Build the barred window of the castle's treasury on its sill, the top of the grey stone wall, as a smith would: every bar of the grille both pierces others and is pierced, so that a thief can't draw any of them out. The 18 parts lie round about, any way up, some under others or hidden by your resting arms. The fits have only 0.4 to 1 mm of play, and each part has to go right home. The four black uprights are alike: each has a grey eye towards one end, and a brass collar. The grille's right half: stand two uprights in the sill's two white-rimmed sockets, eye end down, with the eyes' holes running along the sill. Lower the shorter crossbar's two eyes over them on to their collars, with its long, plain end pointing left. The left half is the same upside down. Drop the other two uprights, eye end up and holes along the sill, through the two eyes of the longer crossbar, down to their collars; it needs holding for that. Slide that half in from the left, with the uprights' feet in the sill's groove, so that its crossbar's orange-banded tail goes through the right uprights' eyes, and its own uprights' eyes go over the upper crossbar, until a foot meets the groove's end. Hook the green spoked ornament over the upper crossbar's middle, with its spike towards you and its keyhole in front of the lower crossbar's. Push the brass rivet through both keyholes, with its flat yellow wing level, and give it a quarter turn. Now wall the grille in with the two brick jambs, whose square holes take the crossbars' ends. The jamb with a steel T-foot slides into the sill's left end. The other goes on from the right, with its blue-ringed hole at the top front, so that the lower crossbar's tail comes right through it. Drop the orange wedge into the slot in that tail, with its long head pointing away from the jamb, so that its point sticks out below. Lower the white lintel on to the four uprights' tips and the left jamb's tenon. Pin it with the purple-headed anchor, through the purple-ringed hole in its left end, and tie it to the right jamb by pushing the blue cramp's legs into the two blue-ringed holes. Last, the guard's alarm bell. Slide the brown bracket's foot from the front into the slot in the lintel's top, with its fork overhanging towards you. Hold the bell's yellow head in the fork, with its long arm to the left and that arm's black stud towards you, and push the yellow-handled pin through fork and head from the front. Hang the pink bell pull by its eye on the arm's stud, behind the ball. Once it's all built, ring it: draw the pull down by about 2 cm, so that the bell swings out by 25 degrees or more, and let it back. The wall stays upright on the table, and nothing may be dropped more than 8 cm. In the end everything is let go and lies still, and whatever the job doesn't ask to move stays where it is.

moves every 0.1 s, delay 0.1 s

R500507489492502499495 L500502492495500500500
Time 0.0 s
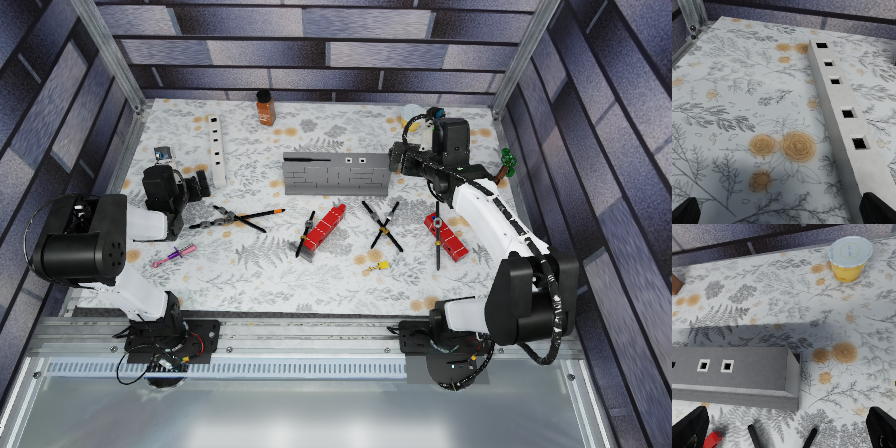C560 R549670400478561576597524508095 L408698404486545588598496517095

R500515477484504497495 L501505484489500499500
R496509468481504496488 L501489481490500499500
R491497465482504495490 L501470482494499499500
R491489470486503496494 L500466488
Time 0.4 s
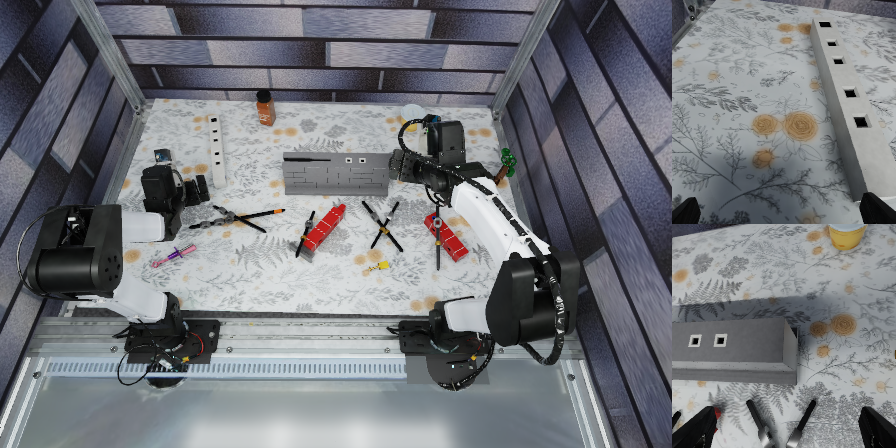C560 R547674393481573566598522504081 L409697399486552584598497518095

R495485465486504494490 L505466491496499497500
R498484459485504492490 L511472491493500496500
R500486464487504493494 L511479492493500496500
R504485461488504492489 L519482491491501495491
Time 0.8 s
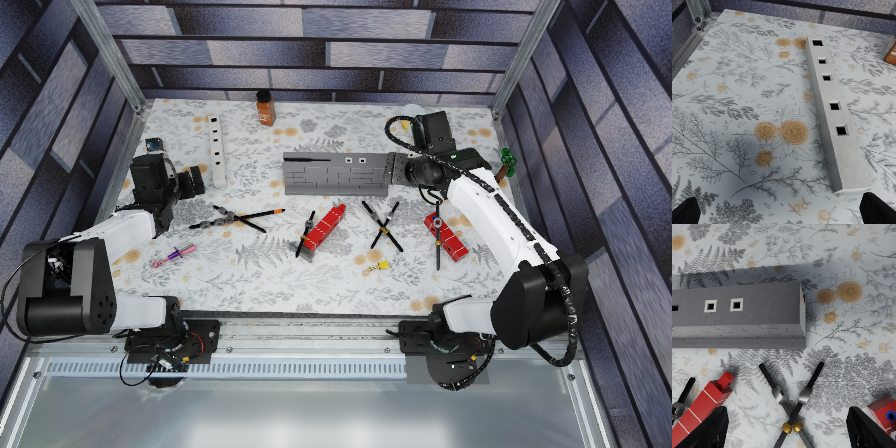C560 R543670385484580557598518502072 L410687397488554583598496517095

R508485457487504490490 L525486490487501495491
R507485459488503491495 L524487491488501495495
R509480458490503490500 L526483488488501496492
R512478456491503489500 L526485482486500497492
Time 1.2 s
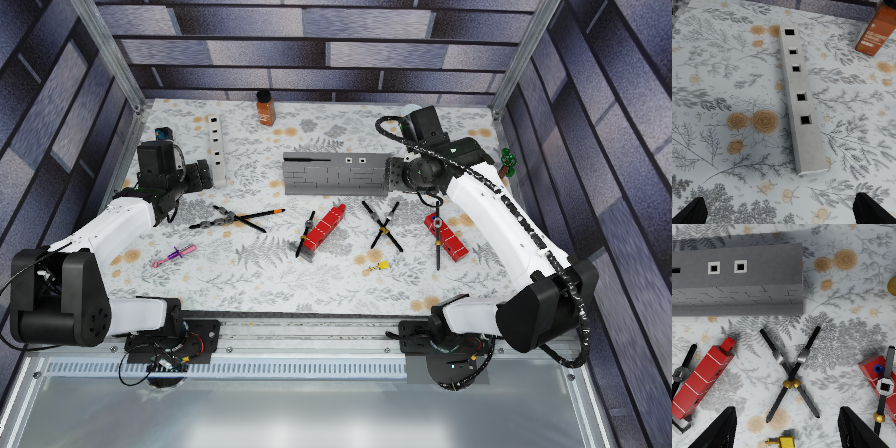C560 R542665374491587548599511500062 L419682396495564577599492513083

R511480461492502490500 L524486482487500498500
R511478467495501492500 L523482478487500498492
R511479471497501493500 L521483473485499499492
R508481476498500494500 L519484474487499500500
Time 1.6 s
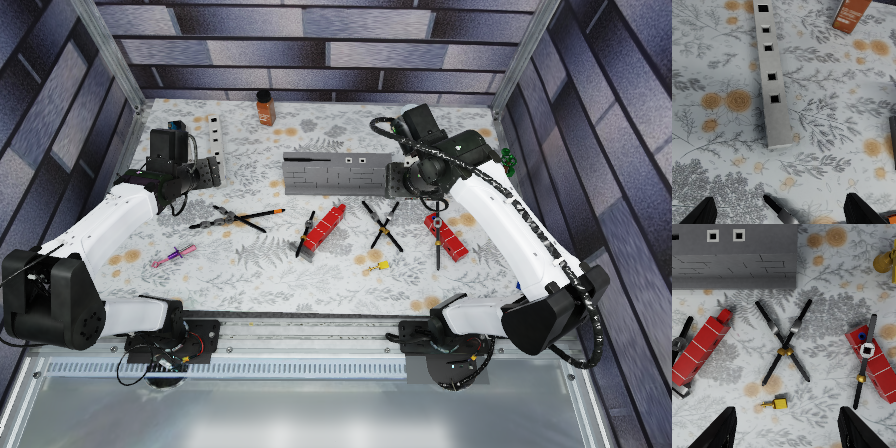C560 R542659366495590543600505501062 L428678392500572569599491510074

R508486483499501496500 L517482470487500501493
R509492490500502497500 L514483465485499503493
R509495493500502497500 L512483466486499503500
R507495495500502497500 L509480464487499504495
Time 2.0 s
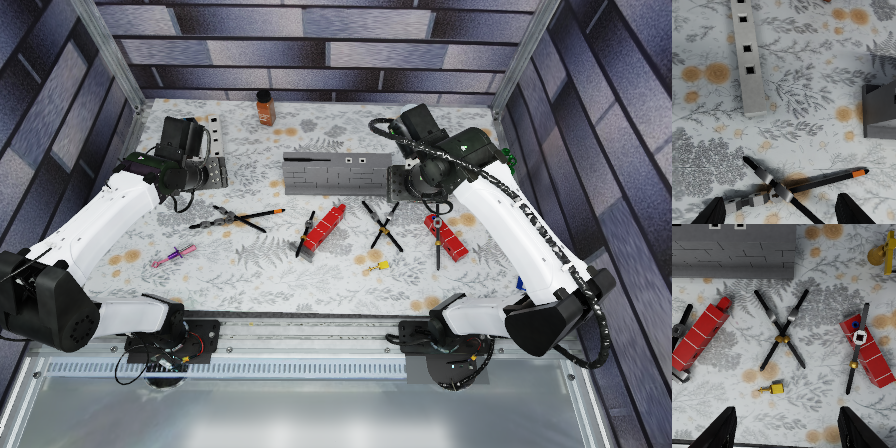C560 R542656362497591542600502502062 L438671384503581559599491506066

R507495495501502498500 L505483459486499505495
R506495496 L504485459486499506500
R505495497 L502482460488499507500
R503496498 L498481463489499507500
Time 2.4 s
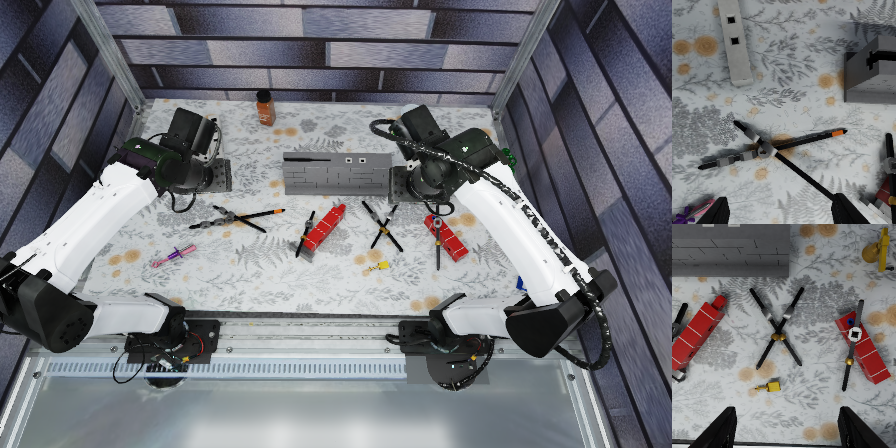C560 R543656361499591542600501501062 L443665374503587550600494504061

R501498500 L496483466491499507500
R500499500 L494485471492498506500
L495487476494499506500
L495487482496499505500
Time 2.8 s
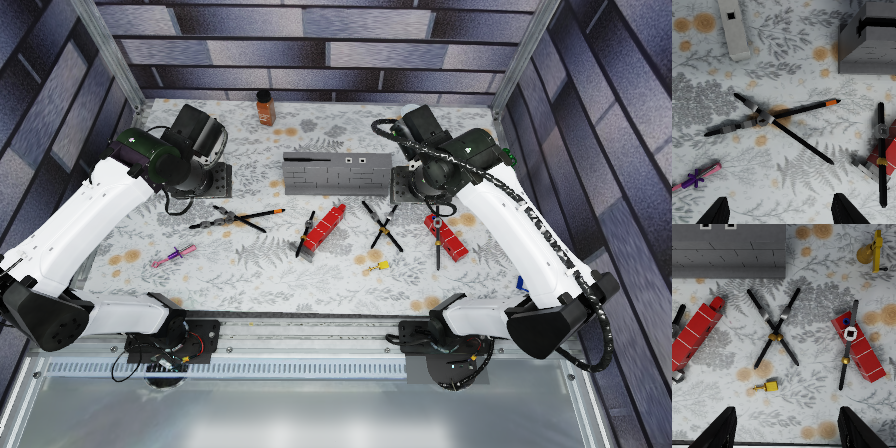C560 R544655361499590543600501500062 L445660367502590544600497502061

L496488486498499504500
L495490489499499503500
L495490491499499503500
L496489492
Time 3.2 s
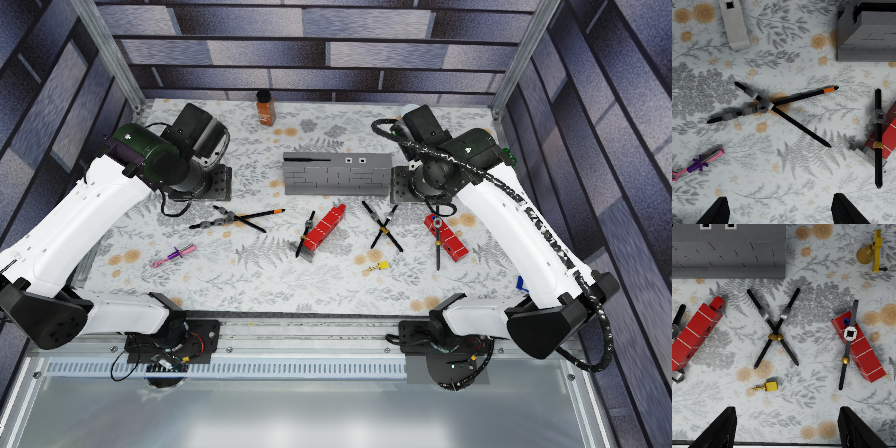C560 R544655361499590543600501500062 L445657363501591541600499500061

L497488492501500503500
L497489493
L495493494501499503500
L494493497501498502500
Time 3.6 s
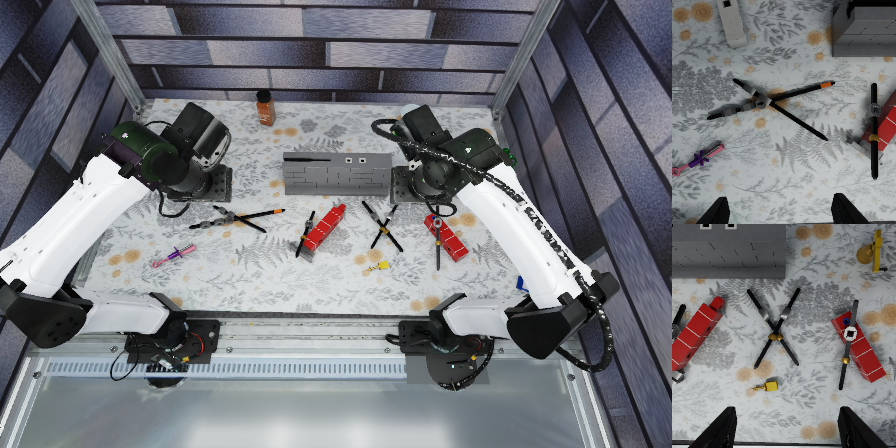C560 R544655361499590543600501501062 L447655361501591541600499499061

L494494498501498502500
L494494498
L494494498
L494494499
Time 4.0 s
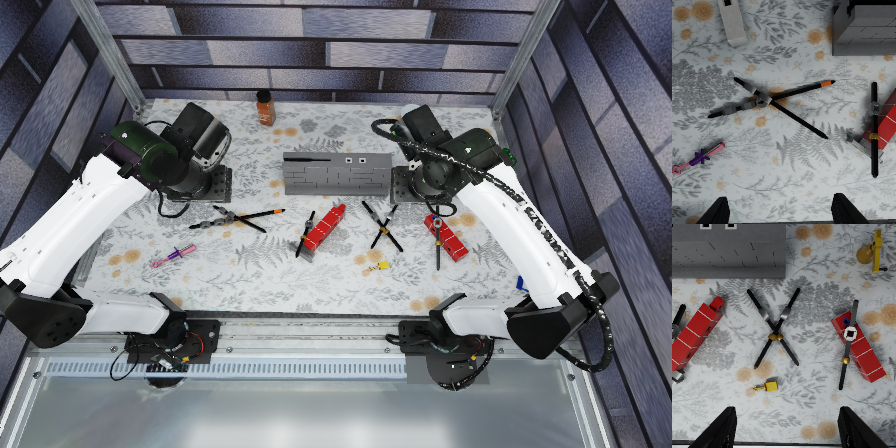C560 R544655361499590543600501501062 L446655361501591541600500499061

L495495499
L496497499
L498499499
hold
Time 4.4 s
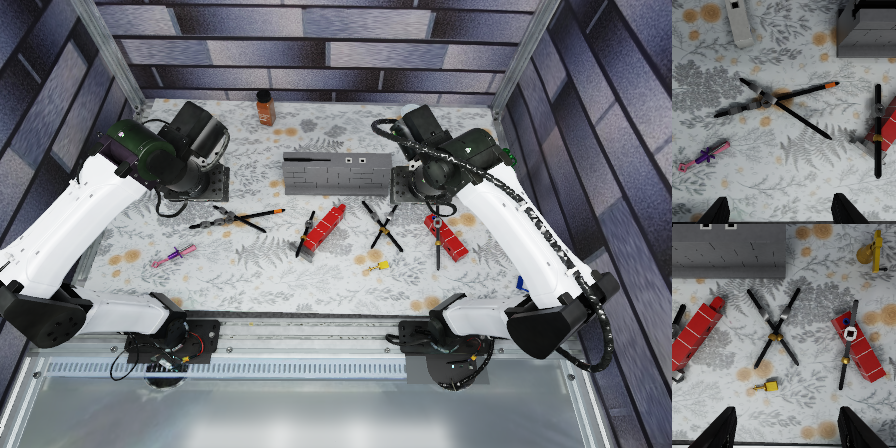C560 R544655361499590543600501501062 L445654361499591542600501500061

hold
hold
R491503505499503502495 L498495508498506504500
R481506509498506505495 L496491515496512508500
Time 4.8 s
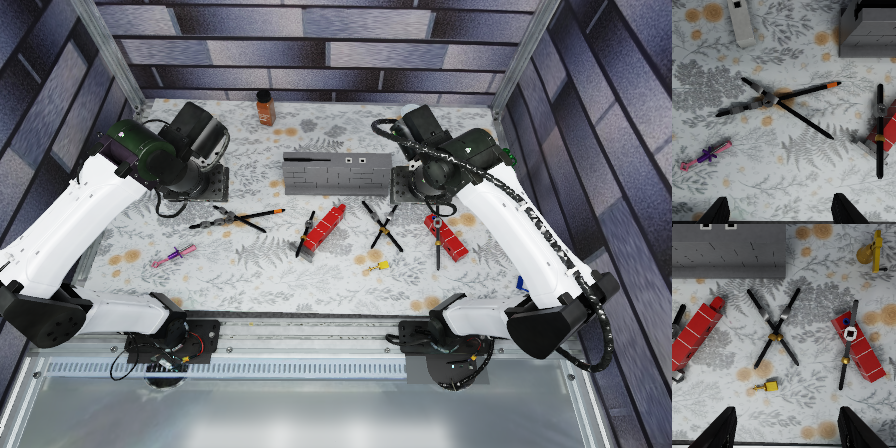C560 R543655361499590543600501500060 L445653361498591542600502500061

R474510511497506505491 L498489526496514508500
R471513510496506505494 L500494531496513506500
R471513508496505505500 L503497532496512504500
R471512508496505505500 L505496533496511502500
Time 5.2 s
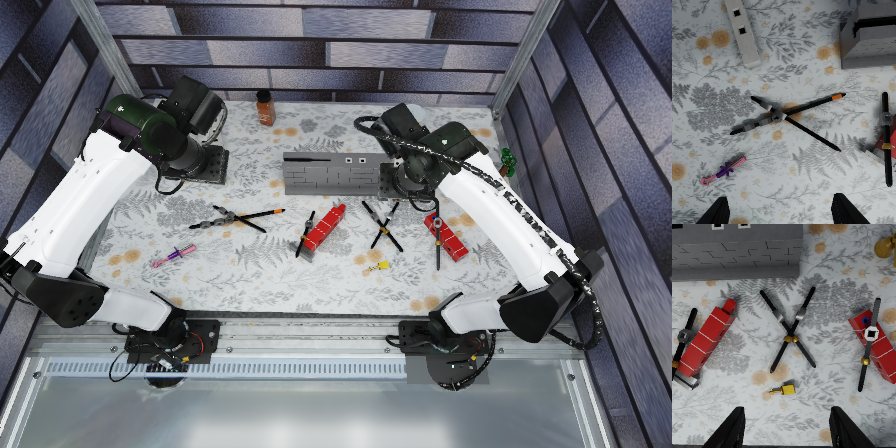C560 R535658364498592539600503496052 L444649371496591542599509492061

R467515507495505505493 L512498533498513498500
R462518506494505504493 L518502533500514494500
R462520504494505504500 L522506530500515492500
R462522502494506504494 L529506530503517490500
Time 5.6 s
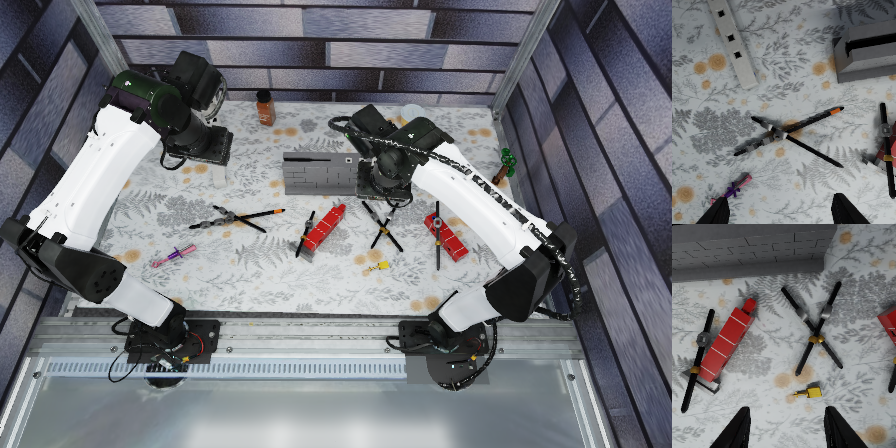C560 R524664366498594535600505494045 L446648380501591541598507483061

R463523500494506503494 L534506530505518488500
R464521499494506503500 L535506528506518488500
R464524497494506503493 L534509527506518488500
R465525495494506502493 L534511527505519488500
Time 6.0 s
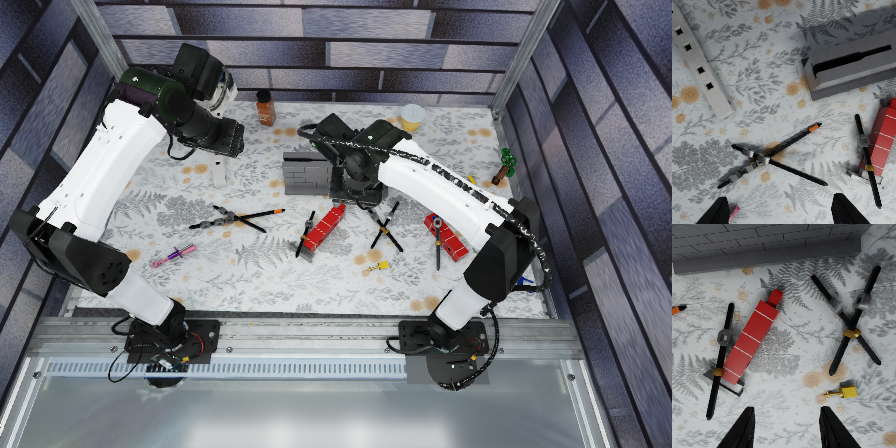C560 R512671366498595530599506489037 L453648386514588545595500470061

R467525493494506502500 L533511526505518489500
R466527491494506501500 L533509526507519489500
R467528490494507501500 L533507525508519489500
R469528489494506500500 L531506523508519489500
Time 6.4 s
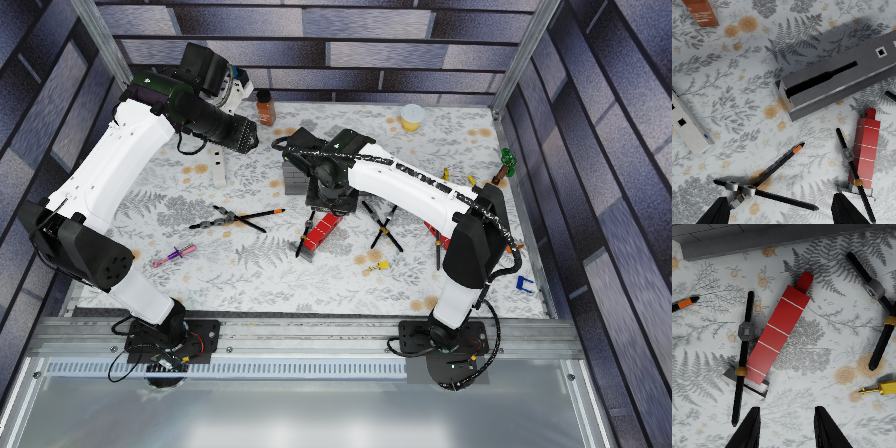C560 R501679364498597526599506486033 L460650392528584546590494456061

R470529487494506500500 L531505523509519489500
R471530485494506499500 L530504522510519489500
R474530485494505498500 L529504520510519489500
R475531483494504497500 L530502521512521488500
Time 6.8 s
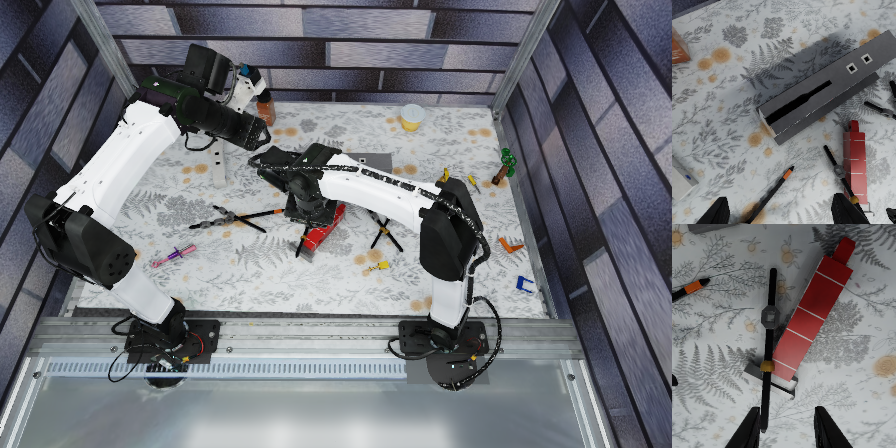C560 R491687360499597522598505482033 L467651396541578547582491443061

R478533481495503496500 L532501522514523488500
R486524486496502497500 L533500522516524488500
R495515491497502498500 L534498521517525487500
R501506497497502499500 L532496518519526487500
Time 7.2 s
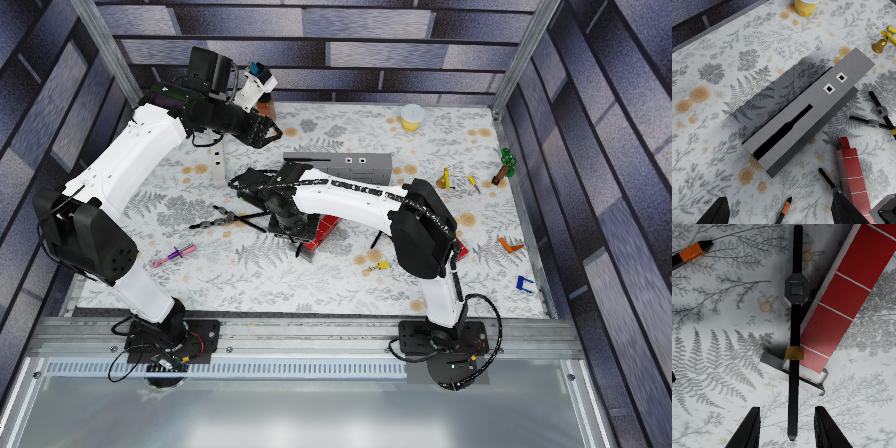C560 R484694356501598520598502482033 L474651401556569546570491429061

R504503498498502498500 L531494515520527487500
R505504499498501498500 L526495510519525489500
R505504499498501498500 L522497506517522490500
R505504498497501498500 L517499503515520491500
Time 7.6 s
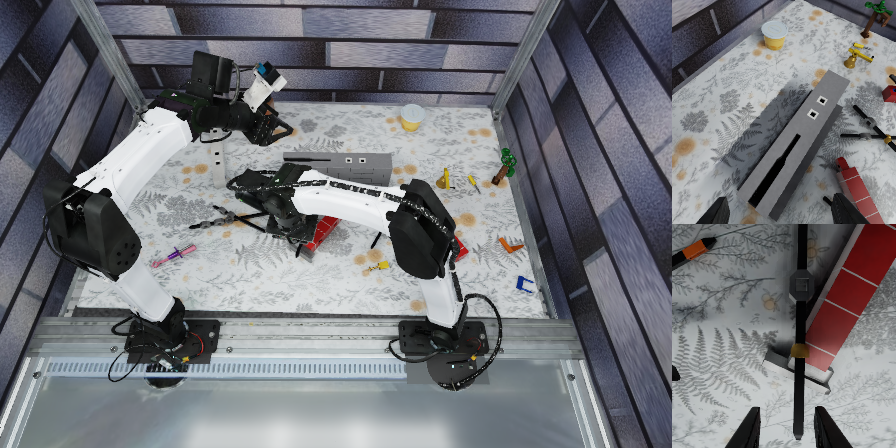C560 R484694356501598520598503481033 L479651404570557543554497416061

R505504497498501498500 L515501502513519492500
R505504498498500497500 L508515498512521492500
R504504499 L503527495510522492500
R503503499 L499533492507520493500
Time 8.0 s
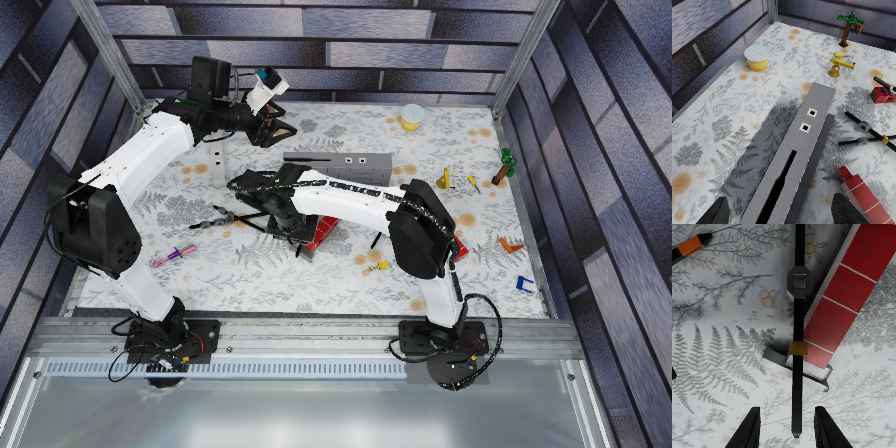C560 R484695355502598518598501481033 L480654403579549537542503409061

R502501500 L499527493505517493500
L500519492505513494500
L499515493504511494500
L498515493503509495500
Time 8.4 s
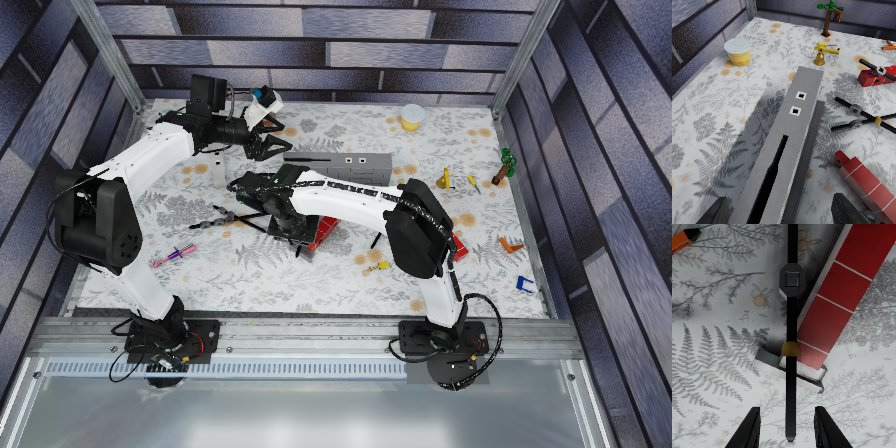C560 R485696355504598517598500480033 L479662402582547531534502406061

L498512494502508495500
L499512494502507495500
L500511495501507495500
L499512495501507496500
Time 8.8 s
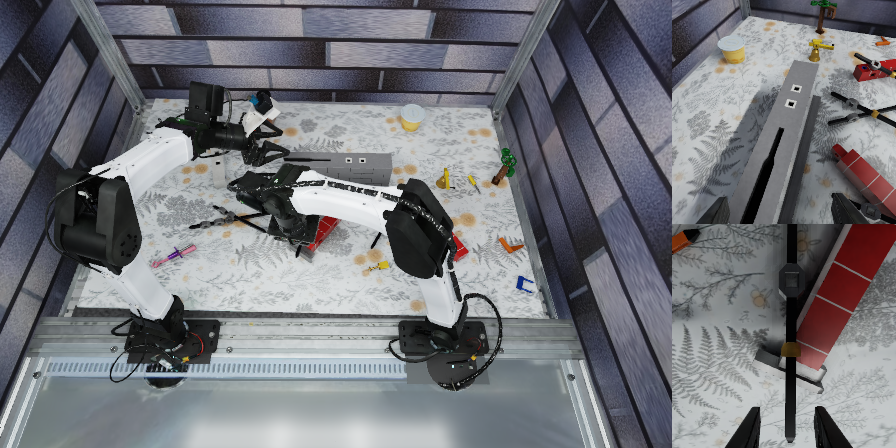C560 R485696355504598517598500480033 L477665401584546529532502405061

L499511495501506496500
L499512495501506496500
L500511495500506496500
L501507496501506496500
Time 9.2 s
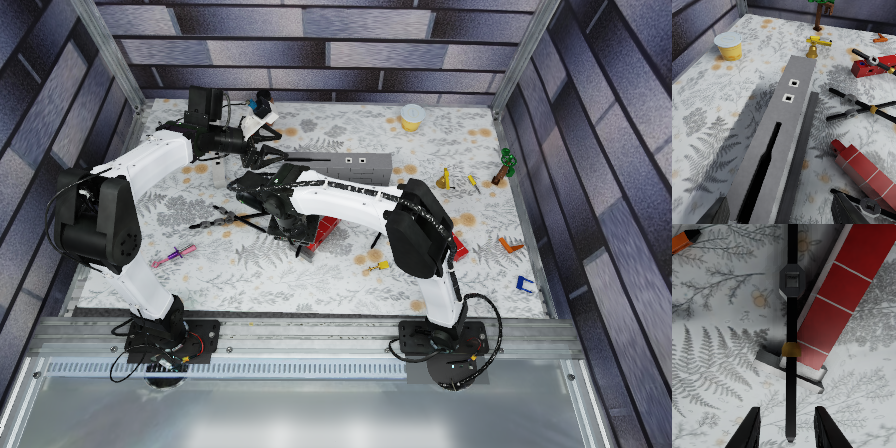C560 R485696355504598517598500480033 L476667400584546528530502405061

L501505497501505496500
L502505497501505496500
L502505497501505496500
L502505497501505496500
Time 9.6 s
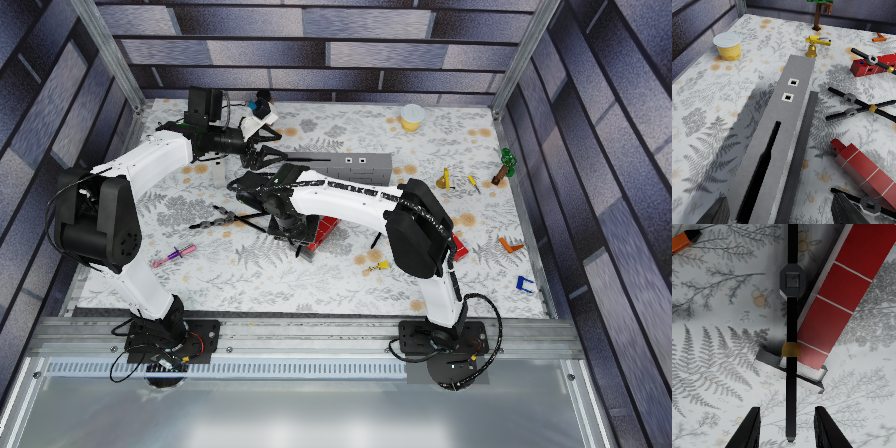C560 R485696355504598517598500480033 L476667400585545527530502405061

L501505497500504497500
L501503497500503497500
L501499498
L501498499
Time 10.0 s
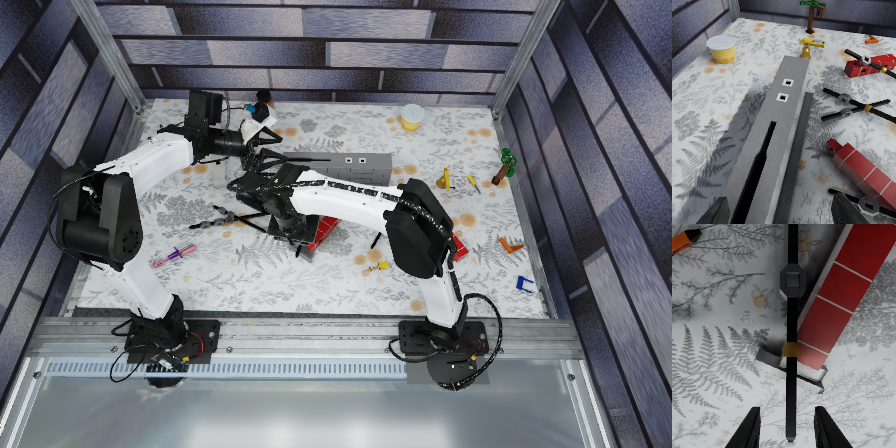C560 R485696355504598517598500480033 L476669399587543524527501404061

hold
hold
hold
hold
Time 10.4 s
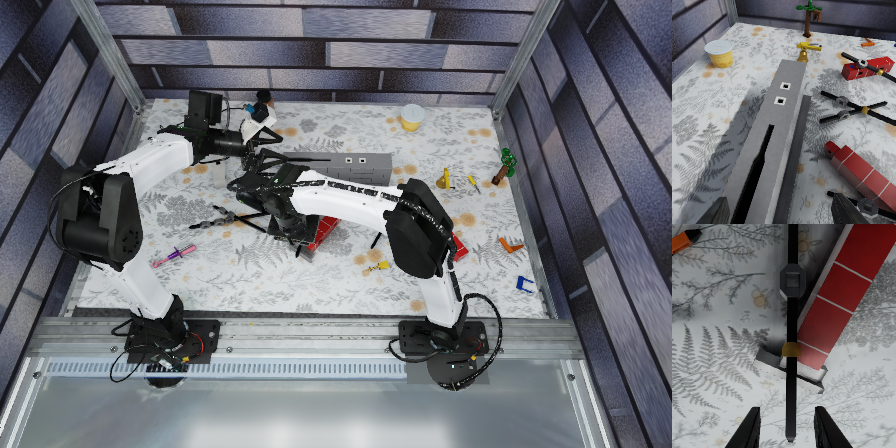C560 R485696355503598517598500481033 L477668399587542524526501403061

R497503503501500502500
R495507505502500503500
R497513506501501503500
R501519505
R505522503499501499500
R504517502
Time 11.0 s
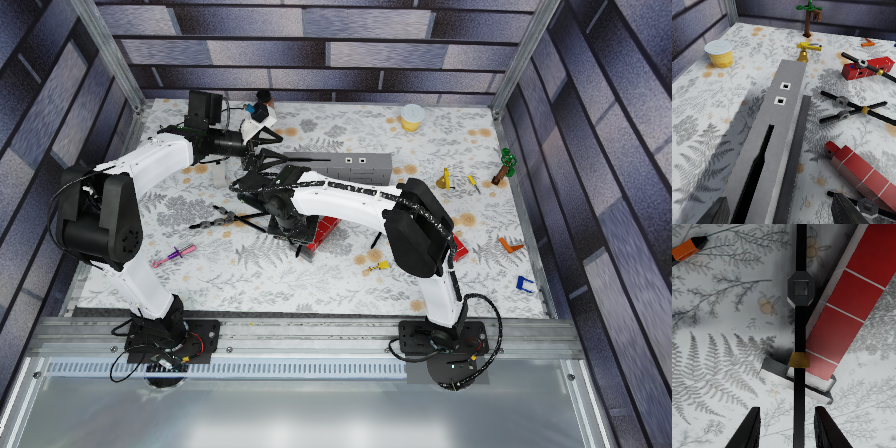C560 R484698357501598519598502480033 L477668399587542524526501403061

R502516501
R503518500
R504520499
R504518499
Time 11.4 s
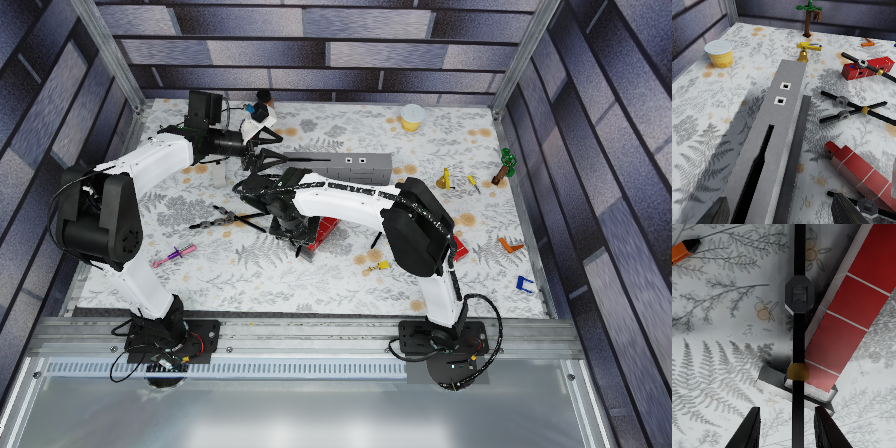C560 R485701358501598519598503480033 L477668399587542524526501403061

R504518499498500498500
R505519498498500497500
R505518498498500497500
R505517497498500497500
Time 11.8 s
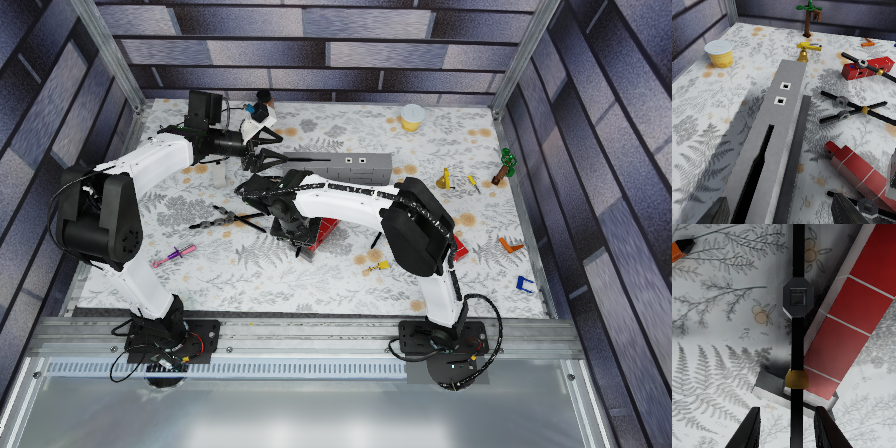C560 R485702358501598519598503480033 L477668399587542524526501403061

R504516497498500497500
R504515497498500497500
R504515497498500497500
R504515497498500497500
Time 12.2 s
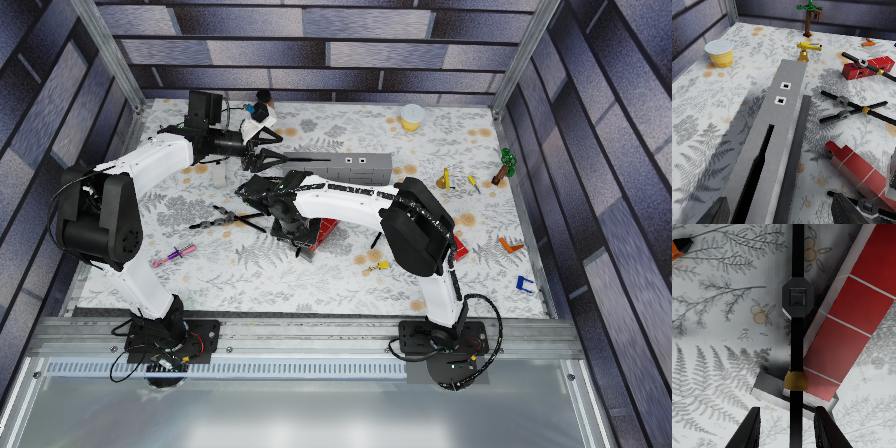C560 R485703358501598519598503480033 L477668399587542524526502403061

R504513497498500497500
R502508498
R501503499
hold
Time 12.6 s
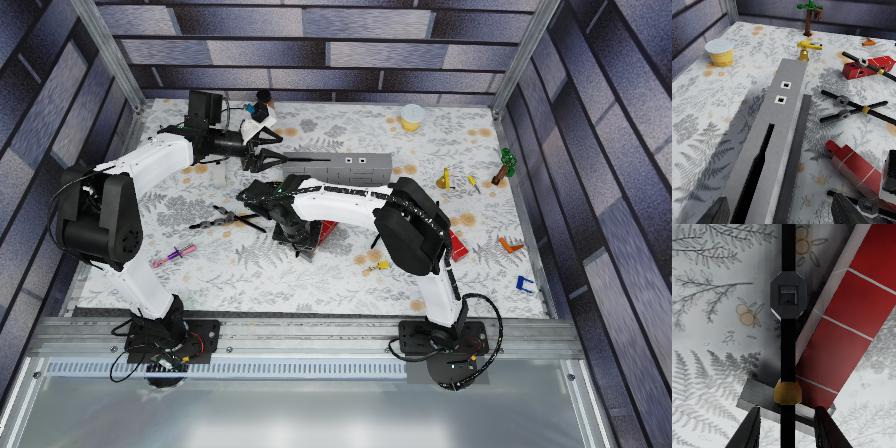C560 R486706357504598517598500480033 L476668399587542524526501403061

hold
hold
hold
R500499500500500500466
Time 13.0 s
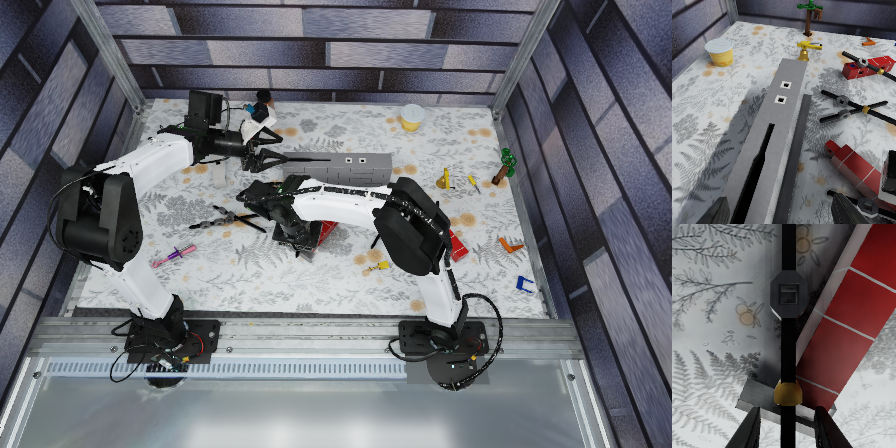C560 R486706357504598517598500480033 L476668399587542524526501403061

R500499500500500500466
R500499500500500500487
R500499500500500500493
R500499500500500500493
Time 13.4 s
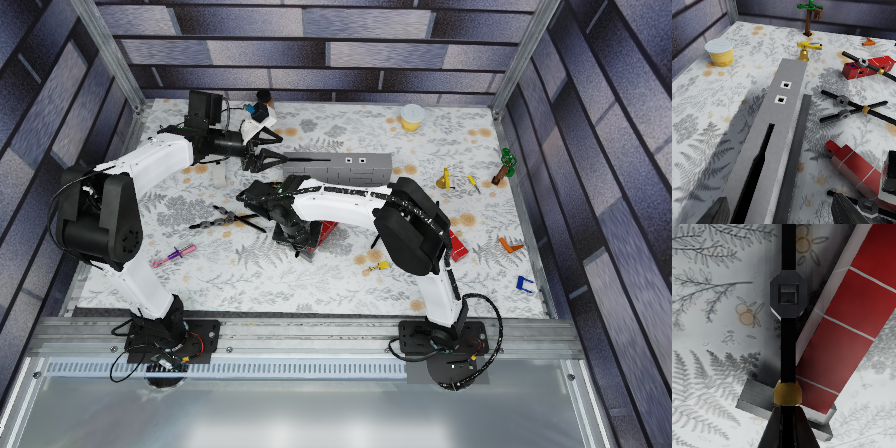C560 R486706357504598517598500480008 L476668399587542524526501403061

R500499500500500500493
R505494498499500498493
R509489495498500496493
R508476496498500497493
R506463497
R500457501501500501493
R495456505503500503493
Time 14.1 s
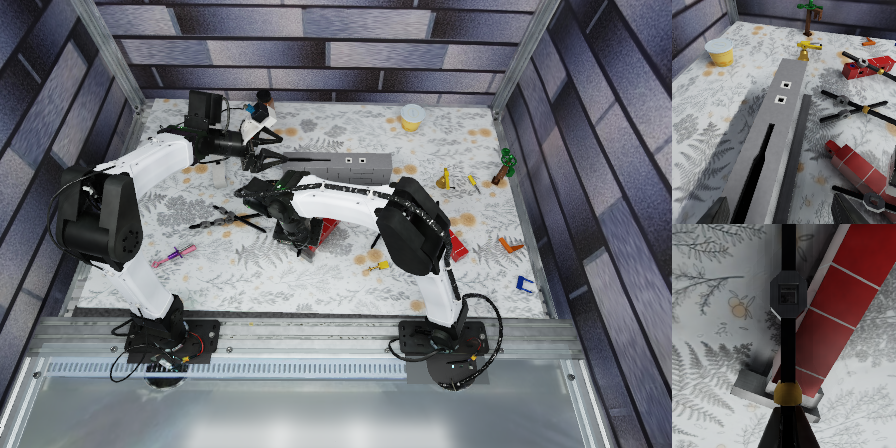C560 R487700356506599515598497480008 L476668399587542524526501403061

R497467503503500503493
R500476502502500502493
R502483501
R501484501502500502493
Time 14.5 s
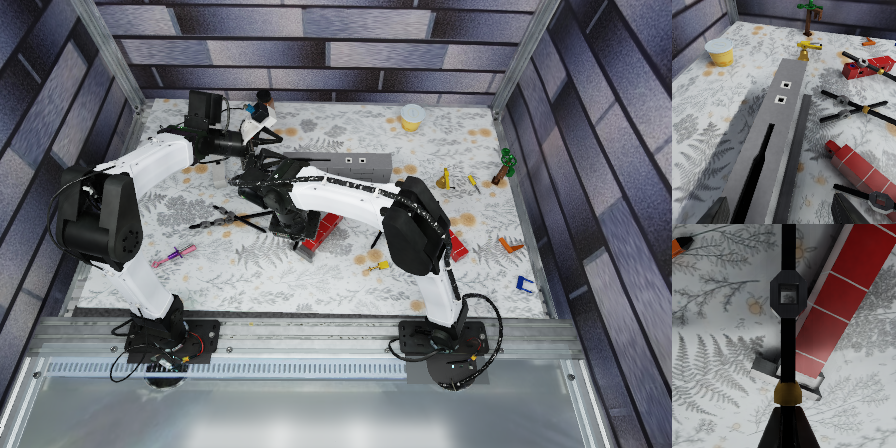C560 R486696357506599515598497480008 L476668399587542524526501403061

R499484502503500503493
R498484503503500503493
R498485503503500503493
R498487503503500503493
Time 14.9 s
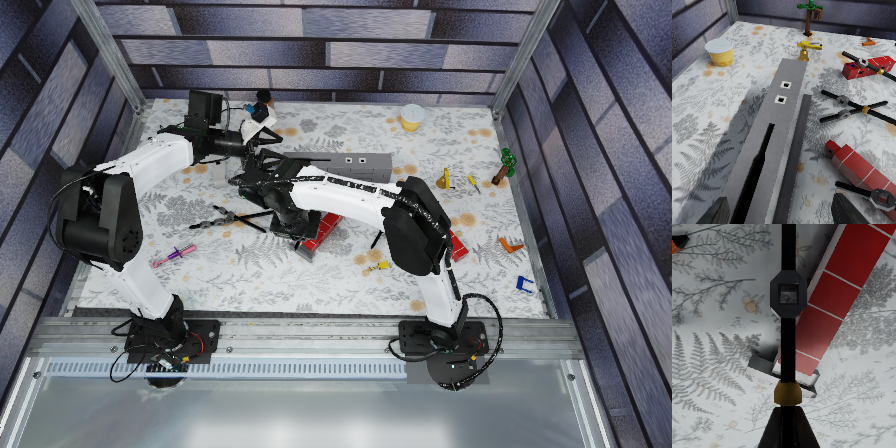C560 R486694357505599515598498480008 L476668399587542524526501403061

R499492502
R500497502
R500501501
R500502501
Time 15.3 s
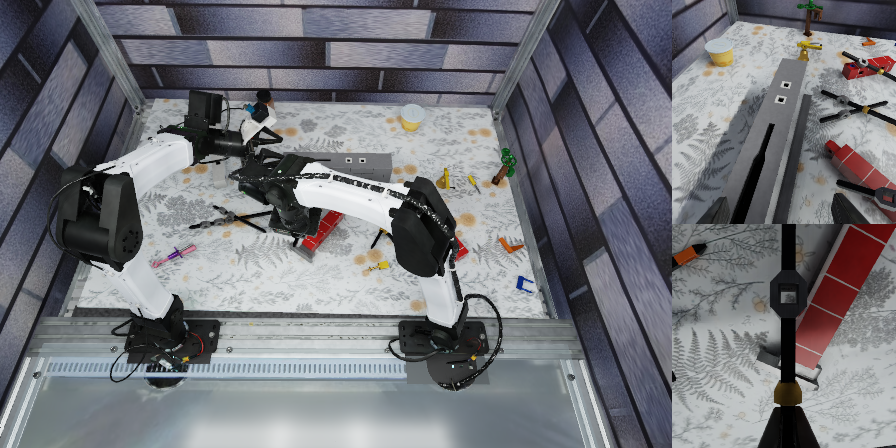C560 R486692357503599517598501480008 L476668399587542524526501404061

R500502502
R501502502
R500502501
R500502501
R500502500
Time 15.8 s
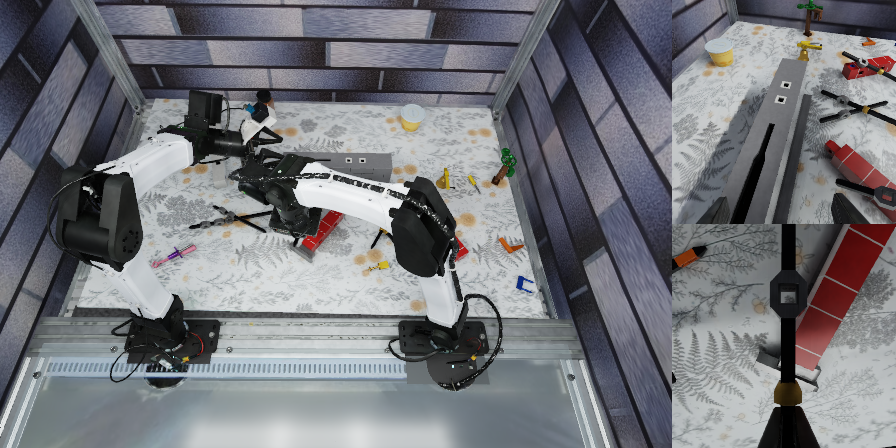C560 R486692357503598517598500480008 L476668399587542524526501404061

R500502500
R500502500
R500500499496504502493
R501498498492508504493
R502492502488513508493
R502487506485518511493
R503483507484520512493
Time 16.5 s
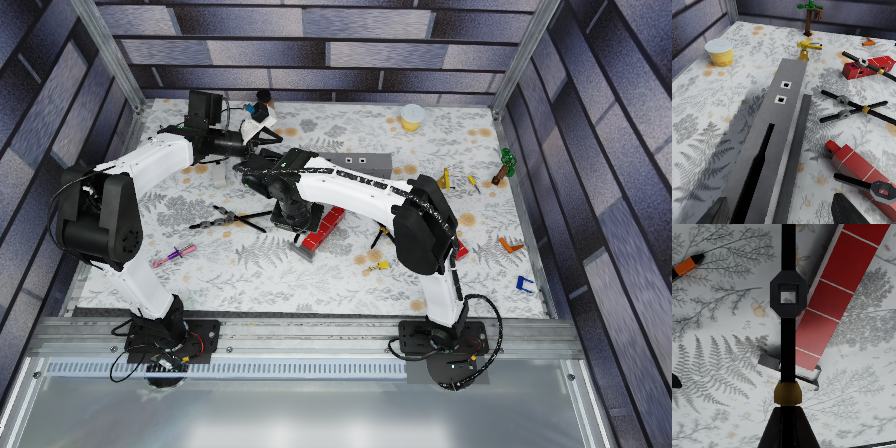C560 R487689360499599512595504470008 L476668399587542524526501404061

R502481506483520513493
R502481503483520513493
R502480502482519514493
R502479502482519514493
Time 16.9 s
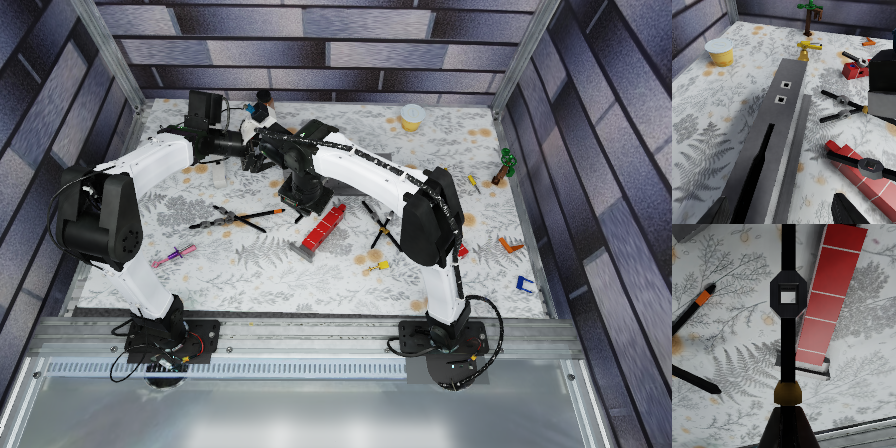C560 R489683366488599503586511450008 L476668399587542524526501404061

R502476503482519515493
R502474504482519516493
R503473503482519517493
R503471503482519517493
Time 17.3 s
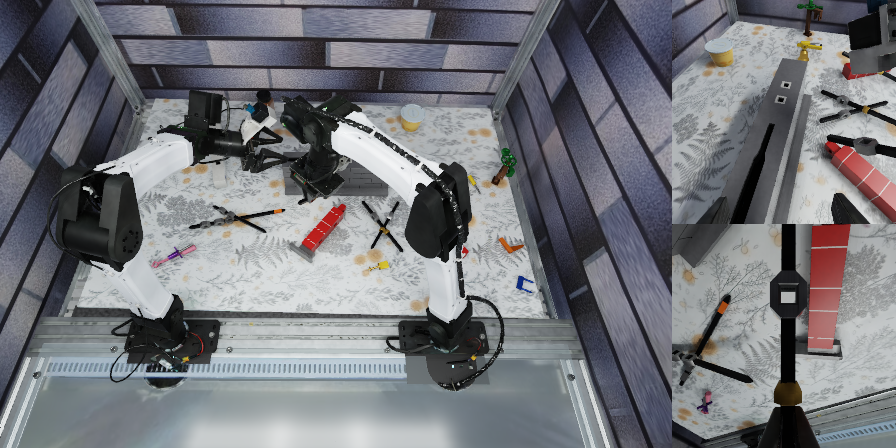C560 R492676372475597495572515433008 L476668399587542524526501404061

R503468503482519518493
R502463503483518519493
R503462503483518520493
R504461504483517520493
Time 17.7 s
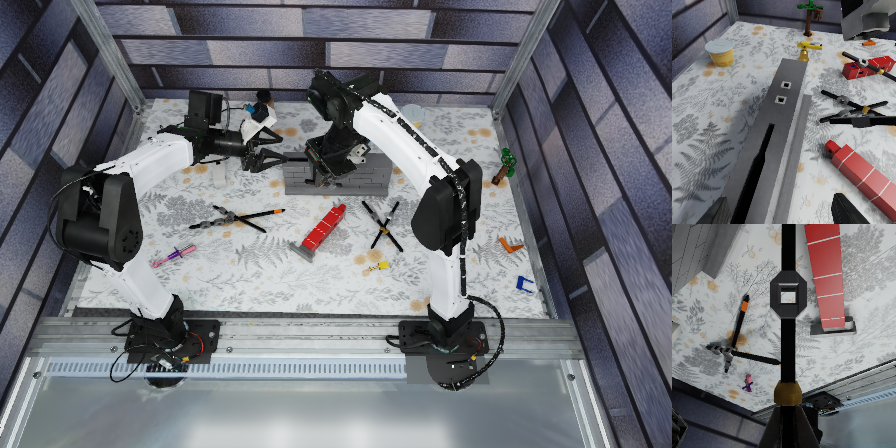C560 R496668377462592492557516419008 L476668399587542524526501404061

R504460505483516521493
R503461510484515523493
R502466514483515524493
R502473521483514524493
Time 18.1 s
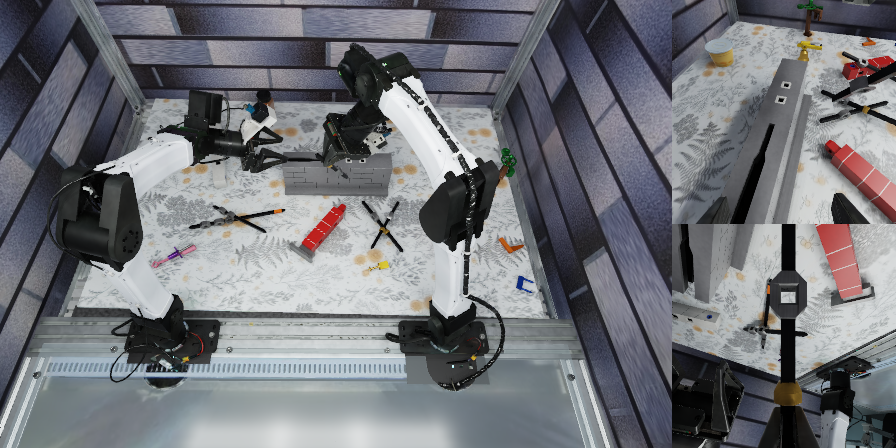C560 R501657383446584493538516409008 L476668399587542524526501404061

R501478527483513525493
R495487519486508520493
R496492521486507520493
R499491526487507521493
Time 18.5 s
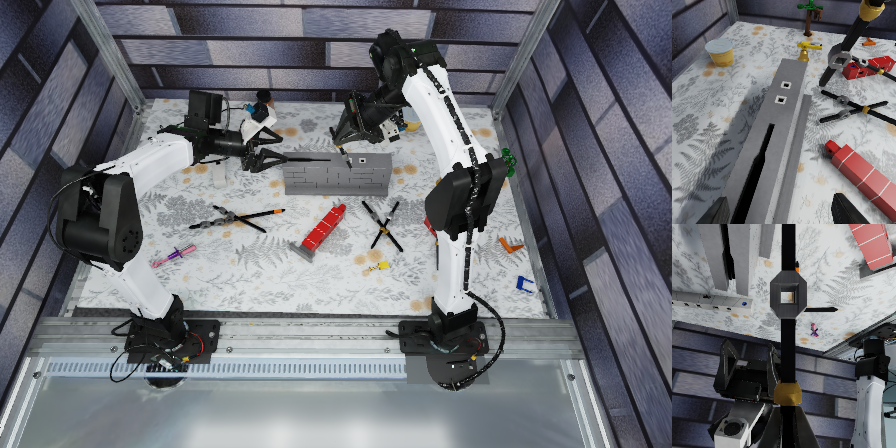C560 R506652393432573495519511403008 L476668399587542524526501404061

R498489526489506521493
R504492531491507520493
R506494532493506519493
R506493533495506520493
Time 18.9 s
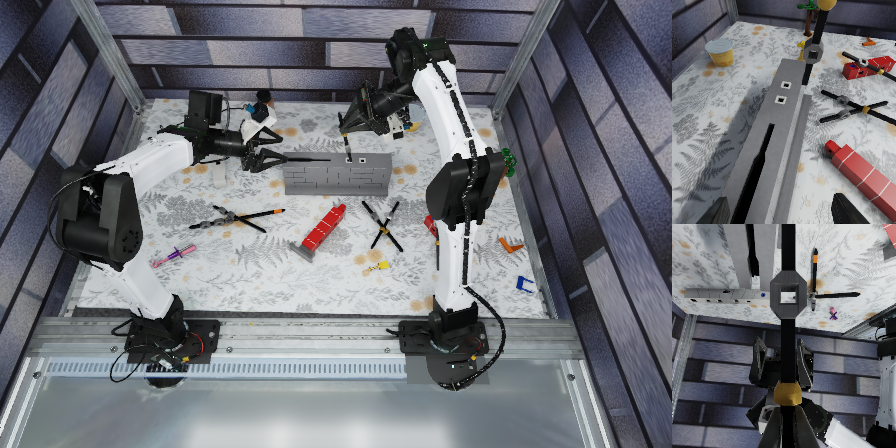C560 R510651402423564498509507401008 L476668399587542524526501404061

R502493525496504518493
R501498519496503516493
R499500515497501514493
R499505514496501513493
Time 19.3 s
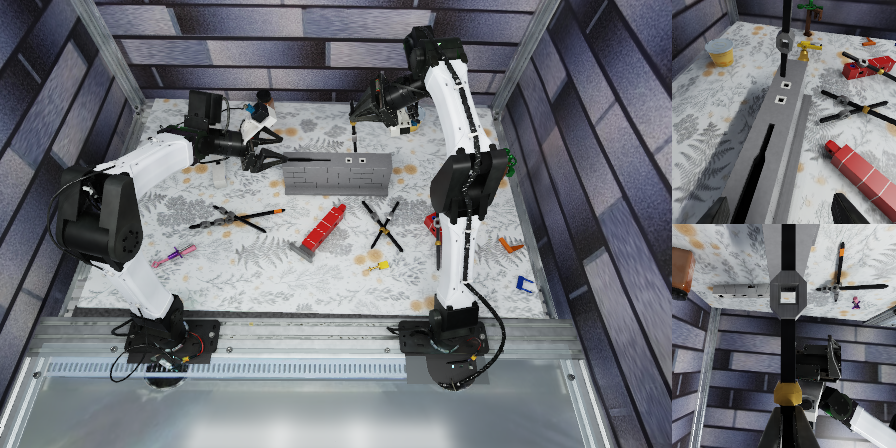C560 R514651410419559503502508400008 L476668399587542524526501404061

R498507512496500513493
R498506509495500511493
R495507505495499510493
R493506501495498510493
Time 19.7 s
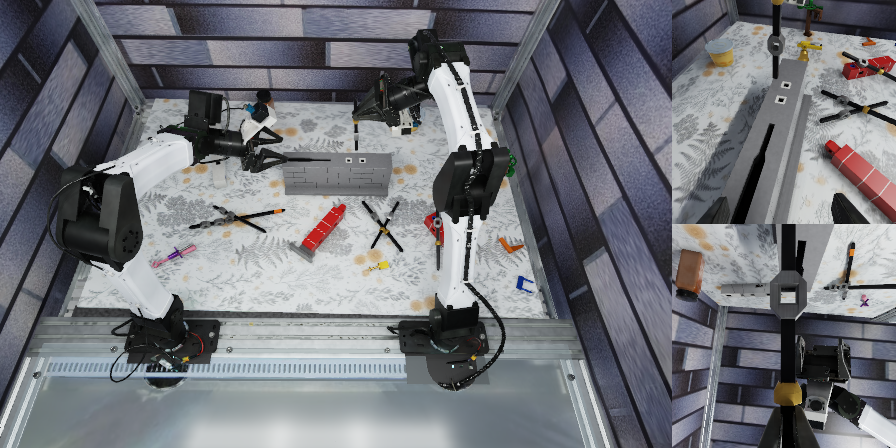C560 R516654413418556505499508400008 L476668399587542524526501404061

R492508498494498510493
R492507497494498509493
R493503496495498509493
R493499496496498509493
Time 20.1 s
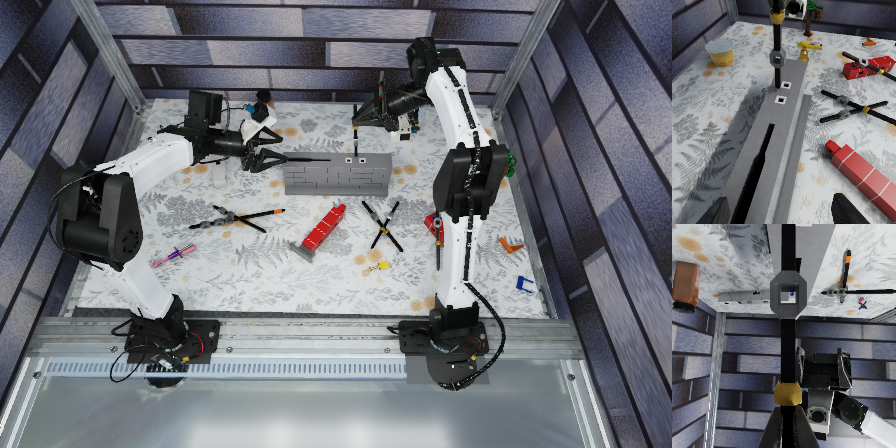C560 R516659413418557503499504400008 L476668399587542524526501404061

R493497496496498510493
R493494496497498510493
R493492496498498510493
R493492496497498509493
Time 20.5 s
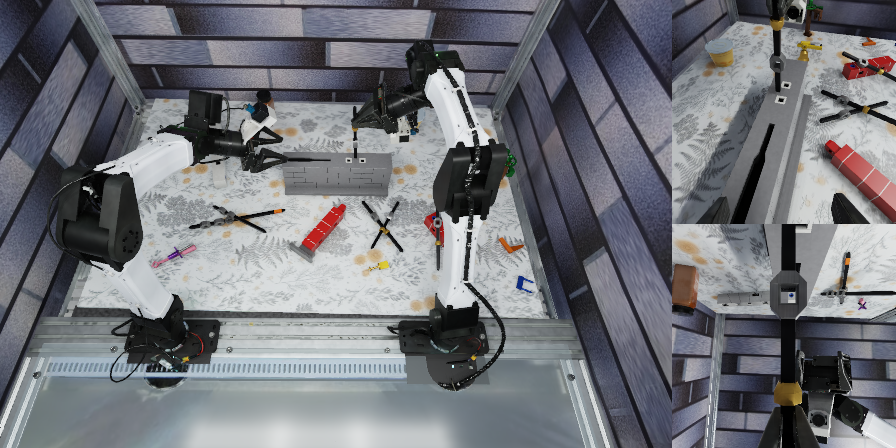C560 R516660413417556503499503400008 L476668399587542524526501404061

R494492496497498509493
R494492496497498508493
R494492496498499508493
R495494496498499507493
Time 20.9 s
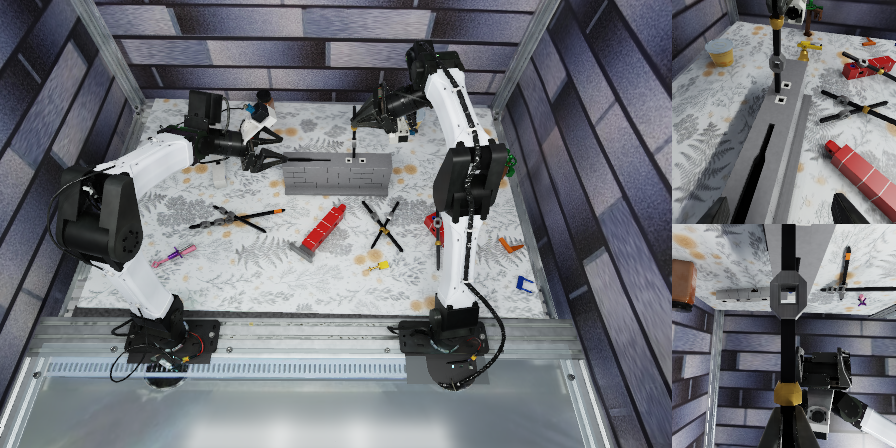C560 R515659413416554502499503400008 L476668399587542524526501404061

R496495497498499505493
R498493498
R499493499
R499495499
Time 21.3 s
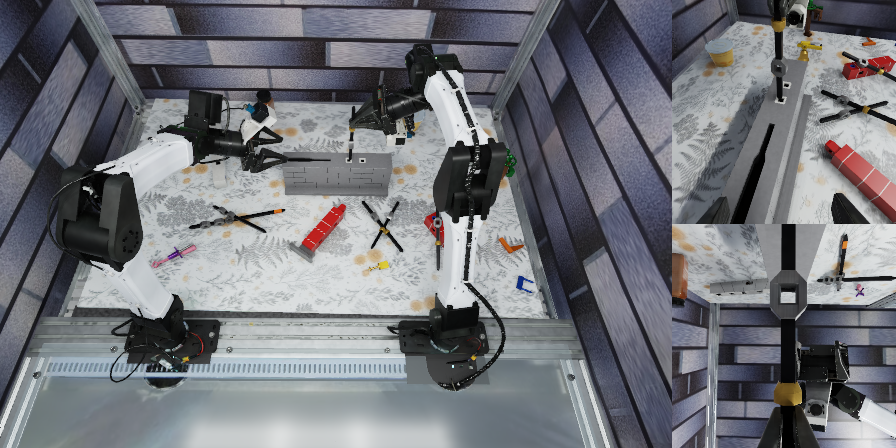C560 R514659412413550500500500400008 L476668399587542524526501404061

R500495500
R500497500
R500498500
hold
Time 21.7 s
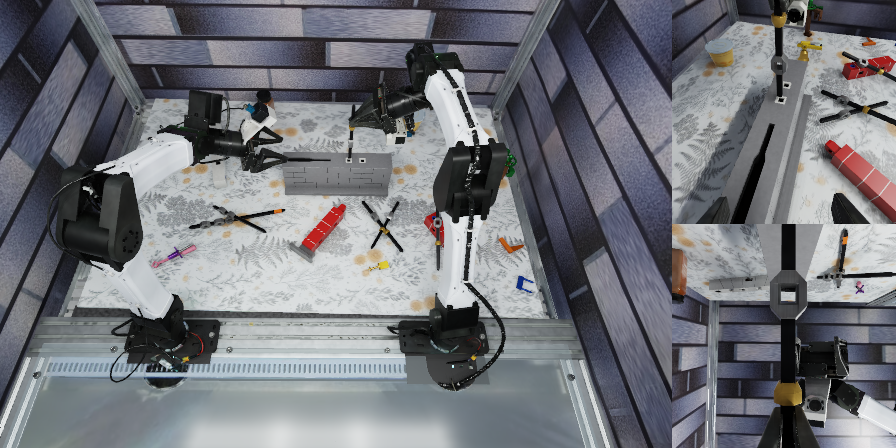C560 R514658412413549500500501400008 L476668399587542524526501404061

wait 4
R500500500
hold
hold
R499500501
R499502501
R500504501
R500505501
R500507500
R500507500
R501505499
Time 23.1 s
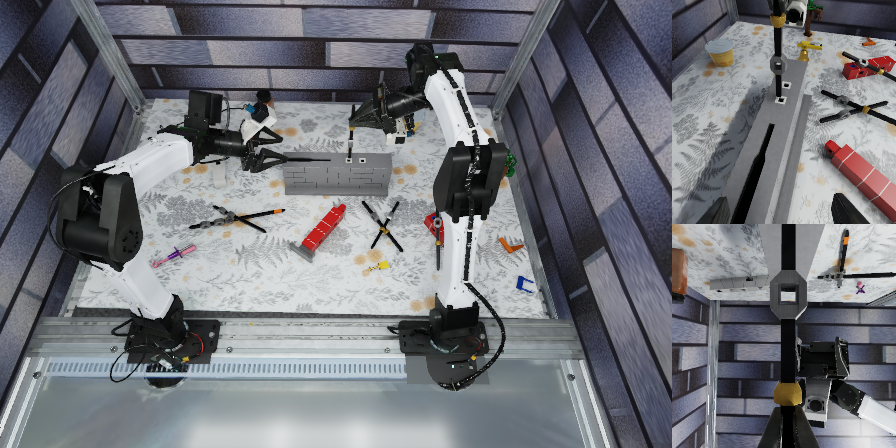C560 R514658412413549500500500400008 L476668399587542524526501404061

hold
hold
hold
hold
R501501500
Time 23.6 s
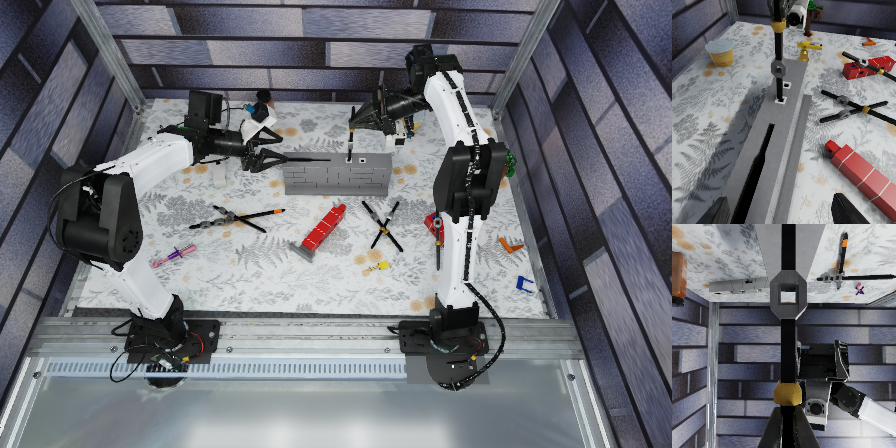C560 R514660412413550500500500400008 L476668399587542524526501404061

hold
R501501501
R500502500
R500503500
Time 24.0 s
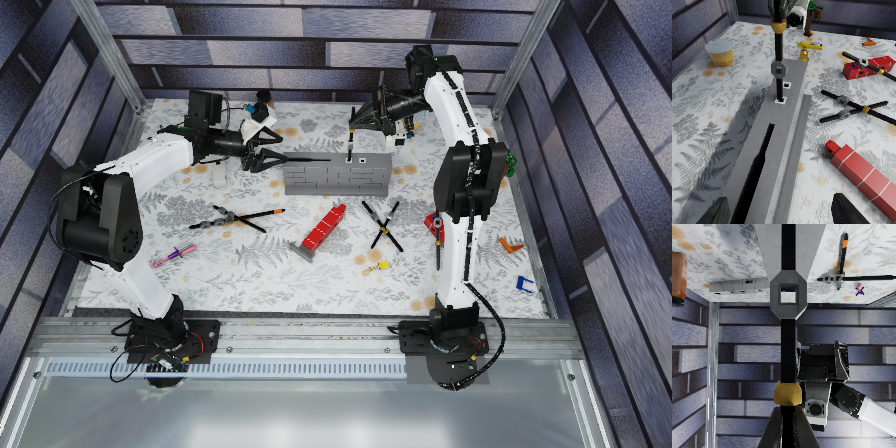C560 R514660412413549500500500400008 L476668399587542524526501404061

R500505500
R501505501
R501506500499501500493
R501505500
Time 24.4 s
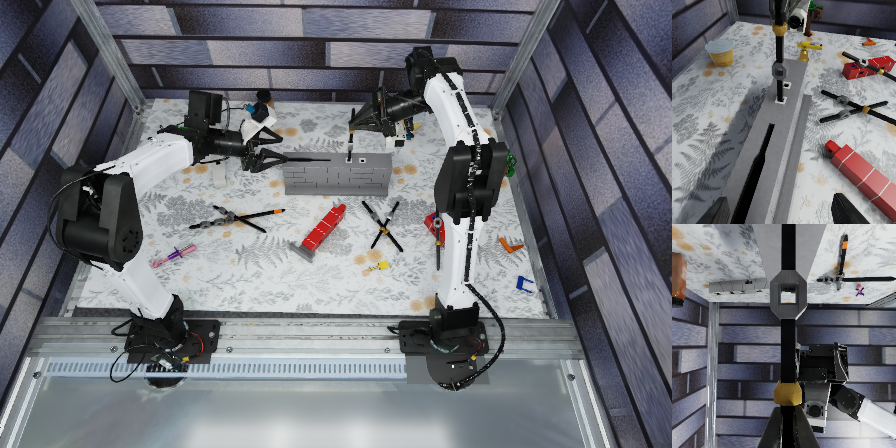C560 R514660412413549500500501400008 L476668399587542524526501404061

R501505501
R501503502
R501503501
R501503501
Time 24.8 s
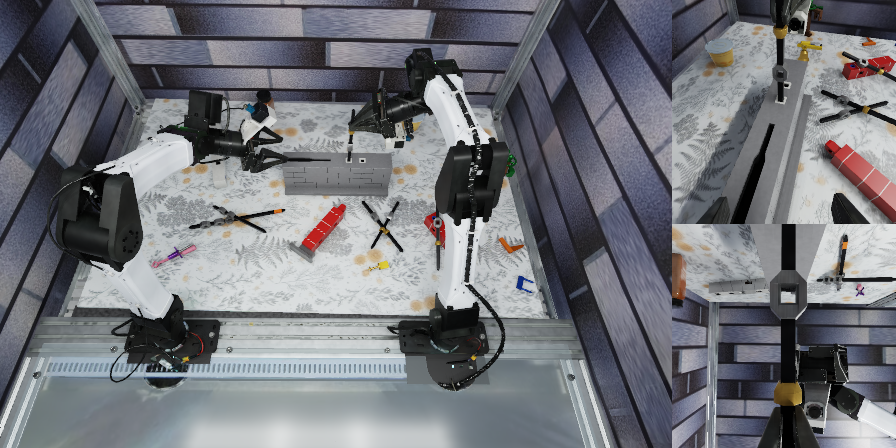C560 R514661412413549500500500400008 L476668399587542524526501404061

R501503501
R501502501
R501502501
R501502501
R501502501
R501502501
R501502501
R501502501
R501502501
hold
R500502501
R500502501
R500503502
R500503502501500499493
R499505503
R499507503
R499510503
R499513502
R500514501
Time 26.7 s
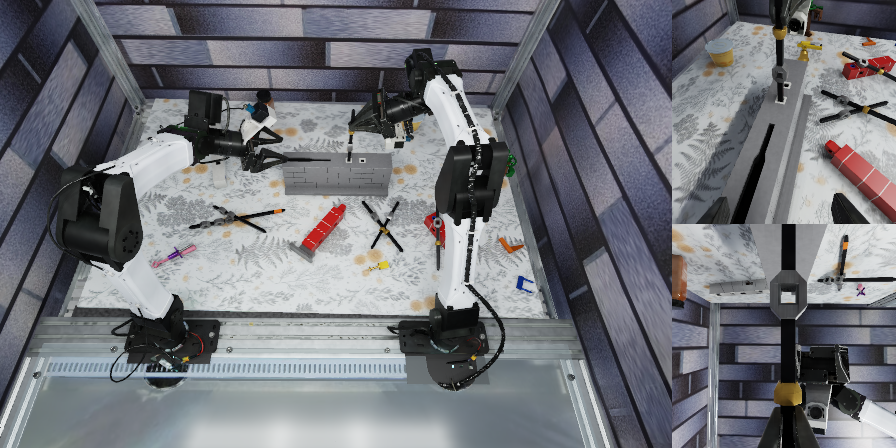C560 R514662412413549500499500400008 L476668399587542524526501404061

R500512500
R500509500501499499493
R500506499
R500504499
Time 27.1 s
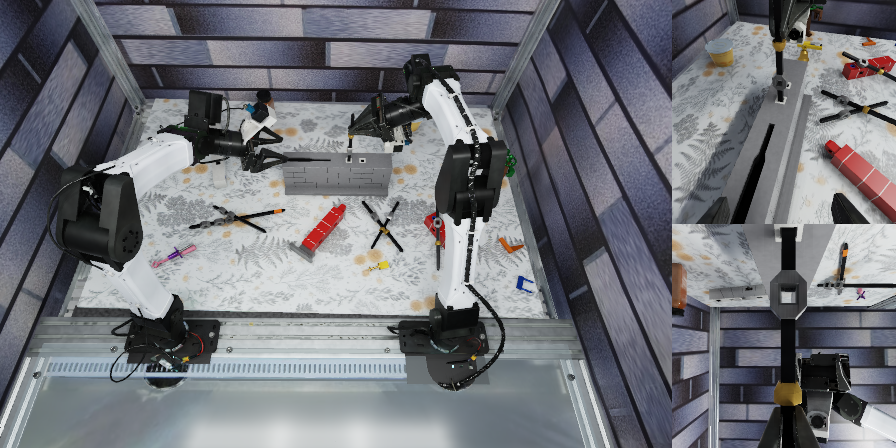C560 R514665412413549500499499400008 L476668399587542524526501404061

R500504499
R500504499
R500504499
R500504499
R500503499
R500502499
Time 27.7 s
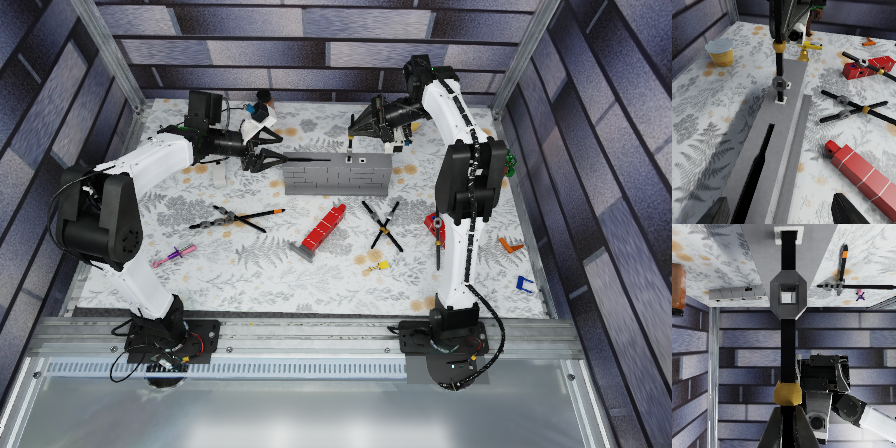C560 R514665412413549500500499400008 L476668399587542524526501404061

R500502500
R500502500
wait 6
R500501500500500499530
R500501500500500499530
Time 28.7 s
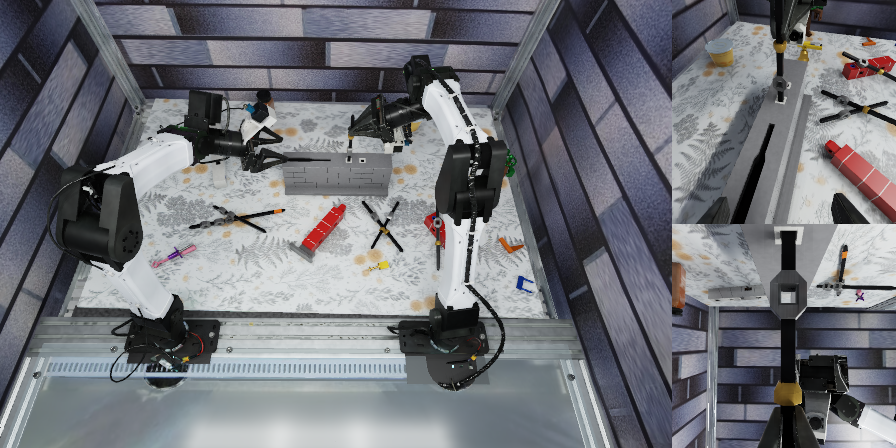C560 R514666412413550500500500400015 L476668399587542524526501404061

R500500500499500500522
R499497500
R498496499
R498496499
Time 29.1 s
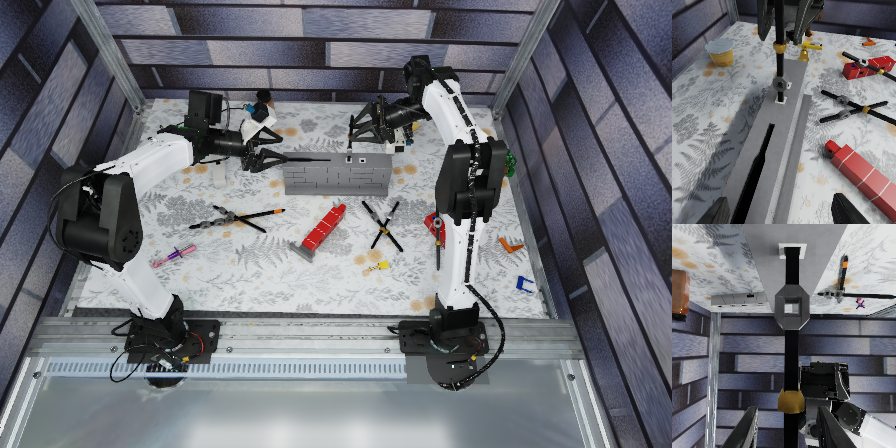C560 R515667412414552501500501400037 L476668399587542524526501404061

R501495495497499502500
R504494491496498502500
R511490491497498503500
R519486493497498503500
R525483501499500503500
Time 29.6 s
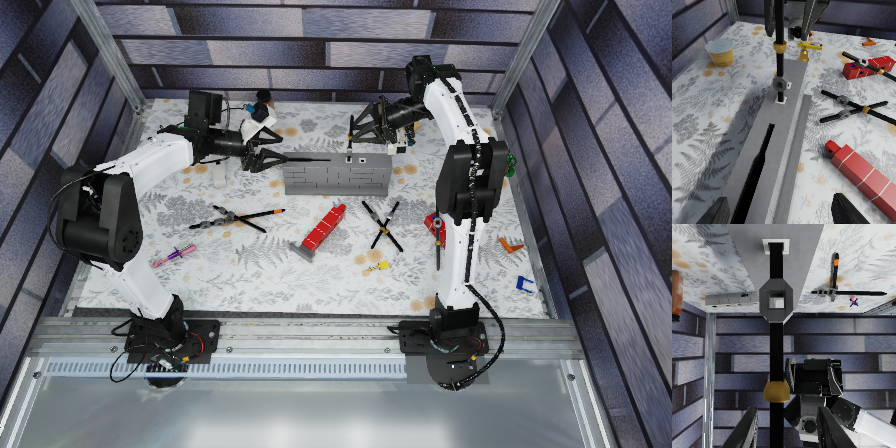C560 R517664410414552499501499400037 L476668399587542524526501404061

R526483507501501503500
R516493504499501503500
R506501500497499503500
R499505498496499502500
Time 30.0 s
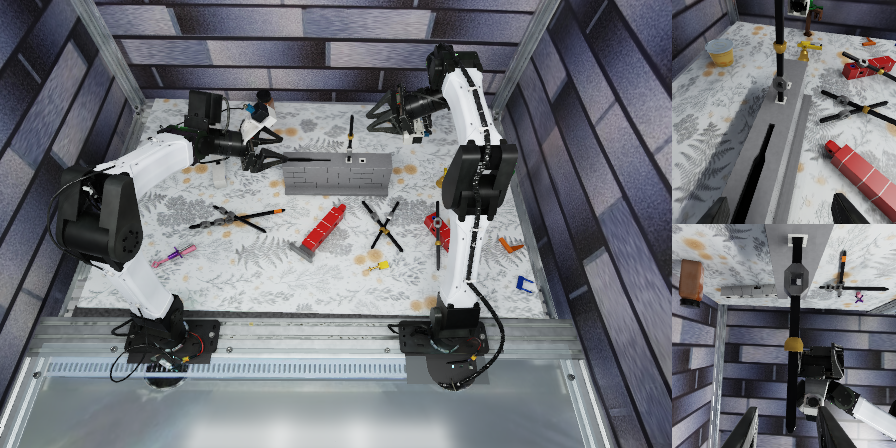C560 R525658412414551503498503400037 L476668399587542524526501404061

R497504499496499502500
R497503500497499502500
R497503500497499502500
R498503500498499502500
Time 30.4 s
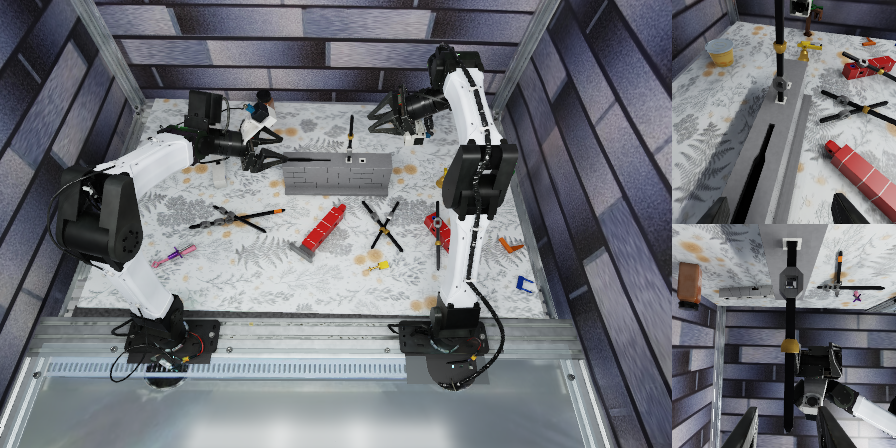C560 R525659412414551502499501400037 L476668399587542524526501404061

R498502500
hold
hold
hold
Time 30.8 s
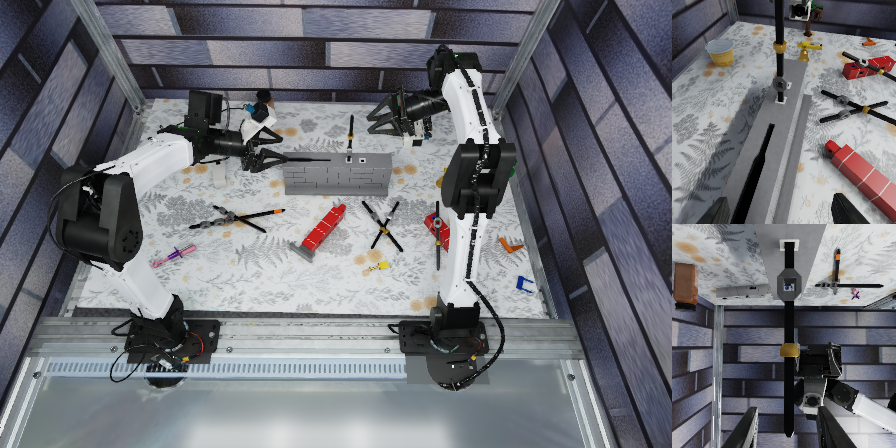C560 R525660412413549500499500400037 L476668399587542524526501404061

hold
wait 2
R504507495504498494500
R509512490508495488500
R515517479511493482500
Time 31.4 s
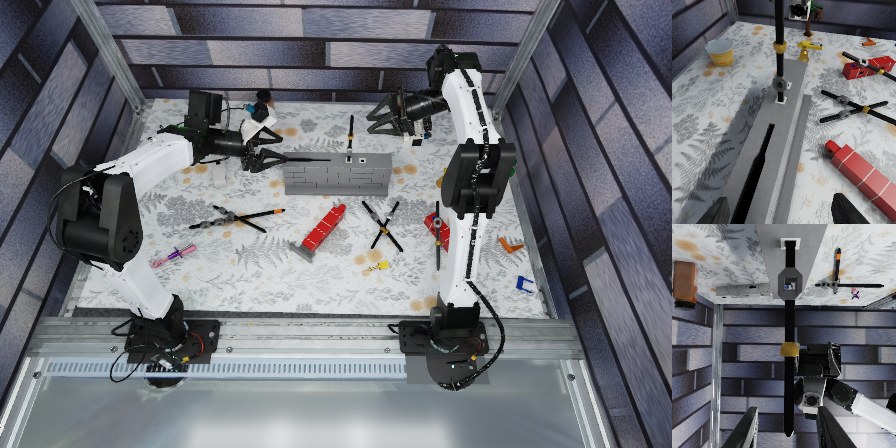C560 R525660412413550500501501400037 L476668399587542524526501404061

R520515469513491477500
R523510462516489475493
R525506461518488475493
R525511463517487475495
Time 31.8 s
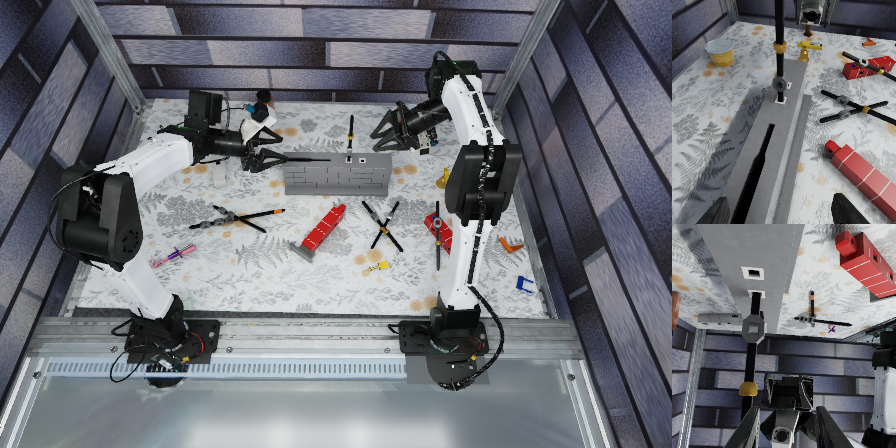C560 R529667401425566496512508401031 L476668399587542524526501404061

R525517466516486474500
R521522471515486474500
R519525474515486474500
R515525478516486475500
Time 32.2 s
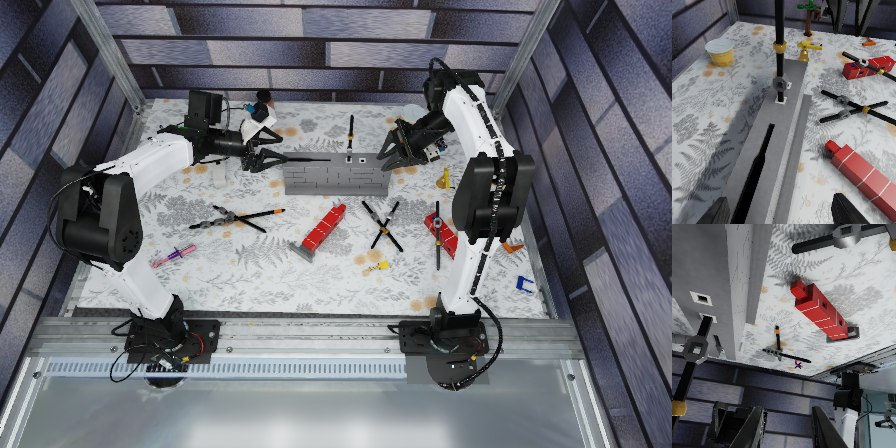C560 R533673389441580493529513405030 L476668399587542524526501404061

R513525482517486475500
R510525487518486475500
R509525490519487476500
R508524493520488476500
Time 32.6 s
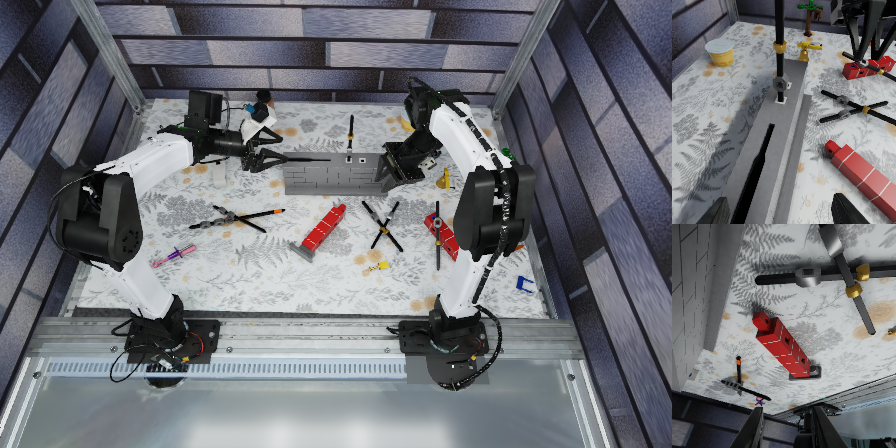C560 R532682381459591493547514413030 L476668399587542524526501404061

R509523495521488477500
R509521497522489477500
R510520499523489478500
R512518500524490478500
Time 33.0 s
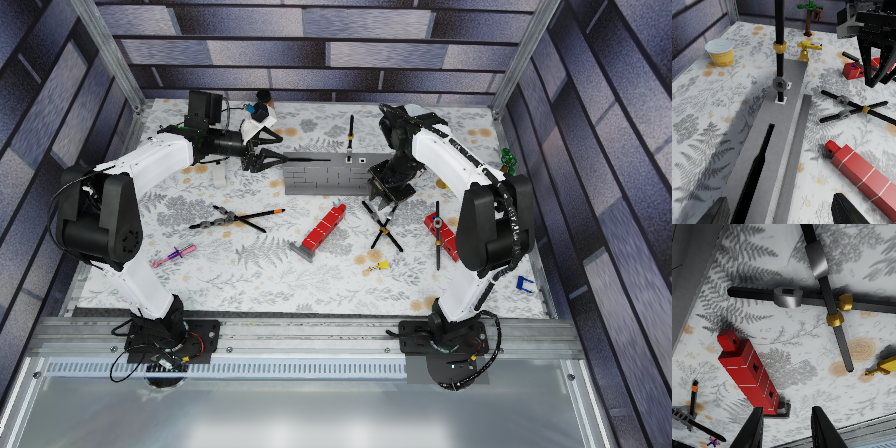C560 R530691374477597499563514424030 L476668399587542524526501404061

R513515502525490479500
R513513503526491480500
R513511504527491480500
R513509504526492482500
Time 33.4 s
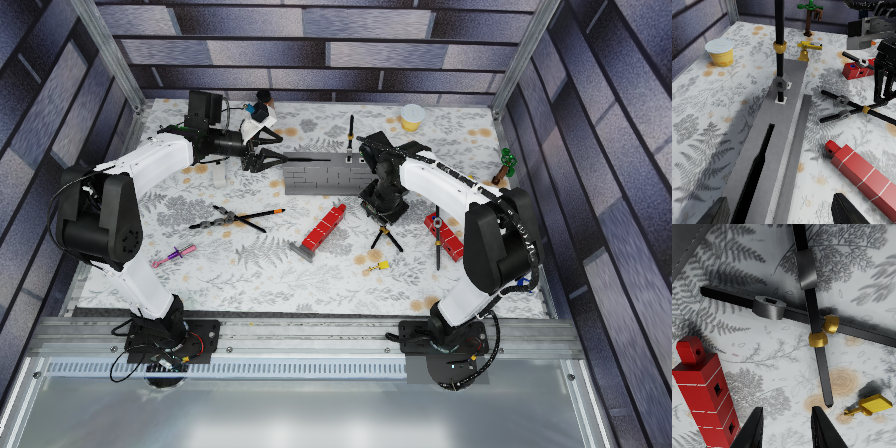C560 R531698368493599513576513437030 L476668399587542524526501404061

R513505505525493484500
R513502508522495487500
R512499509519497490500
R511497509516499493500
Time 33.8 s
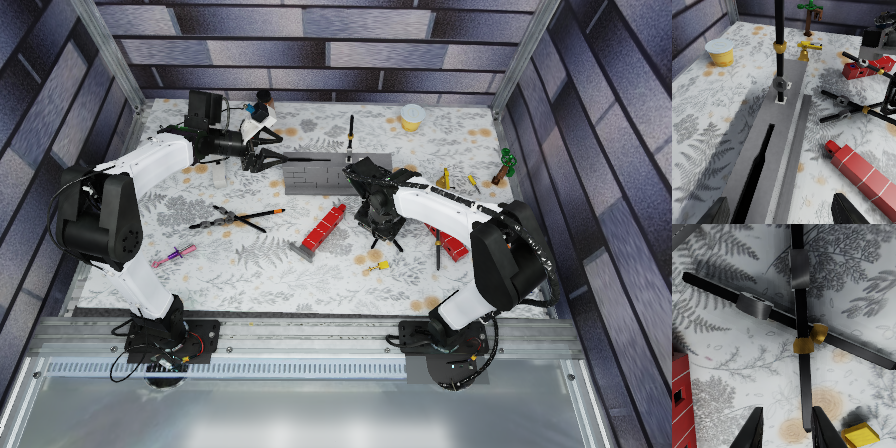C560 R532702365503597526584511447030 L476668399587542524526501404061

R511497506513500494500
R510496505512500495500
R510497503511500495500
R510498502510499495500
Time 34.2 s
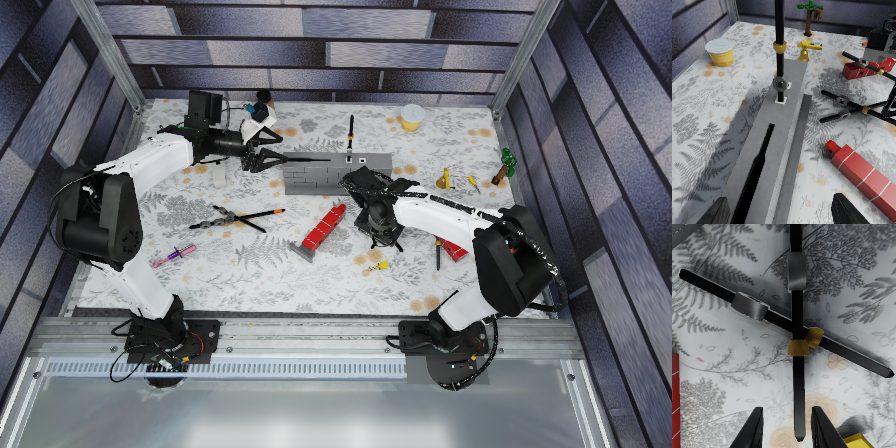C560 R533704364505595530586511450030 L476668399587542524526501404061

R509496504510500496500
R509495507509501496500
R509493509509502497500
R509494509509502497500
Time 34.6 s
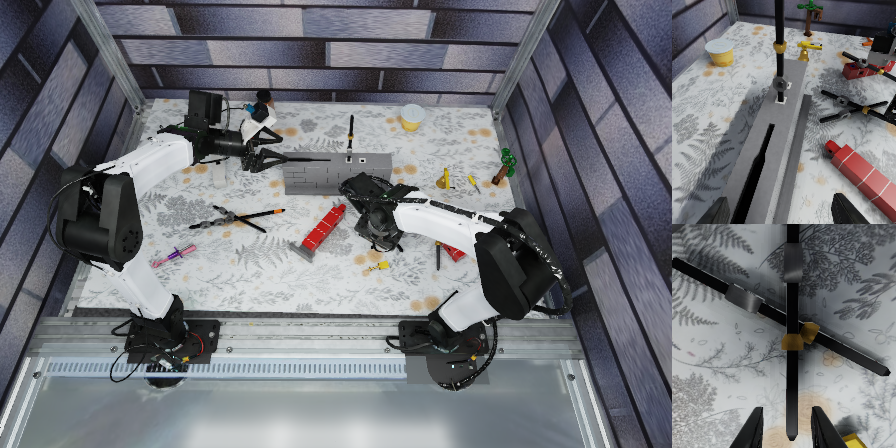C560 R533704363506595531587510452030 L476668399587542524526501404061

R509494508509502497500
R509494508508502497500
R507494507507502498500
R505495506505502498500
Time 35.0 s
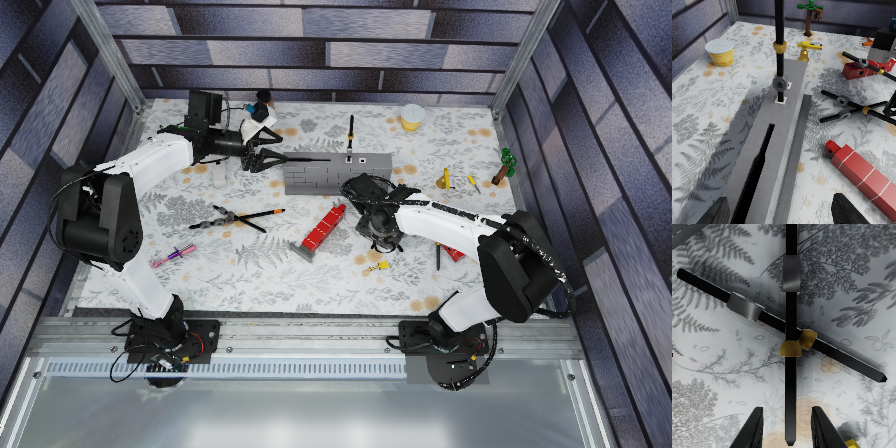C560 R534704364507594535587511452030 L476668399587542524526501404061

R504498503503501498500
R502500501
hold
hold
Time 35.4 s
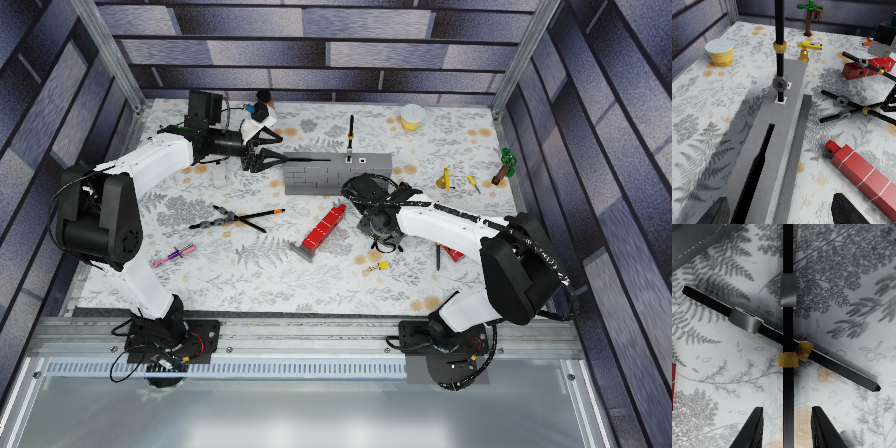C560 R535703365509592538587511452030 L476668399587542524526501404061

hold
hold
R497506504501500502500
R495511510502499503500
R495511509502499503500
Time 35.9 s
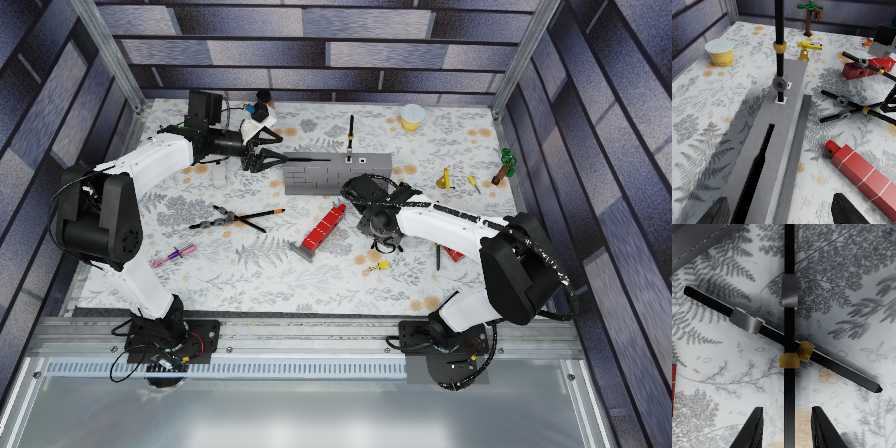C560 R535704365508591540587513452030 L476668399587542524526501404061

R497514508500499501500
R499516506
R501518504
R502517503497500499500
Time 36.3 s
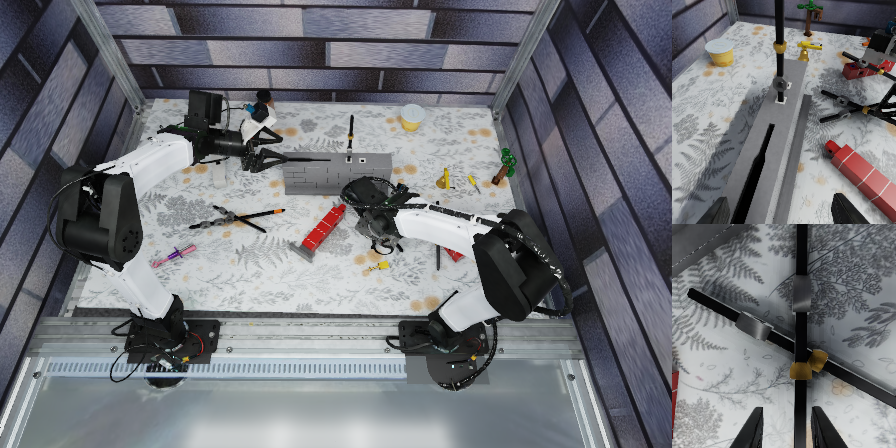C560 R534707367507591541587514453030 L476668399587542524526501404061

R502514503
R502512502497500499500
R503513501497499499500
R503514500496499499500
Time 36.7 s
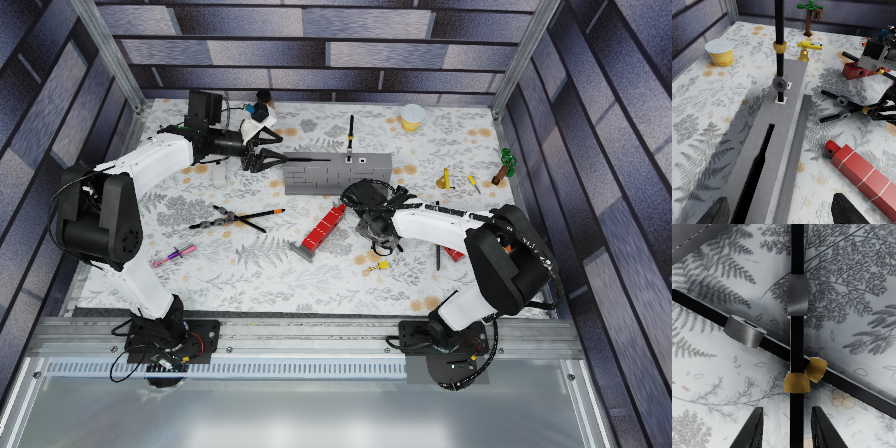C560 R534710368508591540587513453030 L476668399587542524526501404061

R503513499496500499500
R502510499497500500500
R501507499
R501507499
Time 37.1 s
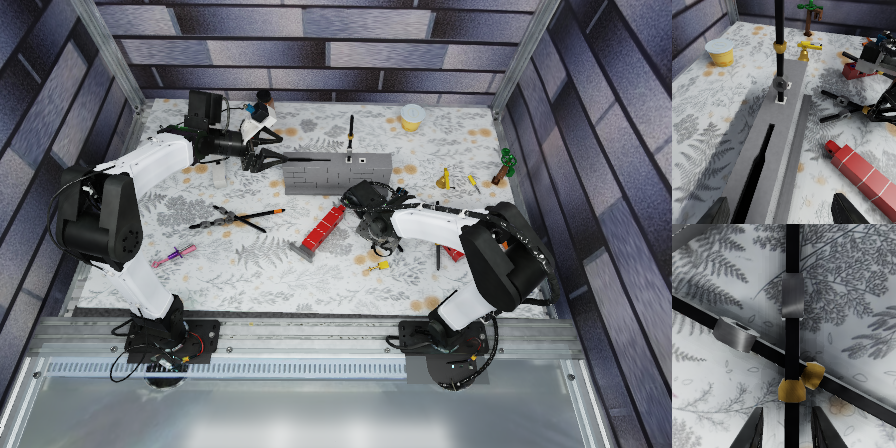C560 R535712368509591539587512453030 L476668399587542524526501404061

R500506499
R500505499
R500505499497499500500
R500504499
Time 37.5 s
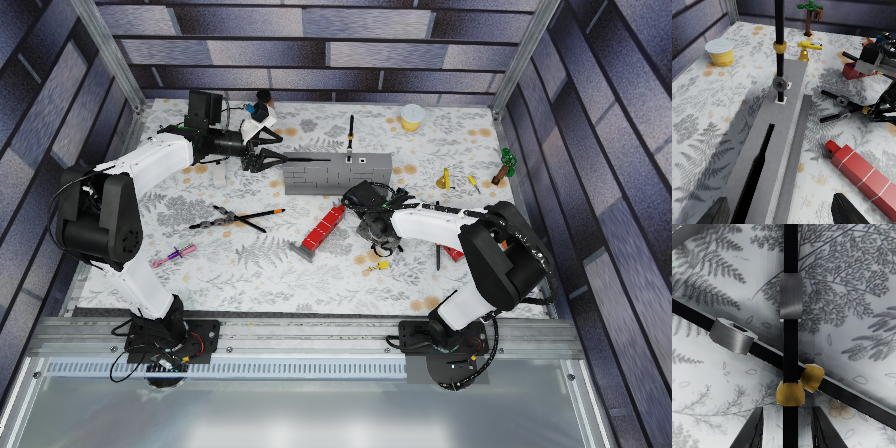C560 R535712368509592539587511452030 L476668399587542524526501404061

R499502499
hold
hold
hold
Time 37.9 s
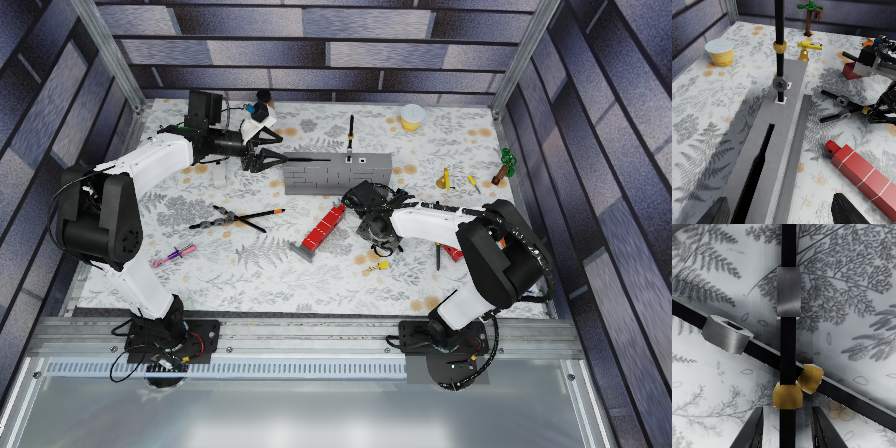C560 R535713367509592537587511453030 L476668399587542524526501404061

hold
R500499500500500500470
R500499500500500500470
R500499501500500500489
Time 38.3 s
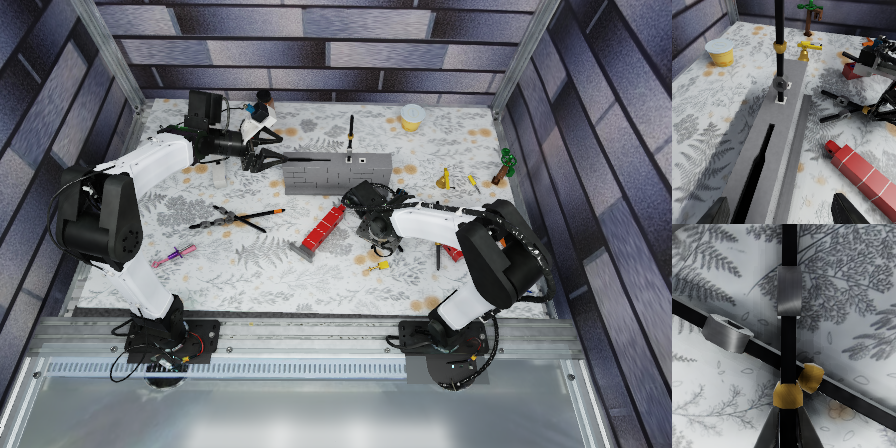C560 R535713367509592537587511453010 L476668399587542524526501404061

R499499501500500500493
R499499501500500500493
R499499501501500500493
R503495497498500499493
R507492492496500497493
R505478493497500497493
R503466497499501499493
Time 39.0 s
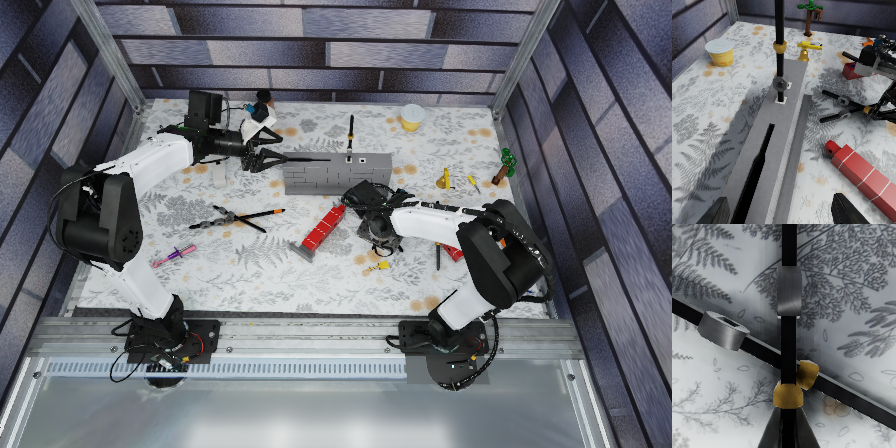C560 R536712366511594534588507453008 L476668399587542524526501404061

R498458503503501502493
R496457507506501504493
R498471505504501503493
R501483501
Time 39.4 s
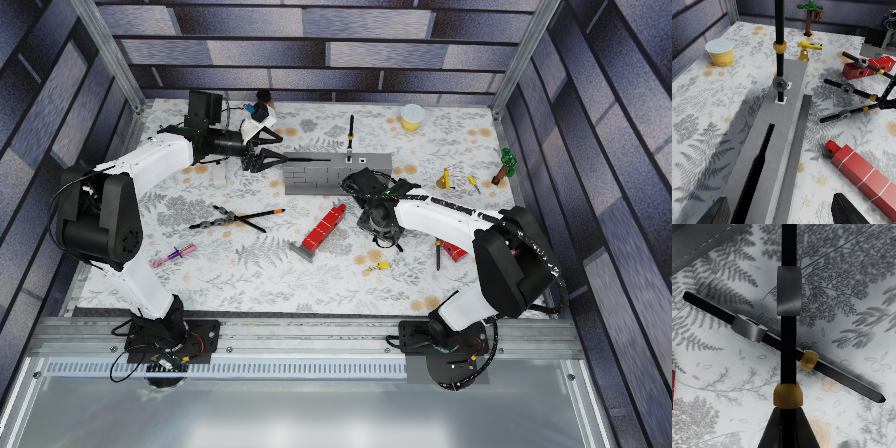C560 R535702368508593537588511453008 L476668399587542524526501404061

R502491500
R501492501
R500492503503501501493
R500491504503501501493
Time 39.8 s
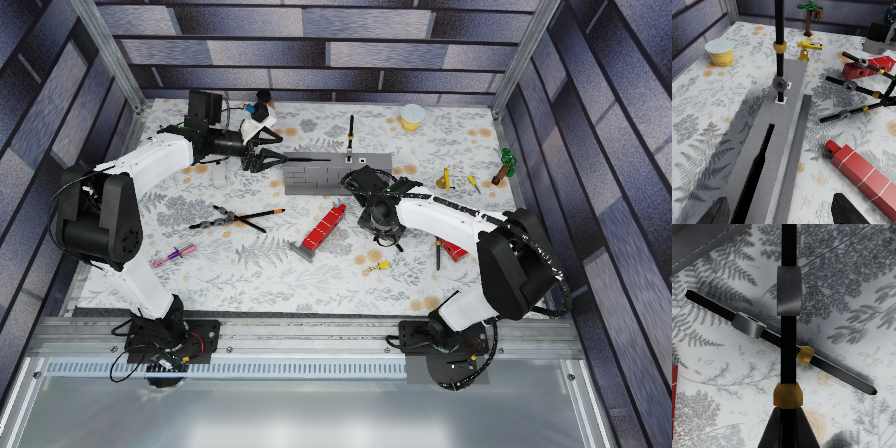C560 R535702367509593535588509453008 L476668399587542524526501404061

R499491504504501501493
R499492504503501501493
R500495503
R501498502
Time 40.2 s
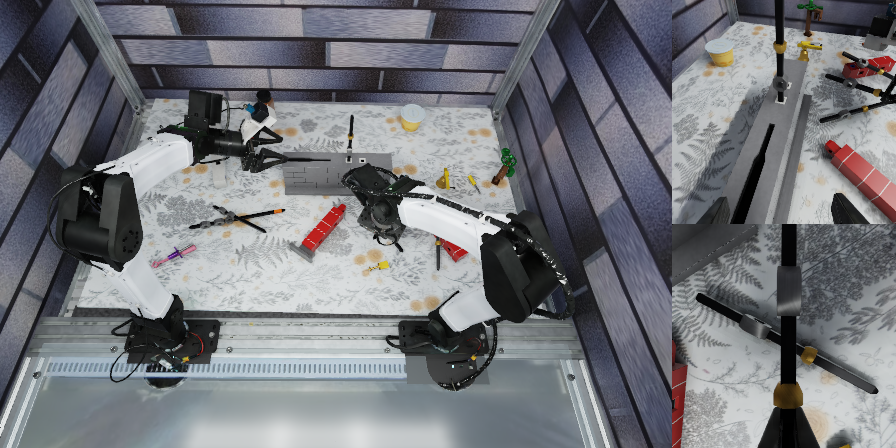C560 R535699367508593536588511453008 L476668399587542524526501404061

hold
R502500500
hold
hold
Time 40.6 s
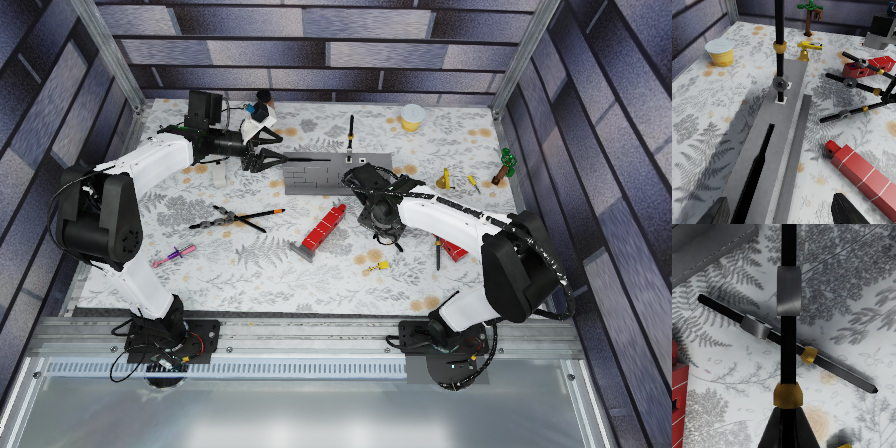C560 R535699367508593536588511453008 L476668399587542524526501404061

hold
hold
hold
hold
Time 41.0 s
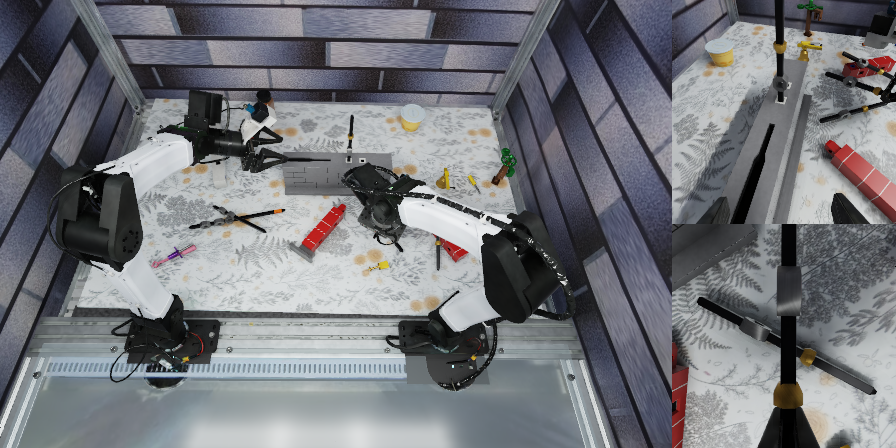C560 R535699367509593537587511453008 L476668399587542524526501404061

R493501492495500504493 L497503494502496505500
R486501485490500509493 L495505487503492511500
R477497482487500513493 L494503473506490513489
R471493481486500516493 L495498462509491513489
R470492482486500516493 L495498460510492512494
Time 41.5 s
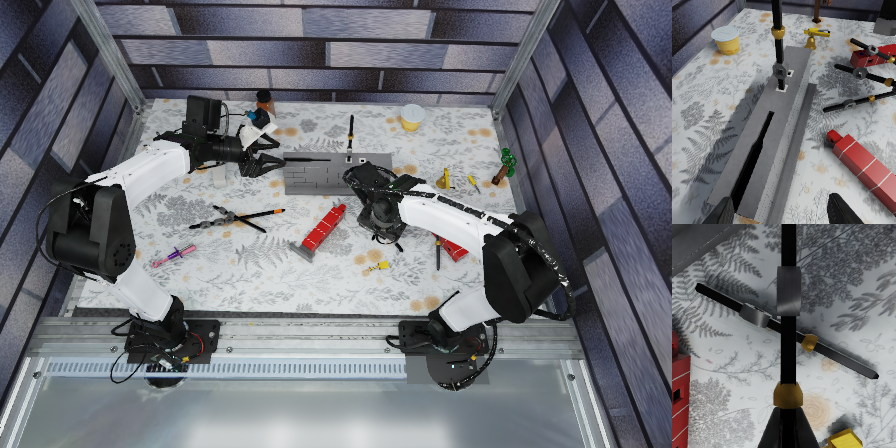C560 R532698365502595530586514450008 L475669392581549532532509406051

R467491480484500517493 L495498463513493511500
R465489476482499518493 L496501464515493510500
R469492477484499515493 L497502474513494508500
R467491474482499516493 L499499475518495506500
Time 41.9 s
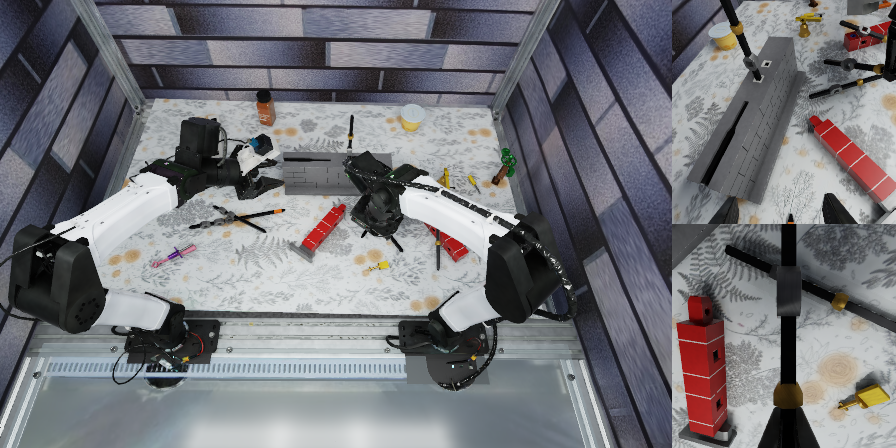C560 R524692362488597522582522447008 L475668377575552540533523408051

R465488471479499517493 L501495475522495504500
R462481469477499518493 L501496467525496503500
R460477467476499519493 L499491468528495500500
R461475464475498519493 L495489473528493497500
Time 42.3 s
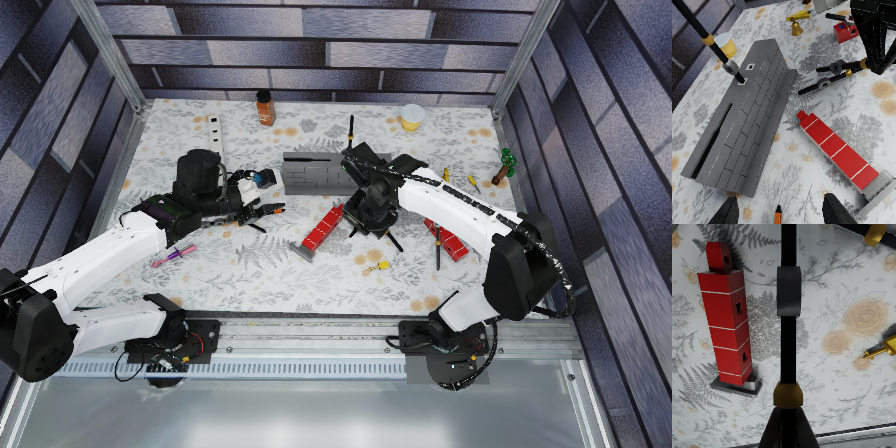C560 R515686357473596509577527443008 L477668364574545550532542415051

R463474462473498519493 L492490476527491494500
R473483469478498514493 L492490489520492495500
R474480469477498514493 L493489493516490491500
R474476467476498514493 L495487493515489488500
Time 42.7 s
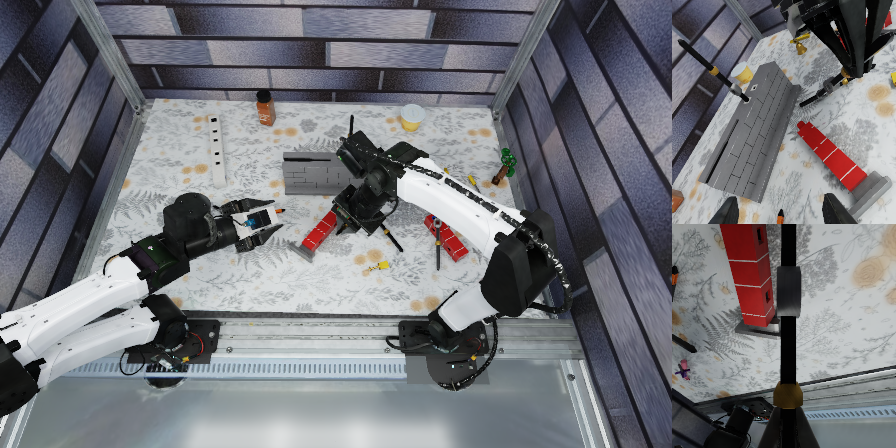C560 R508679351460592494573528438008 L476667355575530559536557426051

R476479472479498512493 L496493493511491489500
R475474470479498514493 L498489493508490485500
R475472468477498514493 L499484496506489481500
R478476471479498512493 L500487497504490483500
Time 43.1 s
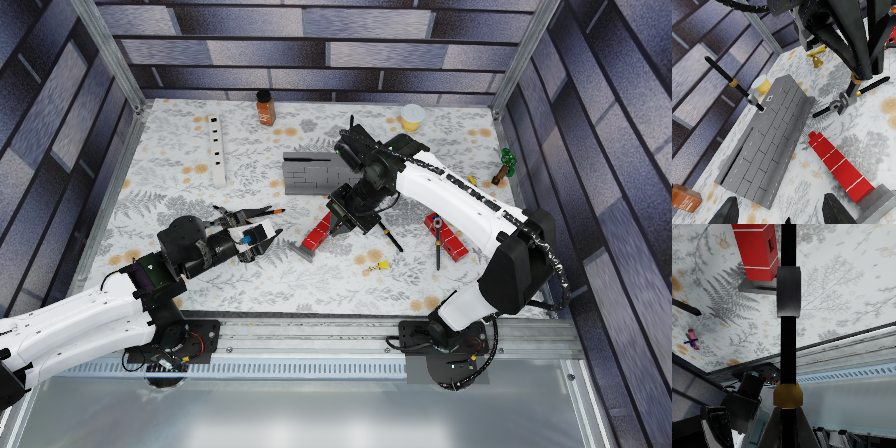C560 R503671345451585483570527433008 L477667349575517564544559433051

R477470471478497513493 L502490496500490481500
R477467470476497514493 L505488495497489477500
R480473475479497512493 L504489496497491480500
R482473477482497511493 L507492495493490480500
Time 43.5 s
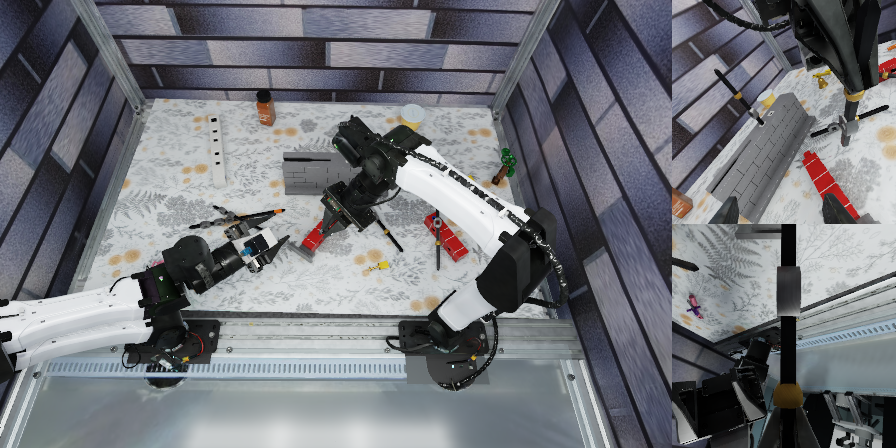C560 R499662340443577473567525430008 L481668344576509565552552432051

R483474479483496510493 L509490494490489477500
R485480482486496509493 L514494486488492476500
R487486486488496508493 L511498487488492478500
R490493487489497506493 L504496491489491480500
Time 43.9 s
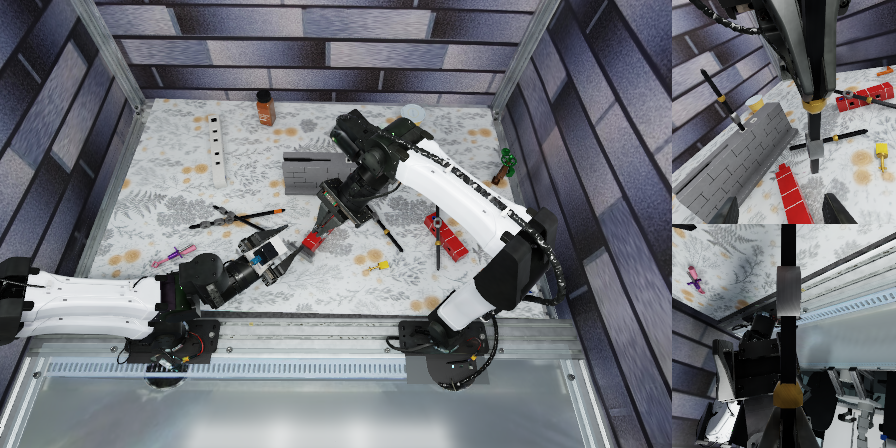C560 R496657338439572468566524429008 L488670339574507567560538429051

R491495489490497505493 L498490498492492483500
R491496490491497505493 L496492499494493487500
R492496490492497505493 L497496498496495491500
R493496491493497504493 L501501495496497494500
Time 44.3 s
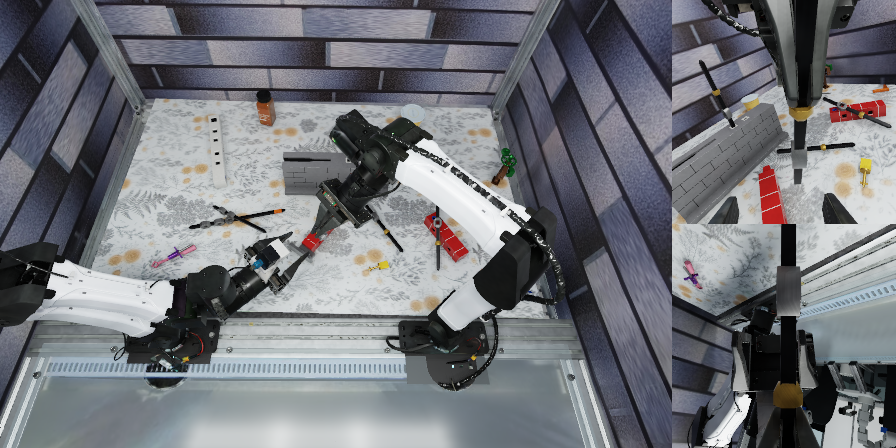C560 R496657337438571465566522428008 L490669336572503569566527430051

R494496493494498504493 L501503495497498496500
R496497495496498503493 L500502496497498496500
R498497497497499502493 L500501496498498496500
R499498498 L500502495498498496500
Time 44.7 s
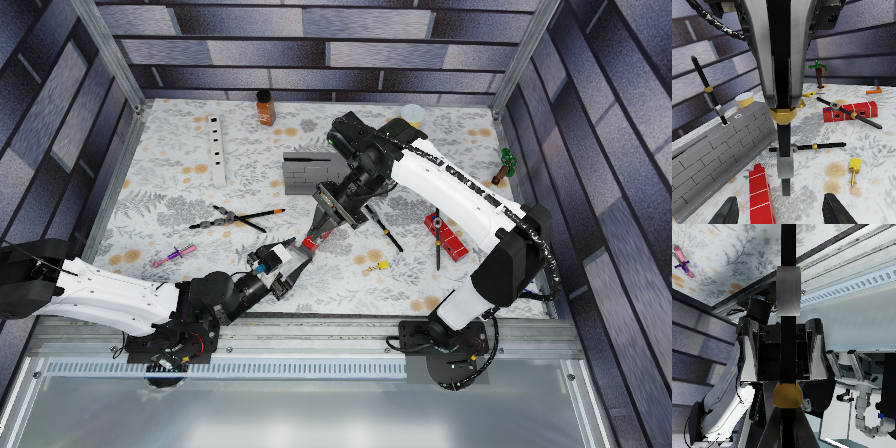C560 R494656335437567461567521428008 L491670334573504568565525429051

L501503496498498497500
L499501498498498497500
L497499501498498497500
L496498501499498496500
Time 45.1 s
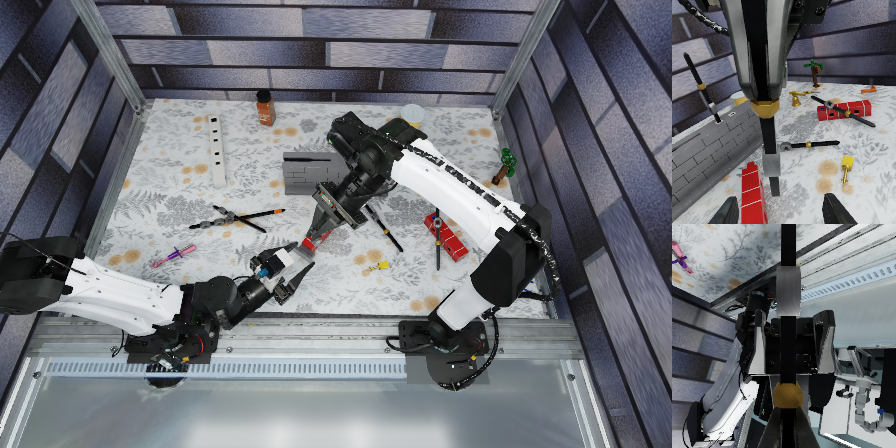C560 R494656335437566460567520428008 L492671333573504568565524428051

L496498501499498497500
L497498501499498497500
L496499501499498498500
L497499501
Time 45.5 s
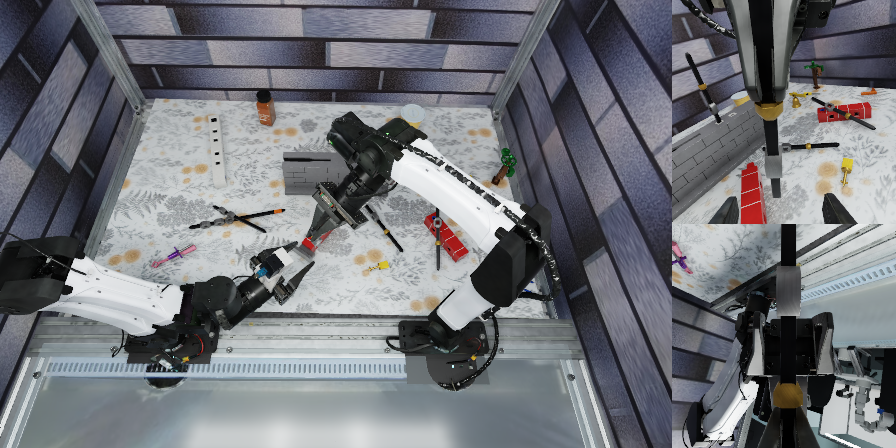C560 R494656335437566460567520428008 L492671333573504568566522428051

L497500501
L498500501
hold
hold
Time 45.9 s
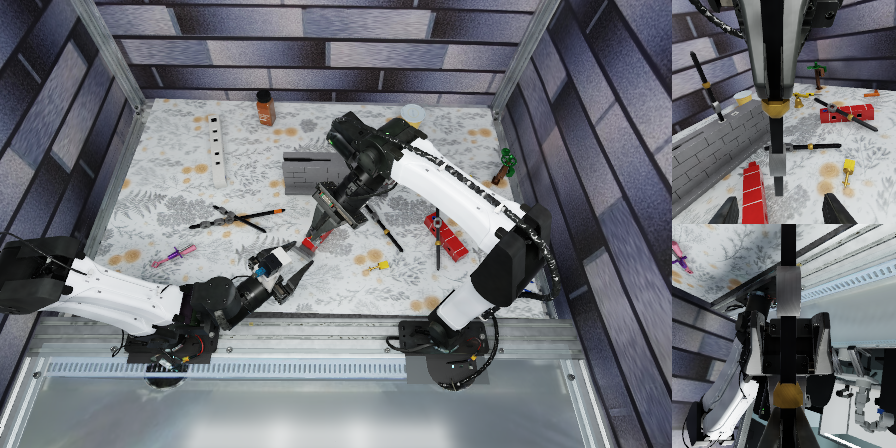C560 R494656335437566460567520428008 L491671333572503569567521429051

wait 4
L505499501500502499500
L509497502500503498500
L513498507
L515499511500502500500
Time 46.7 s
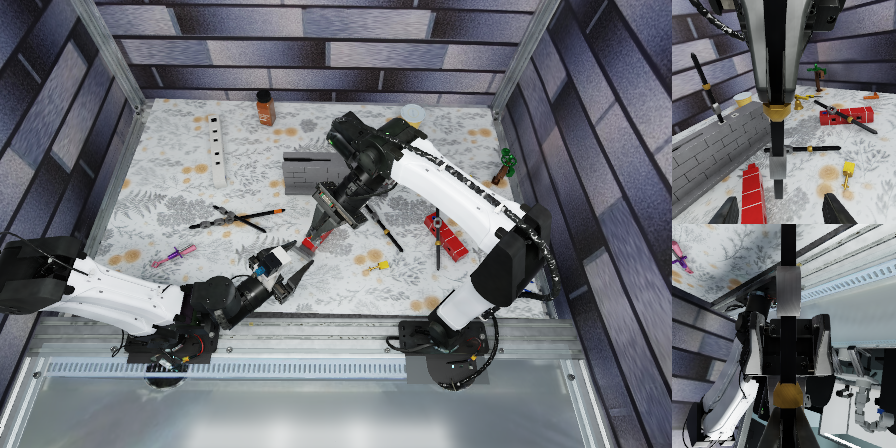C560 R494656335437566460567520428008 L492671334572503569567521429051

L516496512
L515492508500502498500
L514491505501502497500
L513493505501502498500
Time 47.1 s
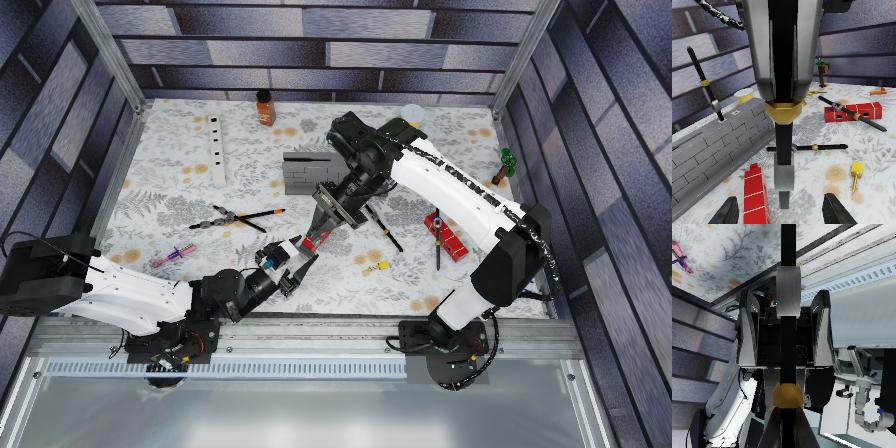C560 R494656335437566460567520428008 L494672338572504569567522429051

L513493506
L512492506
L512492505
L512494506500501499500
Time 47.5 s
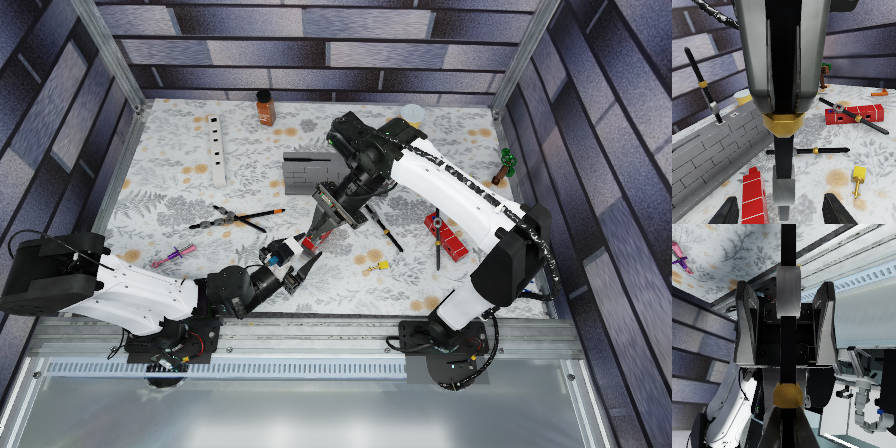C560 R494656335437566460567520428008 L496672339572504570567521429051

L510494505
L509494503
L507496501
L507497501
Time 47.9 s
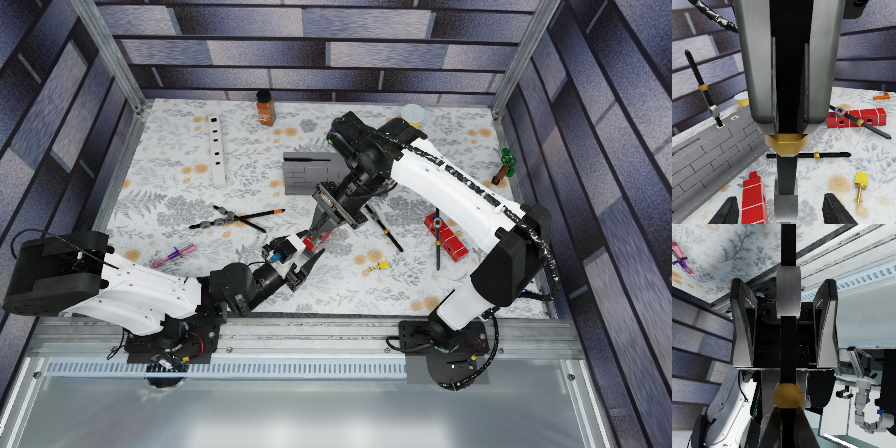C560 R494656335437566460567520428008 L497672340571504570568521430051

L507497501
L507498501
L505499501
L503501500
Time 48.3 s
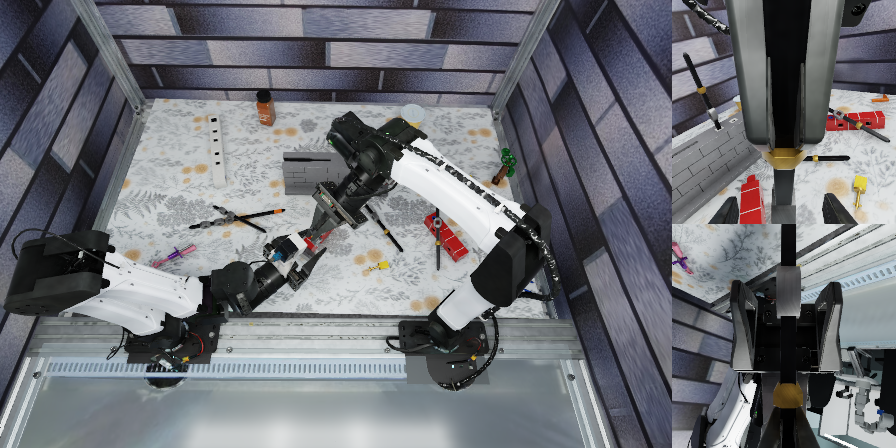C560 R494656335437566460567520428008 L498671341572503569567521429051

hold
hold
hold
hold
hold
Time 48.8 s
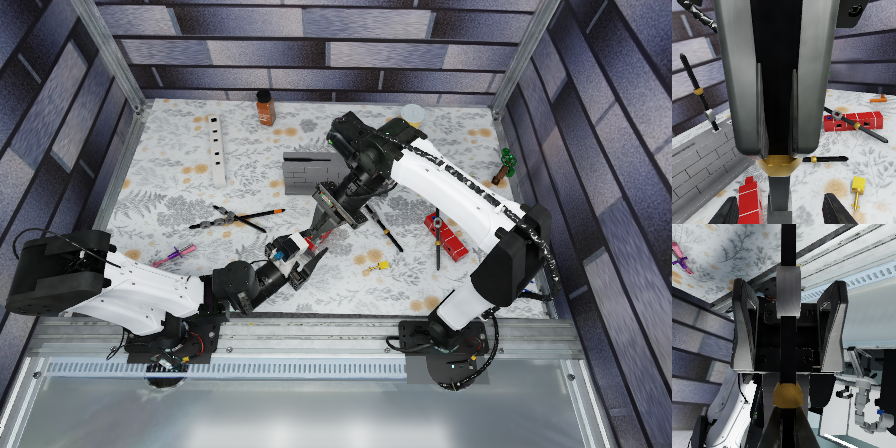C560 R494656335437566460567520428008 L498671340572504569567521429051

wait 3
L501500501
L501500502
L501499502501500500460
L500499502501500499460
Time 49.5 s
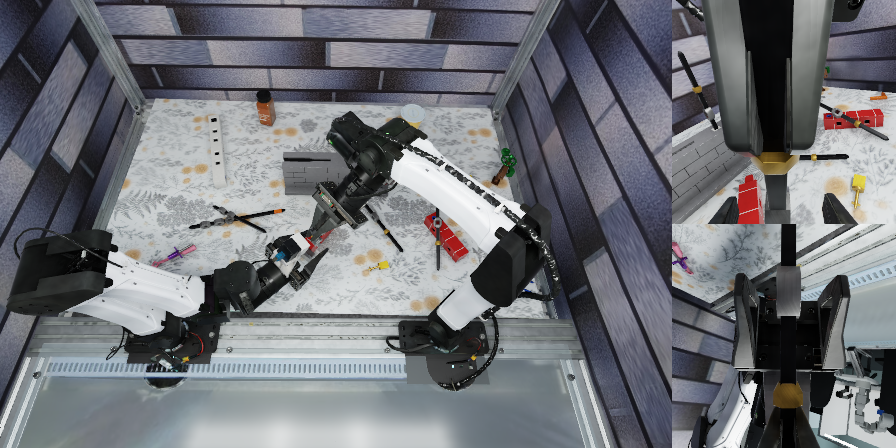C560 R494656335437566460567520428008 L499672341572504569567521429031

L500498501501500499470
L500497500501500499488
L500497500501500499489
L500497500501500499489
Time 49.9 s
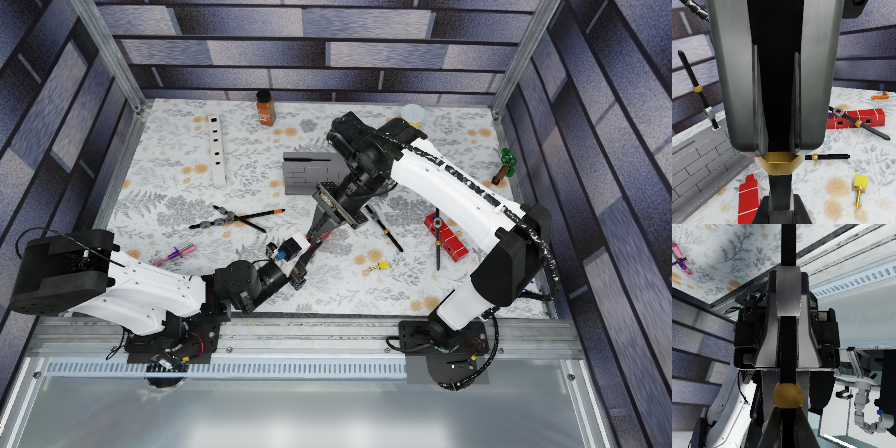C560 R494656335437567460567520428008 L499672341572504569567521429012

L500497500
R500500500500500500515 L500497500
R500500500500500500515 L500497500
R500500500500500500512 L500497500
L500496500
L500496500
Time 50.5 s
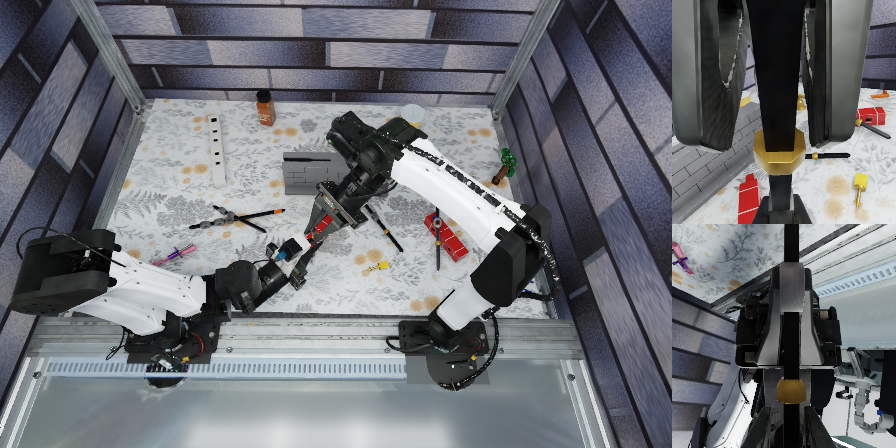C560 R494656335437567460567521429021 L499672341572505569567522429012

L500496500
R509497498499498499500 L500497500
R518493497499496498500 L500498500
R523486509503496499500
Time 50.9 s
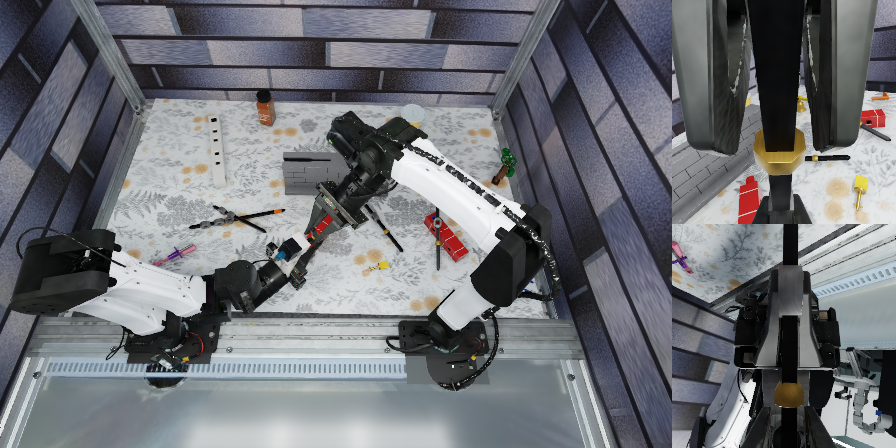C560 R495655335438567460568522430021 L499671341572503569567521429012

R525483521507498500500
R519490517506498499500
R519501514510496498500
R520510514514494497500
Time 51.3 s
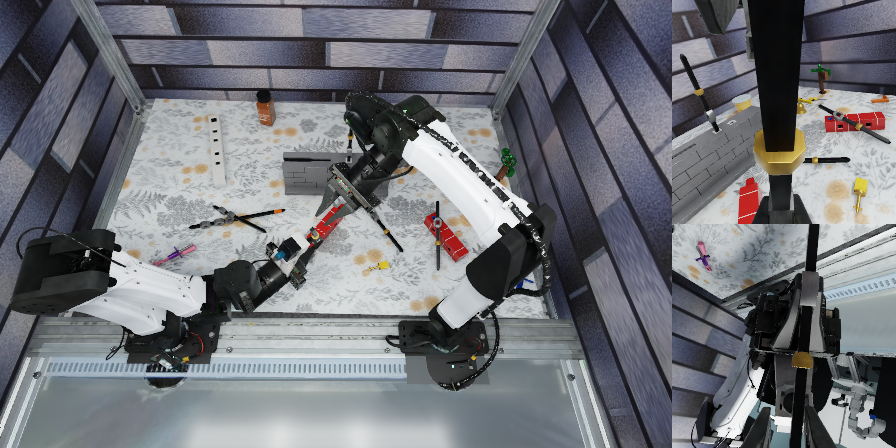C560 R500649341436568465568530433021 L499671341572503569567521429012

R522515519519493497500
R523518523523493498500
R523519522526492498500
R523519521528491498500
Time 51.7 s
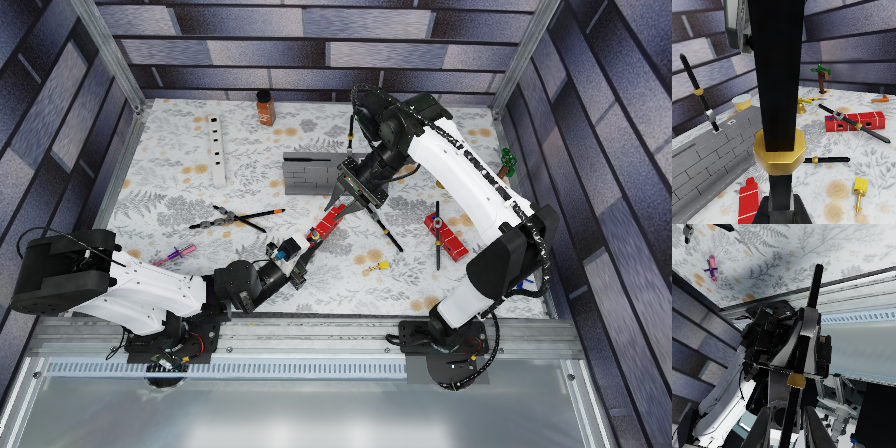C560 R505653347438574473572540444021 L499671341572503569567521429012

R522516523529491499500
R522516525530491499500
R522517526530491499500
R521517526530491499500
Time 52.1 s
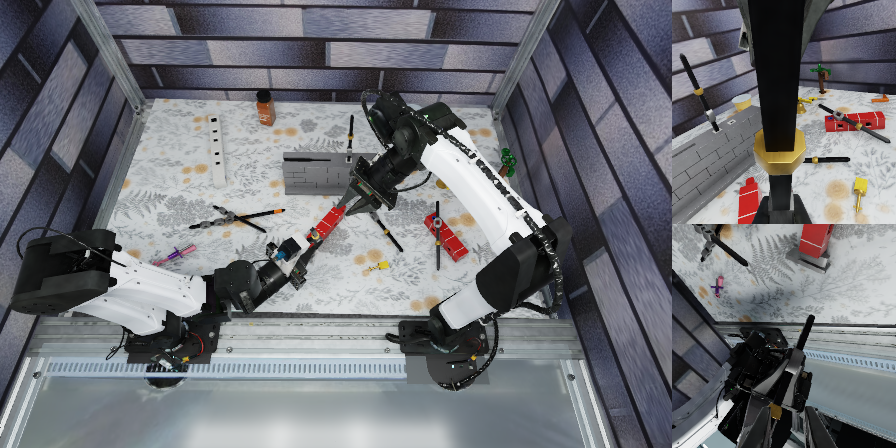C560 R510657351439578485576552460021 L499671341572503569567521429012

R521515526530491499500
R520514526531492499500
R520514527531492499500
R519513527531491499500
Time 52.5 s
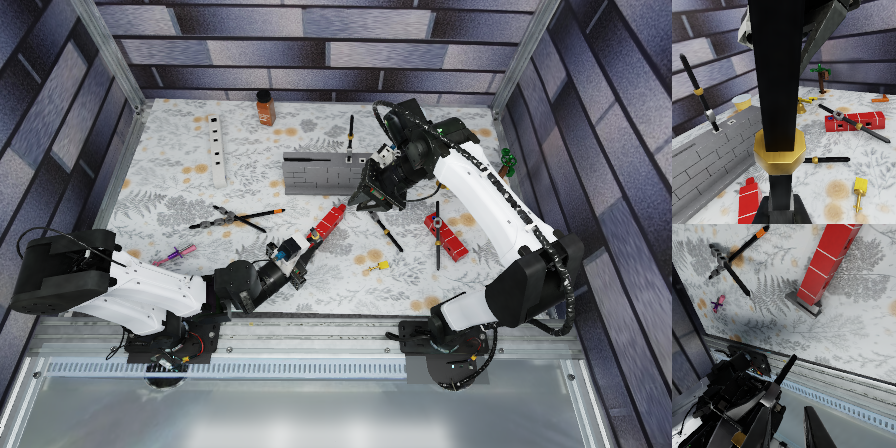C560 R516662358439579502578561483021 L499671341572503569567521429012

R519512529531491500500
R518512529532491500500
R518511528532491500500 L499503501499500501490
R517509527533491500500 L498507501498499502490
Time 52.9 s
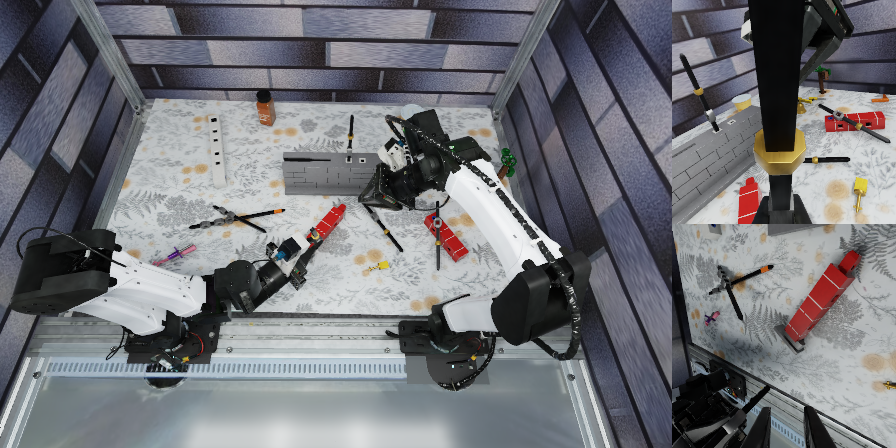C560 R521666363437576515578563503021 L499671341572503569567521429012

R517507528533491500500 L505508509495496504490
R516506527533490501500 L511509516493492505490
R513504525530490501500 L521503526491489504490
R511502522528490501500 L525498532491486502490
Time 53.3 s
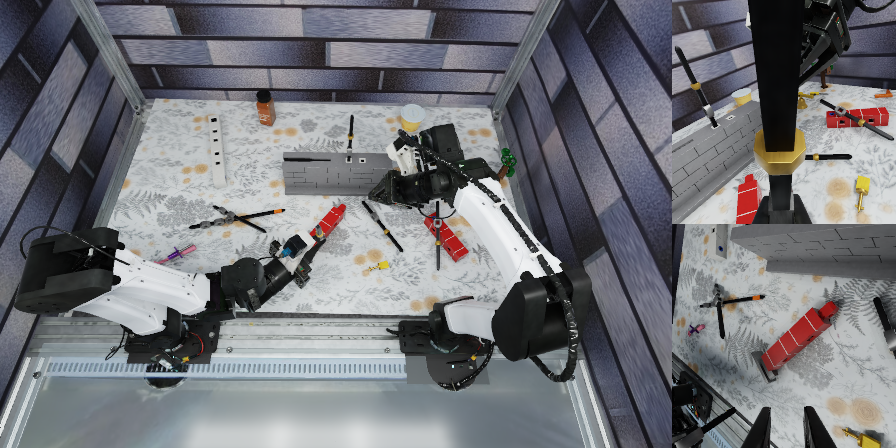C560 R528672370436570532576558527021 L503672344569508572569520431012

R509500520526491501500 L524497535491485501490
R509499518525492502500 L522499536491484502490
R509499517525492502500 L520501537491484502490
R509500516524492501500 L519501538491483502490
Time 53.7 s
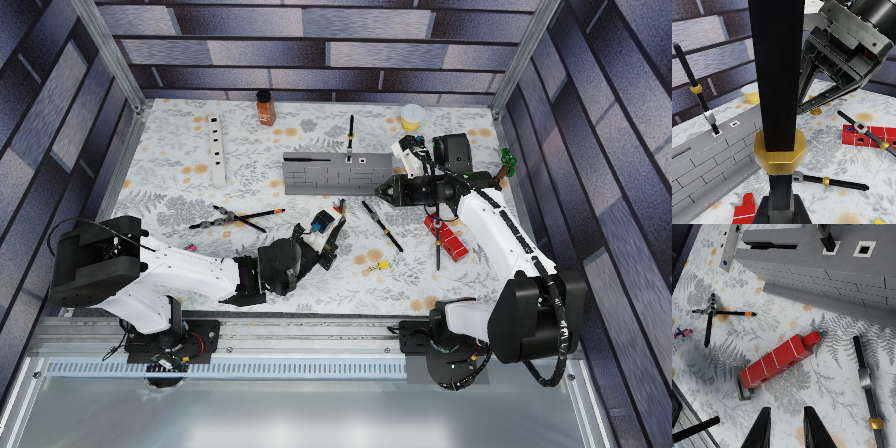C560 R531674375433562540574552543021 L513669355559513579578515439012

R509499516524492501500 L517502539491483502490
R509499516525492501500 L515503540491482502490
R510501515524493501500 L513504540492482502490
R510502515524493501500 L510505541493481502490
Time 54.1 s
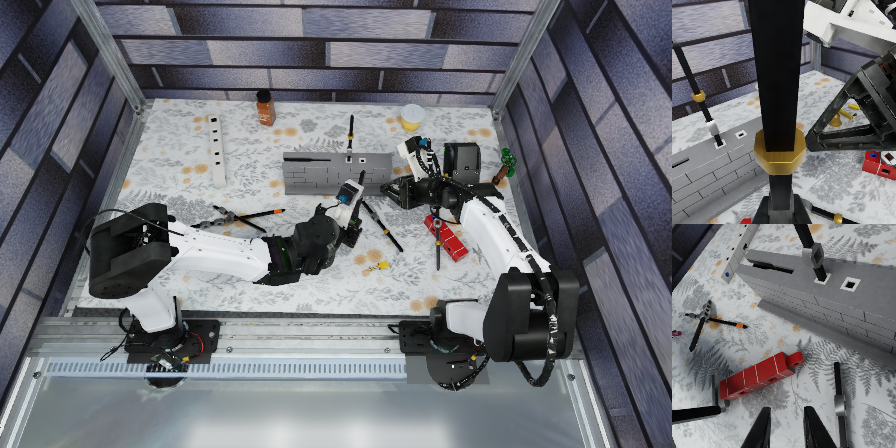C560 R534675379430554546571544555021 L521667366549517586586510449012

R510503515523493501500 L508506542493481502490
R510503515523493501500 L506505541493481502490
R510503515523492500500 L503505542494480501490
R511502514524492500500 L501506543494479501490
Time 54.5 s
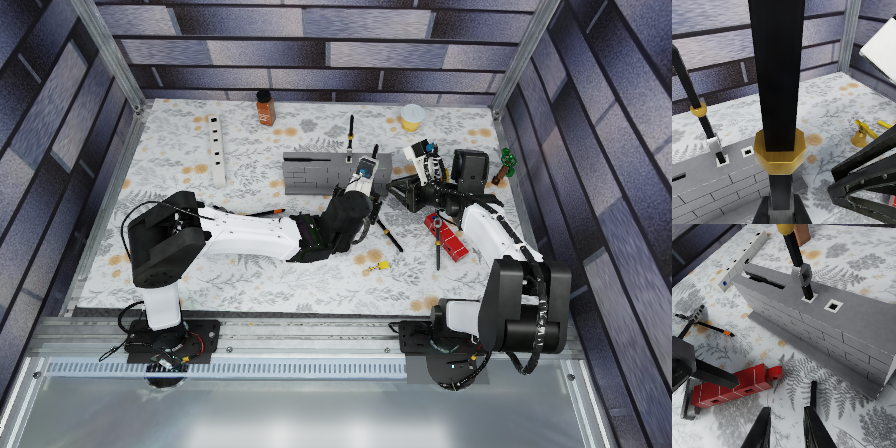C560 R539678383427544552567532567021 L528666381533522592593505465012

R510501513523492500500 L498508539495480502490
R510502512524492500500 L495509540495481502490
R510502512524492500500 L493508541496481501490
R510502510523493500500 L493507538497482501490
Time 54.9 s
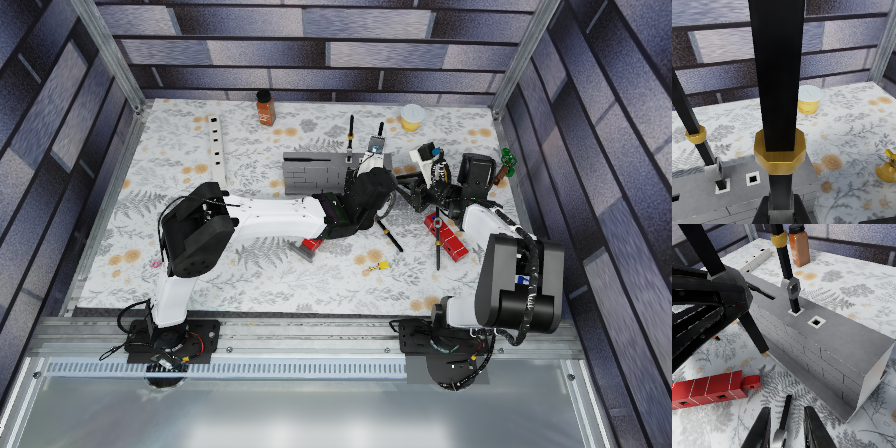C560 R542681388423534555562519576021 L531666395519525595598501480012

R512505509522494500500 L491504539498483499490
R512505508521494500500 L489503536499485499490
R511506507518494500500 L489501532500488499490
R510508506514495500500 L485506523500490501490
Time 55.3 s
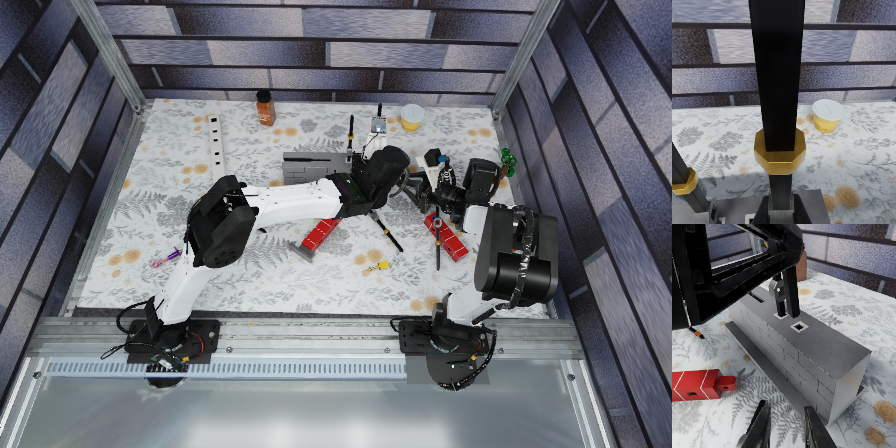C560 R546685392421524556559508580021 L531666408508525597600496493012

R509509504511496501500 L483511514500493502490
R508511502508498501500 L484514508499494503490
R506508500506499501500 L487514505499495503490
R504503498504499500500 L489515503499496503490
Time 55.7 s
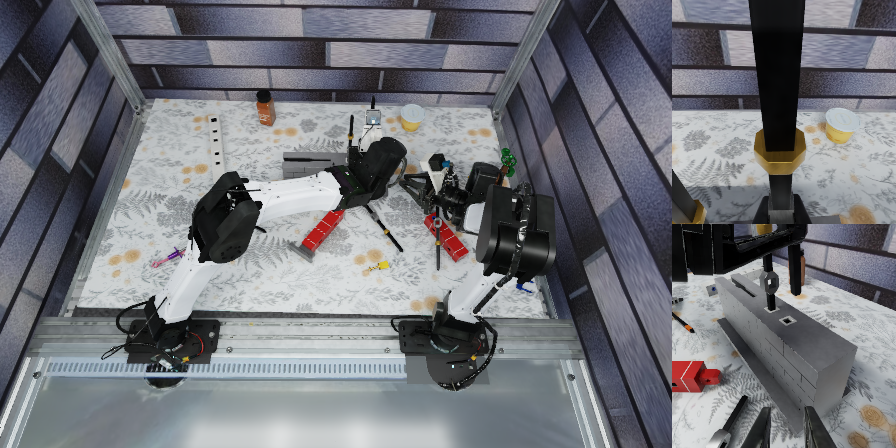C560 R548688394419520555557502582021 L529667412505525597600496496012

R502501497 L491517502499496503490
R502501497 L492519501499497504490
R502501497 L493518501499497504490
R503502497 L493518501499497504490
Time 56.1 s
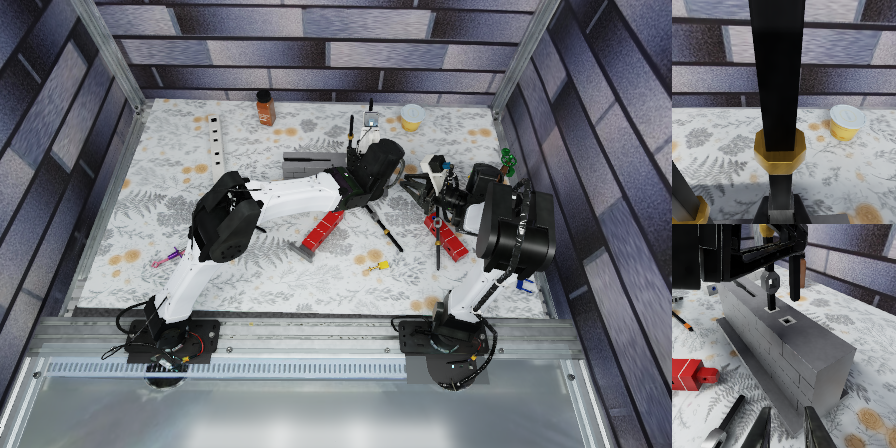C560 R548688394419519555556501583021 L528670412504525597600497496012

R503502497 L493519501499497504490
R502502497 L493516501499497503490
R500502497 L493514501499497503490
R500502498 L493511501499497503490
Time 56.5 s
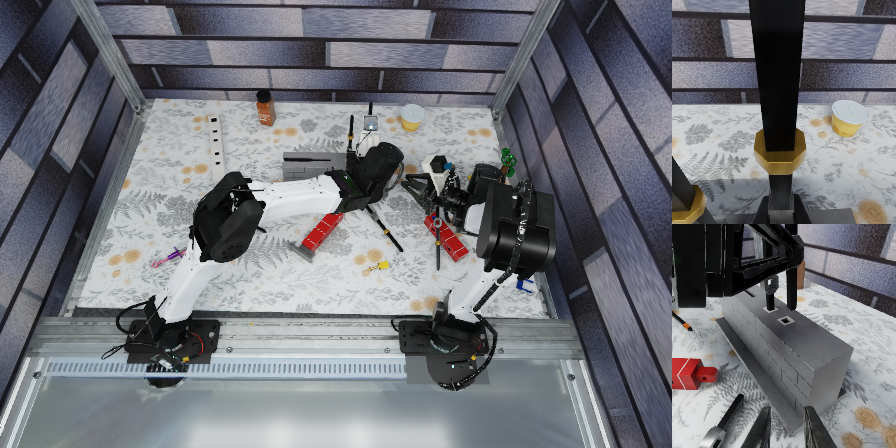C560 R549688394419518555556500583021 L528672412504526597600497496012

L493510501499497503490
L493510501499497503490
L494509501499497503490
L495507500500497503490
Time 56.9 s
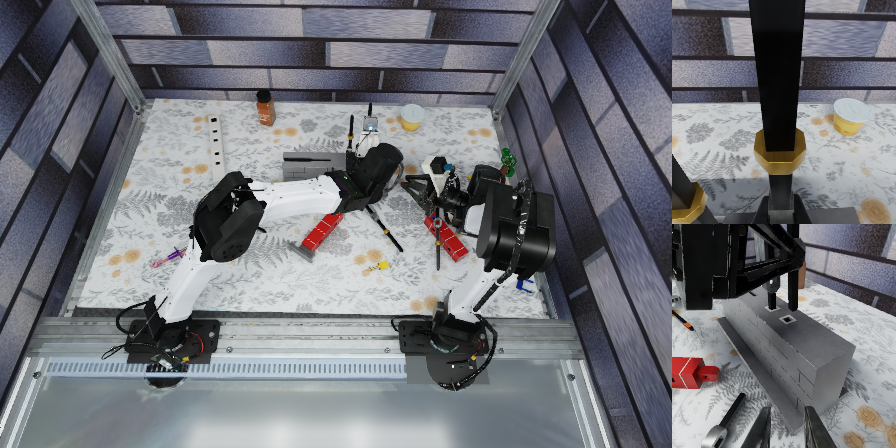C560 R549688393419518555556500583021 L527673412503526596600498497012

L496504499500498502490
L497502499
hold
L500498500
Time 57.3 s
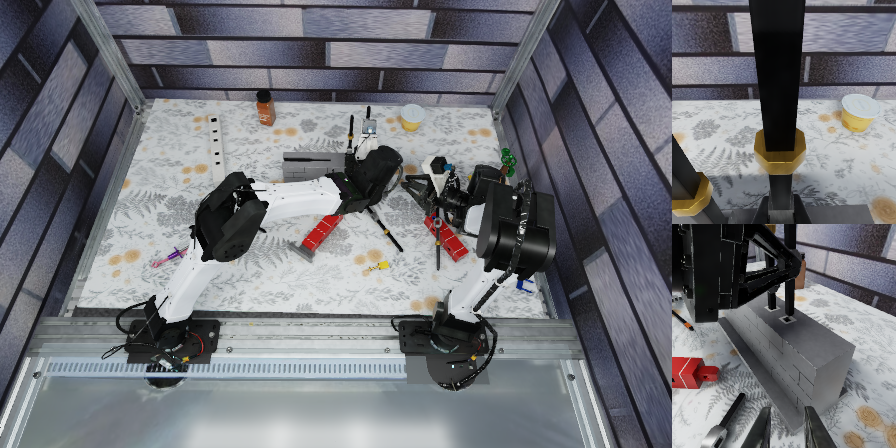C560 R549688393419518555556500583021 L526675412501526596600500499012

L500498500
L501498499
L500498500
L500498500
L500498500
L500498500
L500498500
hold
L500499499500499500490
L499500498499499501490
L500498497
L501496497
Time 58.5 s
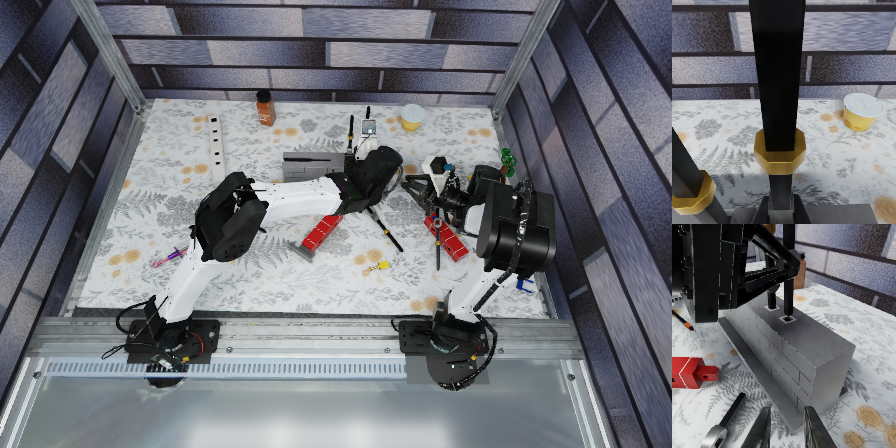C560 R549688393419518555556500583021 L525676412500527596600502500012

L503493498
L504491499501498498490
L504492500501498497490
L503496499
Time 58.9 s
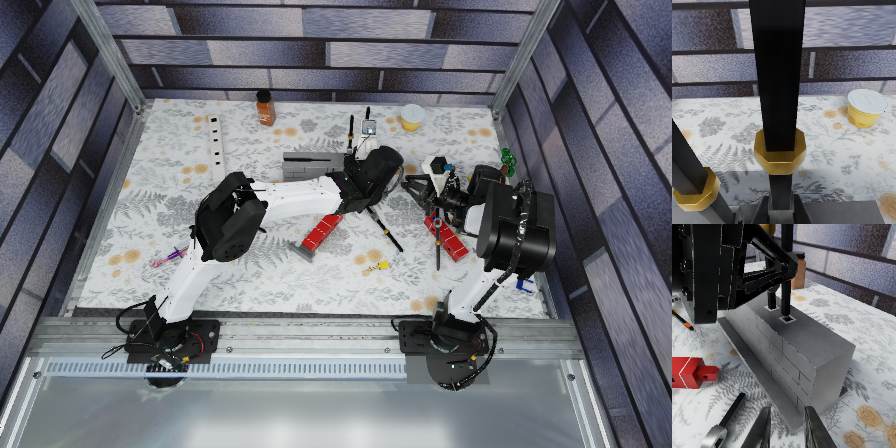C560 R549688393419518555556500583021 L525675412499527596600502501012

L503502499
L503505498
L503505498
L503505498
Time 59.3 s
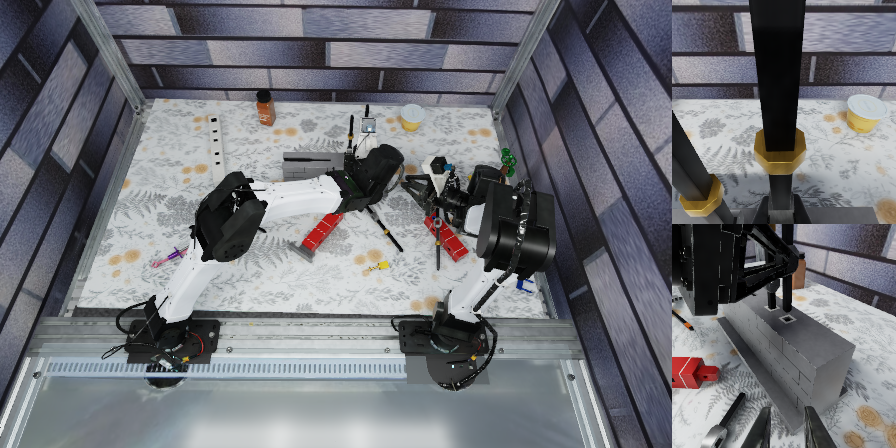C560 R549688393419518555556500583021 L525674412498527596600501502012

L503505498
L503505498
L503505498
L504504498
L503503499
L502501500
L501497500
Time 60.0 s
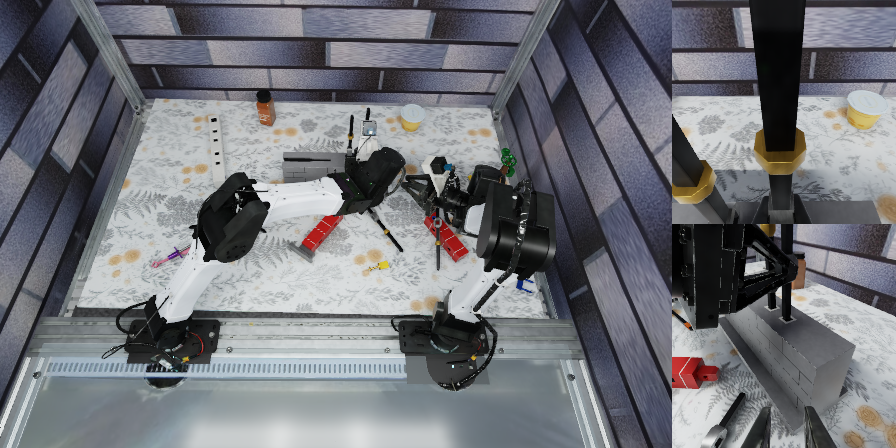C560 R549688393419518555556500583021 L526676412498528596600502502012

L501496501
L500496501
L501496501
L501497501
L501496501
L501496501
L500497501
hold
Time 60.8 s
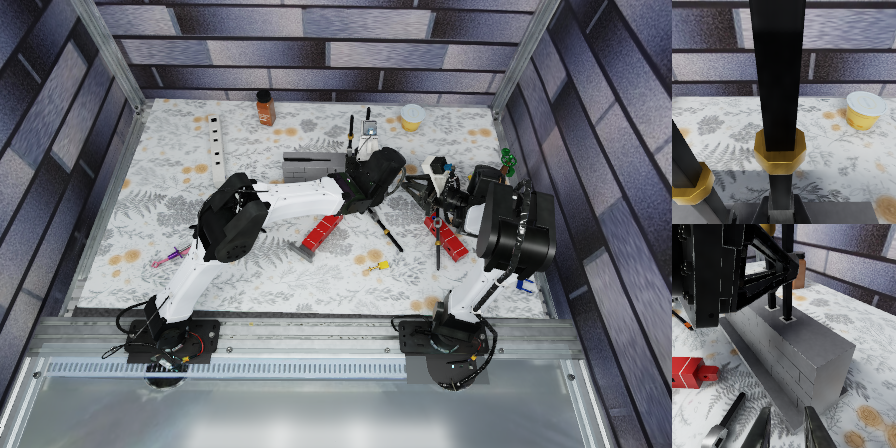C560 R549688393419518555556501583021 L526676412498527596600501502012

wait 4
L499501500
L499501501
L499502501
L499503501
L500505500
L500507500
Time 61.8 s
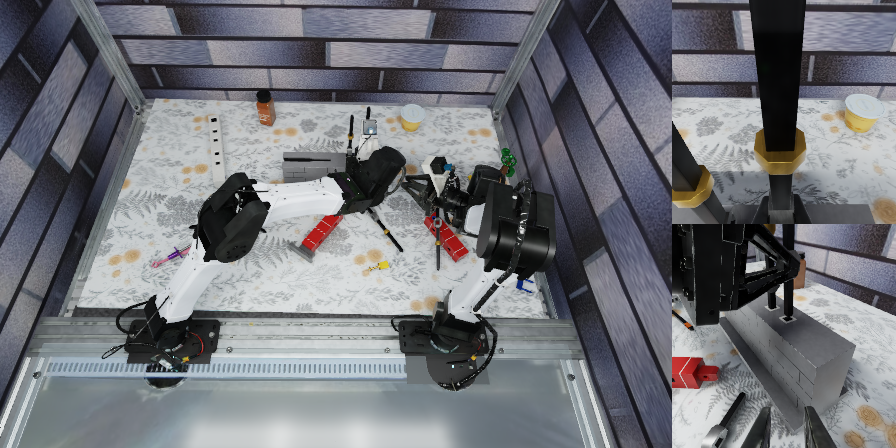C560 R549688393419518555556501583021 L526675412498527596600500502012

L499509500
L499511500499500502490
L498512500499500503490
L498512500498500503490
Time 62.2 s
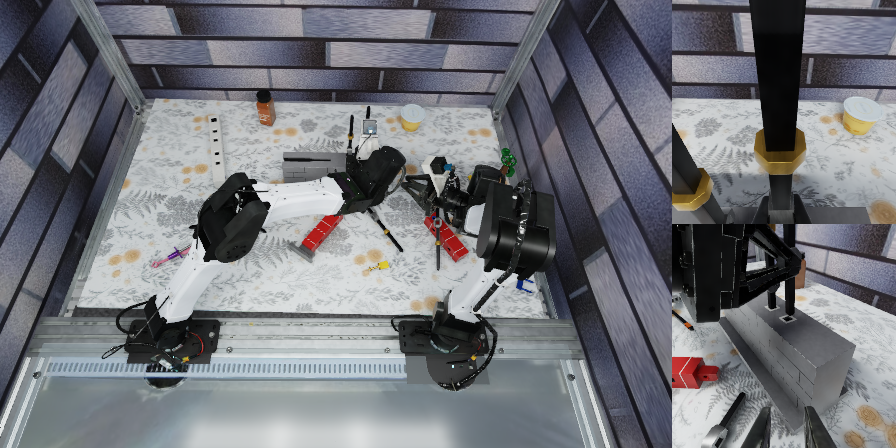C560 R549688393419518555556501583021 L526675412499526597600499502012

L498512500498500503490
L498512500498500503490
L498512500498500503490
L498511499498500503490
L498509499499501503490
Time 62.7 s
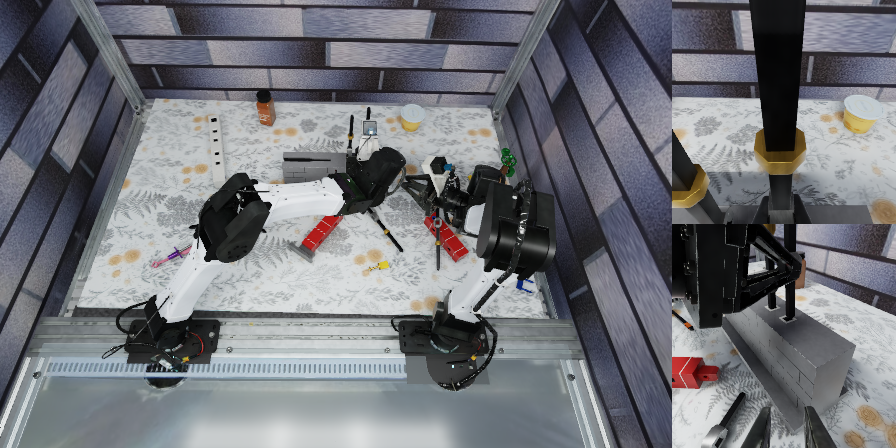C560 R549688393419518555556501583021 L526676412498526596600499502012

L498506499
L500505499
L502501499
hold
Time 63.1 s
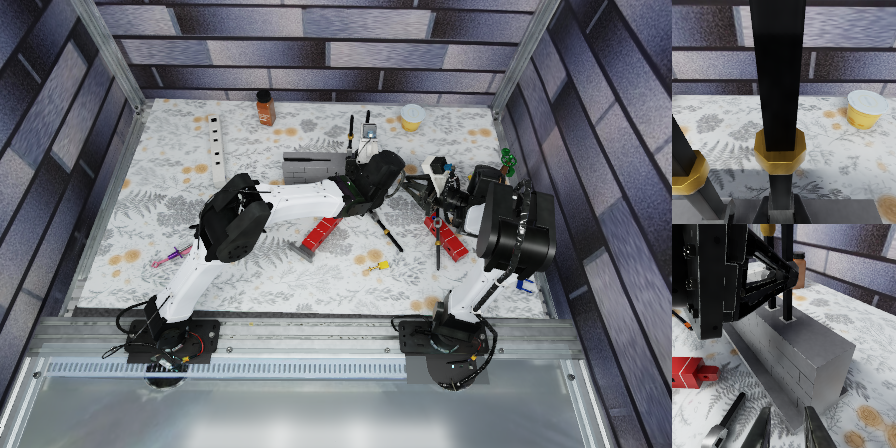C560 R549688393419518555556501583021 L526678412498526596600501502012

hold
L501500500
L500500500499500500490
L499499501
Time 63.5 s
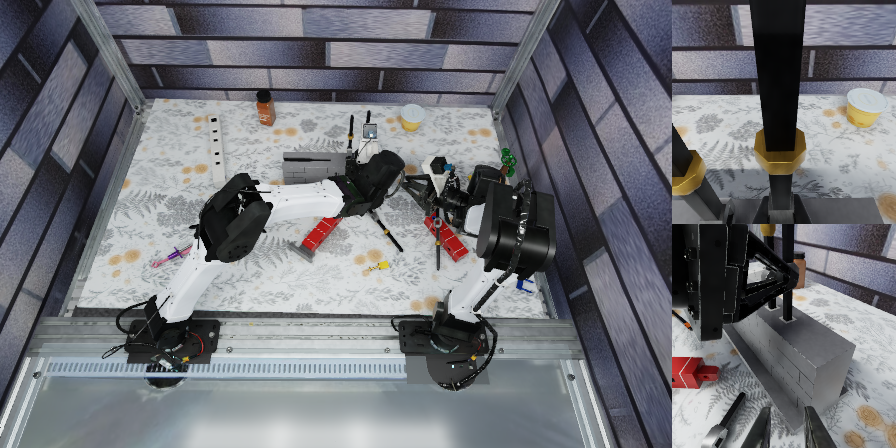C560 R549688393419518555556501583021 L526678412498527596600501501012

L499499501500500498490
L499501502
L499502501
L500504501
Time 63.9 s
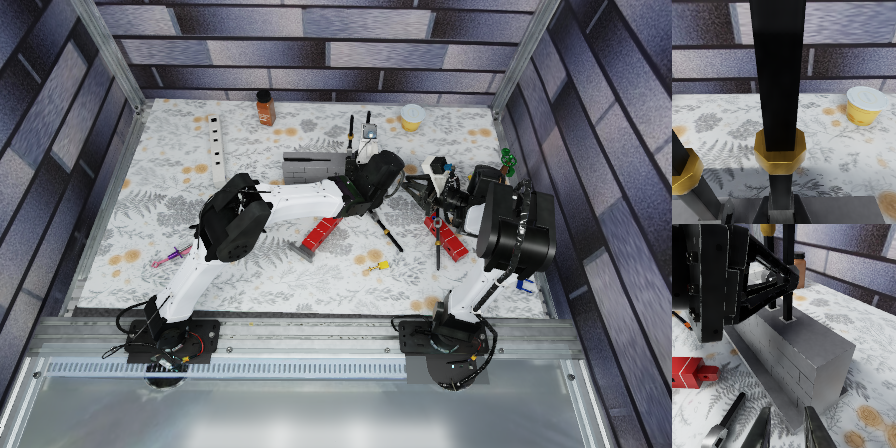C560 R549688393419518555556501583021 L526679412499527596600502501012

L500506501
L500507501
L500508500500499499490
L500510500
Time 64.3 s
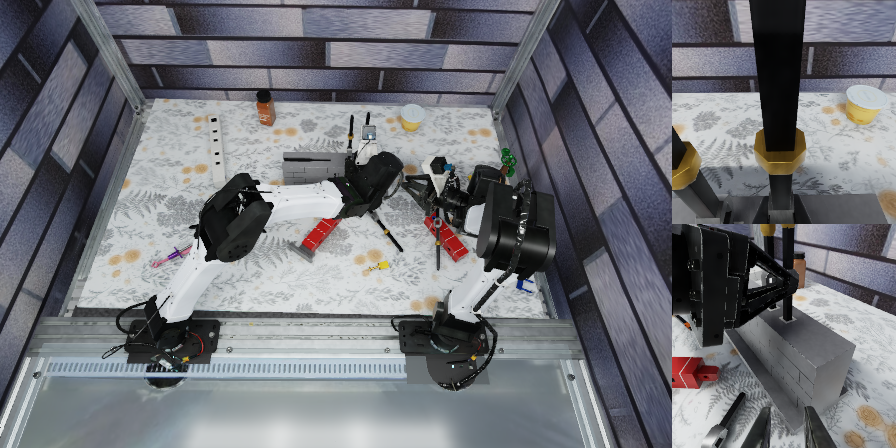C560 R549688393419518555556501583021 L526680412499527596600501500012

L499509501
L499507501
L499505501
L499505500
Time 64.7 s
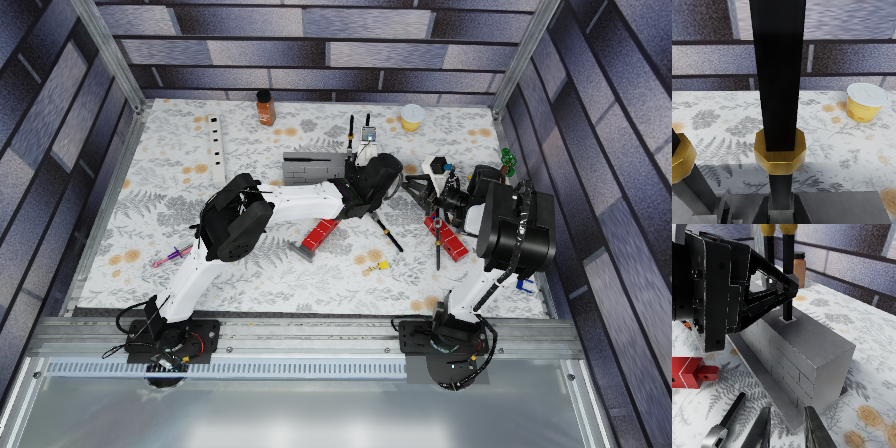C560 R549688393419518555556501583021 L526681412500527596600501500012

L499505500
L499505500
L499505501
L499503501
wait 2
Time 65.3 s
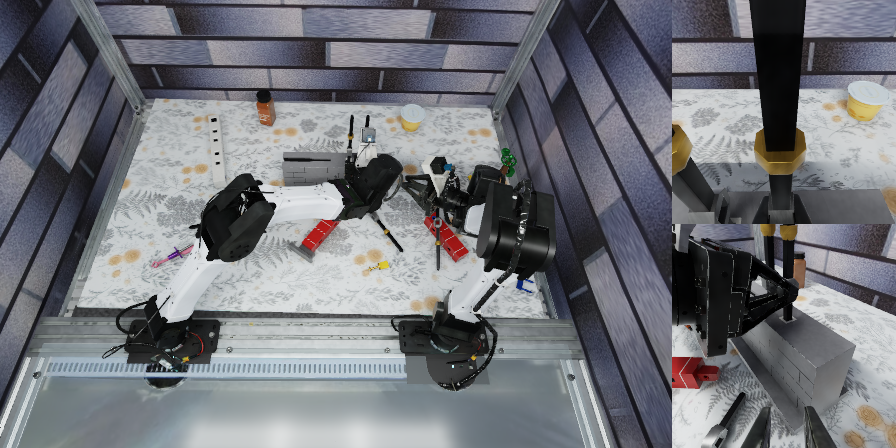C560 R549688393419518555556501583021 L526682412499528596600501500012

L499501500500499500515
L500501500500499500515
L499501500500499500513
hold
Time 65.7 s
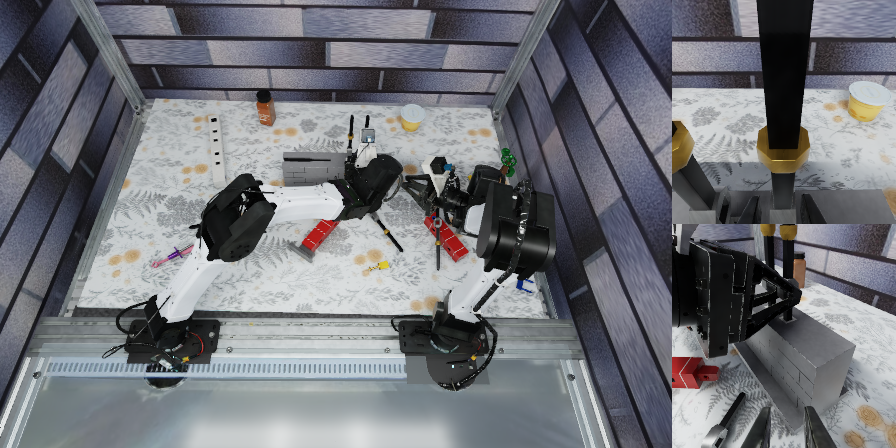C560 R549688393419518555556501583021 L526683412499528596600501501026

L500497501
L500497500
L500496497
L500496494
L499494487
L498493482
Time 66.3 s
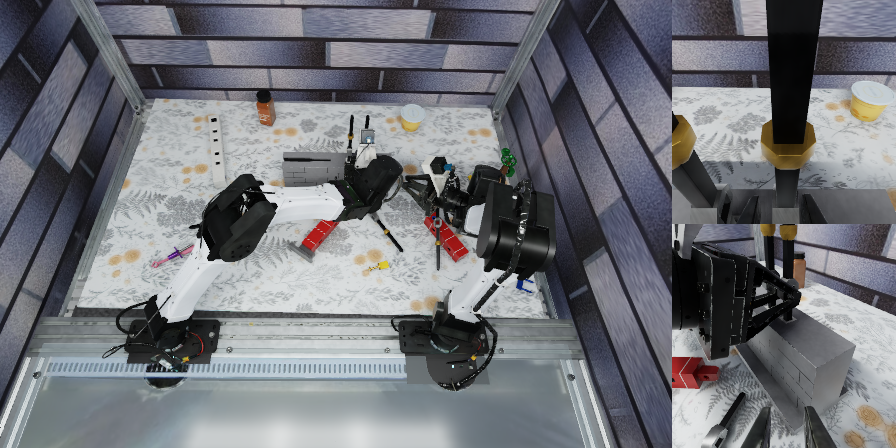C560 R549688393419518555556501583021 L525683412497527596600500503026

L499491479
L501484479
L500477482
L498473485502501497500
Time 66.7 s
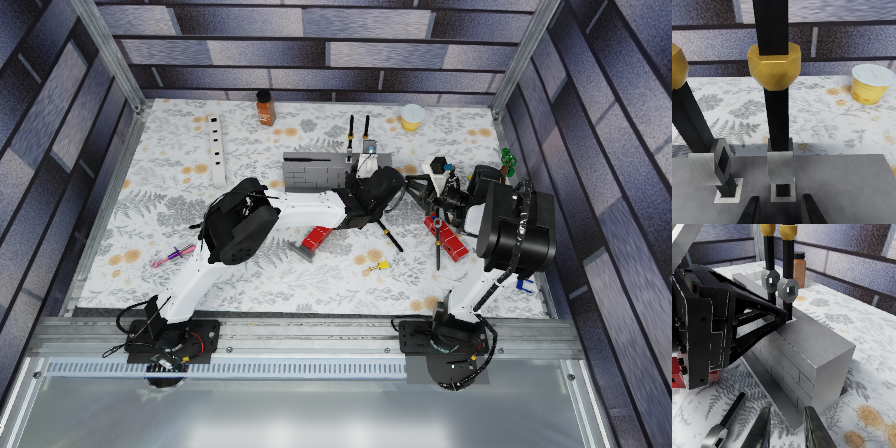C560 R549688393419518555556501583021 L526686406497529596600503502026

L497474487501501497500
L498476487
L499477487
L499479487
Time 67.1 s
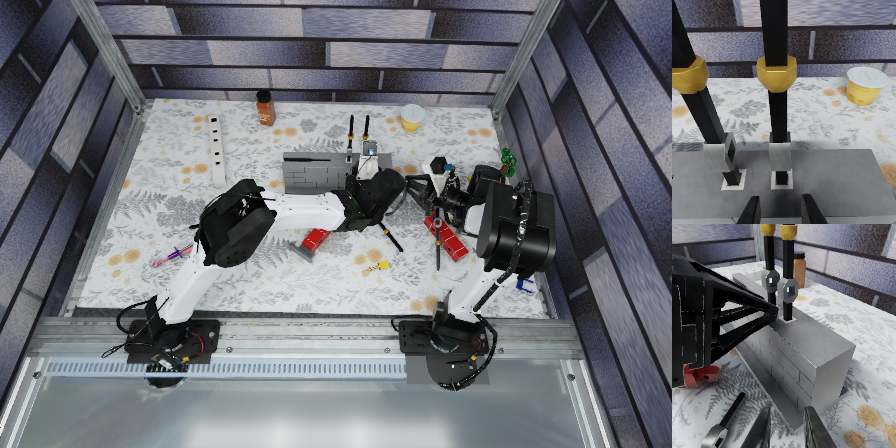C560 R549688393419518555556501583021 L526684404498529596600502501026

L498480489
L497481492
L497481495
L497481495
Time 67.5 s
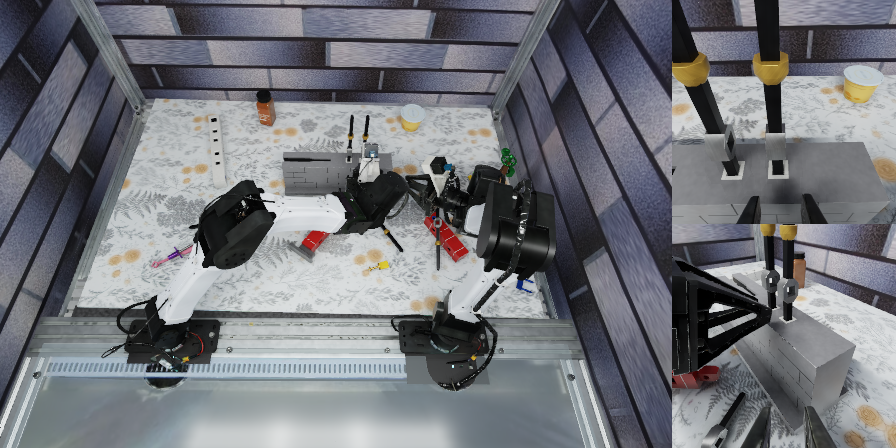C560 R549688393419518555556501583021 L527684402498529596600502501026

L497481495
L497480495
L498482496
L499488498
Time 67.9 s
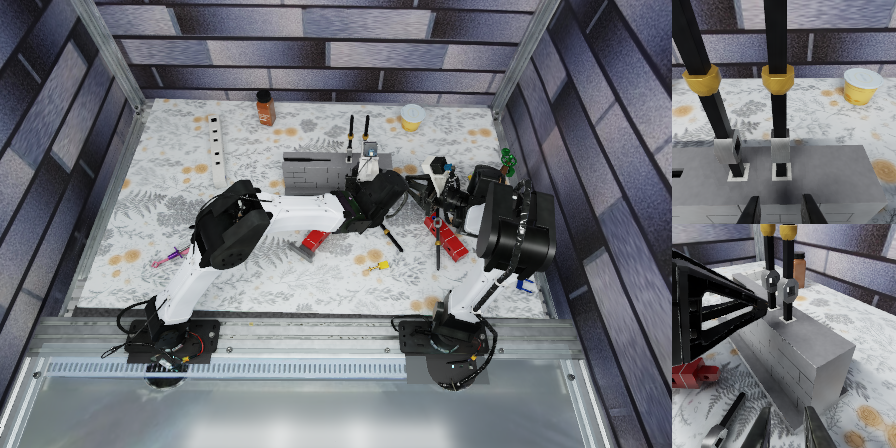C560 R549688393419518555556501583021 L526680401499528596600501501026

L500498499
L500505500
L500506500
L500505500
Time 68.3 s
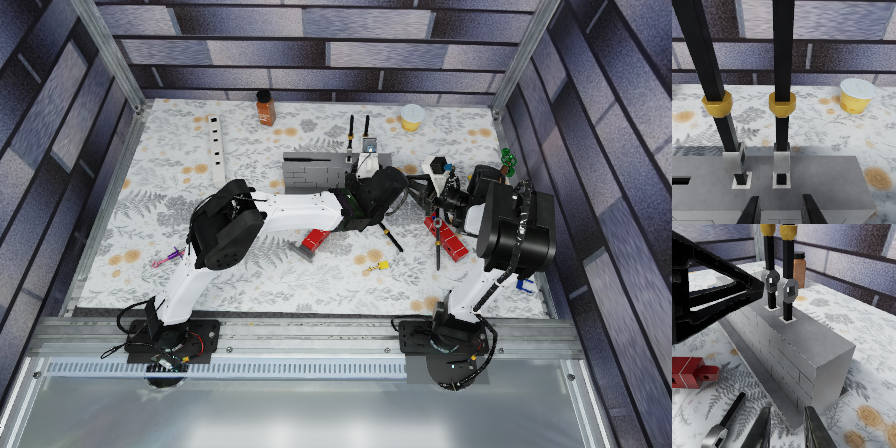C560 R549688393419518555556501583021 L526678401499528596600500501026

L501504500
L501504500
L501503500
L501503500
L501503500
L501503500
R500502503495501500500 L489508497494500499500
R500503505489502500500 L478513493488499498500
R500494511489502498500 L464510490484498496500
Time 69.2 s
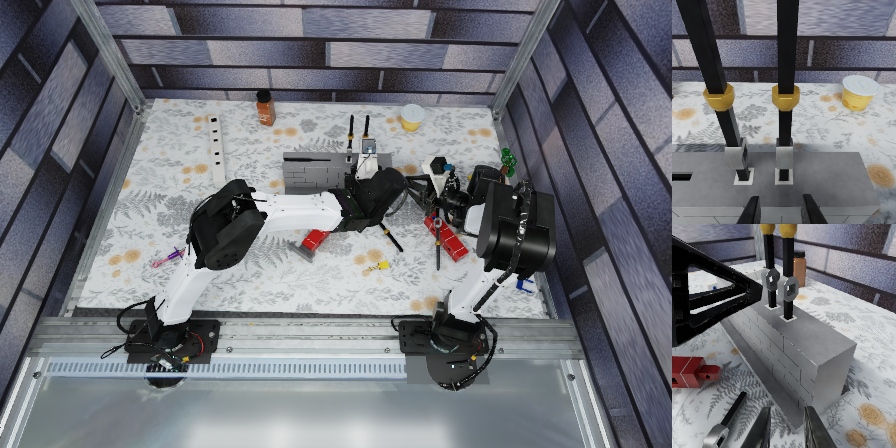C560 R549689393419520555556505582021 L524682400498532595600502502026

R501483516492502496500 L458496489485496493500
R499474517496501495500 L453485491486495491500
R497480510498500496500 L466486495490495492500
R496480506497500496500 L466493492489495493500
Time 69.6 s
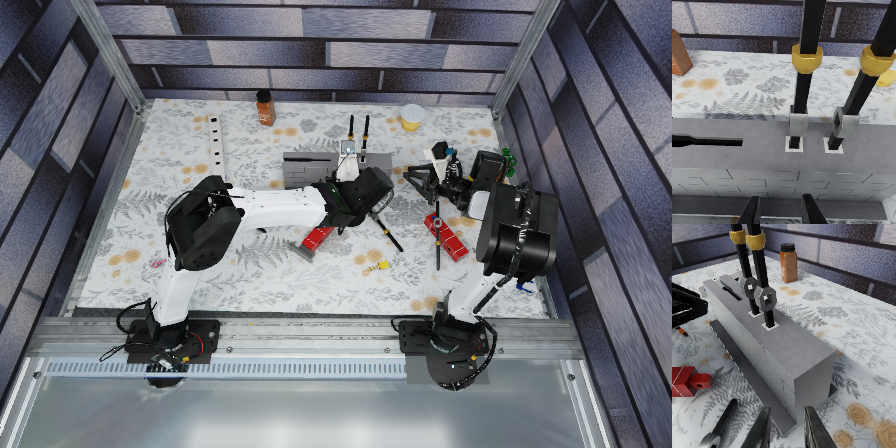C560 R550684400420526555558508581021 L511679397495544590600497507026

R496478504496500496500 L464500487488495494500
R495467508497500495500 L456502483486494494500
R496471506499499495500 L466497489490495495500
R495471501498499495500 L467495489490493494500
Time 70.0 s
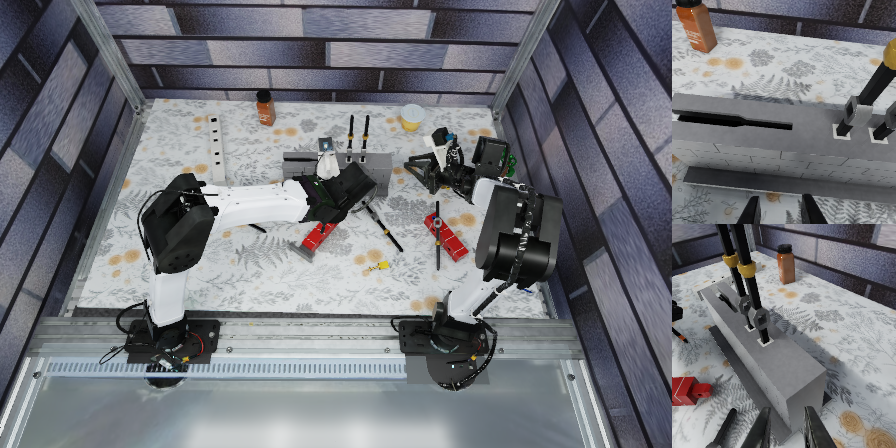C560 R550676402421530554558508581021 L500680393492553584599494513026

R494472497496499495500 L465499485489493494500
R492467496497499495500 L459502482487492494500
R491457493498499494500 L455503481486491494500
R491455488497499493500 L455503482486489493500
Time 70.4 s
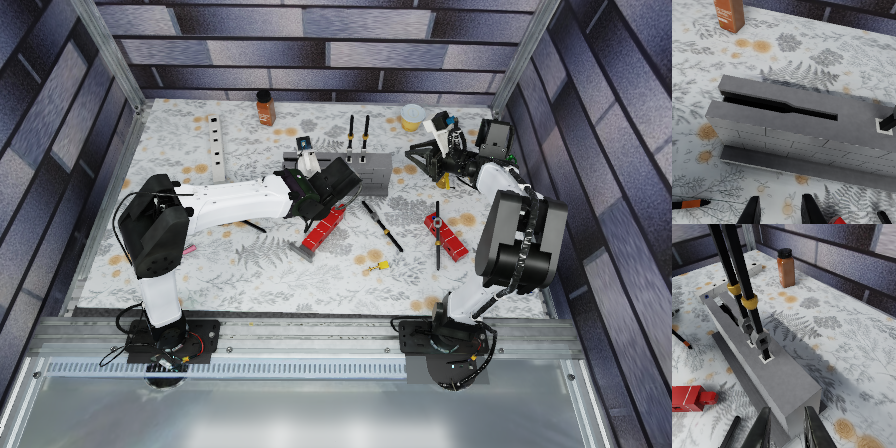C560 R549668403422535552558509581021 L490679389489561578597491521026

R491461487497499494500 L462506483487491494500
R491462483497499494500 L464510484487490495500
R491464479497499494500 L466512485486490495500
R491461478498498494500 L467512485486490495500
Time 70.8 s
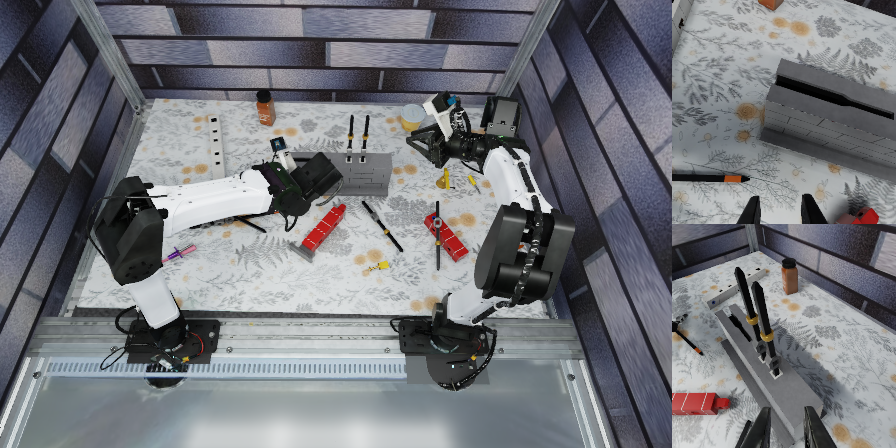C560 R547656401424540551558508581021 L479681386484570570594489532026

R491456478502498494500 L466513486485489495500
R490454478504498494500 L466514486485489494500
R491462481504498495500 L471513488486490495500
R493475485503498496500 L470516488485488494500
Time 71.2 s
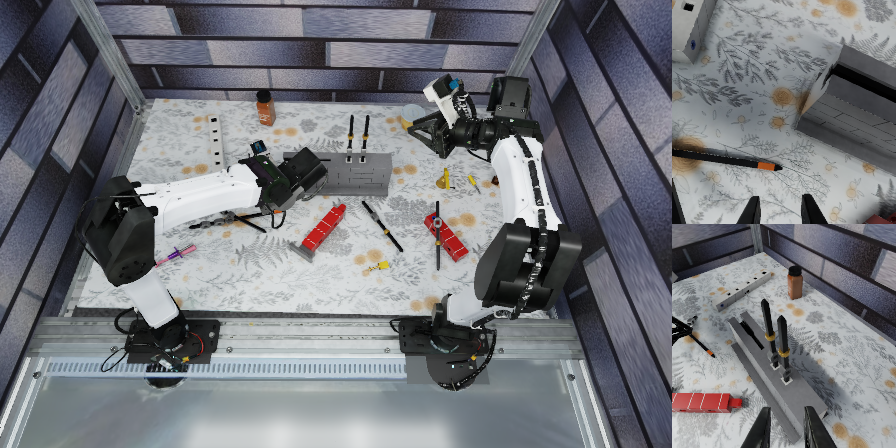C560 R545643396425542551557503582021 L469686384480579558589490544026

R496487490501499497500 L470518488483486493500
R497495493 L468520486482484493500
R497494494 L467522484480483493500
R497492496503499499500 L470522481480483493500
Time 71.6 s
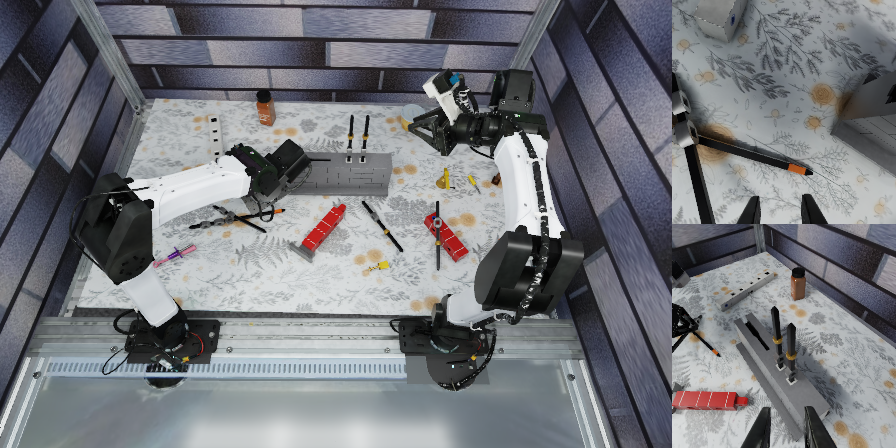C560 R545642395425544550557504582021 L460690383478587544580491559026

R497491496504499499500 L473522480480483493500
R497491497504499499500 L481518482483487495500
R498491497503499499500 L484517482485489496500
R499494499 L486516483486490496500
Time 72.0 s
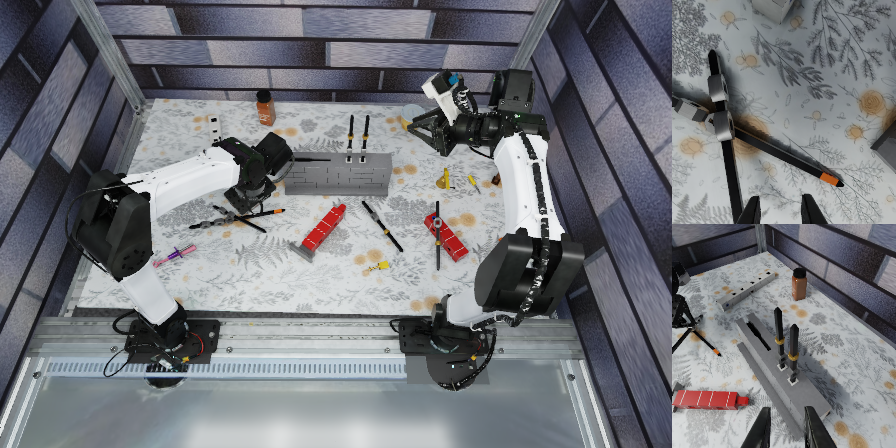C560 R544640394425543550556502583021 L454694381478593529571494571026

R500498500 L485514485487490497500
L485513485487490498500
R500502499 L490512486489493499500
R500502500 L491510488490494499500
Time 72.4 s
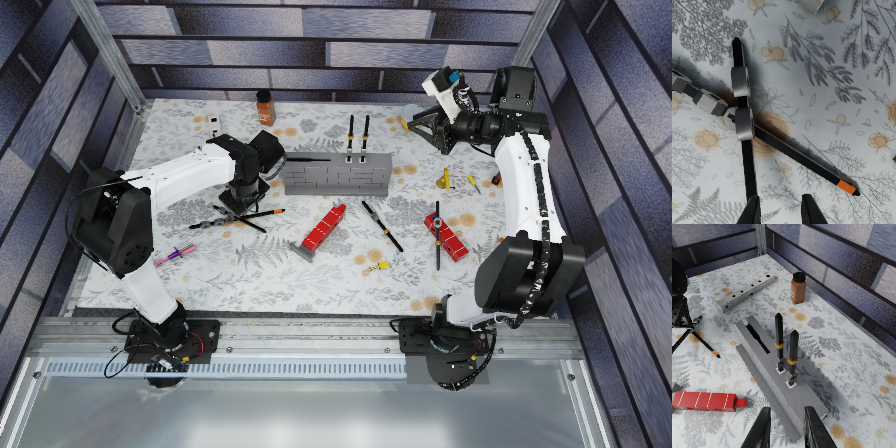C560 R544639394425543551556500583021 L450696379479596521564497577026

R500502500 L490508489491494499500
L488508490491494499500
L487508490491493499500
L490508490492495499500
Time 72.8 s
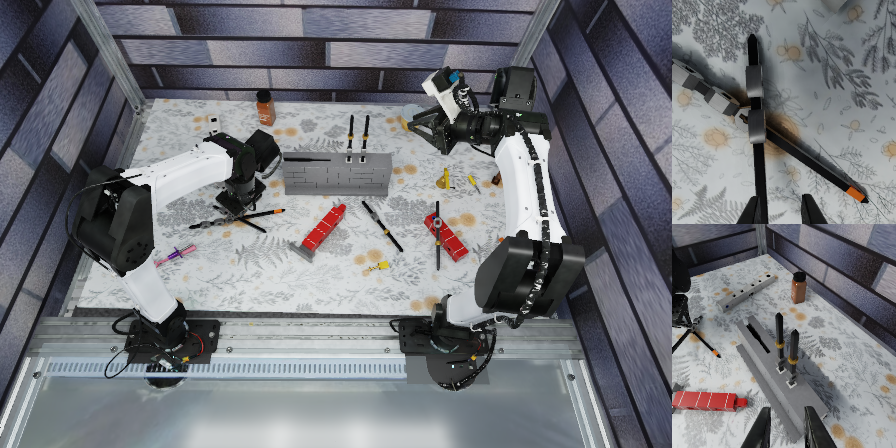C560 R544639394425543551556501583021 L448697379480597517560498580026

L493507490493496500500
L495507490493498500500
L495507490494498501500
L495507490494499501500
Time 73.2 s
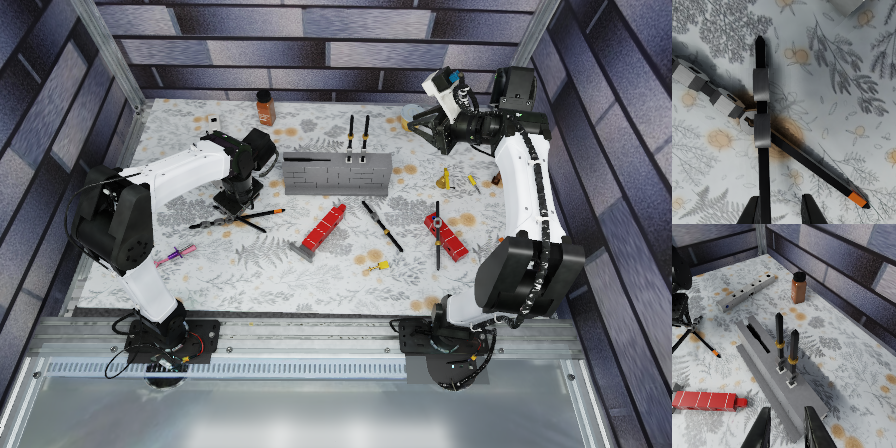C560 R544639394425543551556501583021 L447697379481597515558499581026

L495506490494499501500
L496505492495499501500
L497503495496499501500
L498501497
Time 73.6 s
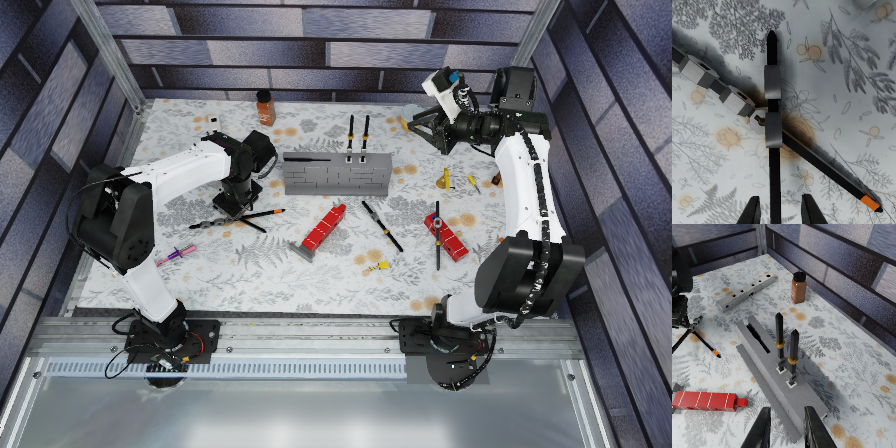C560 R544639394425543551556501583021 L446699377480597511558503582026

hold
hold
L501499501
L501499502
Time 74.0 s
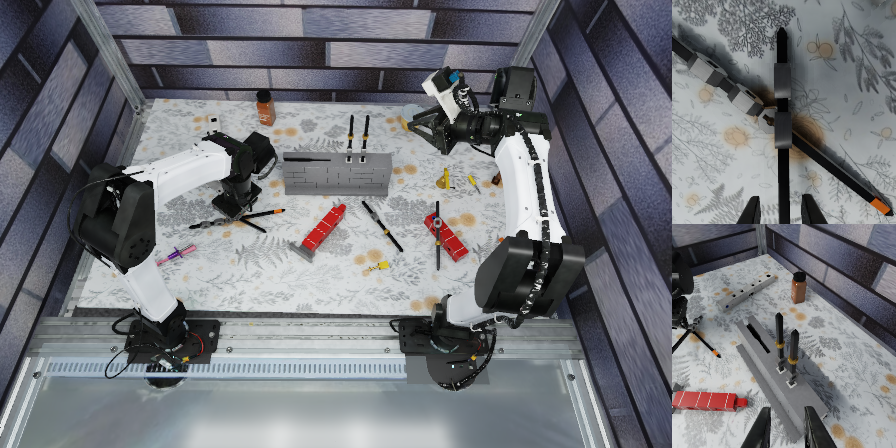C560 R544639394425543550556501583021 L446699376479597509557505582026

L501498502
L501499502
L501498502
L501499502
L501499502
L502505506502500498500
L504512509504501497500
L504512509504501497500
L501517505502501498500
L499517503
L497518501499501499500
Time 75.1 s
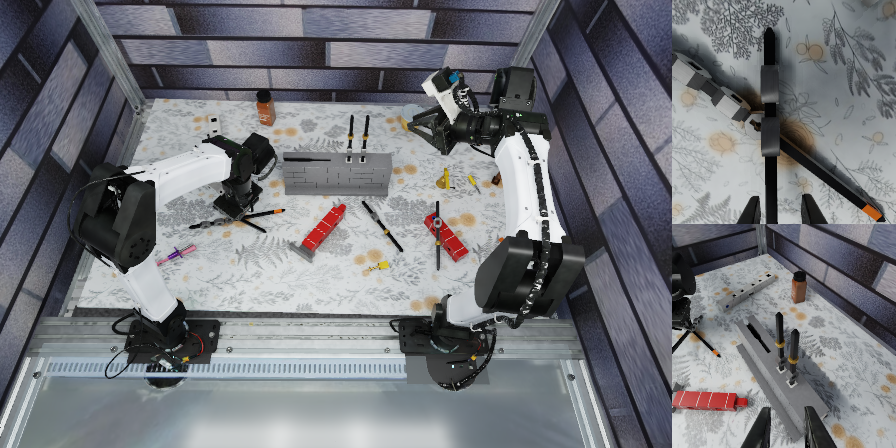C560 R544639394425543550556501583021 L446702378481598512557501582026

L498516500
L499514500
L499513499499502500500
L498513498
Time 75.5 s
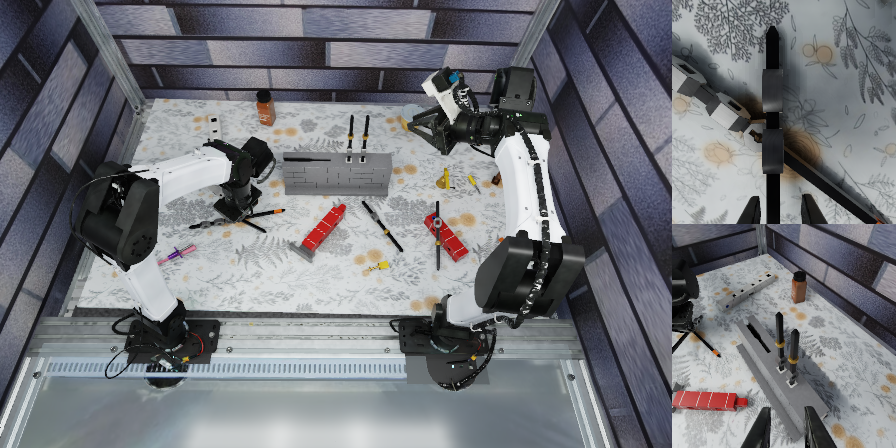C560 R544639394425543550556501583021 L445705378482598511556501583026

L497514498498501501500
L497512498
L498509499
L499506498
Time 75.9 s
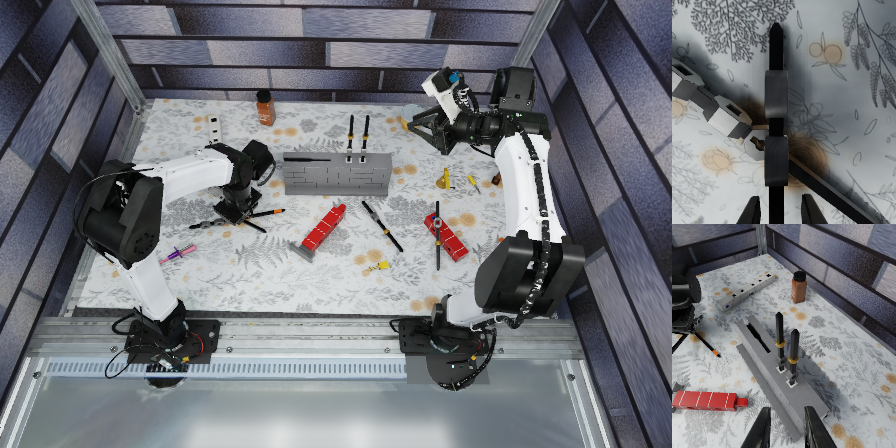C560 R544639394425543550556501583021 L445708377481598510556503583026

L499505498
L499505498
L499504499
L500503500
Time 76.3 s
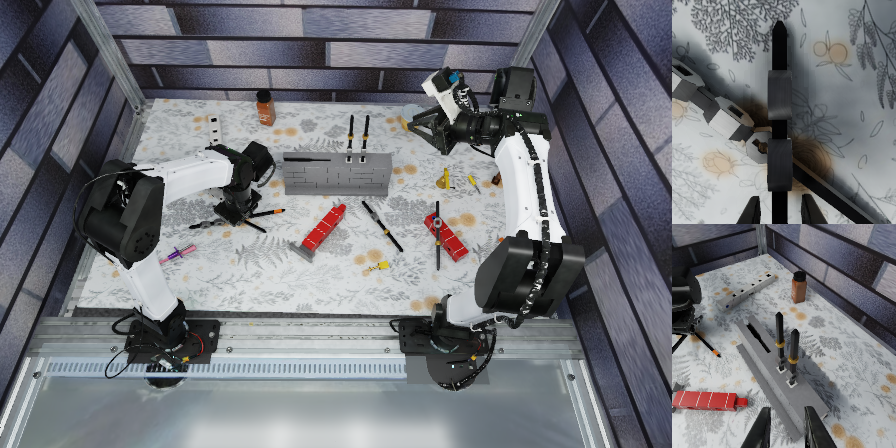C560 R544639394425543550556501583021 L445709377481598509556503582026

hold
hold
hold
hold
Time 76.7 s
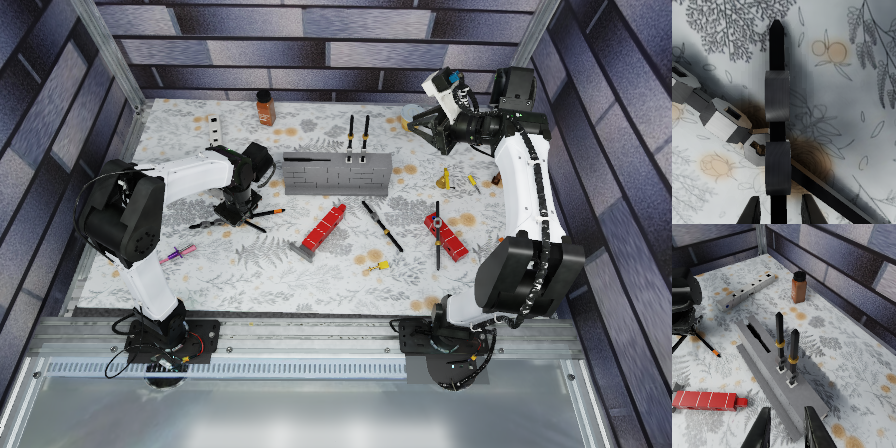C560 R544639394425543550556501583021 L445709377481598510557503582026

hold
L500500499500500500475
L500500499500500500475
L500500500500500500491
L500500500500500500494
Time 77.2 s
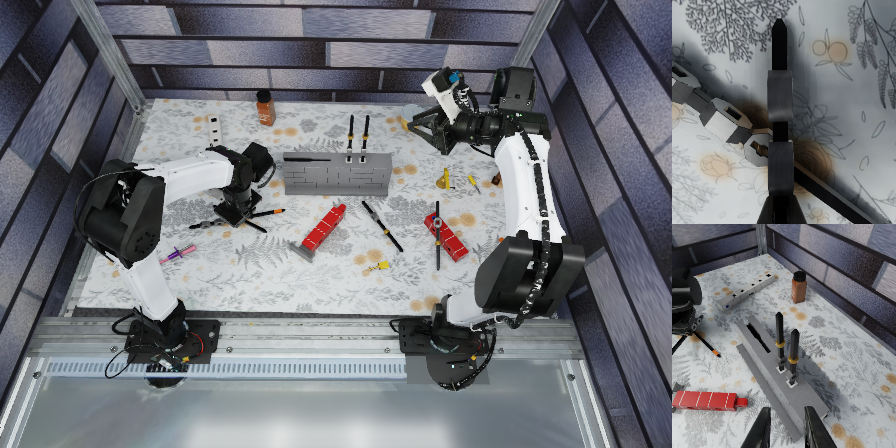C560 R544639394425543550556501583021 L445709377481598510557503582008

L500500500500500500493
L500500500500500500493
L497494495498500501493
L495489490496500502493
L496475492497500502493
L497463494
L501455503502500499493
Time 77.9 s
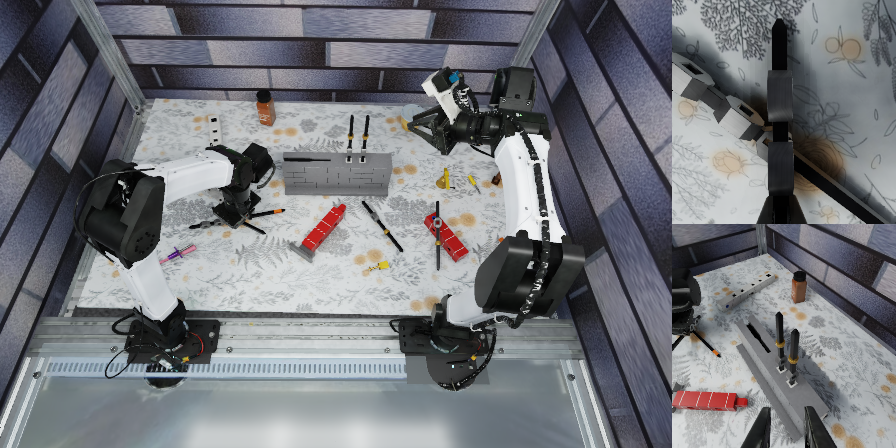C560 R544639394425543550556501583021 L444707375479598505557508582008

L504452508505500498493
L501463505505500498493
L499474501503500499493
L498483499
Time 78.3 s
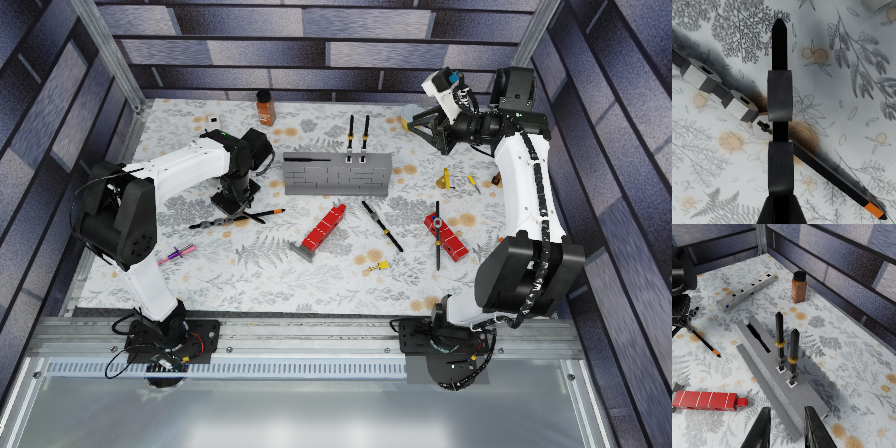C560 R544639394425543550556501583021 L445699377481598508557504582008

L499485500
L499485501
L500485502503500499493
L500486503503500499493
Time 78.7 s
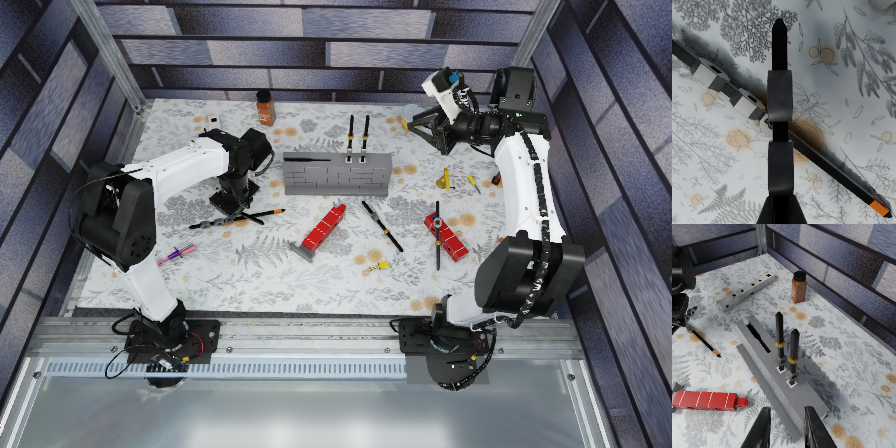C560 R544639394425543550556501583021 L445698376480598507557506582008

L500489503503500499493
L500495502
hold
hold
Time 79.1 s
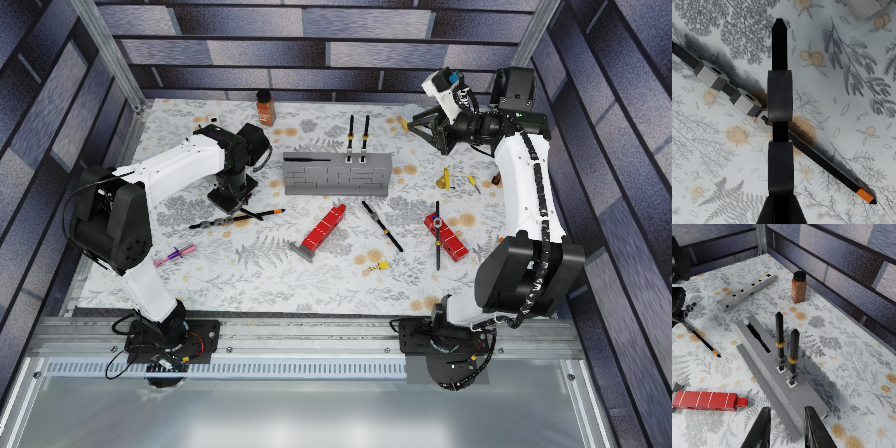C560 R544639394425543550556501583021 L445695377482598510557503582008

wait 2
L503500506502506500493
L507499511504513500493
L512496516506519500493
L516494519508523499493
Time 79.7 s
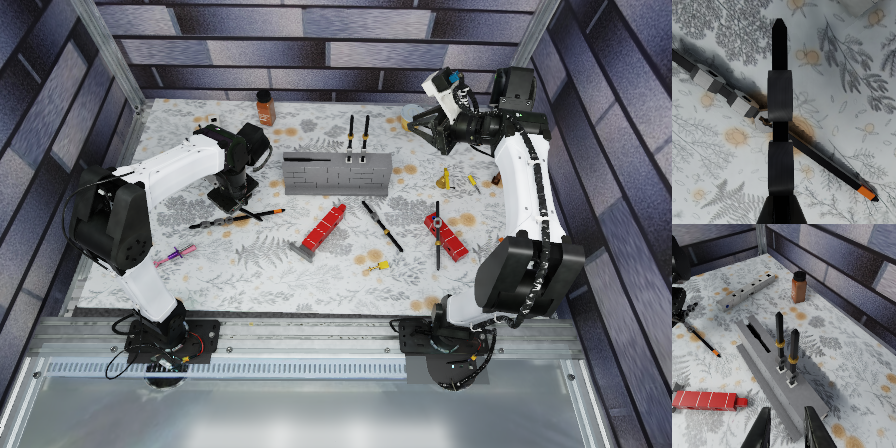C560 R544639394425543550556501583021 L445695378482598511562503578008

L518491522510525499493
L521488523512527499493
L522486523513527500493
L522485523513527501493
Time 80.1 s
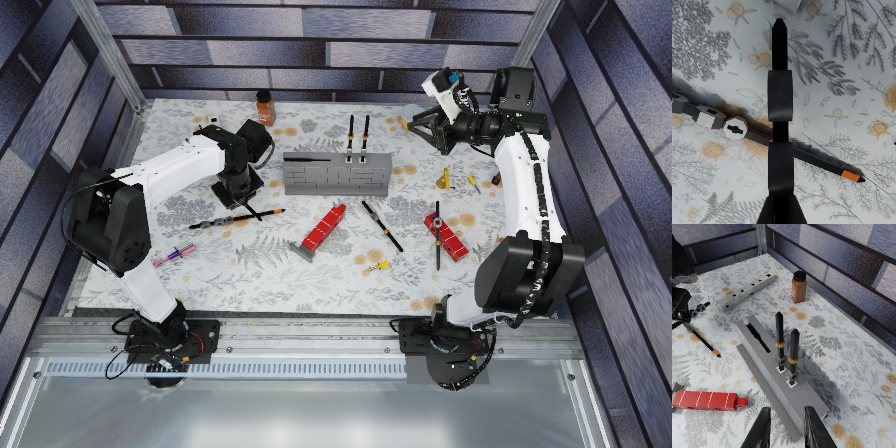C560 R544639394425543550556501583021 L450693382488597521580497560008

L522485523514527502493
L522484523514527502493
L522482524515527502493
L523480523516527502493
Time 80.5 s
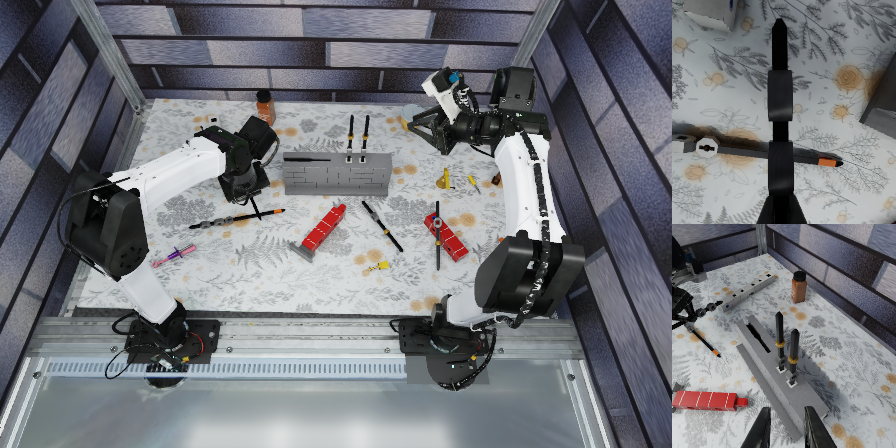C560 R544639394425543550556501583021 L456690386493595531593495537008

L523479523516526503493
L524478522517526503493
L525478522517526504493
L525476522518525504493
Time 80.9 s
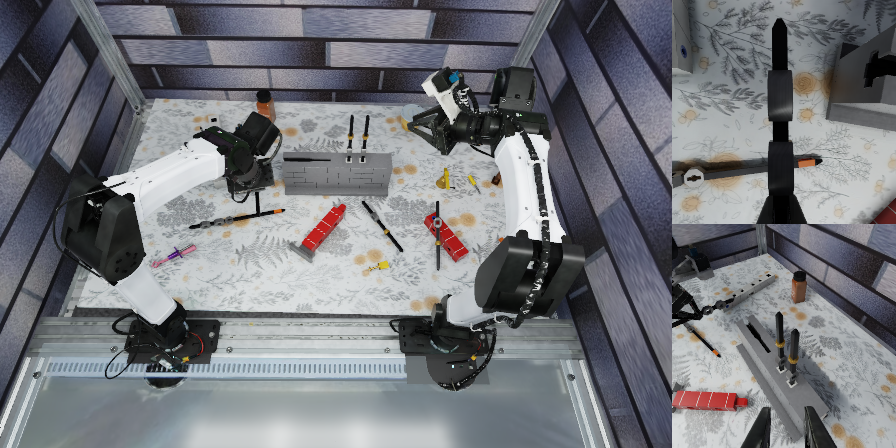C560 R544639394425543550556501583021 L461685389499591541599496512008

L525475522519525504493
L526473522519525504493
L526471521520524504493
L526470520520524504493
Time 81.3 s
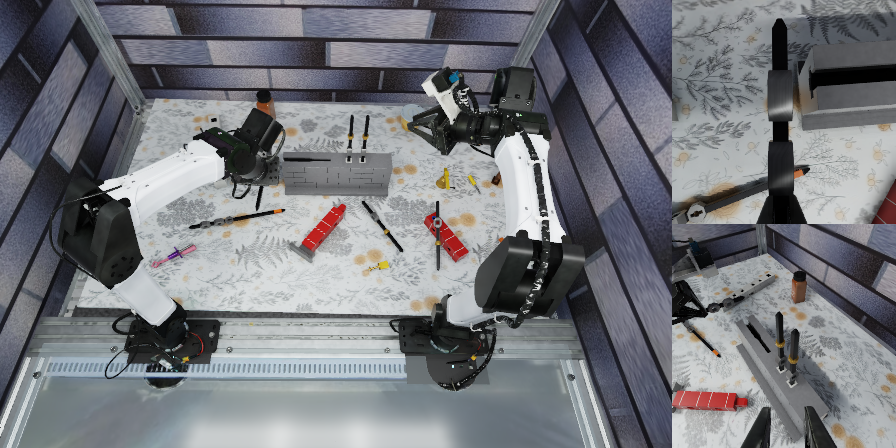C560 R544639394425543550556501583021 L466681392505586550599501487008

L527468519521523505493
L527466519522523505493
L527465518523523505493
L527463518523522505493
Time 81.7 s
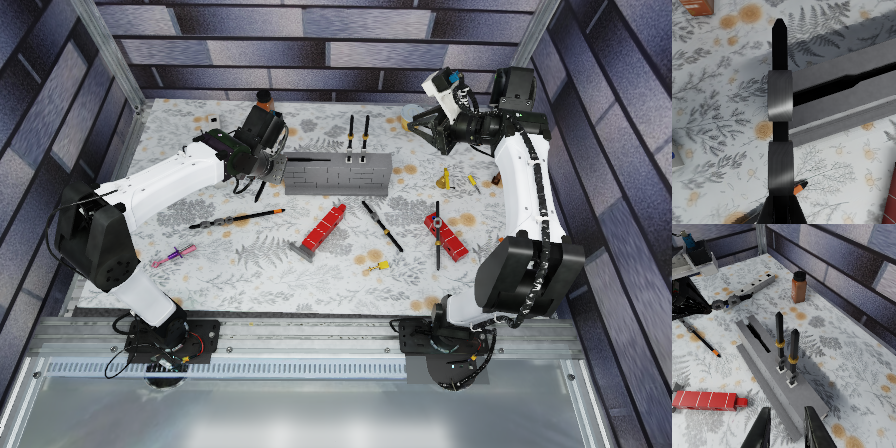C560 R544639394425543550556501583021 L472675395512580559593512465008

L527461516524521505493
L527461515524521505493
L527459514525521505493
L526458513525520506493
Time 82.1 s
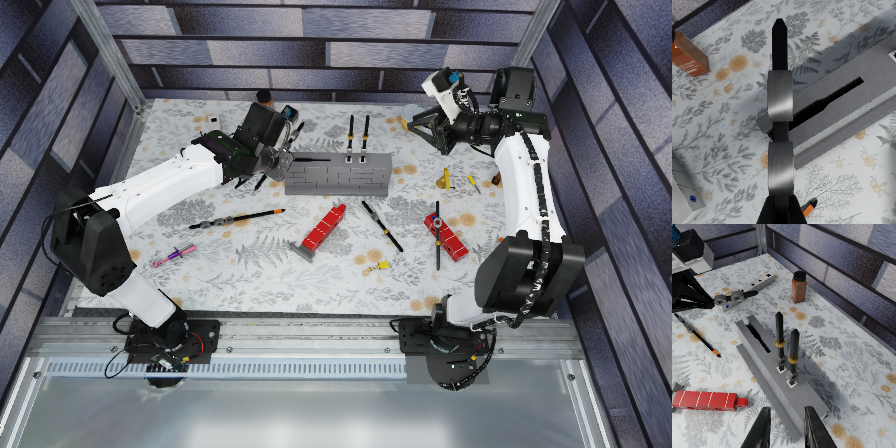C560 R544639394425543550556501583021 L477668397519571567582526449008

L526457512526519506493
L527456512526519506493
L528456512527518506493
L528455513528518505493
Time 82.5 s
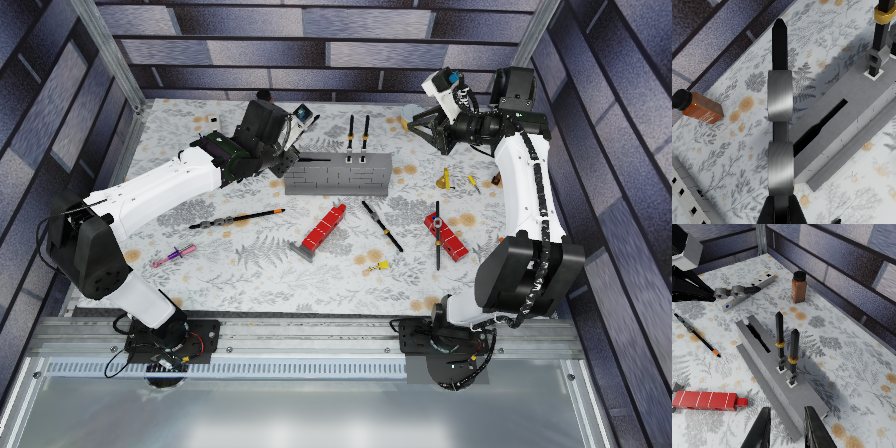C560 R544639394425543550556501583021 L482661398525562574567544440008

L529456514528517505493
L529456514529517505493
L530458515529516505493
L531461516529516506493
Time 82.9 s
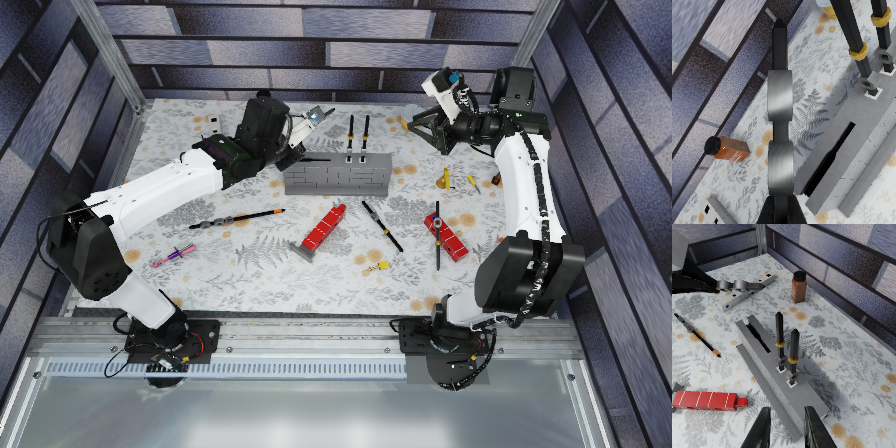C560 R544639394425543550556501583021 L486655400531552580553560440008

L531465517529515506493
L532471518528514507493
L533476517528513508493
L533478515527513509493
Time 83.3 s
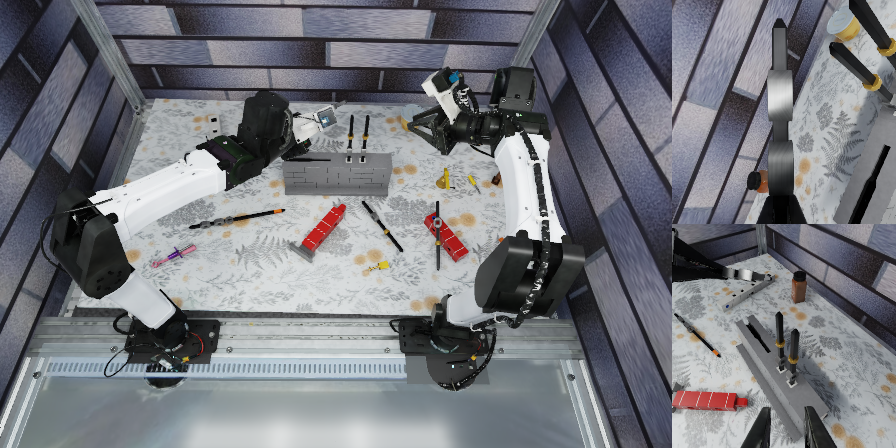C560 R544639394425543550556501583021 L492649405537537585535580450008

L532476513528513509493
L530474512528512507493
L525475509523510503493
L525476507524509503493
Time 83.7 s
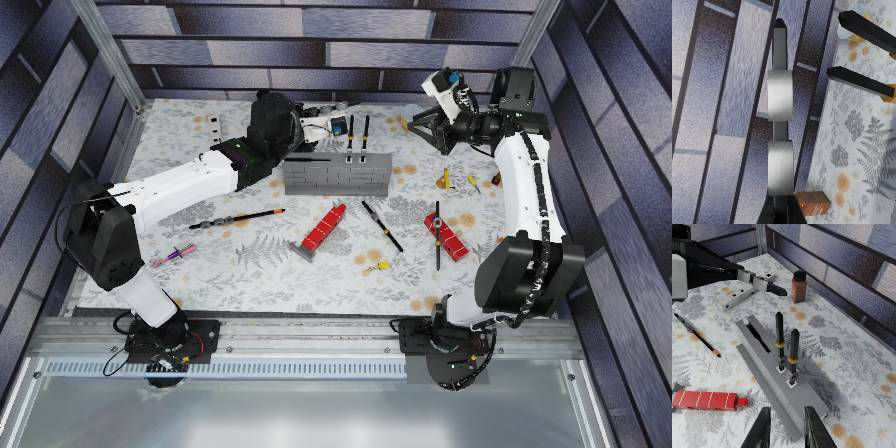C560 R544639394425543550556501583021 L497647409540526588518592464008

L526476506525509505493
L527476506527509506493
L527477505528509507493
L521478503523508503493
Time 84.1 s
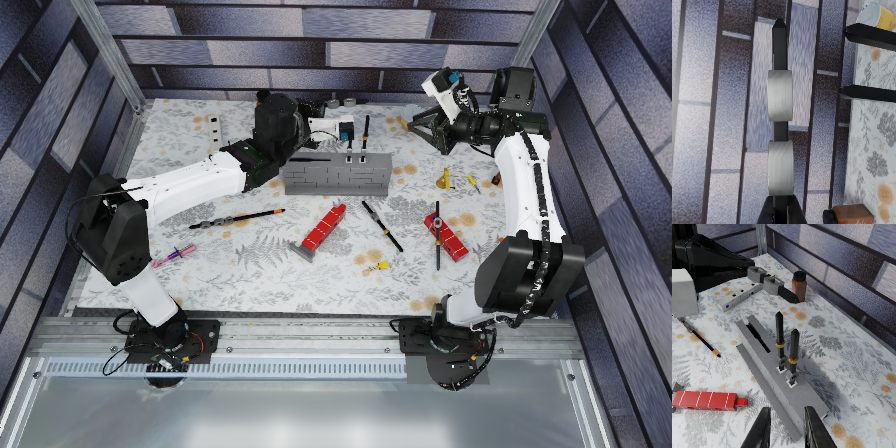C560 R544639394425543550556501583021 L501644411543516589505598480008

L517480500517507499493
L514482498512506495493
L512484497509505494493
L512487497507505493493
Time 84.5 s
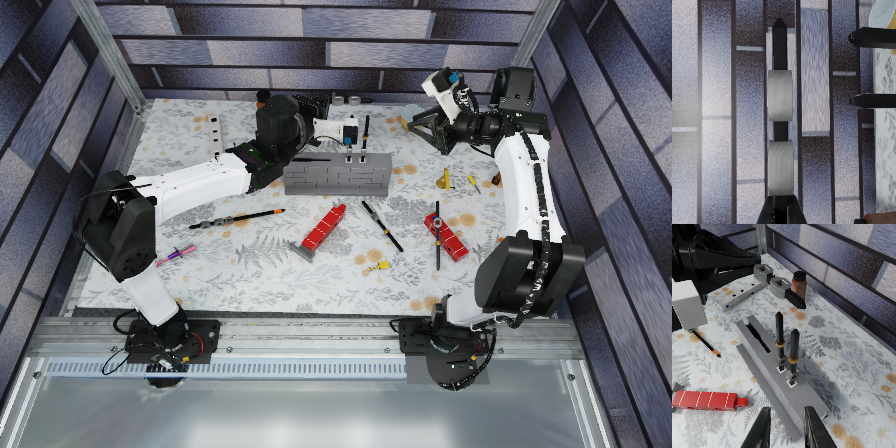C560 R544639394425543550556501583021 L502642412545510589500599489008

L512489497507504493493
L511489498506504493493
L508489498505503494493
L503487499505502495493
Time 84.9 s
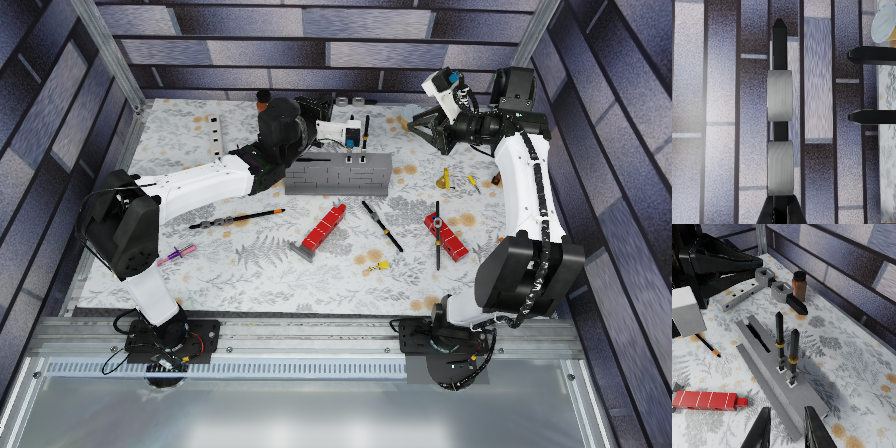C560 R544639394425543550556501583021 L505643412548508587501600490008

L500486500505500495493
L499489500503500496493
L499493500
L499497500
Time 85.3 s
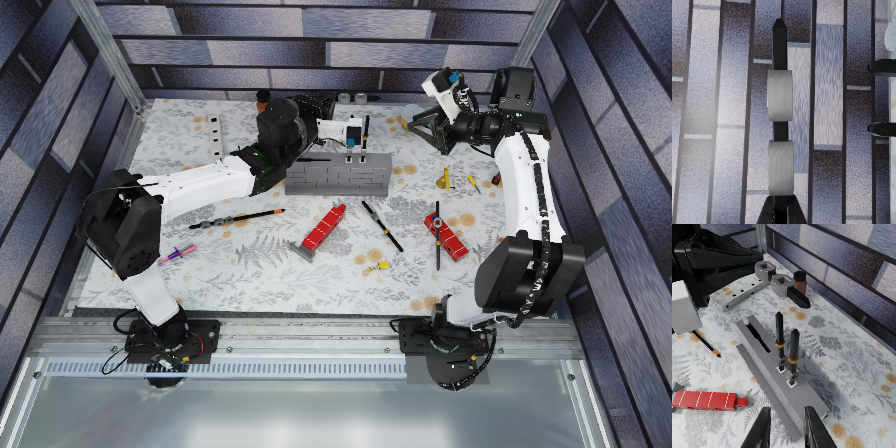C560 R544639394425543550556501583021 L505640411549503587505600494008

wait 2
L502498502504499502493
L505498504508499504493
L510505503508499504493
L514514503506500504493
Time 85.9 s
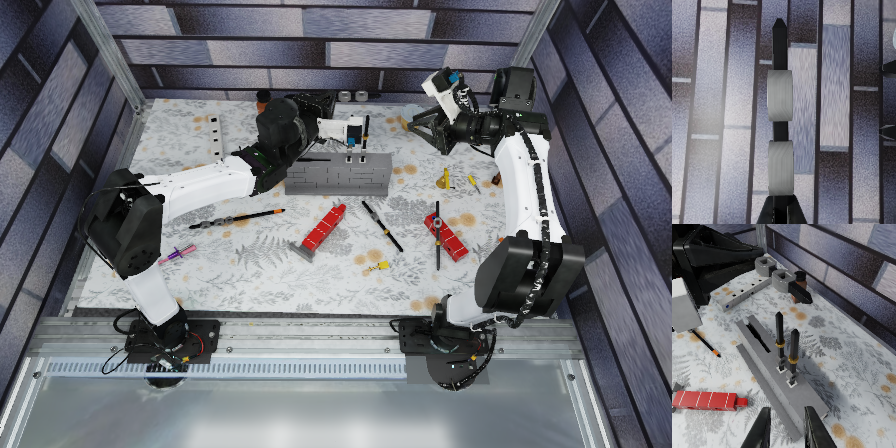C560 R544639394425543550556501583021 L506639412549499587504600499008

L514518501504500503493
L510515501502499503493
L504512501501499502493
L500510502
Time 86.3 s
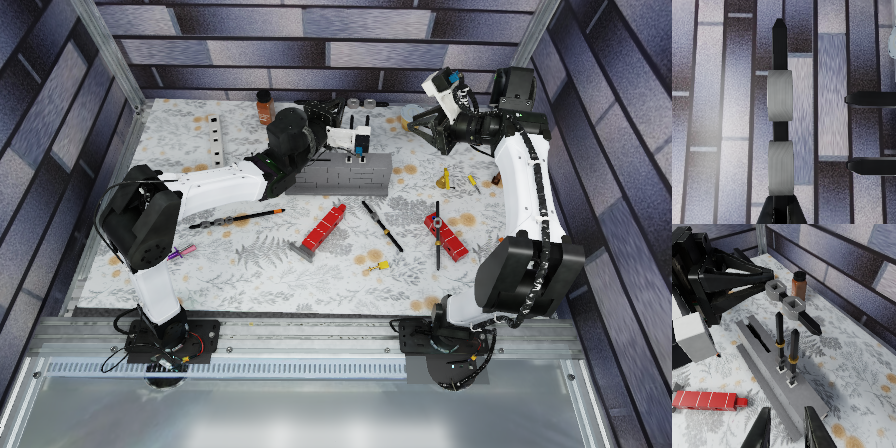C560 R544639394425543550556501583021 L511644412551498586502600500008

L498511502501498502493
L498514503500498503493
L499516503499498504493
L499516503499498504493
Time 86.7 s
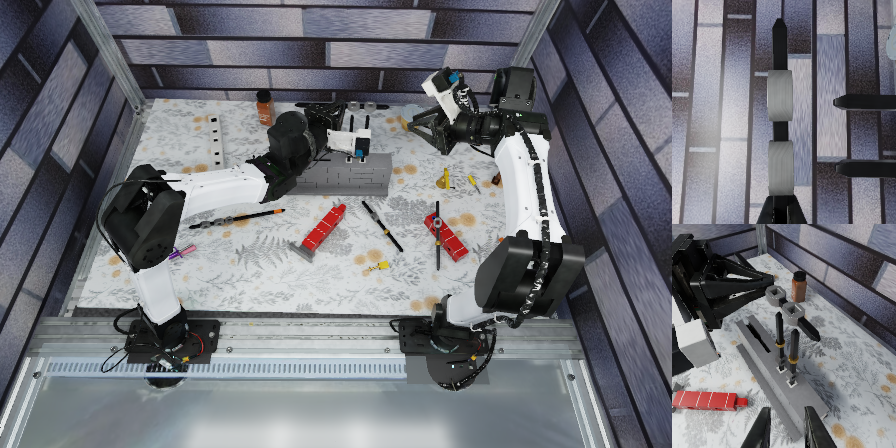C560 R544639394425543550556501583021 L511646412551498586502600501008

L499515503499498503493
L499512503500498503493
L498510503500498503493
L498507503500498502493
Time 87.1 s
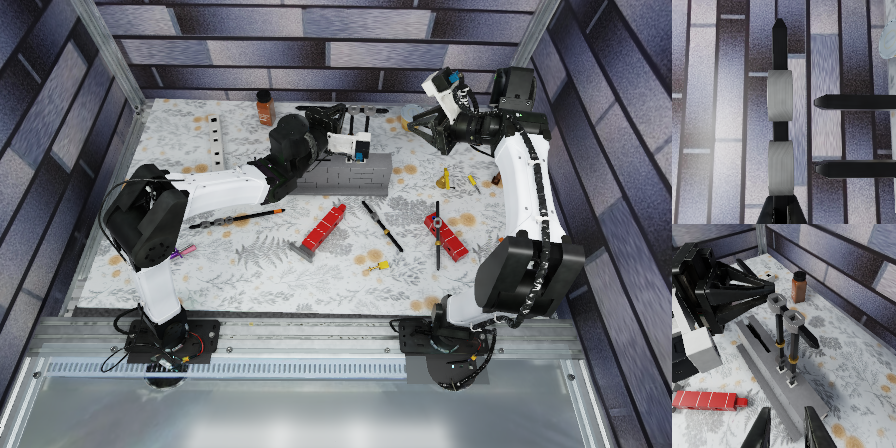C560 R544639394425543550556501583021 L511648412551499586501600500008

L498506502500498502493
L498506502500498502493
L498507503500498502493
L498506502
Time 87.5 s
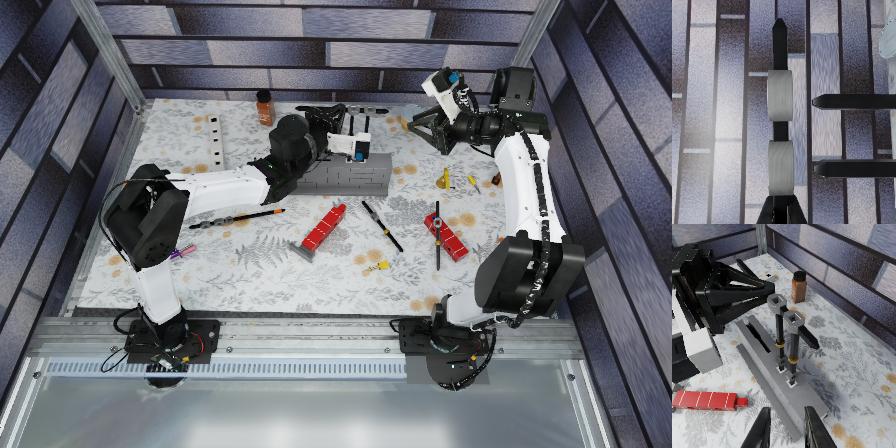C560 R544639394425543550556501583021 L511648412551499586501600500008

L499505502
L499503501
hold
hold
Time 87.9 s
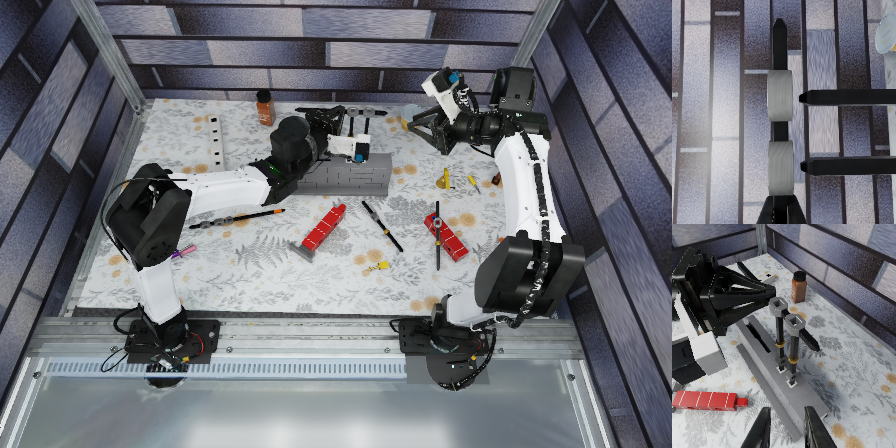C560 R544639394425543550556501583021 L510650412550500587499600500008

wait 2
L500499500500499500493
L499499500501498499493
L500500500
L501502499
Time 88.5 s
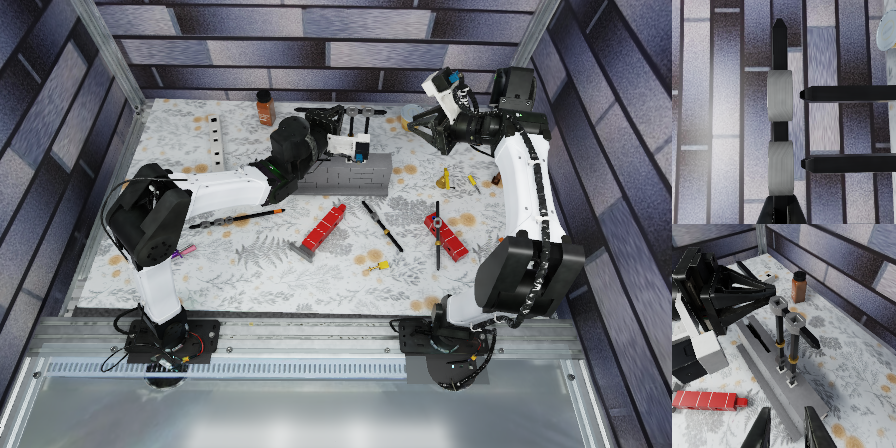C560 R544639394425543550556501583021 L510650412548499587500600501008

L502504499
L501506499
L500506500
L500507500
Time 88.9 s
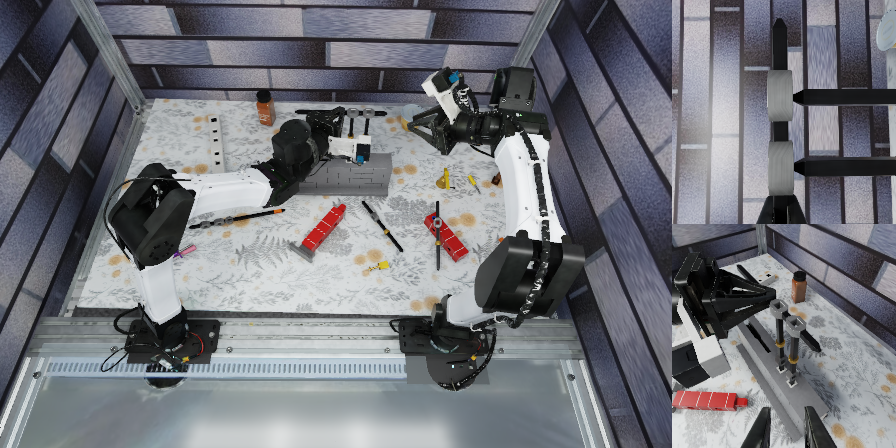C560 R544639394425543550556501583021 L510651412548499588500600501008

L500506500
L500505500
L500506501
L499506501500499500493
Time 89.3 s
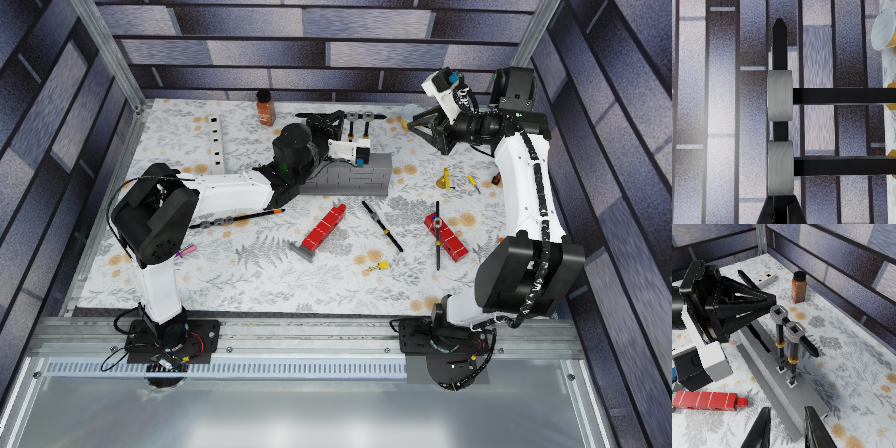C560 R544639394425543550556501583021 L510654412548499588500600501008

L499505501
L499502500
hold
hold
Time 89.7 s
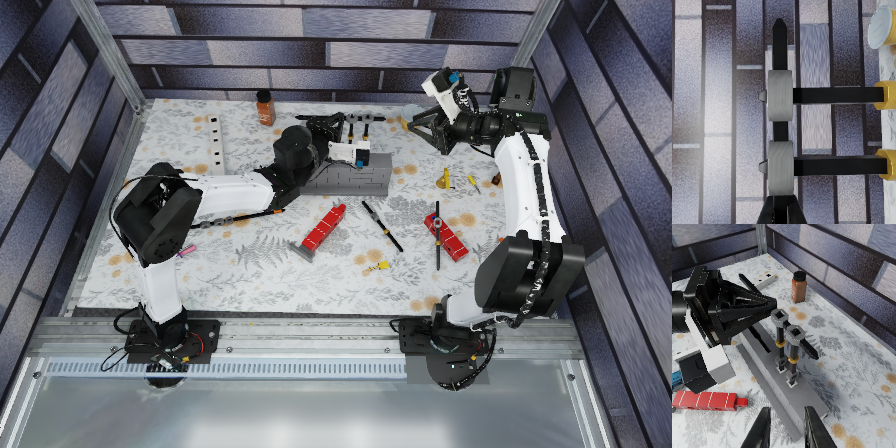C560 R544639394425543550556501583021 L510655413548500588500600501008

hold
L500500500
L500500500501500499493
L500505500
L500510500
L501515501
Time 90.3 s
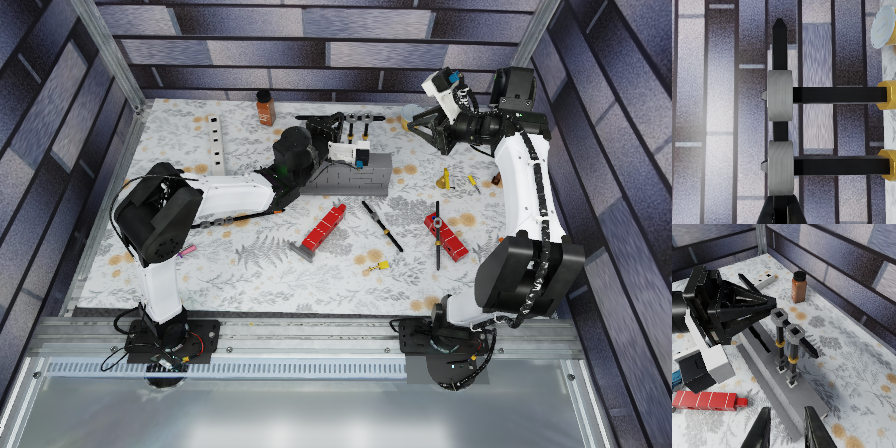C560 R544639394425543550556501583021 L510656412547498588501600502008

L501516501
L500515501
L500513500
L500507500
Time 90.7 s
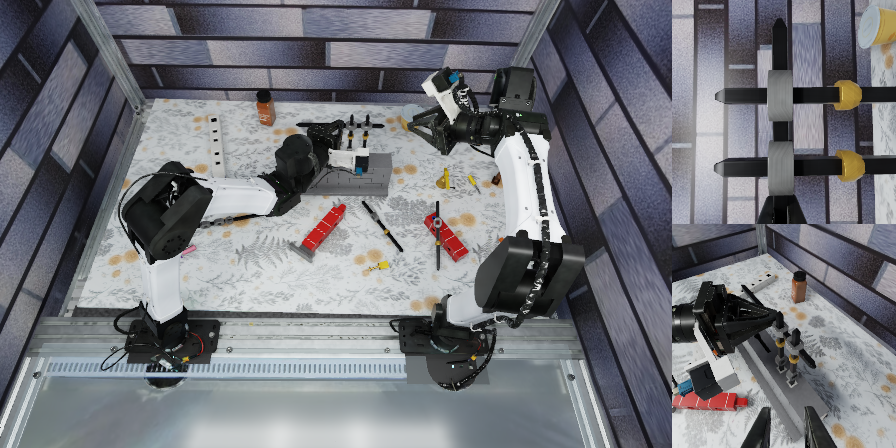C560 R544639394425543550556501583021 L510662412547499588500600501008

L500506501
L500505501
L500507501
L500508501
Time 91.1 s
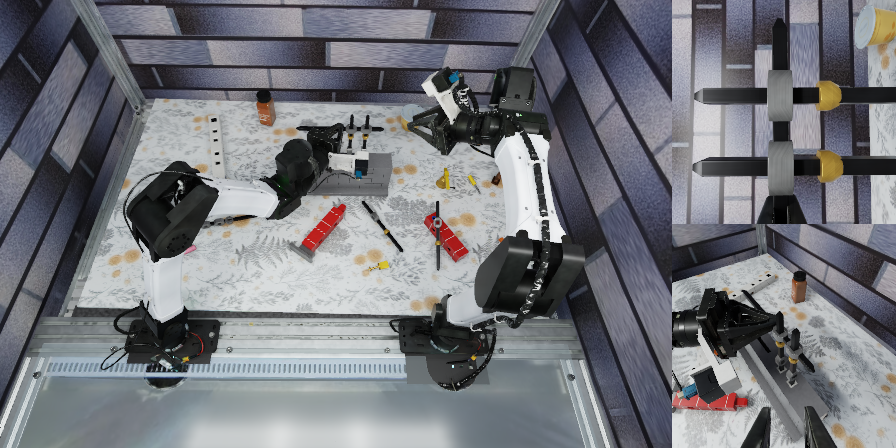C560 R544639394425543550556501583021 L510664413547498588500600502008

L500509501500501501493
L500508501
L499506501
L499504501
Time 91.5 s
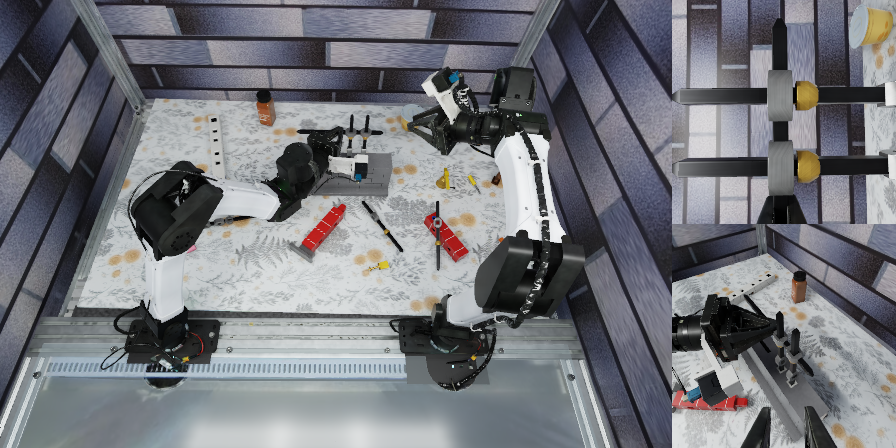C560 R544639394425543550556501583021 L510667413547499588500600501008

L499502501
L499502502
L499502502
L500502502
L500502501
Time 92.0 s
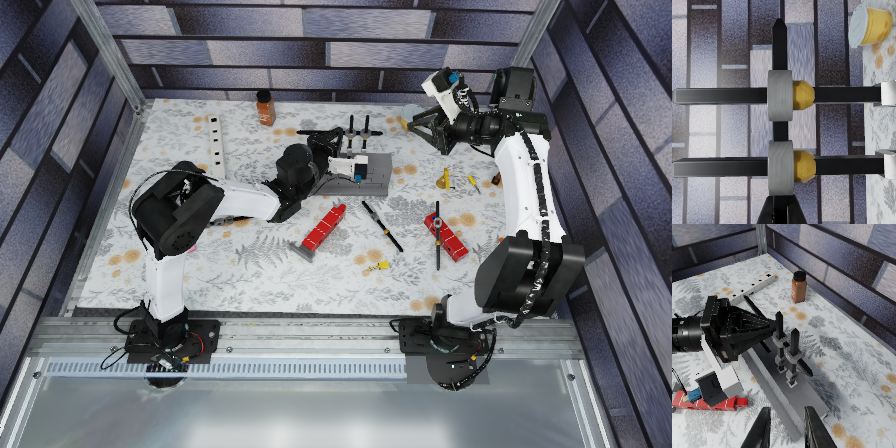C560 R544639394425543550556501583021 L510667412547498588500600502008

hold
hold
L501502500
L501502500
hold
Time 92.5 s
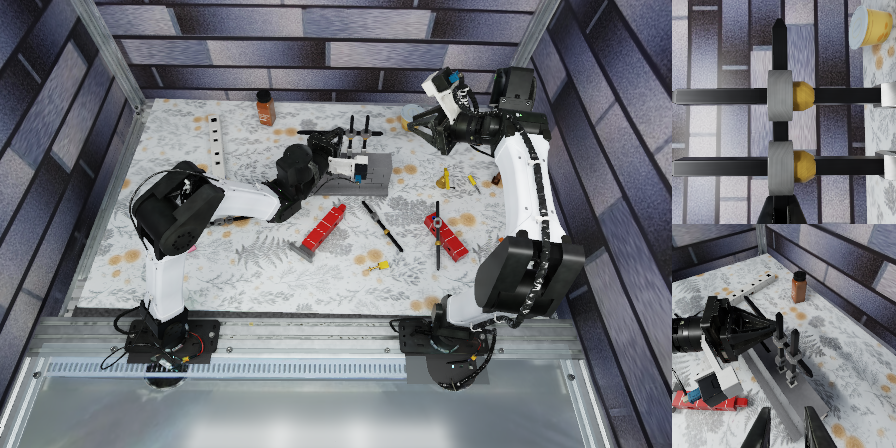C560 R544639394425543550556501583021 L510667412548498588500600502008

hold
hold
L500501500499500501525
L500501500499500501525
L500502500499500501519
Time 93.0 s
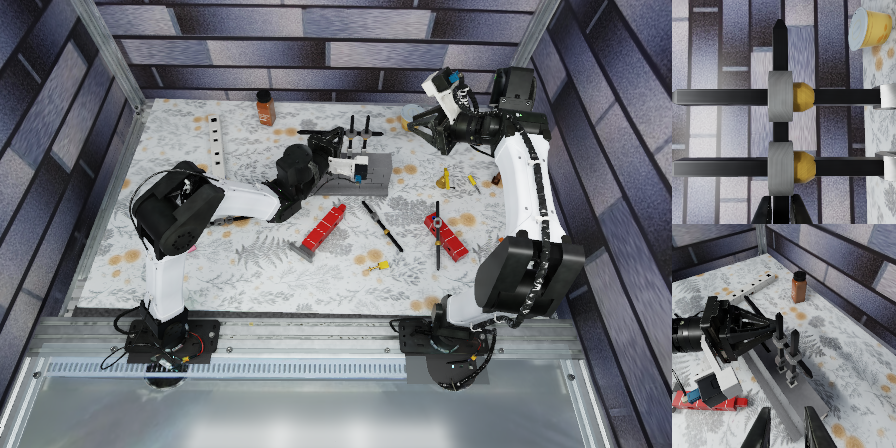C560 R544639394425543550556501583021 L511667412548498588500600502031

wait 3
L499499498500499500500
L498497495501499499500
L494497488
L490497484
L488493481
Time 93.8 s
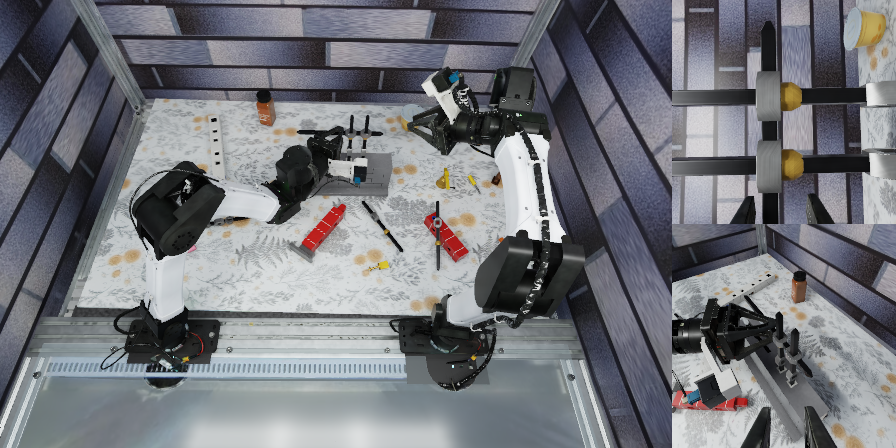C560 R544639394425543550556501583021 L509670411548500588499600501032

L492486485503500497500
L493486486502500498500
L494487488502499498500
L493487487
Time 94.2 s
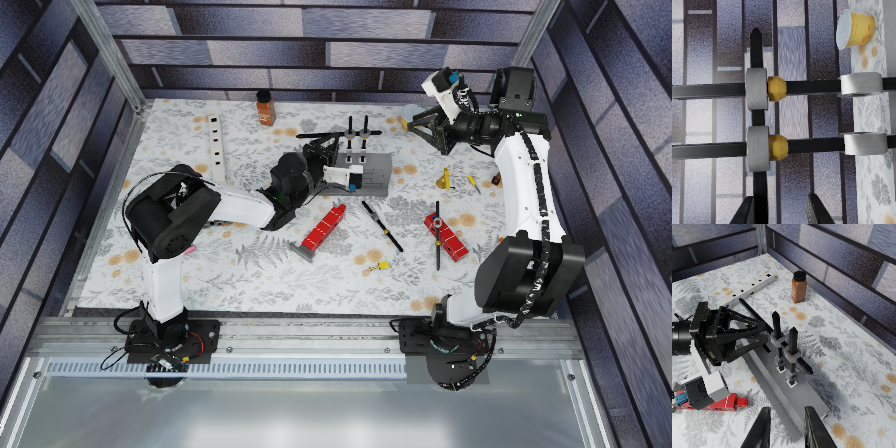C560 R544639394425543550556501583021 L507670407549500587498600500032

L494488487
L493488487502499498500
L493486488502499497500
L493482489503499497500
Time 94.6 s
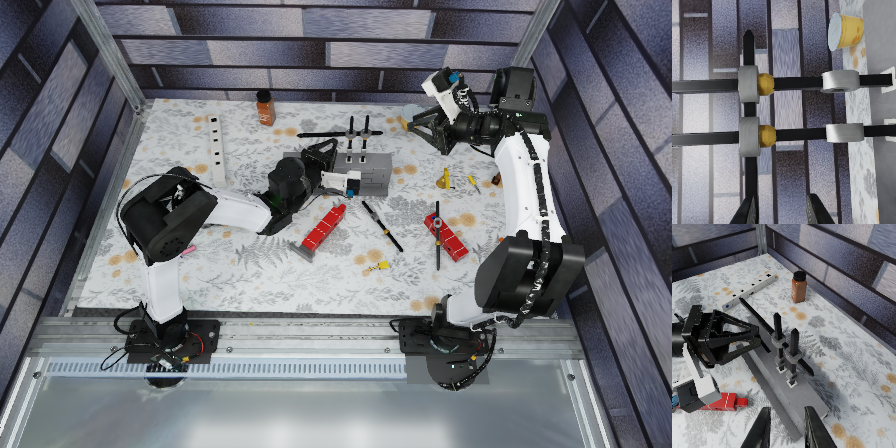C560 R544639394425543550556501583021 L506672404550503587497600499032

L495481492504499496500
L496482494503499496500
L497483495503499497500
L497484496503499497500
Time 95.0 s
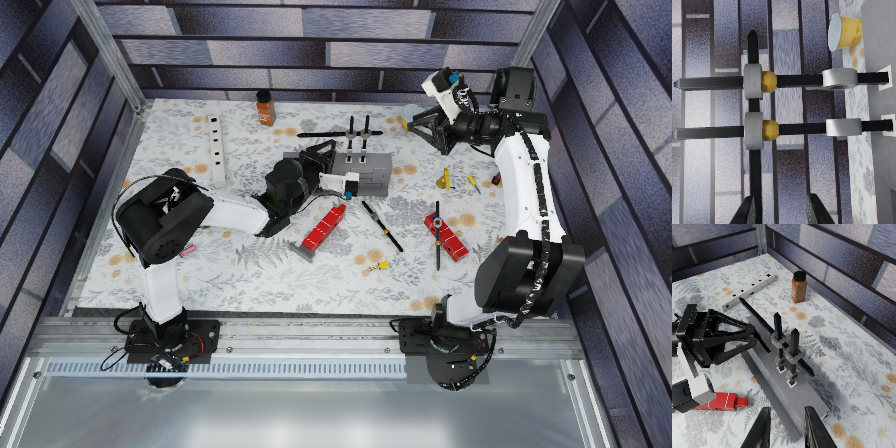C560 R544639394425543550556501583021 L506671404550502587497600499032

L497484496503499497500
L497484496503499497500
L497485496503499497500
L498490497502499498500
L498496499
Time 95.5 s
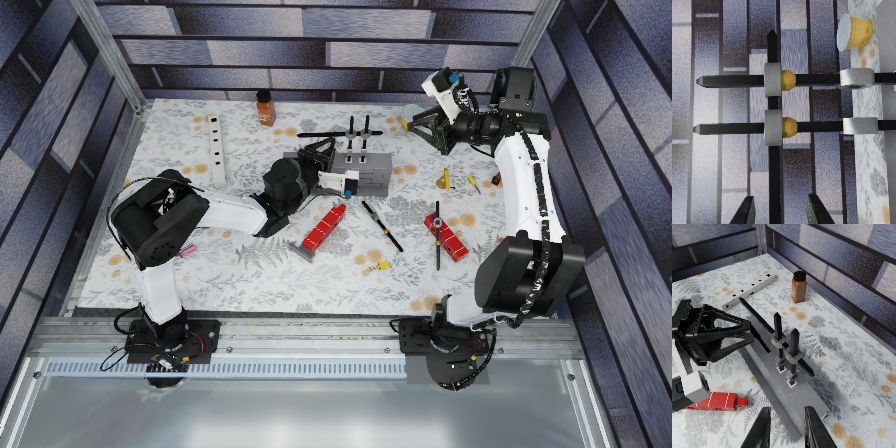C560 R544639394425543550556501583021 L505667402549499587500600502032

hold
L499502500
hold
hold
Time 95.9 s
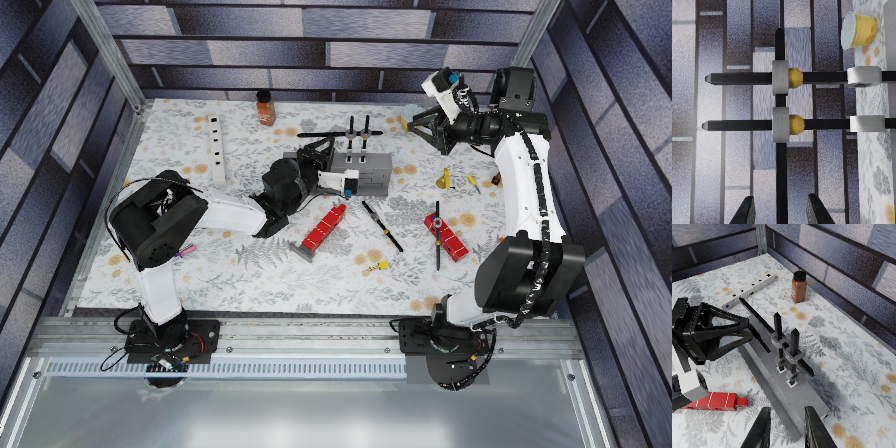C560 R544639394425543550556501583021 L505667402549499587500600502032

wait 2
L493500495500497500500
L485500489500495499500
L476500488500493499476
L473496492500491499476
L473495497500491498489
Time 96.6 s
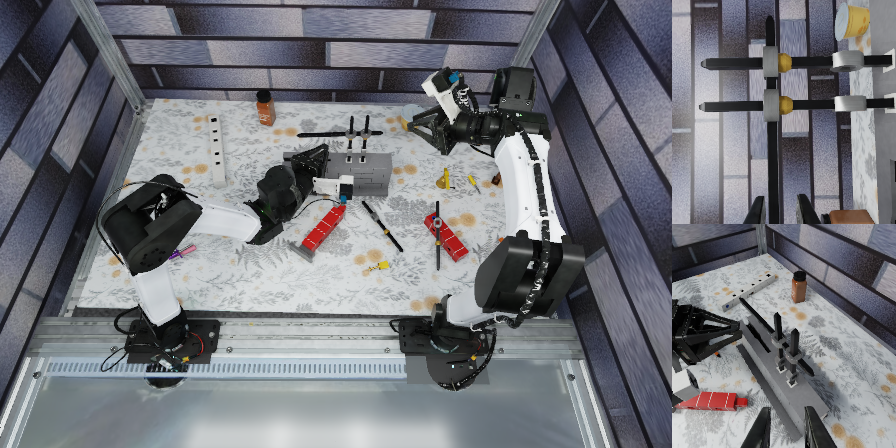C560 R544639394425543550556501583021 L499668399544500590499600501007

L477496499500492499500
L483499500500494499500
L486501500499495499494
L487501500499496499494
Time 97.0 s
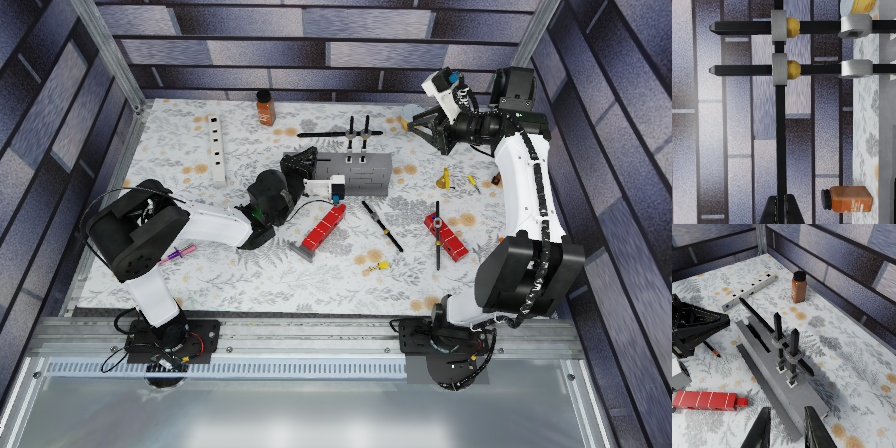C560 R544639394425543550556501583021 L494667397539499592499600501000

L487500500499496499500
L488500500500496499500
L489500500499496499500
L488502501499496500500
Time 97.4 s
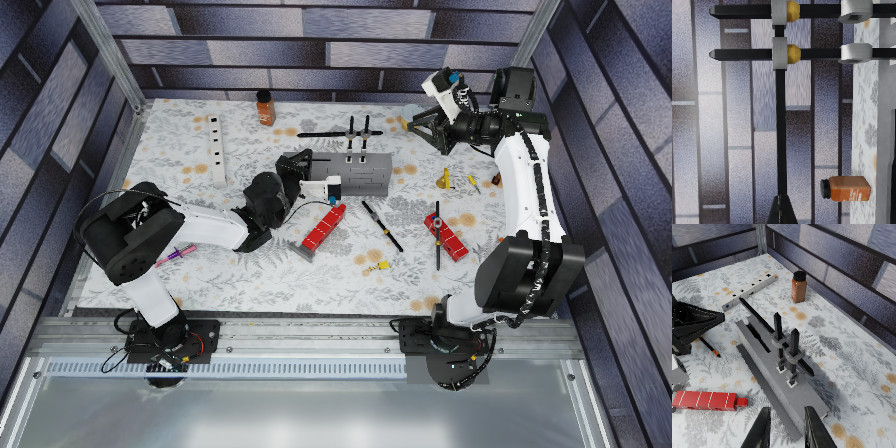C560 R544639394425543550556501583021 L491667396536499593499600501000

L490501501499497500500
L493501502
L495502503
L496503503
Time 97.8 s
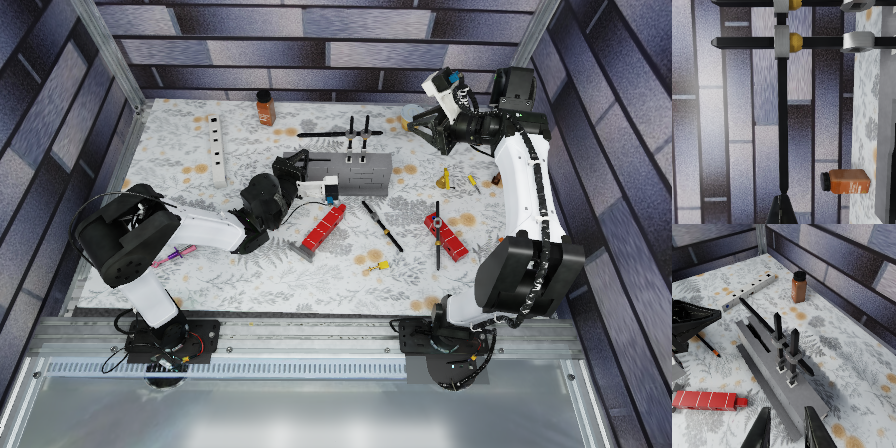C560 R544639394425543550556501583021 L490666396535499594499600501000

L496503503
L496503503
L497503502
L498503501
L500503500
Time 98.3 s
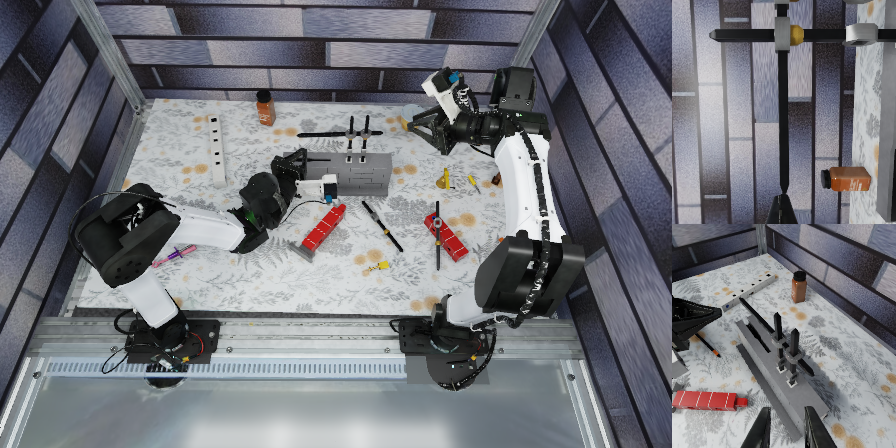C560 R544639394425543550556501583021 L489666396534499594499600501000

L500503500
L500502500
hold
hold
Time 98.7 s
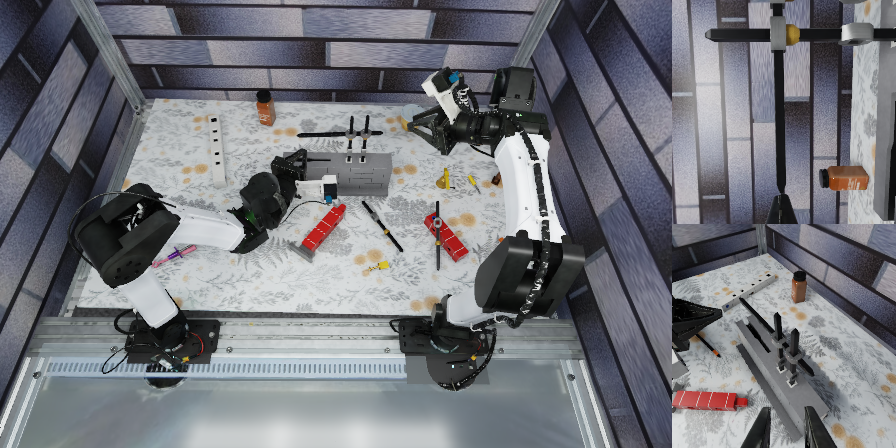C560 R544639394425543550556501583021 L489667396534500594499600501000

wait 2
L502501504
L504501507500501500500
L507501515
L510501520
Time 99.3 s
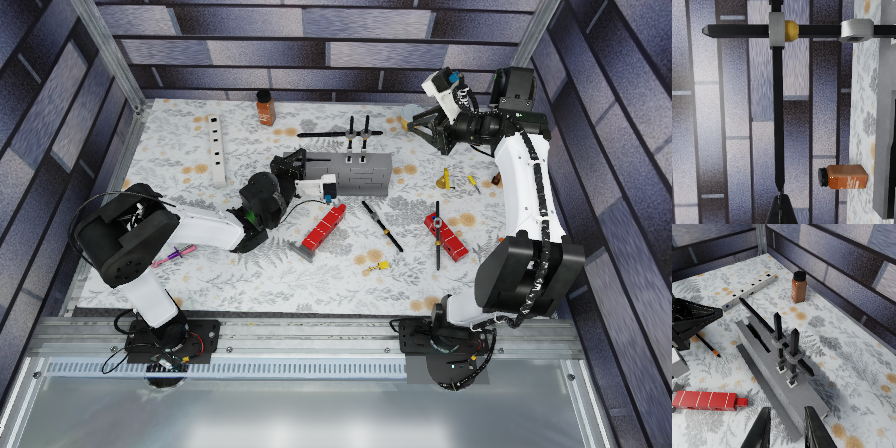C560 R544639394425543550556501583021 L488667398532500595499600500000

L512501519
L513503516
L513504514500503501500
L513504514
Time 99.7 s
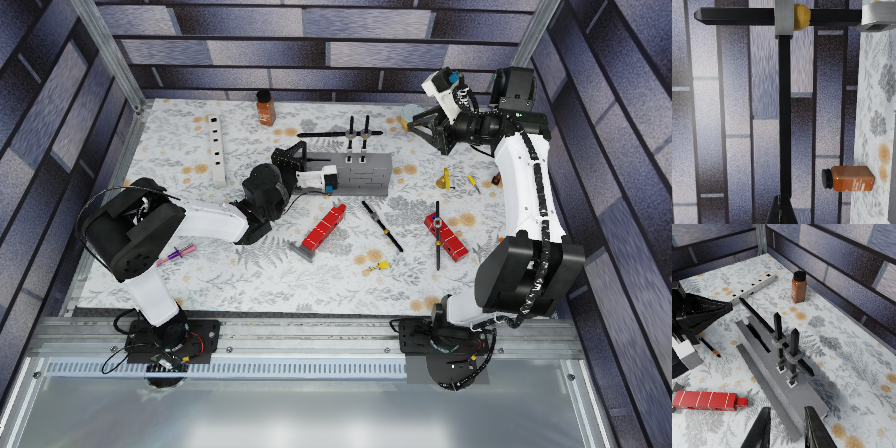C560 R544639394425543550556501583021 L489666402531499595500600501000

L512504512
L510504511
L510503510
L510504510
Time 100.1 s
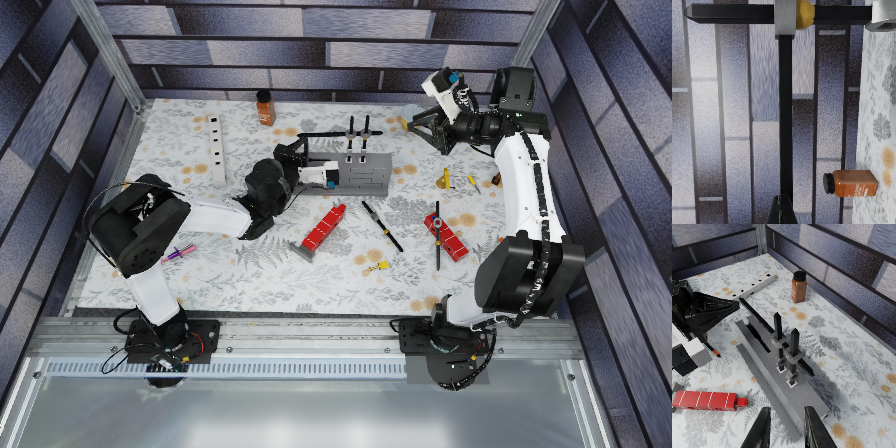C560 R544639394425543550556501583021 L489666405531499595500600501000

L510505510
L509505510
L509505508
L509505507
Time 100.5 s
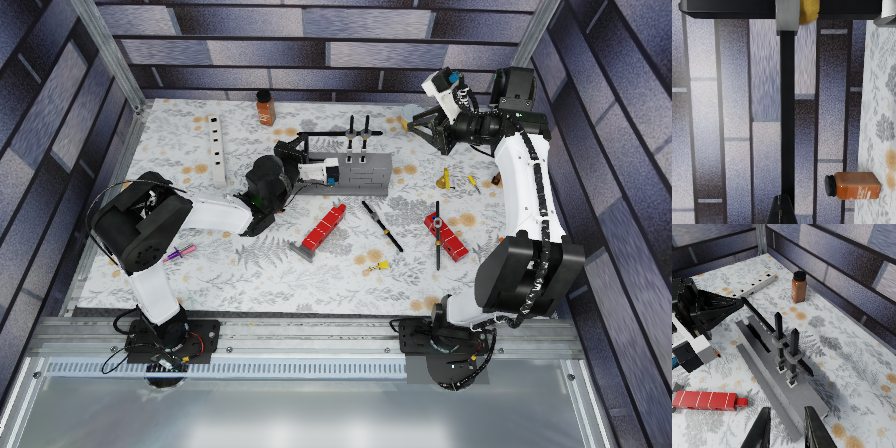C560 R544639394425543550556501583021 L489666407531499595500600501000

L510505505
L509505504
L509505504
L509505504
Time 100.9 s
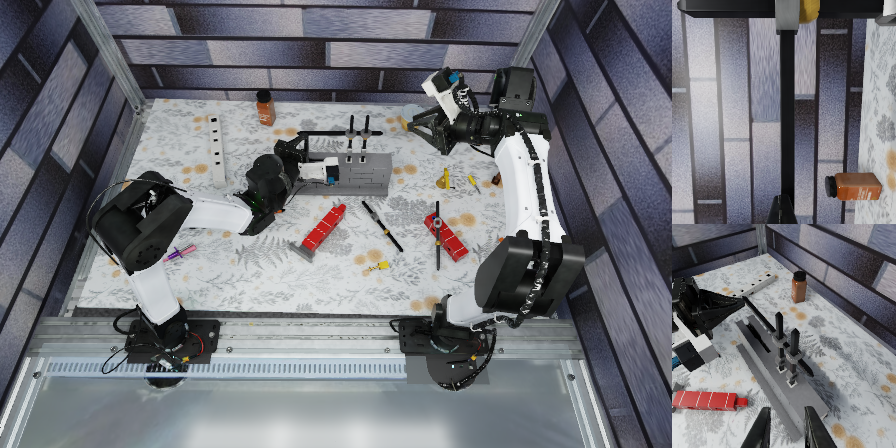C560 R544639394425543550556501583021 L490666408532499595500600501000

L507504503
L505502502
L502500501
hold
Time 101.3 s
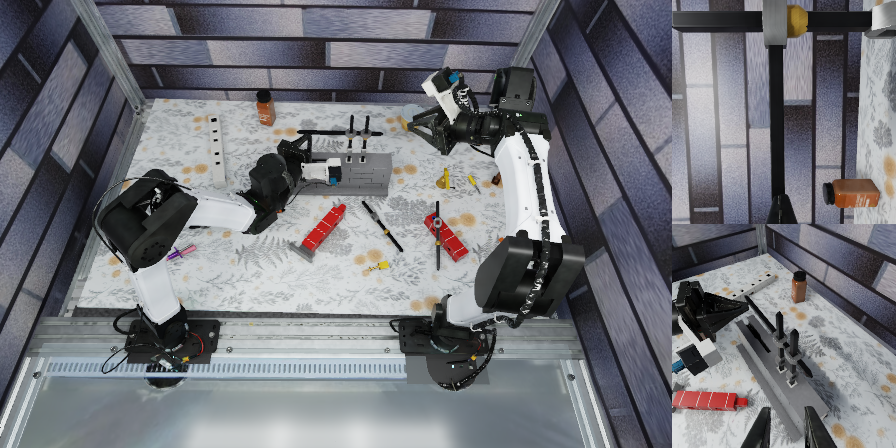C560 R544639394425543550556501583021 L491667409534500594499600501000

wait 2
L500500499
L500499498
L500498493500499499500
L499498489
L496498484
L494499480
L492496478
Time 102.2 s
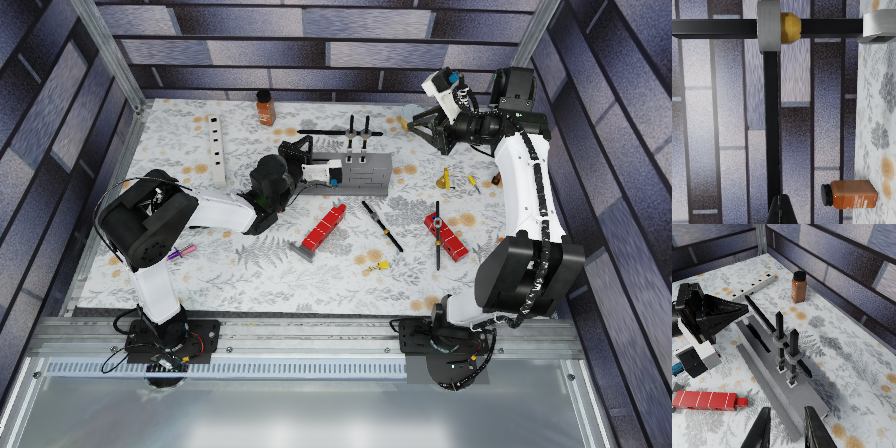C560 R544639394425543550556501583021 L492669407534501594498600499000

L491490482502499498500
L491487484503499497500
L492488485503499497500
L493489485503499497500
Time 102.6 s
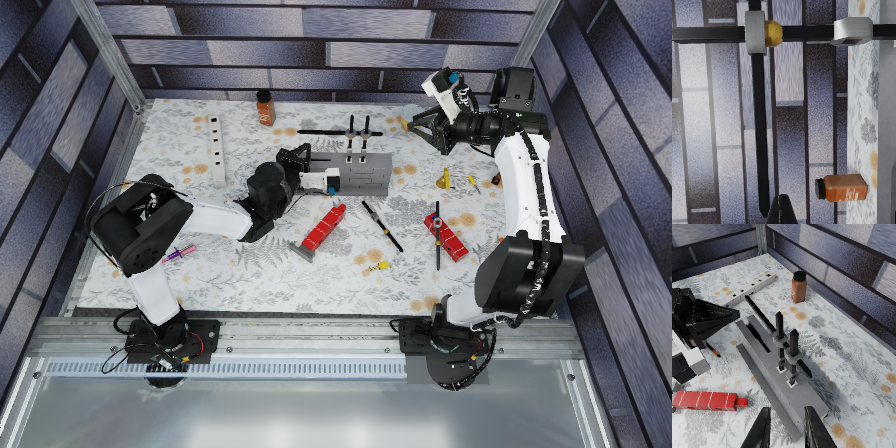C560 R544640394425543550556501583021 L490670403535503594497600498000

L493489484503499497500
L493488485503499497500
L493487488503499497500
L494486491503499497500
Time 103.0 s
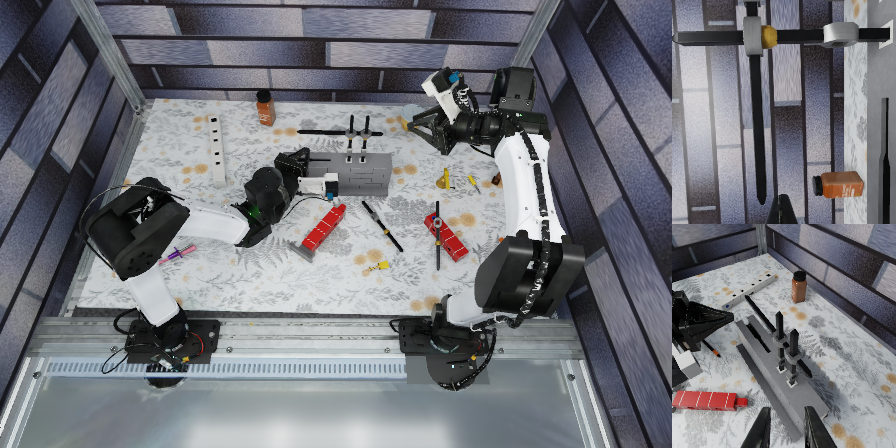C560 R544640394425543550556501583021 L490670400536503593497600498000

L495488493503498497500
L495489493503498497500
L495490493503499497500
L495490493503499497500
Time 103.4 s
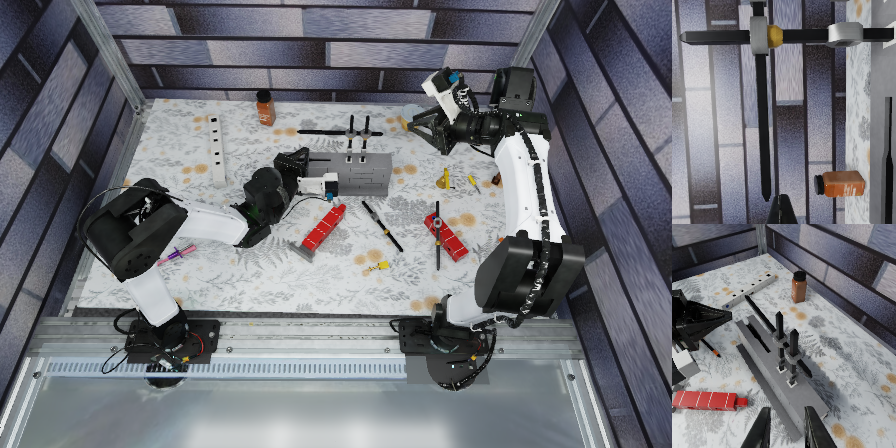C560 R544640394425543550556501583021 L490670400535502594497600498000

L496490495502499498500
L498491497
L499495499
hold
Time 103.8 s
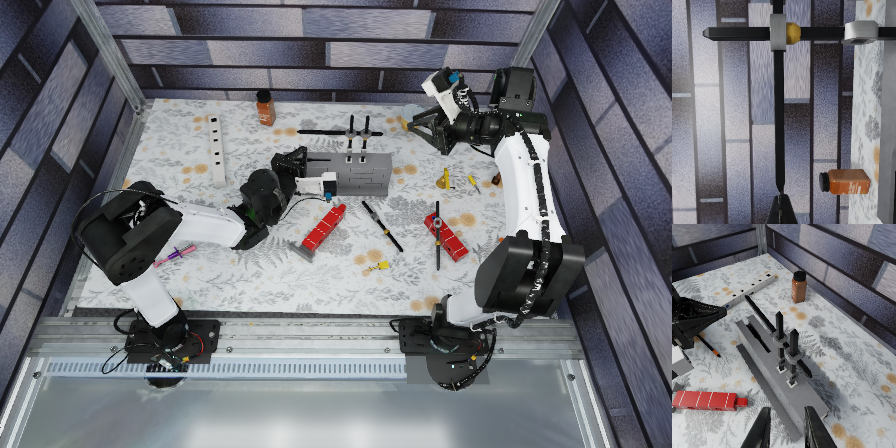C560 R544640394425543550556501583021 L489666398534499594500600501000

L500503500
L500503500
L500503500
L500503500
L500502500
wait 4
L498509498495500501514
L495516497491501501506
L492523495487501501500
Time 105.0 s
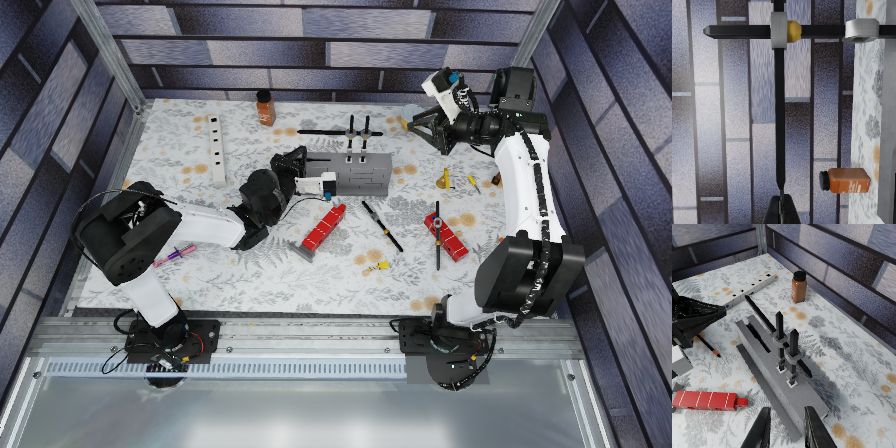C560 R544640394425543550556501583021 L488668398534502594499600498009

L491524495485501500500
L482526490481501498505
L473527487476501497505
L475523488480500497505
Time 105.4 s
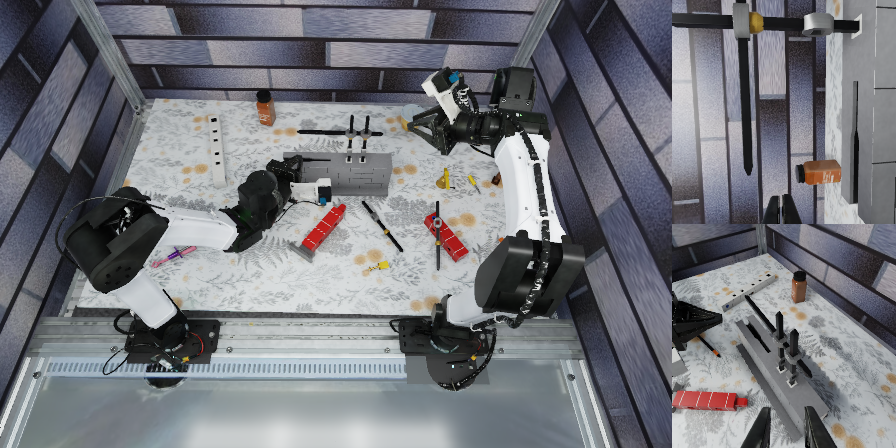C560 R544640394425543550556501583021 L485673395534513593499599486005

L474523487478501496505
L473531484475501496500
L477530486477501498500
L474528484476501497505
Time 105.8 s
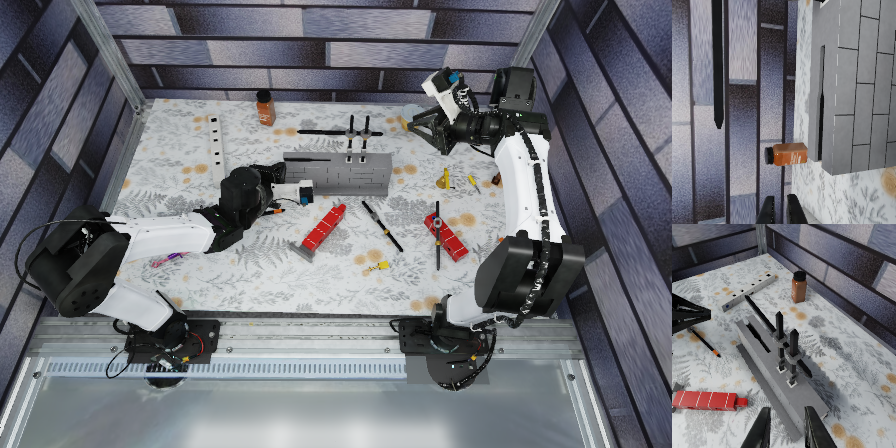C560 R544640394425543550556501583021 L475676392533528590503595469009

L473530481474502496505
L478526484478502497500
L476526481476502496500
L475530478474503496500
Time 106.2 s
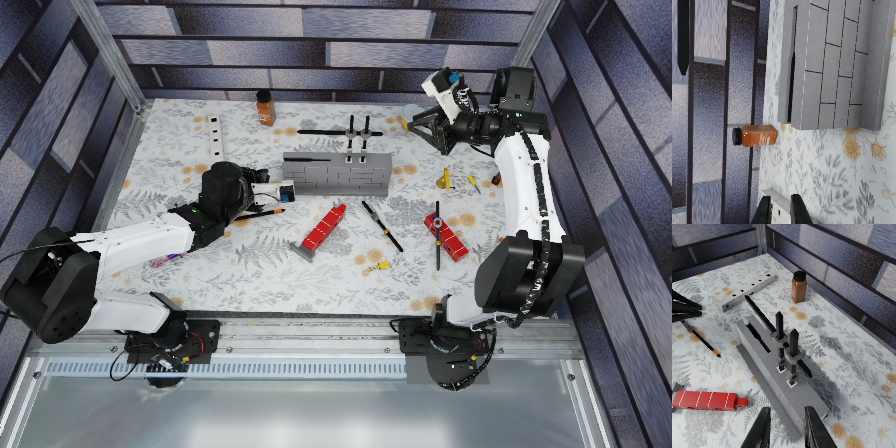C560 R544640394425543550556501583021 L465680388534544583507587451014

L468530476471502495508
L464528475470502494508
L467528472469503494508
L469526472469503493500
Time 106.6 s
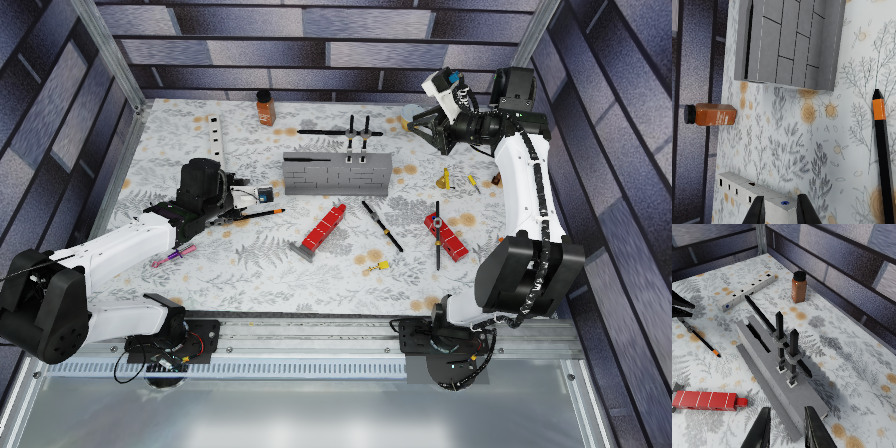C560 R544640394425543550556501583021 L451688383533562571513572431023

L485515478477505494500
L485512478478505494500
L480513478477505494500
L484511482481504495500
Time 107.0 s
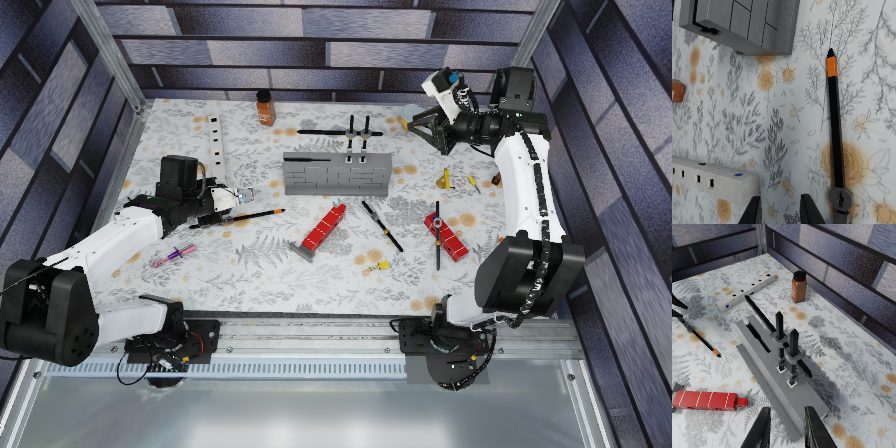C560 R544640394425543550556501583021 L443691379535573559516557420024

L481514481479504495506
L481516477477505494506
L484511482481504494500
L481512480479503494500
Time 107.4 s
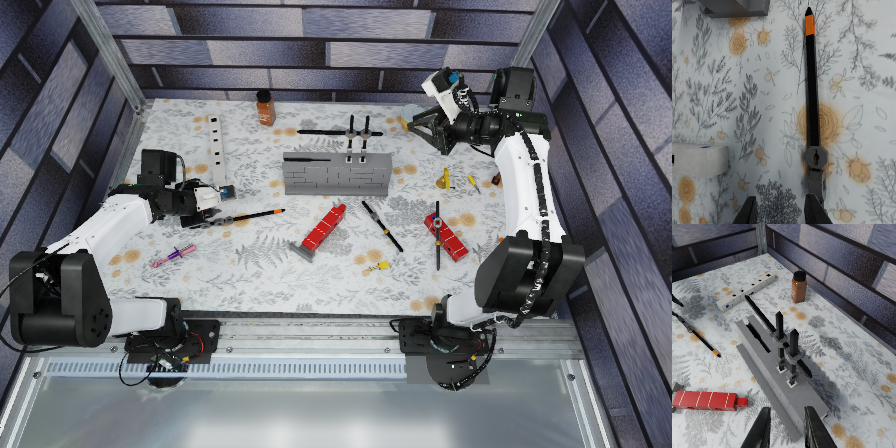C560 R544640394425543550556501583021 L433695376535581546520542411030

L481512478477504493500
L485510482480503493500
L484510482481502493500
L488508481483503492500
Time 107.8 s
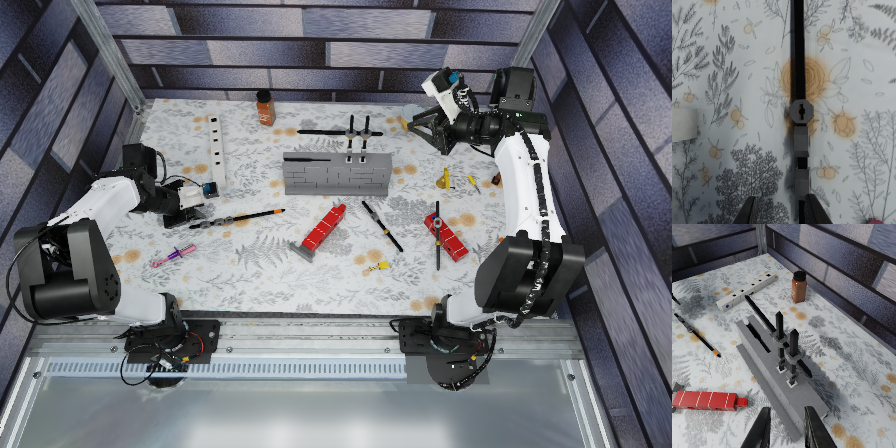C560 R544640394425543550556501583021 L425699374536587532523525406030

L488507484483502492500
L490505486485501493500
L495503487488502493500
L497502489489501493500
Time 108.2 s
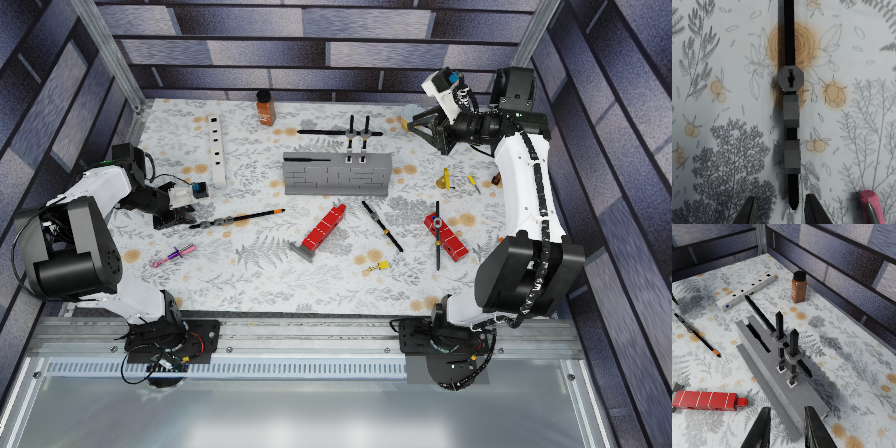C560 R544640394425543550556501583021 L418702372538590522523513404030

L497501491490500493500
L498501492491500493500
L499500493492499493500
L499501493492499493500
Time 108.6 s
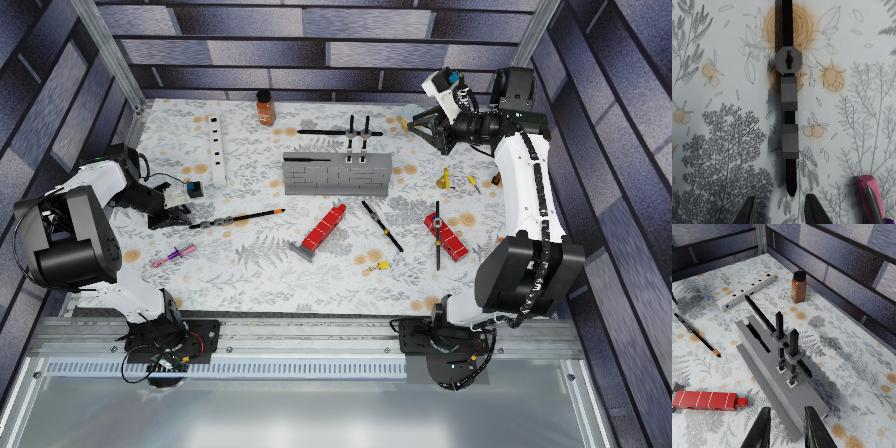C560 R544640394425543550556501583021 L415703372539590518524509403030

L499501493492499493500
L501500493492500493500
L504498493493500493500
L506497492494500493500
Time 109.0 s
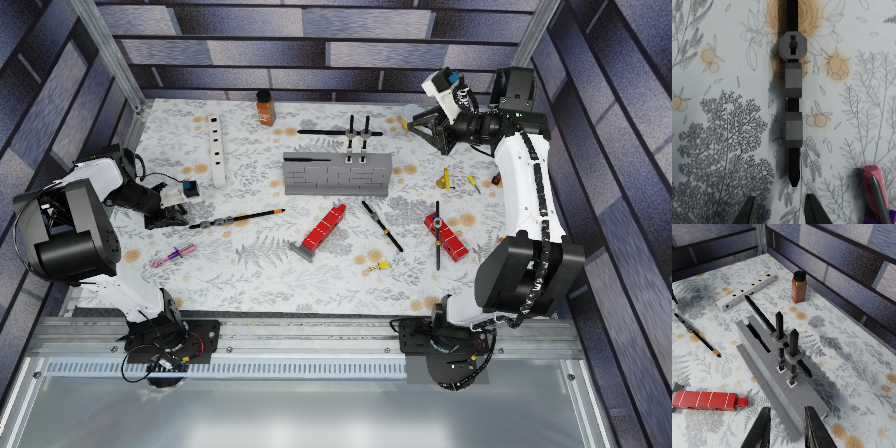C560 R544640394425543550556501583021 L413704372539591516526506403030

L507497492495500494500
L507497492495500494500
L507497492495500494500
L506498493495500494500
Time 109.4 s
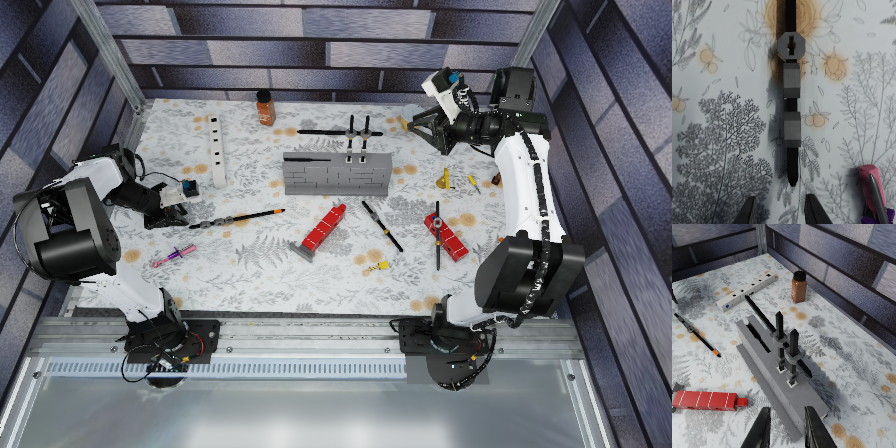C560 R544640394425543550556501583021 L413703371541590514525504403030

L505499495496500495500
L503499496497500497500
L502499497
hold
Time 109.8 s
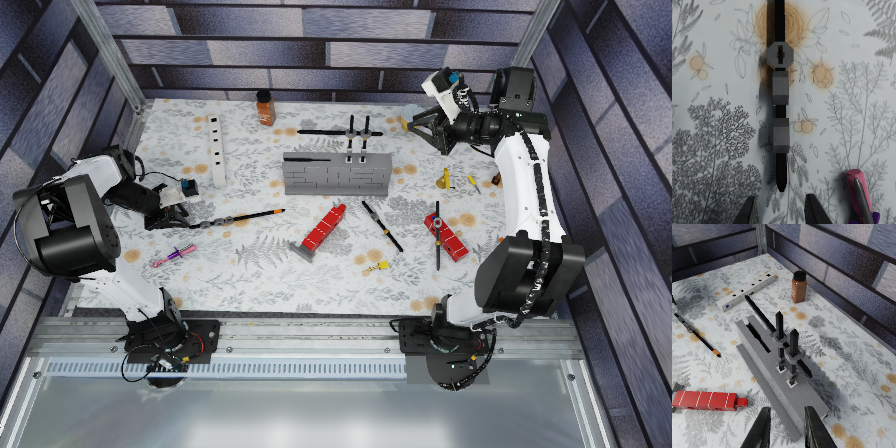C560 R544640394425543550556501583021 L414703370544589511526500403030

hold
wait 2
L500507506503500501500
L501513511505499502500
L501513511505499502500
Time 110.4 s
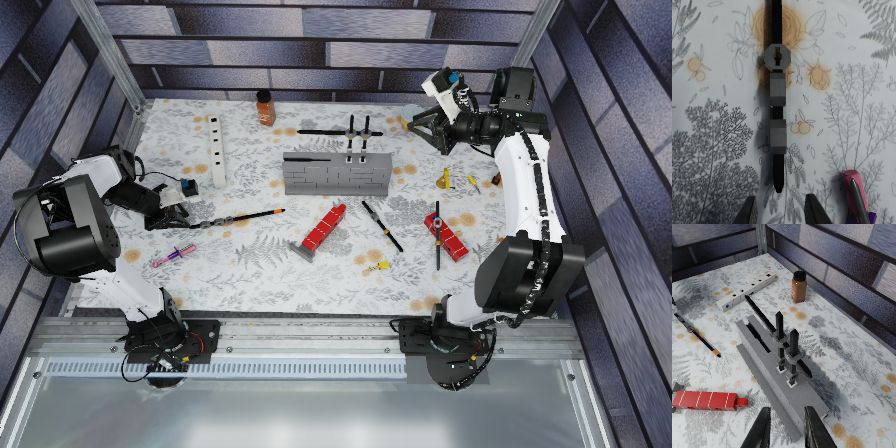C560 R544640394425543550556501583021 L414703371544589513526501403030

L504517506
L506518502500500500500
L507519500
L507517499
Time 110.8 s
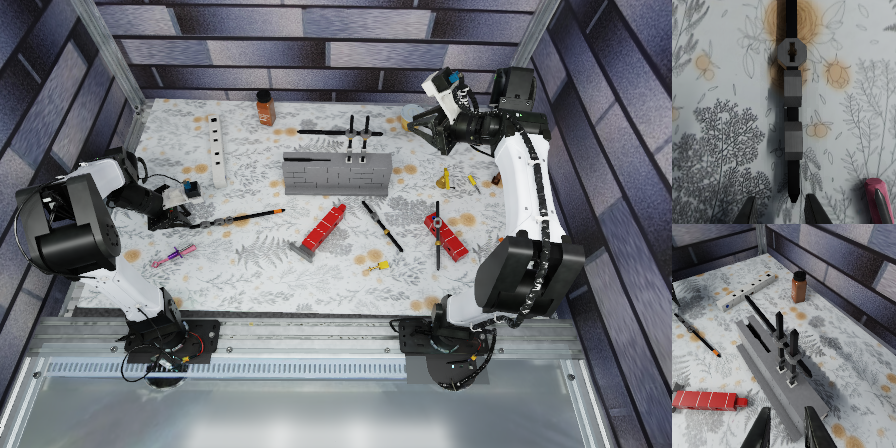C560 R544640394425543550556501583021 L415707372543589514525503403030

L506515499
L507513498499499500500
L506513498
L507514497498500499500
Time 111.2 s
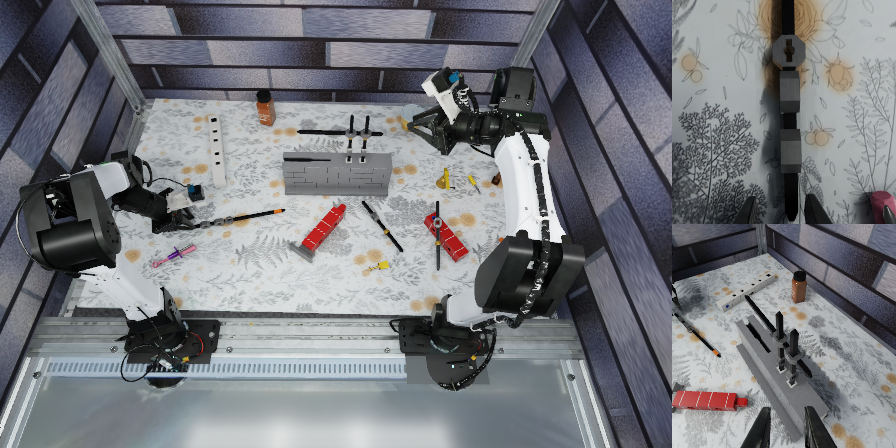C560 R544640394425543550556501583021 L416710372544589514525503403030

L506513497
L505510497
L504507497
L504506498
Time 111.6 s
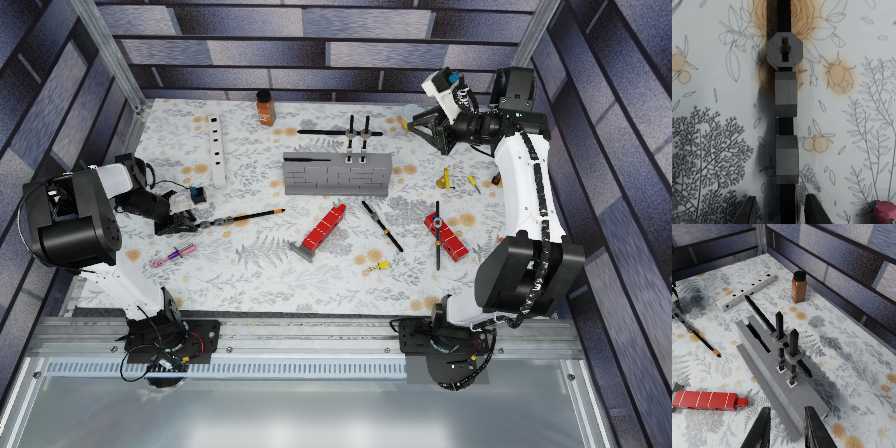C560 R544640394425543550556501583021 L416711372544589513525502403030

L504506497
L504506497
L503505498
L501502500
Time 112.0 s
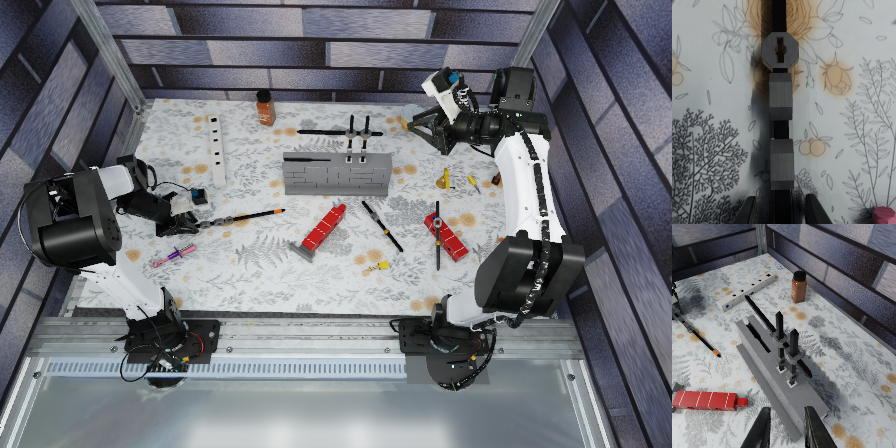C560 R544640394425543550556501583021 L417713371544589512525501403030

hold
hold
hold
hold
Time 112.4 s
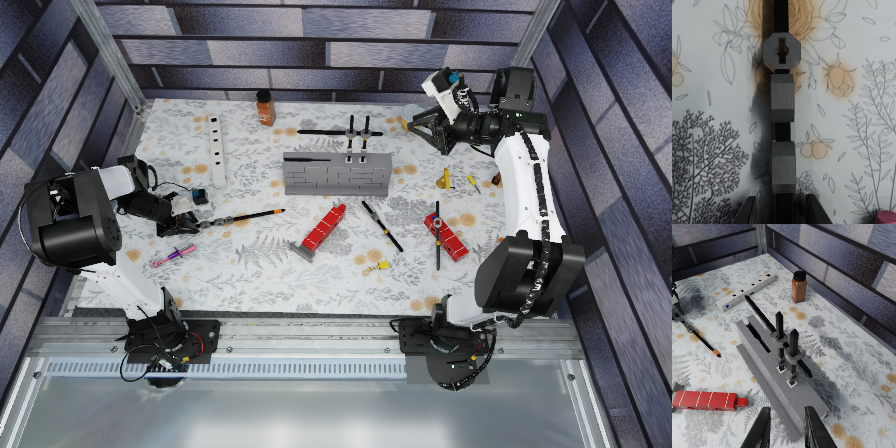C560 R544640394425543550556501583021 L417713371544589513525501403030

L501501499499500500471
L501500499499500500471
L500500499499500500488
L500500499499500500493
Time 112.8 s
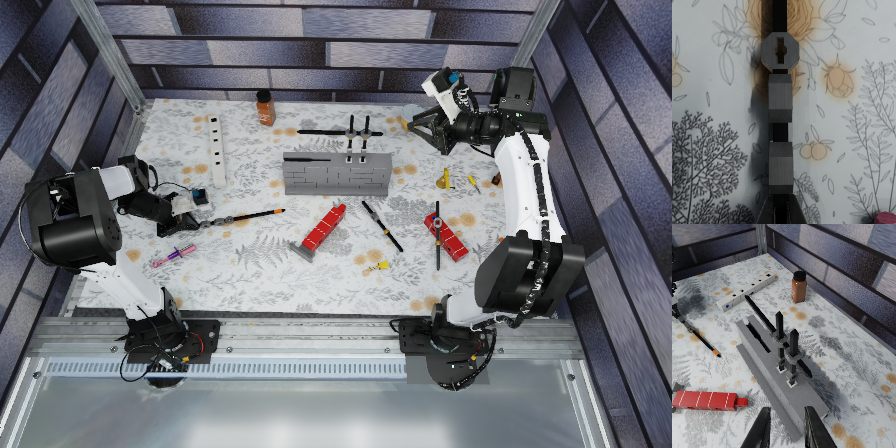C560 R544640394425543550556501583021 L417713371544589513525501403008

L500500499499500500493
L500500499500500500493
L501495494497500500493
L503489489495500499493
L502476491496500499493
L501463497499500500493
L498455508505500501493
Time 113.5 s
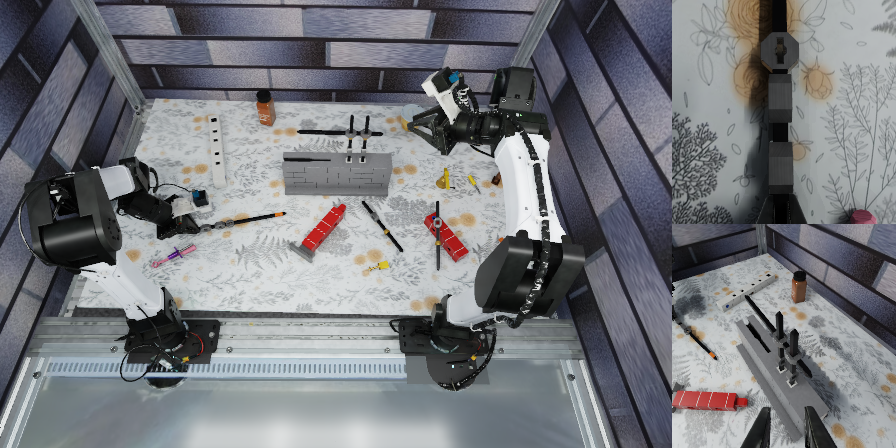C560 R544640394425543550556501583021 L418711368546589507526494403008

L496453513508500502493
L498466508506500501493
L499479503504500501493
L500486500
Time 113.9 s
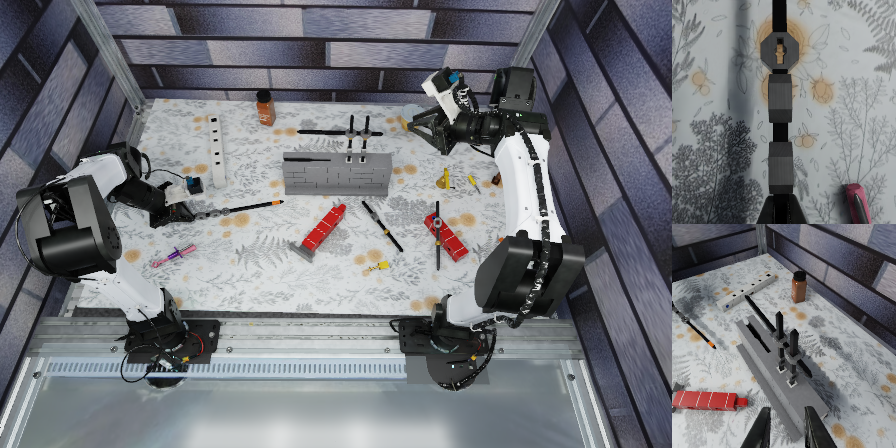C560 R544640394425543550556501583021 L417702371544589511526499403008

L500487501503500500493
L499487502504500501493
L499487503504500501493
L499489504504500501493
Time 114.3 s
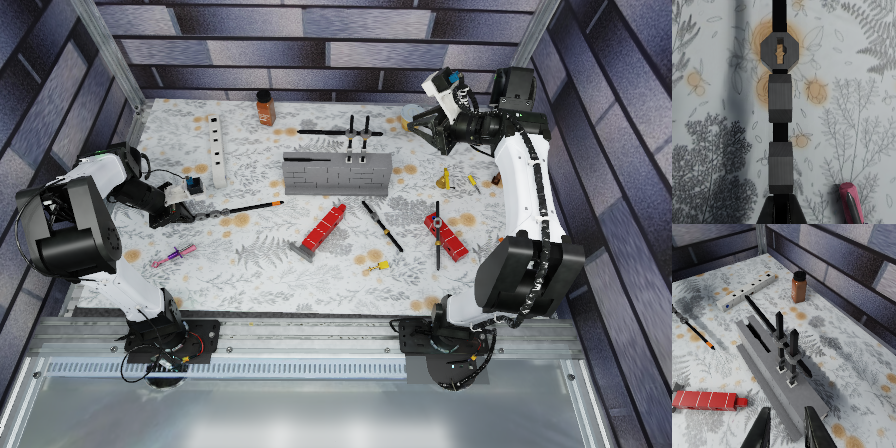C560 R544640394425543550556501583021 L418701370544589511526499403008

L499492504
L499496503
L499498502
hold
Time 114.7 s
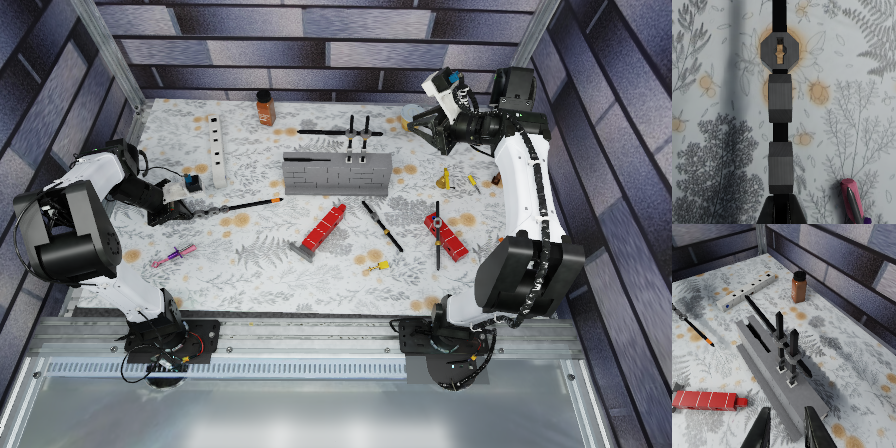C560 R544640394425543550556501583021 L417699371544589513526501403008

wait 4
L500500511507500502493
L500499521514500504493
L504498526521501506493
L509499524524502506493
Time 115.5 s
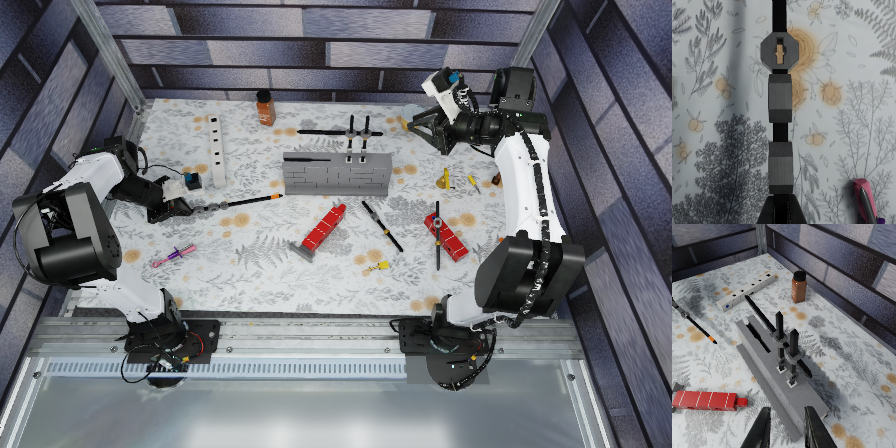C560 R544640394425543550556501583021 L417698375541588522525512404008

L513499521525502505493
L513496523526502505493
L513492525528501504493
L513488526529501504493
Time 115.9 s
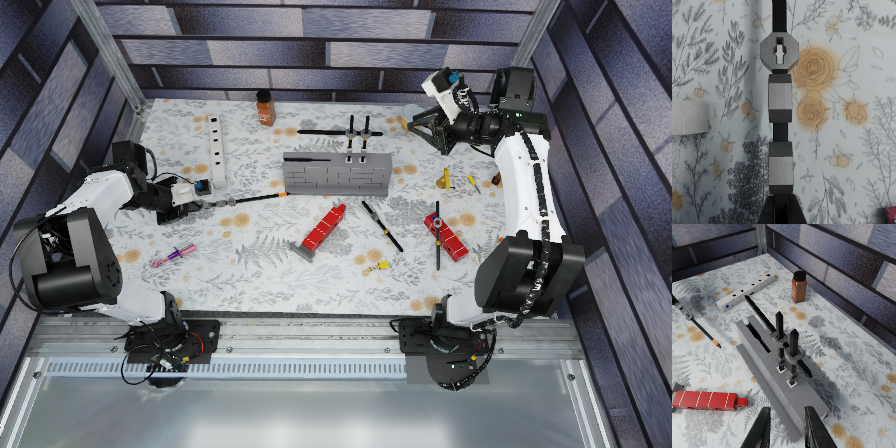C560 R544640394425543550556501583021 L423697377539584539519534408008

L514484525530501503493
L514480524531501502493
L514476525532501502493
L514472525533501501493
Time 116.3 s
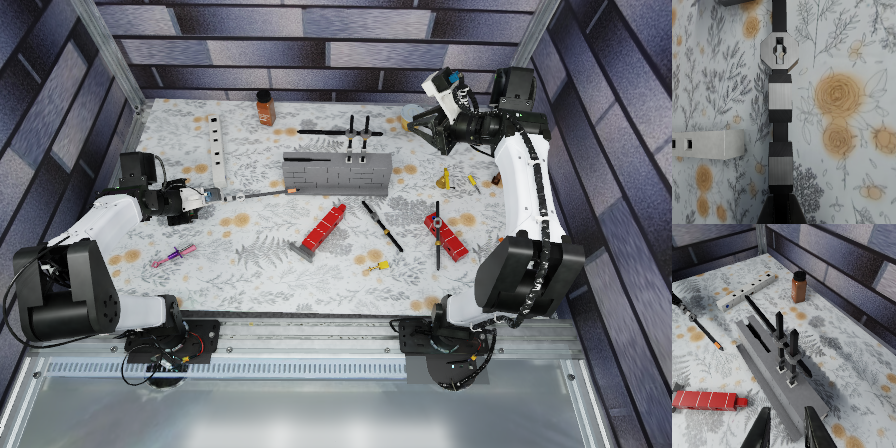C560 R544640394425543550556501583021 L429695379539573556514556418008

L514467528534502501493
L513464531535502501493
L513462535536502501493
L512460538537502501493
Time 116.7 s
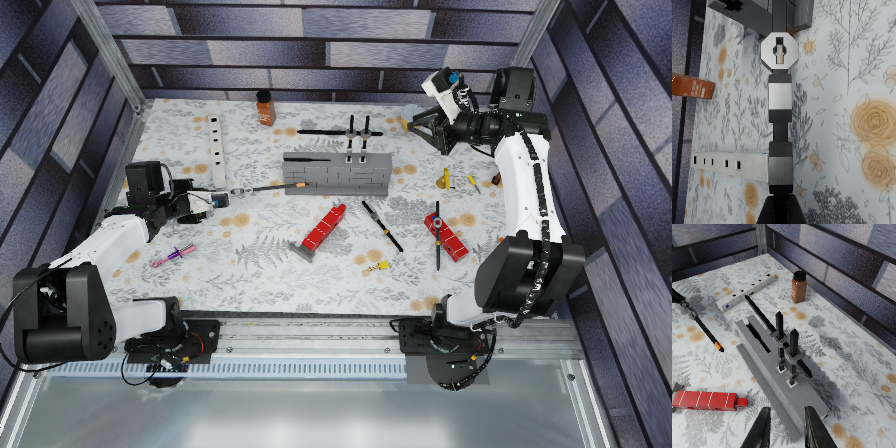C560 R544640394425543550556501583021 L434690383542559569510573432008

L511460542537502501493
L510461545536501501493
L511464547535501502493
L512464546536501503493
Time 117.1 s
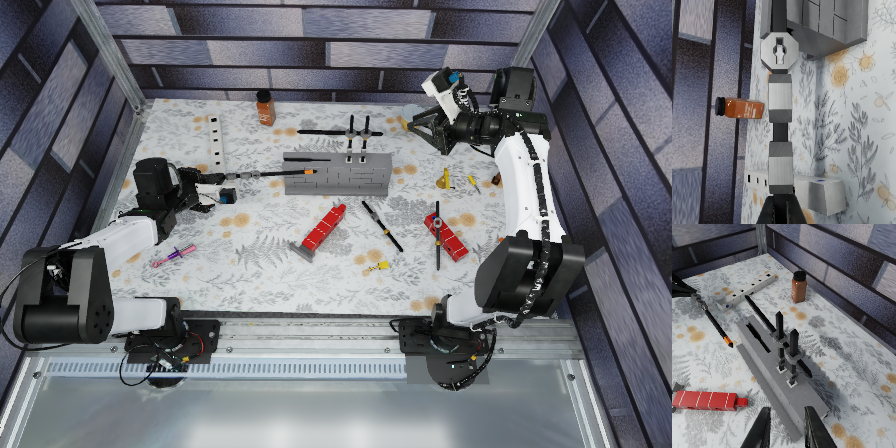C560 R544640394425543550556501583021 L439685394547539579505589454008

L512464544537500503493
L511460541538499502493
L506456532534498501493
L506456528534498500493
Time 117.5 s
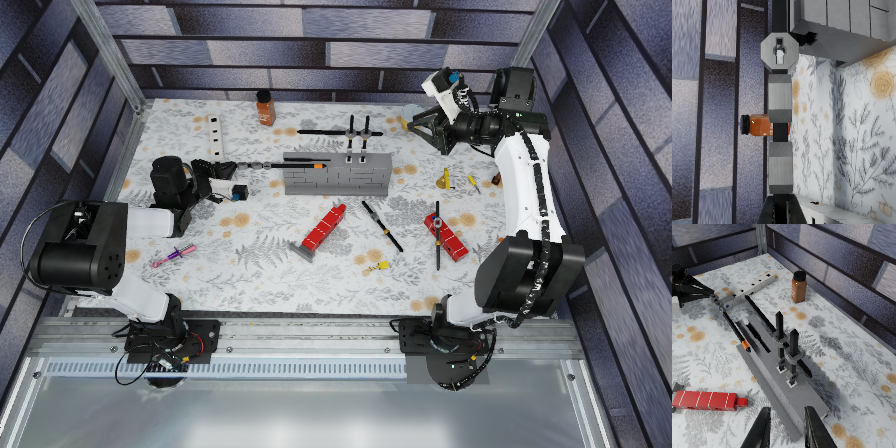C560 R544640394425543550556501583021 L444687403550525583500596471008

L506460524532498500493
L506469521528498499493
L504476515522497499493
L501476511519496498493
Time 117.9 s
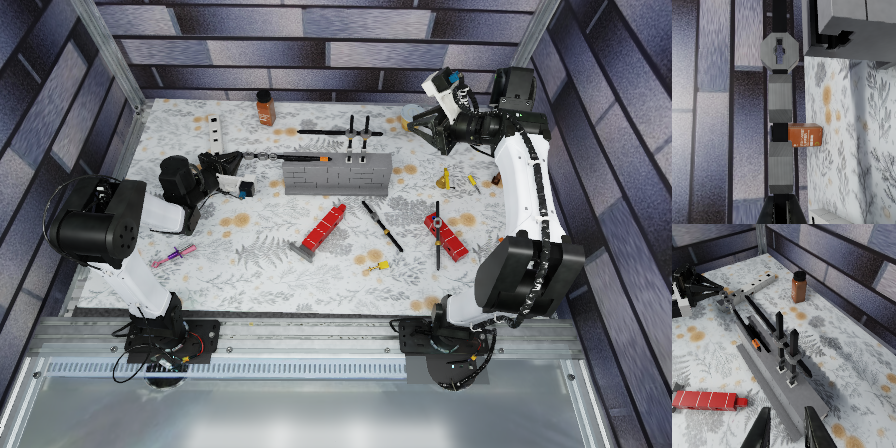C560 R544640394425543550556501583021 L447685409552513584498599486008

L500477510517496498493
L499481510515496498493
L498485509513496498493
L499487508512496498493
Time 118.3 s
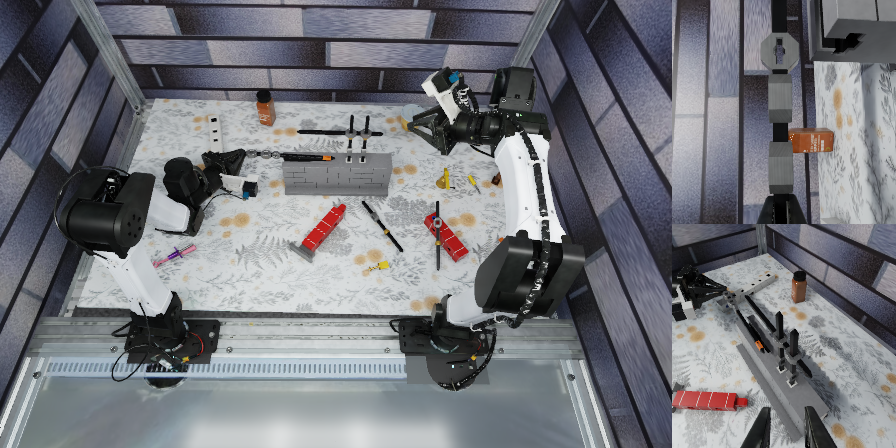C560 R544640394425543550556501583021 L448685410553509584498600491008

L498486507511496498493
L498484506511495498493
L496482506511495498493
L496482506511495498493
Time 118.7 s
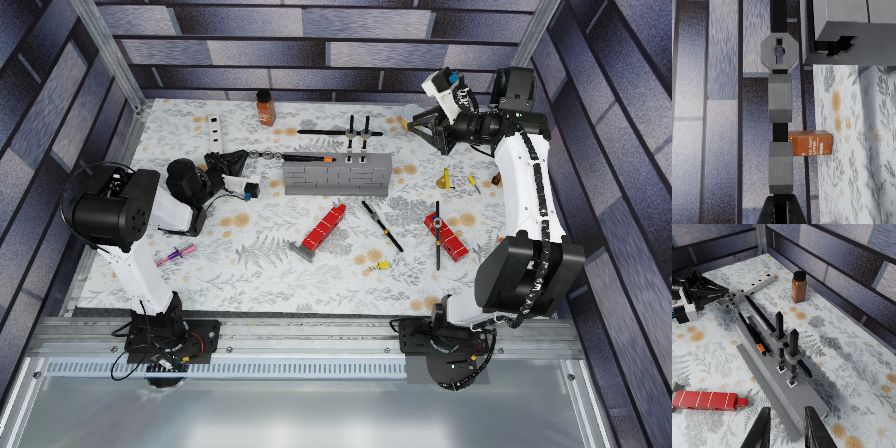C560 R544640394425543550556501583021 L450686410554508584498600492008

L495483506510495498493
L495484505510495498493
L495484504509496498493
L496483503509497498493
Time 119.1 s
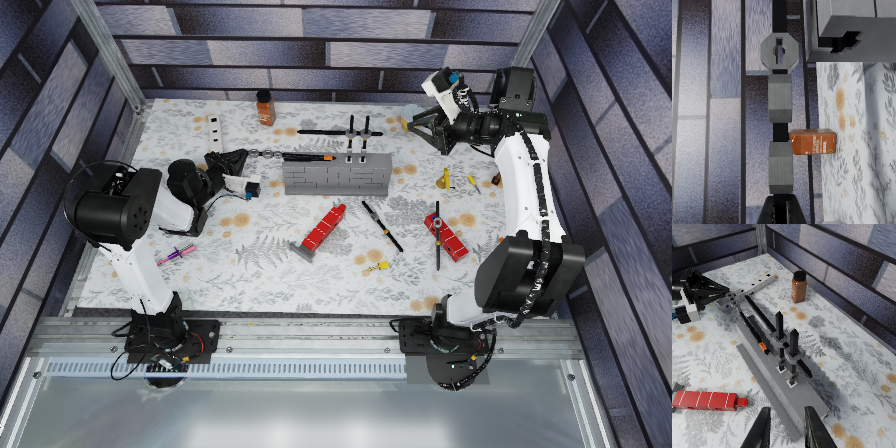C560 R544640394425543550556501583021 L449686411552506585498600494008

L498484501508498498493
L499486500506499498493
L500491500504500499493
L500495499
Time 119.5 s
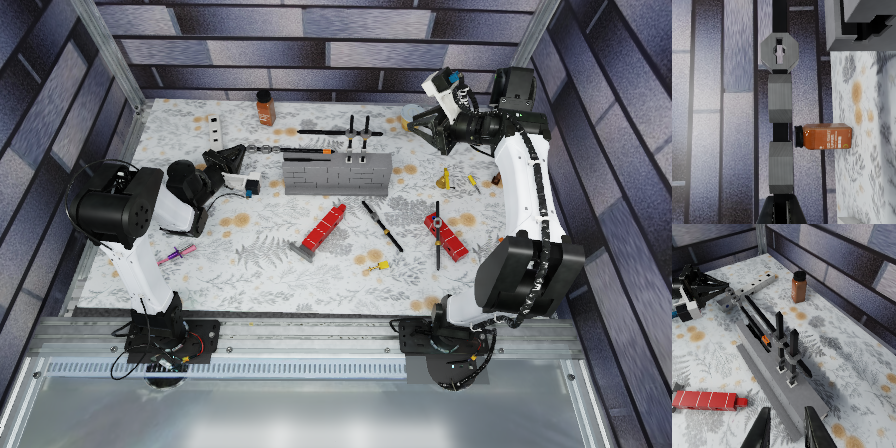C560 R544640394425543550556501583021 L448682412550500586499600501008

hold
hold
hold
hold
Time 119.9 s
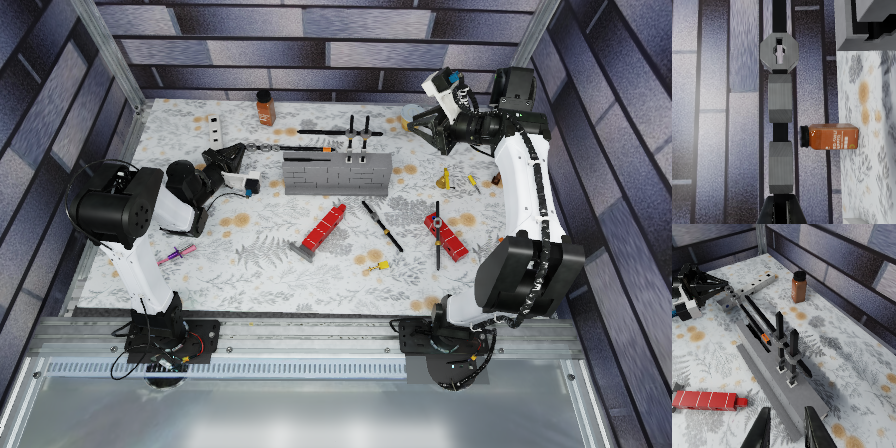C560 R544640394425543550556501583021 L448681412550499586499600502008

R504508503496505498500
R507516506491510497500
R509528507486514495500
R509537507482516494500
R510543506481517493500
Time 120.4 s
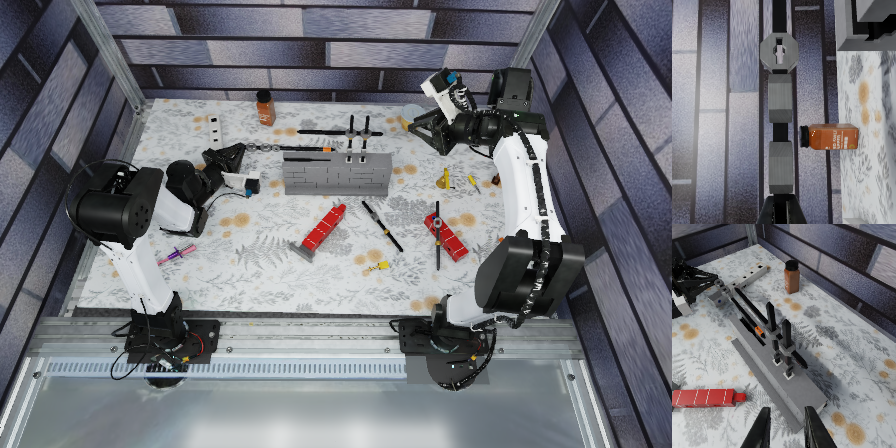C560 R545644395431550553563506577021 L448681412550499586499600502008

R511545506480519492500
R513547504479520491500
R514547503480520490500
R516546501481521490500
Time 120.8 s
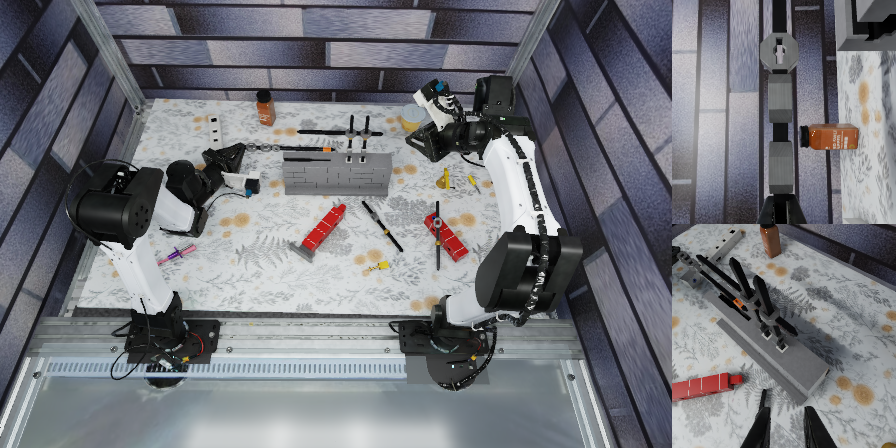C560 R547656396444564552575513565021 L448681412550499586499600502008

R518546499481521489500
R519544497482522489505
R520543496483522488505
R521542493484523487500
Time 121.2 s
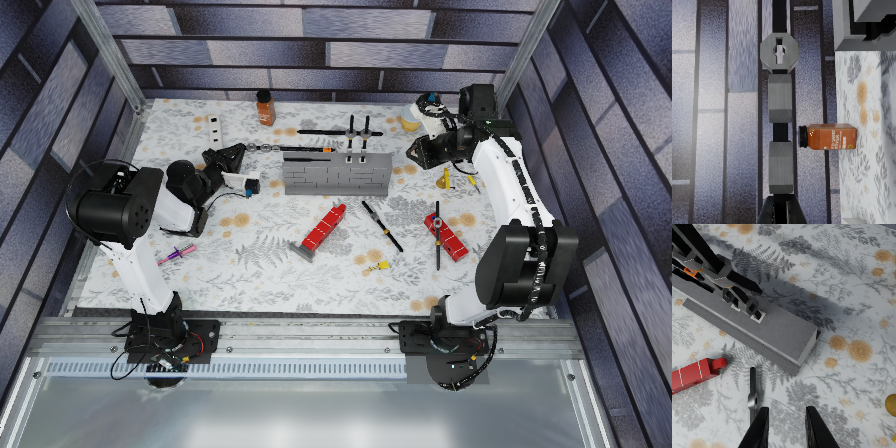C560 R550668396460577549587515548026 L448682412550500586499600501008

R522540492485523486500
R524538490486523485500
R525536490487523484500
R527534488488523483500
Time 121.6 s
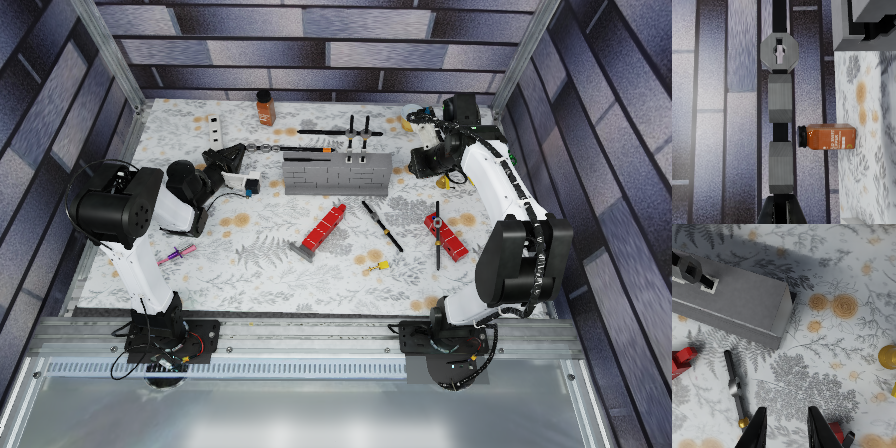C560 R555678393479588544595508529026 L448682412550500586499600501008

R527532487489523482500
R529530485491523481500
R530527485492523481500
R531524484494522480500
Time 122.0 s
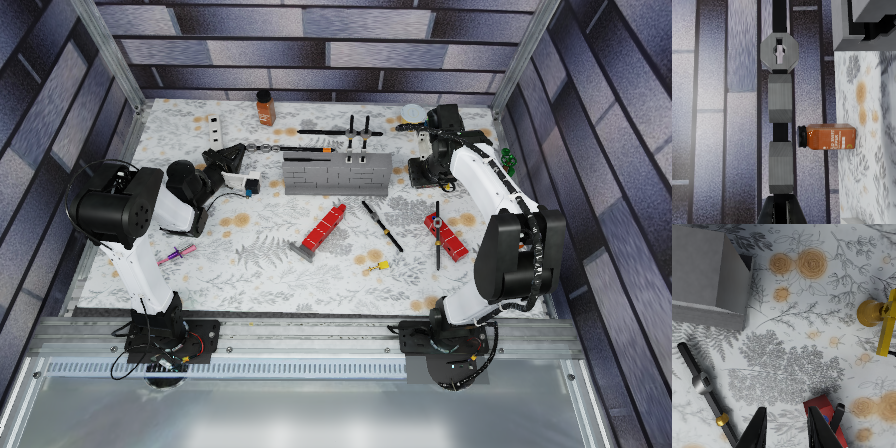C560 R560686390500593537599495510026 L448682412550500586499600501008

R529519485496520480500
R525514487497516483500
R522511489498514484500
R521509490499512485500
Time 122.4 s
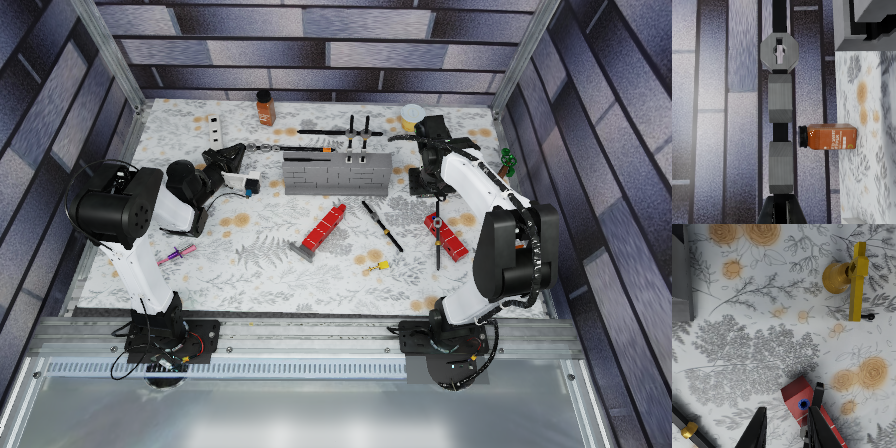C560 R565691387519592533598482496026 L448682412550499586499600501008

R519509489498511486500
R518508490498510487500
R515506492499508489500
R513506491498506490500
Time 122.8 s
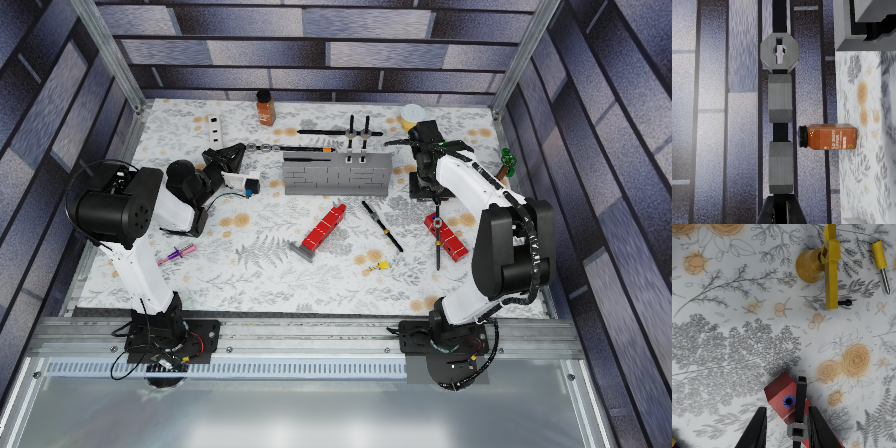C560 R568692385528591531596474489026 L448682412550499586499600501008

R512507489498505490500
R511508489498505489500
R510507491498504491500
R509504493498504492500
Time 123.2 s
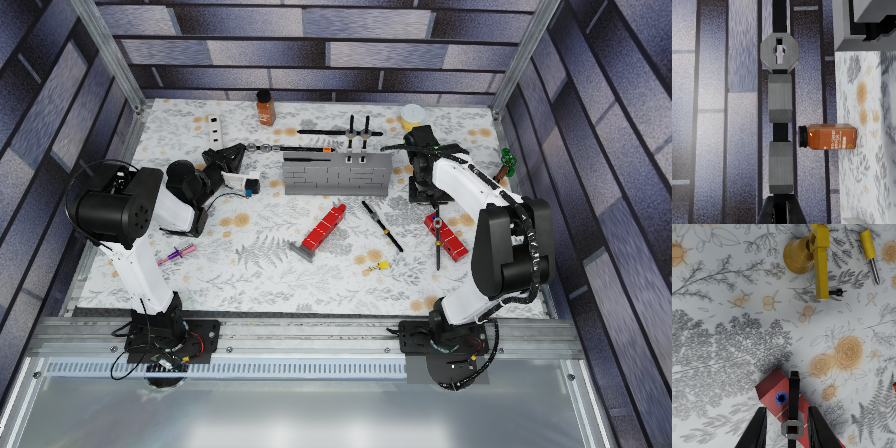C560 R568694383534589529594468487026 L448682412550500586499600501008

R509502496499503494500
R509502496499503494500
R508502496498502495500
R508502495498502495500
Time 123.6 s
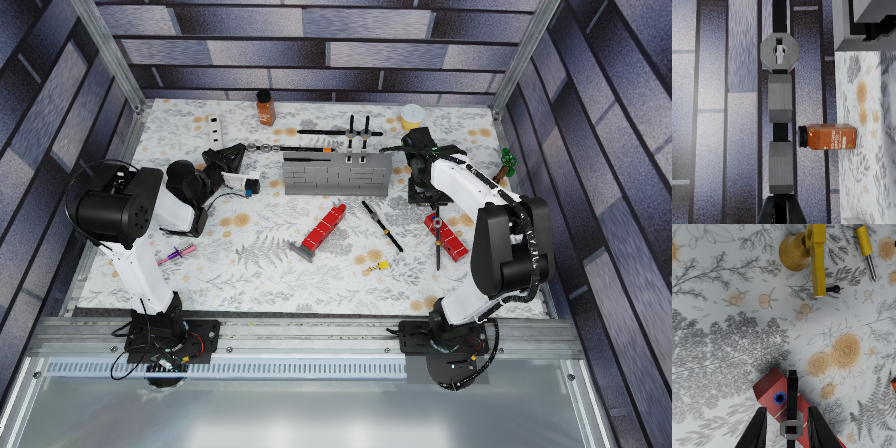C560 R569694383536588529593467485026 L448682412550500586499600501008

R506502496498501496500
R505501497499501497500
R503501497
R501501498
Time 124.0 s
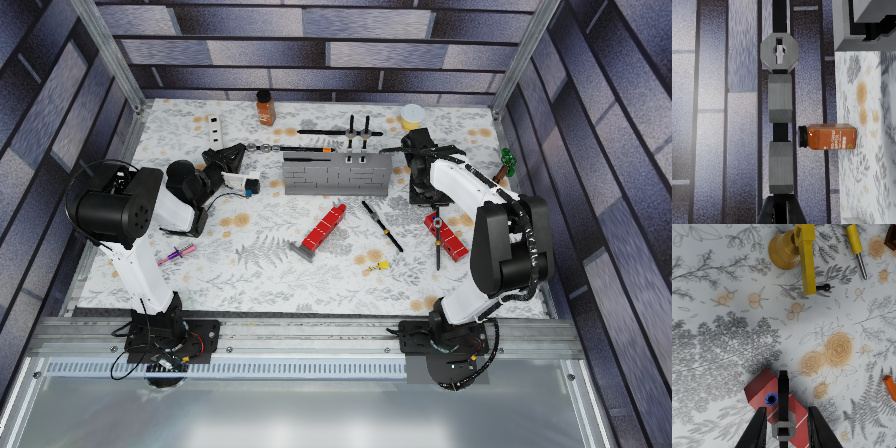C560 R571694383540587528592463484026 L448682412550500586499600501008

hold
hold
hold
R500506506502499501500
R501511511503498502500
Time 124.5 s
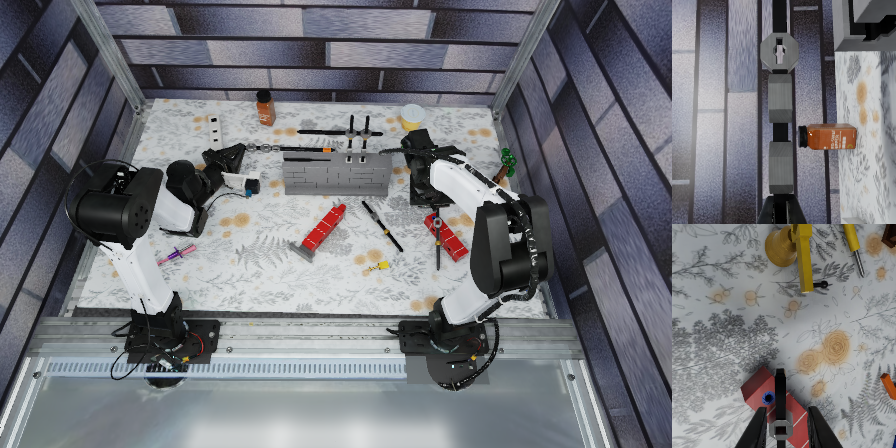C560 R571695382540587528591463484026 L448682412550500586499600501008

R501510511503498502500
R502510510503498503500
R503509509503499503500
R504511506502499503500
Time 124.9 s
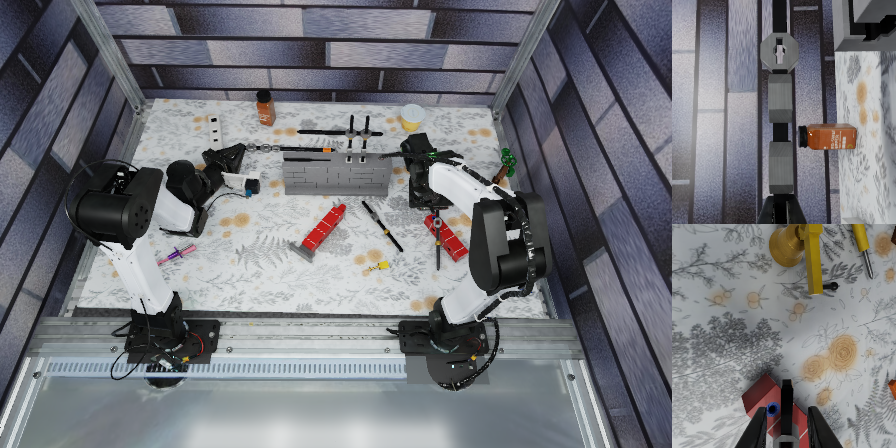C560 R572698383540587528592463485026 L448682412550500586499600501008

R502511506501499503500
R501509506501498503500
R500508506501498503500
R500508504500499503500
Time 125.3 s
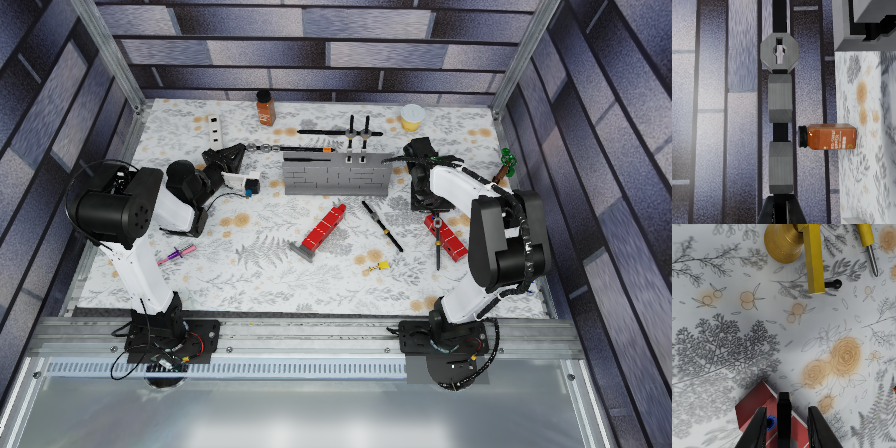C560 R573702383541587528591462485026 L448682412550500586499600501008

R500509503500499503500
R500508503500499503500
R500505503500499503500
R499502505501499503500
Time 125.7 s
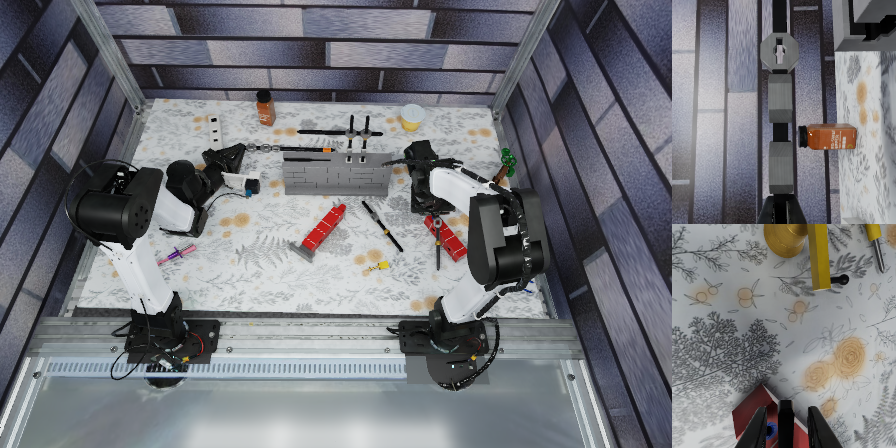C560 R574704383541587527591462485026 L448682412550500586499600501008

R498501505501499503500
R498501505501499503500
R498501504501499503500
R498500504501499503500
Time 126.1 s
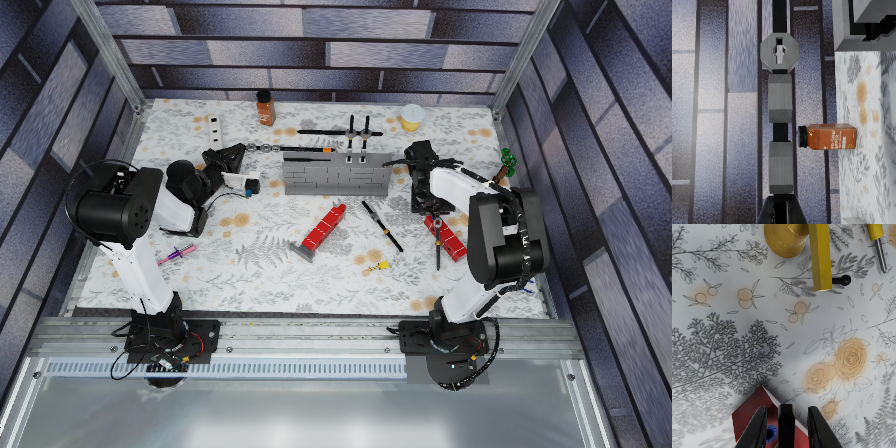C560 R574704383540587527591463485026 L448682412550500586499600501008

R498500503
R499499502
hold
hold
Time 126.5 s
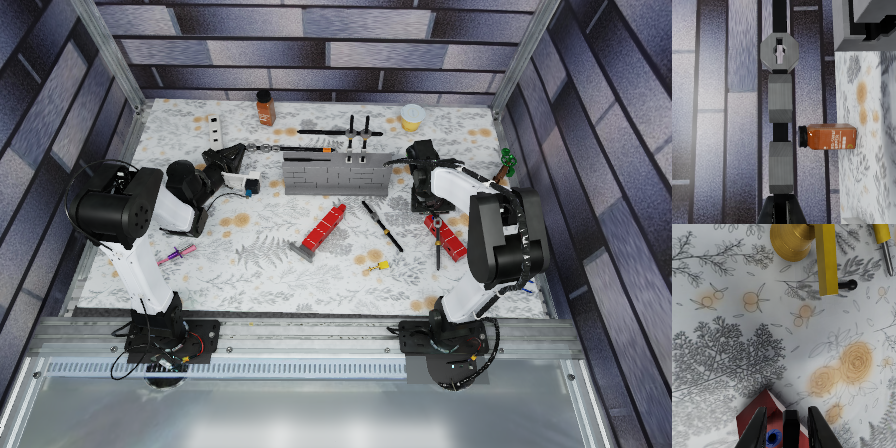C560 R574705384538588528592465485026 L448682412550500586499600501008

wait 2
R501498501
R501497501
R501497499499500500474
R501498497498500499474
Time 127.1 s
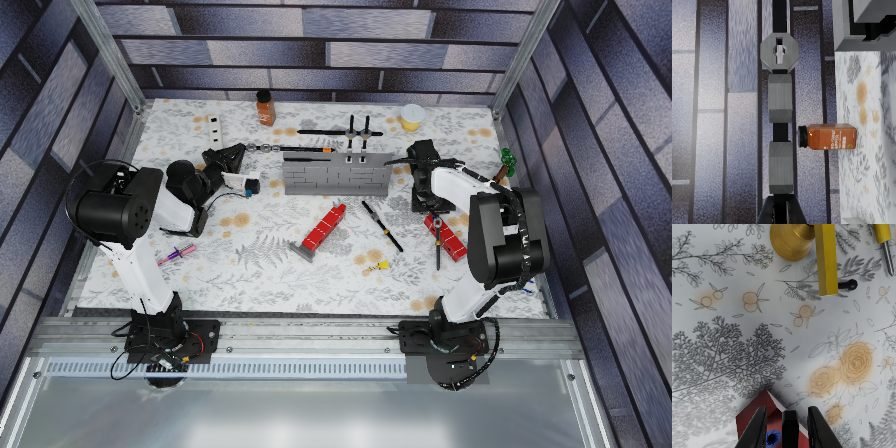C560 R574705384538588528592465485010 L448682412550500586499600501008

R501494494497500499490
R501489492496500499493
R501476494497500499493
R500463499500500500493
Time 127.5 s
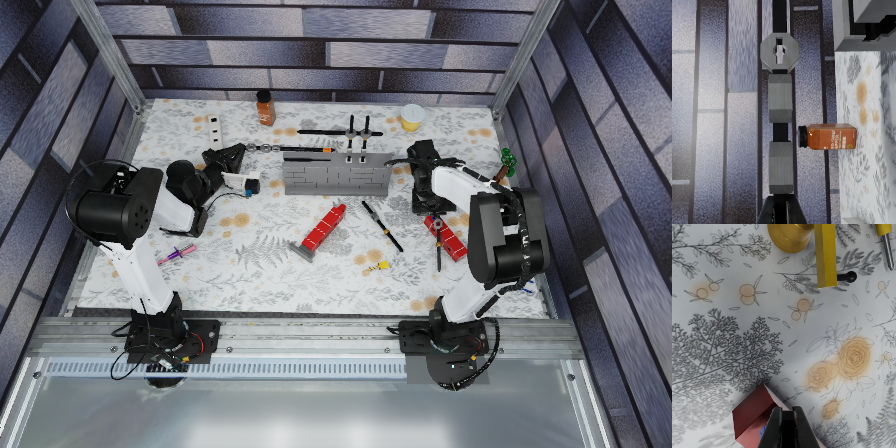C560 R574704382538589524592464487008 L448682412550500586499600501008

R499458504503500500493
R499457505505500501493
R500471501
R501484497
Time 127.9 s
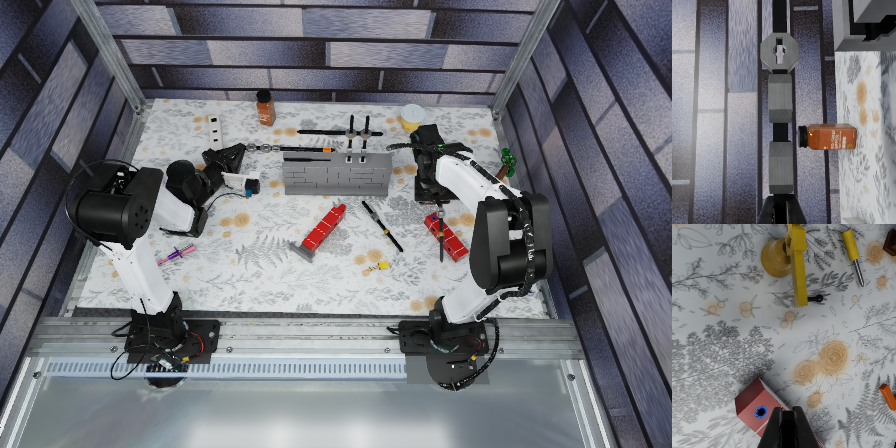C560 R573693385537588528593466485008 L448682412550500586499600501008

R501492495
R501493496
R501492498
R501492499
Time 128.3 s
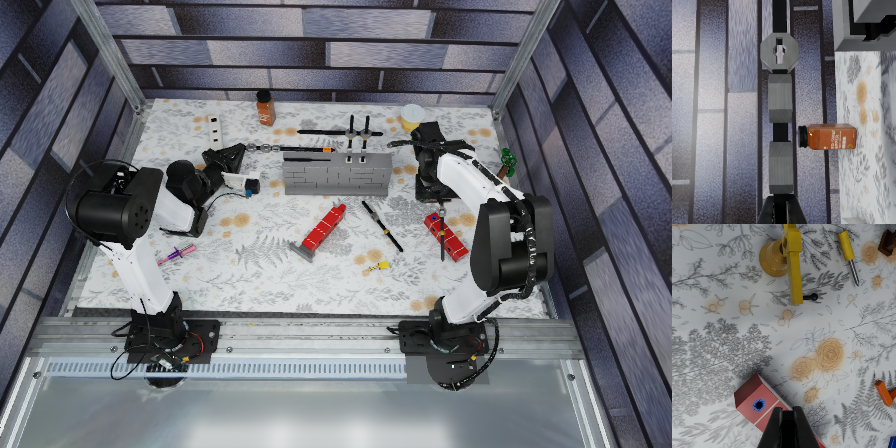C560 R573693384537589527593465486008 L448682412550500586499600501008

R501492500
R500493501
R500495501
R500498501
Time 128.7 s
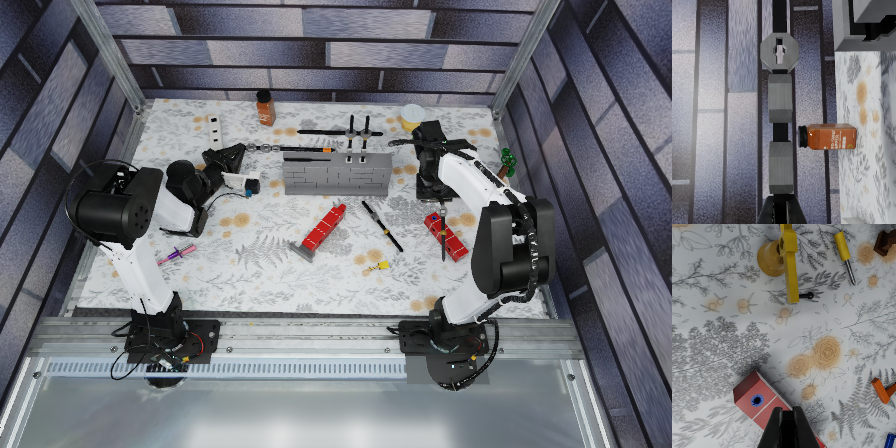C560 R574691384537588528593466485008 L448682412550500586499600501008

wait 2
R490497507503497504493
R480494513506495509493
R469488518510492513493
R461482522513490516493
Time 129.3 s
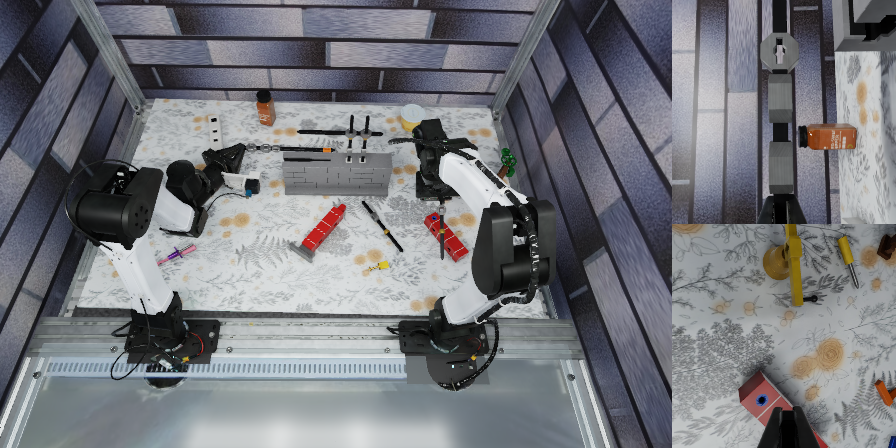C560 R571690385532589531595471486008 L448682412550500586499600501008

R464483520511491514493
R460480521512489515493
R456477522513488517493
R450471521515485519493
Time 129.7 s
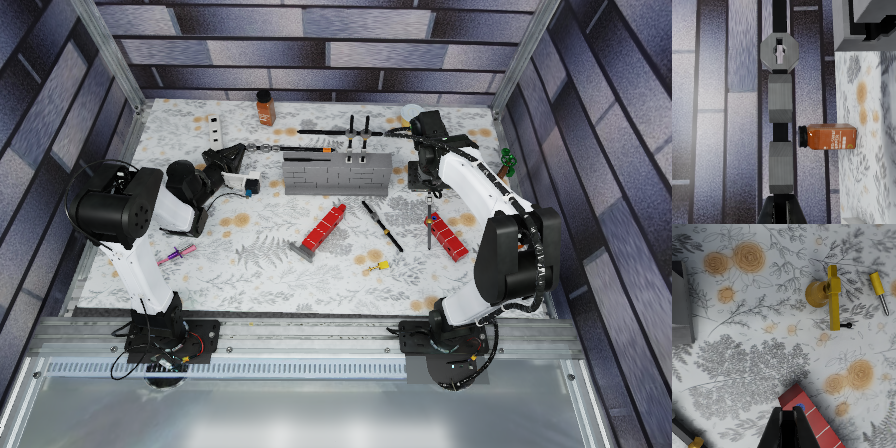C560 R561684390517589542598484492008 L448682412550500586499600501008

R446464521517484520493
R445459520517483520493
R444458518517482520493
R444456515517482520493
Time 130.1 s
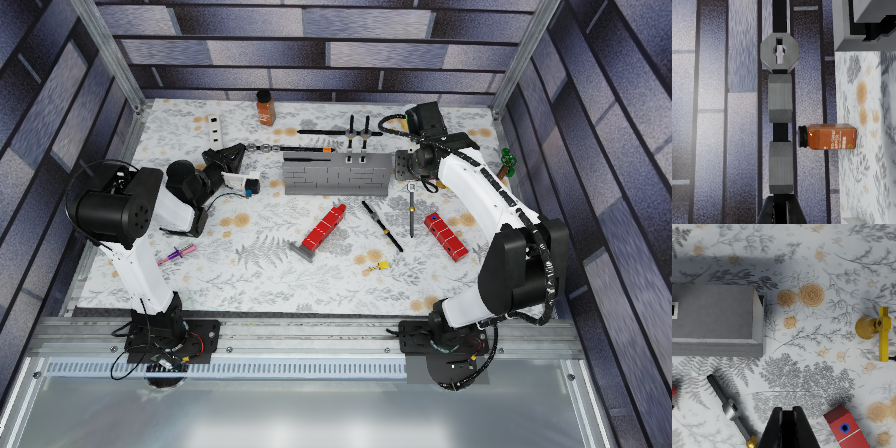C560 R549676394498584554600500503008 L448682412550500586499600501008

R445454511517481520493
R445449507518480520493
R445445505518480520493
R444442504519479519493
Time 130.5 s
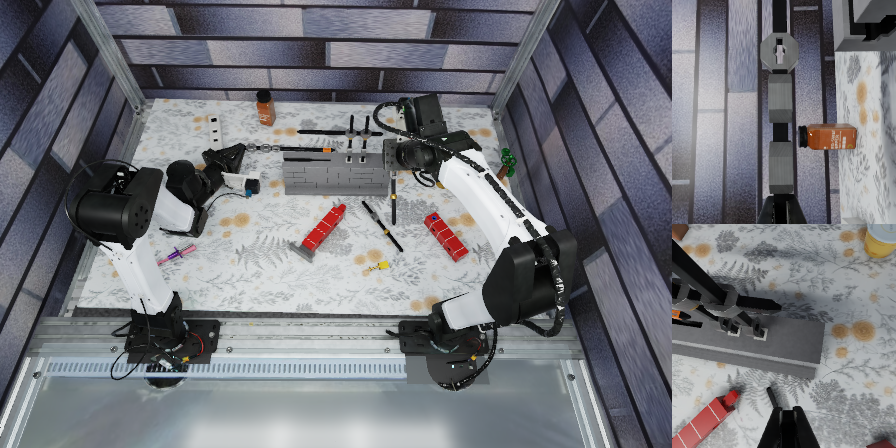C560 R535663395474574563596515522008 L448682412550500586499600501008

R444441504519478519493
R443442506519477518493
R443441507519476518493
R439442511519475517493
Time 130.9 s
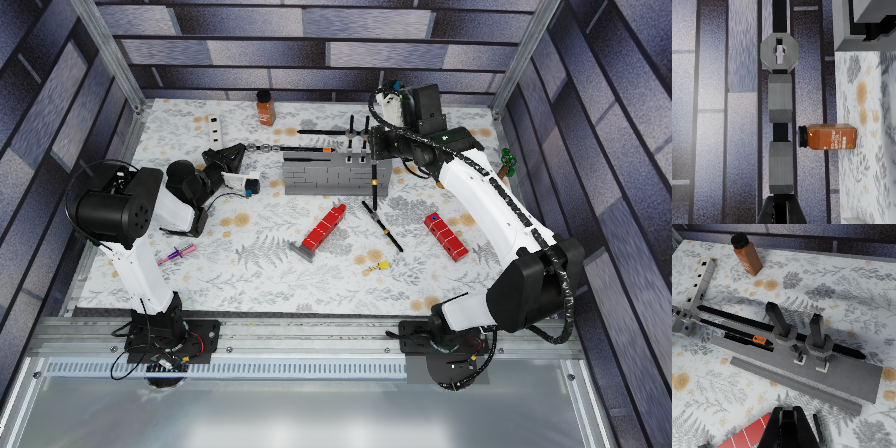C560 R523651395455561565589524539008 L448682412550500586499600501008

R437446515518475516493
R438457519516476514493
R442465518514477513493
R448470516513479511493
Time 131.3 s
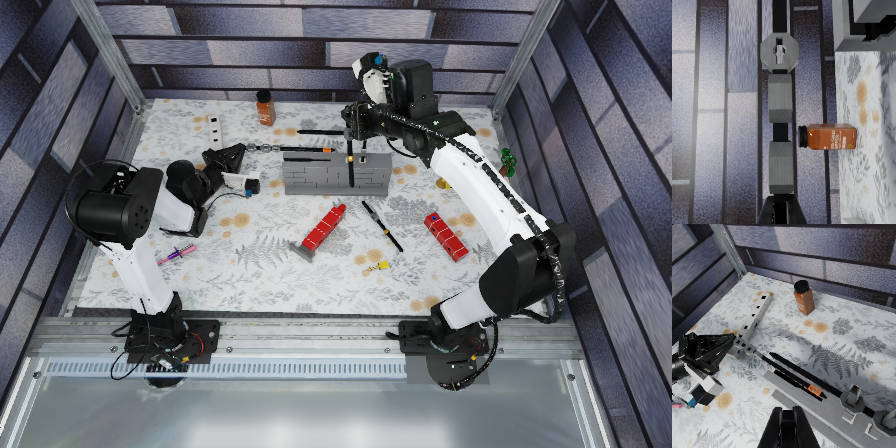C560 R506637400434545560574528561008 L448682412550500586499600501008

R448470515514479511493
R447470515515479511493
R450472513514480511493
R449475512514479511493
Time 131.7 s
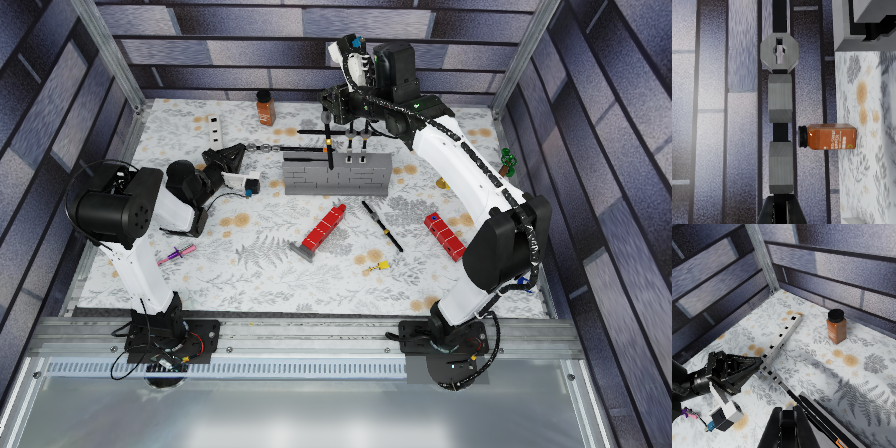C560 R493631406422535552562527574008 L448682412550500586499600501008

R448477510515478511493
R454479508514480510493
R452482505515479510493
R450483504516478510493
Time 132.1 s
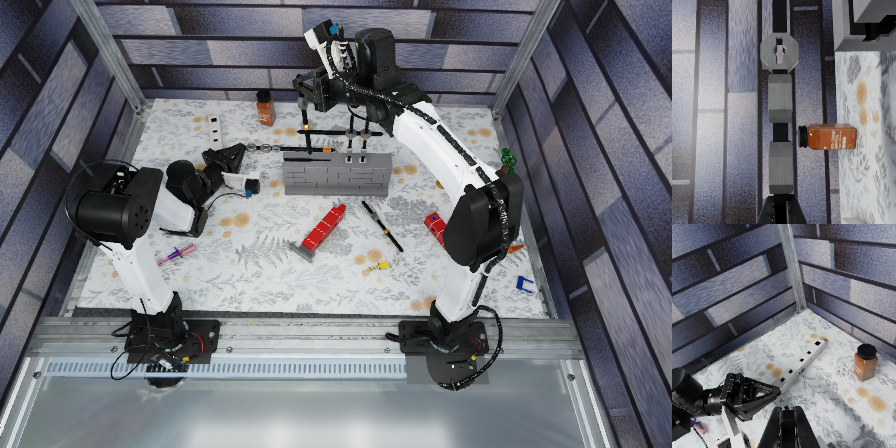C560 R482628410413526541548524585008 L448682412550500586499600501008

R457485502515481509493
R455489499515479509493
R454492497516478510493
R449493497519475511493
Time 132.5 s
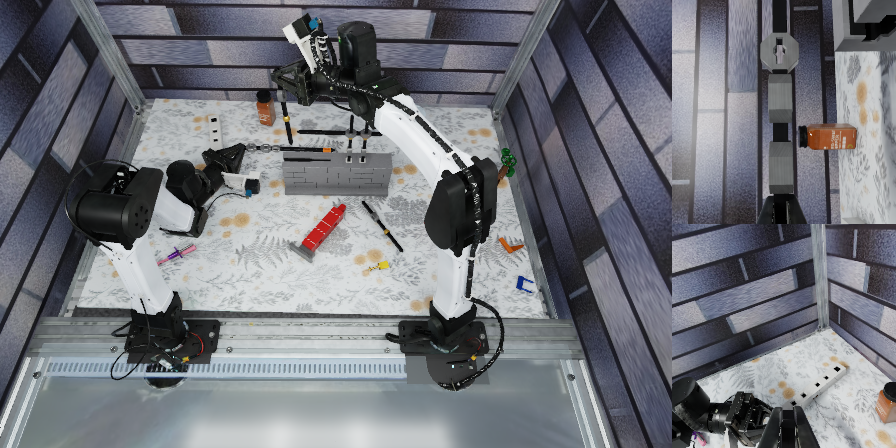C560 R471626412407518531534519592008 L448682412550500586499600501008

R449499494519475511493
R462501492515480508493
R469503491513483508493
R474501492513486508493
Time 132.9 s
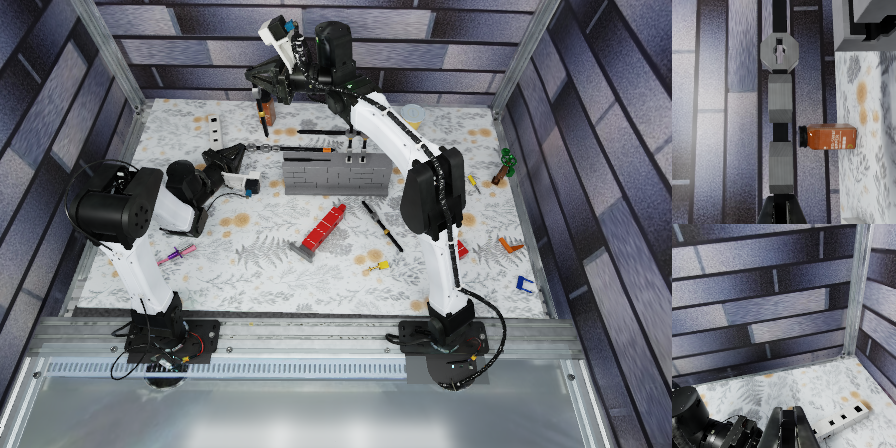C560 R458628413401509513514509599008 L448682412550500586499600501008

R475500494513487508493
R478504494511489506493
R483509494508491504493
R488511494505493503493
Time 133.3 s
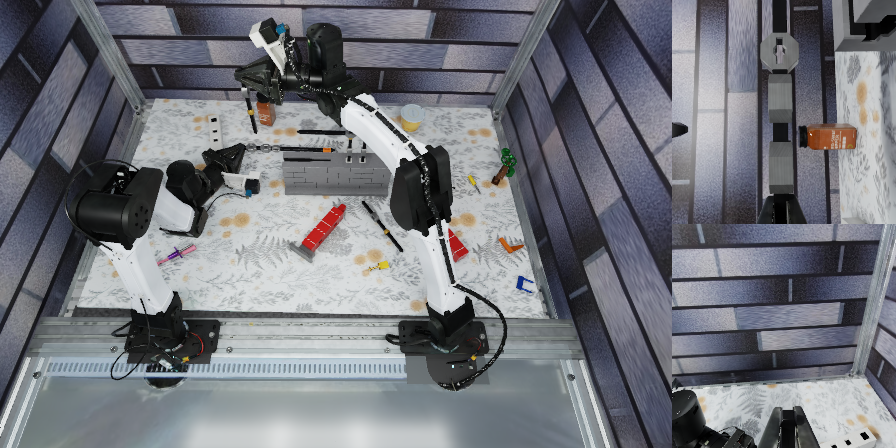C560 R453629413400504506506502600008 L448682412550500586499600501008

R490511495504494503493
R491513496503495502493
R490518497502495501493
R490523497501495501493
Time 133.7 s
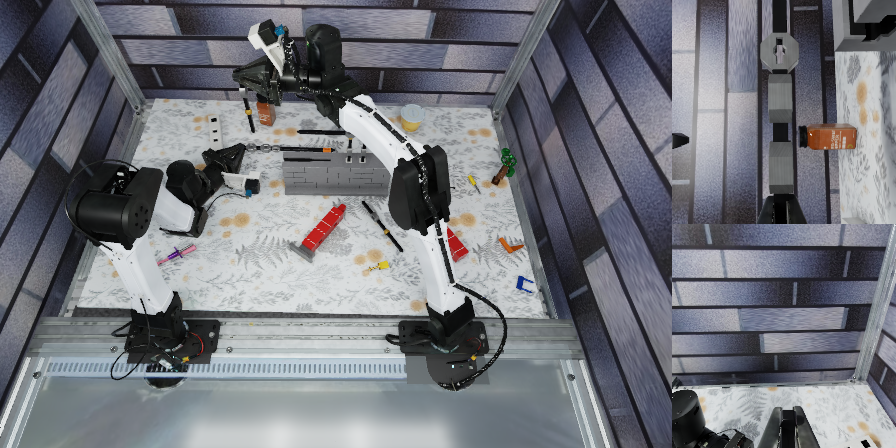C560 R453628412400502505505500600008 L448682412550500586499600501008

R490524497501495500493
R490523498500496500493
R491520498501496500493
R491518497501496501493
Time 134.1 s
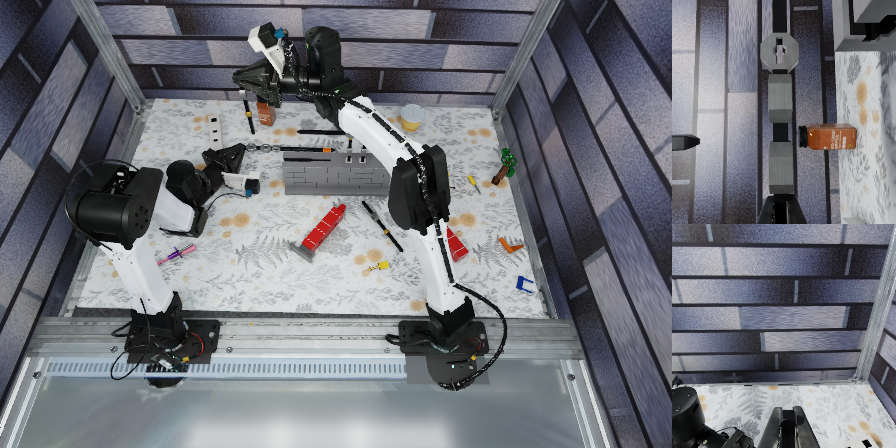C560 R453629412400502504504500600008 L448682412550500586499600501008

R491518497501496501493
R491518497500496500493
R492515498500497500493
R495510498
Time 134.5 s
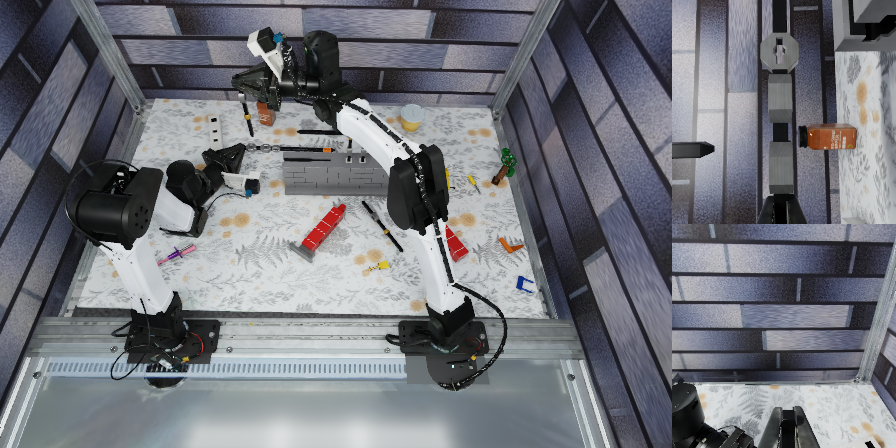C560 R451632412400502502502500600008 L448682412550500586499600501008

R499503499
R501497500
R501495500
R501496500
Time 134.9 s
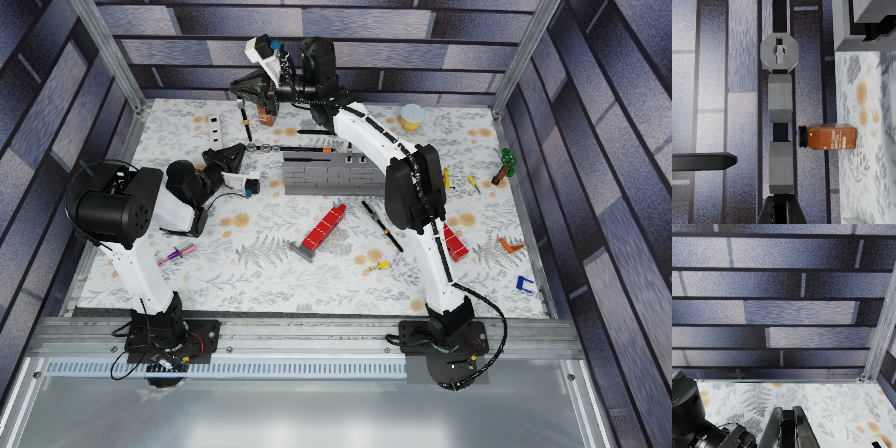C560 R450635411400502501501500600008 L448682412550500586499600501008

R501497501
R501497501
R501497501
R501497500
R501498500
R501498501
R501497499500499500493
R501497499501498501493
R501496498502498501493
R501496498502497501493
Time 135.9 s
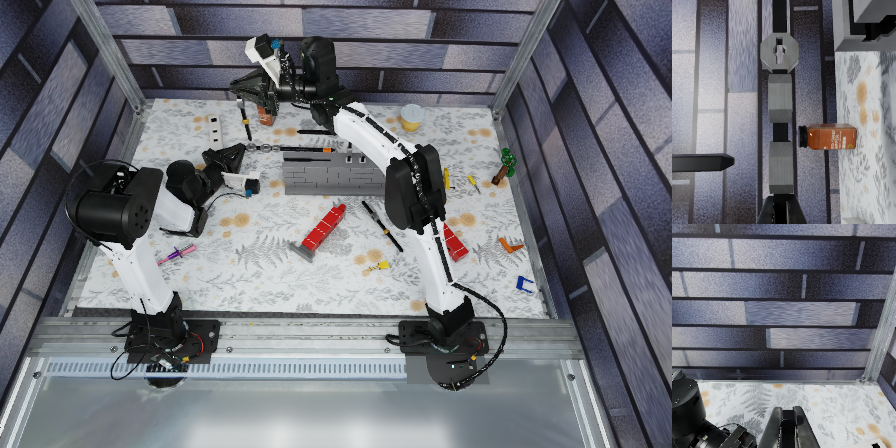C560 R450634411400502500500499600008 L448682412550500586499600501008

R500496499503497502493
R500497500503497502493
R500502501503498501493
R500506502
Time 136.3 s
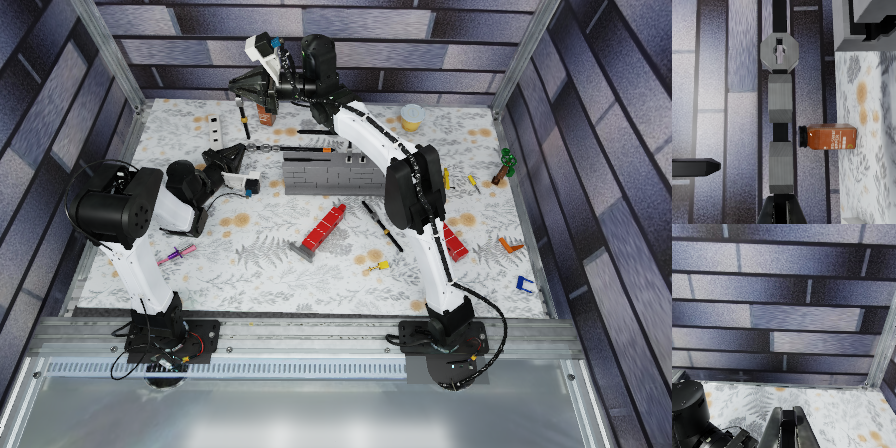C560 R450632410400500497497497600008 L448682412551500586499600501008

R499508502
R499509502
R500509502
R500510502
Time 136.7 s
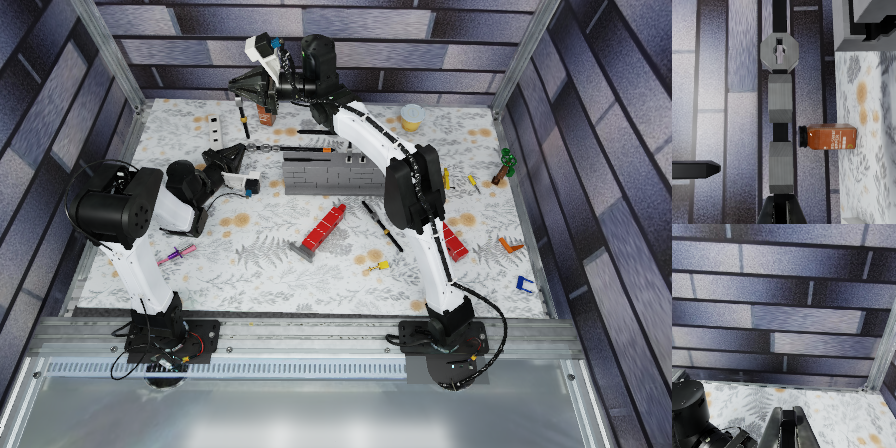C560 R450632410400499497497495600008 L448682412551500586499600501008

R499511502
R499512502
R499512503
R500512503
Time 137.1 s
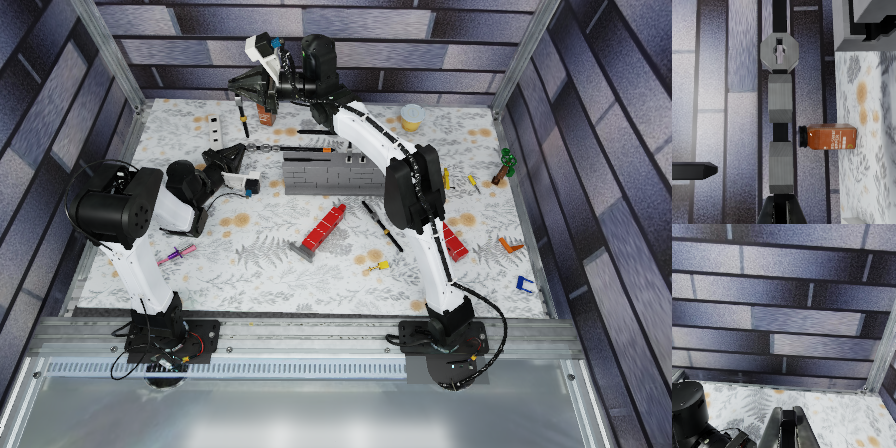C560 R450632410400499497497495600008 L448682412551500586499600501008

R499511502
R500509502
R500504502
hold
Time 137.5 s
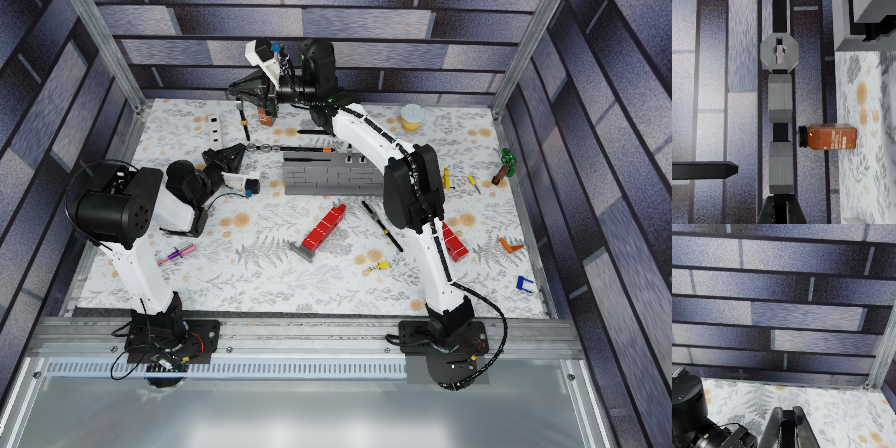C560 R450635410400500496496496600008 L448682412551500586499600501008

R501498500
R501497500
R501498500
R501498500
R501498500
R501498500
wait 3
R500498499499500500493
R500498499
R500496499
R500495499
R500493499
R501491499500499500493
R501493499
R501495499
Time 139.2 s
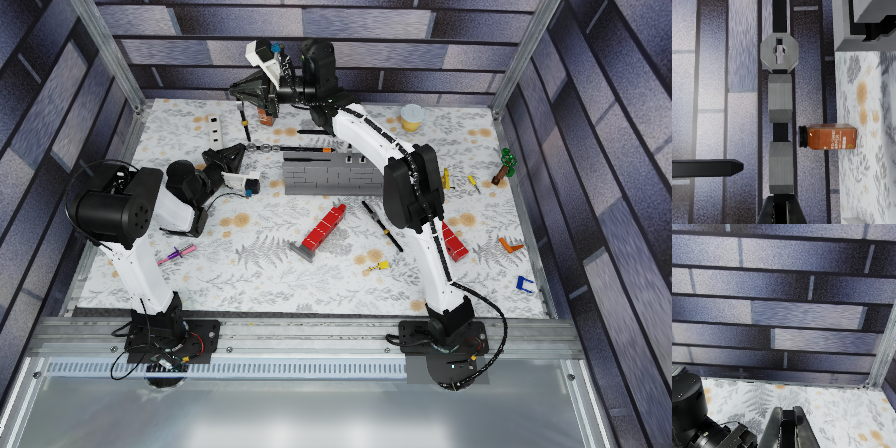C560 R450635410400500496496496600008 L448682412551500586499600501008

R500500500
R500502500
R500502500
R500502500
R500502500
R500502500
R500502500
hold
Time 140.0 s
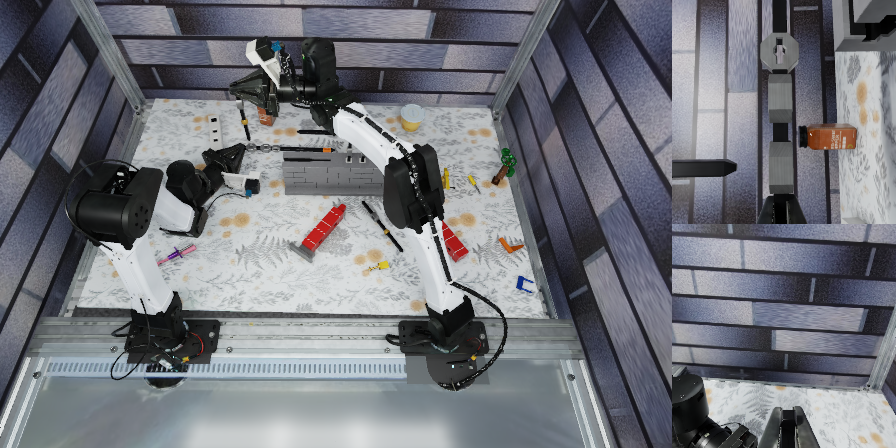C560 R450635410400500496496496600008 L448682412551500586499600501008

hold
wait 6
R500500499
R500502499
R500503499501500500493
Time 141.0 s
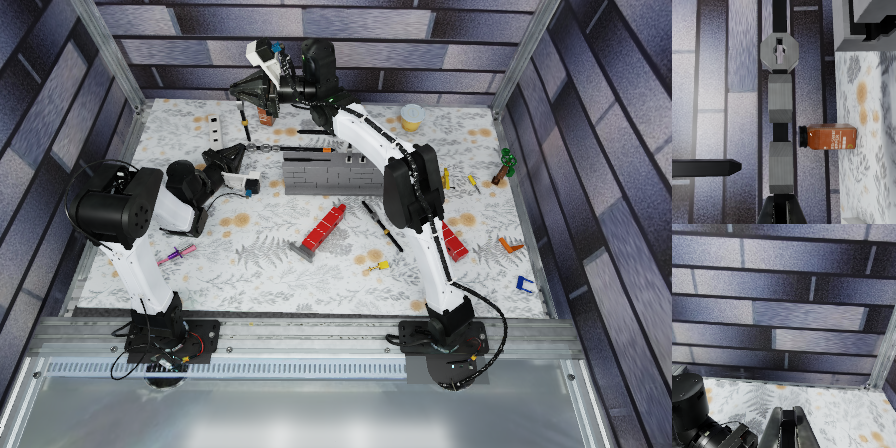C560 R450636410400500496496496600008 L448682412551500586499600501008

R500503499
R501502499
R501503499
R501504500
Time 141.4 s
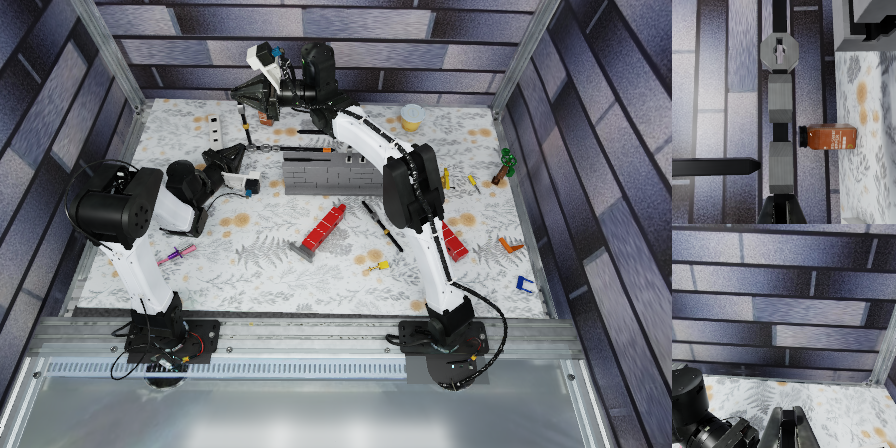C560 R450639410400501496496497600008 L448682412551500586499600501008

R501504500
R501503500
R500504500
R500502500
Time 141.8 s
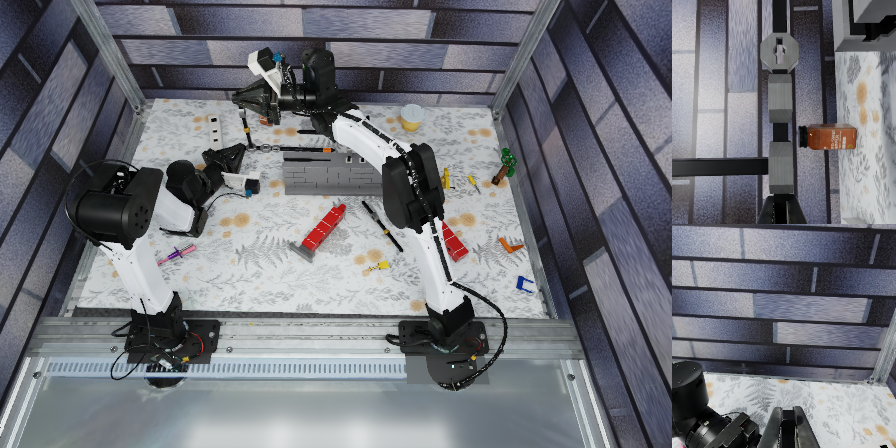C560 R450641410400501495495497600008 L448682412550500586499600501008

R500504501
R500507501
R500507502499501500493
R500505502
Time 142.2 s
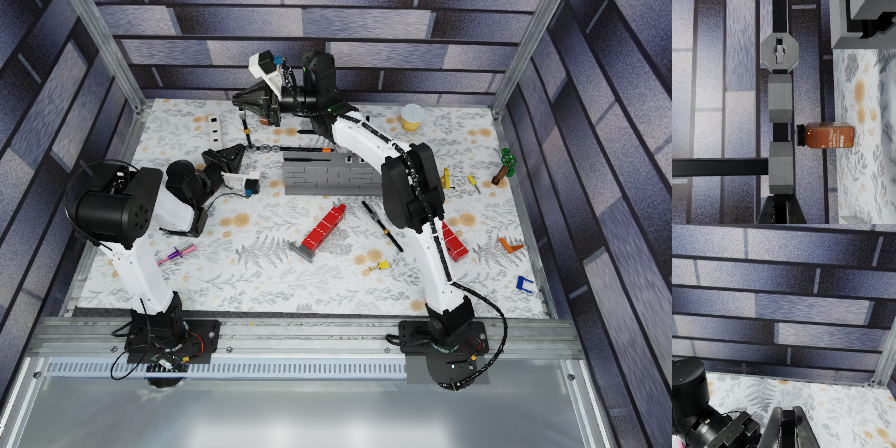C560 R450642409400500494494495600008 L448682412550501587499600500008

R500504502 L501497500
R500503502 L501497500
R500504502 L501497500
R500504502 L501497500
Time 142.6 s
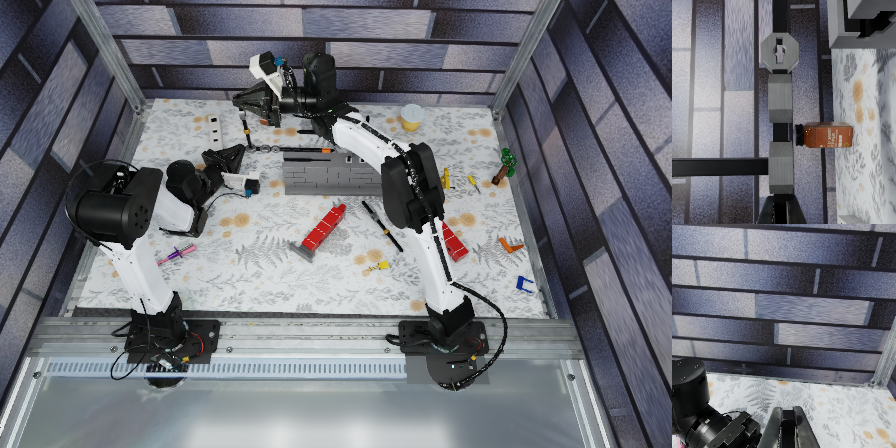C560 R450642409400499494494495600008 L448683412550501587499600500008

R500504502 L501497500
R500504502 L501497500
R499503502 L501497500
R499503502 L501497500
R500503502 L501497500
R500503502 L501497500
R500503502 L501497500
R500503501 L501497500
R500503501499501499524 L501497500
R500503501499501499524 L501497500
R500502500500500499519
R500496498 L499504501
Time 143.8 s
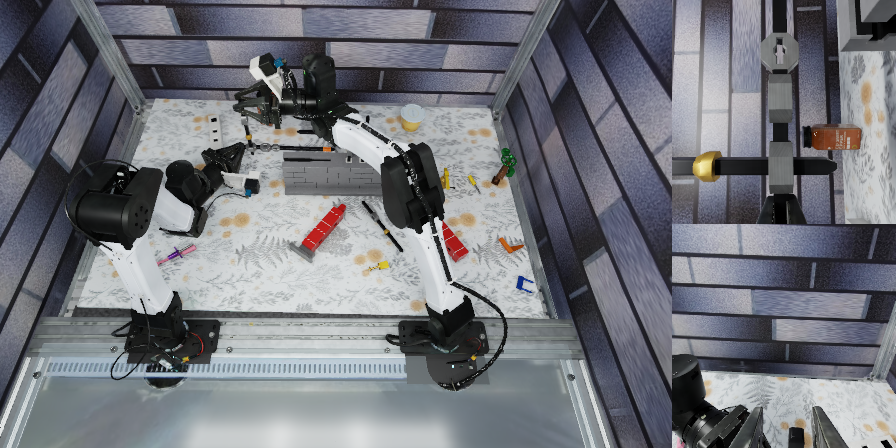C560 R450644410400501496496498600031 L449680412551497586499600504008

R500494497503498501500 L499507502496499500493
R500493497502498502500 L498507502496499500493
R503491496503497502500 L498507502496499500493
R506488494504496503500 L498507502497499500493
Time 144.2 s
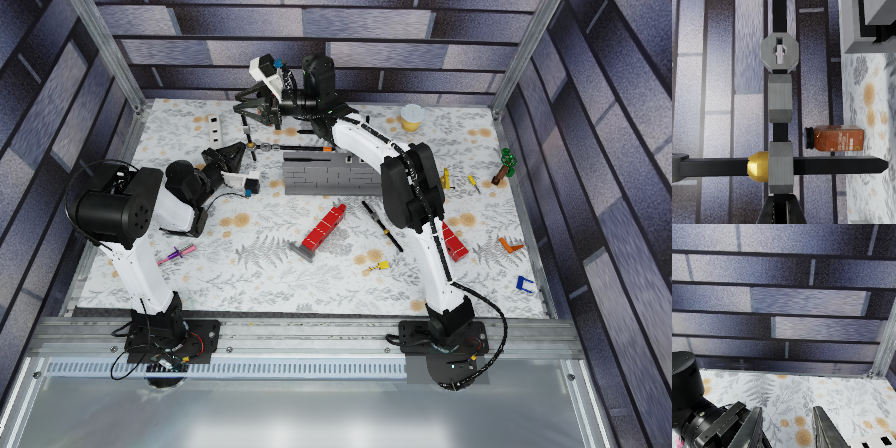C560 R450644410400501496496498600031 L449681412551498586499600503008

R513489495504497503500 L498505502497499500493
R519489495503497503500 L499503501
R521490494502497502500 L499502501
R520485493503498503500
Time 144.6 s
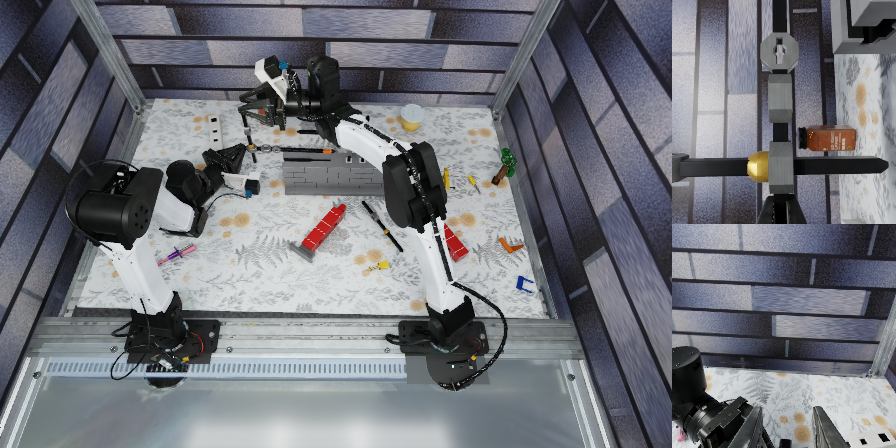C560 R454647411400501496496498600031 L449682412551500586499600500008

R516481492503498503500 L499498501
R513482491503498503500 L499497501
R512484492502498502500 L499497501
R512487493 L500497500
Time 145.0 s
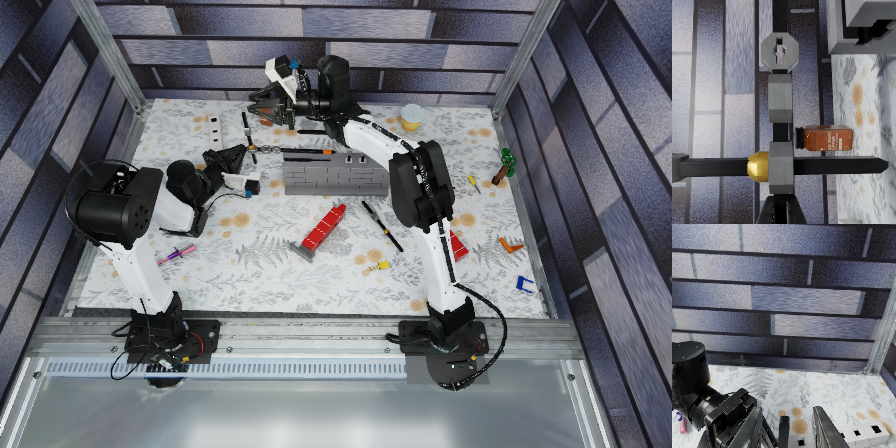C560 R458645411400500496496496600031 L449683412551501586499600500008

R512488494 L500497500
R511488494 L500498500
R508488492 L499498500
R505487492502498502500 L499498500
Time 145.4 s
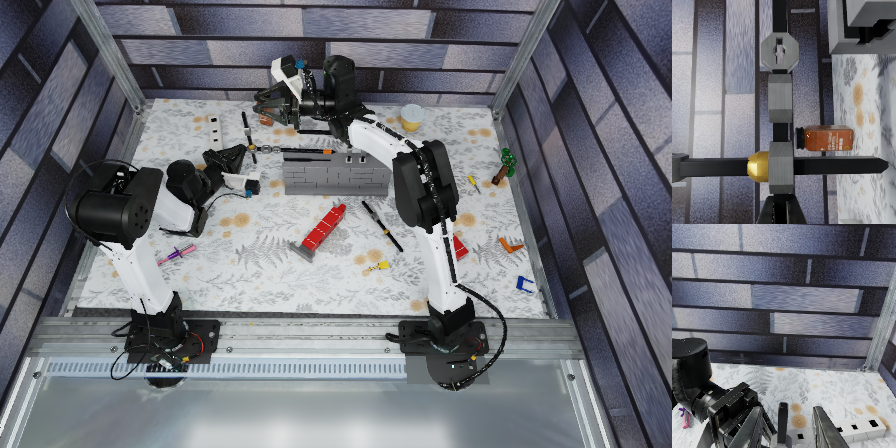C560 R461645412400501497496497600031 L449682412551501586499600500008

R503486491502498502500 L500498500
R503486492502498502500 L500498500
R503487492 L500498500
R503487492 L500498500
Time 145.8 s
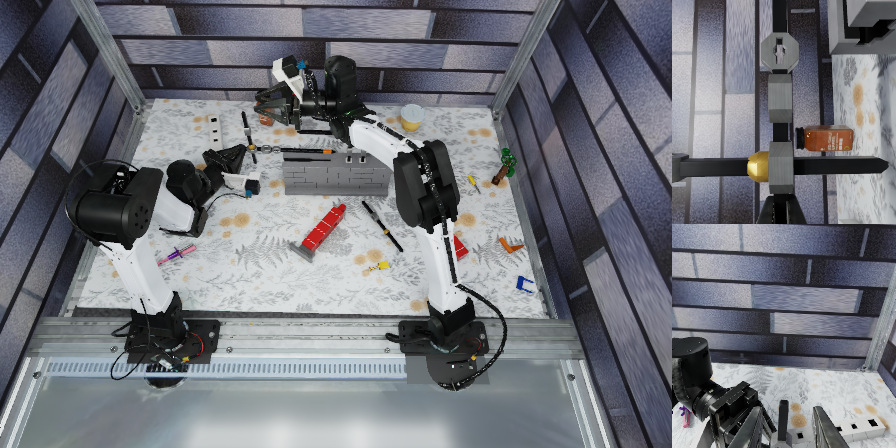C560 R461645412400500496496497600031 L449682412551501586499600500008

R502488493 L500498500
R501491495 L499498500
R500497498
R500502500 L500498500
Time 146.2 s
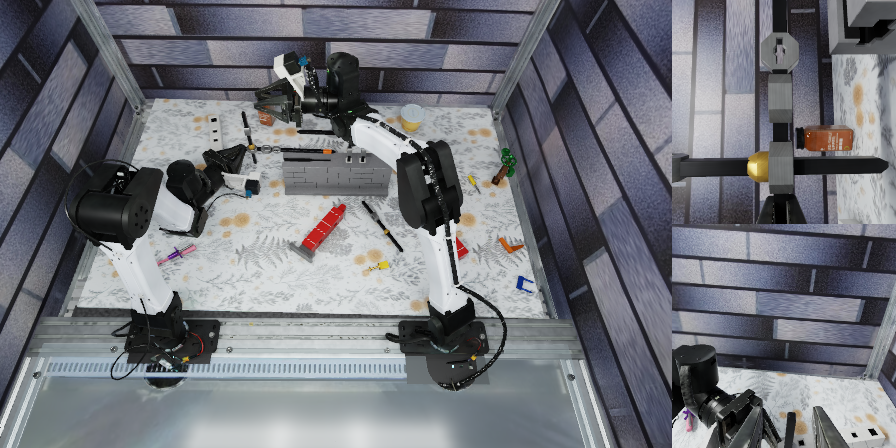C560 R462641410400498495495494600031 L449682412551501586499600500008

R499504501 L500498500
R499504501
R499504501
R499504501
R499504501
R499504501
R500504501
R500503501
R500503502
R499502501
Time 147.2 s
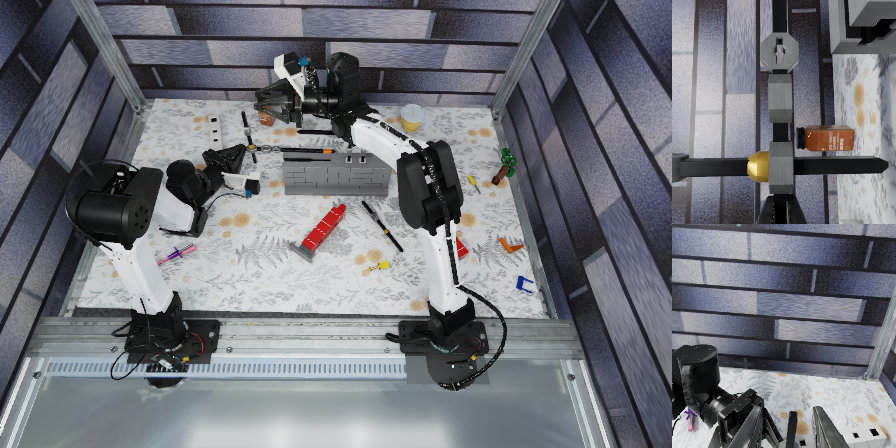C560 R462641410400499495495495600031 L449682412551500586499600500008

R499502501
R499498496498501499500
R499494492497502498500
R506489484494504497500
R513481477493507496500
R524482473492510494500
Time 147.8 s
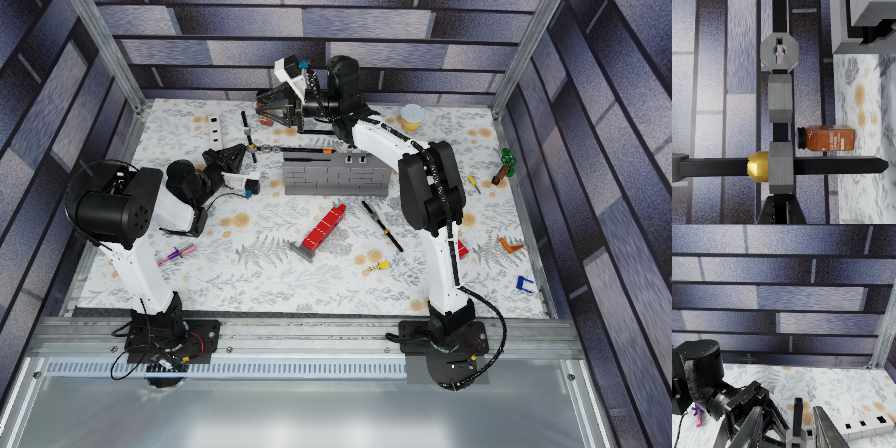C560 R464644407400503497497503600031 L449682412551500586499600500008

R531488474490512493500
R527497483491511493500
R527510487490512492500
R529520490488513490500
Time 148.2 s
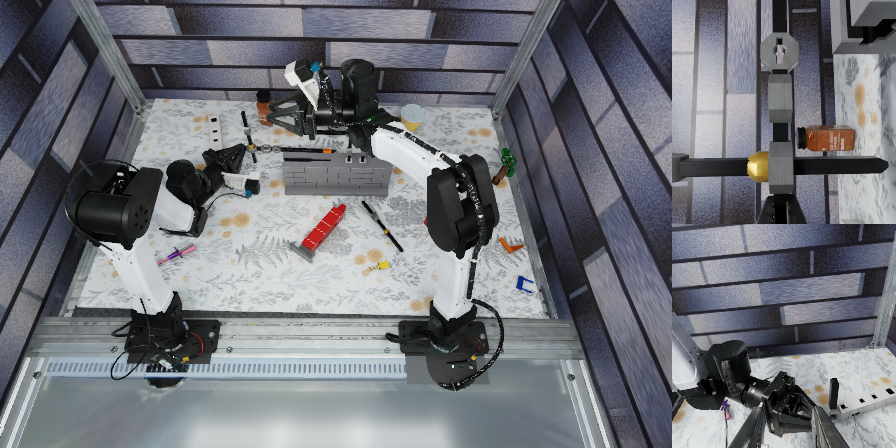C560 R472640397401509505506512599031 L449682412551500586499600500008

R530522490489513490500
R532519489490513489500
R533518488491514489500
R528518489493512490500
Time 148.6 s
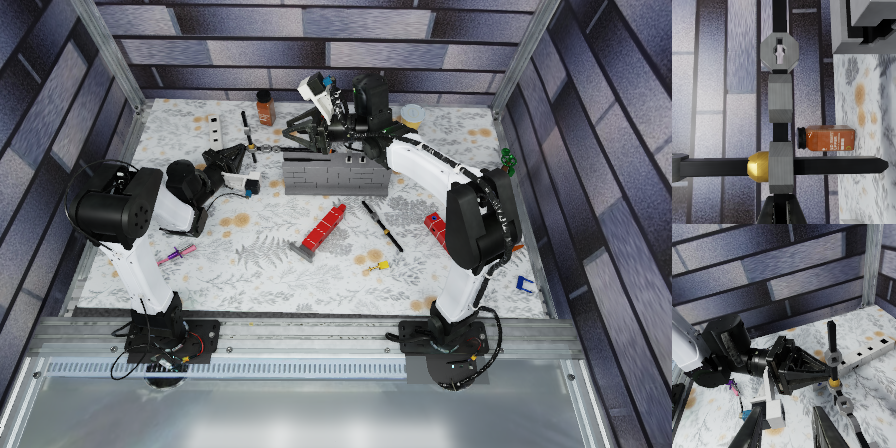C560 R481648393404522515521524595031 L449682412551500586499600500008

R529523491492512487500
R529527492492513485500
R524523495494511487500
R526525494494511485500
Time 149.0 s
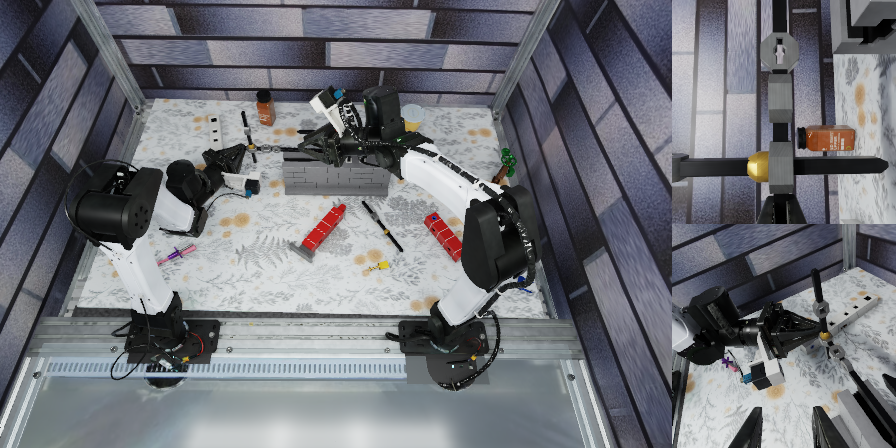C560 R489655389409536523534530589031 L449682412551500586499600500008

R528525495494512483500
R535530491492513480500
R539531488491513478500
R541531485491512477500
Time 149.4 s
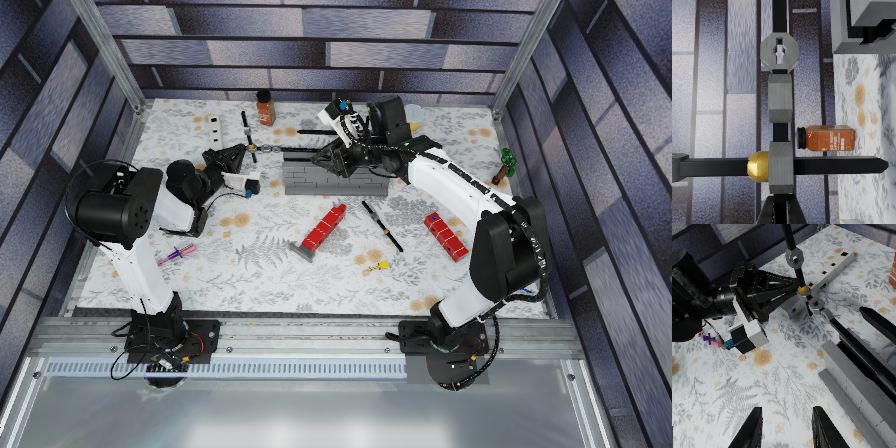C560 R497662386420552529549530582031 L449682412551500586499600500008

R542532483491511476500
R532525487494508482500
R532526487494507481500
R534527487493507480500
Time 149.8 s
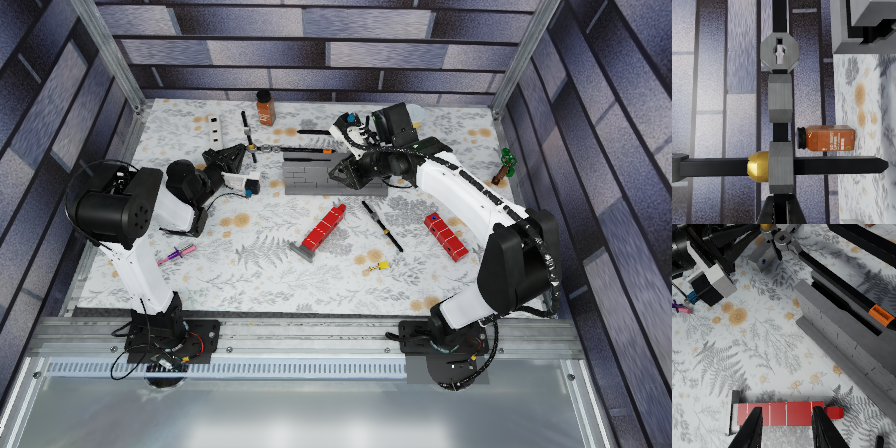C560 R507669382434569531562526574031 L449682412551500586499600500008

R538530486491507478500
R540533485490507477500
R540535487489507477500
R539538488488507477500
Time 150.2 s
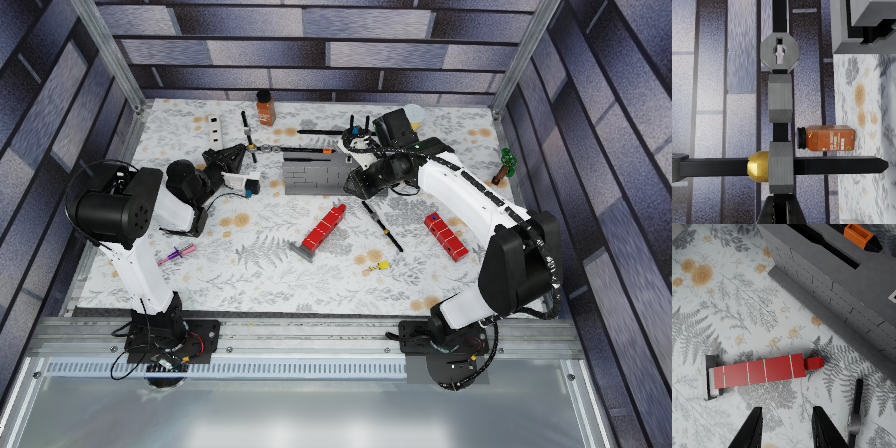C560 R517678378452583528572519567031 L449682412551500586499600500008

R529530491491505482500
R529534491489504482500
R530536491488504480500
R525529493490503484500
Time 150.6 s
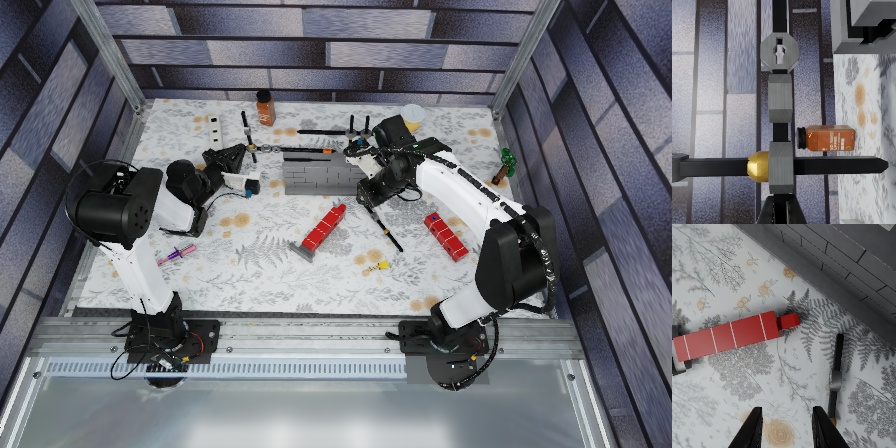C560 R524686376468592522578513561031 L449682412551500586499600500008

R527530491489503483500
R527526490490502483500
R525524490490502484500
R523524492490501485500
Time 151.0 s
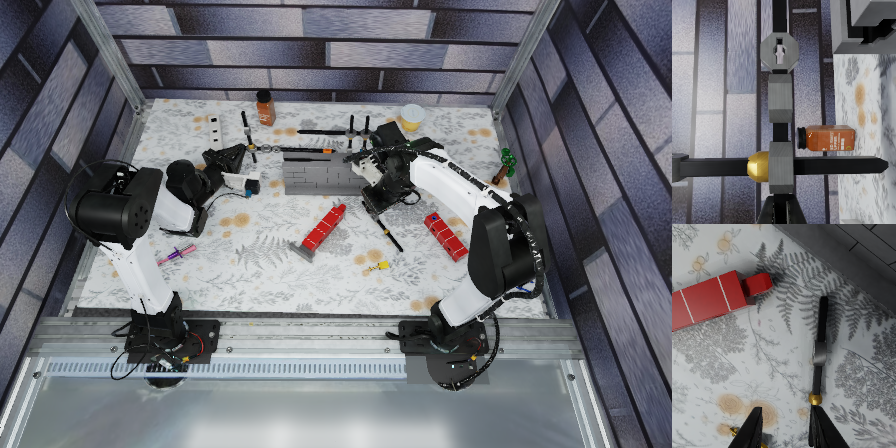C560 R531694374482597514581507558031 L449682412551500586499600500008

R520521494492501487500
R519519496493500489500
R515514497494500491500
R512513498495499493500
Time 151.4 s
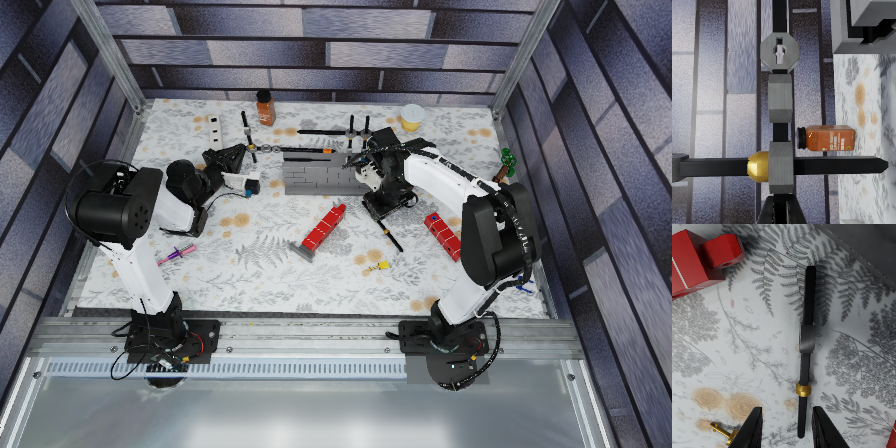C560 R534698374490599509583503556031 L449682412551500586499600500008

R509512499495499495500
R507511501496499496500
R507511502496499496500
R506511503497499496500
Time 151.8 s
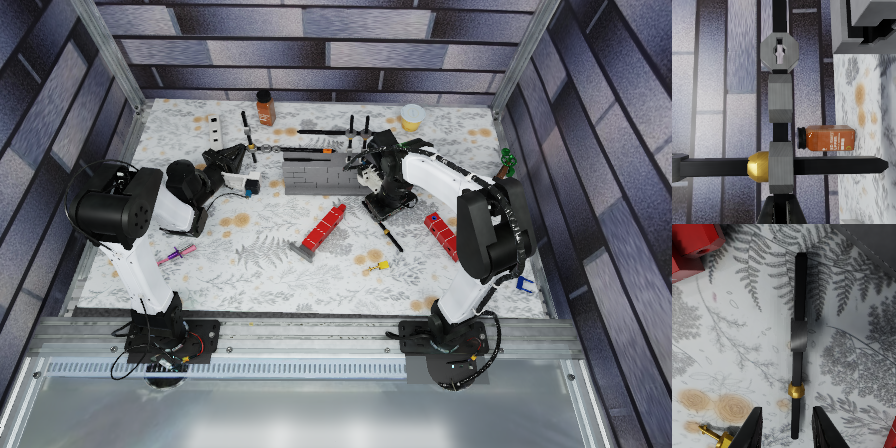C560 R536702374494600505583502556031 L449682412551500586499600500008

R505510504497499497500
R504506504498499498500
R503503504
R502501503
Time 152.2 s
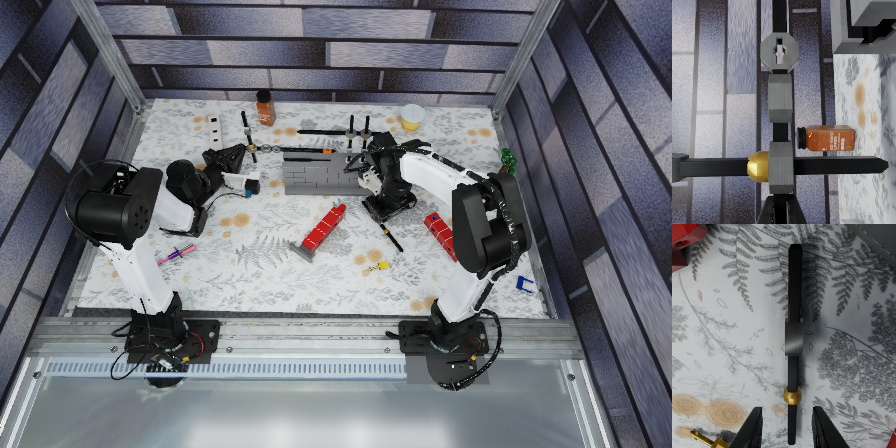C560 R537704374495600503583502555031 L449682412551500586499600500008

R501501503
R501501503
R501501503
R502500503
R502499502
hold
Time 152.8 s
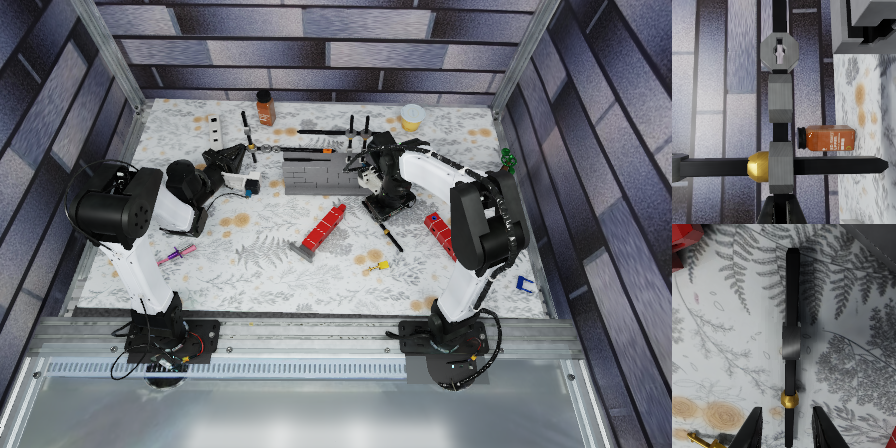C560 R537704375496600503583502556031 L449682412551500586499600500008

hold
R501500498
hold
hold
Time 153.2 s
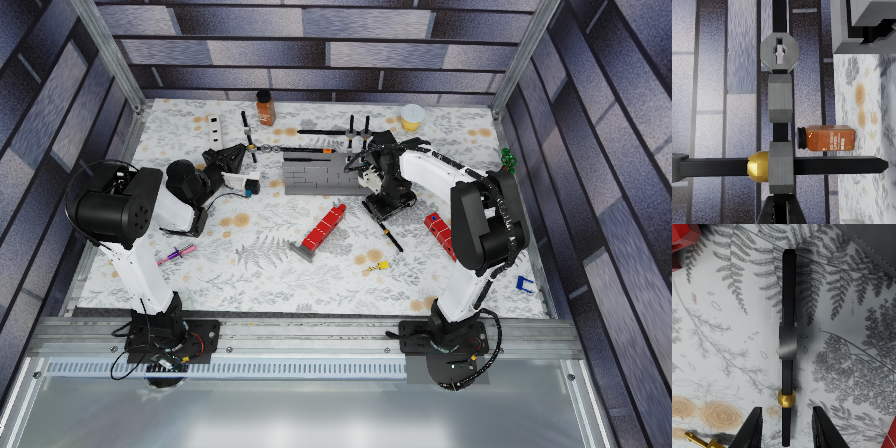C560 R538704375496600503583501556031 L449682412551500586499600500008

hold
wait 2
R498507504502500500500
R496513508504500500500
R496513508504500501500
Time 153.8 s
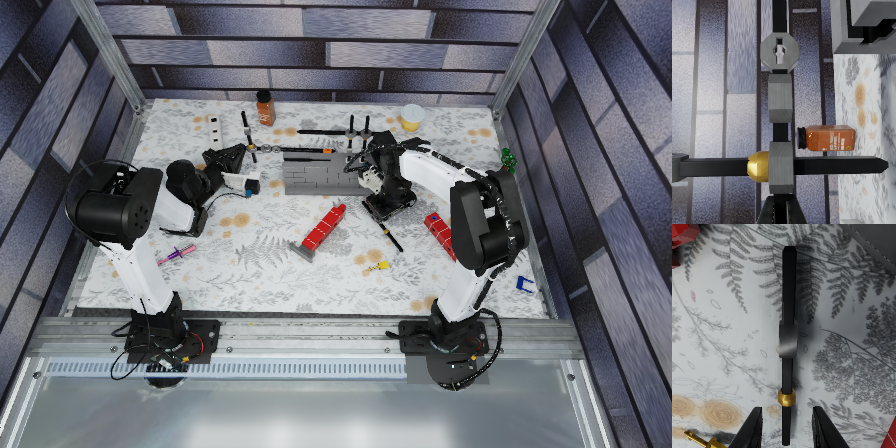C560 R537705376497600504583501556031 L449682412551500586499600500008

R497517503502500500500
R499518498
R499519496
R500518496499501499500
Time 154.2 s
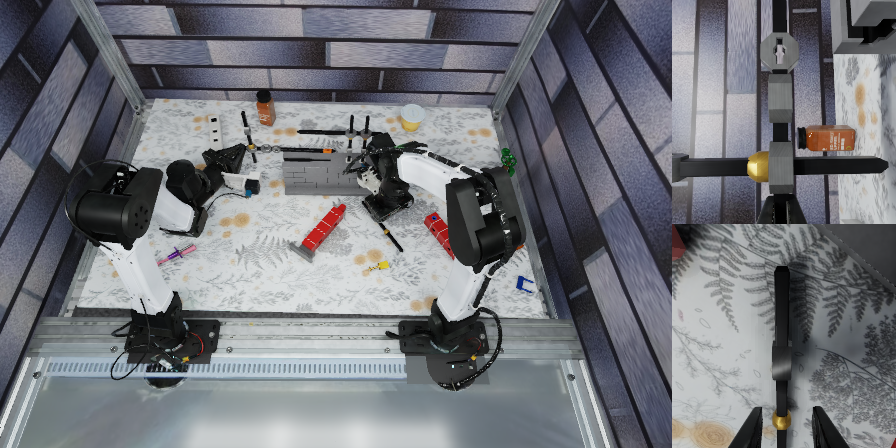C560 R537708377497600505583500556031 L449682412551500586499600500008

R499515497
R499514496
R500514494499500500500
R500514493
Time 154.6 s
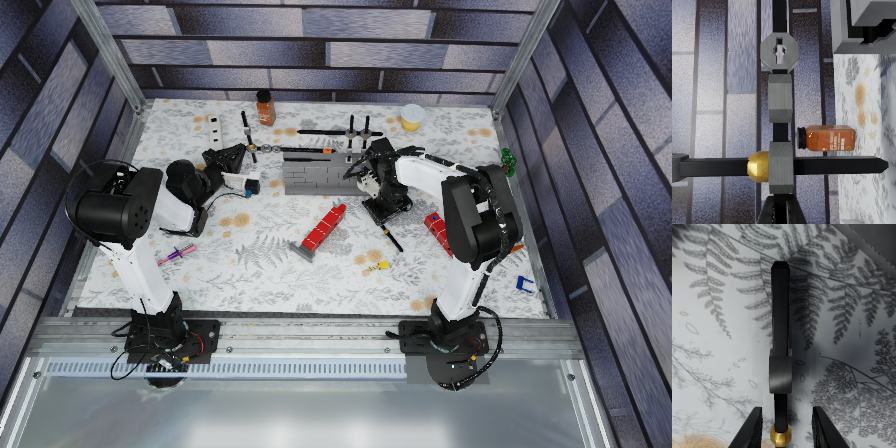C560 R537711377497600504583500556031 L449682412551500586499600500008

R500512494498500500500
R499510495
R499507496
R499506496
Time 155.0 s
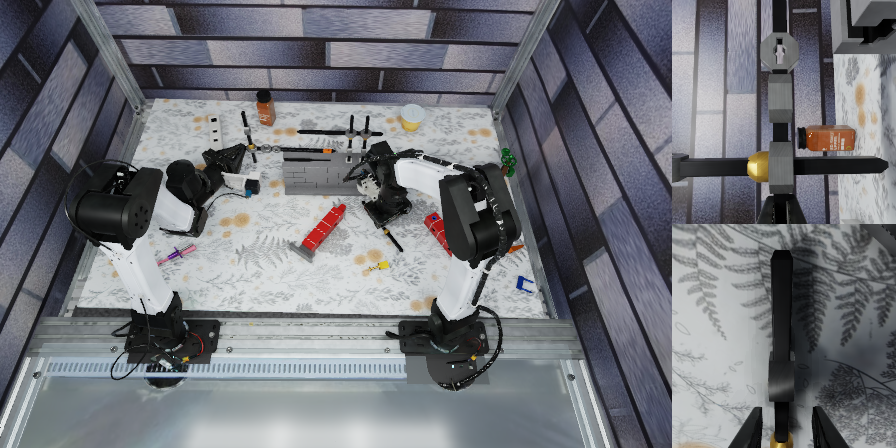C560 R538713376498600503583500556031 L449682412551500586499600500008

R499505496
R499505496
R499504496
R499503497
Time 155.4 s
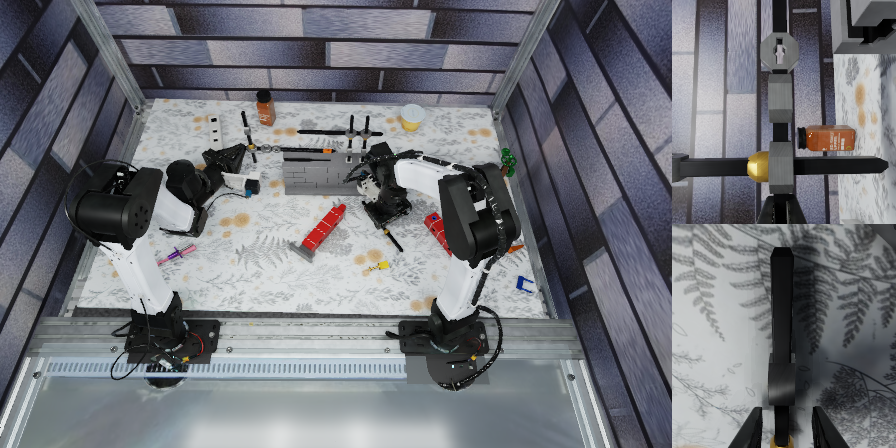C560 R538714376498600503583500556031 L449682412551500586499600500008

R499501499
hold
hold
hold
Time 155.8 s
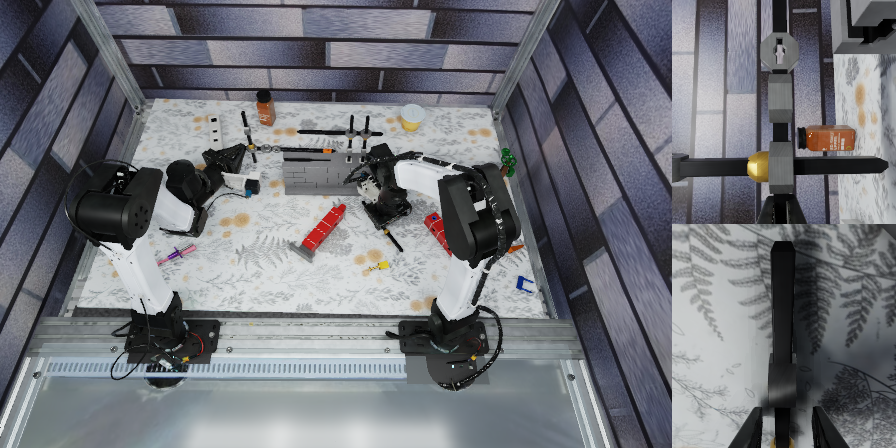C560 R538715375498600503583500556031 L449682412551500586499600500008

hold
R498499498
R498499497
R499499495499500499468
R501499494498500499468
R504493492497501498488
R505488489496500498493
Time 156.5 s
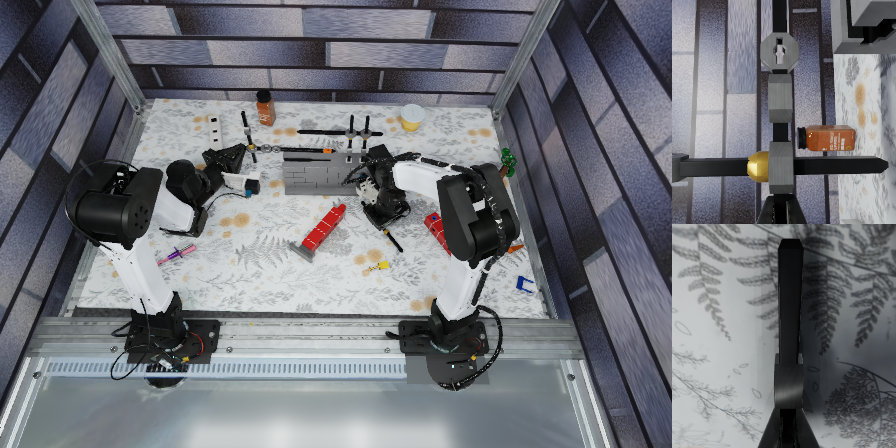C560 R537715375498600503583500556008 L449682412551500586499600500008

R505475491497500498493
R504463494498500499493
R501455504502500501493
R497451512506500503493
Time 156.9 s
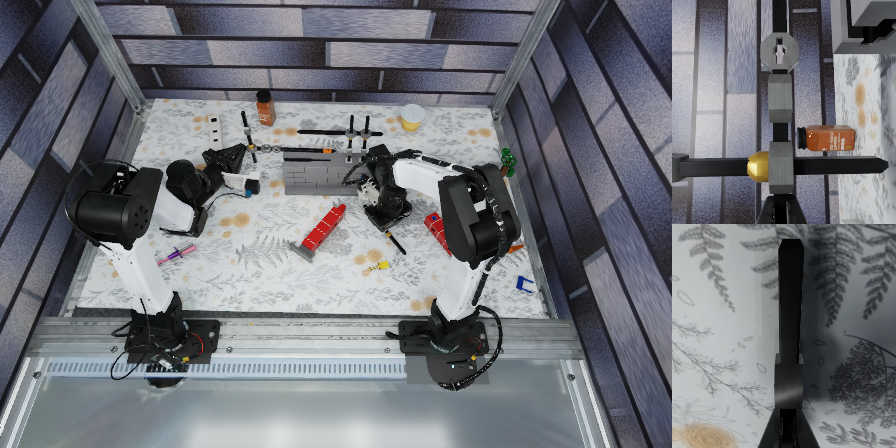C560 R538710372500600498583501556008 L449682412551500586499600500008

R498463510506500502493
R501475504503500501493
R502484501
R502486502
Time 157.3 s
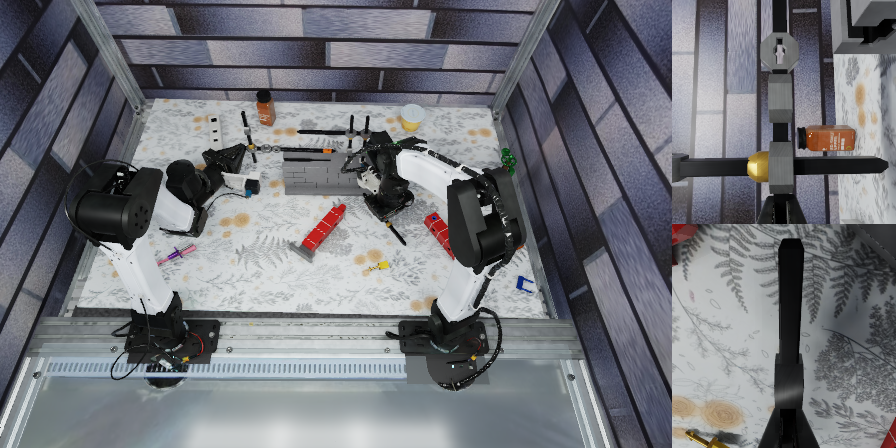C560 R537705374499600501583501556008 L449682412551500586499600500008

R501485504503500501493
R500485506504500501493
R500487505504500501493
R500490504503500501493
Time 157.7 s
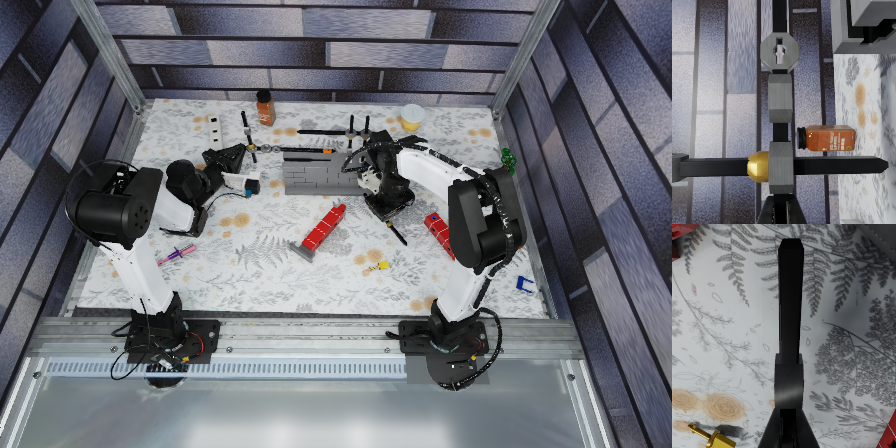C560 R537702374499600501583500556008 L449682412551500586499600500008

R500495502
hold
hold
hold
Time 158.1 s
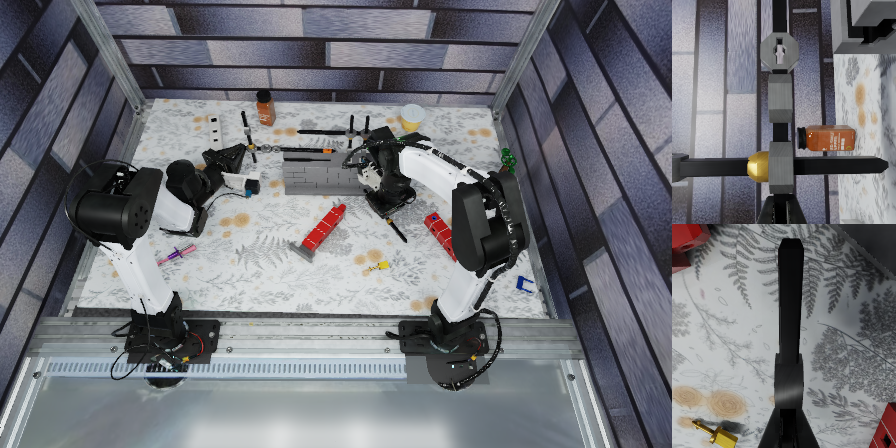C560 R537701375498600503583500556008 L449682412551500586499600500008

R503490502502500497493
R507478503504501494493
R501468502511499492493
R495462500516496490493
R488461495520494490493
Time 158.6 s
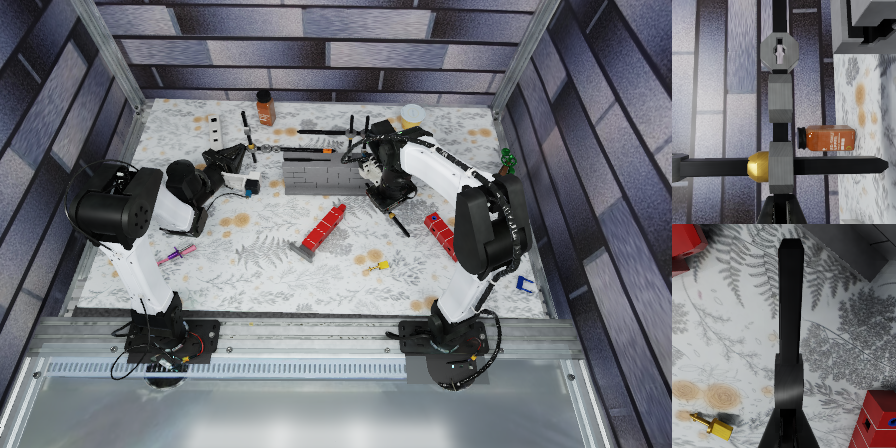C560 R537693376503599511581491558008 L449682412551500586499600500008

R487460496522494490493
R489460497524496491493
R491458498526497492493
R489455500527498495493
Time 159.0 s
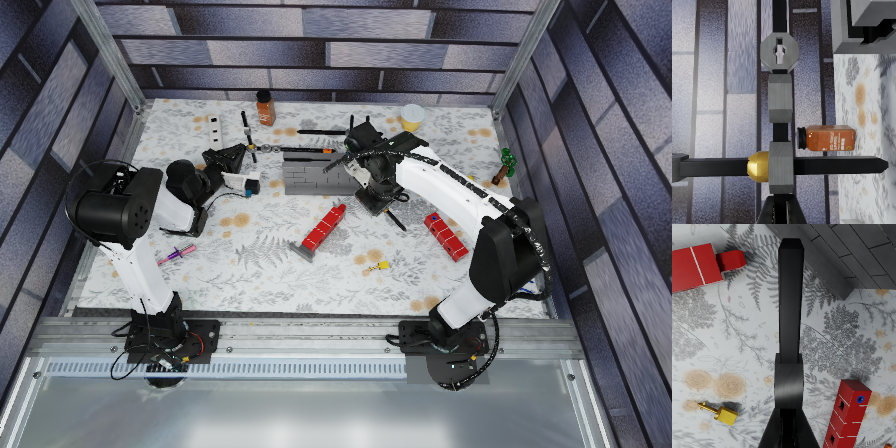C560 R530680372507594533573472563008 L449682412551500586499600500008

R487454501528499498493
R483454507528501502493
R478454512529502505493
R470454522530503510493
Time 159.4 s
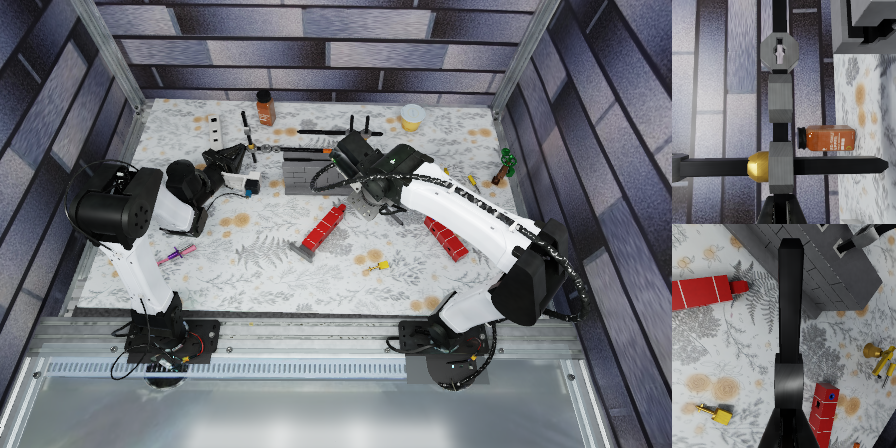C560 R525668369505584554568458560008 L449682412551500586499600500008

R464454527530504513493
R461458533528506515493
R460460536526507516493
R462468535522507515493
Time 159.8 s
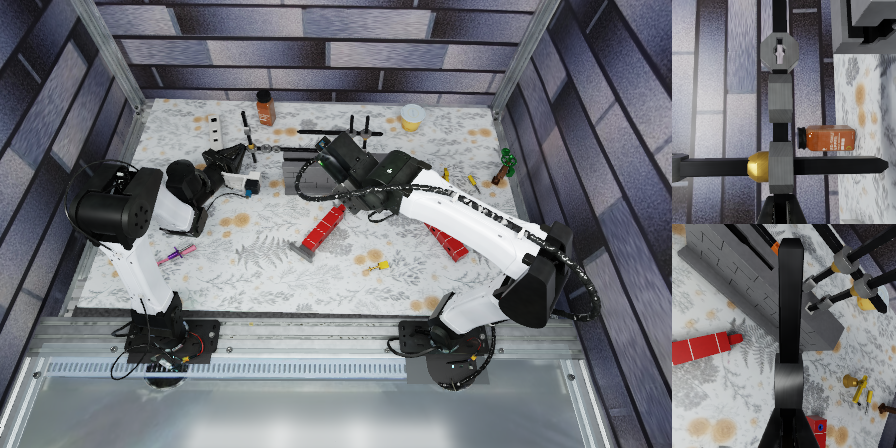C560 R515657374497570571572452550008 L449682412551500586499600500008

R461474536520507514493
R459476536519507515493
R457475538520507516493
R456474538520508518493
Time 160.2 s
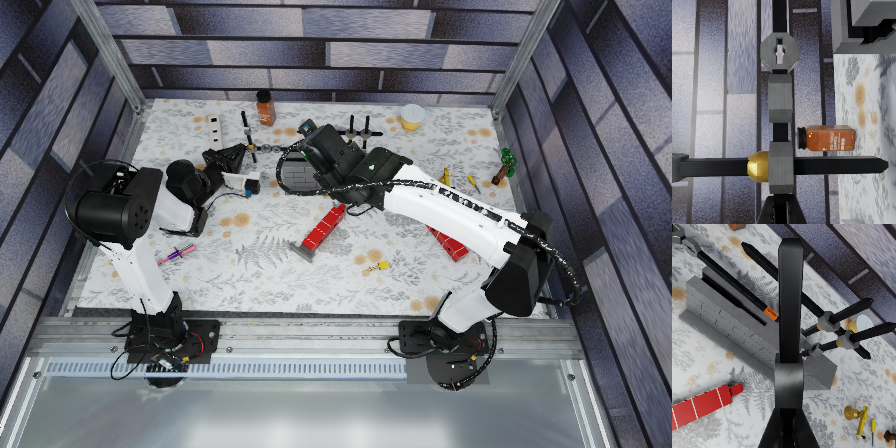C560 R505654383494560580578453541008 L449682412551500586499600500008

R456473538520508519493
R457473536520508519493
R457473535520508520493
R457474534521509521493
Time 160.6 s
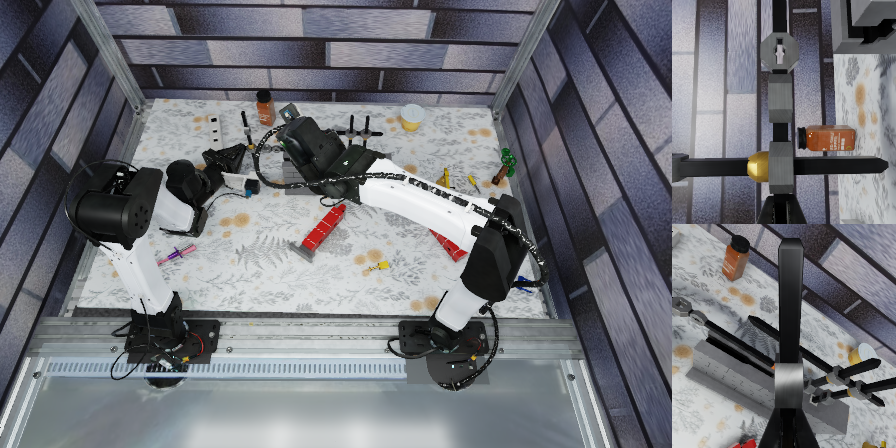C560 R493651392491548587584457532008 L449682412551500586499600500008

R462475530519509520493
R462476530520509522493
R461475530520510524493
R468477524518509522493
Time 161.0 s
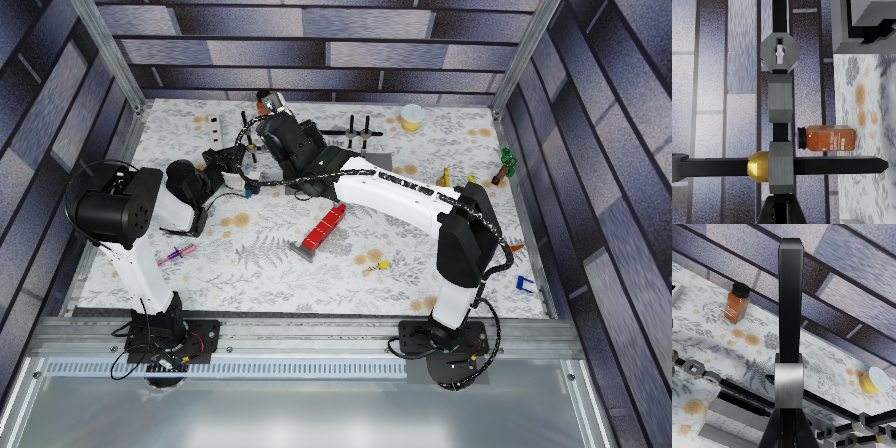C560 R484649399490537593590463524008 L449682412551500586499600500008

R468479522518509524493
R468480521519509526493
R466482522520510529493
R466487521520511530493
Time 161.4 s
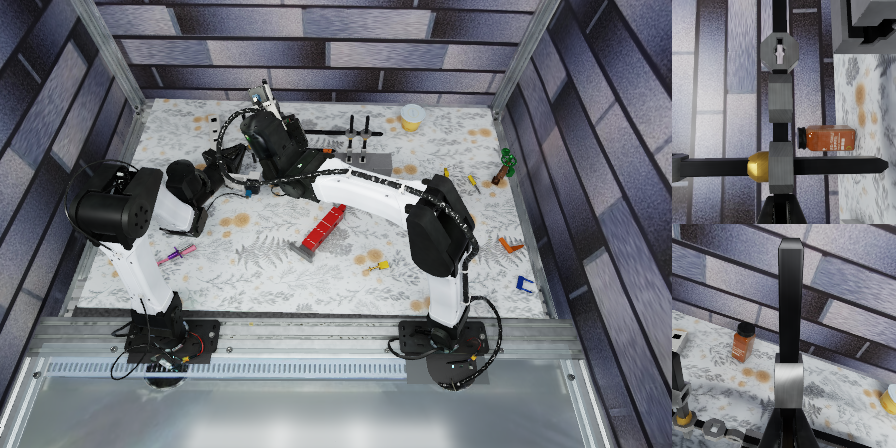C560 R474647406491523597595474514008 L449682412551500586499600500008

R477488513515509524493
R482491509513507522493
R487492506511506520493
R486495506511505519493
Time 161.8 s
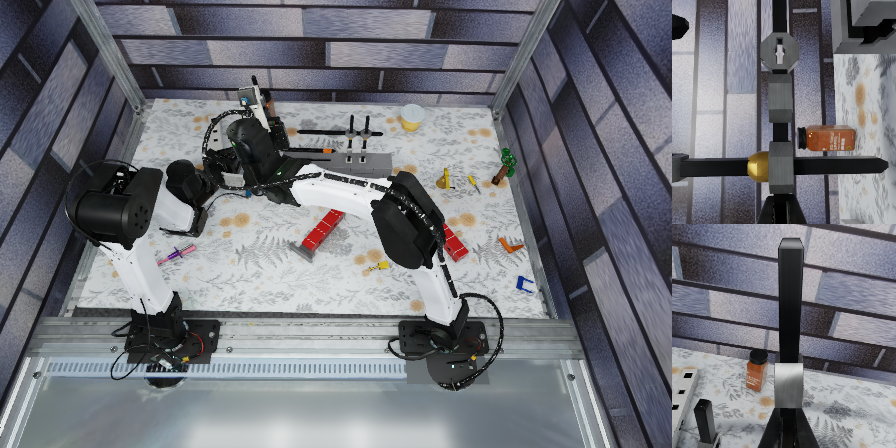C560 R466648411495510599599488506008 L449682412551500586499600500008

R487500505508504516493
R490505502506503512493
R493504501505502510493
R495503500504502509493
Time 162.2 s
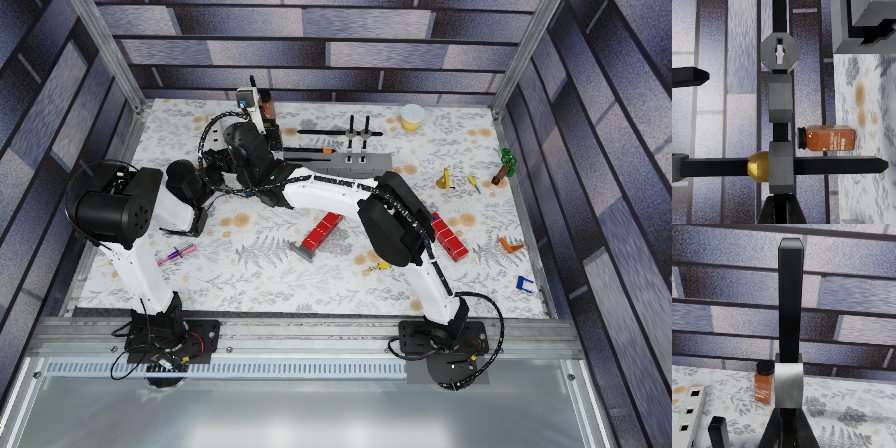C560 R463650412497506600600494504008 L449682412551500586499600500008

R496506500504502508493
R495510500503502506493
R495514500503502506493
R495513500502501505493
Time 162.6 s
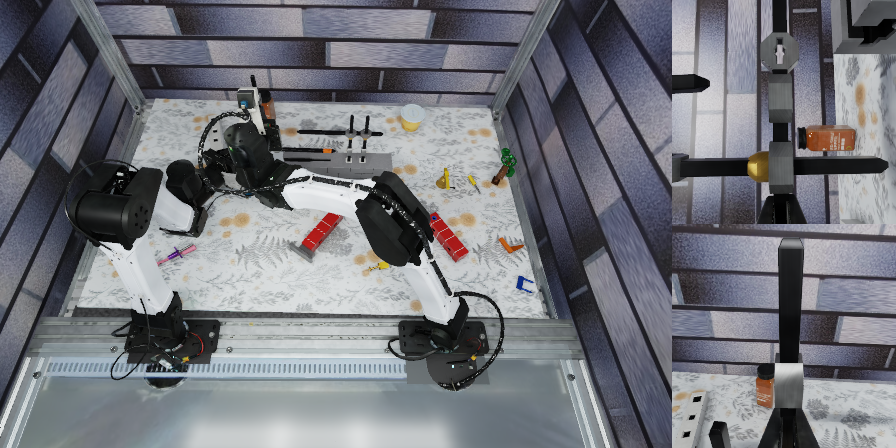C560 R463649413498504600600496503008 L449682412551500586499600500008

R496511499502501505493
R496509499502501505493
R496509499502501505493
R496509499502501505493
R496509499502501505493
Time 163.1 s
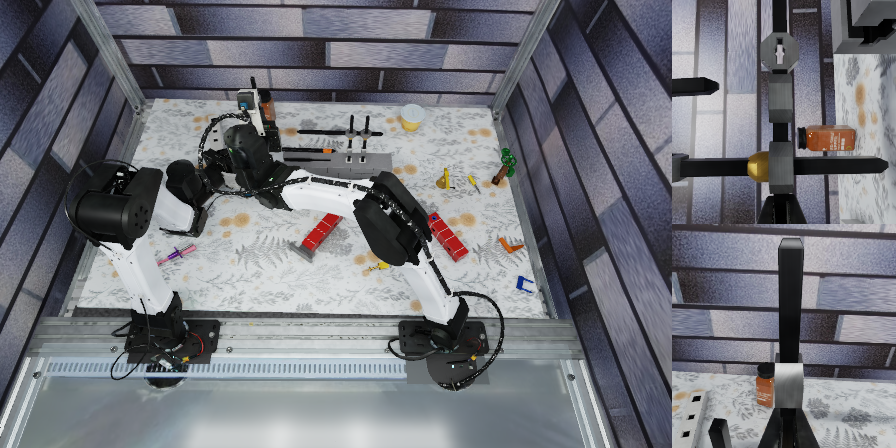C560 R463650413498504600600497502008 L449682412551500586499600500008

R497508499502501504493
R498505499501500503493
hold
hold
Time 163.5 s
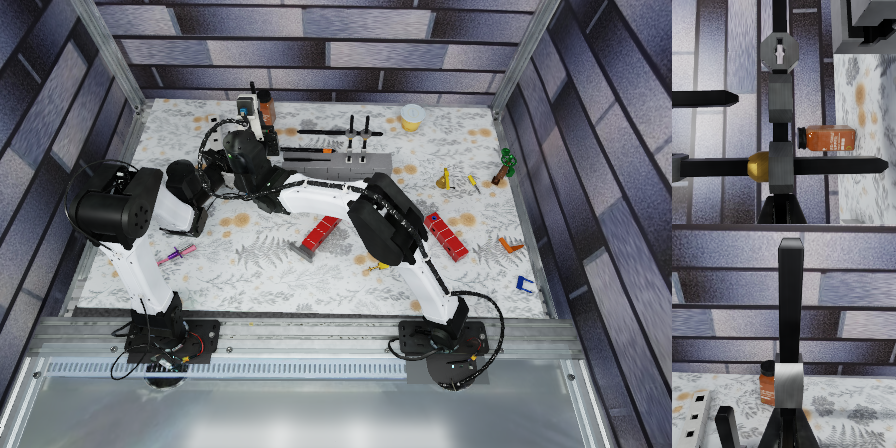C560 R462653412498503600600499502008 L449682412551500586499600500008

hold
hold
hold
hold
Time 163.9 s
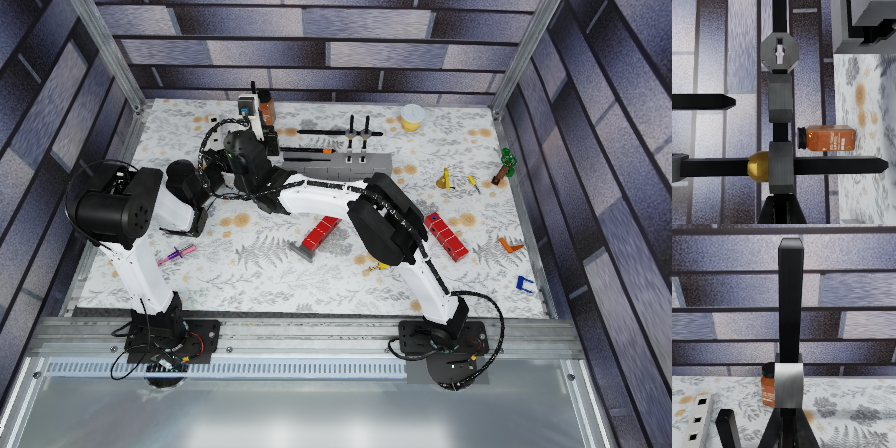C560 R462653412498502600600501502008 L449682412551500586499600500008

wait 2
R501499500501500500493
R501498500
R501500499
R500500499502501501493
R500502499
R500504499
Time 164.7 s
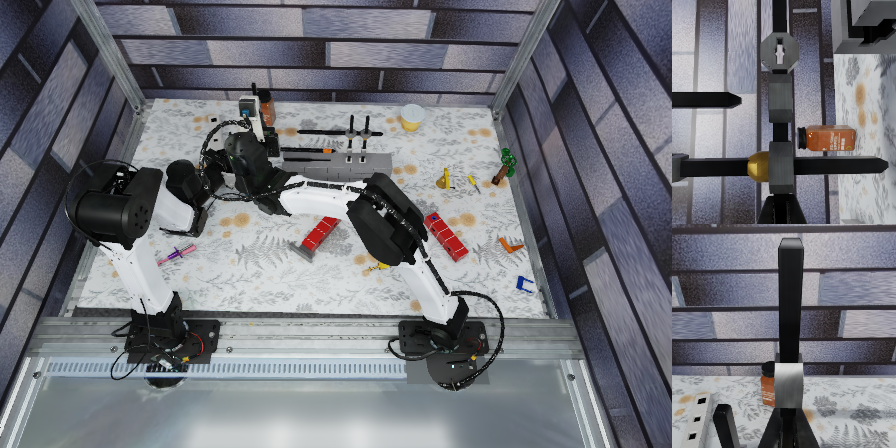C560 R462653412499501600600502501008 L449682412551500586499600500008

R499507500
R498510500
R498513500
R498516500
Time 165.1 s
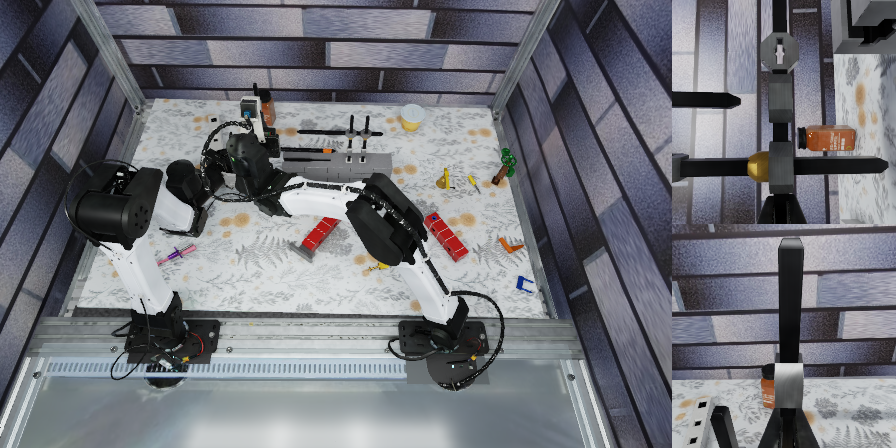C560 R462654412499500600600503501008 L449682412551500586499600500008

R498517500
R498516500
R498515500
R498511500
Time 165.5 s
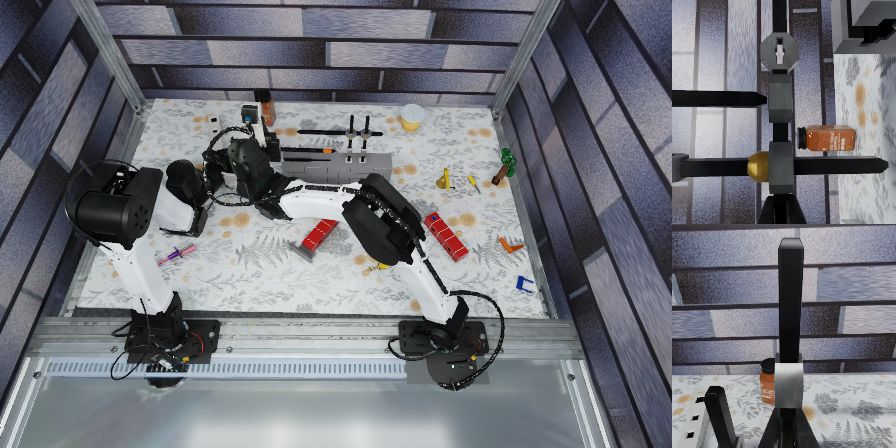C560 R462657412499501600600503501008 L449682412551500586499600500008

R498511500
R498512500500500497493
R498512500
R498511500499500497493
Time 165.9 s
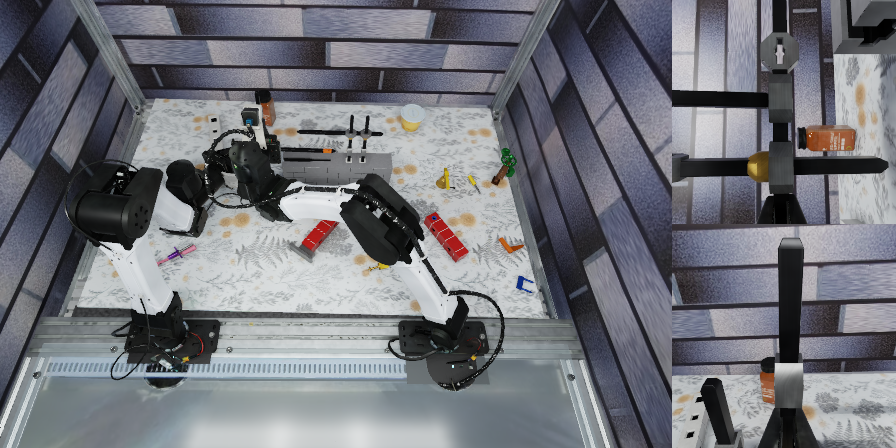C560 R462658412499500600600503501008 L449682412551500586499600500008

R498511500499500497493
R498510500499500497493
R498510500499500497493
R498510500499500497493
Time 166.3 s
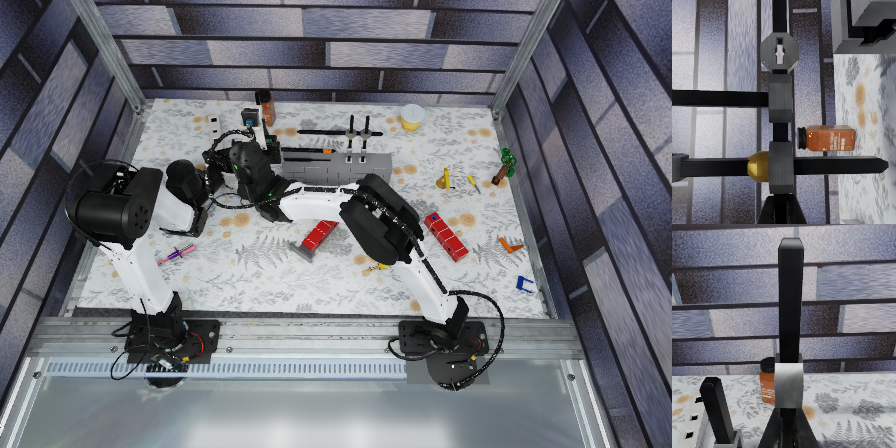C560 R463658412499500600600503501008 L449682412551500586499600500008

R498510500499500497493
R498509500499499497493
R498507500
R498502499
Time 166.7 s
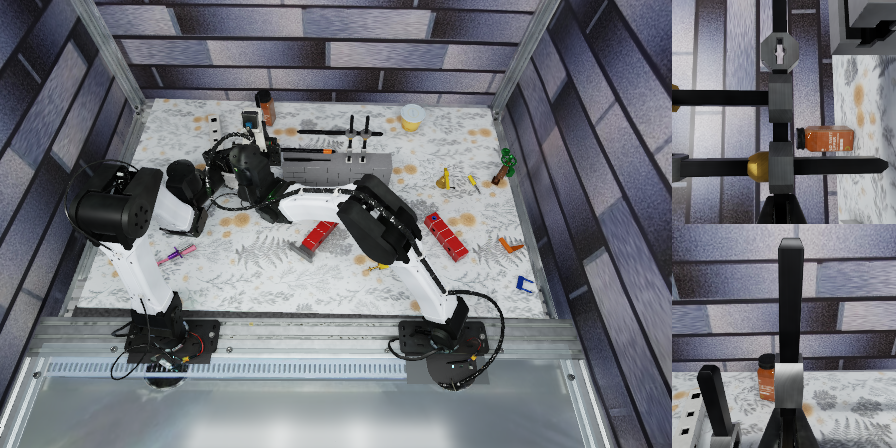C560 R462662412500501600600501500008 L449682412552500586499600500008

R499497499
R499496500
R499496500
R500497500
R500497500
R500497500
R500497500
R500497500
R500497500
R500497500500500501520
R500497500500500501520
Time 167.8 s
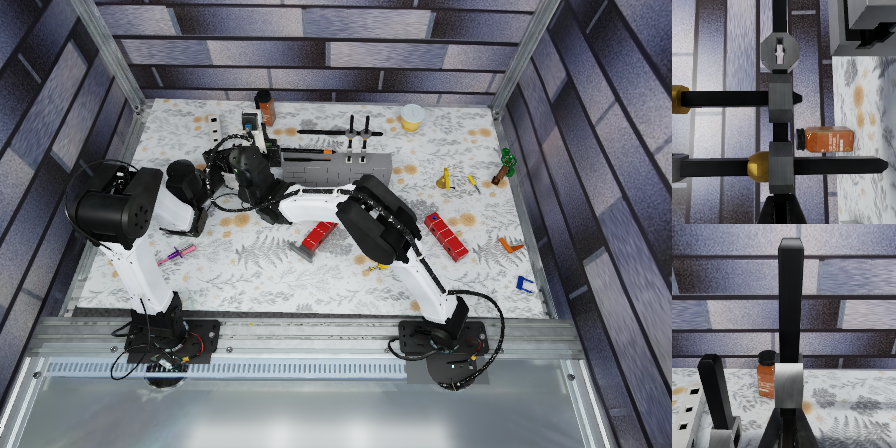C560 R462662412499501600600500501009 L449682412552500586499600500008

R500497500500500501515
R500496500
R500496500 L502499499
R500496500 L502499499
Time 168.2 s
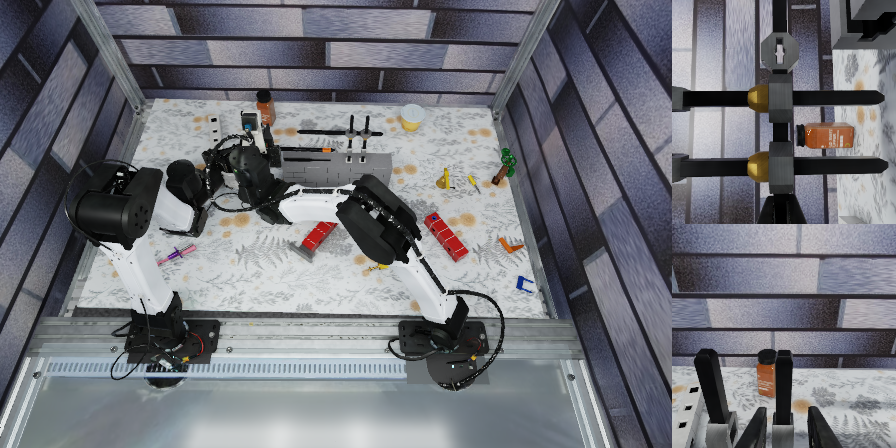C560 R462662412499501600600499501026 L448682412550501587499600500008

R501495497501501502500 L502499499
R503495494501502502500 L502499499
R503496487 L502499499
R504497482
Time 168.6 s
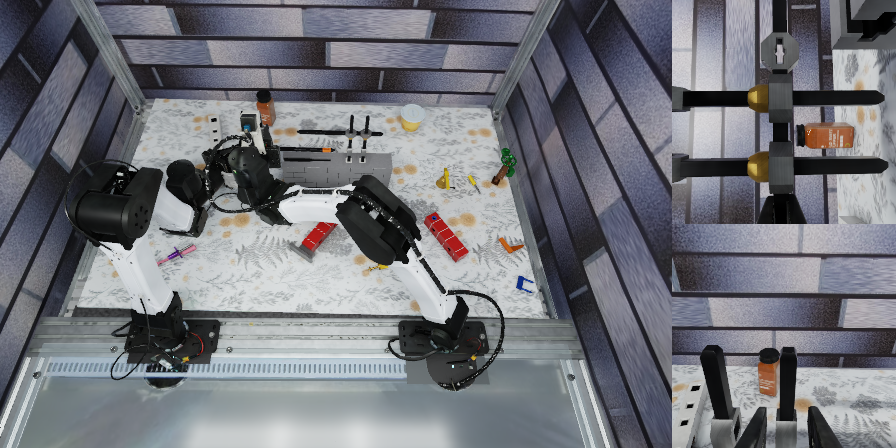C560 R461662411499501600600499501026 L448682412550501587499600500008

R507498480
R508497486501502502500
R509496490501502502500
R509496492501502502500
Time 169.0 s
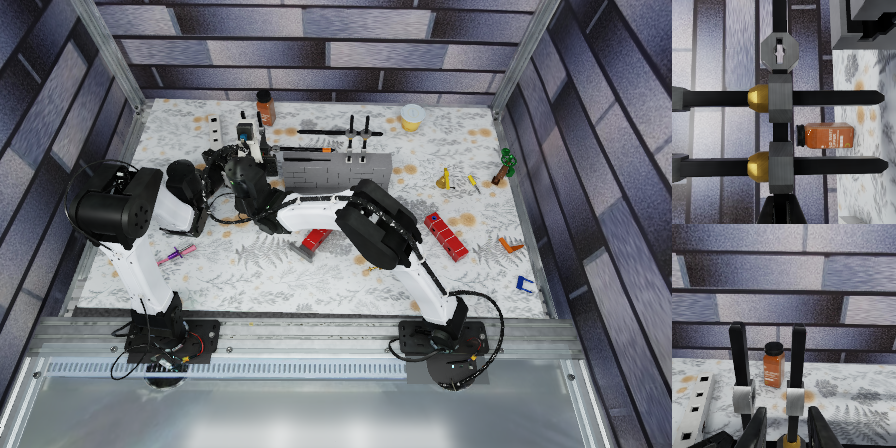C560 R460663406497502600600499503026 L448682412550501587499600500008

R508497491
R506497489
R506497489
R507497489
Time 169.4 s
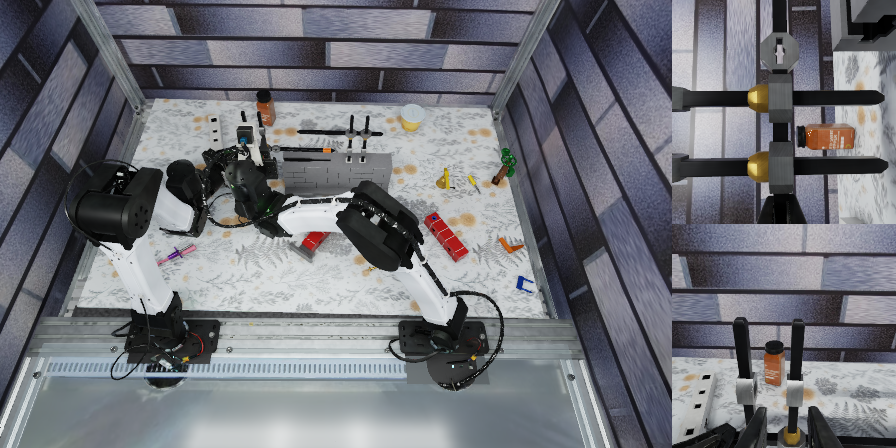C560 R460663403497501600600499503026 L448682412551500586499600500008

R508497492500502501500
R508497495
R508497497
R508499498
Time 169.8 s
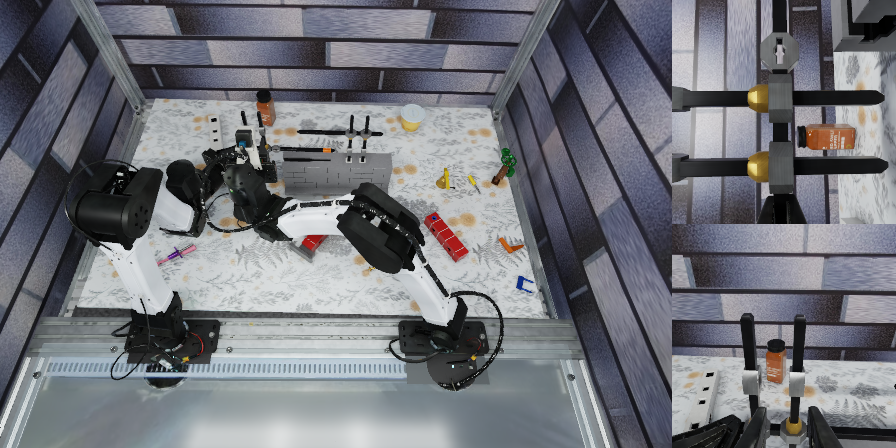C560 R460662401497501600600500503026 L448682412551500586499600500008

R508500498
R508500499
R506499499
R504498500
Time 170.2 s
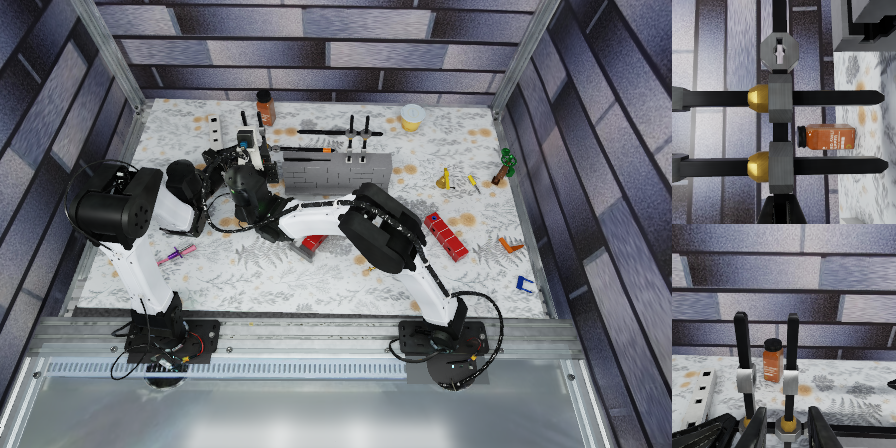C560 R461663401498502600600499502026 L448682412551500586499600500008

R502499500
hold
hold
hold
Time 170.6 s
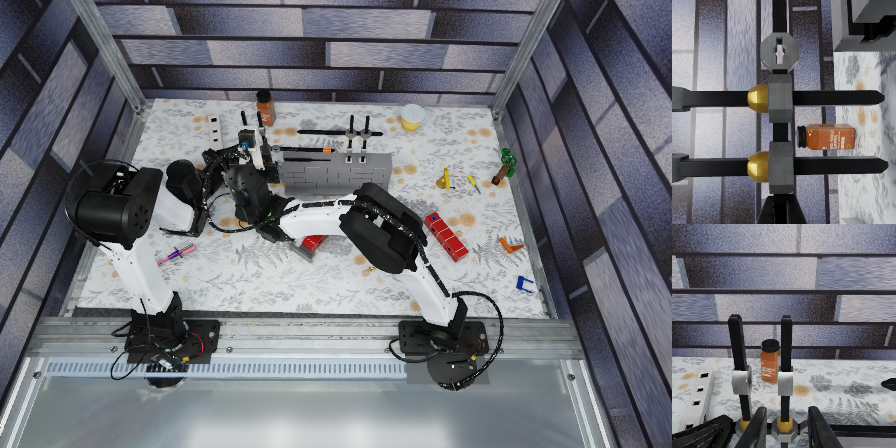C560 R462662401499501600600500501026 L448682412551500586499600500008

hold
R503502500497495497500 L506500501500499499493
R506504500493490494500 L512500502
R519500498490488493500 L517502502
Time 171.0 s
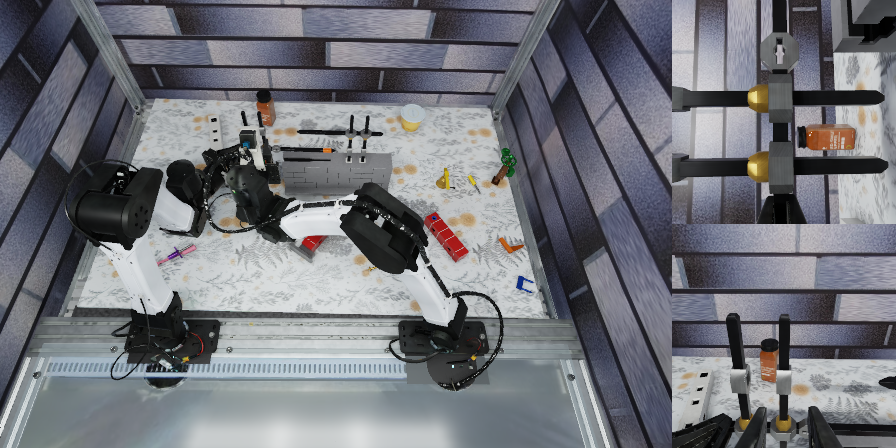C560 R463663400497503600600498503026 L450682412551500586499600501008

R527494496489487494500 L517504502499500499493
R533494497489489495500 L512505503
R534501495488490496500 L505506505
R533511491486490495500 L501506505498497499493
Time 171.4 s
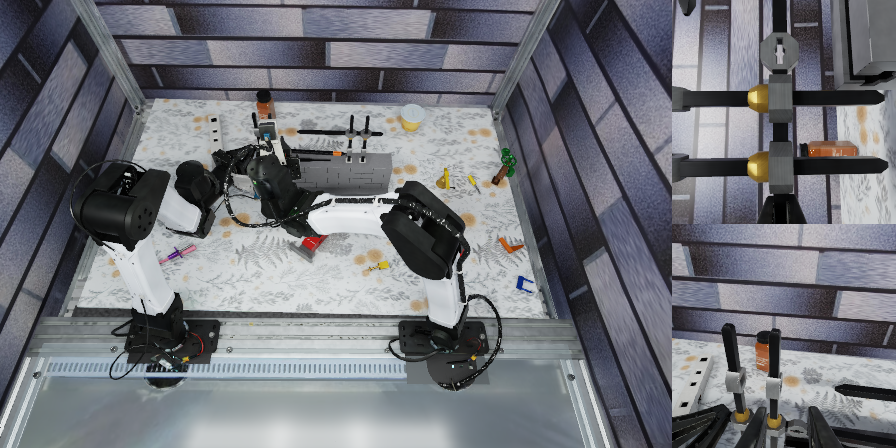C560 R474657398489511599599497512026 L455682411553499585499600501008

R532519488485490494500 L499505505498497500493
R532523485485491494500 L499505505
R532524484485491495500 L500505504
R531524483485492496500 L500505504
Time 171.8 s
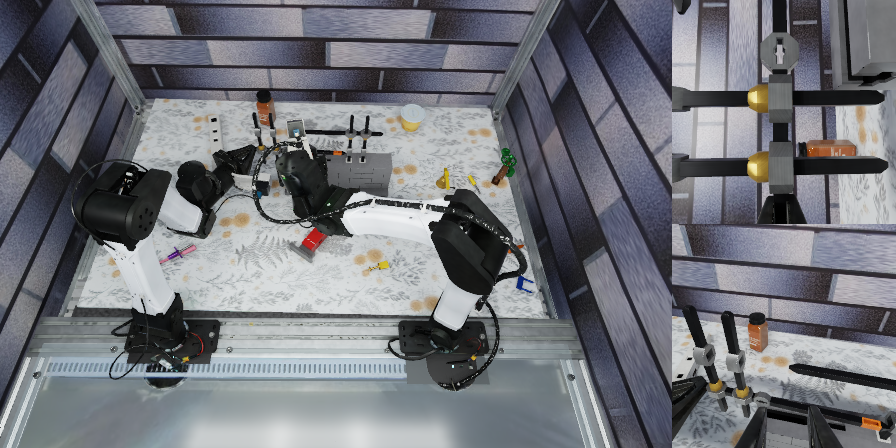C560 R487658393481523595598497520026 L455682411552500585499600501008

R529525483486493497500 L500505504
R526524484487494497500 L499506503
R522525485488495497500 L499505501
R518523487489496497500 L500505500
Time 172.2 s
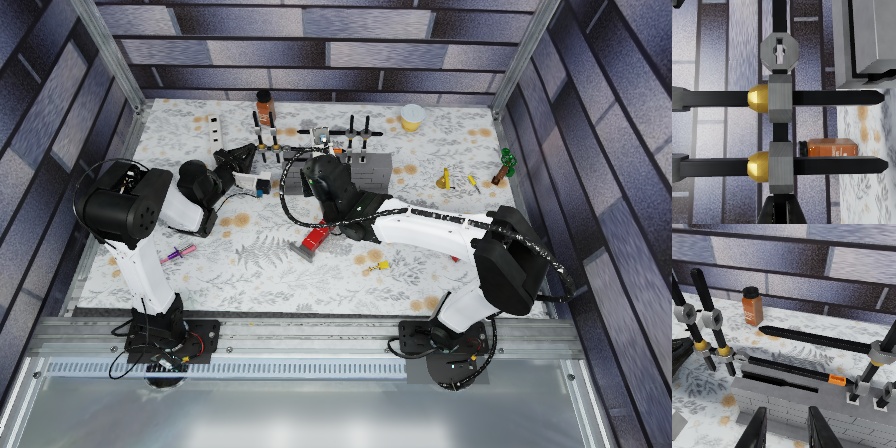C560 R498661387477533592597499525026 L455682412551500586499600501008

R511519492491497497500 L500503500
R509517493493498497500 L501503499
R509515495494498498500 L501502499
R510515495495498498500
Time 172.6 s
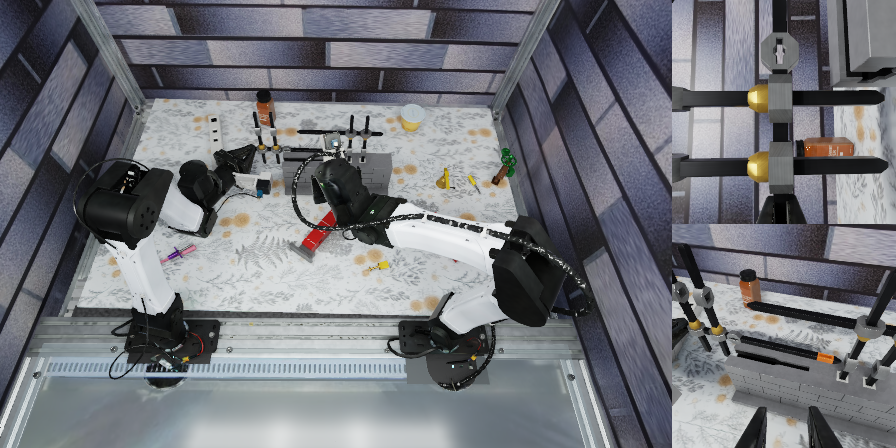C560 R501664385476538589596500526026 L455683412551501586499600500008

R510512496495499498500
R508510496496499499500
R507510496496499498500
R508511497496499498500
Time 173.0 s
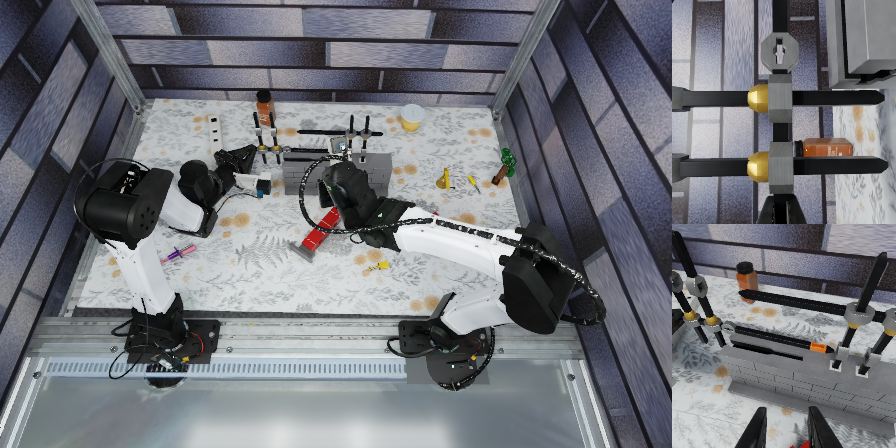C560 R505664383475539589596501527026 L455683412551501586499600499008

R506511498496499498500
R504510499496499498500
R501510500496499498500
R500509501497499498500
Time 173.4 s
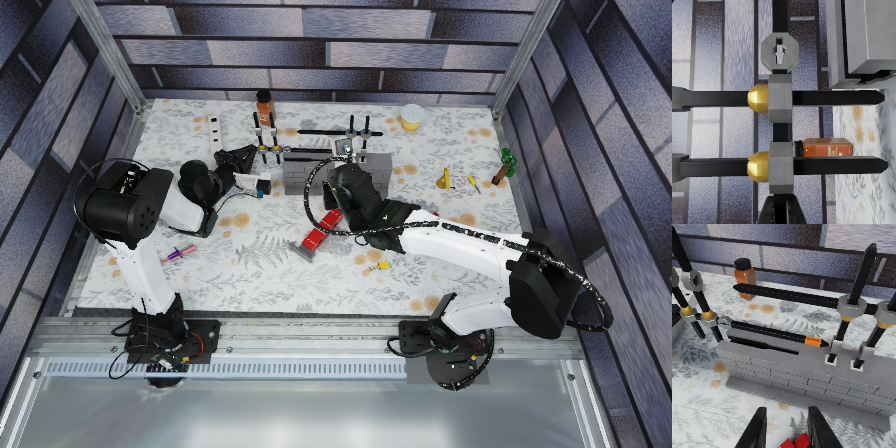C560 R506665382475540588596501527026 L455683412551501586499600499008

R500508501497499498500
R500508501497499498500
R500507501
R499506501
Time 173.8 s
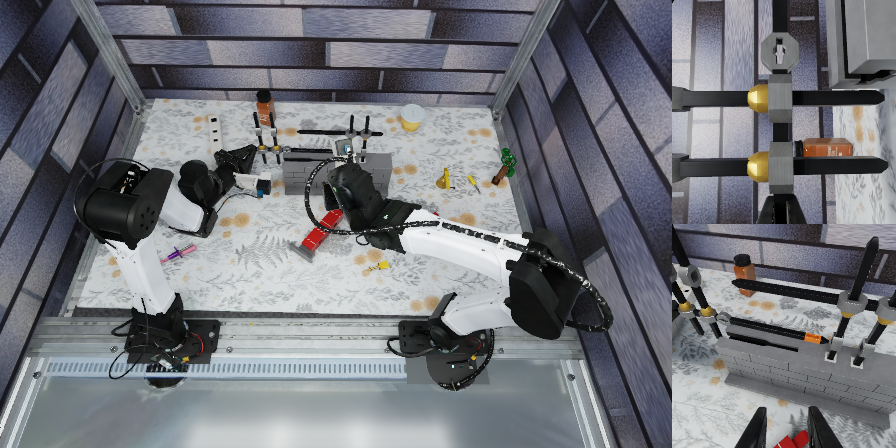C560 R506666382475541588596501527026 L455683412551501586499600499008

R499504501
R498503501
R499502501
hold
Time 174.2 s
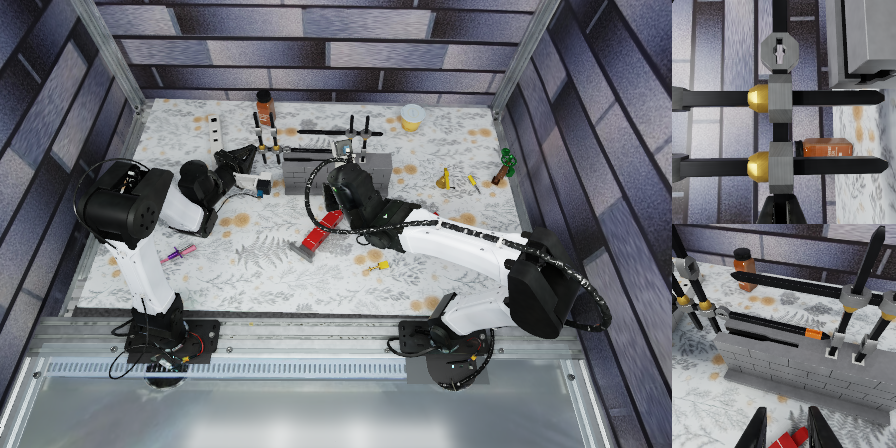C560 R506667382475543587596500528026 L455683412551501586499600499008

R499498501
R499498501
R500498501
R500497501
R500497500
R499497500
R499497500
R499497500 L499500500
R499497500
R499497500 L500500500501499499493
R500497500 L501500500
L503500500
L503499501
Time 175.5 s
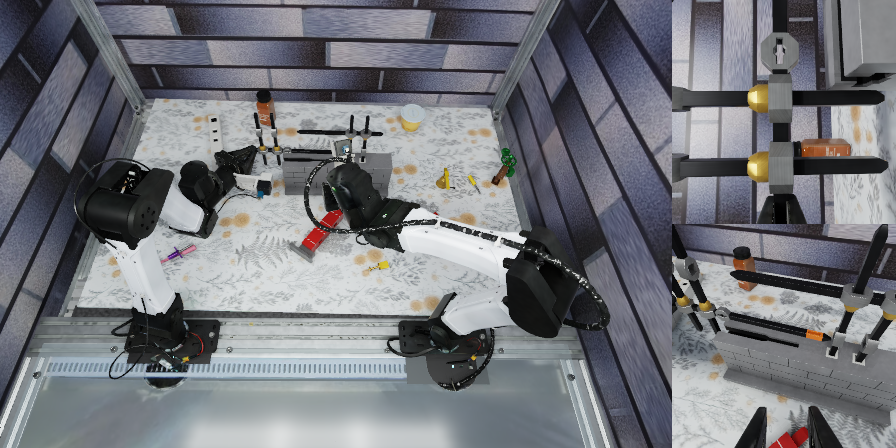C560 R506667382475543587596500528026 L456684412551502586499600498008

L503497501
L503497501
L503497501
L502498501
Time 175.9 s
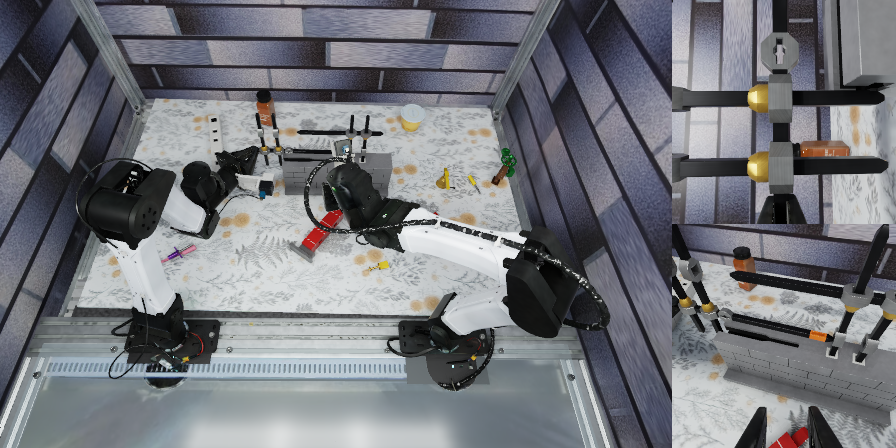C560 R506667382475543587596500528026 L457684412551501586500600498008

L501498501
L500498501
L500498501
L500498501
L500498501
L500497501
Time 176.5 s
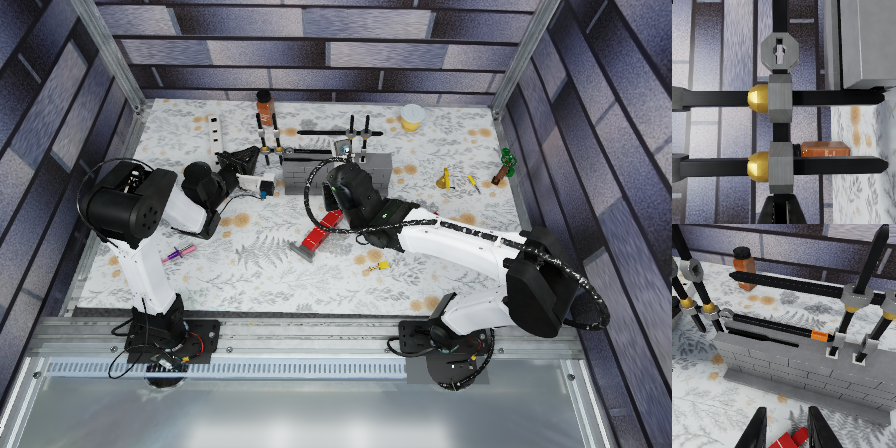C560 R506667382475543587596500528026 L457684412551501586500600499008

L500498501
L500498501
L500498501
L500498501
L500498501
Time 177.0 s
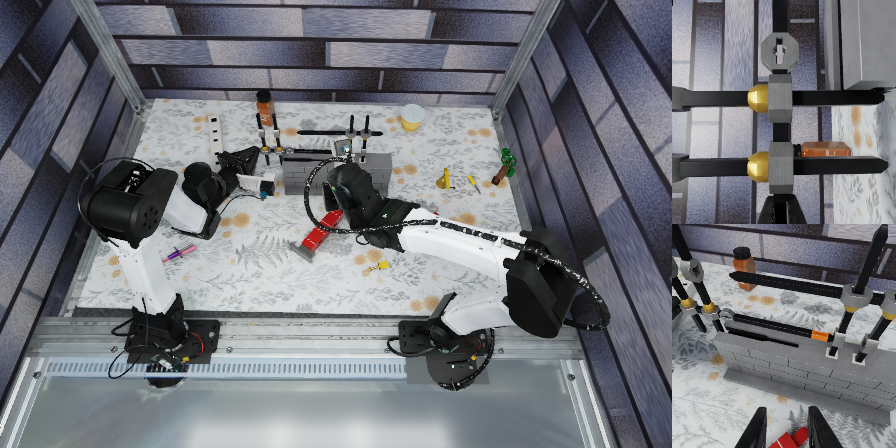C560 R506667382475543587596500528026 L457684412551500586500600499008

L500498501
L500498501
L500498501
L500498501
L501498501
L503498501
L504498501
L504498501
L503499501
L503499501
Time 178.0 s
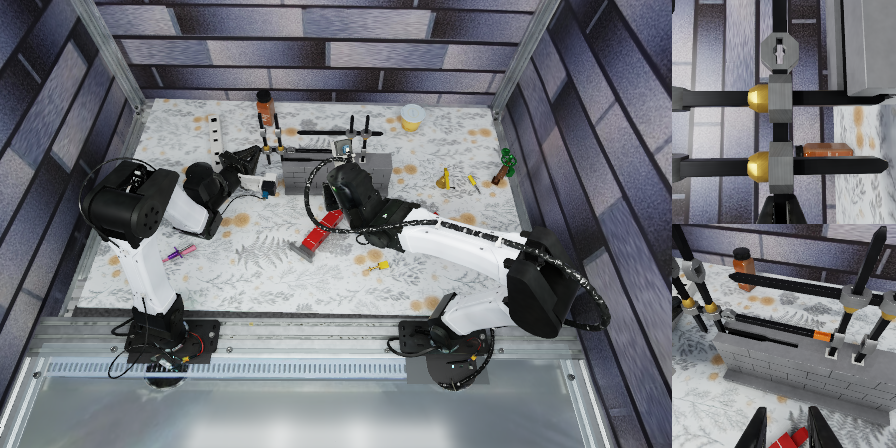C560 R506667382475543587596500527026 L458683412550500586500600500008

L504500501
L505500501
L504500501
L503501501
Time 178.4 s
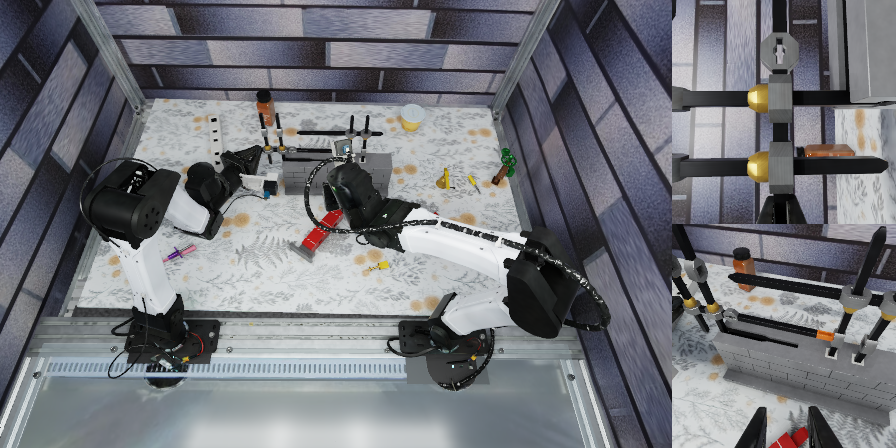C560 R506667382475543587596500527026 L459683412550499586500600501008

L502501501
hold
hold
hold
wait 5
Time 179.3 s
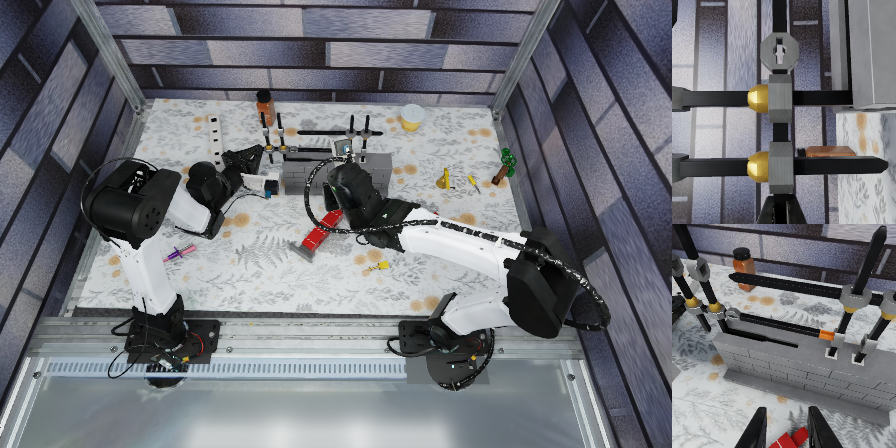C560 R506667382475543587596500527026 L460683412550500586500600501008

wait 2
L501502500
L502502501499499500493
L506502501
L510502501
L507502501
L506502500
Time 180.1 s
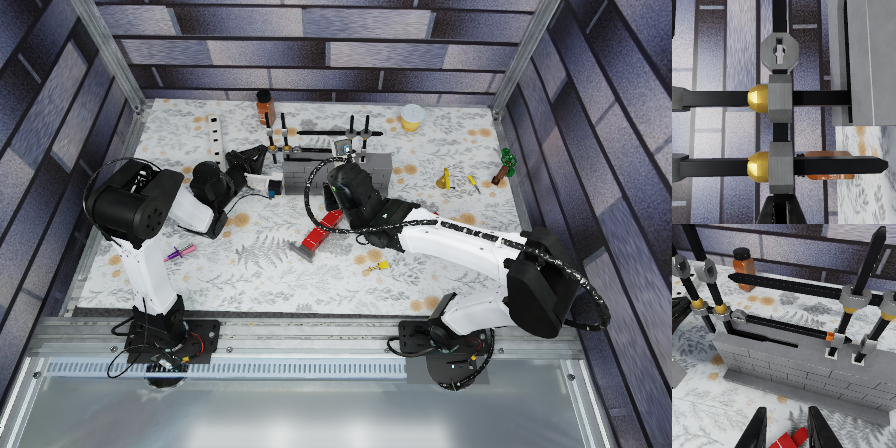C560 R506667382475543587596500527026 L463683412551500586500600500008

L505501500
L506501500
L505501501
L505501501
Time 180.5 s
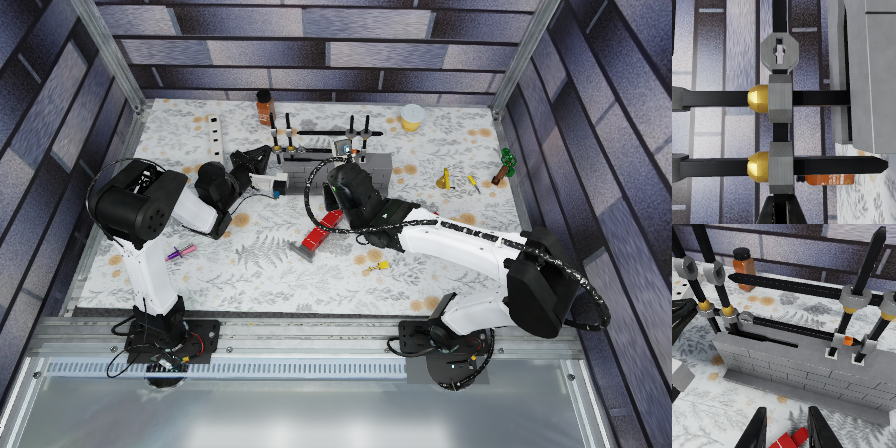C560 R506667382475543587596500527026 L465683412550500586500600500008

L505500500499500500493
L504500500
L502500500
hold
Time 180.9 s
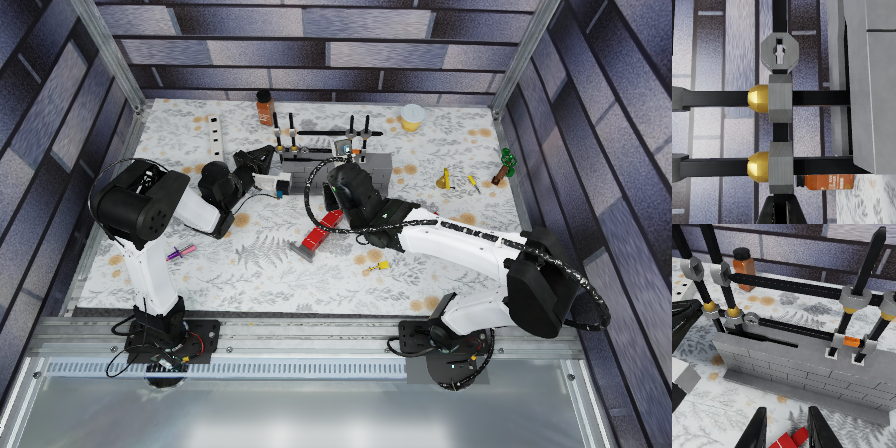C560 R506667382475543587596500527026 L467683412551500586500600500008

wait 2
L500500500
L501500501500499500493
L504500500
L507500500
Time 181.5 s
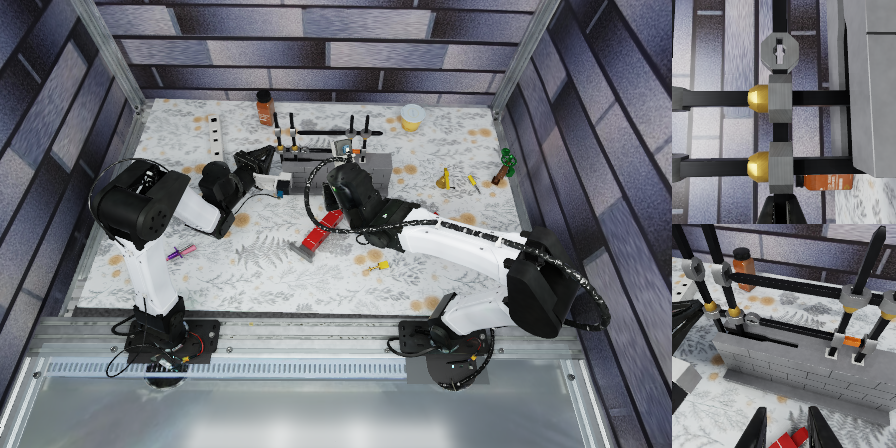C560 R506667382475543587596500527026 L467683412550501586500600499008

L506500500
L506500501
L506500501
L505500501
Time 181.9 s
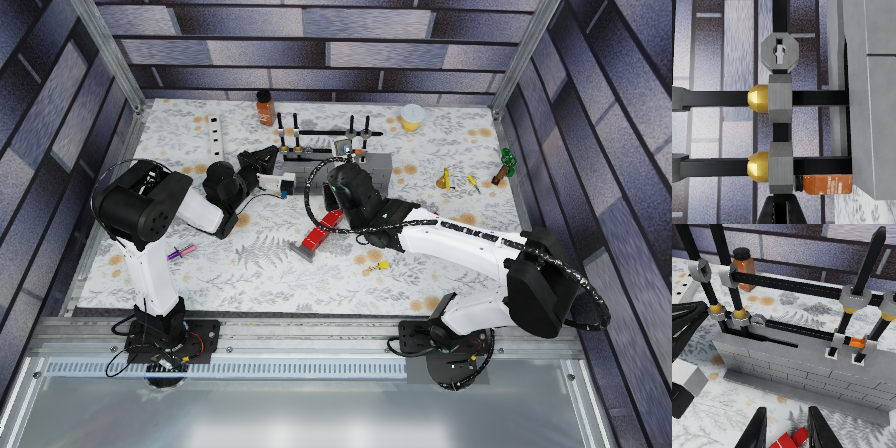C560 R506667382475543587596500527026 L469683412550501587500600499008

L502500501
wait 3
L501501501
L502501502
L506501501
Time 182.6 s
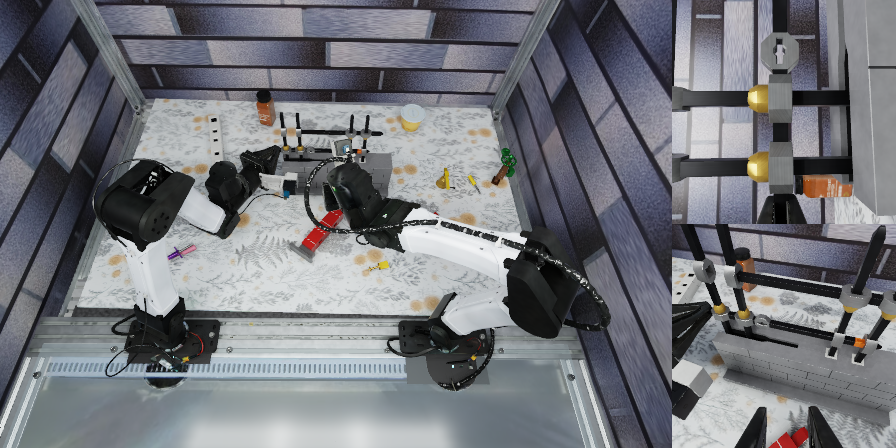C560 R506667382475543587596500527026 L470683412550501587500600499008

L510501501
L513501500
L513500501
L508500500
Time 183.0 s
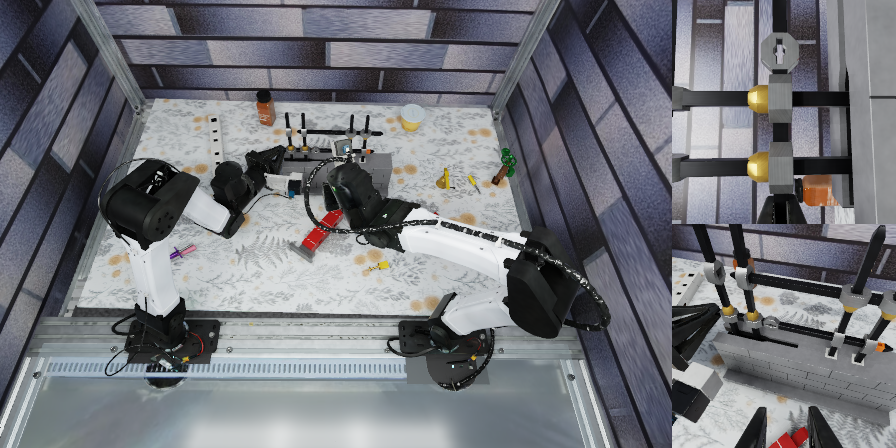C560 R506667382475543587596500527026 L475683412551501586500600499008

L506501501
L506501501
L508501501
L507500500
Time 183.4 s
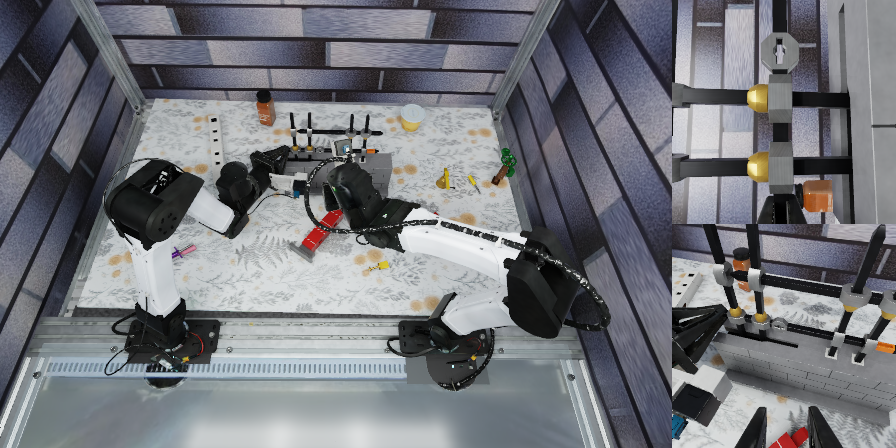C560 R506667382475543587596500527026 L477683412550500586500600499008

L507500500
L506500500
L505500501
L503500501
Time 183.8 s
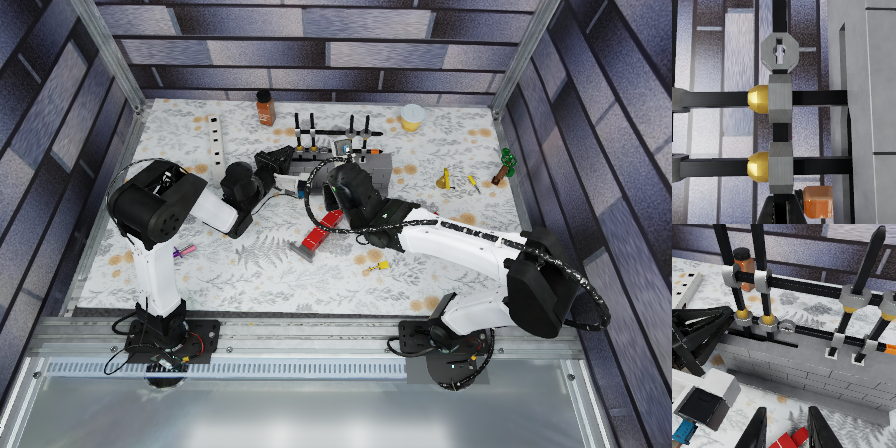C560 R506667382475543587596500527026 L479683412550501586500600499008

hold
hold
hold
L501501501
L502502501
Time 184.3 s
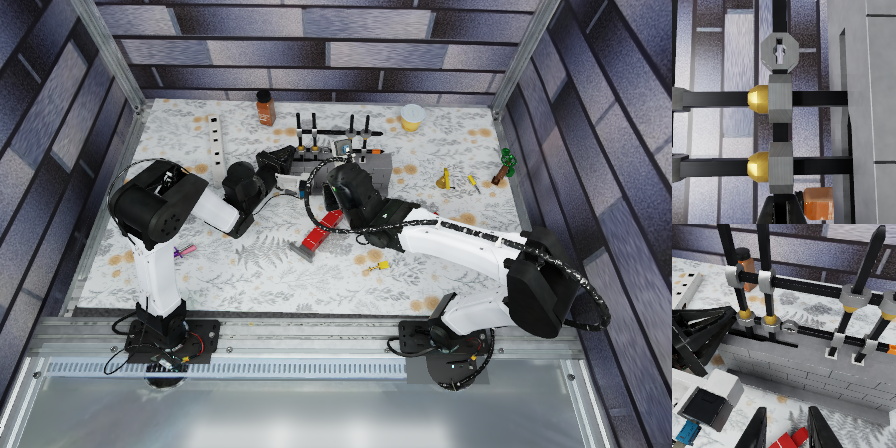C560 R506667382475543587596500527026 L480683412550501586500600499008

L506501501
L509501500
L513501500
L515501501500499500493
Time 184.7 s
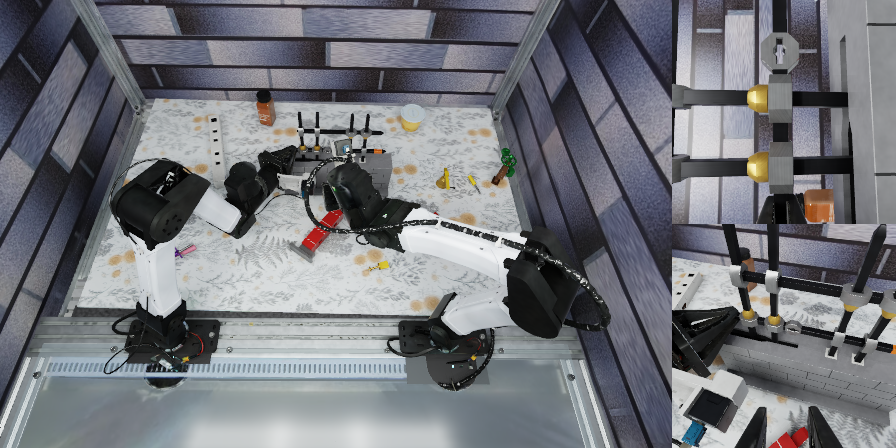C560 R506667382475543587596500527026 L482683412550500587500600500008

L509501501
L506501501
L505501500
L507501500
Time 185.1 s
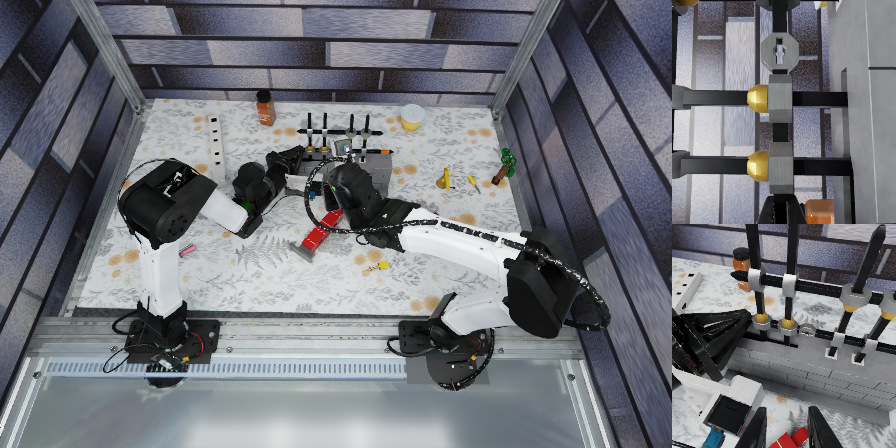C560 R506667382475543587596500527026 L486683412550500587500600500008

L506501500
L506501500
L506500500
L504500500
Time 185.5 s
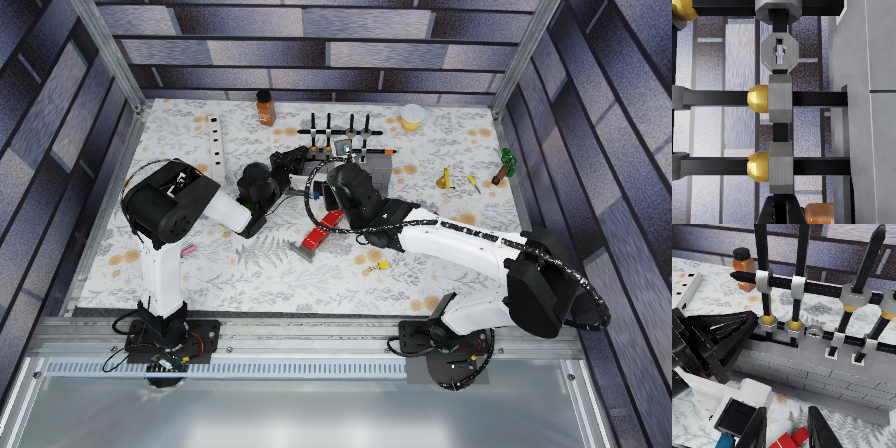C560 R506667382475543587596500527026 L488683412550500587500600500008

L502501500
L500501501
hold
hold
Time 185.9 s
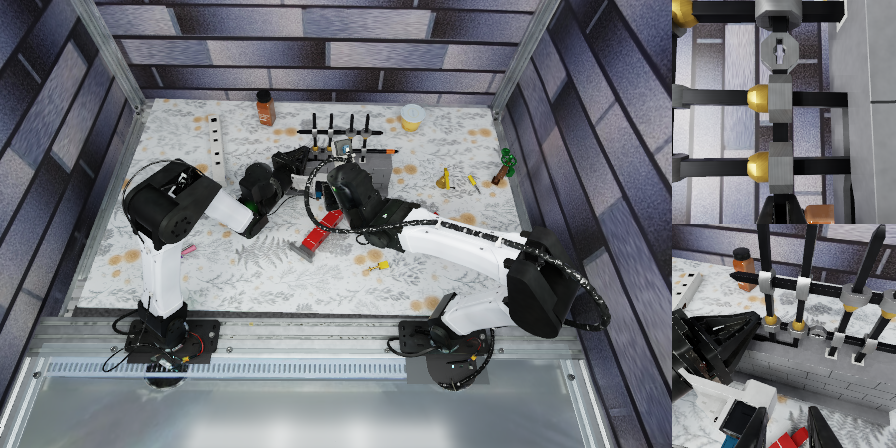C560 R506667382475543587596500527026 L489683412549500587500600500008

L500501500500501500515
L500501500500501500515
L500501500500501500512
L499507499
L499507499
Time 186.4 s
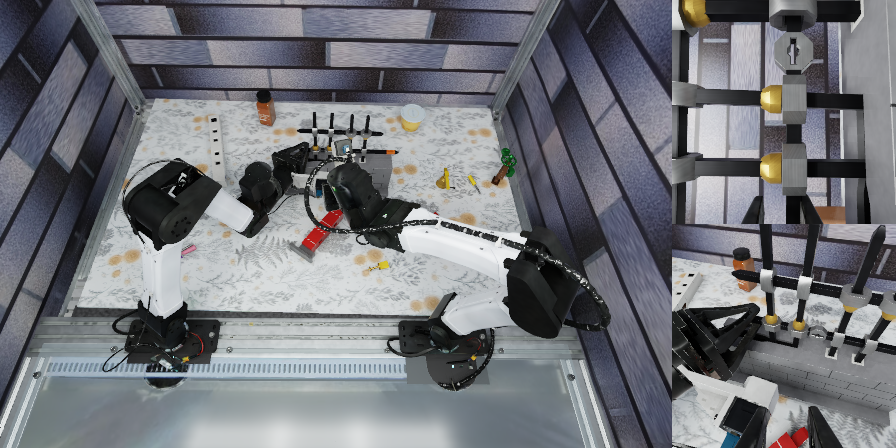C560 R506667382475543587596500527026 L489681412549498587501600502022

L500507499
L499505496499499501500
L498503494499498500500
L496503487
L497504480
L497504477
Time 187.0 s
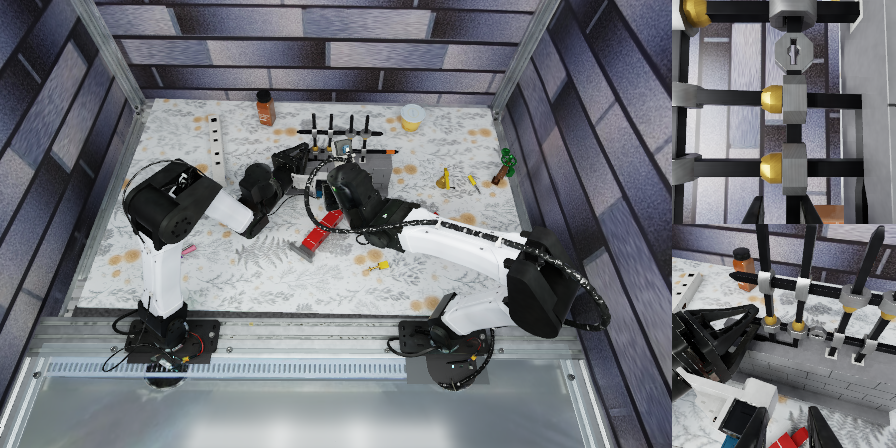C560 R506667382475543587596500527026 L489682410549497587502600502022

L497503483
L495503487498499502500
L495505488497499503500
L496510486496499504500
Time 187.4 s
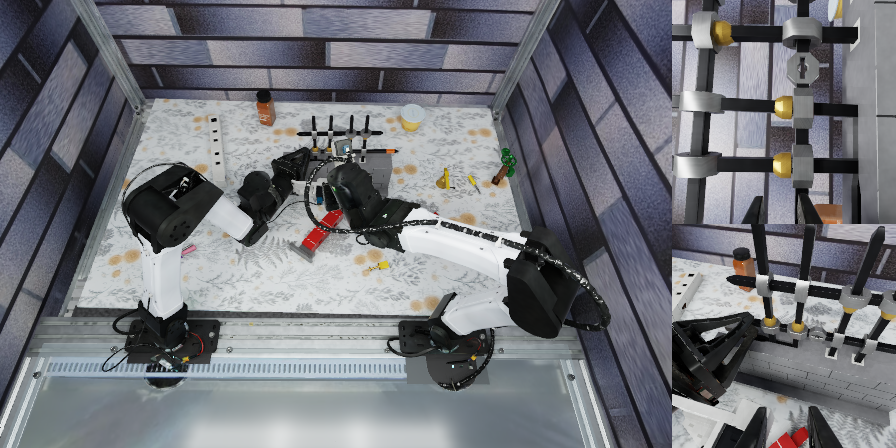C560 R506667382475543587596500527026 L489680406549494587504600505022

L498511485495500504500
L498512486495500504500
L497512486495499504500
L496512488495499504500
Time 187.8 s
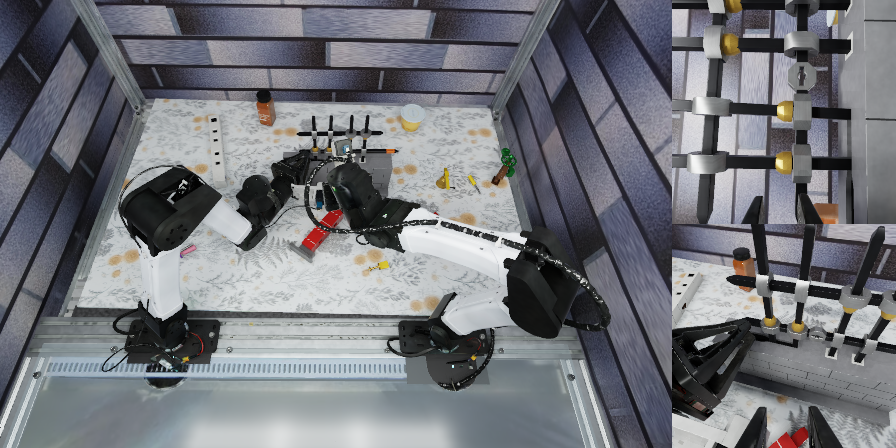C560 R506667382475543587596500527026 L490680403550495586504600504022

L496512491495499504500
L495511494496499504500
L495511495496499504500
L496511495496499504500
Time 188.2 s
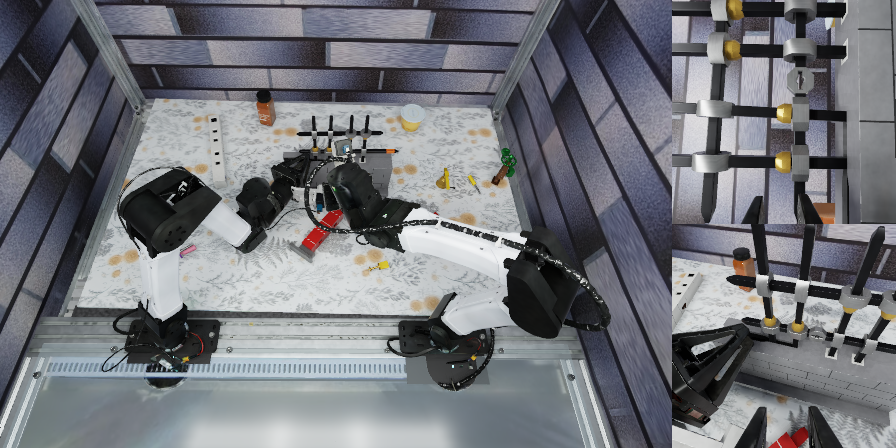C560 R506667382475543587596500527026 L490680402550494586504600504022

L496512495495499505500
L497511496496499504500
L498510498496499504500
L499509499497499503500
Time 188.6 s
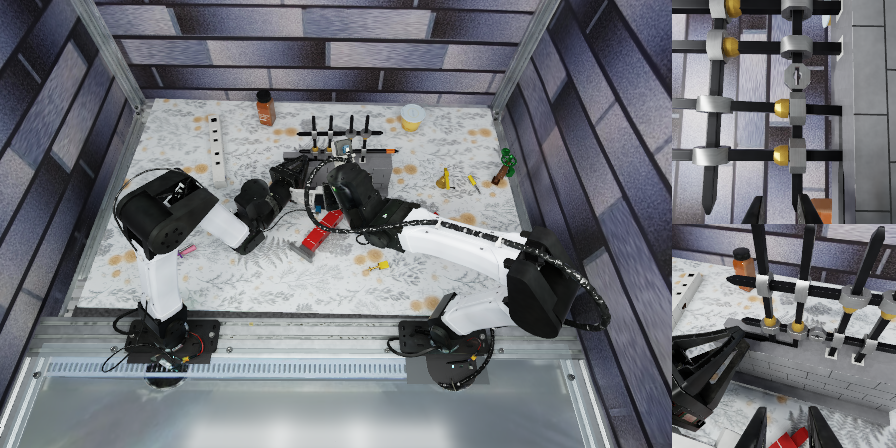C560 R506667382475543587596500527026 L489681401550497587502600503022

L500507500498500503500
L500503500
hold
hold
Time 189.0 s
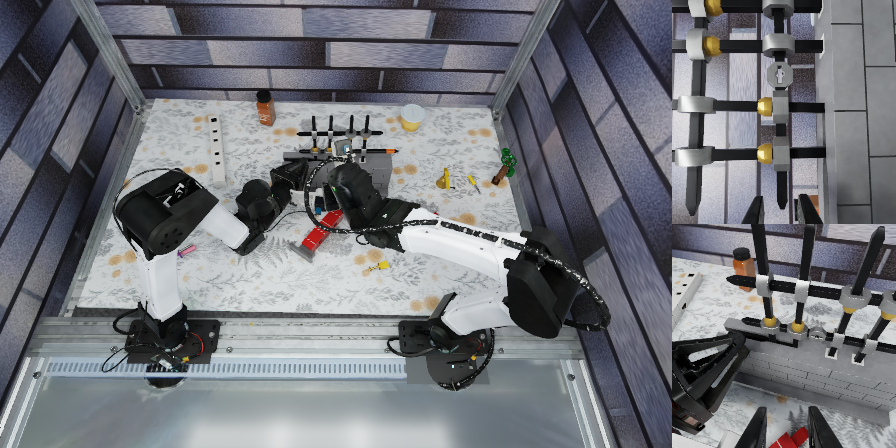C560 R506667382475543587596500527026 L489683401549500587500600500022

hold
hold
L505500488497507502500
L509501477493514504500
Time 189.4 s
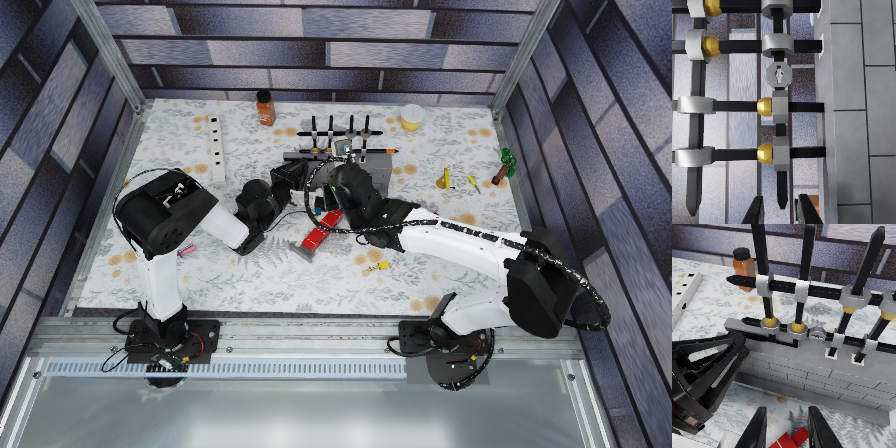C560 R506667382475543587596500527026 L489683400550501587499600500022

L494500478490517504500
L480501484488518503500
L477508492488515503500
L473514491485514501500
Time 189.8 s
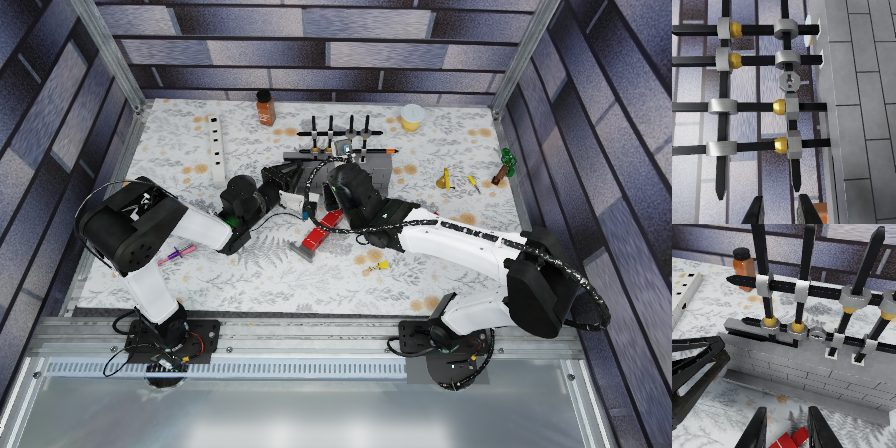C560 R506667382475543587596500527026 L482678396559507580496600494022

L474517485482516500500
L483516484484514499500
L485513488481511496500
L488515489478511495500
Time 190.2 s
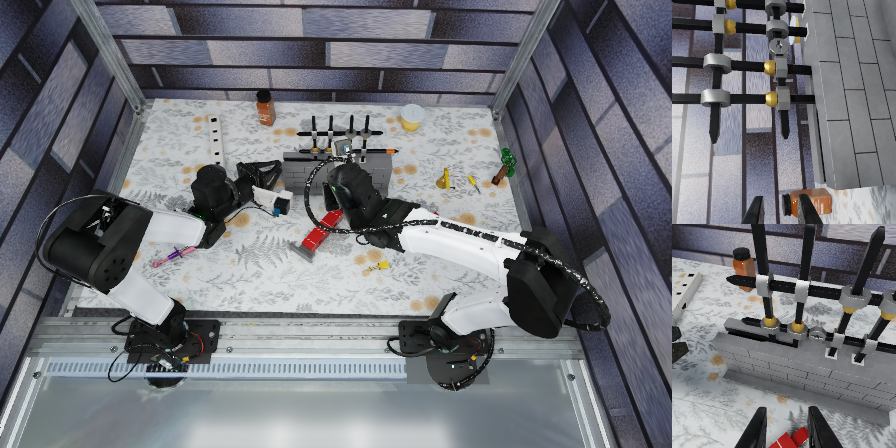C560 R506667382475543587596500527026 L473679394566515573496599484022

L491515494473510493500
L493511501472508491500
L502506504471507490500
L504505505470506489500
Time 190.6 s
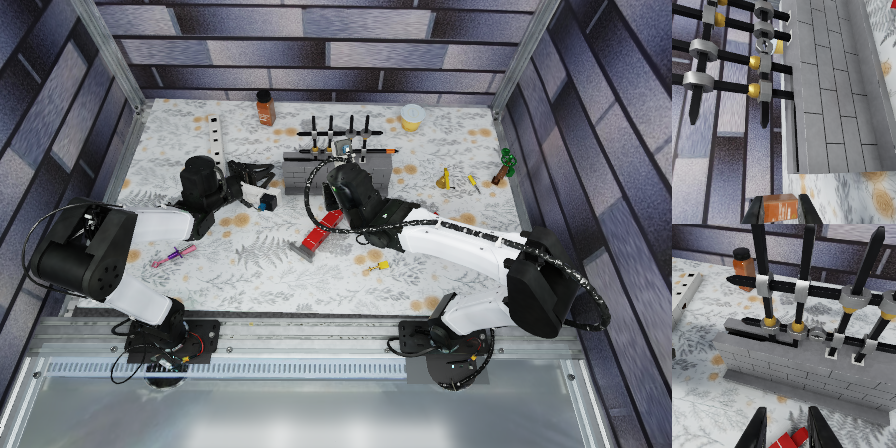C560 R506667382475543587596500527026 L469681394572526565500593463022

L503506504468505489500
L501507503467504489500
L500507502466504489500
L499508501466503490500
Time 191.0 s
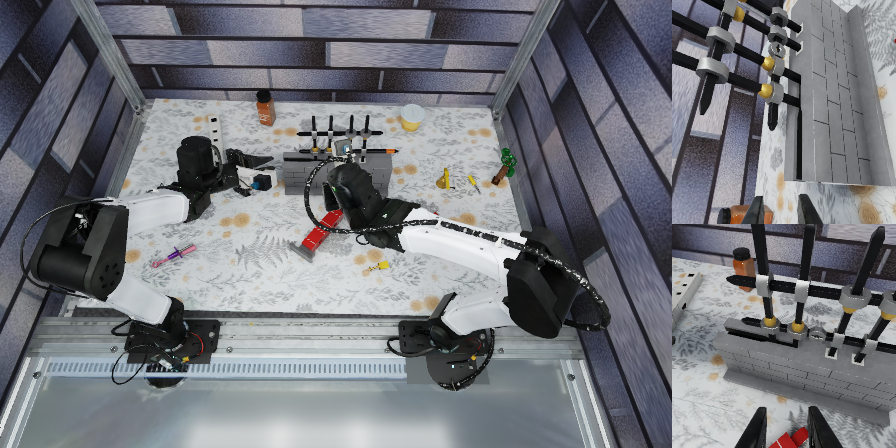C560 R506667382475543587596500527026 L469677397576532557508581442022

L498507499465503489500
L498505497465503489500
L497502495465502488500
L497500494466502488500
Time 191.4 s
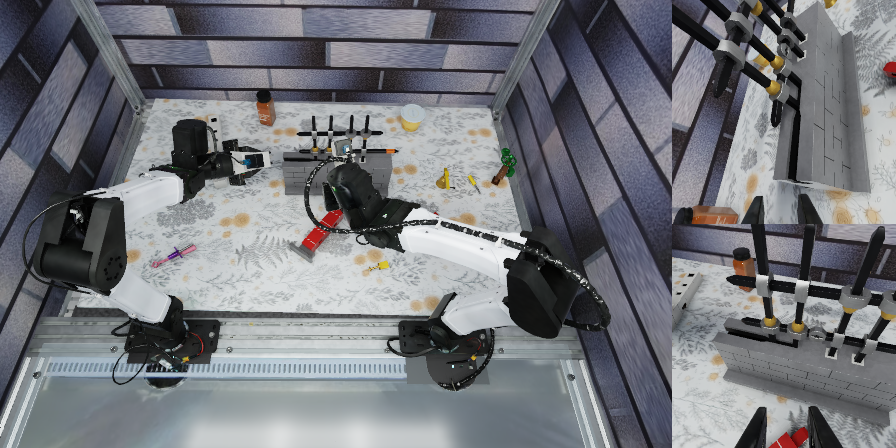C560 R506667382475543587596500527026 L467675398579539547515563424022

L497497493466501487500
L496495493466501487500
L496493492466501487500
L496491491466501487500
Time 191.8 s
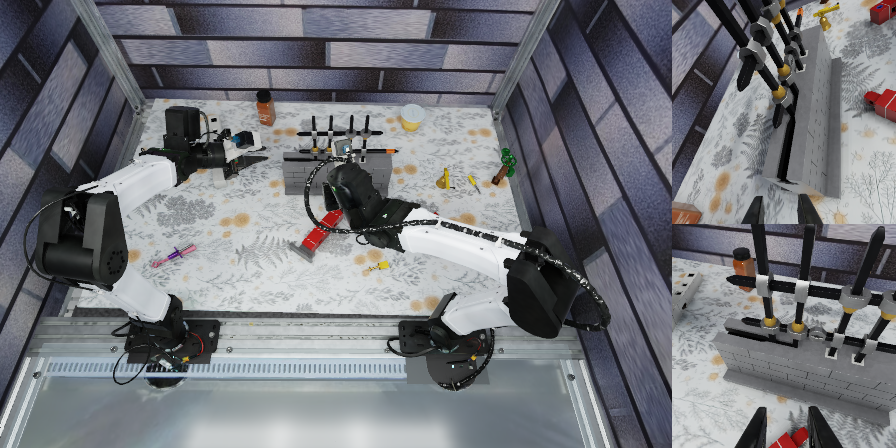C560 R506667382475543587596500527026 L465670398583541539522540411022

L495488491467500487500
L495487491468500486500
L494486494473500488500
L495486498478500489500
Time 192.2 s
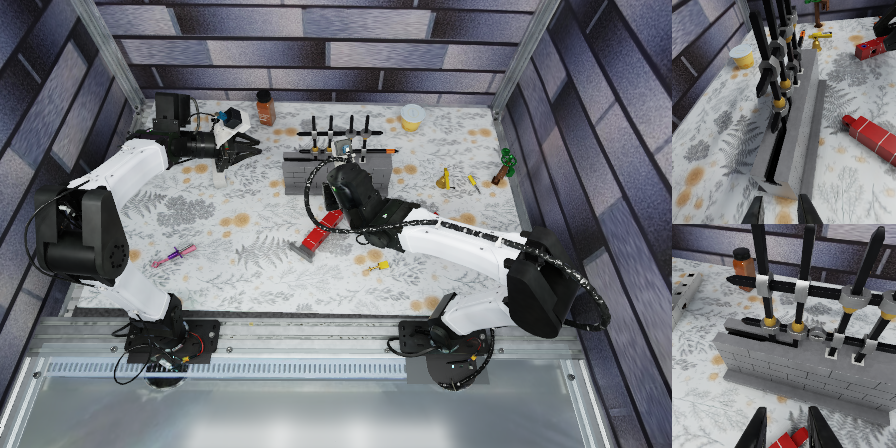C560 R506667382475543587596500527026 L462664397586541532526519405022

L497492498484501492500
L500498498488501494500
L501503498490502495500
L501504499492502496500
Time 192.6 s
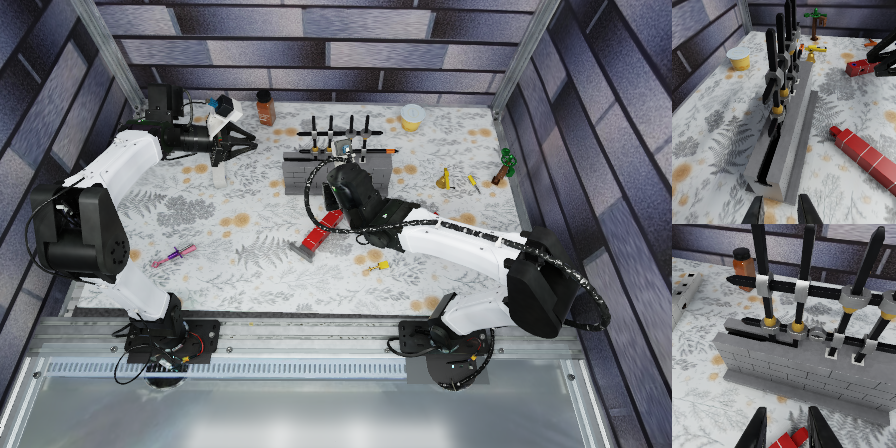C560 R506667382475543587596500527026 L461660397587540529529507404022

L501503500493502496500
L501502501494502496500
L501501501496501497500
L501500500498501498500
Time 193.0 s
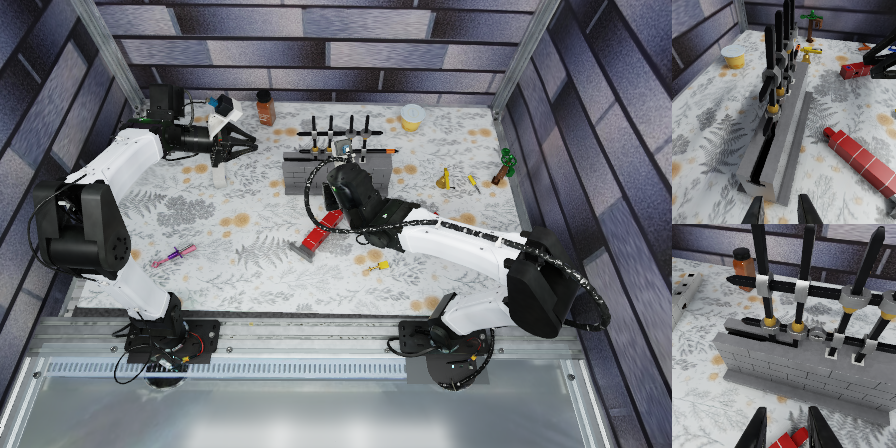C560 R506667382475543587596500527026 L461661397588539526528501404022

hold
hold
hold
hold
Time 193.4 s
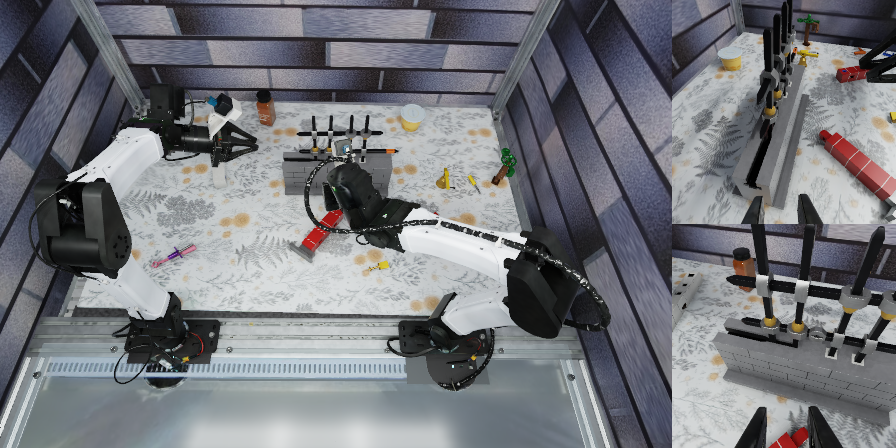C560 R506667382475543587596500527026 L462661397589538525527500404022

hold
R498511498493502502500
R495522495487504505500 L499501501
R489530494480506506507
R484535494476507507507
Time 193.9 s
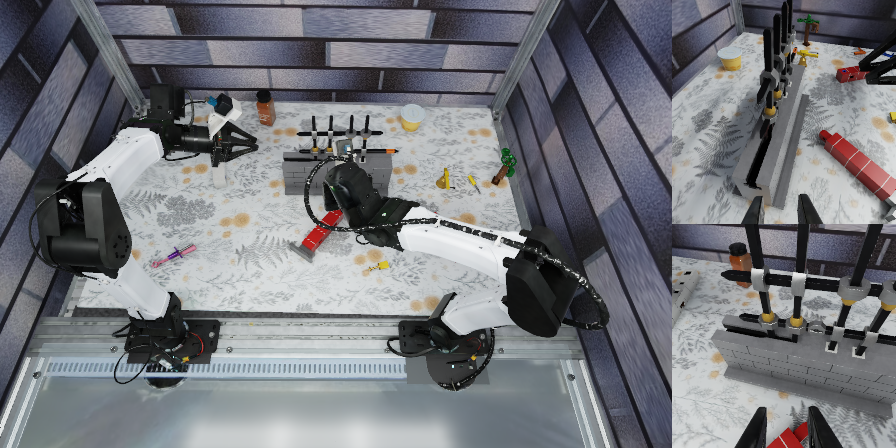C560 R506669382477547585597504524027 L461661397589538525527500404022

R482538491473509507508
R482539487472510507505
R485540484472511506507
R488540482472513504505
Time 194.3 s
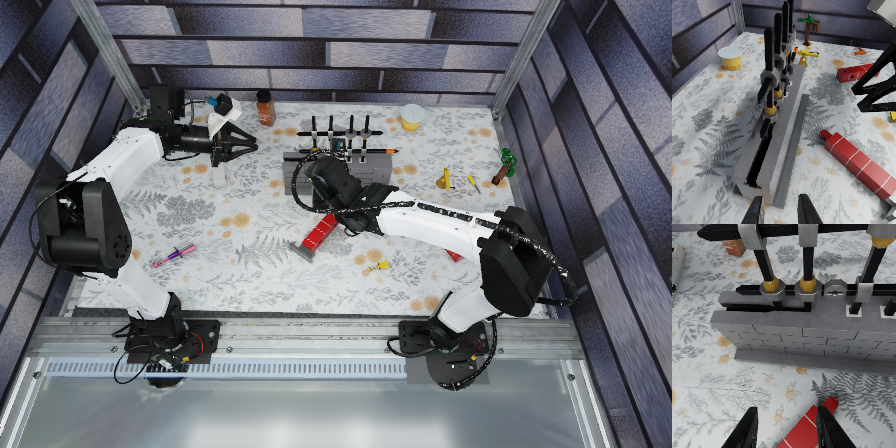C560 R500678382481565574598517511038 L461661397589538525527500404022

R492540480473515503507
R493539478473516502500
R497538476474517501506
R499537475474518499500
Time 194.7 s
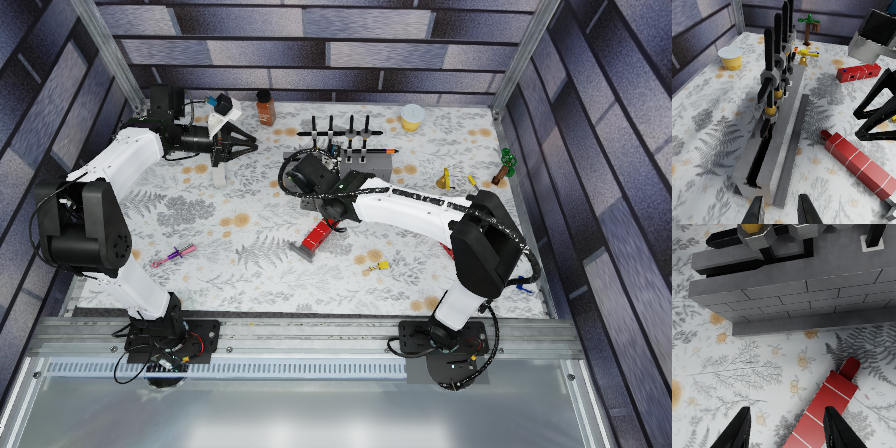C560 R497685379487578562598521494046 L461661397589538525527500404022

R501535474475520498507
R502534473476521496505
R505532472477521495500
R508529472479520494500
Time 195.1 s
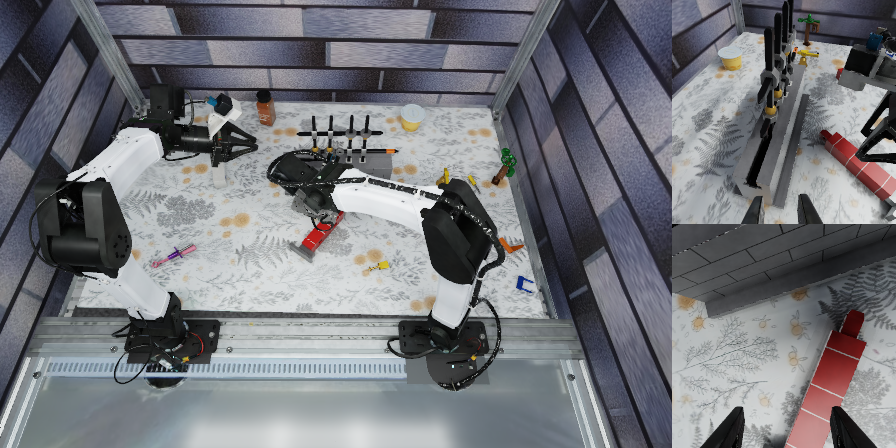C560 R494693375497589545593519469053 L461661397589538525527500404022

R510524475482516494500
R510521476484515493500
R508519478486513492500
R507518480487512492500
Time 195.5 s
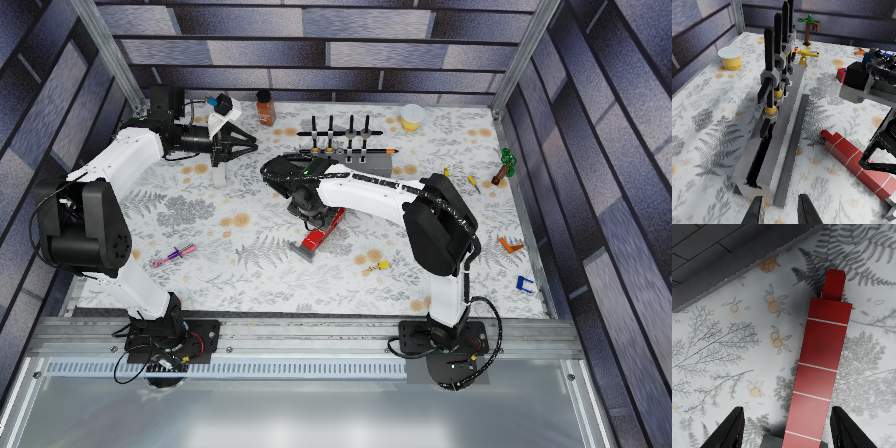C560 R495697371504594534587513453053 L461661397589538525527500404022

R508518480488510492500
R508517482489509492500
R506517483490508492500
R504516485491507493500
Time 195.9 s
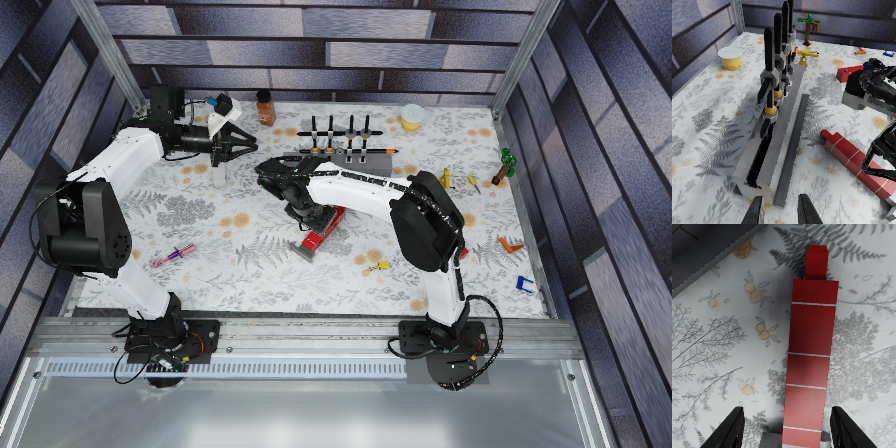C560 R494699369509596528583508445053 L461661397589538525527500404022

R505514486492505493500
R507512487493503494500
R508510488493501494500
R508509488494500494500
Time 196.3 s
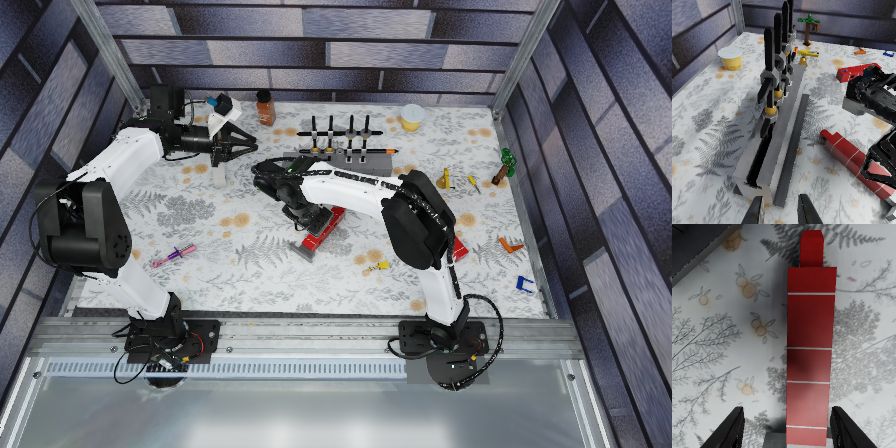C560 R493700369511596525580506441053 L461661397589538525527500404022

R508509488494500494500
R508509489494500494500
R507509491495500495500
R505506494497500496500
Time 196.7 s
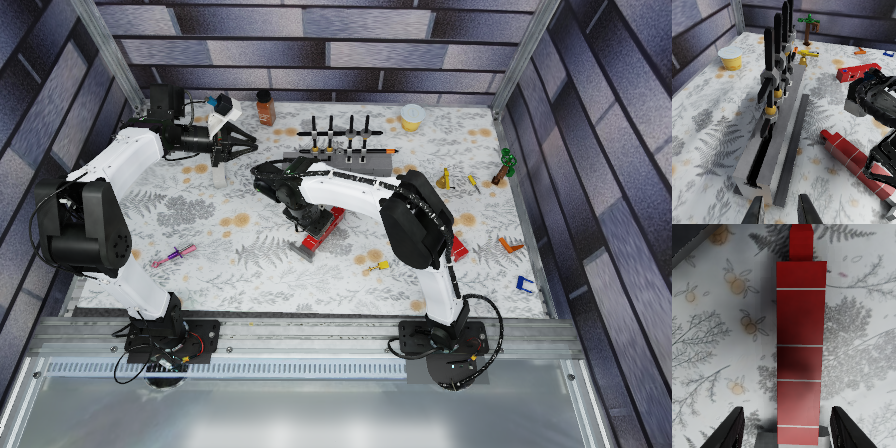C560 R495702367515597522580501441053 L461661397589538525527500404022

R503502496
R501500498
hold
hold
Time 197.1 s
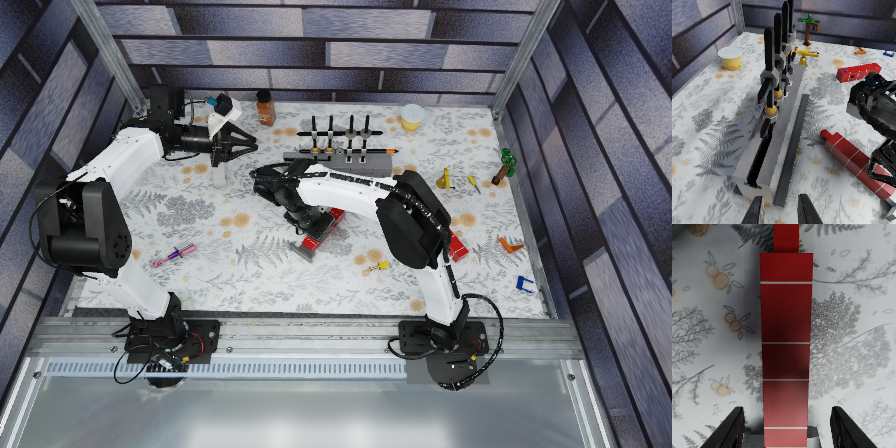C560 R495703365516597520580499441053 L461661397589538525527500404022

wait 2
R497507505501500502500
R495513509502500504500
R495513508502500504500
R500517506501500502500
R503519503
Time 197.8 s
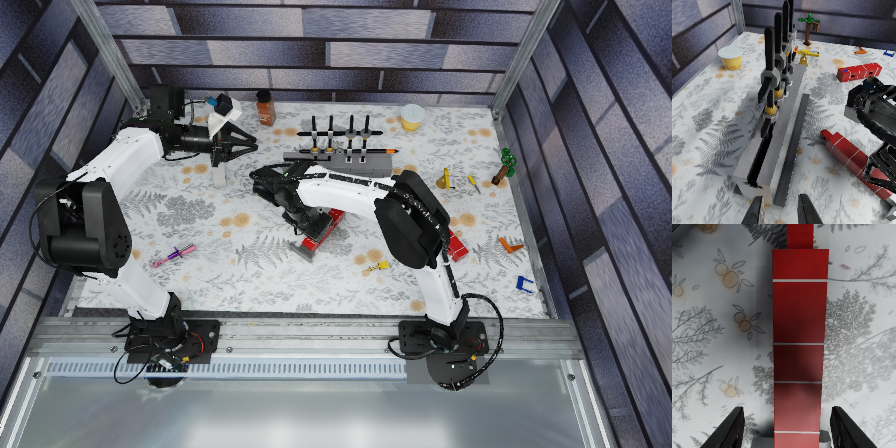C560 R493705366514597522580502441053 L461661397589538525527500404022

R505520503
R506518503499499499500
R505515504
R505514503
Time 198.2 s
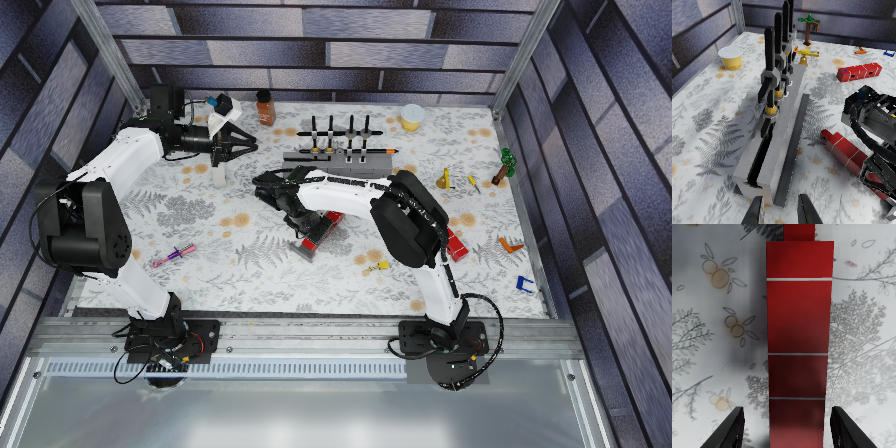C560 R494709367514597522580501440053 L461661397589538525527500404022

R507514502499499499500
R507515501
R506512501
R505510501
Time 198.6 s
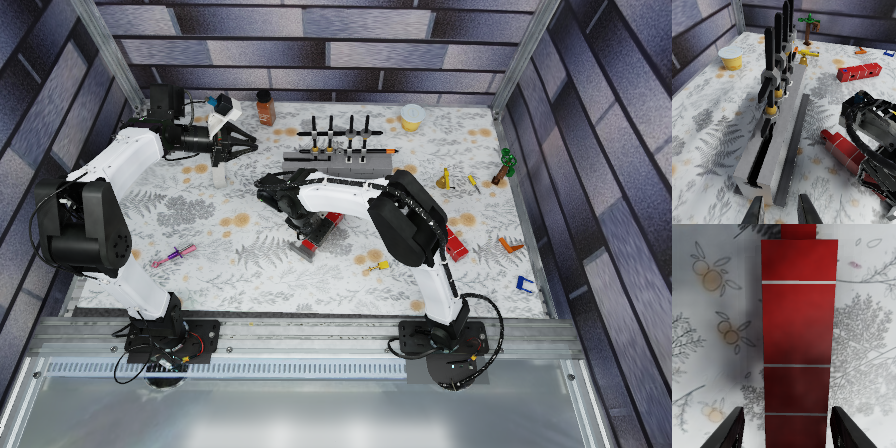C560 R495711367515597521580501441053 L461661397589538525527500404022

R505507502
R504506502
R505506501
R505506501
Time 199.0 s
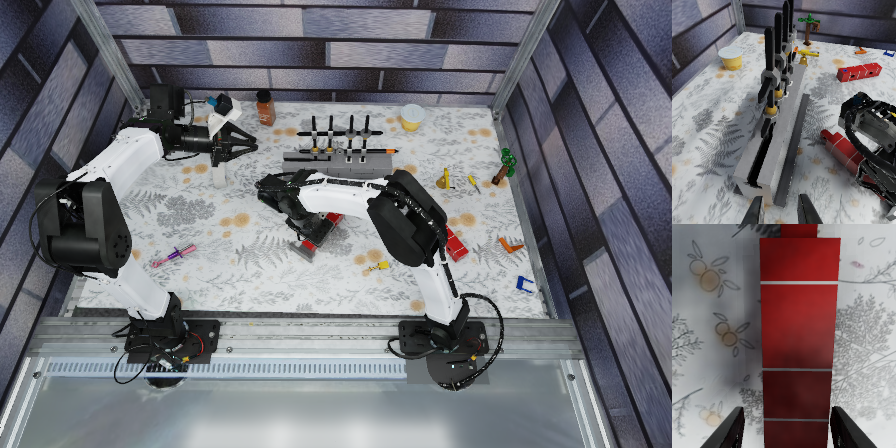C560 R495712367515597521581501441053 L461661397589538525527500404022

R504505501
R502503501
hold
hold
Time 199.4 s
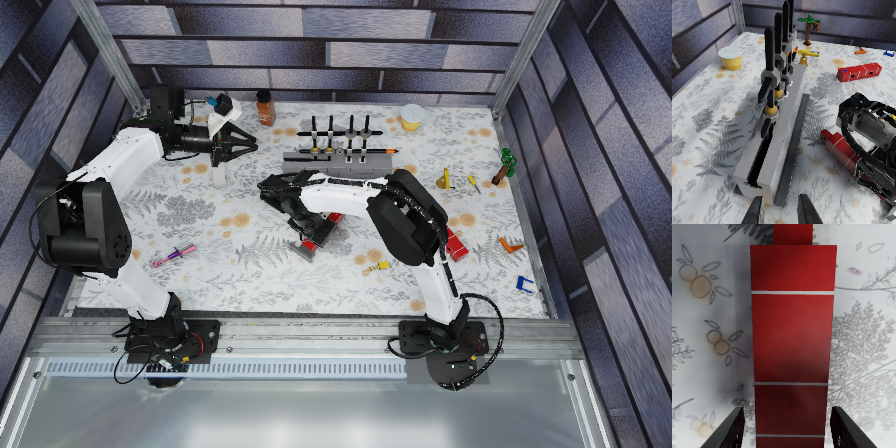C560 R496713367515597521581500441053 L461661397589538525527500404022

hold
hold
hold
R501500499500501499460
R501500499500501499460
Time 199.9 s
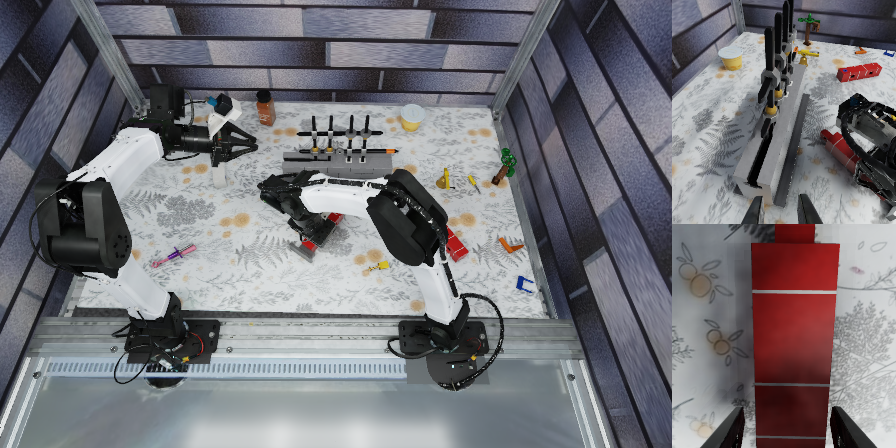C560 R496713367515597521581500441034 L461661397589538525527500404022

R500500499500501499466
R500500500500501499469
R500500500500500499469
R500500500500500499469
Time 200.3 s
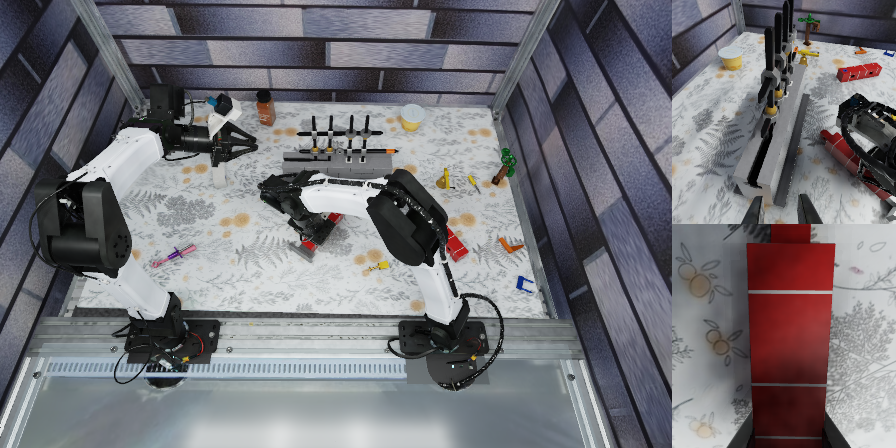C560 R496713367515597521581500441032 L461661397589538525527500404022

R504494497499500497490
R509489495498500496490
R508476496498500497490
R506463498
R498456502501500502490
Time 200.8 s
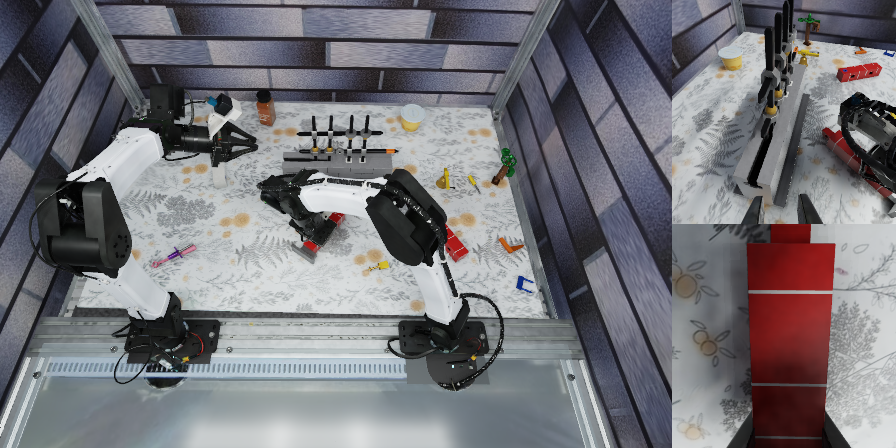C560 R499711366520596517581494441032 L461661397589538525527500404022

R492453506504499505490
R494463504504499505490
R497470502503500504490
R499474502503500504490
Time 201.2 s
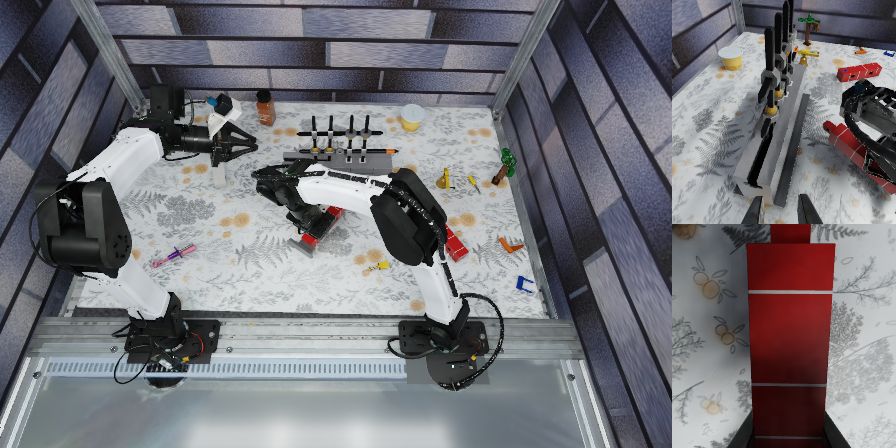C560 R497706367519596518581494441032 L461661397589538525527500404022

R497475503504500505490
R496476503504500506490
R495476504504500506490
R496477504504500506490
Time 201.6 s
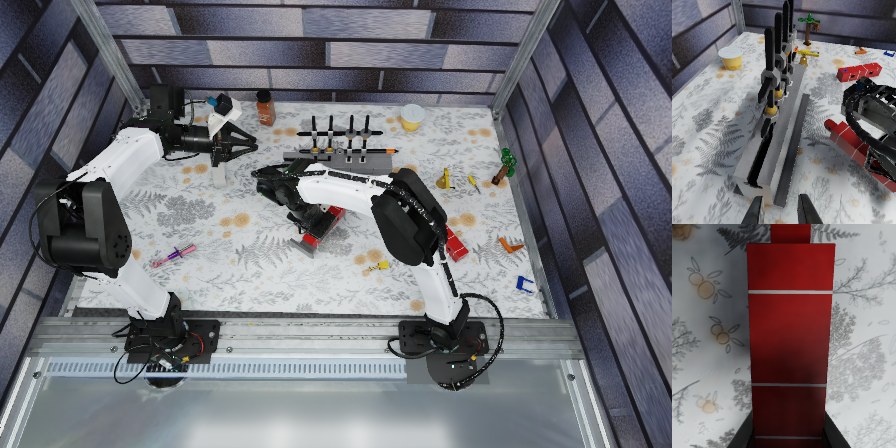C560 R497704366519597518581495441032 L461661397589538525527500404022

R496481503503500505490
R498490502502499503490
hold
R500504500
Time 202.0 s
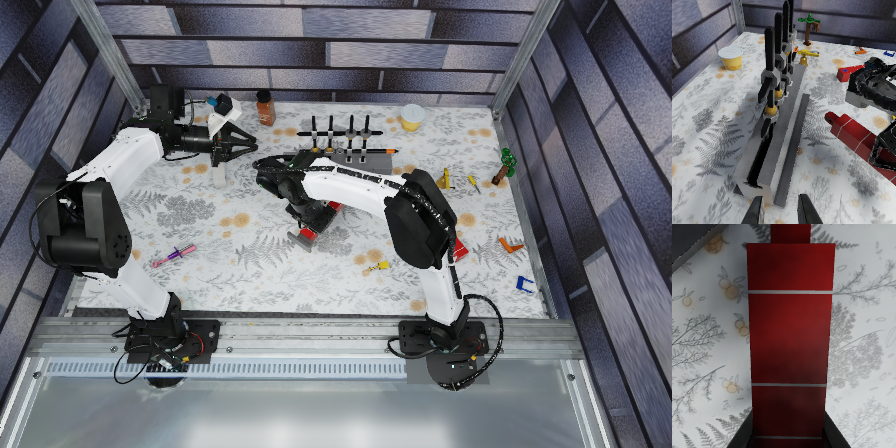C560 R496698367514597521581501441032 L461661397589538525527500404022

R500505500
R500504500
R500504500
R500504500
R500504500
R500504500
R500504500
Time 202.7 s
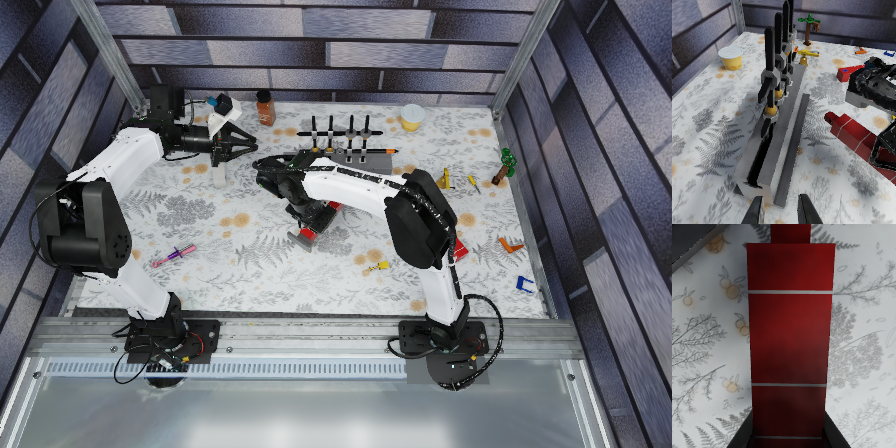C560 R496698367514597521581501442032 L461661397589538525527500404022

R500504499
R501504499
R501504499
R501503499
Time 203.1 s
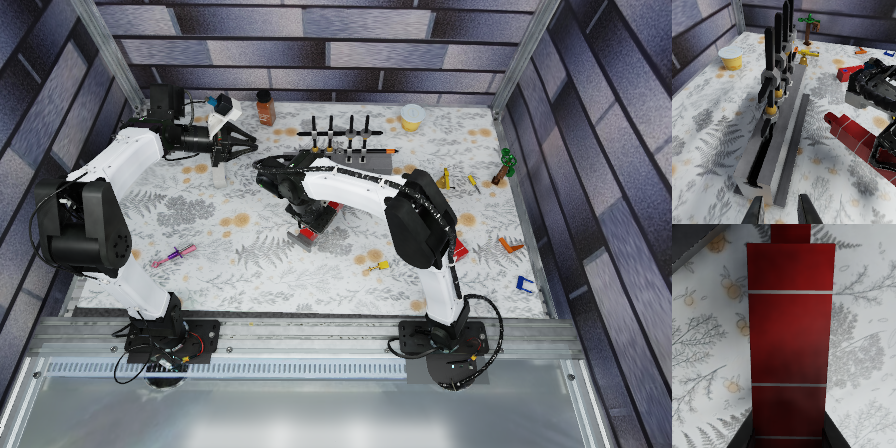C560 R496699367514597521581501442032 L461661397589538525527500404022

R500502500
hold
R497499500505497499490 L501509490493502502507
R494497500511494499490 L502519480486504504507
R495494491516490498490 L503525471479507506519
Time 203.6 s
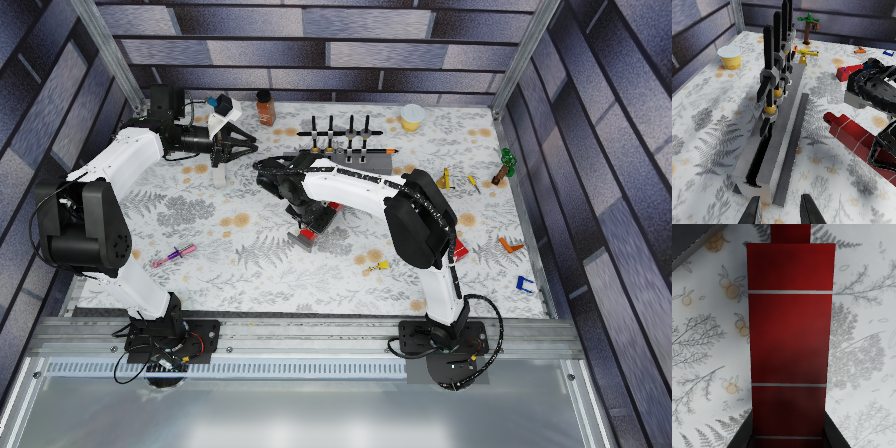C560 R496700367514597522581501442032 L461662396589539524526499404026

R493487482521485498490 L505527467476510507515
R493477478524483501490 L505523462474511506522
R493470480526483503490 L507520456473513506515
R496469485527484503490 L507514452472513505521
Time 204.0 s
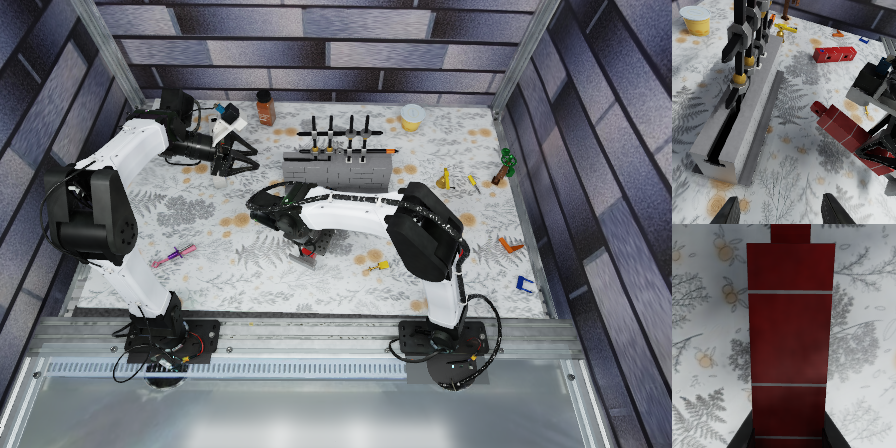C560 R495701356513592538591504459032 L462669389588548506519478404057

R499471488528485502490 L506509451472513504513
R494473495529486500490 L506504453472513503507
R487472503530488498490 L507501455472512502500
R472471514530491497490 L511503459472511501500
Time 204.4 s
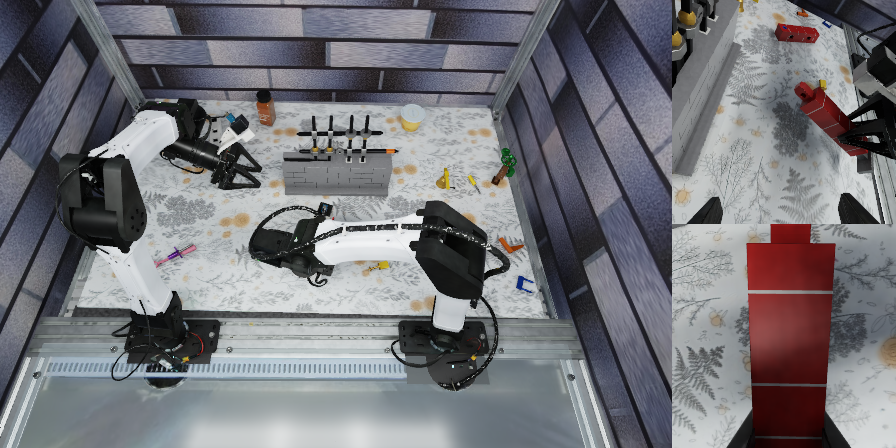C560 R495698348506582557597507478032 L464672380585550485509458409070

R463472520530493497490 L513504462472510501500
R468477521524496497490 L511502469477507501500
R468480518521498499490 L512504472479506501500
R472480515518498500490 L513504474480505501500
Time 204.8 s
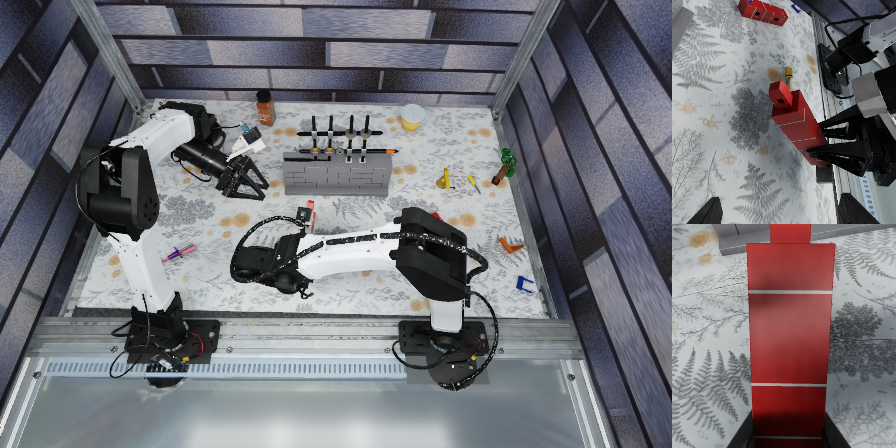C560 R486697351505571570599506487032 L467675373583547469502442419070

R472481512517498500490 L514507475480504501500
R477483510515499500490 L512506478482503501500
R484482509513500501490 L509503480483502501500
R490481509511500501490 L508502481484501501500
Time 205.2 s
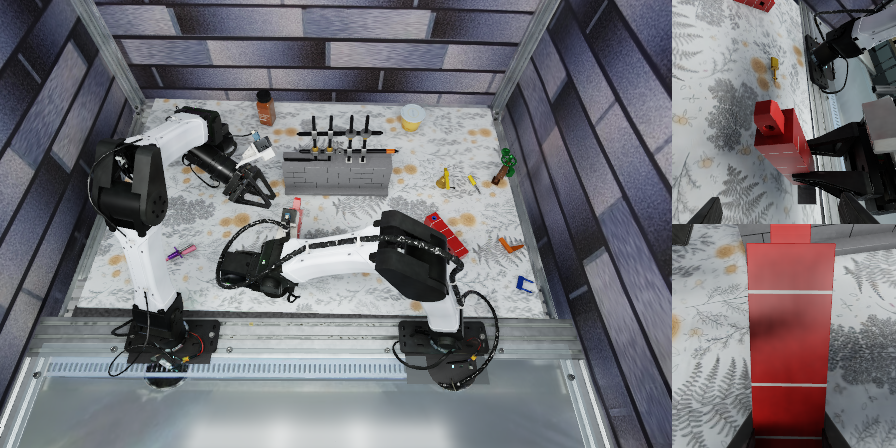C560 R480697352505566575599505489032 L471679370580545461499435424070

R494481508510500502490 L507502481483501501500
R494481507509500502490 L507502481484501501500
R495481507509501502490 L507501482484500501500
R495482507509501502490 L507501482484500501500
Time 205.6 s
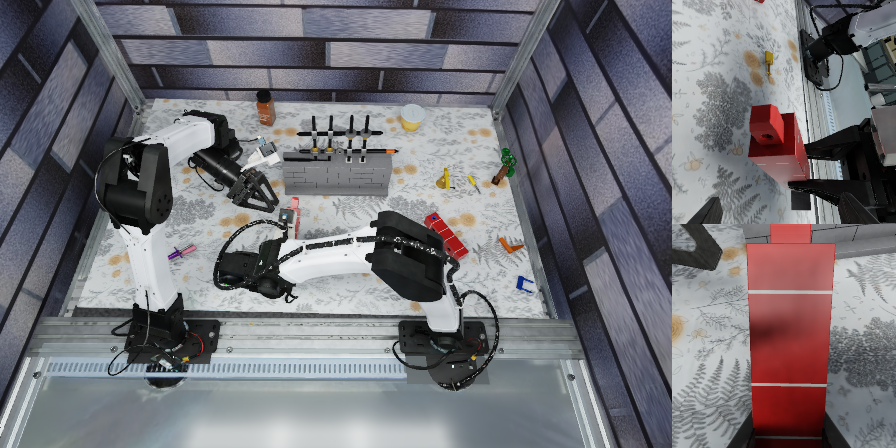C560 R480697352505565575599505490032 L472681368579544457498432427070

R495483507509501502490 L507500483484500501500
R498488505507501501490 L505498485486500500500
R500493504505501500490 L504496486487499500500
R500496502 L503494487488498500500
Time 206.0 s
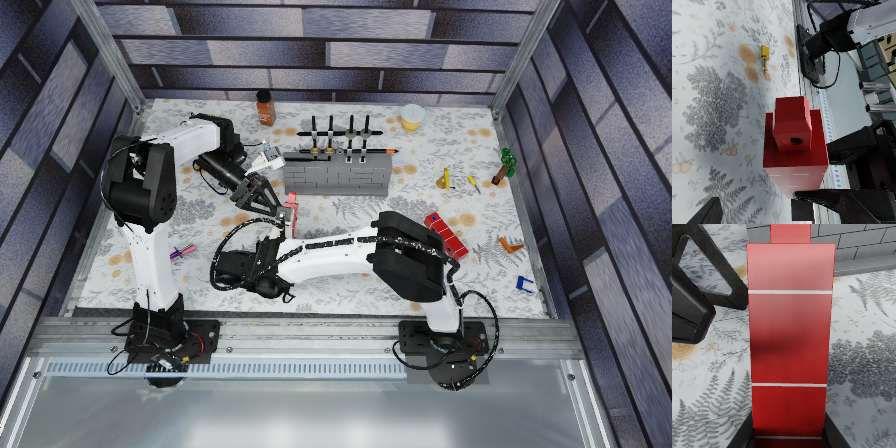C560 R478693354504561579599507490032 L473683367578543454498429430070

R500498501 L502493487488498500500
L502493488489499500500
R501502499 L503493489489499500500
R501503499 L502494490490499500500
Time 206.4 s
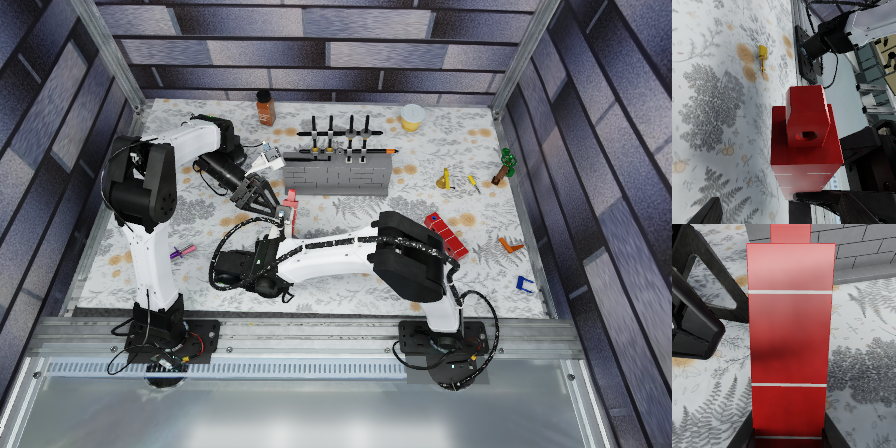C560 R478692354504559581599507489032 L474682366578541453498426432070

R500502499 L501496492492499500500
R500502500 L500498495495499500500
L500499497
hold
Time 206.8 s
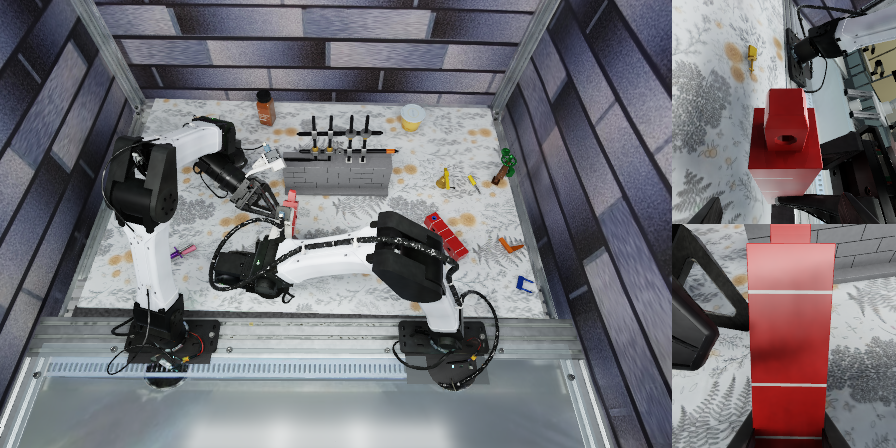C560 R478692354505559581599506489032 L474681364579538451498422437070

hold
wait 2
L504503502502499500500
L509506503503498499500
L514507500504499499500
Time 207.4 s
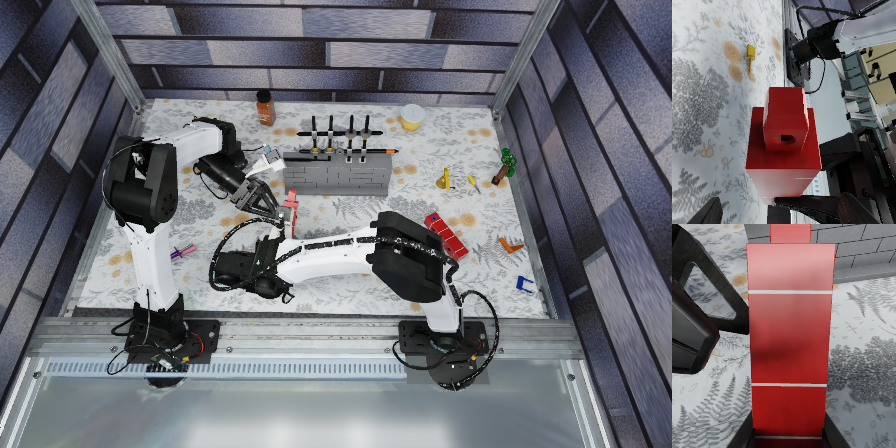C560 R478692354505559581599507489032 L475682363579537451499420439070

L516506498506500498500
L515503498507500498500
L511500501507500497500
L509496503508499497500
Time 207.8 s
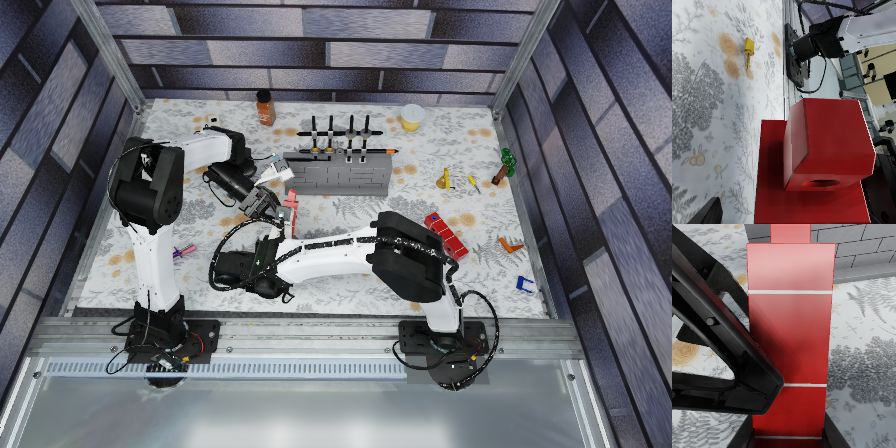C560 R478692354505559581599507489032 L479686360578536449500419442070

L508495503509499496500
L509495501509500496500
L508494502509500496500
L508494503509500497500
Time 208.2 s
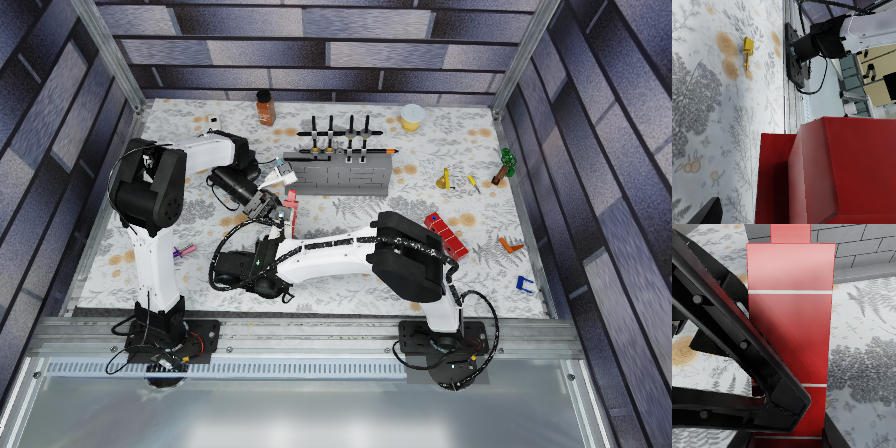C560 R478692354505559581599507489032 L481687359578536449499419442070

L507494501508500497500
L505493502508500497500
L504493504508500496500
L503492506509500496500
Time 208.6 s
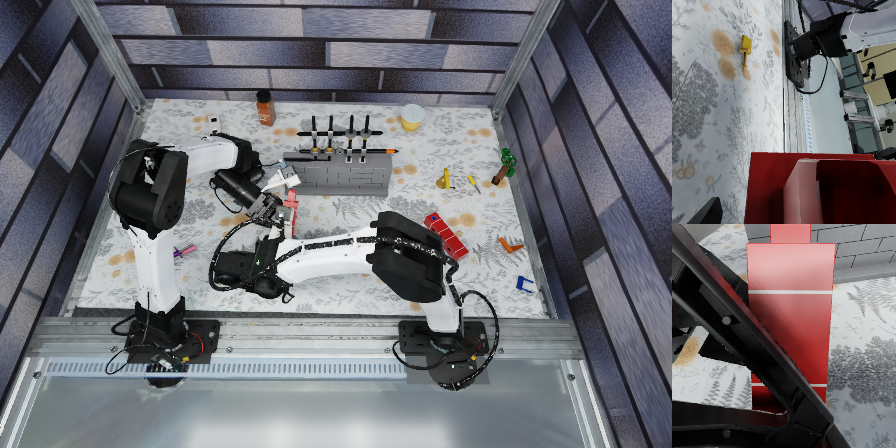C560 R478692354505559581599507489032 L482687357577537448500418442070

L502492506509500496500
L502492506509500496500
L502492506508500496500
L502493505507500497500
L501496504505500498500
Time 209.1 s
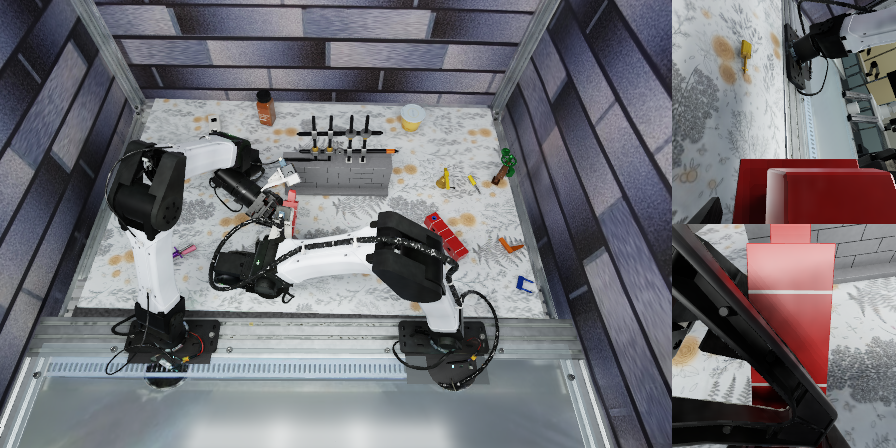C560 R478692354505559581599507489032 L482686358578537450498421439070

L501498503504500499500
L501499502
hold
hold
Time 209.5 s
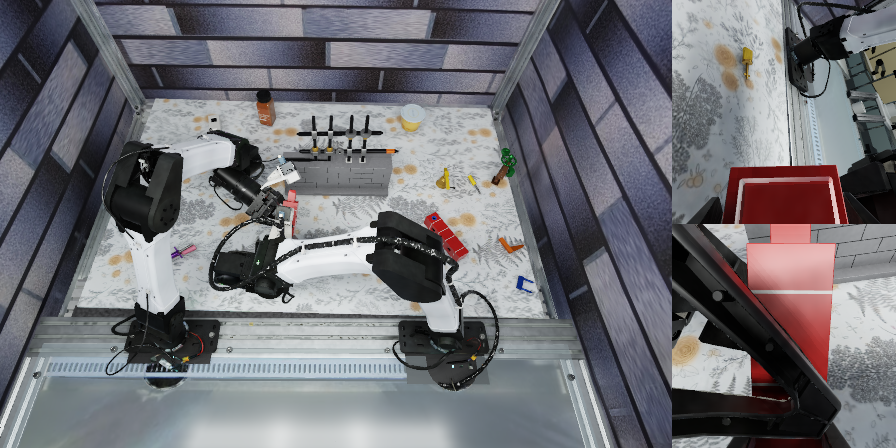C560 R478692354505559581599507489032 L483685359579538451497423436070

hold
hold
L500500499
L499500498
L499500498499500500460
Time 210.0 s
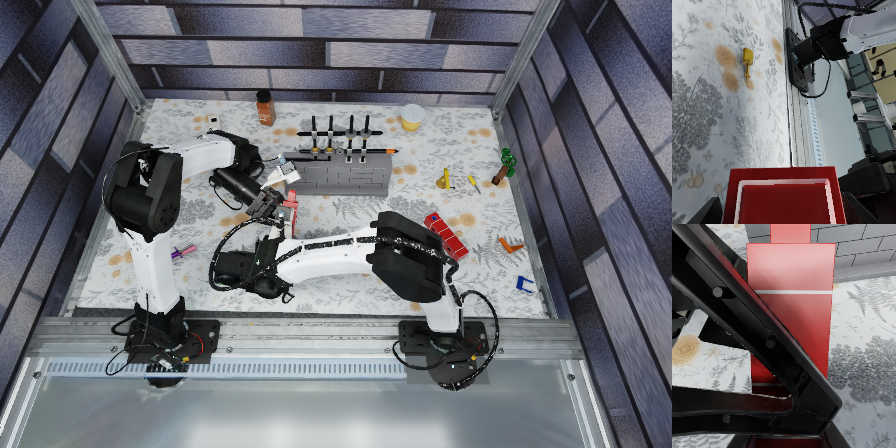C560 R478692354505559581599507489032 L483685359579538451497423436070

L499500498499500500460
L499501498499500500460
L499501498499500500468
L499501498499500500469
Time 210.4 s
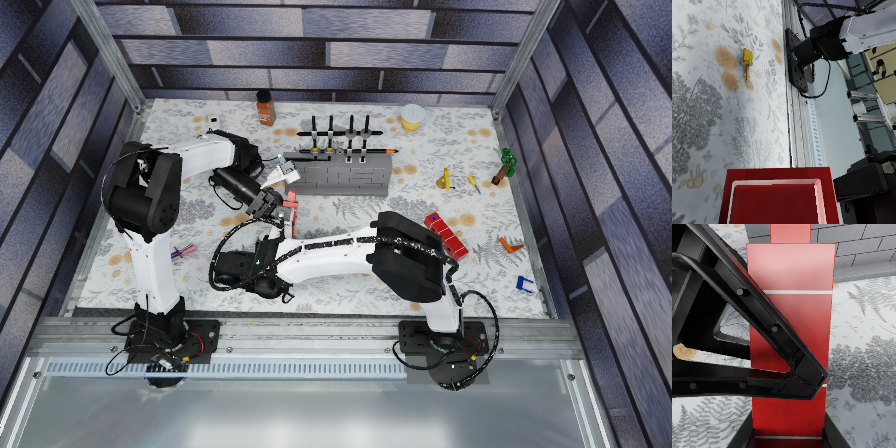C560 R478692354505559581599507489032 L483685359579538451497423436033

L499501498499500500469
R500500500500500500515 L499501498
R500500500500500500515 L500501498
R500500500500500500513
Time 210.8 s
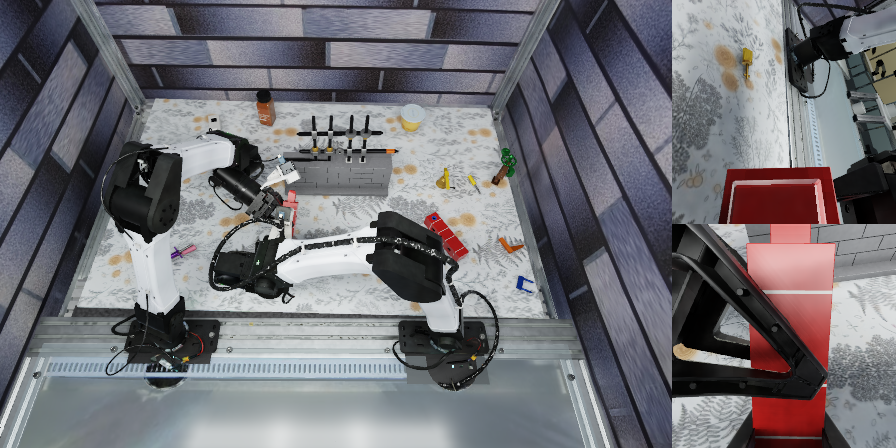C560 R478692354504559581599508489045 L482686359579538451497424435033

R502502499 L500498499
R504503499 L501496500
R504503499 L501496500
R510502496499501497500 L501496500
R516500493499503495500 L501496500
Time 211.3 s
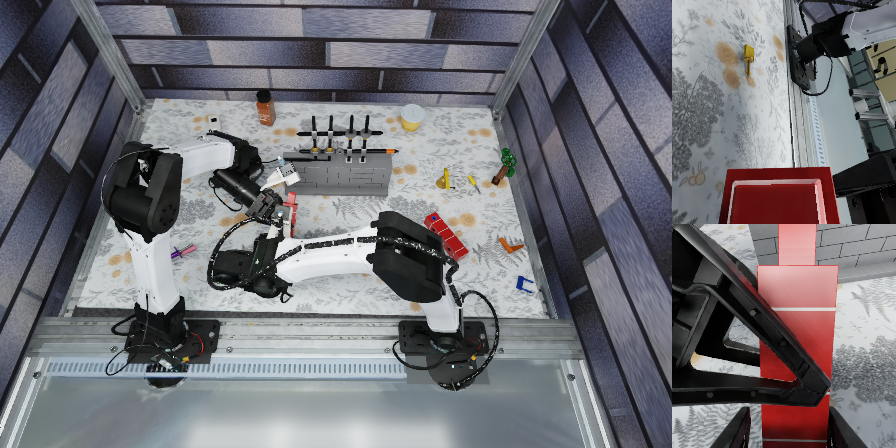C560 R477691354504559581599508489045 L482686358578539451497424435033

R514492483499502495500 L501496499
R508482472500501497500 L501496500
R498476467500499499500 L501496500500500499490
R494476469501498501500 L501495501501500497490
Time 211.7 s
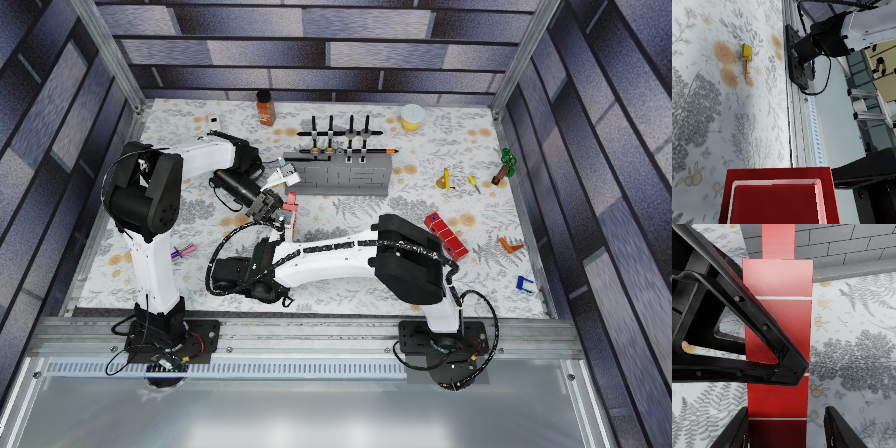C560 R478688348505559580599507489045 L482686358578538451497423436033

R500486482 L497494505503499493490
R506496492 L493492510506498490490
R507500498500501496500 L486492521508495488490
R505500499500501497500 L479494531510492487490
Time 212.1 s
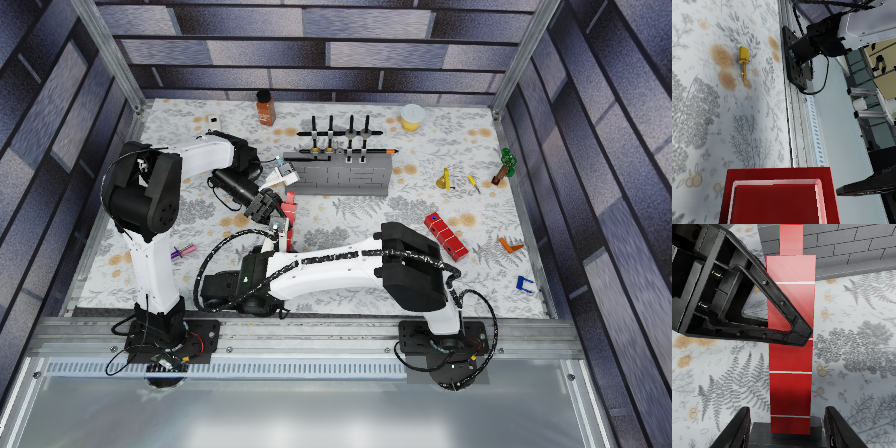C560 R476684344503559581599509490045 L481685359579537452494426433033

R504500499 L479494539513492489490
R503500499 L482496542514495492490
R502501499 L490499532511498494490
L490499531512499496490
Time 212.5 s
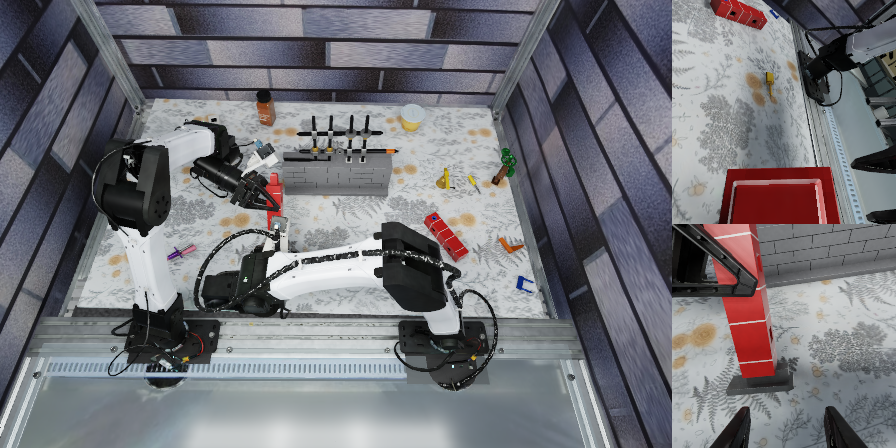C560 R478684343504559581599508489045 L474681371586536464494437422033

L488499532513499499490
R499502499 L488499531511499500490
R499502499 L484500535514499501490
R499502499 L482502535515499503490
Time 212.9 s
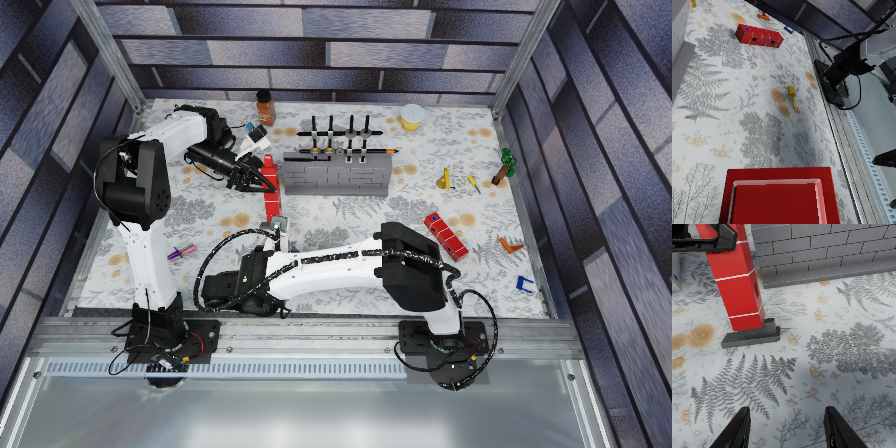C560 R478684343505559581599507489045 L471677381588537471493450414033

L483506530513500504490
L480505532514500505490
L478504534515500506490
L479505531514500505490
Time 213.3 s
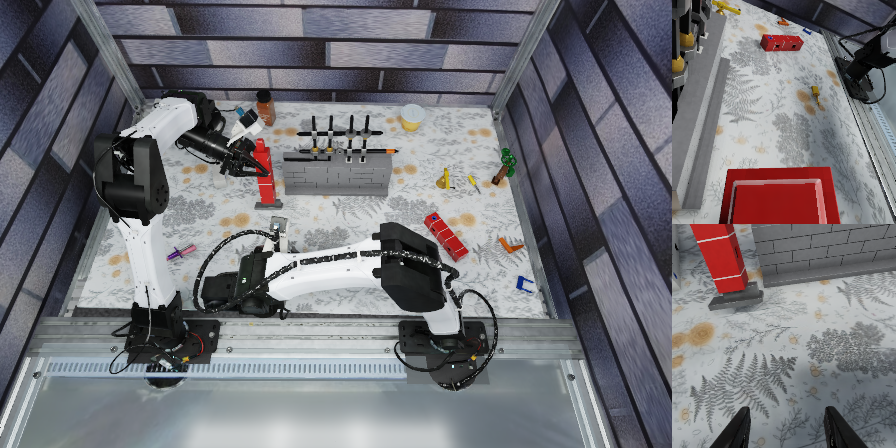C560 R478684343505559581599507489045 L466674392588543480496465406033

L477504533515499505490
L477504534516498506490
L478504534516499506490
L481501538519498505490
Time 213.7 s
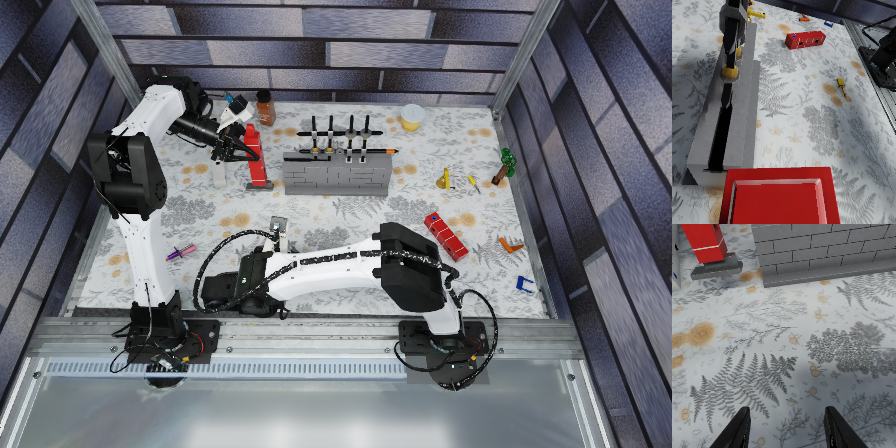C560 R478684343505559581599507489045 L460670400587548490500480402033

L485501540520497504490
L489503536517497503490
L501506528514499502490
L509508521511500501490
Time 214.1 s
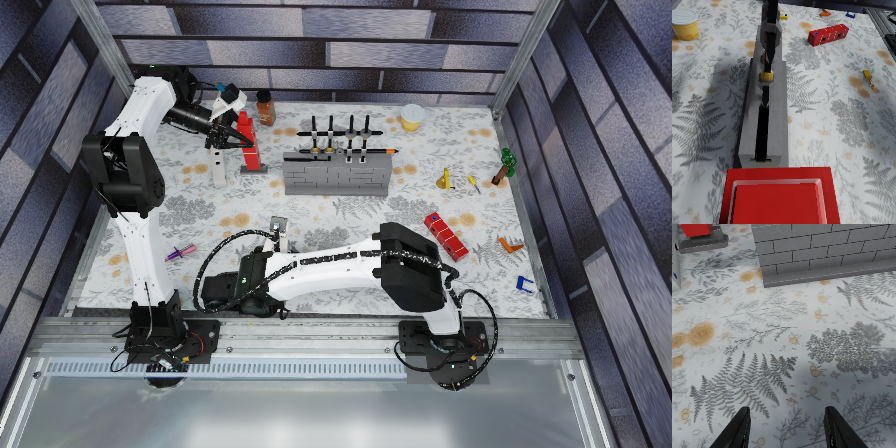C560 R478684343505559581599507489045 L457667407586550498502493400033

L514509516509500501490
L515509513508501501490
L512507511507501501490
L509503511508500501490
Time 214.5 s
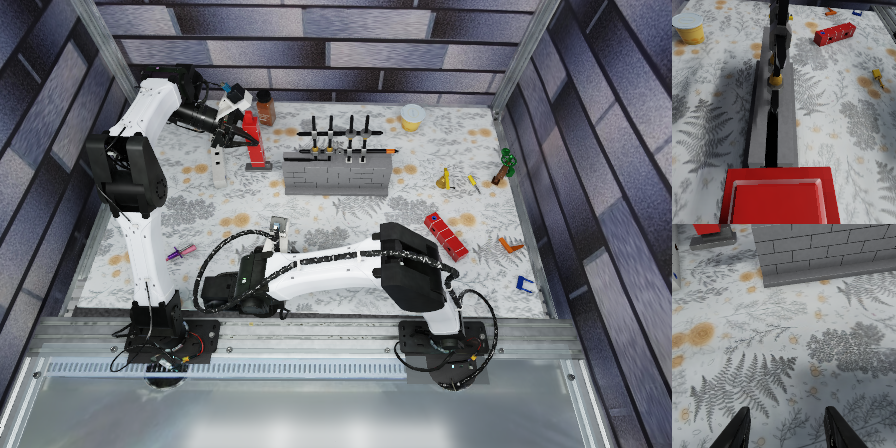C560 R478684343505559581599507489045 L461669408587550498501494400033

L507503511508500501490
L507503509508500501490
L509500508508500501490
L509500507508501501490
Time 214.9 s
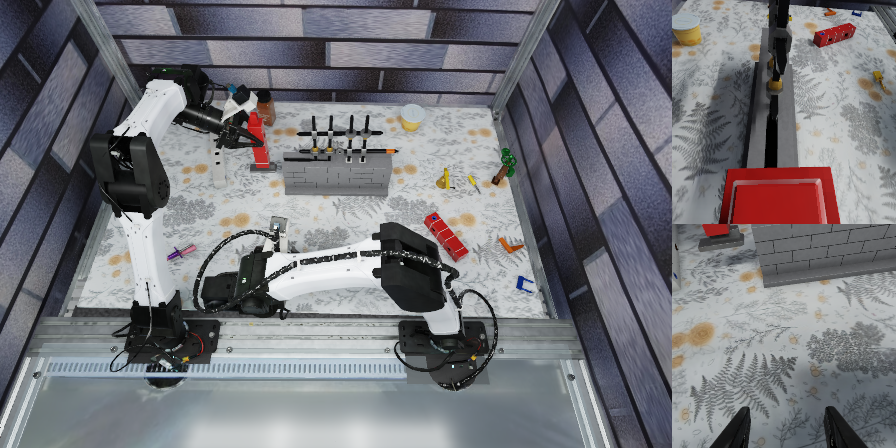C560 R478684343505559581599507489045 L463670408587550497501494400033

L506497508509500501490
L503495509509500501490
L501495509509500501490
L500495509510500501490
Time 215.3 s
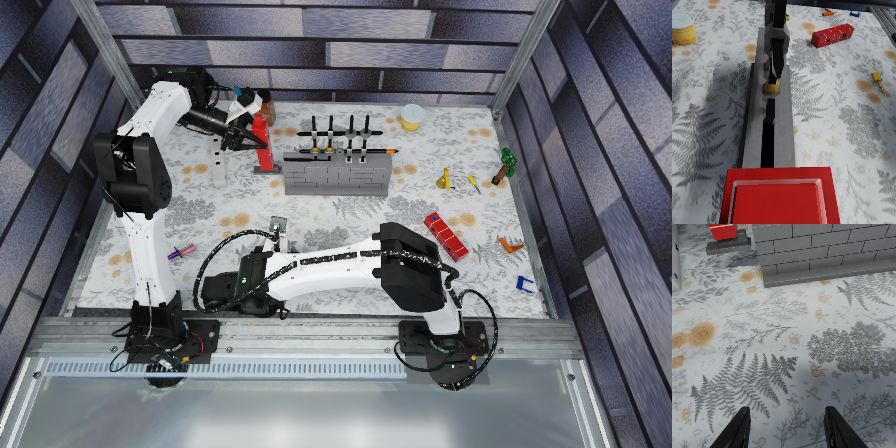C560 R477684343505559581599507489045 L465671408587550496500492400033

L500495509510500501490
L500495509510500501490
L500495508509500501490
L500496507507500501490
L501499505504500500490
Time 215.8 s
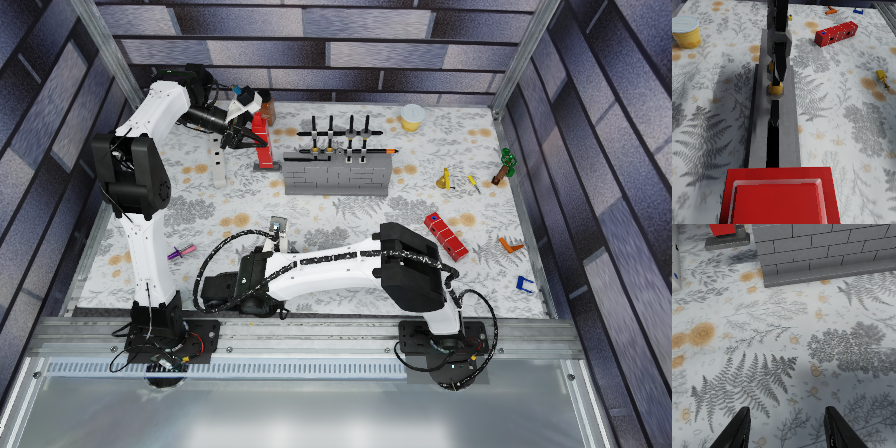C560 R477684343505559581599507489045 L465670409586551499500498400033

L501501503
L501501501
L500501500
hold
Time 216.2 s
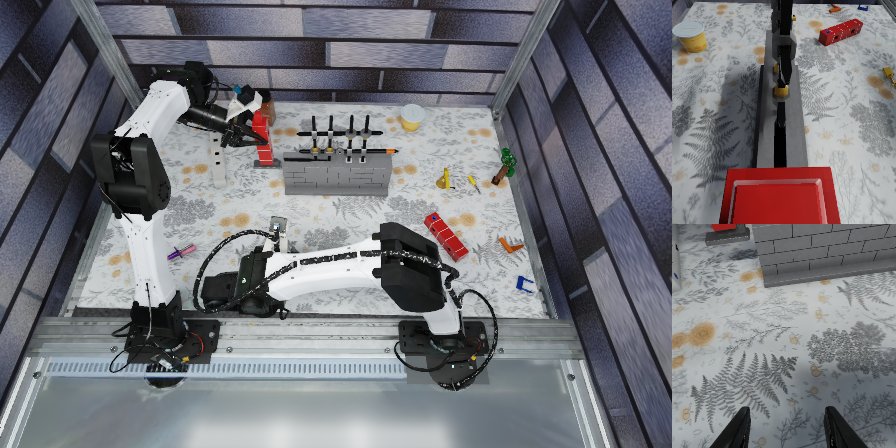C560 R477684343505559581599507489045 L465670410586551500500500400033

hold
L499501500500500500490
L499500501
L497499501501499500490
L496498502
L497498502
L499497502
L502497501
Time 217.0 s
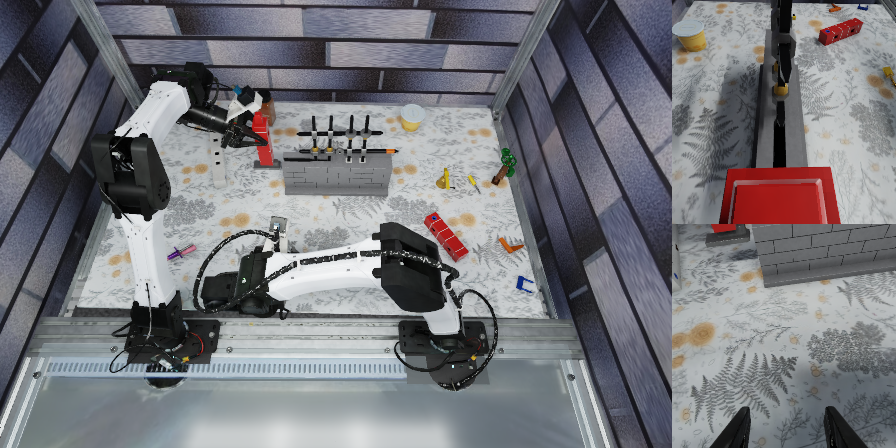C560 R477684343505559581599507489045 L465670410586551500500500400033

L503497501
L504497500
L505496499
L504496500
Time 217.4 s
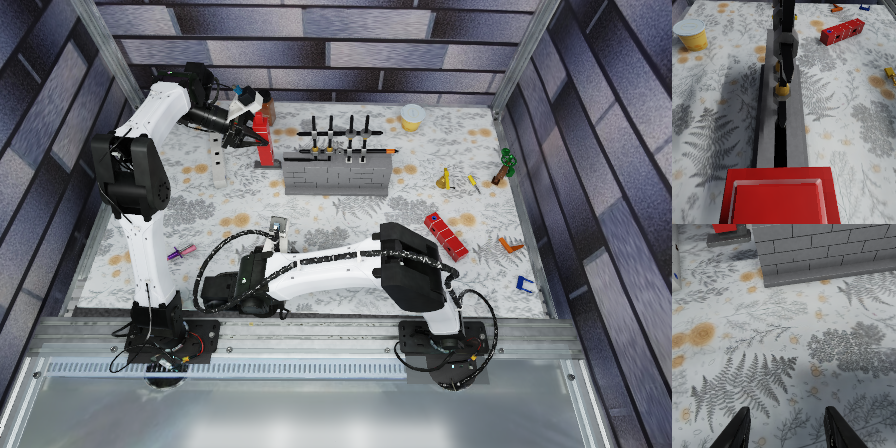C560 R477684343505559581599507489045 L466671410586551501501500400033

L502496501
L500496501
L500497501
L500497501
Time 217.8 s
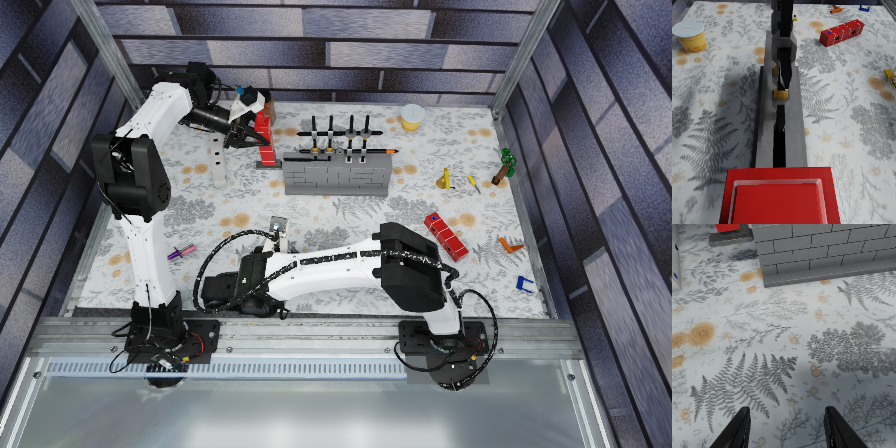C560 R478684343505559581599507489045 L466670410586551501501500400033

L500497501
L500498501
hold
hold
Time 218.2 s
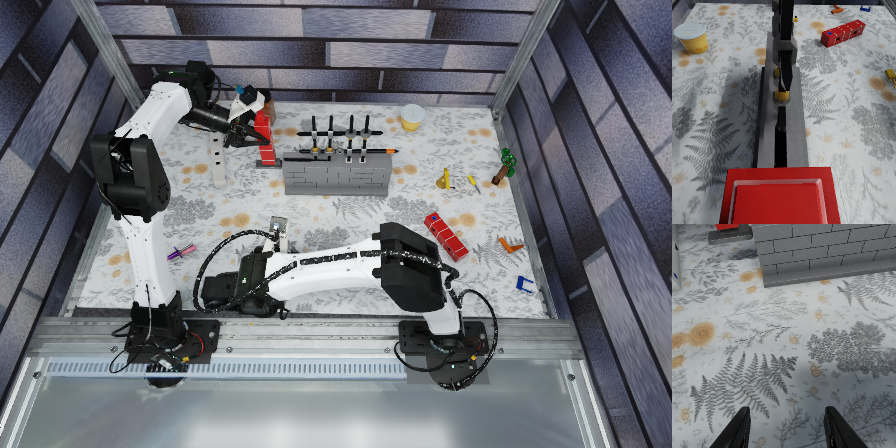C560 R478684343505559581599507489045 L466670410586551501501501400033

hold
L499499500501501500490
L497499499
L495499500
L492499502
L494499502501500500490
L496499503
L499502502
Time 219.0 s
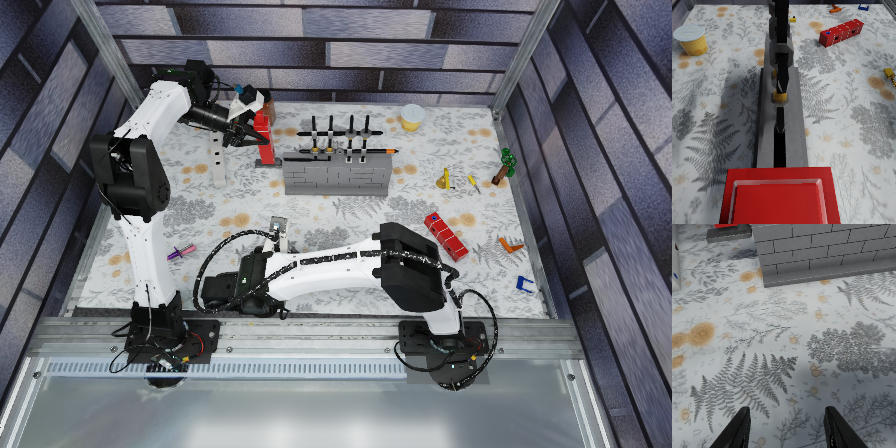C560 R478684343505559581599507489045 L466669409586551501500502400033

L501502502
L502502501
L503502500
L501502500
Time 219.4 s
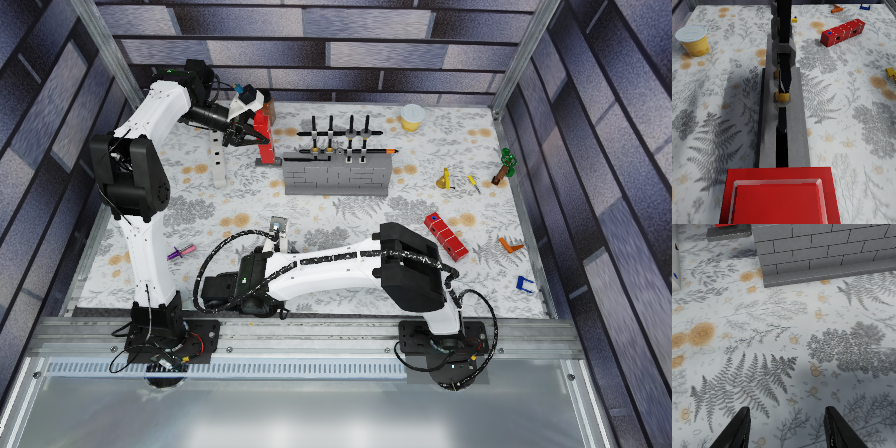C560 R478684343505559581599507489045 L466669410586551502500503400033

L501502499
hold
hold
hold
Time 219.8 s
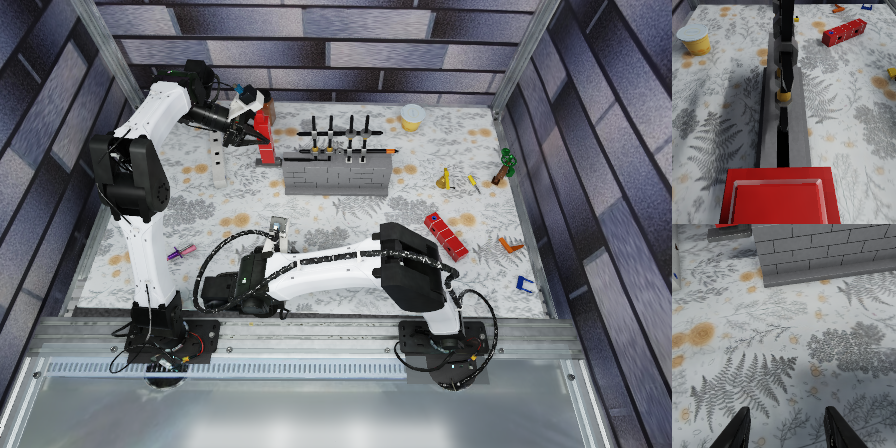C560 R478684343505559581599507489045 L466669410586551502501503400033

L499501499
L498501498499501500490
L496501500
L493500501
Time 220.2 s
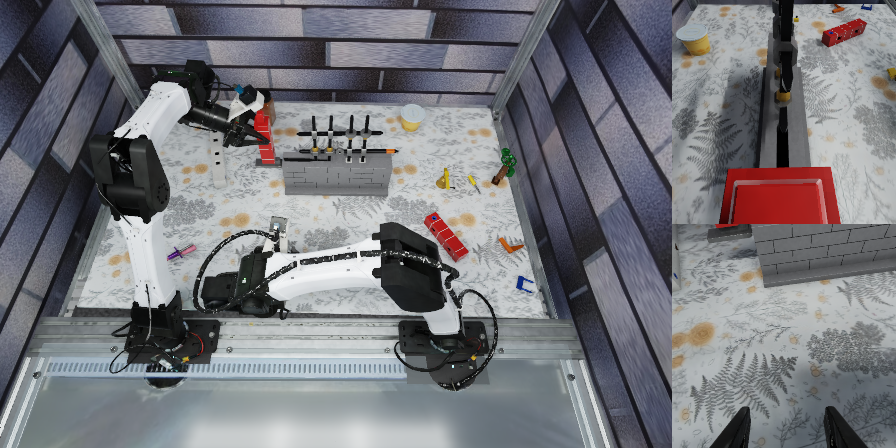C560 R478684343505559581599507489045 L466669410586551502501502400033

L494500502
L497501503500500500490
L499504503
L501504502
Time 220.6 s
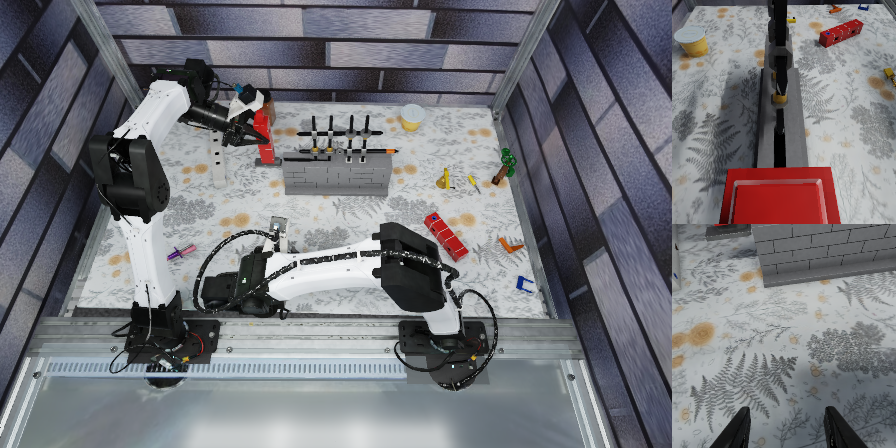C560 R478684343505559581599507489045 L466668409586551501500503400033

L503504502
L503505501
L501505501
L501504500
hold
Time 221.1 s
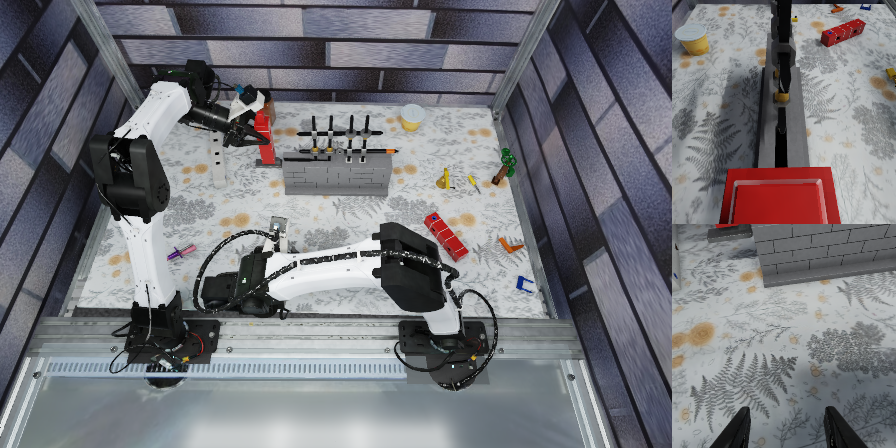C560 R478684343505559581599507489045 L466669410586551502501502400033

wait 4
L501501501
hold
hold
L501501501
hold
L502501501
L503501501
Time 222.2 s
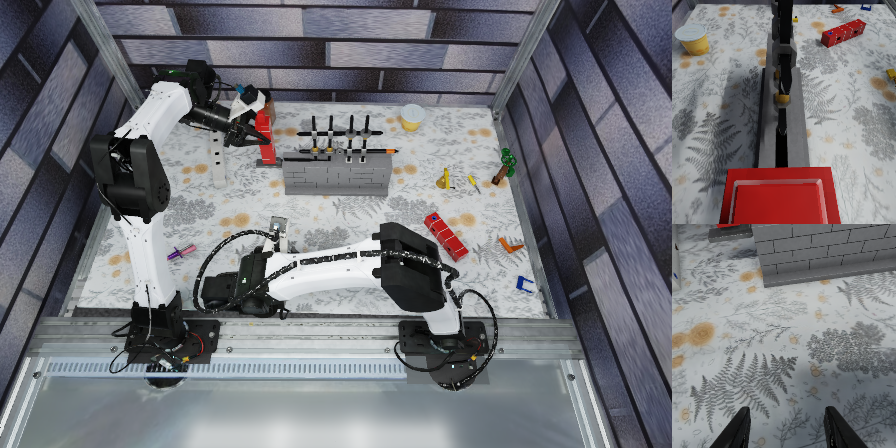C560 R478684343505559581599507489045 L467669410586551502501502400033

L504501500
L503501500
hold
hold
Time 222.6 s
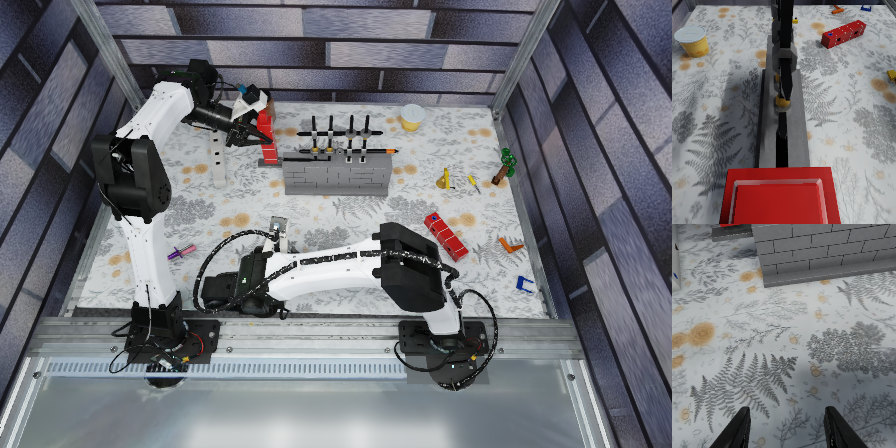C560 R478684343505559581599507489045 L468669410586551502501502400033

hold
hold
hold
hold
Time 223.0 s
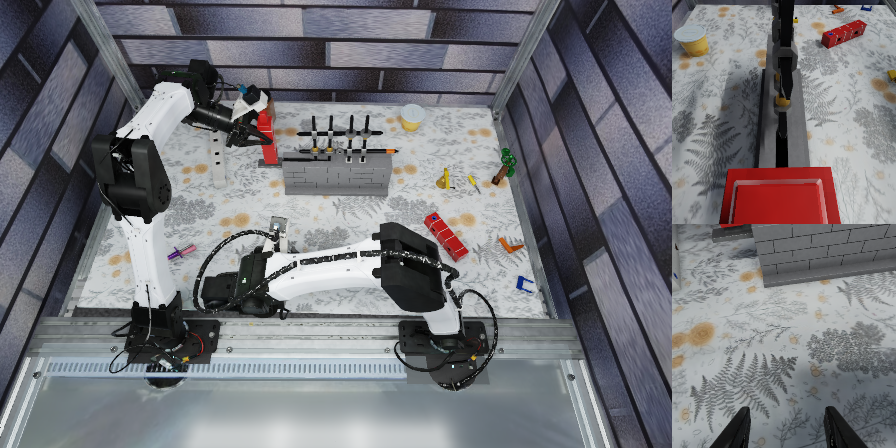C560 R478684343505559581599507489045 L468669410586551502501502400033

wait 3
L500499501
L501499501
L503499501
L504499501
L505499501
L506499501
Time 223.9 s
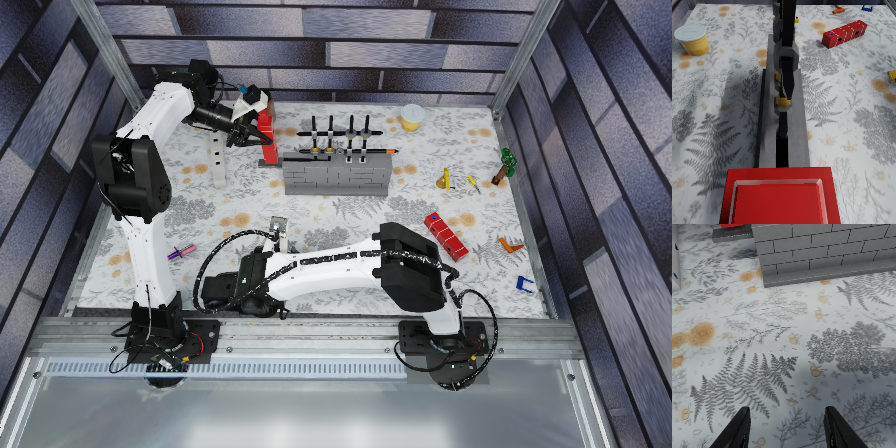C560 R478684343505559581599507489045 L468669410586551502501501400033

L508499501
L509499500
L510499499
L508499499
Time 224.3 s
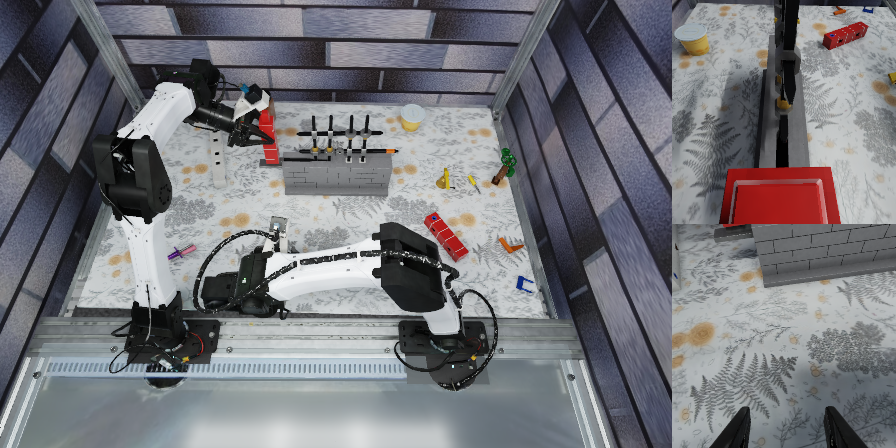C560 R478684343505559581599507489045 L470669410586551502501501400033

L504499500
hold
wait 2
L502499501
L503499502
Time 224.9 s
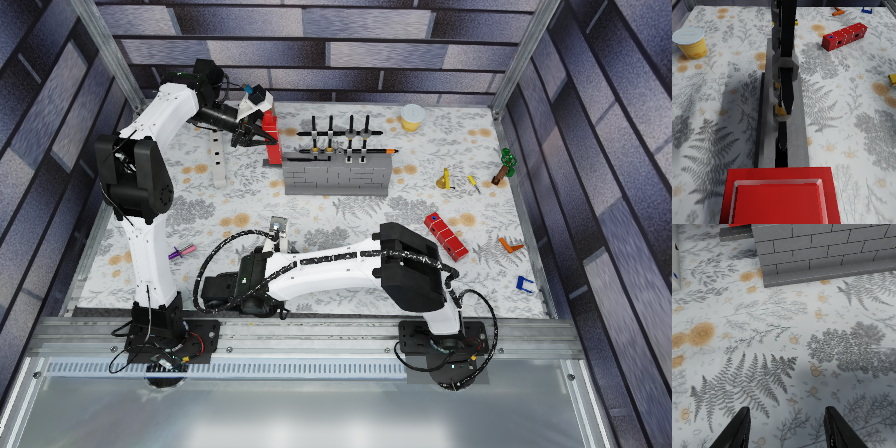C560 R478684343505559581599507489045 L471669410586551501501501400033

L506499502
L509500501
L509500501
L511500500
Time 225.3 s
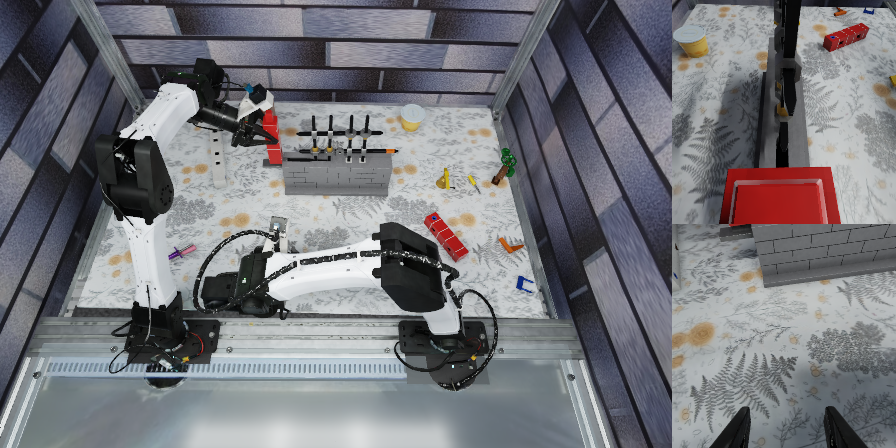C560 R478684343505559581599507489045 L471669410586552502502500400033

L512500499
L511500499502502499490
L511500499502503498490
L511500499502503498490
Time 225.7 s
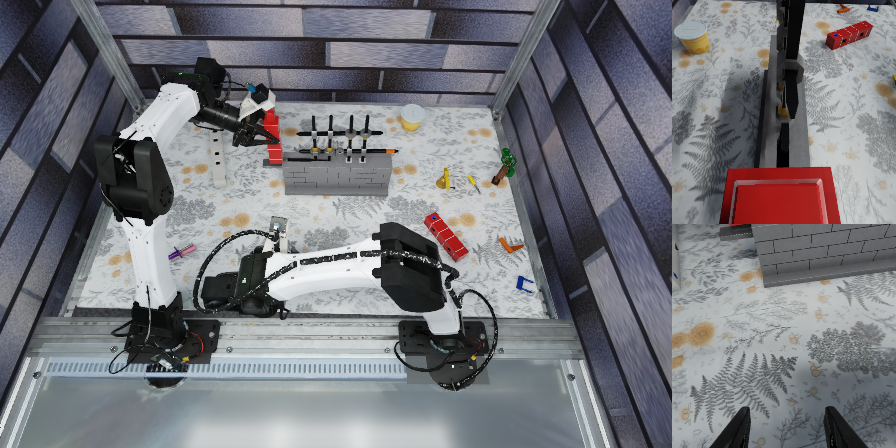C560 R478684343505559581599507489045 L472669410585553503503501400033

L509501499501503498490
L504501500
L502501501
L502501501
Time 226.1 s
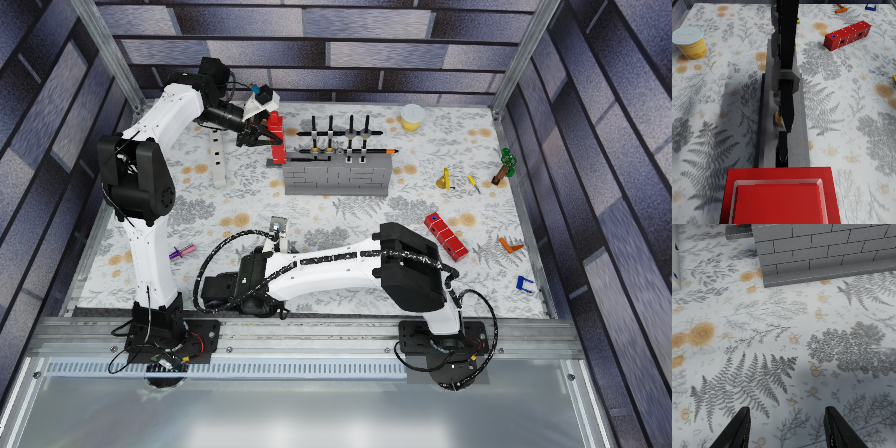C560 R478684343505559581599507489045 L474669410585553502501502400033

L502501501
L502501501
hold
hold
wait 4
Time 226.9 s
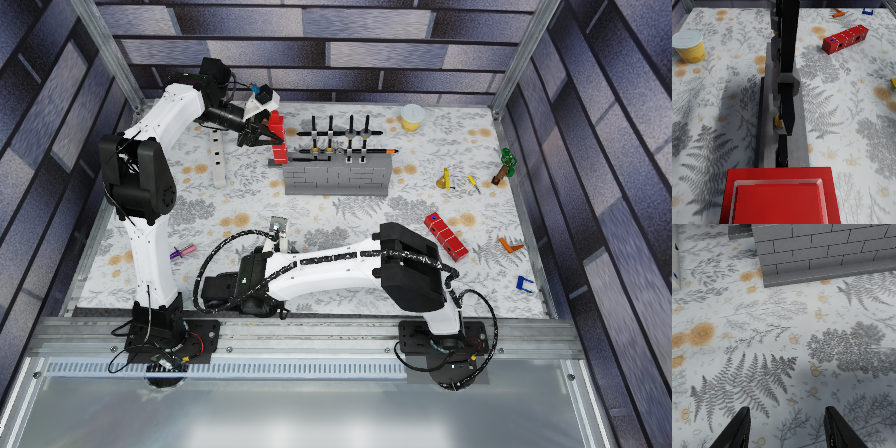C560 R478684343505558581599507489045 L475669410586551501500501400033

hold
L501501501
L502500502500499500490
L505500501
L508500501
L507501501
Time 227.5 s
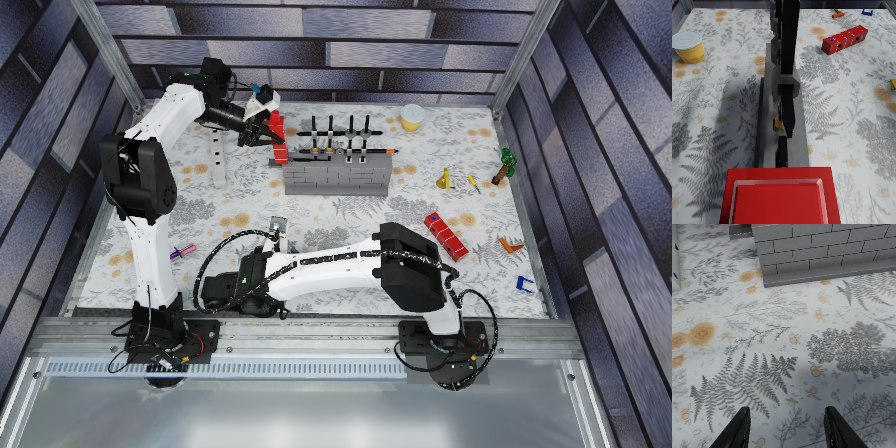C560 R478684343505558581599507489045 L475669410586551501500501400032

L508501500
L507501500
L506501500
L503501500
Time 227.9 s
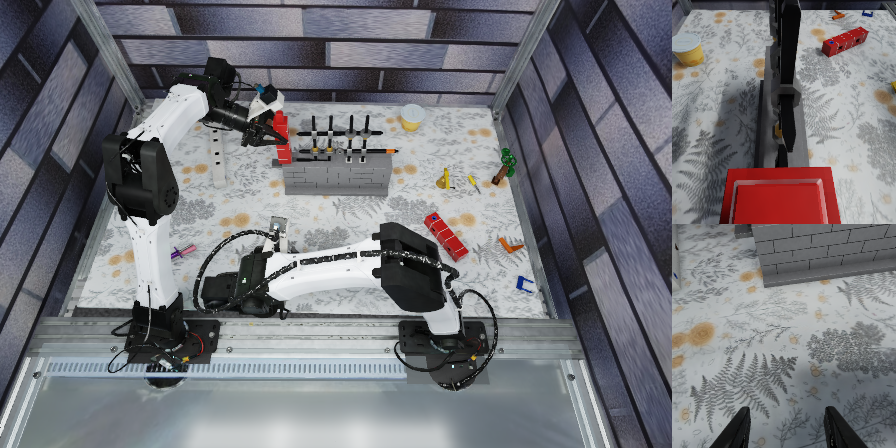C560 R478684343505558581599507489045 L477669410586551501500502400032

hold
hold
hold
L501501501
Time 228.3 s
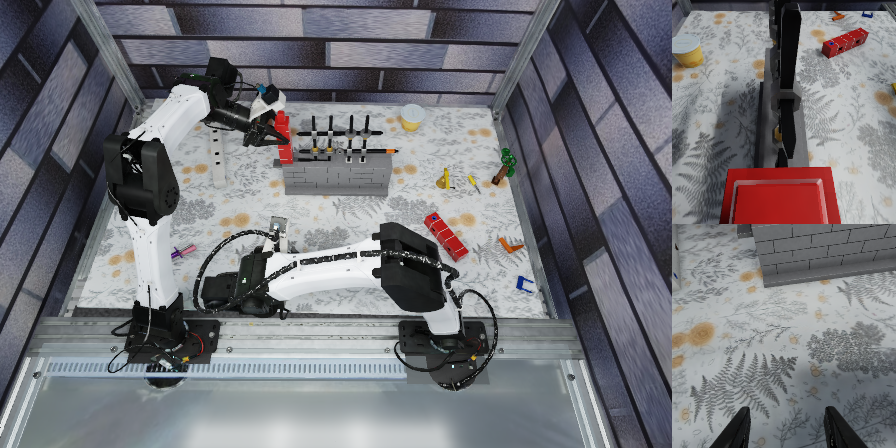C560 R478684343505558581599507489045 L478669410586551501500501400032

L502500501
L505500501
L508500500
L507500500
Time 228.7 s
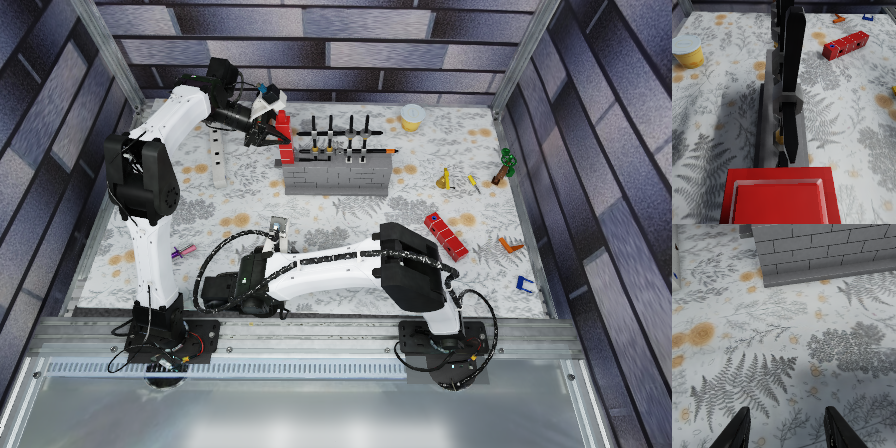C560 R478684343505558581599507489045 L479669410587550500500501400032

L506501500
L504501500
hold
hold
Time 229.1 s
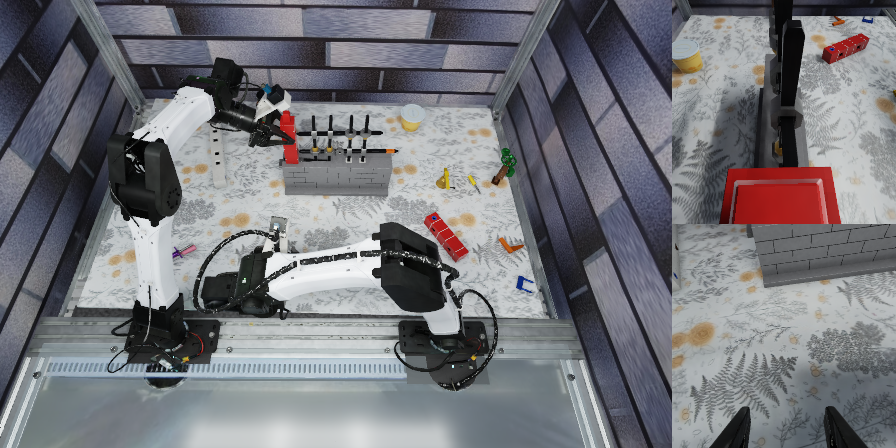C560 R478684343505558581599507489045 L481669410587549500500501400032

hold
hold
L501500500
L503500501
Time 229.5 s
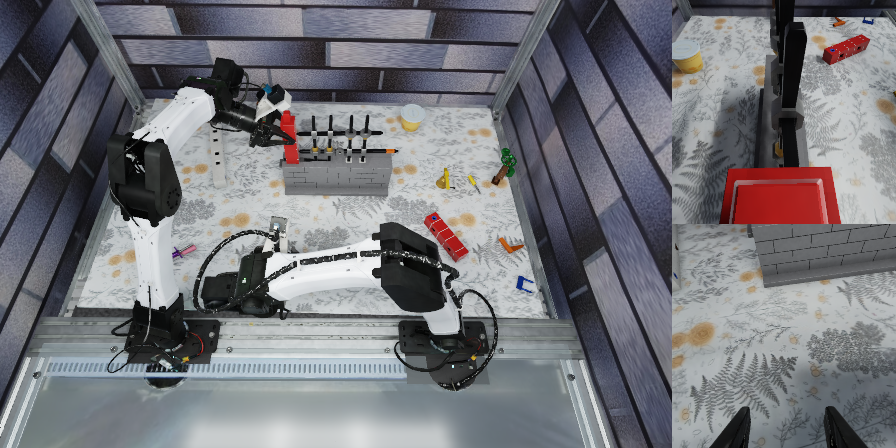C560 R478684343505558581599507489045 L482669410587549501500501400032

L506500501
L507500501
L506500500
L506500500
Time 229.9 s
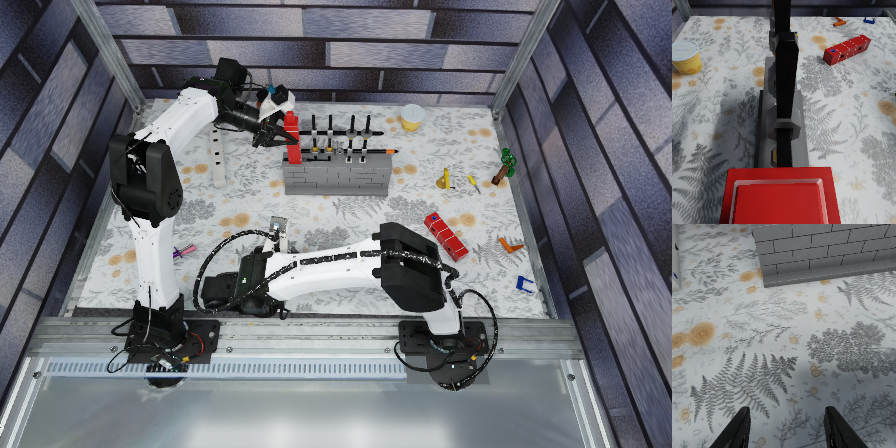C560 R478684343505558581599507489045 L484669410587550501500501400032

L505501500
L503501500
L502501500
L502500500
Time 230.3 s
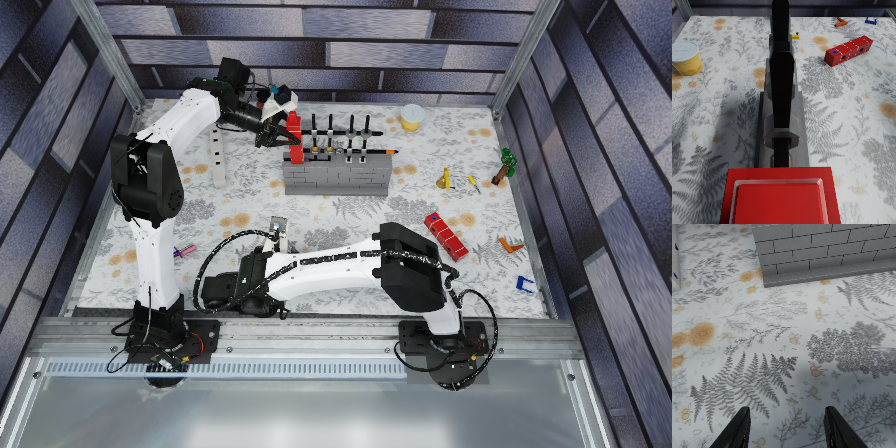C560 R478684343505558581599507489045 L485669410587550501501501400032

L502500499
L502501499
L502501499
hold
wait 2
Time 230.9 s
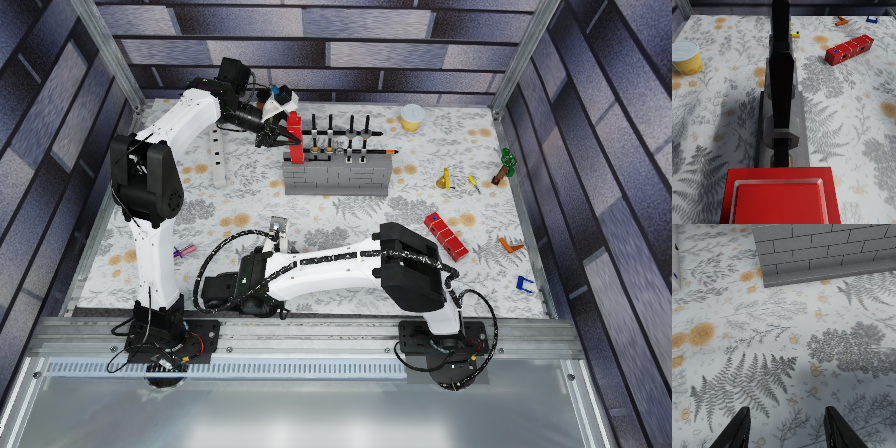C560 R478684343505558581599507489045 L485669410586551502501502400032

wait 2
L501500500500501500525
L501500500500501500525
L500500500500501500522
L495501503
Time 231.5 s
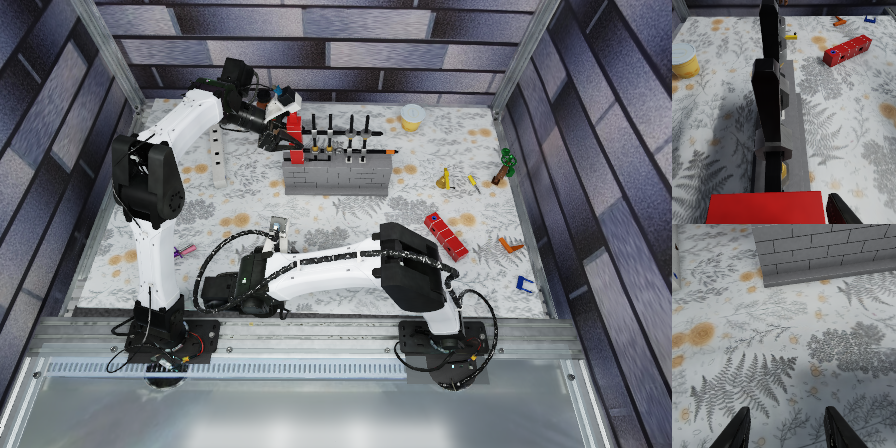C560 R478684343505558581599507489045 L488669408586551500499502400056

L492501505
L493501504
L490502500498500501500
L490504495496501501500
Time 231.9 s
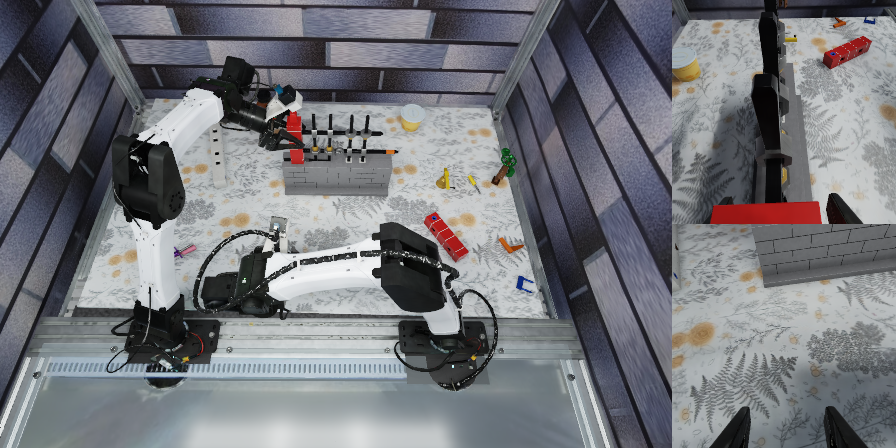C560 R478684343505558581599507489045 L486668409586550501500503400056

L485501493496501501500
L483498493496501500500
L483496494
L480489499500500499500
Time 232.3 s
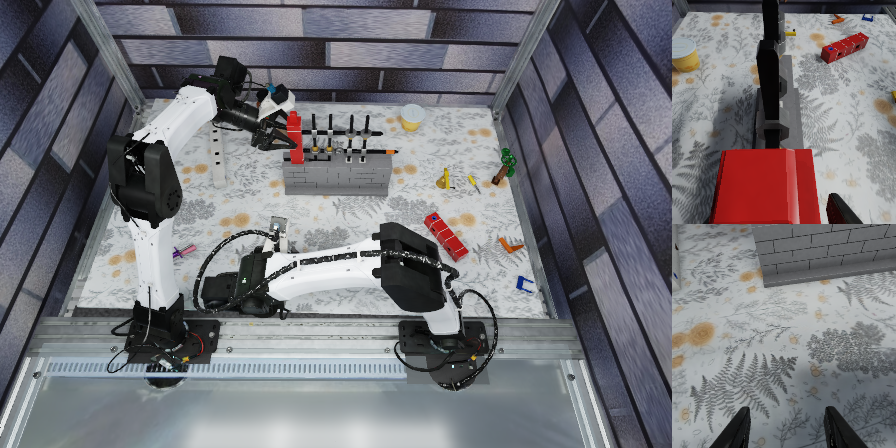C560 R478684343505558581599507489045 L481668409586551501501500400056

L478484502501500499500
L484486501
L492492499
L499504494497502499500
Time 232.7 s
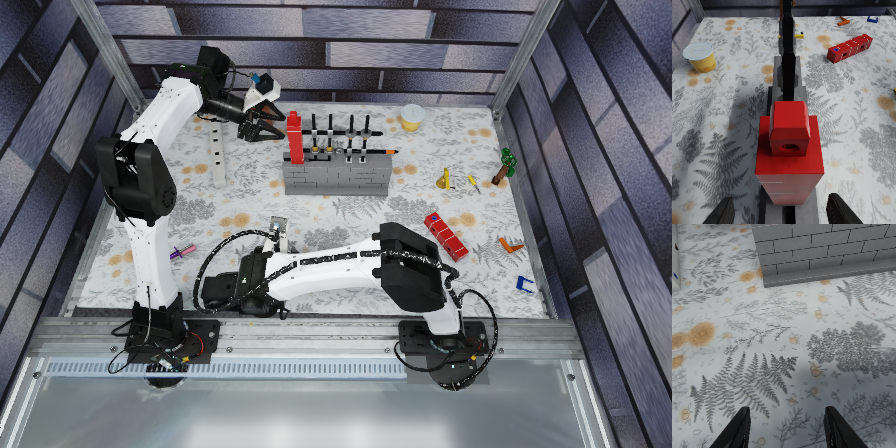C560 R478684343505558581599507489045 L475662411586551505503504400056

L502507494497502500500
L502506495497502499500
L502506496497501500500
L502506496497501500500
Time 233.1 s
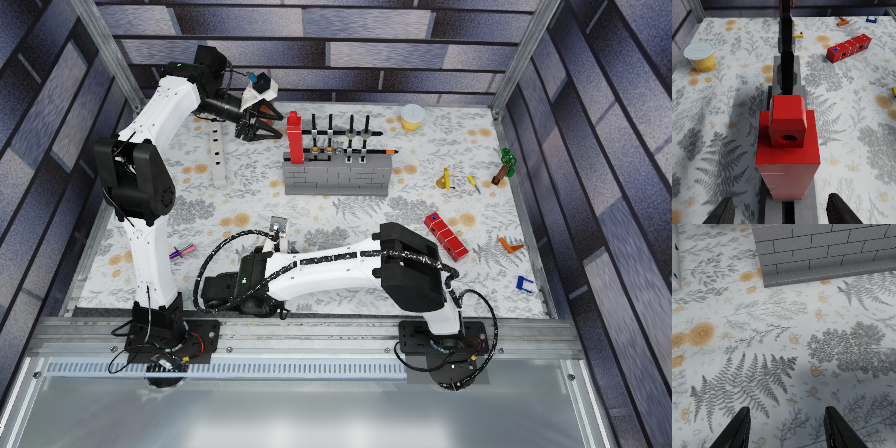C560 R478684343505558581599507489045 L475662411586551504502503400056

L502506497
L502506498
L502506498
L501505499
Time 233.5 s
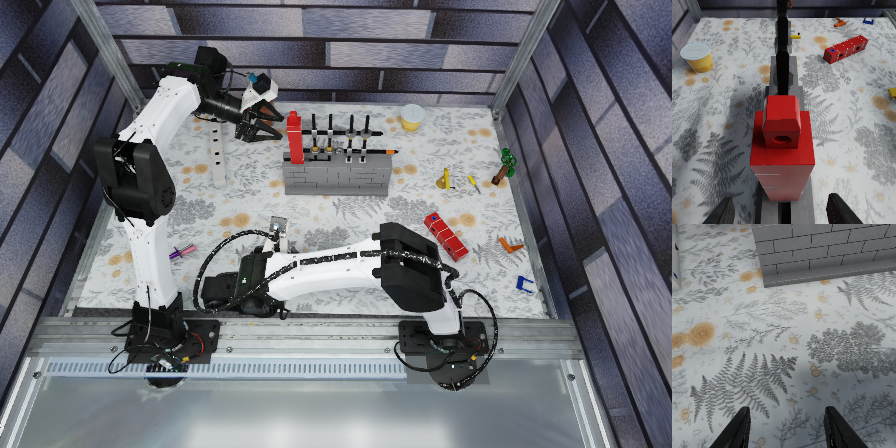C560 R478684343505558581599507489045 L475662410586550503502502400056

L501504500
L500503501
L500503501
L500503501
L500502501
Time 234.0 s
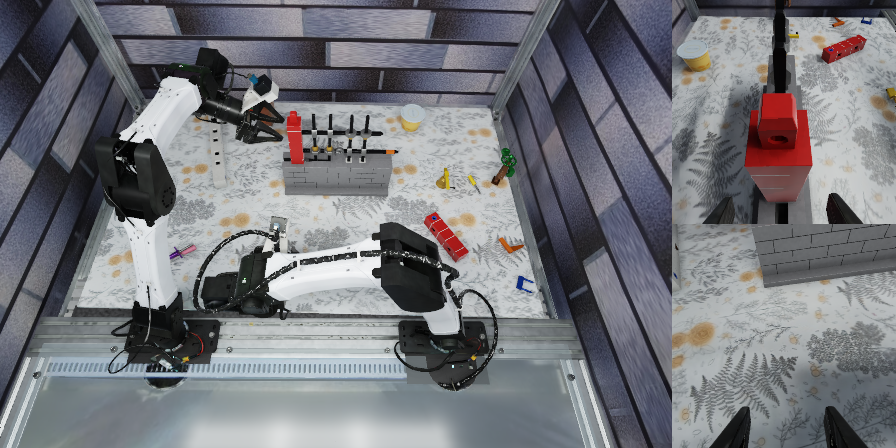C560 R478684343505558581599507489045 L475663410586551502501501400056

hold
hold
hold
hold
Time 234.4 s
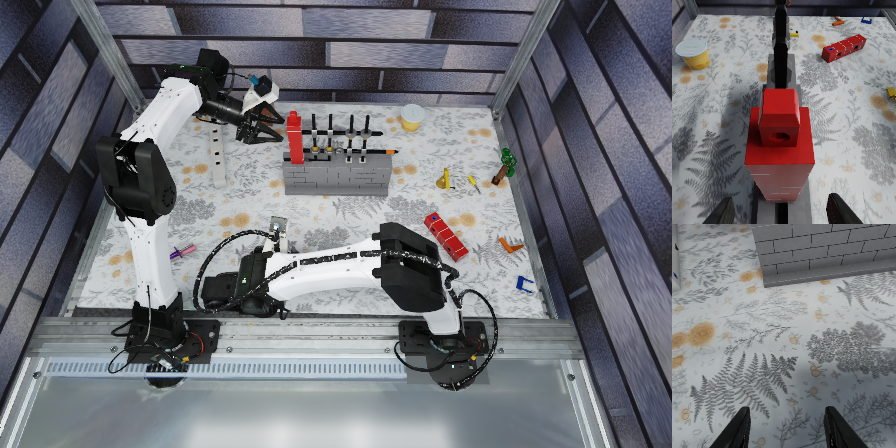C560 R478684343505558581599507489045 L475663410586551502501501400056

R504505500494495498500 L493496500
R508511499487490496500 L486492499499500500500
R522511502483488496500 L483486502501497499500
R529504505481488498500 L482479505503495498500
R533500508481489499500 L481475506505493498500
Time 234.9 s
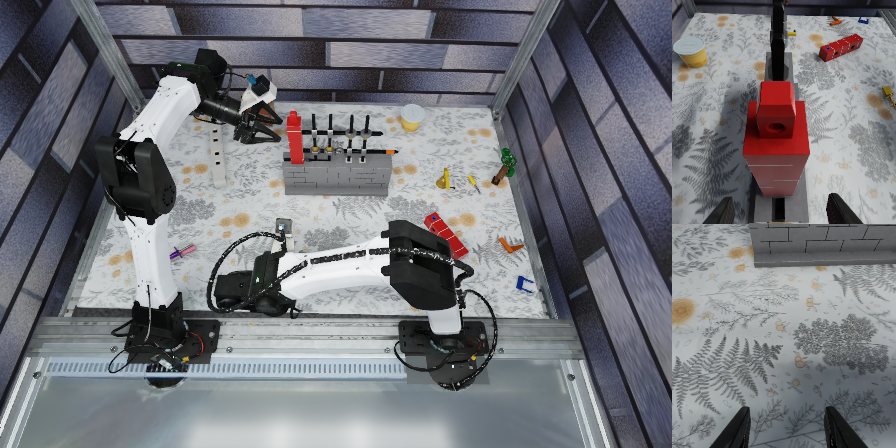C560 R484689343504565576600498496045 L473663410586551501502500400056

R532501507481488499500 L487472497505492497500
R532506505481487498500 L492468489506491496500
R532508504481487498500 L496465484506491495500
R532507504481486498500 L497463484508491494500
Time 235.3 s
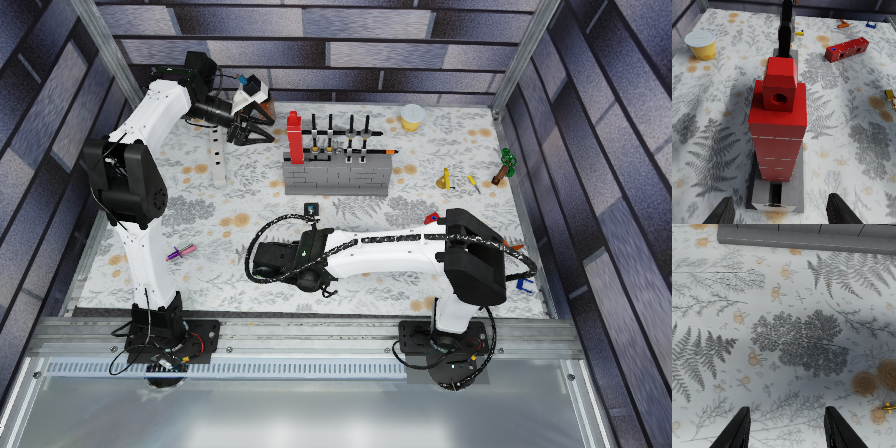C560 R500690347503578562600492505045 L469661407587550507509498400056

R532506503481486499500 L497466485508491494500
R531506503482486499500 L497471485507491494500
R531506503482485499505 L497474483507491494500
R531506503482485499505 L497477480507491493500
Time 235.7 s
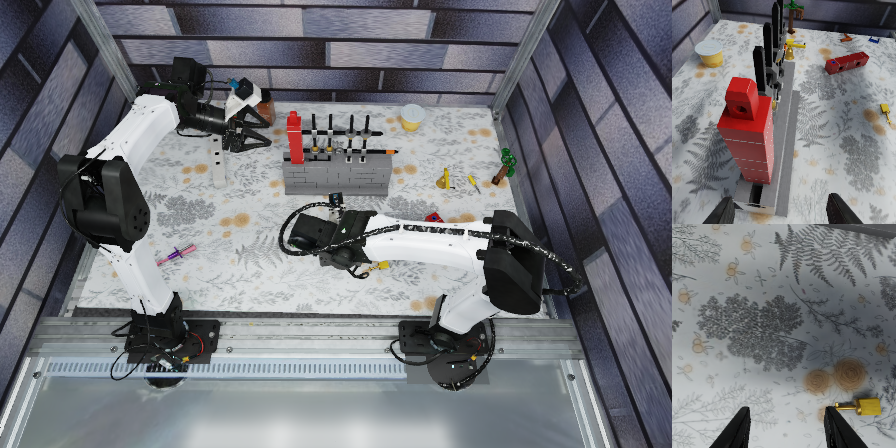C560 R514692351503587549598489514047 L469658400588546514517498402056

R530506503483485500500 L496478479507492493500
R531505503483485500500 L497481479506493494500
R532505503483485500500 L497483479506494495500
R529505502484486500500 L497486480505495496500
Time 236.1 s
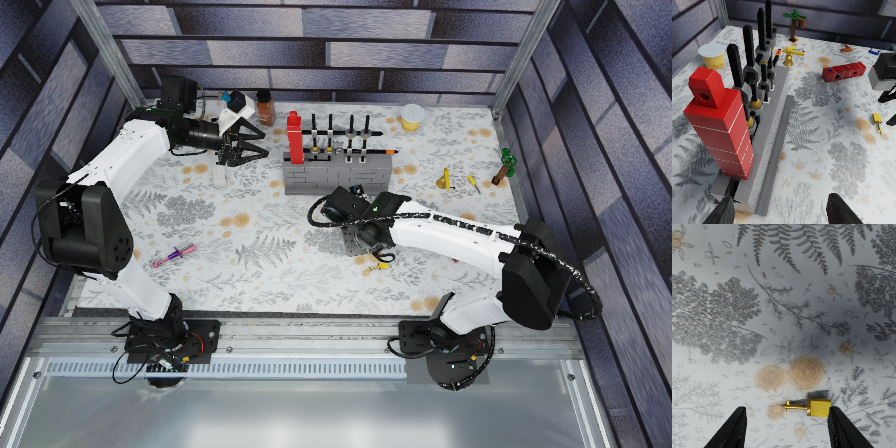C560 R527694355504594534597488522050 L467658391588542520524496403056

R529505501484485500500 L499486488506497497500
R530505501484485500500 L500484497507498498500
R528504502485486501500 L500484502507498498500
R529504503485486501500 L499486502506498499500
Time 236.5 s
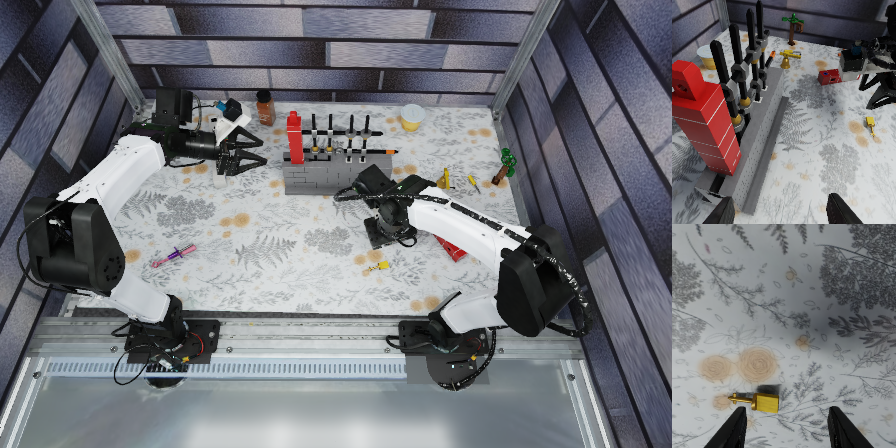C560 R539696357506597522595488529050 L467657388589541522525496403056

R529505504485485501500 L499486501505498499500
R528503506486486501500 L499486500506499499500
R527501509486487501500 L499487500505499499500
R528500511486487501500 L499492500504499500500
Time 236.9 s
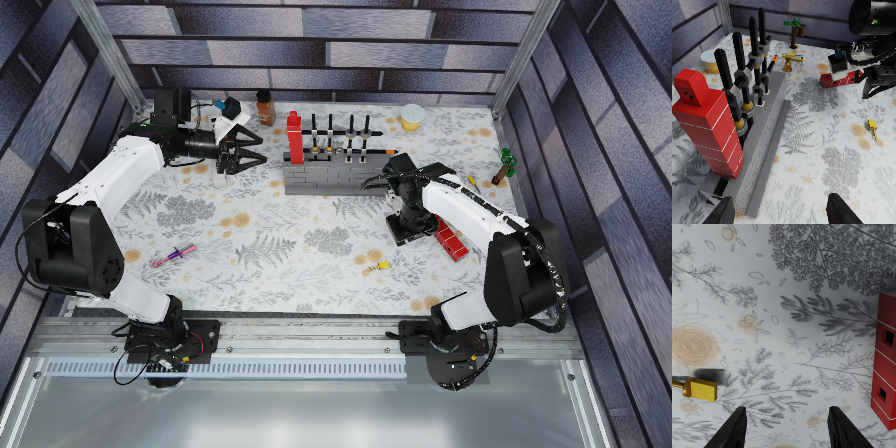C560 R553699359511599505592488538050 L467655388589539524526499403056

R530501511486488501500 L499497501
R532501511486489502500
R530501510487490502500 L499502501
R526500510489491502500 L499502501
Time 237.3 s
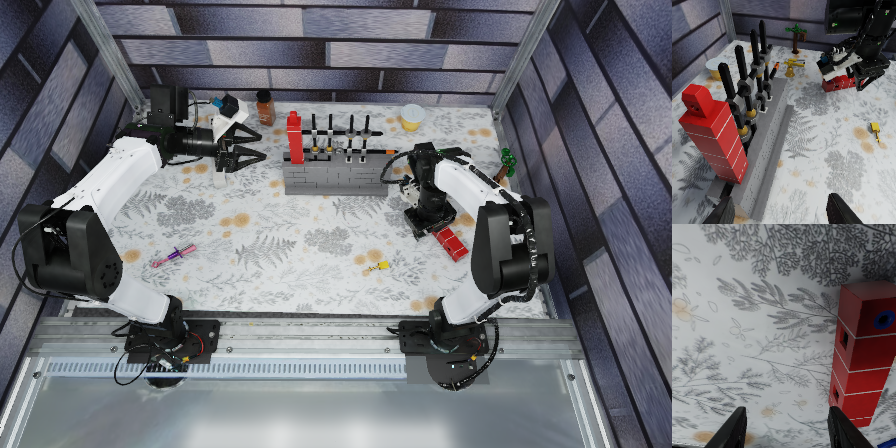C560 R566701362513599490589493545050 L467653388589538524526501403056

R521500507491492502500 L499502501
R517499506493493502500 L499502501
R514498506494495502500 L499502501
R511498507495497502500 L499502501
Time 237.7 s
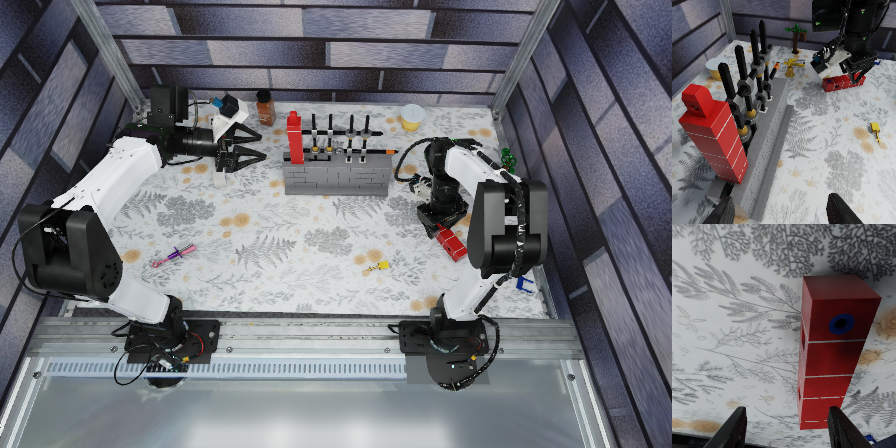C560 R572702365515597482587496550050 L467653388589538525526501403056

R508498506496498502500 L500502501
R507498505497499502500
R506498504497500503500
R506498504498500503500
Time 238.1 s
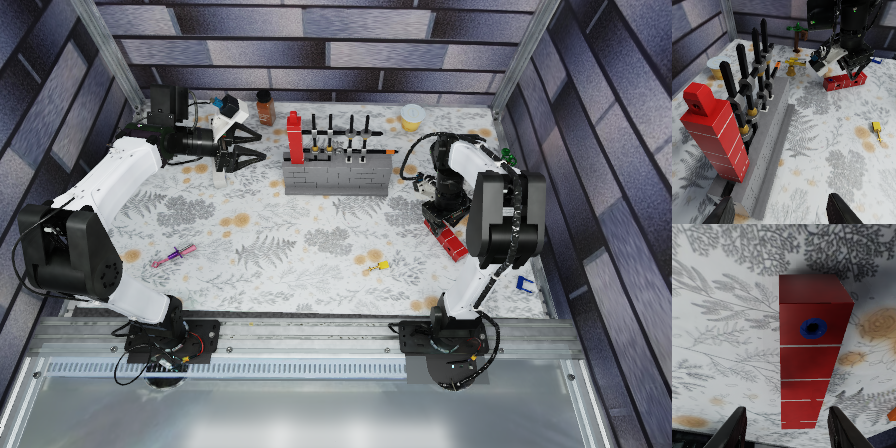C560 R576703366516596479586497551050 L467654388589538525527501404056

R506499505498500503500
R504498503498500503500
R501498503499500503500
R499497501
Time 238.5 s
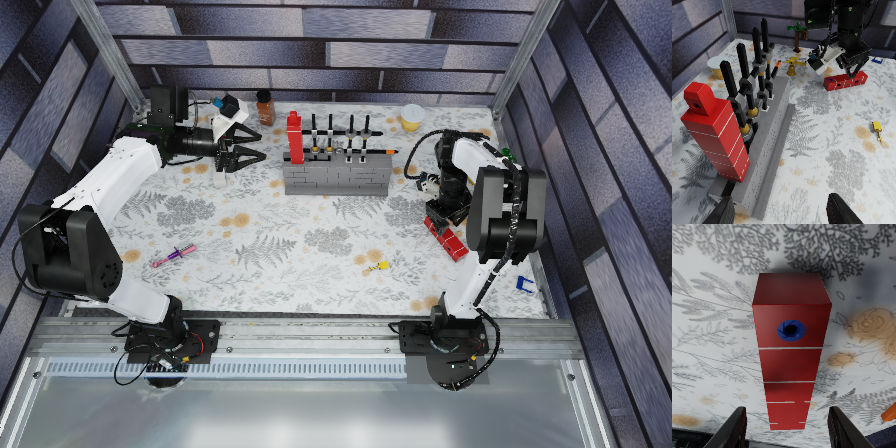C560 R578704367516596477586498550050 L467654388589539525527501404056

R498497501
R498497501
R498497501
R498497501
R498498501
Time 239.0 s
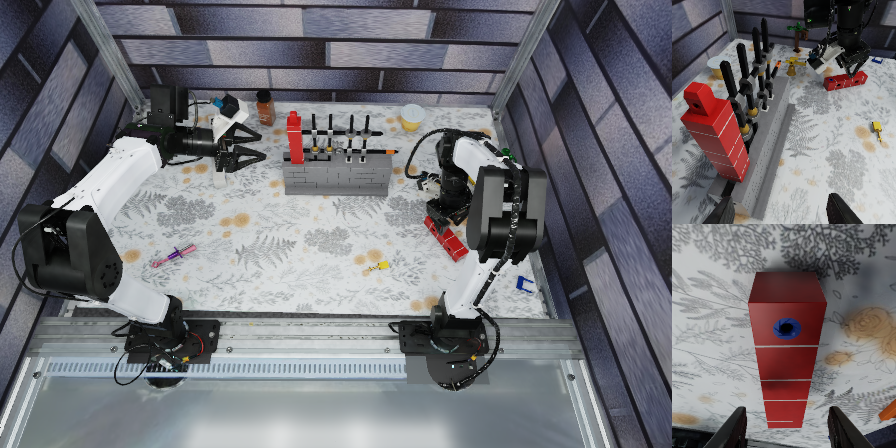C560 R578703367516596477586498551050 L467654388589539525527501404056

R498499500
R497500499
R498501500
hold
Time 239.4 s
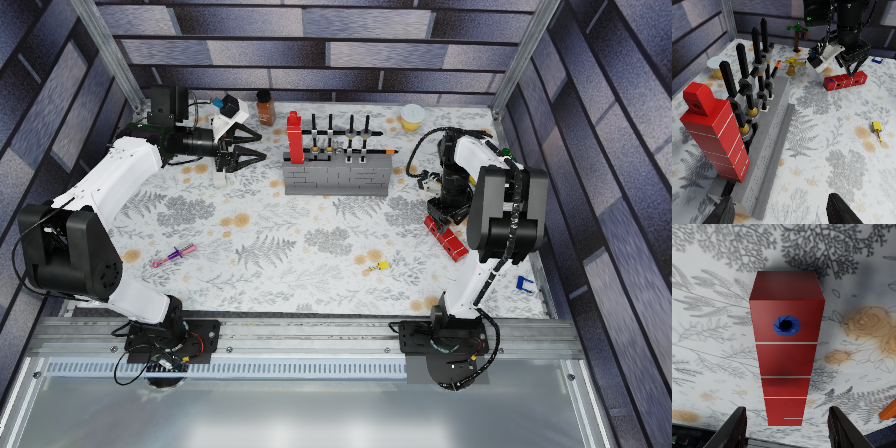C560 R578703367514596477586499551050 L467654388589539525527501404056

hold
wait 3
R501508504502500500500
R502514506504499500500
R501515507504499500500
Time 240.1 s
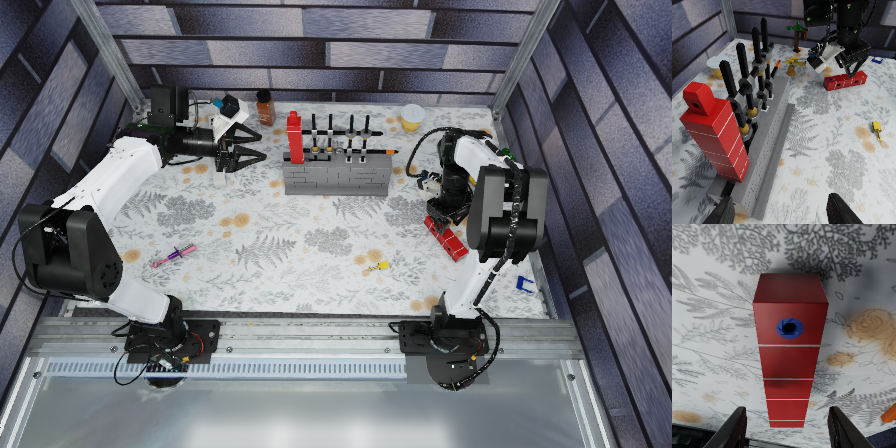C560 R578703368514597478586499551050 L467654388589539525527501404056

R501518502
R501517499501500500500
R502517496
R502516496499500500500
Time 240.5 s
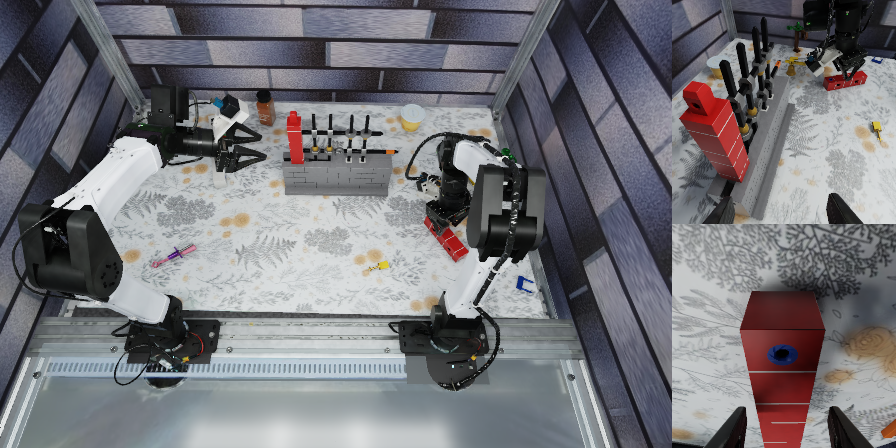C560 R578707368514597479586499551050 L467654388589539525527501404056

R501514497
R501513496
R501513495499500500500
R501513494
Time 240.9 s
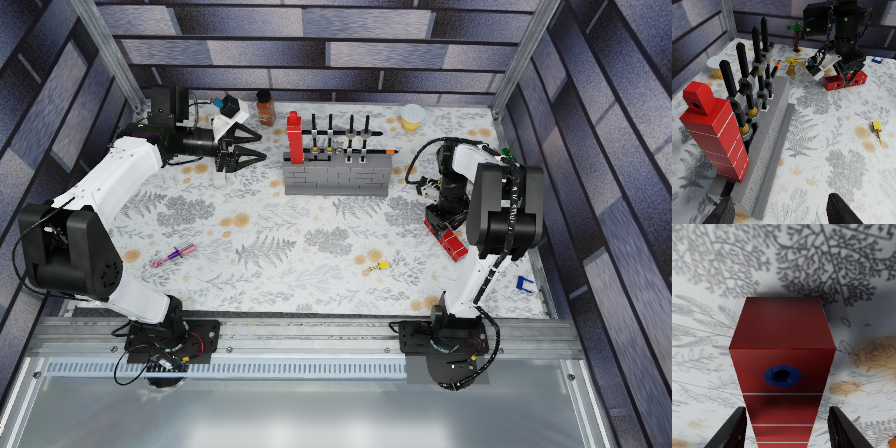C560 R578710367513597478586500551050 L467654388589539525527501404056

R500510495
R500508496
R500505497
R500505498
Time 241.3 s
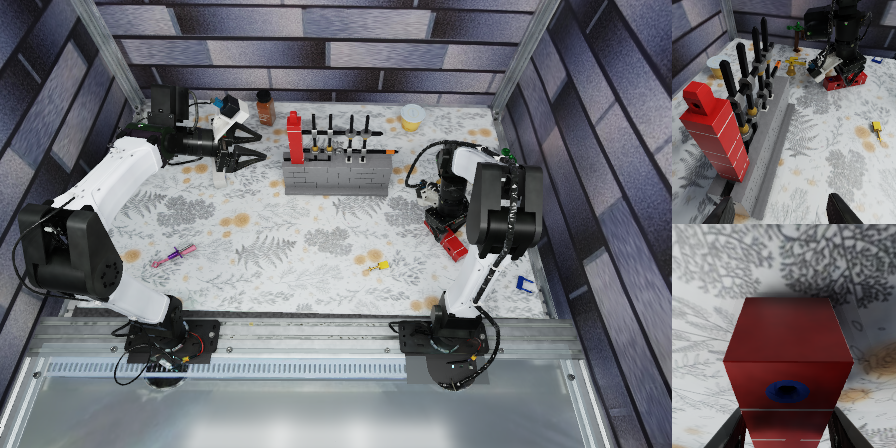C560 R578712367513596477586500551050 L467654388589539525527501404056

R500505497
R500505497
R500504497
hold
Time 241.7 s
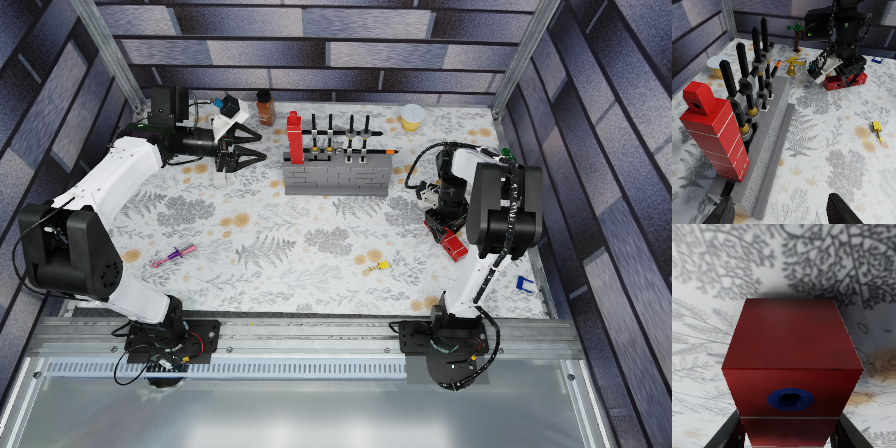C560 R578713366513596477586500551050 L467654388589539525527501404056

hold
hold
hold
hold
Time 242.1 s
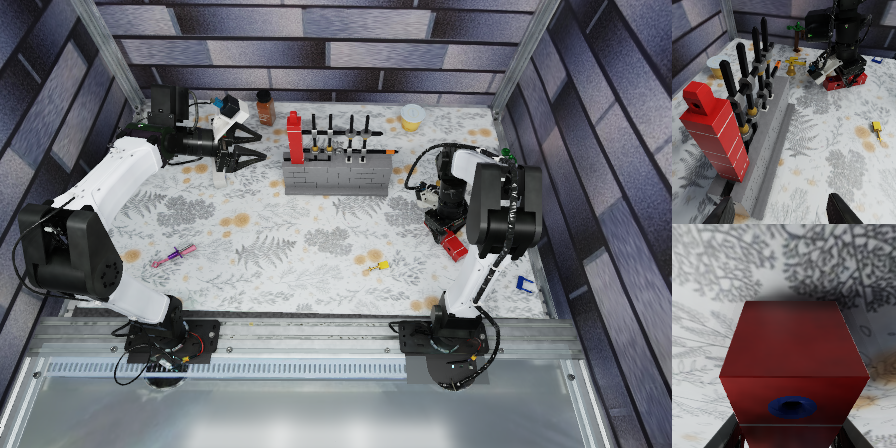C560 R578713366513596477586500551050 L467654388589539525527501404056

hold
R500499500499500500460
R500499500499500500460
R500499500499500500468
R500499500499500500469
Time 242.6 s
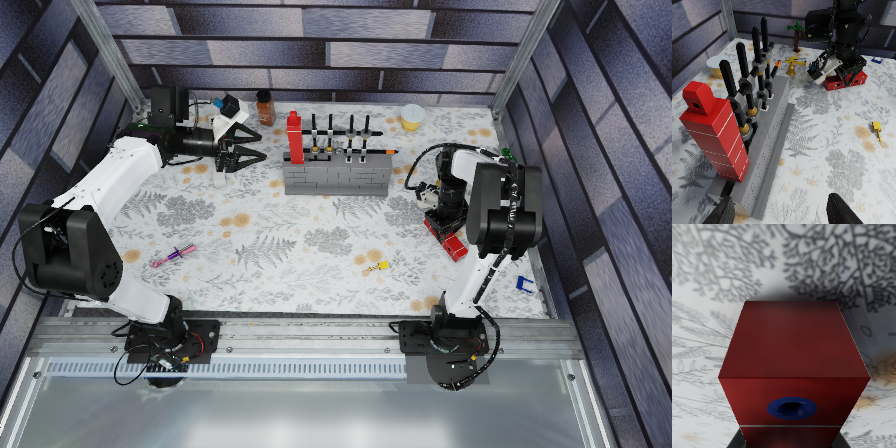C560 R578713366513596477586500551032 L467654388589539525527501404056

R500499500500500500469
R500493495497500500490
R500486489495500500490
R500474491496500500490
R500464496
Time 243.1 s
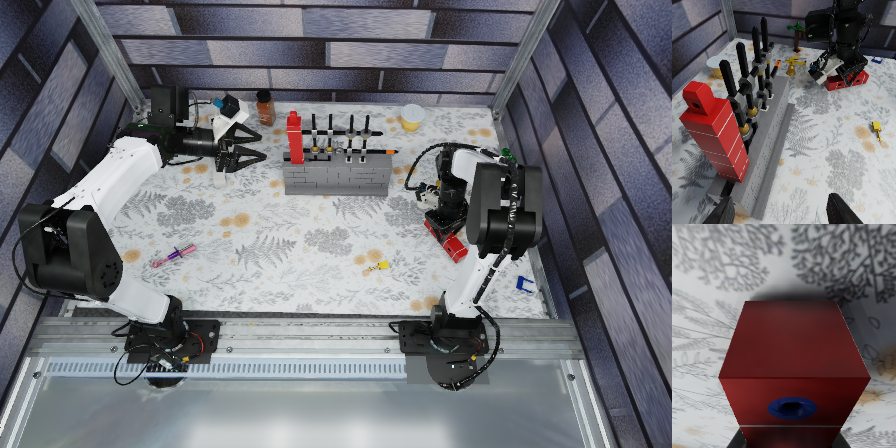C560 R578712364513596473586502551032 L467654388589539525527501404056

R500460504503500500490
R500459507505500500490
R500469502504500500490
R500480499
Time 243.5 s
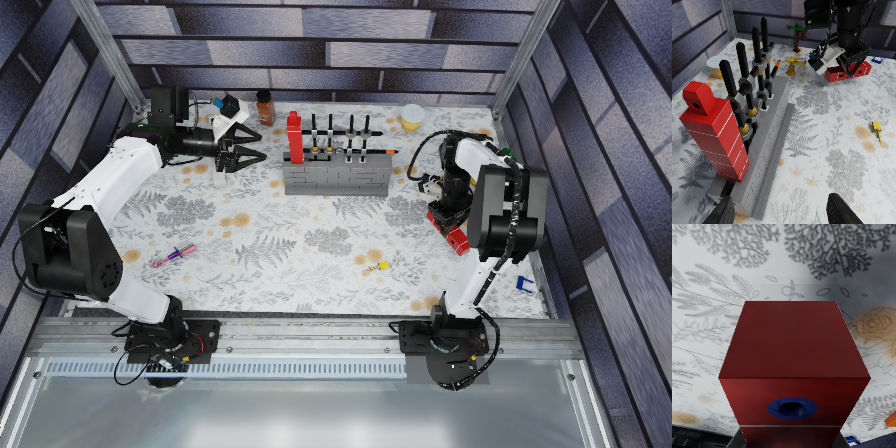C560 R578702367513596476586501551032 L467654388589539525527501404056

R500488496
R500490498
R500490499
R500490500
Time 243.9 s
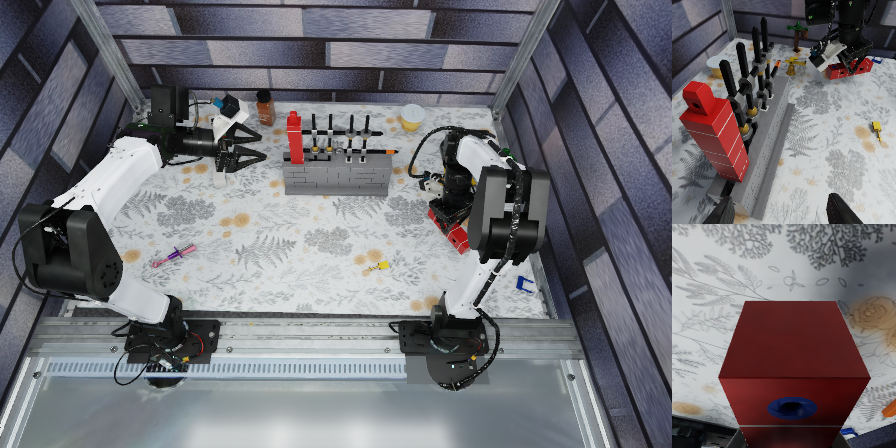C560 R578702366513596475586502551032 L467654388589539525527501404056

R500491501503500500490
R500493502
R500497502
hold
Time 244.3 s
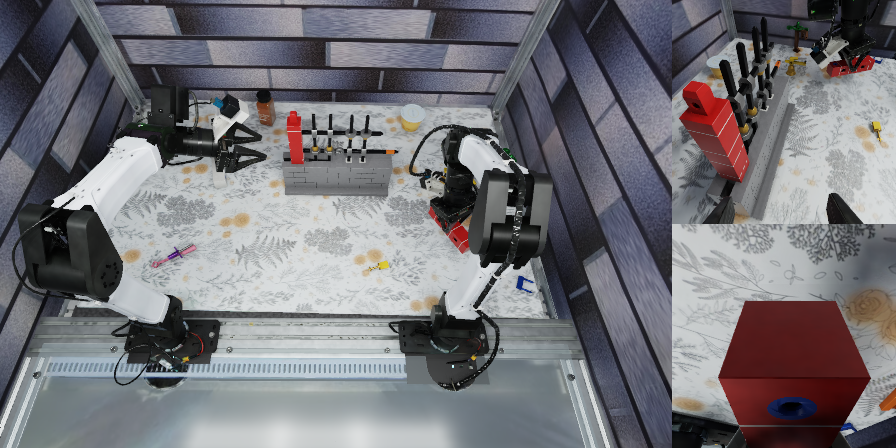C560 R578699366513596477586500551032 L467654388589539525527501404056

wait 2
R497499509506502501490
R494498517512504503490
R491493525519506505490
R489490530524507506490
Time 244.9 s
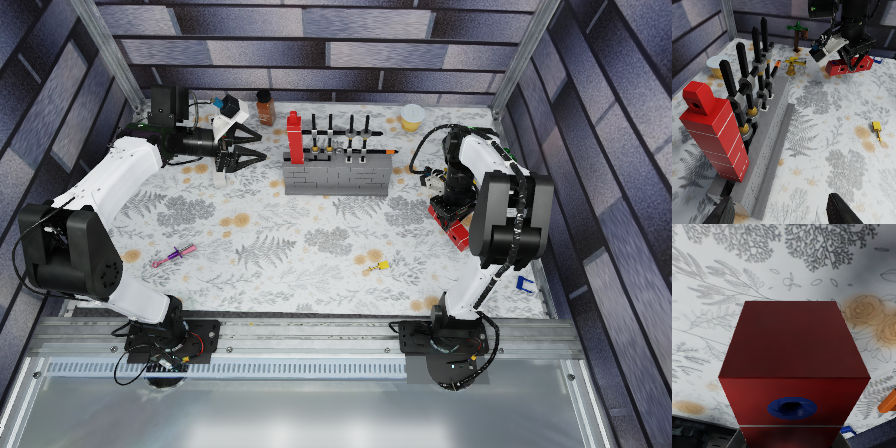C560 R577698368511598481587499550032 L467654388589539525527501404056

R488489532526508507490
R488490532526509507490
R487491533526509508490
R487490535527509508490
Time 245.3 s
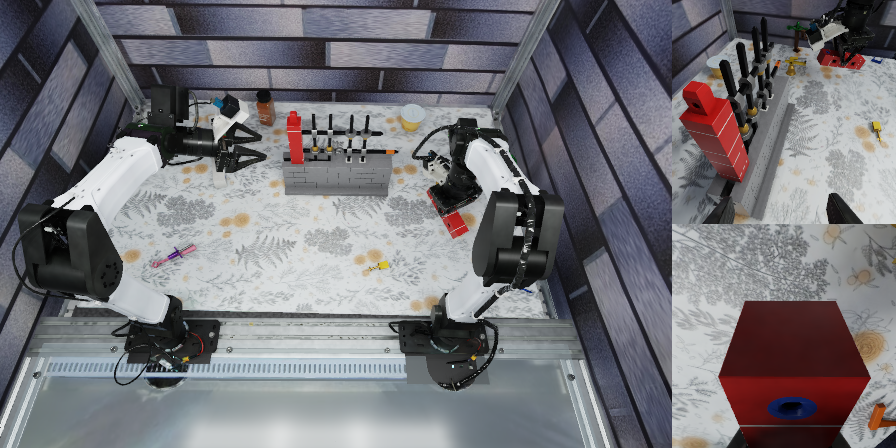C560 R574693376505600508590492543032 L467654388589539525527501404056

R487489537529509508490
R487486539530509508490
R487484541531509508490
R486481543532508509490
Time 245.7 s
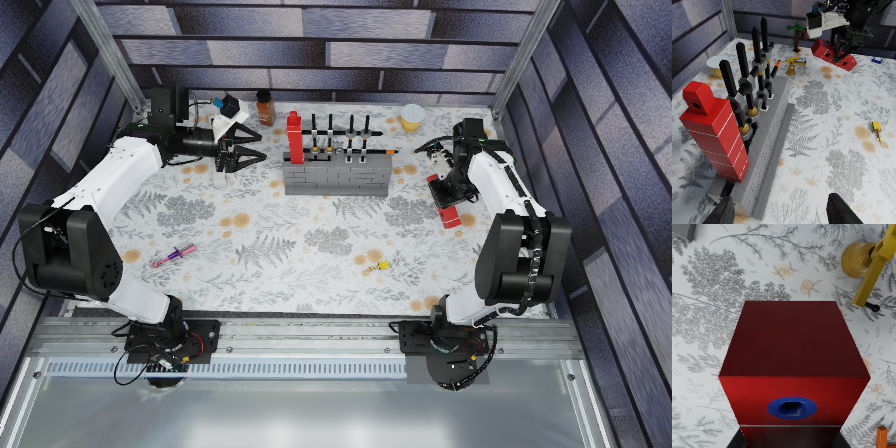C560 R572690382501595530594489533032 L467654388589539525527501404056

R484479544532508509490
R484477545533508509490
R485474545534508509490
R486472545536508509490
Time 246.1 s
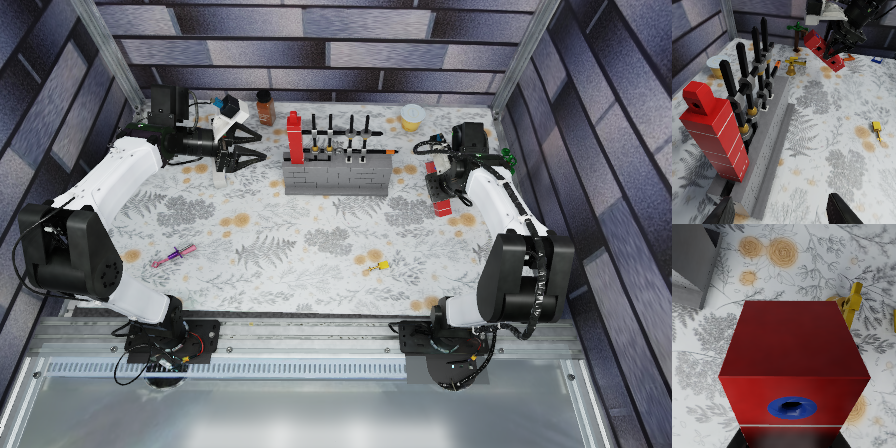C560 R569687389498586551596488523032 L467654388589539525527501404056

R486468546537508509490
R486464546538508509490
R487460546539508509490
R489456545540509509490
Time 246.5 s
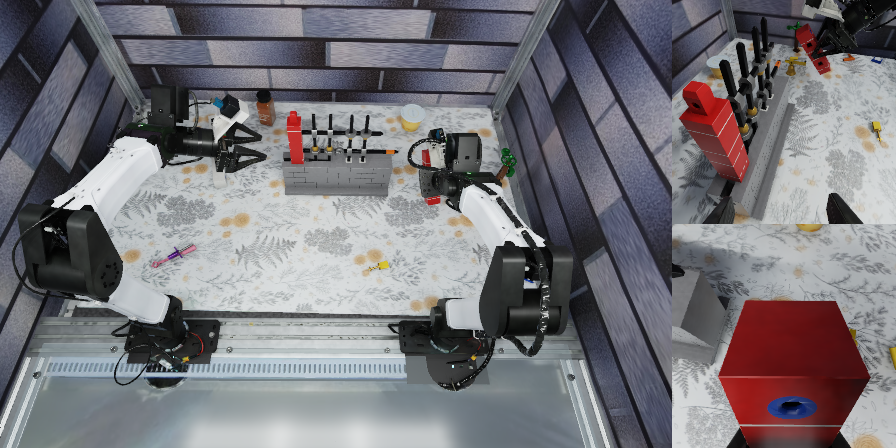C560 R564684396495571570598491516032 L467654388589539525527501404056

R490453543541510509490
R491450542542510510490
R491454539539510510490
R492461536536511509490
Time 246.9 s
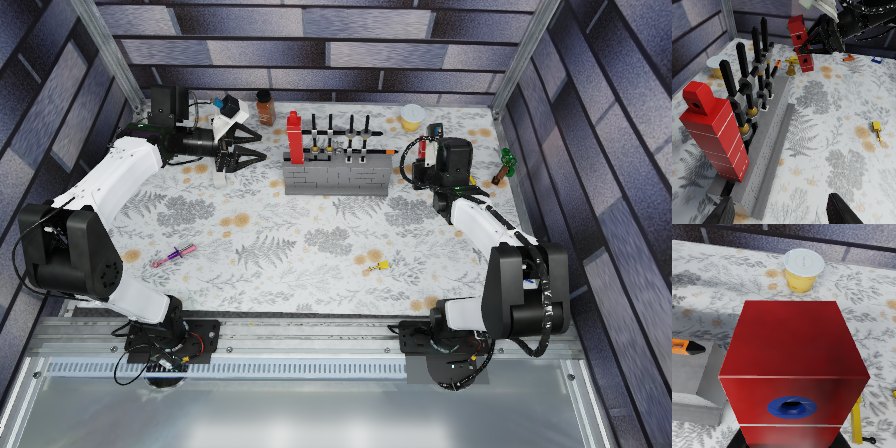C560 R561679405497550587599493507032 L467654388589539525527501404056

R490471529530509508490
R489477522524508507490
R491478517520507506490
R491476513518505505490
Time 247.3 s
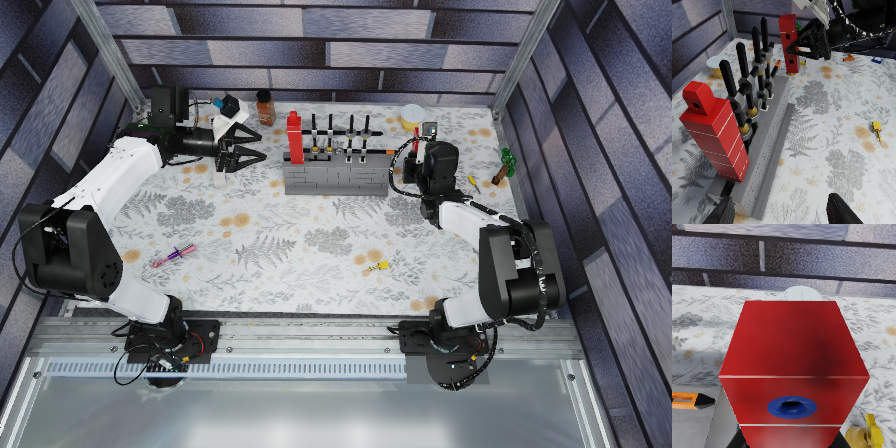C560 R557679410500538592600495502032 L467654388589539525527501404056

R492478510515504505490
R492481507513503505490
R491484507512502504490
R490485506511502504490
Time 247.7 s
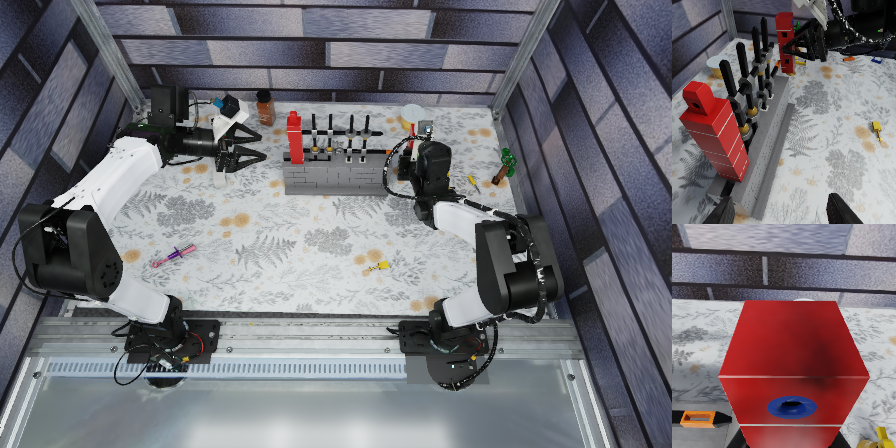C560 R554677411500534594600496502032 L467654388589539525527501404056

R490487506510502504490
R493485506510502504490
R496485506511503504490
R498484507511503504490
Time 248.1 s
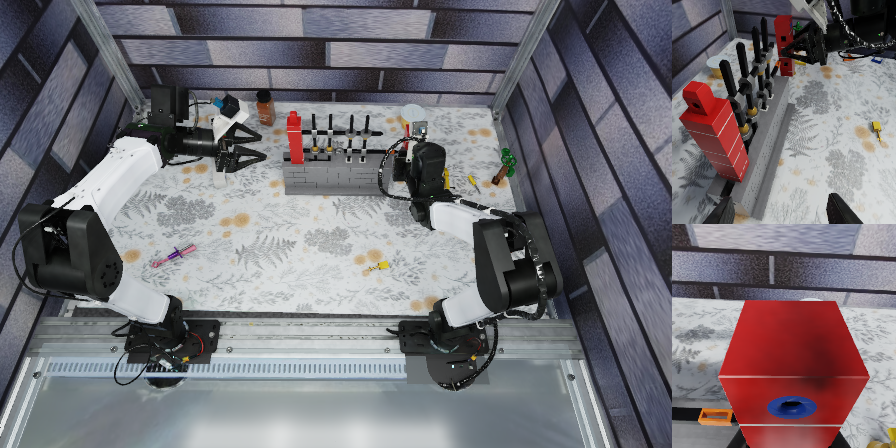C560 R552678411499535594600496502032 L467654388589539525527501404056

R498484507511503504490
R499484506510502504490
R499484506510502504490
R498484505510502504490
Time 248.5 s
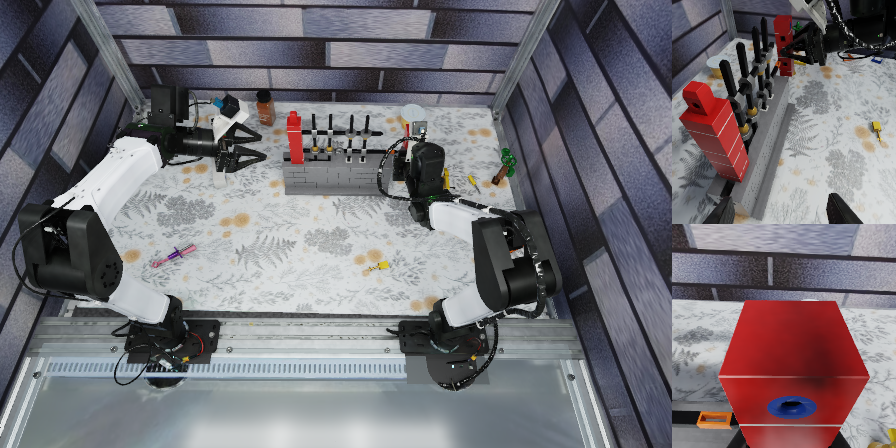C560 R552678411500534594600497501032 L467654388589539525527501404056

R498484505510501503490
R499484504509501503490
R500484504508501502490
R500486504506500502490
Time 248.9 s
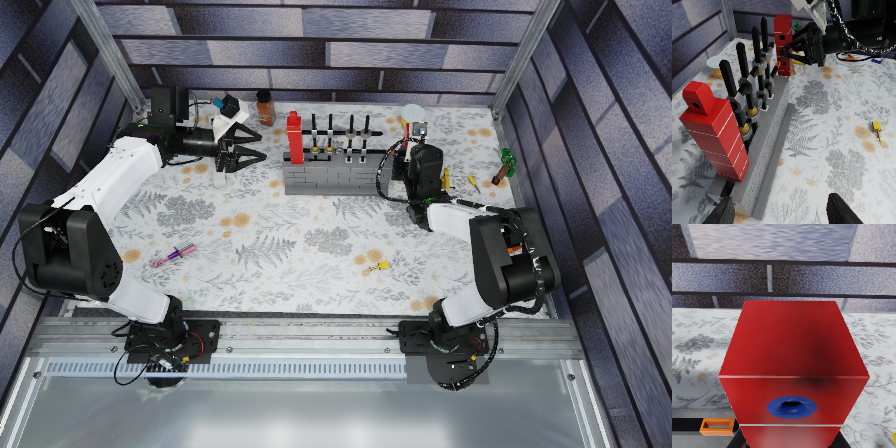C560 R552676412501529596600498500032 L467654388589539525527501404056

R500491502504500501490
R500495501
hold
hold
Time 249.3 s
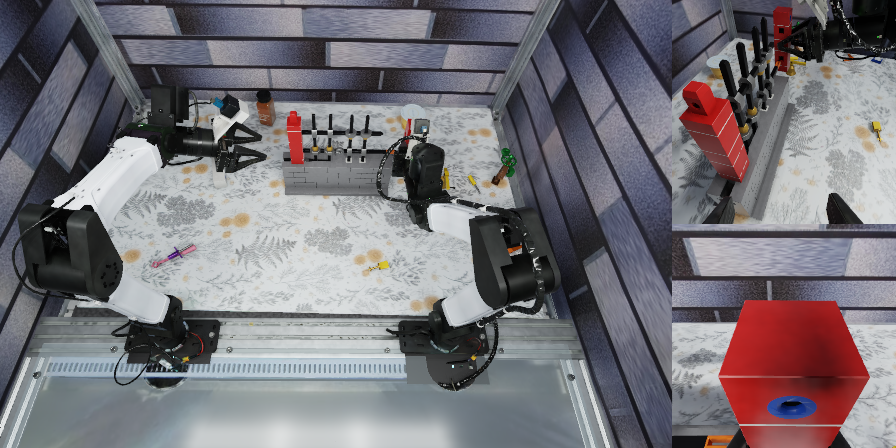C560 R552674413501525597600500500032 L467654388589539525527501404056

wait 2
R499501500
R499500500
R497501501
R495501501
R493501501
R492501501
R492501502
R493500502
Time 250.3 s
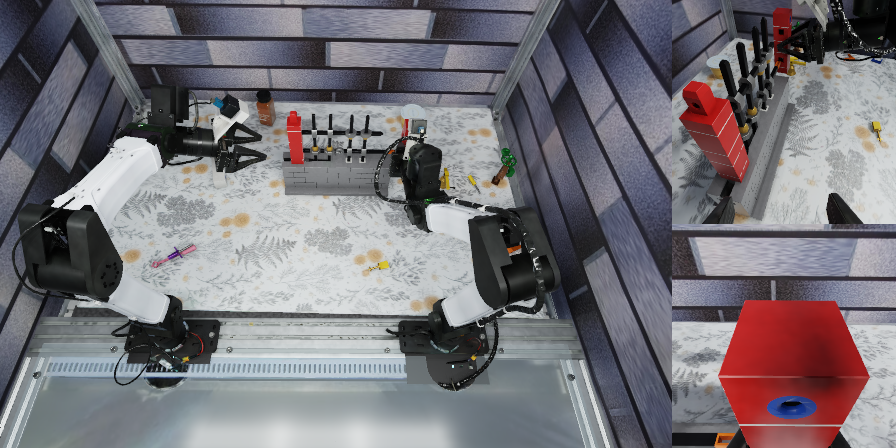C560 R549674412499525597600499501032 L467654388589539525527501404056

R492499503
R492498503
R493497504
R494497504
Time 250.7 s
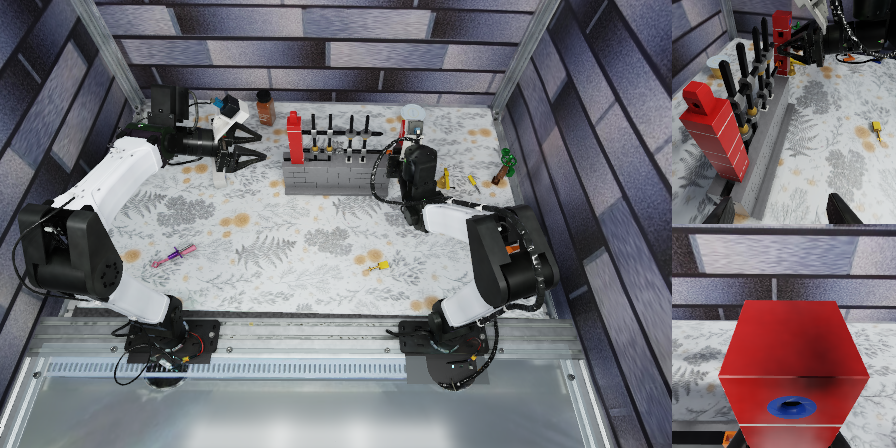C560 R548675412501525597600499499032 L467654388589539525527501404056

R495498503
R496498503
R496498503
R496498503
R498499502
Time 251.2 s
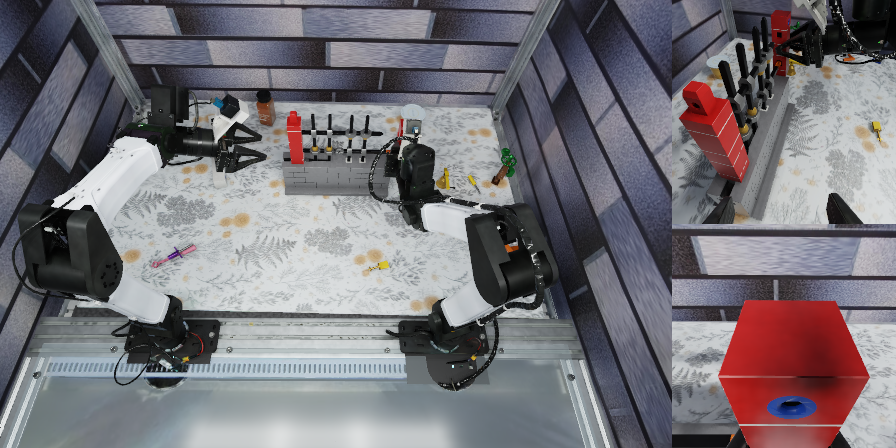C560 R547674413501525597600499500032 L467654388589539525527501404056

hold
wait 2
R498499500
R497499500
R495499500
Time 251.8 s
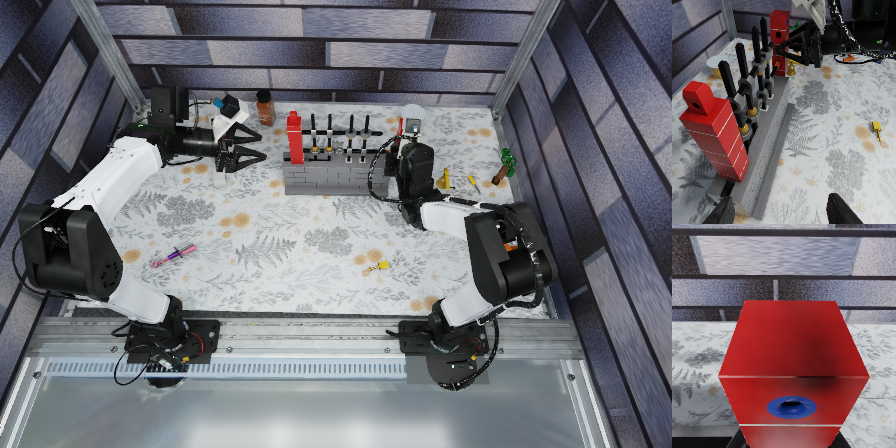C560 R547674413501526597600499499032 L467654388589539525527501404056

R492499500
R490499500
R488499500
R486499500500497502490
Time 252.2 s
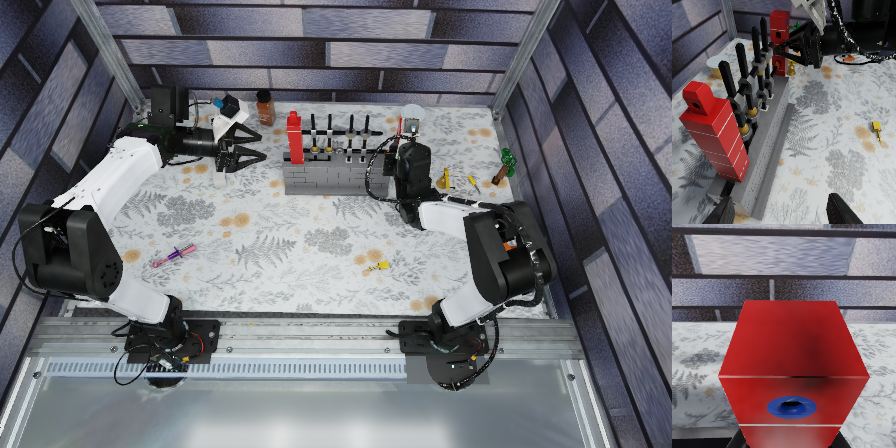C560 R547674413505526597600497496032 L467654388589539525527501404056

R486499500500496502490
R486499500500495503490
R486499500501494503490
R486499500501494503490
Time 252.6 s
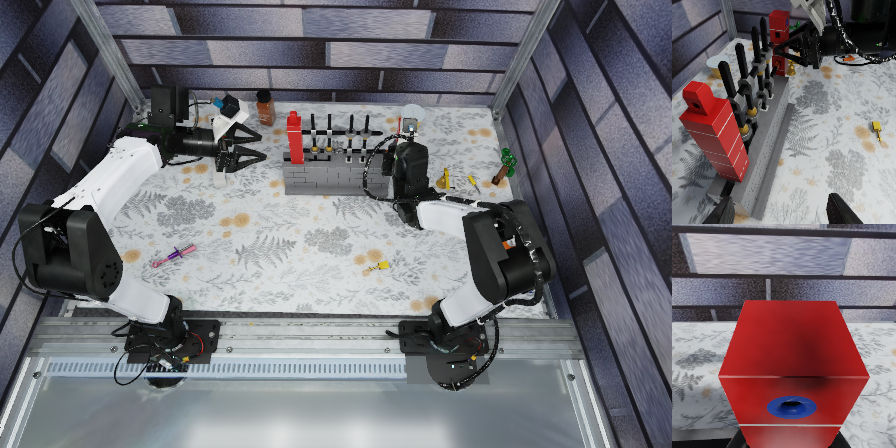C560 R547674413506526596600496495032 L467654388589539525527501404056

R486499500501494503490
R486499500501494503490
R487499500501494503490
R487499500501494503490
R487499500501495503490
R488499500500495503490
R488499500500495503490
R488499500500494503490
R488499500500494503490
R488499500500495503490
R488499500500495503490
R488499500500495503490
R488499500500495503490
R488499500500494503490
R488499500500493503490
R490499500500493503490
R492499500500493503490
R495499501501493503490
R497499501501493503490
R499499500500494503490
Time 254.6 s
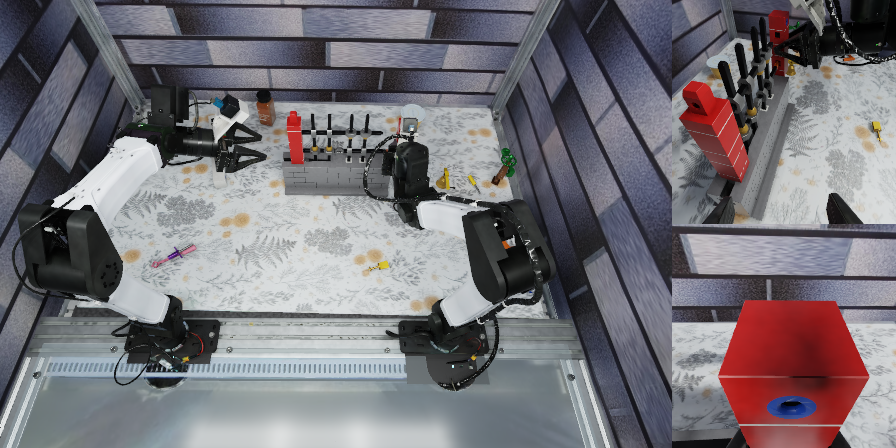C560 R547674414505526596600497496032 L467654388589539525527501404056

R501499500500495502490
R501499499501496502490
R501499499501496501490
R501499499501497501490
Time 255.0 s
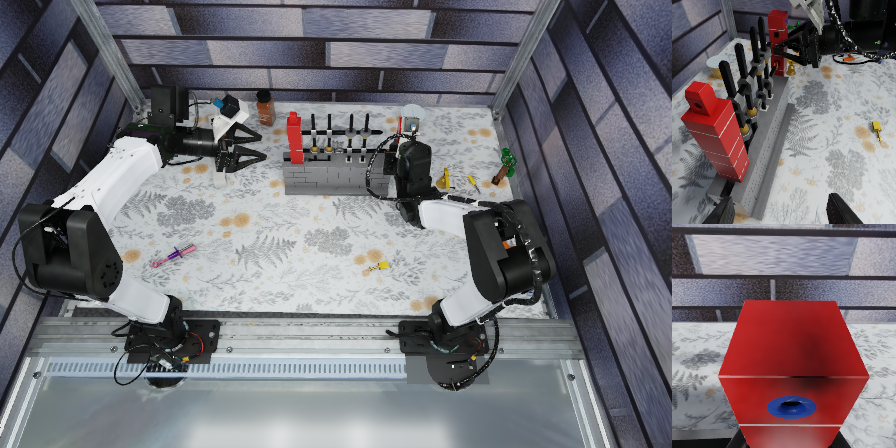C560 R547674414503526597600498497032 L467654388589539525527501404056

R501499498501497501490
R501499498501497501490
R501499498501497501490
R501499498501497501490
R501499498
R501499498
R501499498
R501499498
R501499498
R501499498
R501499498
R500498499
R499498499
R498499500
R495499500
R493499500501497501490
R493499500501497501490
R494499500501497501490
R494499500501497501490
R494499500501497501490
R494499500501497501490
R494499500501497501490
R494499500501497501490
R494499500501497501490
R494499500501497501490
R494499500501497501490
R494499500501497501490
R494499500501497501490
R494499500501497501490
R495499500501497501490
R496499500501497501490
R498499500501497501490
R501499500
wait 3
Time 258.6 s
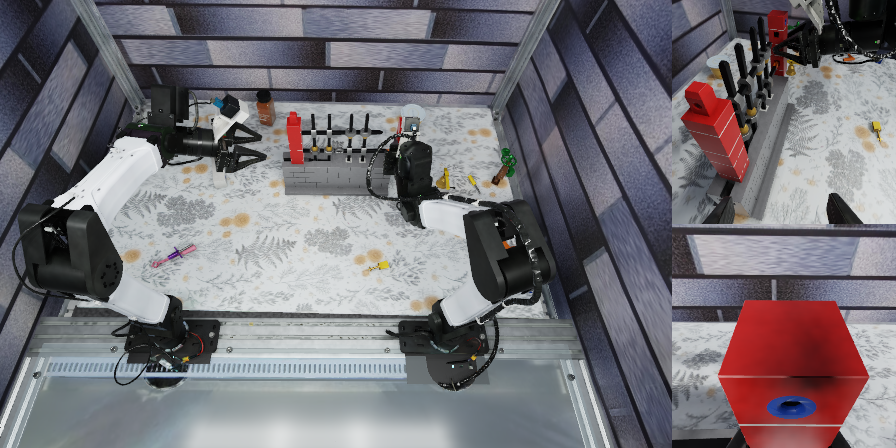C560 R547674414502526597600498498032 L467654388589539525527501404056

hold
R500499500
hold
R498499500
R497499500
R495499500
R493499500
R493499500
R494499500
R494499500
R494499500
R493499500
R494499500
R494499500
R494499500
R494499500
R494499500
R494499500
R494499500
R494499500
R494498500501497501490
R494498500501497501490
R496498500501497501490
R498498500501497501490
R500498500501497501490
R501498500501497501490
R501498500501497501490
R501499500501497501490
R501498500501497501490
R501498499501497501490
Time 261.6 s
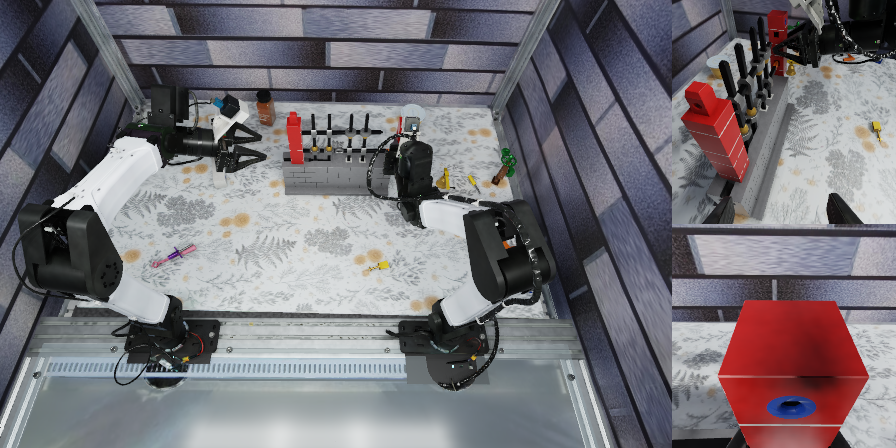C560 R547674414502526597600498499032 L467654388589539525527501404056

R501498499
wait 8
R500499499
R500499499501498500490
R499499499
R497499500
R495499500
R493499500
R493498500
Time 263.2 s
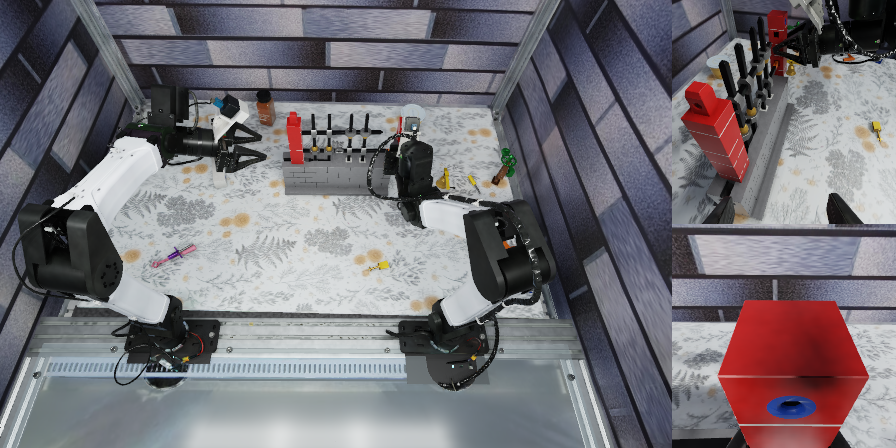C560 R547674414502526597600498499032 L467654388589539525527501404056

R493498500
R493499500
R493499500500497501490
R493499500500497501490
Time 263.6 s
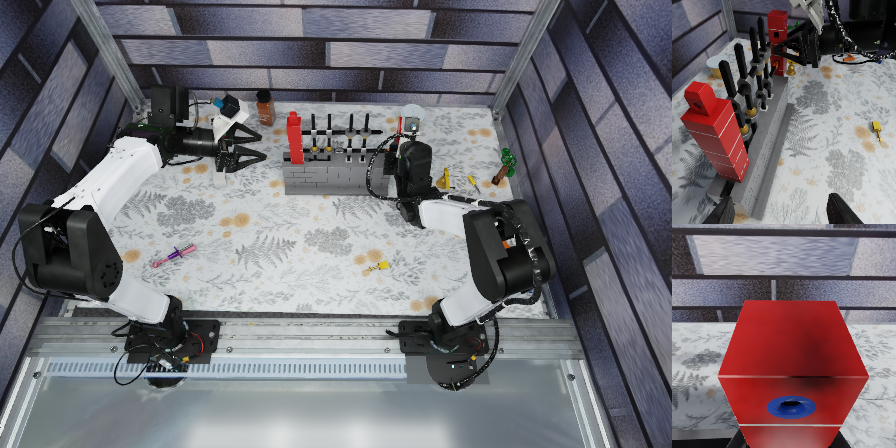C560 R547674414502526597600498498032 L467654388589539525527501404056

R493499500500497501490
R493499500500497501490
R493499500500497501490
R493499500500497501490
R493499500500497501490
R493499500500497501490
R493498500500497501490
R493499500500497501490
R494499500500497501490
R494498500500496501490
R496498500500496501490
R498498500500497501490
R500498500500497501490
R501498500500497501490
R501498500500497501490
R501498500500497501490
R501498500500497501490
R501498500500497501490
hold
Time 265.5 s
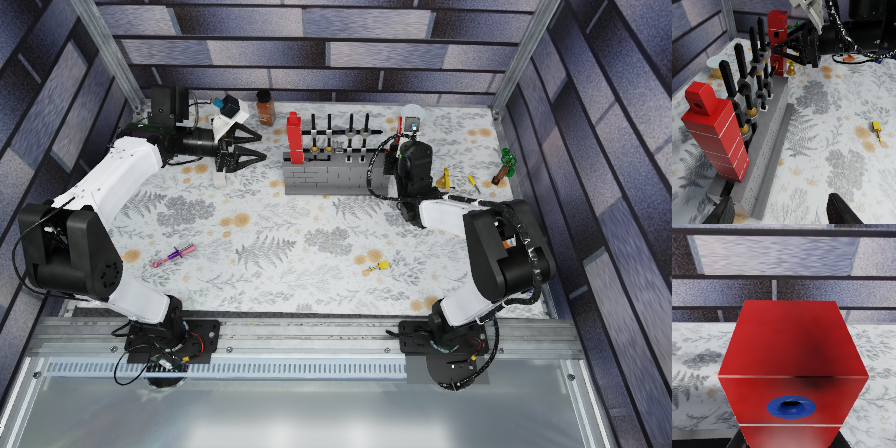C560 R547674414502526597600498498032 L467654388589539525527501404056

hold
hold
R501498500
R501498500
R501498500
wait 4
R500499500
R498498500
R497498500
R495498500
R492498500
R493498500
R493498500
R493498500
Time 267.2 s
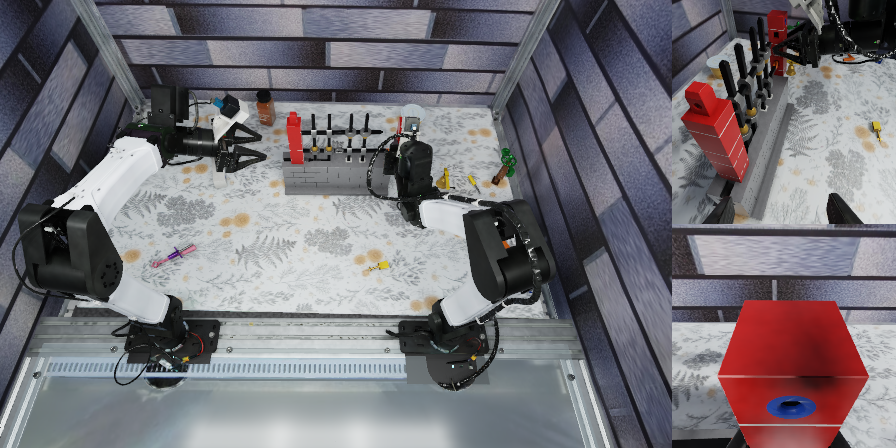C560 R547674414502526597600498498032 L467654388589539525527501404056

R493498500
R493498500
R493498500
R493498500
R493498500
R493498500
R493498500
R493498500
R493498500
R493498500
R494498500500497501490
R494498500500497501490
R496498500500497501490
R499498500500497501490
R501498500500497501490
R503498501500497501490
R504498500
R504497500
R504497500
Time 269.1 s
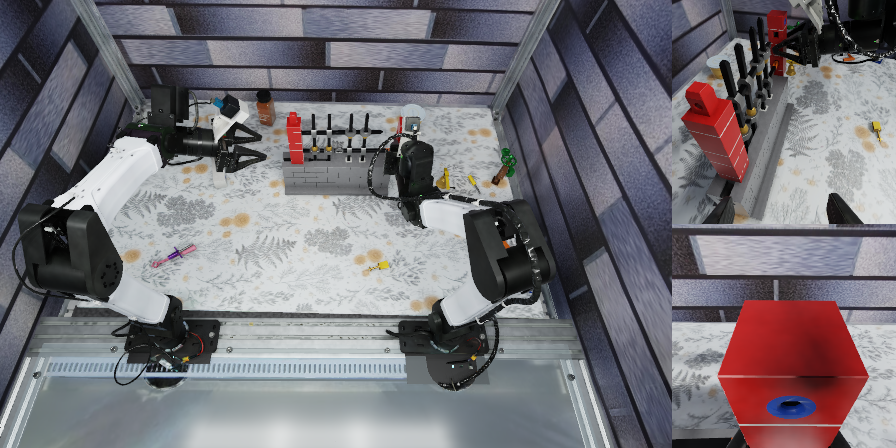C560 R547674414501526597600499500032 L467654388589539525527501404056

R504496500
R504496500
R504496500
R504496500
R504496499
R504496499
R504496500
R504496500
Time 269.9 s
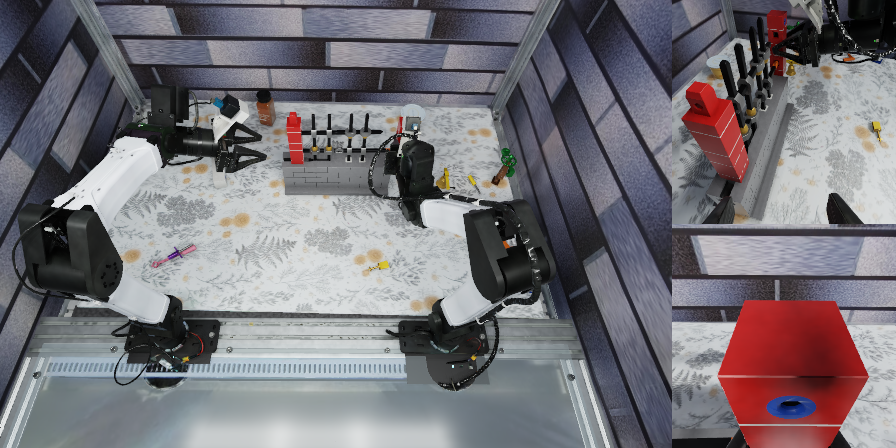C560 R547674415500526597600499501032 L467654388589539525527501404056

R504496499
R504496499
R504497499
R503497499
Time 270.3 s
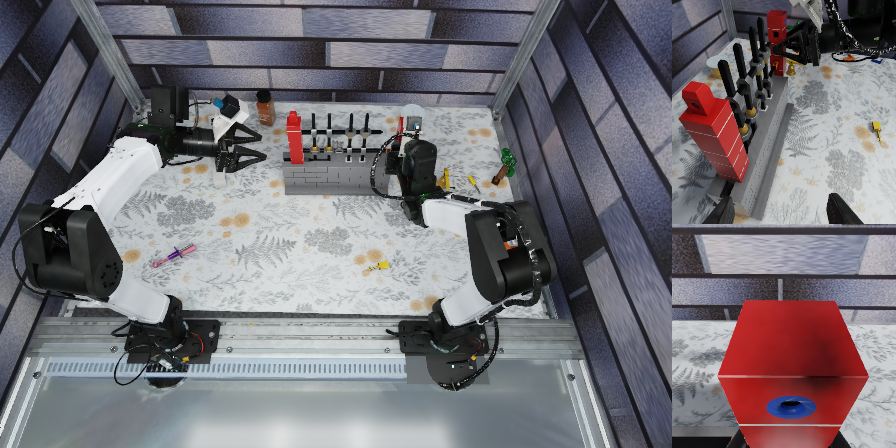C560 R547674415498527596600500503032 L467654388589539525527501404056

R503497500
R503497500
R503497500
R503497500
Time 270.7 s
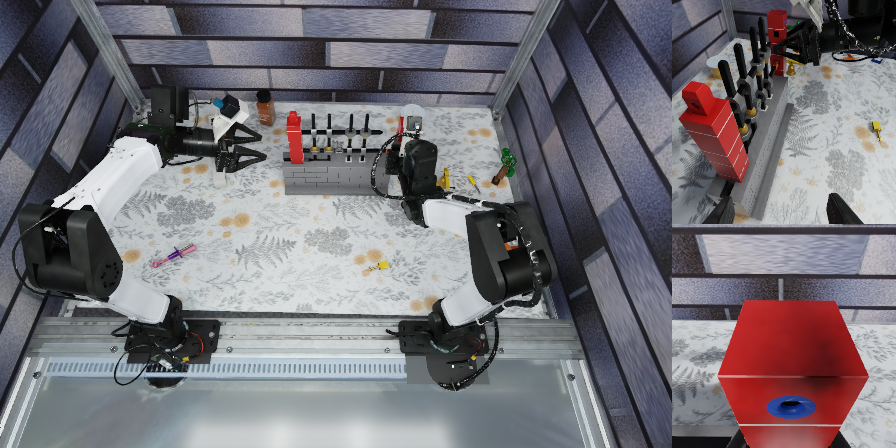C560 R547674414497527596600500503032 L467654388589539525527501404056

R503498500
R505499501501503499490
R507499501501504499490
R508499501501505499490
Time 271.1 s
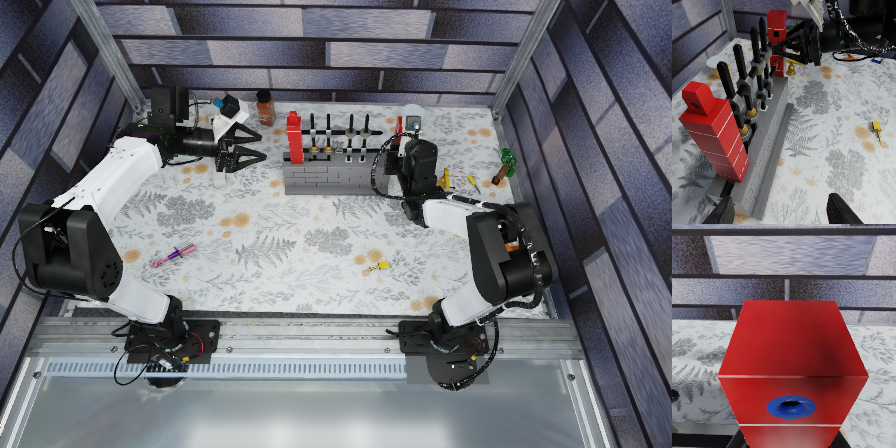C560 R546674414495527596600501505032 L467654388589539525527501404056

R507499501501504499490
R506499501501505499490
R505499501501505499490
R500500500501504499490
R496500500501503500490
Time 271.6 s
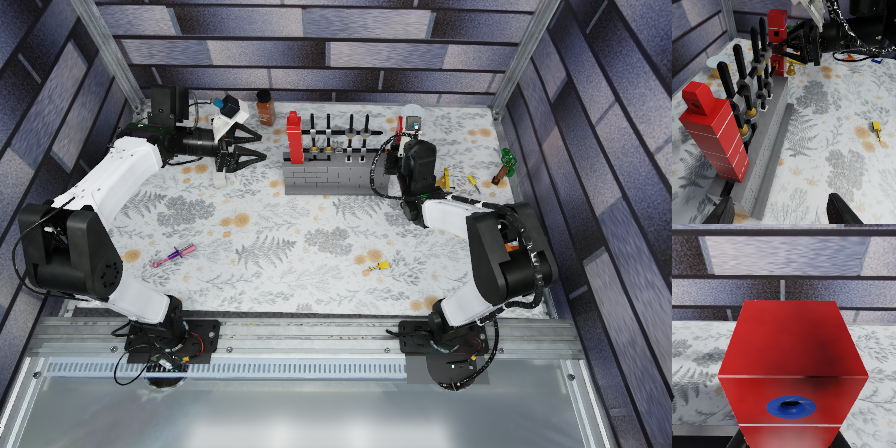C560 R546674414498526596600500502032 L467654388589539525527501404056

R496500501
R494501501
R491501502
R489501502
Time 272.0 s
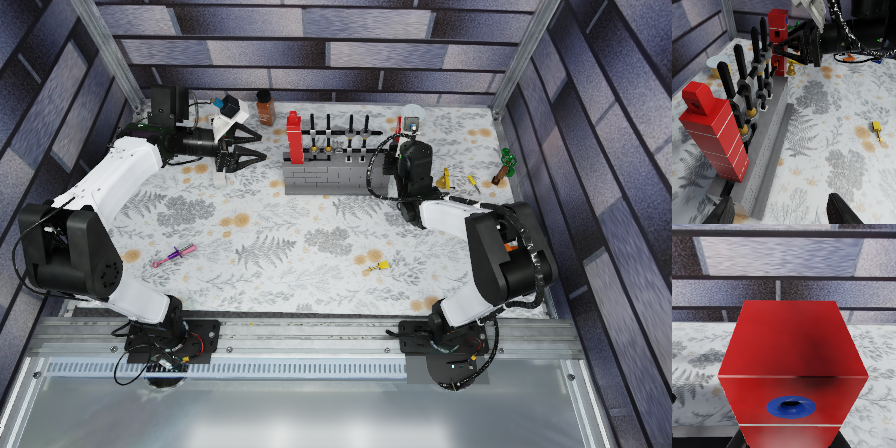C560 R546674413501526597600499499032 L467654388589539525527501404056

R488501502500498501490
R488501503
R490501503
R491501503
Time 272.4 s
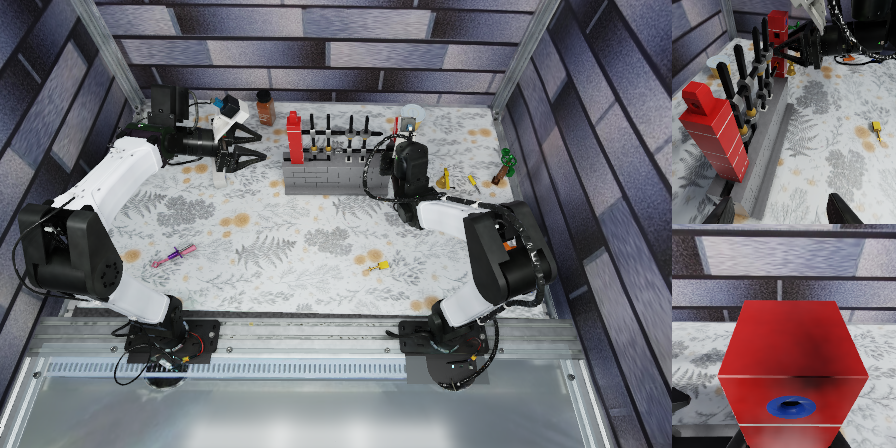C560 R544674413501526597600499499032 L467654388589539525527501404056

R493501503
R493501503
R493501503
R494501503
R495501503
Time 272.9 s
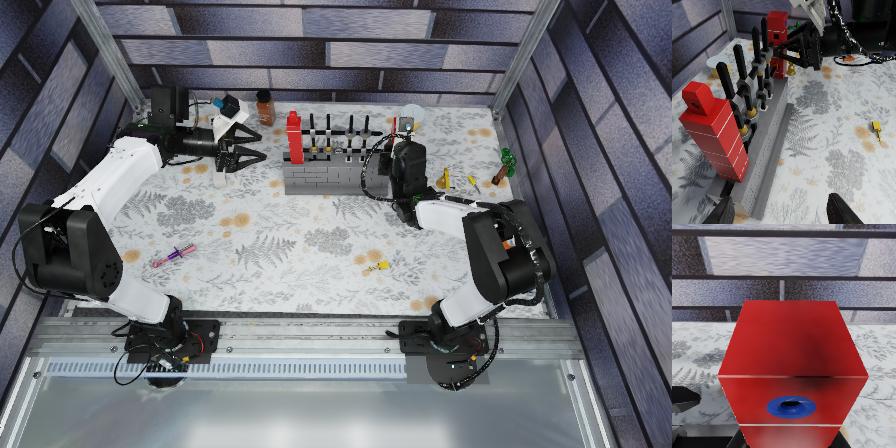C560 R543674413500526597600499500032 L467654388589539525527501404056

R497501502
R498501501
hold
hold
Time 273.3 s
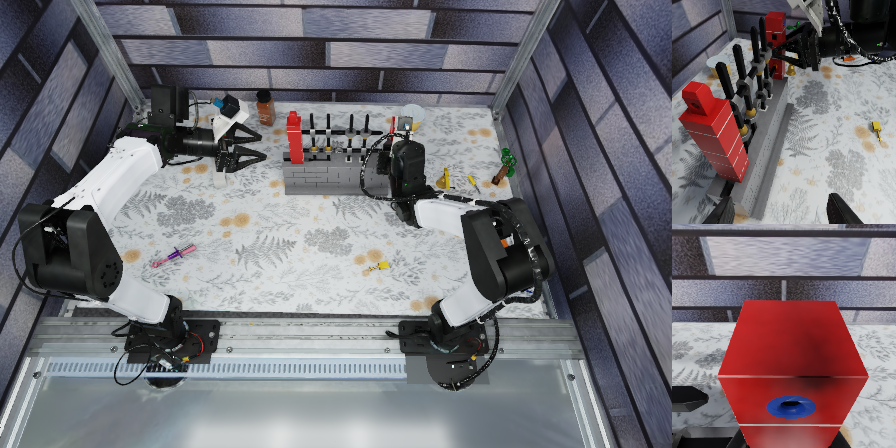C560 R543674414500526597600499500032 L467654388589539525527501404056

hold
hold
hold
hold
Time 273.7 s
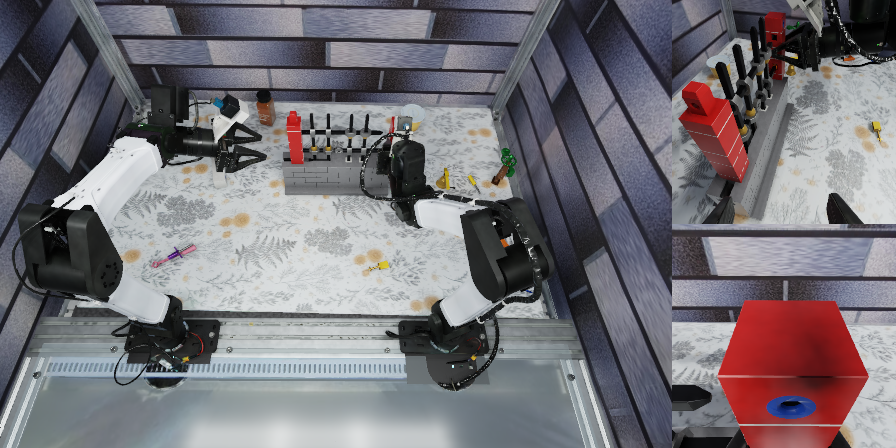C560 R542674414499526597600500501032 L467654388589539525527501404056

R500501500
R499501500
R496501500
R493501500
R493500499
R493500499
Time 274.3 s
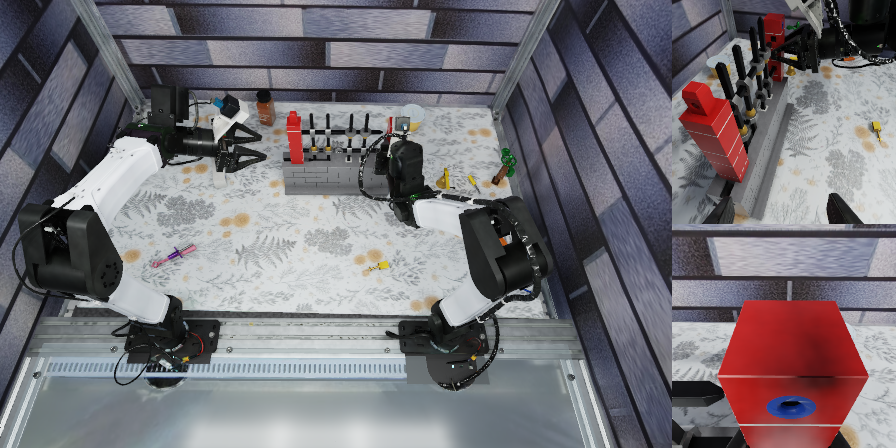C560 R540674414497526597600500503032 L467654388589539525527501404056

R495500500
hold
hold
R504500500
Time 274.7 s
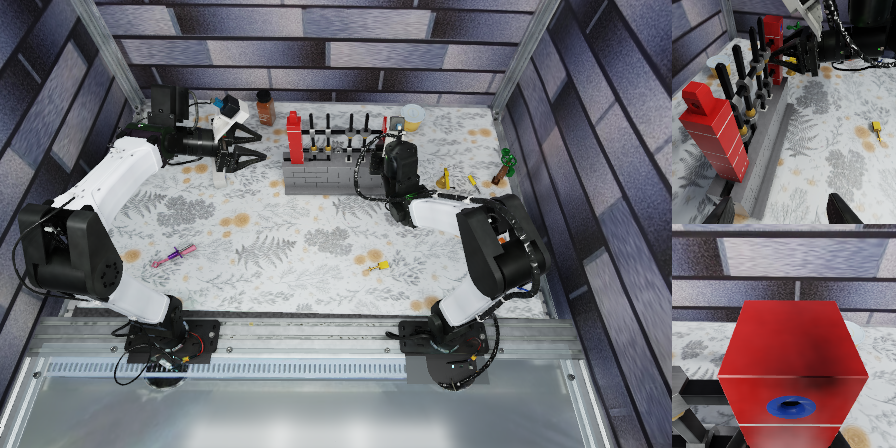C560 R537674414496526597600500504032 L467654388589539525527501404056

R504500500
R504501500
R504501500
R504501500
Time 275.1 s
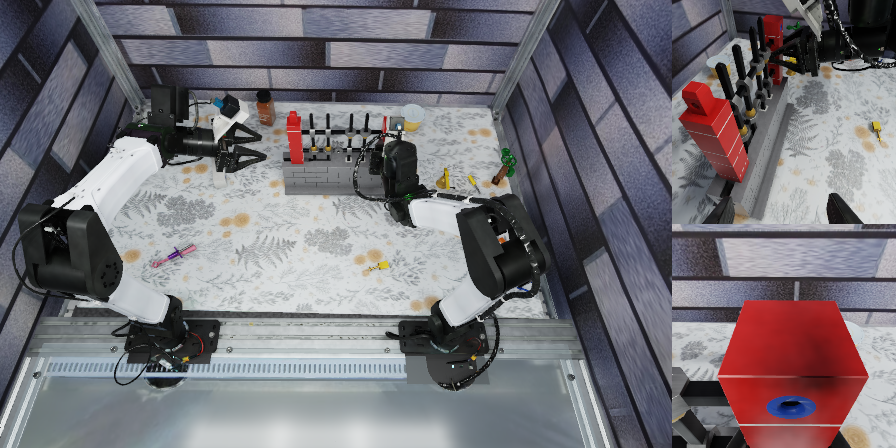C560 R538674414497525597600500503032 L467654388589539525527501404056

R503501500
R503501500
R502501500
R502501499
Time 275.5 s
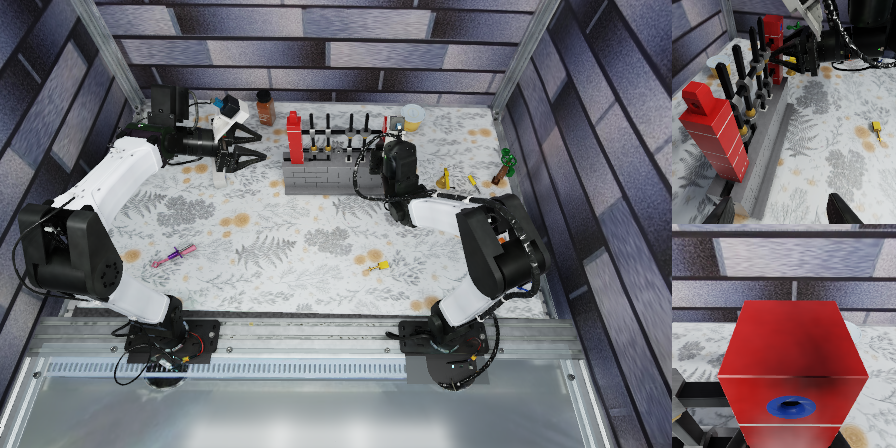C560 R538674414498526597600500502032 L467654388589539525527501404056

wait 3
R500501500
R499501500
R496501500
R493501500
R493501500
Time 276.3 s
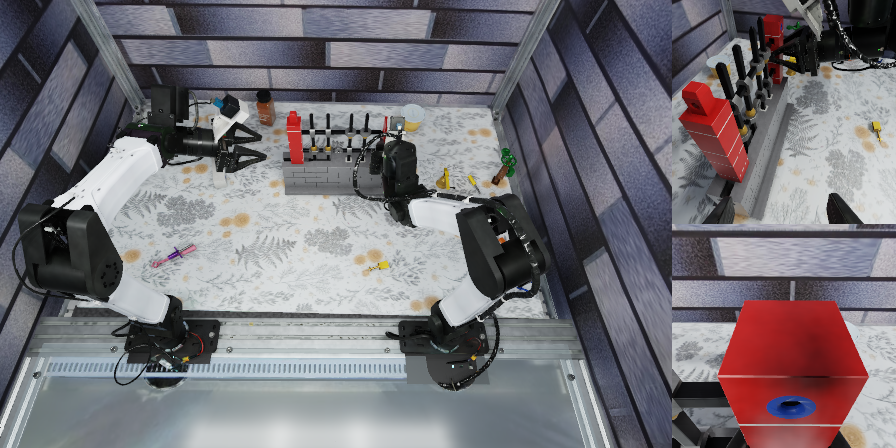C560 R538674414500526597600499500032 L467654388589539525527501404056

R490501500
R488502500
R488502500
R490501501
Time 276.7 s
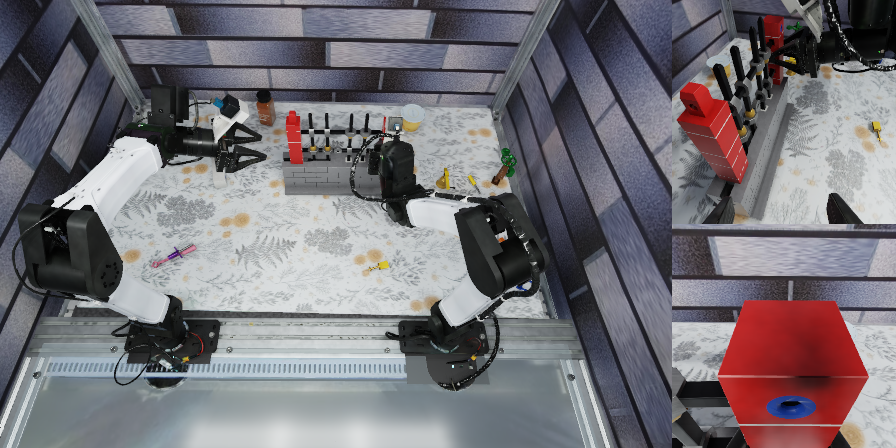C560 R537674414501526597600498499032 L467654388589539525527501404056

R491501501
R492501501
R492501501
R492501501
R492501501
R494501500
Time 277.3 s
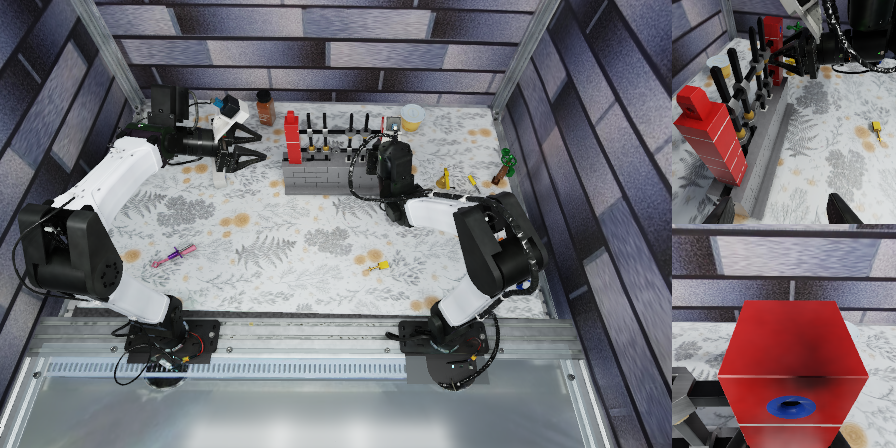C560 R537674414501526597600498500032 L467654388589539525527501404056

R495501500
R496501500
R496501500
R497501500
R497500500
R497500500
R497500500
R497500500
R498501500
R498500500
R498500500
R498500500
R498500500
R498500500
hold
R499500500500498501490
R500500500
R502500501
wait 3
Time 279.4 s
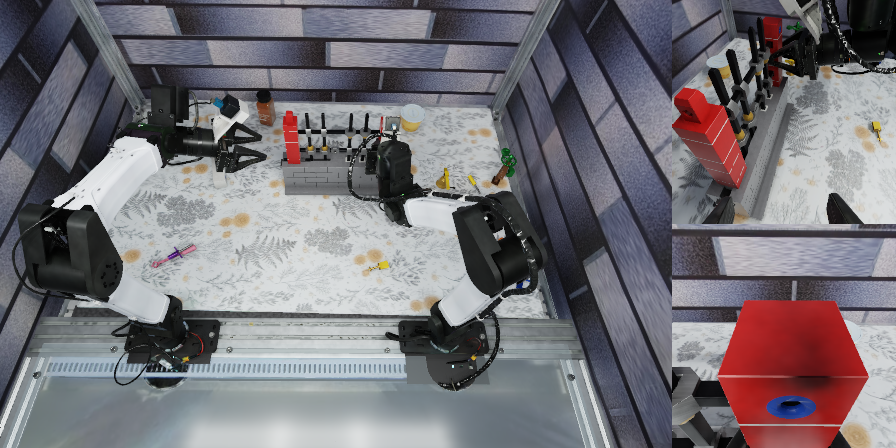C560 R536674414500526597600499500032 L467654388589539525527501404056

hold
hold
hold
hold
R501500500
hold
R498500500
R496501500
R496500500
R496500500
R497500500
R497500500
R497500500
R497500500
R497500500
R497500500
R497500500
R497500500
R497500500
R497500500
R497500500
R497501500
R498501499
R500500500
R501500500
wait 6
R500500499
hold
R498500499
R496500499
R496500499
R496500499
R497500499
R497500499
R497500499
R498500499
hold
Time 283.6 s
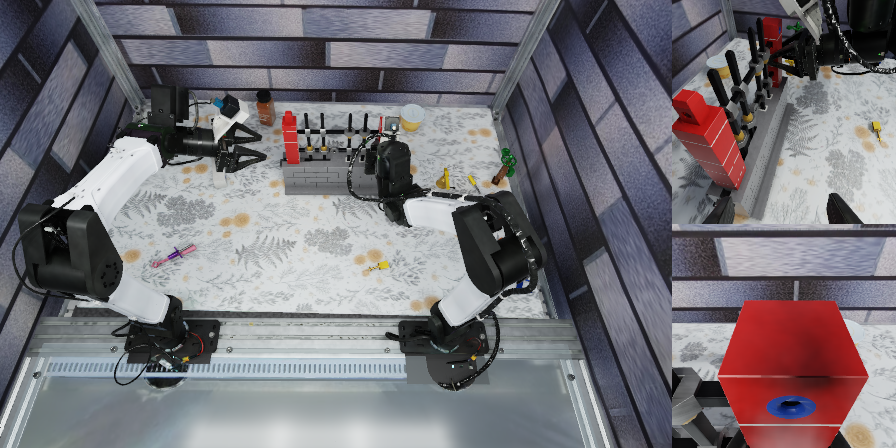C560 R535674414499526597600501501032 L467654388589539525527501404056

R502501500
R504501500
R504501500
R503501500
R503501500
R503501500
R503500500
R503500500
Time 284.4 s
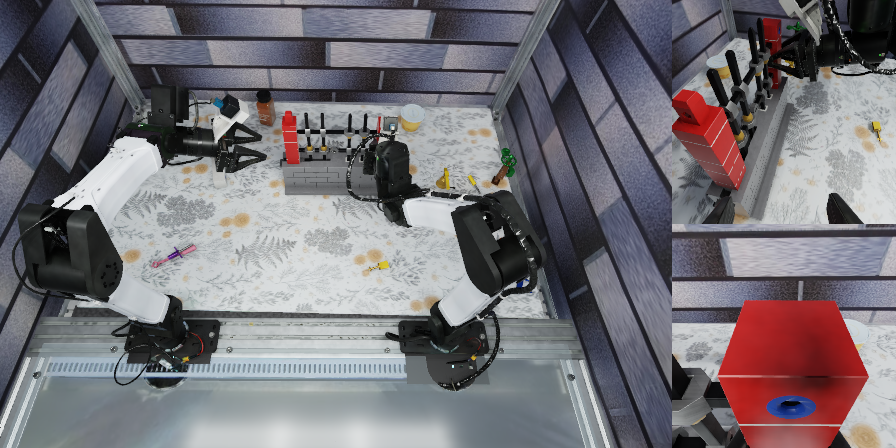C560 R534674414498526597600501502032 L467654388589539525527501404056

R503500500
R503500500
R503500500
R504500500
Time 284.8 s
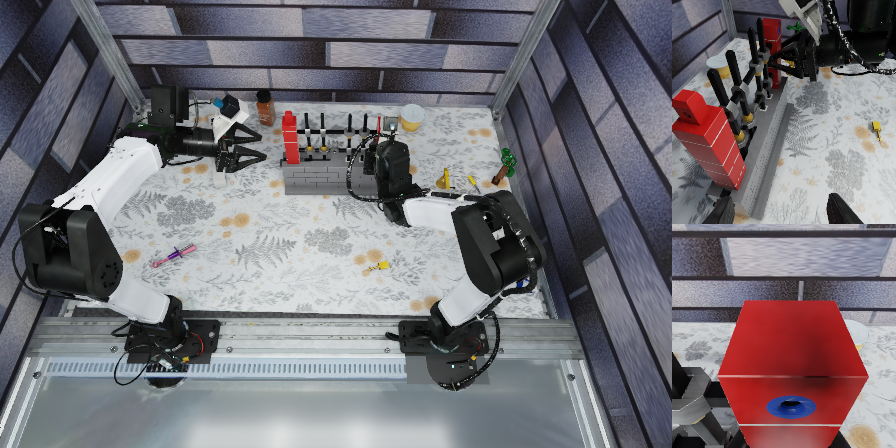C560 R534674414498526597600500502032 L467654388589539525527501404056

R503500500
hold
hold
hold
R501500499500501499490
hold
hold
R503500500
R503500500
R502500499
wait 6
R502500500
R502500500
R502500500
hold
hold
hold
hold
hold
R501500500500500500514
R501500500500500500514
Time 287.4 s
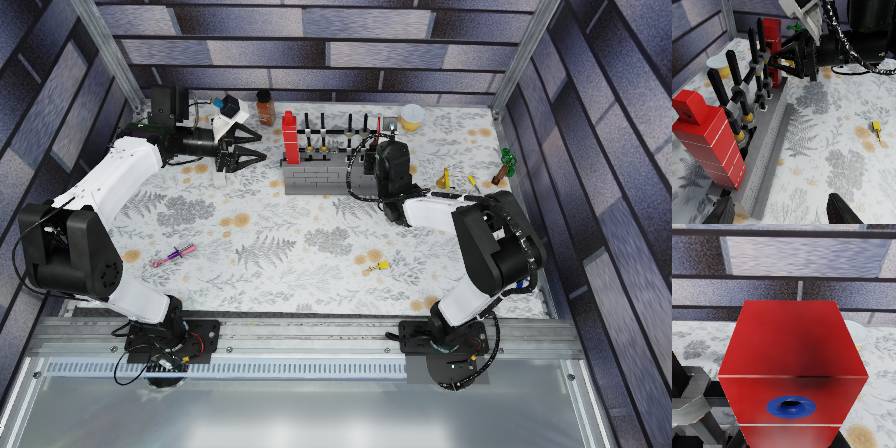C560 R534674414498526597600499502032 L467654388589539525527501404056

R501500500500500500513
R500503500
R500507500
R500508500
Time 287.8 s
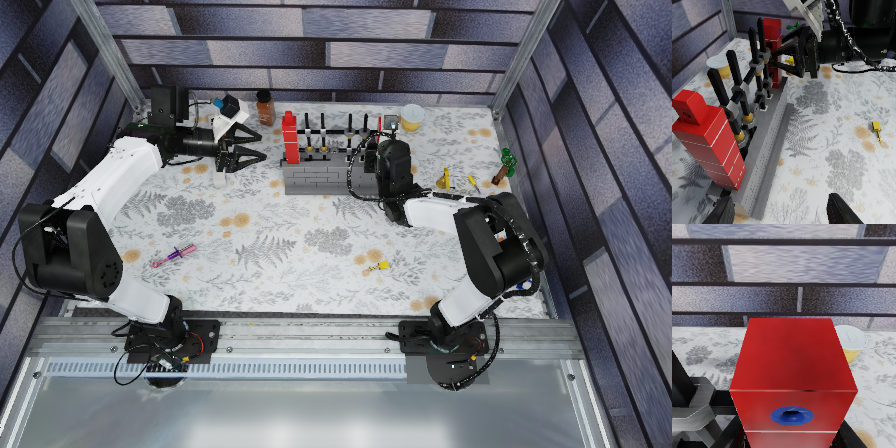C560 R535672414498524597600500502045 L467654388589539525527501404056

R501509497497501499500
R502509494496502499500
R501508486496501499500
R501507480496501499500
R500504477497500499500
R498504484
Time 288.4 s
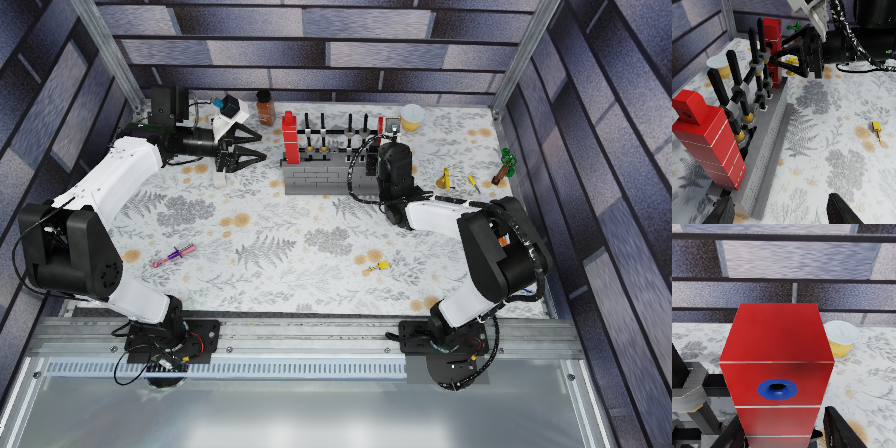C560 R536672410500525597600498501045 L467654388589539525527501404056

R498505487
R498507488497500500500
R497507486
R498505486
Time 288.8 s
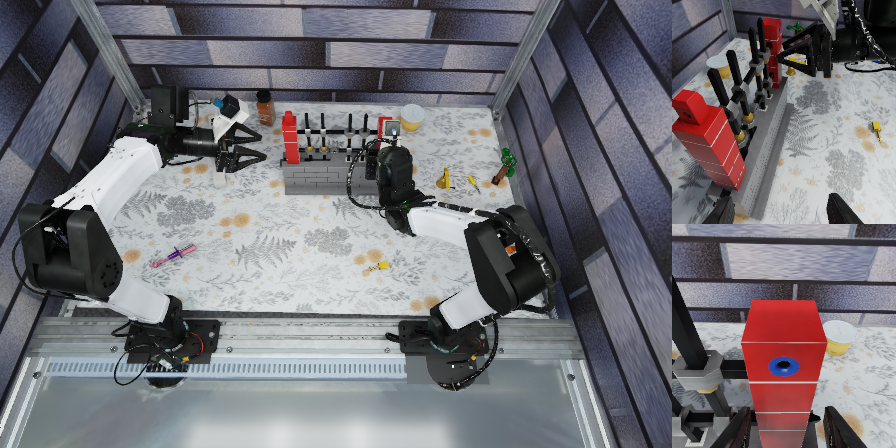C560 R535671408500524597600498501045 L467654388589539525527501404056

R498504487498499501500
R498504487
R498506489
R497507492
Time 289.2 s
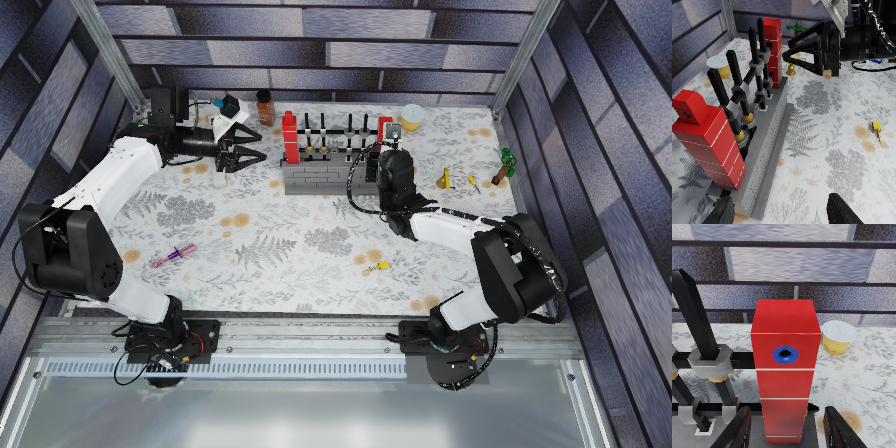C560 R535669405499523597600499501045 L467654388589539525527501404056

R498509494497499500500
R499510495497499500500
R498509495497499500500
R498508496
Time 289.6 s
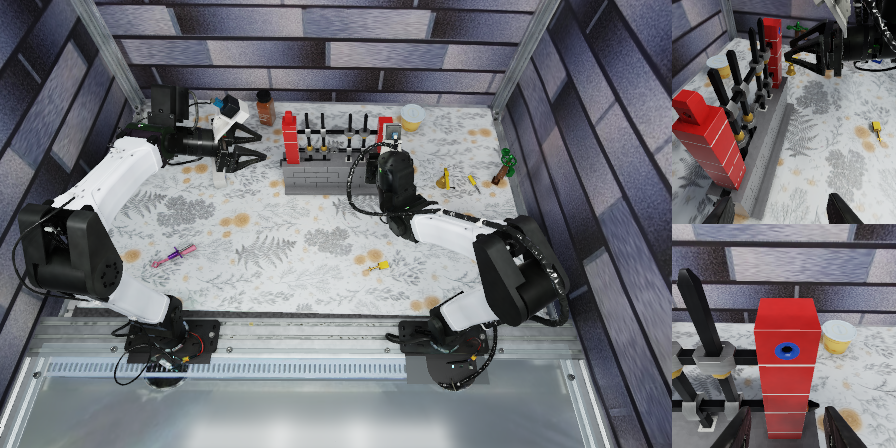C560 R535670404499524597600499501045 L467654388589539525527501404056

R498506497
R499504497
R499503498
hold
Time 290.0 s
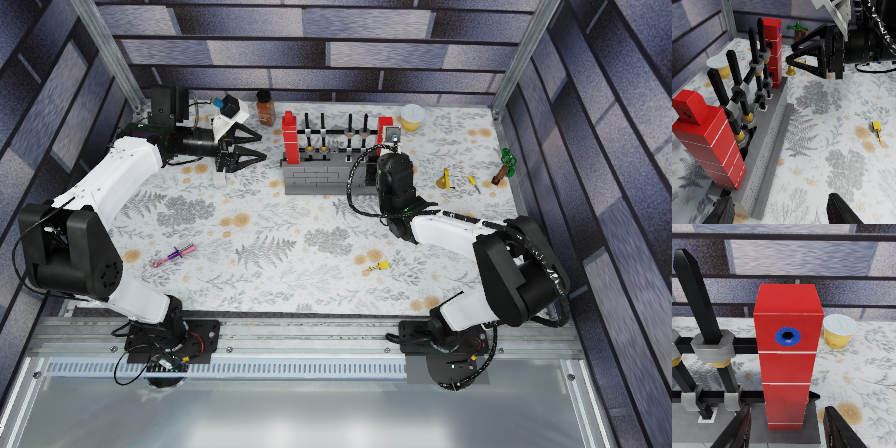C560 R535671403499526597600499501045 L467654388589539525527501404056

hold
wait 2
R497501495500498500500 L499503504504501501491
R495502490499497499500 L499505507508502503491
R494503485499496500500 L499507511511503505495
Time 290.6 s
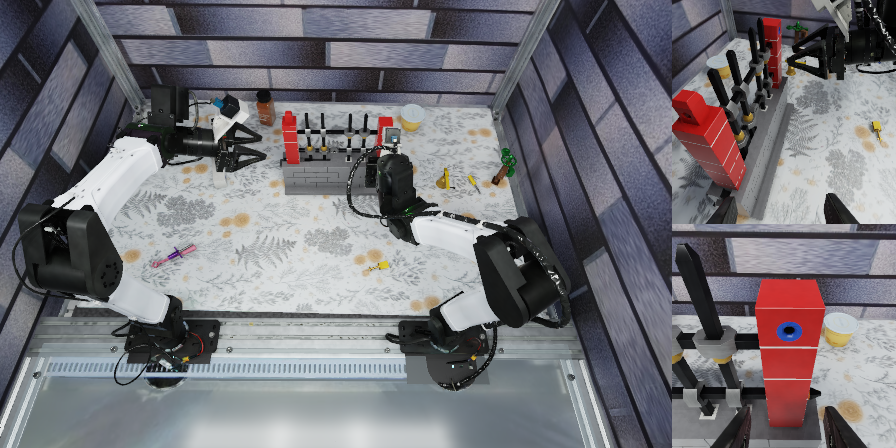C560 R534672402498526596600499503045 L467654388589539525526503403048

R494502484499496500500 L498510514514503506500
R484505481498491499500 L498518522517503508481
R472508479496486499500 L497523529521504510481
R473508483496487499500 L497522527519504509489
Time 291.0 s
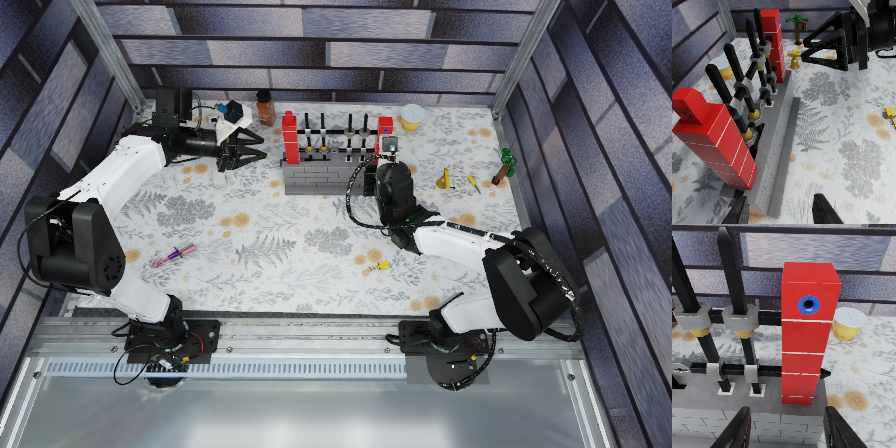C560 R530673396490527596599499510045 L467659392588541526521515403030

R471510481496485499500 L496525528519504510481
R470512478496483498500 L496524529522505511481
R473510480496484498500 L496520526520504510490
R471509478497483498500 L496524526520505510490
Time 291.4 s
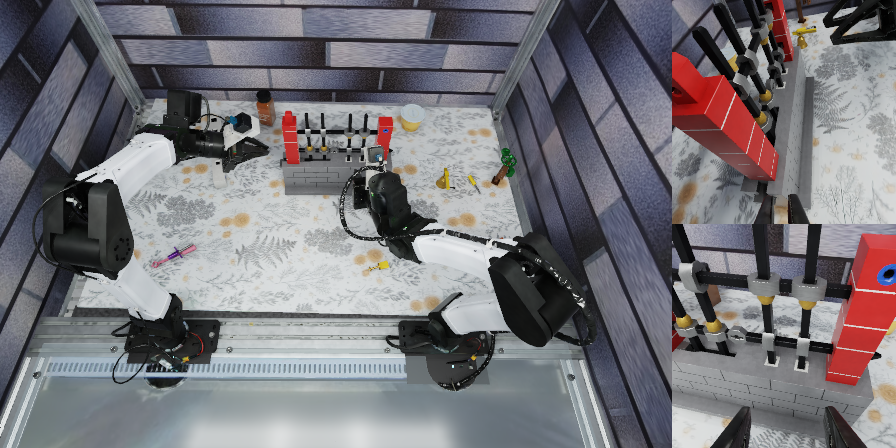C560 R522675390477531592597499524045 L467668397586544526515528405010

R470509475497482498500 L495525526520505511491
R473509477497484498500 L496522524517505509500
R476508477497484498500 L496521521513504508500
R480506480498486498500 L496516518511503507500
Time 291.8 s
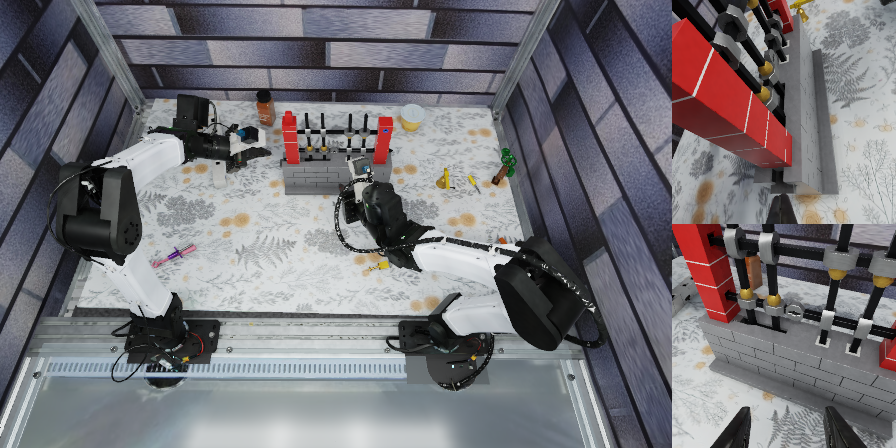C560 R513678382461535585591501541045 L467678403583548527505542410000

R481506480498487498500 L496513516509502506500
R483506482498488498500 L496512514507501505500
R488504488499492498500 L496509511505500503500
R491504490500493498500 L496505509504500502500
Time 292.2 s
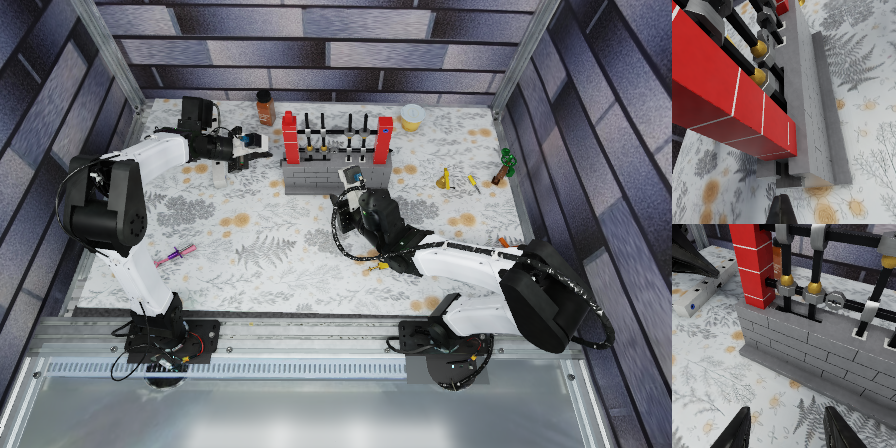C560 R508680376452537580586501551045 L466682405582550528501547412000

R493503491500494498500 L497502508503499502500
R493502491500494498500 L497502507
R493501491500494499500 L497502507
R493501491500495499500 L497502506
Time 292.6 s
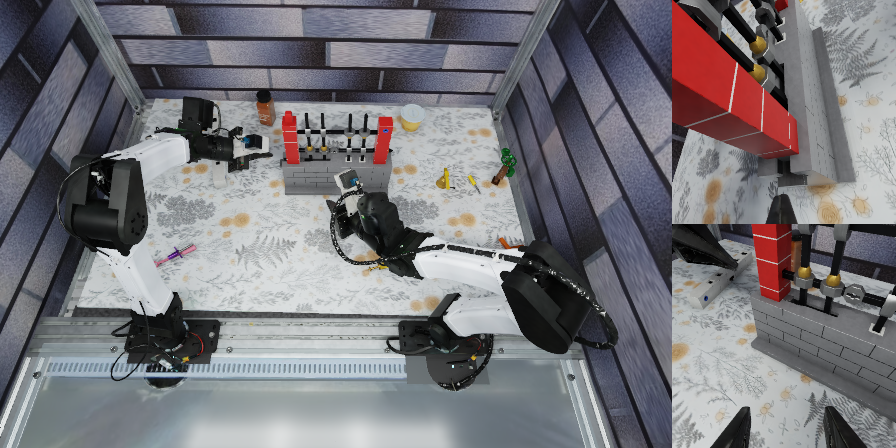C560 R506680374449537577584501555045 L466682406582550528501549413000

R493503491500495498500 L497502505
R493503492500495498500 L497501504
R496502495501496499500 L498500503
R498501498
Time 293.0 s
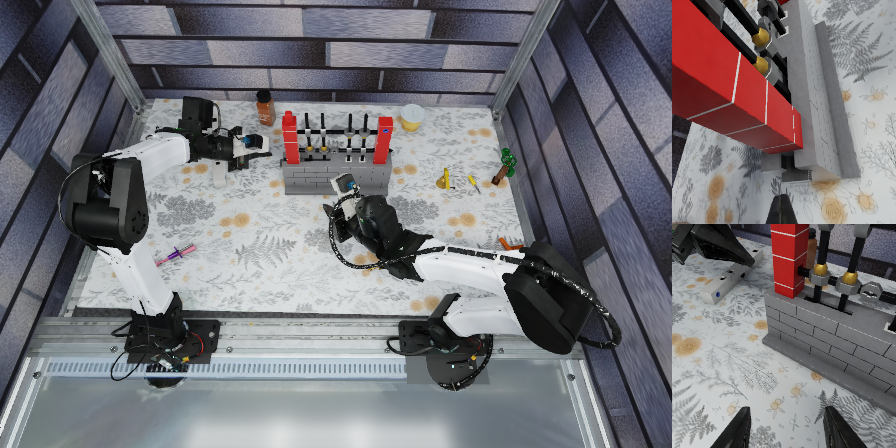C560 R504681372447538575582501557045 L466682407581550530501549413000

hold
R498497500
R498496501
R498496501
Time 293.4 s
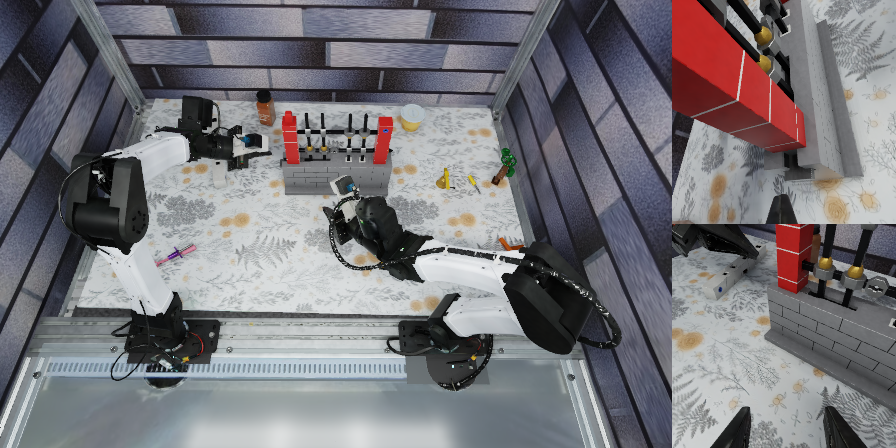C560 R504682371446539574581501559045 L465682407581550530501550413000

R499496501
R499497501
R500498501
hold
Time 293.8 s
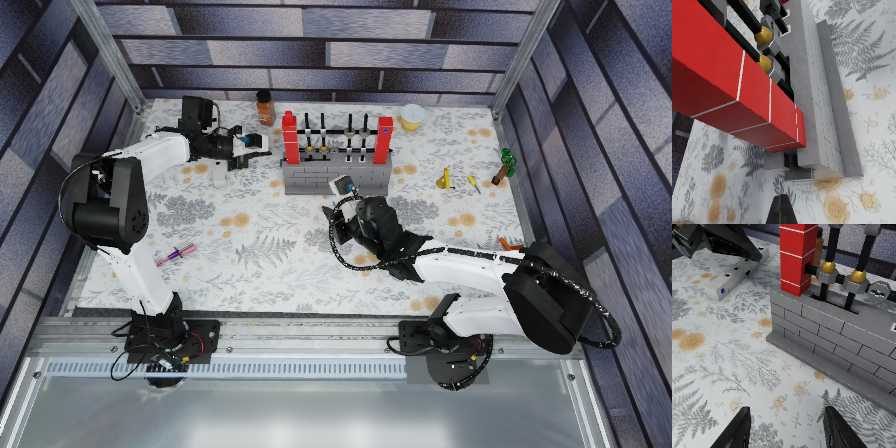C560 R504681371445538574580500559045 L465682407581550530501550413000

hold
hold
hold
L503501502501500499500
L506501506502499499500
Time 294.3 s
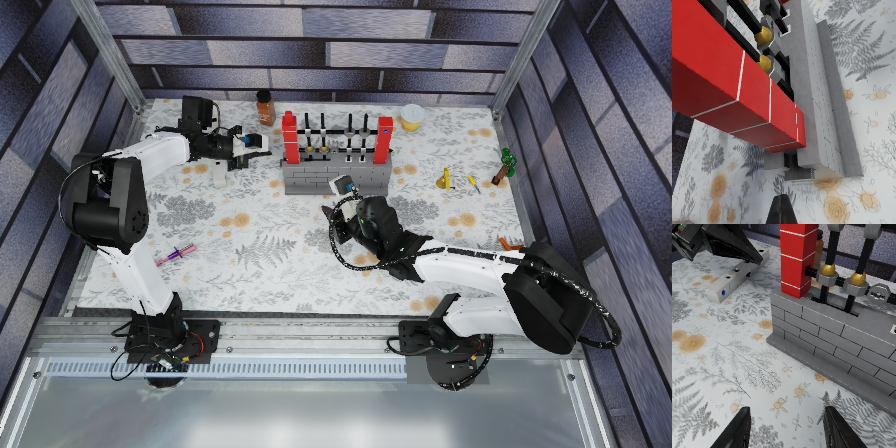C560 R504681371445538574580500559045 L465682407581550530501550413000

L513505507
L519509506
L522512504499500500500
L522512502
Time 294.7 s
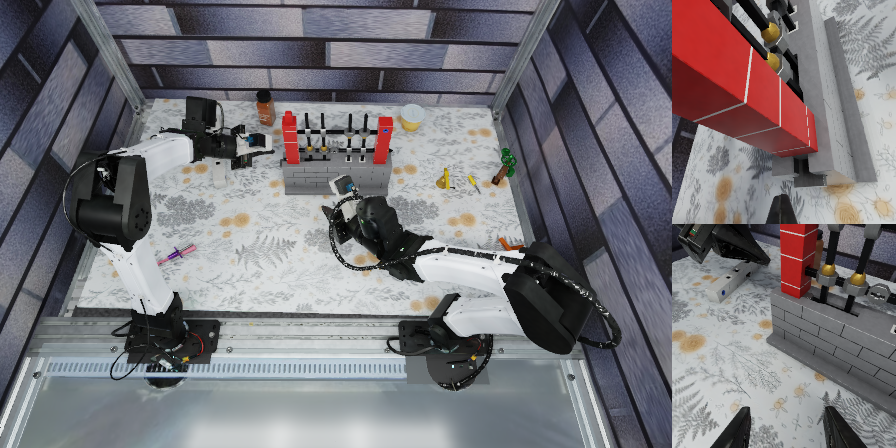C560 R504681371445538574580500559045 L469684410581549531501552415000

L514509501498500500500
L510504501
L509500501
L510499501
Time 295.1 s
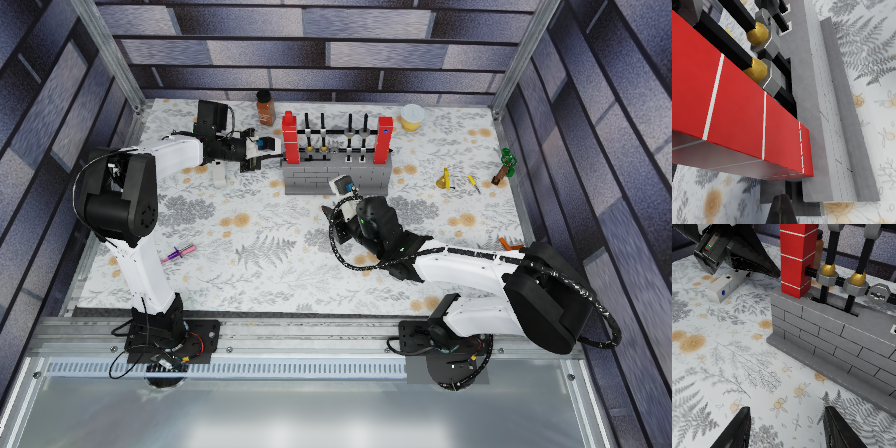C560 R504681371445538574580500559045 L472687410581550530501551414000

L511499500
L510499501
L510499501
L510498501
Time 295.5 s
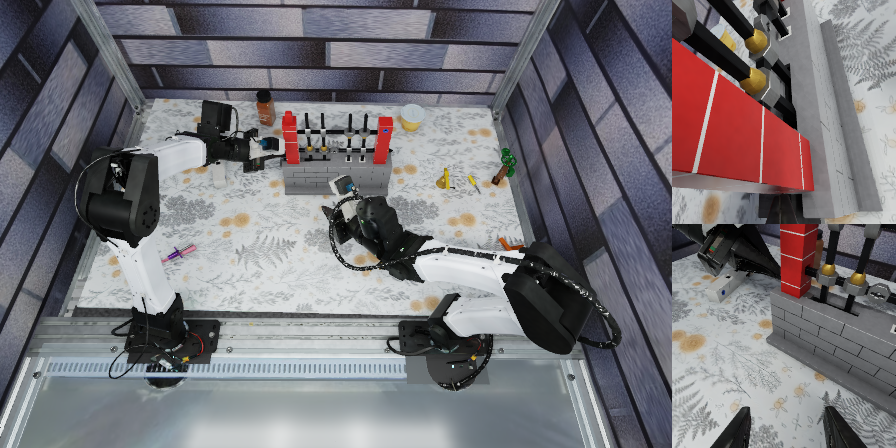C560 R504681371445538574580500559045 L474687410581550530500551414000

L510498500
L512498500
L513498499
L513498498
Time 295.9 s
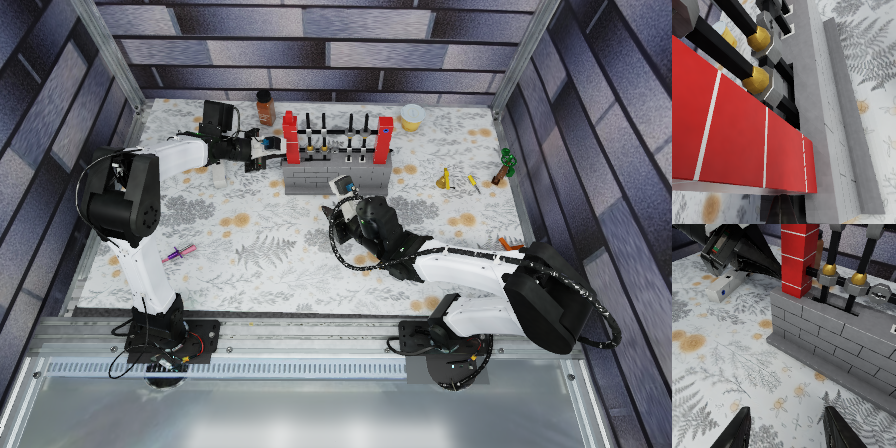C560 R504681371445538574580500559045 L475687410580551531501550414000

L512498498
L510498498
L510498498
L510498498
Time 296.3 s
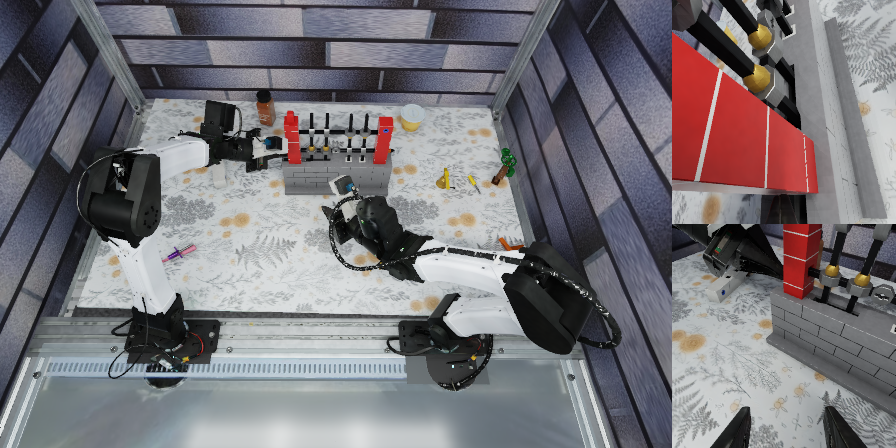C560 R504681371445538574580500559045 L475687410580551531502550414000

L510498497
L509497497
L507498498
L504498498
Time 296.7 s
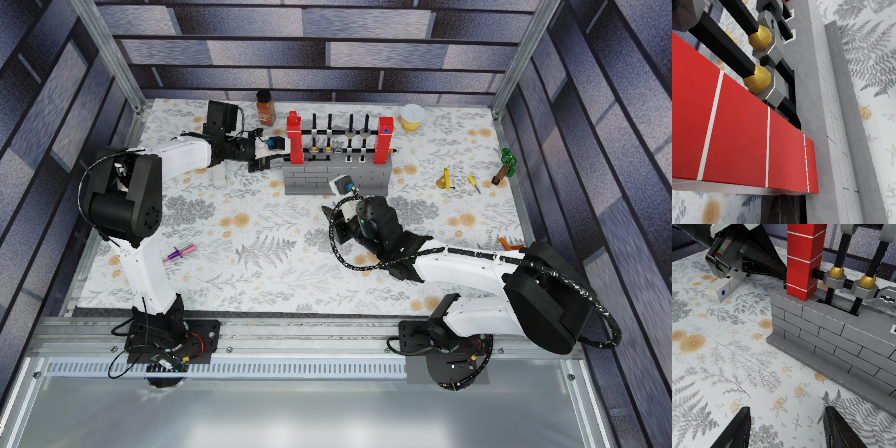C560 R504681371445538574580500559045 L477687410580551531502551414000

L503498498
L503499498
L503499498
L503499498
L503499499
L503499499
L503499499
L503499499
L502499499
L502499499
L501499499
L499500499
L495500497499501500500
L491501495
L485498494
L481496492
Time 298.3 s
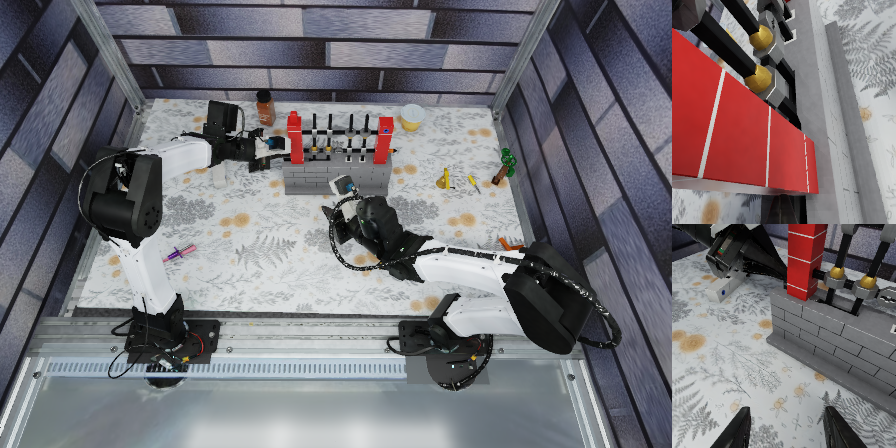C560 R504681371445538574580500559045 L477687410580551531502551414000

L478494491
L476494492
L471490494499497502500
L466486494500496502500
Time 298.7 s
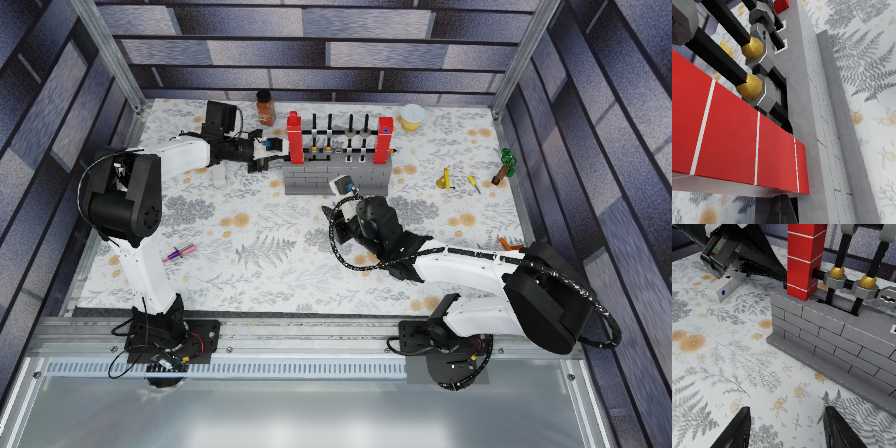C560 R504681371445538574580500559045 L477686408583549527499550413000

L467486496500495502500
L471490498500494503500
L477497497499495503500
L479500497498495504500
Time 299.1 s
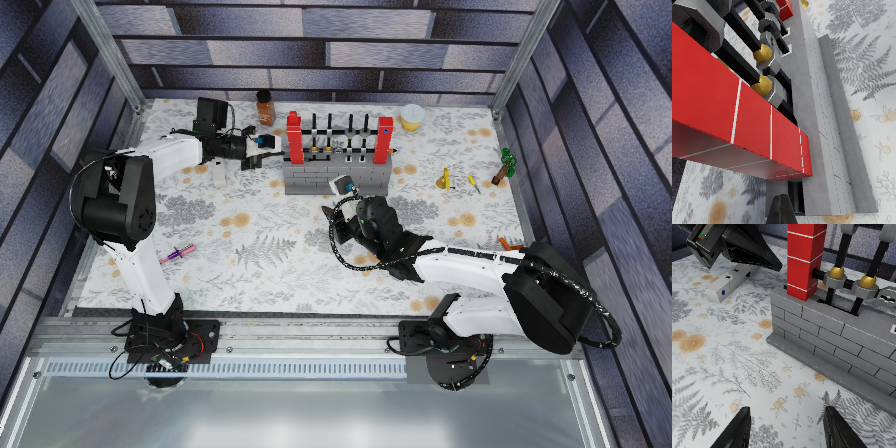C560 R504681371445538574580500559045 L474683408583548528500552414000

L479500498498495504500
L479500498498495504500
L481500499499495503500
L486502499499496503500
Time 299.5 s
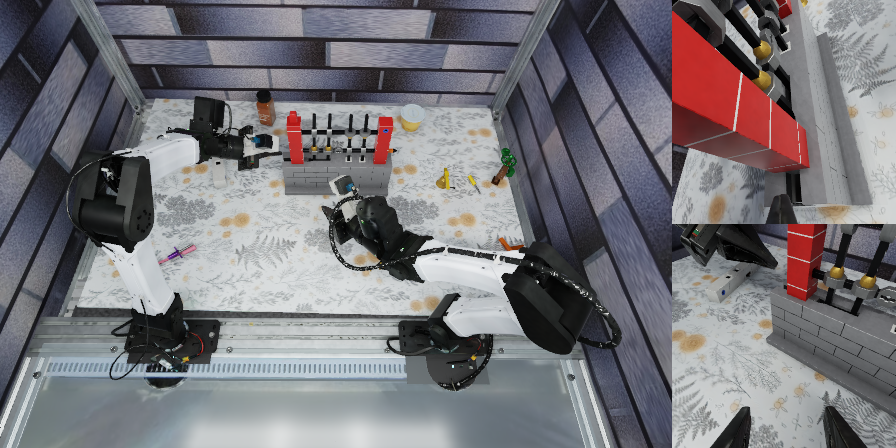C560 R504681371445538574580500559045 L470681407582548529501551414000

L493505499499497502500
L497506500
L499504501
L500500502
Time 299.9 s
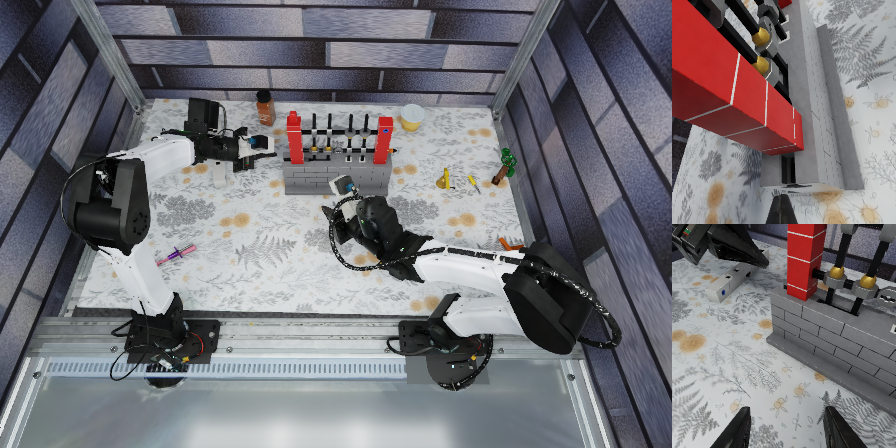C560 R504681371445538574580500559045 L469683407581551530501550413000

L500498502
L501498502
L501498501
L501498501
L501498501
L501498501
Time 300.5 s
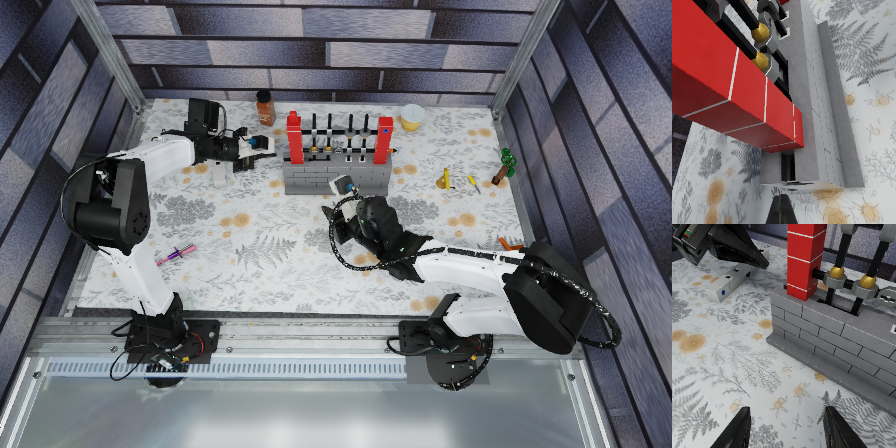C560 R504681371445538574580500559045 L468683407581551531501550414000

hold
hold
hold
hold
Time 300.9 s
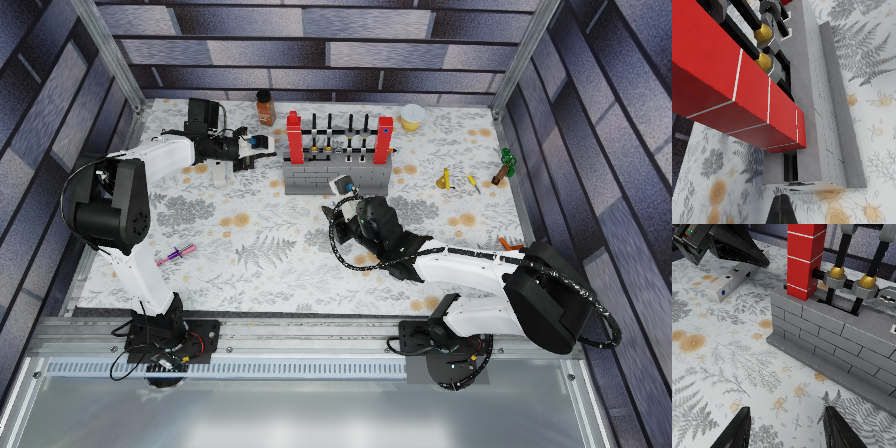C560 R504681371445538574580500559045 L468683407581550531502550414000

L493495494496500498500
L485491488493500497500
L481488483487498493500
L482487479483496490500
L487488477480496488500
L489491475477496486500
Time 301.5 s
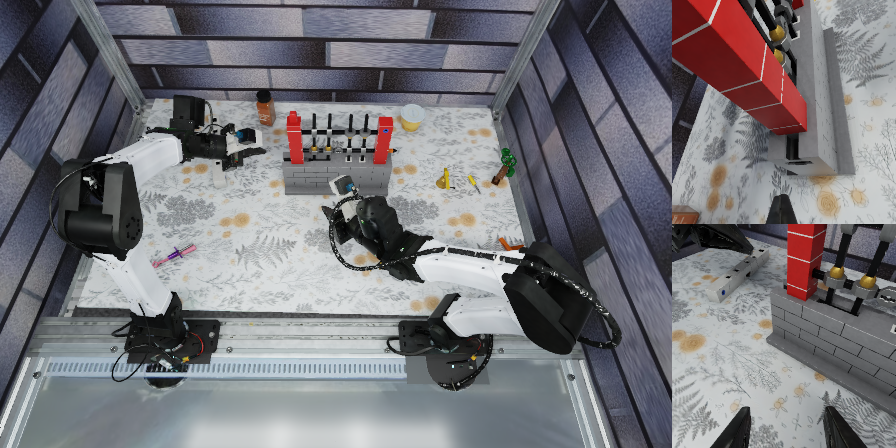C560 R504681371445538574580500559045 L462678404582548532510542410000

L490492475475496485500
L490492476476495485500
L494494480480497488500
L494492481481497488500
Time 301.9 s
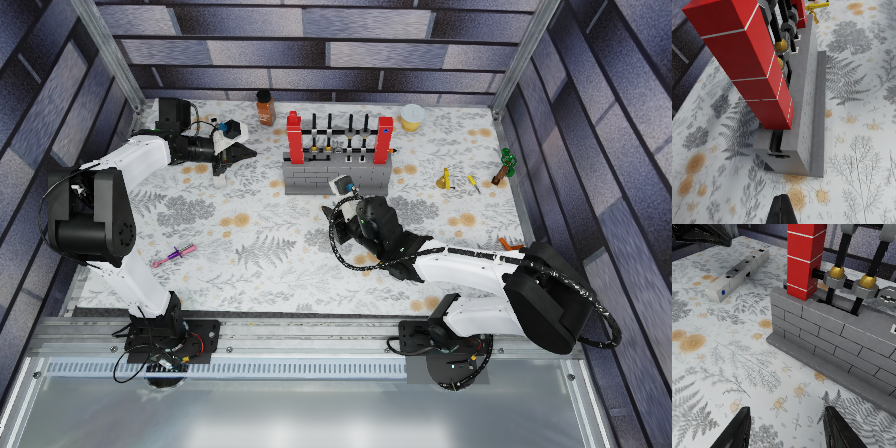C560 R504681371445538574580500559045 L458674400585544529521523405000

L493491481481497488500
L492492482483497489500
L493493484486498491500
L496495487489499492500
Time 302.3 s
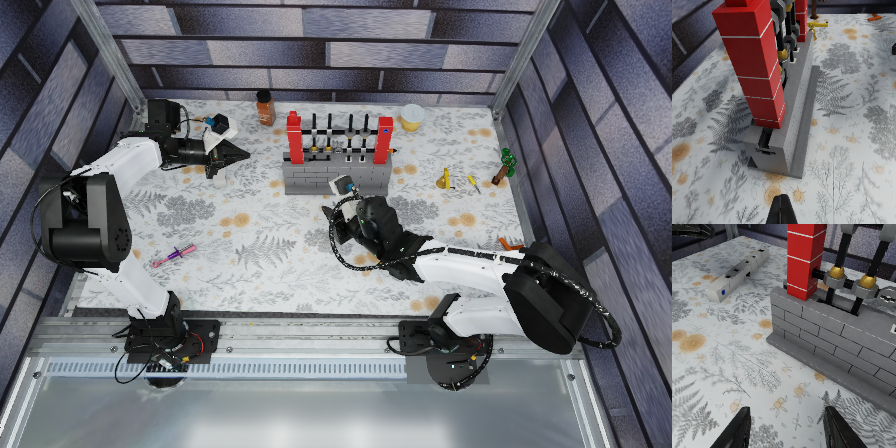C560 R504681371445538574580500559045 L455672397586541528527511404000

L498498489491500493500
L500500491493501495500
L501500492495501496500
L501500493496501497500
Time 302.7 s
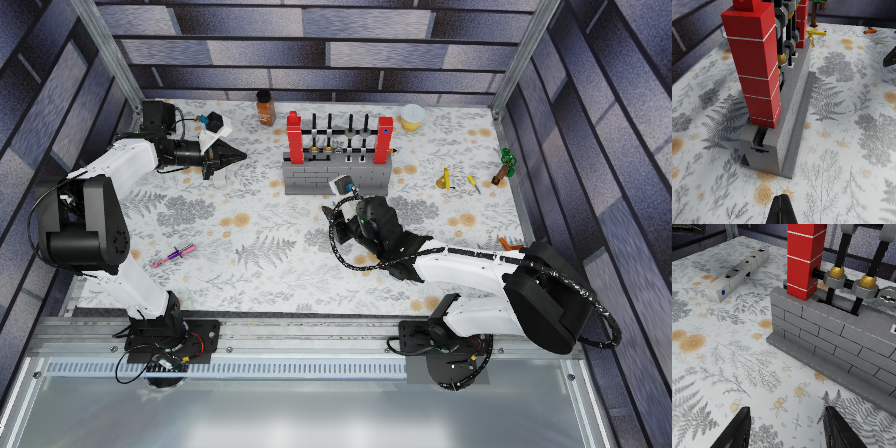C560 R504681371445538574580500559045 L454671396587540528529504404000

L501499494496501497500
L501499495497502497500
L501500496497502497500
L500500497
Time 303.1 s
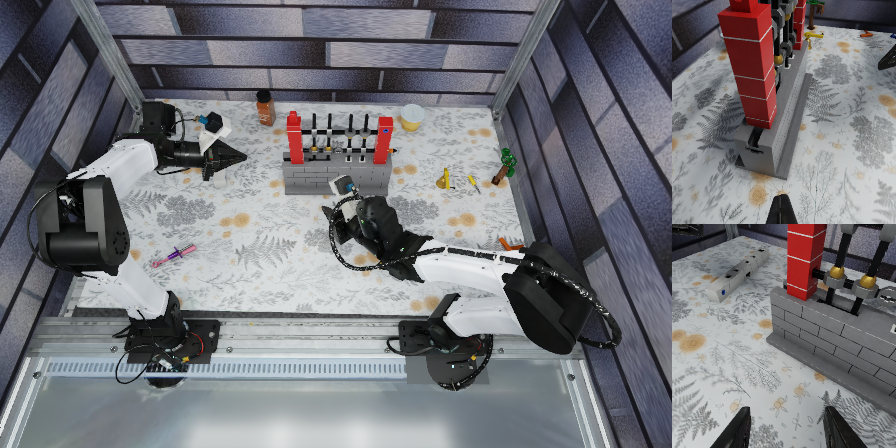C560 R504681371445538574580500559045 L454671394588539526528501404000

hold
hold
hold
L500501502
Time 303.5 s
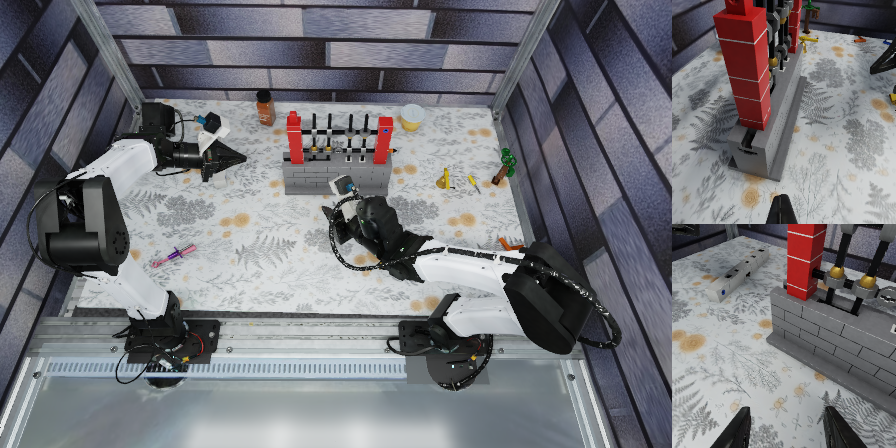C560 R504681371445538574580500559045 L454670394589538525528499404000

L500501503
L500501503
L500501502
L500501502
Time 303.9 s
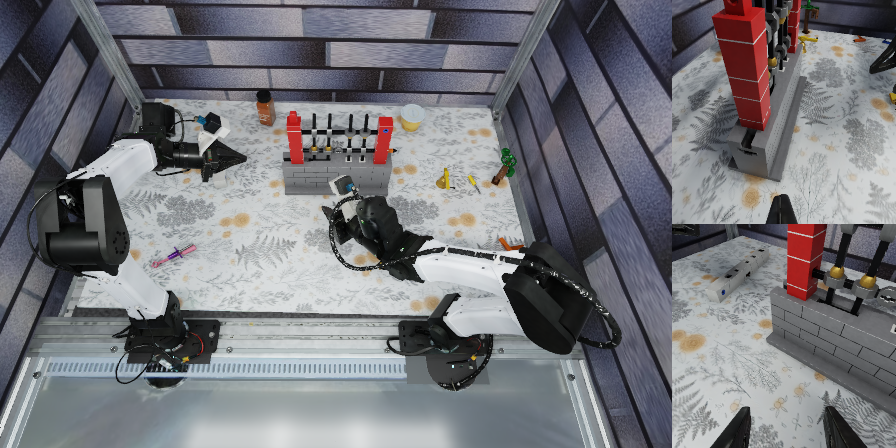C560 R504681371445538574580500559045 L454670394589538525527499404000

hold
hold
hold
hold
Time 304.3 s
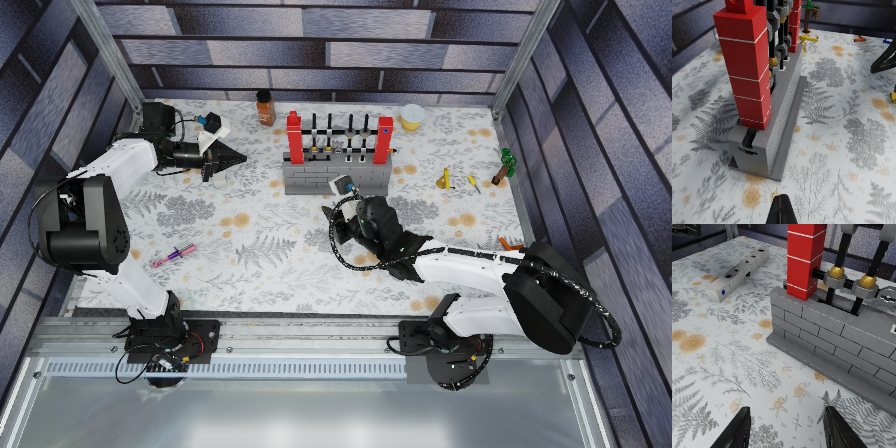C560 R504681371445538574580500559045 L454671394589538525527499404000

hold
R500496502498501506500
R500492503496501513500
R506491508494503519500
R513490512494505524500
R516489514493506526495
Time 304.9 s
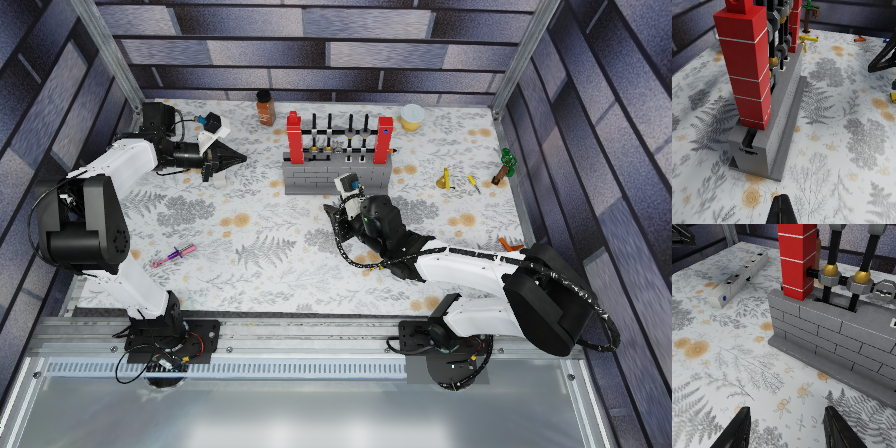C560 R506681372444536574582510557045 L454671394589538525527499404000

R515488514494505527495
R514485514494505528494
R514485514494505528500
R514486514494505528500
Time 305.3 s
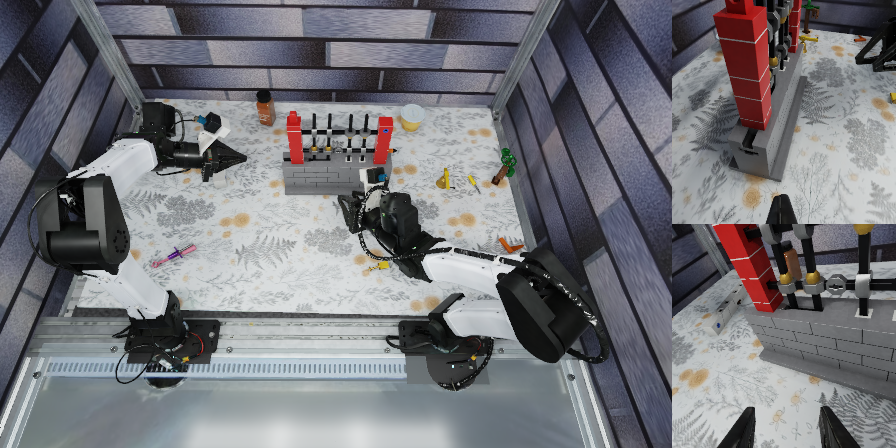C560 R513681377444529577582533547039 L454671394589538525527500404000

R514488514494505528500
R515491515493505527495
R515491515493505527495
R516490515494505527495
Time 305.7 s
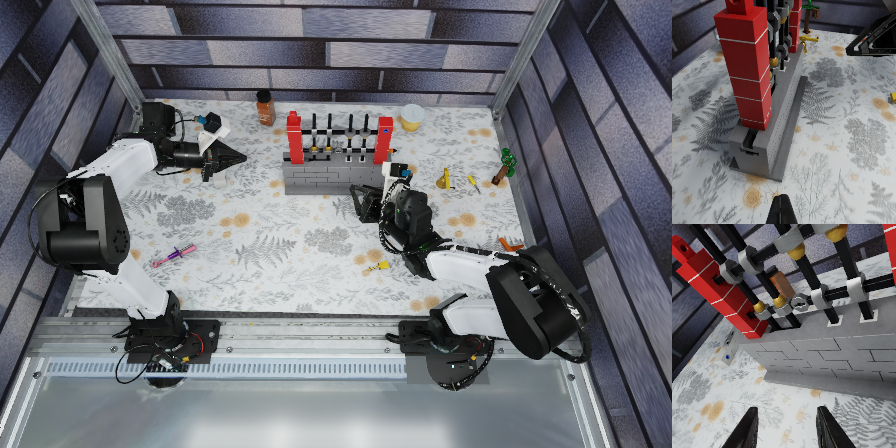C560 R521679383445521581573559534034 L454670394589538525527500404000

R516491514494505527500
R516492514494505526500
R517491514494505526500
R517491514494505526495
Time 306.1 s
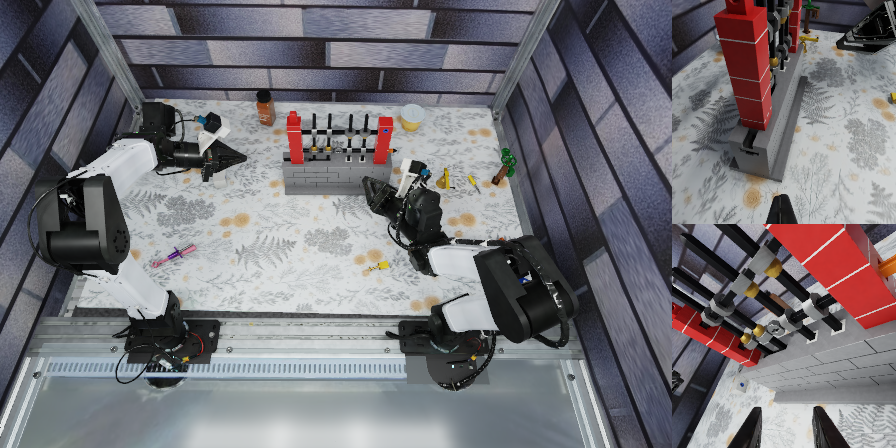C560 R527679388448515584559577523032 L454670394589538525527500404000

R518492514494505526495
R518494514493505526500
R518494515493506526500
R518494515493506526500
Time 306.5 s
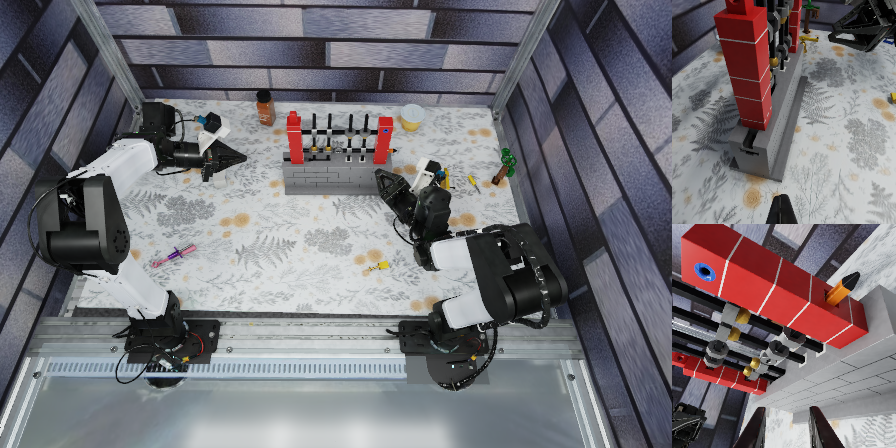C560 R534679393453510587540591511027 L454670394589538525527500404000

R518493516494506526500
R519492517494506526500
R519490518495507525500
R518485519499506523500
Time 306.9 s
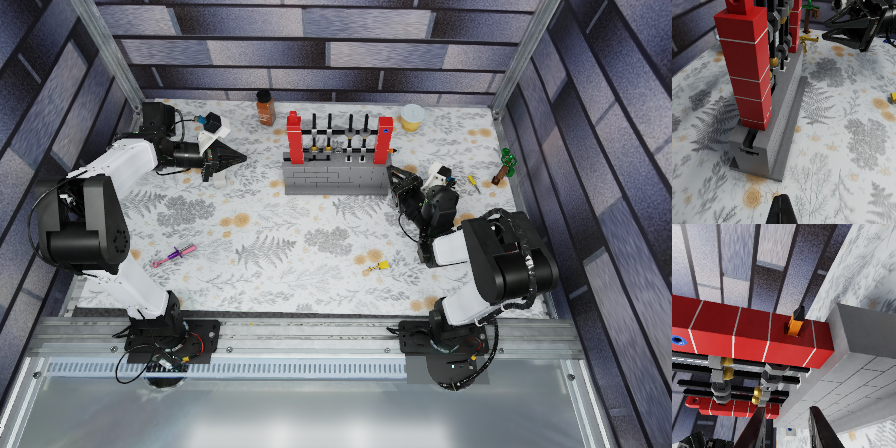C560 R541680397459509591518598498027 L454670394589538525527500404000

R516482519502505519500
R511483516503503514500
R505488513503502509500
R501494512503500505500
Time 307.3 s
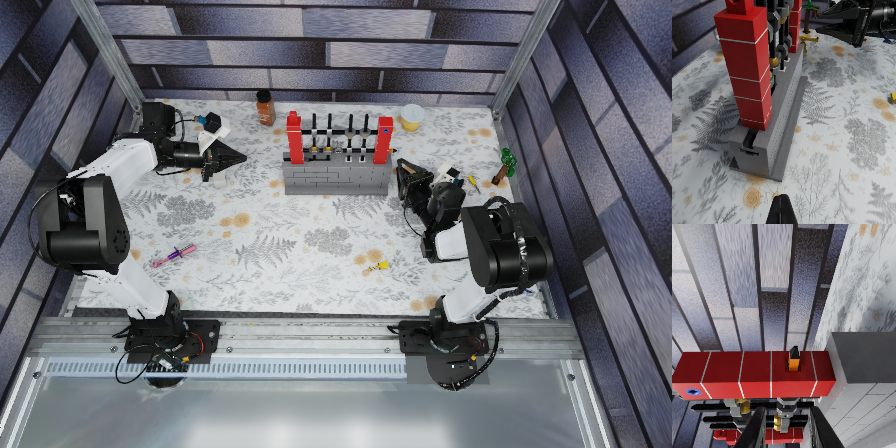C560 R546678401463505593503600496027 L454670394589538525527500404000

R501500512502500503500
R501501511501500501500
R501499510
R501498510503500501500
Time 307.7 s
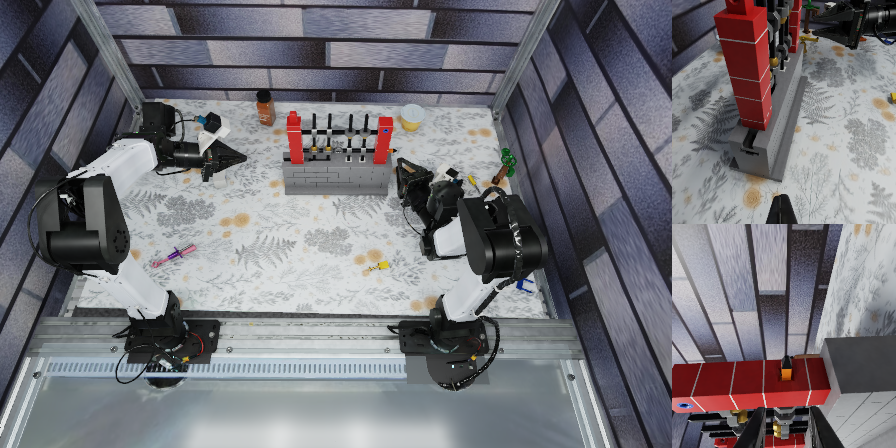C560 R546681403463506593501600494027 L454670394589538525527500404000

R501501511502500501500
R501499510
R501495508
R500493506503500500500
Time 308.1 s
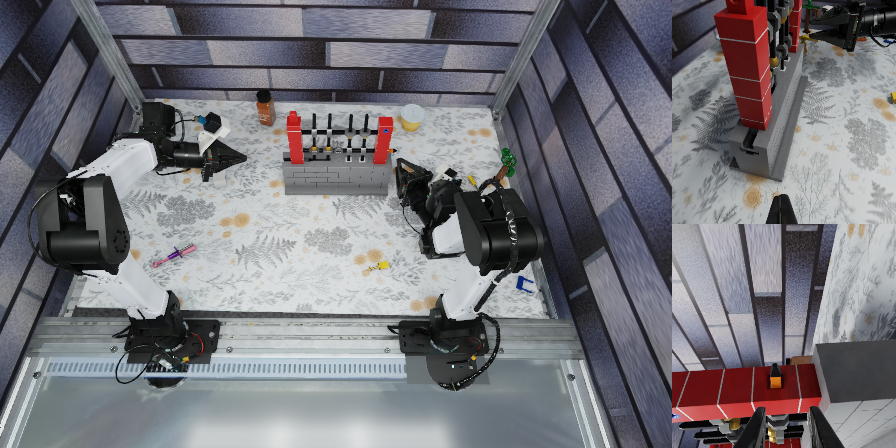C560 R546683404463507593500600493027 L454671394589538525527500404000

R500493506503500500500
R500494506
R500494506
R500496504
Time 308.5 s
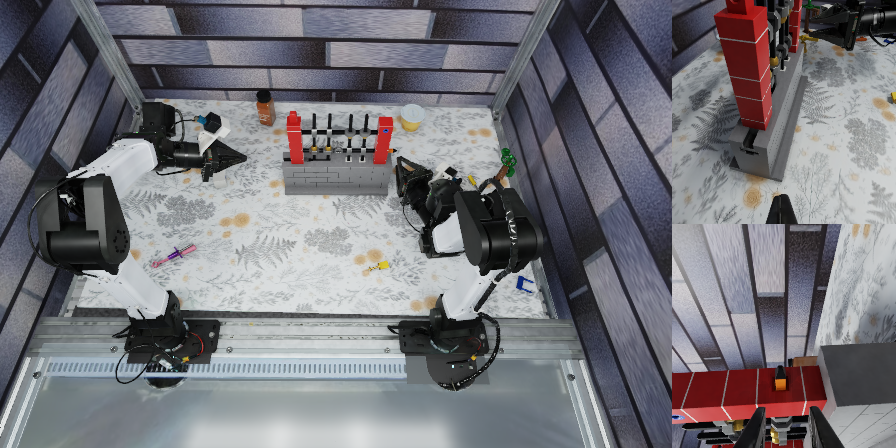C560 R546682405463505593500600494027 L454671394589538525527500404000

R501498502
hold
hold
hold
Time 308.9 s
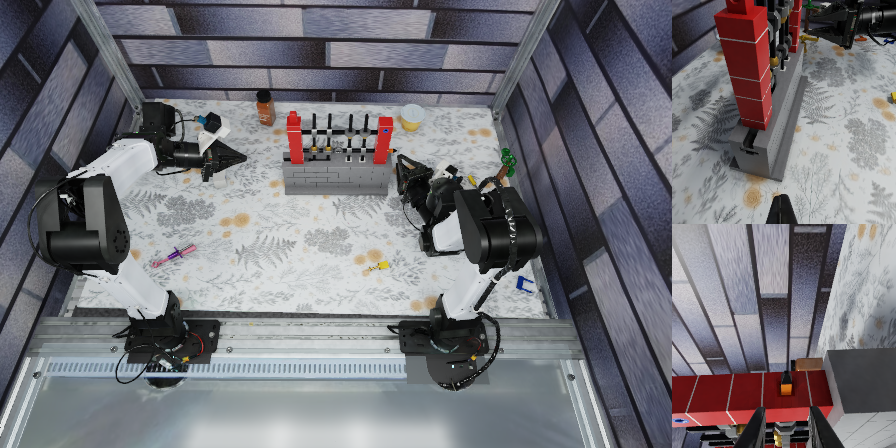C560 R546681405463505593500600495027 L454671394589538525527500404000

hold
hold
R498501507
R495502513500501500500
R493502517
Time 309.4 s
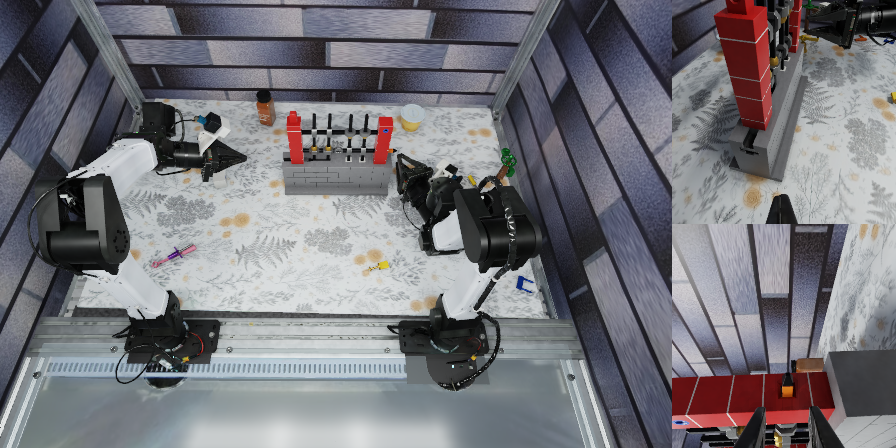C560 R546681407463504593500600495027 L454671394589538525527500404000

R493502515
R493501512
R495502509
R496503508
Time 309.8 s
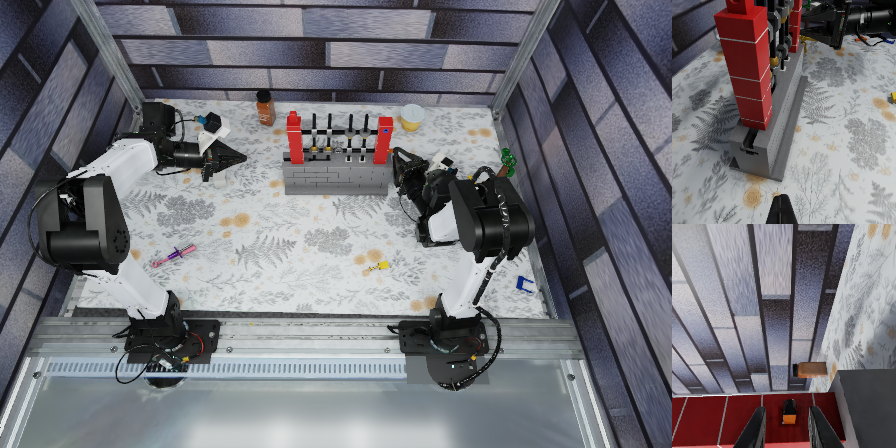C560 R544681412462503593500600497027 L454671394589538525527500404000

R496504508
R496504508498501499500
R496504508
R497506505
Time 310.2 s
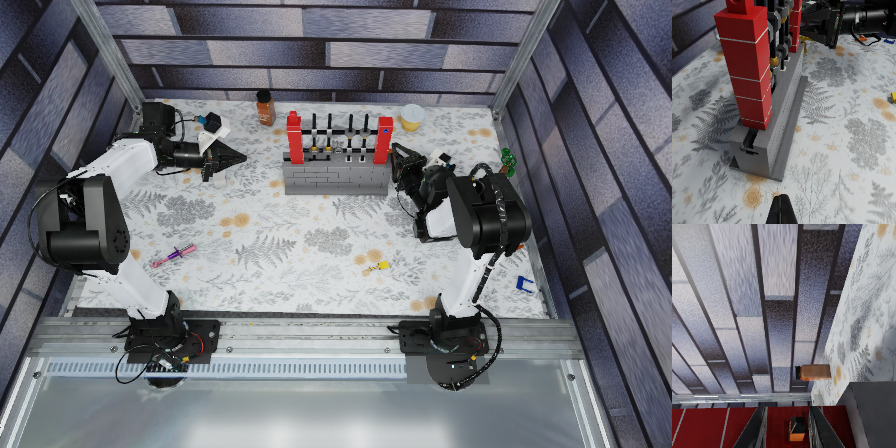C560 R543680414462502593500600498027 L454671394589538525527500404000

R497508502497501499500
R498509500497501499500
R498508500497501499500
R499507500
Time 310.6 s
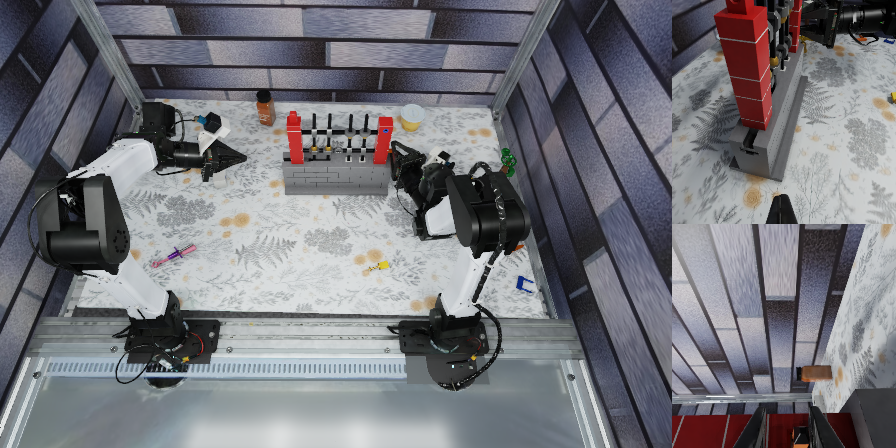C560 R543680415462502593500600498027 L454671394589538525527500404000

R499507500
R499506500
R500505500
R500503500
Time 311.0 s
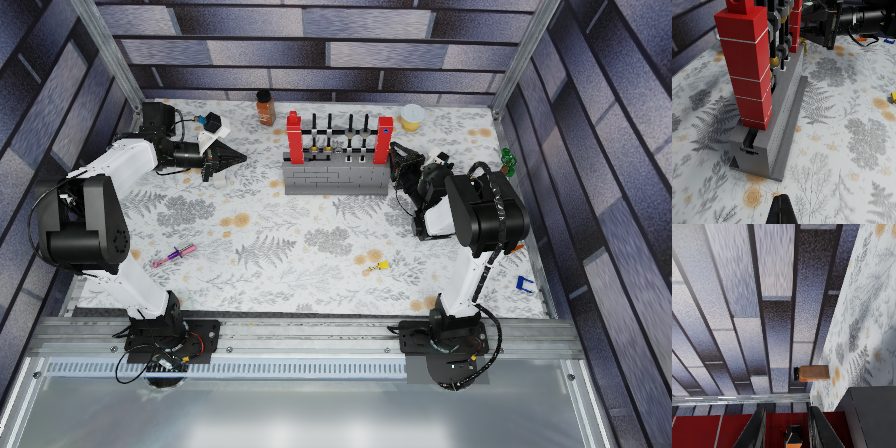C560 R542681415463504593500600496027 L454671394589538525527500404000

hold
hold
hold
hold
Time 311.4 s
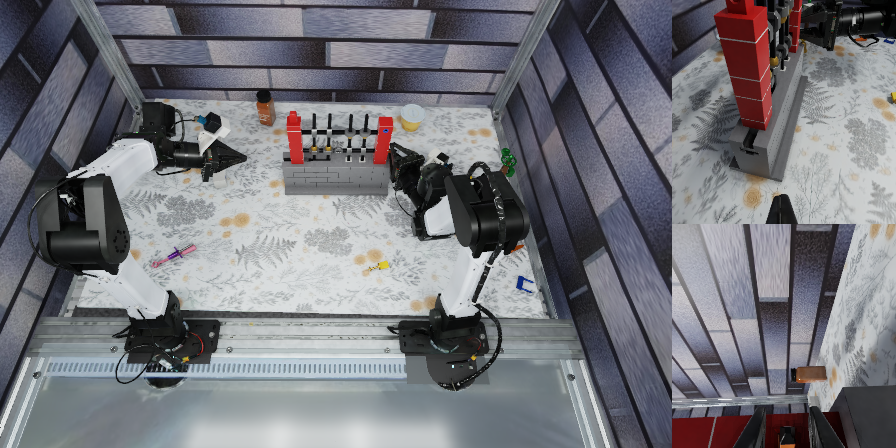C560 R542682415463505593501600495027 L454671394589538525527500404000

hold
R500500500500500500473
R500500499500500500473
R500500500500500500490
R500500499500500500493
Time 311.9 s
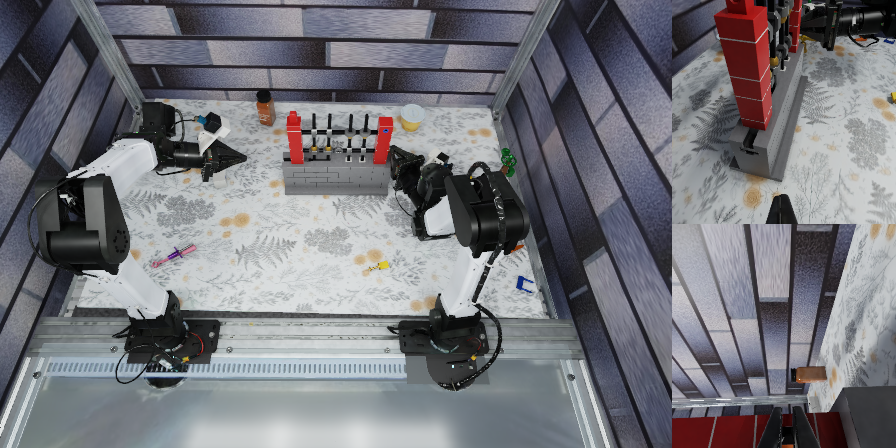C560 R542682415463504593501600496008 L454671394589538525527500404000

R500500499500500501492
R500500500500500500492
hold
R500500500
R502500500
R503500500
R504500501
R504500501
R503500501
R502500500
R502500500
R503500500
R503500500
R503500501
R502500500
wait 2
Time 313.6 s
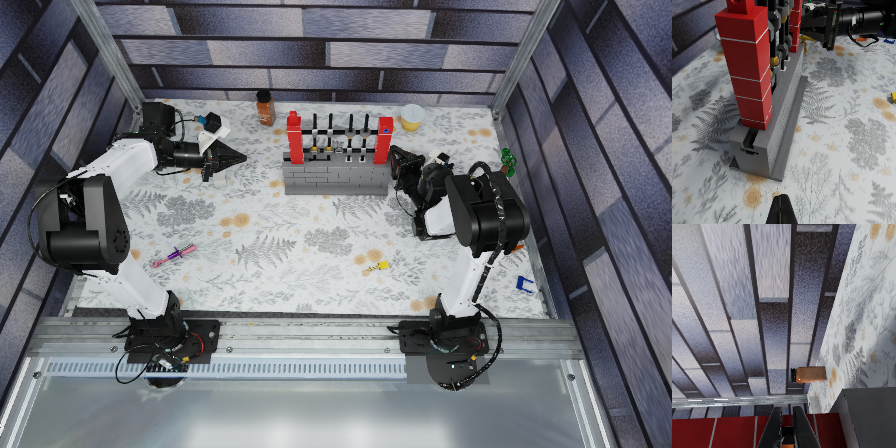C560 R543682415463504593501600496008 L454671394589538525527500404000

hold
R501500500500500500518
R501500500500500500518
R500500500500500500515
R497500500
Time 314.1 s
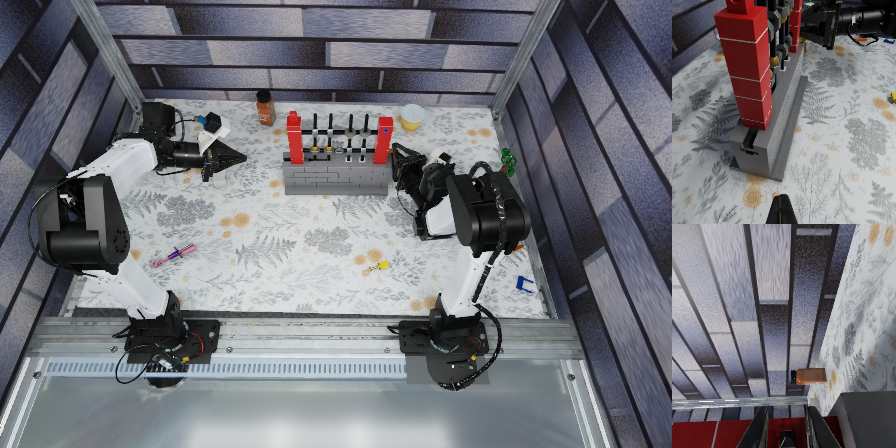C560 R544682416464504593501600496025 L454671394589538525527500404000

R497500499
R497500500
R498499497
R499498494501499500500
R501498487
R503498482
R504494481
R503491485
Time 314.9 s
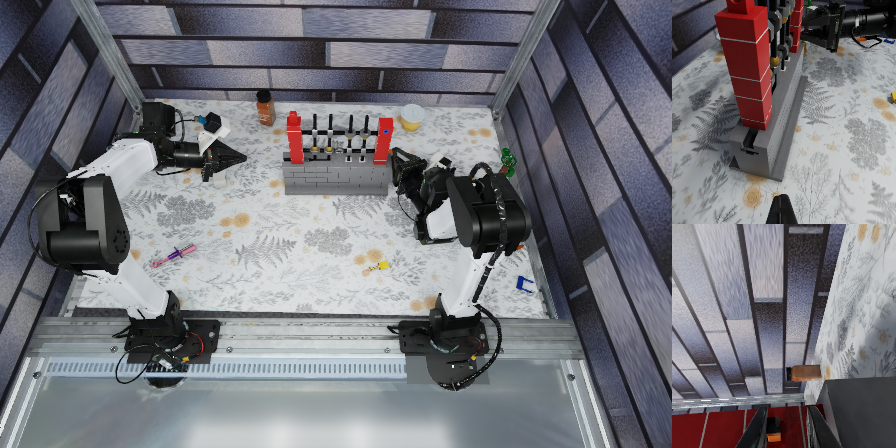C560 R544684412463506593501600494025 L454671394589538525527500404000

R504491488
R505491489
R506490489
R506488489503500500500
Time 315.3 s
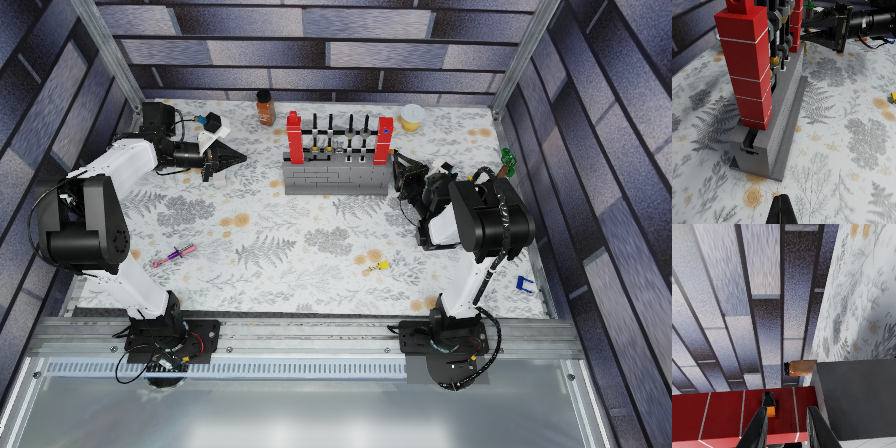C560 R545685409463508592501600492025 L454671394589538525527500404000

R505488489504500500500
R504489490503500500500
R503493493
R502492496
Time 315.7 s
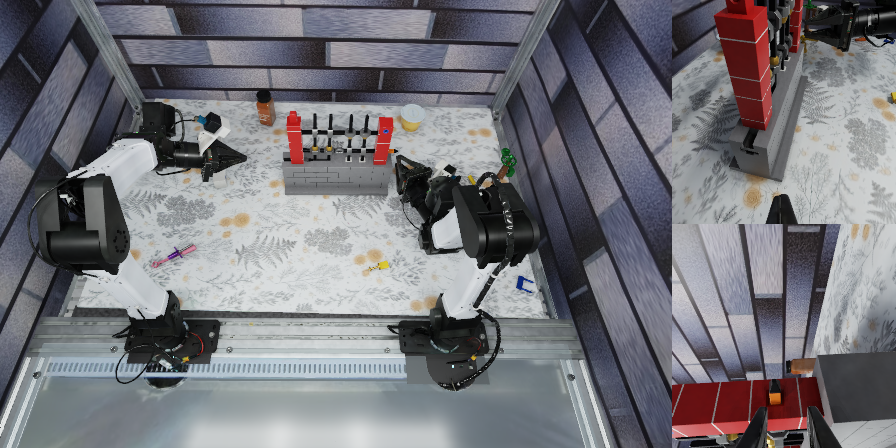C560 R546683406463507592501600493025 L454671394589538525527500404000

R502493497
R502493497
R502494497
R502495497
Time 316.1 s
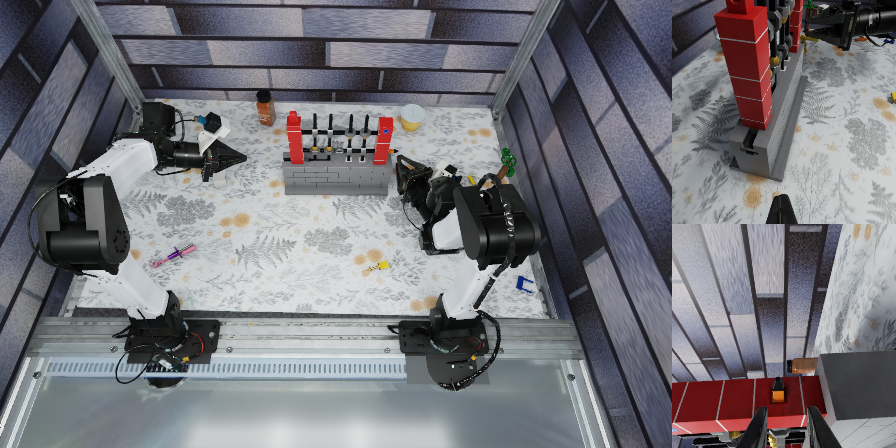C560 R546682406463506593501600494025 L454671394589538525527500404000

R501498498
hold
hold
hold
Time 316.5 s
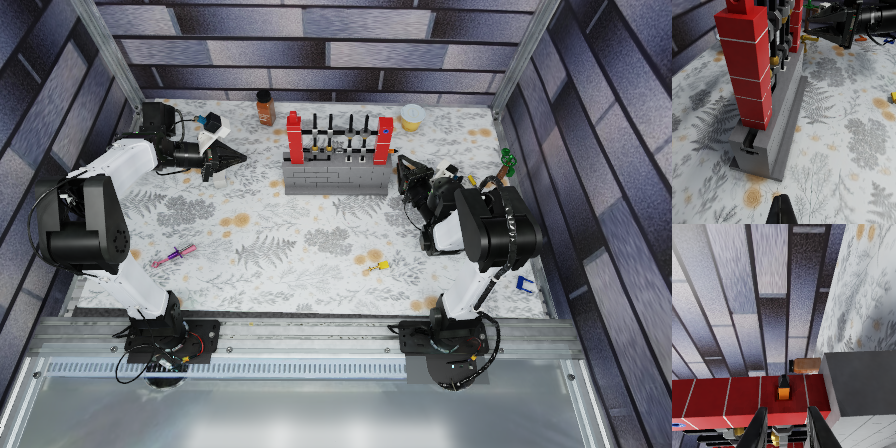C560 R547682406463505593501600495025 L454671394589538525527500404000

R509502501497501496500 L502497507502496500500
R519505502494502491500 L504494513504492500500
R523509504492504484500 L511496511505488499500
R521515506490504479500 L518497505505487498500
R517520508488503476500 L524493502506485497500
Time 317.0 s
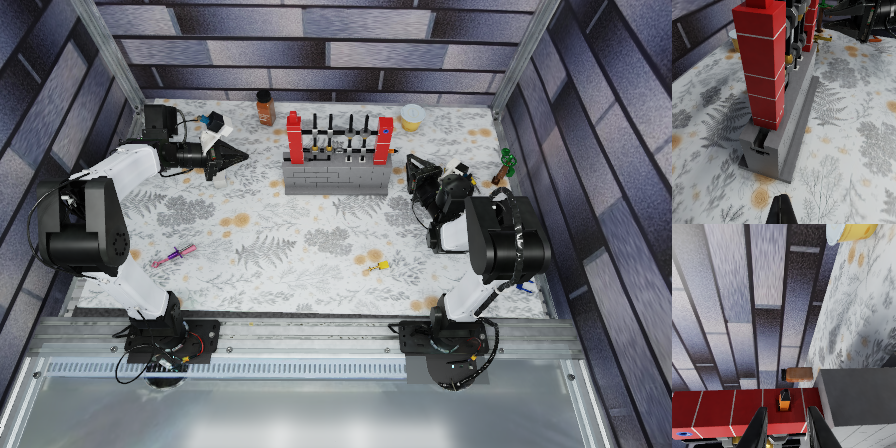C560 R553681406467512594512599492025 L457673395587538532535500406000

R519522507487504475500 L524489506508482496500
R522522504487504474500 L526490507509478495500
R523521501487504474500 L528491507510476494500
R524519499487503474505 L531491505510475493500
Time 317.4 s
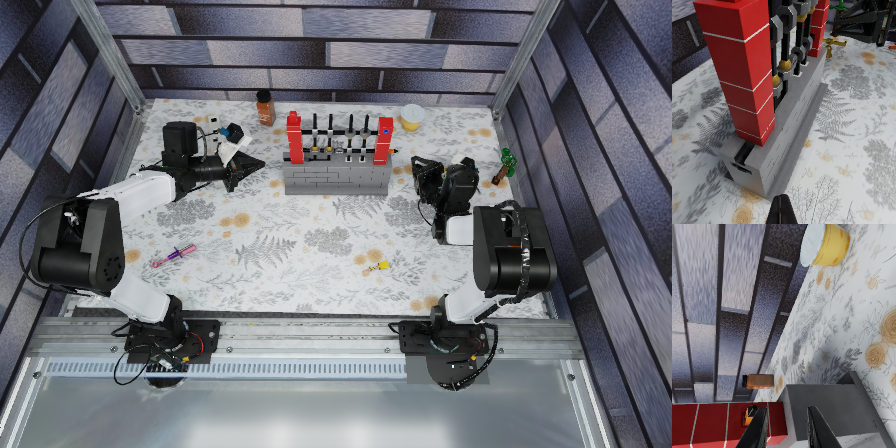C560 R558686406473528592535592482025 L468676393582537544547501412000

R523516497487502474505 L532489504510475492500
R518513498489502480500 L520485507509478492500
R518511495489501480500 L519484507510478492500
R520512492487500479500 L521485506510477491500
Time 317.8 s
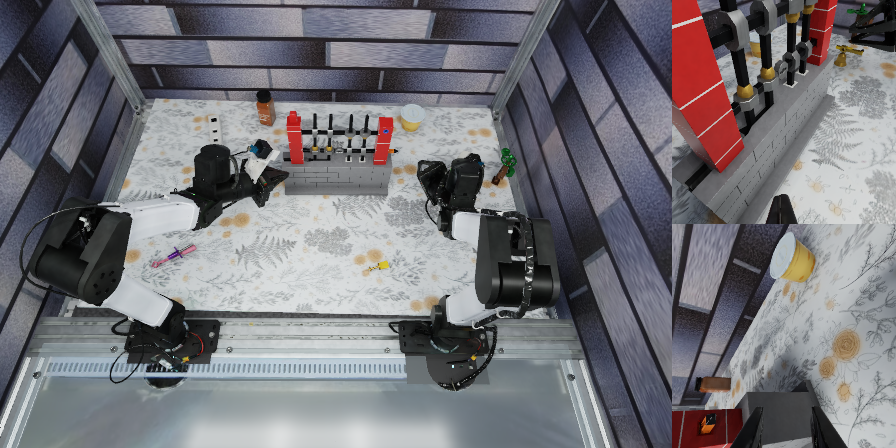C560 R563688405480540589551582475030 L479679390576534555558503419000

R517508494490501483500 L515488505508481493500
R518505492490500482500 L518495502506481493500
R518506489488499480500 L519499503505478493500
R516504491490499484500 L512500503505481494500
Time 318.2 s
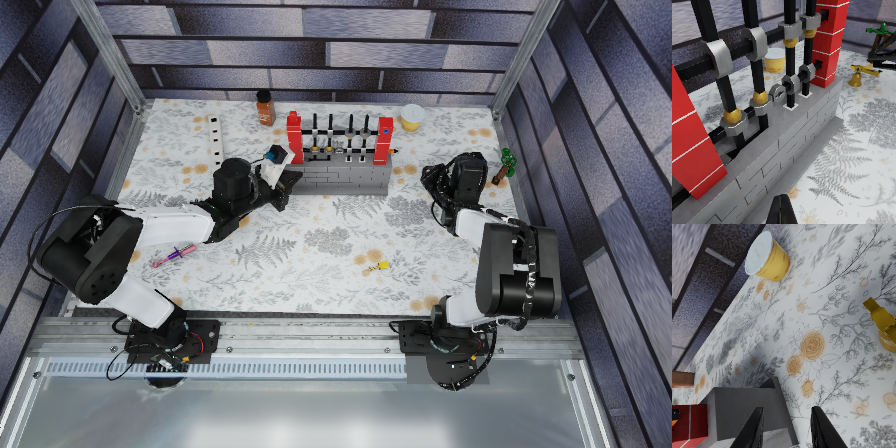C560 R568691402487552584566568468030 L489678389567527569571505429000

R517502490490498483500 L517501500505481494500
R518504487488497482500 L516499502506478493500
R516504490490498485500 L512497504505481494500
R517502490489498484500 L519495501505481493500
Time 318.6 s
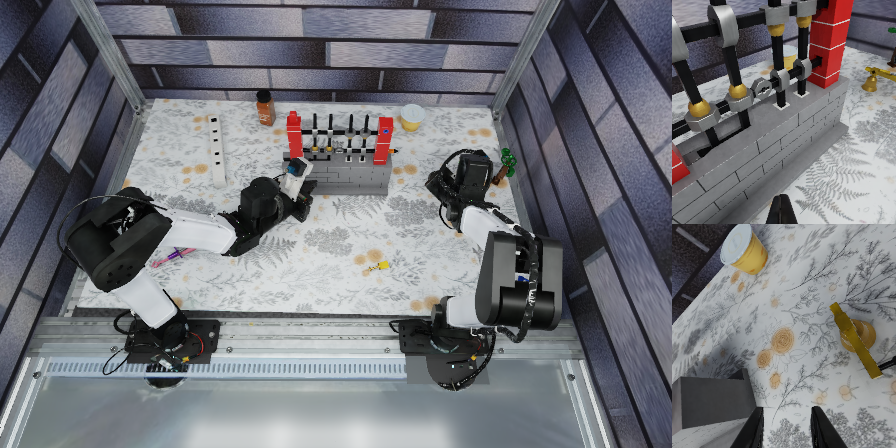C560 R571691399492560580576556466030 L497684385560527575577506436000

R518504489488497483500 L521489503507478491500
R517502491489497485500 L518489505507480491500
R519502491489497485500 L522495499506481493500
R519504490488496485500 L520496500506478493500
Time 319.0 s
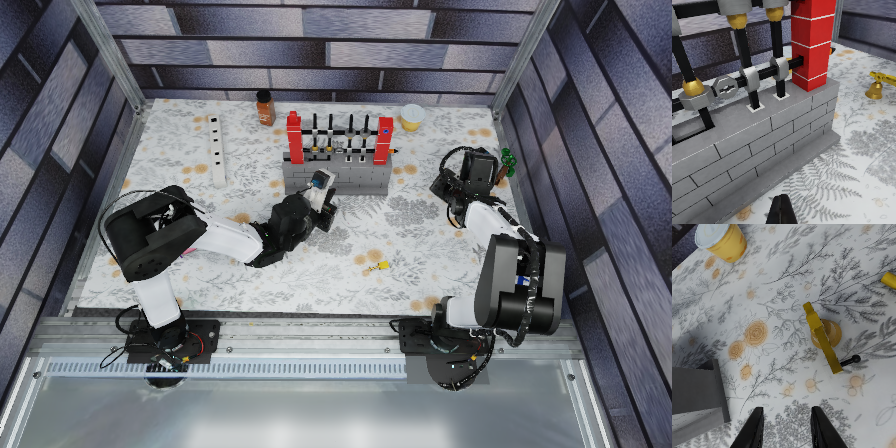C560 R576693395498568573585540465030 L509687382550524583585507447000

R518504491488496486500 L521496501506478493500
R518505492488496486500 L525498496505481493500
R518508492487496487500 L524500495505481493500
R519510492486496487500 L526501495505482493500
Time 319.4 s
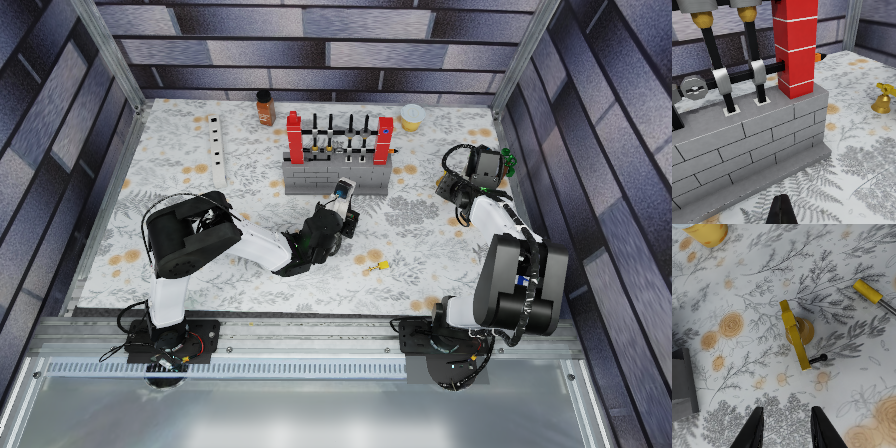C560 R580693393503574567591526467030 L520688381538518591592506461000

R516510494487497490500 L518501496504485495500
R517511493486496490500 L518501495503487495500
R519512492485495489500 L521500496503488495500
R519512492485495489500 L524502495503490495500
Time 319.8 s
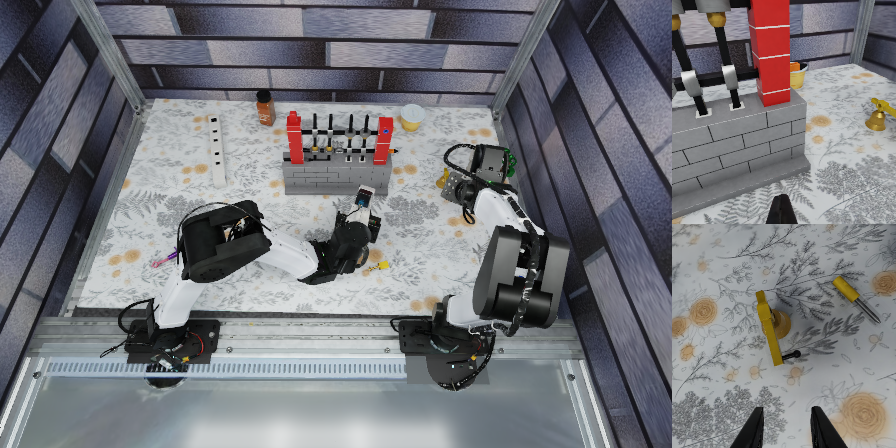C560 R584695392507579560594515470030 L529688379531514594595503469000

R521513489482493488500 L514505494501493498500
R524514486479491488500 L500506497500494500500
R527514483477489487500 L493504501500495500500
R526515480475488488500 L494502502500496500500
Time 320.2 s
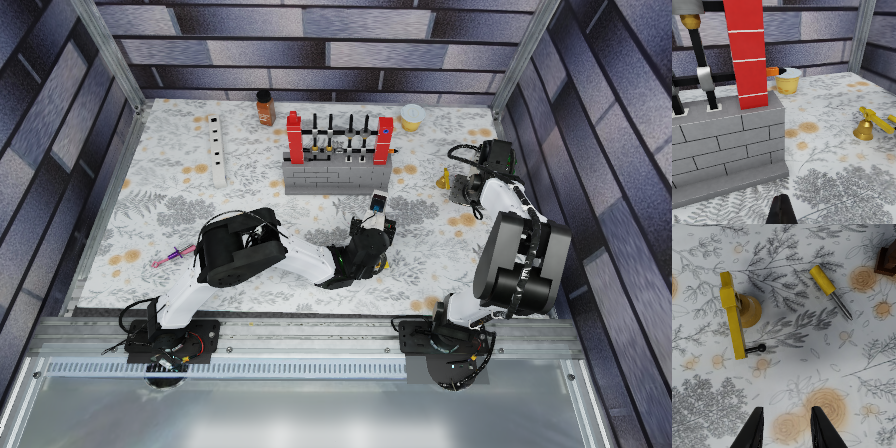C560 R592698389512587548597499477030 L535689377527511596596501472000

R524515477474486489500 L495502502500496500500
R523515475473486490500 L495502502500496500500
R523514473473485492500 L496502502500497500500
R521513472472484493500 L498502502
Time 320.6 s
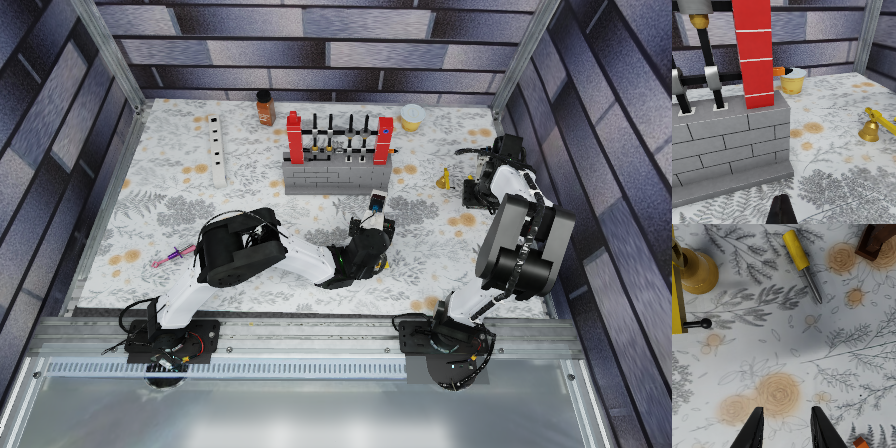C560 R599701385515593533599487490030 L534689377525511596597501475000

R520511470472484495500 L499502501
R519510469472483497500
R517509467472483499500
R516508467471482500500
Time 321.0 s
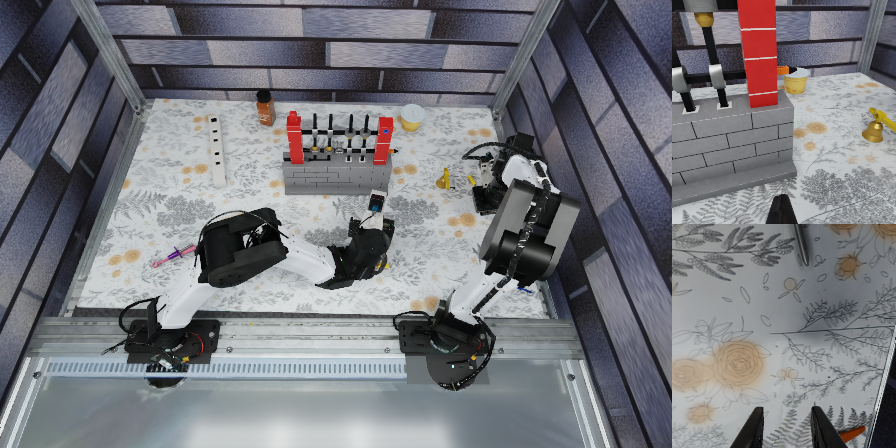C560 R607703379517598514598482510030 L534689378524511596597501476000

R514507466471481502500
R512505466472482503500
R508504470477486503500
R505503472480488504500
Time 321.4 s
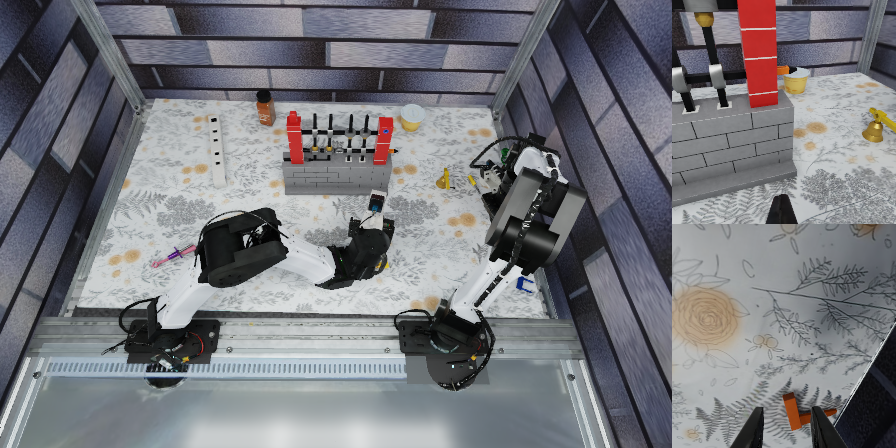C560 R612704373516599498595486529030 L534689378524511596597501476000

R504503475481490504500
R505502477482492504500
R504502479483493504500
R501502481486495504500
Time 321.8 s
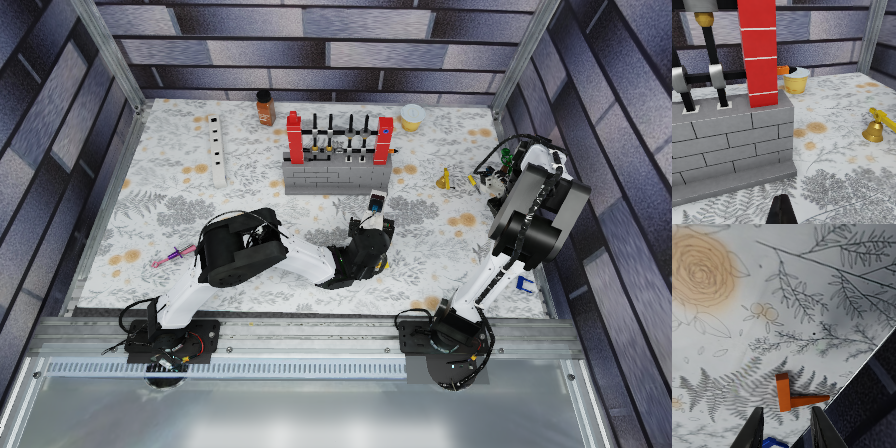C560 R615704370514598490592491539030 L534689378524511596597501476000

R501502483487496504500
R503502484487497504500
R505502484487497504500
R503503484488497504500
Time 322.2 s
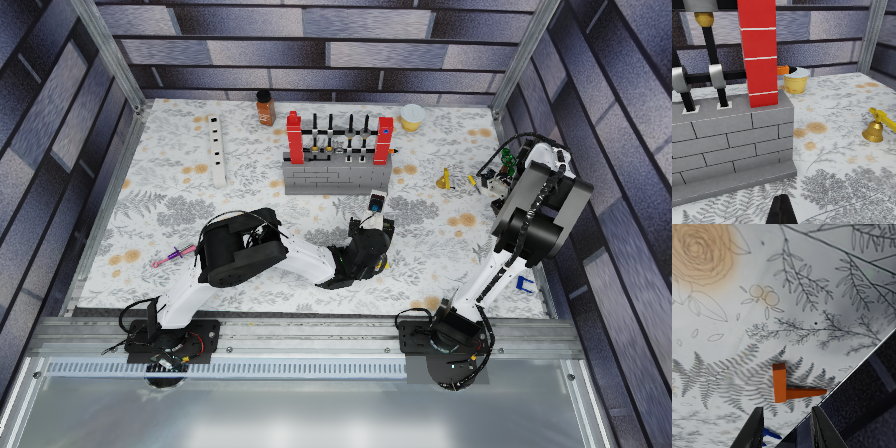C560 R617704369513598486590494543030 L534689378524511596597501476000

R499502485489498503500
R497502487490499503500
R496502488490500503500
R496502489491500503500
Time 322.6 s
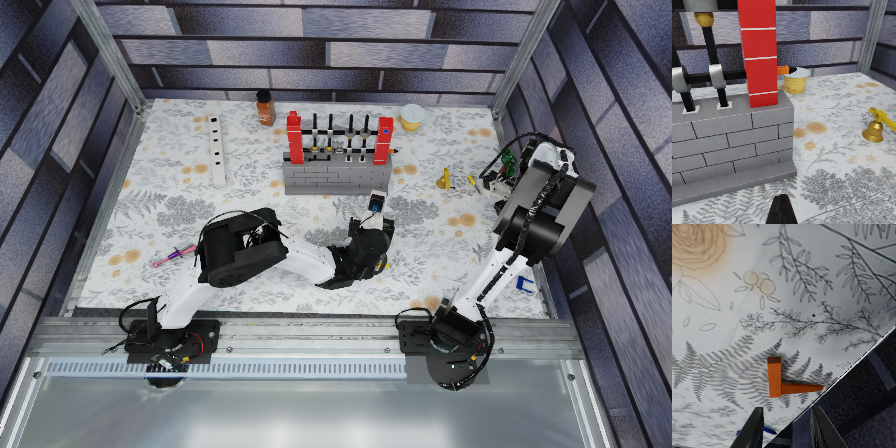C560 R617704368513598484590495544030 L534689378524511596597501476000

R496502488491500503500
R496502489492500502500
R496500491494500502500
R497500494497500501500
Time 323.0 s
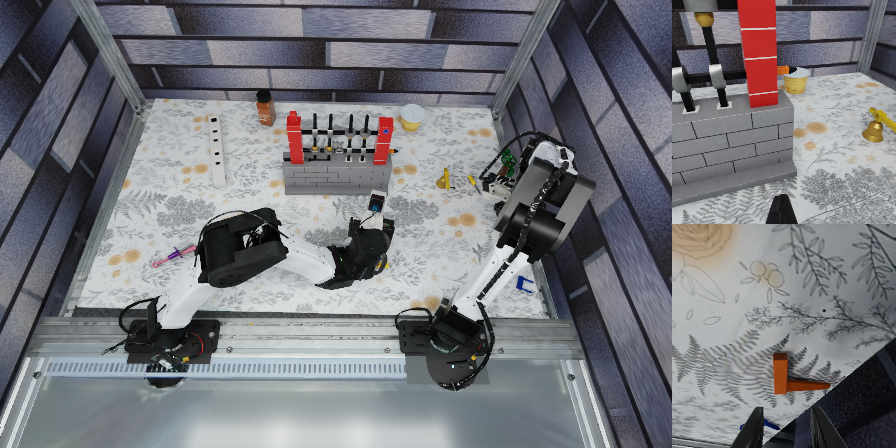C560 R617704365511597478590500545030 L534689378524511596597501476000

R499499497
R499500499
hold
hold
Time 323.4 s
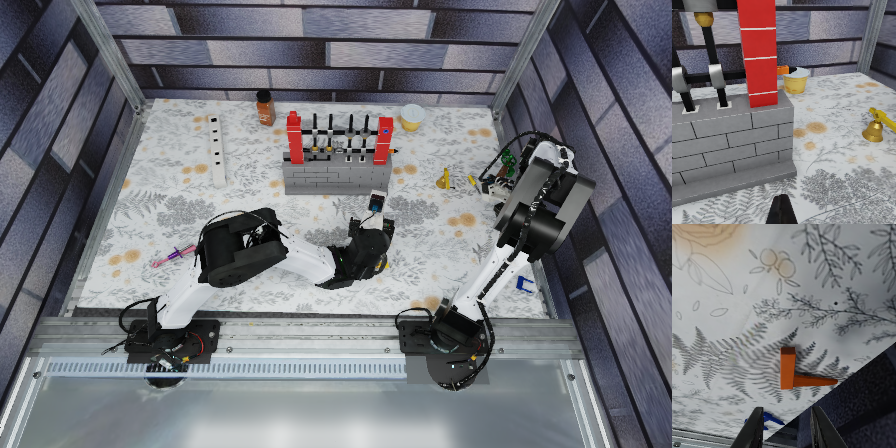C560 R617704365511597476590501545030 L534689377524511596597501476000

hold
R502507502500501501500
R503514503501501502500
R503514503
R503517502501500502500
R502517500500500502500
R501518498
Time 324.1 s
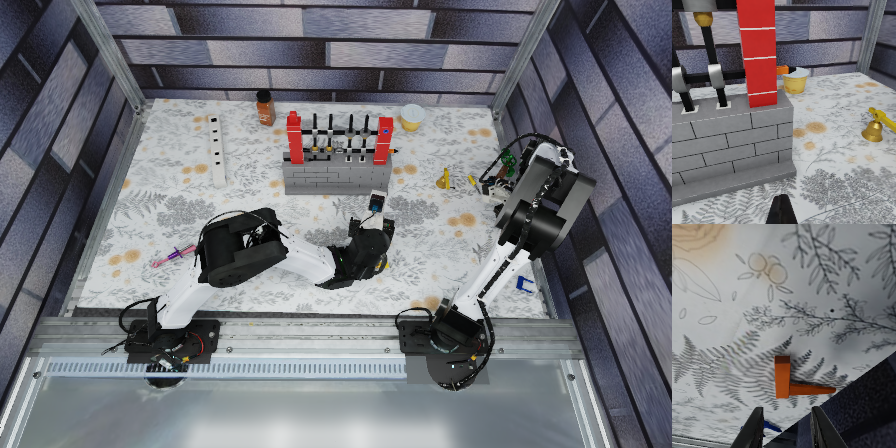C560 R618707365510596476590502544030 L534689377524511596597501475000

R500518497499500503500
R500516498
R500515498
R499515497500500503500
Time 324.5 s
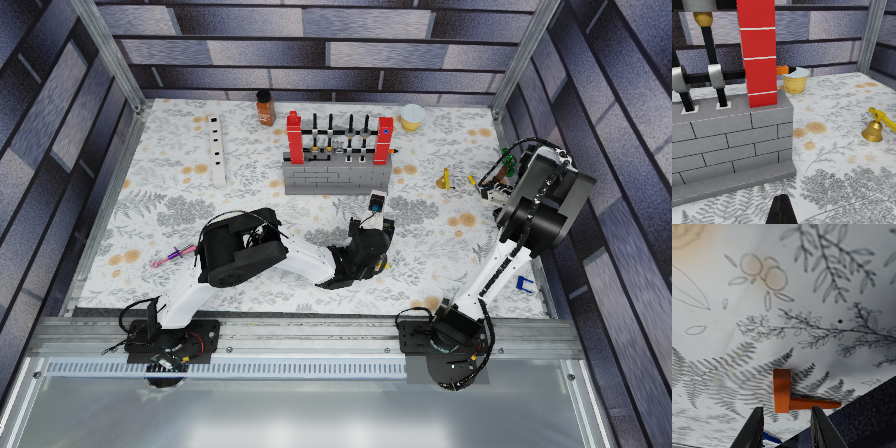C560 R618711364509596474590503544030 L534689377524511596597501475000

R498515496
R498512497
R497510498
R498507500
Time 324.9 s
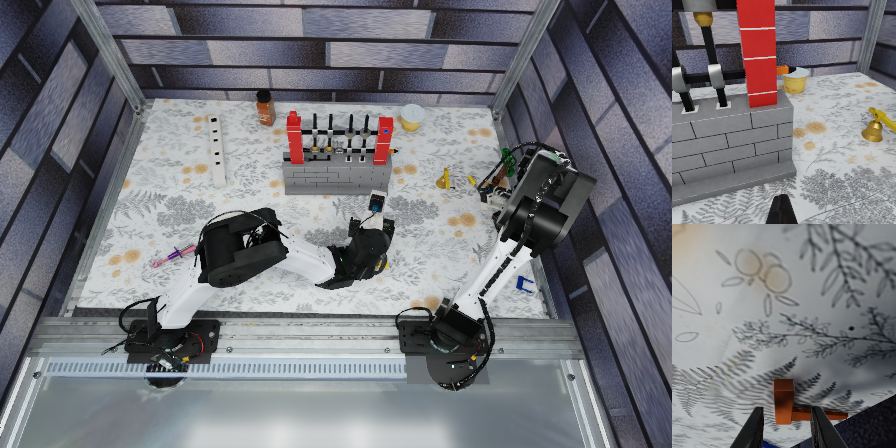C560 R618712363508596473590504544030 L534689377524511596597501475000

R498507500
R498506500
R498506500
R497506499
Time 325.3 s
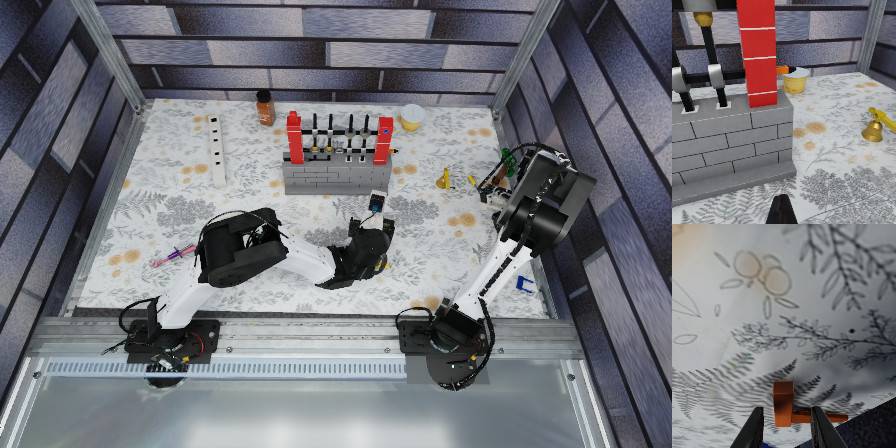C560 R618713363508596474590504544030 L534689377524511596597501475000

R498505499
R498502500
hold
hold
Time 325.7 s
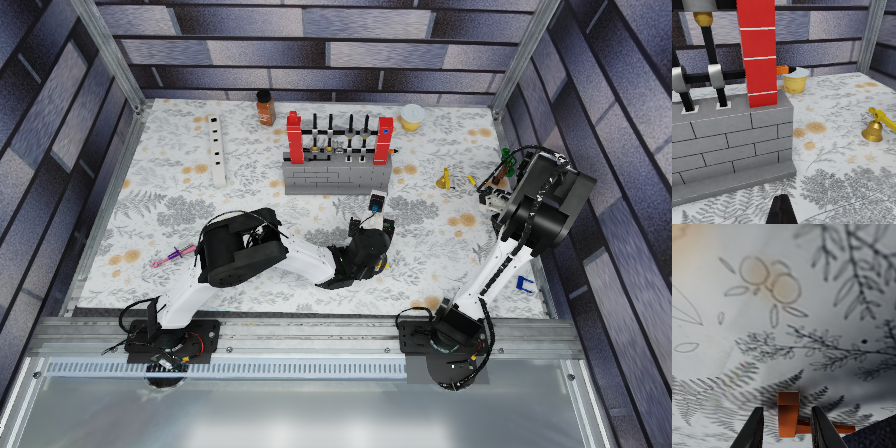C560 R617714363507596474590506544030 L534689377524511596597501475000

hold
R500499500499500500470
R500499500499500500470
R500499500499500500489
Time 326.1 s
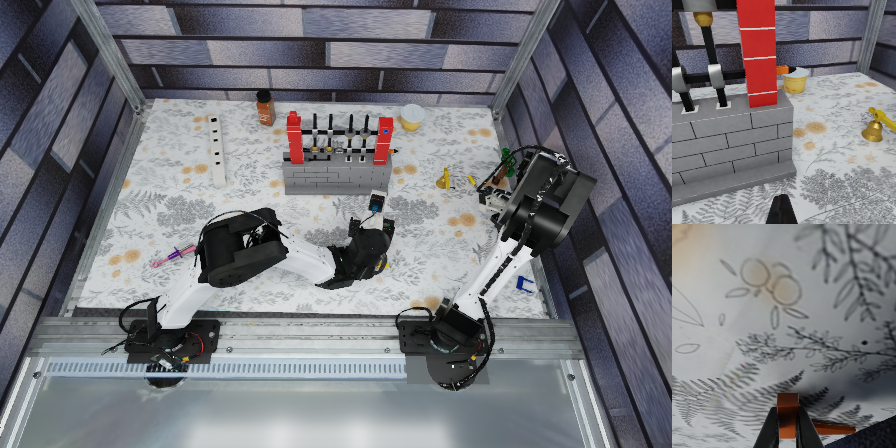C560 R617714363506596474590506544010 L534689377524511596597501475000

R501499500499500500491
R501499500499500500491
R501499500499500499491
R498493496498500501491
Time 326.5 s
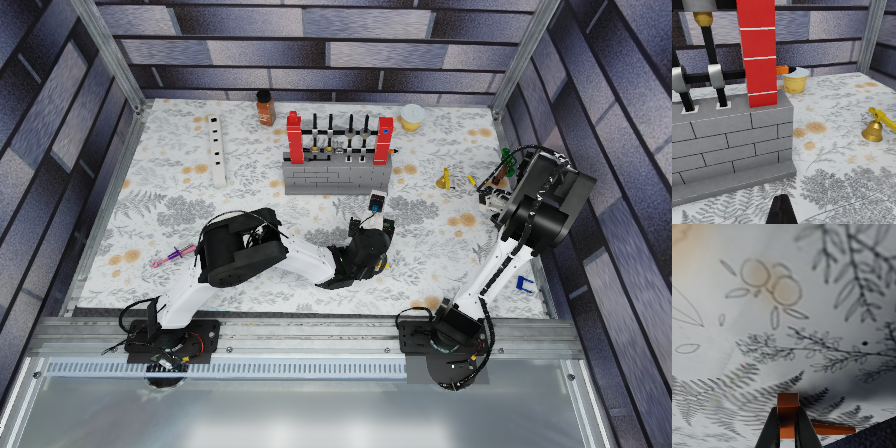C560 R617714363506596474590506544010 L534689377524511596597501475000

R495487492496500502491
R495475494497500502491
R498464497499500500491
R501460502502500498490
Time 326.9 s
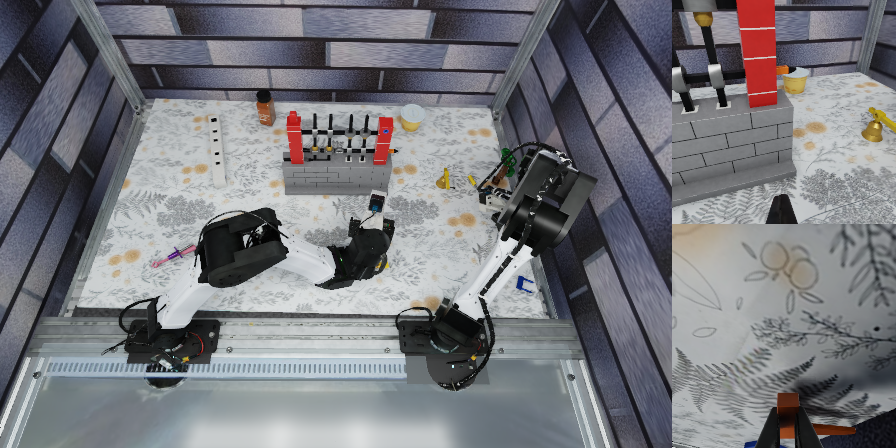C560 R617711362504595471590510543010 L534689377524511596597501475000

R502460504504500497490
R501469501504500497490
R499478499503500498491
R498486498
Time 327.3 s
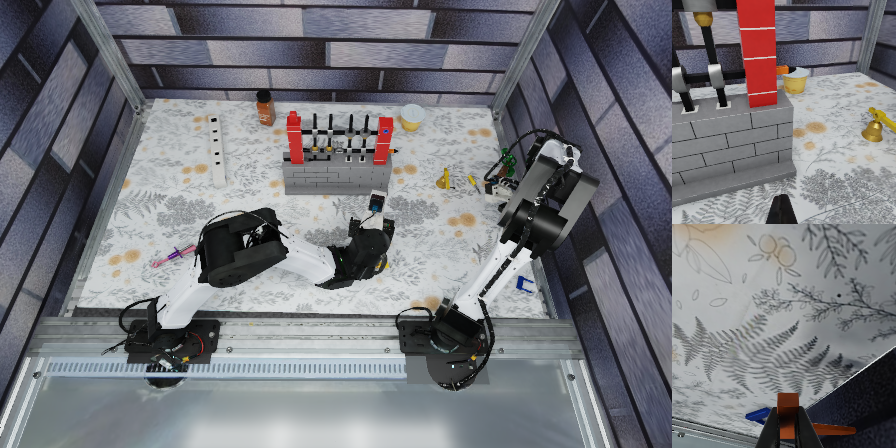C560 R618703363505596473590507544010 L534689377524511596597501475000

R499488499
R500489500
R500489500503500498490
R501490501503500498490
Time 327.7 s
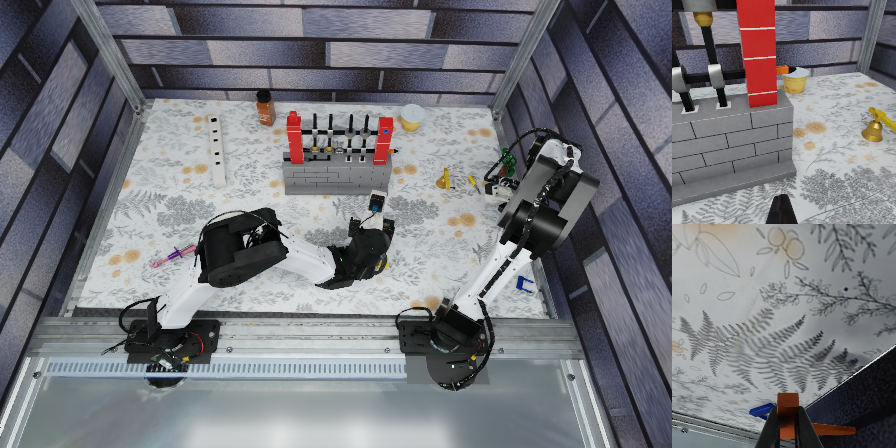C560 R617702363505596473590508544010 L534689377524511596597501475000

R500492501
R500497500
hold
hold
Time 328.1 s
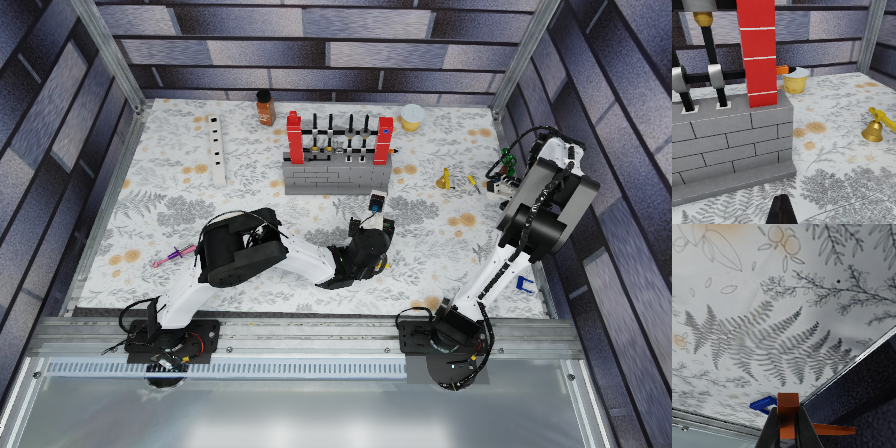C560 R617700363506596474590506544010 L534689377524511596597501475000

hold
R500500507504506498490
R499500514509511495490
R495497519514516493490
R491495523518519492490
R485494523520519494490
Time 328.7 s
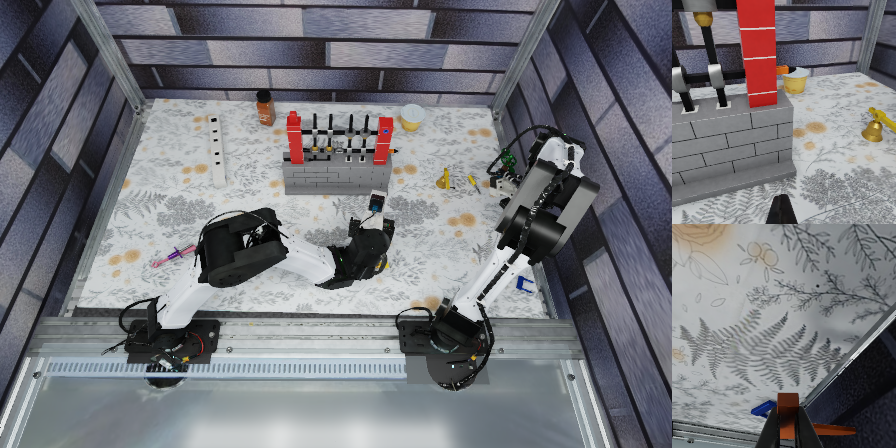C560 R617699366510598482594497533010 L534689377524511596597501475000

R484495524521520495490
R484496524522521496490
R484495526522521497490
R484494527523521499490
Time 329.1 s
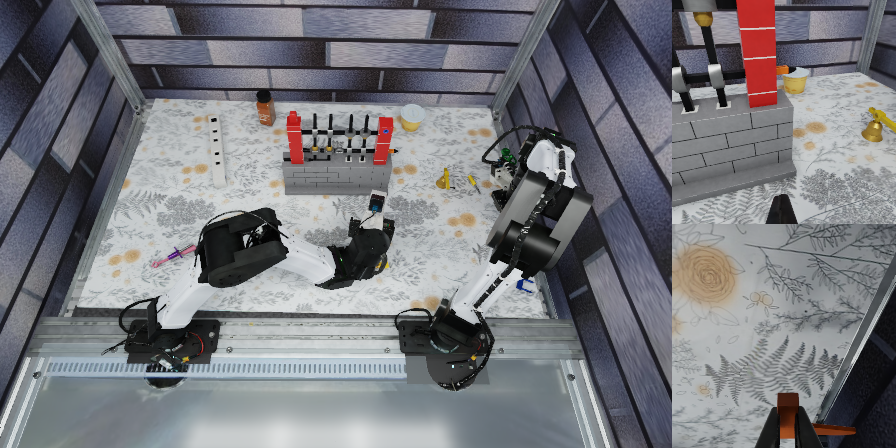C560 R611695371514599499598487515010 L534689377524511596597501475000

R484492527524521500490
R484492526524521502490
R483490527525520502490
R483489529526520504490
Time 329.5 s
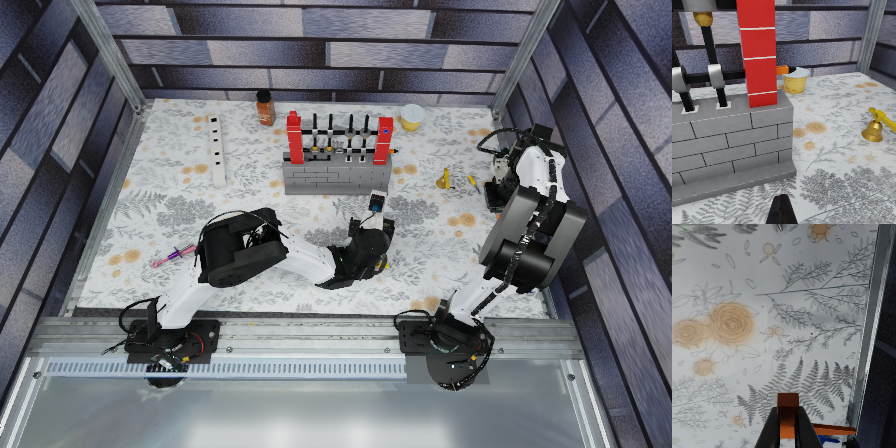C560 R606692375515598513599485496010 L534689377524511596597501475000

R484489531526519505490
R485489533527519507490
R486489536527518507490
R486490538528517509490
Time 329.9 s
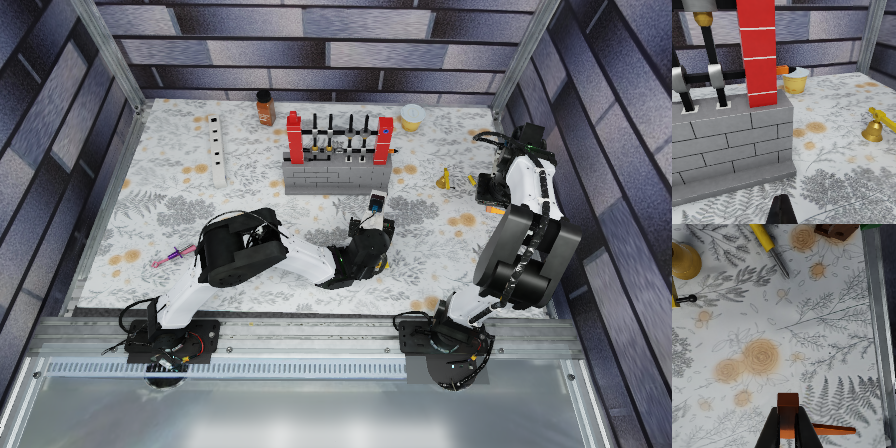C560 R600689381516593533596493474010 L534689377524511596597501475000

R486489541528517509490
R487489543529516511490
R486488545529515512490
R486487546529514513490
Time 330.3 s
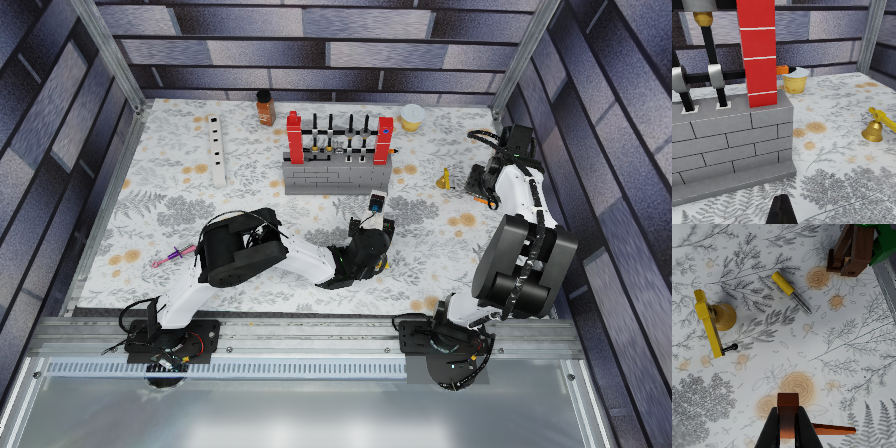C560 R595688389514586549591508460010 L534689377524511596597501475000

R485485546529513514490
R483483544529512515490
R483481542529511516490
R481480540529510517490
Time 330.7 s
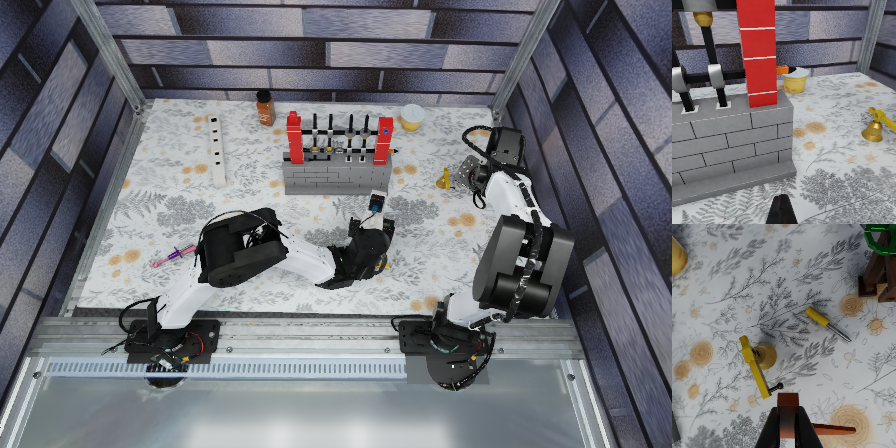C560 R591687398511577563585526454010 L534689377524511596597501475000

R480477538529510518490
R478475535529508519490
R478473533528507520490
R477471530528506521490
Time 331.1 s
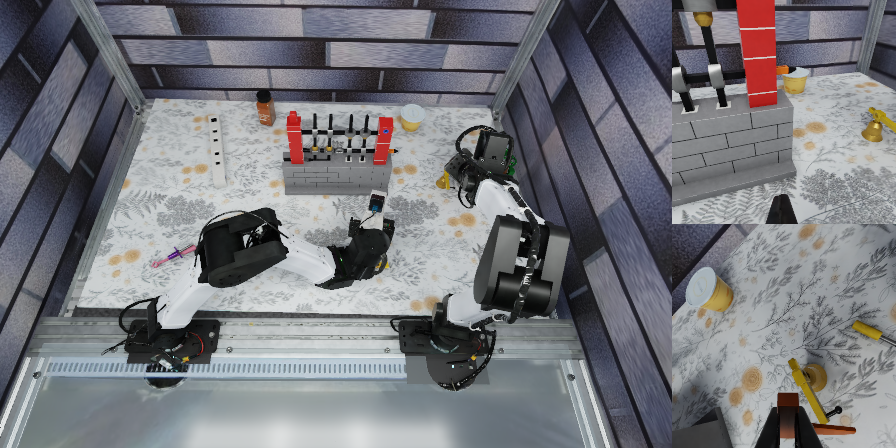C560 R583685406505563577572551454010 L534689377524511596597501475000

R476469527527505522490
R475469523526503523490
R474468521526502523490
R474467517525501524490
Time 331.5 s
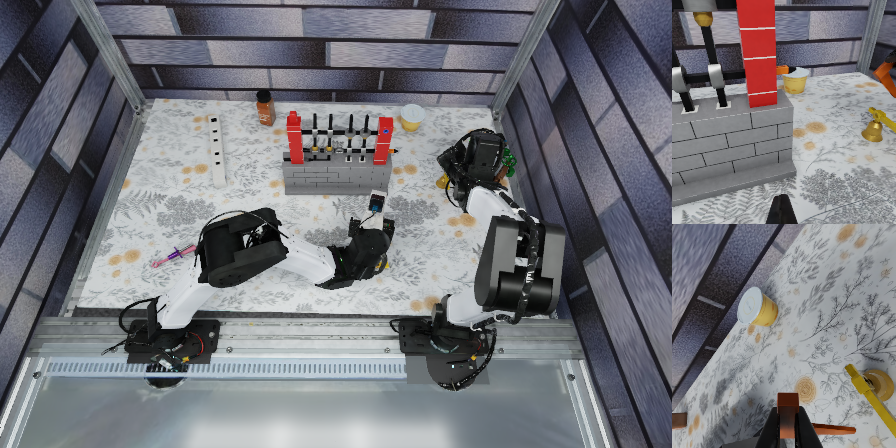C560 R576680411497548587557572462010 L534689377524511596597501475000

R472466514525500524490
R473465511524499525490
R472465508524498525490
R472464504523497525490
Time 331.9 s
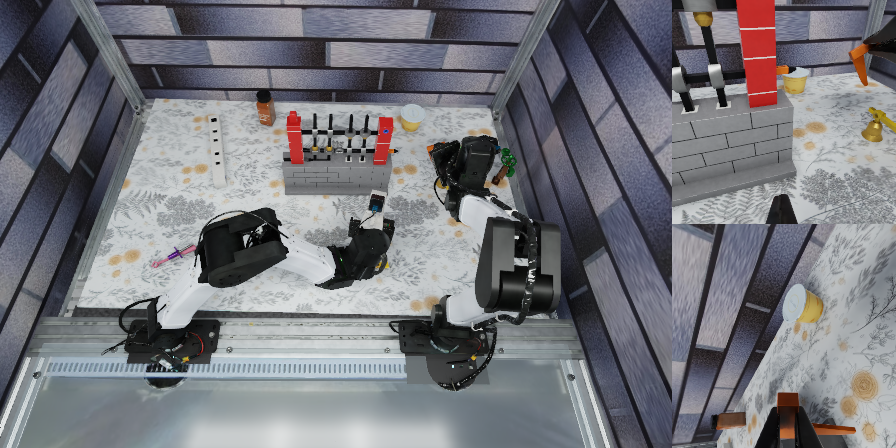C560 R569675413490534593541587472010 L534689377524511596597501475000

R472464501522495525490
R473465497521494525490
R474465495520494525490
R476469494518495522490
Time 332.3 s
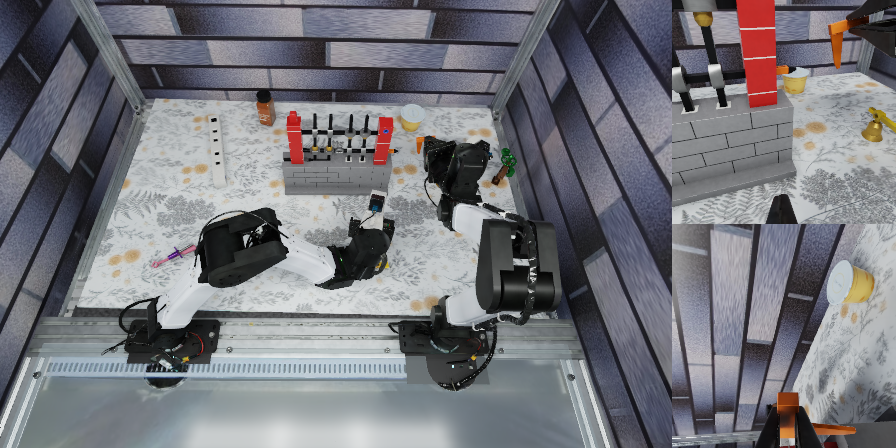C560 R561668412480516597517598488010 L534689377524511596597501475000

R477473494516496519490
R477480501514497514490
R478487506512498509490
R482491509510499506490
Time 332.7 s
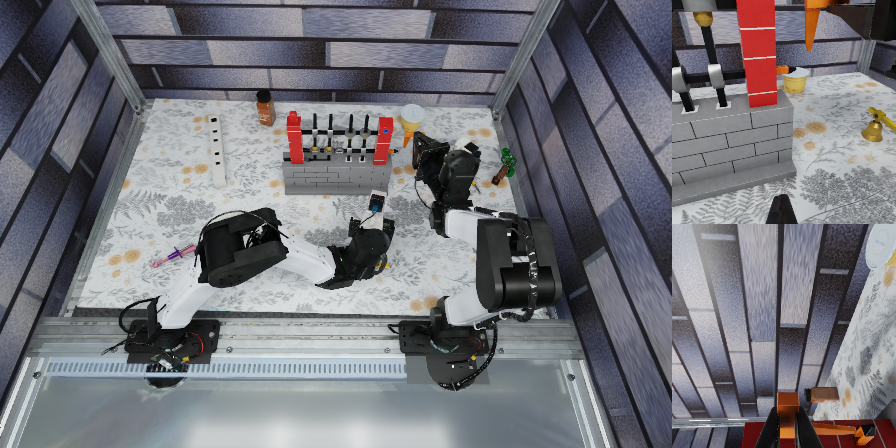C560 R552666412473505596503600496010 L534689377524511596597501475000

R489492506509501503490
R494489504509502502490
R496488503509502502490
R497491502507501502490
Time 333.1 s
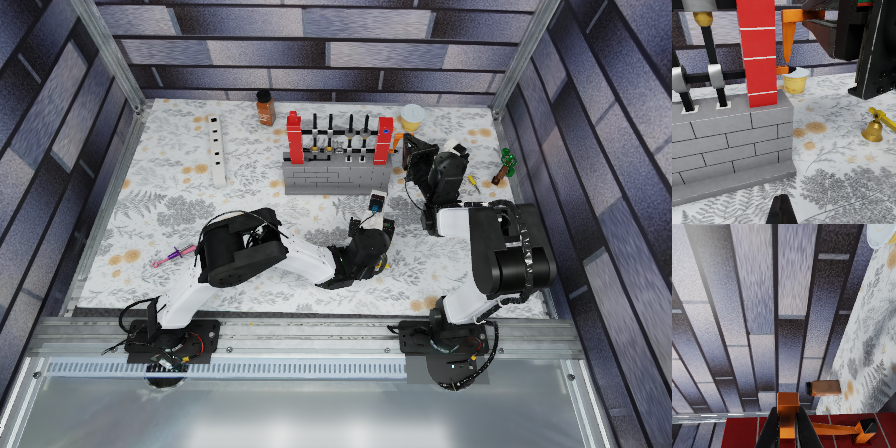C560 R548668413472504596502600496010 L534689377524511596597501475000

R496494502506501502490
R496496501506501501490
R495497501506501501490
R497496501506501501490
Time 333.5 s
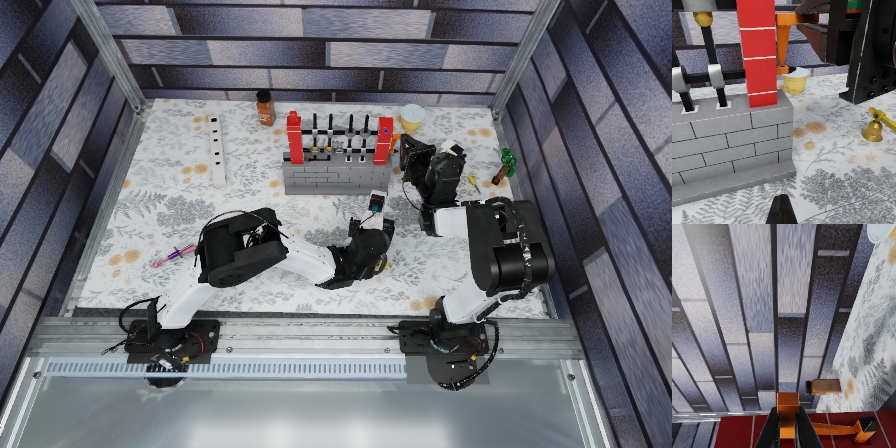C560 R547669413471505596502600495010 L534689377524511596597501475000

R499494501506502501490
R501492500506502501490
R501492500506502501490
R501492500507501501490
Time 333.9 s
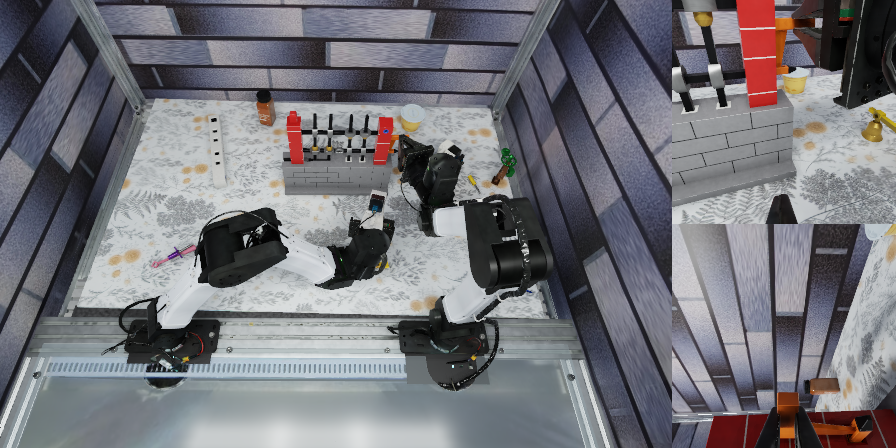C560 R546670413471505596502600495010 L534689377524511596597501475000

R501492500506501501490
R501492500506501501490
R501492499505501501490
R501492499505501501490
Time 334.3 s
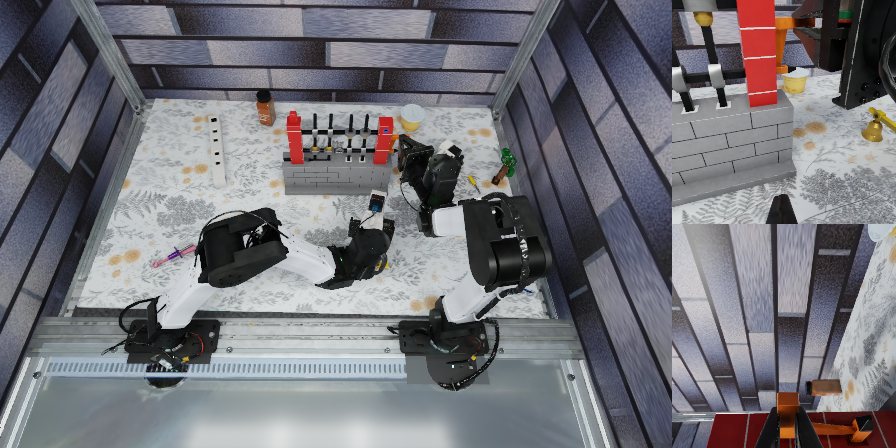C560 R546669413472503596501600498010 L534689377524511596597501475000

R500493500504501501490
R500496500
hold
hold
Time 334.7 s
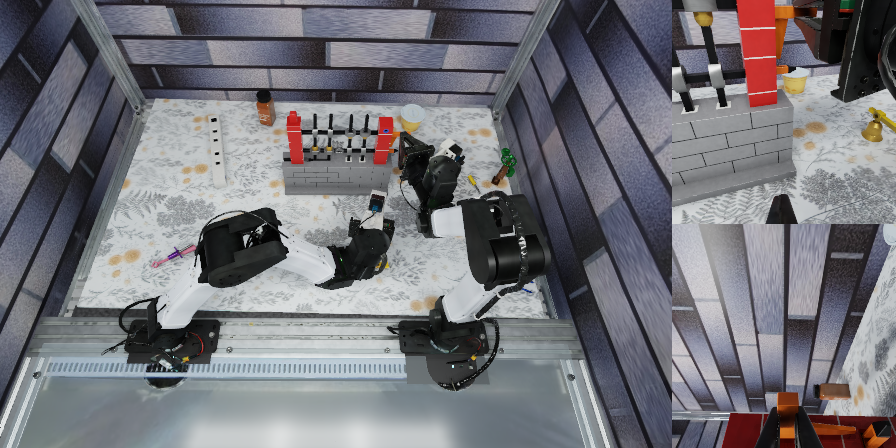C560 R547667413473498596501600502010 L534689377524511596597501475000

R499503500
R499503500
R500503500
R500502500
R500502500
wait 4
R500502500498500500490
R500501499
R500499499
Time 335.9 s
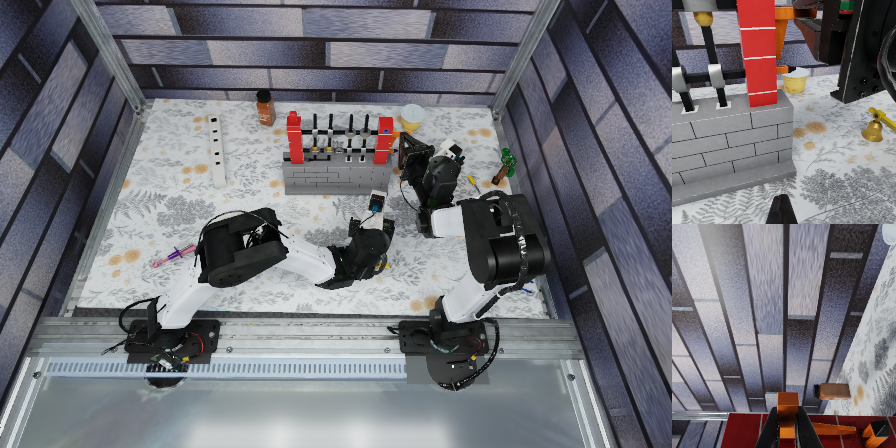C560 R547668413473500596501600500010 L534689377524511596597501475000

R500495499501500500490
R499492498
R500493499
R500495499
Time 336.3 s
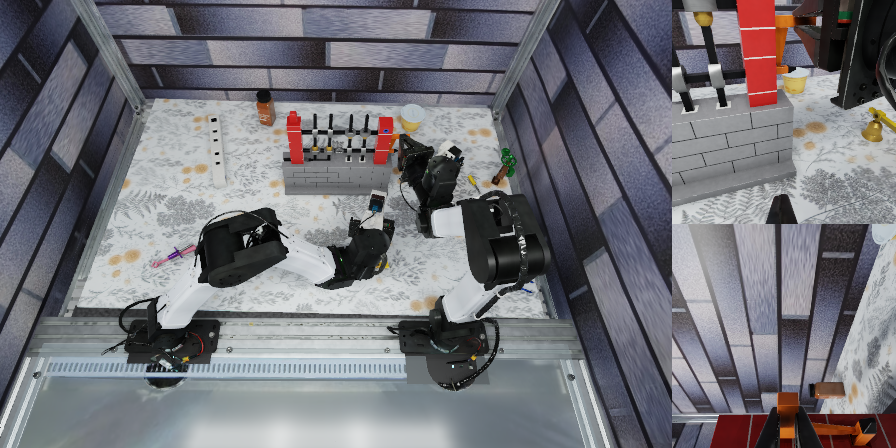C560 R547669413473501596501600499010 L534689377524511596597501475000

R499497499
R499499499
hold
hold
hold
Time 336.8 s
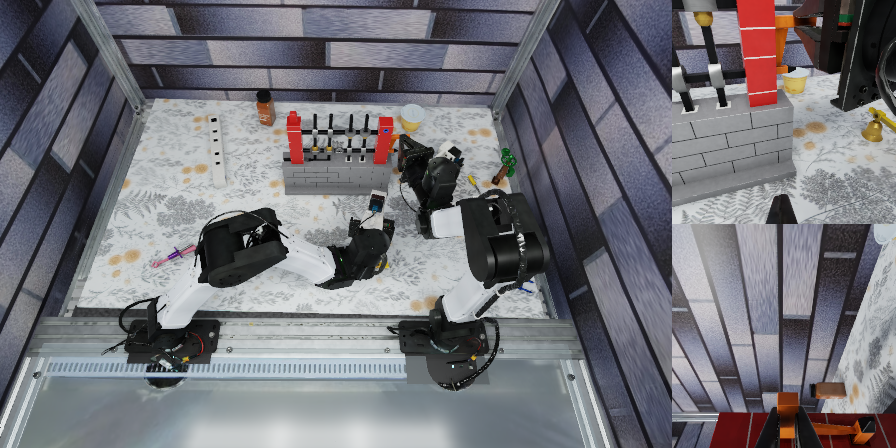C560 R547669413473500596501600500010 L534689377524511596597501475000

hold
hold
hold
hold
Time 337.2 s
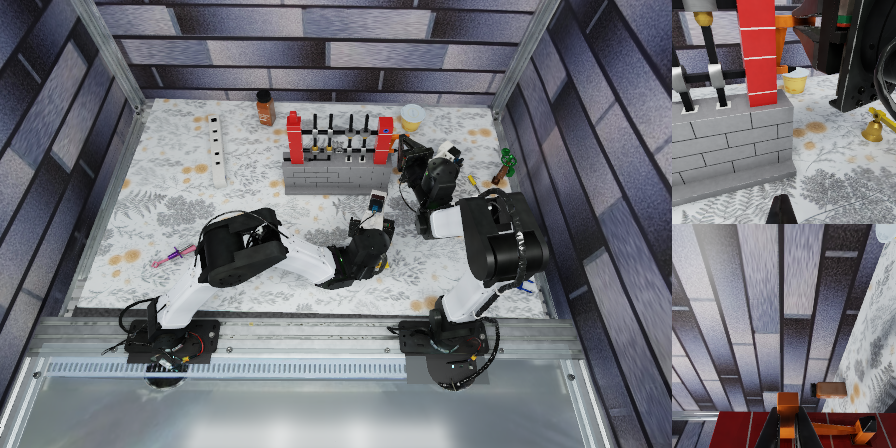C560 R546669413473500596500600501010 L534689377524511596597501475000

hold
R501499500499501500490
hold
R501497500
R502494500
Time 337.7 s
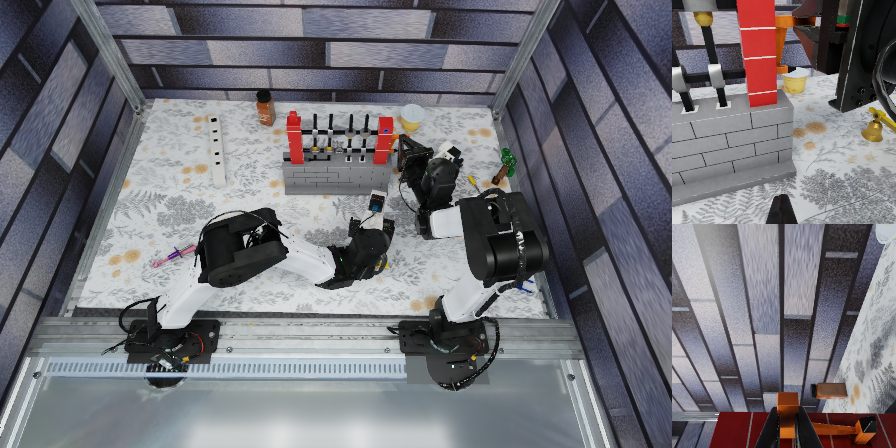C560 R546669413473500596500600501010 L534689377524511596597501475000

R502492500500500500490
R502491500
R502493500
R502494501
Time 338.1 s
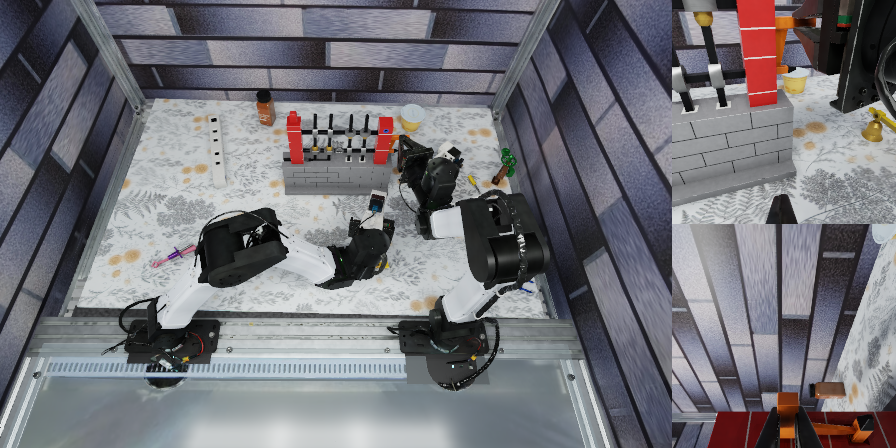C560 R546670413473501596501600499010 L534689377524511596597501475000

R502496501
R501498501
R501498501
R501498501
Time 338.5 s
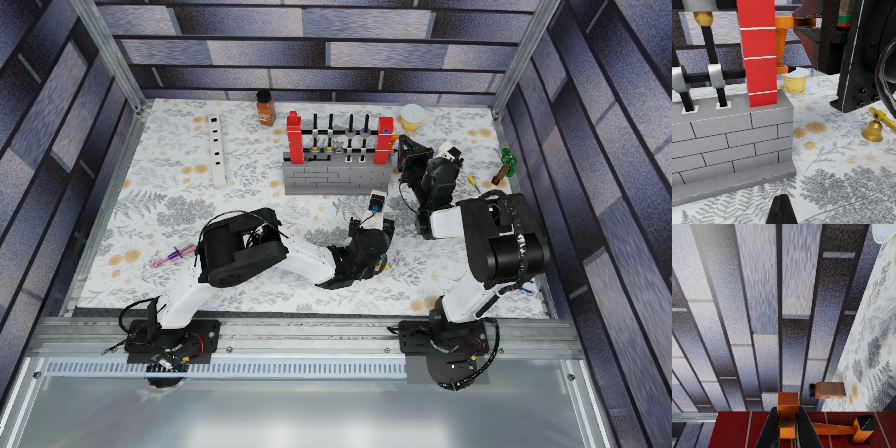C560 R546669413473500596501600500010 L534689377524511596597501475000

R502498500
R502498500
R502499500
R502499500
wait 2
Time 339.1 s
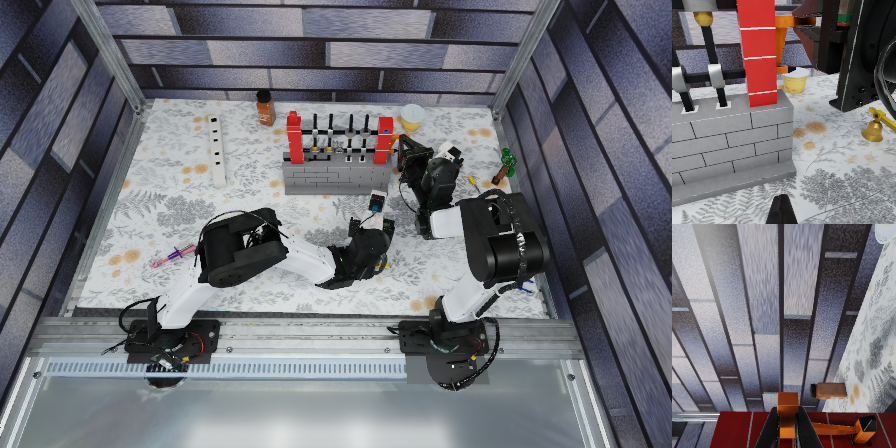C560 R546669413473500596500600500010 L534689377524511596597501475000

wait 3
R500500500
hold
R501501501
R501503501
R501506501
R500505500
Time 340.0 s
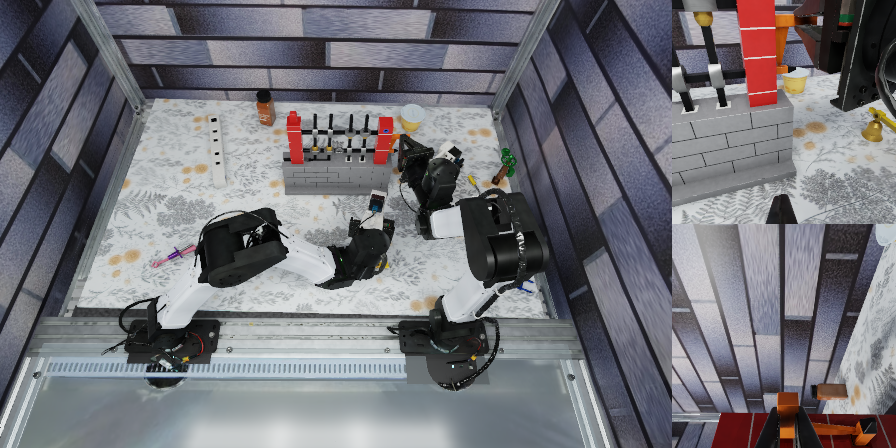C560 R547669413474499596500600501010 L534689377524511596597501475000

R499504500
R499504500
R499504500
R499504500
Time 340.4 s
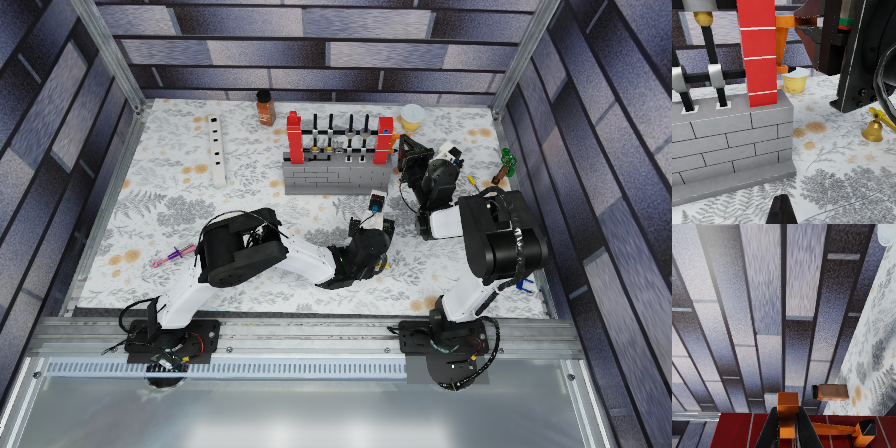C560 R547669413474498596500600502010 L534689377524511596597501475000

R499504500
R499504500
R499504500
R499504500
R499504500
R500504500
R499504500
R500504500
R500505500497500500490
R499505500496500500490
R499501499497500500490
R498496499
R499493499498500500490
R499490499500500500490
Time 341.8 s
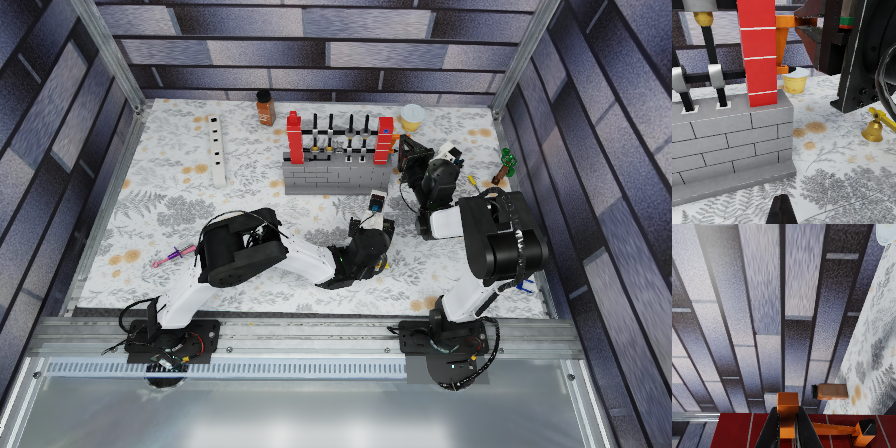C560 R547669413474499596500600501010 L534689377524511596597501475000

R499492500
R499487500504500500490
R499485501505500501490
R499487501505500501490
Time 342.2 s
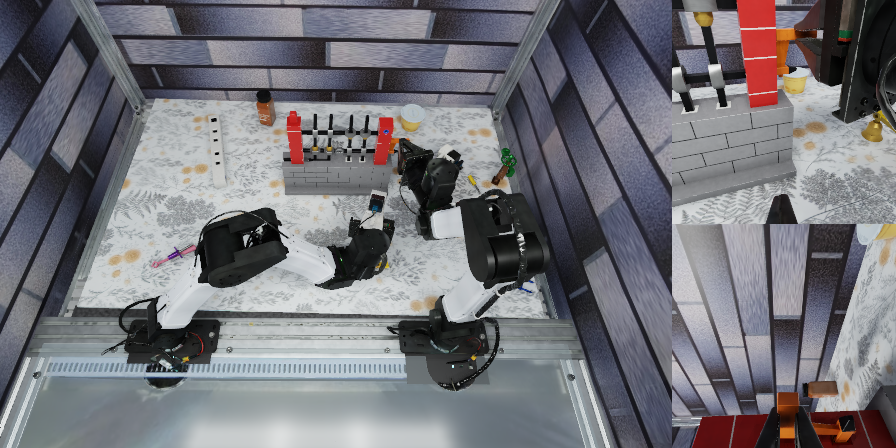C560 R547672412473505596501600496010 L534689377524511596597501475000

R499487501505500501490
R499487501505500501490
R499486501505500501490
R500486500506500501490
R499486500505500501490
R500487500505501501490
R500490500504501500490
R500491501503501500490
R500493500
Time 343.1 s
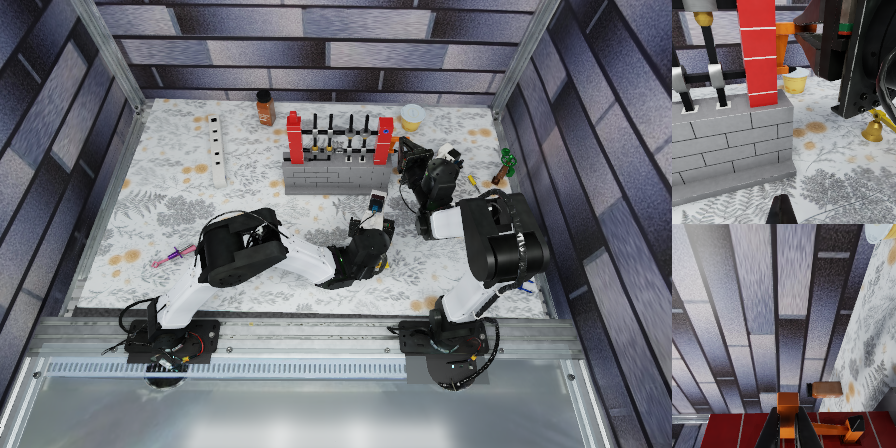C560 R547671412473502596500600498010 L534689377524511596597501475000

R500495500
R501495501
R501495501
R501495501
R501496501
R501497501
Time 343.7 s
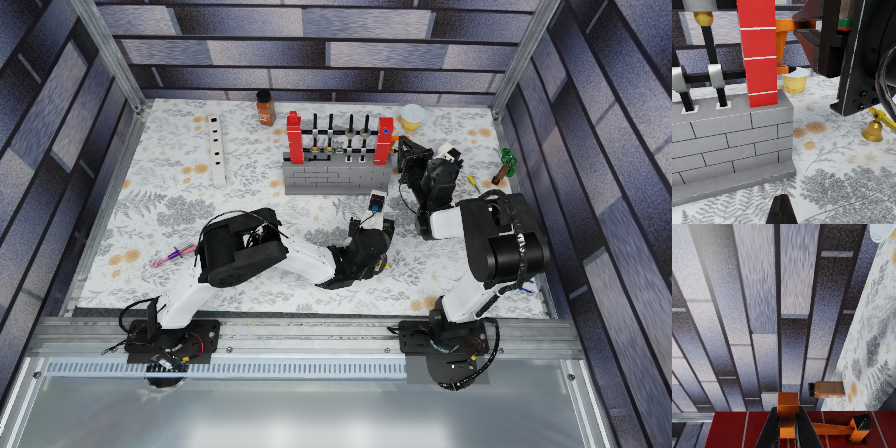C560 R546670412473501596500600499010 L534689377524511596597501475000

hold
hold
hold
hold
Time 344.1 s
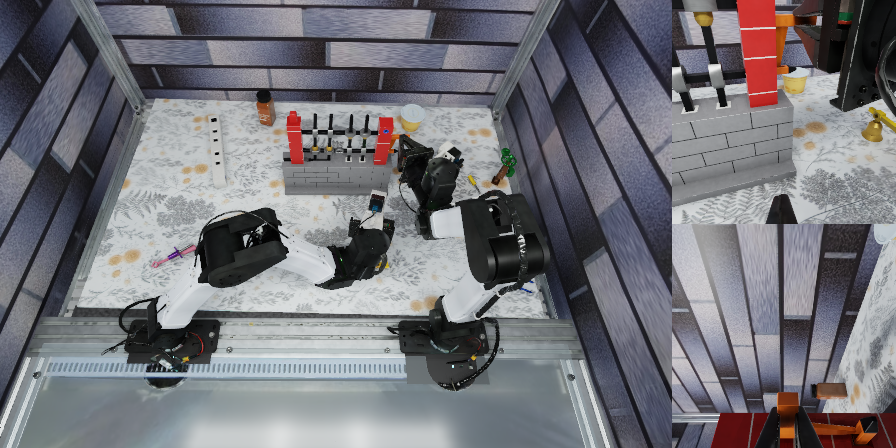C560 R546669413474500596500600500010 L534689377524511596597501475000

hold
R500502500
R500502499
R500502499
R501499499
R501497499
R501495499500499500490
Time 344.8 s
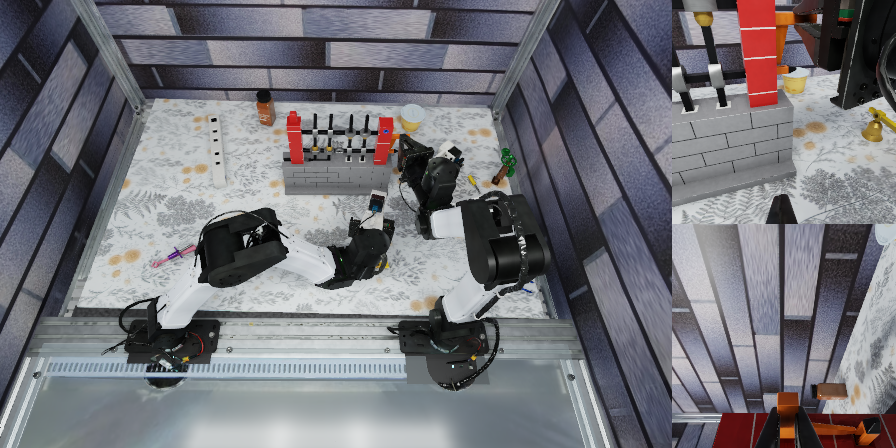C560 R547668412474500597501600500010 L534689377524511596597501475000

R501494499501499500490
R501499500
R500504500
R500506501
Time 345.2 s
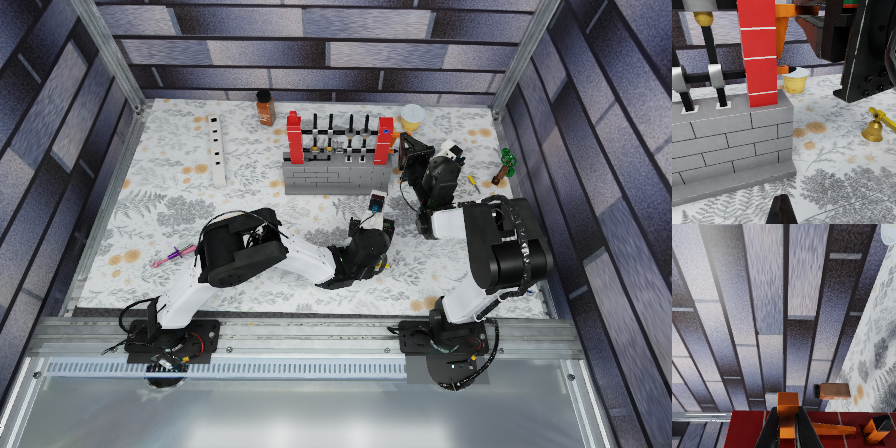C560 R547667412474499597500600501010 L534689377524511596597501475000

R499508501
R499509500
R500510500
R500509500
R500509500
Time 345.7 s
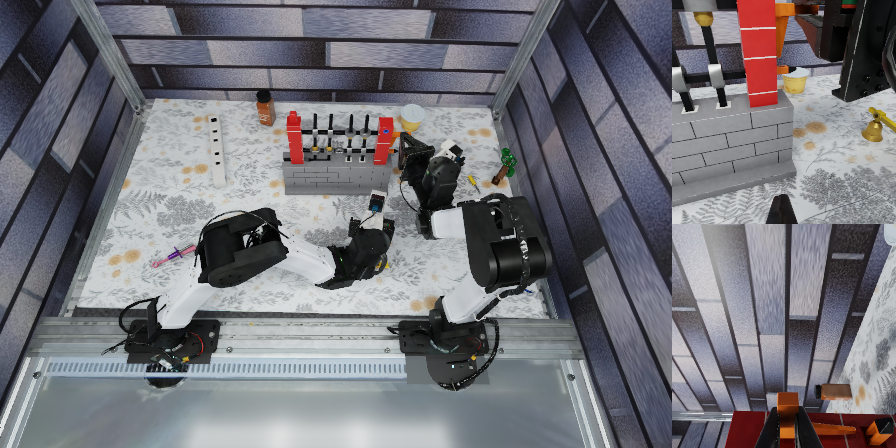C560 R547666412474498596500600502010 L534689377524511596597501475000

R500510500
R500510500
R500509499
R500506499
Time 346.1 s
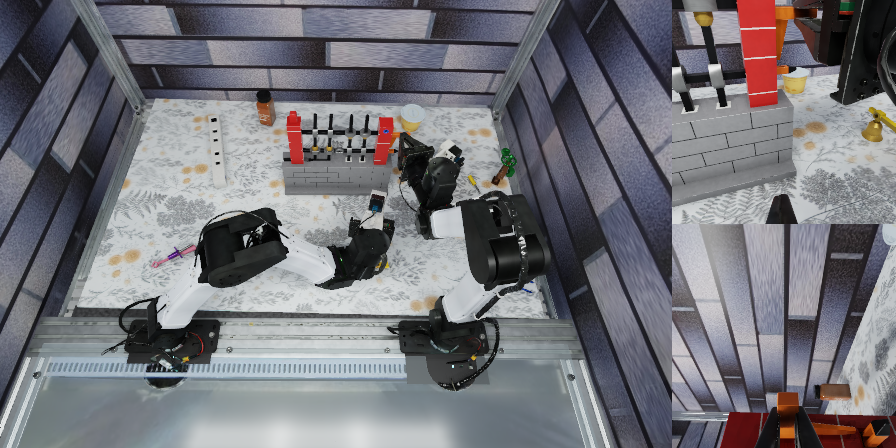C560 R546668413473499596500600502010 L534689377524511596597501475000

R500504498
R500503499
R500503499
hold
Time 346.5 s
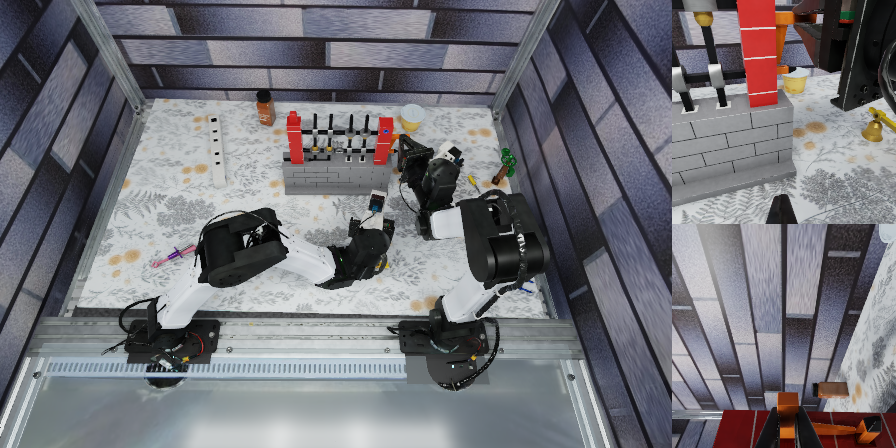C560 R546669412473499596500600501010 L534689377524511596597501475000

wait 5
R500500500
hold
R499500500
hold
hold
R499501500
hold
R499503501
R500505501
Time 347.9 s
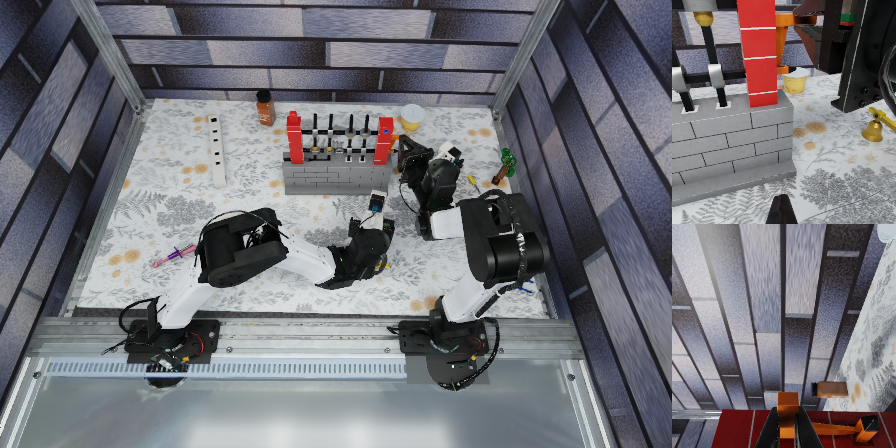C560 R546669412473499596500600501010 L534689377524511596597501475000

R500504500
R500502500
hold
R500498500
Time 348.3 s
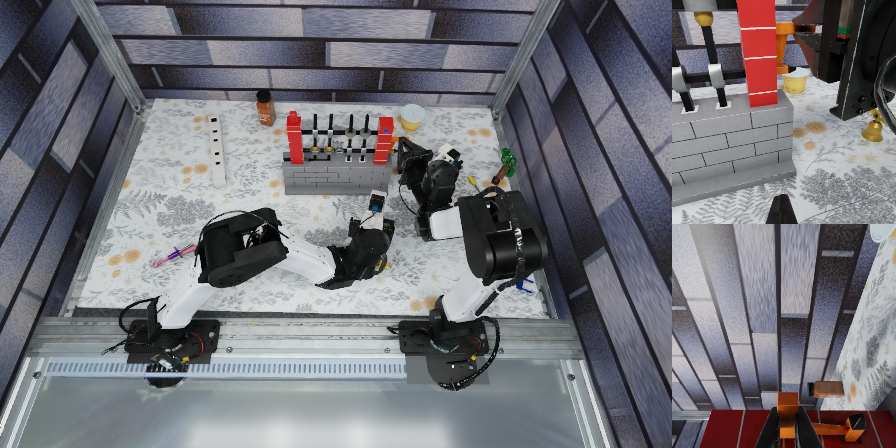C560 R546671412473500596501600500010 L534689377524511596597501475000

R500498500
R500498500
hold
hold
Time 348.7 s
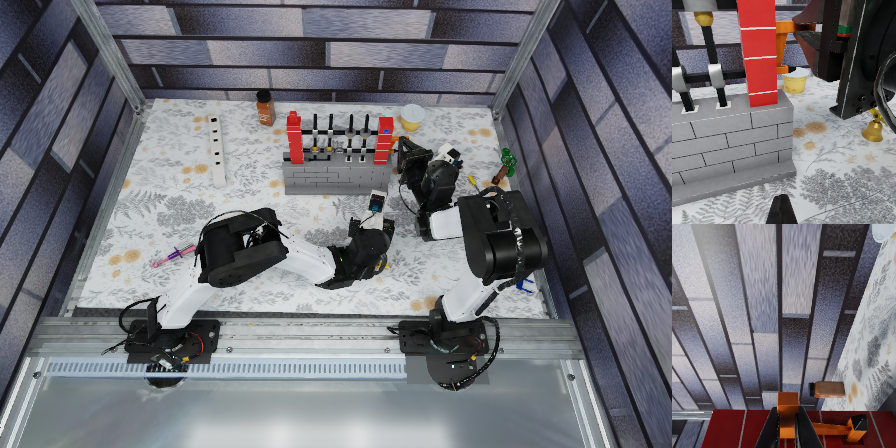C560 R546670412473499596501600501010 L534689377524511596597501475000

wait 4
R501499500
R501501500
R502502500
R501505500
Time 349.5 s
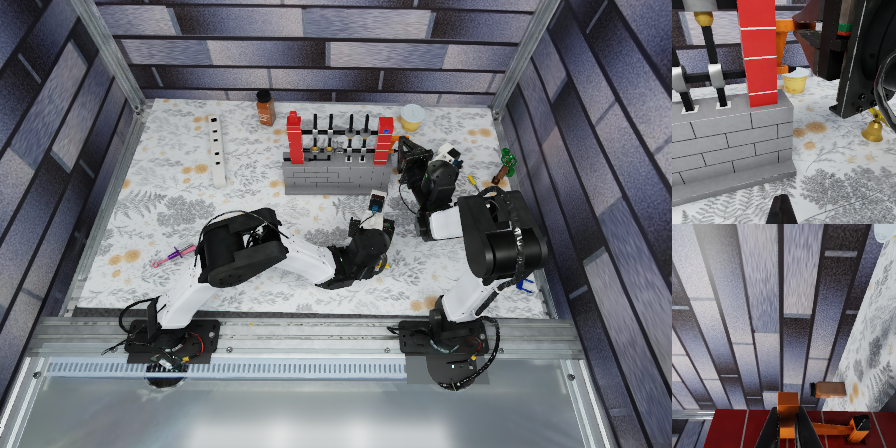C560 R546670412473499596500600501010 L534689377524511596597501475000

R500508500
R499507500
R499503500
R500498500
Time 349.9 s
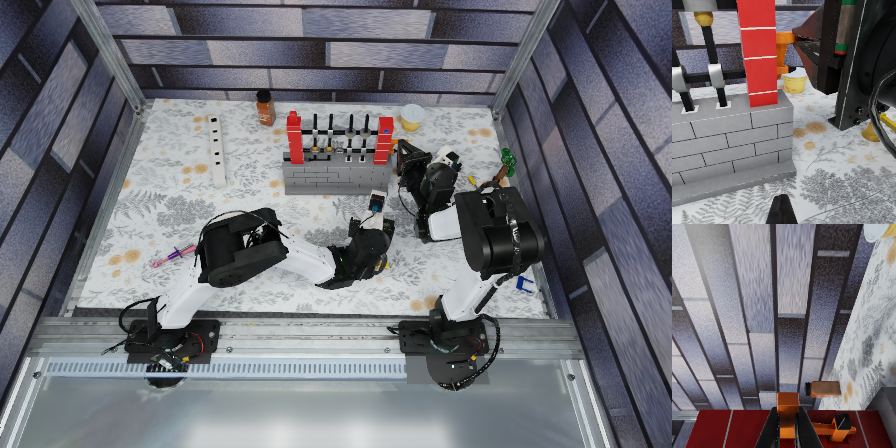C560 R546673412473500596501600500010 L534689377524511596597501475000

R500496500
R500497500
hold
hold
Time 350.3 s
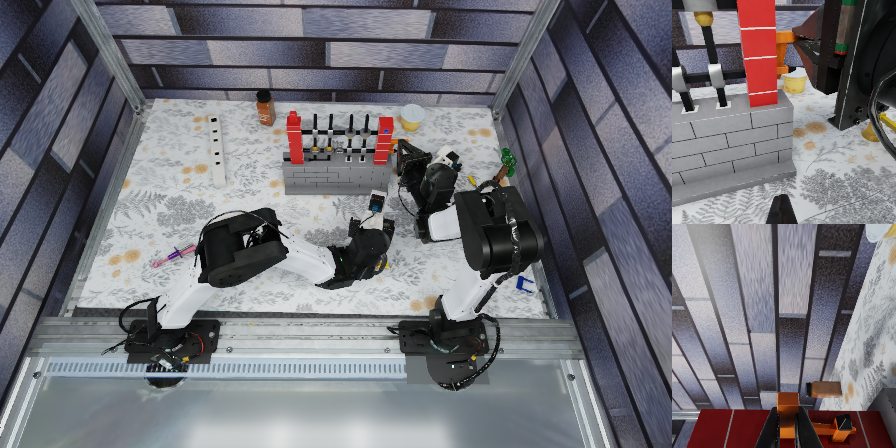C560 R546673412473500596501600501010 L534689377524511596597501475000

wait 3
R500498500
R500497500501501501490
R500501501
R500504501
R499506501
R499509501499500500490
R499511500
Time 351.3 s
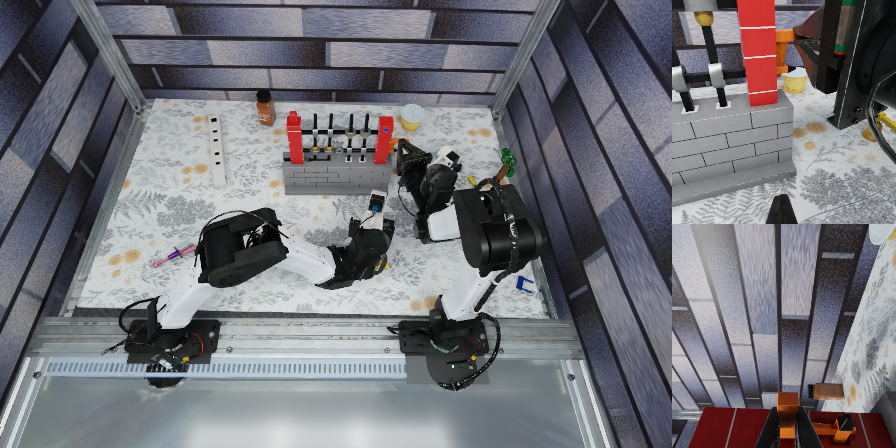C560 R547673413473498596500600502010 L534689377524511596597501475000

R498511500
R498511500
R499509500
R499506500
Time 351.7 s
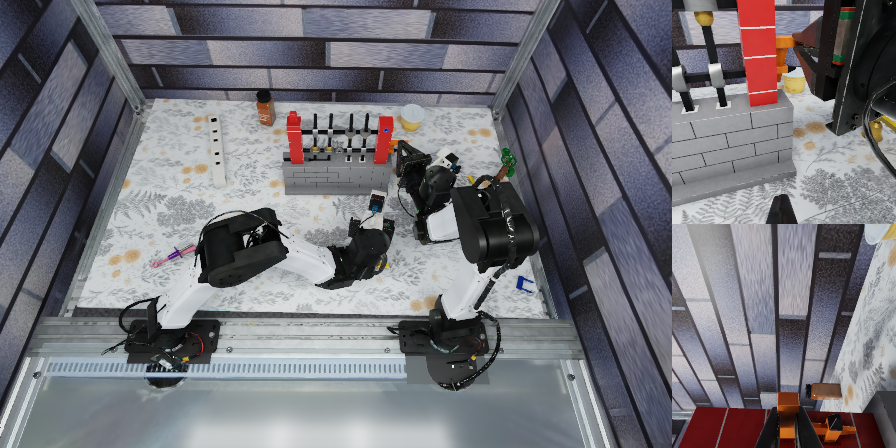C560 R546674413473498596500600502010 L534689377524511596597501475000

R499506500
R499506500
R499506500
R499506500
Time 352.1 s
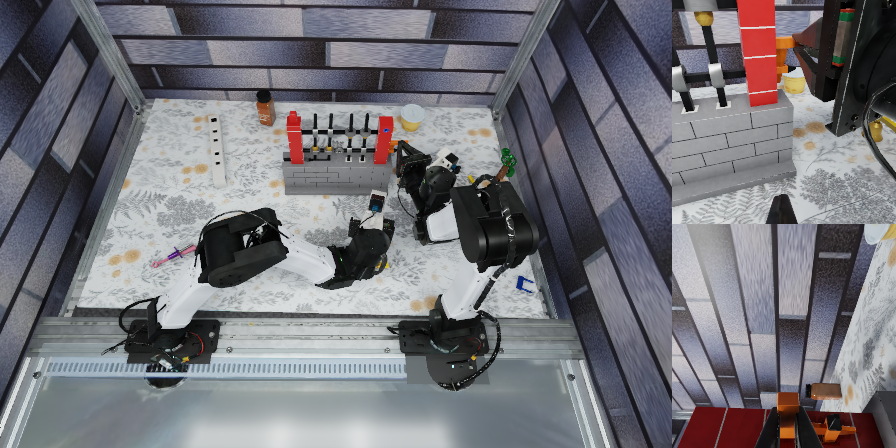C560 R546675413473498596500600502010 L534689377524511596597501475000

R499504500
R499502500
hold
hold
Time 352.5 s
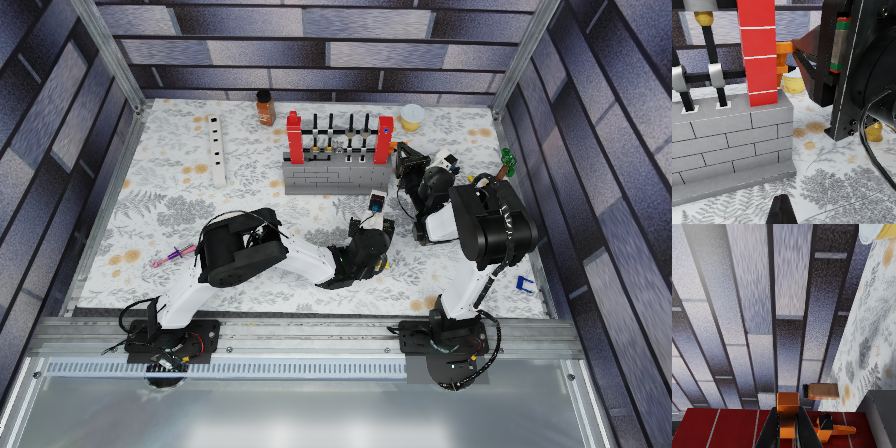C560 R546676413474499596500600501010 L534689377524511596597501475000

R499500500499499500515
R500500500499499500515
R500501500499499500512
hold
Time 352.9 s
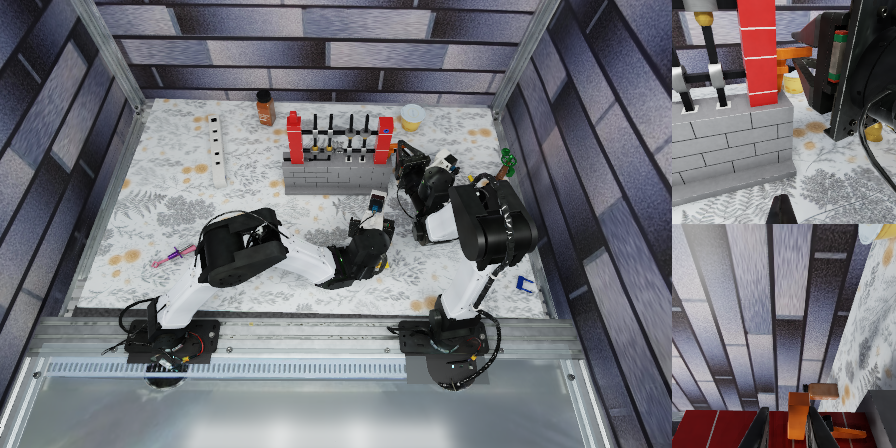C560 R546676413474499596501600501023 L534689377524511596597501475000

hold
hold
R501498497501500500500
R501496494
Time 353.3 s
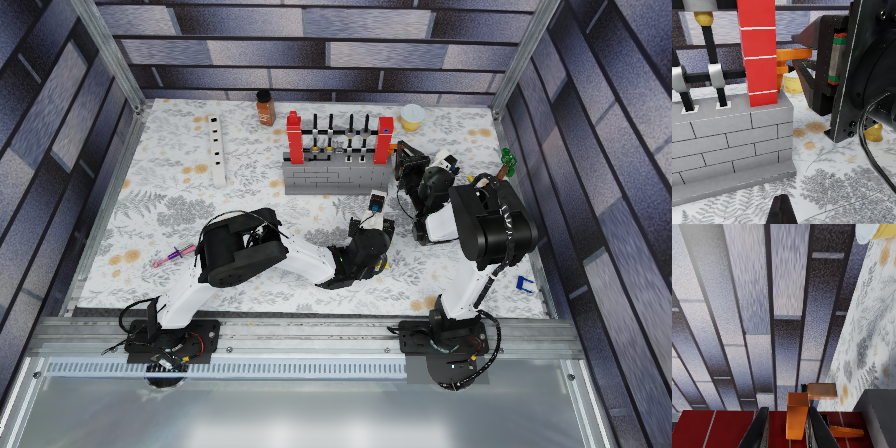C560 R546676413474500596501600500023 L534689377524511596597501475000

R503496487
R505495483
R505493482
R504491487504500501500
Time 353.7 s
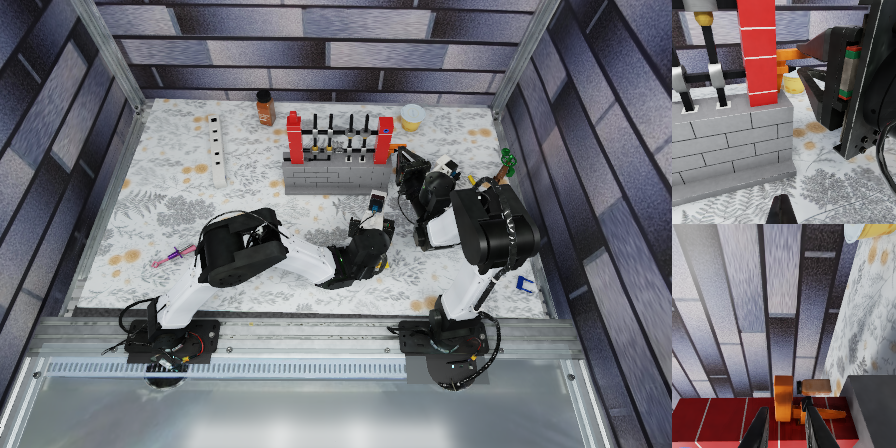C560 R547678408473503596501600498023 L534689377524511596597501475000

R504489489504500501500
R504489491504500501500
R505489490504500501500
R505490490504500500500
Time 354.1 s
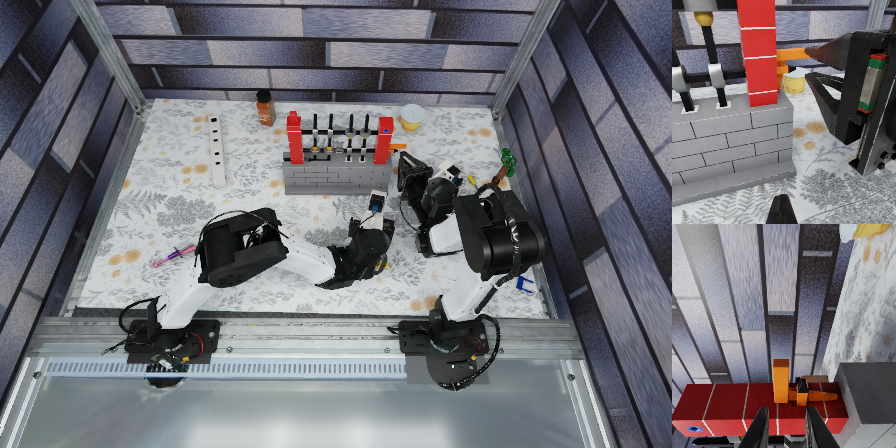C560 R548678405474502596501600498023 L534689377524511596597501475000

R505491490504500500500
R504490490504500500500
R503490494504500501500
R502489496504500500500
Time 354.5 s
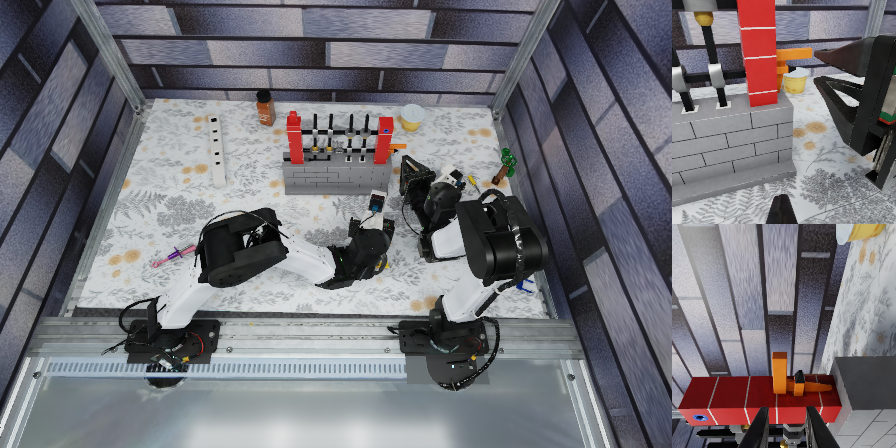C560 R549678402474503596501600498023 L534689377524511596597501475000

R501490498504500500500
R501491498504500500500
R501492499503500500500
R501492499503500500500
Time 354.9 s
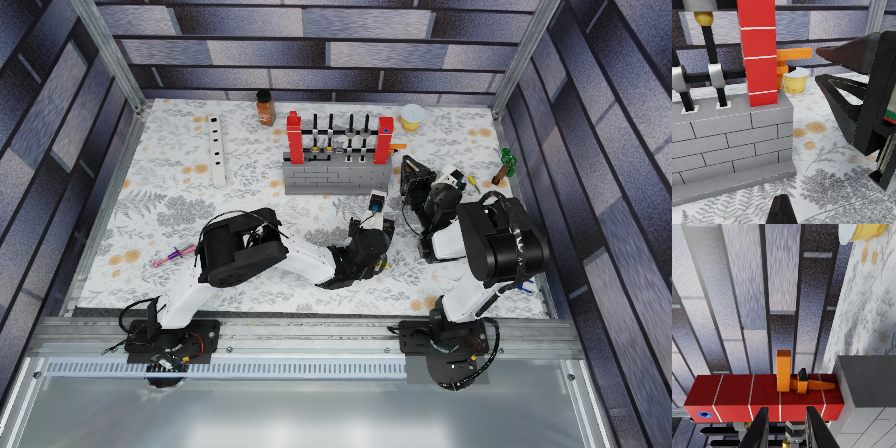C560 R549678402474502596501600498023 L534689377524511596597501475000

R501492499503500500500
R501494499
R501497499
hold
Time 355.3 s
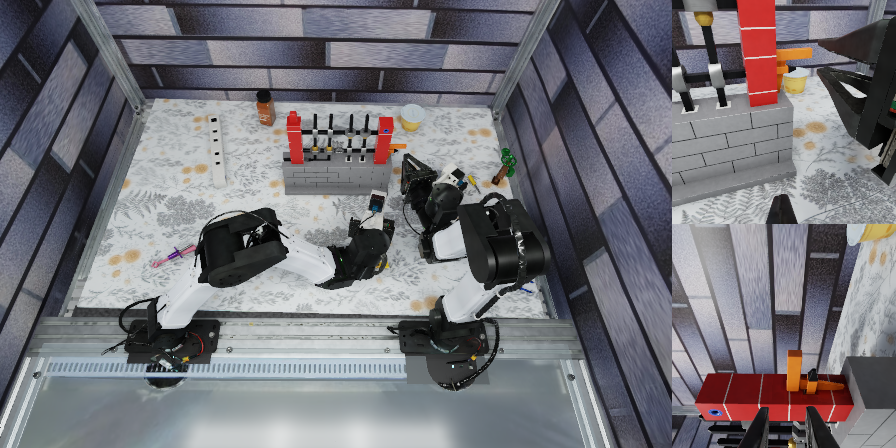C560 R549676402474499597501600501023 L534689377524511596597501475000

hold
hold
hold
L491503502497500507514
L483506505494499514508
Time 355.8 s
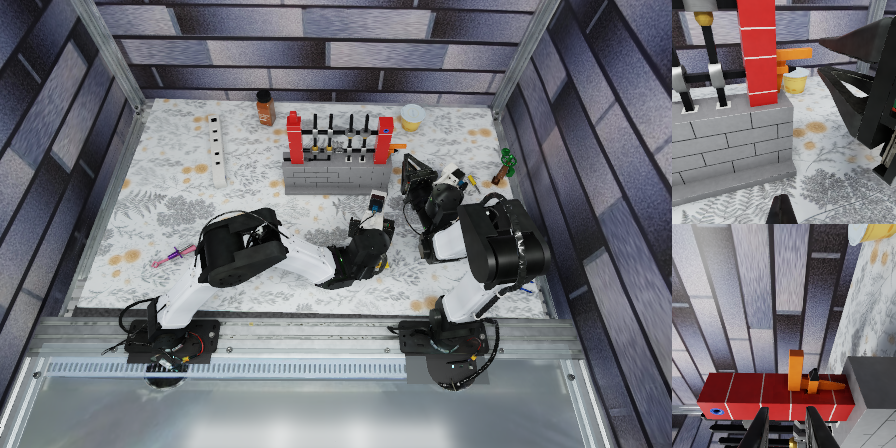C560 R549676402474499596501600501023 L534689377524512596597501475002

L471498507492499517514
L463482509492498514507
L459470510492497511506
L472476506494498507500
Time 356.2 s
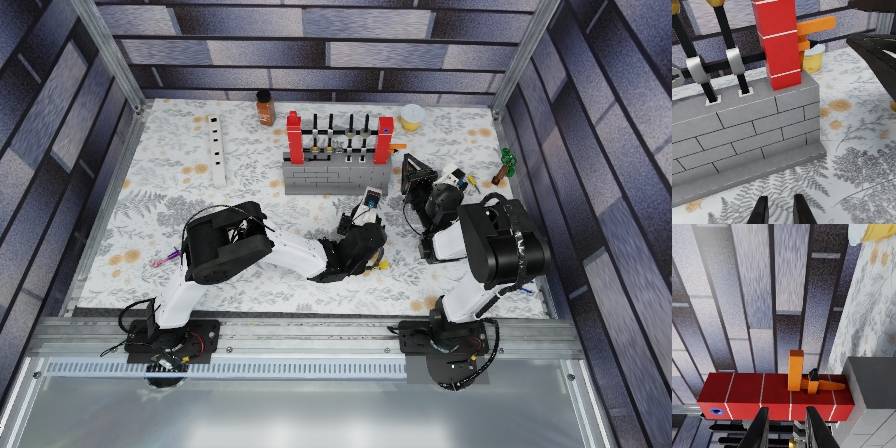C560 R549676402474499596501600501023 L524688380519522596596516477017

L470485502493498508512
L464493500492498510512
L456491500491497512506
L465487502494497508500
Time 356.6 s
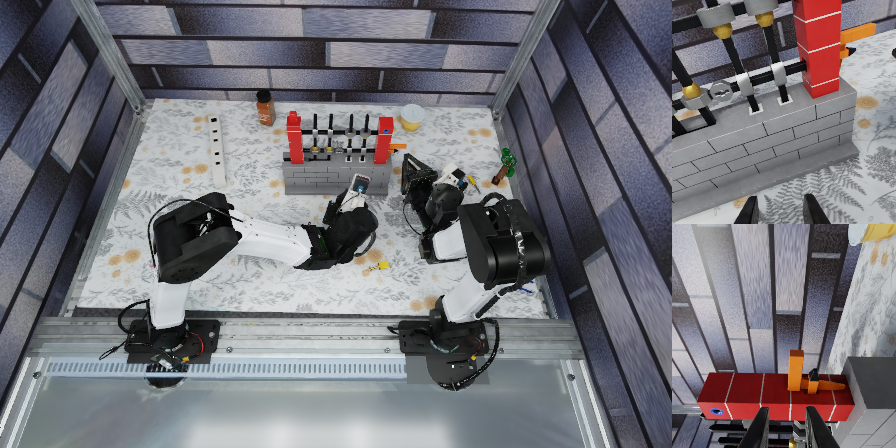C560 R549676402474499596501600501023 L515684381514530594595523479028

L465486500494497506512
L461491496493498508512
L453492494492497510507
L463491496494497506500
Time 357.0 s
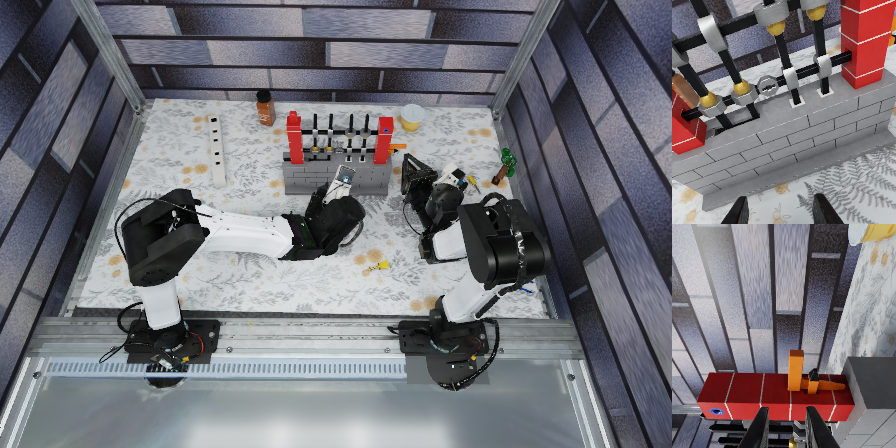C560 R549676402474499596501600501023 L504680382508536593594529481040

L464491495494497506512
L461496492492497507512
L452496490491497508507
L448494490491496507500
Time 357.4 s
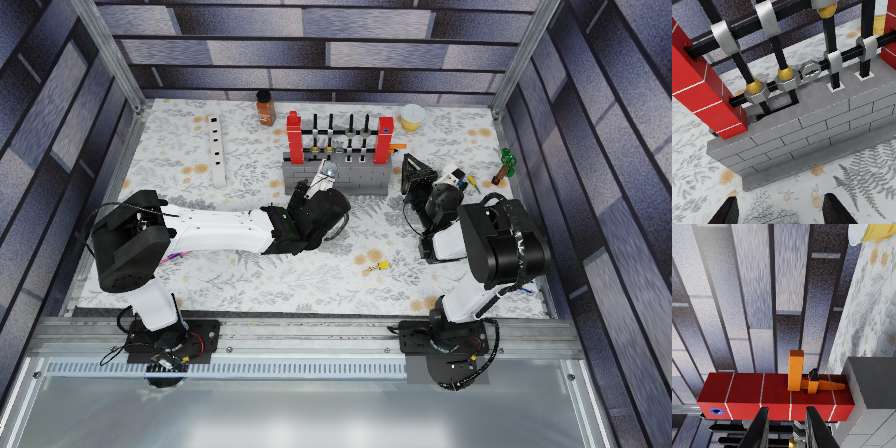C560 R549676402474499596501600501023 L495678381504541591593533482051

L448495489490496506500
L456499490491496506500
L457505494489496505500
L456508497487495504500
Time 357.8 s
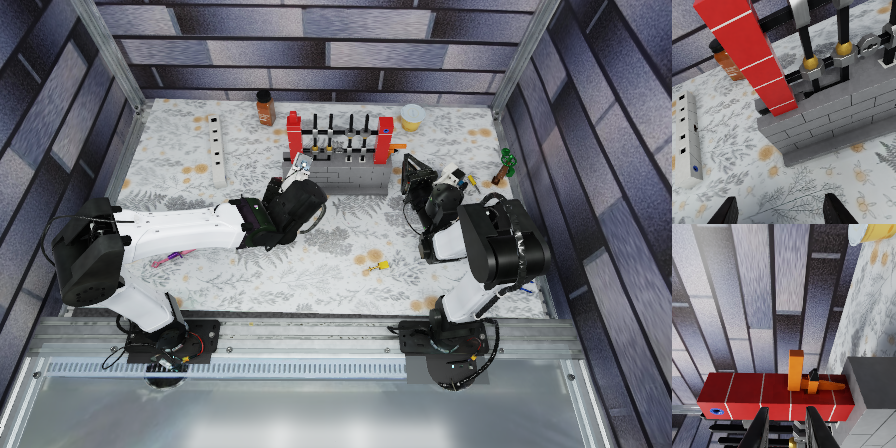C560 R549676402474499596501600501023 L480675380497548588592536483052

L455512506485493502500
L458513512484492499500
L465516519484492497500
L473514524486492494500
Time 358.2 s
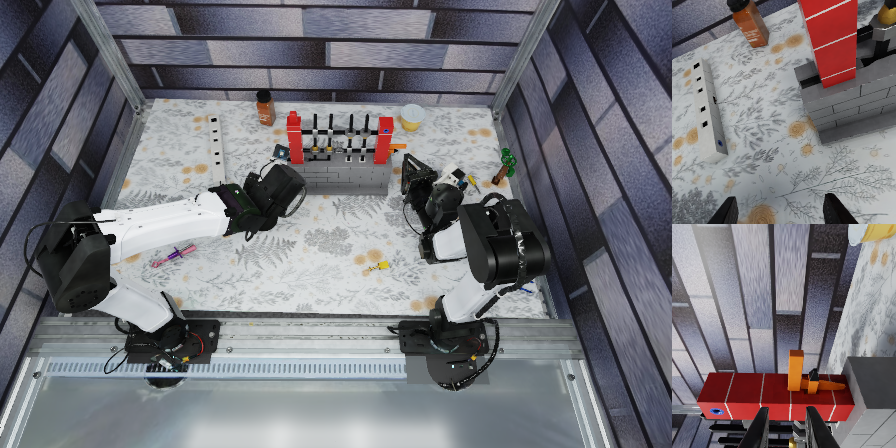C560 R549676402474499596501600501023 L465679385487561578593535488052

L484511523489494493500
L487514524489495493500
L486515526490495492500
L484514530490493491500
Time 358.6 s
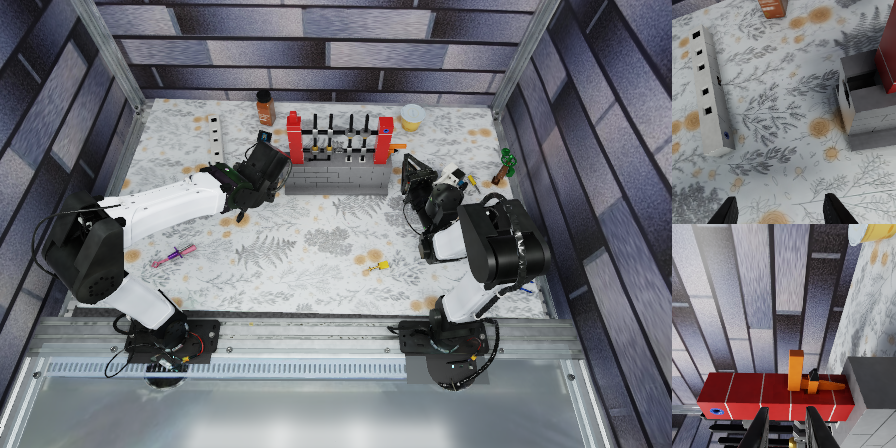C560 R549676402474499596501600501023 L458684394484570570596528493052

L482515531491493491500
L482514531492494491500
L481515529492494490500
L478515529493494490500
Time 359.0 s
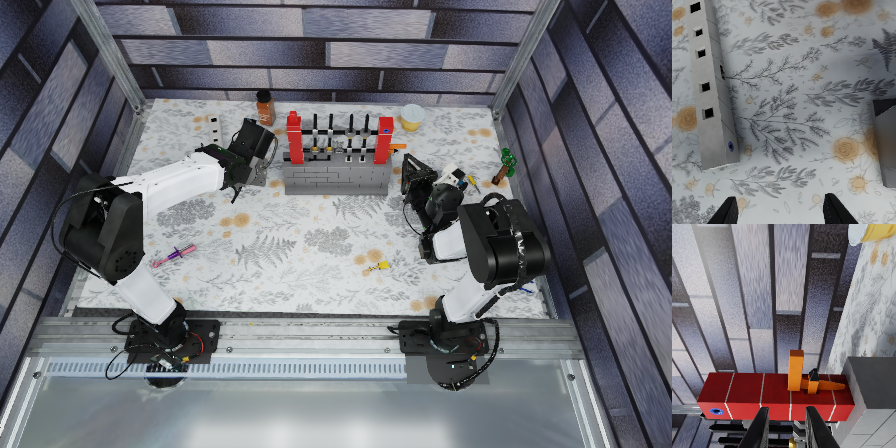C560 R549676402474499596501600501023 L450690404483577561598520502052

L478514529494494490500
L477514528494494490500
L476514527495494490500
L475513525496494490500
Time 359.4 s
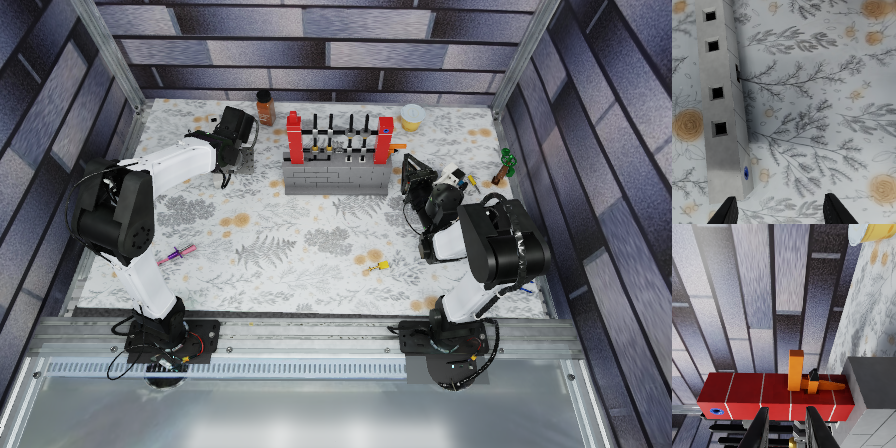C560 R549676402474499596501600501023 L441695412484582555599513509052

L477512521496495491500
L483508517498496493500
L487505514499497494500
L489503511499498495500
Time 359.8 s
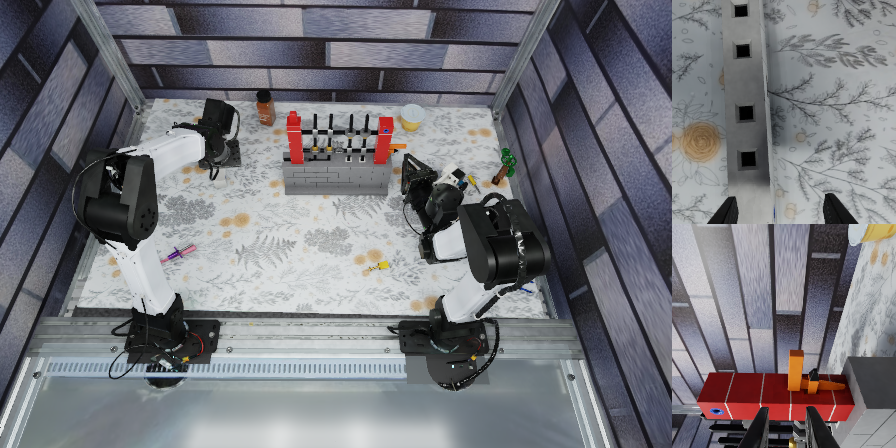C560 R549676402474499596501600501023 L431700419487586550598506517052

L489502511500498496500
L490501510500498497500
L493501509
L494501509500499498500
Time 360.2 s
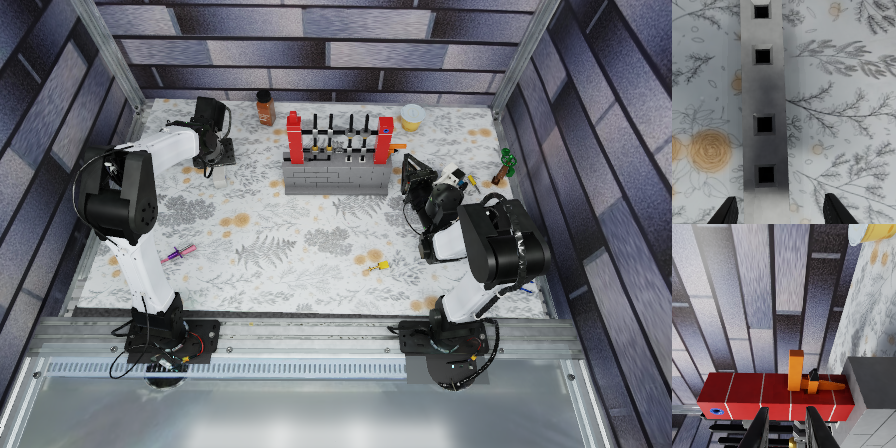C560 R549676402474499596501600501023 L427701421487587549598503520052

L494500508
L493500508500499498500
L493500507
L496500507
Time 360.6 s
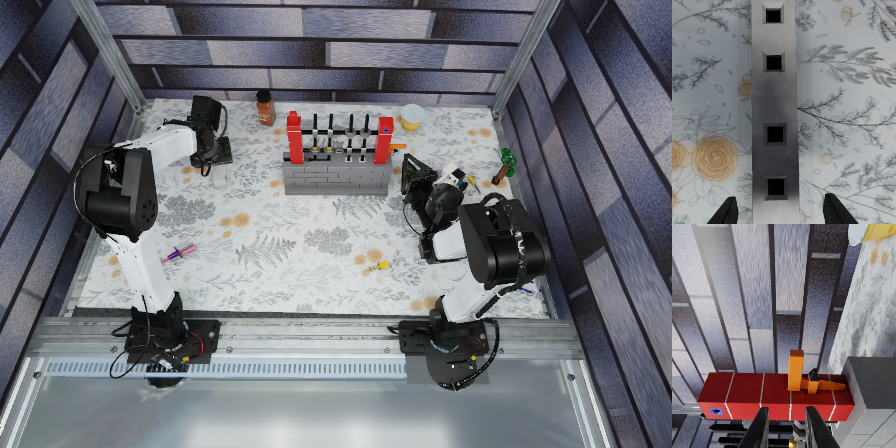C560 R549676402474499596501600501023 L425702422488587548598502522052

L498499505
L500498504
L501497504
L500497504
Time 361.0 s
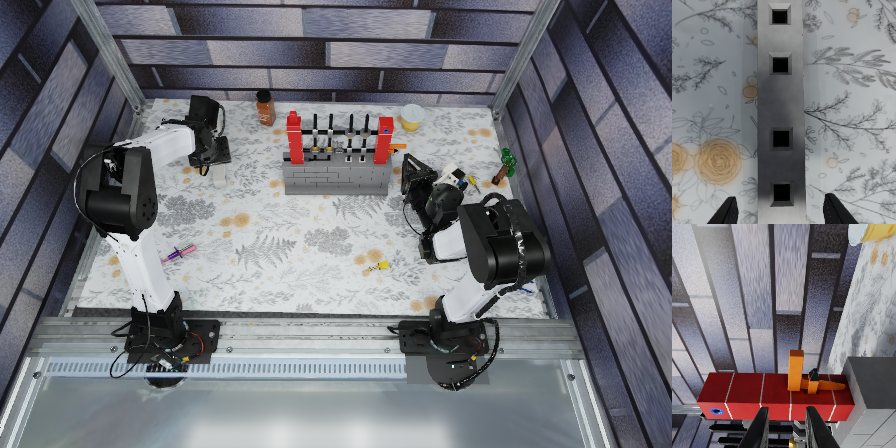C560 R549676402474499596501600501023 L425702422488587548598501522052

L500497504
L500498504
L500499502
hold
hold
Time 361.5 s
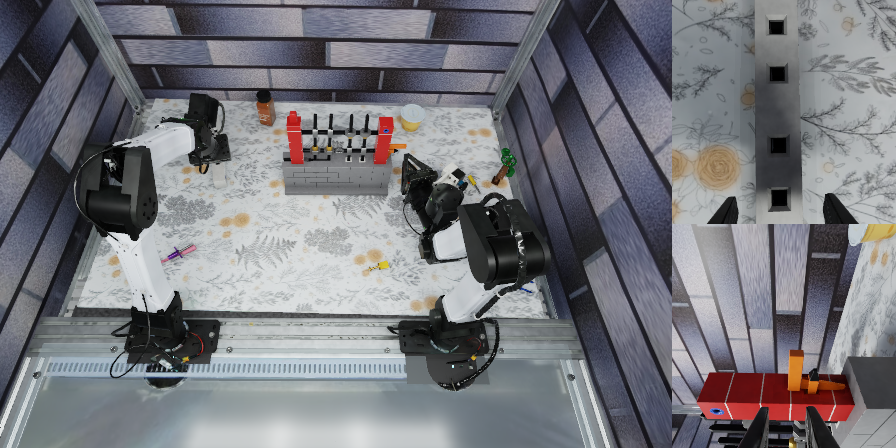C560 R549676402474499596501600501023 L425701424489587549598501521052

hold
L500503504502499500500
L500504509503499500500
L499511510503499500500
L498515509
L497515507
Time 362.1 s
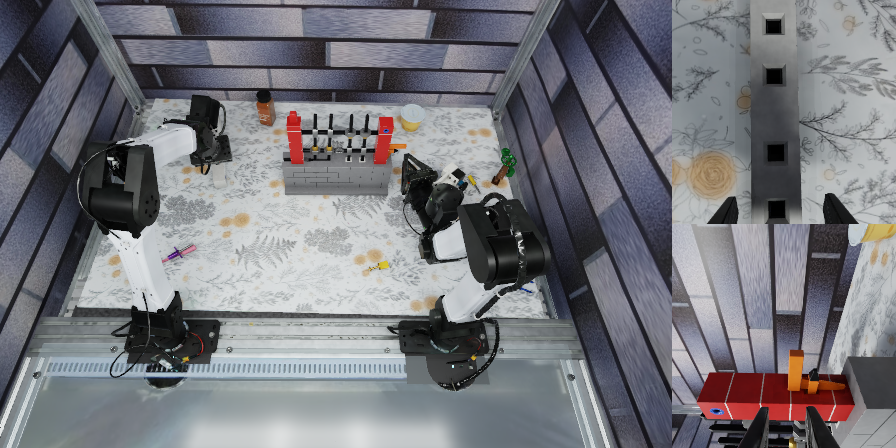C560 R549676402474499596501600501023 L425704425489586549598500521052

L497511505
L498511502
L498513500
L499515499
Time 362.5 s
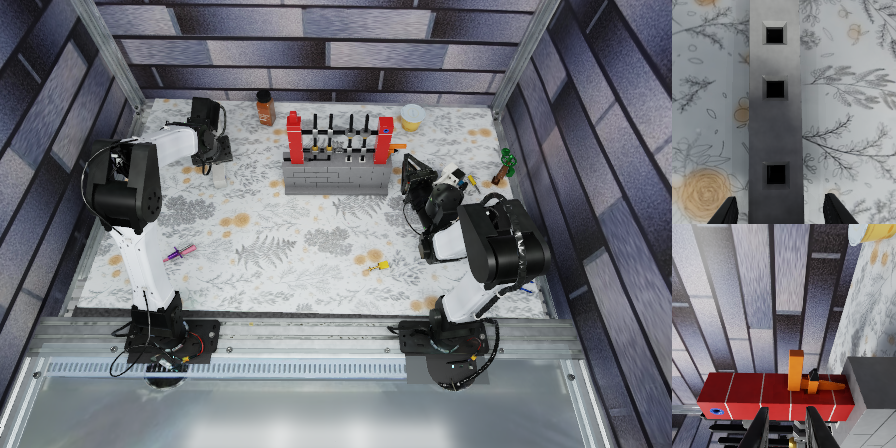C560 R549676402474499596501600501023 L424706428489585551598500522052

L498515498499500501500
L498515498
L498514497498500501500
L498512497
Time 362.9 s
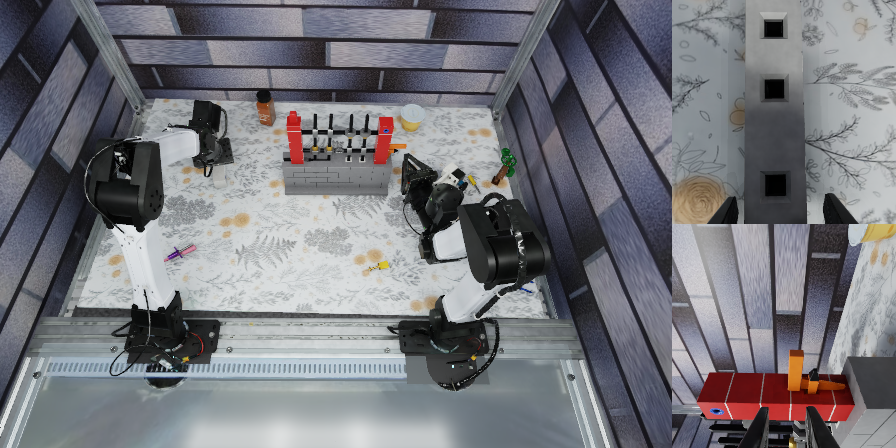C560 R549676402474499596501600501023 L424709428489586551598500522052

L498510496
L499507497
L499505497
L499505497
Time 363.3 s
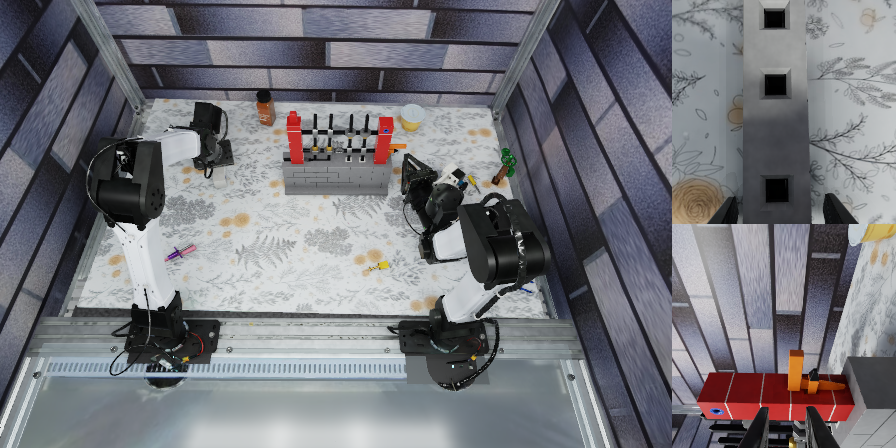C560 R549676402474499596501600501023 L424711428488586550598501522052

L499505497
L499505497
L499504497
L499502499
hold
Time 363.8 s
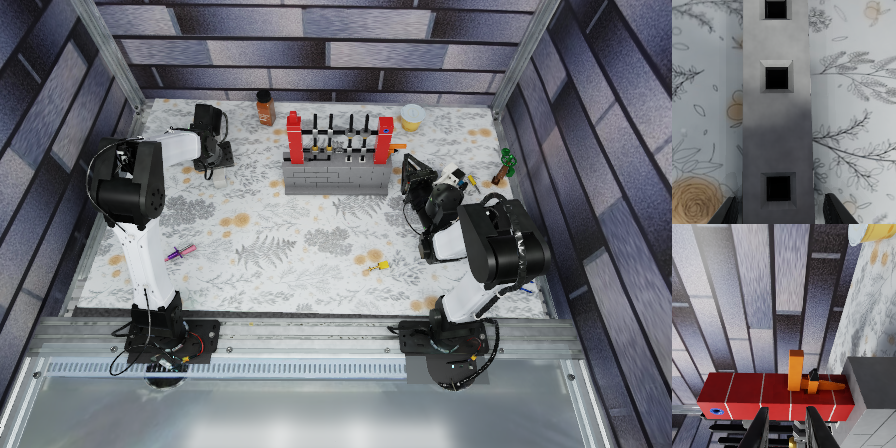C560 R549676402474499596501600501023 L424712427488586549598501522052

hold
hold
hold
L499500499500500500460
L499500499500500500460
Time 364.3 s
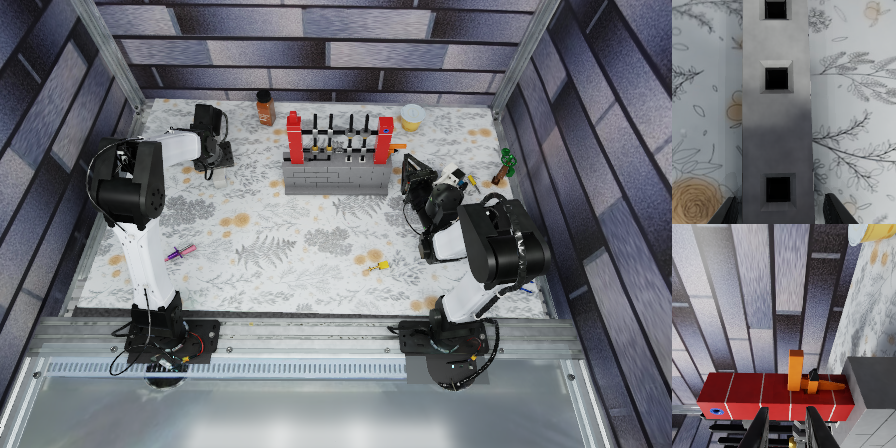C560 R549676402474499596501600501023 L424712427488586549598501522034

L499500500500500500468
L500500499500500500469
L500500499500500500469
L500500499500500500469
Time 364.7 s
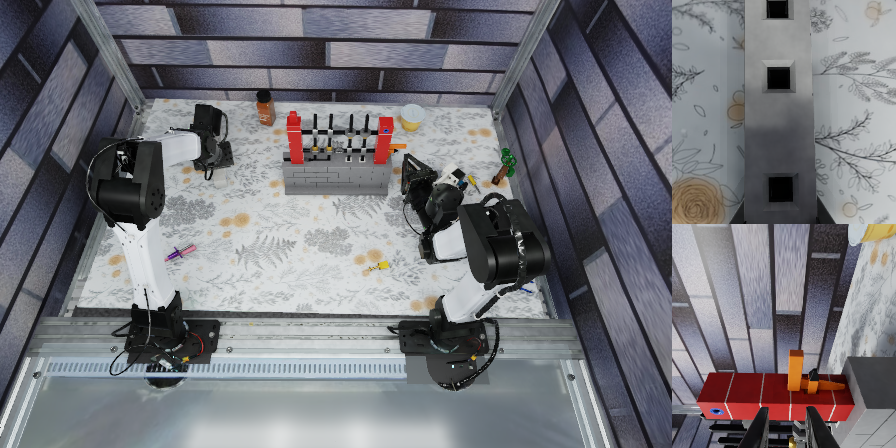C560 R549676402474499596501600501023 L424712427488586550598501522033

L500497495498500500490
L499494491495500500490
L499481492496500500490
L500467493497500500490
L501457497499500500490
L501449501502500500490
L502453504504500499490
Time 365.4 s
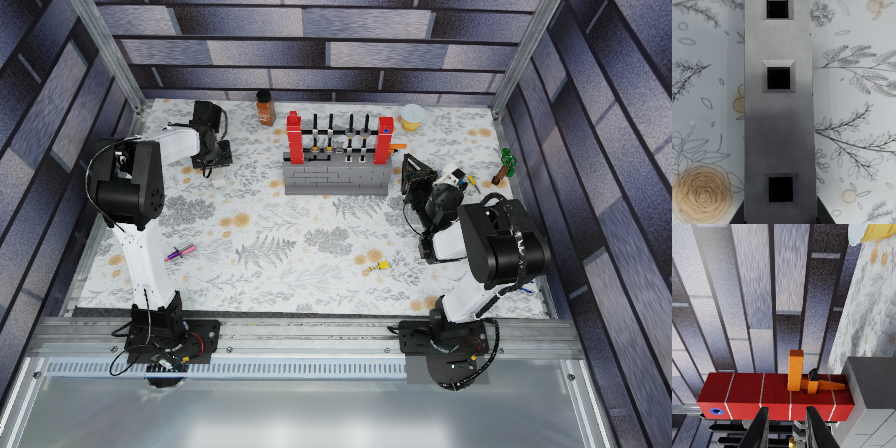C560 R549676402474499596501600501023 L423709425488589544598503522033

L502456508506500499490
L502459510508500499490
L502460512509500499490
L502461513510500499490
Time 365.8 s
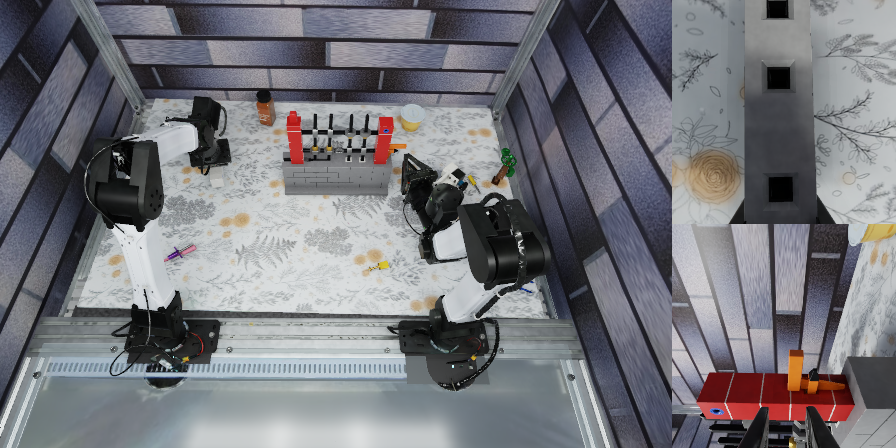C560 R549676402474499596501600501023 L423708424487590541598504521033

L502461513510500499490
L503463513510500499490
L502471512509500499490
L502486508505500499490
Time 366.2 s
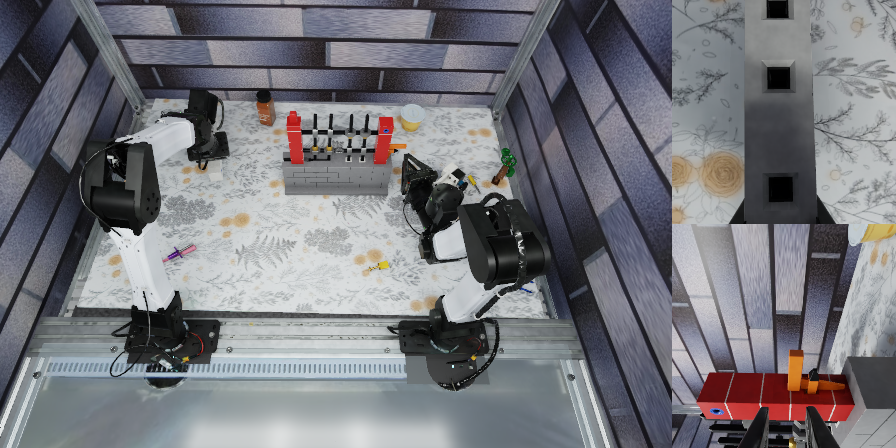C560 R549676402474499596501600501023 L424698426488587548598501522033

L501500503
L501506501
L501506501
L501506501
L501506501
L501506501
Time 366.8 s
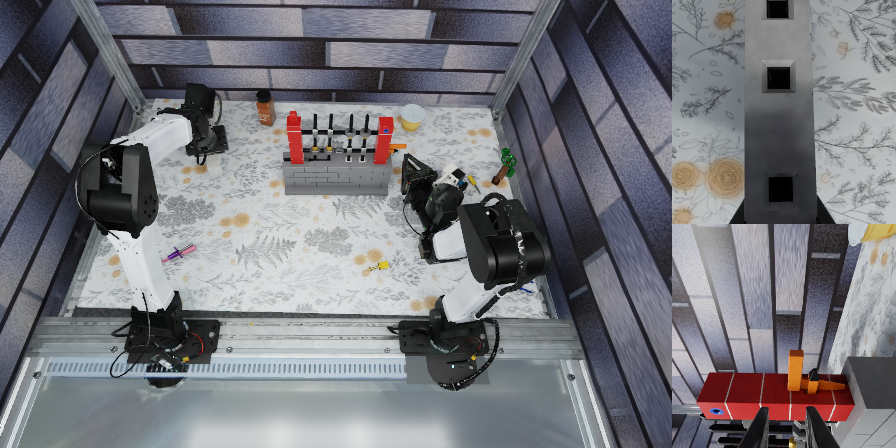C560 R549676402474499596501600501023 L424697427488586550598501522033

L501506501
L500507500
L500507499
L501507499
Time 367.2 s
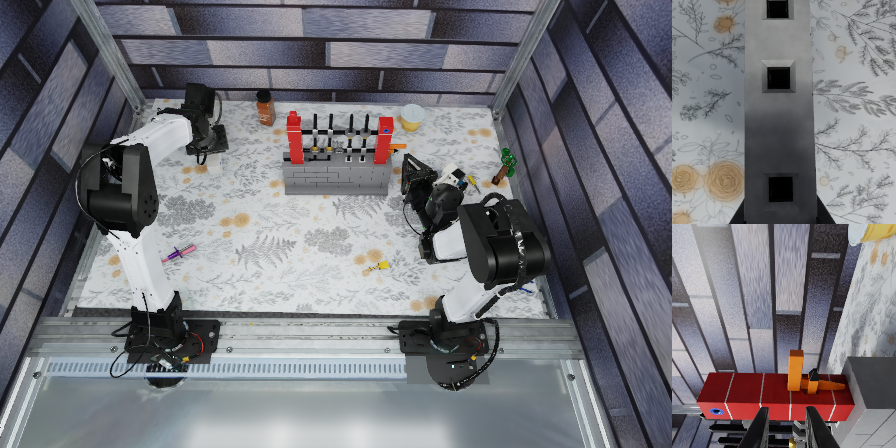C560 R549676402474499596501600501023 L424697428488586550598501522033

L500505498
L500503498
L500502499
L500501499
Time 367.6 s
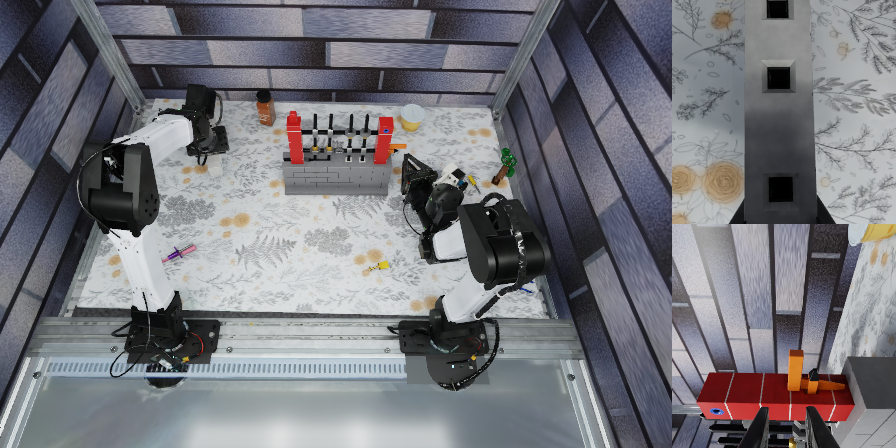C560 R549676402474499596501600501023 L424698427489586550598501521033

L500501499
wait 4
L500501499
hold
hold
R499505493494500499500 L508492498503502500490
R499511486488500498500 L516482496507505500490
R499504484489500497516 L523472491510507499490
R499501487490500497516 L530456489514509499490
R499502490490500496509 L533441491518510498490
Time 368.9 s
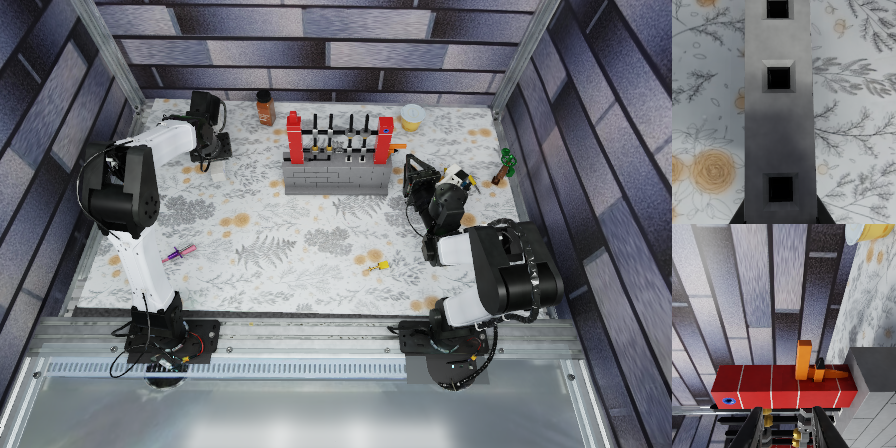C560 R550673398474503596501600497035 L427700423490587549598501518033

R498507493491500496500 L524444498517508498490
R499501493492500496515 L522449496516508498490
R499495492494500496515 L522455490515508498490
R499487490496500496508 L525457482515510498490
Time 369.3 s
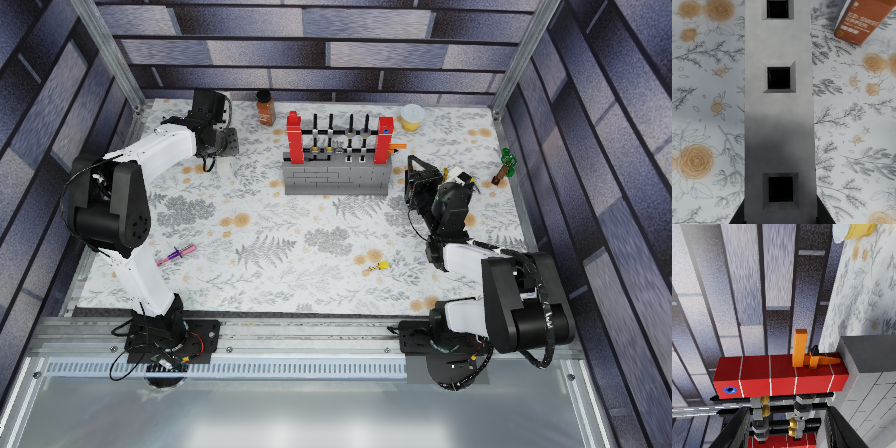C560 R550672394474511596504599490053 L436688420497580560599497510033

R498487494498500497500 L522460487513509498490
R499488493497500496515 L523455488516509497490
R499489490497500496515 L523453487517509497490
R500482486499500495508 L525453479518510497490
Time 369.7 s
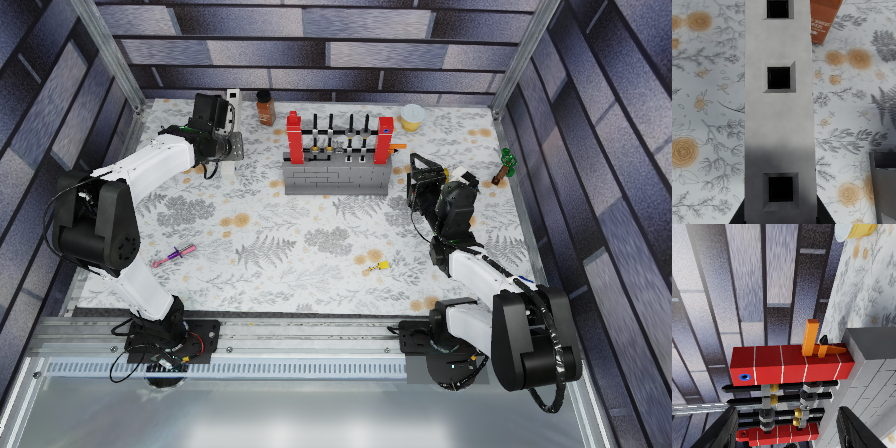C560 R550668390473513596506599488068 L442682413503575566600495501033

R499483490500500496500 L521457485516509497490
R497486490500500495500 L520456485517509496490
R495489489499499494500 L520457483517509496490
R494485485500499493500 L523456475518510496490
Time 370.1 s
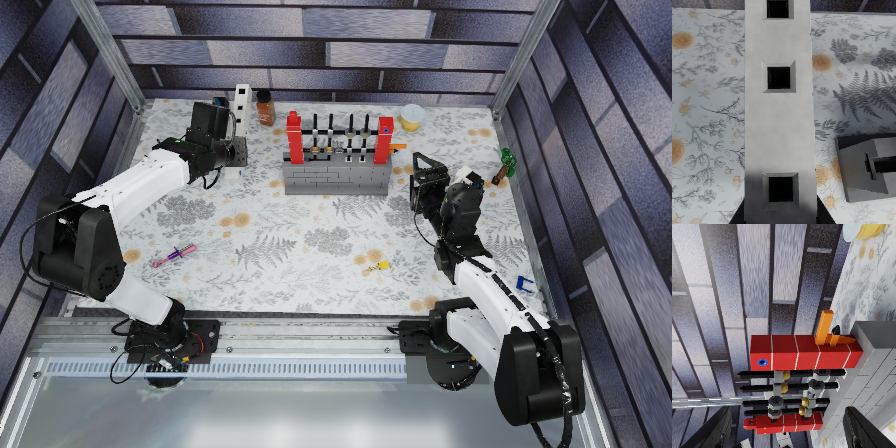C560 R550664385472513595509599490068 L448675405511569572599493492033

R497485490501500494500 L520459482516509496490
R495485490503499493500 L518458481518509495490
R492487488503499492500 L517459479519509494490
R489484485504498491500 L519460471519511494490
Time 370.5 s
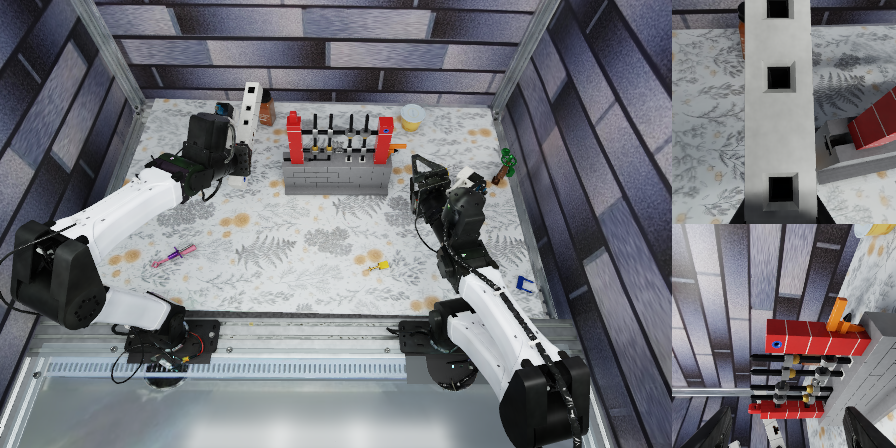C560 R548660381471511595515599493068 L454669397519561577598491482033

R485483484506497489500 L522456467521513492490
R485479483508496489500 L521453468523513491490
R484480485508496488500 L518455469522512491490
R485484487507497489500 L517459474521511491490
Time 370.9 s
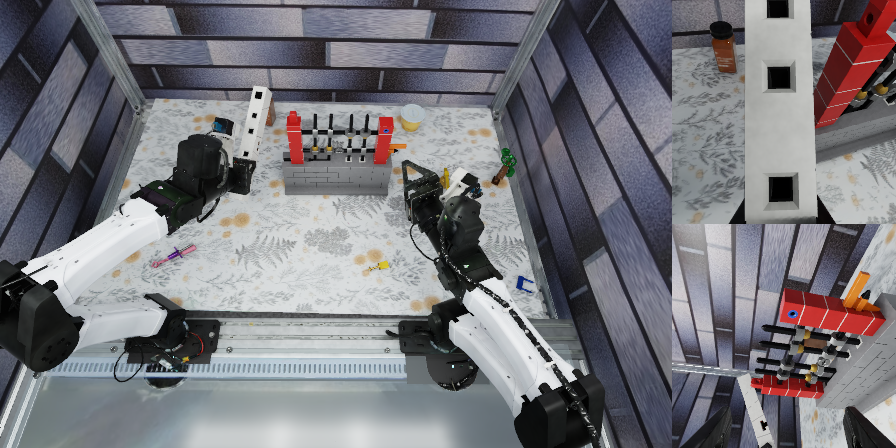C560 R541655374464507593524597502068 L459663384532550581594489469033

R485486488507497489500 L516461478519510491490
R485486487508497490500 L516464481519510491490
R485485487508497490500 L516464480519510491490
R481482482511495489500 L521463479521513489490
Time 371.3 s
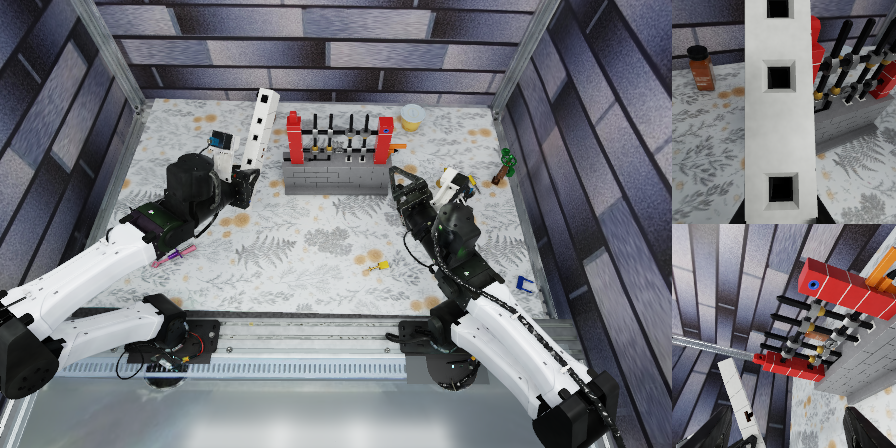C560 R535653370459505591531595509068 L463660377541540582591489460033

R477480478513494487500 L525460478523515488490
R483480481512495490500 L523461483521513488490
R483479482514496489500 L528461486522515488490
R482478481516496489500 L534461487523516487490
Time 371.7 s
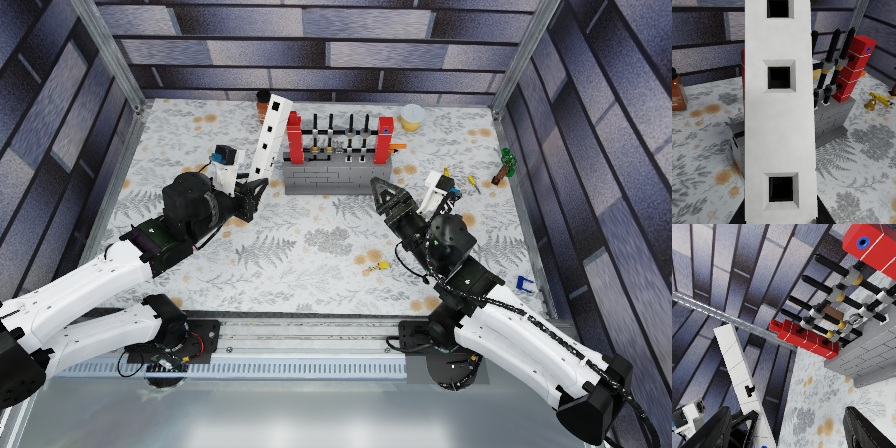C560 R527650362449501586541588523068 L469658371554527580584489447033

R477478481518496488500 L542466490524518487490
R477478485520498488500 L548471493524520488490
R481486498520503488500 L548476495524519489490
R481495506518506486500 L547476495524519489490
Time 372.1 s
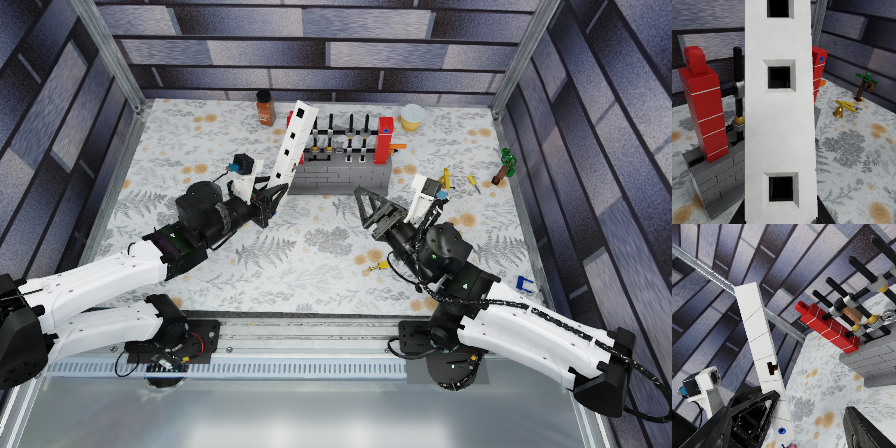C560 R517646355441494581548577541068 L482661370568518571573492432033

R488498508514506490500 L535468493522515488490
R489503508513506490500 L531470491522514488490
R490504508512506491500 L527472489521513488490
R488509509510506490500 L527480488519513490490
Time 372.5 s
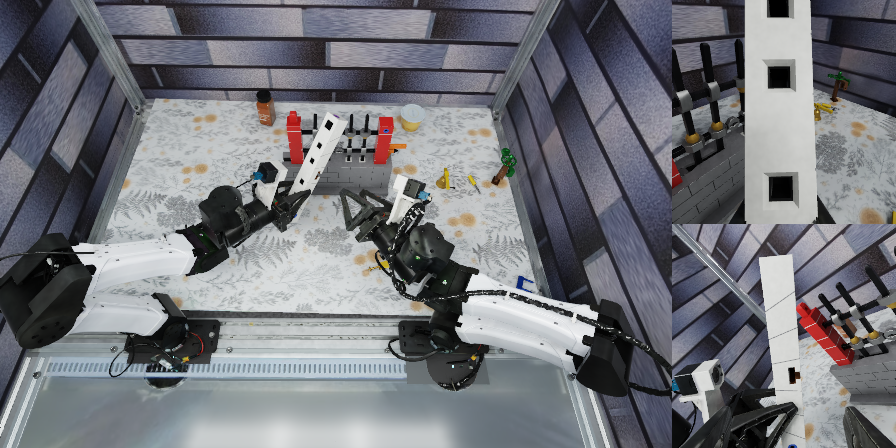C560 R513650358444493583561565547068 L493664369577509563564497423033

R490511507507504491500 L520486488515511492490
R494506504506503494500 L514483489513509493490
R496504502505502496500 L510480491512507492490
R497502501504502497500 L509480492510506493490
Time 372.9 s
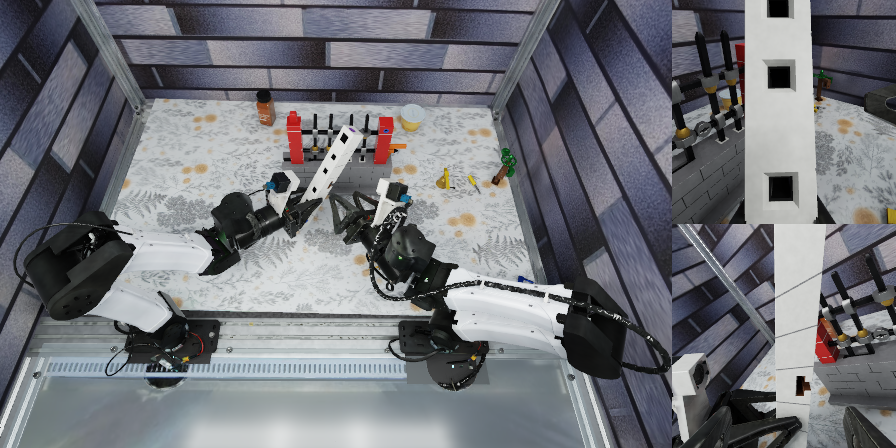C560 R510656360446496584569555547068 L497669368582507557557500418033

R497504501502502497500 L508483492509505494490
R497505500501501497500 L507485492508504495490
R497506500 L506486492508504495490
R496507500501501497500 L506488493507504495490
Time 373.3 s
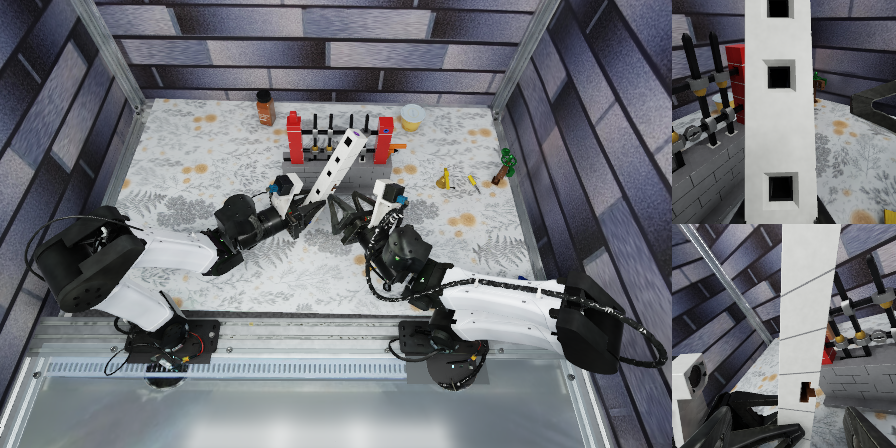C560 R509657361446497584571552547068 L499671367583506555556501417033

R496507500501501497500 L505488494507504496490
R497504500 L504485494507504495490
L503482494508503495490
L503480494508503494490
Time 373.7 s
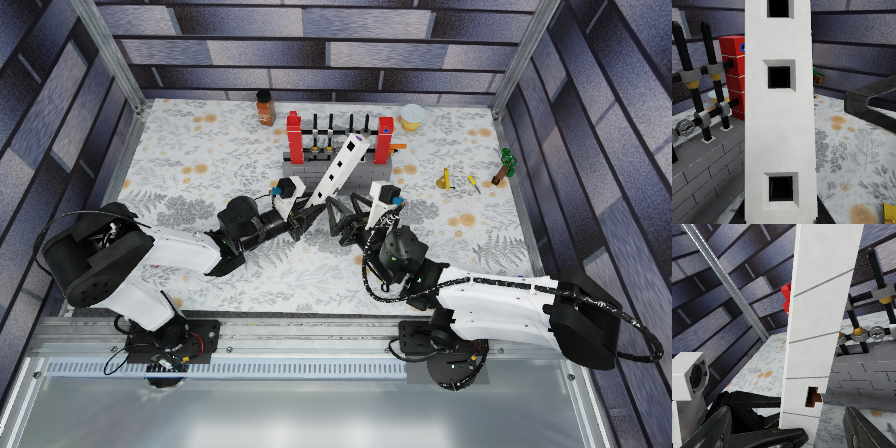C560 R508659361446498584572550547068 L500673367583507555555501416033

L503480495507503495490
L503481495507503495490
R499502499 L503481495507503495490
L502482495506502495490
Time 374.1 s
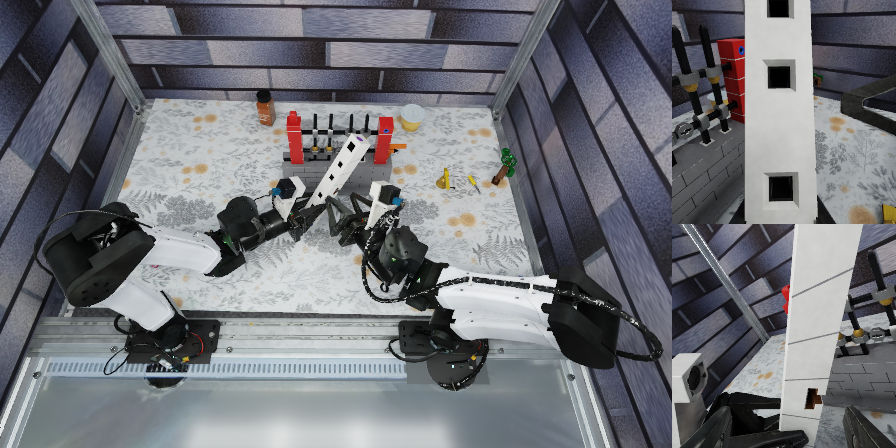C560 R508659361447497585573550547068 L500672366584505554554502416033

L501485497505502496490
L500489498503501497490
L499493499
L499496500
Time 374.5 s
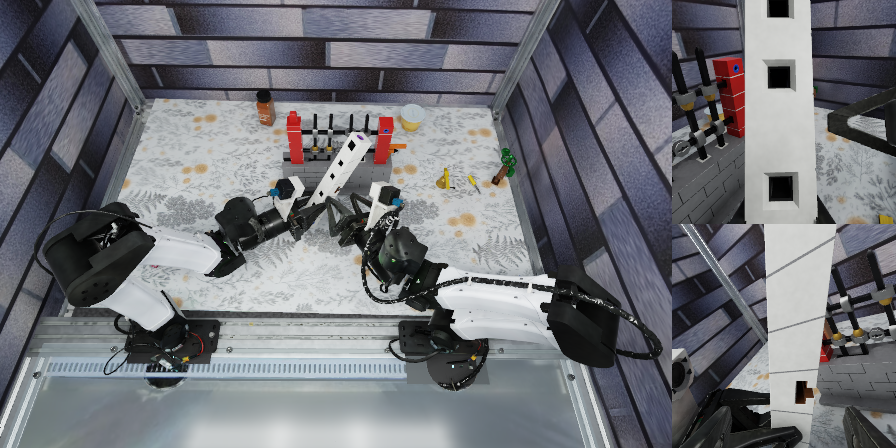C560 R508659361447497585573550547068 L501669365585500552552504415033

L499497501
L499498501
L499498501
hold
hold
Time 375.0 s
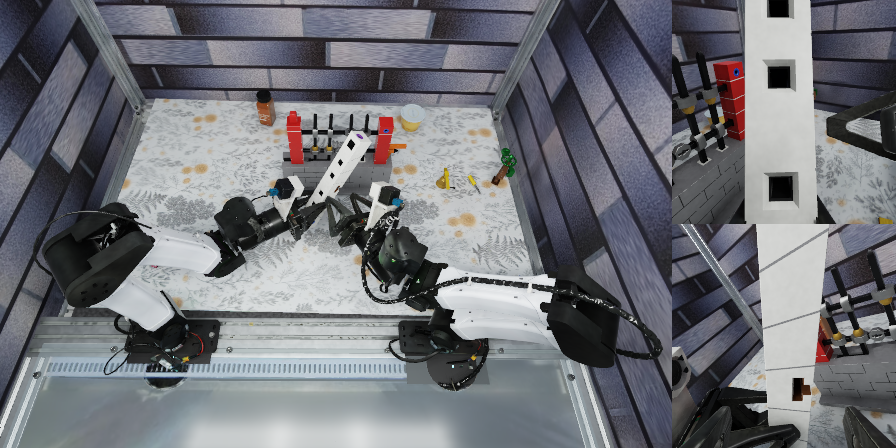C560 R508659361447497585573550547068 L501668365585499552552504415033

hold
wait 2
R496497503501499501500
R492494505502497502500
R491493511502498502500
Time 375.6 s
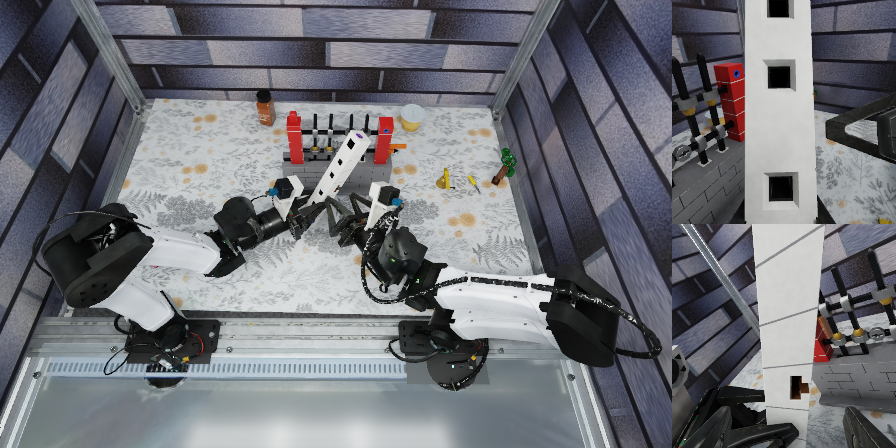C560 R507659361447497585573550547068 L501668365585499552552504415033

R491491514502498502500
R492486515502499503500
R491482512503498504500
R491481510503498504500
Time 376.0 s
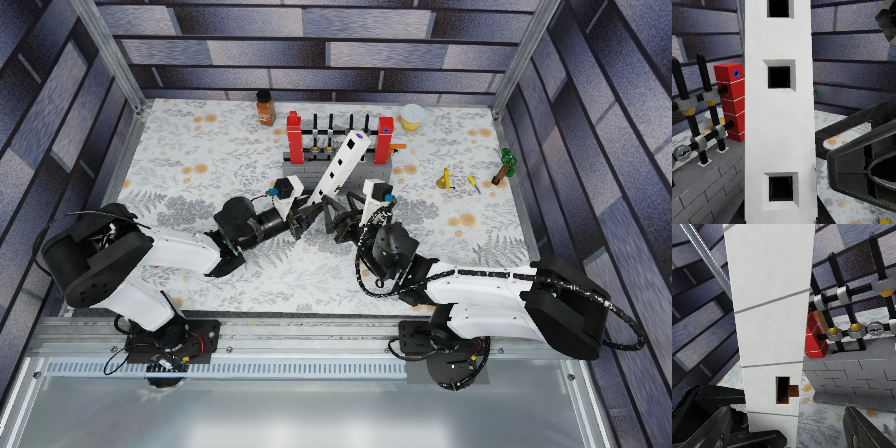C560 R505662365447500585574548546068 L501668365585499552552504415033

R492484509503499504500
R492485509503499504500
R494485508502499504500
R495484509502499504500
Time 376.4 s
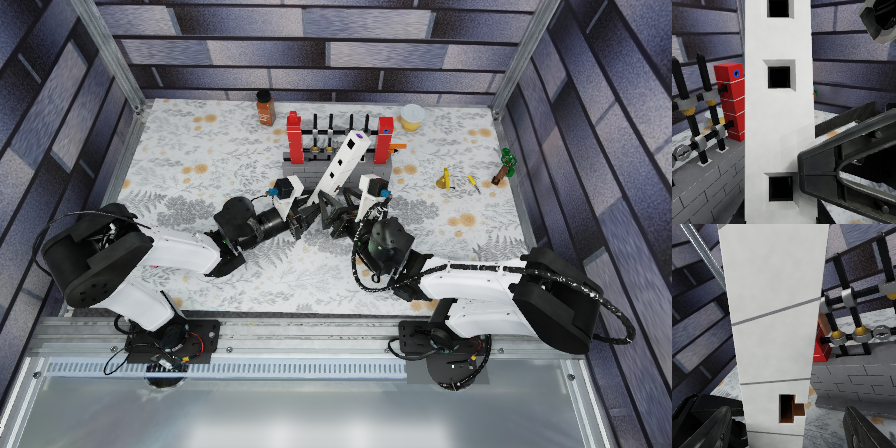C560 R504663367447500585574548546068 L501668365585499552552504415033

R494483510502499504500
R494485508502499503500
R495487505502499503500
R497486503502499503500
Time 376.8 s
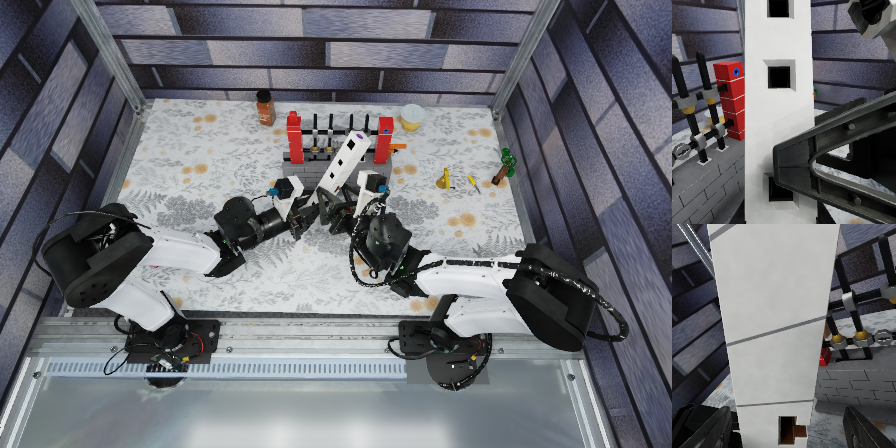C560 R503662369447500585574548546068 L501668365585500552552504415033

R497486503502499504500
R497486503502499503500
R497486503502499503500
R498488503502499503500
R499493501
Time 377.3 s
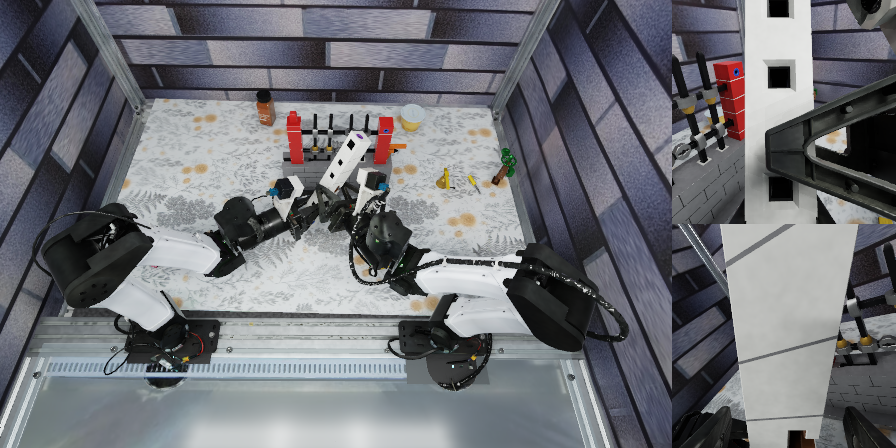C560 R503660370447498585573549547068 L501668365585500552552504415033

R499498500
hold
hold
hold
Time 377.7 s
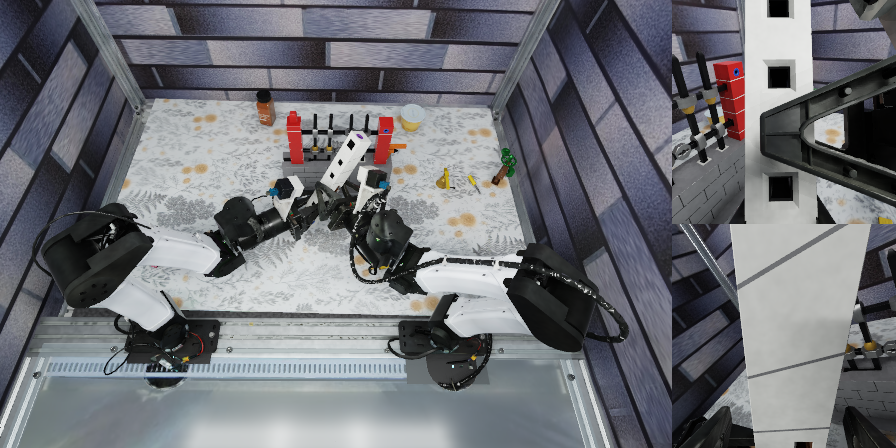C560 R503659370446497584572549548068 L501668365585500552552504415033

hold
hold
R500500500500500500460
R500500500500500500460
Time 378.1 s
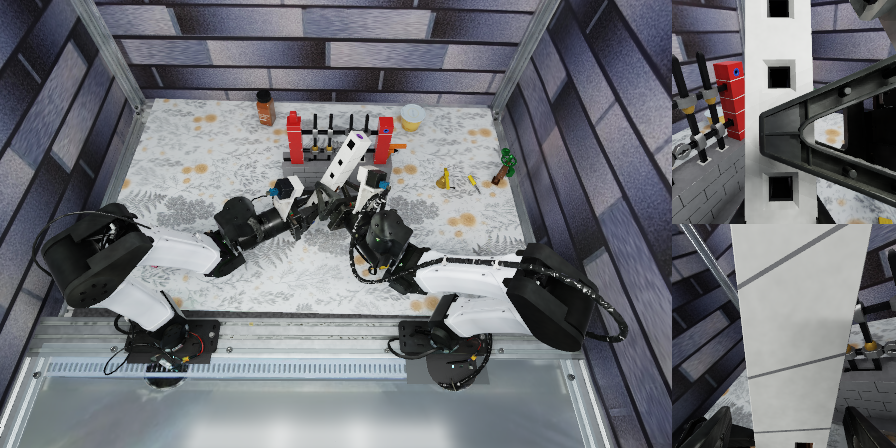C560 R502659370446497584572549548050 L501668365585500552552504415033

R500500500500500500460
R500500500500500500468
R500500500500500500469
R500500500500500500469
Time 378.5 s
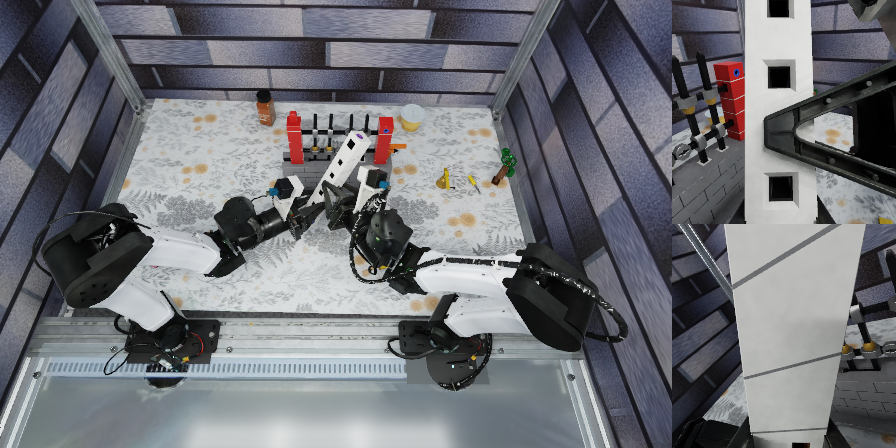C560 R503659370447497585573549548032 L501668365585500552552504415033

L500500500500500500515
L500500500500500500515
L500500500500500500513
R500496499 L499507499
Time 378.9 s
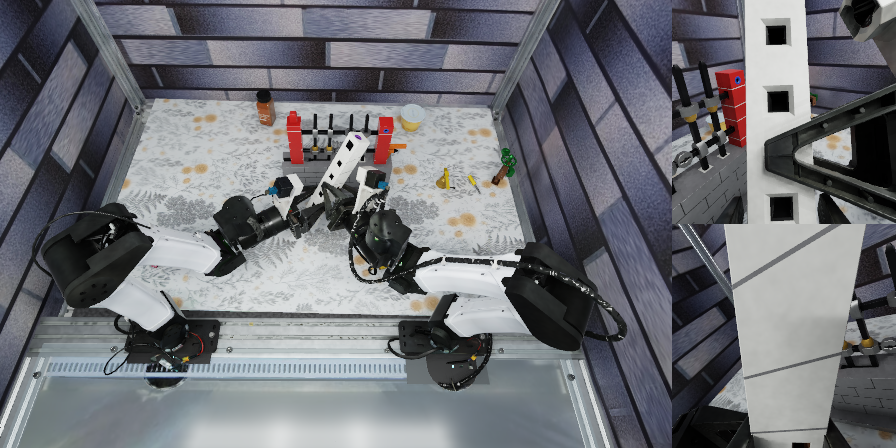C560 R502660370447499585574549547032 L501666366585497552552505415045

R501493499 L499510499498500503500
R501493500 L499510499498500503500
R501494500 L493512493497501503500
R501494500 L487514488497502504500
R501494500 L475511481497503502500
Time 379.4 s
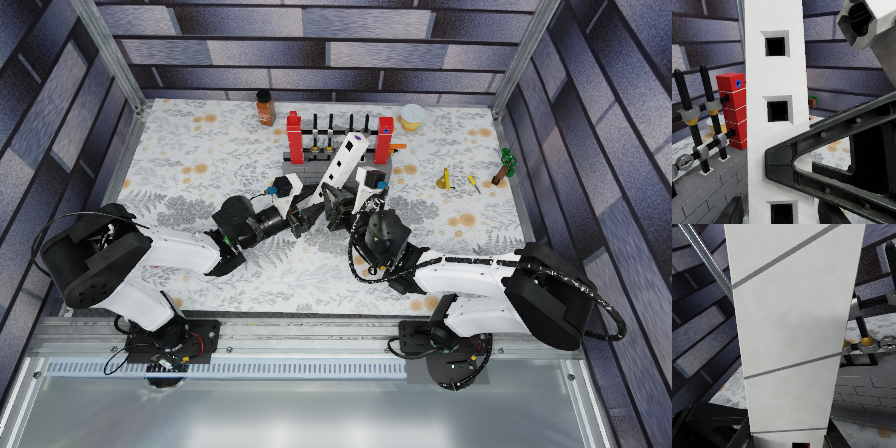C560 R502660370447499585574549547032 L500665364585496552552505415046

R501494500 L468508477498504501500
R501494499 L475509483498503502500
R501494499 L480505496499503500500
R501495500 L483503509499503498500
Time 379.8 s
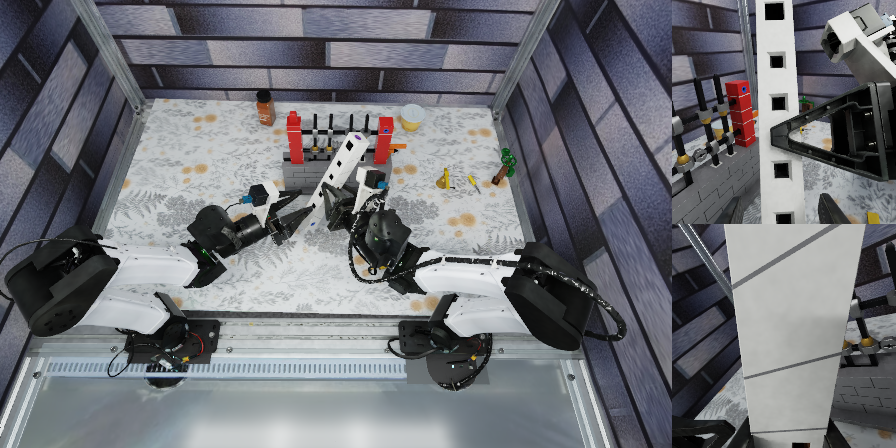C560 R502660370447499585573549547032 L491661360586491551551505414046

R503497502502502497490 L481506523498502498500
R504499503504503492490 L485506529498502498500
R505501504505504487490 L490506533499503498500
R506500505506505485490 L490503534500502497500
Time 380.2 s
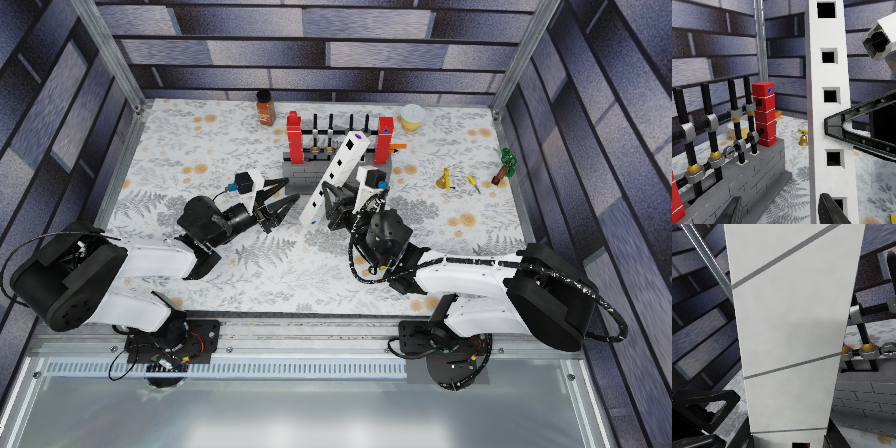C560 R503659370447497585575545549032 L483663371583490554555503416046

R507499507506506484490 L487502534501502497500
R508497509506507483490 L485504533501501498500
R508497508505506486490 L489505525
R509496508505506485490 L488509524500501499500
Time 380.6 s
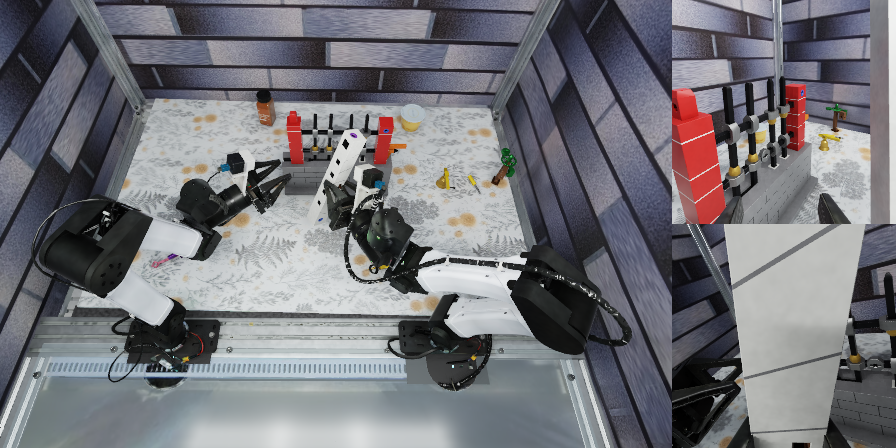C560 R504658371449498586581533549032 L478663382582487556557502418046

R510497509505507484490 L485514525499499500500
R510496510505508483490 L480518530497497501500
R512494510507509480490 L487515520497499501500
R514494510507509477490 L495510509
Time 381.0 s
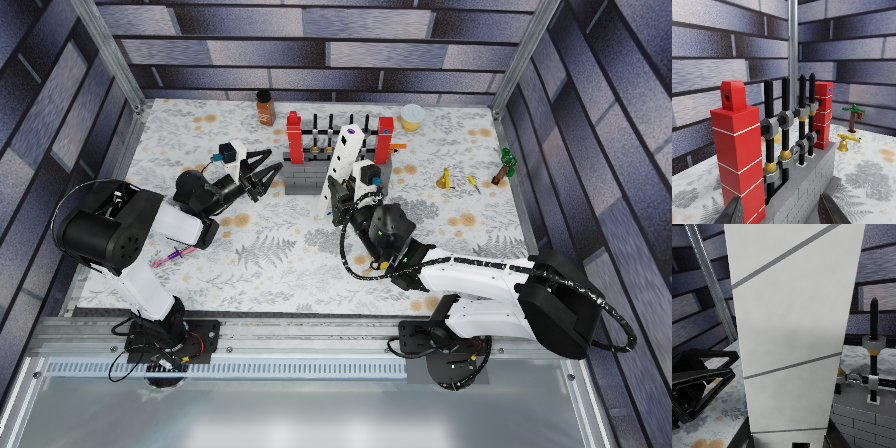C560 R506656372453498588586519547032 L472665391579486560560502420046

R516493511508510474490 L502509501498502501500
R517492511508510473490 L503509501498502501500
R517493510508510472490 L503510501497501501500
R518494509507510471490 L502511502497501501500
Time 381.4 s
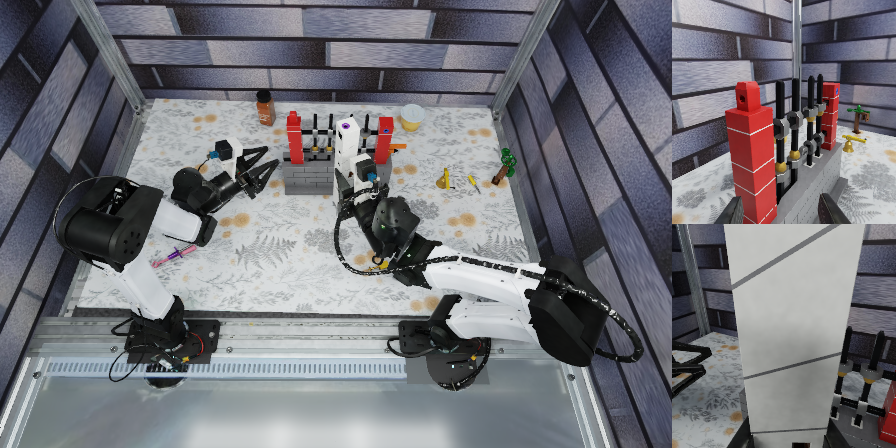C560 R510652375459499591591496541032 L471665392579485559560502420046

R518494509506510471490 L501510502497501501500
R519493509506511471490 L501507501
R519493508505511471490 L501502500
R520494507505510471490
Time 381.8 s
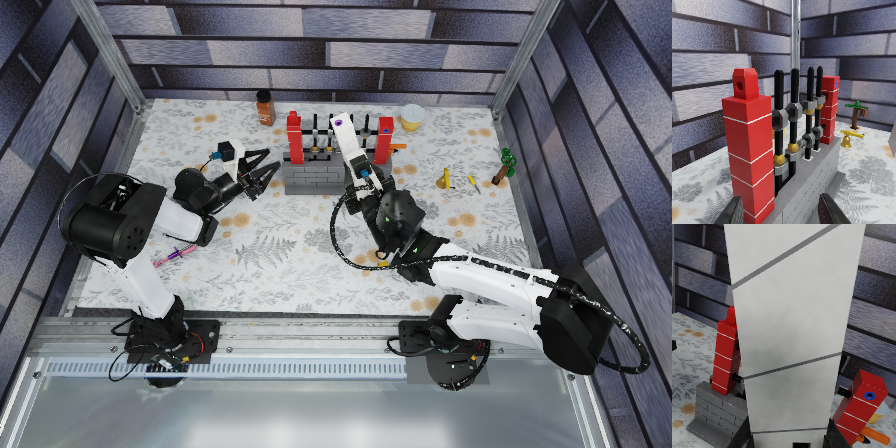C560 R515648377466500594590471533032 L471667392580487559560501420046

R521494507504510471490
R522493506504510470490
R521492505504510470490
R520491504503510471490
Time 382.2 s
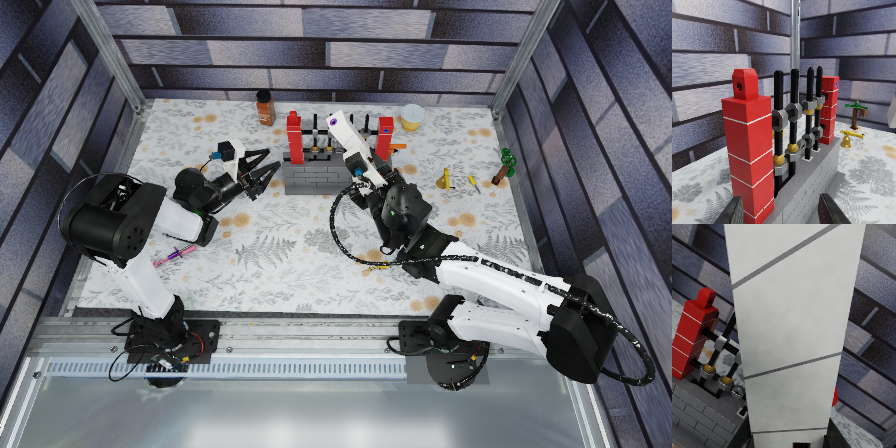C560 R521645378474500597580444522032 L471667392580487559559501420046

R519490506503510471490
R518489507503510471490
R514488511503510472490
R509486514503509472490
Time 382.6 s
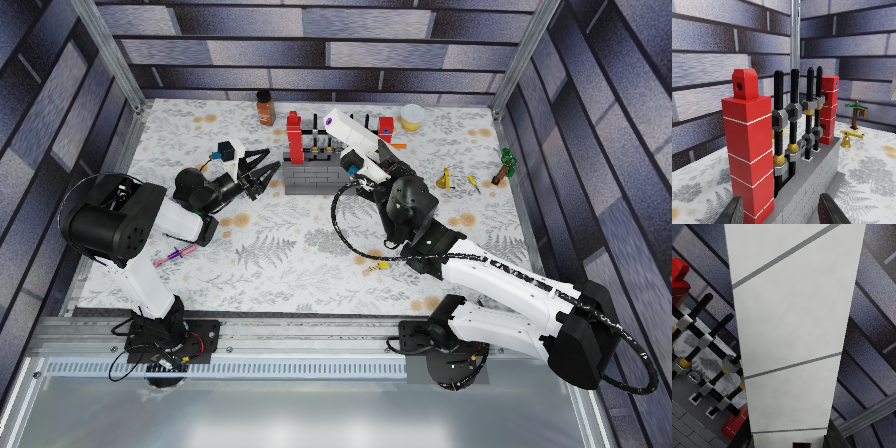C560 R525640380482500598565425512032 L471667392580487559559501420046

R502485520503509472490
R495487525502509471490
R488492531502508471490
R483492536502508472490
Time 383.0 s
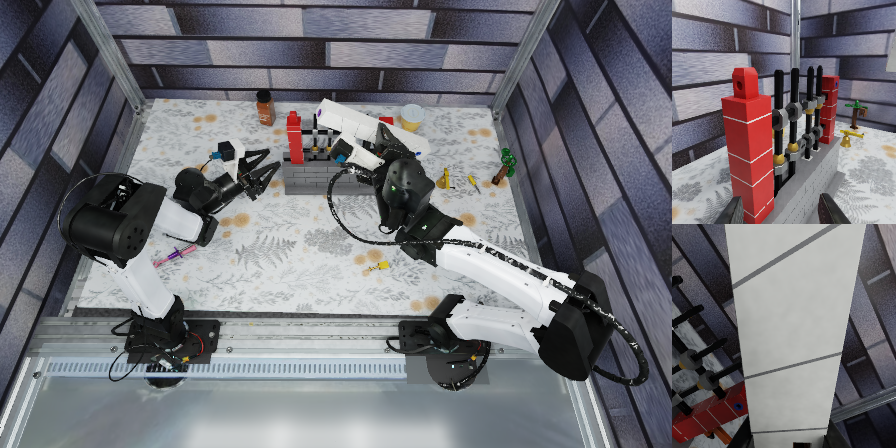C560 R524635386487500599547412506032 L471667392580487559559501420046

R489493527502506480490
R487494527502506482490
R486495529503506483490
R485496531503506484490
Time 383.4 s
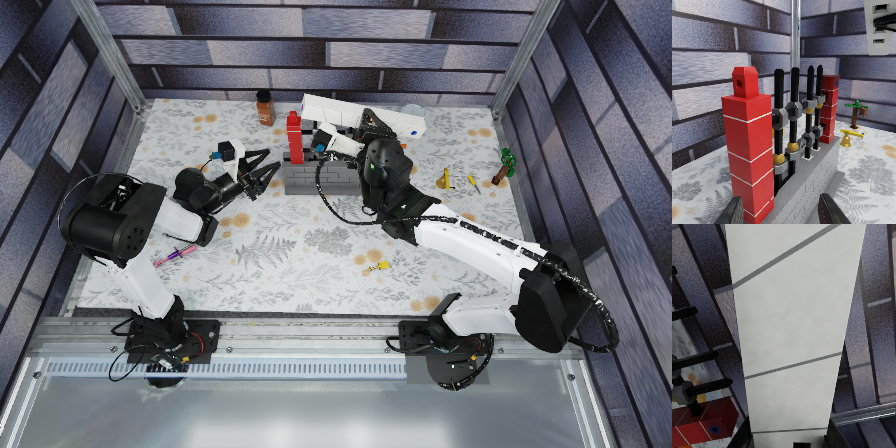C560 R518634396492500600525403502032 L471667392580487559559500420046

R483502534502506484490
R483504534502506485490
R484502534502506487490
R487507528502505490490
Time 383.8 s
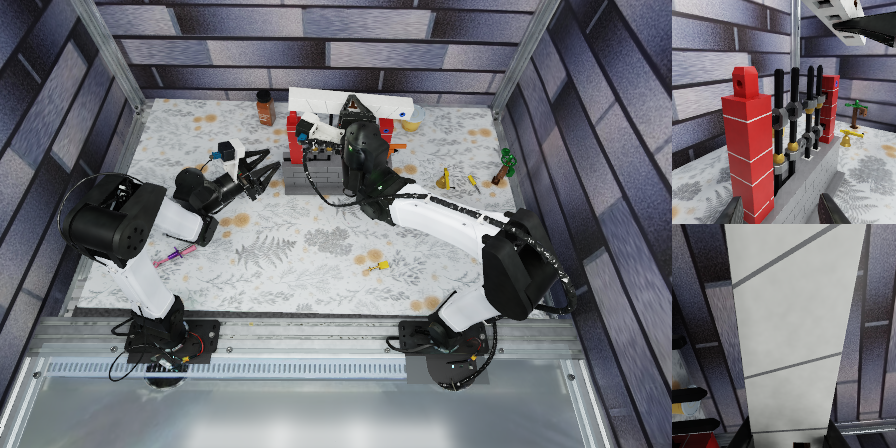C560 R512636405495500600511401500032 L471667392580487559559500420046

R492510522501505492490
R494512518501504494490
R496510515501504496490
R499509510500503497490
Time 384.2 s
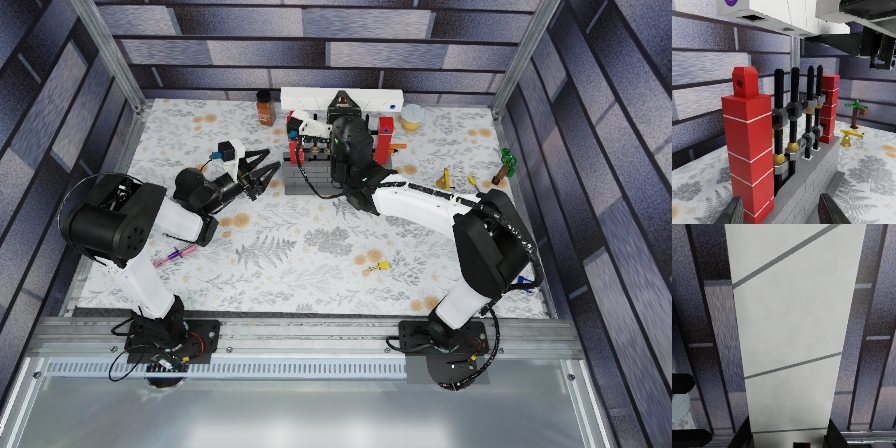C560 R508640412497499600502400499032 L471667392580487559559500420046

R501508506500503498490
R502508505
R502512505
R502517505498502498490
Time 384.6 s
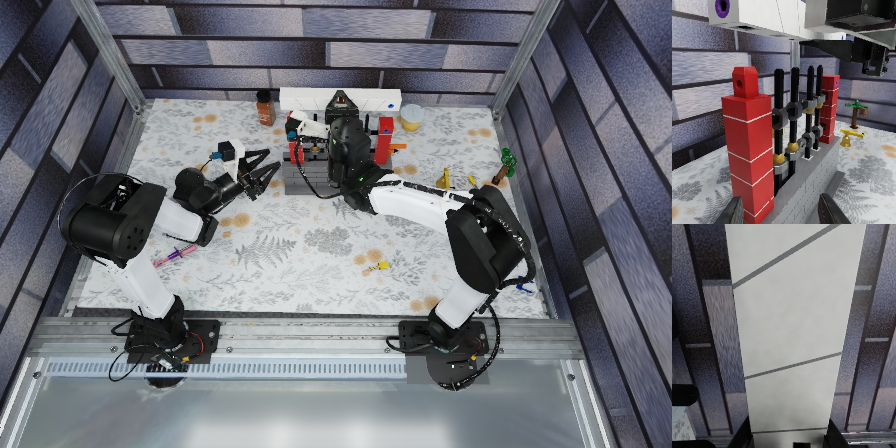C560 R508640412497497600502400497032 L471667392580487559559500420046

R502521504496502497490
R502522504496502497490
R502522503496502497490
R502522503496502497490
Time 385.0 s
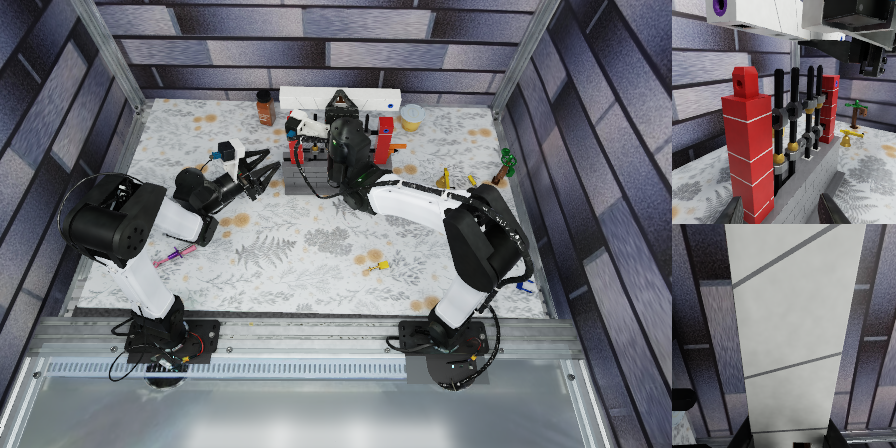C560 R508640413497497600502400497032 L471667392580487559559500420046

R502521503496502497490
R502519503496502497490
R502519503496502497490
R502517503496502497490
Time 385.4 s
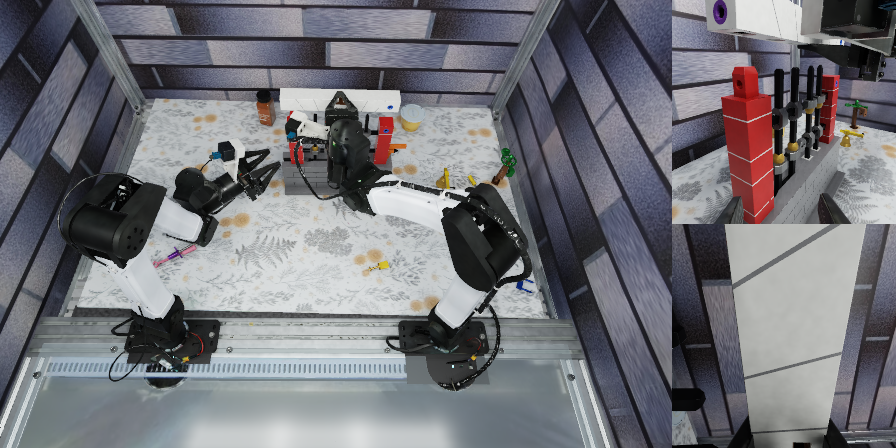C560 R508642413497497600501400497032 L471667392580487559559500420046

R502512502497502498490
R502505501
R501502500
hold
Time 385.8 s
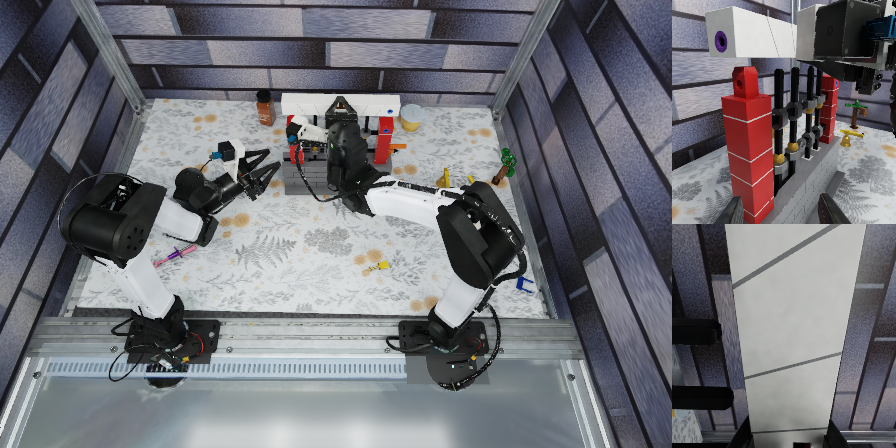C560 R508645413499500600499400500032 L471667392580487559559500420046

hold
hold
hold
hold
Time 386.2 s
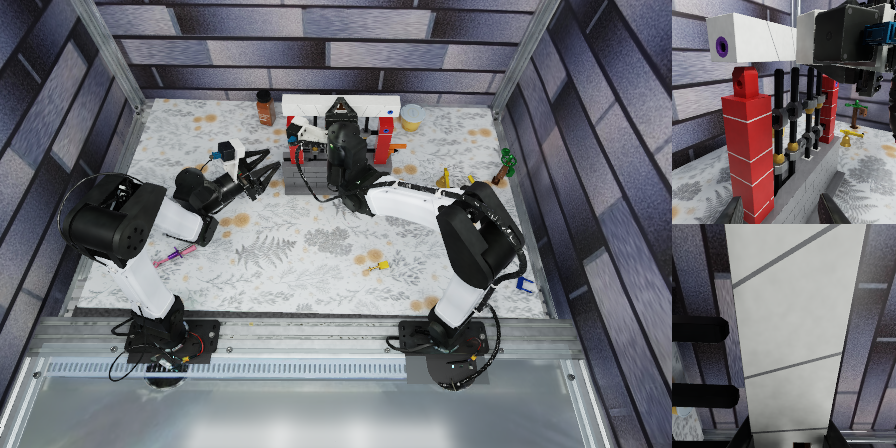C560 R508646413500501600499400501032 L471667392580487559559500420046

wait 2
R500498500
R499498500
R500496500
R500495499500499501490
R500494499
R500493499
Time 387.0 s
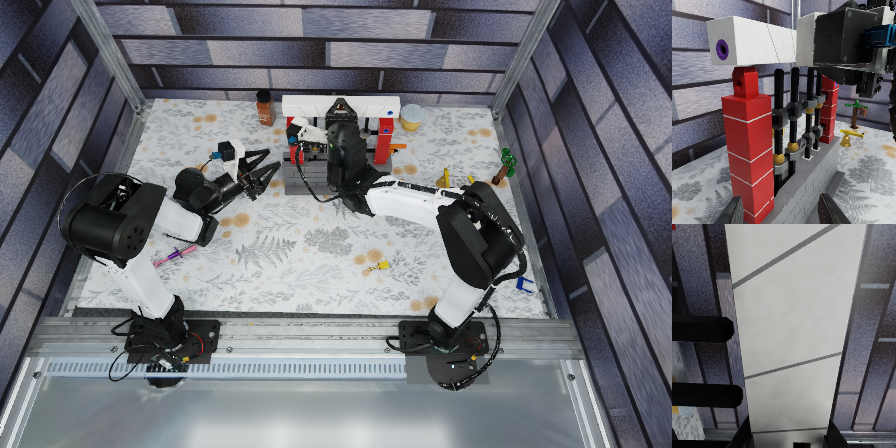C560 R508647413500502600499400502032 L471667392580487559559500420046

R500494499
R500495499
R500496499
R500498499
R500497499
R500497499
R500497499
R500497499
R500497499
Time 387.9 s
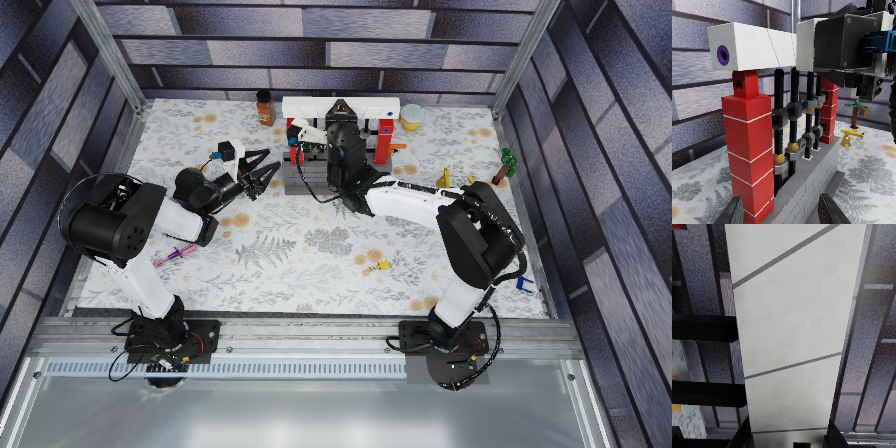C560 R508647413500502600498400502032 L471667392580487559559500420046

R500497500
R500496500
R501497500
R500498500
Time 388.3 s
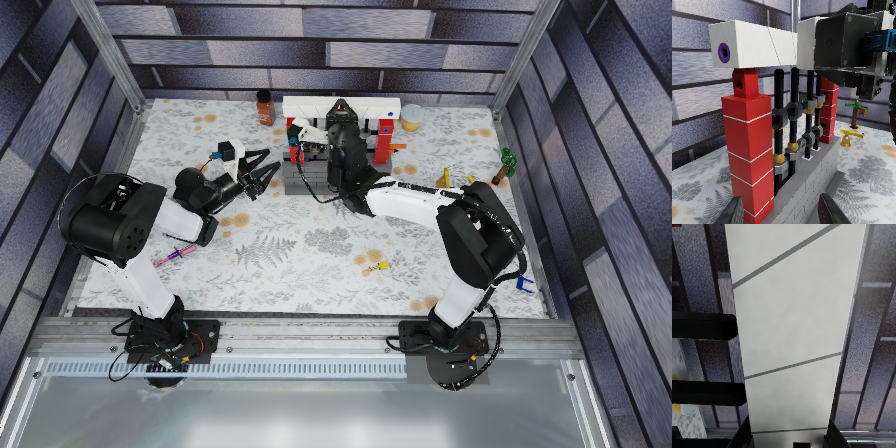C560 R509647413500501600499400501032 L471667392580487559559500420046

hold
hold
hold
hold
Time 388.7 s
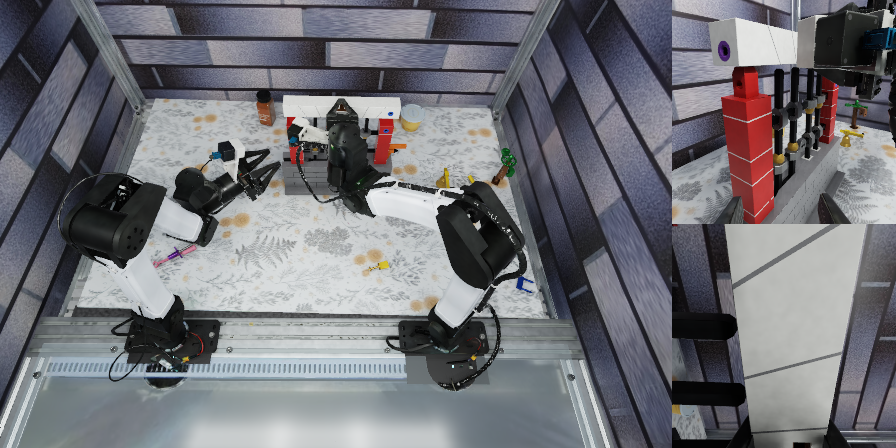C560 R509647413499501600500400501032 L471667392580487559559500420046

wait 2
R500500499
R500502499
R499504499
R499506499
R498507499
R498506500
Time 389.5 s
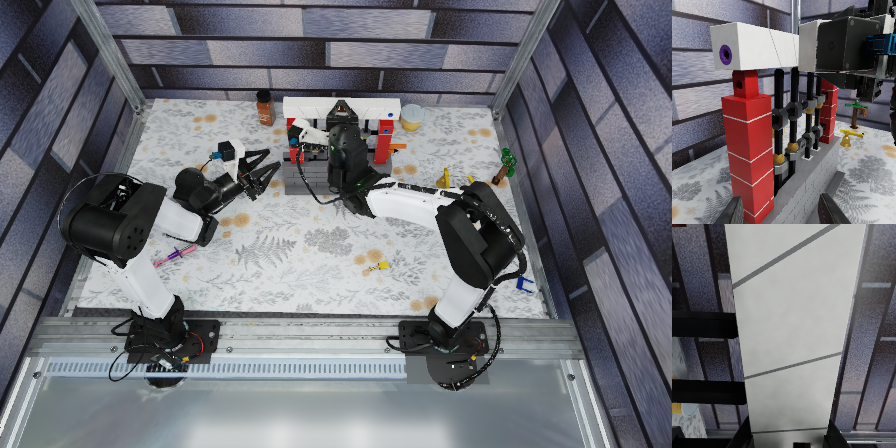C560 R509648413499501600500400501032 L471667392580487559559500420046

R498505500
R498505500
R498505500
R498506500
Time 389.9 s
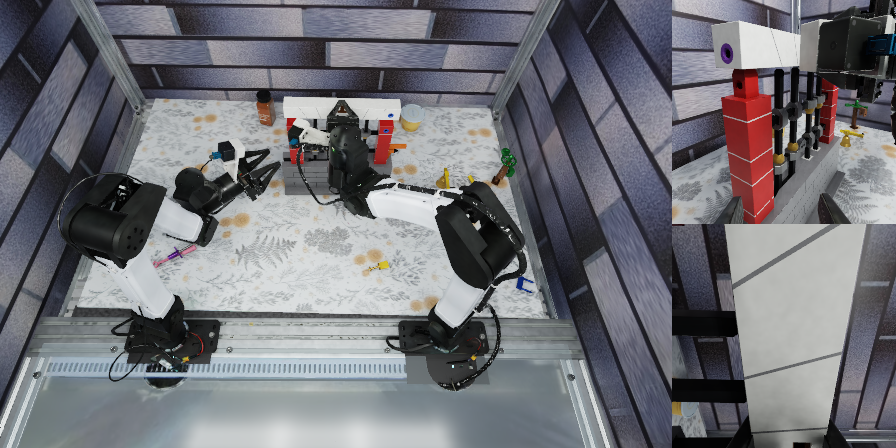C560 R509648413499500600500400500032 L471667392580487559559500420046

R498505501
R498505501
R498505501
R499505501
R499504501
R500502501
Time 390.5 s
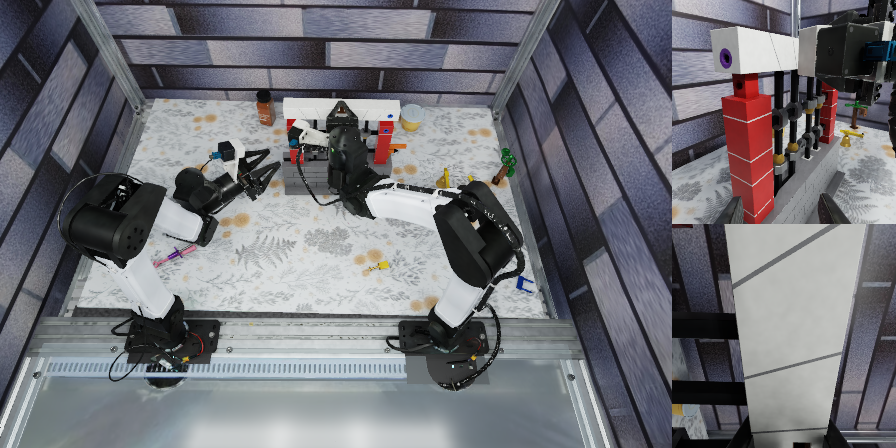C560 R509648413499501600500400501032 L471667392580487559559500420046

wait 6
R499501500
hold
hold
R500501500
hold
R500503500
R499505500
R499505500
R500505499
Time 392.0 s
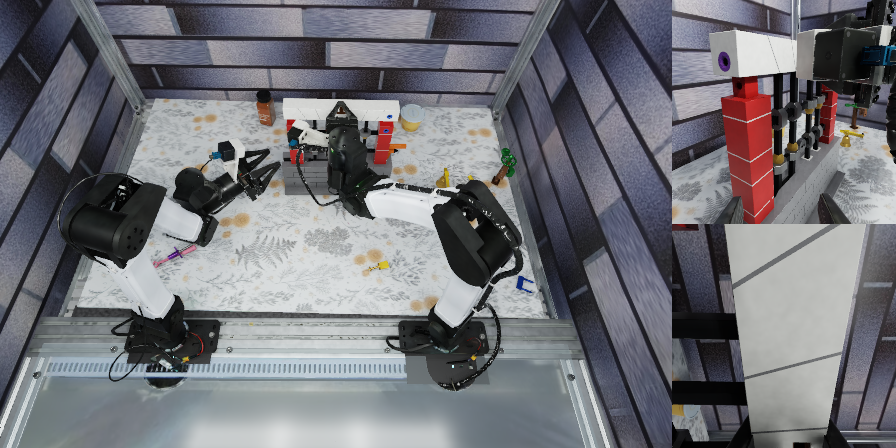C560 R508649414499501600500400501032 L471667392580487559559500420046

R500503499
R501502499
R501502499
R501502499
R501502499
R500501499
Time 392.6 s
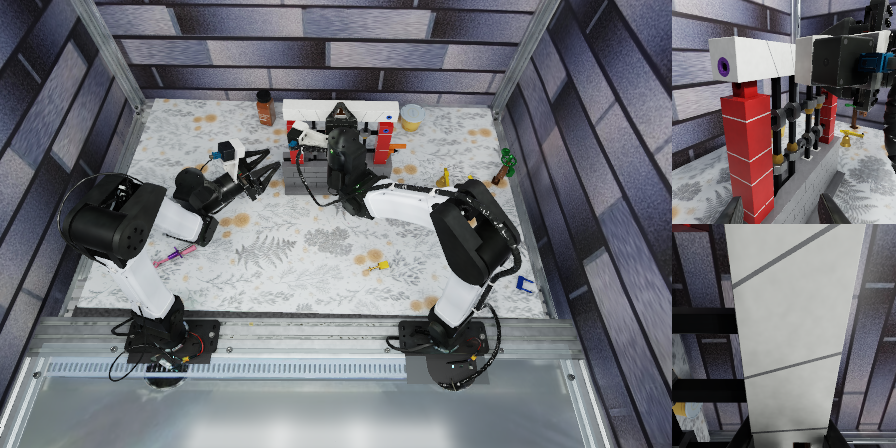C560 R508650414499501600500400501032 L471667392580487559559500420046

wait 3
R500501499
R500501500501501500490
R500504500
R500506500
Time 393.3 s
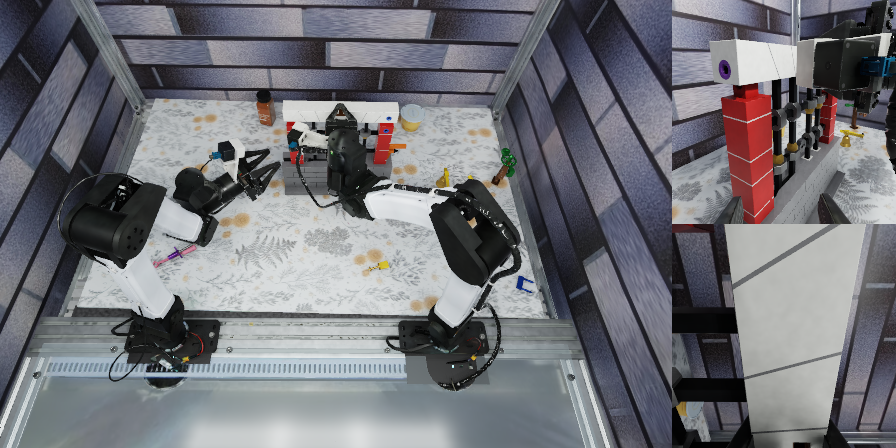C560 R508650413499500600500400500032 L471667392580487559559500420046

R500508500
R500508501499500499490
R500507501
R499503501
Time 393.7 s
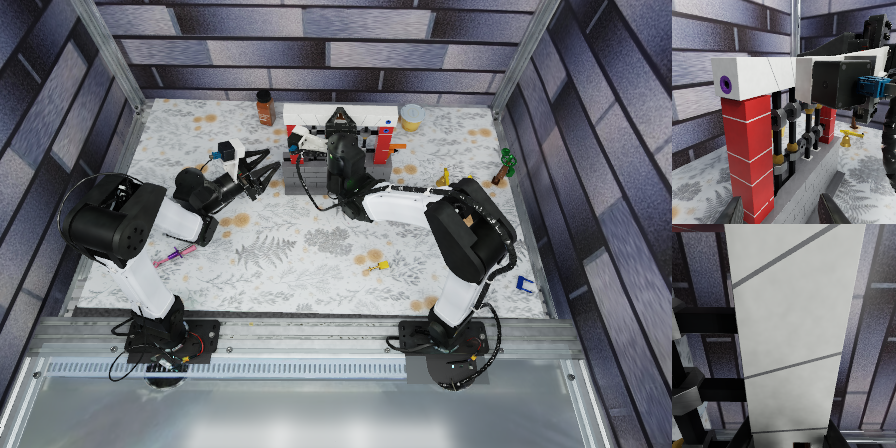C560 R508653413500501600499400501032 L471667392580487559559500420046

R499502501
hold
hold
hold
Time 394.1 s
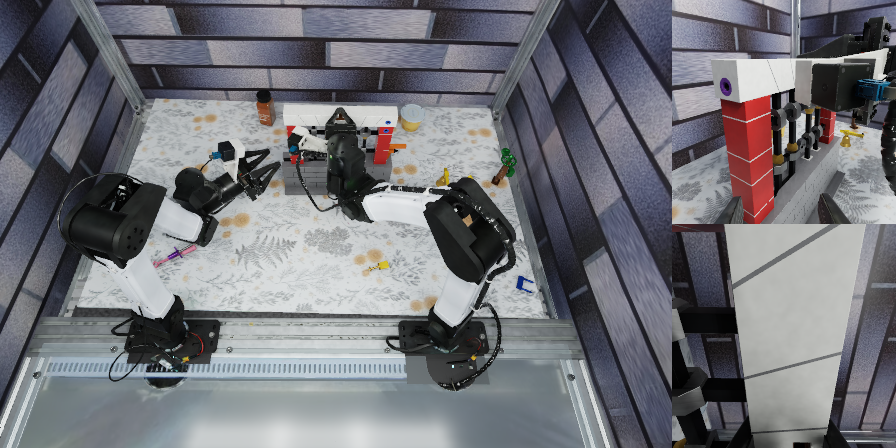C560 R508653413500501600499400501032 L471667392580487559559500420046

hold
hold
hold
hold
hold
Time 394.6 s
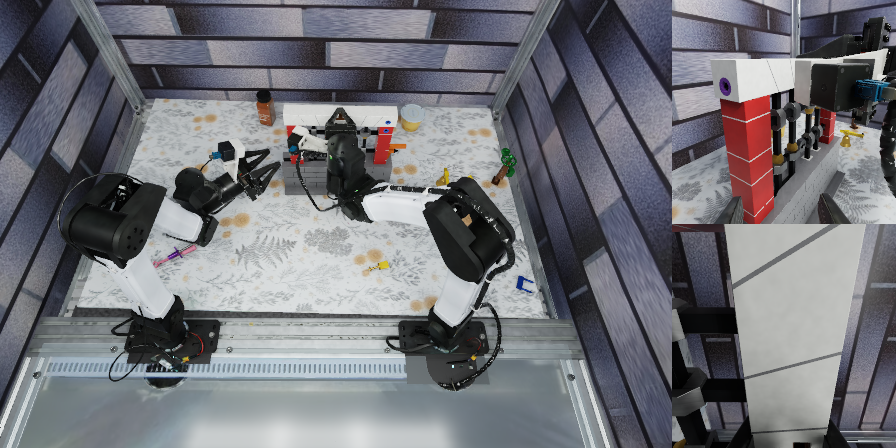C560 R508653413500500600499400500032 L471667392580487559559500420046

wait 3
R500501500499500500519
R500502500499500500519
R500502500499500500518
R500502500
R500502500
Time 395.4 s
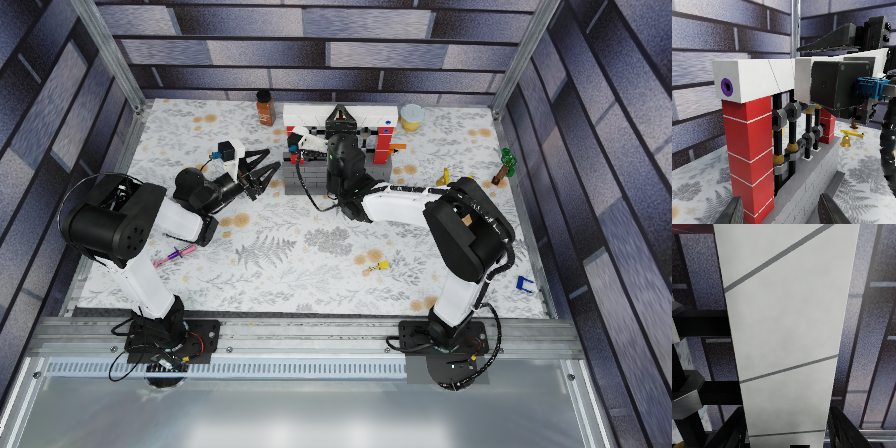C560 R508653413500500600501400500050 L471667392580487559559500420046

R500502500
R500502500
R501501497500501499500
R503500494500502499500
R503500487
R503500481
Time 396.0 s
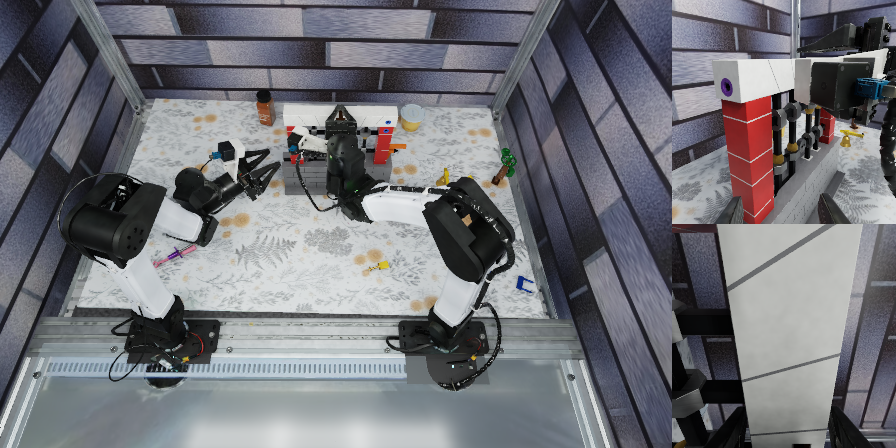C560 R508654413500501600500400501050 L471667392580487559559500420046

R504498478
R506492482
R505492485
R505492487
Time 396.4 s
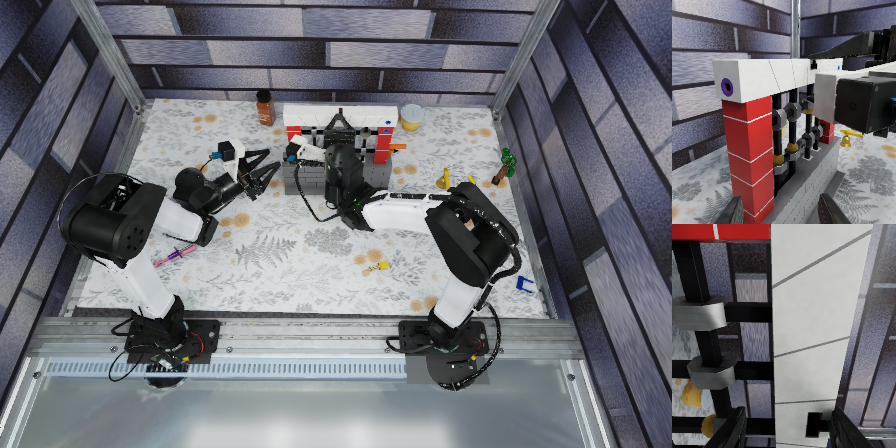C560 R508656408500502600499400502050 L471667392580487559559500420046

R504492486502501501500
R504492485
R504491486502500501500
R504490486
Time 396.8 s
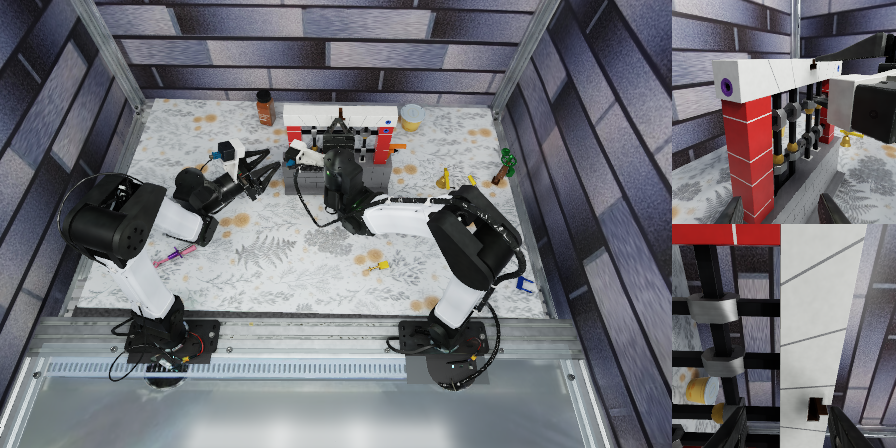C560 R507656405500502600498400502050 L471667392580487559559500420046

R505490489
R505490492
R505491495
R505491495
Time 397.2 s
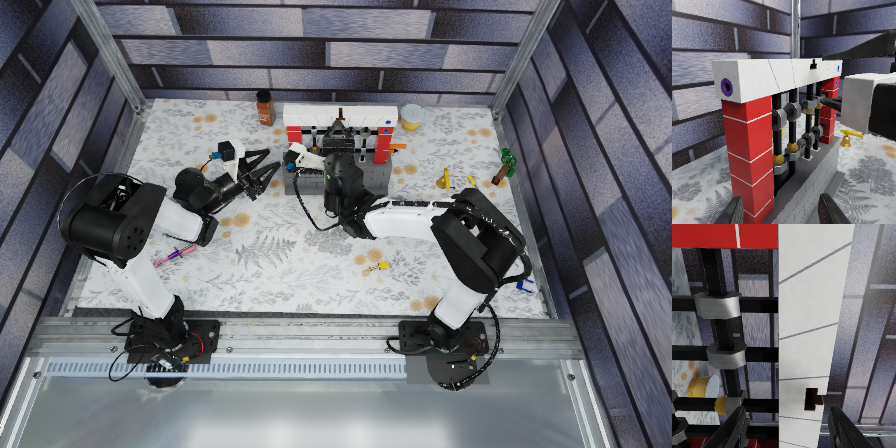C560 R507656404499502600499400502050 L471667392580487559559500420046

R505491495
R505491495
R504491496
R502494498
R501498499
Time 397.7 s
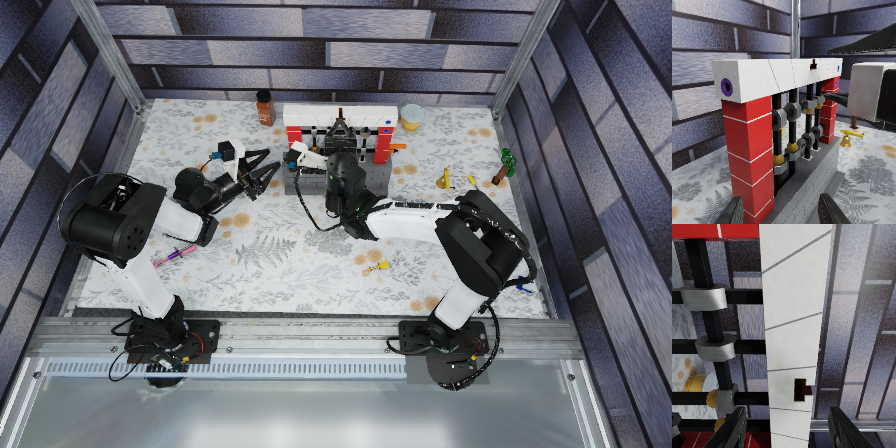C560 R508653403500500600500400500050 L471667392580487559559501420046

hold
hold
hold
hold
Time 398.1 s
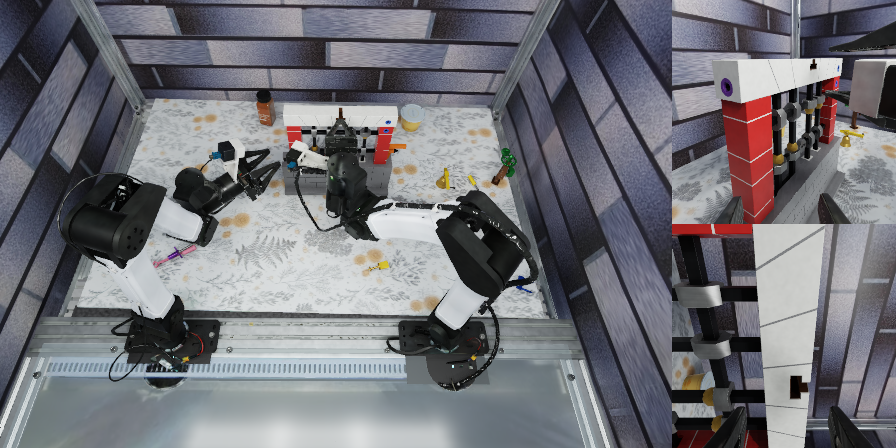C560 R508653402500500600500400500050 L471667392580487559559501420046

hold
R496499494497497502500 L494501502496495496500
R492498487494495504500 L487502504492490493500
R487495489491493511500 L482507500486485490500
R483494495489491516500 L478510495483483488500
R481494501487490520500 L477514493481482487500
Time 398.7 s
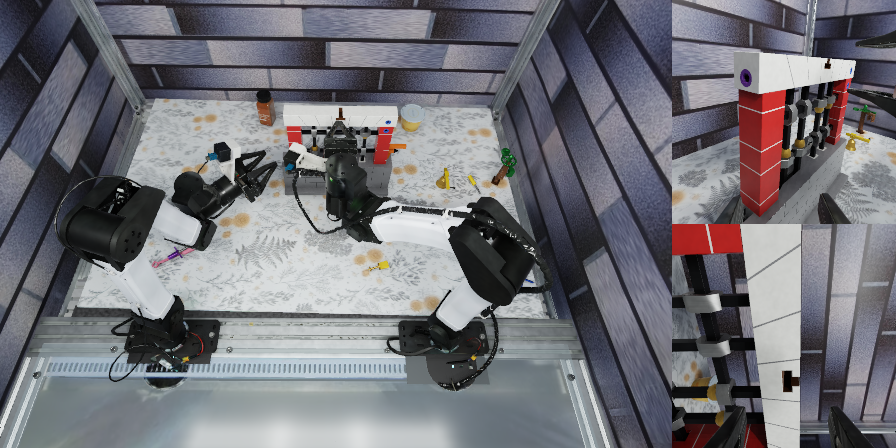C560 R506651399496505600507400505050 L468668391573488567566489426046

R479493502486489522500 L475518494480480487500
R481494499485490523500 L475521495478480487500
R483494498484490524500 L474523494477479487500
R485494496482491523500 L473524494477479488500
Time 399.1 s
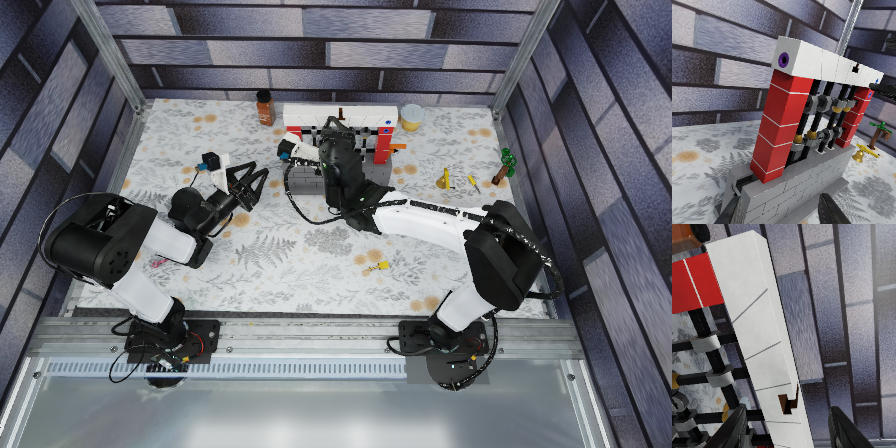C560 R501648399485514598527405518050 L462671387560493580575469441046

R487495494481492523500 L473528493476479489500
R489494492480494523500 L472531492475479489500
R492495490479495523500 L472534491475479490500
R495496488478496522500 L472535489475479490495
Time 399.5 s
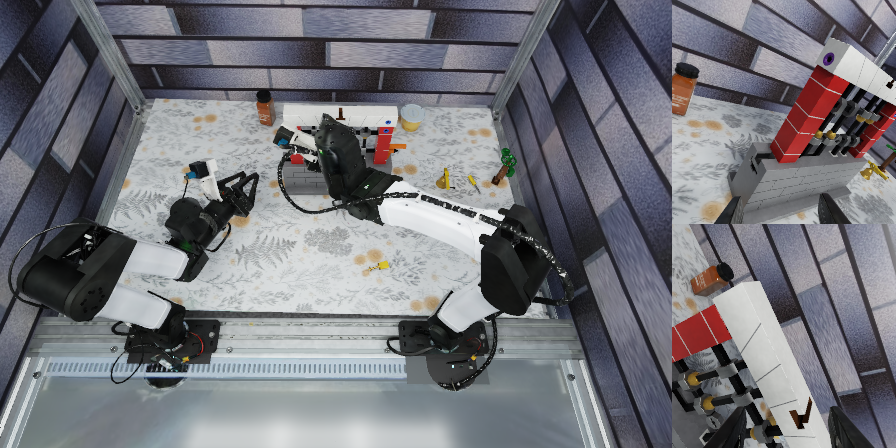C560 R497645396475525593544417534050 L456673384545501590578450462046

R497497487478497522500 L472536488474479491495
R500497485477498521500 L471536487474479491500
R501496484477499521500 L471536486474479491500
R502496482476500520500 L471538485474479491500
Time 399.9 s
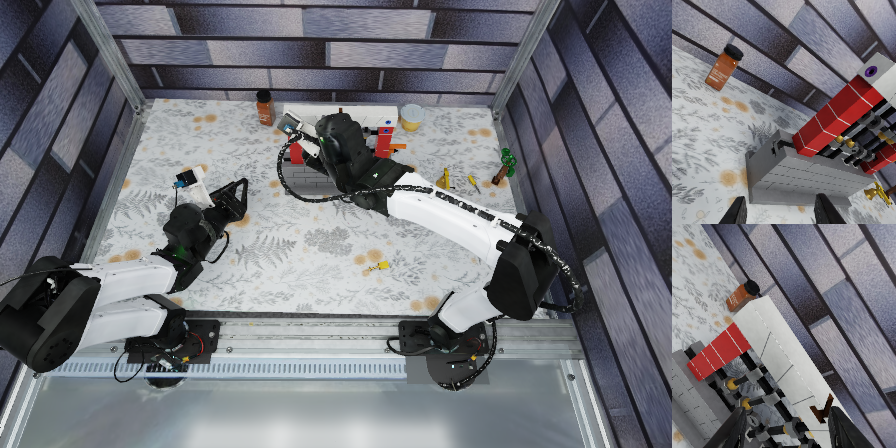C560 R496643392467536587558435549050 L450676380530513595575435485042

R503495480475501520500 L472538485474479492500
R505496478475502519500 L472534485475479491500
R507497476474503519500 L473528485477479491500
R509497474474504518500 L474523485478480490500
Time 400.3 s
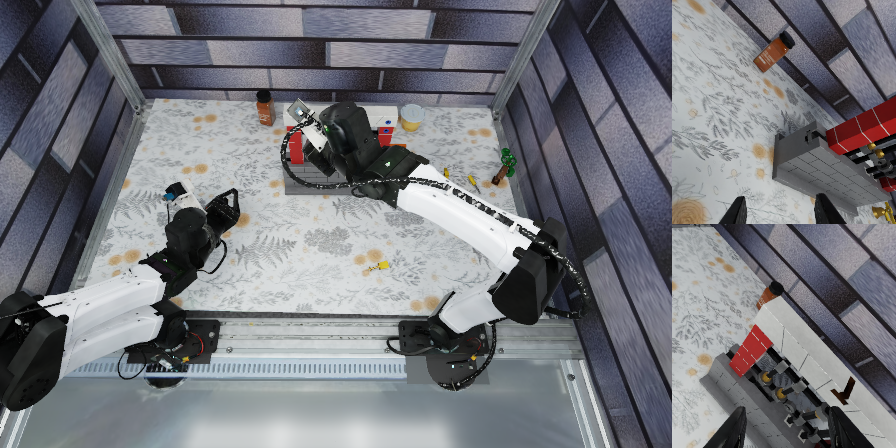C560 R497641386460547579569458559050 L443682376516529594567426511042

R510497474474505517500 L475522484478480490500
R511495473474506517500 L475522484478480491495
R512494473475506516500 L475522483478481491495
R512491477479505514500 L475521482478481491500
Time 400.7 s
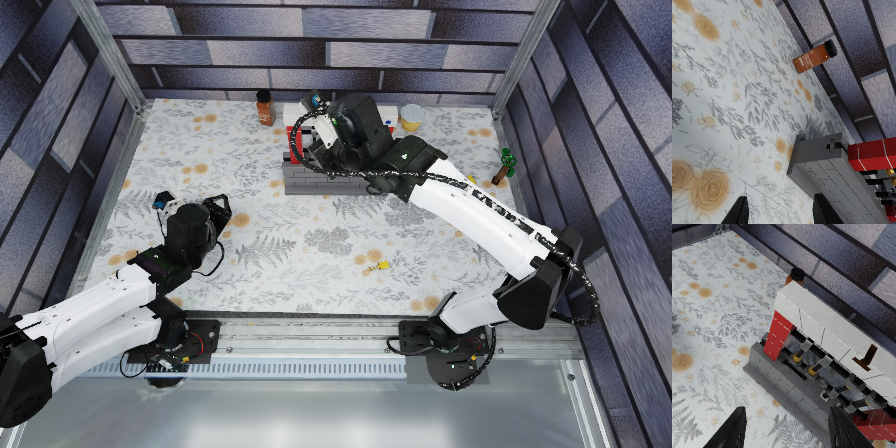C560 R499638379456556570577483562050 L438684373506544590553423534037

R511489480483505512500 L475520481478481491500
R507493487488503508500 L475519481478481491500
R504497492492502505500 L475519481478481490500
R503499496494501503500 L477520480478482490500
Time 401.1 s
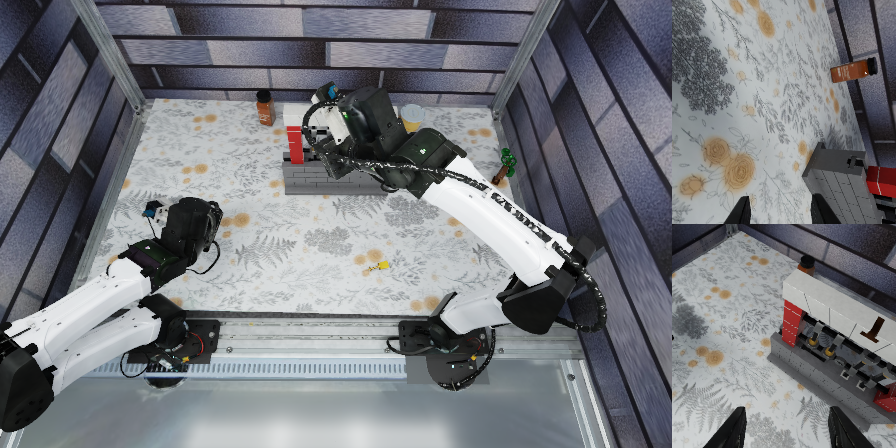C560 R501635375453559566580496560050 L433686370499557582539424553037

R502499498496501502500 L479520479478483490500
R502498498497501502500 L481519479478484489500
R502497499 L481519479477485489500
R502496500 L482518478477485489500
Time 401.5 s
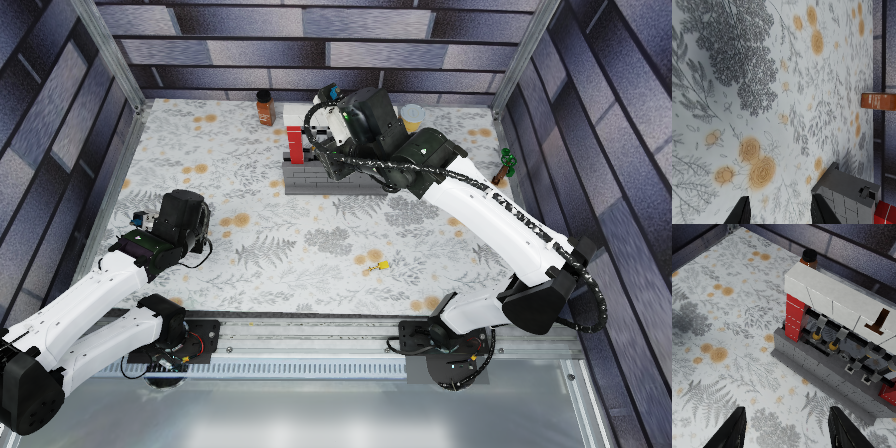C560 R501636374453560564580499560050 L426689366493570571518431570037

R501496500 L484518478477486489500
L485518477477486488500
L485517477477486488500
L485516477477486488500
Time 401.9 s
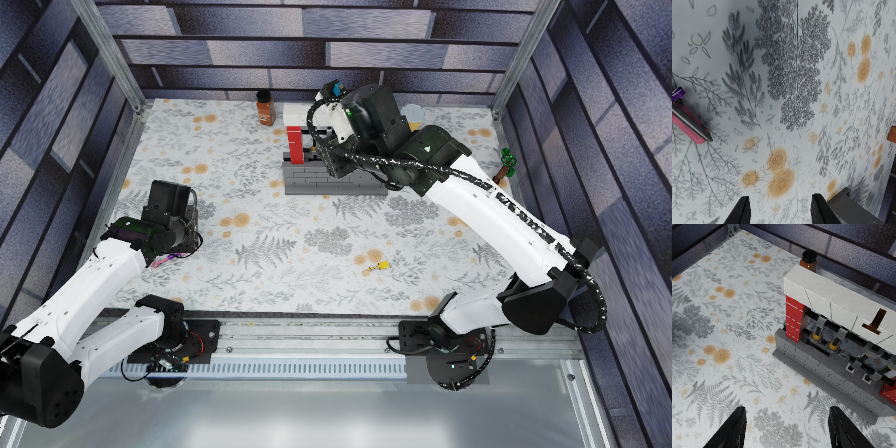C560 R502635374452560564581501559050 L419693362492584553495446584037

L486515477477486488500
L486514476478486487500
L487514475478486487500
L487514475477486487500
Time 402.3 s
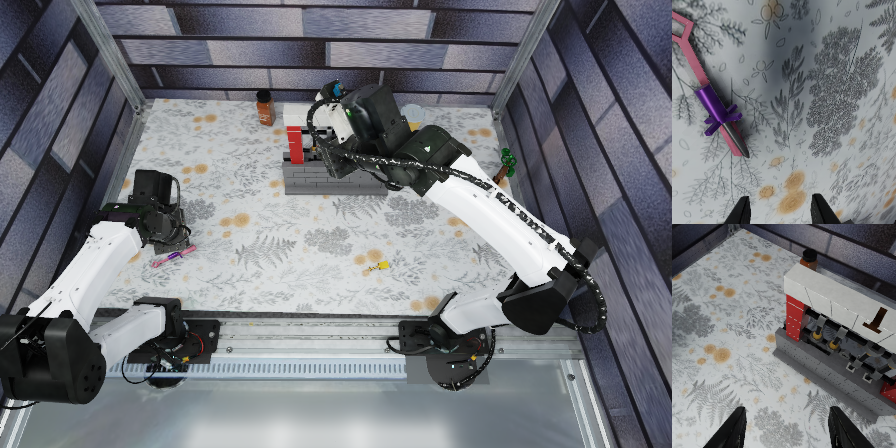C560 R502635374452561564581501559050 L413696358495593537475463589037

L489514476477486487500
L494510479482491490500
L496509480484492491500
L496507481485493492500
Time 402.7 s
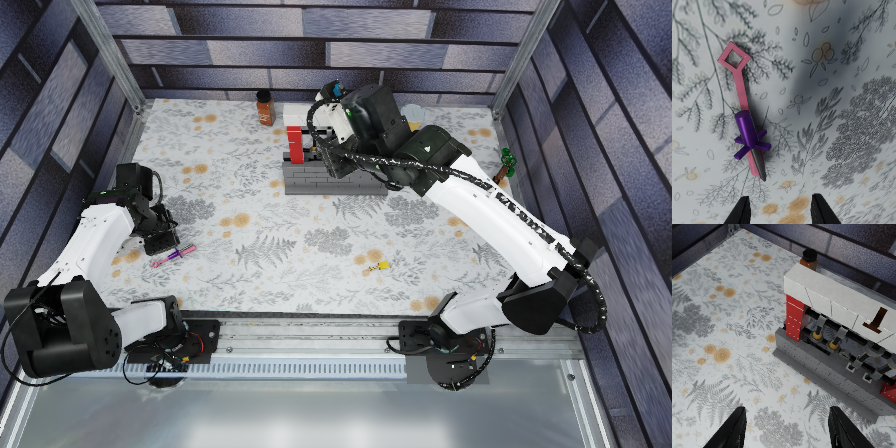C560 R502635374452561564581501559050 L408699356500597524460478589037

L494508482485492492500
L496507483487494493500
L497506484488495494500
L497505485488496494500
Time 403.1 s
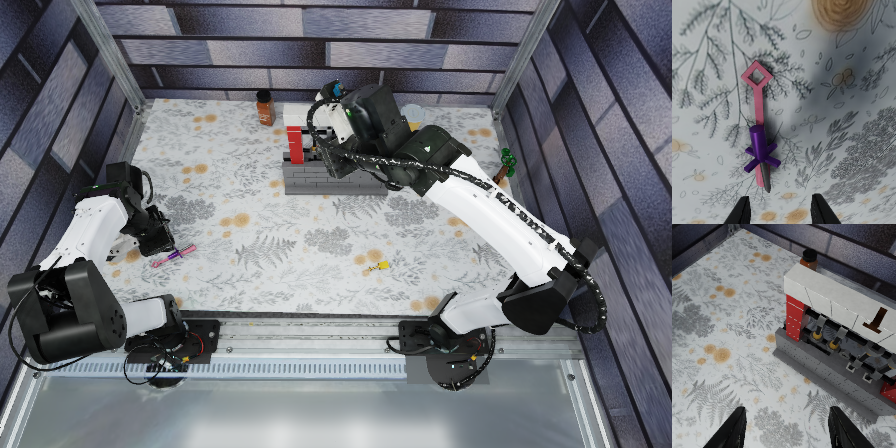C560 R502635374452561564581501559050 L405700354504598517451487586037

L496505486488496495500
L496505486488495495500
L499504486489497495500
L501503486491498496500
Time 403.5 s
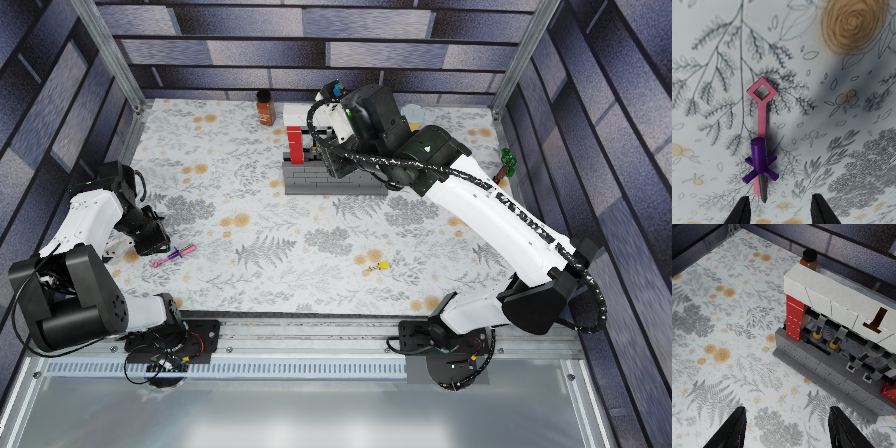C560 R502635374452561564581501559050 L402701354506599512446493584037

L503502486492500497500
L504502486492500497500
L504502486492501497500
L504502487492501497500
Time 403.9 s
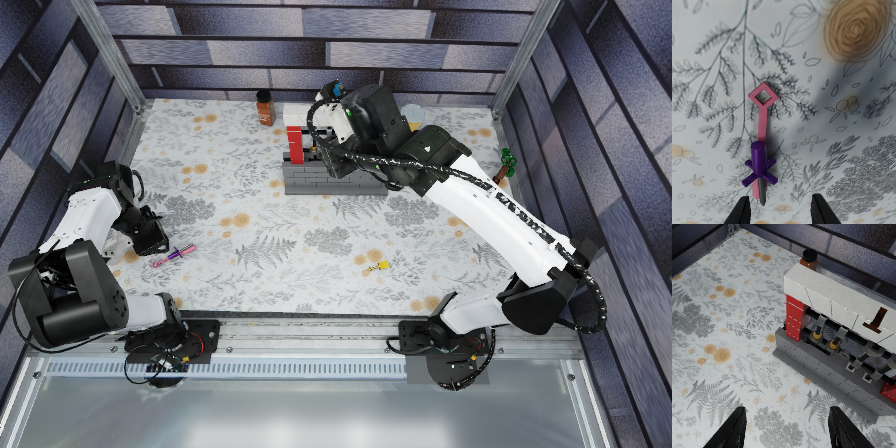C560 R502635374452561564581501559050 L402701353507599511446494584037

L504502488493500498500
L503502491495500498500
L502501494
L501501497
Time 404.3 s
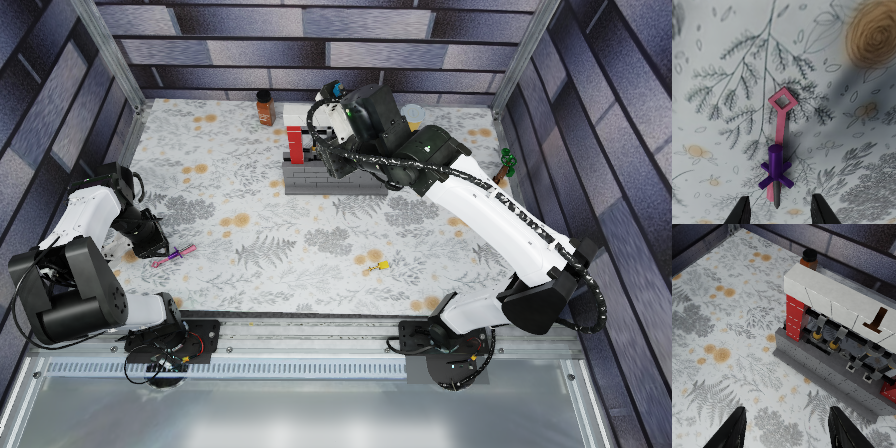C560 R502635374453561564581501559050 L403702351509599506446500584037

hold
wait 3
L499507506503500501500
L498513511505500501500
L498513511505500501500
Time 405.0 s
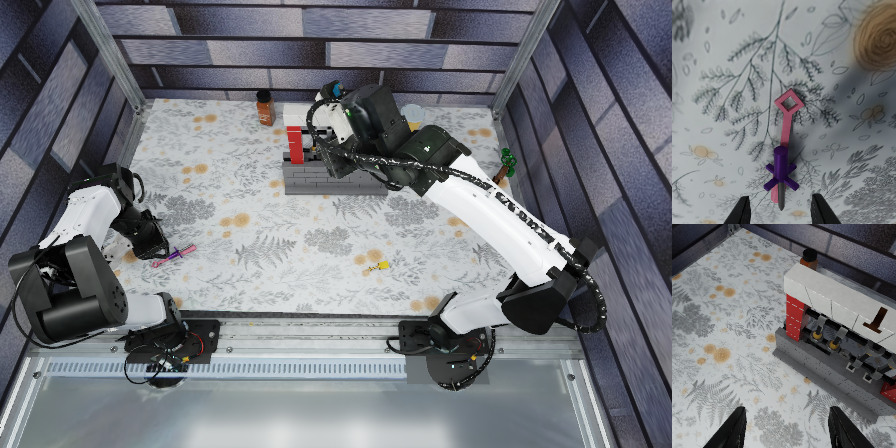C560 R502635374453561564581501559050 L403702351509599506446499584037

L501517505
L502517502501500500500
L503518500
L502516500
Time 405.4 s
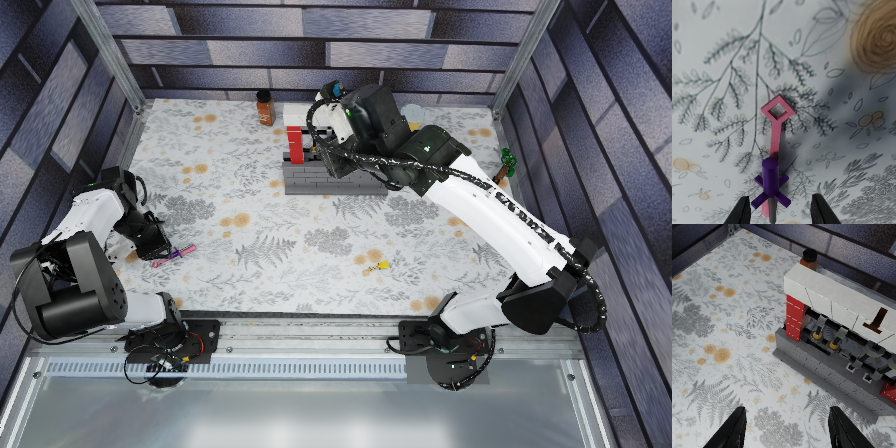C560 R502635374452561564581501559050 L403706352509599507446499584037

L502514500
L502512499500500500500
L503513498
L503513497499500499500
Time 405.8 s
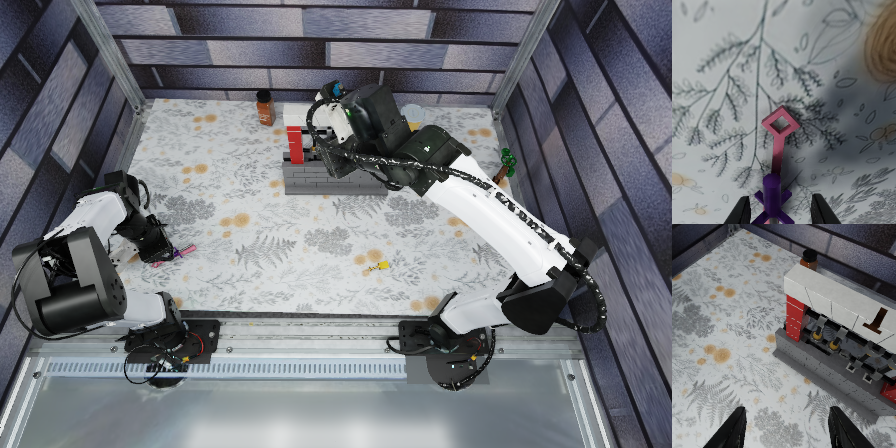C560 R502635374452560564581501559050 L403709352509599507446499584037

L503512496
L503508498
L502506499
L502505499
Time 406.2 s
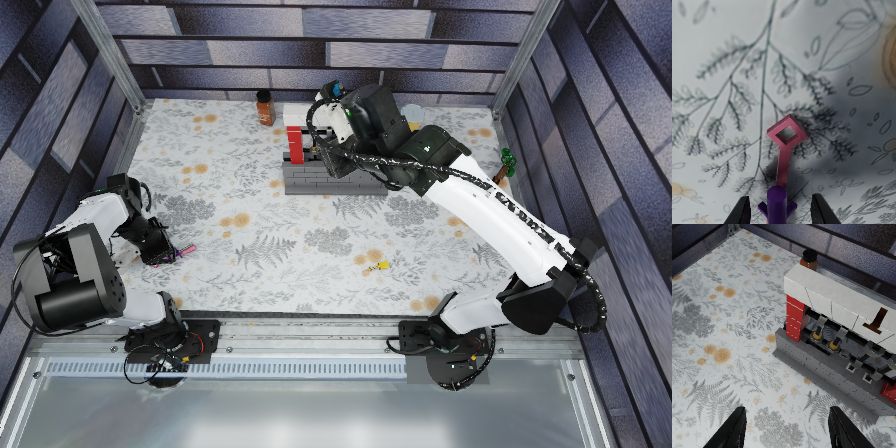C560 R502635374452560564581501559050 L403711351510599506446500584037

L502505498
L502505498
L502504498
L501502500
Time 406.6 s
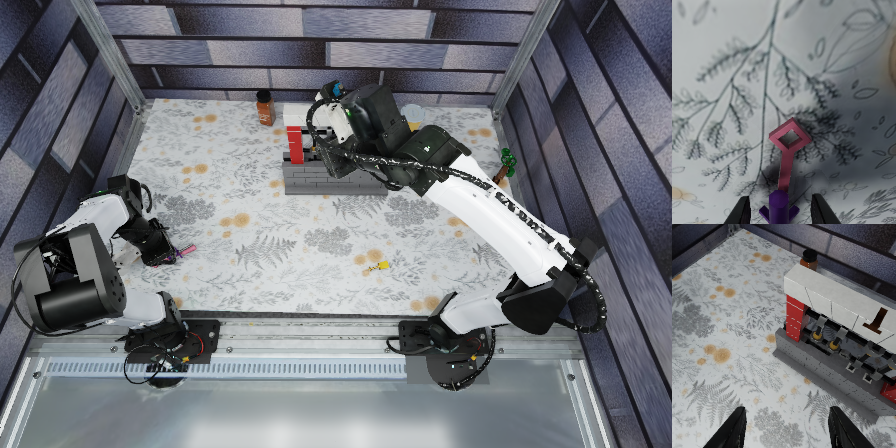C560 R502635374452560564581501559050 L404712351510599506446500584037

hold
hold
hold
hold
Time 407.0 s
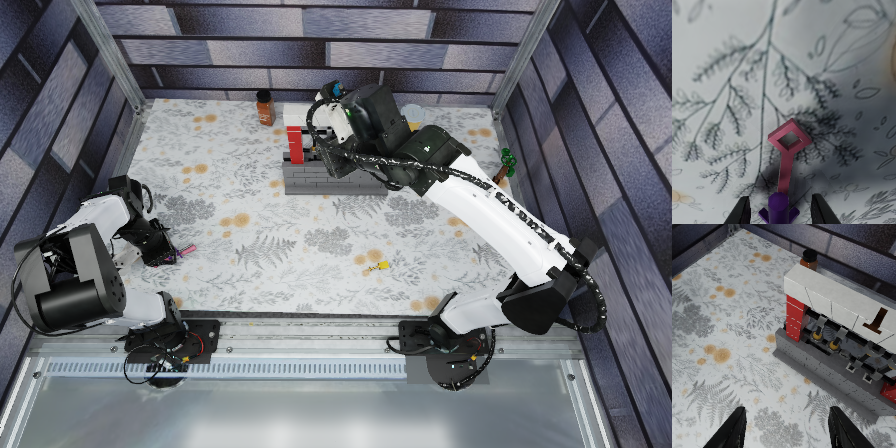C560 R502635374452560564581501559050 L404712351510599506446500584037

L501501499499500500464
L501501499499500500464
L500500499499500500486
L500500499499500500491
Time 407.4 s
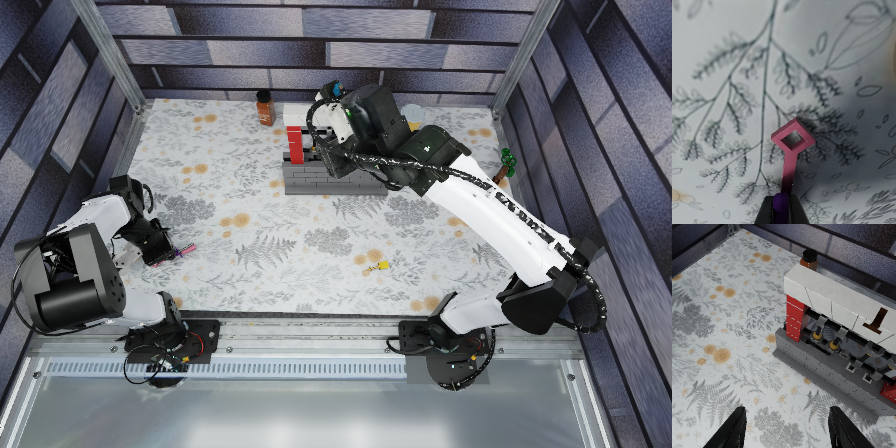C560 R502635374452560564581501559050 L404712351510599506446500584011

L500500499499500500491
L500500499499500500491
L502495493497500499491
L504490487494500498491
L503477489495500498491
L501464495498500499491
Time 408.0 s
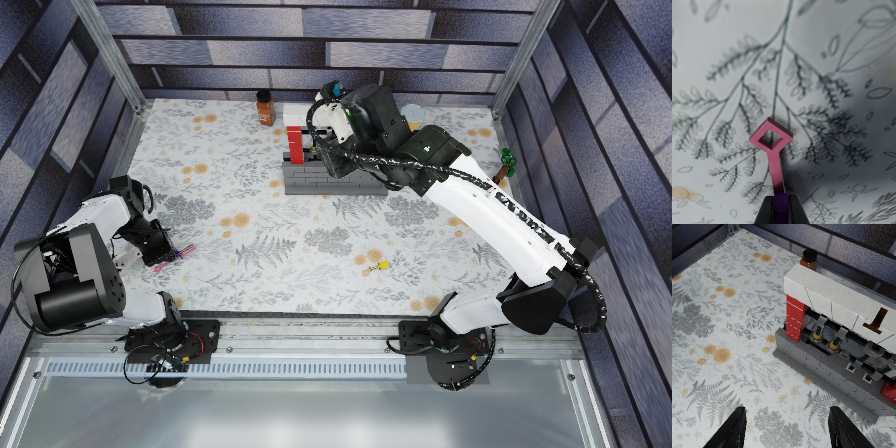C560 R502635374452560564581501559050 L405712349511599503446503584011

L497458505503500501491
L496460508505500502491
L498474503503500501491
L499485499
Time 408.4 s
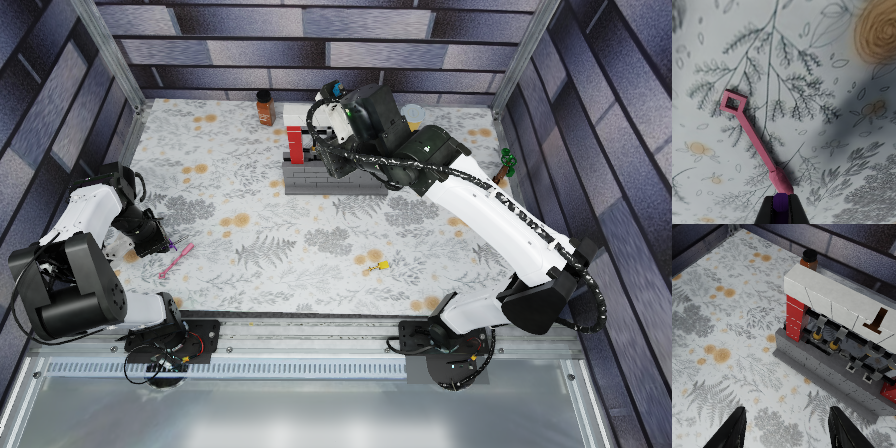C560 R502635374452560564581501559050 L404702351510599505446501584010

L500491497
L500492499
L499492501
L499492502
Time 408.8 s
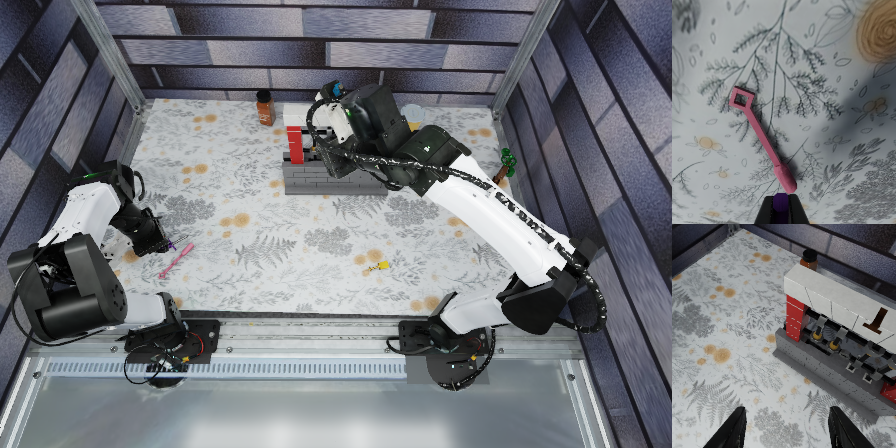C560 R502635374452560564581501559050 L404700350511599504446503584010

L498492502
L498495502
L499498501
hold
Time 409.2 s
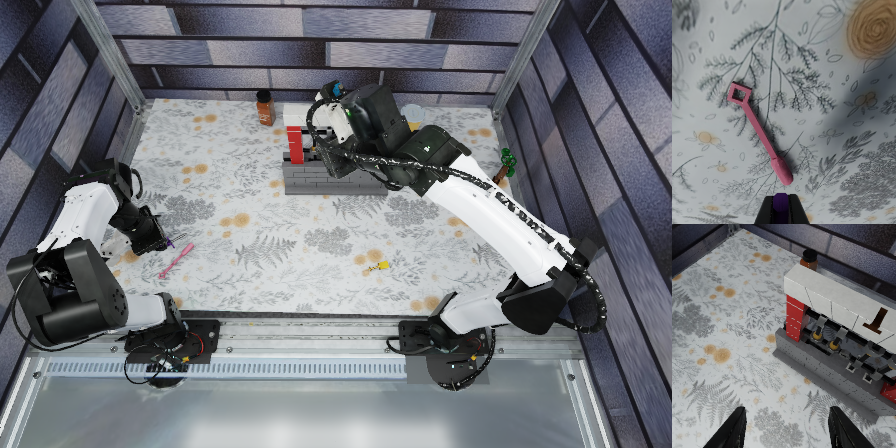C560 R502635374452560564581501559050 L404699351510599506446500584010

hold
L495499512504503504491
L491499523509505508491
L491497538513508512491
L492495548517511515491
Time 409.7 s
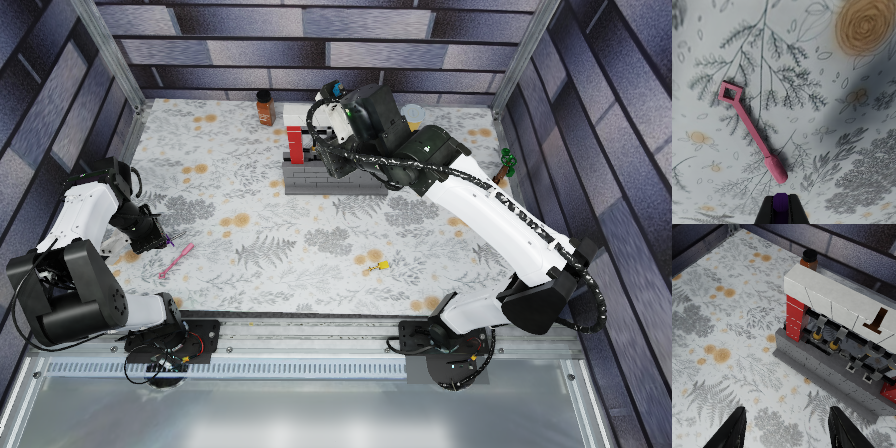C560 R502635374452560564581501559050 L403698354507599510448495585010

L495492554519512516491
L496491556519511517491
L495493543515507513491
L497490544516506513491
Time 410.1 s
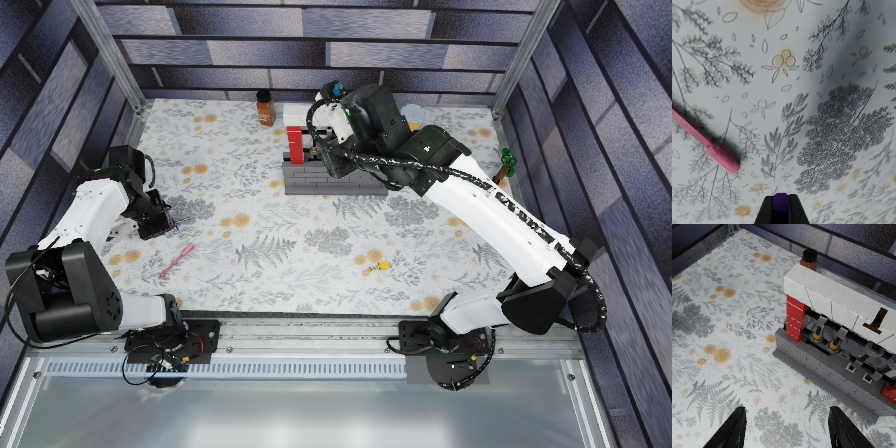C560 R502635374452560564581501559050 L405696367497597525462476589010

L499487547517507513491
L501488542515506511491
L504485545517506511491
L506482546518506511491
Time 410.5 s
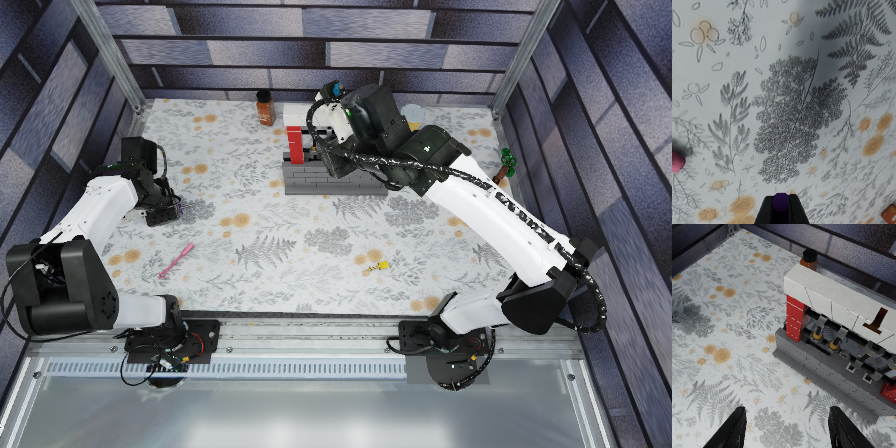C560 R502635374452560564581501559050 L406693376492593536470463588010

L506483542517506510491
L508480544518505510491
L511477545520505510491
L512477543519505509491
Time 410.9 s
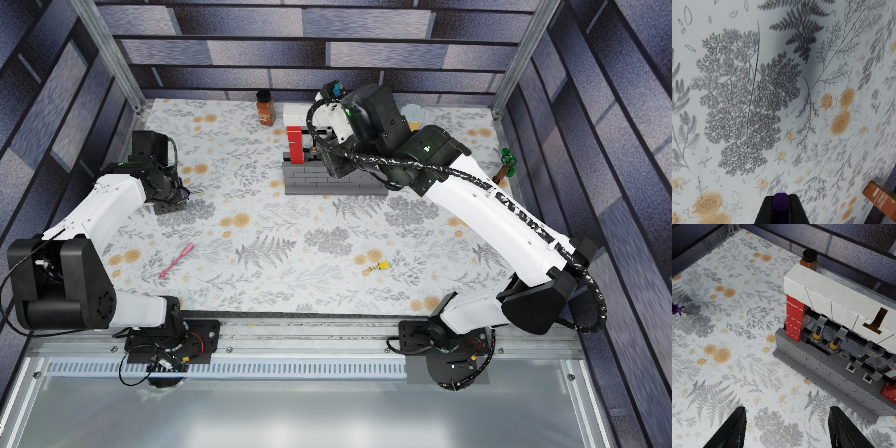C560 R502635374452560564581501559050 L411689385489587549481450584010

L517471546522505509491
L521466549525505509491
L530459551528506508491
L534454551530506507491
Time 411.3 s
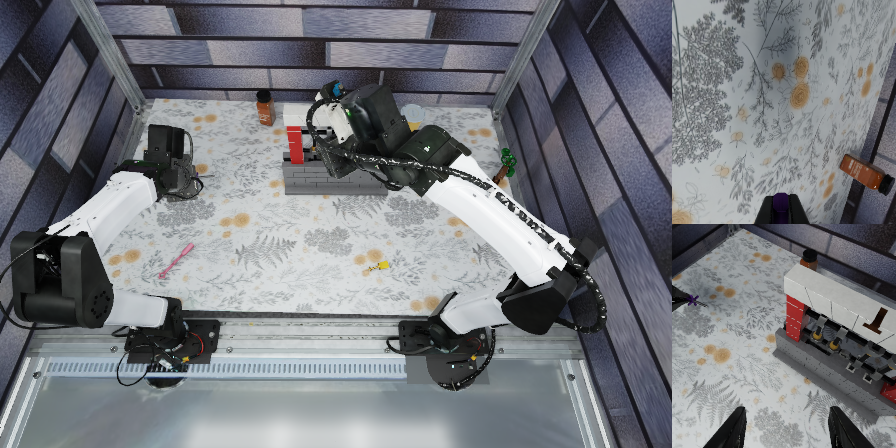C560 R502635374452560564581501559050 L419683395488576563492436576010

L537449548531505505491
L540445546532504504491
L543442540533503502491
L544439535534502500491
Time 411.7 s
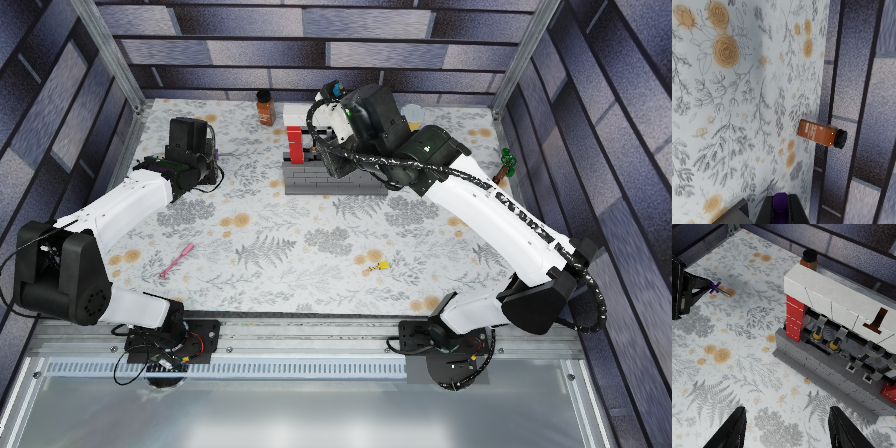C560 R502635374452560564581501559050 L432672405493559580501419559010

L545440527532502498491
L546440522531501496491
L540450516525500496491
L531461512520499496491
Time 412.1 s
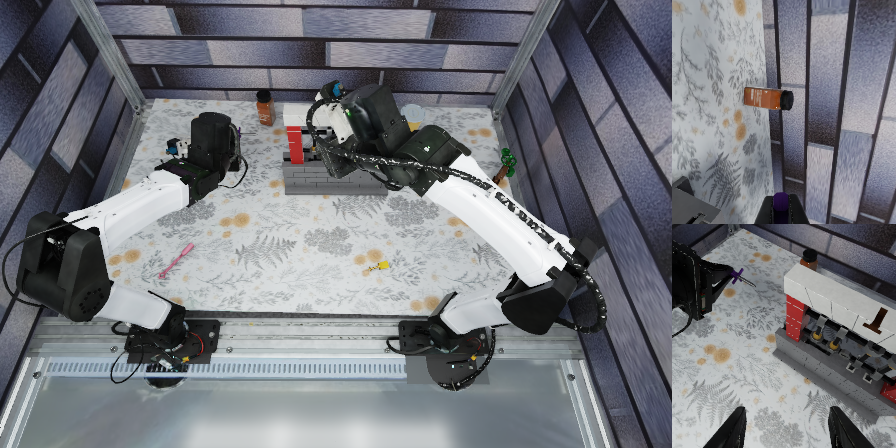C560 R502635374452560564581501559050 L448660409499539592504408539010

L522470509515498496491
L517476508512498496491
L513479507511498497491
L512482507509498497491
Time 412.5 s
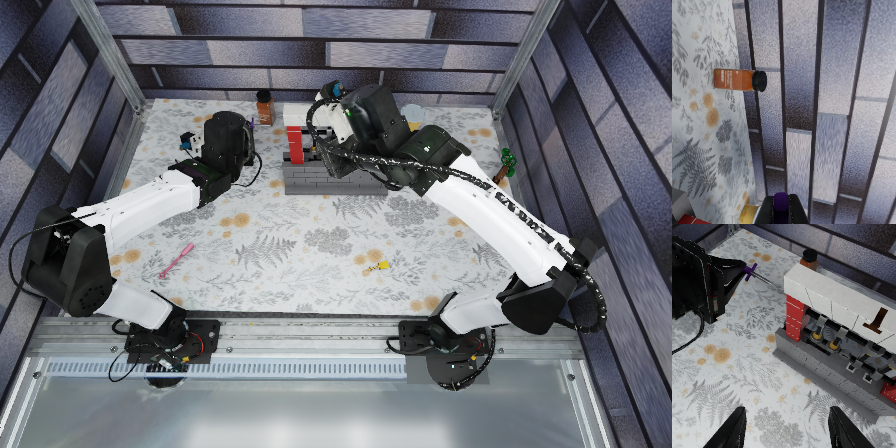C560 R502635374452561564581501559050 L454656410500533594503406533010

L511485506508498497491
L512486506507499497491
L513487506507499497491
L513487506507499497491
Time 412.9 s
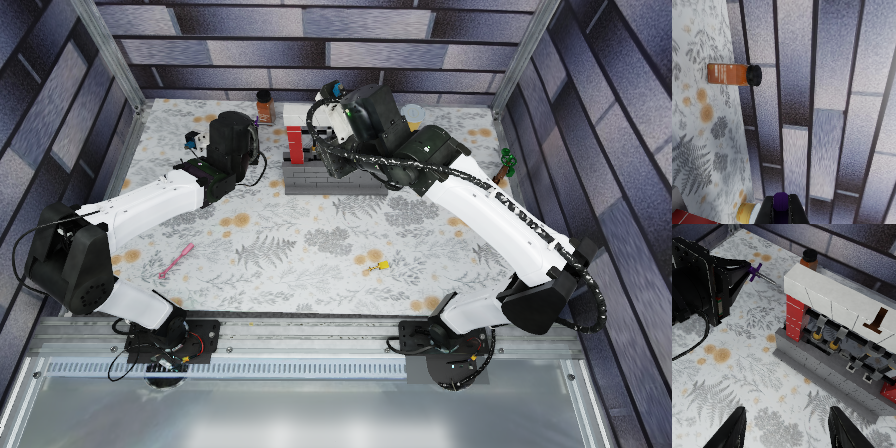C560 R502635374452561564581501559050 L456656410501532595504405532010

L513487506507499496491
L510487506507499496491
L507487506507498496491
L505486506507498496491
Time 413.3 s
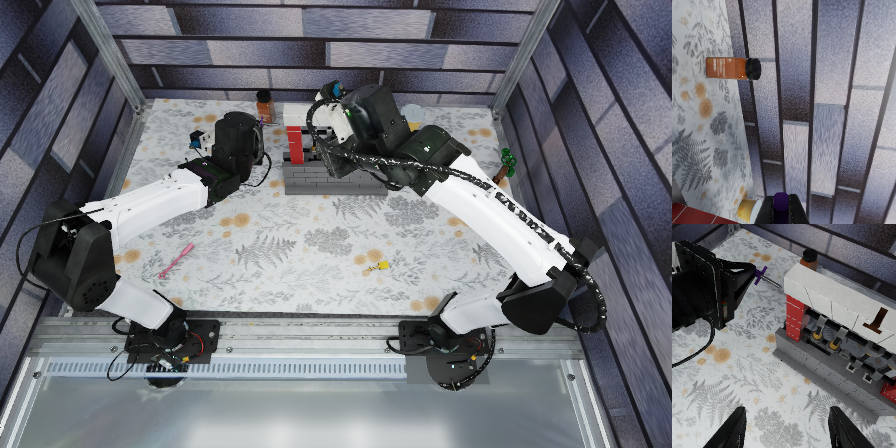C560 R502635374452561564581501559050 L458656410501532595504405532010

L505487506507498496491
L505487506507498496491
L505487506507498496491
L504488505506499496491
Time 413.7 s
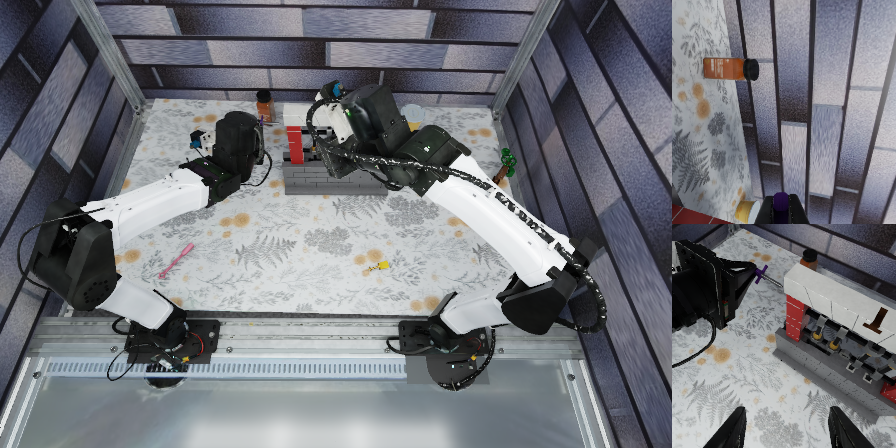C560 R502635374452561564581501559050 L459655410501531595504405531010

L502489504505499496491
L501491503504499497491
L501495502
hold
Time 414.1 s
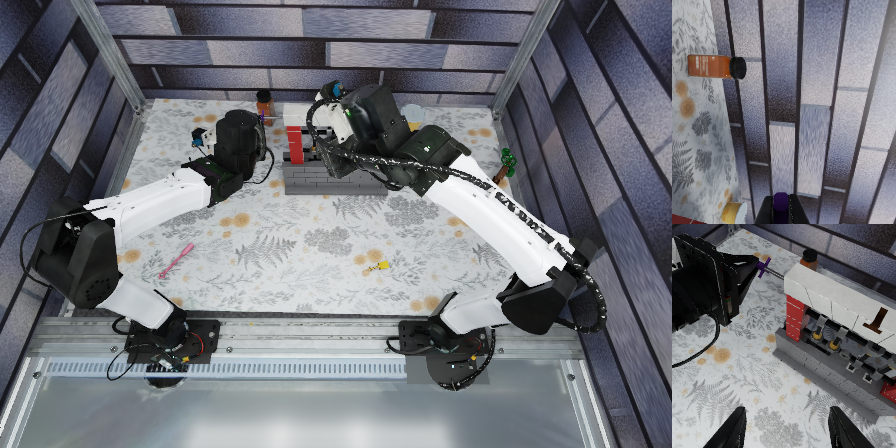C560 R502635374452561564581501559050 L459652411500526597501403526010

hold
L500502499
L500502499
L500502499
L500502499
L500502499
L500502499
L500502499
L500502499
L499503499
L499503500
L497503500
L495503500498500501491
L496503500
L498503500
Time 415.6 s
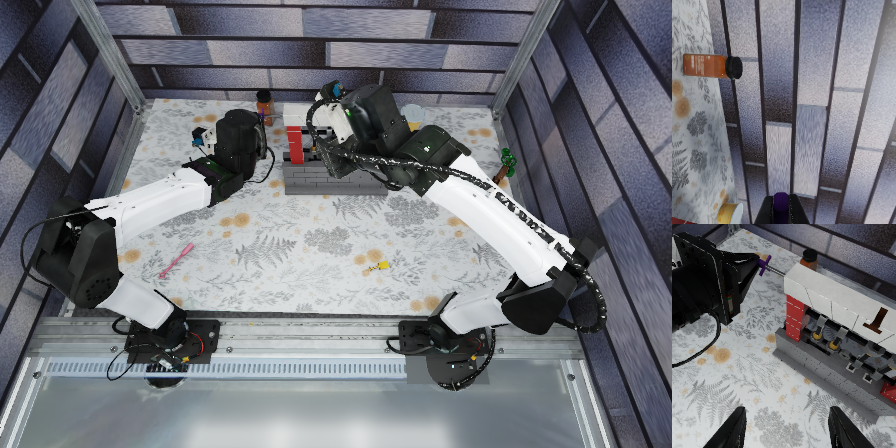C560 R502635374452561564581501559050 L460652411500526597500403526010

L501501500
L503500500
L504500500
L504500501
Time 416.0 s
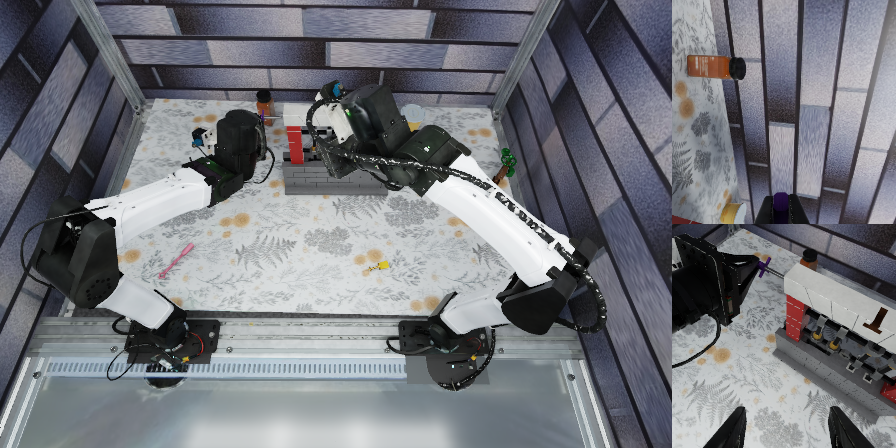C560 R502635374452561564581501559050 L459653411500527596501404527010

L504499501
L502500501
hold
hold
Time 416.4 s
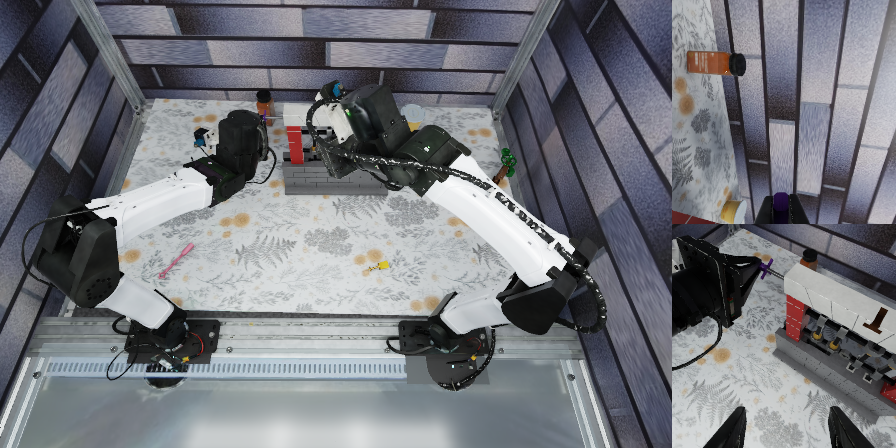C560 R502635374452561564581501559050 L461653411501527596501404527010

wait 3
L500500501
L501500501
L503500500
L504500500
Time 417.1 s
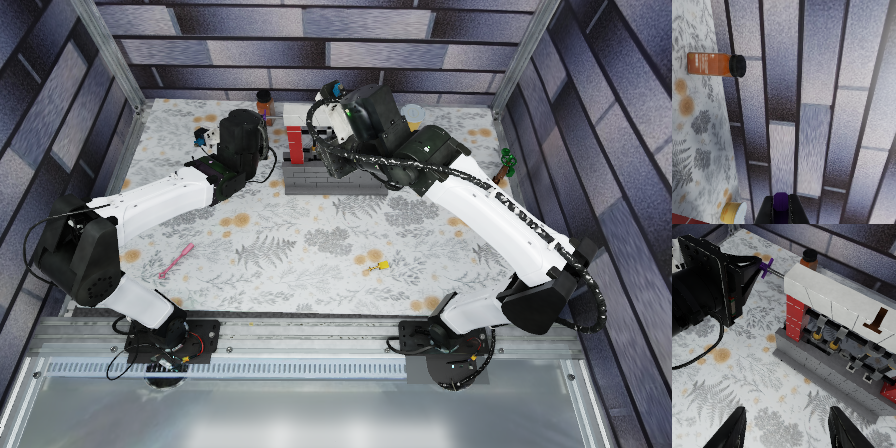C560 R502635374452561564581501559050 L461653412500527596501404527010

L503500500
hold
hold
hold
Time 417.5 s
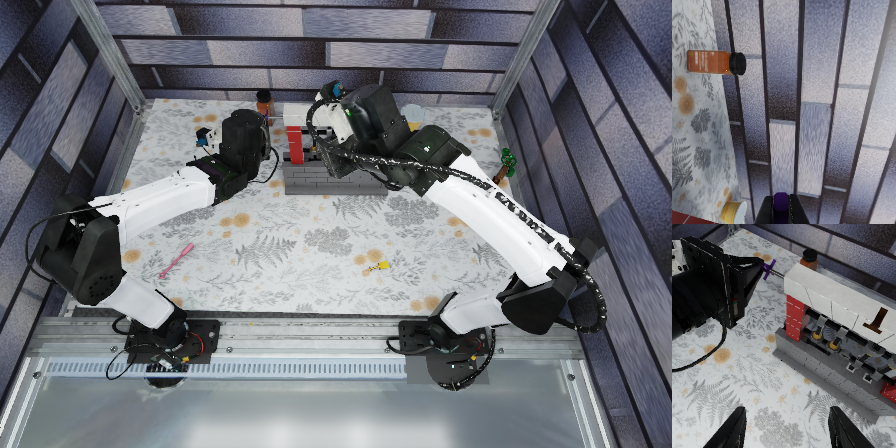C560 R502635374452561564581501559050 L462653412500527596501404527010

L501500500
hold
L502500500
L503500500
L505500500
L506500500
L507500500
L508501500
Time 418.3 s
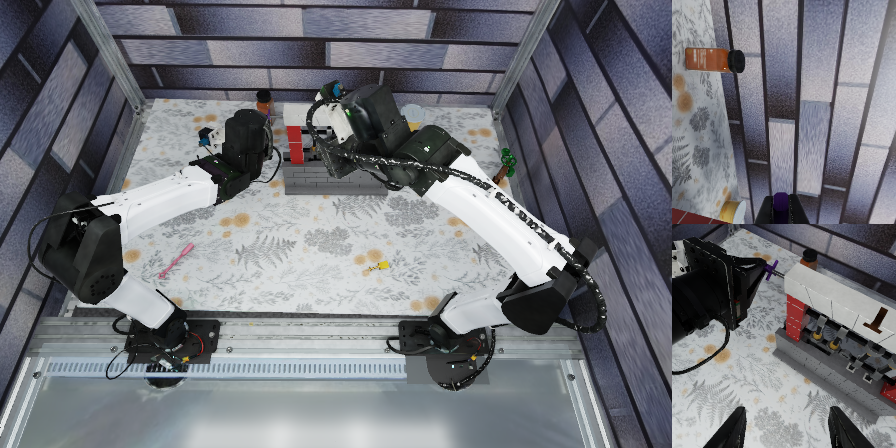C560 R502635374452561564581501559050 L464653411500527596501404527010

L508501500
L507501500
L504501500
hold
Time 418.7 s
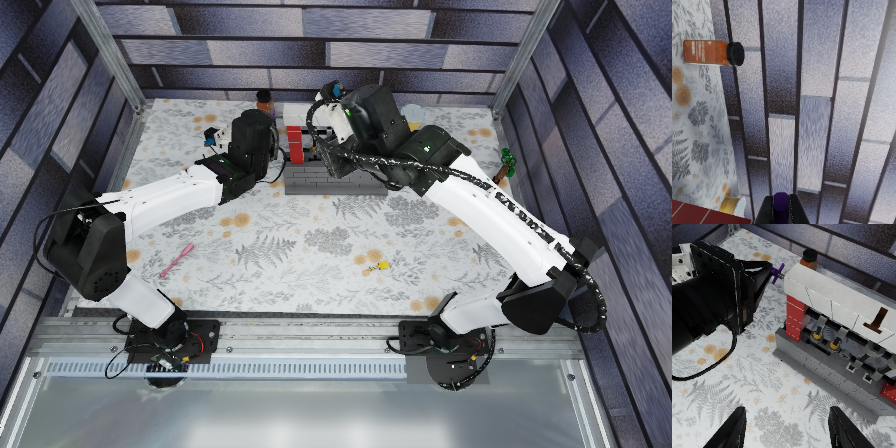C560 R502635374452561564581501559050 L466653411501527596501404527010

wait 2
L500501500
L501501500
L505501500
L508501500
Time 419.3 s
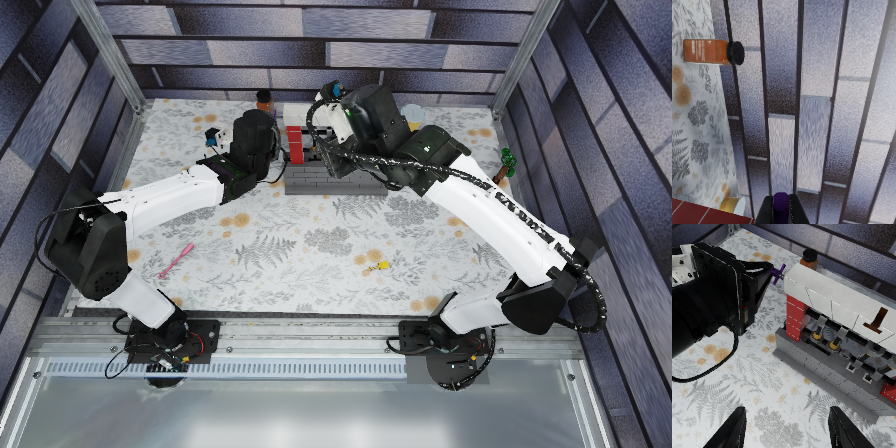C560 R502635374452561564581501559050 L467653411500527596501404527010

L507501500
L507501500
L506501500
L508501501
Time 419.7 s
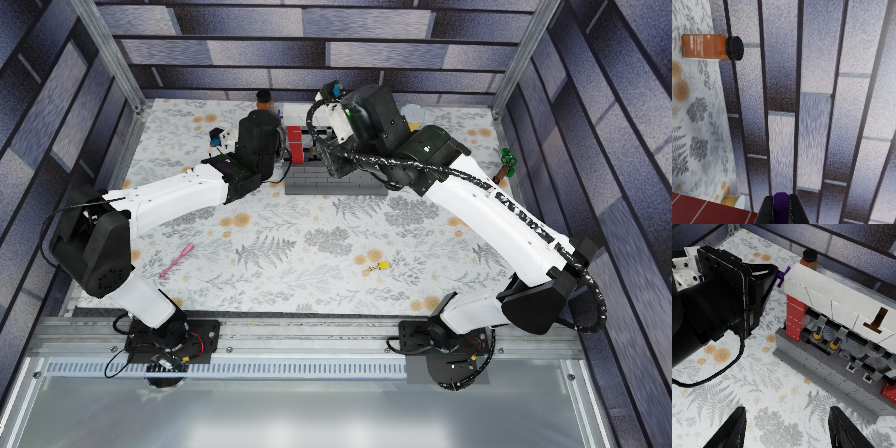C560 R502635374452561564581501559050 L469653412500526596501404526010

L508501500
L507500500
L504500500
L502501500
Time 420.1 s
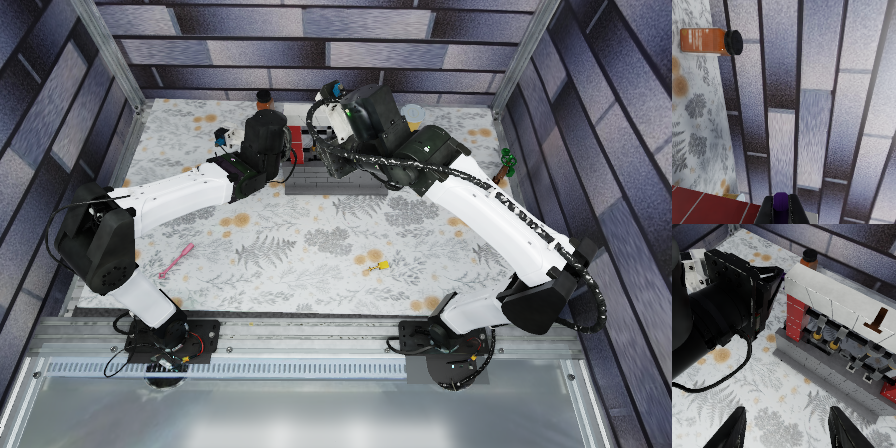C560 R502635374452561564581501559050 L471653412499527596501404527010

L502501500
L502501500
L502501500
L502501500
L502500500
L502500500
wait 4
L501501500500501500532
L501501500500501500532
L501500500500501500523
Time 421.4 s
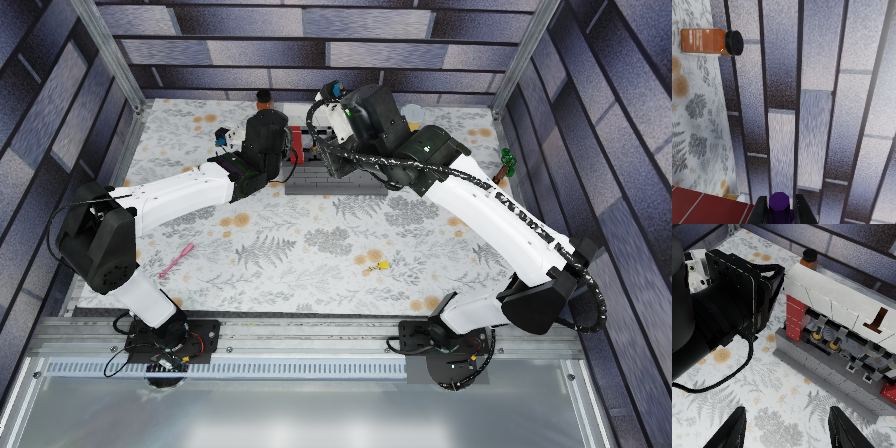C560 R502635374452561564581501559050 L471653412500527596501404527040

hold
hold
hold
L497499497500499500500
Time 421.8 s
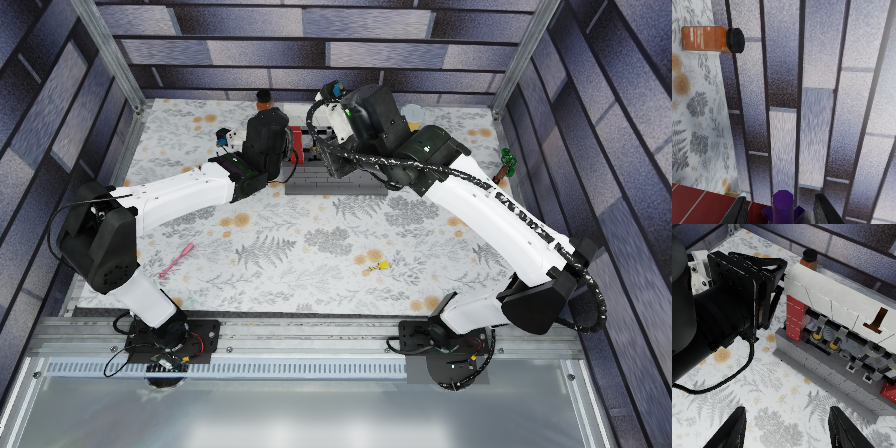C560 R502635374452561564581501559050 L472653412500527596501404527041

L495499494500497500500
L494499486
L494500481500497500500
L492500478500497500500
L489500482500496500500
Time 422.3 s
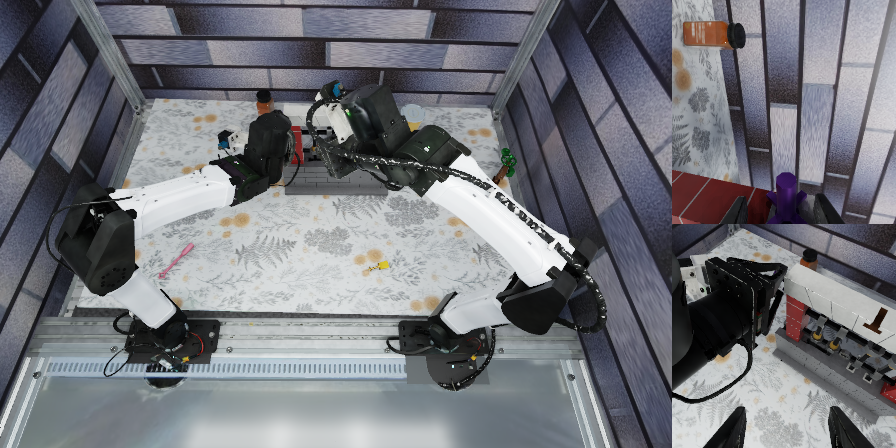C560 R502635374452561564581501559050 L473653408501527596501404527041

L489500484500496500500
L490502486499496500500
L491502485499497501500
L491501485
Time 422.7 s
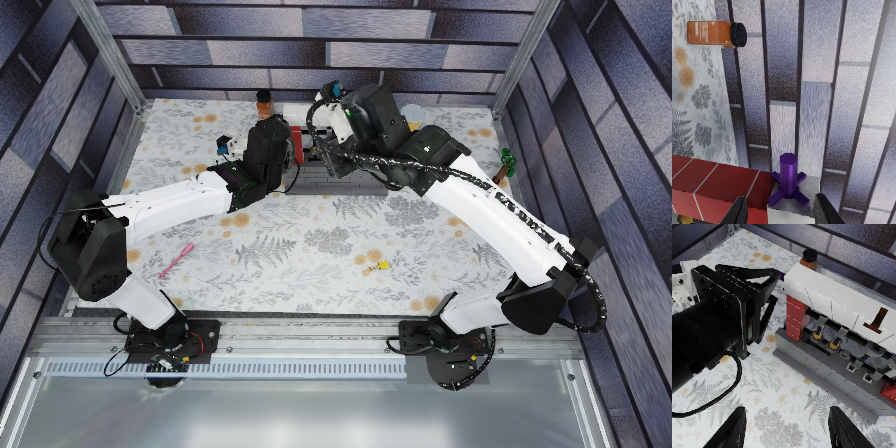C560 R502635374452561564581501559050 L473653405501526596501403526041

L491502485
L491502485499498500500
L490503489
L489503492499497501500
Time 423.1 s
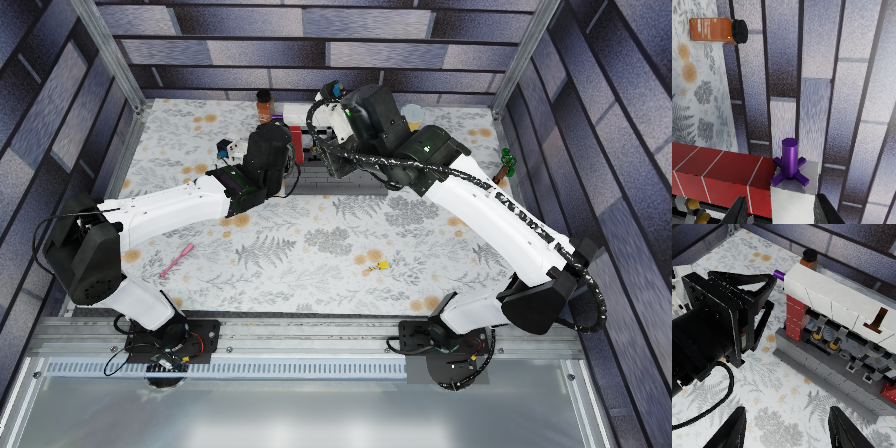C560 R502635374452561564581501559050 L474652402502526597501403526041

L490502494499497501500
L490503494499497501500
L491503494499497501500
L491503495499497501500
L492502496
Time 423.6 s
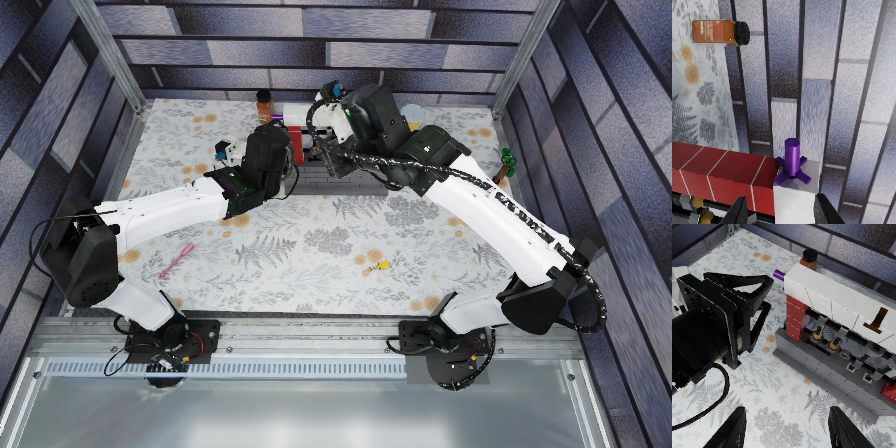C560 R502635374452561564581501559050 L473652401501526596501404526041

L494501497
L497501498
hold
hold
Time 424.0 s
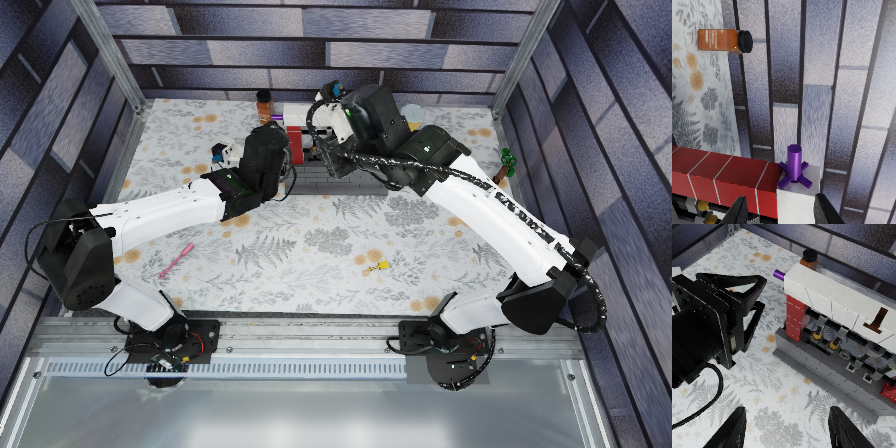C560 R502635374452561564581501559050 L471653400499527596501404527041

hold
hold
R507506503497505500500 L502501491500502503500
R514511507495511501500 L504502481499504507500
R525520511492517501500 L509502481499508513500
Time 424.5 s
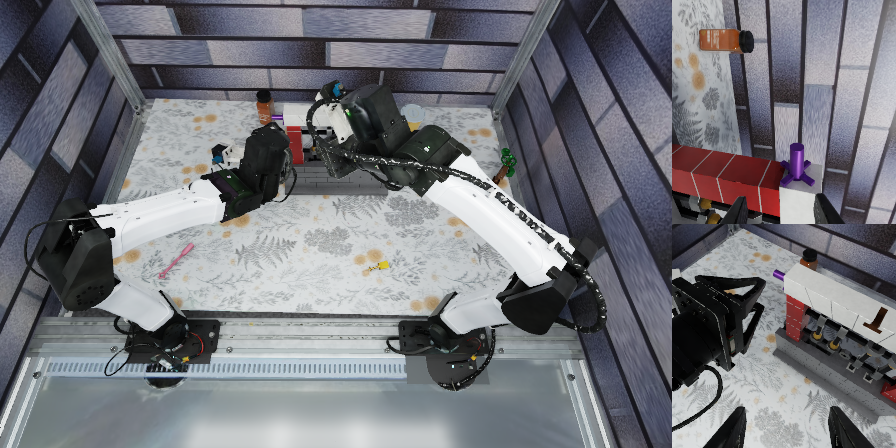C560 R502635374453561564582502558050 L472654398500528596503404527041

R535528514490523501500 L513499487500510518500
R530522511492519500500 L510500496500507515500
R533520509493520500500 L513502497499509517500
R536518508494521501500 L516503497499511519500
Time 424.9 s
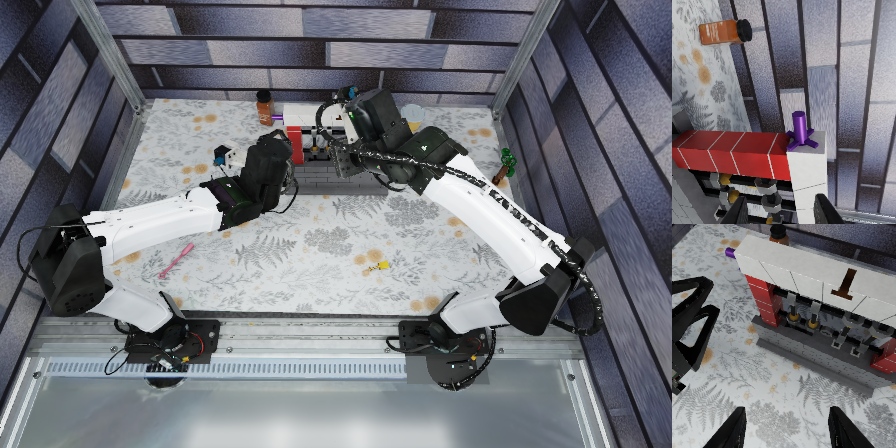C560 R509643378464567565590508542050 L475653394504528596517405527041

R532516506495518500500 L515502499500510516500
R536517505495520500500 L519501499500512517500
R538516504495522501500 L522501499500514519500
R534512503496519501500 L521501499500512515500
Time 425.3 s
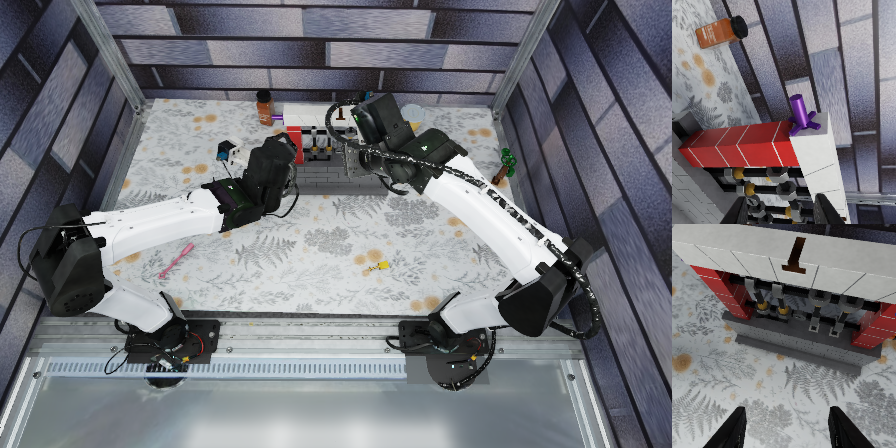C560 R517649380474571566596510527050 L478653393508529595532409525041

R537514502496521500500 L524501499500513517500
R539516501496523500500 L525501499501514518500
R534513499497519500500 L522500500501512515500
R538515498497521499500 L523500499501513516500
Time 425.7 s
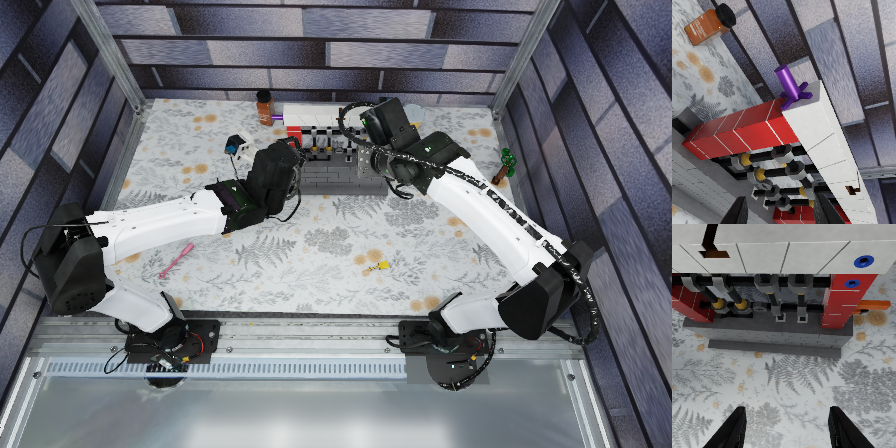C560 R526654382486574566599512508050 L482654391513530594548415521041

R541515497497523500500 L525499498502514518500
R535511497498519499500 L523499499502512514500
R538513496498521499505 L524500498502514516500
R541515495498523499505 L525500498502515518500
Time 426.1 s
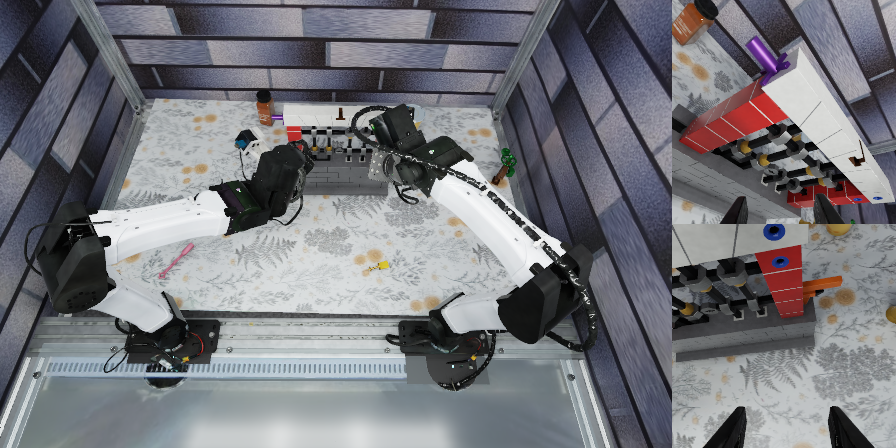C560 R535660382497577564599513489051 L487654390518531593561422514041

R536512494498519498500 L522499499502513514500
R539512493498521498500 L524498497503514515500
R541513491499523498500 L525500496503515517500
R536511491499519498500 L522500497503512514500
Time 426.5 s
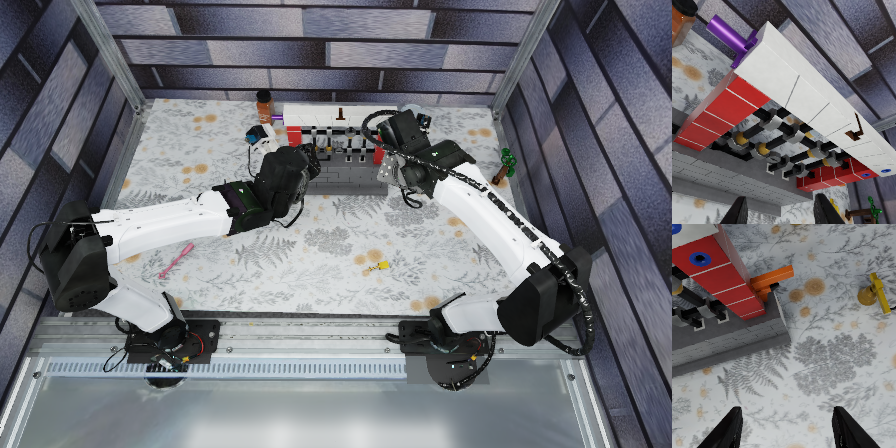C560 R544665382509579561594513469055 L492655388524533591574433504041

R539512488499521497500 L524500496504514515500
R541512487499523497500 L525500496504515517500
R535509488499520497500 L522499497504512514500
R538511486499522496500 L524499496504514515500
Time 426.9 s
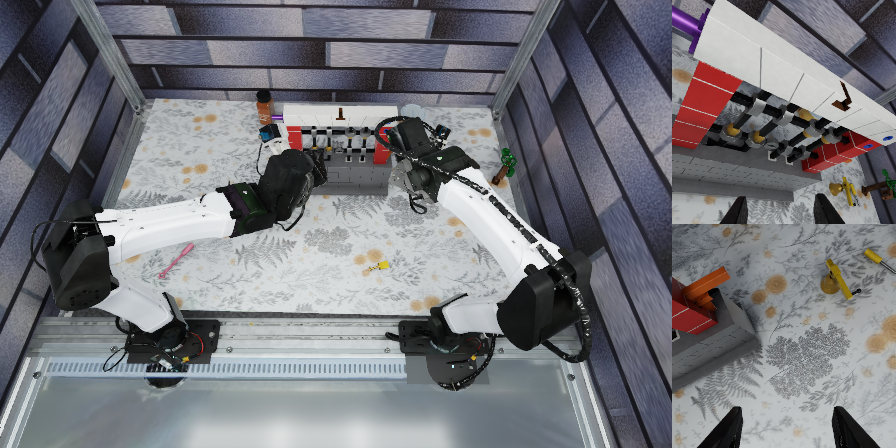C560 R553670380519580557588512453055 L495655386529534590582443495041

R541512483500523496500 L525499495505515516500
R536510485499519495500 L522499497504513513500
R539510482500521495500 L524499496505514514500
R539509481501523495500 L525499494506515516500
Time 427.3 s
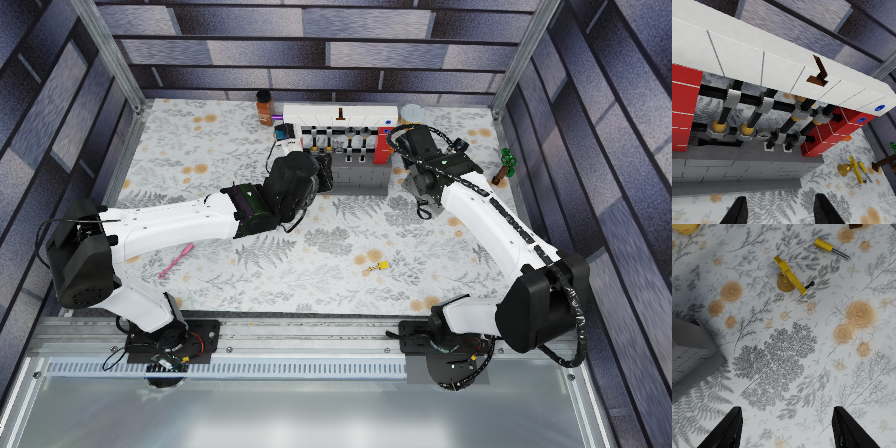C560 R562674377530581550577511437055 L500656384534535587588456483041

R546514478500527494500 L528499492507517519500
R548515477500529493500 L530499490508519520500
R547515478501529492500 L529499490509519520500
R546516477500529491500 L529500490509519520500
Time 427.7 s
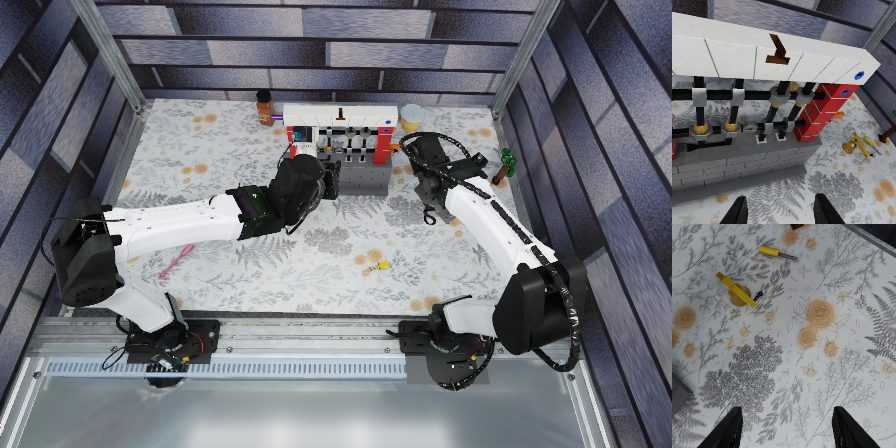C560 R574680372544580540558509419055 L506657380540537584591474468041

R545517478499529490500 L529499490509519519500
R544518480499529489500 L529498490509519518500
R543519479499528488500 L526498490508517515500
R543518479499528487500 L524498491507515512500
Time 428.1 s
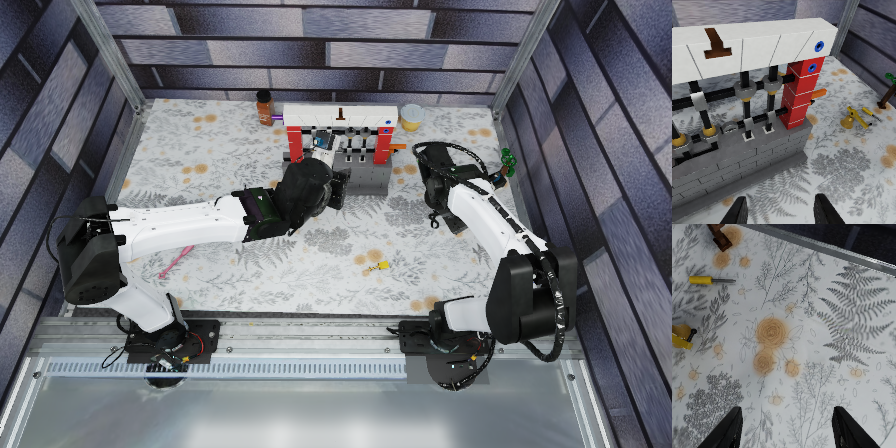C560 R585688367557578525533506406055 L512657376547538580588493452041

R543516477499527486500 L520499495505511507500
R542515476499527486500 L516498498503507504500
R541515472499526485500 L513497500502505502500
R540514470499526484500 L512496501501504500500
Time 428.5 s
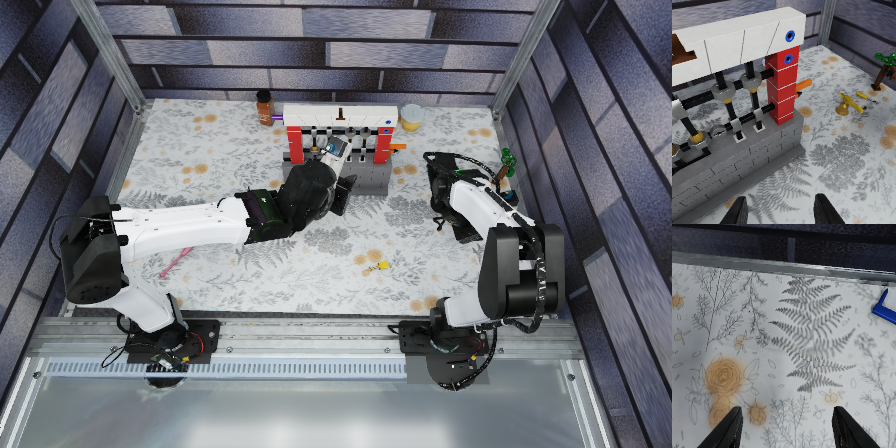C560 R597695362568573507507503400055 L514658375549539578585501447041

R539513467498525483500 L511496502501504499500
R537511466498525482500 L511496502501503499500
R527504474498517485500 L509496501
R523501474497515486500 L506496501
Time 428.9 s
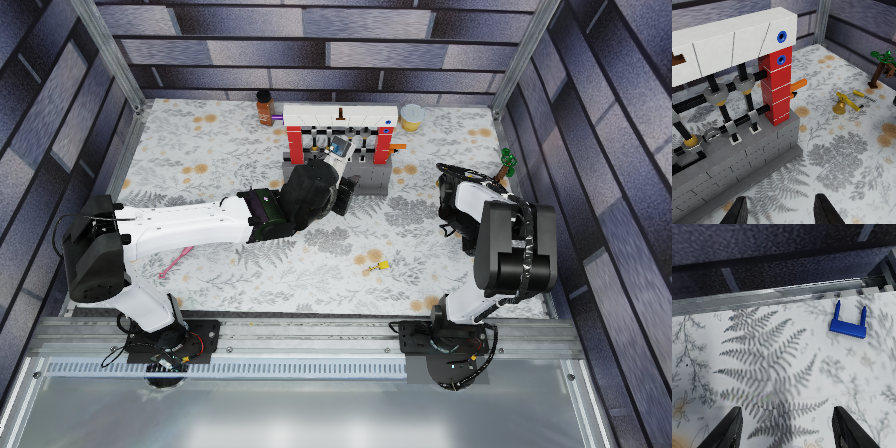C560 R607702353574566487481502402055 L516658375550539577583502445041

R520499475497512487500 L503496501
R521501472495513487500 L502497501
R517500474494510488500 L502497501
R514498478493507490500 L501498501
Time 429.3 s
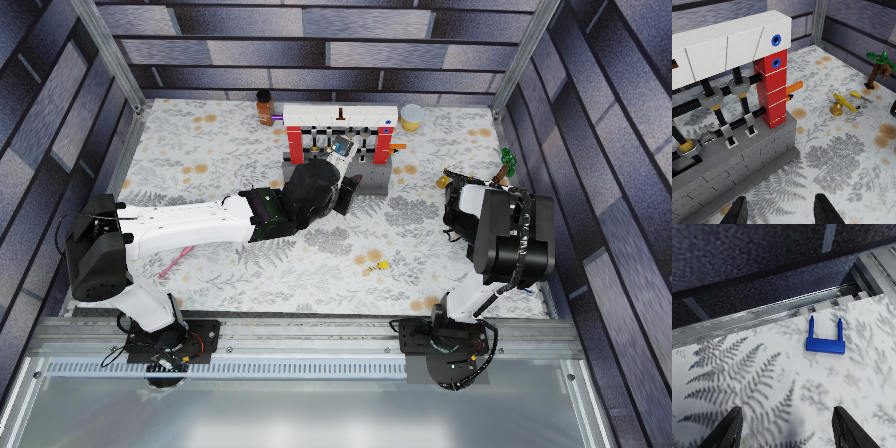C560 R611705348576561478469505405055 L516657375551539577583501444041

R512497480493505491500
R510496480492504492500
R509496480491504493500
R508496481491503494500
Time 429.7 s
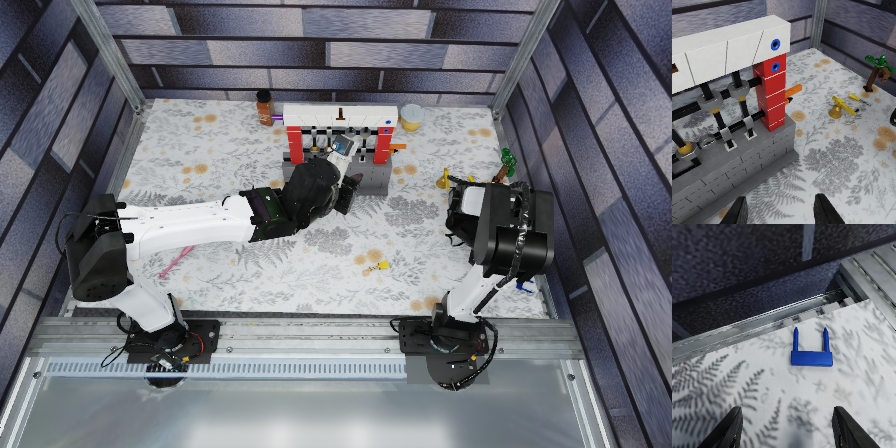C560 R613706345577558473464505407055 L517657375552538577583501444041

R508496481491503494500
R508496481491503494500
R507495483491502494500
R506493486492501495500
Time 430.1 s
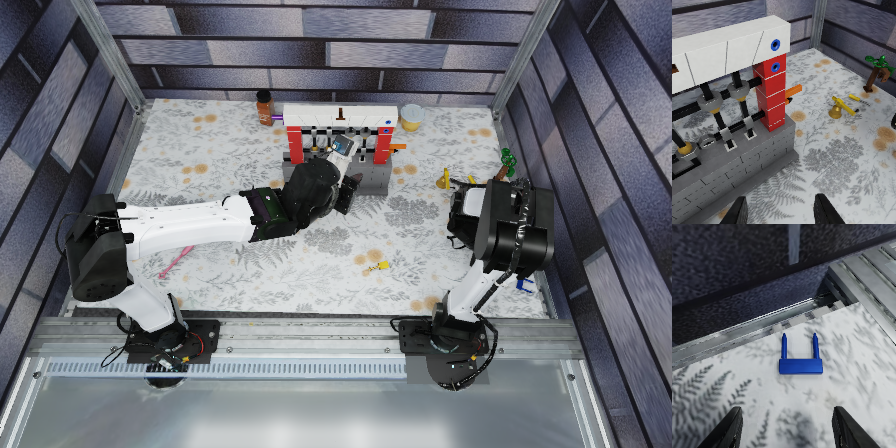C560 R614708343576557469460504408055 L517657375552538577583501444041

R505492488492500495500
R504492489492499495500
R504492489492499495500
R504492489492499495500
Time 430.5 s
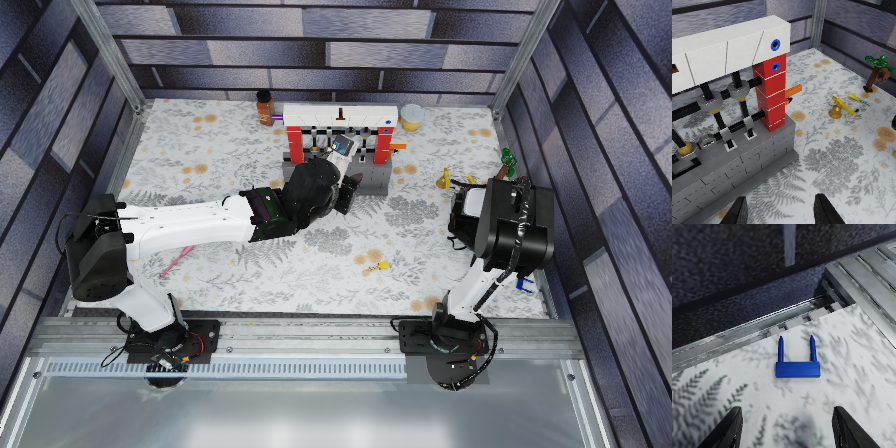C560 R615708342577556469460504409055 L517657375552538577583501444041

R503493490493499496500
R502494492494500498500
R501496494496500499500
R500498496
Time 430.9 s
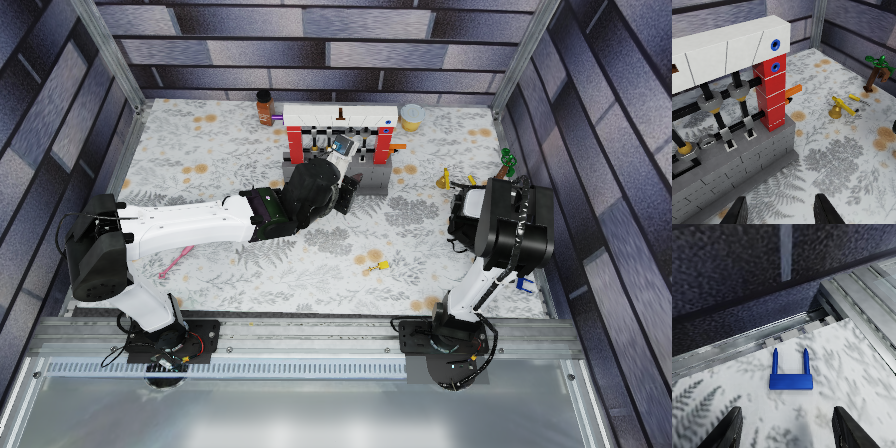C560 R616706340579551466460500408055 L517657375552538577583501444041

hold
hold
hold
hold
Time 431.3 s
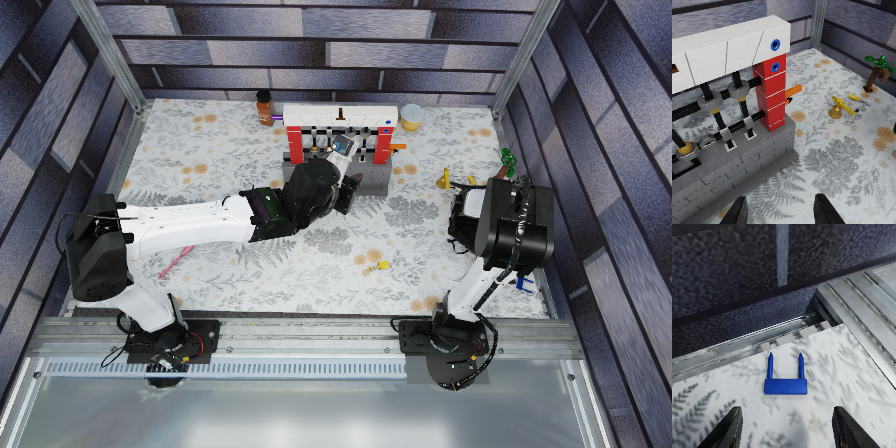C560 R616706340579551466460499408055 L517657375552538577583501444041

R504505505502499501500
R508510509503497501500
R511514506503498501500
R512515504503498501500
R511513503
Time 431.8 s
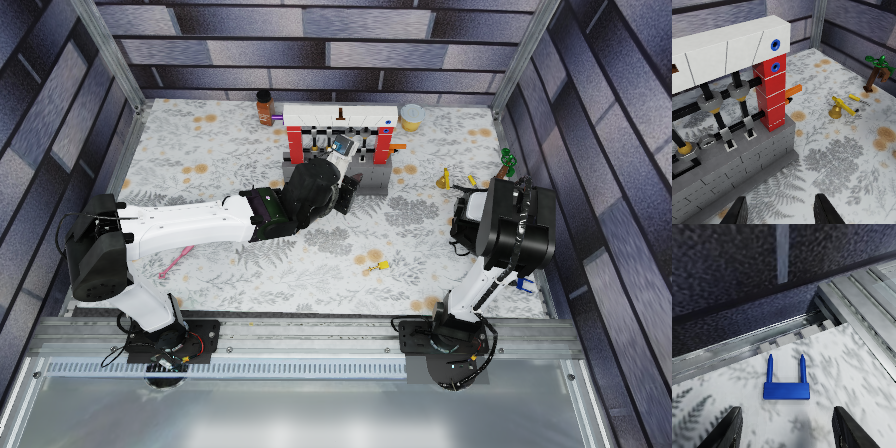C560 R618709339578552465460499408055 L517657375552538577583501444041

R509509504
R508508506502498500500
R508507506
R508507505
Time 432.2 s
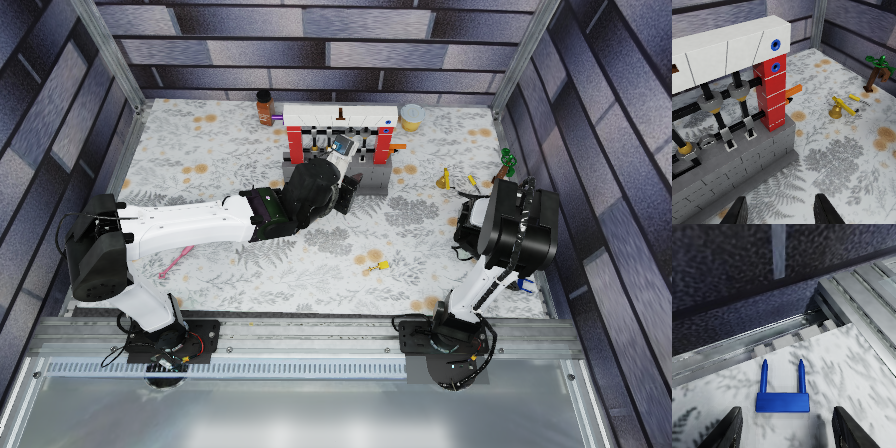C560 R620711338578553466460499408055 L517657375551538577583501444041

R507507502501499500500
R506507501
R505505503
R503503504
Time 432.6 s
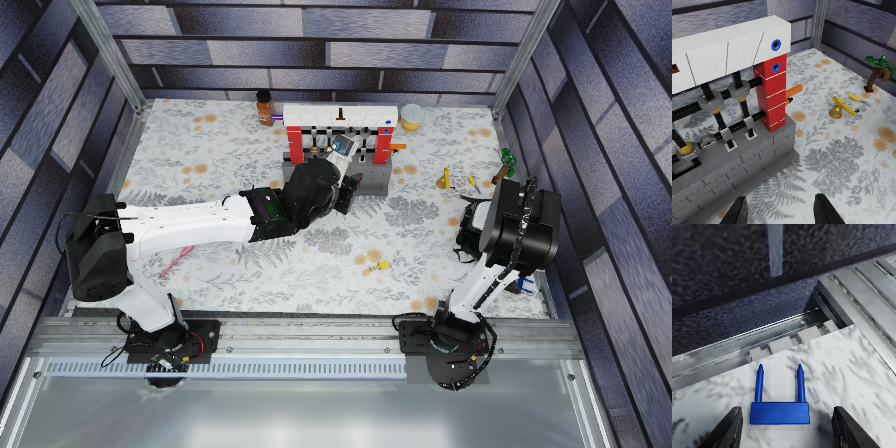C560 R621713336577553465460498409055 L517657375551538577583501444041

R503501506
R502501506
R502501506
R502501505
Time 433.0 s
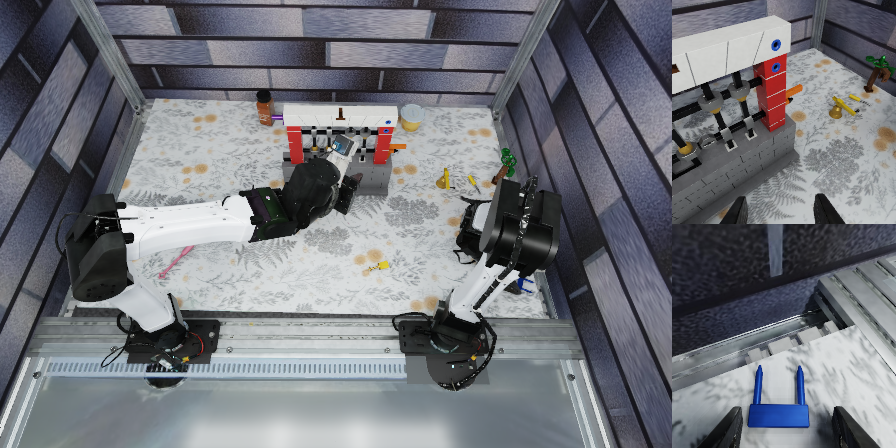C560 R621713336578553465460499408055 L517657375551538577583501444041

R502501504
R501501503
hold
hold
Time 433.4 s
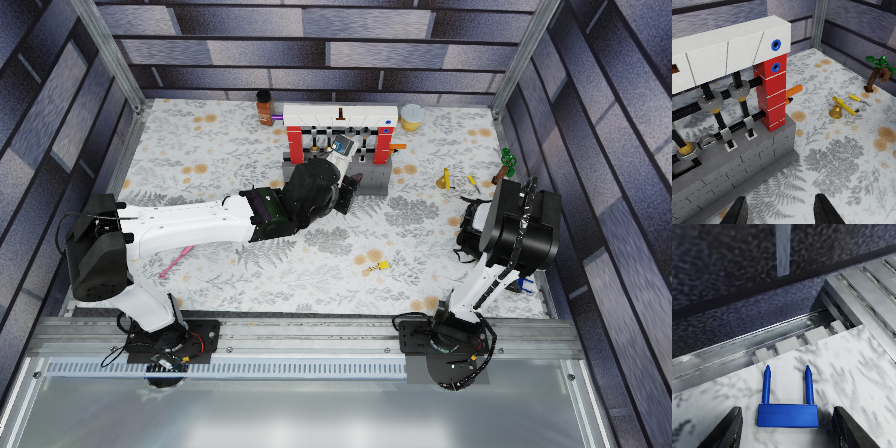C560 R622713337578553467461500408055 L517657375551538577583501444041

hold
hold
R500501500499501500460
R500501500499501500460
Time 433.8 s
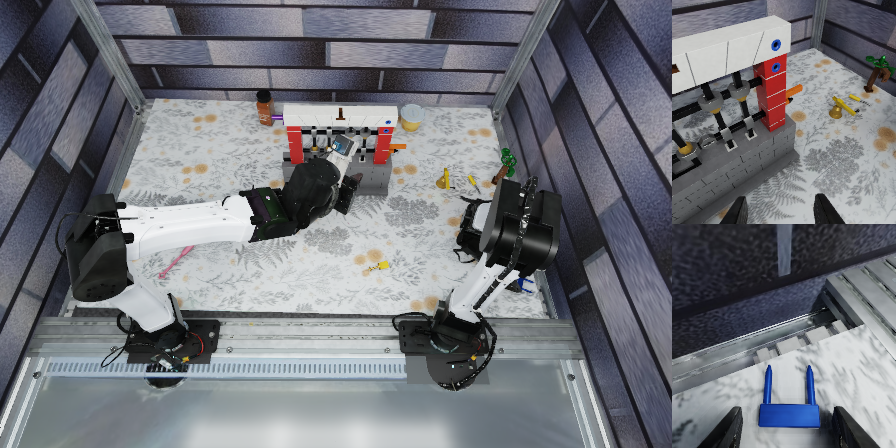C560 R622713337578552467461500408037 L517657375551538577583501444041

R499501500500501501463
R499501501501501502466
R498501501501501502466
R498501501501501502466
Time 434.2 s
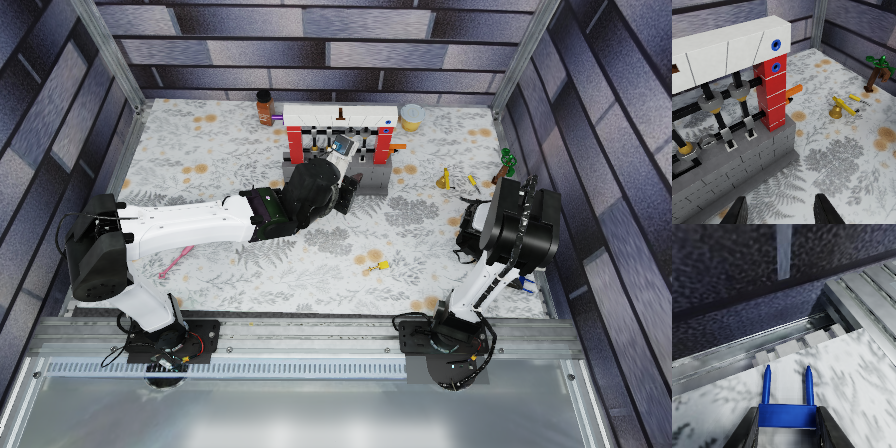C560 R622713337579551466461499408035 L517657375551538577583501444041

R497495497498500503490
R496489493495500503490
R497477494496499502490
R499465499499499500490
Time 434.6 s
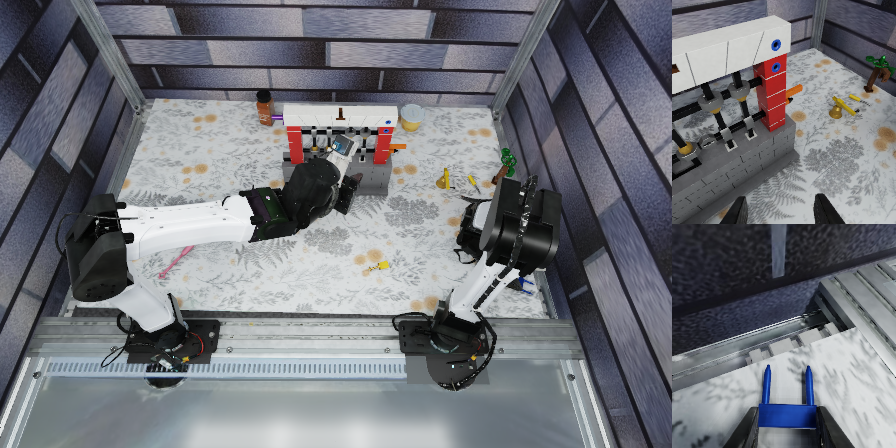C560 R621712336577552464460495408035 L517657375551538577583501444041

R502461505504499498490
R503463507505499498490
R501476503
R500487500
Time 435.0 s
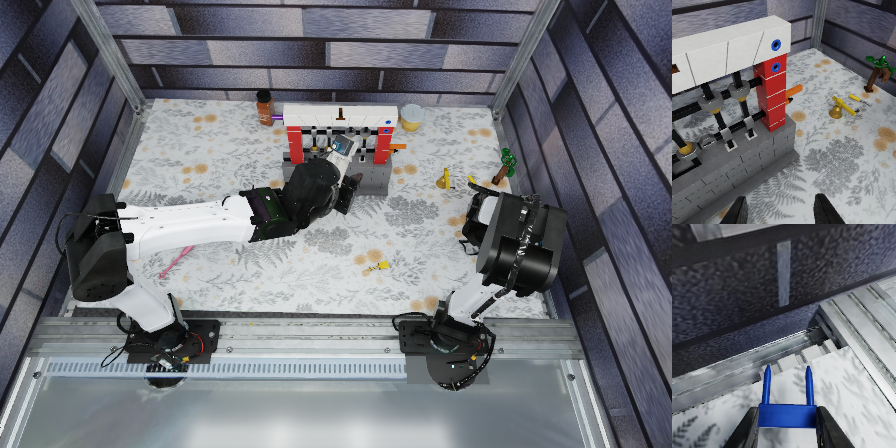C560 R622701338578553467460501408035 L517657375551538577583501444041

R500494499
R500495500
R501495501
R501495502
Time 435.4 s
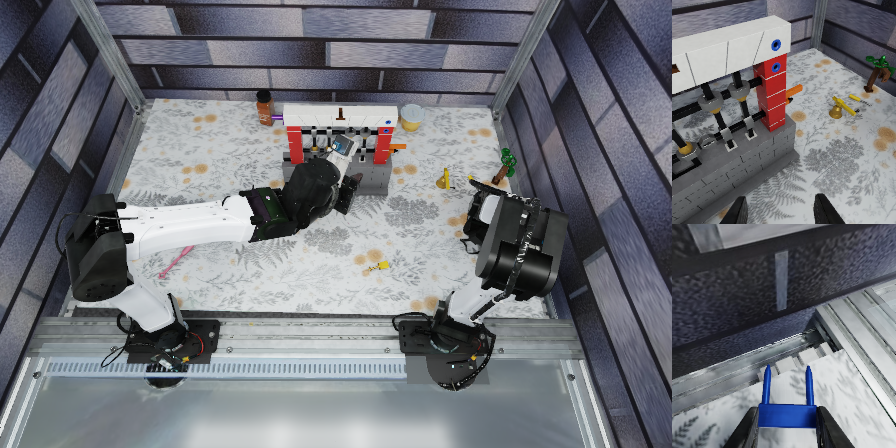C560 R621701337577553466460499408035 L517657375551538577583501444041

R502495502
R502496502
R501497502
R501498501
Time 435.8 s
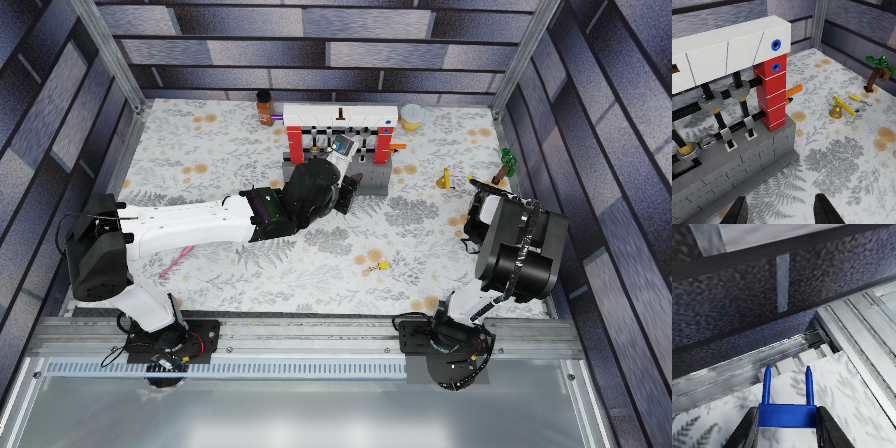C560 R622700337578554467461499408035 L517657375551538577583501444041

R501498501
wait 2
R494499503502497503490
R487499506504494507490
R478496511509490510490
R470495516512486512490
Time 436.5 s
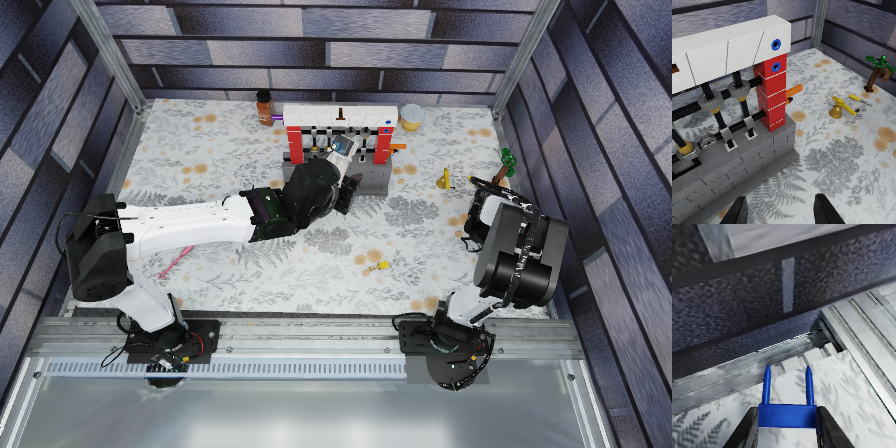C560 R621698339578556472464503407035 L516657375551538577583501444041

R465495517514484514490
R464497516513484515490
R463499515512484515490
R463500516511483515490
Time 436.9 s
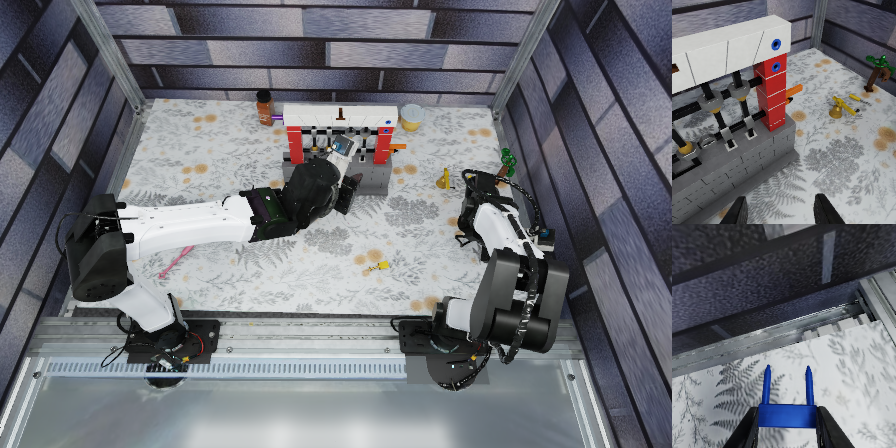C560 R610691347575566499480522404035 L516657375551538577583501444041

R463498518512482515490
R463497519514482515490
R463495521514482515490
R462494523515482514490
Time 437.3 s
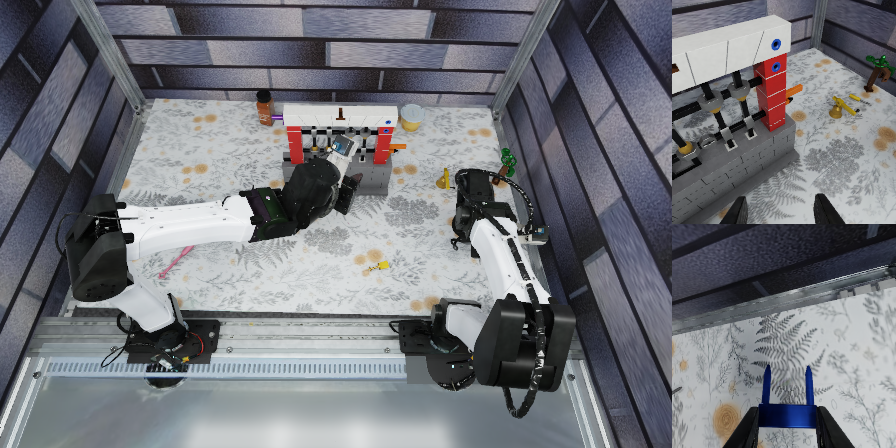C560 R602687352566572521492534406035 L516657375551538577583501444041

R462493525515481514490
R461491527517481514490
R461489529518481514490
R460487531519480514490
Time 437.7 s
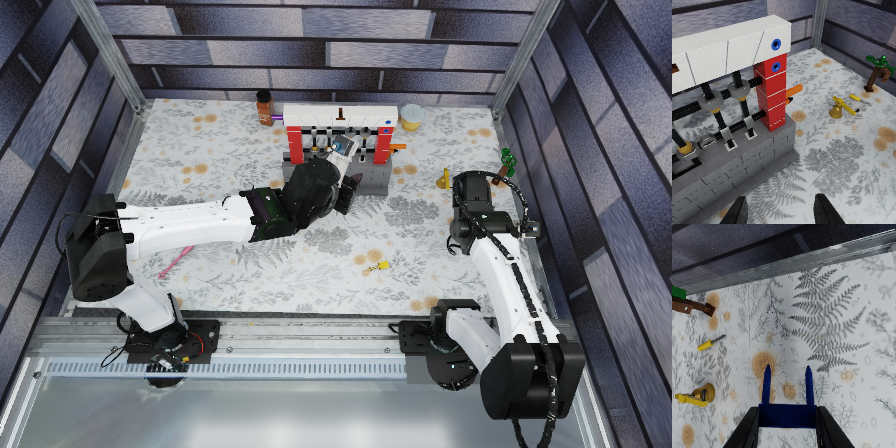C560 R590683358551573546504551414035 L516657375551538577583501444041

R459486531519480514490
R458486531519479514490
R457485531520479514490
R457484532520478514490
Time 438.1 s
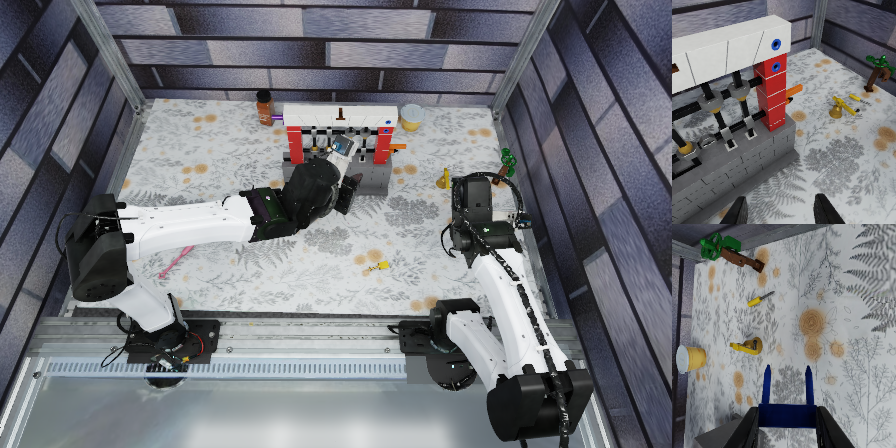C560 R581677364533567566511567427035 L516657375551538577583501444041

R456481532522478514490
R455479532522478514490
R454476531523477514490
R454472531524477514490
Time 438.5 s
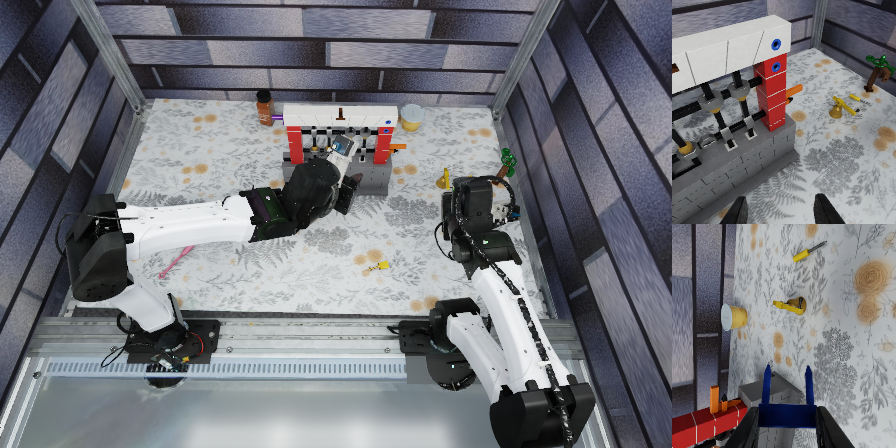C560 R572673370516558580514579440035 L516657375551538577583501444041

R459473527523480512490
R463474523521482510490
R468474520519484509490
R470475518518485509490
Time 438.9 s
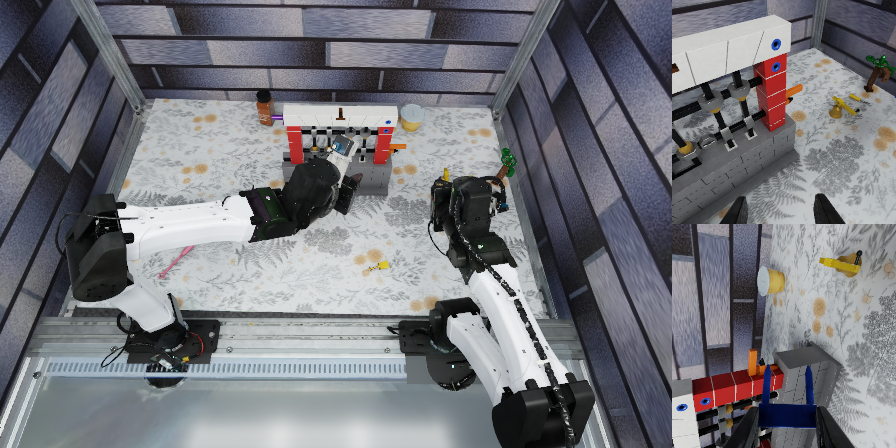C560 R562668376497544590513589456035 L516657375551538577583501444041

R471476517517485508490
R472478516516485508490
R472479515516485508490
R472478514517486508490
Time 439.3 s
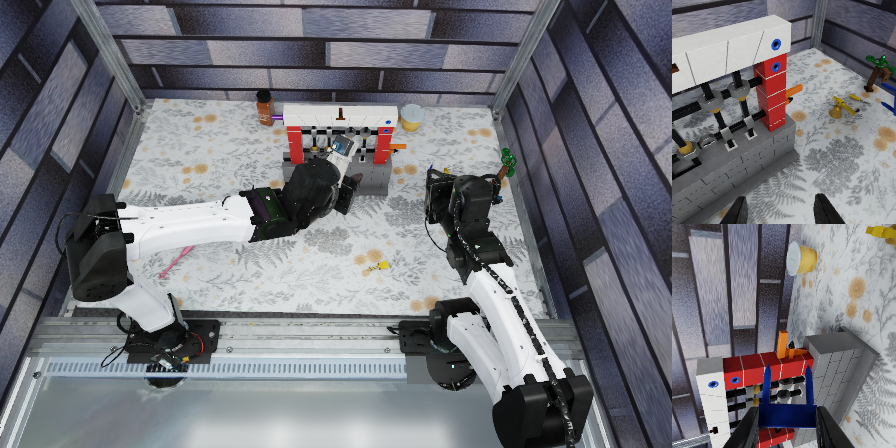C560 R557664380486534593511594468035 L516657375551538577583501444041

R468474515520484509490
R463469517523481511490
R459466518525479513490
R458463516527478514490
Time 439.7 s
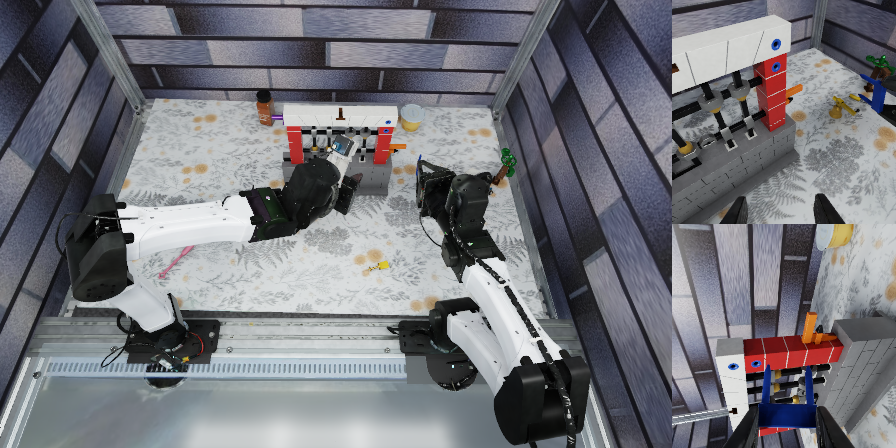C560 R551661385474521594508598480035 L516657375551538577583501444041

R458465514526478513490
R460467511524479512490
R467473510520482510490
R474475509517485508490
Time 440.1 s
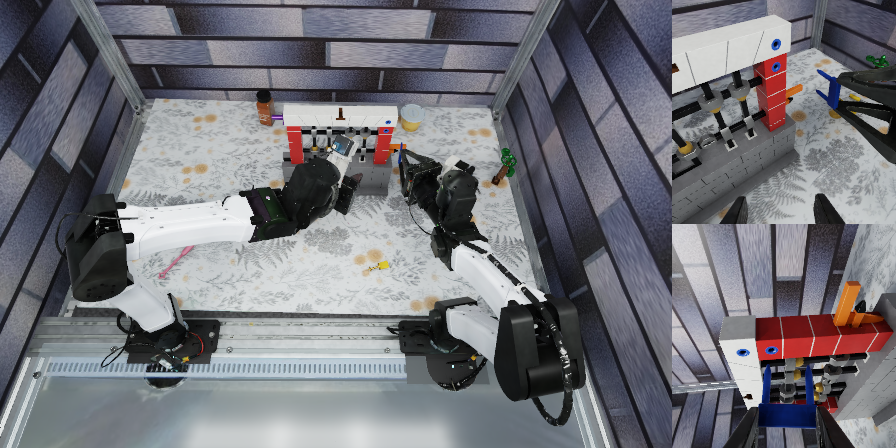C560 R542661392459508591501600492035 L516657375551538577583501444041

R480479507514488506490
R484480504512491504490
R488478503511493504490
R490477504510494503490
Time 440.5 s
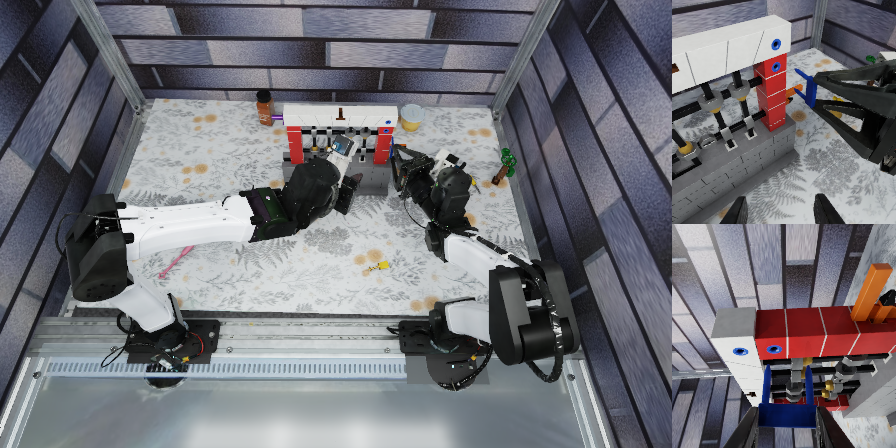C560 R539662395454504589498600495035 L516657375551538577583501444041

R491479506509494503490
R492481507508494502490
R493484507508495502490
R493484505507495502490
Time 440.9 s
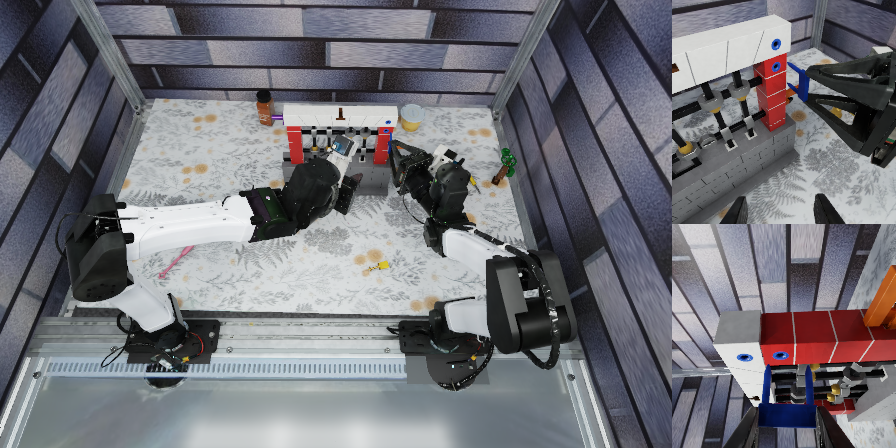C560 R538661398453503588498600496035 L516657375551538577583501444041

R494483503508495502490
R494482501508495502490
R494483499508495502490
R494484499507495502490
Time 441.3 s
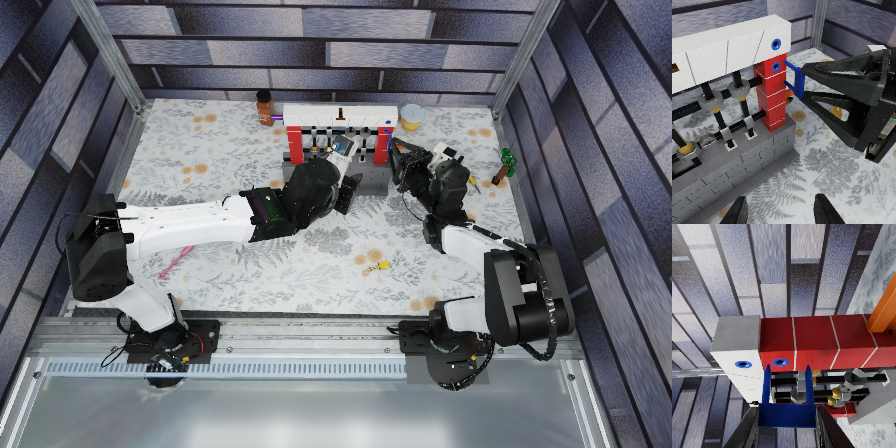C560 R538661399453503588498600496035 L516657375551538577583501444041

R494484499507495502490
R494484499507496502490
R495485499507496502490
R496487499506497501490
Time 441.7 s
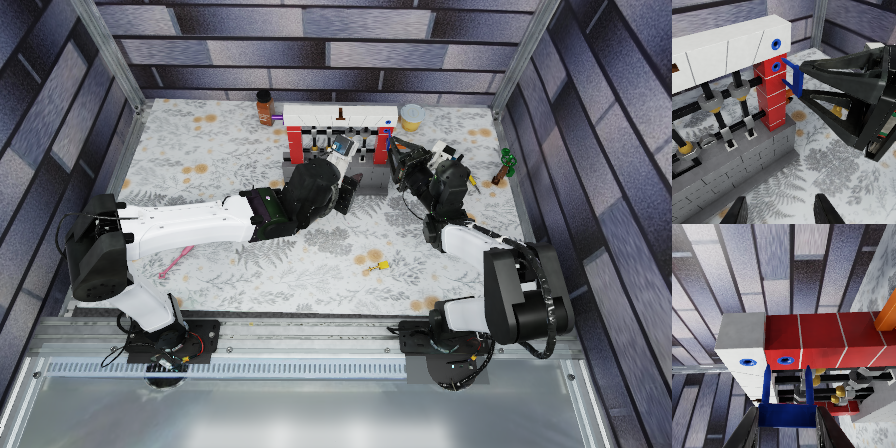C560 R537659399451500587497600498035 L516657375551538577583501444041

R497490499504498501490
R499494499
R500498500
hold
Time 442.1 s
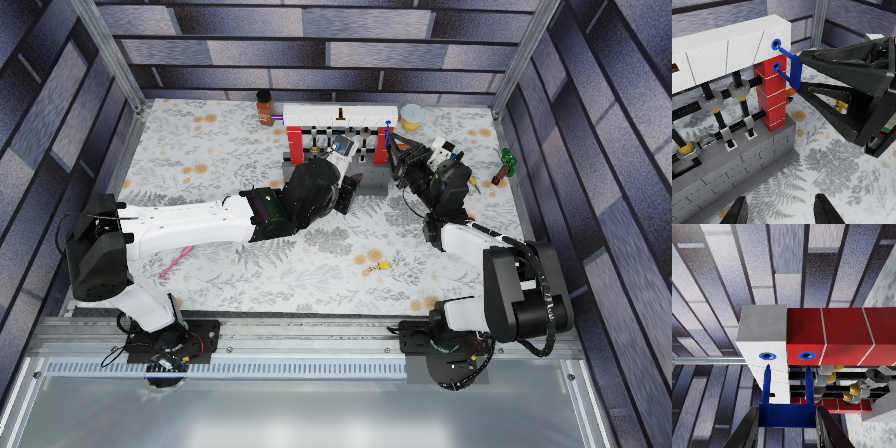C560 R536657399449496586496600502035 L516657375551538577583501444041

hold
R501502500
R501502500
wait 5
R500503499
R500504499499500499490
R500503498499500498490
R500502497
R501501497500499497490
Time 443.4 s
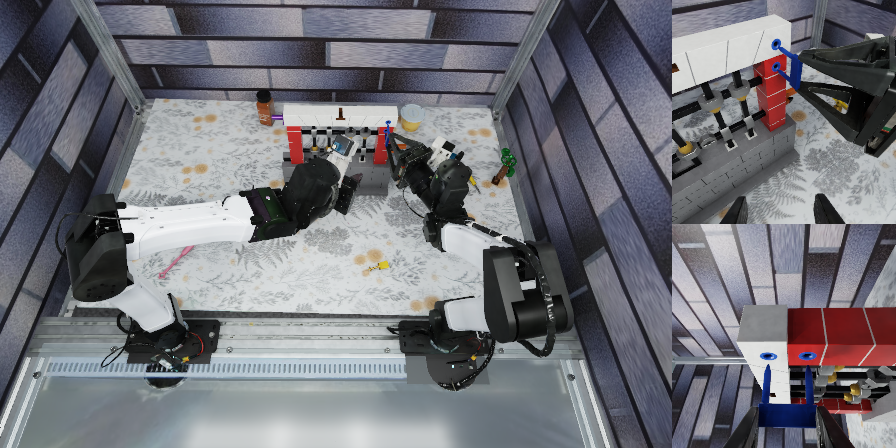C560 R536657399449497586496600501035 L516657375551538577583501444041

R501498498501499497490
R501498500502499498490
R499498502
R498497503
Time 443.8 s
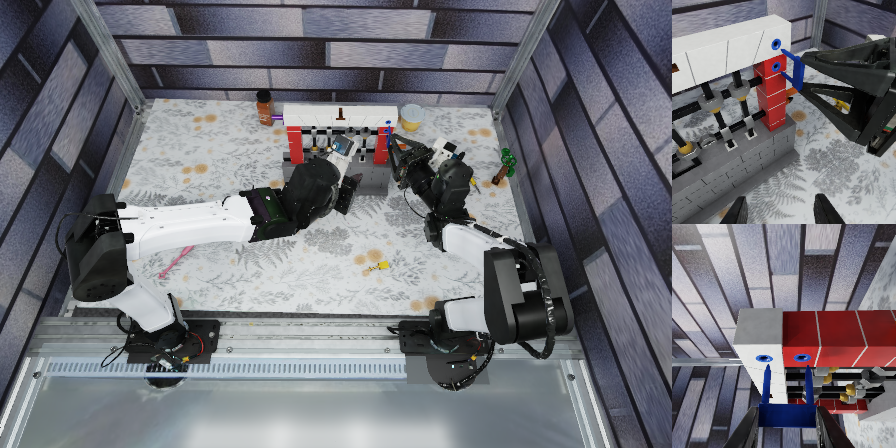C560 R537657399449498586497600501035 L516657375551538577583501444041

R498497504
R498496503
R499495502502499498490
R499495501503499498490
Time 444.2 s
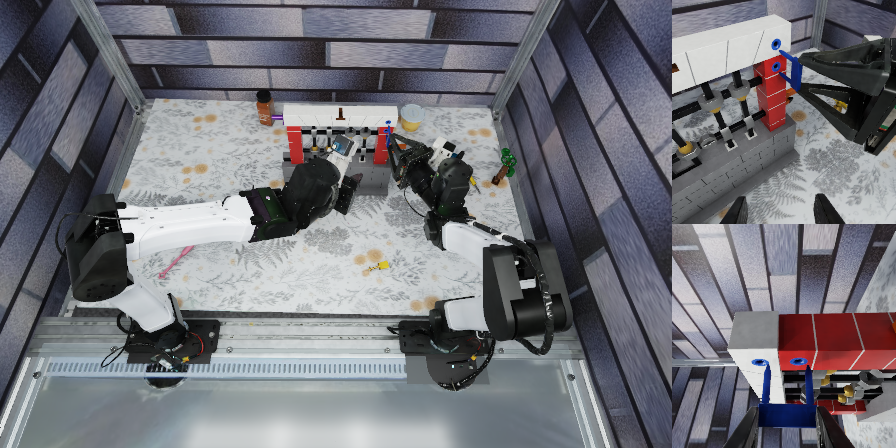C560 R537658399449498586497600500035 L516657375551538577583501444041

R498496501502500498490
R498498500
hold
hold
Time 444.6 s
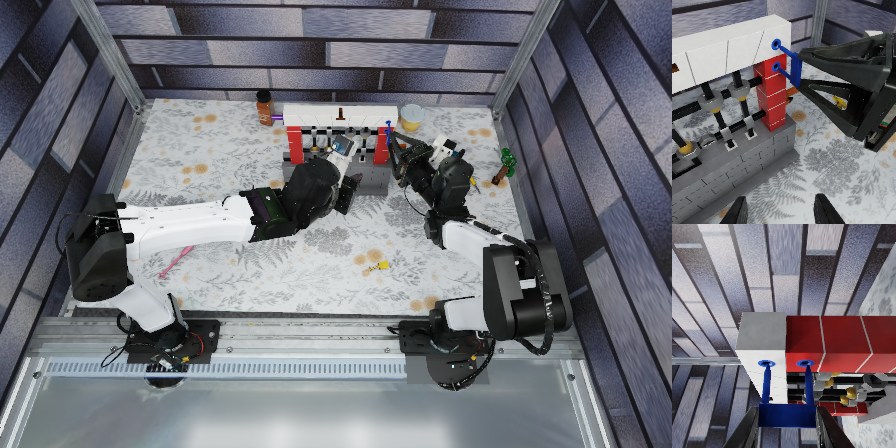C560 R537657400449497586498600502035 L516657375551538577583501444041

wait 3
R500500500500499501490
R499500501
R499500503
R498500504
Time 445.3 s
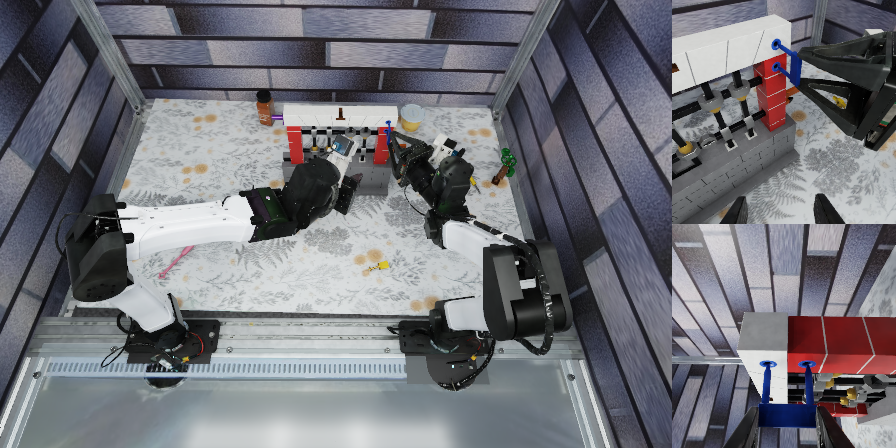C560 R537657400449498586499600502035 L516657375551538577583501444041

R499500503
hold
hold
hold
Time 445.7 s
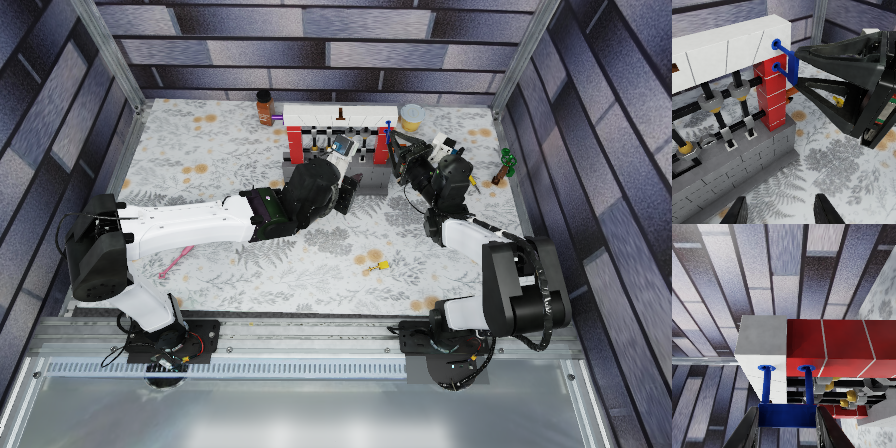C560 R537657401449498586499600502035 L516657375551538577583501444041

R500500501
R500499501
R500499502
R500499503
R499499504
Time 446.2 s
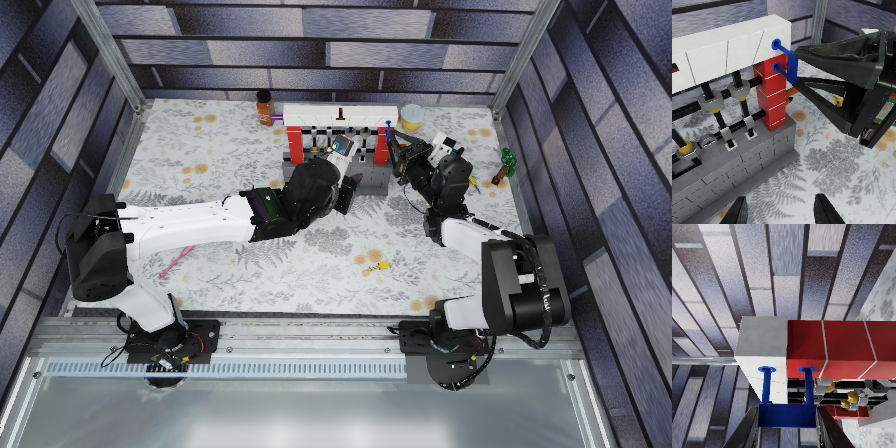C560 R537657401449497586498600502035 L516657375551538577583501444041

R499500504
R499500503
R500500503
R500500504
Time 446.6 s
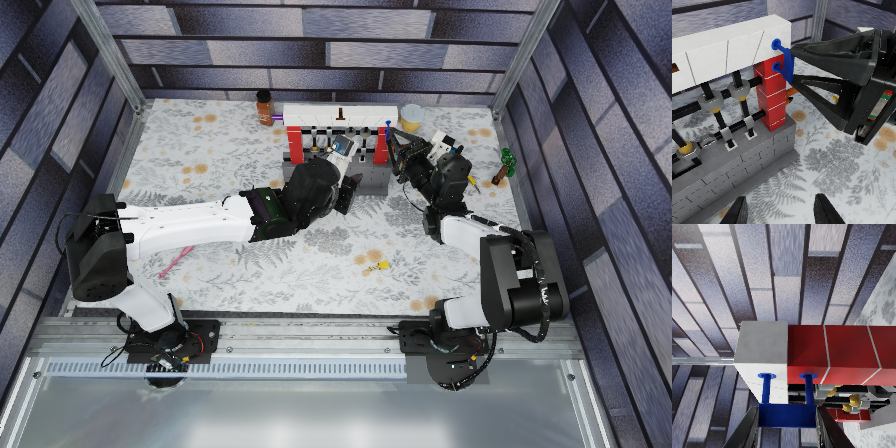C560 R536657402449497586498600502035 L516657375551538577583501444041

R500500505
R499500504
hold
hold
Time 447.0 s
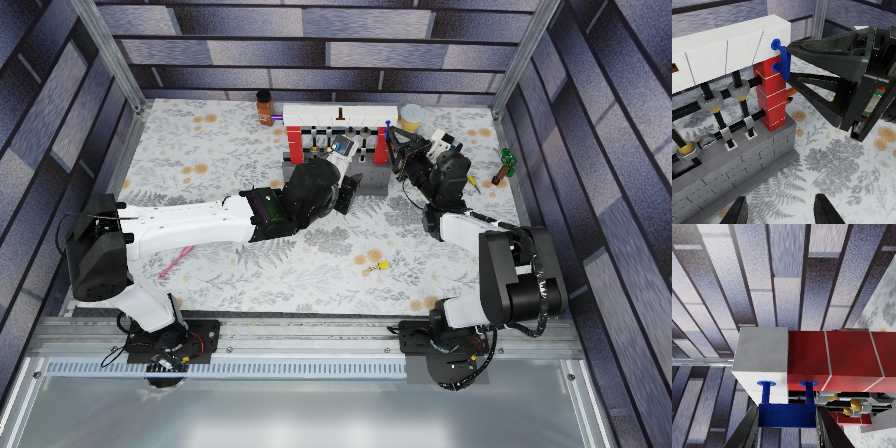C560 R536657404449497586498600502035 L516657375551538577583501444041

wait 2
R499500501
R499500503
R500500505
R500500507
R500500507
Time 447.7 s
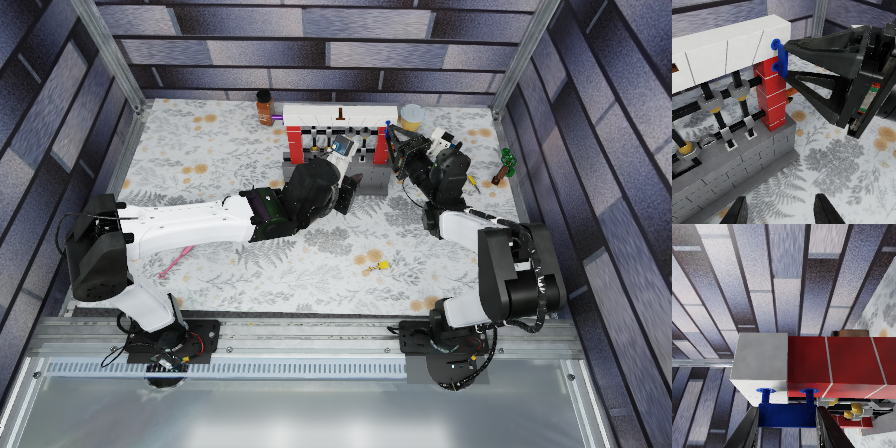C560 R536657405448497586498600502035 L516657375551538577583501444041

R500500507
R500500506
R500500504
R501501502
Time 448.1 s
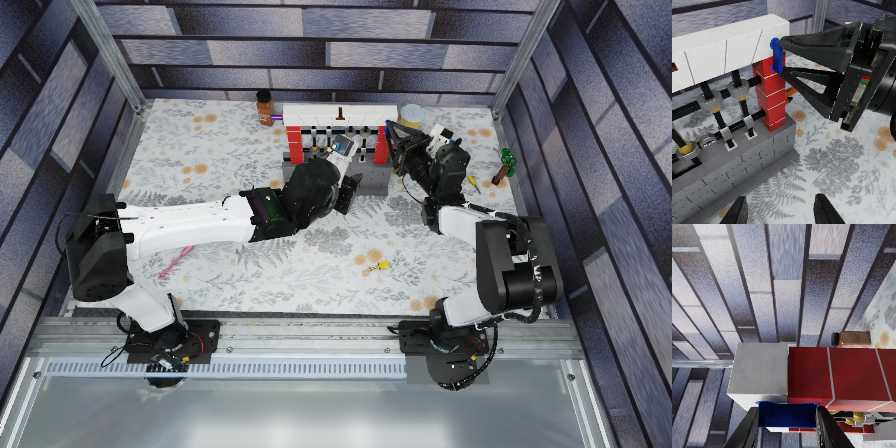C560 R536656407448497585497600502035 L516657375551538577583501444041

hold
hold
hold
R501501501500500499515
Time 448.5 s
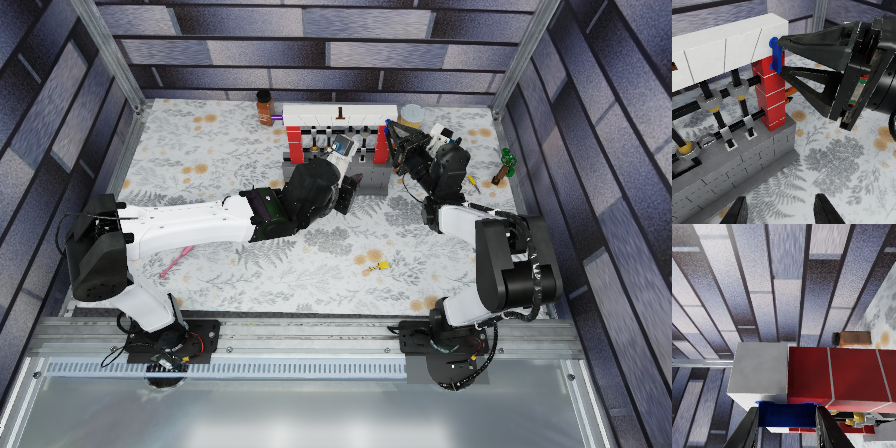C560 R536656407448497585497600502035 L516657375551538577583501444041

R500501500500500499515
R500501500500500499514
hold
hold
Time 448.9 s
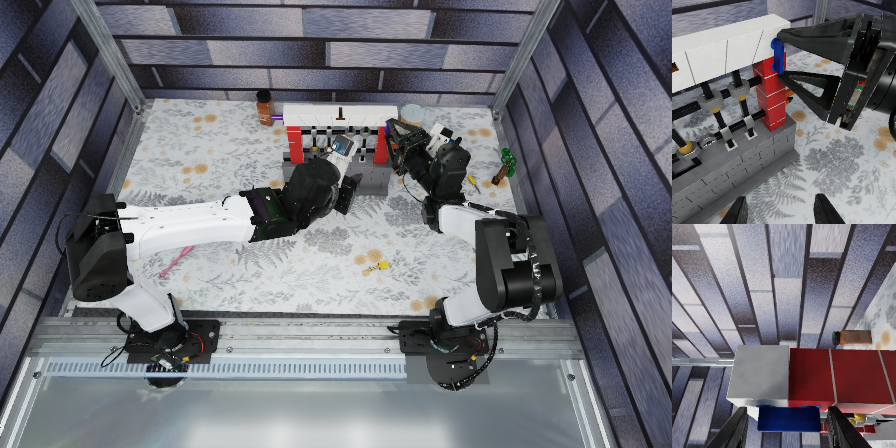C560 R536656407447497585497600502048 L516657375551538577583501444041

hold
R502502498
R502502495499499500500
R506503488
R509504483
R510505479
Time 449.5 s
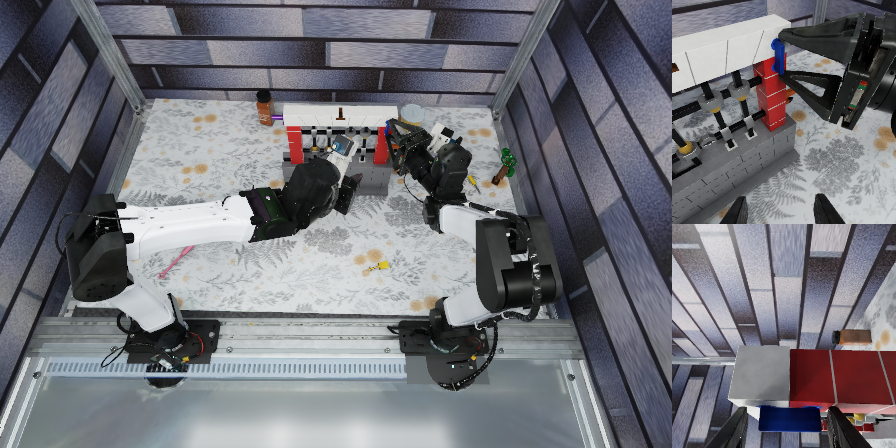C560 R538656406447496585498600503049 L516657375551538577583501444041

R505505482
R503506485
R503507487
R505508486497500500500
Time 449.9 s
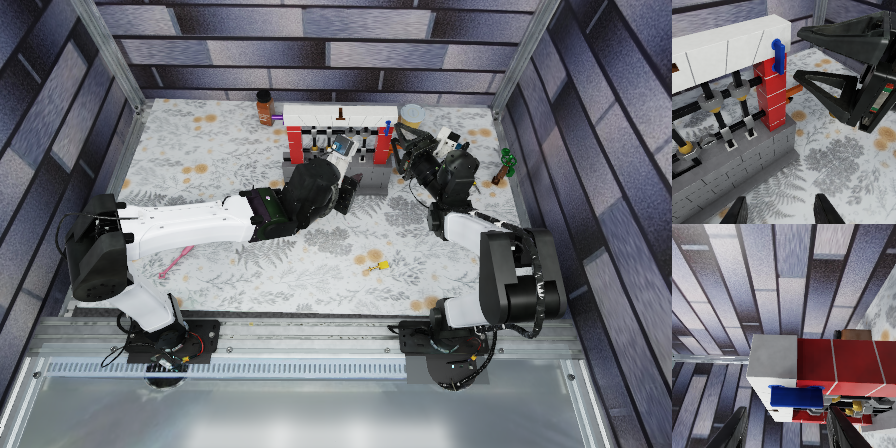C560 R540655403447495585498600504049 L516657375551538577583501444041

R506507486
R505507486
R505507487498500500500
R503509489
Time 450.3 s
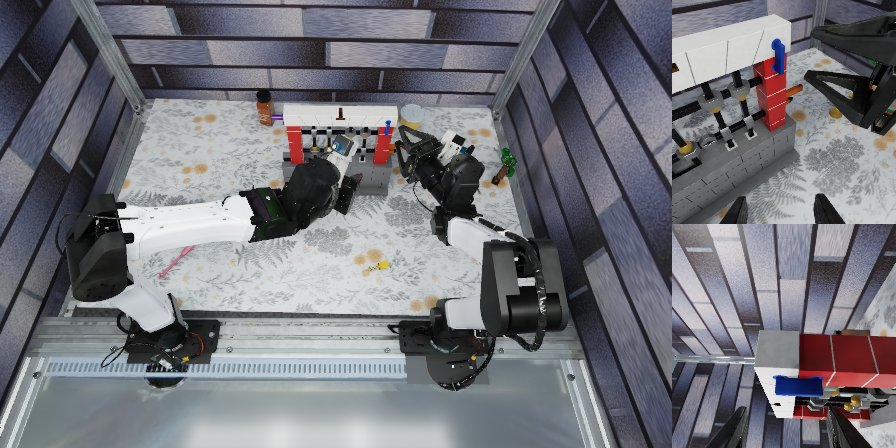C560 R542655400448495585498600505049 L516657375551538577583501444041

R501509491497500500500
R500508493
R500507493
R500508494
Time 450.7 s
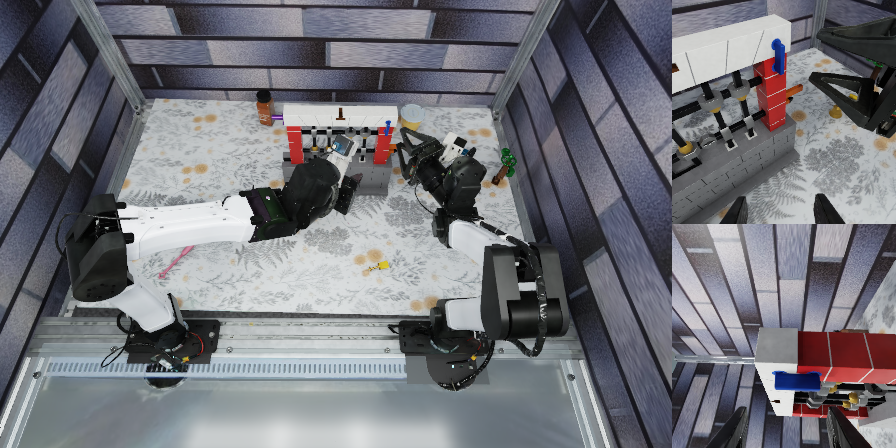C560 R542655400448495585498600505049 L516657375551538577583501444041

R500508494
R500507495
R499504497
hold
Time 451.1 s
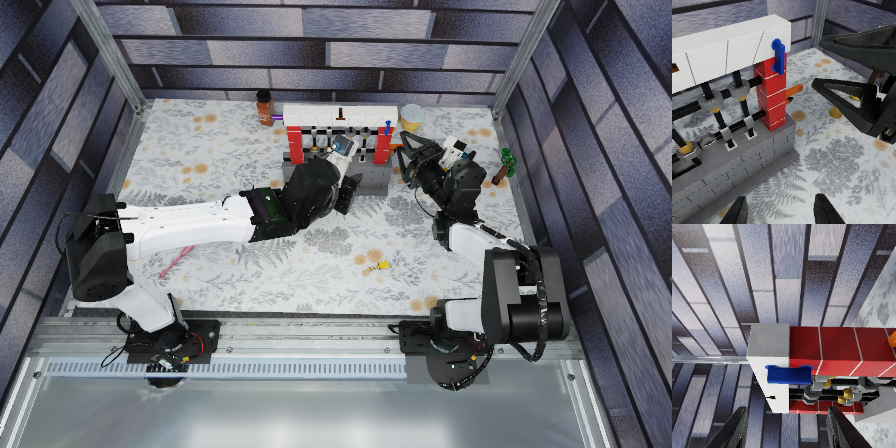C560 R542657398448497586498600503049 L516657375551538577583501444041

hold
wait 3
R504506501497502498500 L498500501500501500500
R507513502493503496500 L496500501500502500500
R510519503490505494500 L495500501500504499500
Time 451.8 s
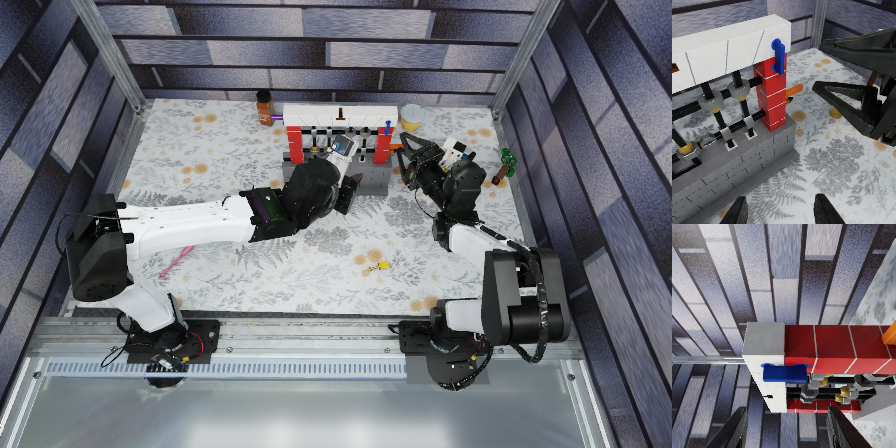C560 R542658398448500586499600500049 L516657375551539577583501444041

R512521505489506493500 L494498500500505499500
R519517507489510490500 L481495505501504498500
R525510508490512488500 L470491508502504497500
R525501509492512489500 L470490508503503496500
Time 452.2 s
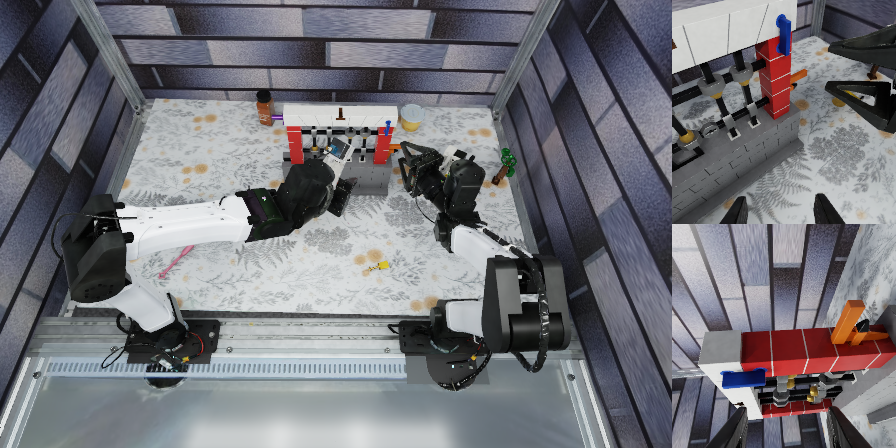C560 R546665398454514588506599487049 L510662376551542575582502443041

R526499509493512488500 L470490507504503496500
R527503509491513487500 L470493505504503496500
R526504508491512488500 L470496504503503497500
R530504508490514486495 L467496505503501496500
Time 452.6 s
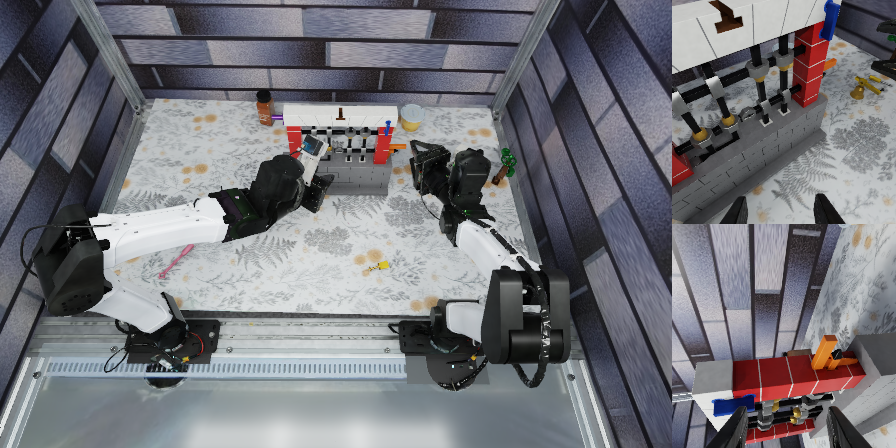C560 R552666400465526590514597478049 L498664379550542576583502444041

R534503508489515485495 L468496504504501496500
R527501507491512487500 L479495501503502496500
R529502507490513487500 L492491500504502497500
R531506507488514485500 L503487499504503496500
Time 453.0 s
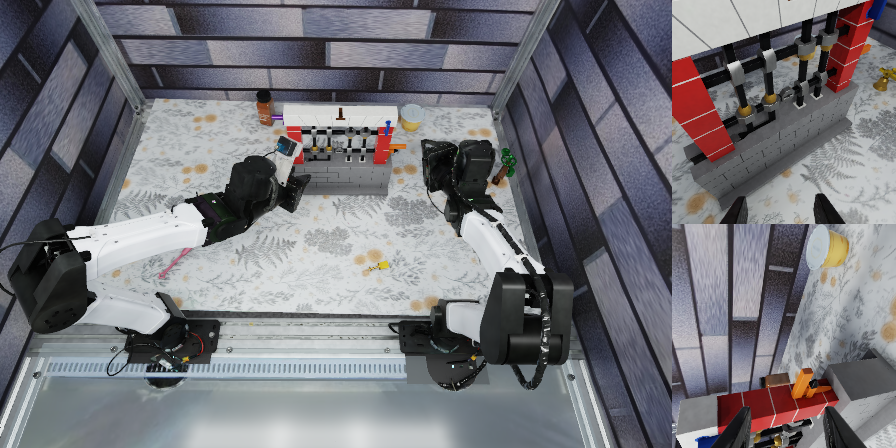C560 R559667401477536591522592469045 L488666381548542577584502446041

R536507508486517483500 L504487499504503497500
R540509509485518482500 L503488499503503497500
R541511508484519482495 L503489499503503497500
R541512507483519482495 L503490499503502497500
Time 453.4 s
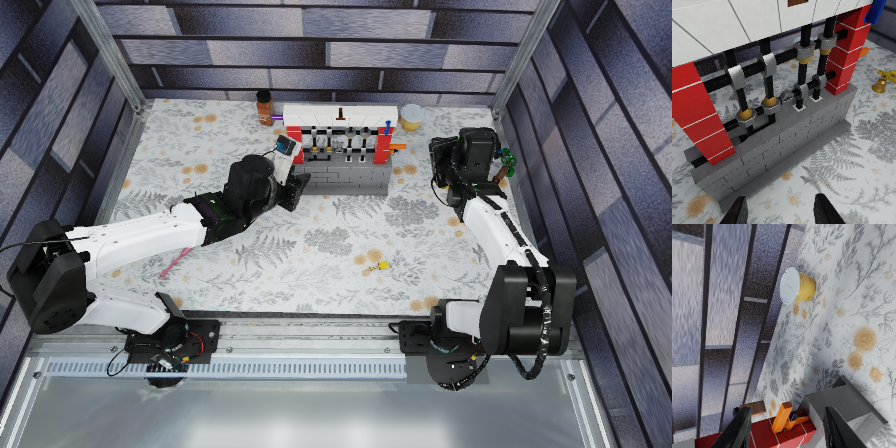C560 R568668404498550587530583453042 L489665381550541577583502445041

R541511506483519481495 L502492499502501498500
R541510505483519481500 L501496499
R541510504483519481500
R541510503483519481500
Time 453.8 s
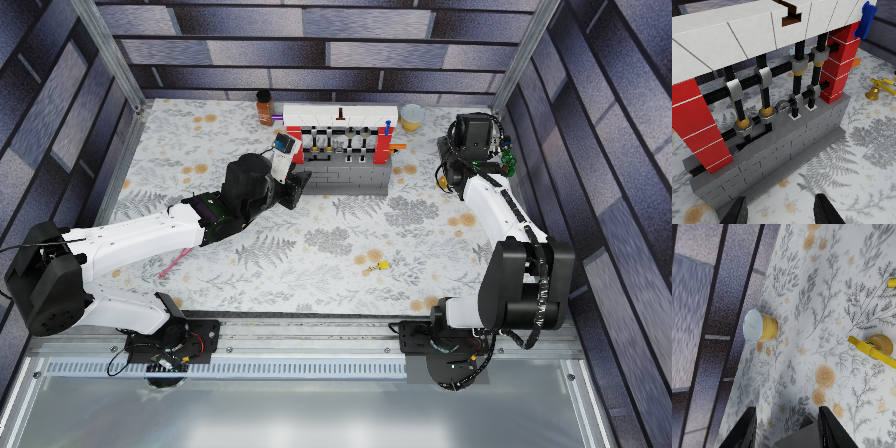C560 R578671406520561576533569436038 L489663381551538577583501444041

R540509502483518481500
R540508502483518481500
R540507501483519481495
R541507501482519480495
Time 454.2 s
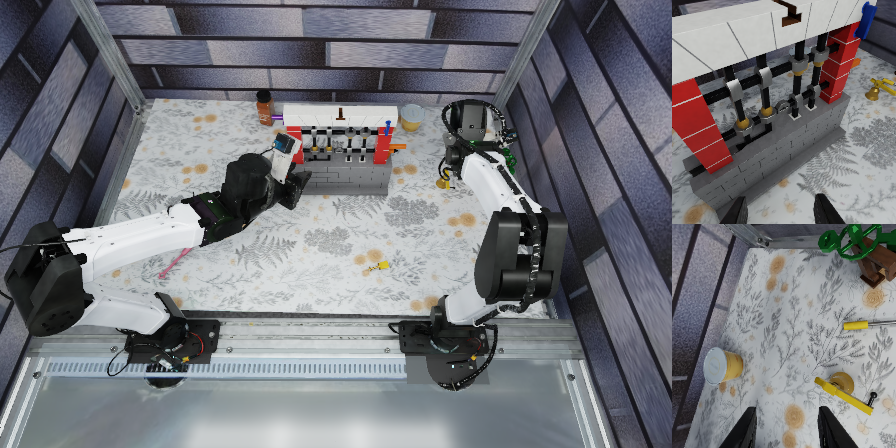C560 R586674408538567564533555423037 L489663381551538577583501444041

R542508499482519480500
R542507498482520480500
R541507497482520480500
R540506497482520480500
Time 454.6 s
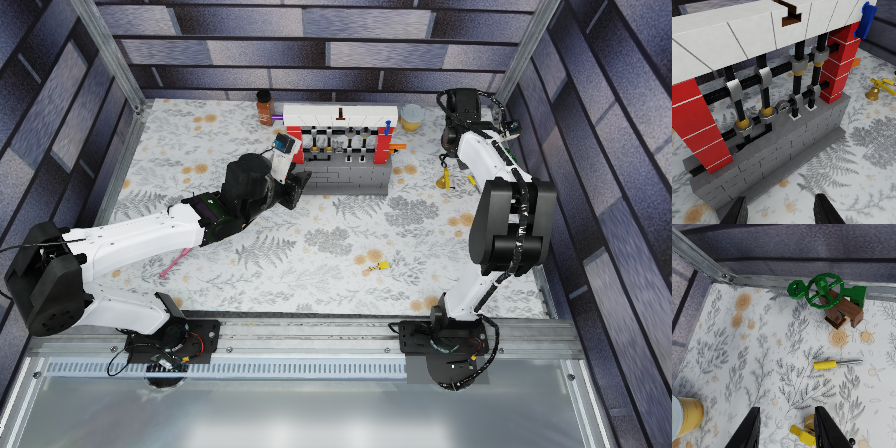C560 R597677411560567543527534410034 L489663381551538577583501444041

R540506495481520480500
R540506494481520480500
R537505494482519481500
R533504493484517482500
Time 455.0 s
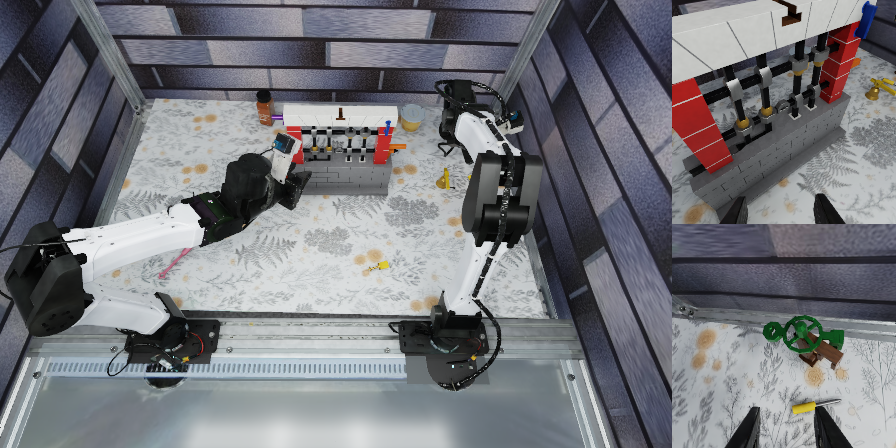C560 R607680414575562523516516403034 L489663381551538577583501444041

R527502492486514484500
R520499491489510488500
R516499493491508490500
R514499496493507491500
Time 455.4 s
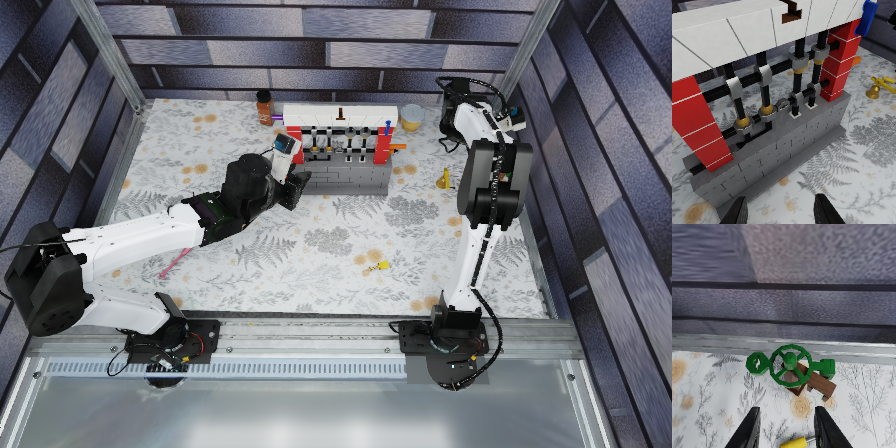C560 R612681414582557511508507401034 L489663381551539577583501444041

R513501500494506492500
R513504500494506493500
R513504500494505493500
R513503500494505493500
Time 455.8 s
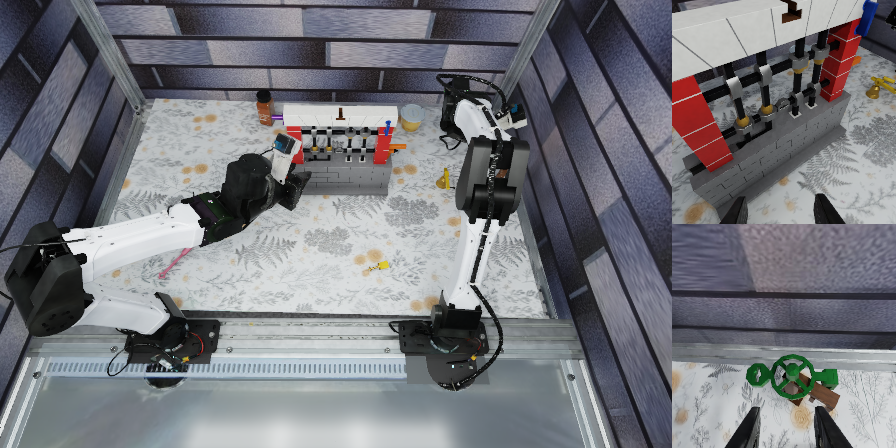C560 R614682416583555507505505400034 L489663381551539577583501444041

R511502499495505493500
R509501497495504494500
R507501495495503494500
R506501495496503495500
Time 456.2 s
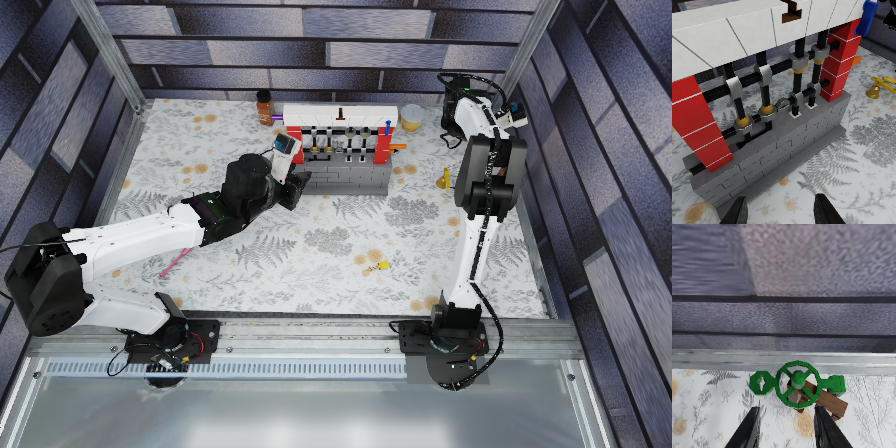C560 R615682417584553505504504400034 L489663381551539577583501444041

R506501495496503495500
R506501495496503495500
R506501496496502496500
R504500497497502497500
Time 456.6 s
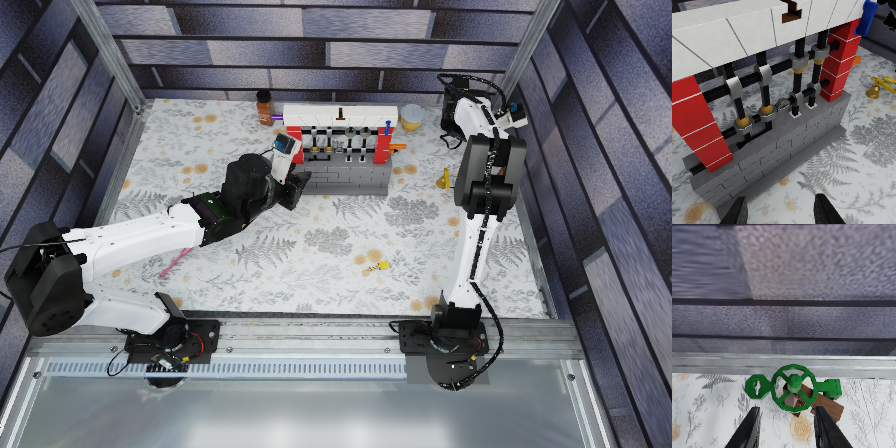C560 R616683416586551502502501400034 L489663381551539577583501444041

R502499498
hold
hold
hold
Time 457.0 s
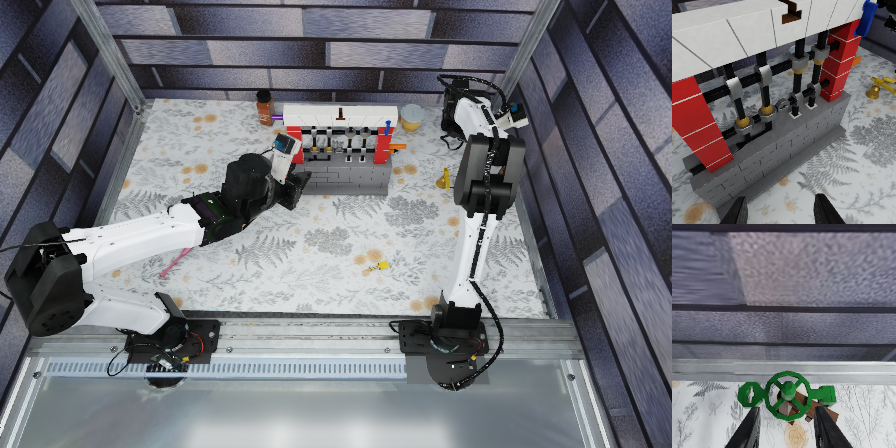C560 R617682416587549500501500400034 L489663381551539577583501444041

hold
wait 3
R504505505502498500500
R509510509503497500500
R509510508503498501500
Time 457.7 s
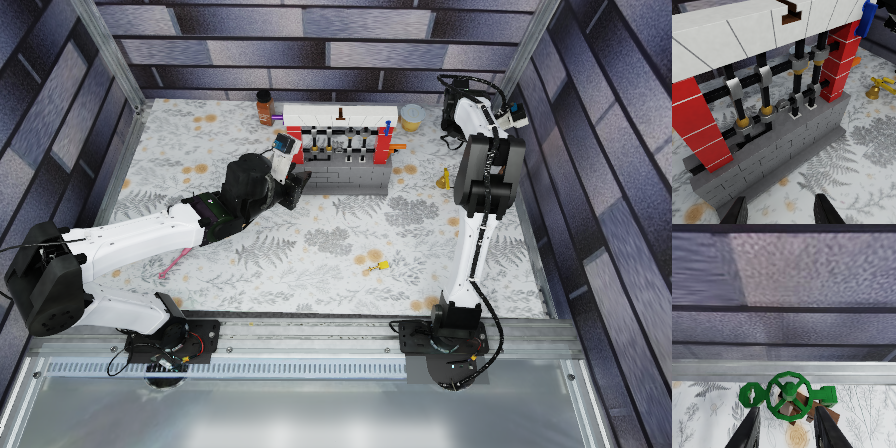C560 R618683417587549502501501400034 L489663381551539577583501444041

R510511504
R509511501
R508514499499499501500
R507512498
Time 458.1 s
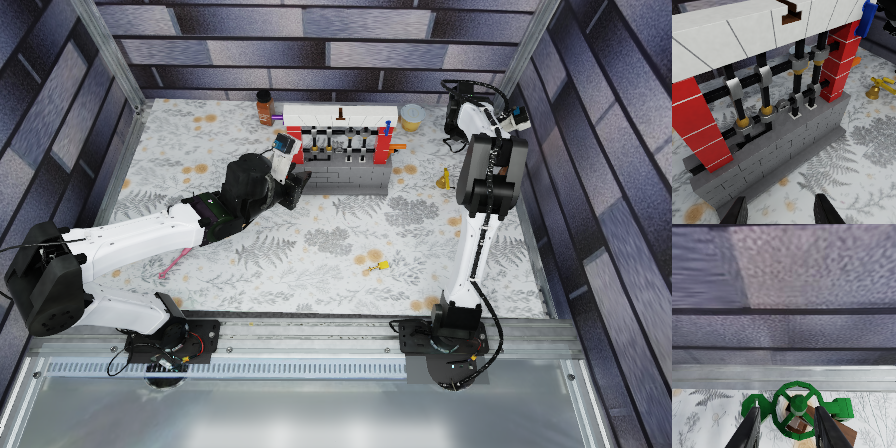C560 R621686417588548502501502400034 L489663381551539577583501444041

R506509500
R505511499
R505512498498499502500
R506511497498499502500
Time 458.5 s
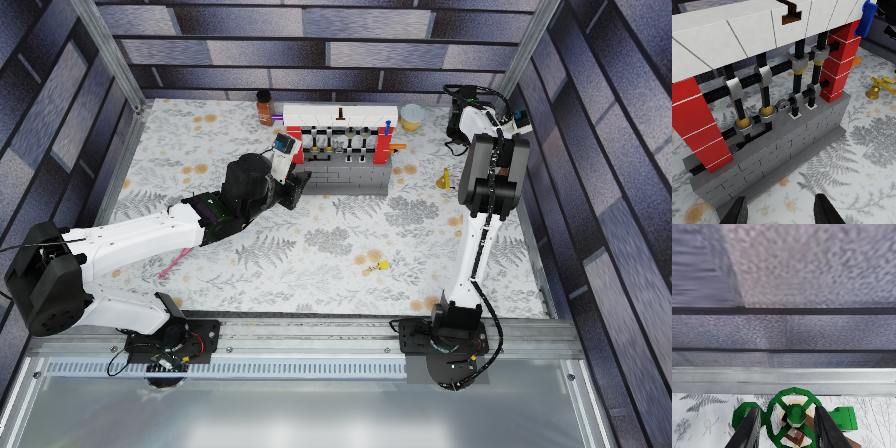C560 R623688417588548502501502400034 L489663381551539577583501444041

R504510498
R502510498498499502500
R500508499499499502500
R499507499499498502500
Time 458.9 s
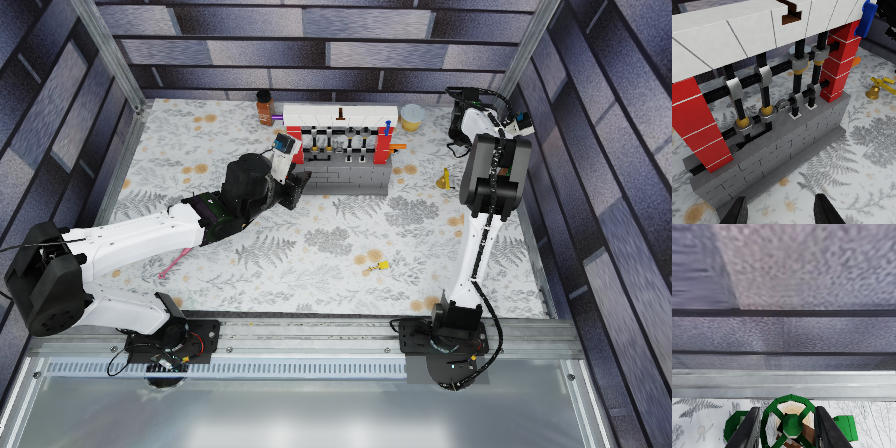C560 R624689416588548501500502400034 L489663381551539577583501444041

R500508499499498502500
R500508499499499503500
R500504500
hold
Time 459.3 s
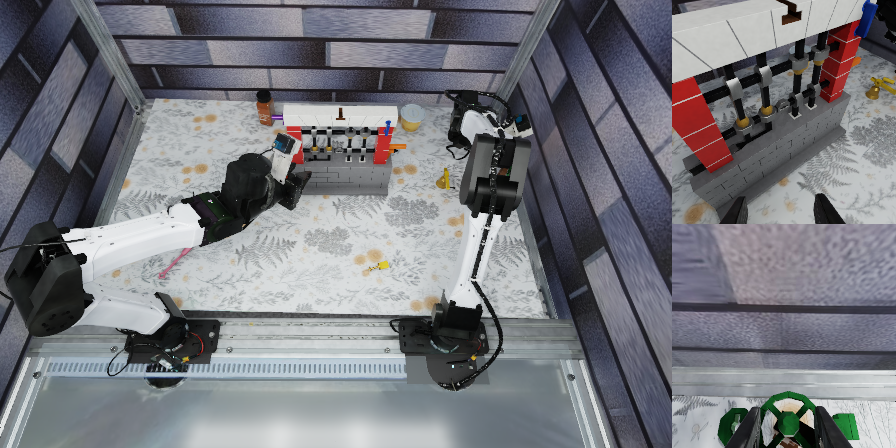C560 R624690416588548501501500400034 L489663381551539577583501444041

hold
hold
hold
R498501500
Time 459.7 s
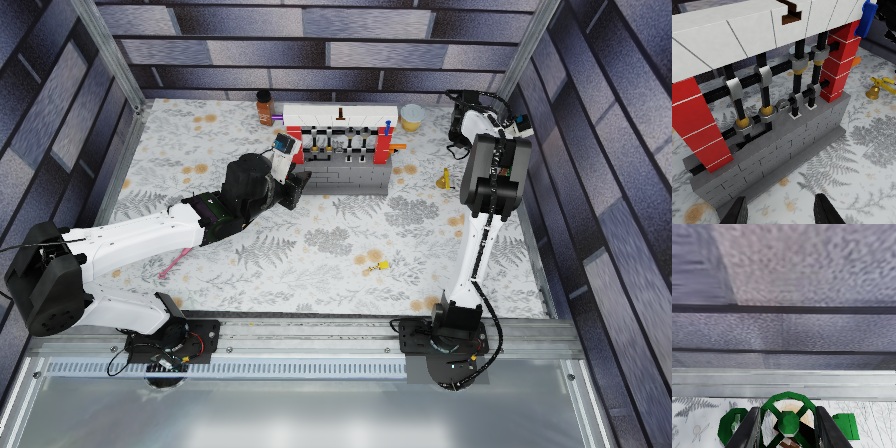C560 R624690416588548501501501400034 L489663381551539577583501444041

R498501500
R498501499
R499501499
R499501499
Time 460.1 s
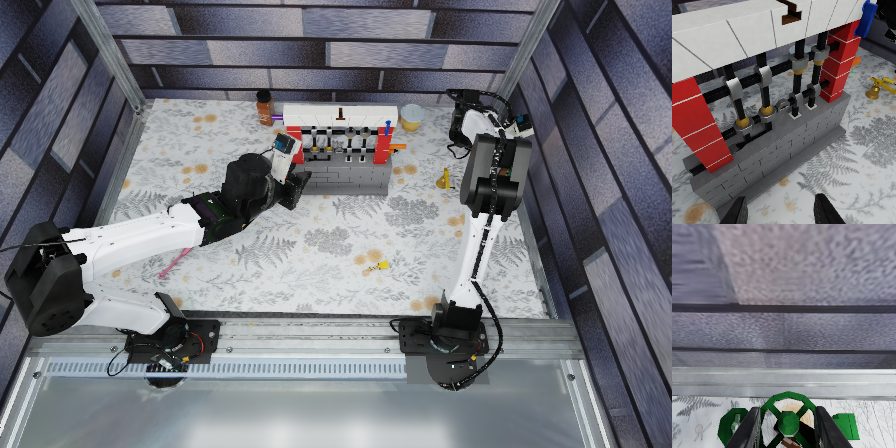C560 R624690416587549502501501400034 L489663381551539577583501444041

hold
R499500499499499500466
R499500499499499500466
R500500499499500499487
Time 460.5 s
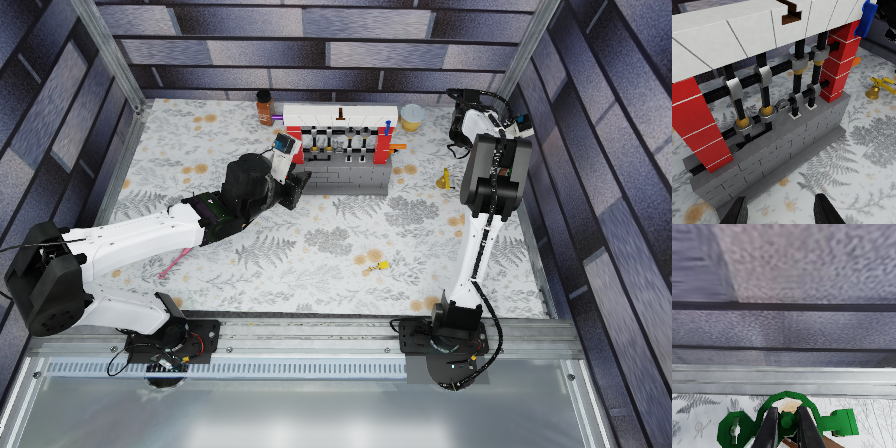C560 R624690416587550502501501400011 L489663381551539577583501444041

R499501500500500499490
R499501499500500499490
R499501499500500499490
R500499499
R501497499499500500490
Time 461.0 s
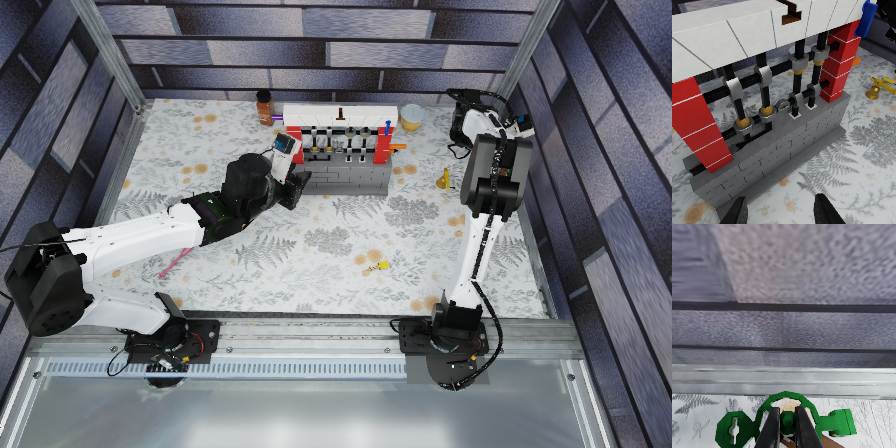C560 R624690416587550502501501400011 L489663381551539577583501444041

R503492498
R505487497
R507479496
R510471494
R513462495
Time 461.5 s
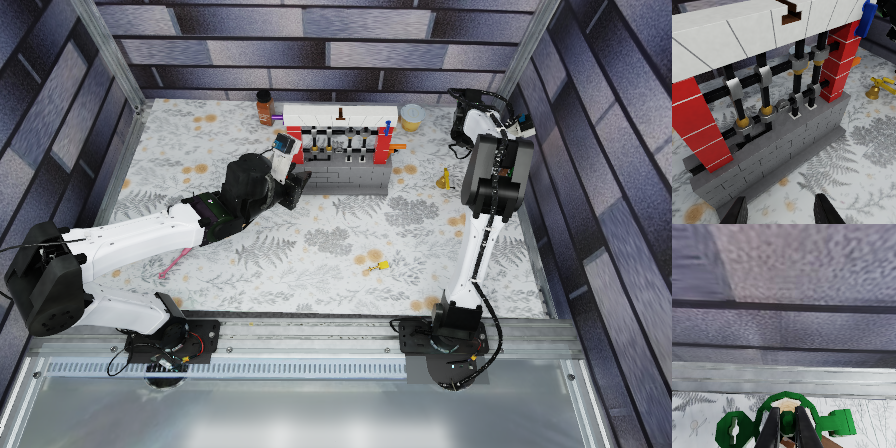C560 R625690415585552501502498400011 L489663381551539577583501444041

R515452497504501496490
R513454500507501495490
R510459501507501494490
R507467503506501494490
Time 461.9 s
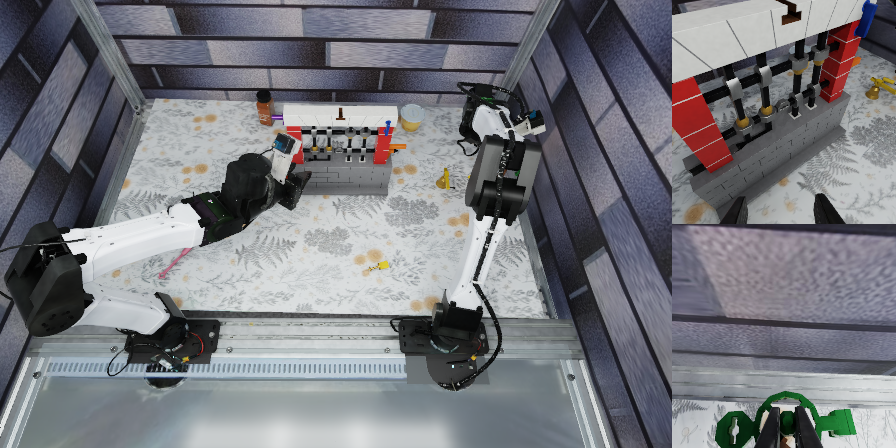C560 R627685413584554500502497400011 L489663381551539577583501444041

R506473503506501494490
R506475504506502494490
R506475504506502494490
R506475504506502494490
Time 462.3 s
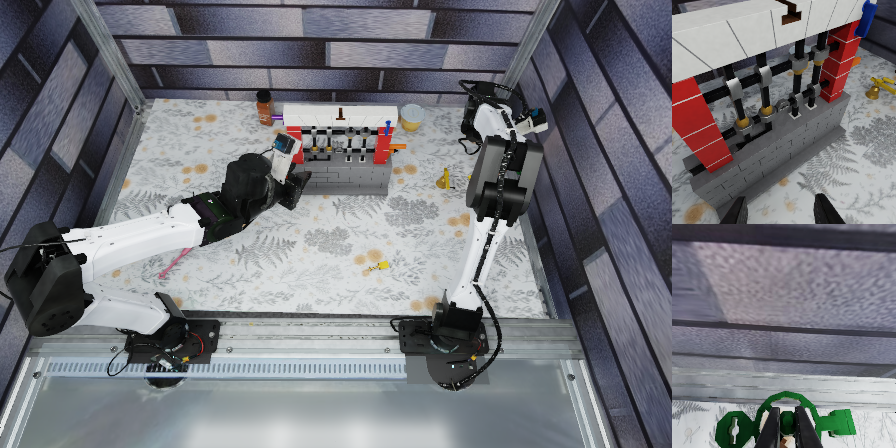C560 R627684413584554501503497400011 L489663381551539577583501444041

R505480501505502495490
R504486499503502496490
R503493499501501497490
R502498499
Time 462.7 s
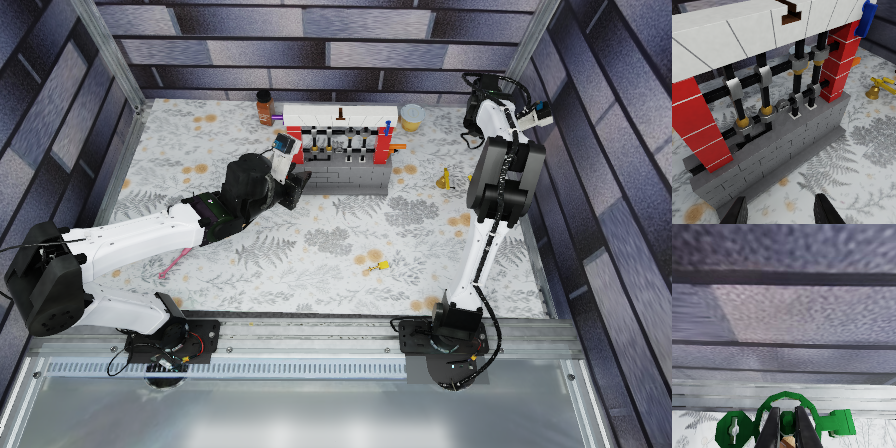C560 R628678414586551502502501400011 L489663381551539577583501444041

hold
hold
R500503500
R500503500
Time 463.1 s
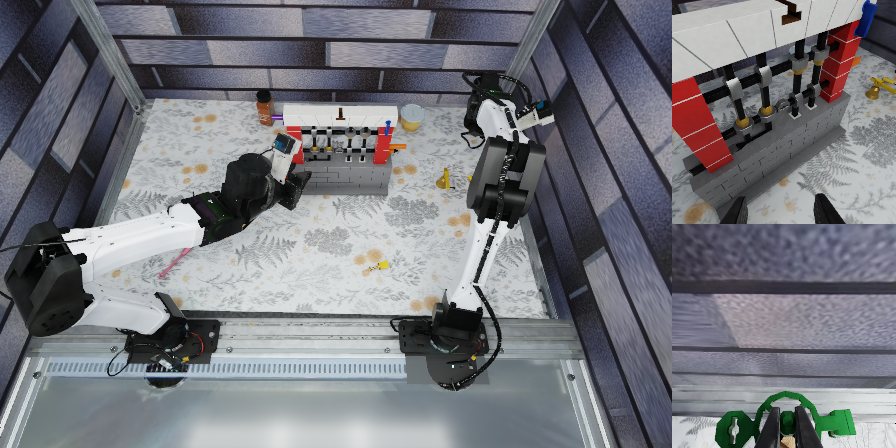C560 R629677414587550502501502400011 L489663381551539577583501444041

R500503500
R499503499
R499503499
R499503499
R499503499
R499503499
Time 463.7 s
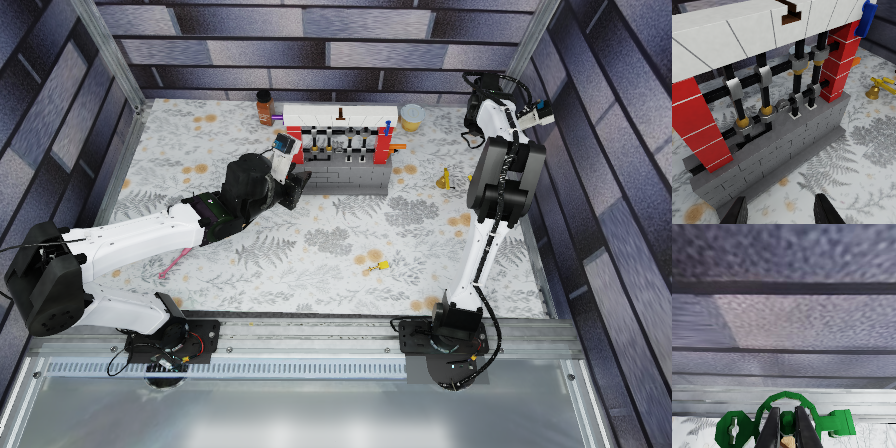C560 R629677414587550502502502400011 L489663381551539577583501444041

R499502500
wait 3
R490495497498497501490
R480489494496494501490
R463477487495489501490
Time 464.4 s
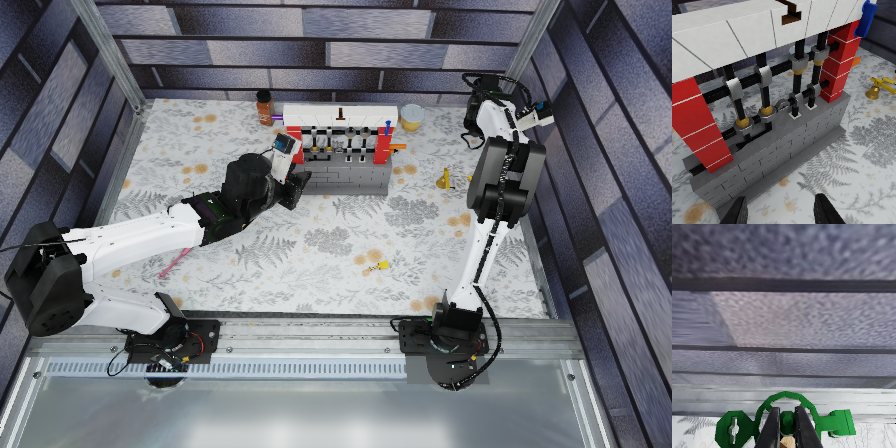C560 R629678413587550502502500400011 L489663381551539577583501444041

R448467485495485501490
R446467483496484501490
R453472482496485501490
R462482479494487501490
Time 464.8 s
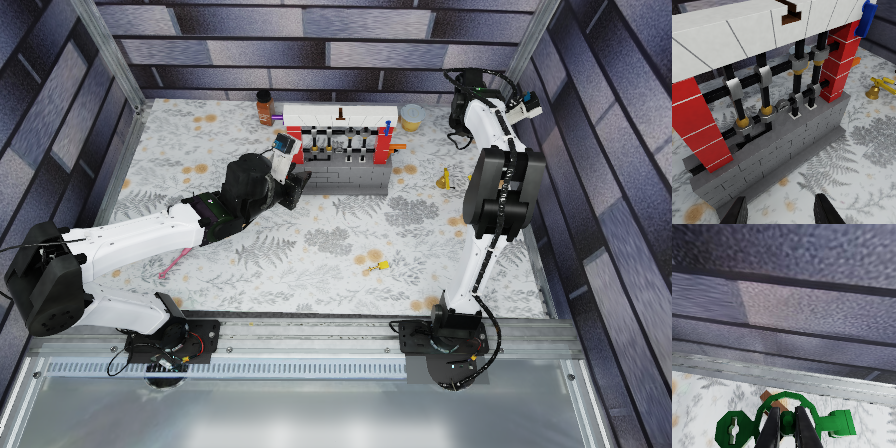C560 R612665408586549516519499402011 L489663381551539577583501444041

R475493485493491501490
R475495484494490501490
R470494483494488502490
R464491478494486502490
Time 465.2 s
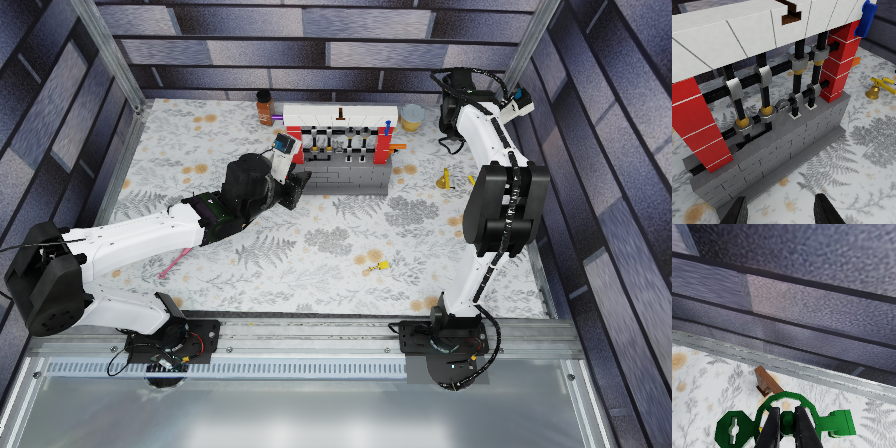C560 R605662403584550520526494404011 L489663381551539577583501444041

R472490486497489502490
R472494483496488503490
R470501480493485503490
R469504480492484504490
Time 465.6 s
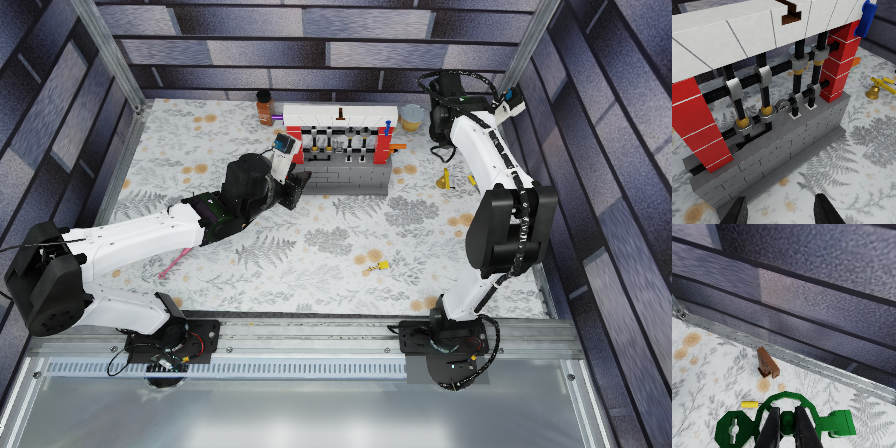C560 R596656395581550530539492408011 L489663381551539577583501444041

R464504481492480505490
R464506482492478506490
R462513486491475507490
R461516492491473508490
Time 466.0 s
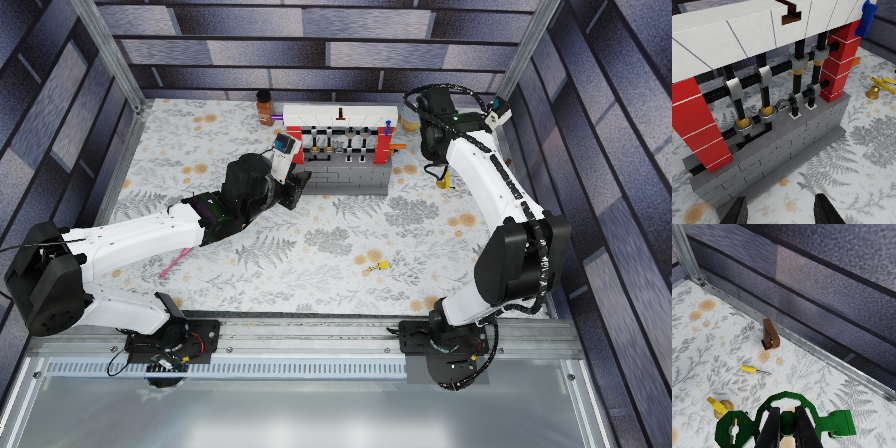C560 R586656387572555543557488419011 L489663381551539577583501444041

R462519502491473508490
R462522509491472508490
R461522515491471508490
R461521518492470508490
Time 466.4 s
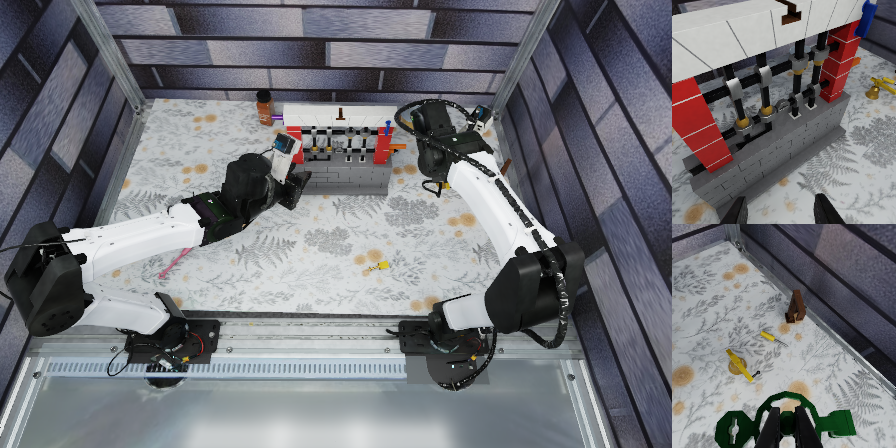C560 R577661386557563553576485436011 L489663381551539577583501444041

R459517519494469507490
R458514518496468507490
R457511517498468506490
R457509517500468506490
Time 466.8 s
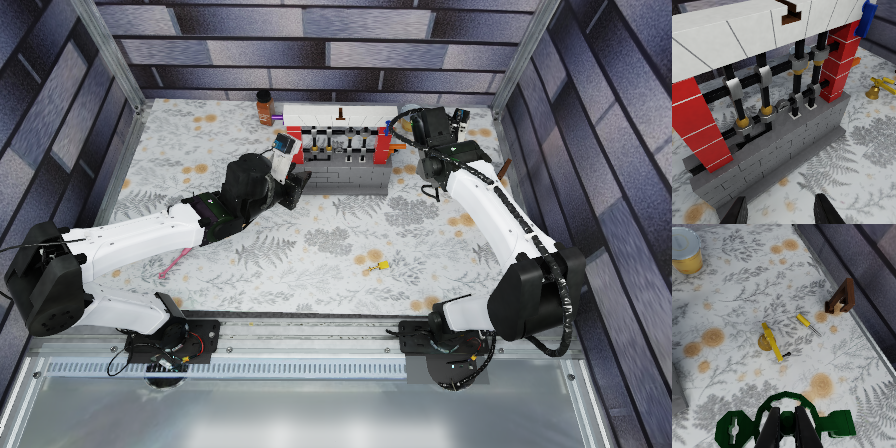C560 R569666388539569560590485459011 L489663381551539577583501444041

R456506516501467505490
R456504516502467504490
R455501515504467503490
R455500513505467503490
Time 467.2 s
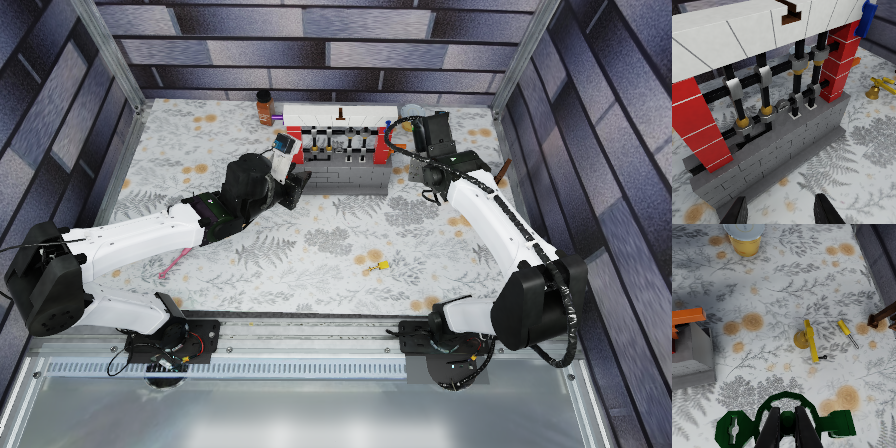C560 R562668390523571567597485482011 L489663381551539577583501444041

R455498511506467503490
R455495511507467502490
R455492510509467502490
R455491508510467501490
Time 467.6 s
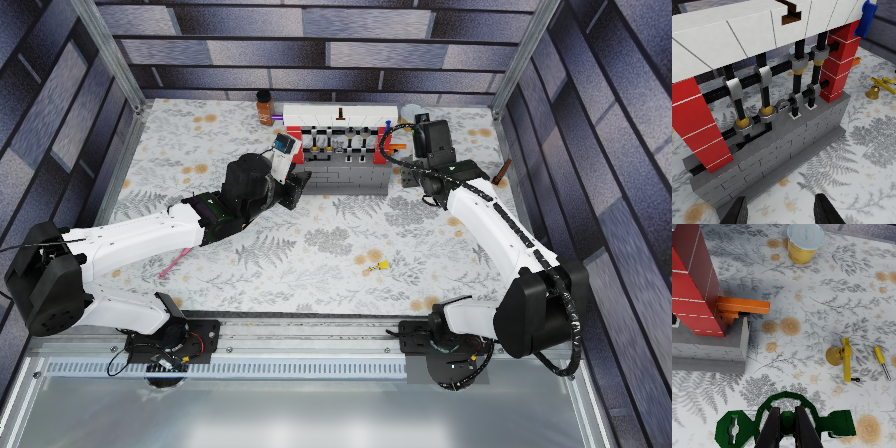C560 R552670392502569572598485512011 L489663381551539577583501444041

R456490506511467501490
R456488504512467501490
R457486503514468501490
R457485501515468500490
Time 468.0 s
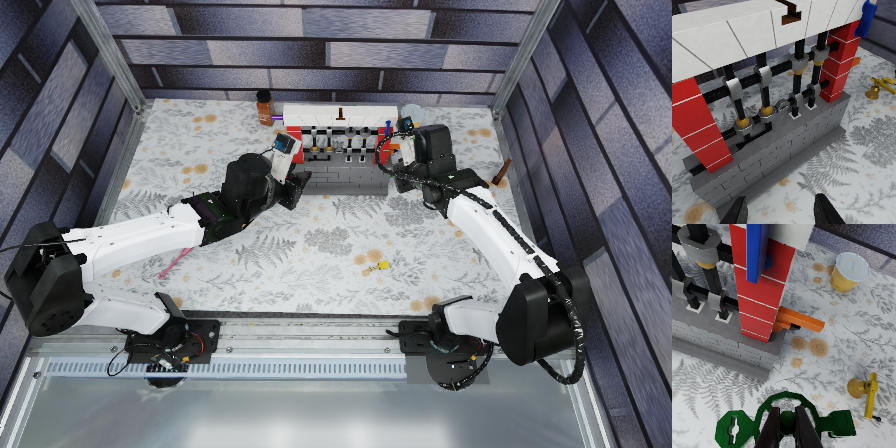C560 R544669391485564575591480536011 L489663381551539577583501444041

R458483499516468500490
R458482498516468500490
R459481496517469500490
R460480495518469500490
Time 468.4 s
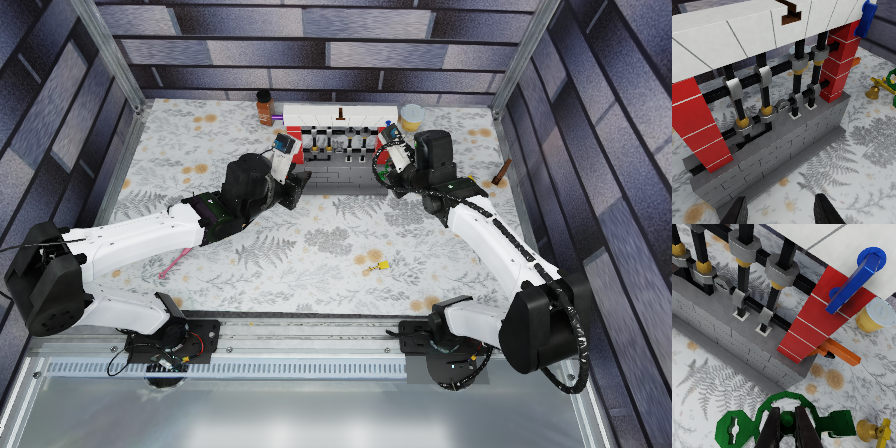C560 R537668390468557576579472555011 L489663381551539577583501444041

R467483496514476501490
R469482495514477501490
R471483494514479501490
R472484493513479501490
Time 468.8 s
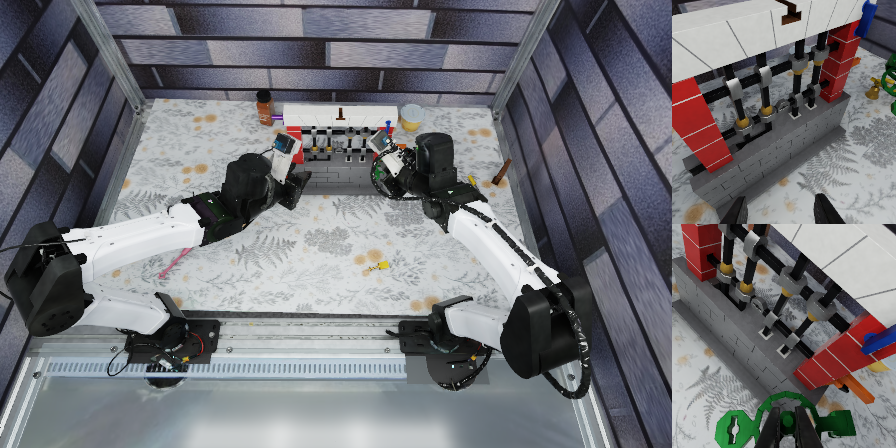C560 R531666389456550574567464564011 L489663381551539577583501444041

R476486494510483502490
R477486495510484502490
R478487494510485502490
R478488493510484502490
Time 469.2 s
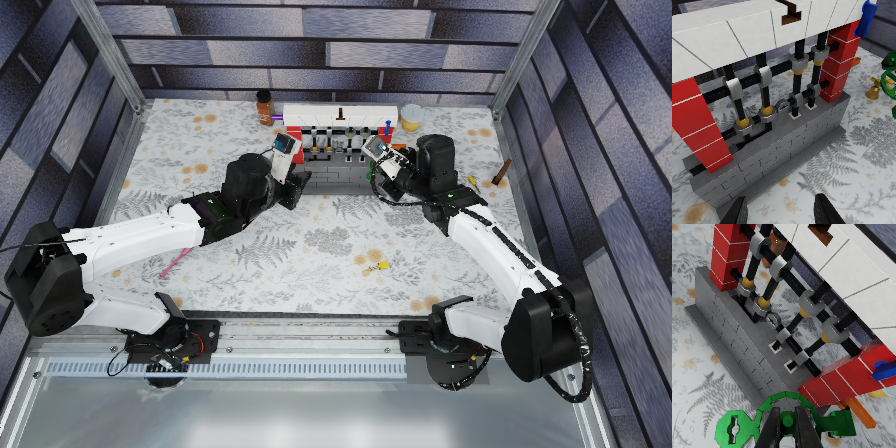C560 R528664388449546573560458568011 L489663381551539577583501444041

R478487492510484502490
R478487493510484502490
R481488494508487503490
R483489495506489503490
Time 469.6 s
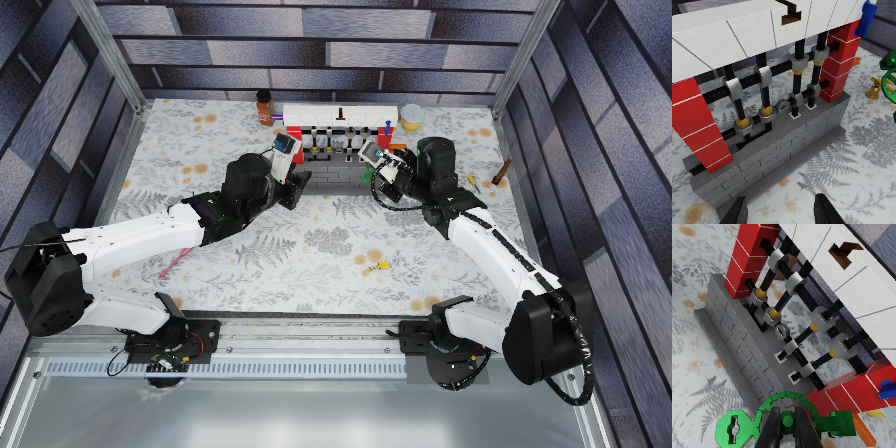C560 R526663386445543571554453570011 L489663381551539577583501444041

R485490496505491504490
R486491496504492504490
R486491497503492504490
R487492497503493504490
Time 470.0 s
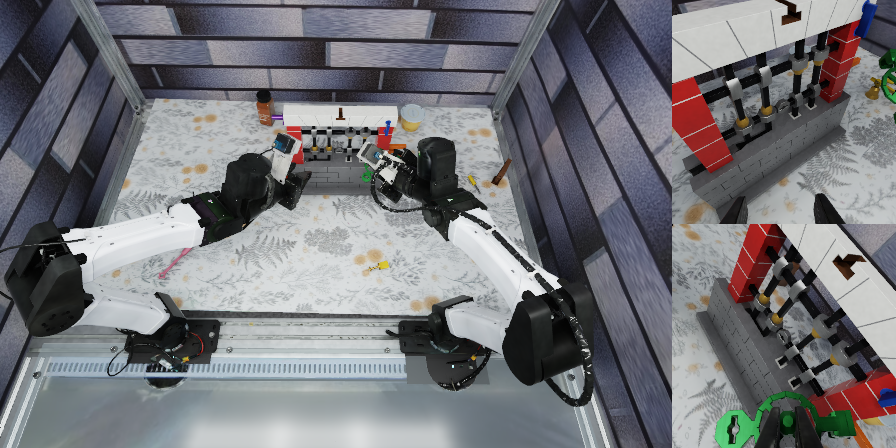C560 R525662386442541570551451571011 L489663381551539577583501444041

R489493498502494503490
R492496499502496502490
R496499500
R498501501
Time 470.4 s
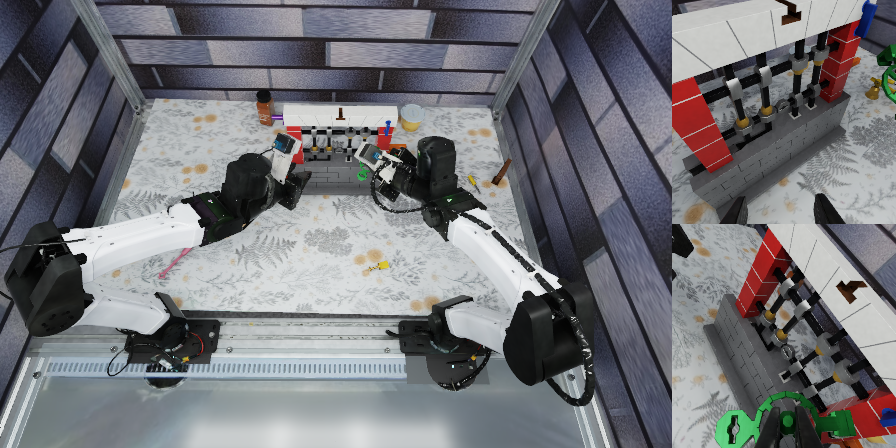C560 R523660385438538569549451572011 L489663381551539577583501444041

R500503501
R501504500
R501503500
R501502500
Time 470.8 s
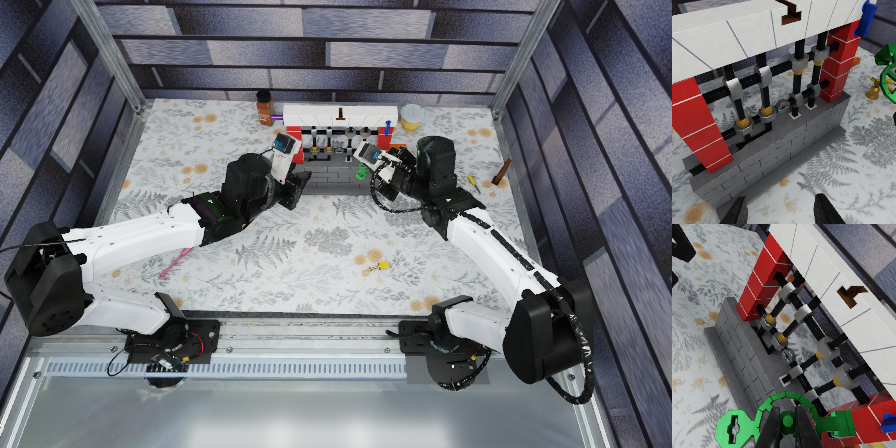C560 R522660385437537568549451572011 L489663381551539577583501444041

R501502500
R501502500
R501502500
R501502500
R501502500
R496499495504494499490
R490496490510489497490
R486492485515484497490
R483485483519481497490
R482479480523479498490
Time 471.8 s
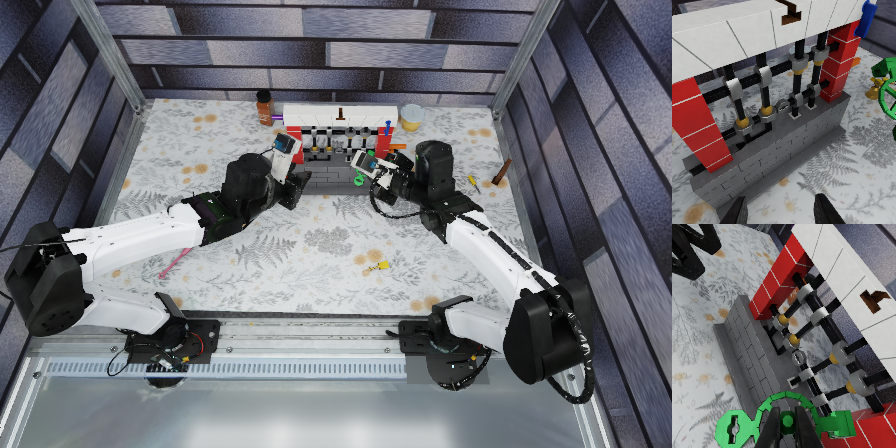C560 R520663382432536564539444573011 L489663381551539577583501444041

R482476479525478498490
R483477477525478498490
R484477476526479498490
R485479475526480498490
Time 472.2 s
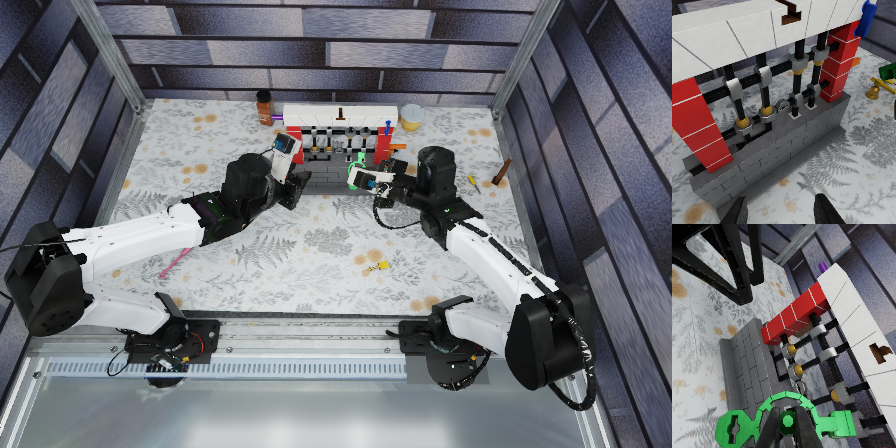C560 R516660378422527556524430568011 L489663381551539577583501444041

R486480474526480499490
R487478475527481499490
R489477476528482500490
R490478484529485500490
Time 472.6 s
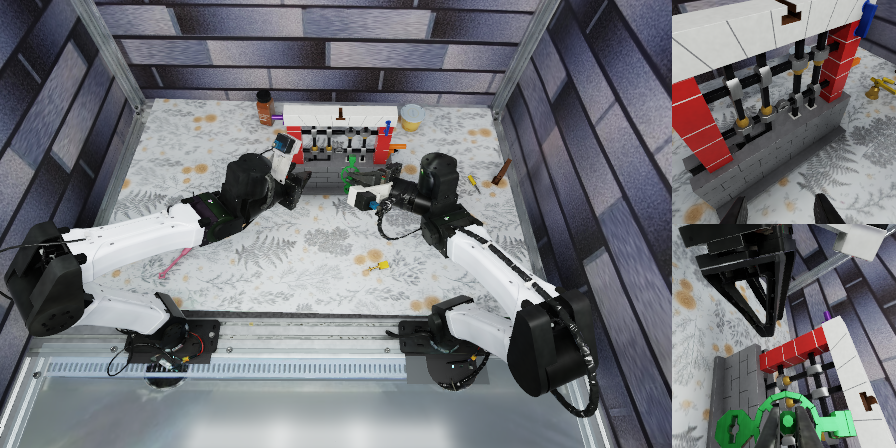C560 R512656371413517546510415552011 L489663381551539577583501444041

R491479491530488501490
R491484507529493501490
R492489520528497501490
R494496531524501501490
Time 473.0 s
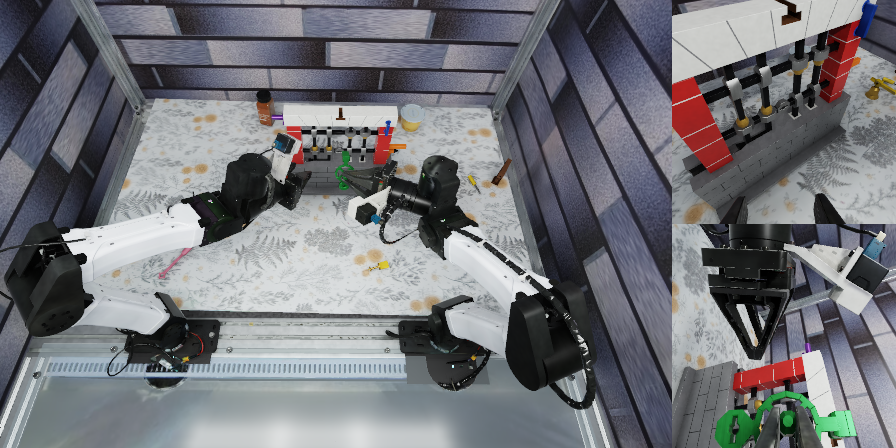C560 R509655372409507540506405531011 L489663381551539577583501444041

R497500536522503501490
R499498533520504502490
R501501533517505502490
R502503533514505502490
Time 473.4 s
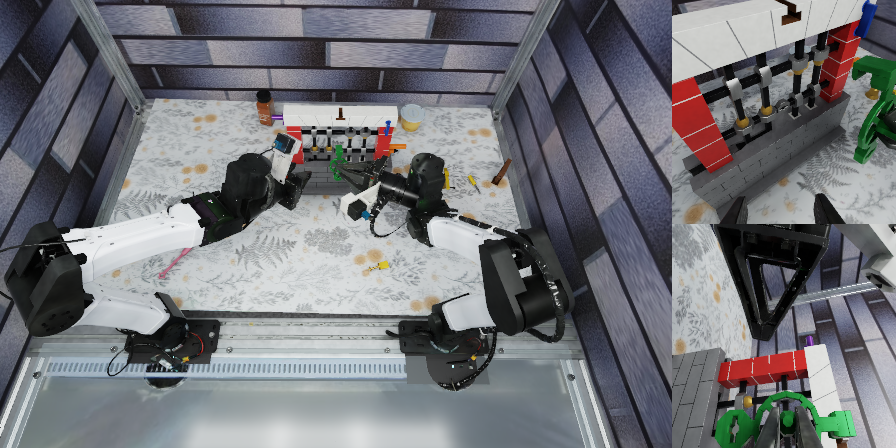C560 R506662382409504542505402519011 L489663381551539577583501444041

R503507533512506501490
R504501528510505501490
R504496527509505501490
R504493527508504502490
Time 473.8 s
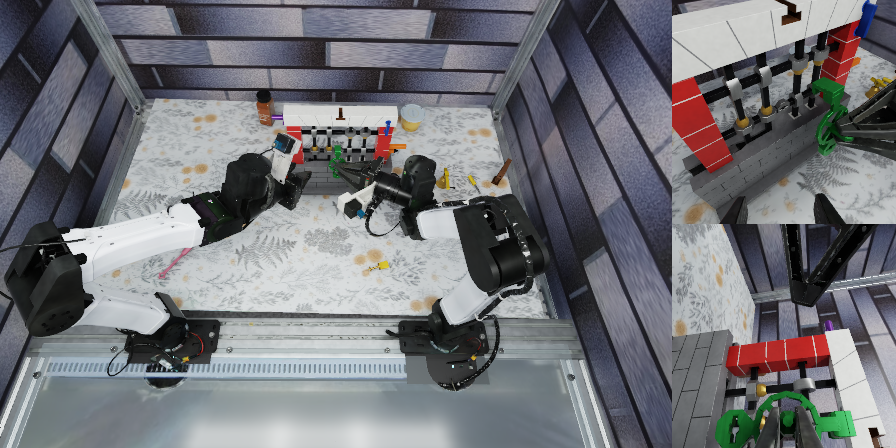C560 R506669388410503544504401516011 L489663381551539577583501444041

R504497527506504501490
R504500524504504501490
R504498519504503501490
R503494518504503501490
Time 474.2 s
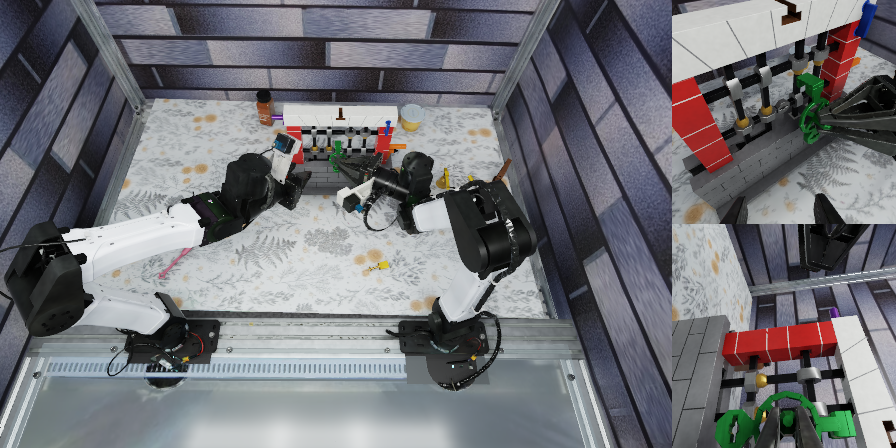C560 R506671393411502545504401513011 L489663381551539577583501444041

R504492518504503501490
R504492518504503501490
R504493518503503501490
R504495518502502501490
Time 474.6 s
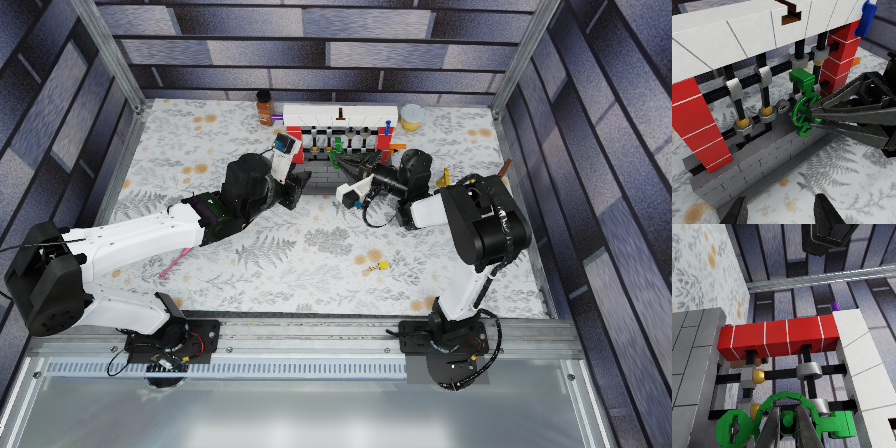C560 R506672397411502546504401512011 L489663381551539577583501444041

R504495516502502501490
R504494513502502501490
R504494510
R503493509
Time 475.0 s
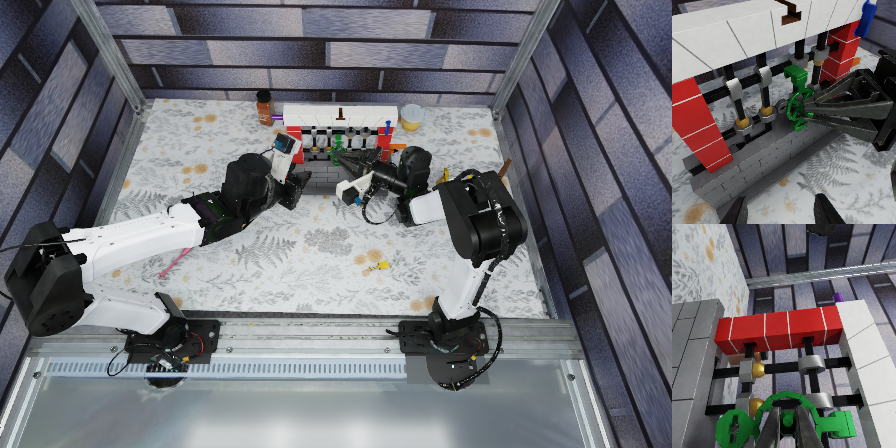C560 R506672399412502547504401512011 L489663381551539577583501444041

R503493509
R503493509
R504494508
R503495507
R502497504
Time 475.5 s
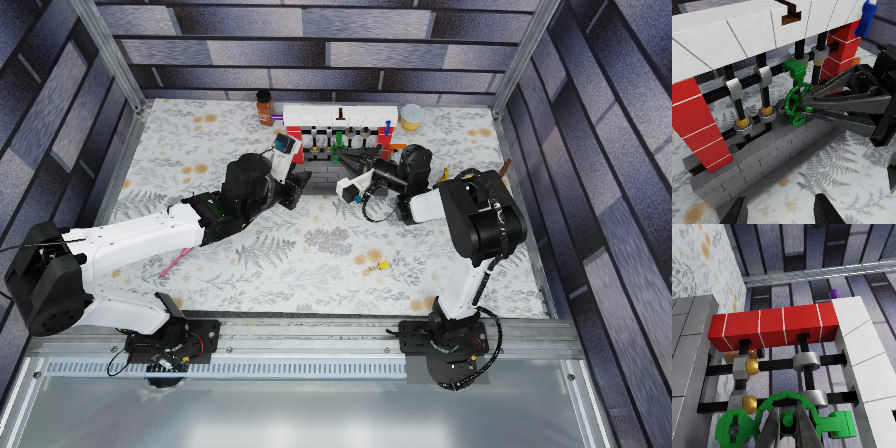C560 R507671401412500548505401510011 L489663381551539577583501444041

hold
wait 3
R500501502
R500502503499499500490
R500502506
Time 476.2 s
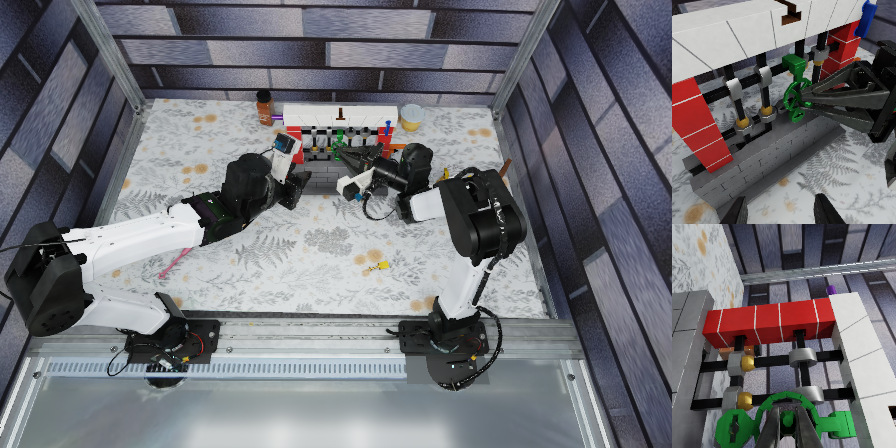C560 R507670402412500548505401510011 L489663381551539577583501444041

R500502507
R500502507500499499490
R500502507
R500502507
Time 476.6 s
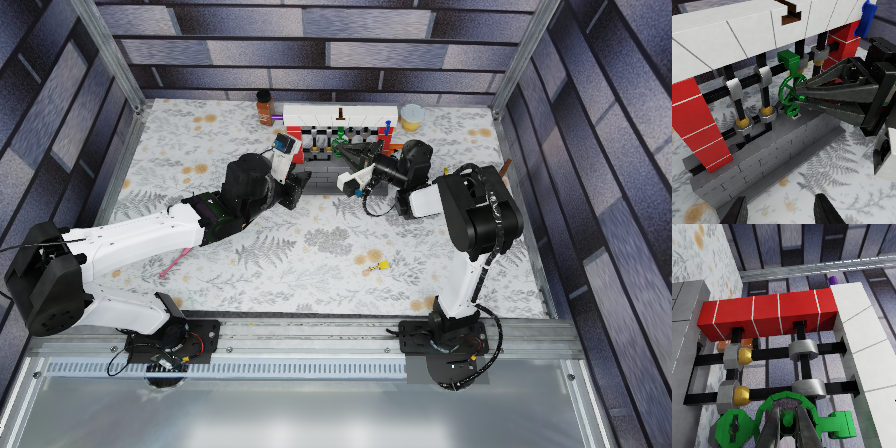C560 R508670405413499549506401509011 L489663381551539577583501444041

R500503505
R499505502
R499506499
R499506499
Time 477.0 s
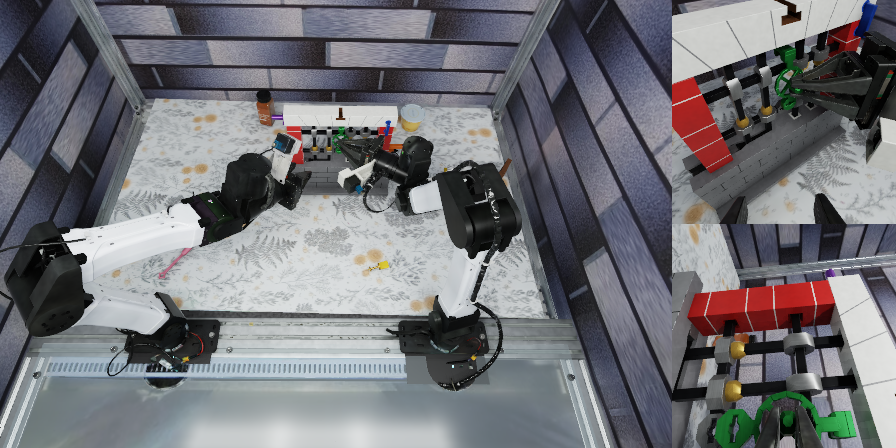C560 R508670406413499548506400508011 L489663381551539577583501444041

R499505499
R499505499
R499504499
R499503499
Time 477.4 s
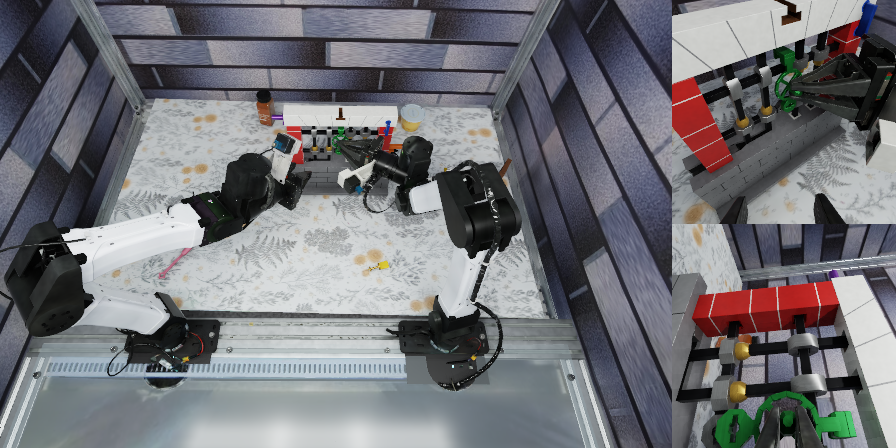C560 R508671406412500548505401509011 L489663381551539577583501444041

hold
hold
hold
hold
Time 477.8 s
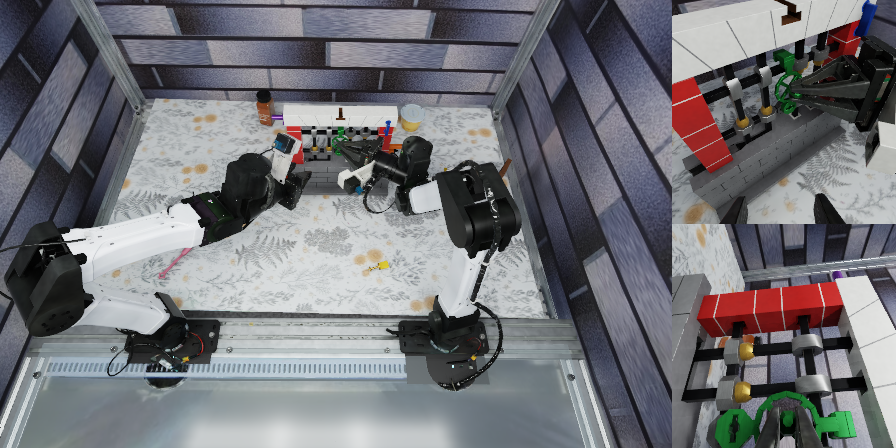C560 R508671406412501548504401510011 L489663381551539577583501444041

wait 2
R499500500499500499490
R499498499
R499495499
R499492498501500500490
R499490499
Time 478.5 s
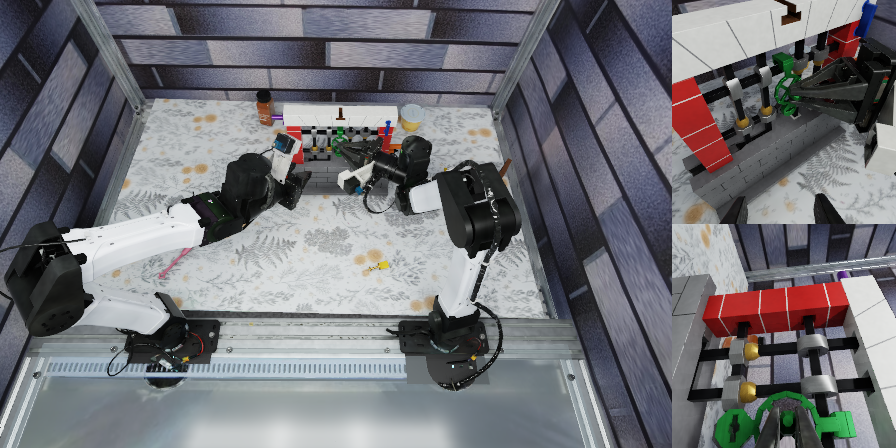C560 R507672406412502547503401511011 L489663381551539577583501444041

R500492499
R501494499
R501496499
R501498499
R501497499
R501497499
R501497499
R501497499
R501497499
R501497499
R501498499
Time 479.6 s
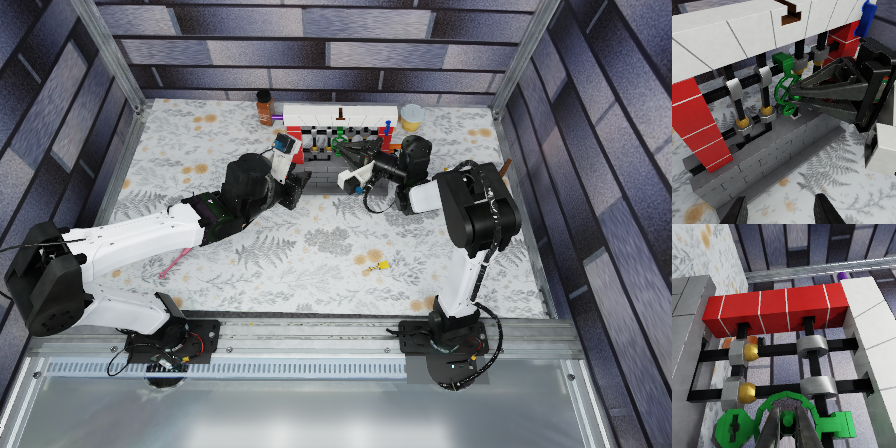C560 R507672406412502547503401510011 L489663381551539577583501444041

hold
hold
hold
hold
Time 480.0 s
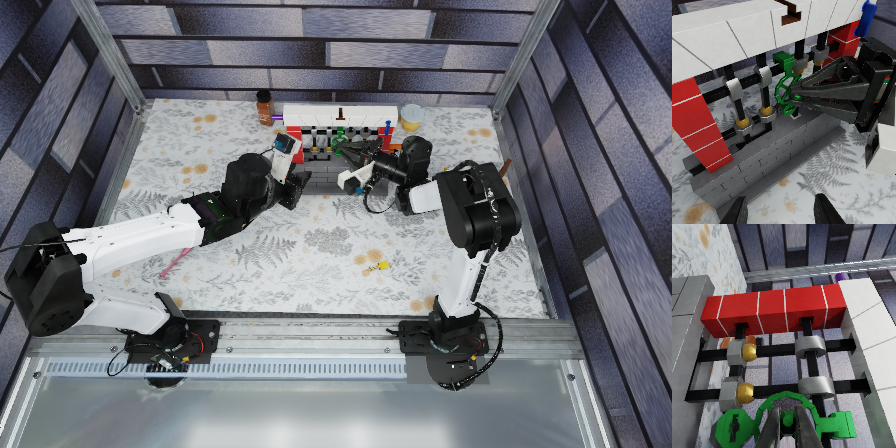C560 R507672406412502547503401510011 L489663381551539577583501444041

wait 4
R499499500
R499500500
R499501500
R499503500
R499506500
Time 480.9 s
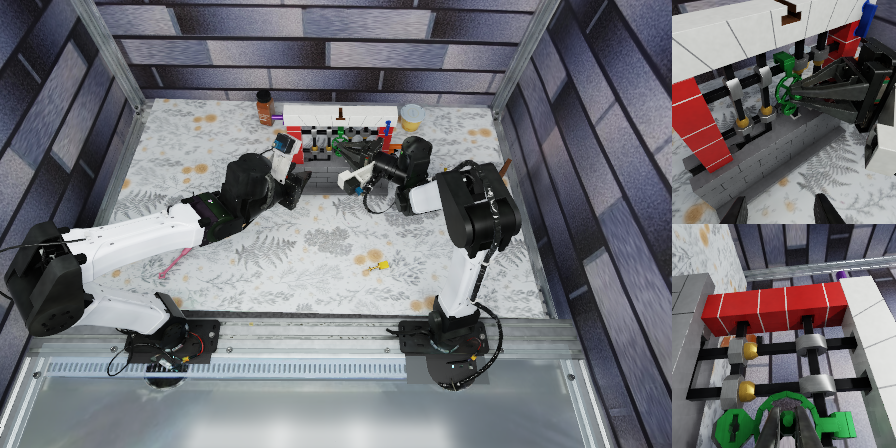C560 R508672406412501548504401509011 L489663381551539577583501444041

R499506500
R499507501
R499507501
R499508501
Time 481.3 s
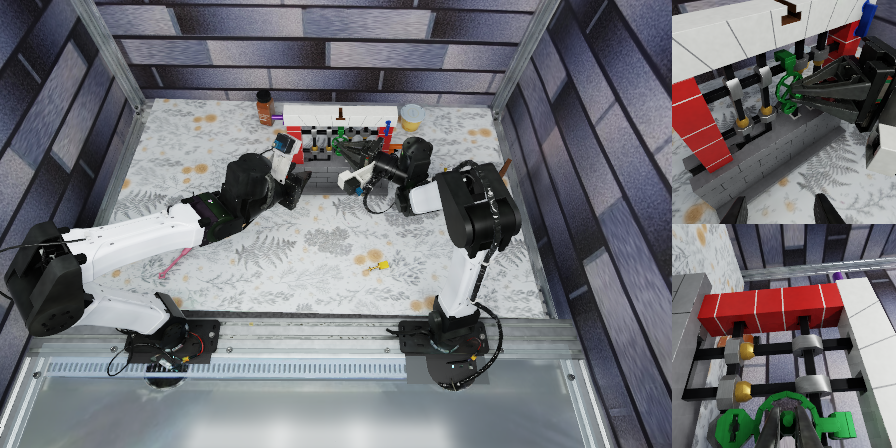C560 R508671406412500548504400508010 L489663381551539577583501444041

R499508501
R499508501
R499508501
R499508501
R499506501
R499503500
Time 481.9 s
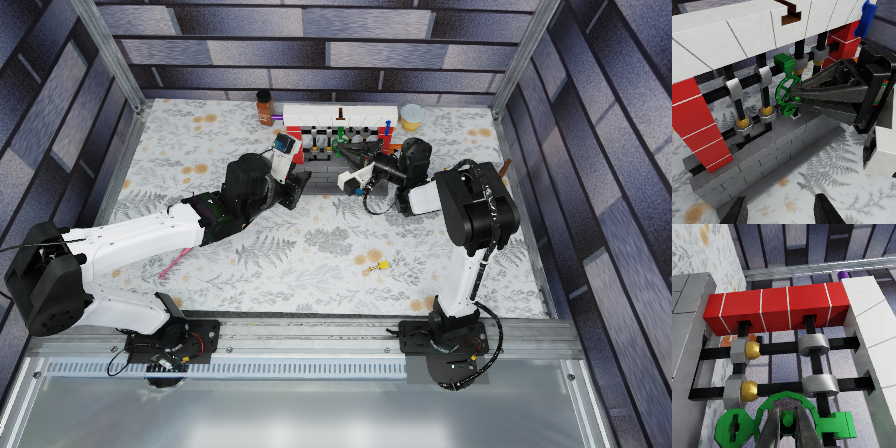C560 R508673406412501548504400509010 L489663381551539577583501444041

hold
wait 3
R499501500499500499515
R500501500499500499515
R500501500499500499513
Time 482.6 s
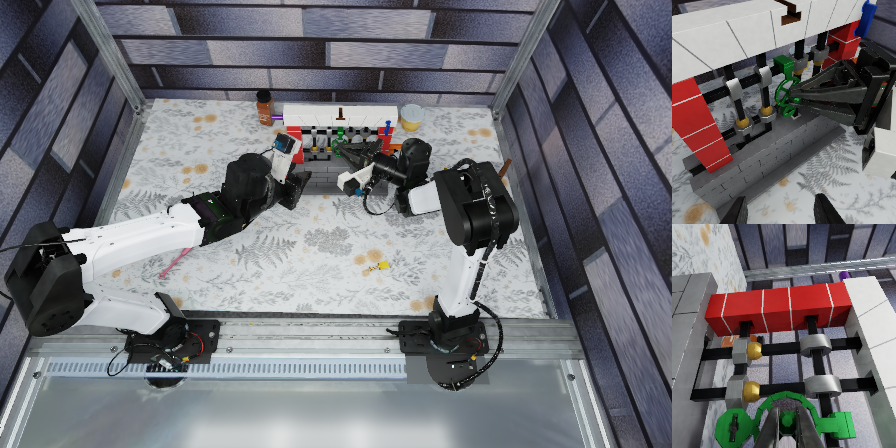C560 R507673406412502548504401510023 L489663381551539577583501444041

hold
hold
R500497500
R502495498502499500500
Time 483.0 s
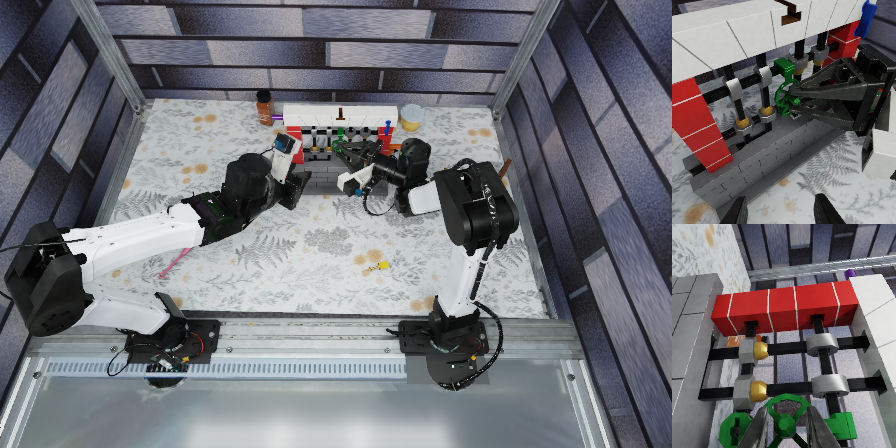C560 R507674406412503548503401512024 L489663381551539577583501444041

R504494495504498501500
R511494491504498501500
R516494489504498501500
R518493487503498500500
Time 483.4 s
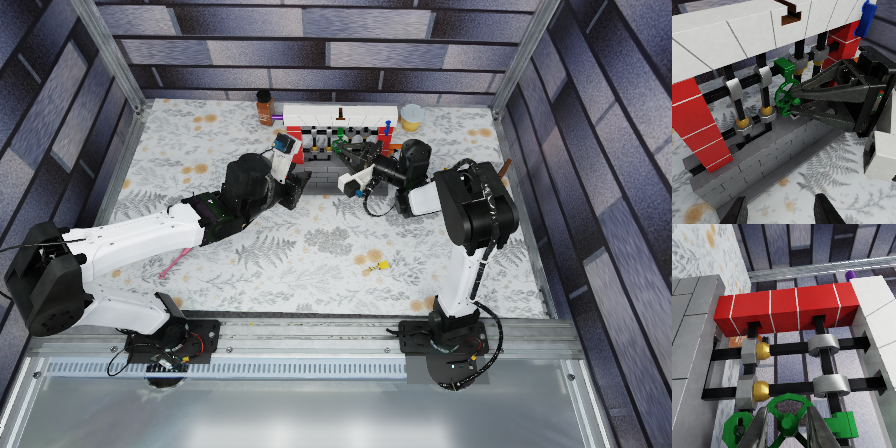C560 R509676405412503547503401512024 L489663381551539577583501444041

R517488489504499501500
R513487489504498501500
R511490491504498501500
R511491492503499501500
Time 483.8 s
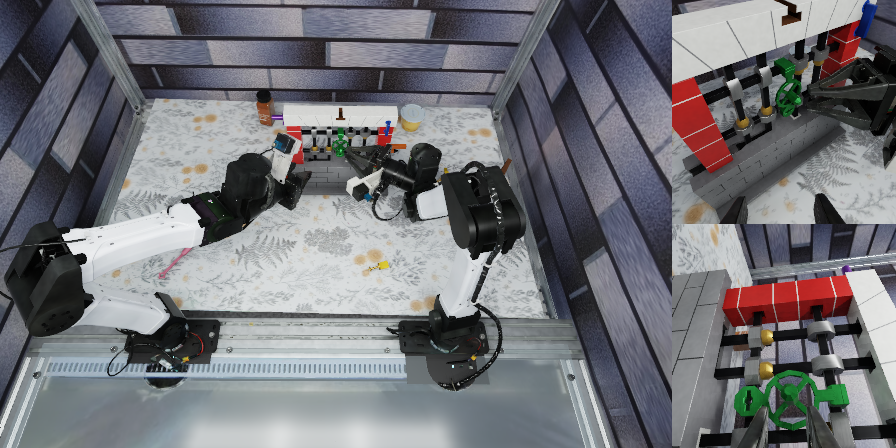C560 R513675403412503548503401512024 L489663381551539577583501444041

R511491492503499501500
R511490491504499501500
R509489492504499501500
R506490493503499500500
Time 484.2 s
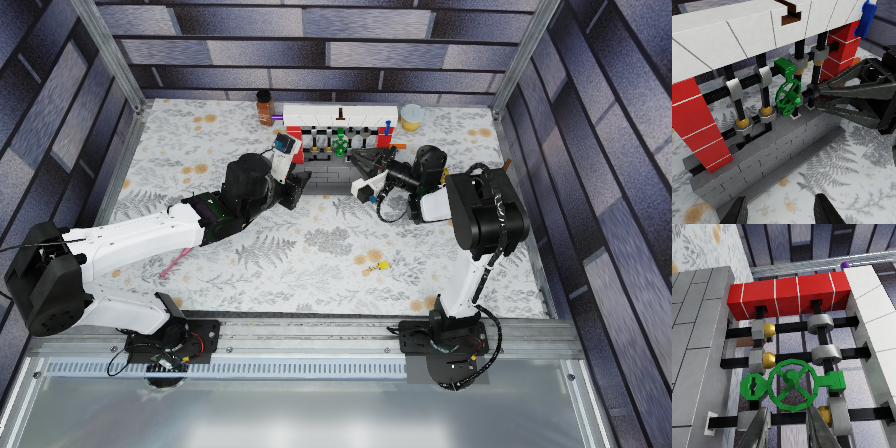C560 R516675402413503549503401512024 L489663381551539577583501444041

R504490495503499500500
R503491495503498500500
R503494496
R503495496
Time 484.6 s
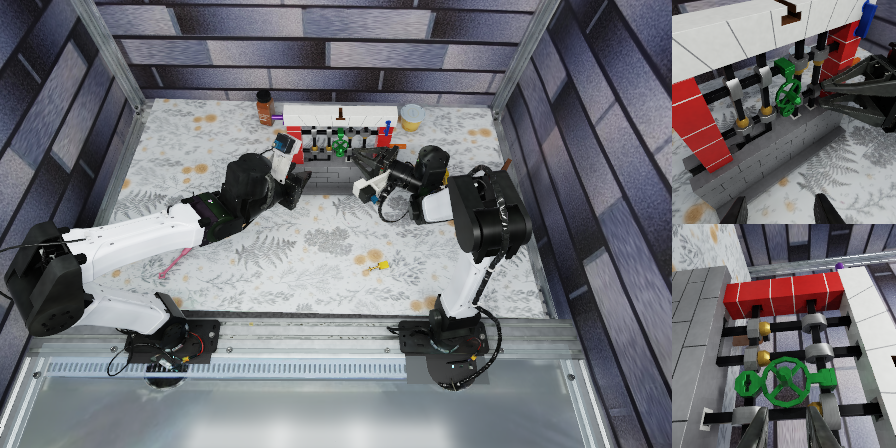C560 R517674402413502549503401511024 L489663381551539577583501444041

R502495496
R501496497
R500499498
hold
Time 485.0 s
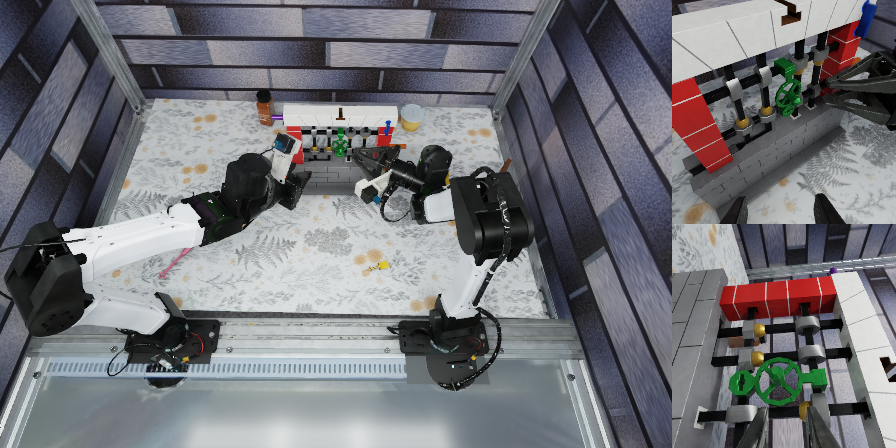C560 R517672401412501547503400509024 L489663381551539577583501444041

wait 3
R501503500492502502500
R502506500484503504500
R504504498477504507500
R505500496474505508500
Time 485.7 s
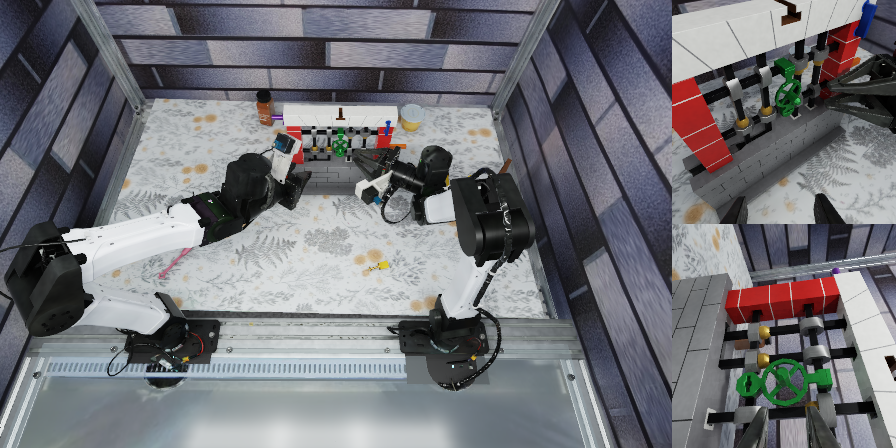C560 R517673400412503547505401516024 L489663381551539577583501444041

R506500495472506509500
R507501495471507509500
R508505495470508509500
R509507495469508509500
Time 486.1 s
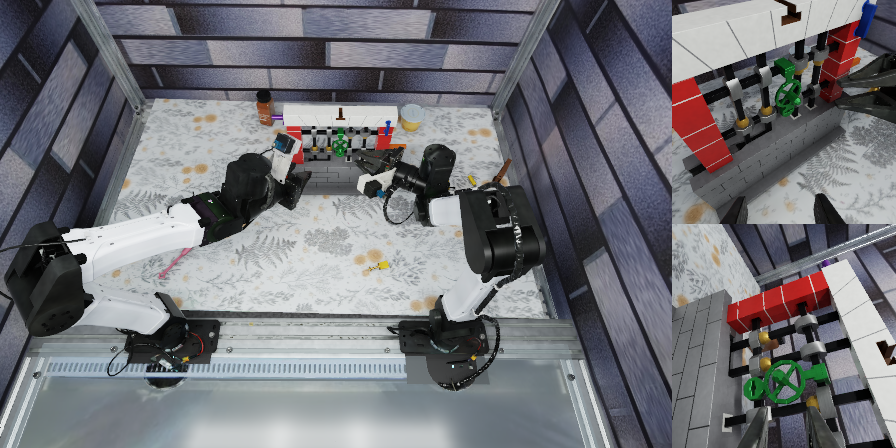C560 R519671397413508549514409539024 L489663381551539577583501444041

R510508495468509509500 L507509496497505504500
R511508496468509508500 L515518491495509508500
R511509496470509508500 L526526486492513511494
R511509496471509507500 L534532483490516514494
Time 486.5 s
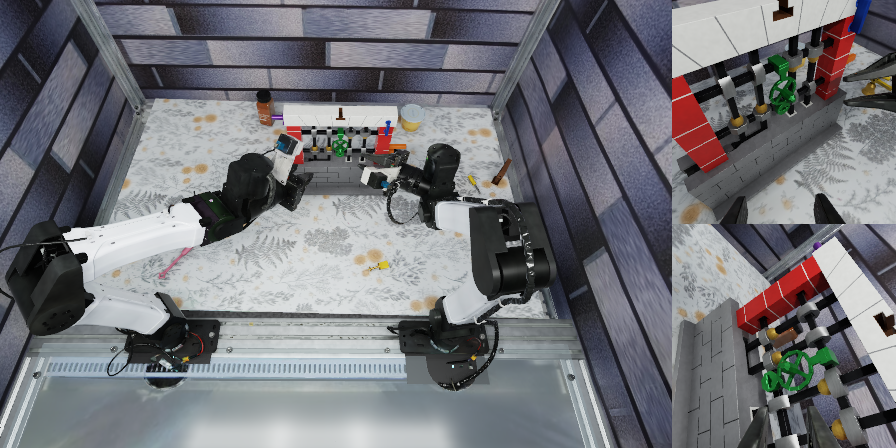C560 R521671394416515552524423559024 L492665379554542573580502440039

R509509498476507506500 L530529484491514513500
R509509497477507505500 L527530482491514513500
R510507497477507506500 L527531480491515513500
R509504498480507505500 L524529482492513512500
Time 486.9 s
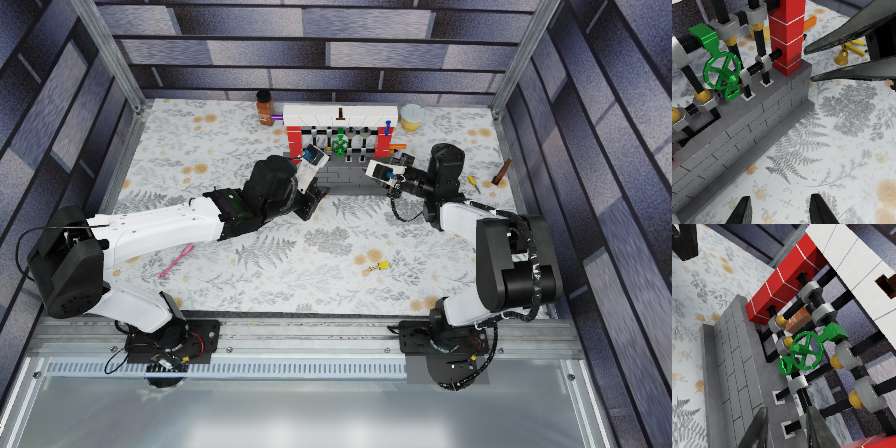C560 R524673392418522553531439573024 L502672374559553561570505429036

R509501498480507505500 L525532479491514513491
R510500499480507505500 L524533476490515514491
R509498500482506505500 L522530478491514513500
R510496501482506506500 L521533475491515513500
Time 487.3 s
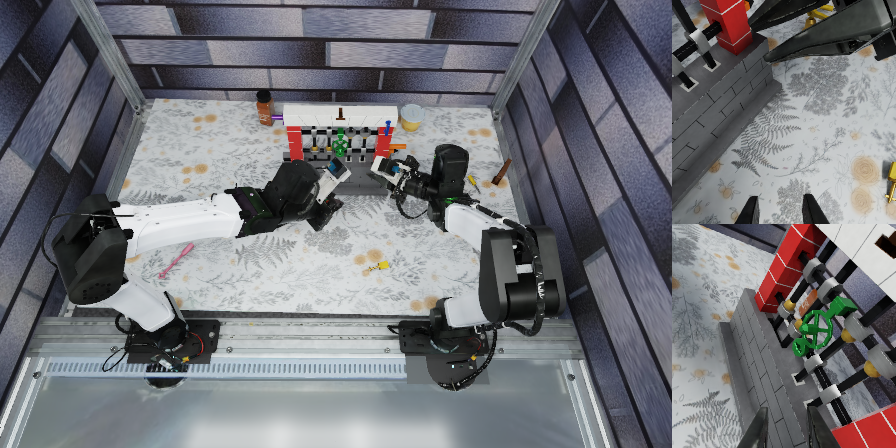C560 R527674391420528553537452580024 L510678369560562550560505420027

R510496501481506506500 L519535473490515513500
R509495500483505506500 L517533474491514513500
R509493500483504507500 L517534471490514513493
R509493499482504508500 L516534469490515514493
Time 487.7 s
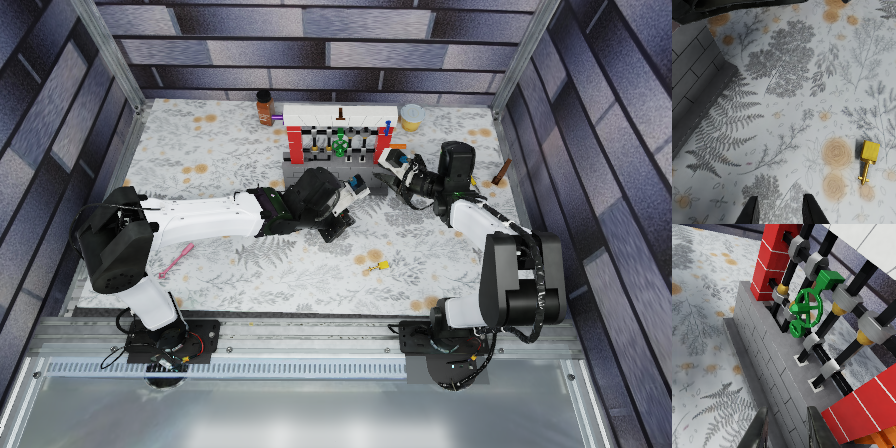C560 R531675391423533554544468584024 L517686362560571537548504413026

R508493499483503507500 L514532471491514513500
R508491498484503507500 L512533470491514513500
R507491498485502507500 L509532472491513512500
R506490498487502507500 L508530474492512511500
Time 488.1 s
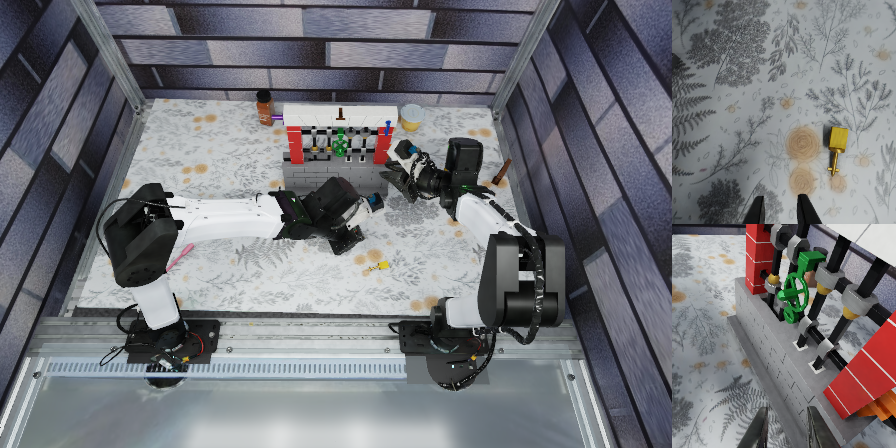C560 R535674391424538552551485585024 L524693353556580522535501406021

R504490498489501507500 L505527477493510510500
R503490498492501506500 L503523480494508509500
R502489500494500505500 L502520483495507508500
R501488501496500504500 L502518486495506507500
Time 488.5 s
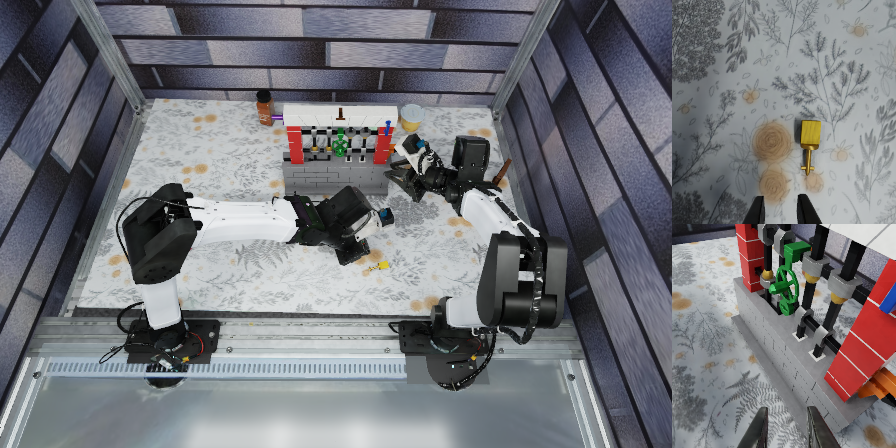C560 R537674390424540551554495584024 L527698348553583514527499404021

R500486502498500504500 L501517488496505506500
R500487502498500503500 L500517489496504506500
R501488502498500503500 L500517489496504506500
R501486503499500503500 L501516489496504506500
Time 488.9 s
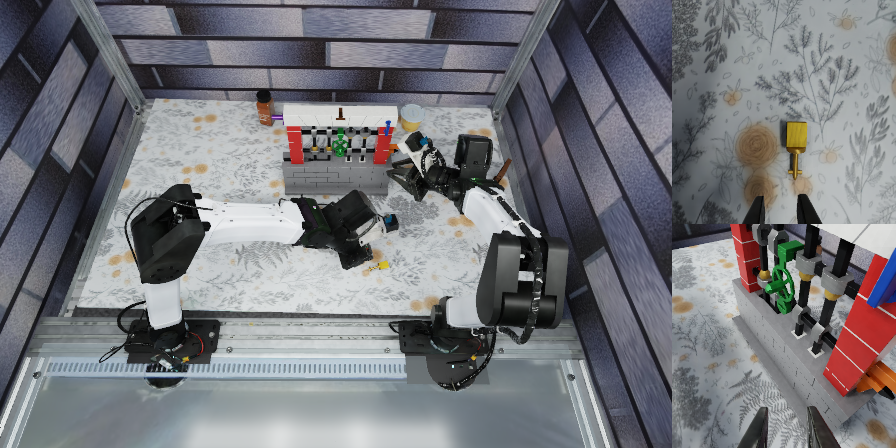C560 R538673390424540551555498583024 L528700346552584511524498403021

R501487503499500503500 L500515490496504506500
R499488502499499503500 L498514492497503505500
R498489501500499503500 L496513494497503505500
R497489501500498503500 L495512495497502505500
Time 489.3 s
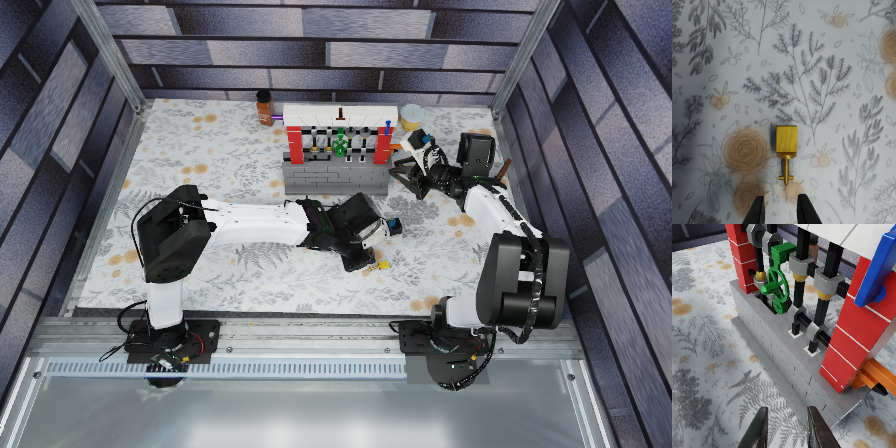C560 R539672391424541551556500583024 L530701345552585509522497403021

R498490502 L495512495497502505500
R498490502 L496512495497502505500
R498492502 L496511496498502504500
R498496501 L497507497499501503500
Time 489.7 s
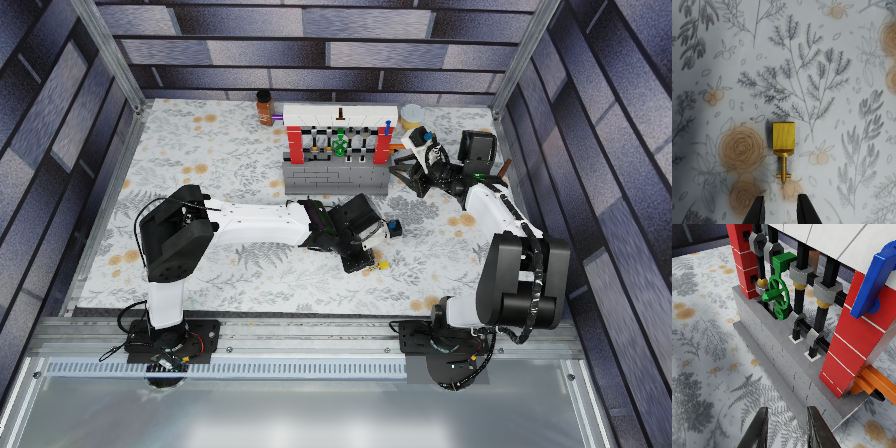C560 R539670391423539551555500583024 L529703344549587507521496402021

L498502499
hold
hold
R500502501
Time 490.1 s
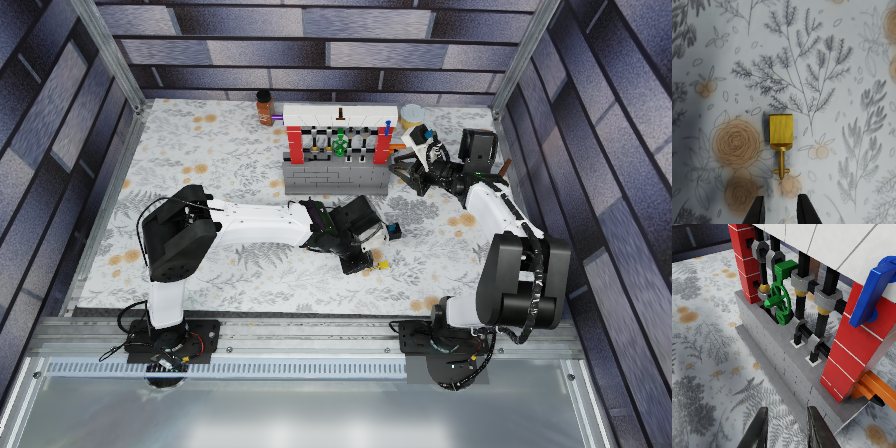C560 R539669391423538550555501584024 L528704343548588506521496402021

R500502500
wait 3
L506504502501500498500
L511509504503500497500
L512514503503500497500
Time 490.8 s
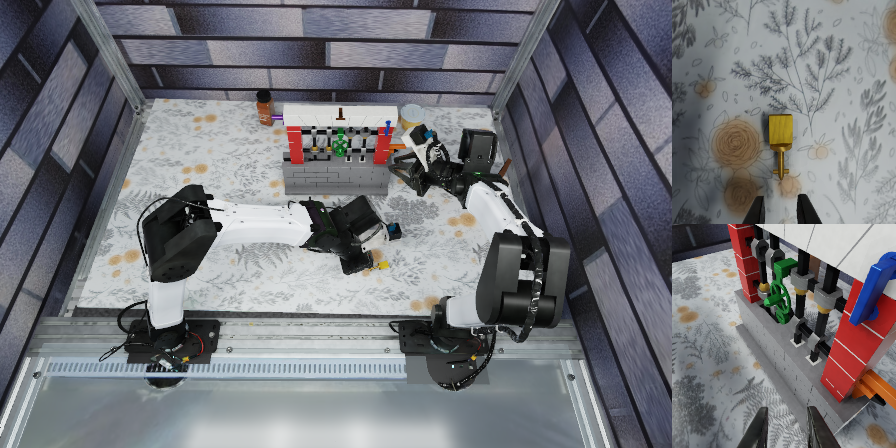C560 R539669391423538550555501584024 L529704343548588506521496402021

L510515503502499498500
L507513503
L505512504
L503511504502499499500
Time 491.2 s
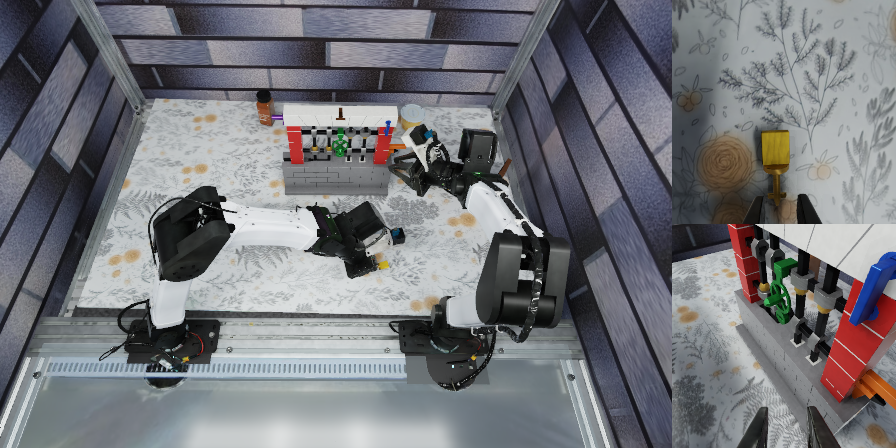C560 R539669391423538550555501584024 L532709343549587506519496402021

L502511503
L501512503502499501500
L500514502
L499512502
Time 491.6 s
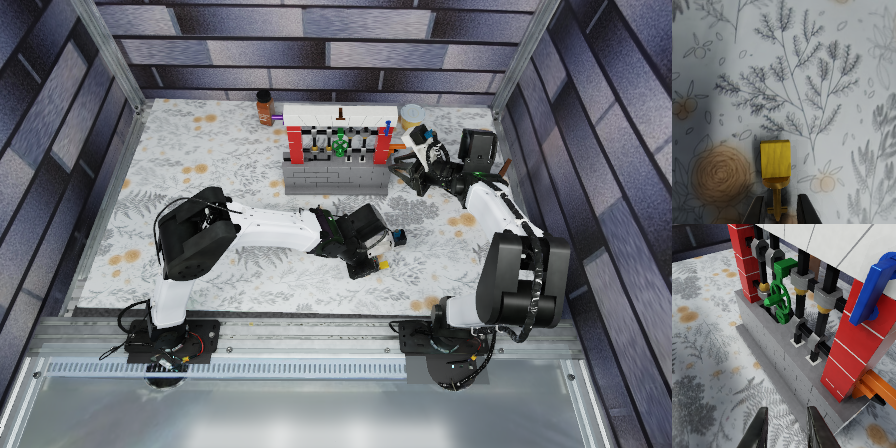C560 R539669391423538550555501584024 L533711343549587506519496402021

L499508503
L499505504
L498504504
L497505503
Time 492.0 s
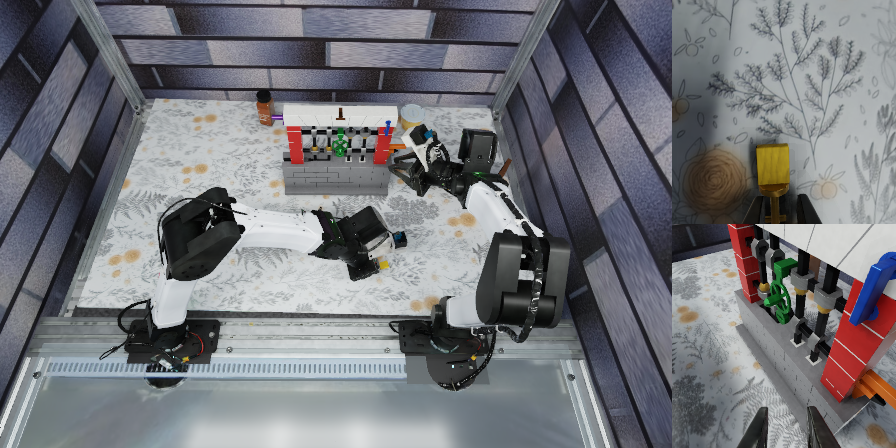C560 R539669391423538550555501584024 L533712343550587507519497402021

L496505501
L497504501
L498502501
hold
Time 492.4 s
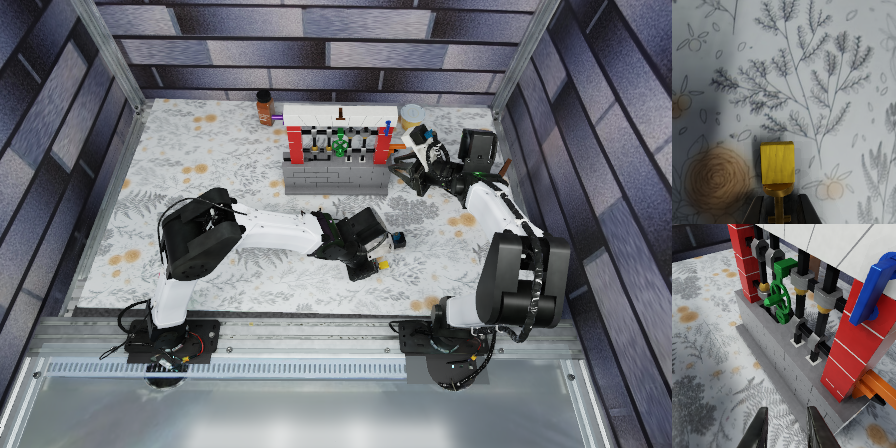C560 R539669391423538550555501584024 L533713343549587508520498402021

hold
hold
L499500500499499500480
L500500500499499500480
L500500500499499500493
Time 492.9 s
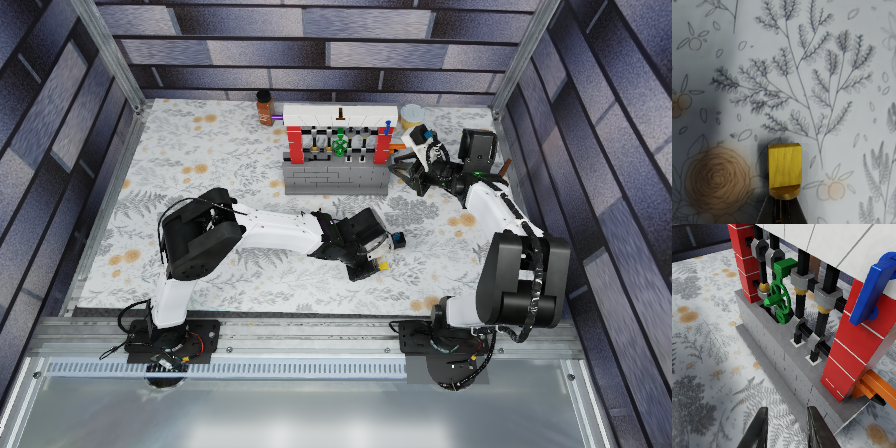C560 R539669391423538550555501584024 L532713343549587508520498402008

L500500500499500500493
L500500500499500500493
L496497498499500502493
L492494496498500505493
L493481497499500504493
L495467498
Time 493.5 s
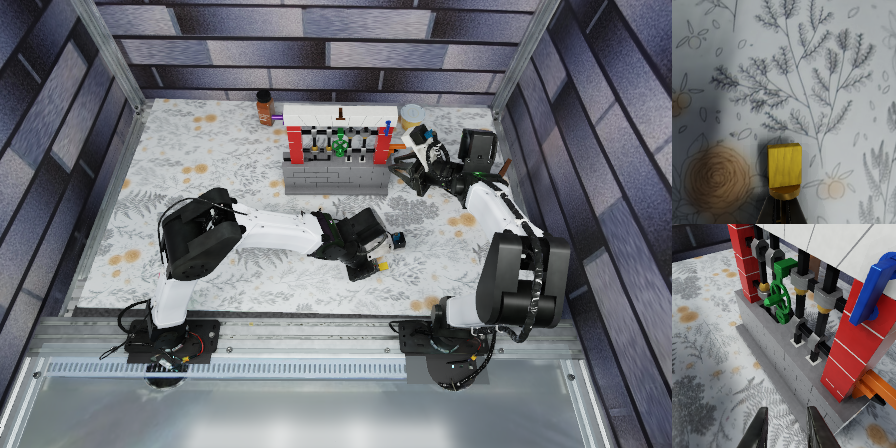C560 R539669391423538550555501584024 L532713343547588507520497402008

L500457500501500499494
L506447503502500495494
L506454502503500494493
L505463502502500495494
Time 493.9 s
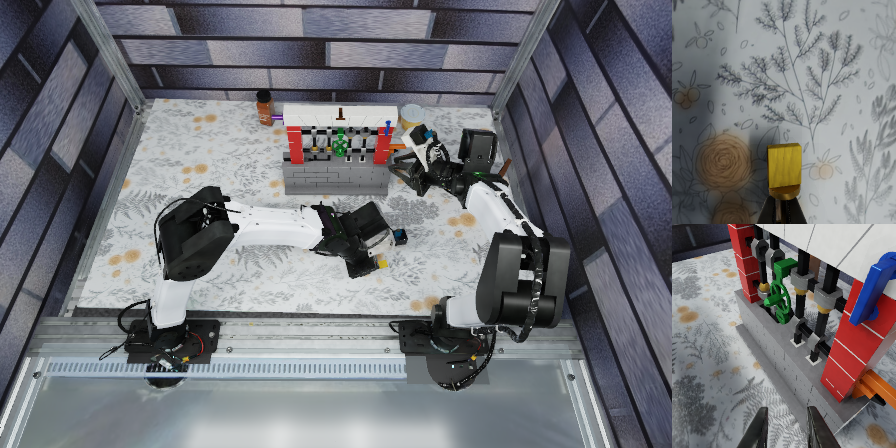C560 R539669391423538550555501584024 L532706343546588507520497402008

L502474501502500497494
L501479500
L503478501501500497494
L504478501502500496494
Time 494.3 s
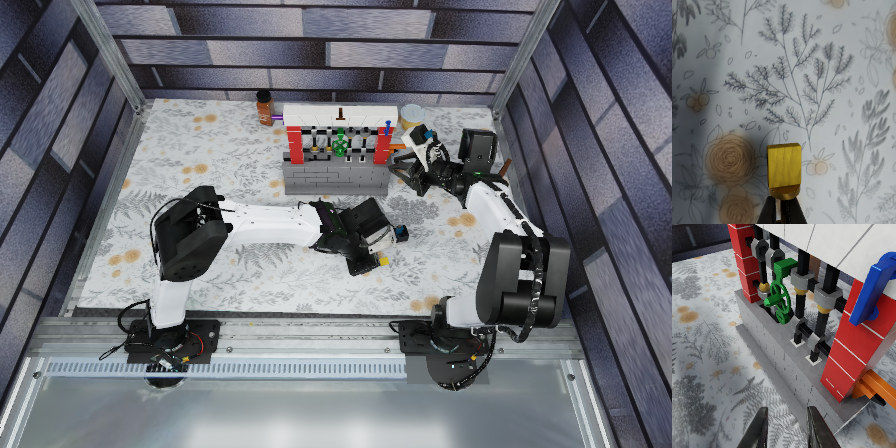C560 R539669391423538550555501584024 L531705343545589506520497402008

L505479501502500496494
L503483501501500496494
L502491500
hold
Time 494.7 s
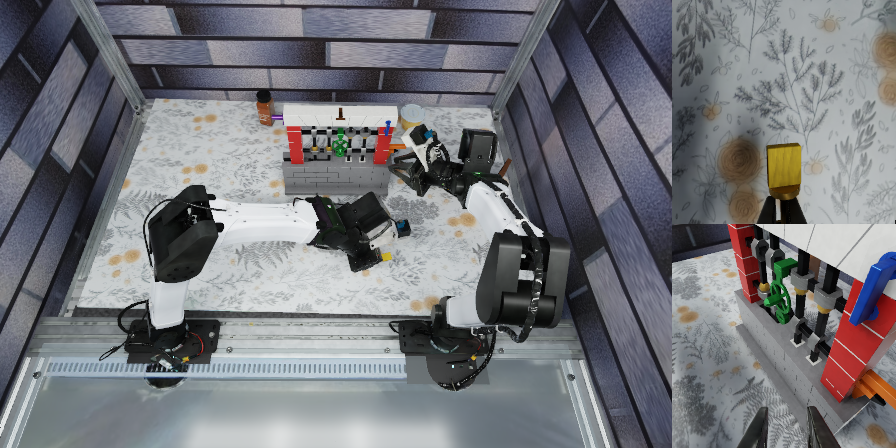C560 R539669391423538550555501584024 L533699344549587508520498402008

L500503499
L500504499
L500504500
L500504500
L499504500
L500503500
L500503500
L500503500
L500503500
R499502496496501500500 L499498501502501499494
R497504491491501500500 L499492503504501498494
R497506487487502501500 L498487505506501496494
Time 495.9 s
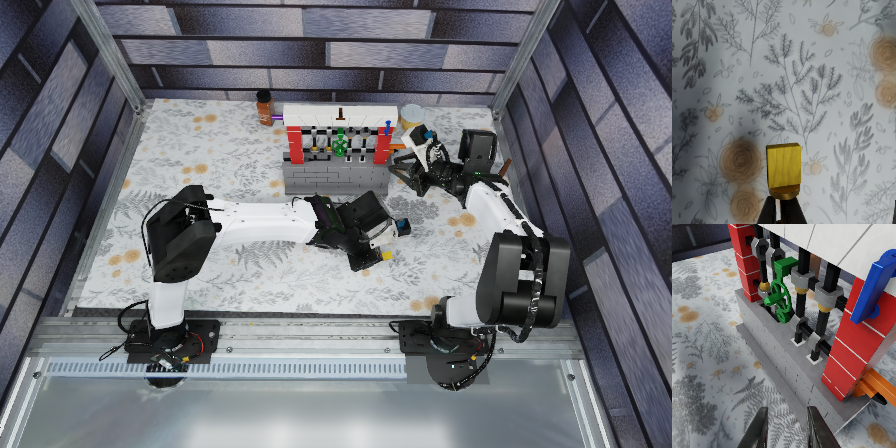C560 R539670390423540550555503583024 L533699344549587508520498402008

R497506486485502501500 L498482506507501494494
R493499482484501501508 L493468507510502491494
R490493479483500501508 L490456508513502488494
R489486478483500501500 L487449509514501487494
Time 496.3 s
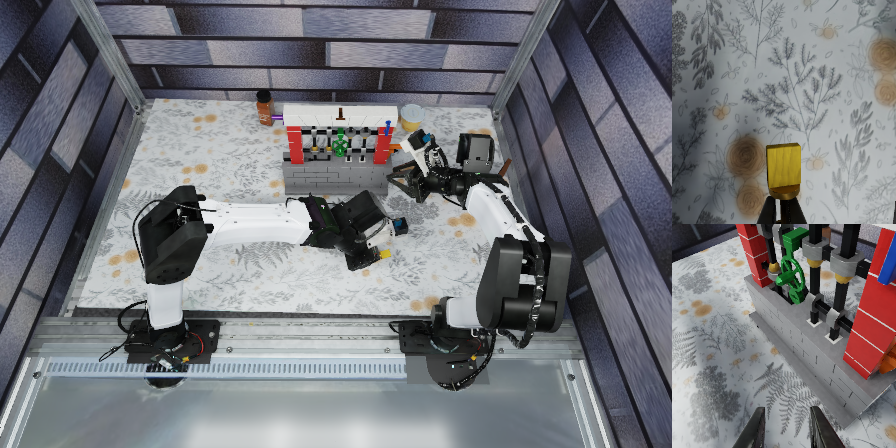C560 R537672385423546543556517581032 L530694344553584512519502402008

R489483475483500501506 L485447509515501486494
R490485472481501500506 L484450509515501486494
R490487470481501500500 L481456509515500488494
R491486467480501499506 L479458509515499488494
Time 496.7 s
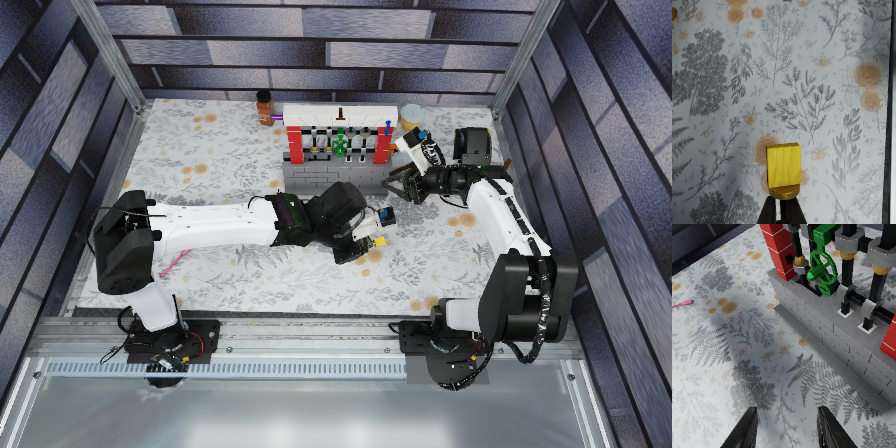C560 R534668378422551536555528579037 L526681344563575520519511402008

R492485464480501499506 L477457508516499487494
R493486465481501499500 L477461507515499488494
R494484461480501499500 L477463506514499488494
R493483458479500499500 L477466504512498489494
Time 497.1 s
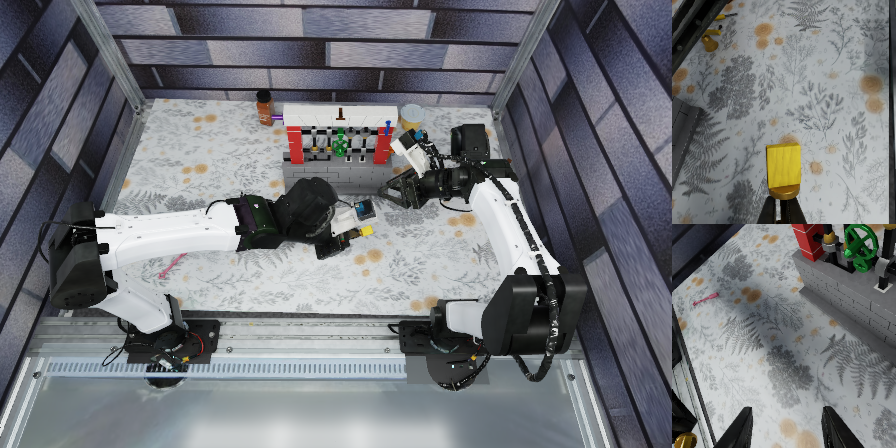C560 R531663367422557526555542572043 L517668345571563530522521405008

R495484465482500499500 L482475504510499492494
R494485466482499499500 L490483504507499494494
R493487468482500499500 L497491506505499496494
R493488471483499499500 L499497505504499498494
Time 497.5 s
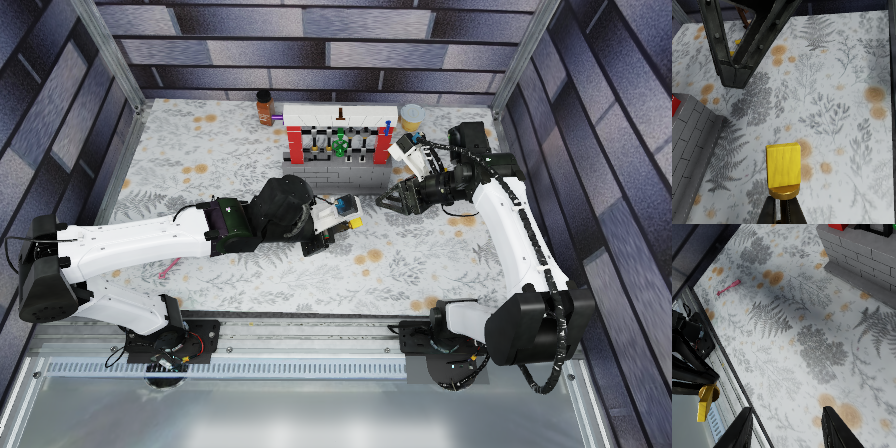C560 R529659359422561517555552565043 L513663344574557534524525406008

R492488475484499499500 L499498505503499499494
R493489479485499499500 L499496505503500498494
R493490483487499499500 L500496504503500498494
R494493486488499499500 L500496503503500498494
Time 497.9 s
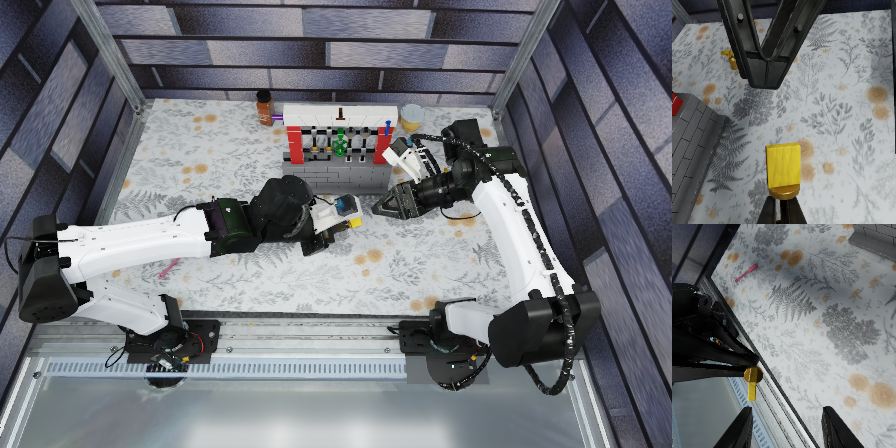C560 R526656351422563506554561558043 L512663345574557535525526407008

R495495490490499499500 L500496501
R495494492492499500500 L500496501
R494493494493498500500 L500497500
R493491494493498500500
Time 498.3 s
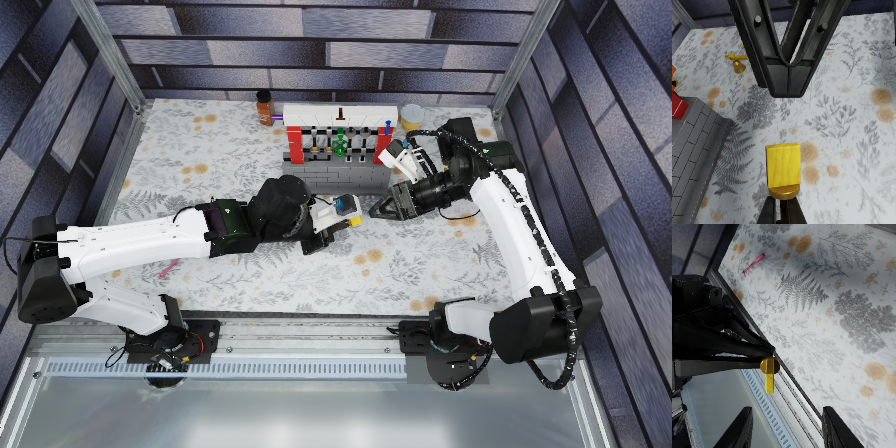C560 R525655349423564501554565554043 L513662346575555536525528407008

R493491494493497500500
R495493495495498500500
R497494497496499500500
R497495498
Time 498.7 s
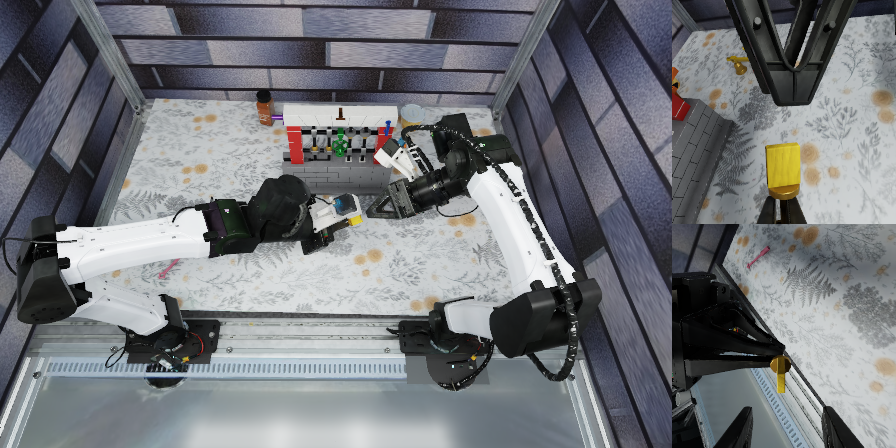C560 R524654348423564497553566553043 L513662346575555537525528407008

R497495499
R498495499
R498495499
R498496499
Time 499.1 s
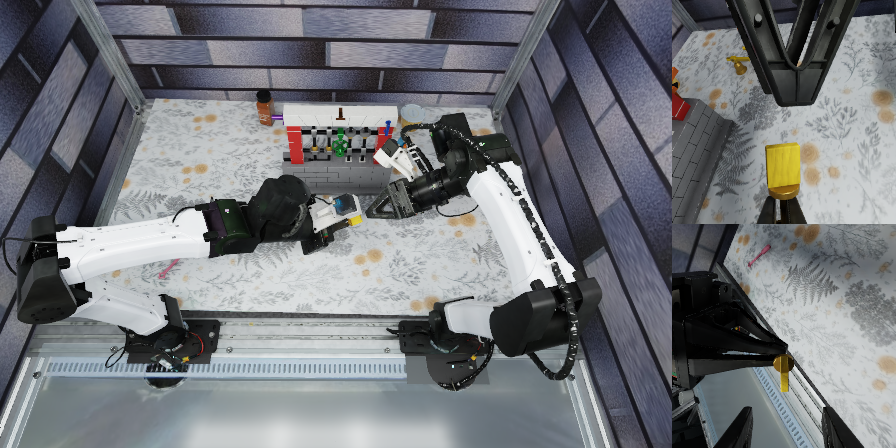C560 R524653348423564496553567552043 L513662346575555537525528407008

R499498499
hold
hold
hold
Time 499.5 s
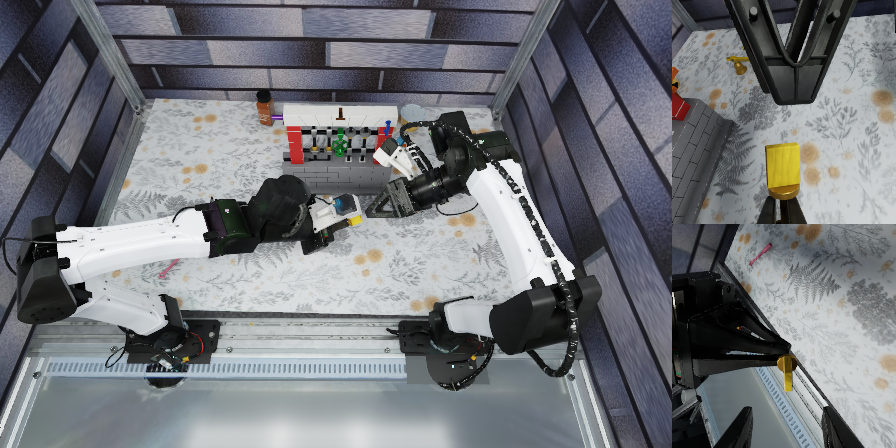C560 R523653347423564495553567551043 L513662346575555537525528407008

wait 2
R495501505502501502500
R491503509503502502500
R487508507502501502500
R486513504500500502500
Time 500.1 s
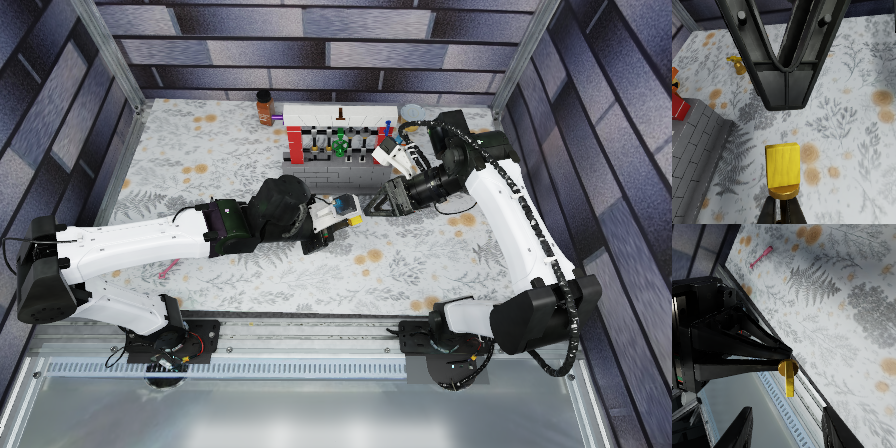C560 R521653348423563496553567552043 L512662346575555537525528407008

R488514501
R492511501
R493509501
R494508500501500500500
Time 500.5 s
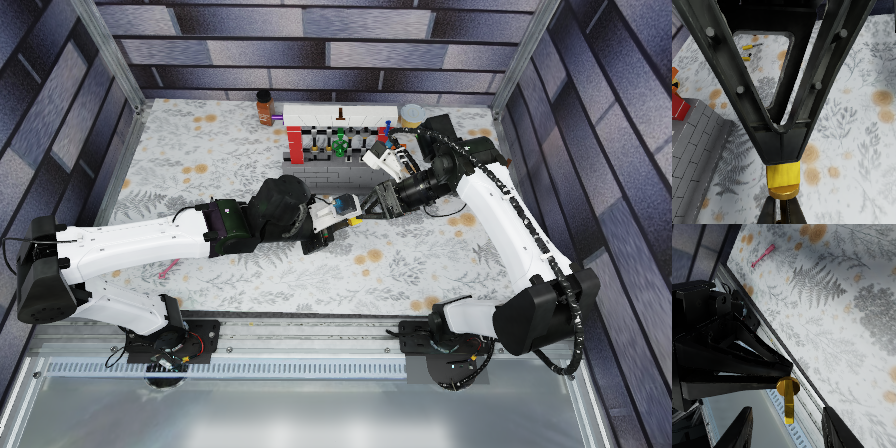C560 R518656348422563494552569551043 L512662346575555537525528407008

R493508499
R495508499
R496510499
R497510498501500499500
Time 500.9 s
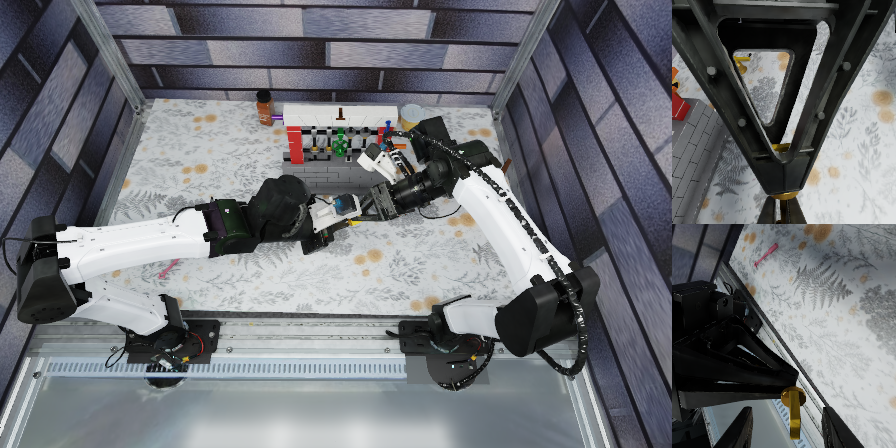C560 R516658348422562493551570551043 L512662346575555537525528407008

R498509499
R500507500
R501506501
R501506500
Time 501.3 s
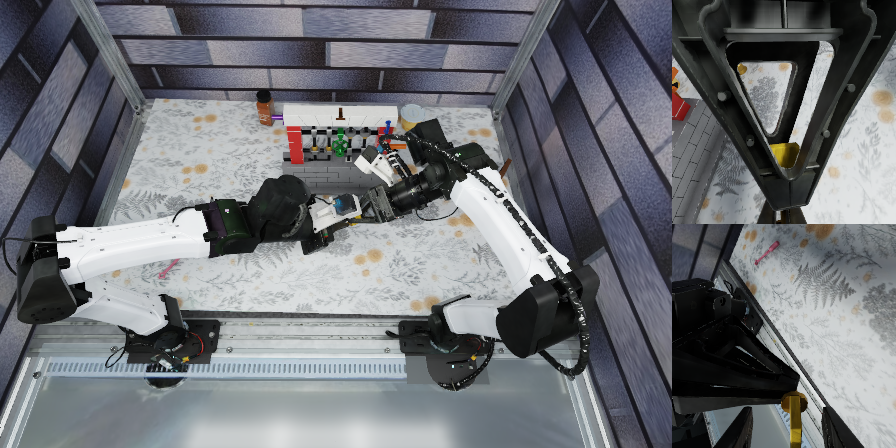C560 R515658347422562492550570551043 L512662346575555537525528407008

R501506500
R501506500
R502504500
R502503501
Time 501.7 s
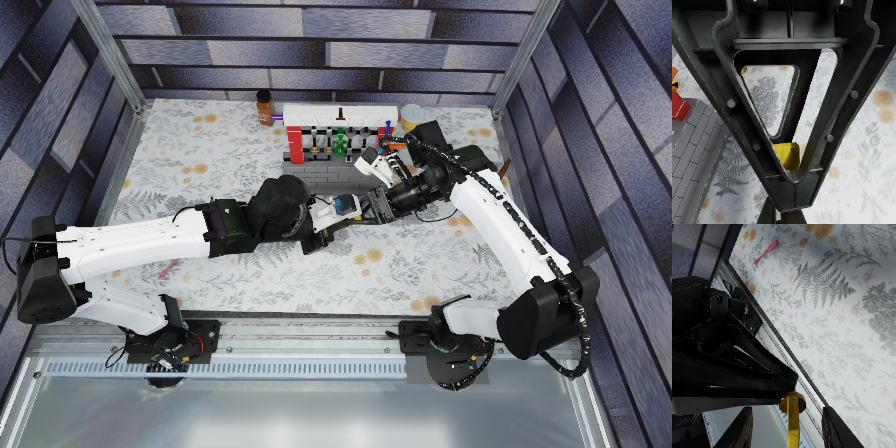C560 R515659347422562493550569551043 L512662346575555537525528407008

R501502501
hold
hold
hold
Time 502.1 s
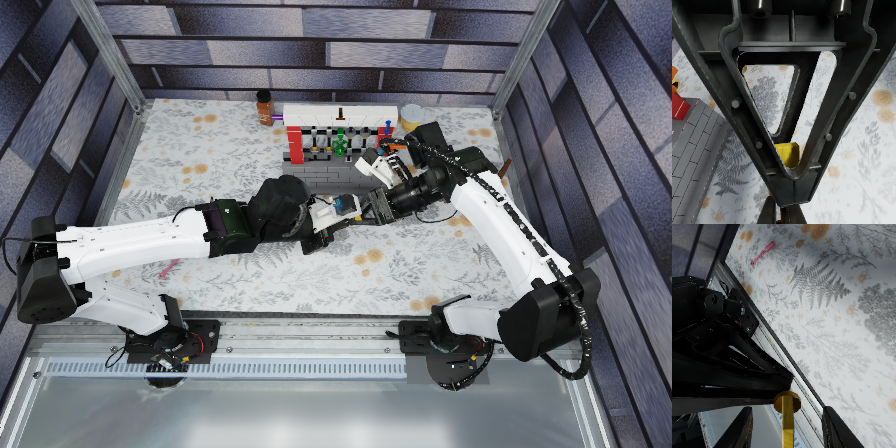C560 R515660347422563494551568552043 L512662346575555536525528407008

hold
hold
R500500500499500500460
R500500500499500500460
R500500500499500500479
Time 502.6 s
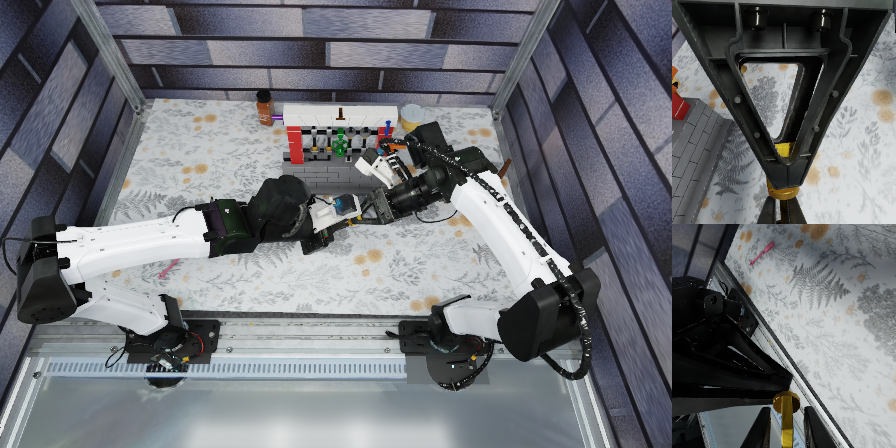C560 R515660347422563494551568552013 L512662346575555536525528407008

R500500500499500500495
R500500500499500500495
R500500500499500500495
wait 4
L500500500500500500515
L500499500500500500515
L500499500500500500512
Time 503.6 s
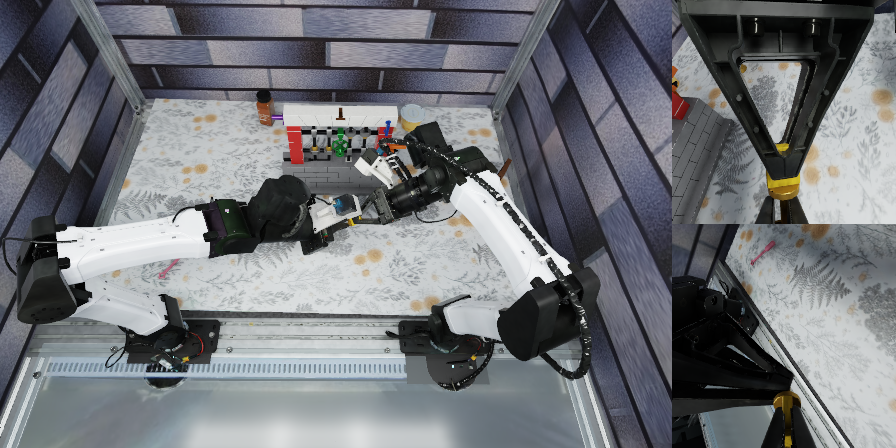C560 R515660347423563493551569551005 L512662346575555536525528407021

R500498501
R500497501
R500497501
R499497500 L493500497499499502500
R499497500 L486500495498499504500
R500497501 L476489493498496501500
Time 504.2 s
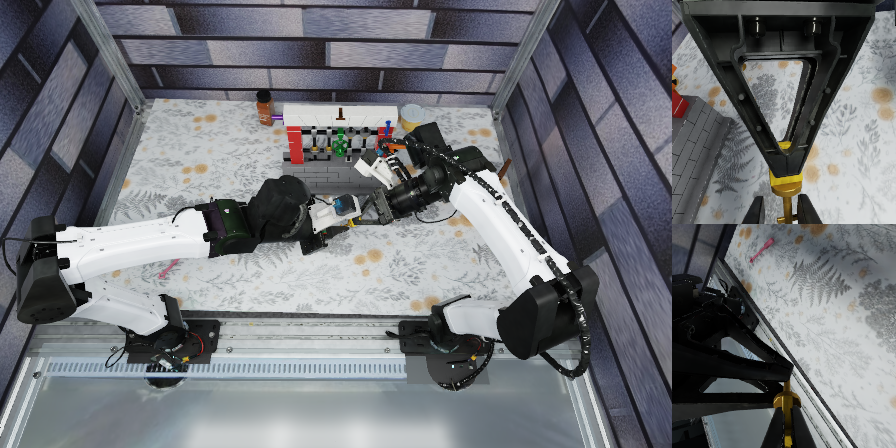C560 R515660347423563492552569551005 L511663345574557536525528407021

R500498501 L470479493499493498500
R500498501 L470477500498488494500
L472484507496483493500
R499504510510499498495 L477495514494480493500
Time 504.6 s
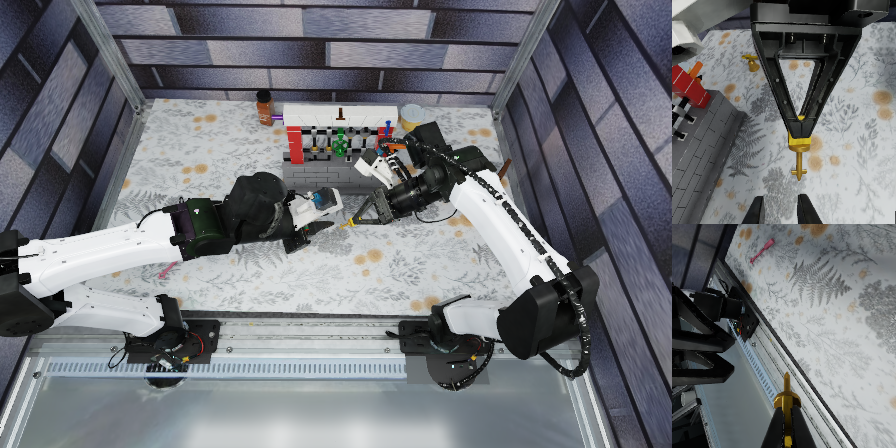C560 R515660347423563493551569551005 L502653344574551543534526410021

R498510519518498496495 L479500519493478492500
R498521524524497494495 L482502526494477490500
R498533524526495491495 L484501531494477488500
R499540523526495489495 L486502539495476486500
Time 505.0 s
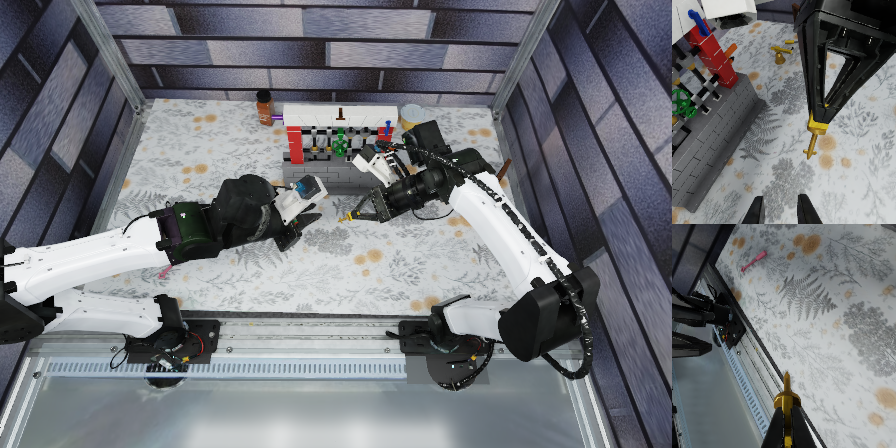C560 R515664352425566502552558563005 L497655350567550555553519417021

R498540526528495489495 L488503542496476484500
R498536527529495489495 L488507543497476485500
R499533528530495489495 L488510543497477486500
R499529528531496490495 L487513538497480488500
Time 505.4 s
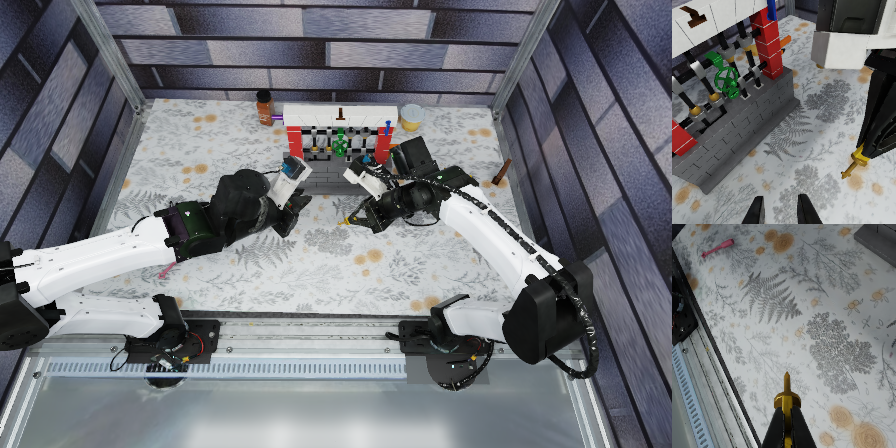C560 R514674356431571511553540575005 L492657361559546566571510430021

R500528527531496490495 L486513533497483490500
R500526526531497490495 L492507521499489493500
R500523526531497490495 L498502513500494494500
R500519526532498490495 L502499507501497496500
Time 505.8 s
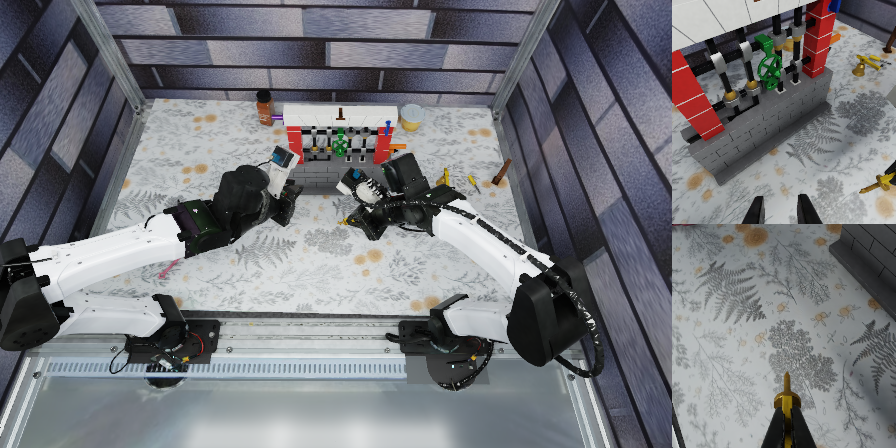C560 R514685361438573527550511586005 L487661369551545574581503442021

R501516527532499490495 L503500505501498497500
R500511528532499490495 L502501504
R499507529532500491495 L502502504
R498504530532501491495 L501502503
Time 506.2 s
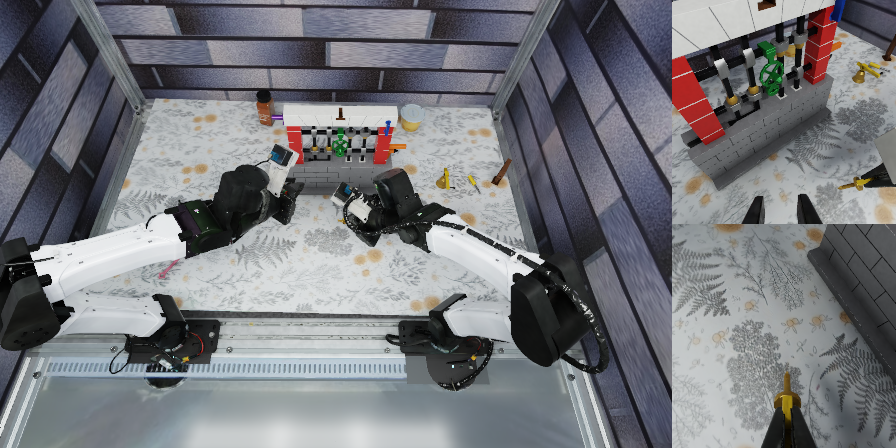C560 R513690365442571541547487587005 L488661370551543574582502443021

R497505529531501490495 L501501502
R497503530531502490495
R497499530531503490495
R497494529531504490495
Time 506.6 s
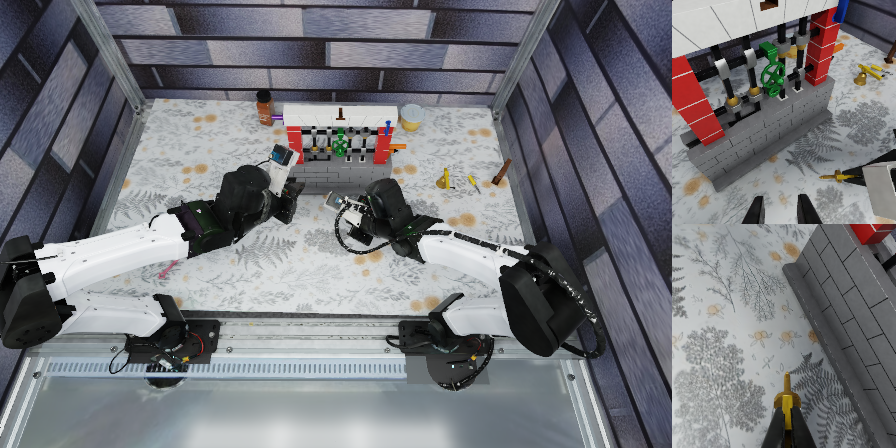C560 R511693372448561559541457581005 L488661371550543575583501444021

R498491528531505491495
R499488525531507491495
R502487522531508491495
R504484518531509492495
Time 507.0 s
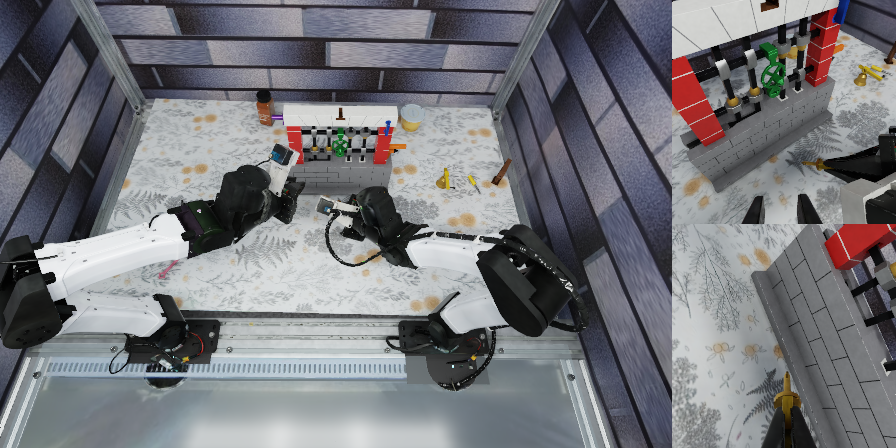C560 R509693378453551572536436568005 L488661371550543575583501444021

R507481516531511492495
R510479512531513493495
R513476509530514494495
R518477503529516494495
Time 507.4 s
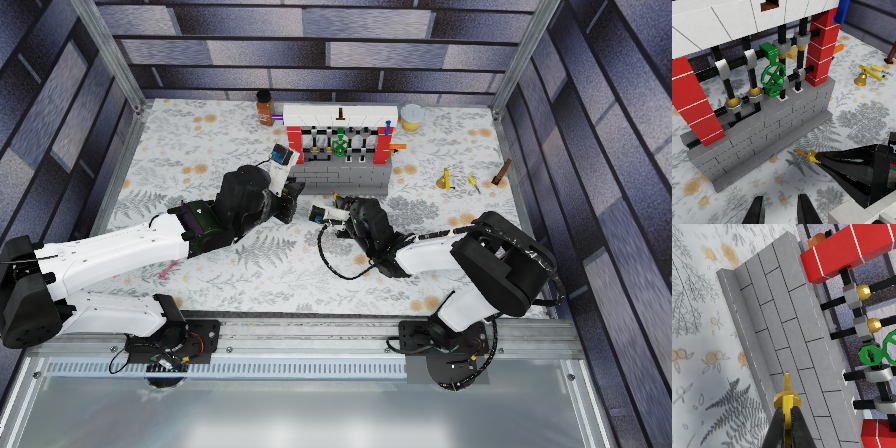C560 R508691381462532587530416545005 L488661371550543575583501444021

R522477500528518493495
R523481496524518491495
R525485495522519489495
R521486500518518486495
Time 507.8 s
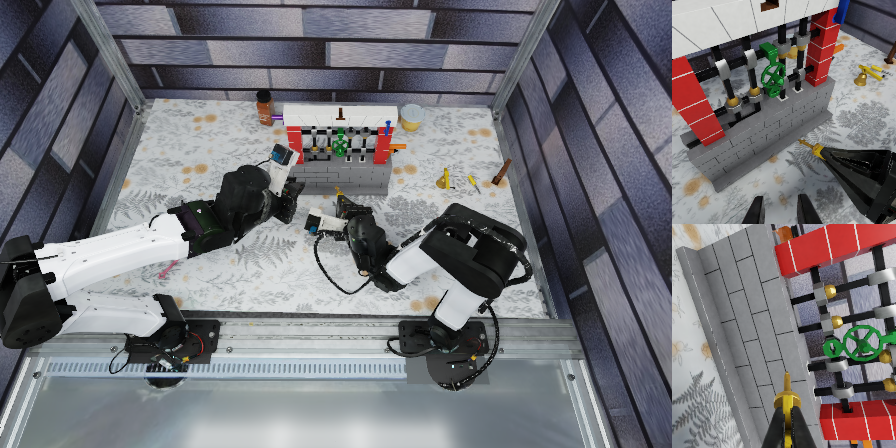C560 R510688381472517594524406524005 L488661371550543575583501444021

R517489506515518483495
R508486516513517483495
R499483523511516485495
R498486518508512489495
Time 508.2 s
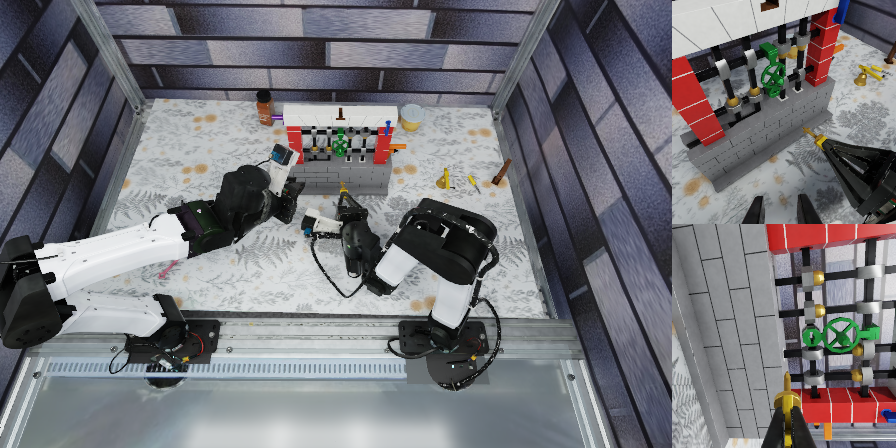C560 R511687383486508599509401509005 L488661371550543575583501444021

R502491516506510492495
R505497515504508493495
R503500515502507495495
R503499515502506496495
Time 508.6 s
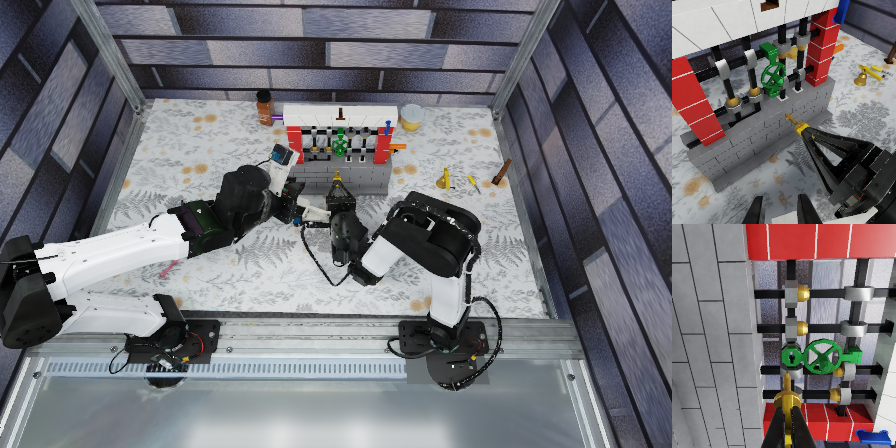C560 R507683390492502600500400502005 L488661371550543575583501444021

R505500509501505498495
R507504507500505498495
R508506507500505498495
R508506509500505499495
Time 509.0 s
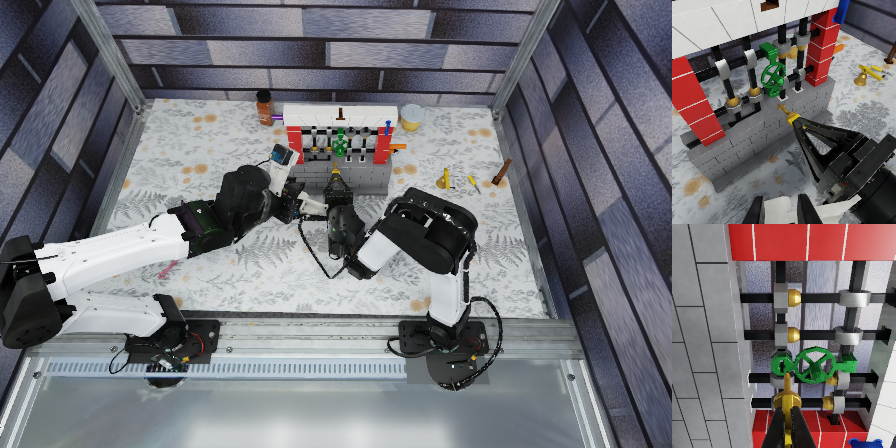C560 R507681392494501600500400501005 L488661371550543575583501444021

R508506510500505499495
R509505510500504500495
R507504508500503500495
R506505505
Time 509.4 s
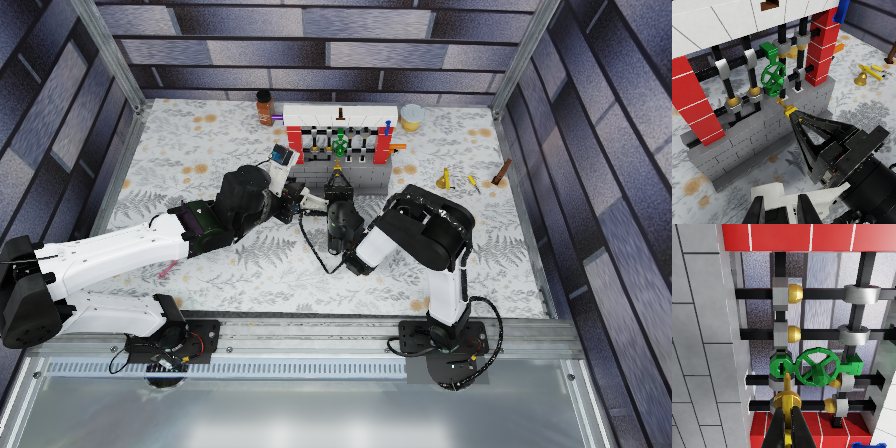C560 R508681396497500600500400500005 L488661371550543575583501444021

R504506502
R503507501
R504507501
R504505500
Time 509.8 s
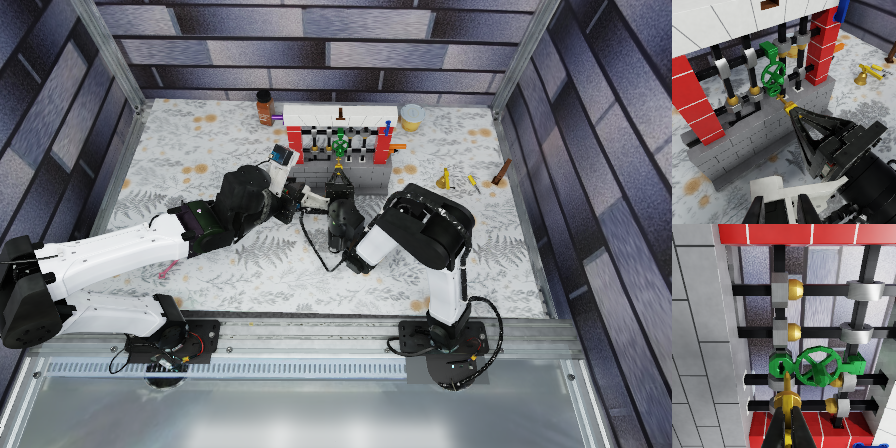C560 R508682396497500600499400500005 L488661371550543575583501444021

R503502500
R502500499
R502500499
R502500499
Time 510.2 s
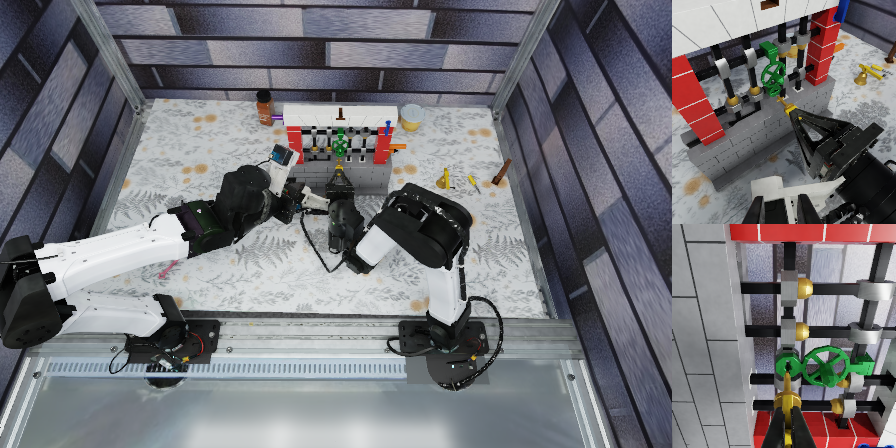C560 R508683396498501600499400501005 L488661371550543575583501444021

hold
hold
R501501499
R502502499
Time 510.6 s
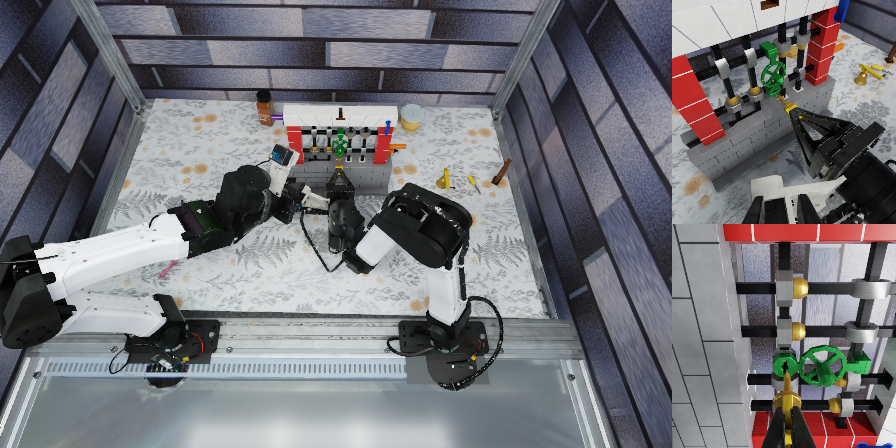C560 R509682396498500600500400500005 L488661371550543575583501444021

R501502499
R501502500
hold
hold
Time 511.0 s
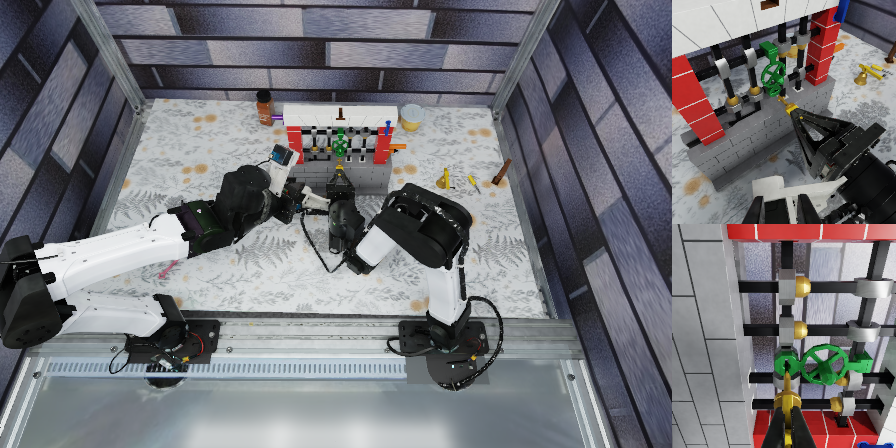C560 R509683396498500600499400500005 L488661371550543575583501444021

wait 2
R499499501501499500495
R497498502501497500495
R499498505501497500495
R500499507501497500495
R499499506501497500495
R497499505501497500495
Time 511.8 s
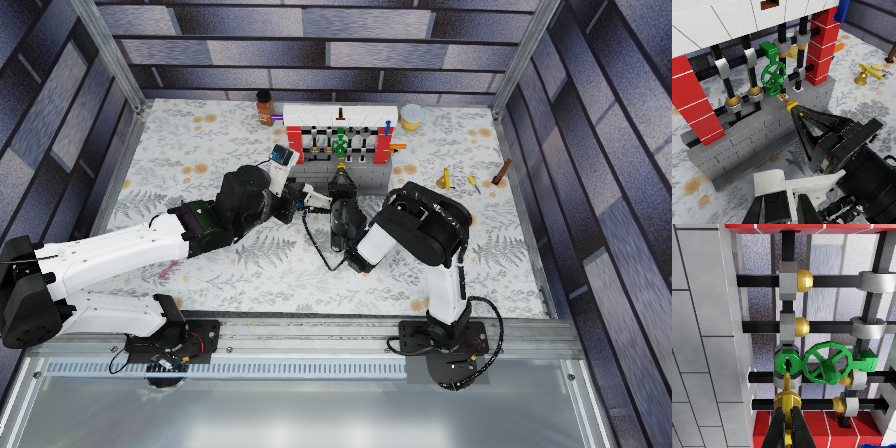C560 R510683398498500600500400500005 L488661371550543575583501444021

R495498504501497500495
R495497503501497500495
R495497503
R495496502
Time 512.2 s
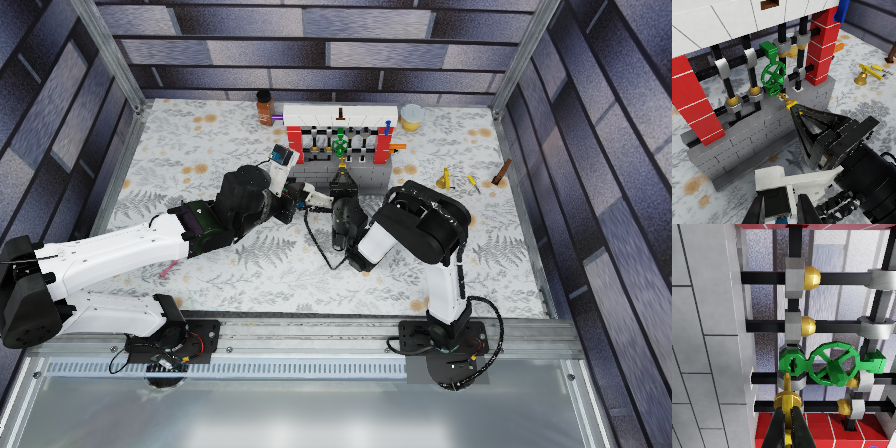C560 R511684398497500600499400500005 L488661371550543575583501444021

R495496502
R495496502
R495496502
R496496502
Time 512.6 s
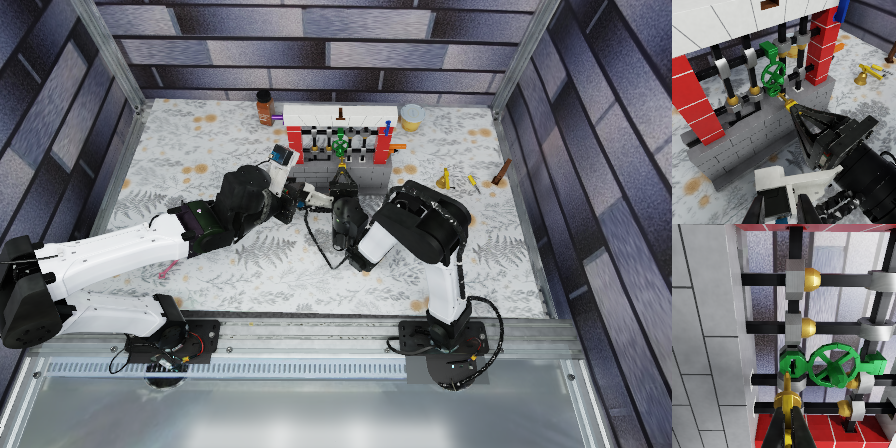C560 R510684399497500600499400500005 L488661371550543575583501444021

R496496501
R497496501
R498497501
R498497501
R498497501
R498497501
R498497501
R498498501
R498498500
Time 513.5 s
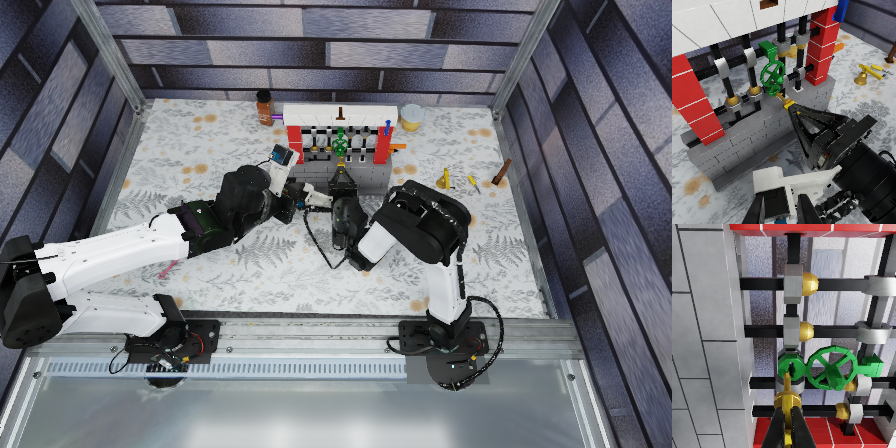C560 R510683399496500600499400500005 L488661371550543575583501444021

R499498500
R499498500
R499498500
R499498500
R499498500
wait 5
R500499498
R500500496500501500495
R499501494
R500501493499501500495
R501503492
R502505491497501498495
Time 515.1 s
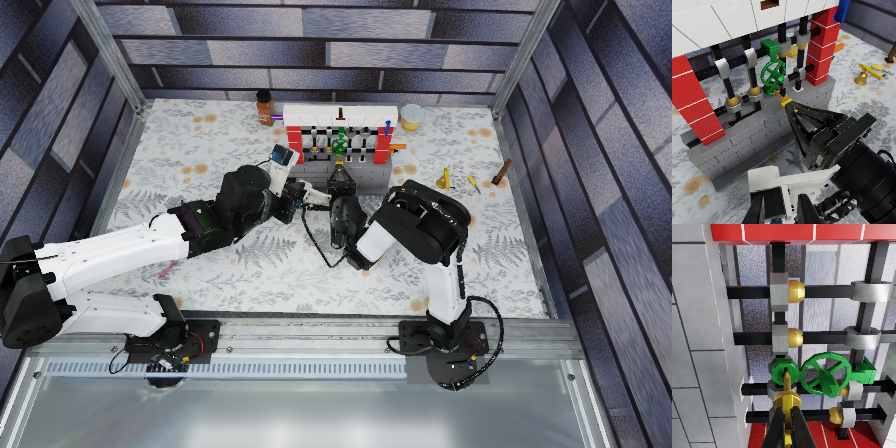C560 R508682399495498600501400498005 L488661371550543575583501444021

R504505493497501499495
R505504495497502499495
R506504497497502499495
R507505499497503498495
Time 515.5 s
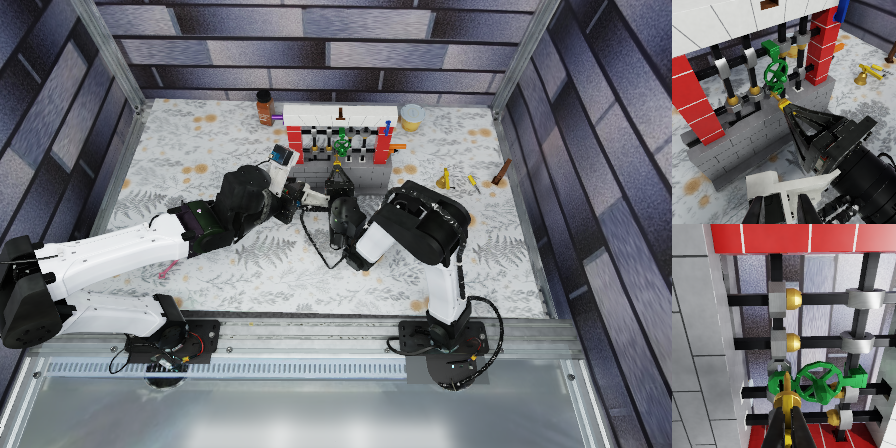C560 R507681398494498600501400498005 L488661371550543575583501444021

R508506500497503498495
R509506501497503498495
R509507499497503498495
R509508498497503498495
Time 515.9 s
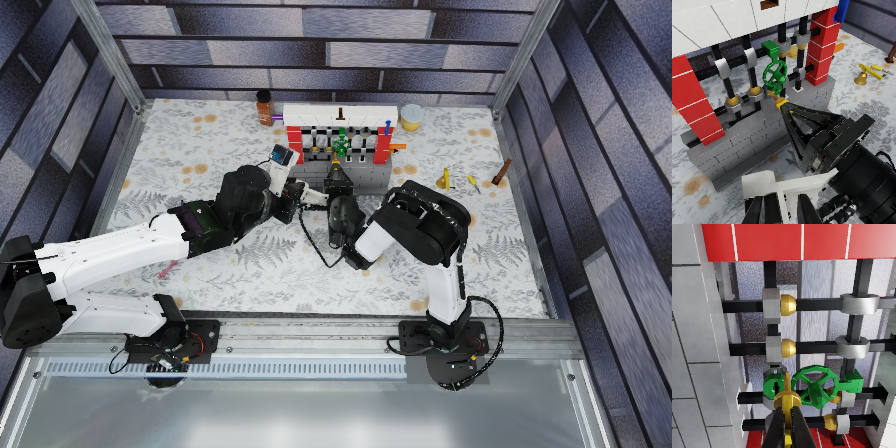C560 R506680399493497600502400497005 L488661371550543575583501444021

R510509498497503498495
R510509498497504498495
R510509498497504498495
R510509498497504498495
R509508498497503498495
R508507498497503498495
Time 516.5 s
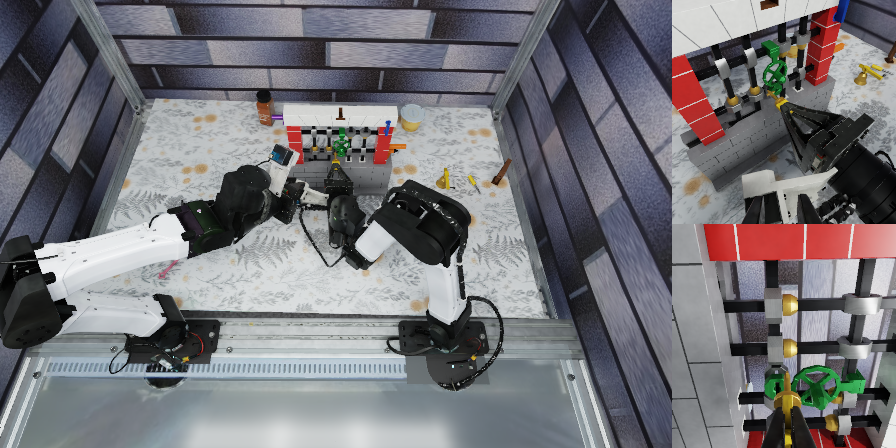C560 R507681399493499600501400499005 L488661371550543575583501444021

R506504498498502499495
R503500499
hold
hold
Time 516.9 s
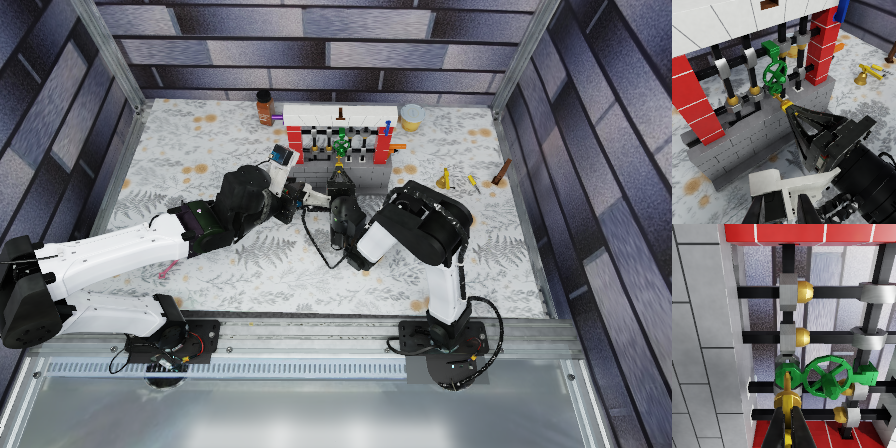C560 R509683398495500600500400500005 L488661371550543575583501444021

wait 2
R499500498
R500500495
R500500494
R500499494
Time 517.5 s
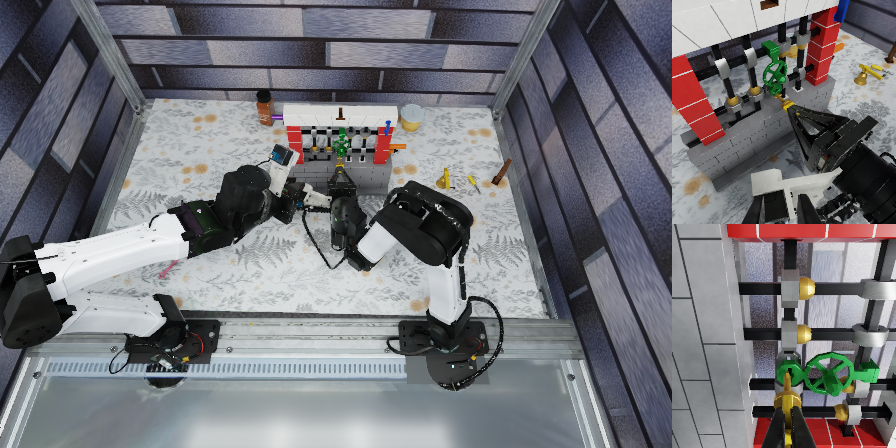C560 R510683398496501600499400501005 L488661371550543575583501444021

R499497495
R498497495501500501495
R497497496
R497497498
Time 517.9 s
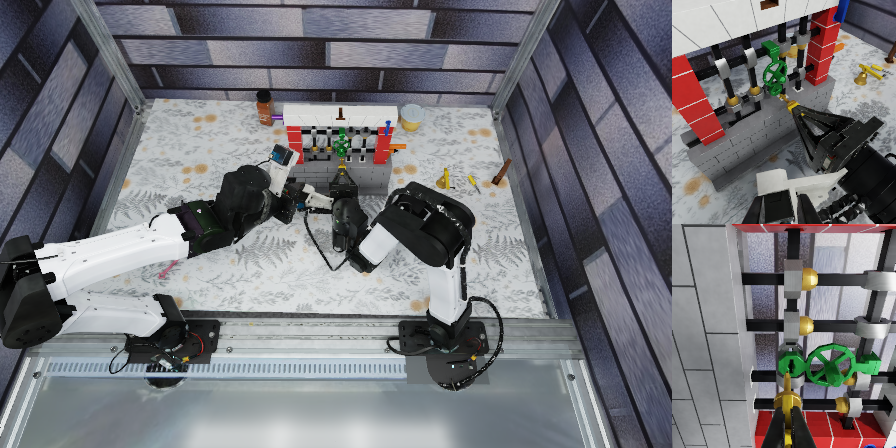C560 R510683397497501600499400501005 L488661371550543575583501444021

R497498501
R497498503
R497497504
R497497504501500501495
R496497504
R496497503
R495497503
R496497503
R496497503
R496498503
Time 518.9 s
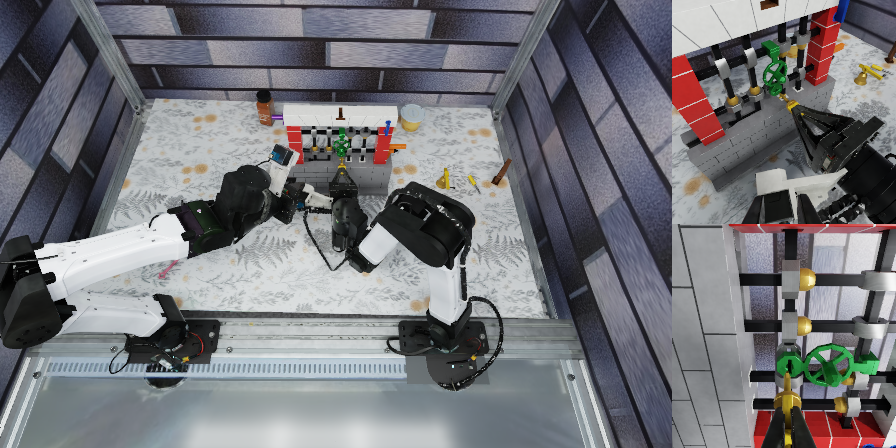C560 R510682397497501600500400501005 L488661371550543575583501444021

R497500502
R498502501
R499503501
R499504500
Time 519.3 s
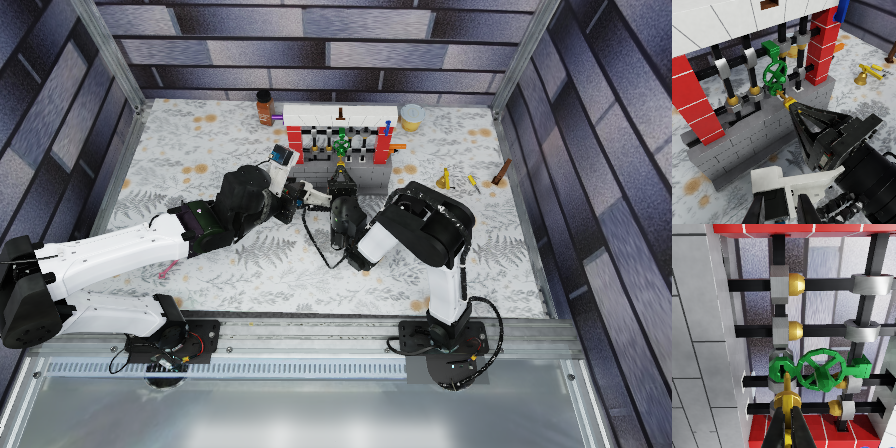C560 R509681398497500600501400500005 L488661371550543575583501444021

R499504500
R499503500
hold
hold
hold
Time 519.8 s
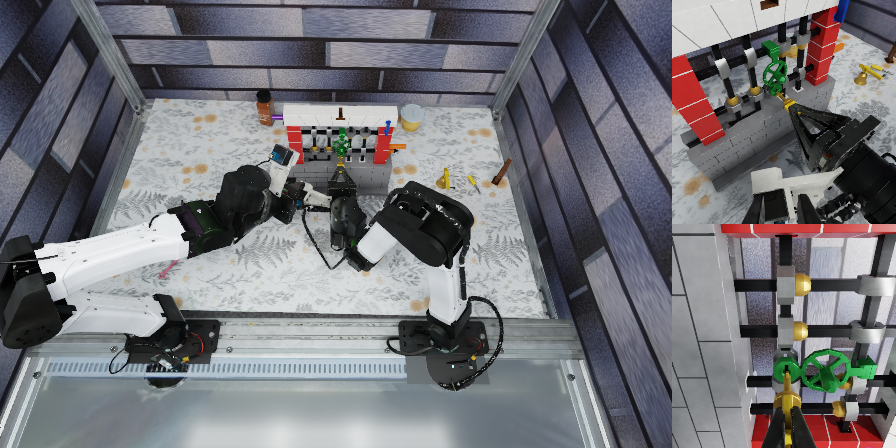C560 R509682398497500600500400500005 L488661371550543575583501444021

R500501501
R500501502
R501501503
R501500503
R501499502
hold
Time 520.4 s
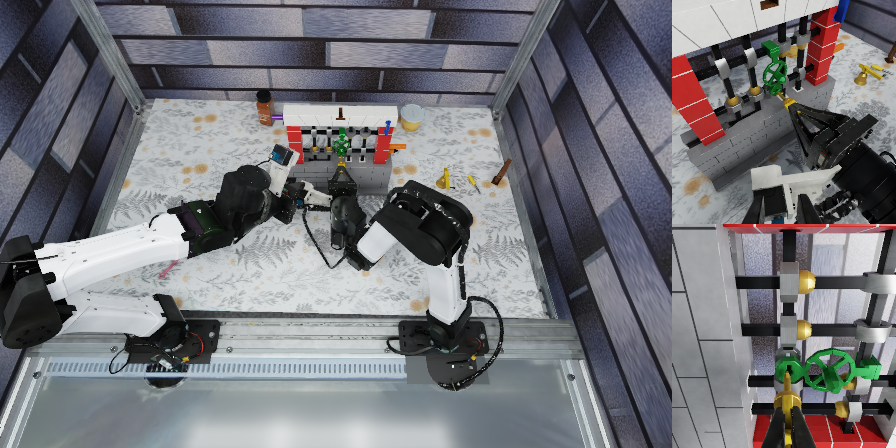C560 R510683399498501600500400501005 L488661371550543575583501444021

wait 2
R499499499
R499499498
R499499495
R499499492
R499499492500499500495
R500499492
R500500494
R501499497
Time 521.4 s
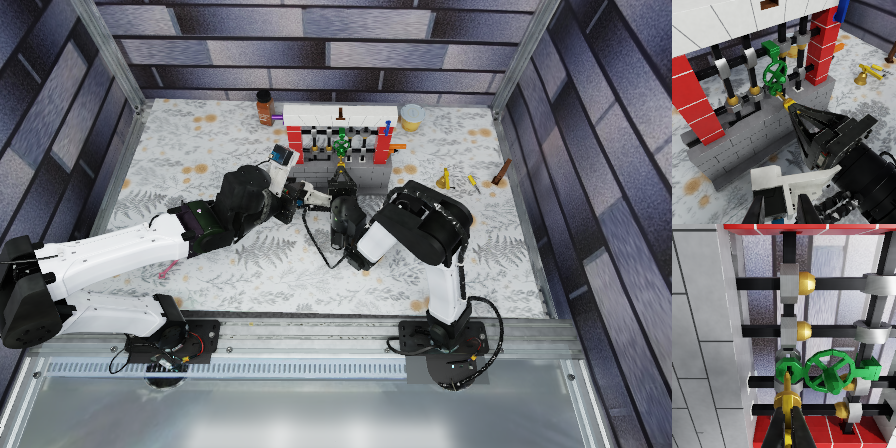C560 R510683399497501600500400501005 L488661371550543575583501444021

R502499499
R503499500
R501499499
hold
R501499499
R501499499
R501499499
R501499499
R501499499
R501499499
R501499499
R502499499
R502499499
R501498499
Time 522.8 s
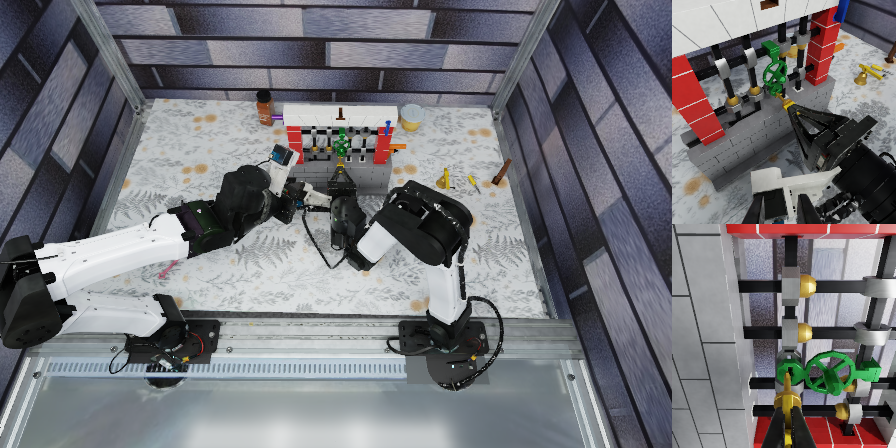C560 R510683398497501600499400501005 L488661371550543575583501444021

R501497500
R500497500
R500497500
hold
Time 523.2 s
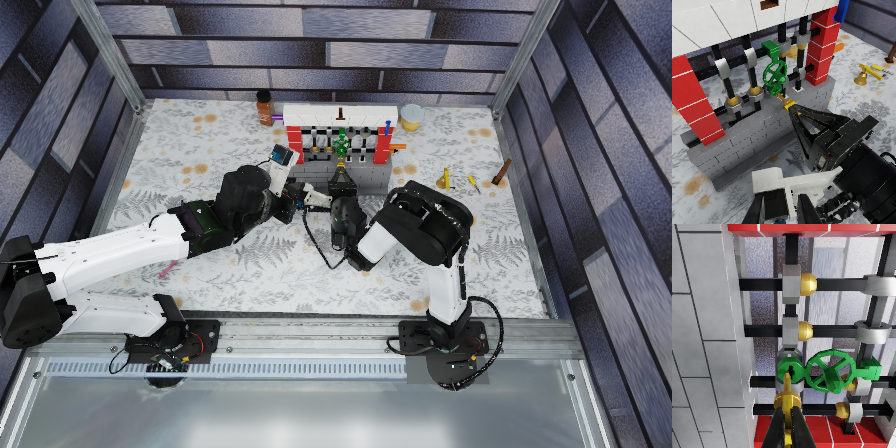C560 R510683398497501600500400501005 L488661371550543575583501444021

hold
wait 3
R500502498
R500503496
R499503494
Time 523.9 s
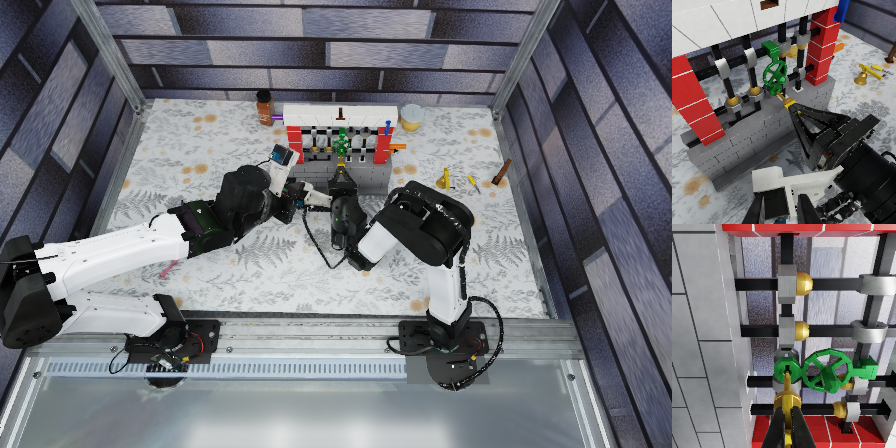C560 R510683398497501600500400501005 L488661371550543575583501444021

R499503493
R498501494
R497500494
R498499496
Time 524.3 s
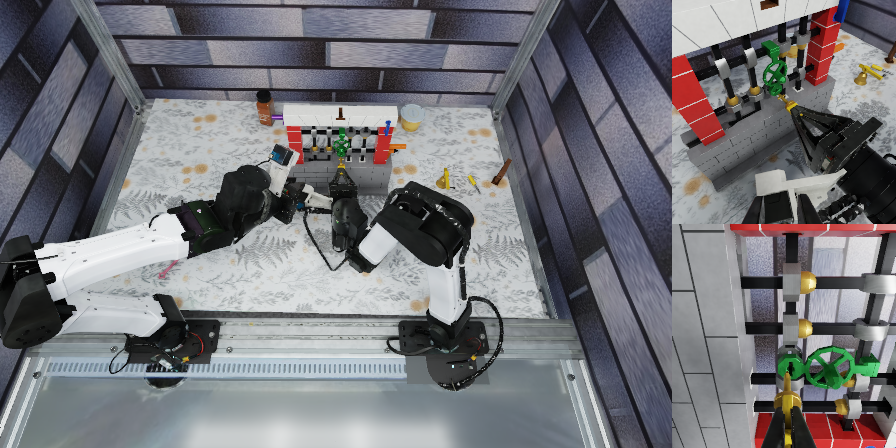C560 R509683397496501600500400501005 L488661371550543575583501444021

R499499498
R500499500
R501499502
R501499503
R501498504
R499498503
R499498503
R499498503
R499498503
R499498503
R499499503
hold
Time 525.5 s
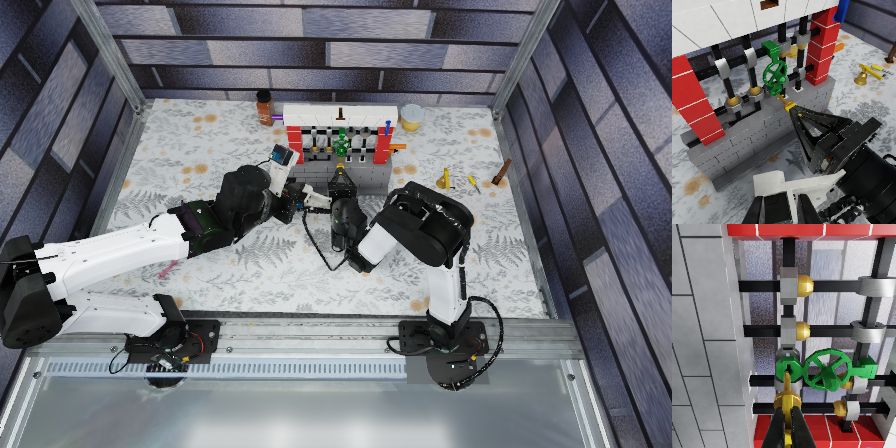C560 R509682398496500600500400500005 L488661371550543575583501444021

hold
R500502500
R500502500
hold
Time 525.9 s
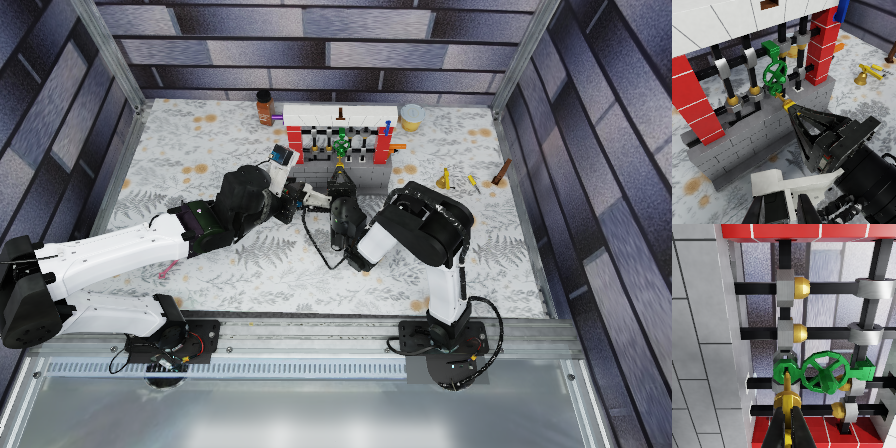C560 R509682398496500600500400500005 L488661371550543575583501444021

hold
R501501499
R501501498
R501501496
R501501494
R501501494
R502501495
R502501497
R501501499
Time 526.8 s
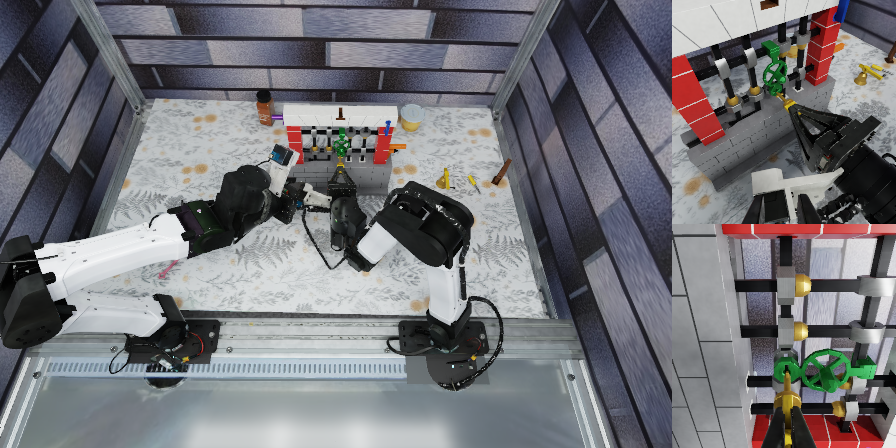C560 R509682398497500600500400500005 L488661371550543575583501444021

R502501501
R502501502
hold
hold
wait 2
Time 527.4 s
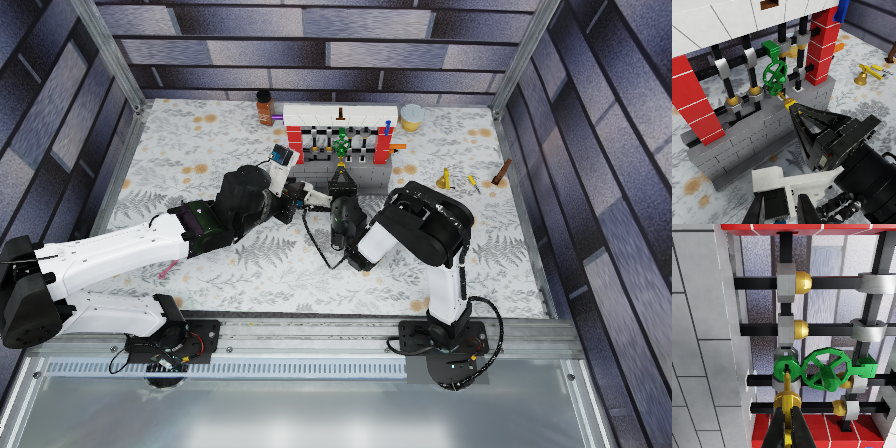C560 R510682398497500600500400500005 L488661371550543575583501444021

hold
R499501500
R499501501
R499501502
R499501503
R499501502
R498500501
R498501501
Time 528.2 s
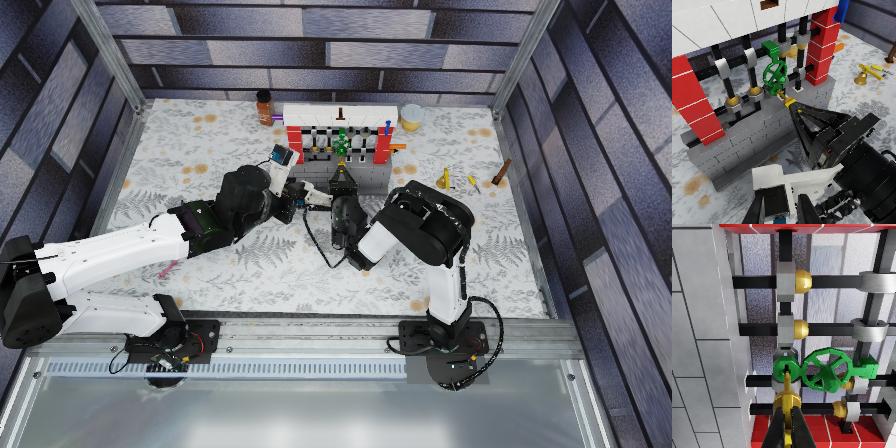C560 R510682399497500600500400500005 L488661371550543575583501444021

R498501501
R498500501
hold
hold
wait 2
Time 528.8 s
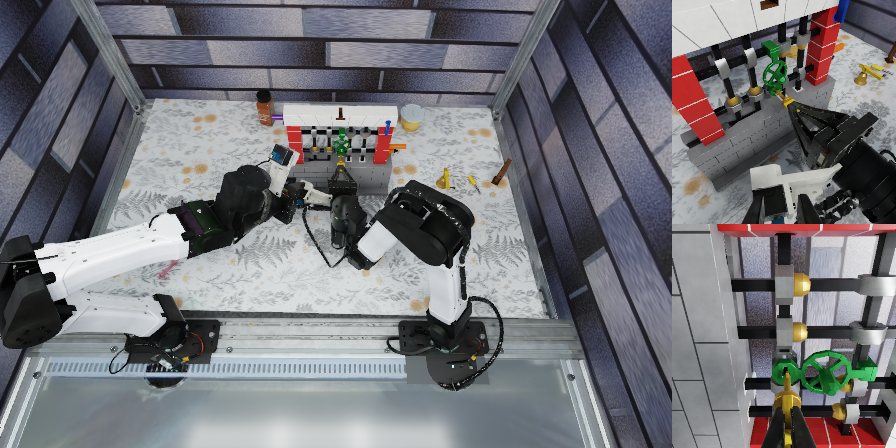C560 R509682399497500600500400500005 L488661371550543575583501444021

R499501500
R498501501500499499495
R497502503
R497502505
R498502506
R499501506
R500502505
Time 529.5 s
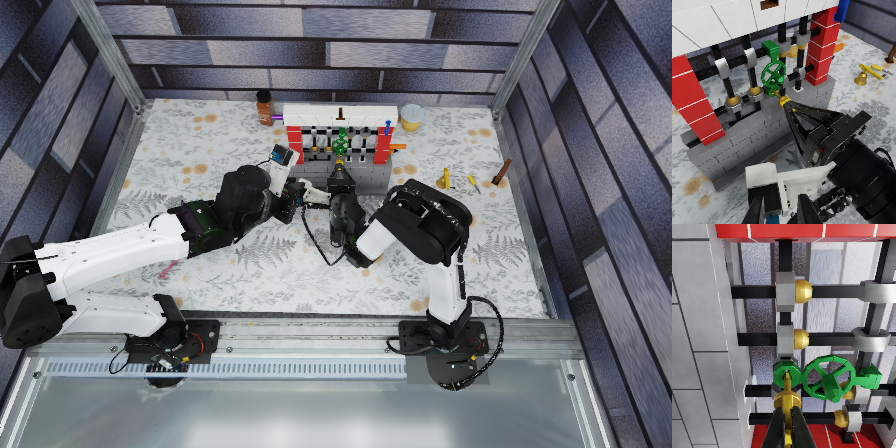C560 R509682400496500600500400500005 L488661371550543575583501444021

R500502504
R500502502
hold
hold
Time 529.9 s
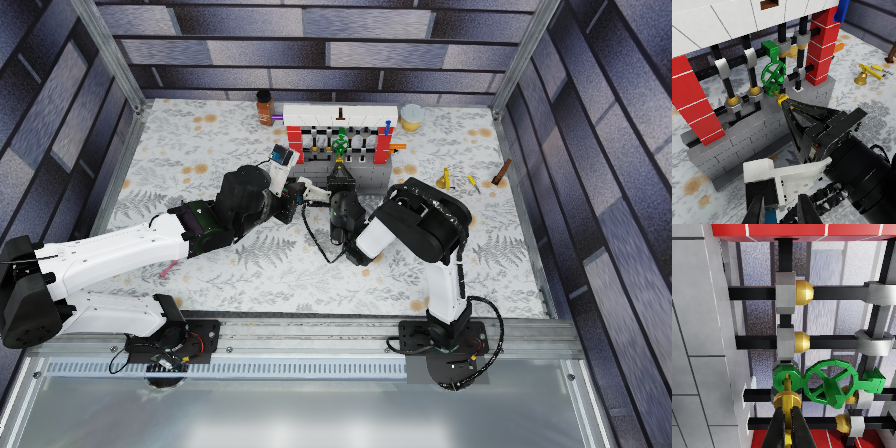C560 R509682401496500600500400500005 L488661371550543575583501444021

hold
R500502501500499500495
R500502502
R500502503500499501495
R499501504
R499501504
R500501506500500502495
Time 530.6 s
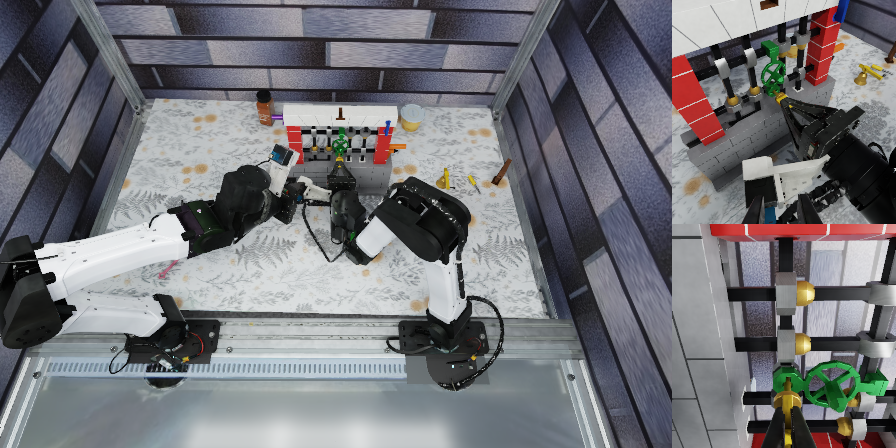C560 R509682402496500600500400500005 L488661371550543575583501444021

R500501505
R500501504
R500501503
R500501502
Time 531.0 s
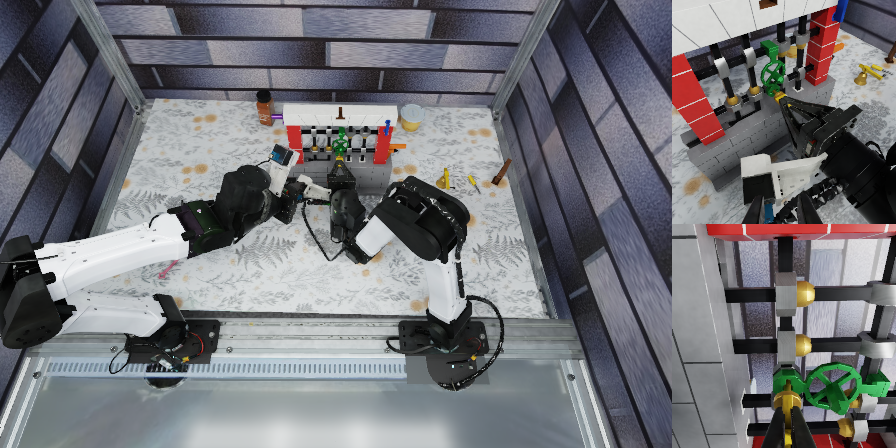C560 R509682403496500600501400500005 L488661371550543575583501444021

hold
hold
hold
R499501502
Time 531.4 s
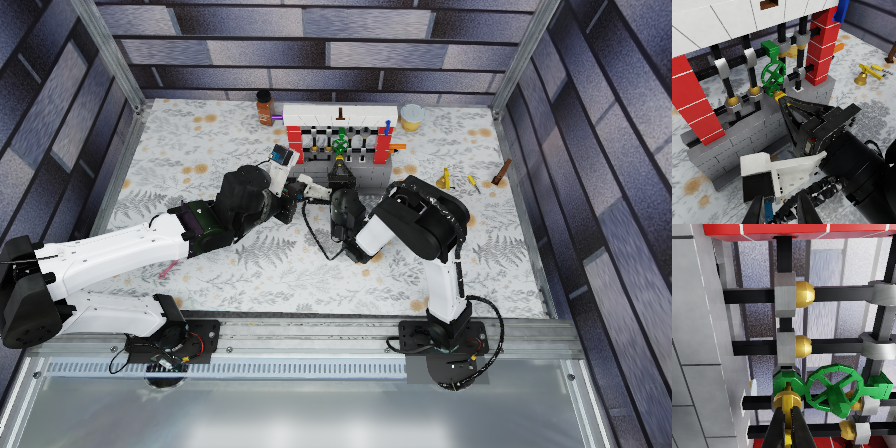C560 R509682403496500600502400500005 L488661371550543575583501444021

R499501502
R499501504
R499500505
R499500507
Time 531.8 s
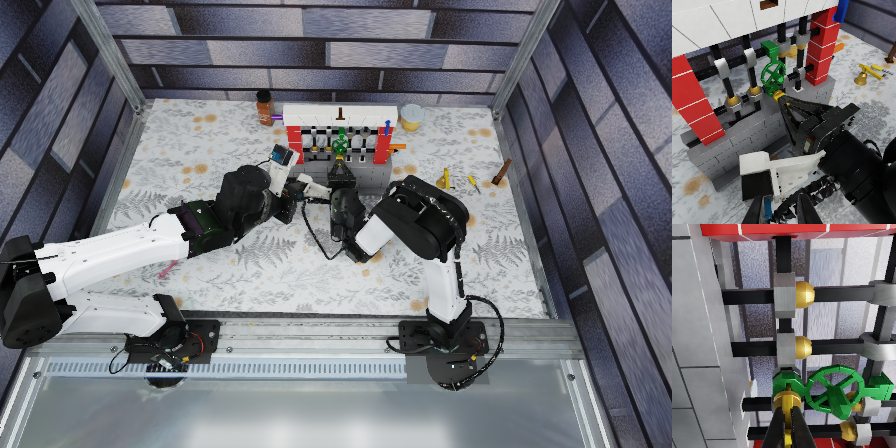C560 R509682404496500600502400500005 L488661371550543575583501444021

R499500508
R499500506
R499500504
hold
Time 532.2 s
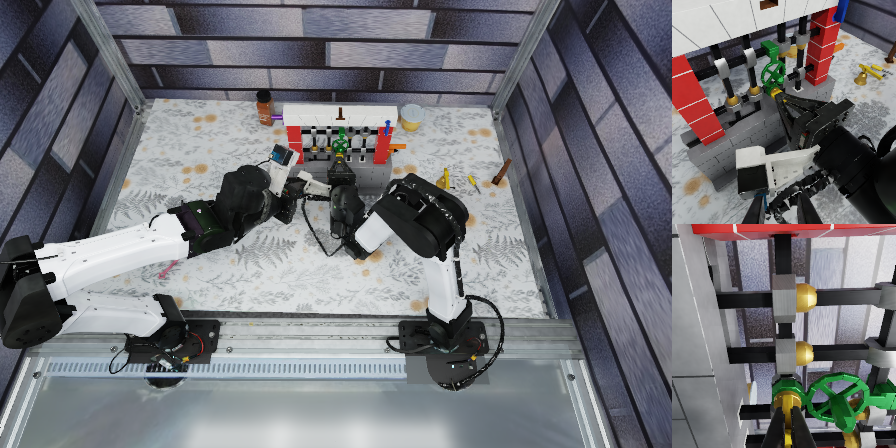C560 R509682406496500600503400500005 L488661371550543575583501444021

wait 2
R500500501500500507495
R500499501500500515495
R500499501500500521495
R500499501500500525495
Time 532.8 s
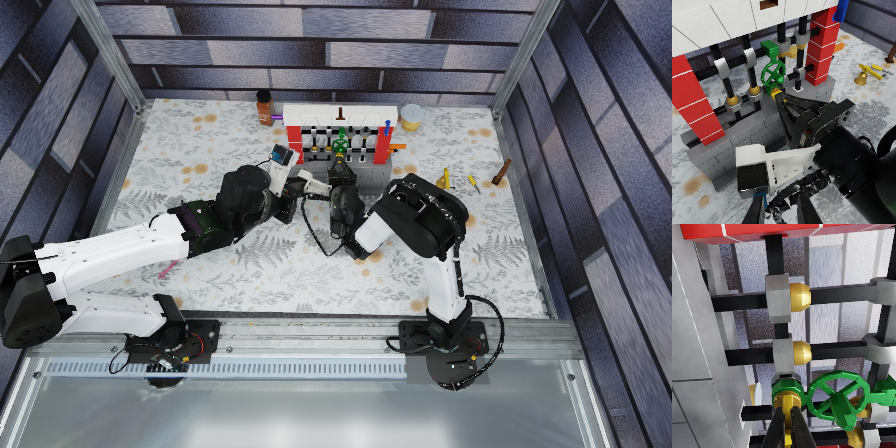C560 R509682406496500600512401500005 L488661371550543575583501444021

R500500501500500527495
R500499501500500529495
R500499501500500530495
R499500500499500530495
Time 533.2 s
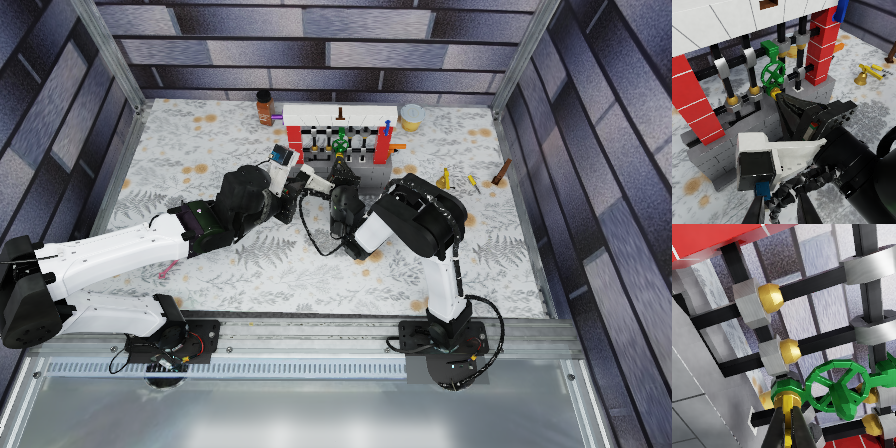C560 R509682406496499600537407501005 L488661371550543575583501444021

R499500500500500530495
R500500500500500530495
R500500500500500530495
R500500500499500530495
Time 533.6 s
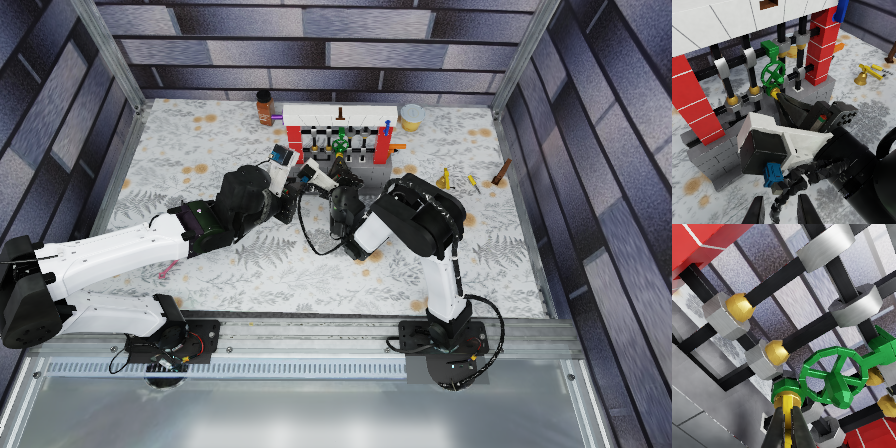C560 R508682406496498600562421501005 L488661371550543575583501444021

R499500500499500530495
R499500500499500529495
R499500500499500529495
R499500500499500529495
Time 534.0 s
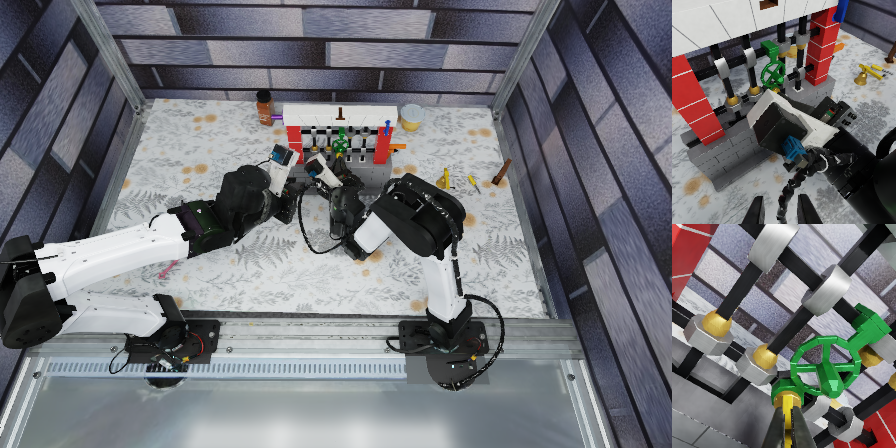C560 R508682406496498600581442502005 L488661371550543575583501444021

R499500500500501529495
R499500500500501529495
R499500500500501530495
R499500499499500530495
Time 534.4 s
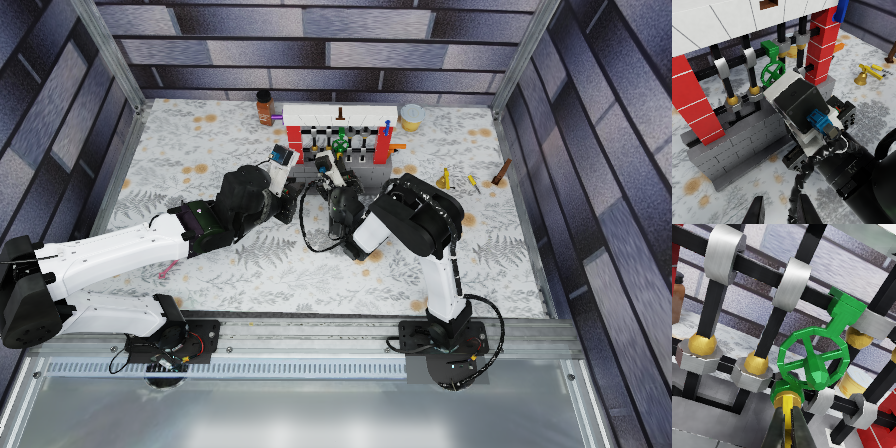C560 R508682406497498600593463502005 L488661371550543575583501444021

R499500499499500529495
R499500499499500527495
R499501499499500523495
R499500499499500518495
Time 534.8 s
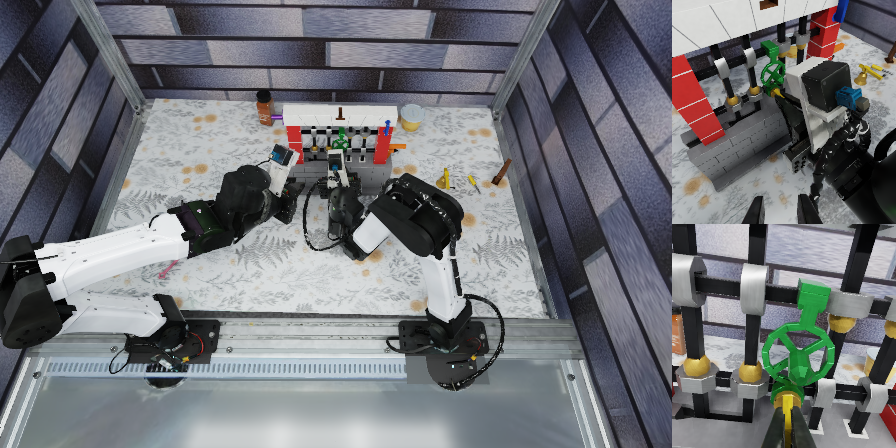C560 R508682406498497600600493502005 L488661371550543575583501444021

R499500499500501512495
R499500499500501507495
R499500499500501503495
hold
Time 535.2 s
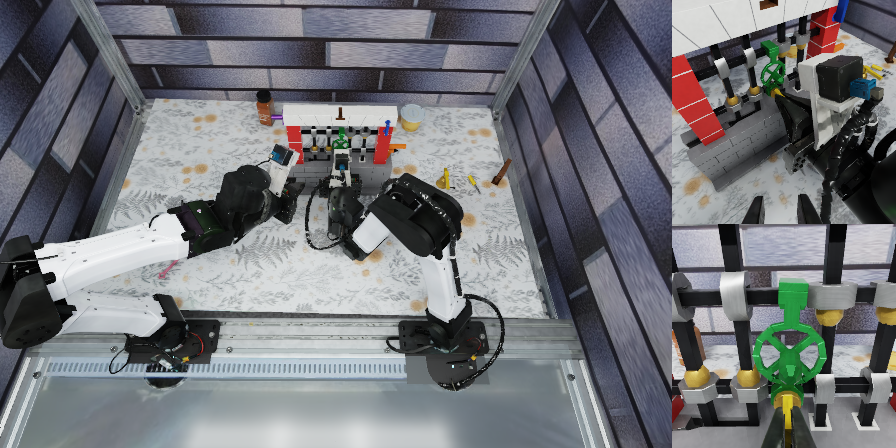C560 R508682406498497600600503502005 L488661371550543575583501444021

hold
hold
hold
hold
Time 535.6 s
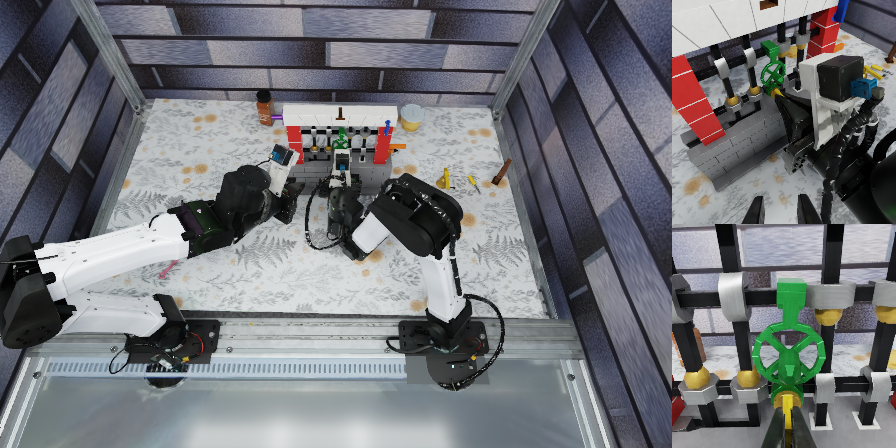C560 R508682406499497600600503501005 L488661371550543575583501444021

hold
hold
R500500500500500500531
R500500500500500500531
R500501500500500499521
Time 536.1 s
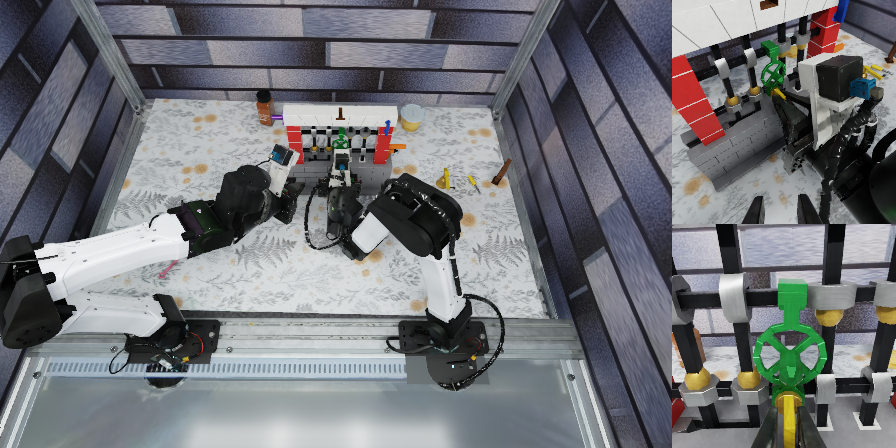C560 R508682406499497600600503501034 L488661371550543575583501444021

R501501499
R502501499
R501501499
R503500496500501500500
R505498492501502501500
R506499485
R506498480
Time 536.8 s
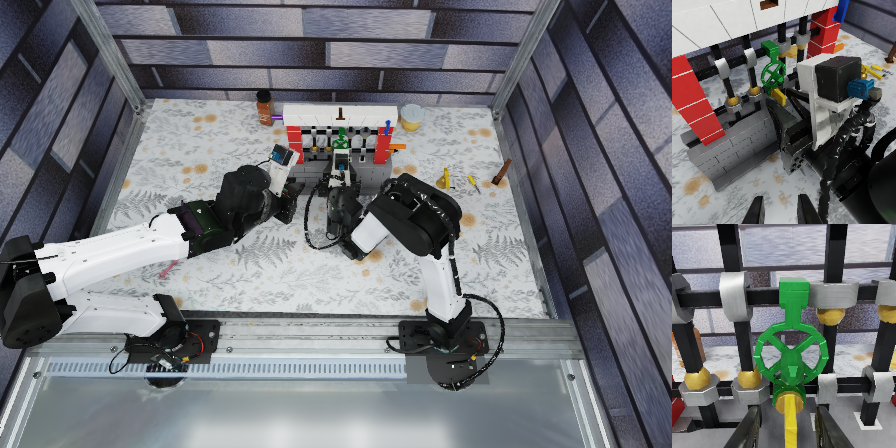C560 R508682406499497600600503501035 L488661371550543575583501444021

R504496478
R504492484502502502500
R505489487502502503500
R505487488502502503500
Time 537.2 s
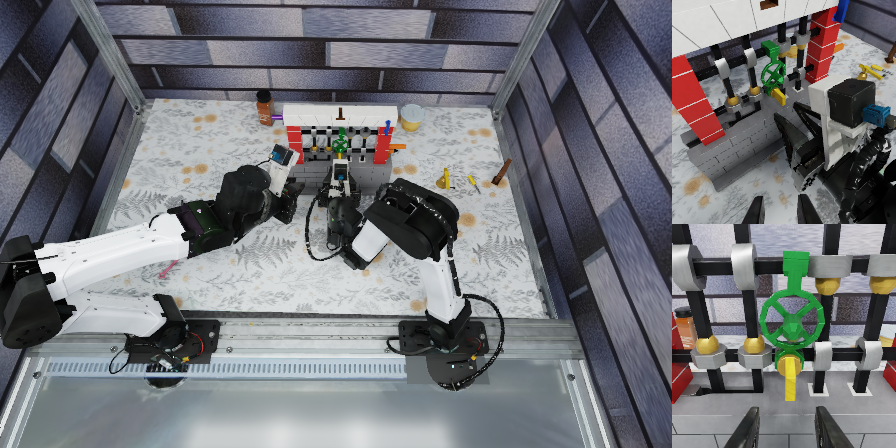C560 R508685400498499600600501502035 L488661371550543575583501444021

R504487487502501503500
R503487487502501503500
R503489488502501502500
R503489488502501502500
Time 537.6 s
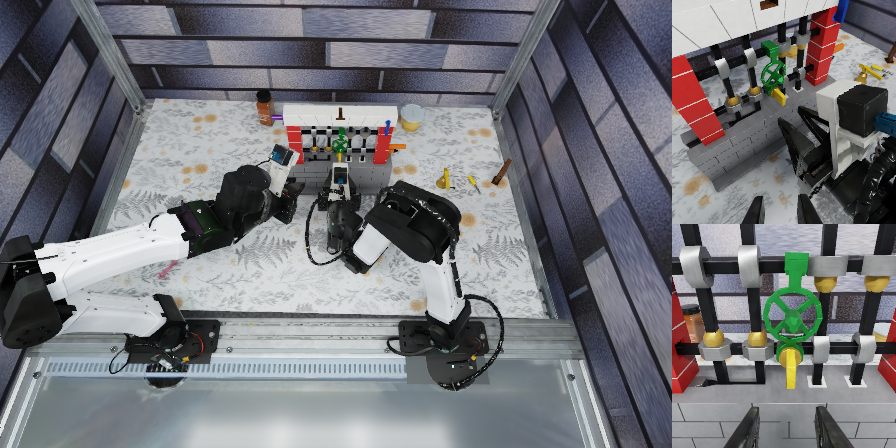C560 R508685397498500600600501502035 L488661371550543575583501444021

R503489490502501503500
R504487492503501503500
R504487495503501503500
R505487496503502503500
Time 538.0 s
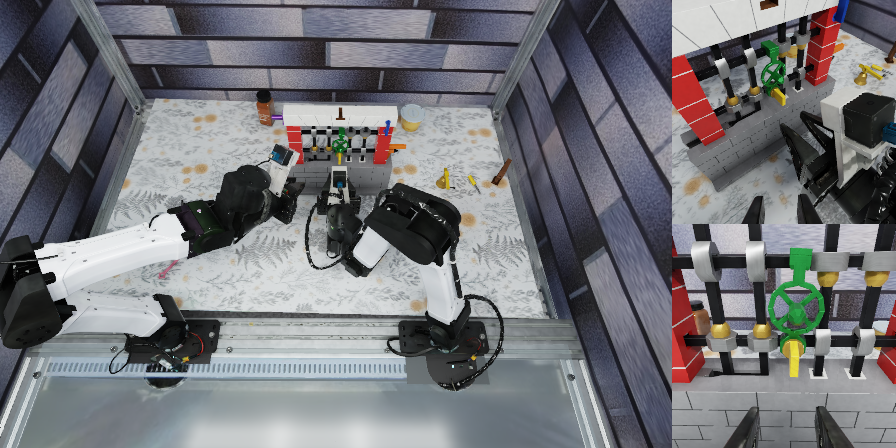C560 R508685396497500600600500503035 L488661371550543575583501444021

R504487496503502503500
R504488496503502503500
R504489497502501503500
R503493498
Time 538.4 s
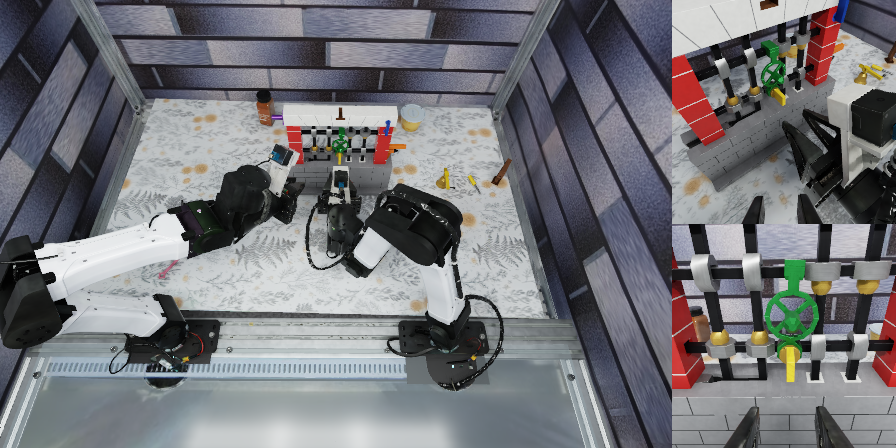C560 R508683395498498600600502502035 L488661371550543575583501444021

R502497499
hold
R500503500
R499503500
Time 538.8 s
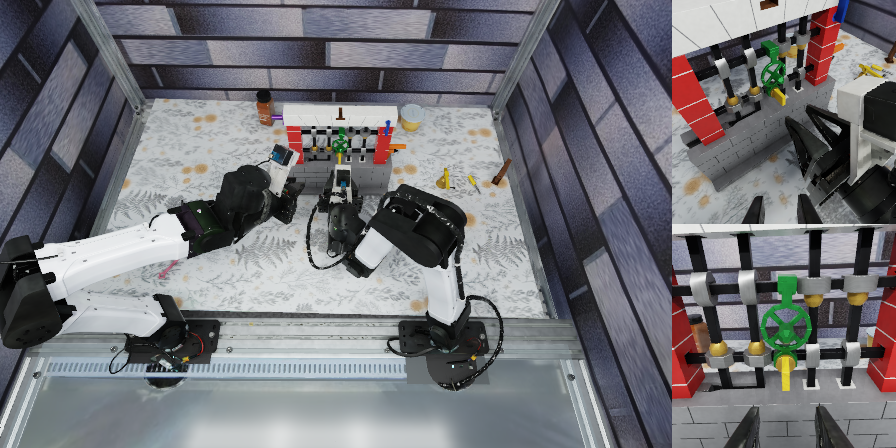C560 R509682395499497600600503501035 L488661371550543575583501444021

R499502500
R499502500
R499502500
R499502500
R499502500
R499502500
R499502500
R498504504497499496500
R497505508495498493500
R497493514495499494492
R497476520498499497492
R498467524501499501492
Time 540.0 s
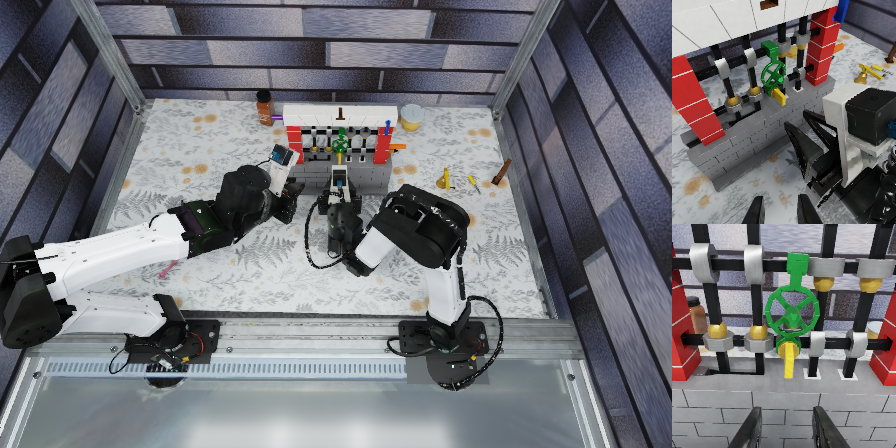C560 R508682396498502600600497502027 L488661371550543575583501444021

R498469524
R498483520500498500500
R497491516
R497493514
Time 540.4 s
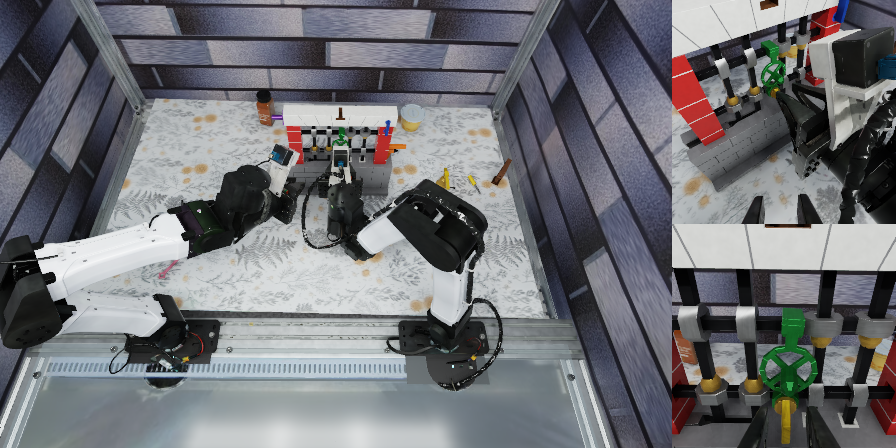C560 R509676402499502600600498501024 L488661371550543575583501444021

R497492511
R498491512502499502500
R498492512502500502500
R499493513502500502500
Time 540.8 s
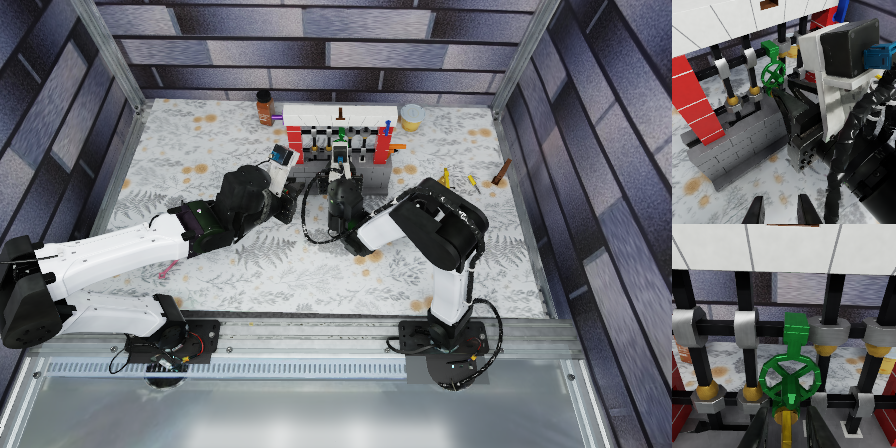C560 R509675404498502600600498502024 L488661371550543575583501444021

R498495511
R498499508
R498500507
R498501506
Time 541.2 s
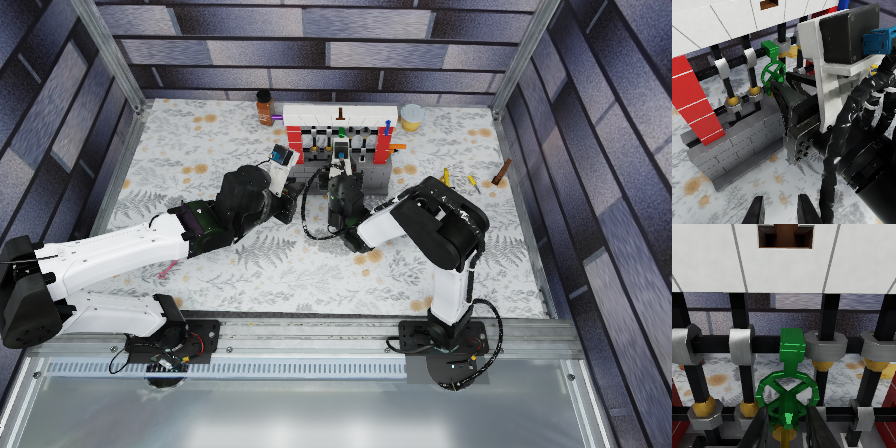C560 R509674405499501600600499501024 L488661371550543575583501444021

R498500506
R498500506
R498500505
R498499504
R499500502
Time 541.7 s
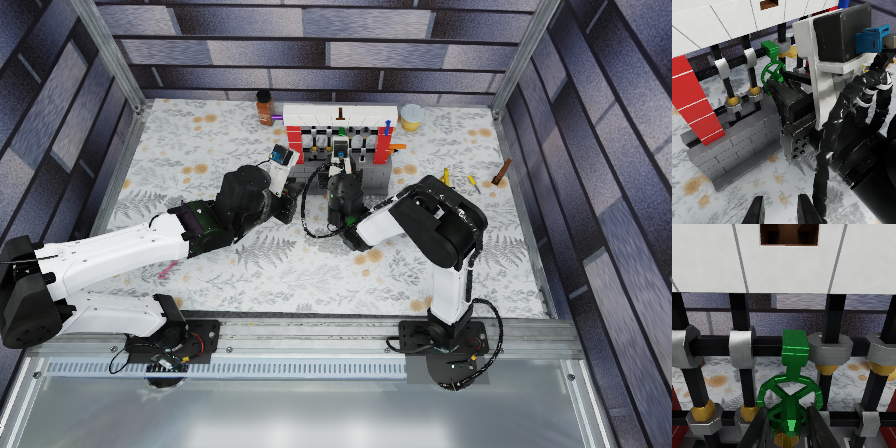C560 R508674407498501600600499502024 L488661371550543575583501444021

hold
hold
hold
R500500500500500500488
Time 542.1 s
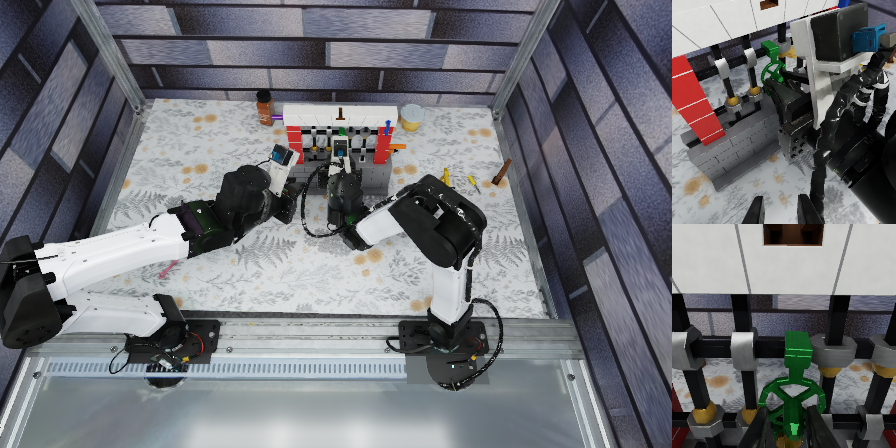C560 R508674407498501600600499502024 L488661371550543575583501444021

R500500500500500500488
R500500500500500500493
hold
hold
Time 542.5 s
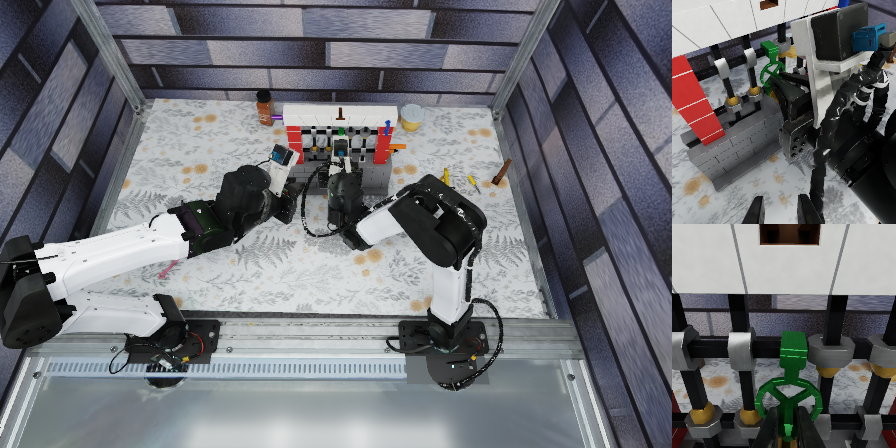C560 R508674407498501600600499502012 L488661371550543575583501444021

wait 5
R500500500500500500488
R500500500500500501488
R500500500500500501490
R500500500500500500490
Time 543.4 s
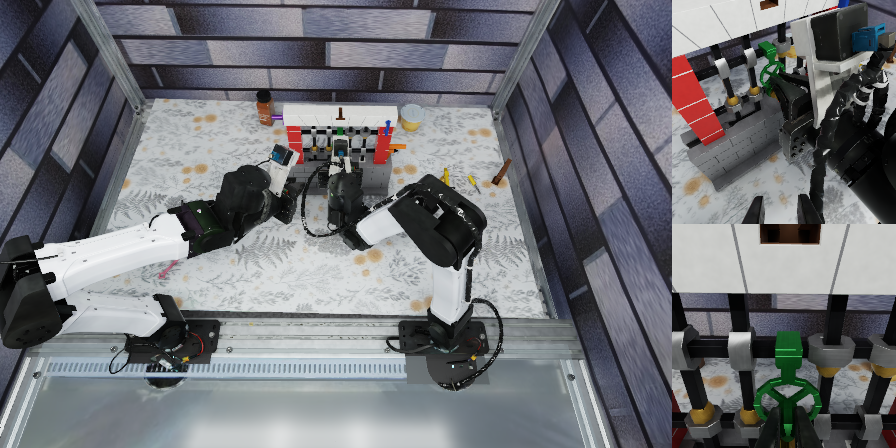C560 R508674407498501600600499502010 L488661371550543575583501444021

R500500500500500500490
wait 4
R500500500500500500516
R500500500500500500516
R500500500500500500514
hold
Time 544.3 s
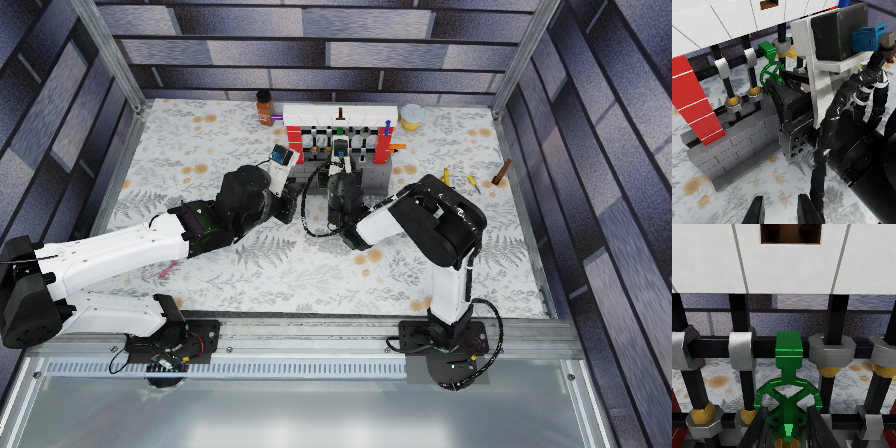C560 R508674407498501600600499502025 L488661371550543575583501444021

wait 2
R502499497500501500500
R503499494501502500500
R504499487
R504500482
R504501478
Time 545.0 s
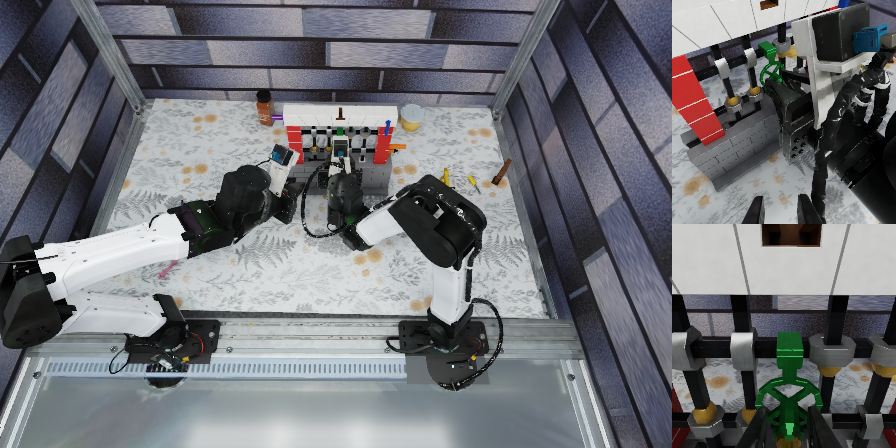C560 R508675405498501600600499502025 L488661371550543575583501444021

R506497483
R507493486501503501500
R508490487501503502500
R507490485
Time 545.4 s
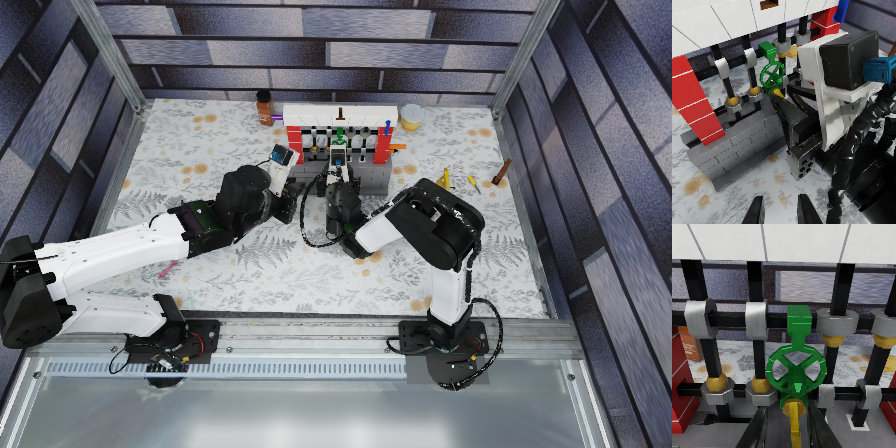C560 R507676402497502600600498503025 L488661371550543575583501444021

R506493485501501501500
R506496485
R506496486
R507494489
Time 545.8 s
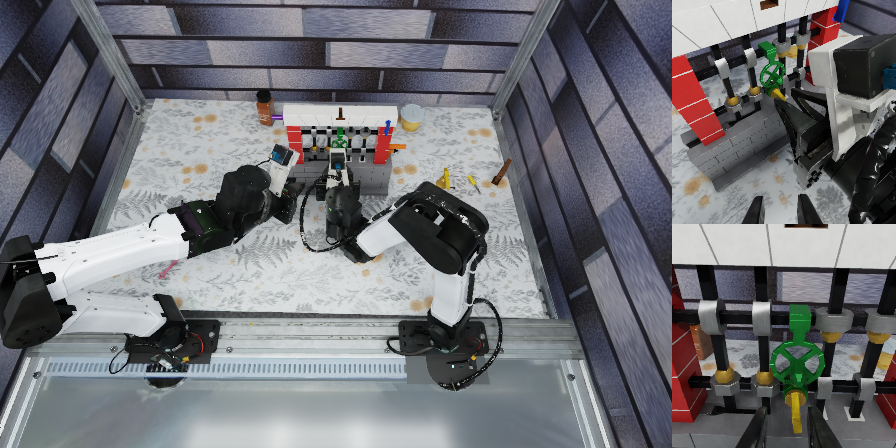C560 R507677399496503600600497504025 L488661371550543575583501444021

R507491492
R508492493502502502500
R508492494
R507492494
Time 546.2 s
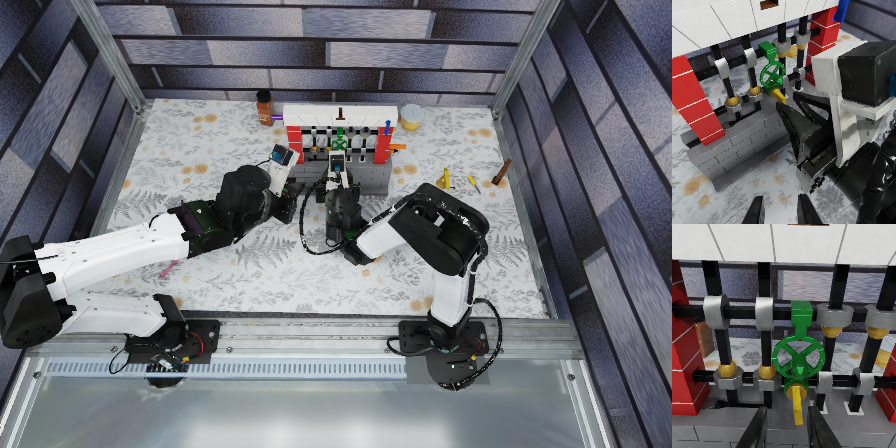C560 R507677398496502600600497504025 L488661371550543575583501444021

R507492494
R506492495
R504495497
R502499499
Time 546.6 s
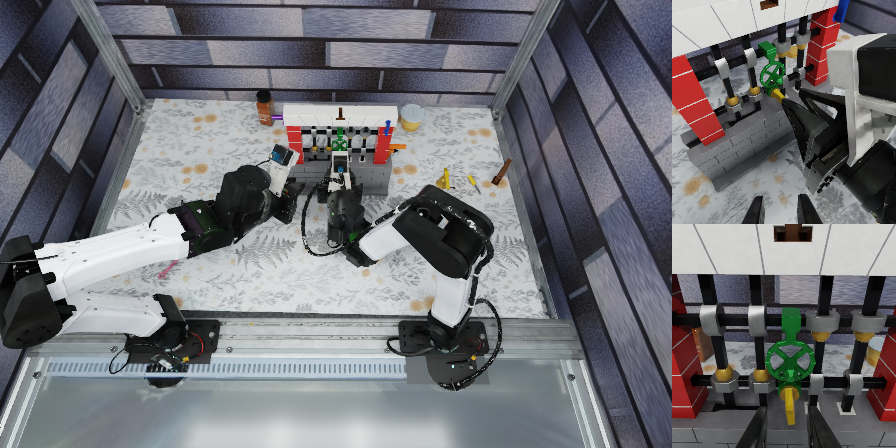C560 R508674397498500600600500502025 L488661371550543575583501444021

hold
R500502500
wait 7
R504504497498500498500 L501500498498505502500
R508507494497499496500 L503500497496509504500
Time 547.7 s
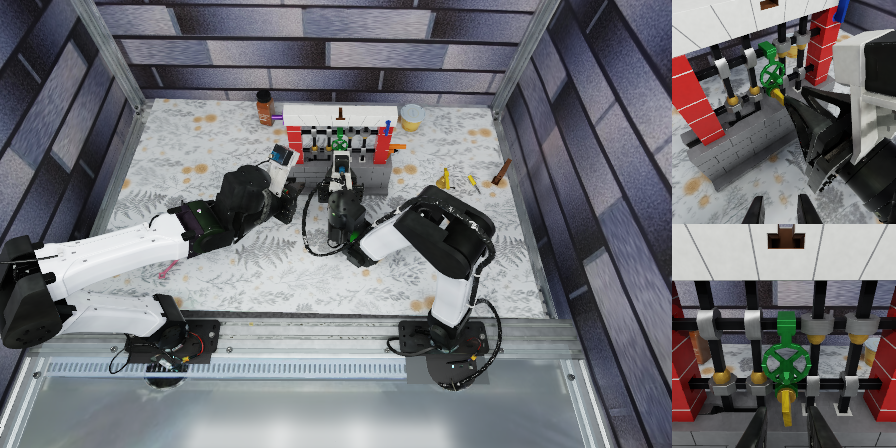C560 R509674396498501600600500502025 L488661371550543575583501444021

R512509491495499495500 L505500495495514506500
R513507491495499496500 L507499493494517507500
R523502495495501496500 L504489498495518506500
R534498500495503497500 L499480503495518505500
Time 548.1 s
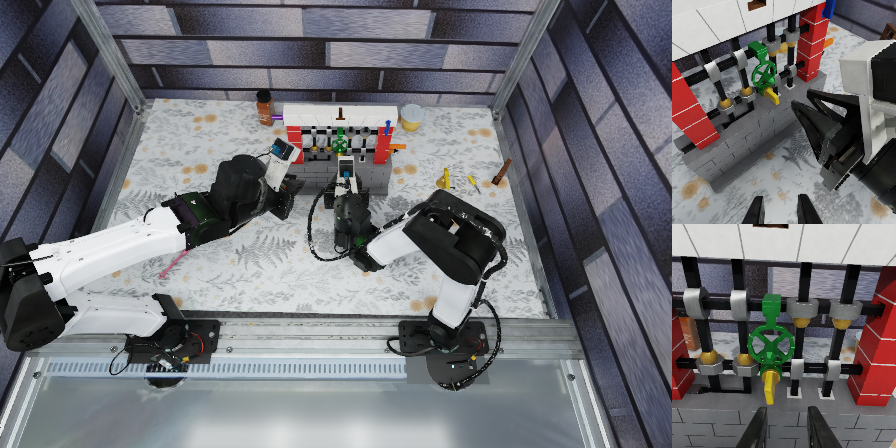C560 R513676393498505600600494502025 L488659371556548567576502435021

R542496503494504497500 L496471507496518503500
R531497504495503498500 L499480501497516502500
R525502501495502498508 L498484497497515502500
R523507500494501498508 L495487496497514502500
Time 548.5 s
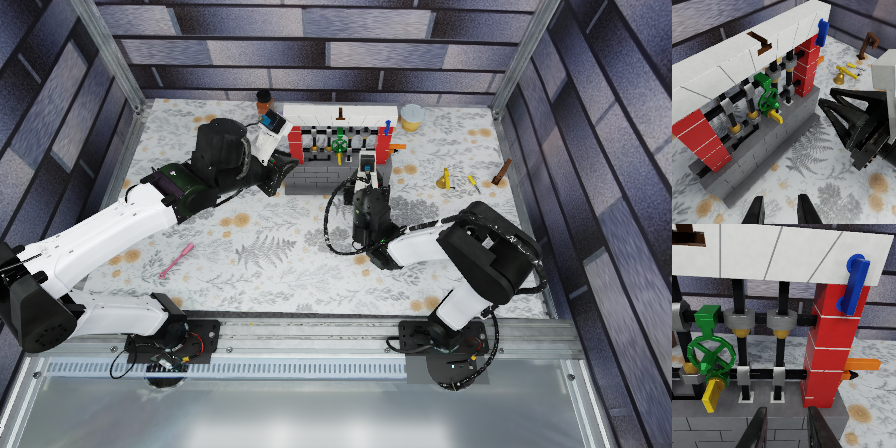C560 R525672393504507600600493496029 L485649376563548561569501427021

R529507499493502498500 L493478500498513501500
R534502500494503500500 L490470503500512499500
R535501502495503500500 L489468503501511498500
R536506504494503500500 L487469504502509498500
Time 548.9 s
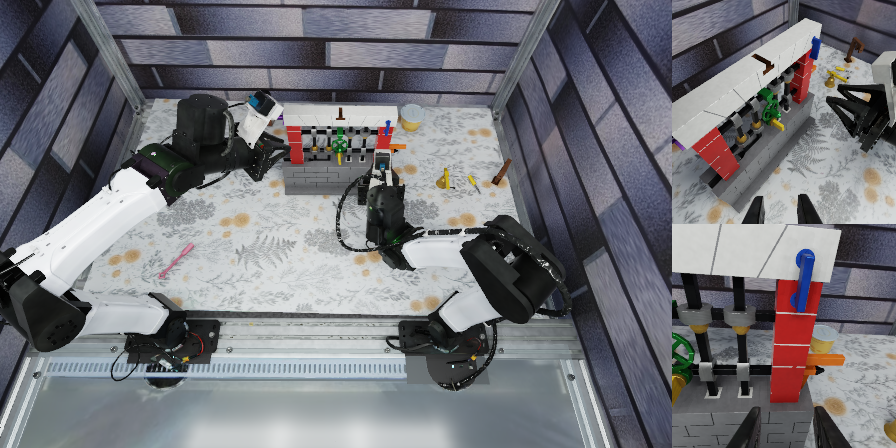C560 R534672393508511599599492493033 L481640379568547557564500423021

R536509506493504500500 L485470505502507498500
R523508504494502500500 L492481501501507499500
R523508508494502501500 L499493497499506500500
R528509513493503501500 L504503493498506501500
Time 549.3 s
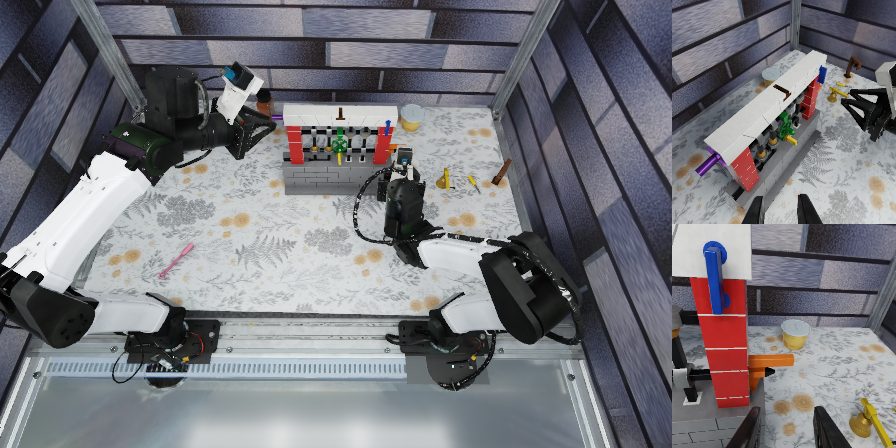C560 R546672394514514598599491487033 L476630383571542557562502422021

R534508517494504501500 L504505495498504501500
R535505520495505502500 L503503496498504501500
R531502523496504504500 L503502496499503501500
R531501527496504504500 L502501497
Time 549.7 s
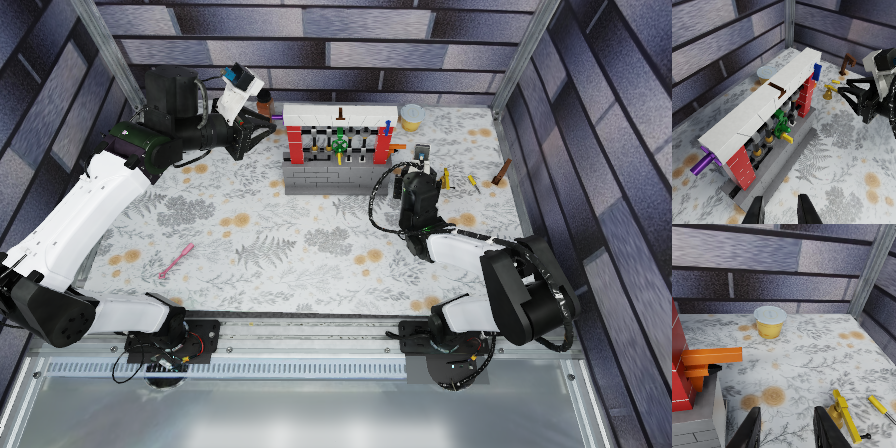C560 R560675399523521595597489479033 L476631382572543554560501420021

R521502521496502504500 L502500498
R522504519496502504500
R526504519496502504500
R534506522496504504500
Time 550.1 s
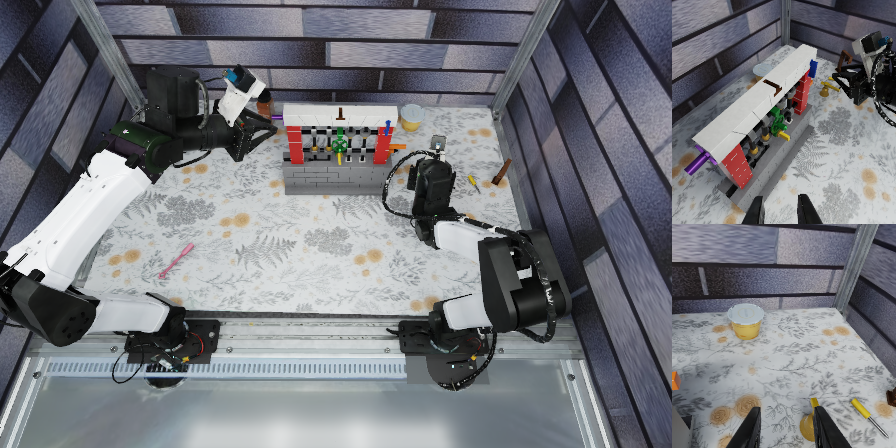C560 R569677404527526593596490475033 L476631381572544553559501419021

R527504518497503504500
R525504516497502504500
R529504515497503505500
R537504517497504505500
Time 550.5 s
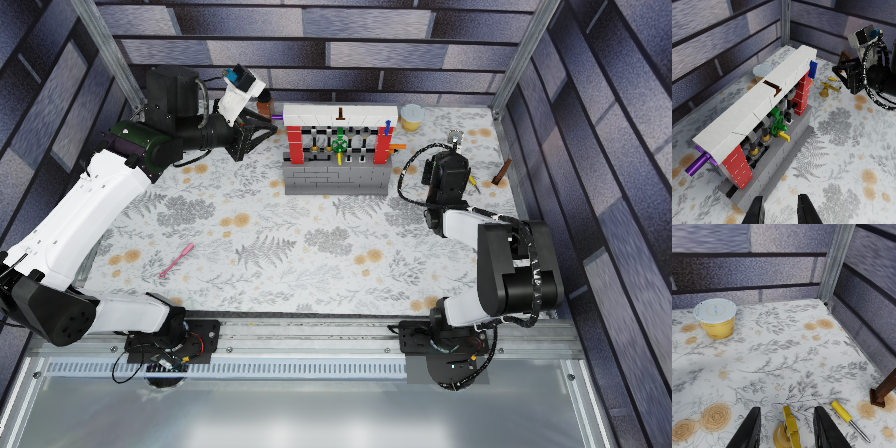C560 R579679408532531590595491469033 L476631381572544553559501419021

R529504514498503505500
R528505512498503505500
R530505511498503505500
R538506512498504506500
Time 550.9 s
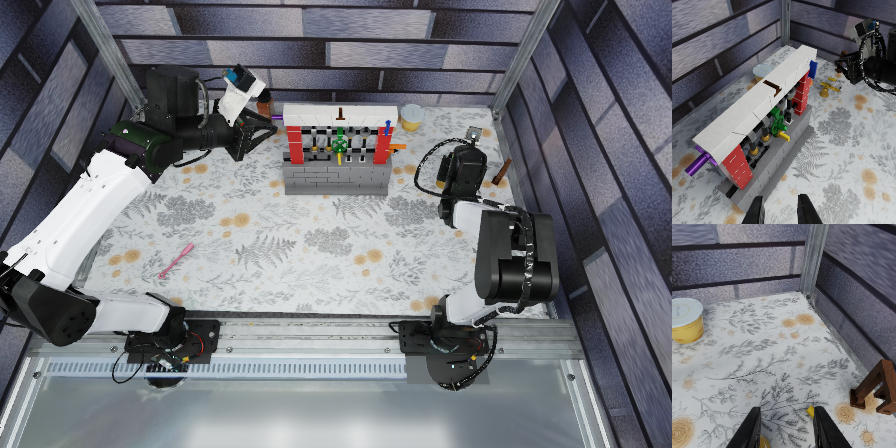C560 R590682410536535586593492464033 L476631381572544553559501419021

R532504510498503505500
R530504508499503505500
R531504506499503506500
R535505506499504506500
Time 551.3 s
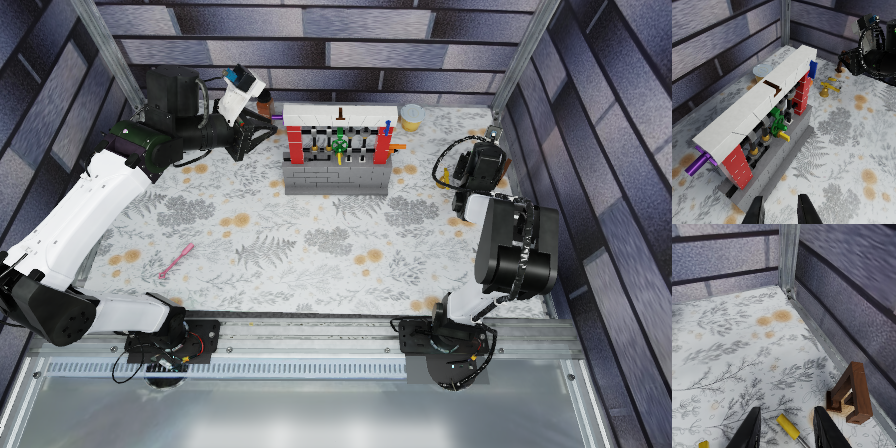C560 R602683411540538583591494459033 L476631381572544553559501419022

R534505505499504505500
R527504505500503504500
R520503505500502504500
R519501504500502504500
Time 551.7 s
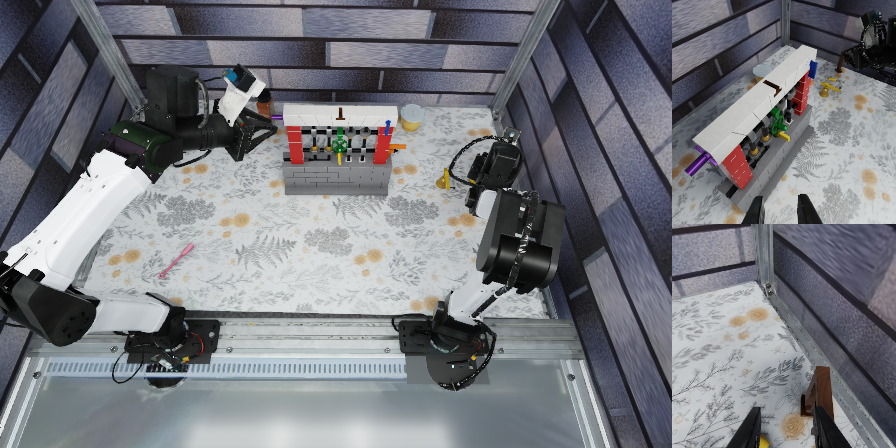C560 R612685410544541580588496453033 L476631381572544553559501419022

R517499504501502503500
R515499504501502503500
R513501504501501503500
R512501505501501503500
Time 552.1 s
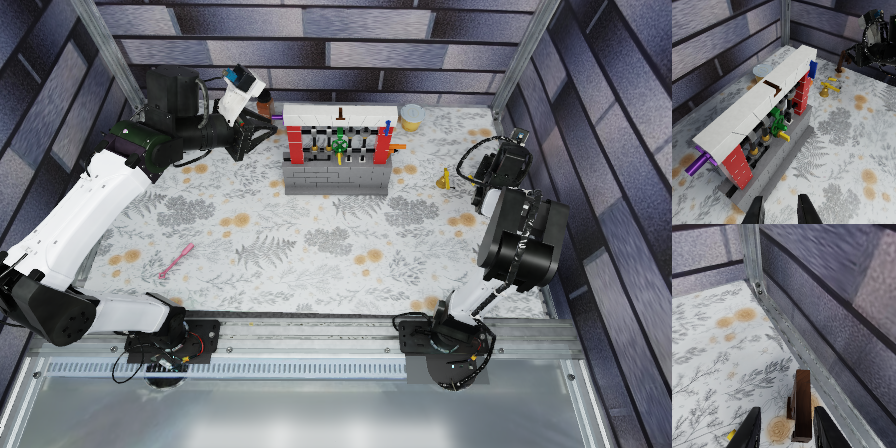C560 R616686409546542578587496451033 L476631381572544553559501419022

R513500505501502503500
R513499505501502502500
R511498505
R509499505
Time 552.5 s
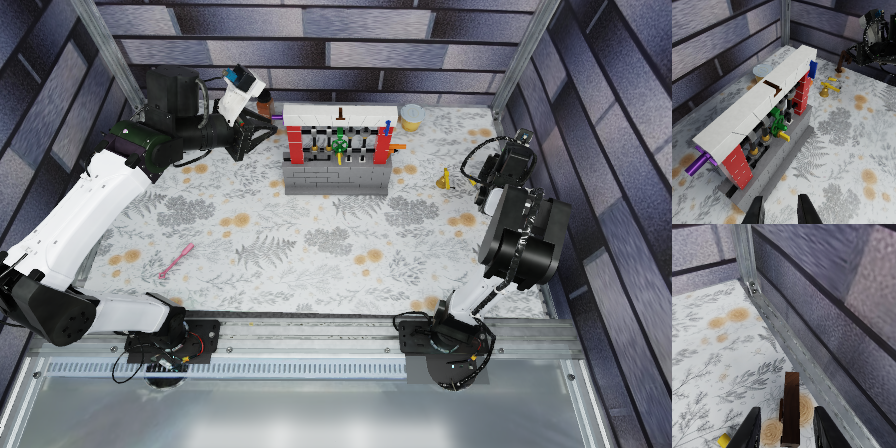C560 R618686409547543577586497450033 L476631381572544553559501419022

R506499505
R505499506
R505498506
R505498505
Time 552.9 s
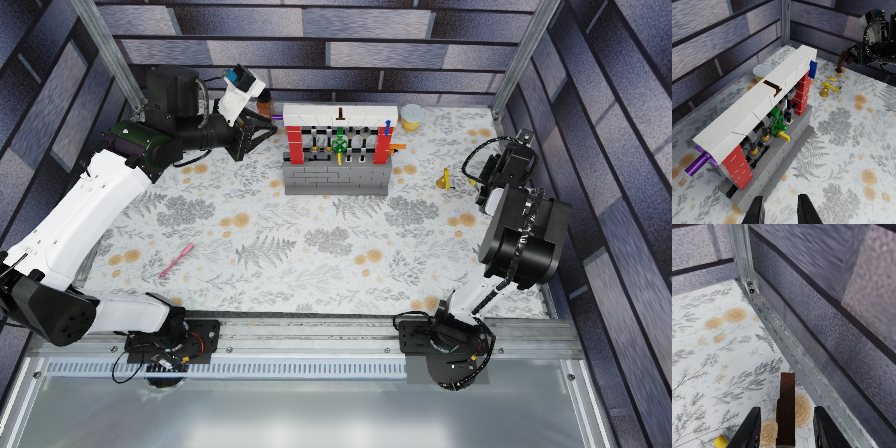C560 R619686409547543577586497450033 L476631381572544553559501419022

R504499504
R502500502
hold
hold
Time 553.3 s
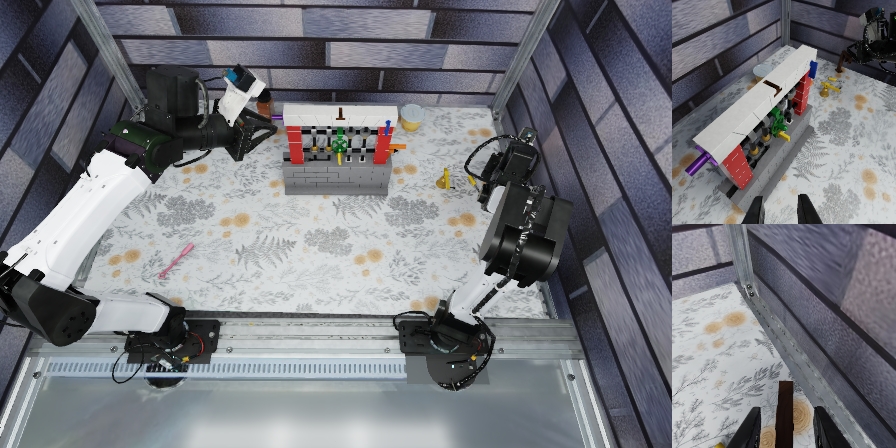C560 R620686410546543578586499449033 L476631381572544554559501419022

hold
hold
R504502505501501500500
R507505510502503500500
R508509513501503500500
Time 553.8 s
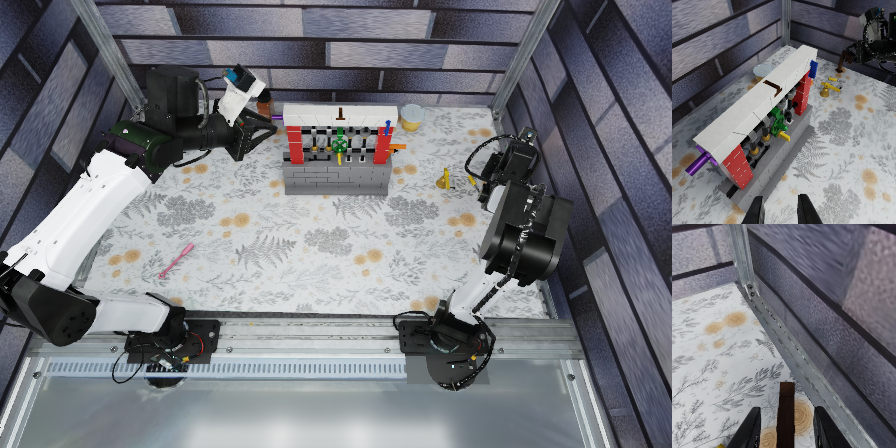C560 R620687411546543577586499449033 L476631381572544554559501419022

R507508512
R506503510502502499500
R505500508503502498500
R505498507503502498500
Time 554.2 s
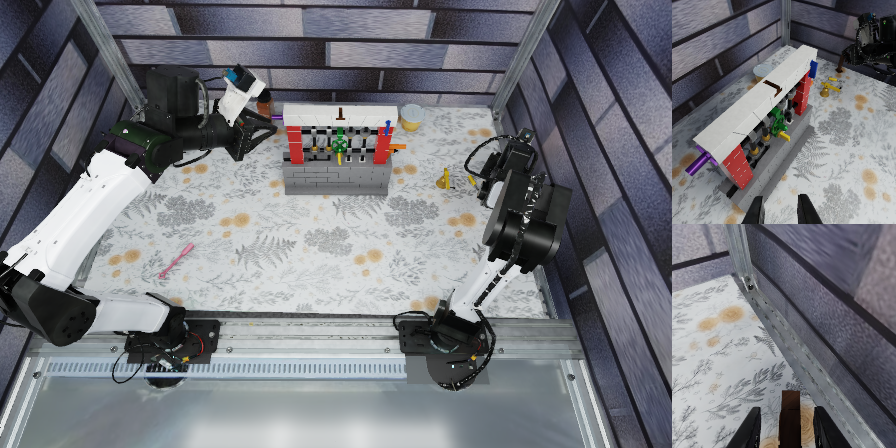C560 R622692415546545577586500449033 L476631381572544554559501419022

R505500506502502498500
R506501506501502498500
R506501505501502498500
R505500503501502498500
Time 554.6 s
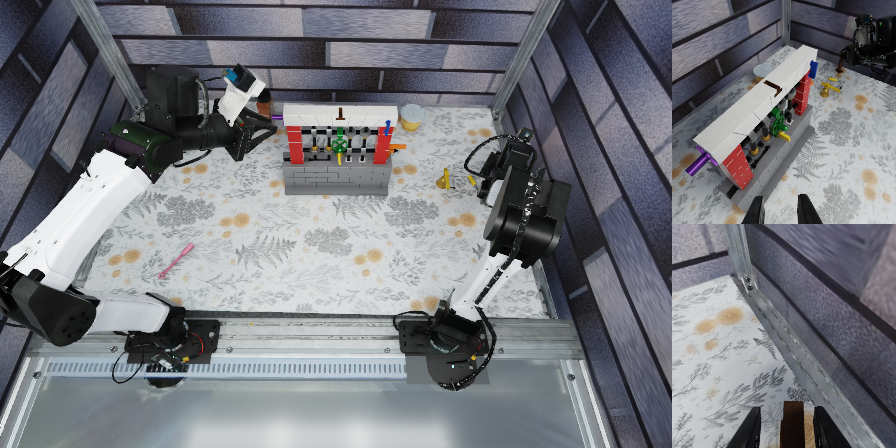C560 R622693416546545577586500449033 L476631381572544554559501419022

R505498501501502498500
R504497501502502498500
R504496501502502498500
R504497500502502498500
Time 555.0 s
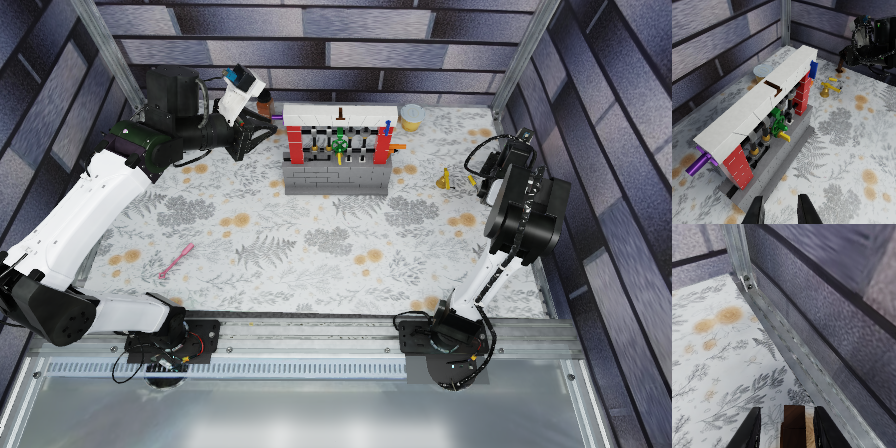C560 R623694417546545576586500448033 L476631381572544554559501419022

R504497500501502498500
R504496500501502498500
R503497500
R502498500
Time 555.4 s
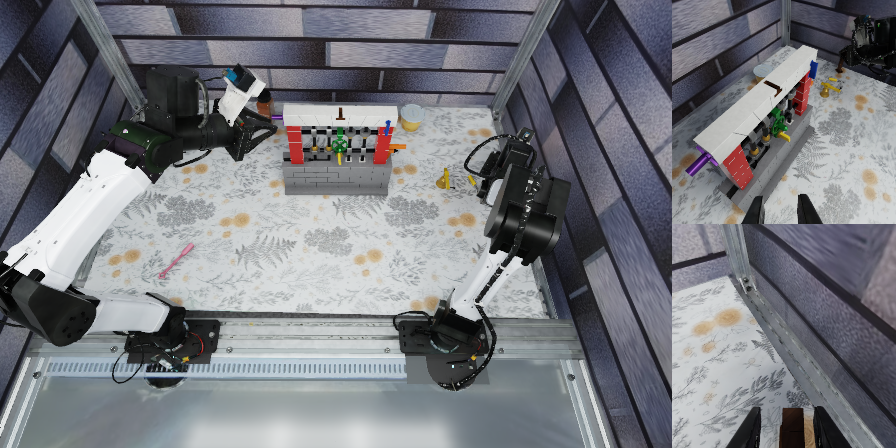C560 R623693417547544576585500448033 L476631381572544554559501419022

R502499500
hold
hold
hold
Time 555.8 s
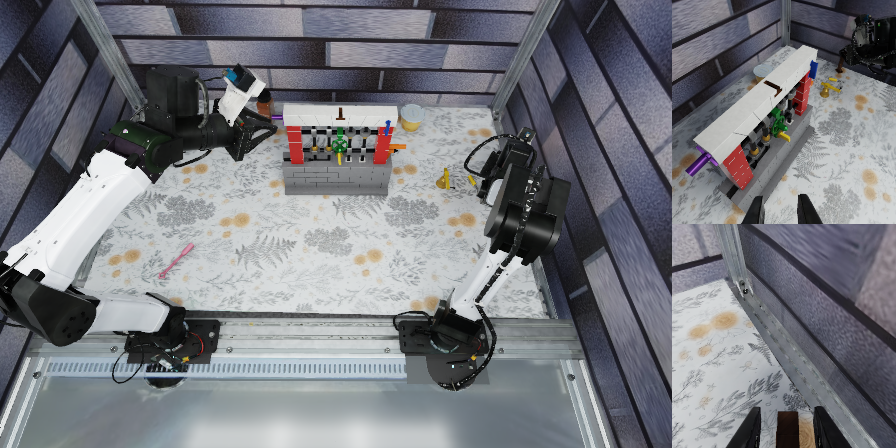C560 R624693417548544576585500447033 L476631381572544554559501419022

R499500500500500500467
R499500500500500500467
R499500500500500500487
R499500500500500500489
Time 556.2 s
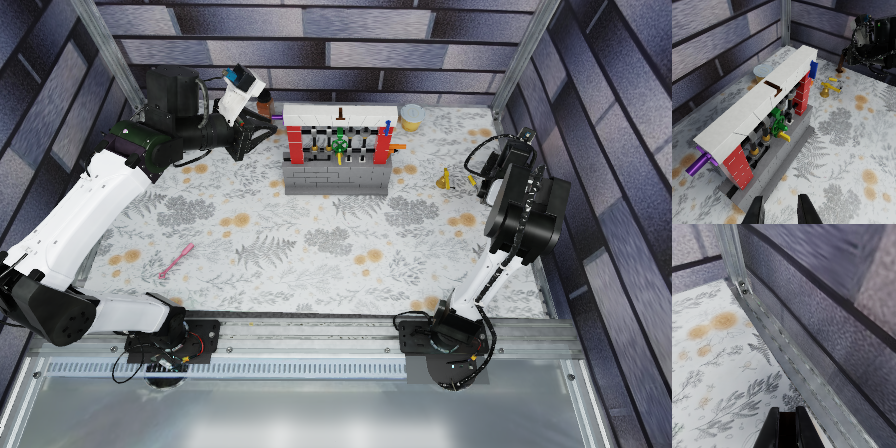C560 R624693417548544576585499447012 L476631381572544554559501419022

R499500500500500500489
R499500500500500500489
R498500497498500501490
R498501495495500502490
R498486495496500502490
R498472496497500501490
R498460497500499500490
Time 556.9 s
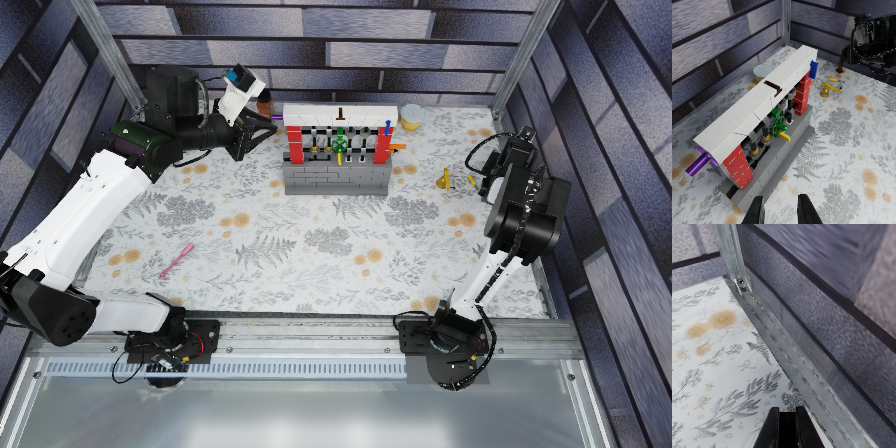C560 R624693417548546575584499446012 L476631381572544554559501419022

R500450500503499499490
R500463500503500499490
R498479498
R497493495
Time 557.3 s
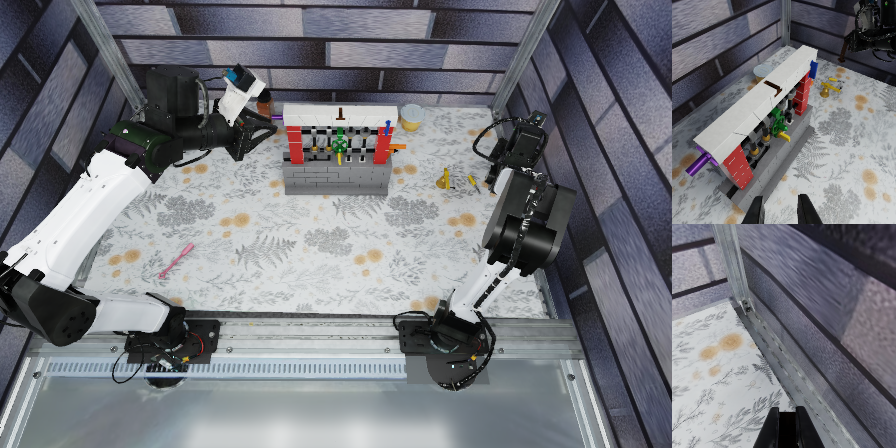C560 R624680418549543576584500446012 L476631381572544554559501419022

R497497495
R498494496
R498493497
R499492497
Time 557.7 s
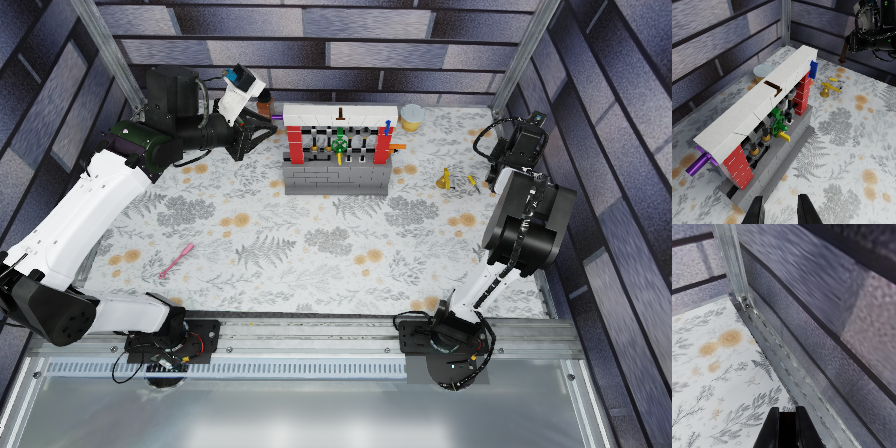C560 R624682417548545575584499446012 L476631381572544554559501419022

R499492498
R499496499
hold
R500503500
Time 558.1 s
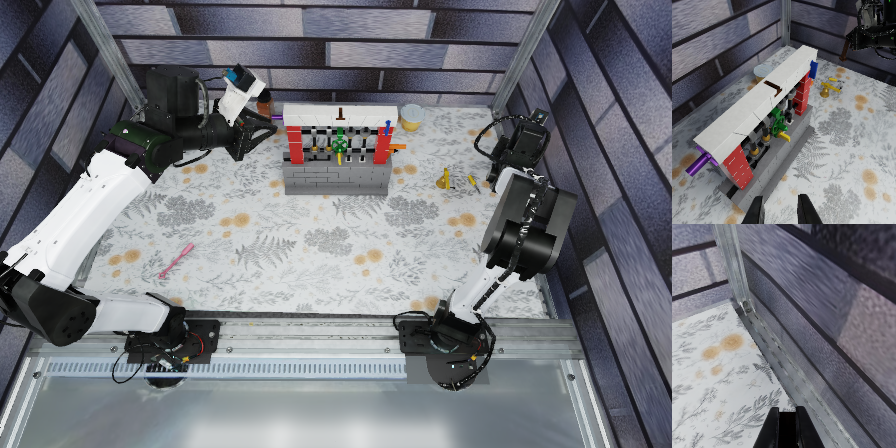C560 R624679417549543576584499446012 L476631381572544554559501419022

R500502500
R500502500
R500502500
hold
hold
R499502500
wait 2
R490503499496499501490
R481504498493499502490
R470496500492498502490
R462483504495496501490
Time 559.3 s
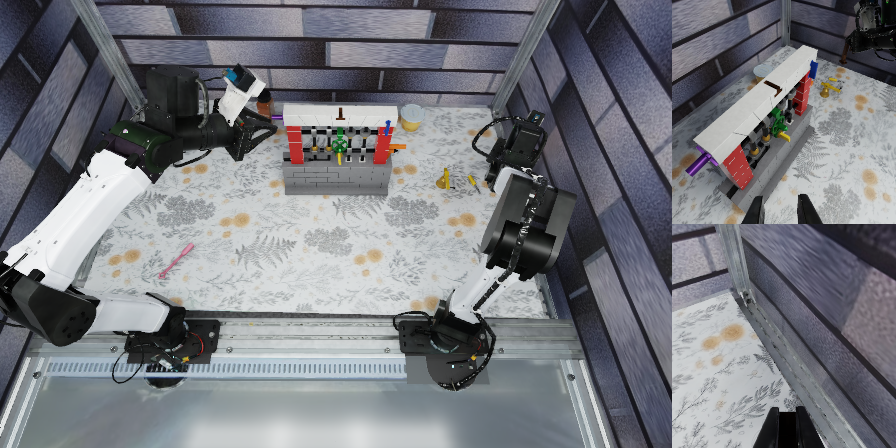C560 R620682416546550573585497448012 L476631381572544554559501419022

R461472507498496500490
R475474504
R476477501499498499490
R473480498497498499490
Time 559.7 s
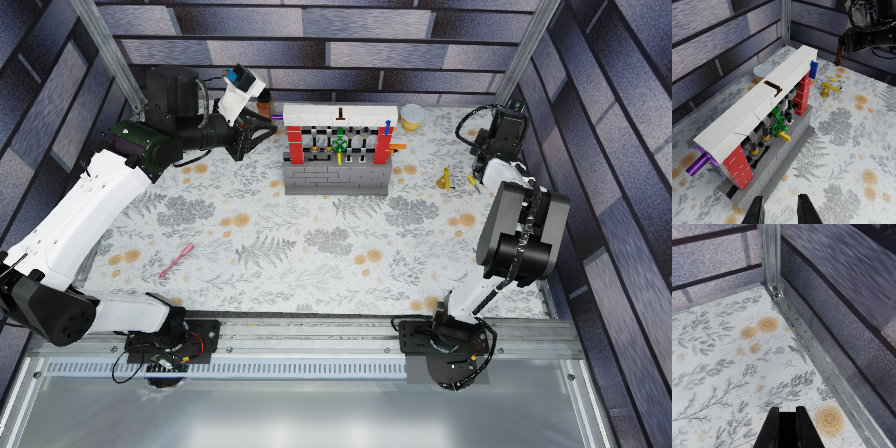C560 R608676418542551575588496453012 L476631381572544554559501419022

R465476499497497499490
R473477500
R475476497499498499490
R474477493498498499490
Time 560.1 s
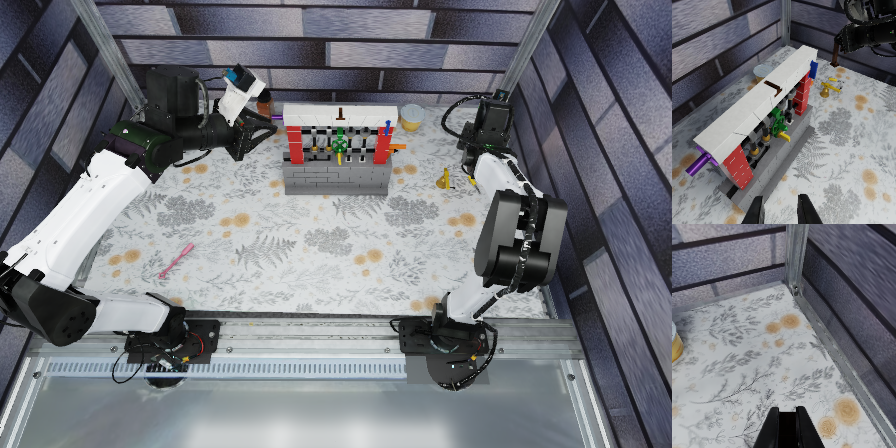C560 R597670419538552576591495459012 L476631381572544554559501419022

R468475492498497499490
R473477494
R475476492499498499490
R475477488498498498490
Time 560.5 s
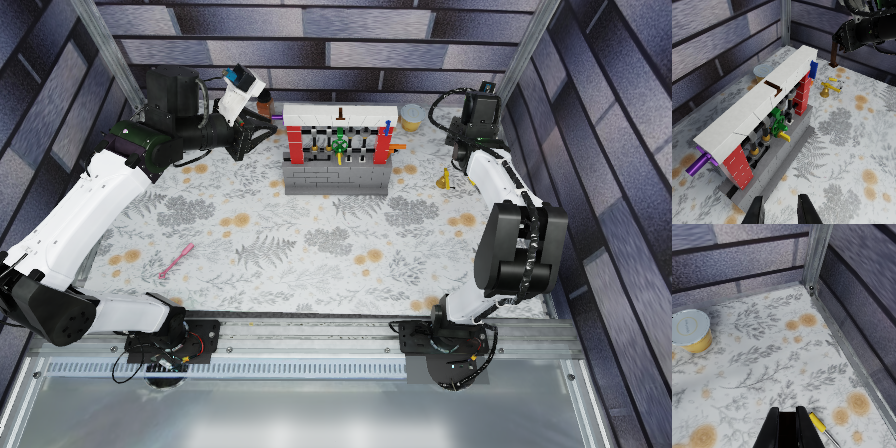C560 R588665417534554577593493464012 L476631381572544554559501419022

R469474486497497498490
R475478489
R478477486499499498490
R478479482498499498490
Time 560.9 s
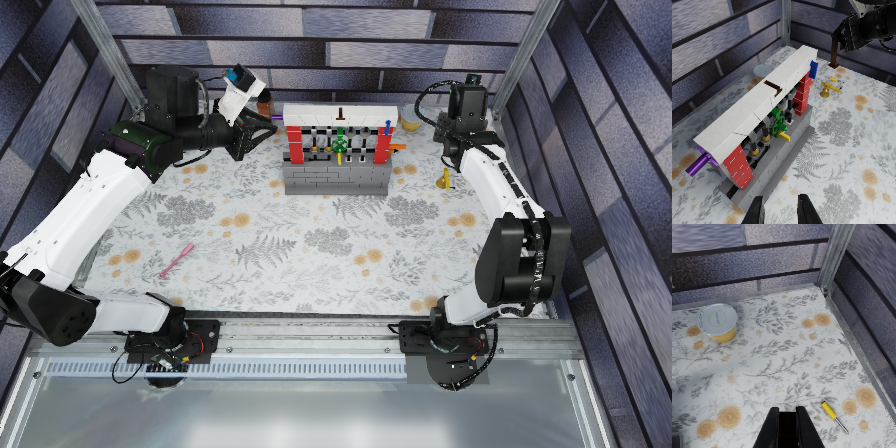C560 R579659415530555578595491469012 L476631381572544554559501419022

R472476478498497497490
R479478484499498498490
R476472478500497498490
R471468471499496497490
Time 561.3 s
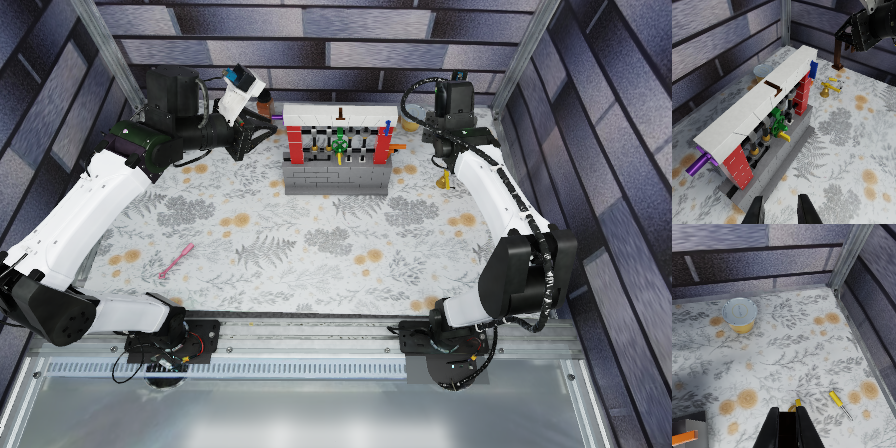C560 R569653409527555579596489475012 L476631381572544554559501419022

R460462465500494497490
R458458464502493498490
R465464472503495499490
R470473479502497500490
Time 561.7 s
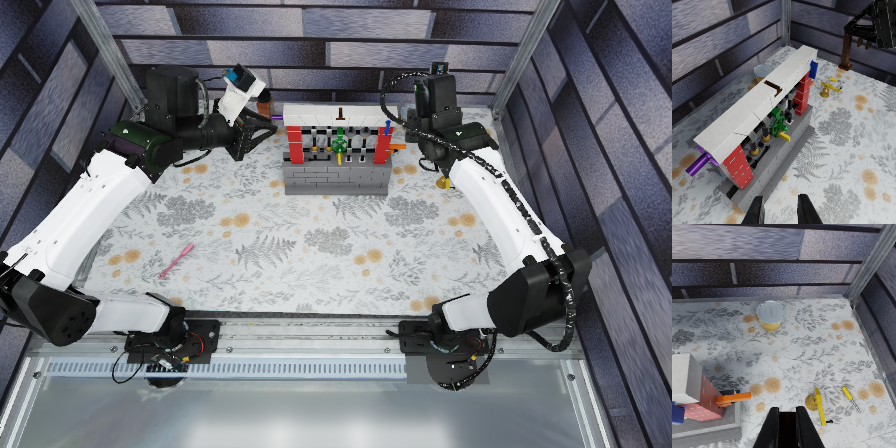C560 R553640400517552583598488487012 L476631381572544554559501419022

R477482486501499500490
R474485492502499501490
R470486498502499502490
R468488502503499502490
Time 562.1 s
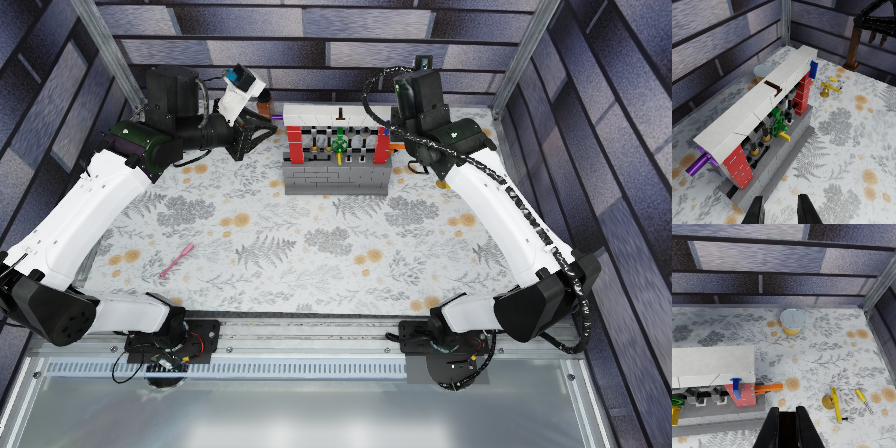C560 R543633396511550586599491492012 L476631381572544554559501419022

R465492506503499503490
R464495507503500503490
R460494510503500504490
R472494509503501504490
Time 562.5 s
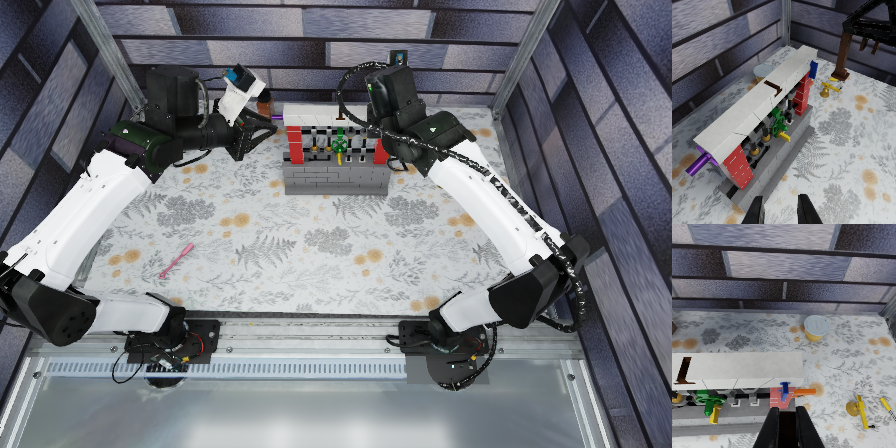C560 R529632397506549587600493497012 L476631381572544554559501419022

R472494508503501504490
R469495506504500504490
R461494506504498504490
R465497506503498503490
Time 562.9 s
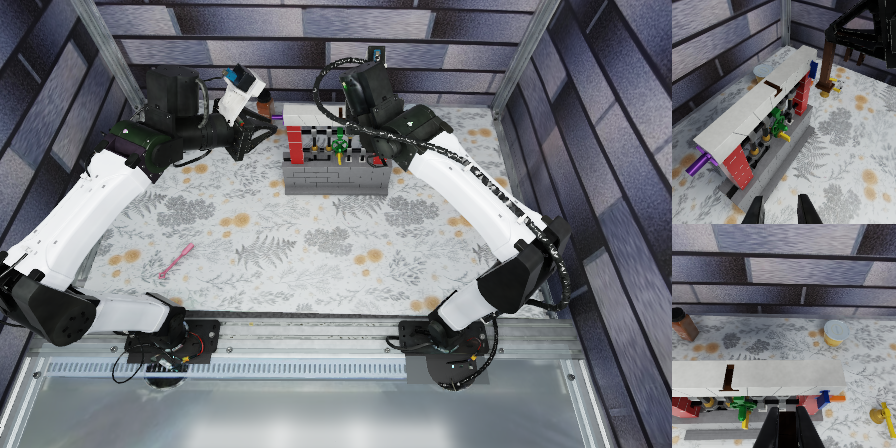C560 R519631398501548588600497501012 L476631381572544554559501419022

R472497510503499503490
R478496511503500503490
R480495511503500503490
R482496510503500502490
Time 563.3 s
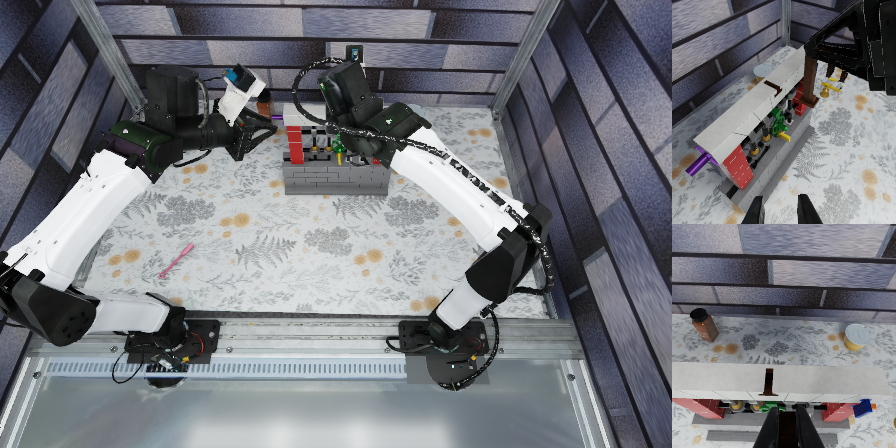C560 R511632401497547588600498504012 L476631381572544554559501419022

R485497508
R491497509
R495497511
R497497513
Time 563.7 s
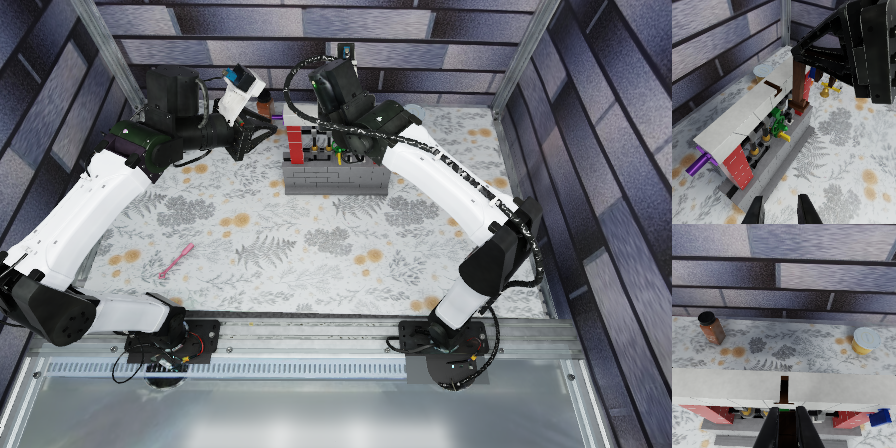C560 R508632402496546588600499505012 L476631381572544554559501419022

R498497514502502501490
R498498515
R498499513
R498499510
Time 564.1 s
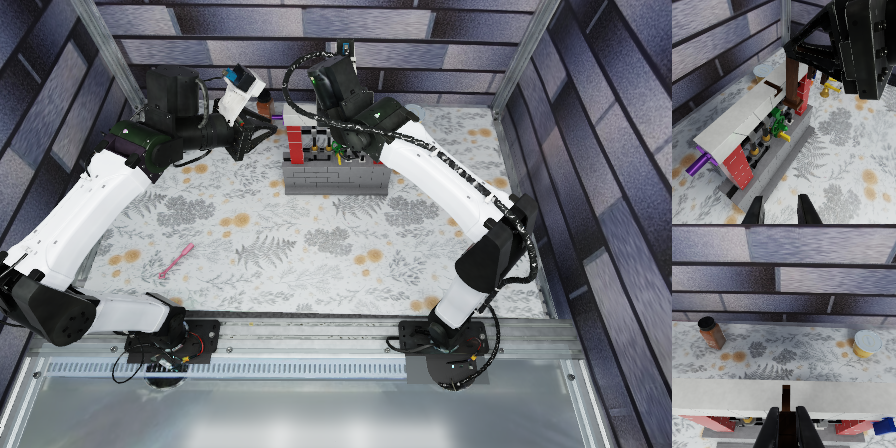C560 R508631405497546589600500503012 L476631381572544554559501419022

R497499507
R496498506
R496499506
R496499506
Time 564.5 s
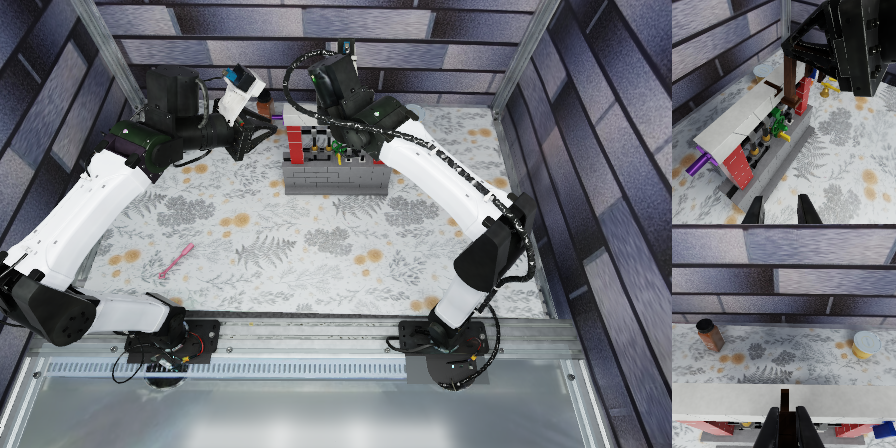C560 R508631405497545589600500503012 L476631381572544554559501419022

R497500505
R499500503
hold
hold
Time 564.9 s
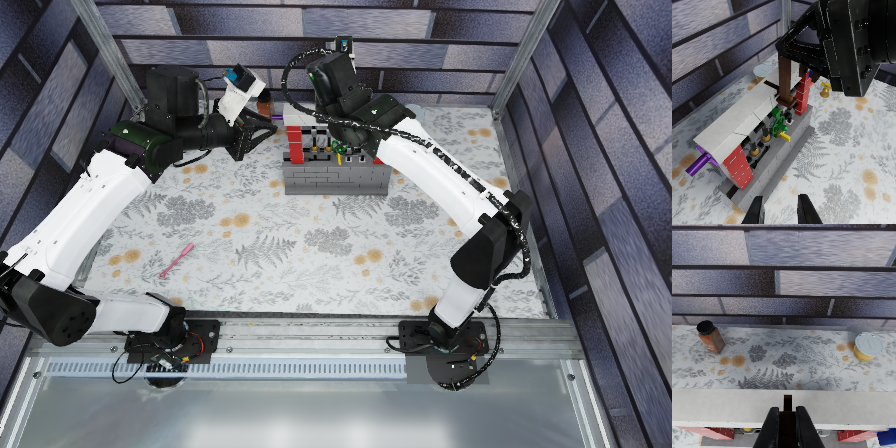C560 R508631406497545589600500503012 L476631381572544554559501419022

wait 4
R501500498499501500490
R501500498
R501501496
R501504494
R501505494
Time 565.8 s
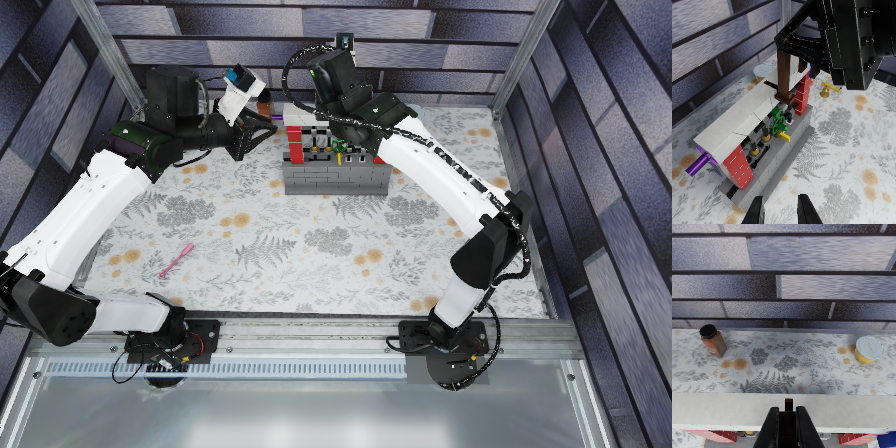C560 R508630406497544590600501503012 L476631381572544554559501419022

R502504494
R503504497
R503504499
R504503501
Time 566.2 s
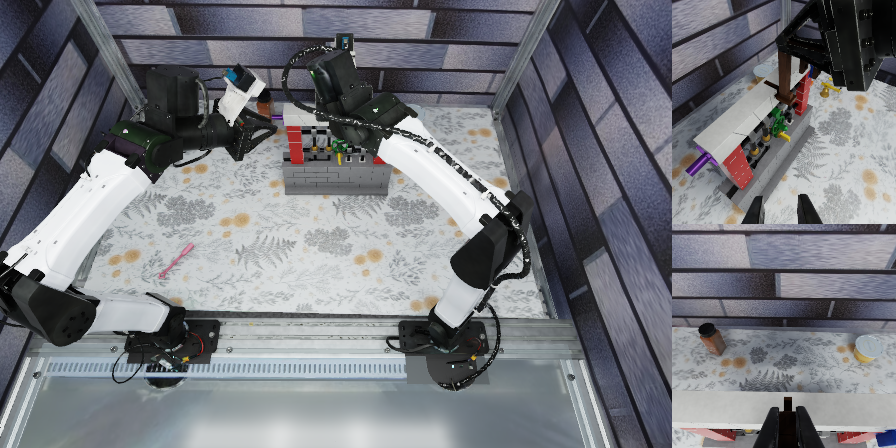C560 R508630406497545589600500503012 L476631381572544554559501419022

R503503502
R502503501
R501505500
R501506499
R501505499
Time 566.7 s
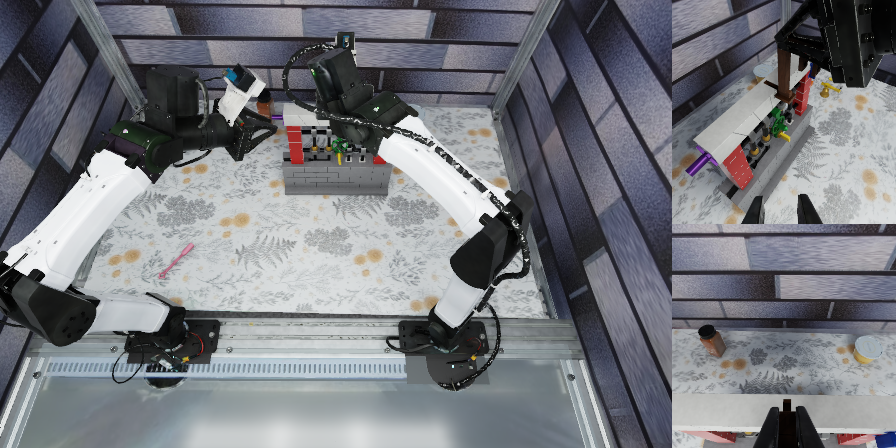C560 R508630407497544590600501503012 L476631381572544554559501419022

R501505499
R501505499
R500504499
R500502500
hold
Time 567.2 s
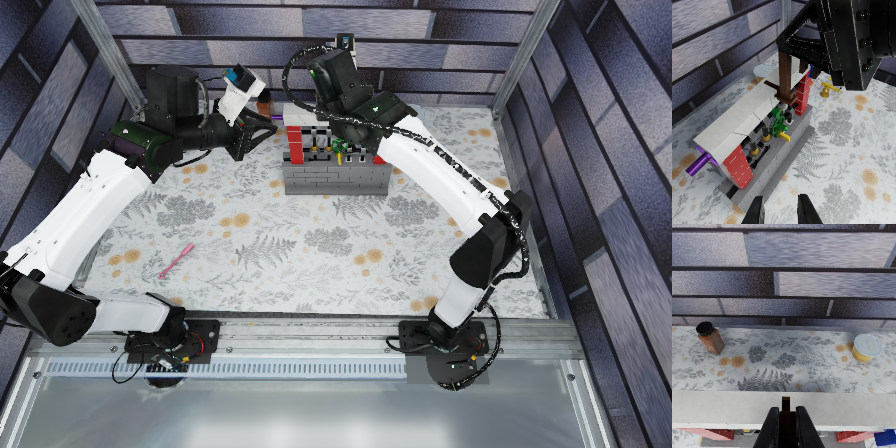C560 R508630406498545589600500503012 L476631381572544554559501419022

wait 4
R501499499
R501499498501501499490
R500498495
R500498493
R501498494
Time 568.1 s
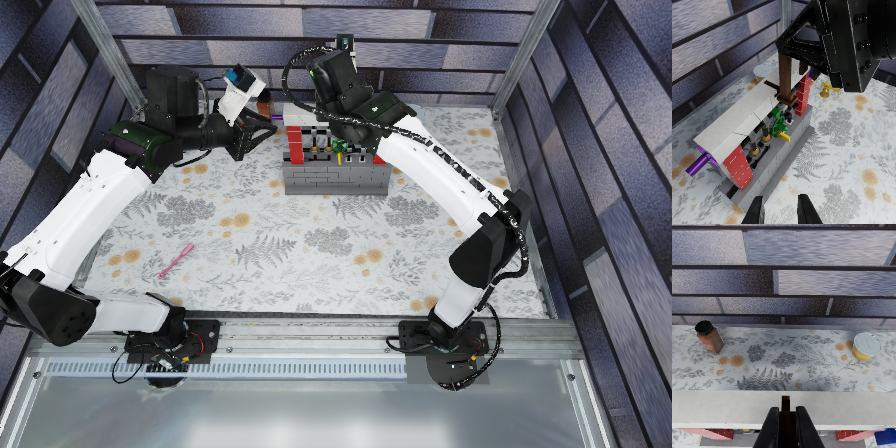C560 R508631406498546589600500502012 L476631381572544554559501419022

R501497494
R502497497
R503497500
R503496501
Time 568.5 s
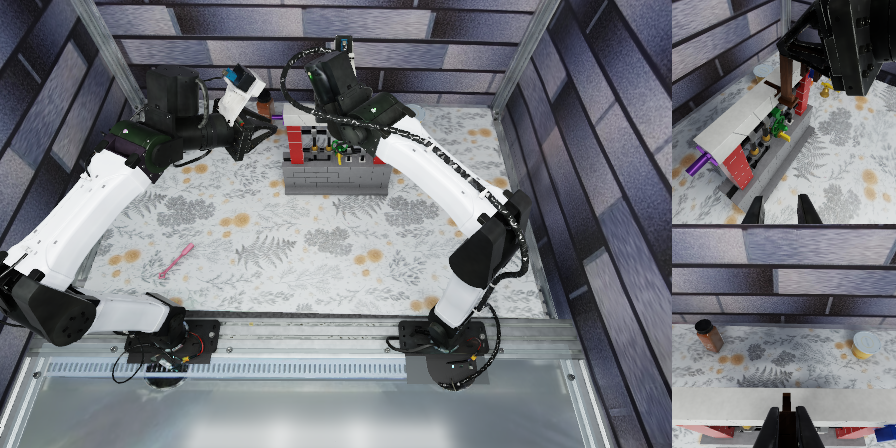C560 R508631406498546589600500502012 L476631381572544554559501419022

R503496502
R503496502
R502496501
R501497501
R501497501
R501497501
R501497501
R501497501
R501498501
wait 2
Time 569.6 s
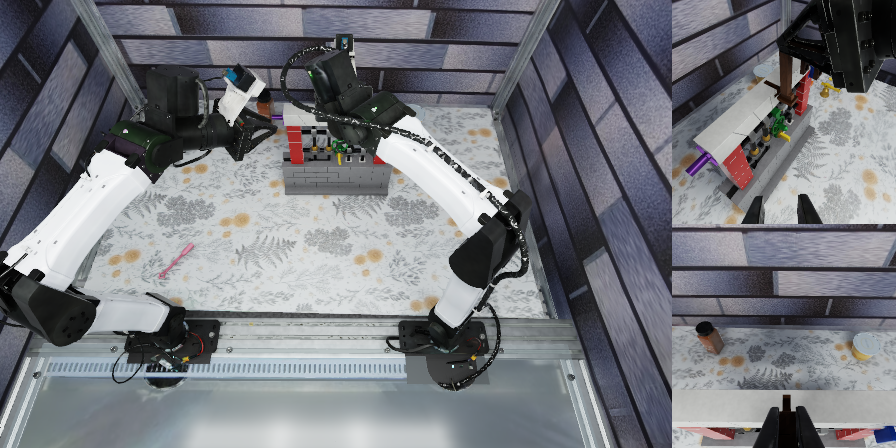C560 R508630406499545589600500502012 L476631381572544554559501419022

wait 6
R500500501
R499500502
R499500503
R500500503
R500499504
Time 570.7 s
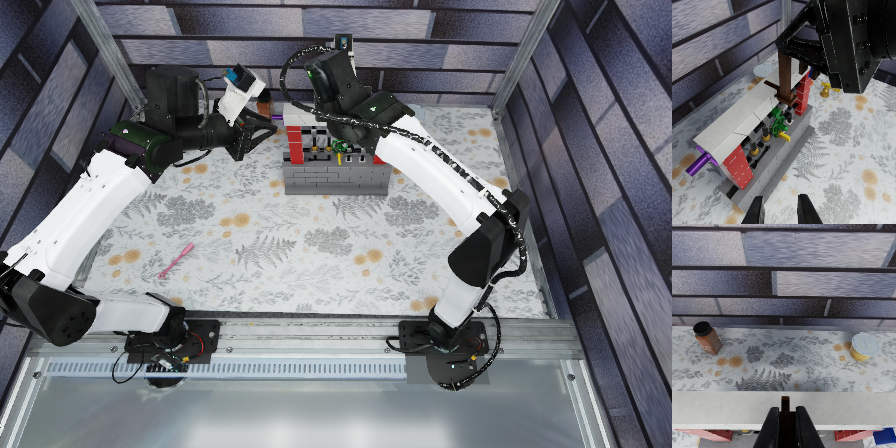C560 R508631407499545589600499501012 L476631381572544554559501419022

R500498502
R500498502
R500498501
R500498501
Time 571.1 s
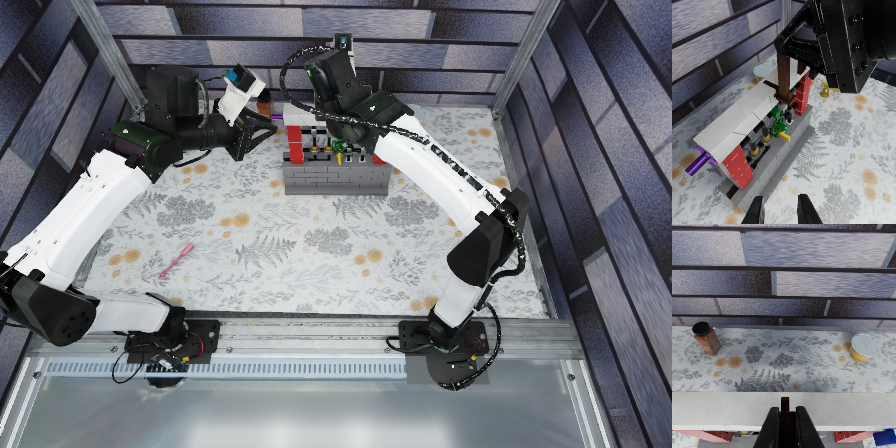C560 R508631407499545589600498501012 L476631381572544554559501419022

R500498502
R500498501
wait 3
R500500499
R500500497
R499500495
R499499493499499501490
R498499492
R498499492
R499499495
R501499497
R501499498
R499499499
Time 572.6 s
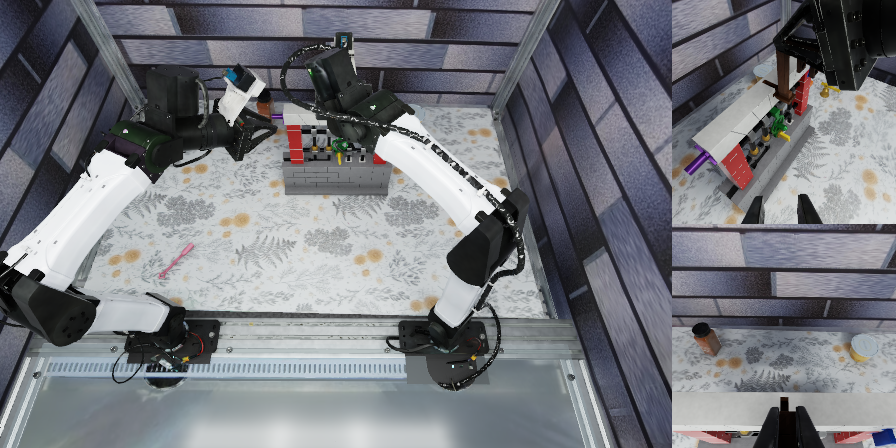C560 R508630407499545589600499501012 L476631381572544554559501419022

hold
hold
R499502498
R499502498
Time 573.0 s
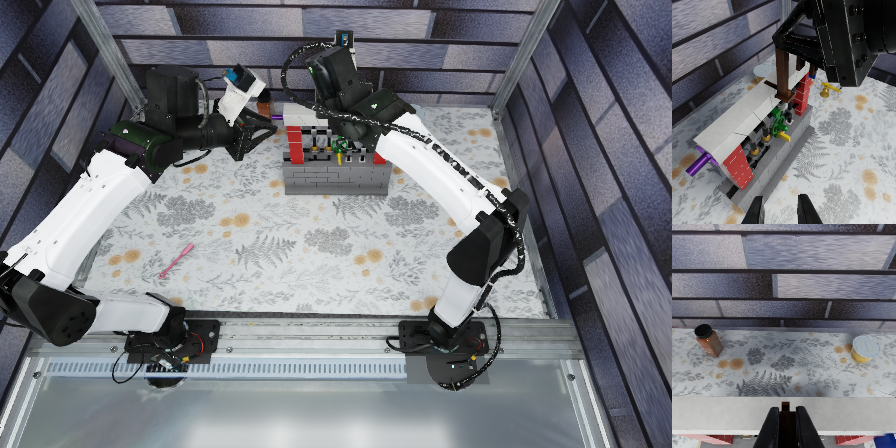C560 R508630407498545589600499502012 L476631381572544554559501419022

R500502498
R500502498
R499502498
R500502498
R500502498
R500501499
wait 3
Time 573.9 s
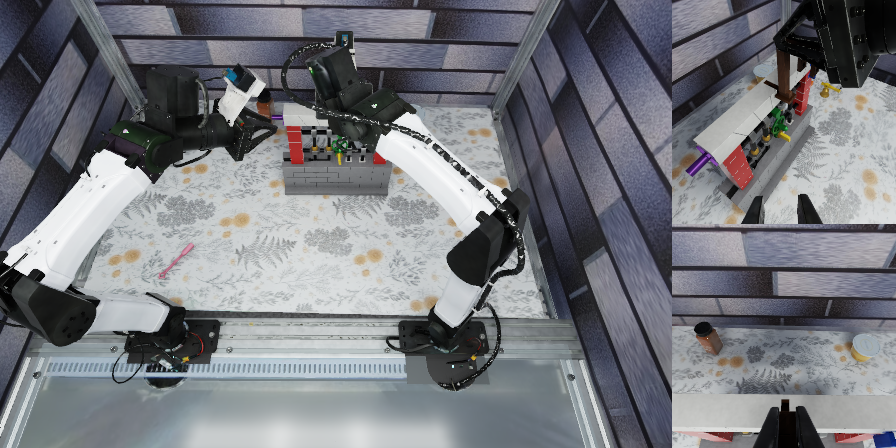C560 R508630407498546589600499502012 L476631381572544554559501419022

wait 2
R499499501501501501490
R499497502
R499498503502500501490
R500500504
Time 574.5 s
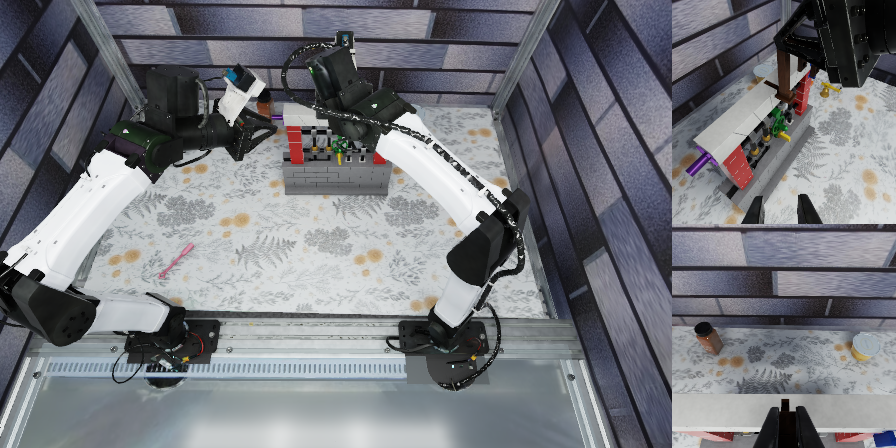C560 R508630407498546589600500502012 L476631381572544554559501419022

R499502504
R499502505
R499502505
R499502505
R498502505
R499501505
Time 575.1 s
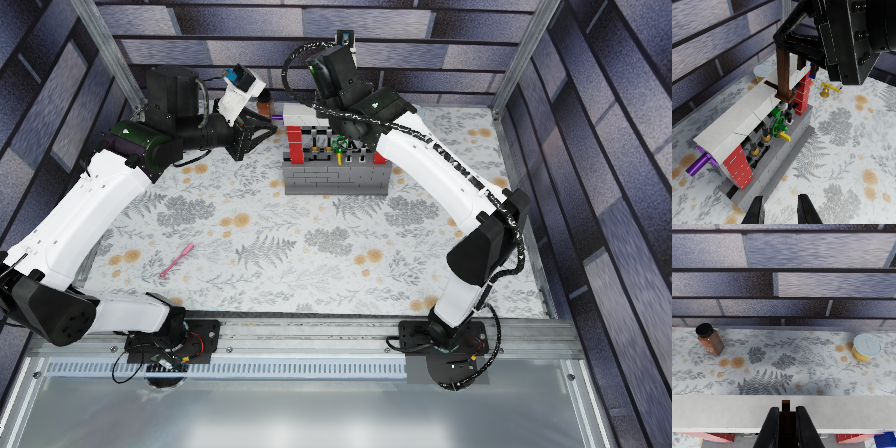C560 R508630407498546589600500502012 L476631381572544554559501419022

R499501505
R499501504
R499501502
hold
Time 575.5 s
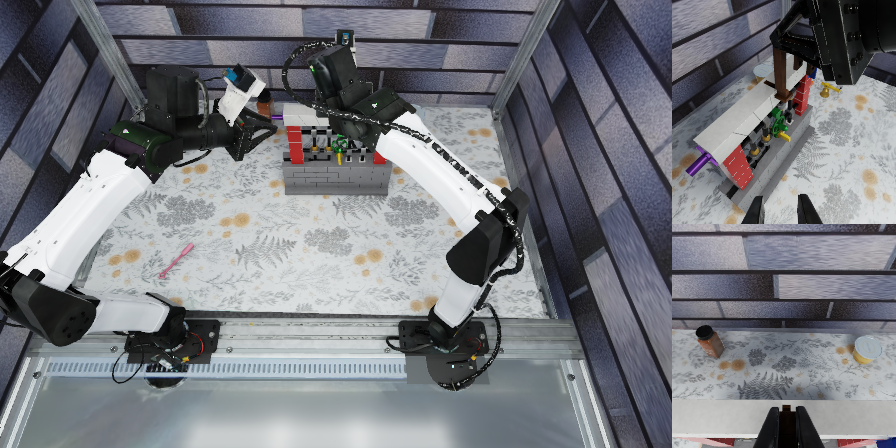C560 R508630409498545589600500502012 L476631381572544554559501419022

hold
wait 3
R500502500499501499490
R501502502
R501501503
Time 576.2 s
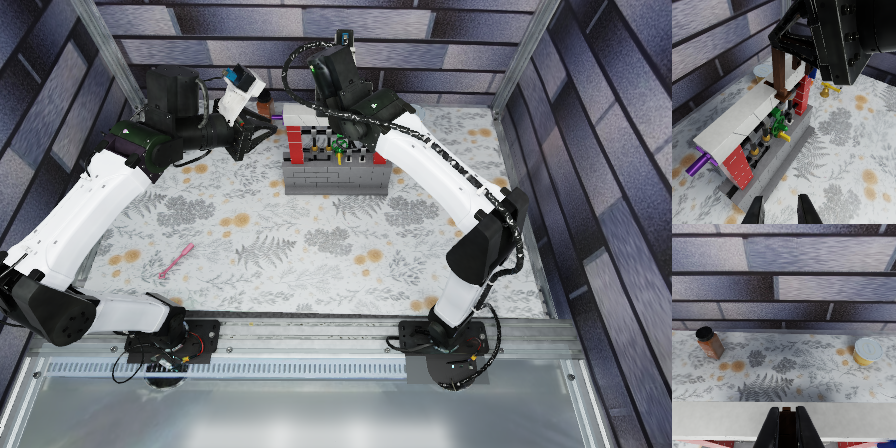C560 R508630409498544590600500502012 L476631381572544554559501419022

R501501504
R500501505
R500501504
R500501502
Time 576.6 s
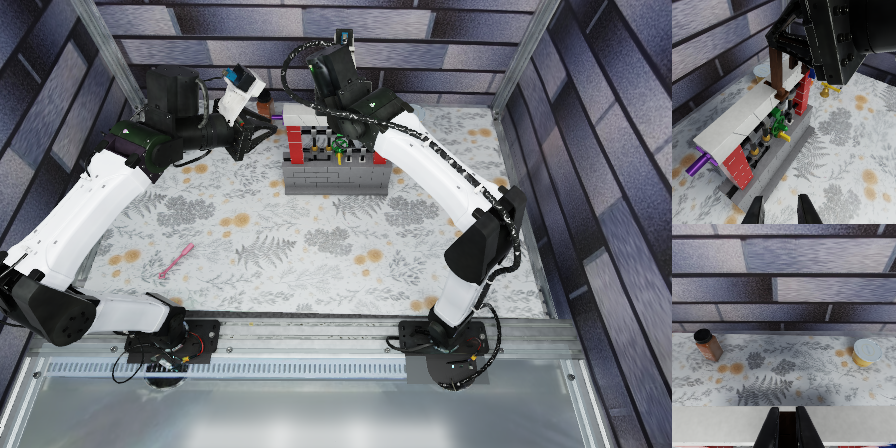C560 R508630410499544590600500501012 L476631381572544554559501419022

hold
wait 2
R500501502
R500501503
R500501504
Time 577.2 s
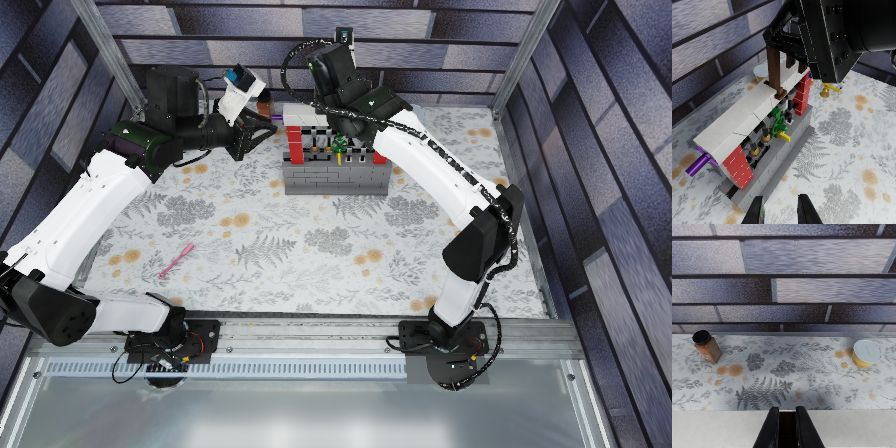C560 R508630411499544590600500501012 L476631381572544554559501419022

R500501505
R500501505
R500501505
R500501504
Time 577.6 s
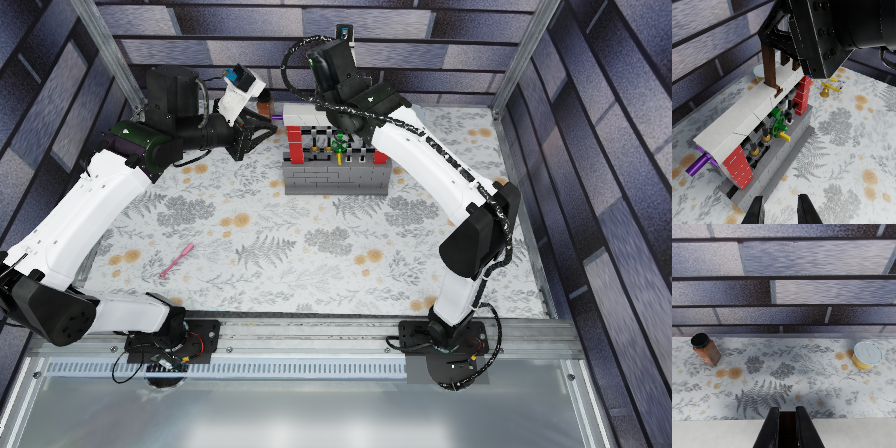C560 R508630413500544590600500500012 L476631381572544554559501419022

R499501503
hold
hold
hold
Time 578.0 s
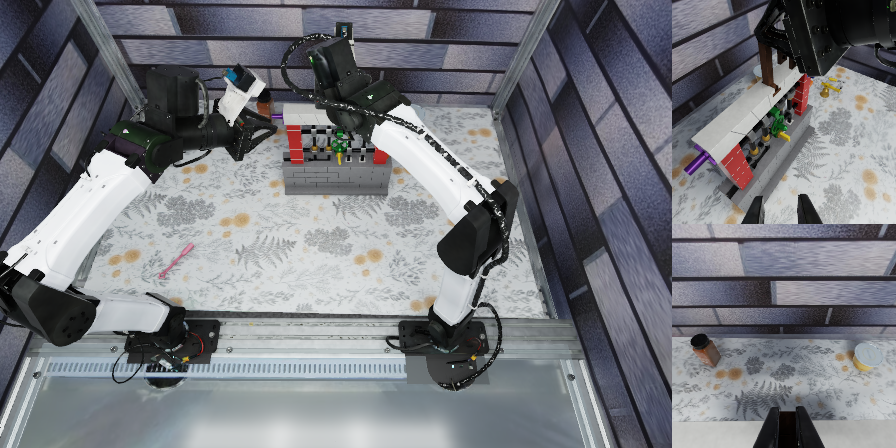C560 R508630414499544590600500501012 L476631381572544554559501419022

hold
R500501500499499499531
R500501499499500499531
R500501499499500499523
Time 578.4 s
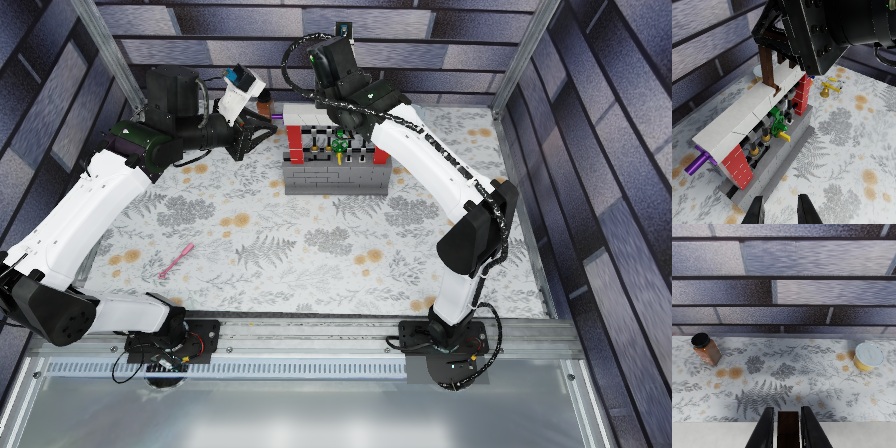C560 R508630414499545589600500501041 L476631381572544554559501419022

hold
R502499498
R501499498
R503499496500501500500
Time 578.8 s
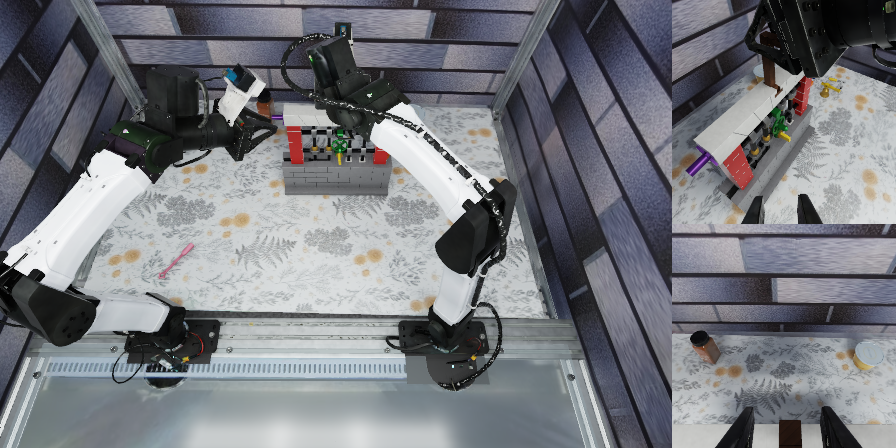C560 R508631414499546589600499501041 L476631381572544554559501419022

R504498493500502500500
R504494486
R505491481
R506488478501503501500
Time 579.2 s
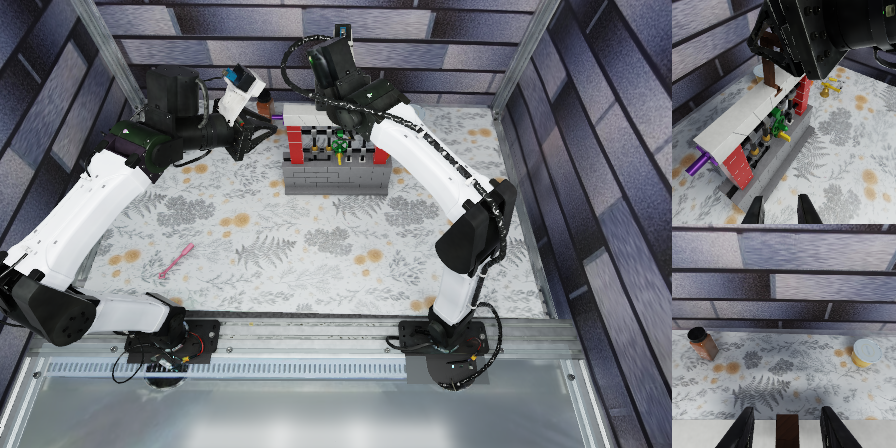C560 R508632413500547588600498501041 L476631381572544554559501419022

R505480473503502502500
R505475470504502503500
R506478476504502503500
R507485484503502502500
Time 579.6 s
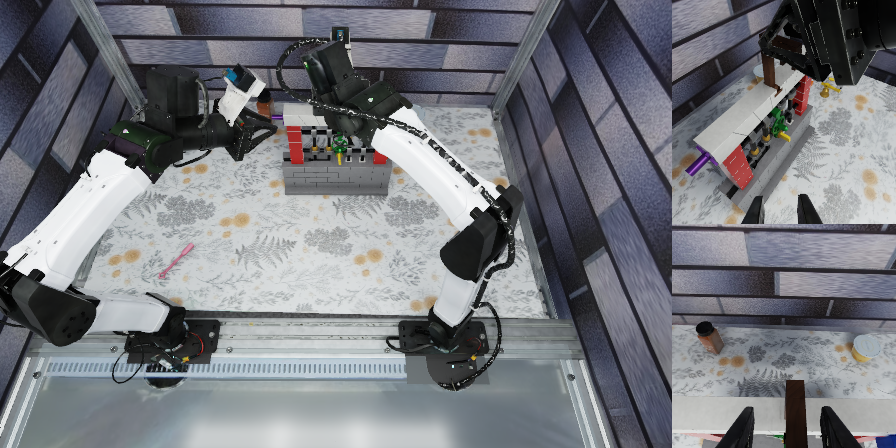C560 R506627406498546589600499503041 L476631381572544554559501419022

R509491492502503501500
R508495495502503501500
R507495495502503501500
R507494495502503501500
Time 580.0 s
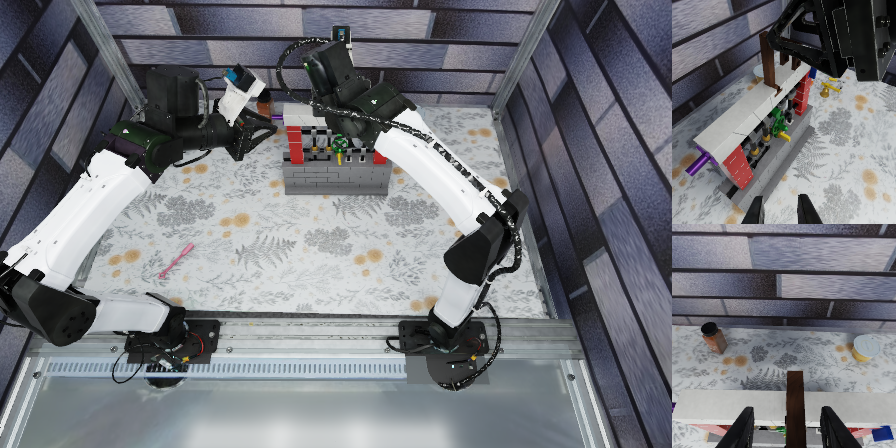C560 R507627405498546589600499503041 L476631381572544554559501419022

R506495496502503501500
R504497496
R501499498
hold
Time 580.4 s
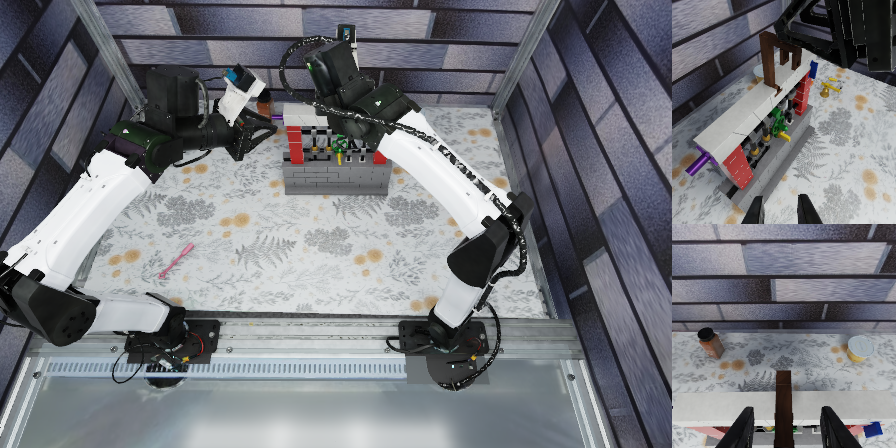C560 R509625404500544590600500500041 L476631381572544554559501419022

R499502501
R499502501
R499502501
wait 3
R500494499498497497500
R500488499496494494500
R514488503494494492500
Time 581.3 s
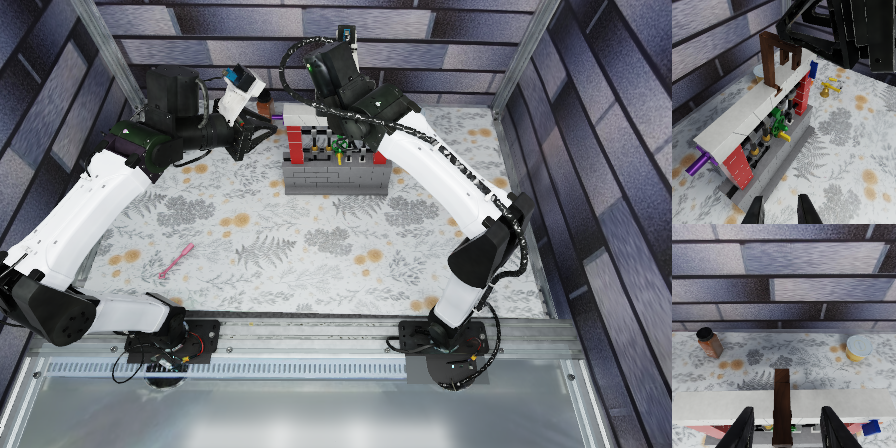C560 R509623403500545589600499501041 L476631381572544554559501419022

R527495510493494491500
R535508513491495489500
R539510511490495489494
R538506506491494491494
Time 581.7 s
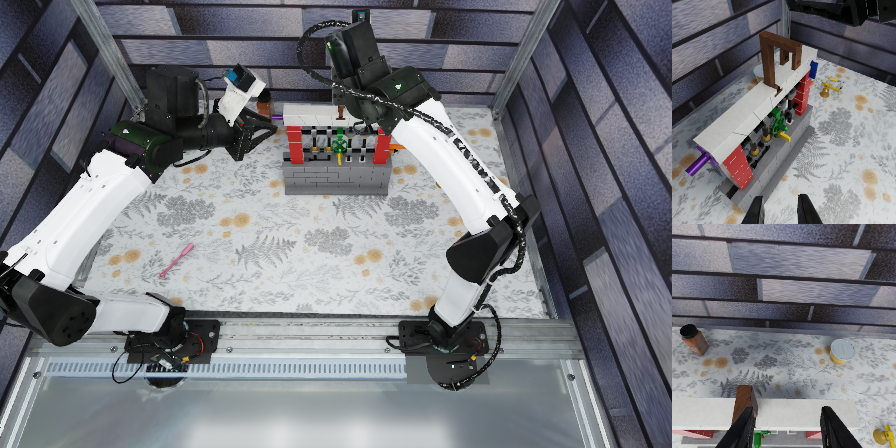C560 R519622408503550587600491501039 L476631381572544554559501419022

R538501503492493492500
R541498500493493493500
R541497498493493494500
R538498498493494495500
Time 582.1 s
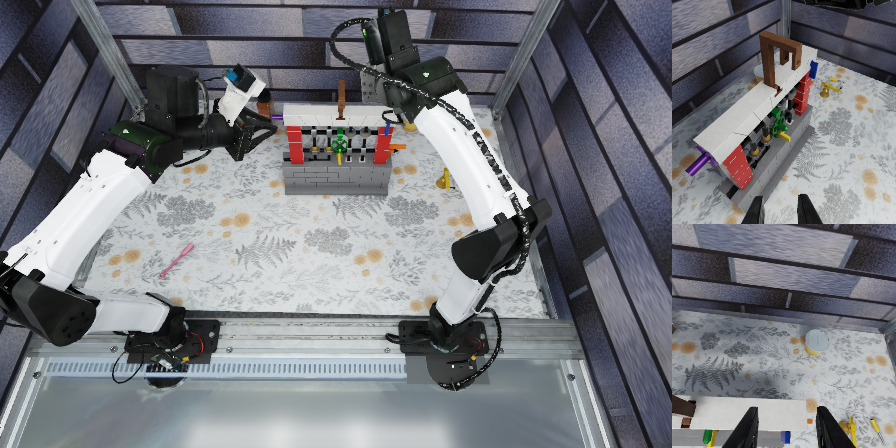C560 R532624410506555583599485503036 L476631381572544554559501419022

R537504498492494495500
R536508499491494496500
R530507498492494497500
R528513499490495498500
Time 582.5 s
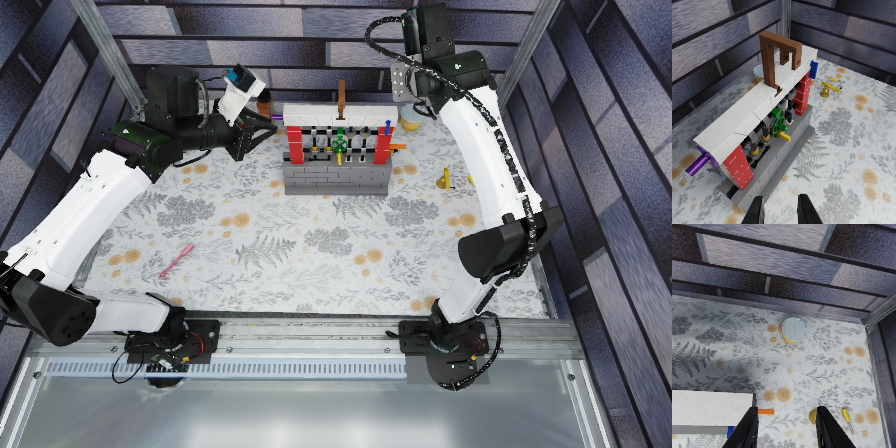C560 R548626412510562578598479504036 L476631381572544554559501419022

R526518500488495499500
R520517500490496499500
R518525504488497500500
R515533508486497501500
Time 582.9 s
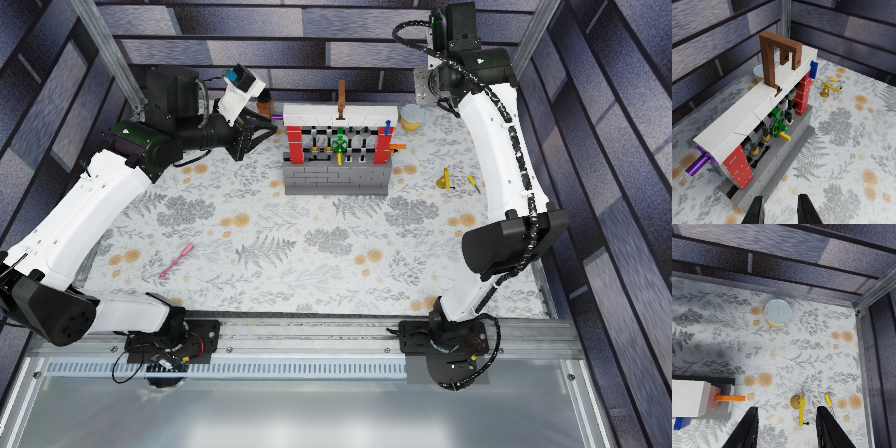C560 R558630411512568572597478504036 L476631381572544554559501419022

R512536510485497501500
R513541510484498502500
R511541509484499503500
R510540508485499503500
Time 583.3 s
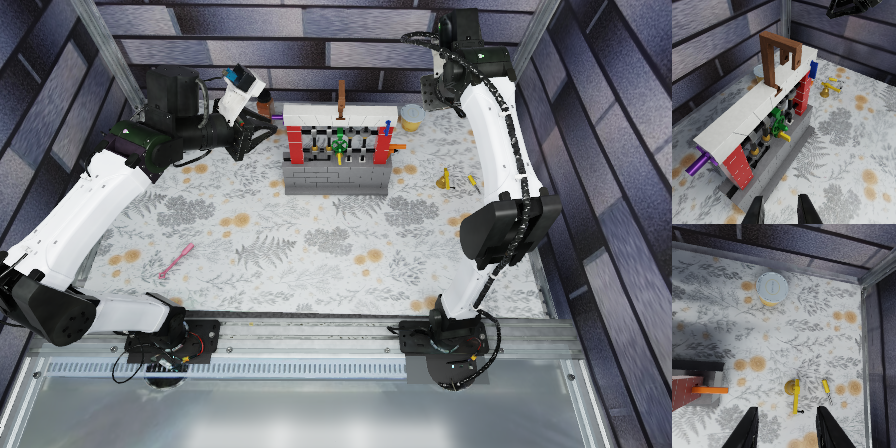C560 R563642414512578561598479507036 L476631381572544554559501419022

R511543507484500504500
R511544506483500504500
R511545504483500505500
R512545502483501506500
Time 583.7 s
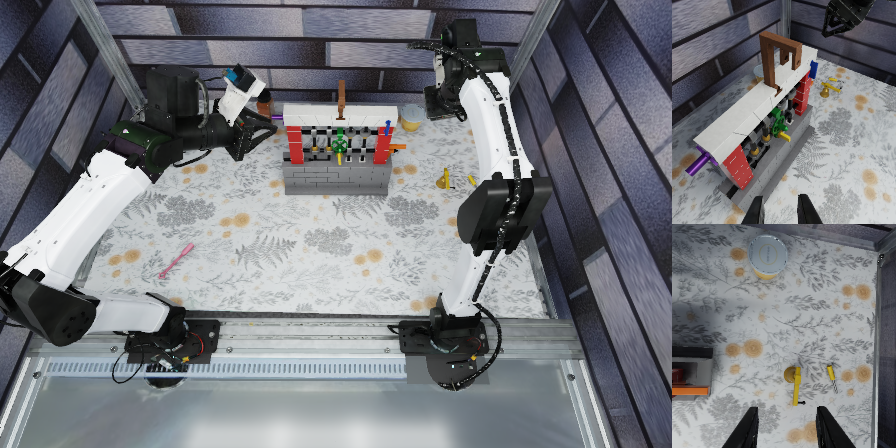C560 R568656416513587547598482506036 L476631381572544554559501419022

R512545500483501506500
R512545499483502507500
R512546496482502507500
R512547495482502508500
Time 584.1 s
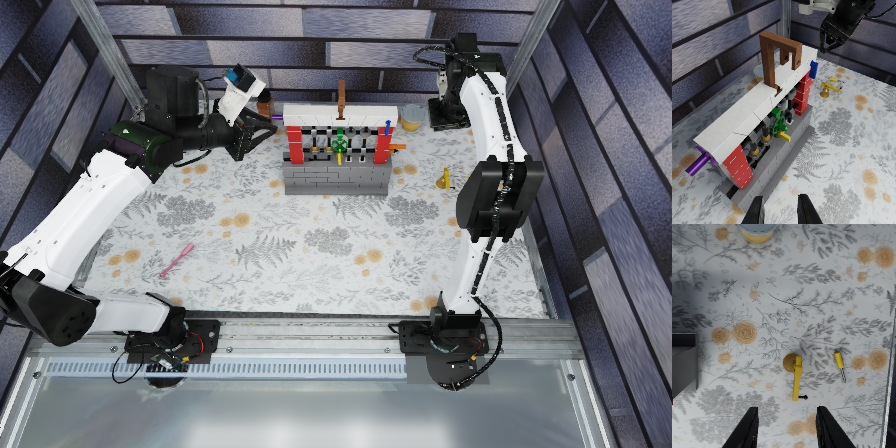C560 R573669417512594533599486504036 L476631381572544554559501419022

R512543493482502508500
R512542492483503509500
R510539491484503509500
R508535490485502508500
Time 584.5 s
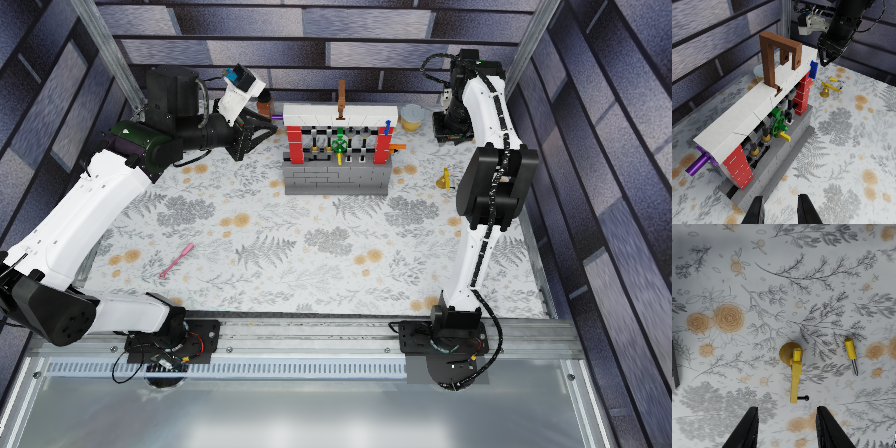C560 R579682416509598518600491501036 L476631381572544554559501419022

R505529490487502508500
R503524491489501507500
R503519491491501507500
R502517492492501506500
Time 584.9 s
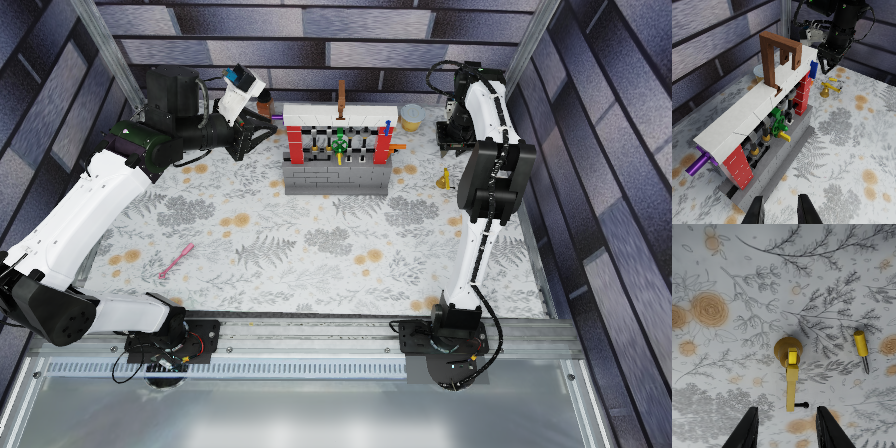C560 R581689415506599510600494498036 L476631381572544554559501419022

R502516492492501506500
R501516492492500506500
R501517492491500506500
R501516492492500505500
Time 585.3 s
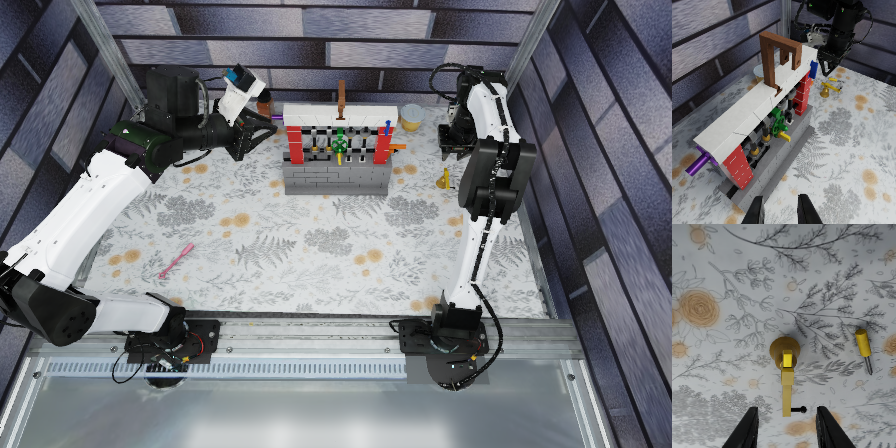C560 R583692414505600506600496497036 L476631381572544554559501419022

R501515492492500505500
R499511492493500505500
R498509492494500505500
R498508493494500505500
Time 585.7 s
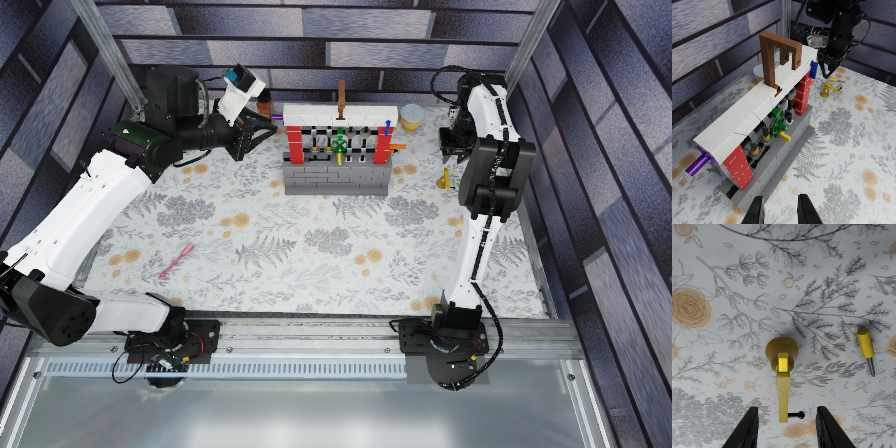C560 R584694414504600504600496496036 L476631381572544554559501419022

R497507493495500505500
R498507493495500505500
R498507493495500505500
R498506494495499504500
R498504496496499503500
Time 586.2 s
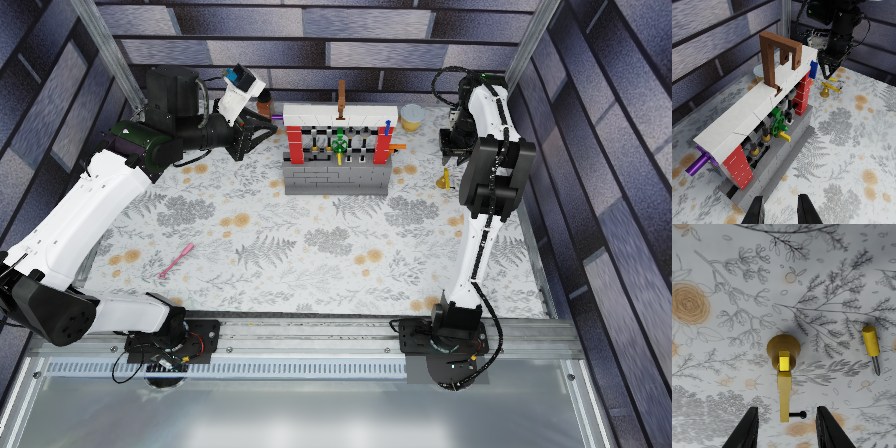C560 R584695413502600501600498495036 L476631381572544554559501419022

R498500498
R498499499
hold
hold
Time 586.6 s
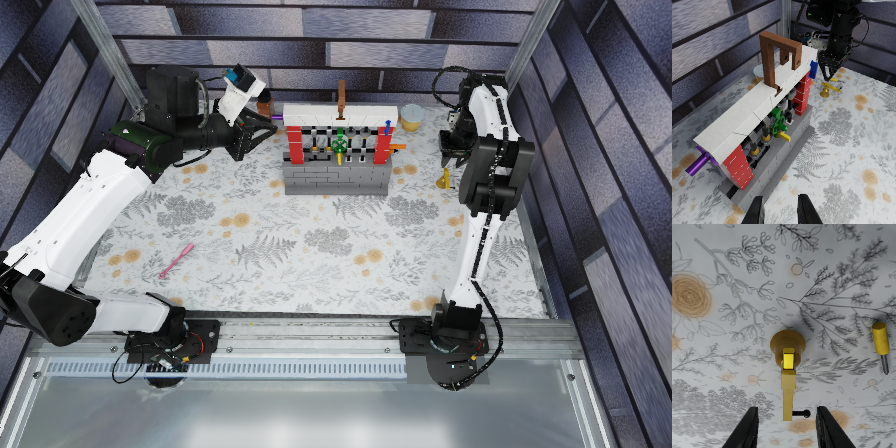C560 R583696412499600499600500496036 L476631381572544554559501419022

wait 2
R501506505503500499500
R501513509504500499500
R501513508504500499500
R500515505
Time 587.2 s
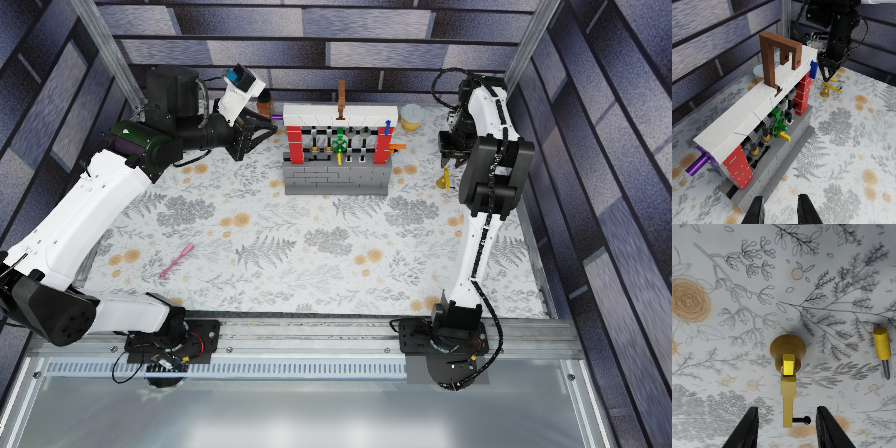C560 R583698413500600500600500496036 L476631381572544554559501419022

R500515503501500499500
R500515501
R500513501
R500514499
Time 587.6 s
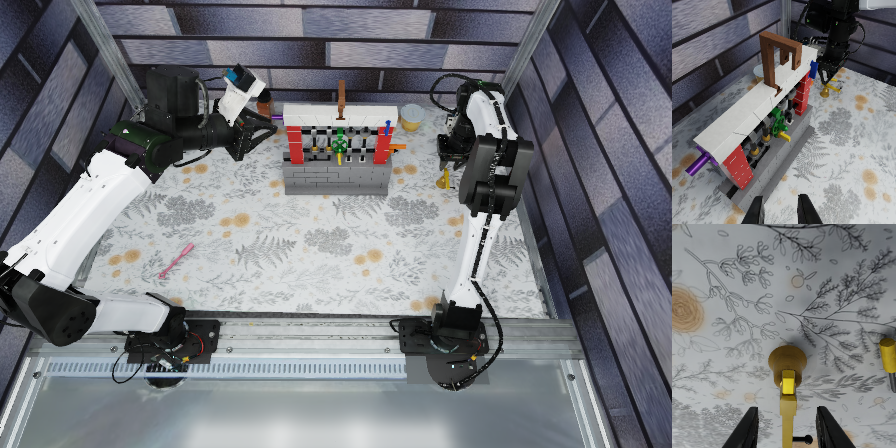C560 R583701413500600501600500496036 L476631381572544554559501419022

R499514498499500499500
R499512498
R500512498
R501511497499500499500
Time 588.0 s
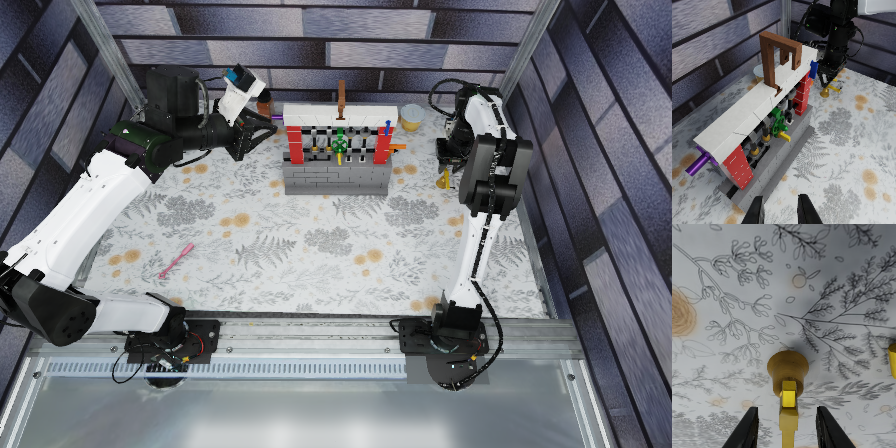C560 R583704413500600500600500496036 L476631381572544554559501419022

R501507499
R500504500
R500504500
R500504500
R501504500
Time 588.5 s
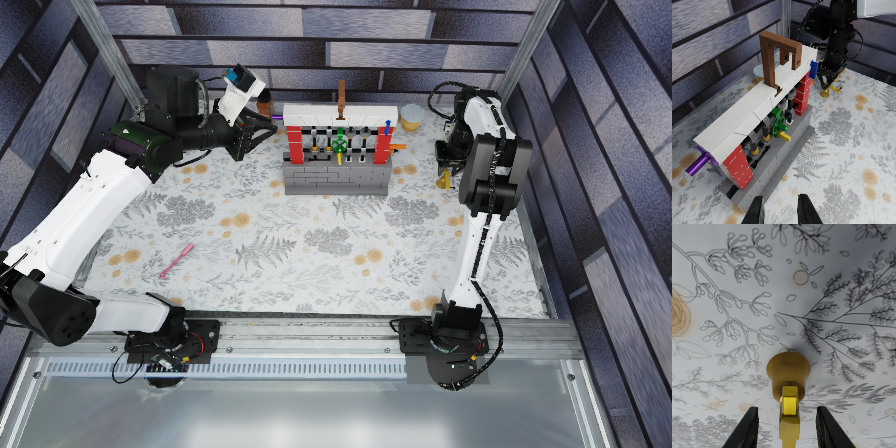C560 R583705412500600499600500496036 L476631381572544554559501419022

R501504499
R501503498
R500502499
hold
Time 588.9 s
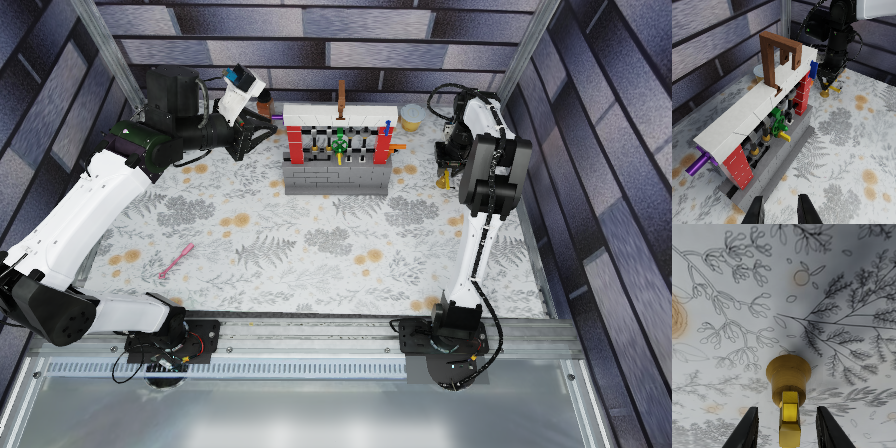C560 R583706412499600499600500496036 L476631381572544554559501419022

hold
hold
hold
R500499500500501500464
R500499500500501500464
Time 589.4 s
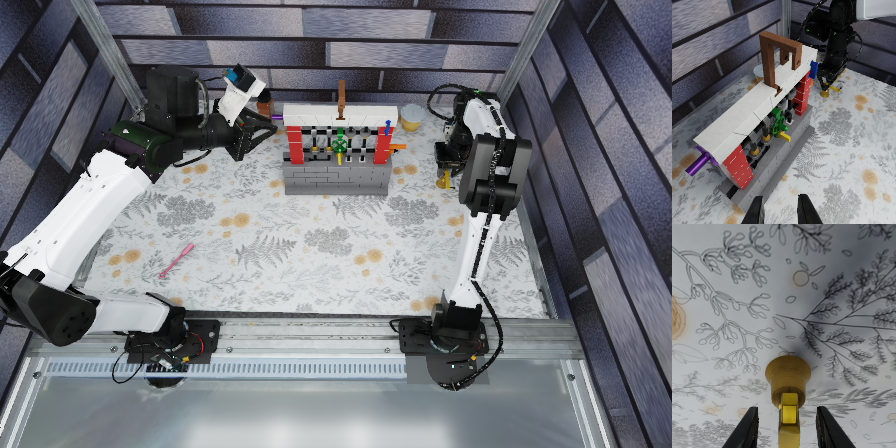C560 R583707412500600499600500496025 L476631381572544554559501419022

R500499500500501500486
R500499500500500500490
R500499500500500500490
R500499500500500500490
R499494494497500500490
R498489489495500501490
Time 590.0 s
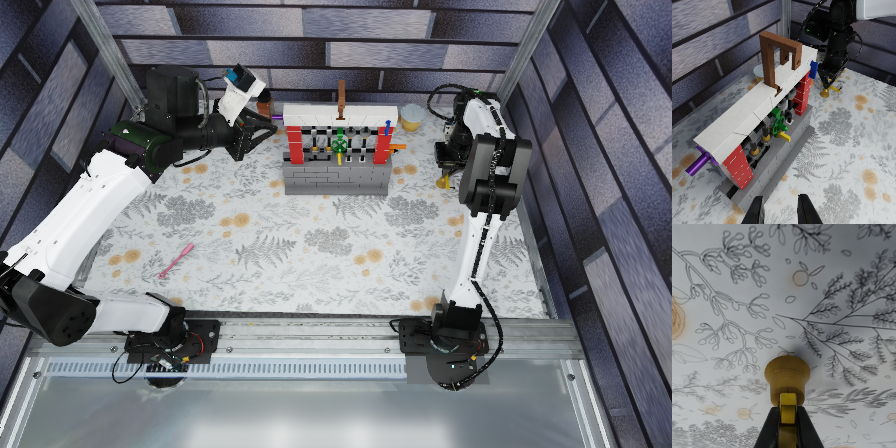C560 R583707412500600499600500496011 L476631381572544554559501419022

R498476491496500501490
R499464496
R499460503502500500490
R500463505503499500490
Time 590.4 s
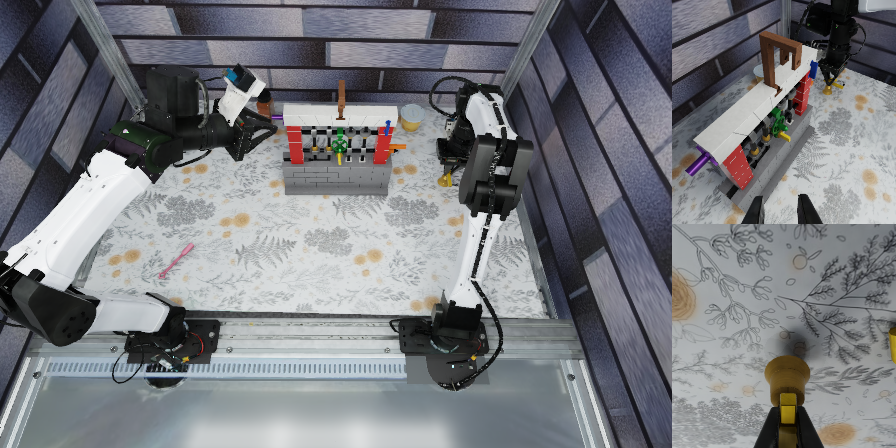C560 R583698412500600498600500496011 L476631381572544554559501419022

R499478500
R499488498
R499496496
R499498498
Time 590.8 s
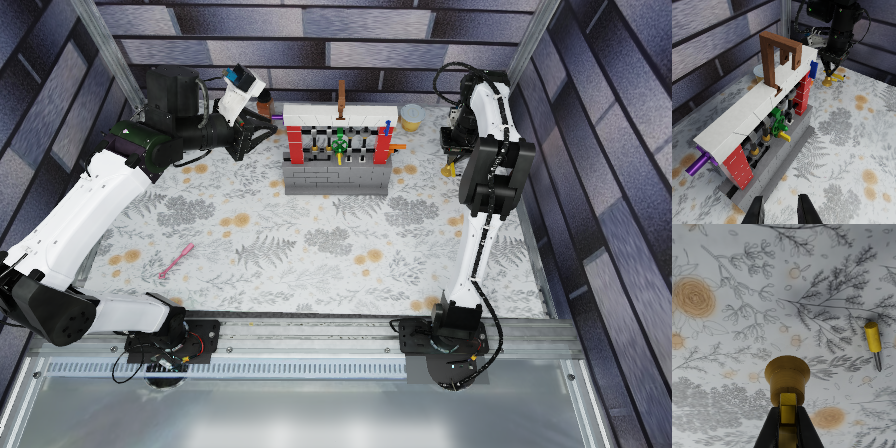C560 R583693412500600499600500496011 L476631381572544554559501419022

R499498500
R499498500
R499498501
hold
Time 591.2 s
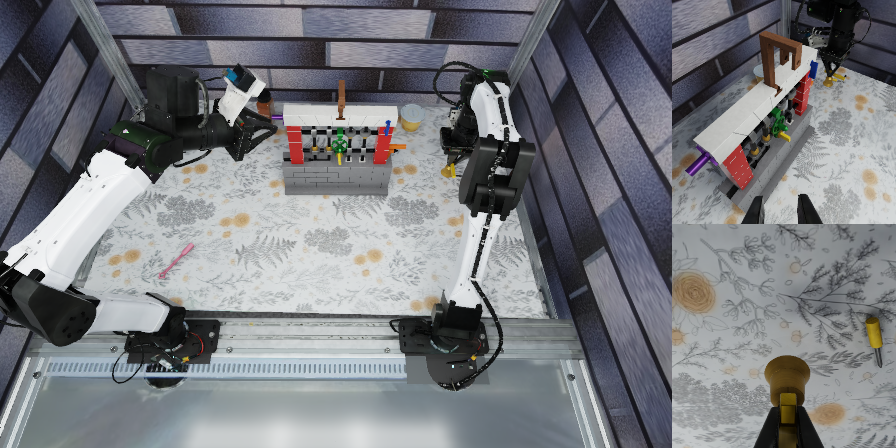C560 R583693412500600499600500496011 L476631381572544554559501419022

hold
hold
hold
hold
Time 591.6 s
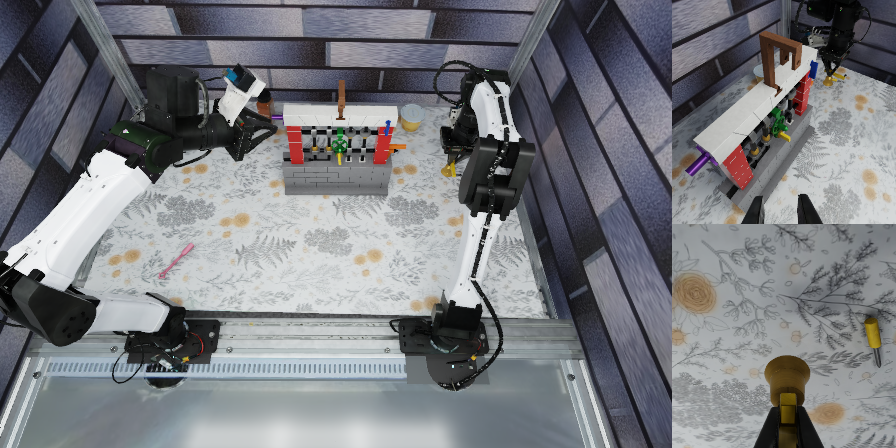C560 R583693412500600499600500497011 L476631381572544554559501419022

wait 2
R494492502505506499490
R488485504509513497490
R479476498513515497490
R473463492516516497490
R472453488520515498490
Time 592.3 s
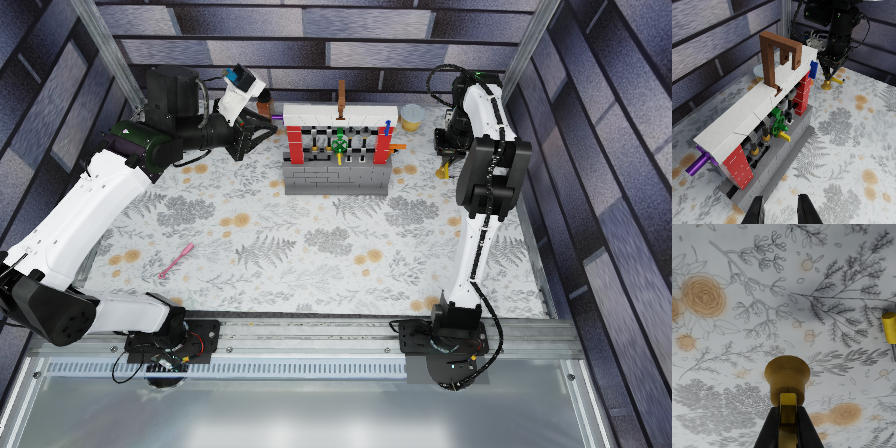C560 R578693411501600500599499490011 L476631381572544554559501419022

R484459495517513498490
R485467492517513499490
R484474488515514500490
R480475479515515500490
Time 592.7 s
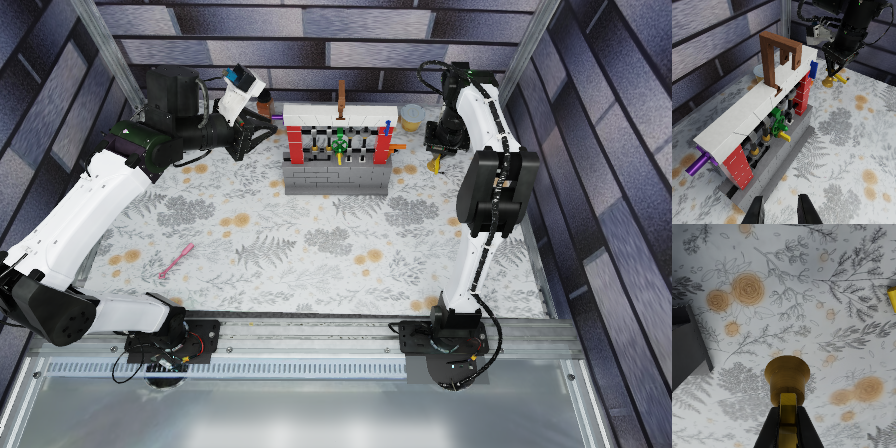C560 R570683406503599514598500480011 L476631381572544554559501419022

R476469476518514502490
R477468476520515503490
R481472477519515504490
R480476478517516506490
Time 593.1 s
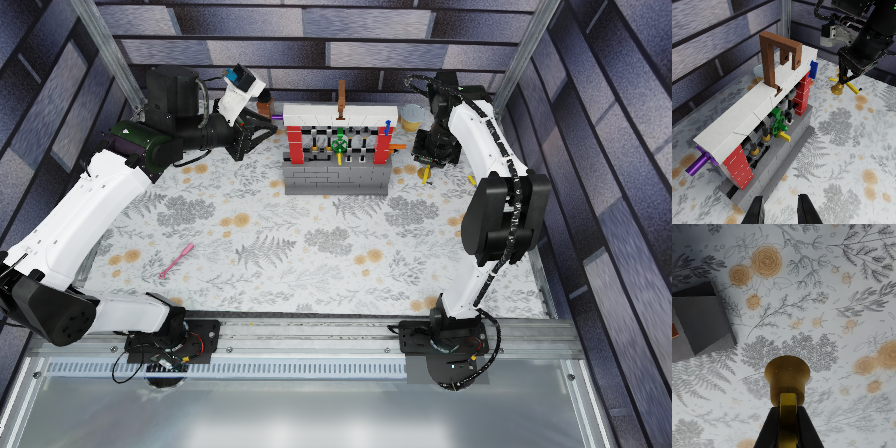C560 R560676394502597524595505471011 L476631381572544554559501419022

R478479479515517509490
R483483484513515508490
R479481486512515510490
R475480487510515512490
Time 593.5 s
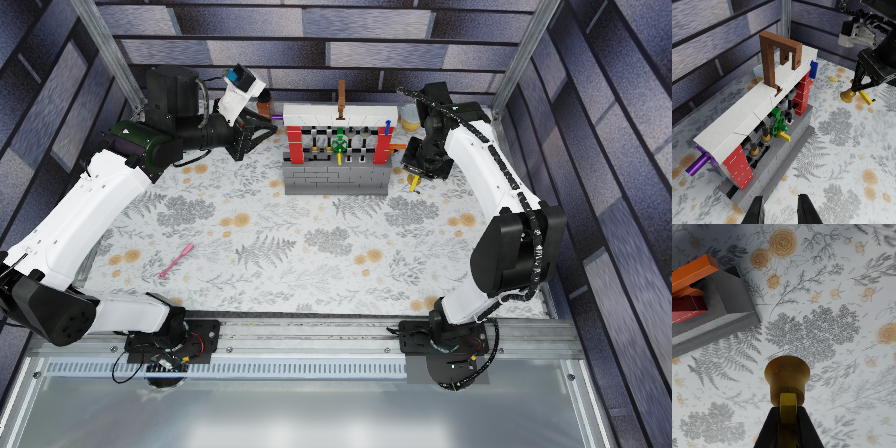C560 R553672386499595532591514462011 L476631381572544554559501419022

R480483491509513510490
R476482491506513511490
R473481491503513512490
R474482492502511512490
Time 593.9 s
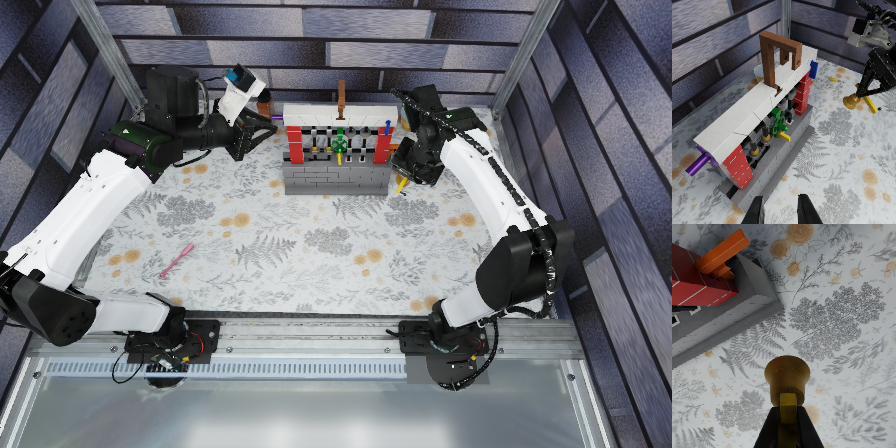C560 R544669382494594534586522454011 L476631381572544554559501419022

R470475495502511513490 L499496497499497495500
R467474498500511513490 L499493494498494490500
R463474498499510513490 L499491491498492487500
R460477496496510514490 L498490482499491484508
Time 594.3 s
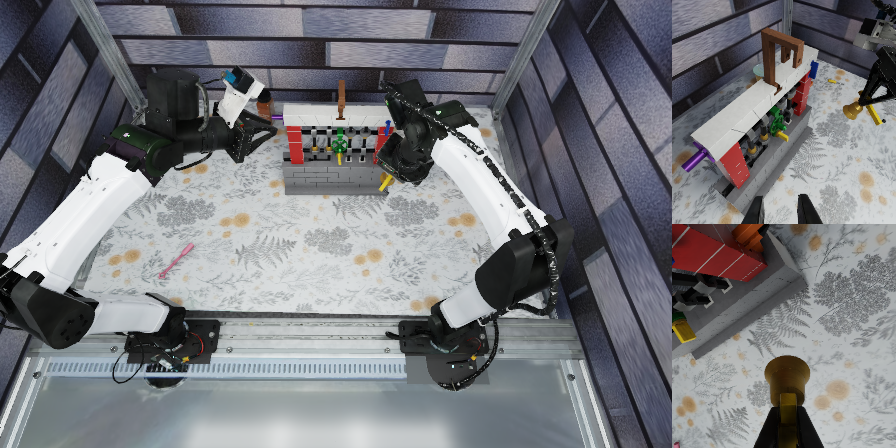C560 R533661380487593534580531449011 L476632380572542555562496421022

R462479493494511513490 L497490477499491482508
R461478492493511513490 L495494473498492481505
R460478491493510513490 L494495475498492481506
R460479489493510513490 L494496477497492480505
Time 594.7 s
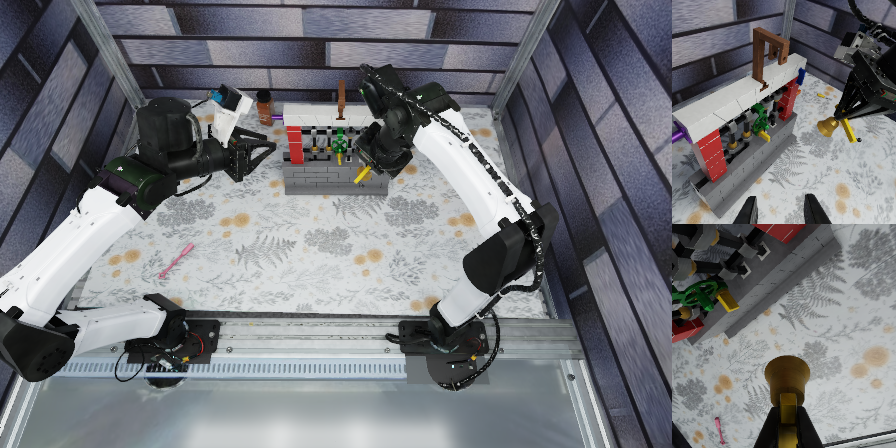C560 R520655378479593529573535441011 L475633370575532558564483425032

R461479488493510512490 L494498478497493480500
R473485491495509509490 L496495488498494485500
R472486494496509510490 L496495491498494484500
R469487497497510510490 L496497492498494483500
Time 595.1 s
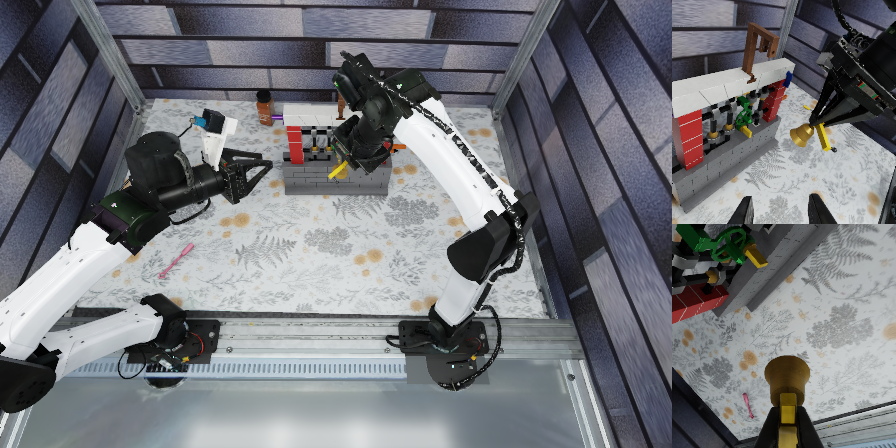C560 R510651375473593525567537436011 L474634364576524560565472429034

R462485499498509511490 L494503488497494482500
R457489507499511513490 L494501491497494480500
R458494513500513513490 L495498496497493478500
R463496518501514512490 L497497501497493480500
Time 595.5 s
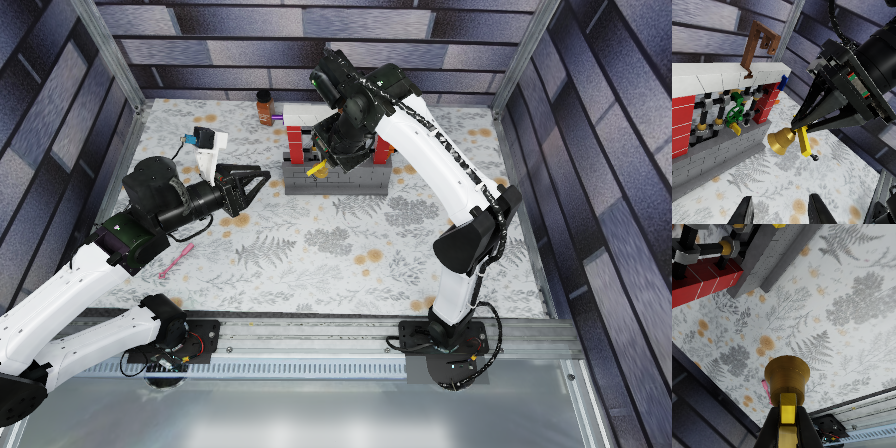C560 R498649375468592524559539429011 L473639359577515562562457434034

R464502525503514512490 L498497505497493480500
R467506531504516512490 L497495509497492479500
R470509533505516511490 L497496510497492480500
R473518532504515508490 L497498514496491478500
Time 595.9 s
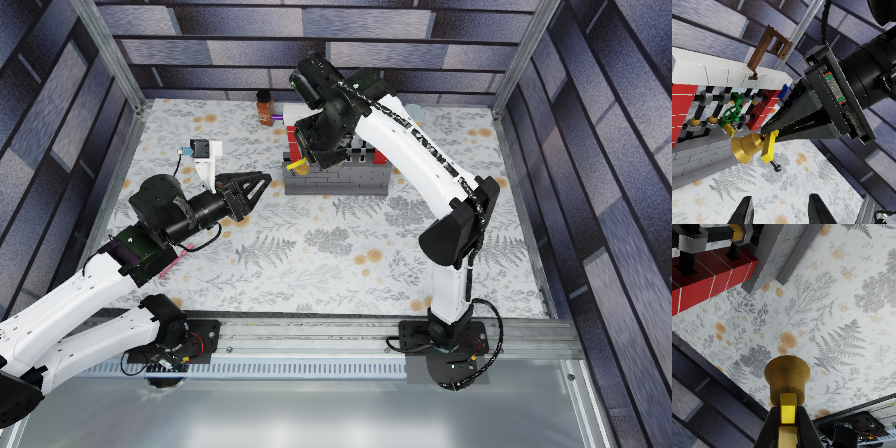C560 R489653381464589527547542422011 L473642361575507566558444441034

R475527530503513505490 L498500519495490476500
R482520523503510504490 L497503524494489474500
R488509517504507504490 L497506526493489473500
R493497512505505504490 L494504523494489473500
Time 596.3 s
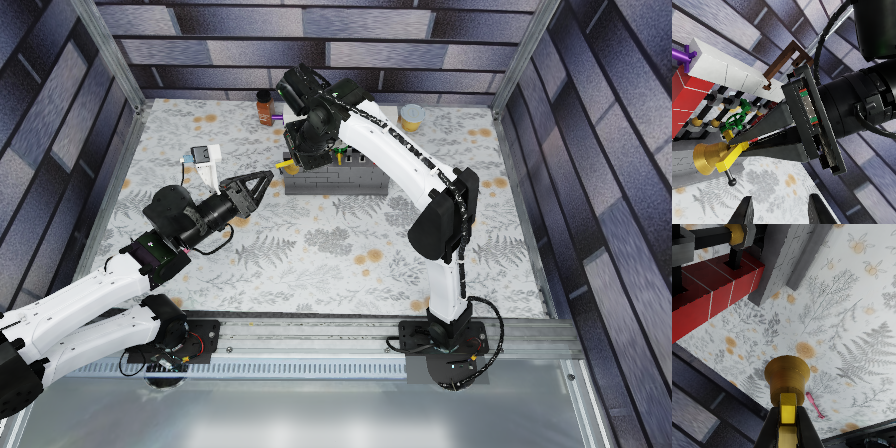C560 R484662385465590528540541418011 L474649368569501573551429452034

R496492510505504504490 L492501518495490475500
R497493509505504503490 L491493512498492478500
R497493508505503503490 L493493508499494483500
R498494507504502503490 L494497505499495488500
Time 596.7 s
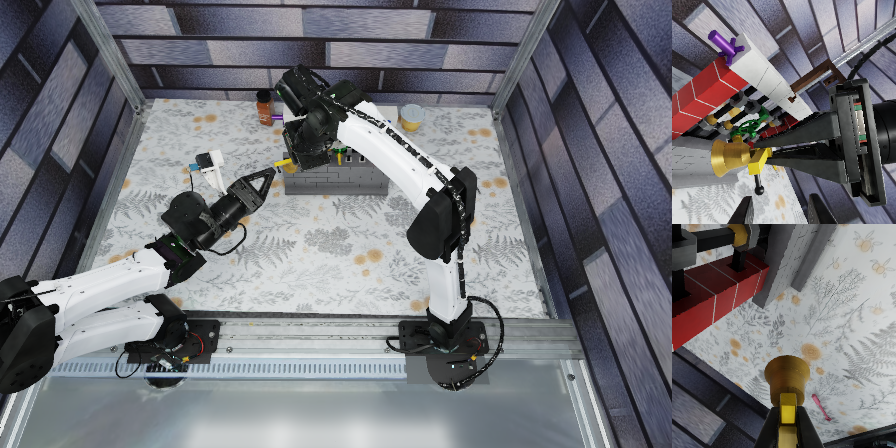C560 R483661387465588531537543418011 L472653373562495578541417462034

R499496504503501502490 L495501503499496492500
R500496501 L496504502499497494500
R501495500 L497506502499497496500
R501494499 L497507503498498497500
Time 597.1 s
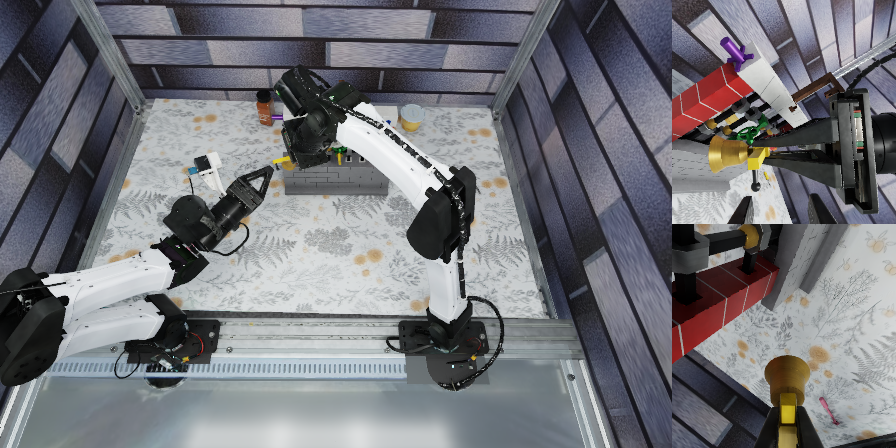C560 R482662388464588532536545418011 L471654373559493580538414465034

R502494498 L498507502498498497500
R502495498 L498505502499498497500
R501496498 L497503501
R500498499 L497501501
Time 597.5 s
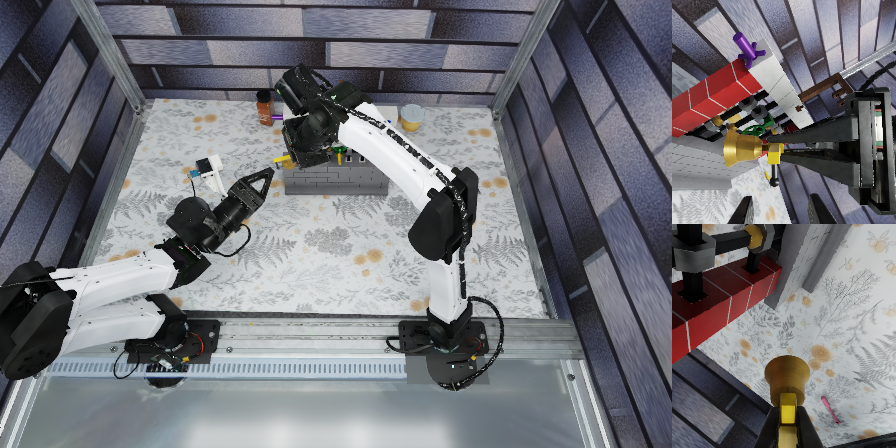C560 R483660388463587533535546419011 L471657374559494581537413467034

L497499500
L498499500
L498500500
hold
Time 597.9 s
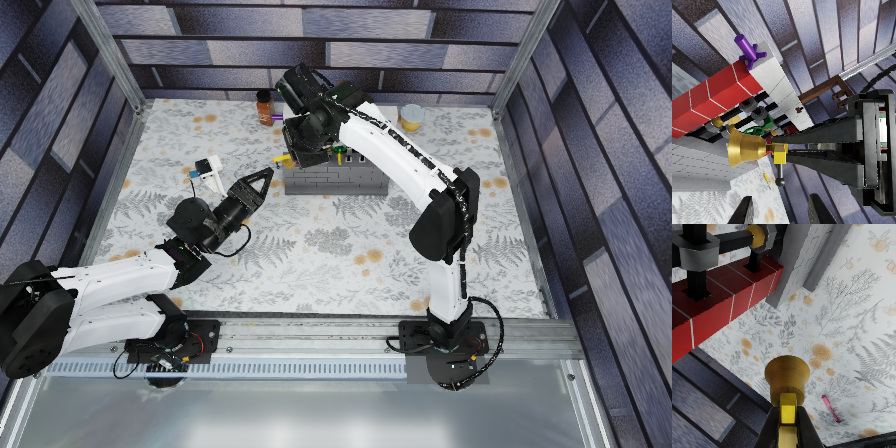C560 R483660388463587534535546419011 L471656374558493581536413467034

hold
hold
hold
hold
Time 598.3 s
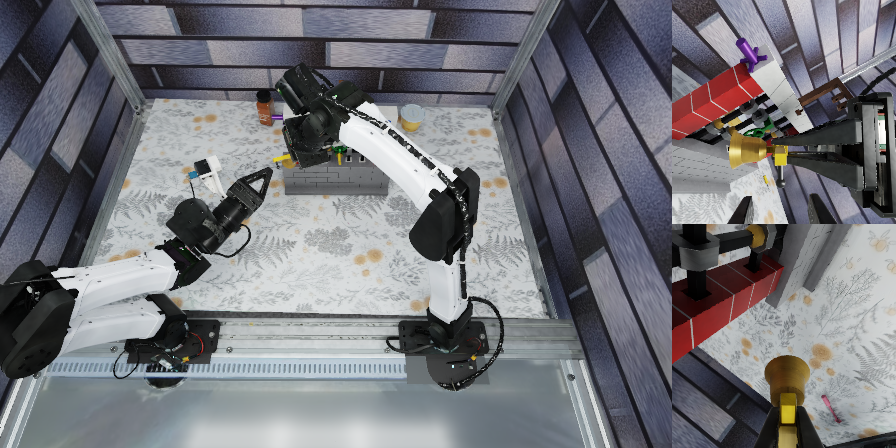C560 R483660388463587534535546419011 L471656374557492582536413467034

L503498503501501500500
L505495506502501500500
L508495511
L509491514
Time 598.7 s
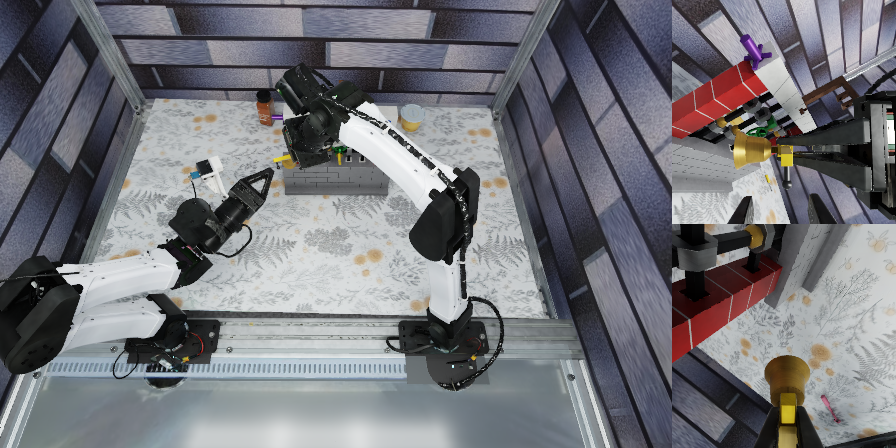C560 R483660388464587533535546419011 L472659375558494582537413468034

L510486515503500499500
L508483512504501498500
L506483511504501498500
L505486510504501499500
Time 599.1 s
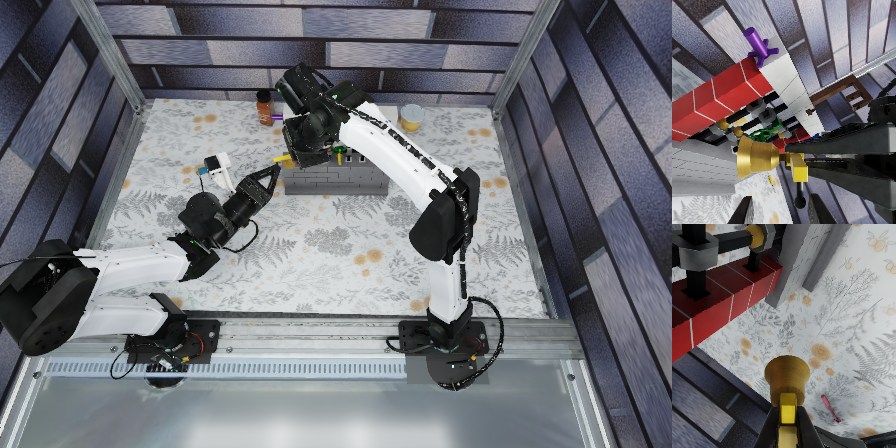C560 R483660388463587533535546419011 L474658379557495582537413468034

L506487510503501499500
L506487508503501499500
L506486508503501499500
L506487509503501499500
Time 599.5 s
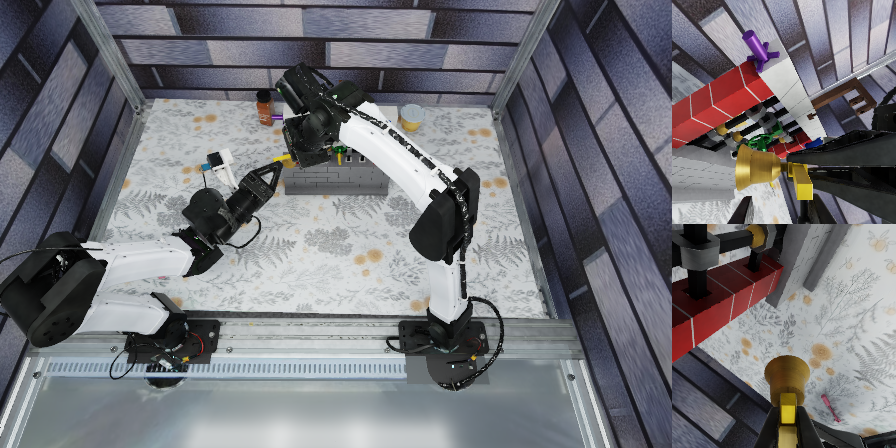C560 R483660388463587533535546419011 L475658381557495582537413469034

L505488507503501499500
L503489505503501499500
L502488504503501499500
L502488503503501499500
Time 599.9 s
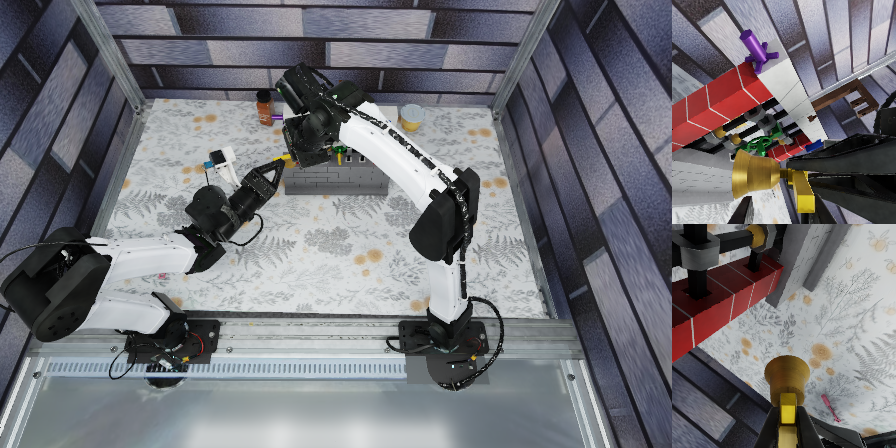C560 R483660388463587533535546419011 L476658382557495582537413468034

L502489503503501499500
L502489503503501499500
L502490503
L501494502
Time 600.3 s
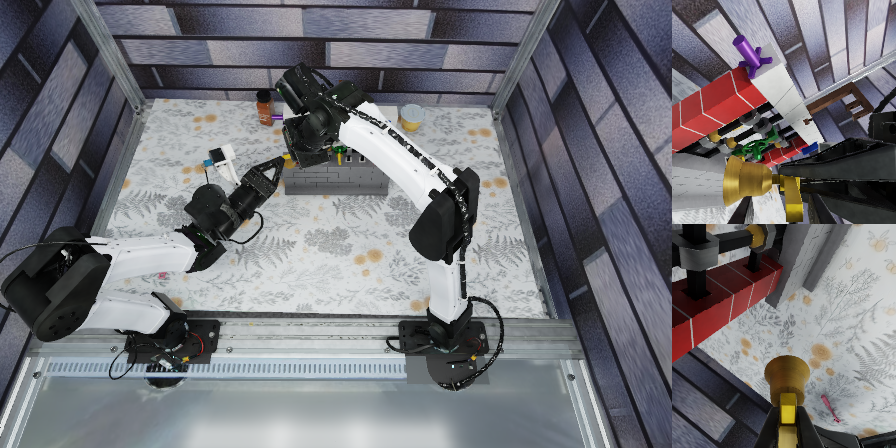C560 R483660388463587533536546419011 L476656383557493582536413467034

L501498500
hold
hold
hold
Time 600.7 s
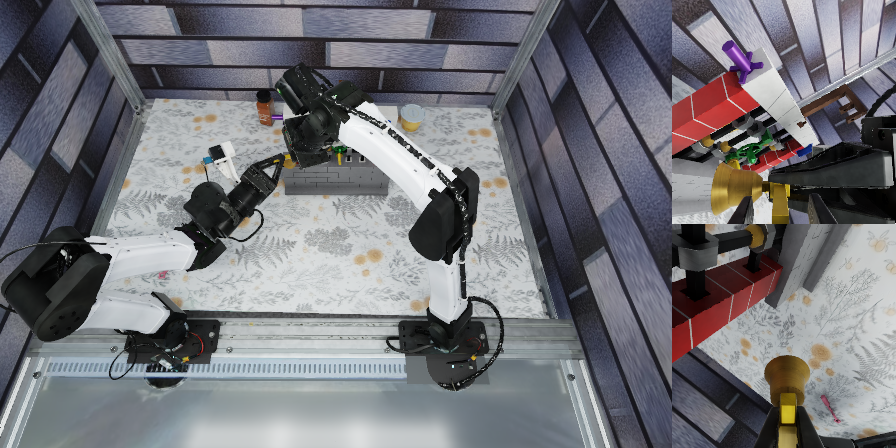C560 R483660388463587533536546419011 L477655383558492581536413466034

L500501500500500501467
L500501500500500501467
L500501500500500501487
L500500500500500500494
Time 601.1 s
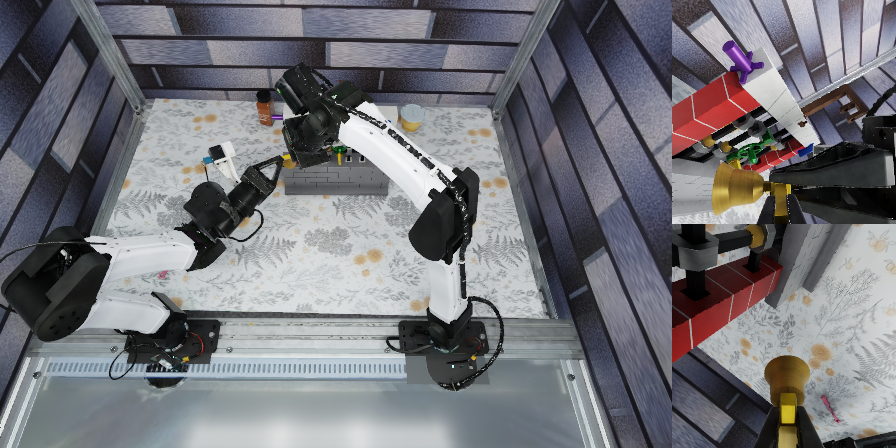C560 R483660388464587533536546419011 L477655383558492581536413466008

L500501500500500500494
L500500500500500500494
R500500500500500500515
R500500500500500500515
R500500500500500500512
hold
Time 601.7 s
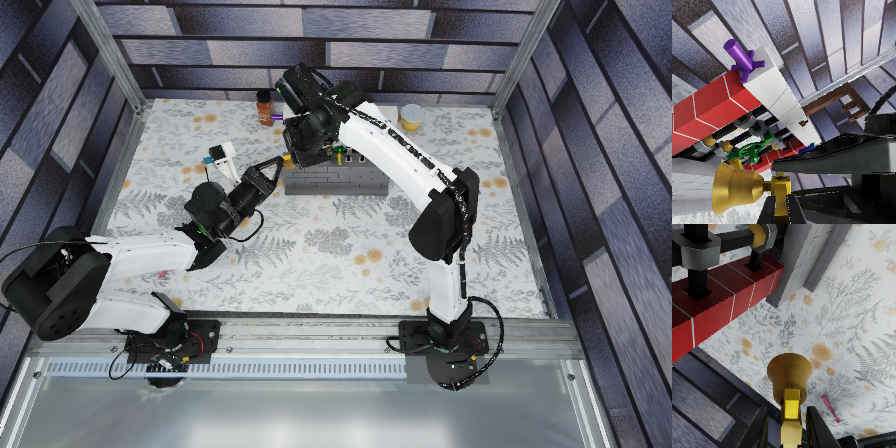C560 R482660388463587534535546419024 L477656383558493581537413466008

R501502499
hold
R507498494498500498500
R513495489497500495500
R517481488500498495500
R519467488504496496500
R517473491505496496500
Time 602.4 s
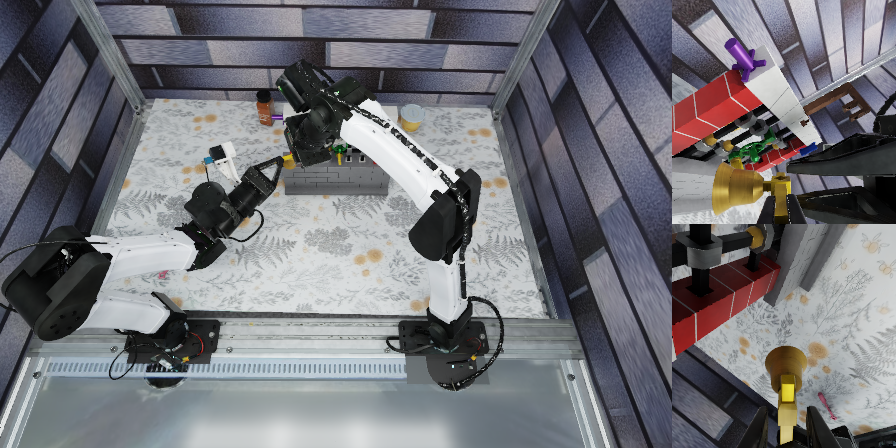C560 R484656387464587533537546419024 L477656383558493581537413466008

R516479490506496495500 L504500500497503499494
R517484489506495494500 L508501500494506499494
R516482488508494494500 L512502500491509498494
R517479488509494494500 L514501501490510498494
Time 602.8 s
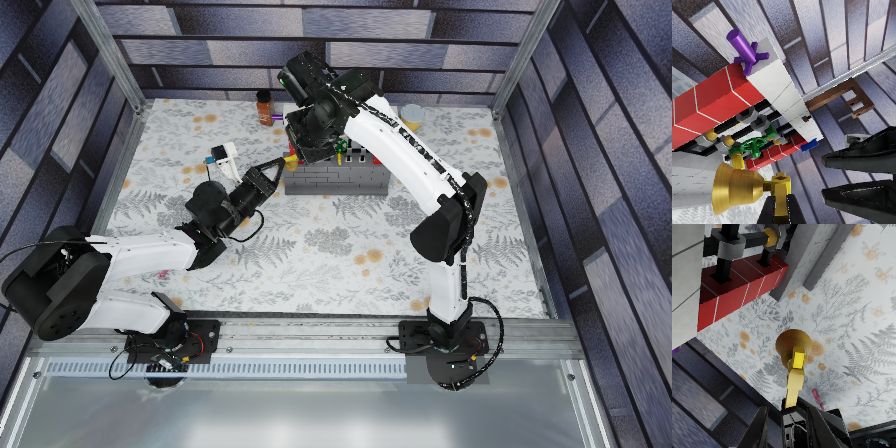C560 R486651384465587535544548424024 L478657383561496579536412468008

R519476485513491491500 L516488506488513495494
R522476481515488489500 L518476511486516492494
R524477480516486487500 L517465513485517490494
R526479481517486486500 L516463511484518489494
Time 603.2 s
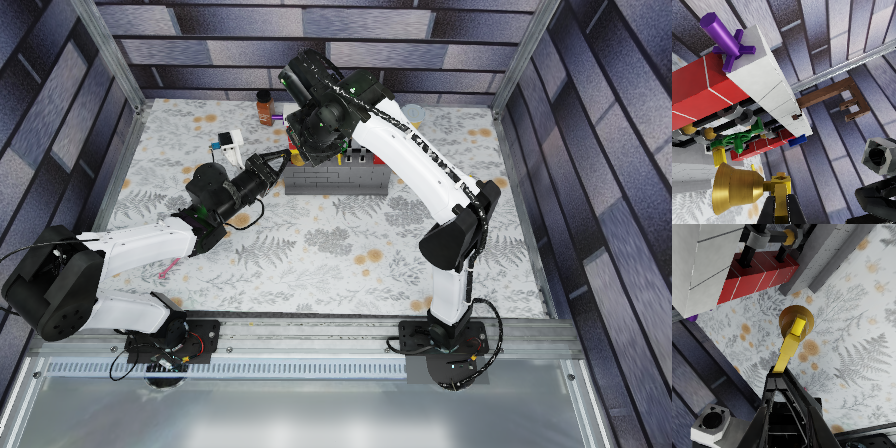C560 R488644379465584541556554437024 L482648387569497572525407472008

R522485489513490488500 L513483504485515493494
R521488491513490487500 L512488504483515494494
R521488492515489486500 L511487506481516493494
R522488490516487485500 L510479514481516491494
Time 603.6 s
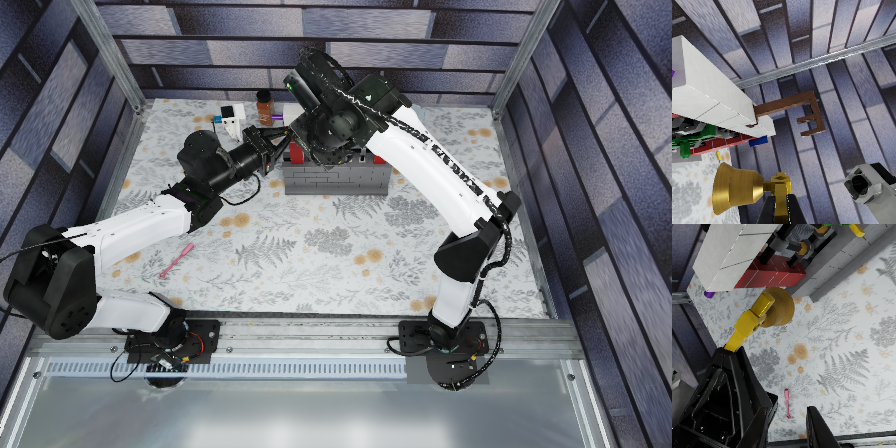C560 R491640375467582547569555452024 L484639390578499562514403481008

R524484490518486485500 L509473517482516489494
R523481495519486485500 L507481521485513491494
R521483498519486484500 L504489524487510493494
R518486500519486484500 L507504522489506496494
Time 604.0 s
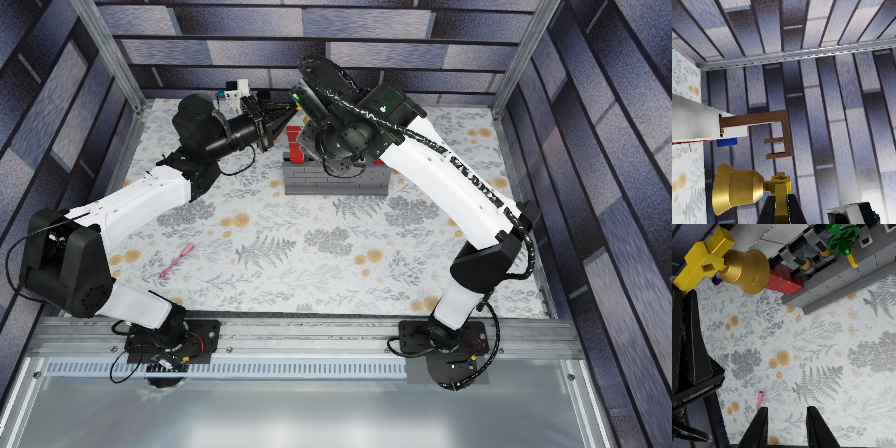C560 R496635372469578554582551473024 L485630399584497554502400491008

R518488501519486483500 L511513519491503498494
R518488501519487483500 L519513509493503499494
R518485502519487483500 L522506503496503499494
R518485502519487483500 L518497498499502498494
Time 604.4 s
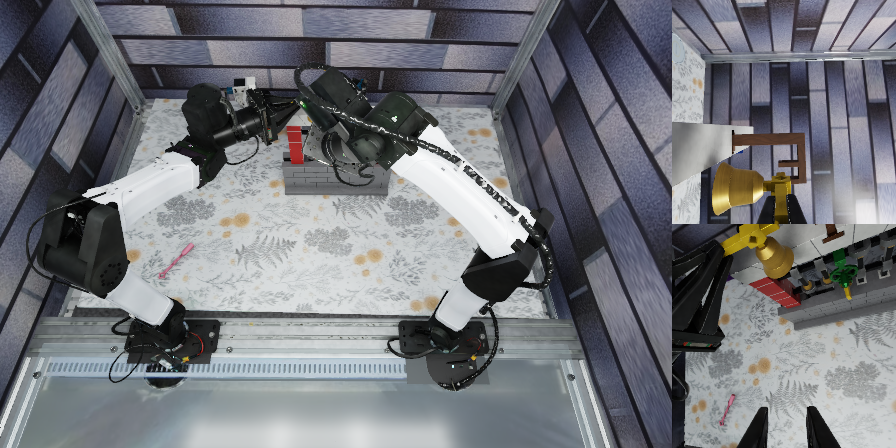C560 R499633370472574561592540494024 L489635404586501551502400500008

R518485502519488482500 L511493499
R519486501519488481500 L503494502
R518486501518489482500 L501494504
R515488502514493487500 L501494504
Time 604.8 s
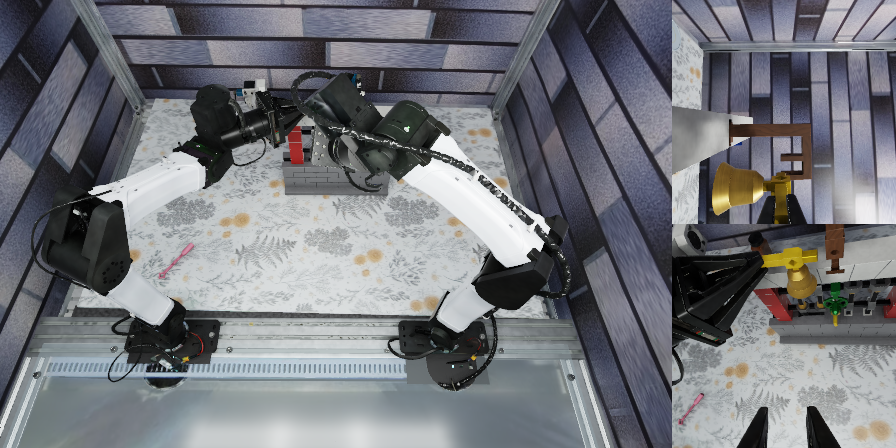C560 R503631370474569567596523514024 L491635402587501549501400500008

R514489502512494489500 L501494504
R513490502511495489500 L501495503
R514491500511495489500 L501498502
R515491499511495490500
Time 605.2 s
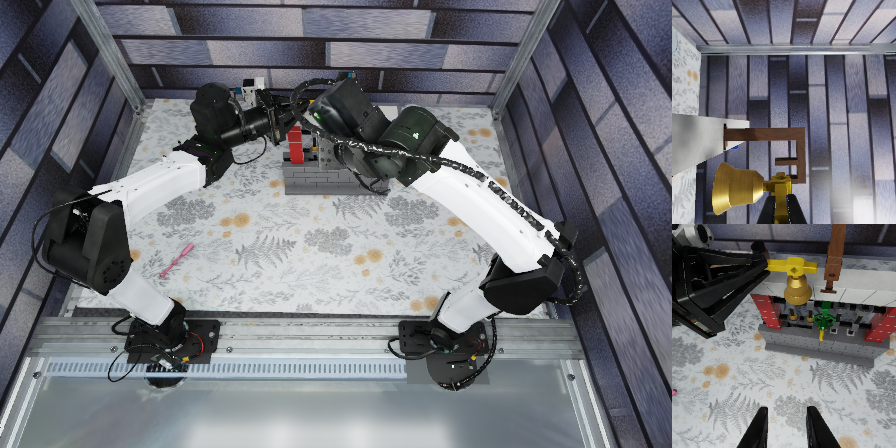C560 R505629370476566571597510523024 L491634403586500550500400500008

R515492498510496491500
R513492499508498494500
R509493501506500497500
R507496502505501498500
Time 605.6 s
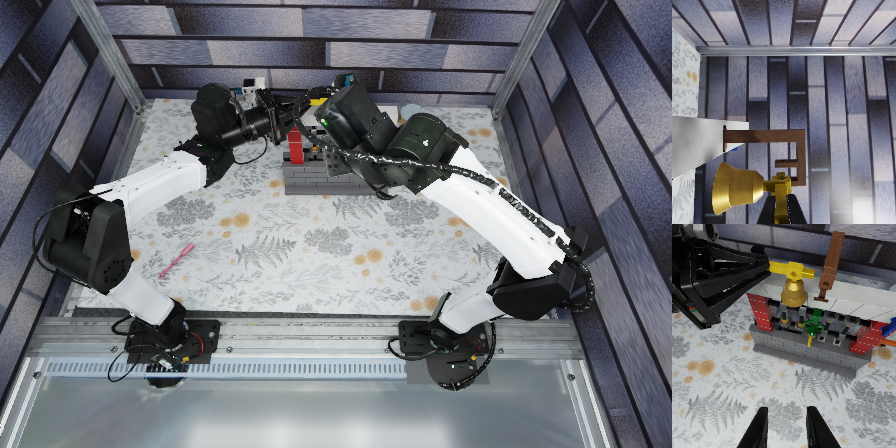C560 R507627369476563574596502529024 L491634403586500551500400500008

R506497502504502499500
R506497501503502500500
R506496501503502501500
R506496501502502501500
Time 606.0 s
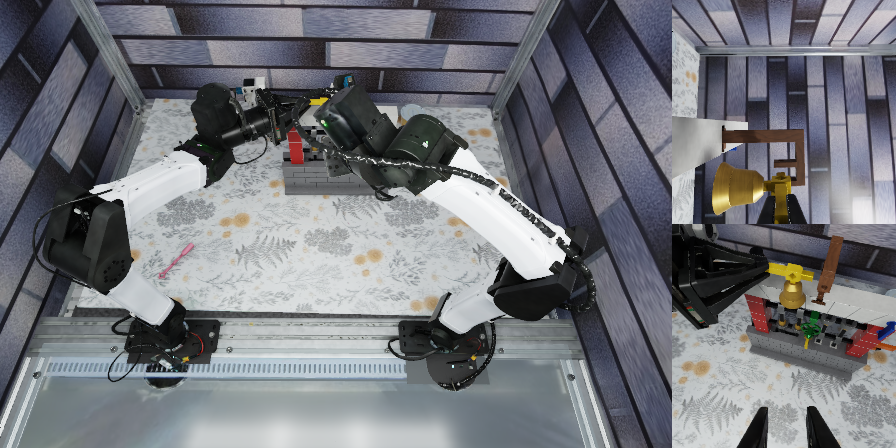C560 R508627369477562575596500529024 L491634403586500551500400499008

R504497501
R502498501
hold
hold
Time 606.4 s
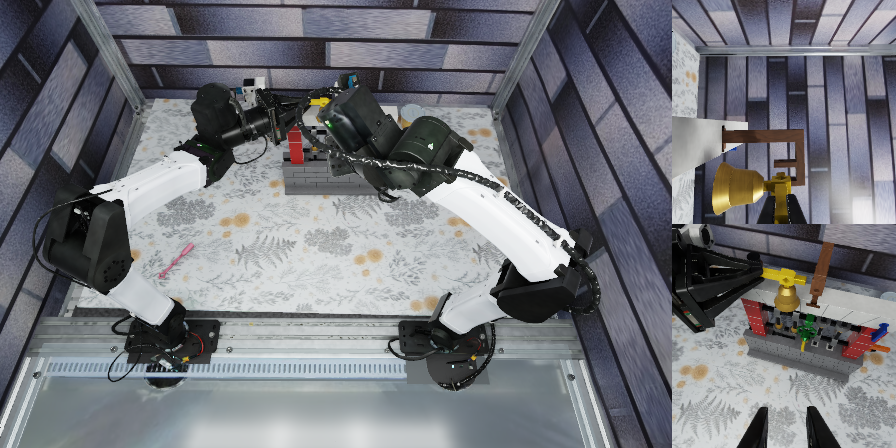C560 R509626369478561576596500528024 L491634403586500551500400499008

hold
L501501500500500501494
L502501501
L504500501501500502494
L505500501
L506502501
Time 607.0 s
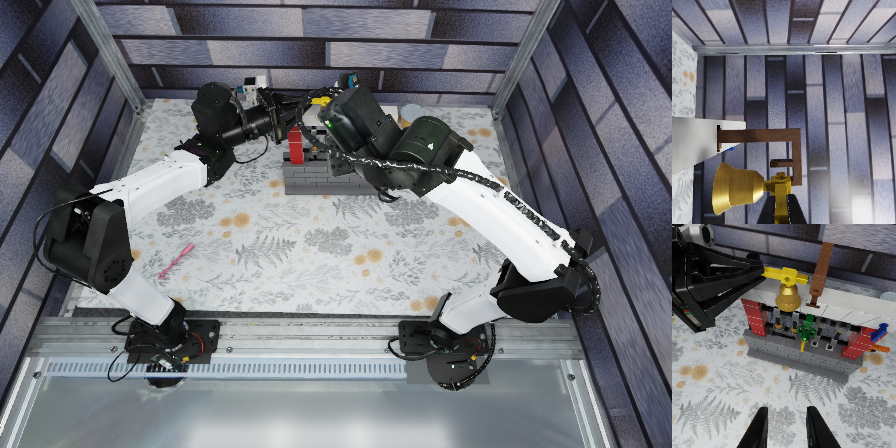C560 R509626369478561576596500528024 L492633403587499550500400498008

L506505502499499503494
L507507502499499503494
L506508503498498503494
L506508503498498503494
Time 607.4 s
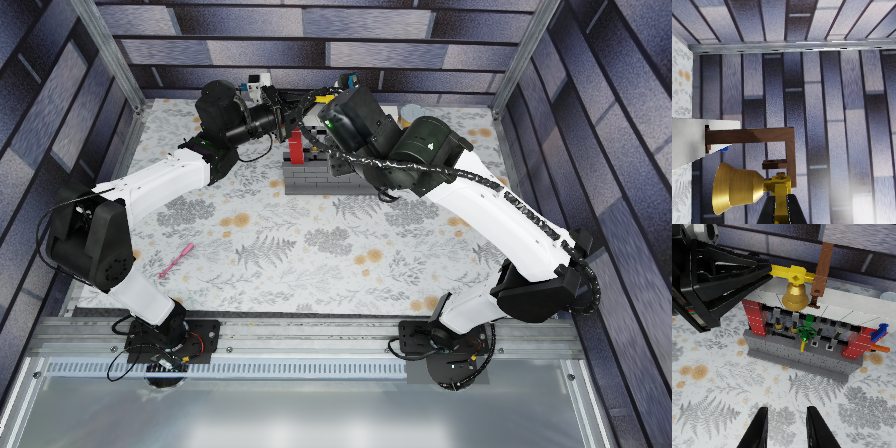C560 R509626369478561576596500528024 L495632403587498549500400497008

L505507503498498502494
L505507503498499502494
L505507502
L503506502
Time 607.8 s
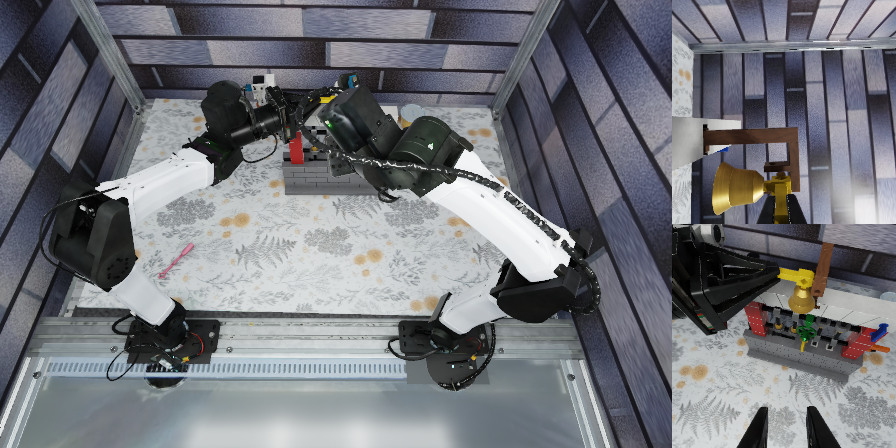C560 R509626369478561576596500528024 L497632403587499550500400497008

L501505502
L500505502
L500506502
L500507502
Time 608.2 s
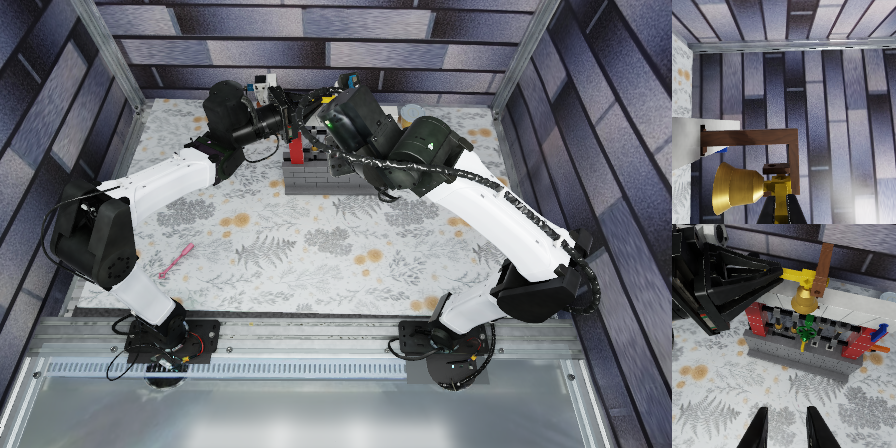C560 R509626369477561576596500528024 L498632403587499550500400497008

L500507502
L500506502
L500505501
L500502501
hold
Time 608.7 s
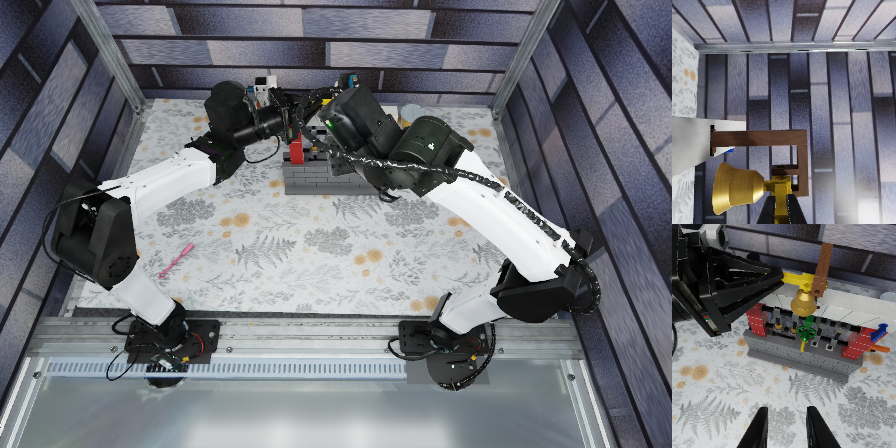C560 R509626369478561576596500528024 L498633403586501550502400499008

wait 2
L500499501501499500494
L501499502500498500494
L504499501
L506499499500498499494
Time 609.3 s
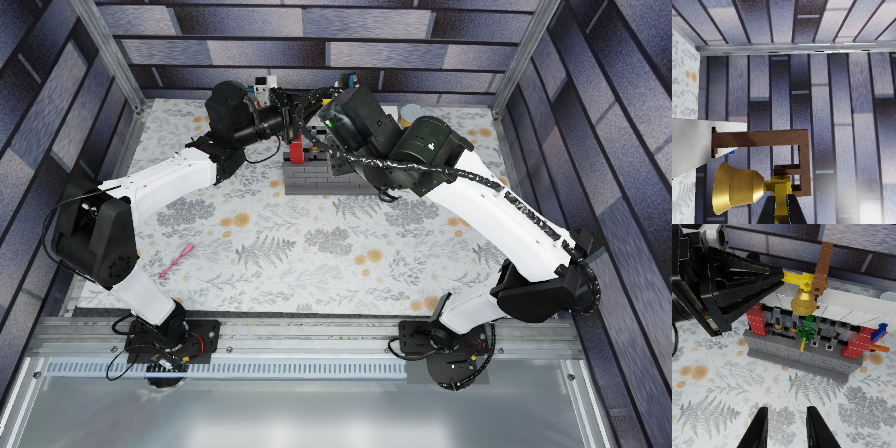C560 R509626369478561576596500528024 L498633404586501551502400499008

L505500499
L505500499
L505500500
L504499500
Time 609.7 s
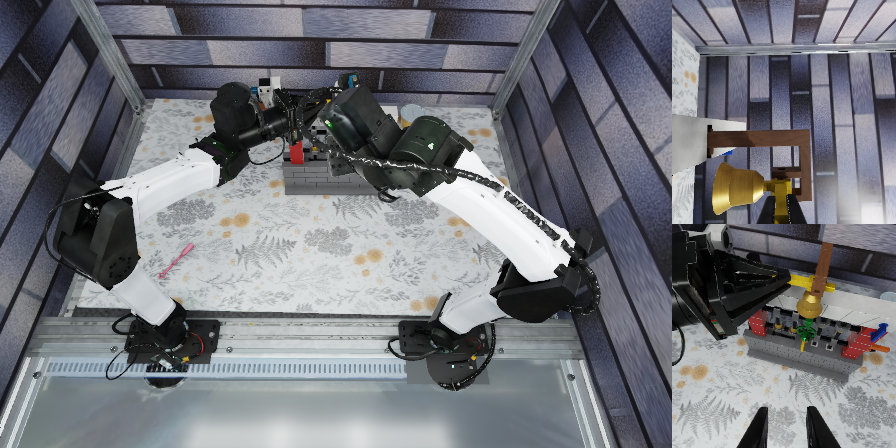C560 R509626369478561576596500528024 L500634403585502552503400499008

L502498500
L500496501
L499496501
L499496500
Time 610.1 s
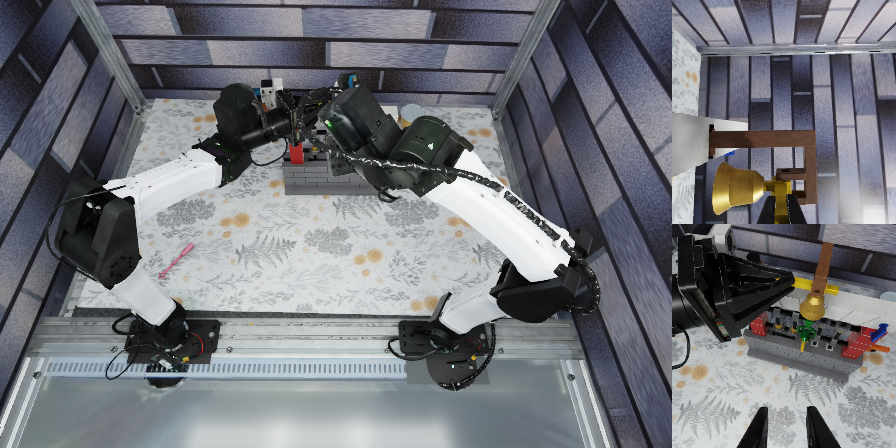C560 R509626369478561576596500528024 L501634403585502552503400499008

L499497500
L499498500
L499498500
L499498500
L499498500
L499498500
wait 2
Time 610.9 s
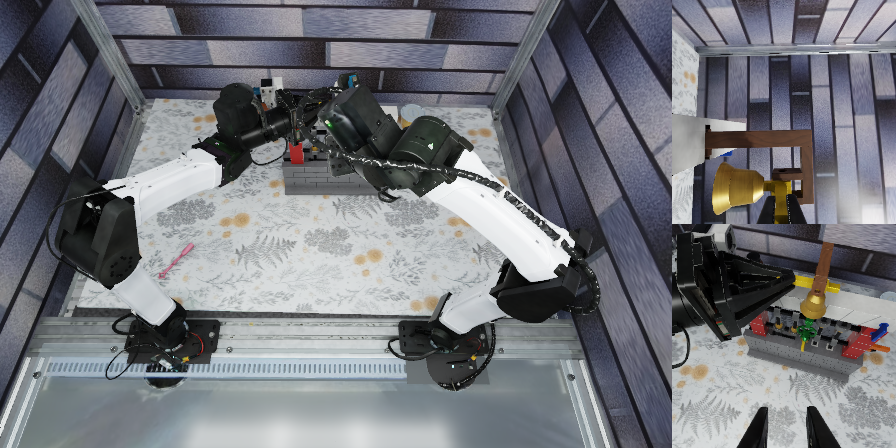C560 R509626369477561576596500528024 L501633403585501552502400499008

hold
hold
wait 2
R510505501498499495500
R520509503495497491500
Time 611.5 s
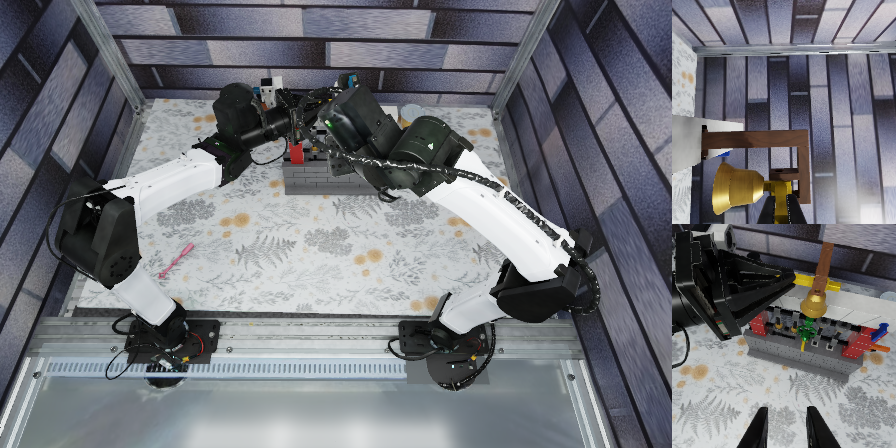C560 R509627369477561576596500529024 L501633403585500552501400498008

R533510506494499488505
R542508508493500488505
R544505507494500489500
R545504505493500490500
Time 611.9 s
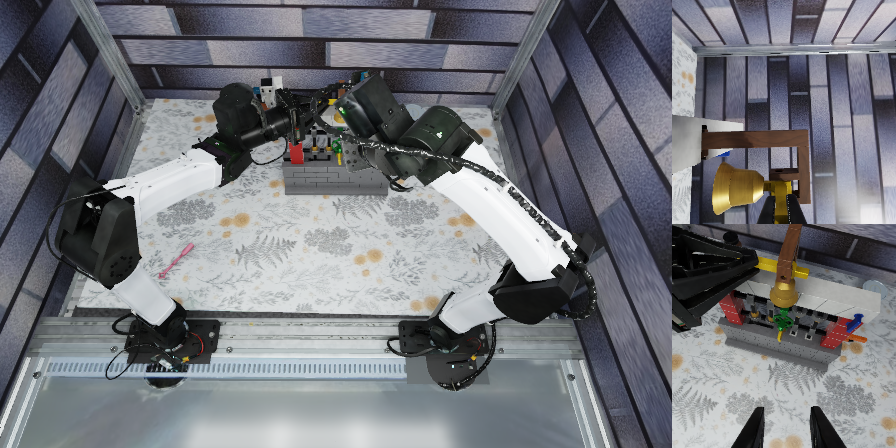C560 R520630373487569572597492525029 L501633403585500552501400498008

R545502502493500491500
R542501500494499492500
R541504503493499491500
R540507506492499491500
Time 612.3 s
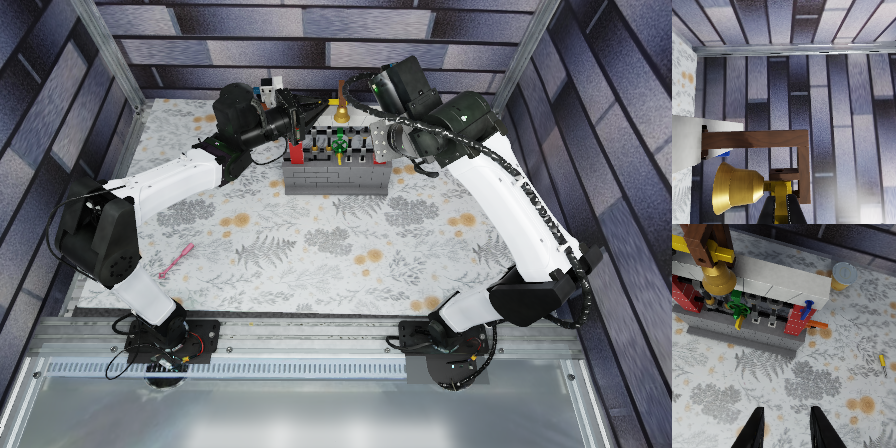C560 R534631377496574567597486521029 L501633403585500552501400498008

R532507505493498492500
R526513511491497492500
R523519517489496492500
R518518518490496493500
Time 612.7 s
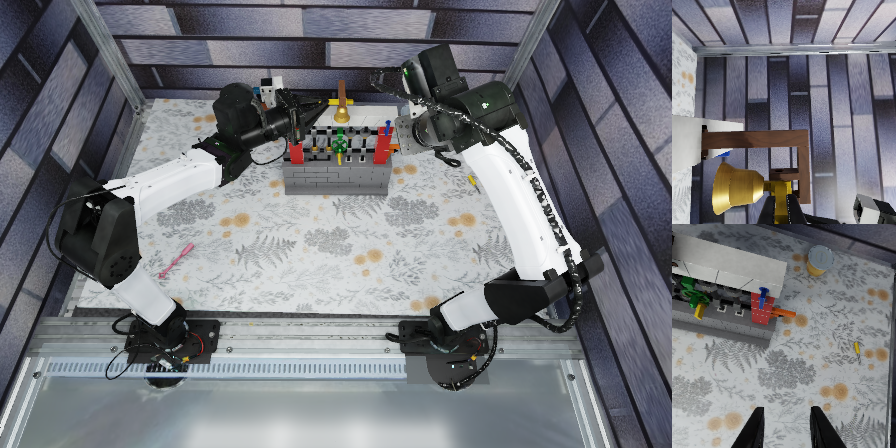C560 R546633381503579561596482519029 L501633403585500552501400498008

R517521521490496493500
R514522522490495494500
R514522525490495494500
R516526527490496495500
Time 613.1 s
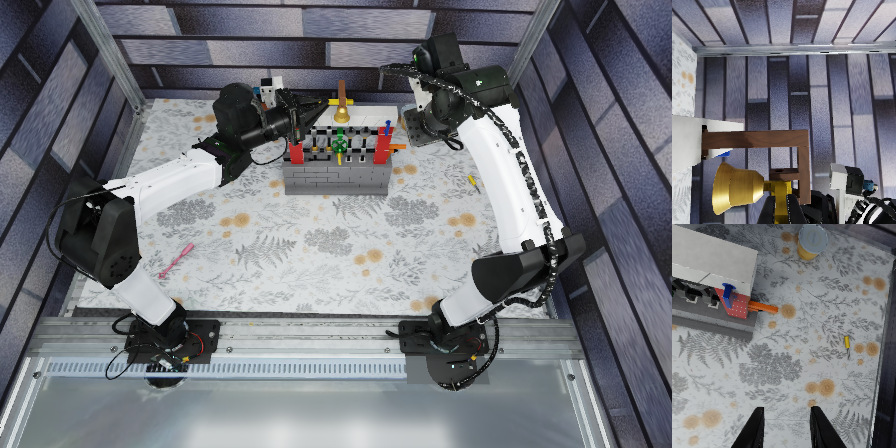C560 R552640389508585552595478521029 L501633403585501552502400499008

R515527526490495495500
R516528526490495496500
R518527527491495497500
R519528527491495498500
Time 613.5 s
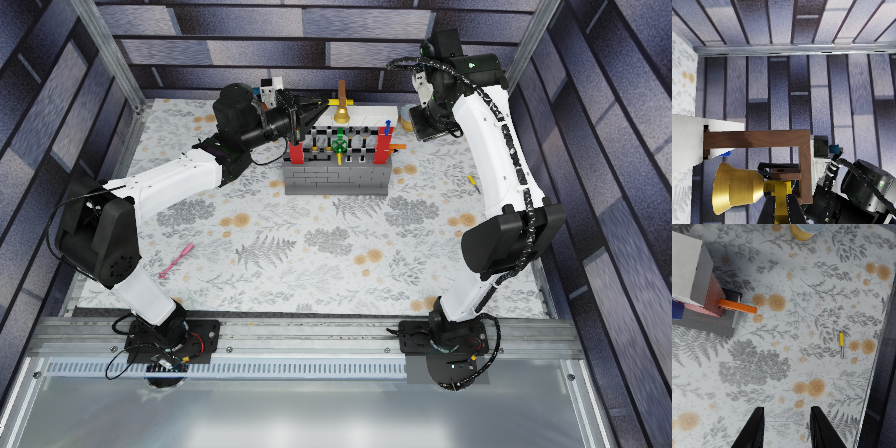C560 R557648397511589543594476524029 L501633403585501552502400499008

R520529525491495499500
R521529524491495499500
R521530522492495500500
R522531521492495500500
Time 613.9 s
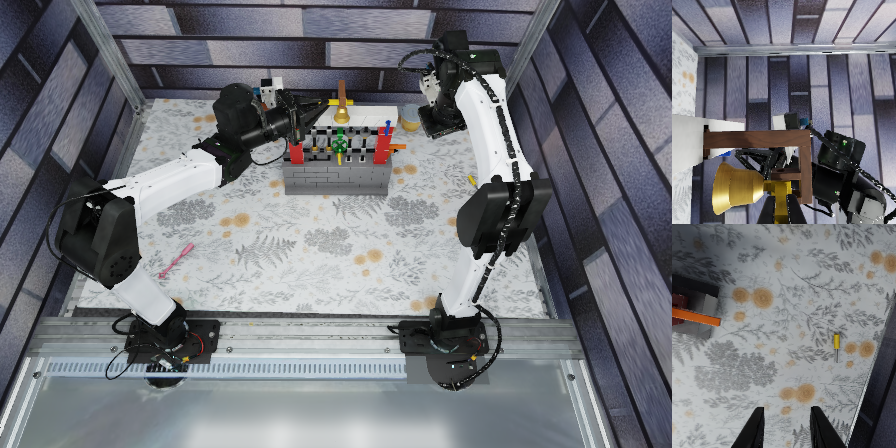C560 R566659406513594533594478527029 L501633403585501552502400499008

R523532518492495501500
R524532517492494501500
R524533516492494502500
R524533514492495503500
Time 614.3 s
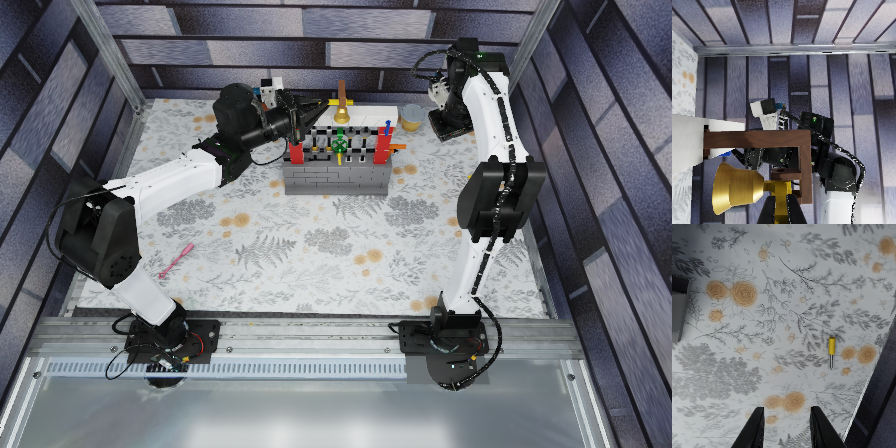C560 R574668411512596526594480529029 L501633403585501552502400499008

R524534513492495503500
R525535511492495503500
R525536508492495504500
R525536506492495504500
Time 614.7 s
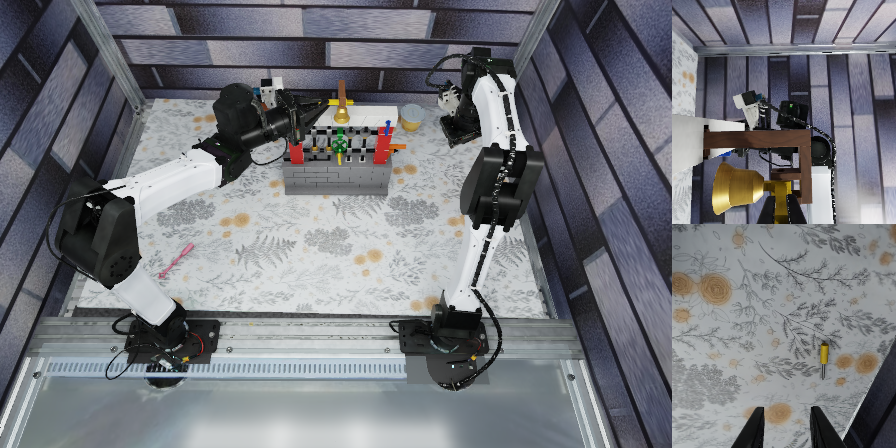C560 R585680415510598517594485532029 L501633403585501552502400499008

R526536505492495505500
R525536503493495505500
R524535501493496506500
R520532499494496506500
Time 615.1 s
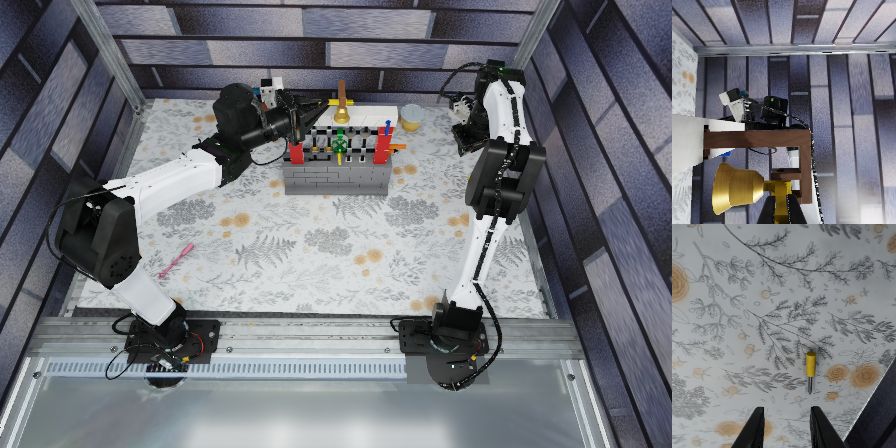C560 R595691417507599511594490533029 L501633403585501552502400499008

R515527498494496505500
R511523497495497505500
R508519497496497504500
R506517496496498504500
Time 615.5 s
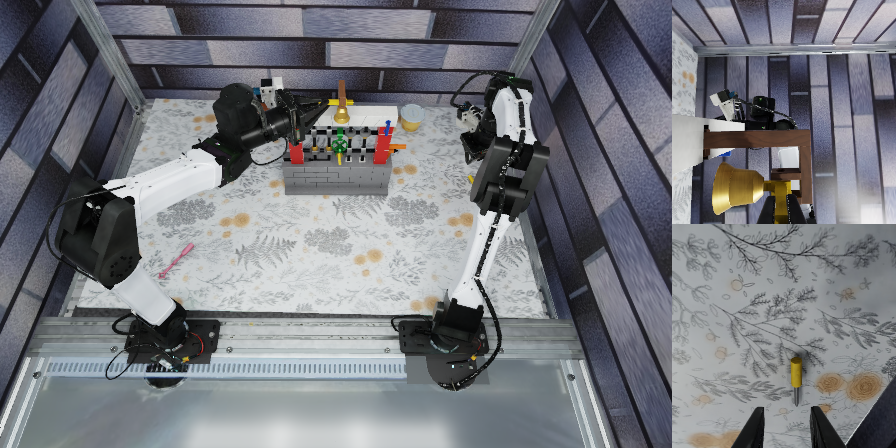C560 R600698417504600507594494533029 L501633403585501552502400499008

R505515496496498504500
R504514496496498504500
R504514495496498504500
R503513494496498504500
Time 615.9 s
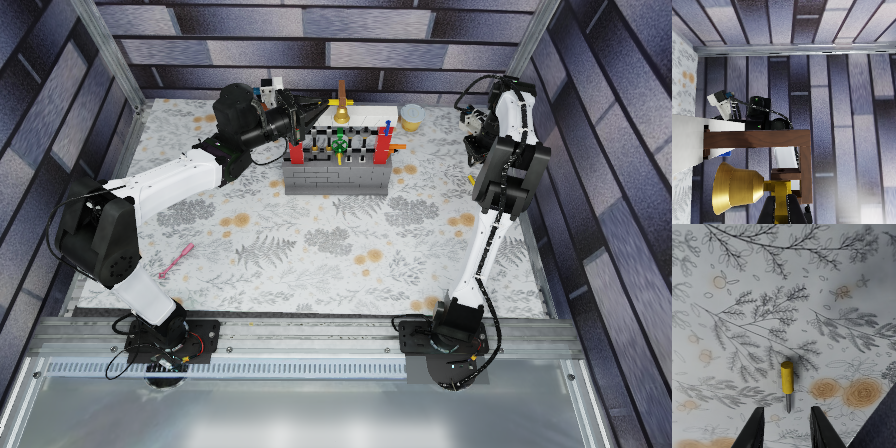C560 R603700418503600506594495533029 L501633403585501552502400499008

R503513494496499504500
R502513495496499503500
R500511495496499503500
R498509495497498503500
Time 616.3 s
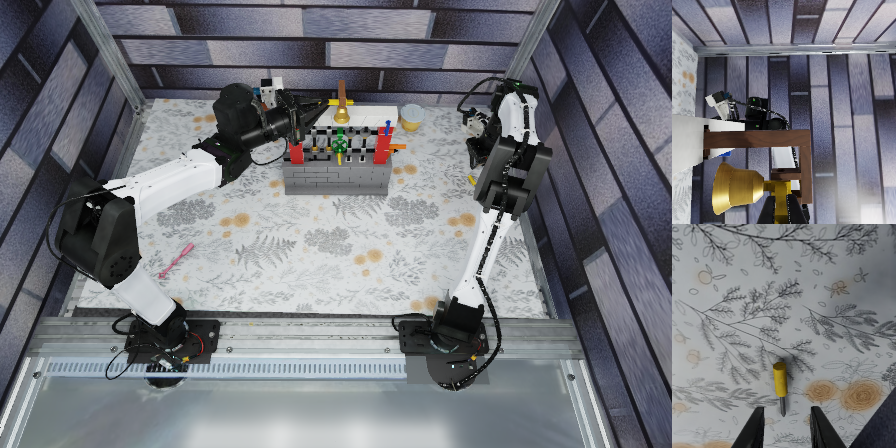C560 R605702417502600505594496533029 L501633403585501552502400499008

R498507495497498503500
R497506495497498503500
R497506494497498503500
R497506494497498503500
R498506494497499503500
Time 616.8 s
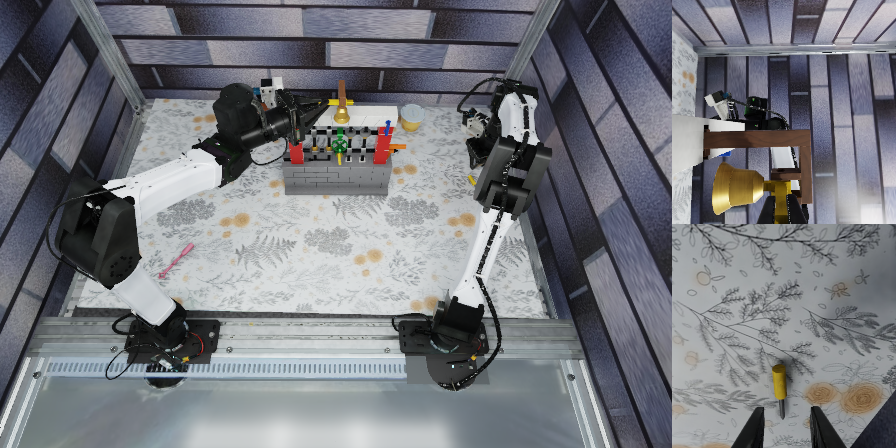C560 R605703417501600505594497534029 L501633403585501552502400499008

R498506494497499502500
R498505495497500502500
R498503496
R498501497
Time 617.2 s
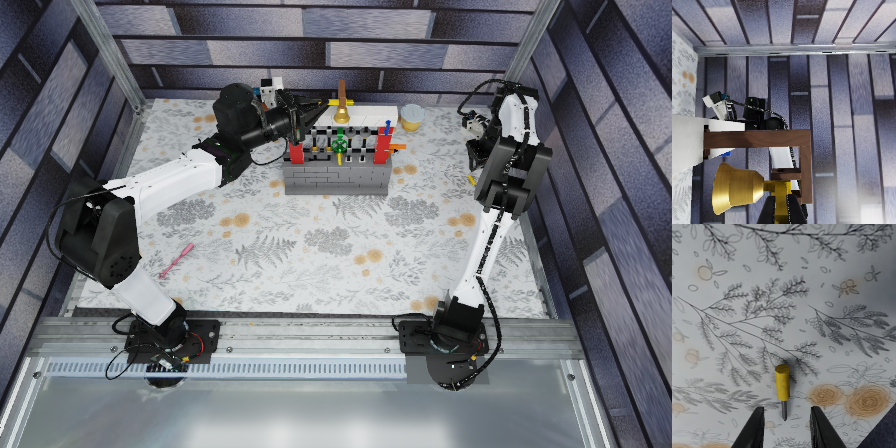C560 R604704416499600503594500534029 L501633403585501552502400499008

hold
hold
hold
hold
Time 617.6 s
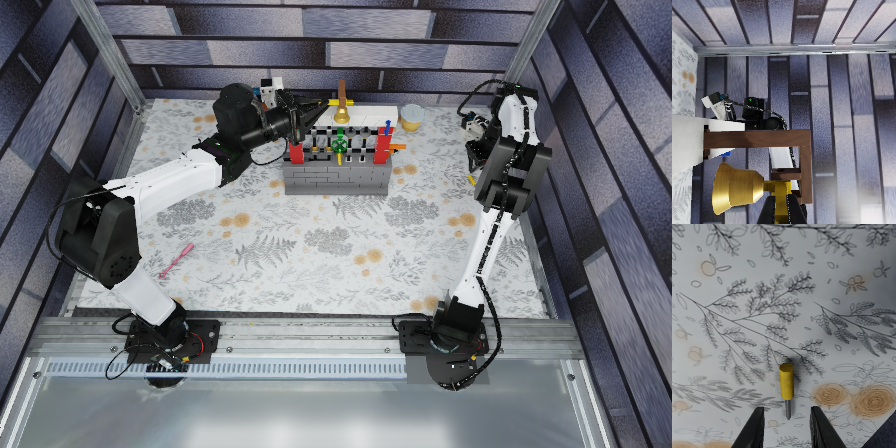C560 R604704416499600502594500534029 L501633403585501552502400499008

R504501510506499496500
R507503519511498494500
R505509514511498493500
R503505509511497492500
R502497507511497492500
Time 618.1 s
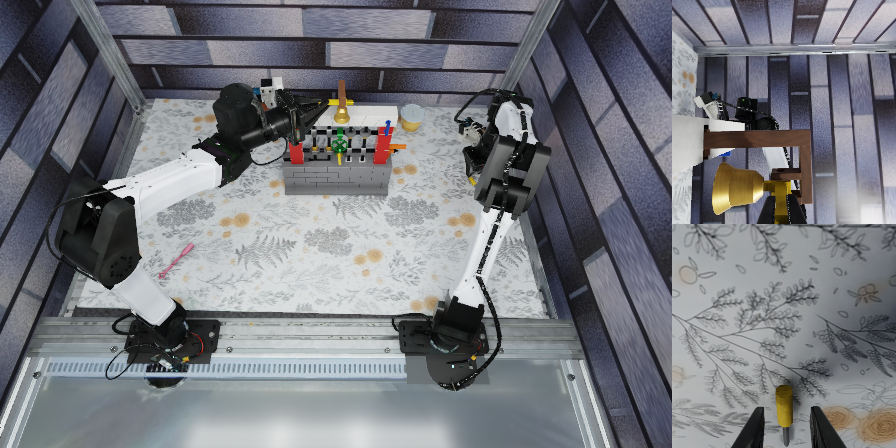C560 R604711416499600503594499535029 L501633403585501552502400499008

R504489510512498492500
R504486513511498492500
R502488511509498493500
R501491508507498494500
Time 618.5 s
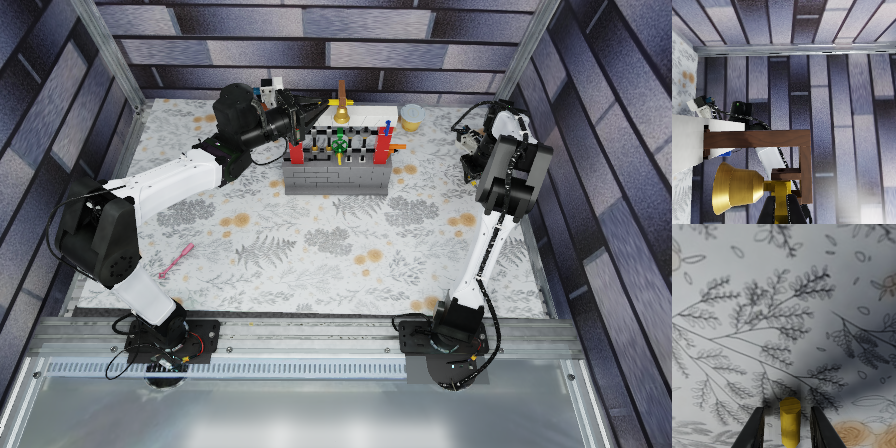C560 R604715415502600507593495536029 L501633403585501552502400499008

R500490507506498495500
R501493506505499495500
R500496505504499496500
R500497504503499496500
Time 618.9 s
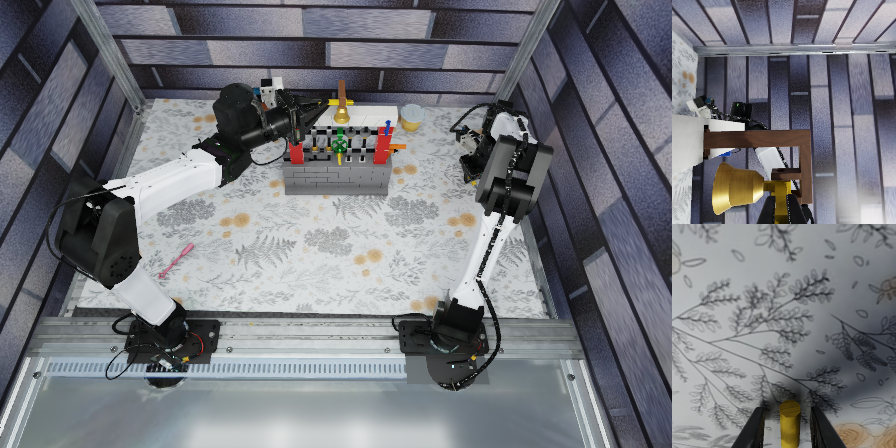C560 R604715415503600509593494536029 L501633403585501552502400499008

R500497504503499496500
R500497504503499496500
R500497503503499497500
R499497503502499497500
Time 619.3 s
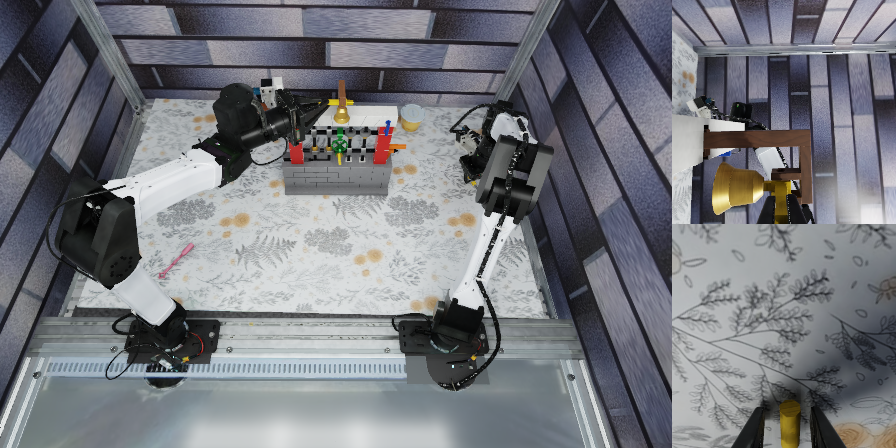C560 R604715415503599510593493536029 L501633403585501552502400499008

R500497503502499497500
R500497503502499497500
R500498503
R500498503
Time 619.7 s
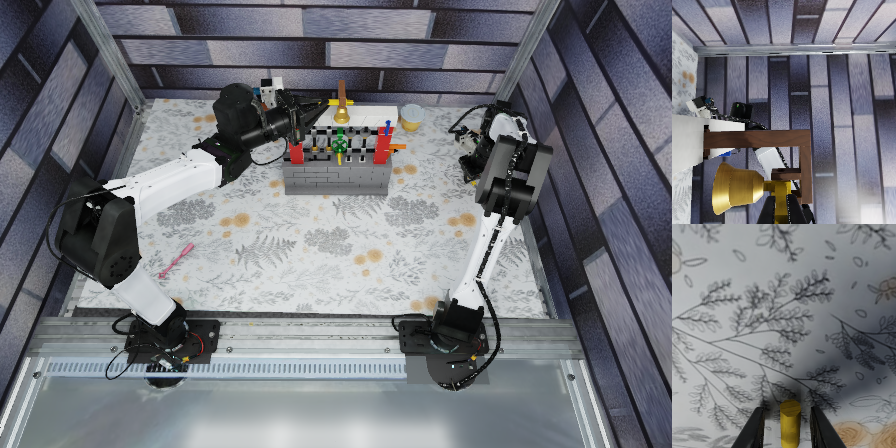C560 R604715415506599510593491536029 L501633403585501552502400499008

R500498503
R500498502
R500498501
hold
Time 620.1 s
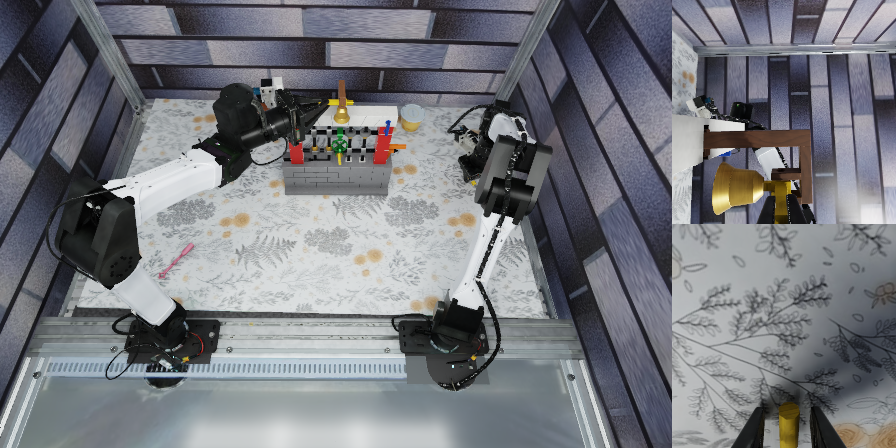C560 R604715415506599511593490537029 L501633403585501552502400499008

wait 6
R500497501
R500496501
R500496499499500500471
R499497497498500501471
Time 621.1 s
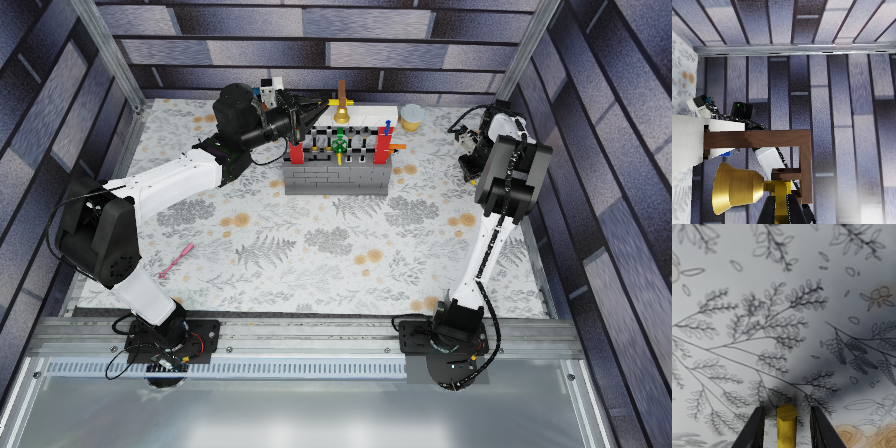C560 R604715416507599512592489537012 L501633403585501552502400499008

R498492494497500501489
R497487491496500501490
R498474493497500501490
R499461497498500500490
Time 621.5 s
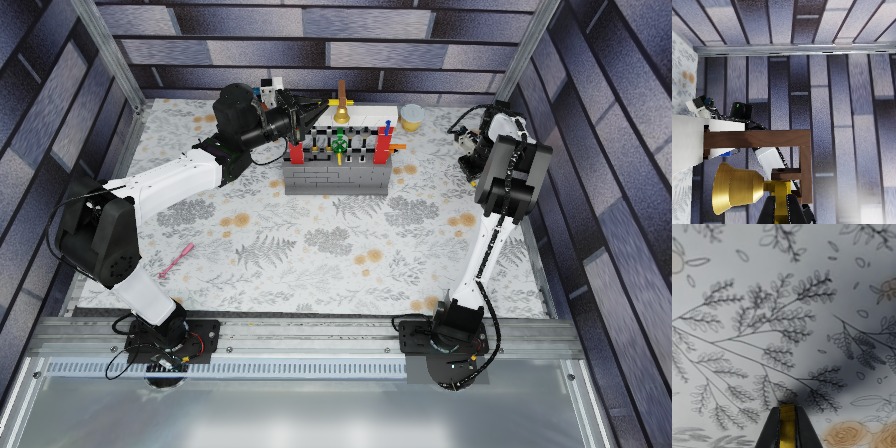C560 R604714414506599508593492537010 L501633403585501552502400499008

R501454504502500499490
R501454506504500499490
R500468501
R499482498
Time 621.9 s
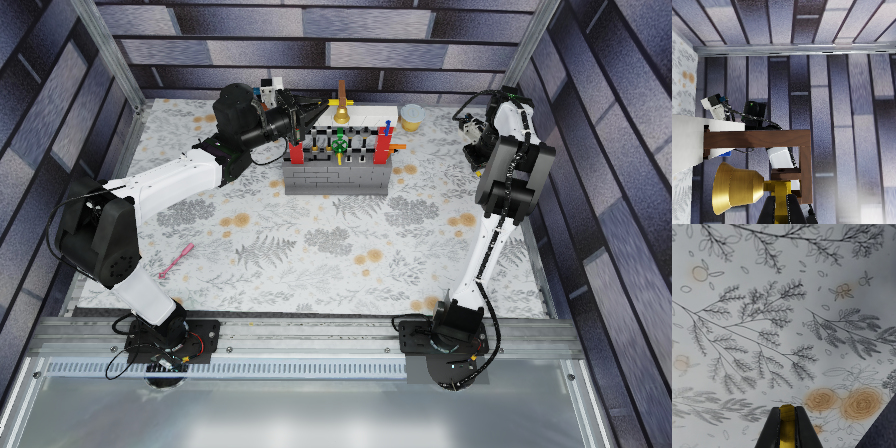C560 R604702417507599513592489536010 L501633403585501552502400499008

R499491497
R499494497
R499493499
R500494500
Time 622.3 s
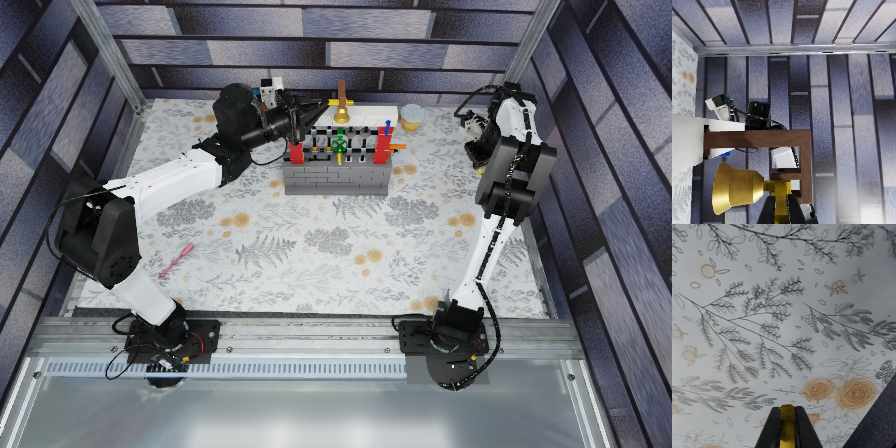C560 R604701416507599512592490537010 L501633403585501552502400499008

R500496500
hold
hold
hold
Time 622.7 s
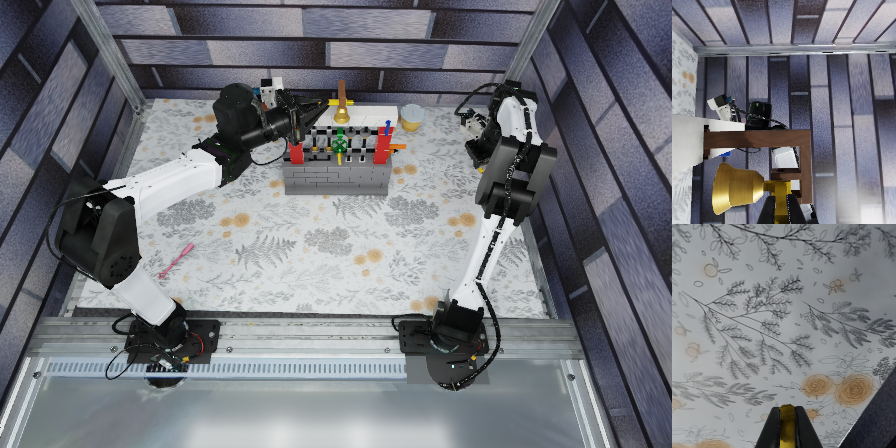C560 R604700416507599511593490537010 L501633403585501552502400499008

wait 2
R495502499501496498490
R491503498502492497490
R481508487501488497491
R475511479499486497490
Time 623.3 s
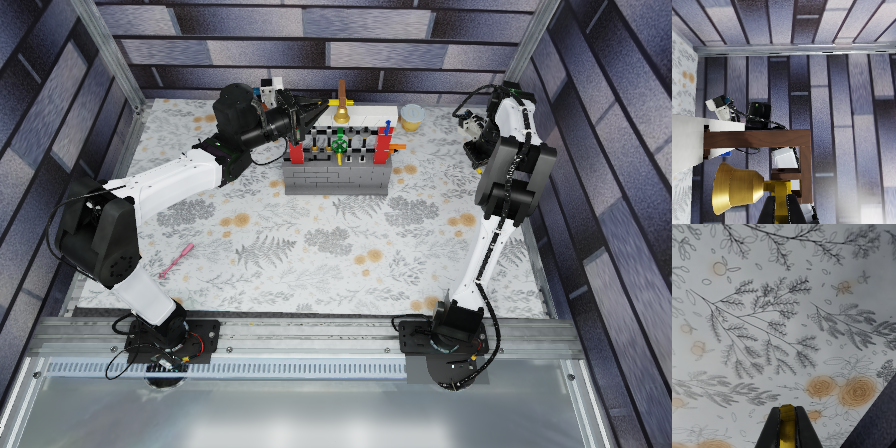C560 R601701414506599512590489542010 L501633403585501552502400499008

R476512477498487497490
R477512478499487497490
R476514477499487497490
R478514477498488497491
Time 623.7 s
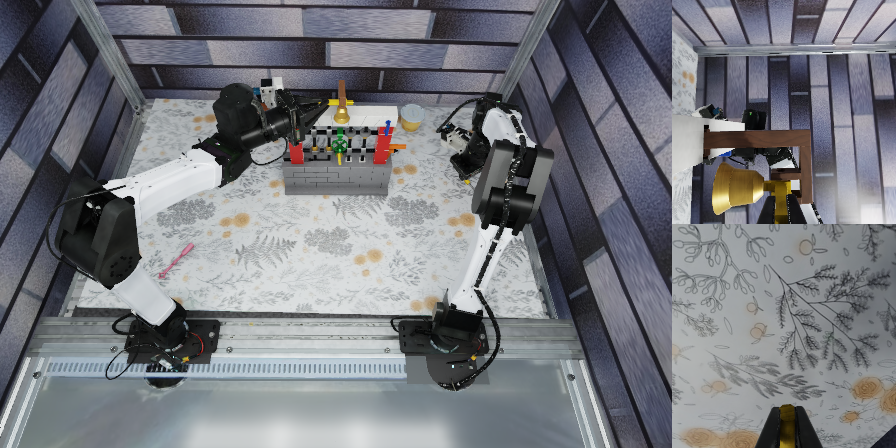C560 R593703406505599510584490553010 L501633403585501552502400499008

R479513480498489497490
R482513483499491497490
R484514483499492497491
R487513485499494498490
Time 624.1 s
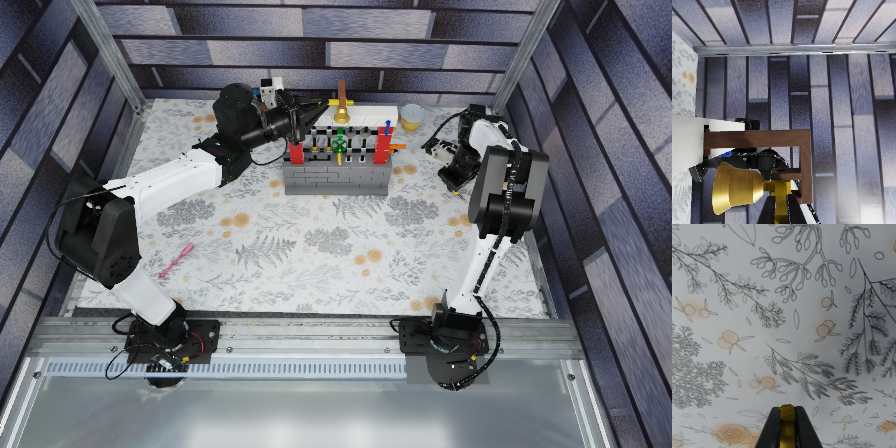C560 R584707399505600508576491564010 L501633403585501552502400499008

R493514489499496498490
R498515493
R500516493
R500515494499499499491
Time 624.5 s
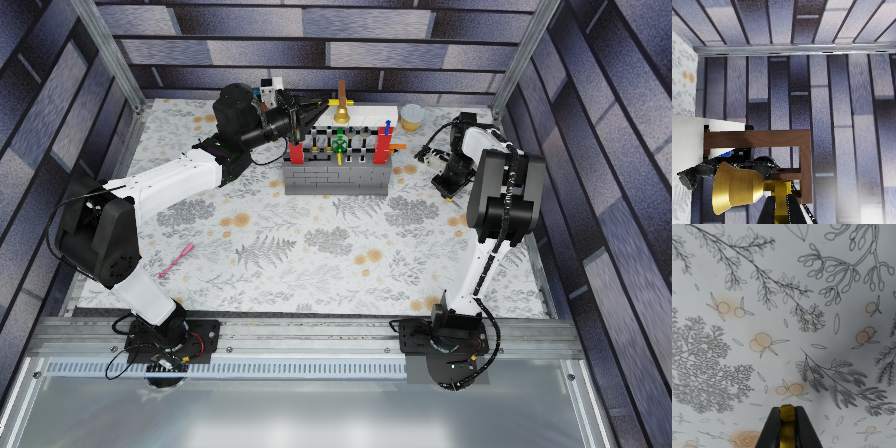C560 R582710396505600508574491566010 L501633403585501552502400499008

R500514494
R500511495
R501513494497499499490
R501514493497500499490
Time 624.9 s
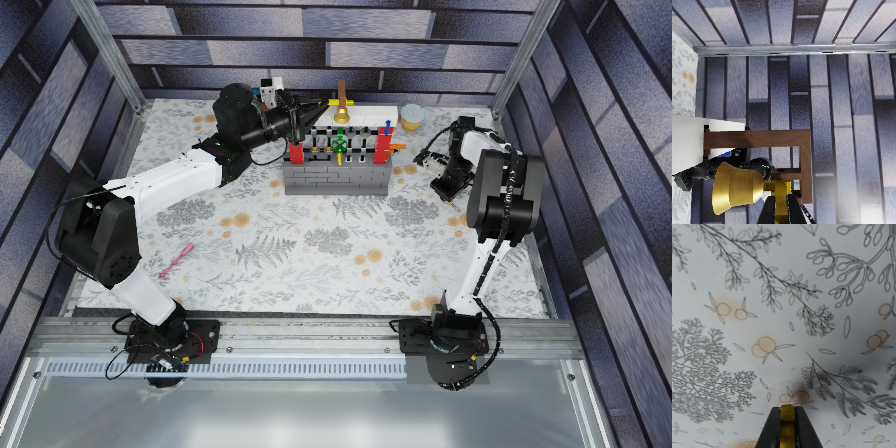C560 R581711396505600508574490567010 L501633403585501552502400499008

R501514493497500499491
R501514493497500499491
R501513492496500499491
R501512493496500499490
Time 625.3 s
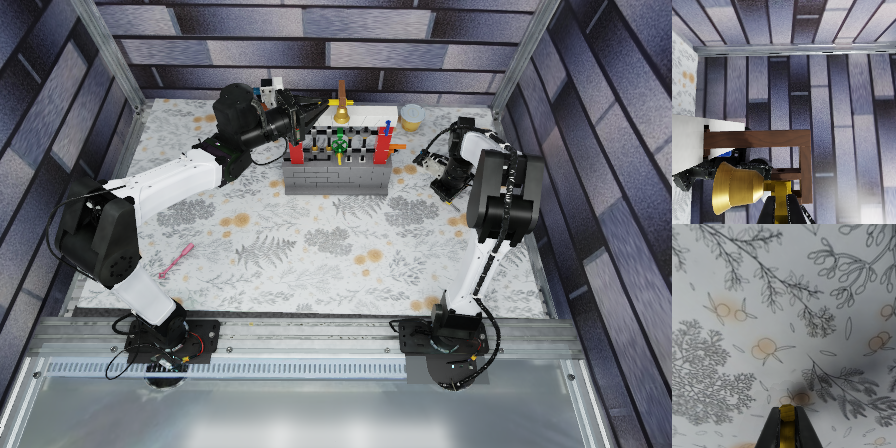C560 R581712396505599509574490567010 L501633403585501552502400499008

R501512493496500499491
R500512493496500499491
R500512493496500499491
R500511494497500499491
R500508496
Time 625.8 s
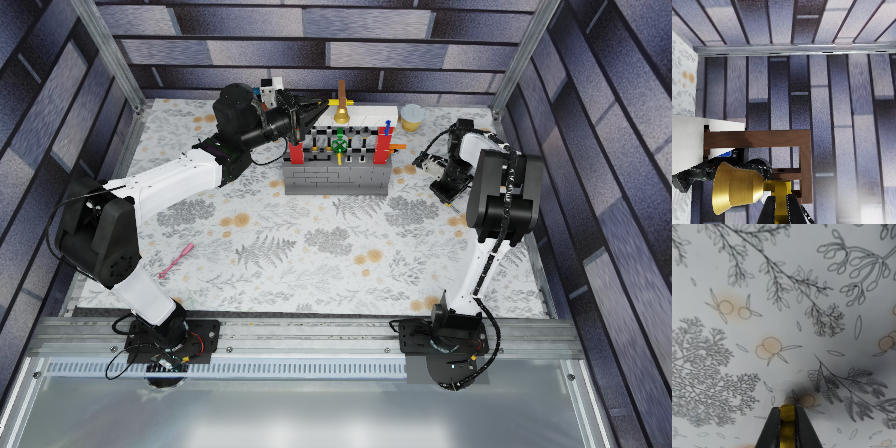C560 R581714394506600506573491567010 L501633403585501552502400499008

R501504499
hold
hold
hold
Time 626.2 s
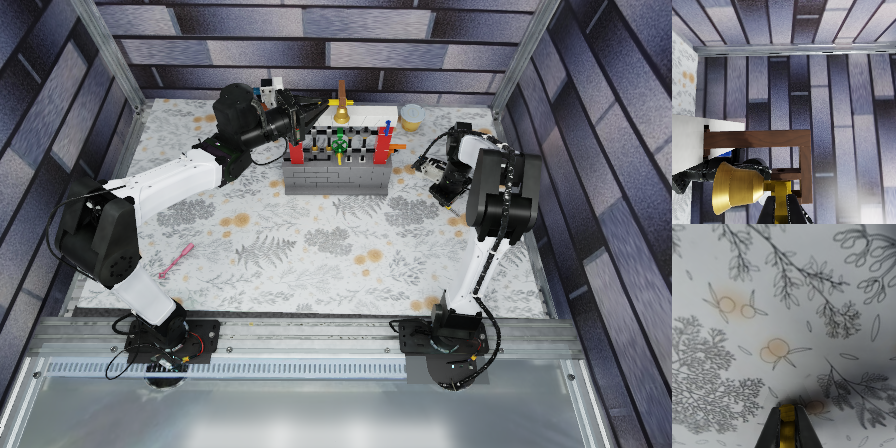C560 R581715394506600505573492567010 L501633403585501552502400499008

hold
R500499501500500500516
R500499500500500500516
R500499501500500500514
hold
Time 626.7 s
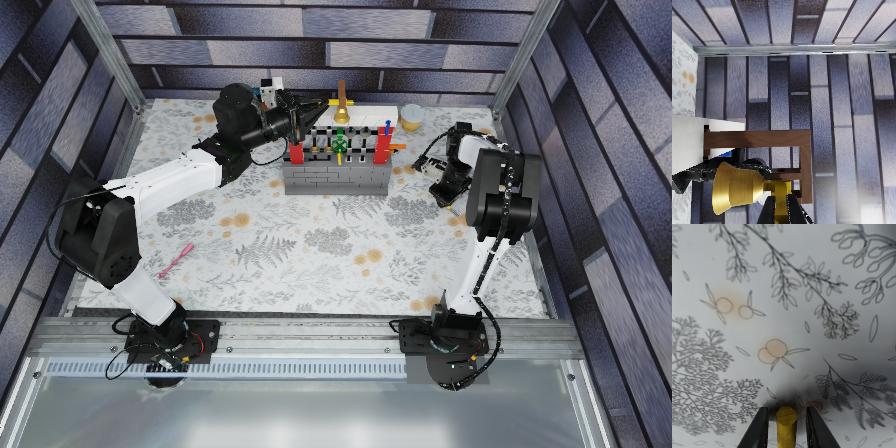C560 R582715394507600506573491567024 L501633403585501552502400499008

hold
hold
R501499492494501498500
R503498486490502496500
R503498483488502495500
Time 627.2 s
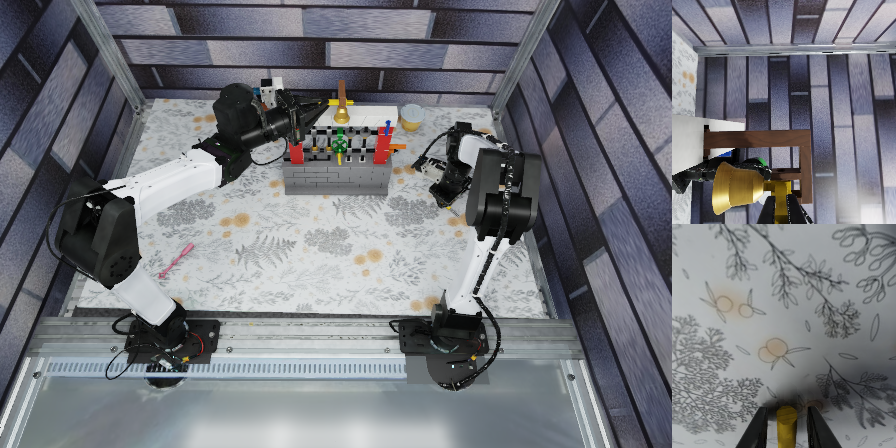C560 R582715393508600503573492568025 L501633403585501552502400499008

R503495485485502493500
R503494488483502490500
R503493494482502489500
R503495493481502488500
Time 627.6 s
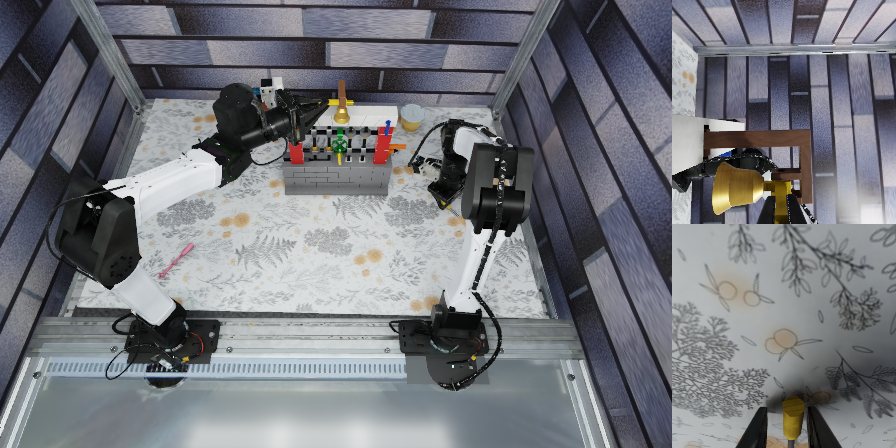C560 R582714393515598490573496568025 L501633403585501552502400499008

R503497492483502490500
R503498491487501492500
R503498492490501494500
R503497494492501496500
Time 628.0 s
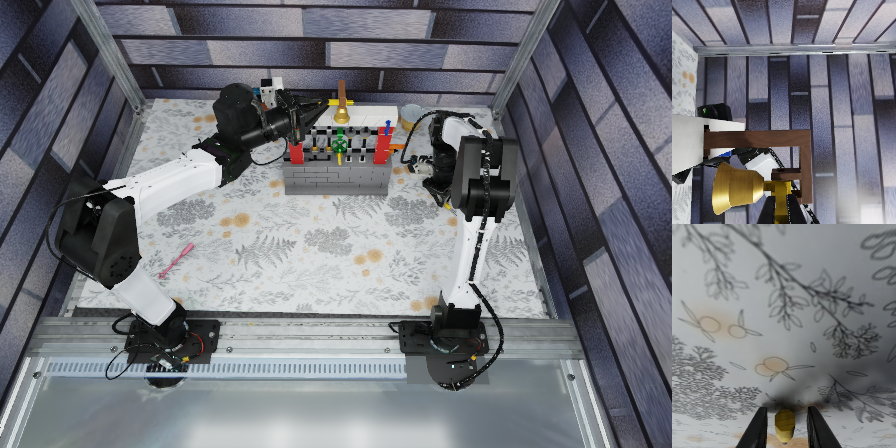C560 R582715394522595478573499568025 L501633403585501552502400499008

R502498495494501497500
R502498494495501498500
R501497493496500498500
R501497494497500498500
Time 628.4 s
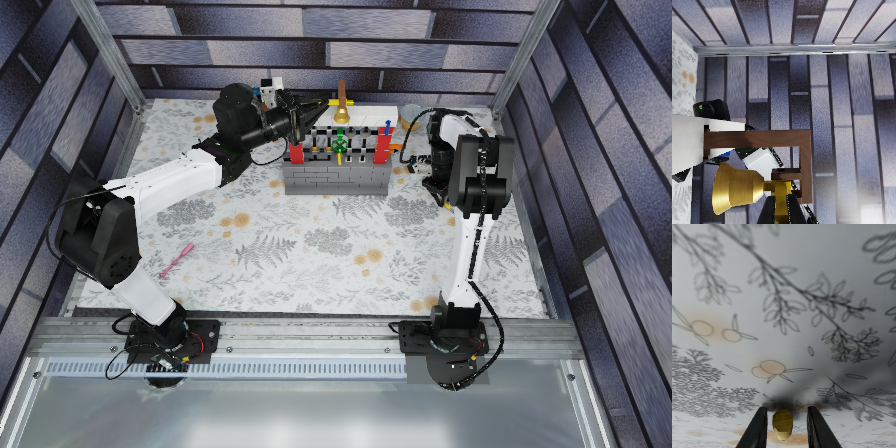C560 R582715394524594475573500568025 L501633403585501552502400499008

R501497495
R501497495
R502498496
R501499497
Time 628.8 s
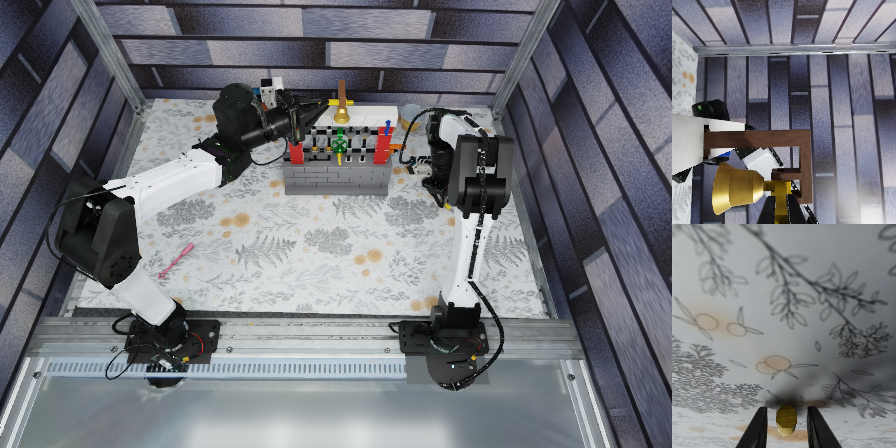C560 R582714393525593473573500568025 L501633403585501552502400499008

hold
hold
hold
hold
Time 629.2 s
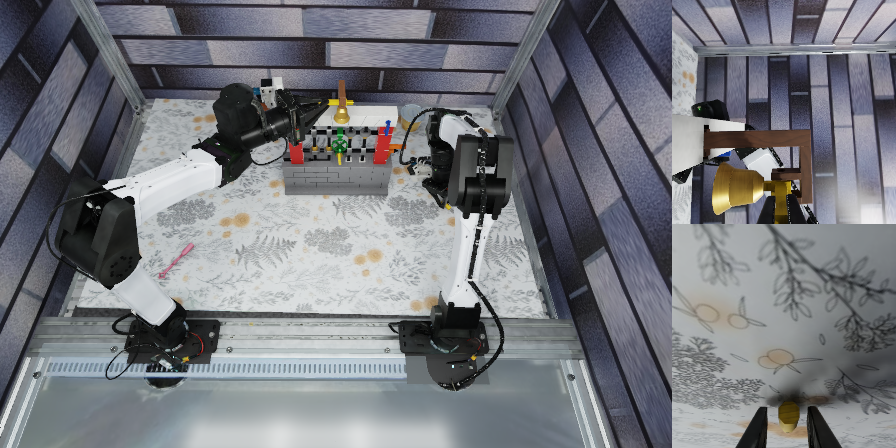C560 R582714393525593473573500568025 L501633403585501552502400499008

R499501503502500502500
R498502506504499504500
R498502506506499506500
R498502506508499508500
R498501503509500509500
R498499502510500511500
R499499500508501510500
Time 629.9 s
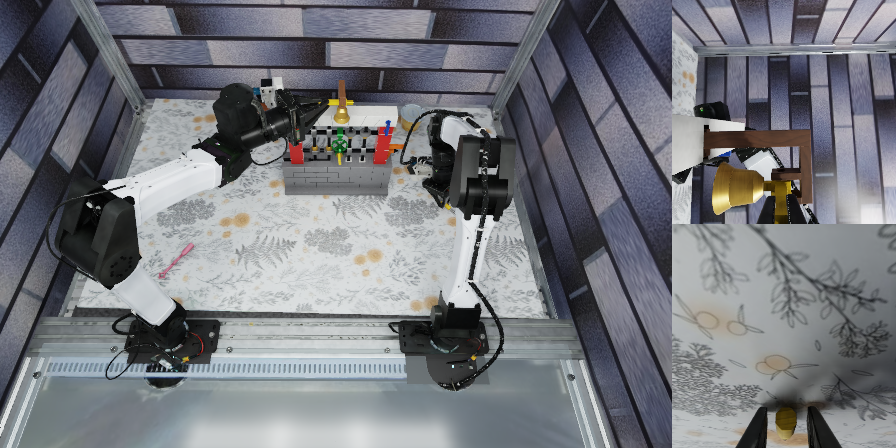C560 R582715393522595478573499569025 L501633403585501552502400499008

R500498499507500509500
R500498501506500507500
R499498501505500505500
R499498502504500504500
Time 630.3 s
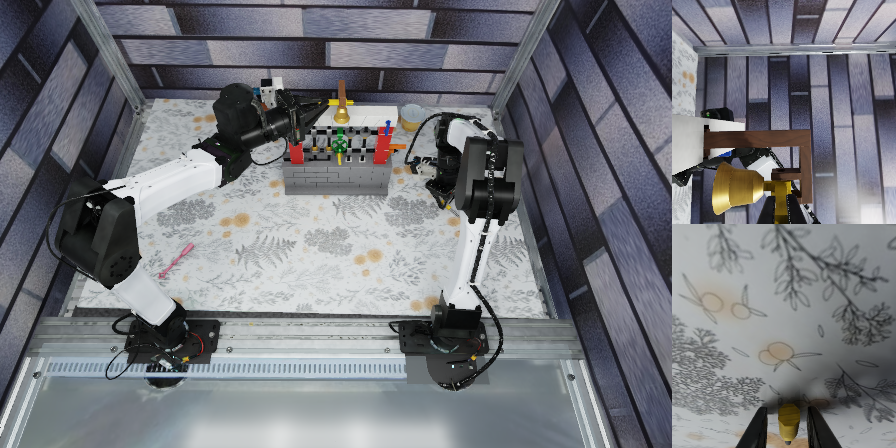C560 R582715393517597480573501568025 L501633403585501552502400499008

R499498502504500504500
R499498502504500504500
R499498502504500504500
R499498502503500503500
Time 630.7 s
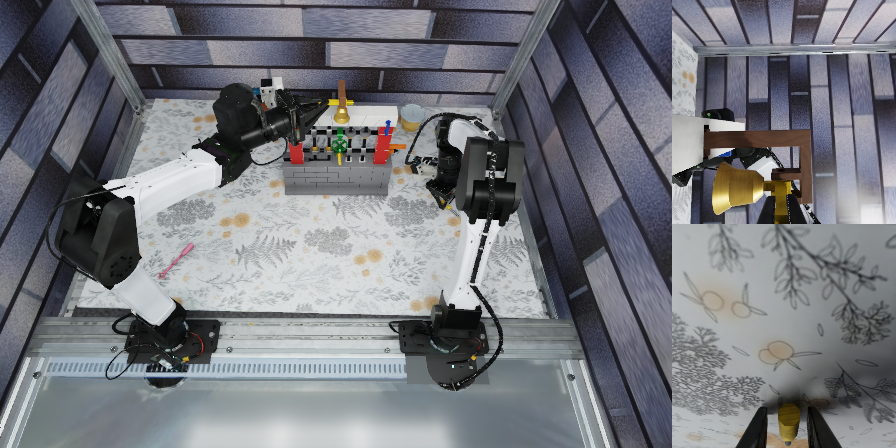C560 R583715392515597482573501568025 L501633403585501552502400499008

R499498502502499502500
R499498502
R499498502
R500498501
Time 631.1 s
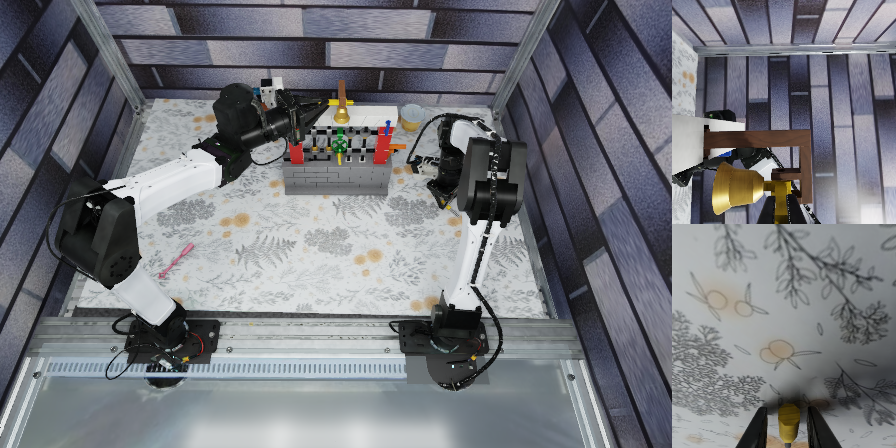C560 R582715393514598483573502568025 L501633403585501552502400499008

R500498501
R501498500
hold
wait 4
R501499500500500499474
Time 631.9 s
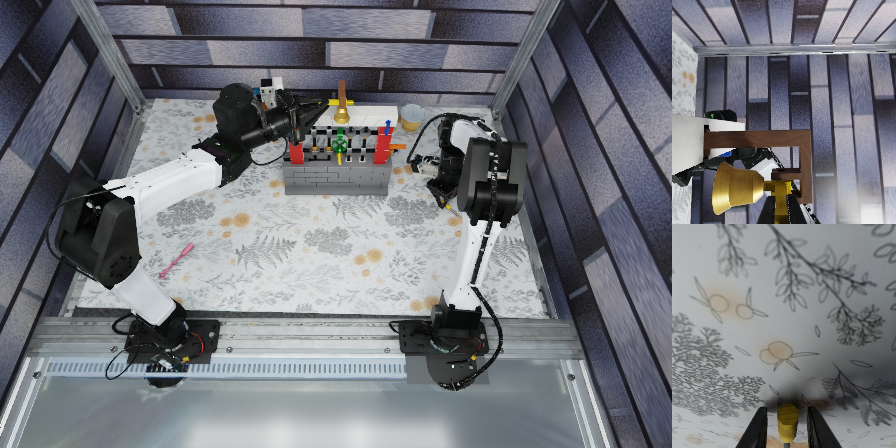C560 R582715393513598484573501568025 L501633403585501552502400499008

R501499499500500499474
R500499499500500499490
R500499499500501500491
R500500499500500500491
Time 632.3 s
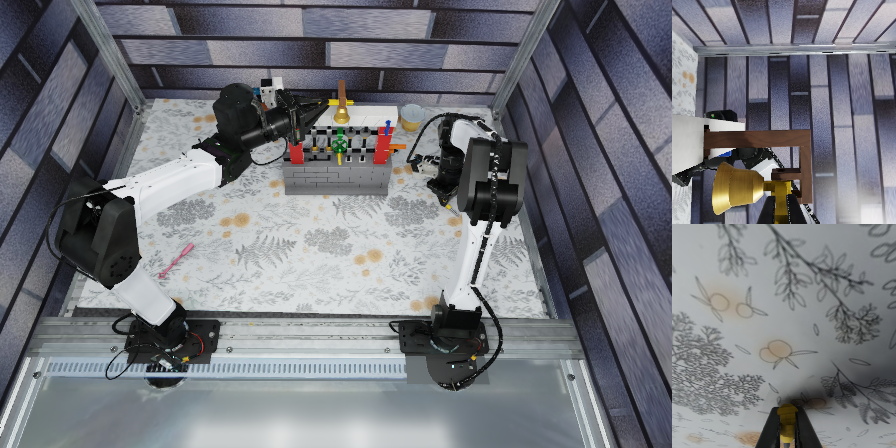C560 R582714393513598484573501568010 L501633403585501552502400499008

R498496495498501500491
R497492490496501500491
R495482490497500500491
R494473492
R494470498501500500491
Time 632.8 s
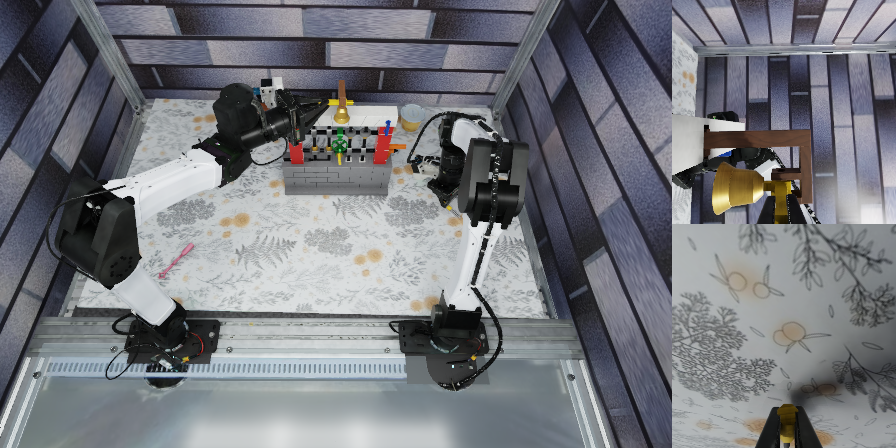C560 R582712391513597482573503568010 L501633403585501552502400499008

R493471503503500500491
R493481503
R494490501
R496497500
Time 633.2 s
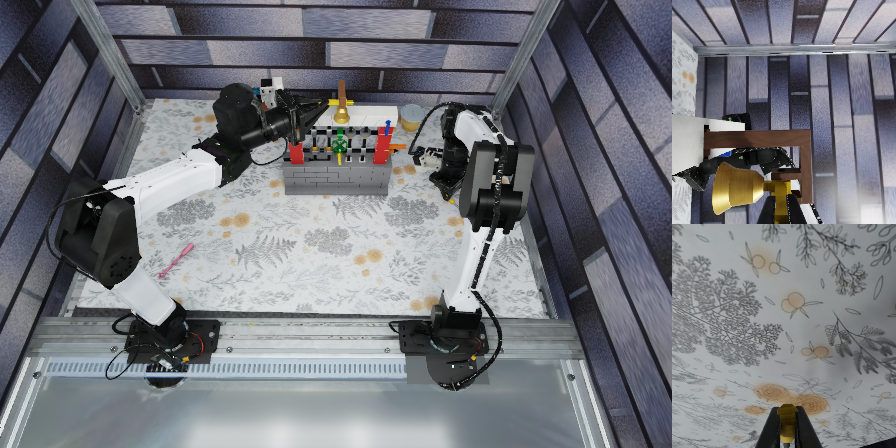C560 R581704391513598484573501569010 L501633403585501552502400499008

R497498501
R497498502
R497498503
R497498503
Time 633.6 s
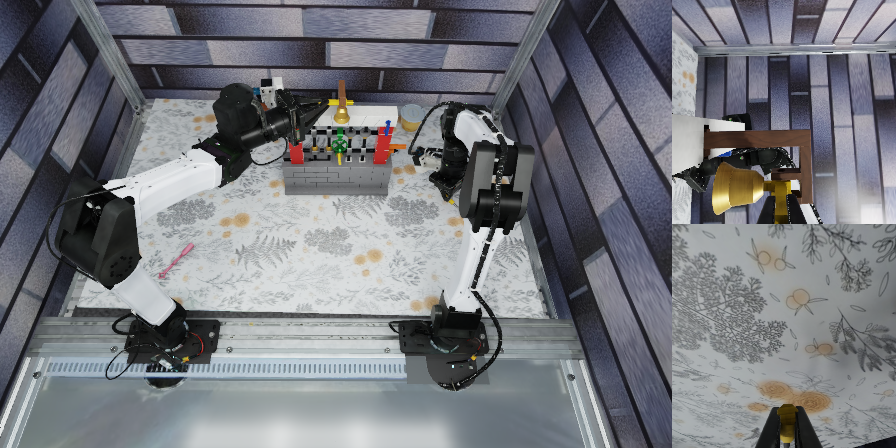C560 R581704391513598483573502568010 L501633403585501552502400499008

R498499503
hold
hold
hold
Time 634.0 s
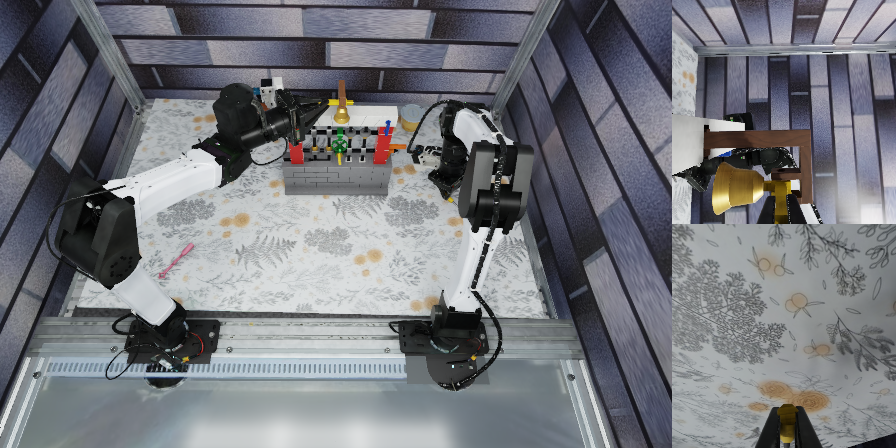C560 R580703391514598484573501568010 L501633403585501552502400499008

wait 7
R500502493501499501491
R500502487503498501491
R495497482507494503491
R489487482512490504491
R482477493518485506491
R476474501521482507491
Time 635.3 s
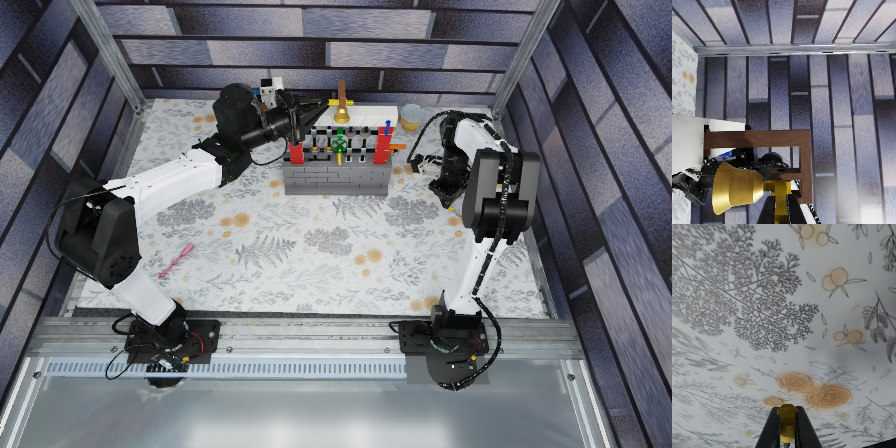C560 R578701383513599490569498573010 L501633403585501552502400499008

R472476505521480508491
R472478505521480509491
R472479504521479509491
R471477505521479509491
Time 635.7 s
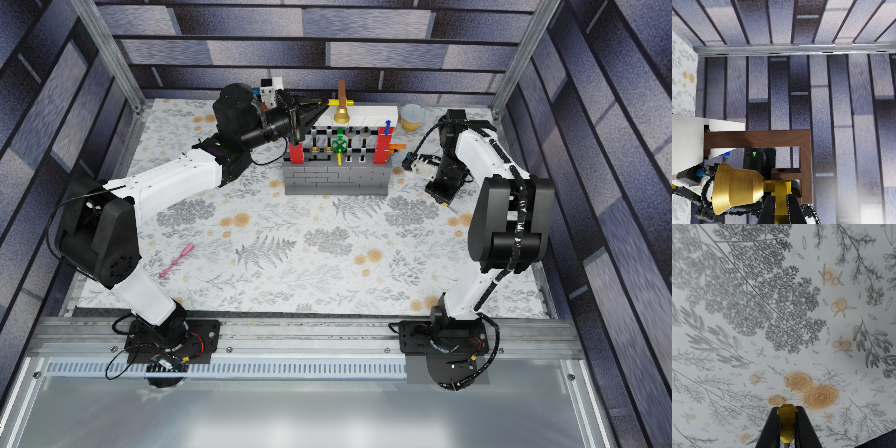C560 R571693383506599511555488583010 L501633403585501552502400499008

R470476506522479508491
R469475507522479509491
R470476505522479509491
R470475505522478509491
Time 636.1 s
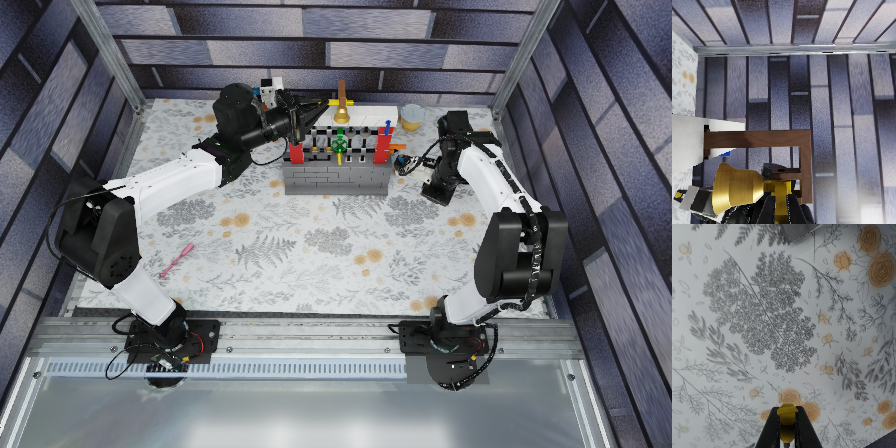C560 R563686382495596529540475588010 L501633403585501552502400499008

R469474506523478509491
R468473506523478509491
R468473506524478509491
R467472506524478509491
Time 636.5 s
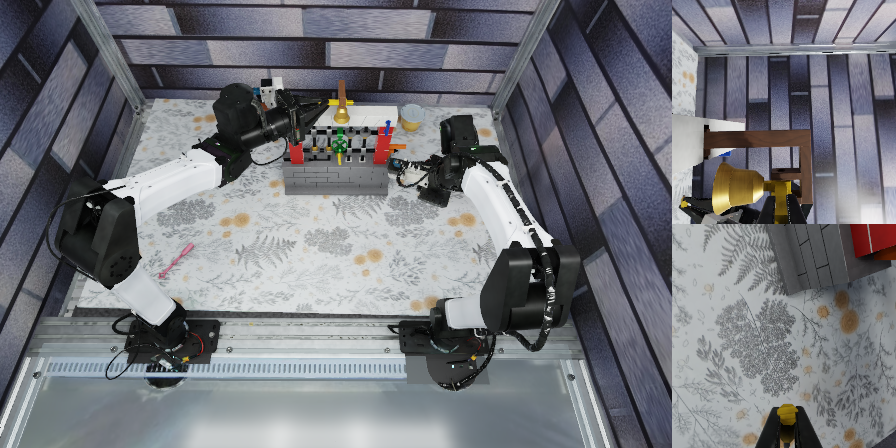C560 R555679382481588544526461588010 L501633403585501552502400499008

R467471505524478509491
R467469506525478509491
R467468505525478509491
R467467504526477509491
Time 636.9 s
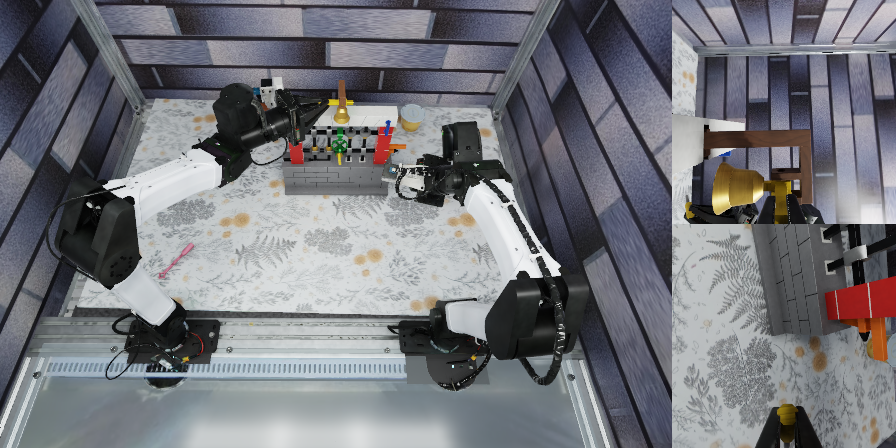C560 R548673381468578554514448584010 L501633403585501552502400499008

R467466504526477509491
R467466503526477509491
R467465502526477509491
R467464501527477509491
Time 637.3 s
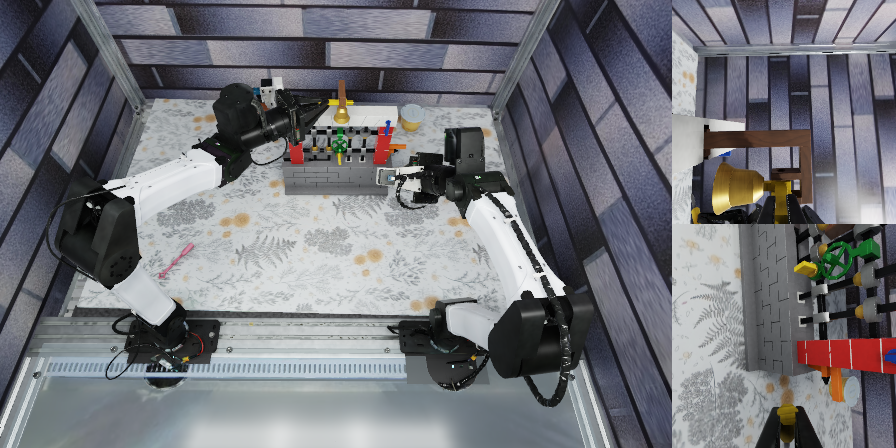C560 R540666381452564560503433574010 L501633403585501552502400499008

R468463500527478509491
R468462499528478510491
R468461498528478510491
R469461496528477509491
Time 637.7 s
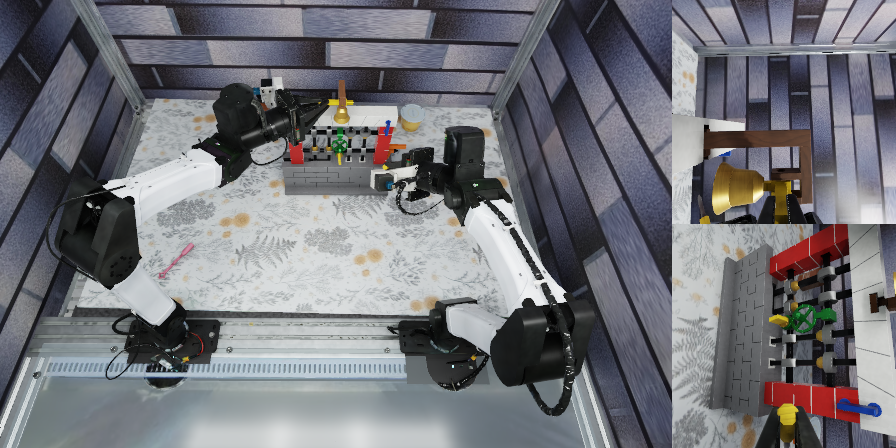C560 R532659381436548560496420560010 L501633403585501552502400499008

R469460495529477509491
R470460494529477509491
R470464493528478509491
R471465493527478509491
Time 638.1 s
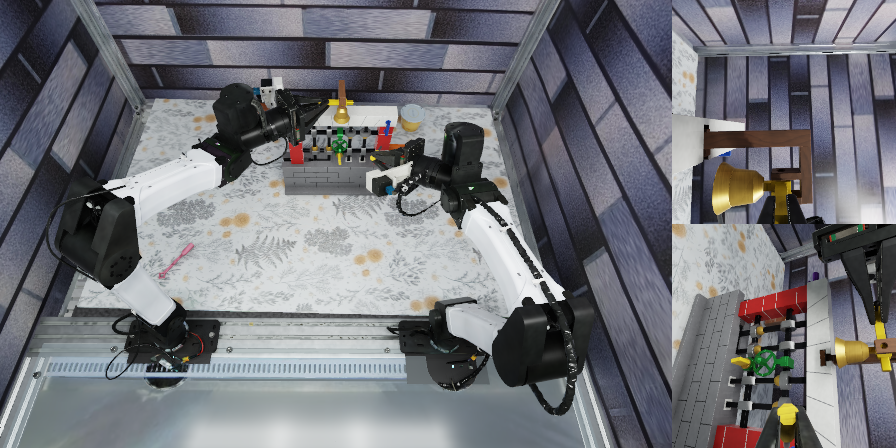C560 R523649381420528553493408539010 L501633403585501552502400499008

R472466492527478508491
R473466492527478508491
R474467491526479508491
R475468491526480508491
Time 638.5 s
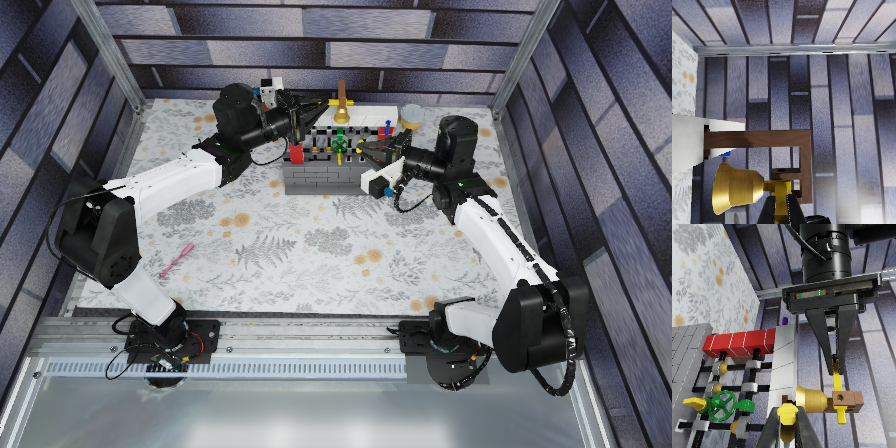C560 R516643380410515542494403523010 L501633403585501552502400499008

R479471496523483507491
R484474501519487506491
R490476503516491505491
R494479504513494504491
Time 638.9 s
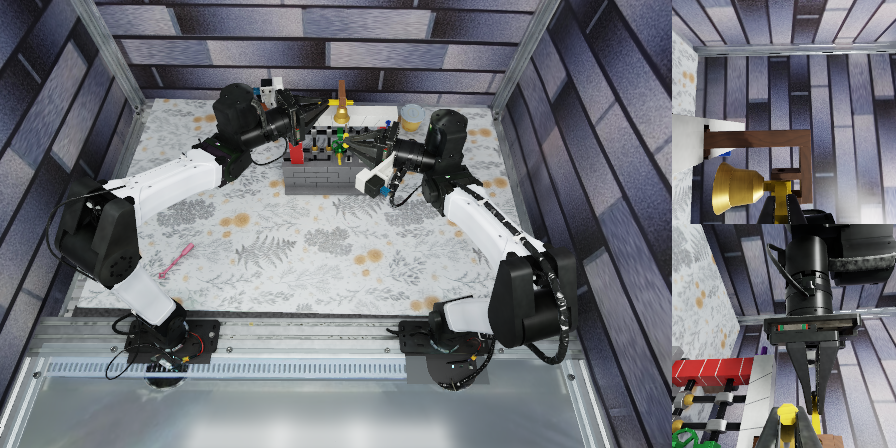C560 R509640382404506529497400509010 L501633403585501552502400499008

R497482503510496503491
R499485505508498502491
R500487506507499502491
R501489507507499502491
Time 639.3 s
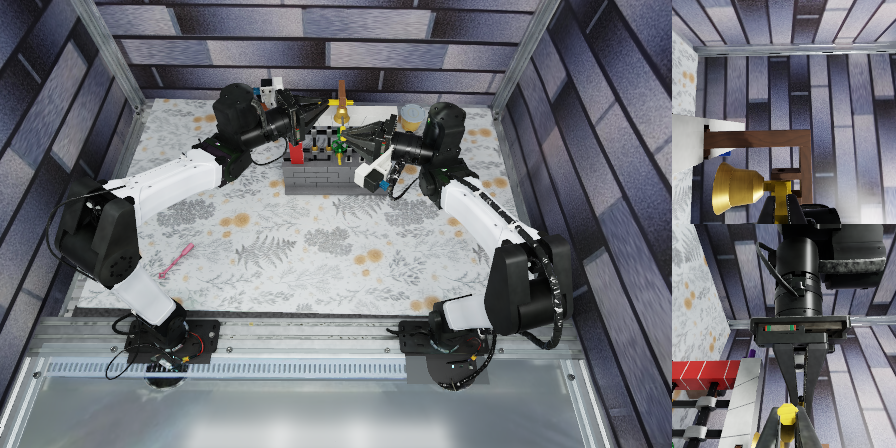C560 R508638383404504527498400505010 L501633403585501552502400499008

R501491507506499502491
R501490504506499502491
R501489501506499502491
R502488500507500502491
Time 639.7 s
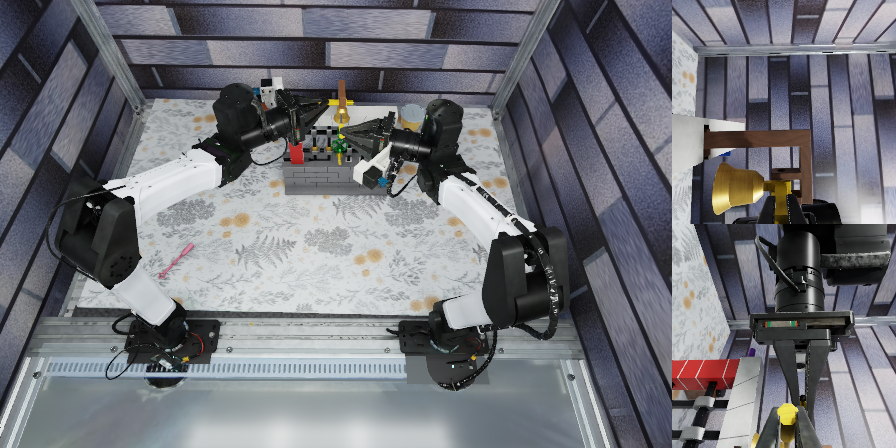C560 R508638385404504526498400506010 L501633403585501552502400499008

R502488500506500502491
R502489500506500502491
R502490500505500502491
R502492500504500501491
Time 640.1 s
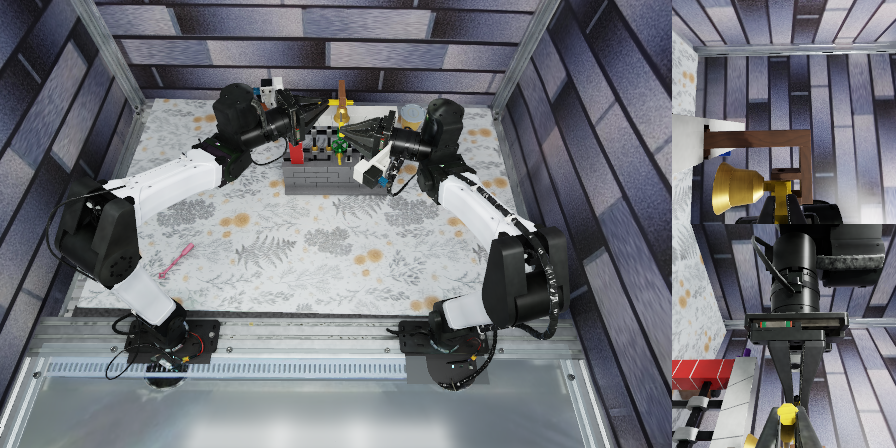C560 R508637385403502526499400502010 L501633403585501552502400499008

R501495500
R501498500
hold
hold
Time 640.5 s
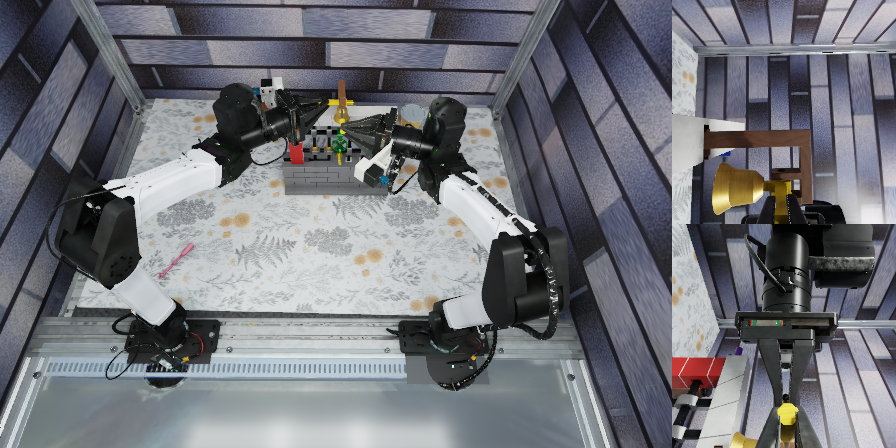C560 R508635385403501526499400500010 L501633403585501552502400499008

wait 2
R500501500
R500501501
R500501502
R500500504
R499500505
R499501506
R499503507
R499504507
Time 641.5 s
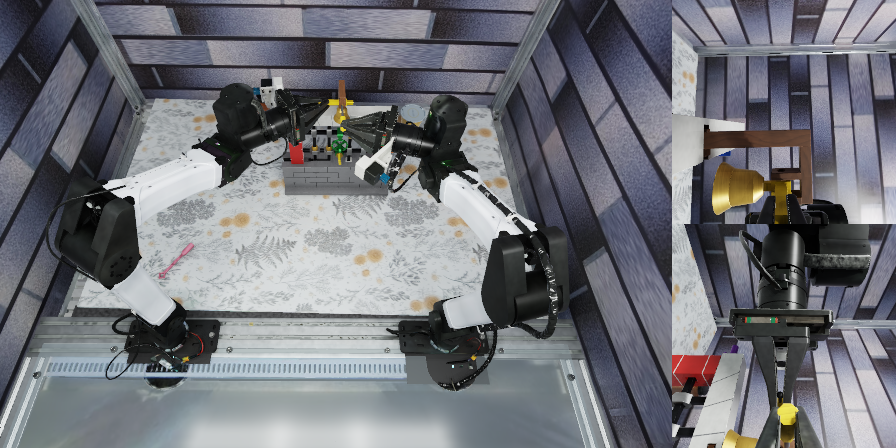C560 R508634386403500526500400499010 L501633403585501552502400499008

R499504506
R499503504
R499503503
R500503503
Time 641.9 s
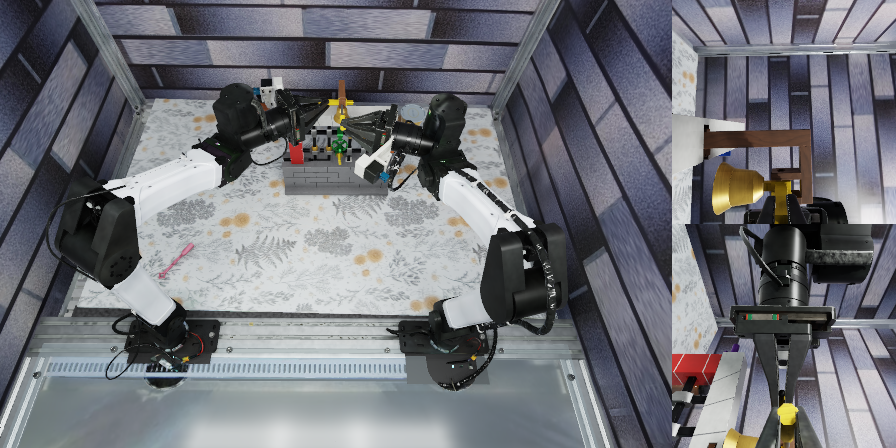C560 R508635387403500526500400499010 L501633403585501552502400499008

R500503503
R500503503
R500503503
R500502502
R500502502
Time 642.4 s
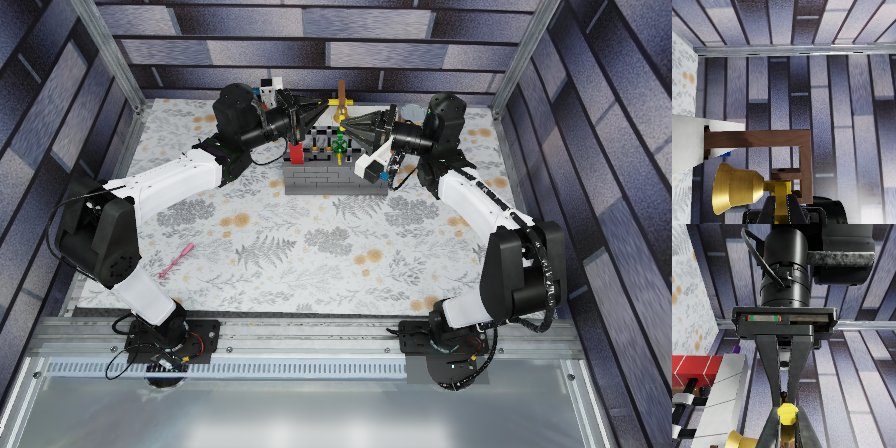C560 R508635387403501525499400500010 L501633403585501553502400499008

R500501502
R500501502
hold
hold
hold
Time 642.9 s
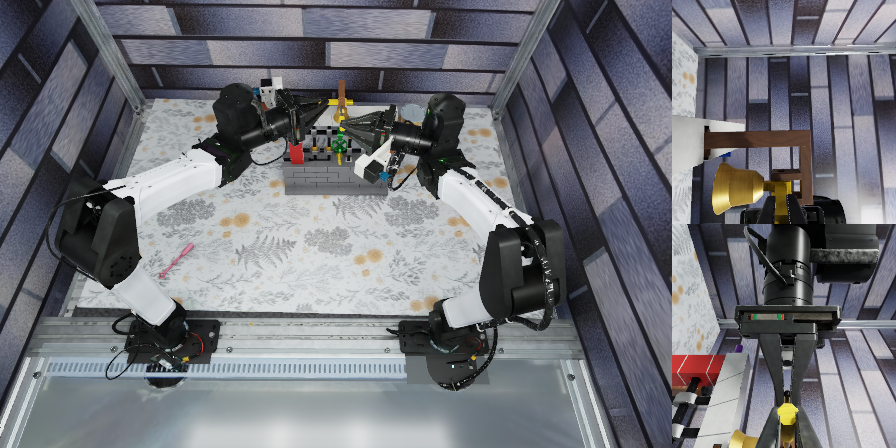C560 R508636387403501525499400500010 L501633403585501553502400499008

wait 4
R500500501
R499500502
R498500503
R498500503
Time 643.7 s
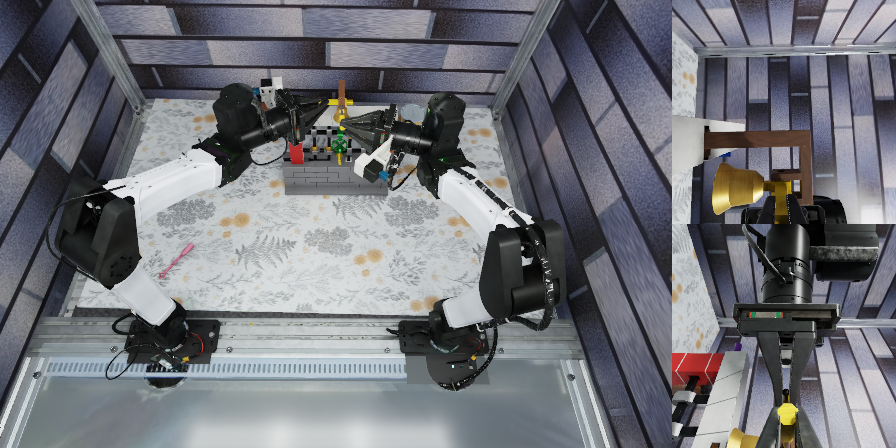C560 R508635388403501526499400500010 L501633403585501553502400499008

R498501503
R498501503
R499500503500501500491
R499500504
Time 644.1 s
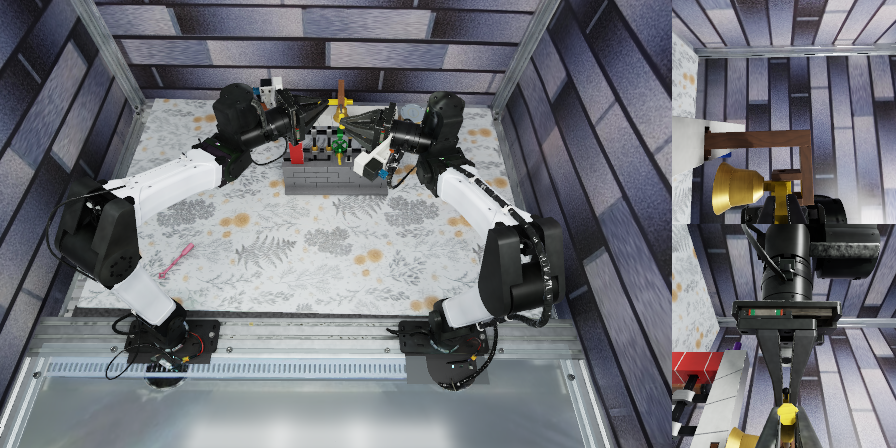C560 R508635388403501526499400500010 L501633403585501553502400499008

R499500506
R499501505
R499501505
R500501503 L502500499
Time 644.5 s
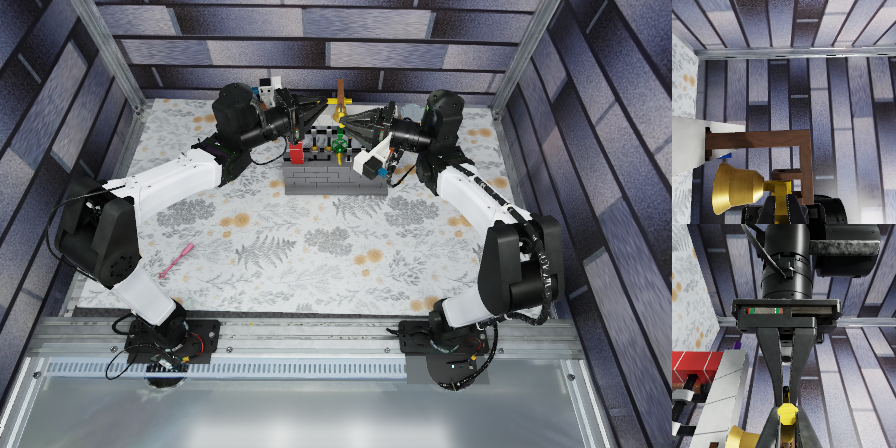C560 R508635389403501526499400501010 L500633404585501553502400499008

R500501503 L502500498
R500501503 L501500499
R500501503
R500501503
R500500502
R500500502
hold
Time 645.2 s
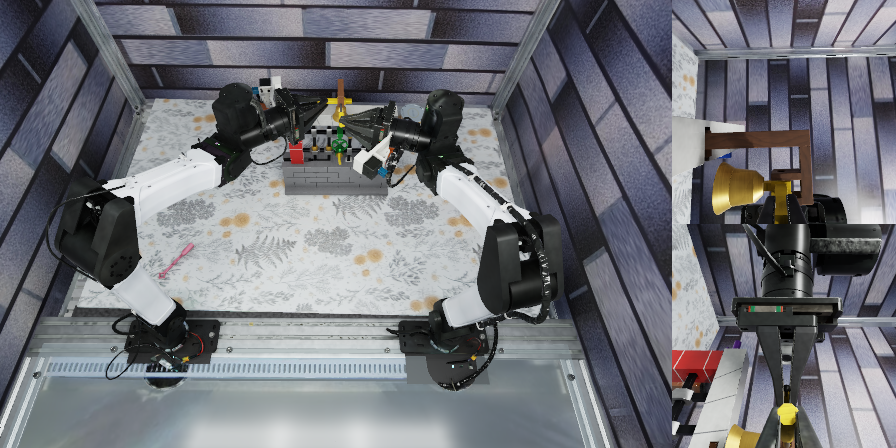C560 R508635390404501526499400500010 L500633404585500553502400499008

hold
hold
hold
hold
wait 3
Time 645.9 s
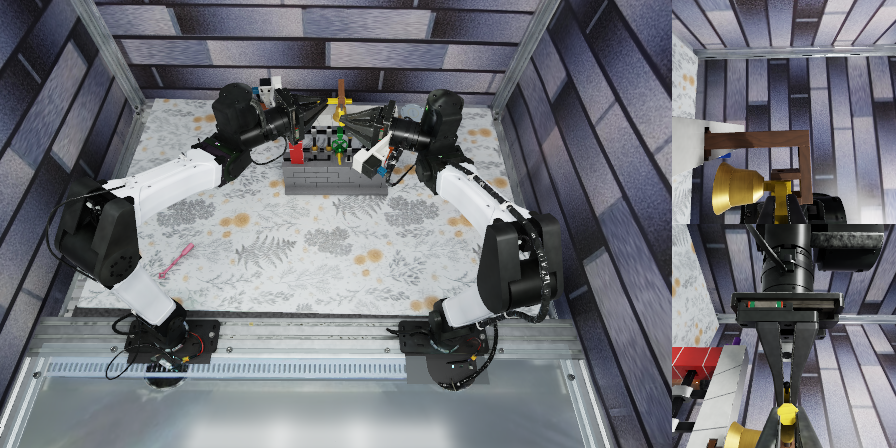C560 R508635390404501527499400500010 L500633403585501553502400499008

R499500497
R499500497
R499500497
R499500499
R499500500
R499500503
R499499506
R499499507
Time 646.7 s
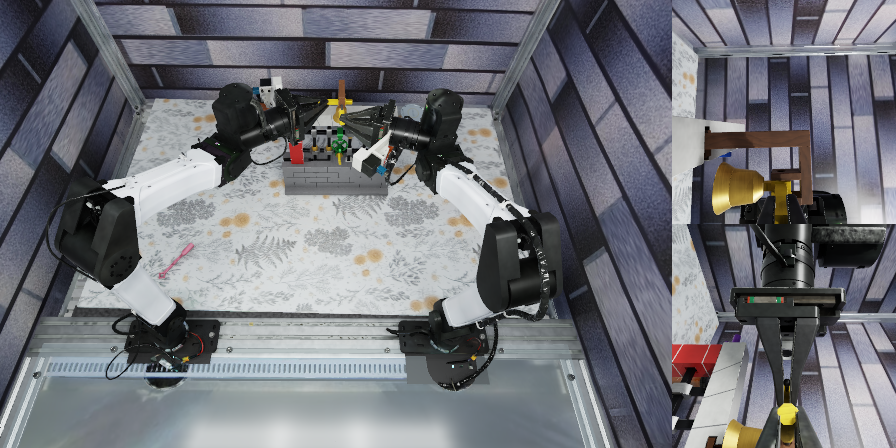C560 R508635391404501528499400500010 L501633403585501553502400499008

R499499506
R499499503
hold
hold
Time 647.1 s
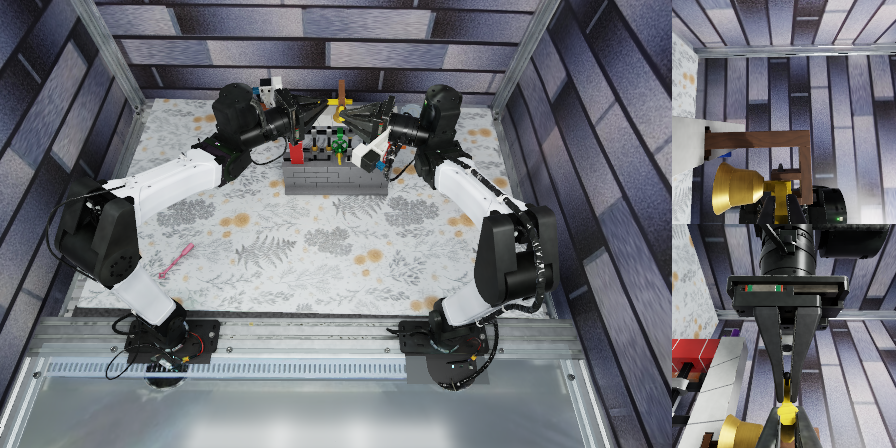C560 R508635394404501528499400501010 L501633403585501553502400499008

hold
R499499498
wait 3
R500499500
hold
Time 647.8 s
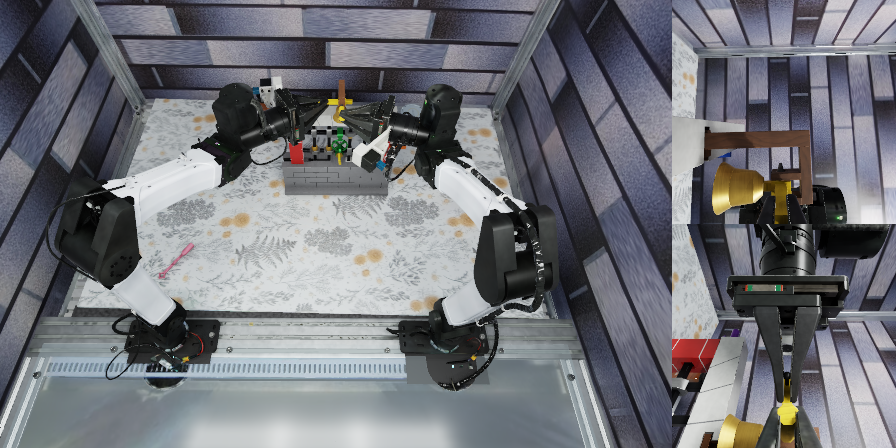C560 R508635394404501528499400501010 L501633403585501553502400499008

R500500503
R499500505
R500500508
R500500508
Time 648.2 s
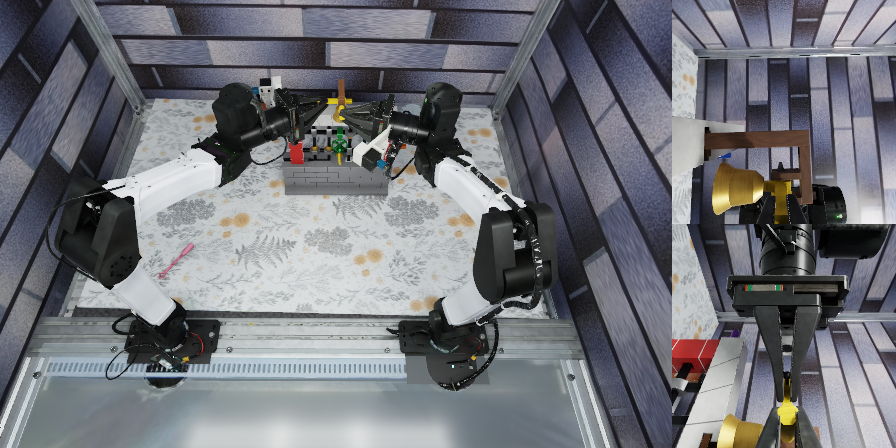C560 R508635395404501527499400501010 L500633404585501553502400499008

R500500506
R500500504
R501500503
R501500502
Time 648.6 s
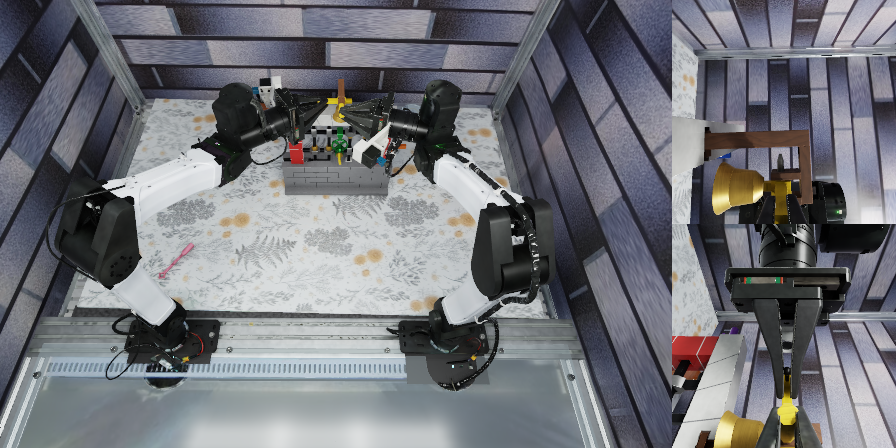C560 R507635396404501526499400501010 L500633404585501553502400499008

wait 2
R501501502
hold
R500500501500501500526 L501500499500501500525
R500500501500501500526 L501500499500501500525
R500500501500500500519 L500500499500500500519
L499500502
L498500502
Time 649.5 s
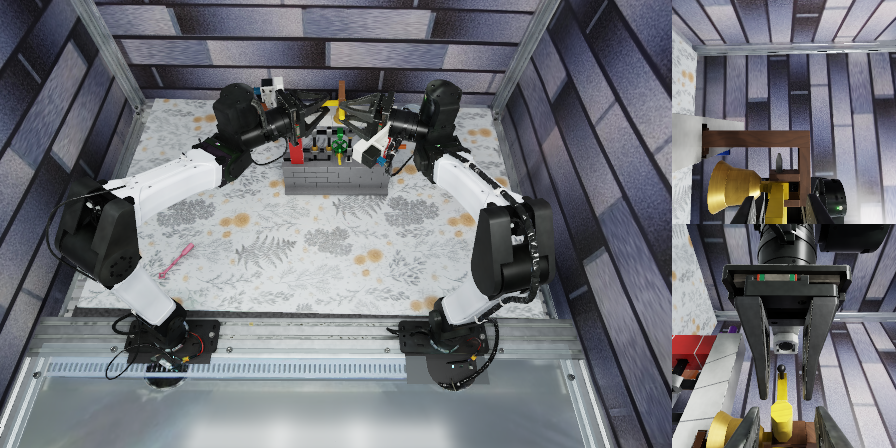C560 R507635396404501526499400500034 L501633403585501552502400499032

L498500502
R502501496499499500500 L497500501
R504501493499497500500 L497500499500497500500
R511502491499497500500 L497501490
R517502490 L497501483
R520502489 L496503480
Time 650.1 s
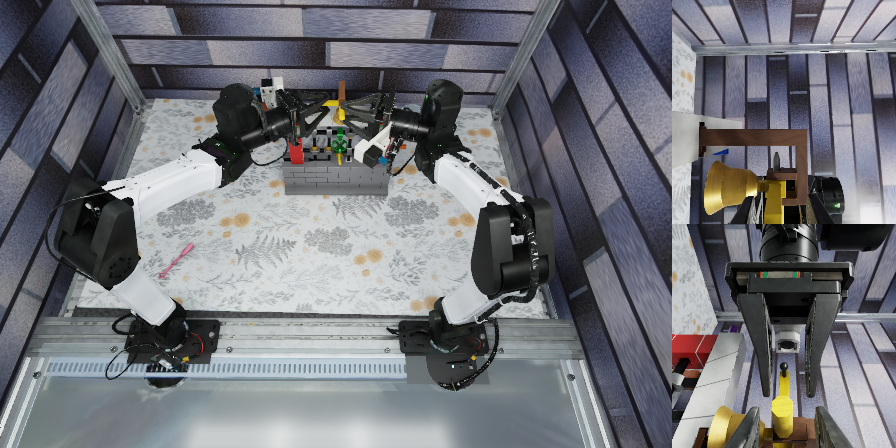C560 R509635396403501526499400500034 L501633401585500552501400498032

R513502487 L496504488
R510501486 L497507492
R509500487 L497510494498498501500
R510501489499499500500 L498511492
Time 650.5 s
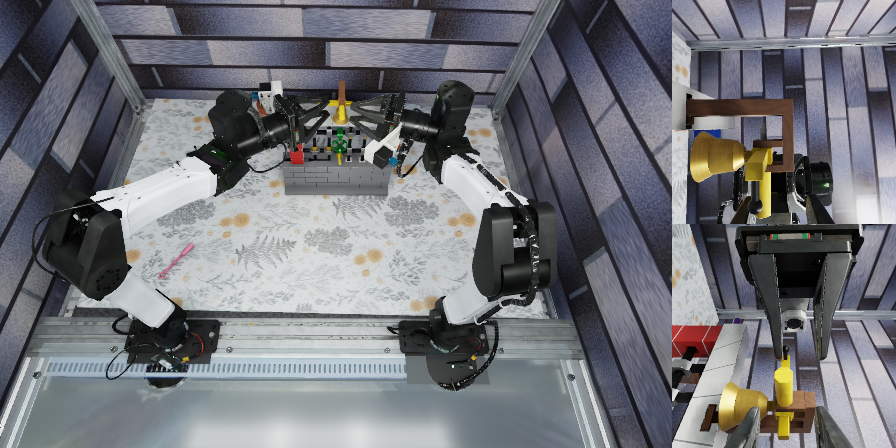C560 R513635396403501526499400500034 L501631396585499552501400497032

R511501490 L497508491
R510502489 L497507491
R510502490499499500500 L497507491
R508503490 L497508493499499501500
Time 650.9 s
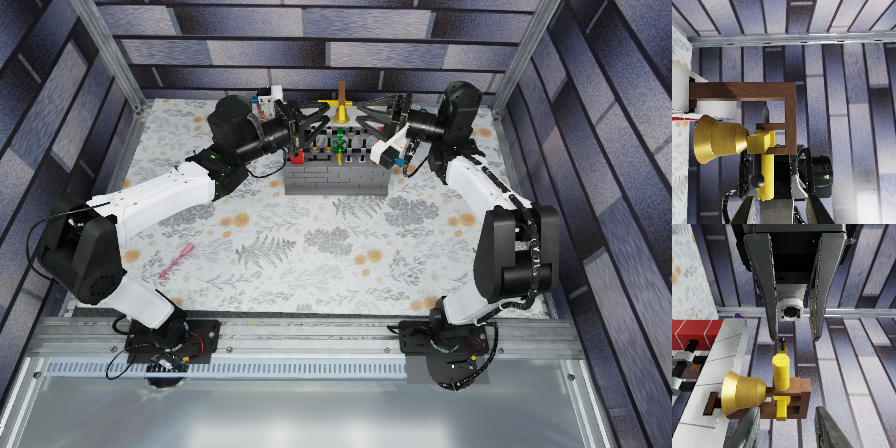C560 R517635396404501527499400500034 L501631393586499551500400497032

R505502490 L498509496
R503502490 L497510499
R502502490 L498510500
R502502491 L498510500
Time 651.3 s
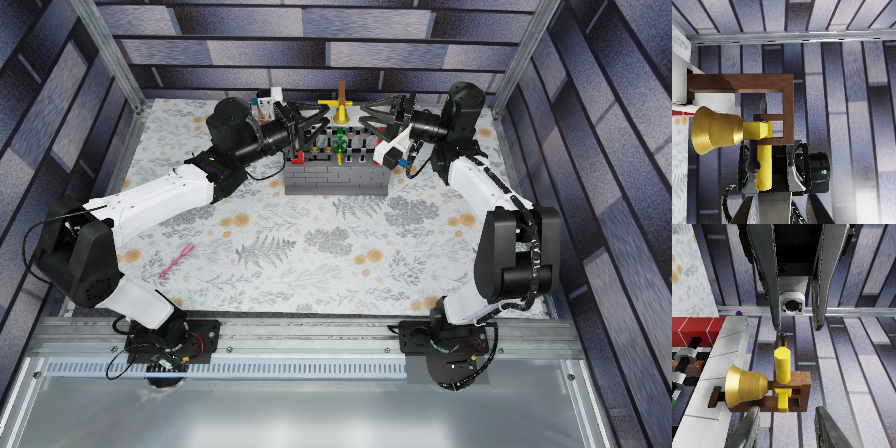C560 R518635395404501527499400500034 L501631392586499551500400497032

R502502491 L498509500
R501501493 L498507500
R500500496 L498502500
R500501498
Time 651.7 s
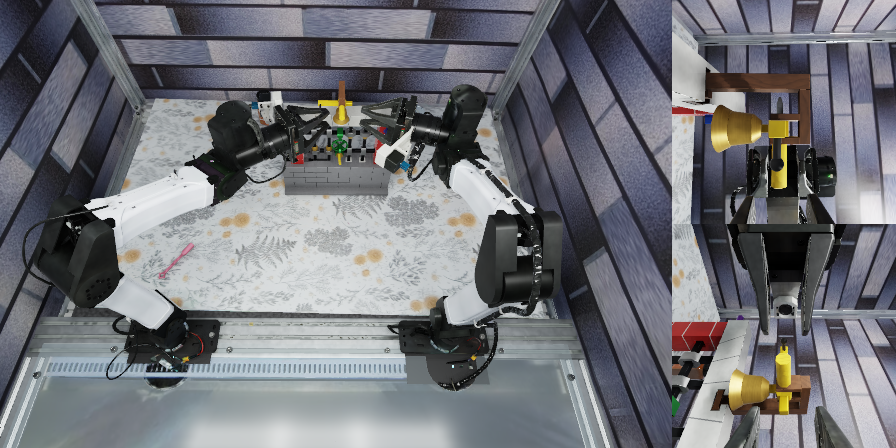C560 R518635393403501526499400500034 L501634392585501552502400499032

L499498500
hold
hold
hold
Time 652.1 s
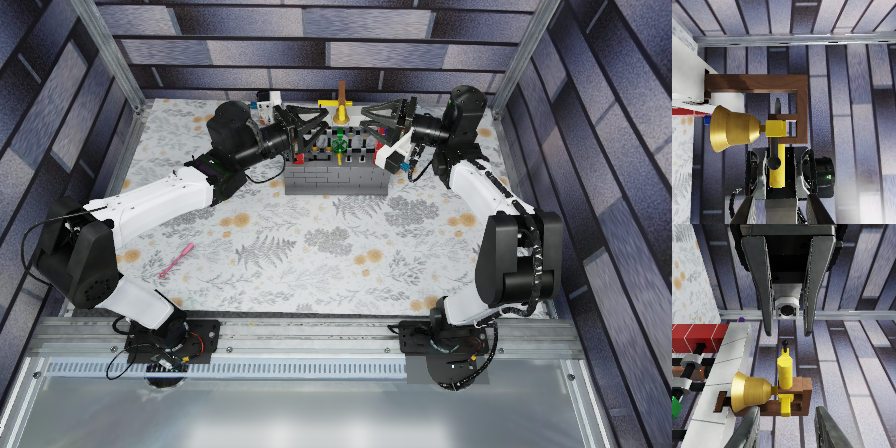C560 R518636393403501526499400500034 L501633392585500552501400498032

hold
L493509489500503505500
L487518478500507509500
L487517480499507509500
L482521482500508512500
L477529487500508516500
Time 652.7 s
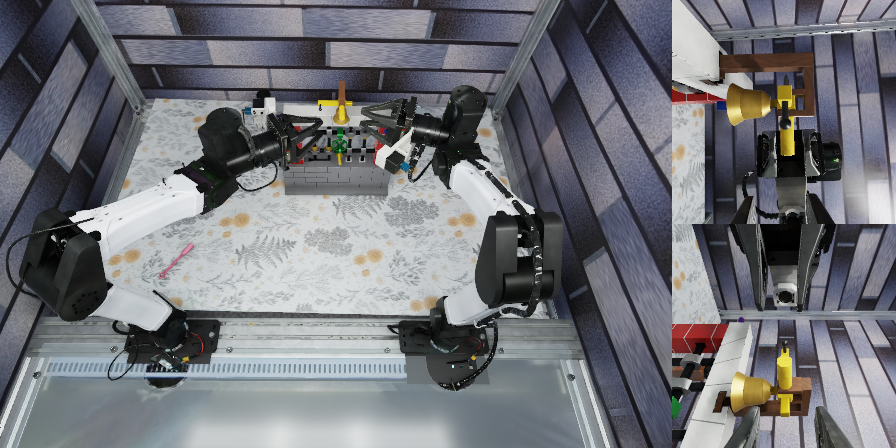C560 R518635393403501526499400500034 L497635387587503549506400496032

L476535487498508517500
L474537485498509518500
L473538482499511519500
L475536483498510518500
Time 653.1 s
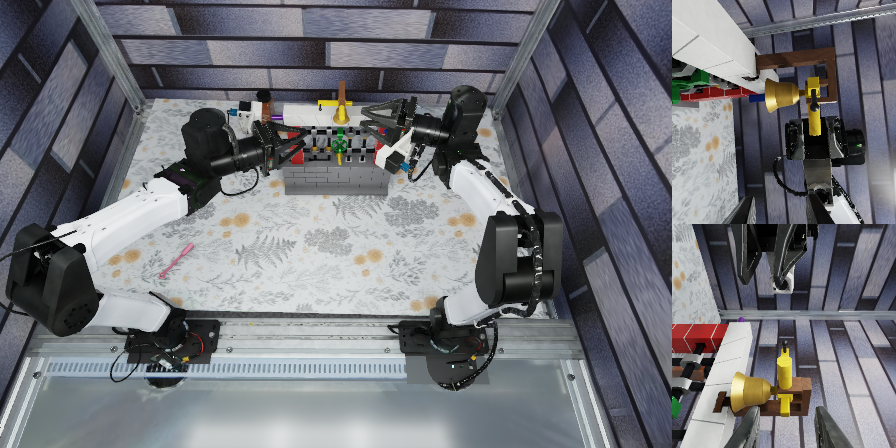C560 R518635393403501526499400500034 L488642384588516546522403492032

L474537481498511519500
L472538479499512519500
L474535481498511517500
L472535479498511518500
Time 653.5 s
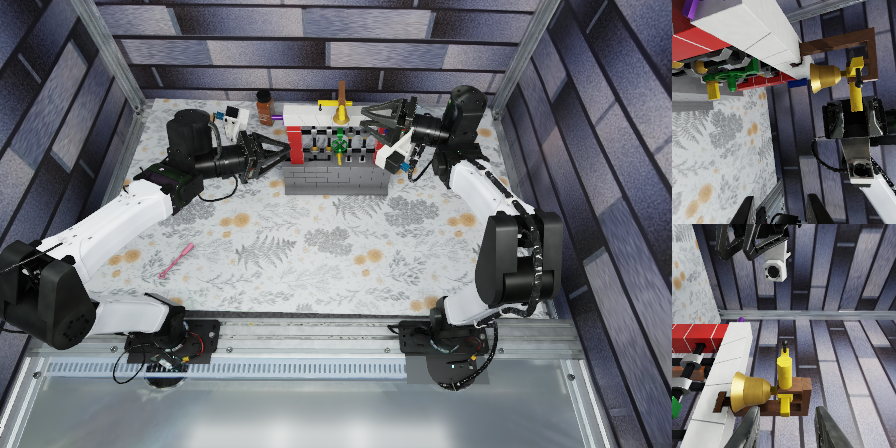C560 R518635393403501526499400500034 L478649381586530541538408487032

L471536477498512519500
L475530480498510515500
L473527480499511516500
L472525479501512516500
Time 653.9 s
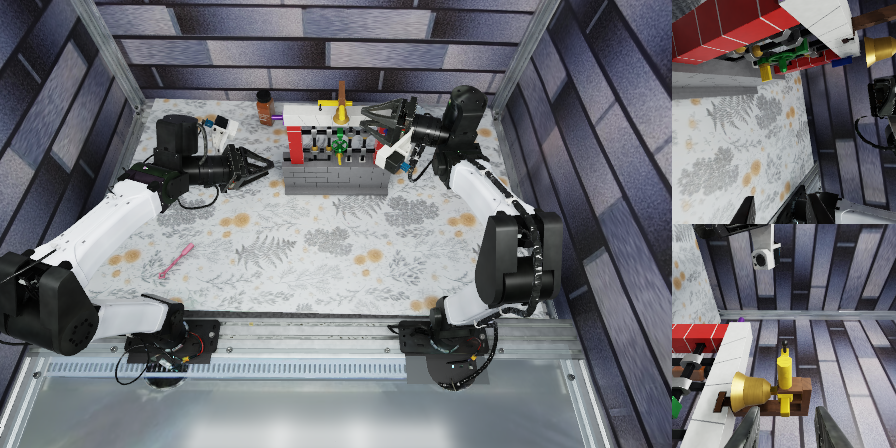C560 R518635393403501526499400500034 L471658378583542537551415484032

L477518482500510513500
L476518481501510514500
L473519480501511516500
L477514484501509513500
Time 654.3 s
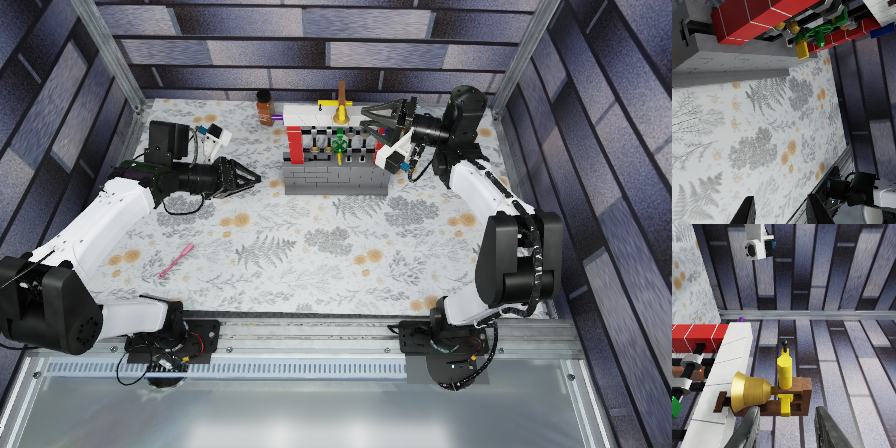C560 R518636393403501526499400501034 L461666374577555532563426476032

L473517484500509514500
L471522484500510516500
L473520486499508515500
L471523486499508516500
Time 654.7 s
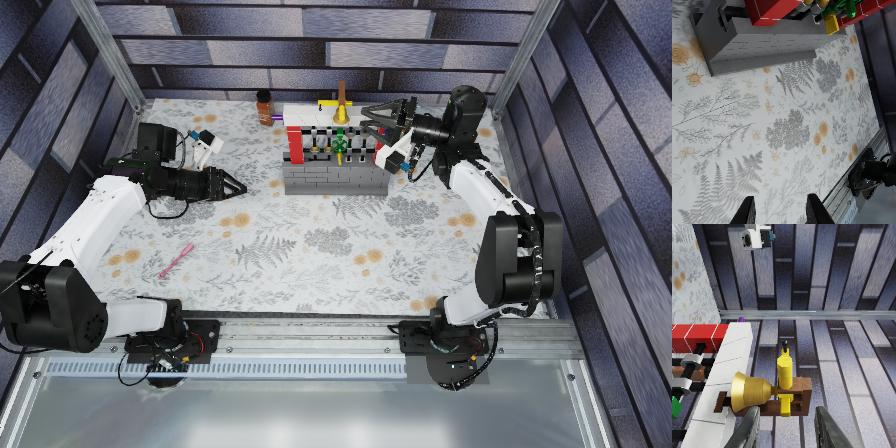C560 R518636393403501526499400501034 L454670371571563530570436469032

L469526485499509518500
L472523487498507515500
L470526485498507516500
L468529483497508517500
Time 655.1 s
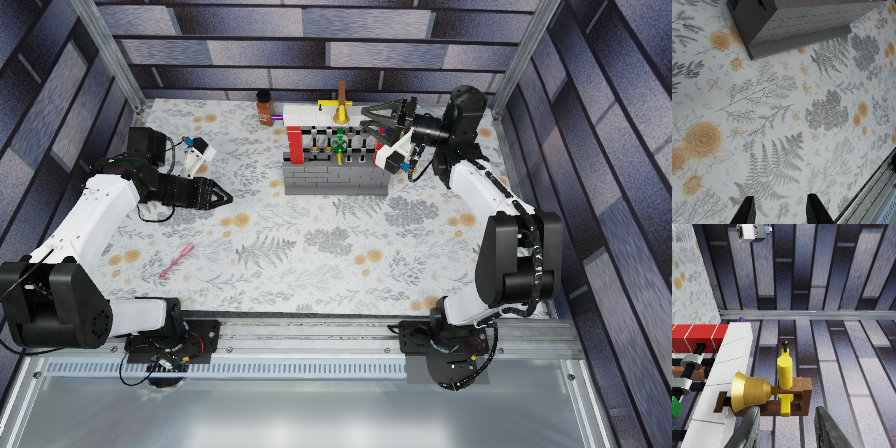C560 R518636393403501526499400501034 L446675369562573530577450461032

L472527483496507515500
L471530481495507516500
L469532480496508517500
L472529481495506515500
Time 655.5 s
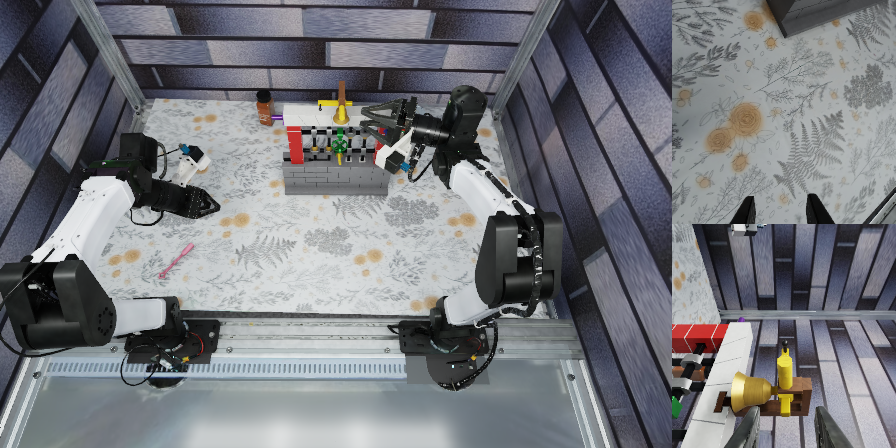C560 R518636393403501526499400501034 L437682368550581530582465455032

L470529480496507516500
L469528481497508517500
L472525482497506515500
L474522483498506514500
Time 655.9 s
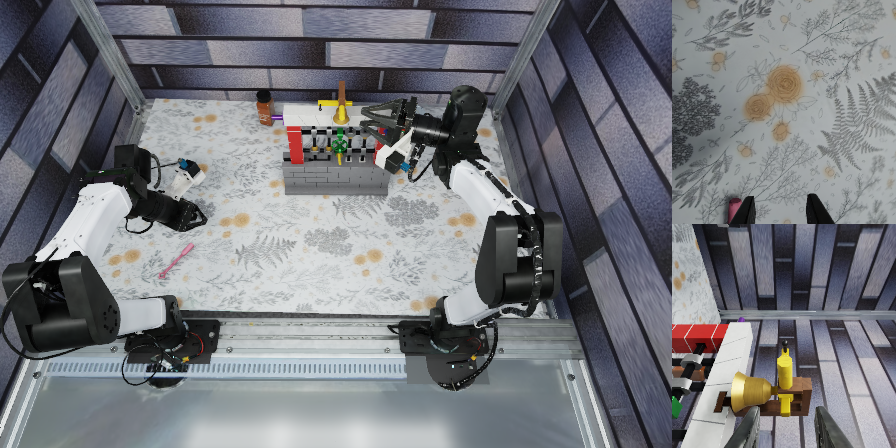C560 R518636393403501526499400501034 L426692363536590527584482449032

L476519486498505512500
L478518486498504511500
L481517487497504509500
L486514487497503506500
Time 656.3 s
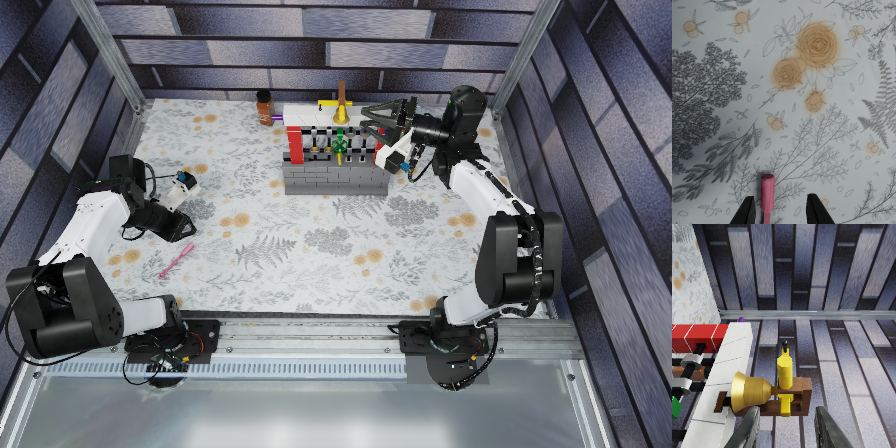C560 R518636393403501526499400501034 L419697361525593527583494445032

L489512487496501504500
L493510487496500502500
L495509487495500501500
L496509488495500501500
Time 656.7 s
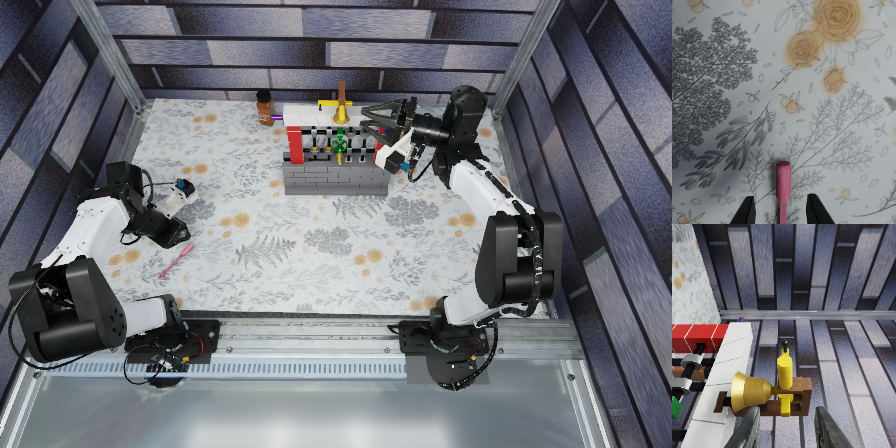C560 R518636393403501526499400501034 L416700359521594527582499443032

L496509488495499501500
L496510487495499500500
L498507488495499499500
L500505489495499498500
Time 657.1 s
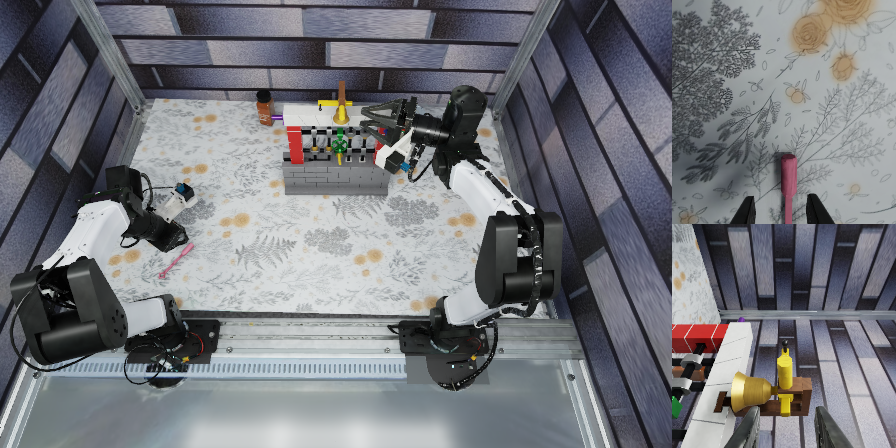C560 R518636393403501526499400501034 L414702358518595527582501443032

L502503491495499498500
L502503491495499498500
L502503491495498497500
L502503491495498497500
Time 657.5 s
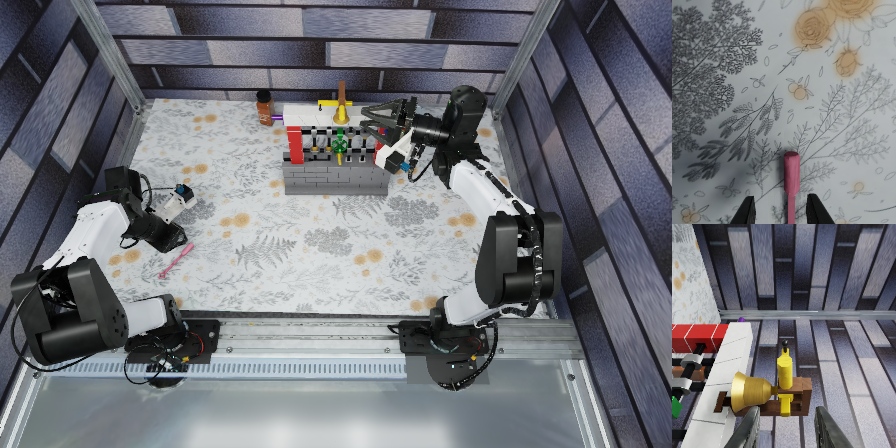C560 R518636393403501526499400501034 L414702358517595527582501442032

L503503491495498497500
L504503492496499497500
L503502493497499498500
L503502496498499498500
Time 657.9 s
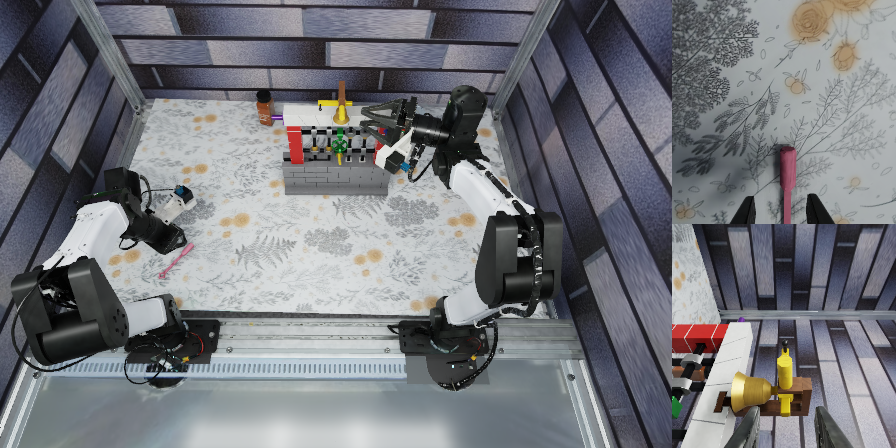C560 R518636393403501526499400501034 L414702356518595525582499443032

L502501497
hold
hold
hold
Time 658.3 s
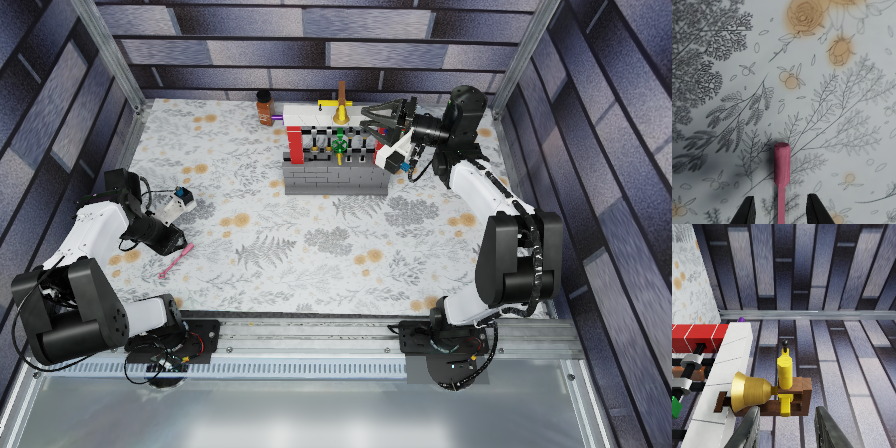C560 R518636393403501526499400501034 L414702356519595523583498444032

hold
hold
hold
L499505508503501503500
L498511514506501505500
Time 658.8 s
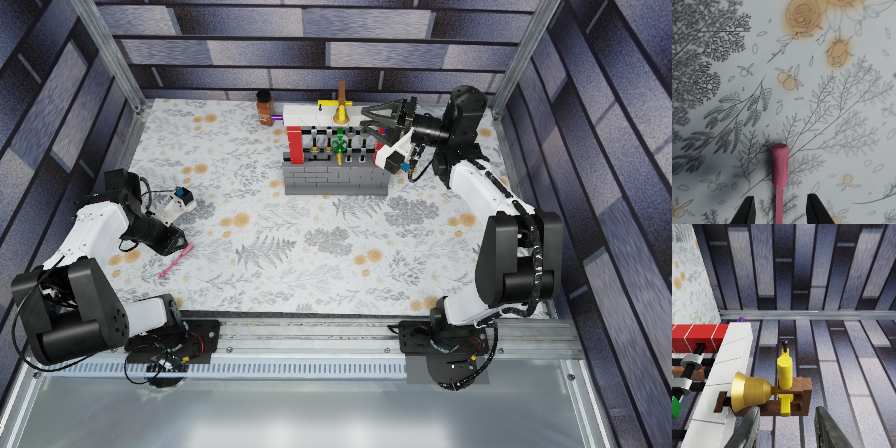C560 R518636393403501526499400501034 L415703355519595523583497444032

L497510514506500505500
L498511513505501505500
L498511511503501505500
L499513508502501505500
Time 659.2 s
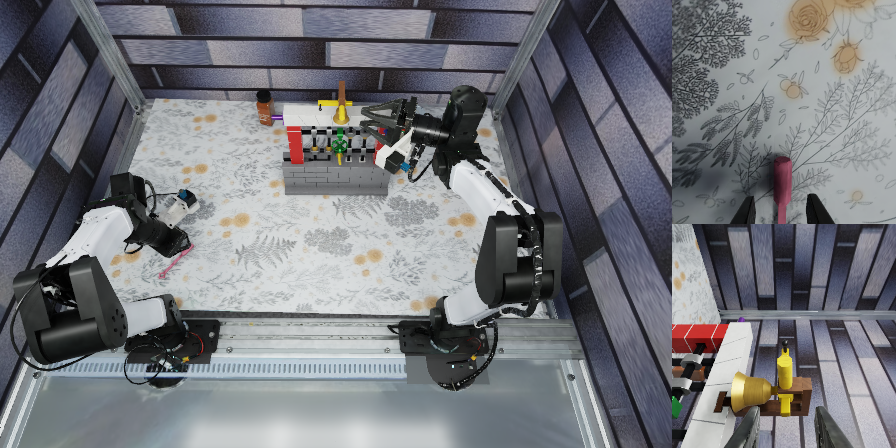C560 R518636393403501526499400501034 L415706357519595526583499444032

L499512506501501504500
L498509506502501504500
L498508505501501504500
L498509504501501504500
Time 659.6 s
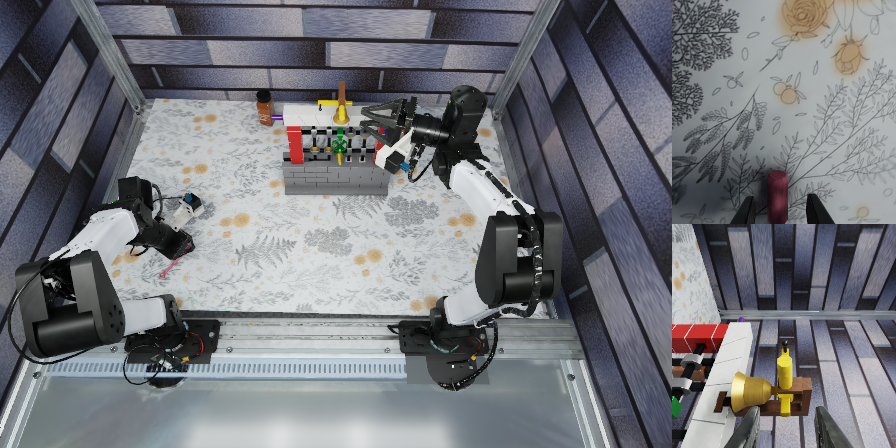C560 R518636393403501526499400501034 L417710357518595525582500442032

L498509503500501504500
L497508503500500504500
L496505504500500504500
L496503505501500503500
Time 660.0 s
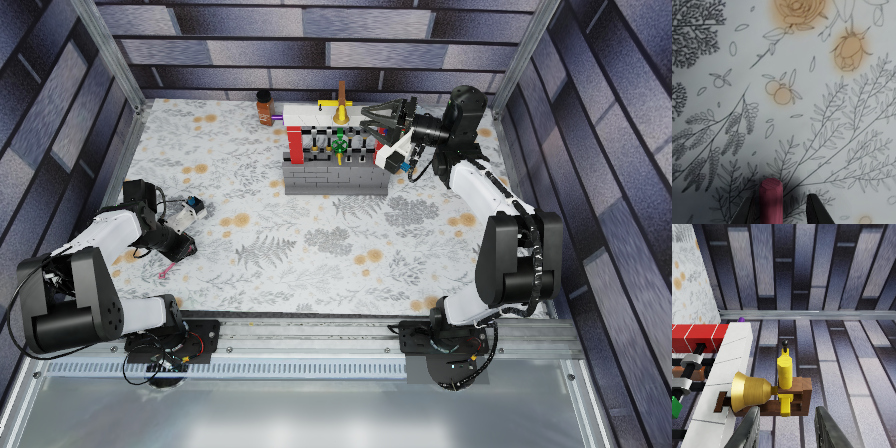C560 R518636393403501526499400501034 L417712356518595524582499442032

L496502505501500503500
L496501505501501503500
L496501504501501503500
L496501504501501503500
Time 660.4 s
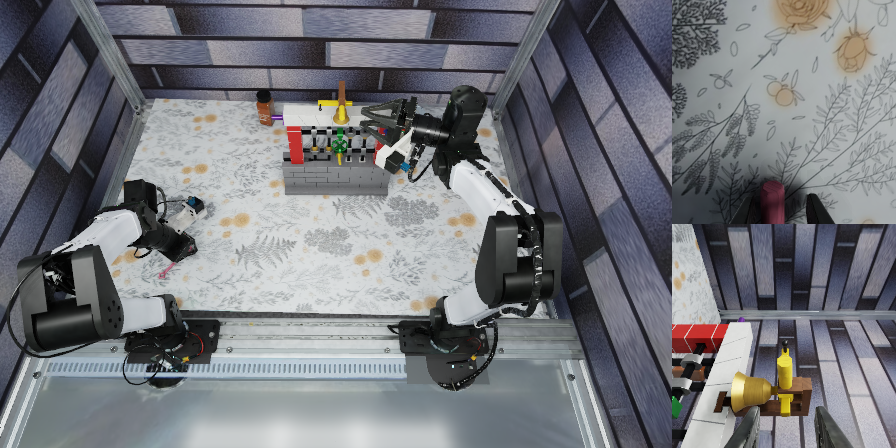C560 R518636393403501526499400501034 L417713357518595524582499442032

L497500504501500503500
L497500503
L499500502
hold
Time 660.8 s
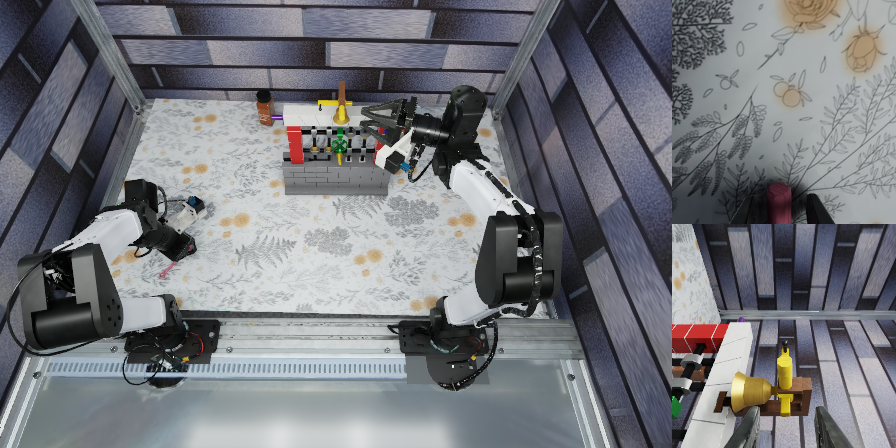C560 R518636393403501526499400501034 L416713357516596524582501442032

hold
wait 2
L500498500
L501498501
L501498498499500500469
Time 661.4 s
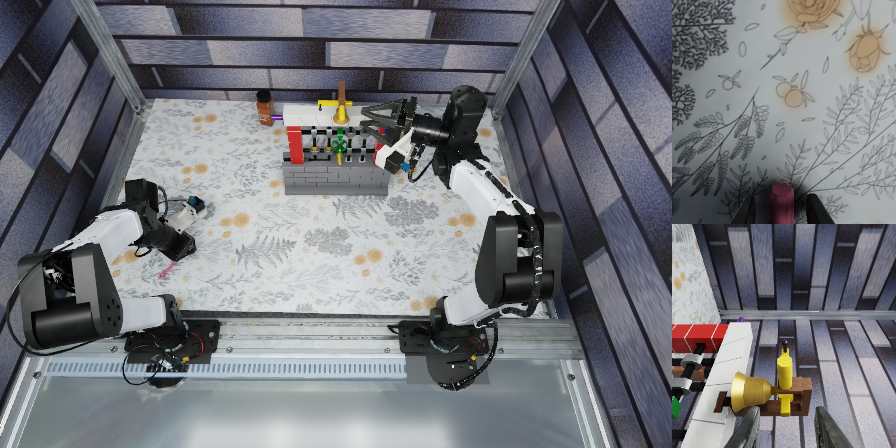C560 R518636393403501526499400501034 L416713357515596525581502442032

L502499495498500499469
L502495491496500499488
L502490488494500499490
L502477492496500499490
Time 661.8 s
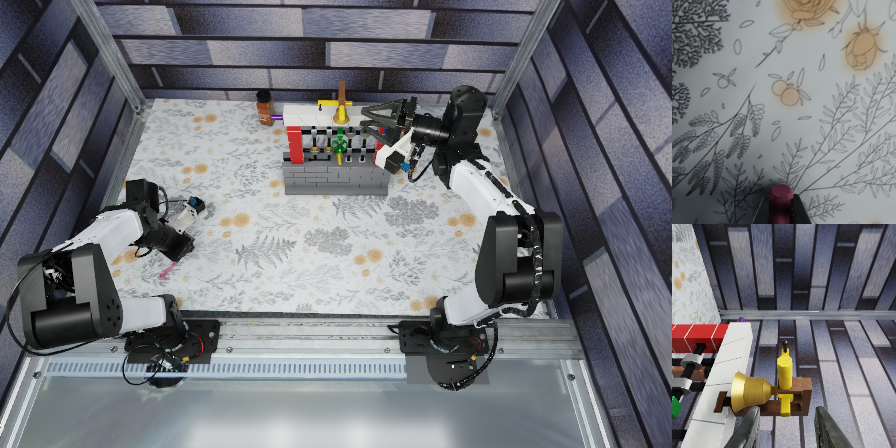C560 R518636393403501526499400501034 L417713356516596521581500442012

L500464498500500500490
L499459504503500500490
L499461505503500500490
L500476499
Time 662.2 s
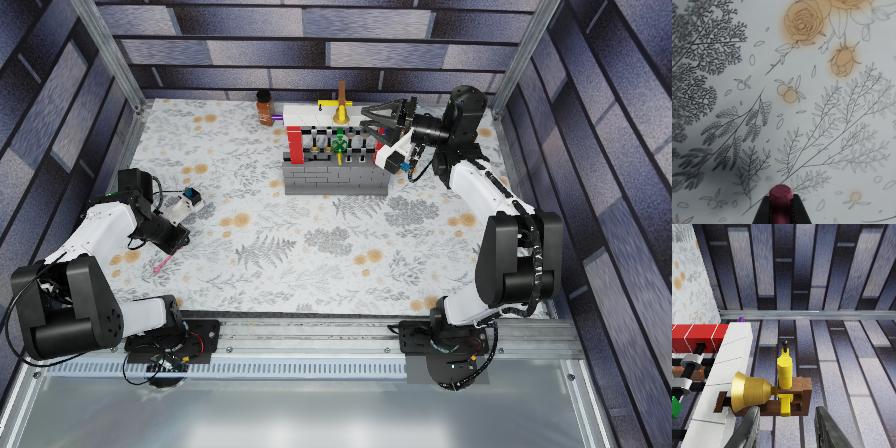C560 R518636393403501526499400501034 L416702359515596525581503442012

L501488495
L501495493
L501495495
L501495497
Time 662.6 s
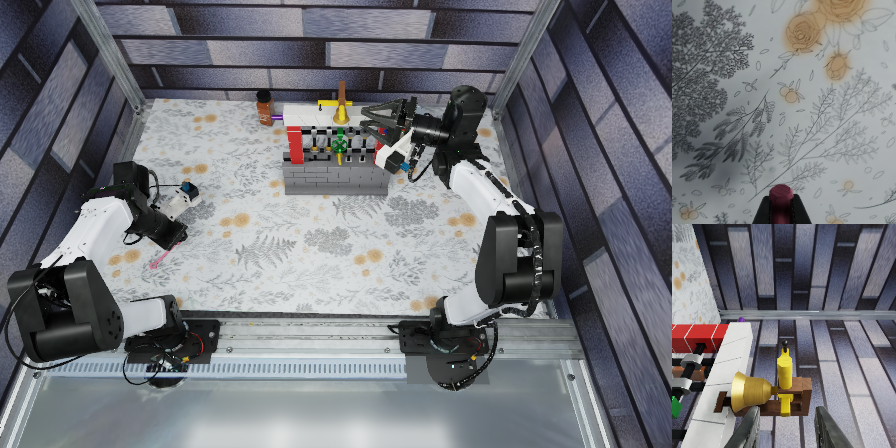C560 R518636393403501526499400501034 L416700358515596524581501442012

L500494498
L500494499
L500495501
L501497501
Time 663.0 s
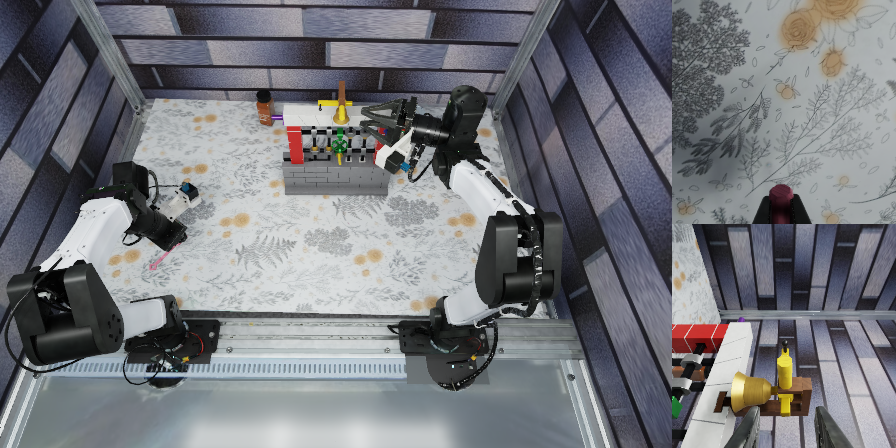C560 R518636393403501526499400501034 L416699357515596524581501442012

hold
hold
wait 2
R497502493494503501500 L508500499498496495490
R493504485488505503500 L516501496494493489490
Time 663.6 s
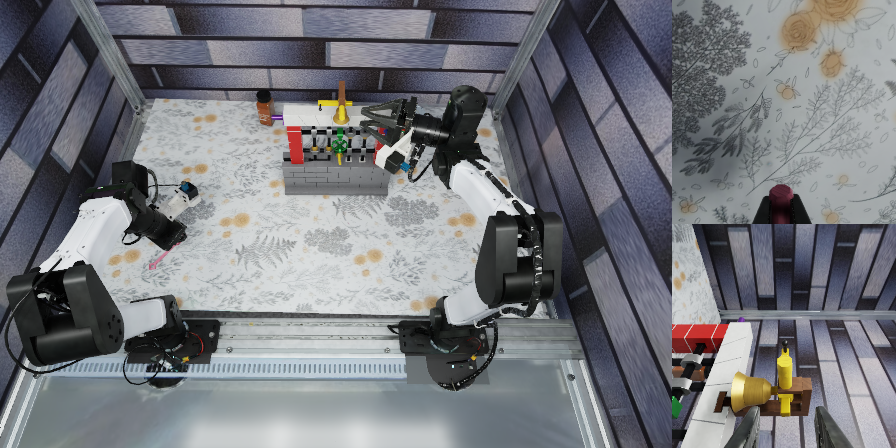C560 R518636393403501526499400501034 L417699357516596523581501442012

R490510473484505505508 L520501495491490486490
R487514466483504506508 L522502495489490485490
R487517466482504506505 L523503495488490485490
R486519469482506506500 L524503494486489485490
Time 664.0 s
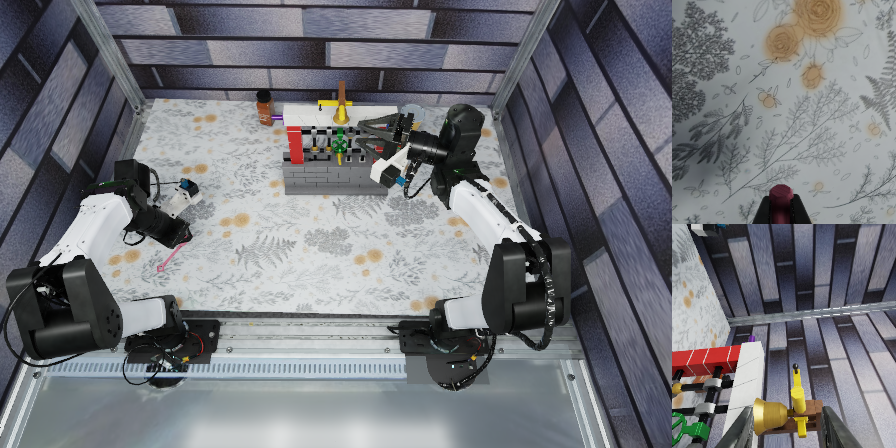C560 R515639381404501529504401516041 L421698357526595518585487449012

R484520471481508507500 L526502494484488484490
R487517480484507506500 L522502494486490487490
R483519487482509507500 L523501493485489487490
R479521492480512508500 L525501491482488486490
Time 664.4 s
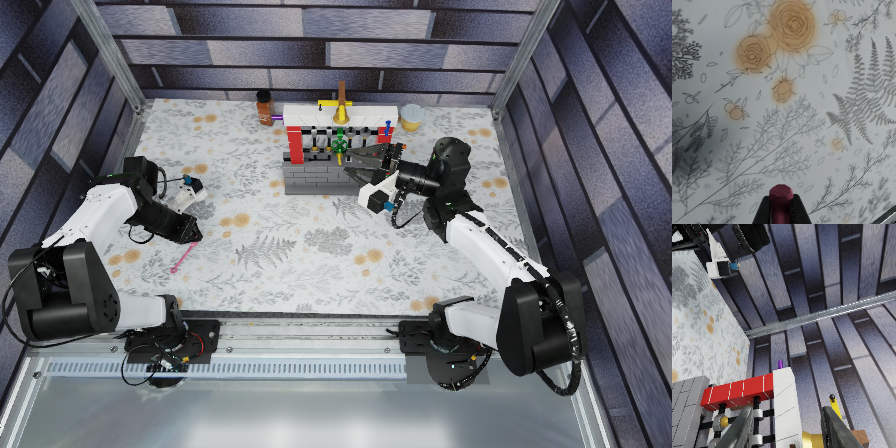C560 R510645371405501532509405531042 L427698357536593511587471459012

R483518495484510506500 L520501493485490489490
R482516498484512507500 L520500492484489488490
R479513500483514508500 L521499491482489488490
R479513498485511507500 L519499492484491490490
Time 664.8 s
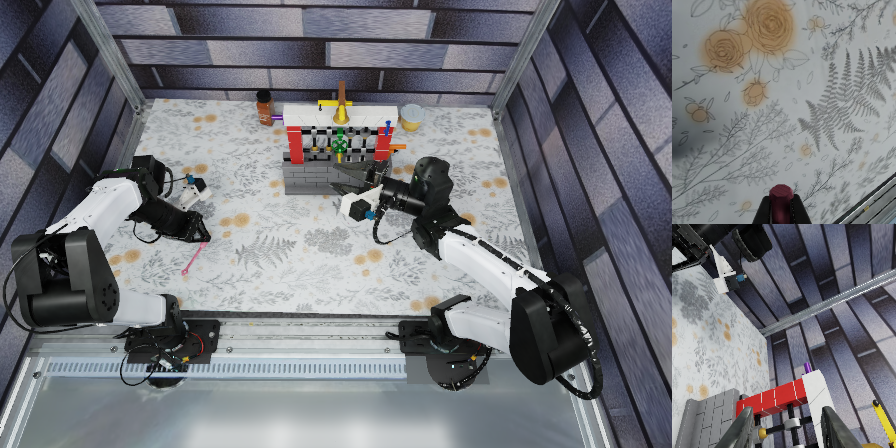C560 R503651367407504537514412545042 L432698356544590504586459469012

R479516496484512507500 L520499492482490490490
R480518496482515508500 L521498490480489489490
R483517496484513507500 L518499491482490491490
R485519492483513508500 L519498490481490491490
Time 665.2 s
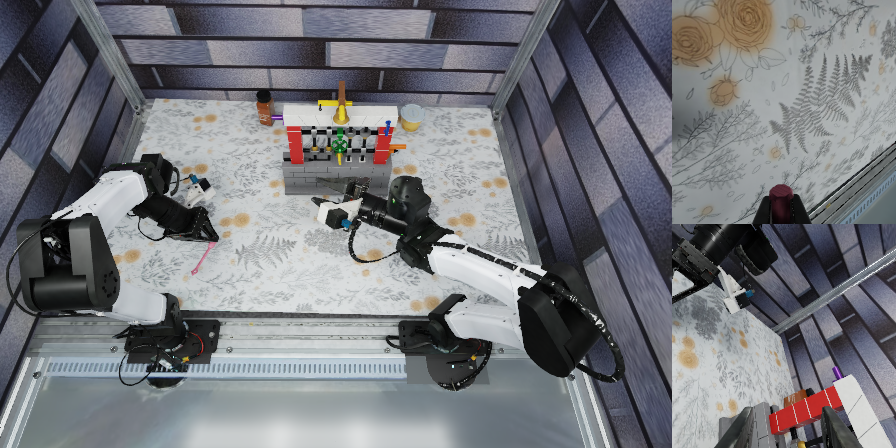C560 R492658360409507541521423560042 L438697356553585495583447485012

R488518491483516509500 L520497490479489491490
R489516490486514508500 L518497491481491492490
R490516485485514509500 L518497491480490492490
R493515483485515511500 L519496490478490492490
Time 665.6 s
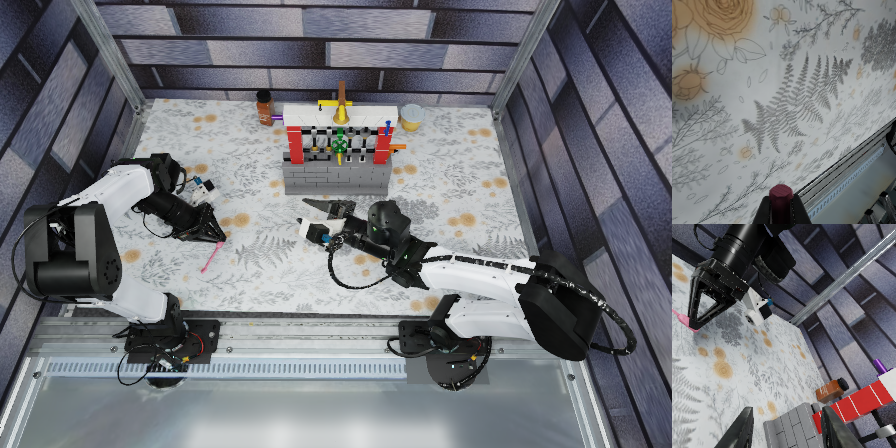C560 R488664354413511548528432567042 L442696355558580489581441497012

R495512484487513510500 L517497490480491493490
R496510480488512512500 L518496490478490493490
R496505478488512514500 L519495489476489493490
R497502481491510514500 L516496490478491494490
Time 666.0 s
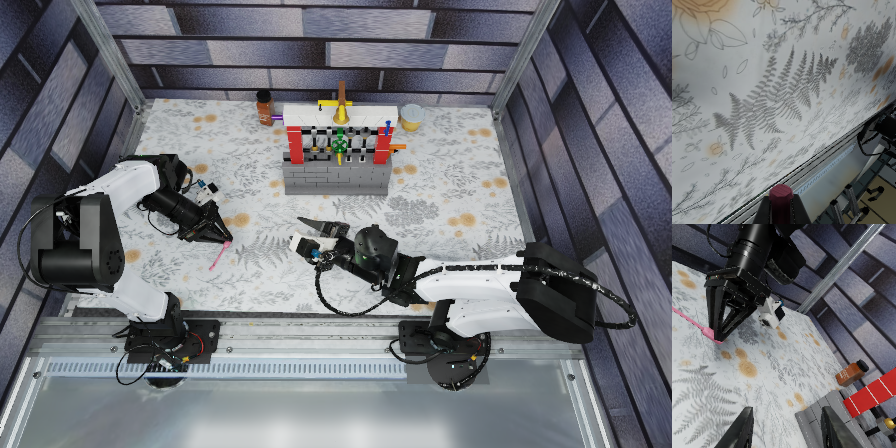C560 R485669346416512553537443573042 L446695355564574482577437512012

R491498485492509515500 L517495490476490494490
R486494490493509518500 L518494490474489494490
R474497495494509518500 L520493490471488494490
R467497500495508518500 L520493490470488495490
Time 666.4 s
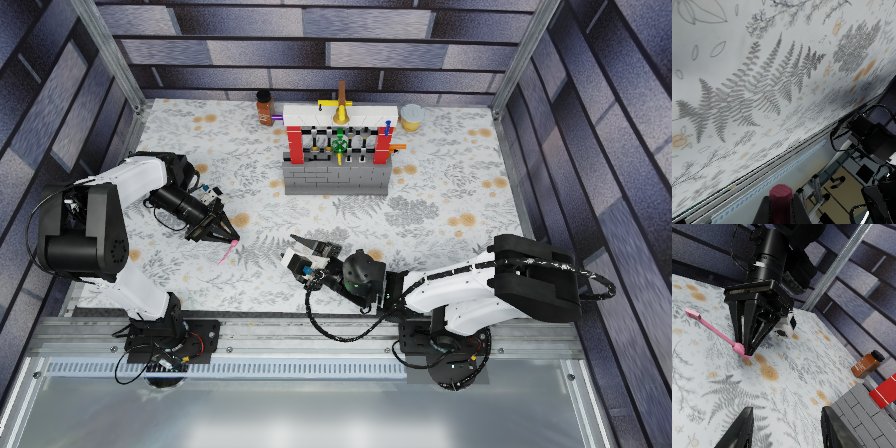C560 R479675337418511556545452575042 L451694354571566475570437532012

R473487507497508518500 L516494490475491496490
R478485506498506516500 L513494491477492497490
R483489503499504514500 L511495491479493497490
R483498501499503509500 L510496492479493498490
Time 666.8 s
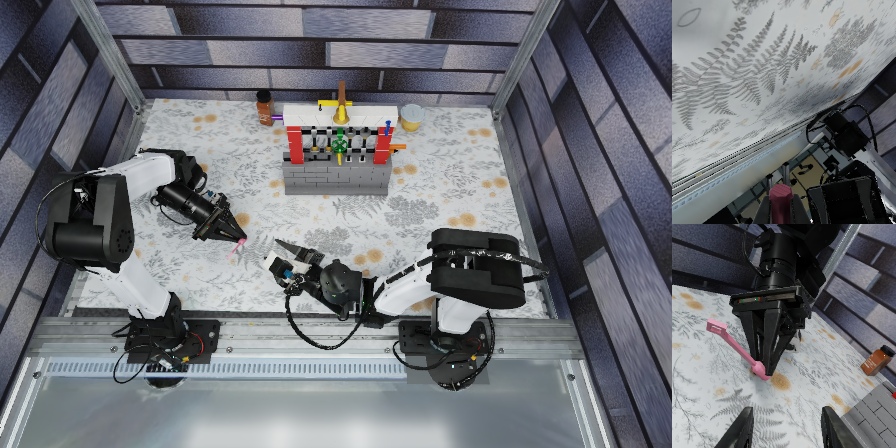C560 R471677339421506561553457573042 L455692354575559470565440546012

R485503500499502507500 L510497491481494498490
R488500500499502506500 L508497491482495498490
R491496500499501507500 L506498492485496499490
R494494499499501506500 L507497492483496499490
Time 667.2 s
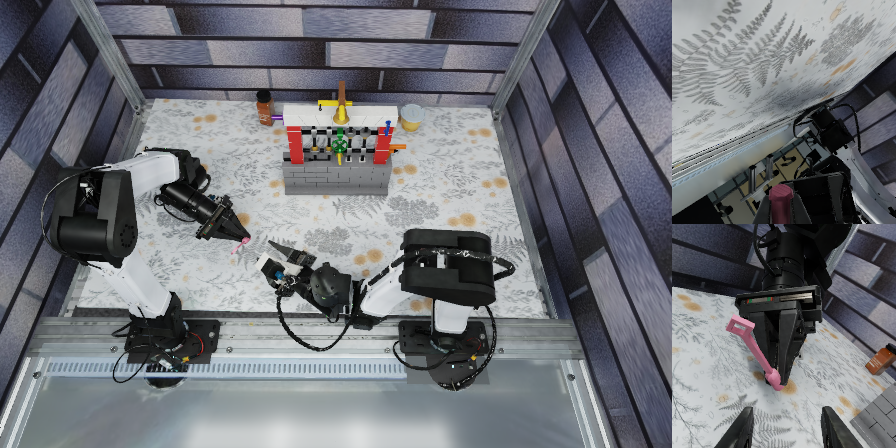C560 R468681340421507561553458573042 L457692354577555468563444554012

R496493498500501506500 L509497492481495499490
R496493498500501505500 L511497492479494499490
R496493498500501505500 L510498492480495499490
R496494498500500505500 L510498492480495499490
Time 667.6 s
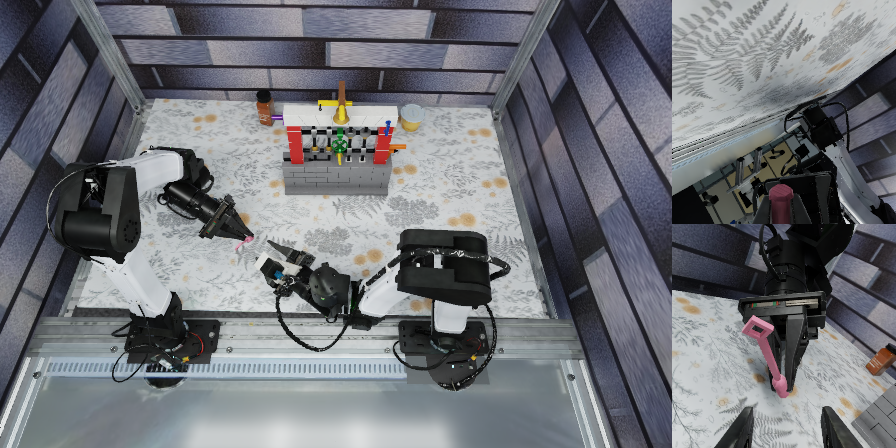C560 R467680340422505562555459573042 L459691354579551465560449562012

R497495499500500504500 L510498493479496500490
R499497499 L508499493482497500490
R500498500 L505499492485497500490
R500499500 L502499492488498500490
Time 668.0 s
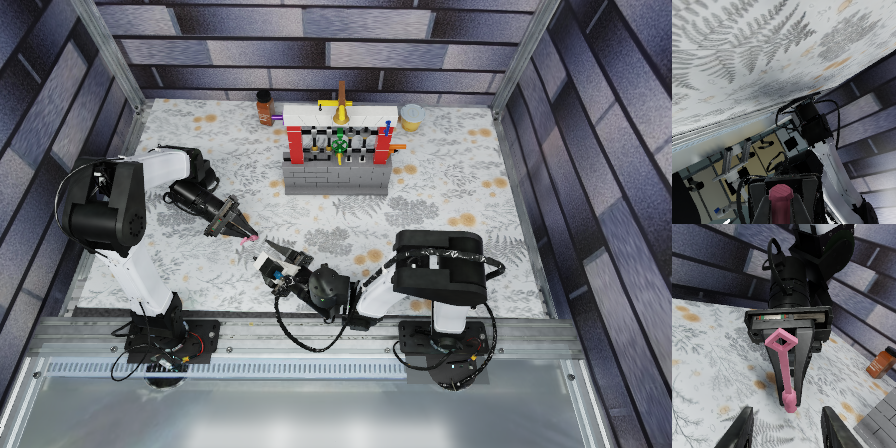C560 R467679340422503562556460573042 L461691355580547463558453567012

L501499491489498501490
L501500491489498501490
L501500491490499501490
L501501492491499500490
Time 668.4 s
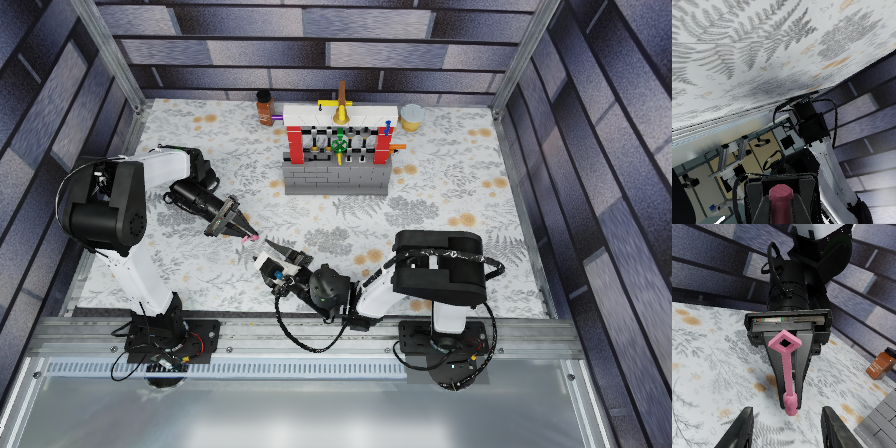C560 R467679339422502562556461573042 L461691354581546462557456569012

L501501494493500500490
L500501495496500500490
L500500497
L500500498
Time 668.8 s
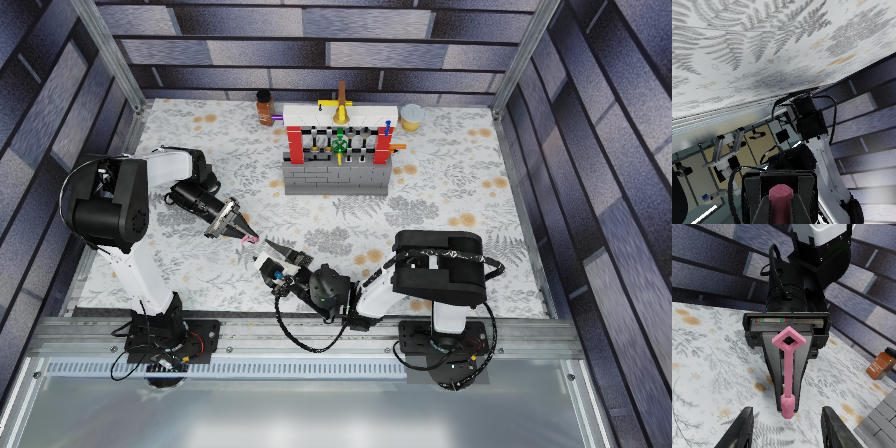C560 R467679339422502562556461573042 L461691353581544460557460572012

hold
hold
hold
hold
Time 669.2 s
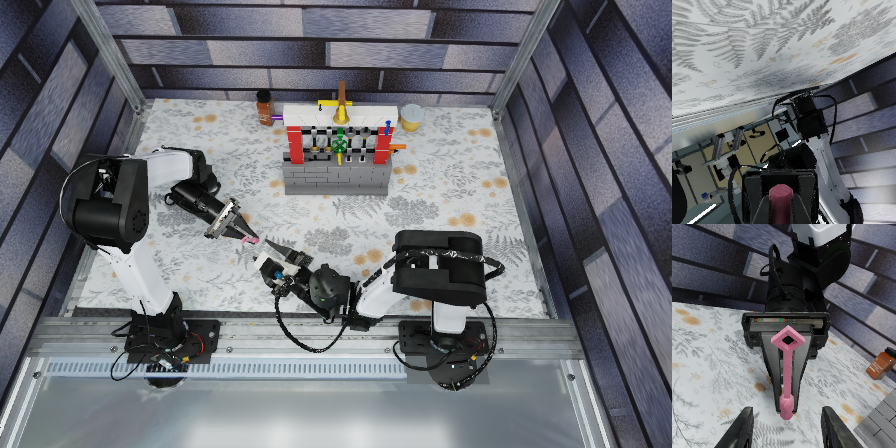C560 R467679339422502562556461573042 L462691353581543460557461572012

hold
R496501501500499499500
R491502503500498499500
R487501508
R486501510
R487501511
R490501507
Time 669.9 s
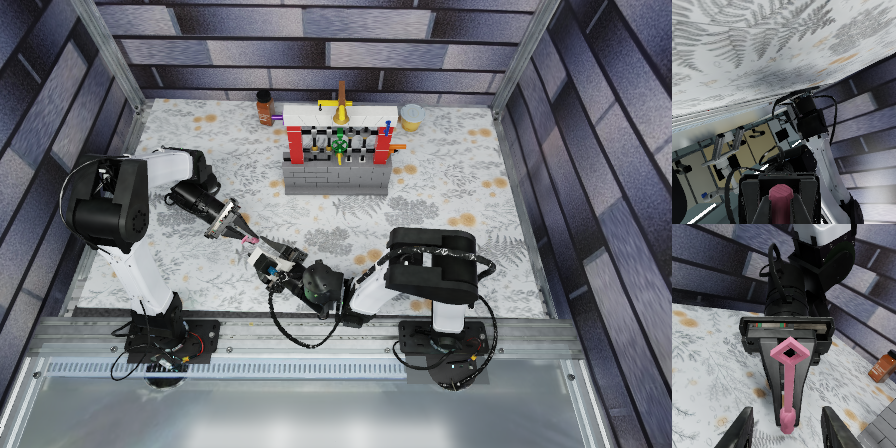C560 R463679342422502562556461573042 L462691353581543460557461572012

R491502505
R492502505501499499500
R492501505
R493501504
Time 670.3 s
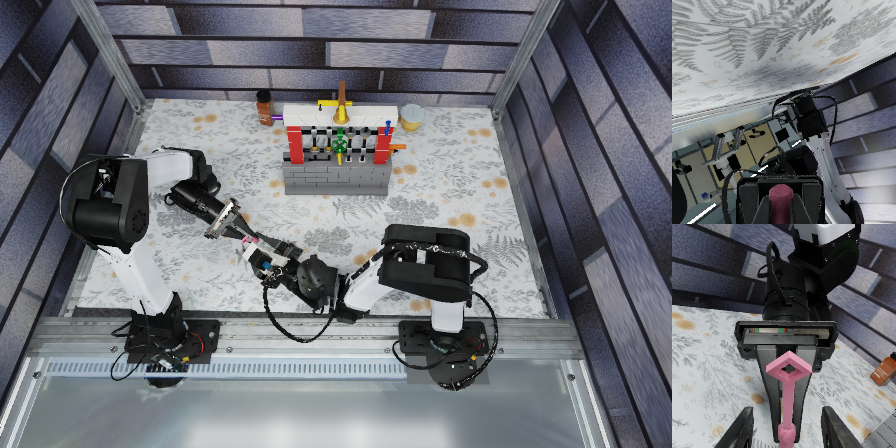C560 R461679344422502562556461573042 L462691353581543460557461572012

R494499505
R493499506
R495499504
R496500502
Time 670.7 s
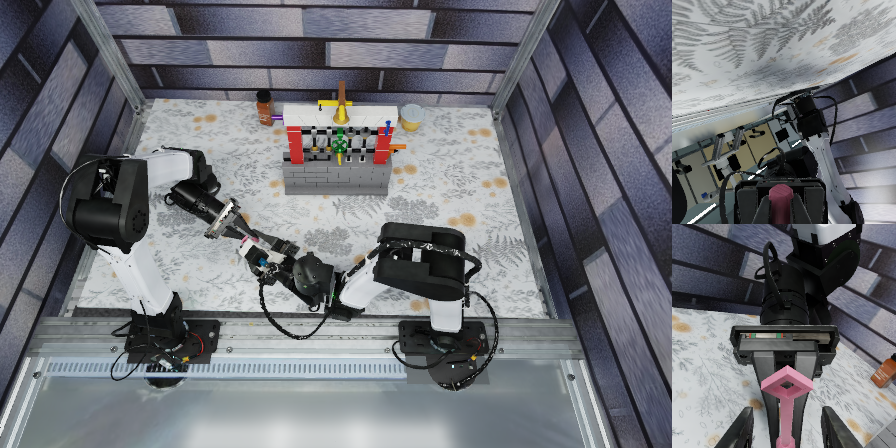C560 R459679346422502562557461572042 L462691353581543460557461572012

R498501500
hold
hold
hold
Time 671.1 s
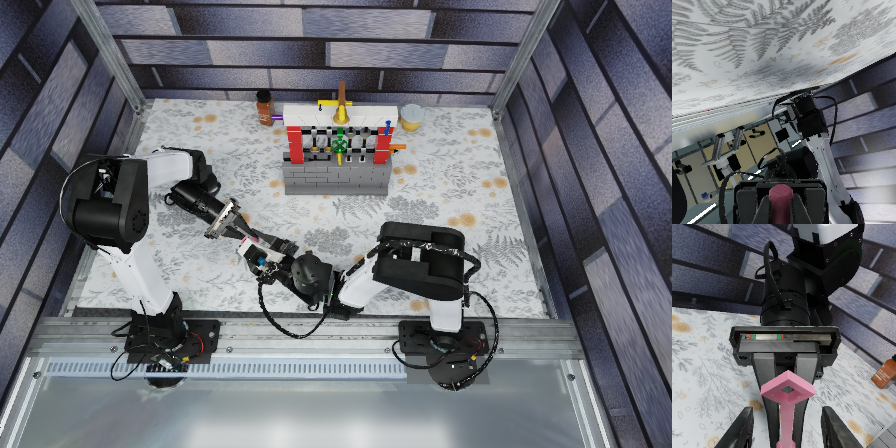C560 R459679346422502562556461573042 L462691353581543460557461572012

hold
hold
hold
hold
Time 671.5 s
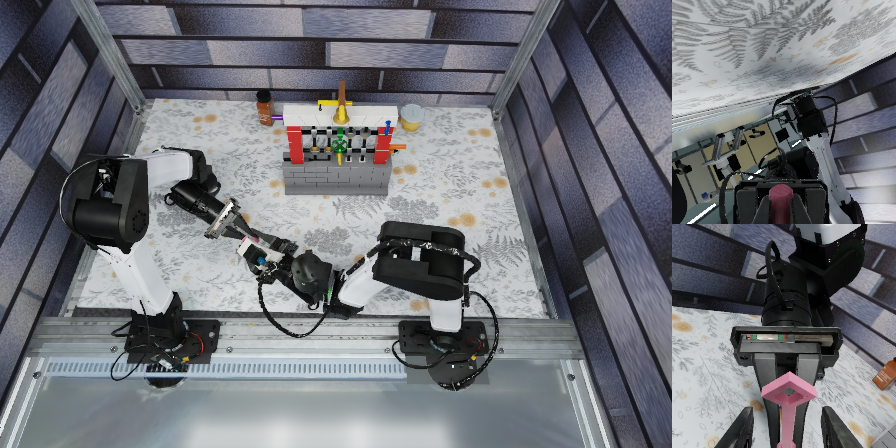C560 R458679346421502561556460573042 L462691353581543460557461572012

hold
hold
R500500500500500501460
R500500500500500501460
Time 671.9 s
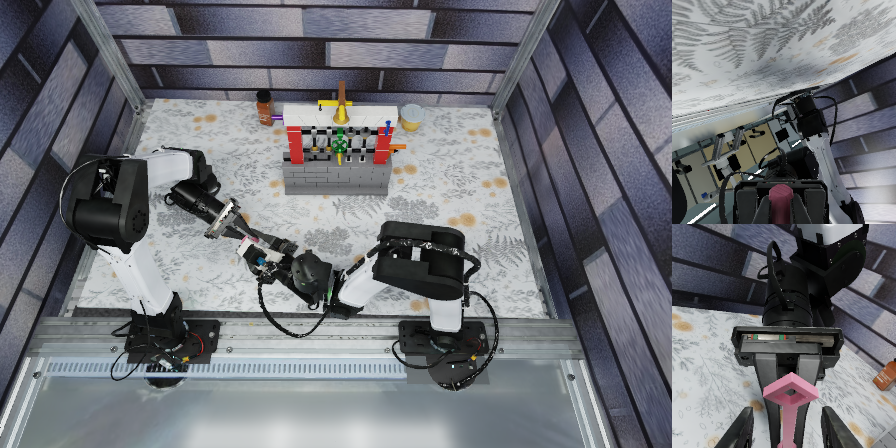C560 R458679346421502561555460573020 L462691353581543460557461572012

R500500500500500501480
hold
hold
hold
L500500500499500500515
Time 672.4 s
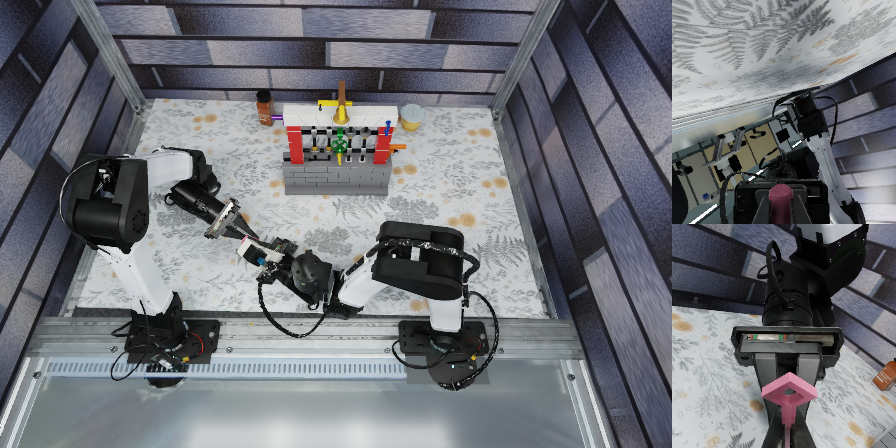C560 R458679346421502561556460573005 L461691353581544460557460572012

L500500500499500500515
L500500499499500500512
hold
hold
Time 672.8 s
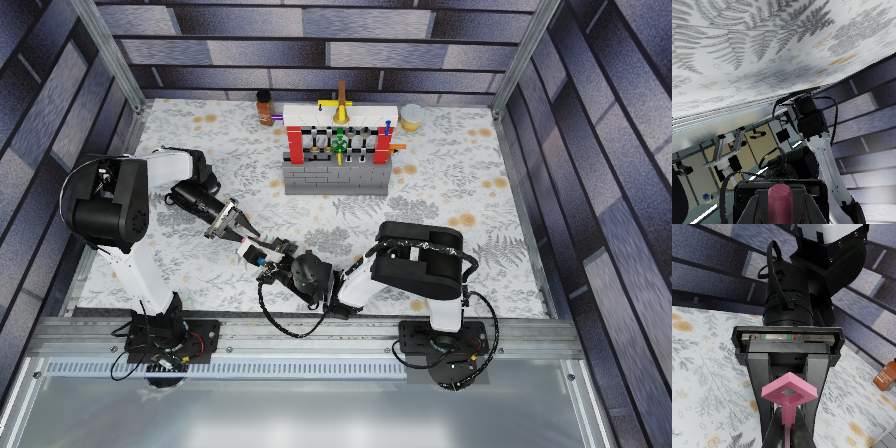C560 R458679346421502561556460573005 L461691353581544460557460572025

hold
L492495498499501501500
L484490497498504501500
L476488508502503501500
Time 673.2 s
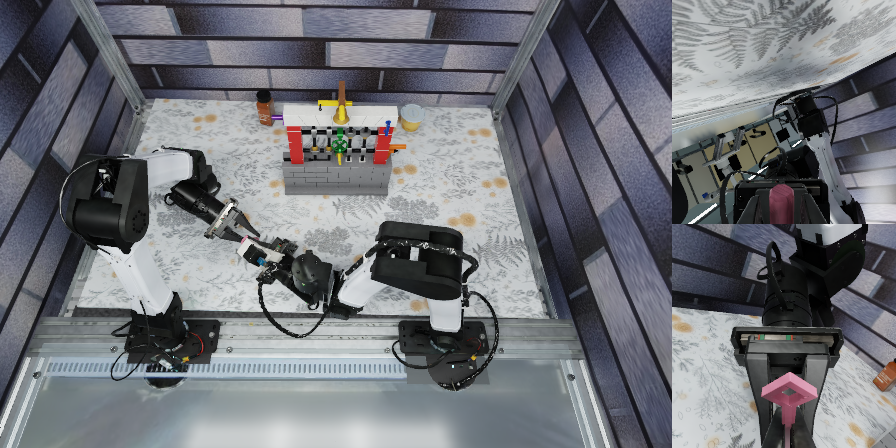C560 R458679346421502561556460573005 L461690352580543459558461572025

L470488520508503501500
L476495519513505501500
L485500512517508502500
R507501507497506499496 L494503505520511503500
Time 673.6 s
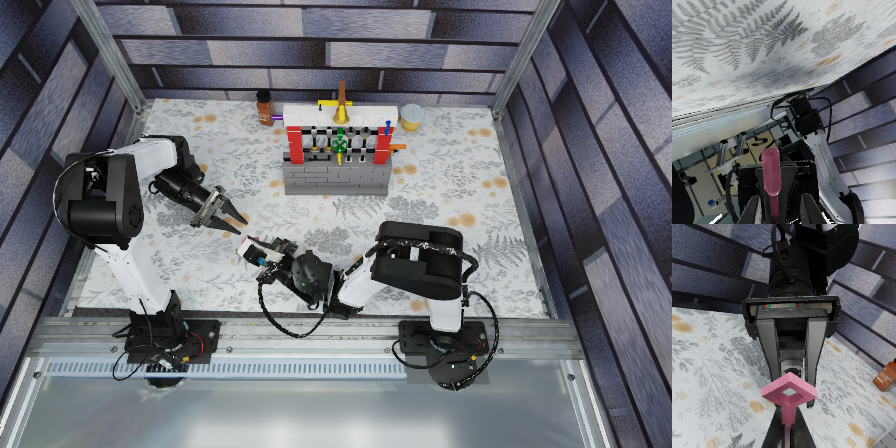C560 R458679346421502561556460573005 L454686358581547464557454568025

R515503515493511498496 L498503506524512503500
R523496524491516500496 L500501509528512503500
R530486532489521502496 L500501512529512503500
R527484528491518503496 L499503511523509502500
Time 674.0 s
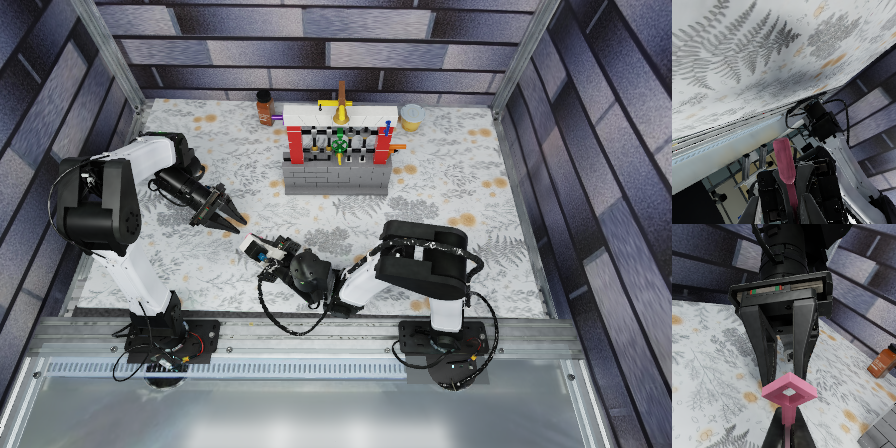C560 R461680350426506567560463571005 L454686358577554466563444554025

R528484528491519503496 L499503513523509502500
R529485529491520503496 L500502514525509503500
R524488524492517502496 L500501512522509503500
R527483526492518504496 L501499513524509502500
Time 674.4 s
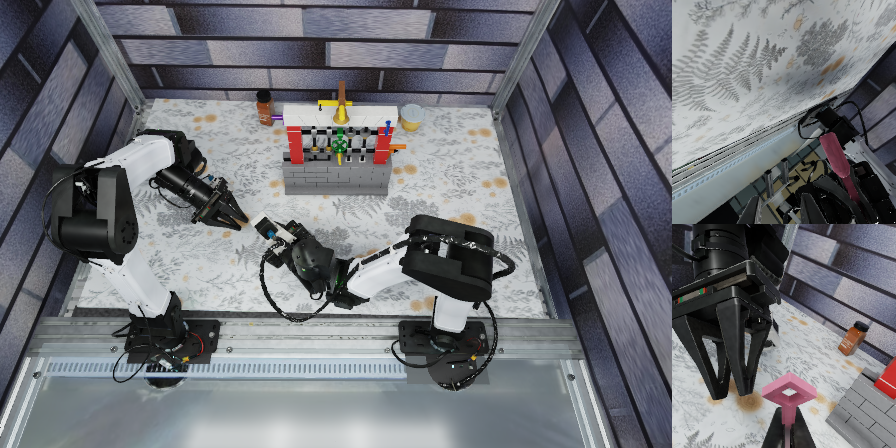C560 R469673359439509579574471560005 L455685360573562472568436536025

R529481527491520504496 L501500515524509502500
R526485523492517503496 L501501515522508502500
R529482525492519503496 L501499515523508502500
R531483526491520503496 L502498517525508503500
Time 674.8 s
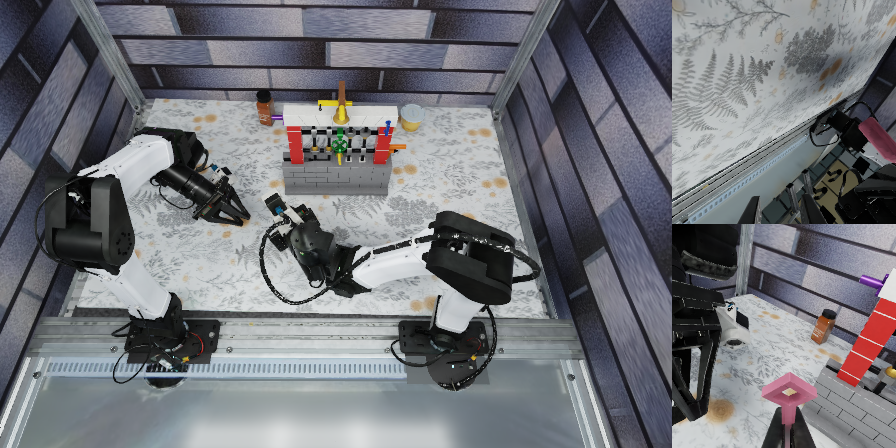C560 R475668366451512586584478550005 L456683362571566477570432521025

R528487522492517502496 L501498515522507502500
R530483523492518503496 L502496517524508502500
R533483524491519503496 L502495519526508502500
R528486520492517502496 L502496517523507503500
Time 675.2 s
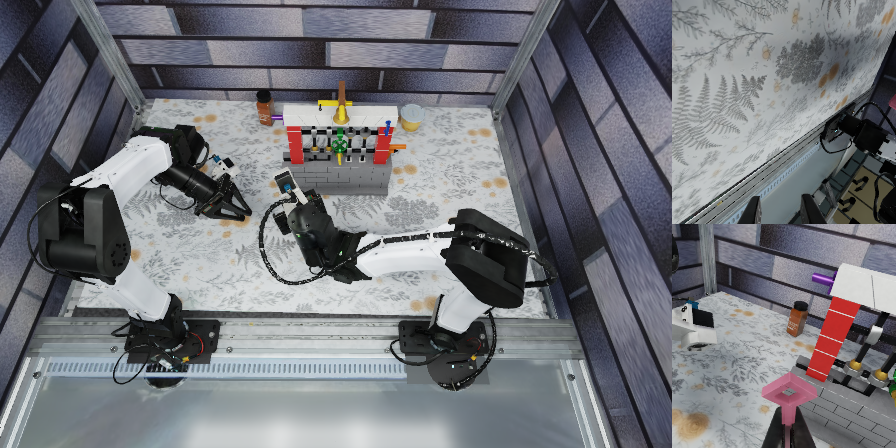C560 R480664373463516592590484539005 L457681364570570484571430507025

R532483521492519503496 L503493518525507502500
R534483522491520503496 L503491520527508502500
R531486518492517502496 L502493519523507502500
R531479520494517503496 L503490520525507502500
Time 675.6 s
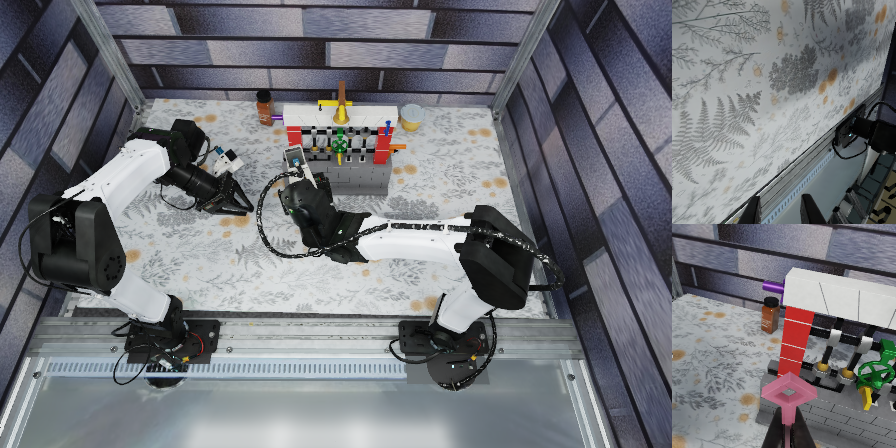C560 R487657382479522595597492523005 L459678365568573493572431488025

R529478520494516503496 L504488522526506502500
R526477518495515504496 L504488521525506502500
R523476523497514504496 L505484522528506502500
R519483525497512502496 L506481524530507502500
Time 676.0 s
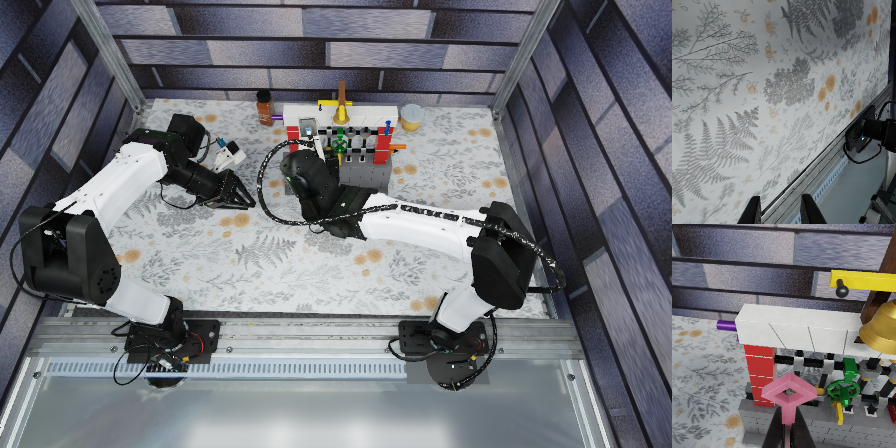C560 R493647388489524596599500511005 L460675367568574501571435474025

R516493526497510500496 L507476525533507502500
R513501525497508498496 L507472526535508502500
R509506514497504497496 L507469526536507501500
R504506506498502497496 L508467526536507501500
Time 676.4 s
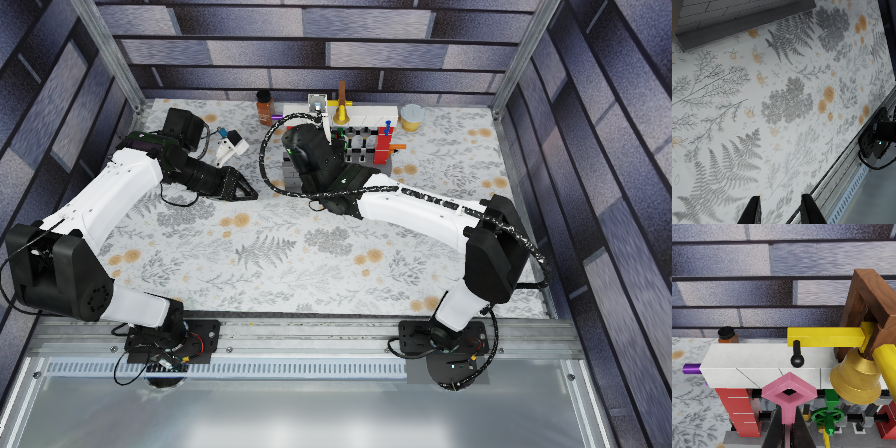C560 R497645397498526597600501502005 L462669369568572514569444454025

R502503500 L508465525536506501500
L509462524537506501500
L508458523537505500500
L508455522538504500500
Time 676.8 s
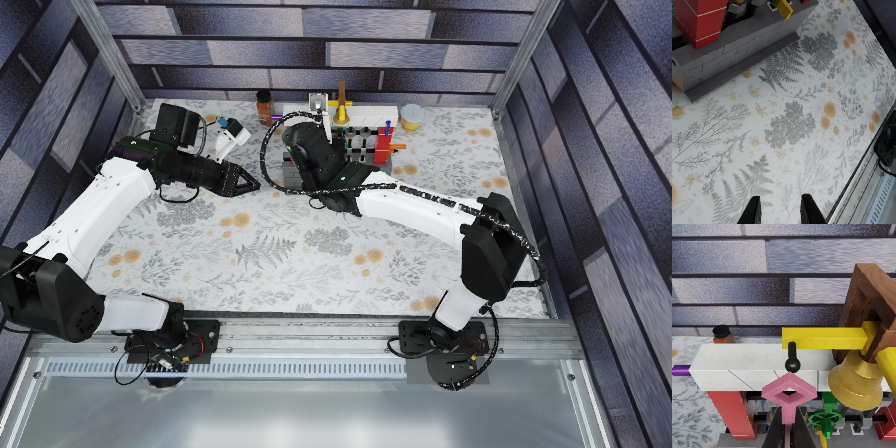C560 R497646397498526597600501502005 L465660370570566527565458436025

L508452521538503499500
L507451519537503499500
L505460518531502499500
L504462517528501499500
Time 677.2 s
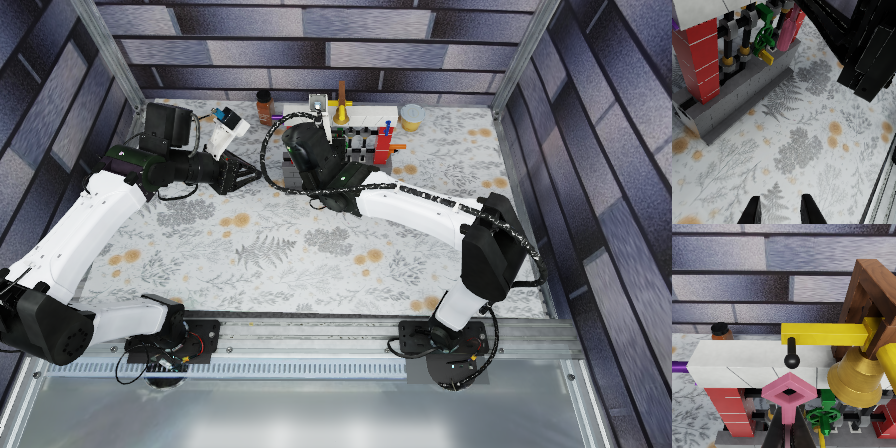C560 R497646397498527596600499502005 L467650371572557540561475425025

R501498500 L504465515526500499500
L504464513525500498500
L503465512524500498500
L503467512522500498500
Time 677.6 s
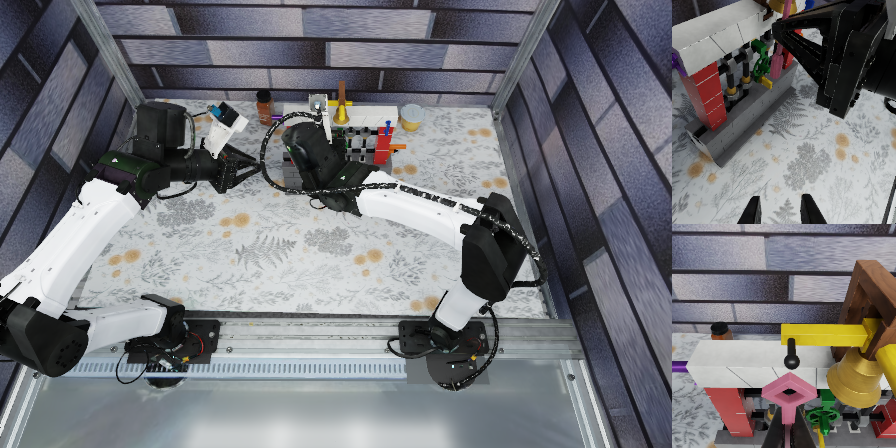C560 R497646397498527596600499502005 L468645371573551546560485421025

L503470512519500498500
L502473511518500498500
L502473510517499498500
L502472509518499498500
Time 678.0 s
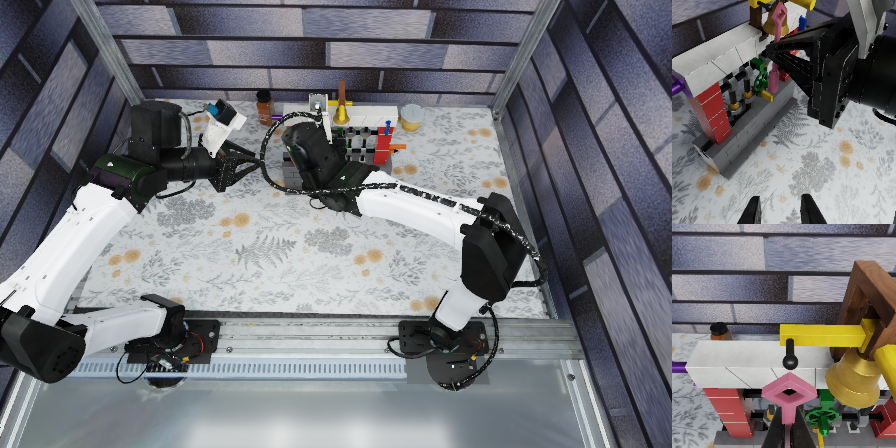C560 R497646397499527596600499502005 L468642370574547548559490420025

L502472508517499498500
L501475510515499498500
L501479511514499498500
L501480512513498498500
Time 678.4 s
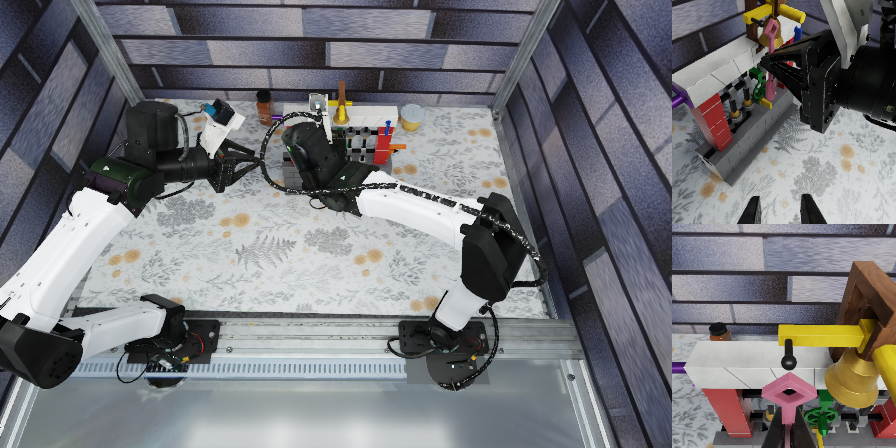C560 R497646397499527596600499502005 L469640369575545549558493419025

L501480512513498498500
L501480512512498498500
L501480512512498498500
L501482510511499498500
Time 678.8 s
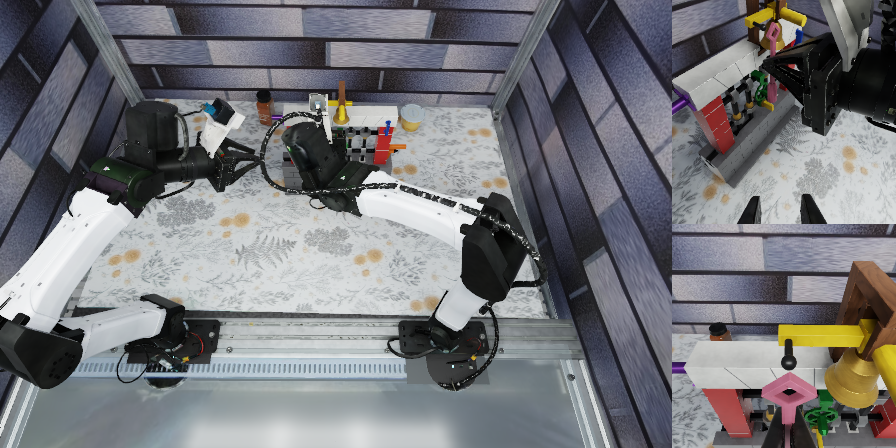C560 R497646397499527596600499502005 L469639370574544551559495419025

L501484508510499499500
L501487506507500499500
L501491504505500499500
L500494502
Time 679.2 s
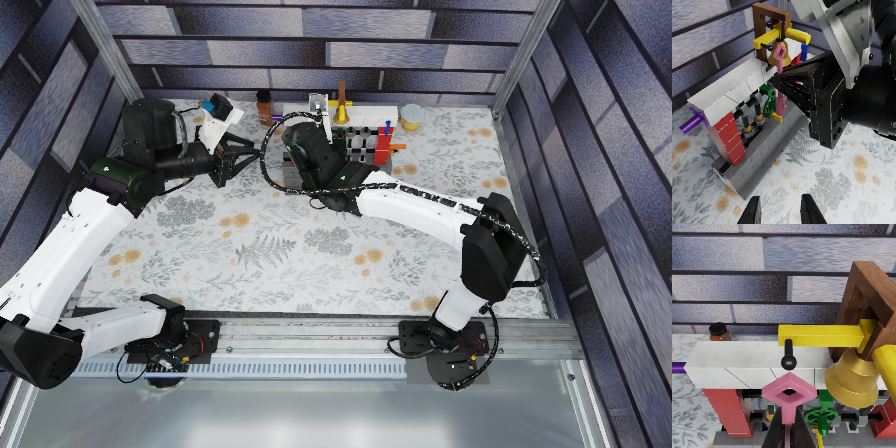C560 R497646397499527596600499502005 L469636372574540554559500419025

L500497501
hold
hold
hold
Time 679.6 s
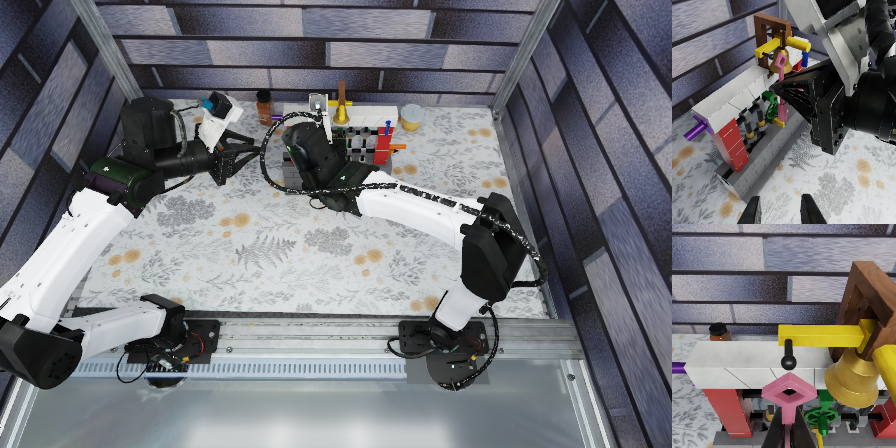C560 R497646397499527596600499502005 L469635372574538555559502419025

hold
R499499501
R498498502500499501496
R498499504
R498501505
R499503506
R498503506
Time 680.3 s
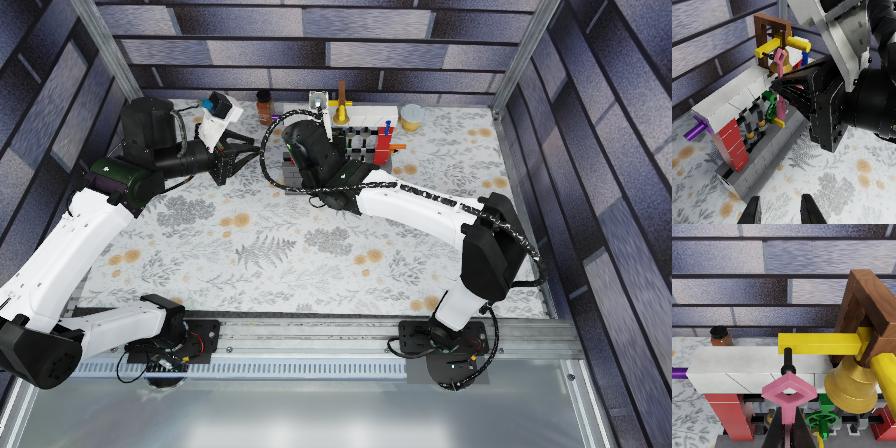C560 R497645398499526596600500501005 L469635372574538555559502419025

R497503505
R496502504
R496502505
R496502505
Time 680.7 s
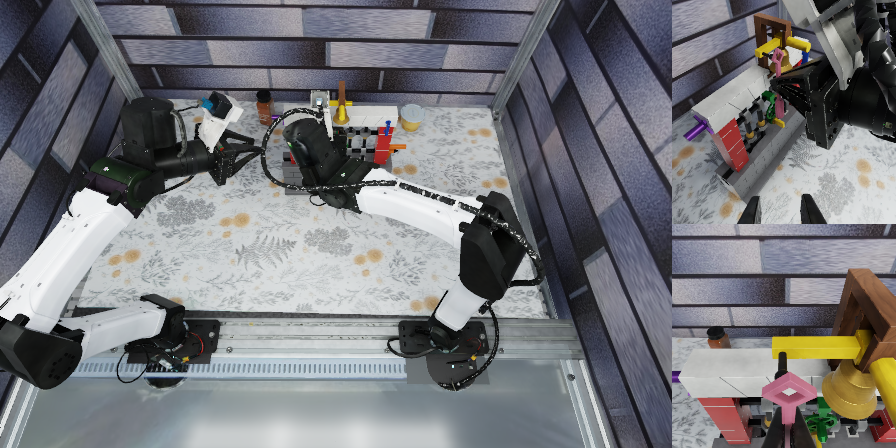C560 R498645399500526596600500500005 L469635372574538555559502419025

R496502505
R496502503
R496501503
R496501502
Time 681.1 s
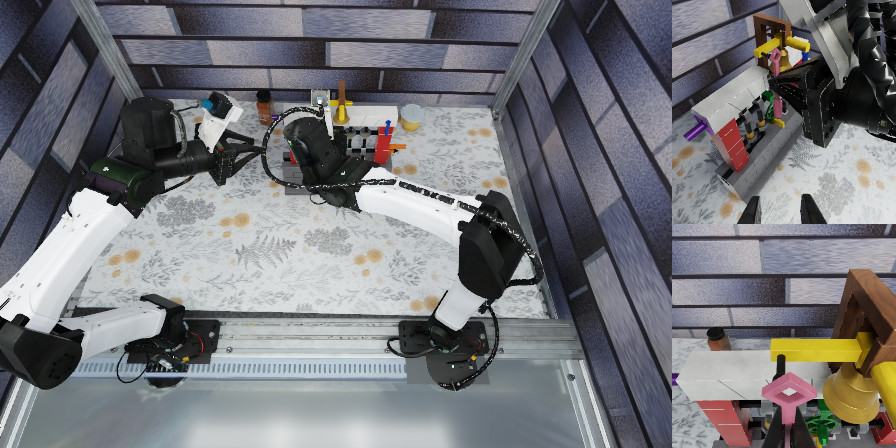C560 R498646400500526596600500500005 L469635372574538555559502419025

R496501502
R497502502
R498502501
hold
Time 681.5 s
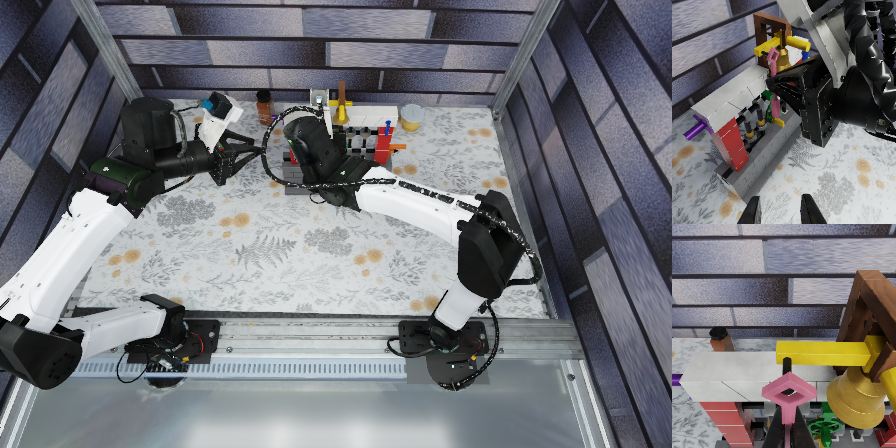C560 R497646400498527596600501502005 L469635372574538555559502419025

hold
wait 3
R500501500
R500501501501500499496
R500500502
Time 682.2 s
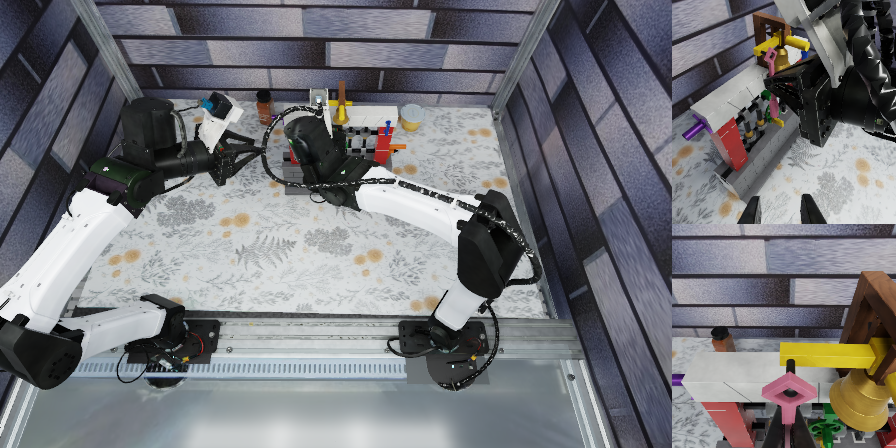C560 R497646400497527596600500503005 L469635372575538555559501419025

R500501503
R501502503
R501503504
R501502503
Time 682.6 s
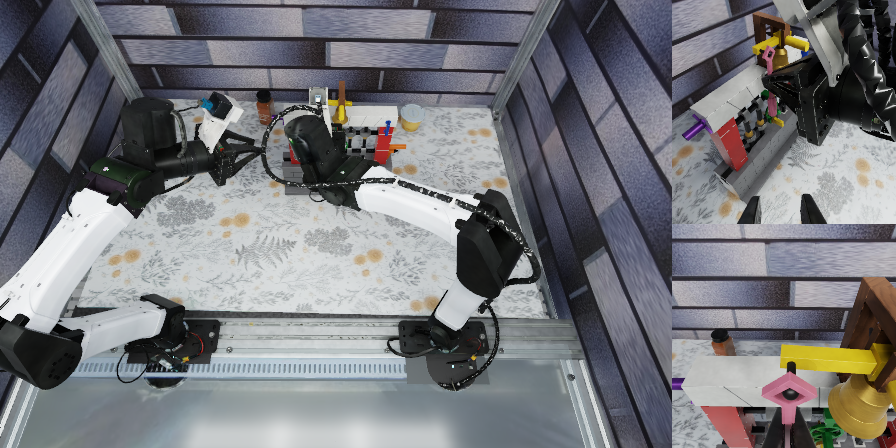C560 R497645401497526597600500503005 L469635372575538555559501419025

R500501503
R500501504
R500501505
R500500504
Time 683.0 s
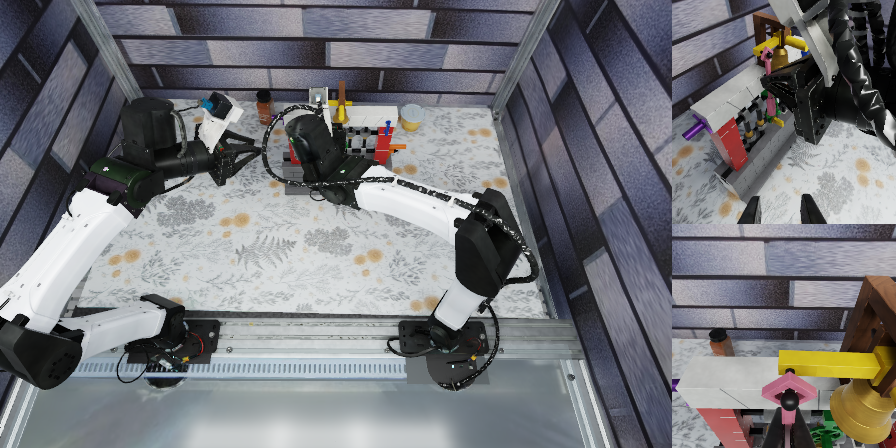C560 R497646402498526597600499503005 L469635372575538555559501419025

R500498502
R499497501
R499497501
R500497501
R500497501
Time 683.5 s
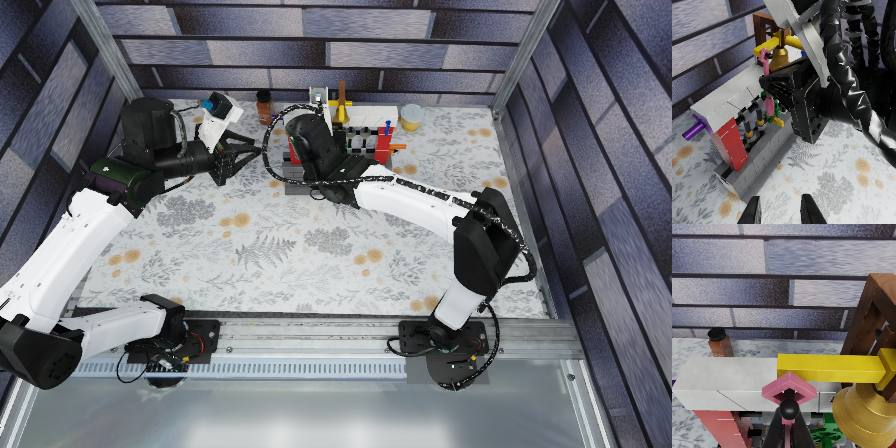C560 R497646403498526597600499503005 L469635372575538555559501419025

hold
hold
hold
hold
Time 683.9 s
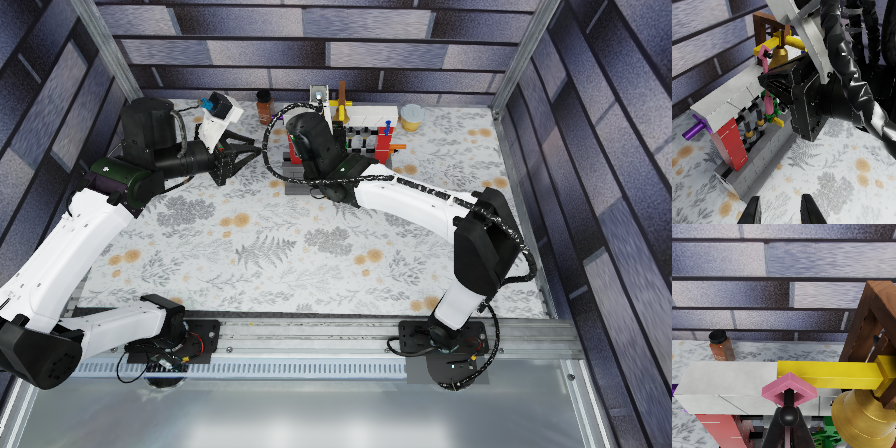C560 R497646403497526597600500503005 L469635372575538555559501419025

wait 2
R500501500
R499502500
R499505499
R499506499
R499508498
R499510498499500500496
R499511498
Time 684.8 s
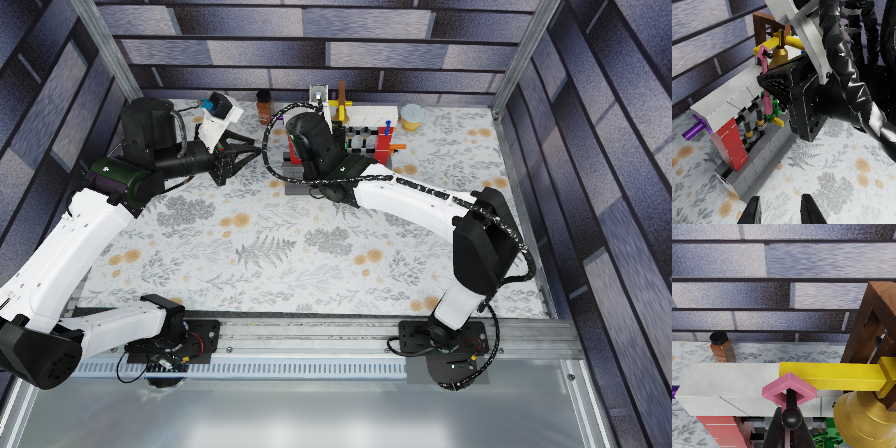C560 R497645403497525597600501503005 L469635372575538555559501419025

R500511498
R500510497
R500509497
R500509497
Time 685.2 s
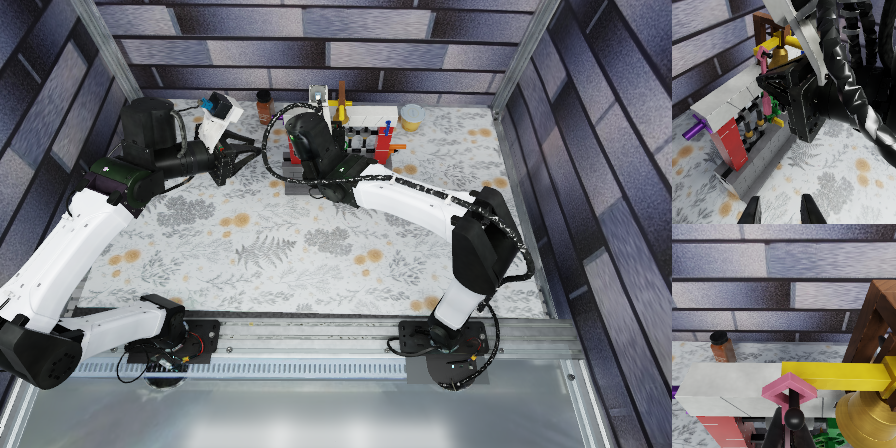C560 R497646403497525597600500503005 L469635372575538555559501419025

R501509498
R501507498
R501503499
hold
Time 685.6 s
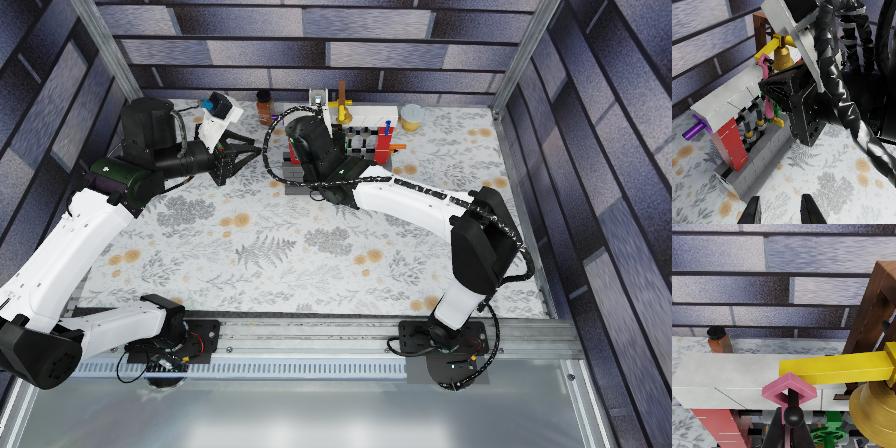C560 R497648403498527596600499503005 L469635372575538555559501419025

hold
hold
R501500500500500499516
R501500500500500499516
R501500500500500500512
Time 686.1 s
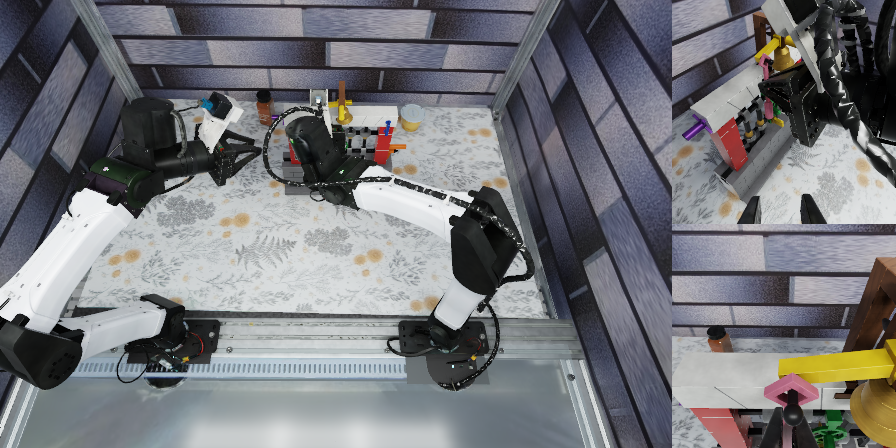C560 R497648403498527596600500502019 L469635372575538555559501419025

R500499500
hold
hold
hold
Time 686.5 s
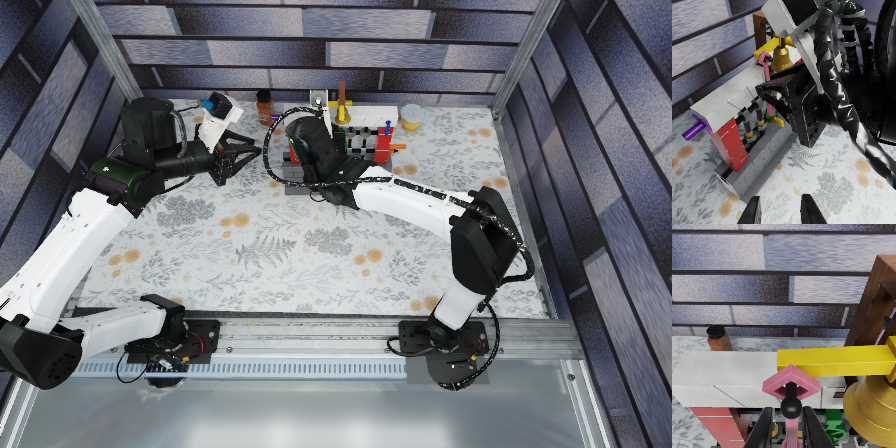C560 R497649403498527596600499502019 L469635372575538555559501419025

hold
hold
hold
hold
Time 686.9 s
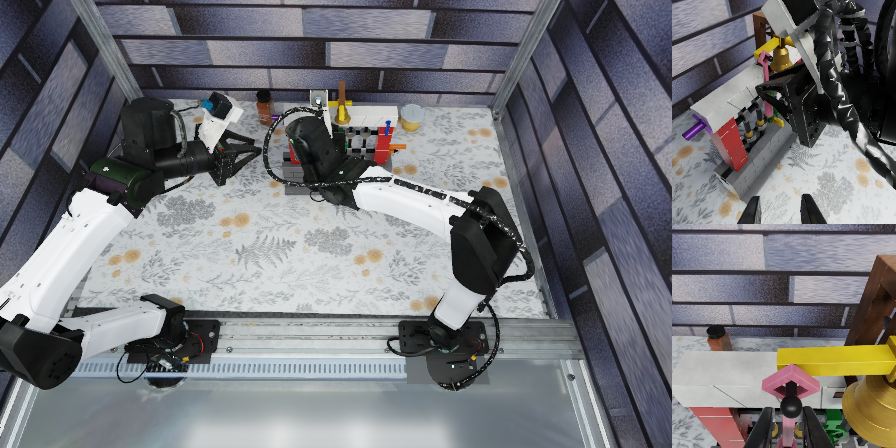C560 R497649403498527596600499502019 L469635372575538555559501419025

hold
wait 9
R500499500500500500480
R500499500500500500480
R500499500500500500494
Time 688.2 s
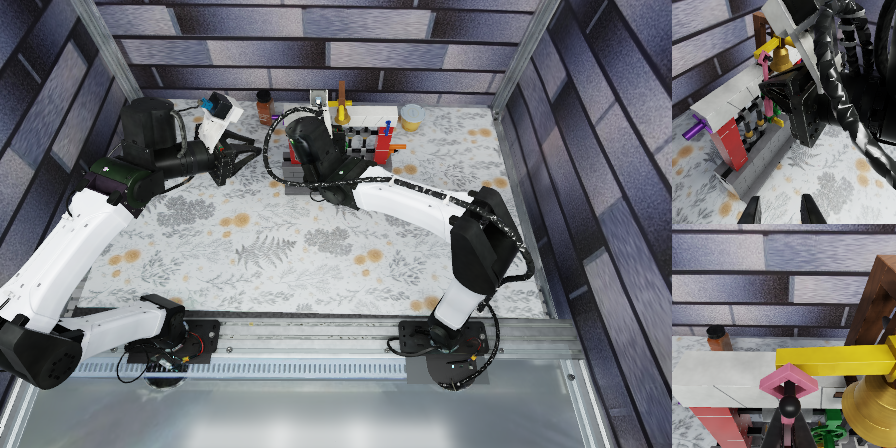C560 R497649403498527596600499502005 L469635372575538555559501419025

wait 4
R500500501
R500503501
R501506501
R501509501
R502513501
R503516500
R504518500
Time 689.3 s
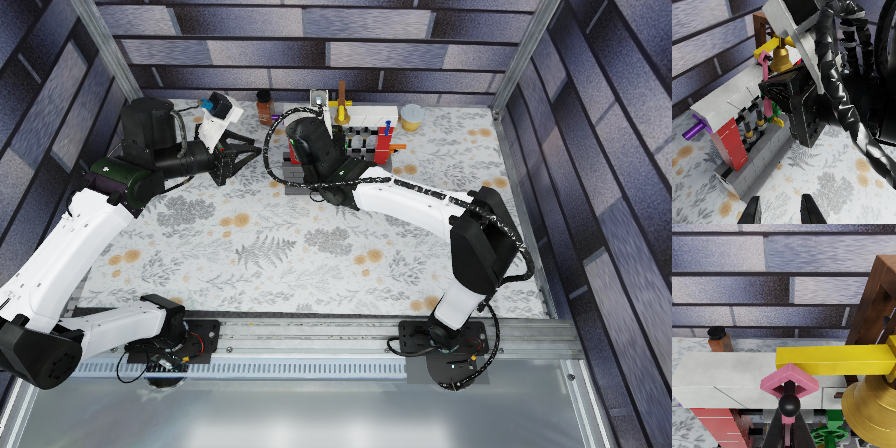C560 R497650403498526596600500502005 L469635372575538555559501419025

R504514501
R504512500
R505513500
R505513500
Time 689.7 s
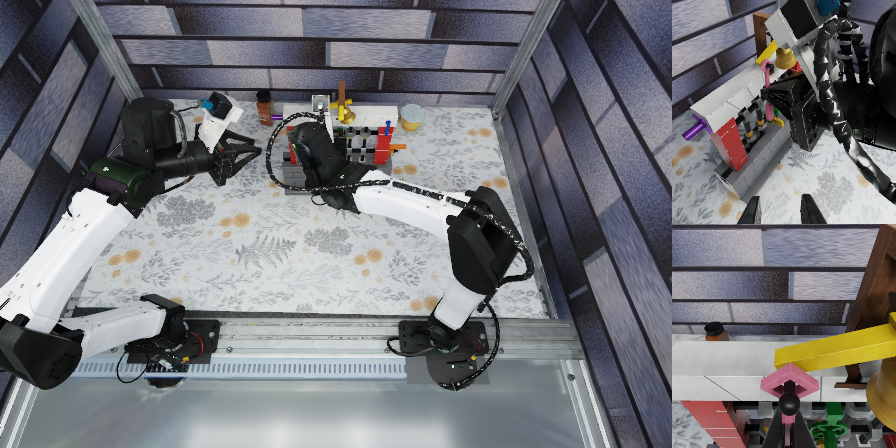C560 R498652403498526596600500502005 L469635372575538555559501419025

R504510499
R503506499
R502505499
R502506498
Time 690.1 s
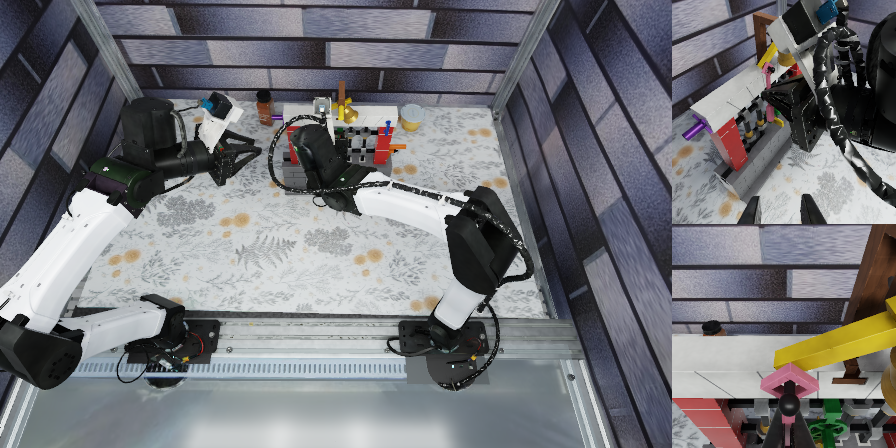C560 R498653403498526596600501502005 L469635372575538555559501419025

R503506498
R502505498
R501503499
hold
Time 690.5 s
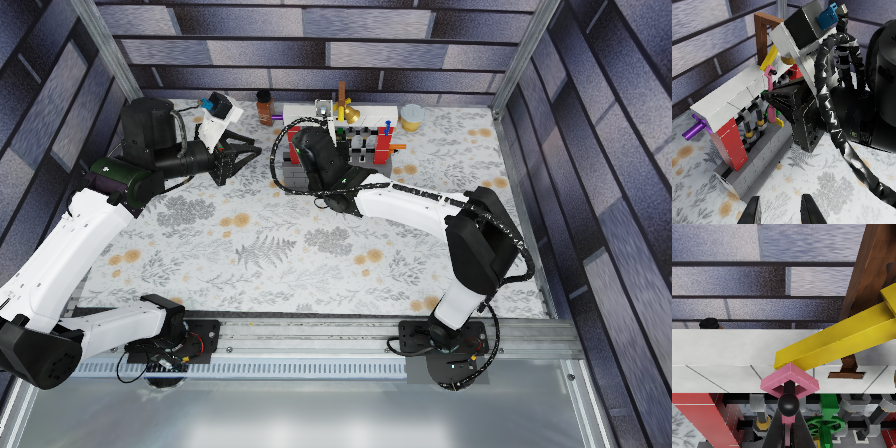C560 R499655403498527596600500502005 L469635372575538555559501419025

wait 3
R500500499
R500500499499500499496
R498498499
R496495498
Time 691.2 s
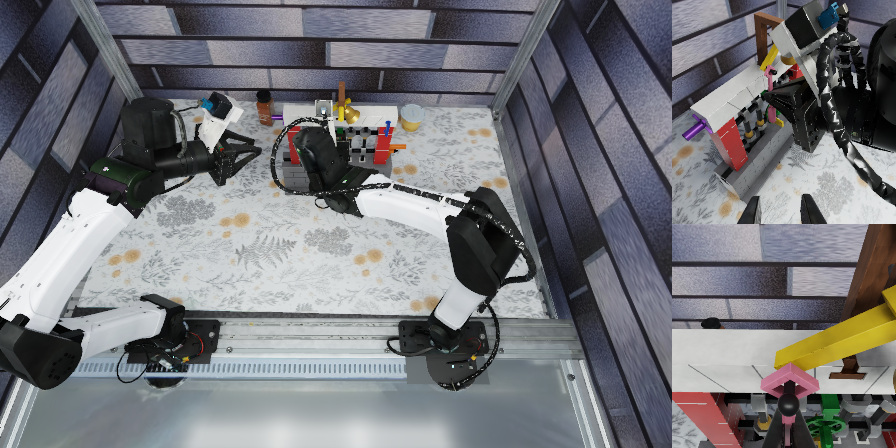C560 R499655403497527596600500503005 L469635372575538555559501419025

R495492499
R495489500
R494486500
R494485500
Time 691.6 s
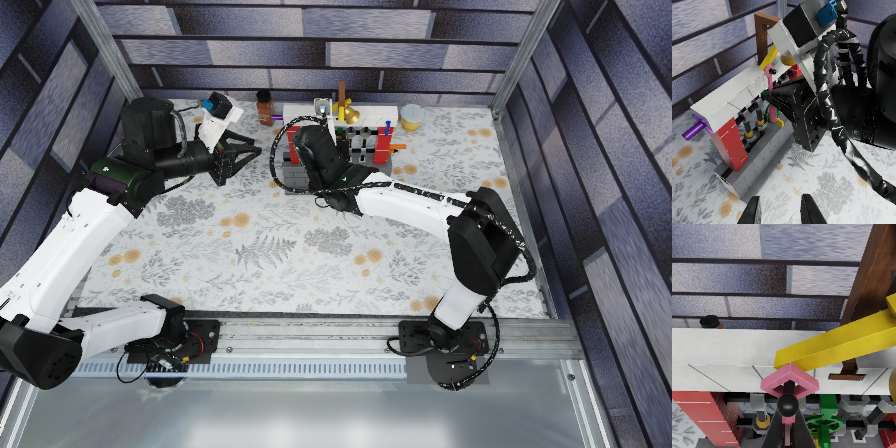C560 R499654403498528596600498503005 L469635372575538555559501419025

R494484501
R495484501
R495487501
R496491501
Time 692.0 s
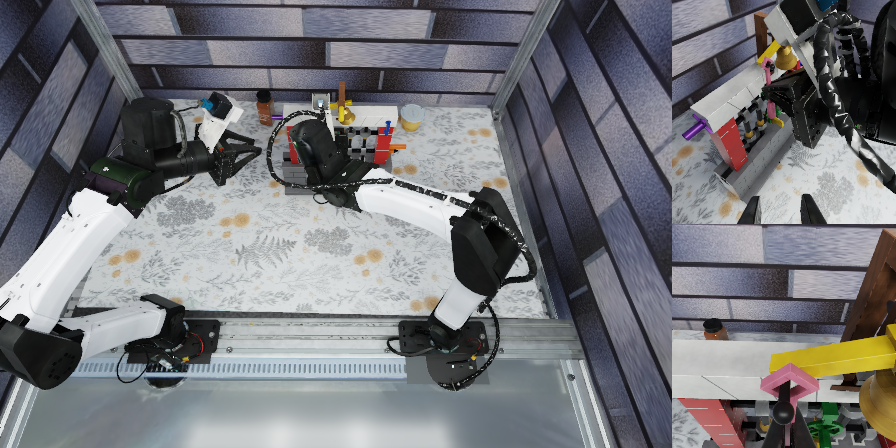C560 R498650403497528596600498503005 L469635372575538555559501419025

R496494500
R496494501
R496494501
R496493501502501502496
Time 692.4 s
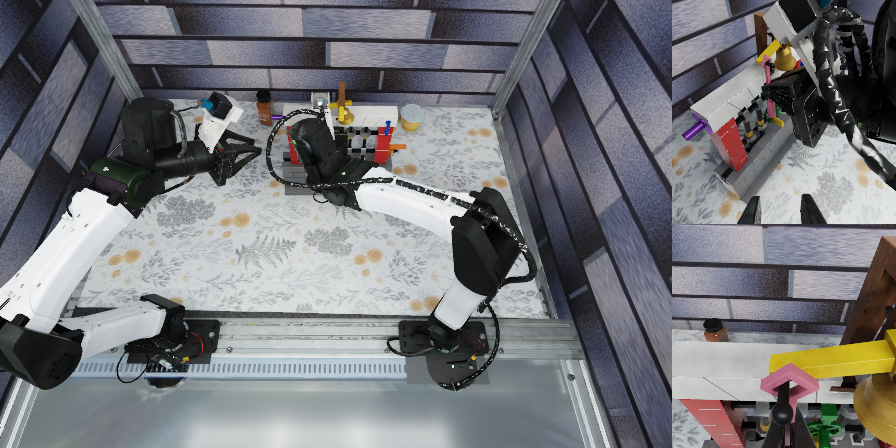C560 R498650403497528596600498504005 L469635372575538555559501419025

R497494501
R498498501
hold
hold
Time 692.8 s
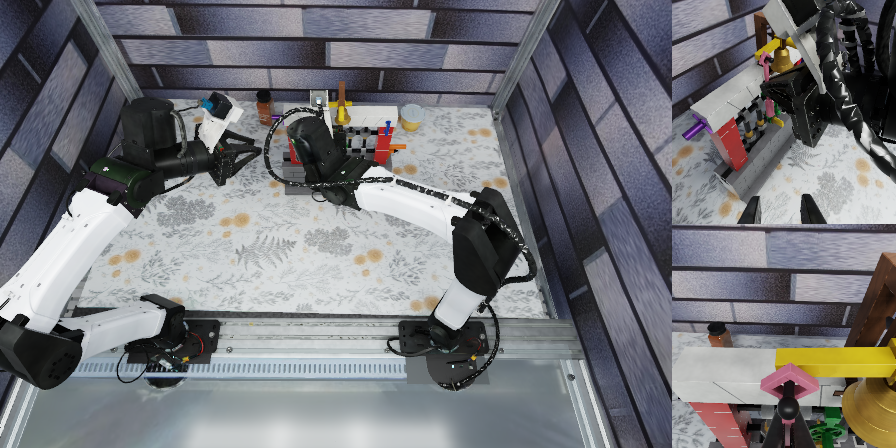C560 R497649403497528596600498504005 L469635372575538555559501419025

hold
hold
hold
hold
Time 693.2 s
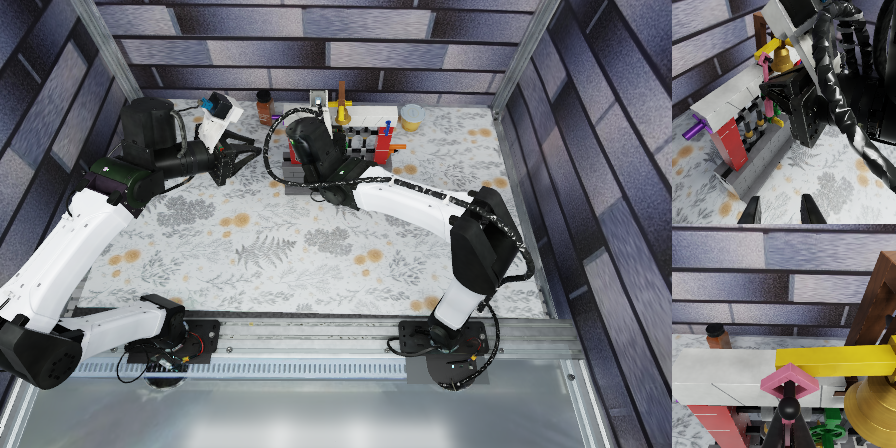C560 R497649403498527596600499503005 L469635372575538555559501419025

R500499500500500501520
R500500500500500500520
R500500500500500500515
hold
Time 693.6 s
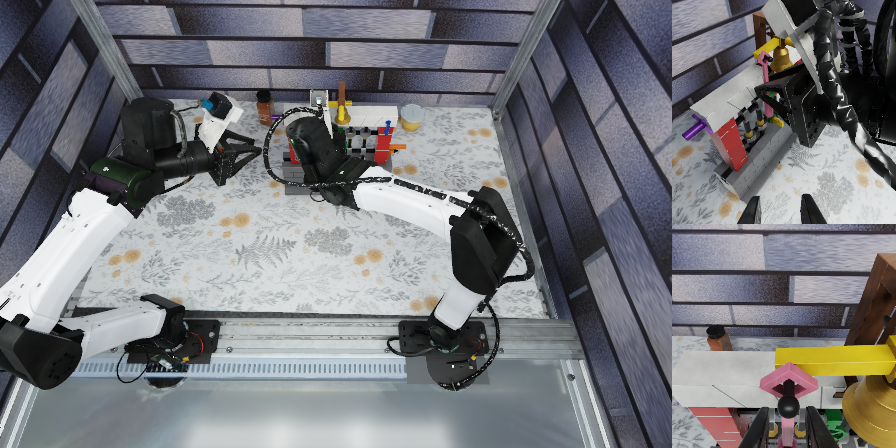C560 R497649403498527596600499502023 L469635372575538555559501419025

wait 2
R502501497499501499500
R504502494499502498500
R504501486498502498500
R505500482498502498500
R506498481
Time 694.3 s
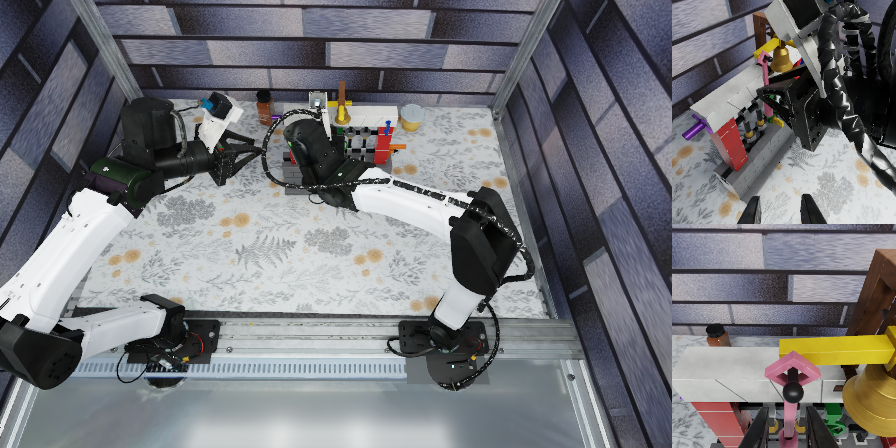C560 R496650400499527596600498502023 L469635372575538555559501419025

R508494482
R510492484500501500500
R509493486
R508495487500500500500
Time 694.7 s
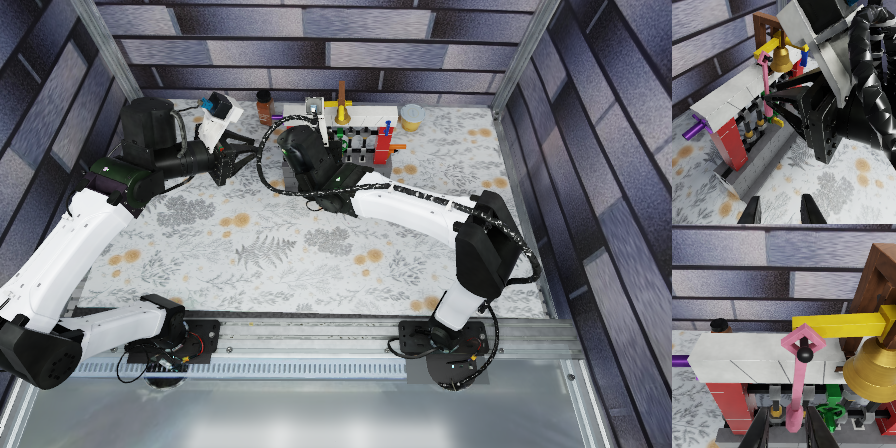C560 R495647396499527596600499502023 L469635372575538555559501419025

R508498487
R507499487499499498500
R508500487
R509502490
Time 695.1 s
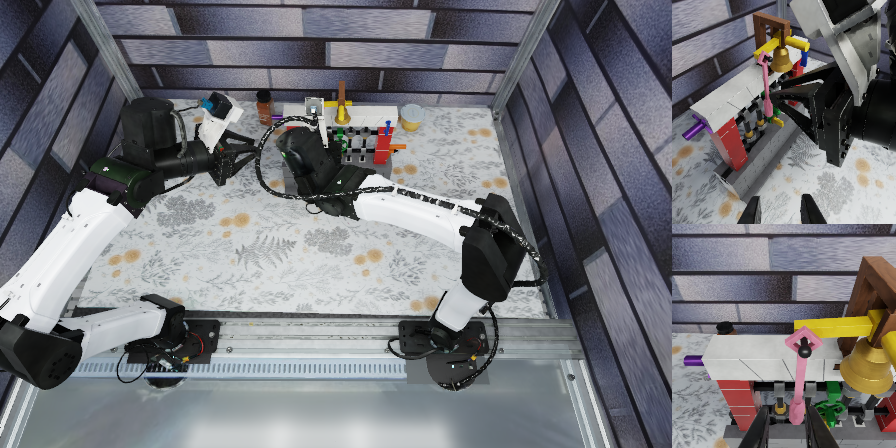C560 R495646394497526596600500503023 L469635372575538555559501419025

R509503493
R509504495
R509504495
R509504495
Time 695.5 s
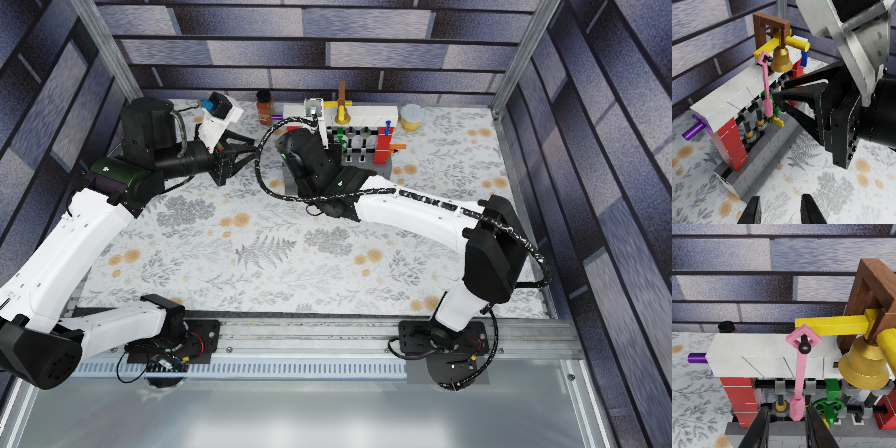C560 R495645393497526596600500503023 L469635372575538555559501419025

R509504495
R507503496
R505501498
R502501499
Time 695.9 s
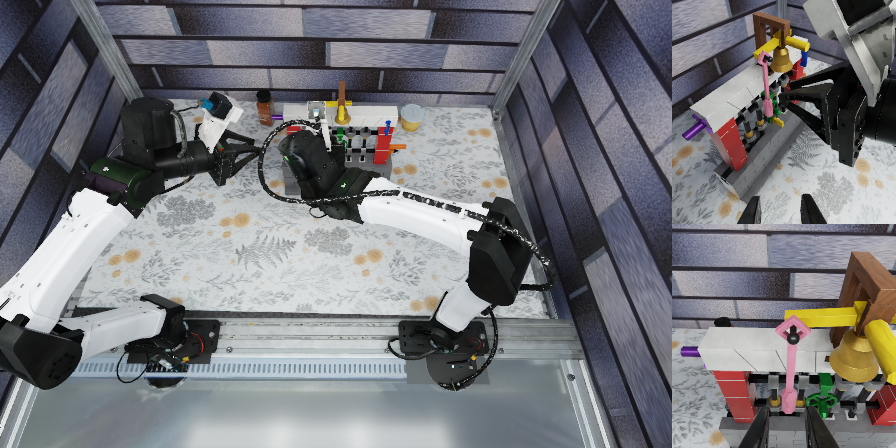C560 R497646392498527596600499503023 L469635372575538555559501419025

hold
hold
hold
hold
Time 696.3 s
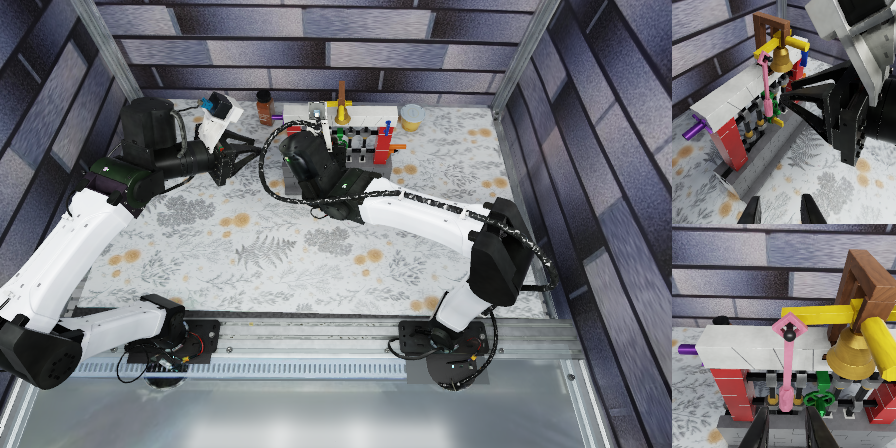C560 R497646392498527596600498503023 L469635372575538555559501419025

hold
hold
hold
hold
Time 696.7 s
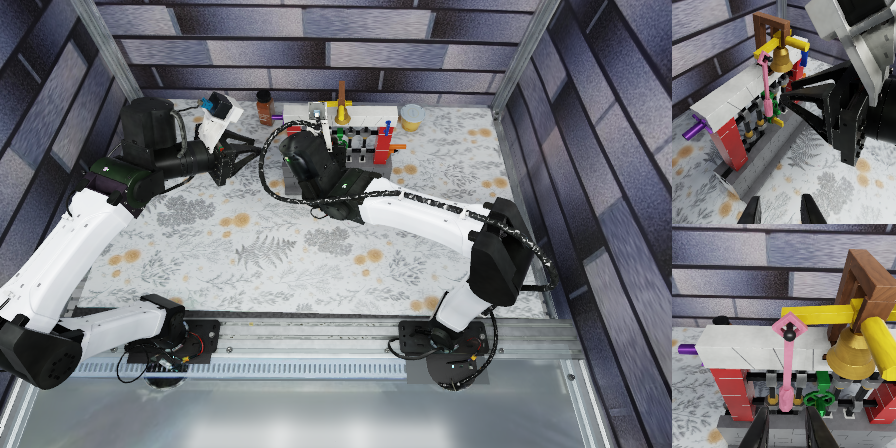C560 R497646392498527596600498503023 L469635372575538555559501419025

hold
hold
hold
hold
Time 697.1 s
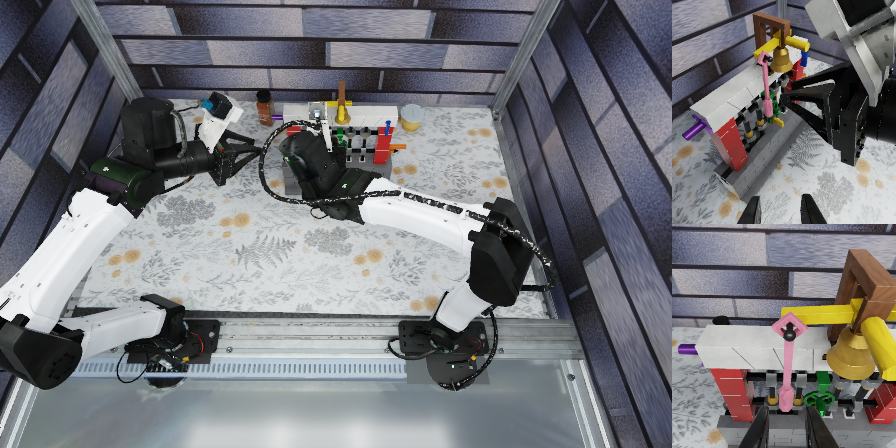C560 R497646392498527596600498503023 L469635372575538555559501419025

hold
hold
hold
hold
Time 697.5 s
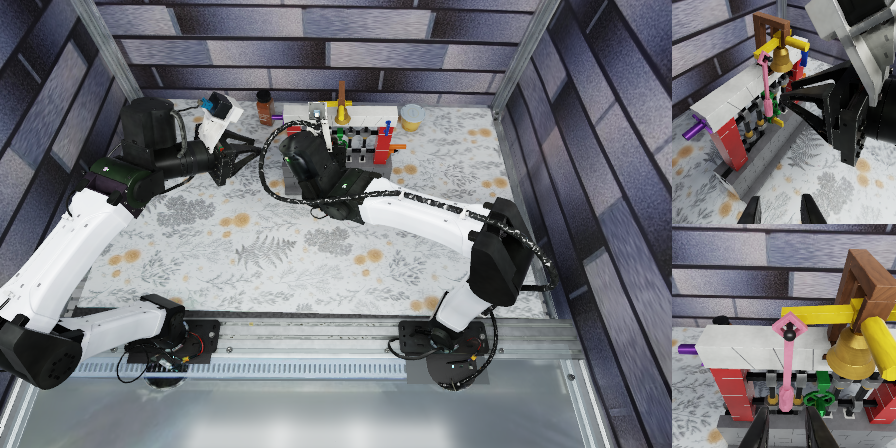C560 R497646392498528596600498503023 L469635372575538555559501419025

done
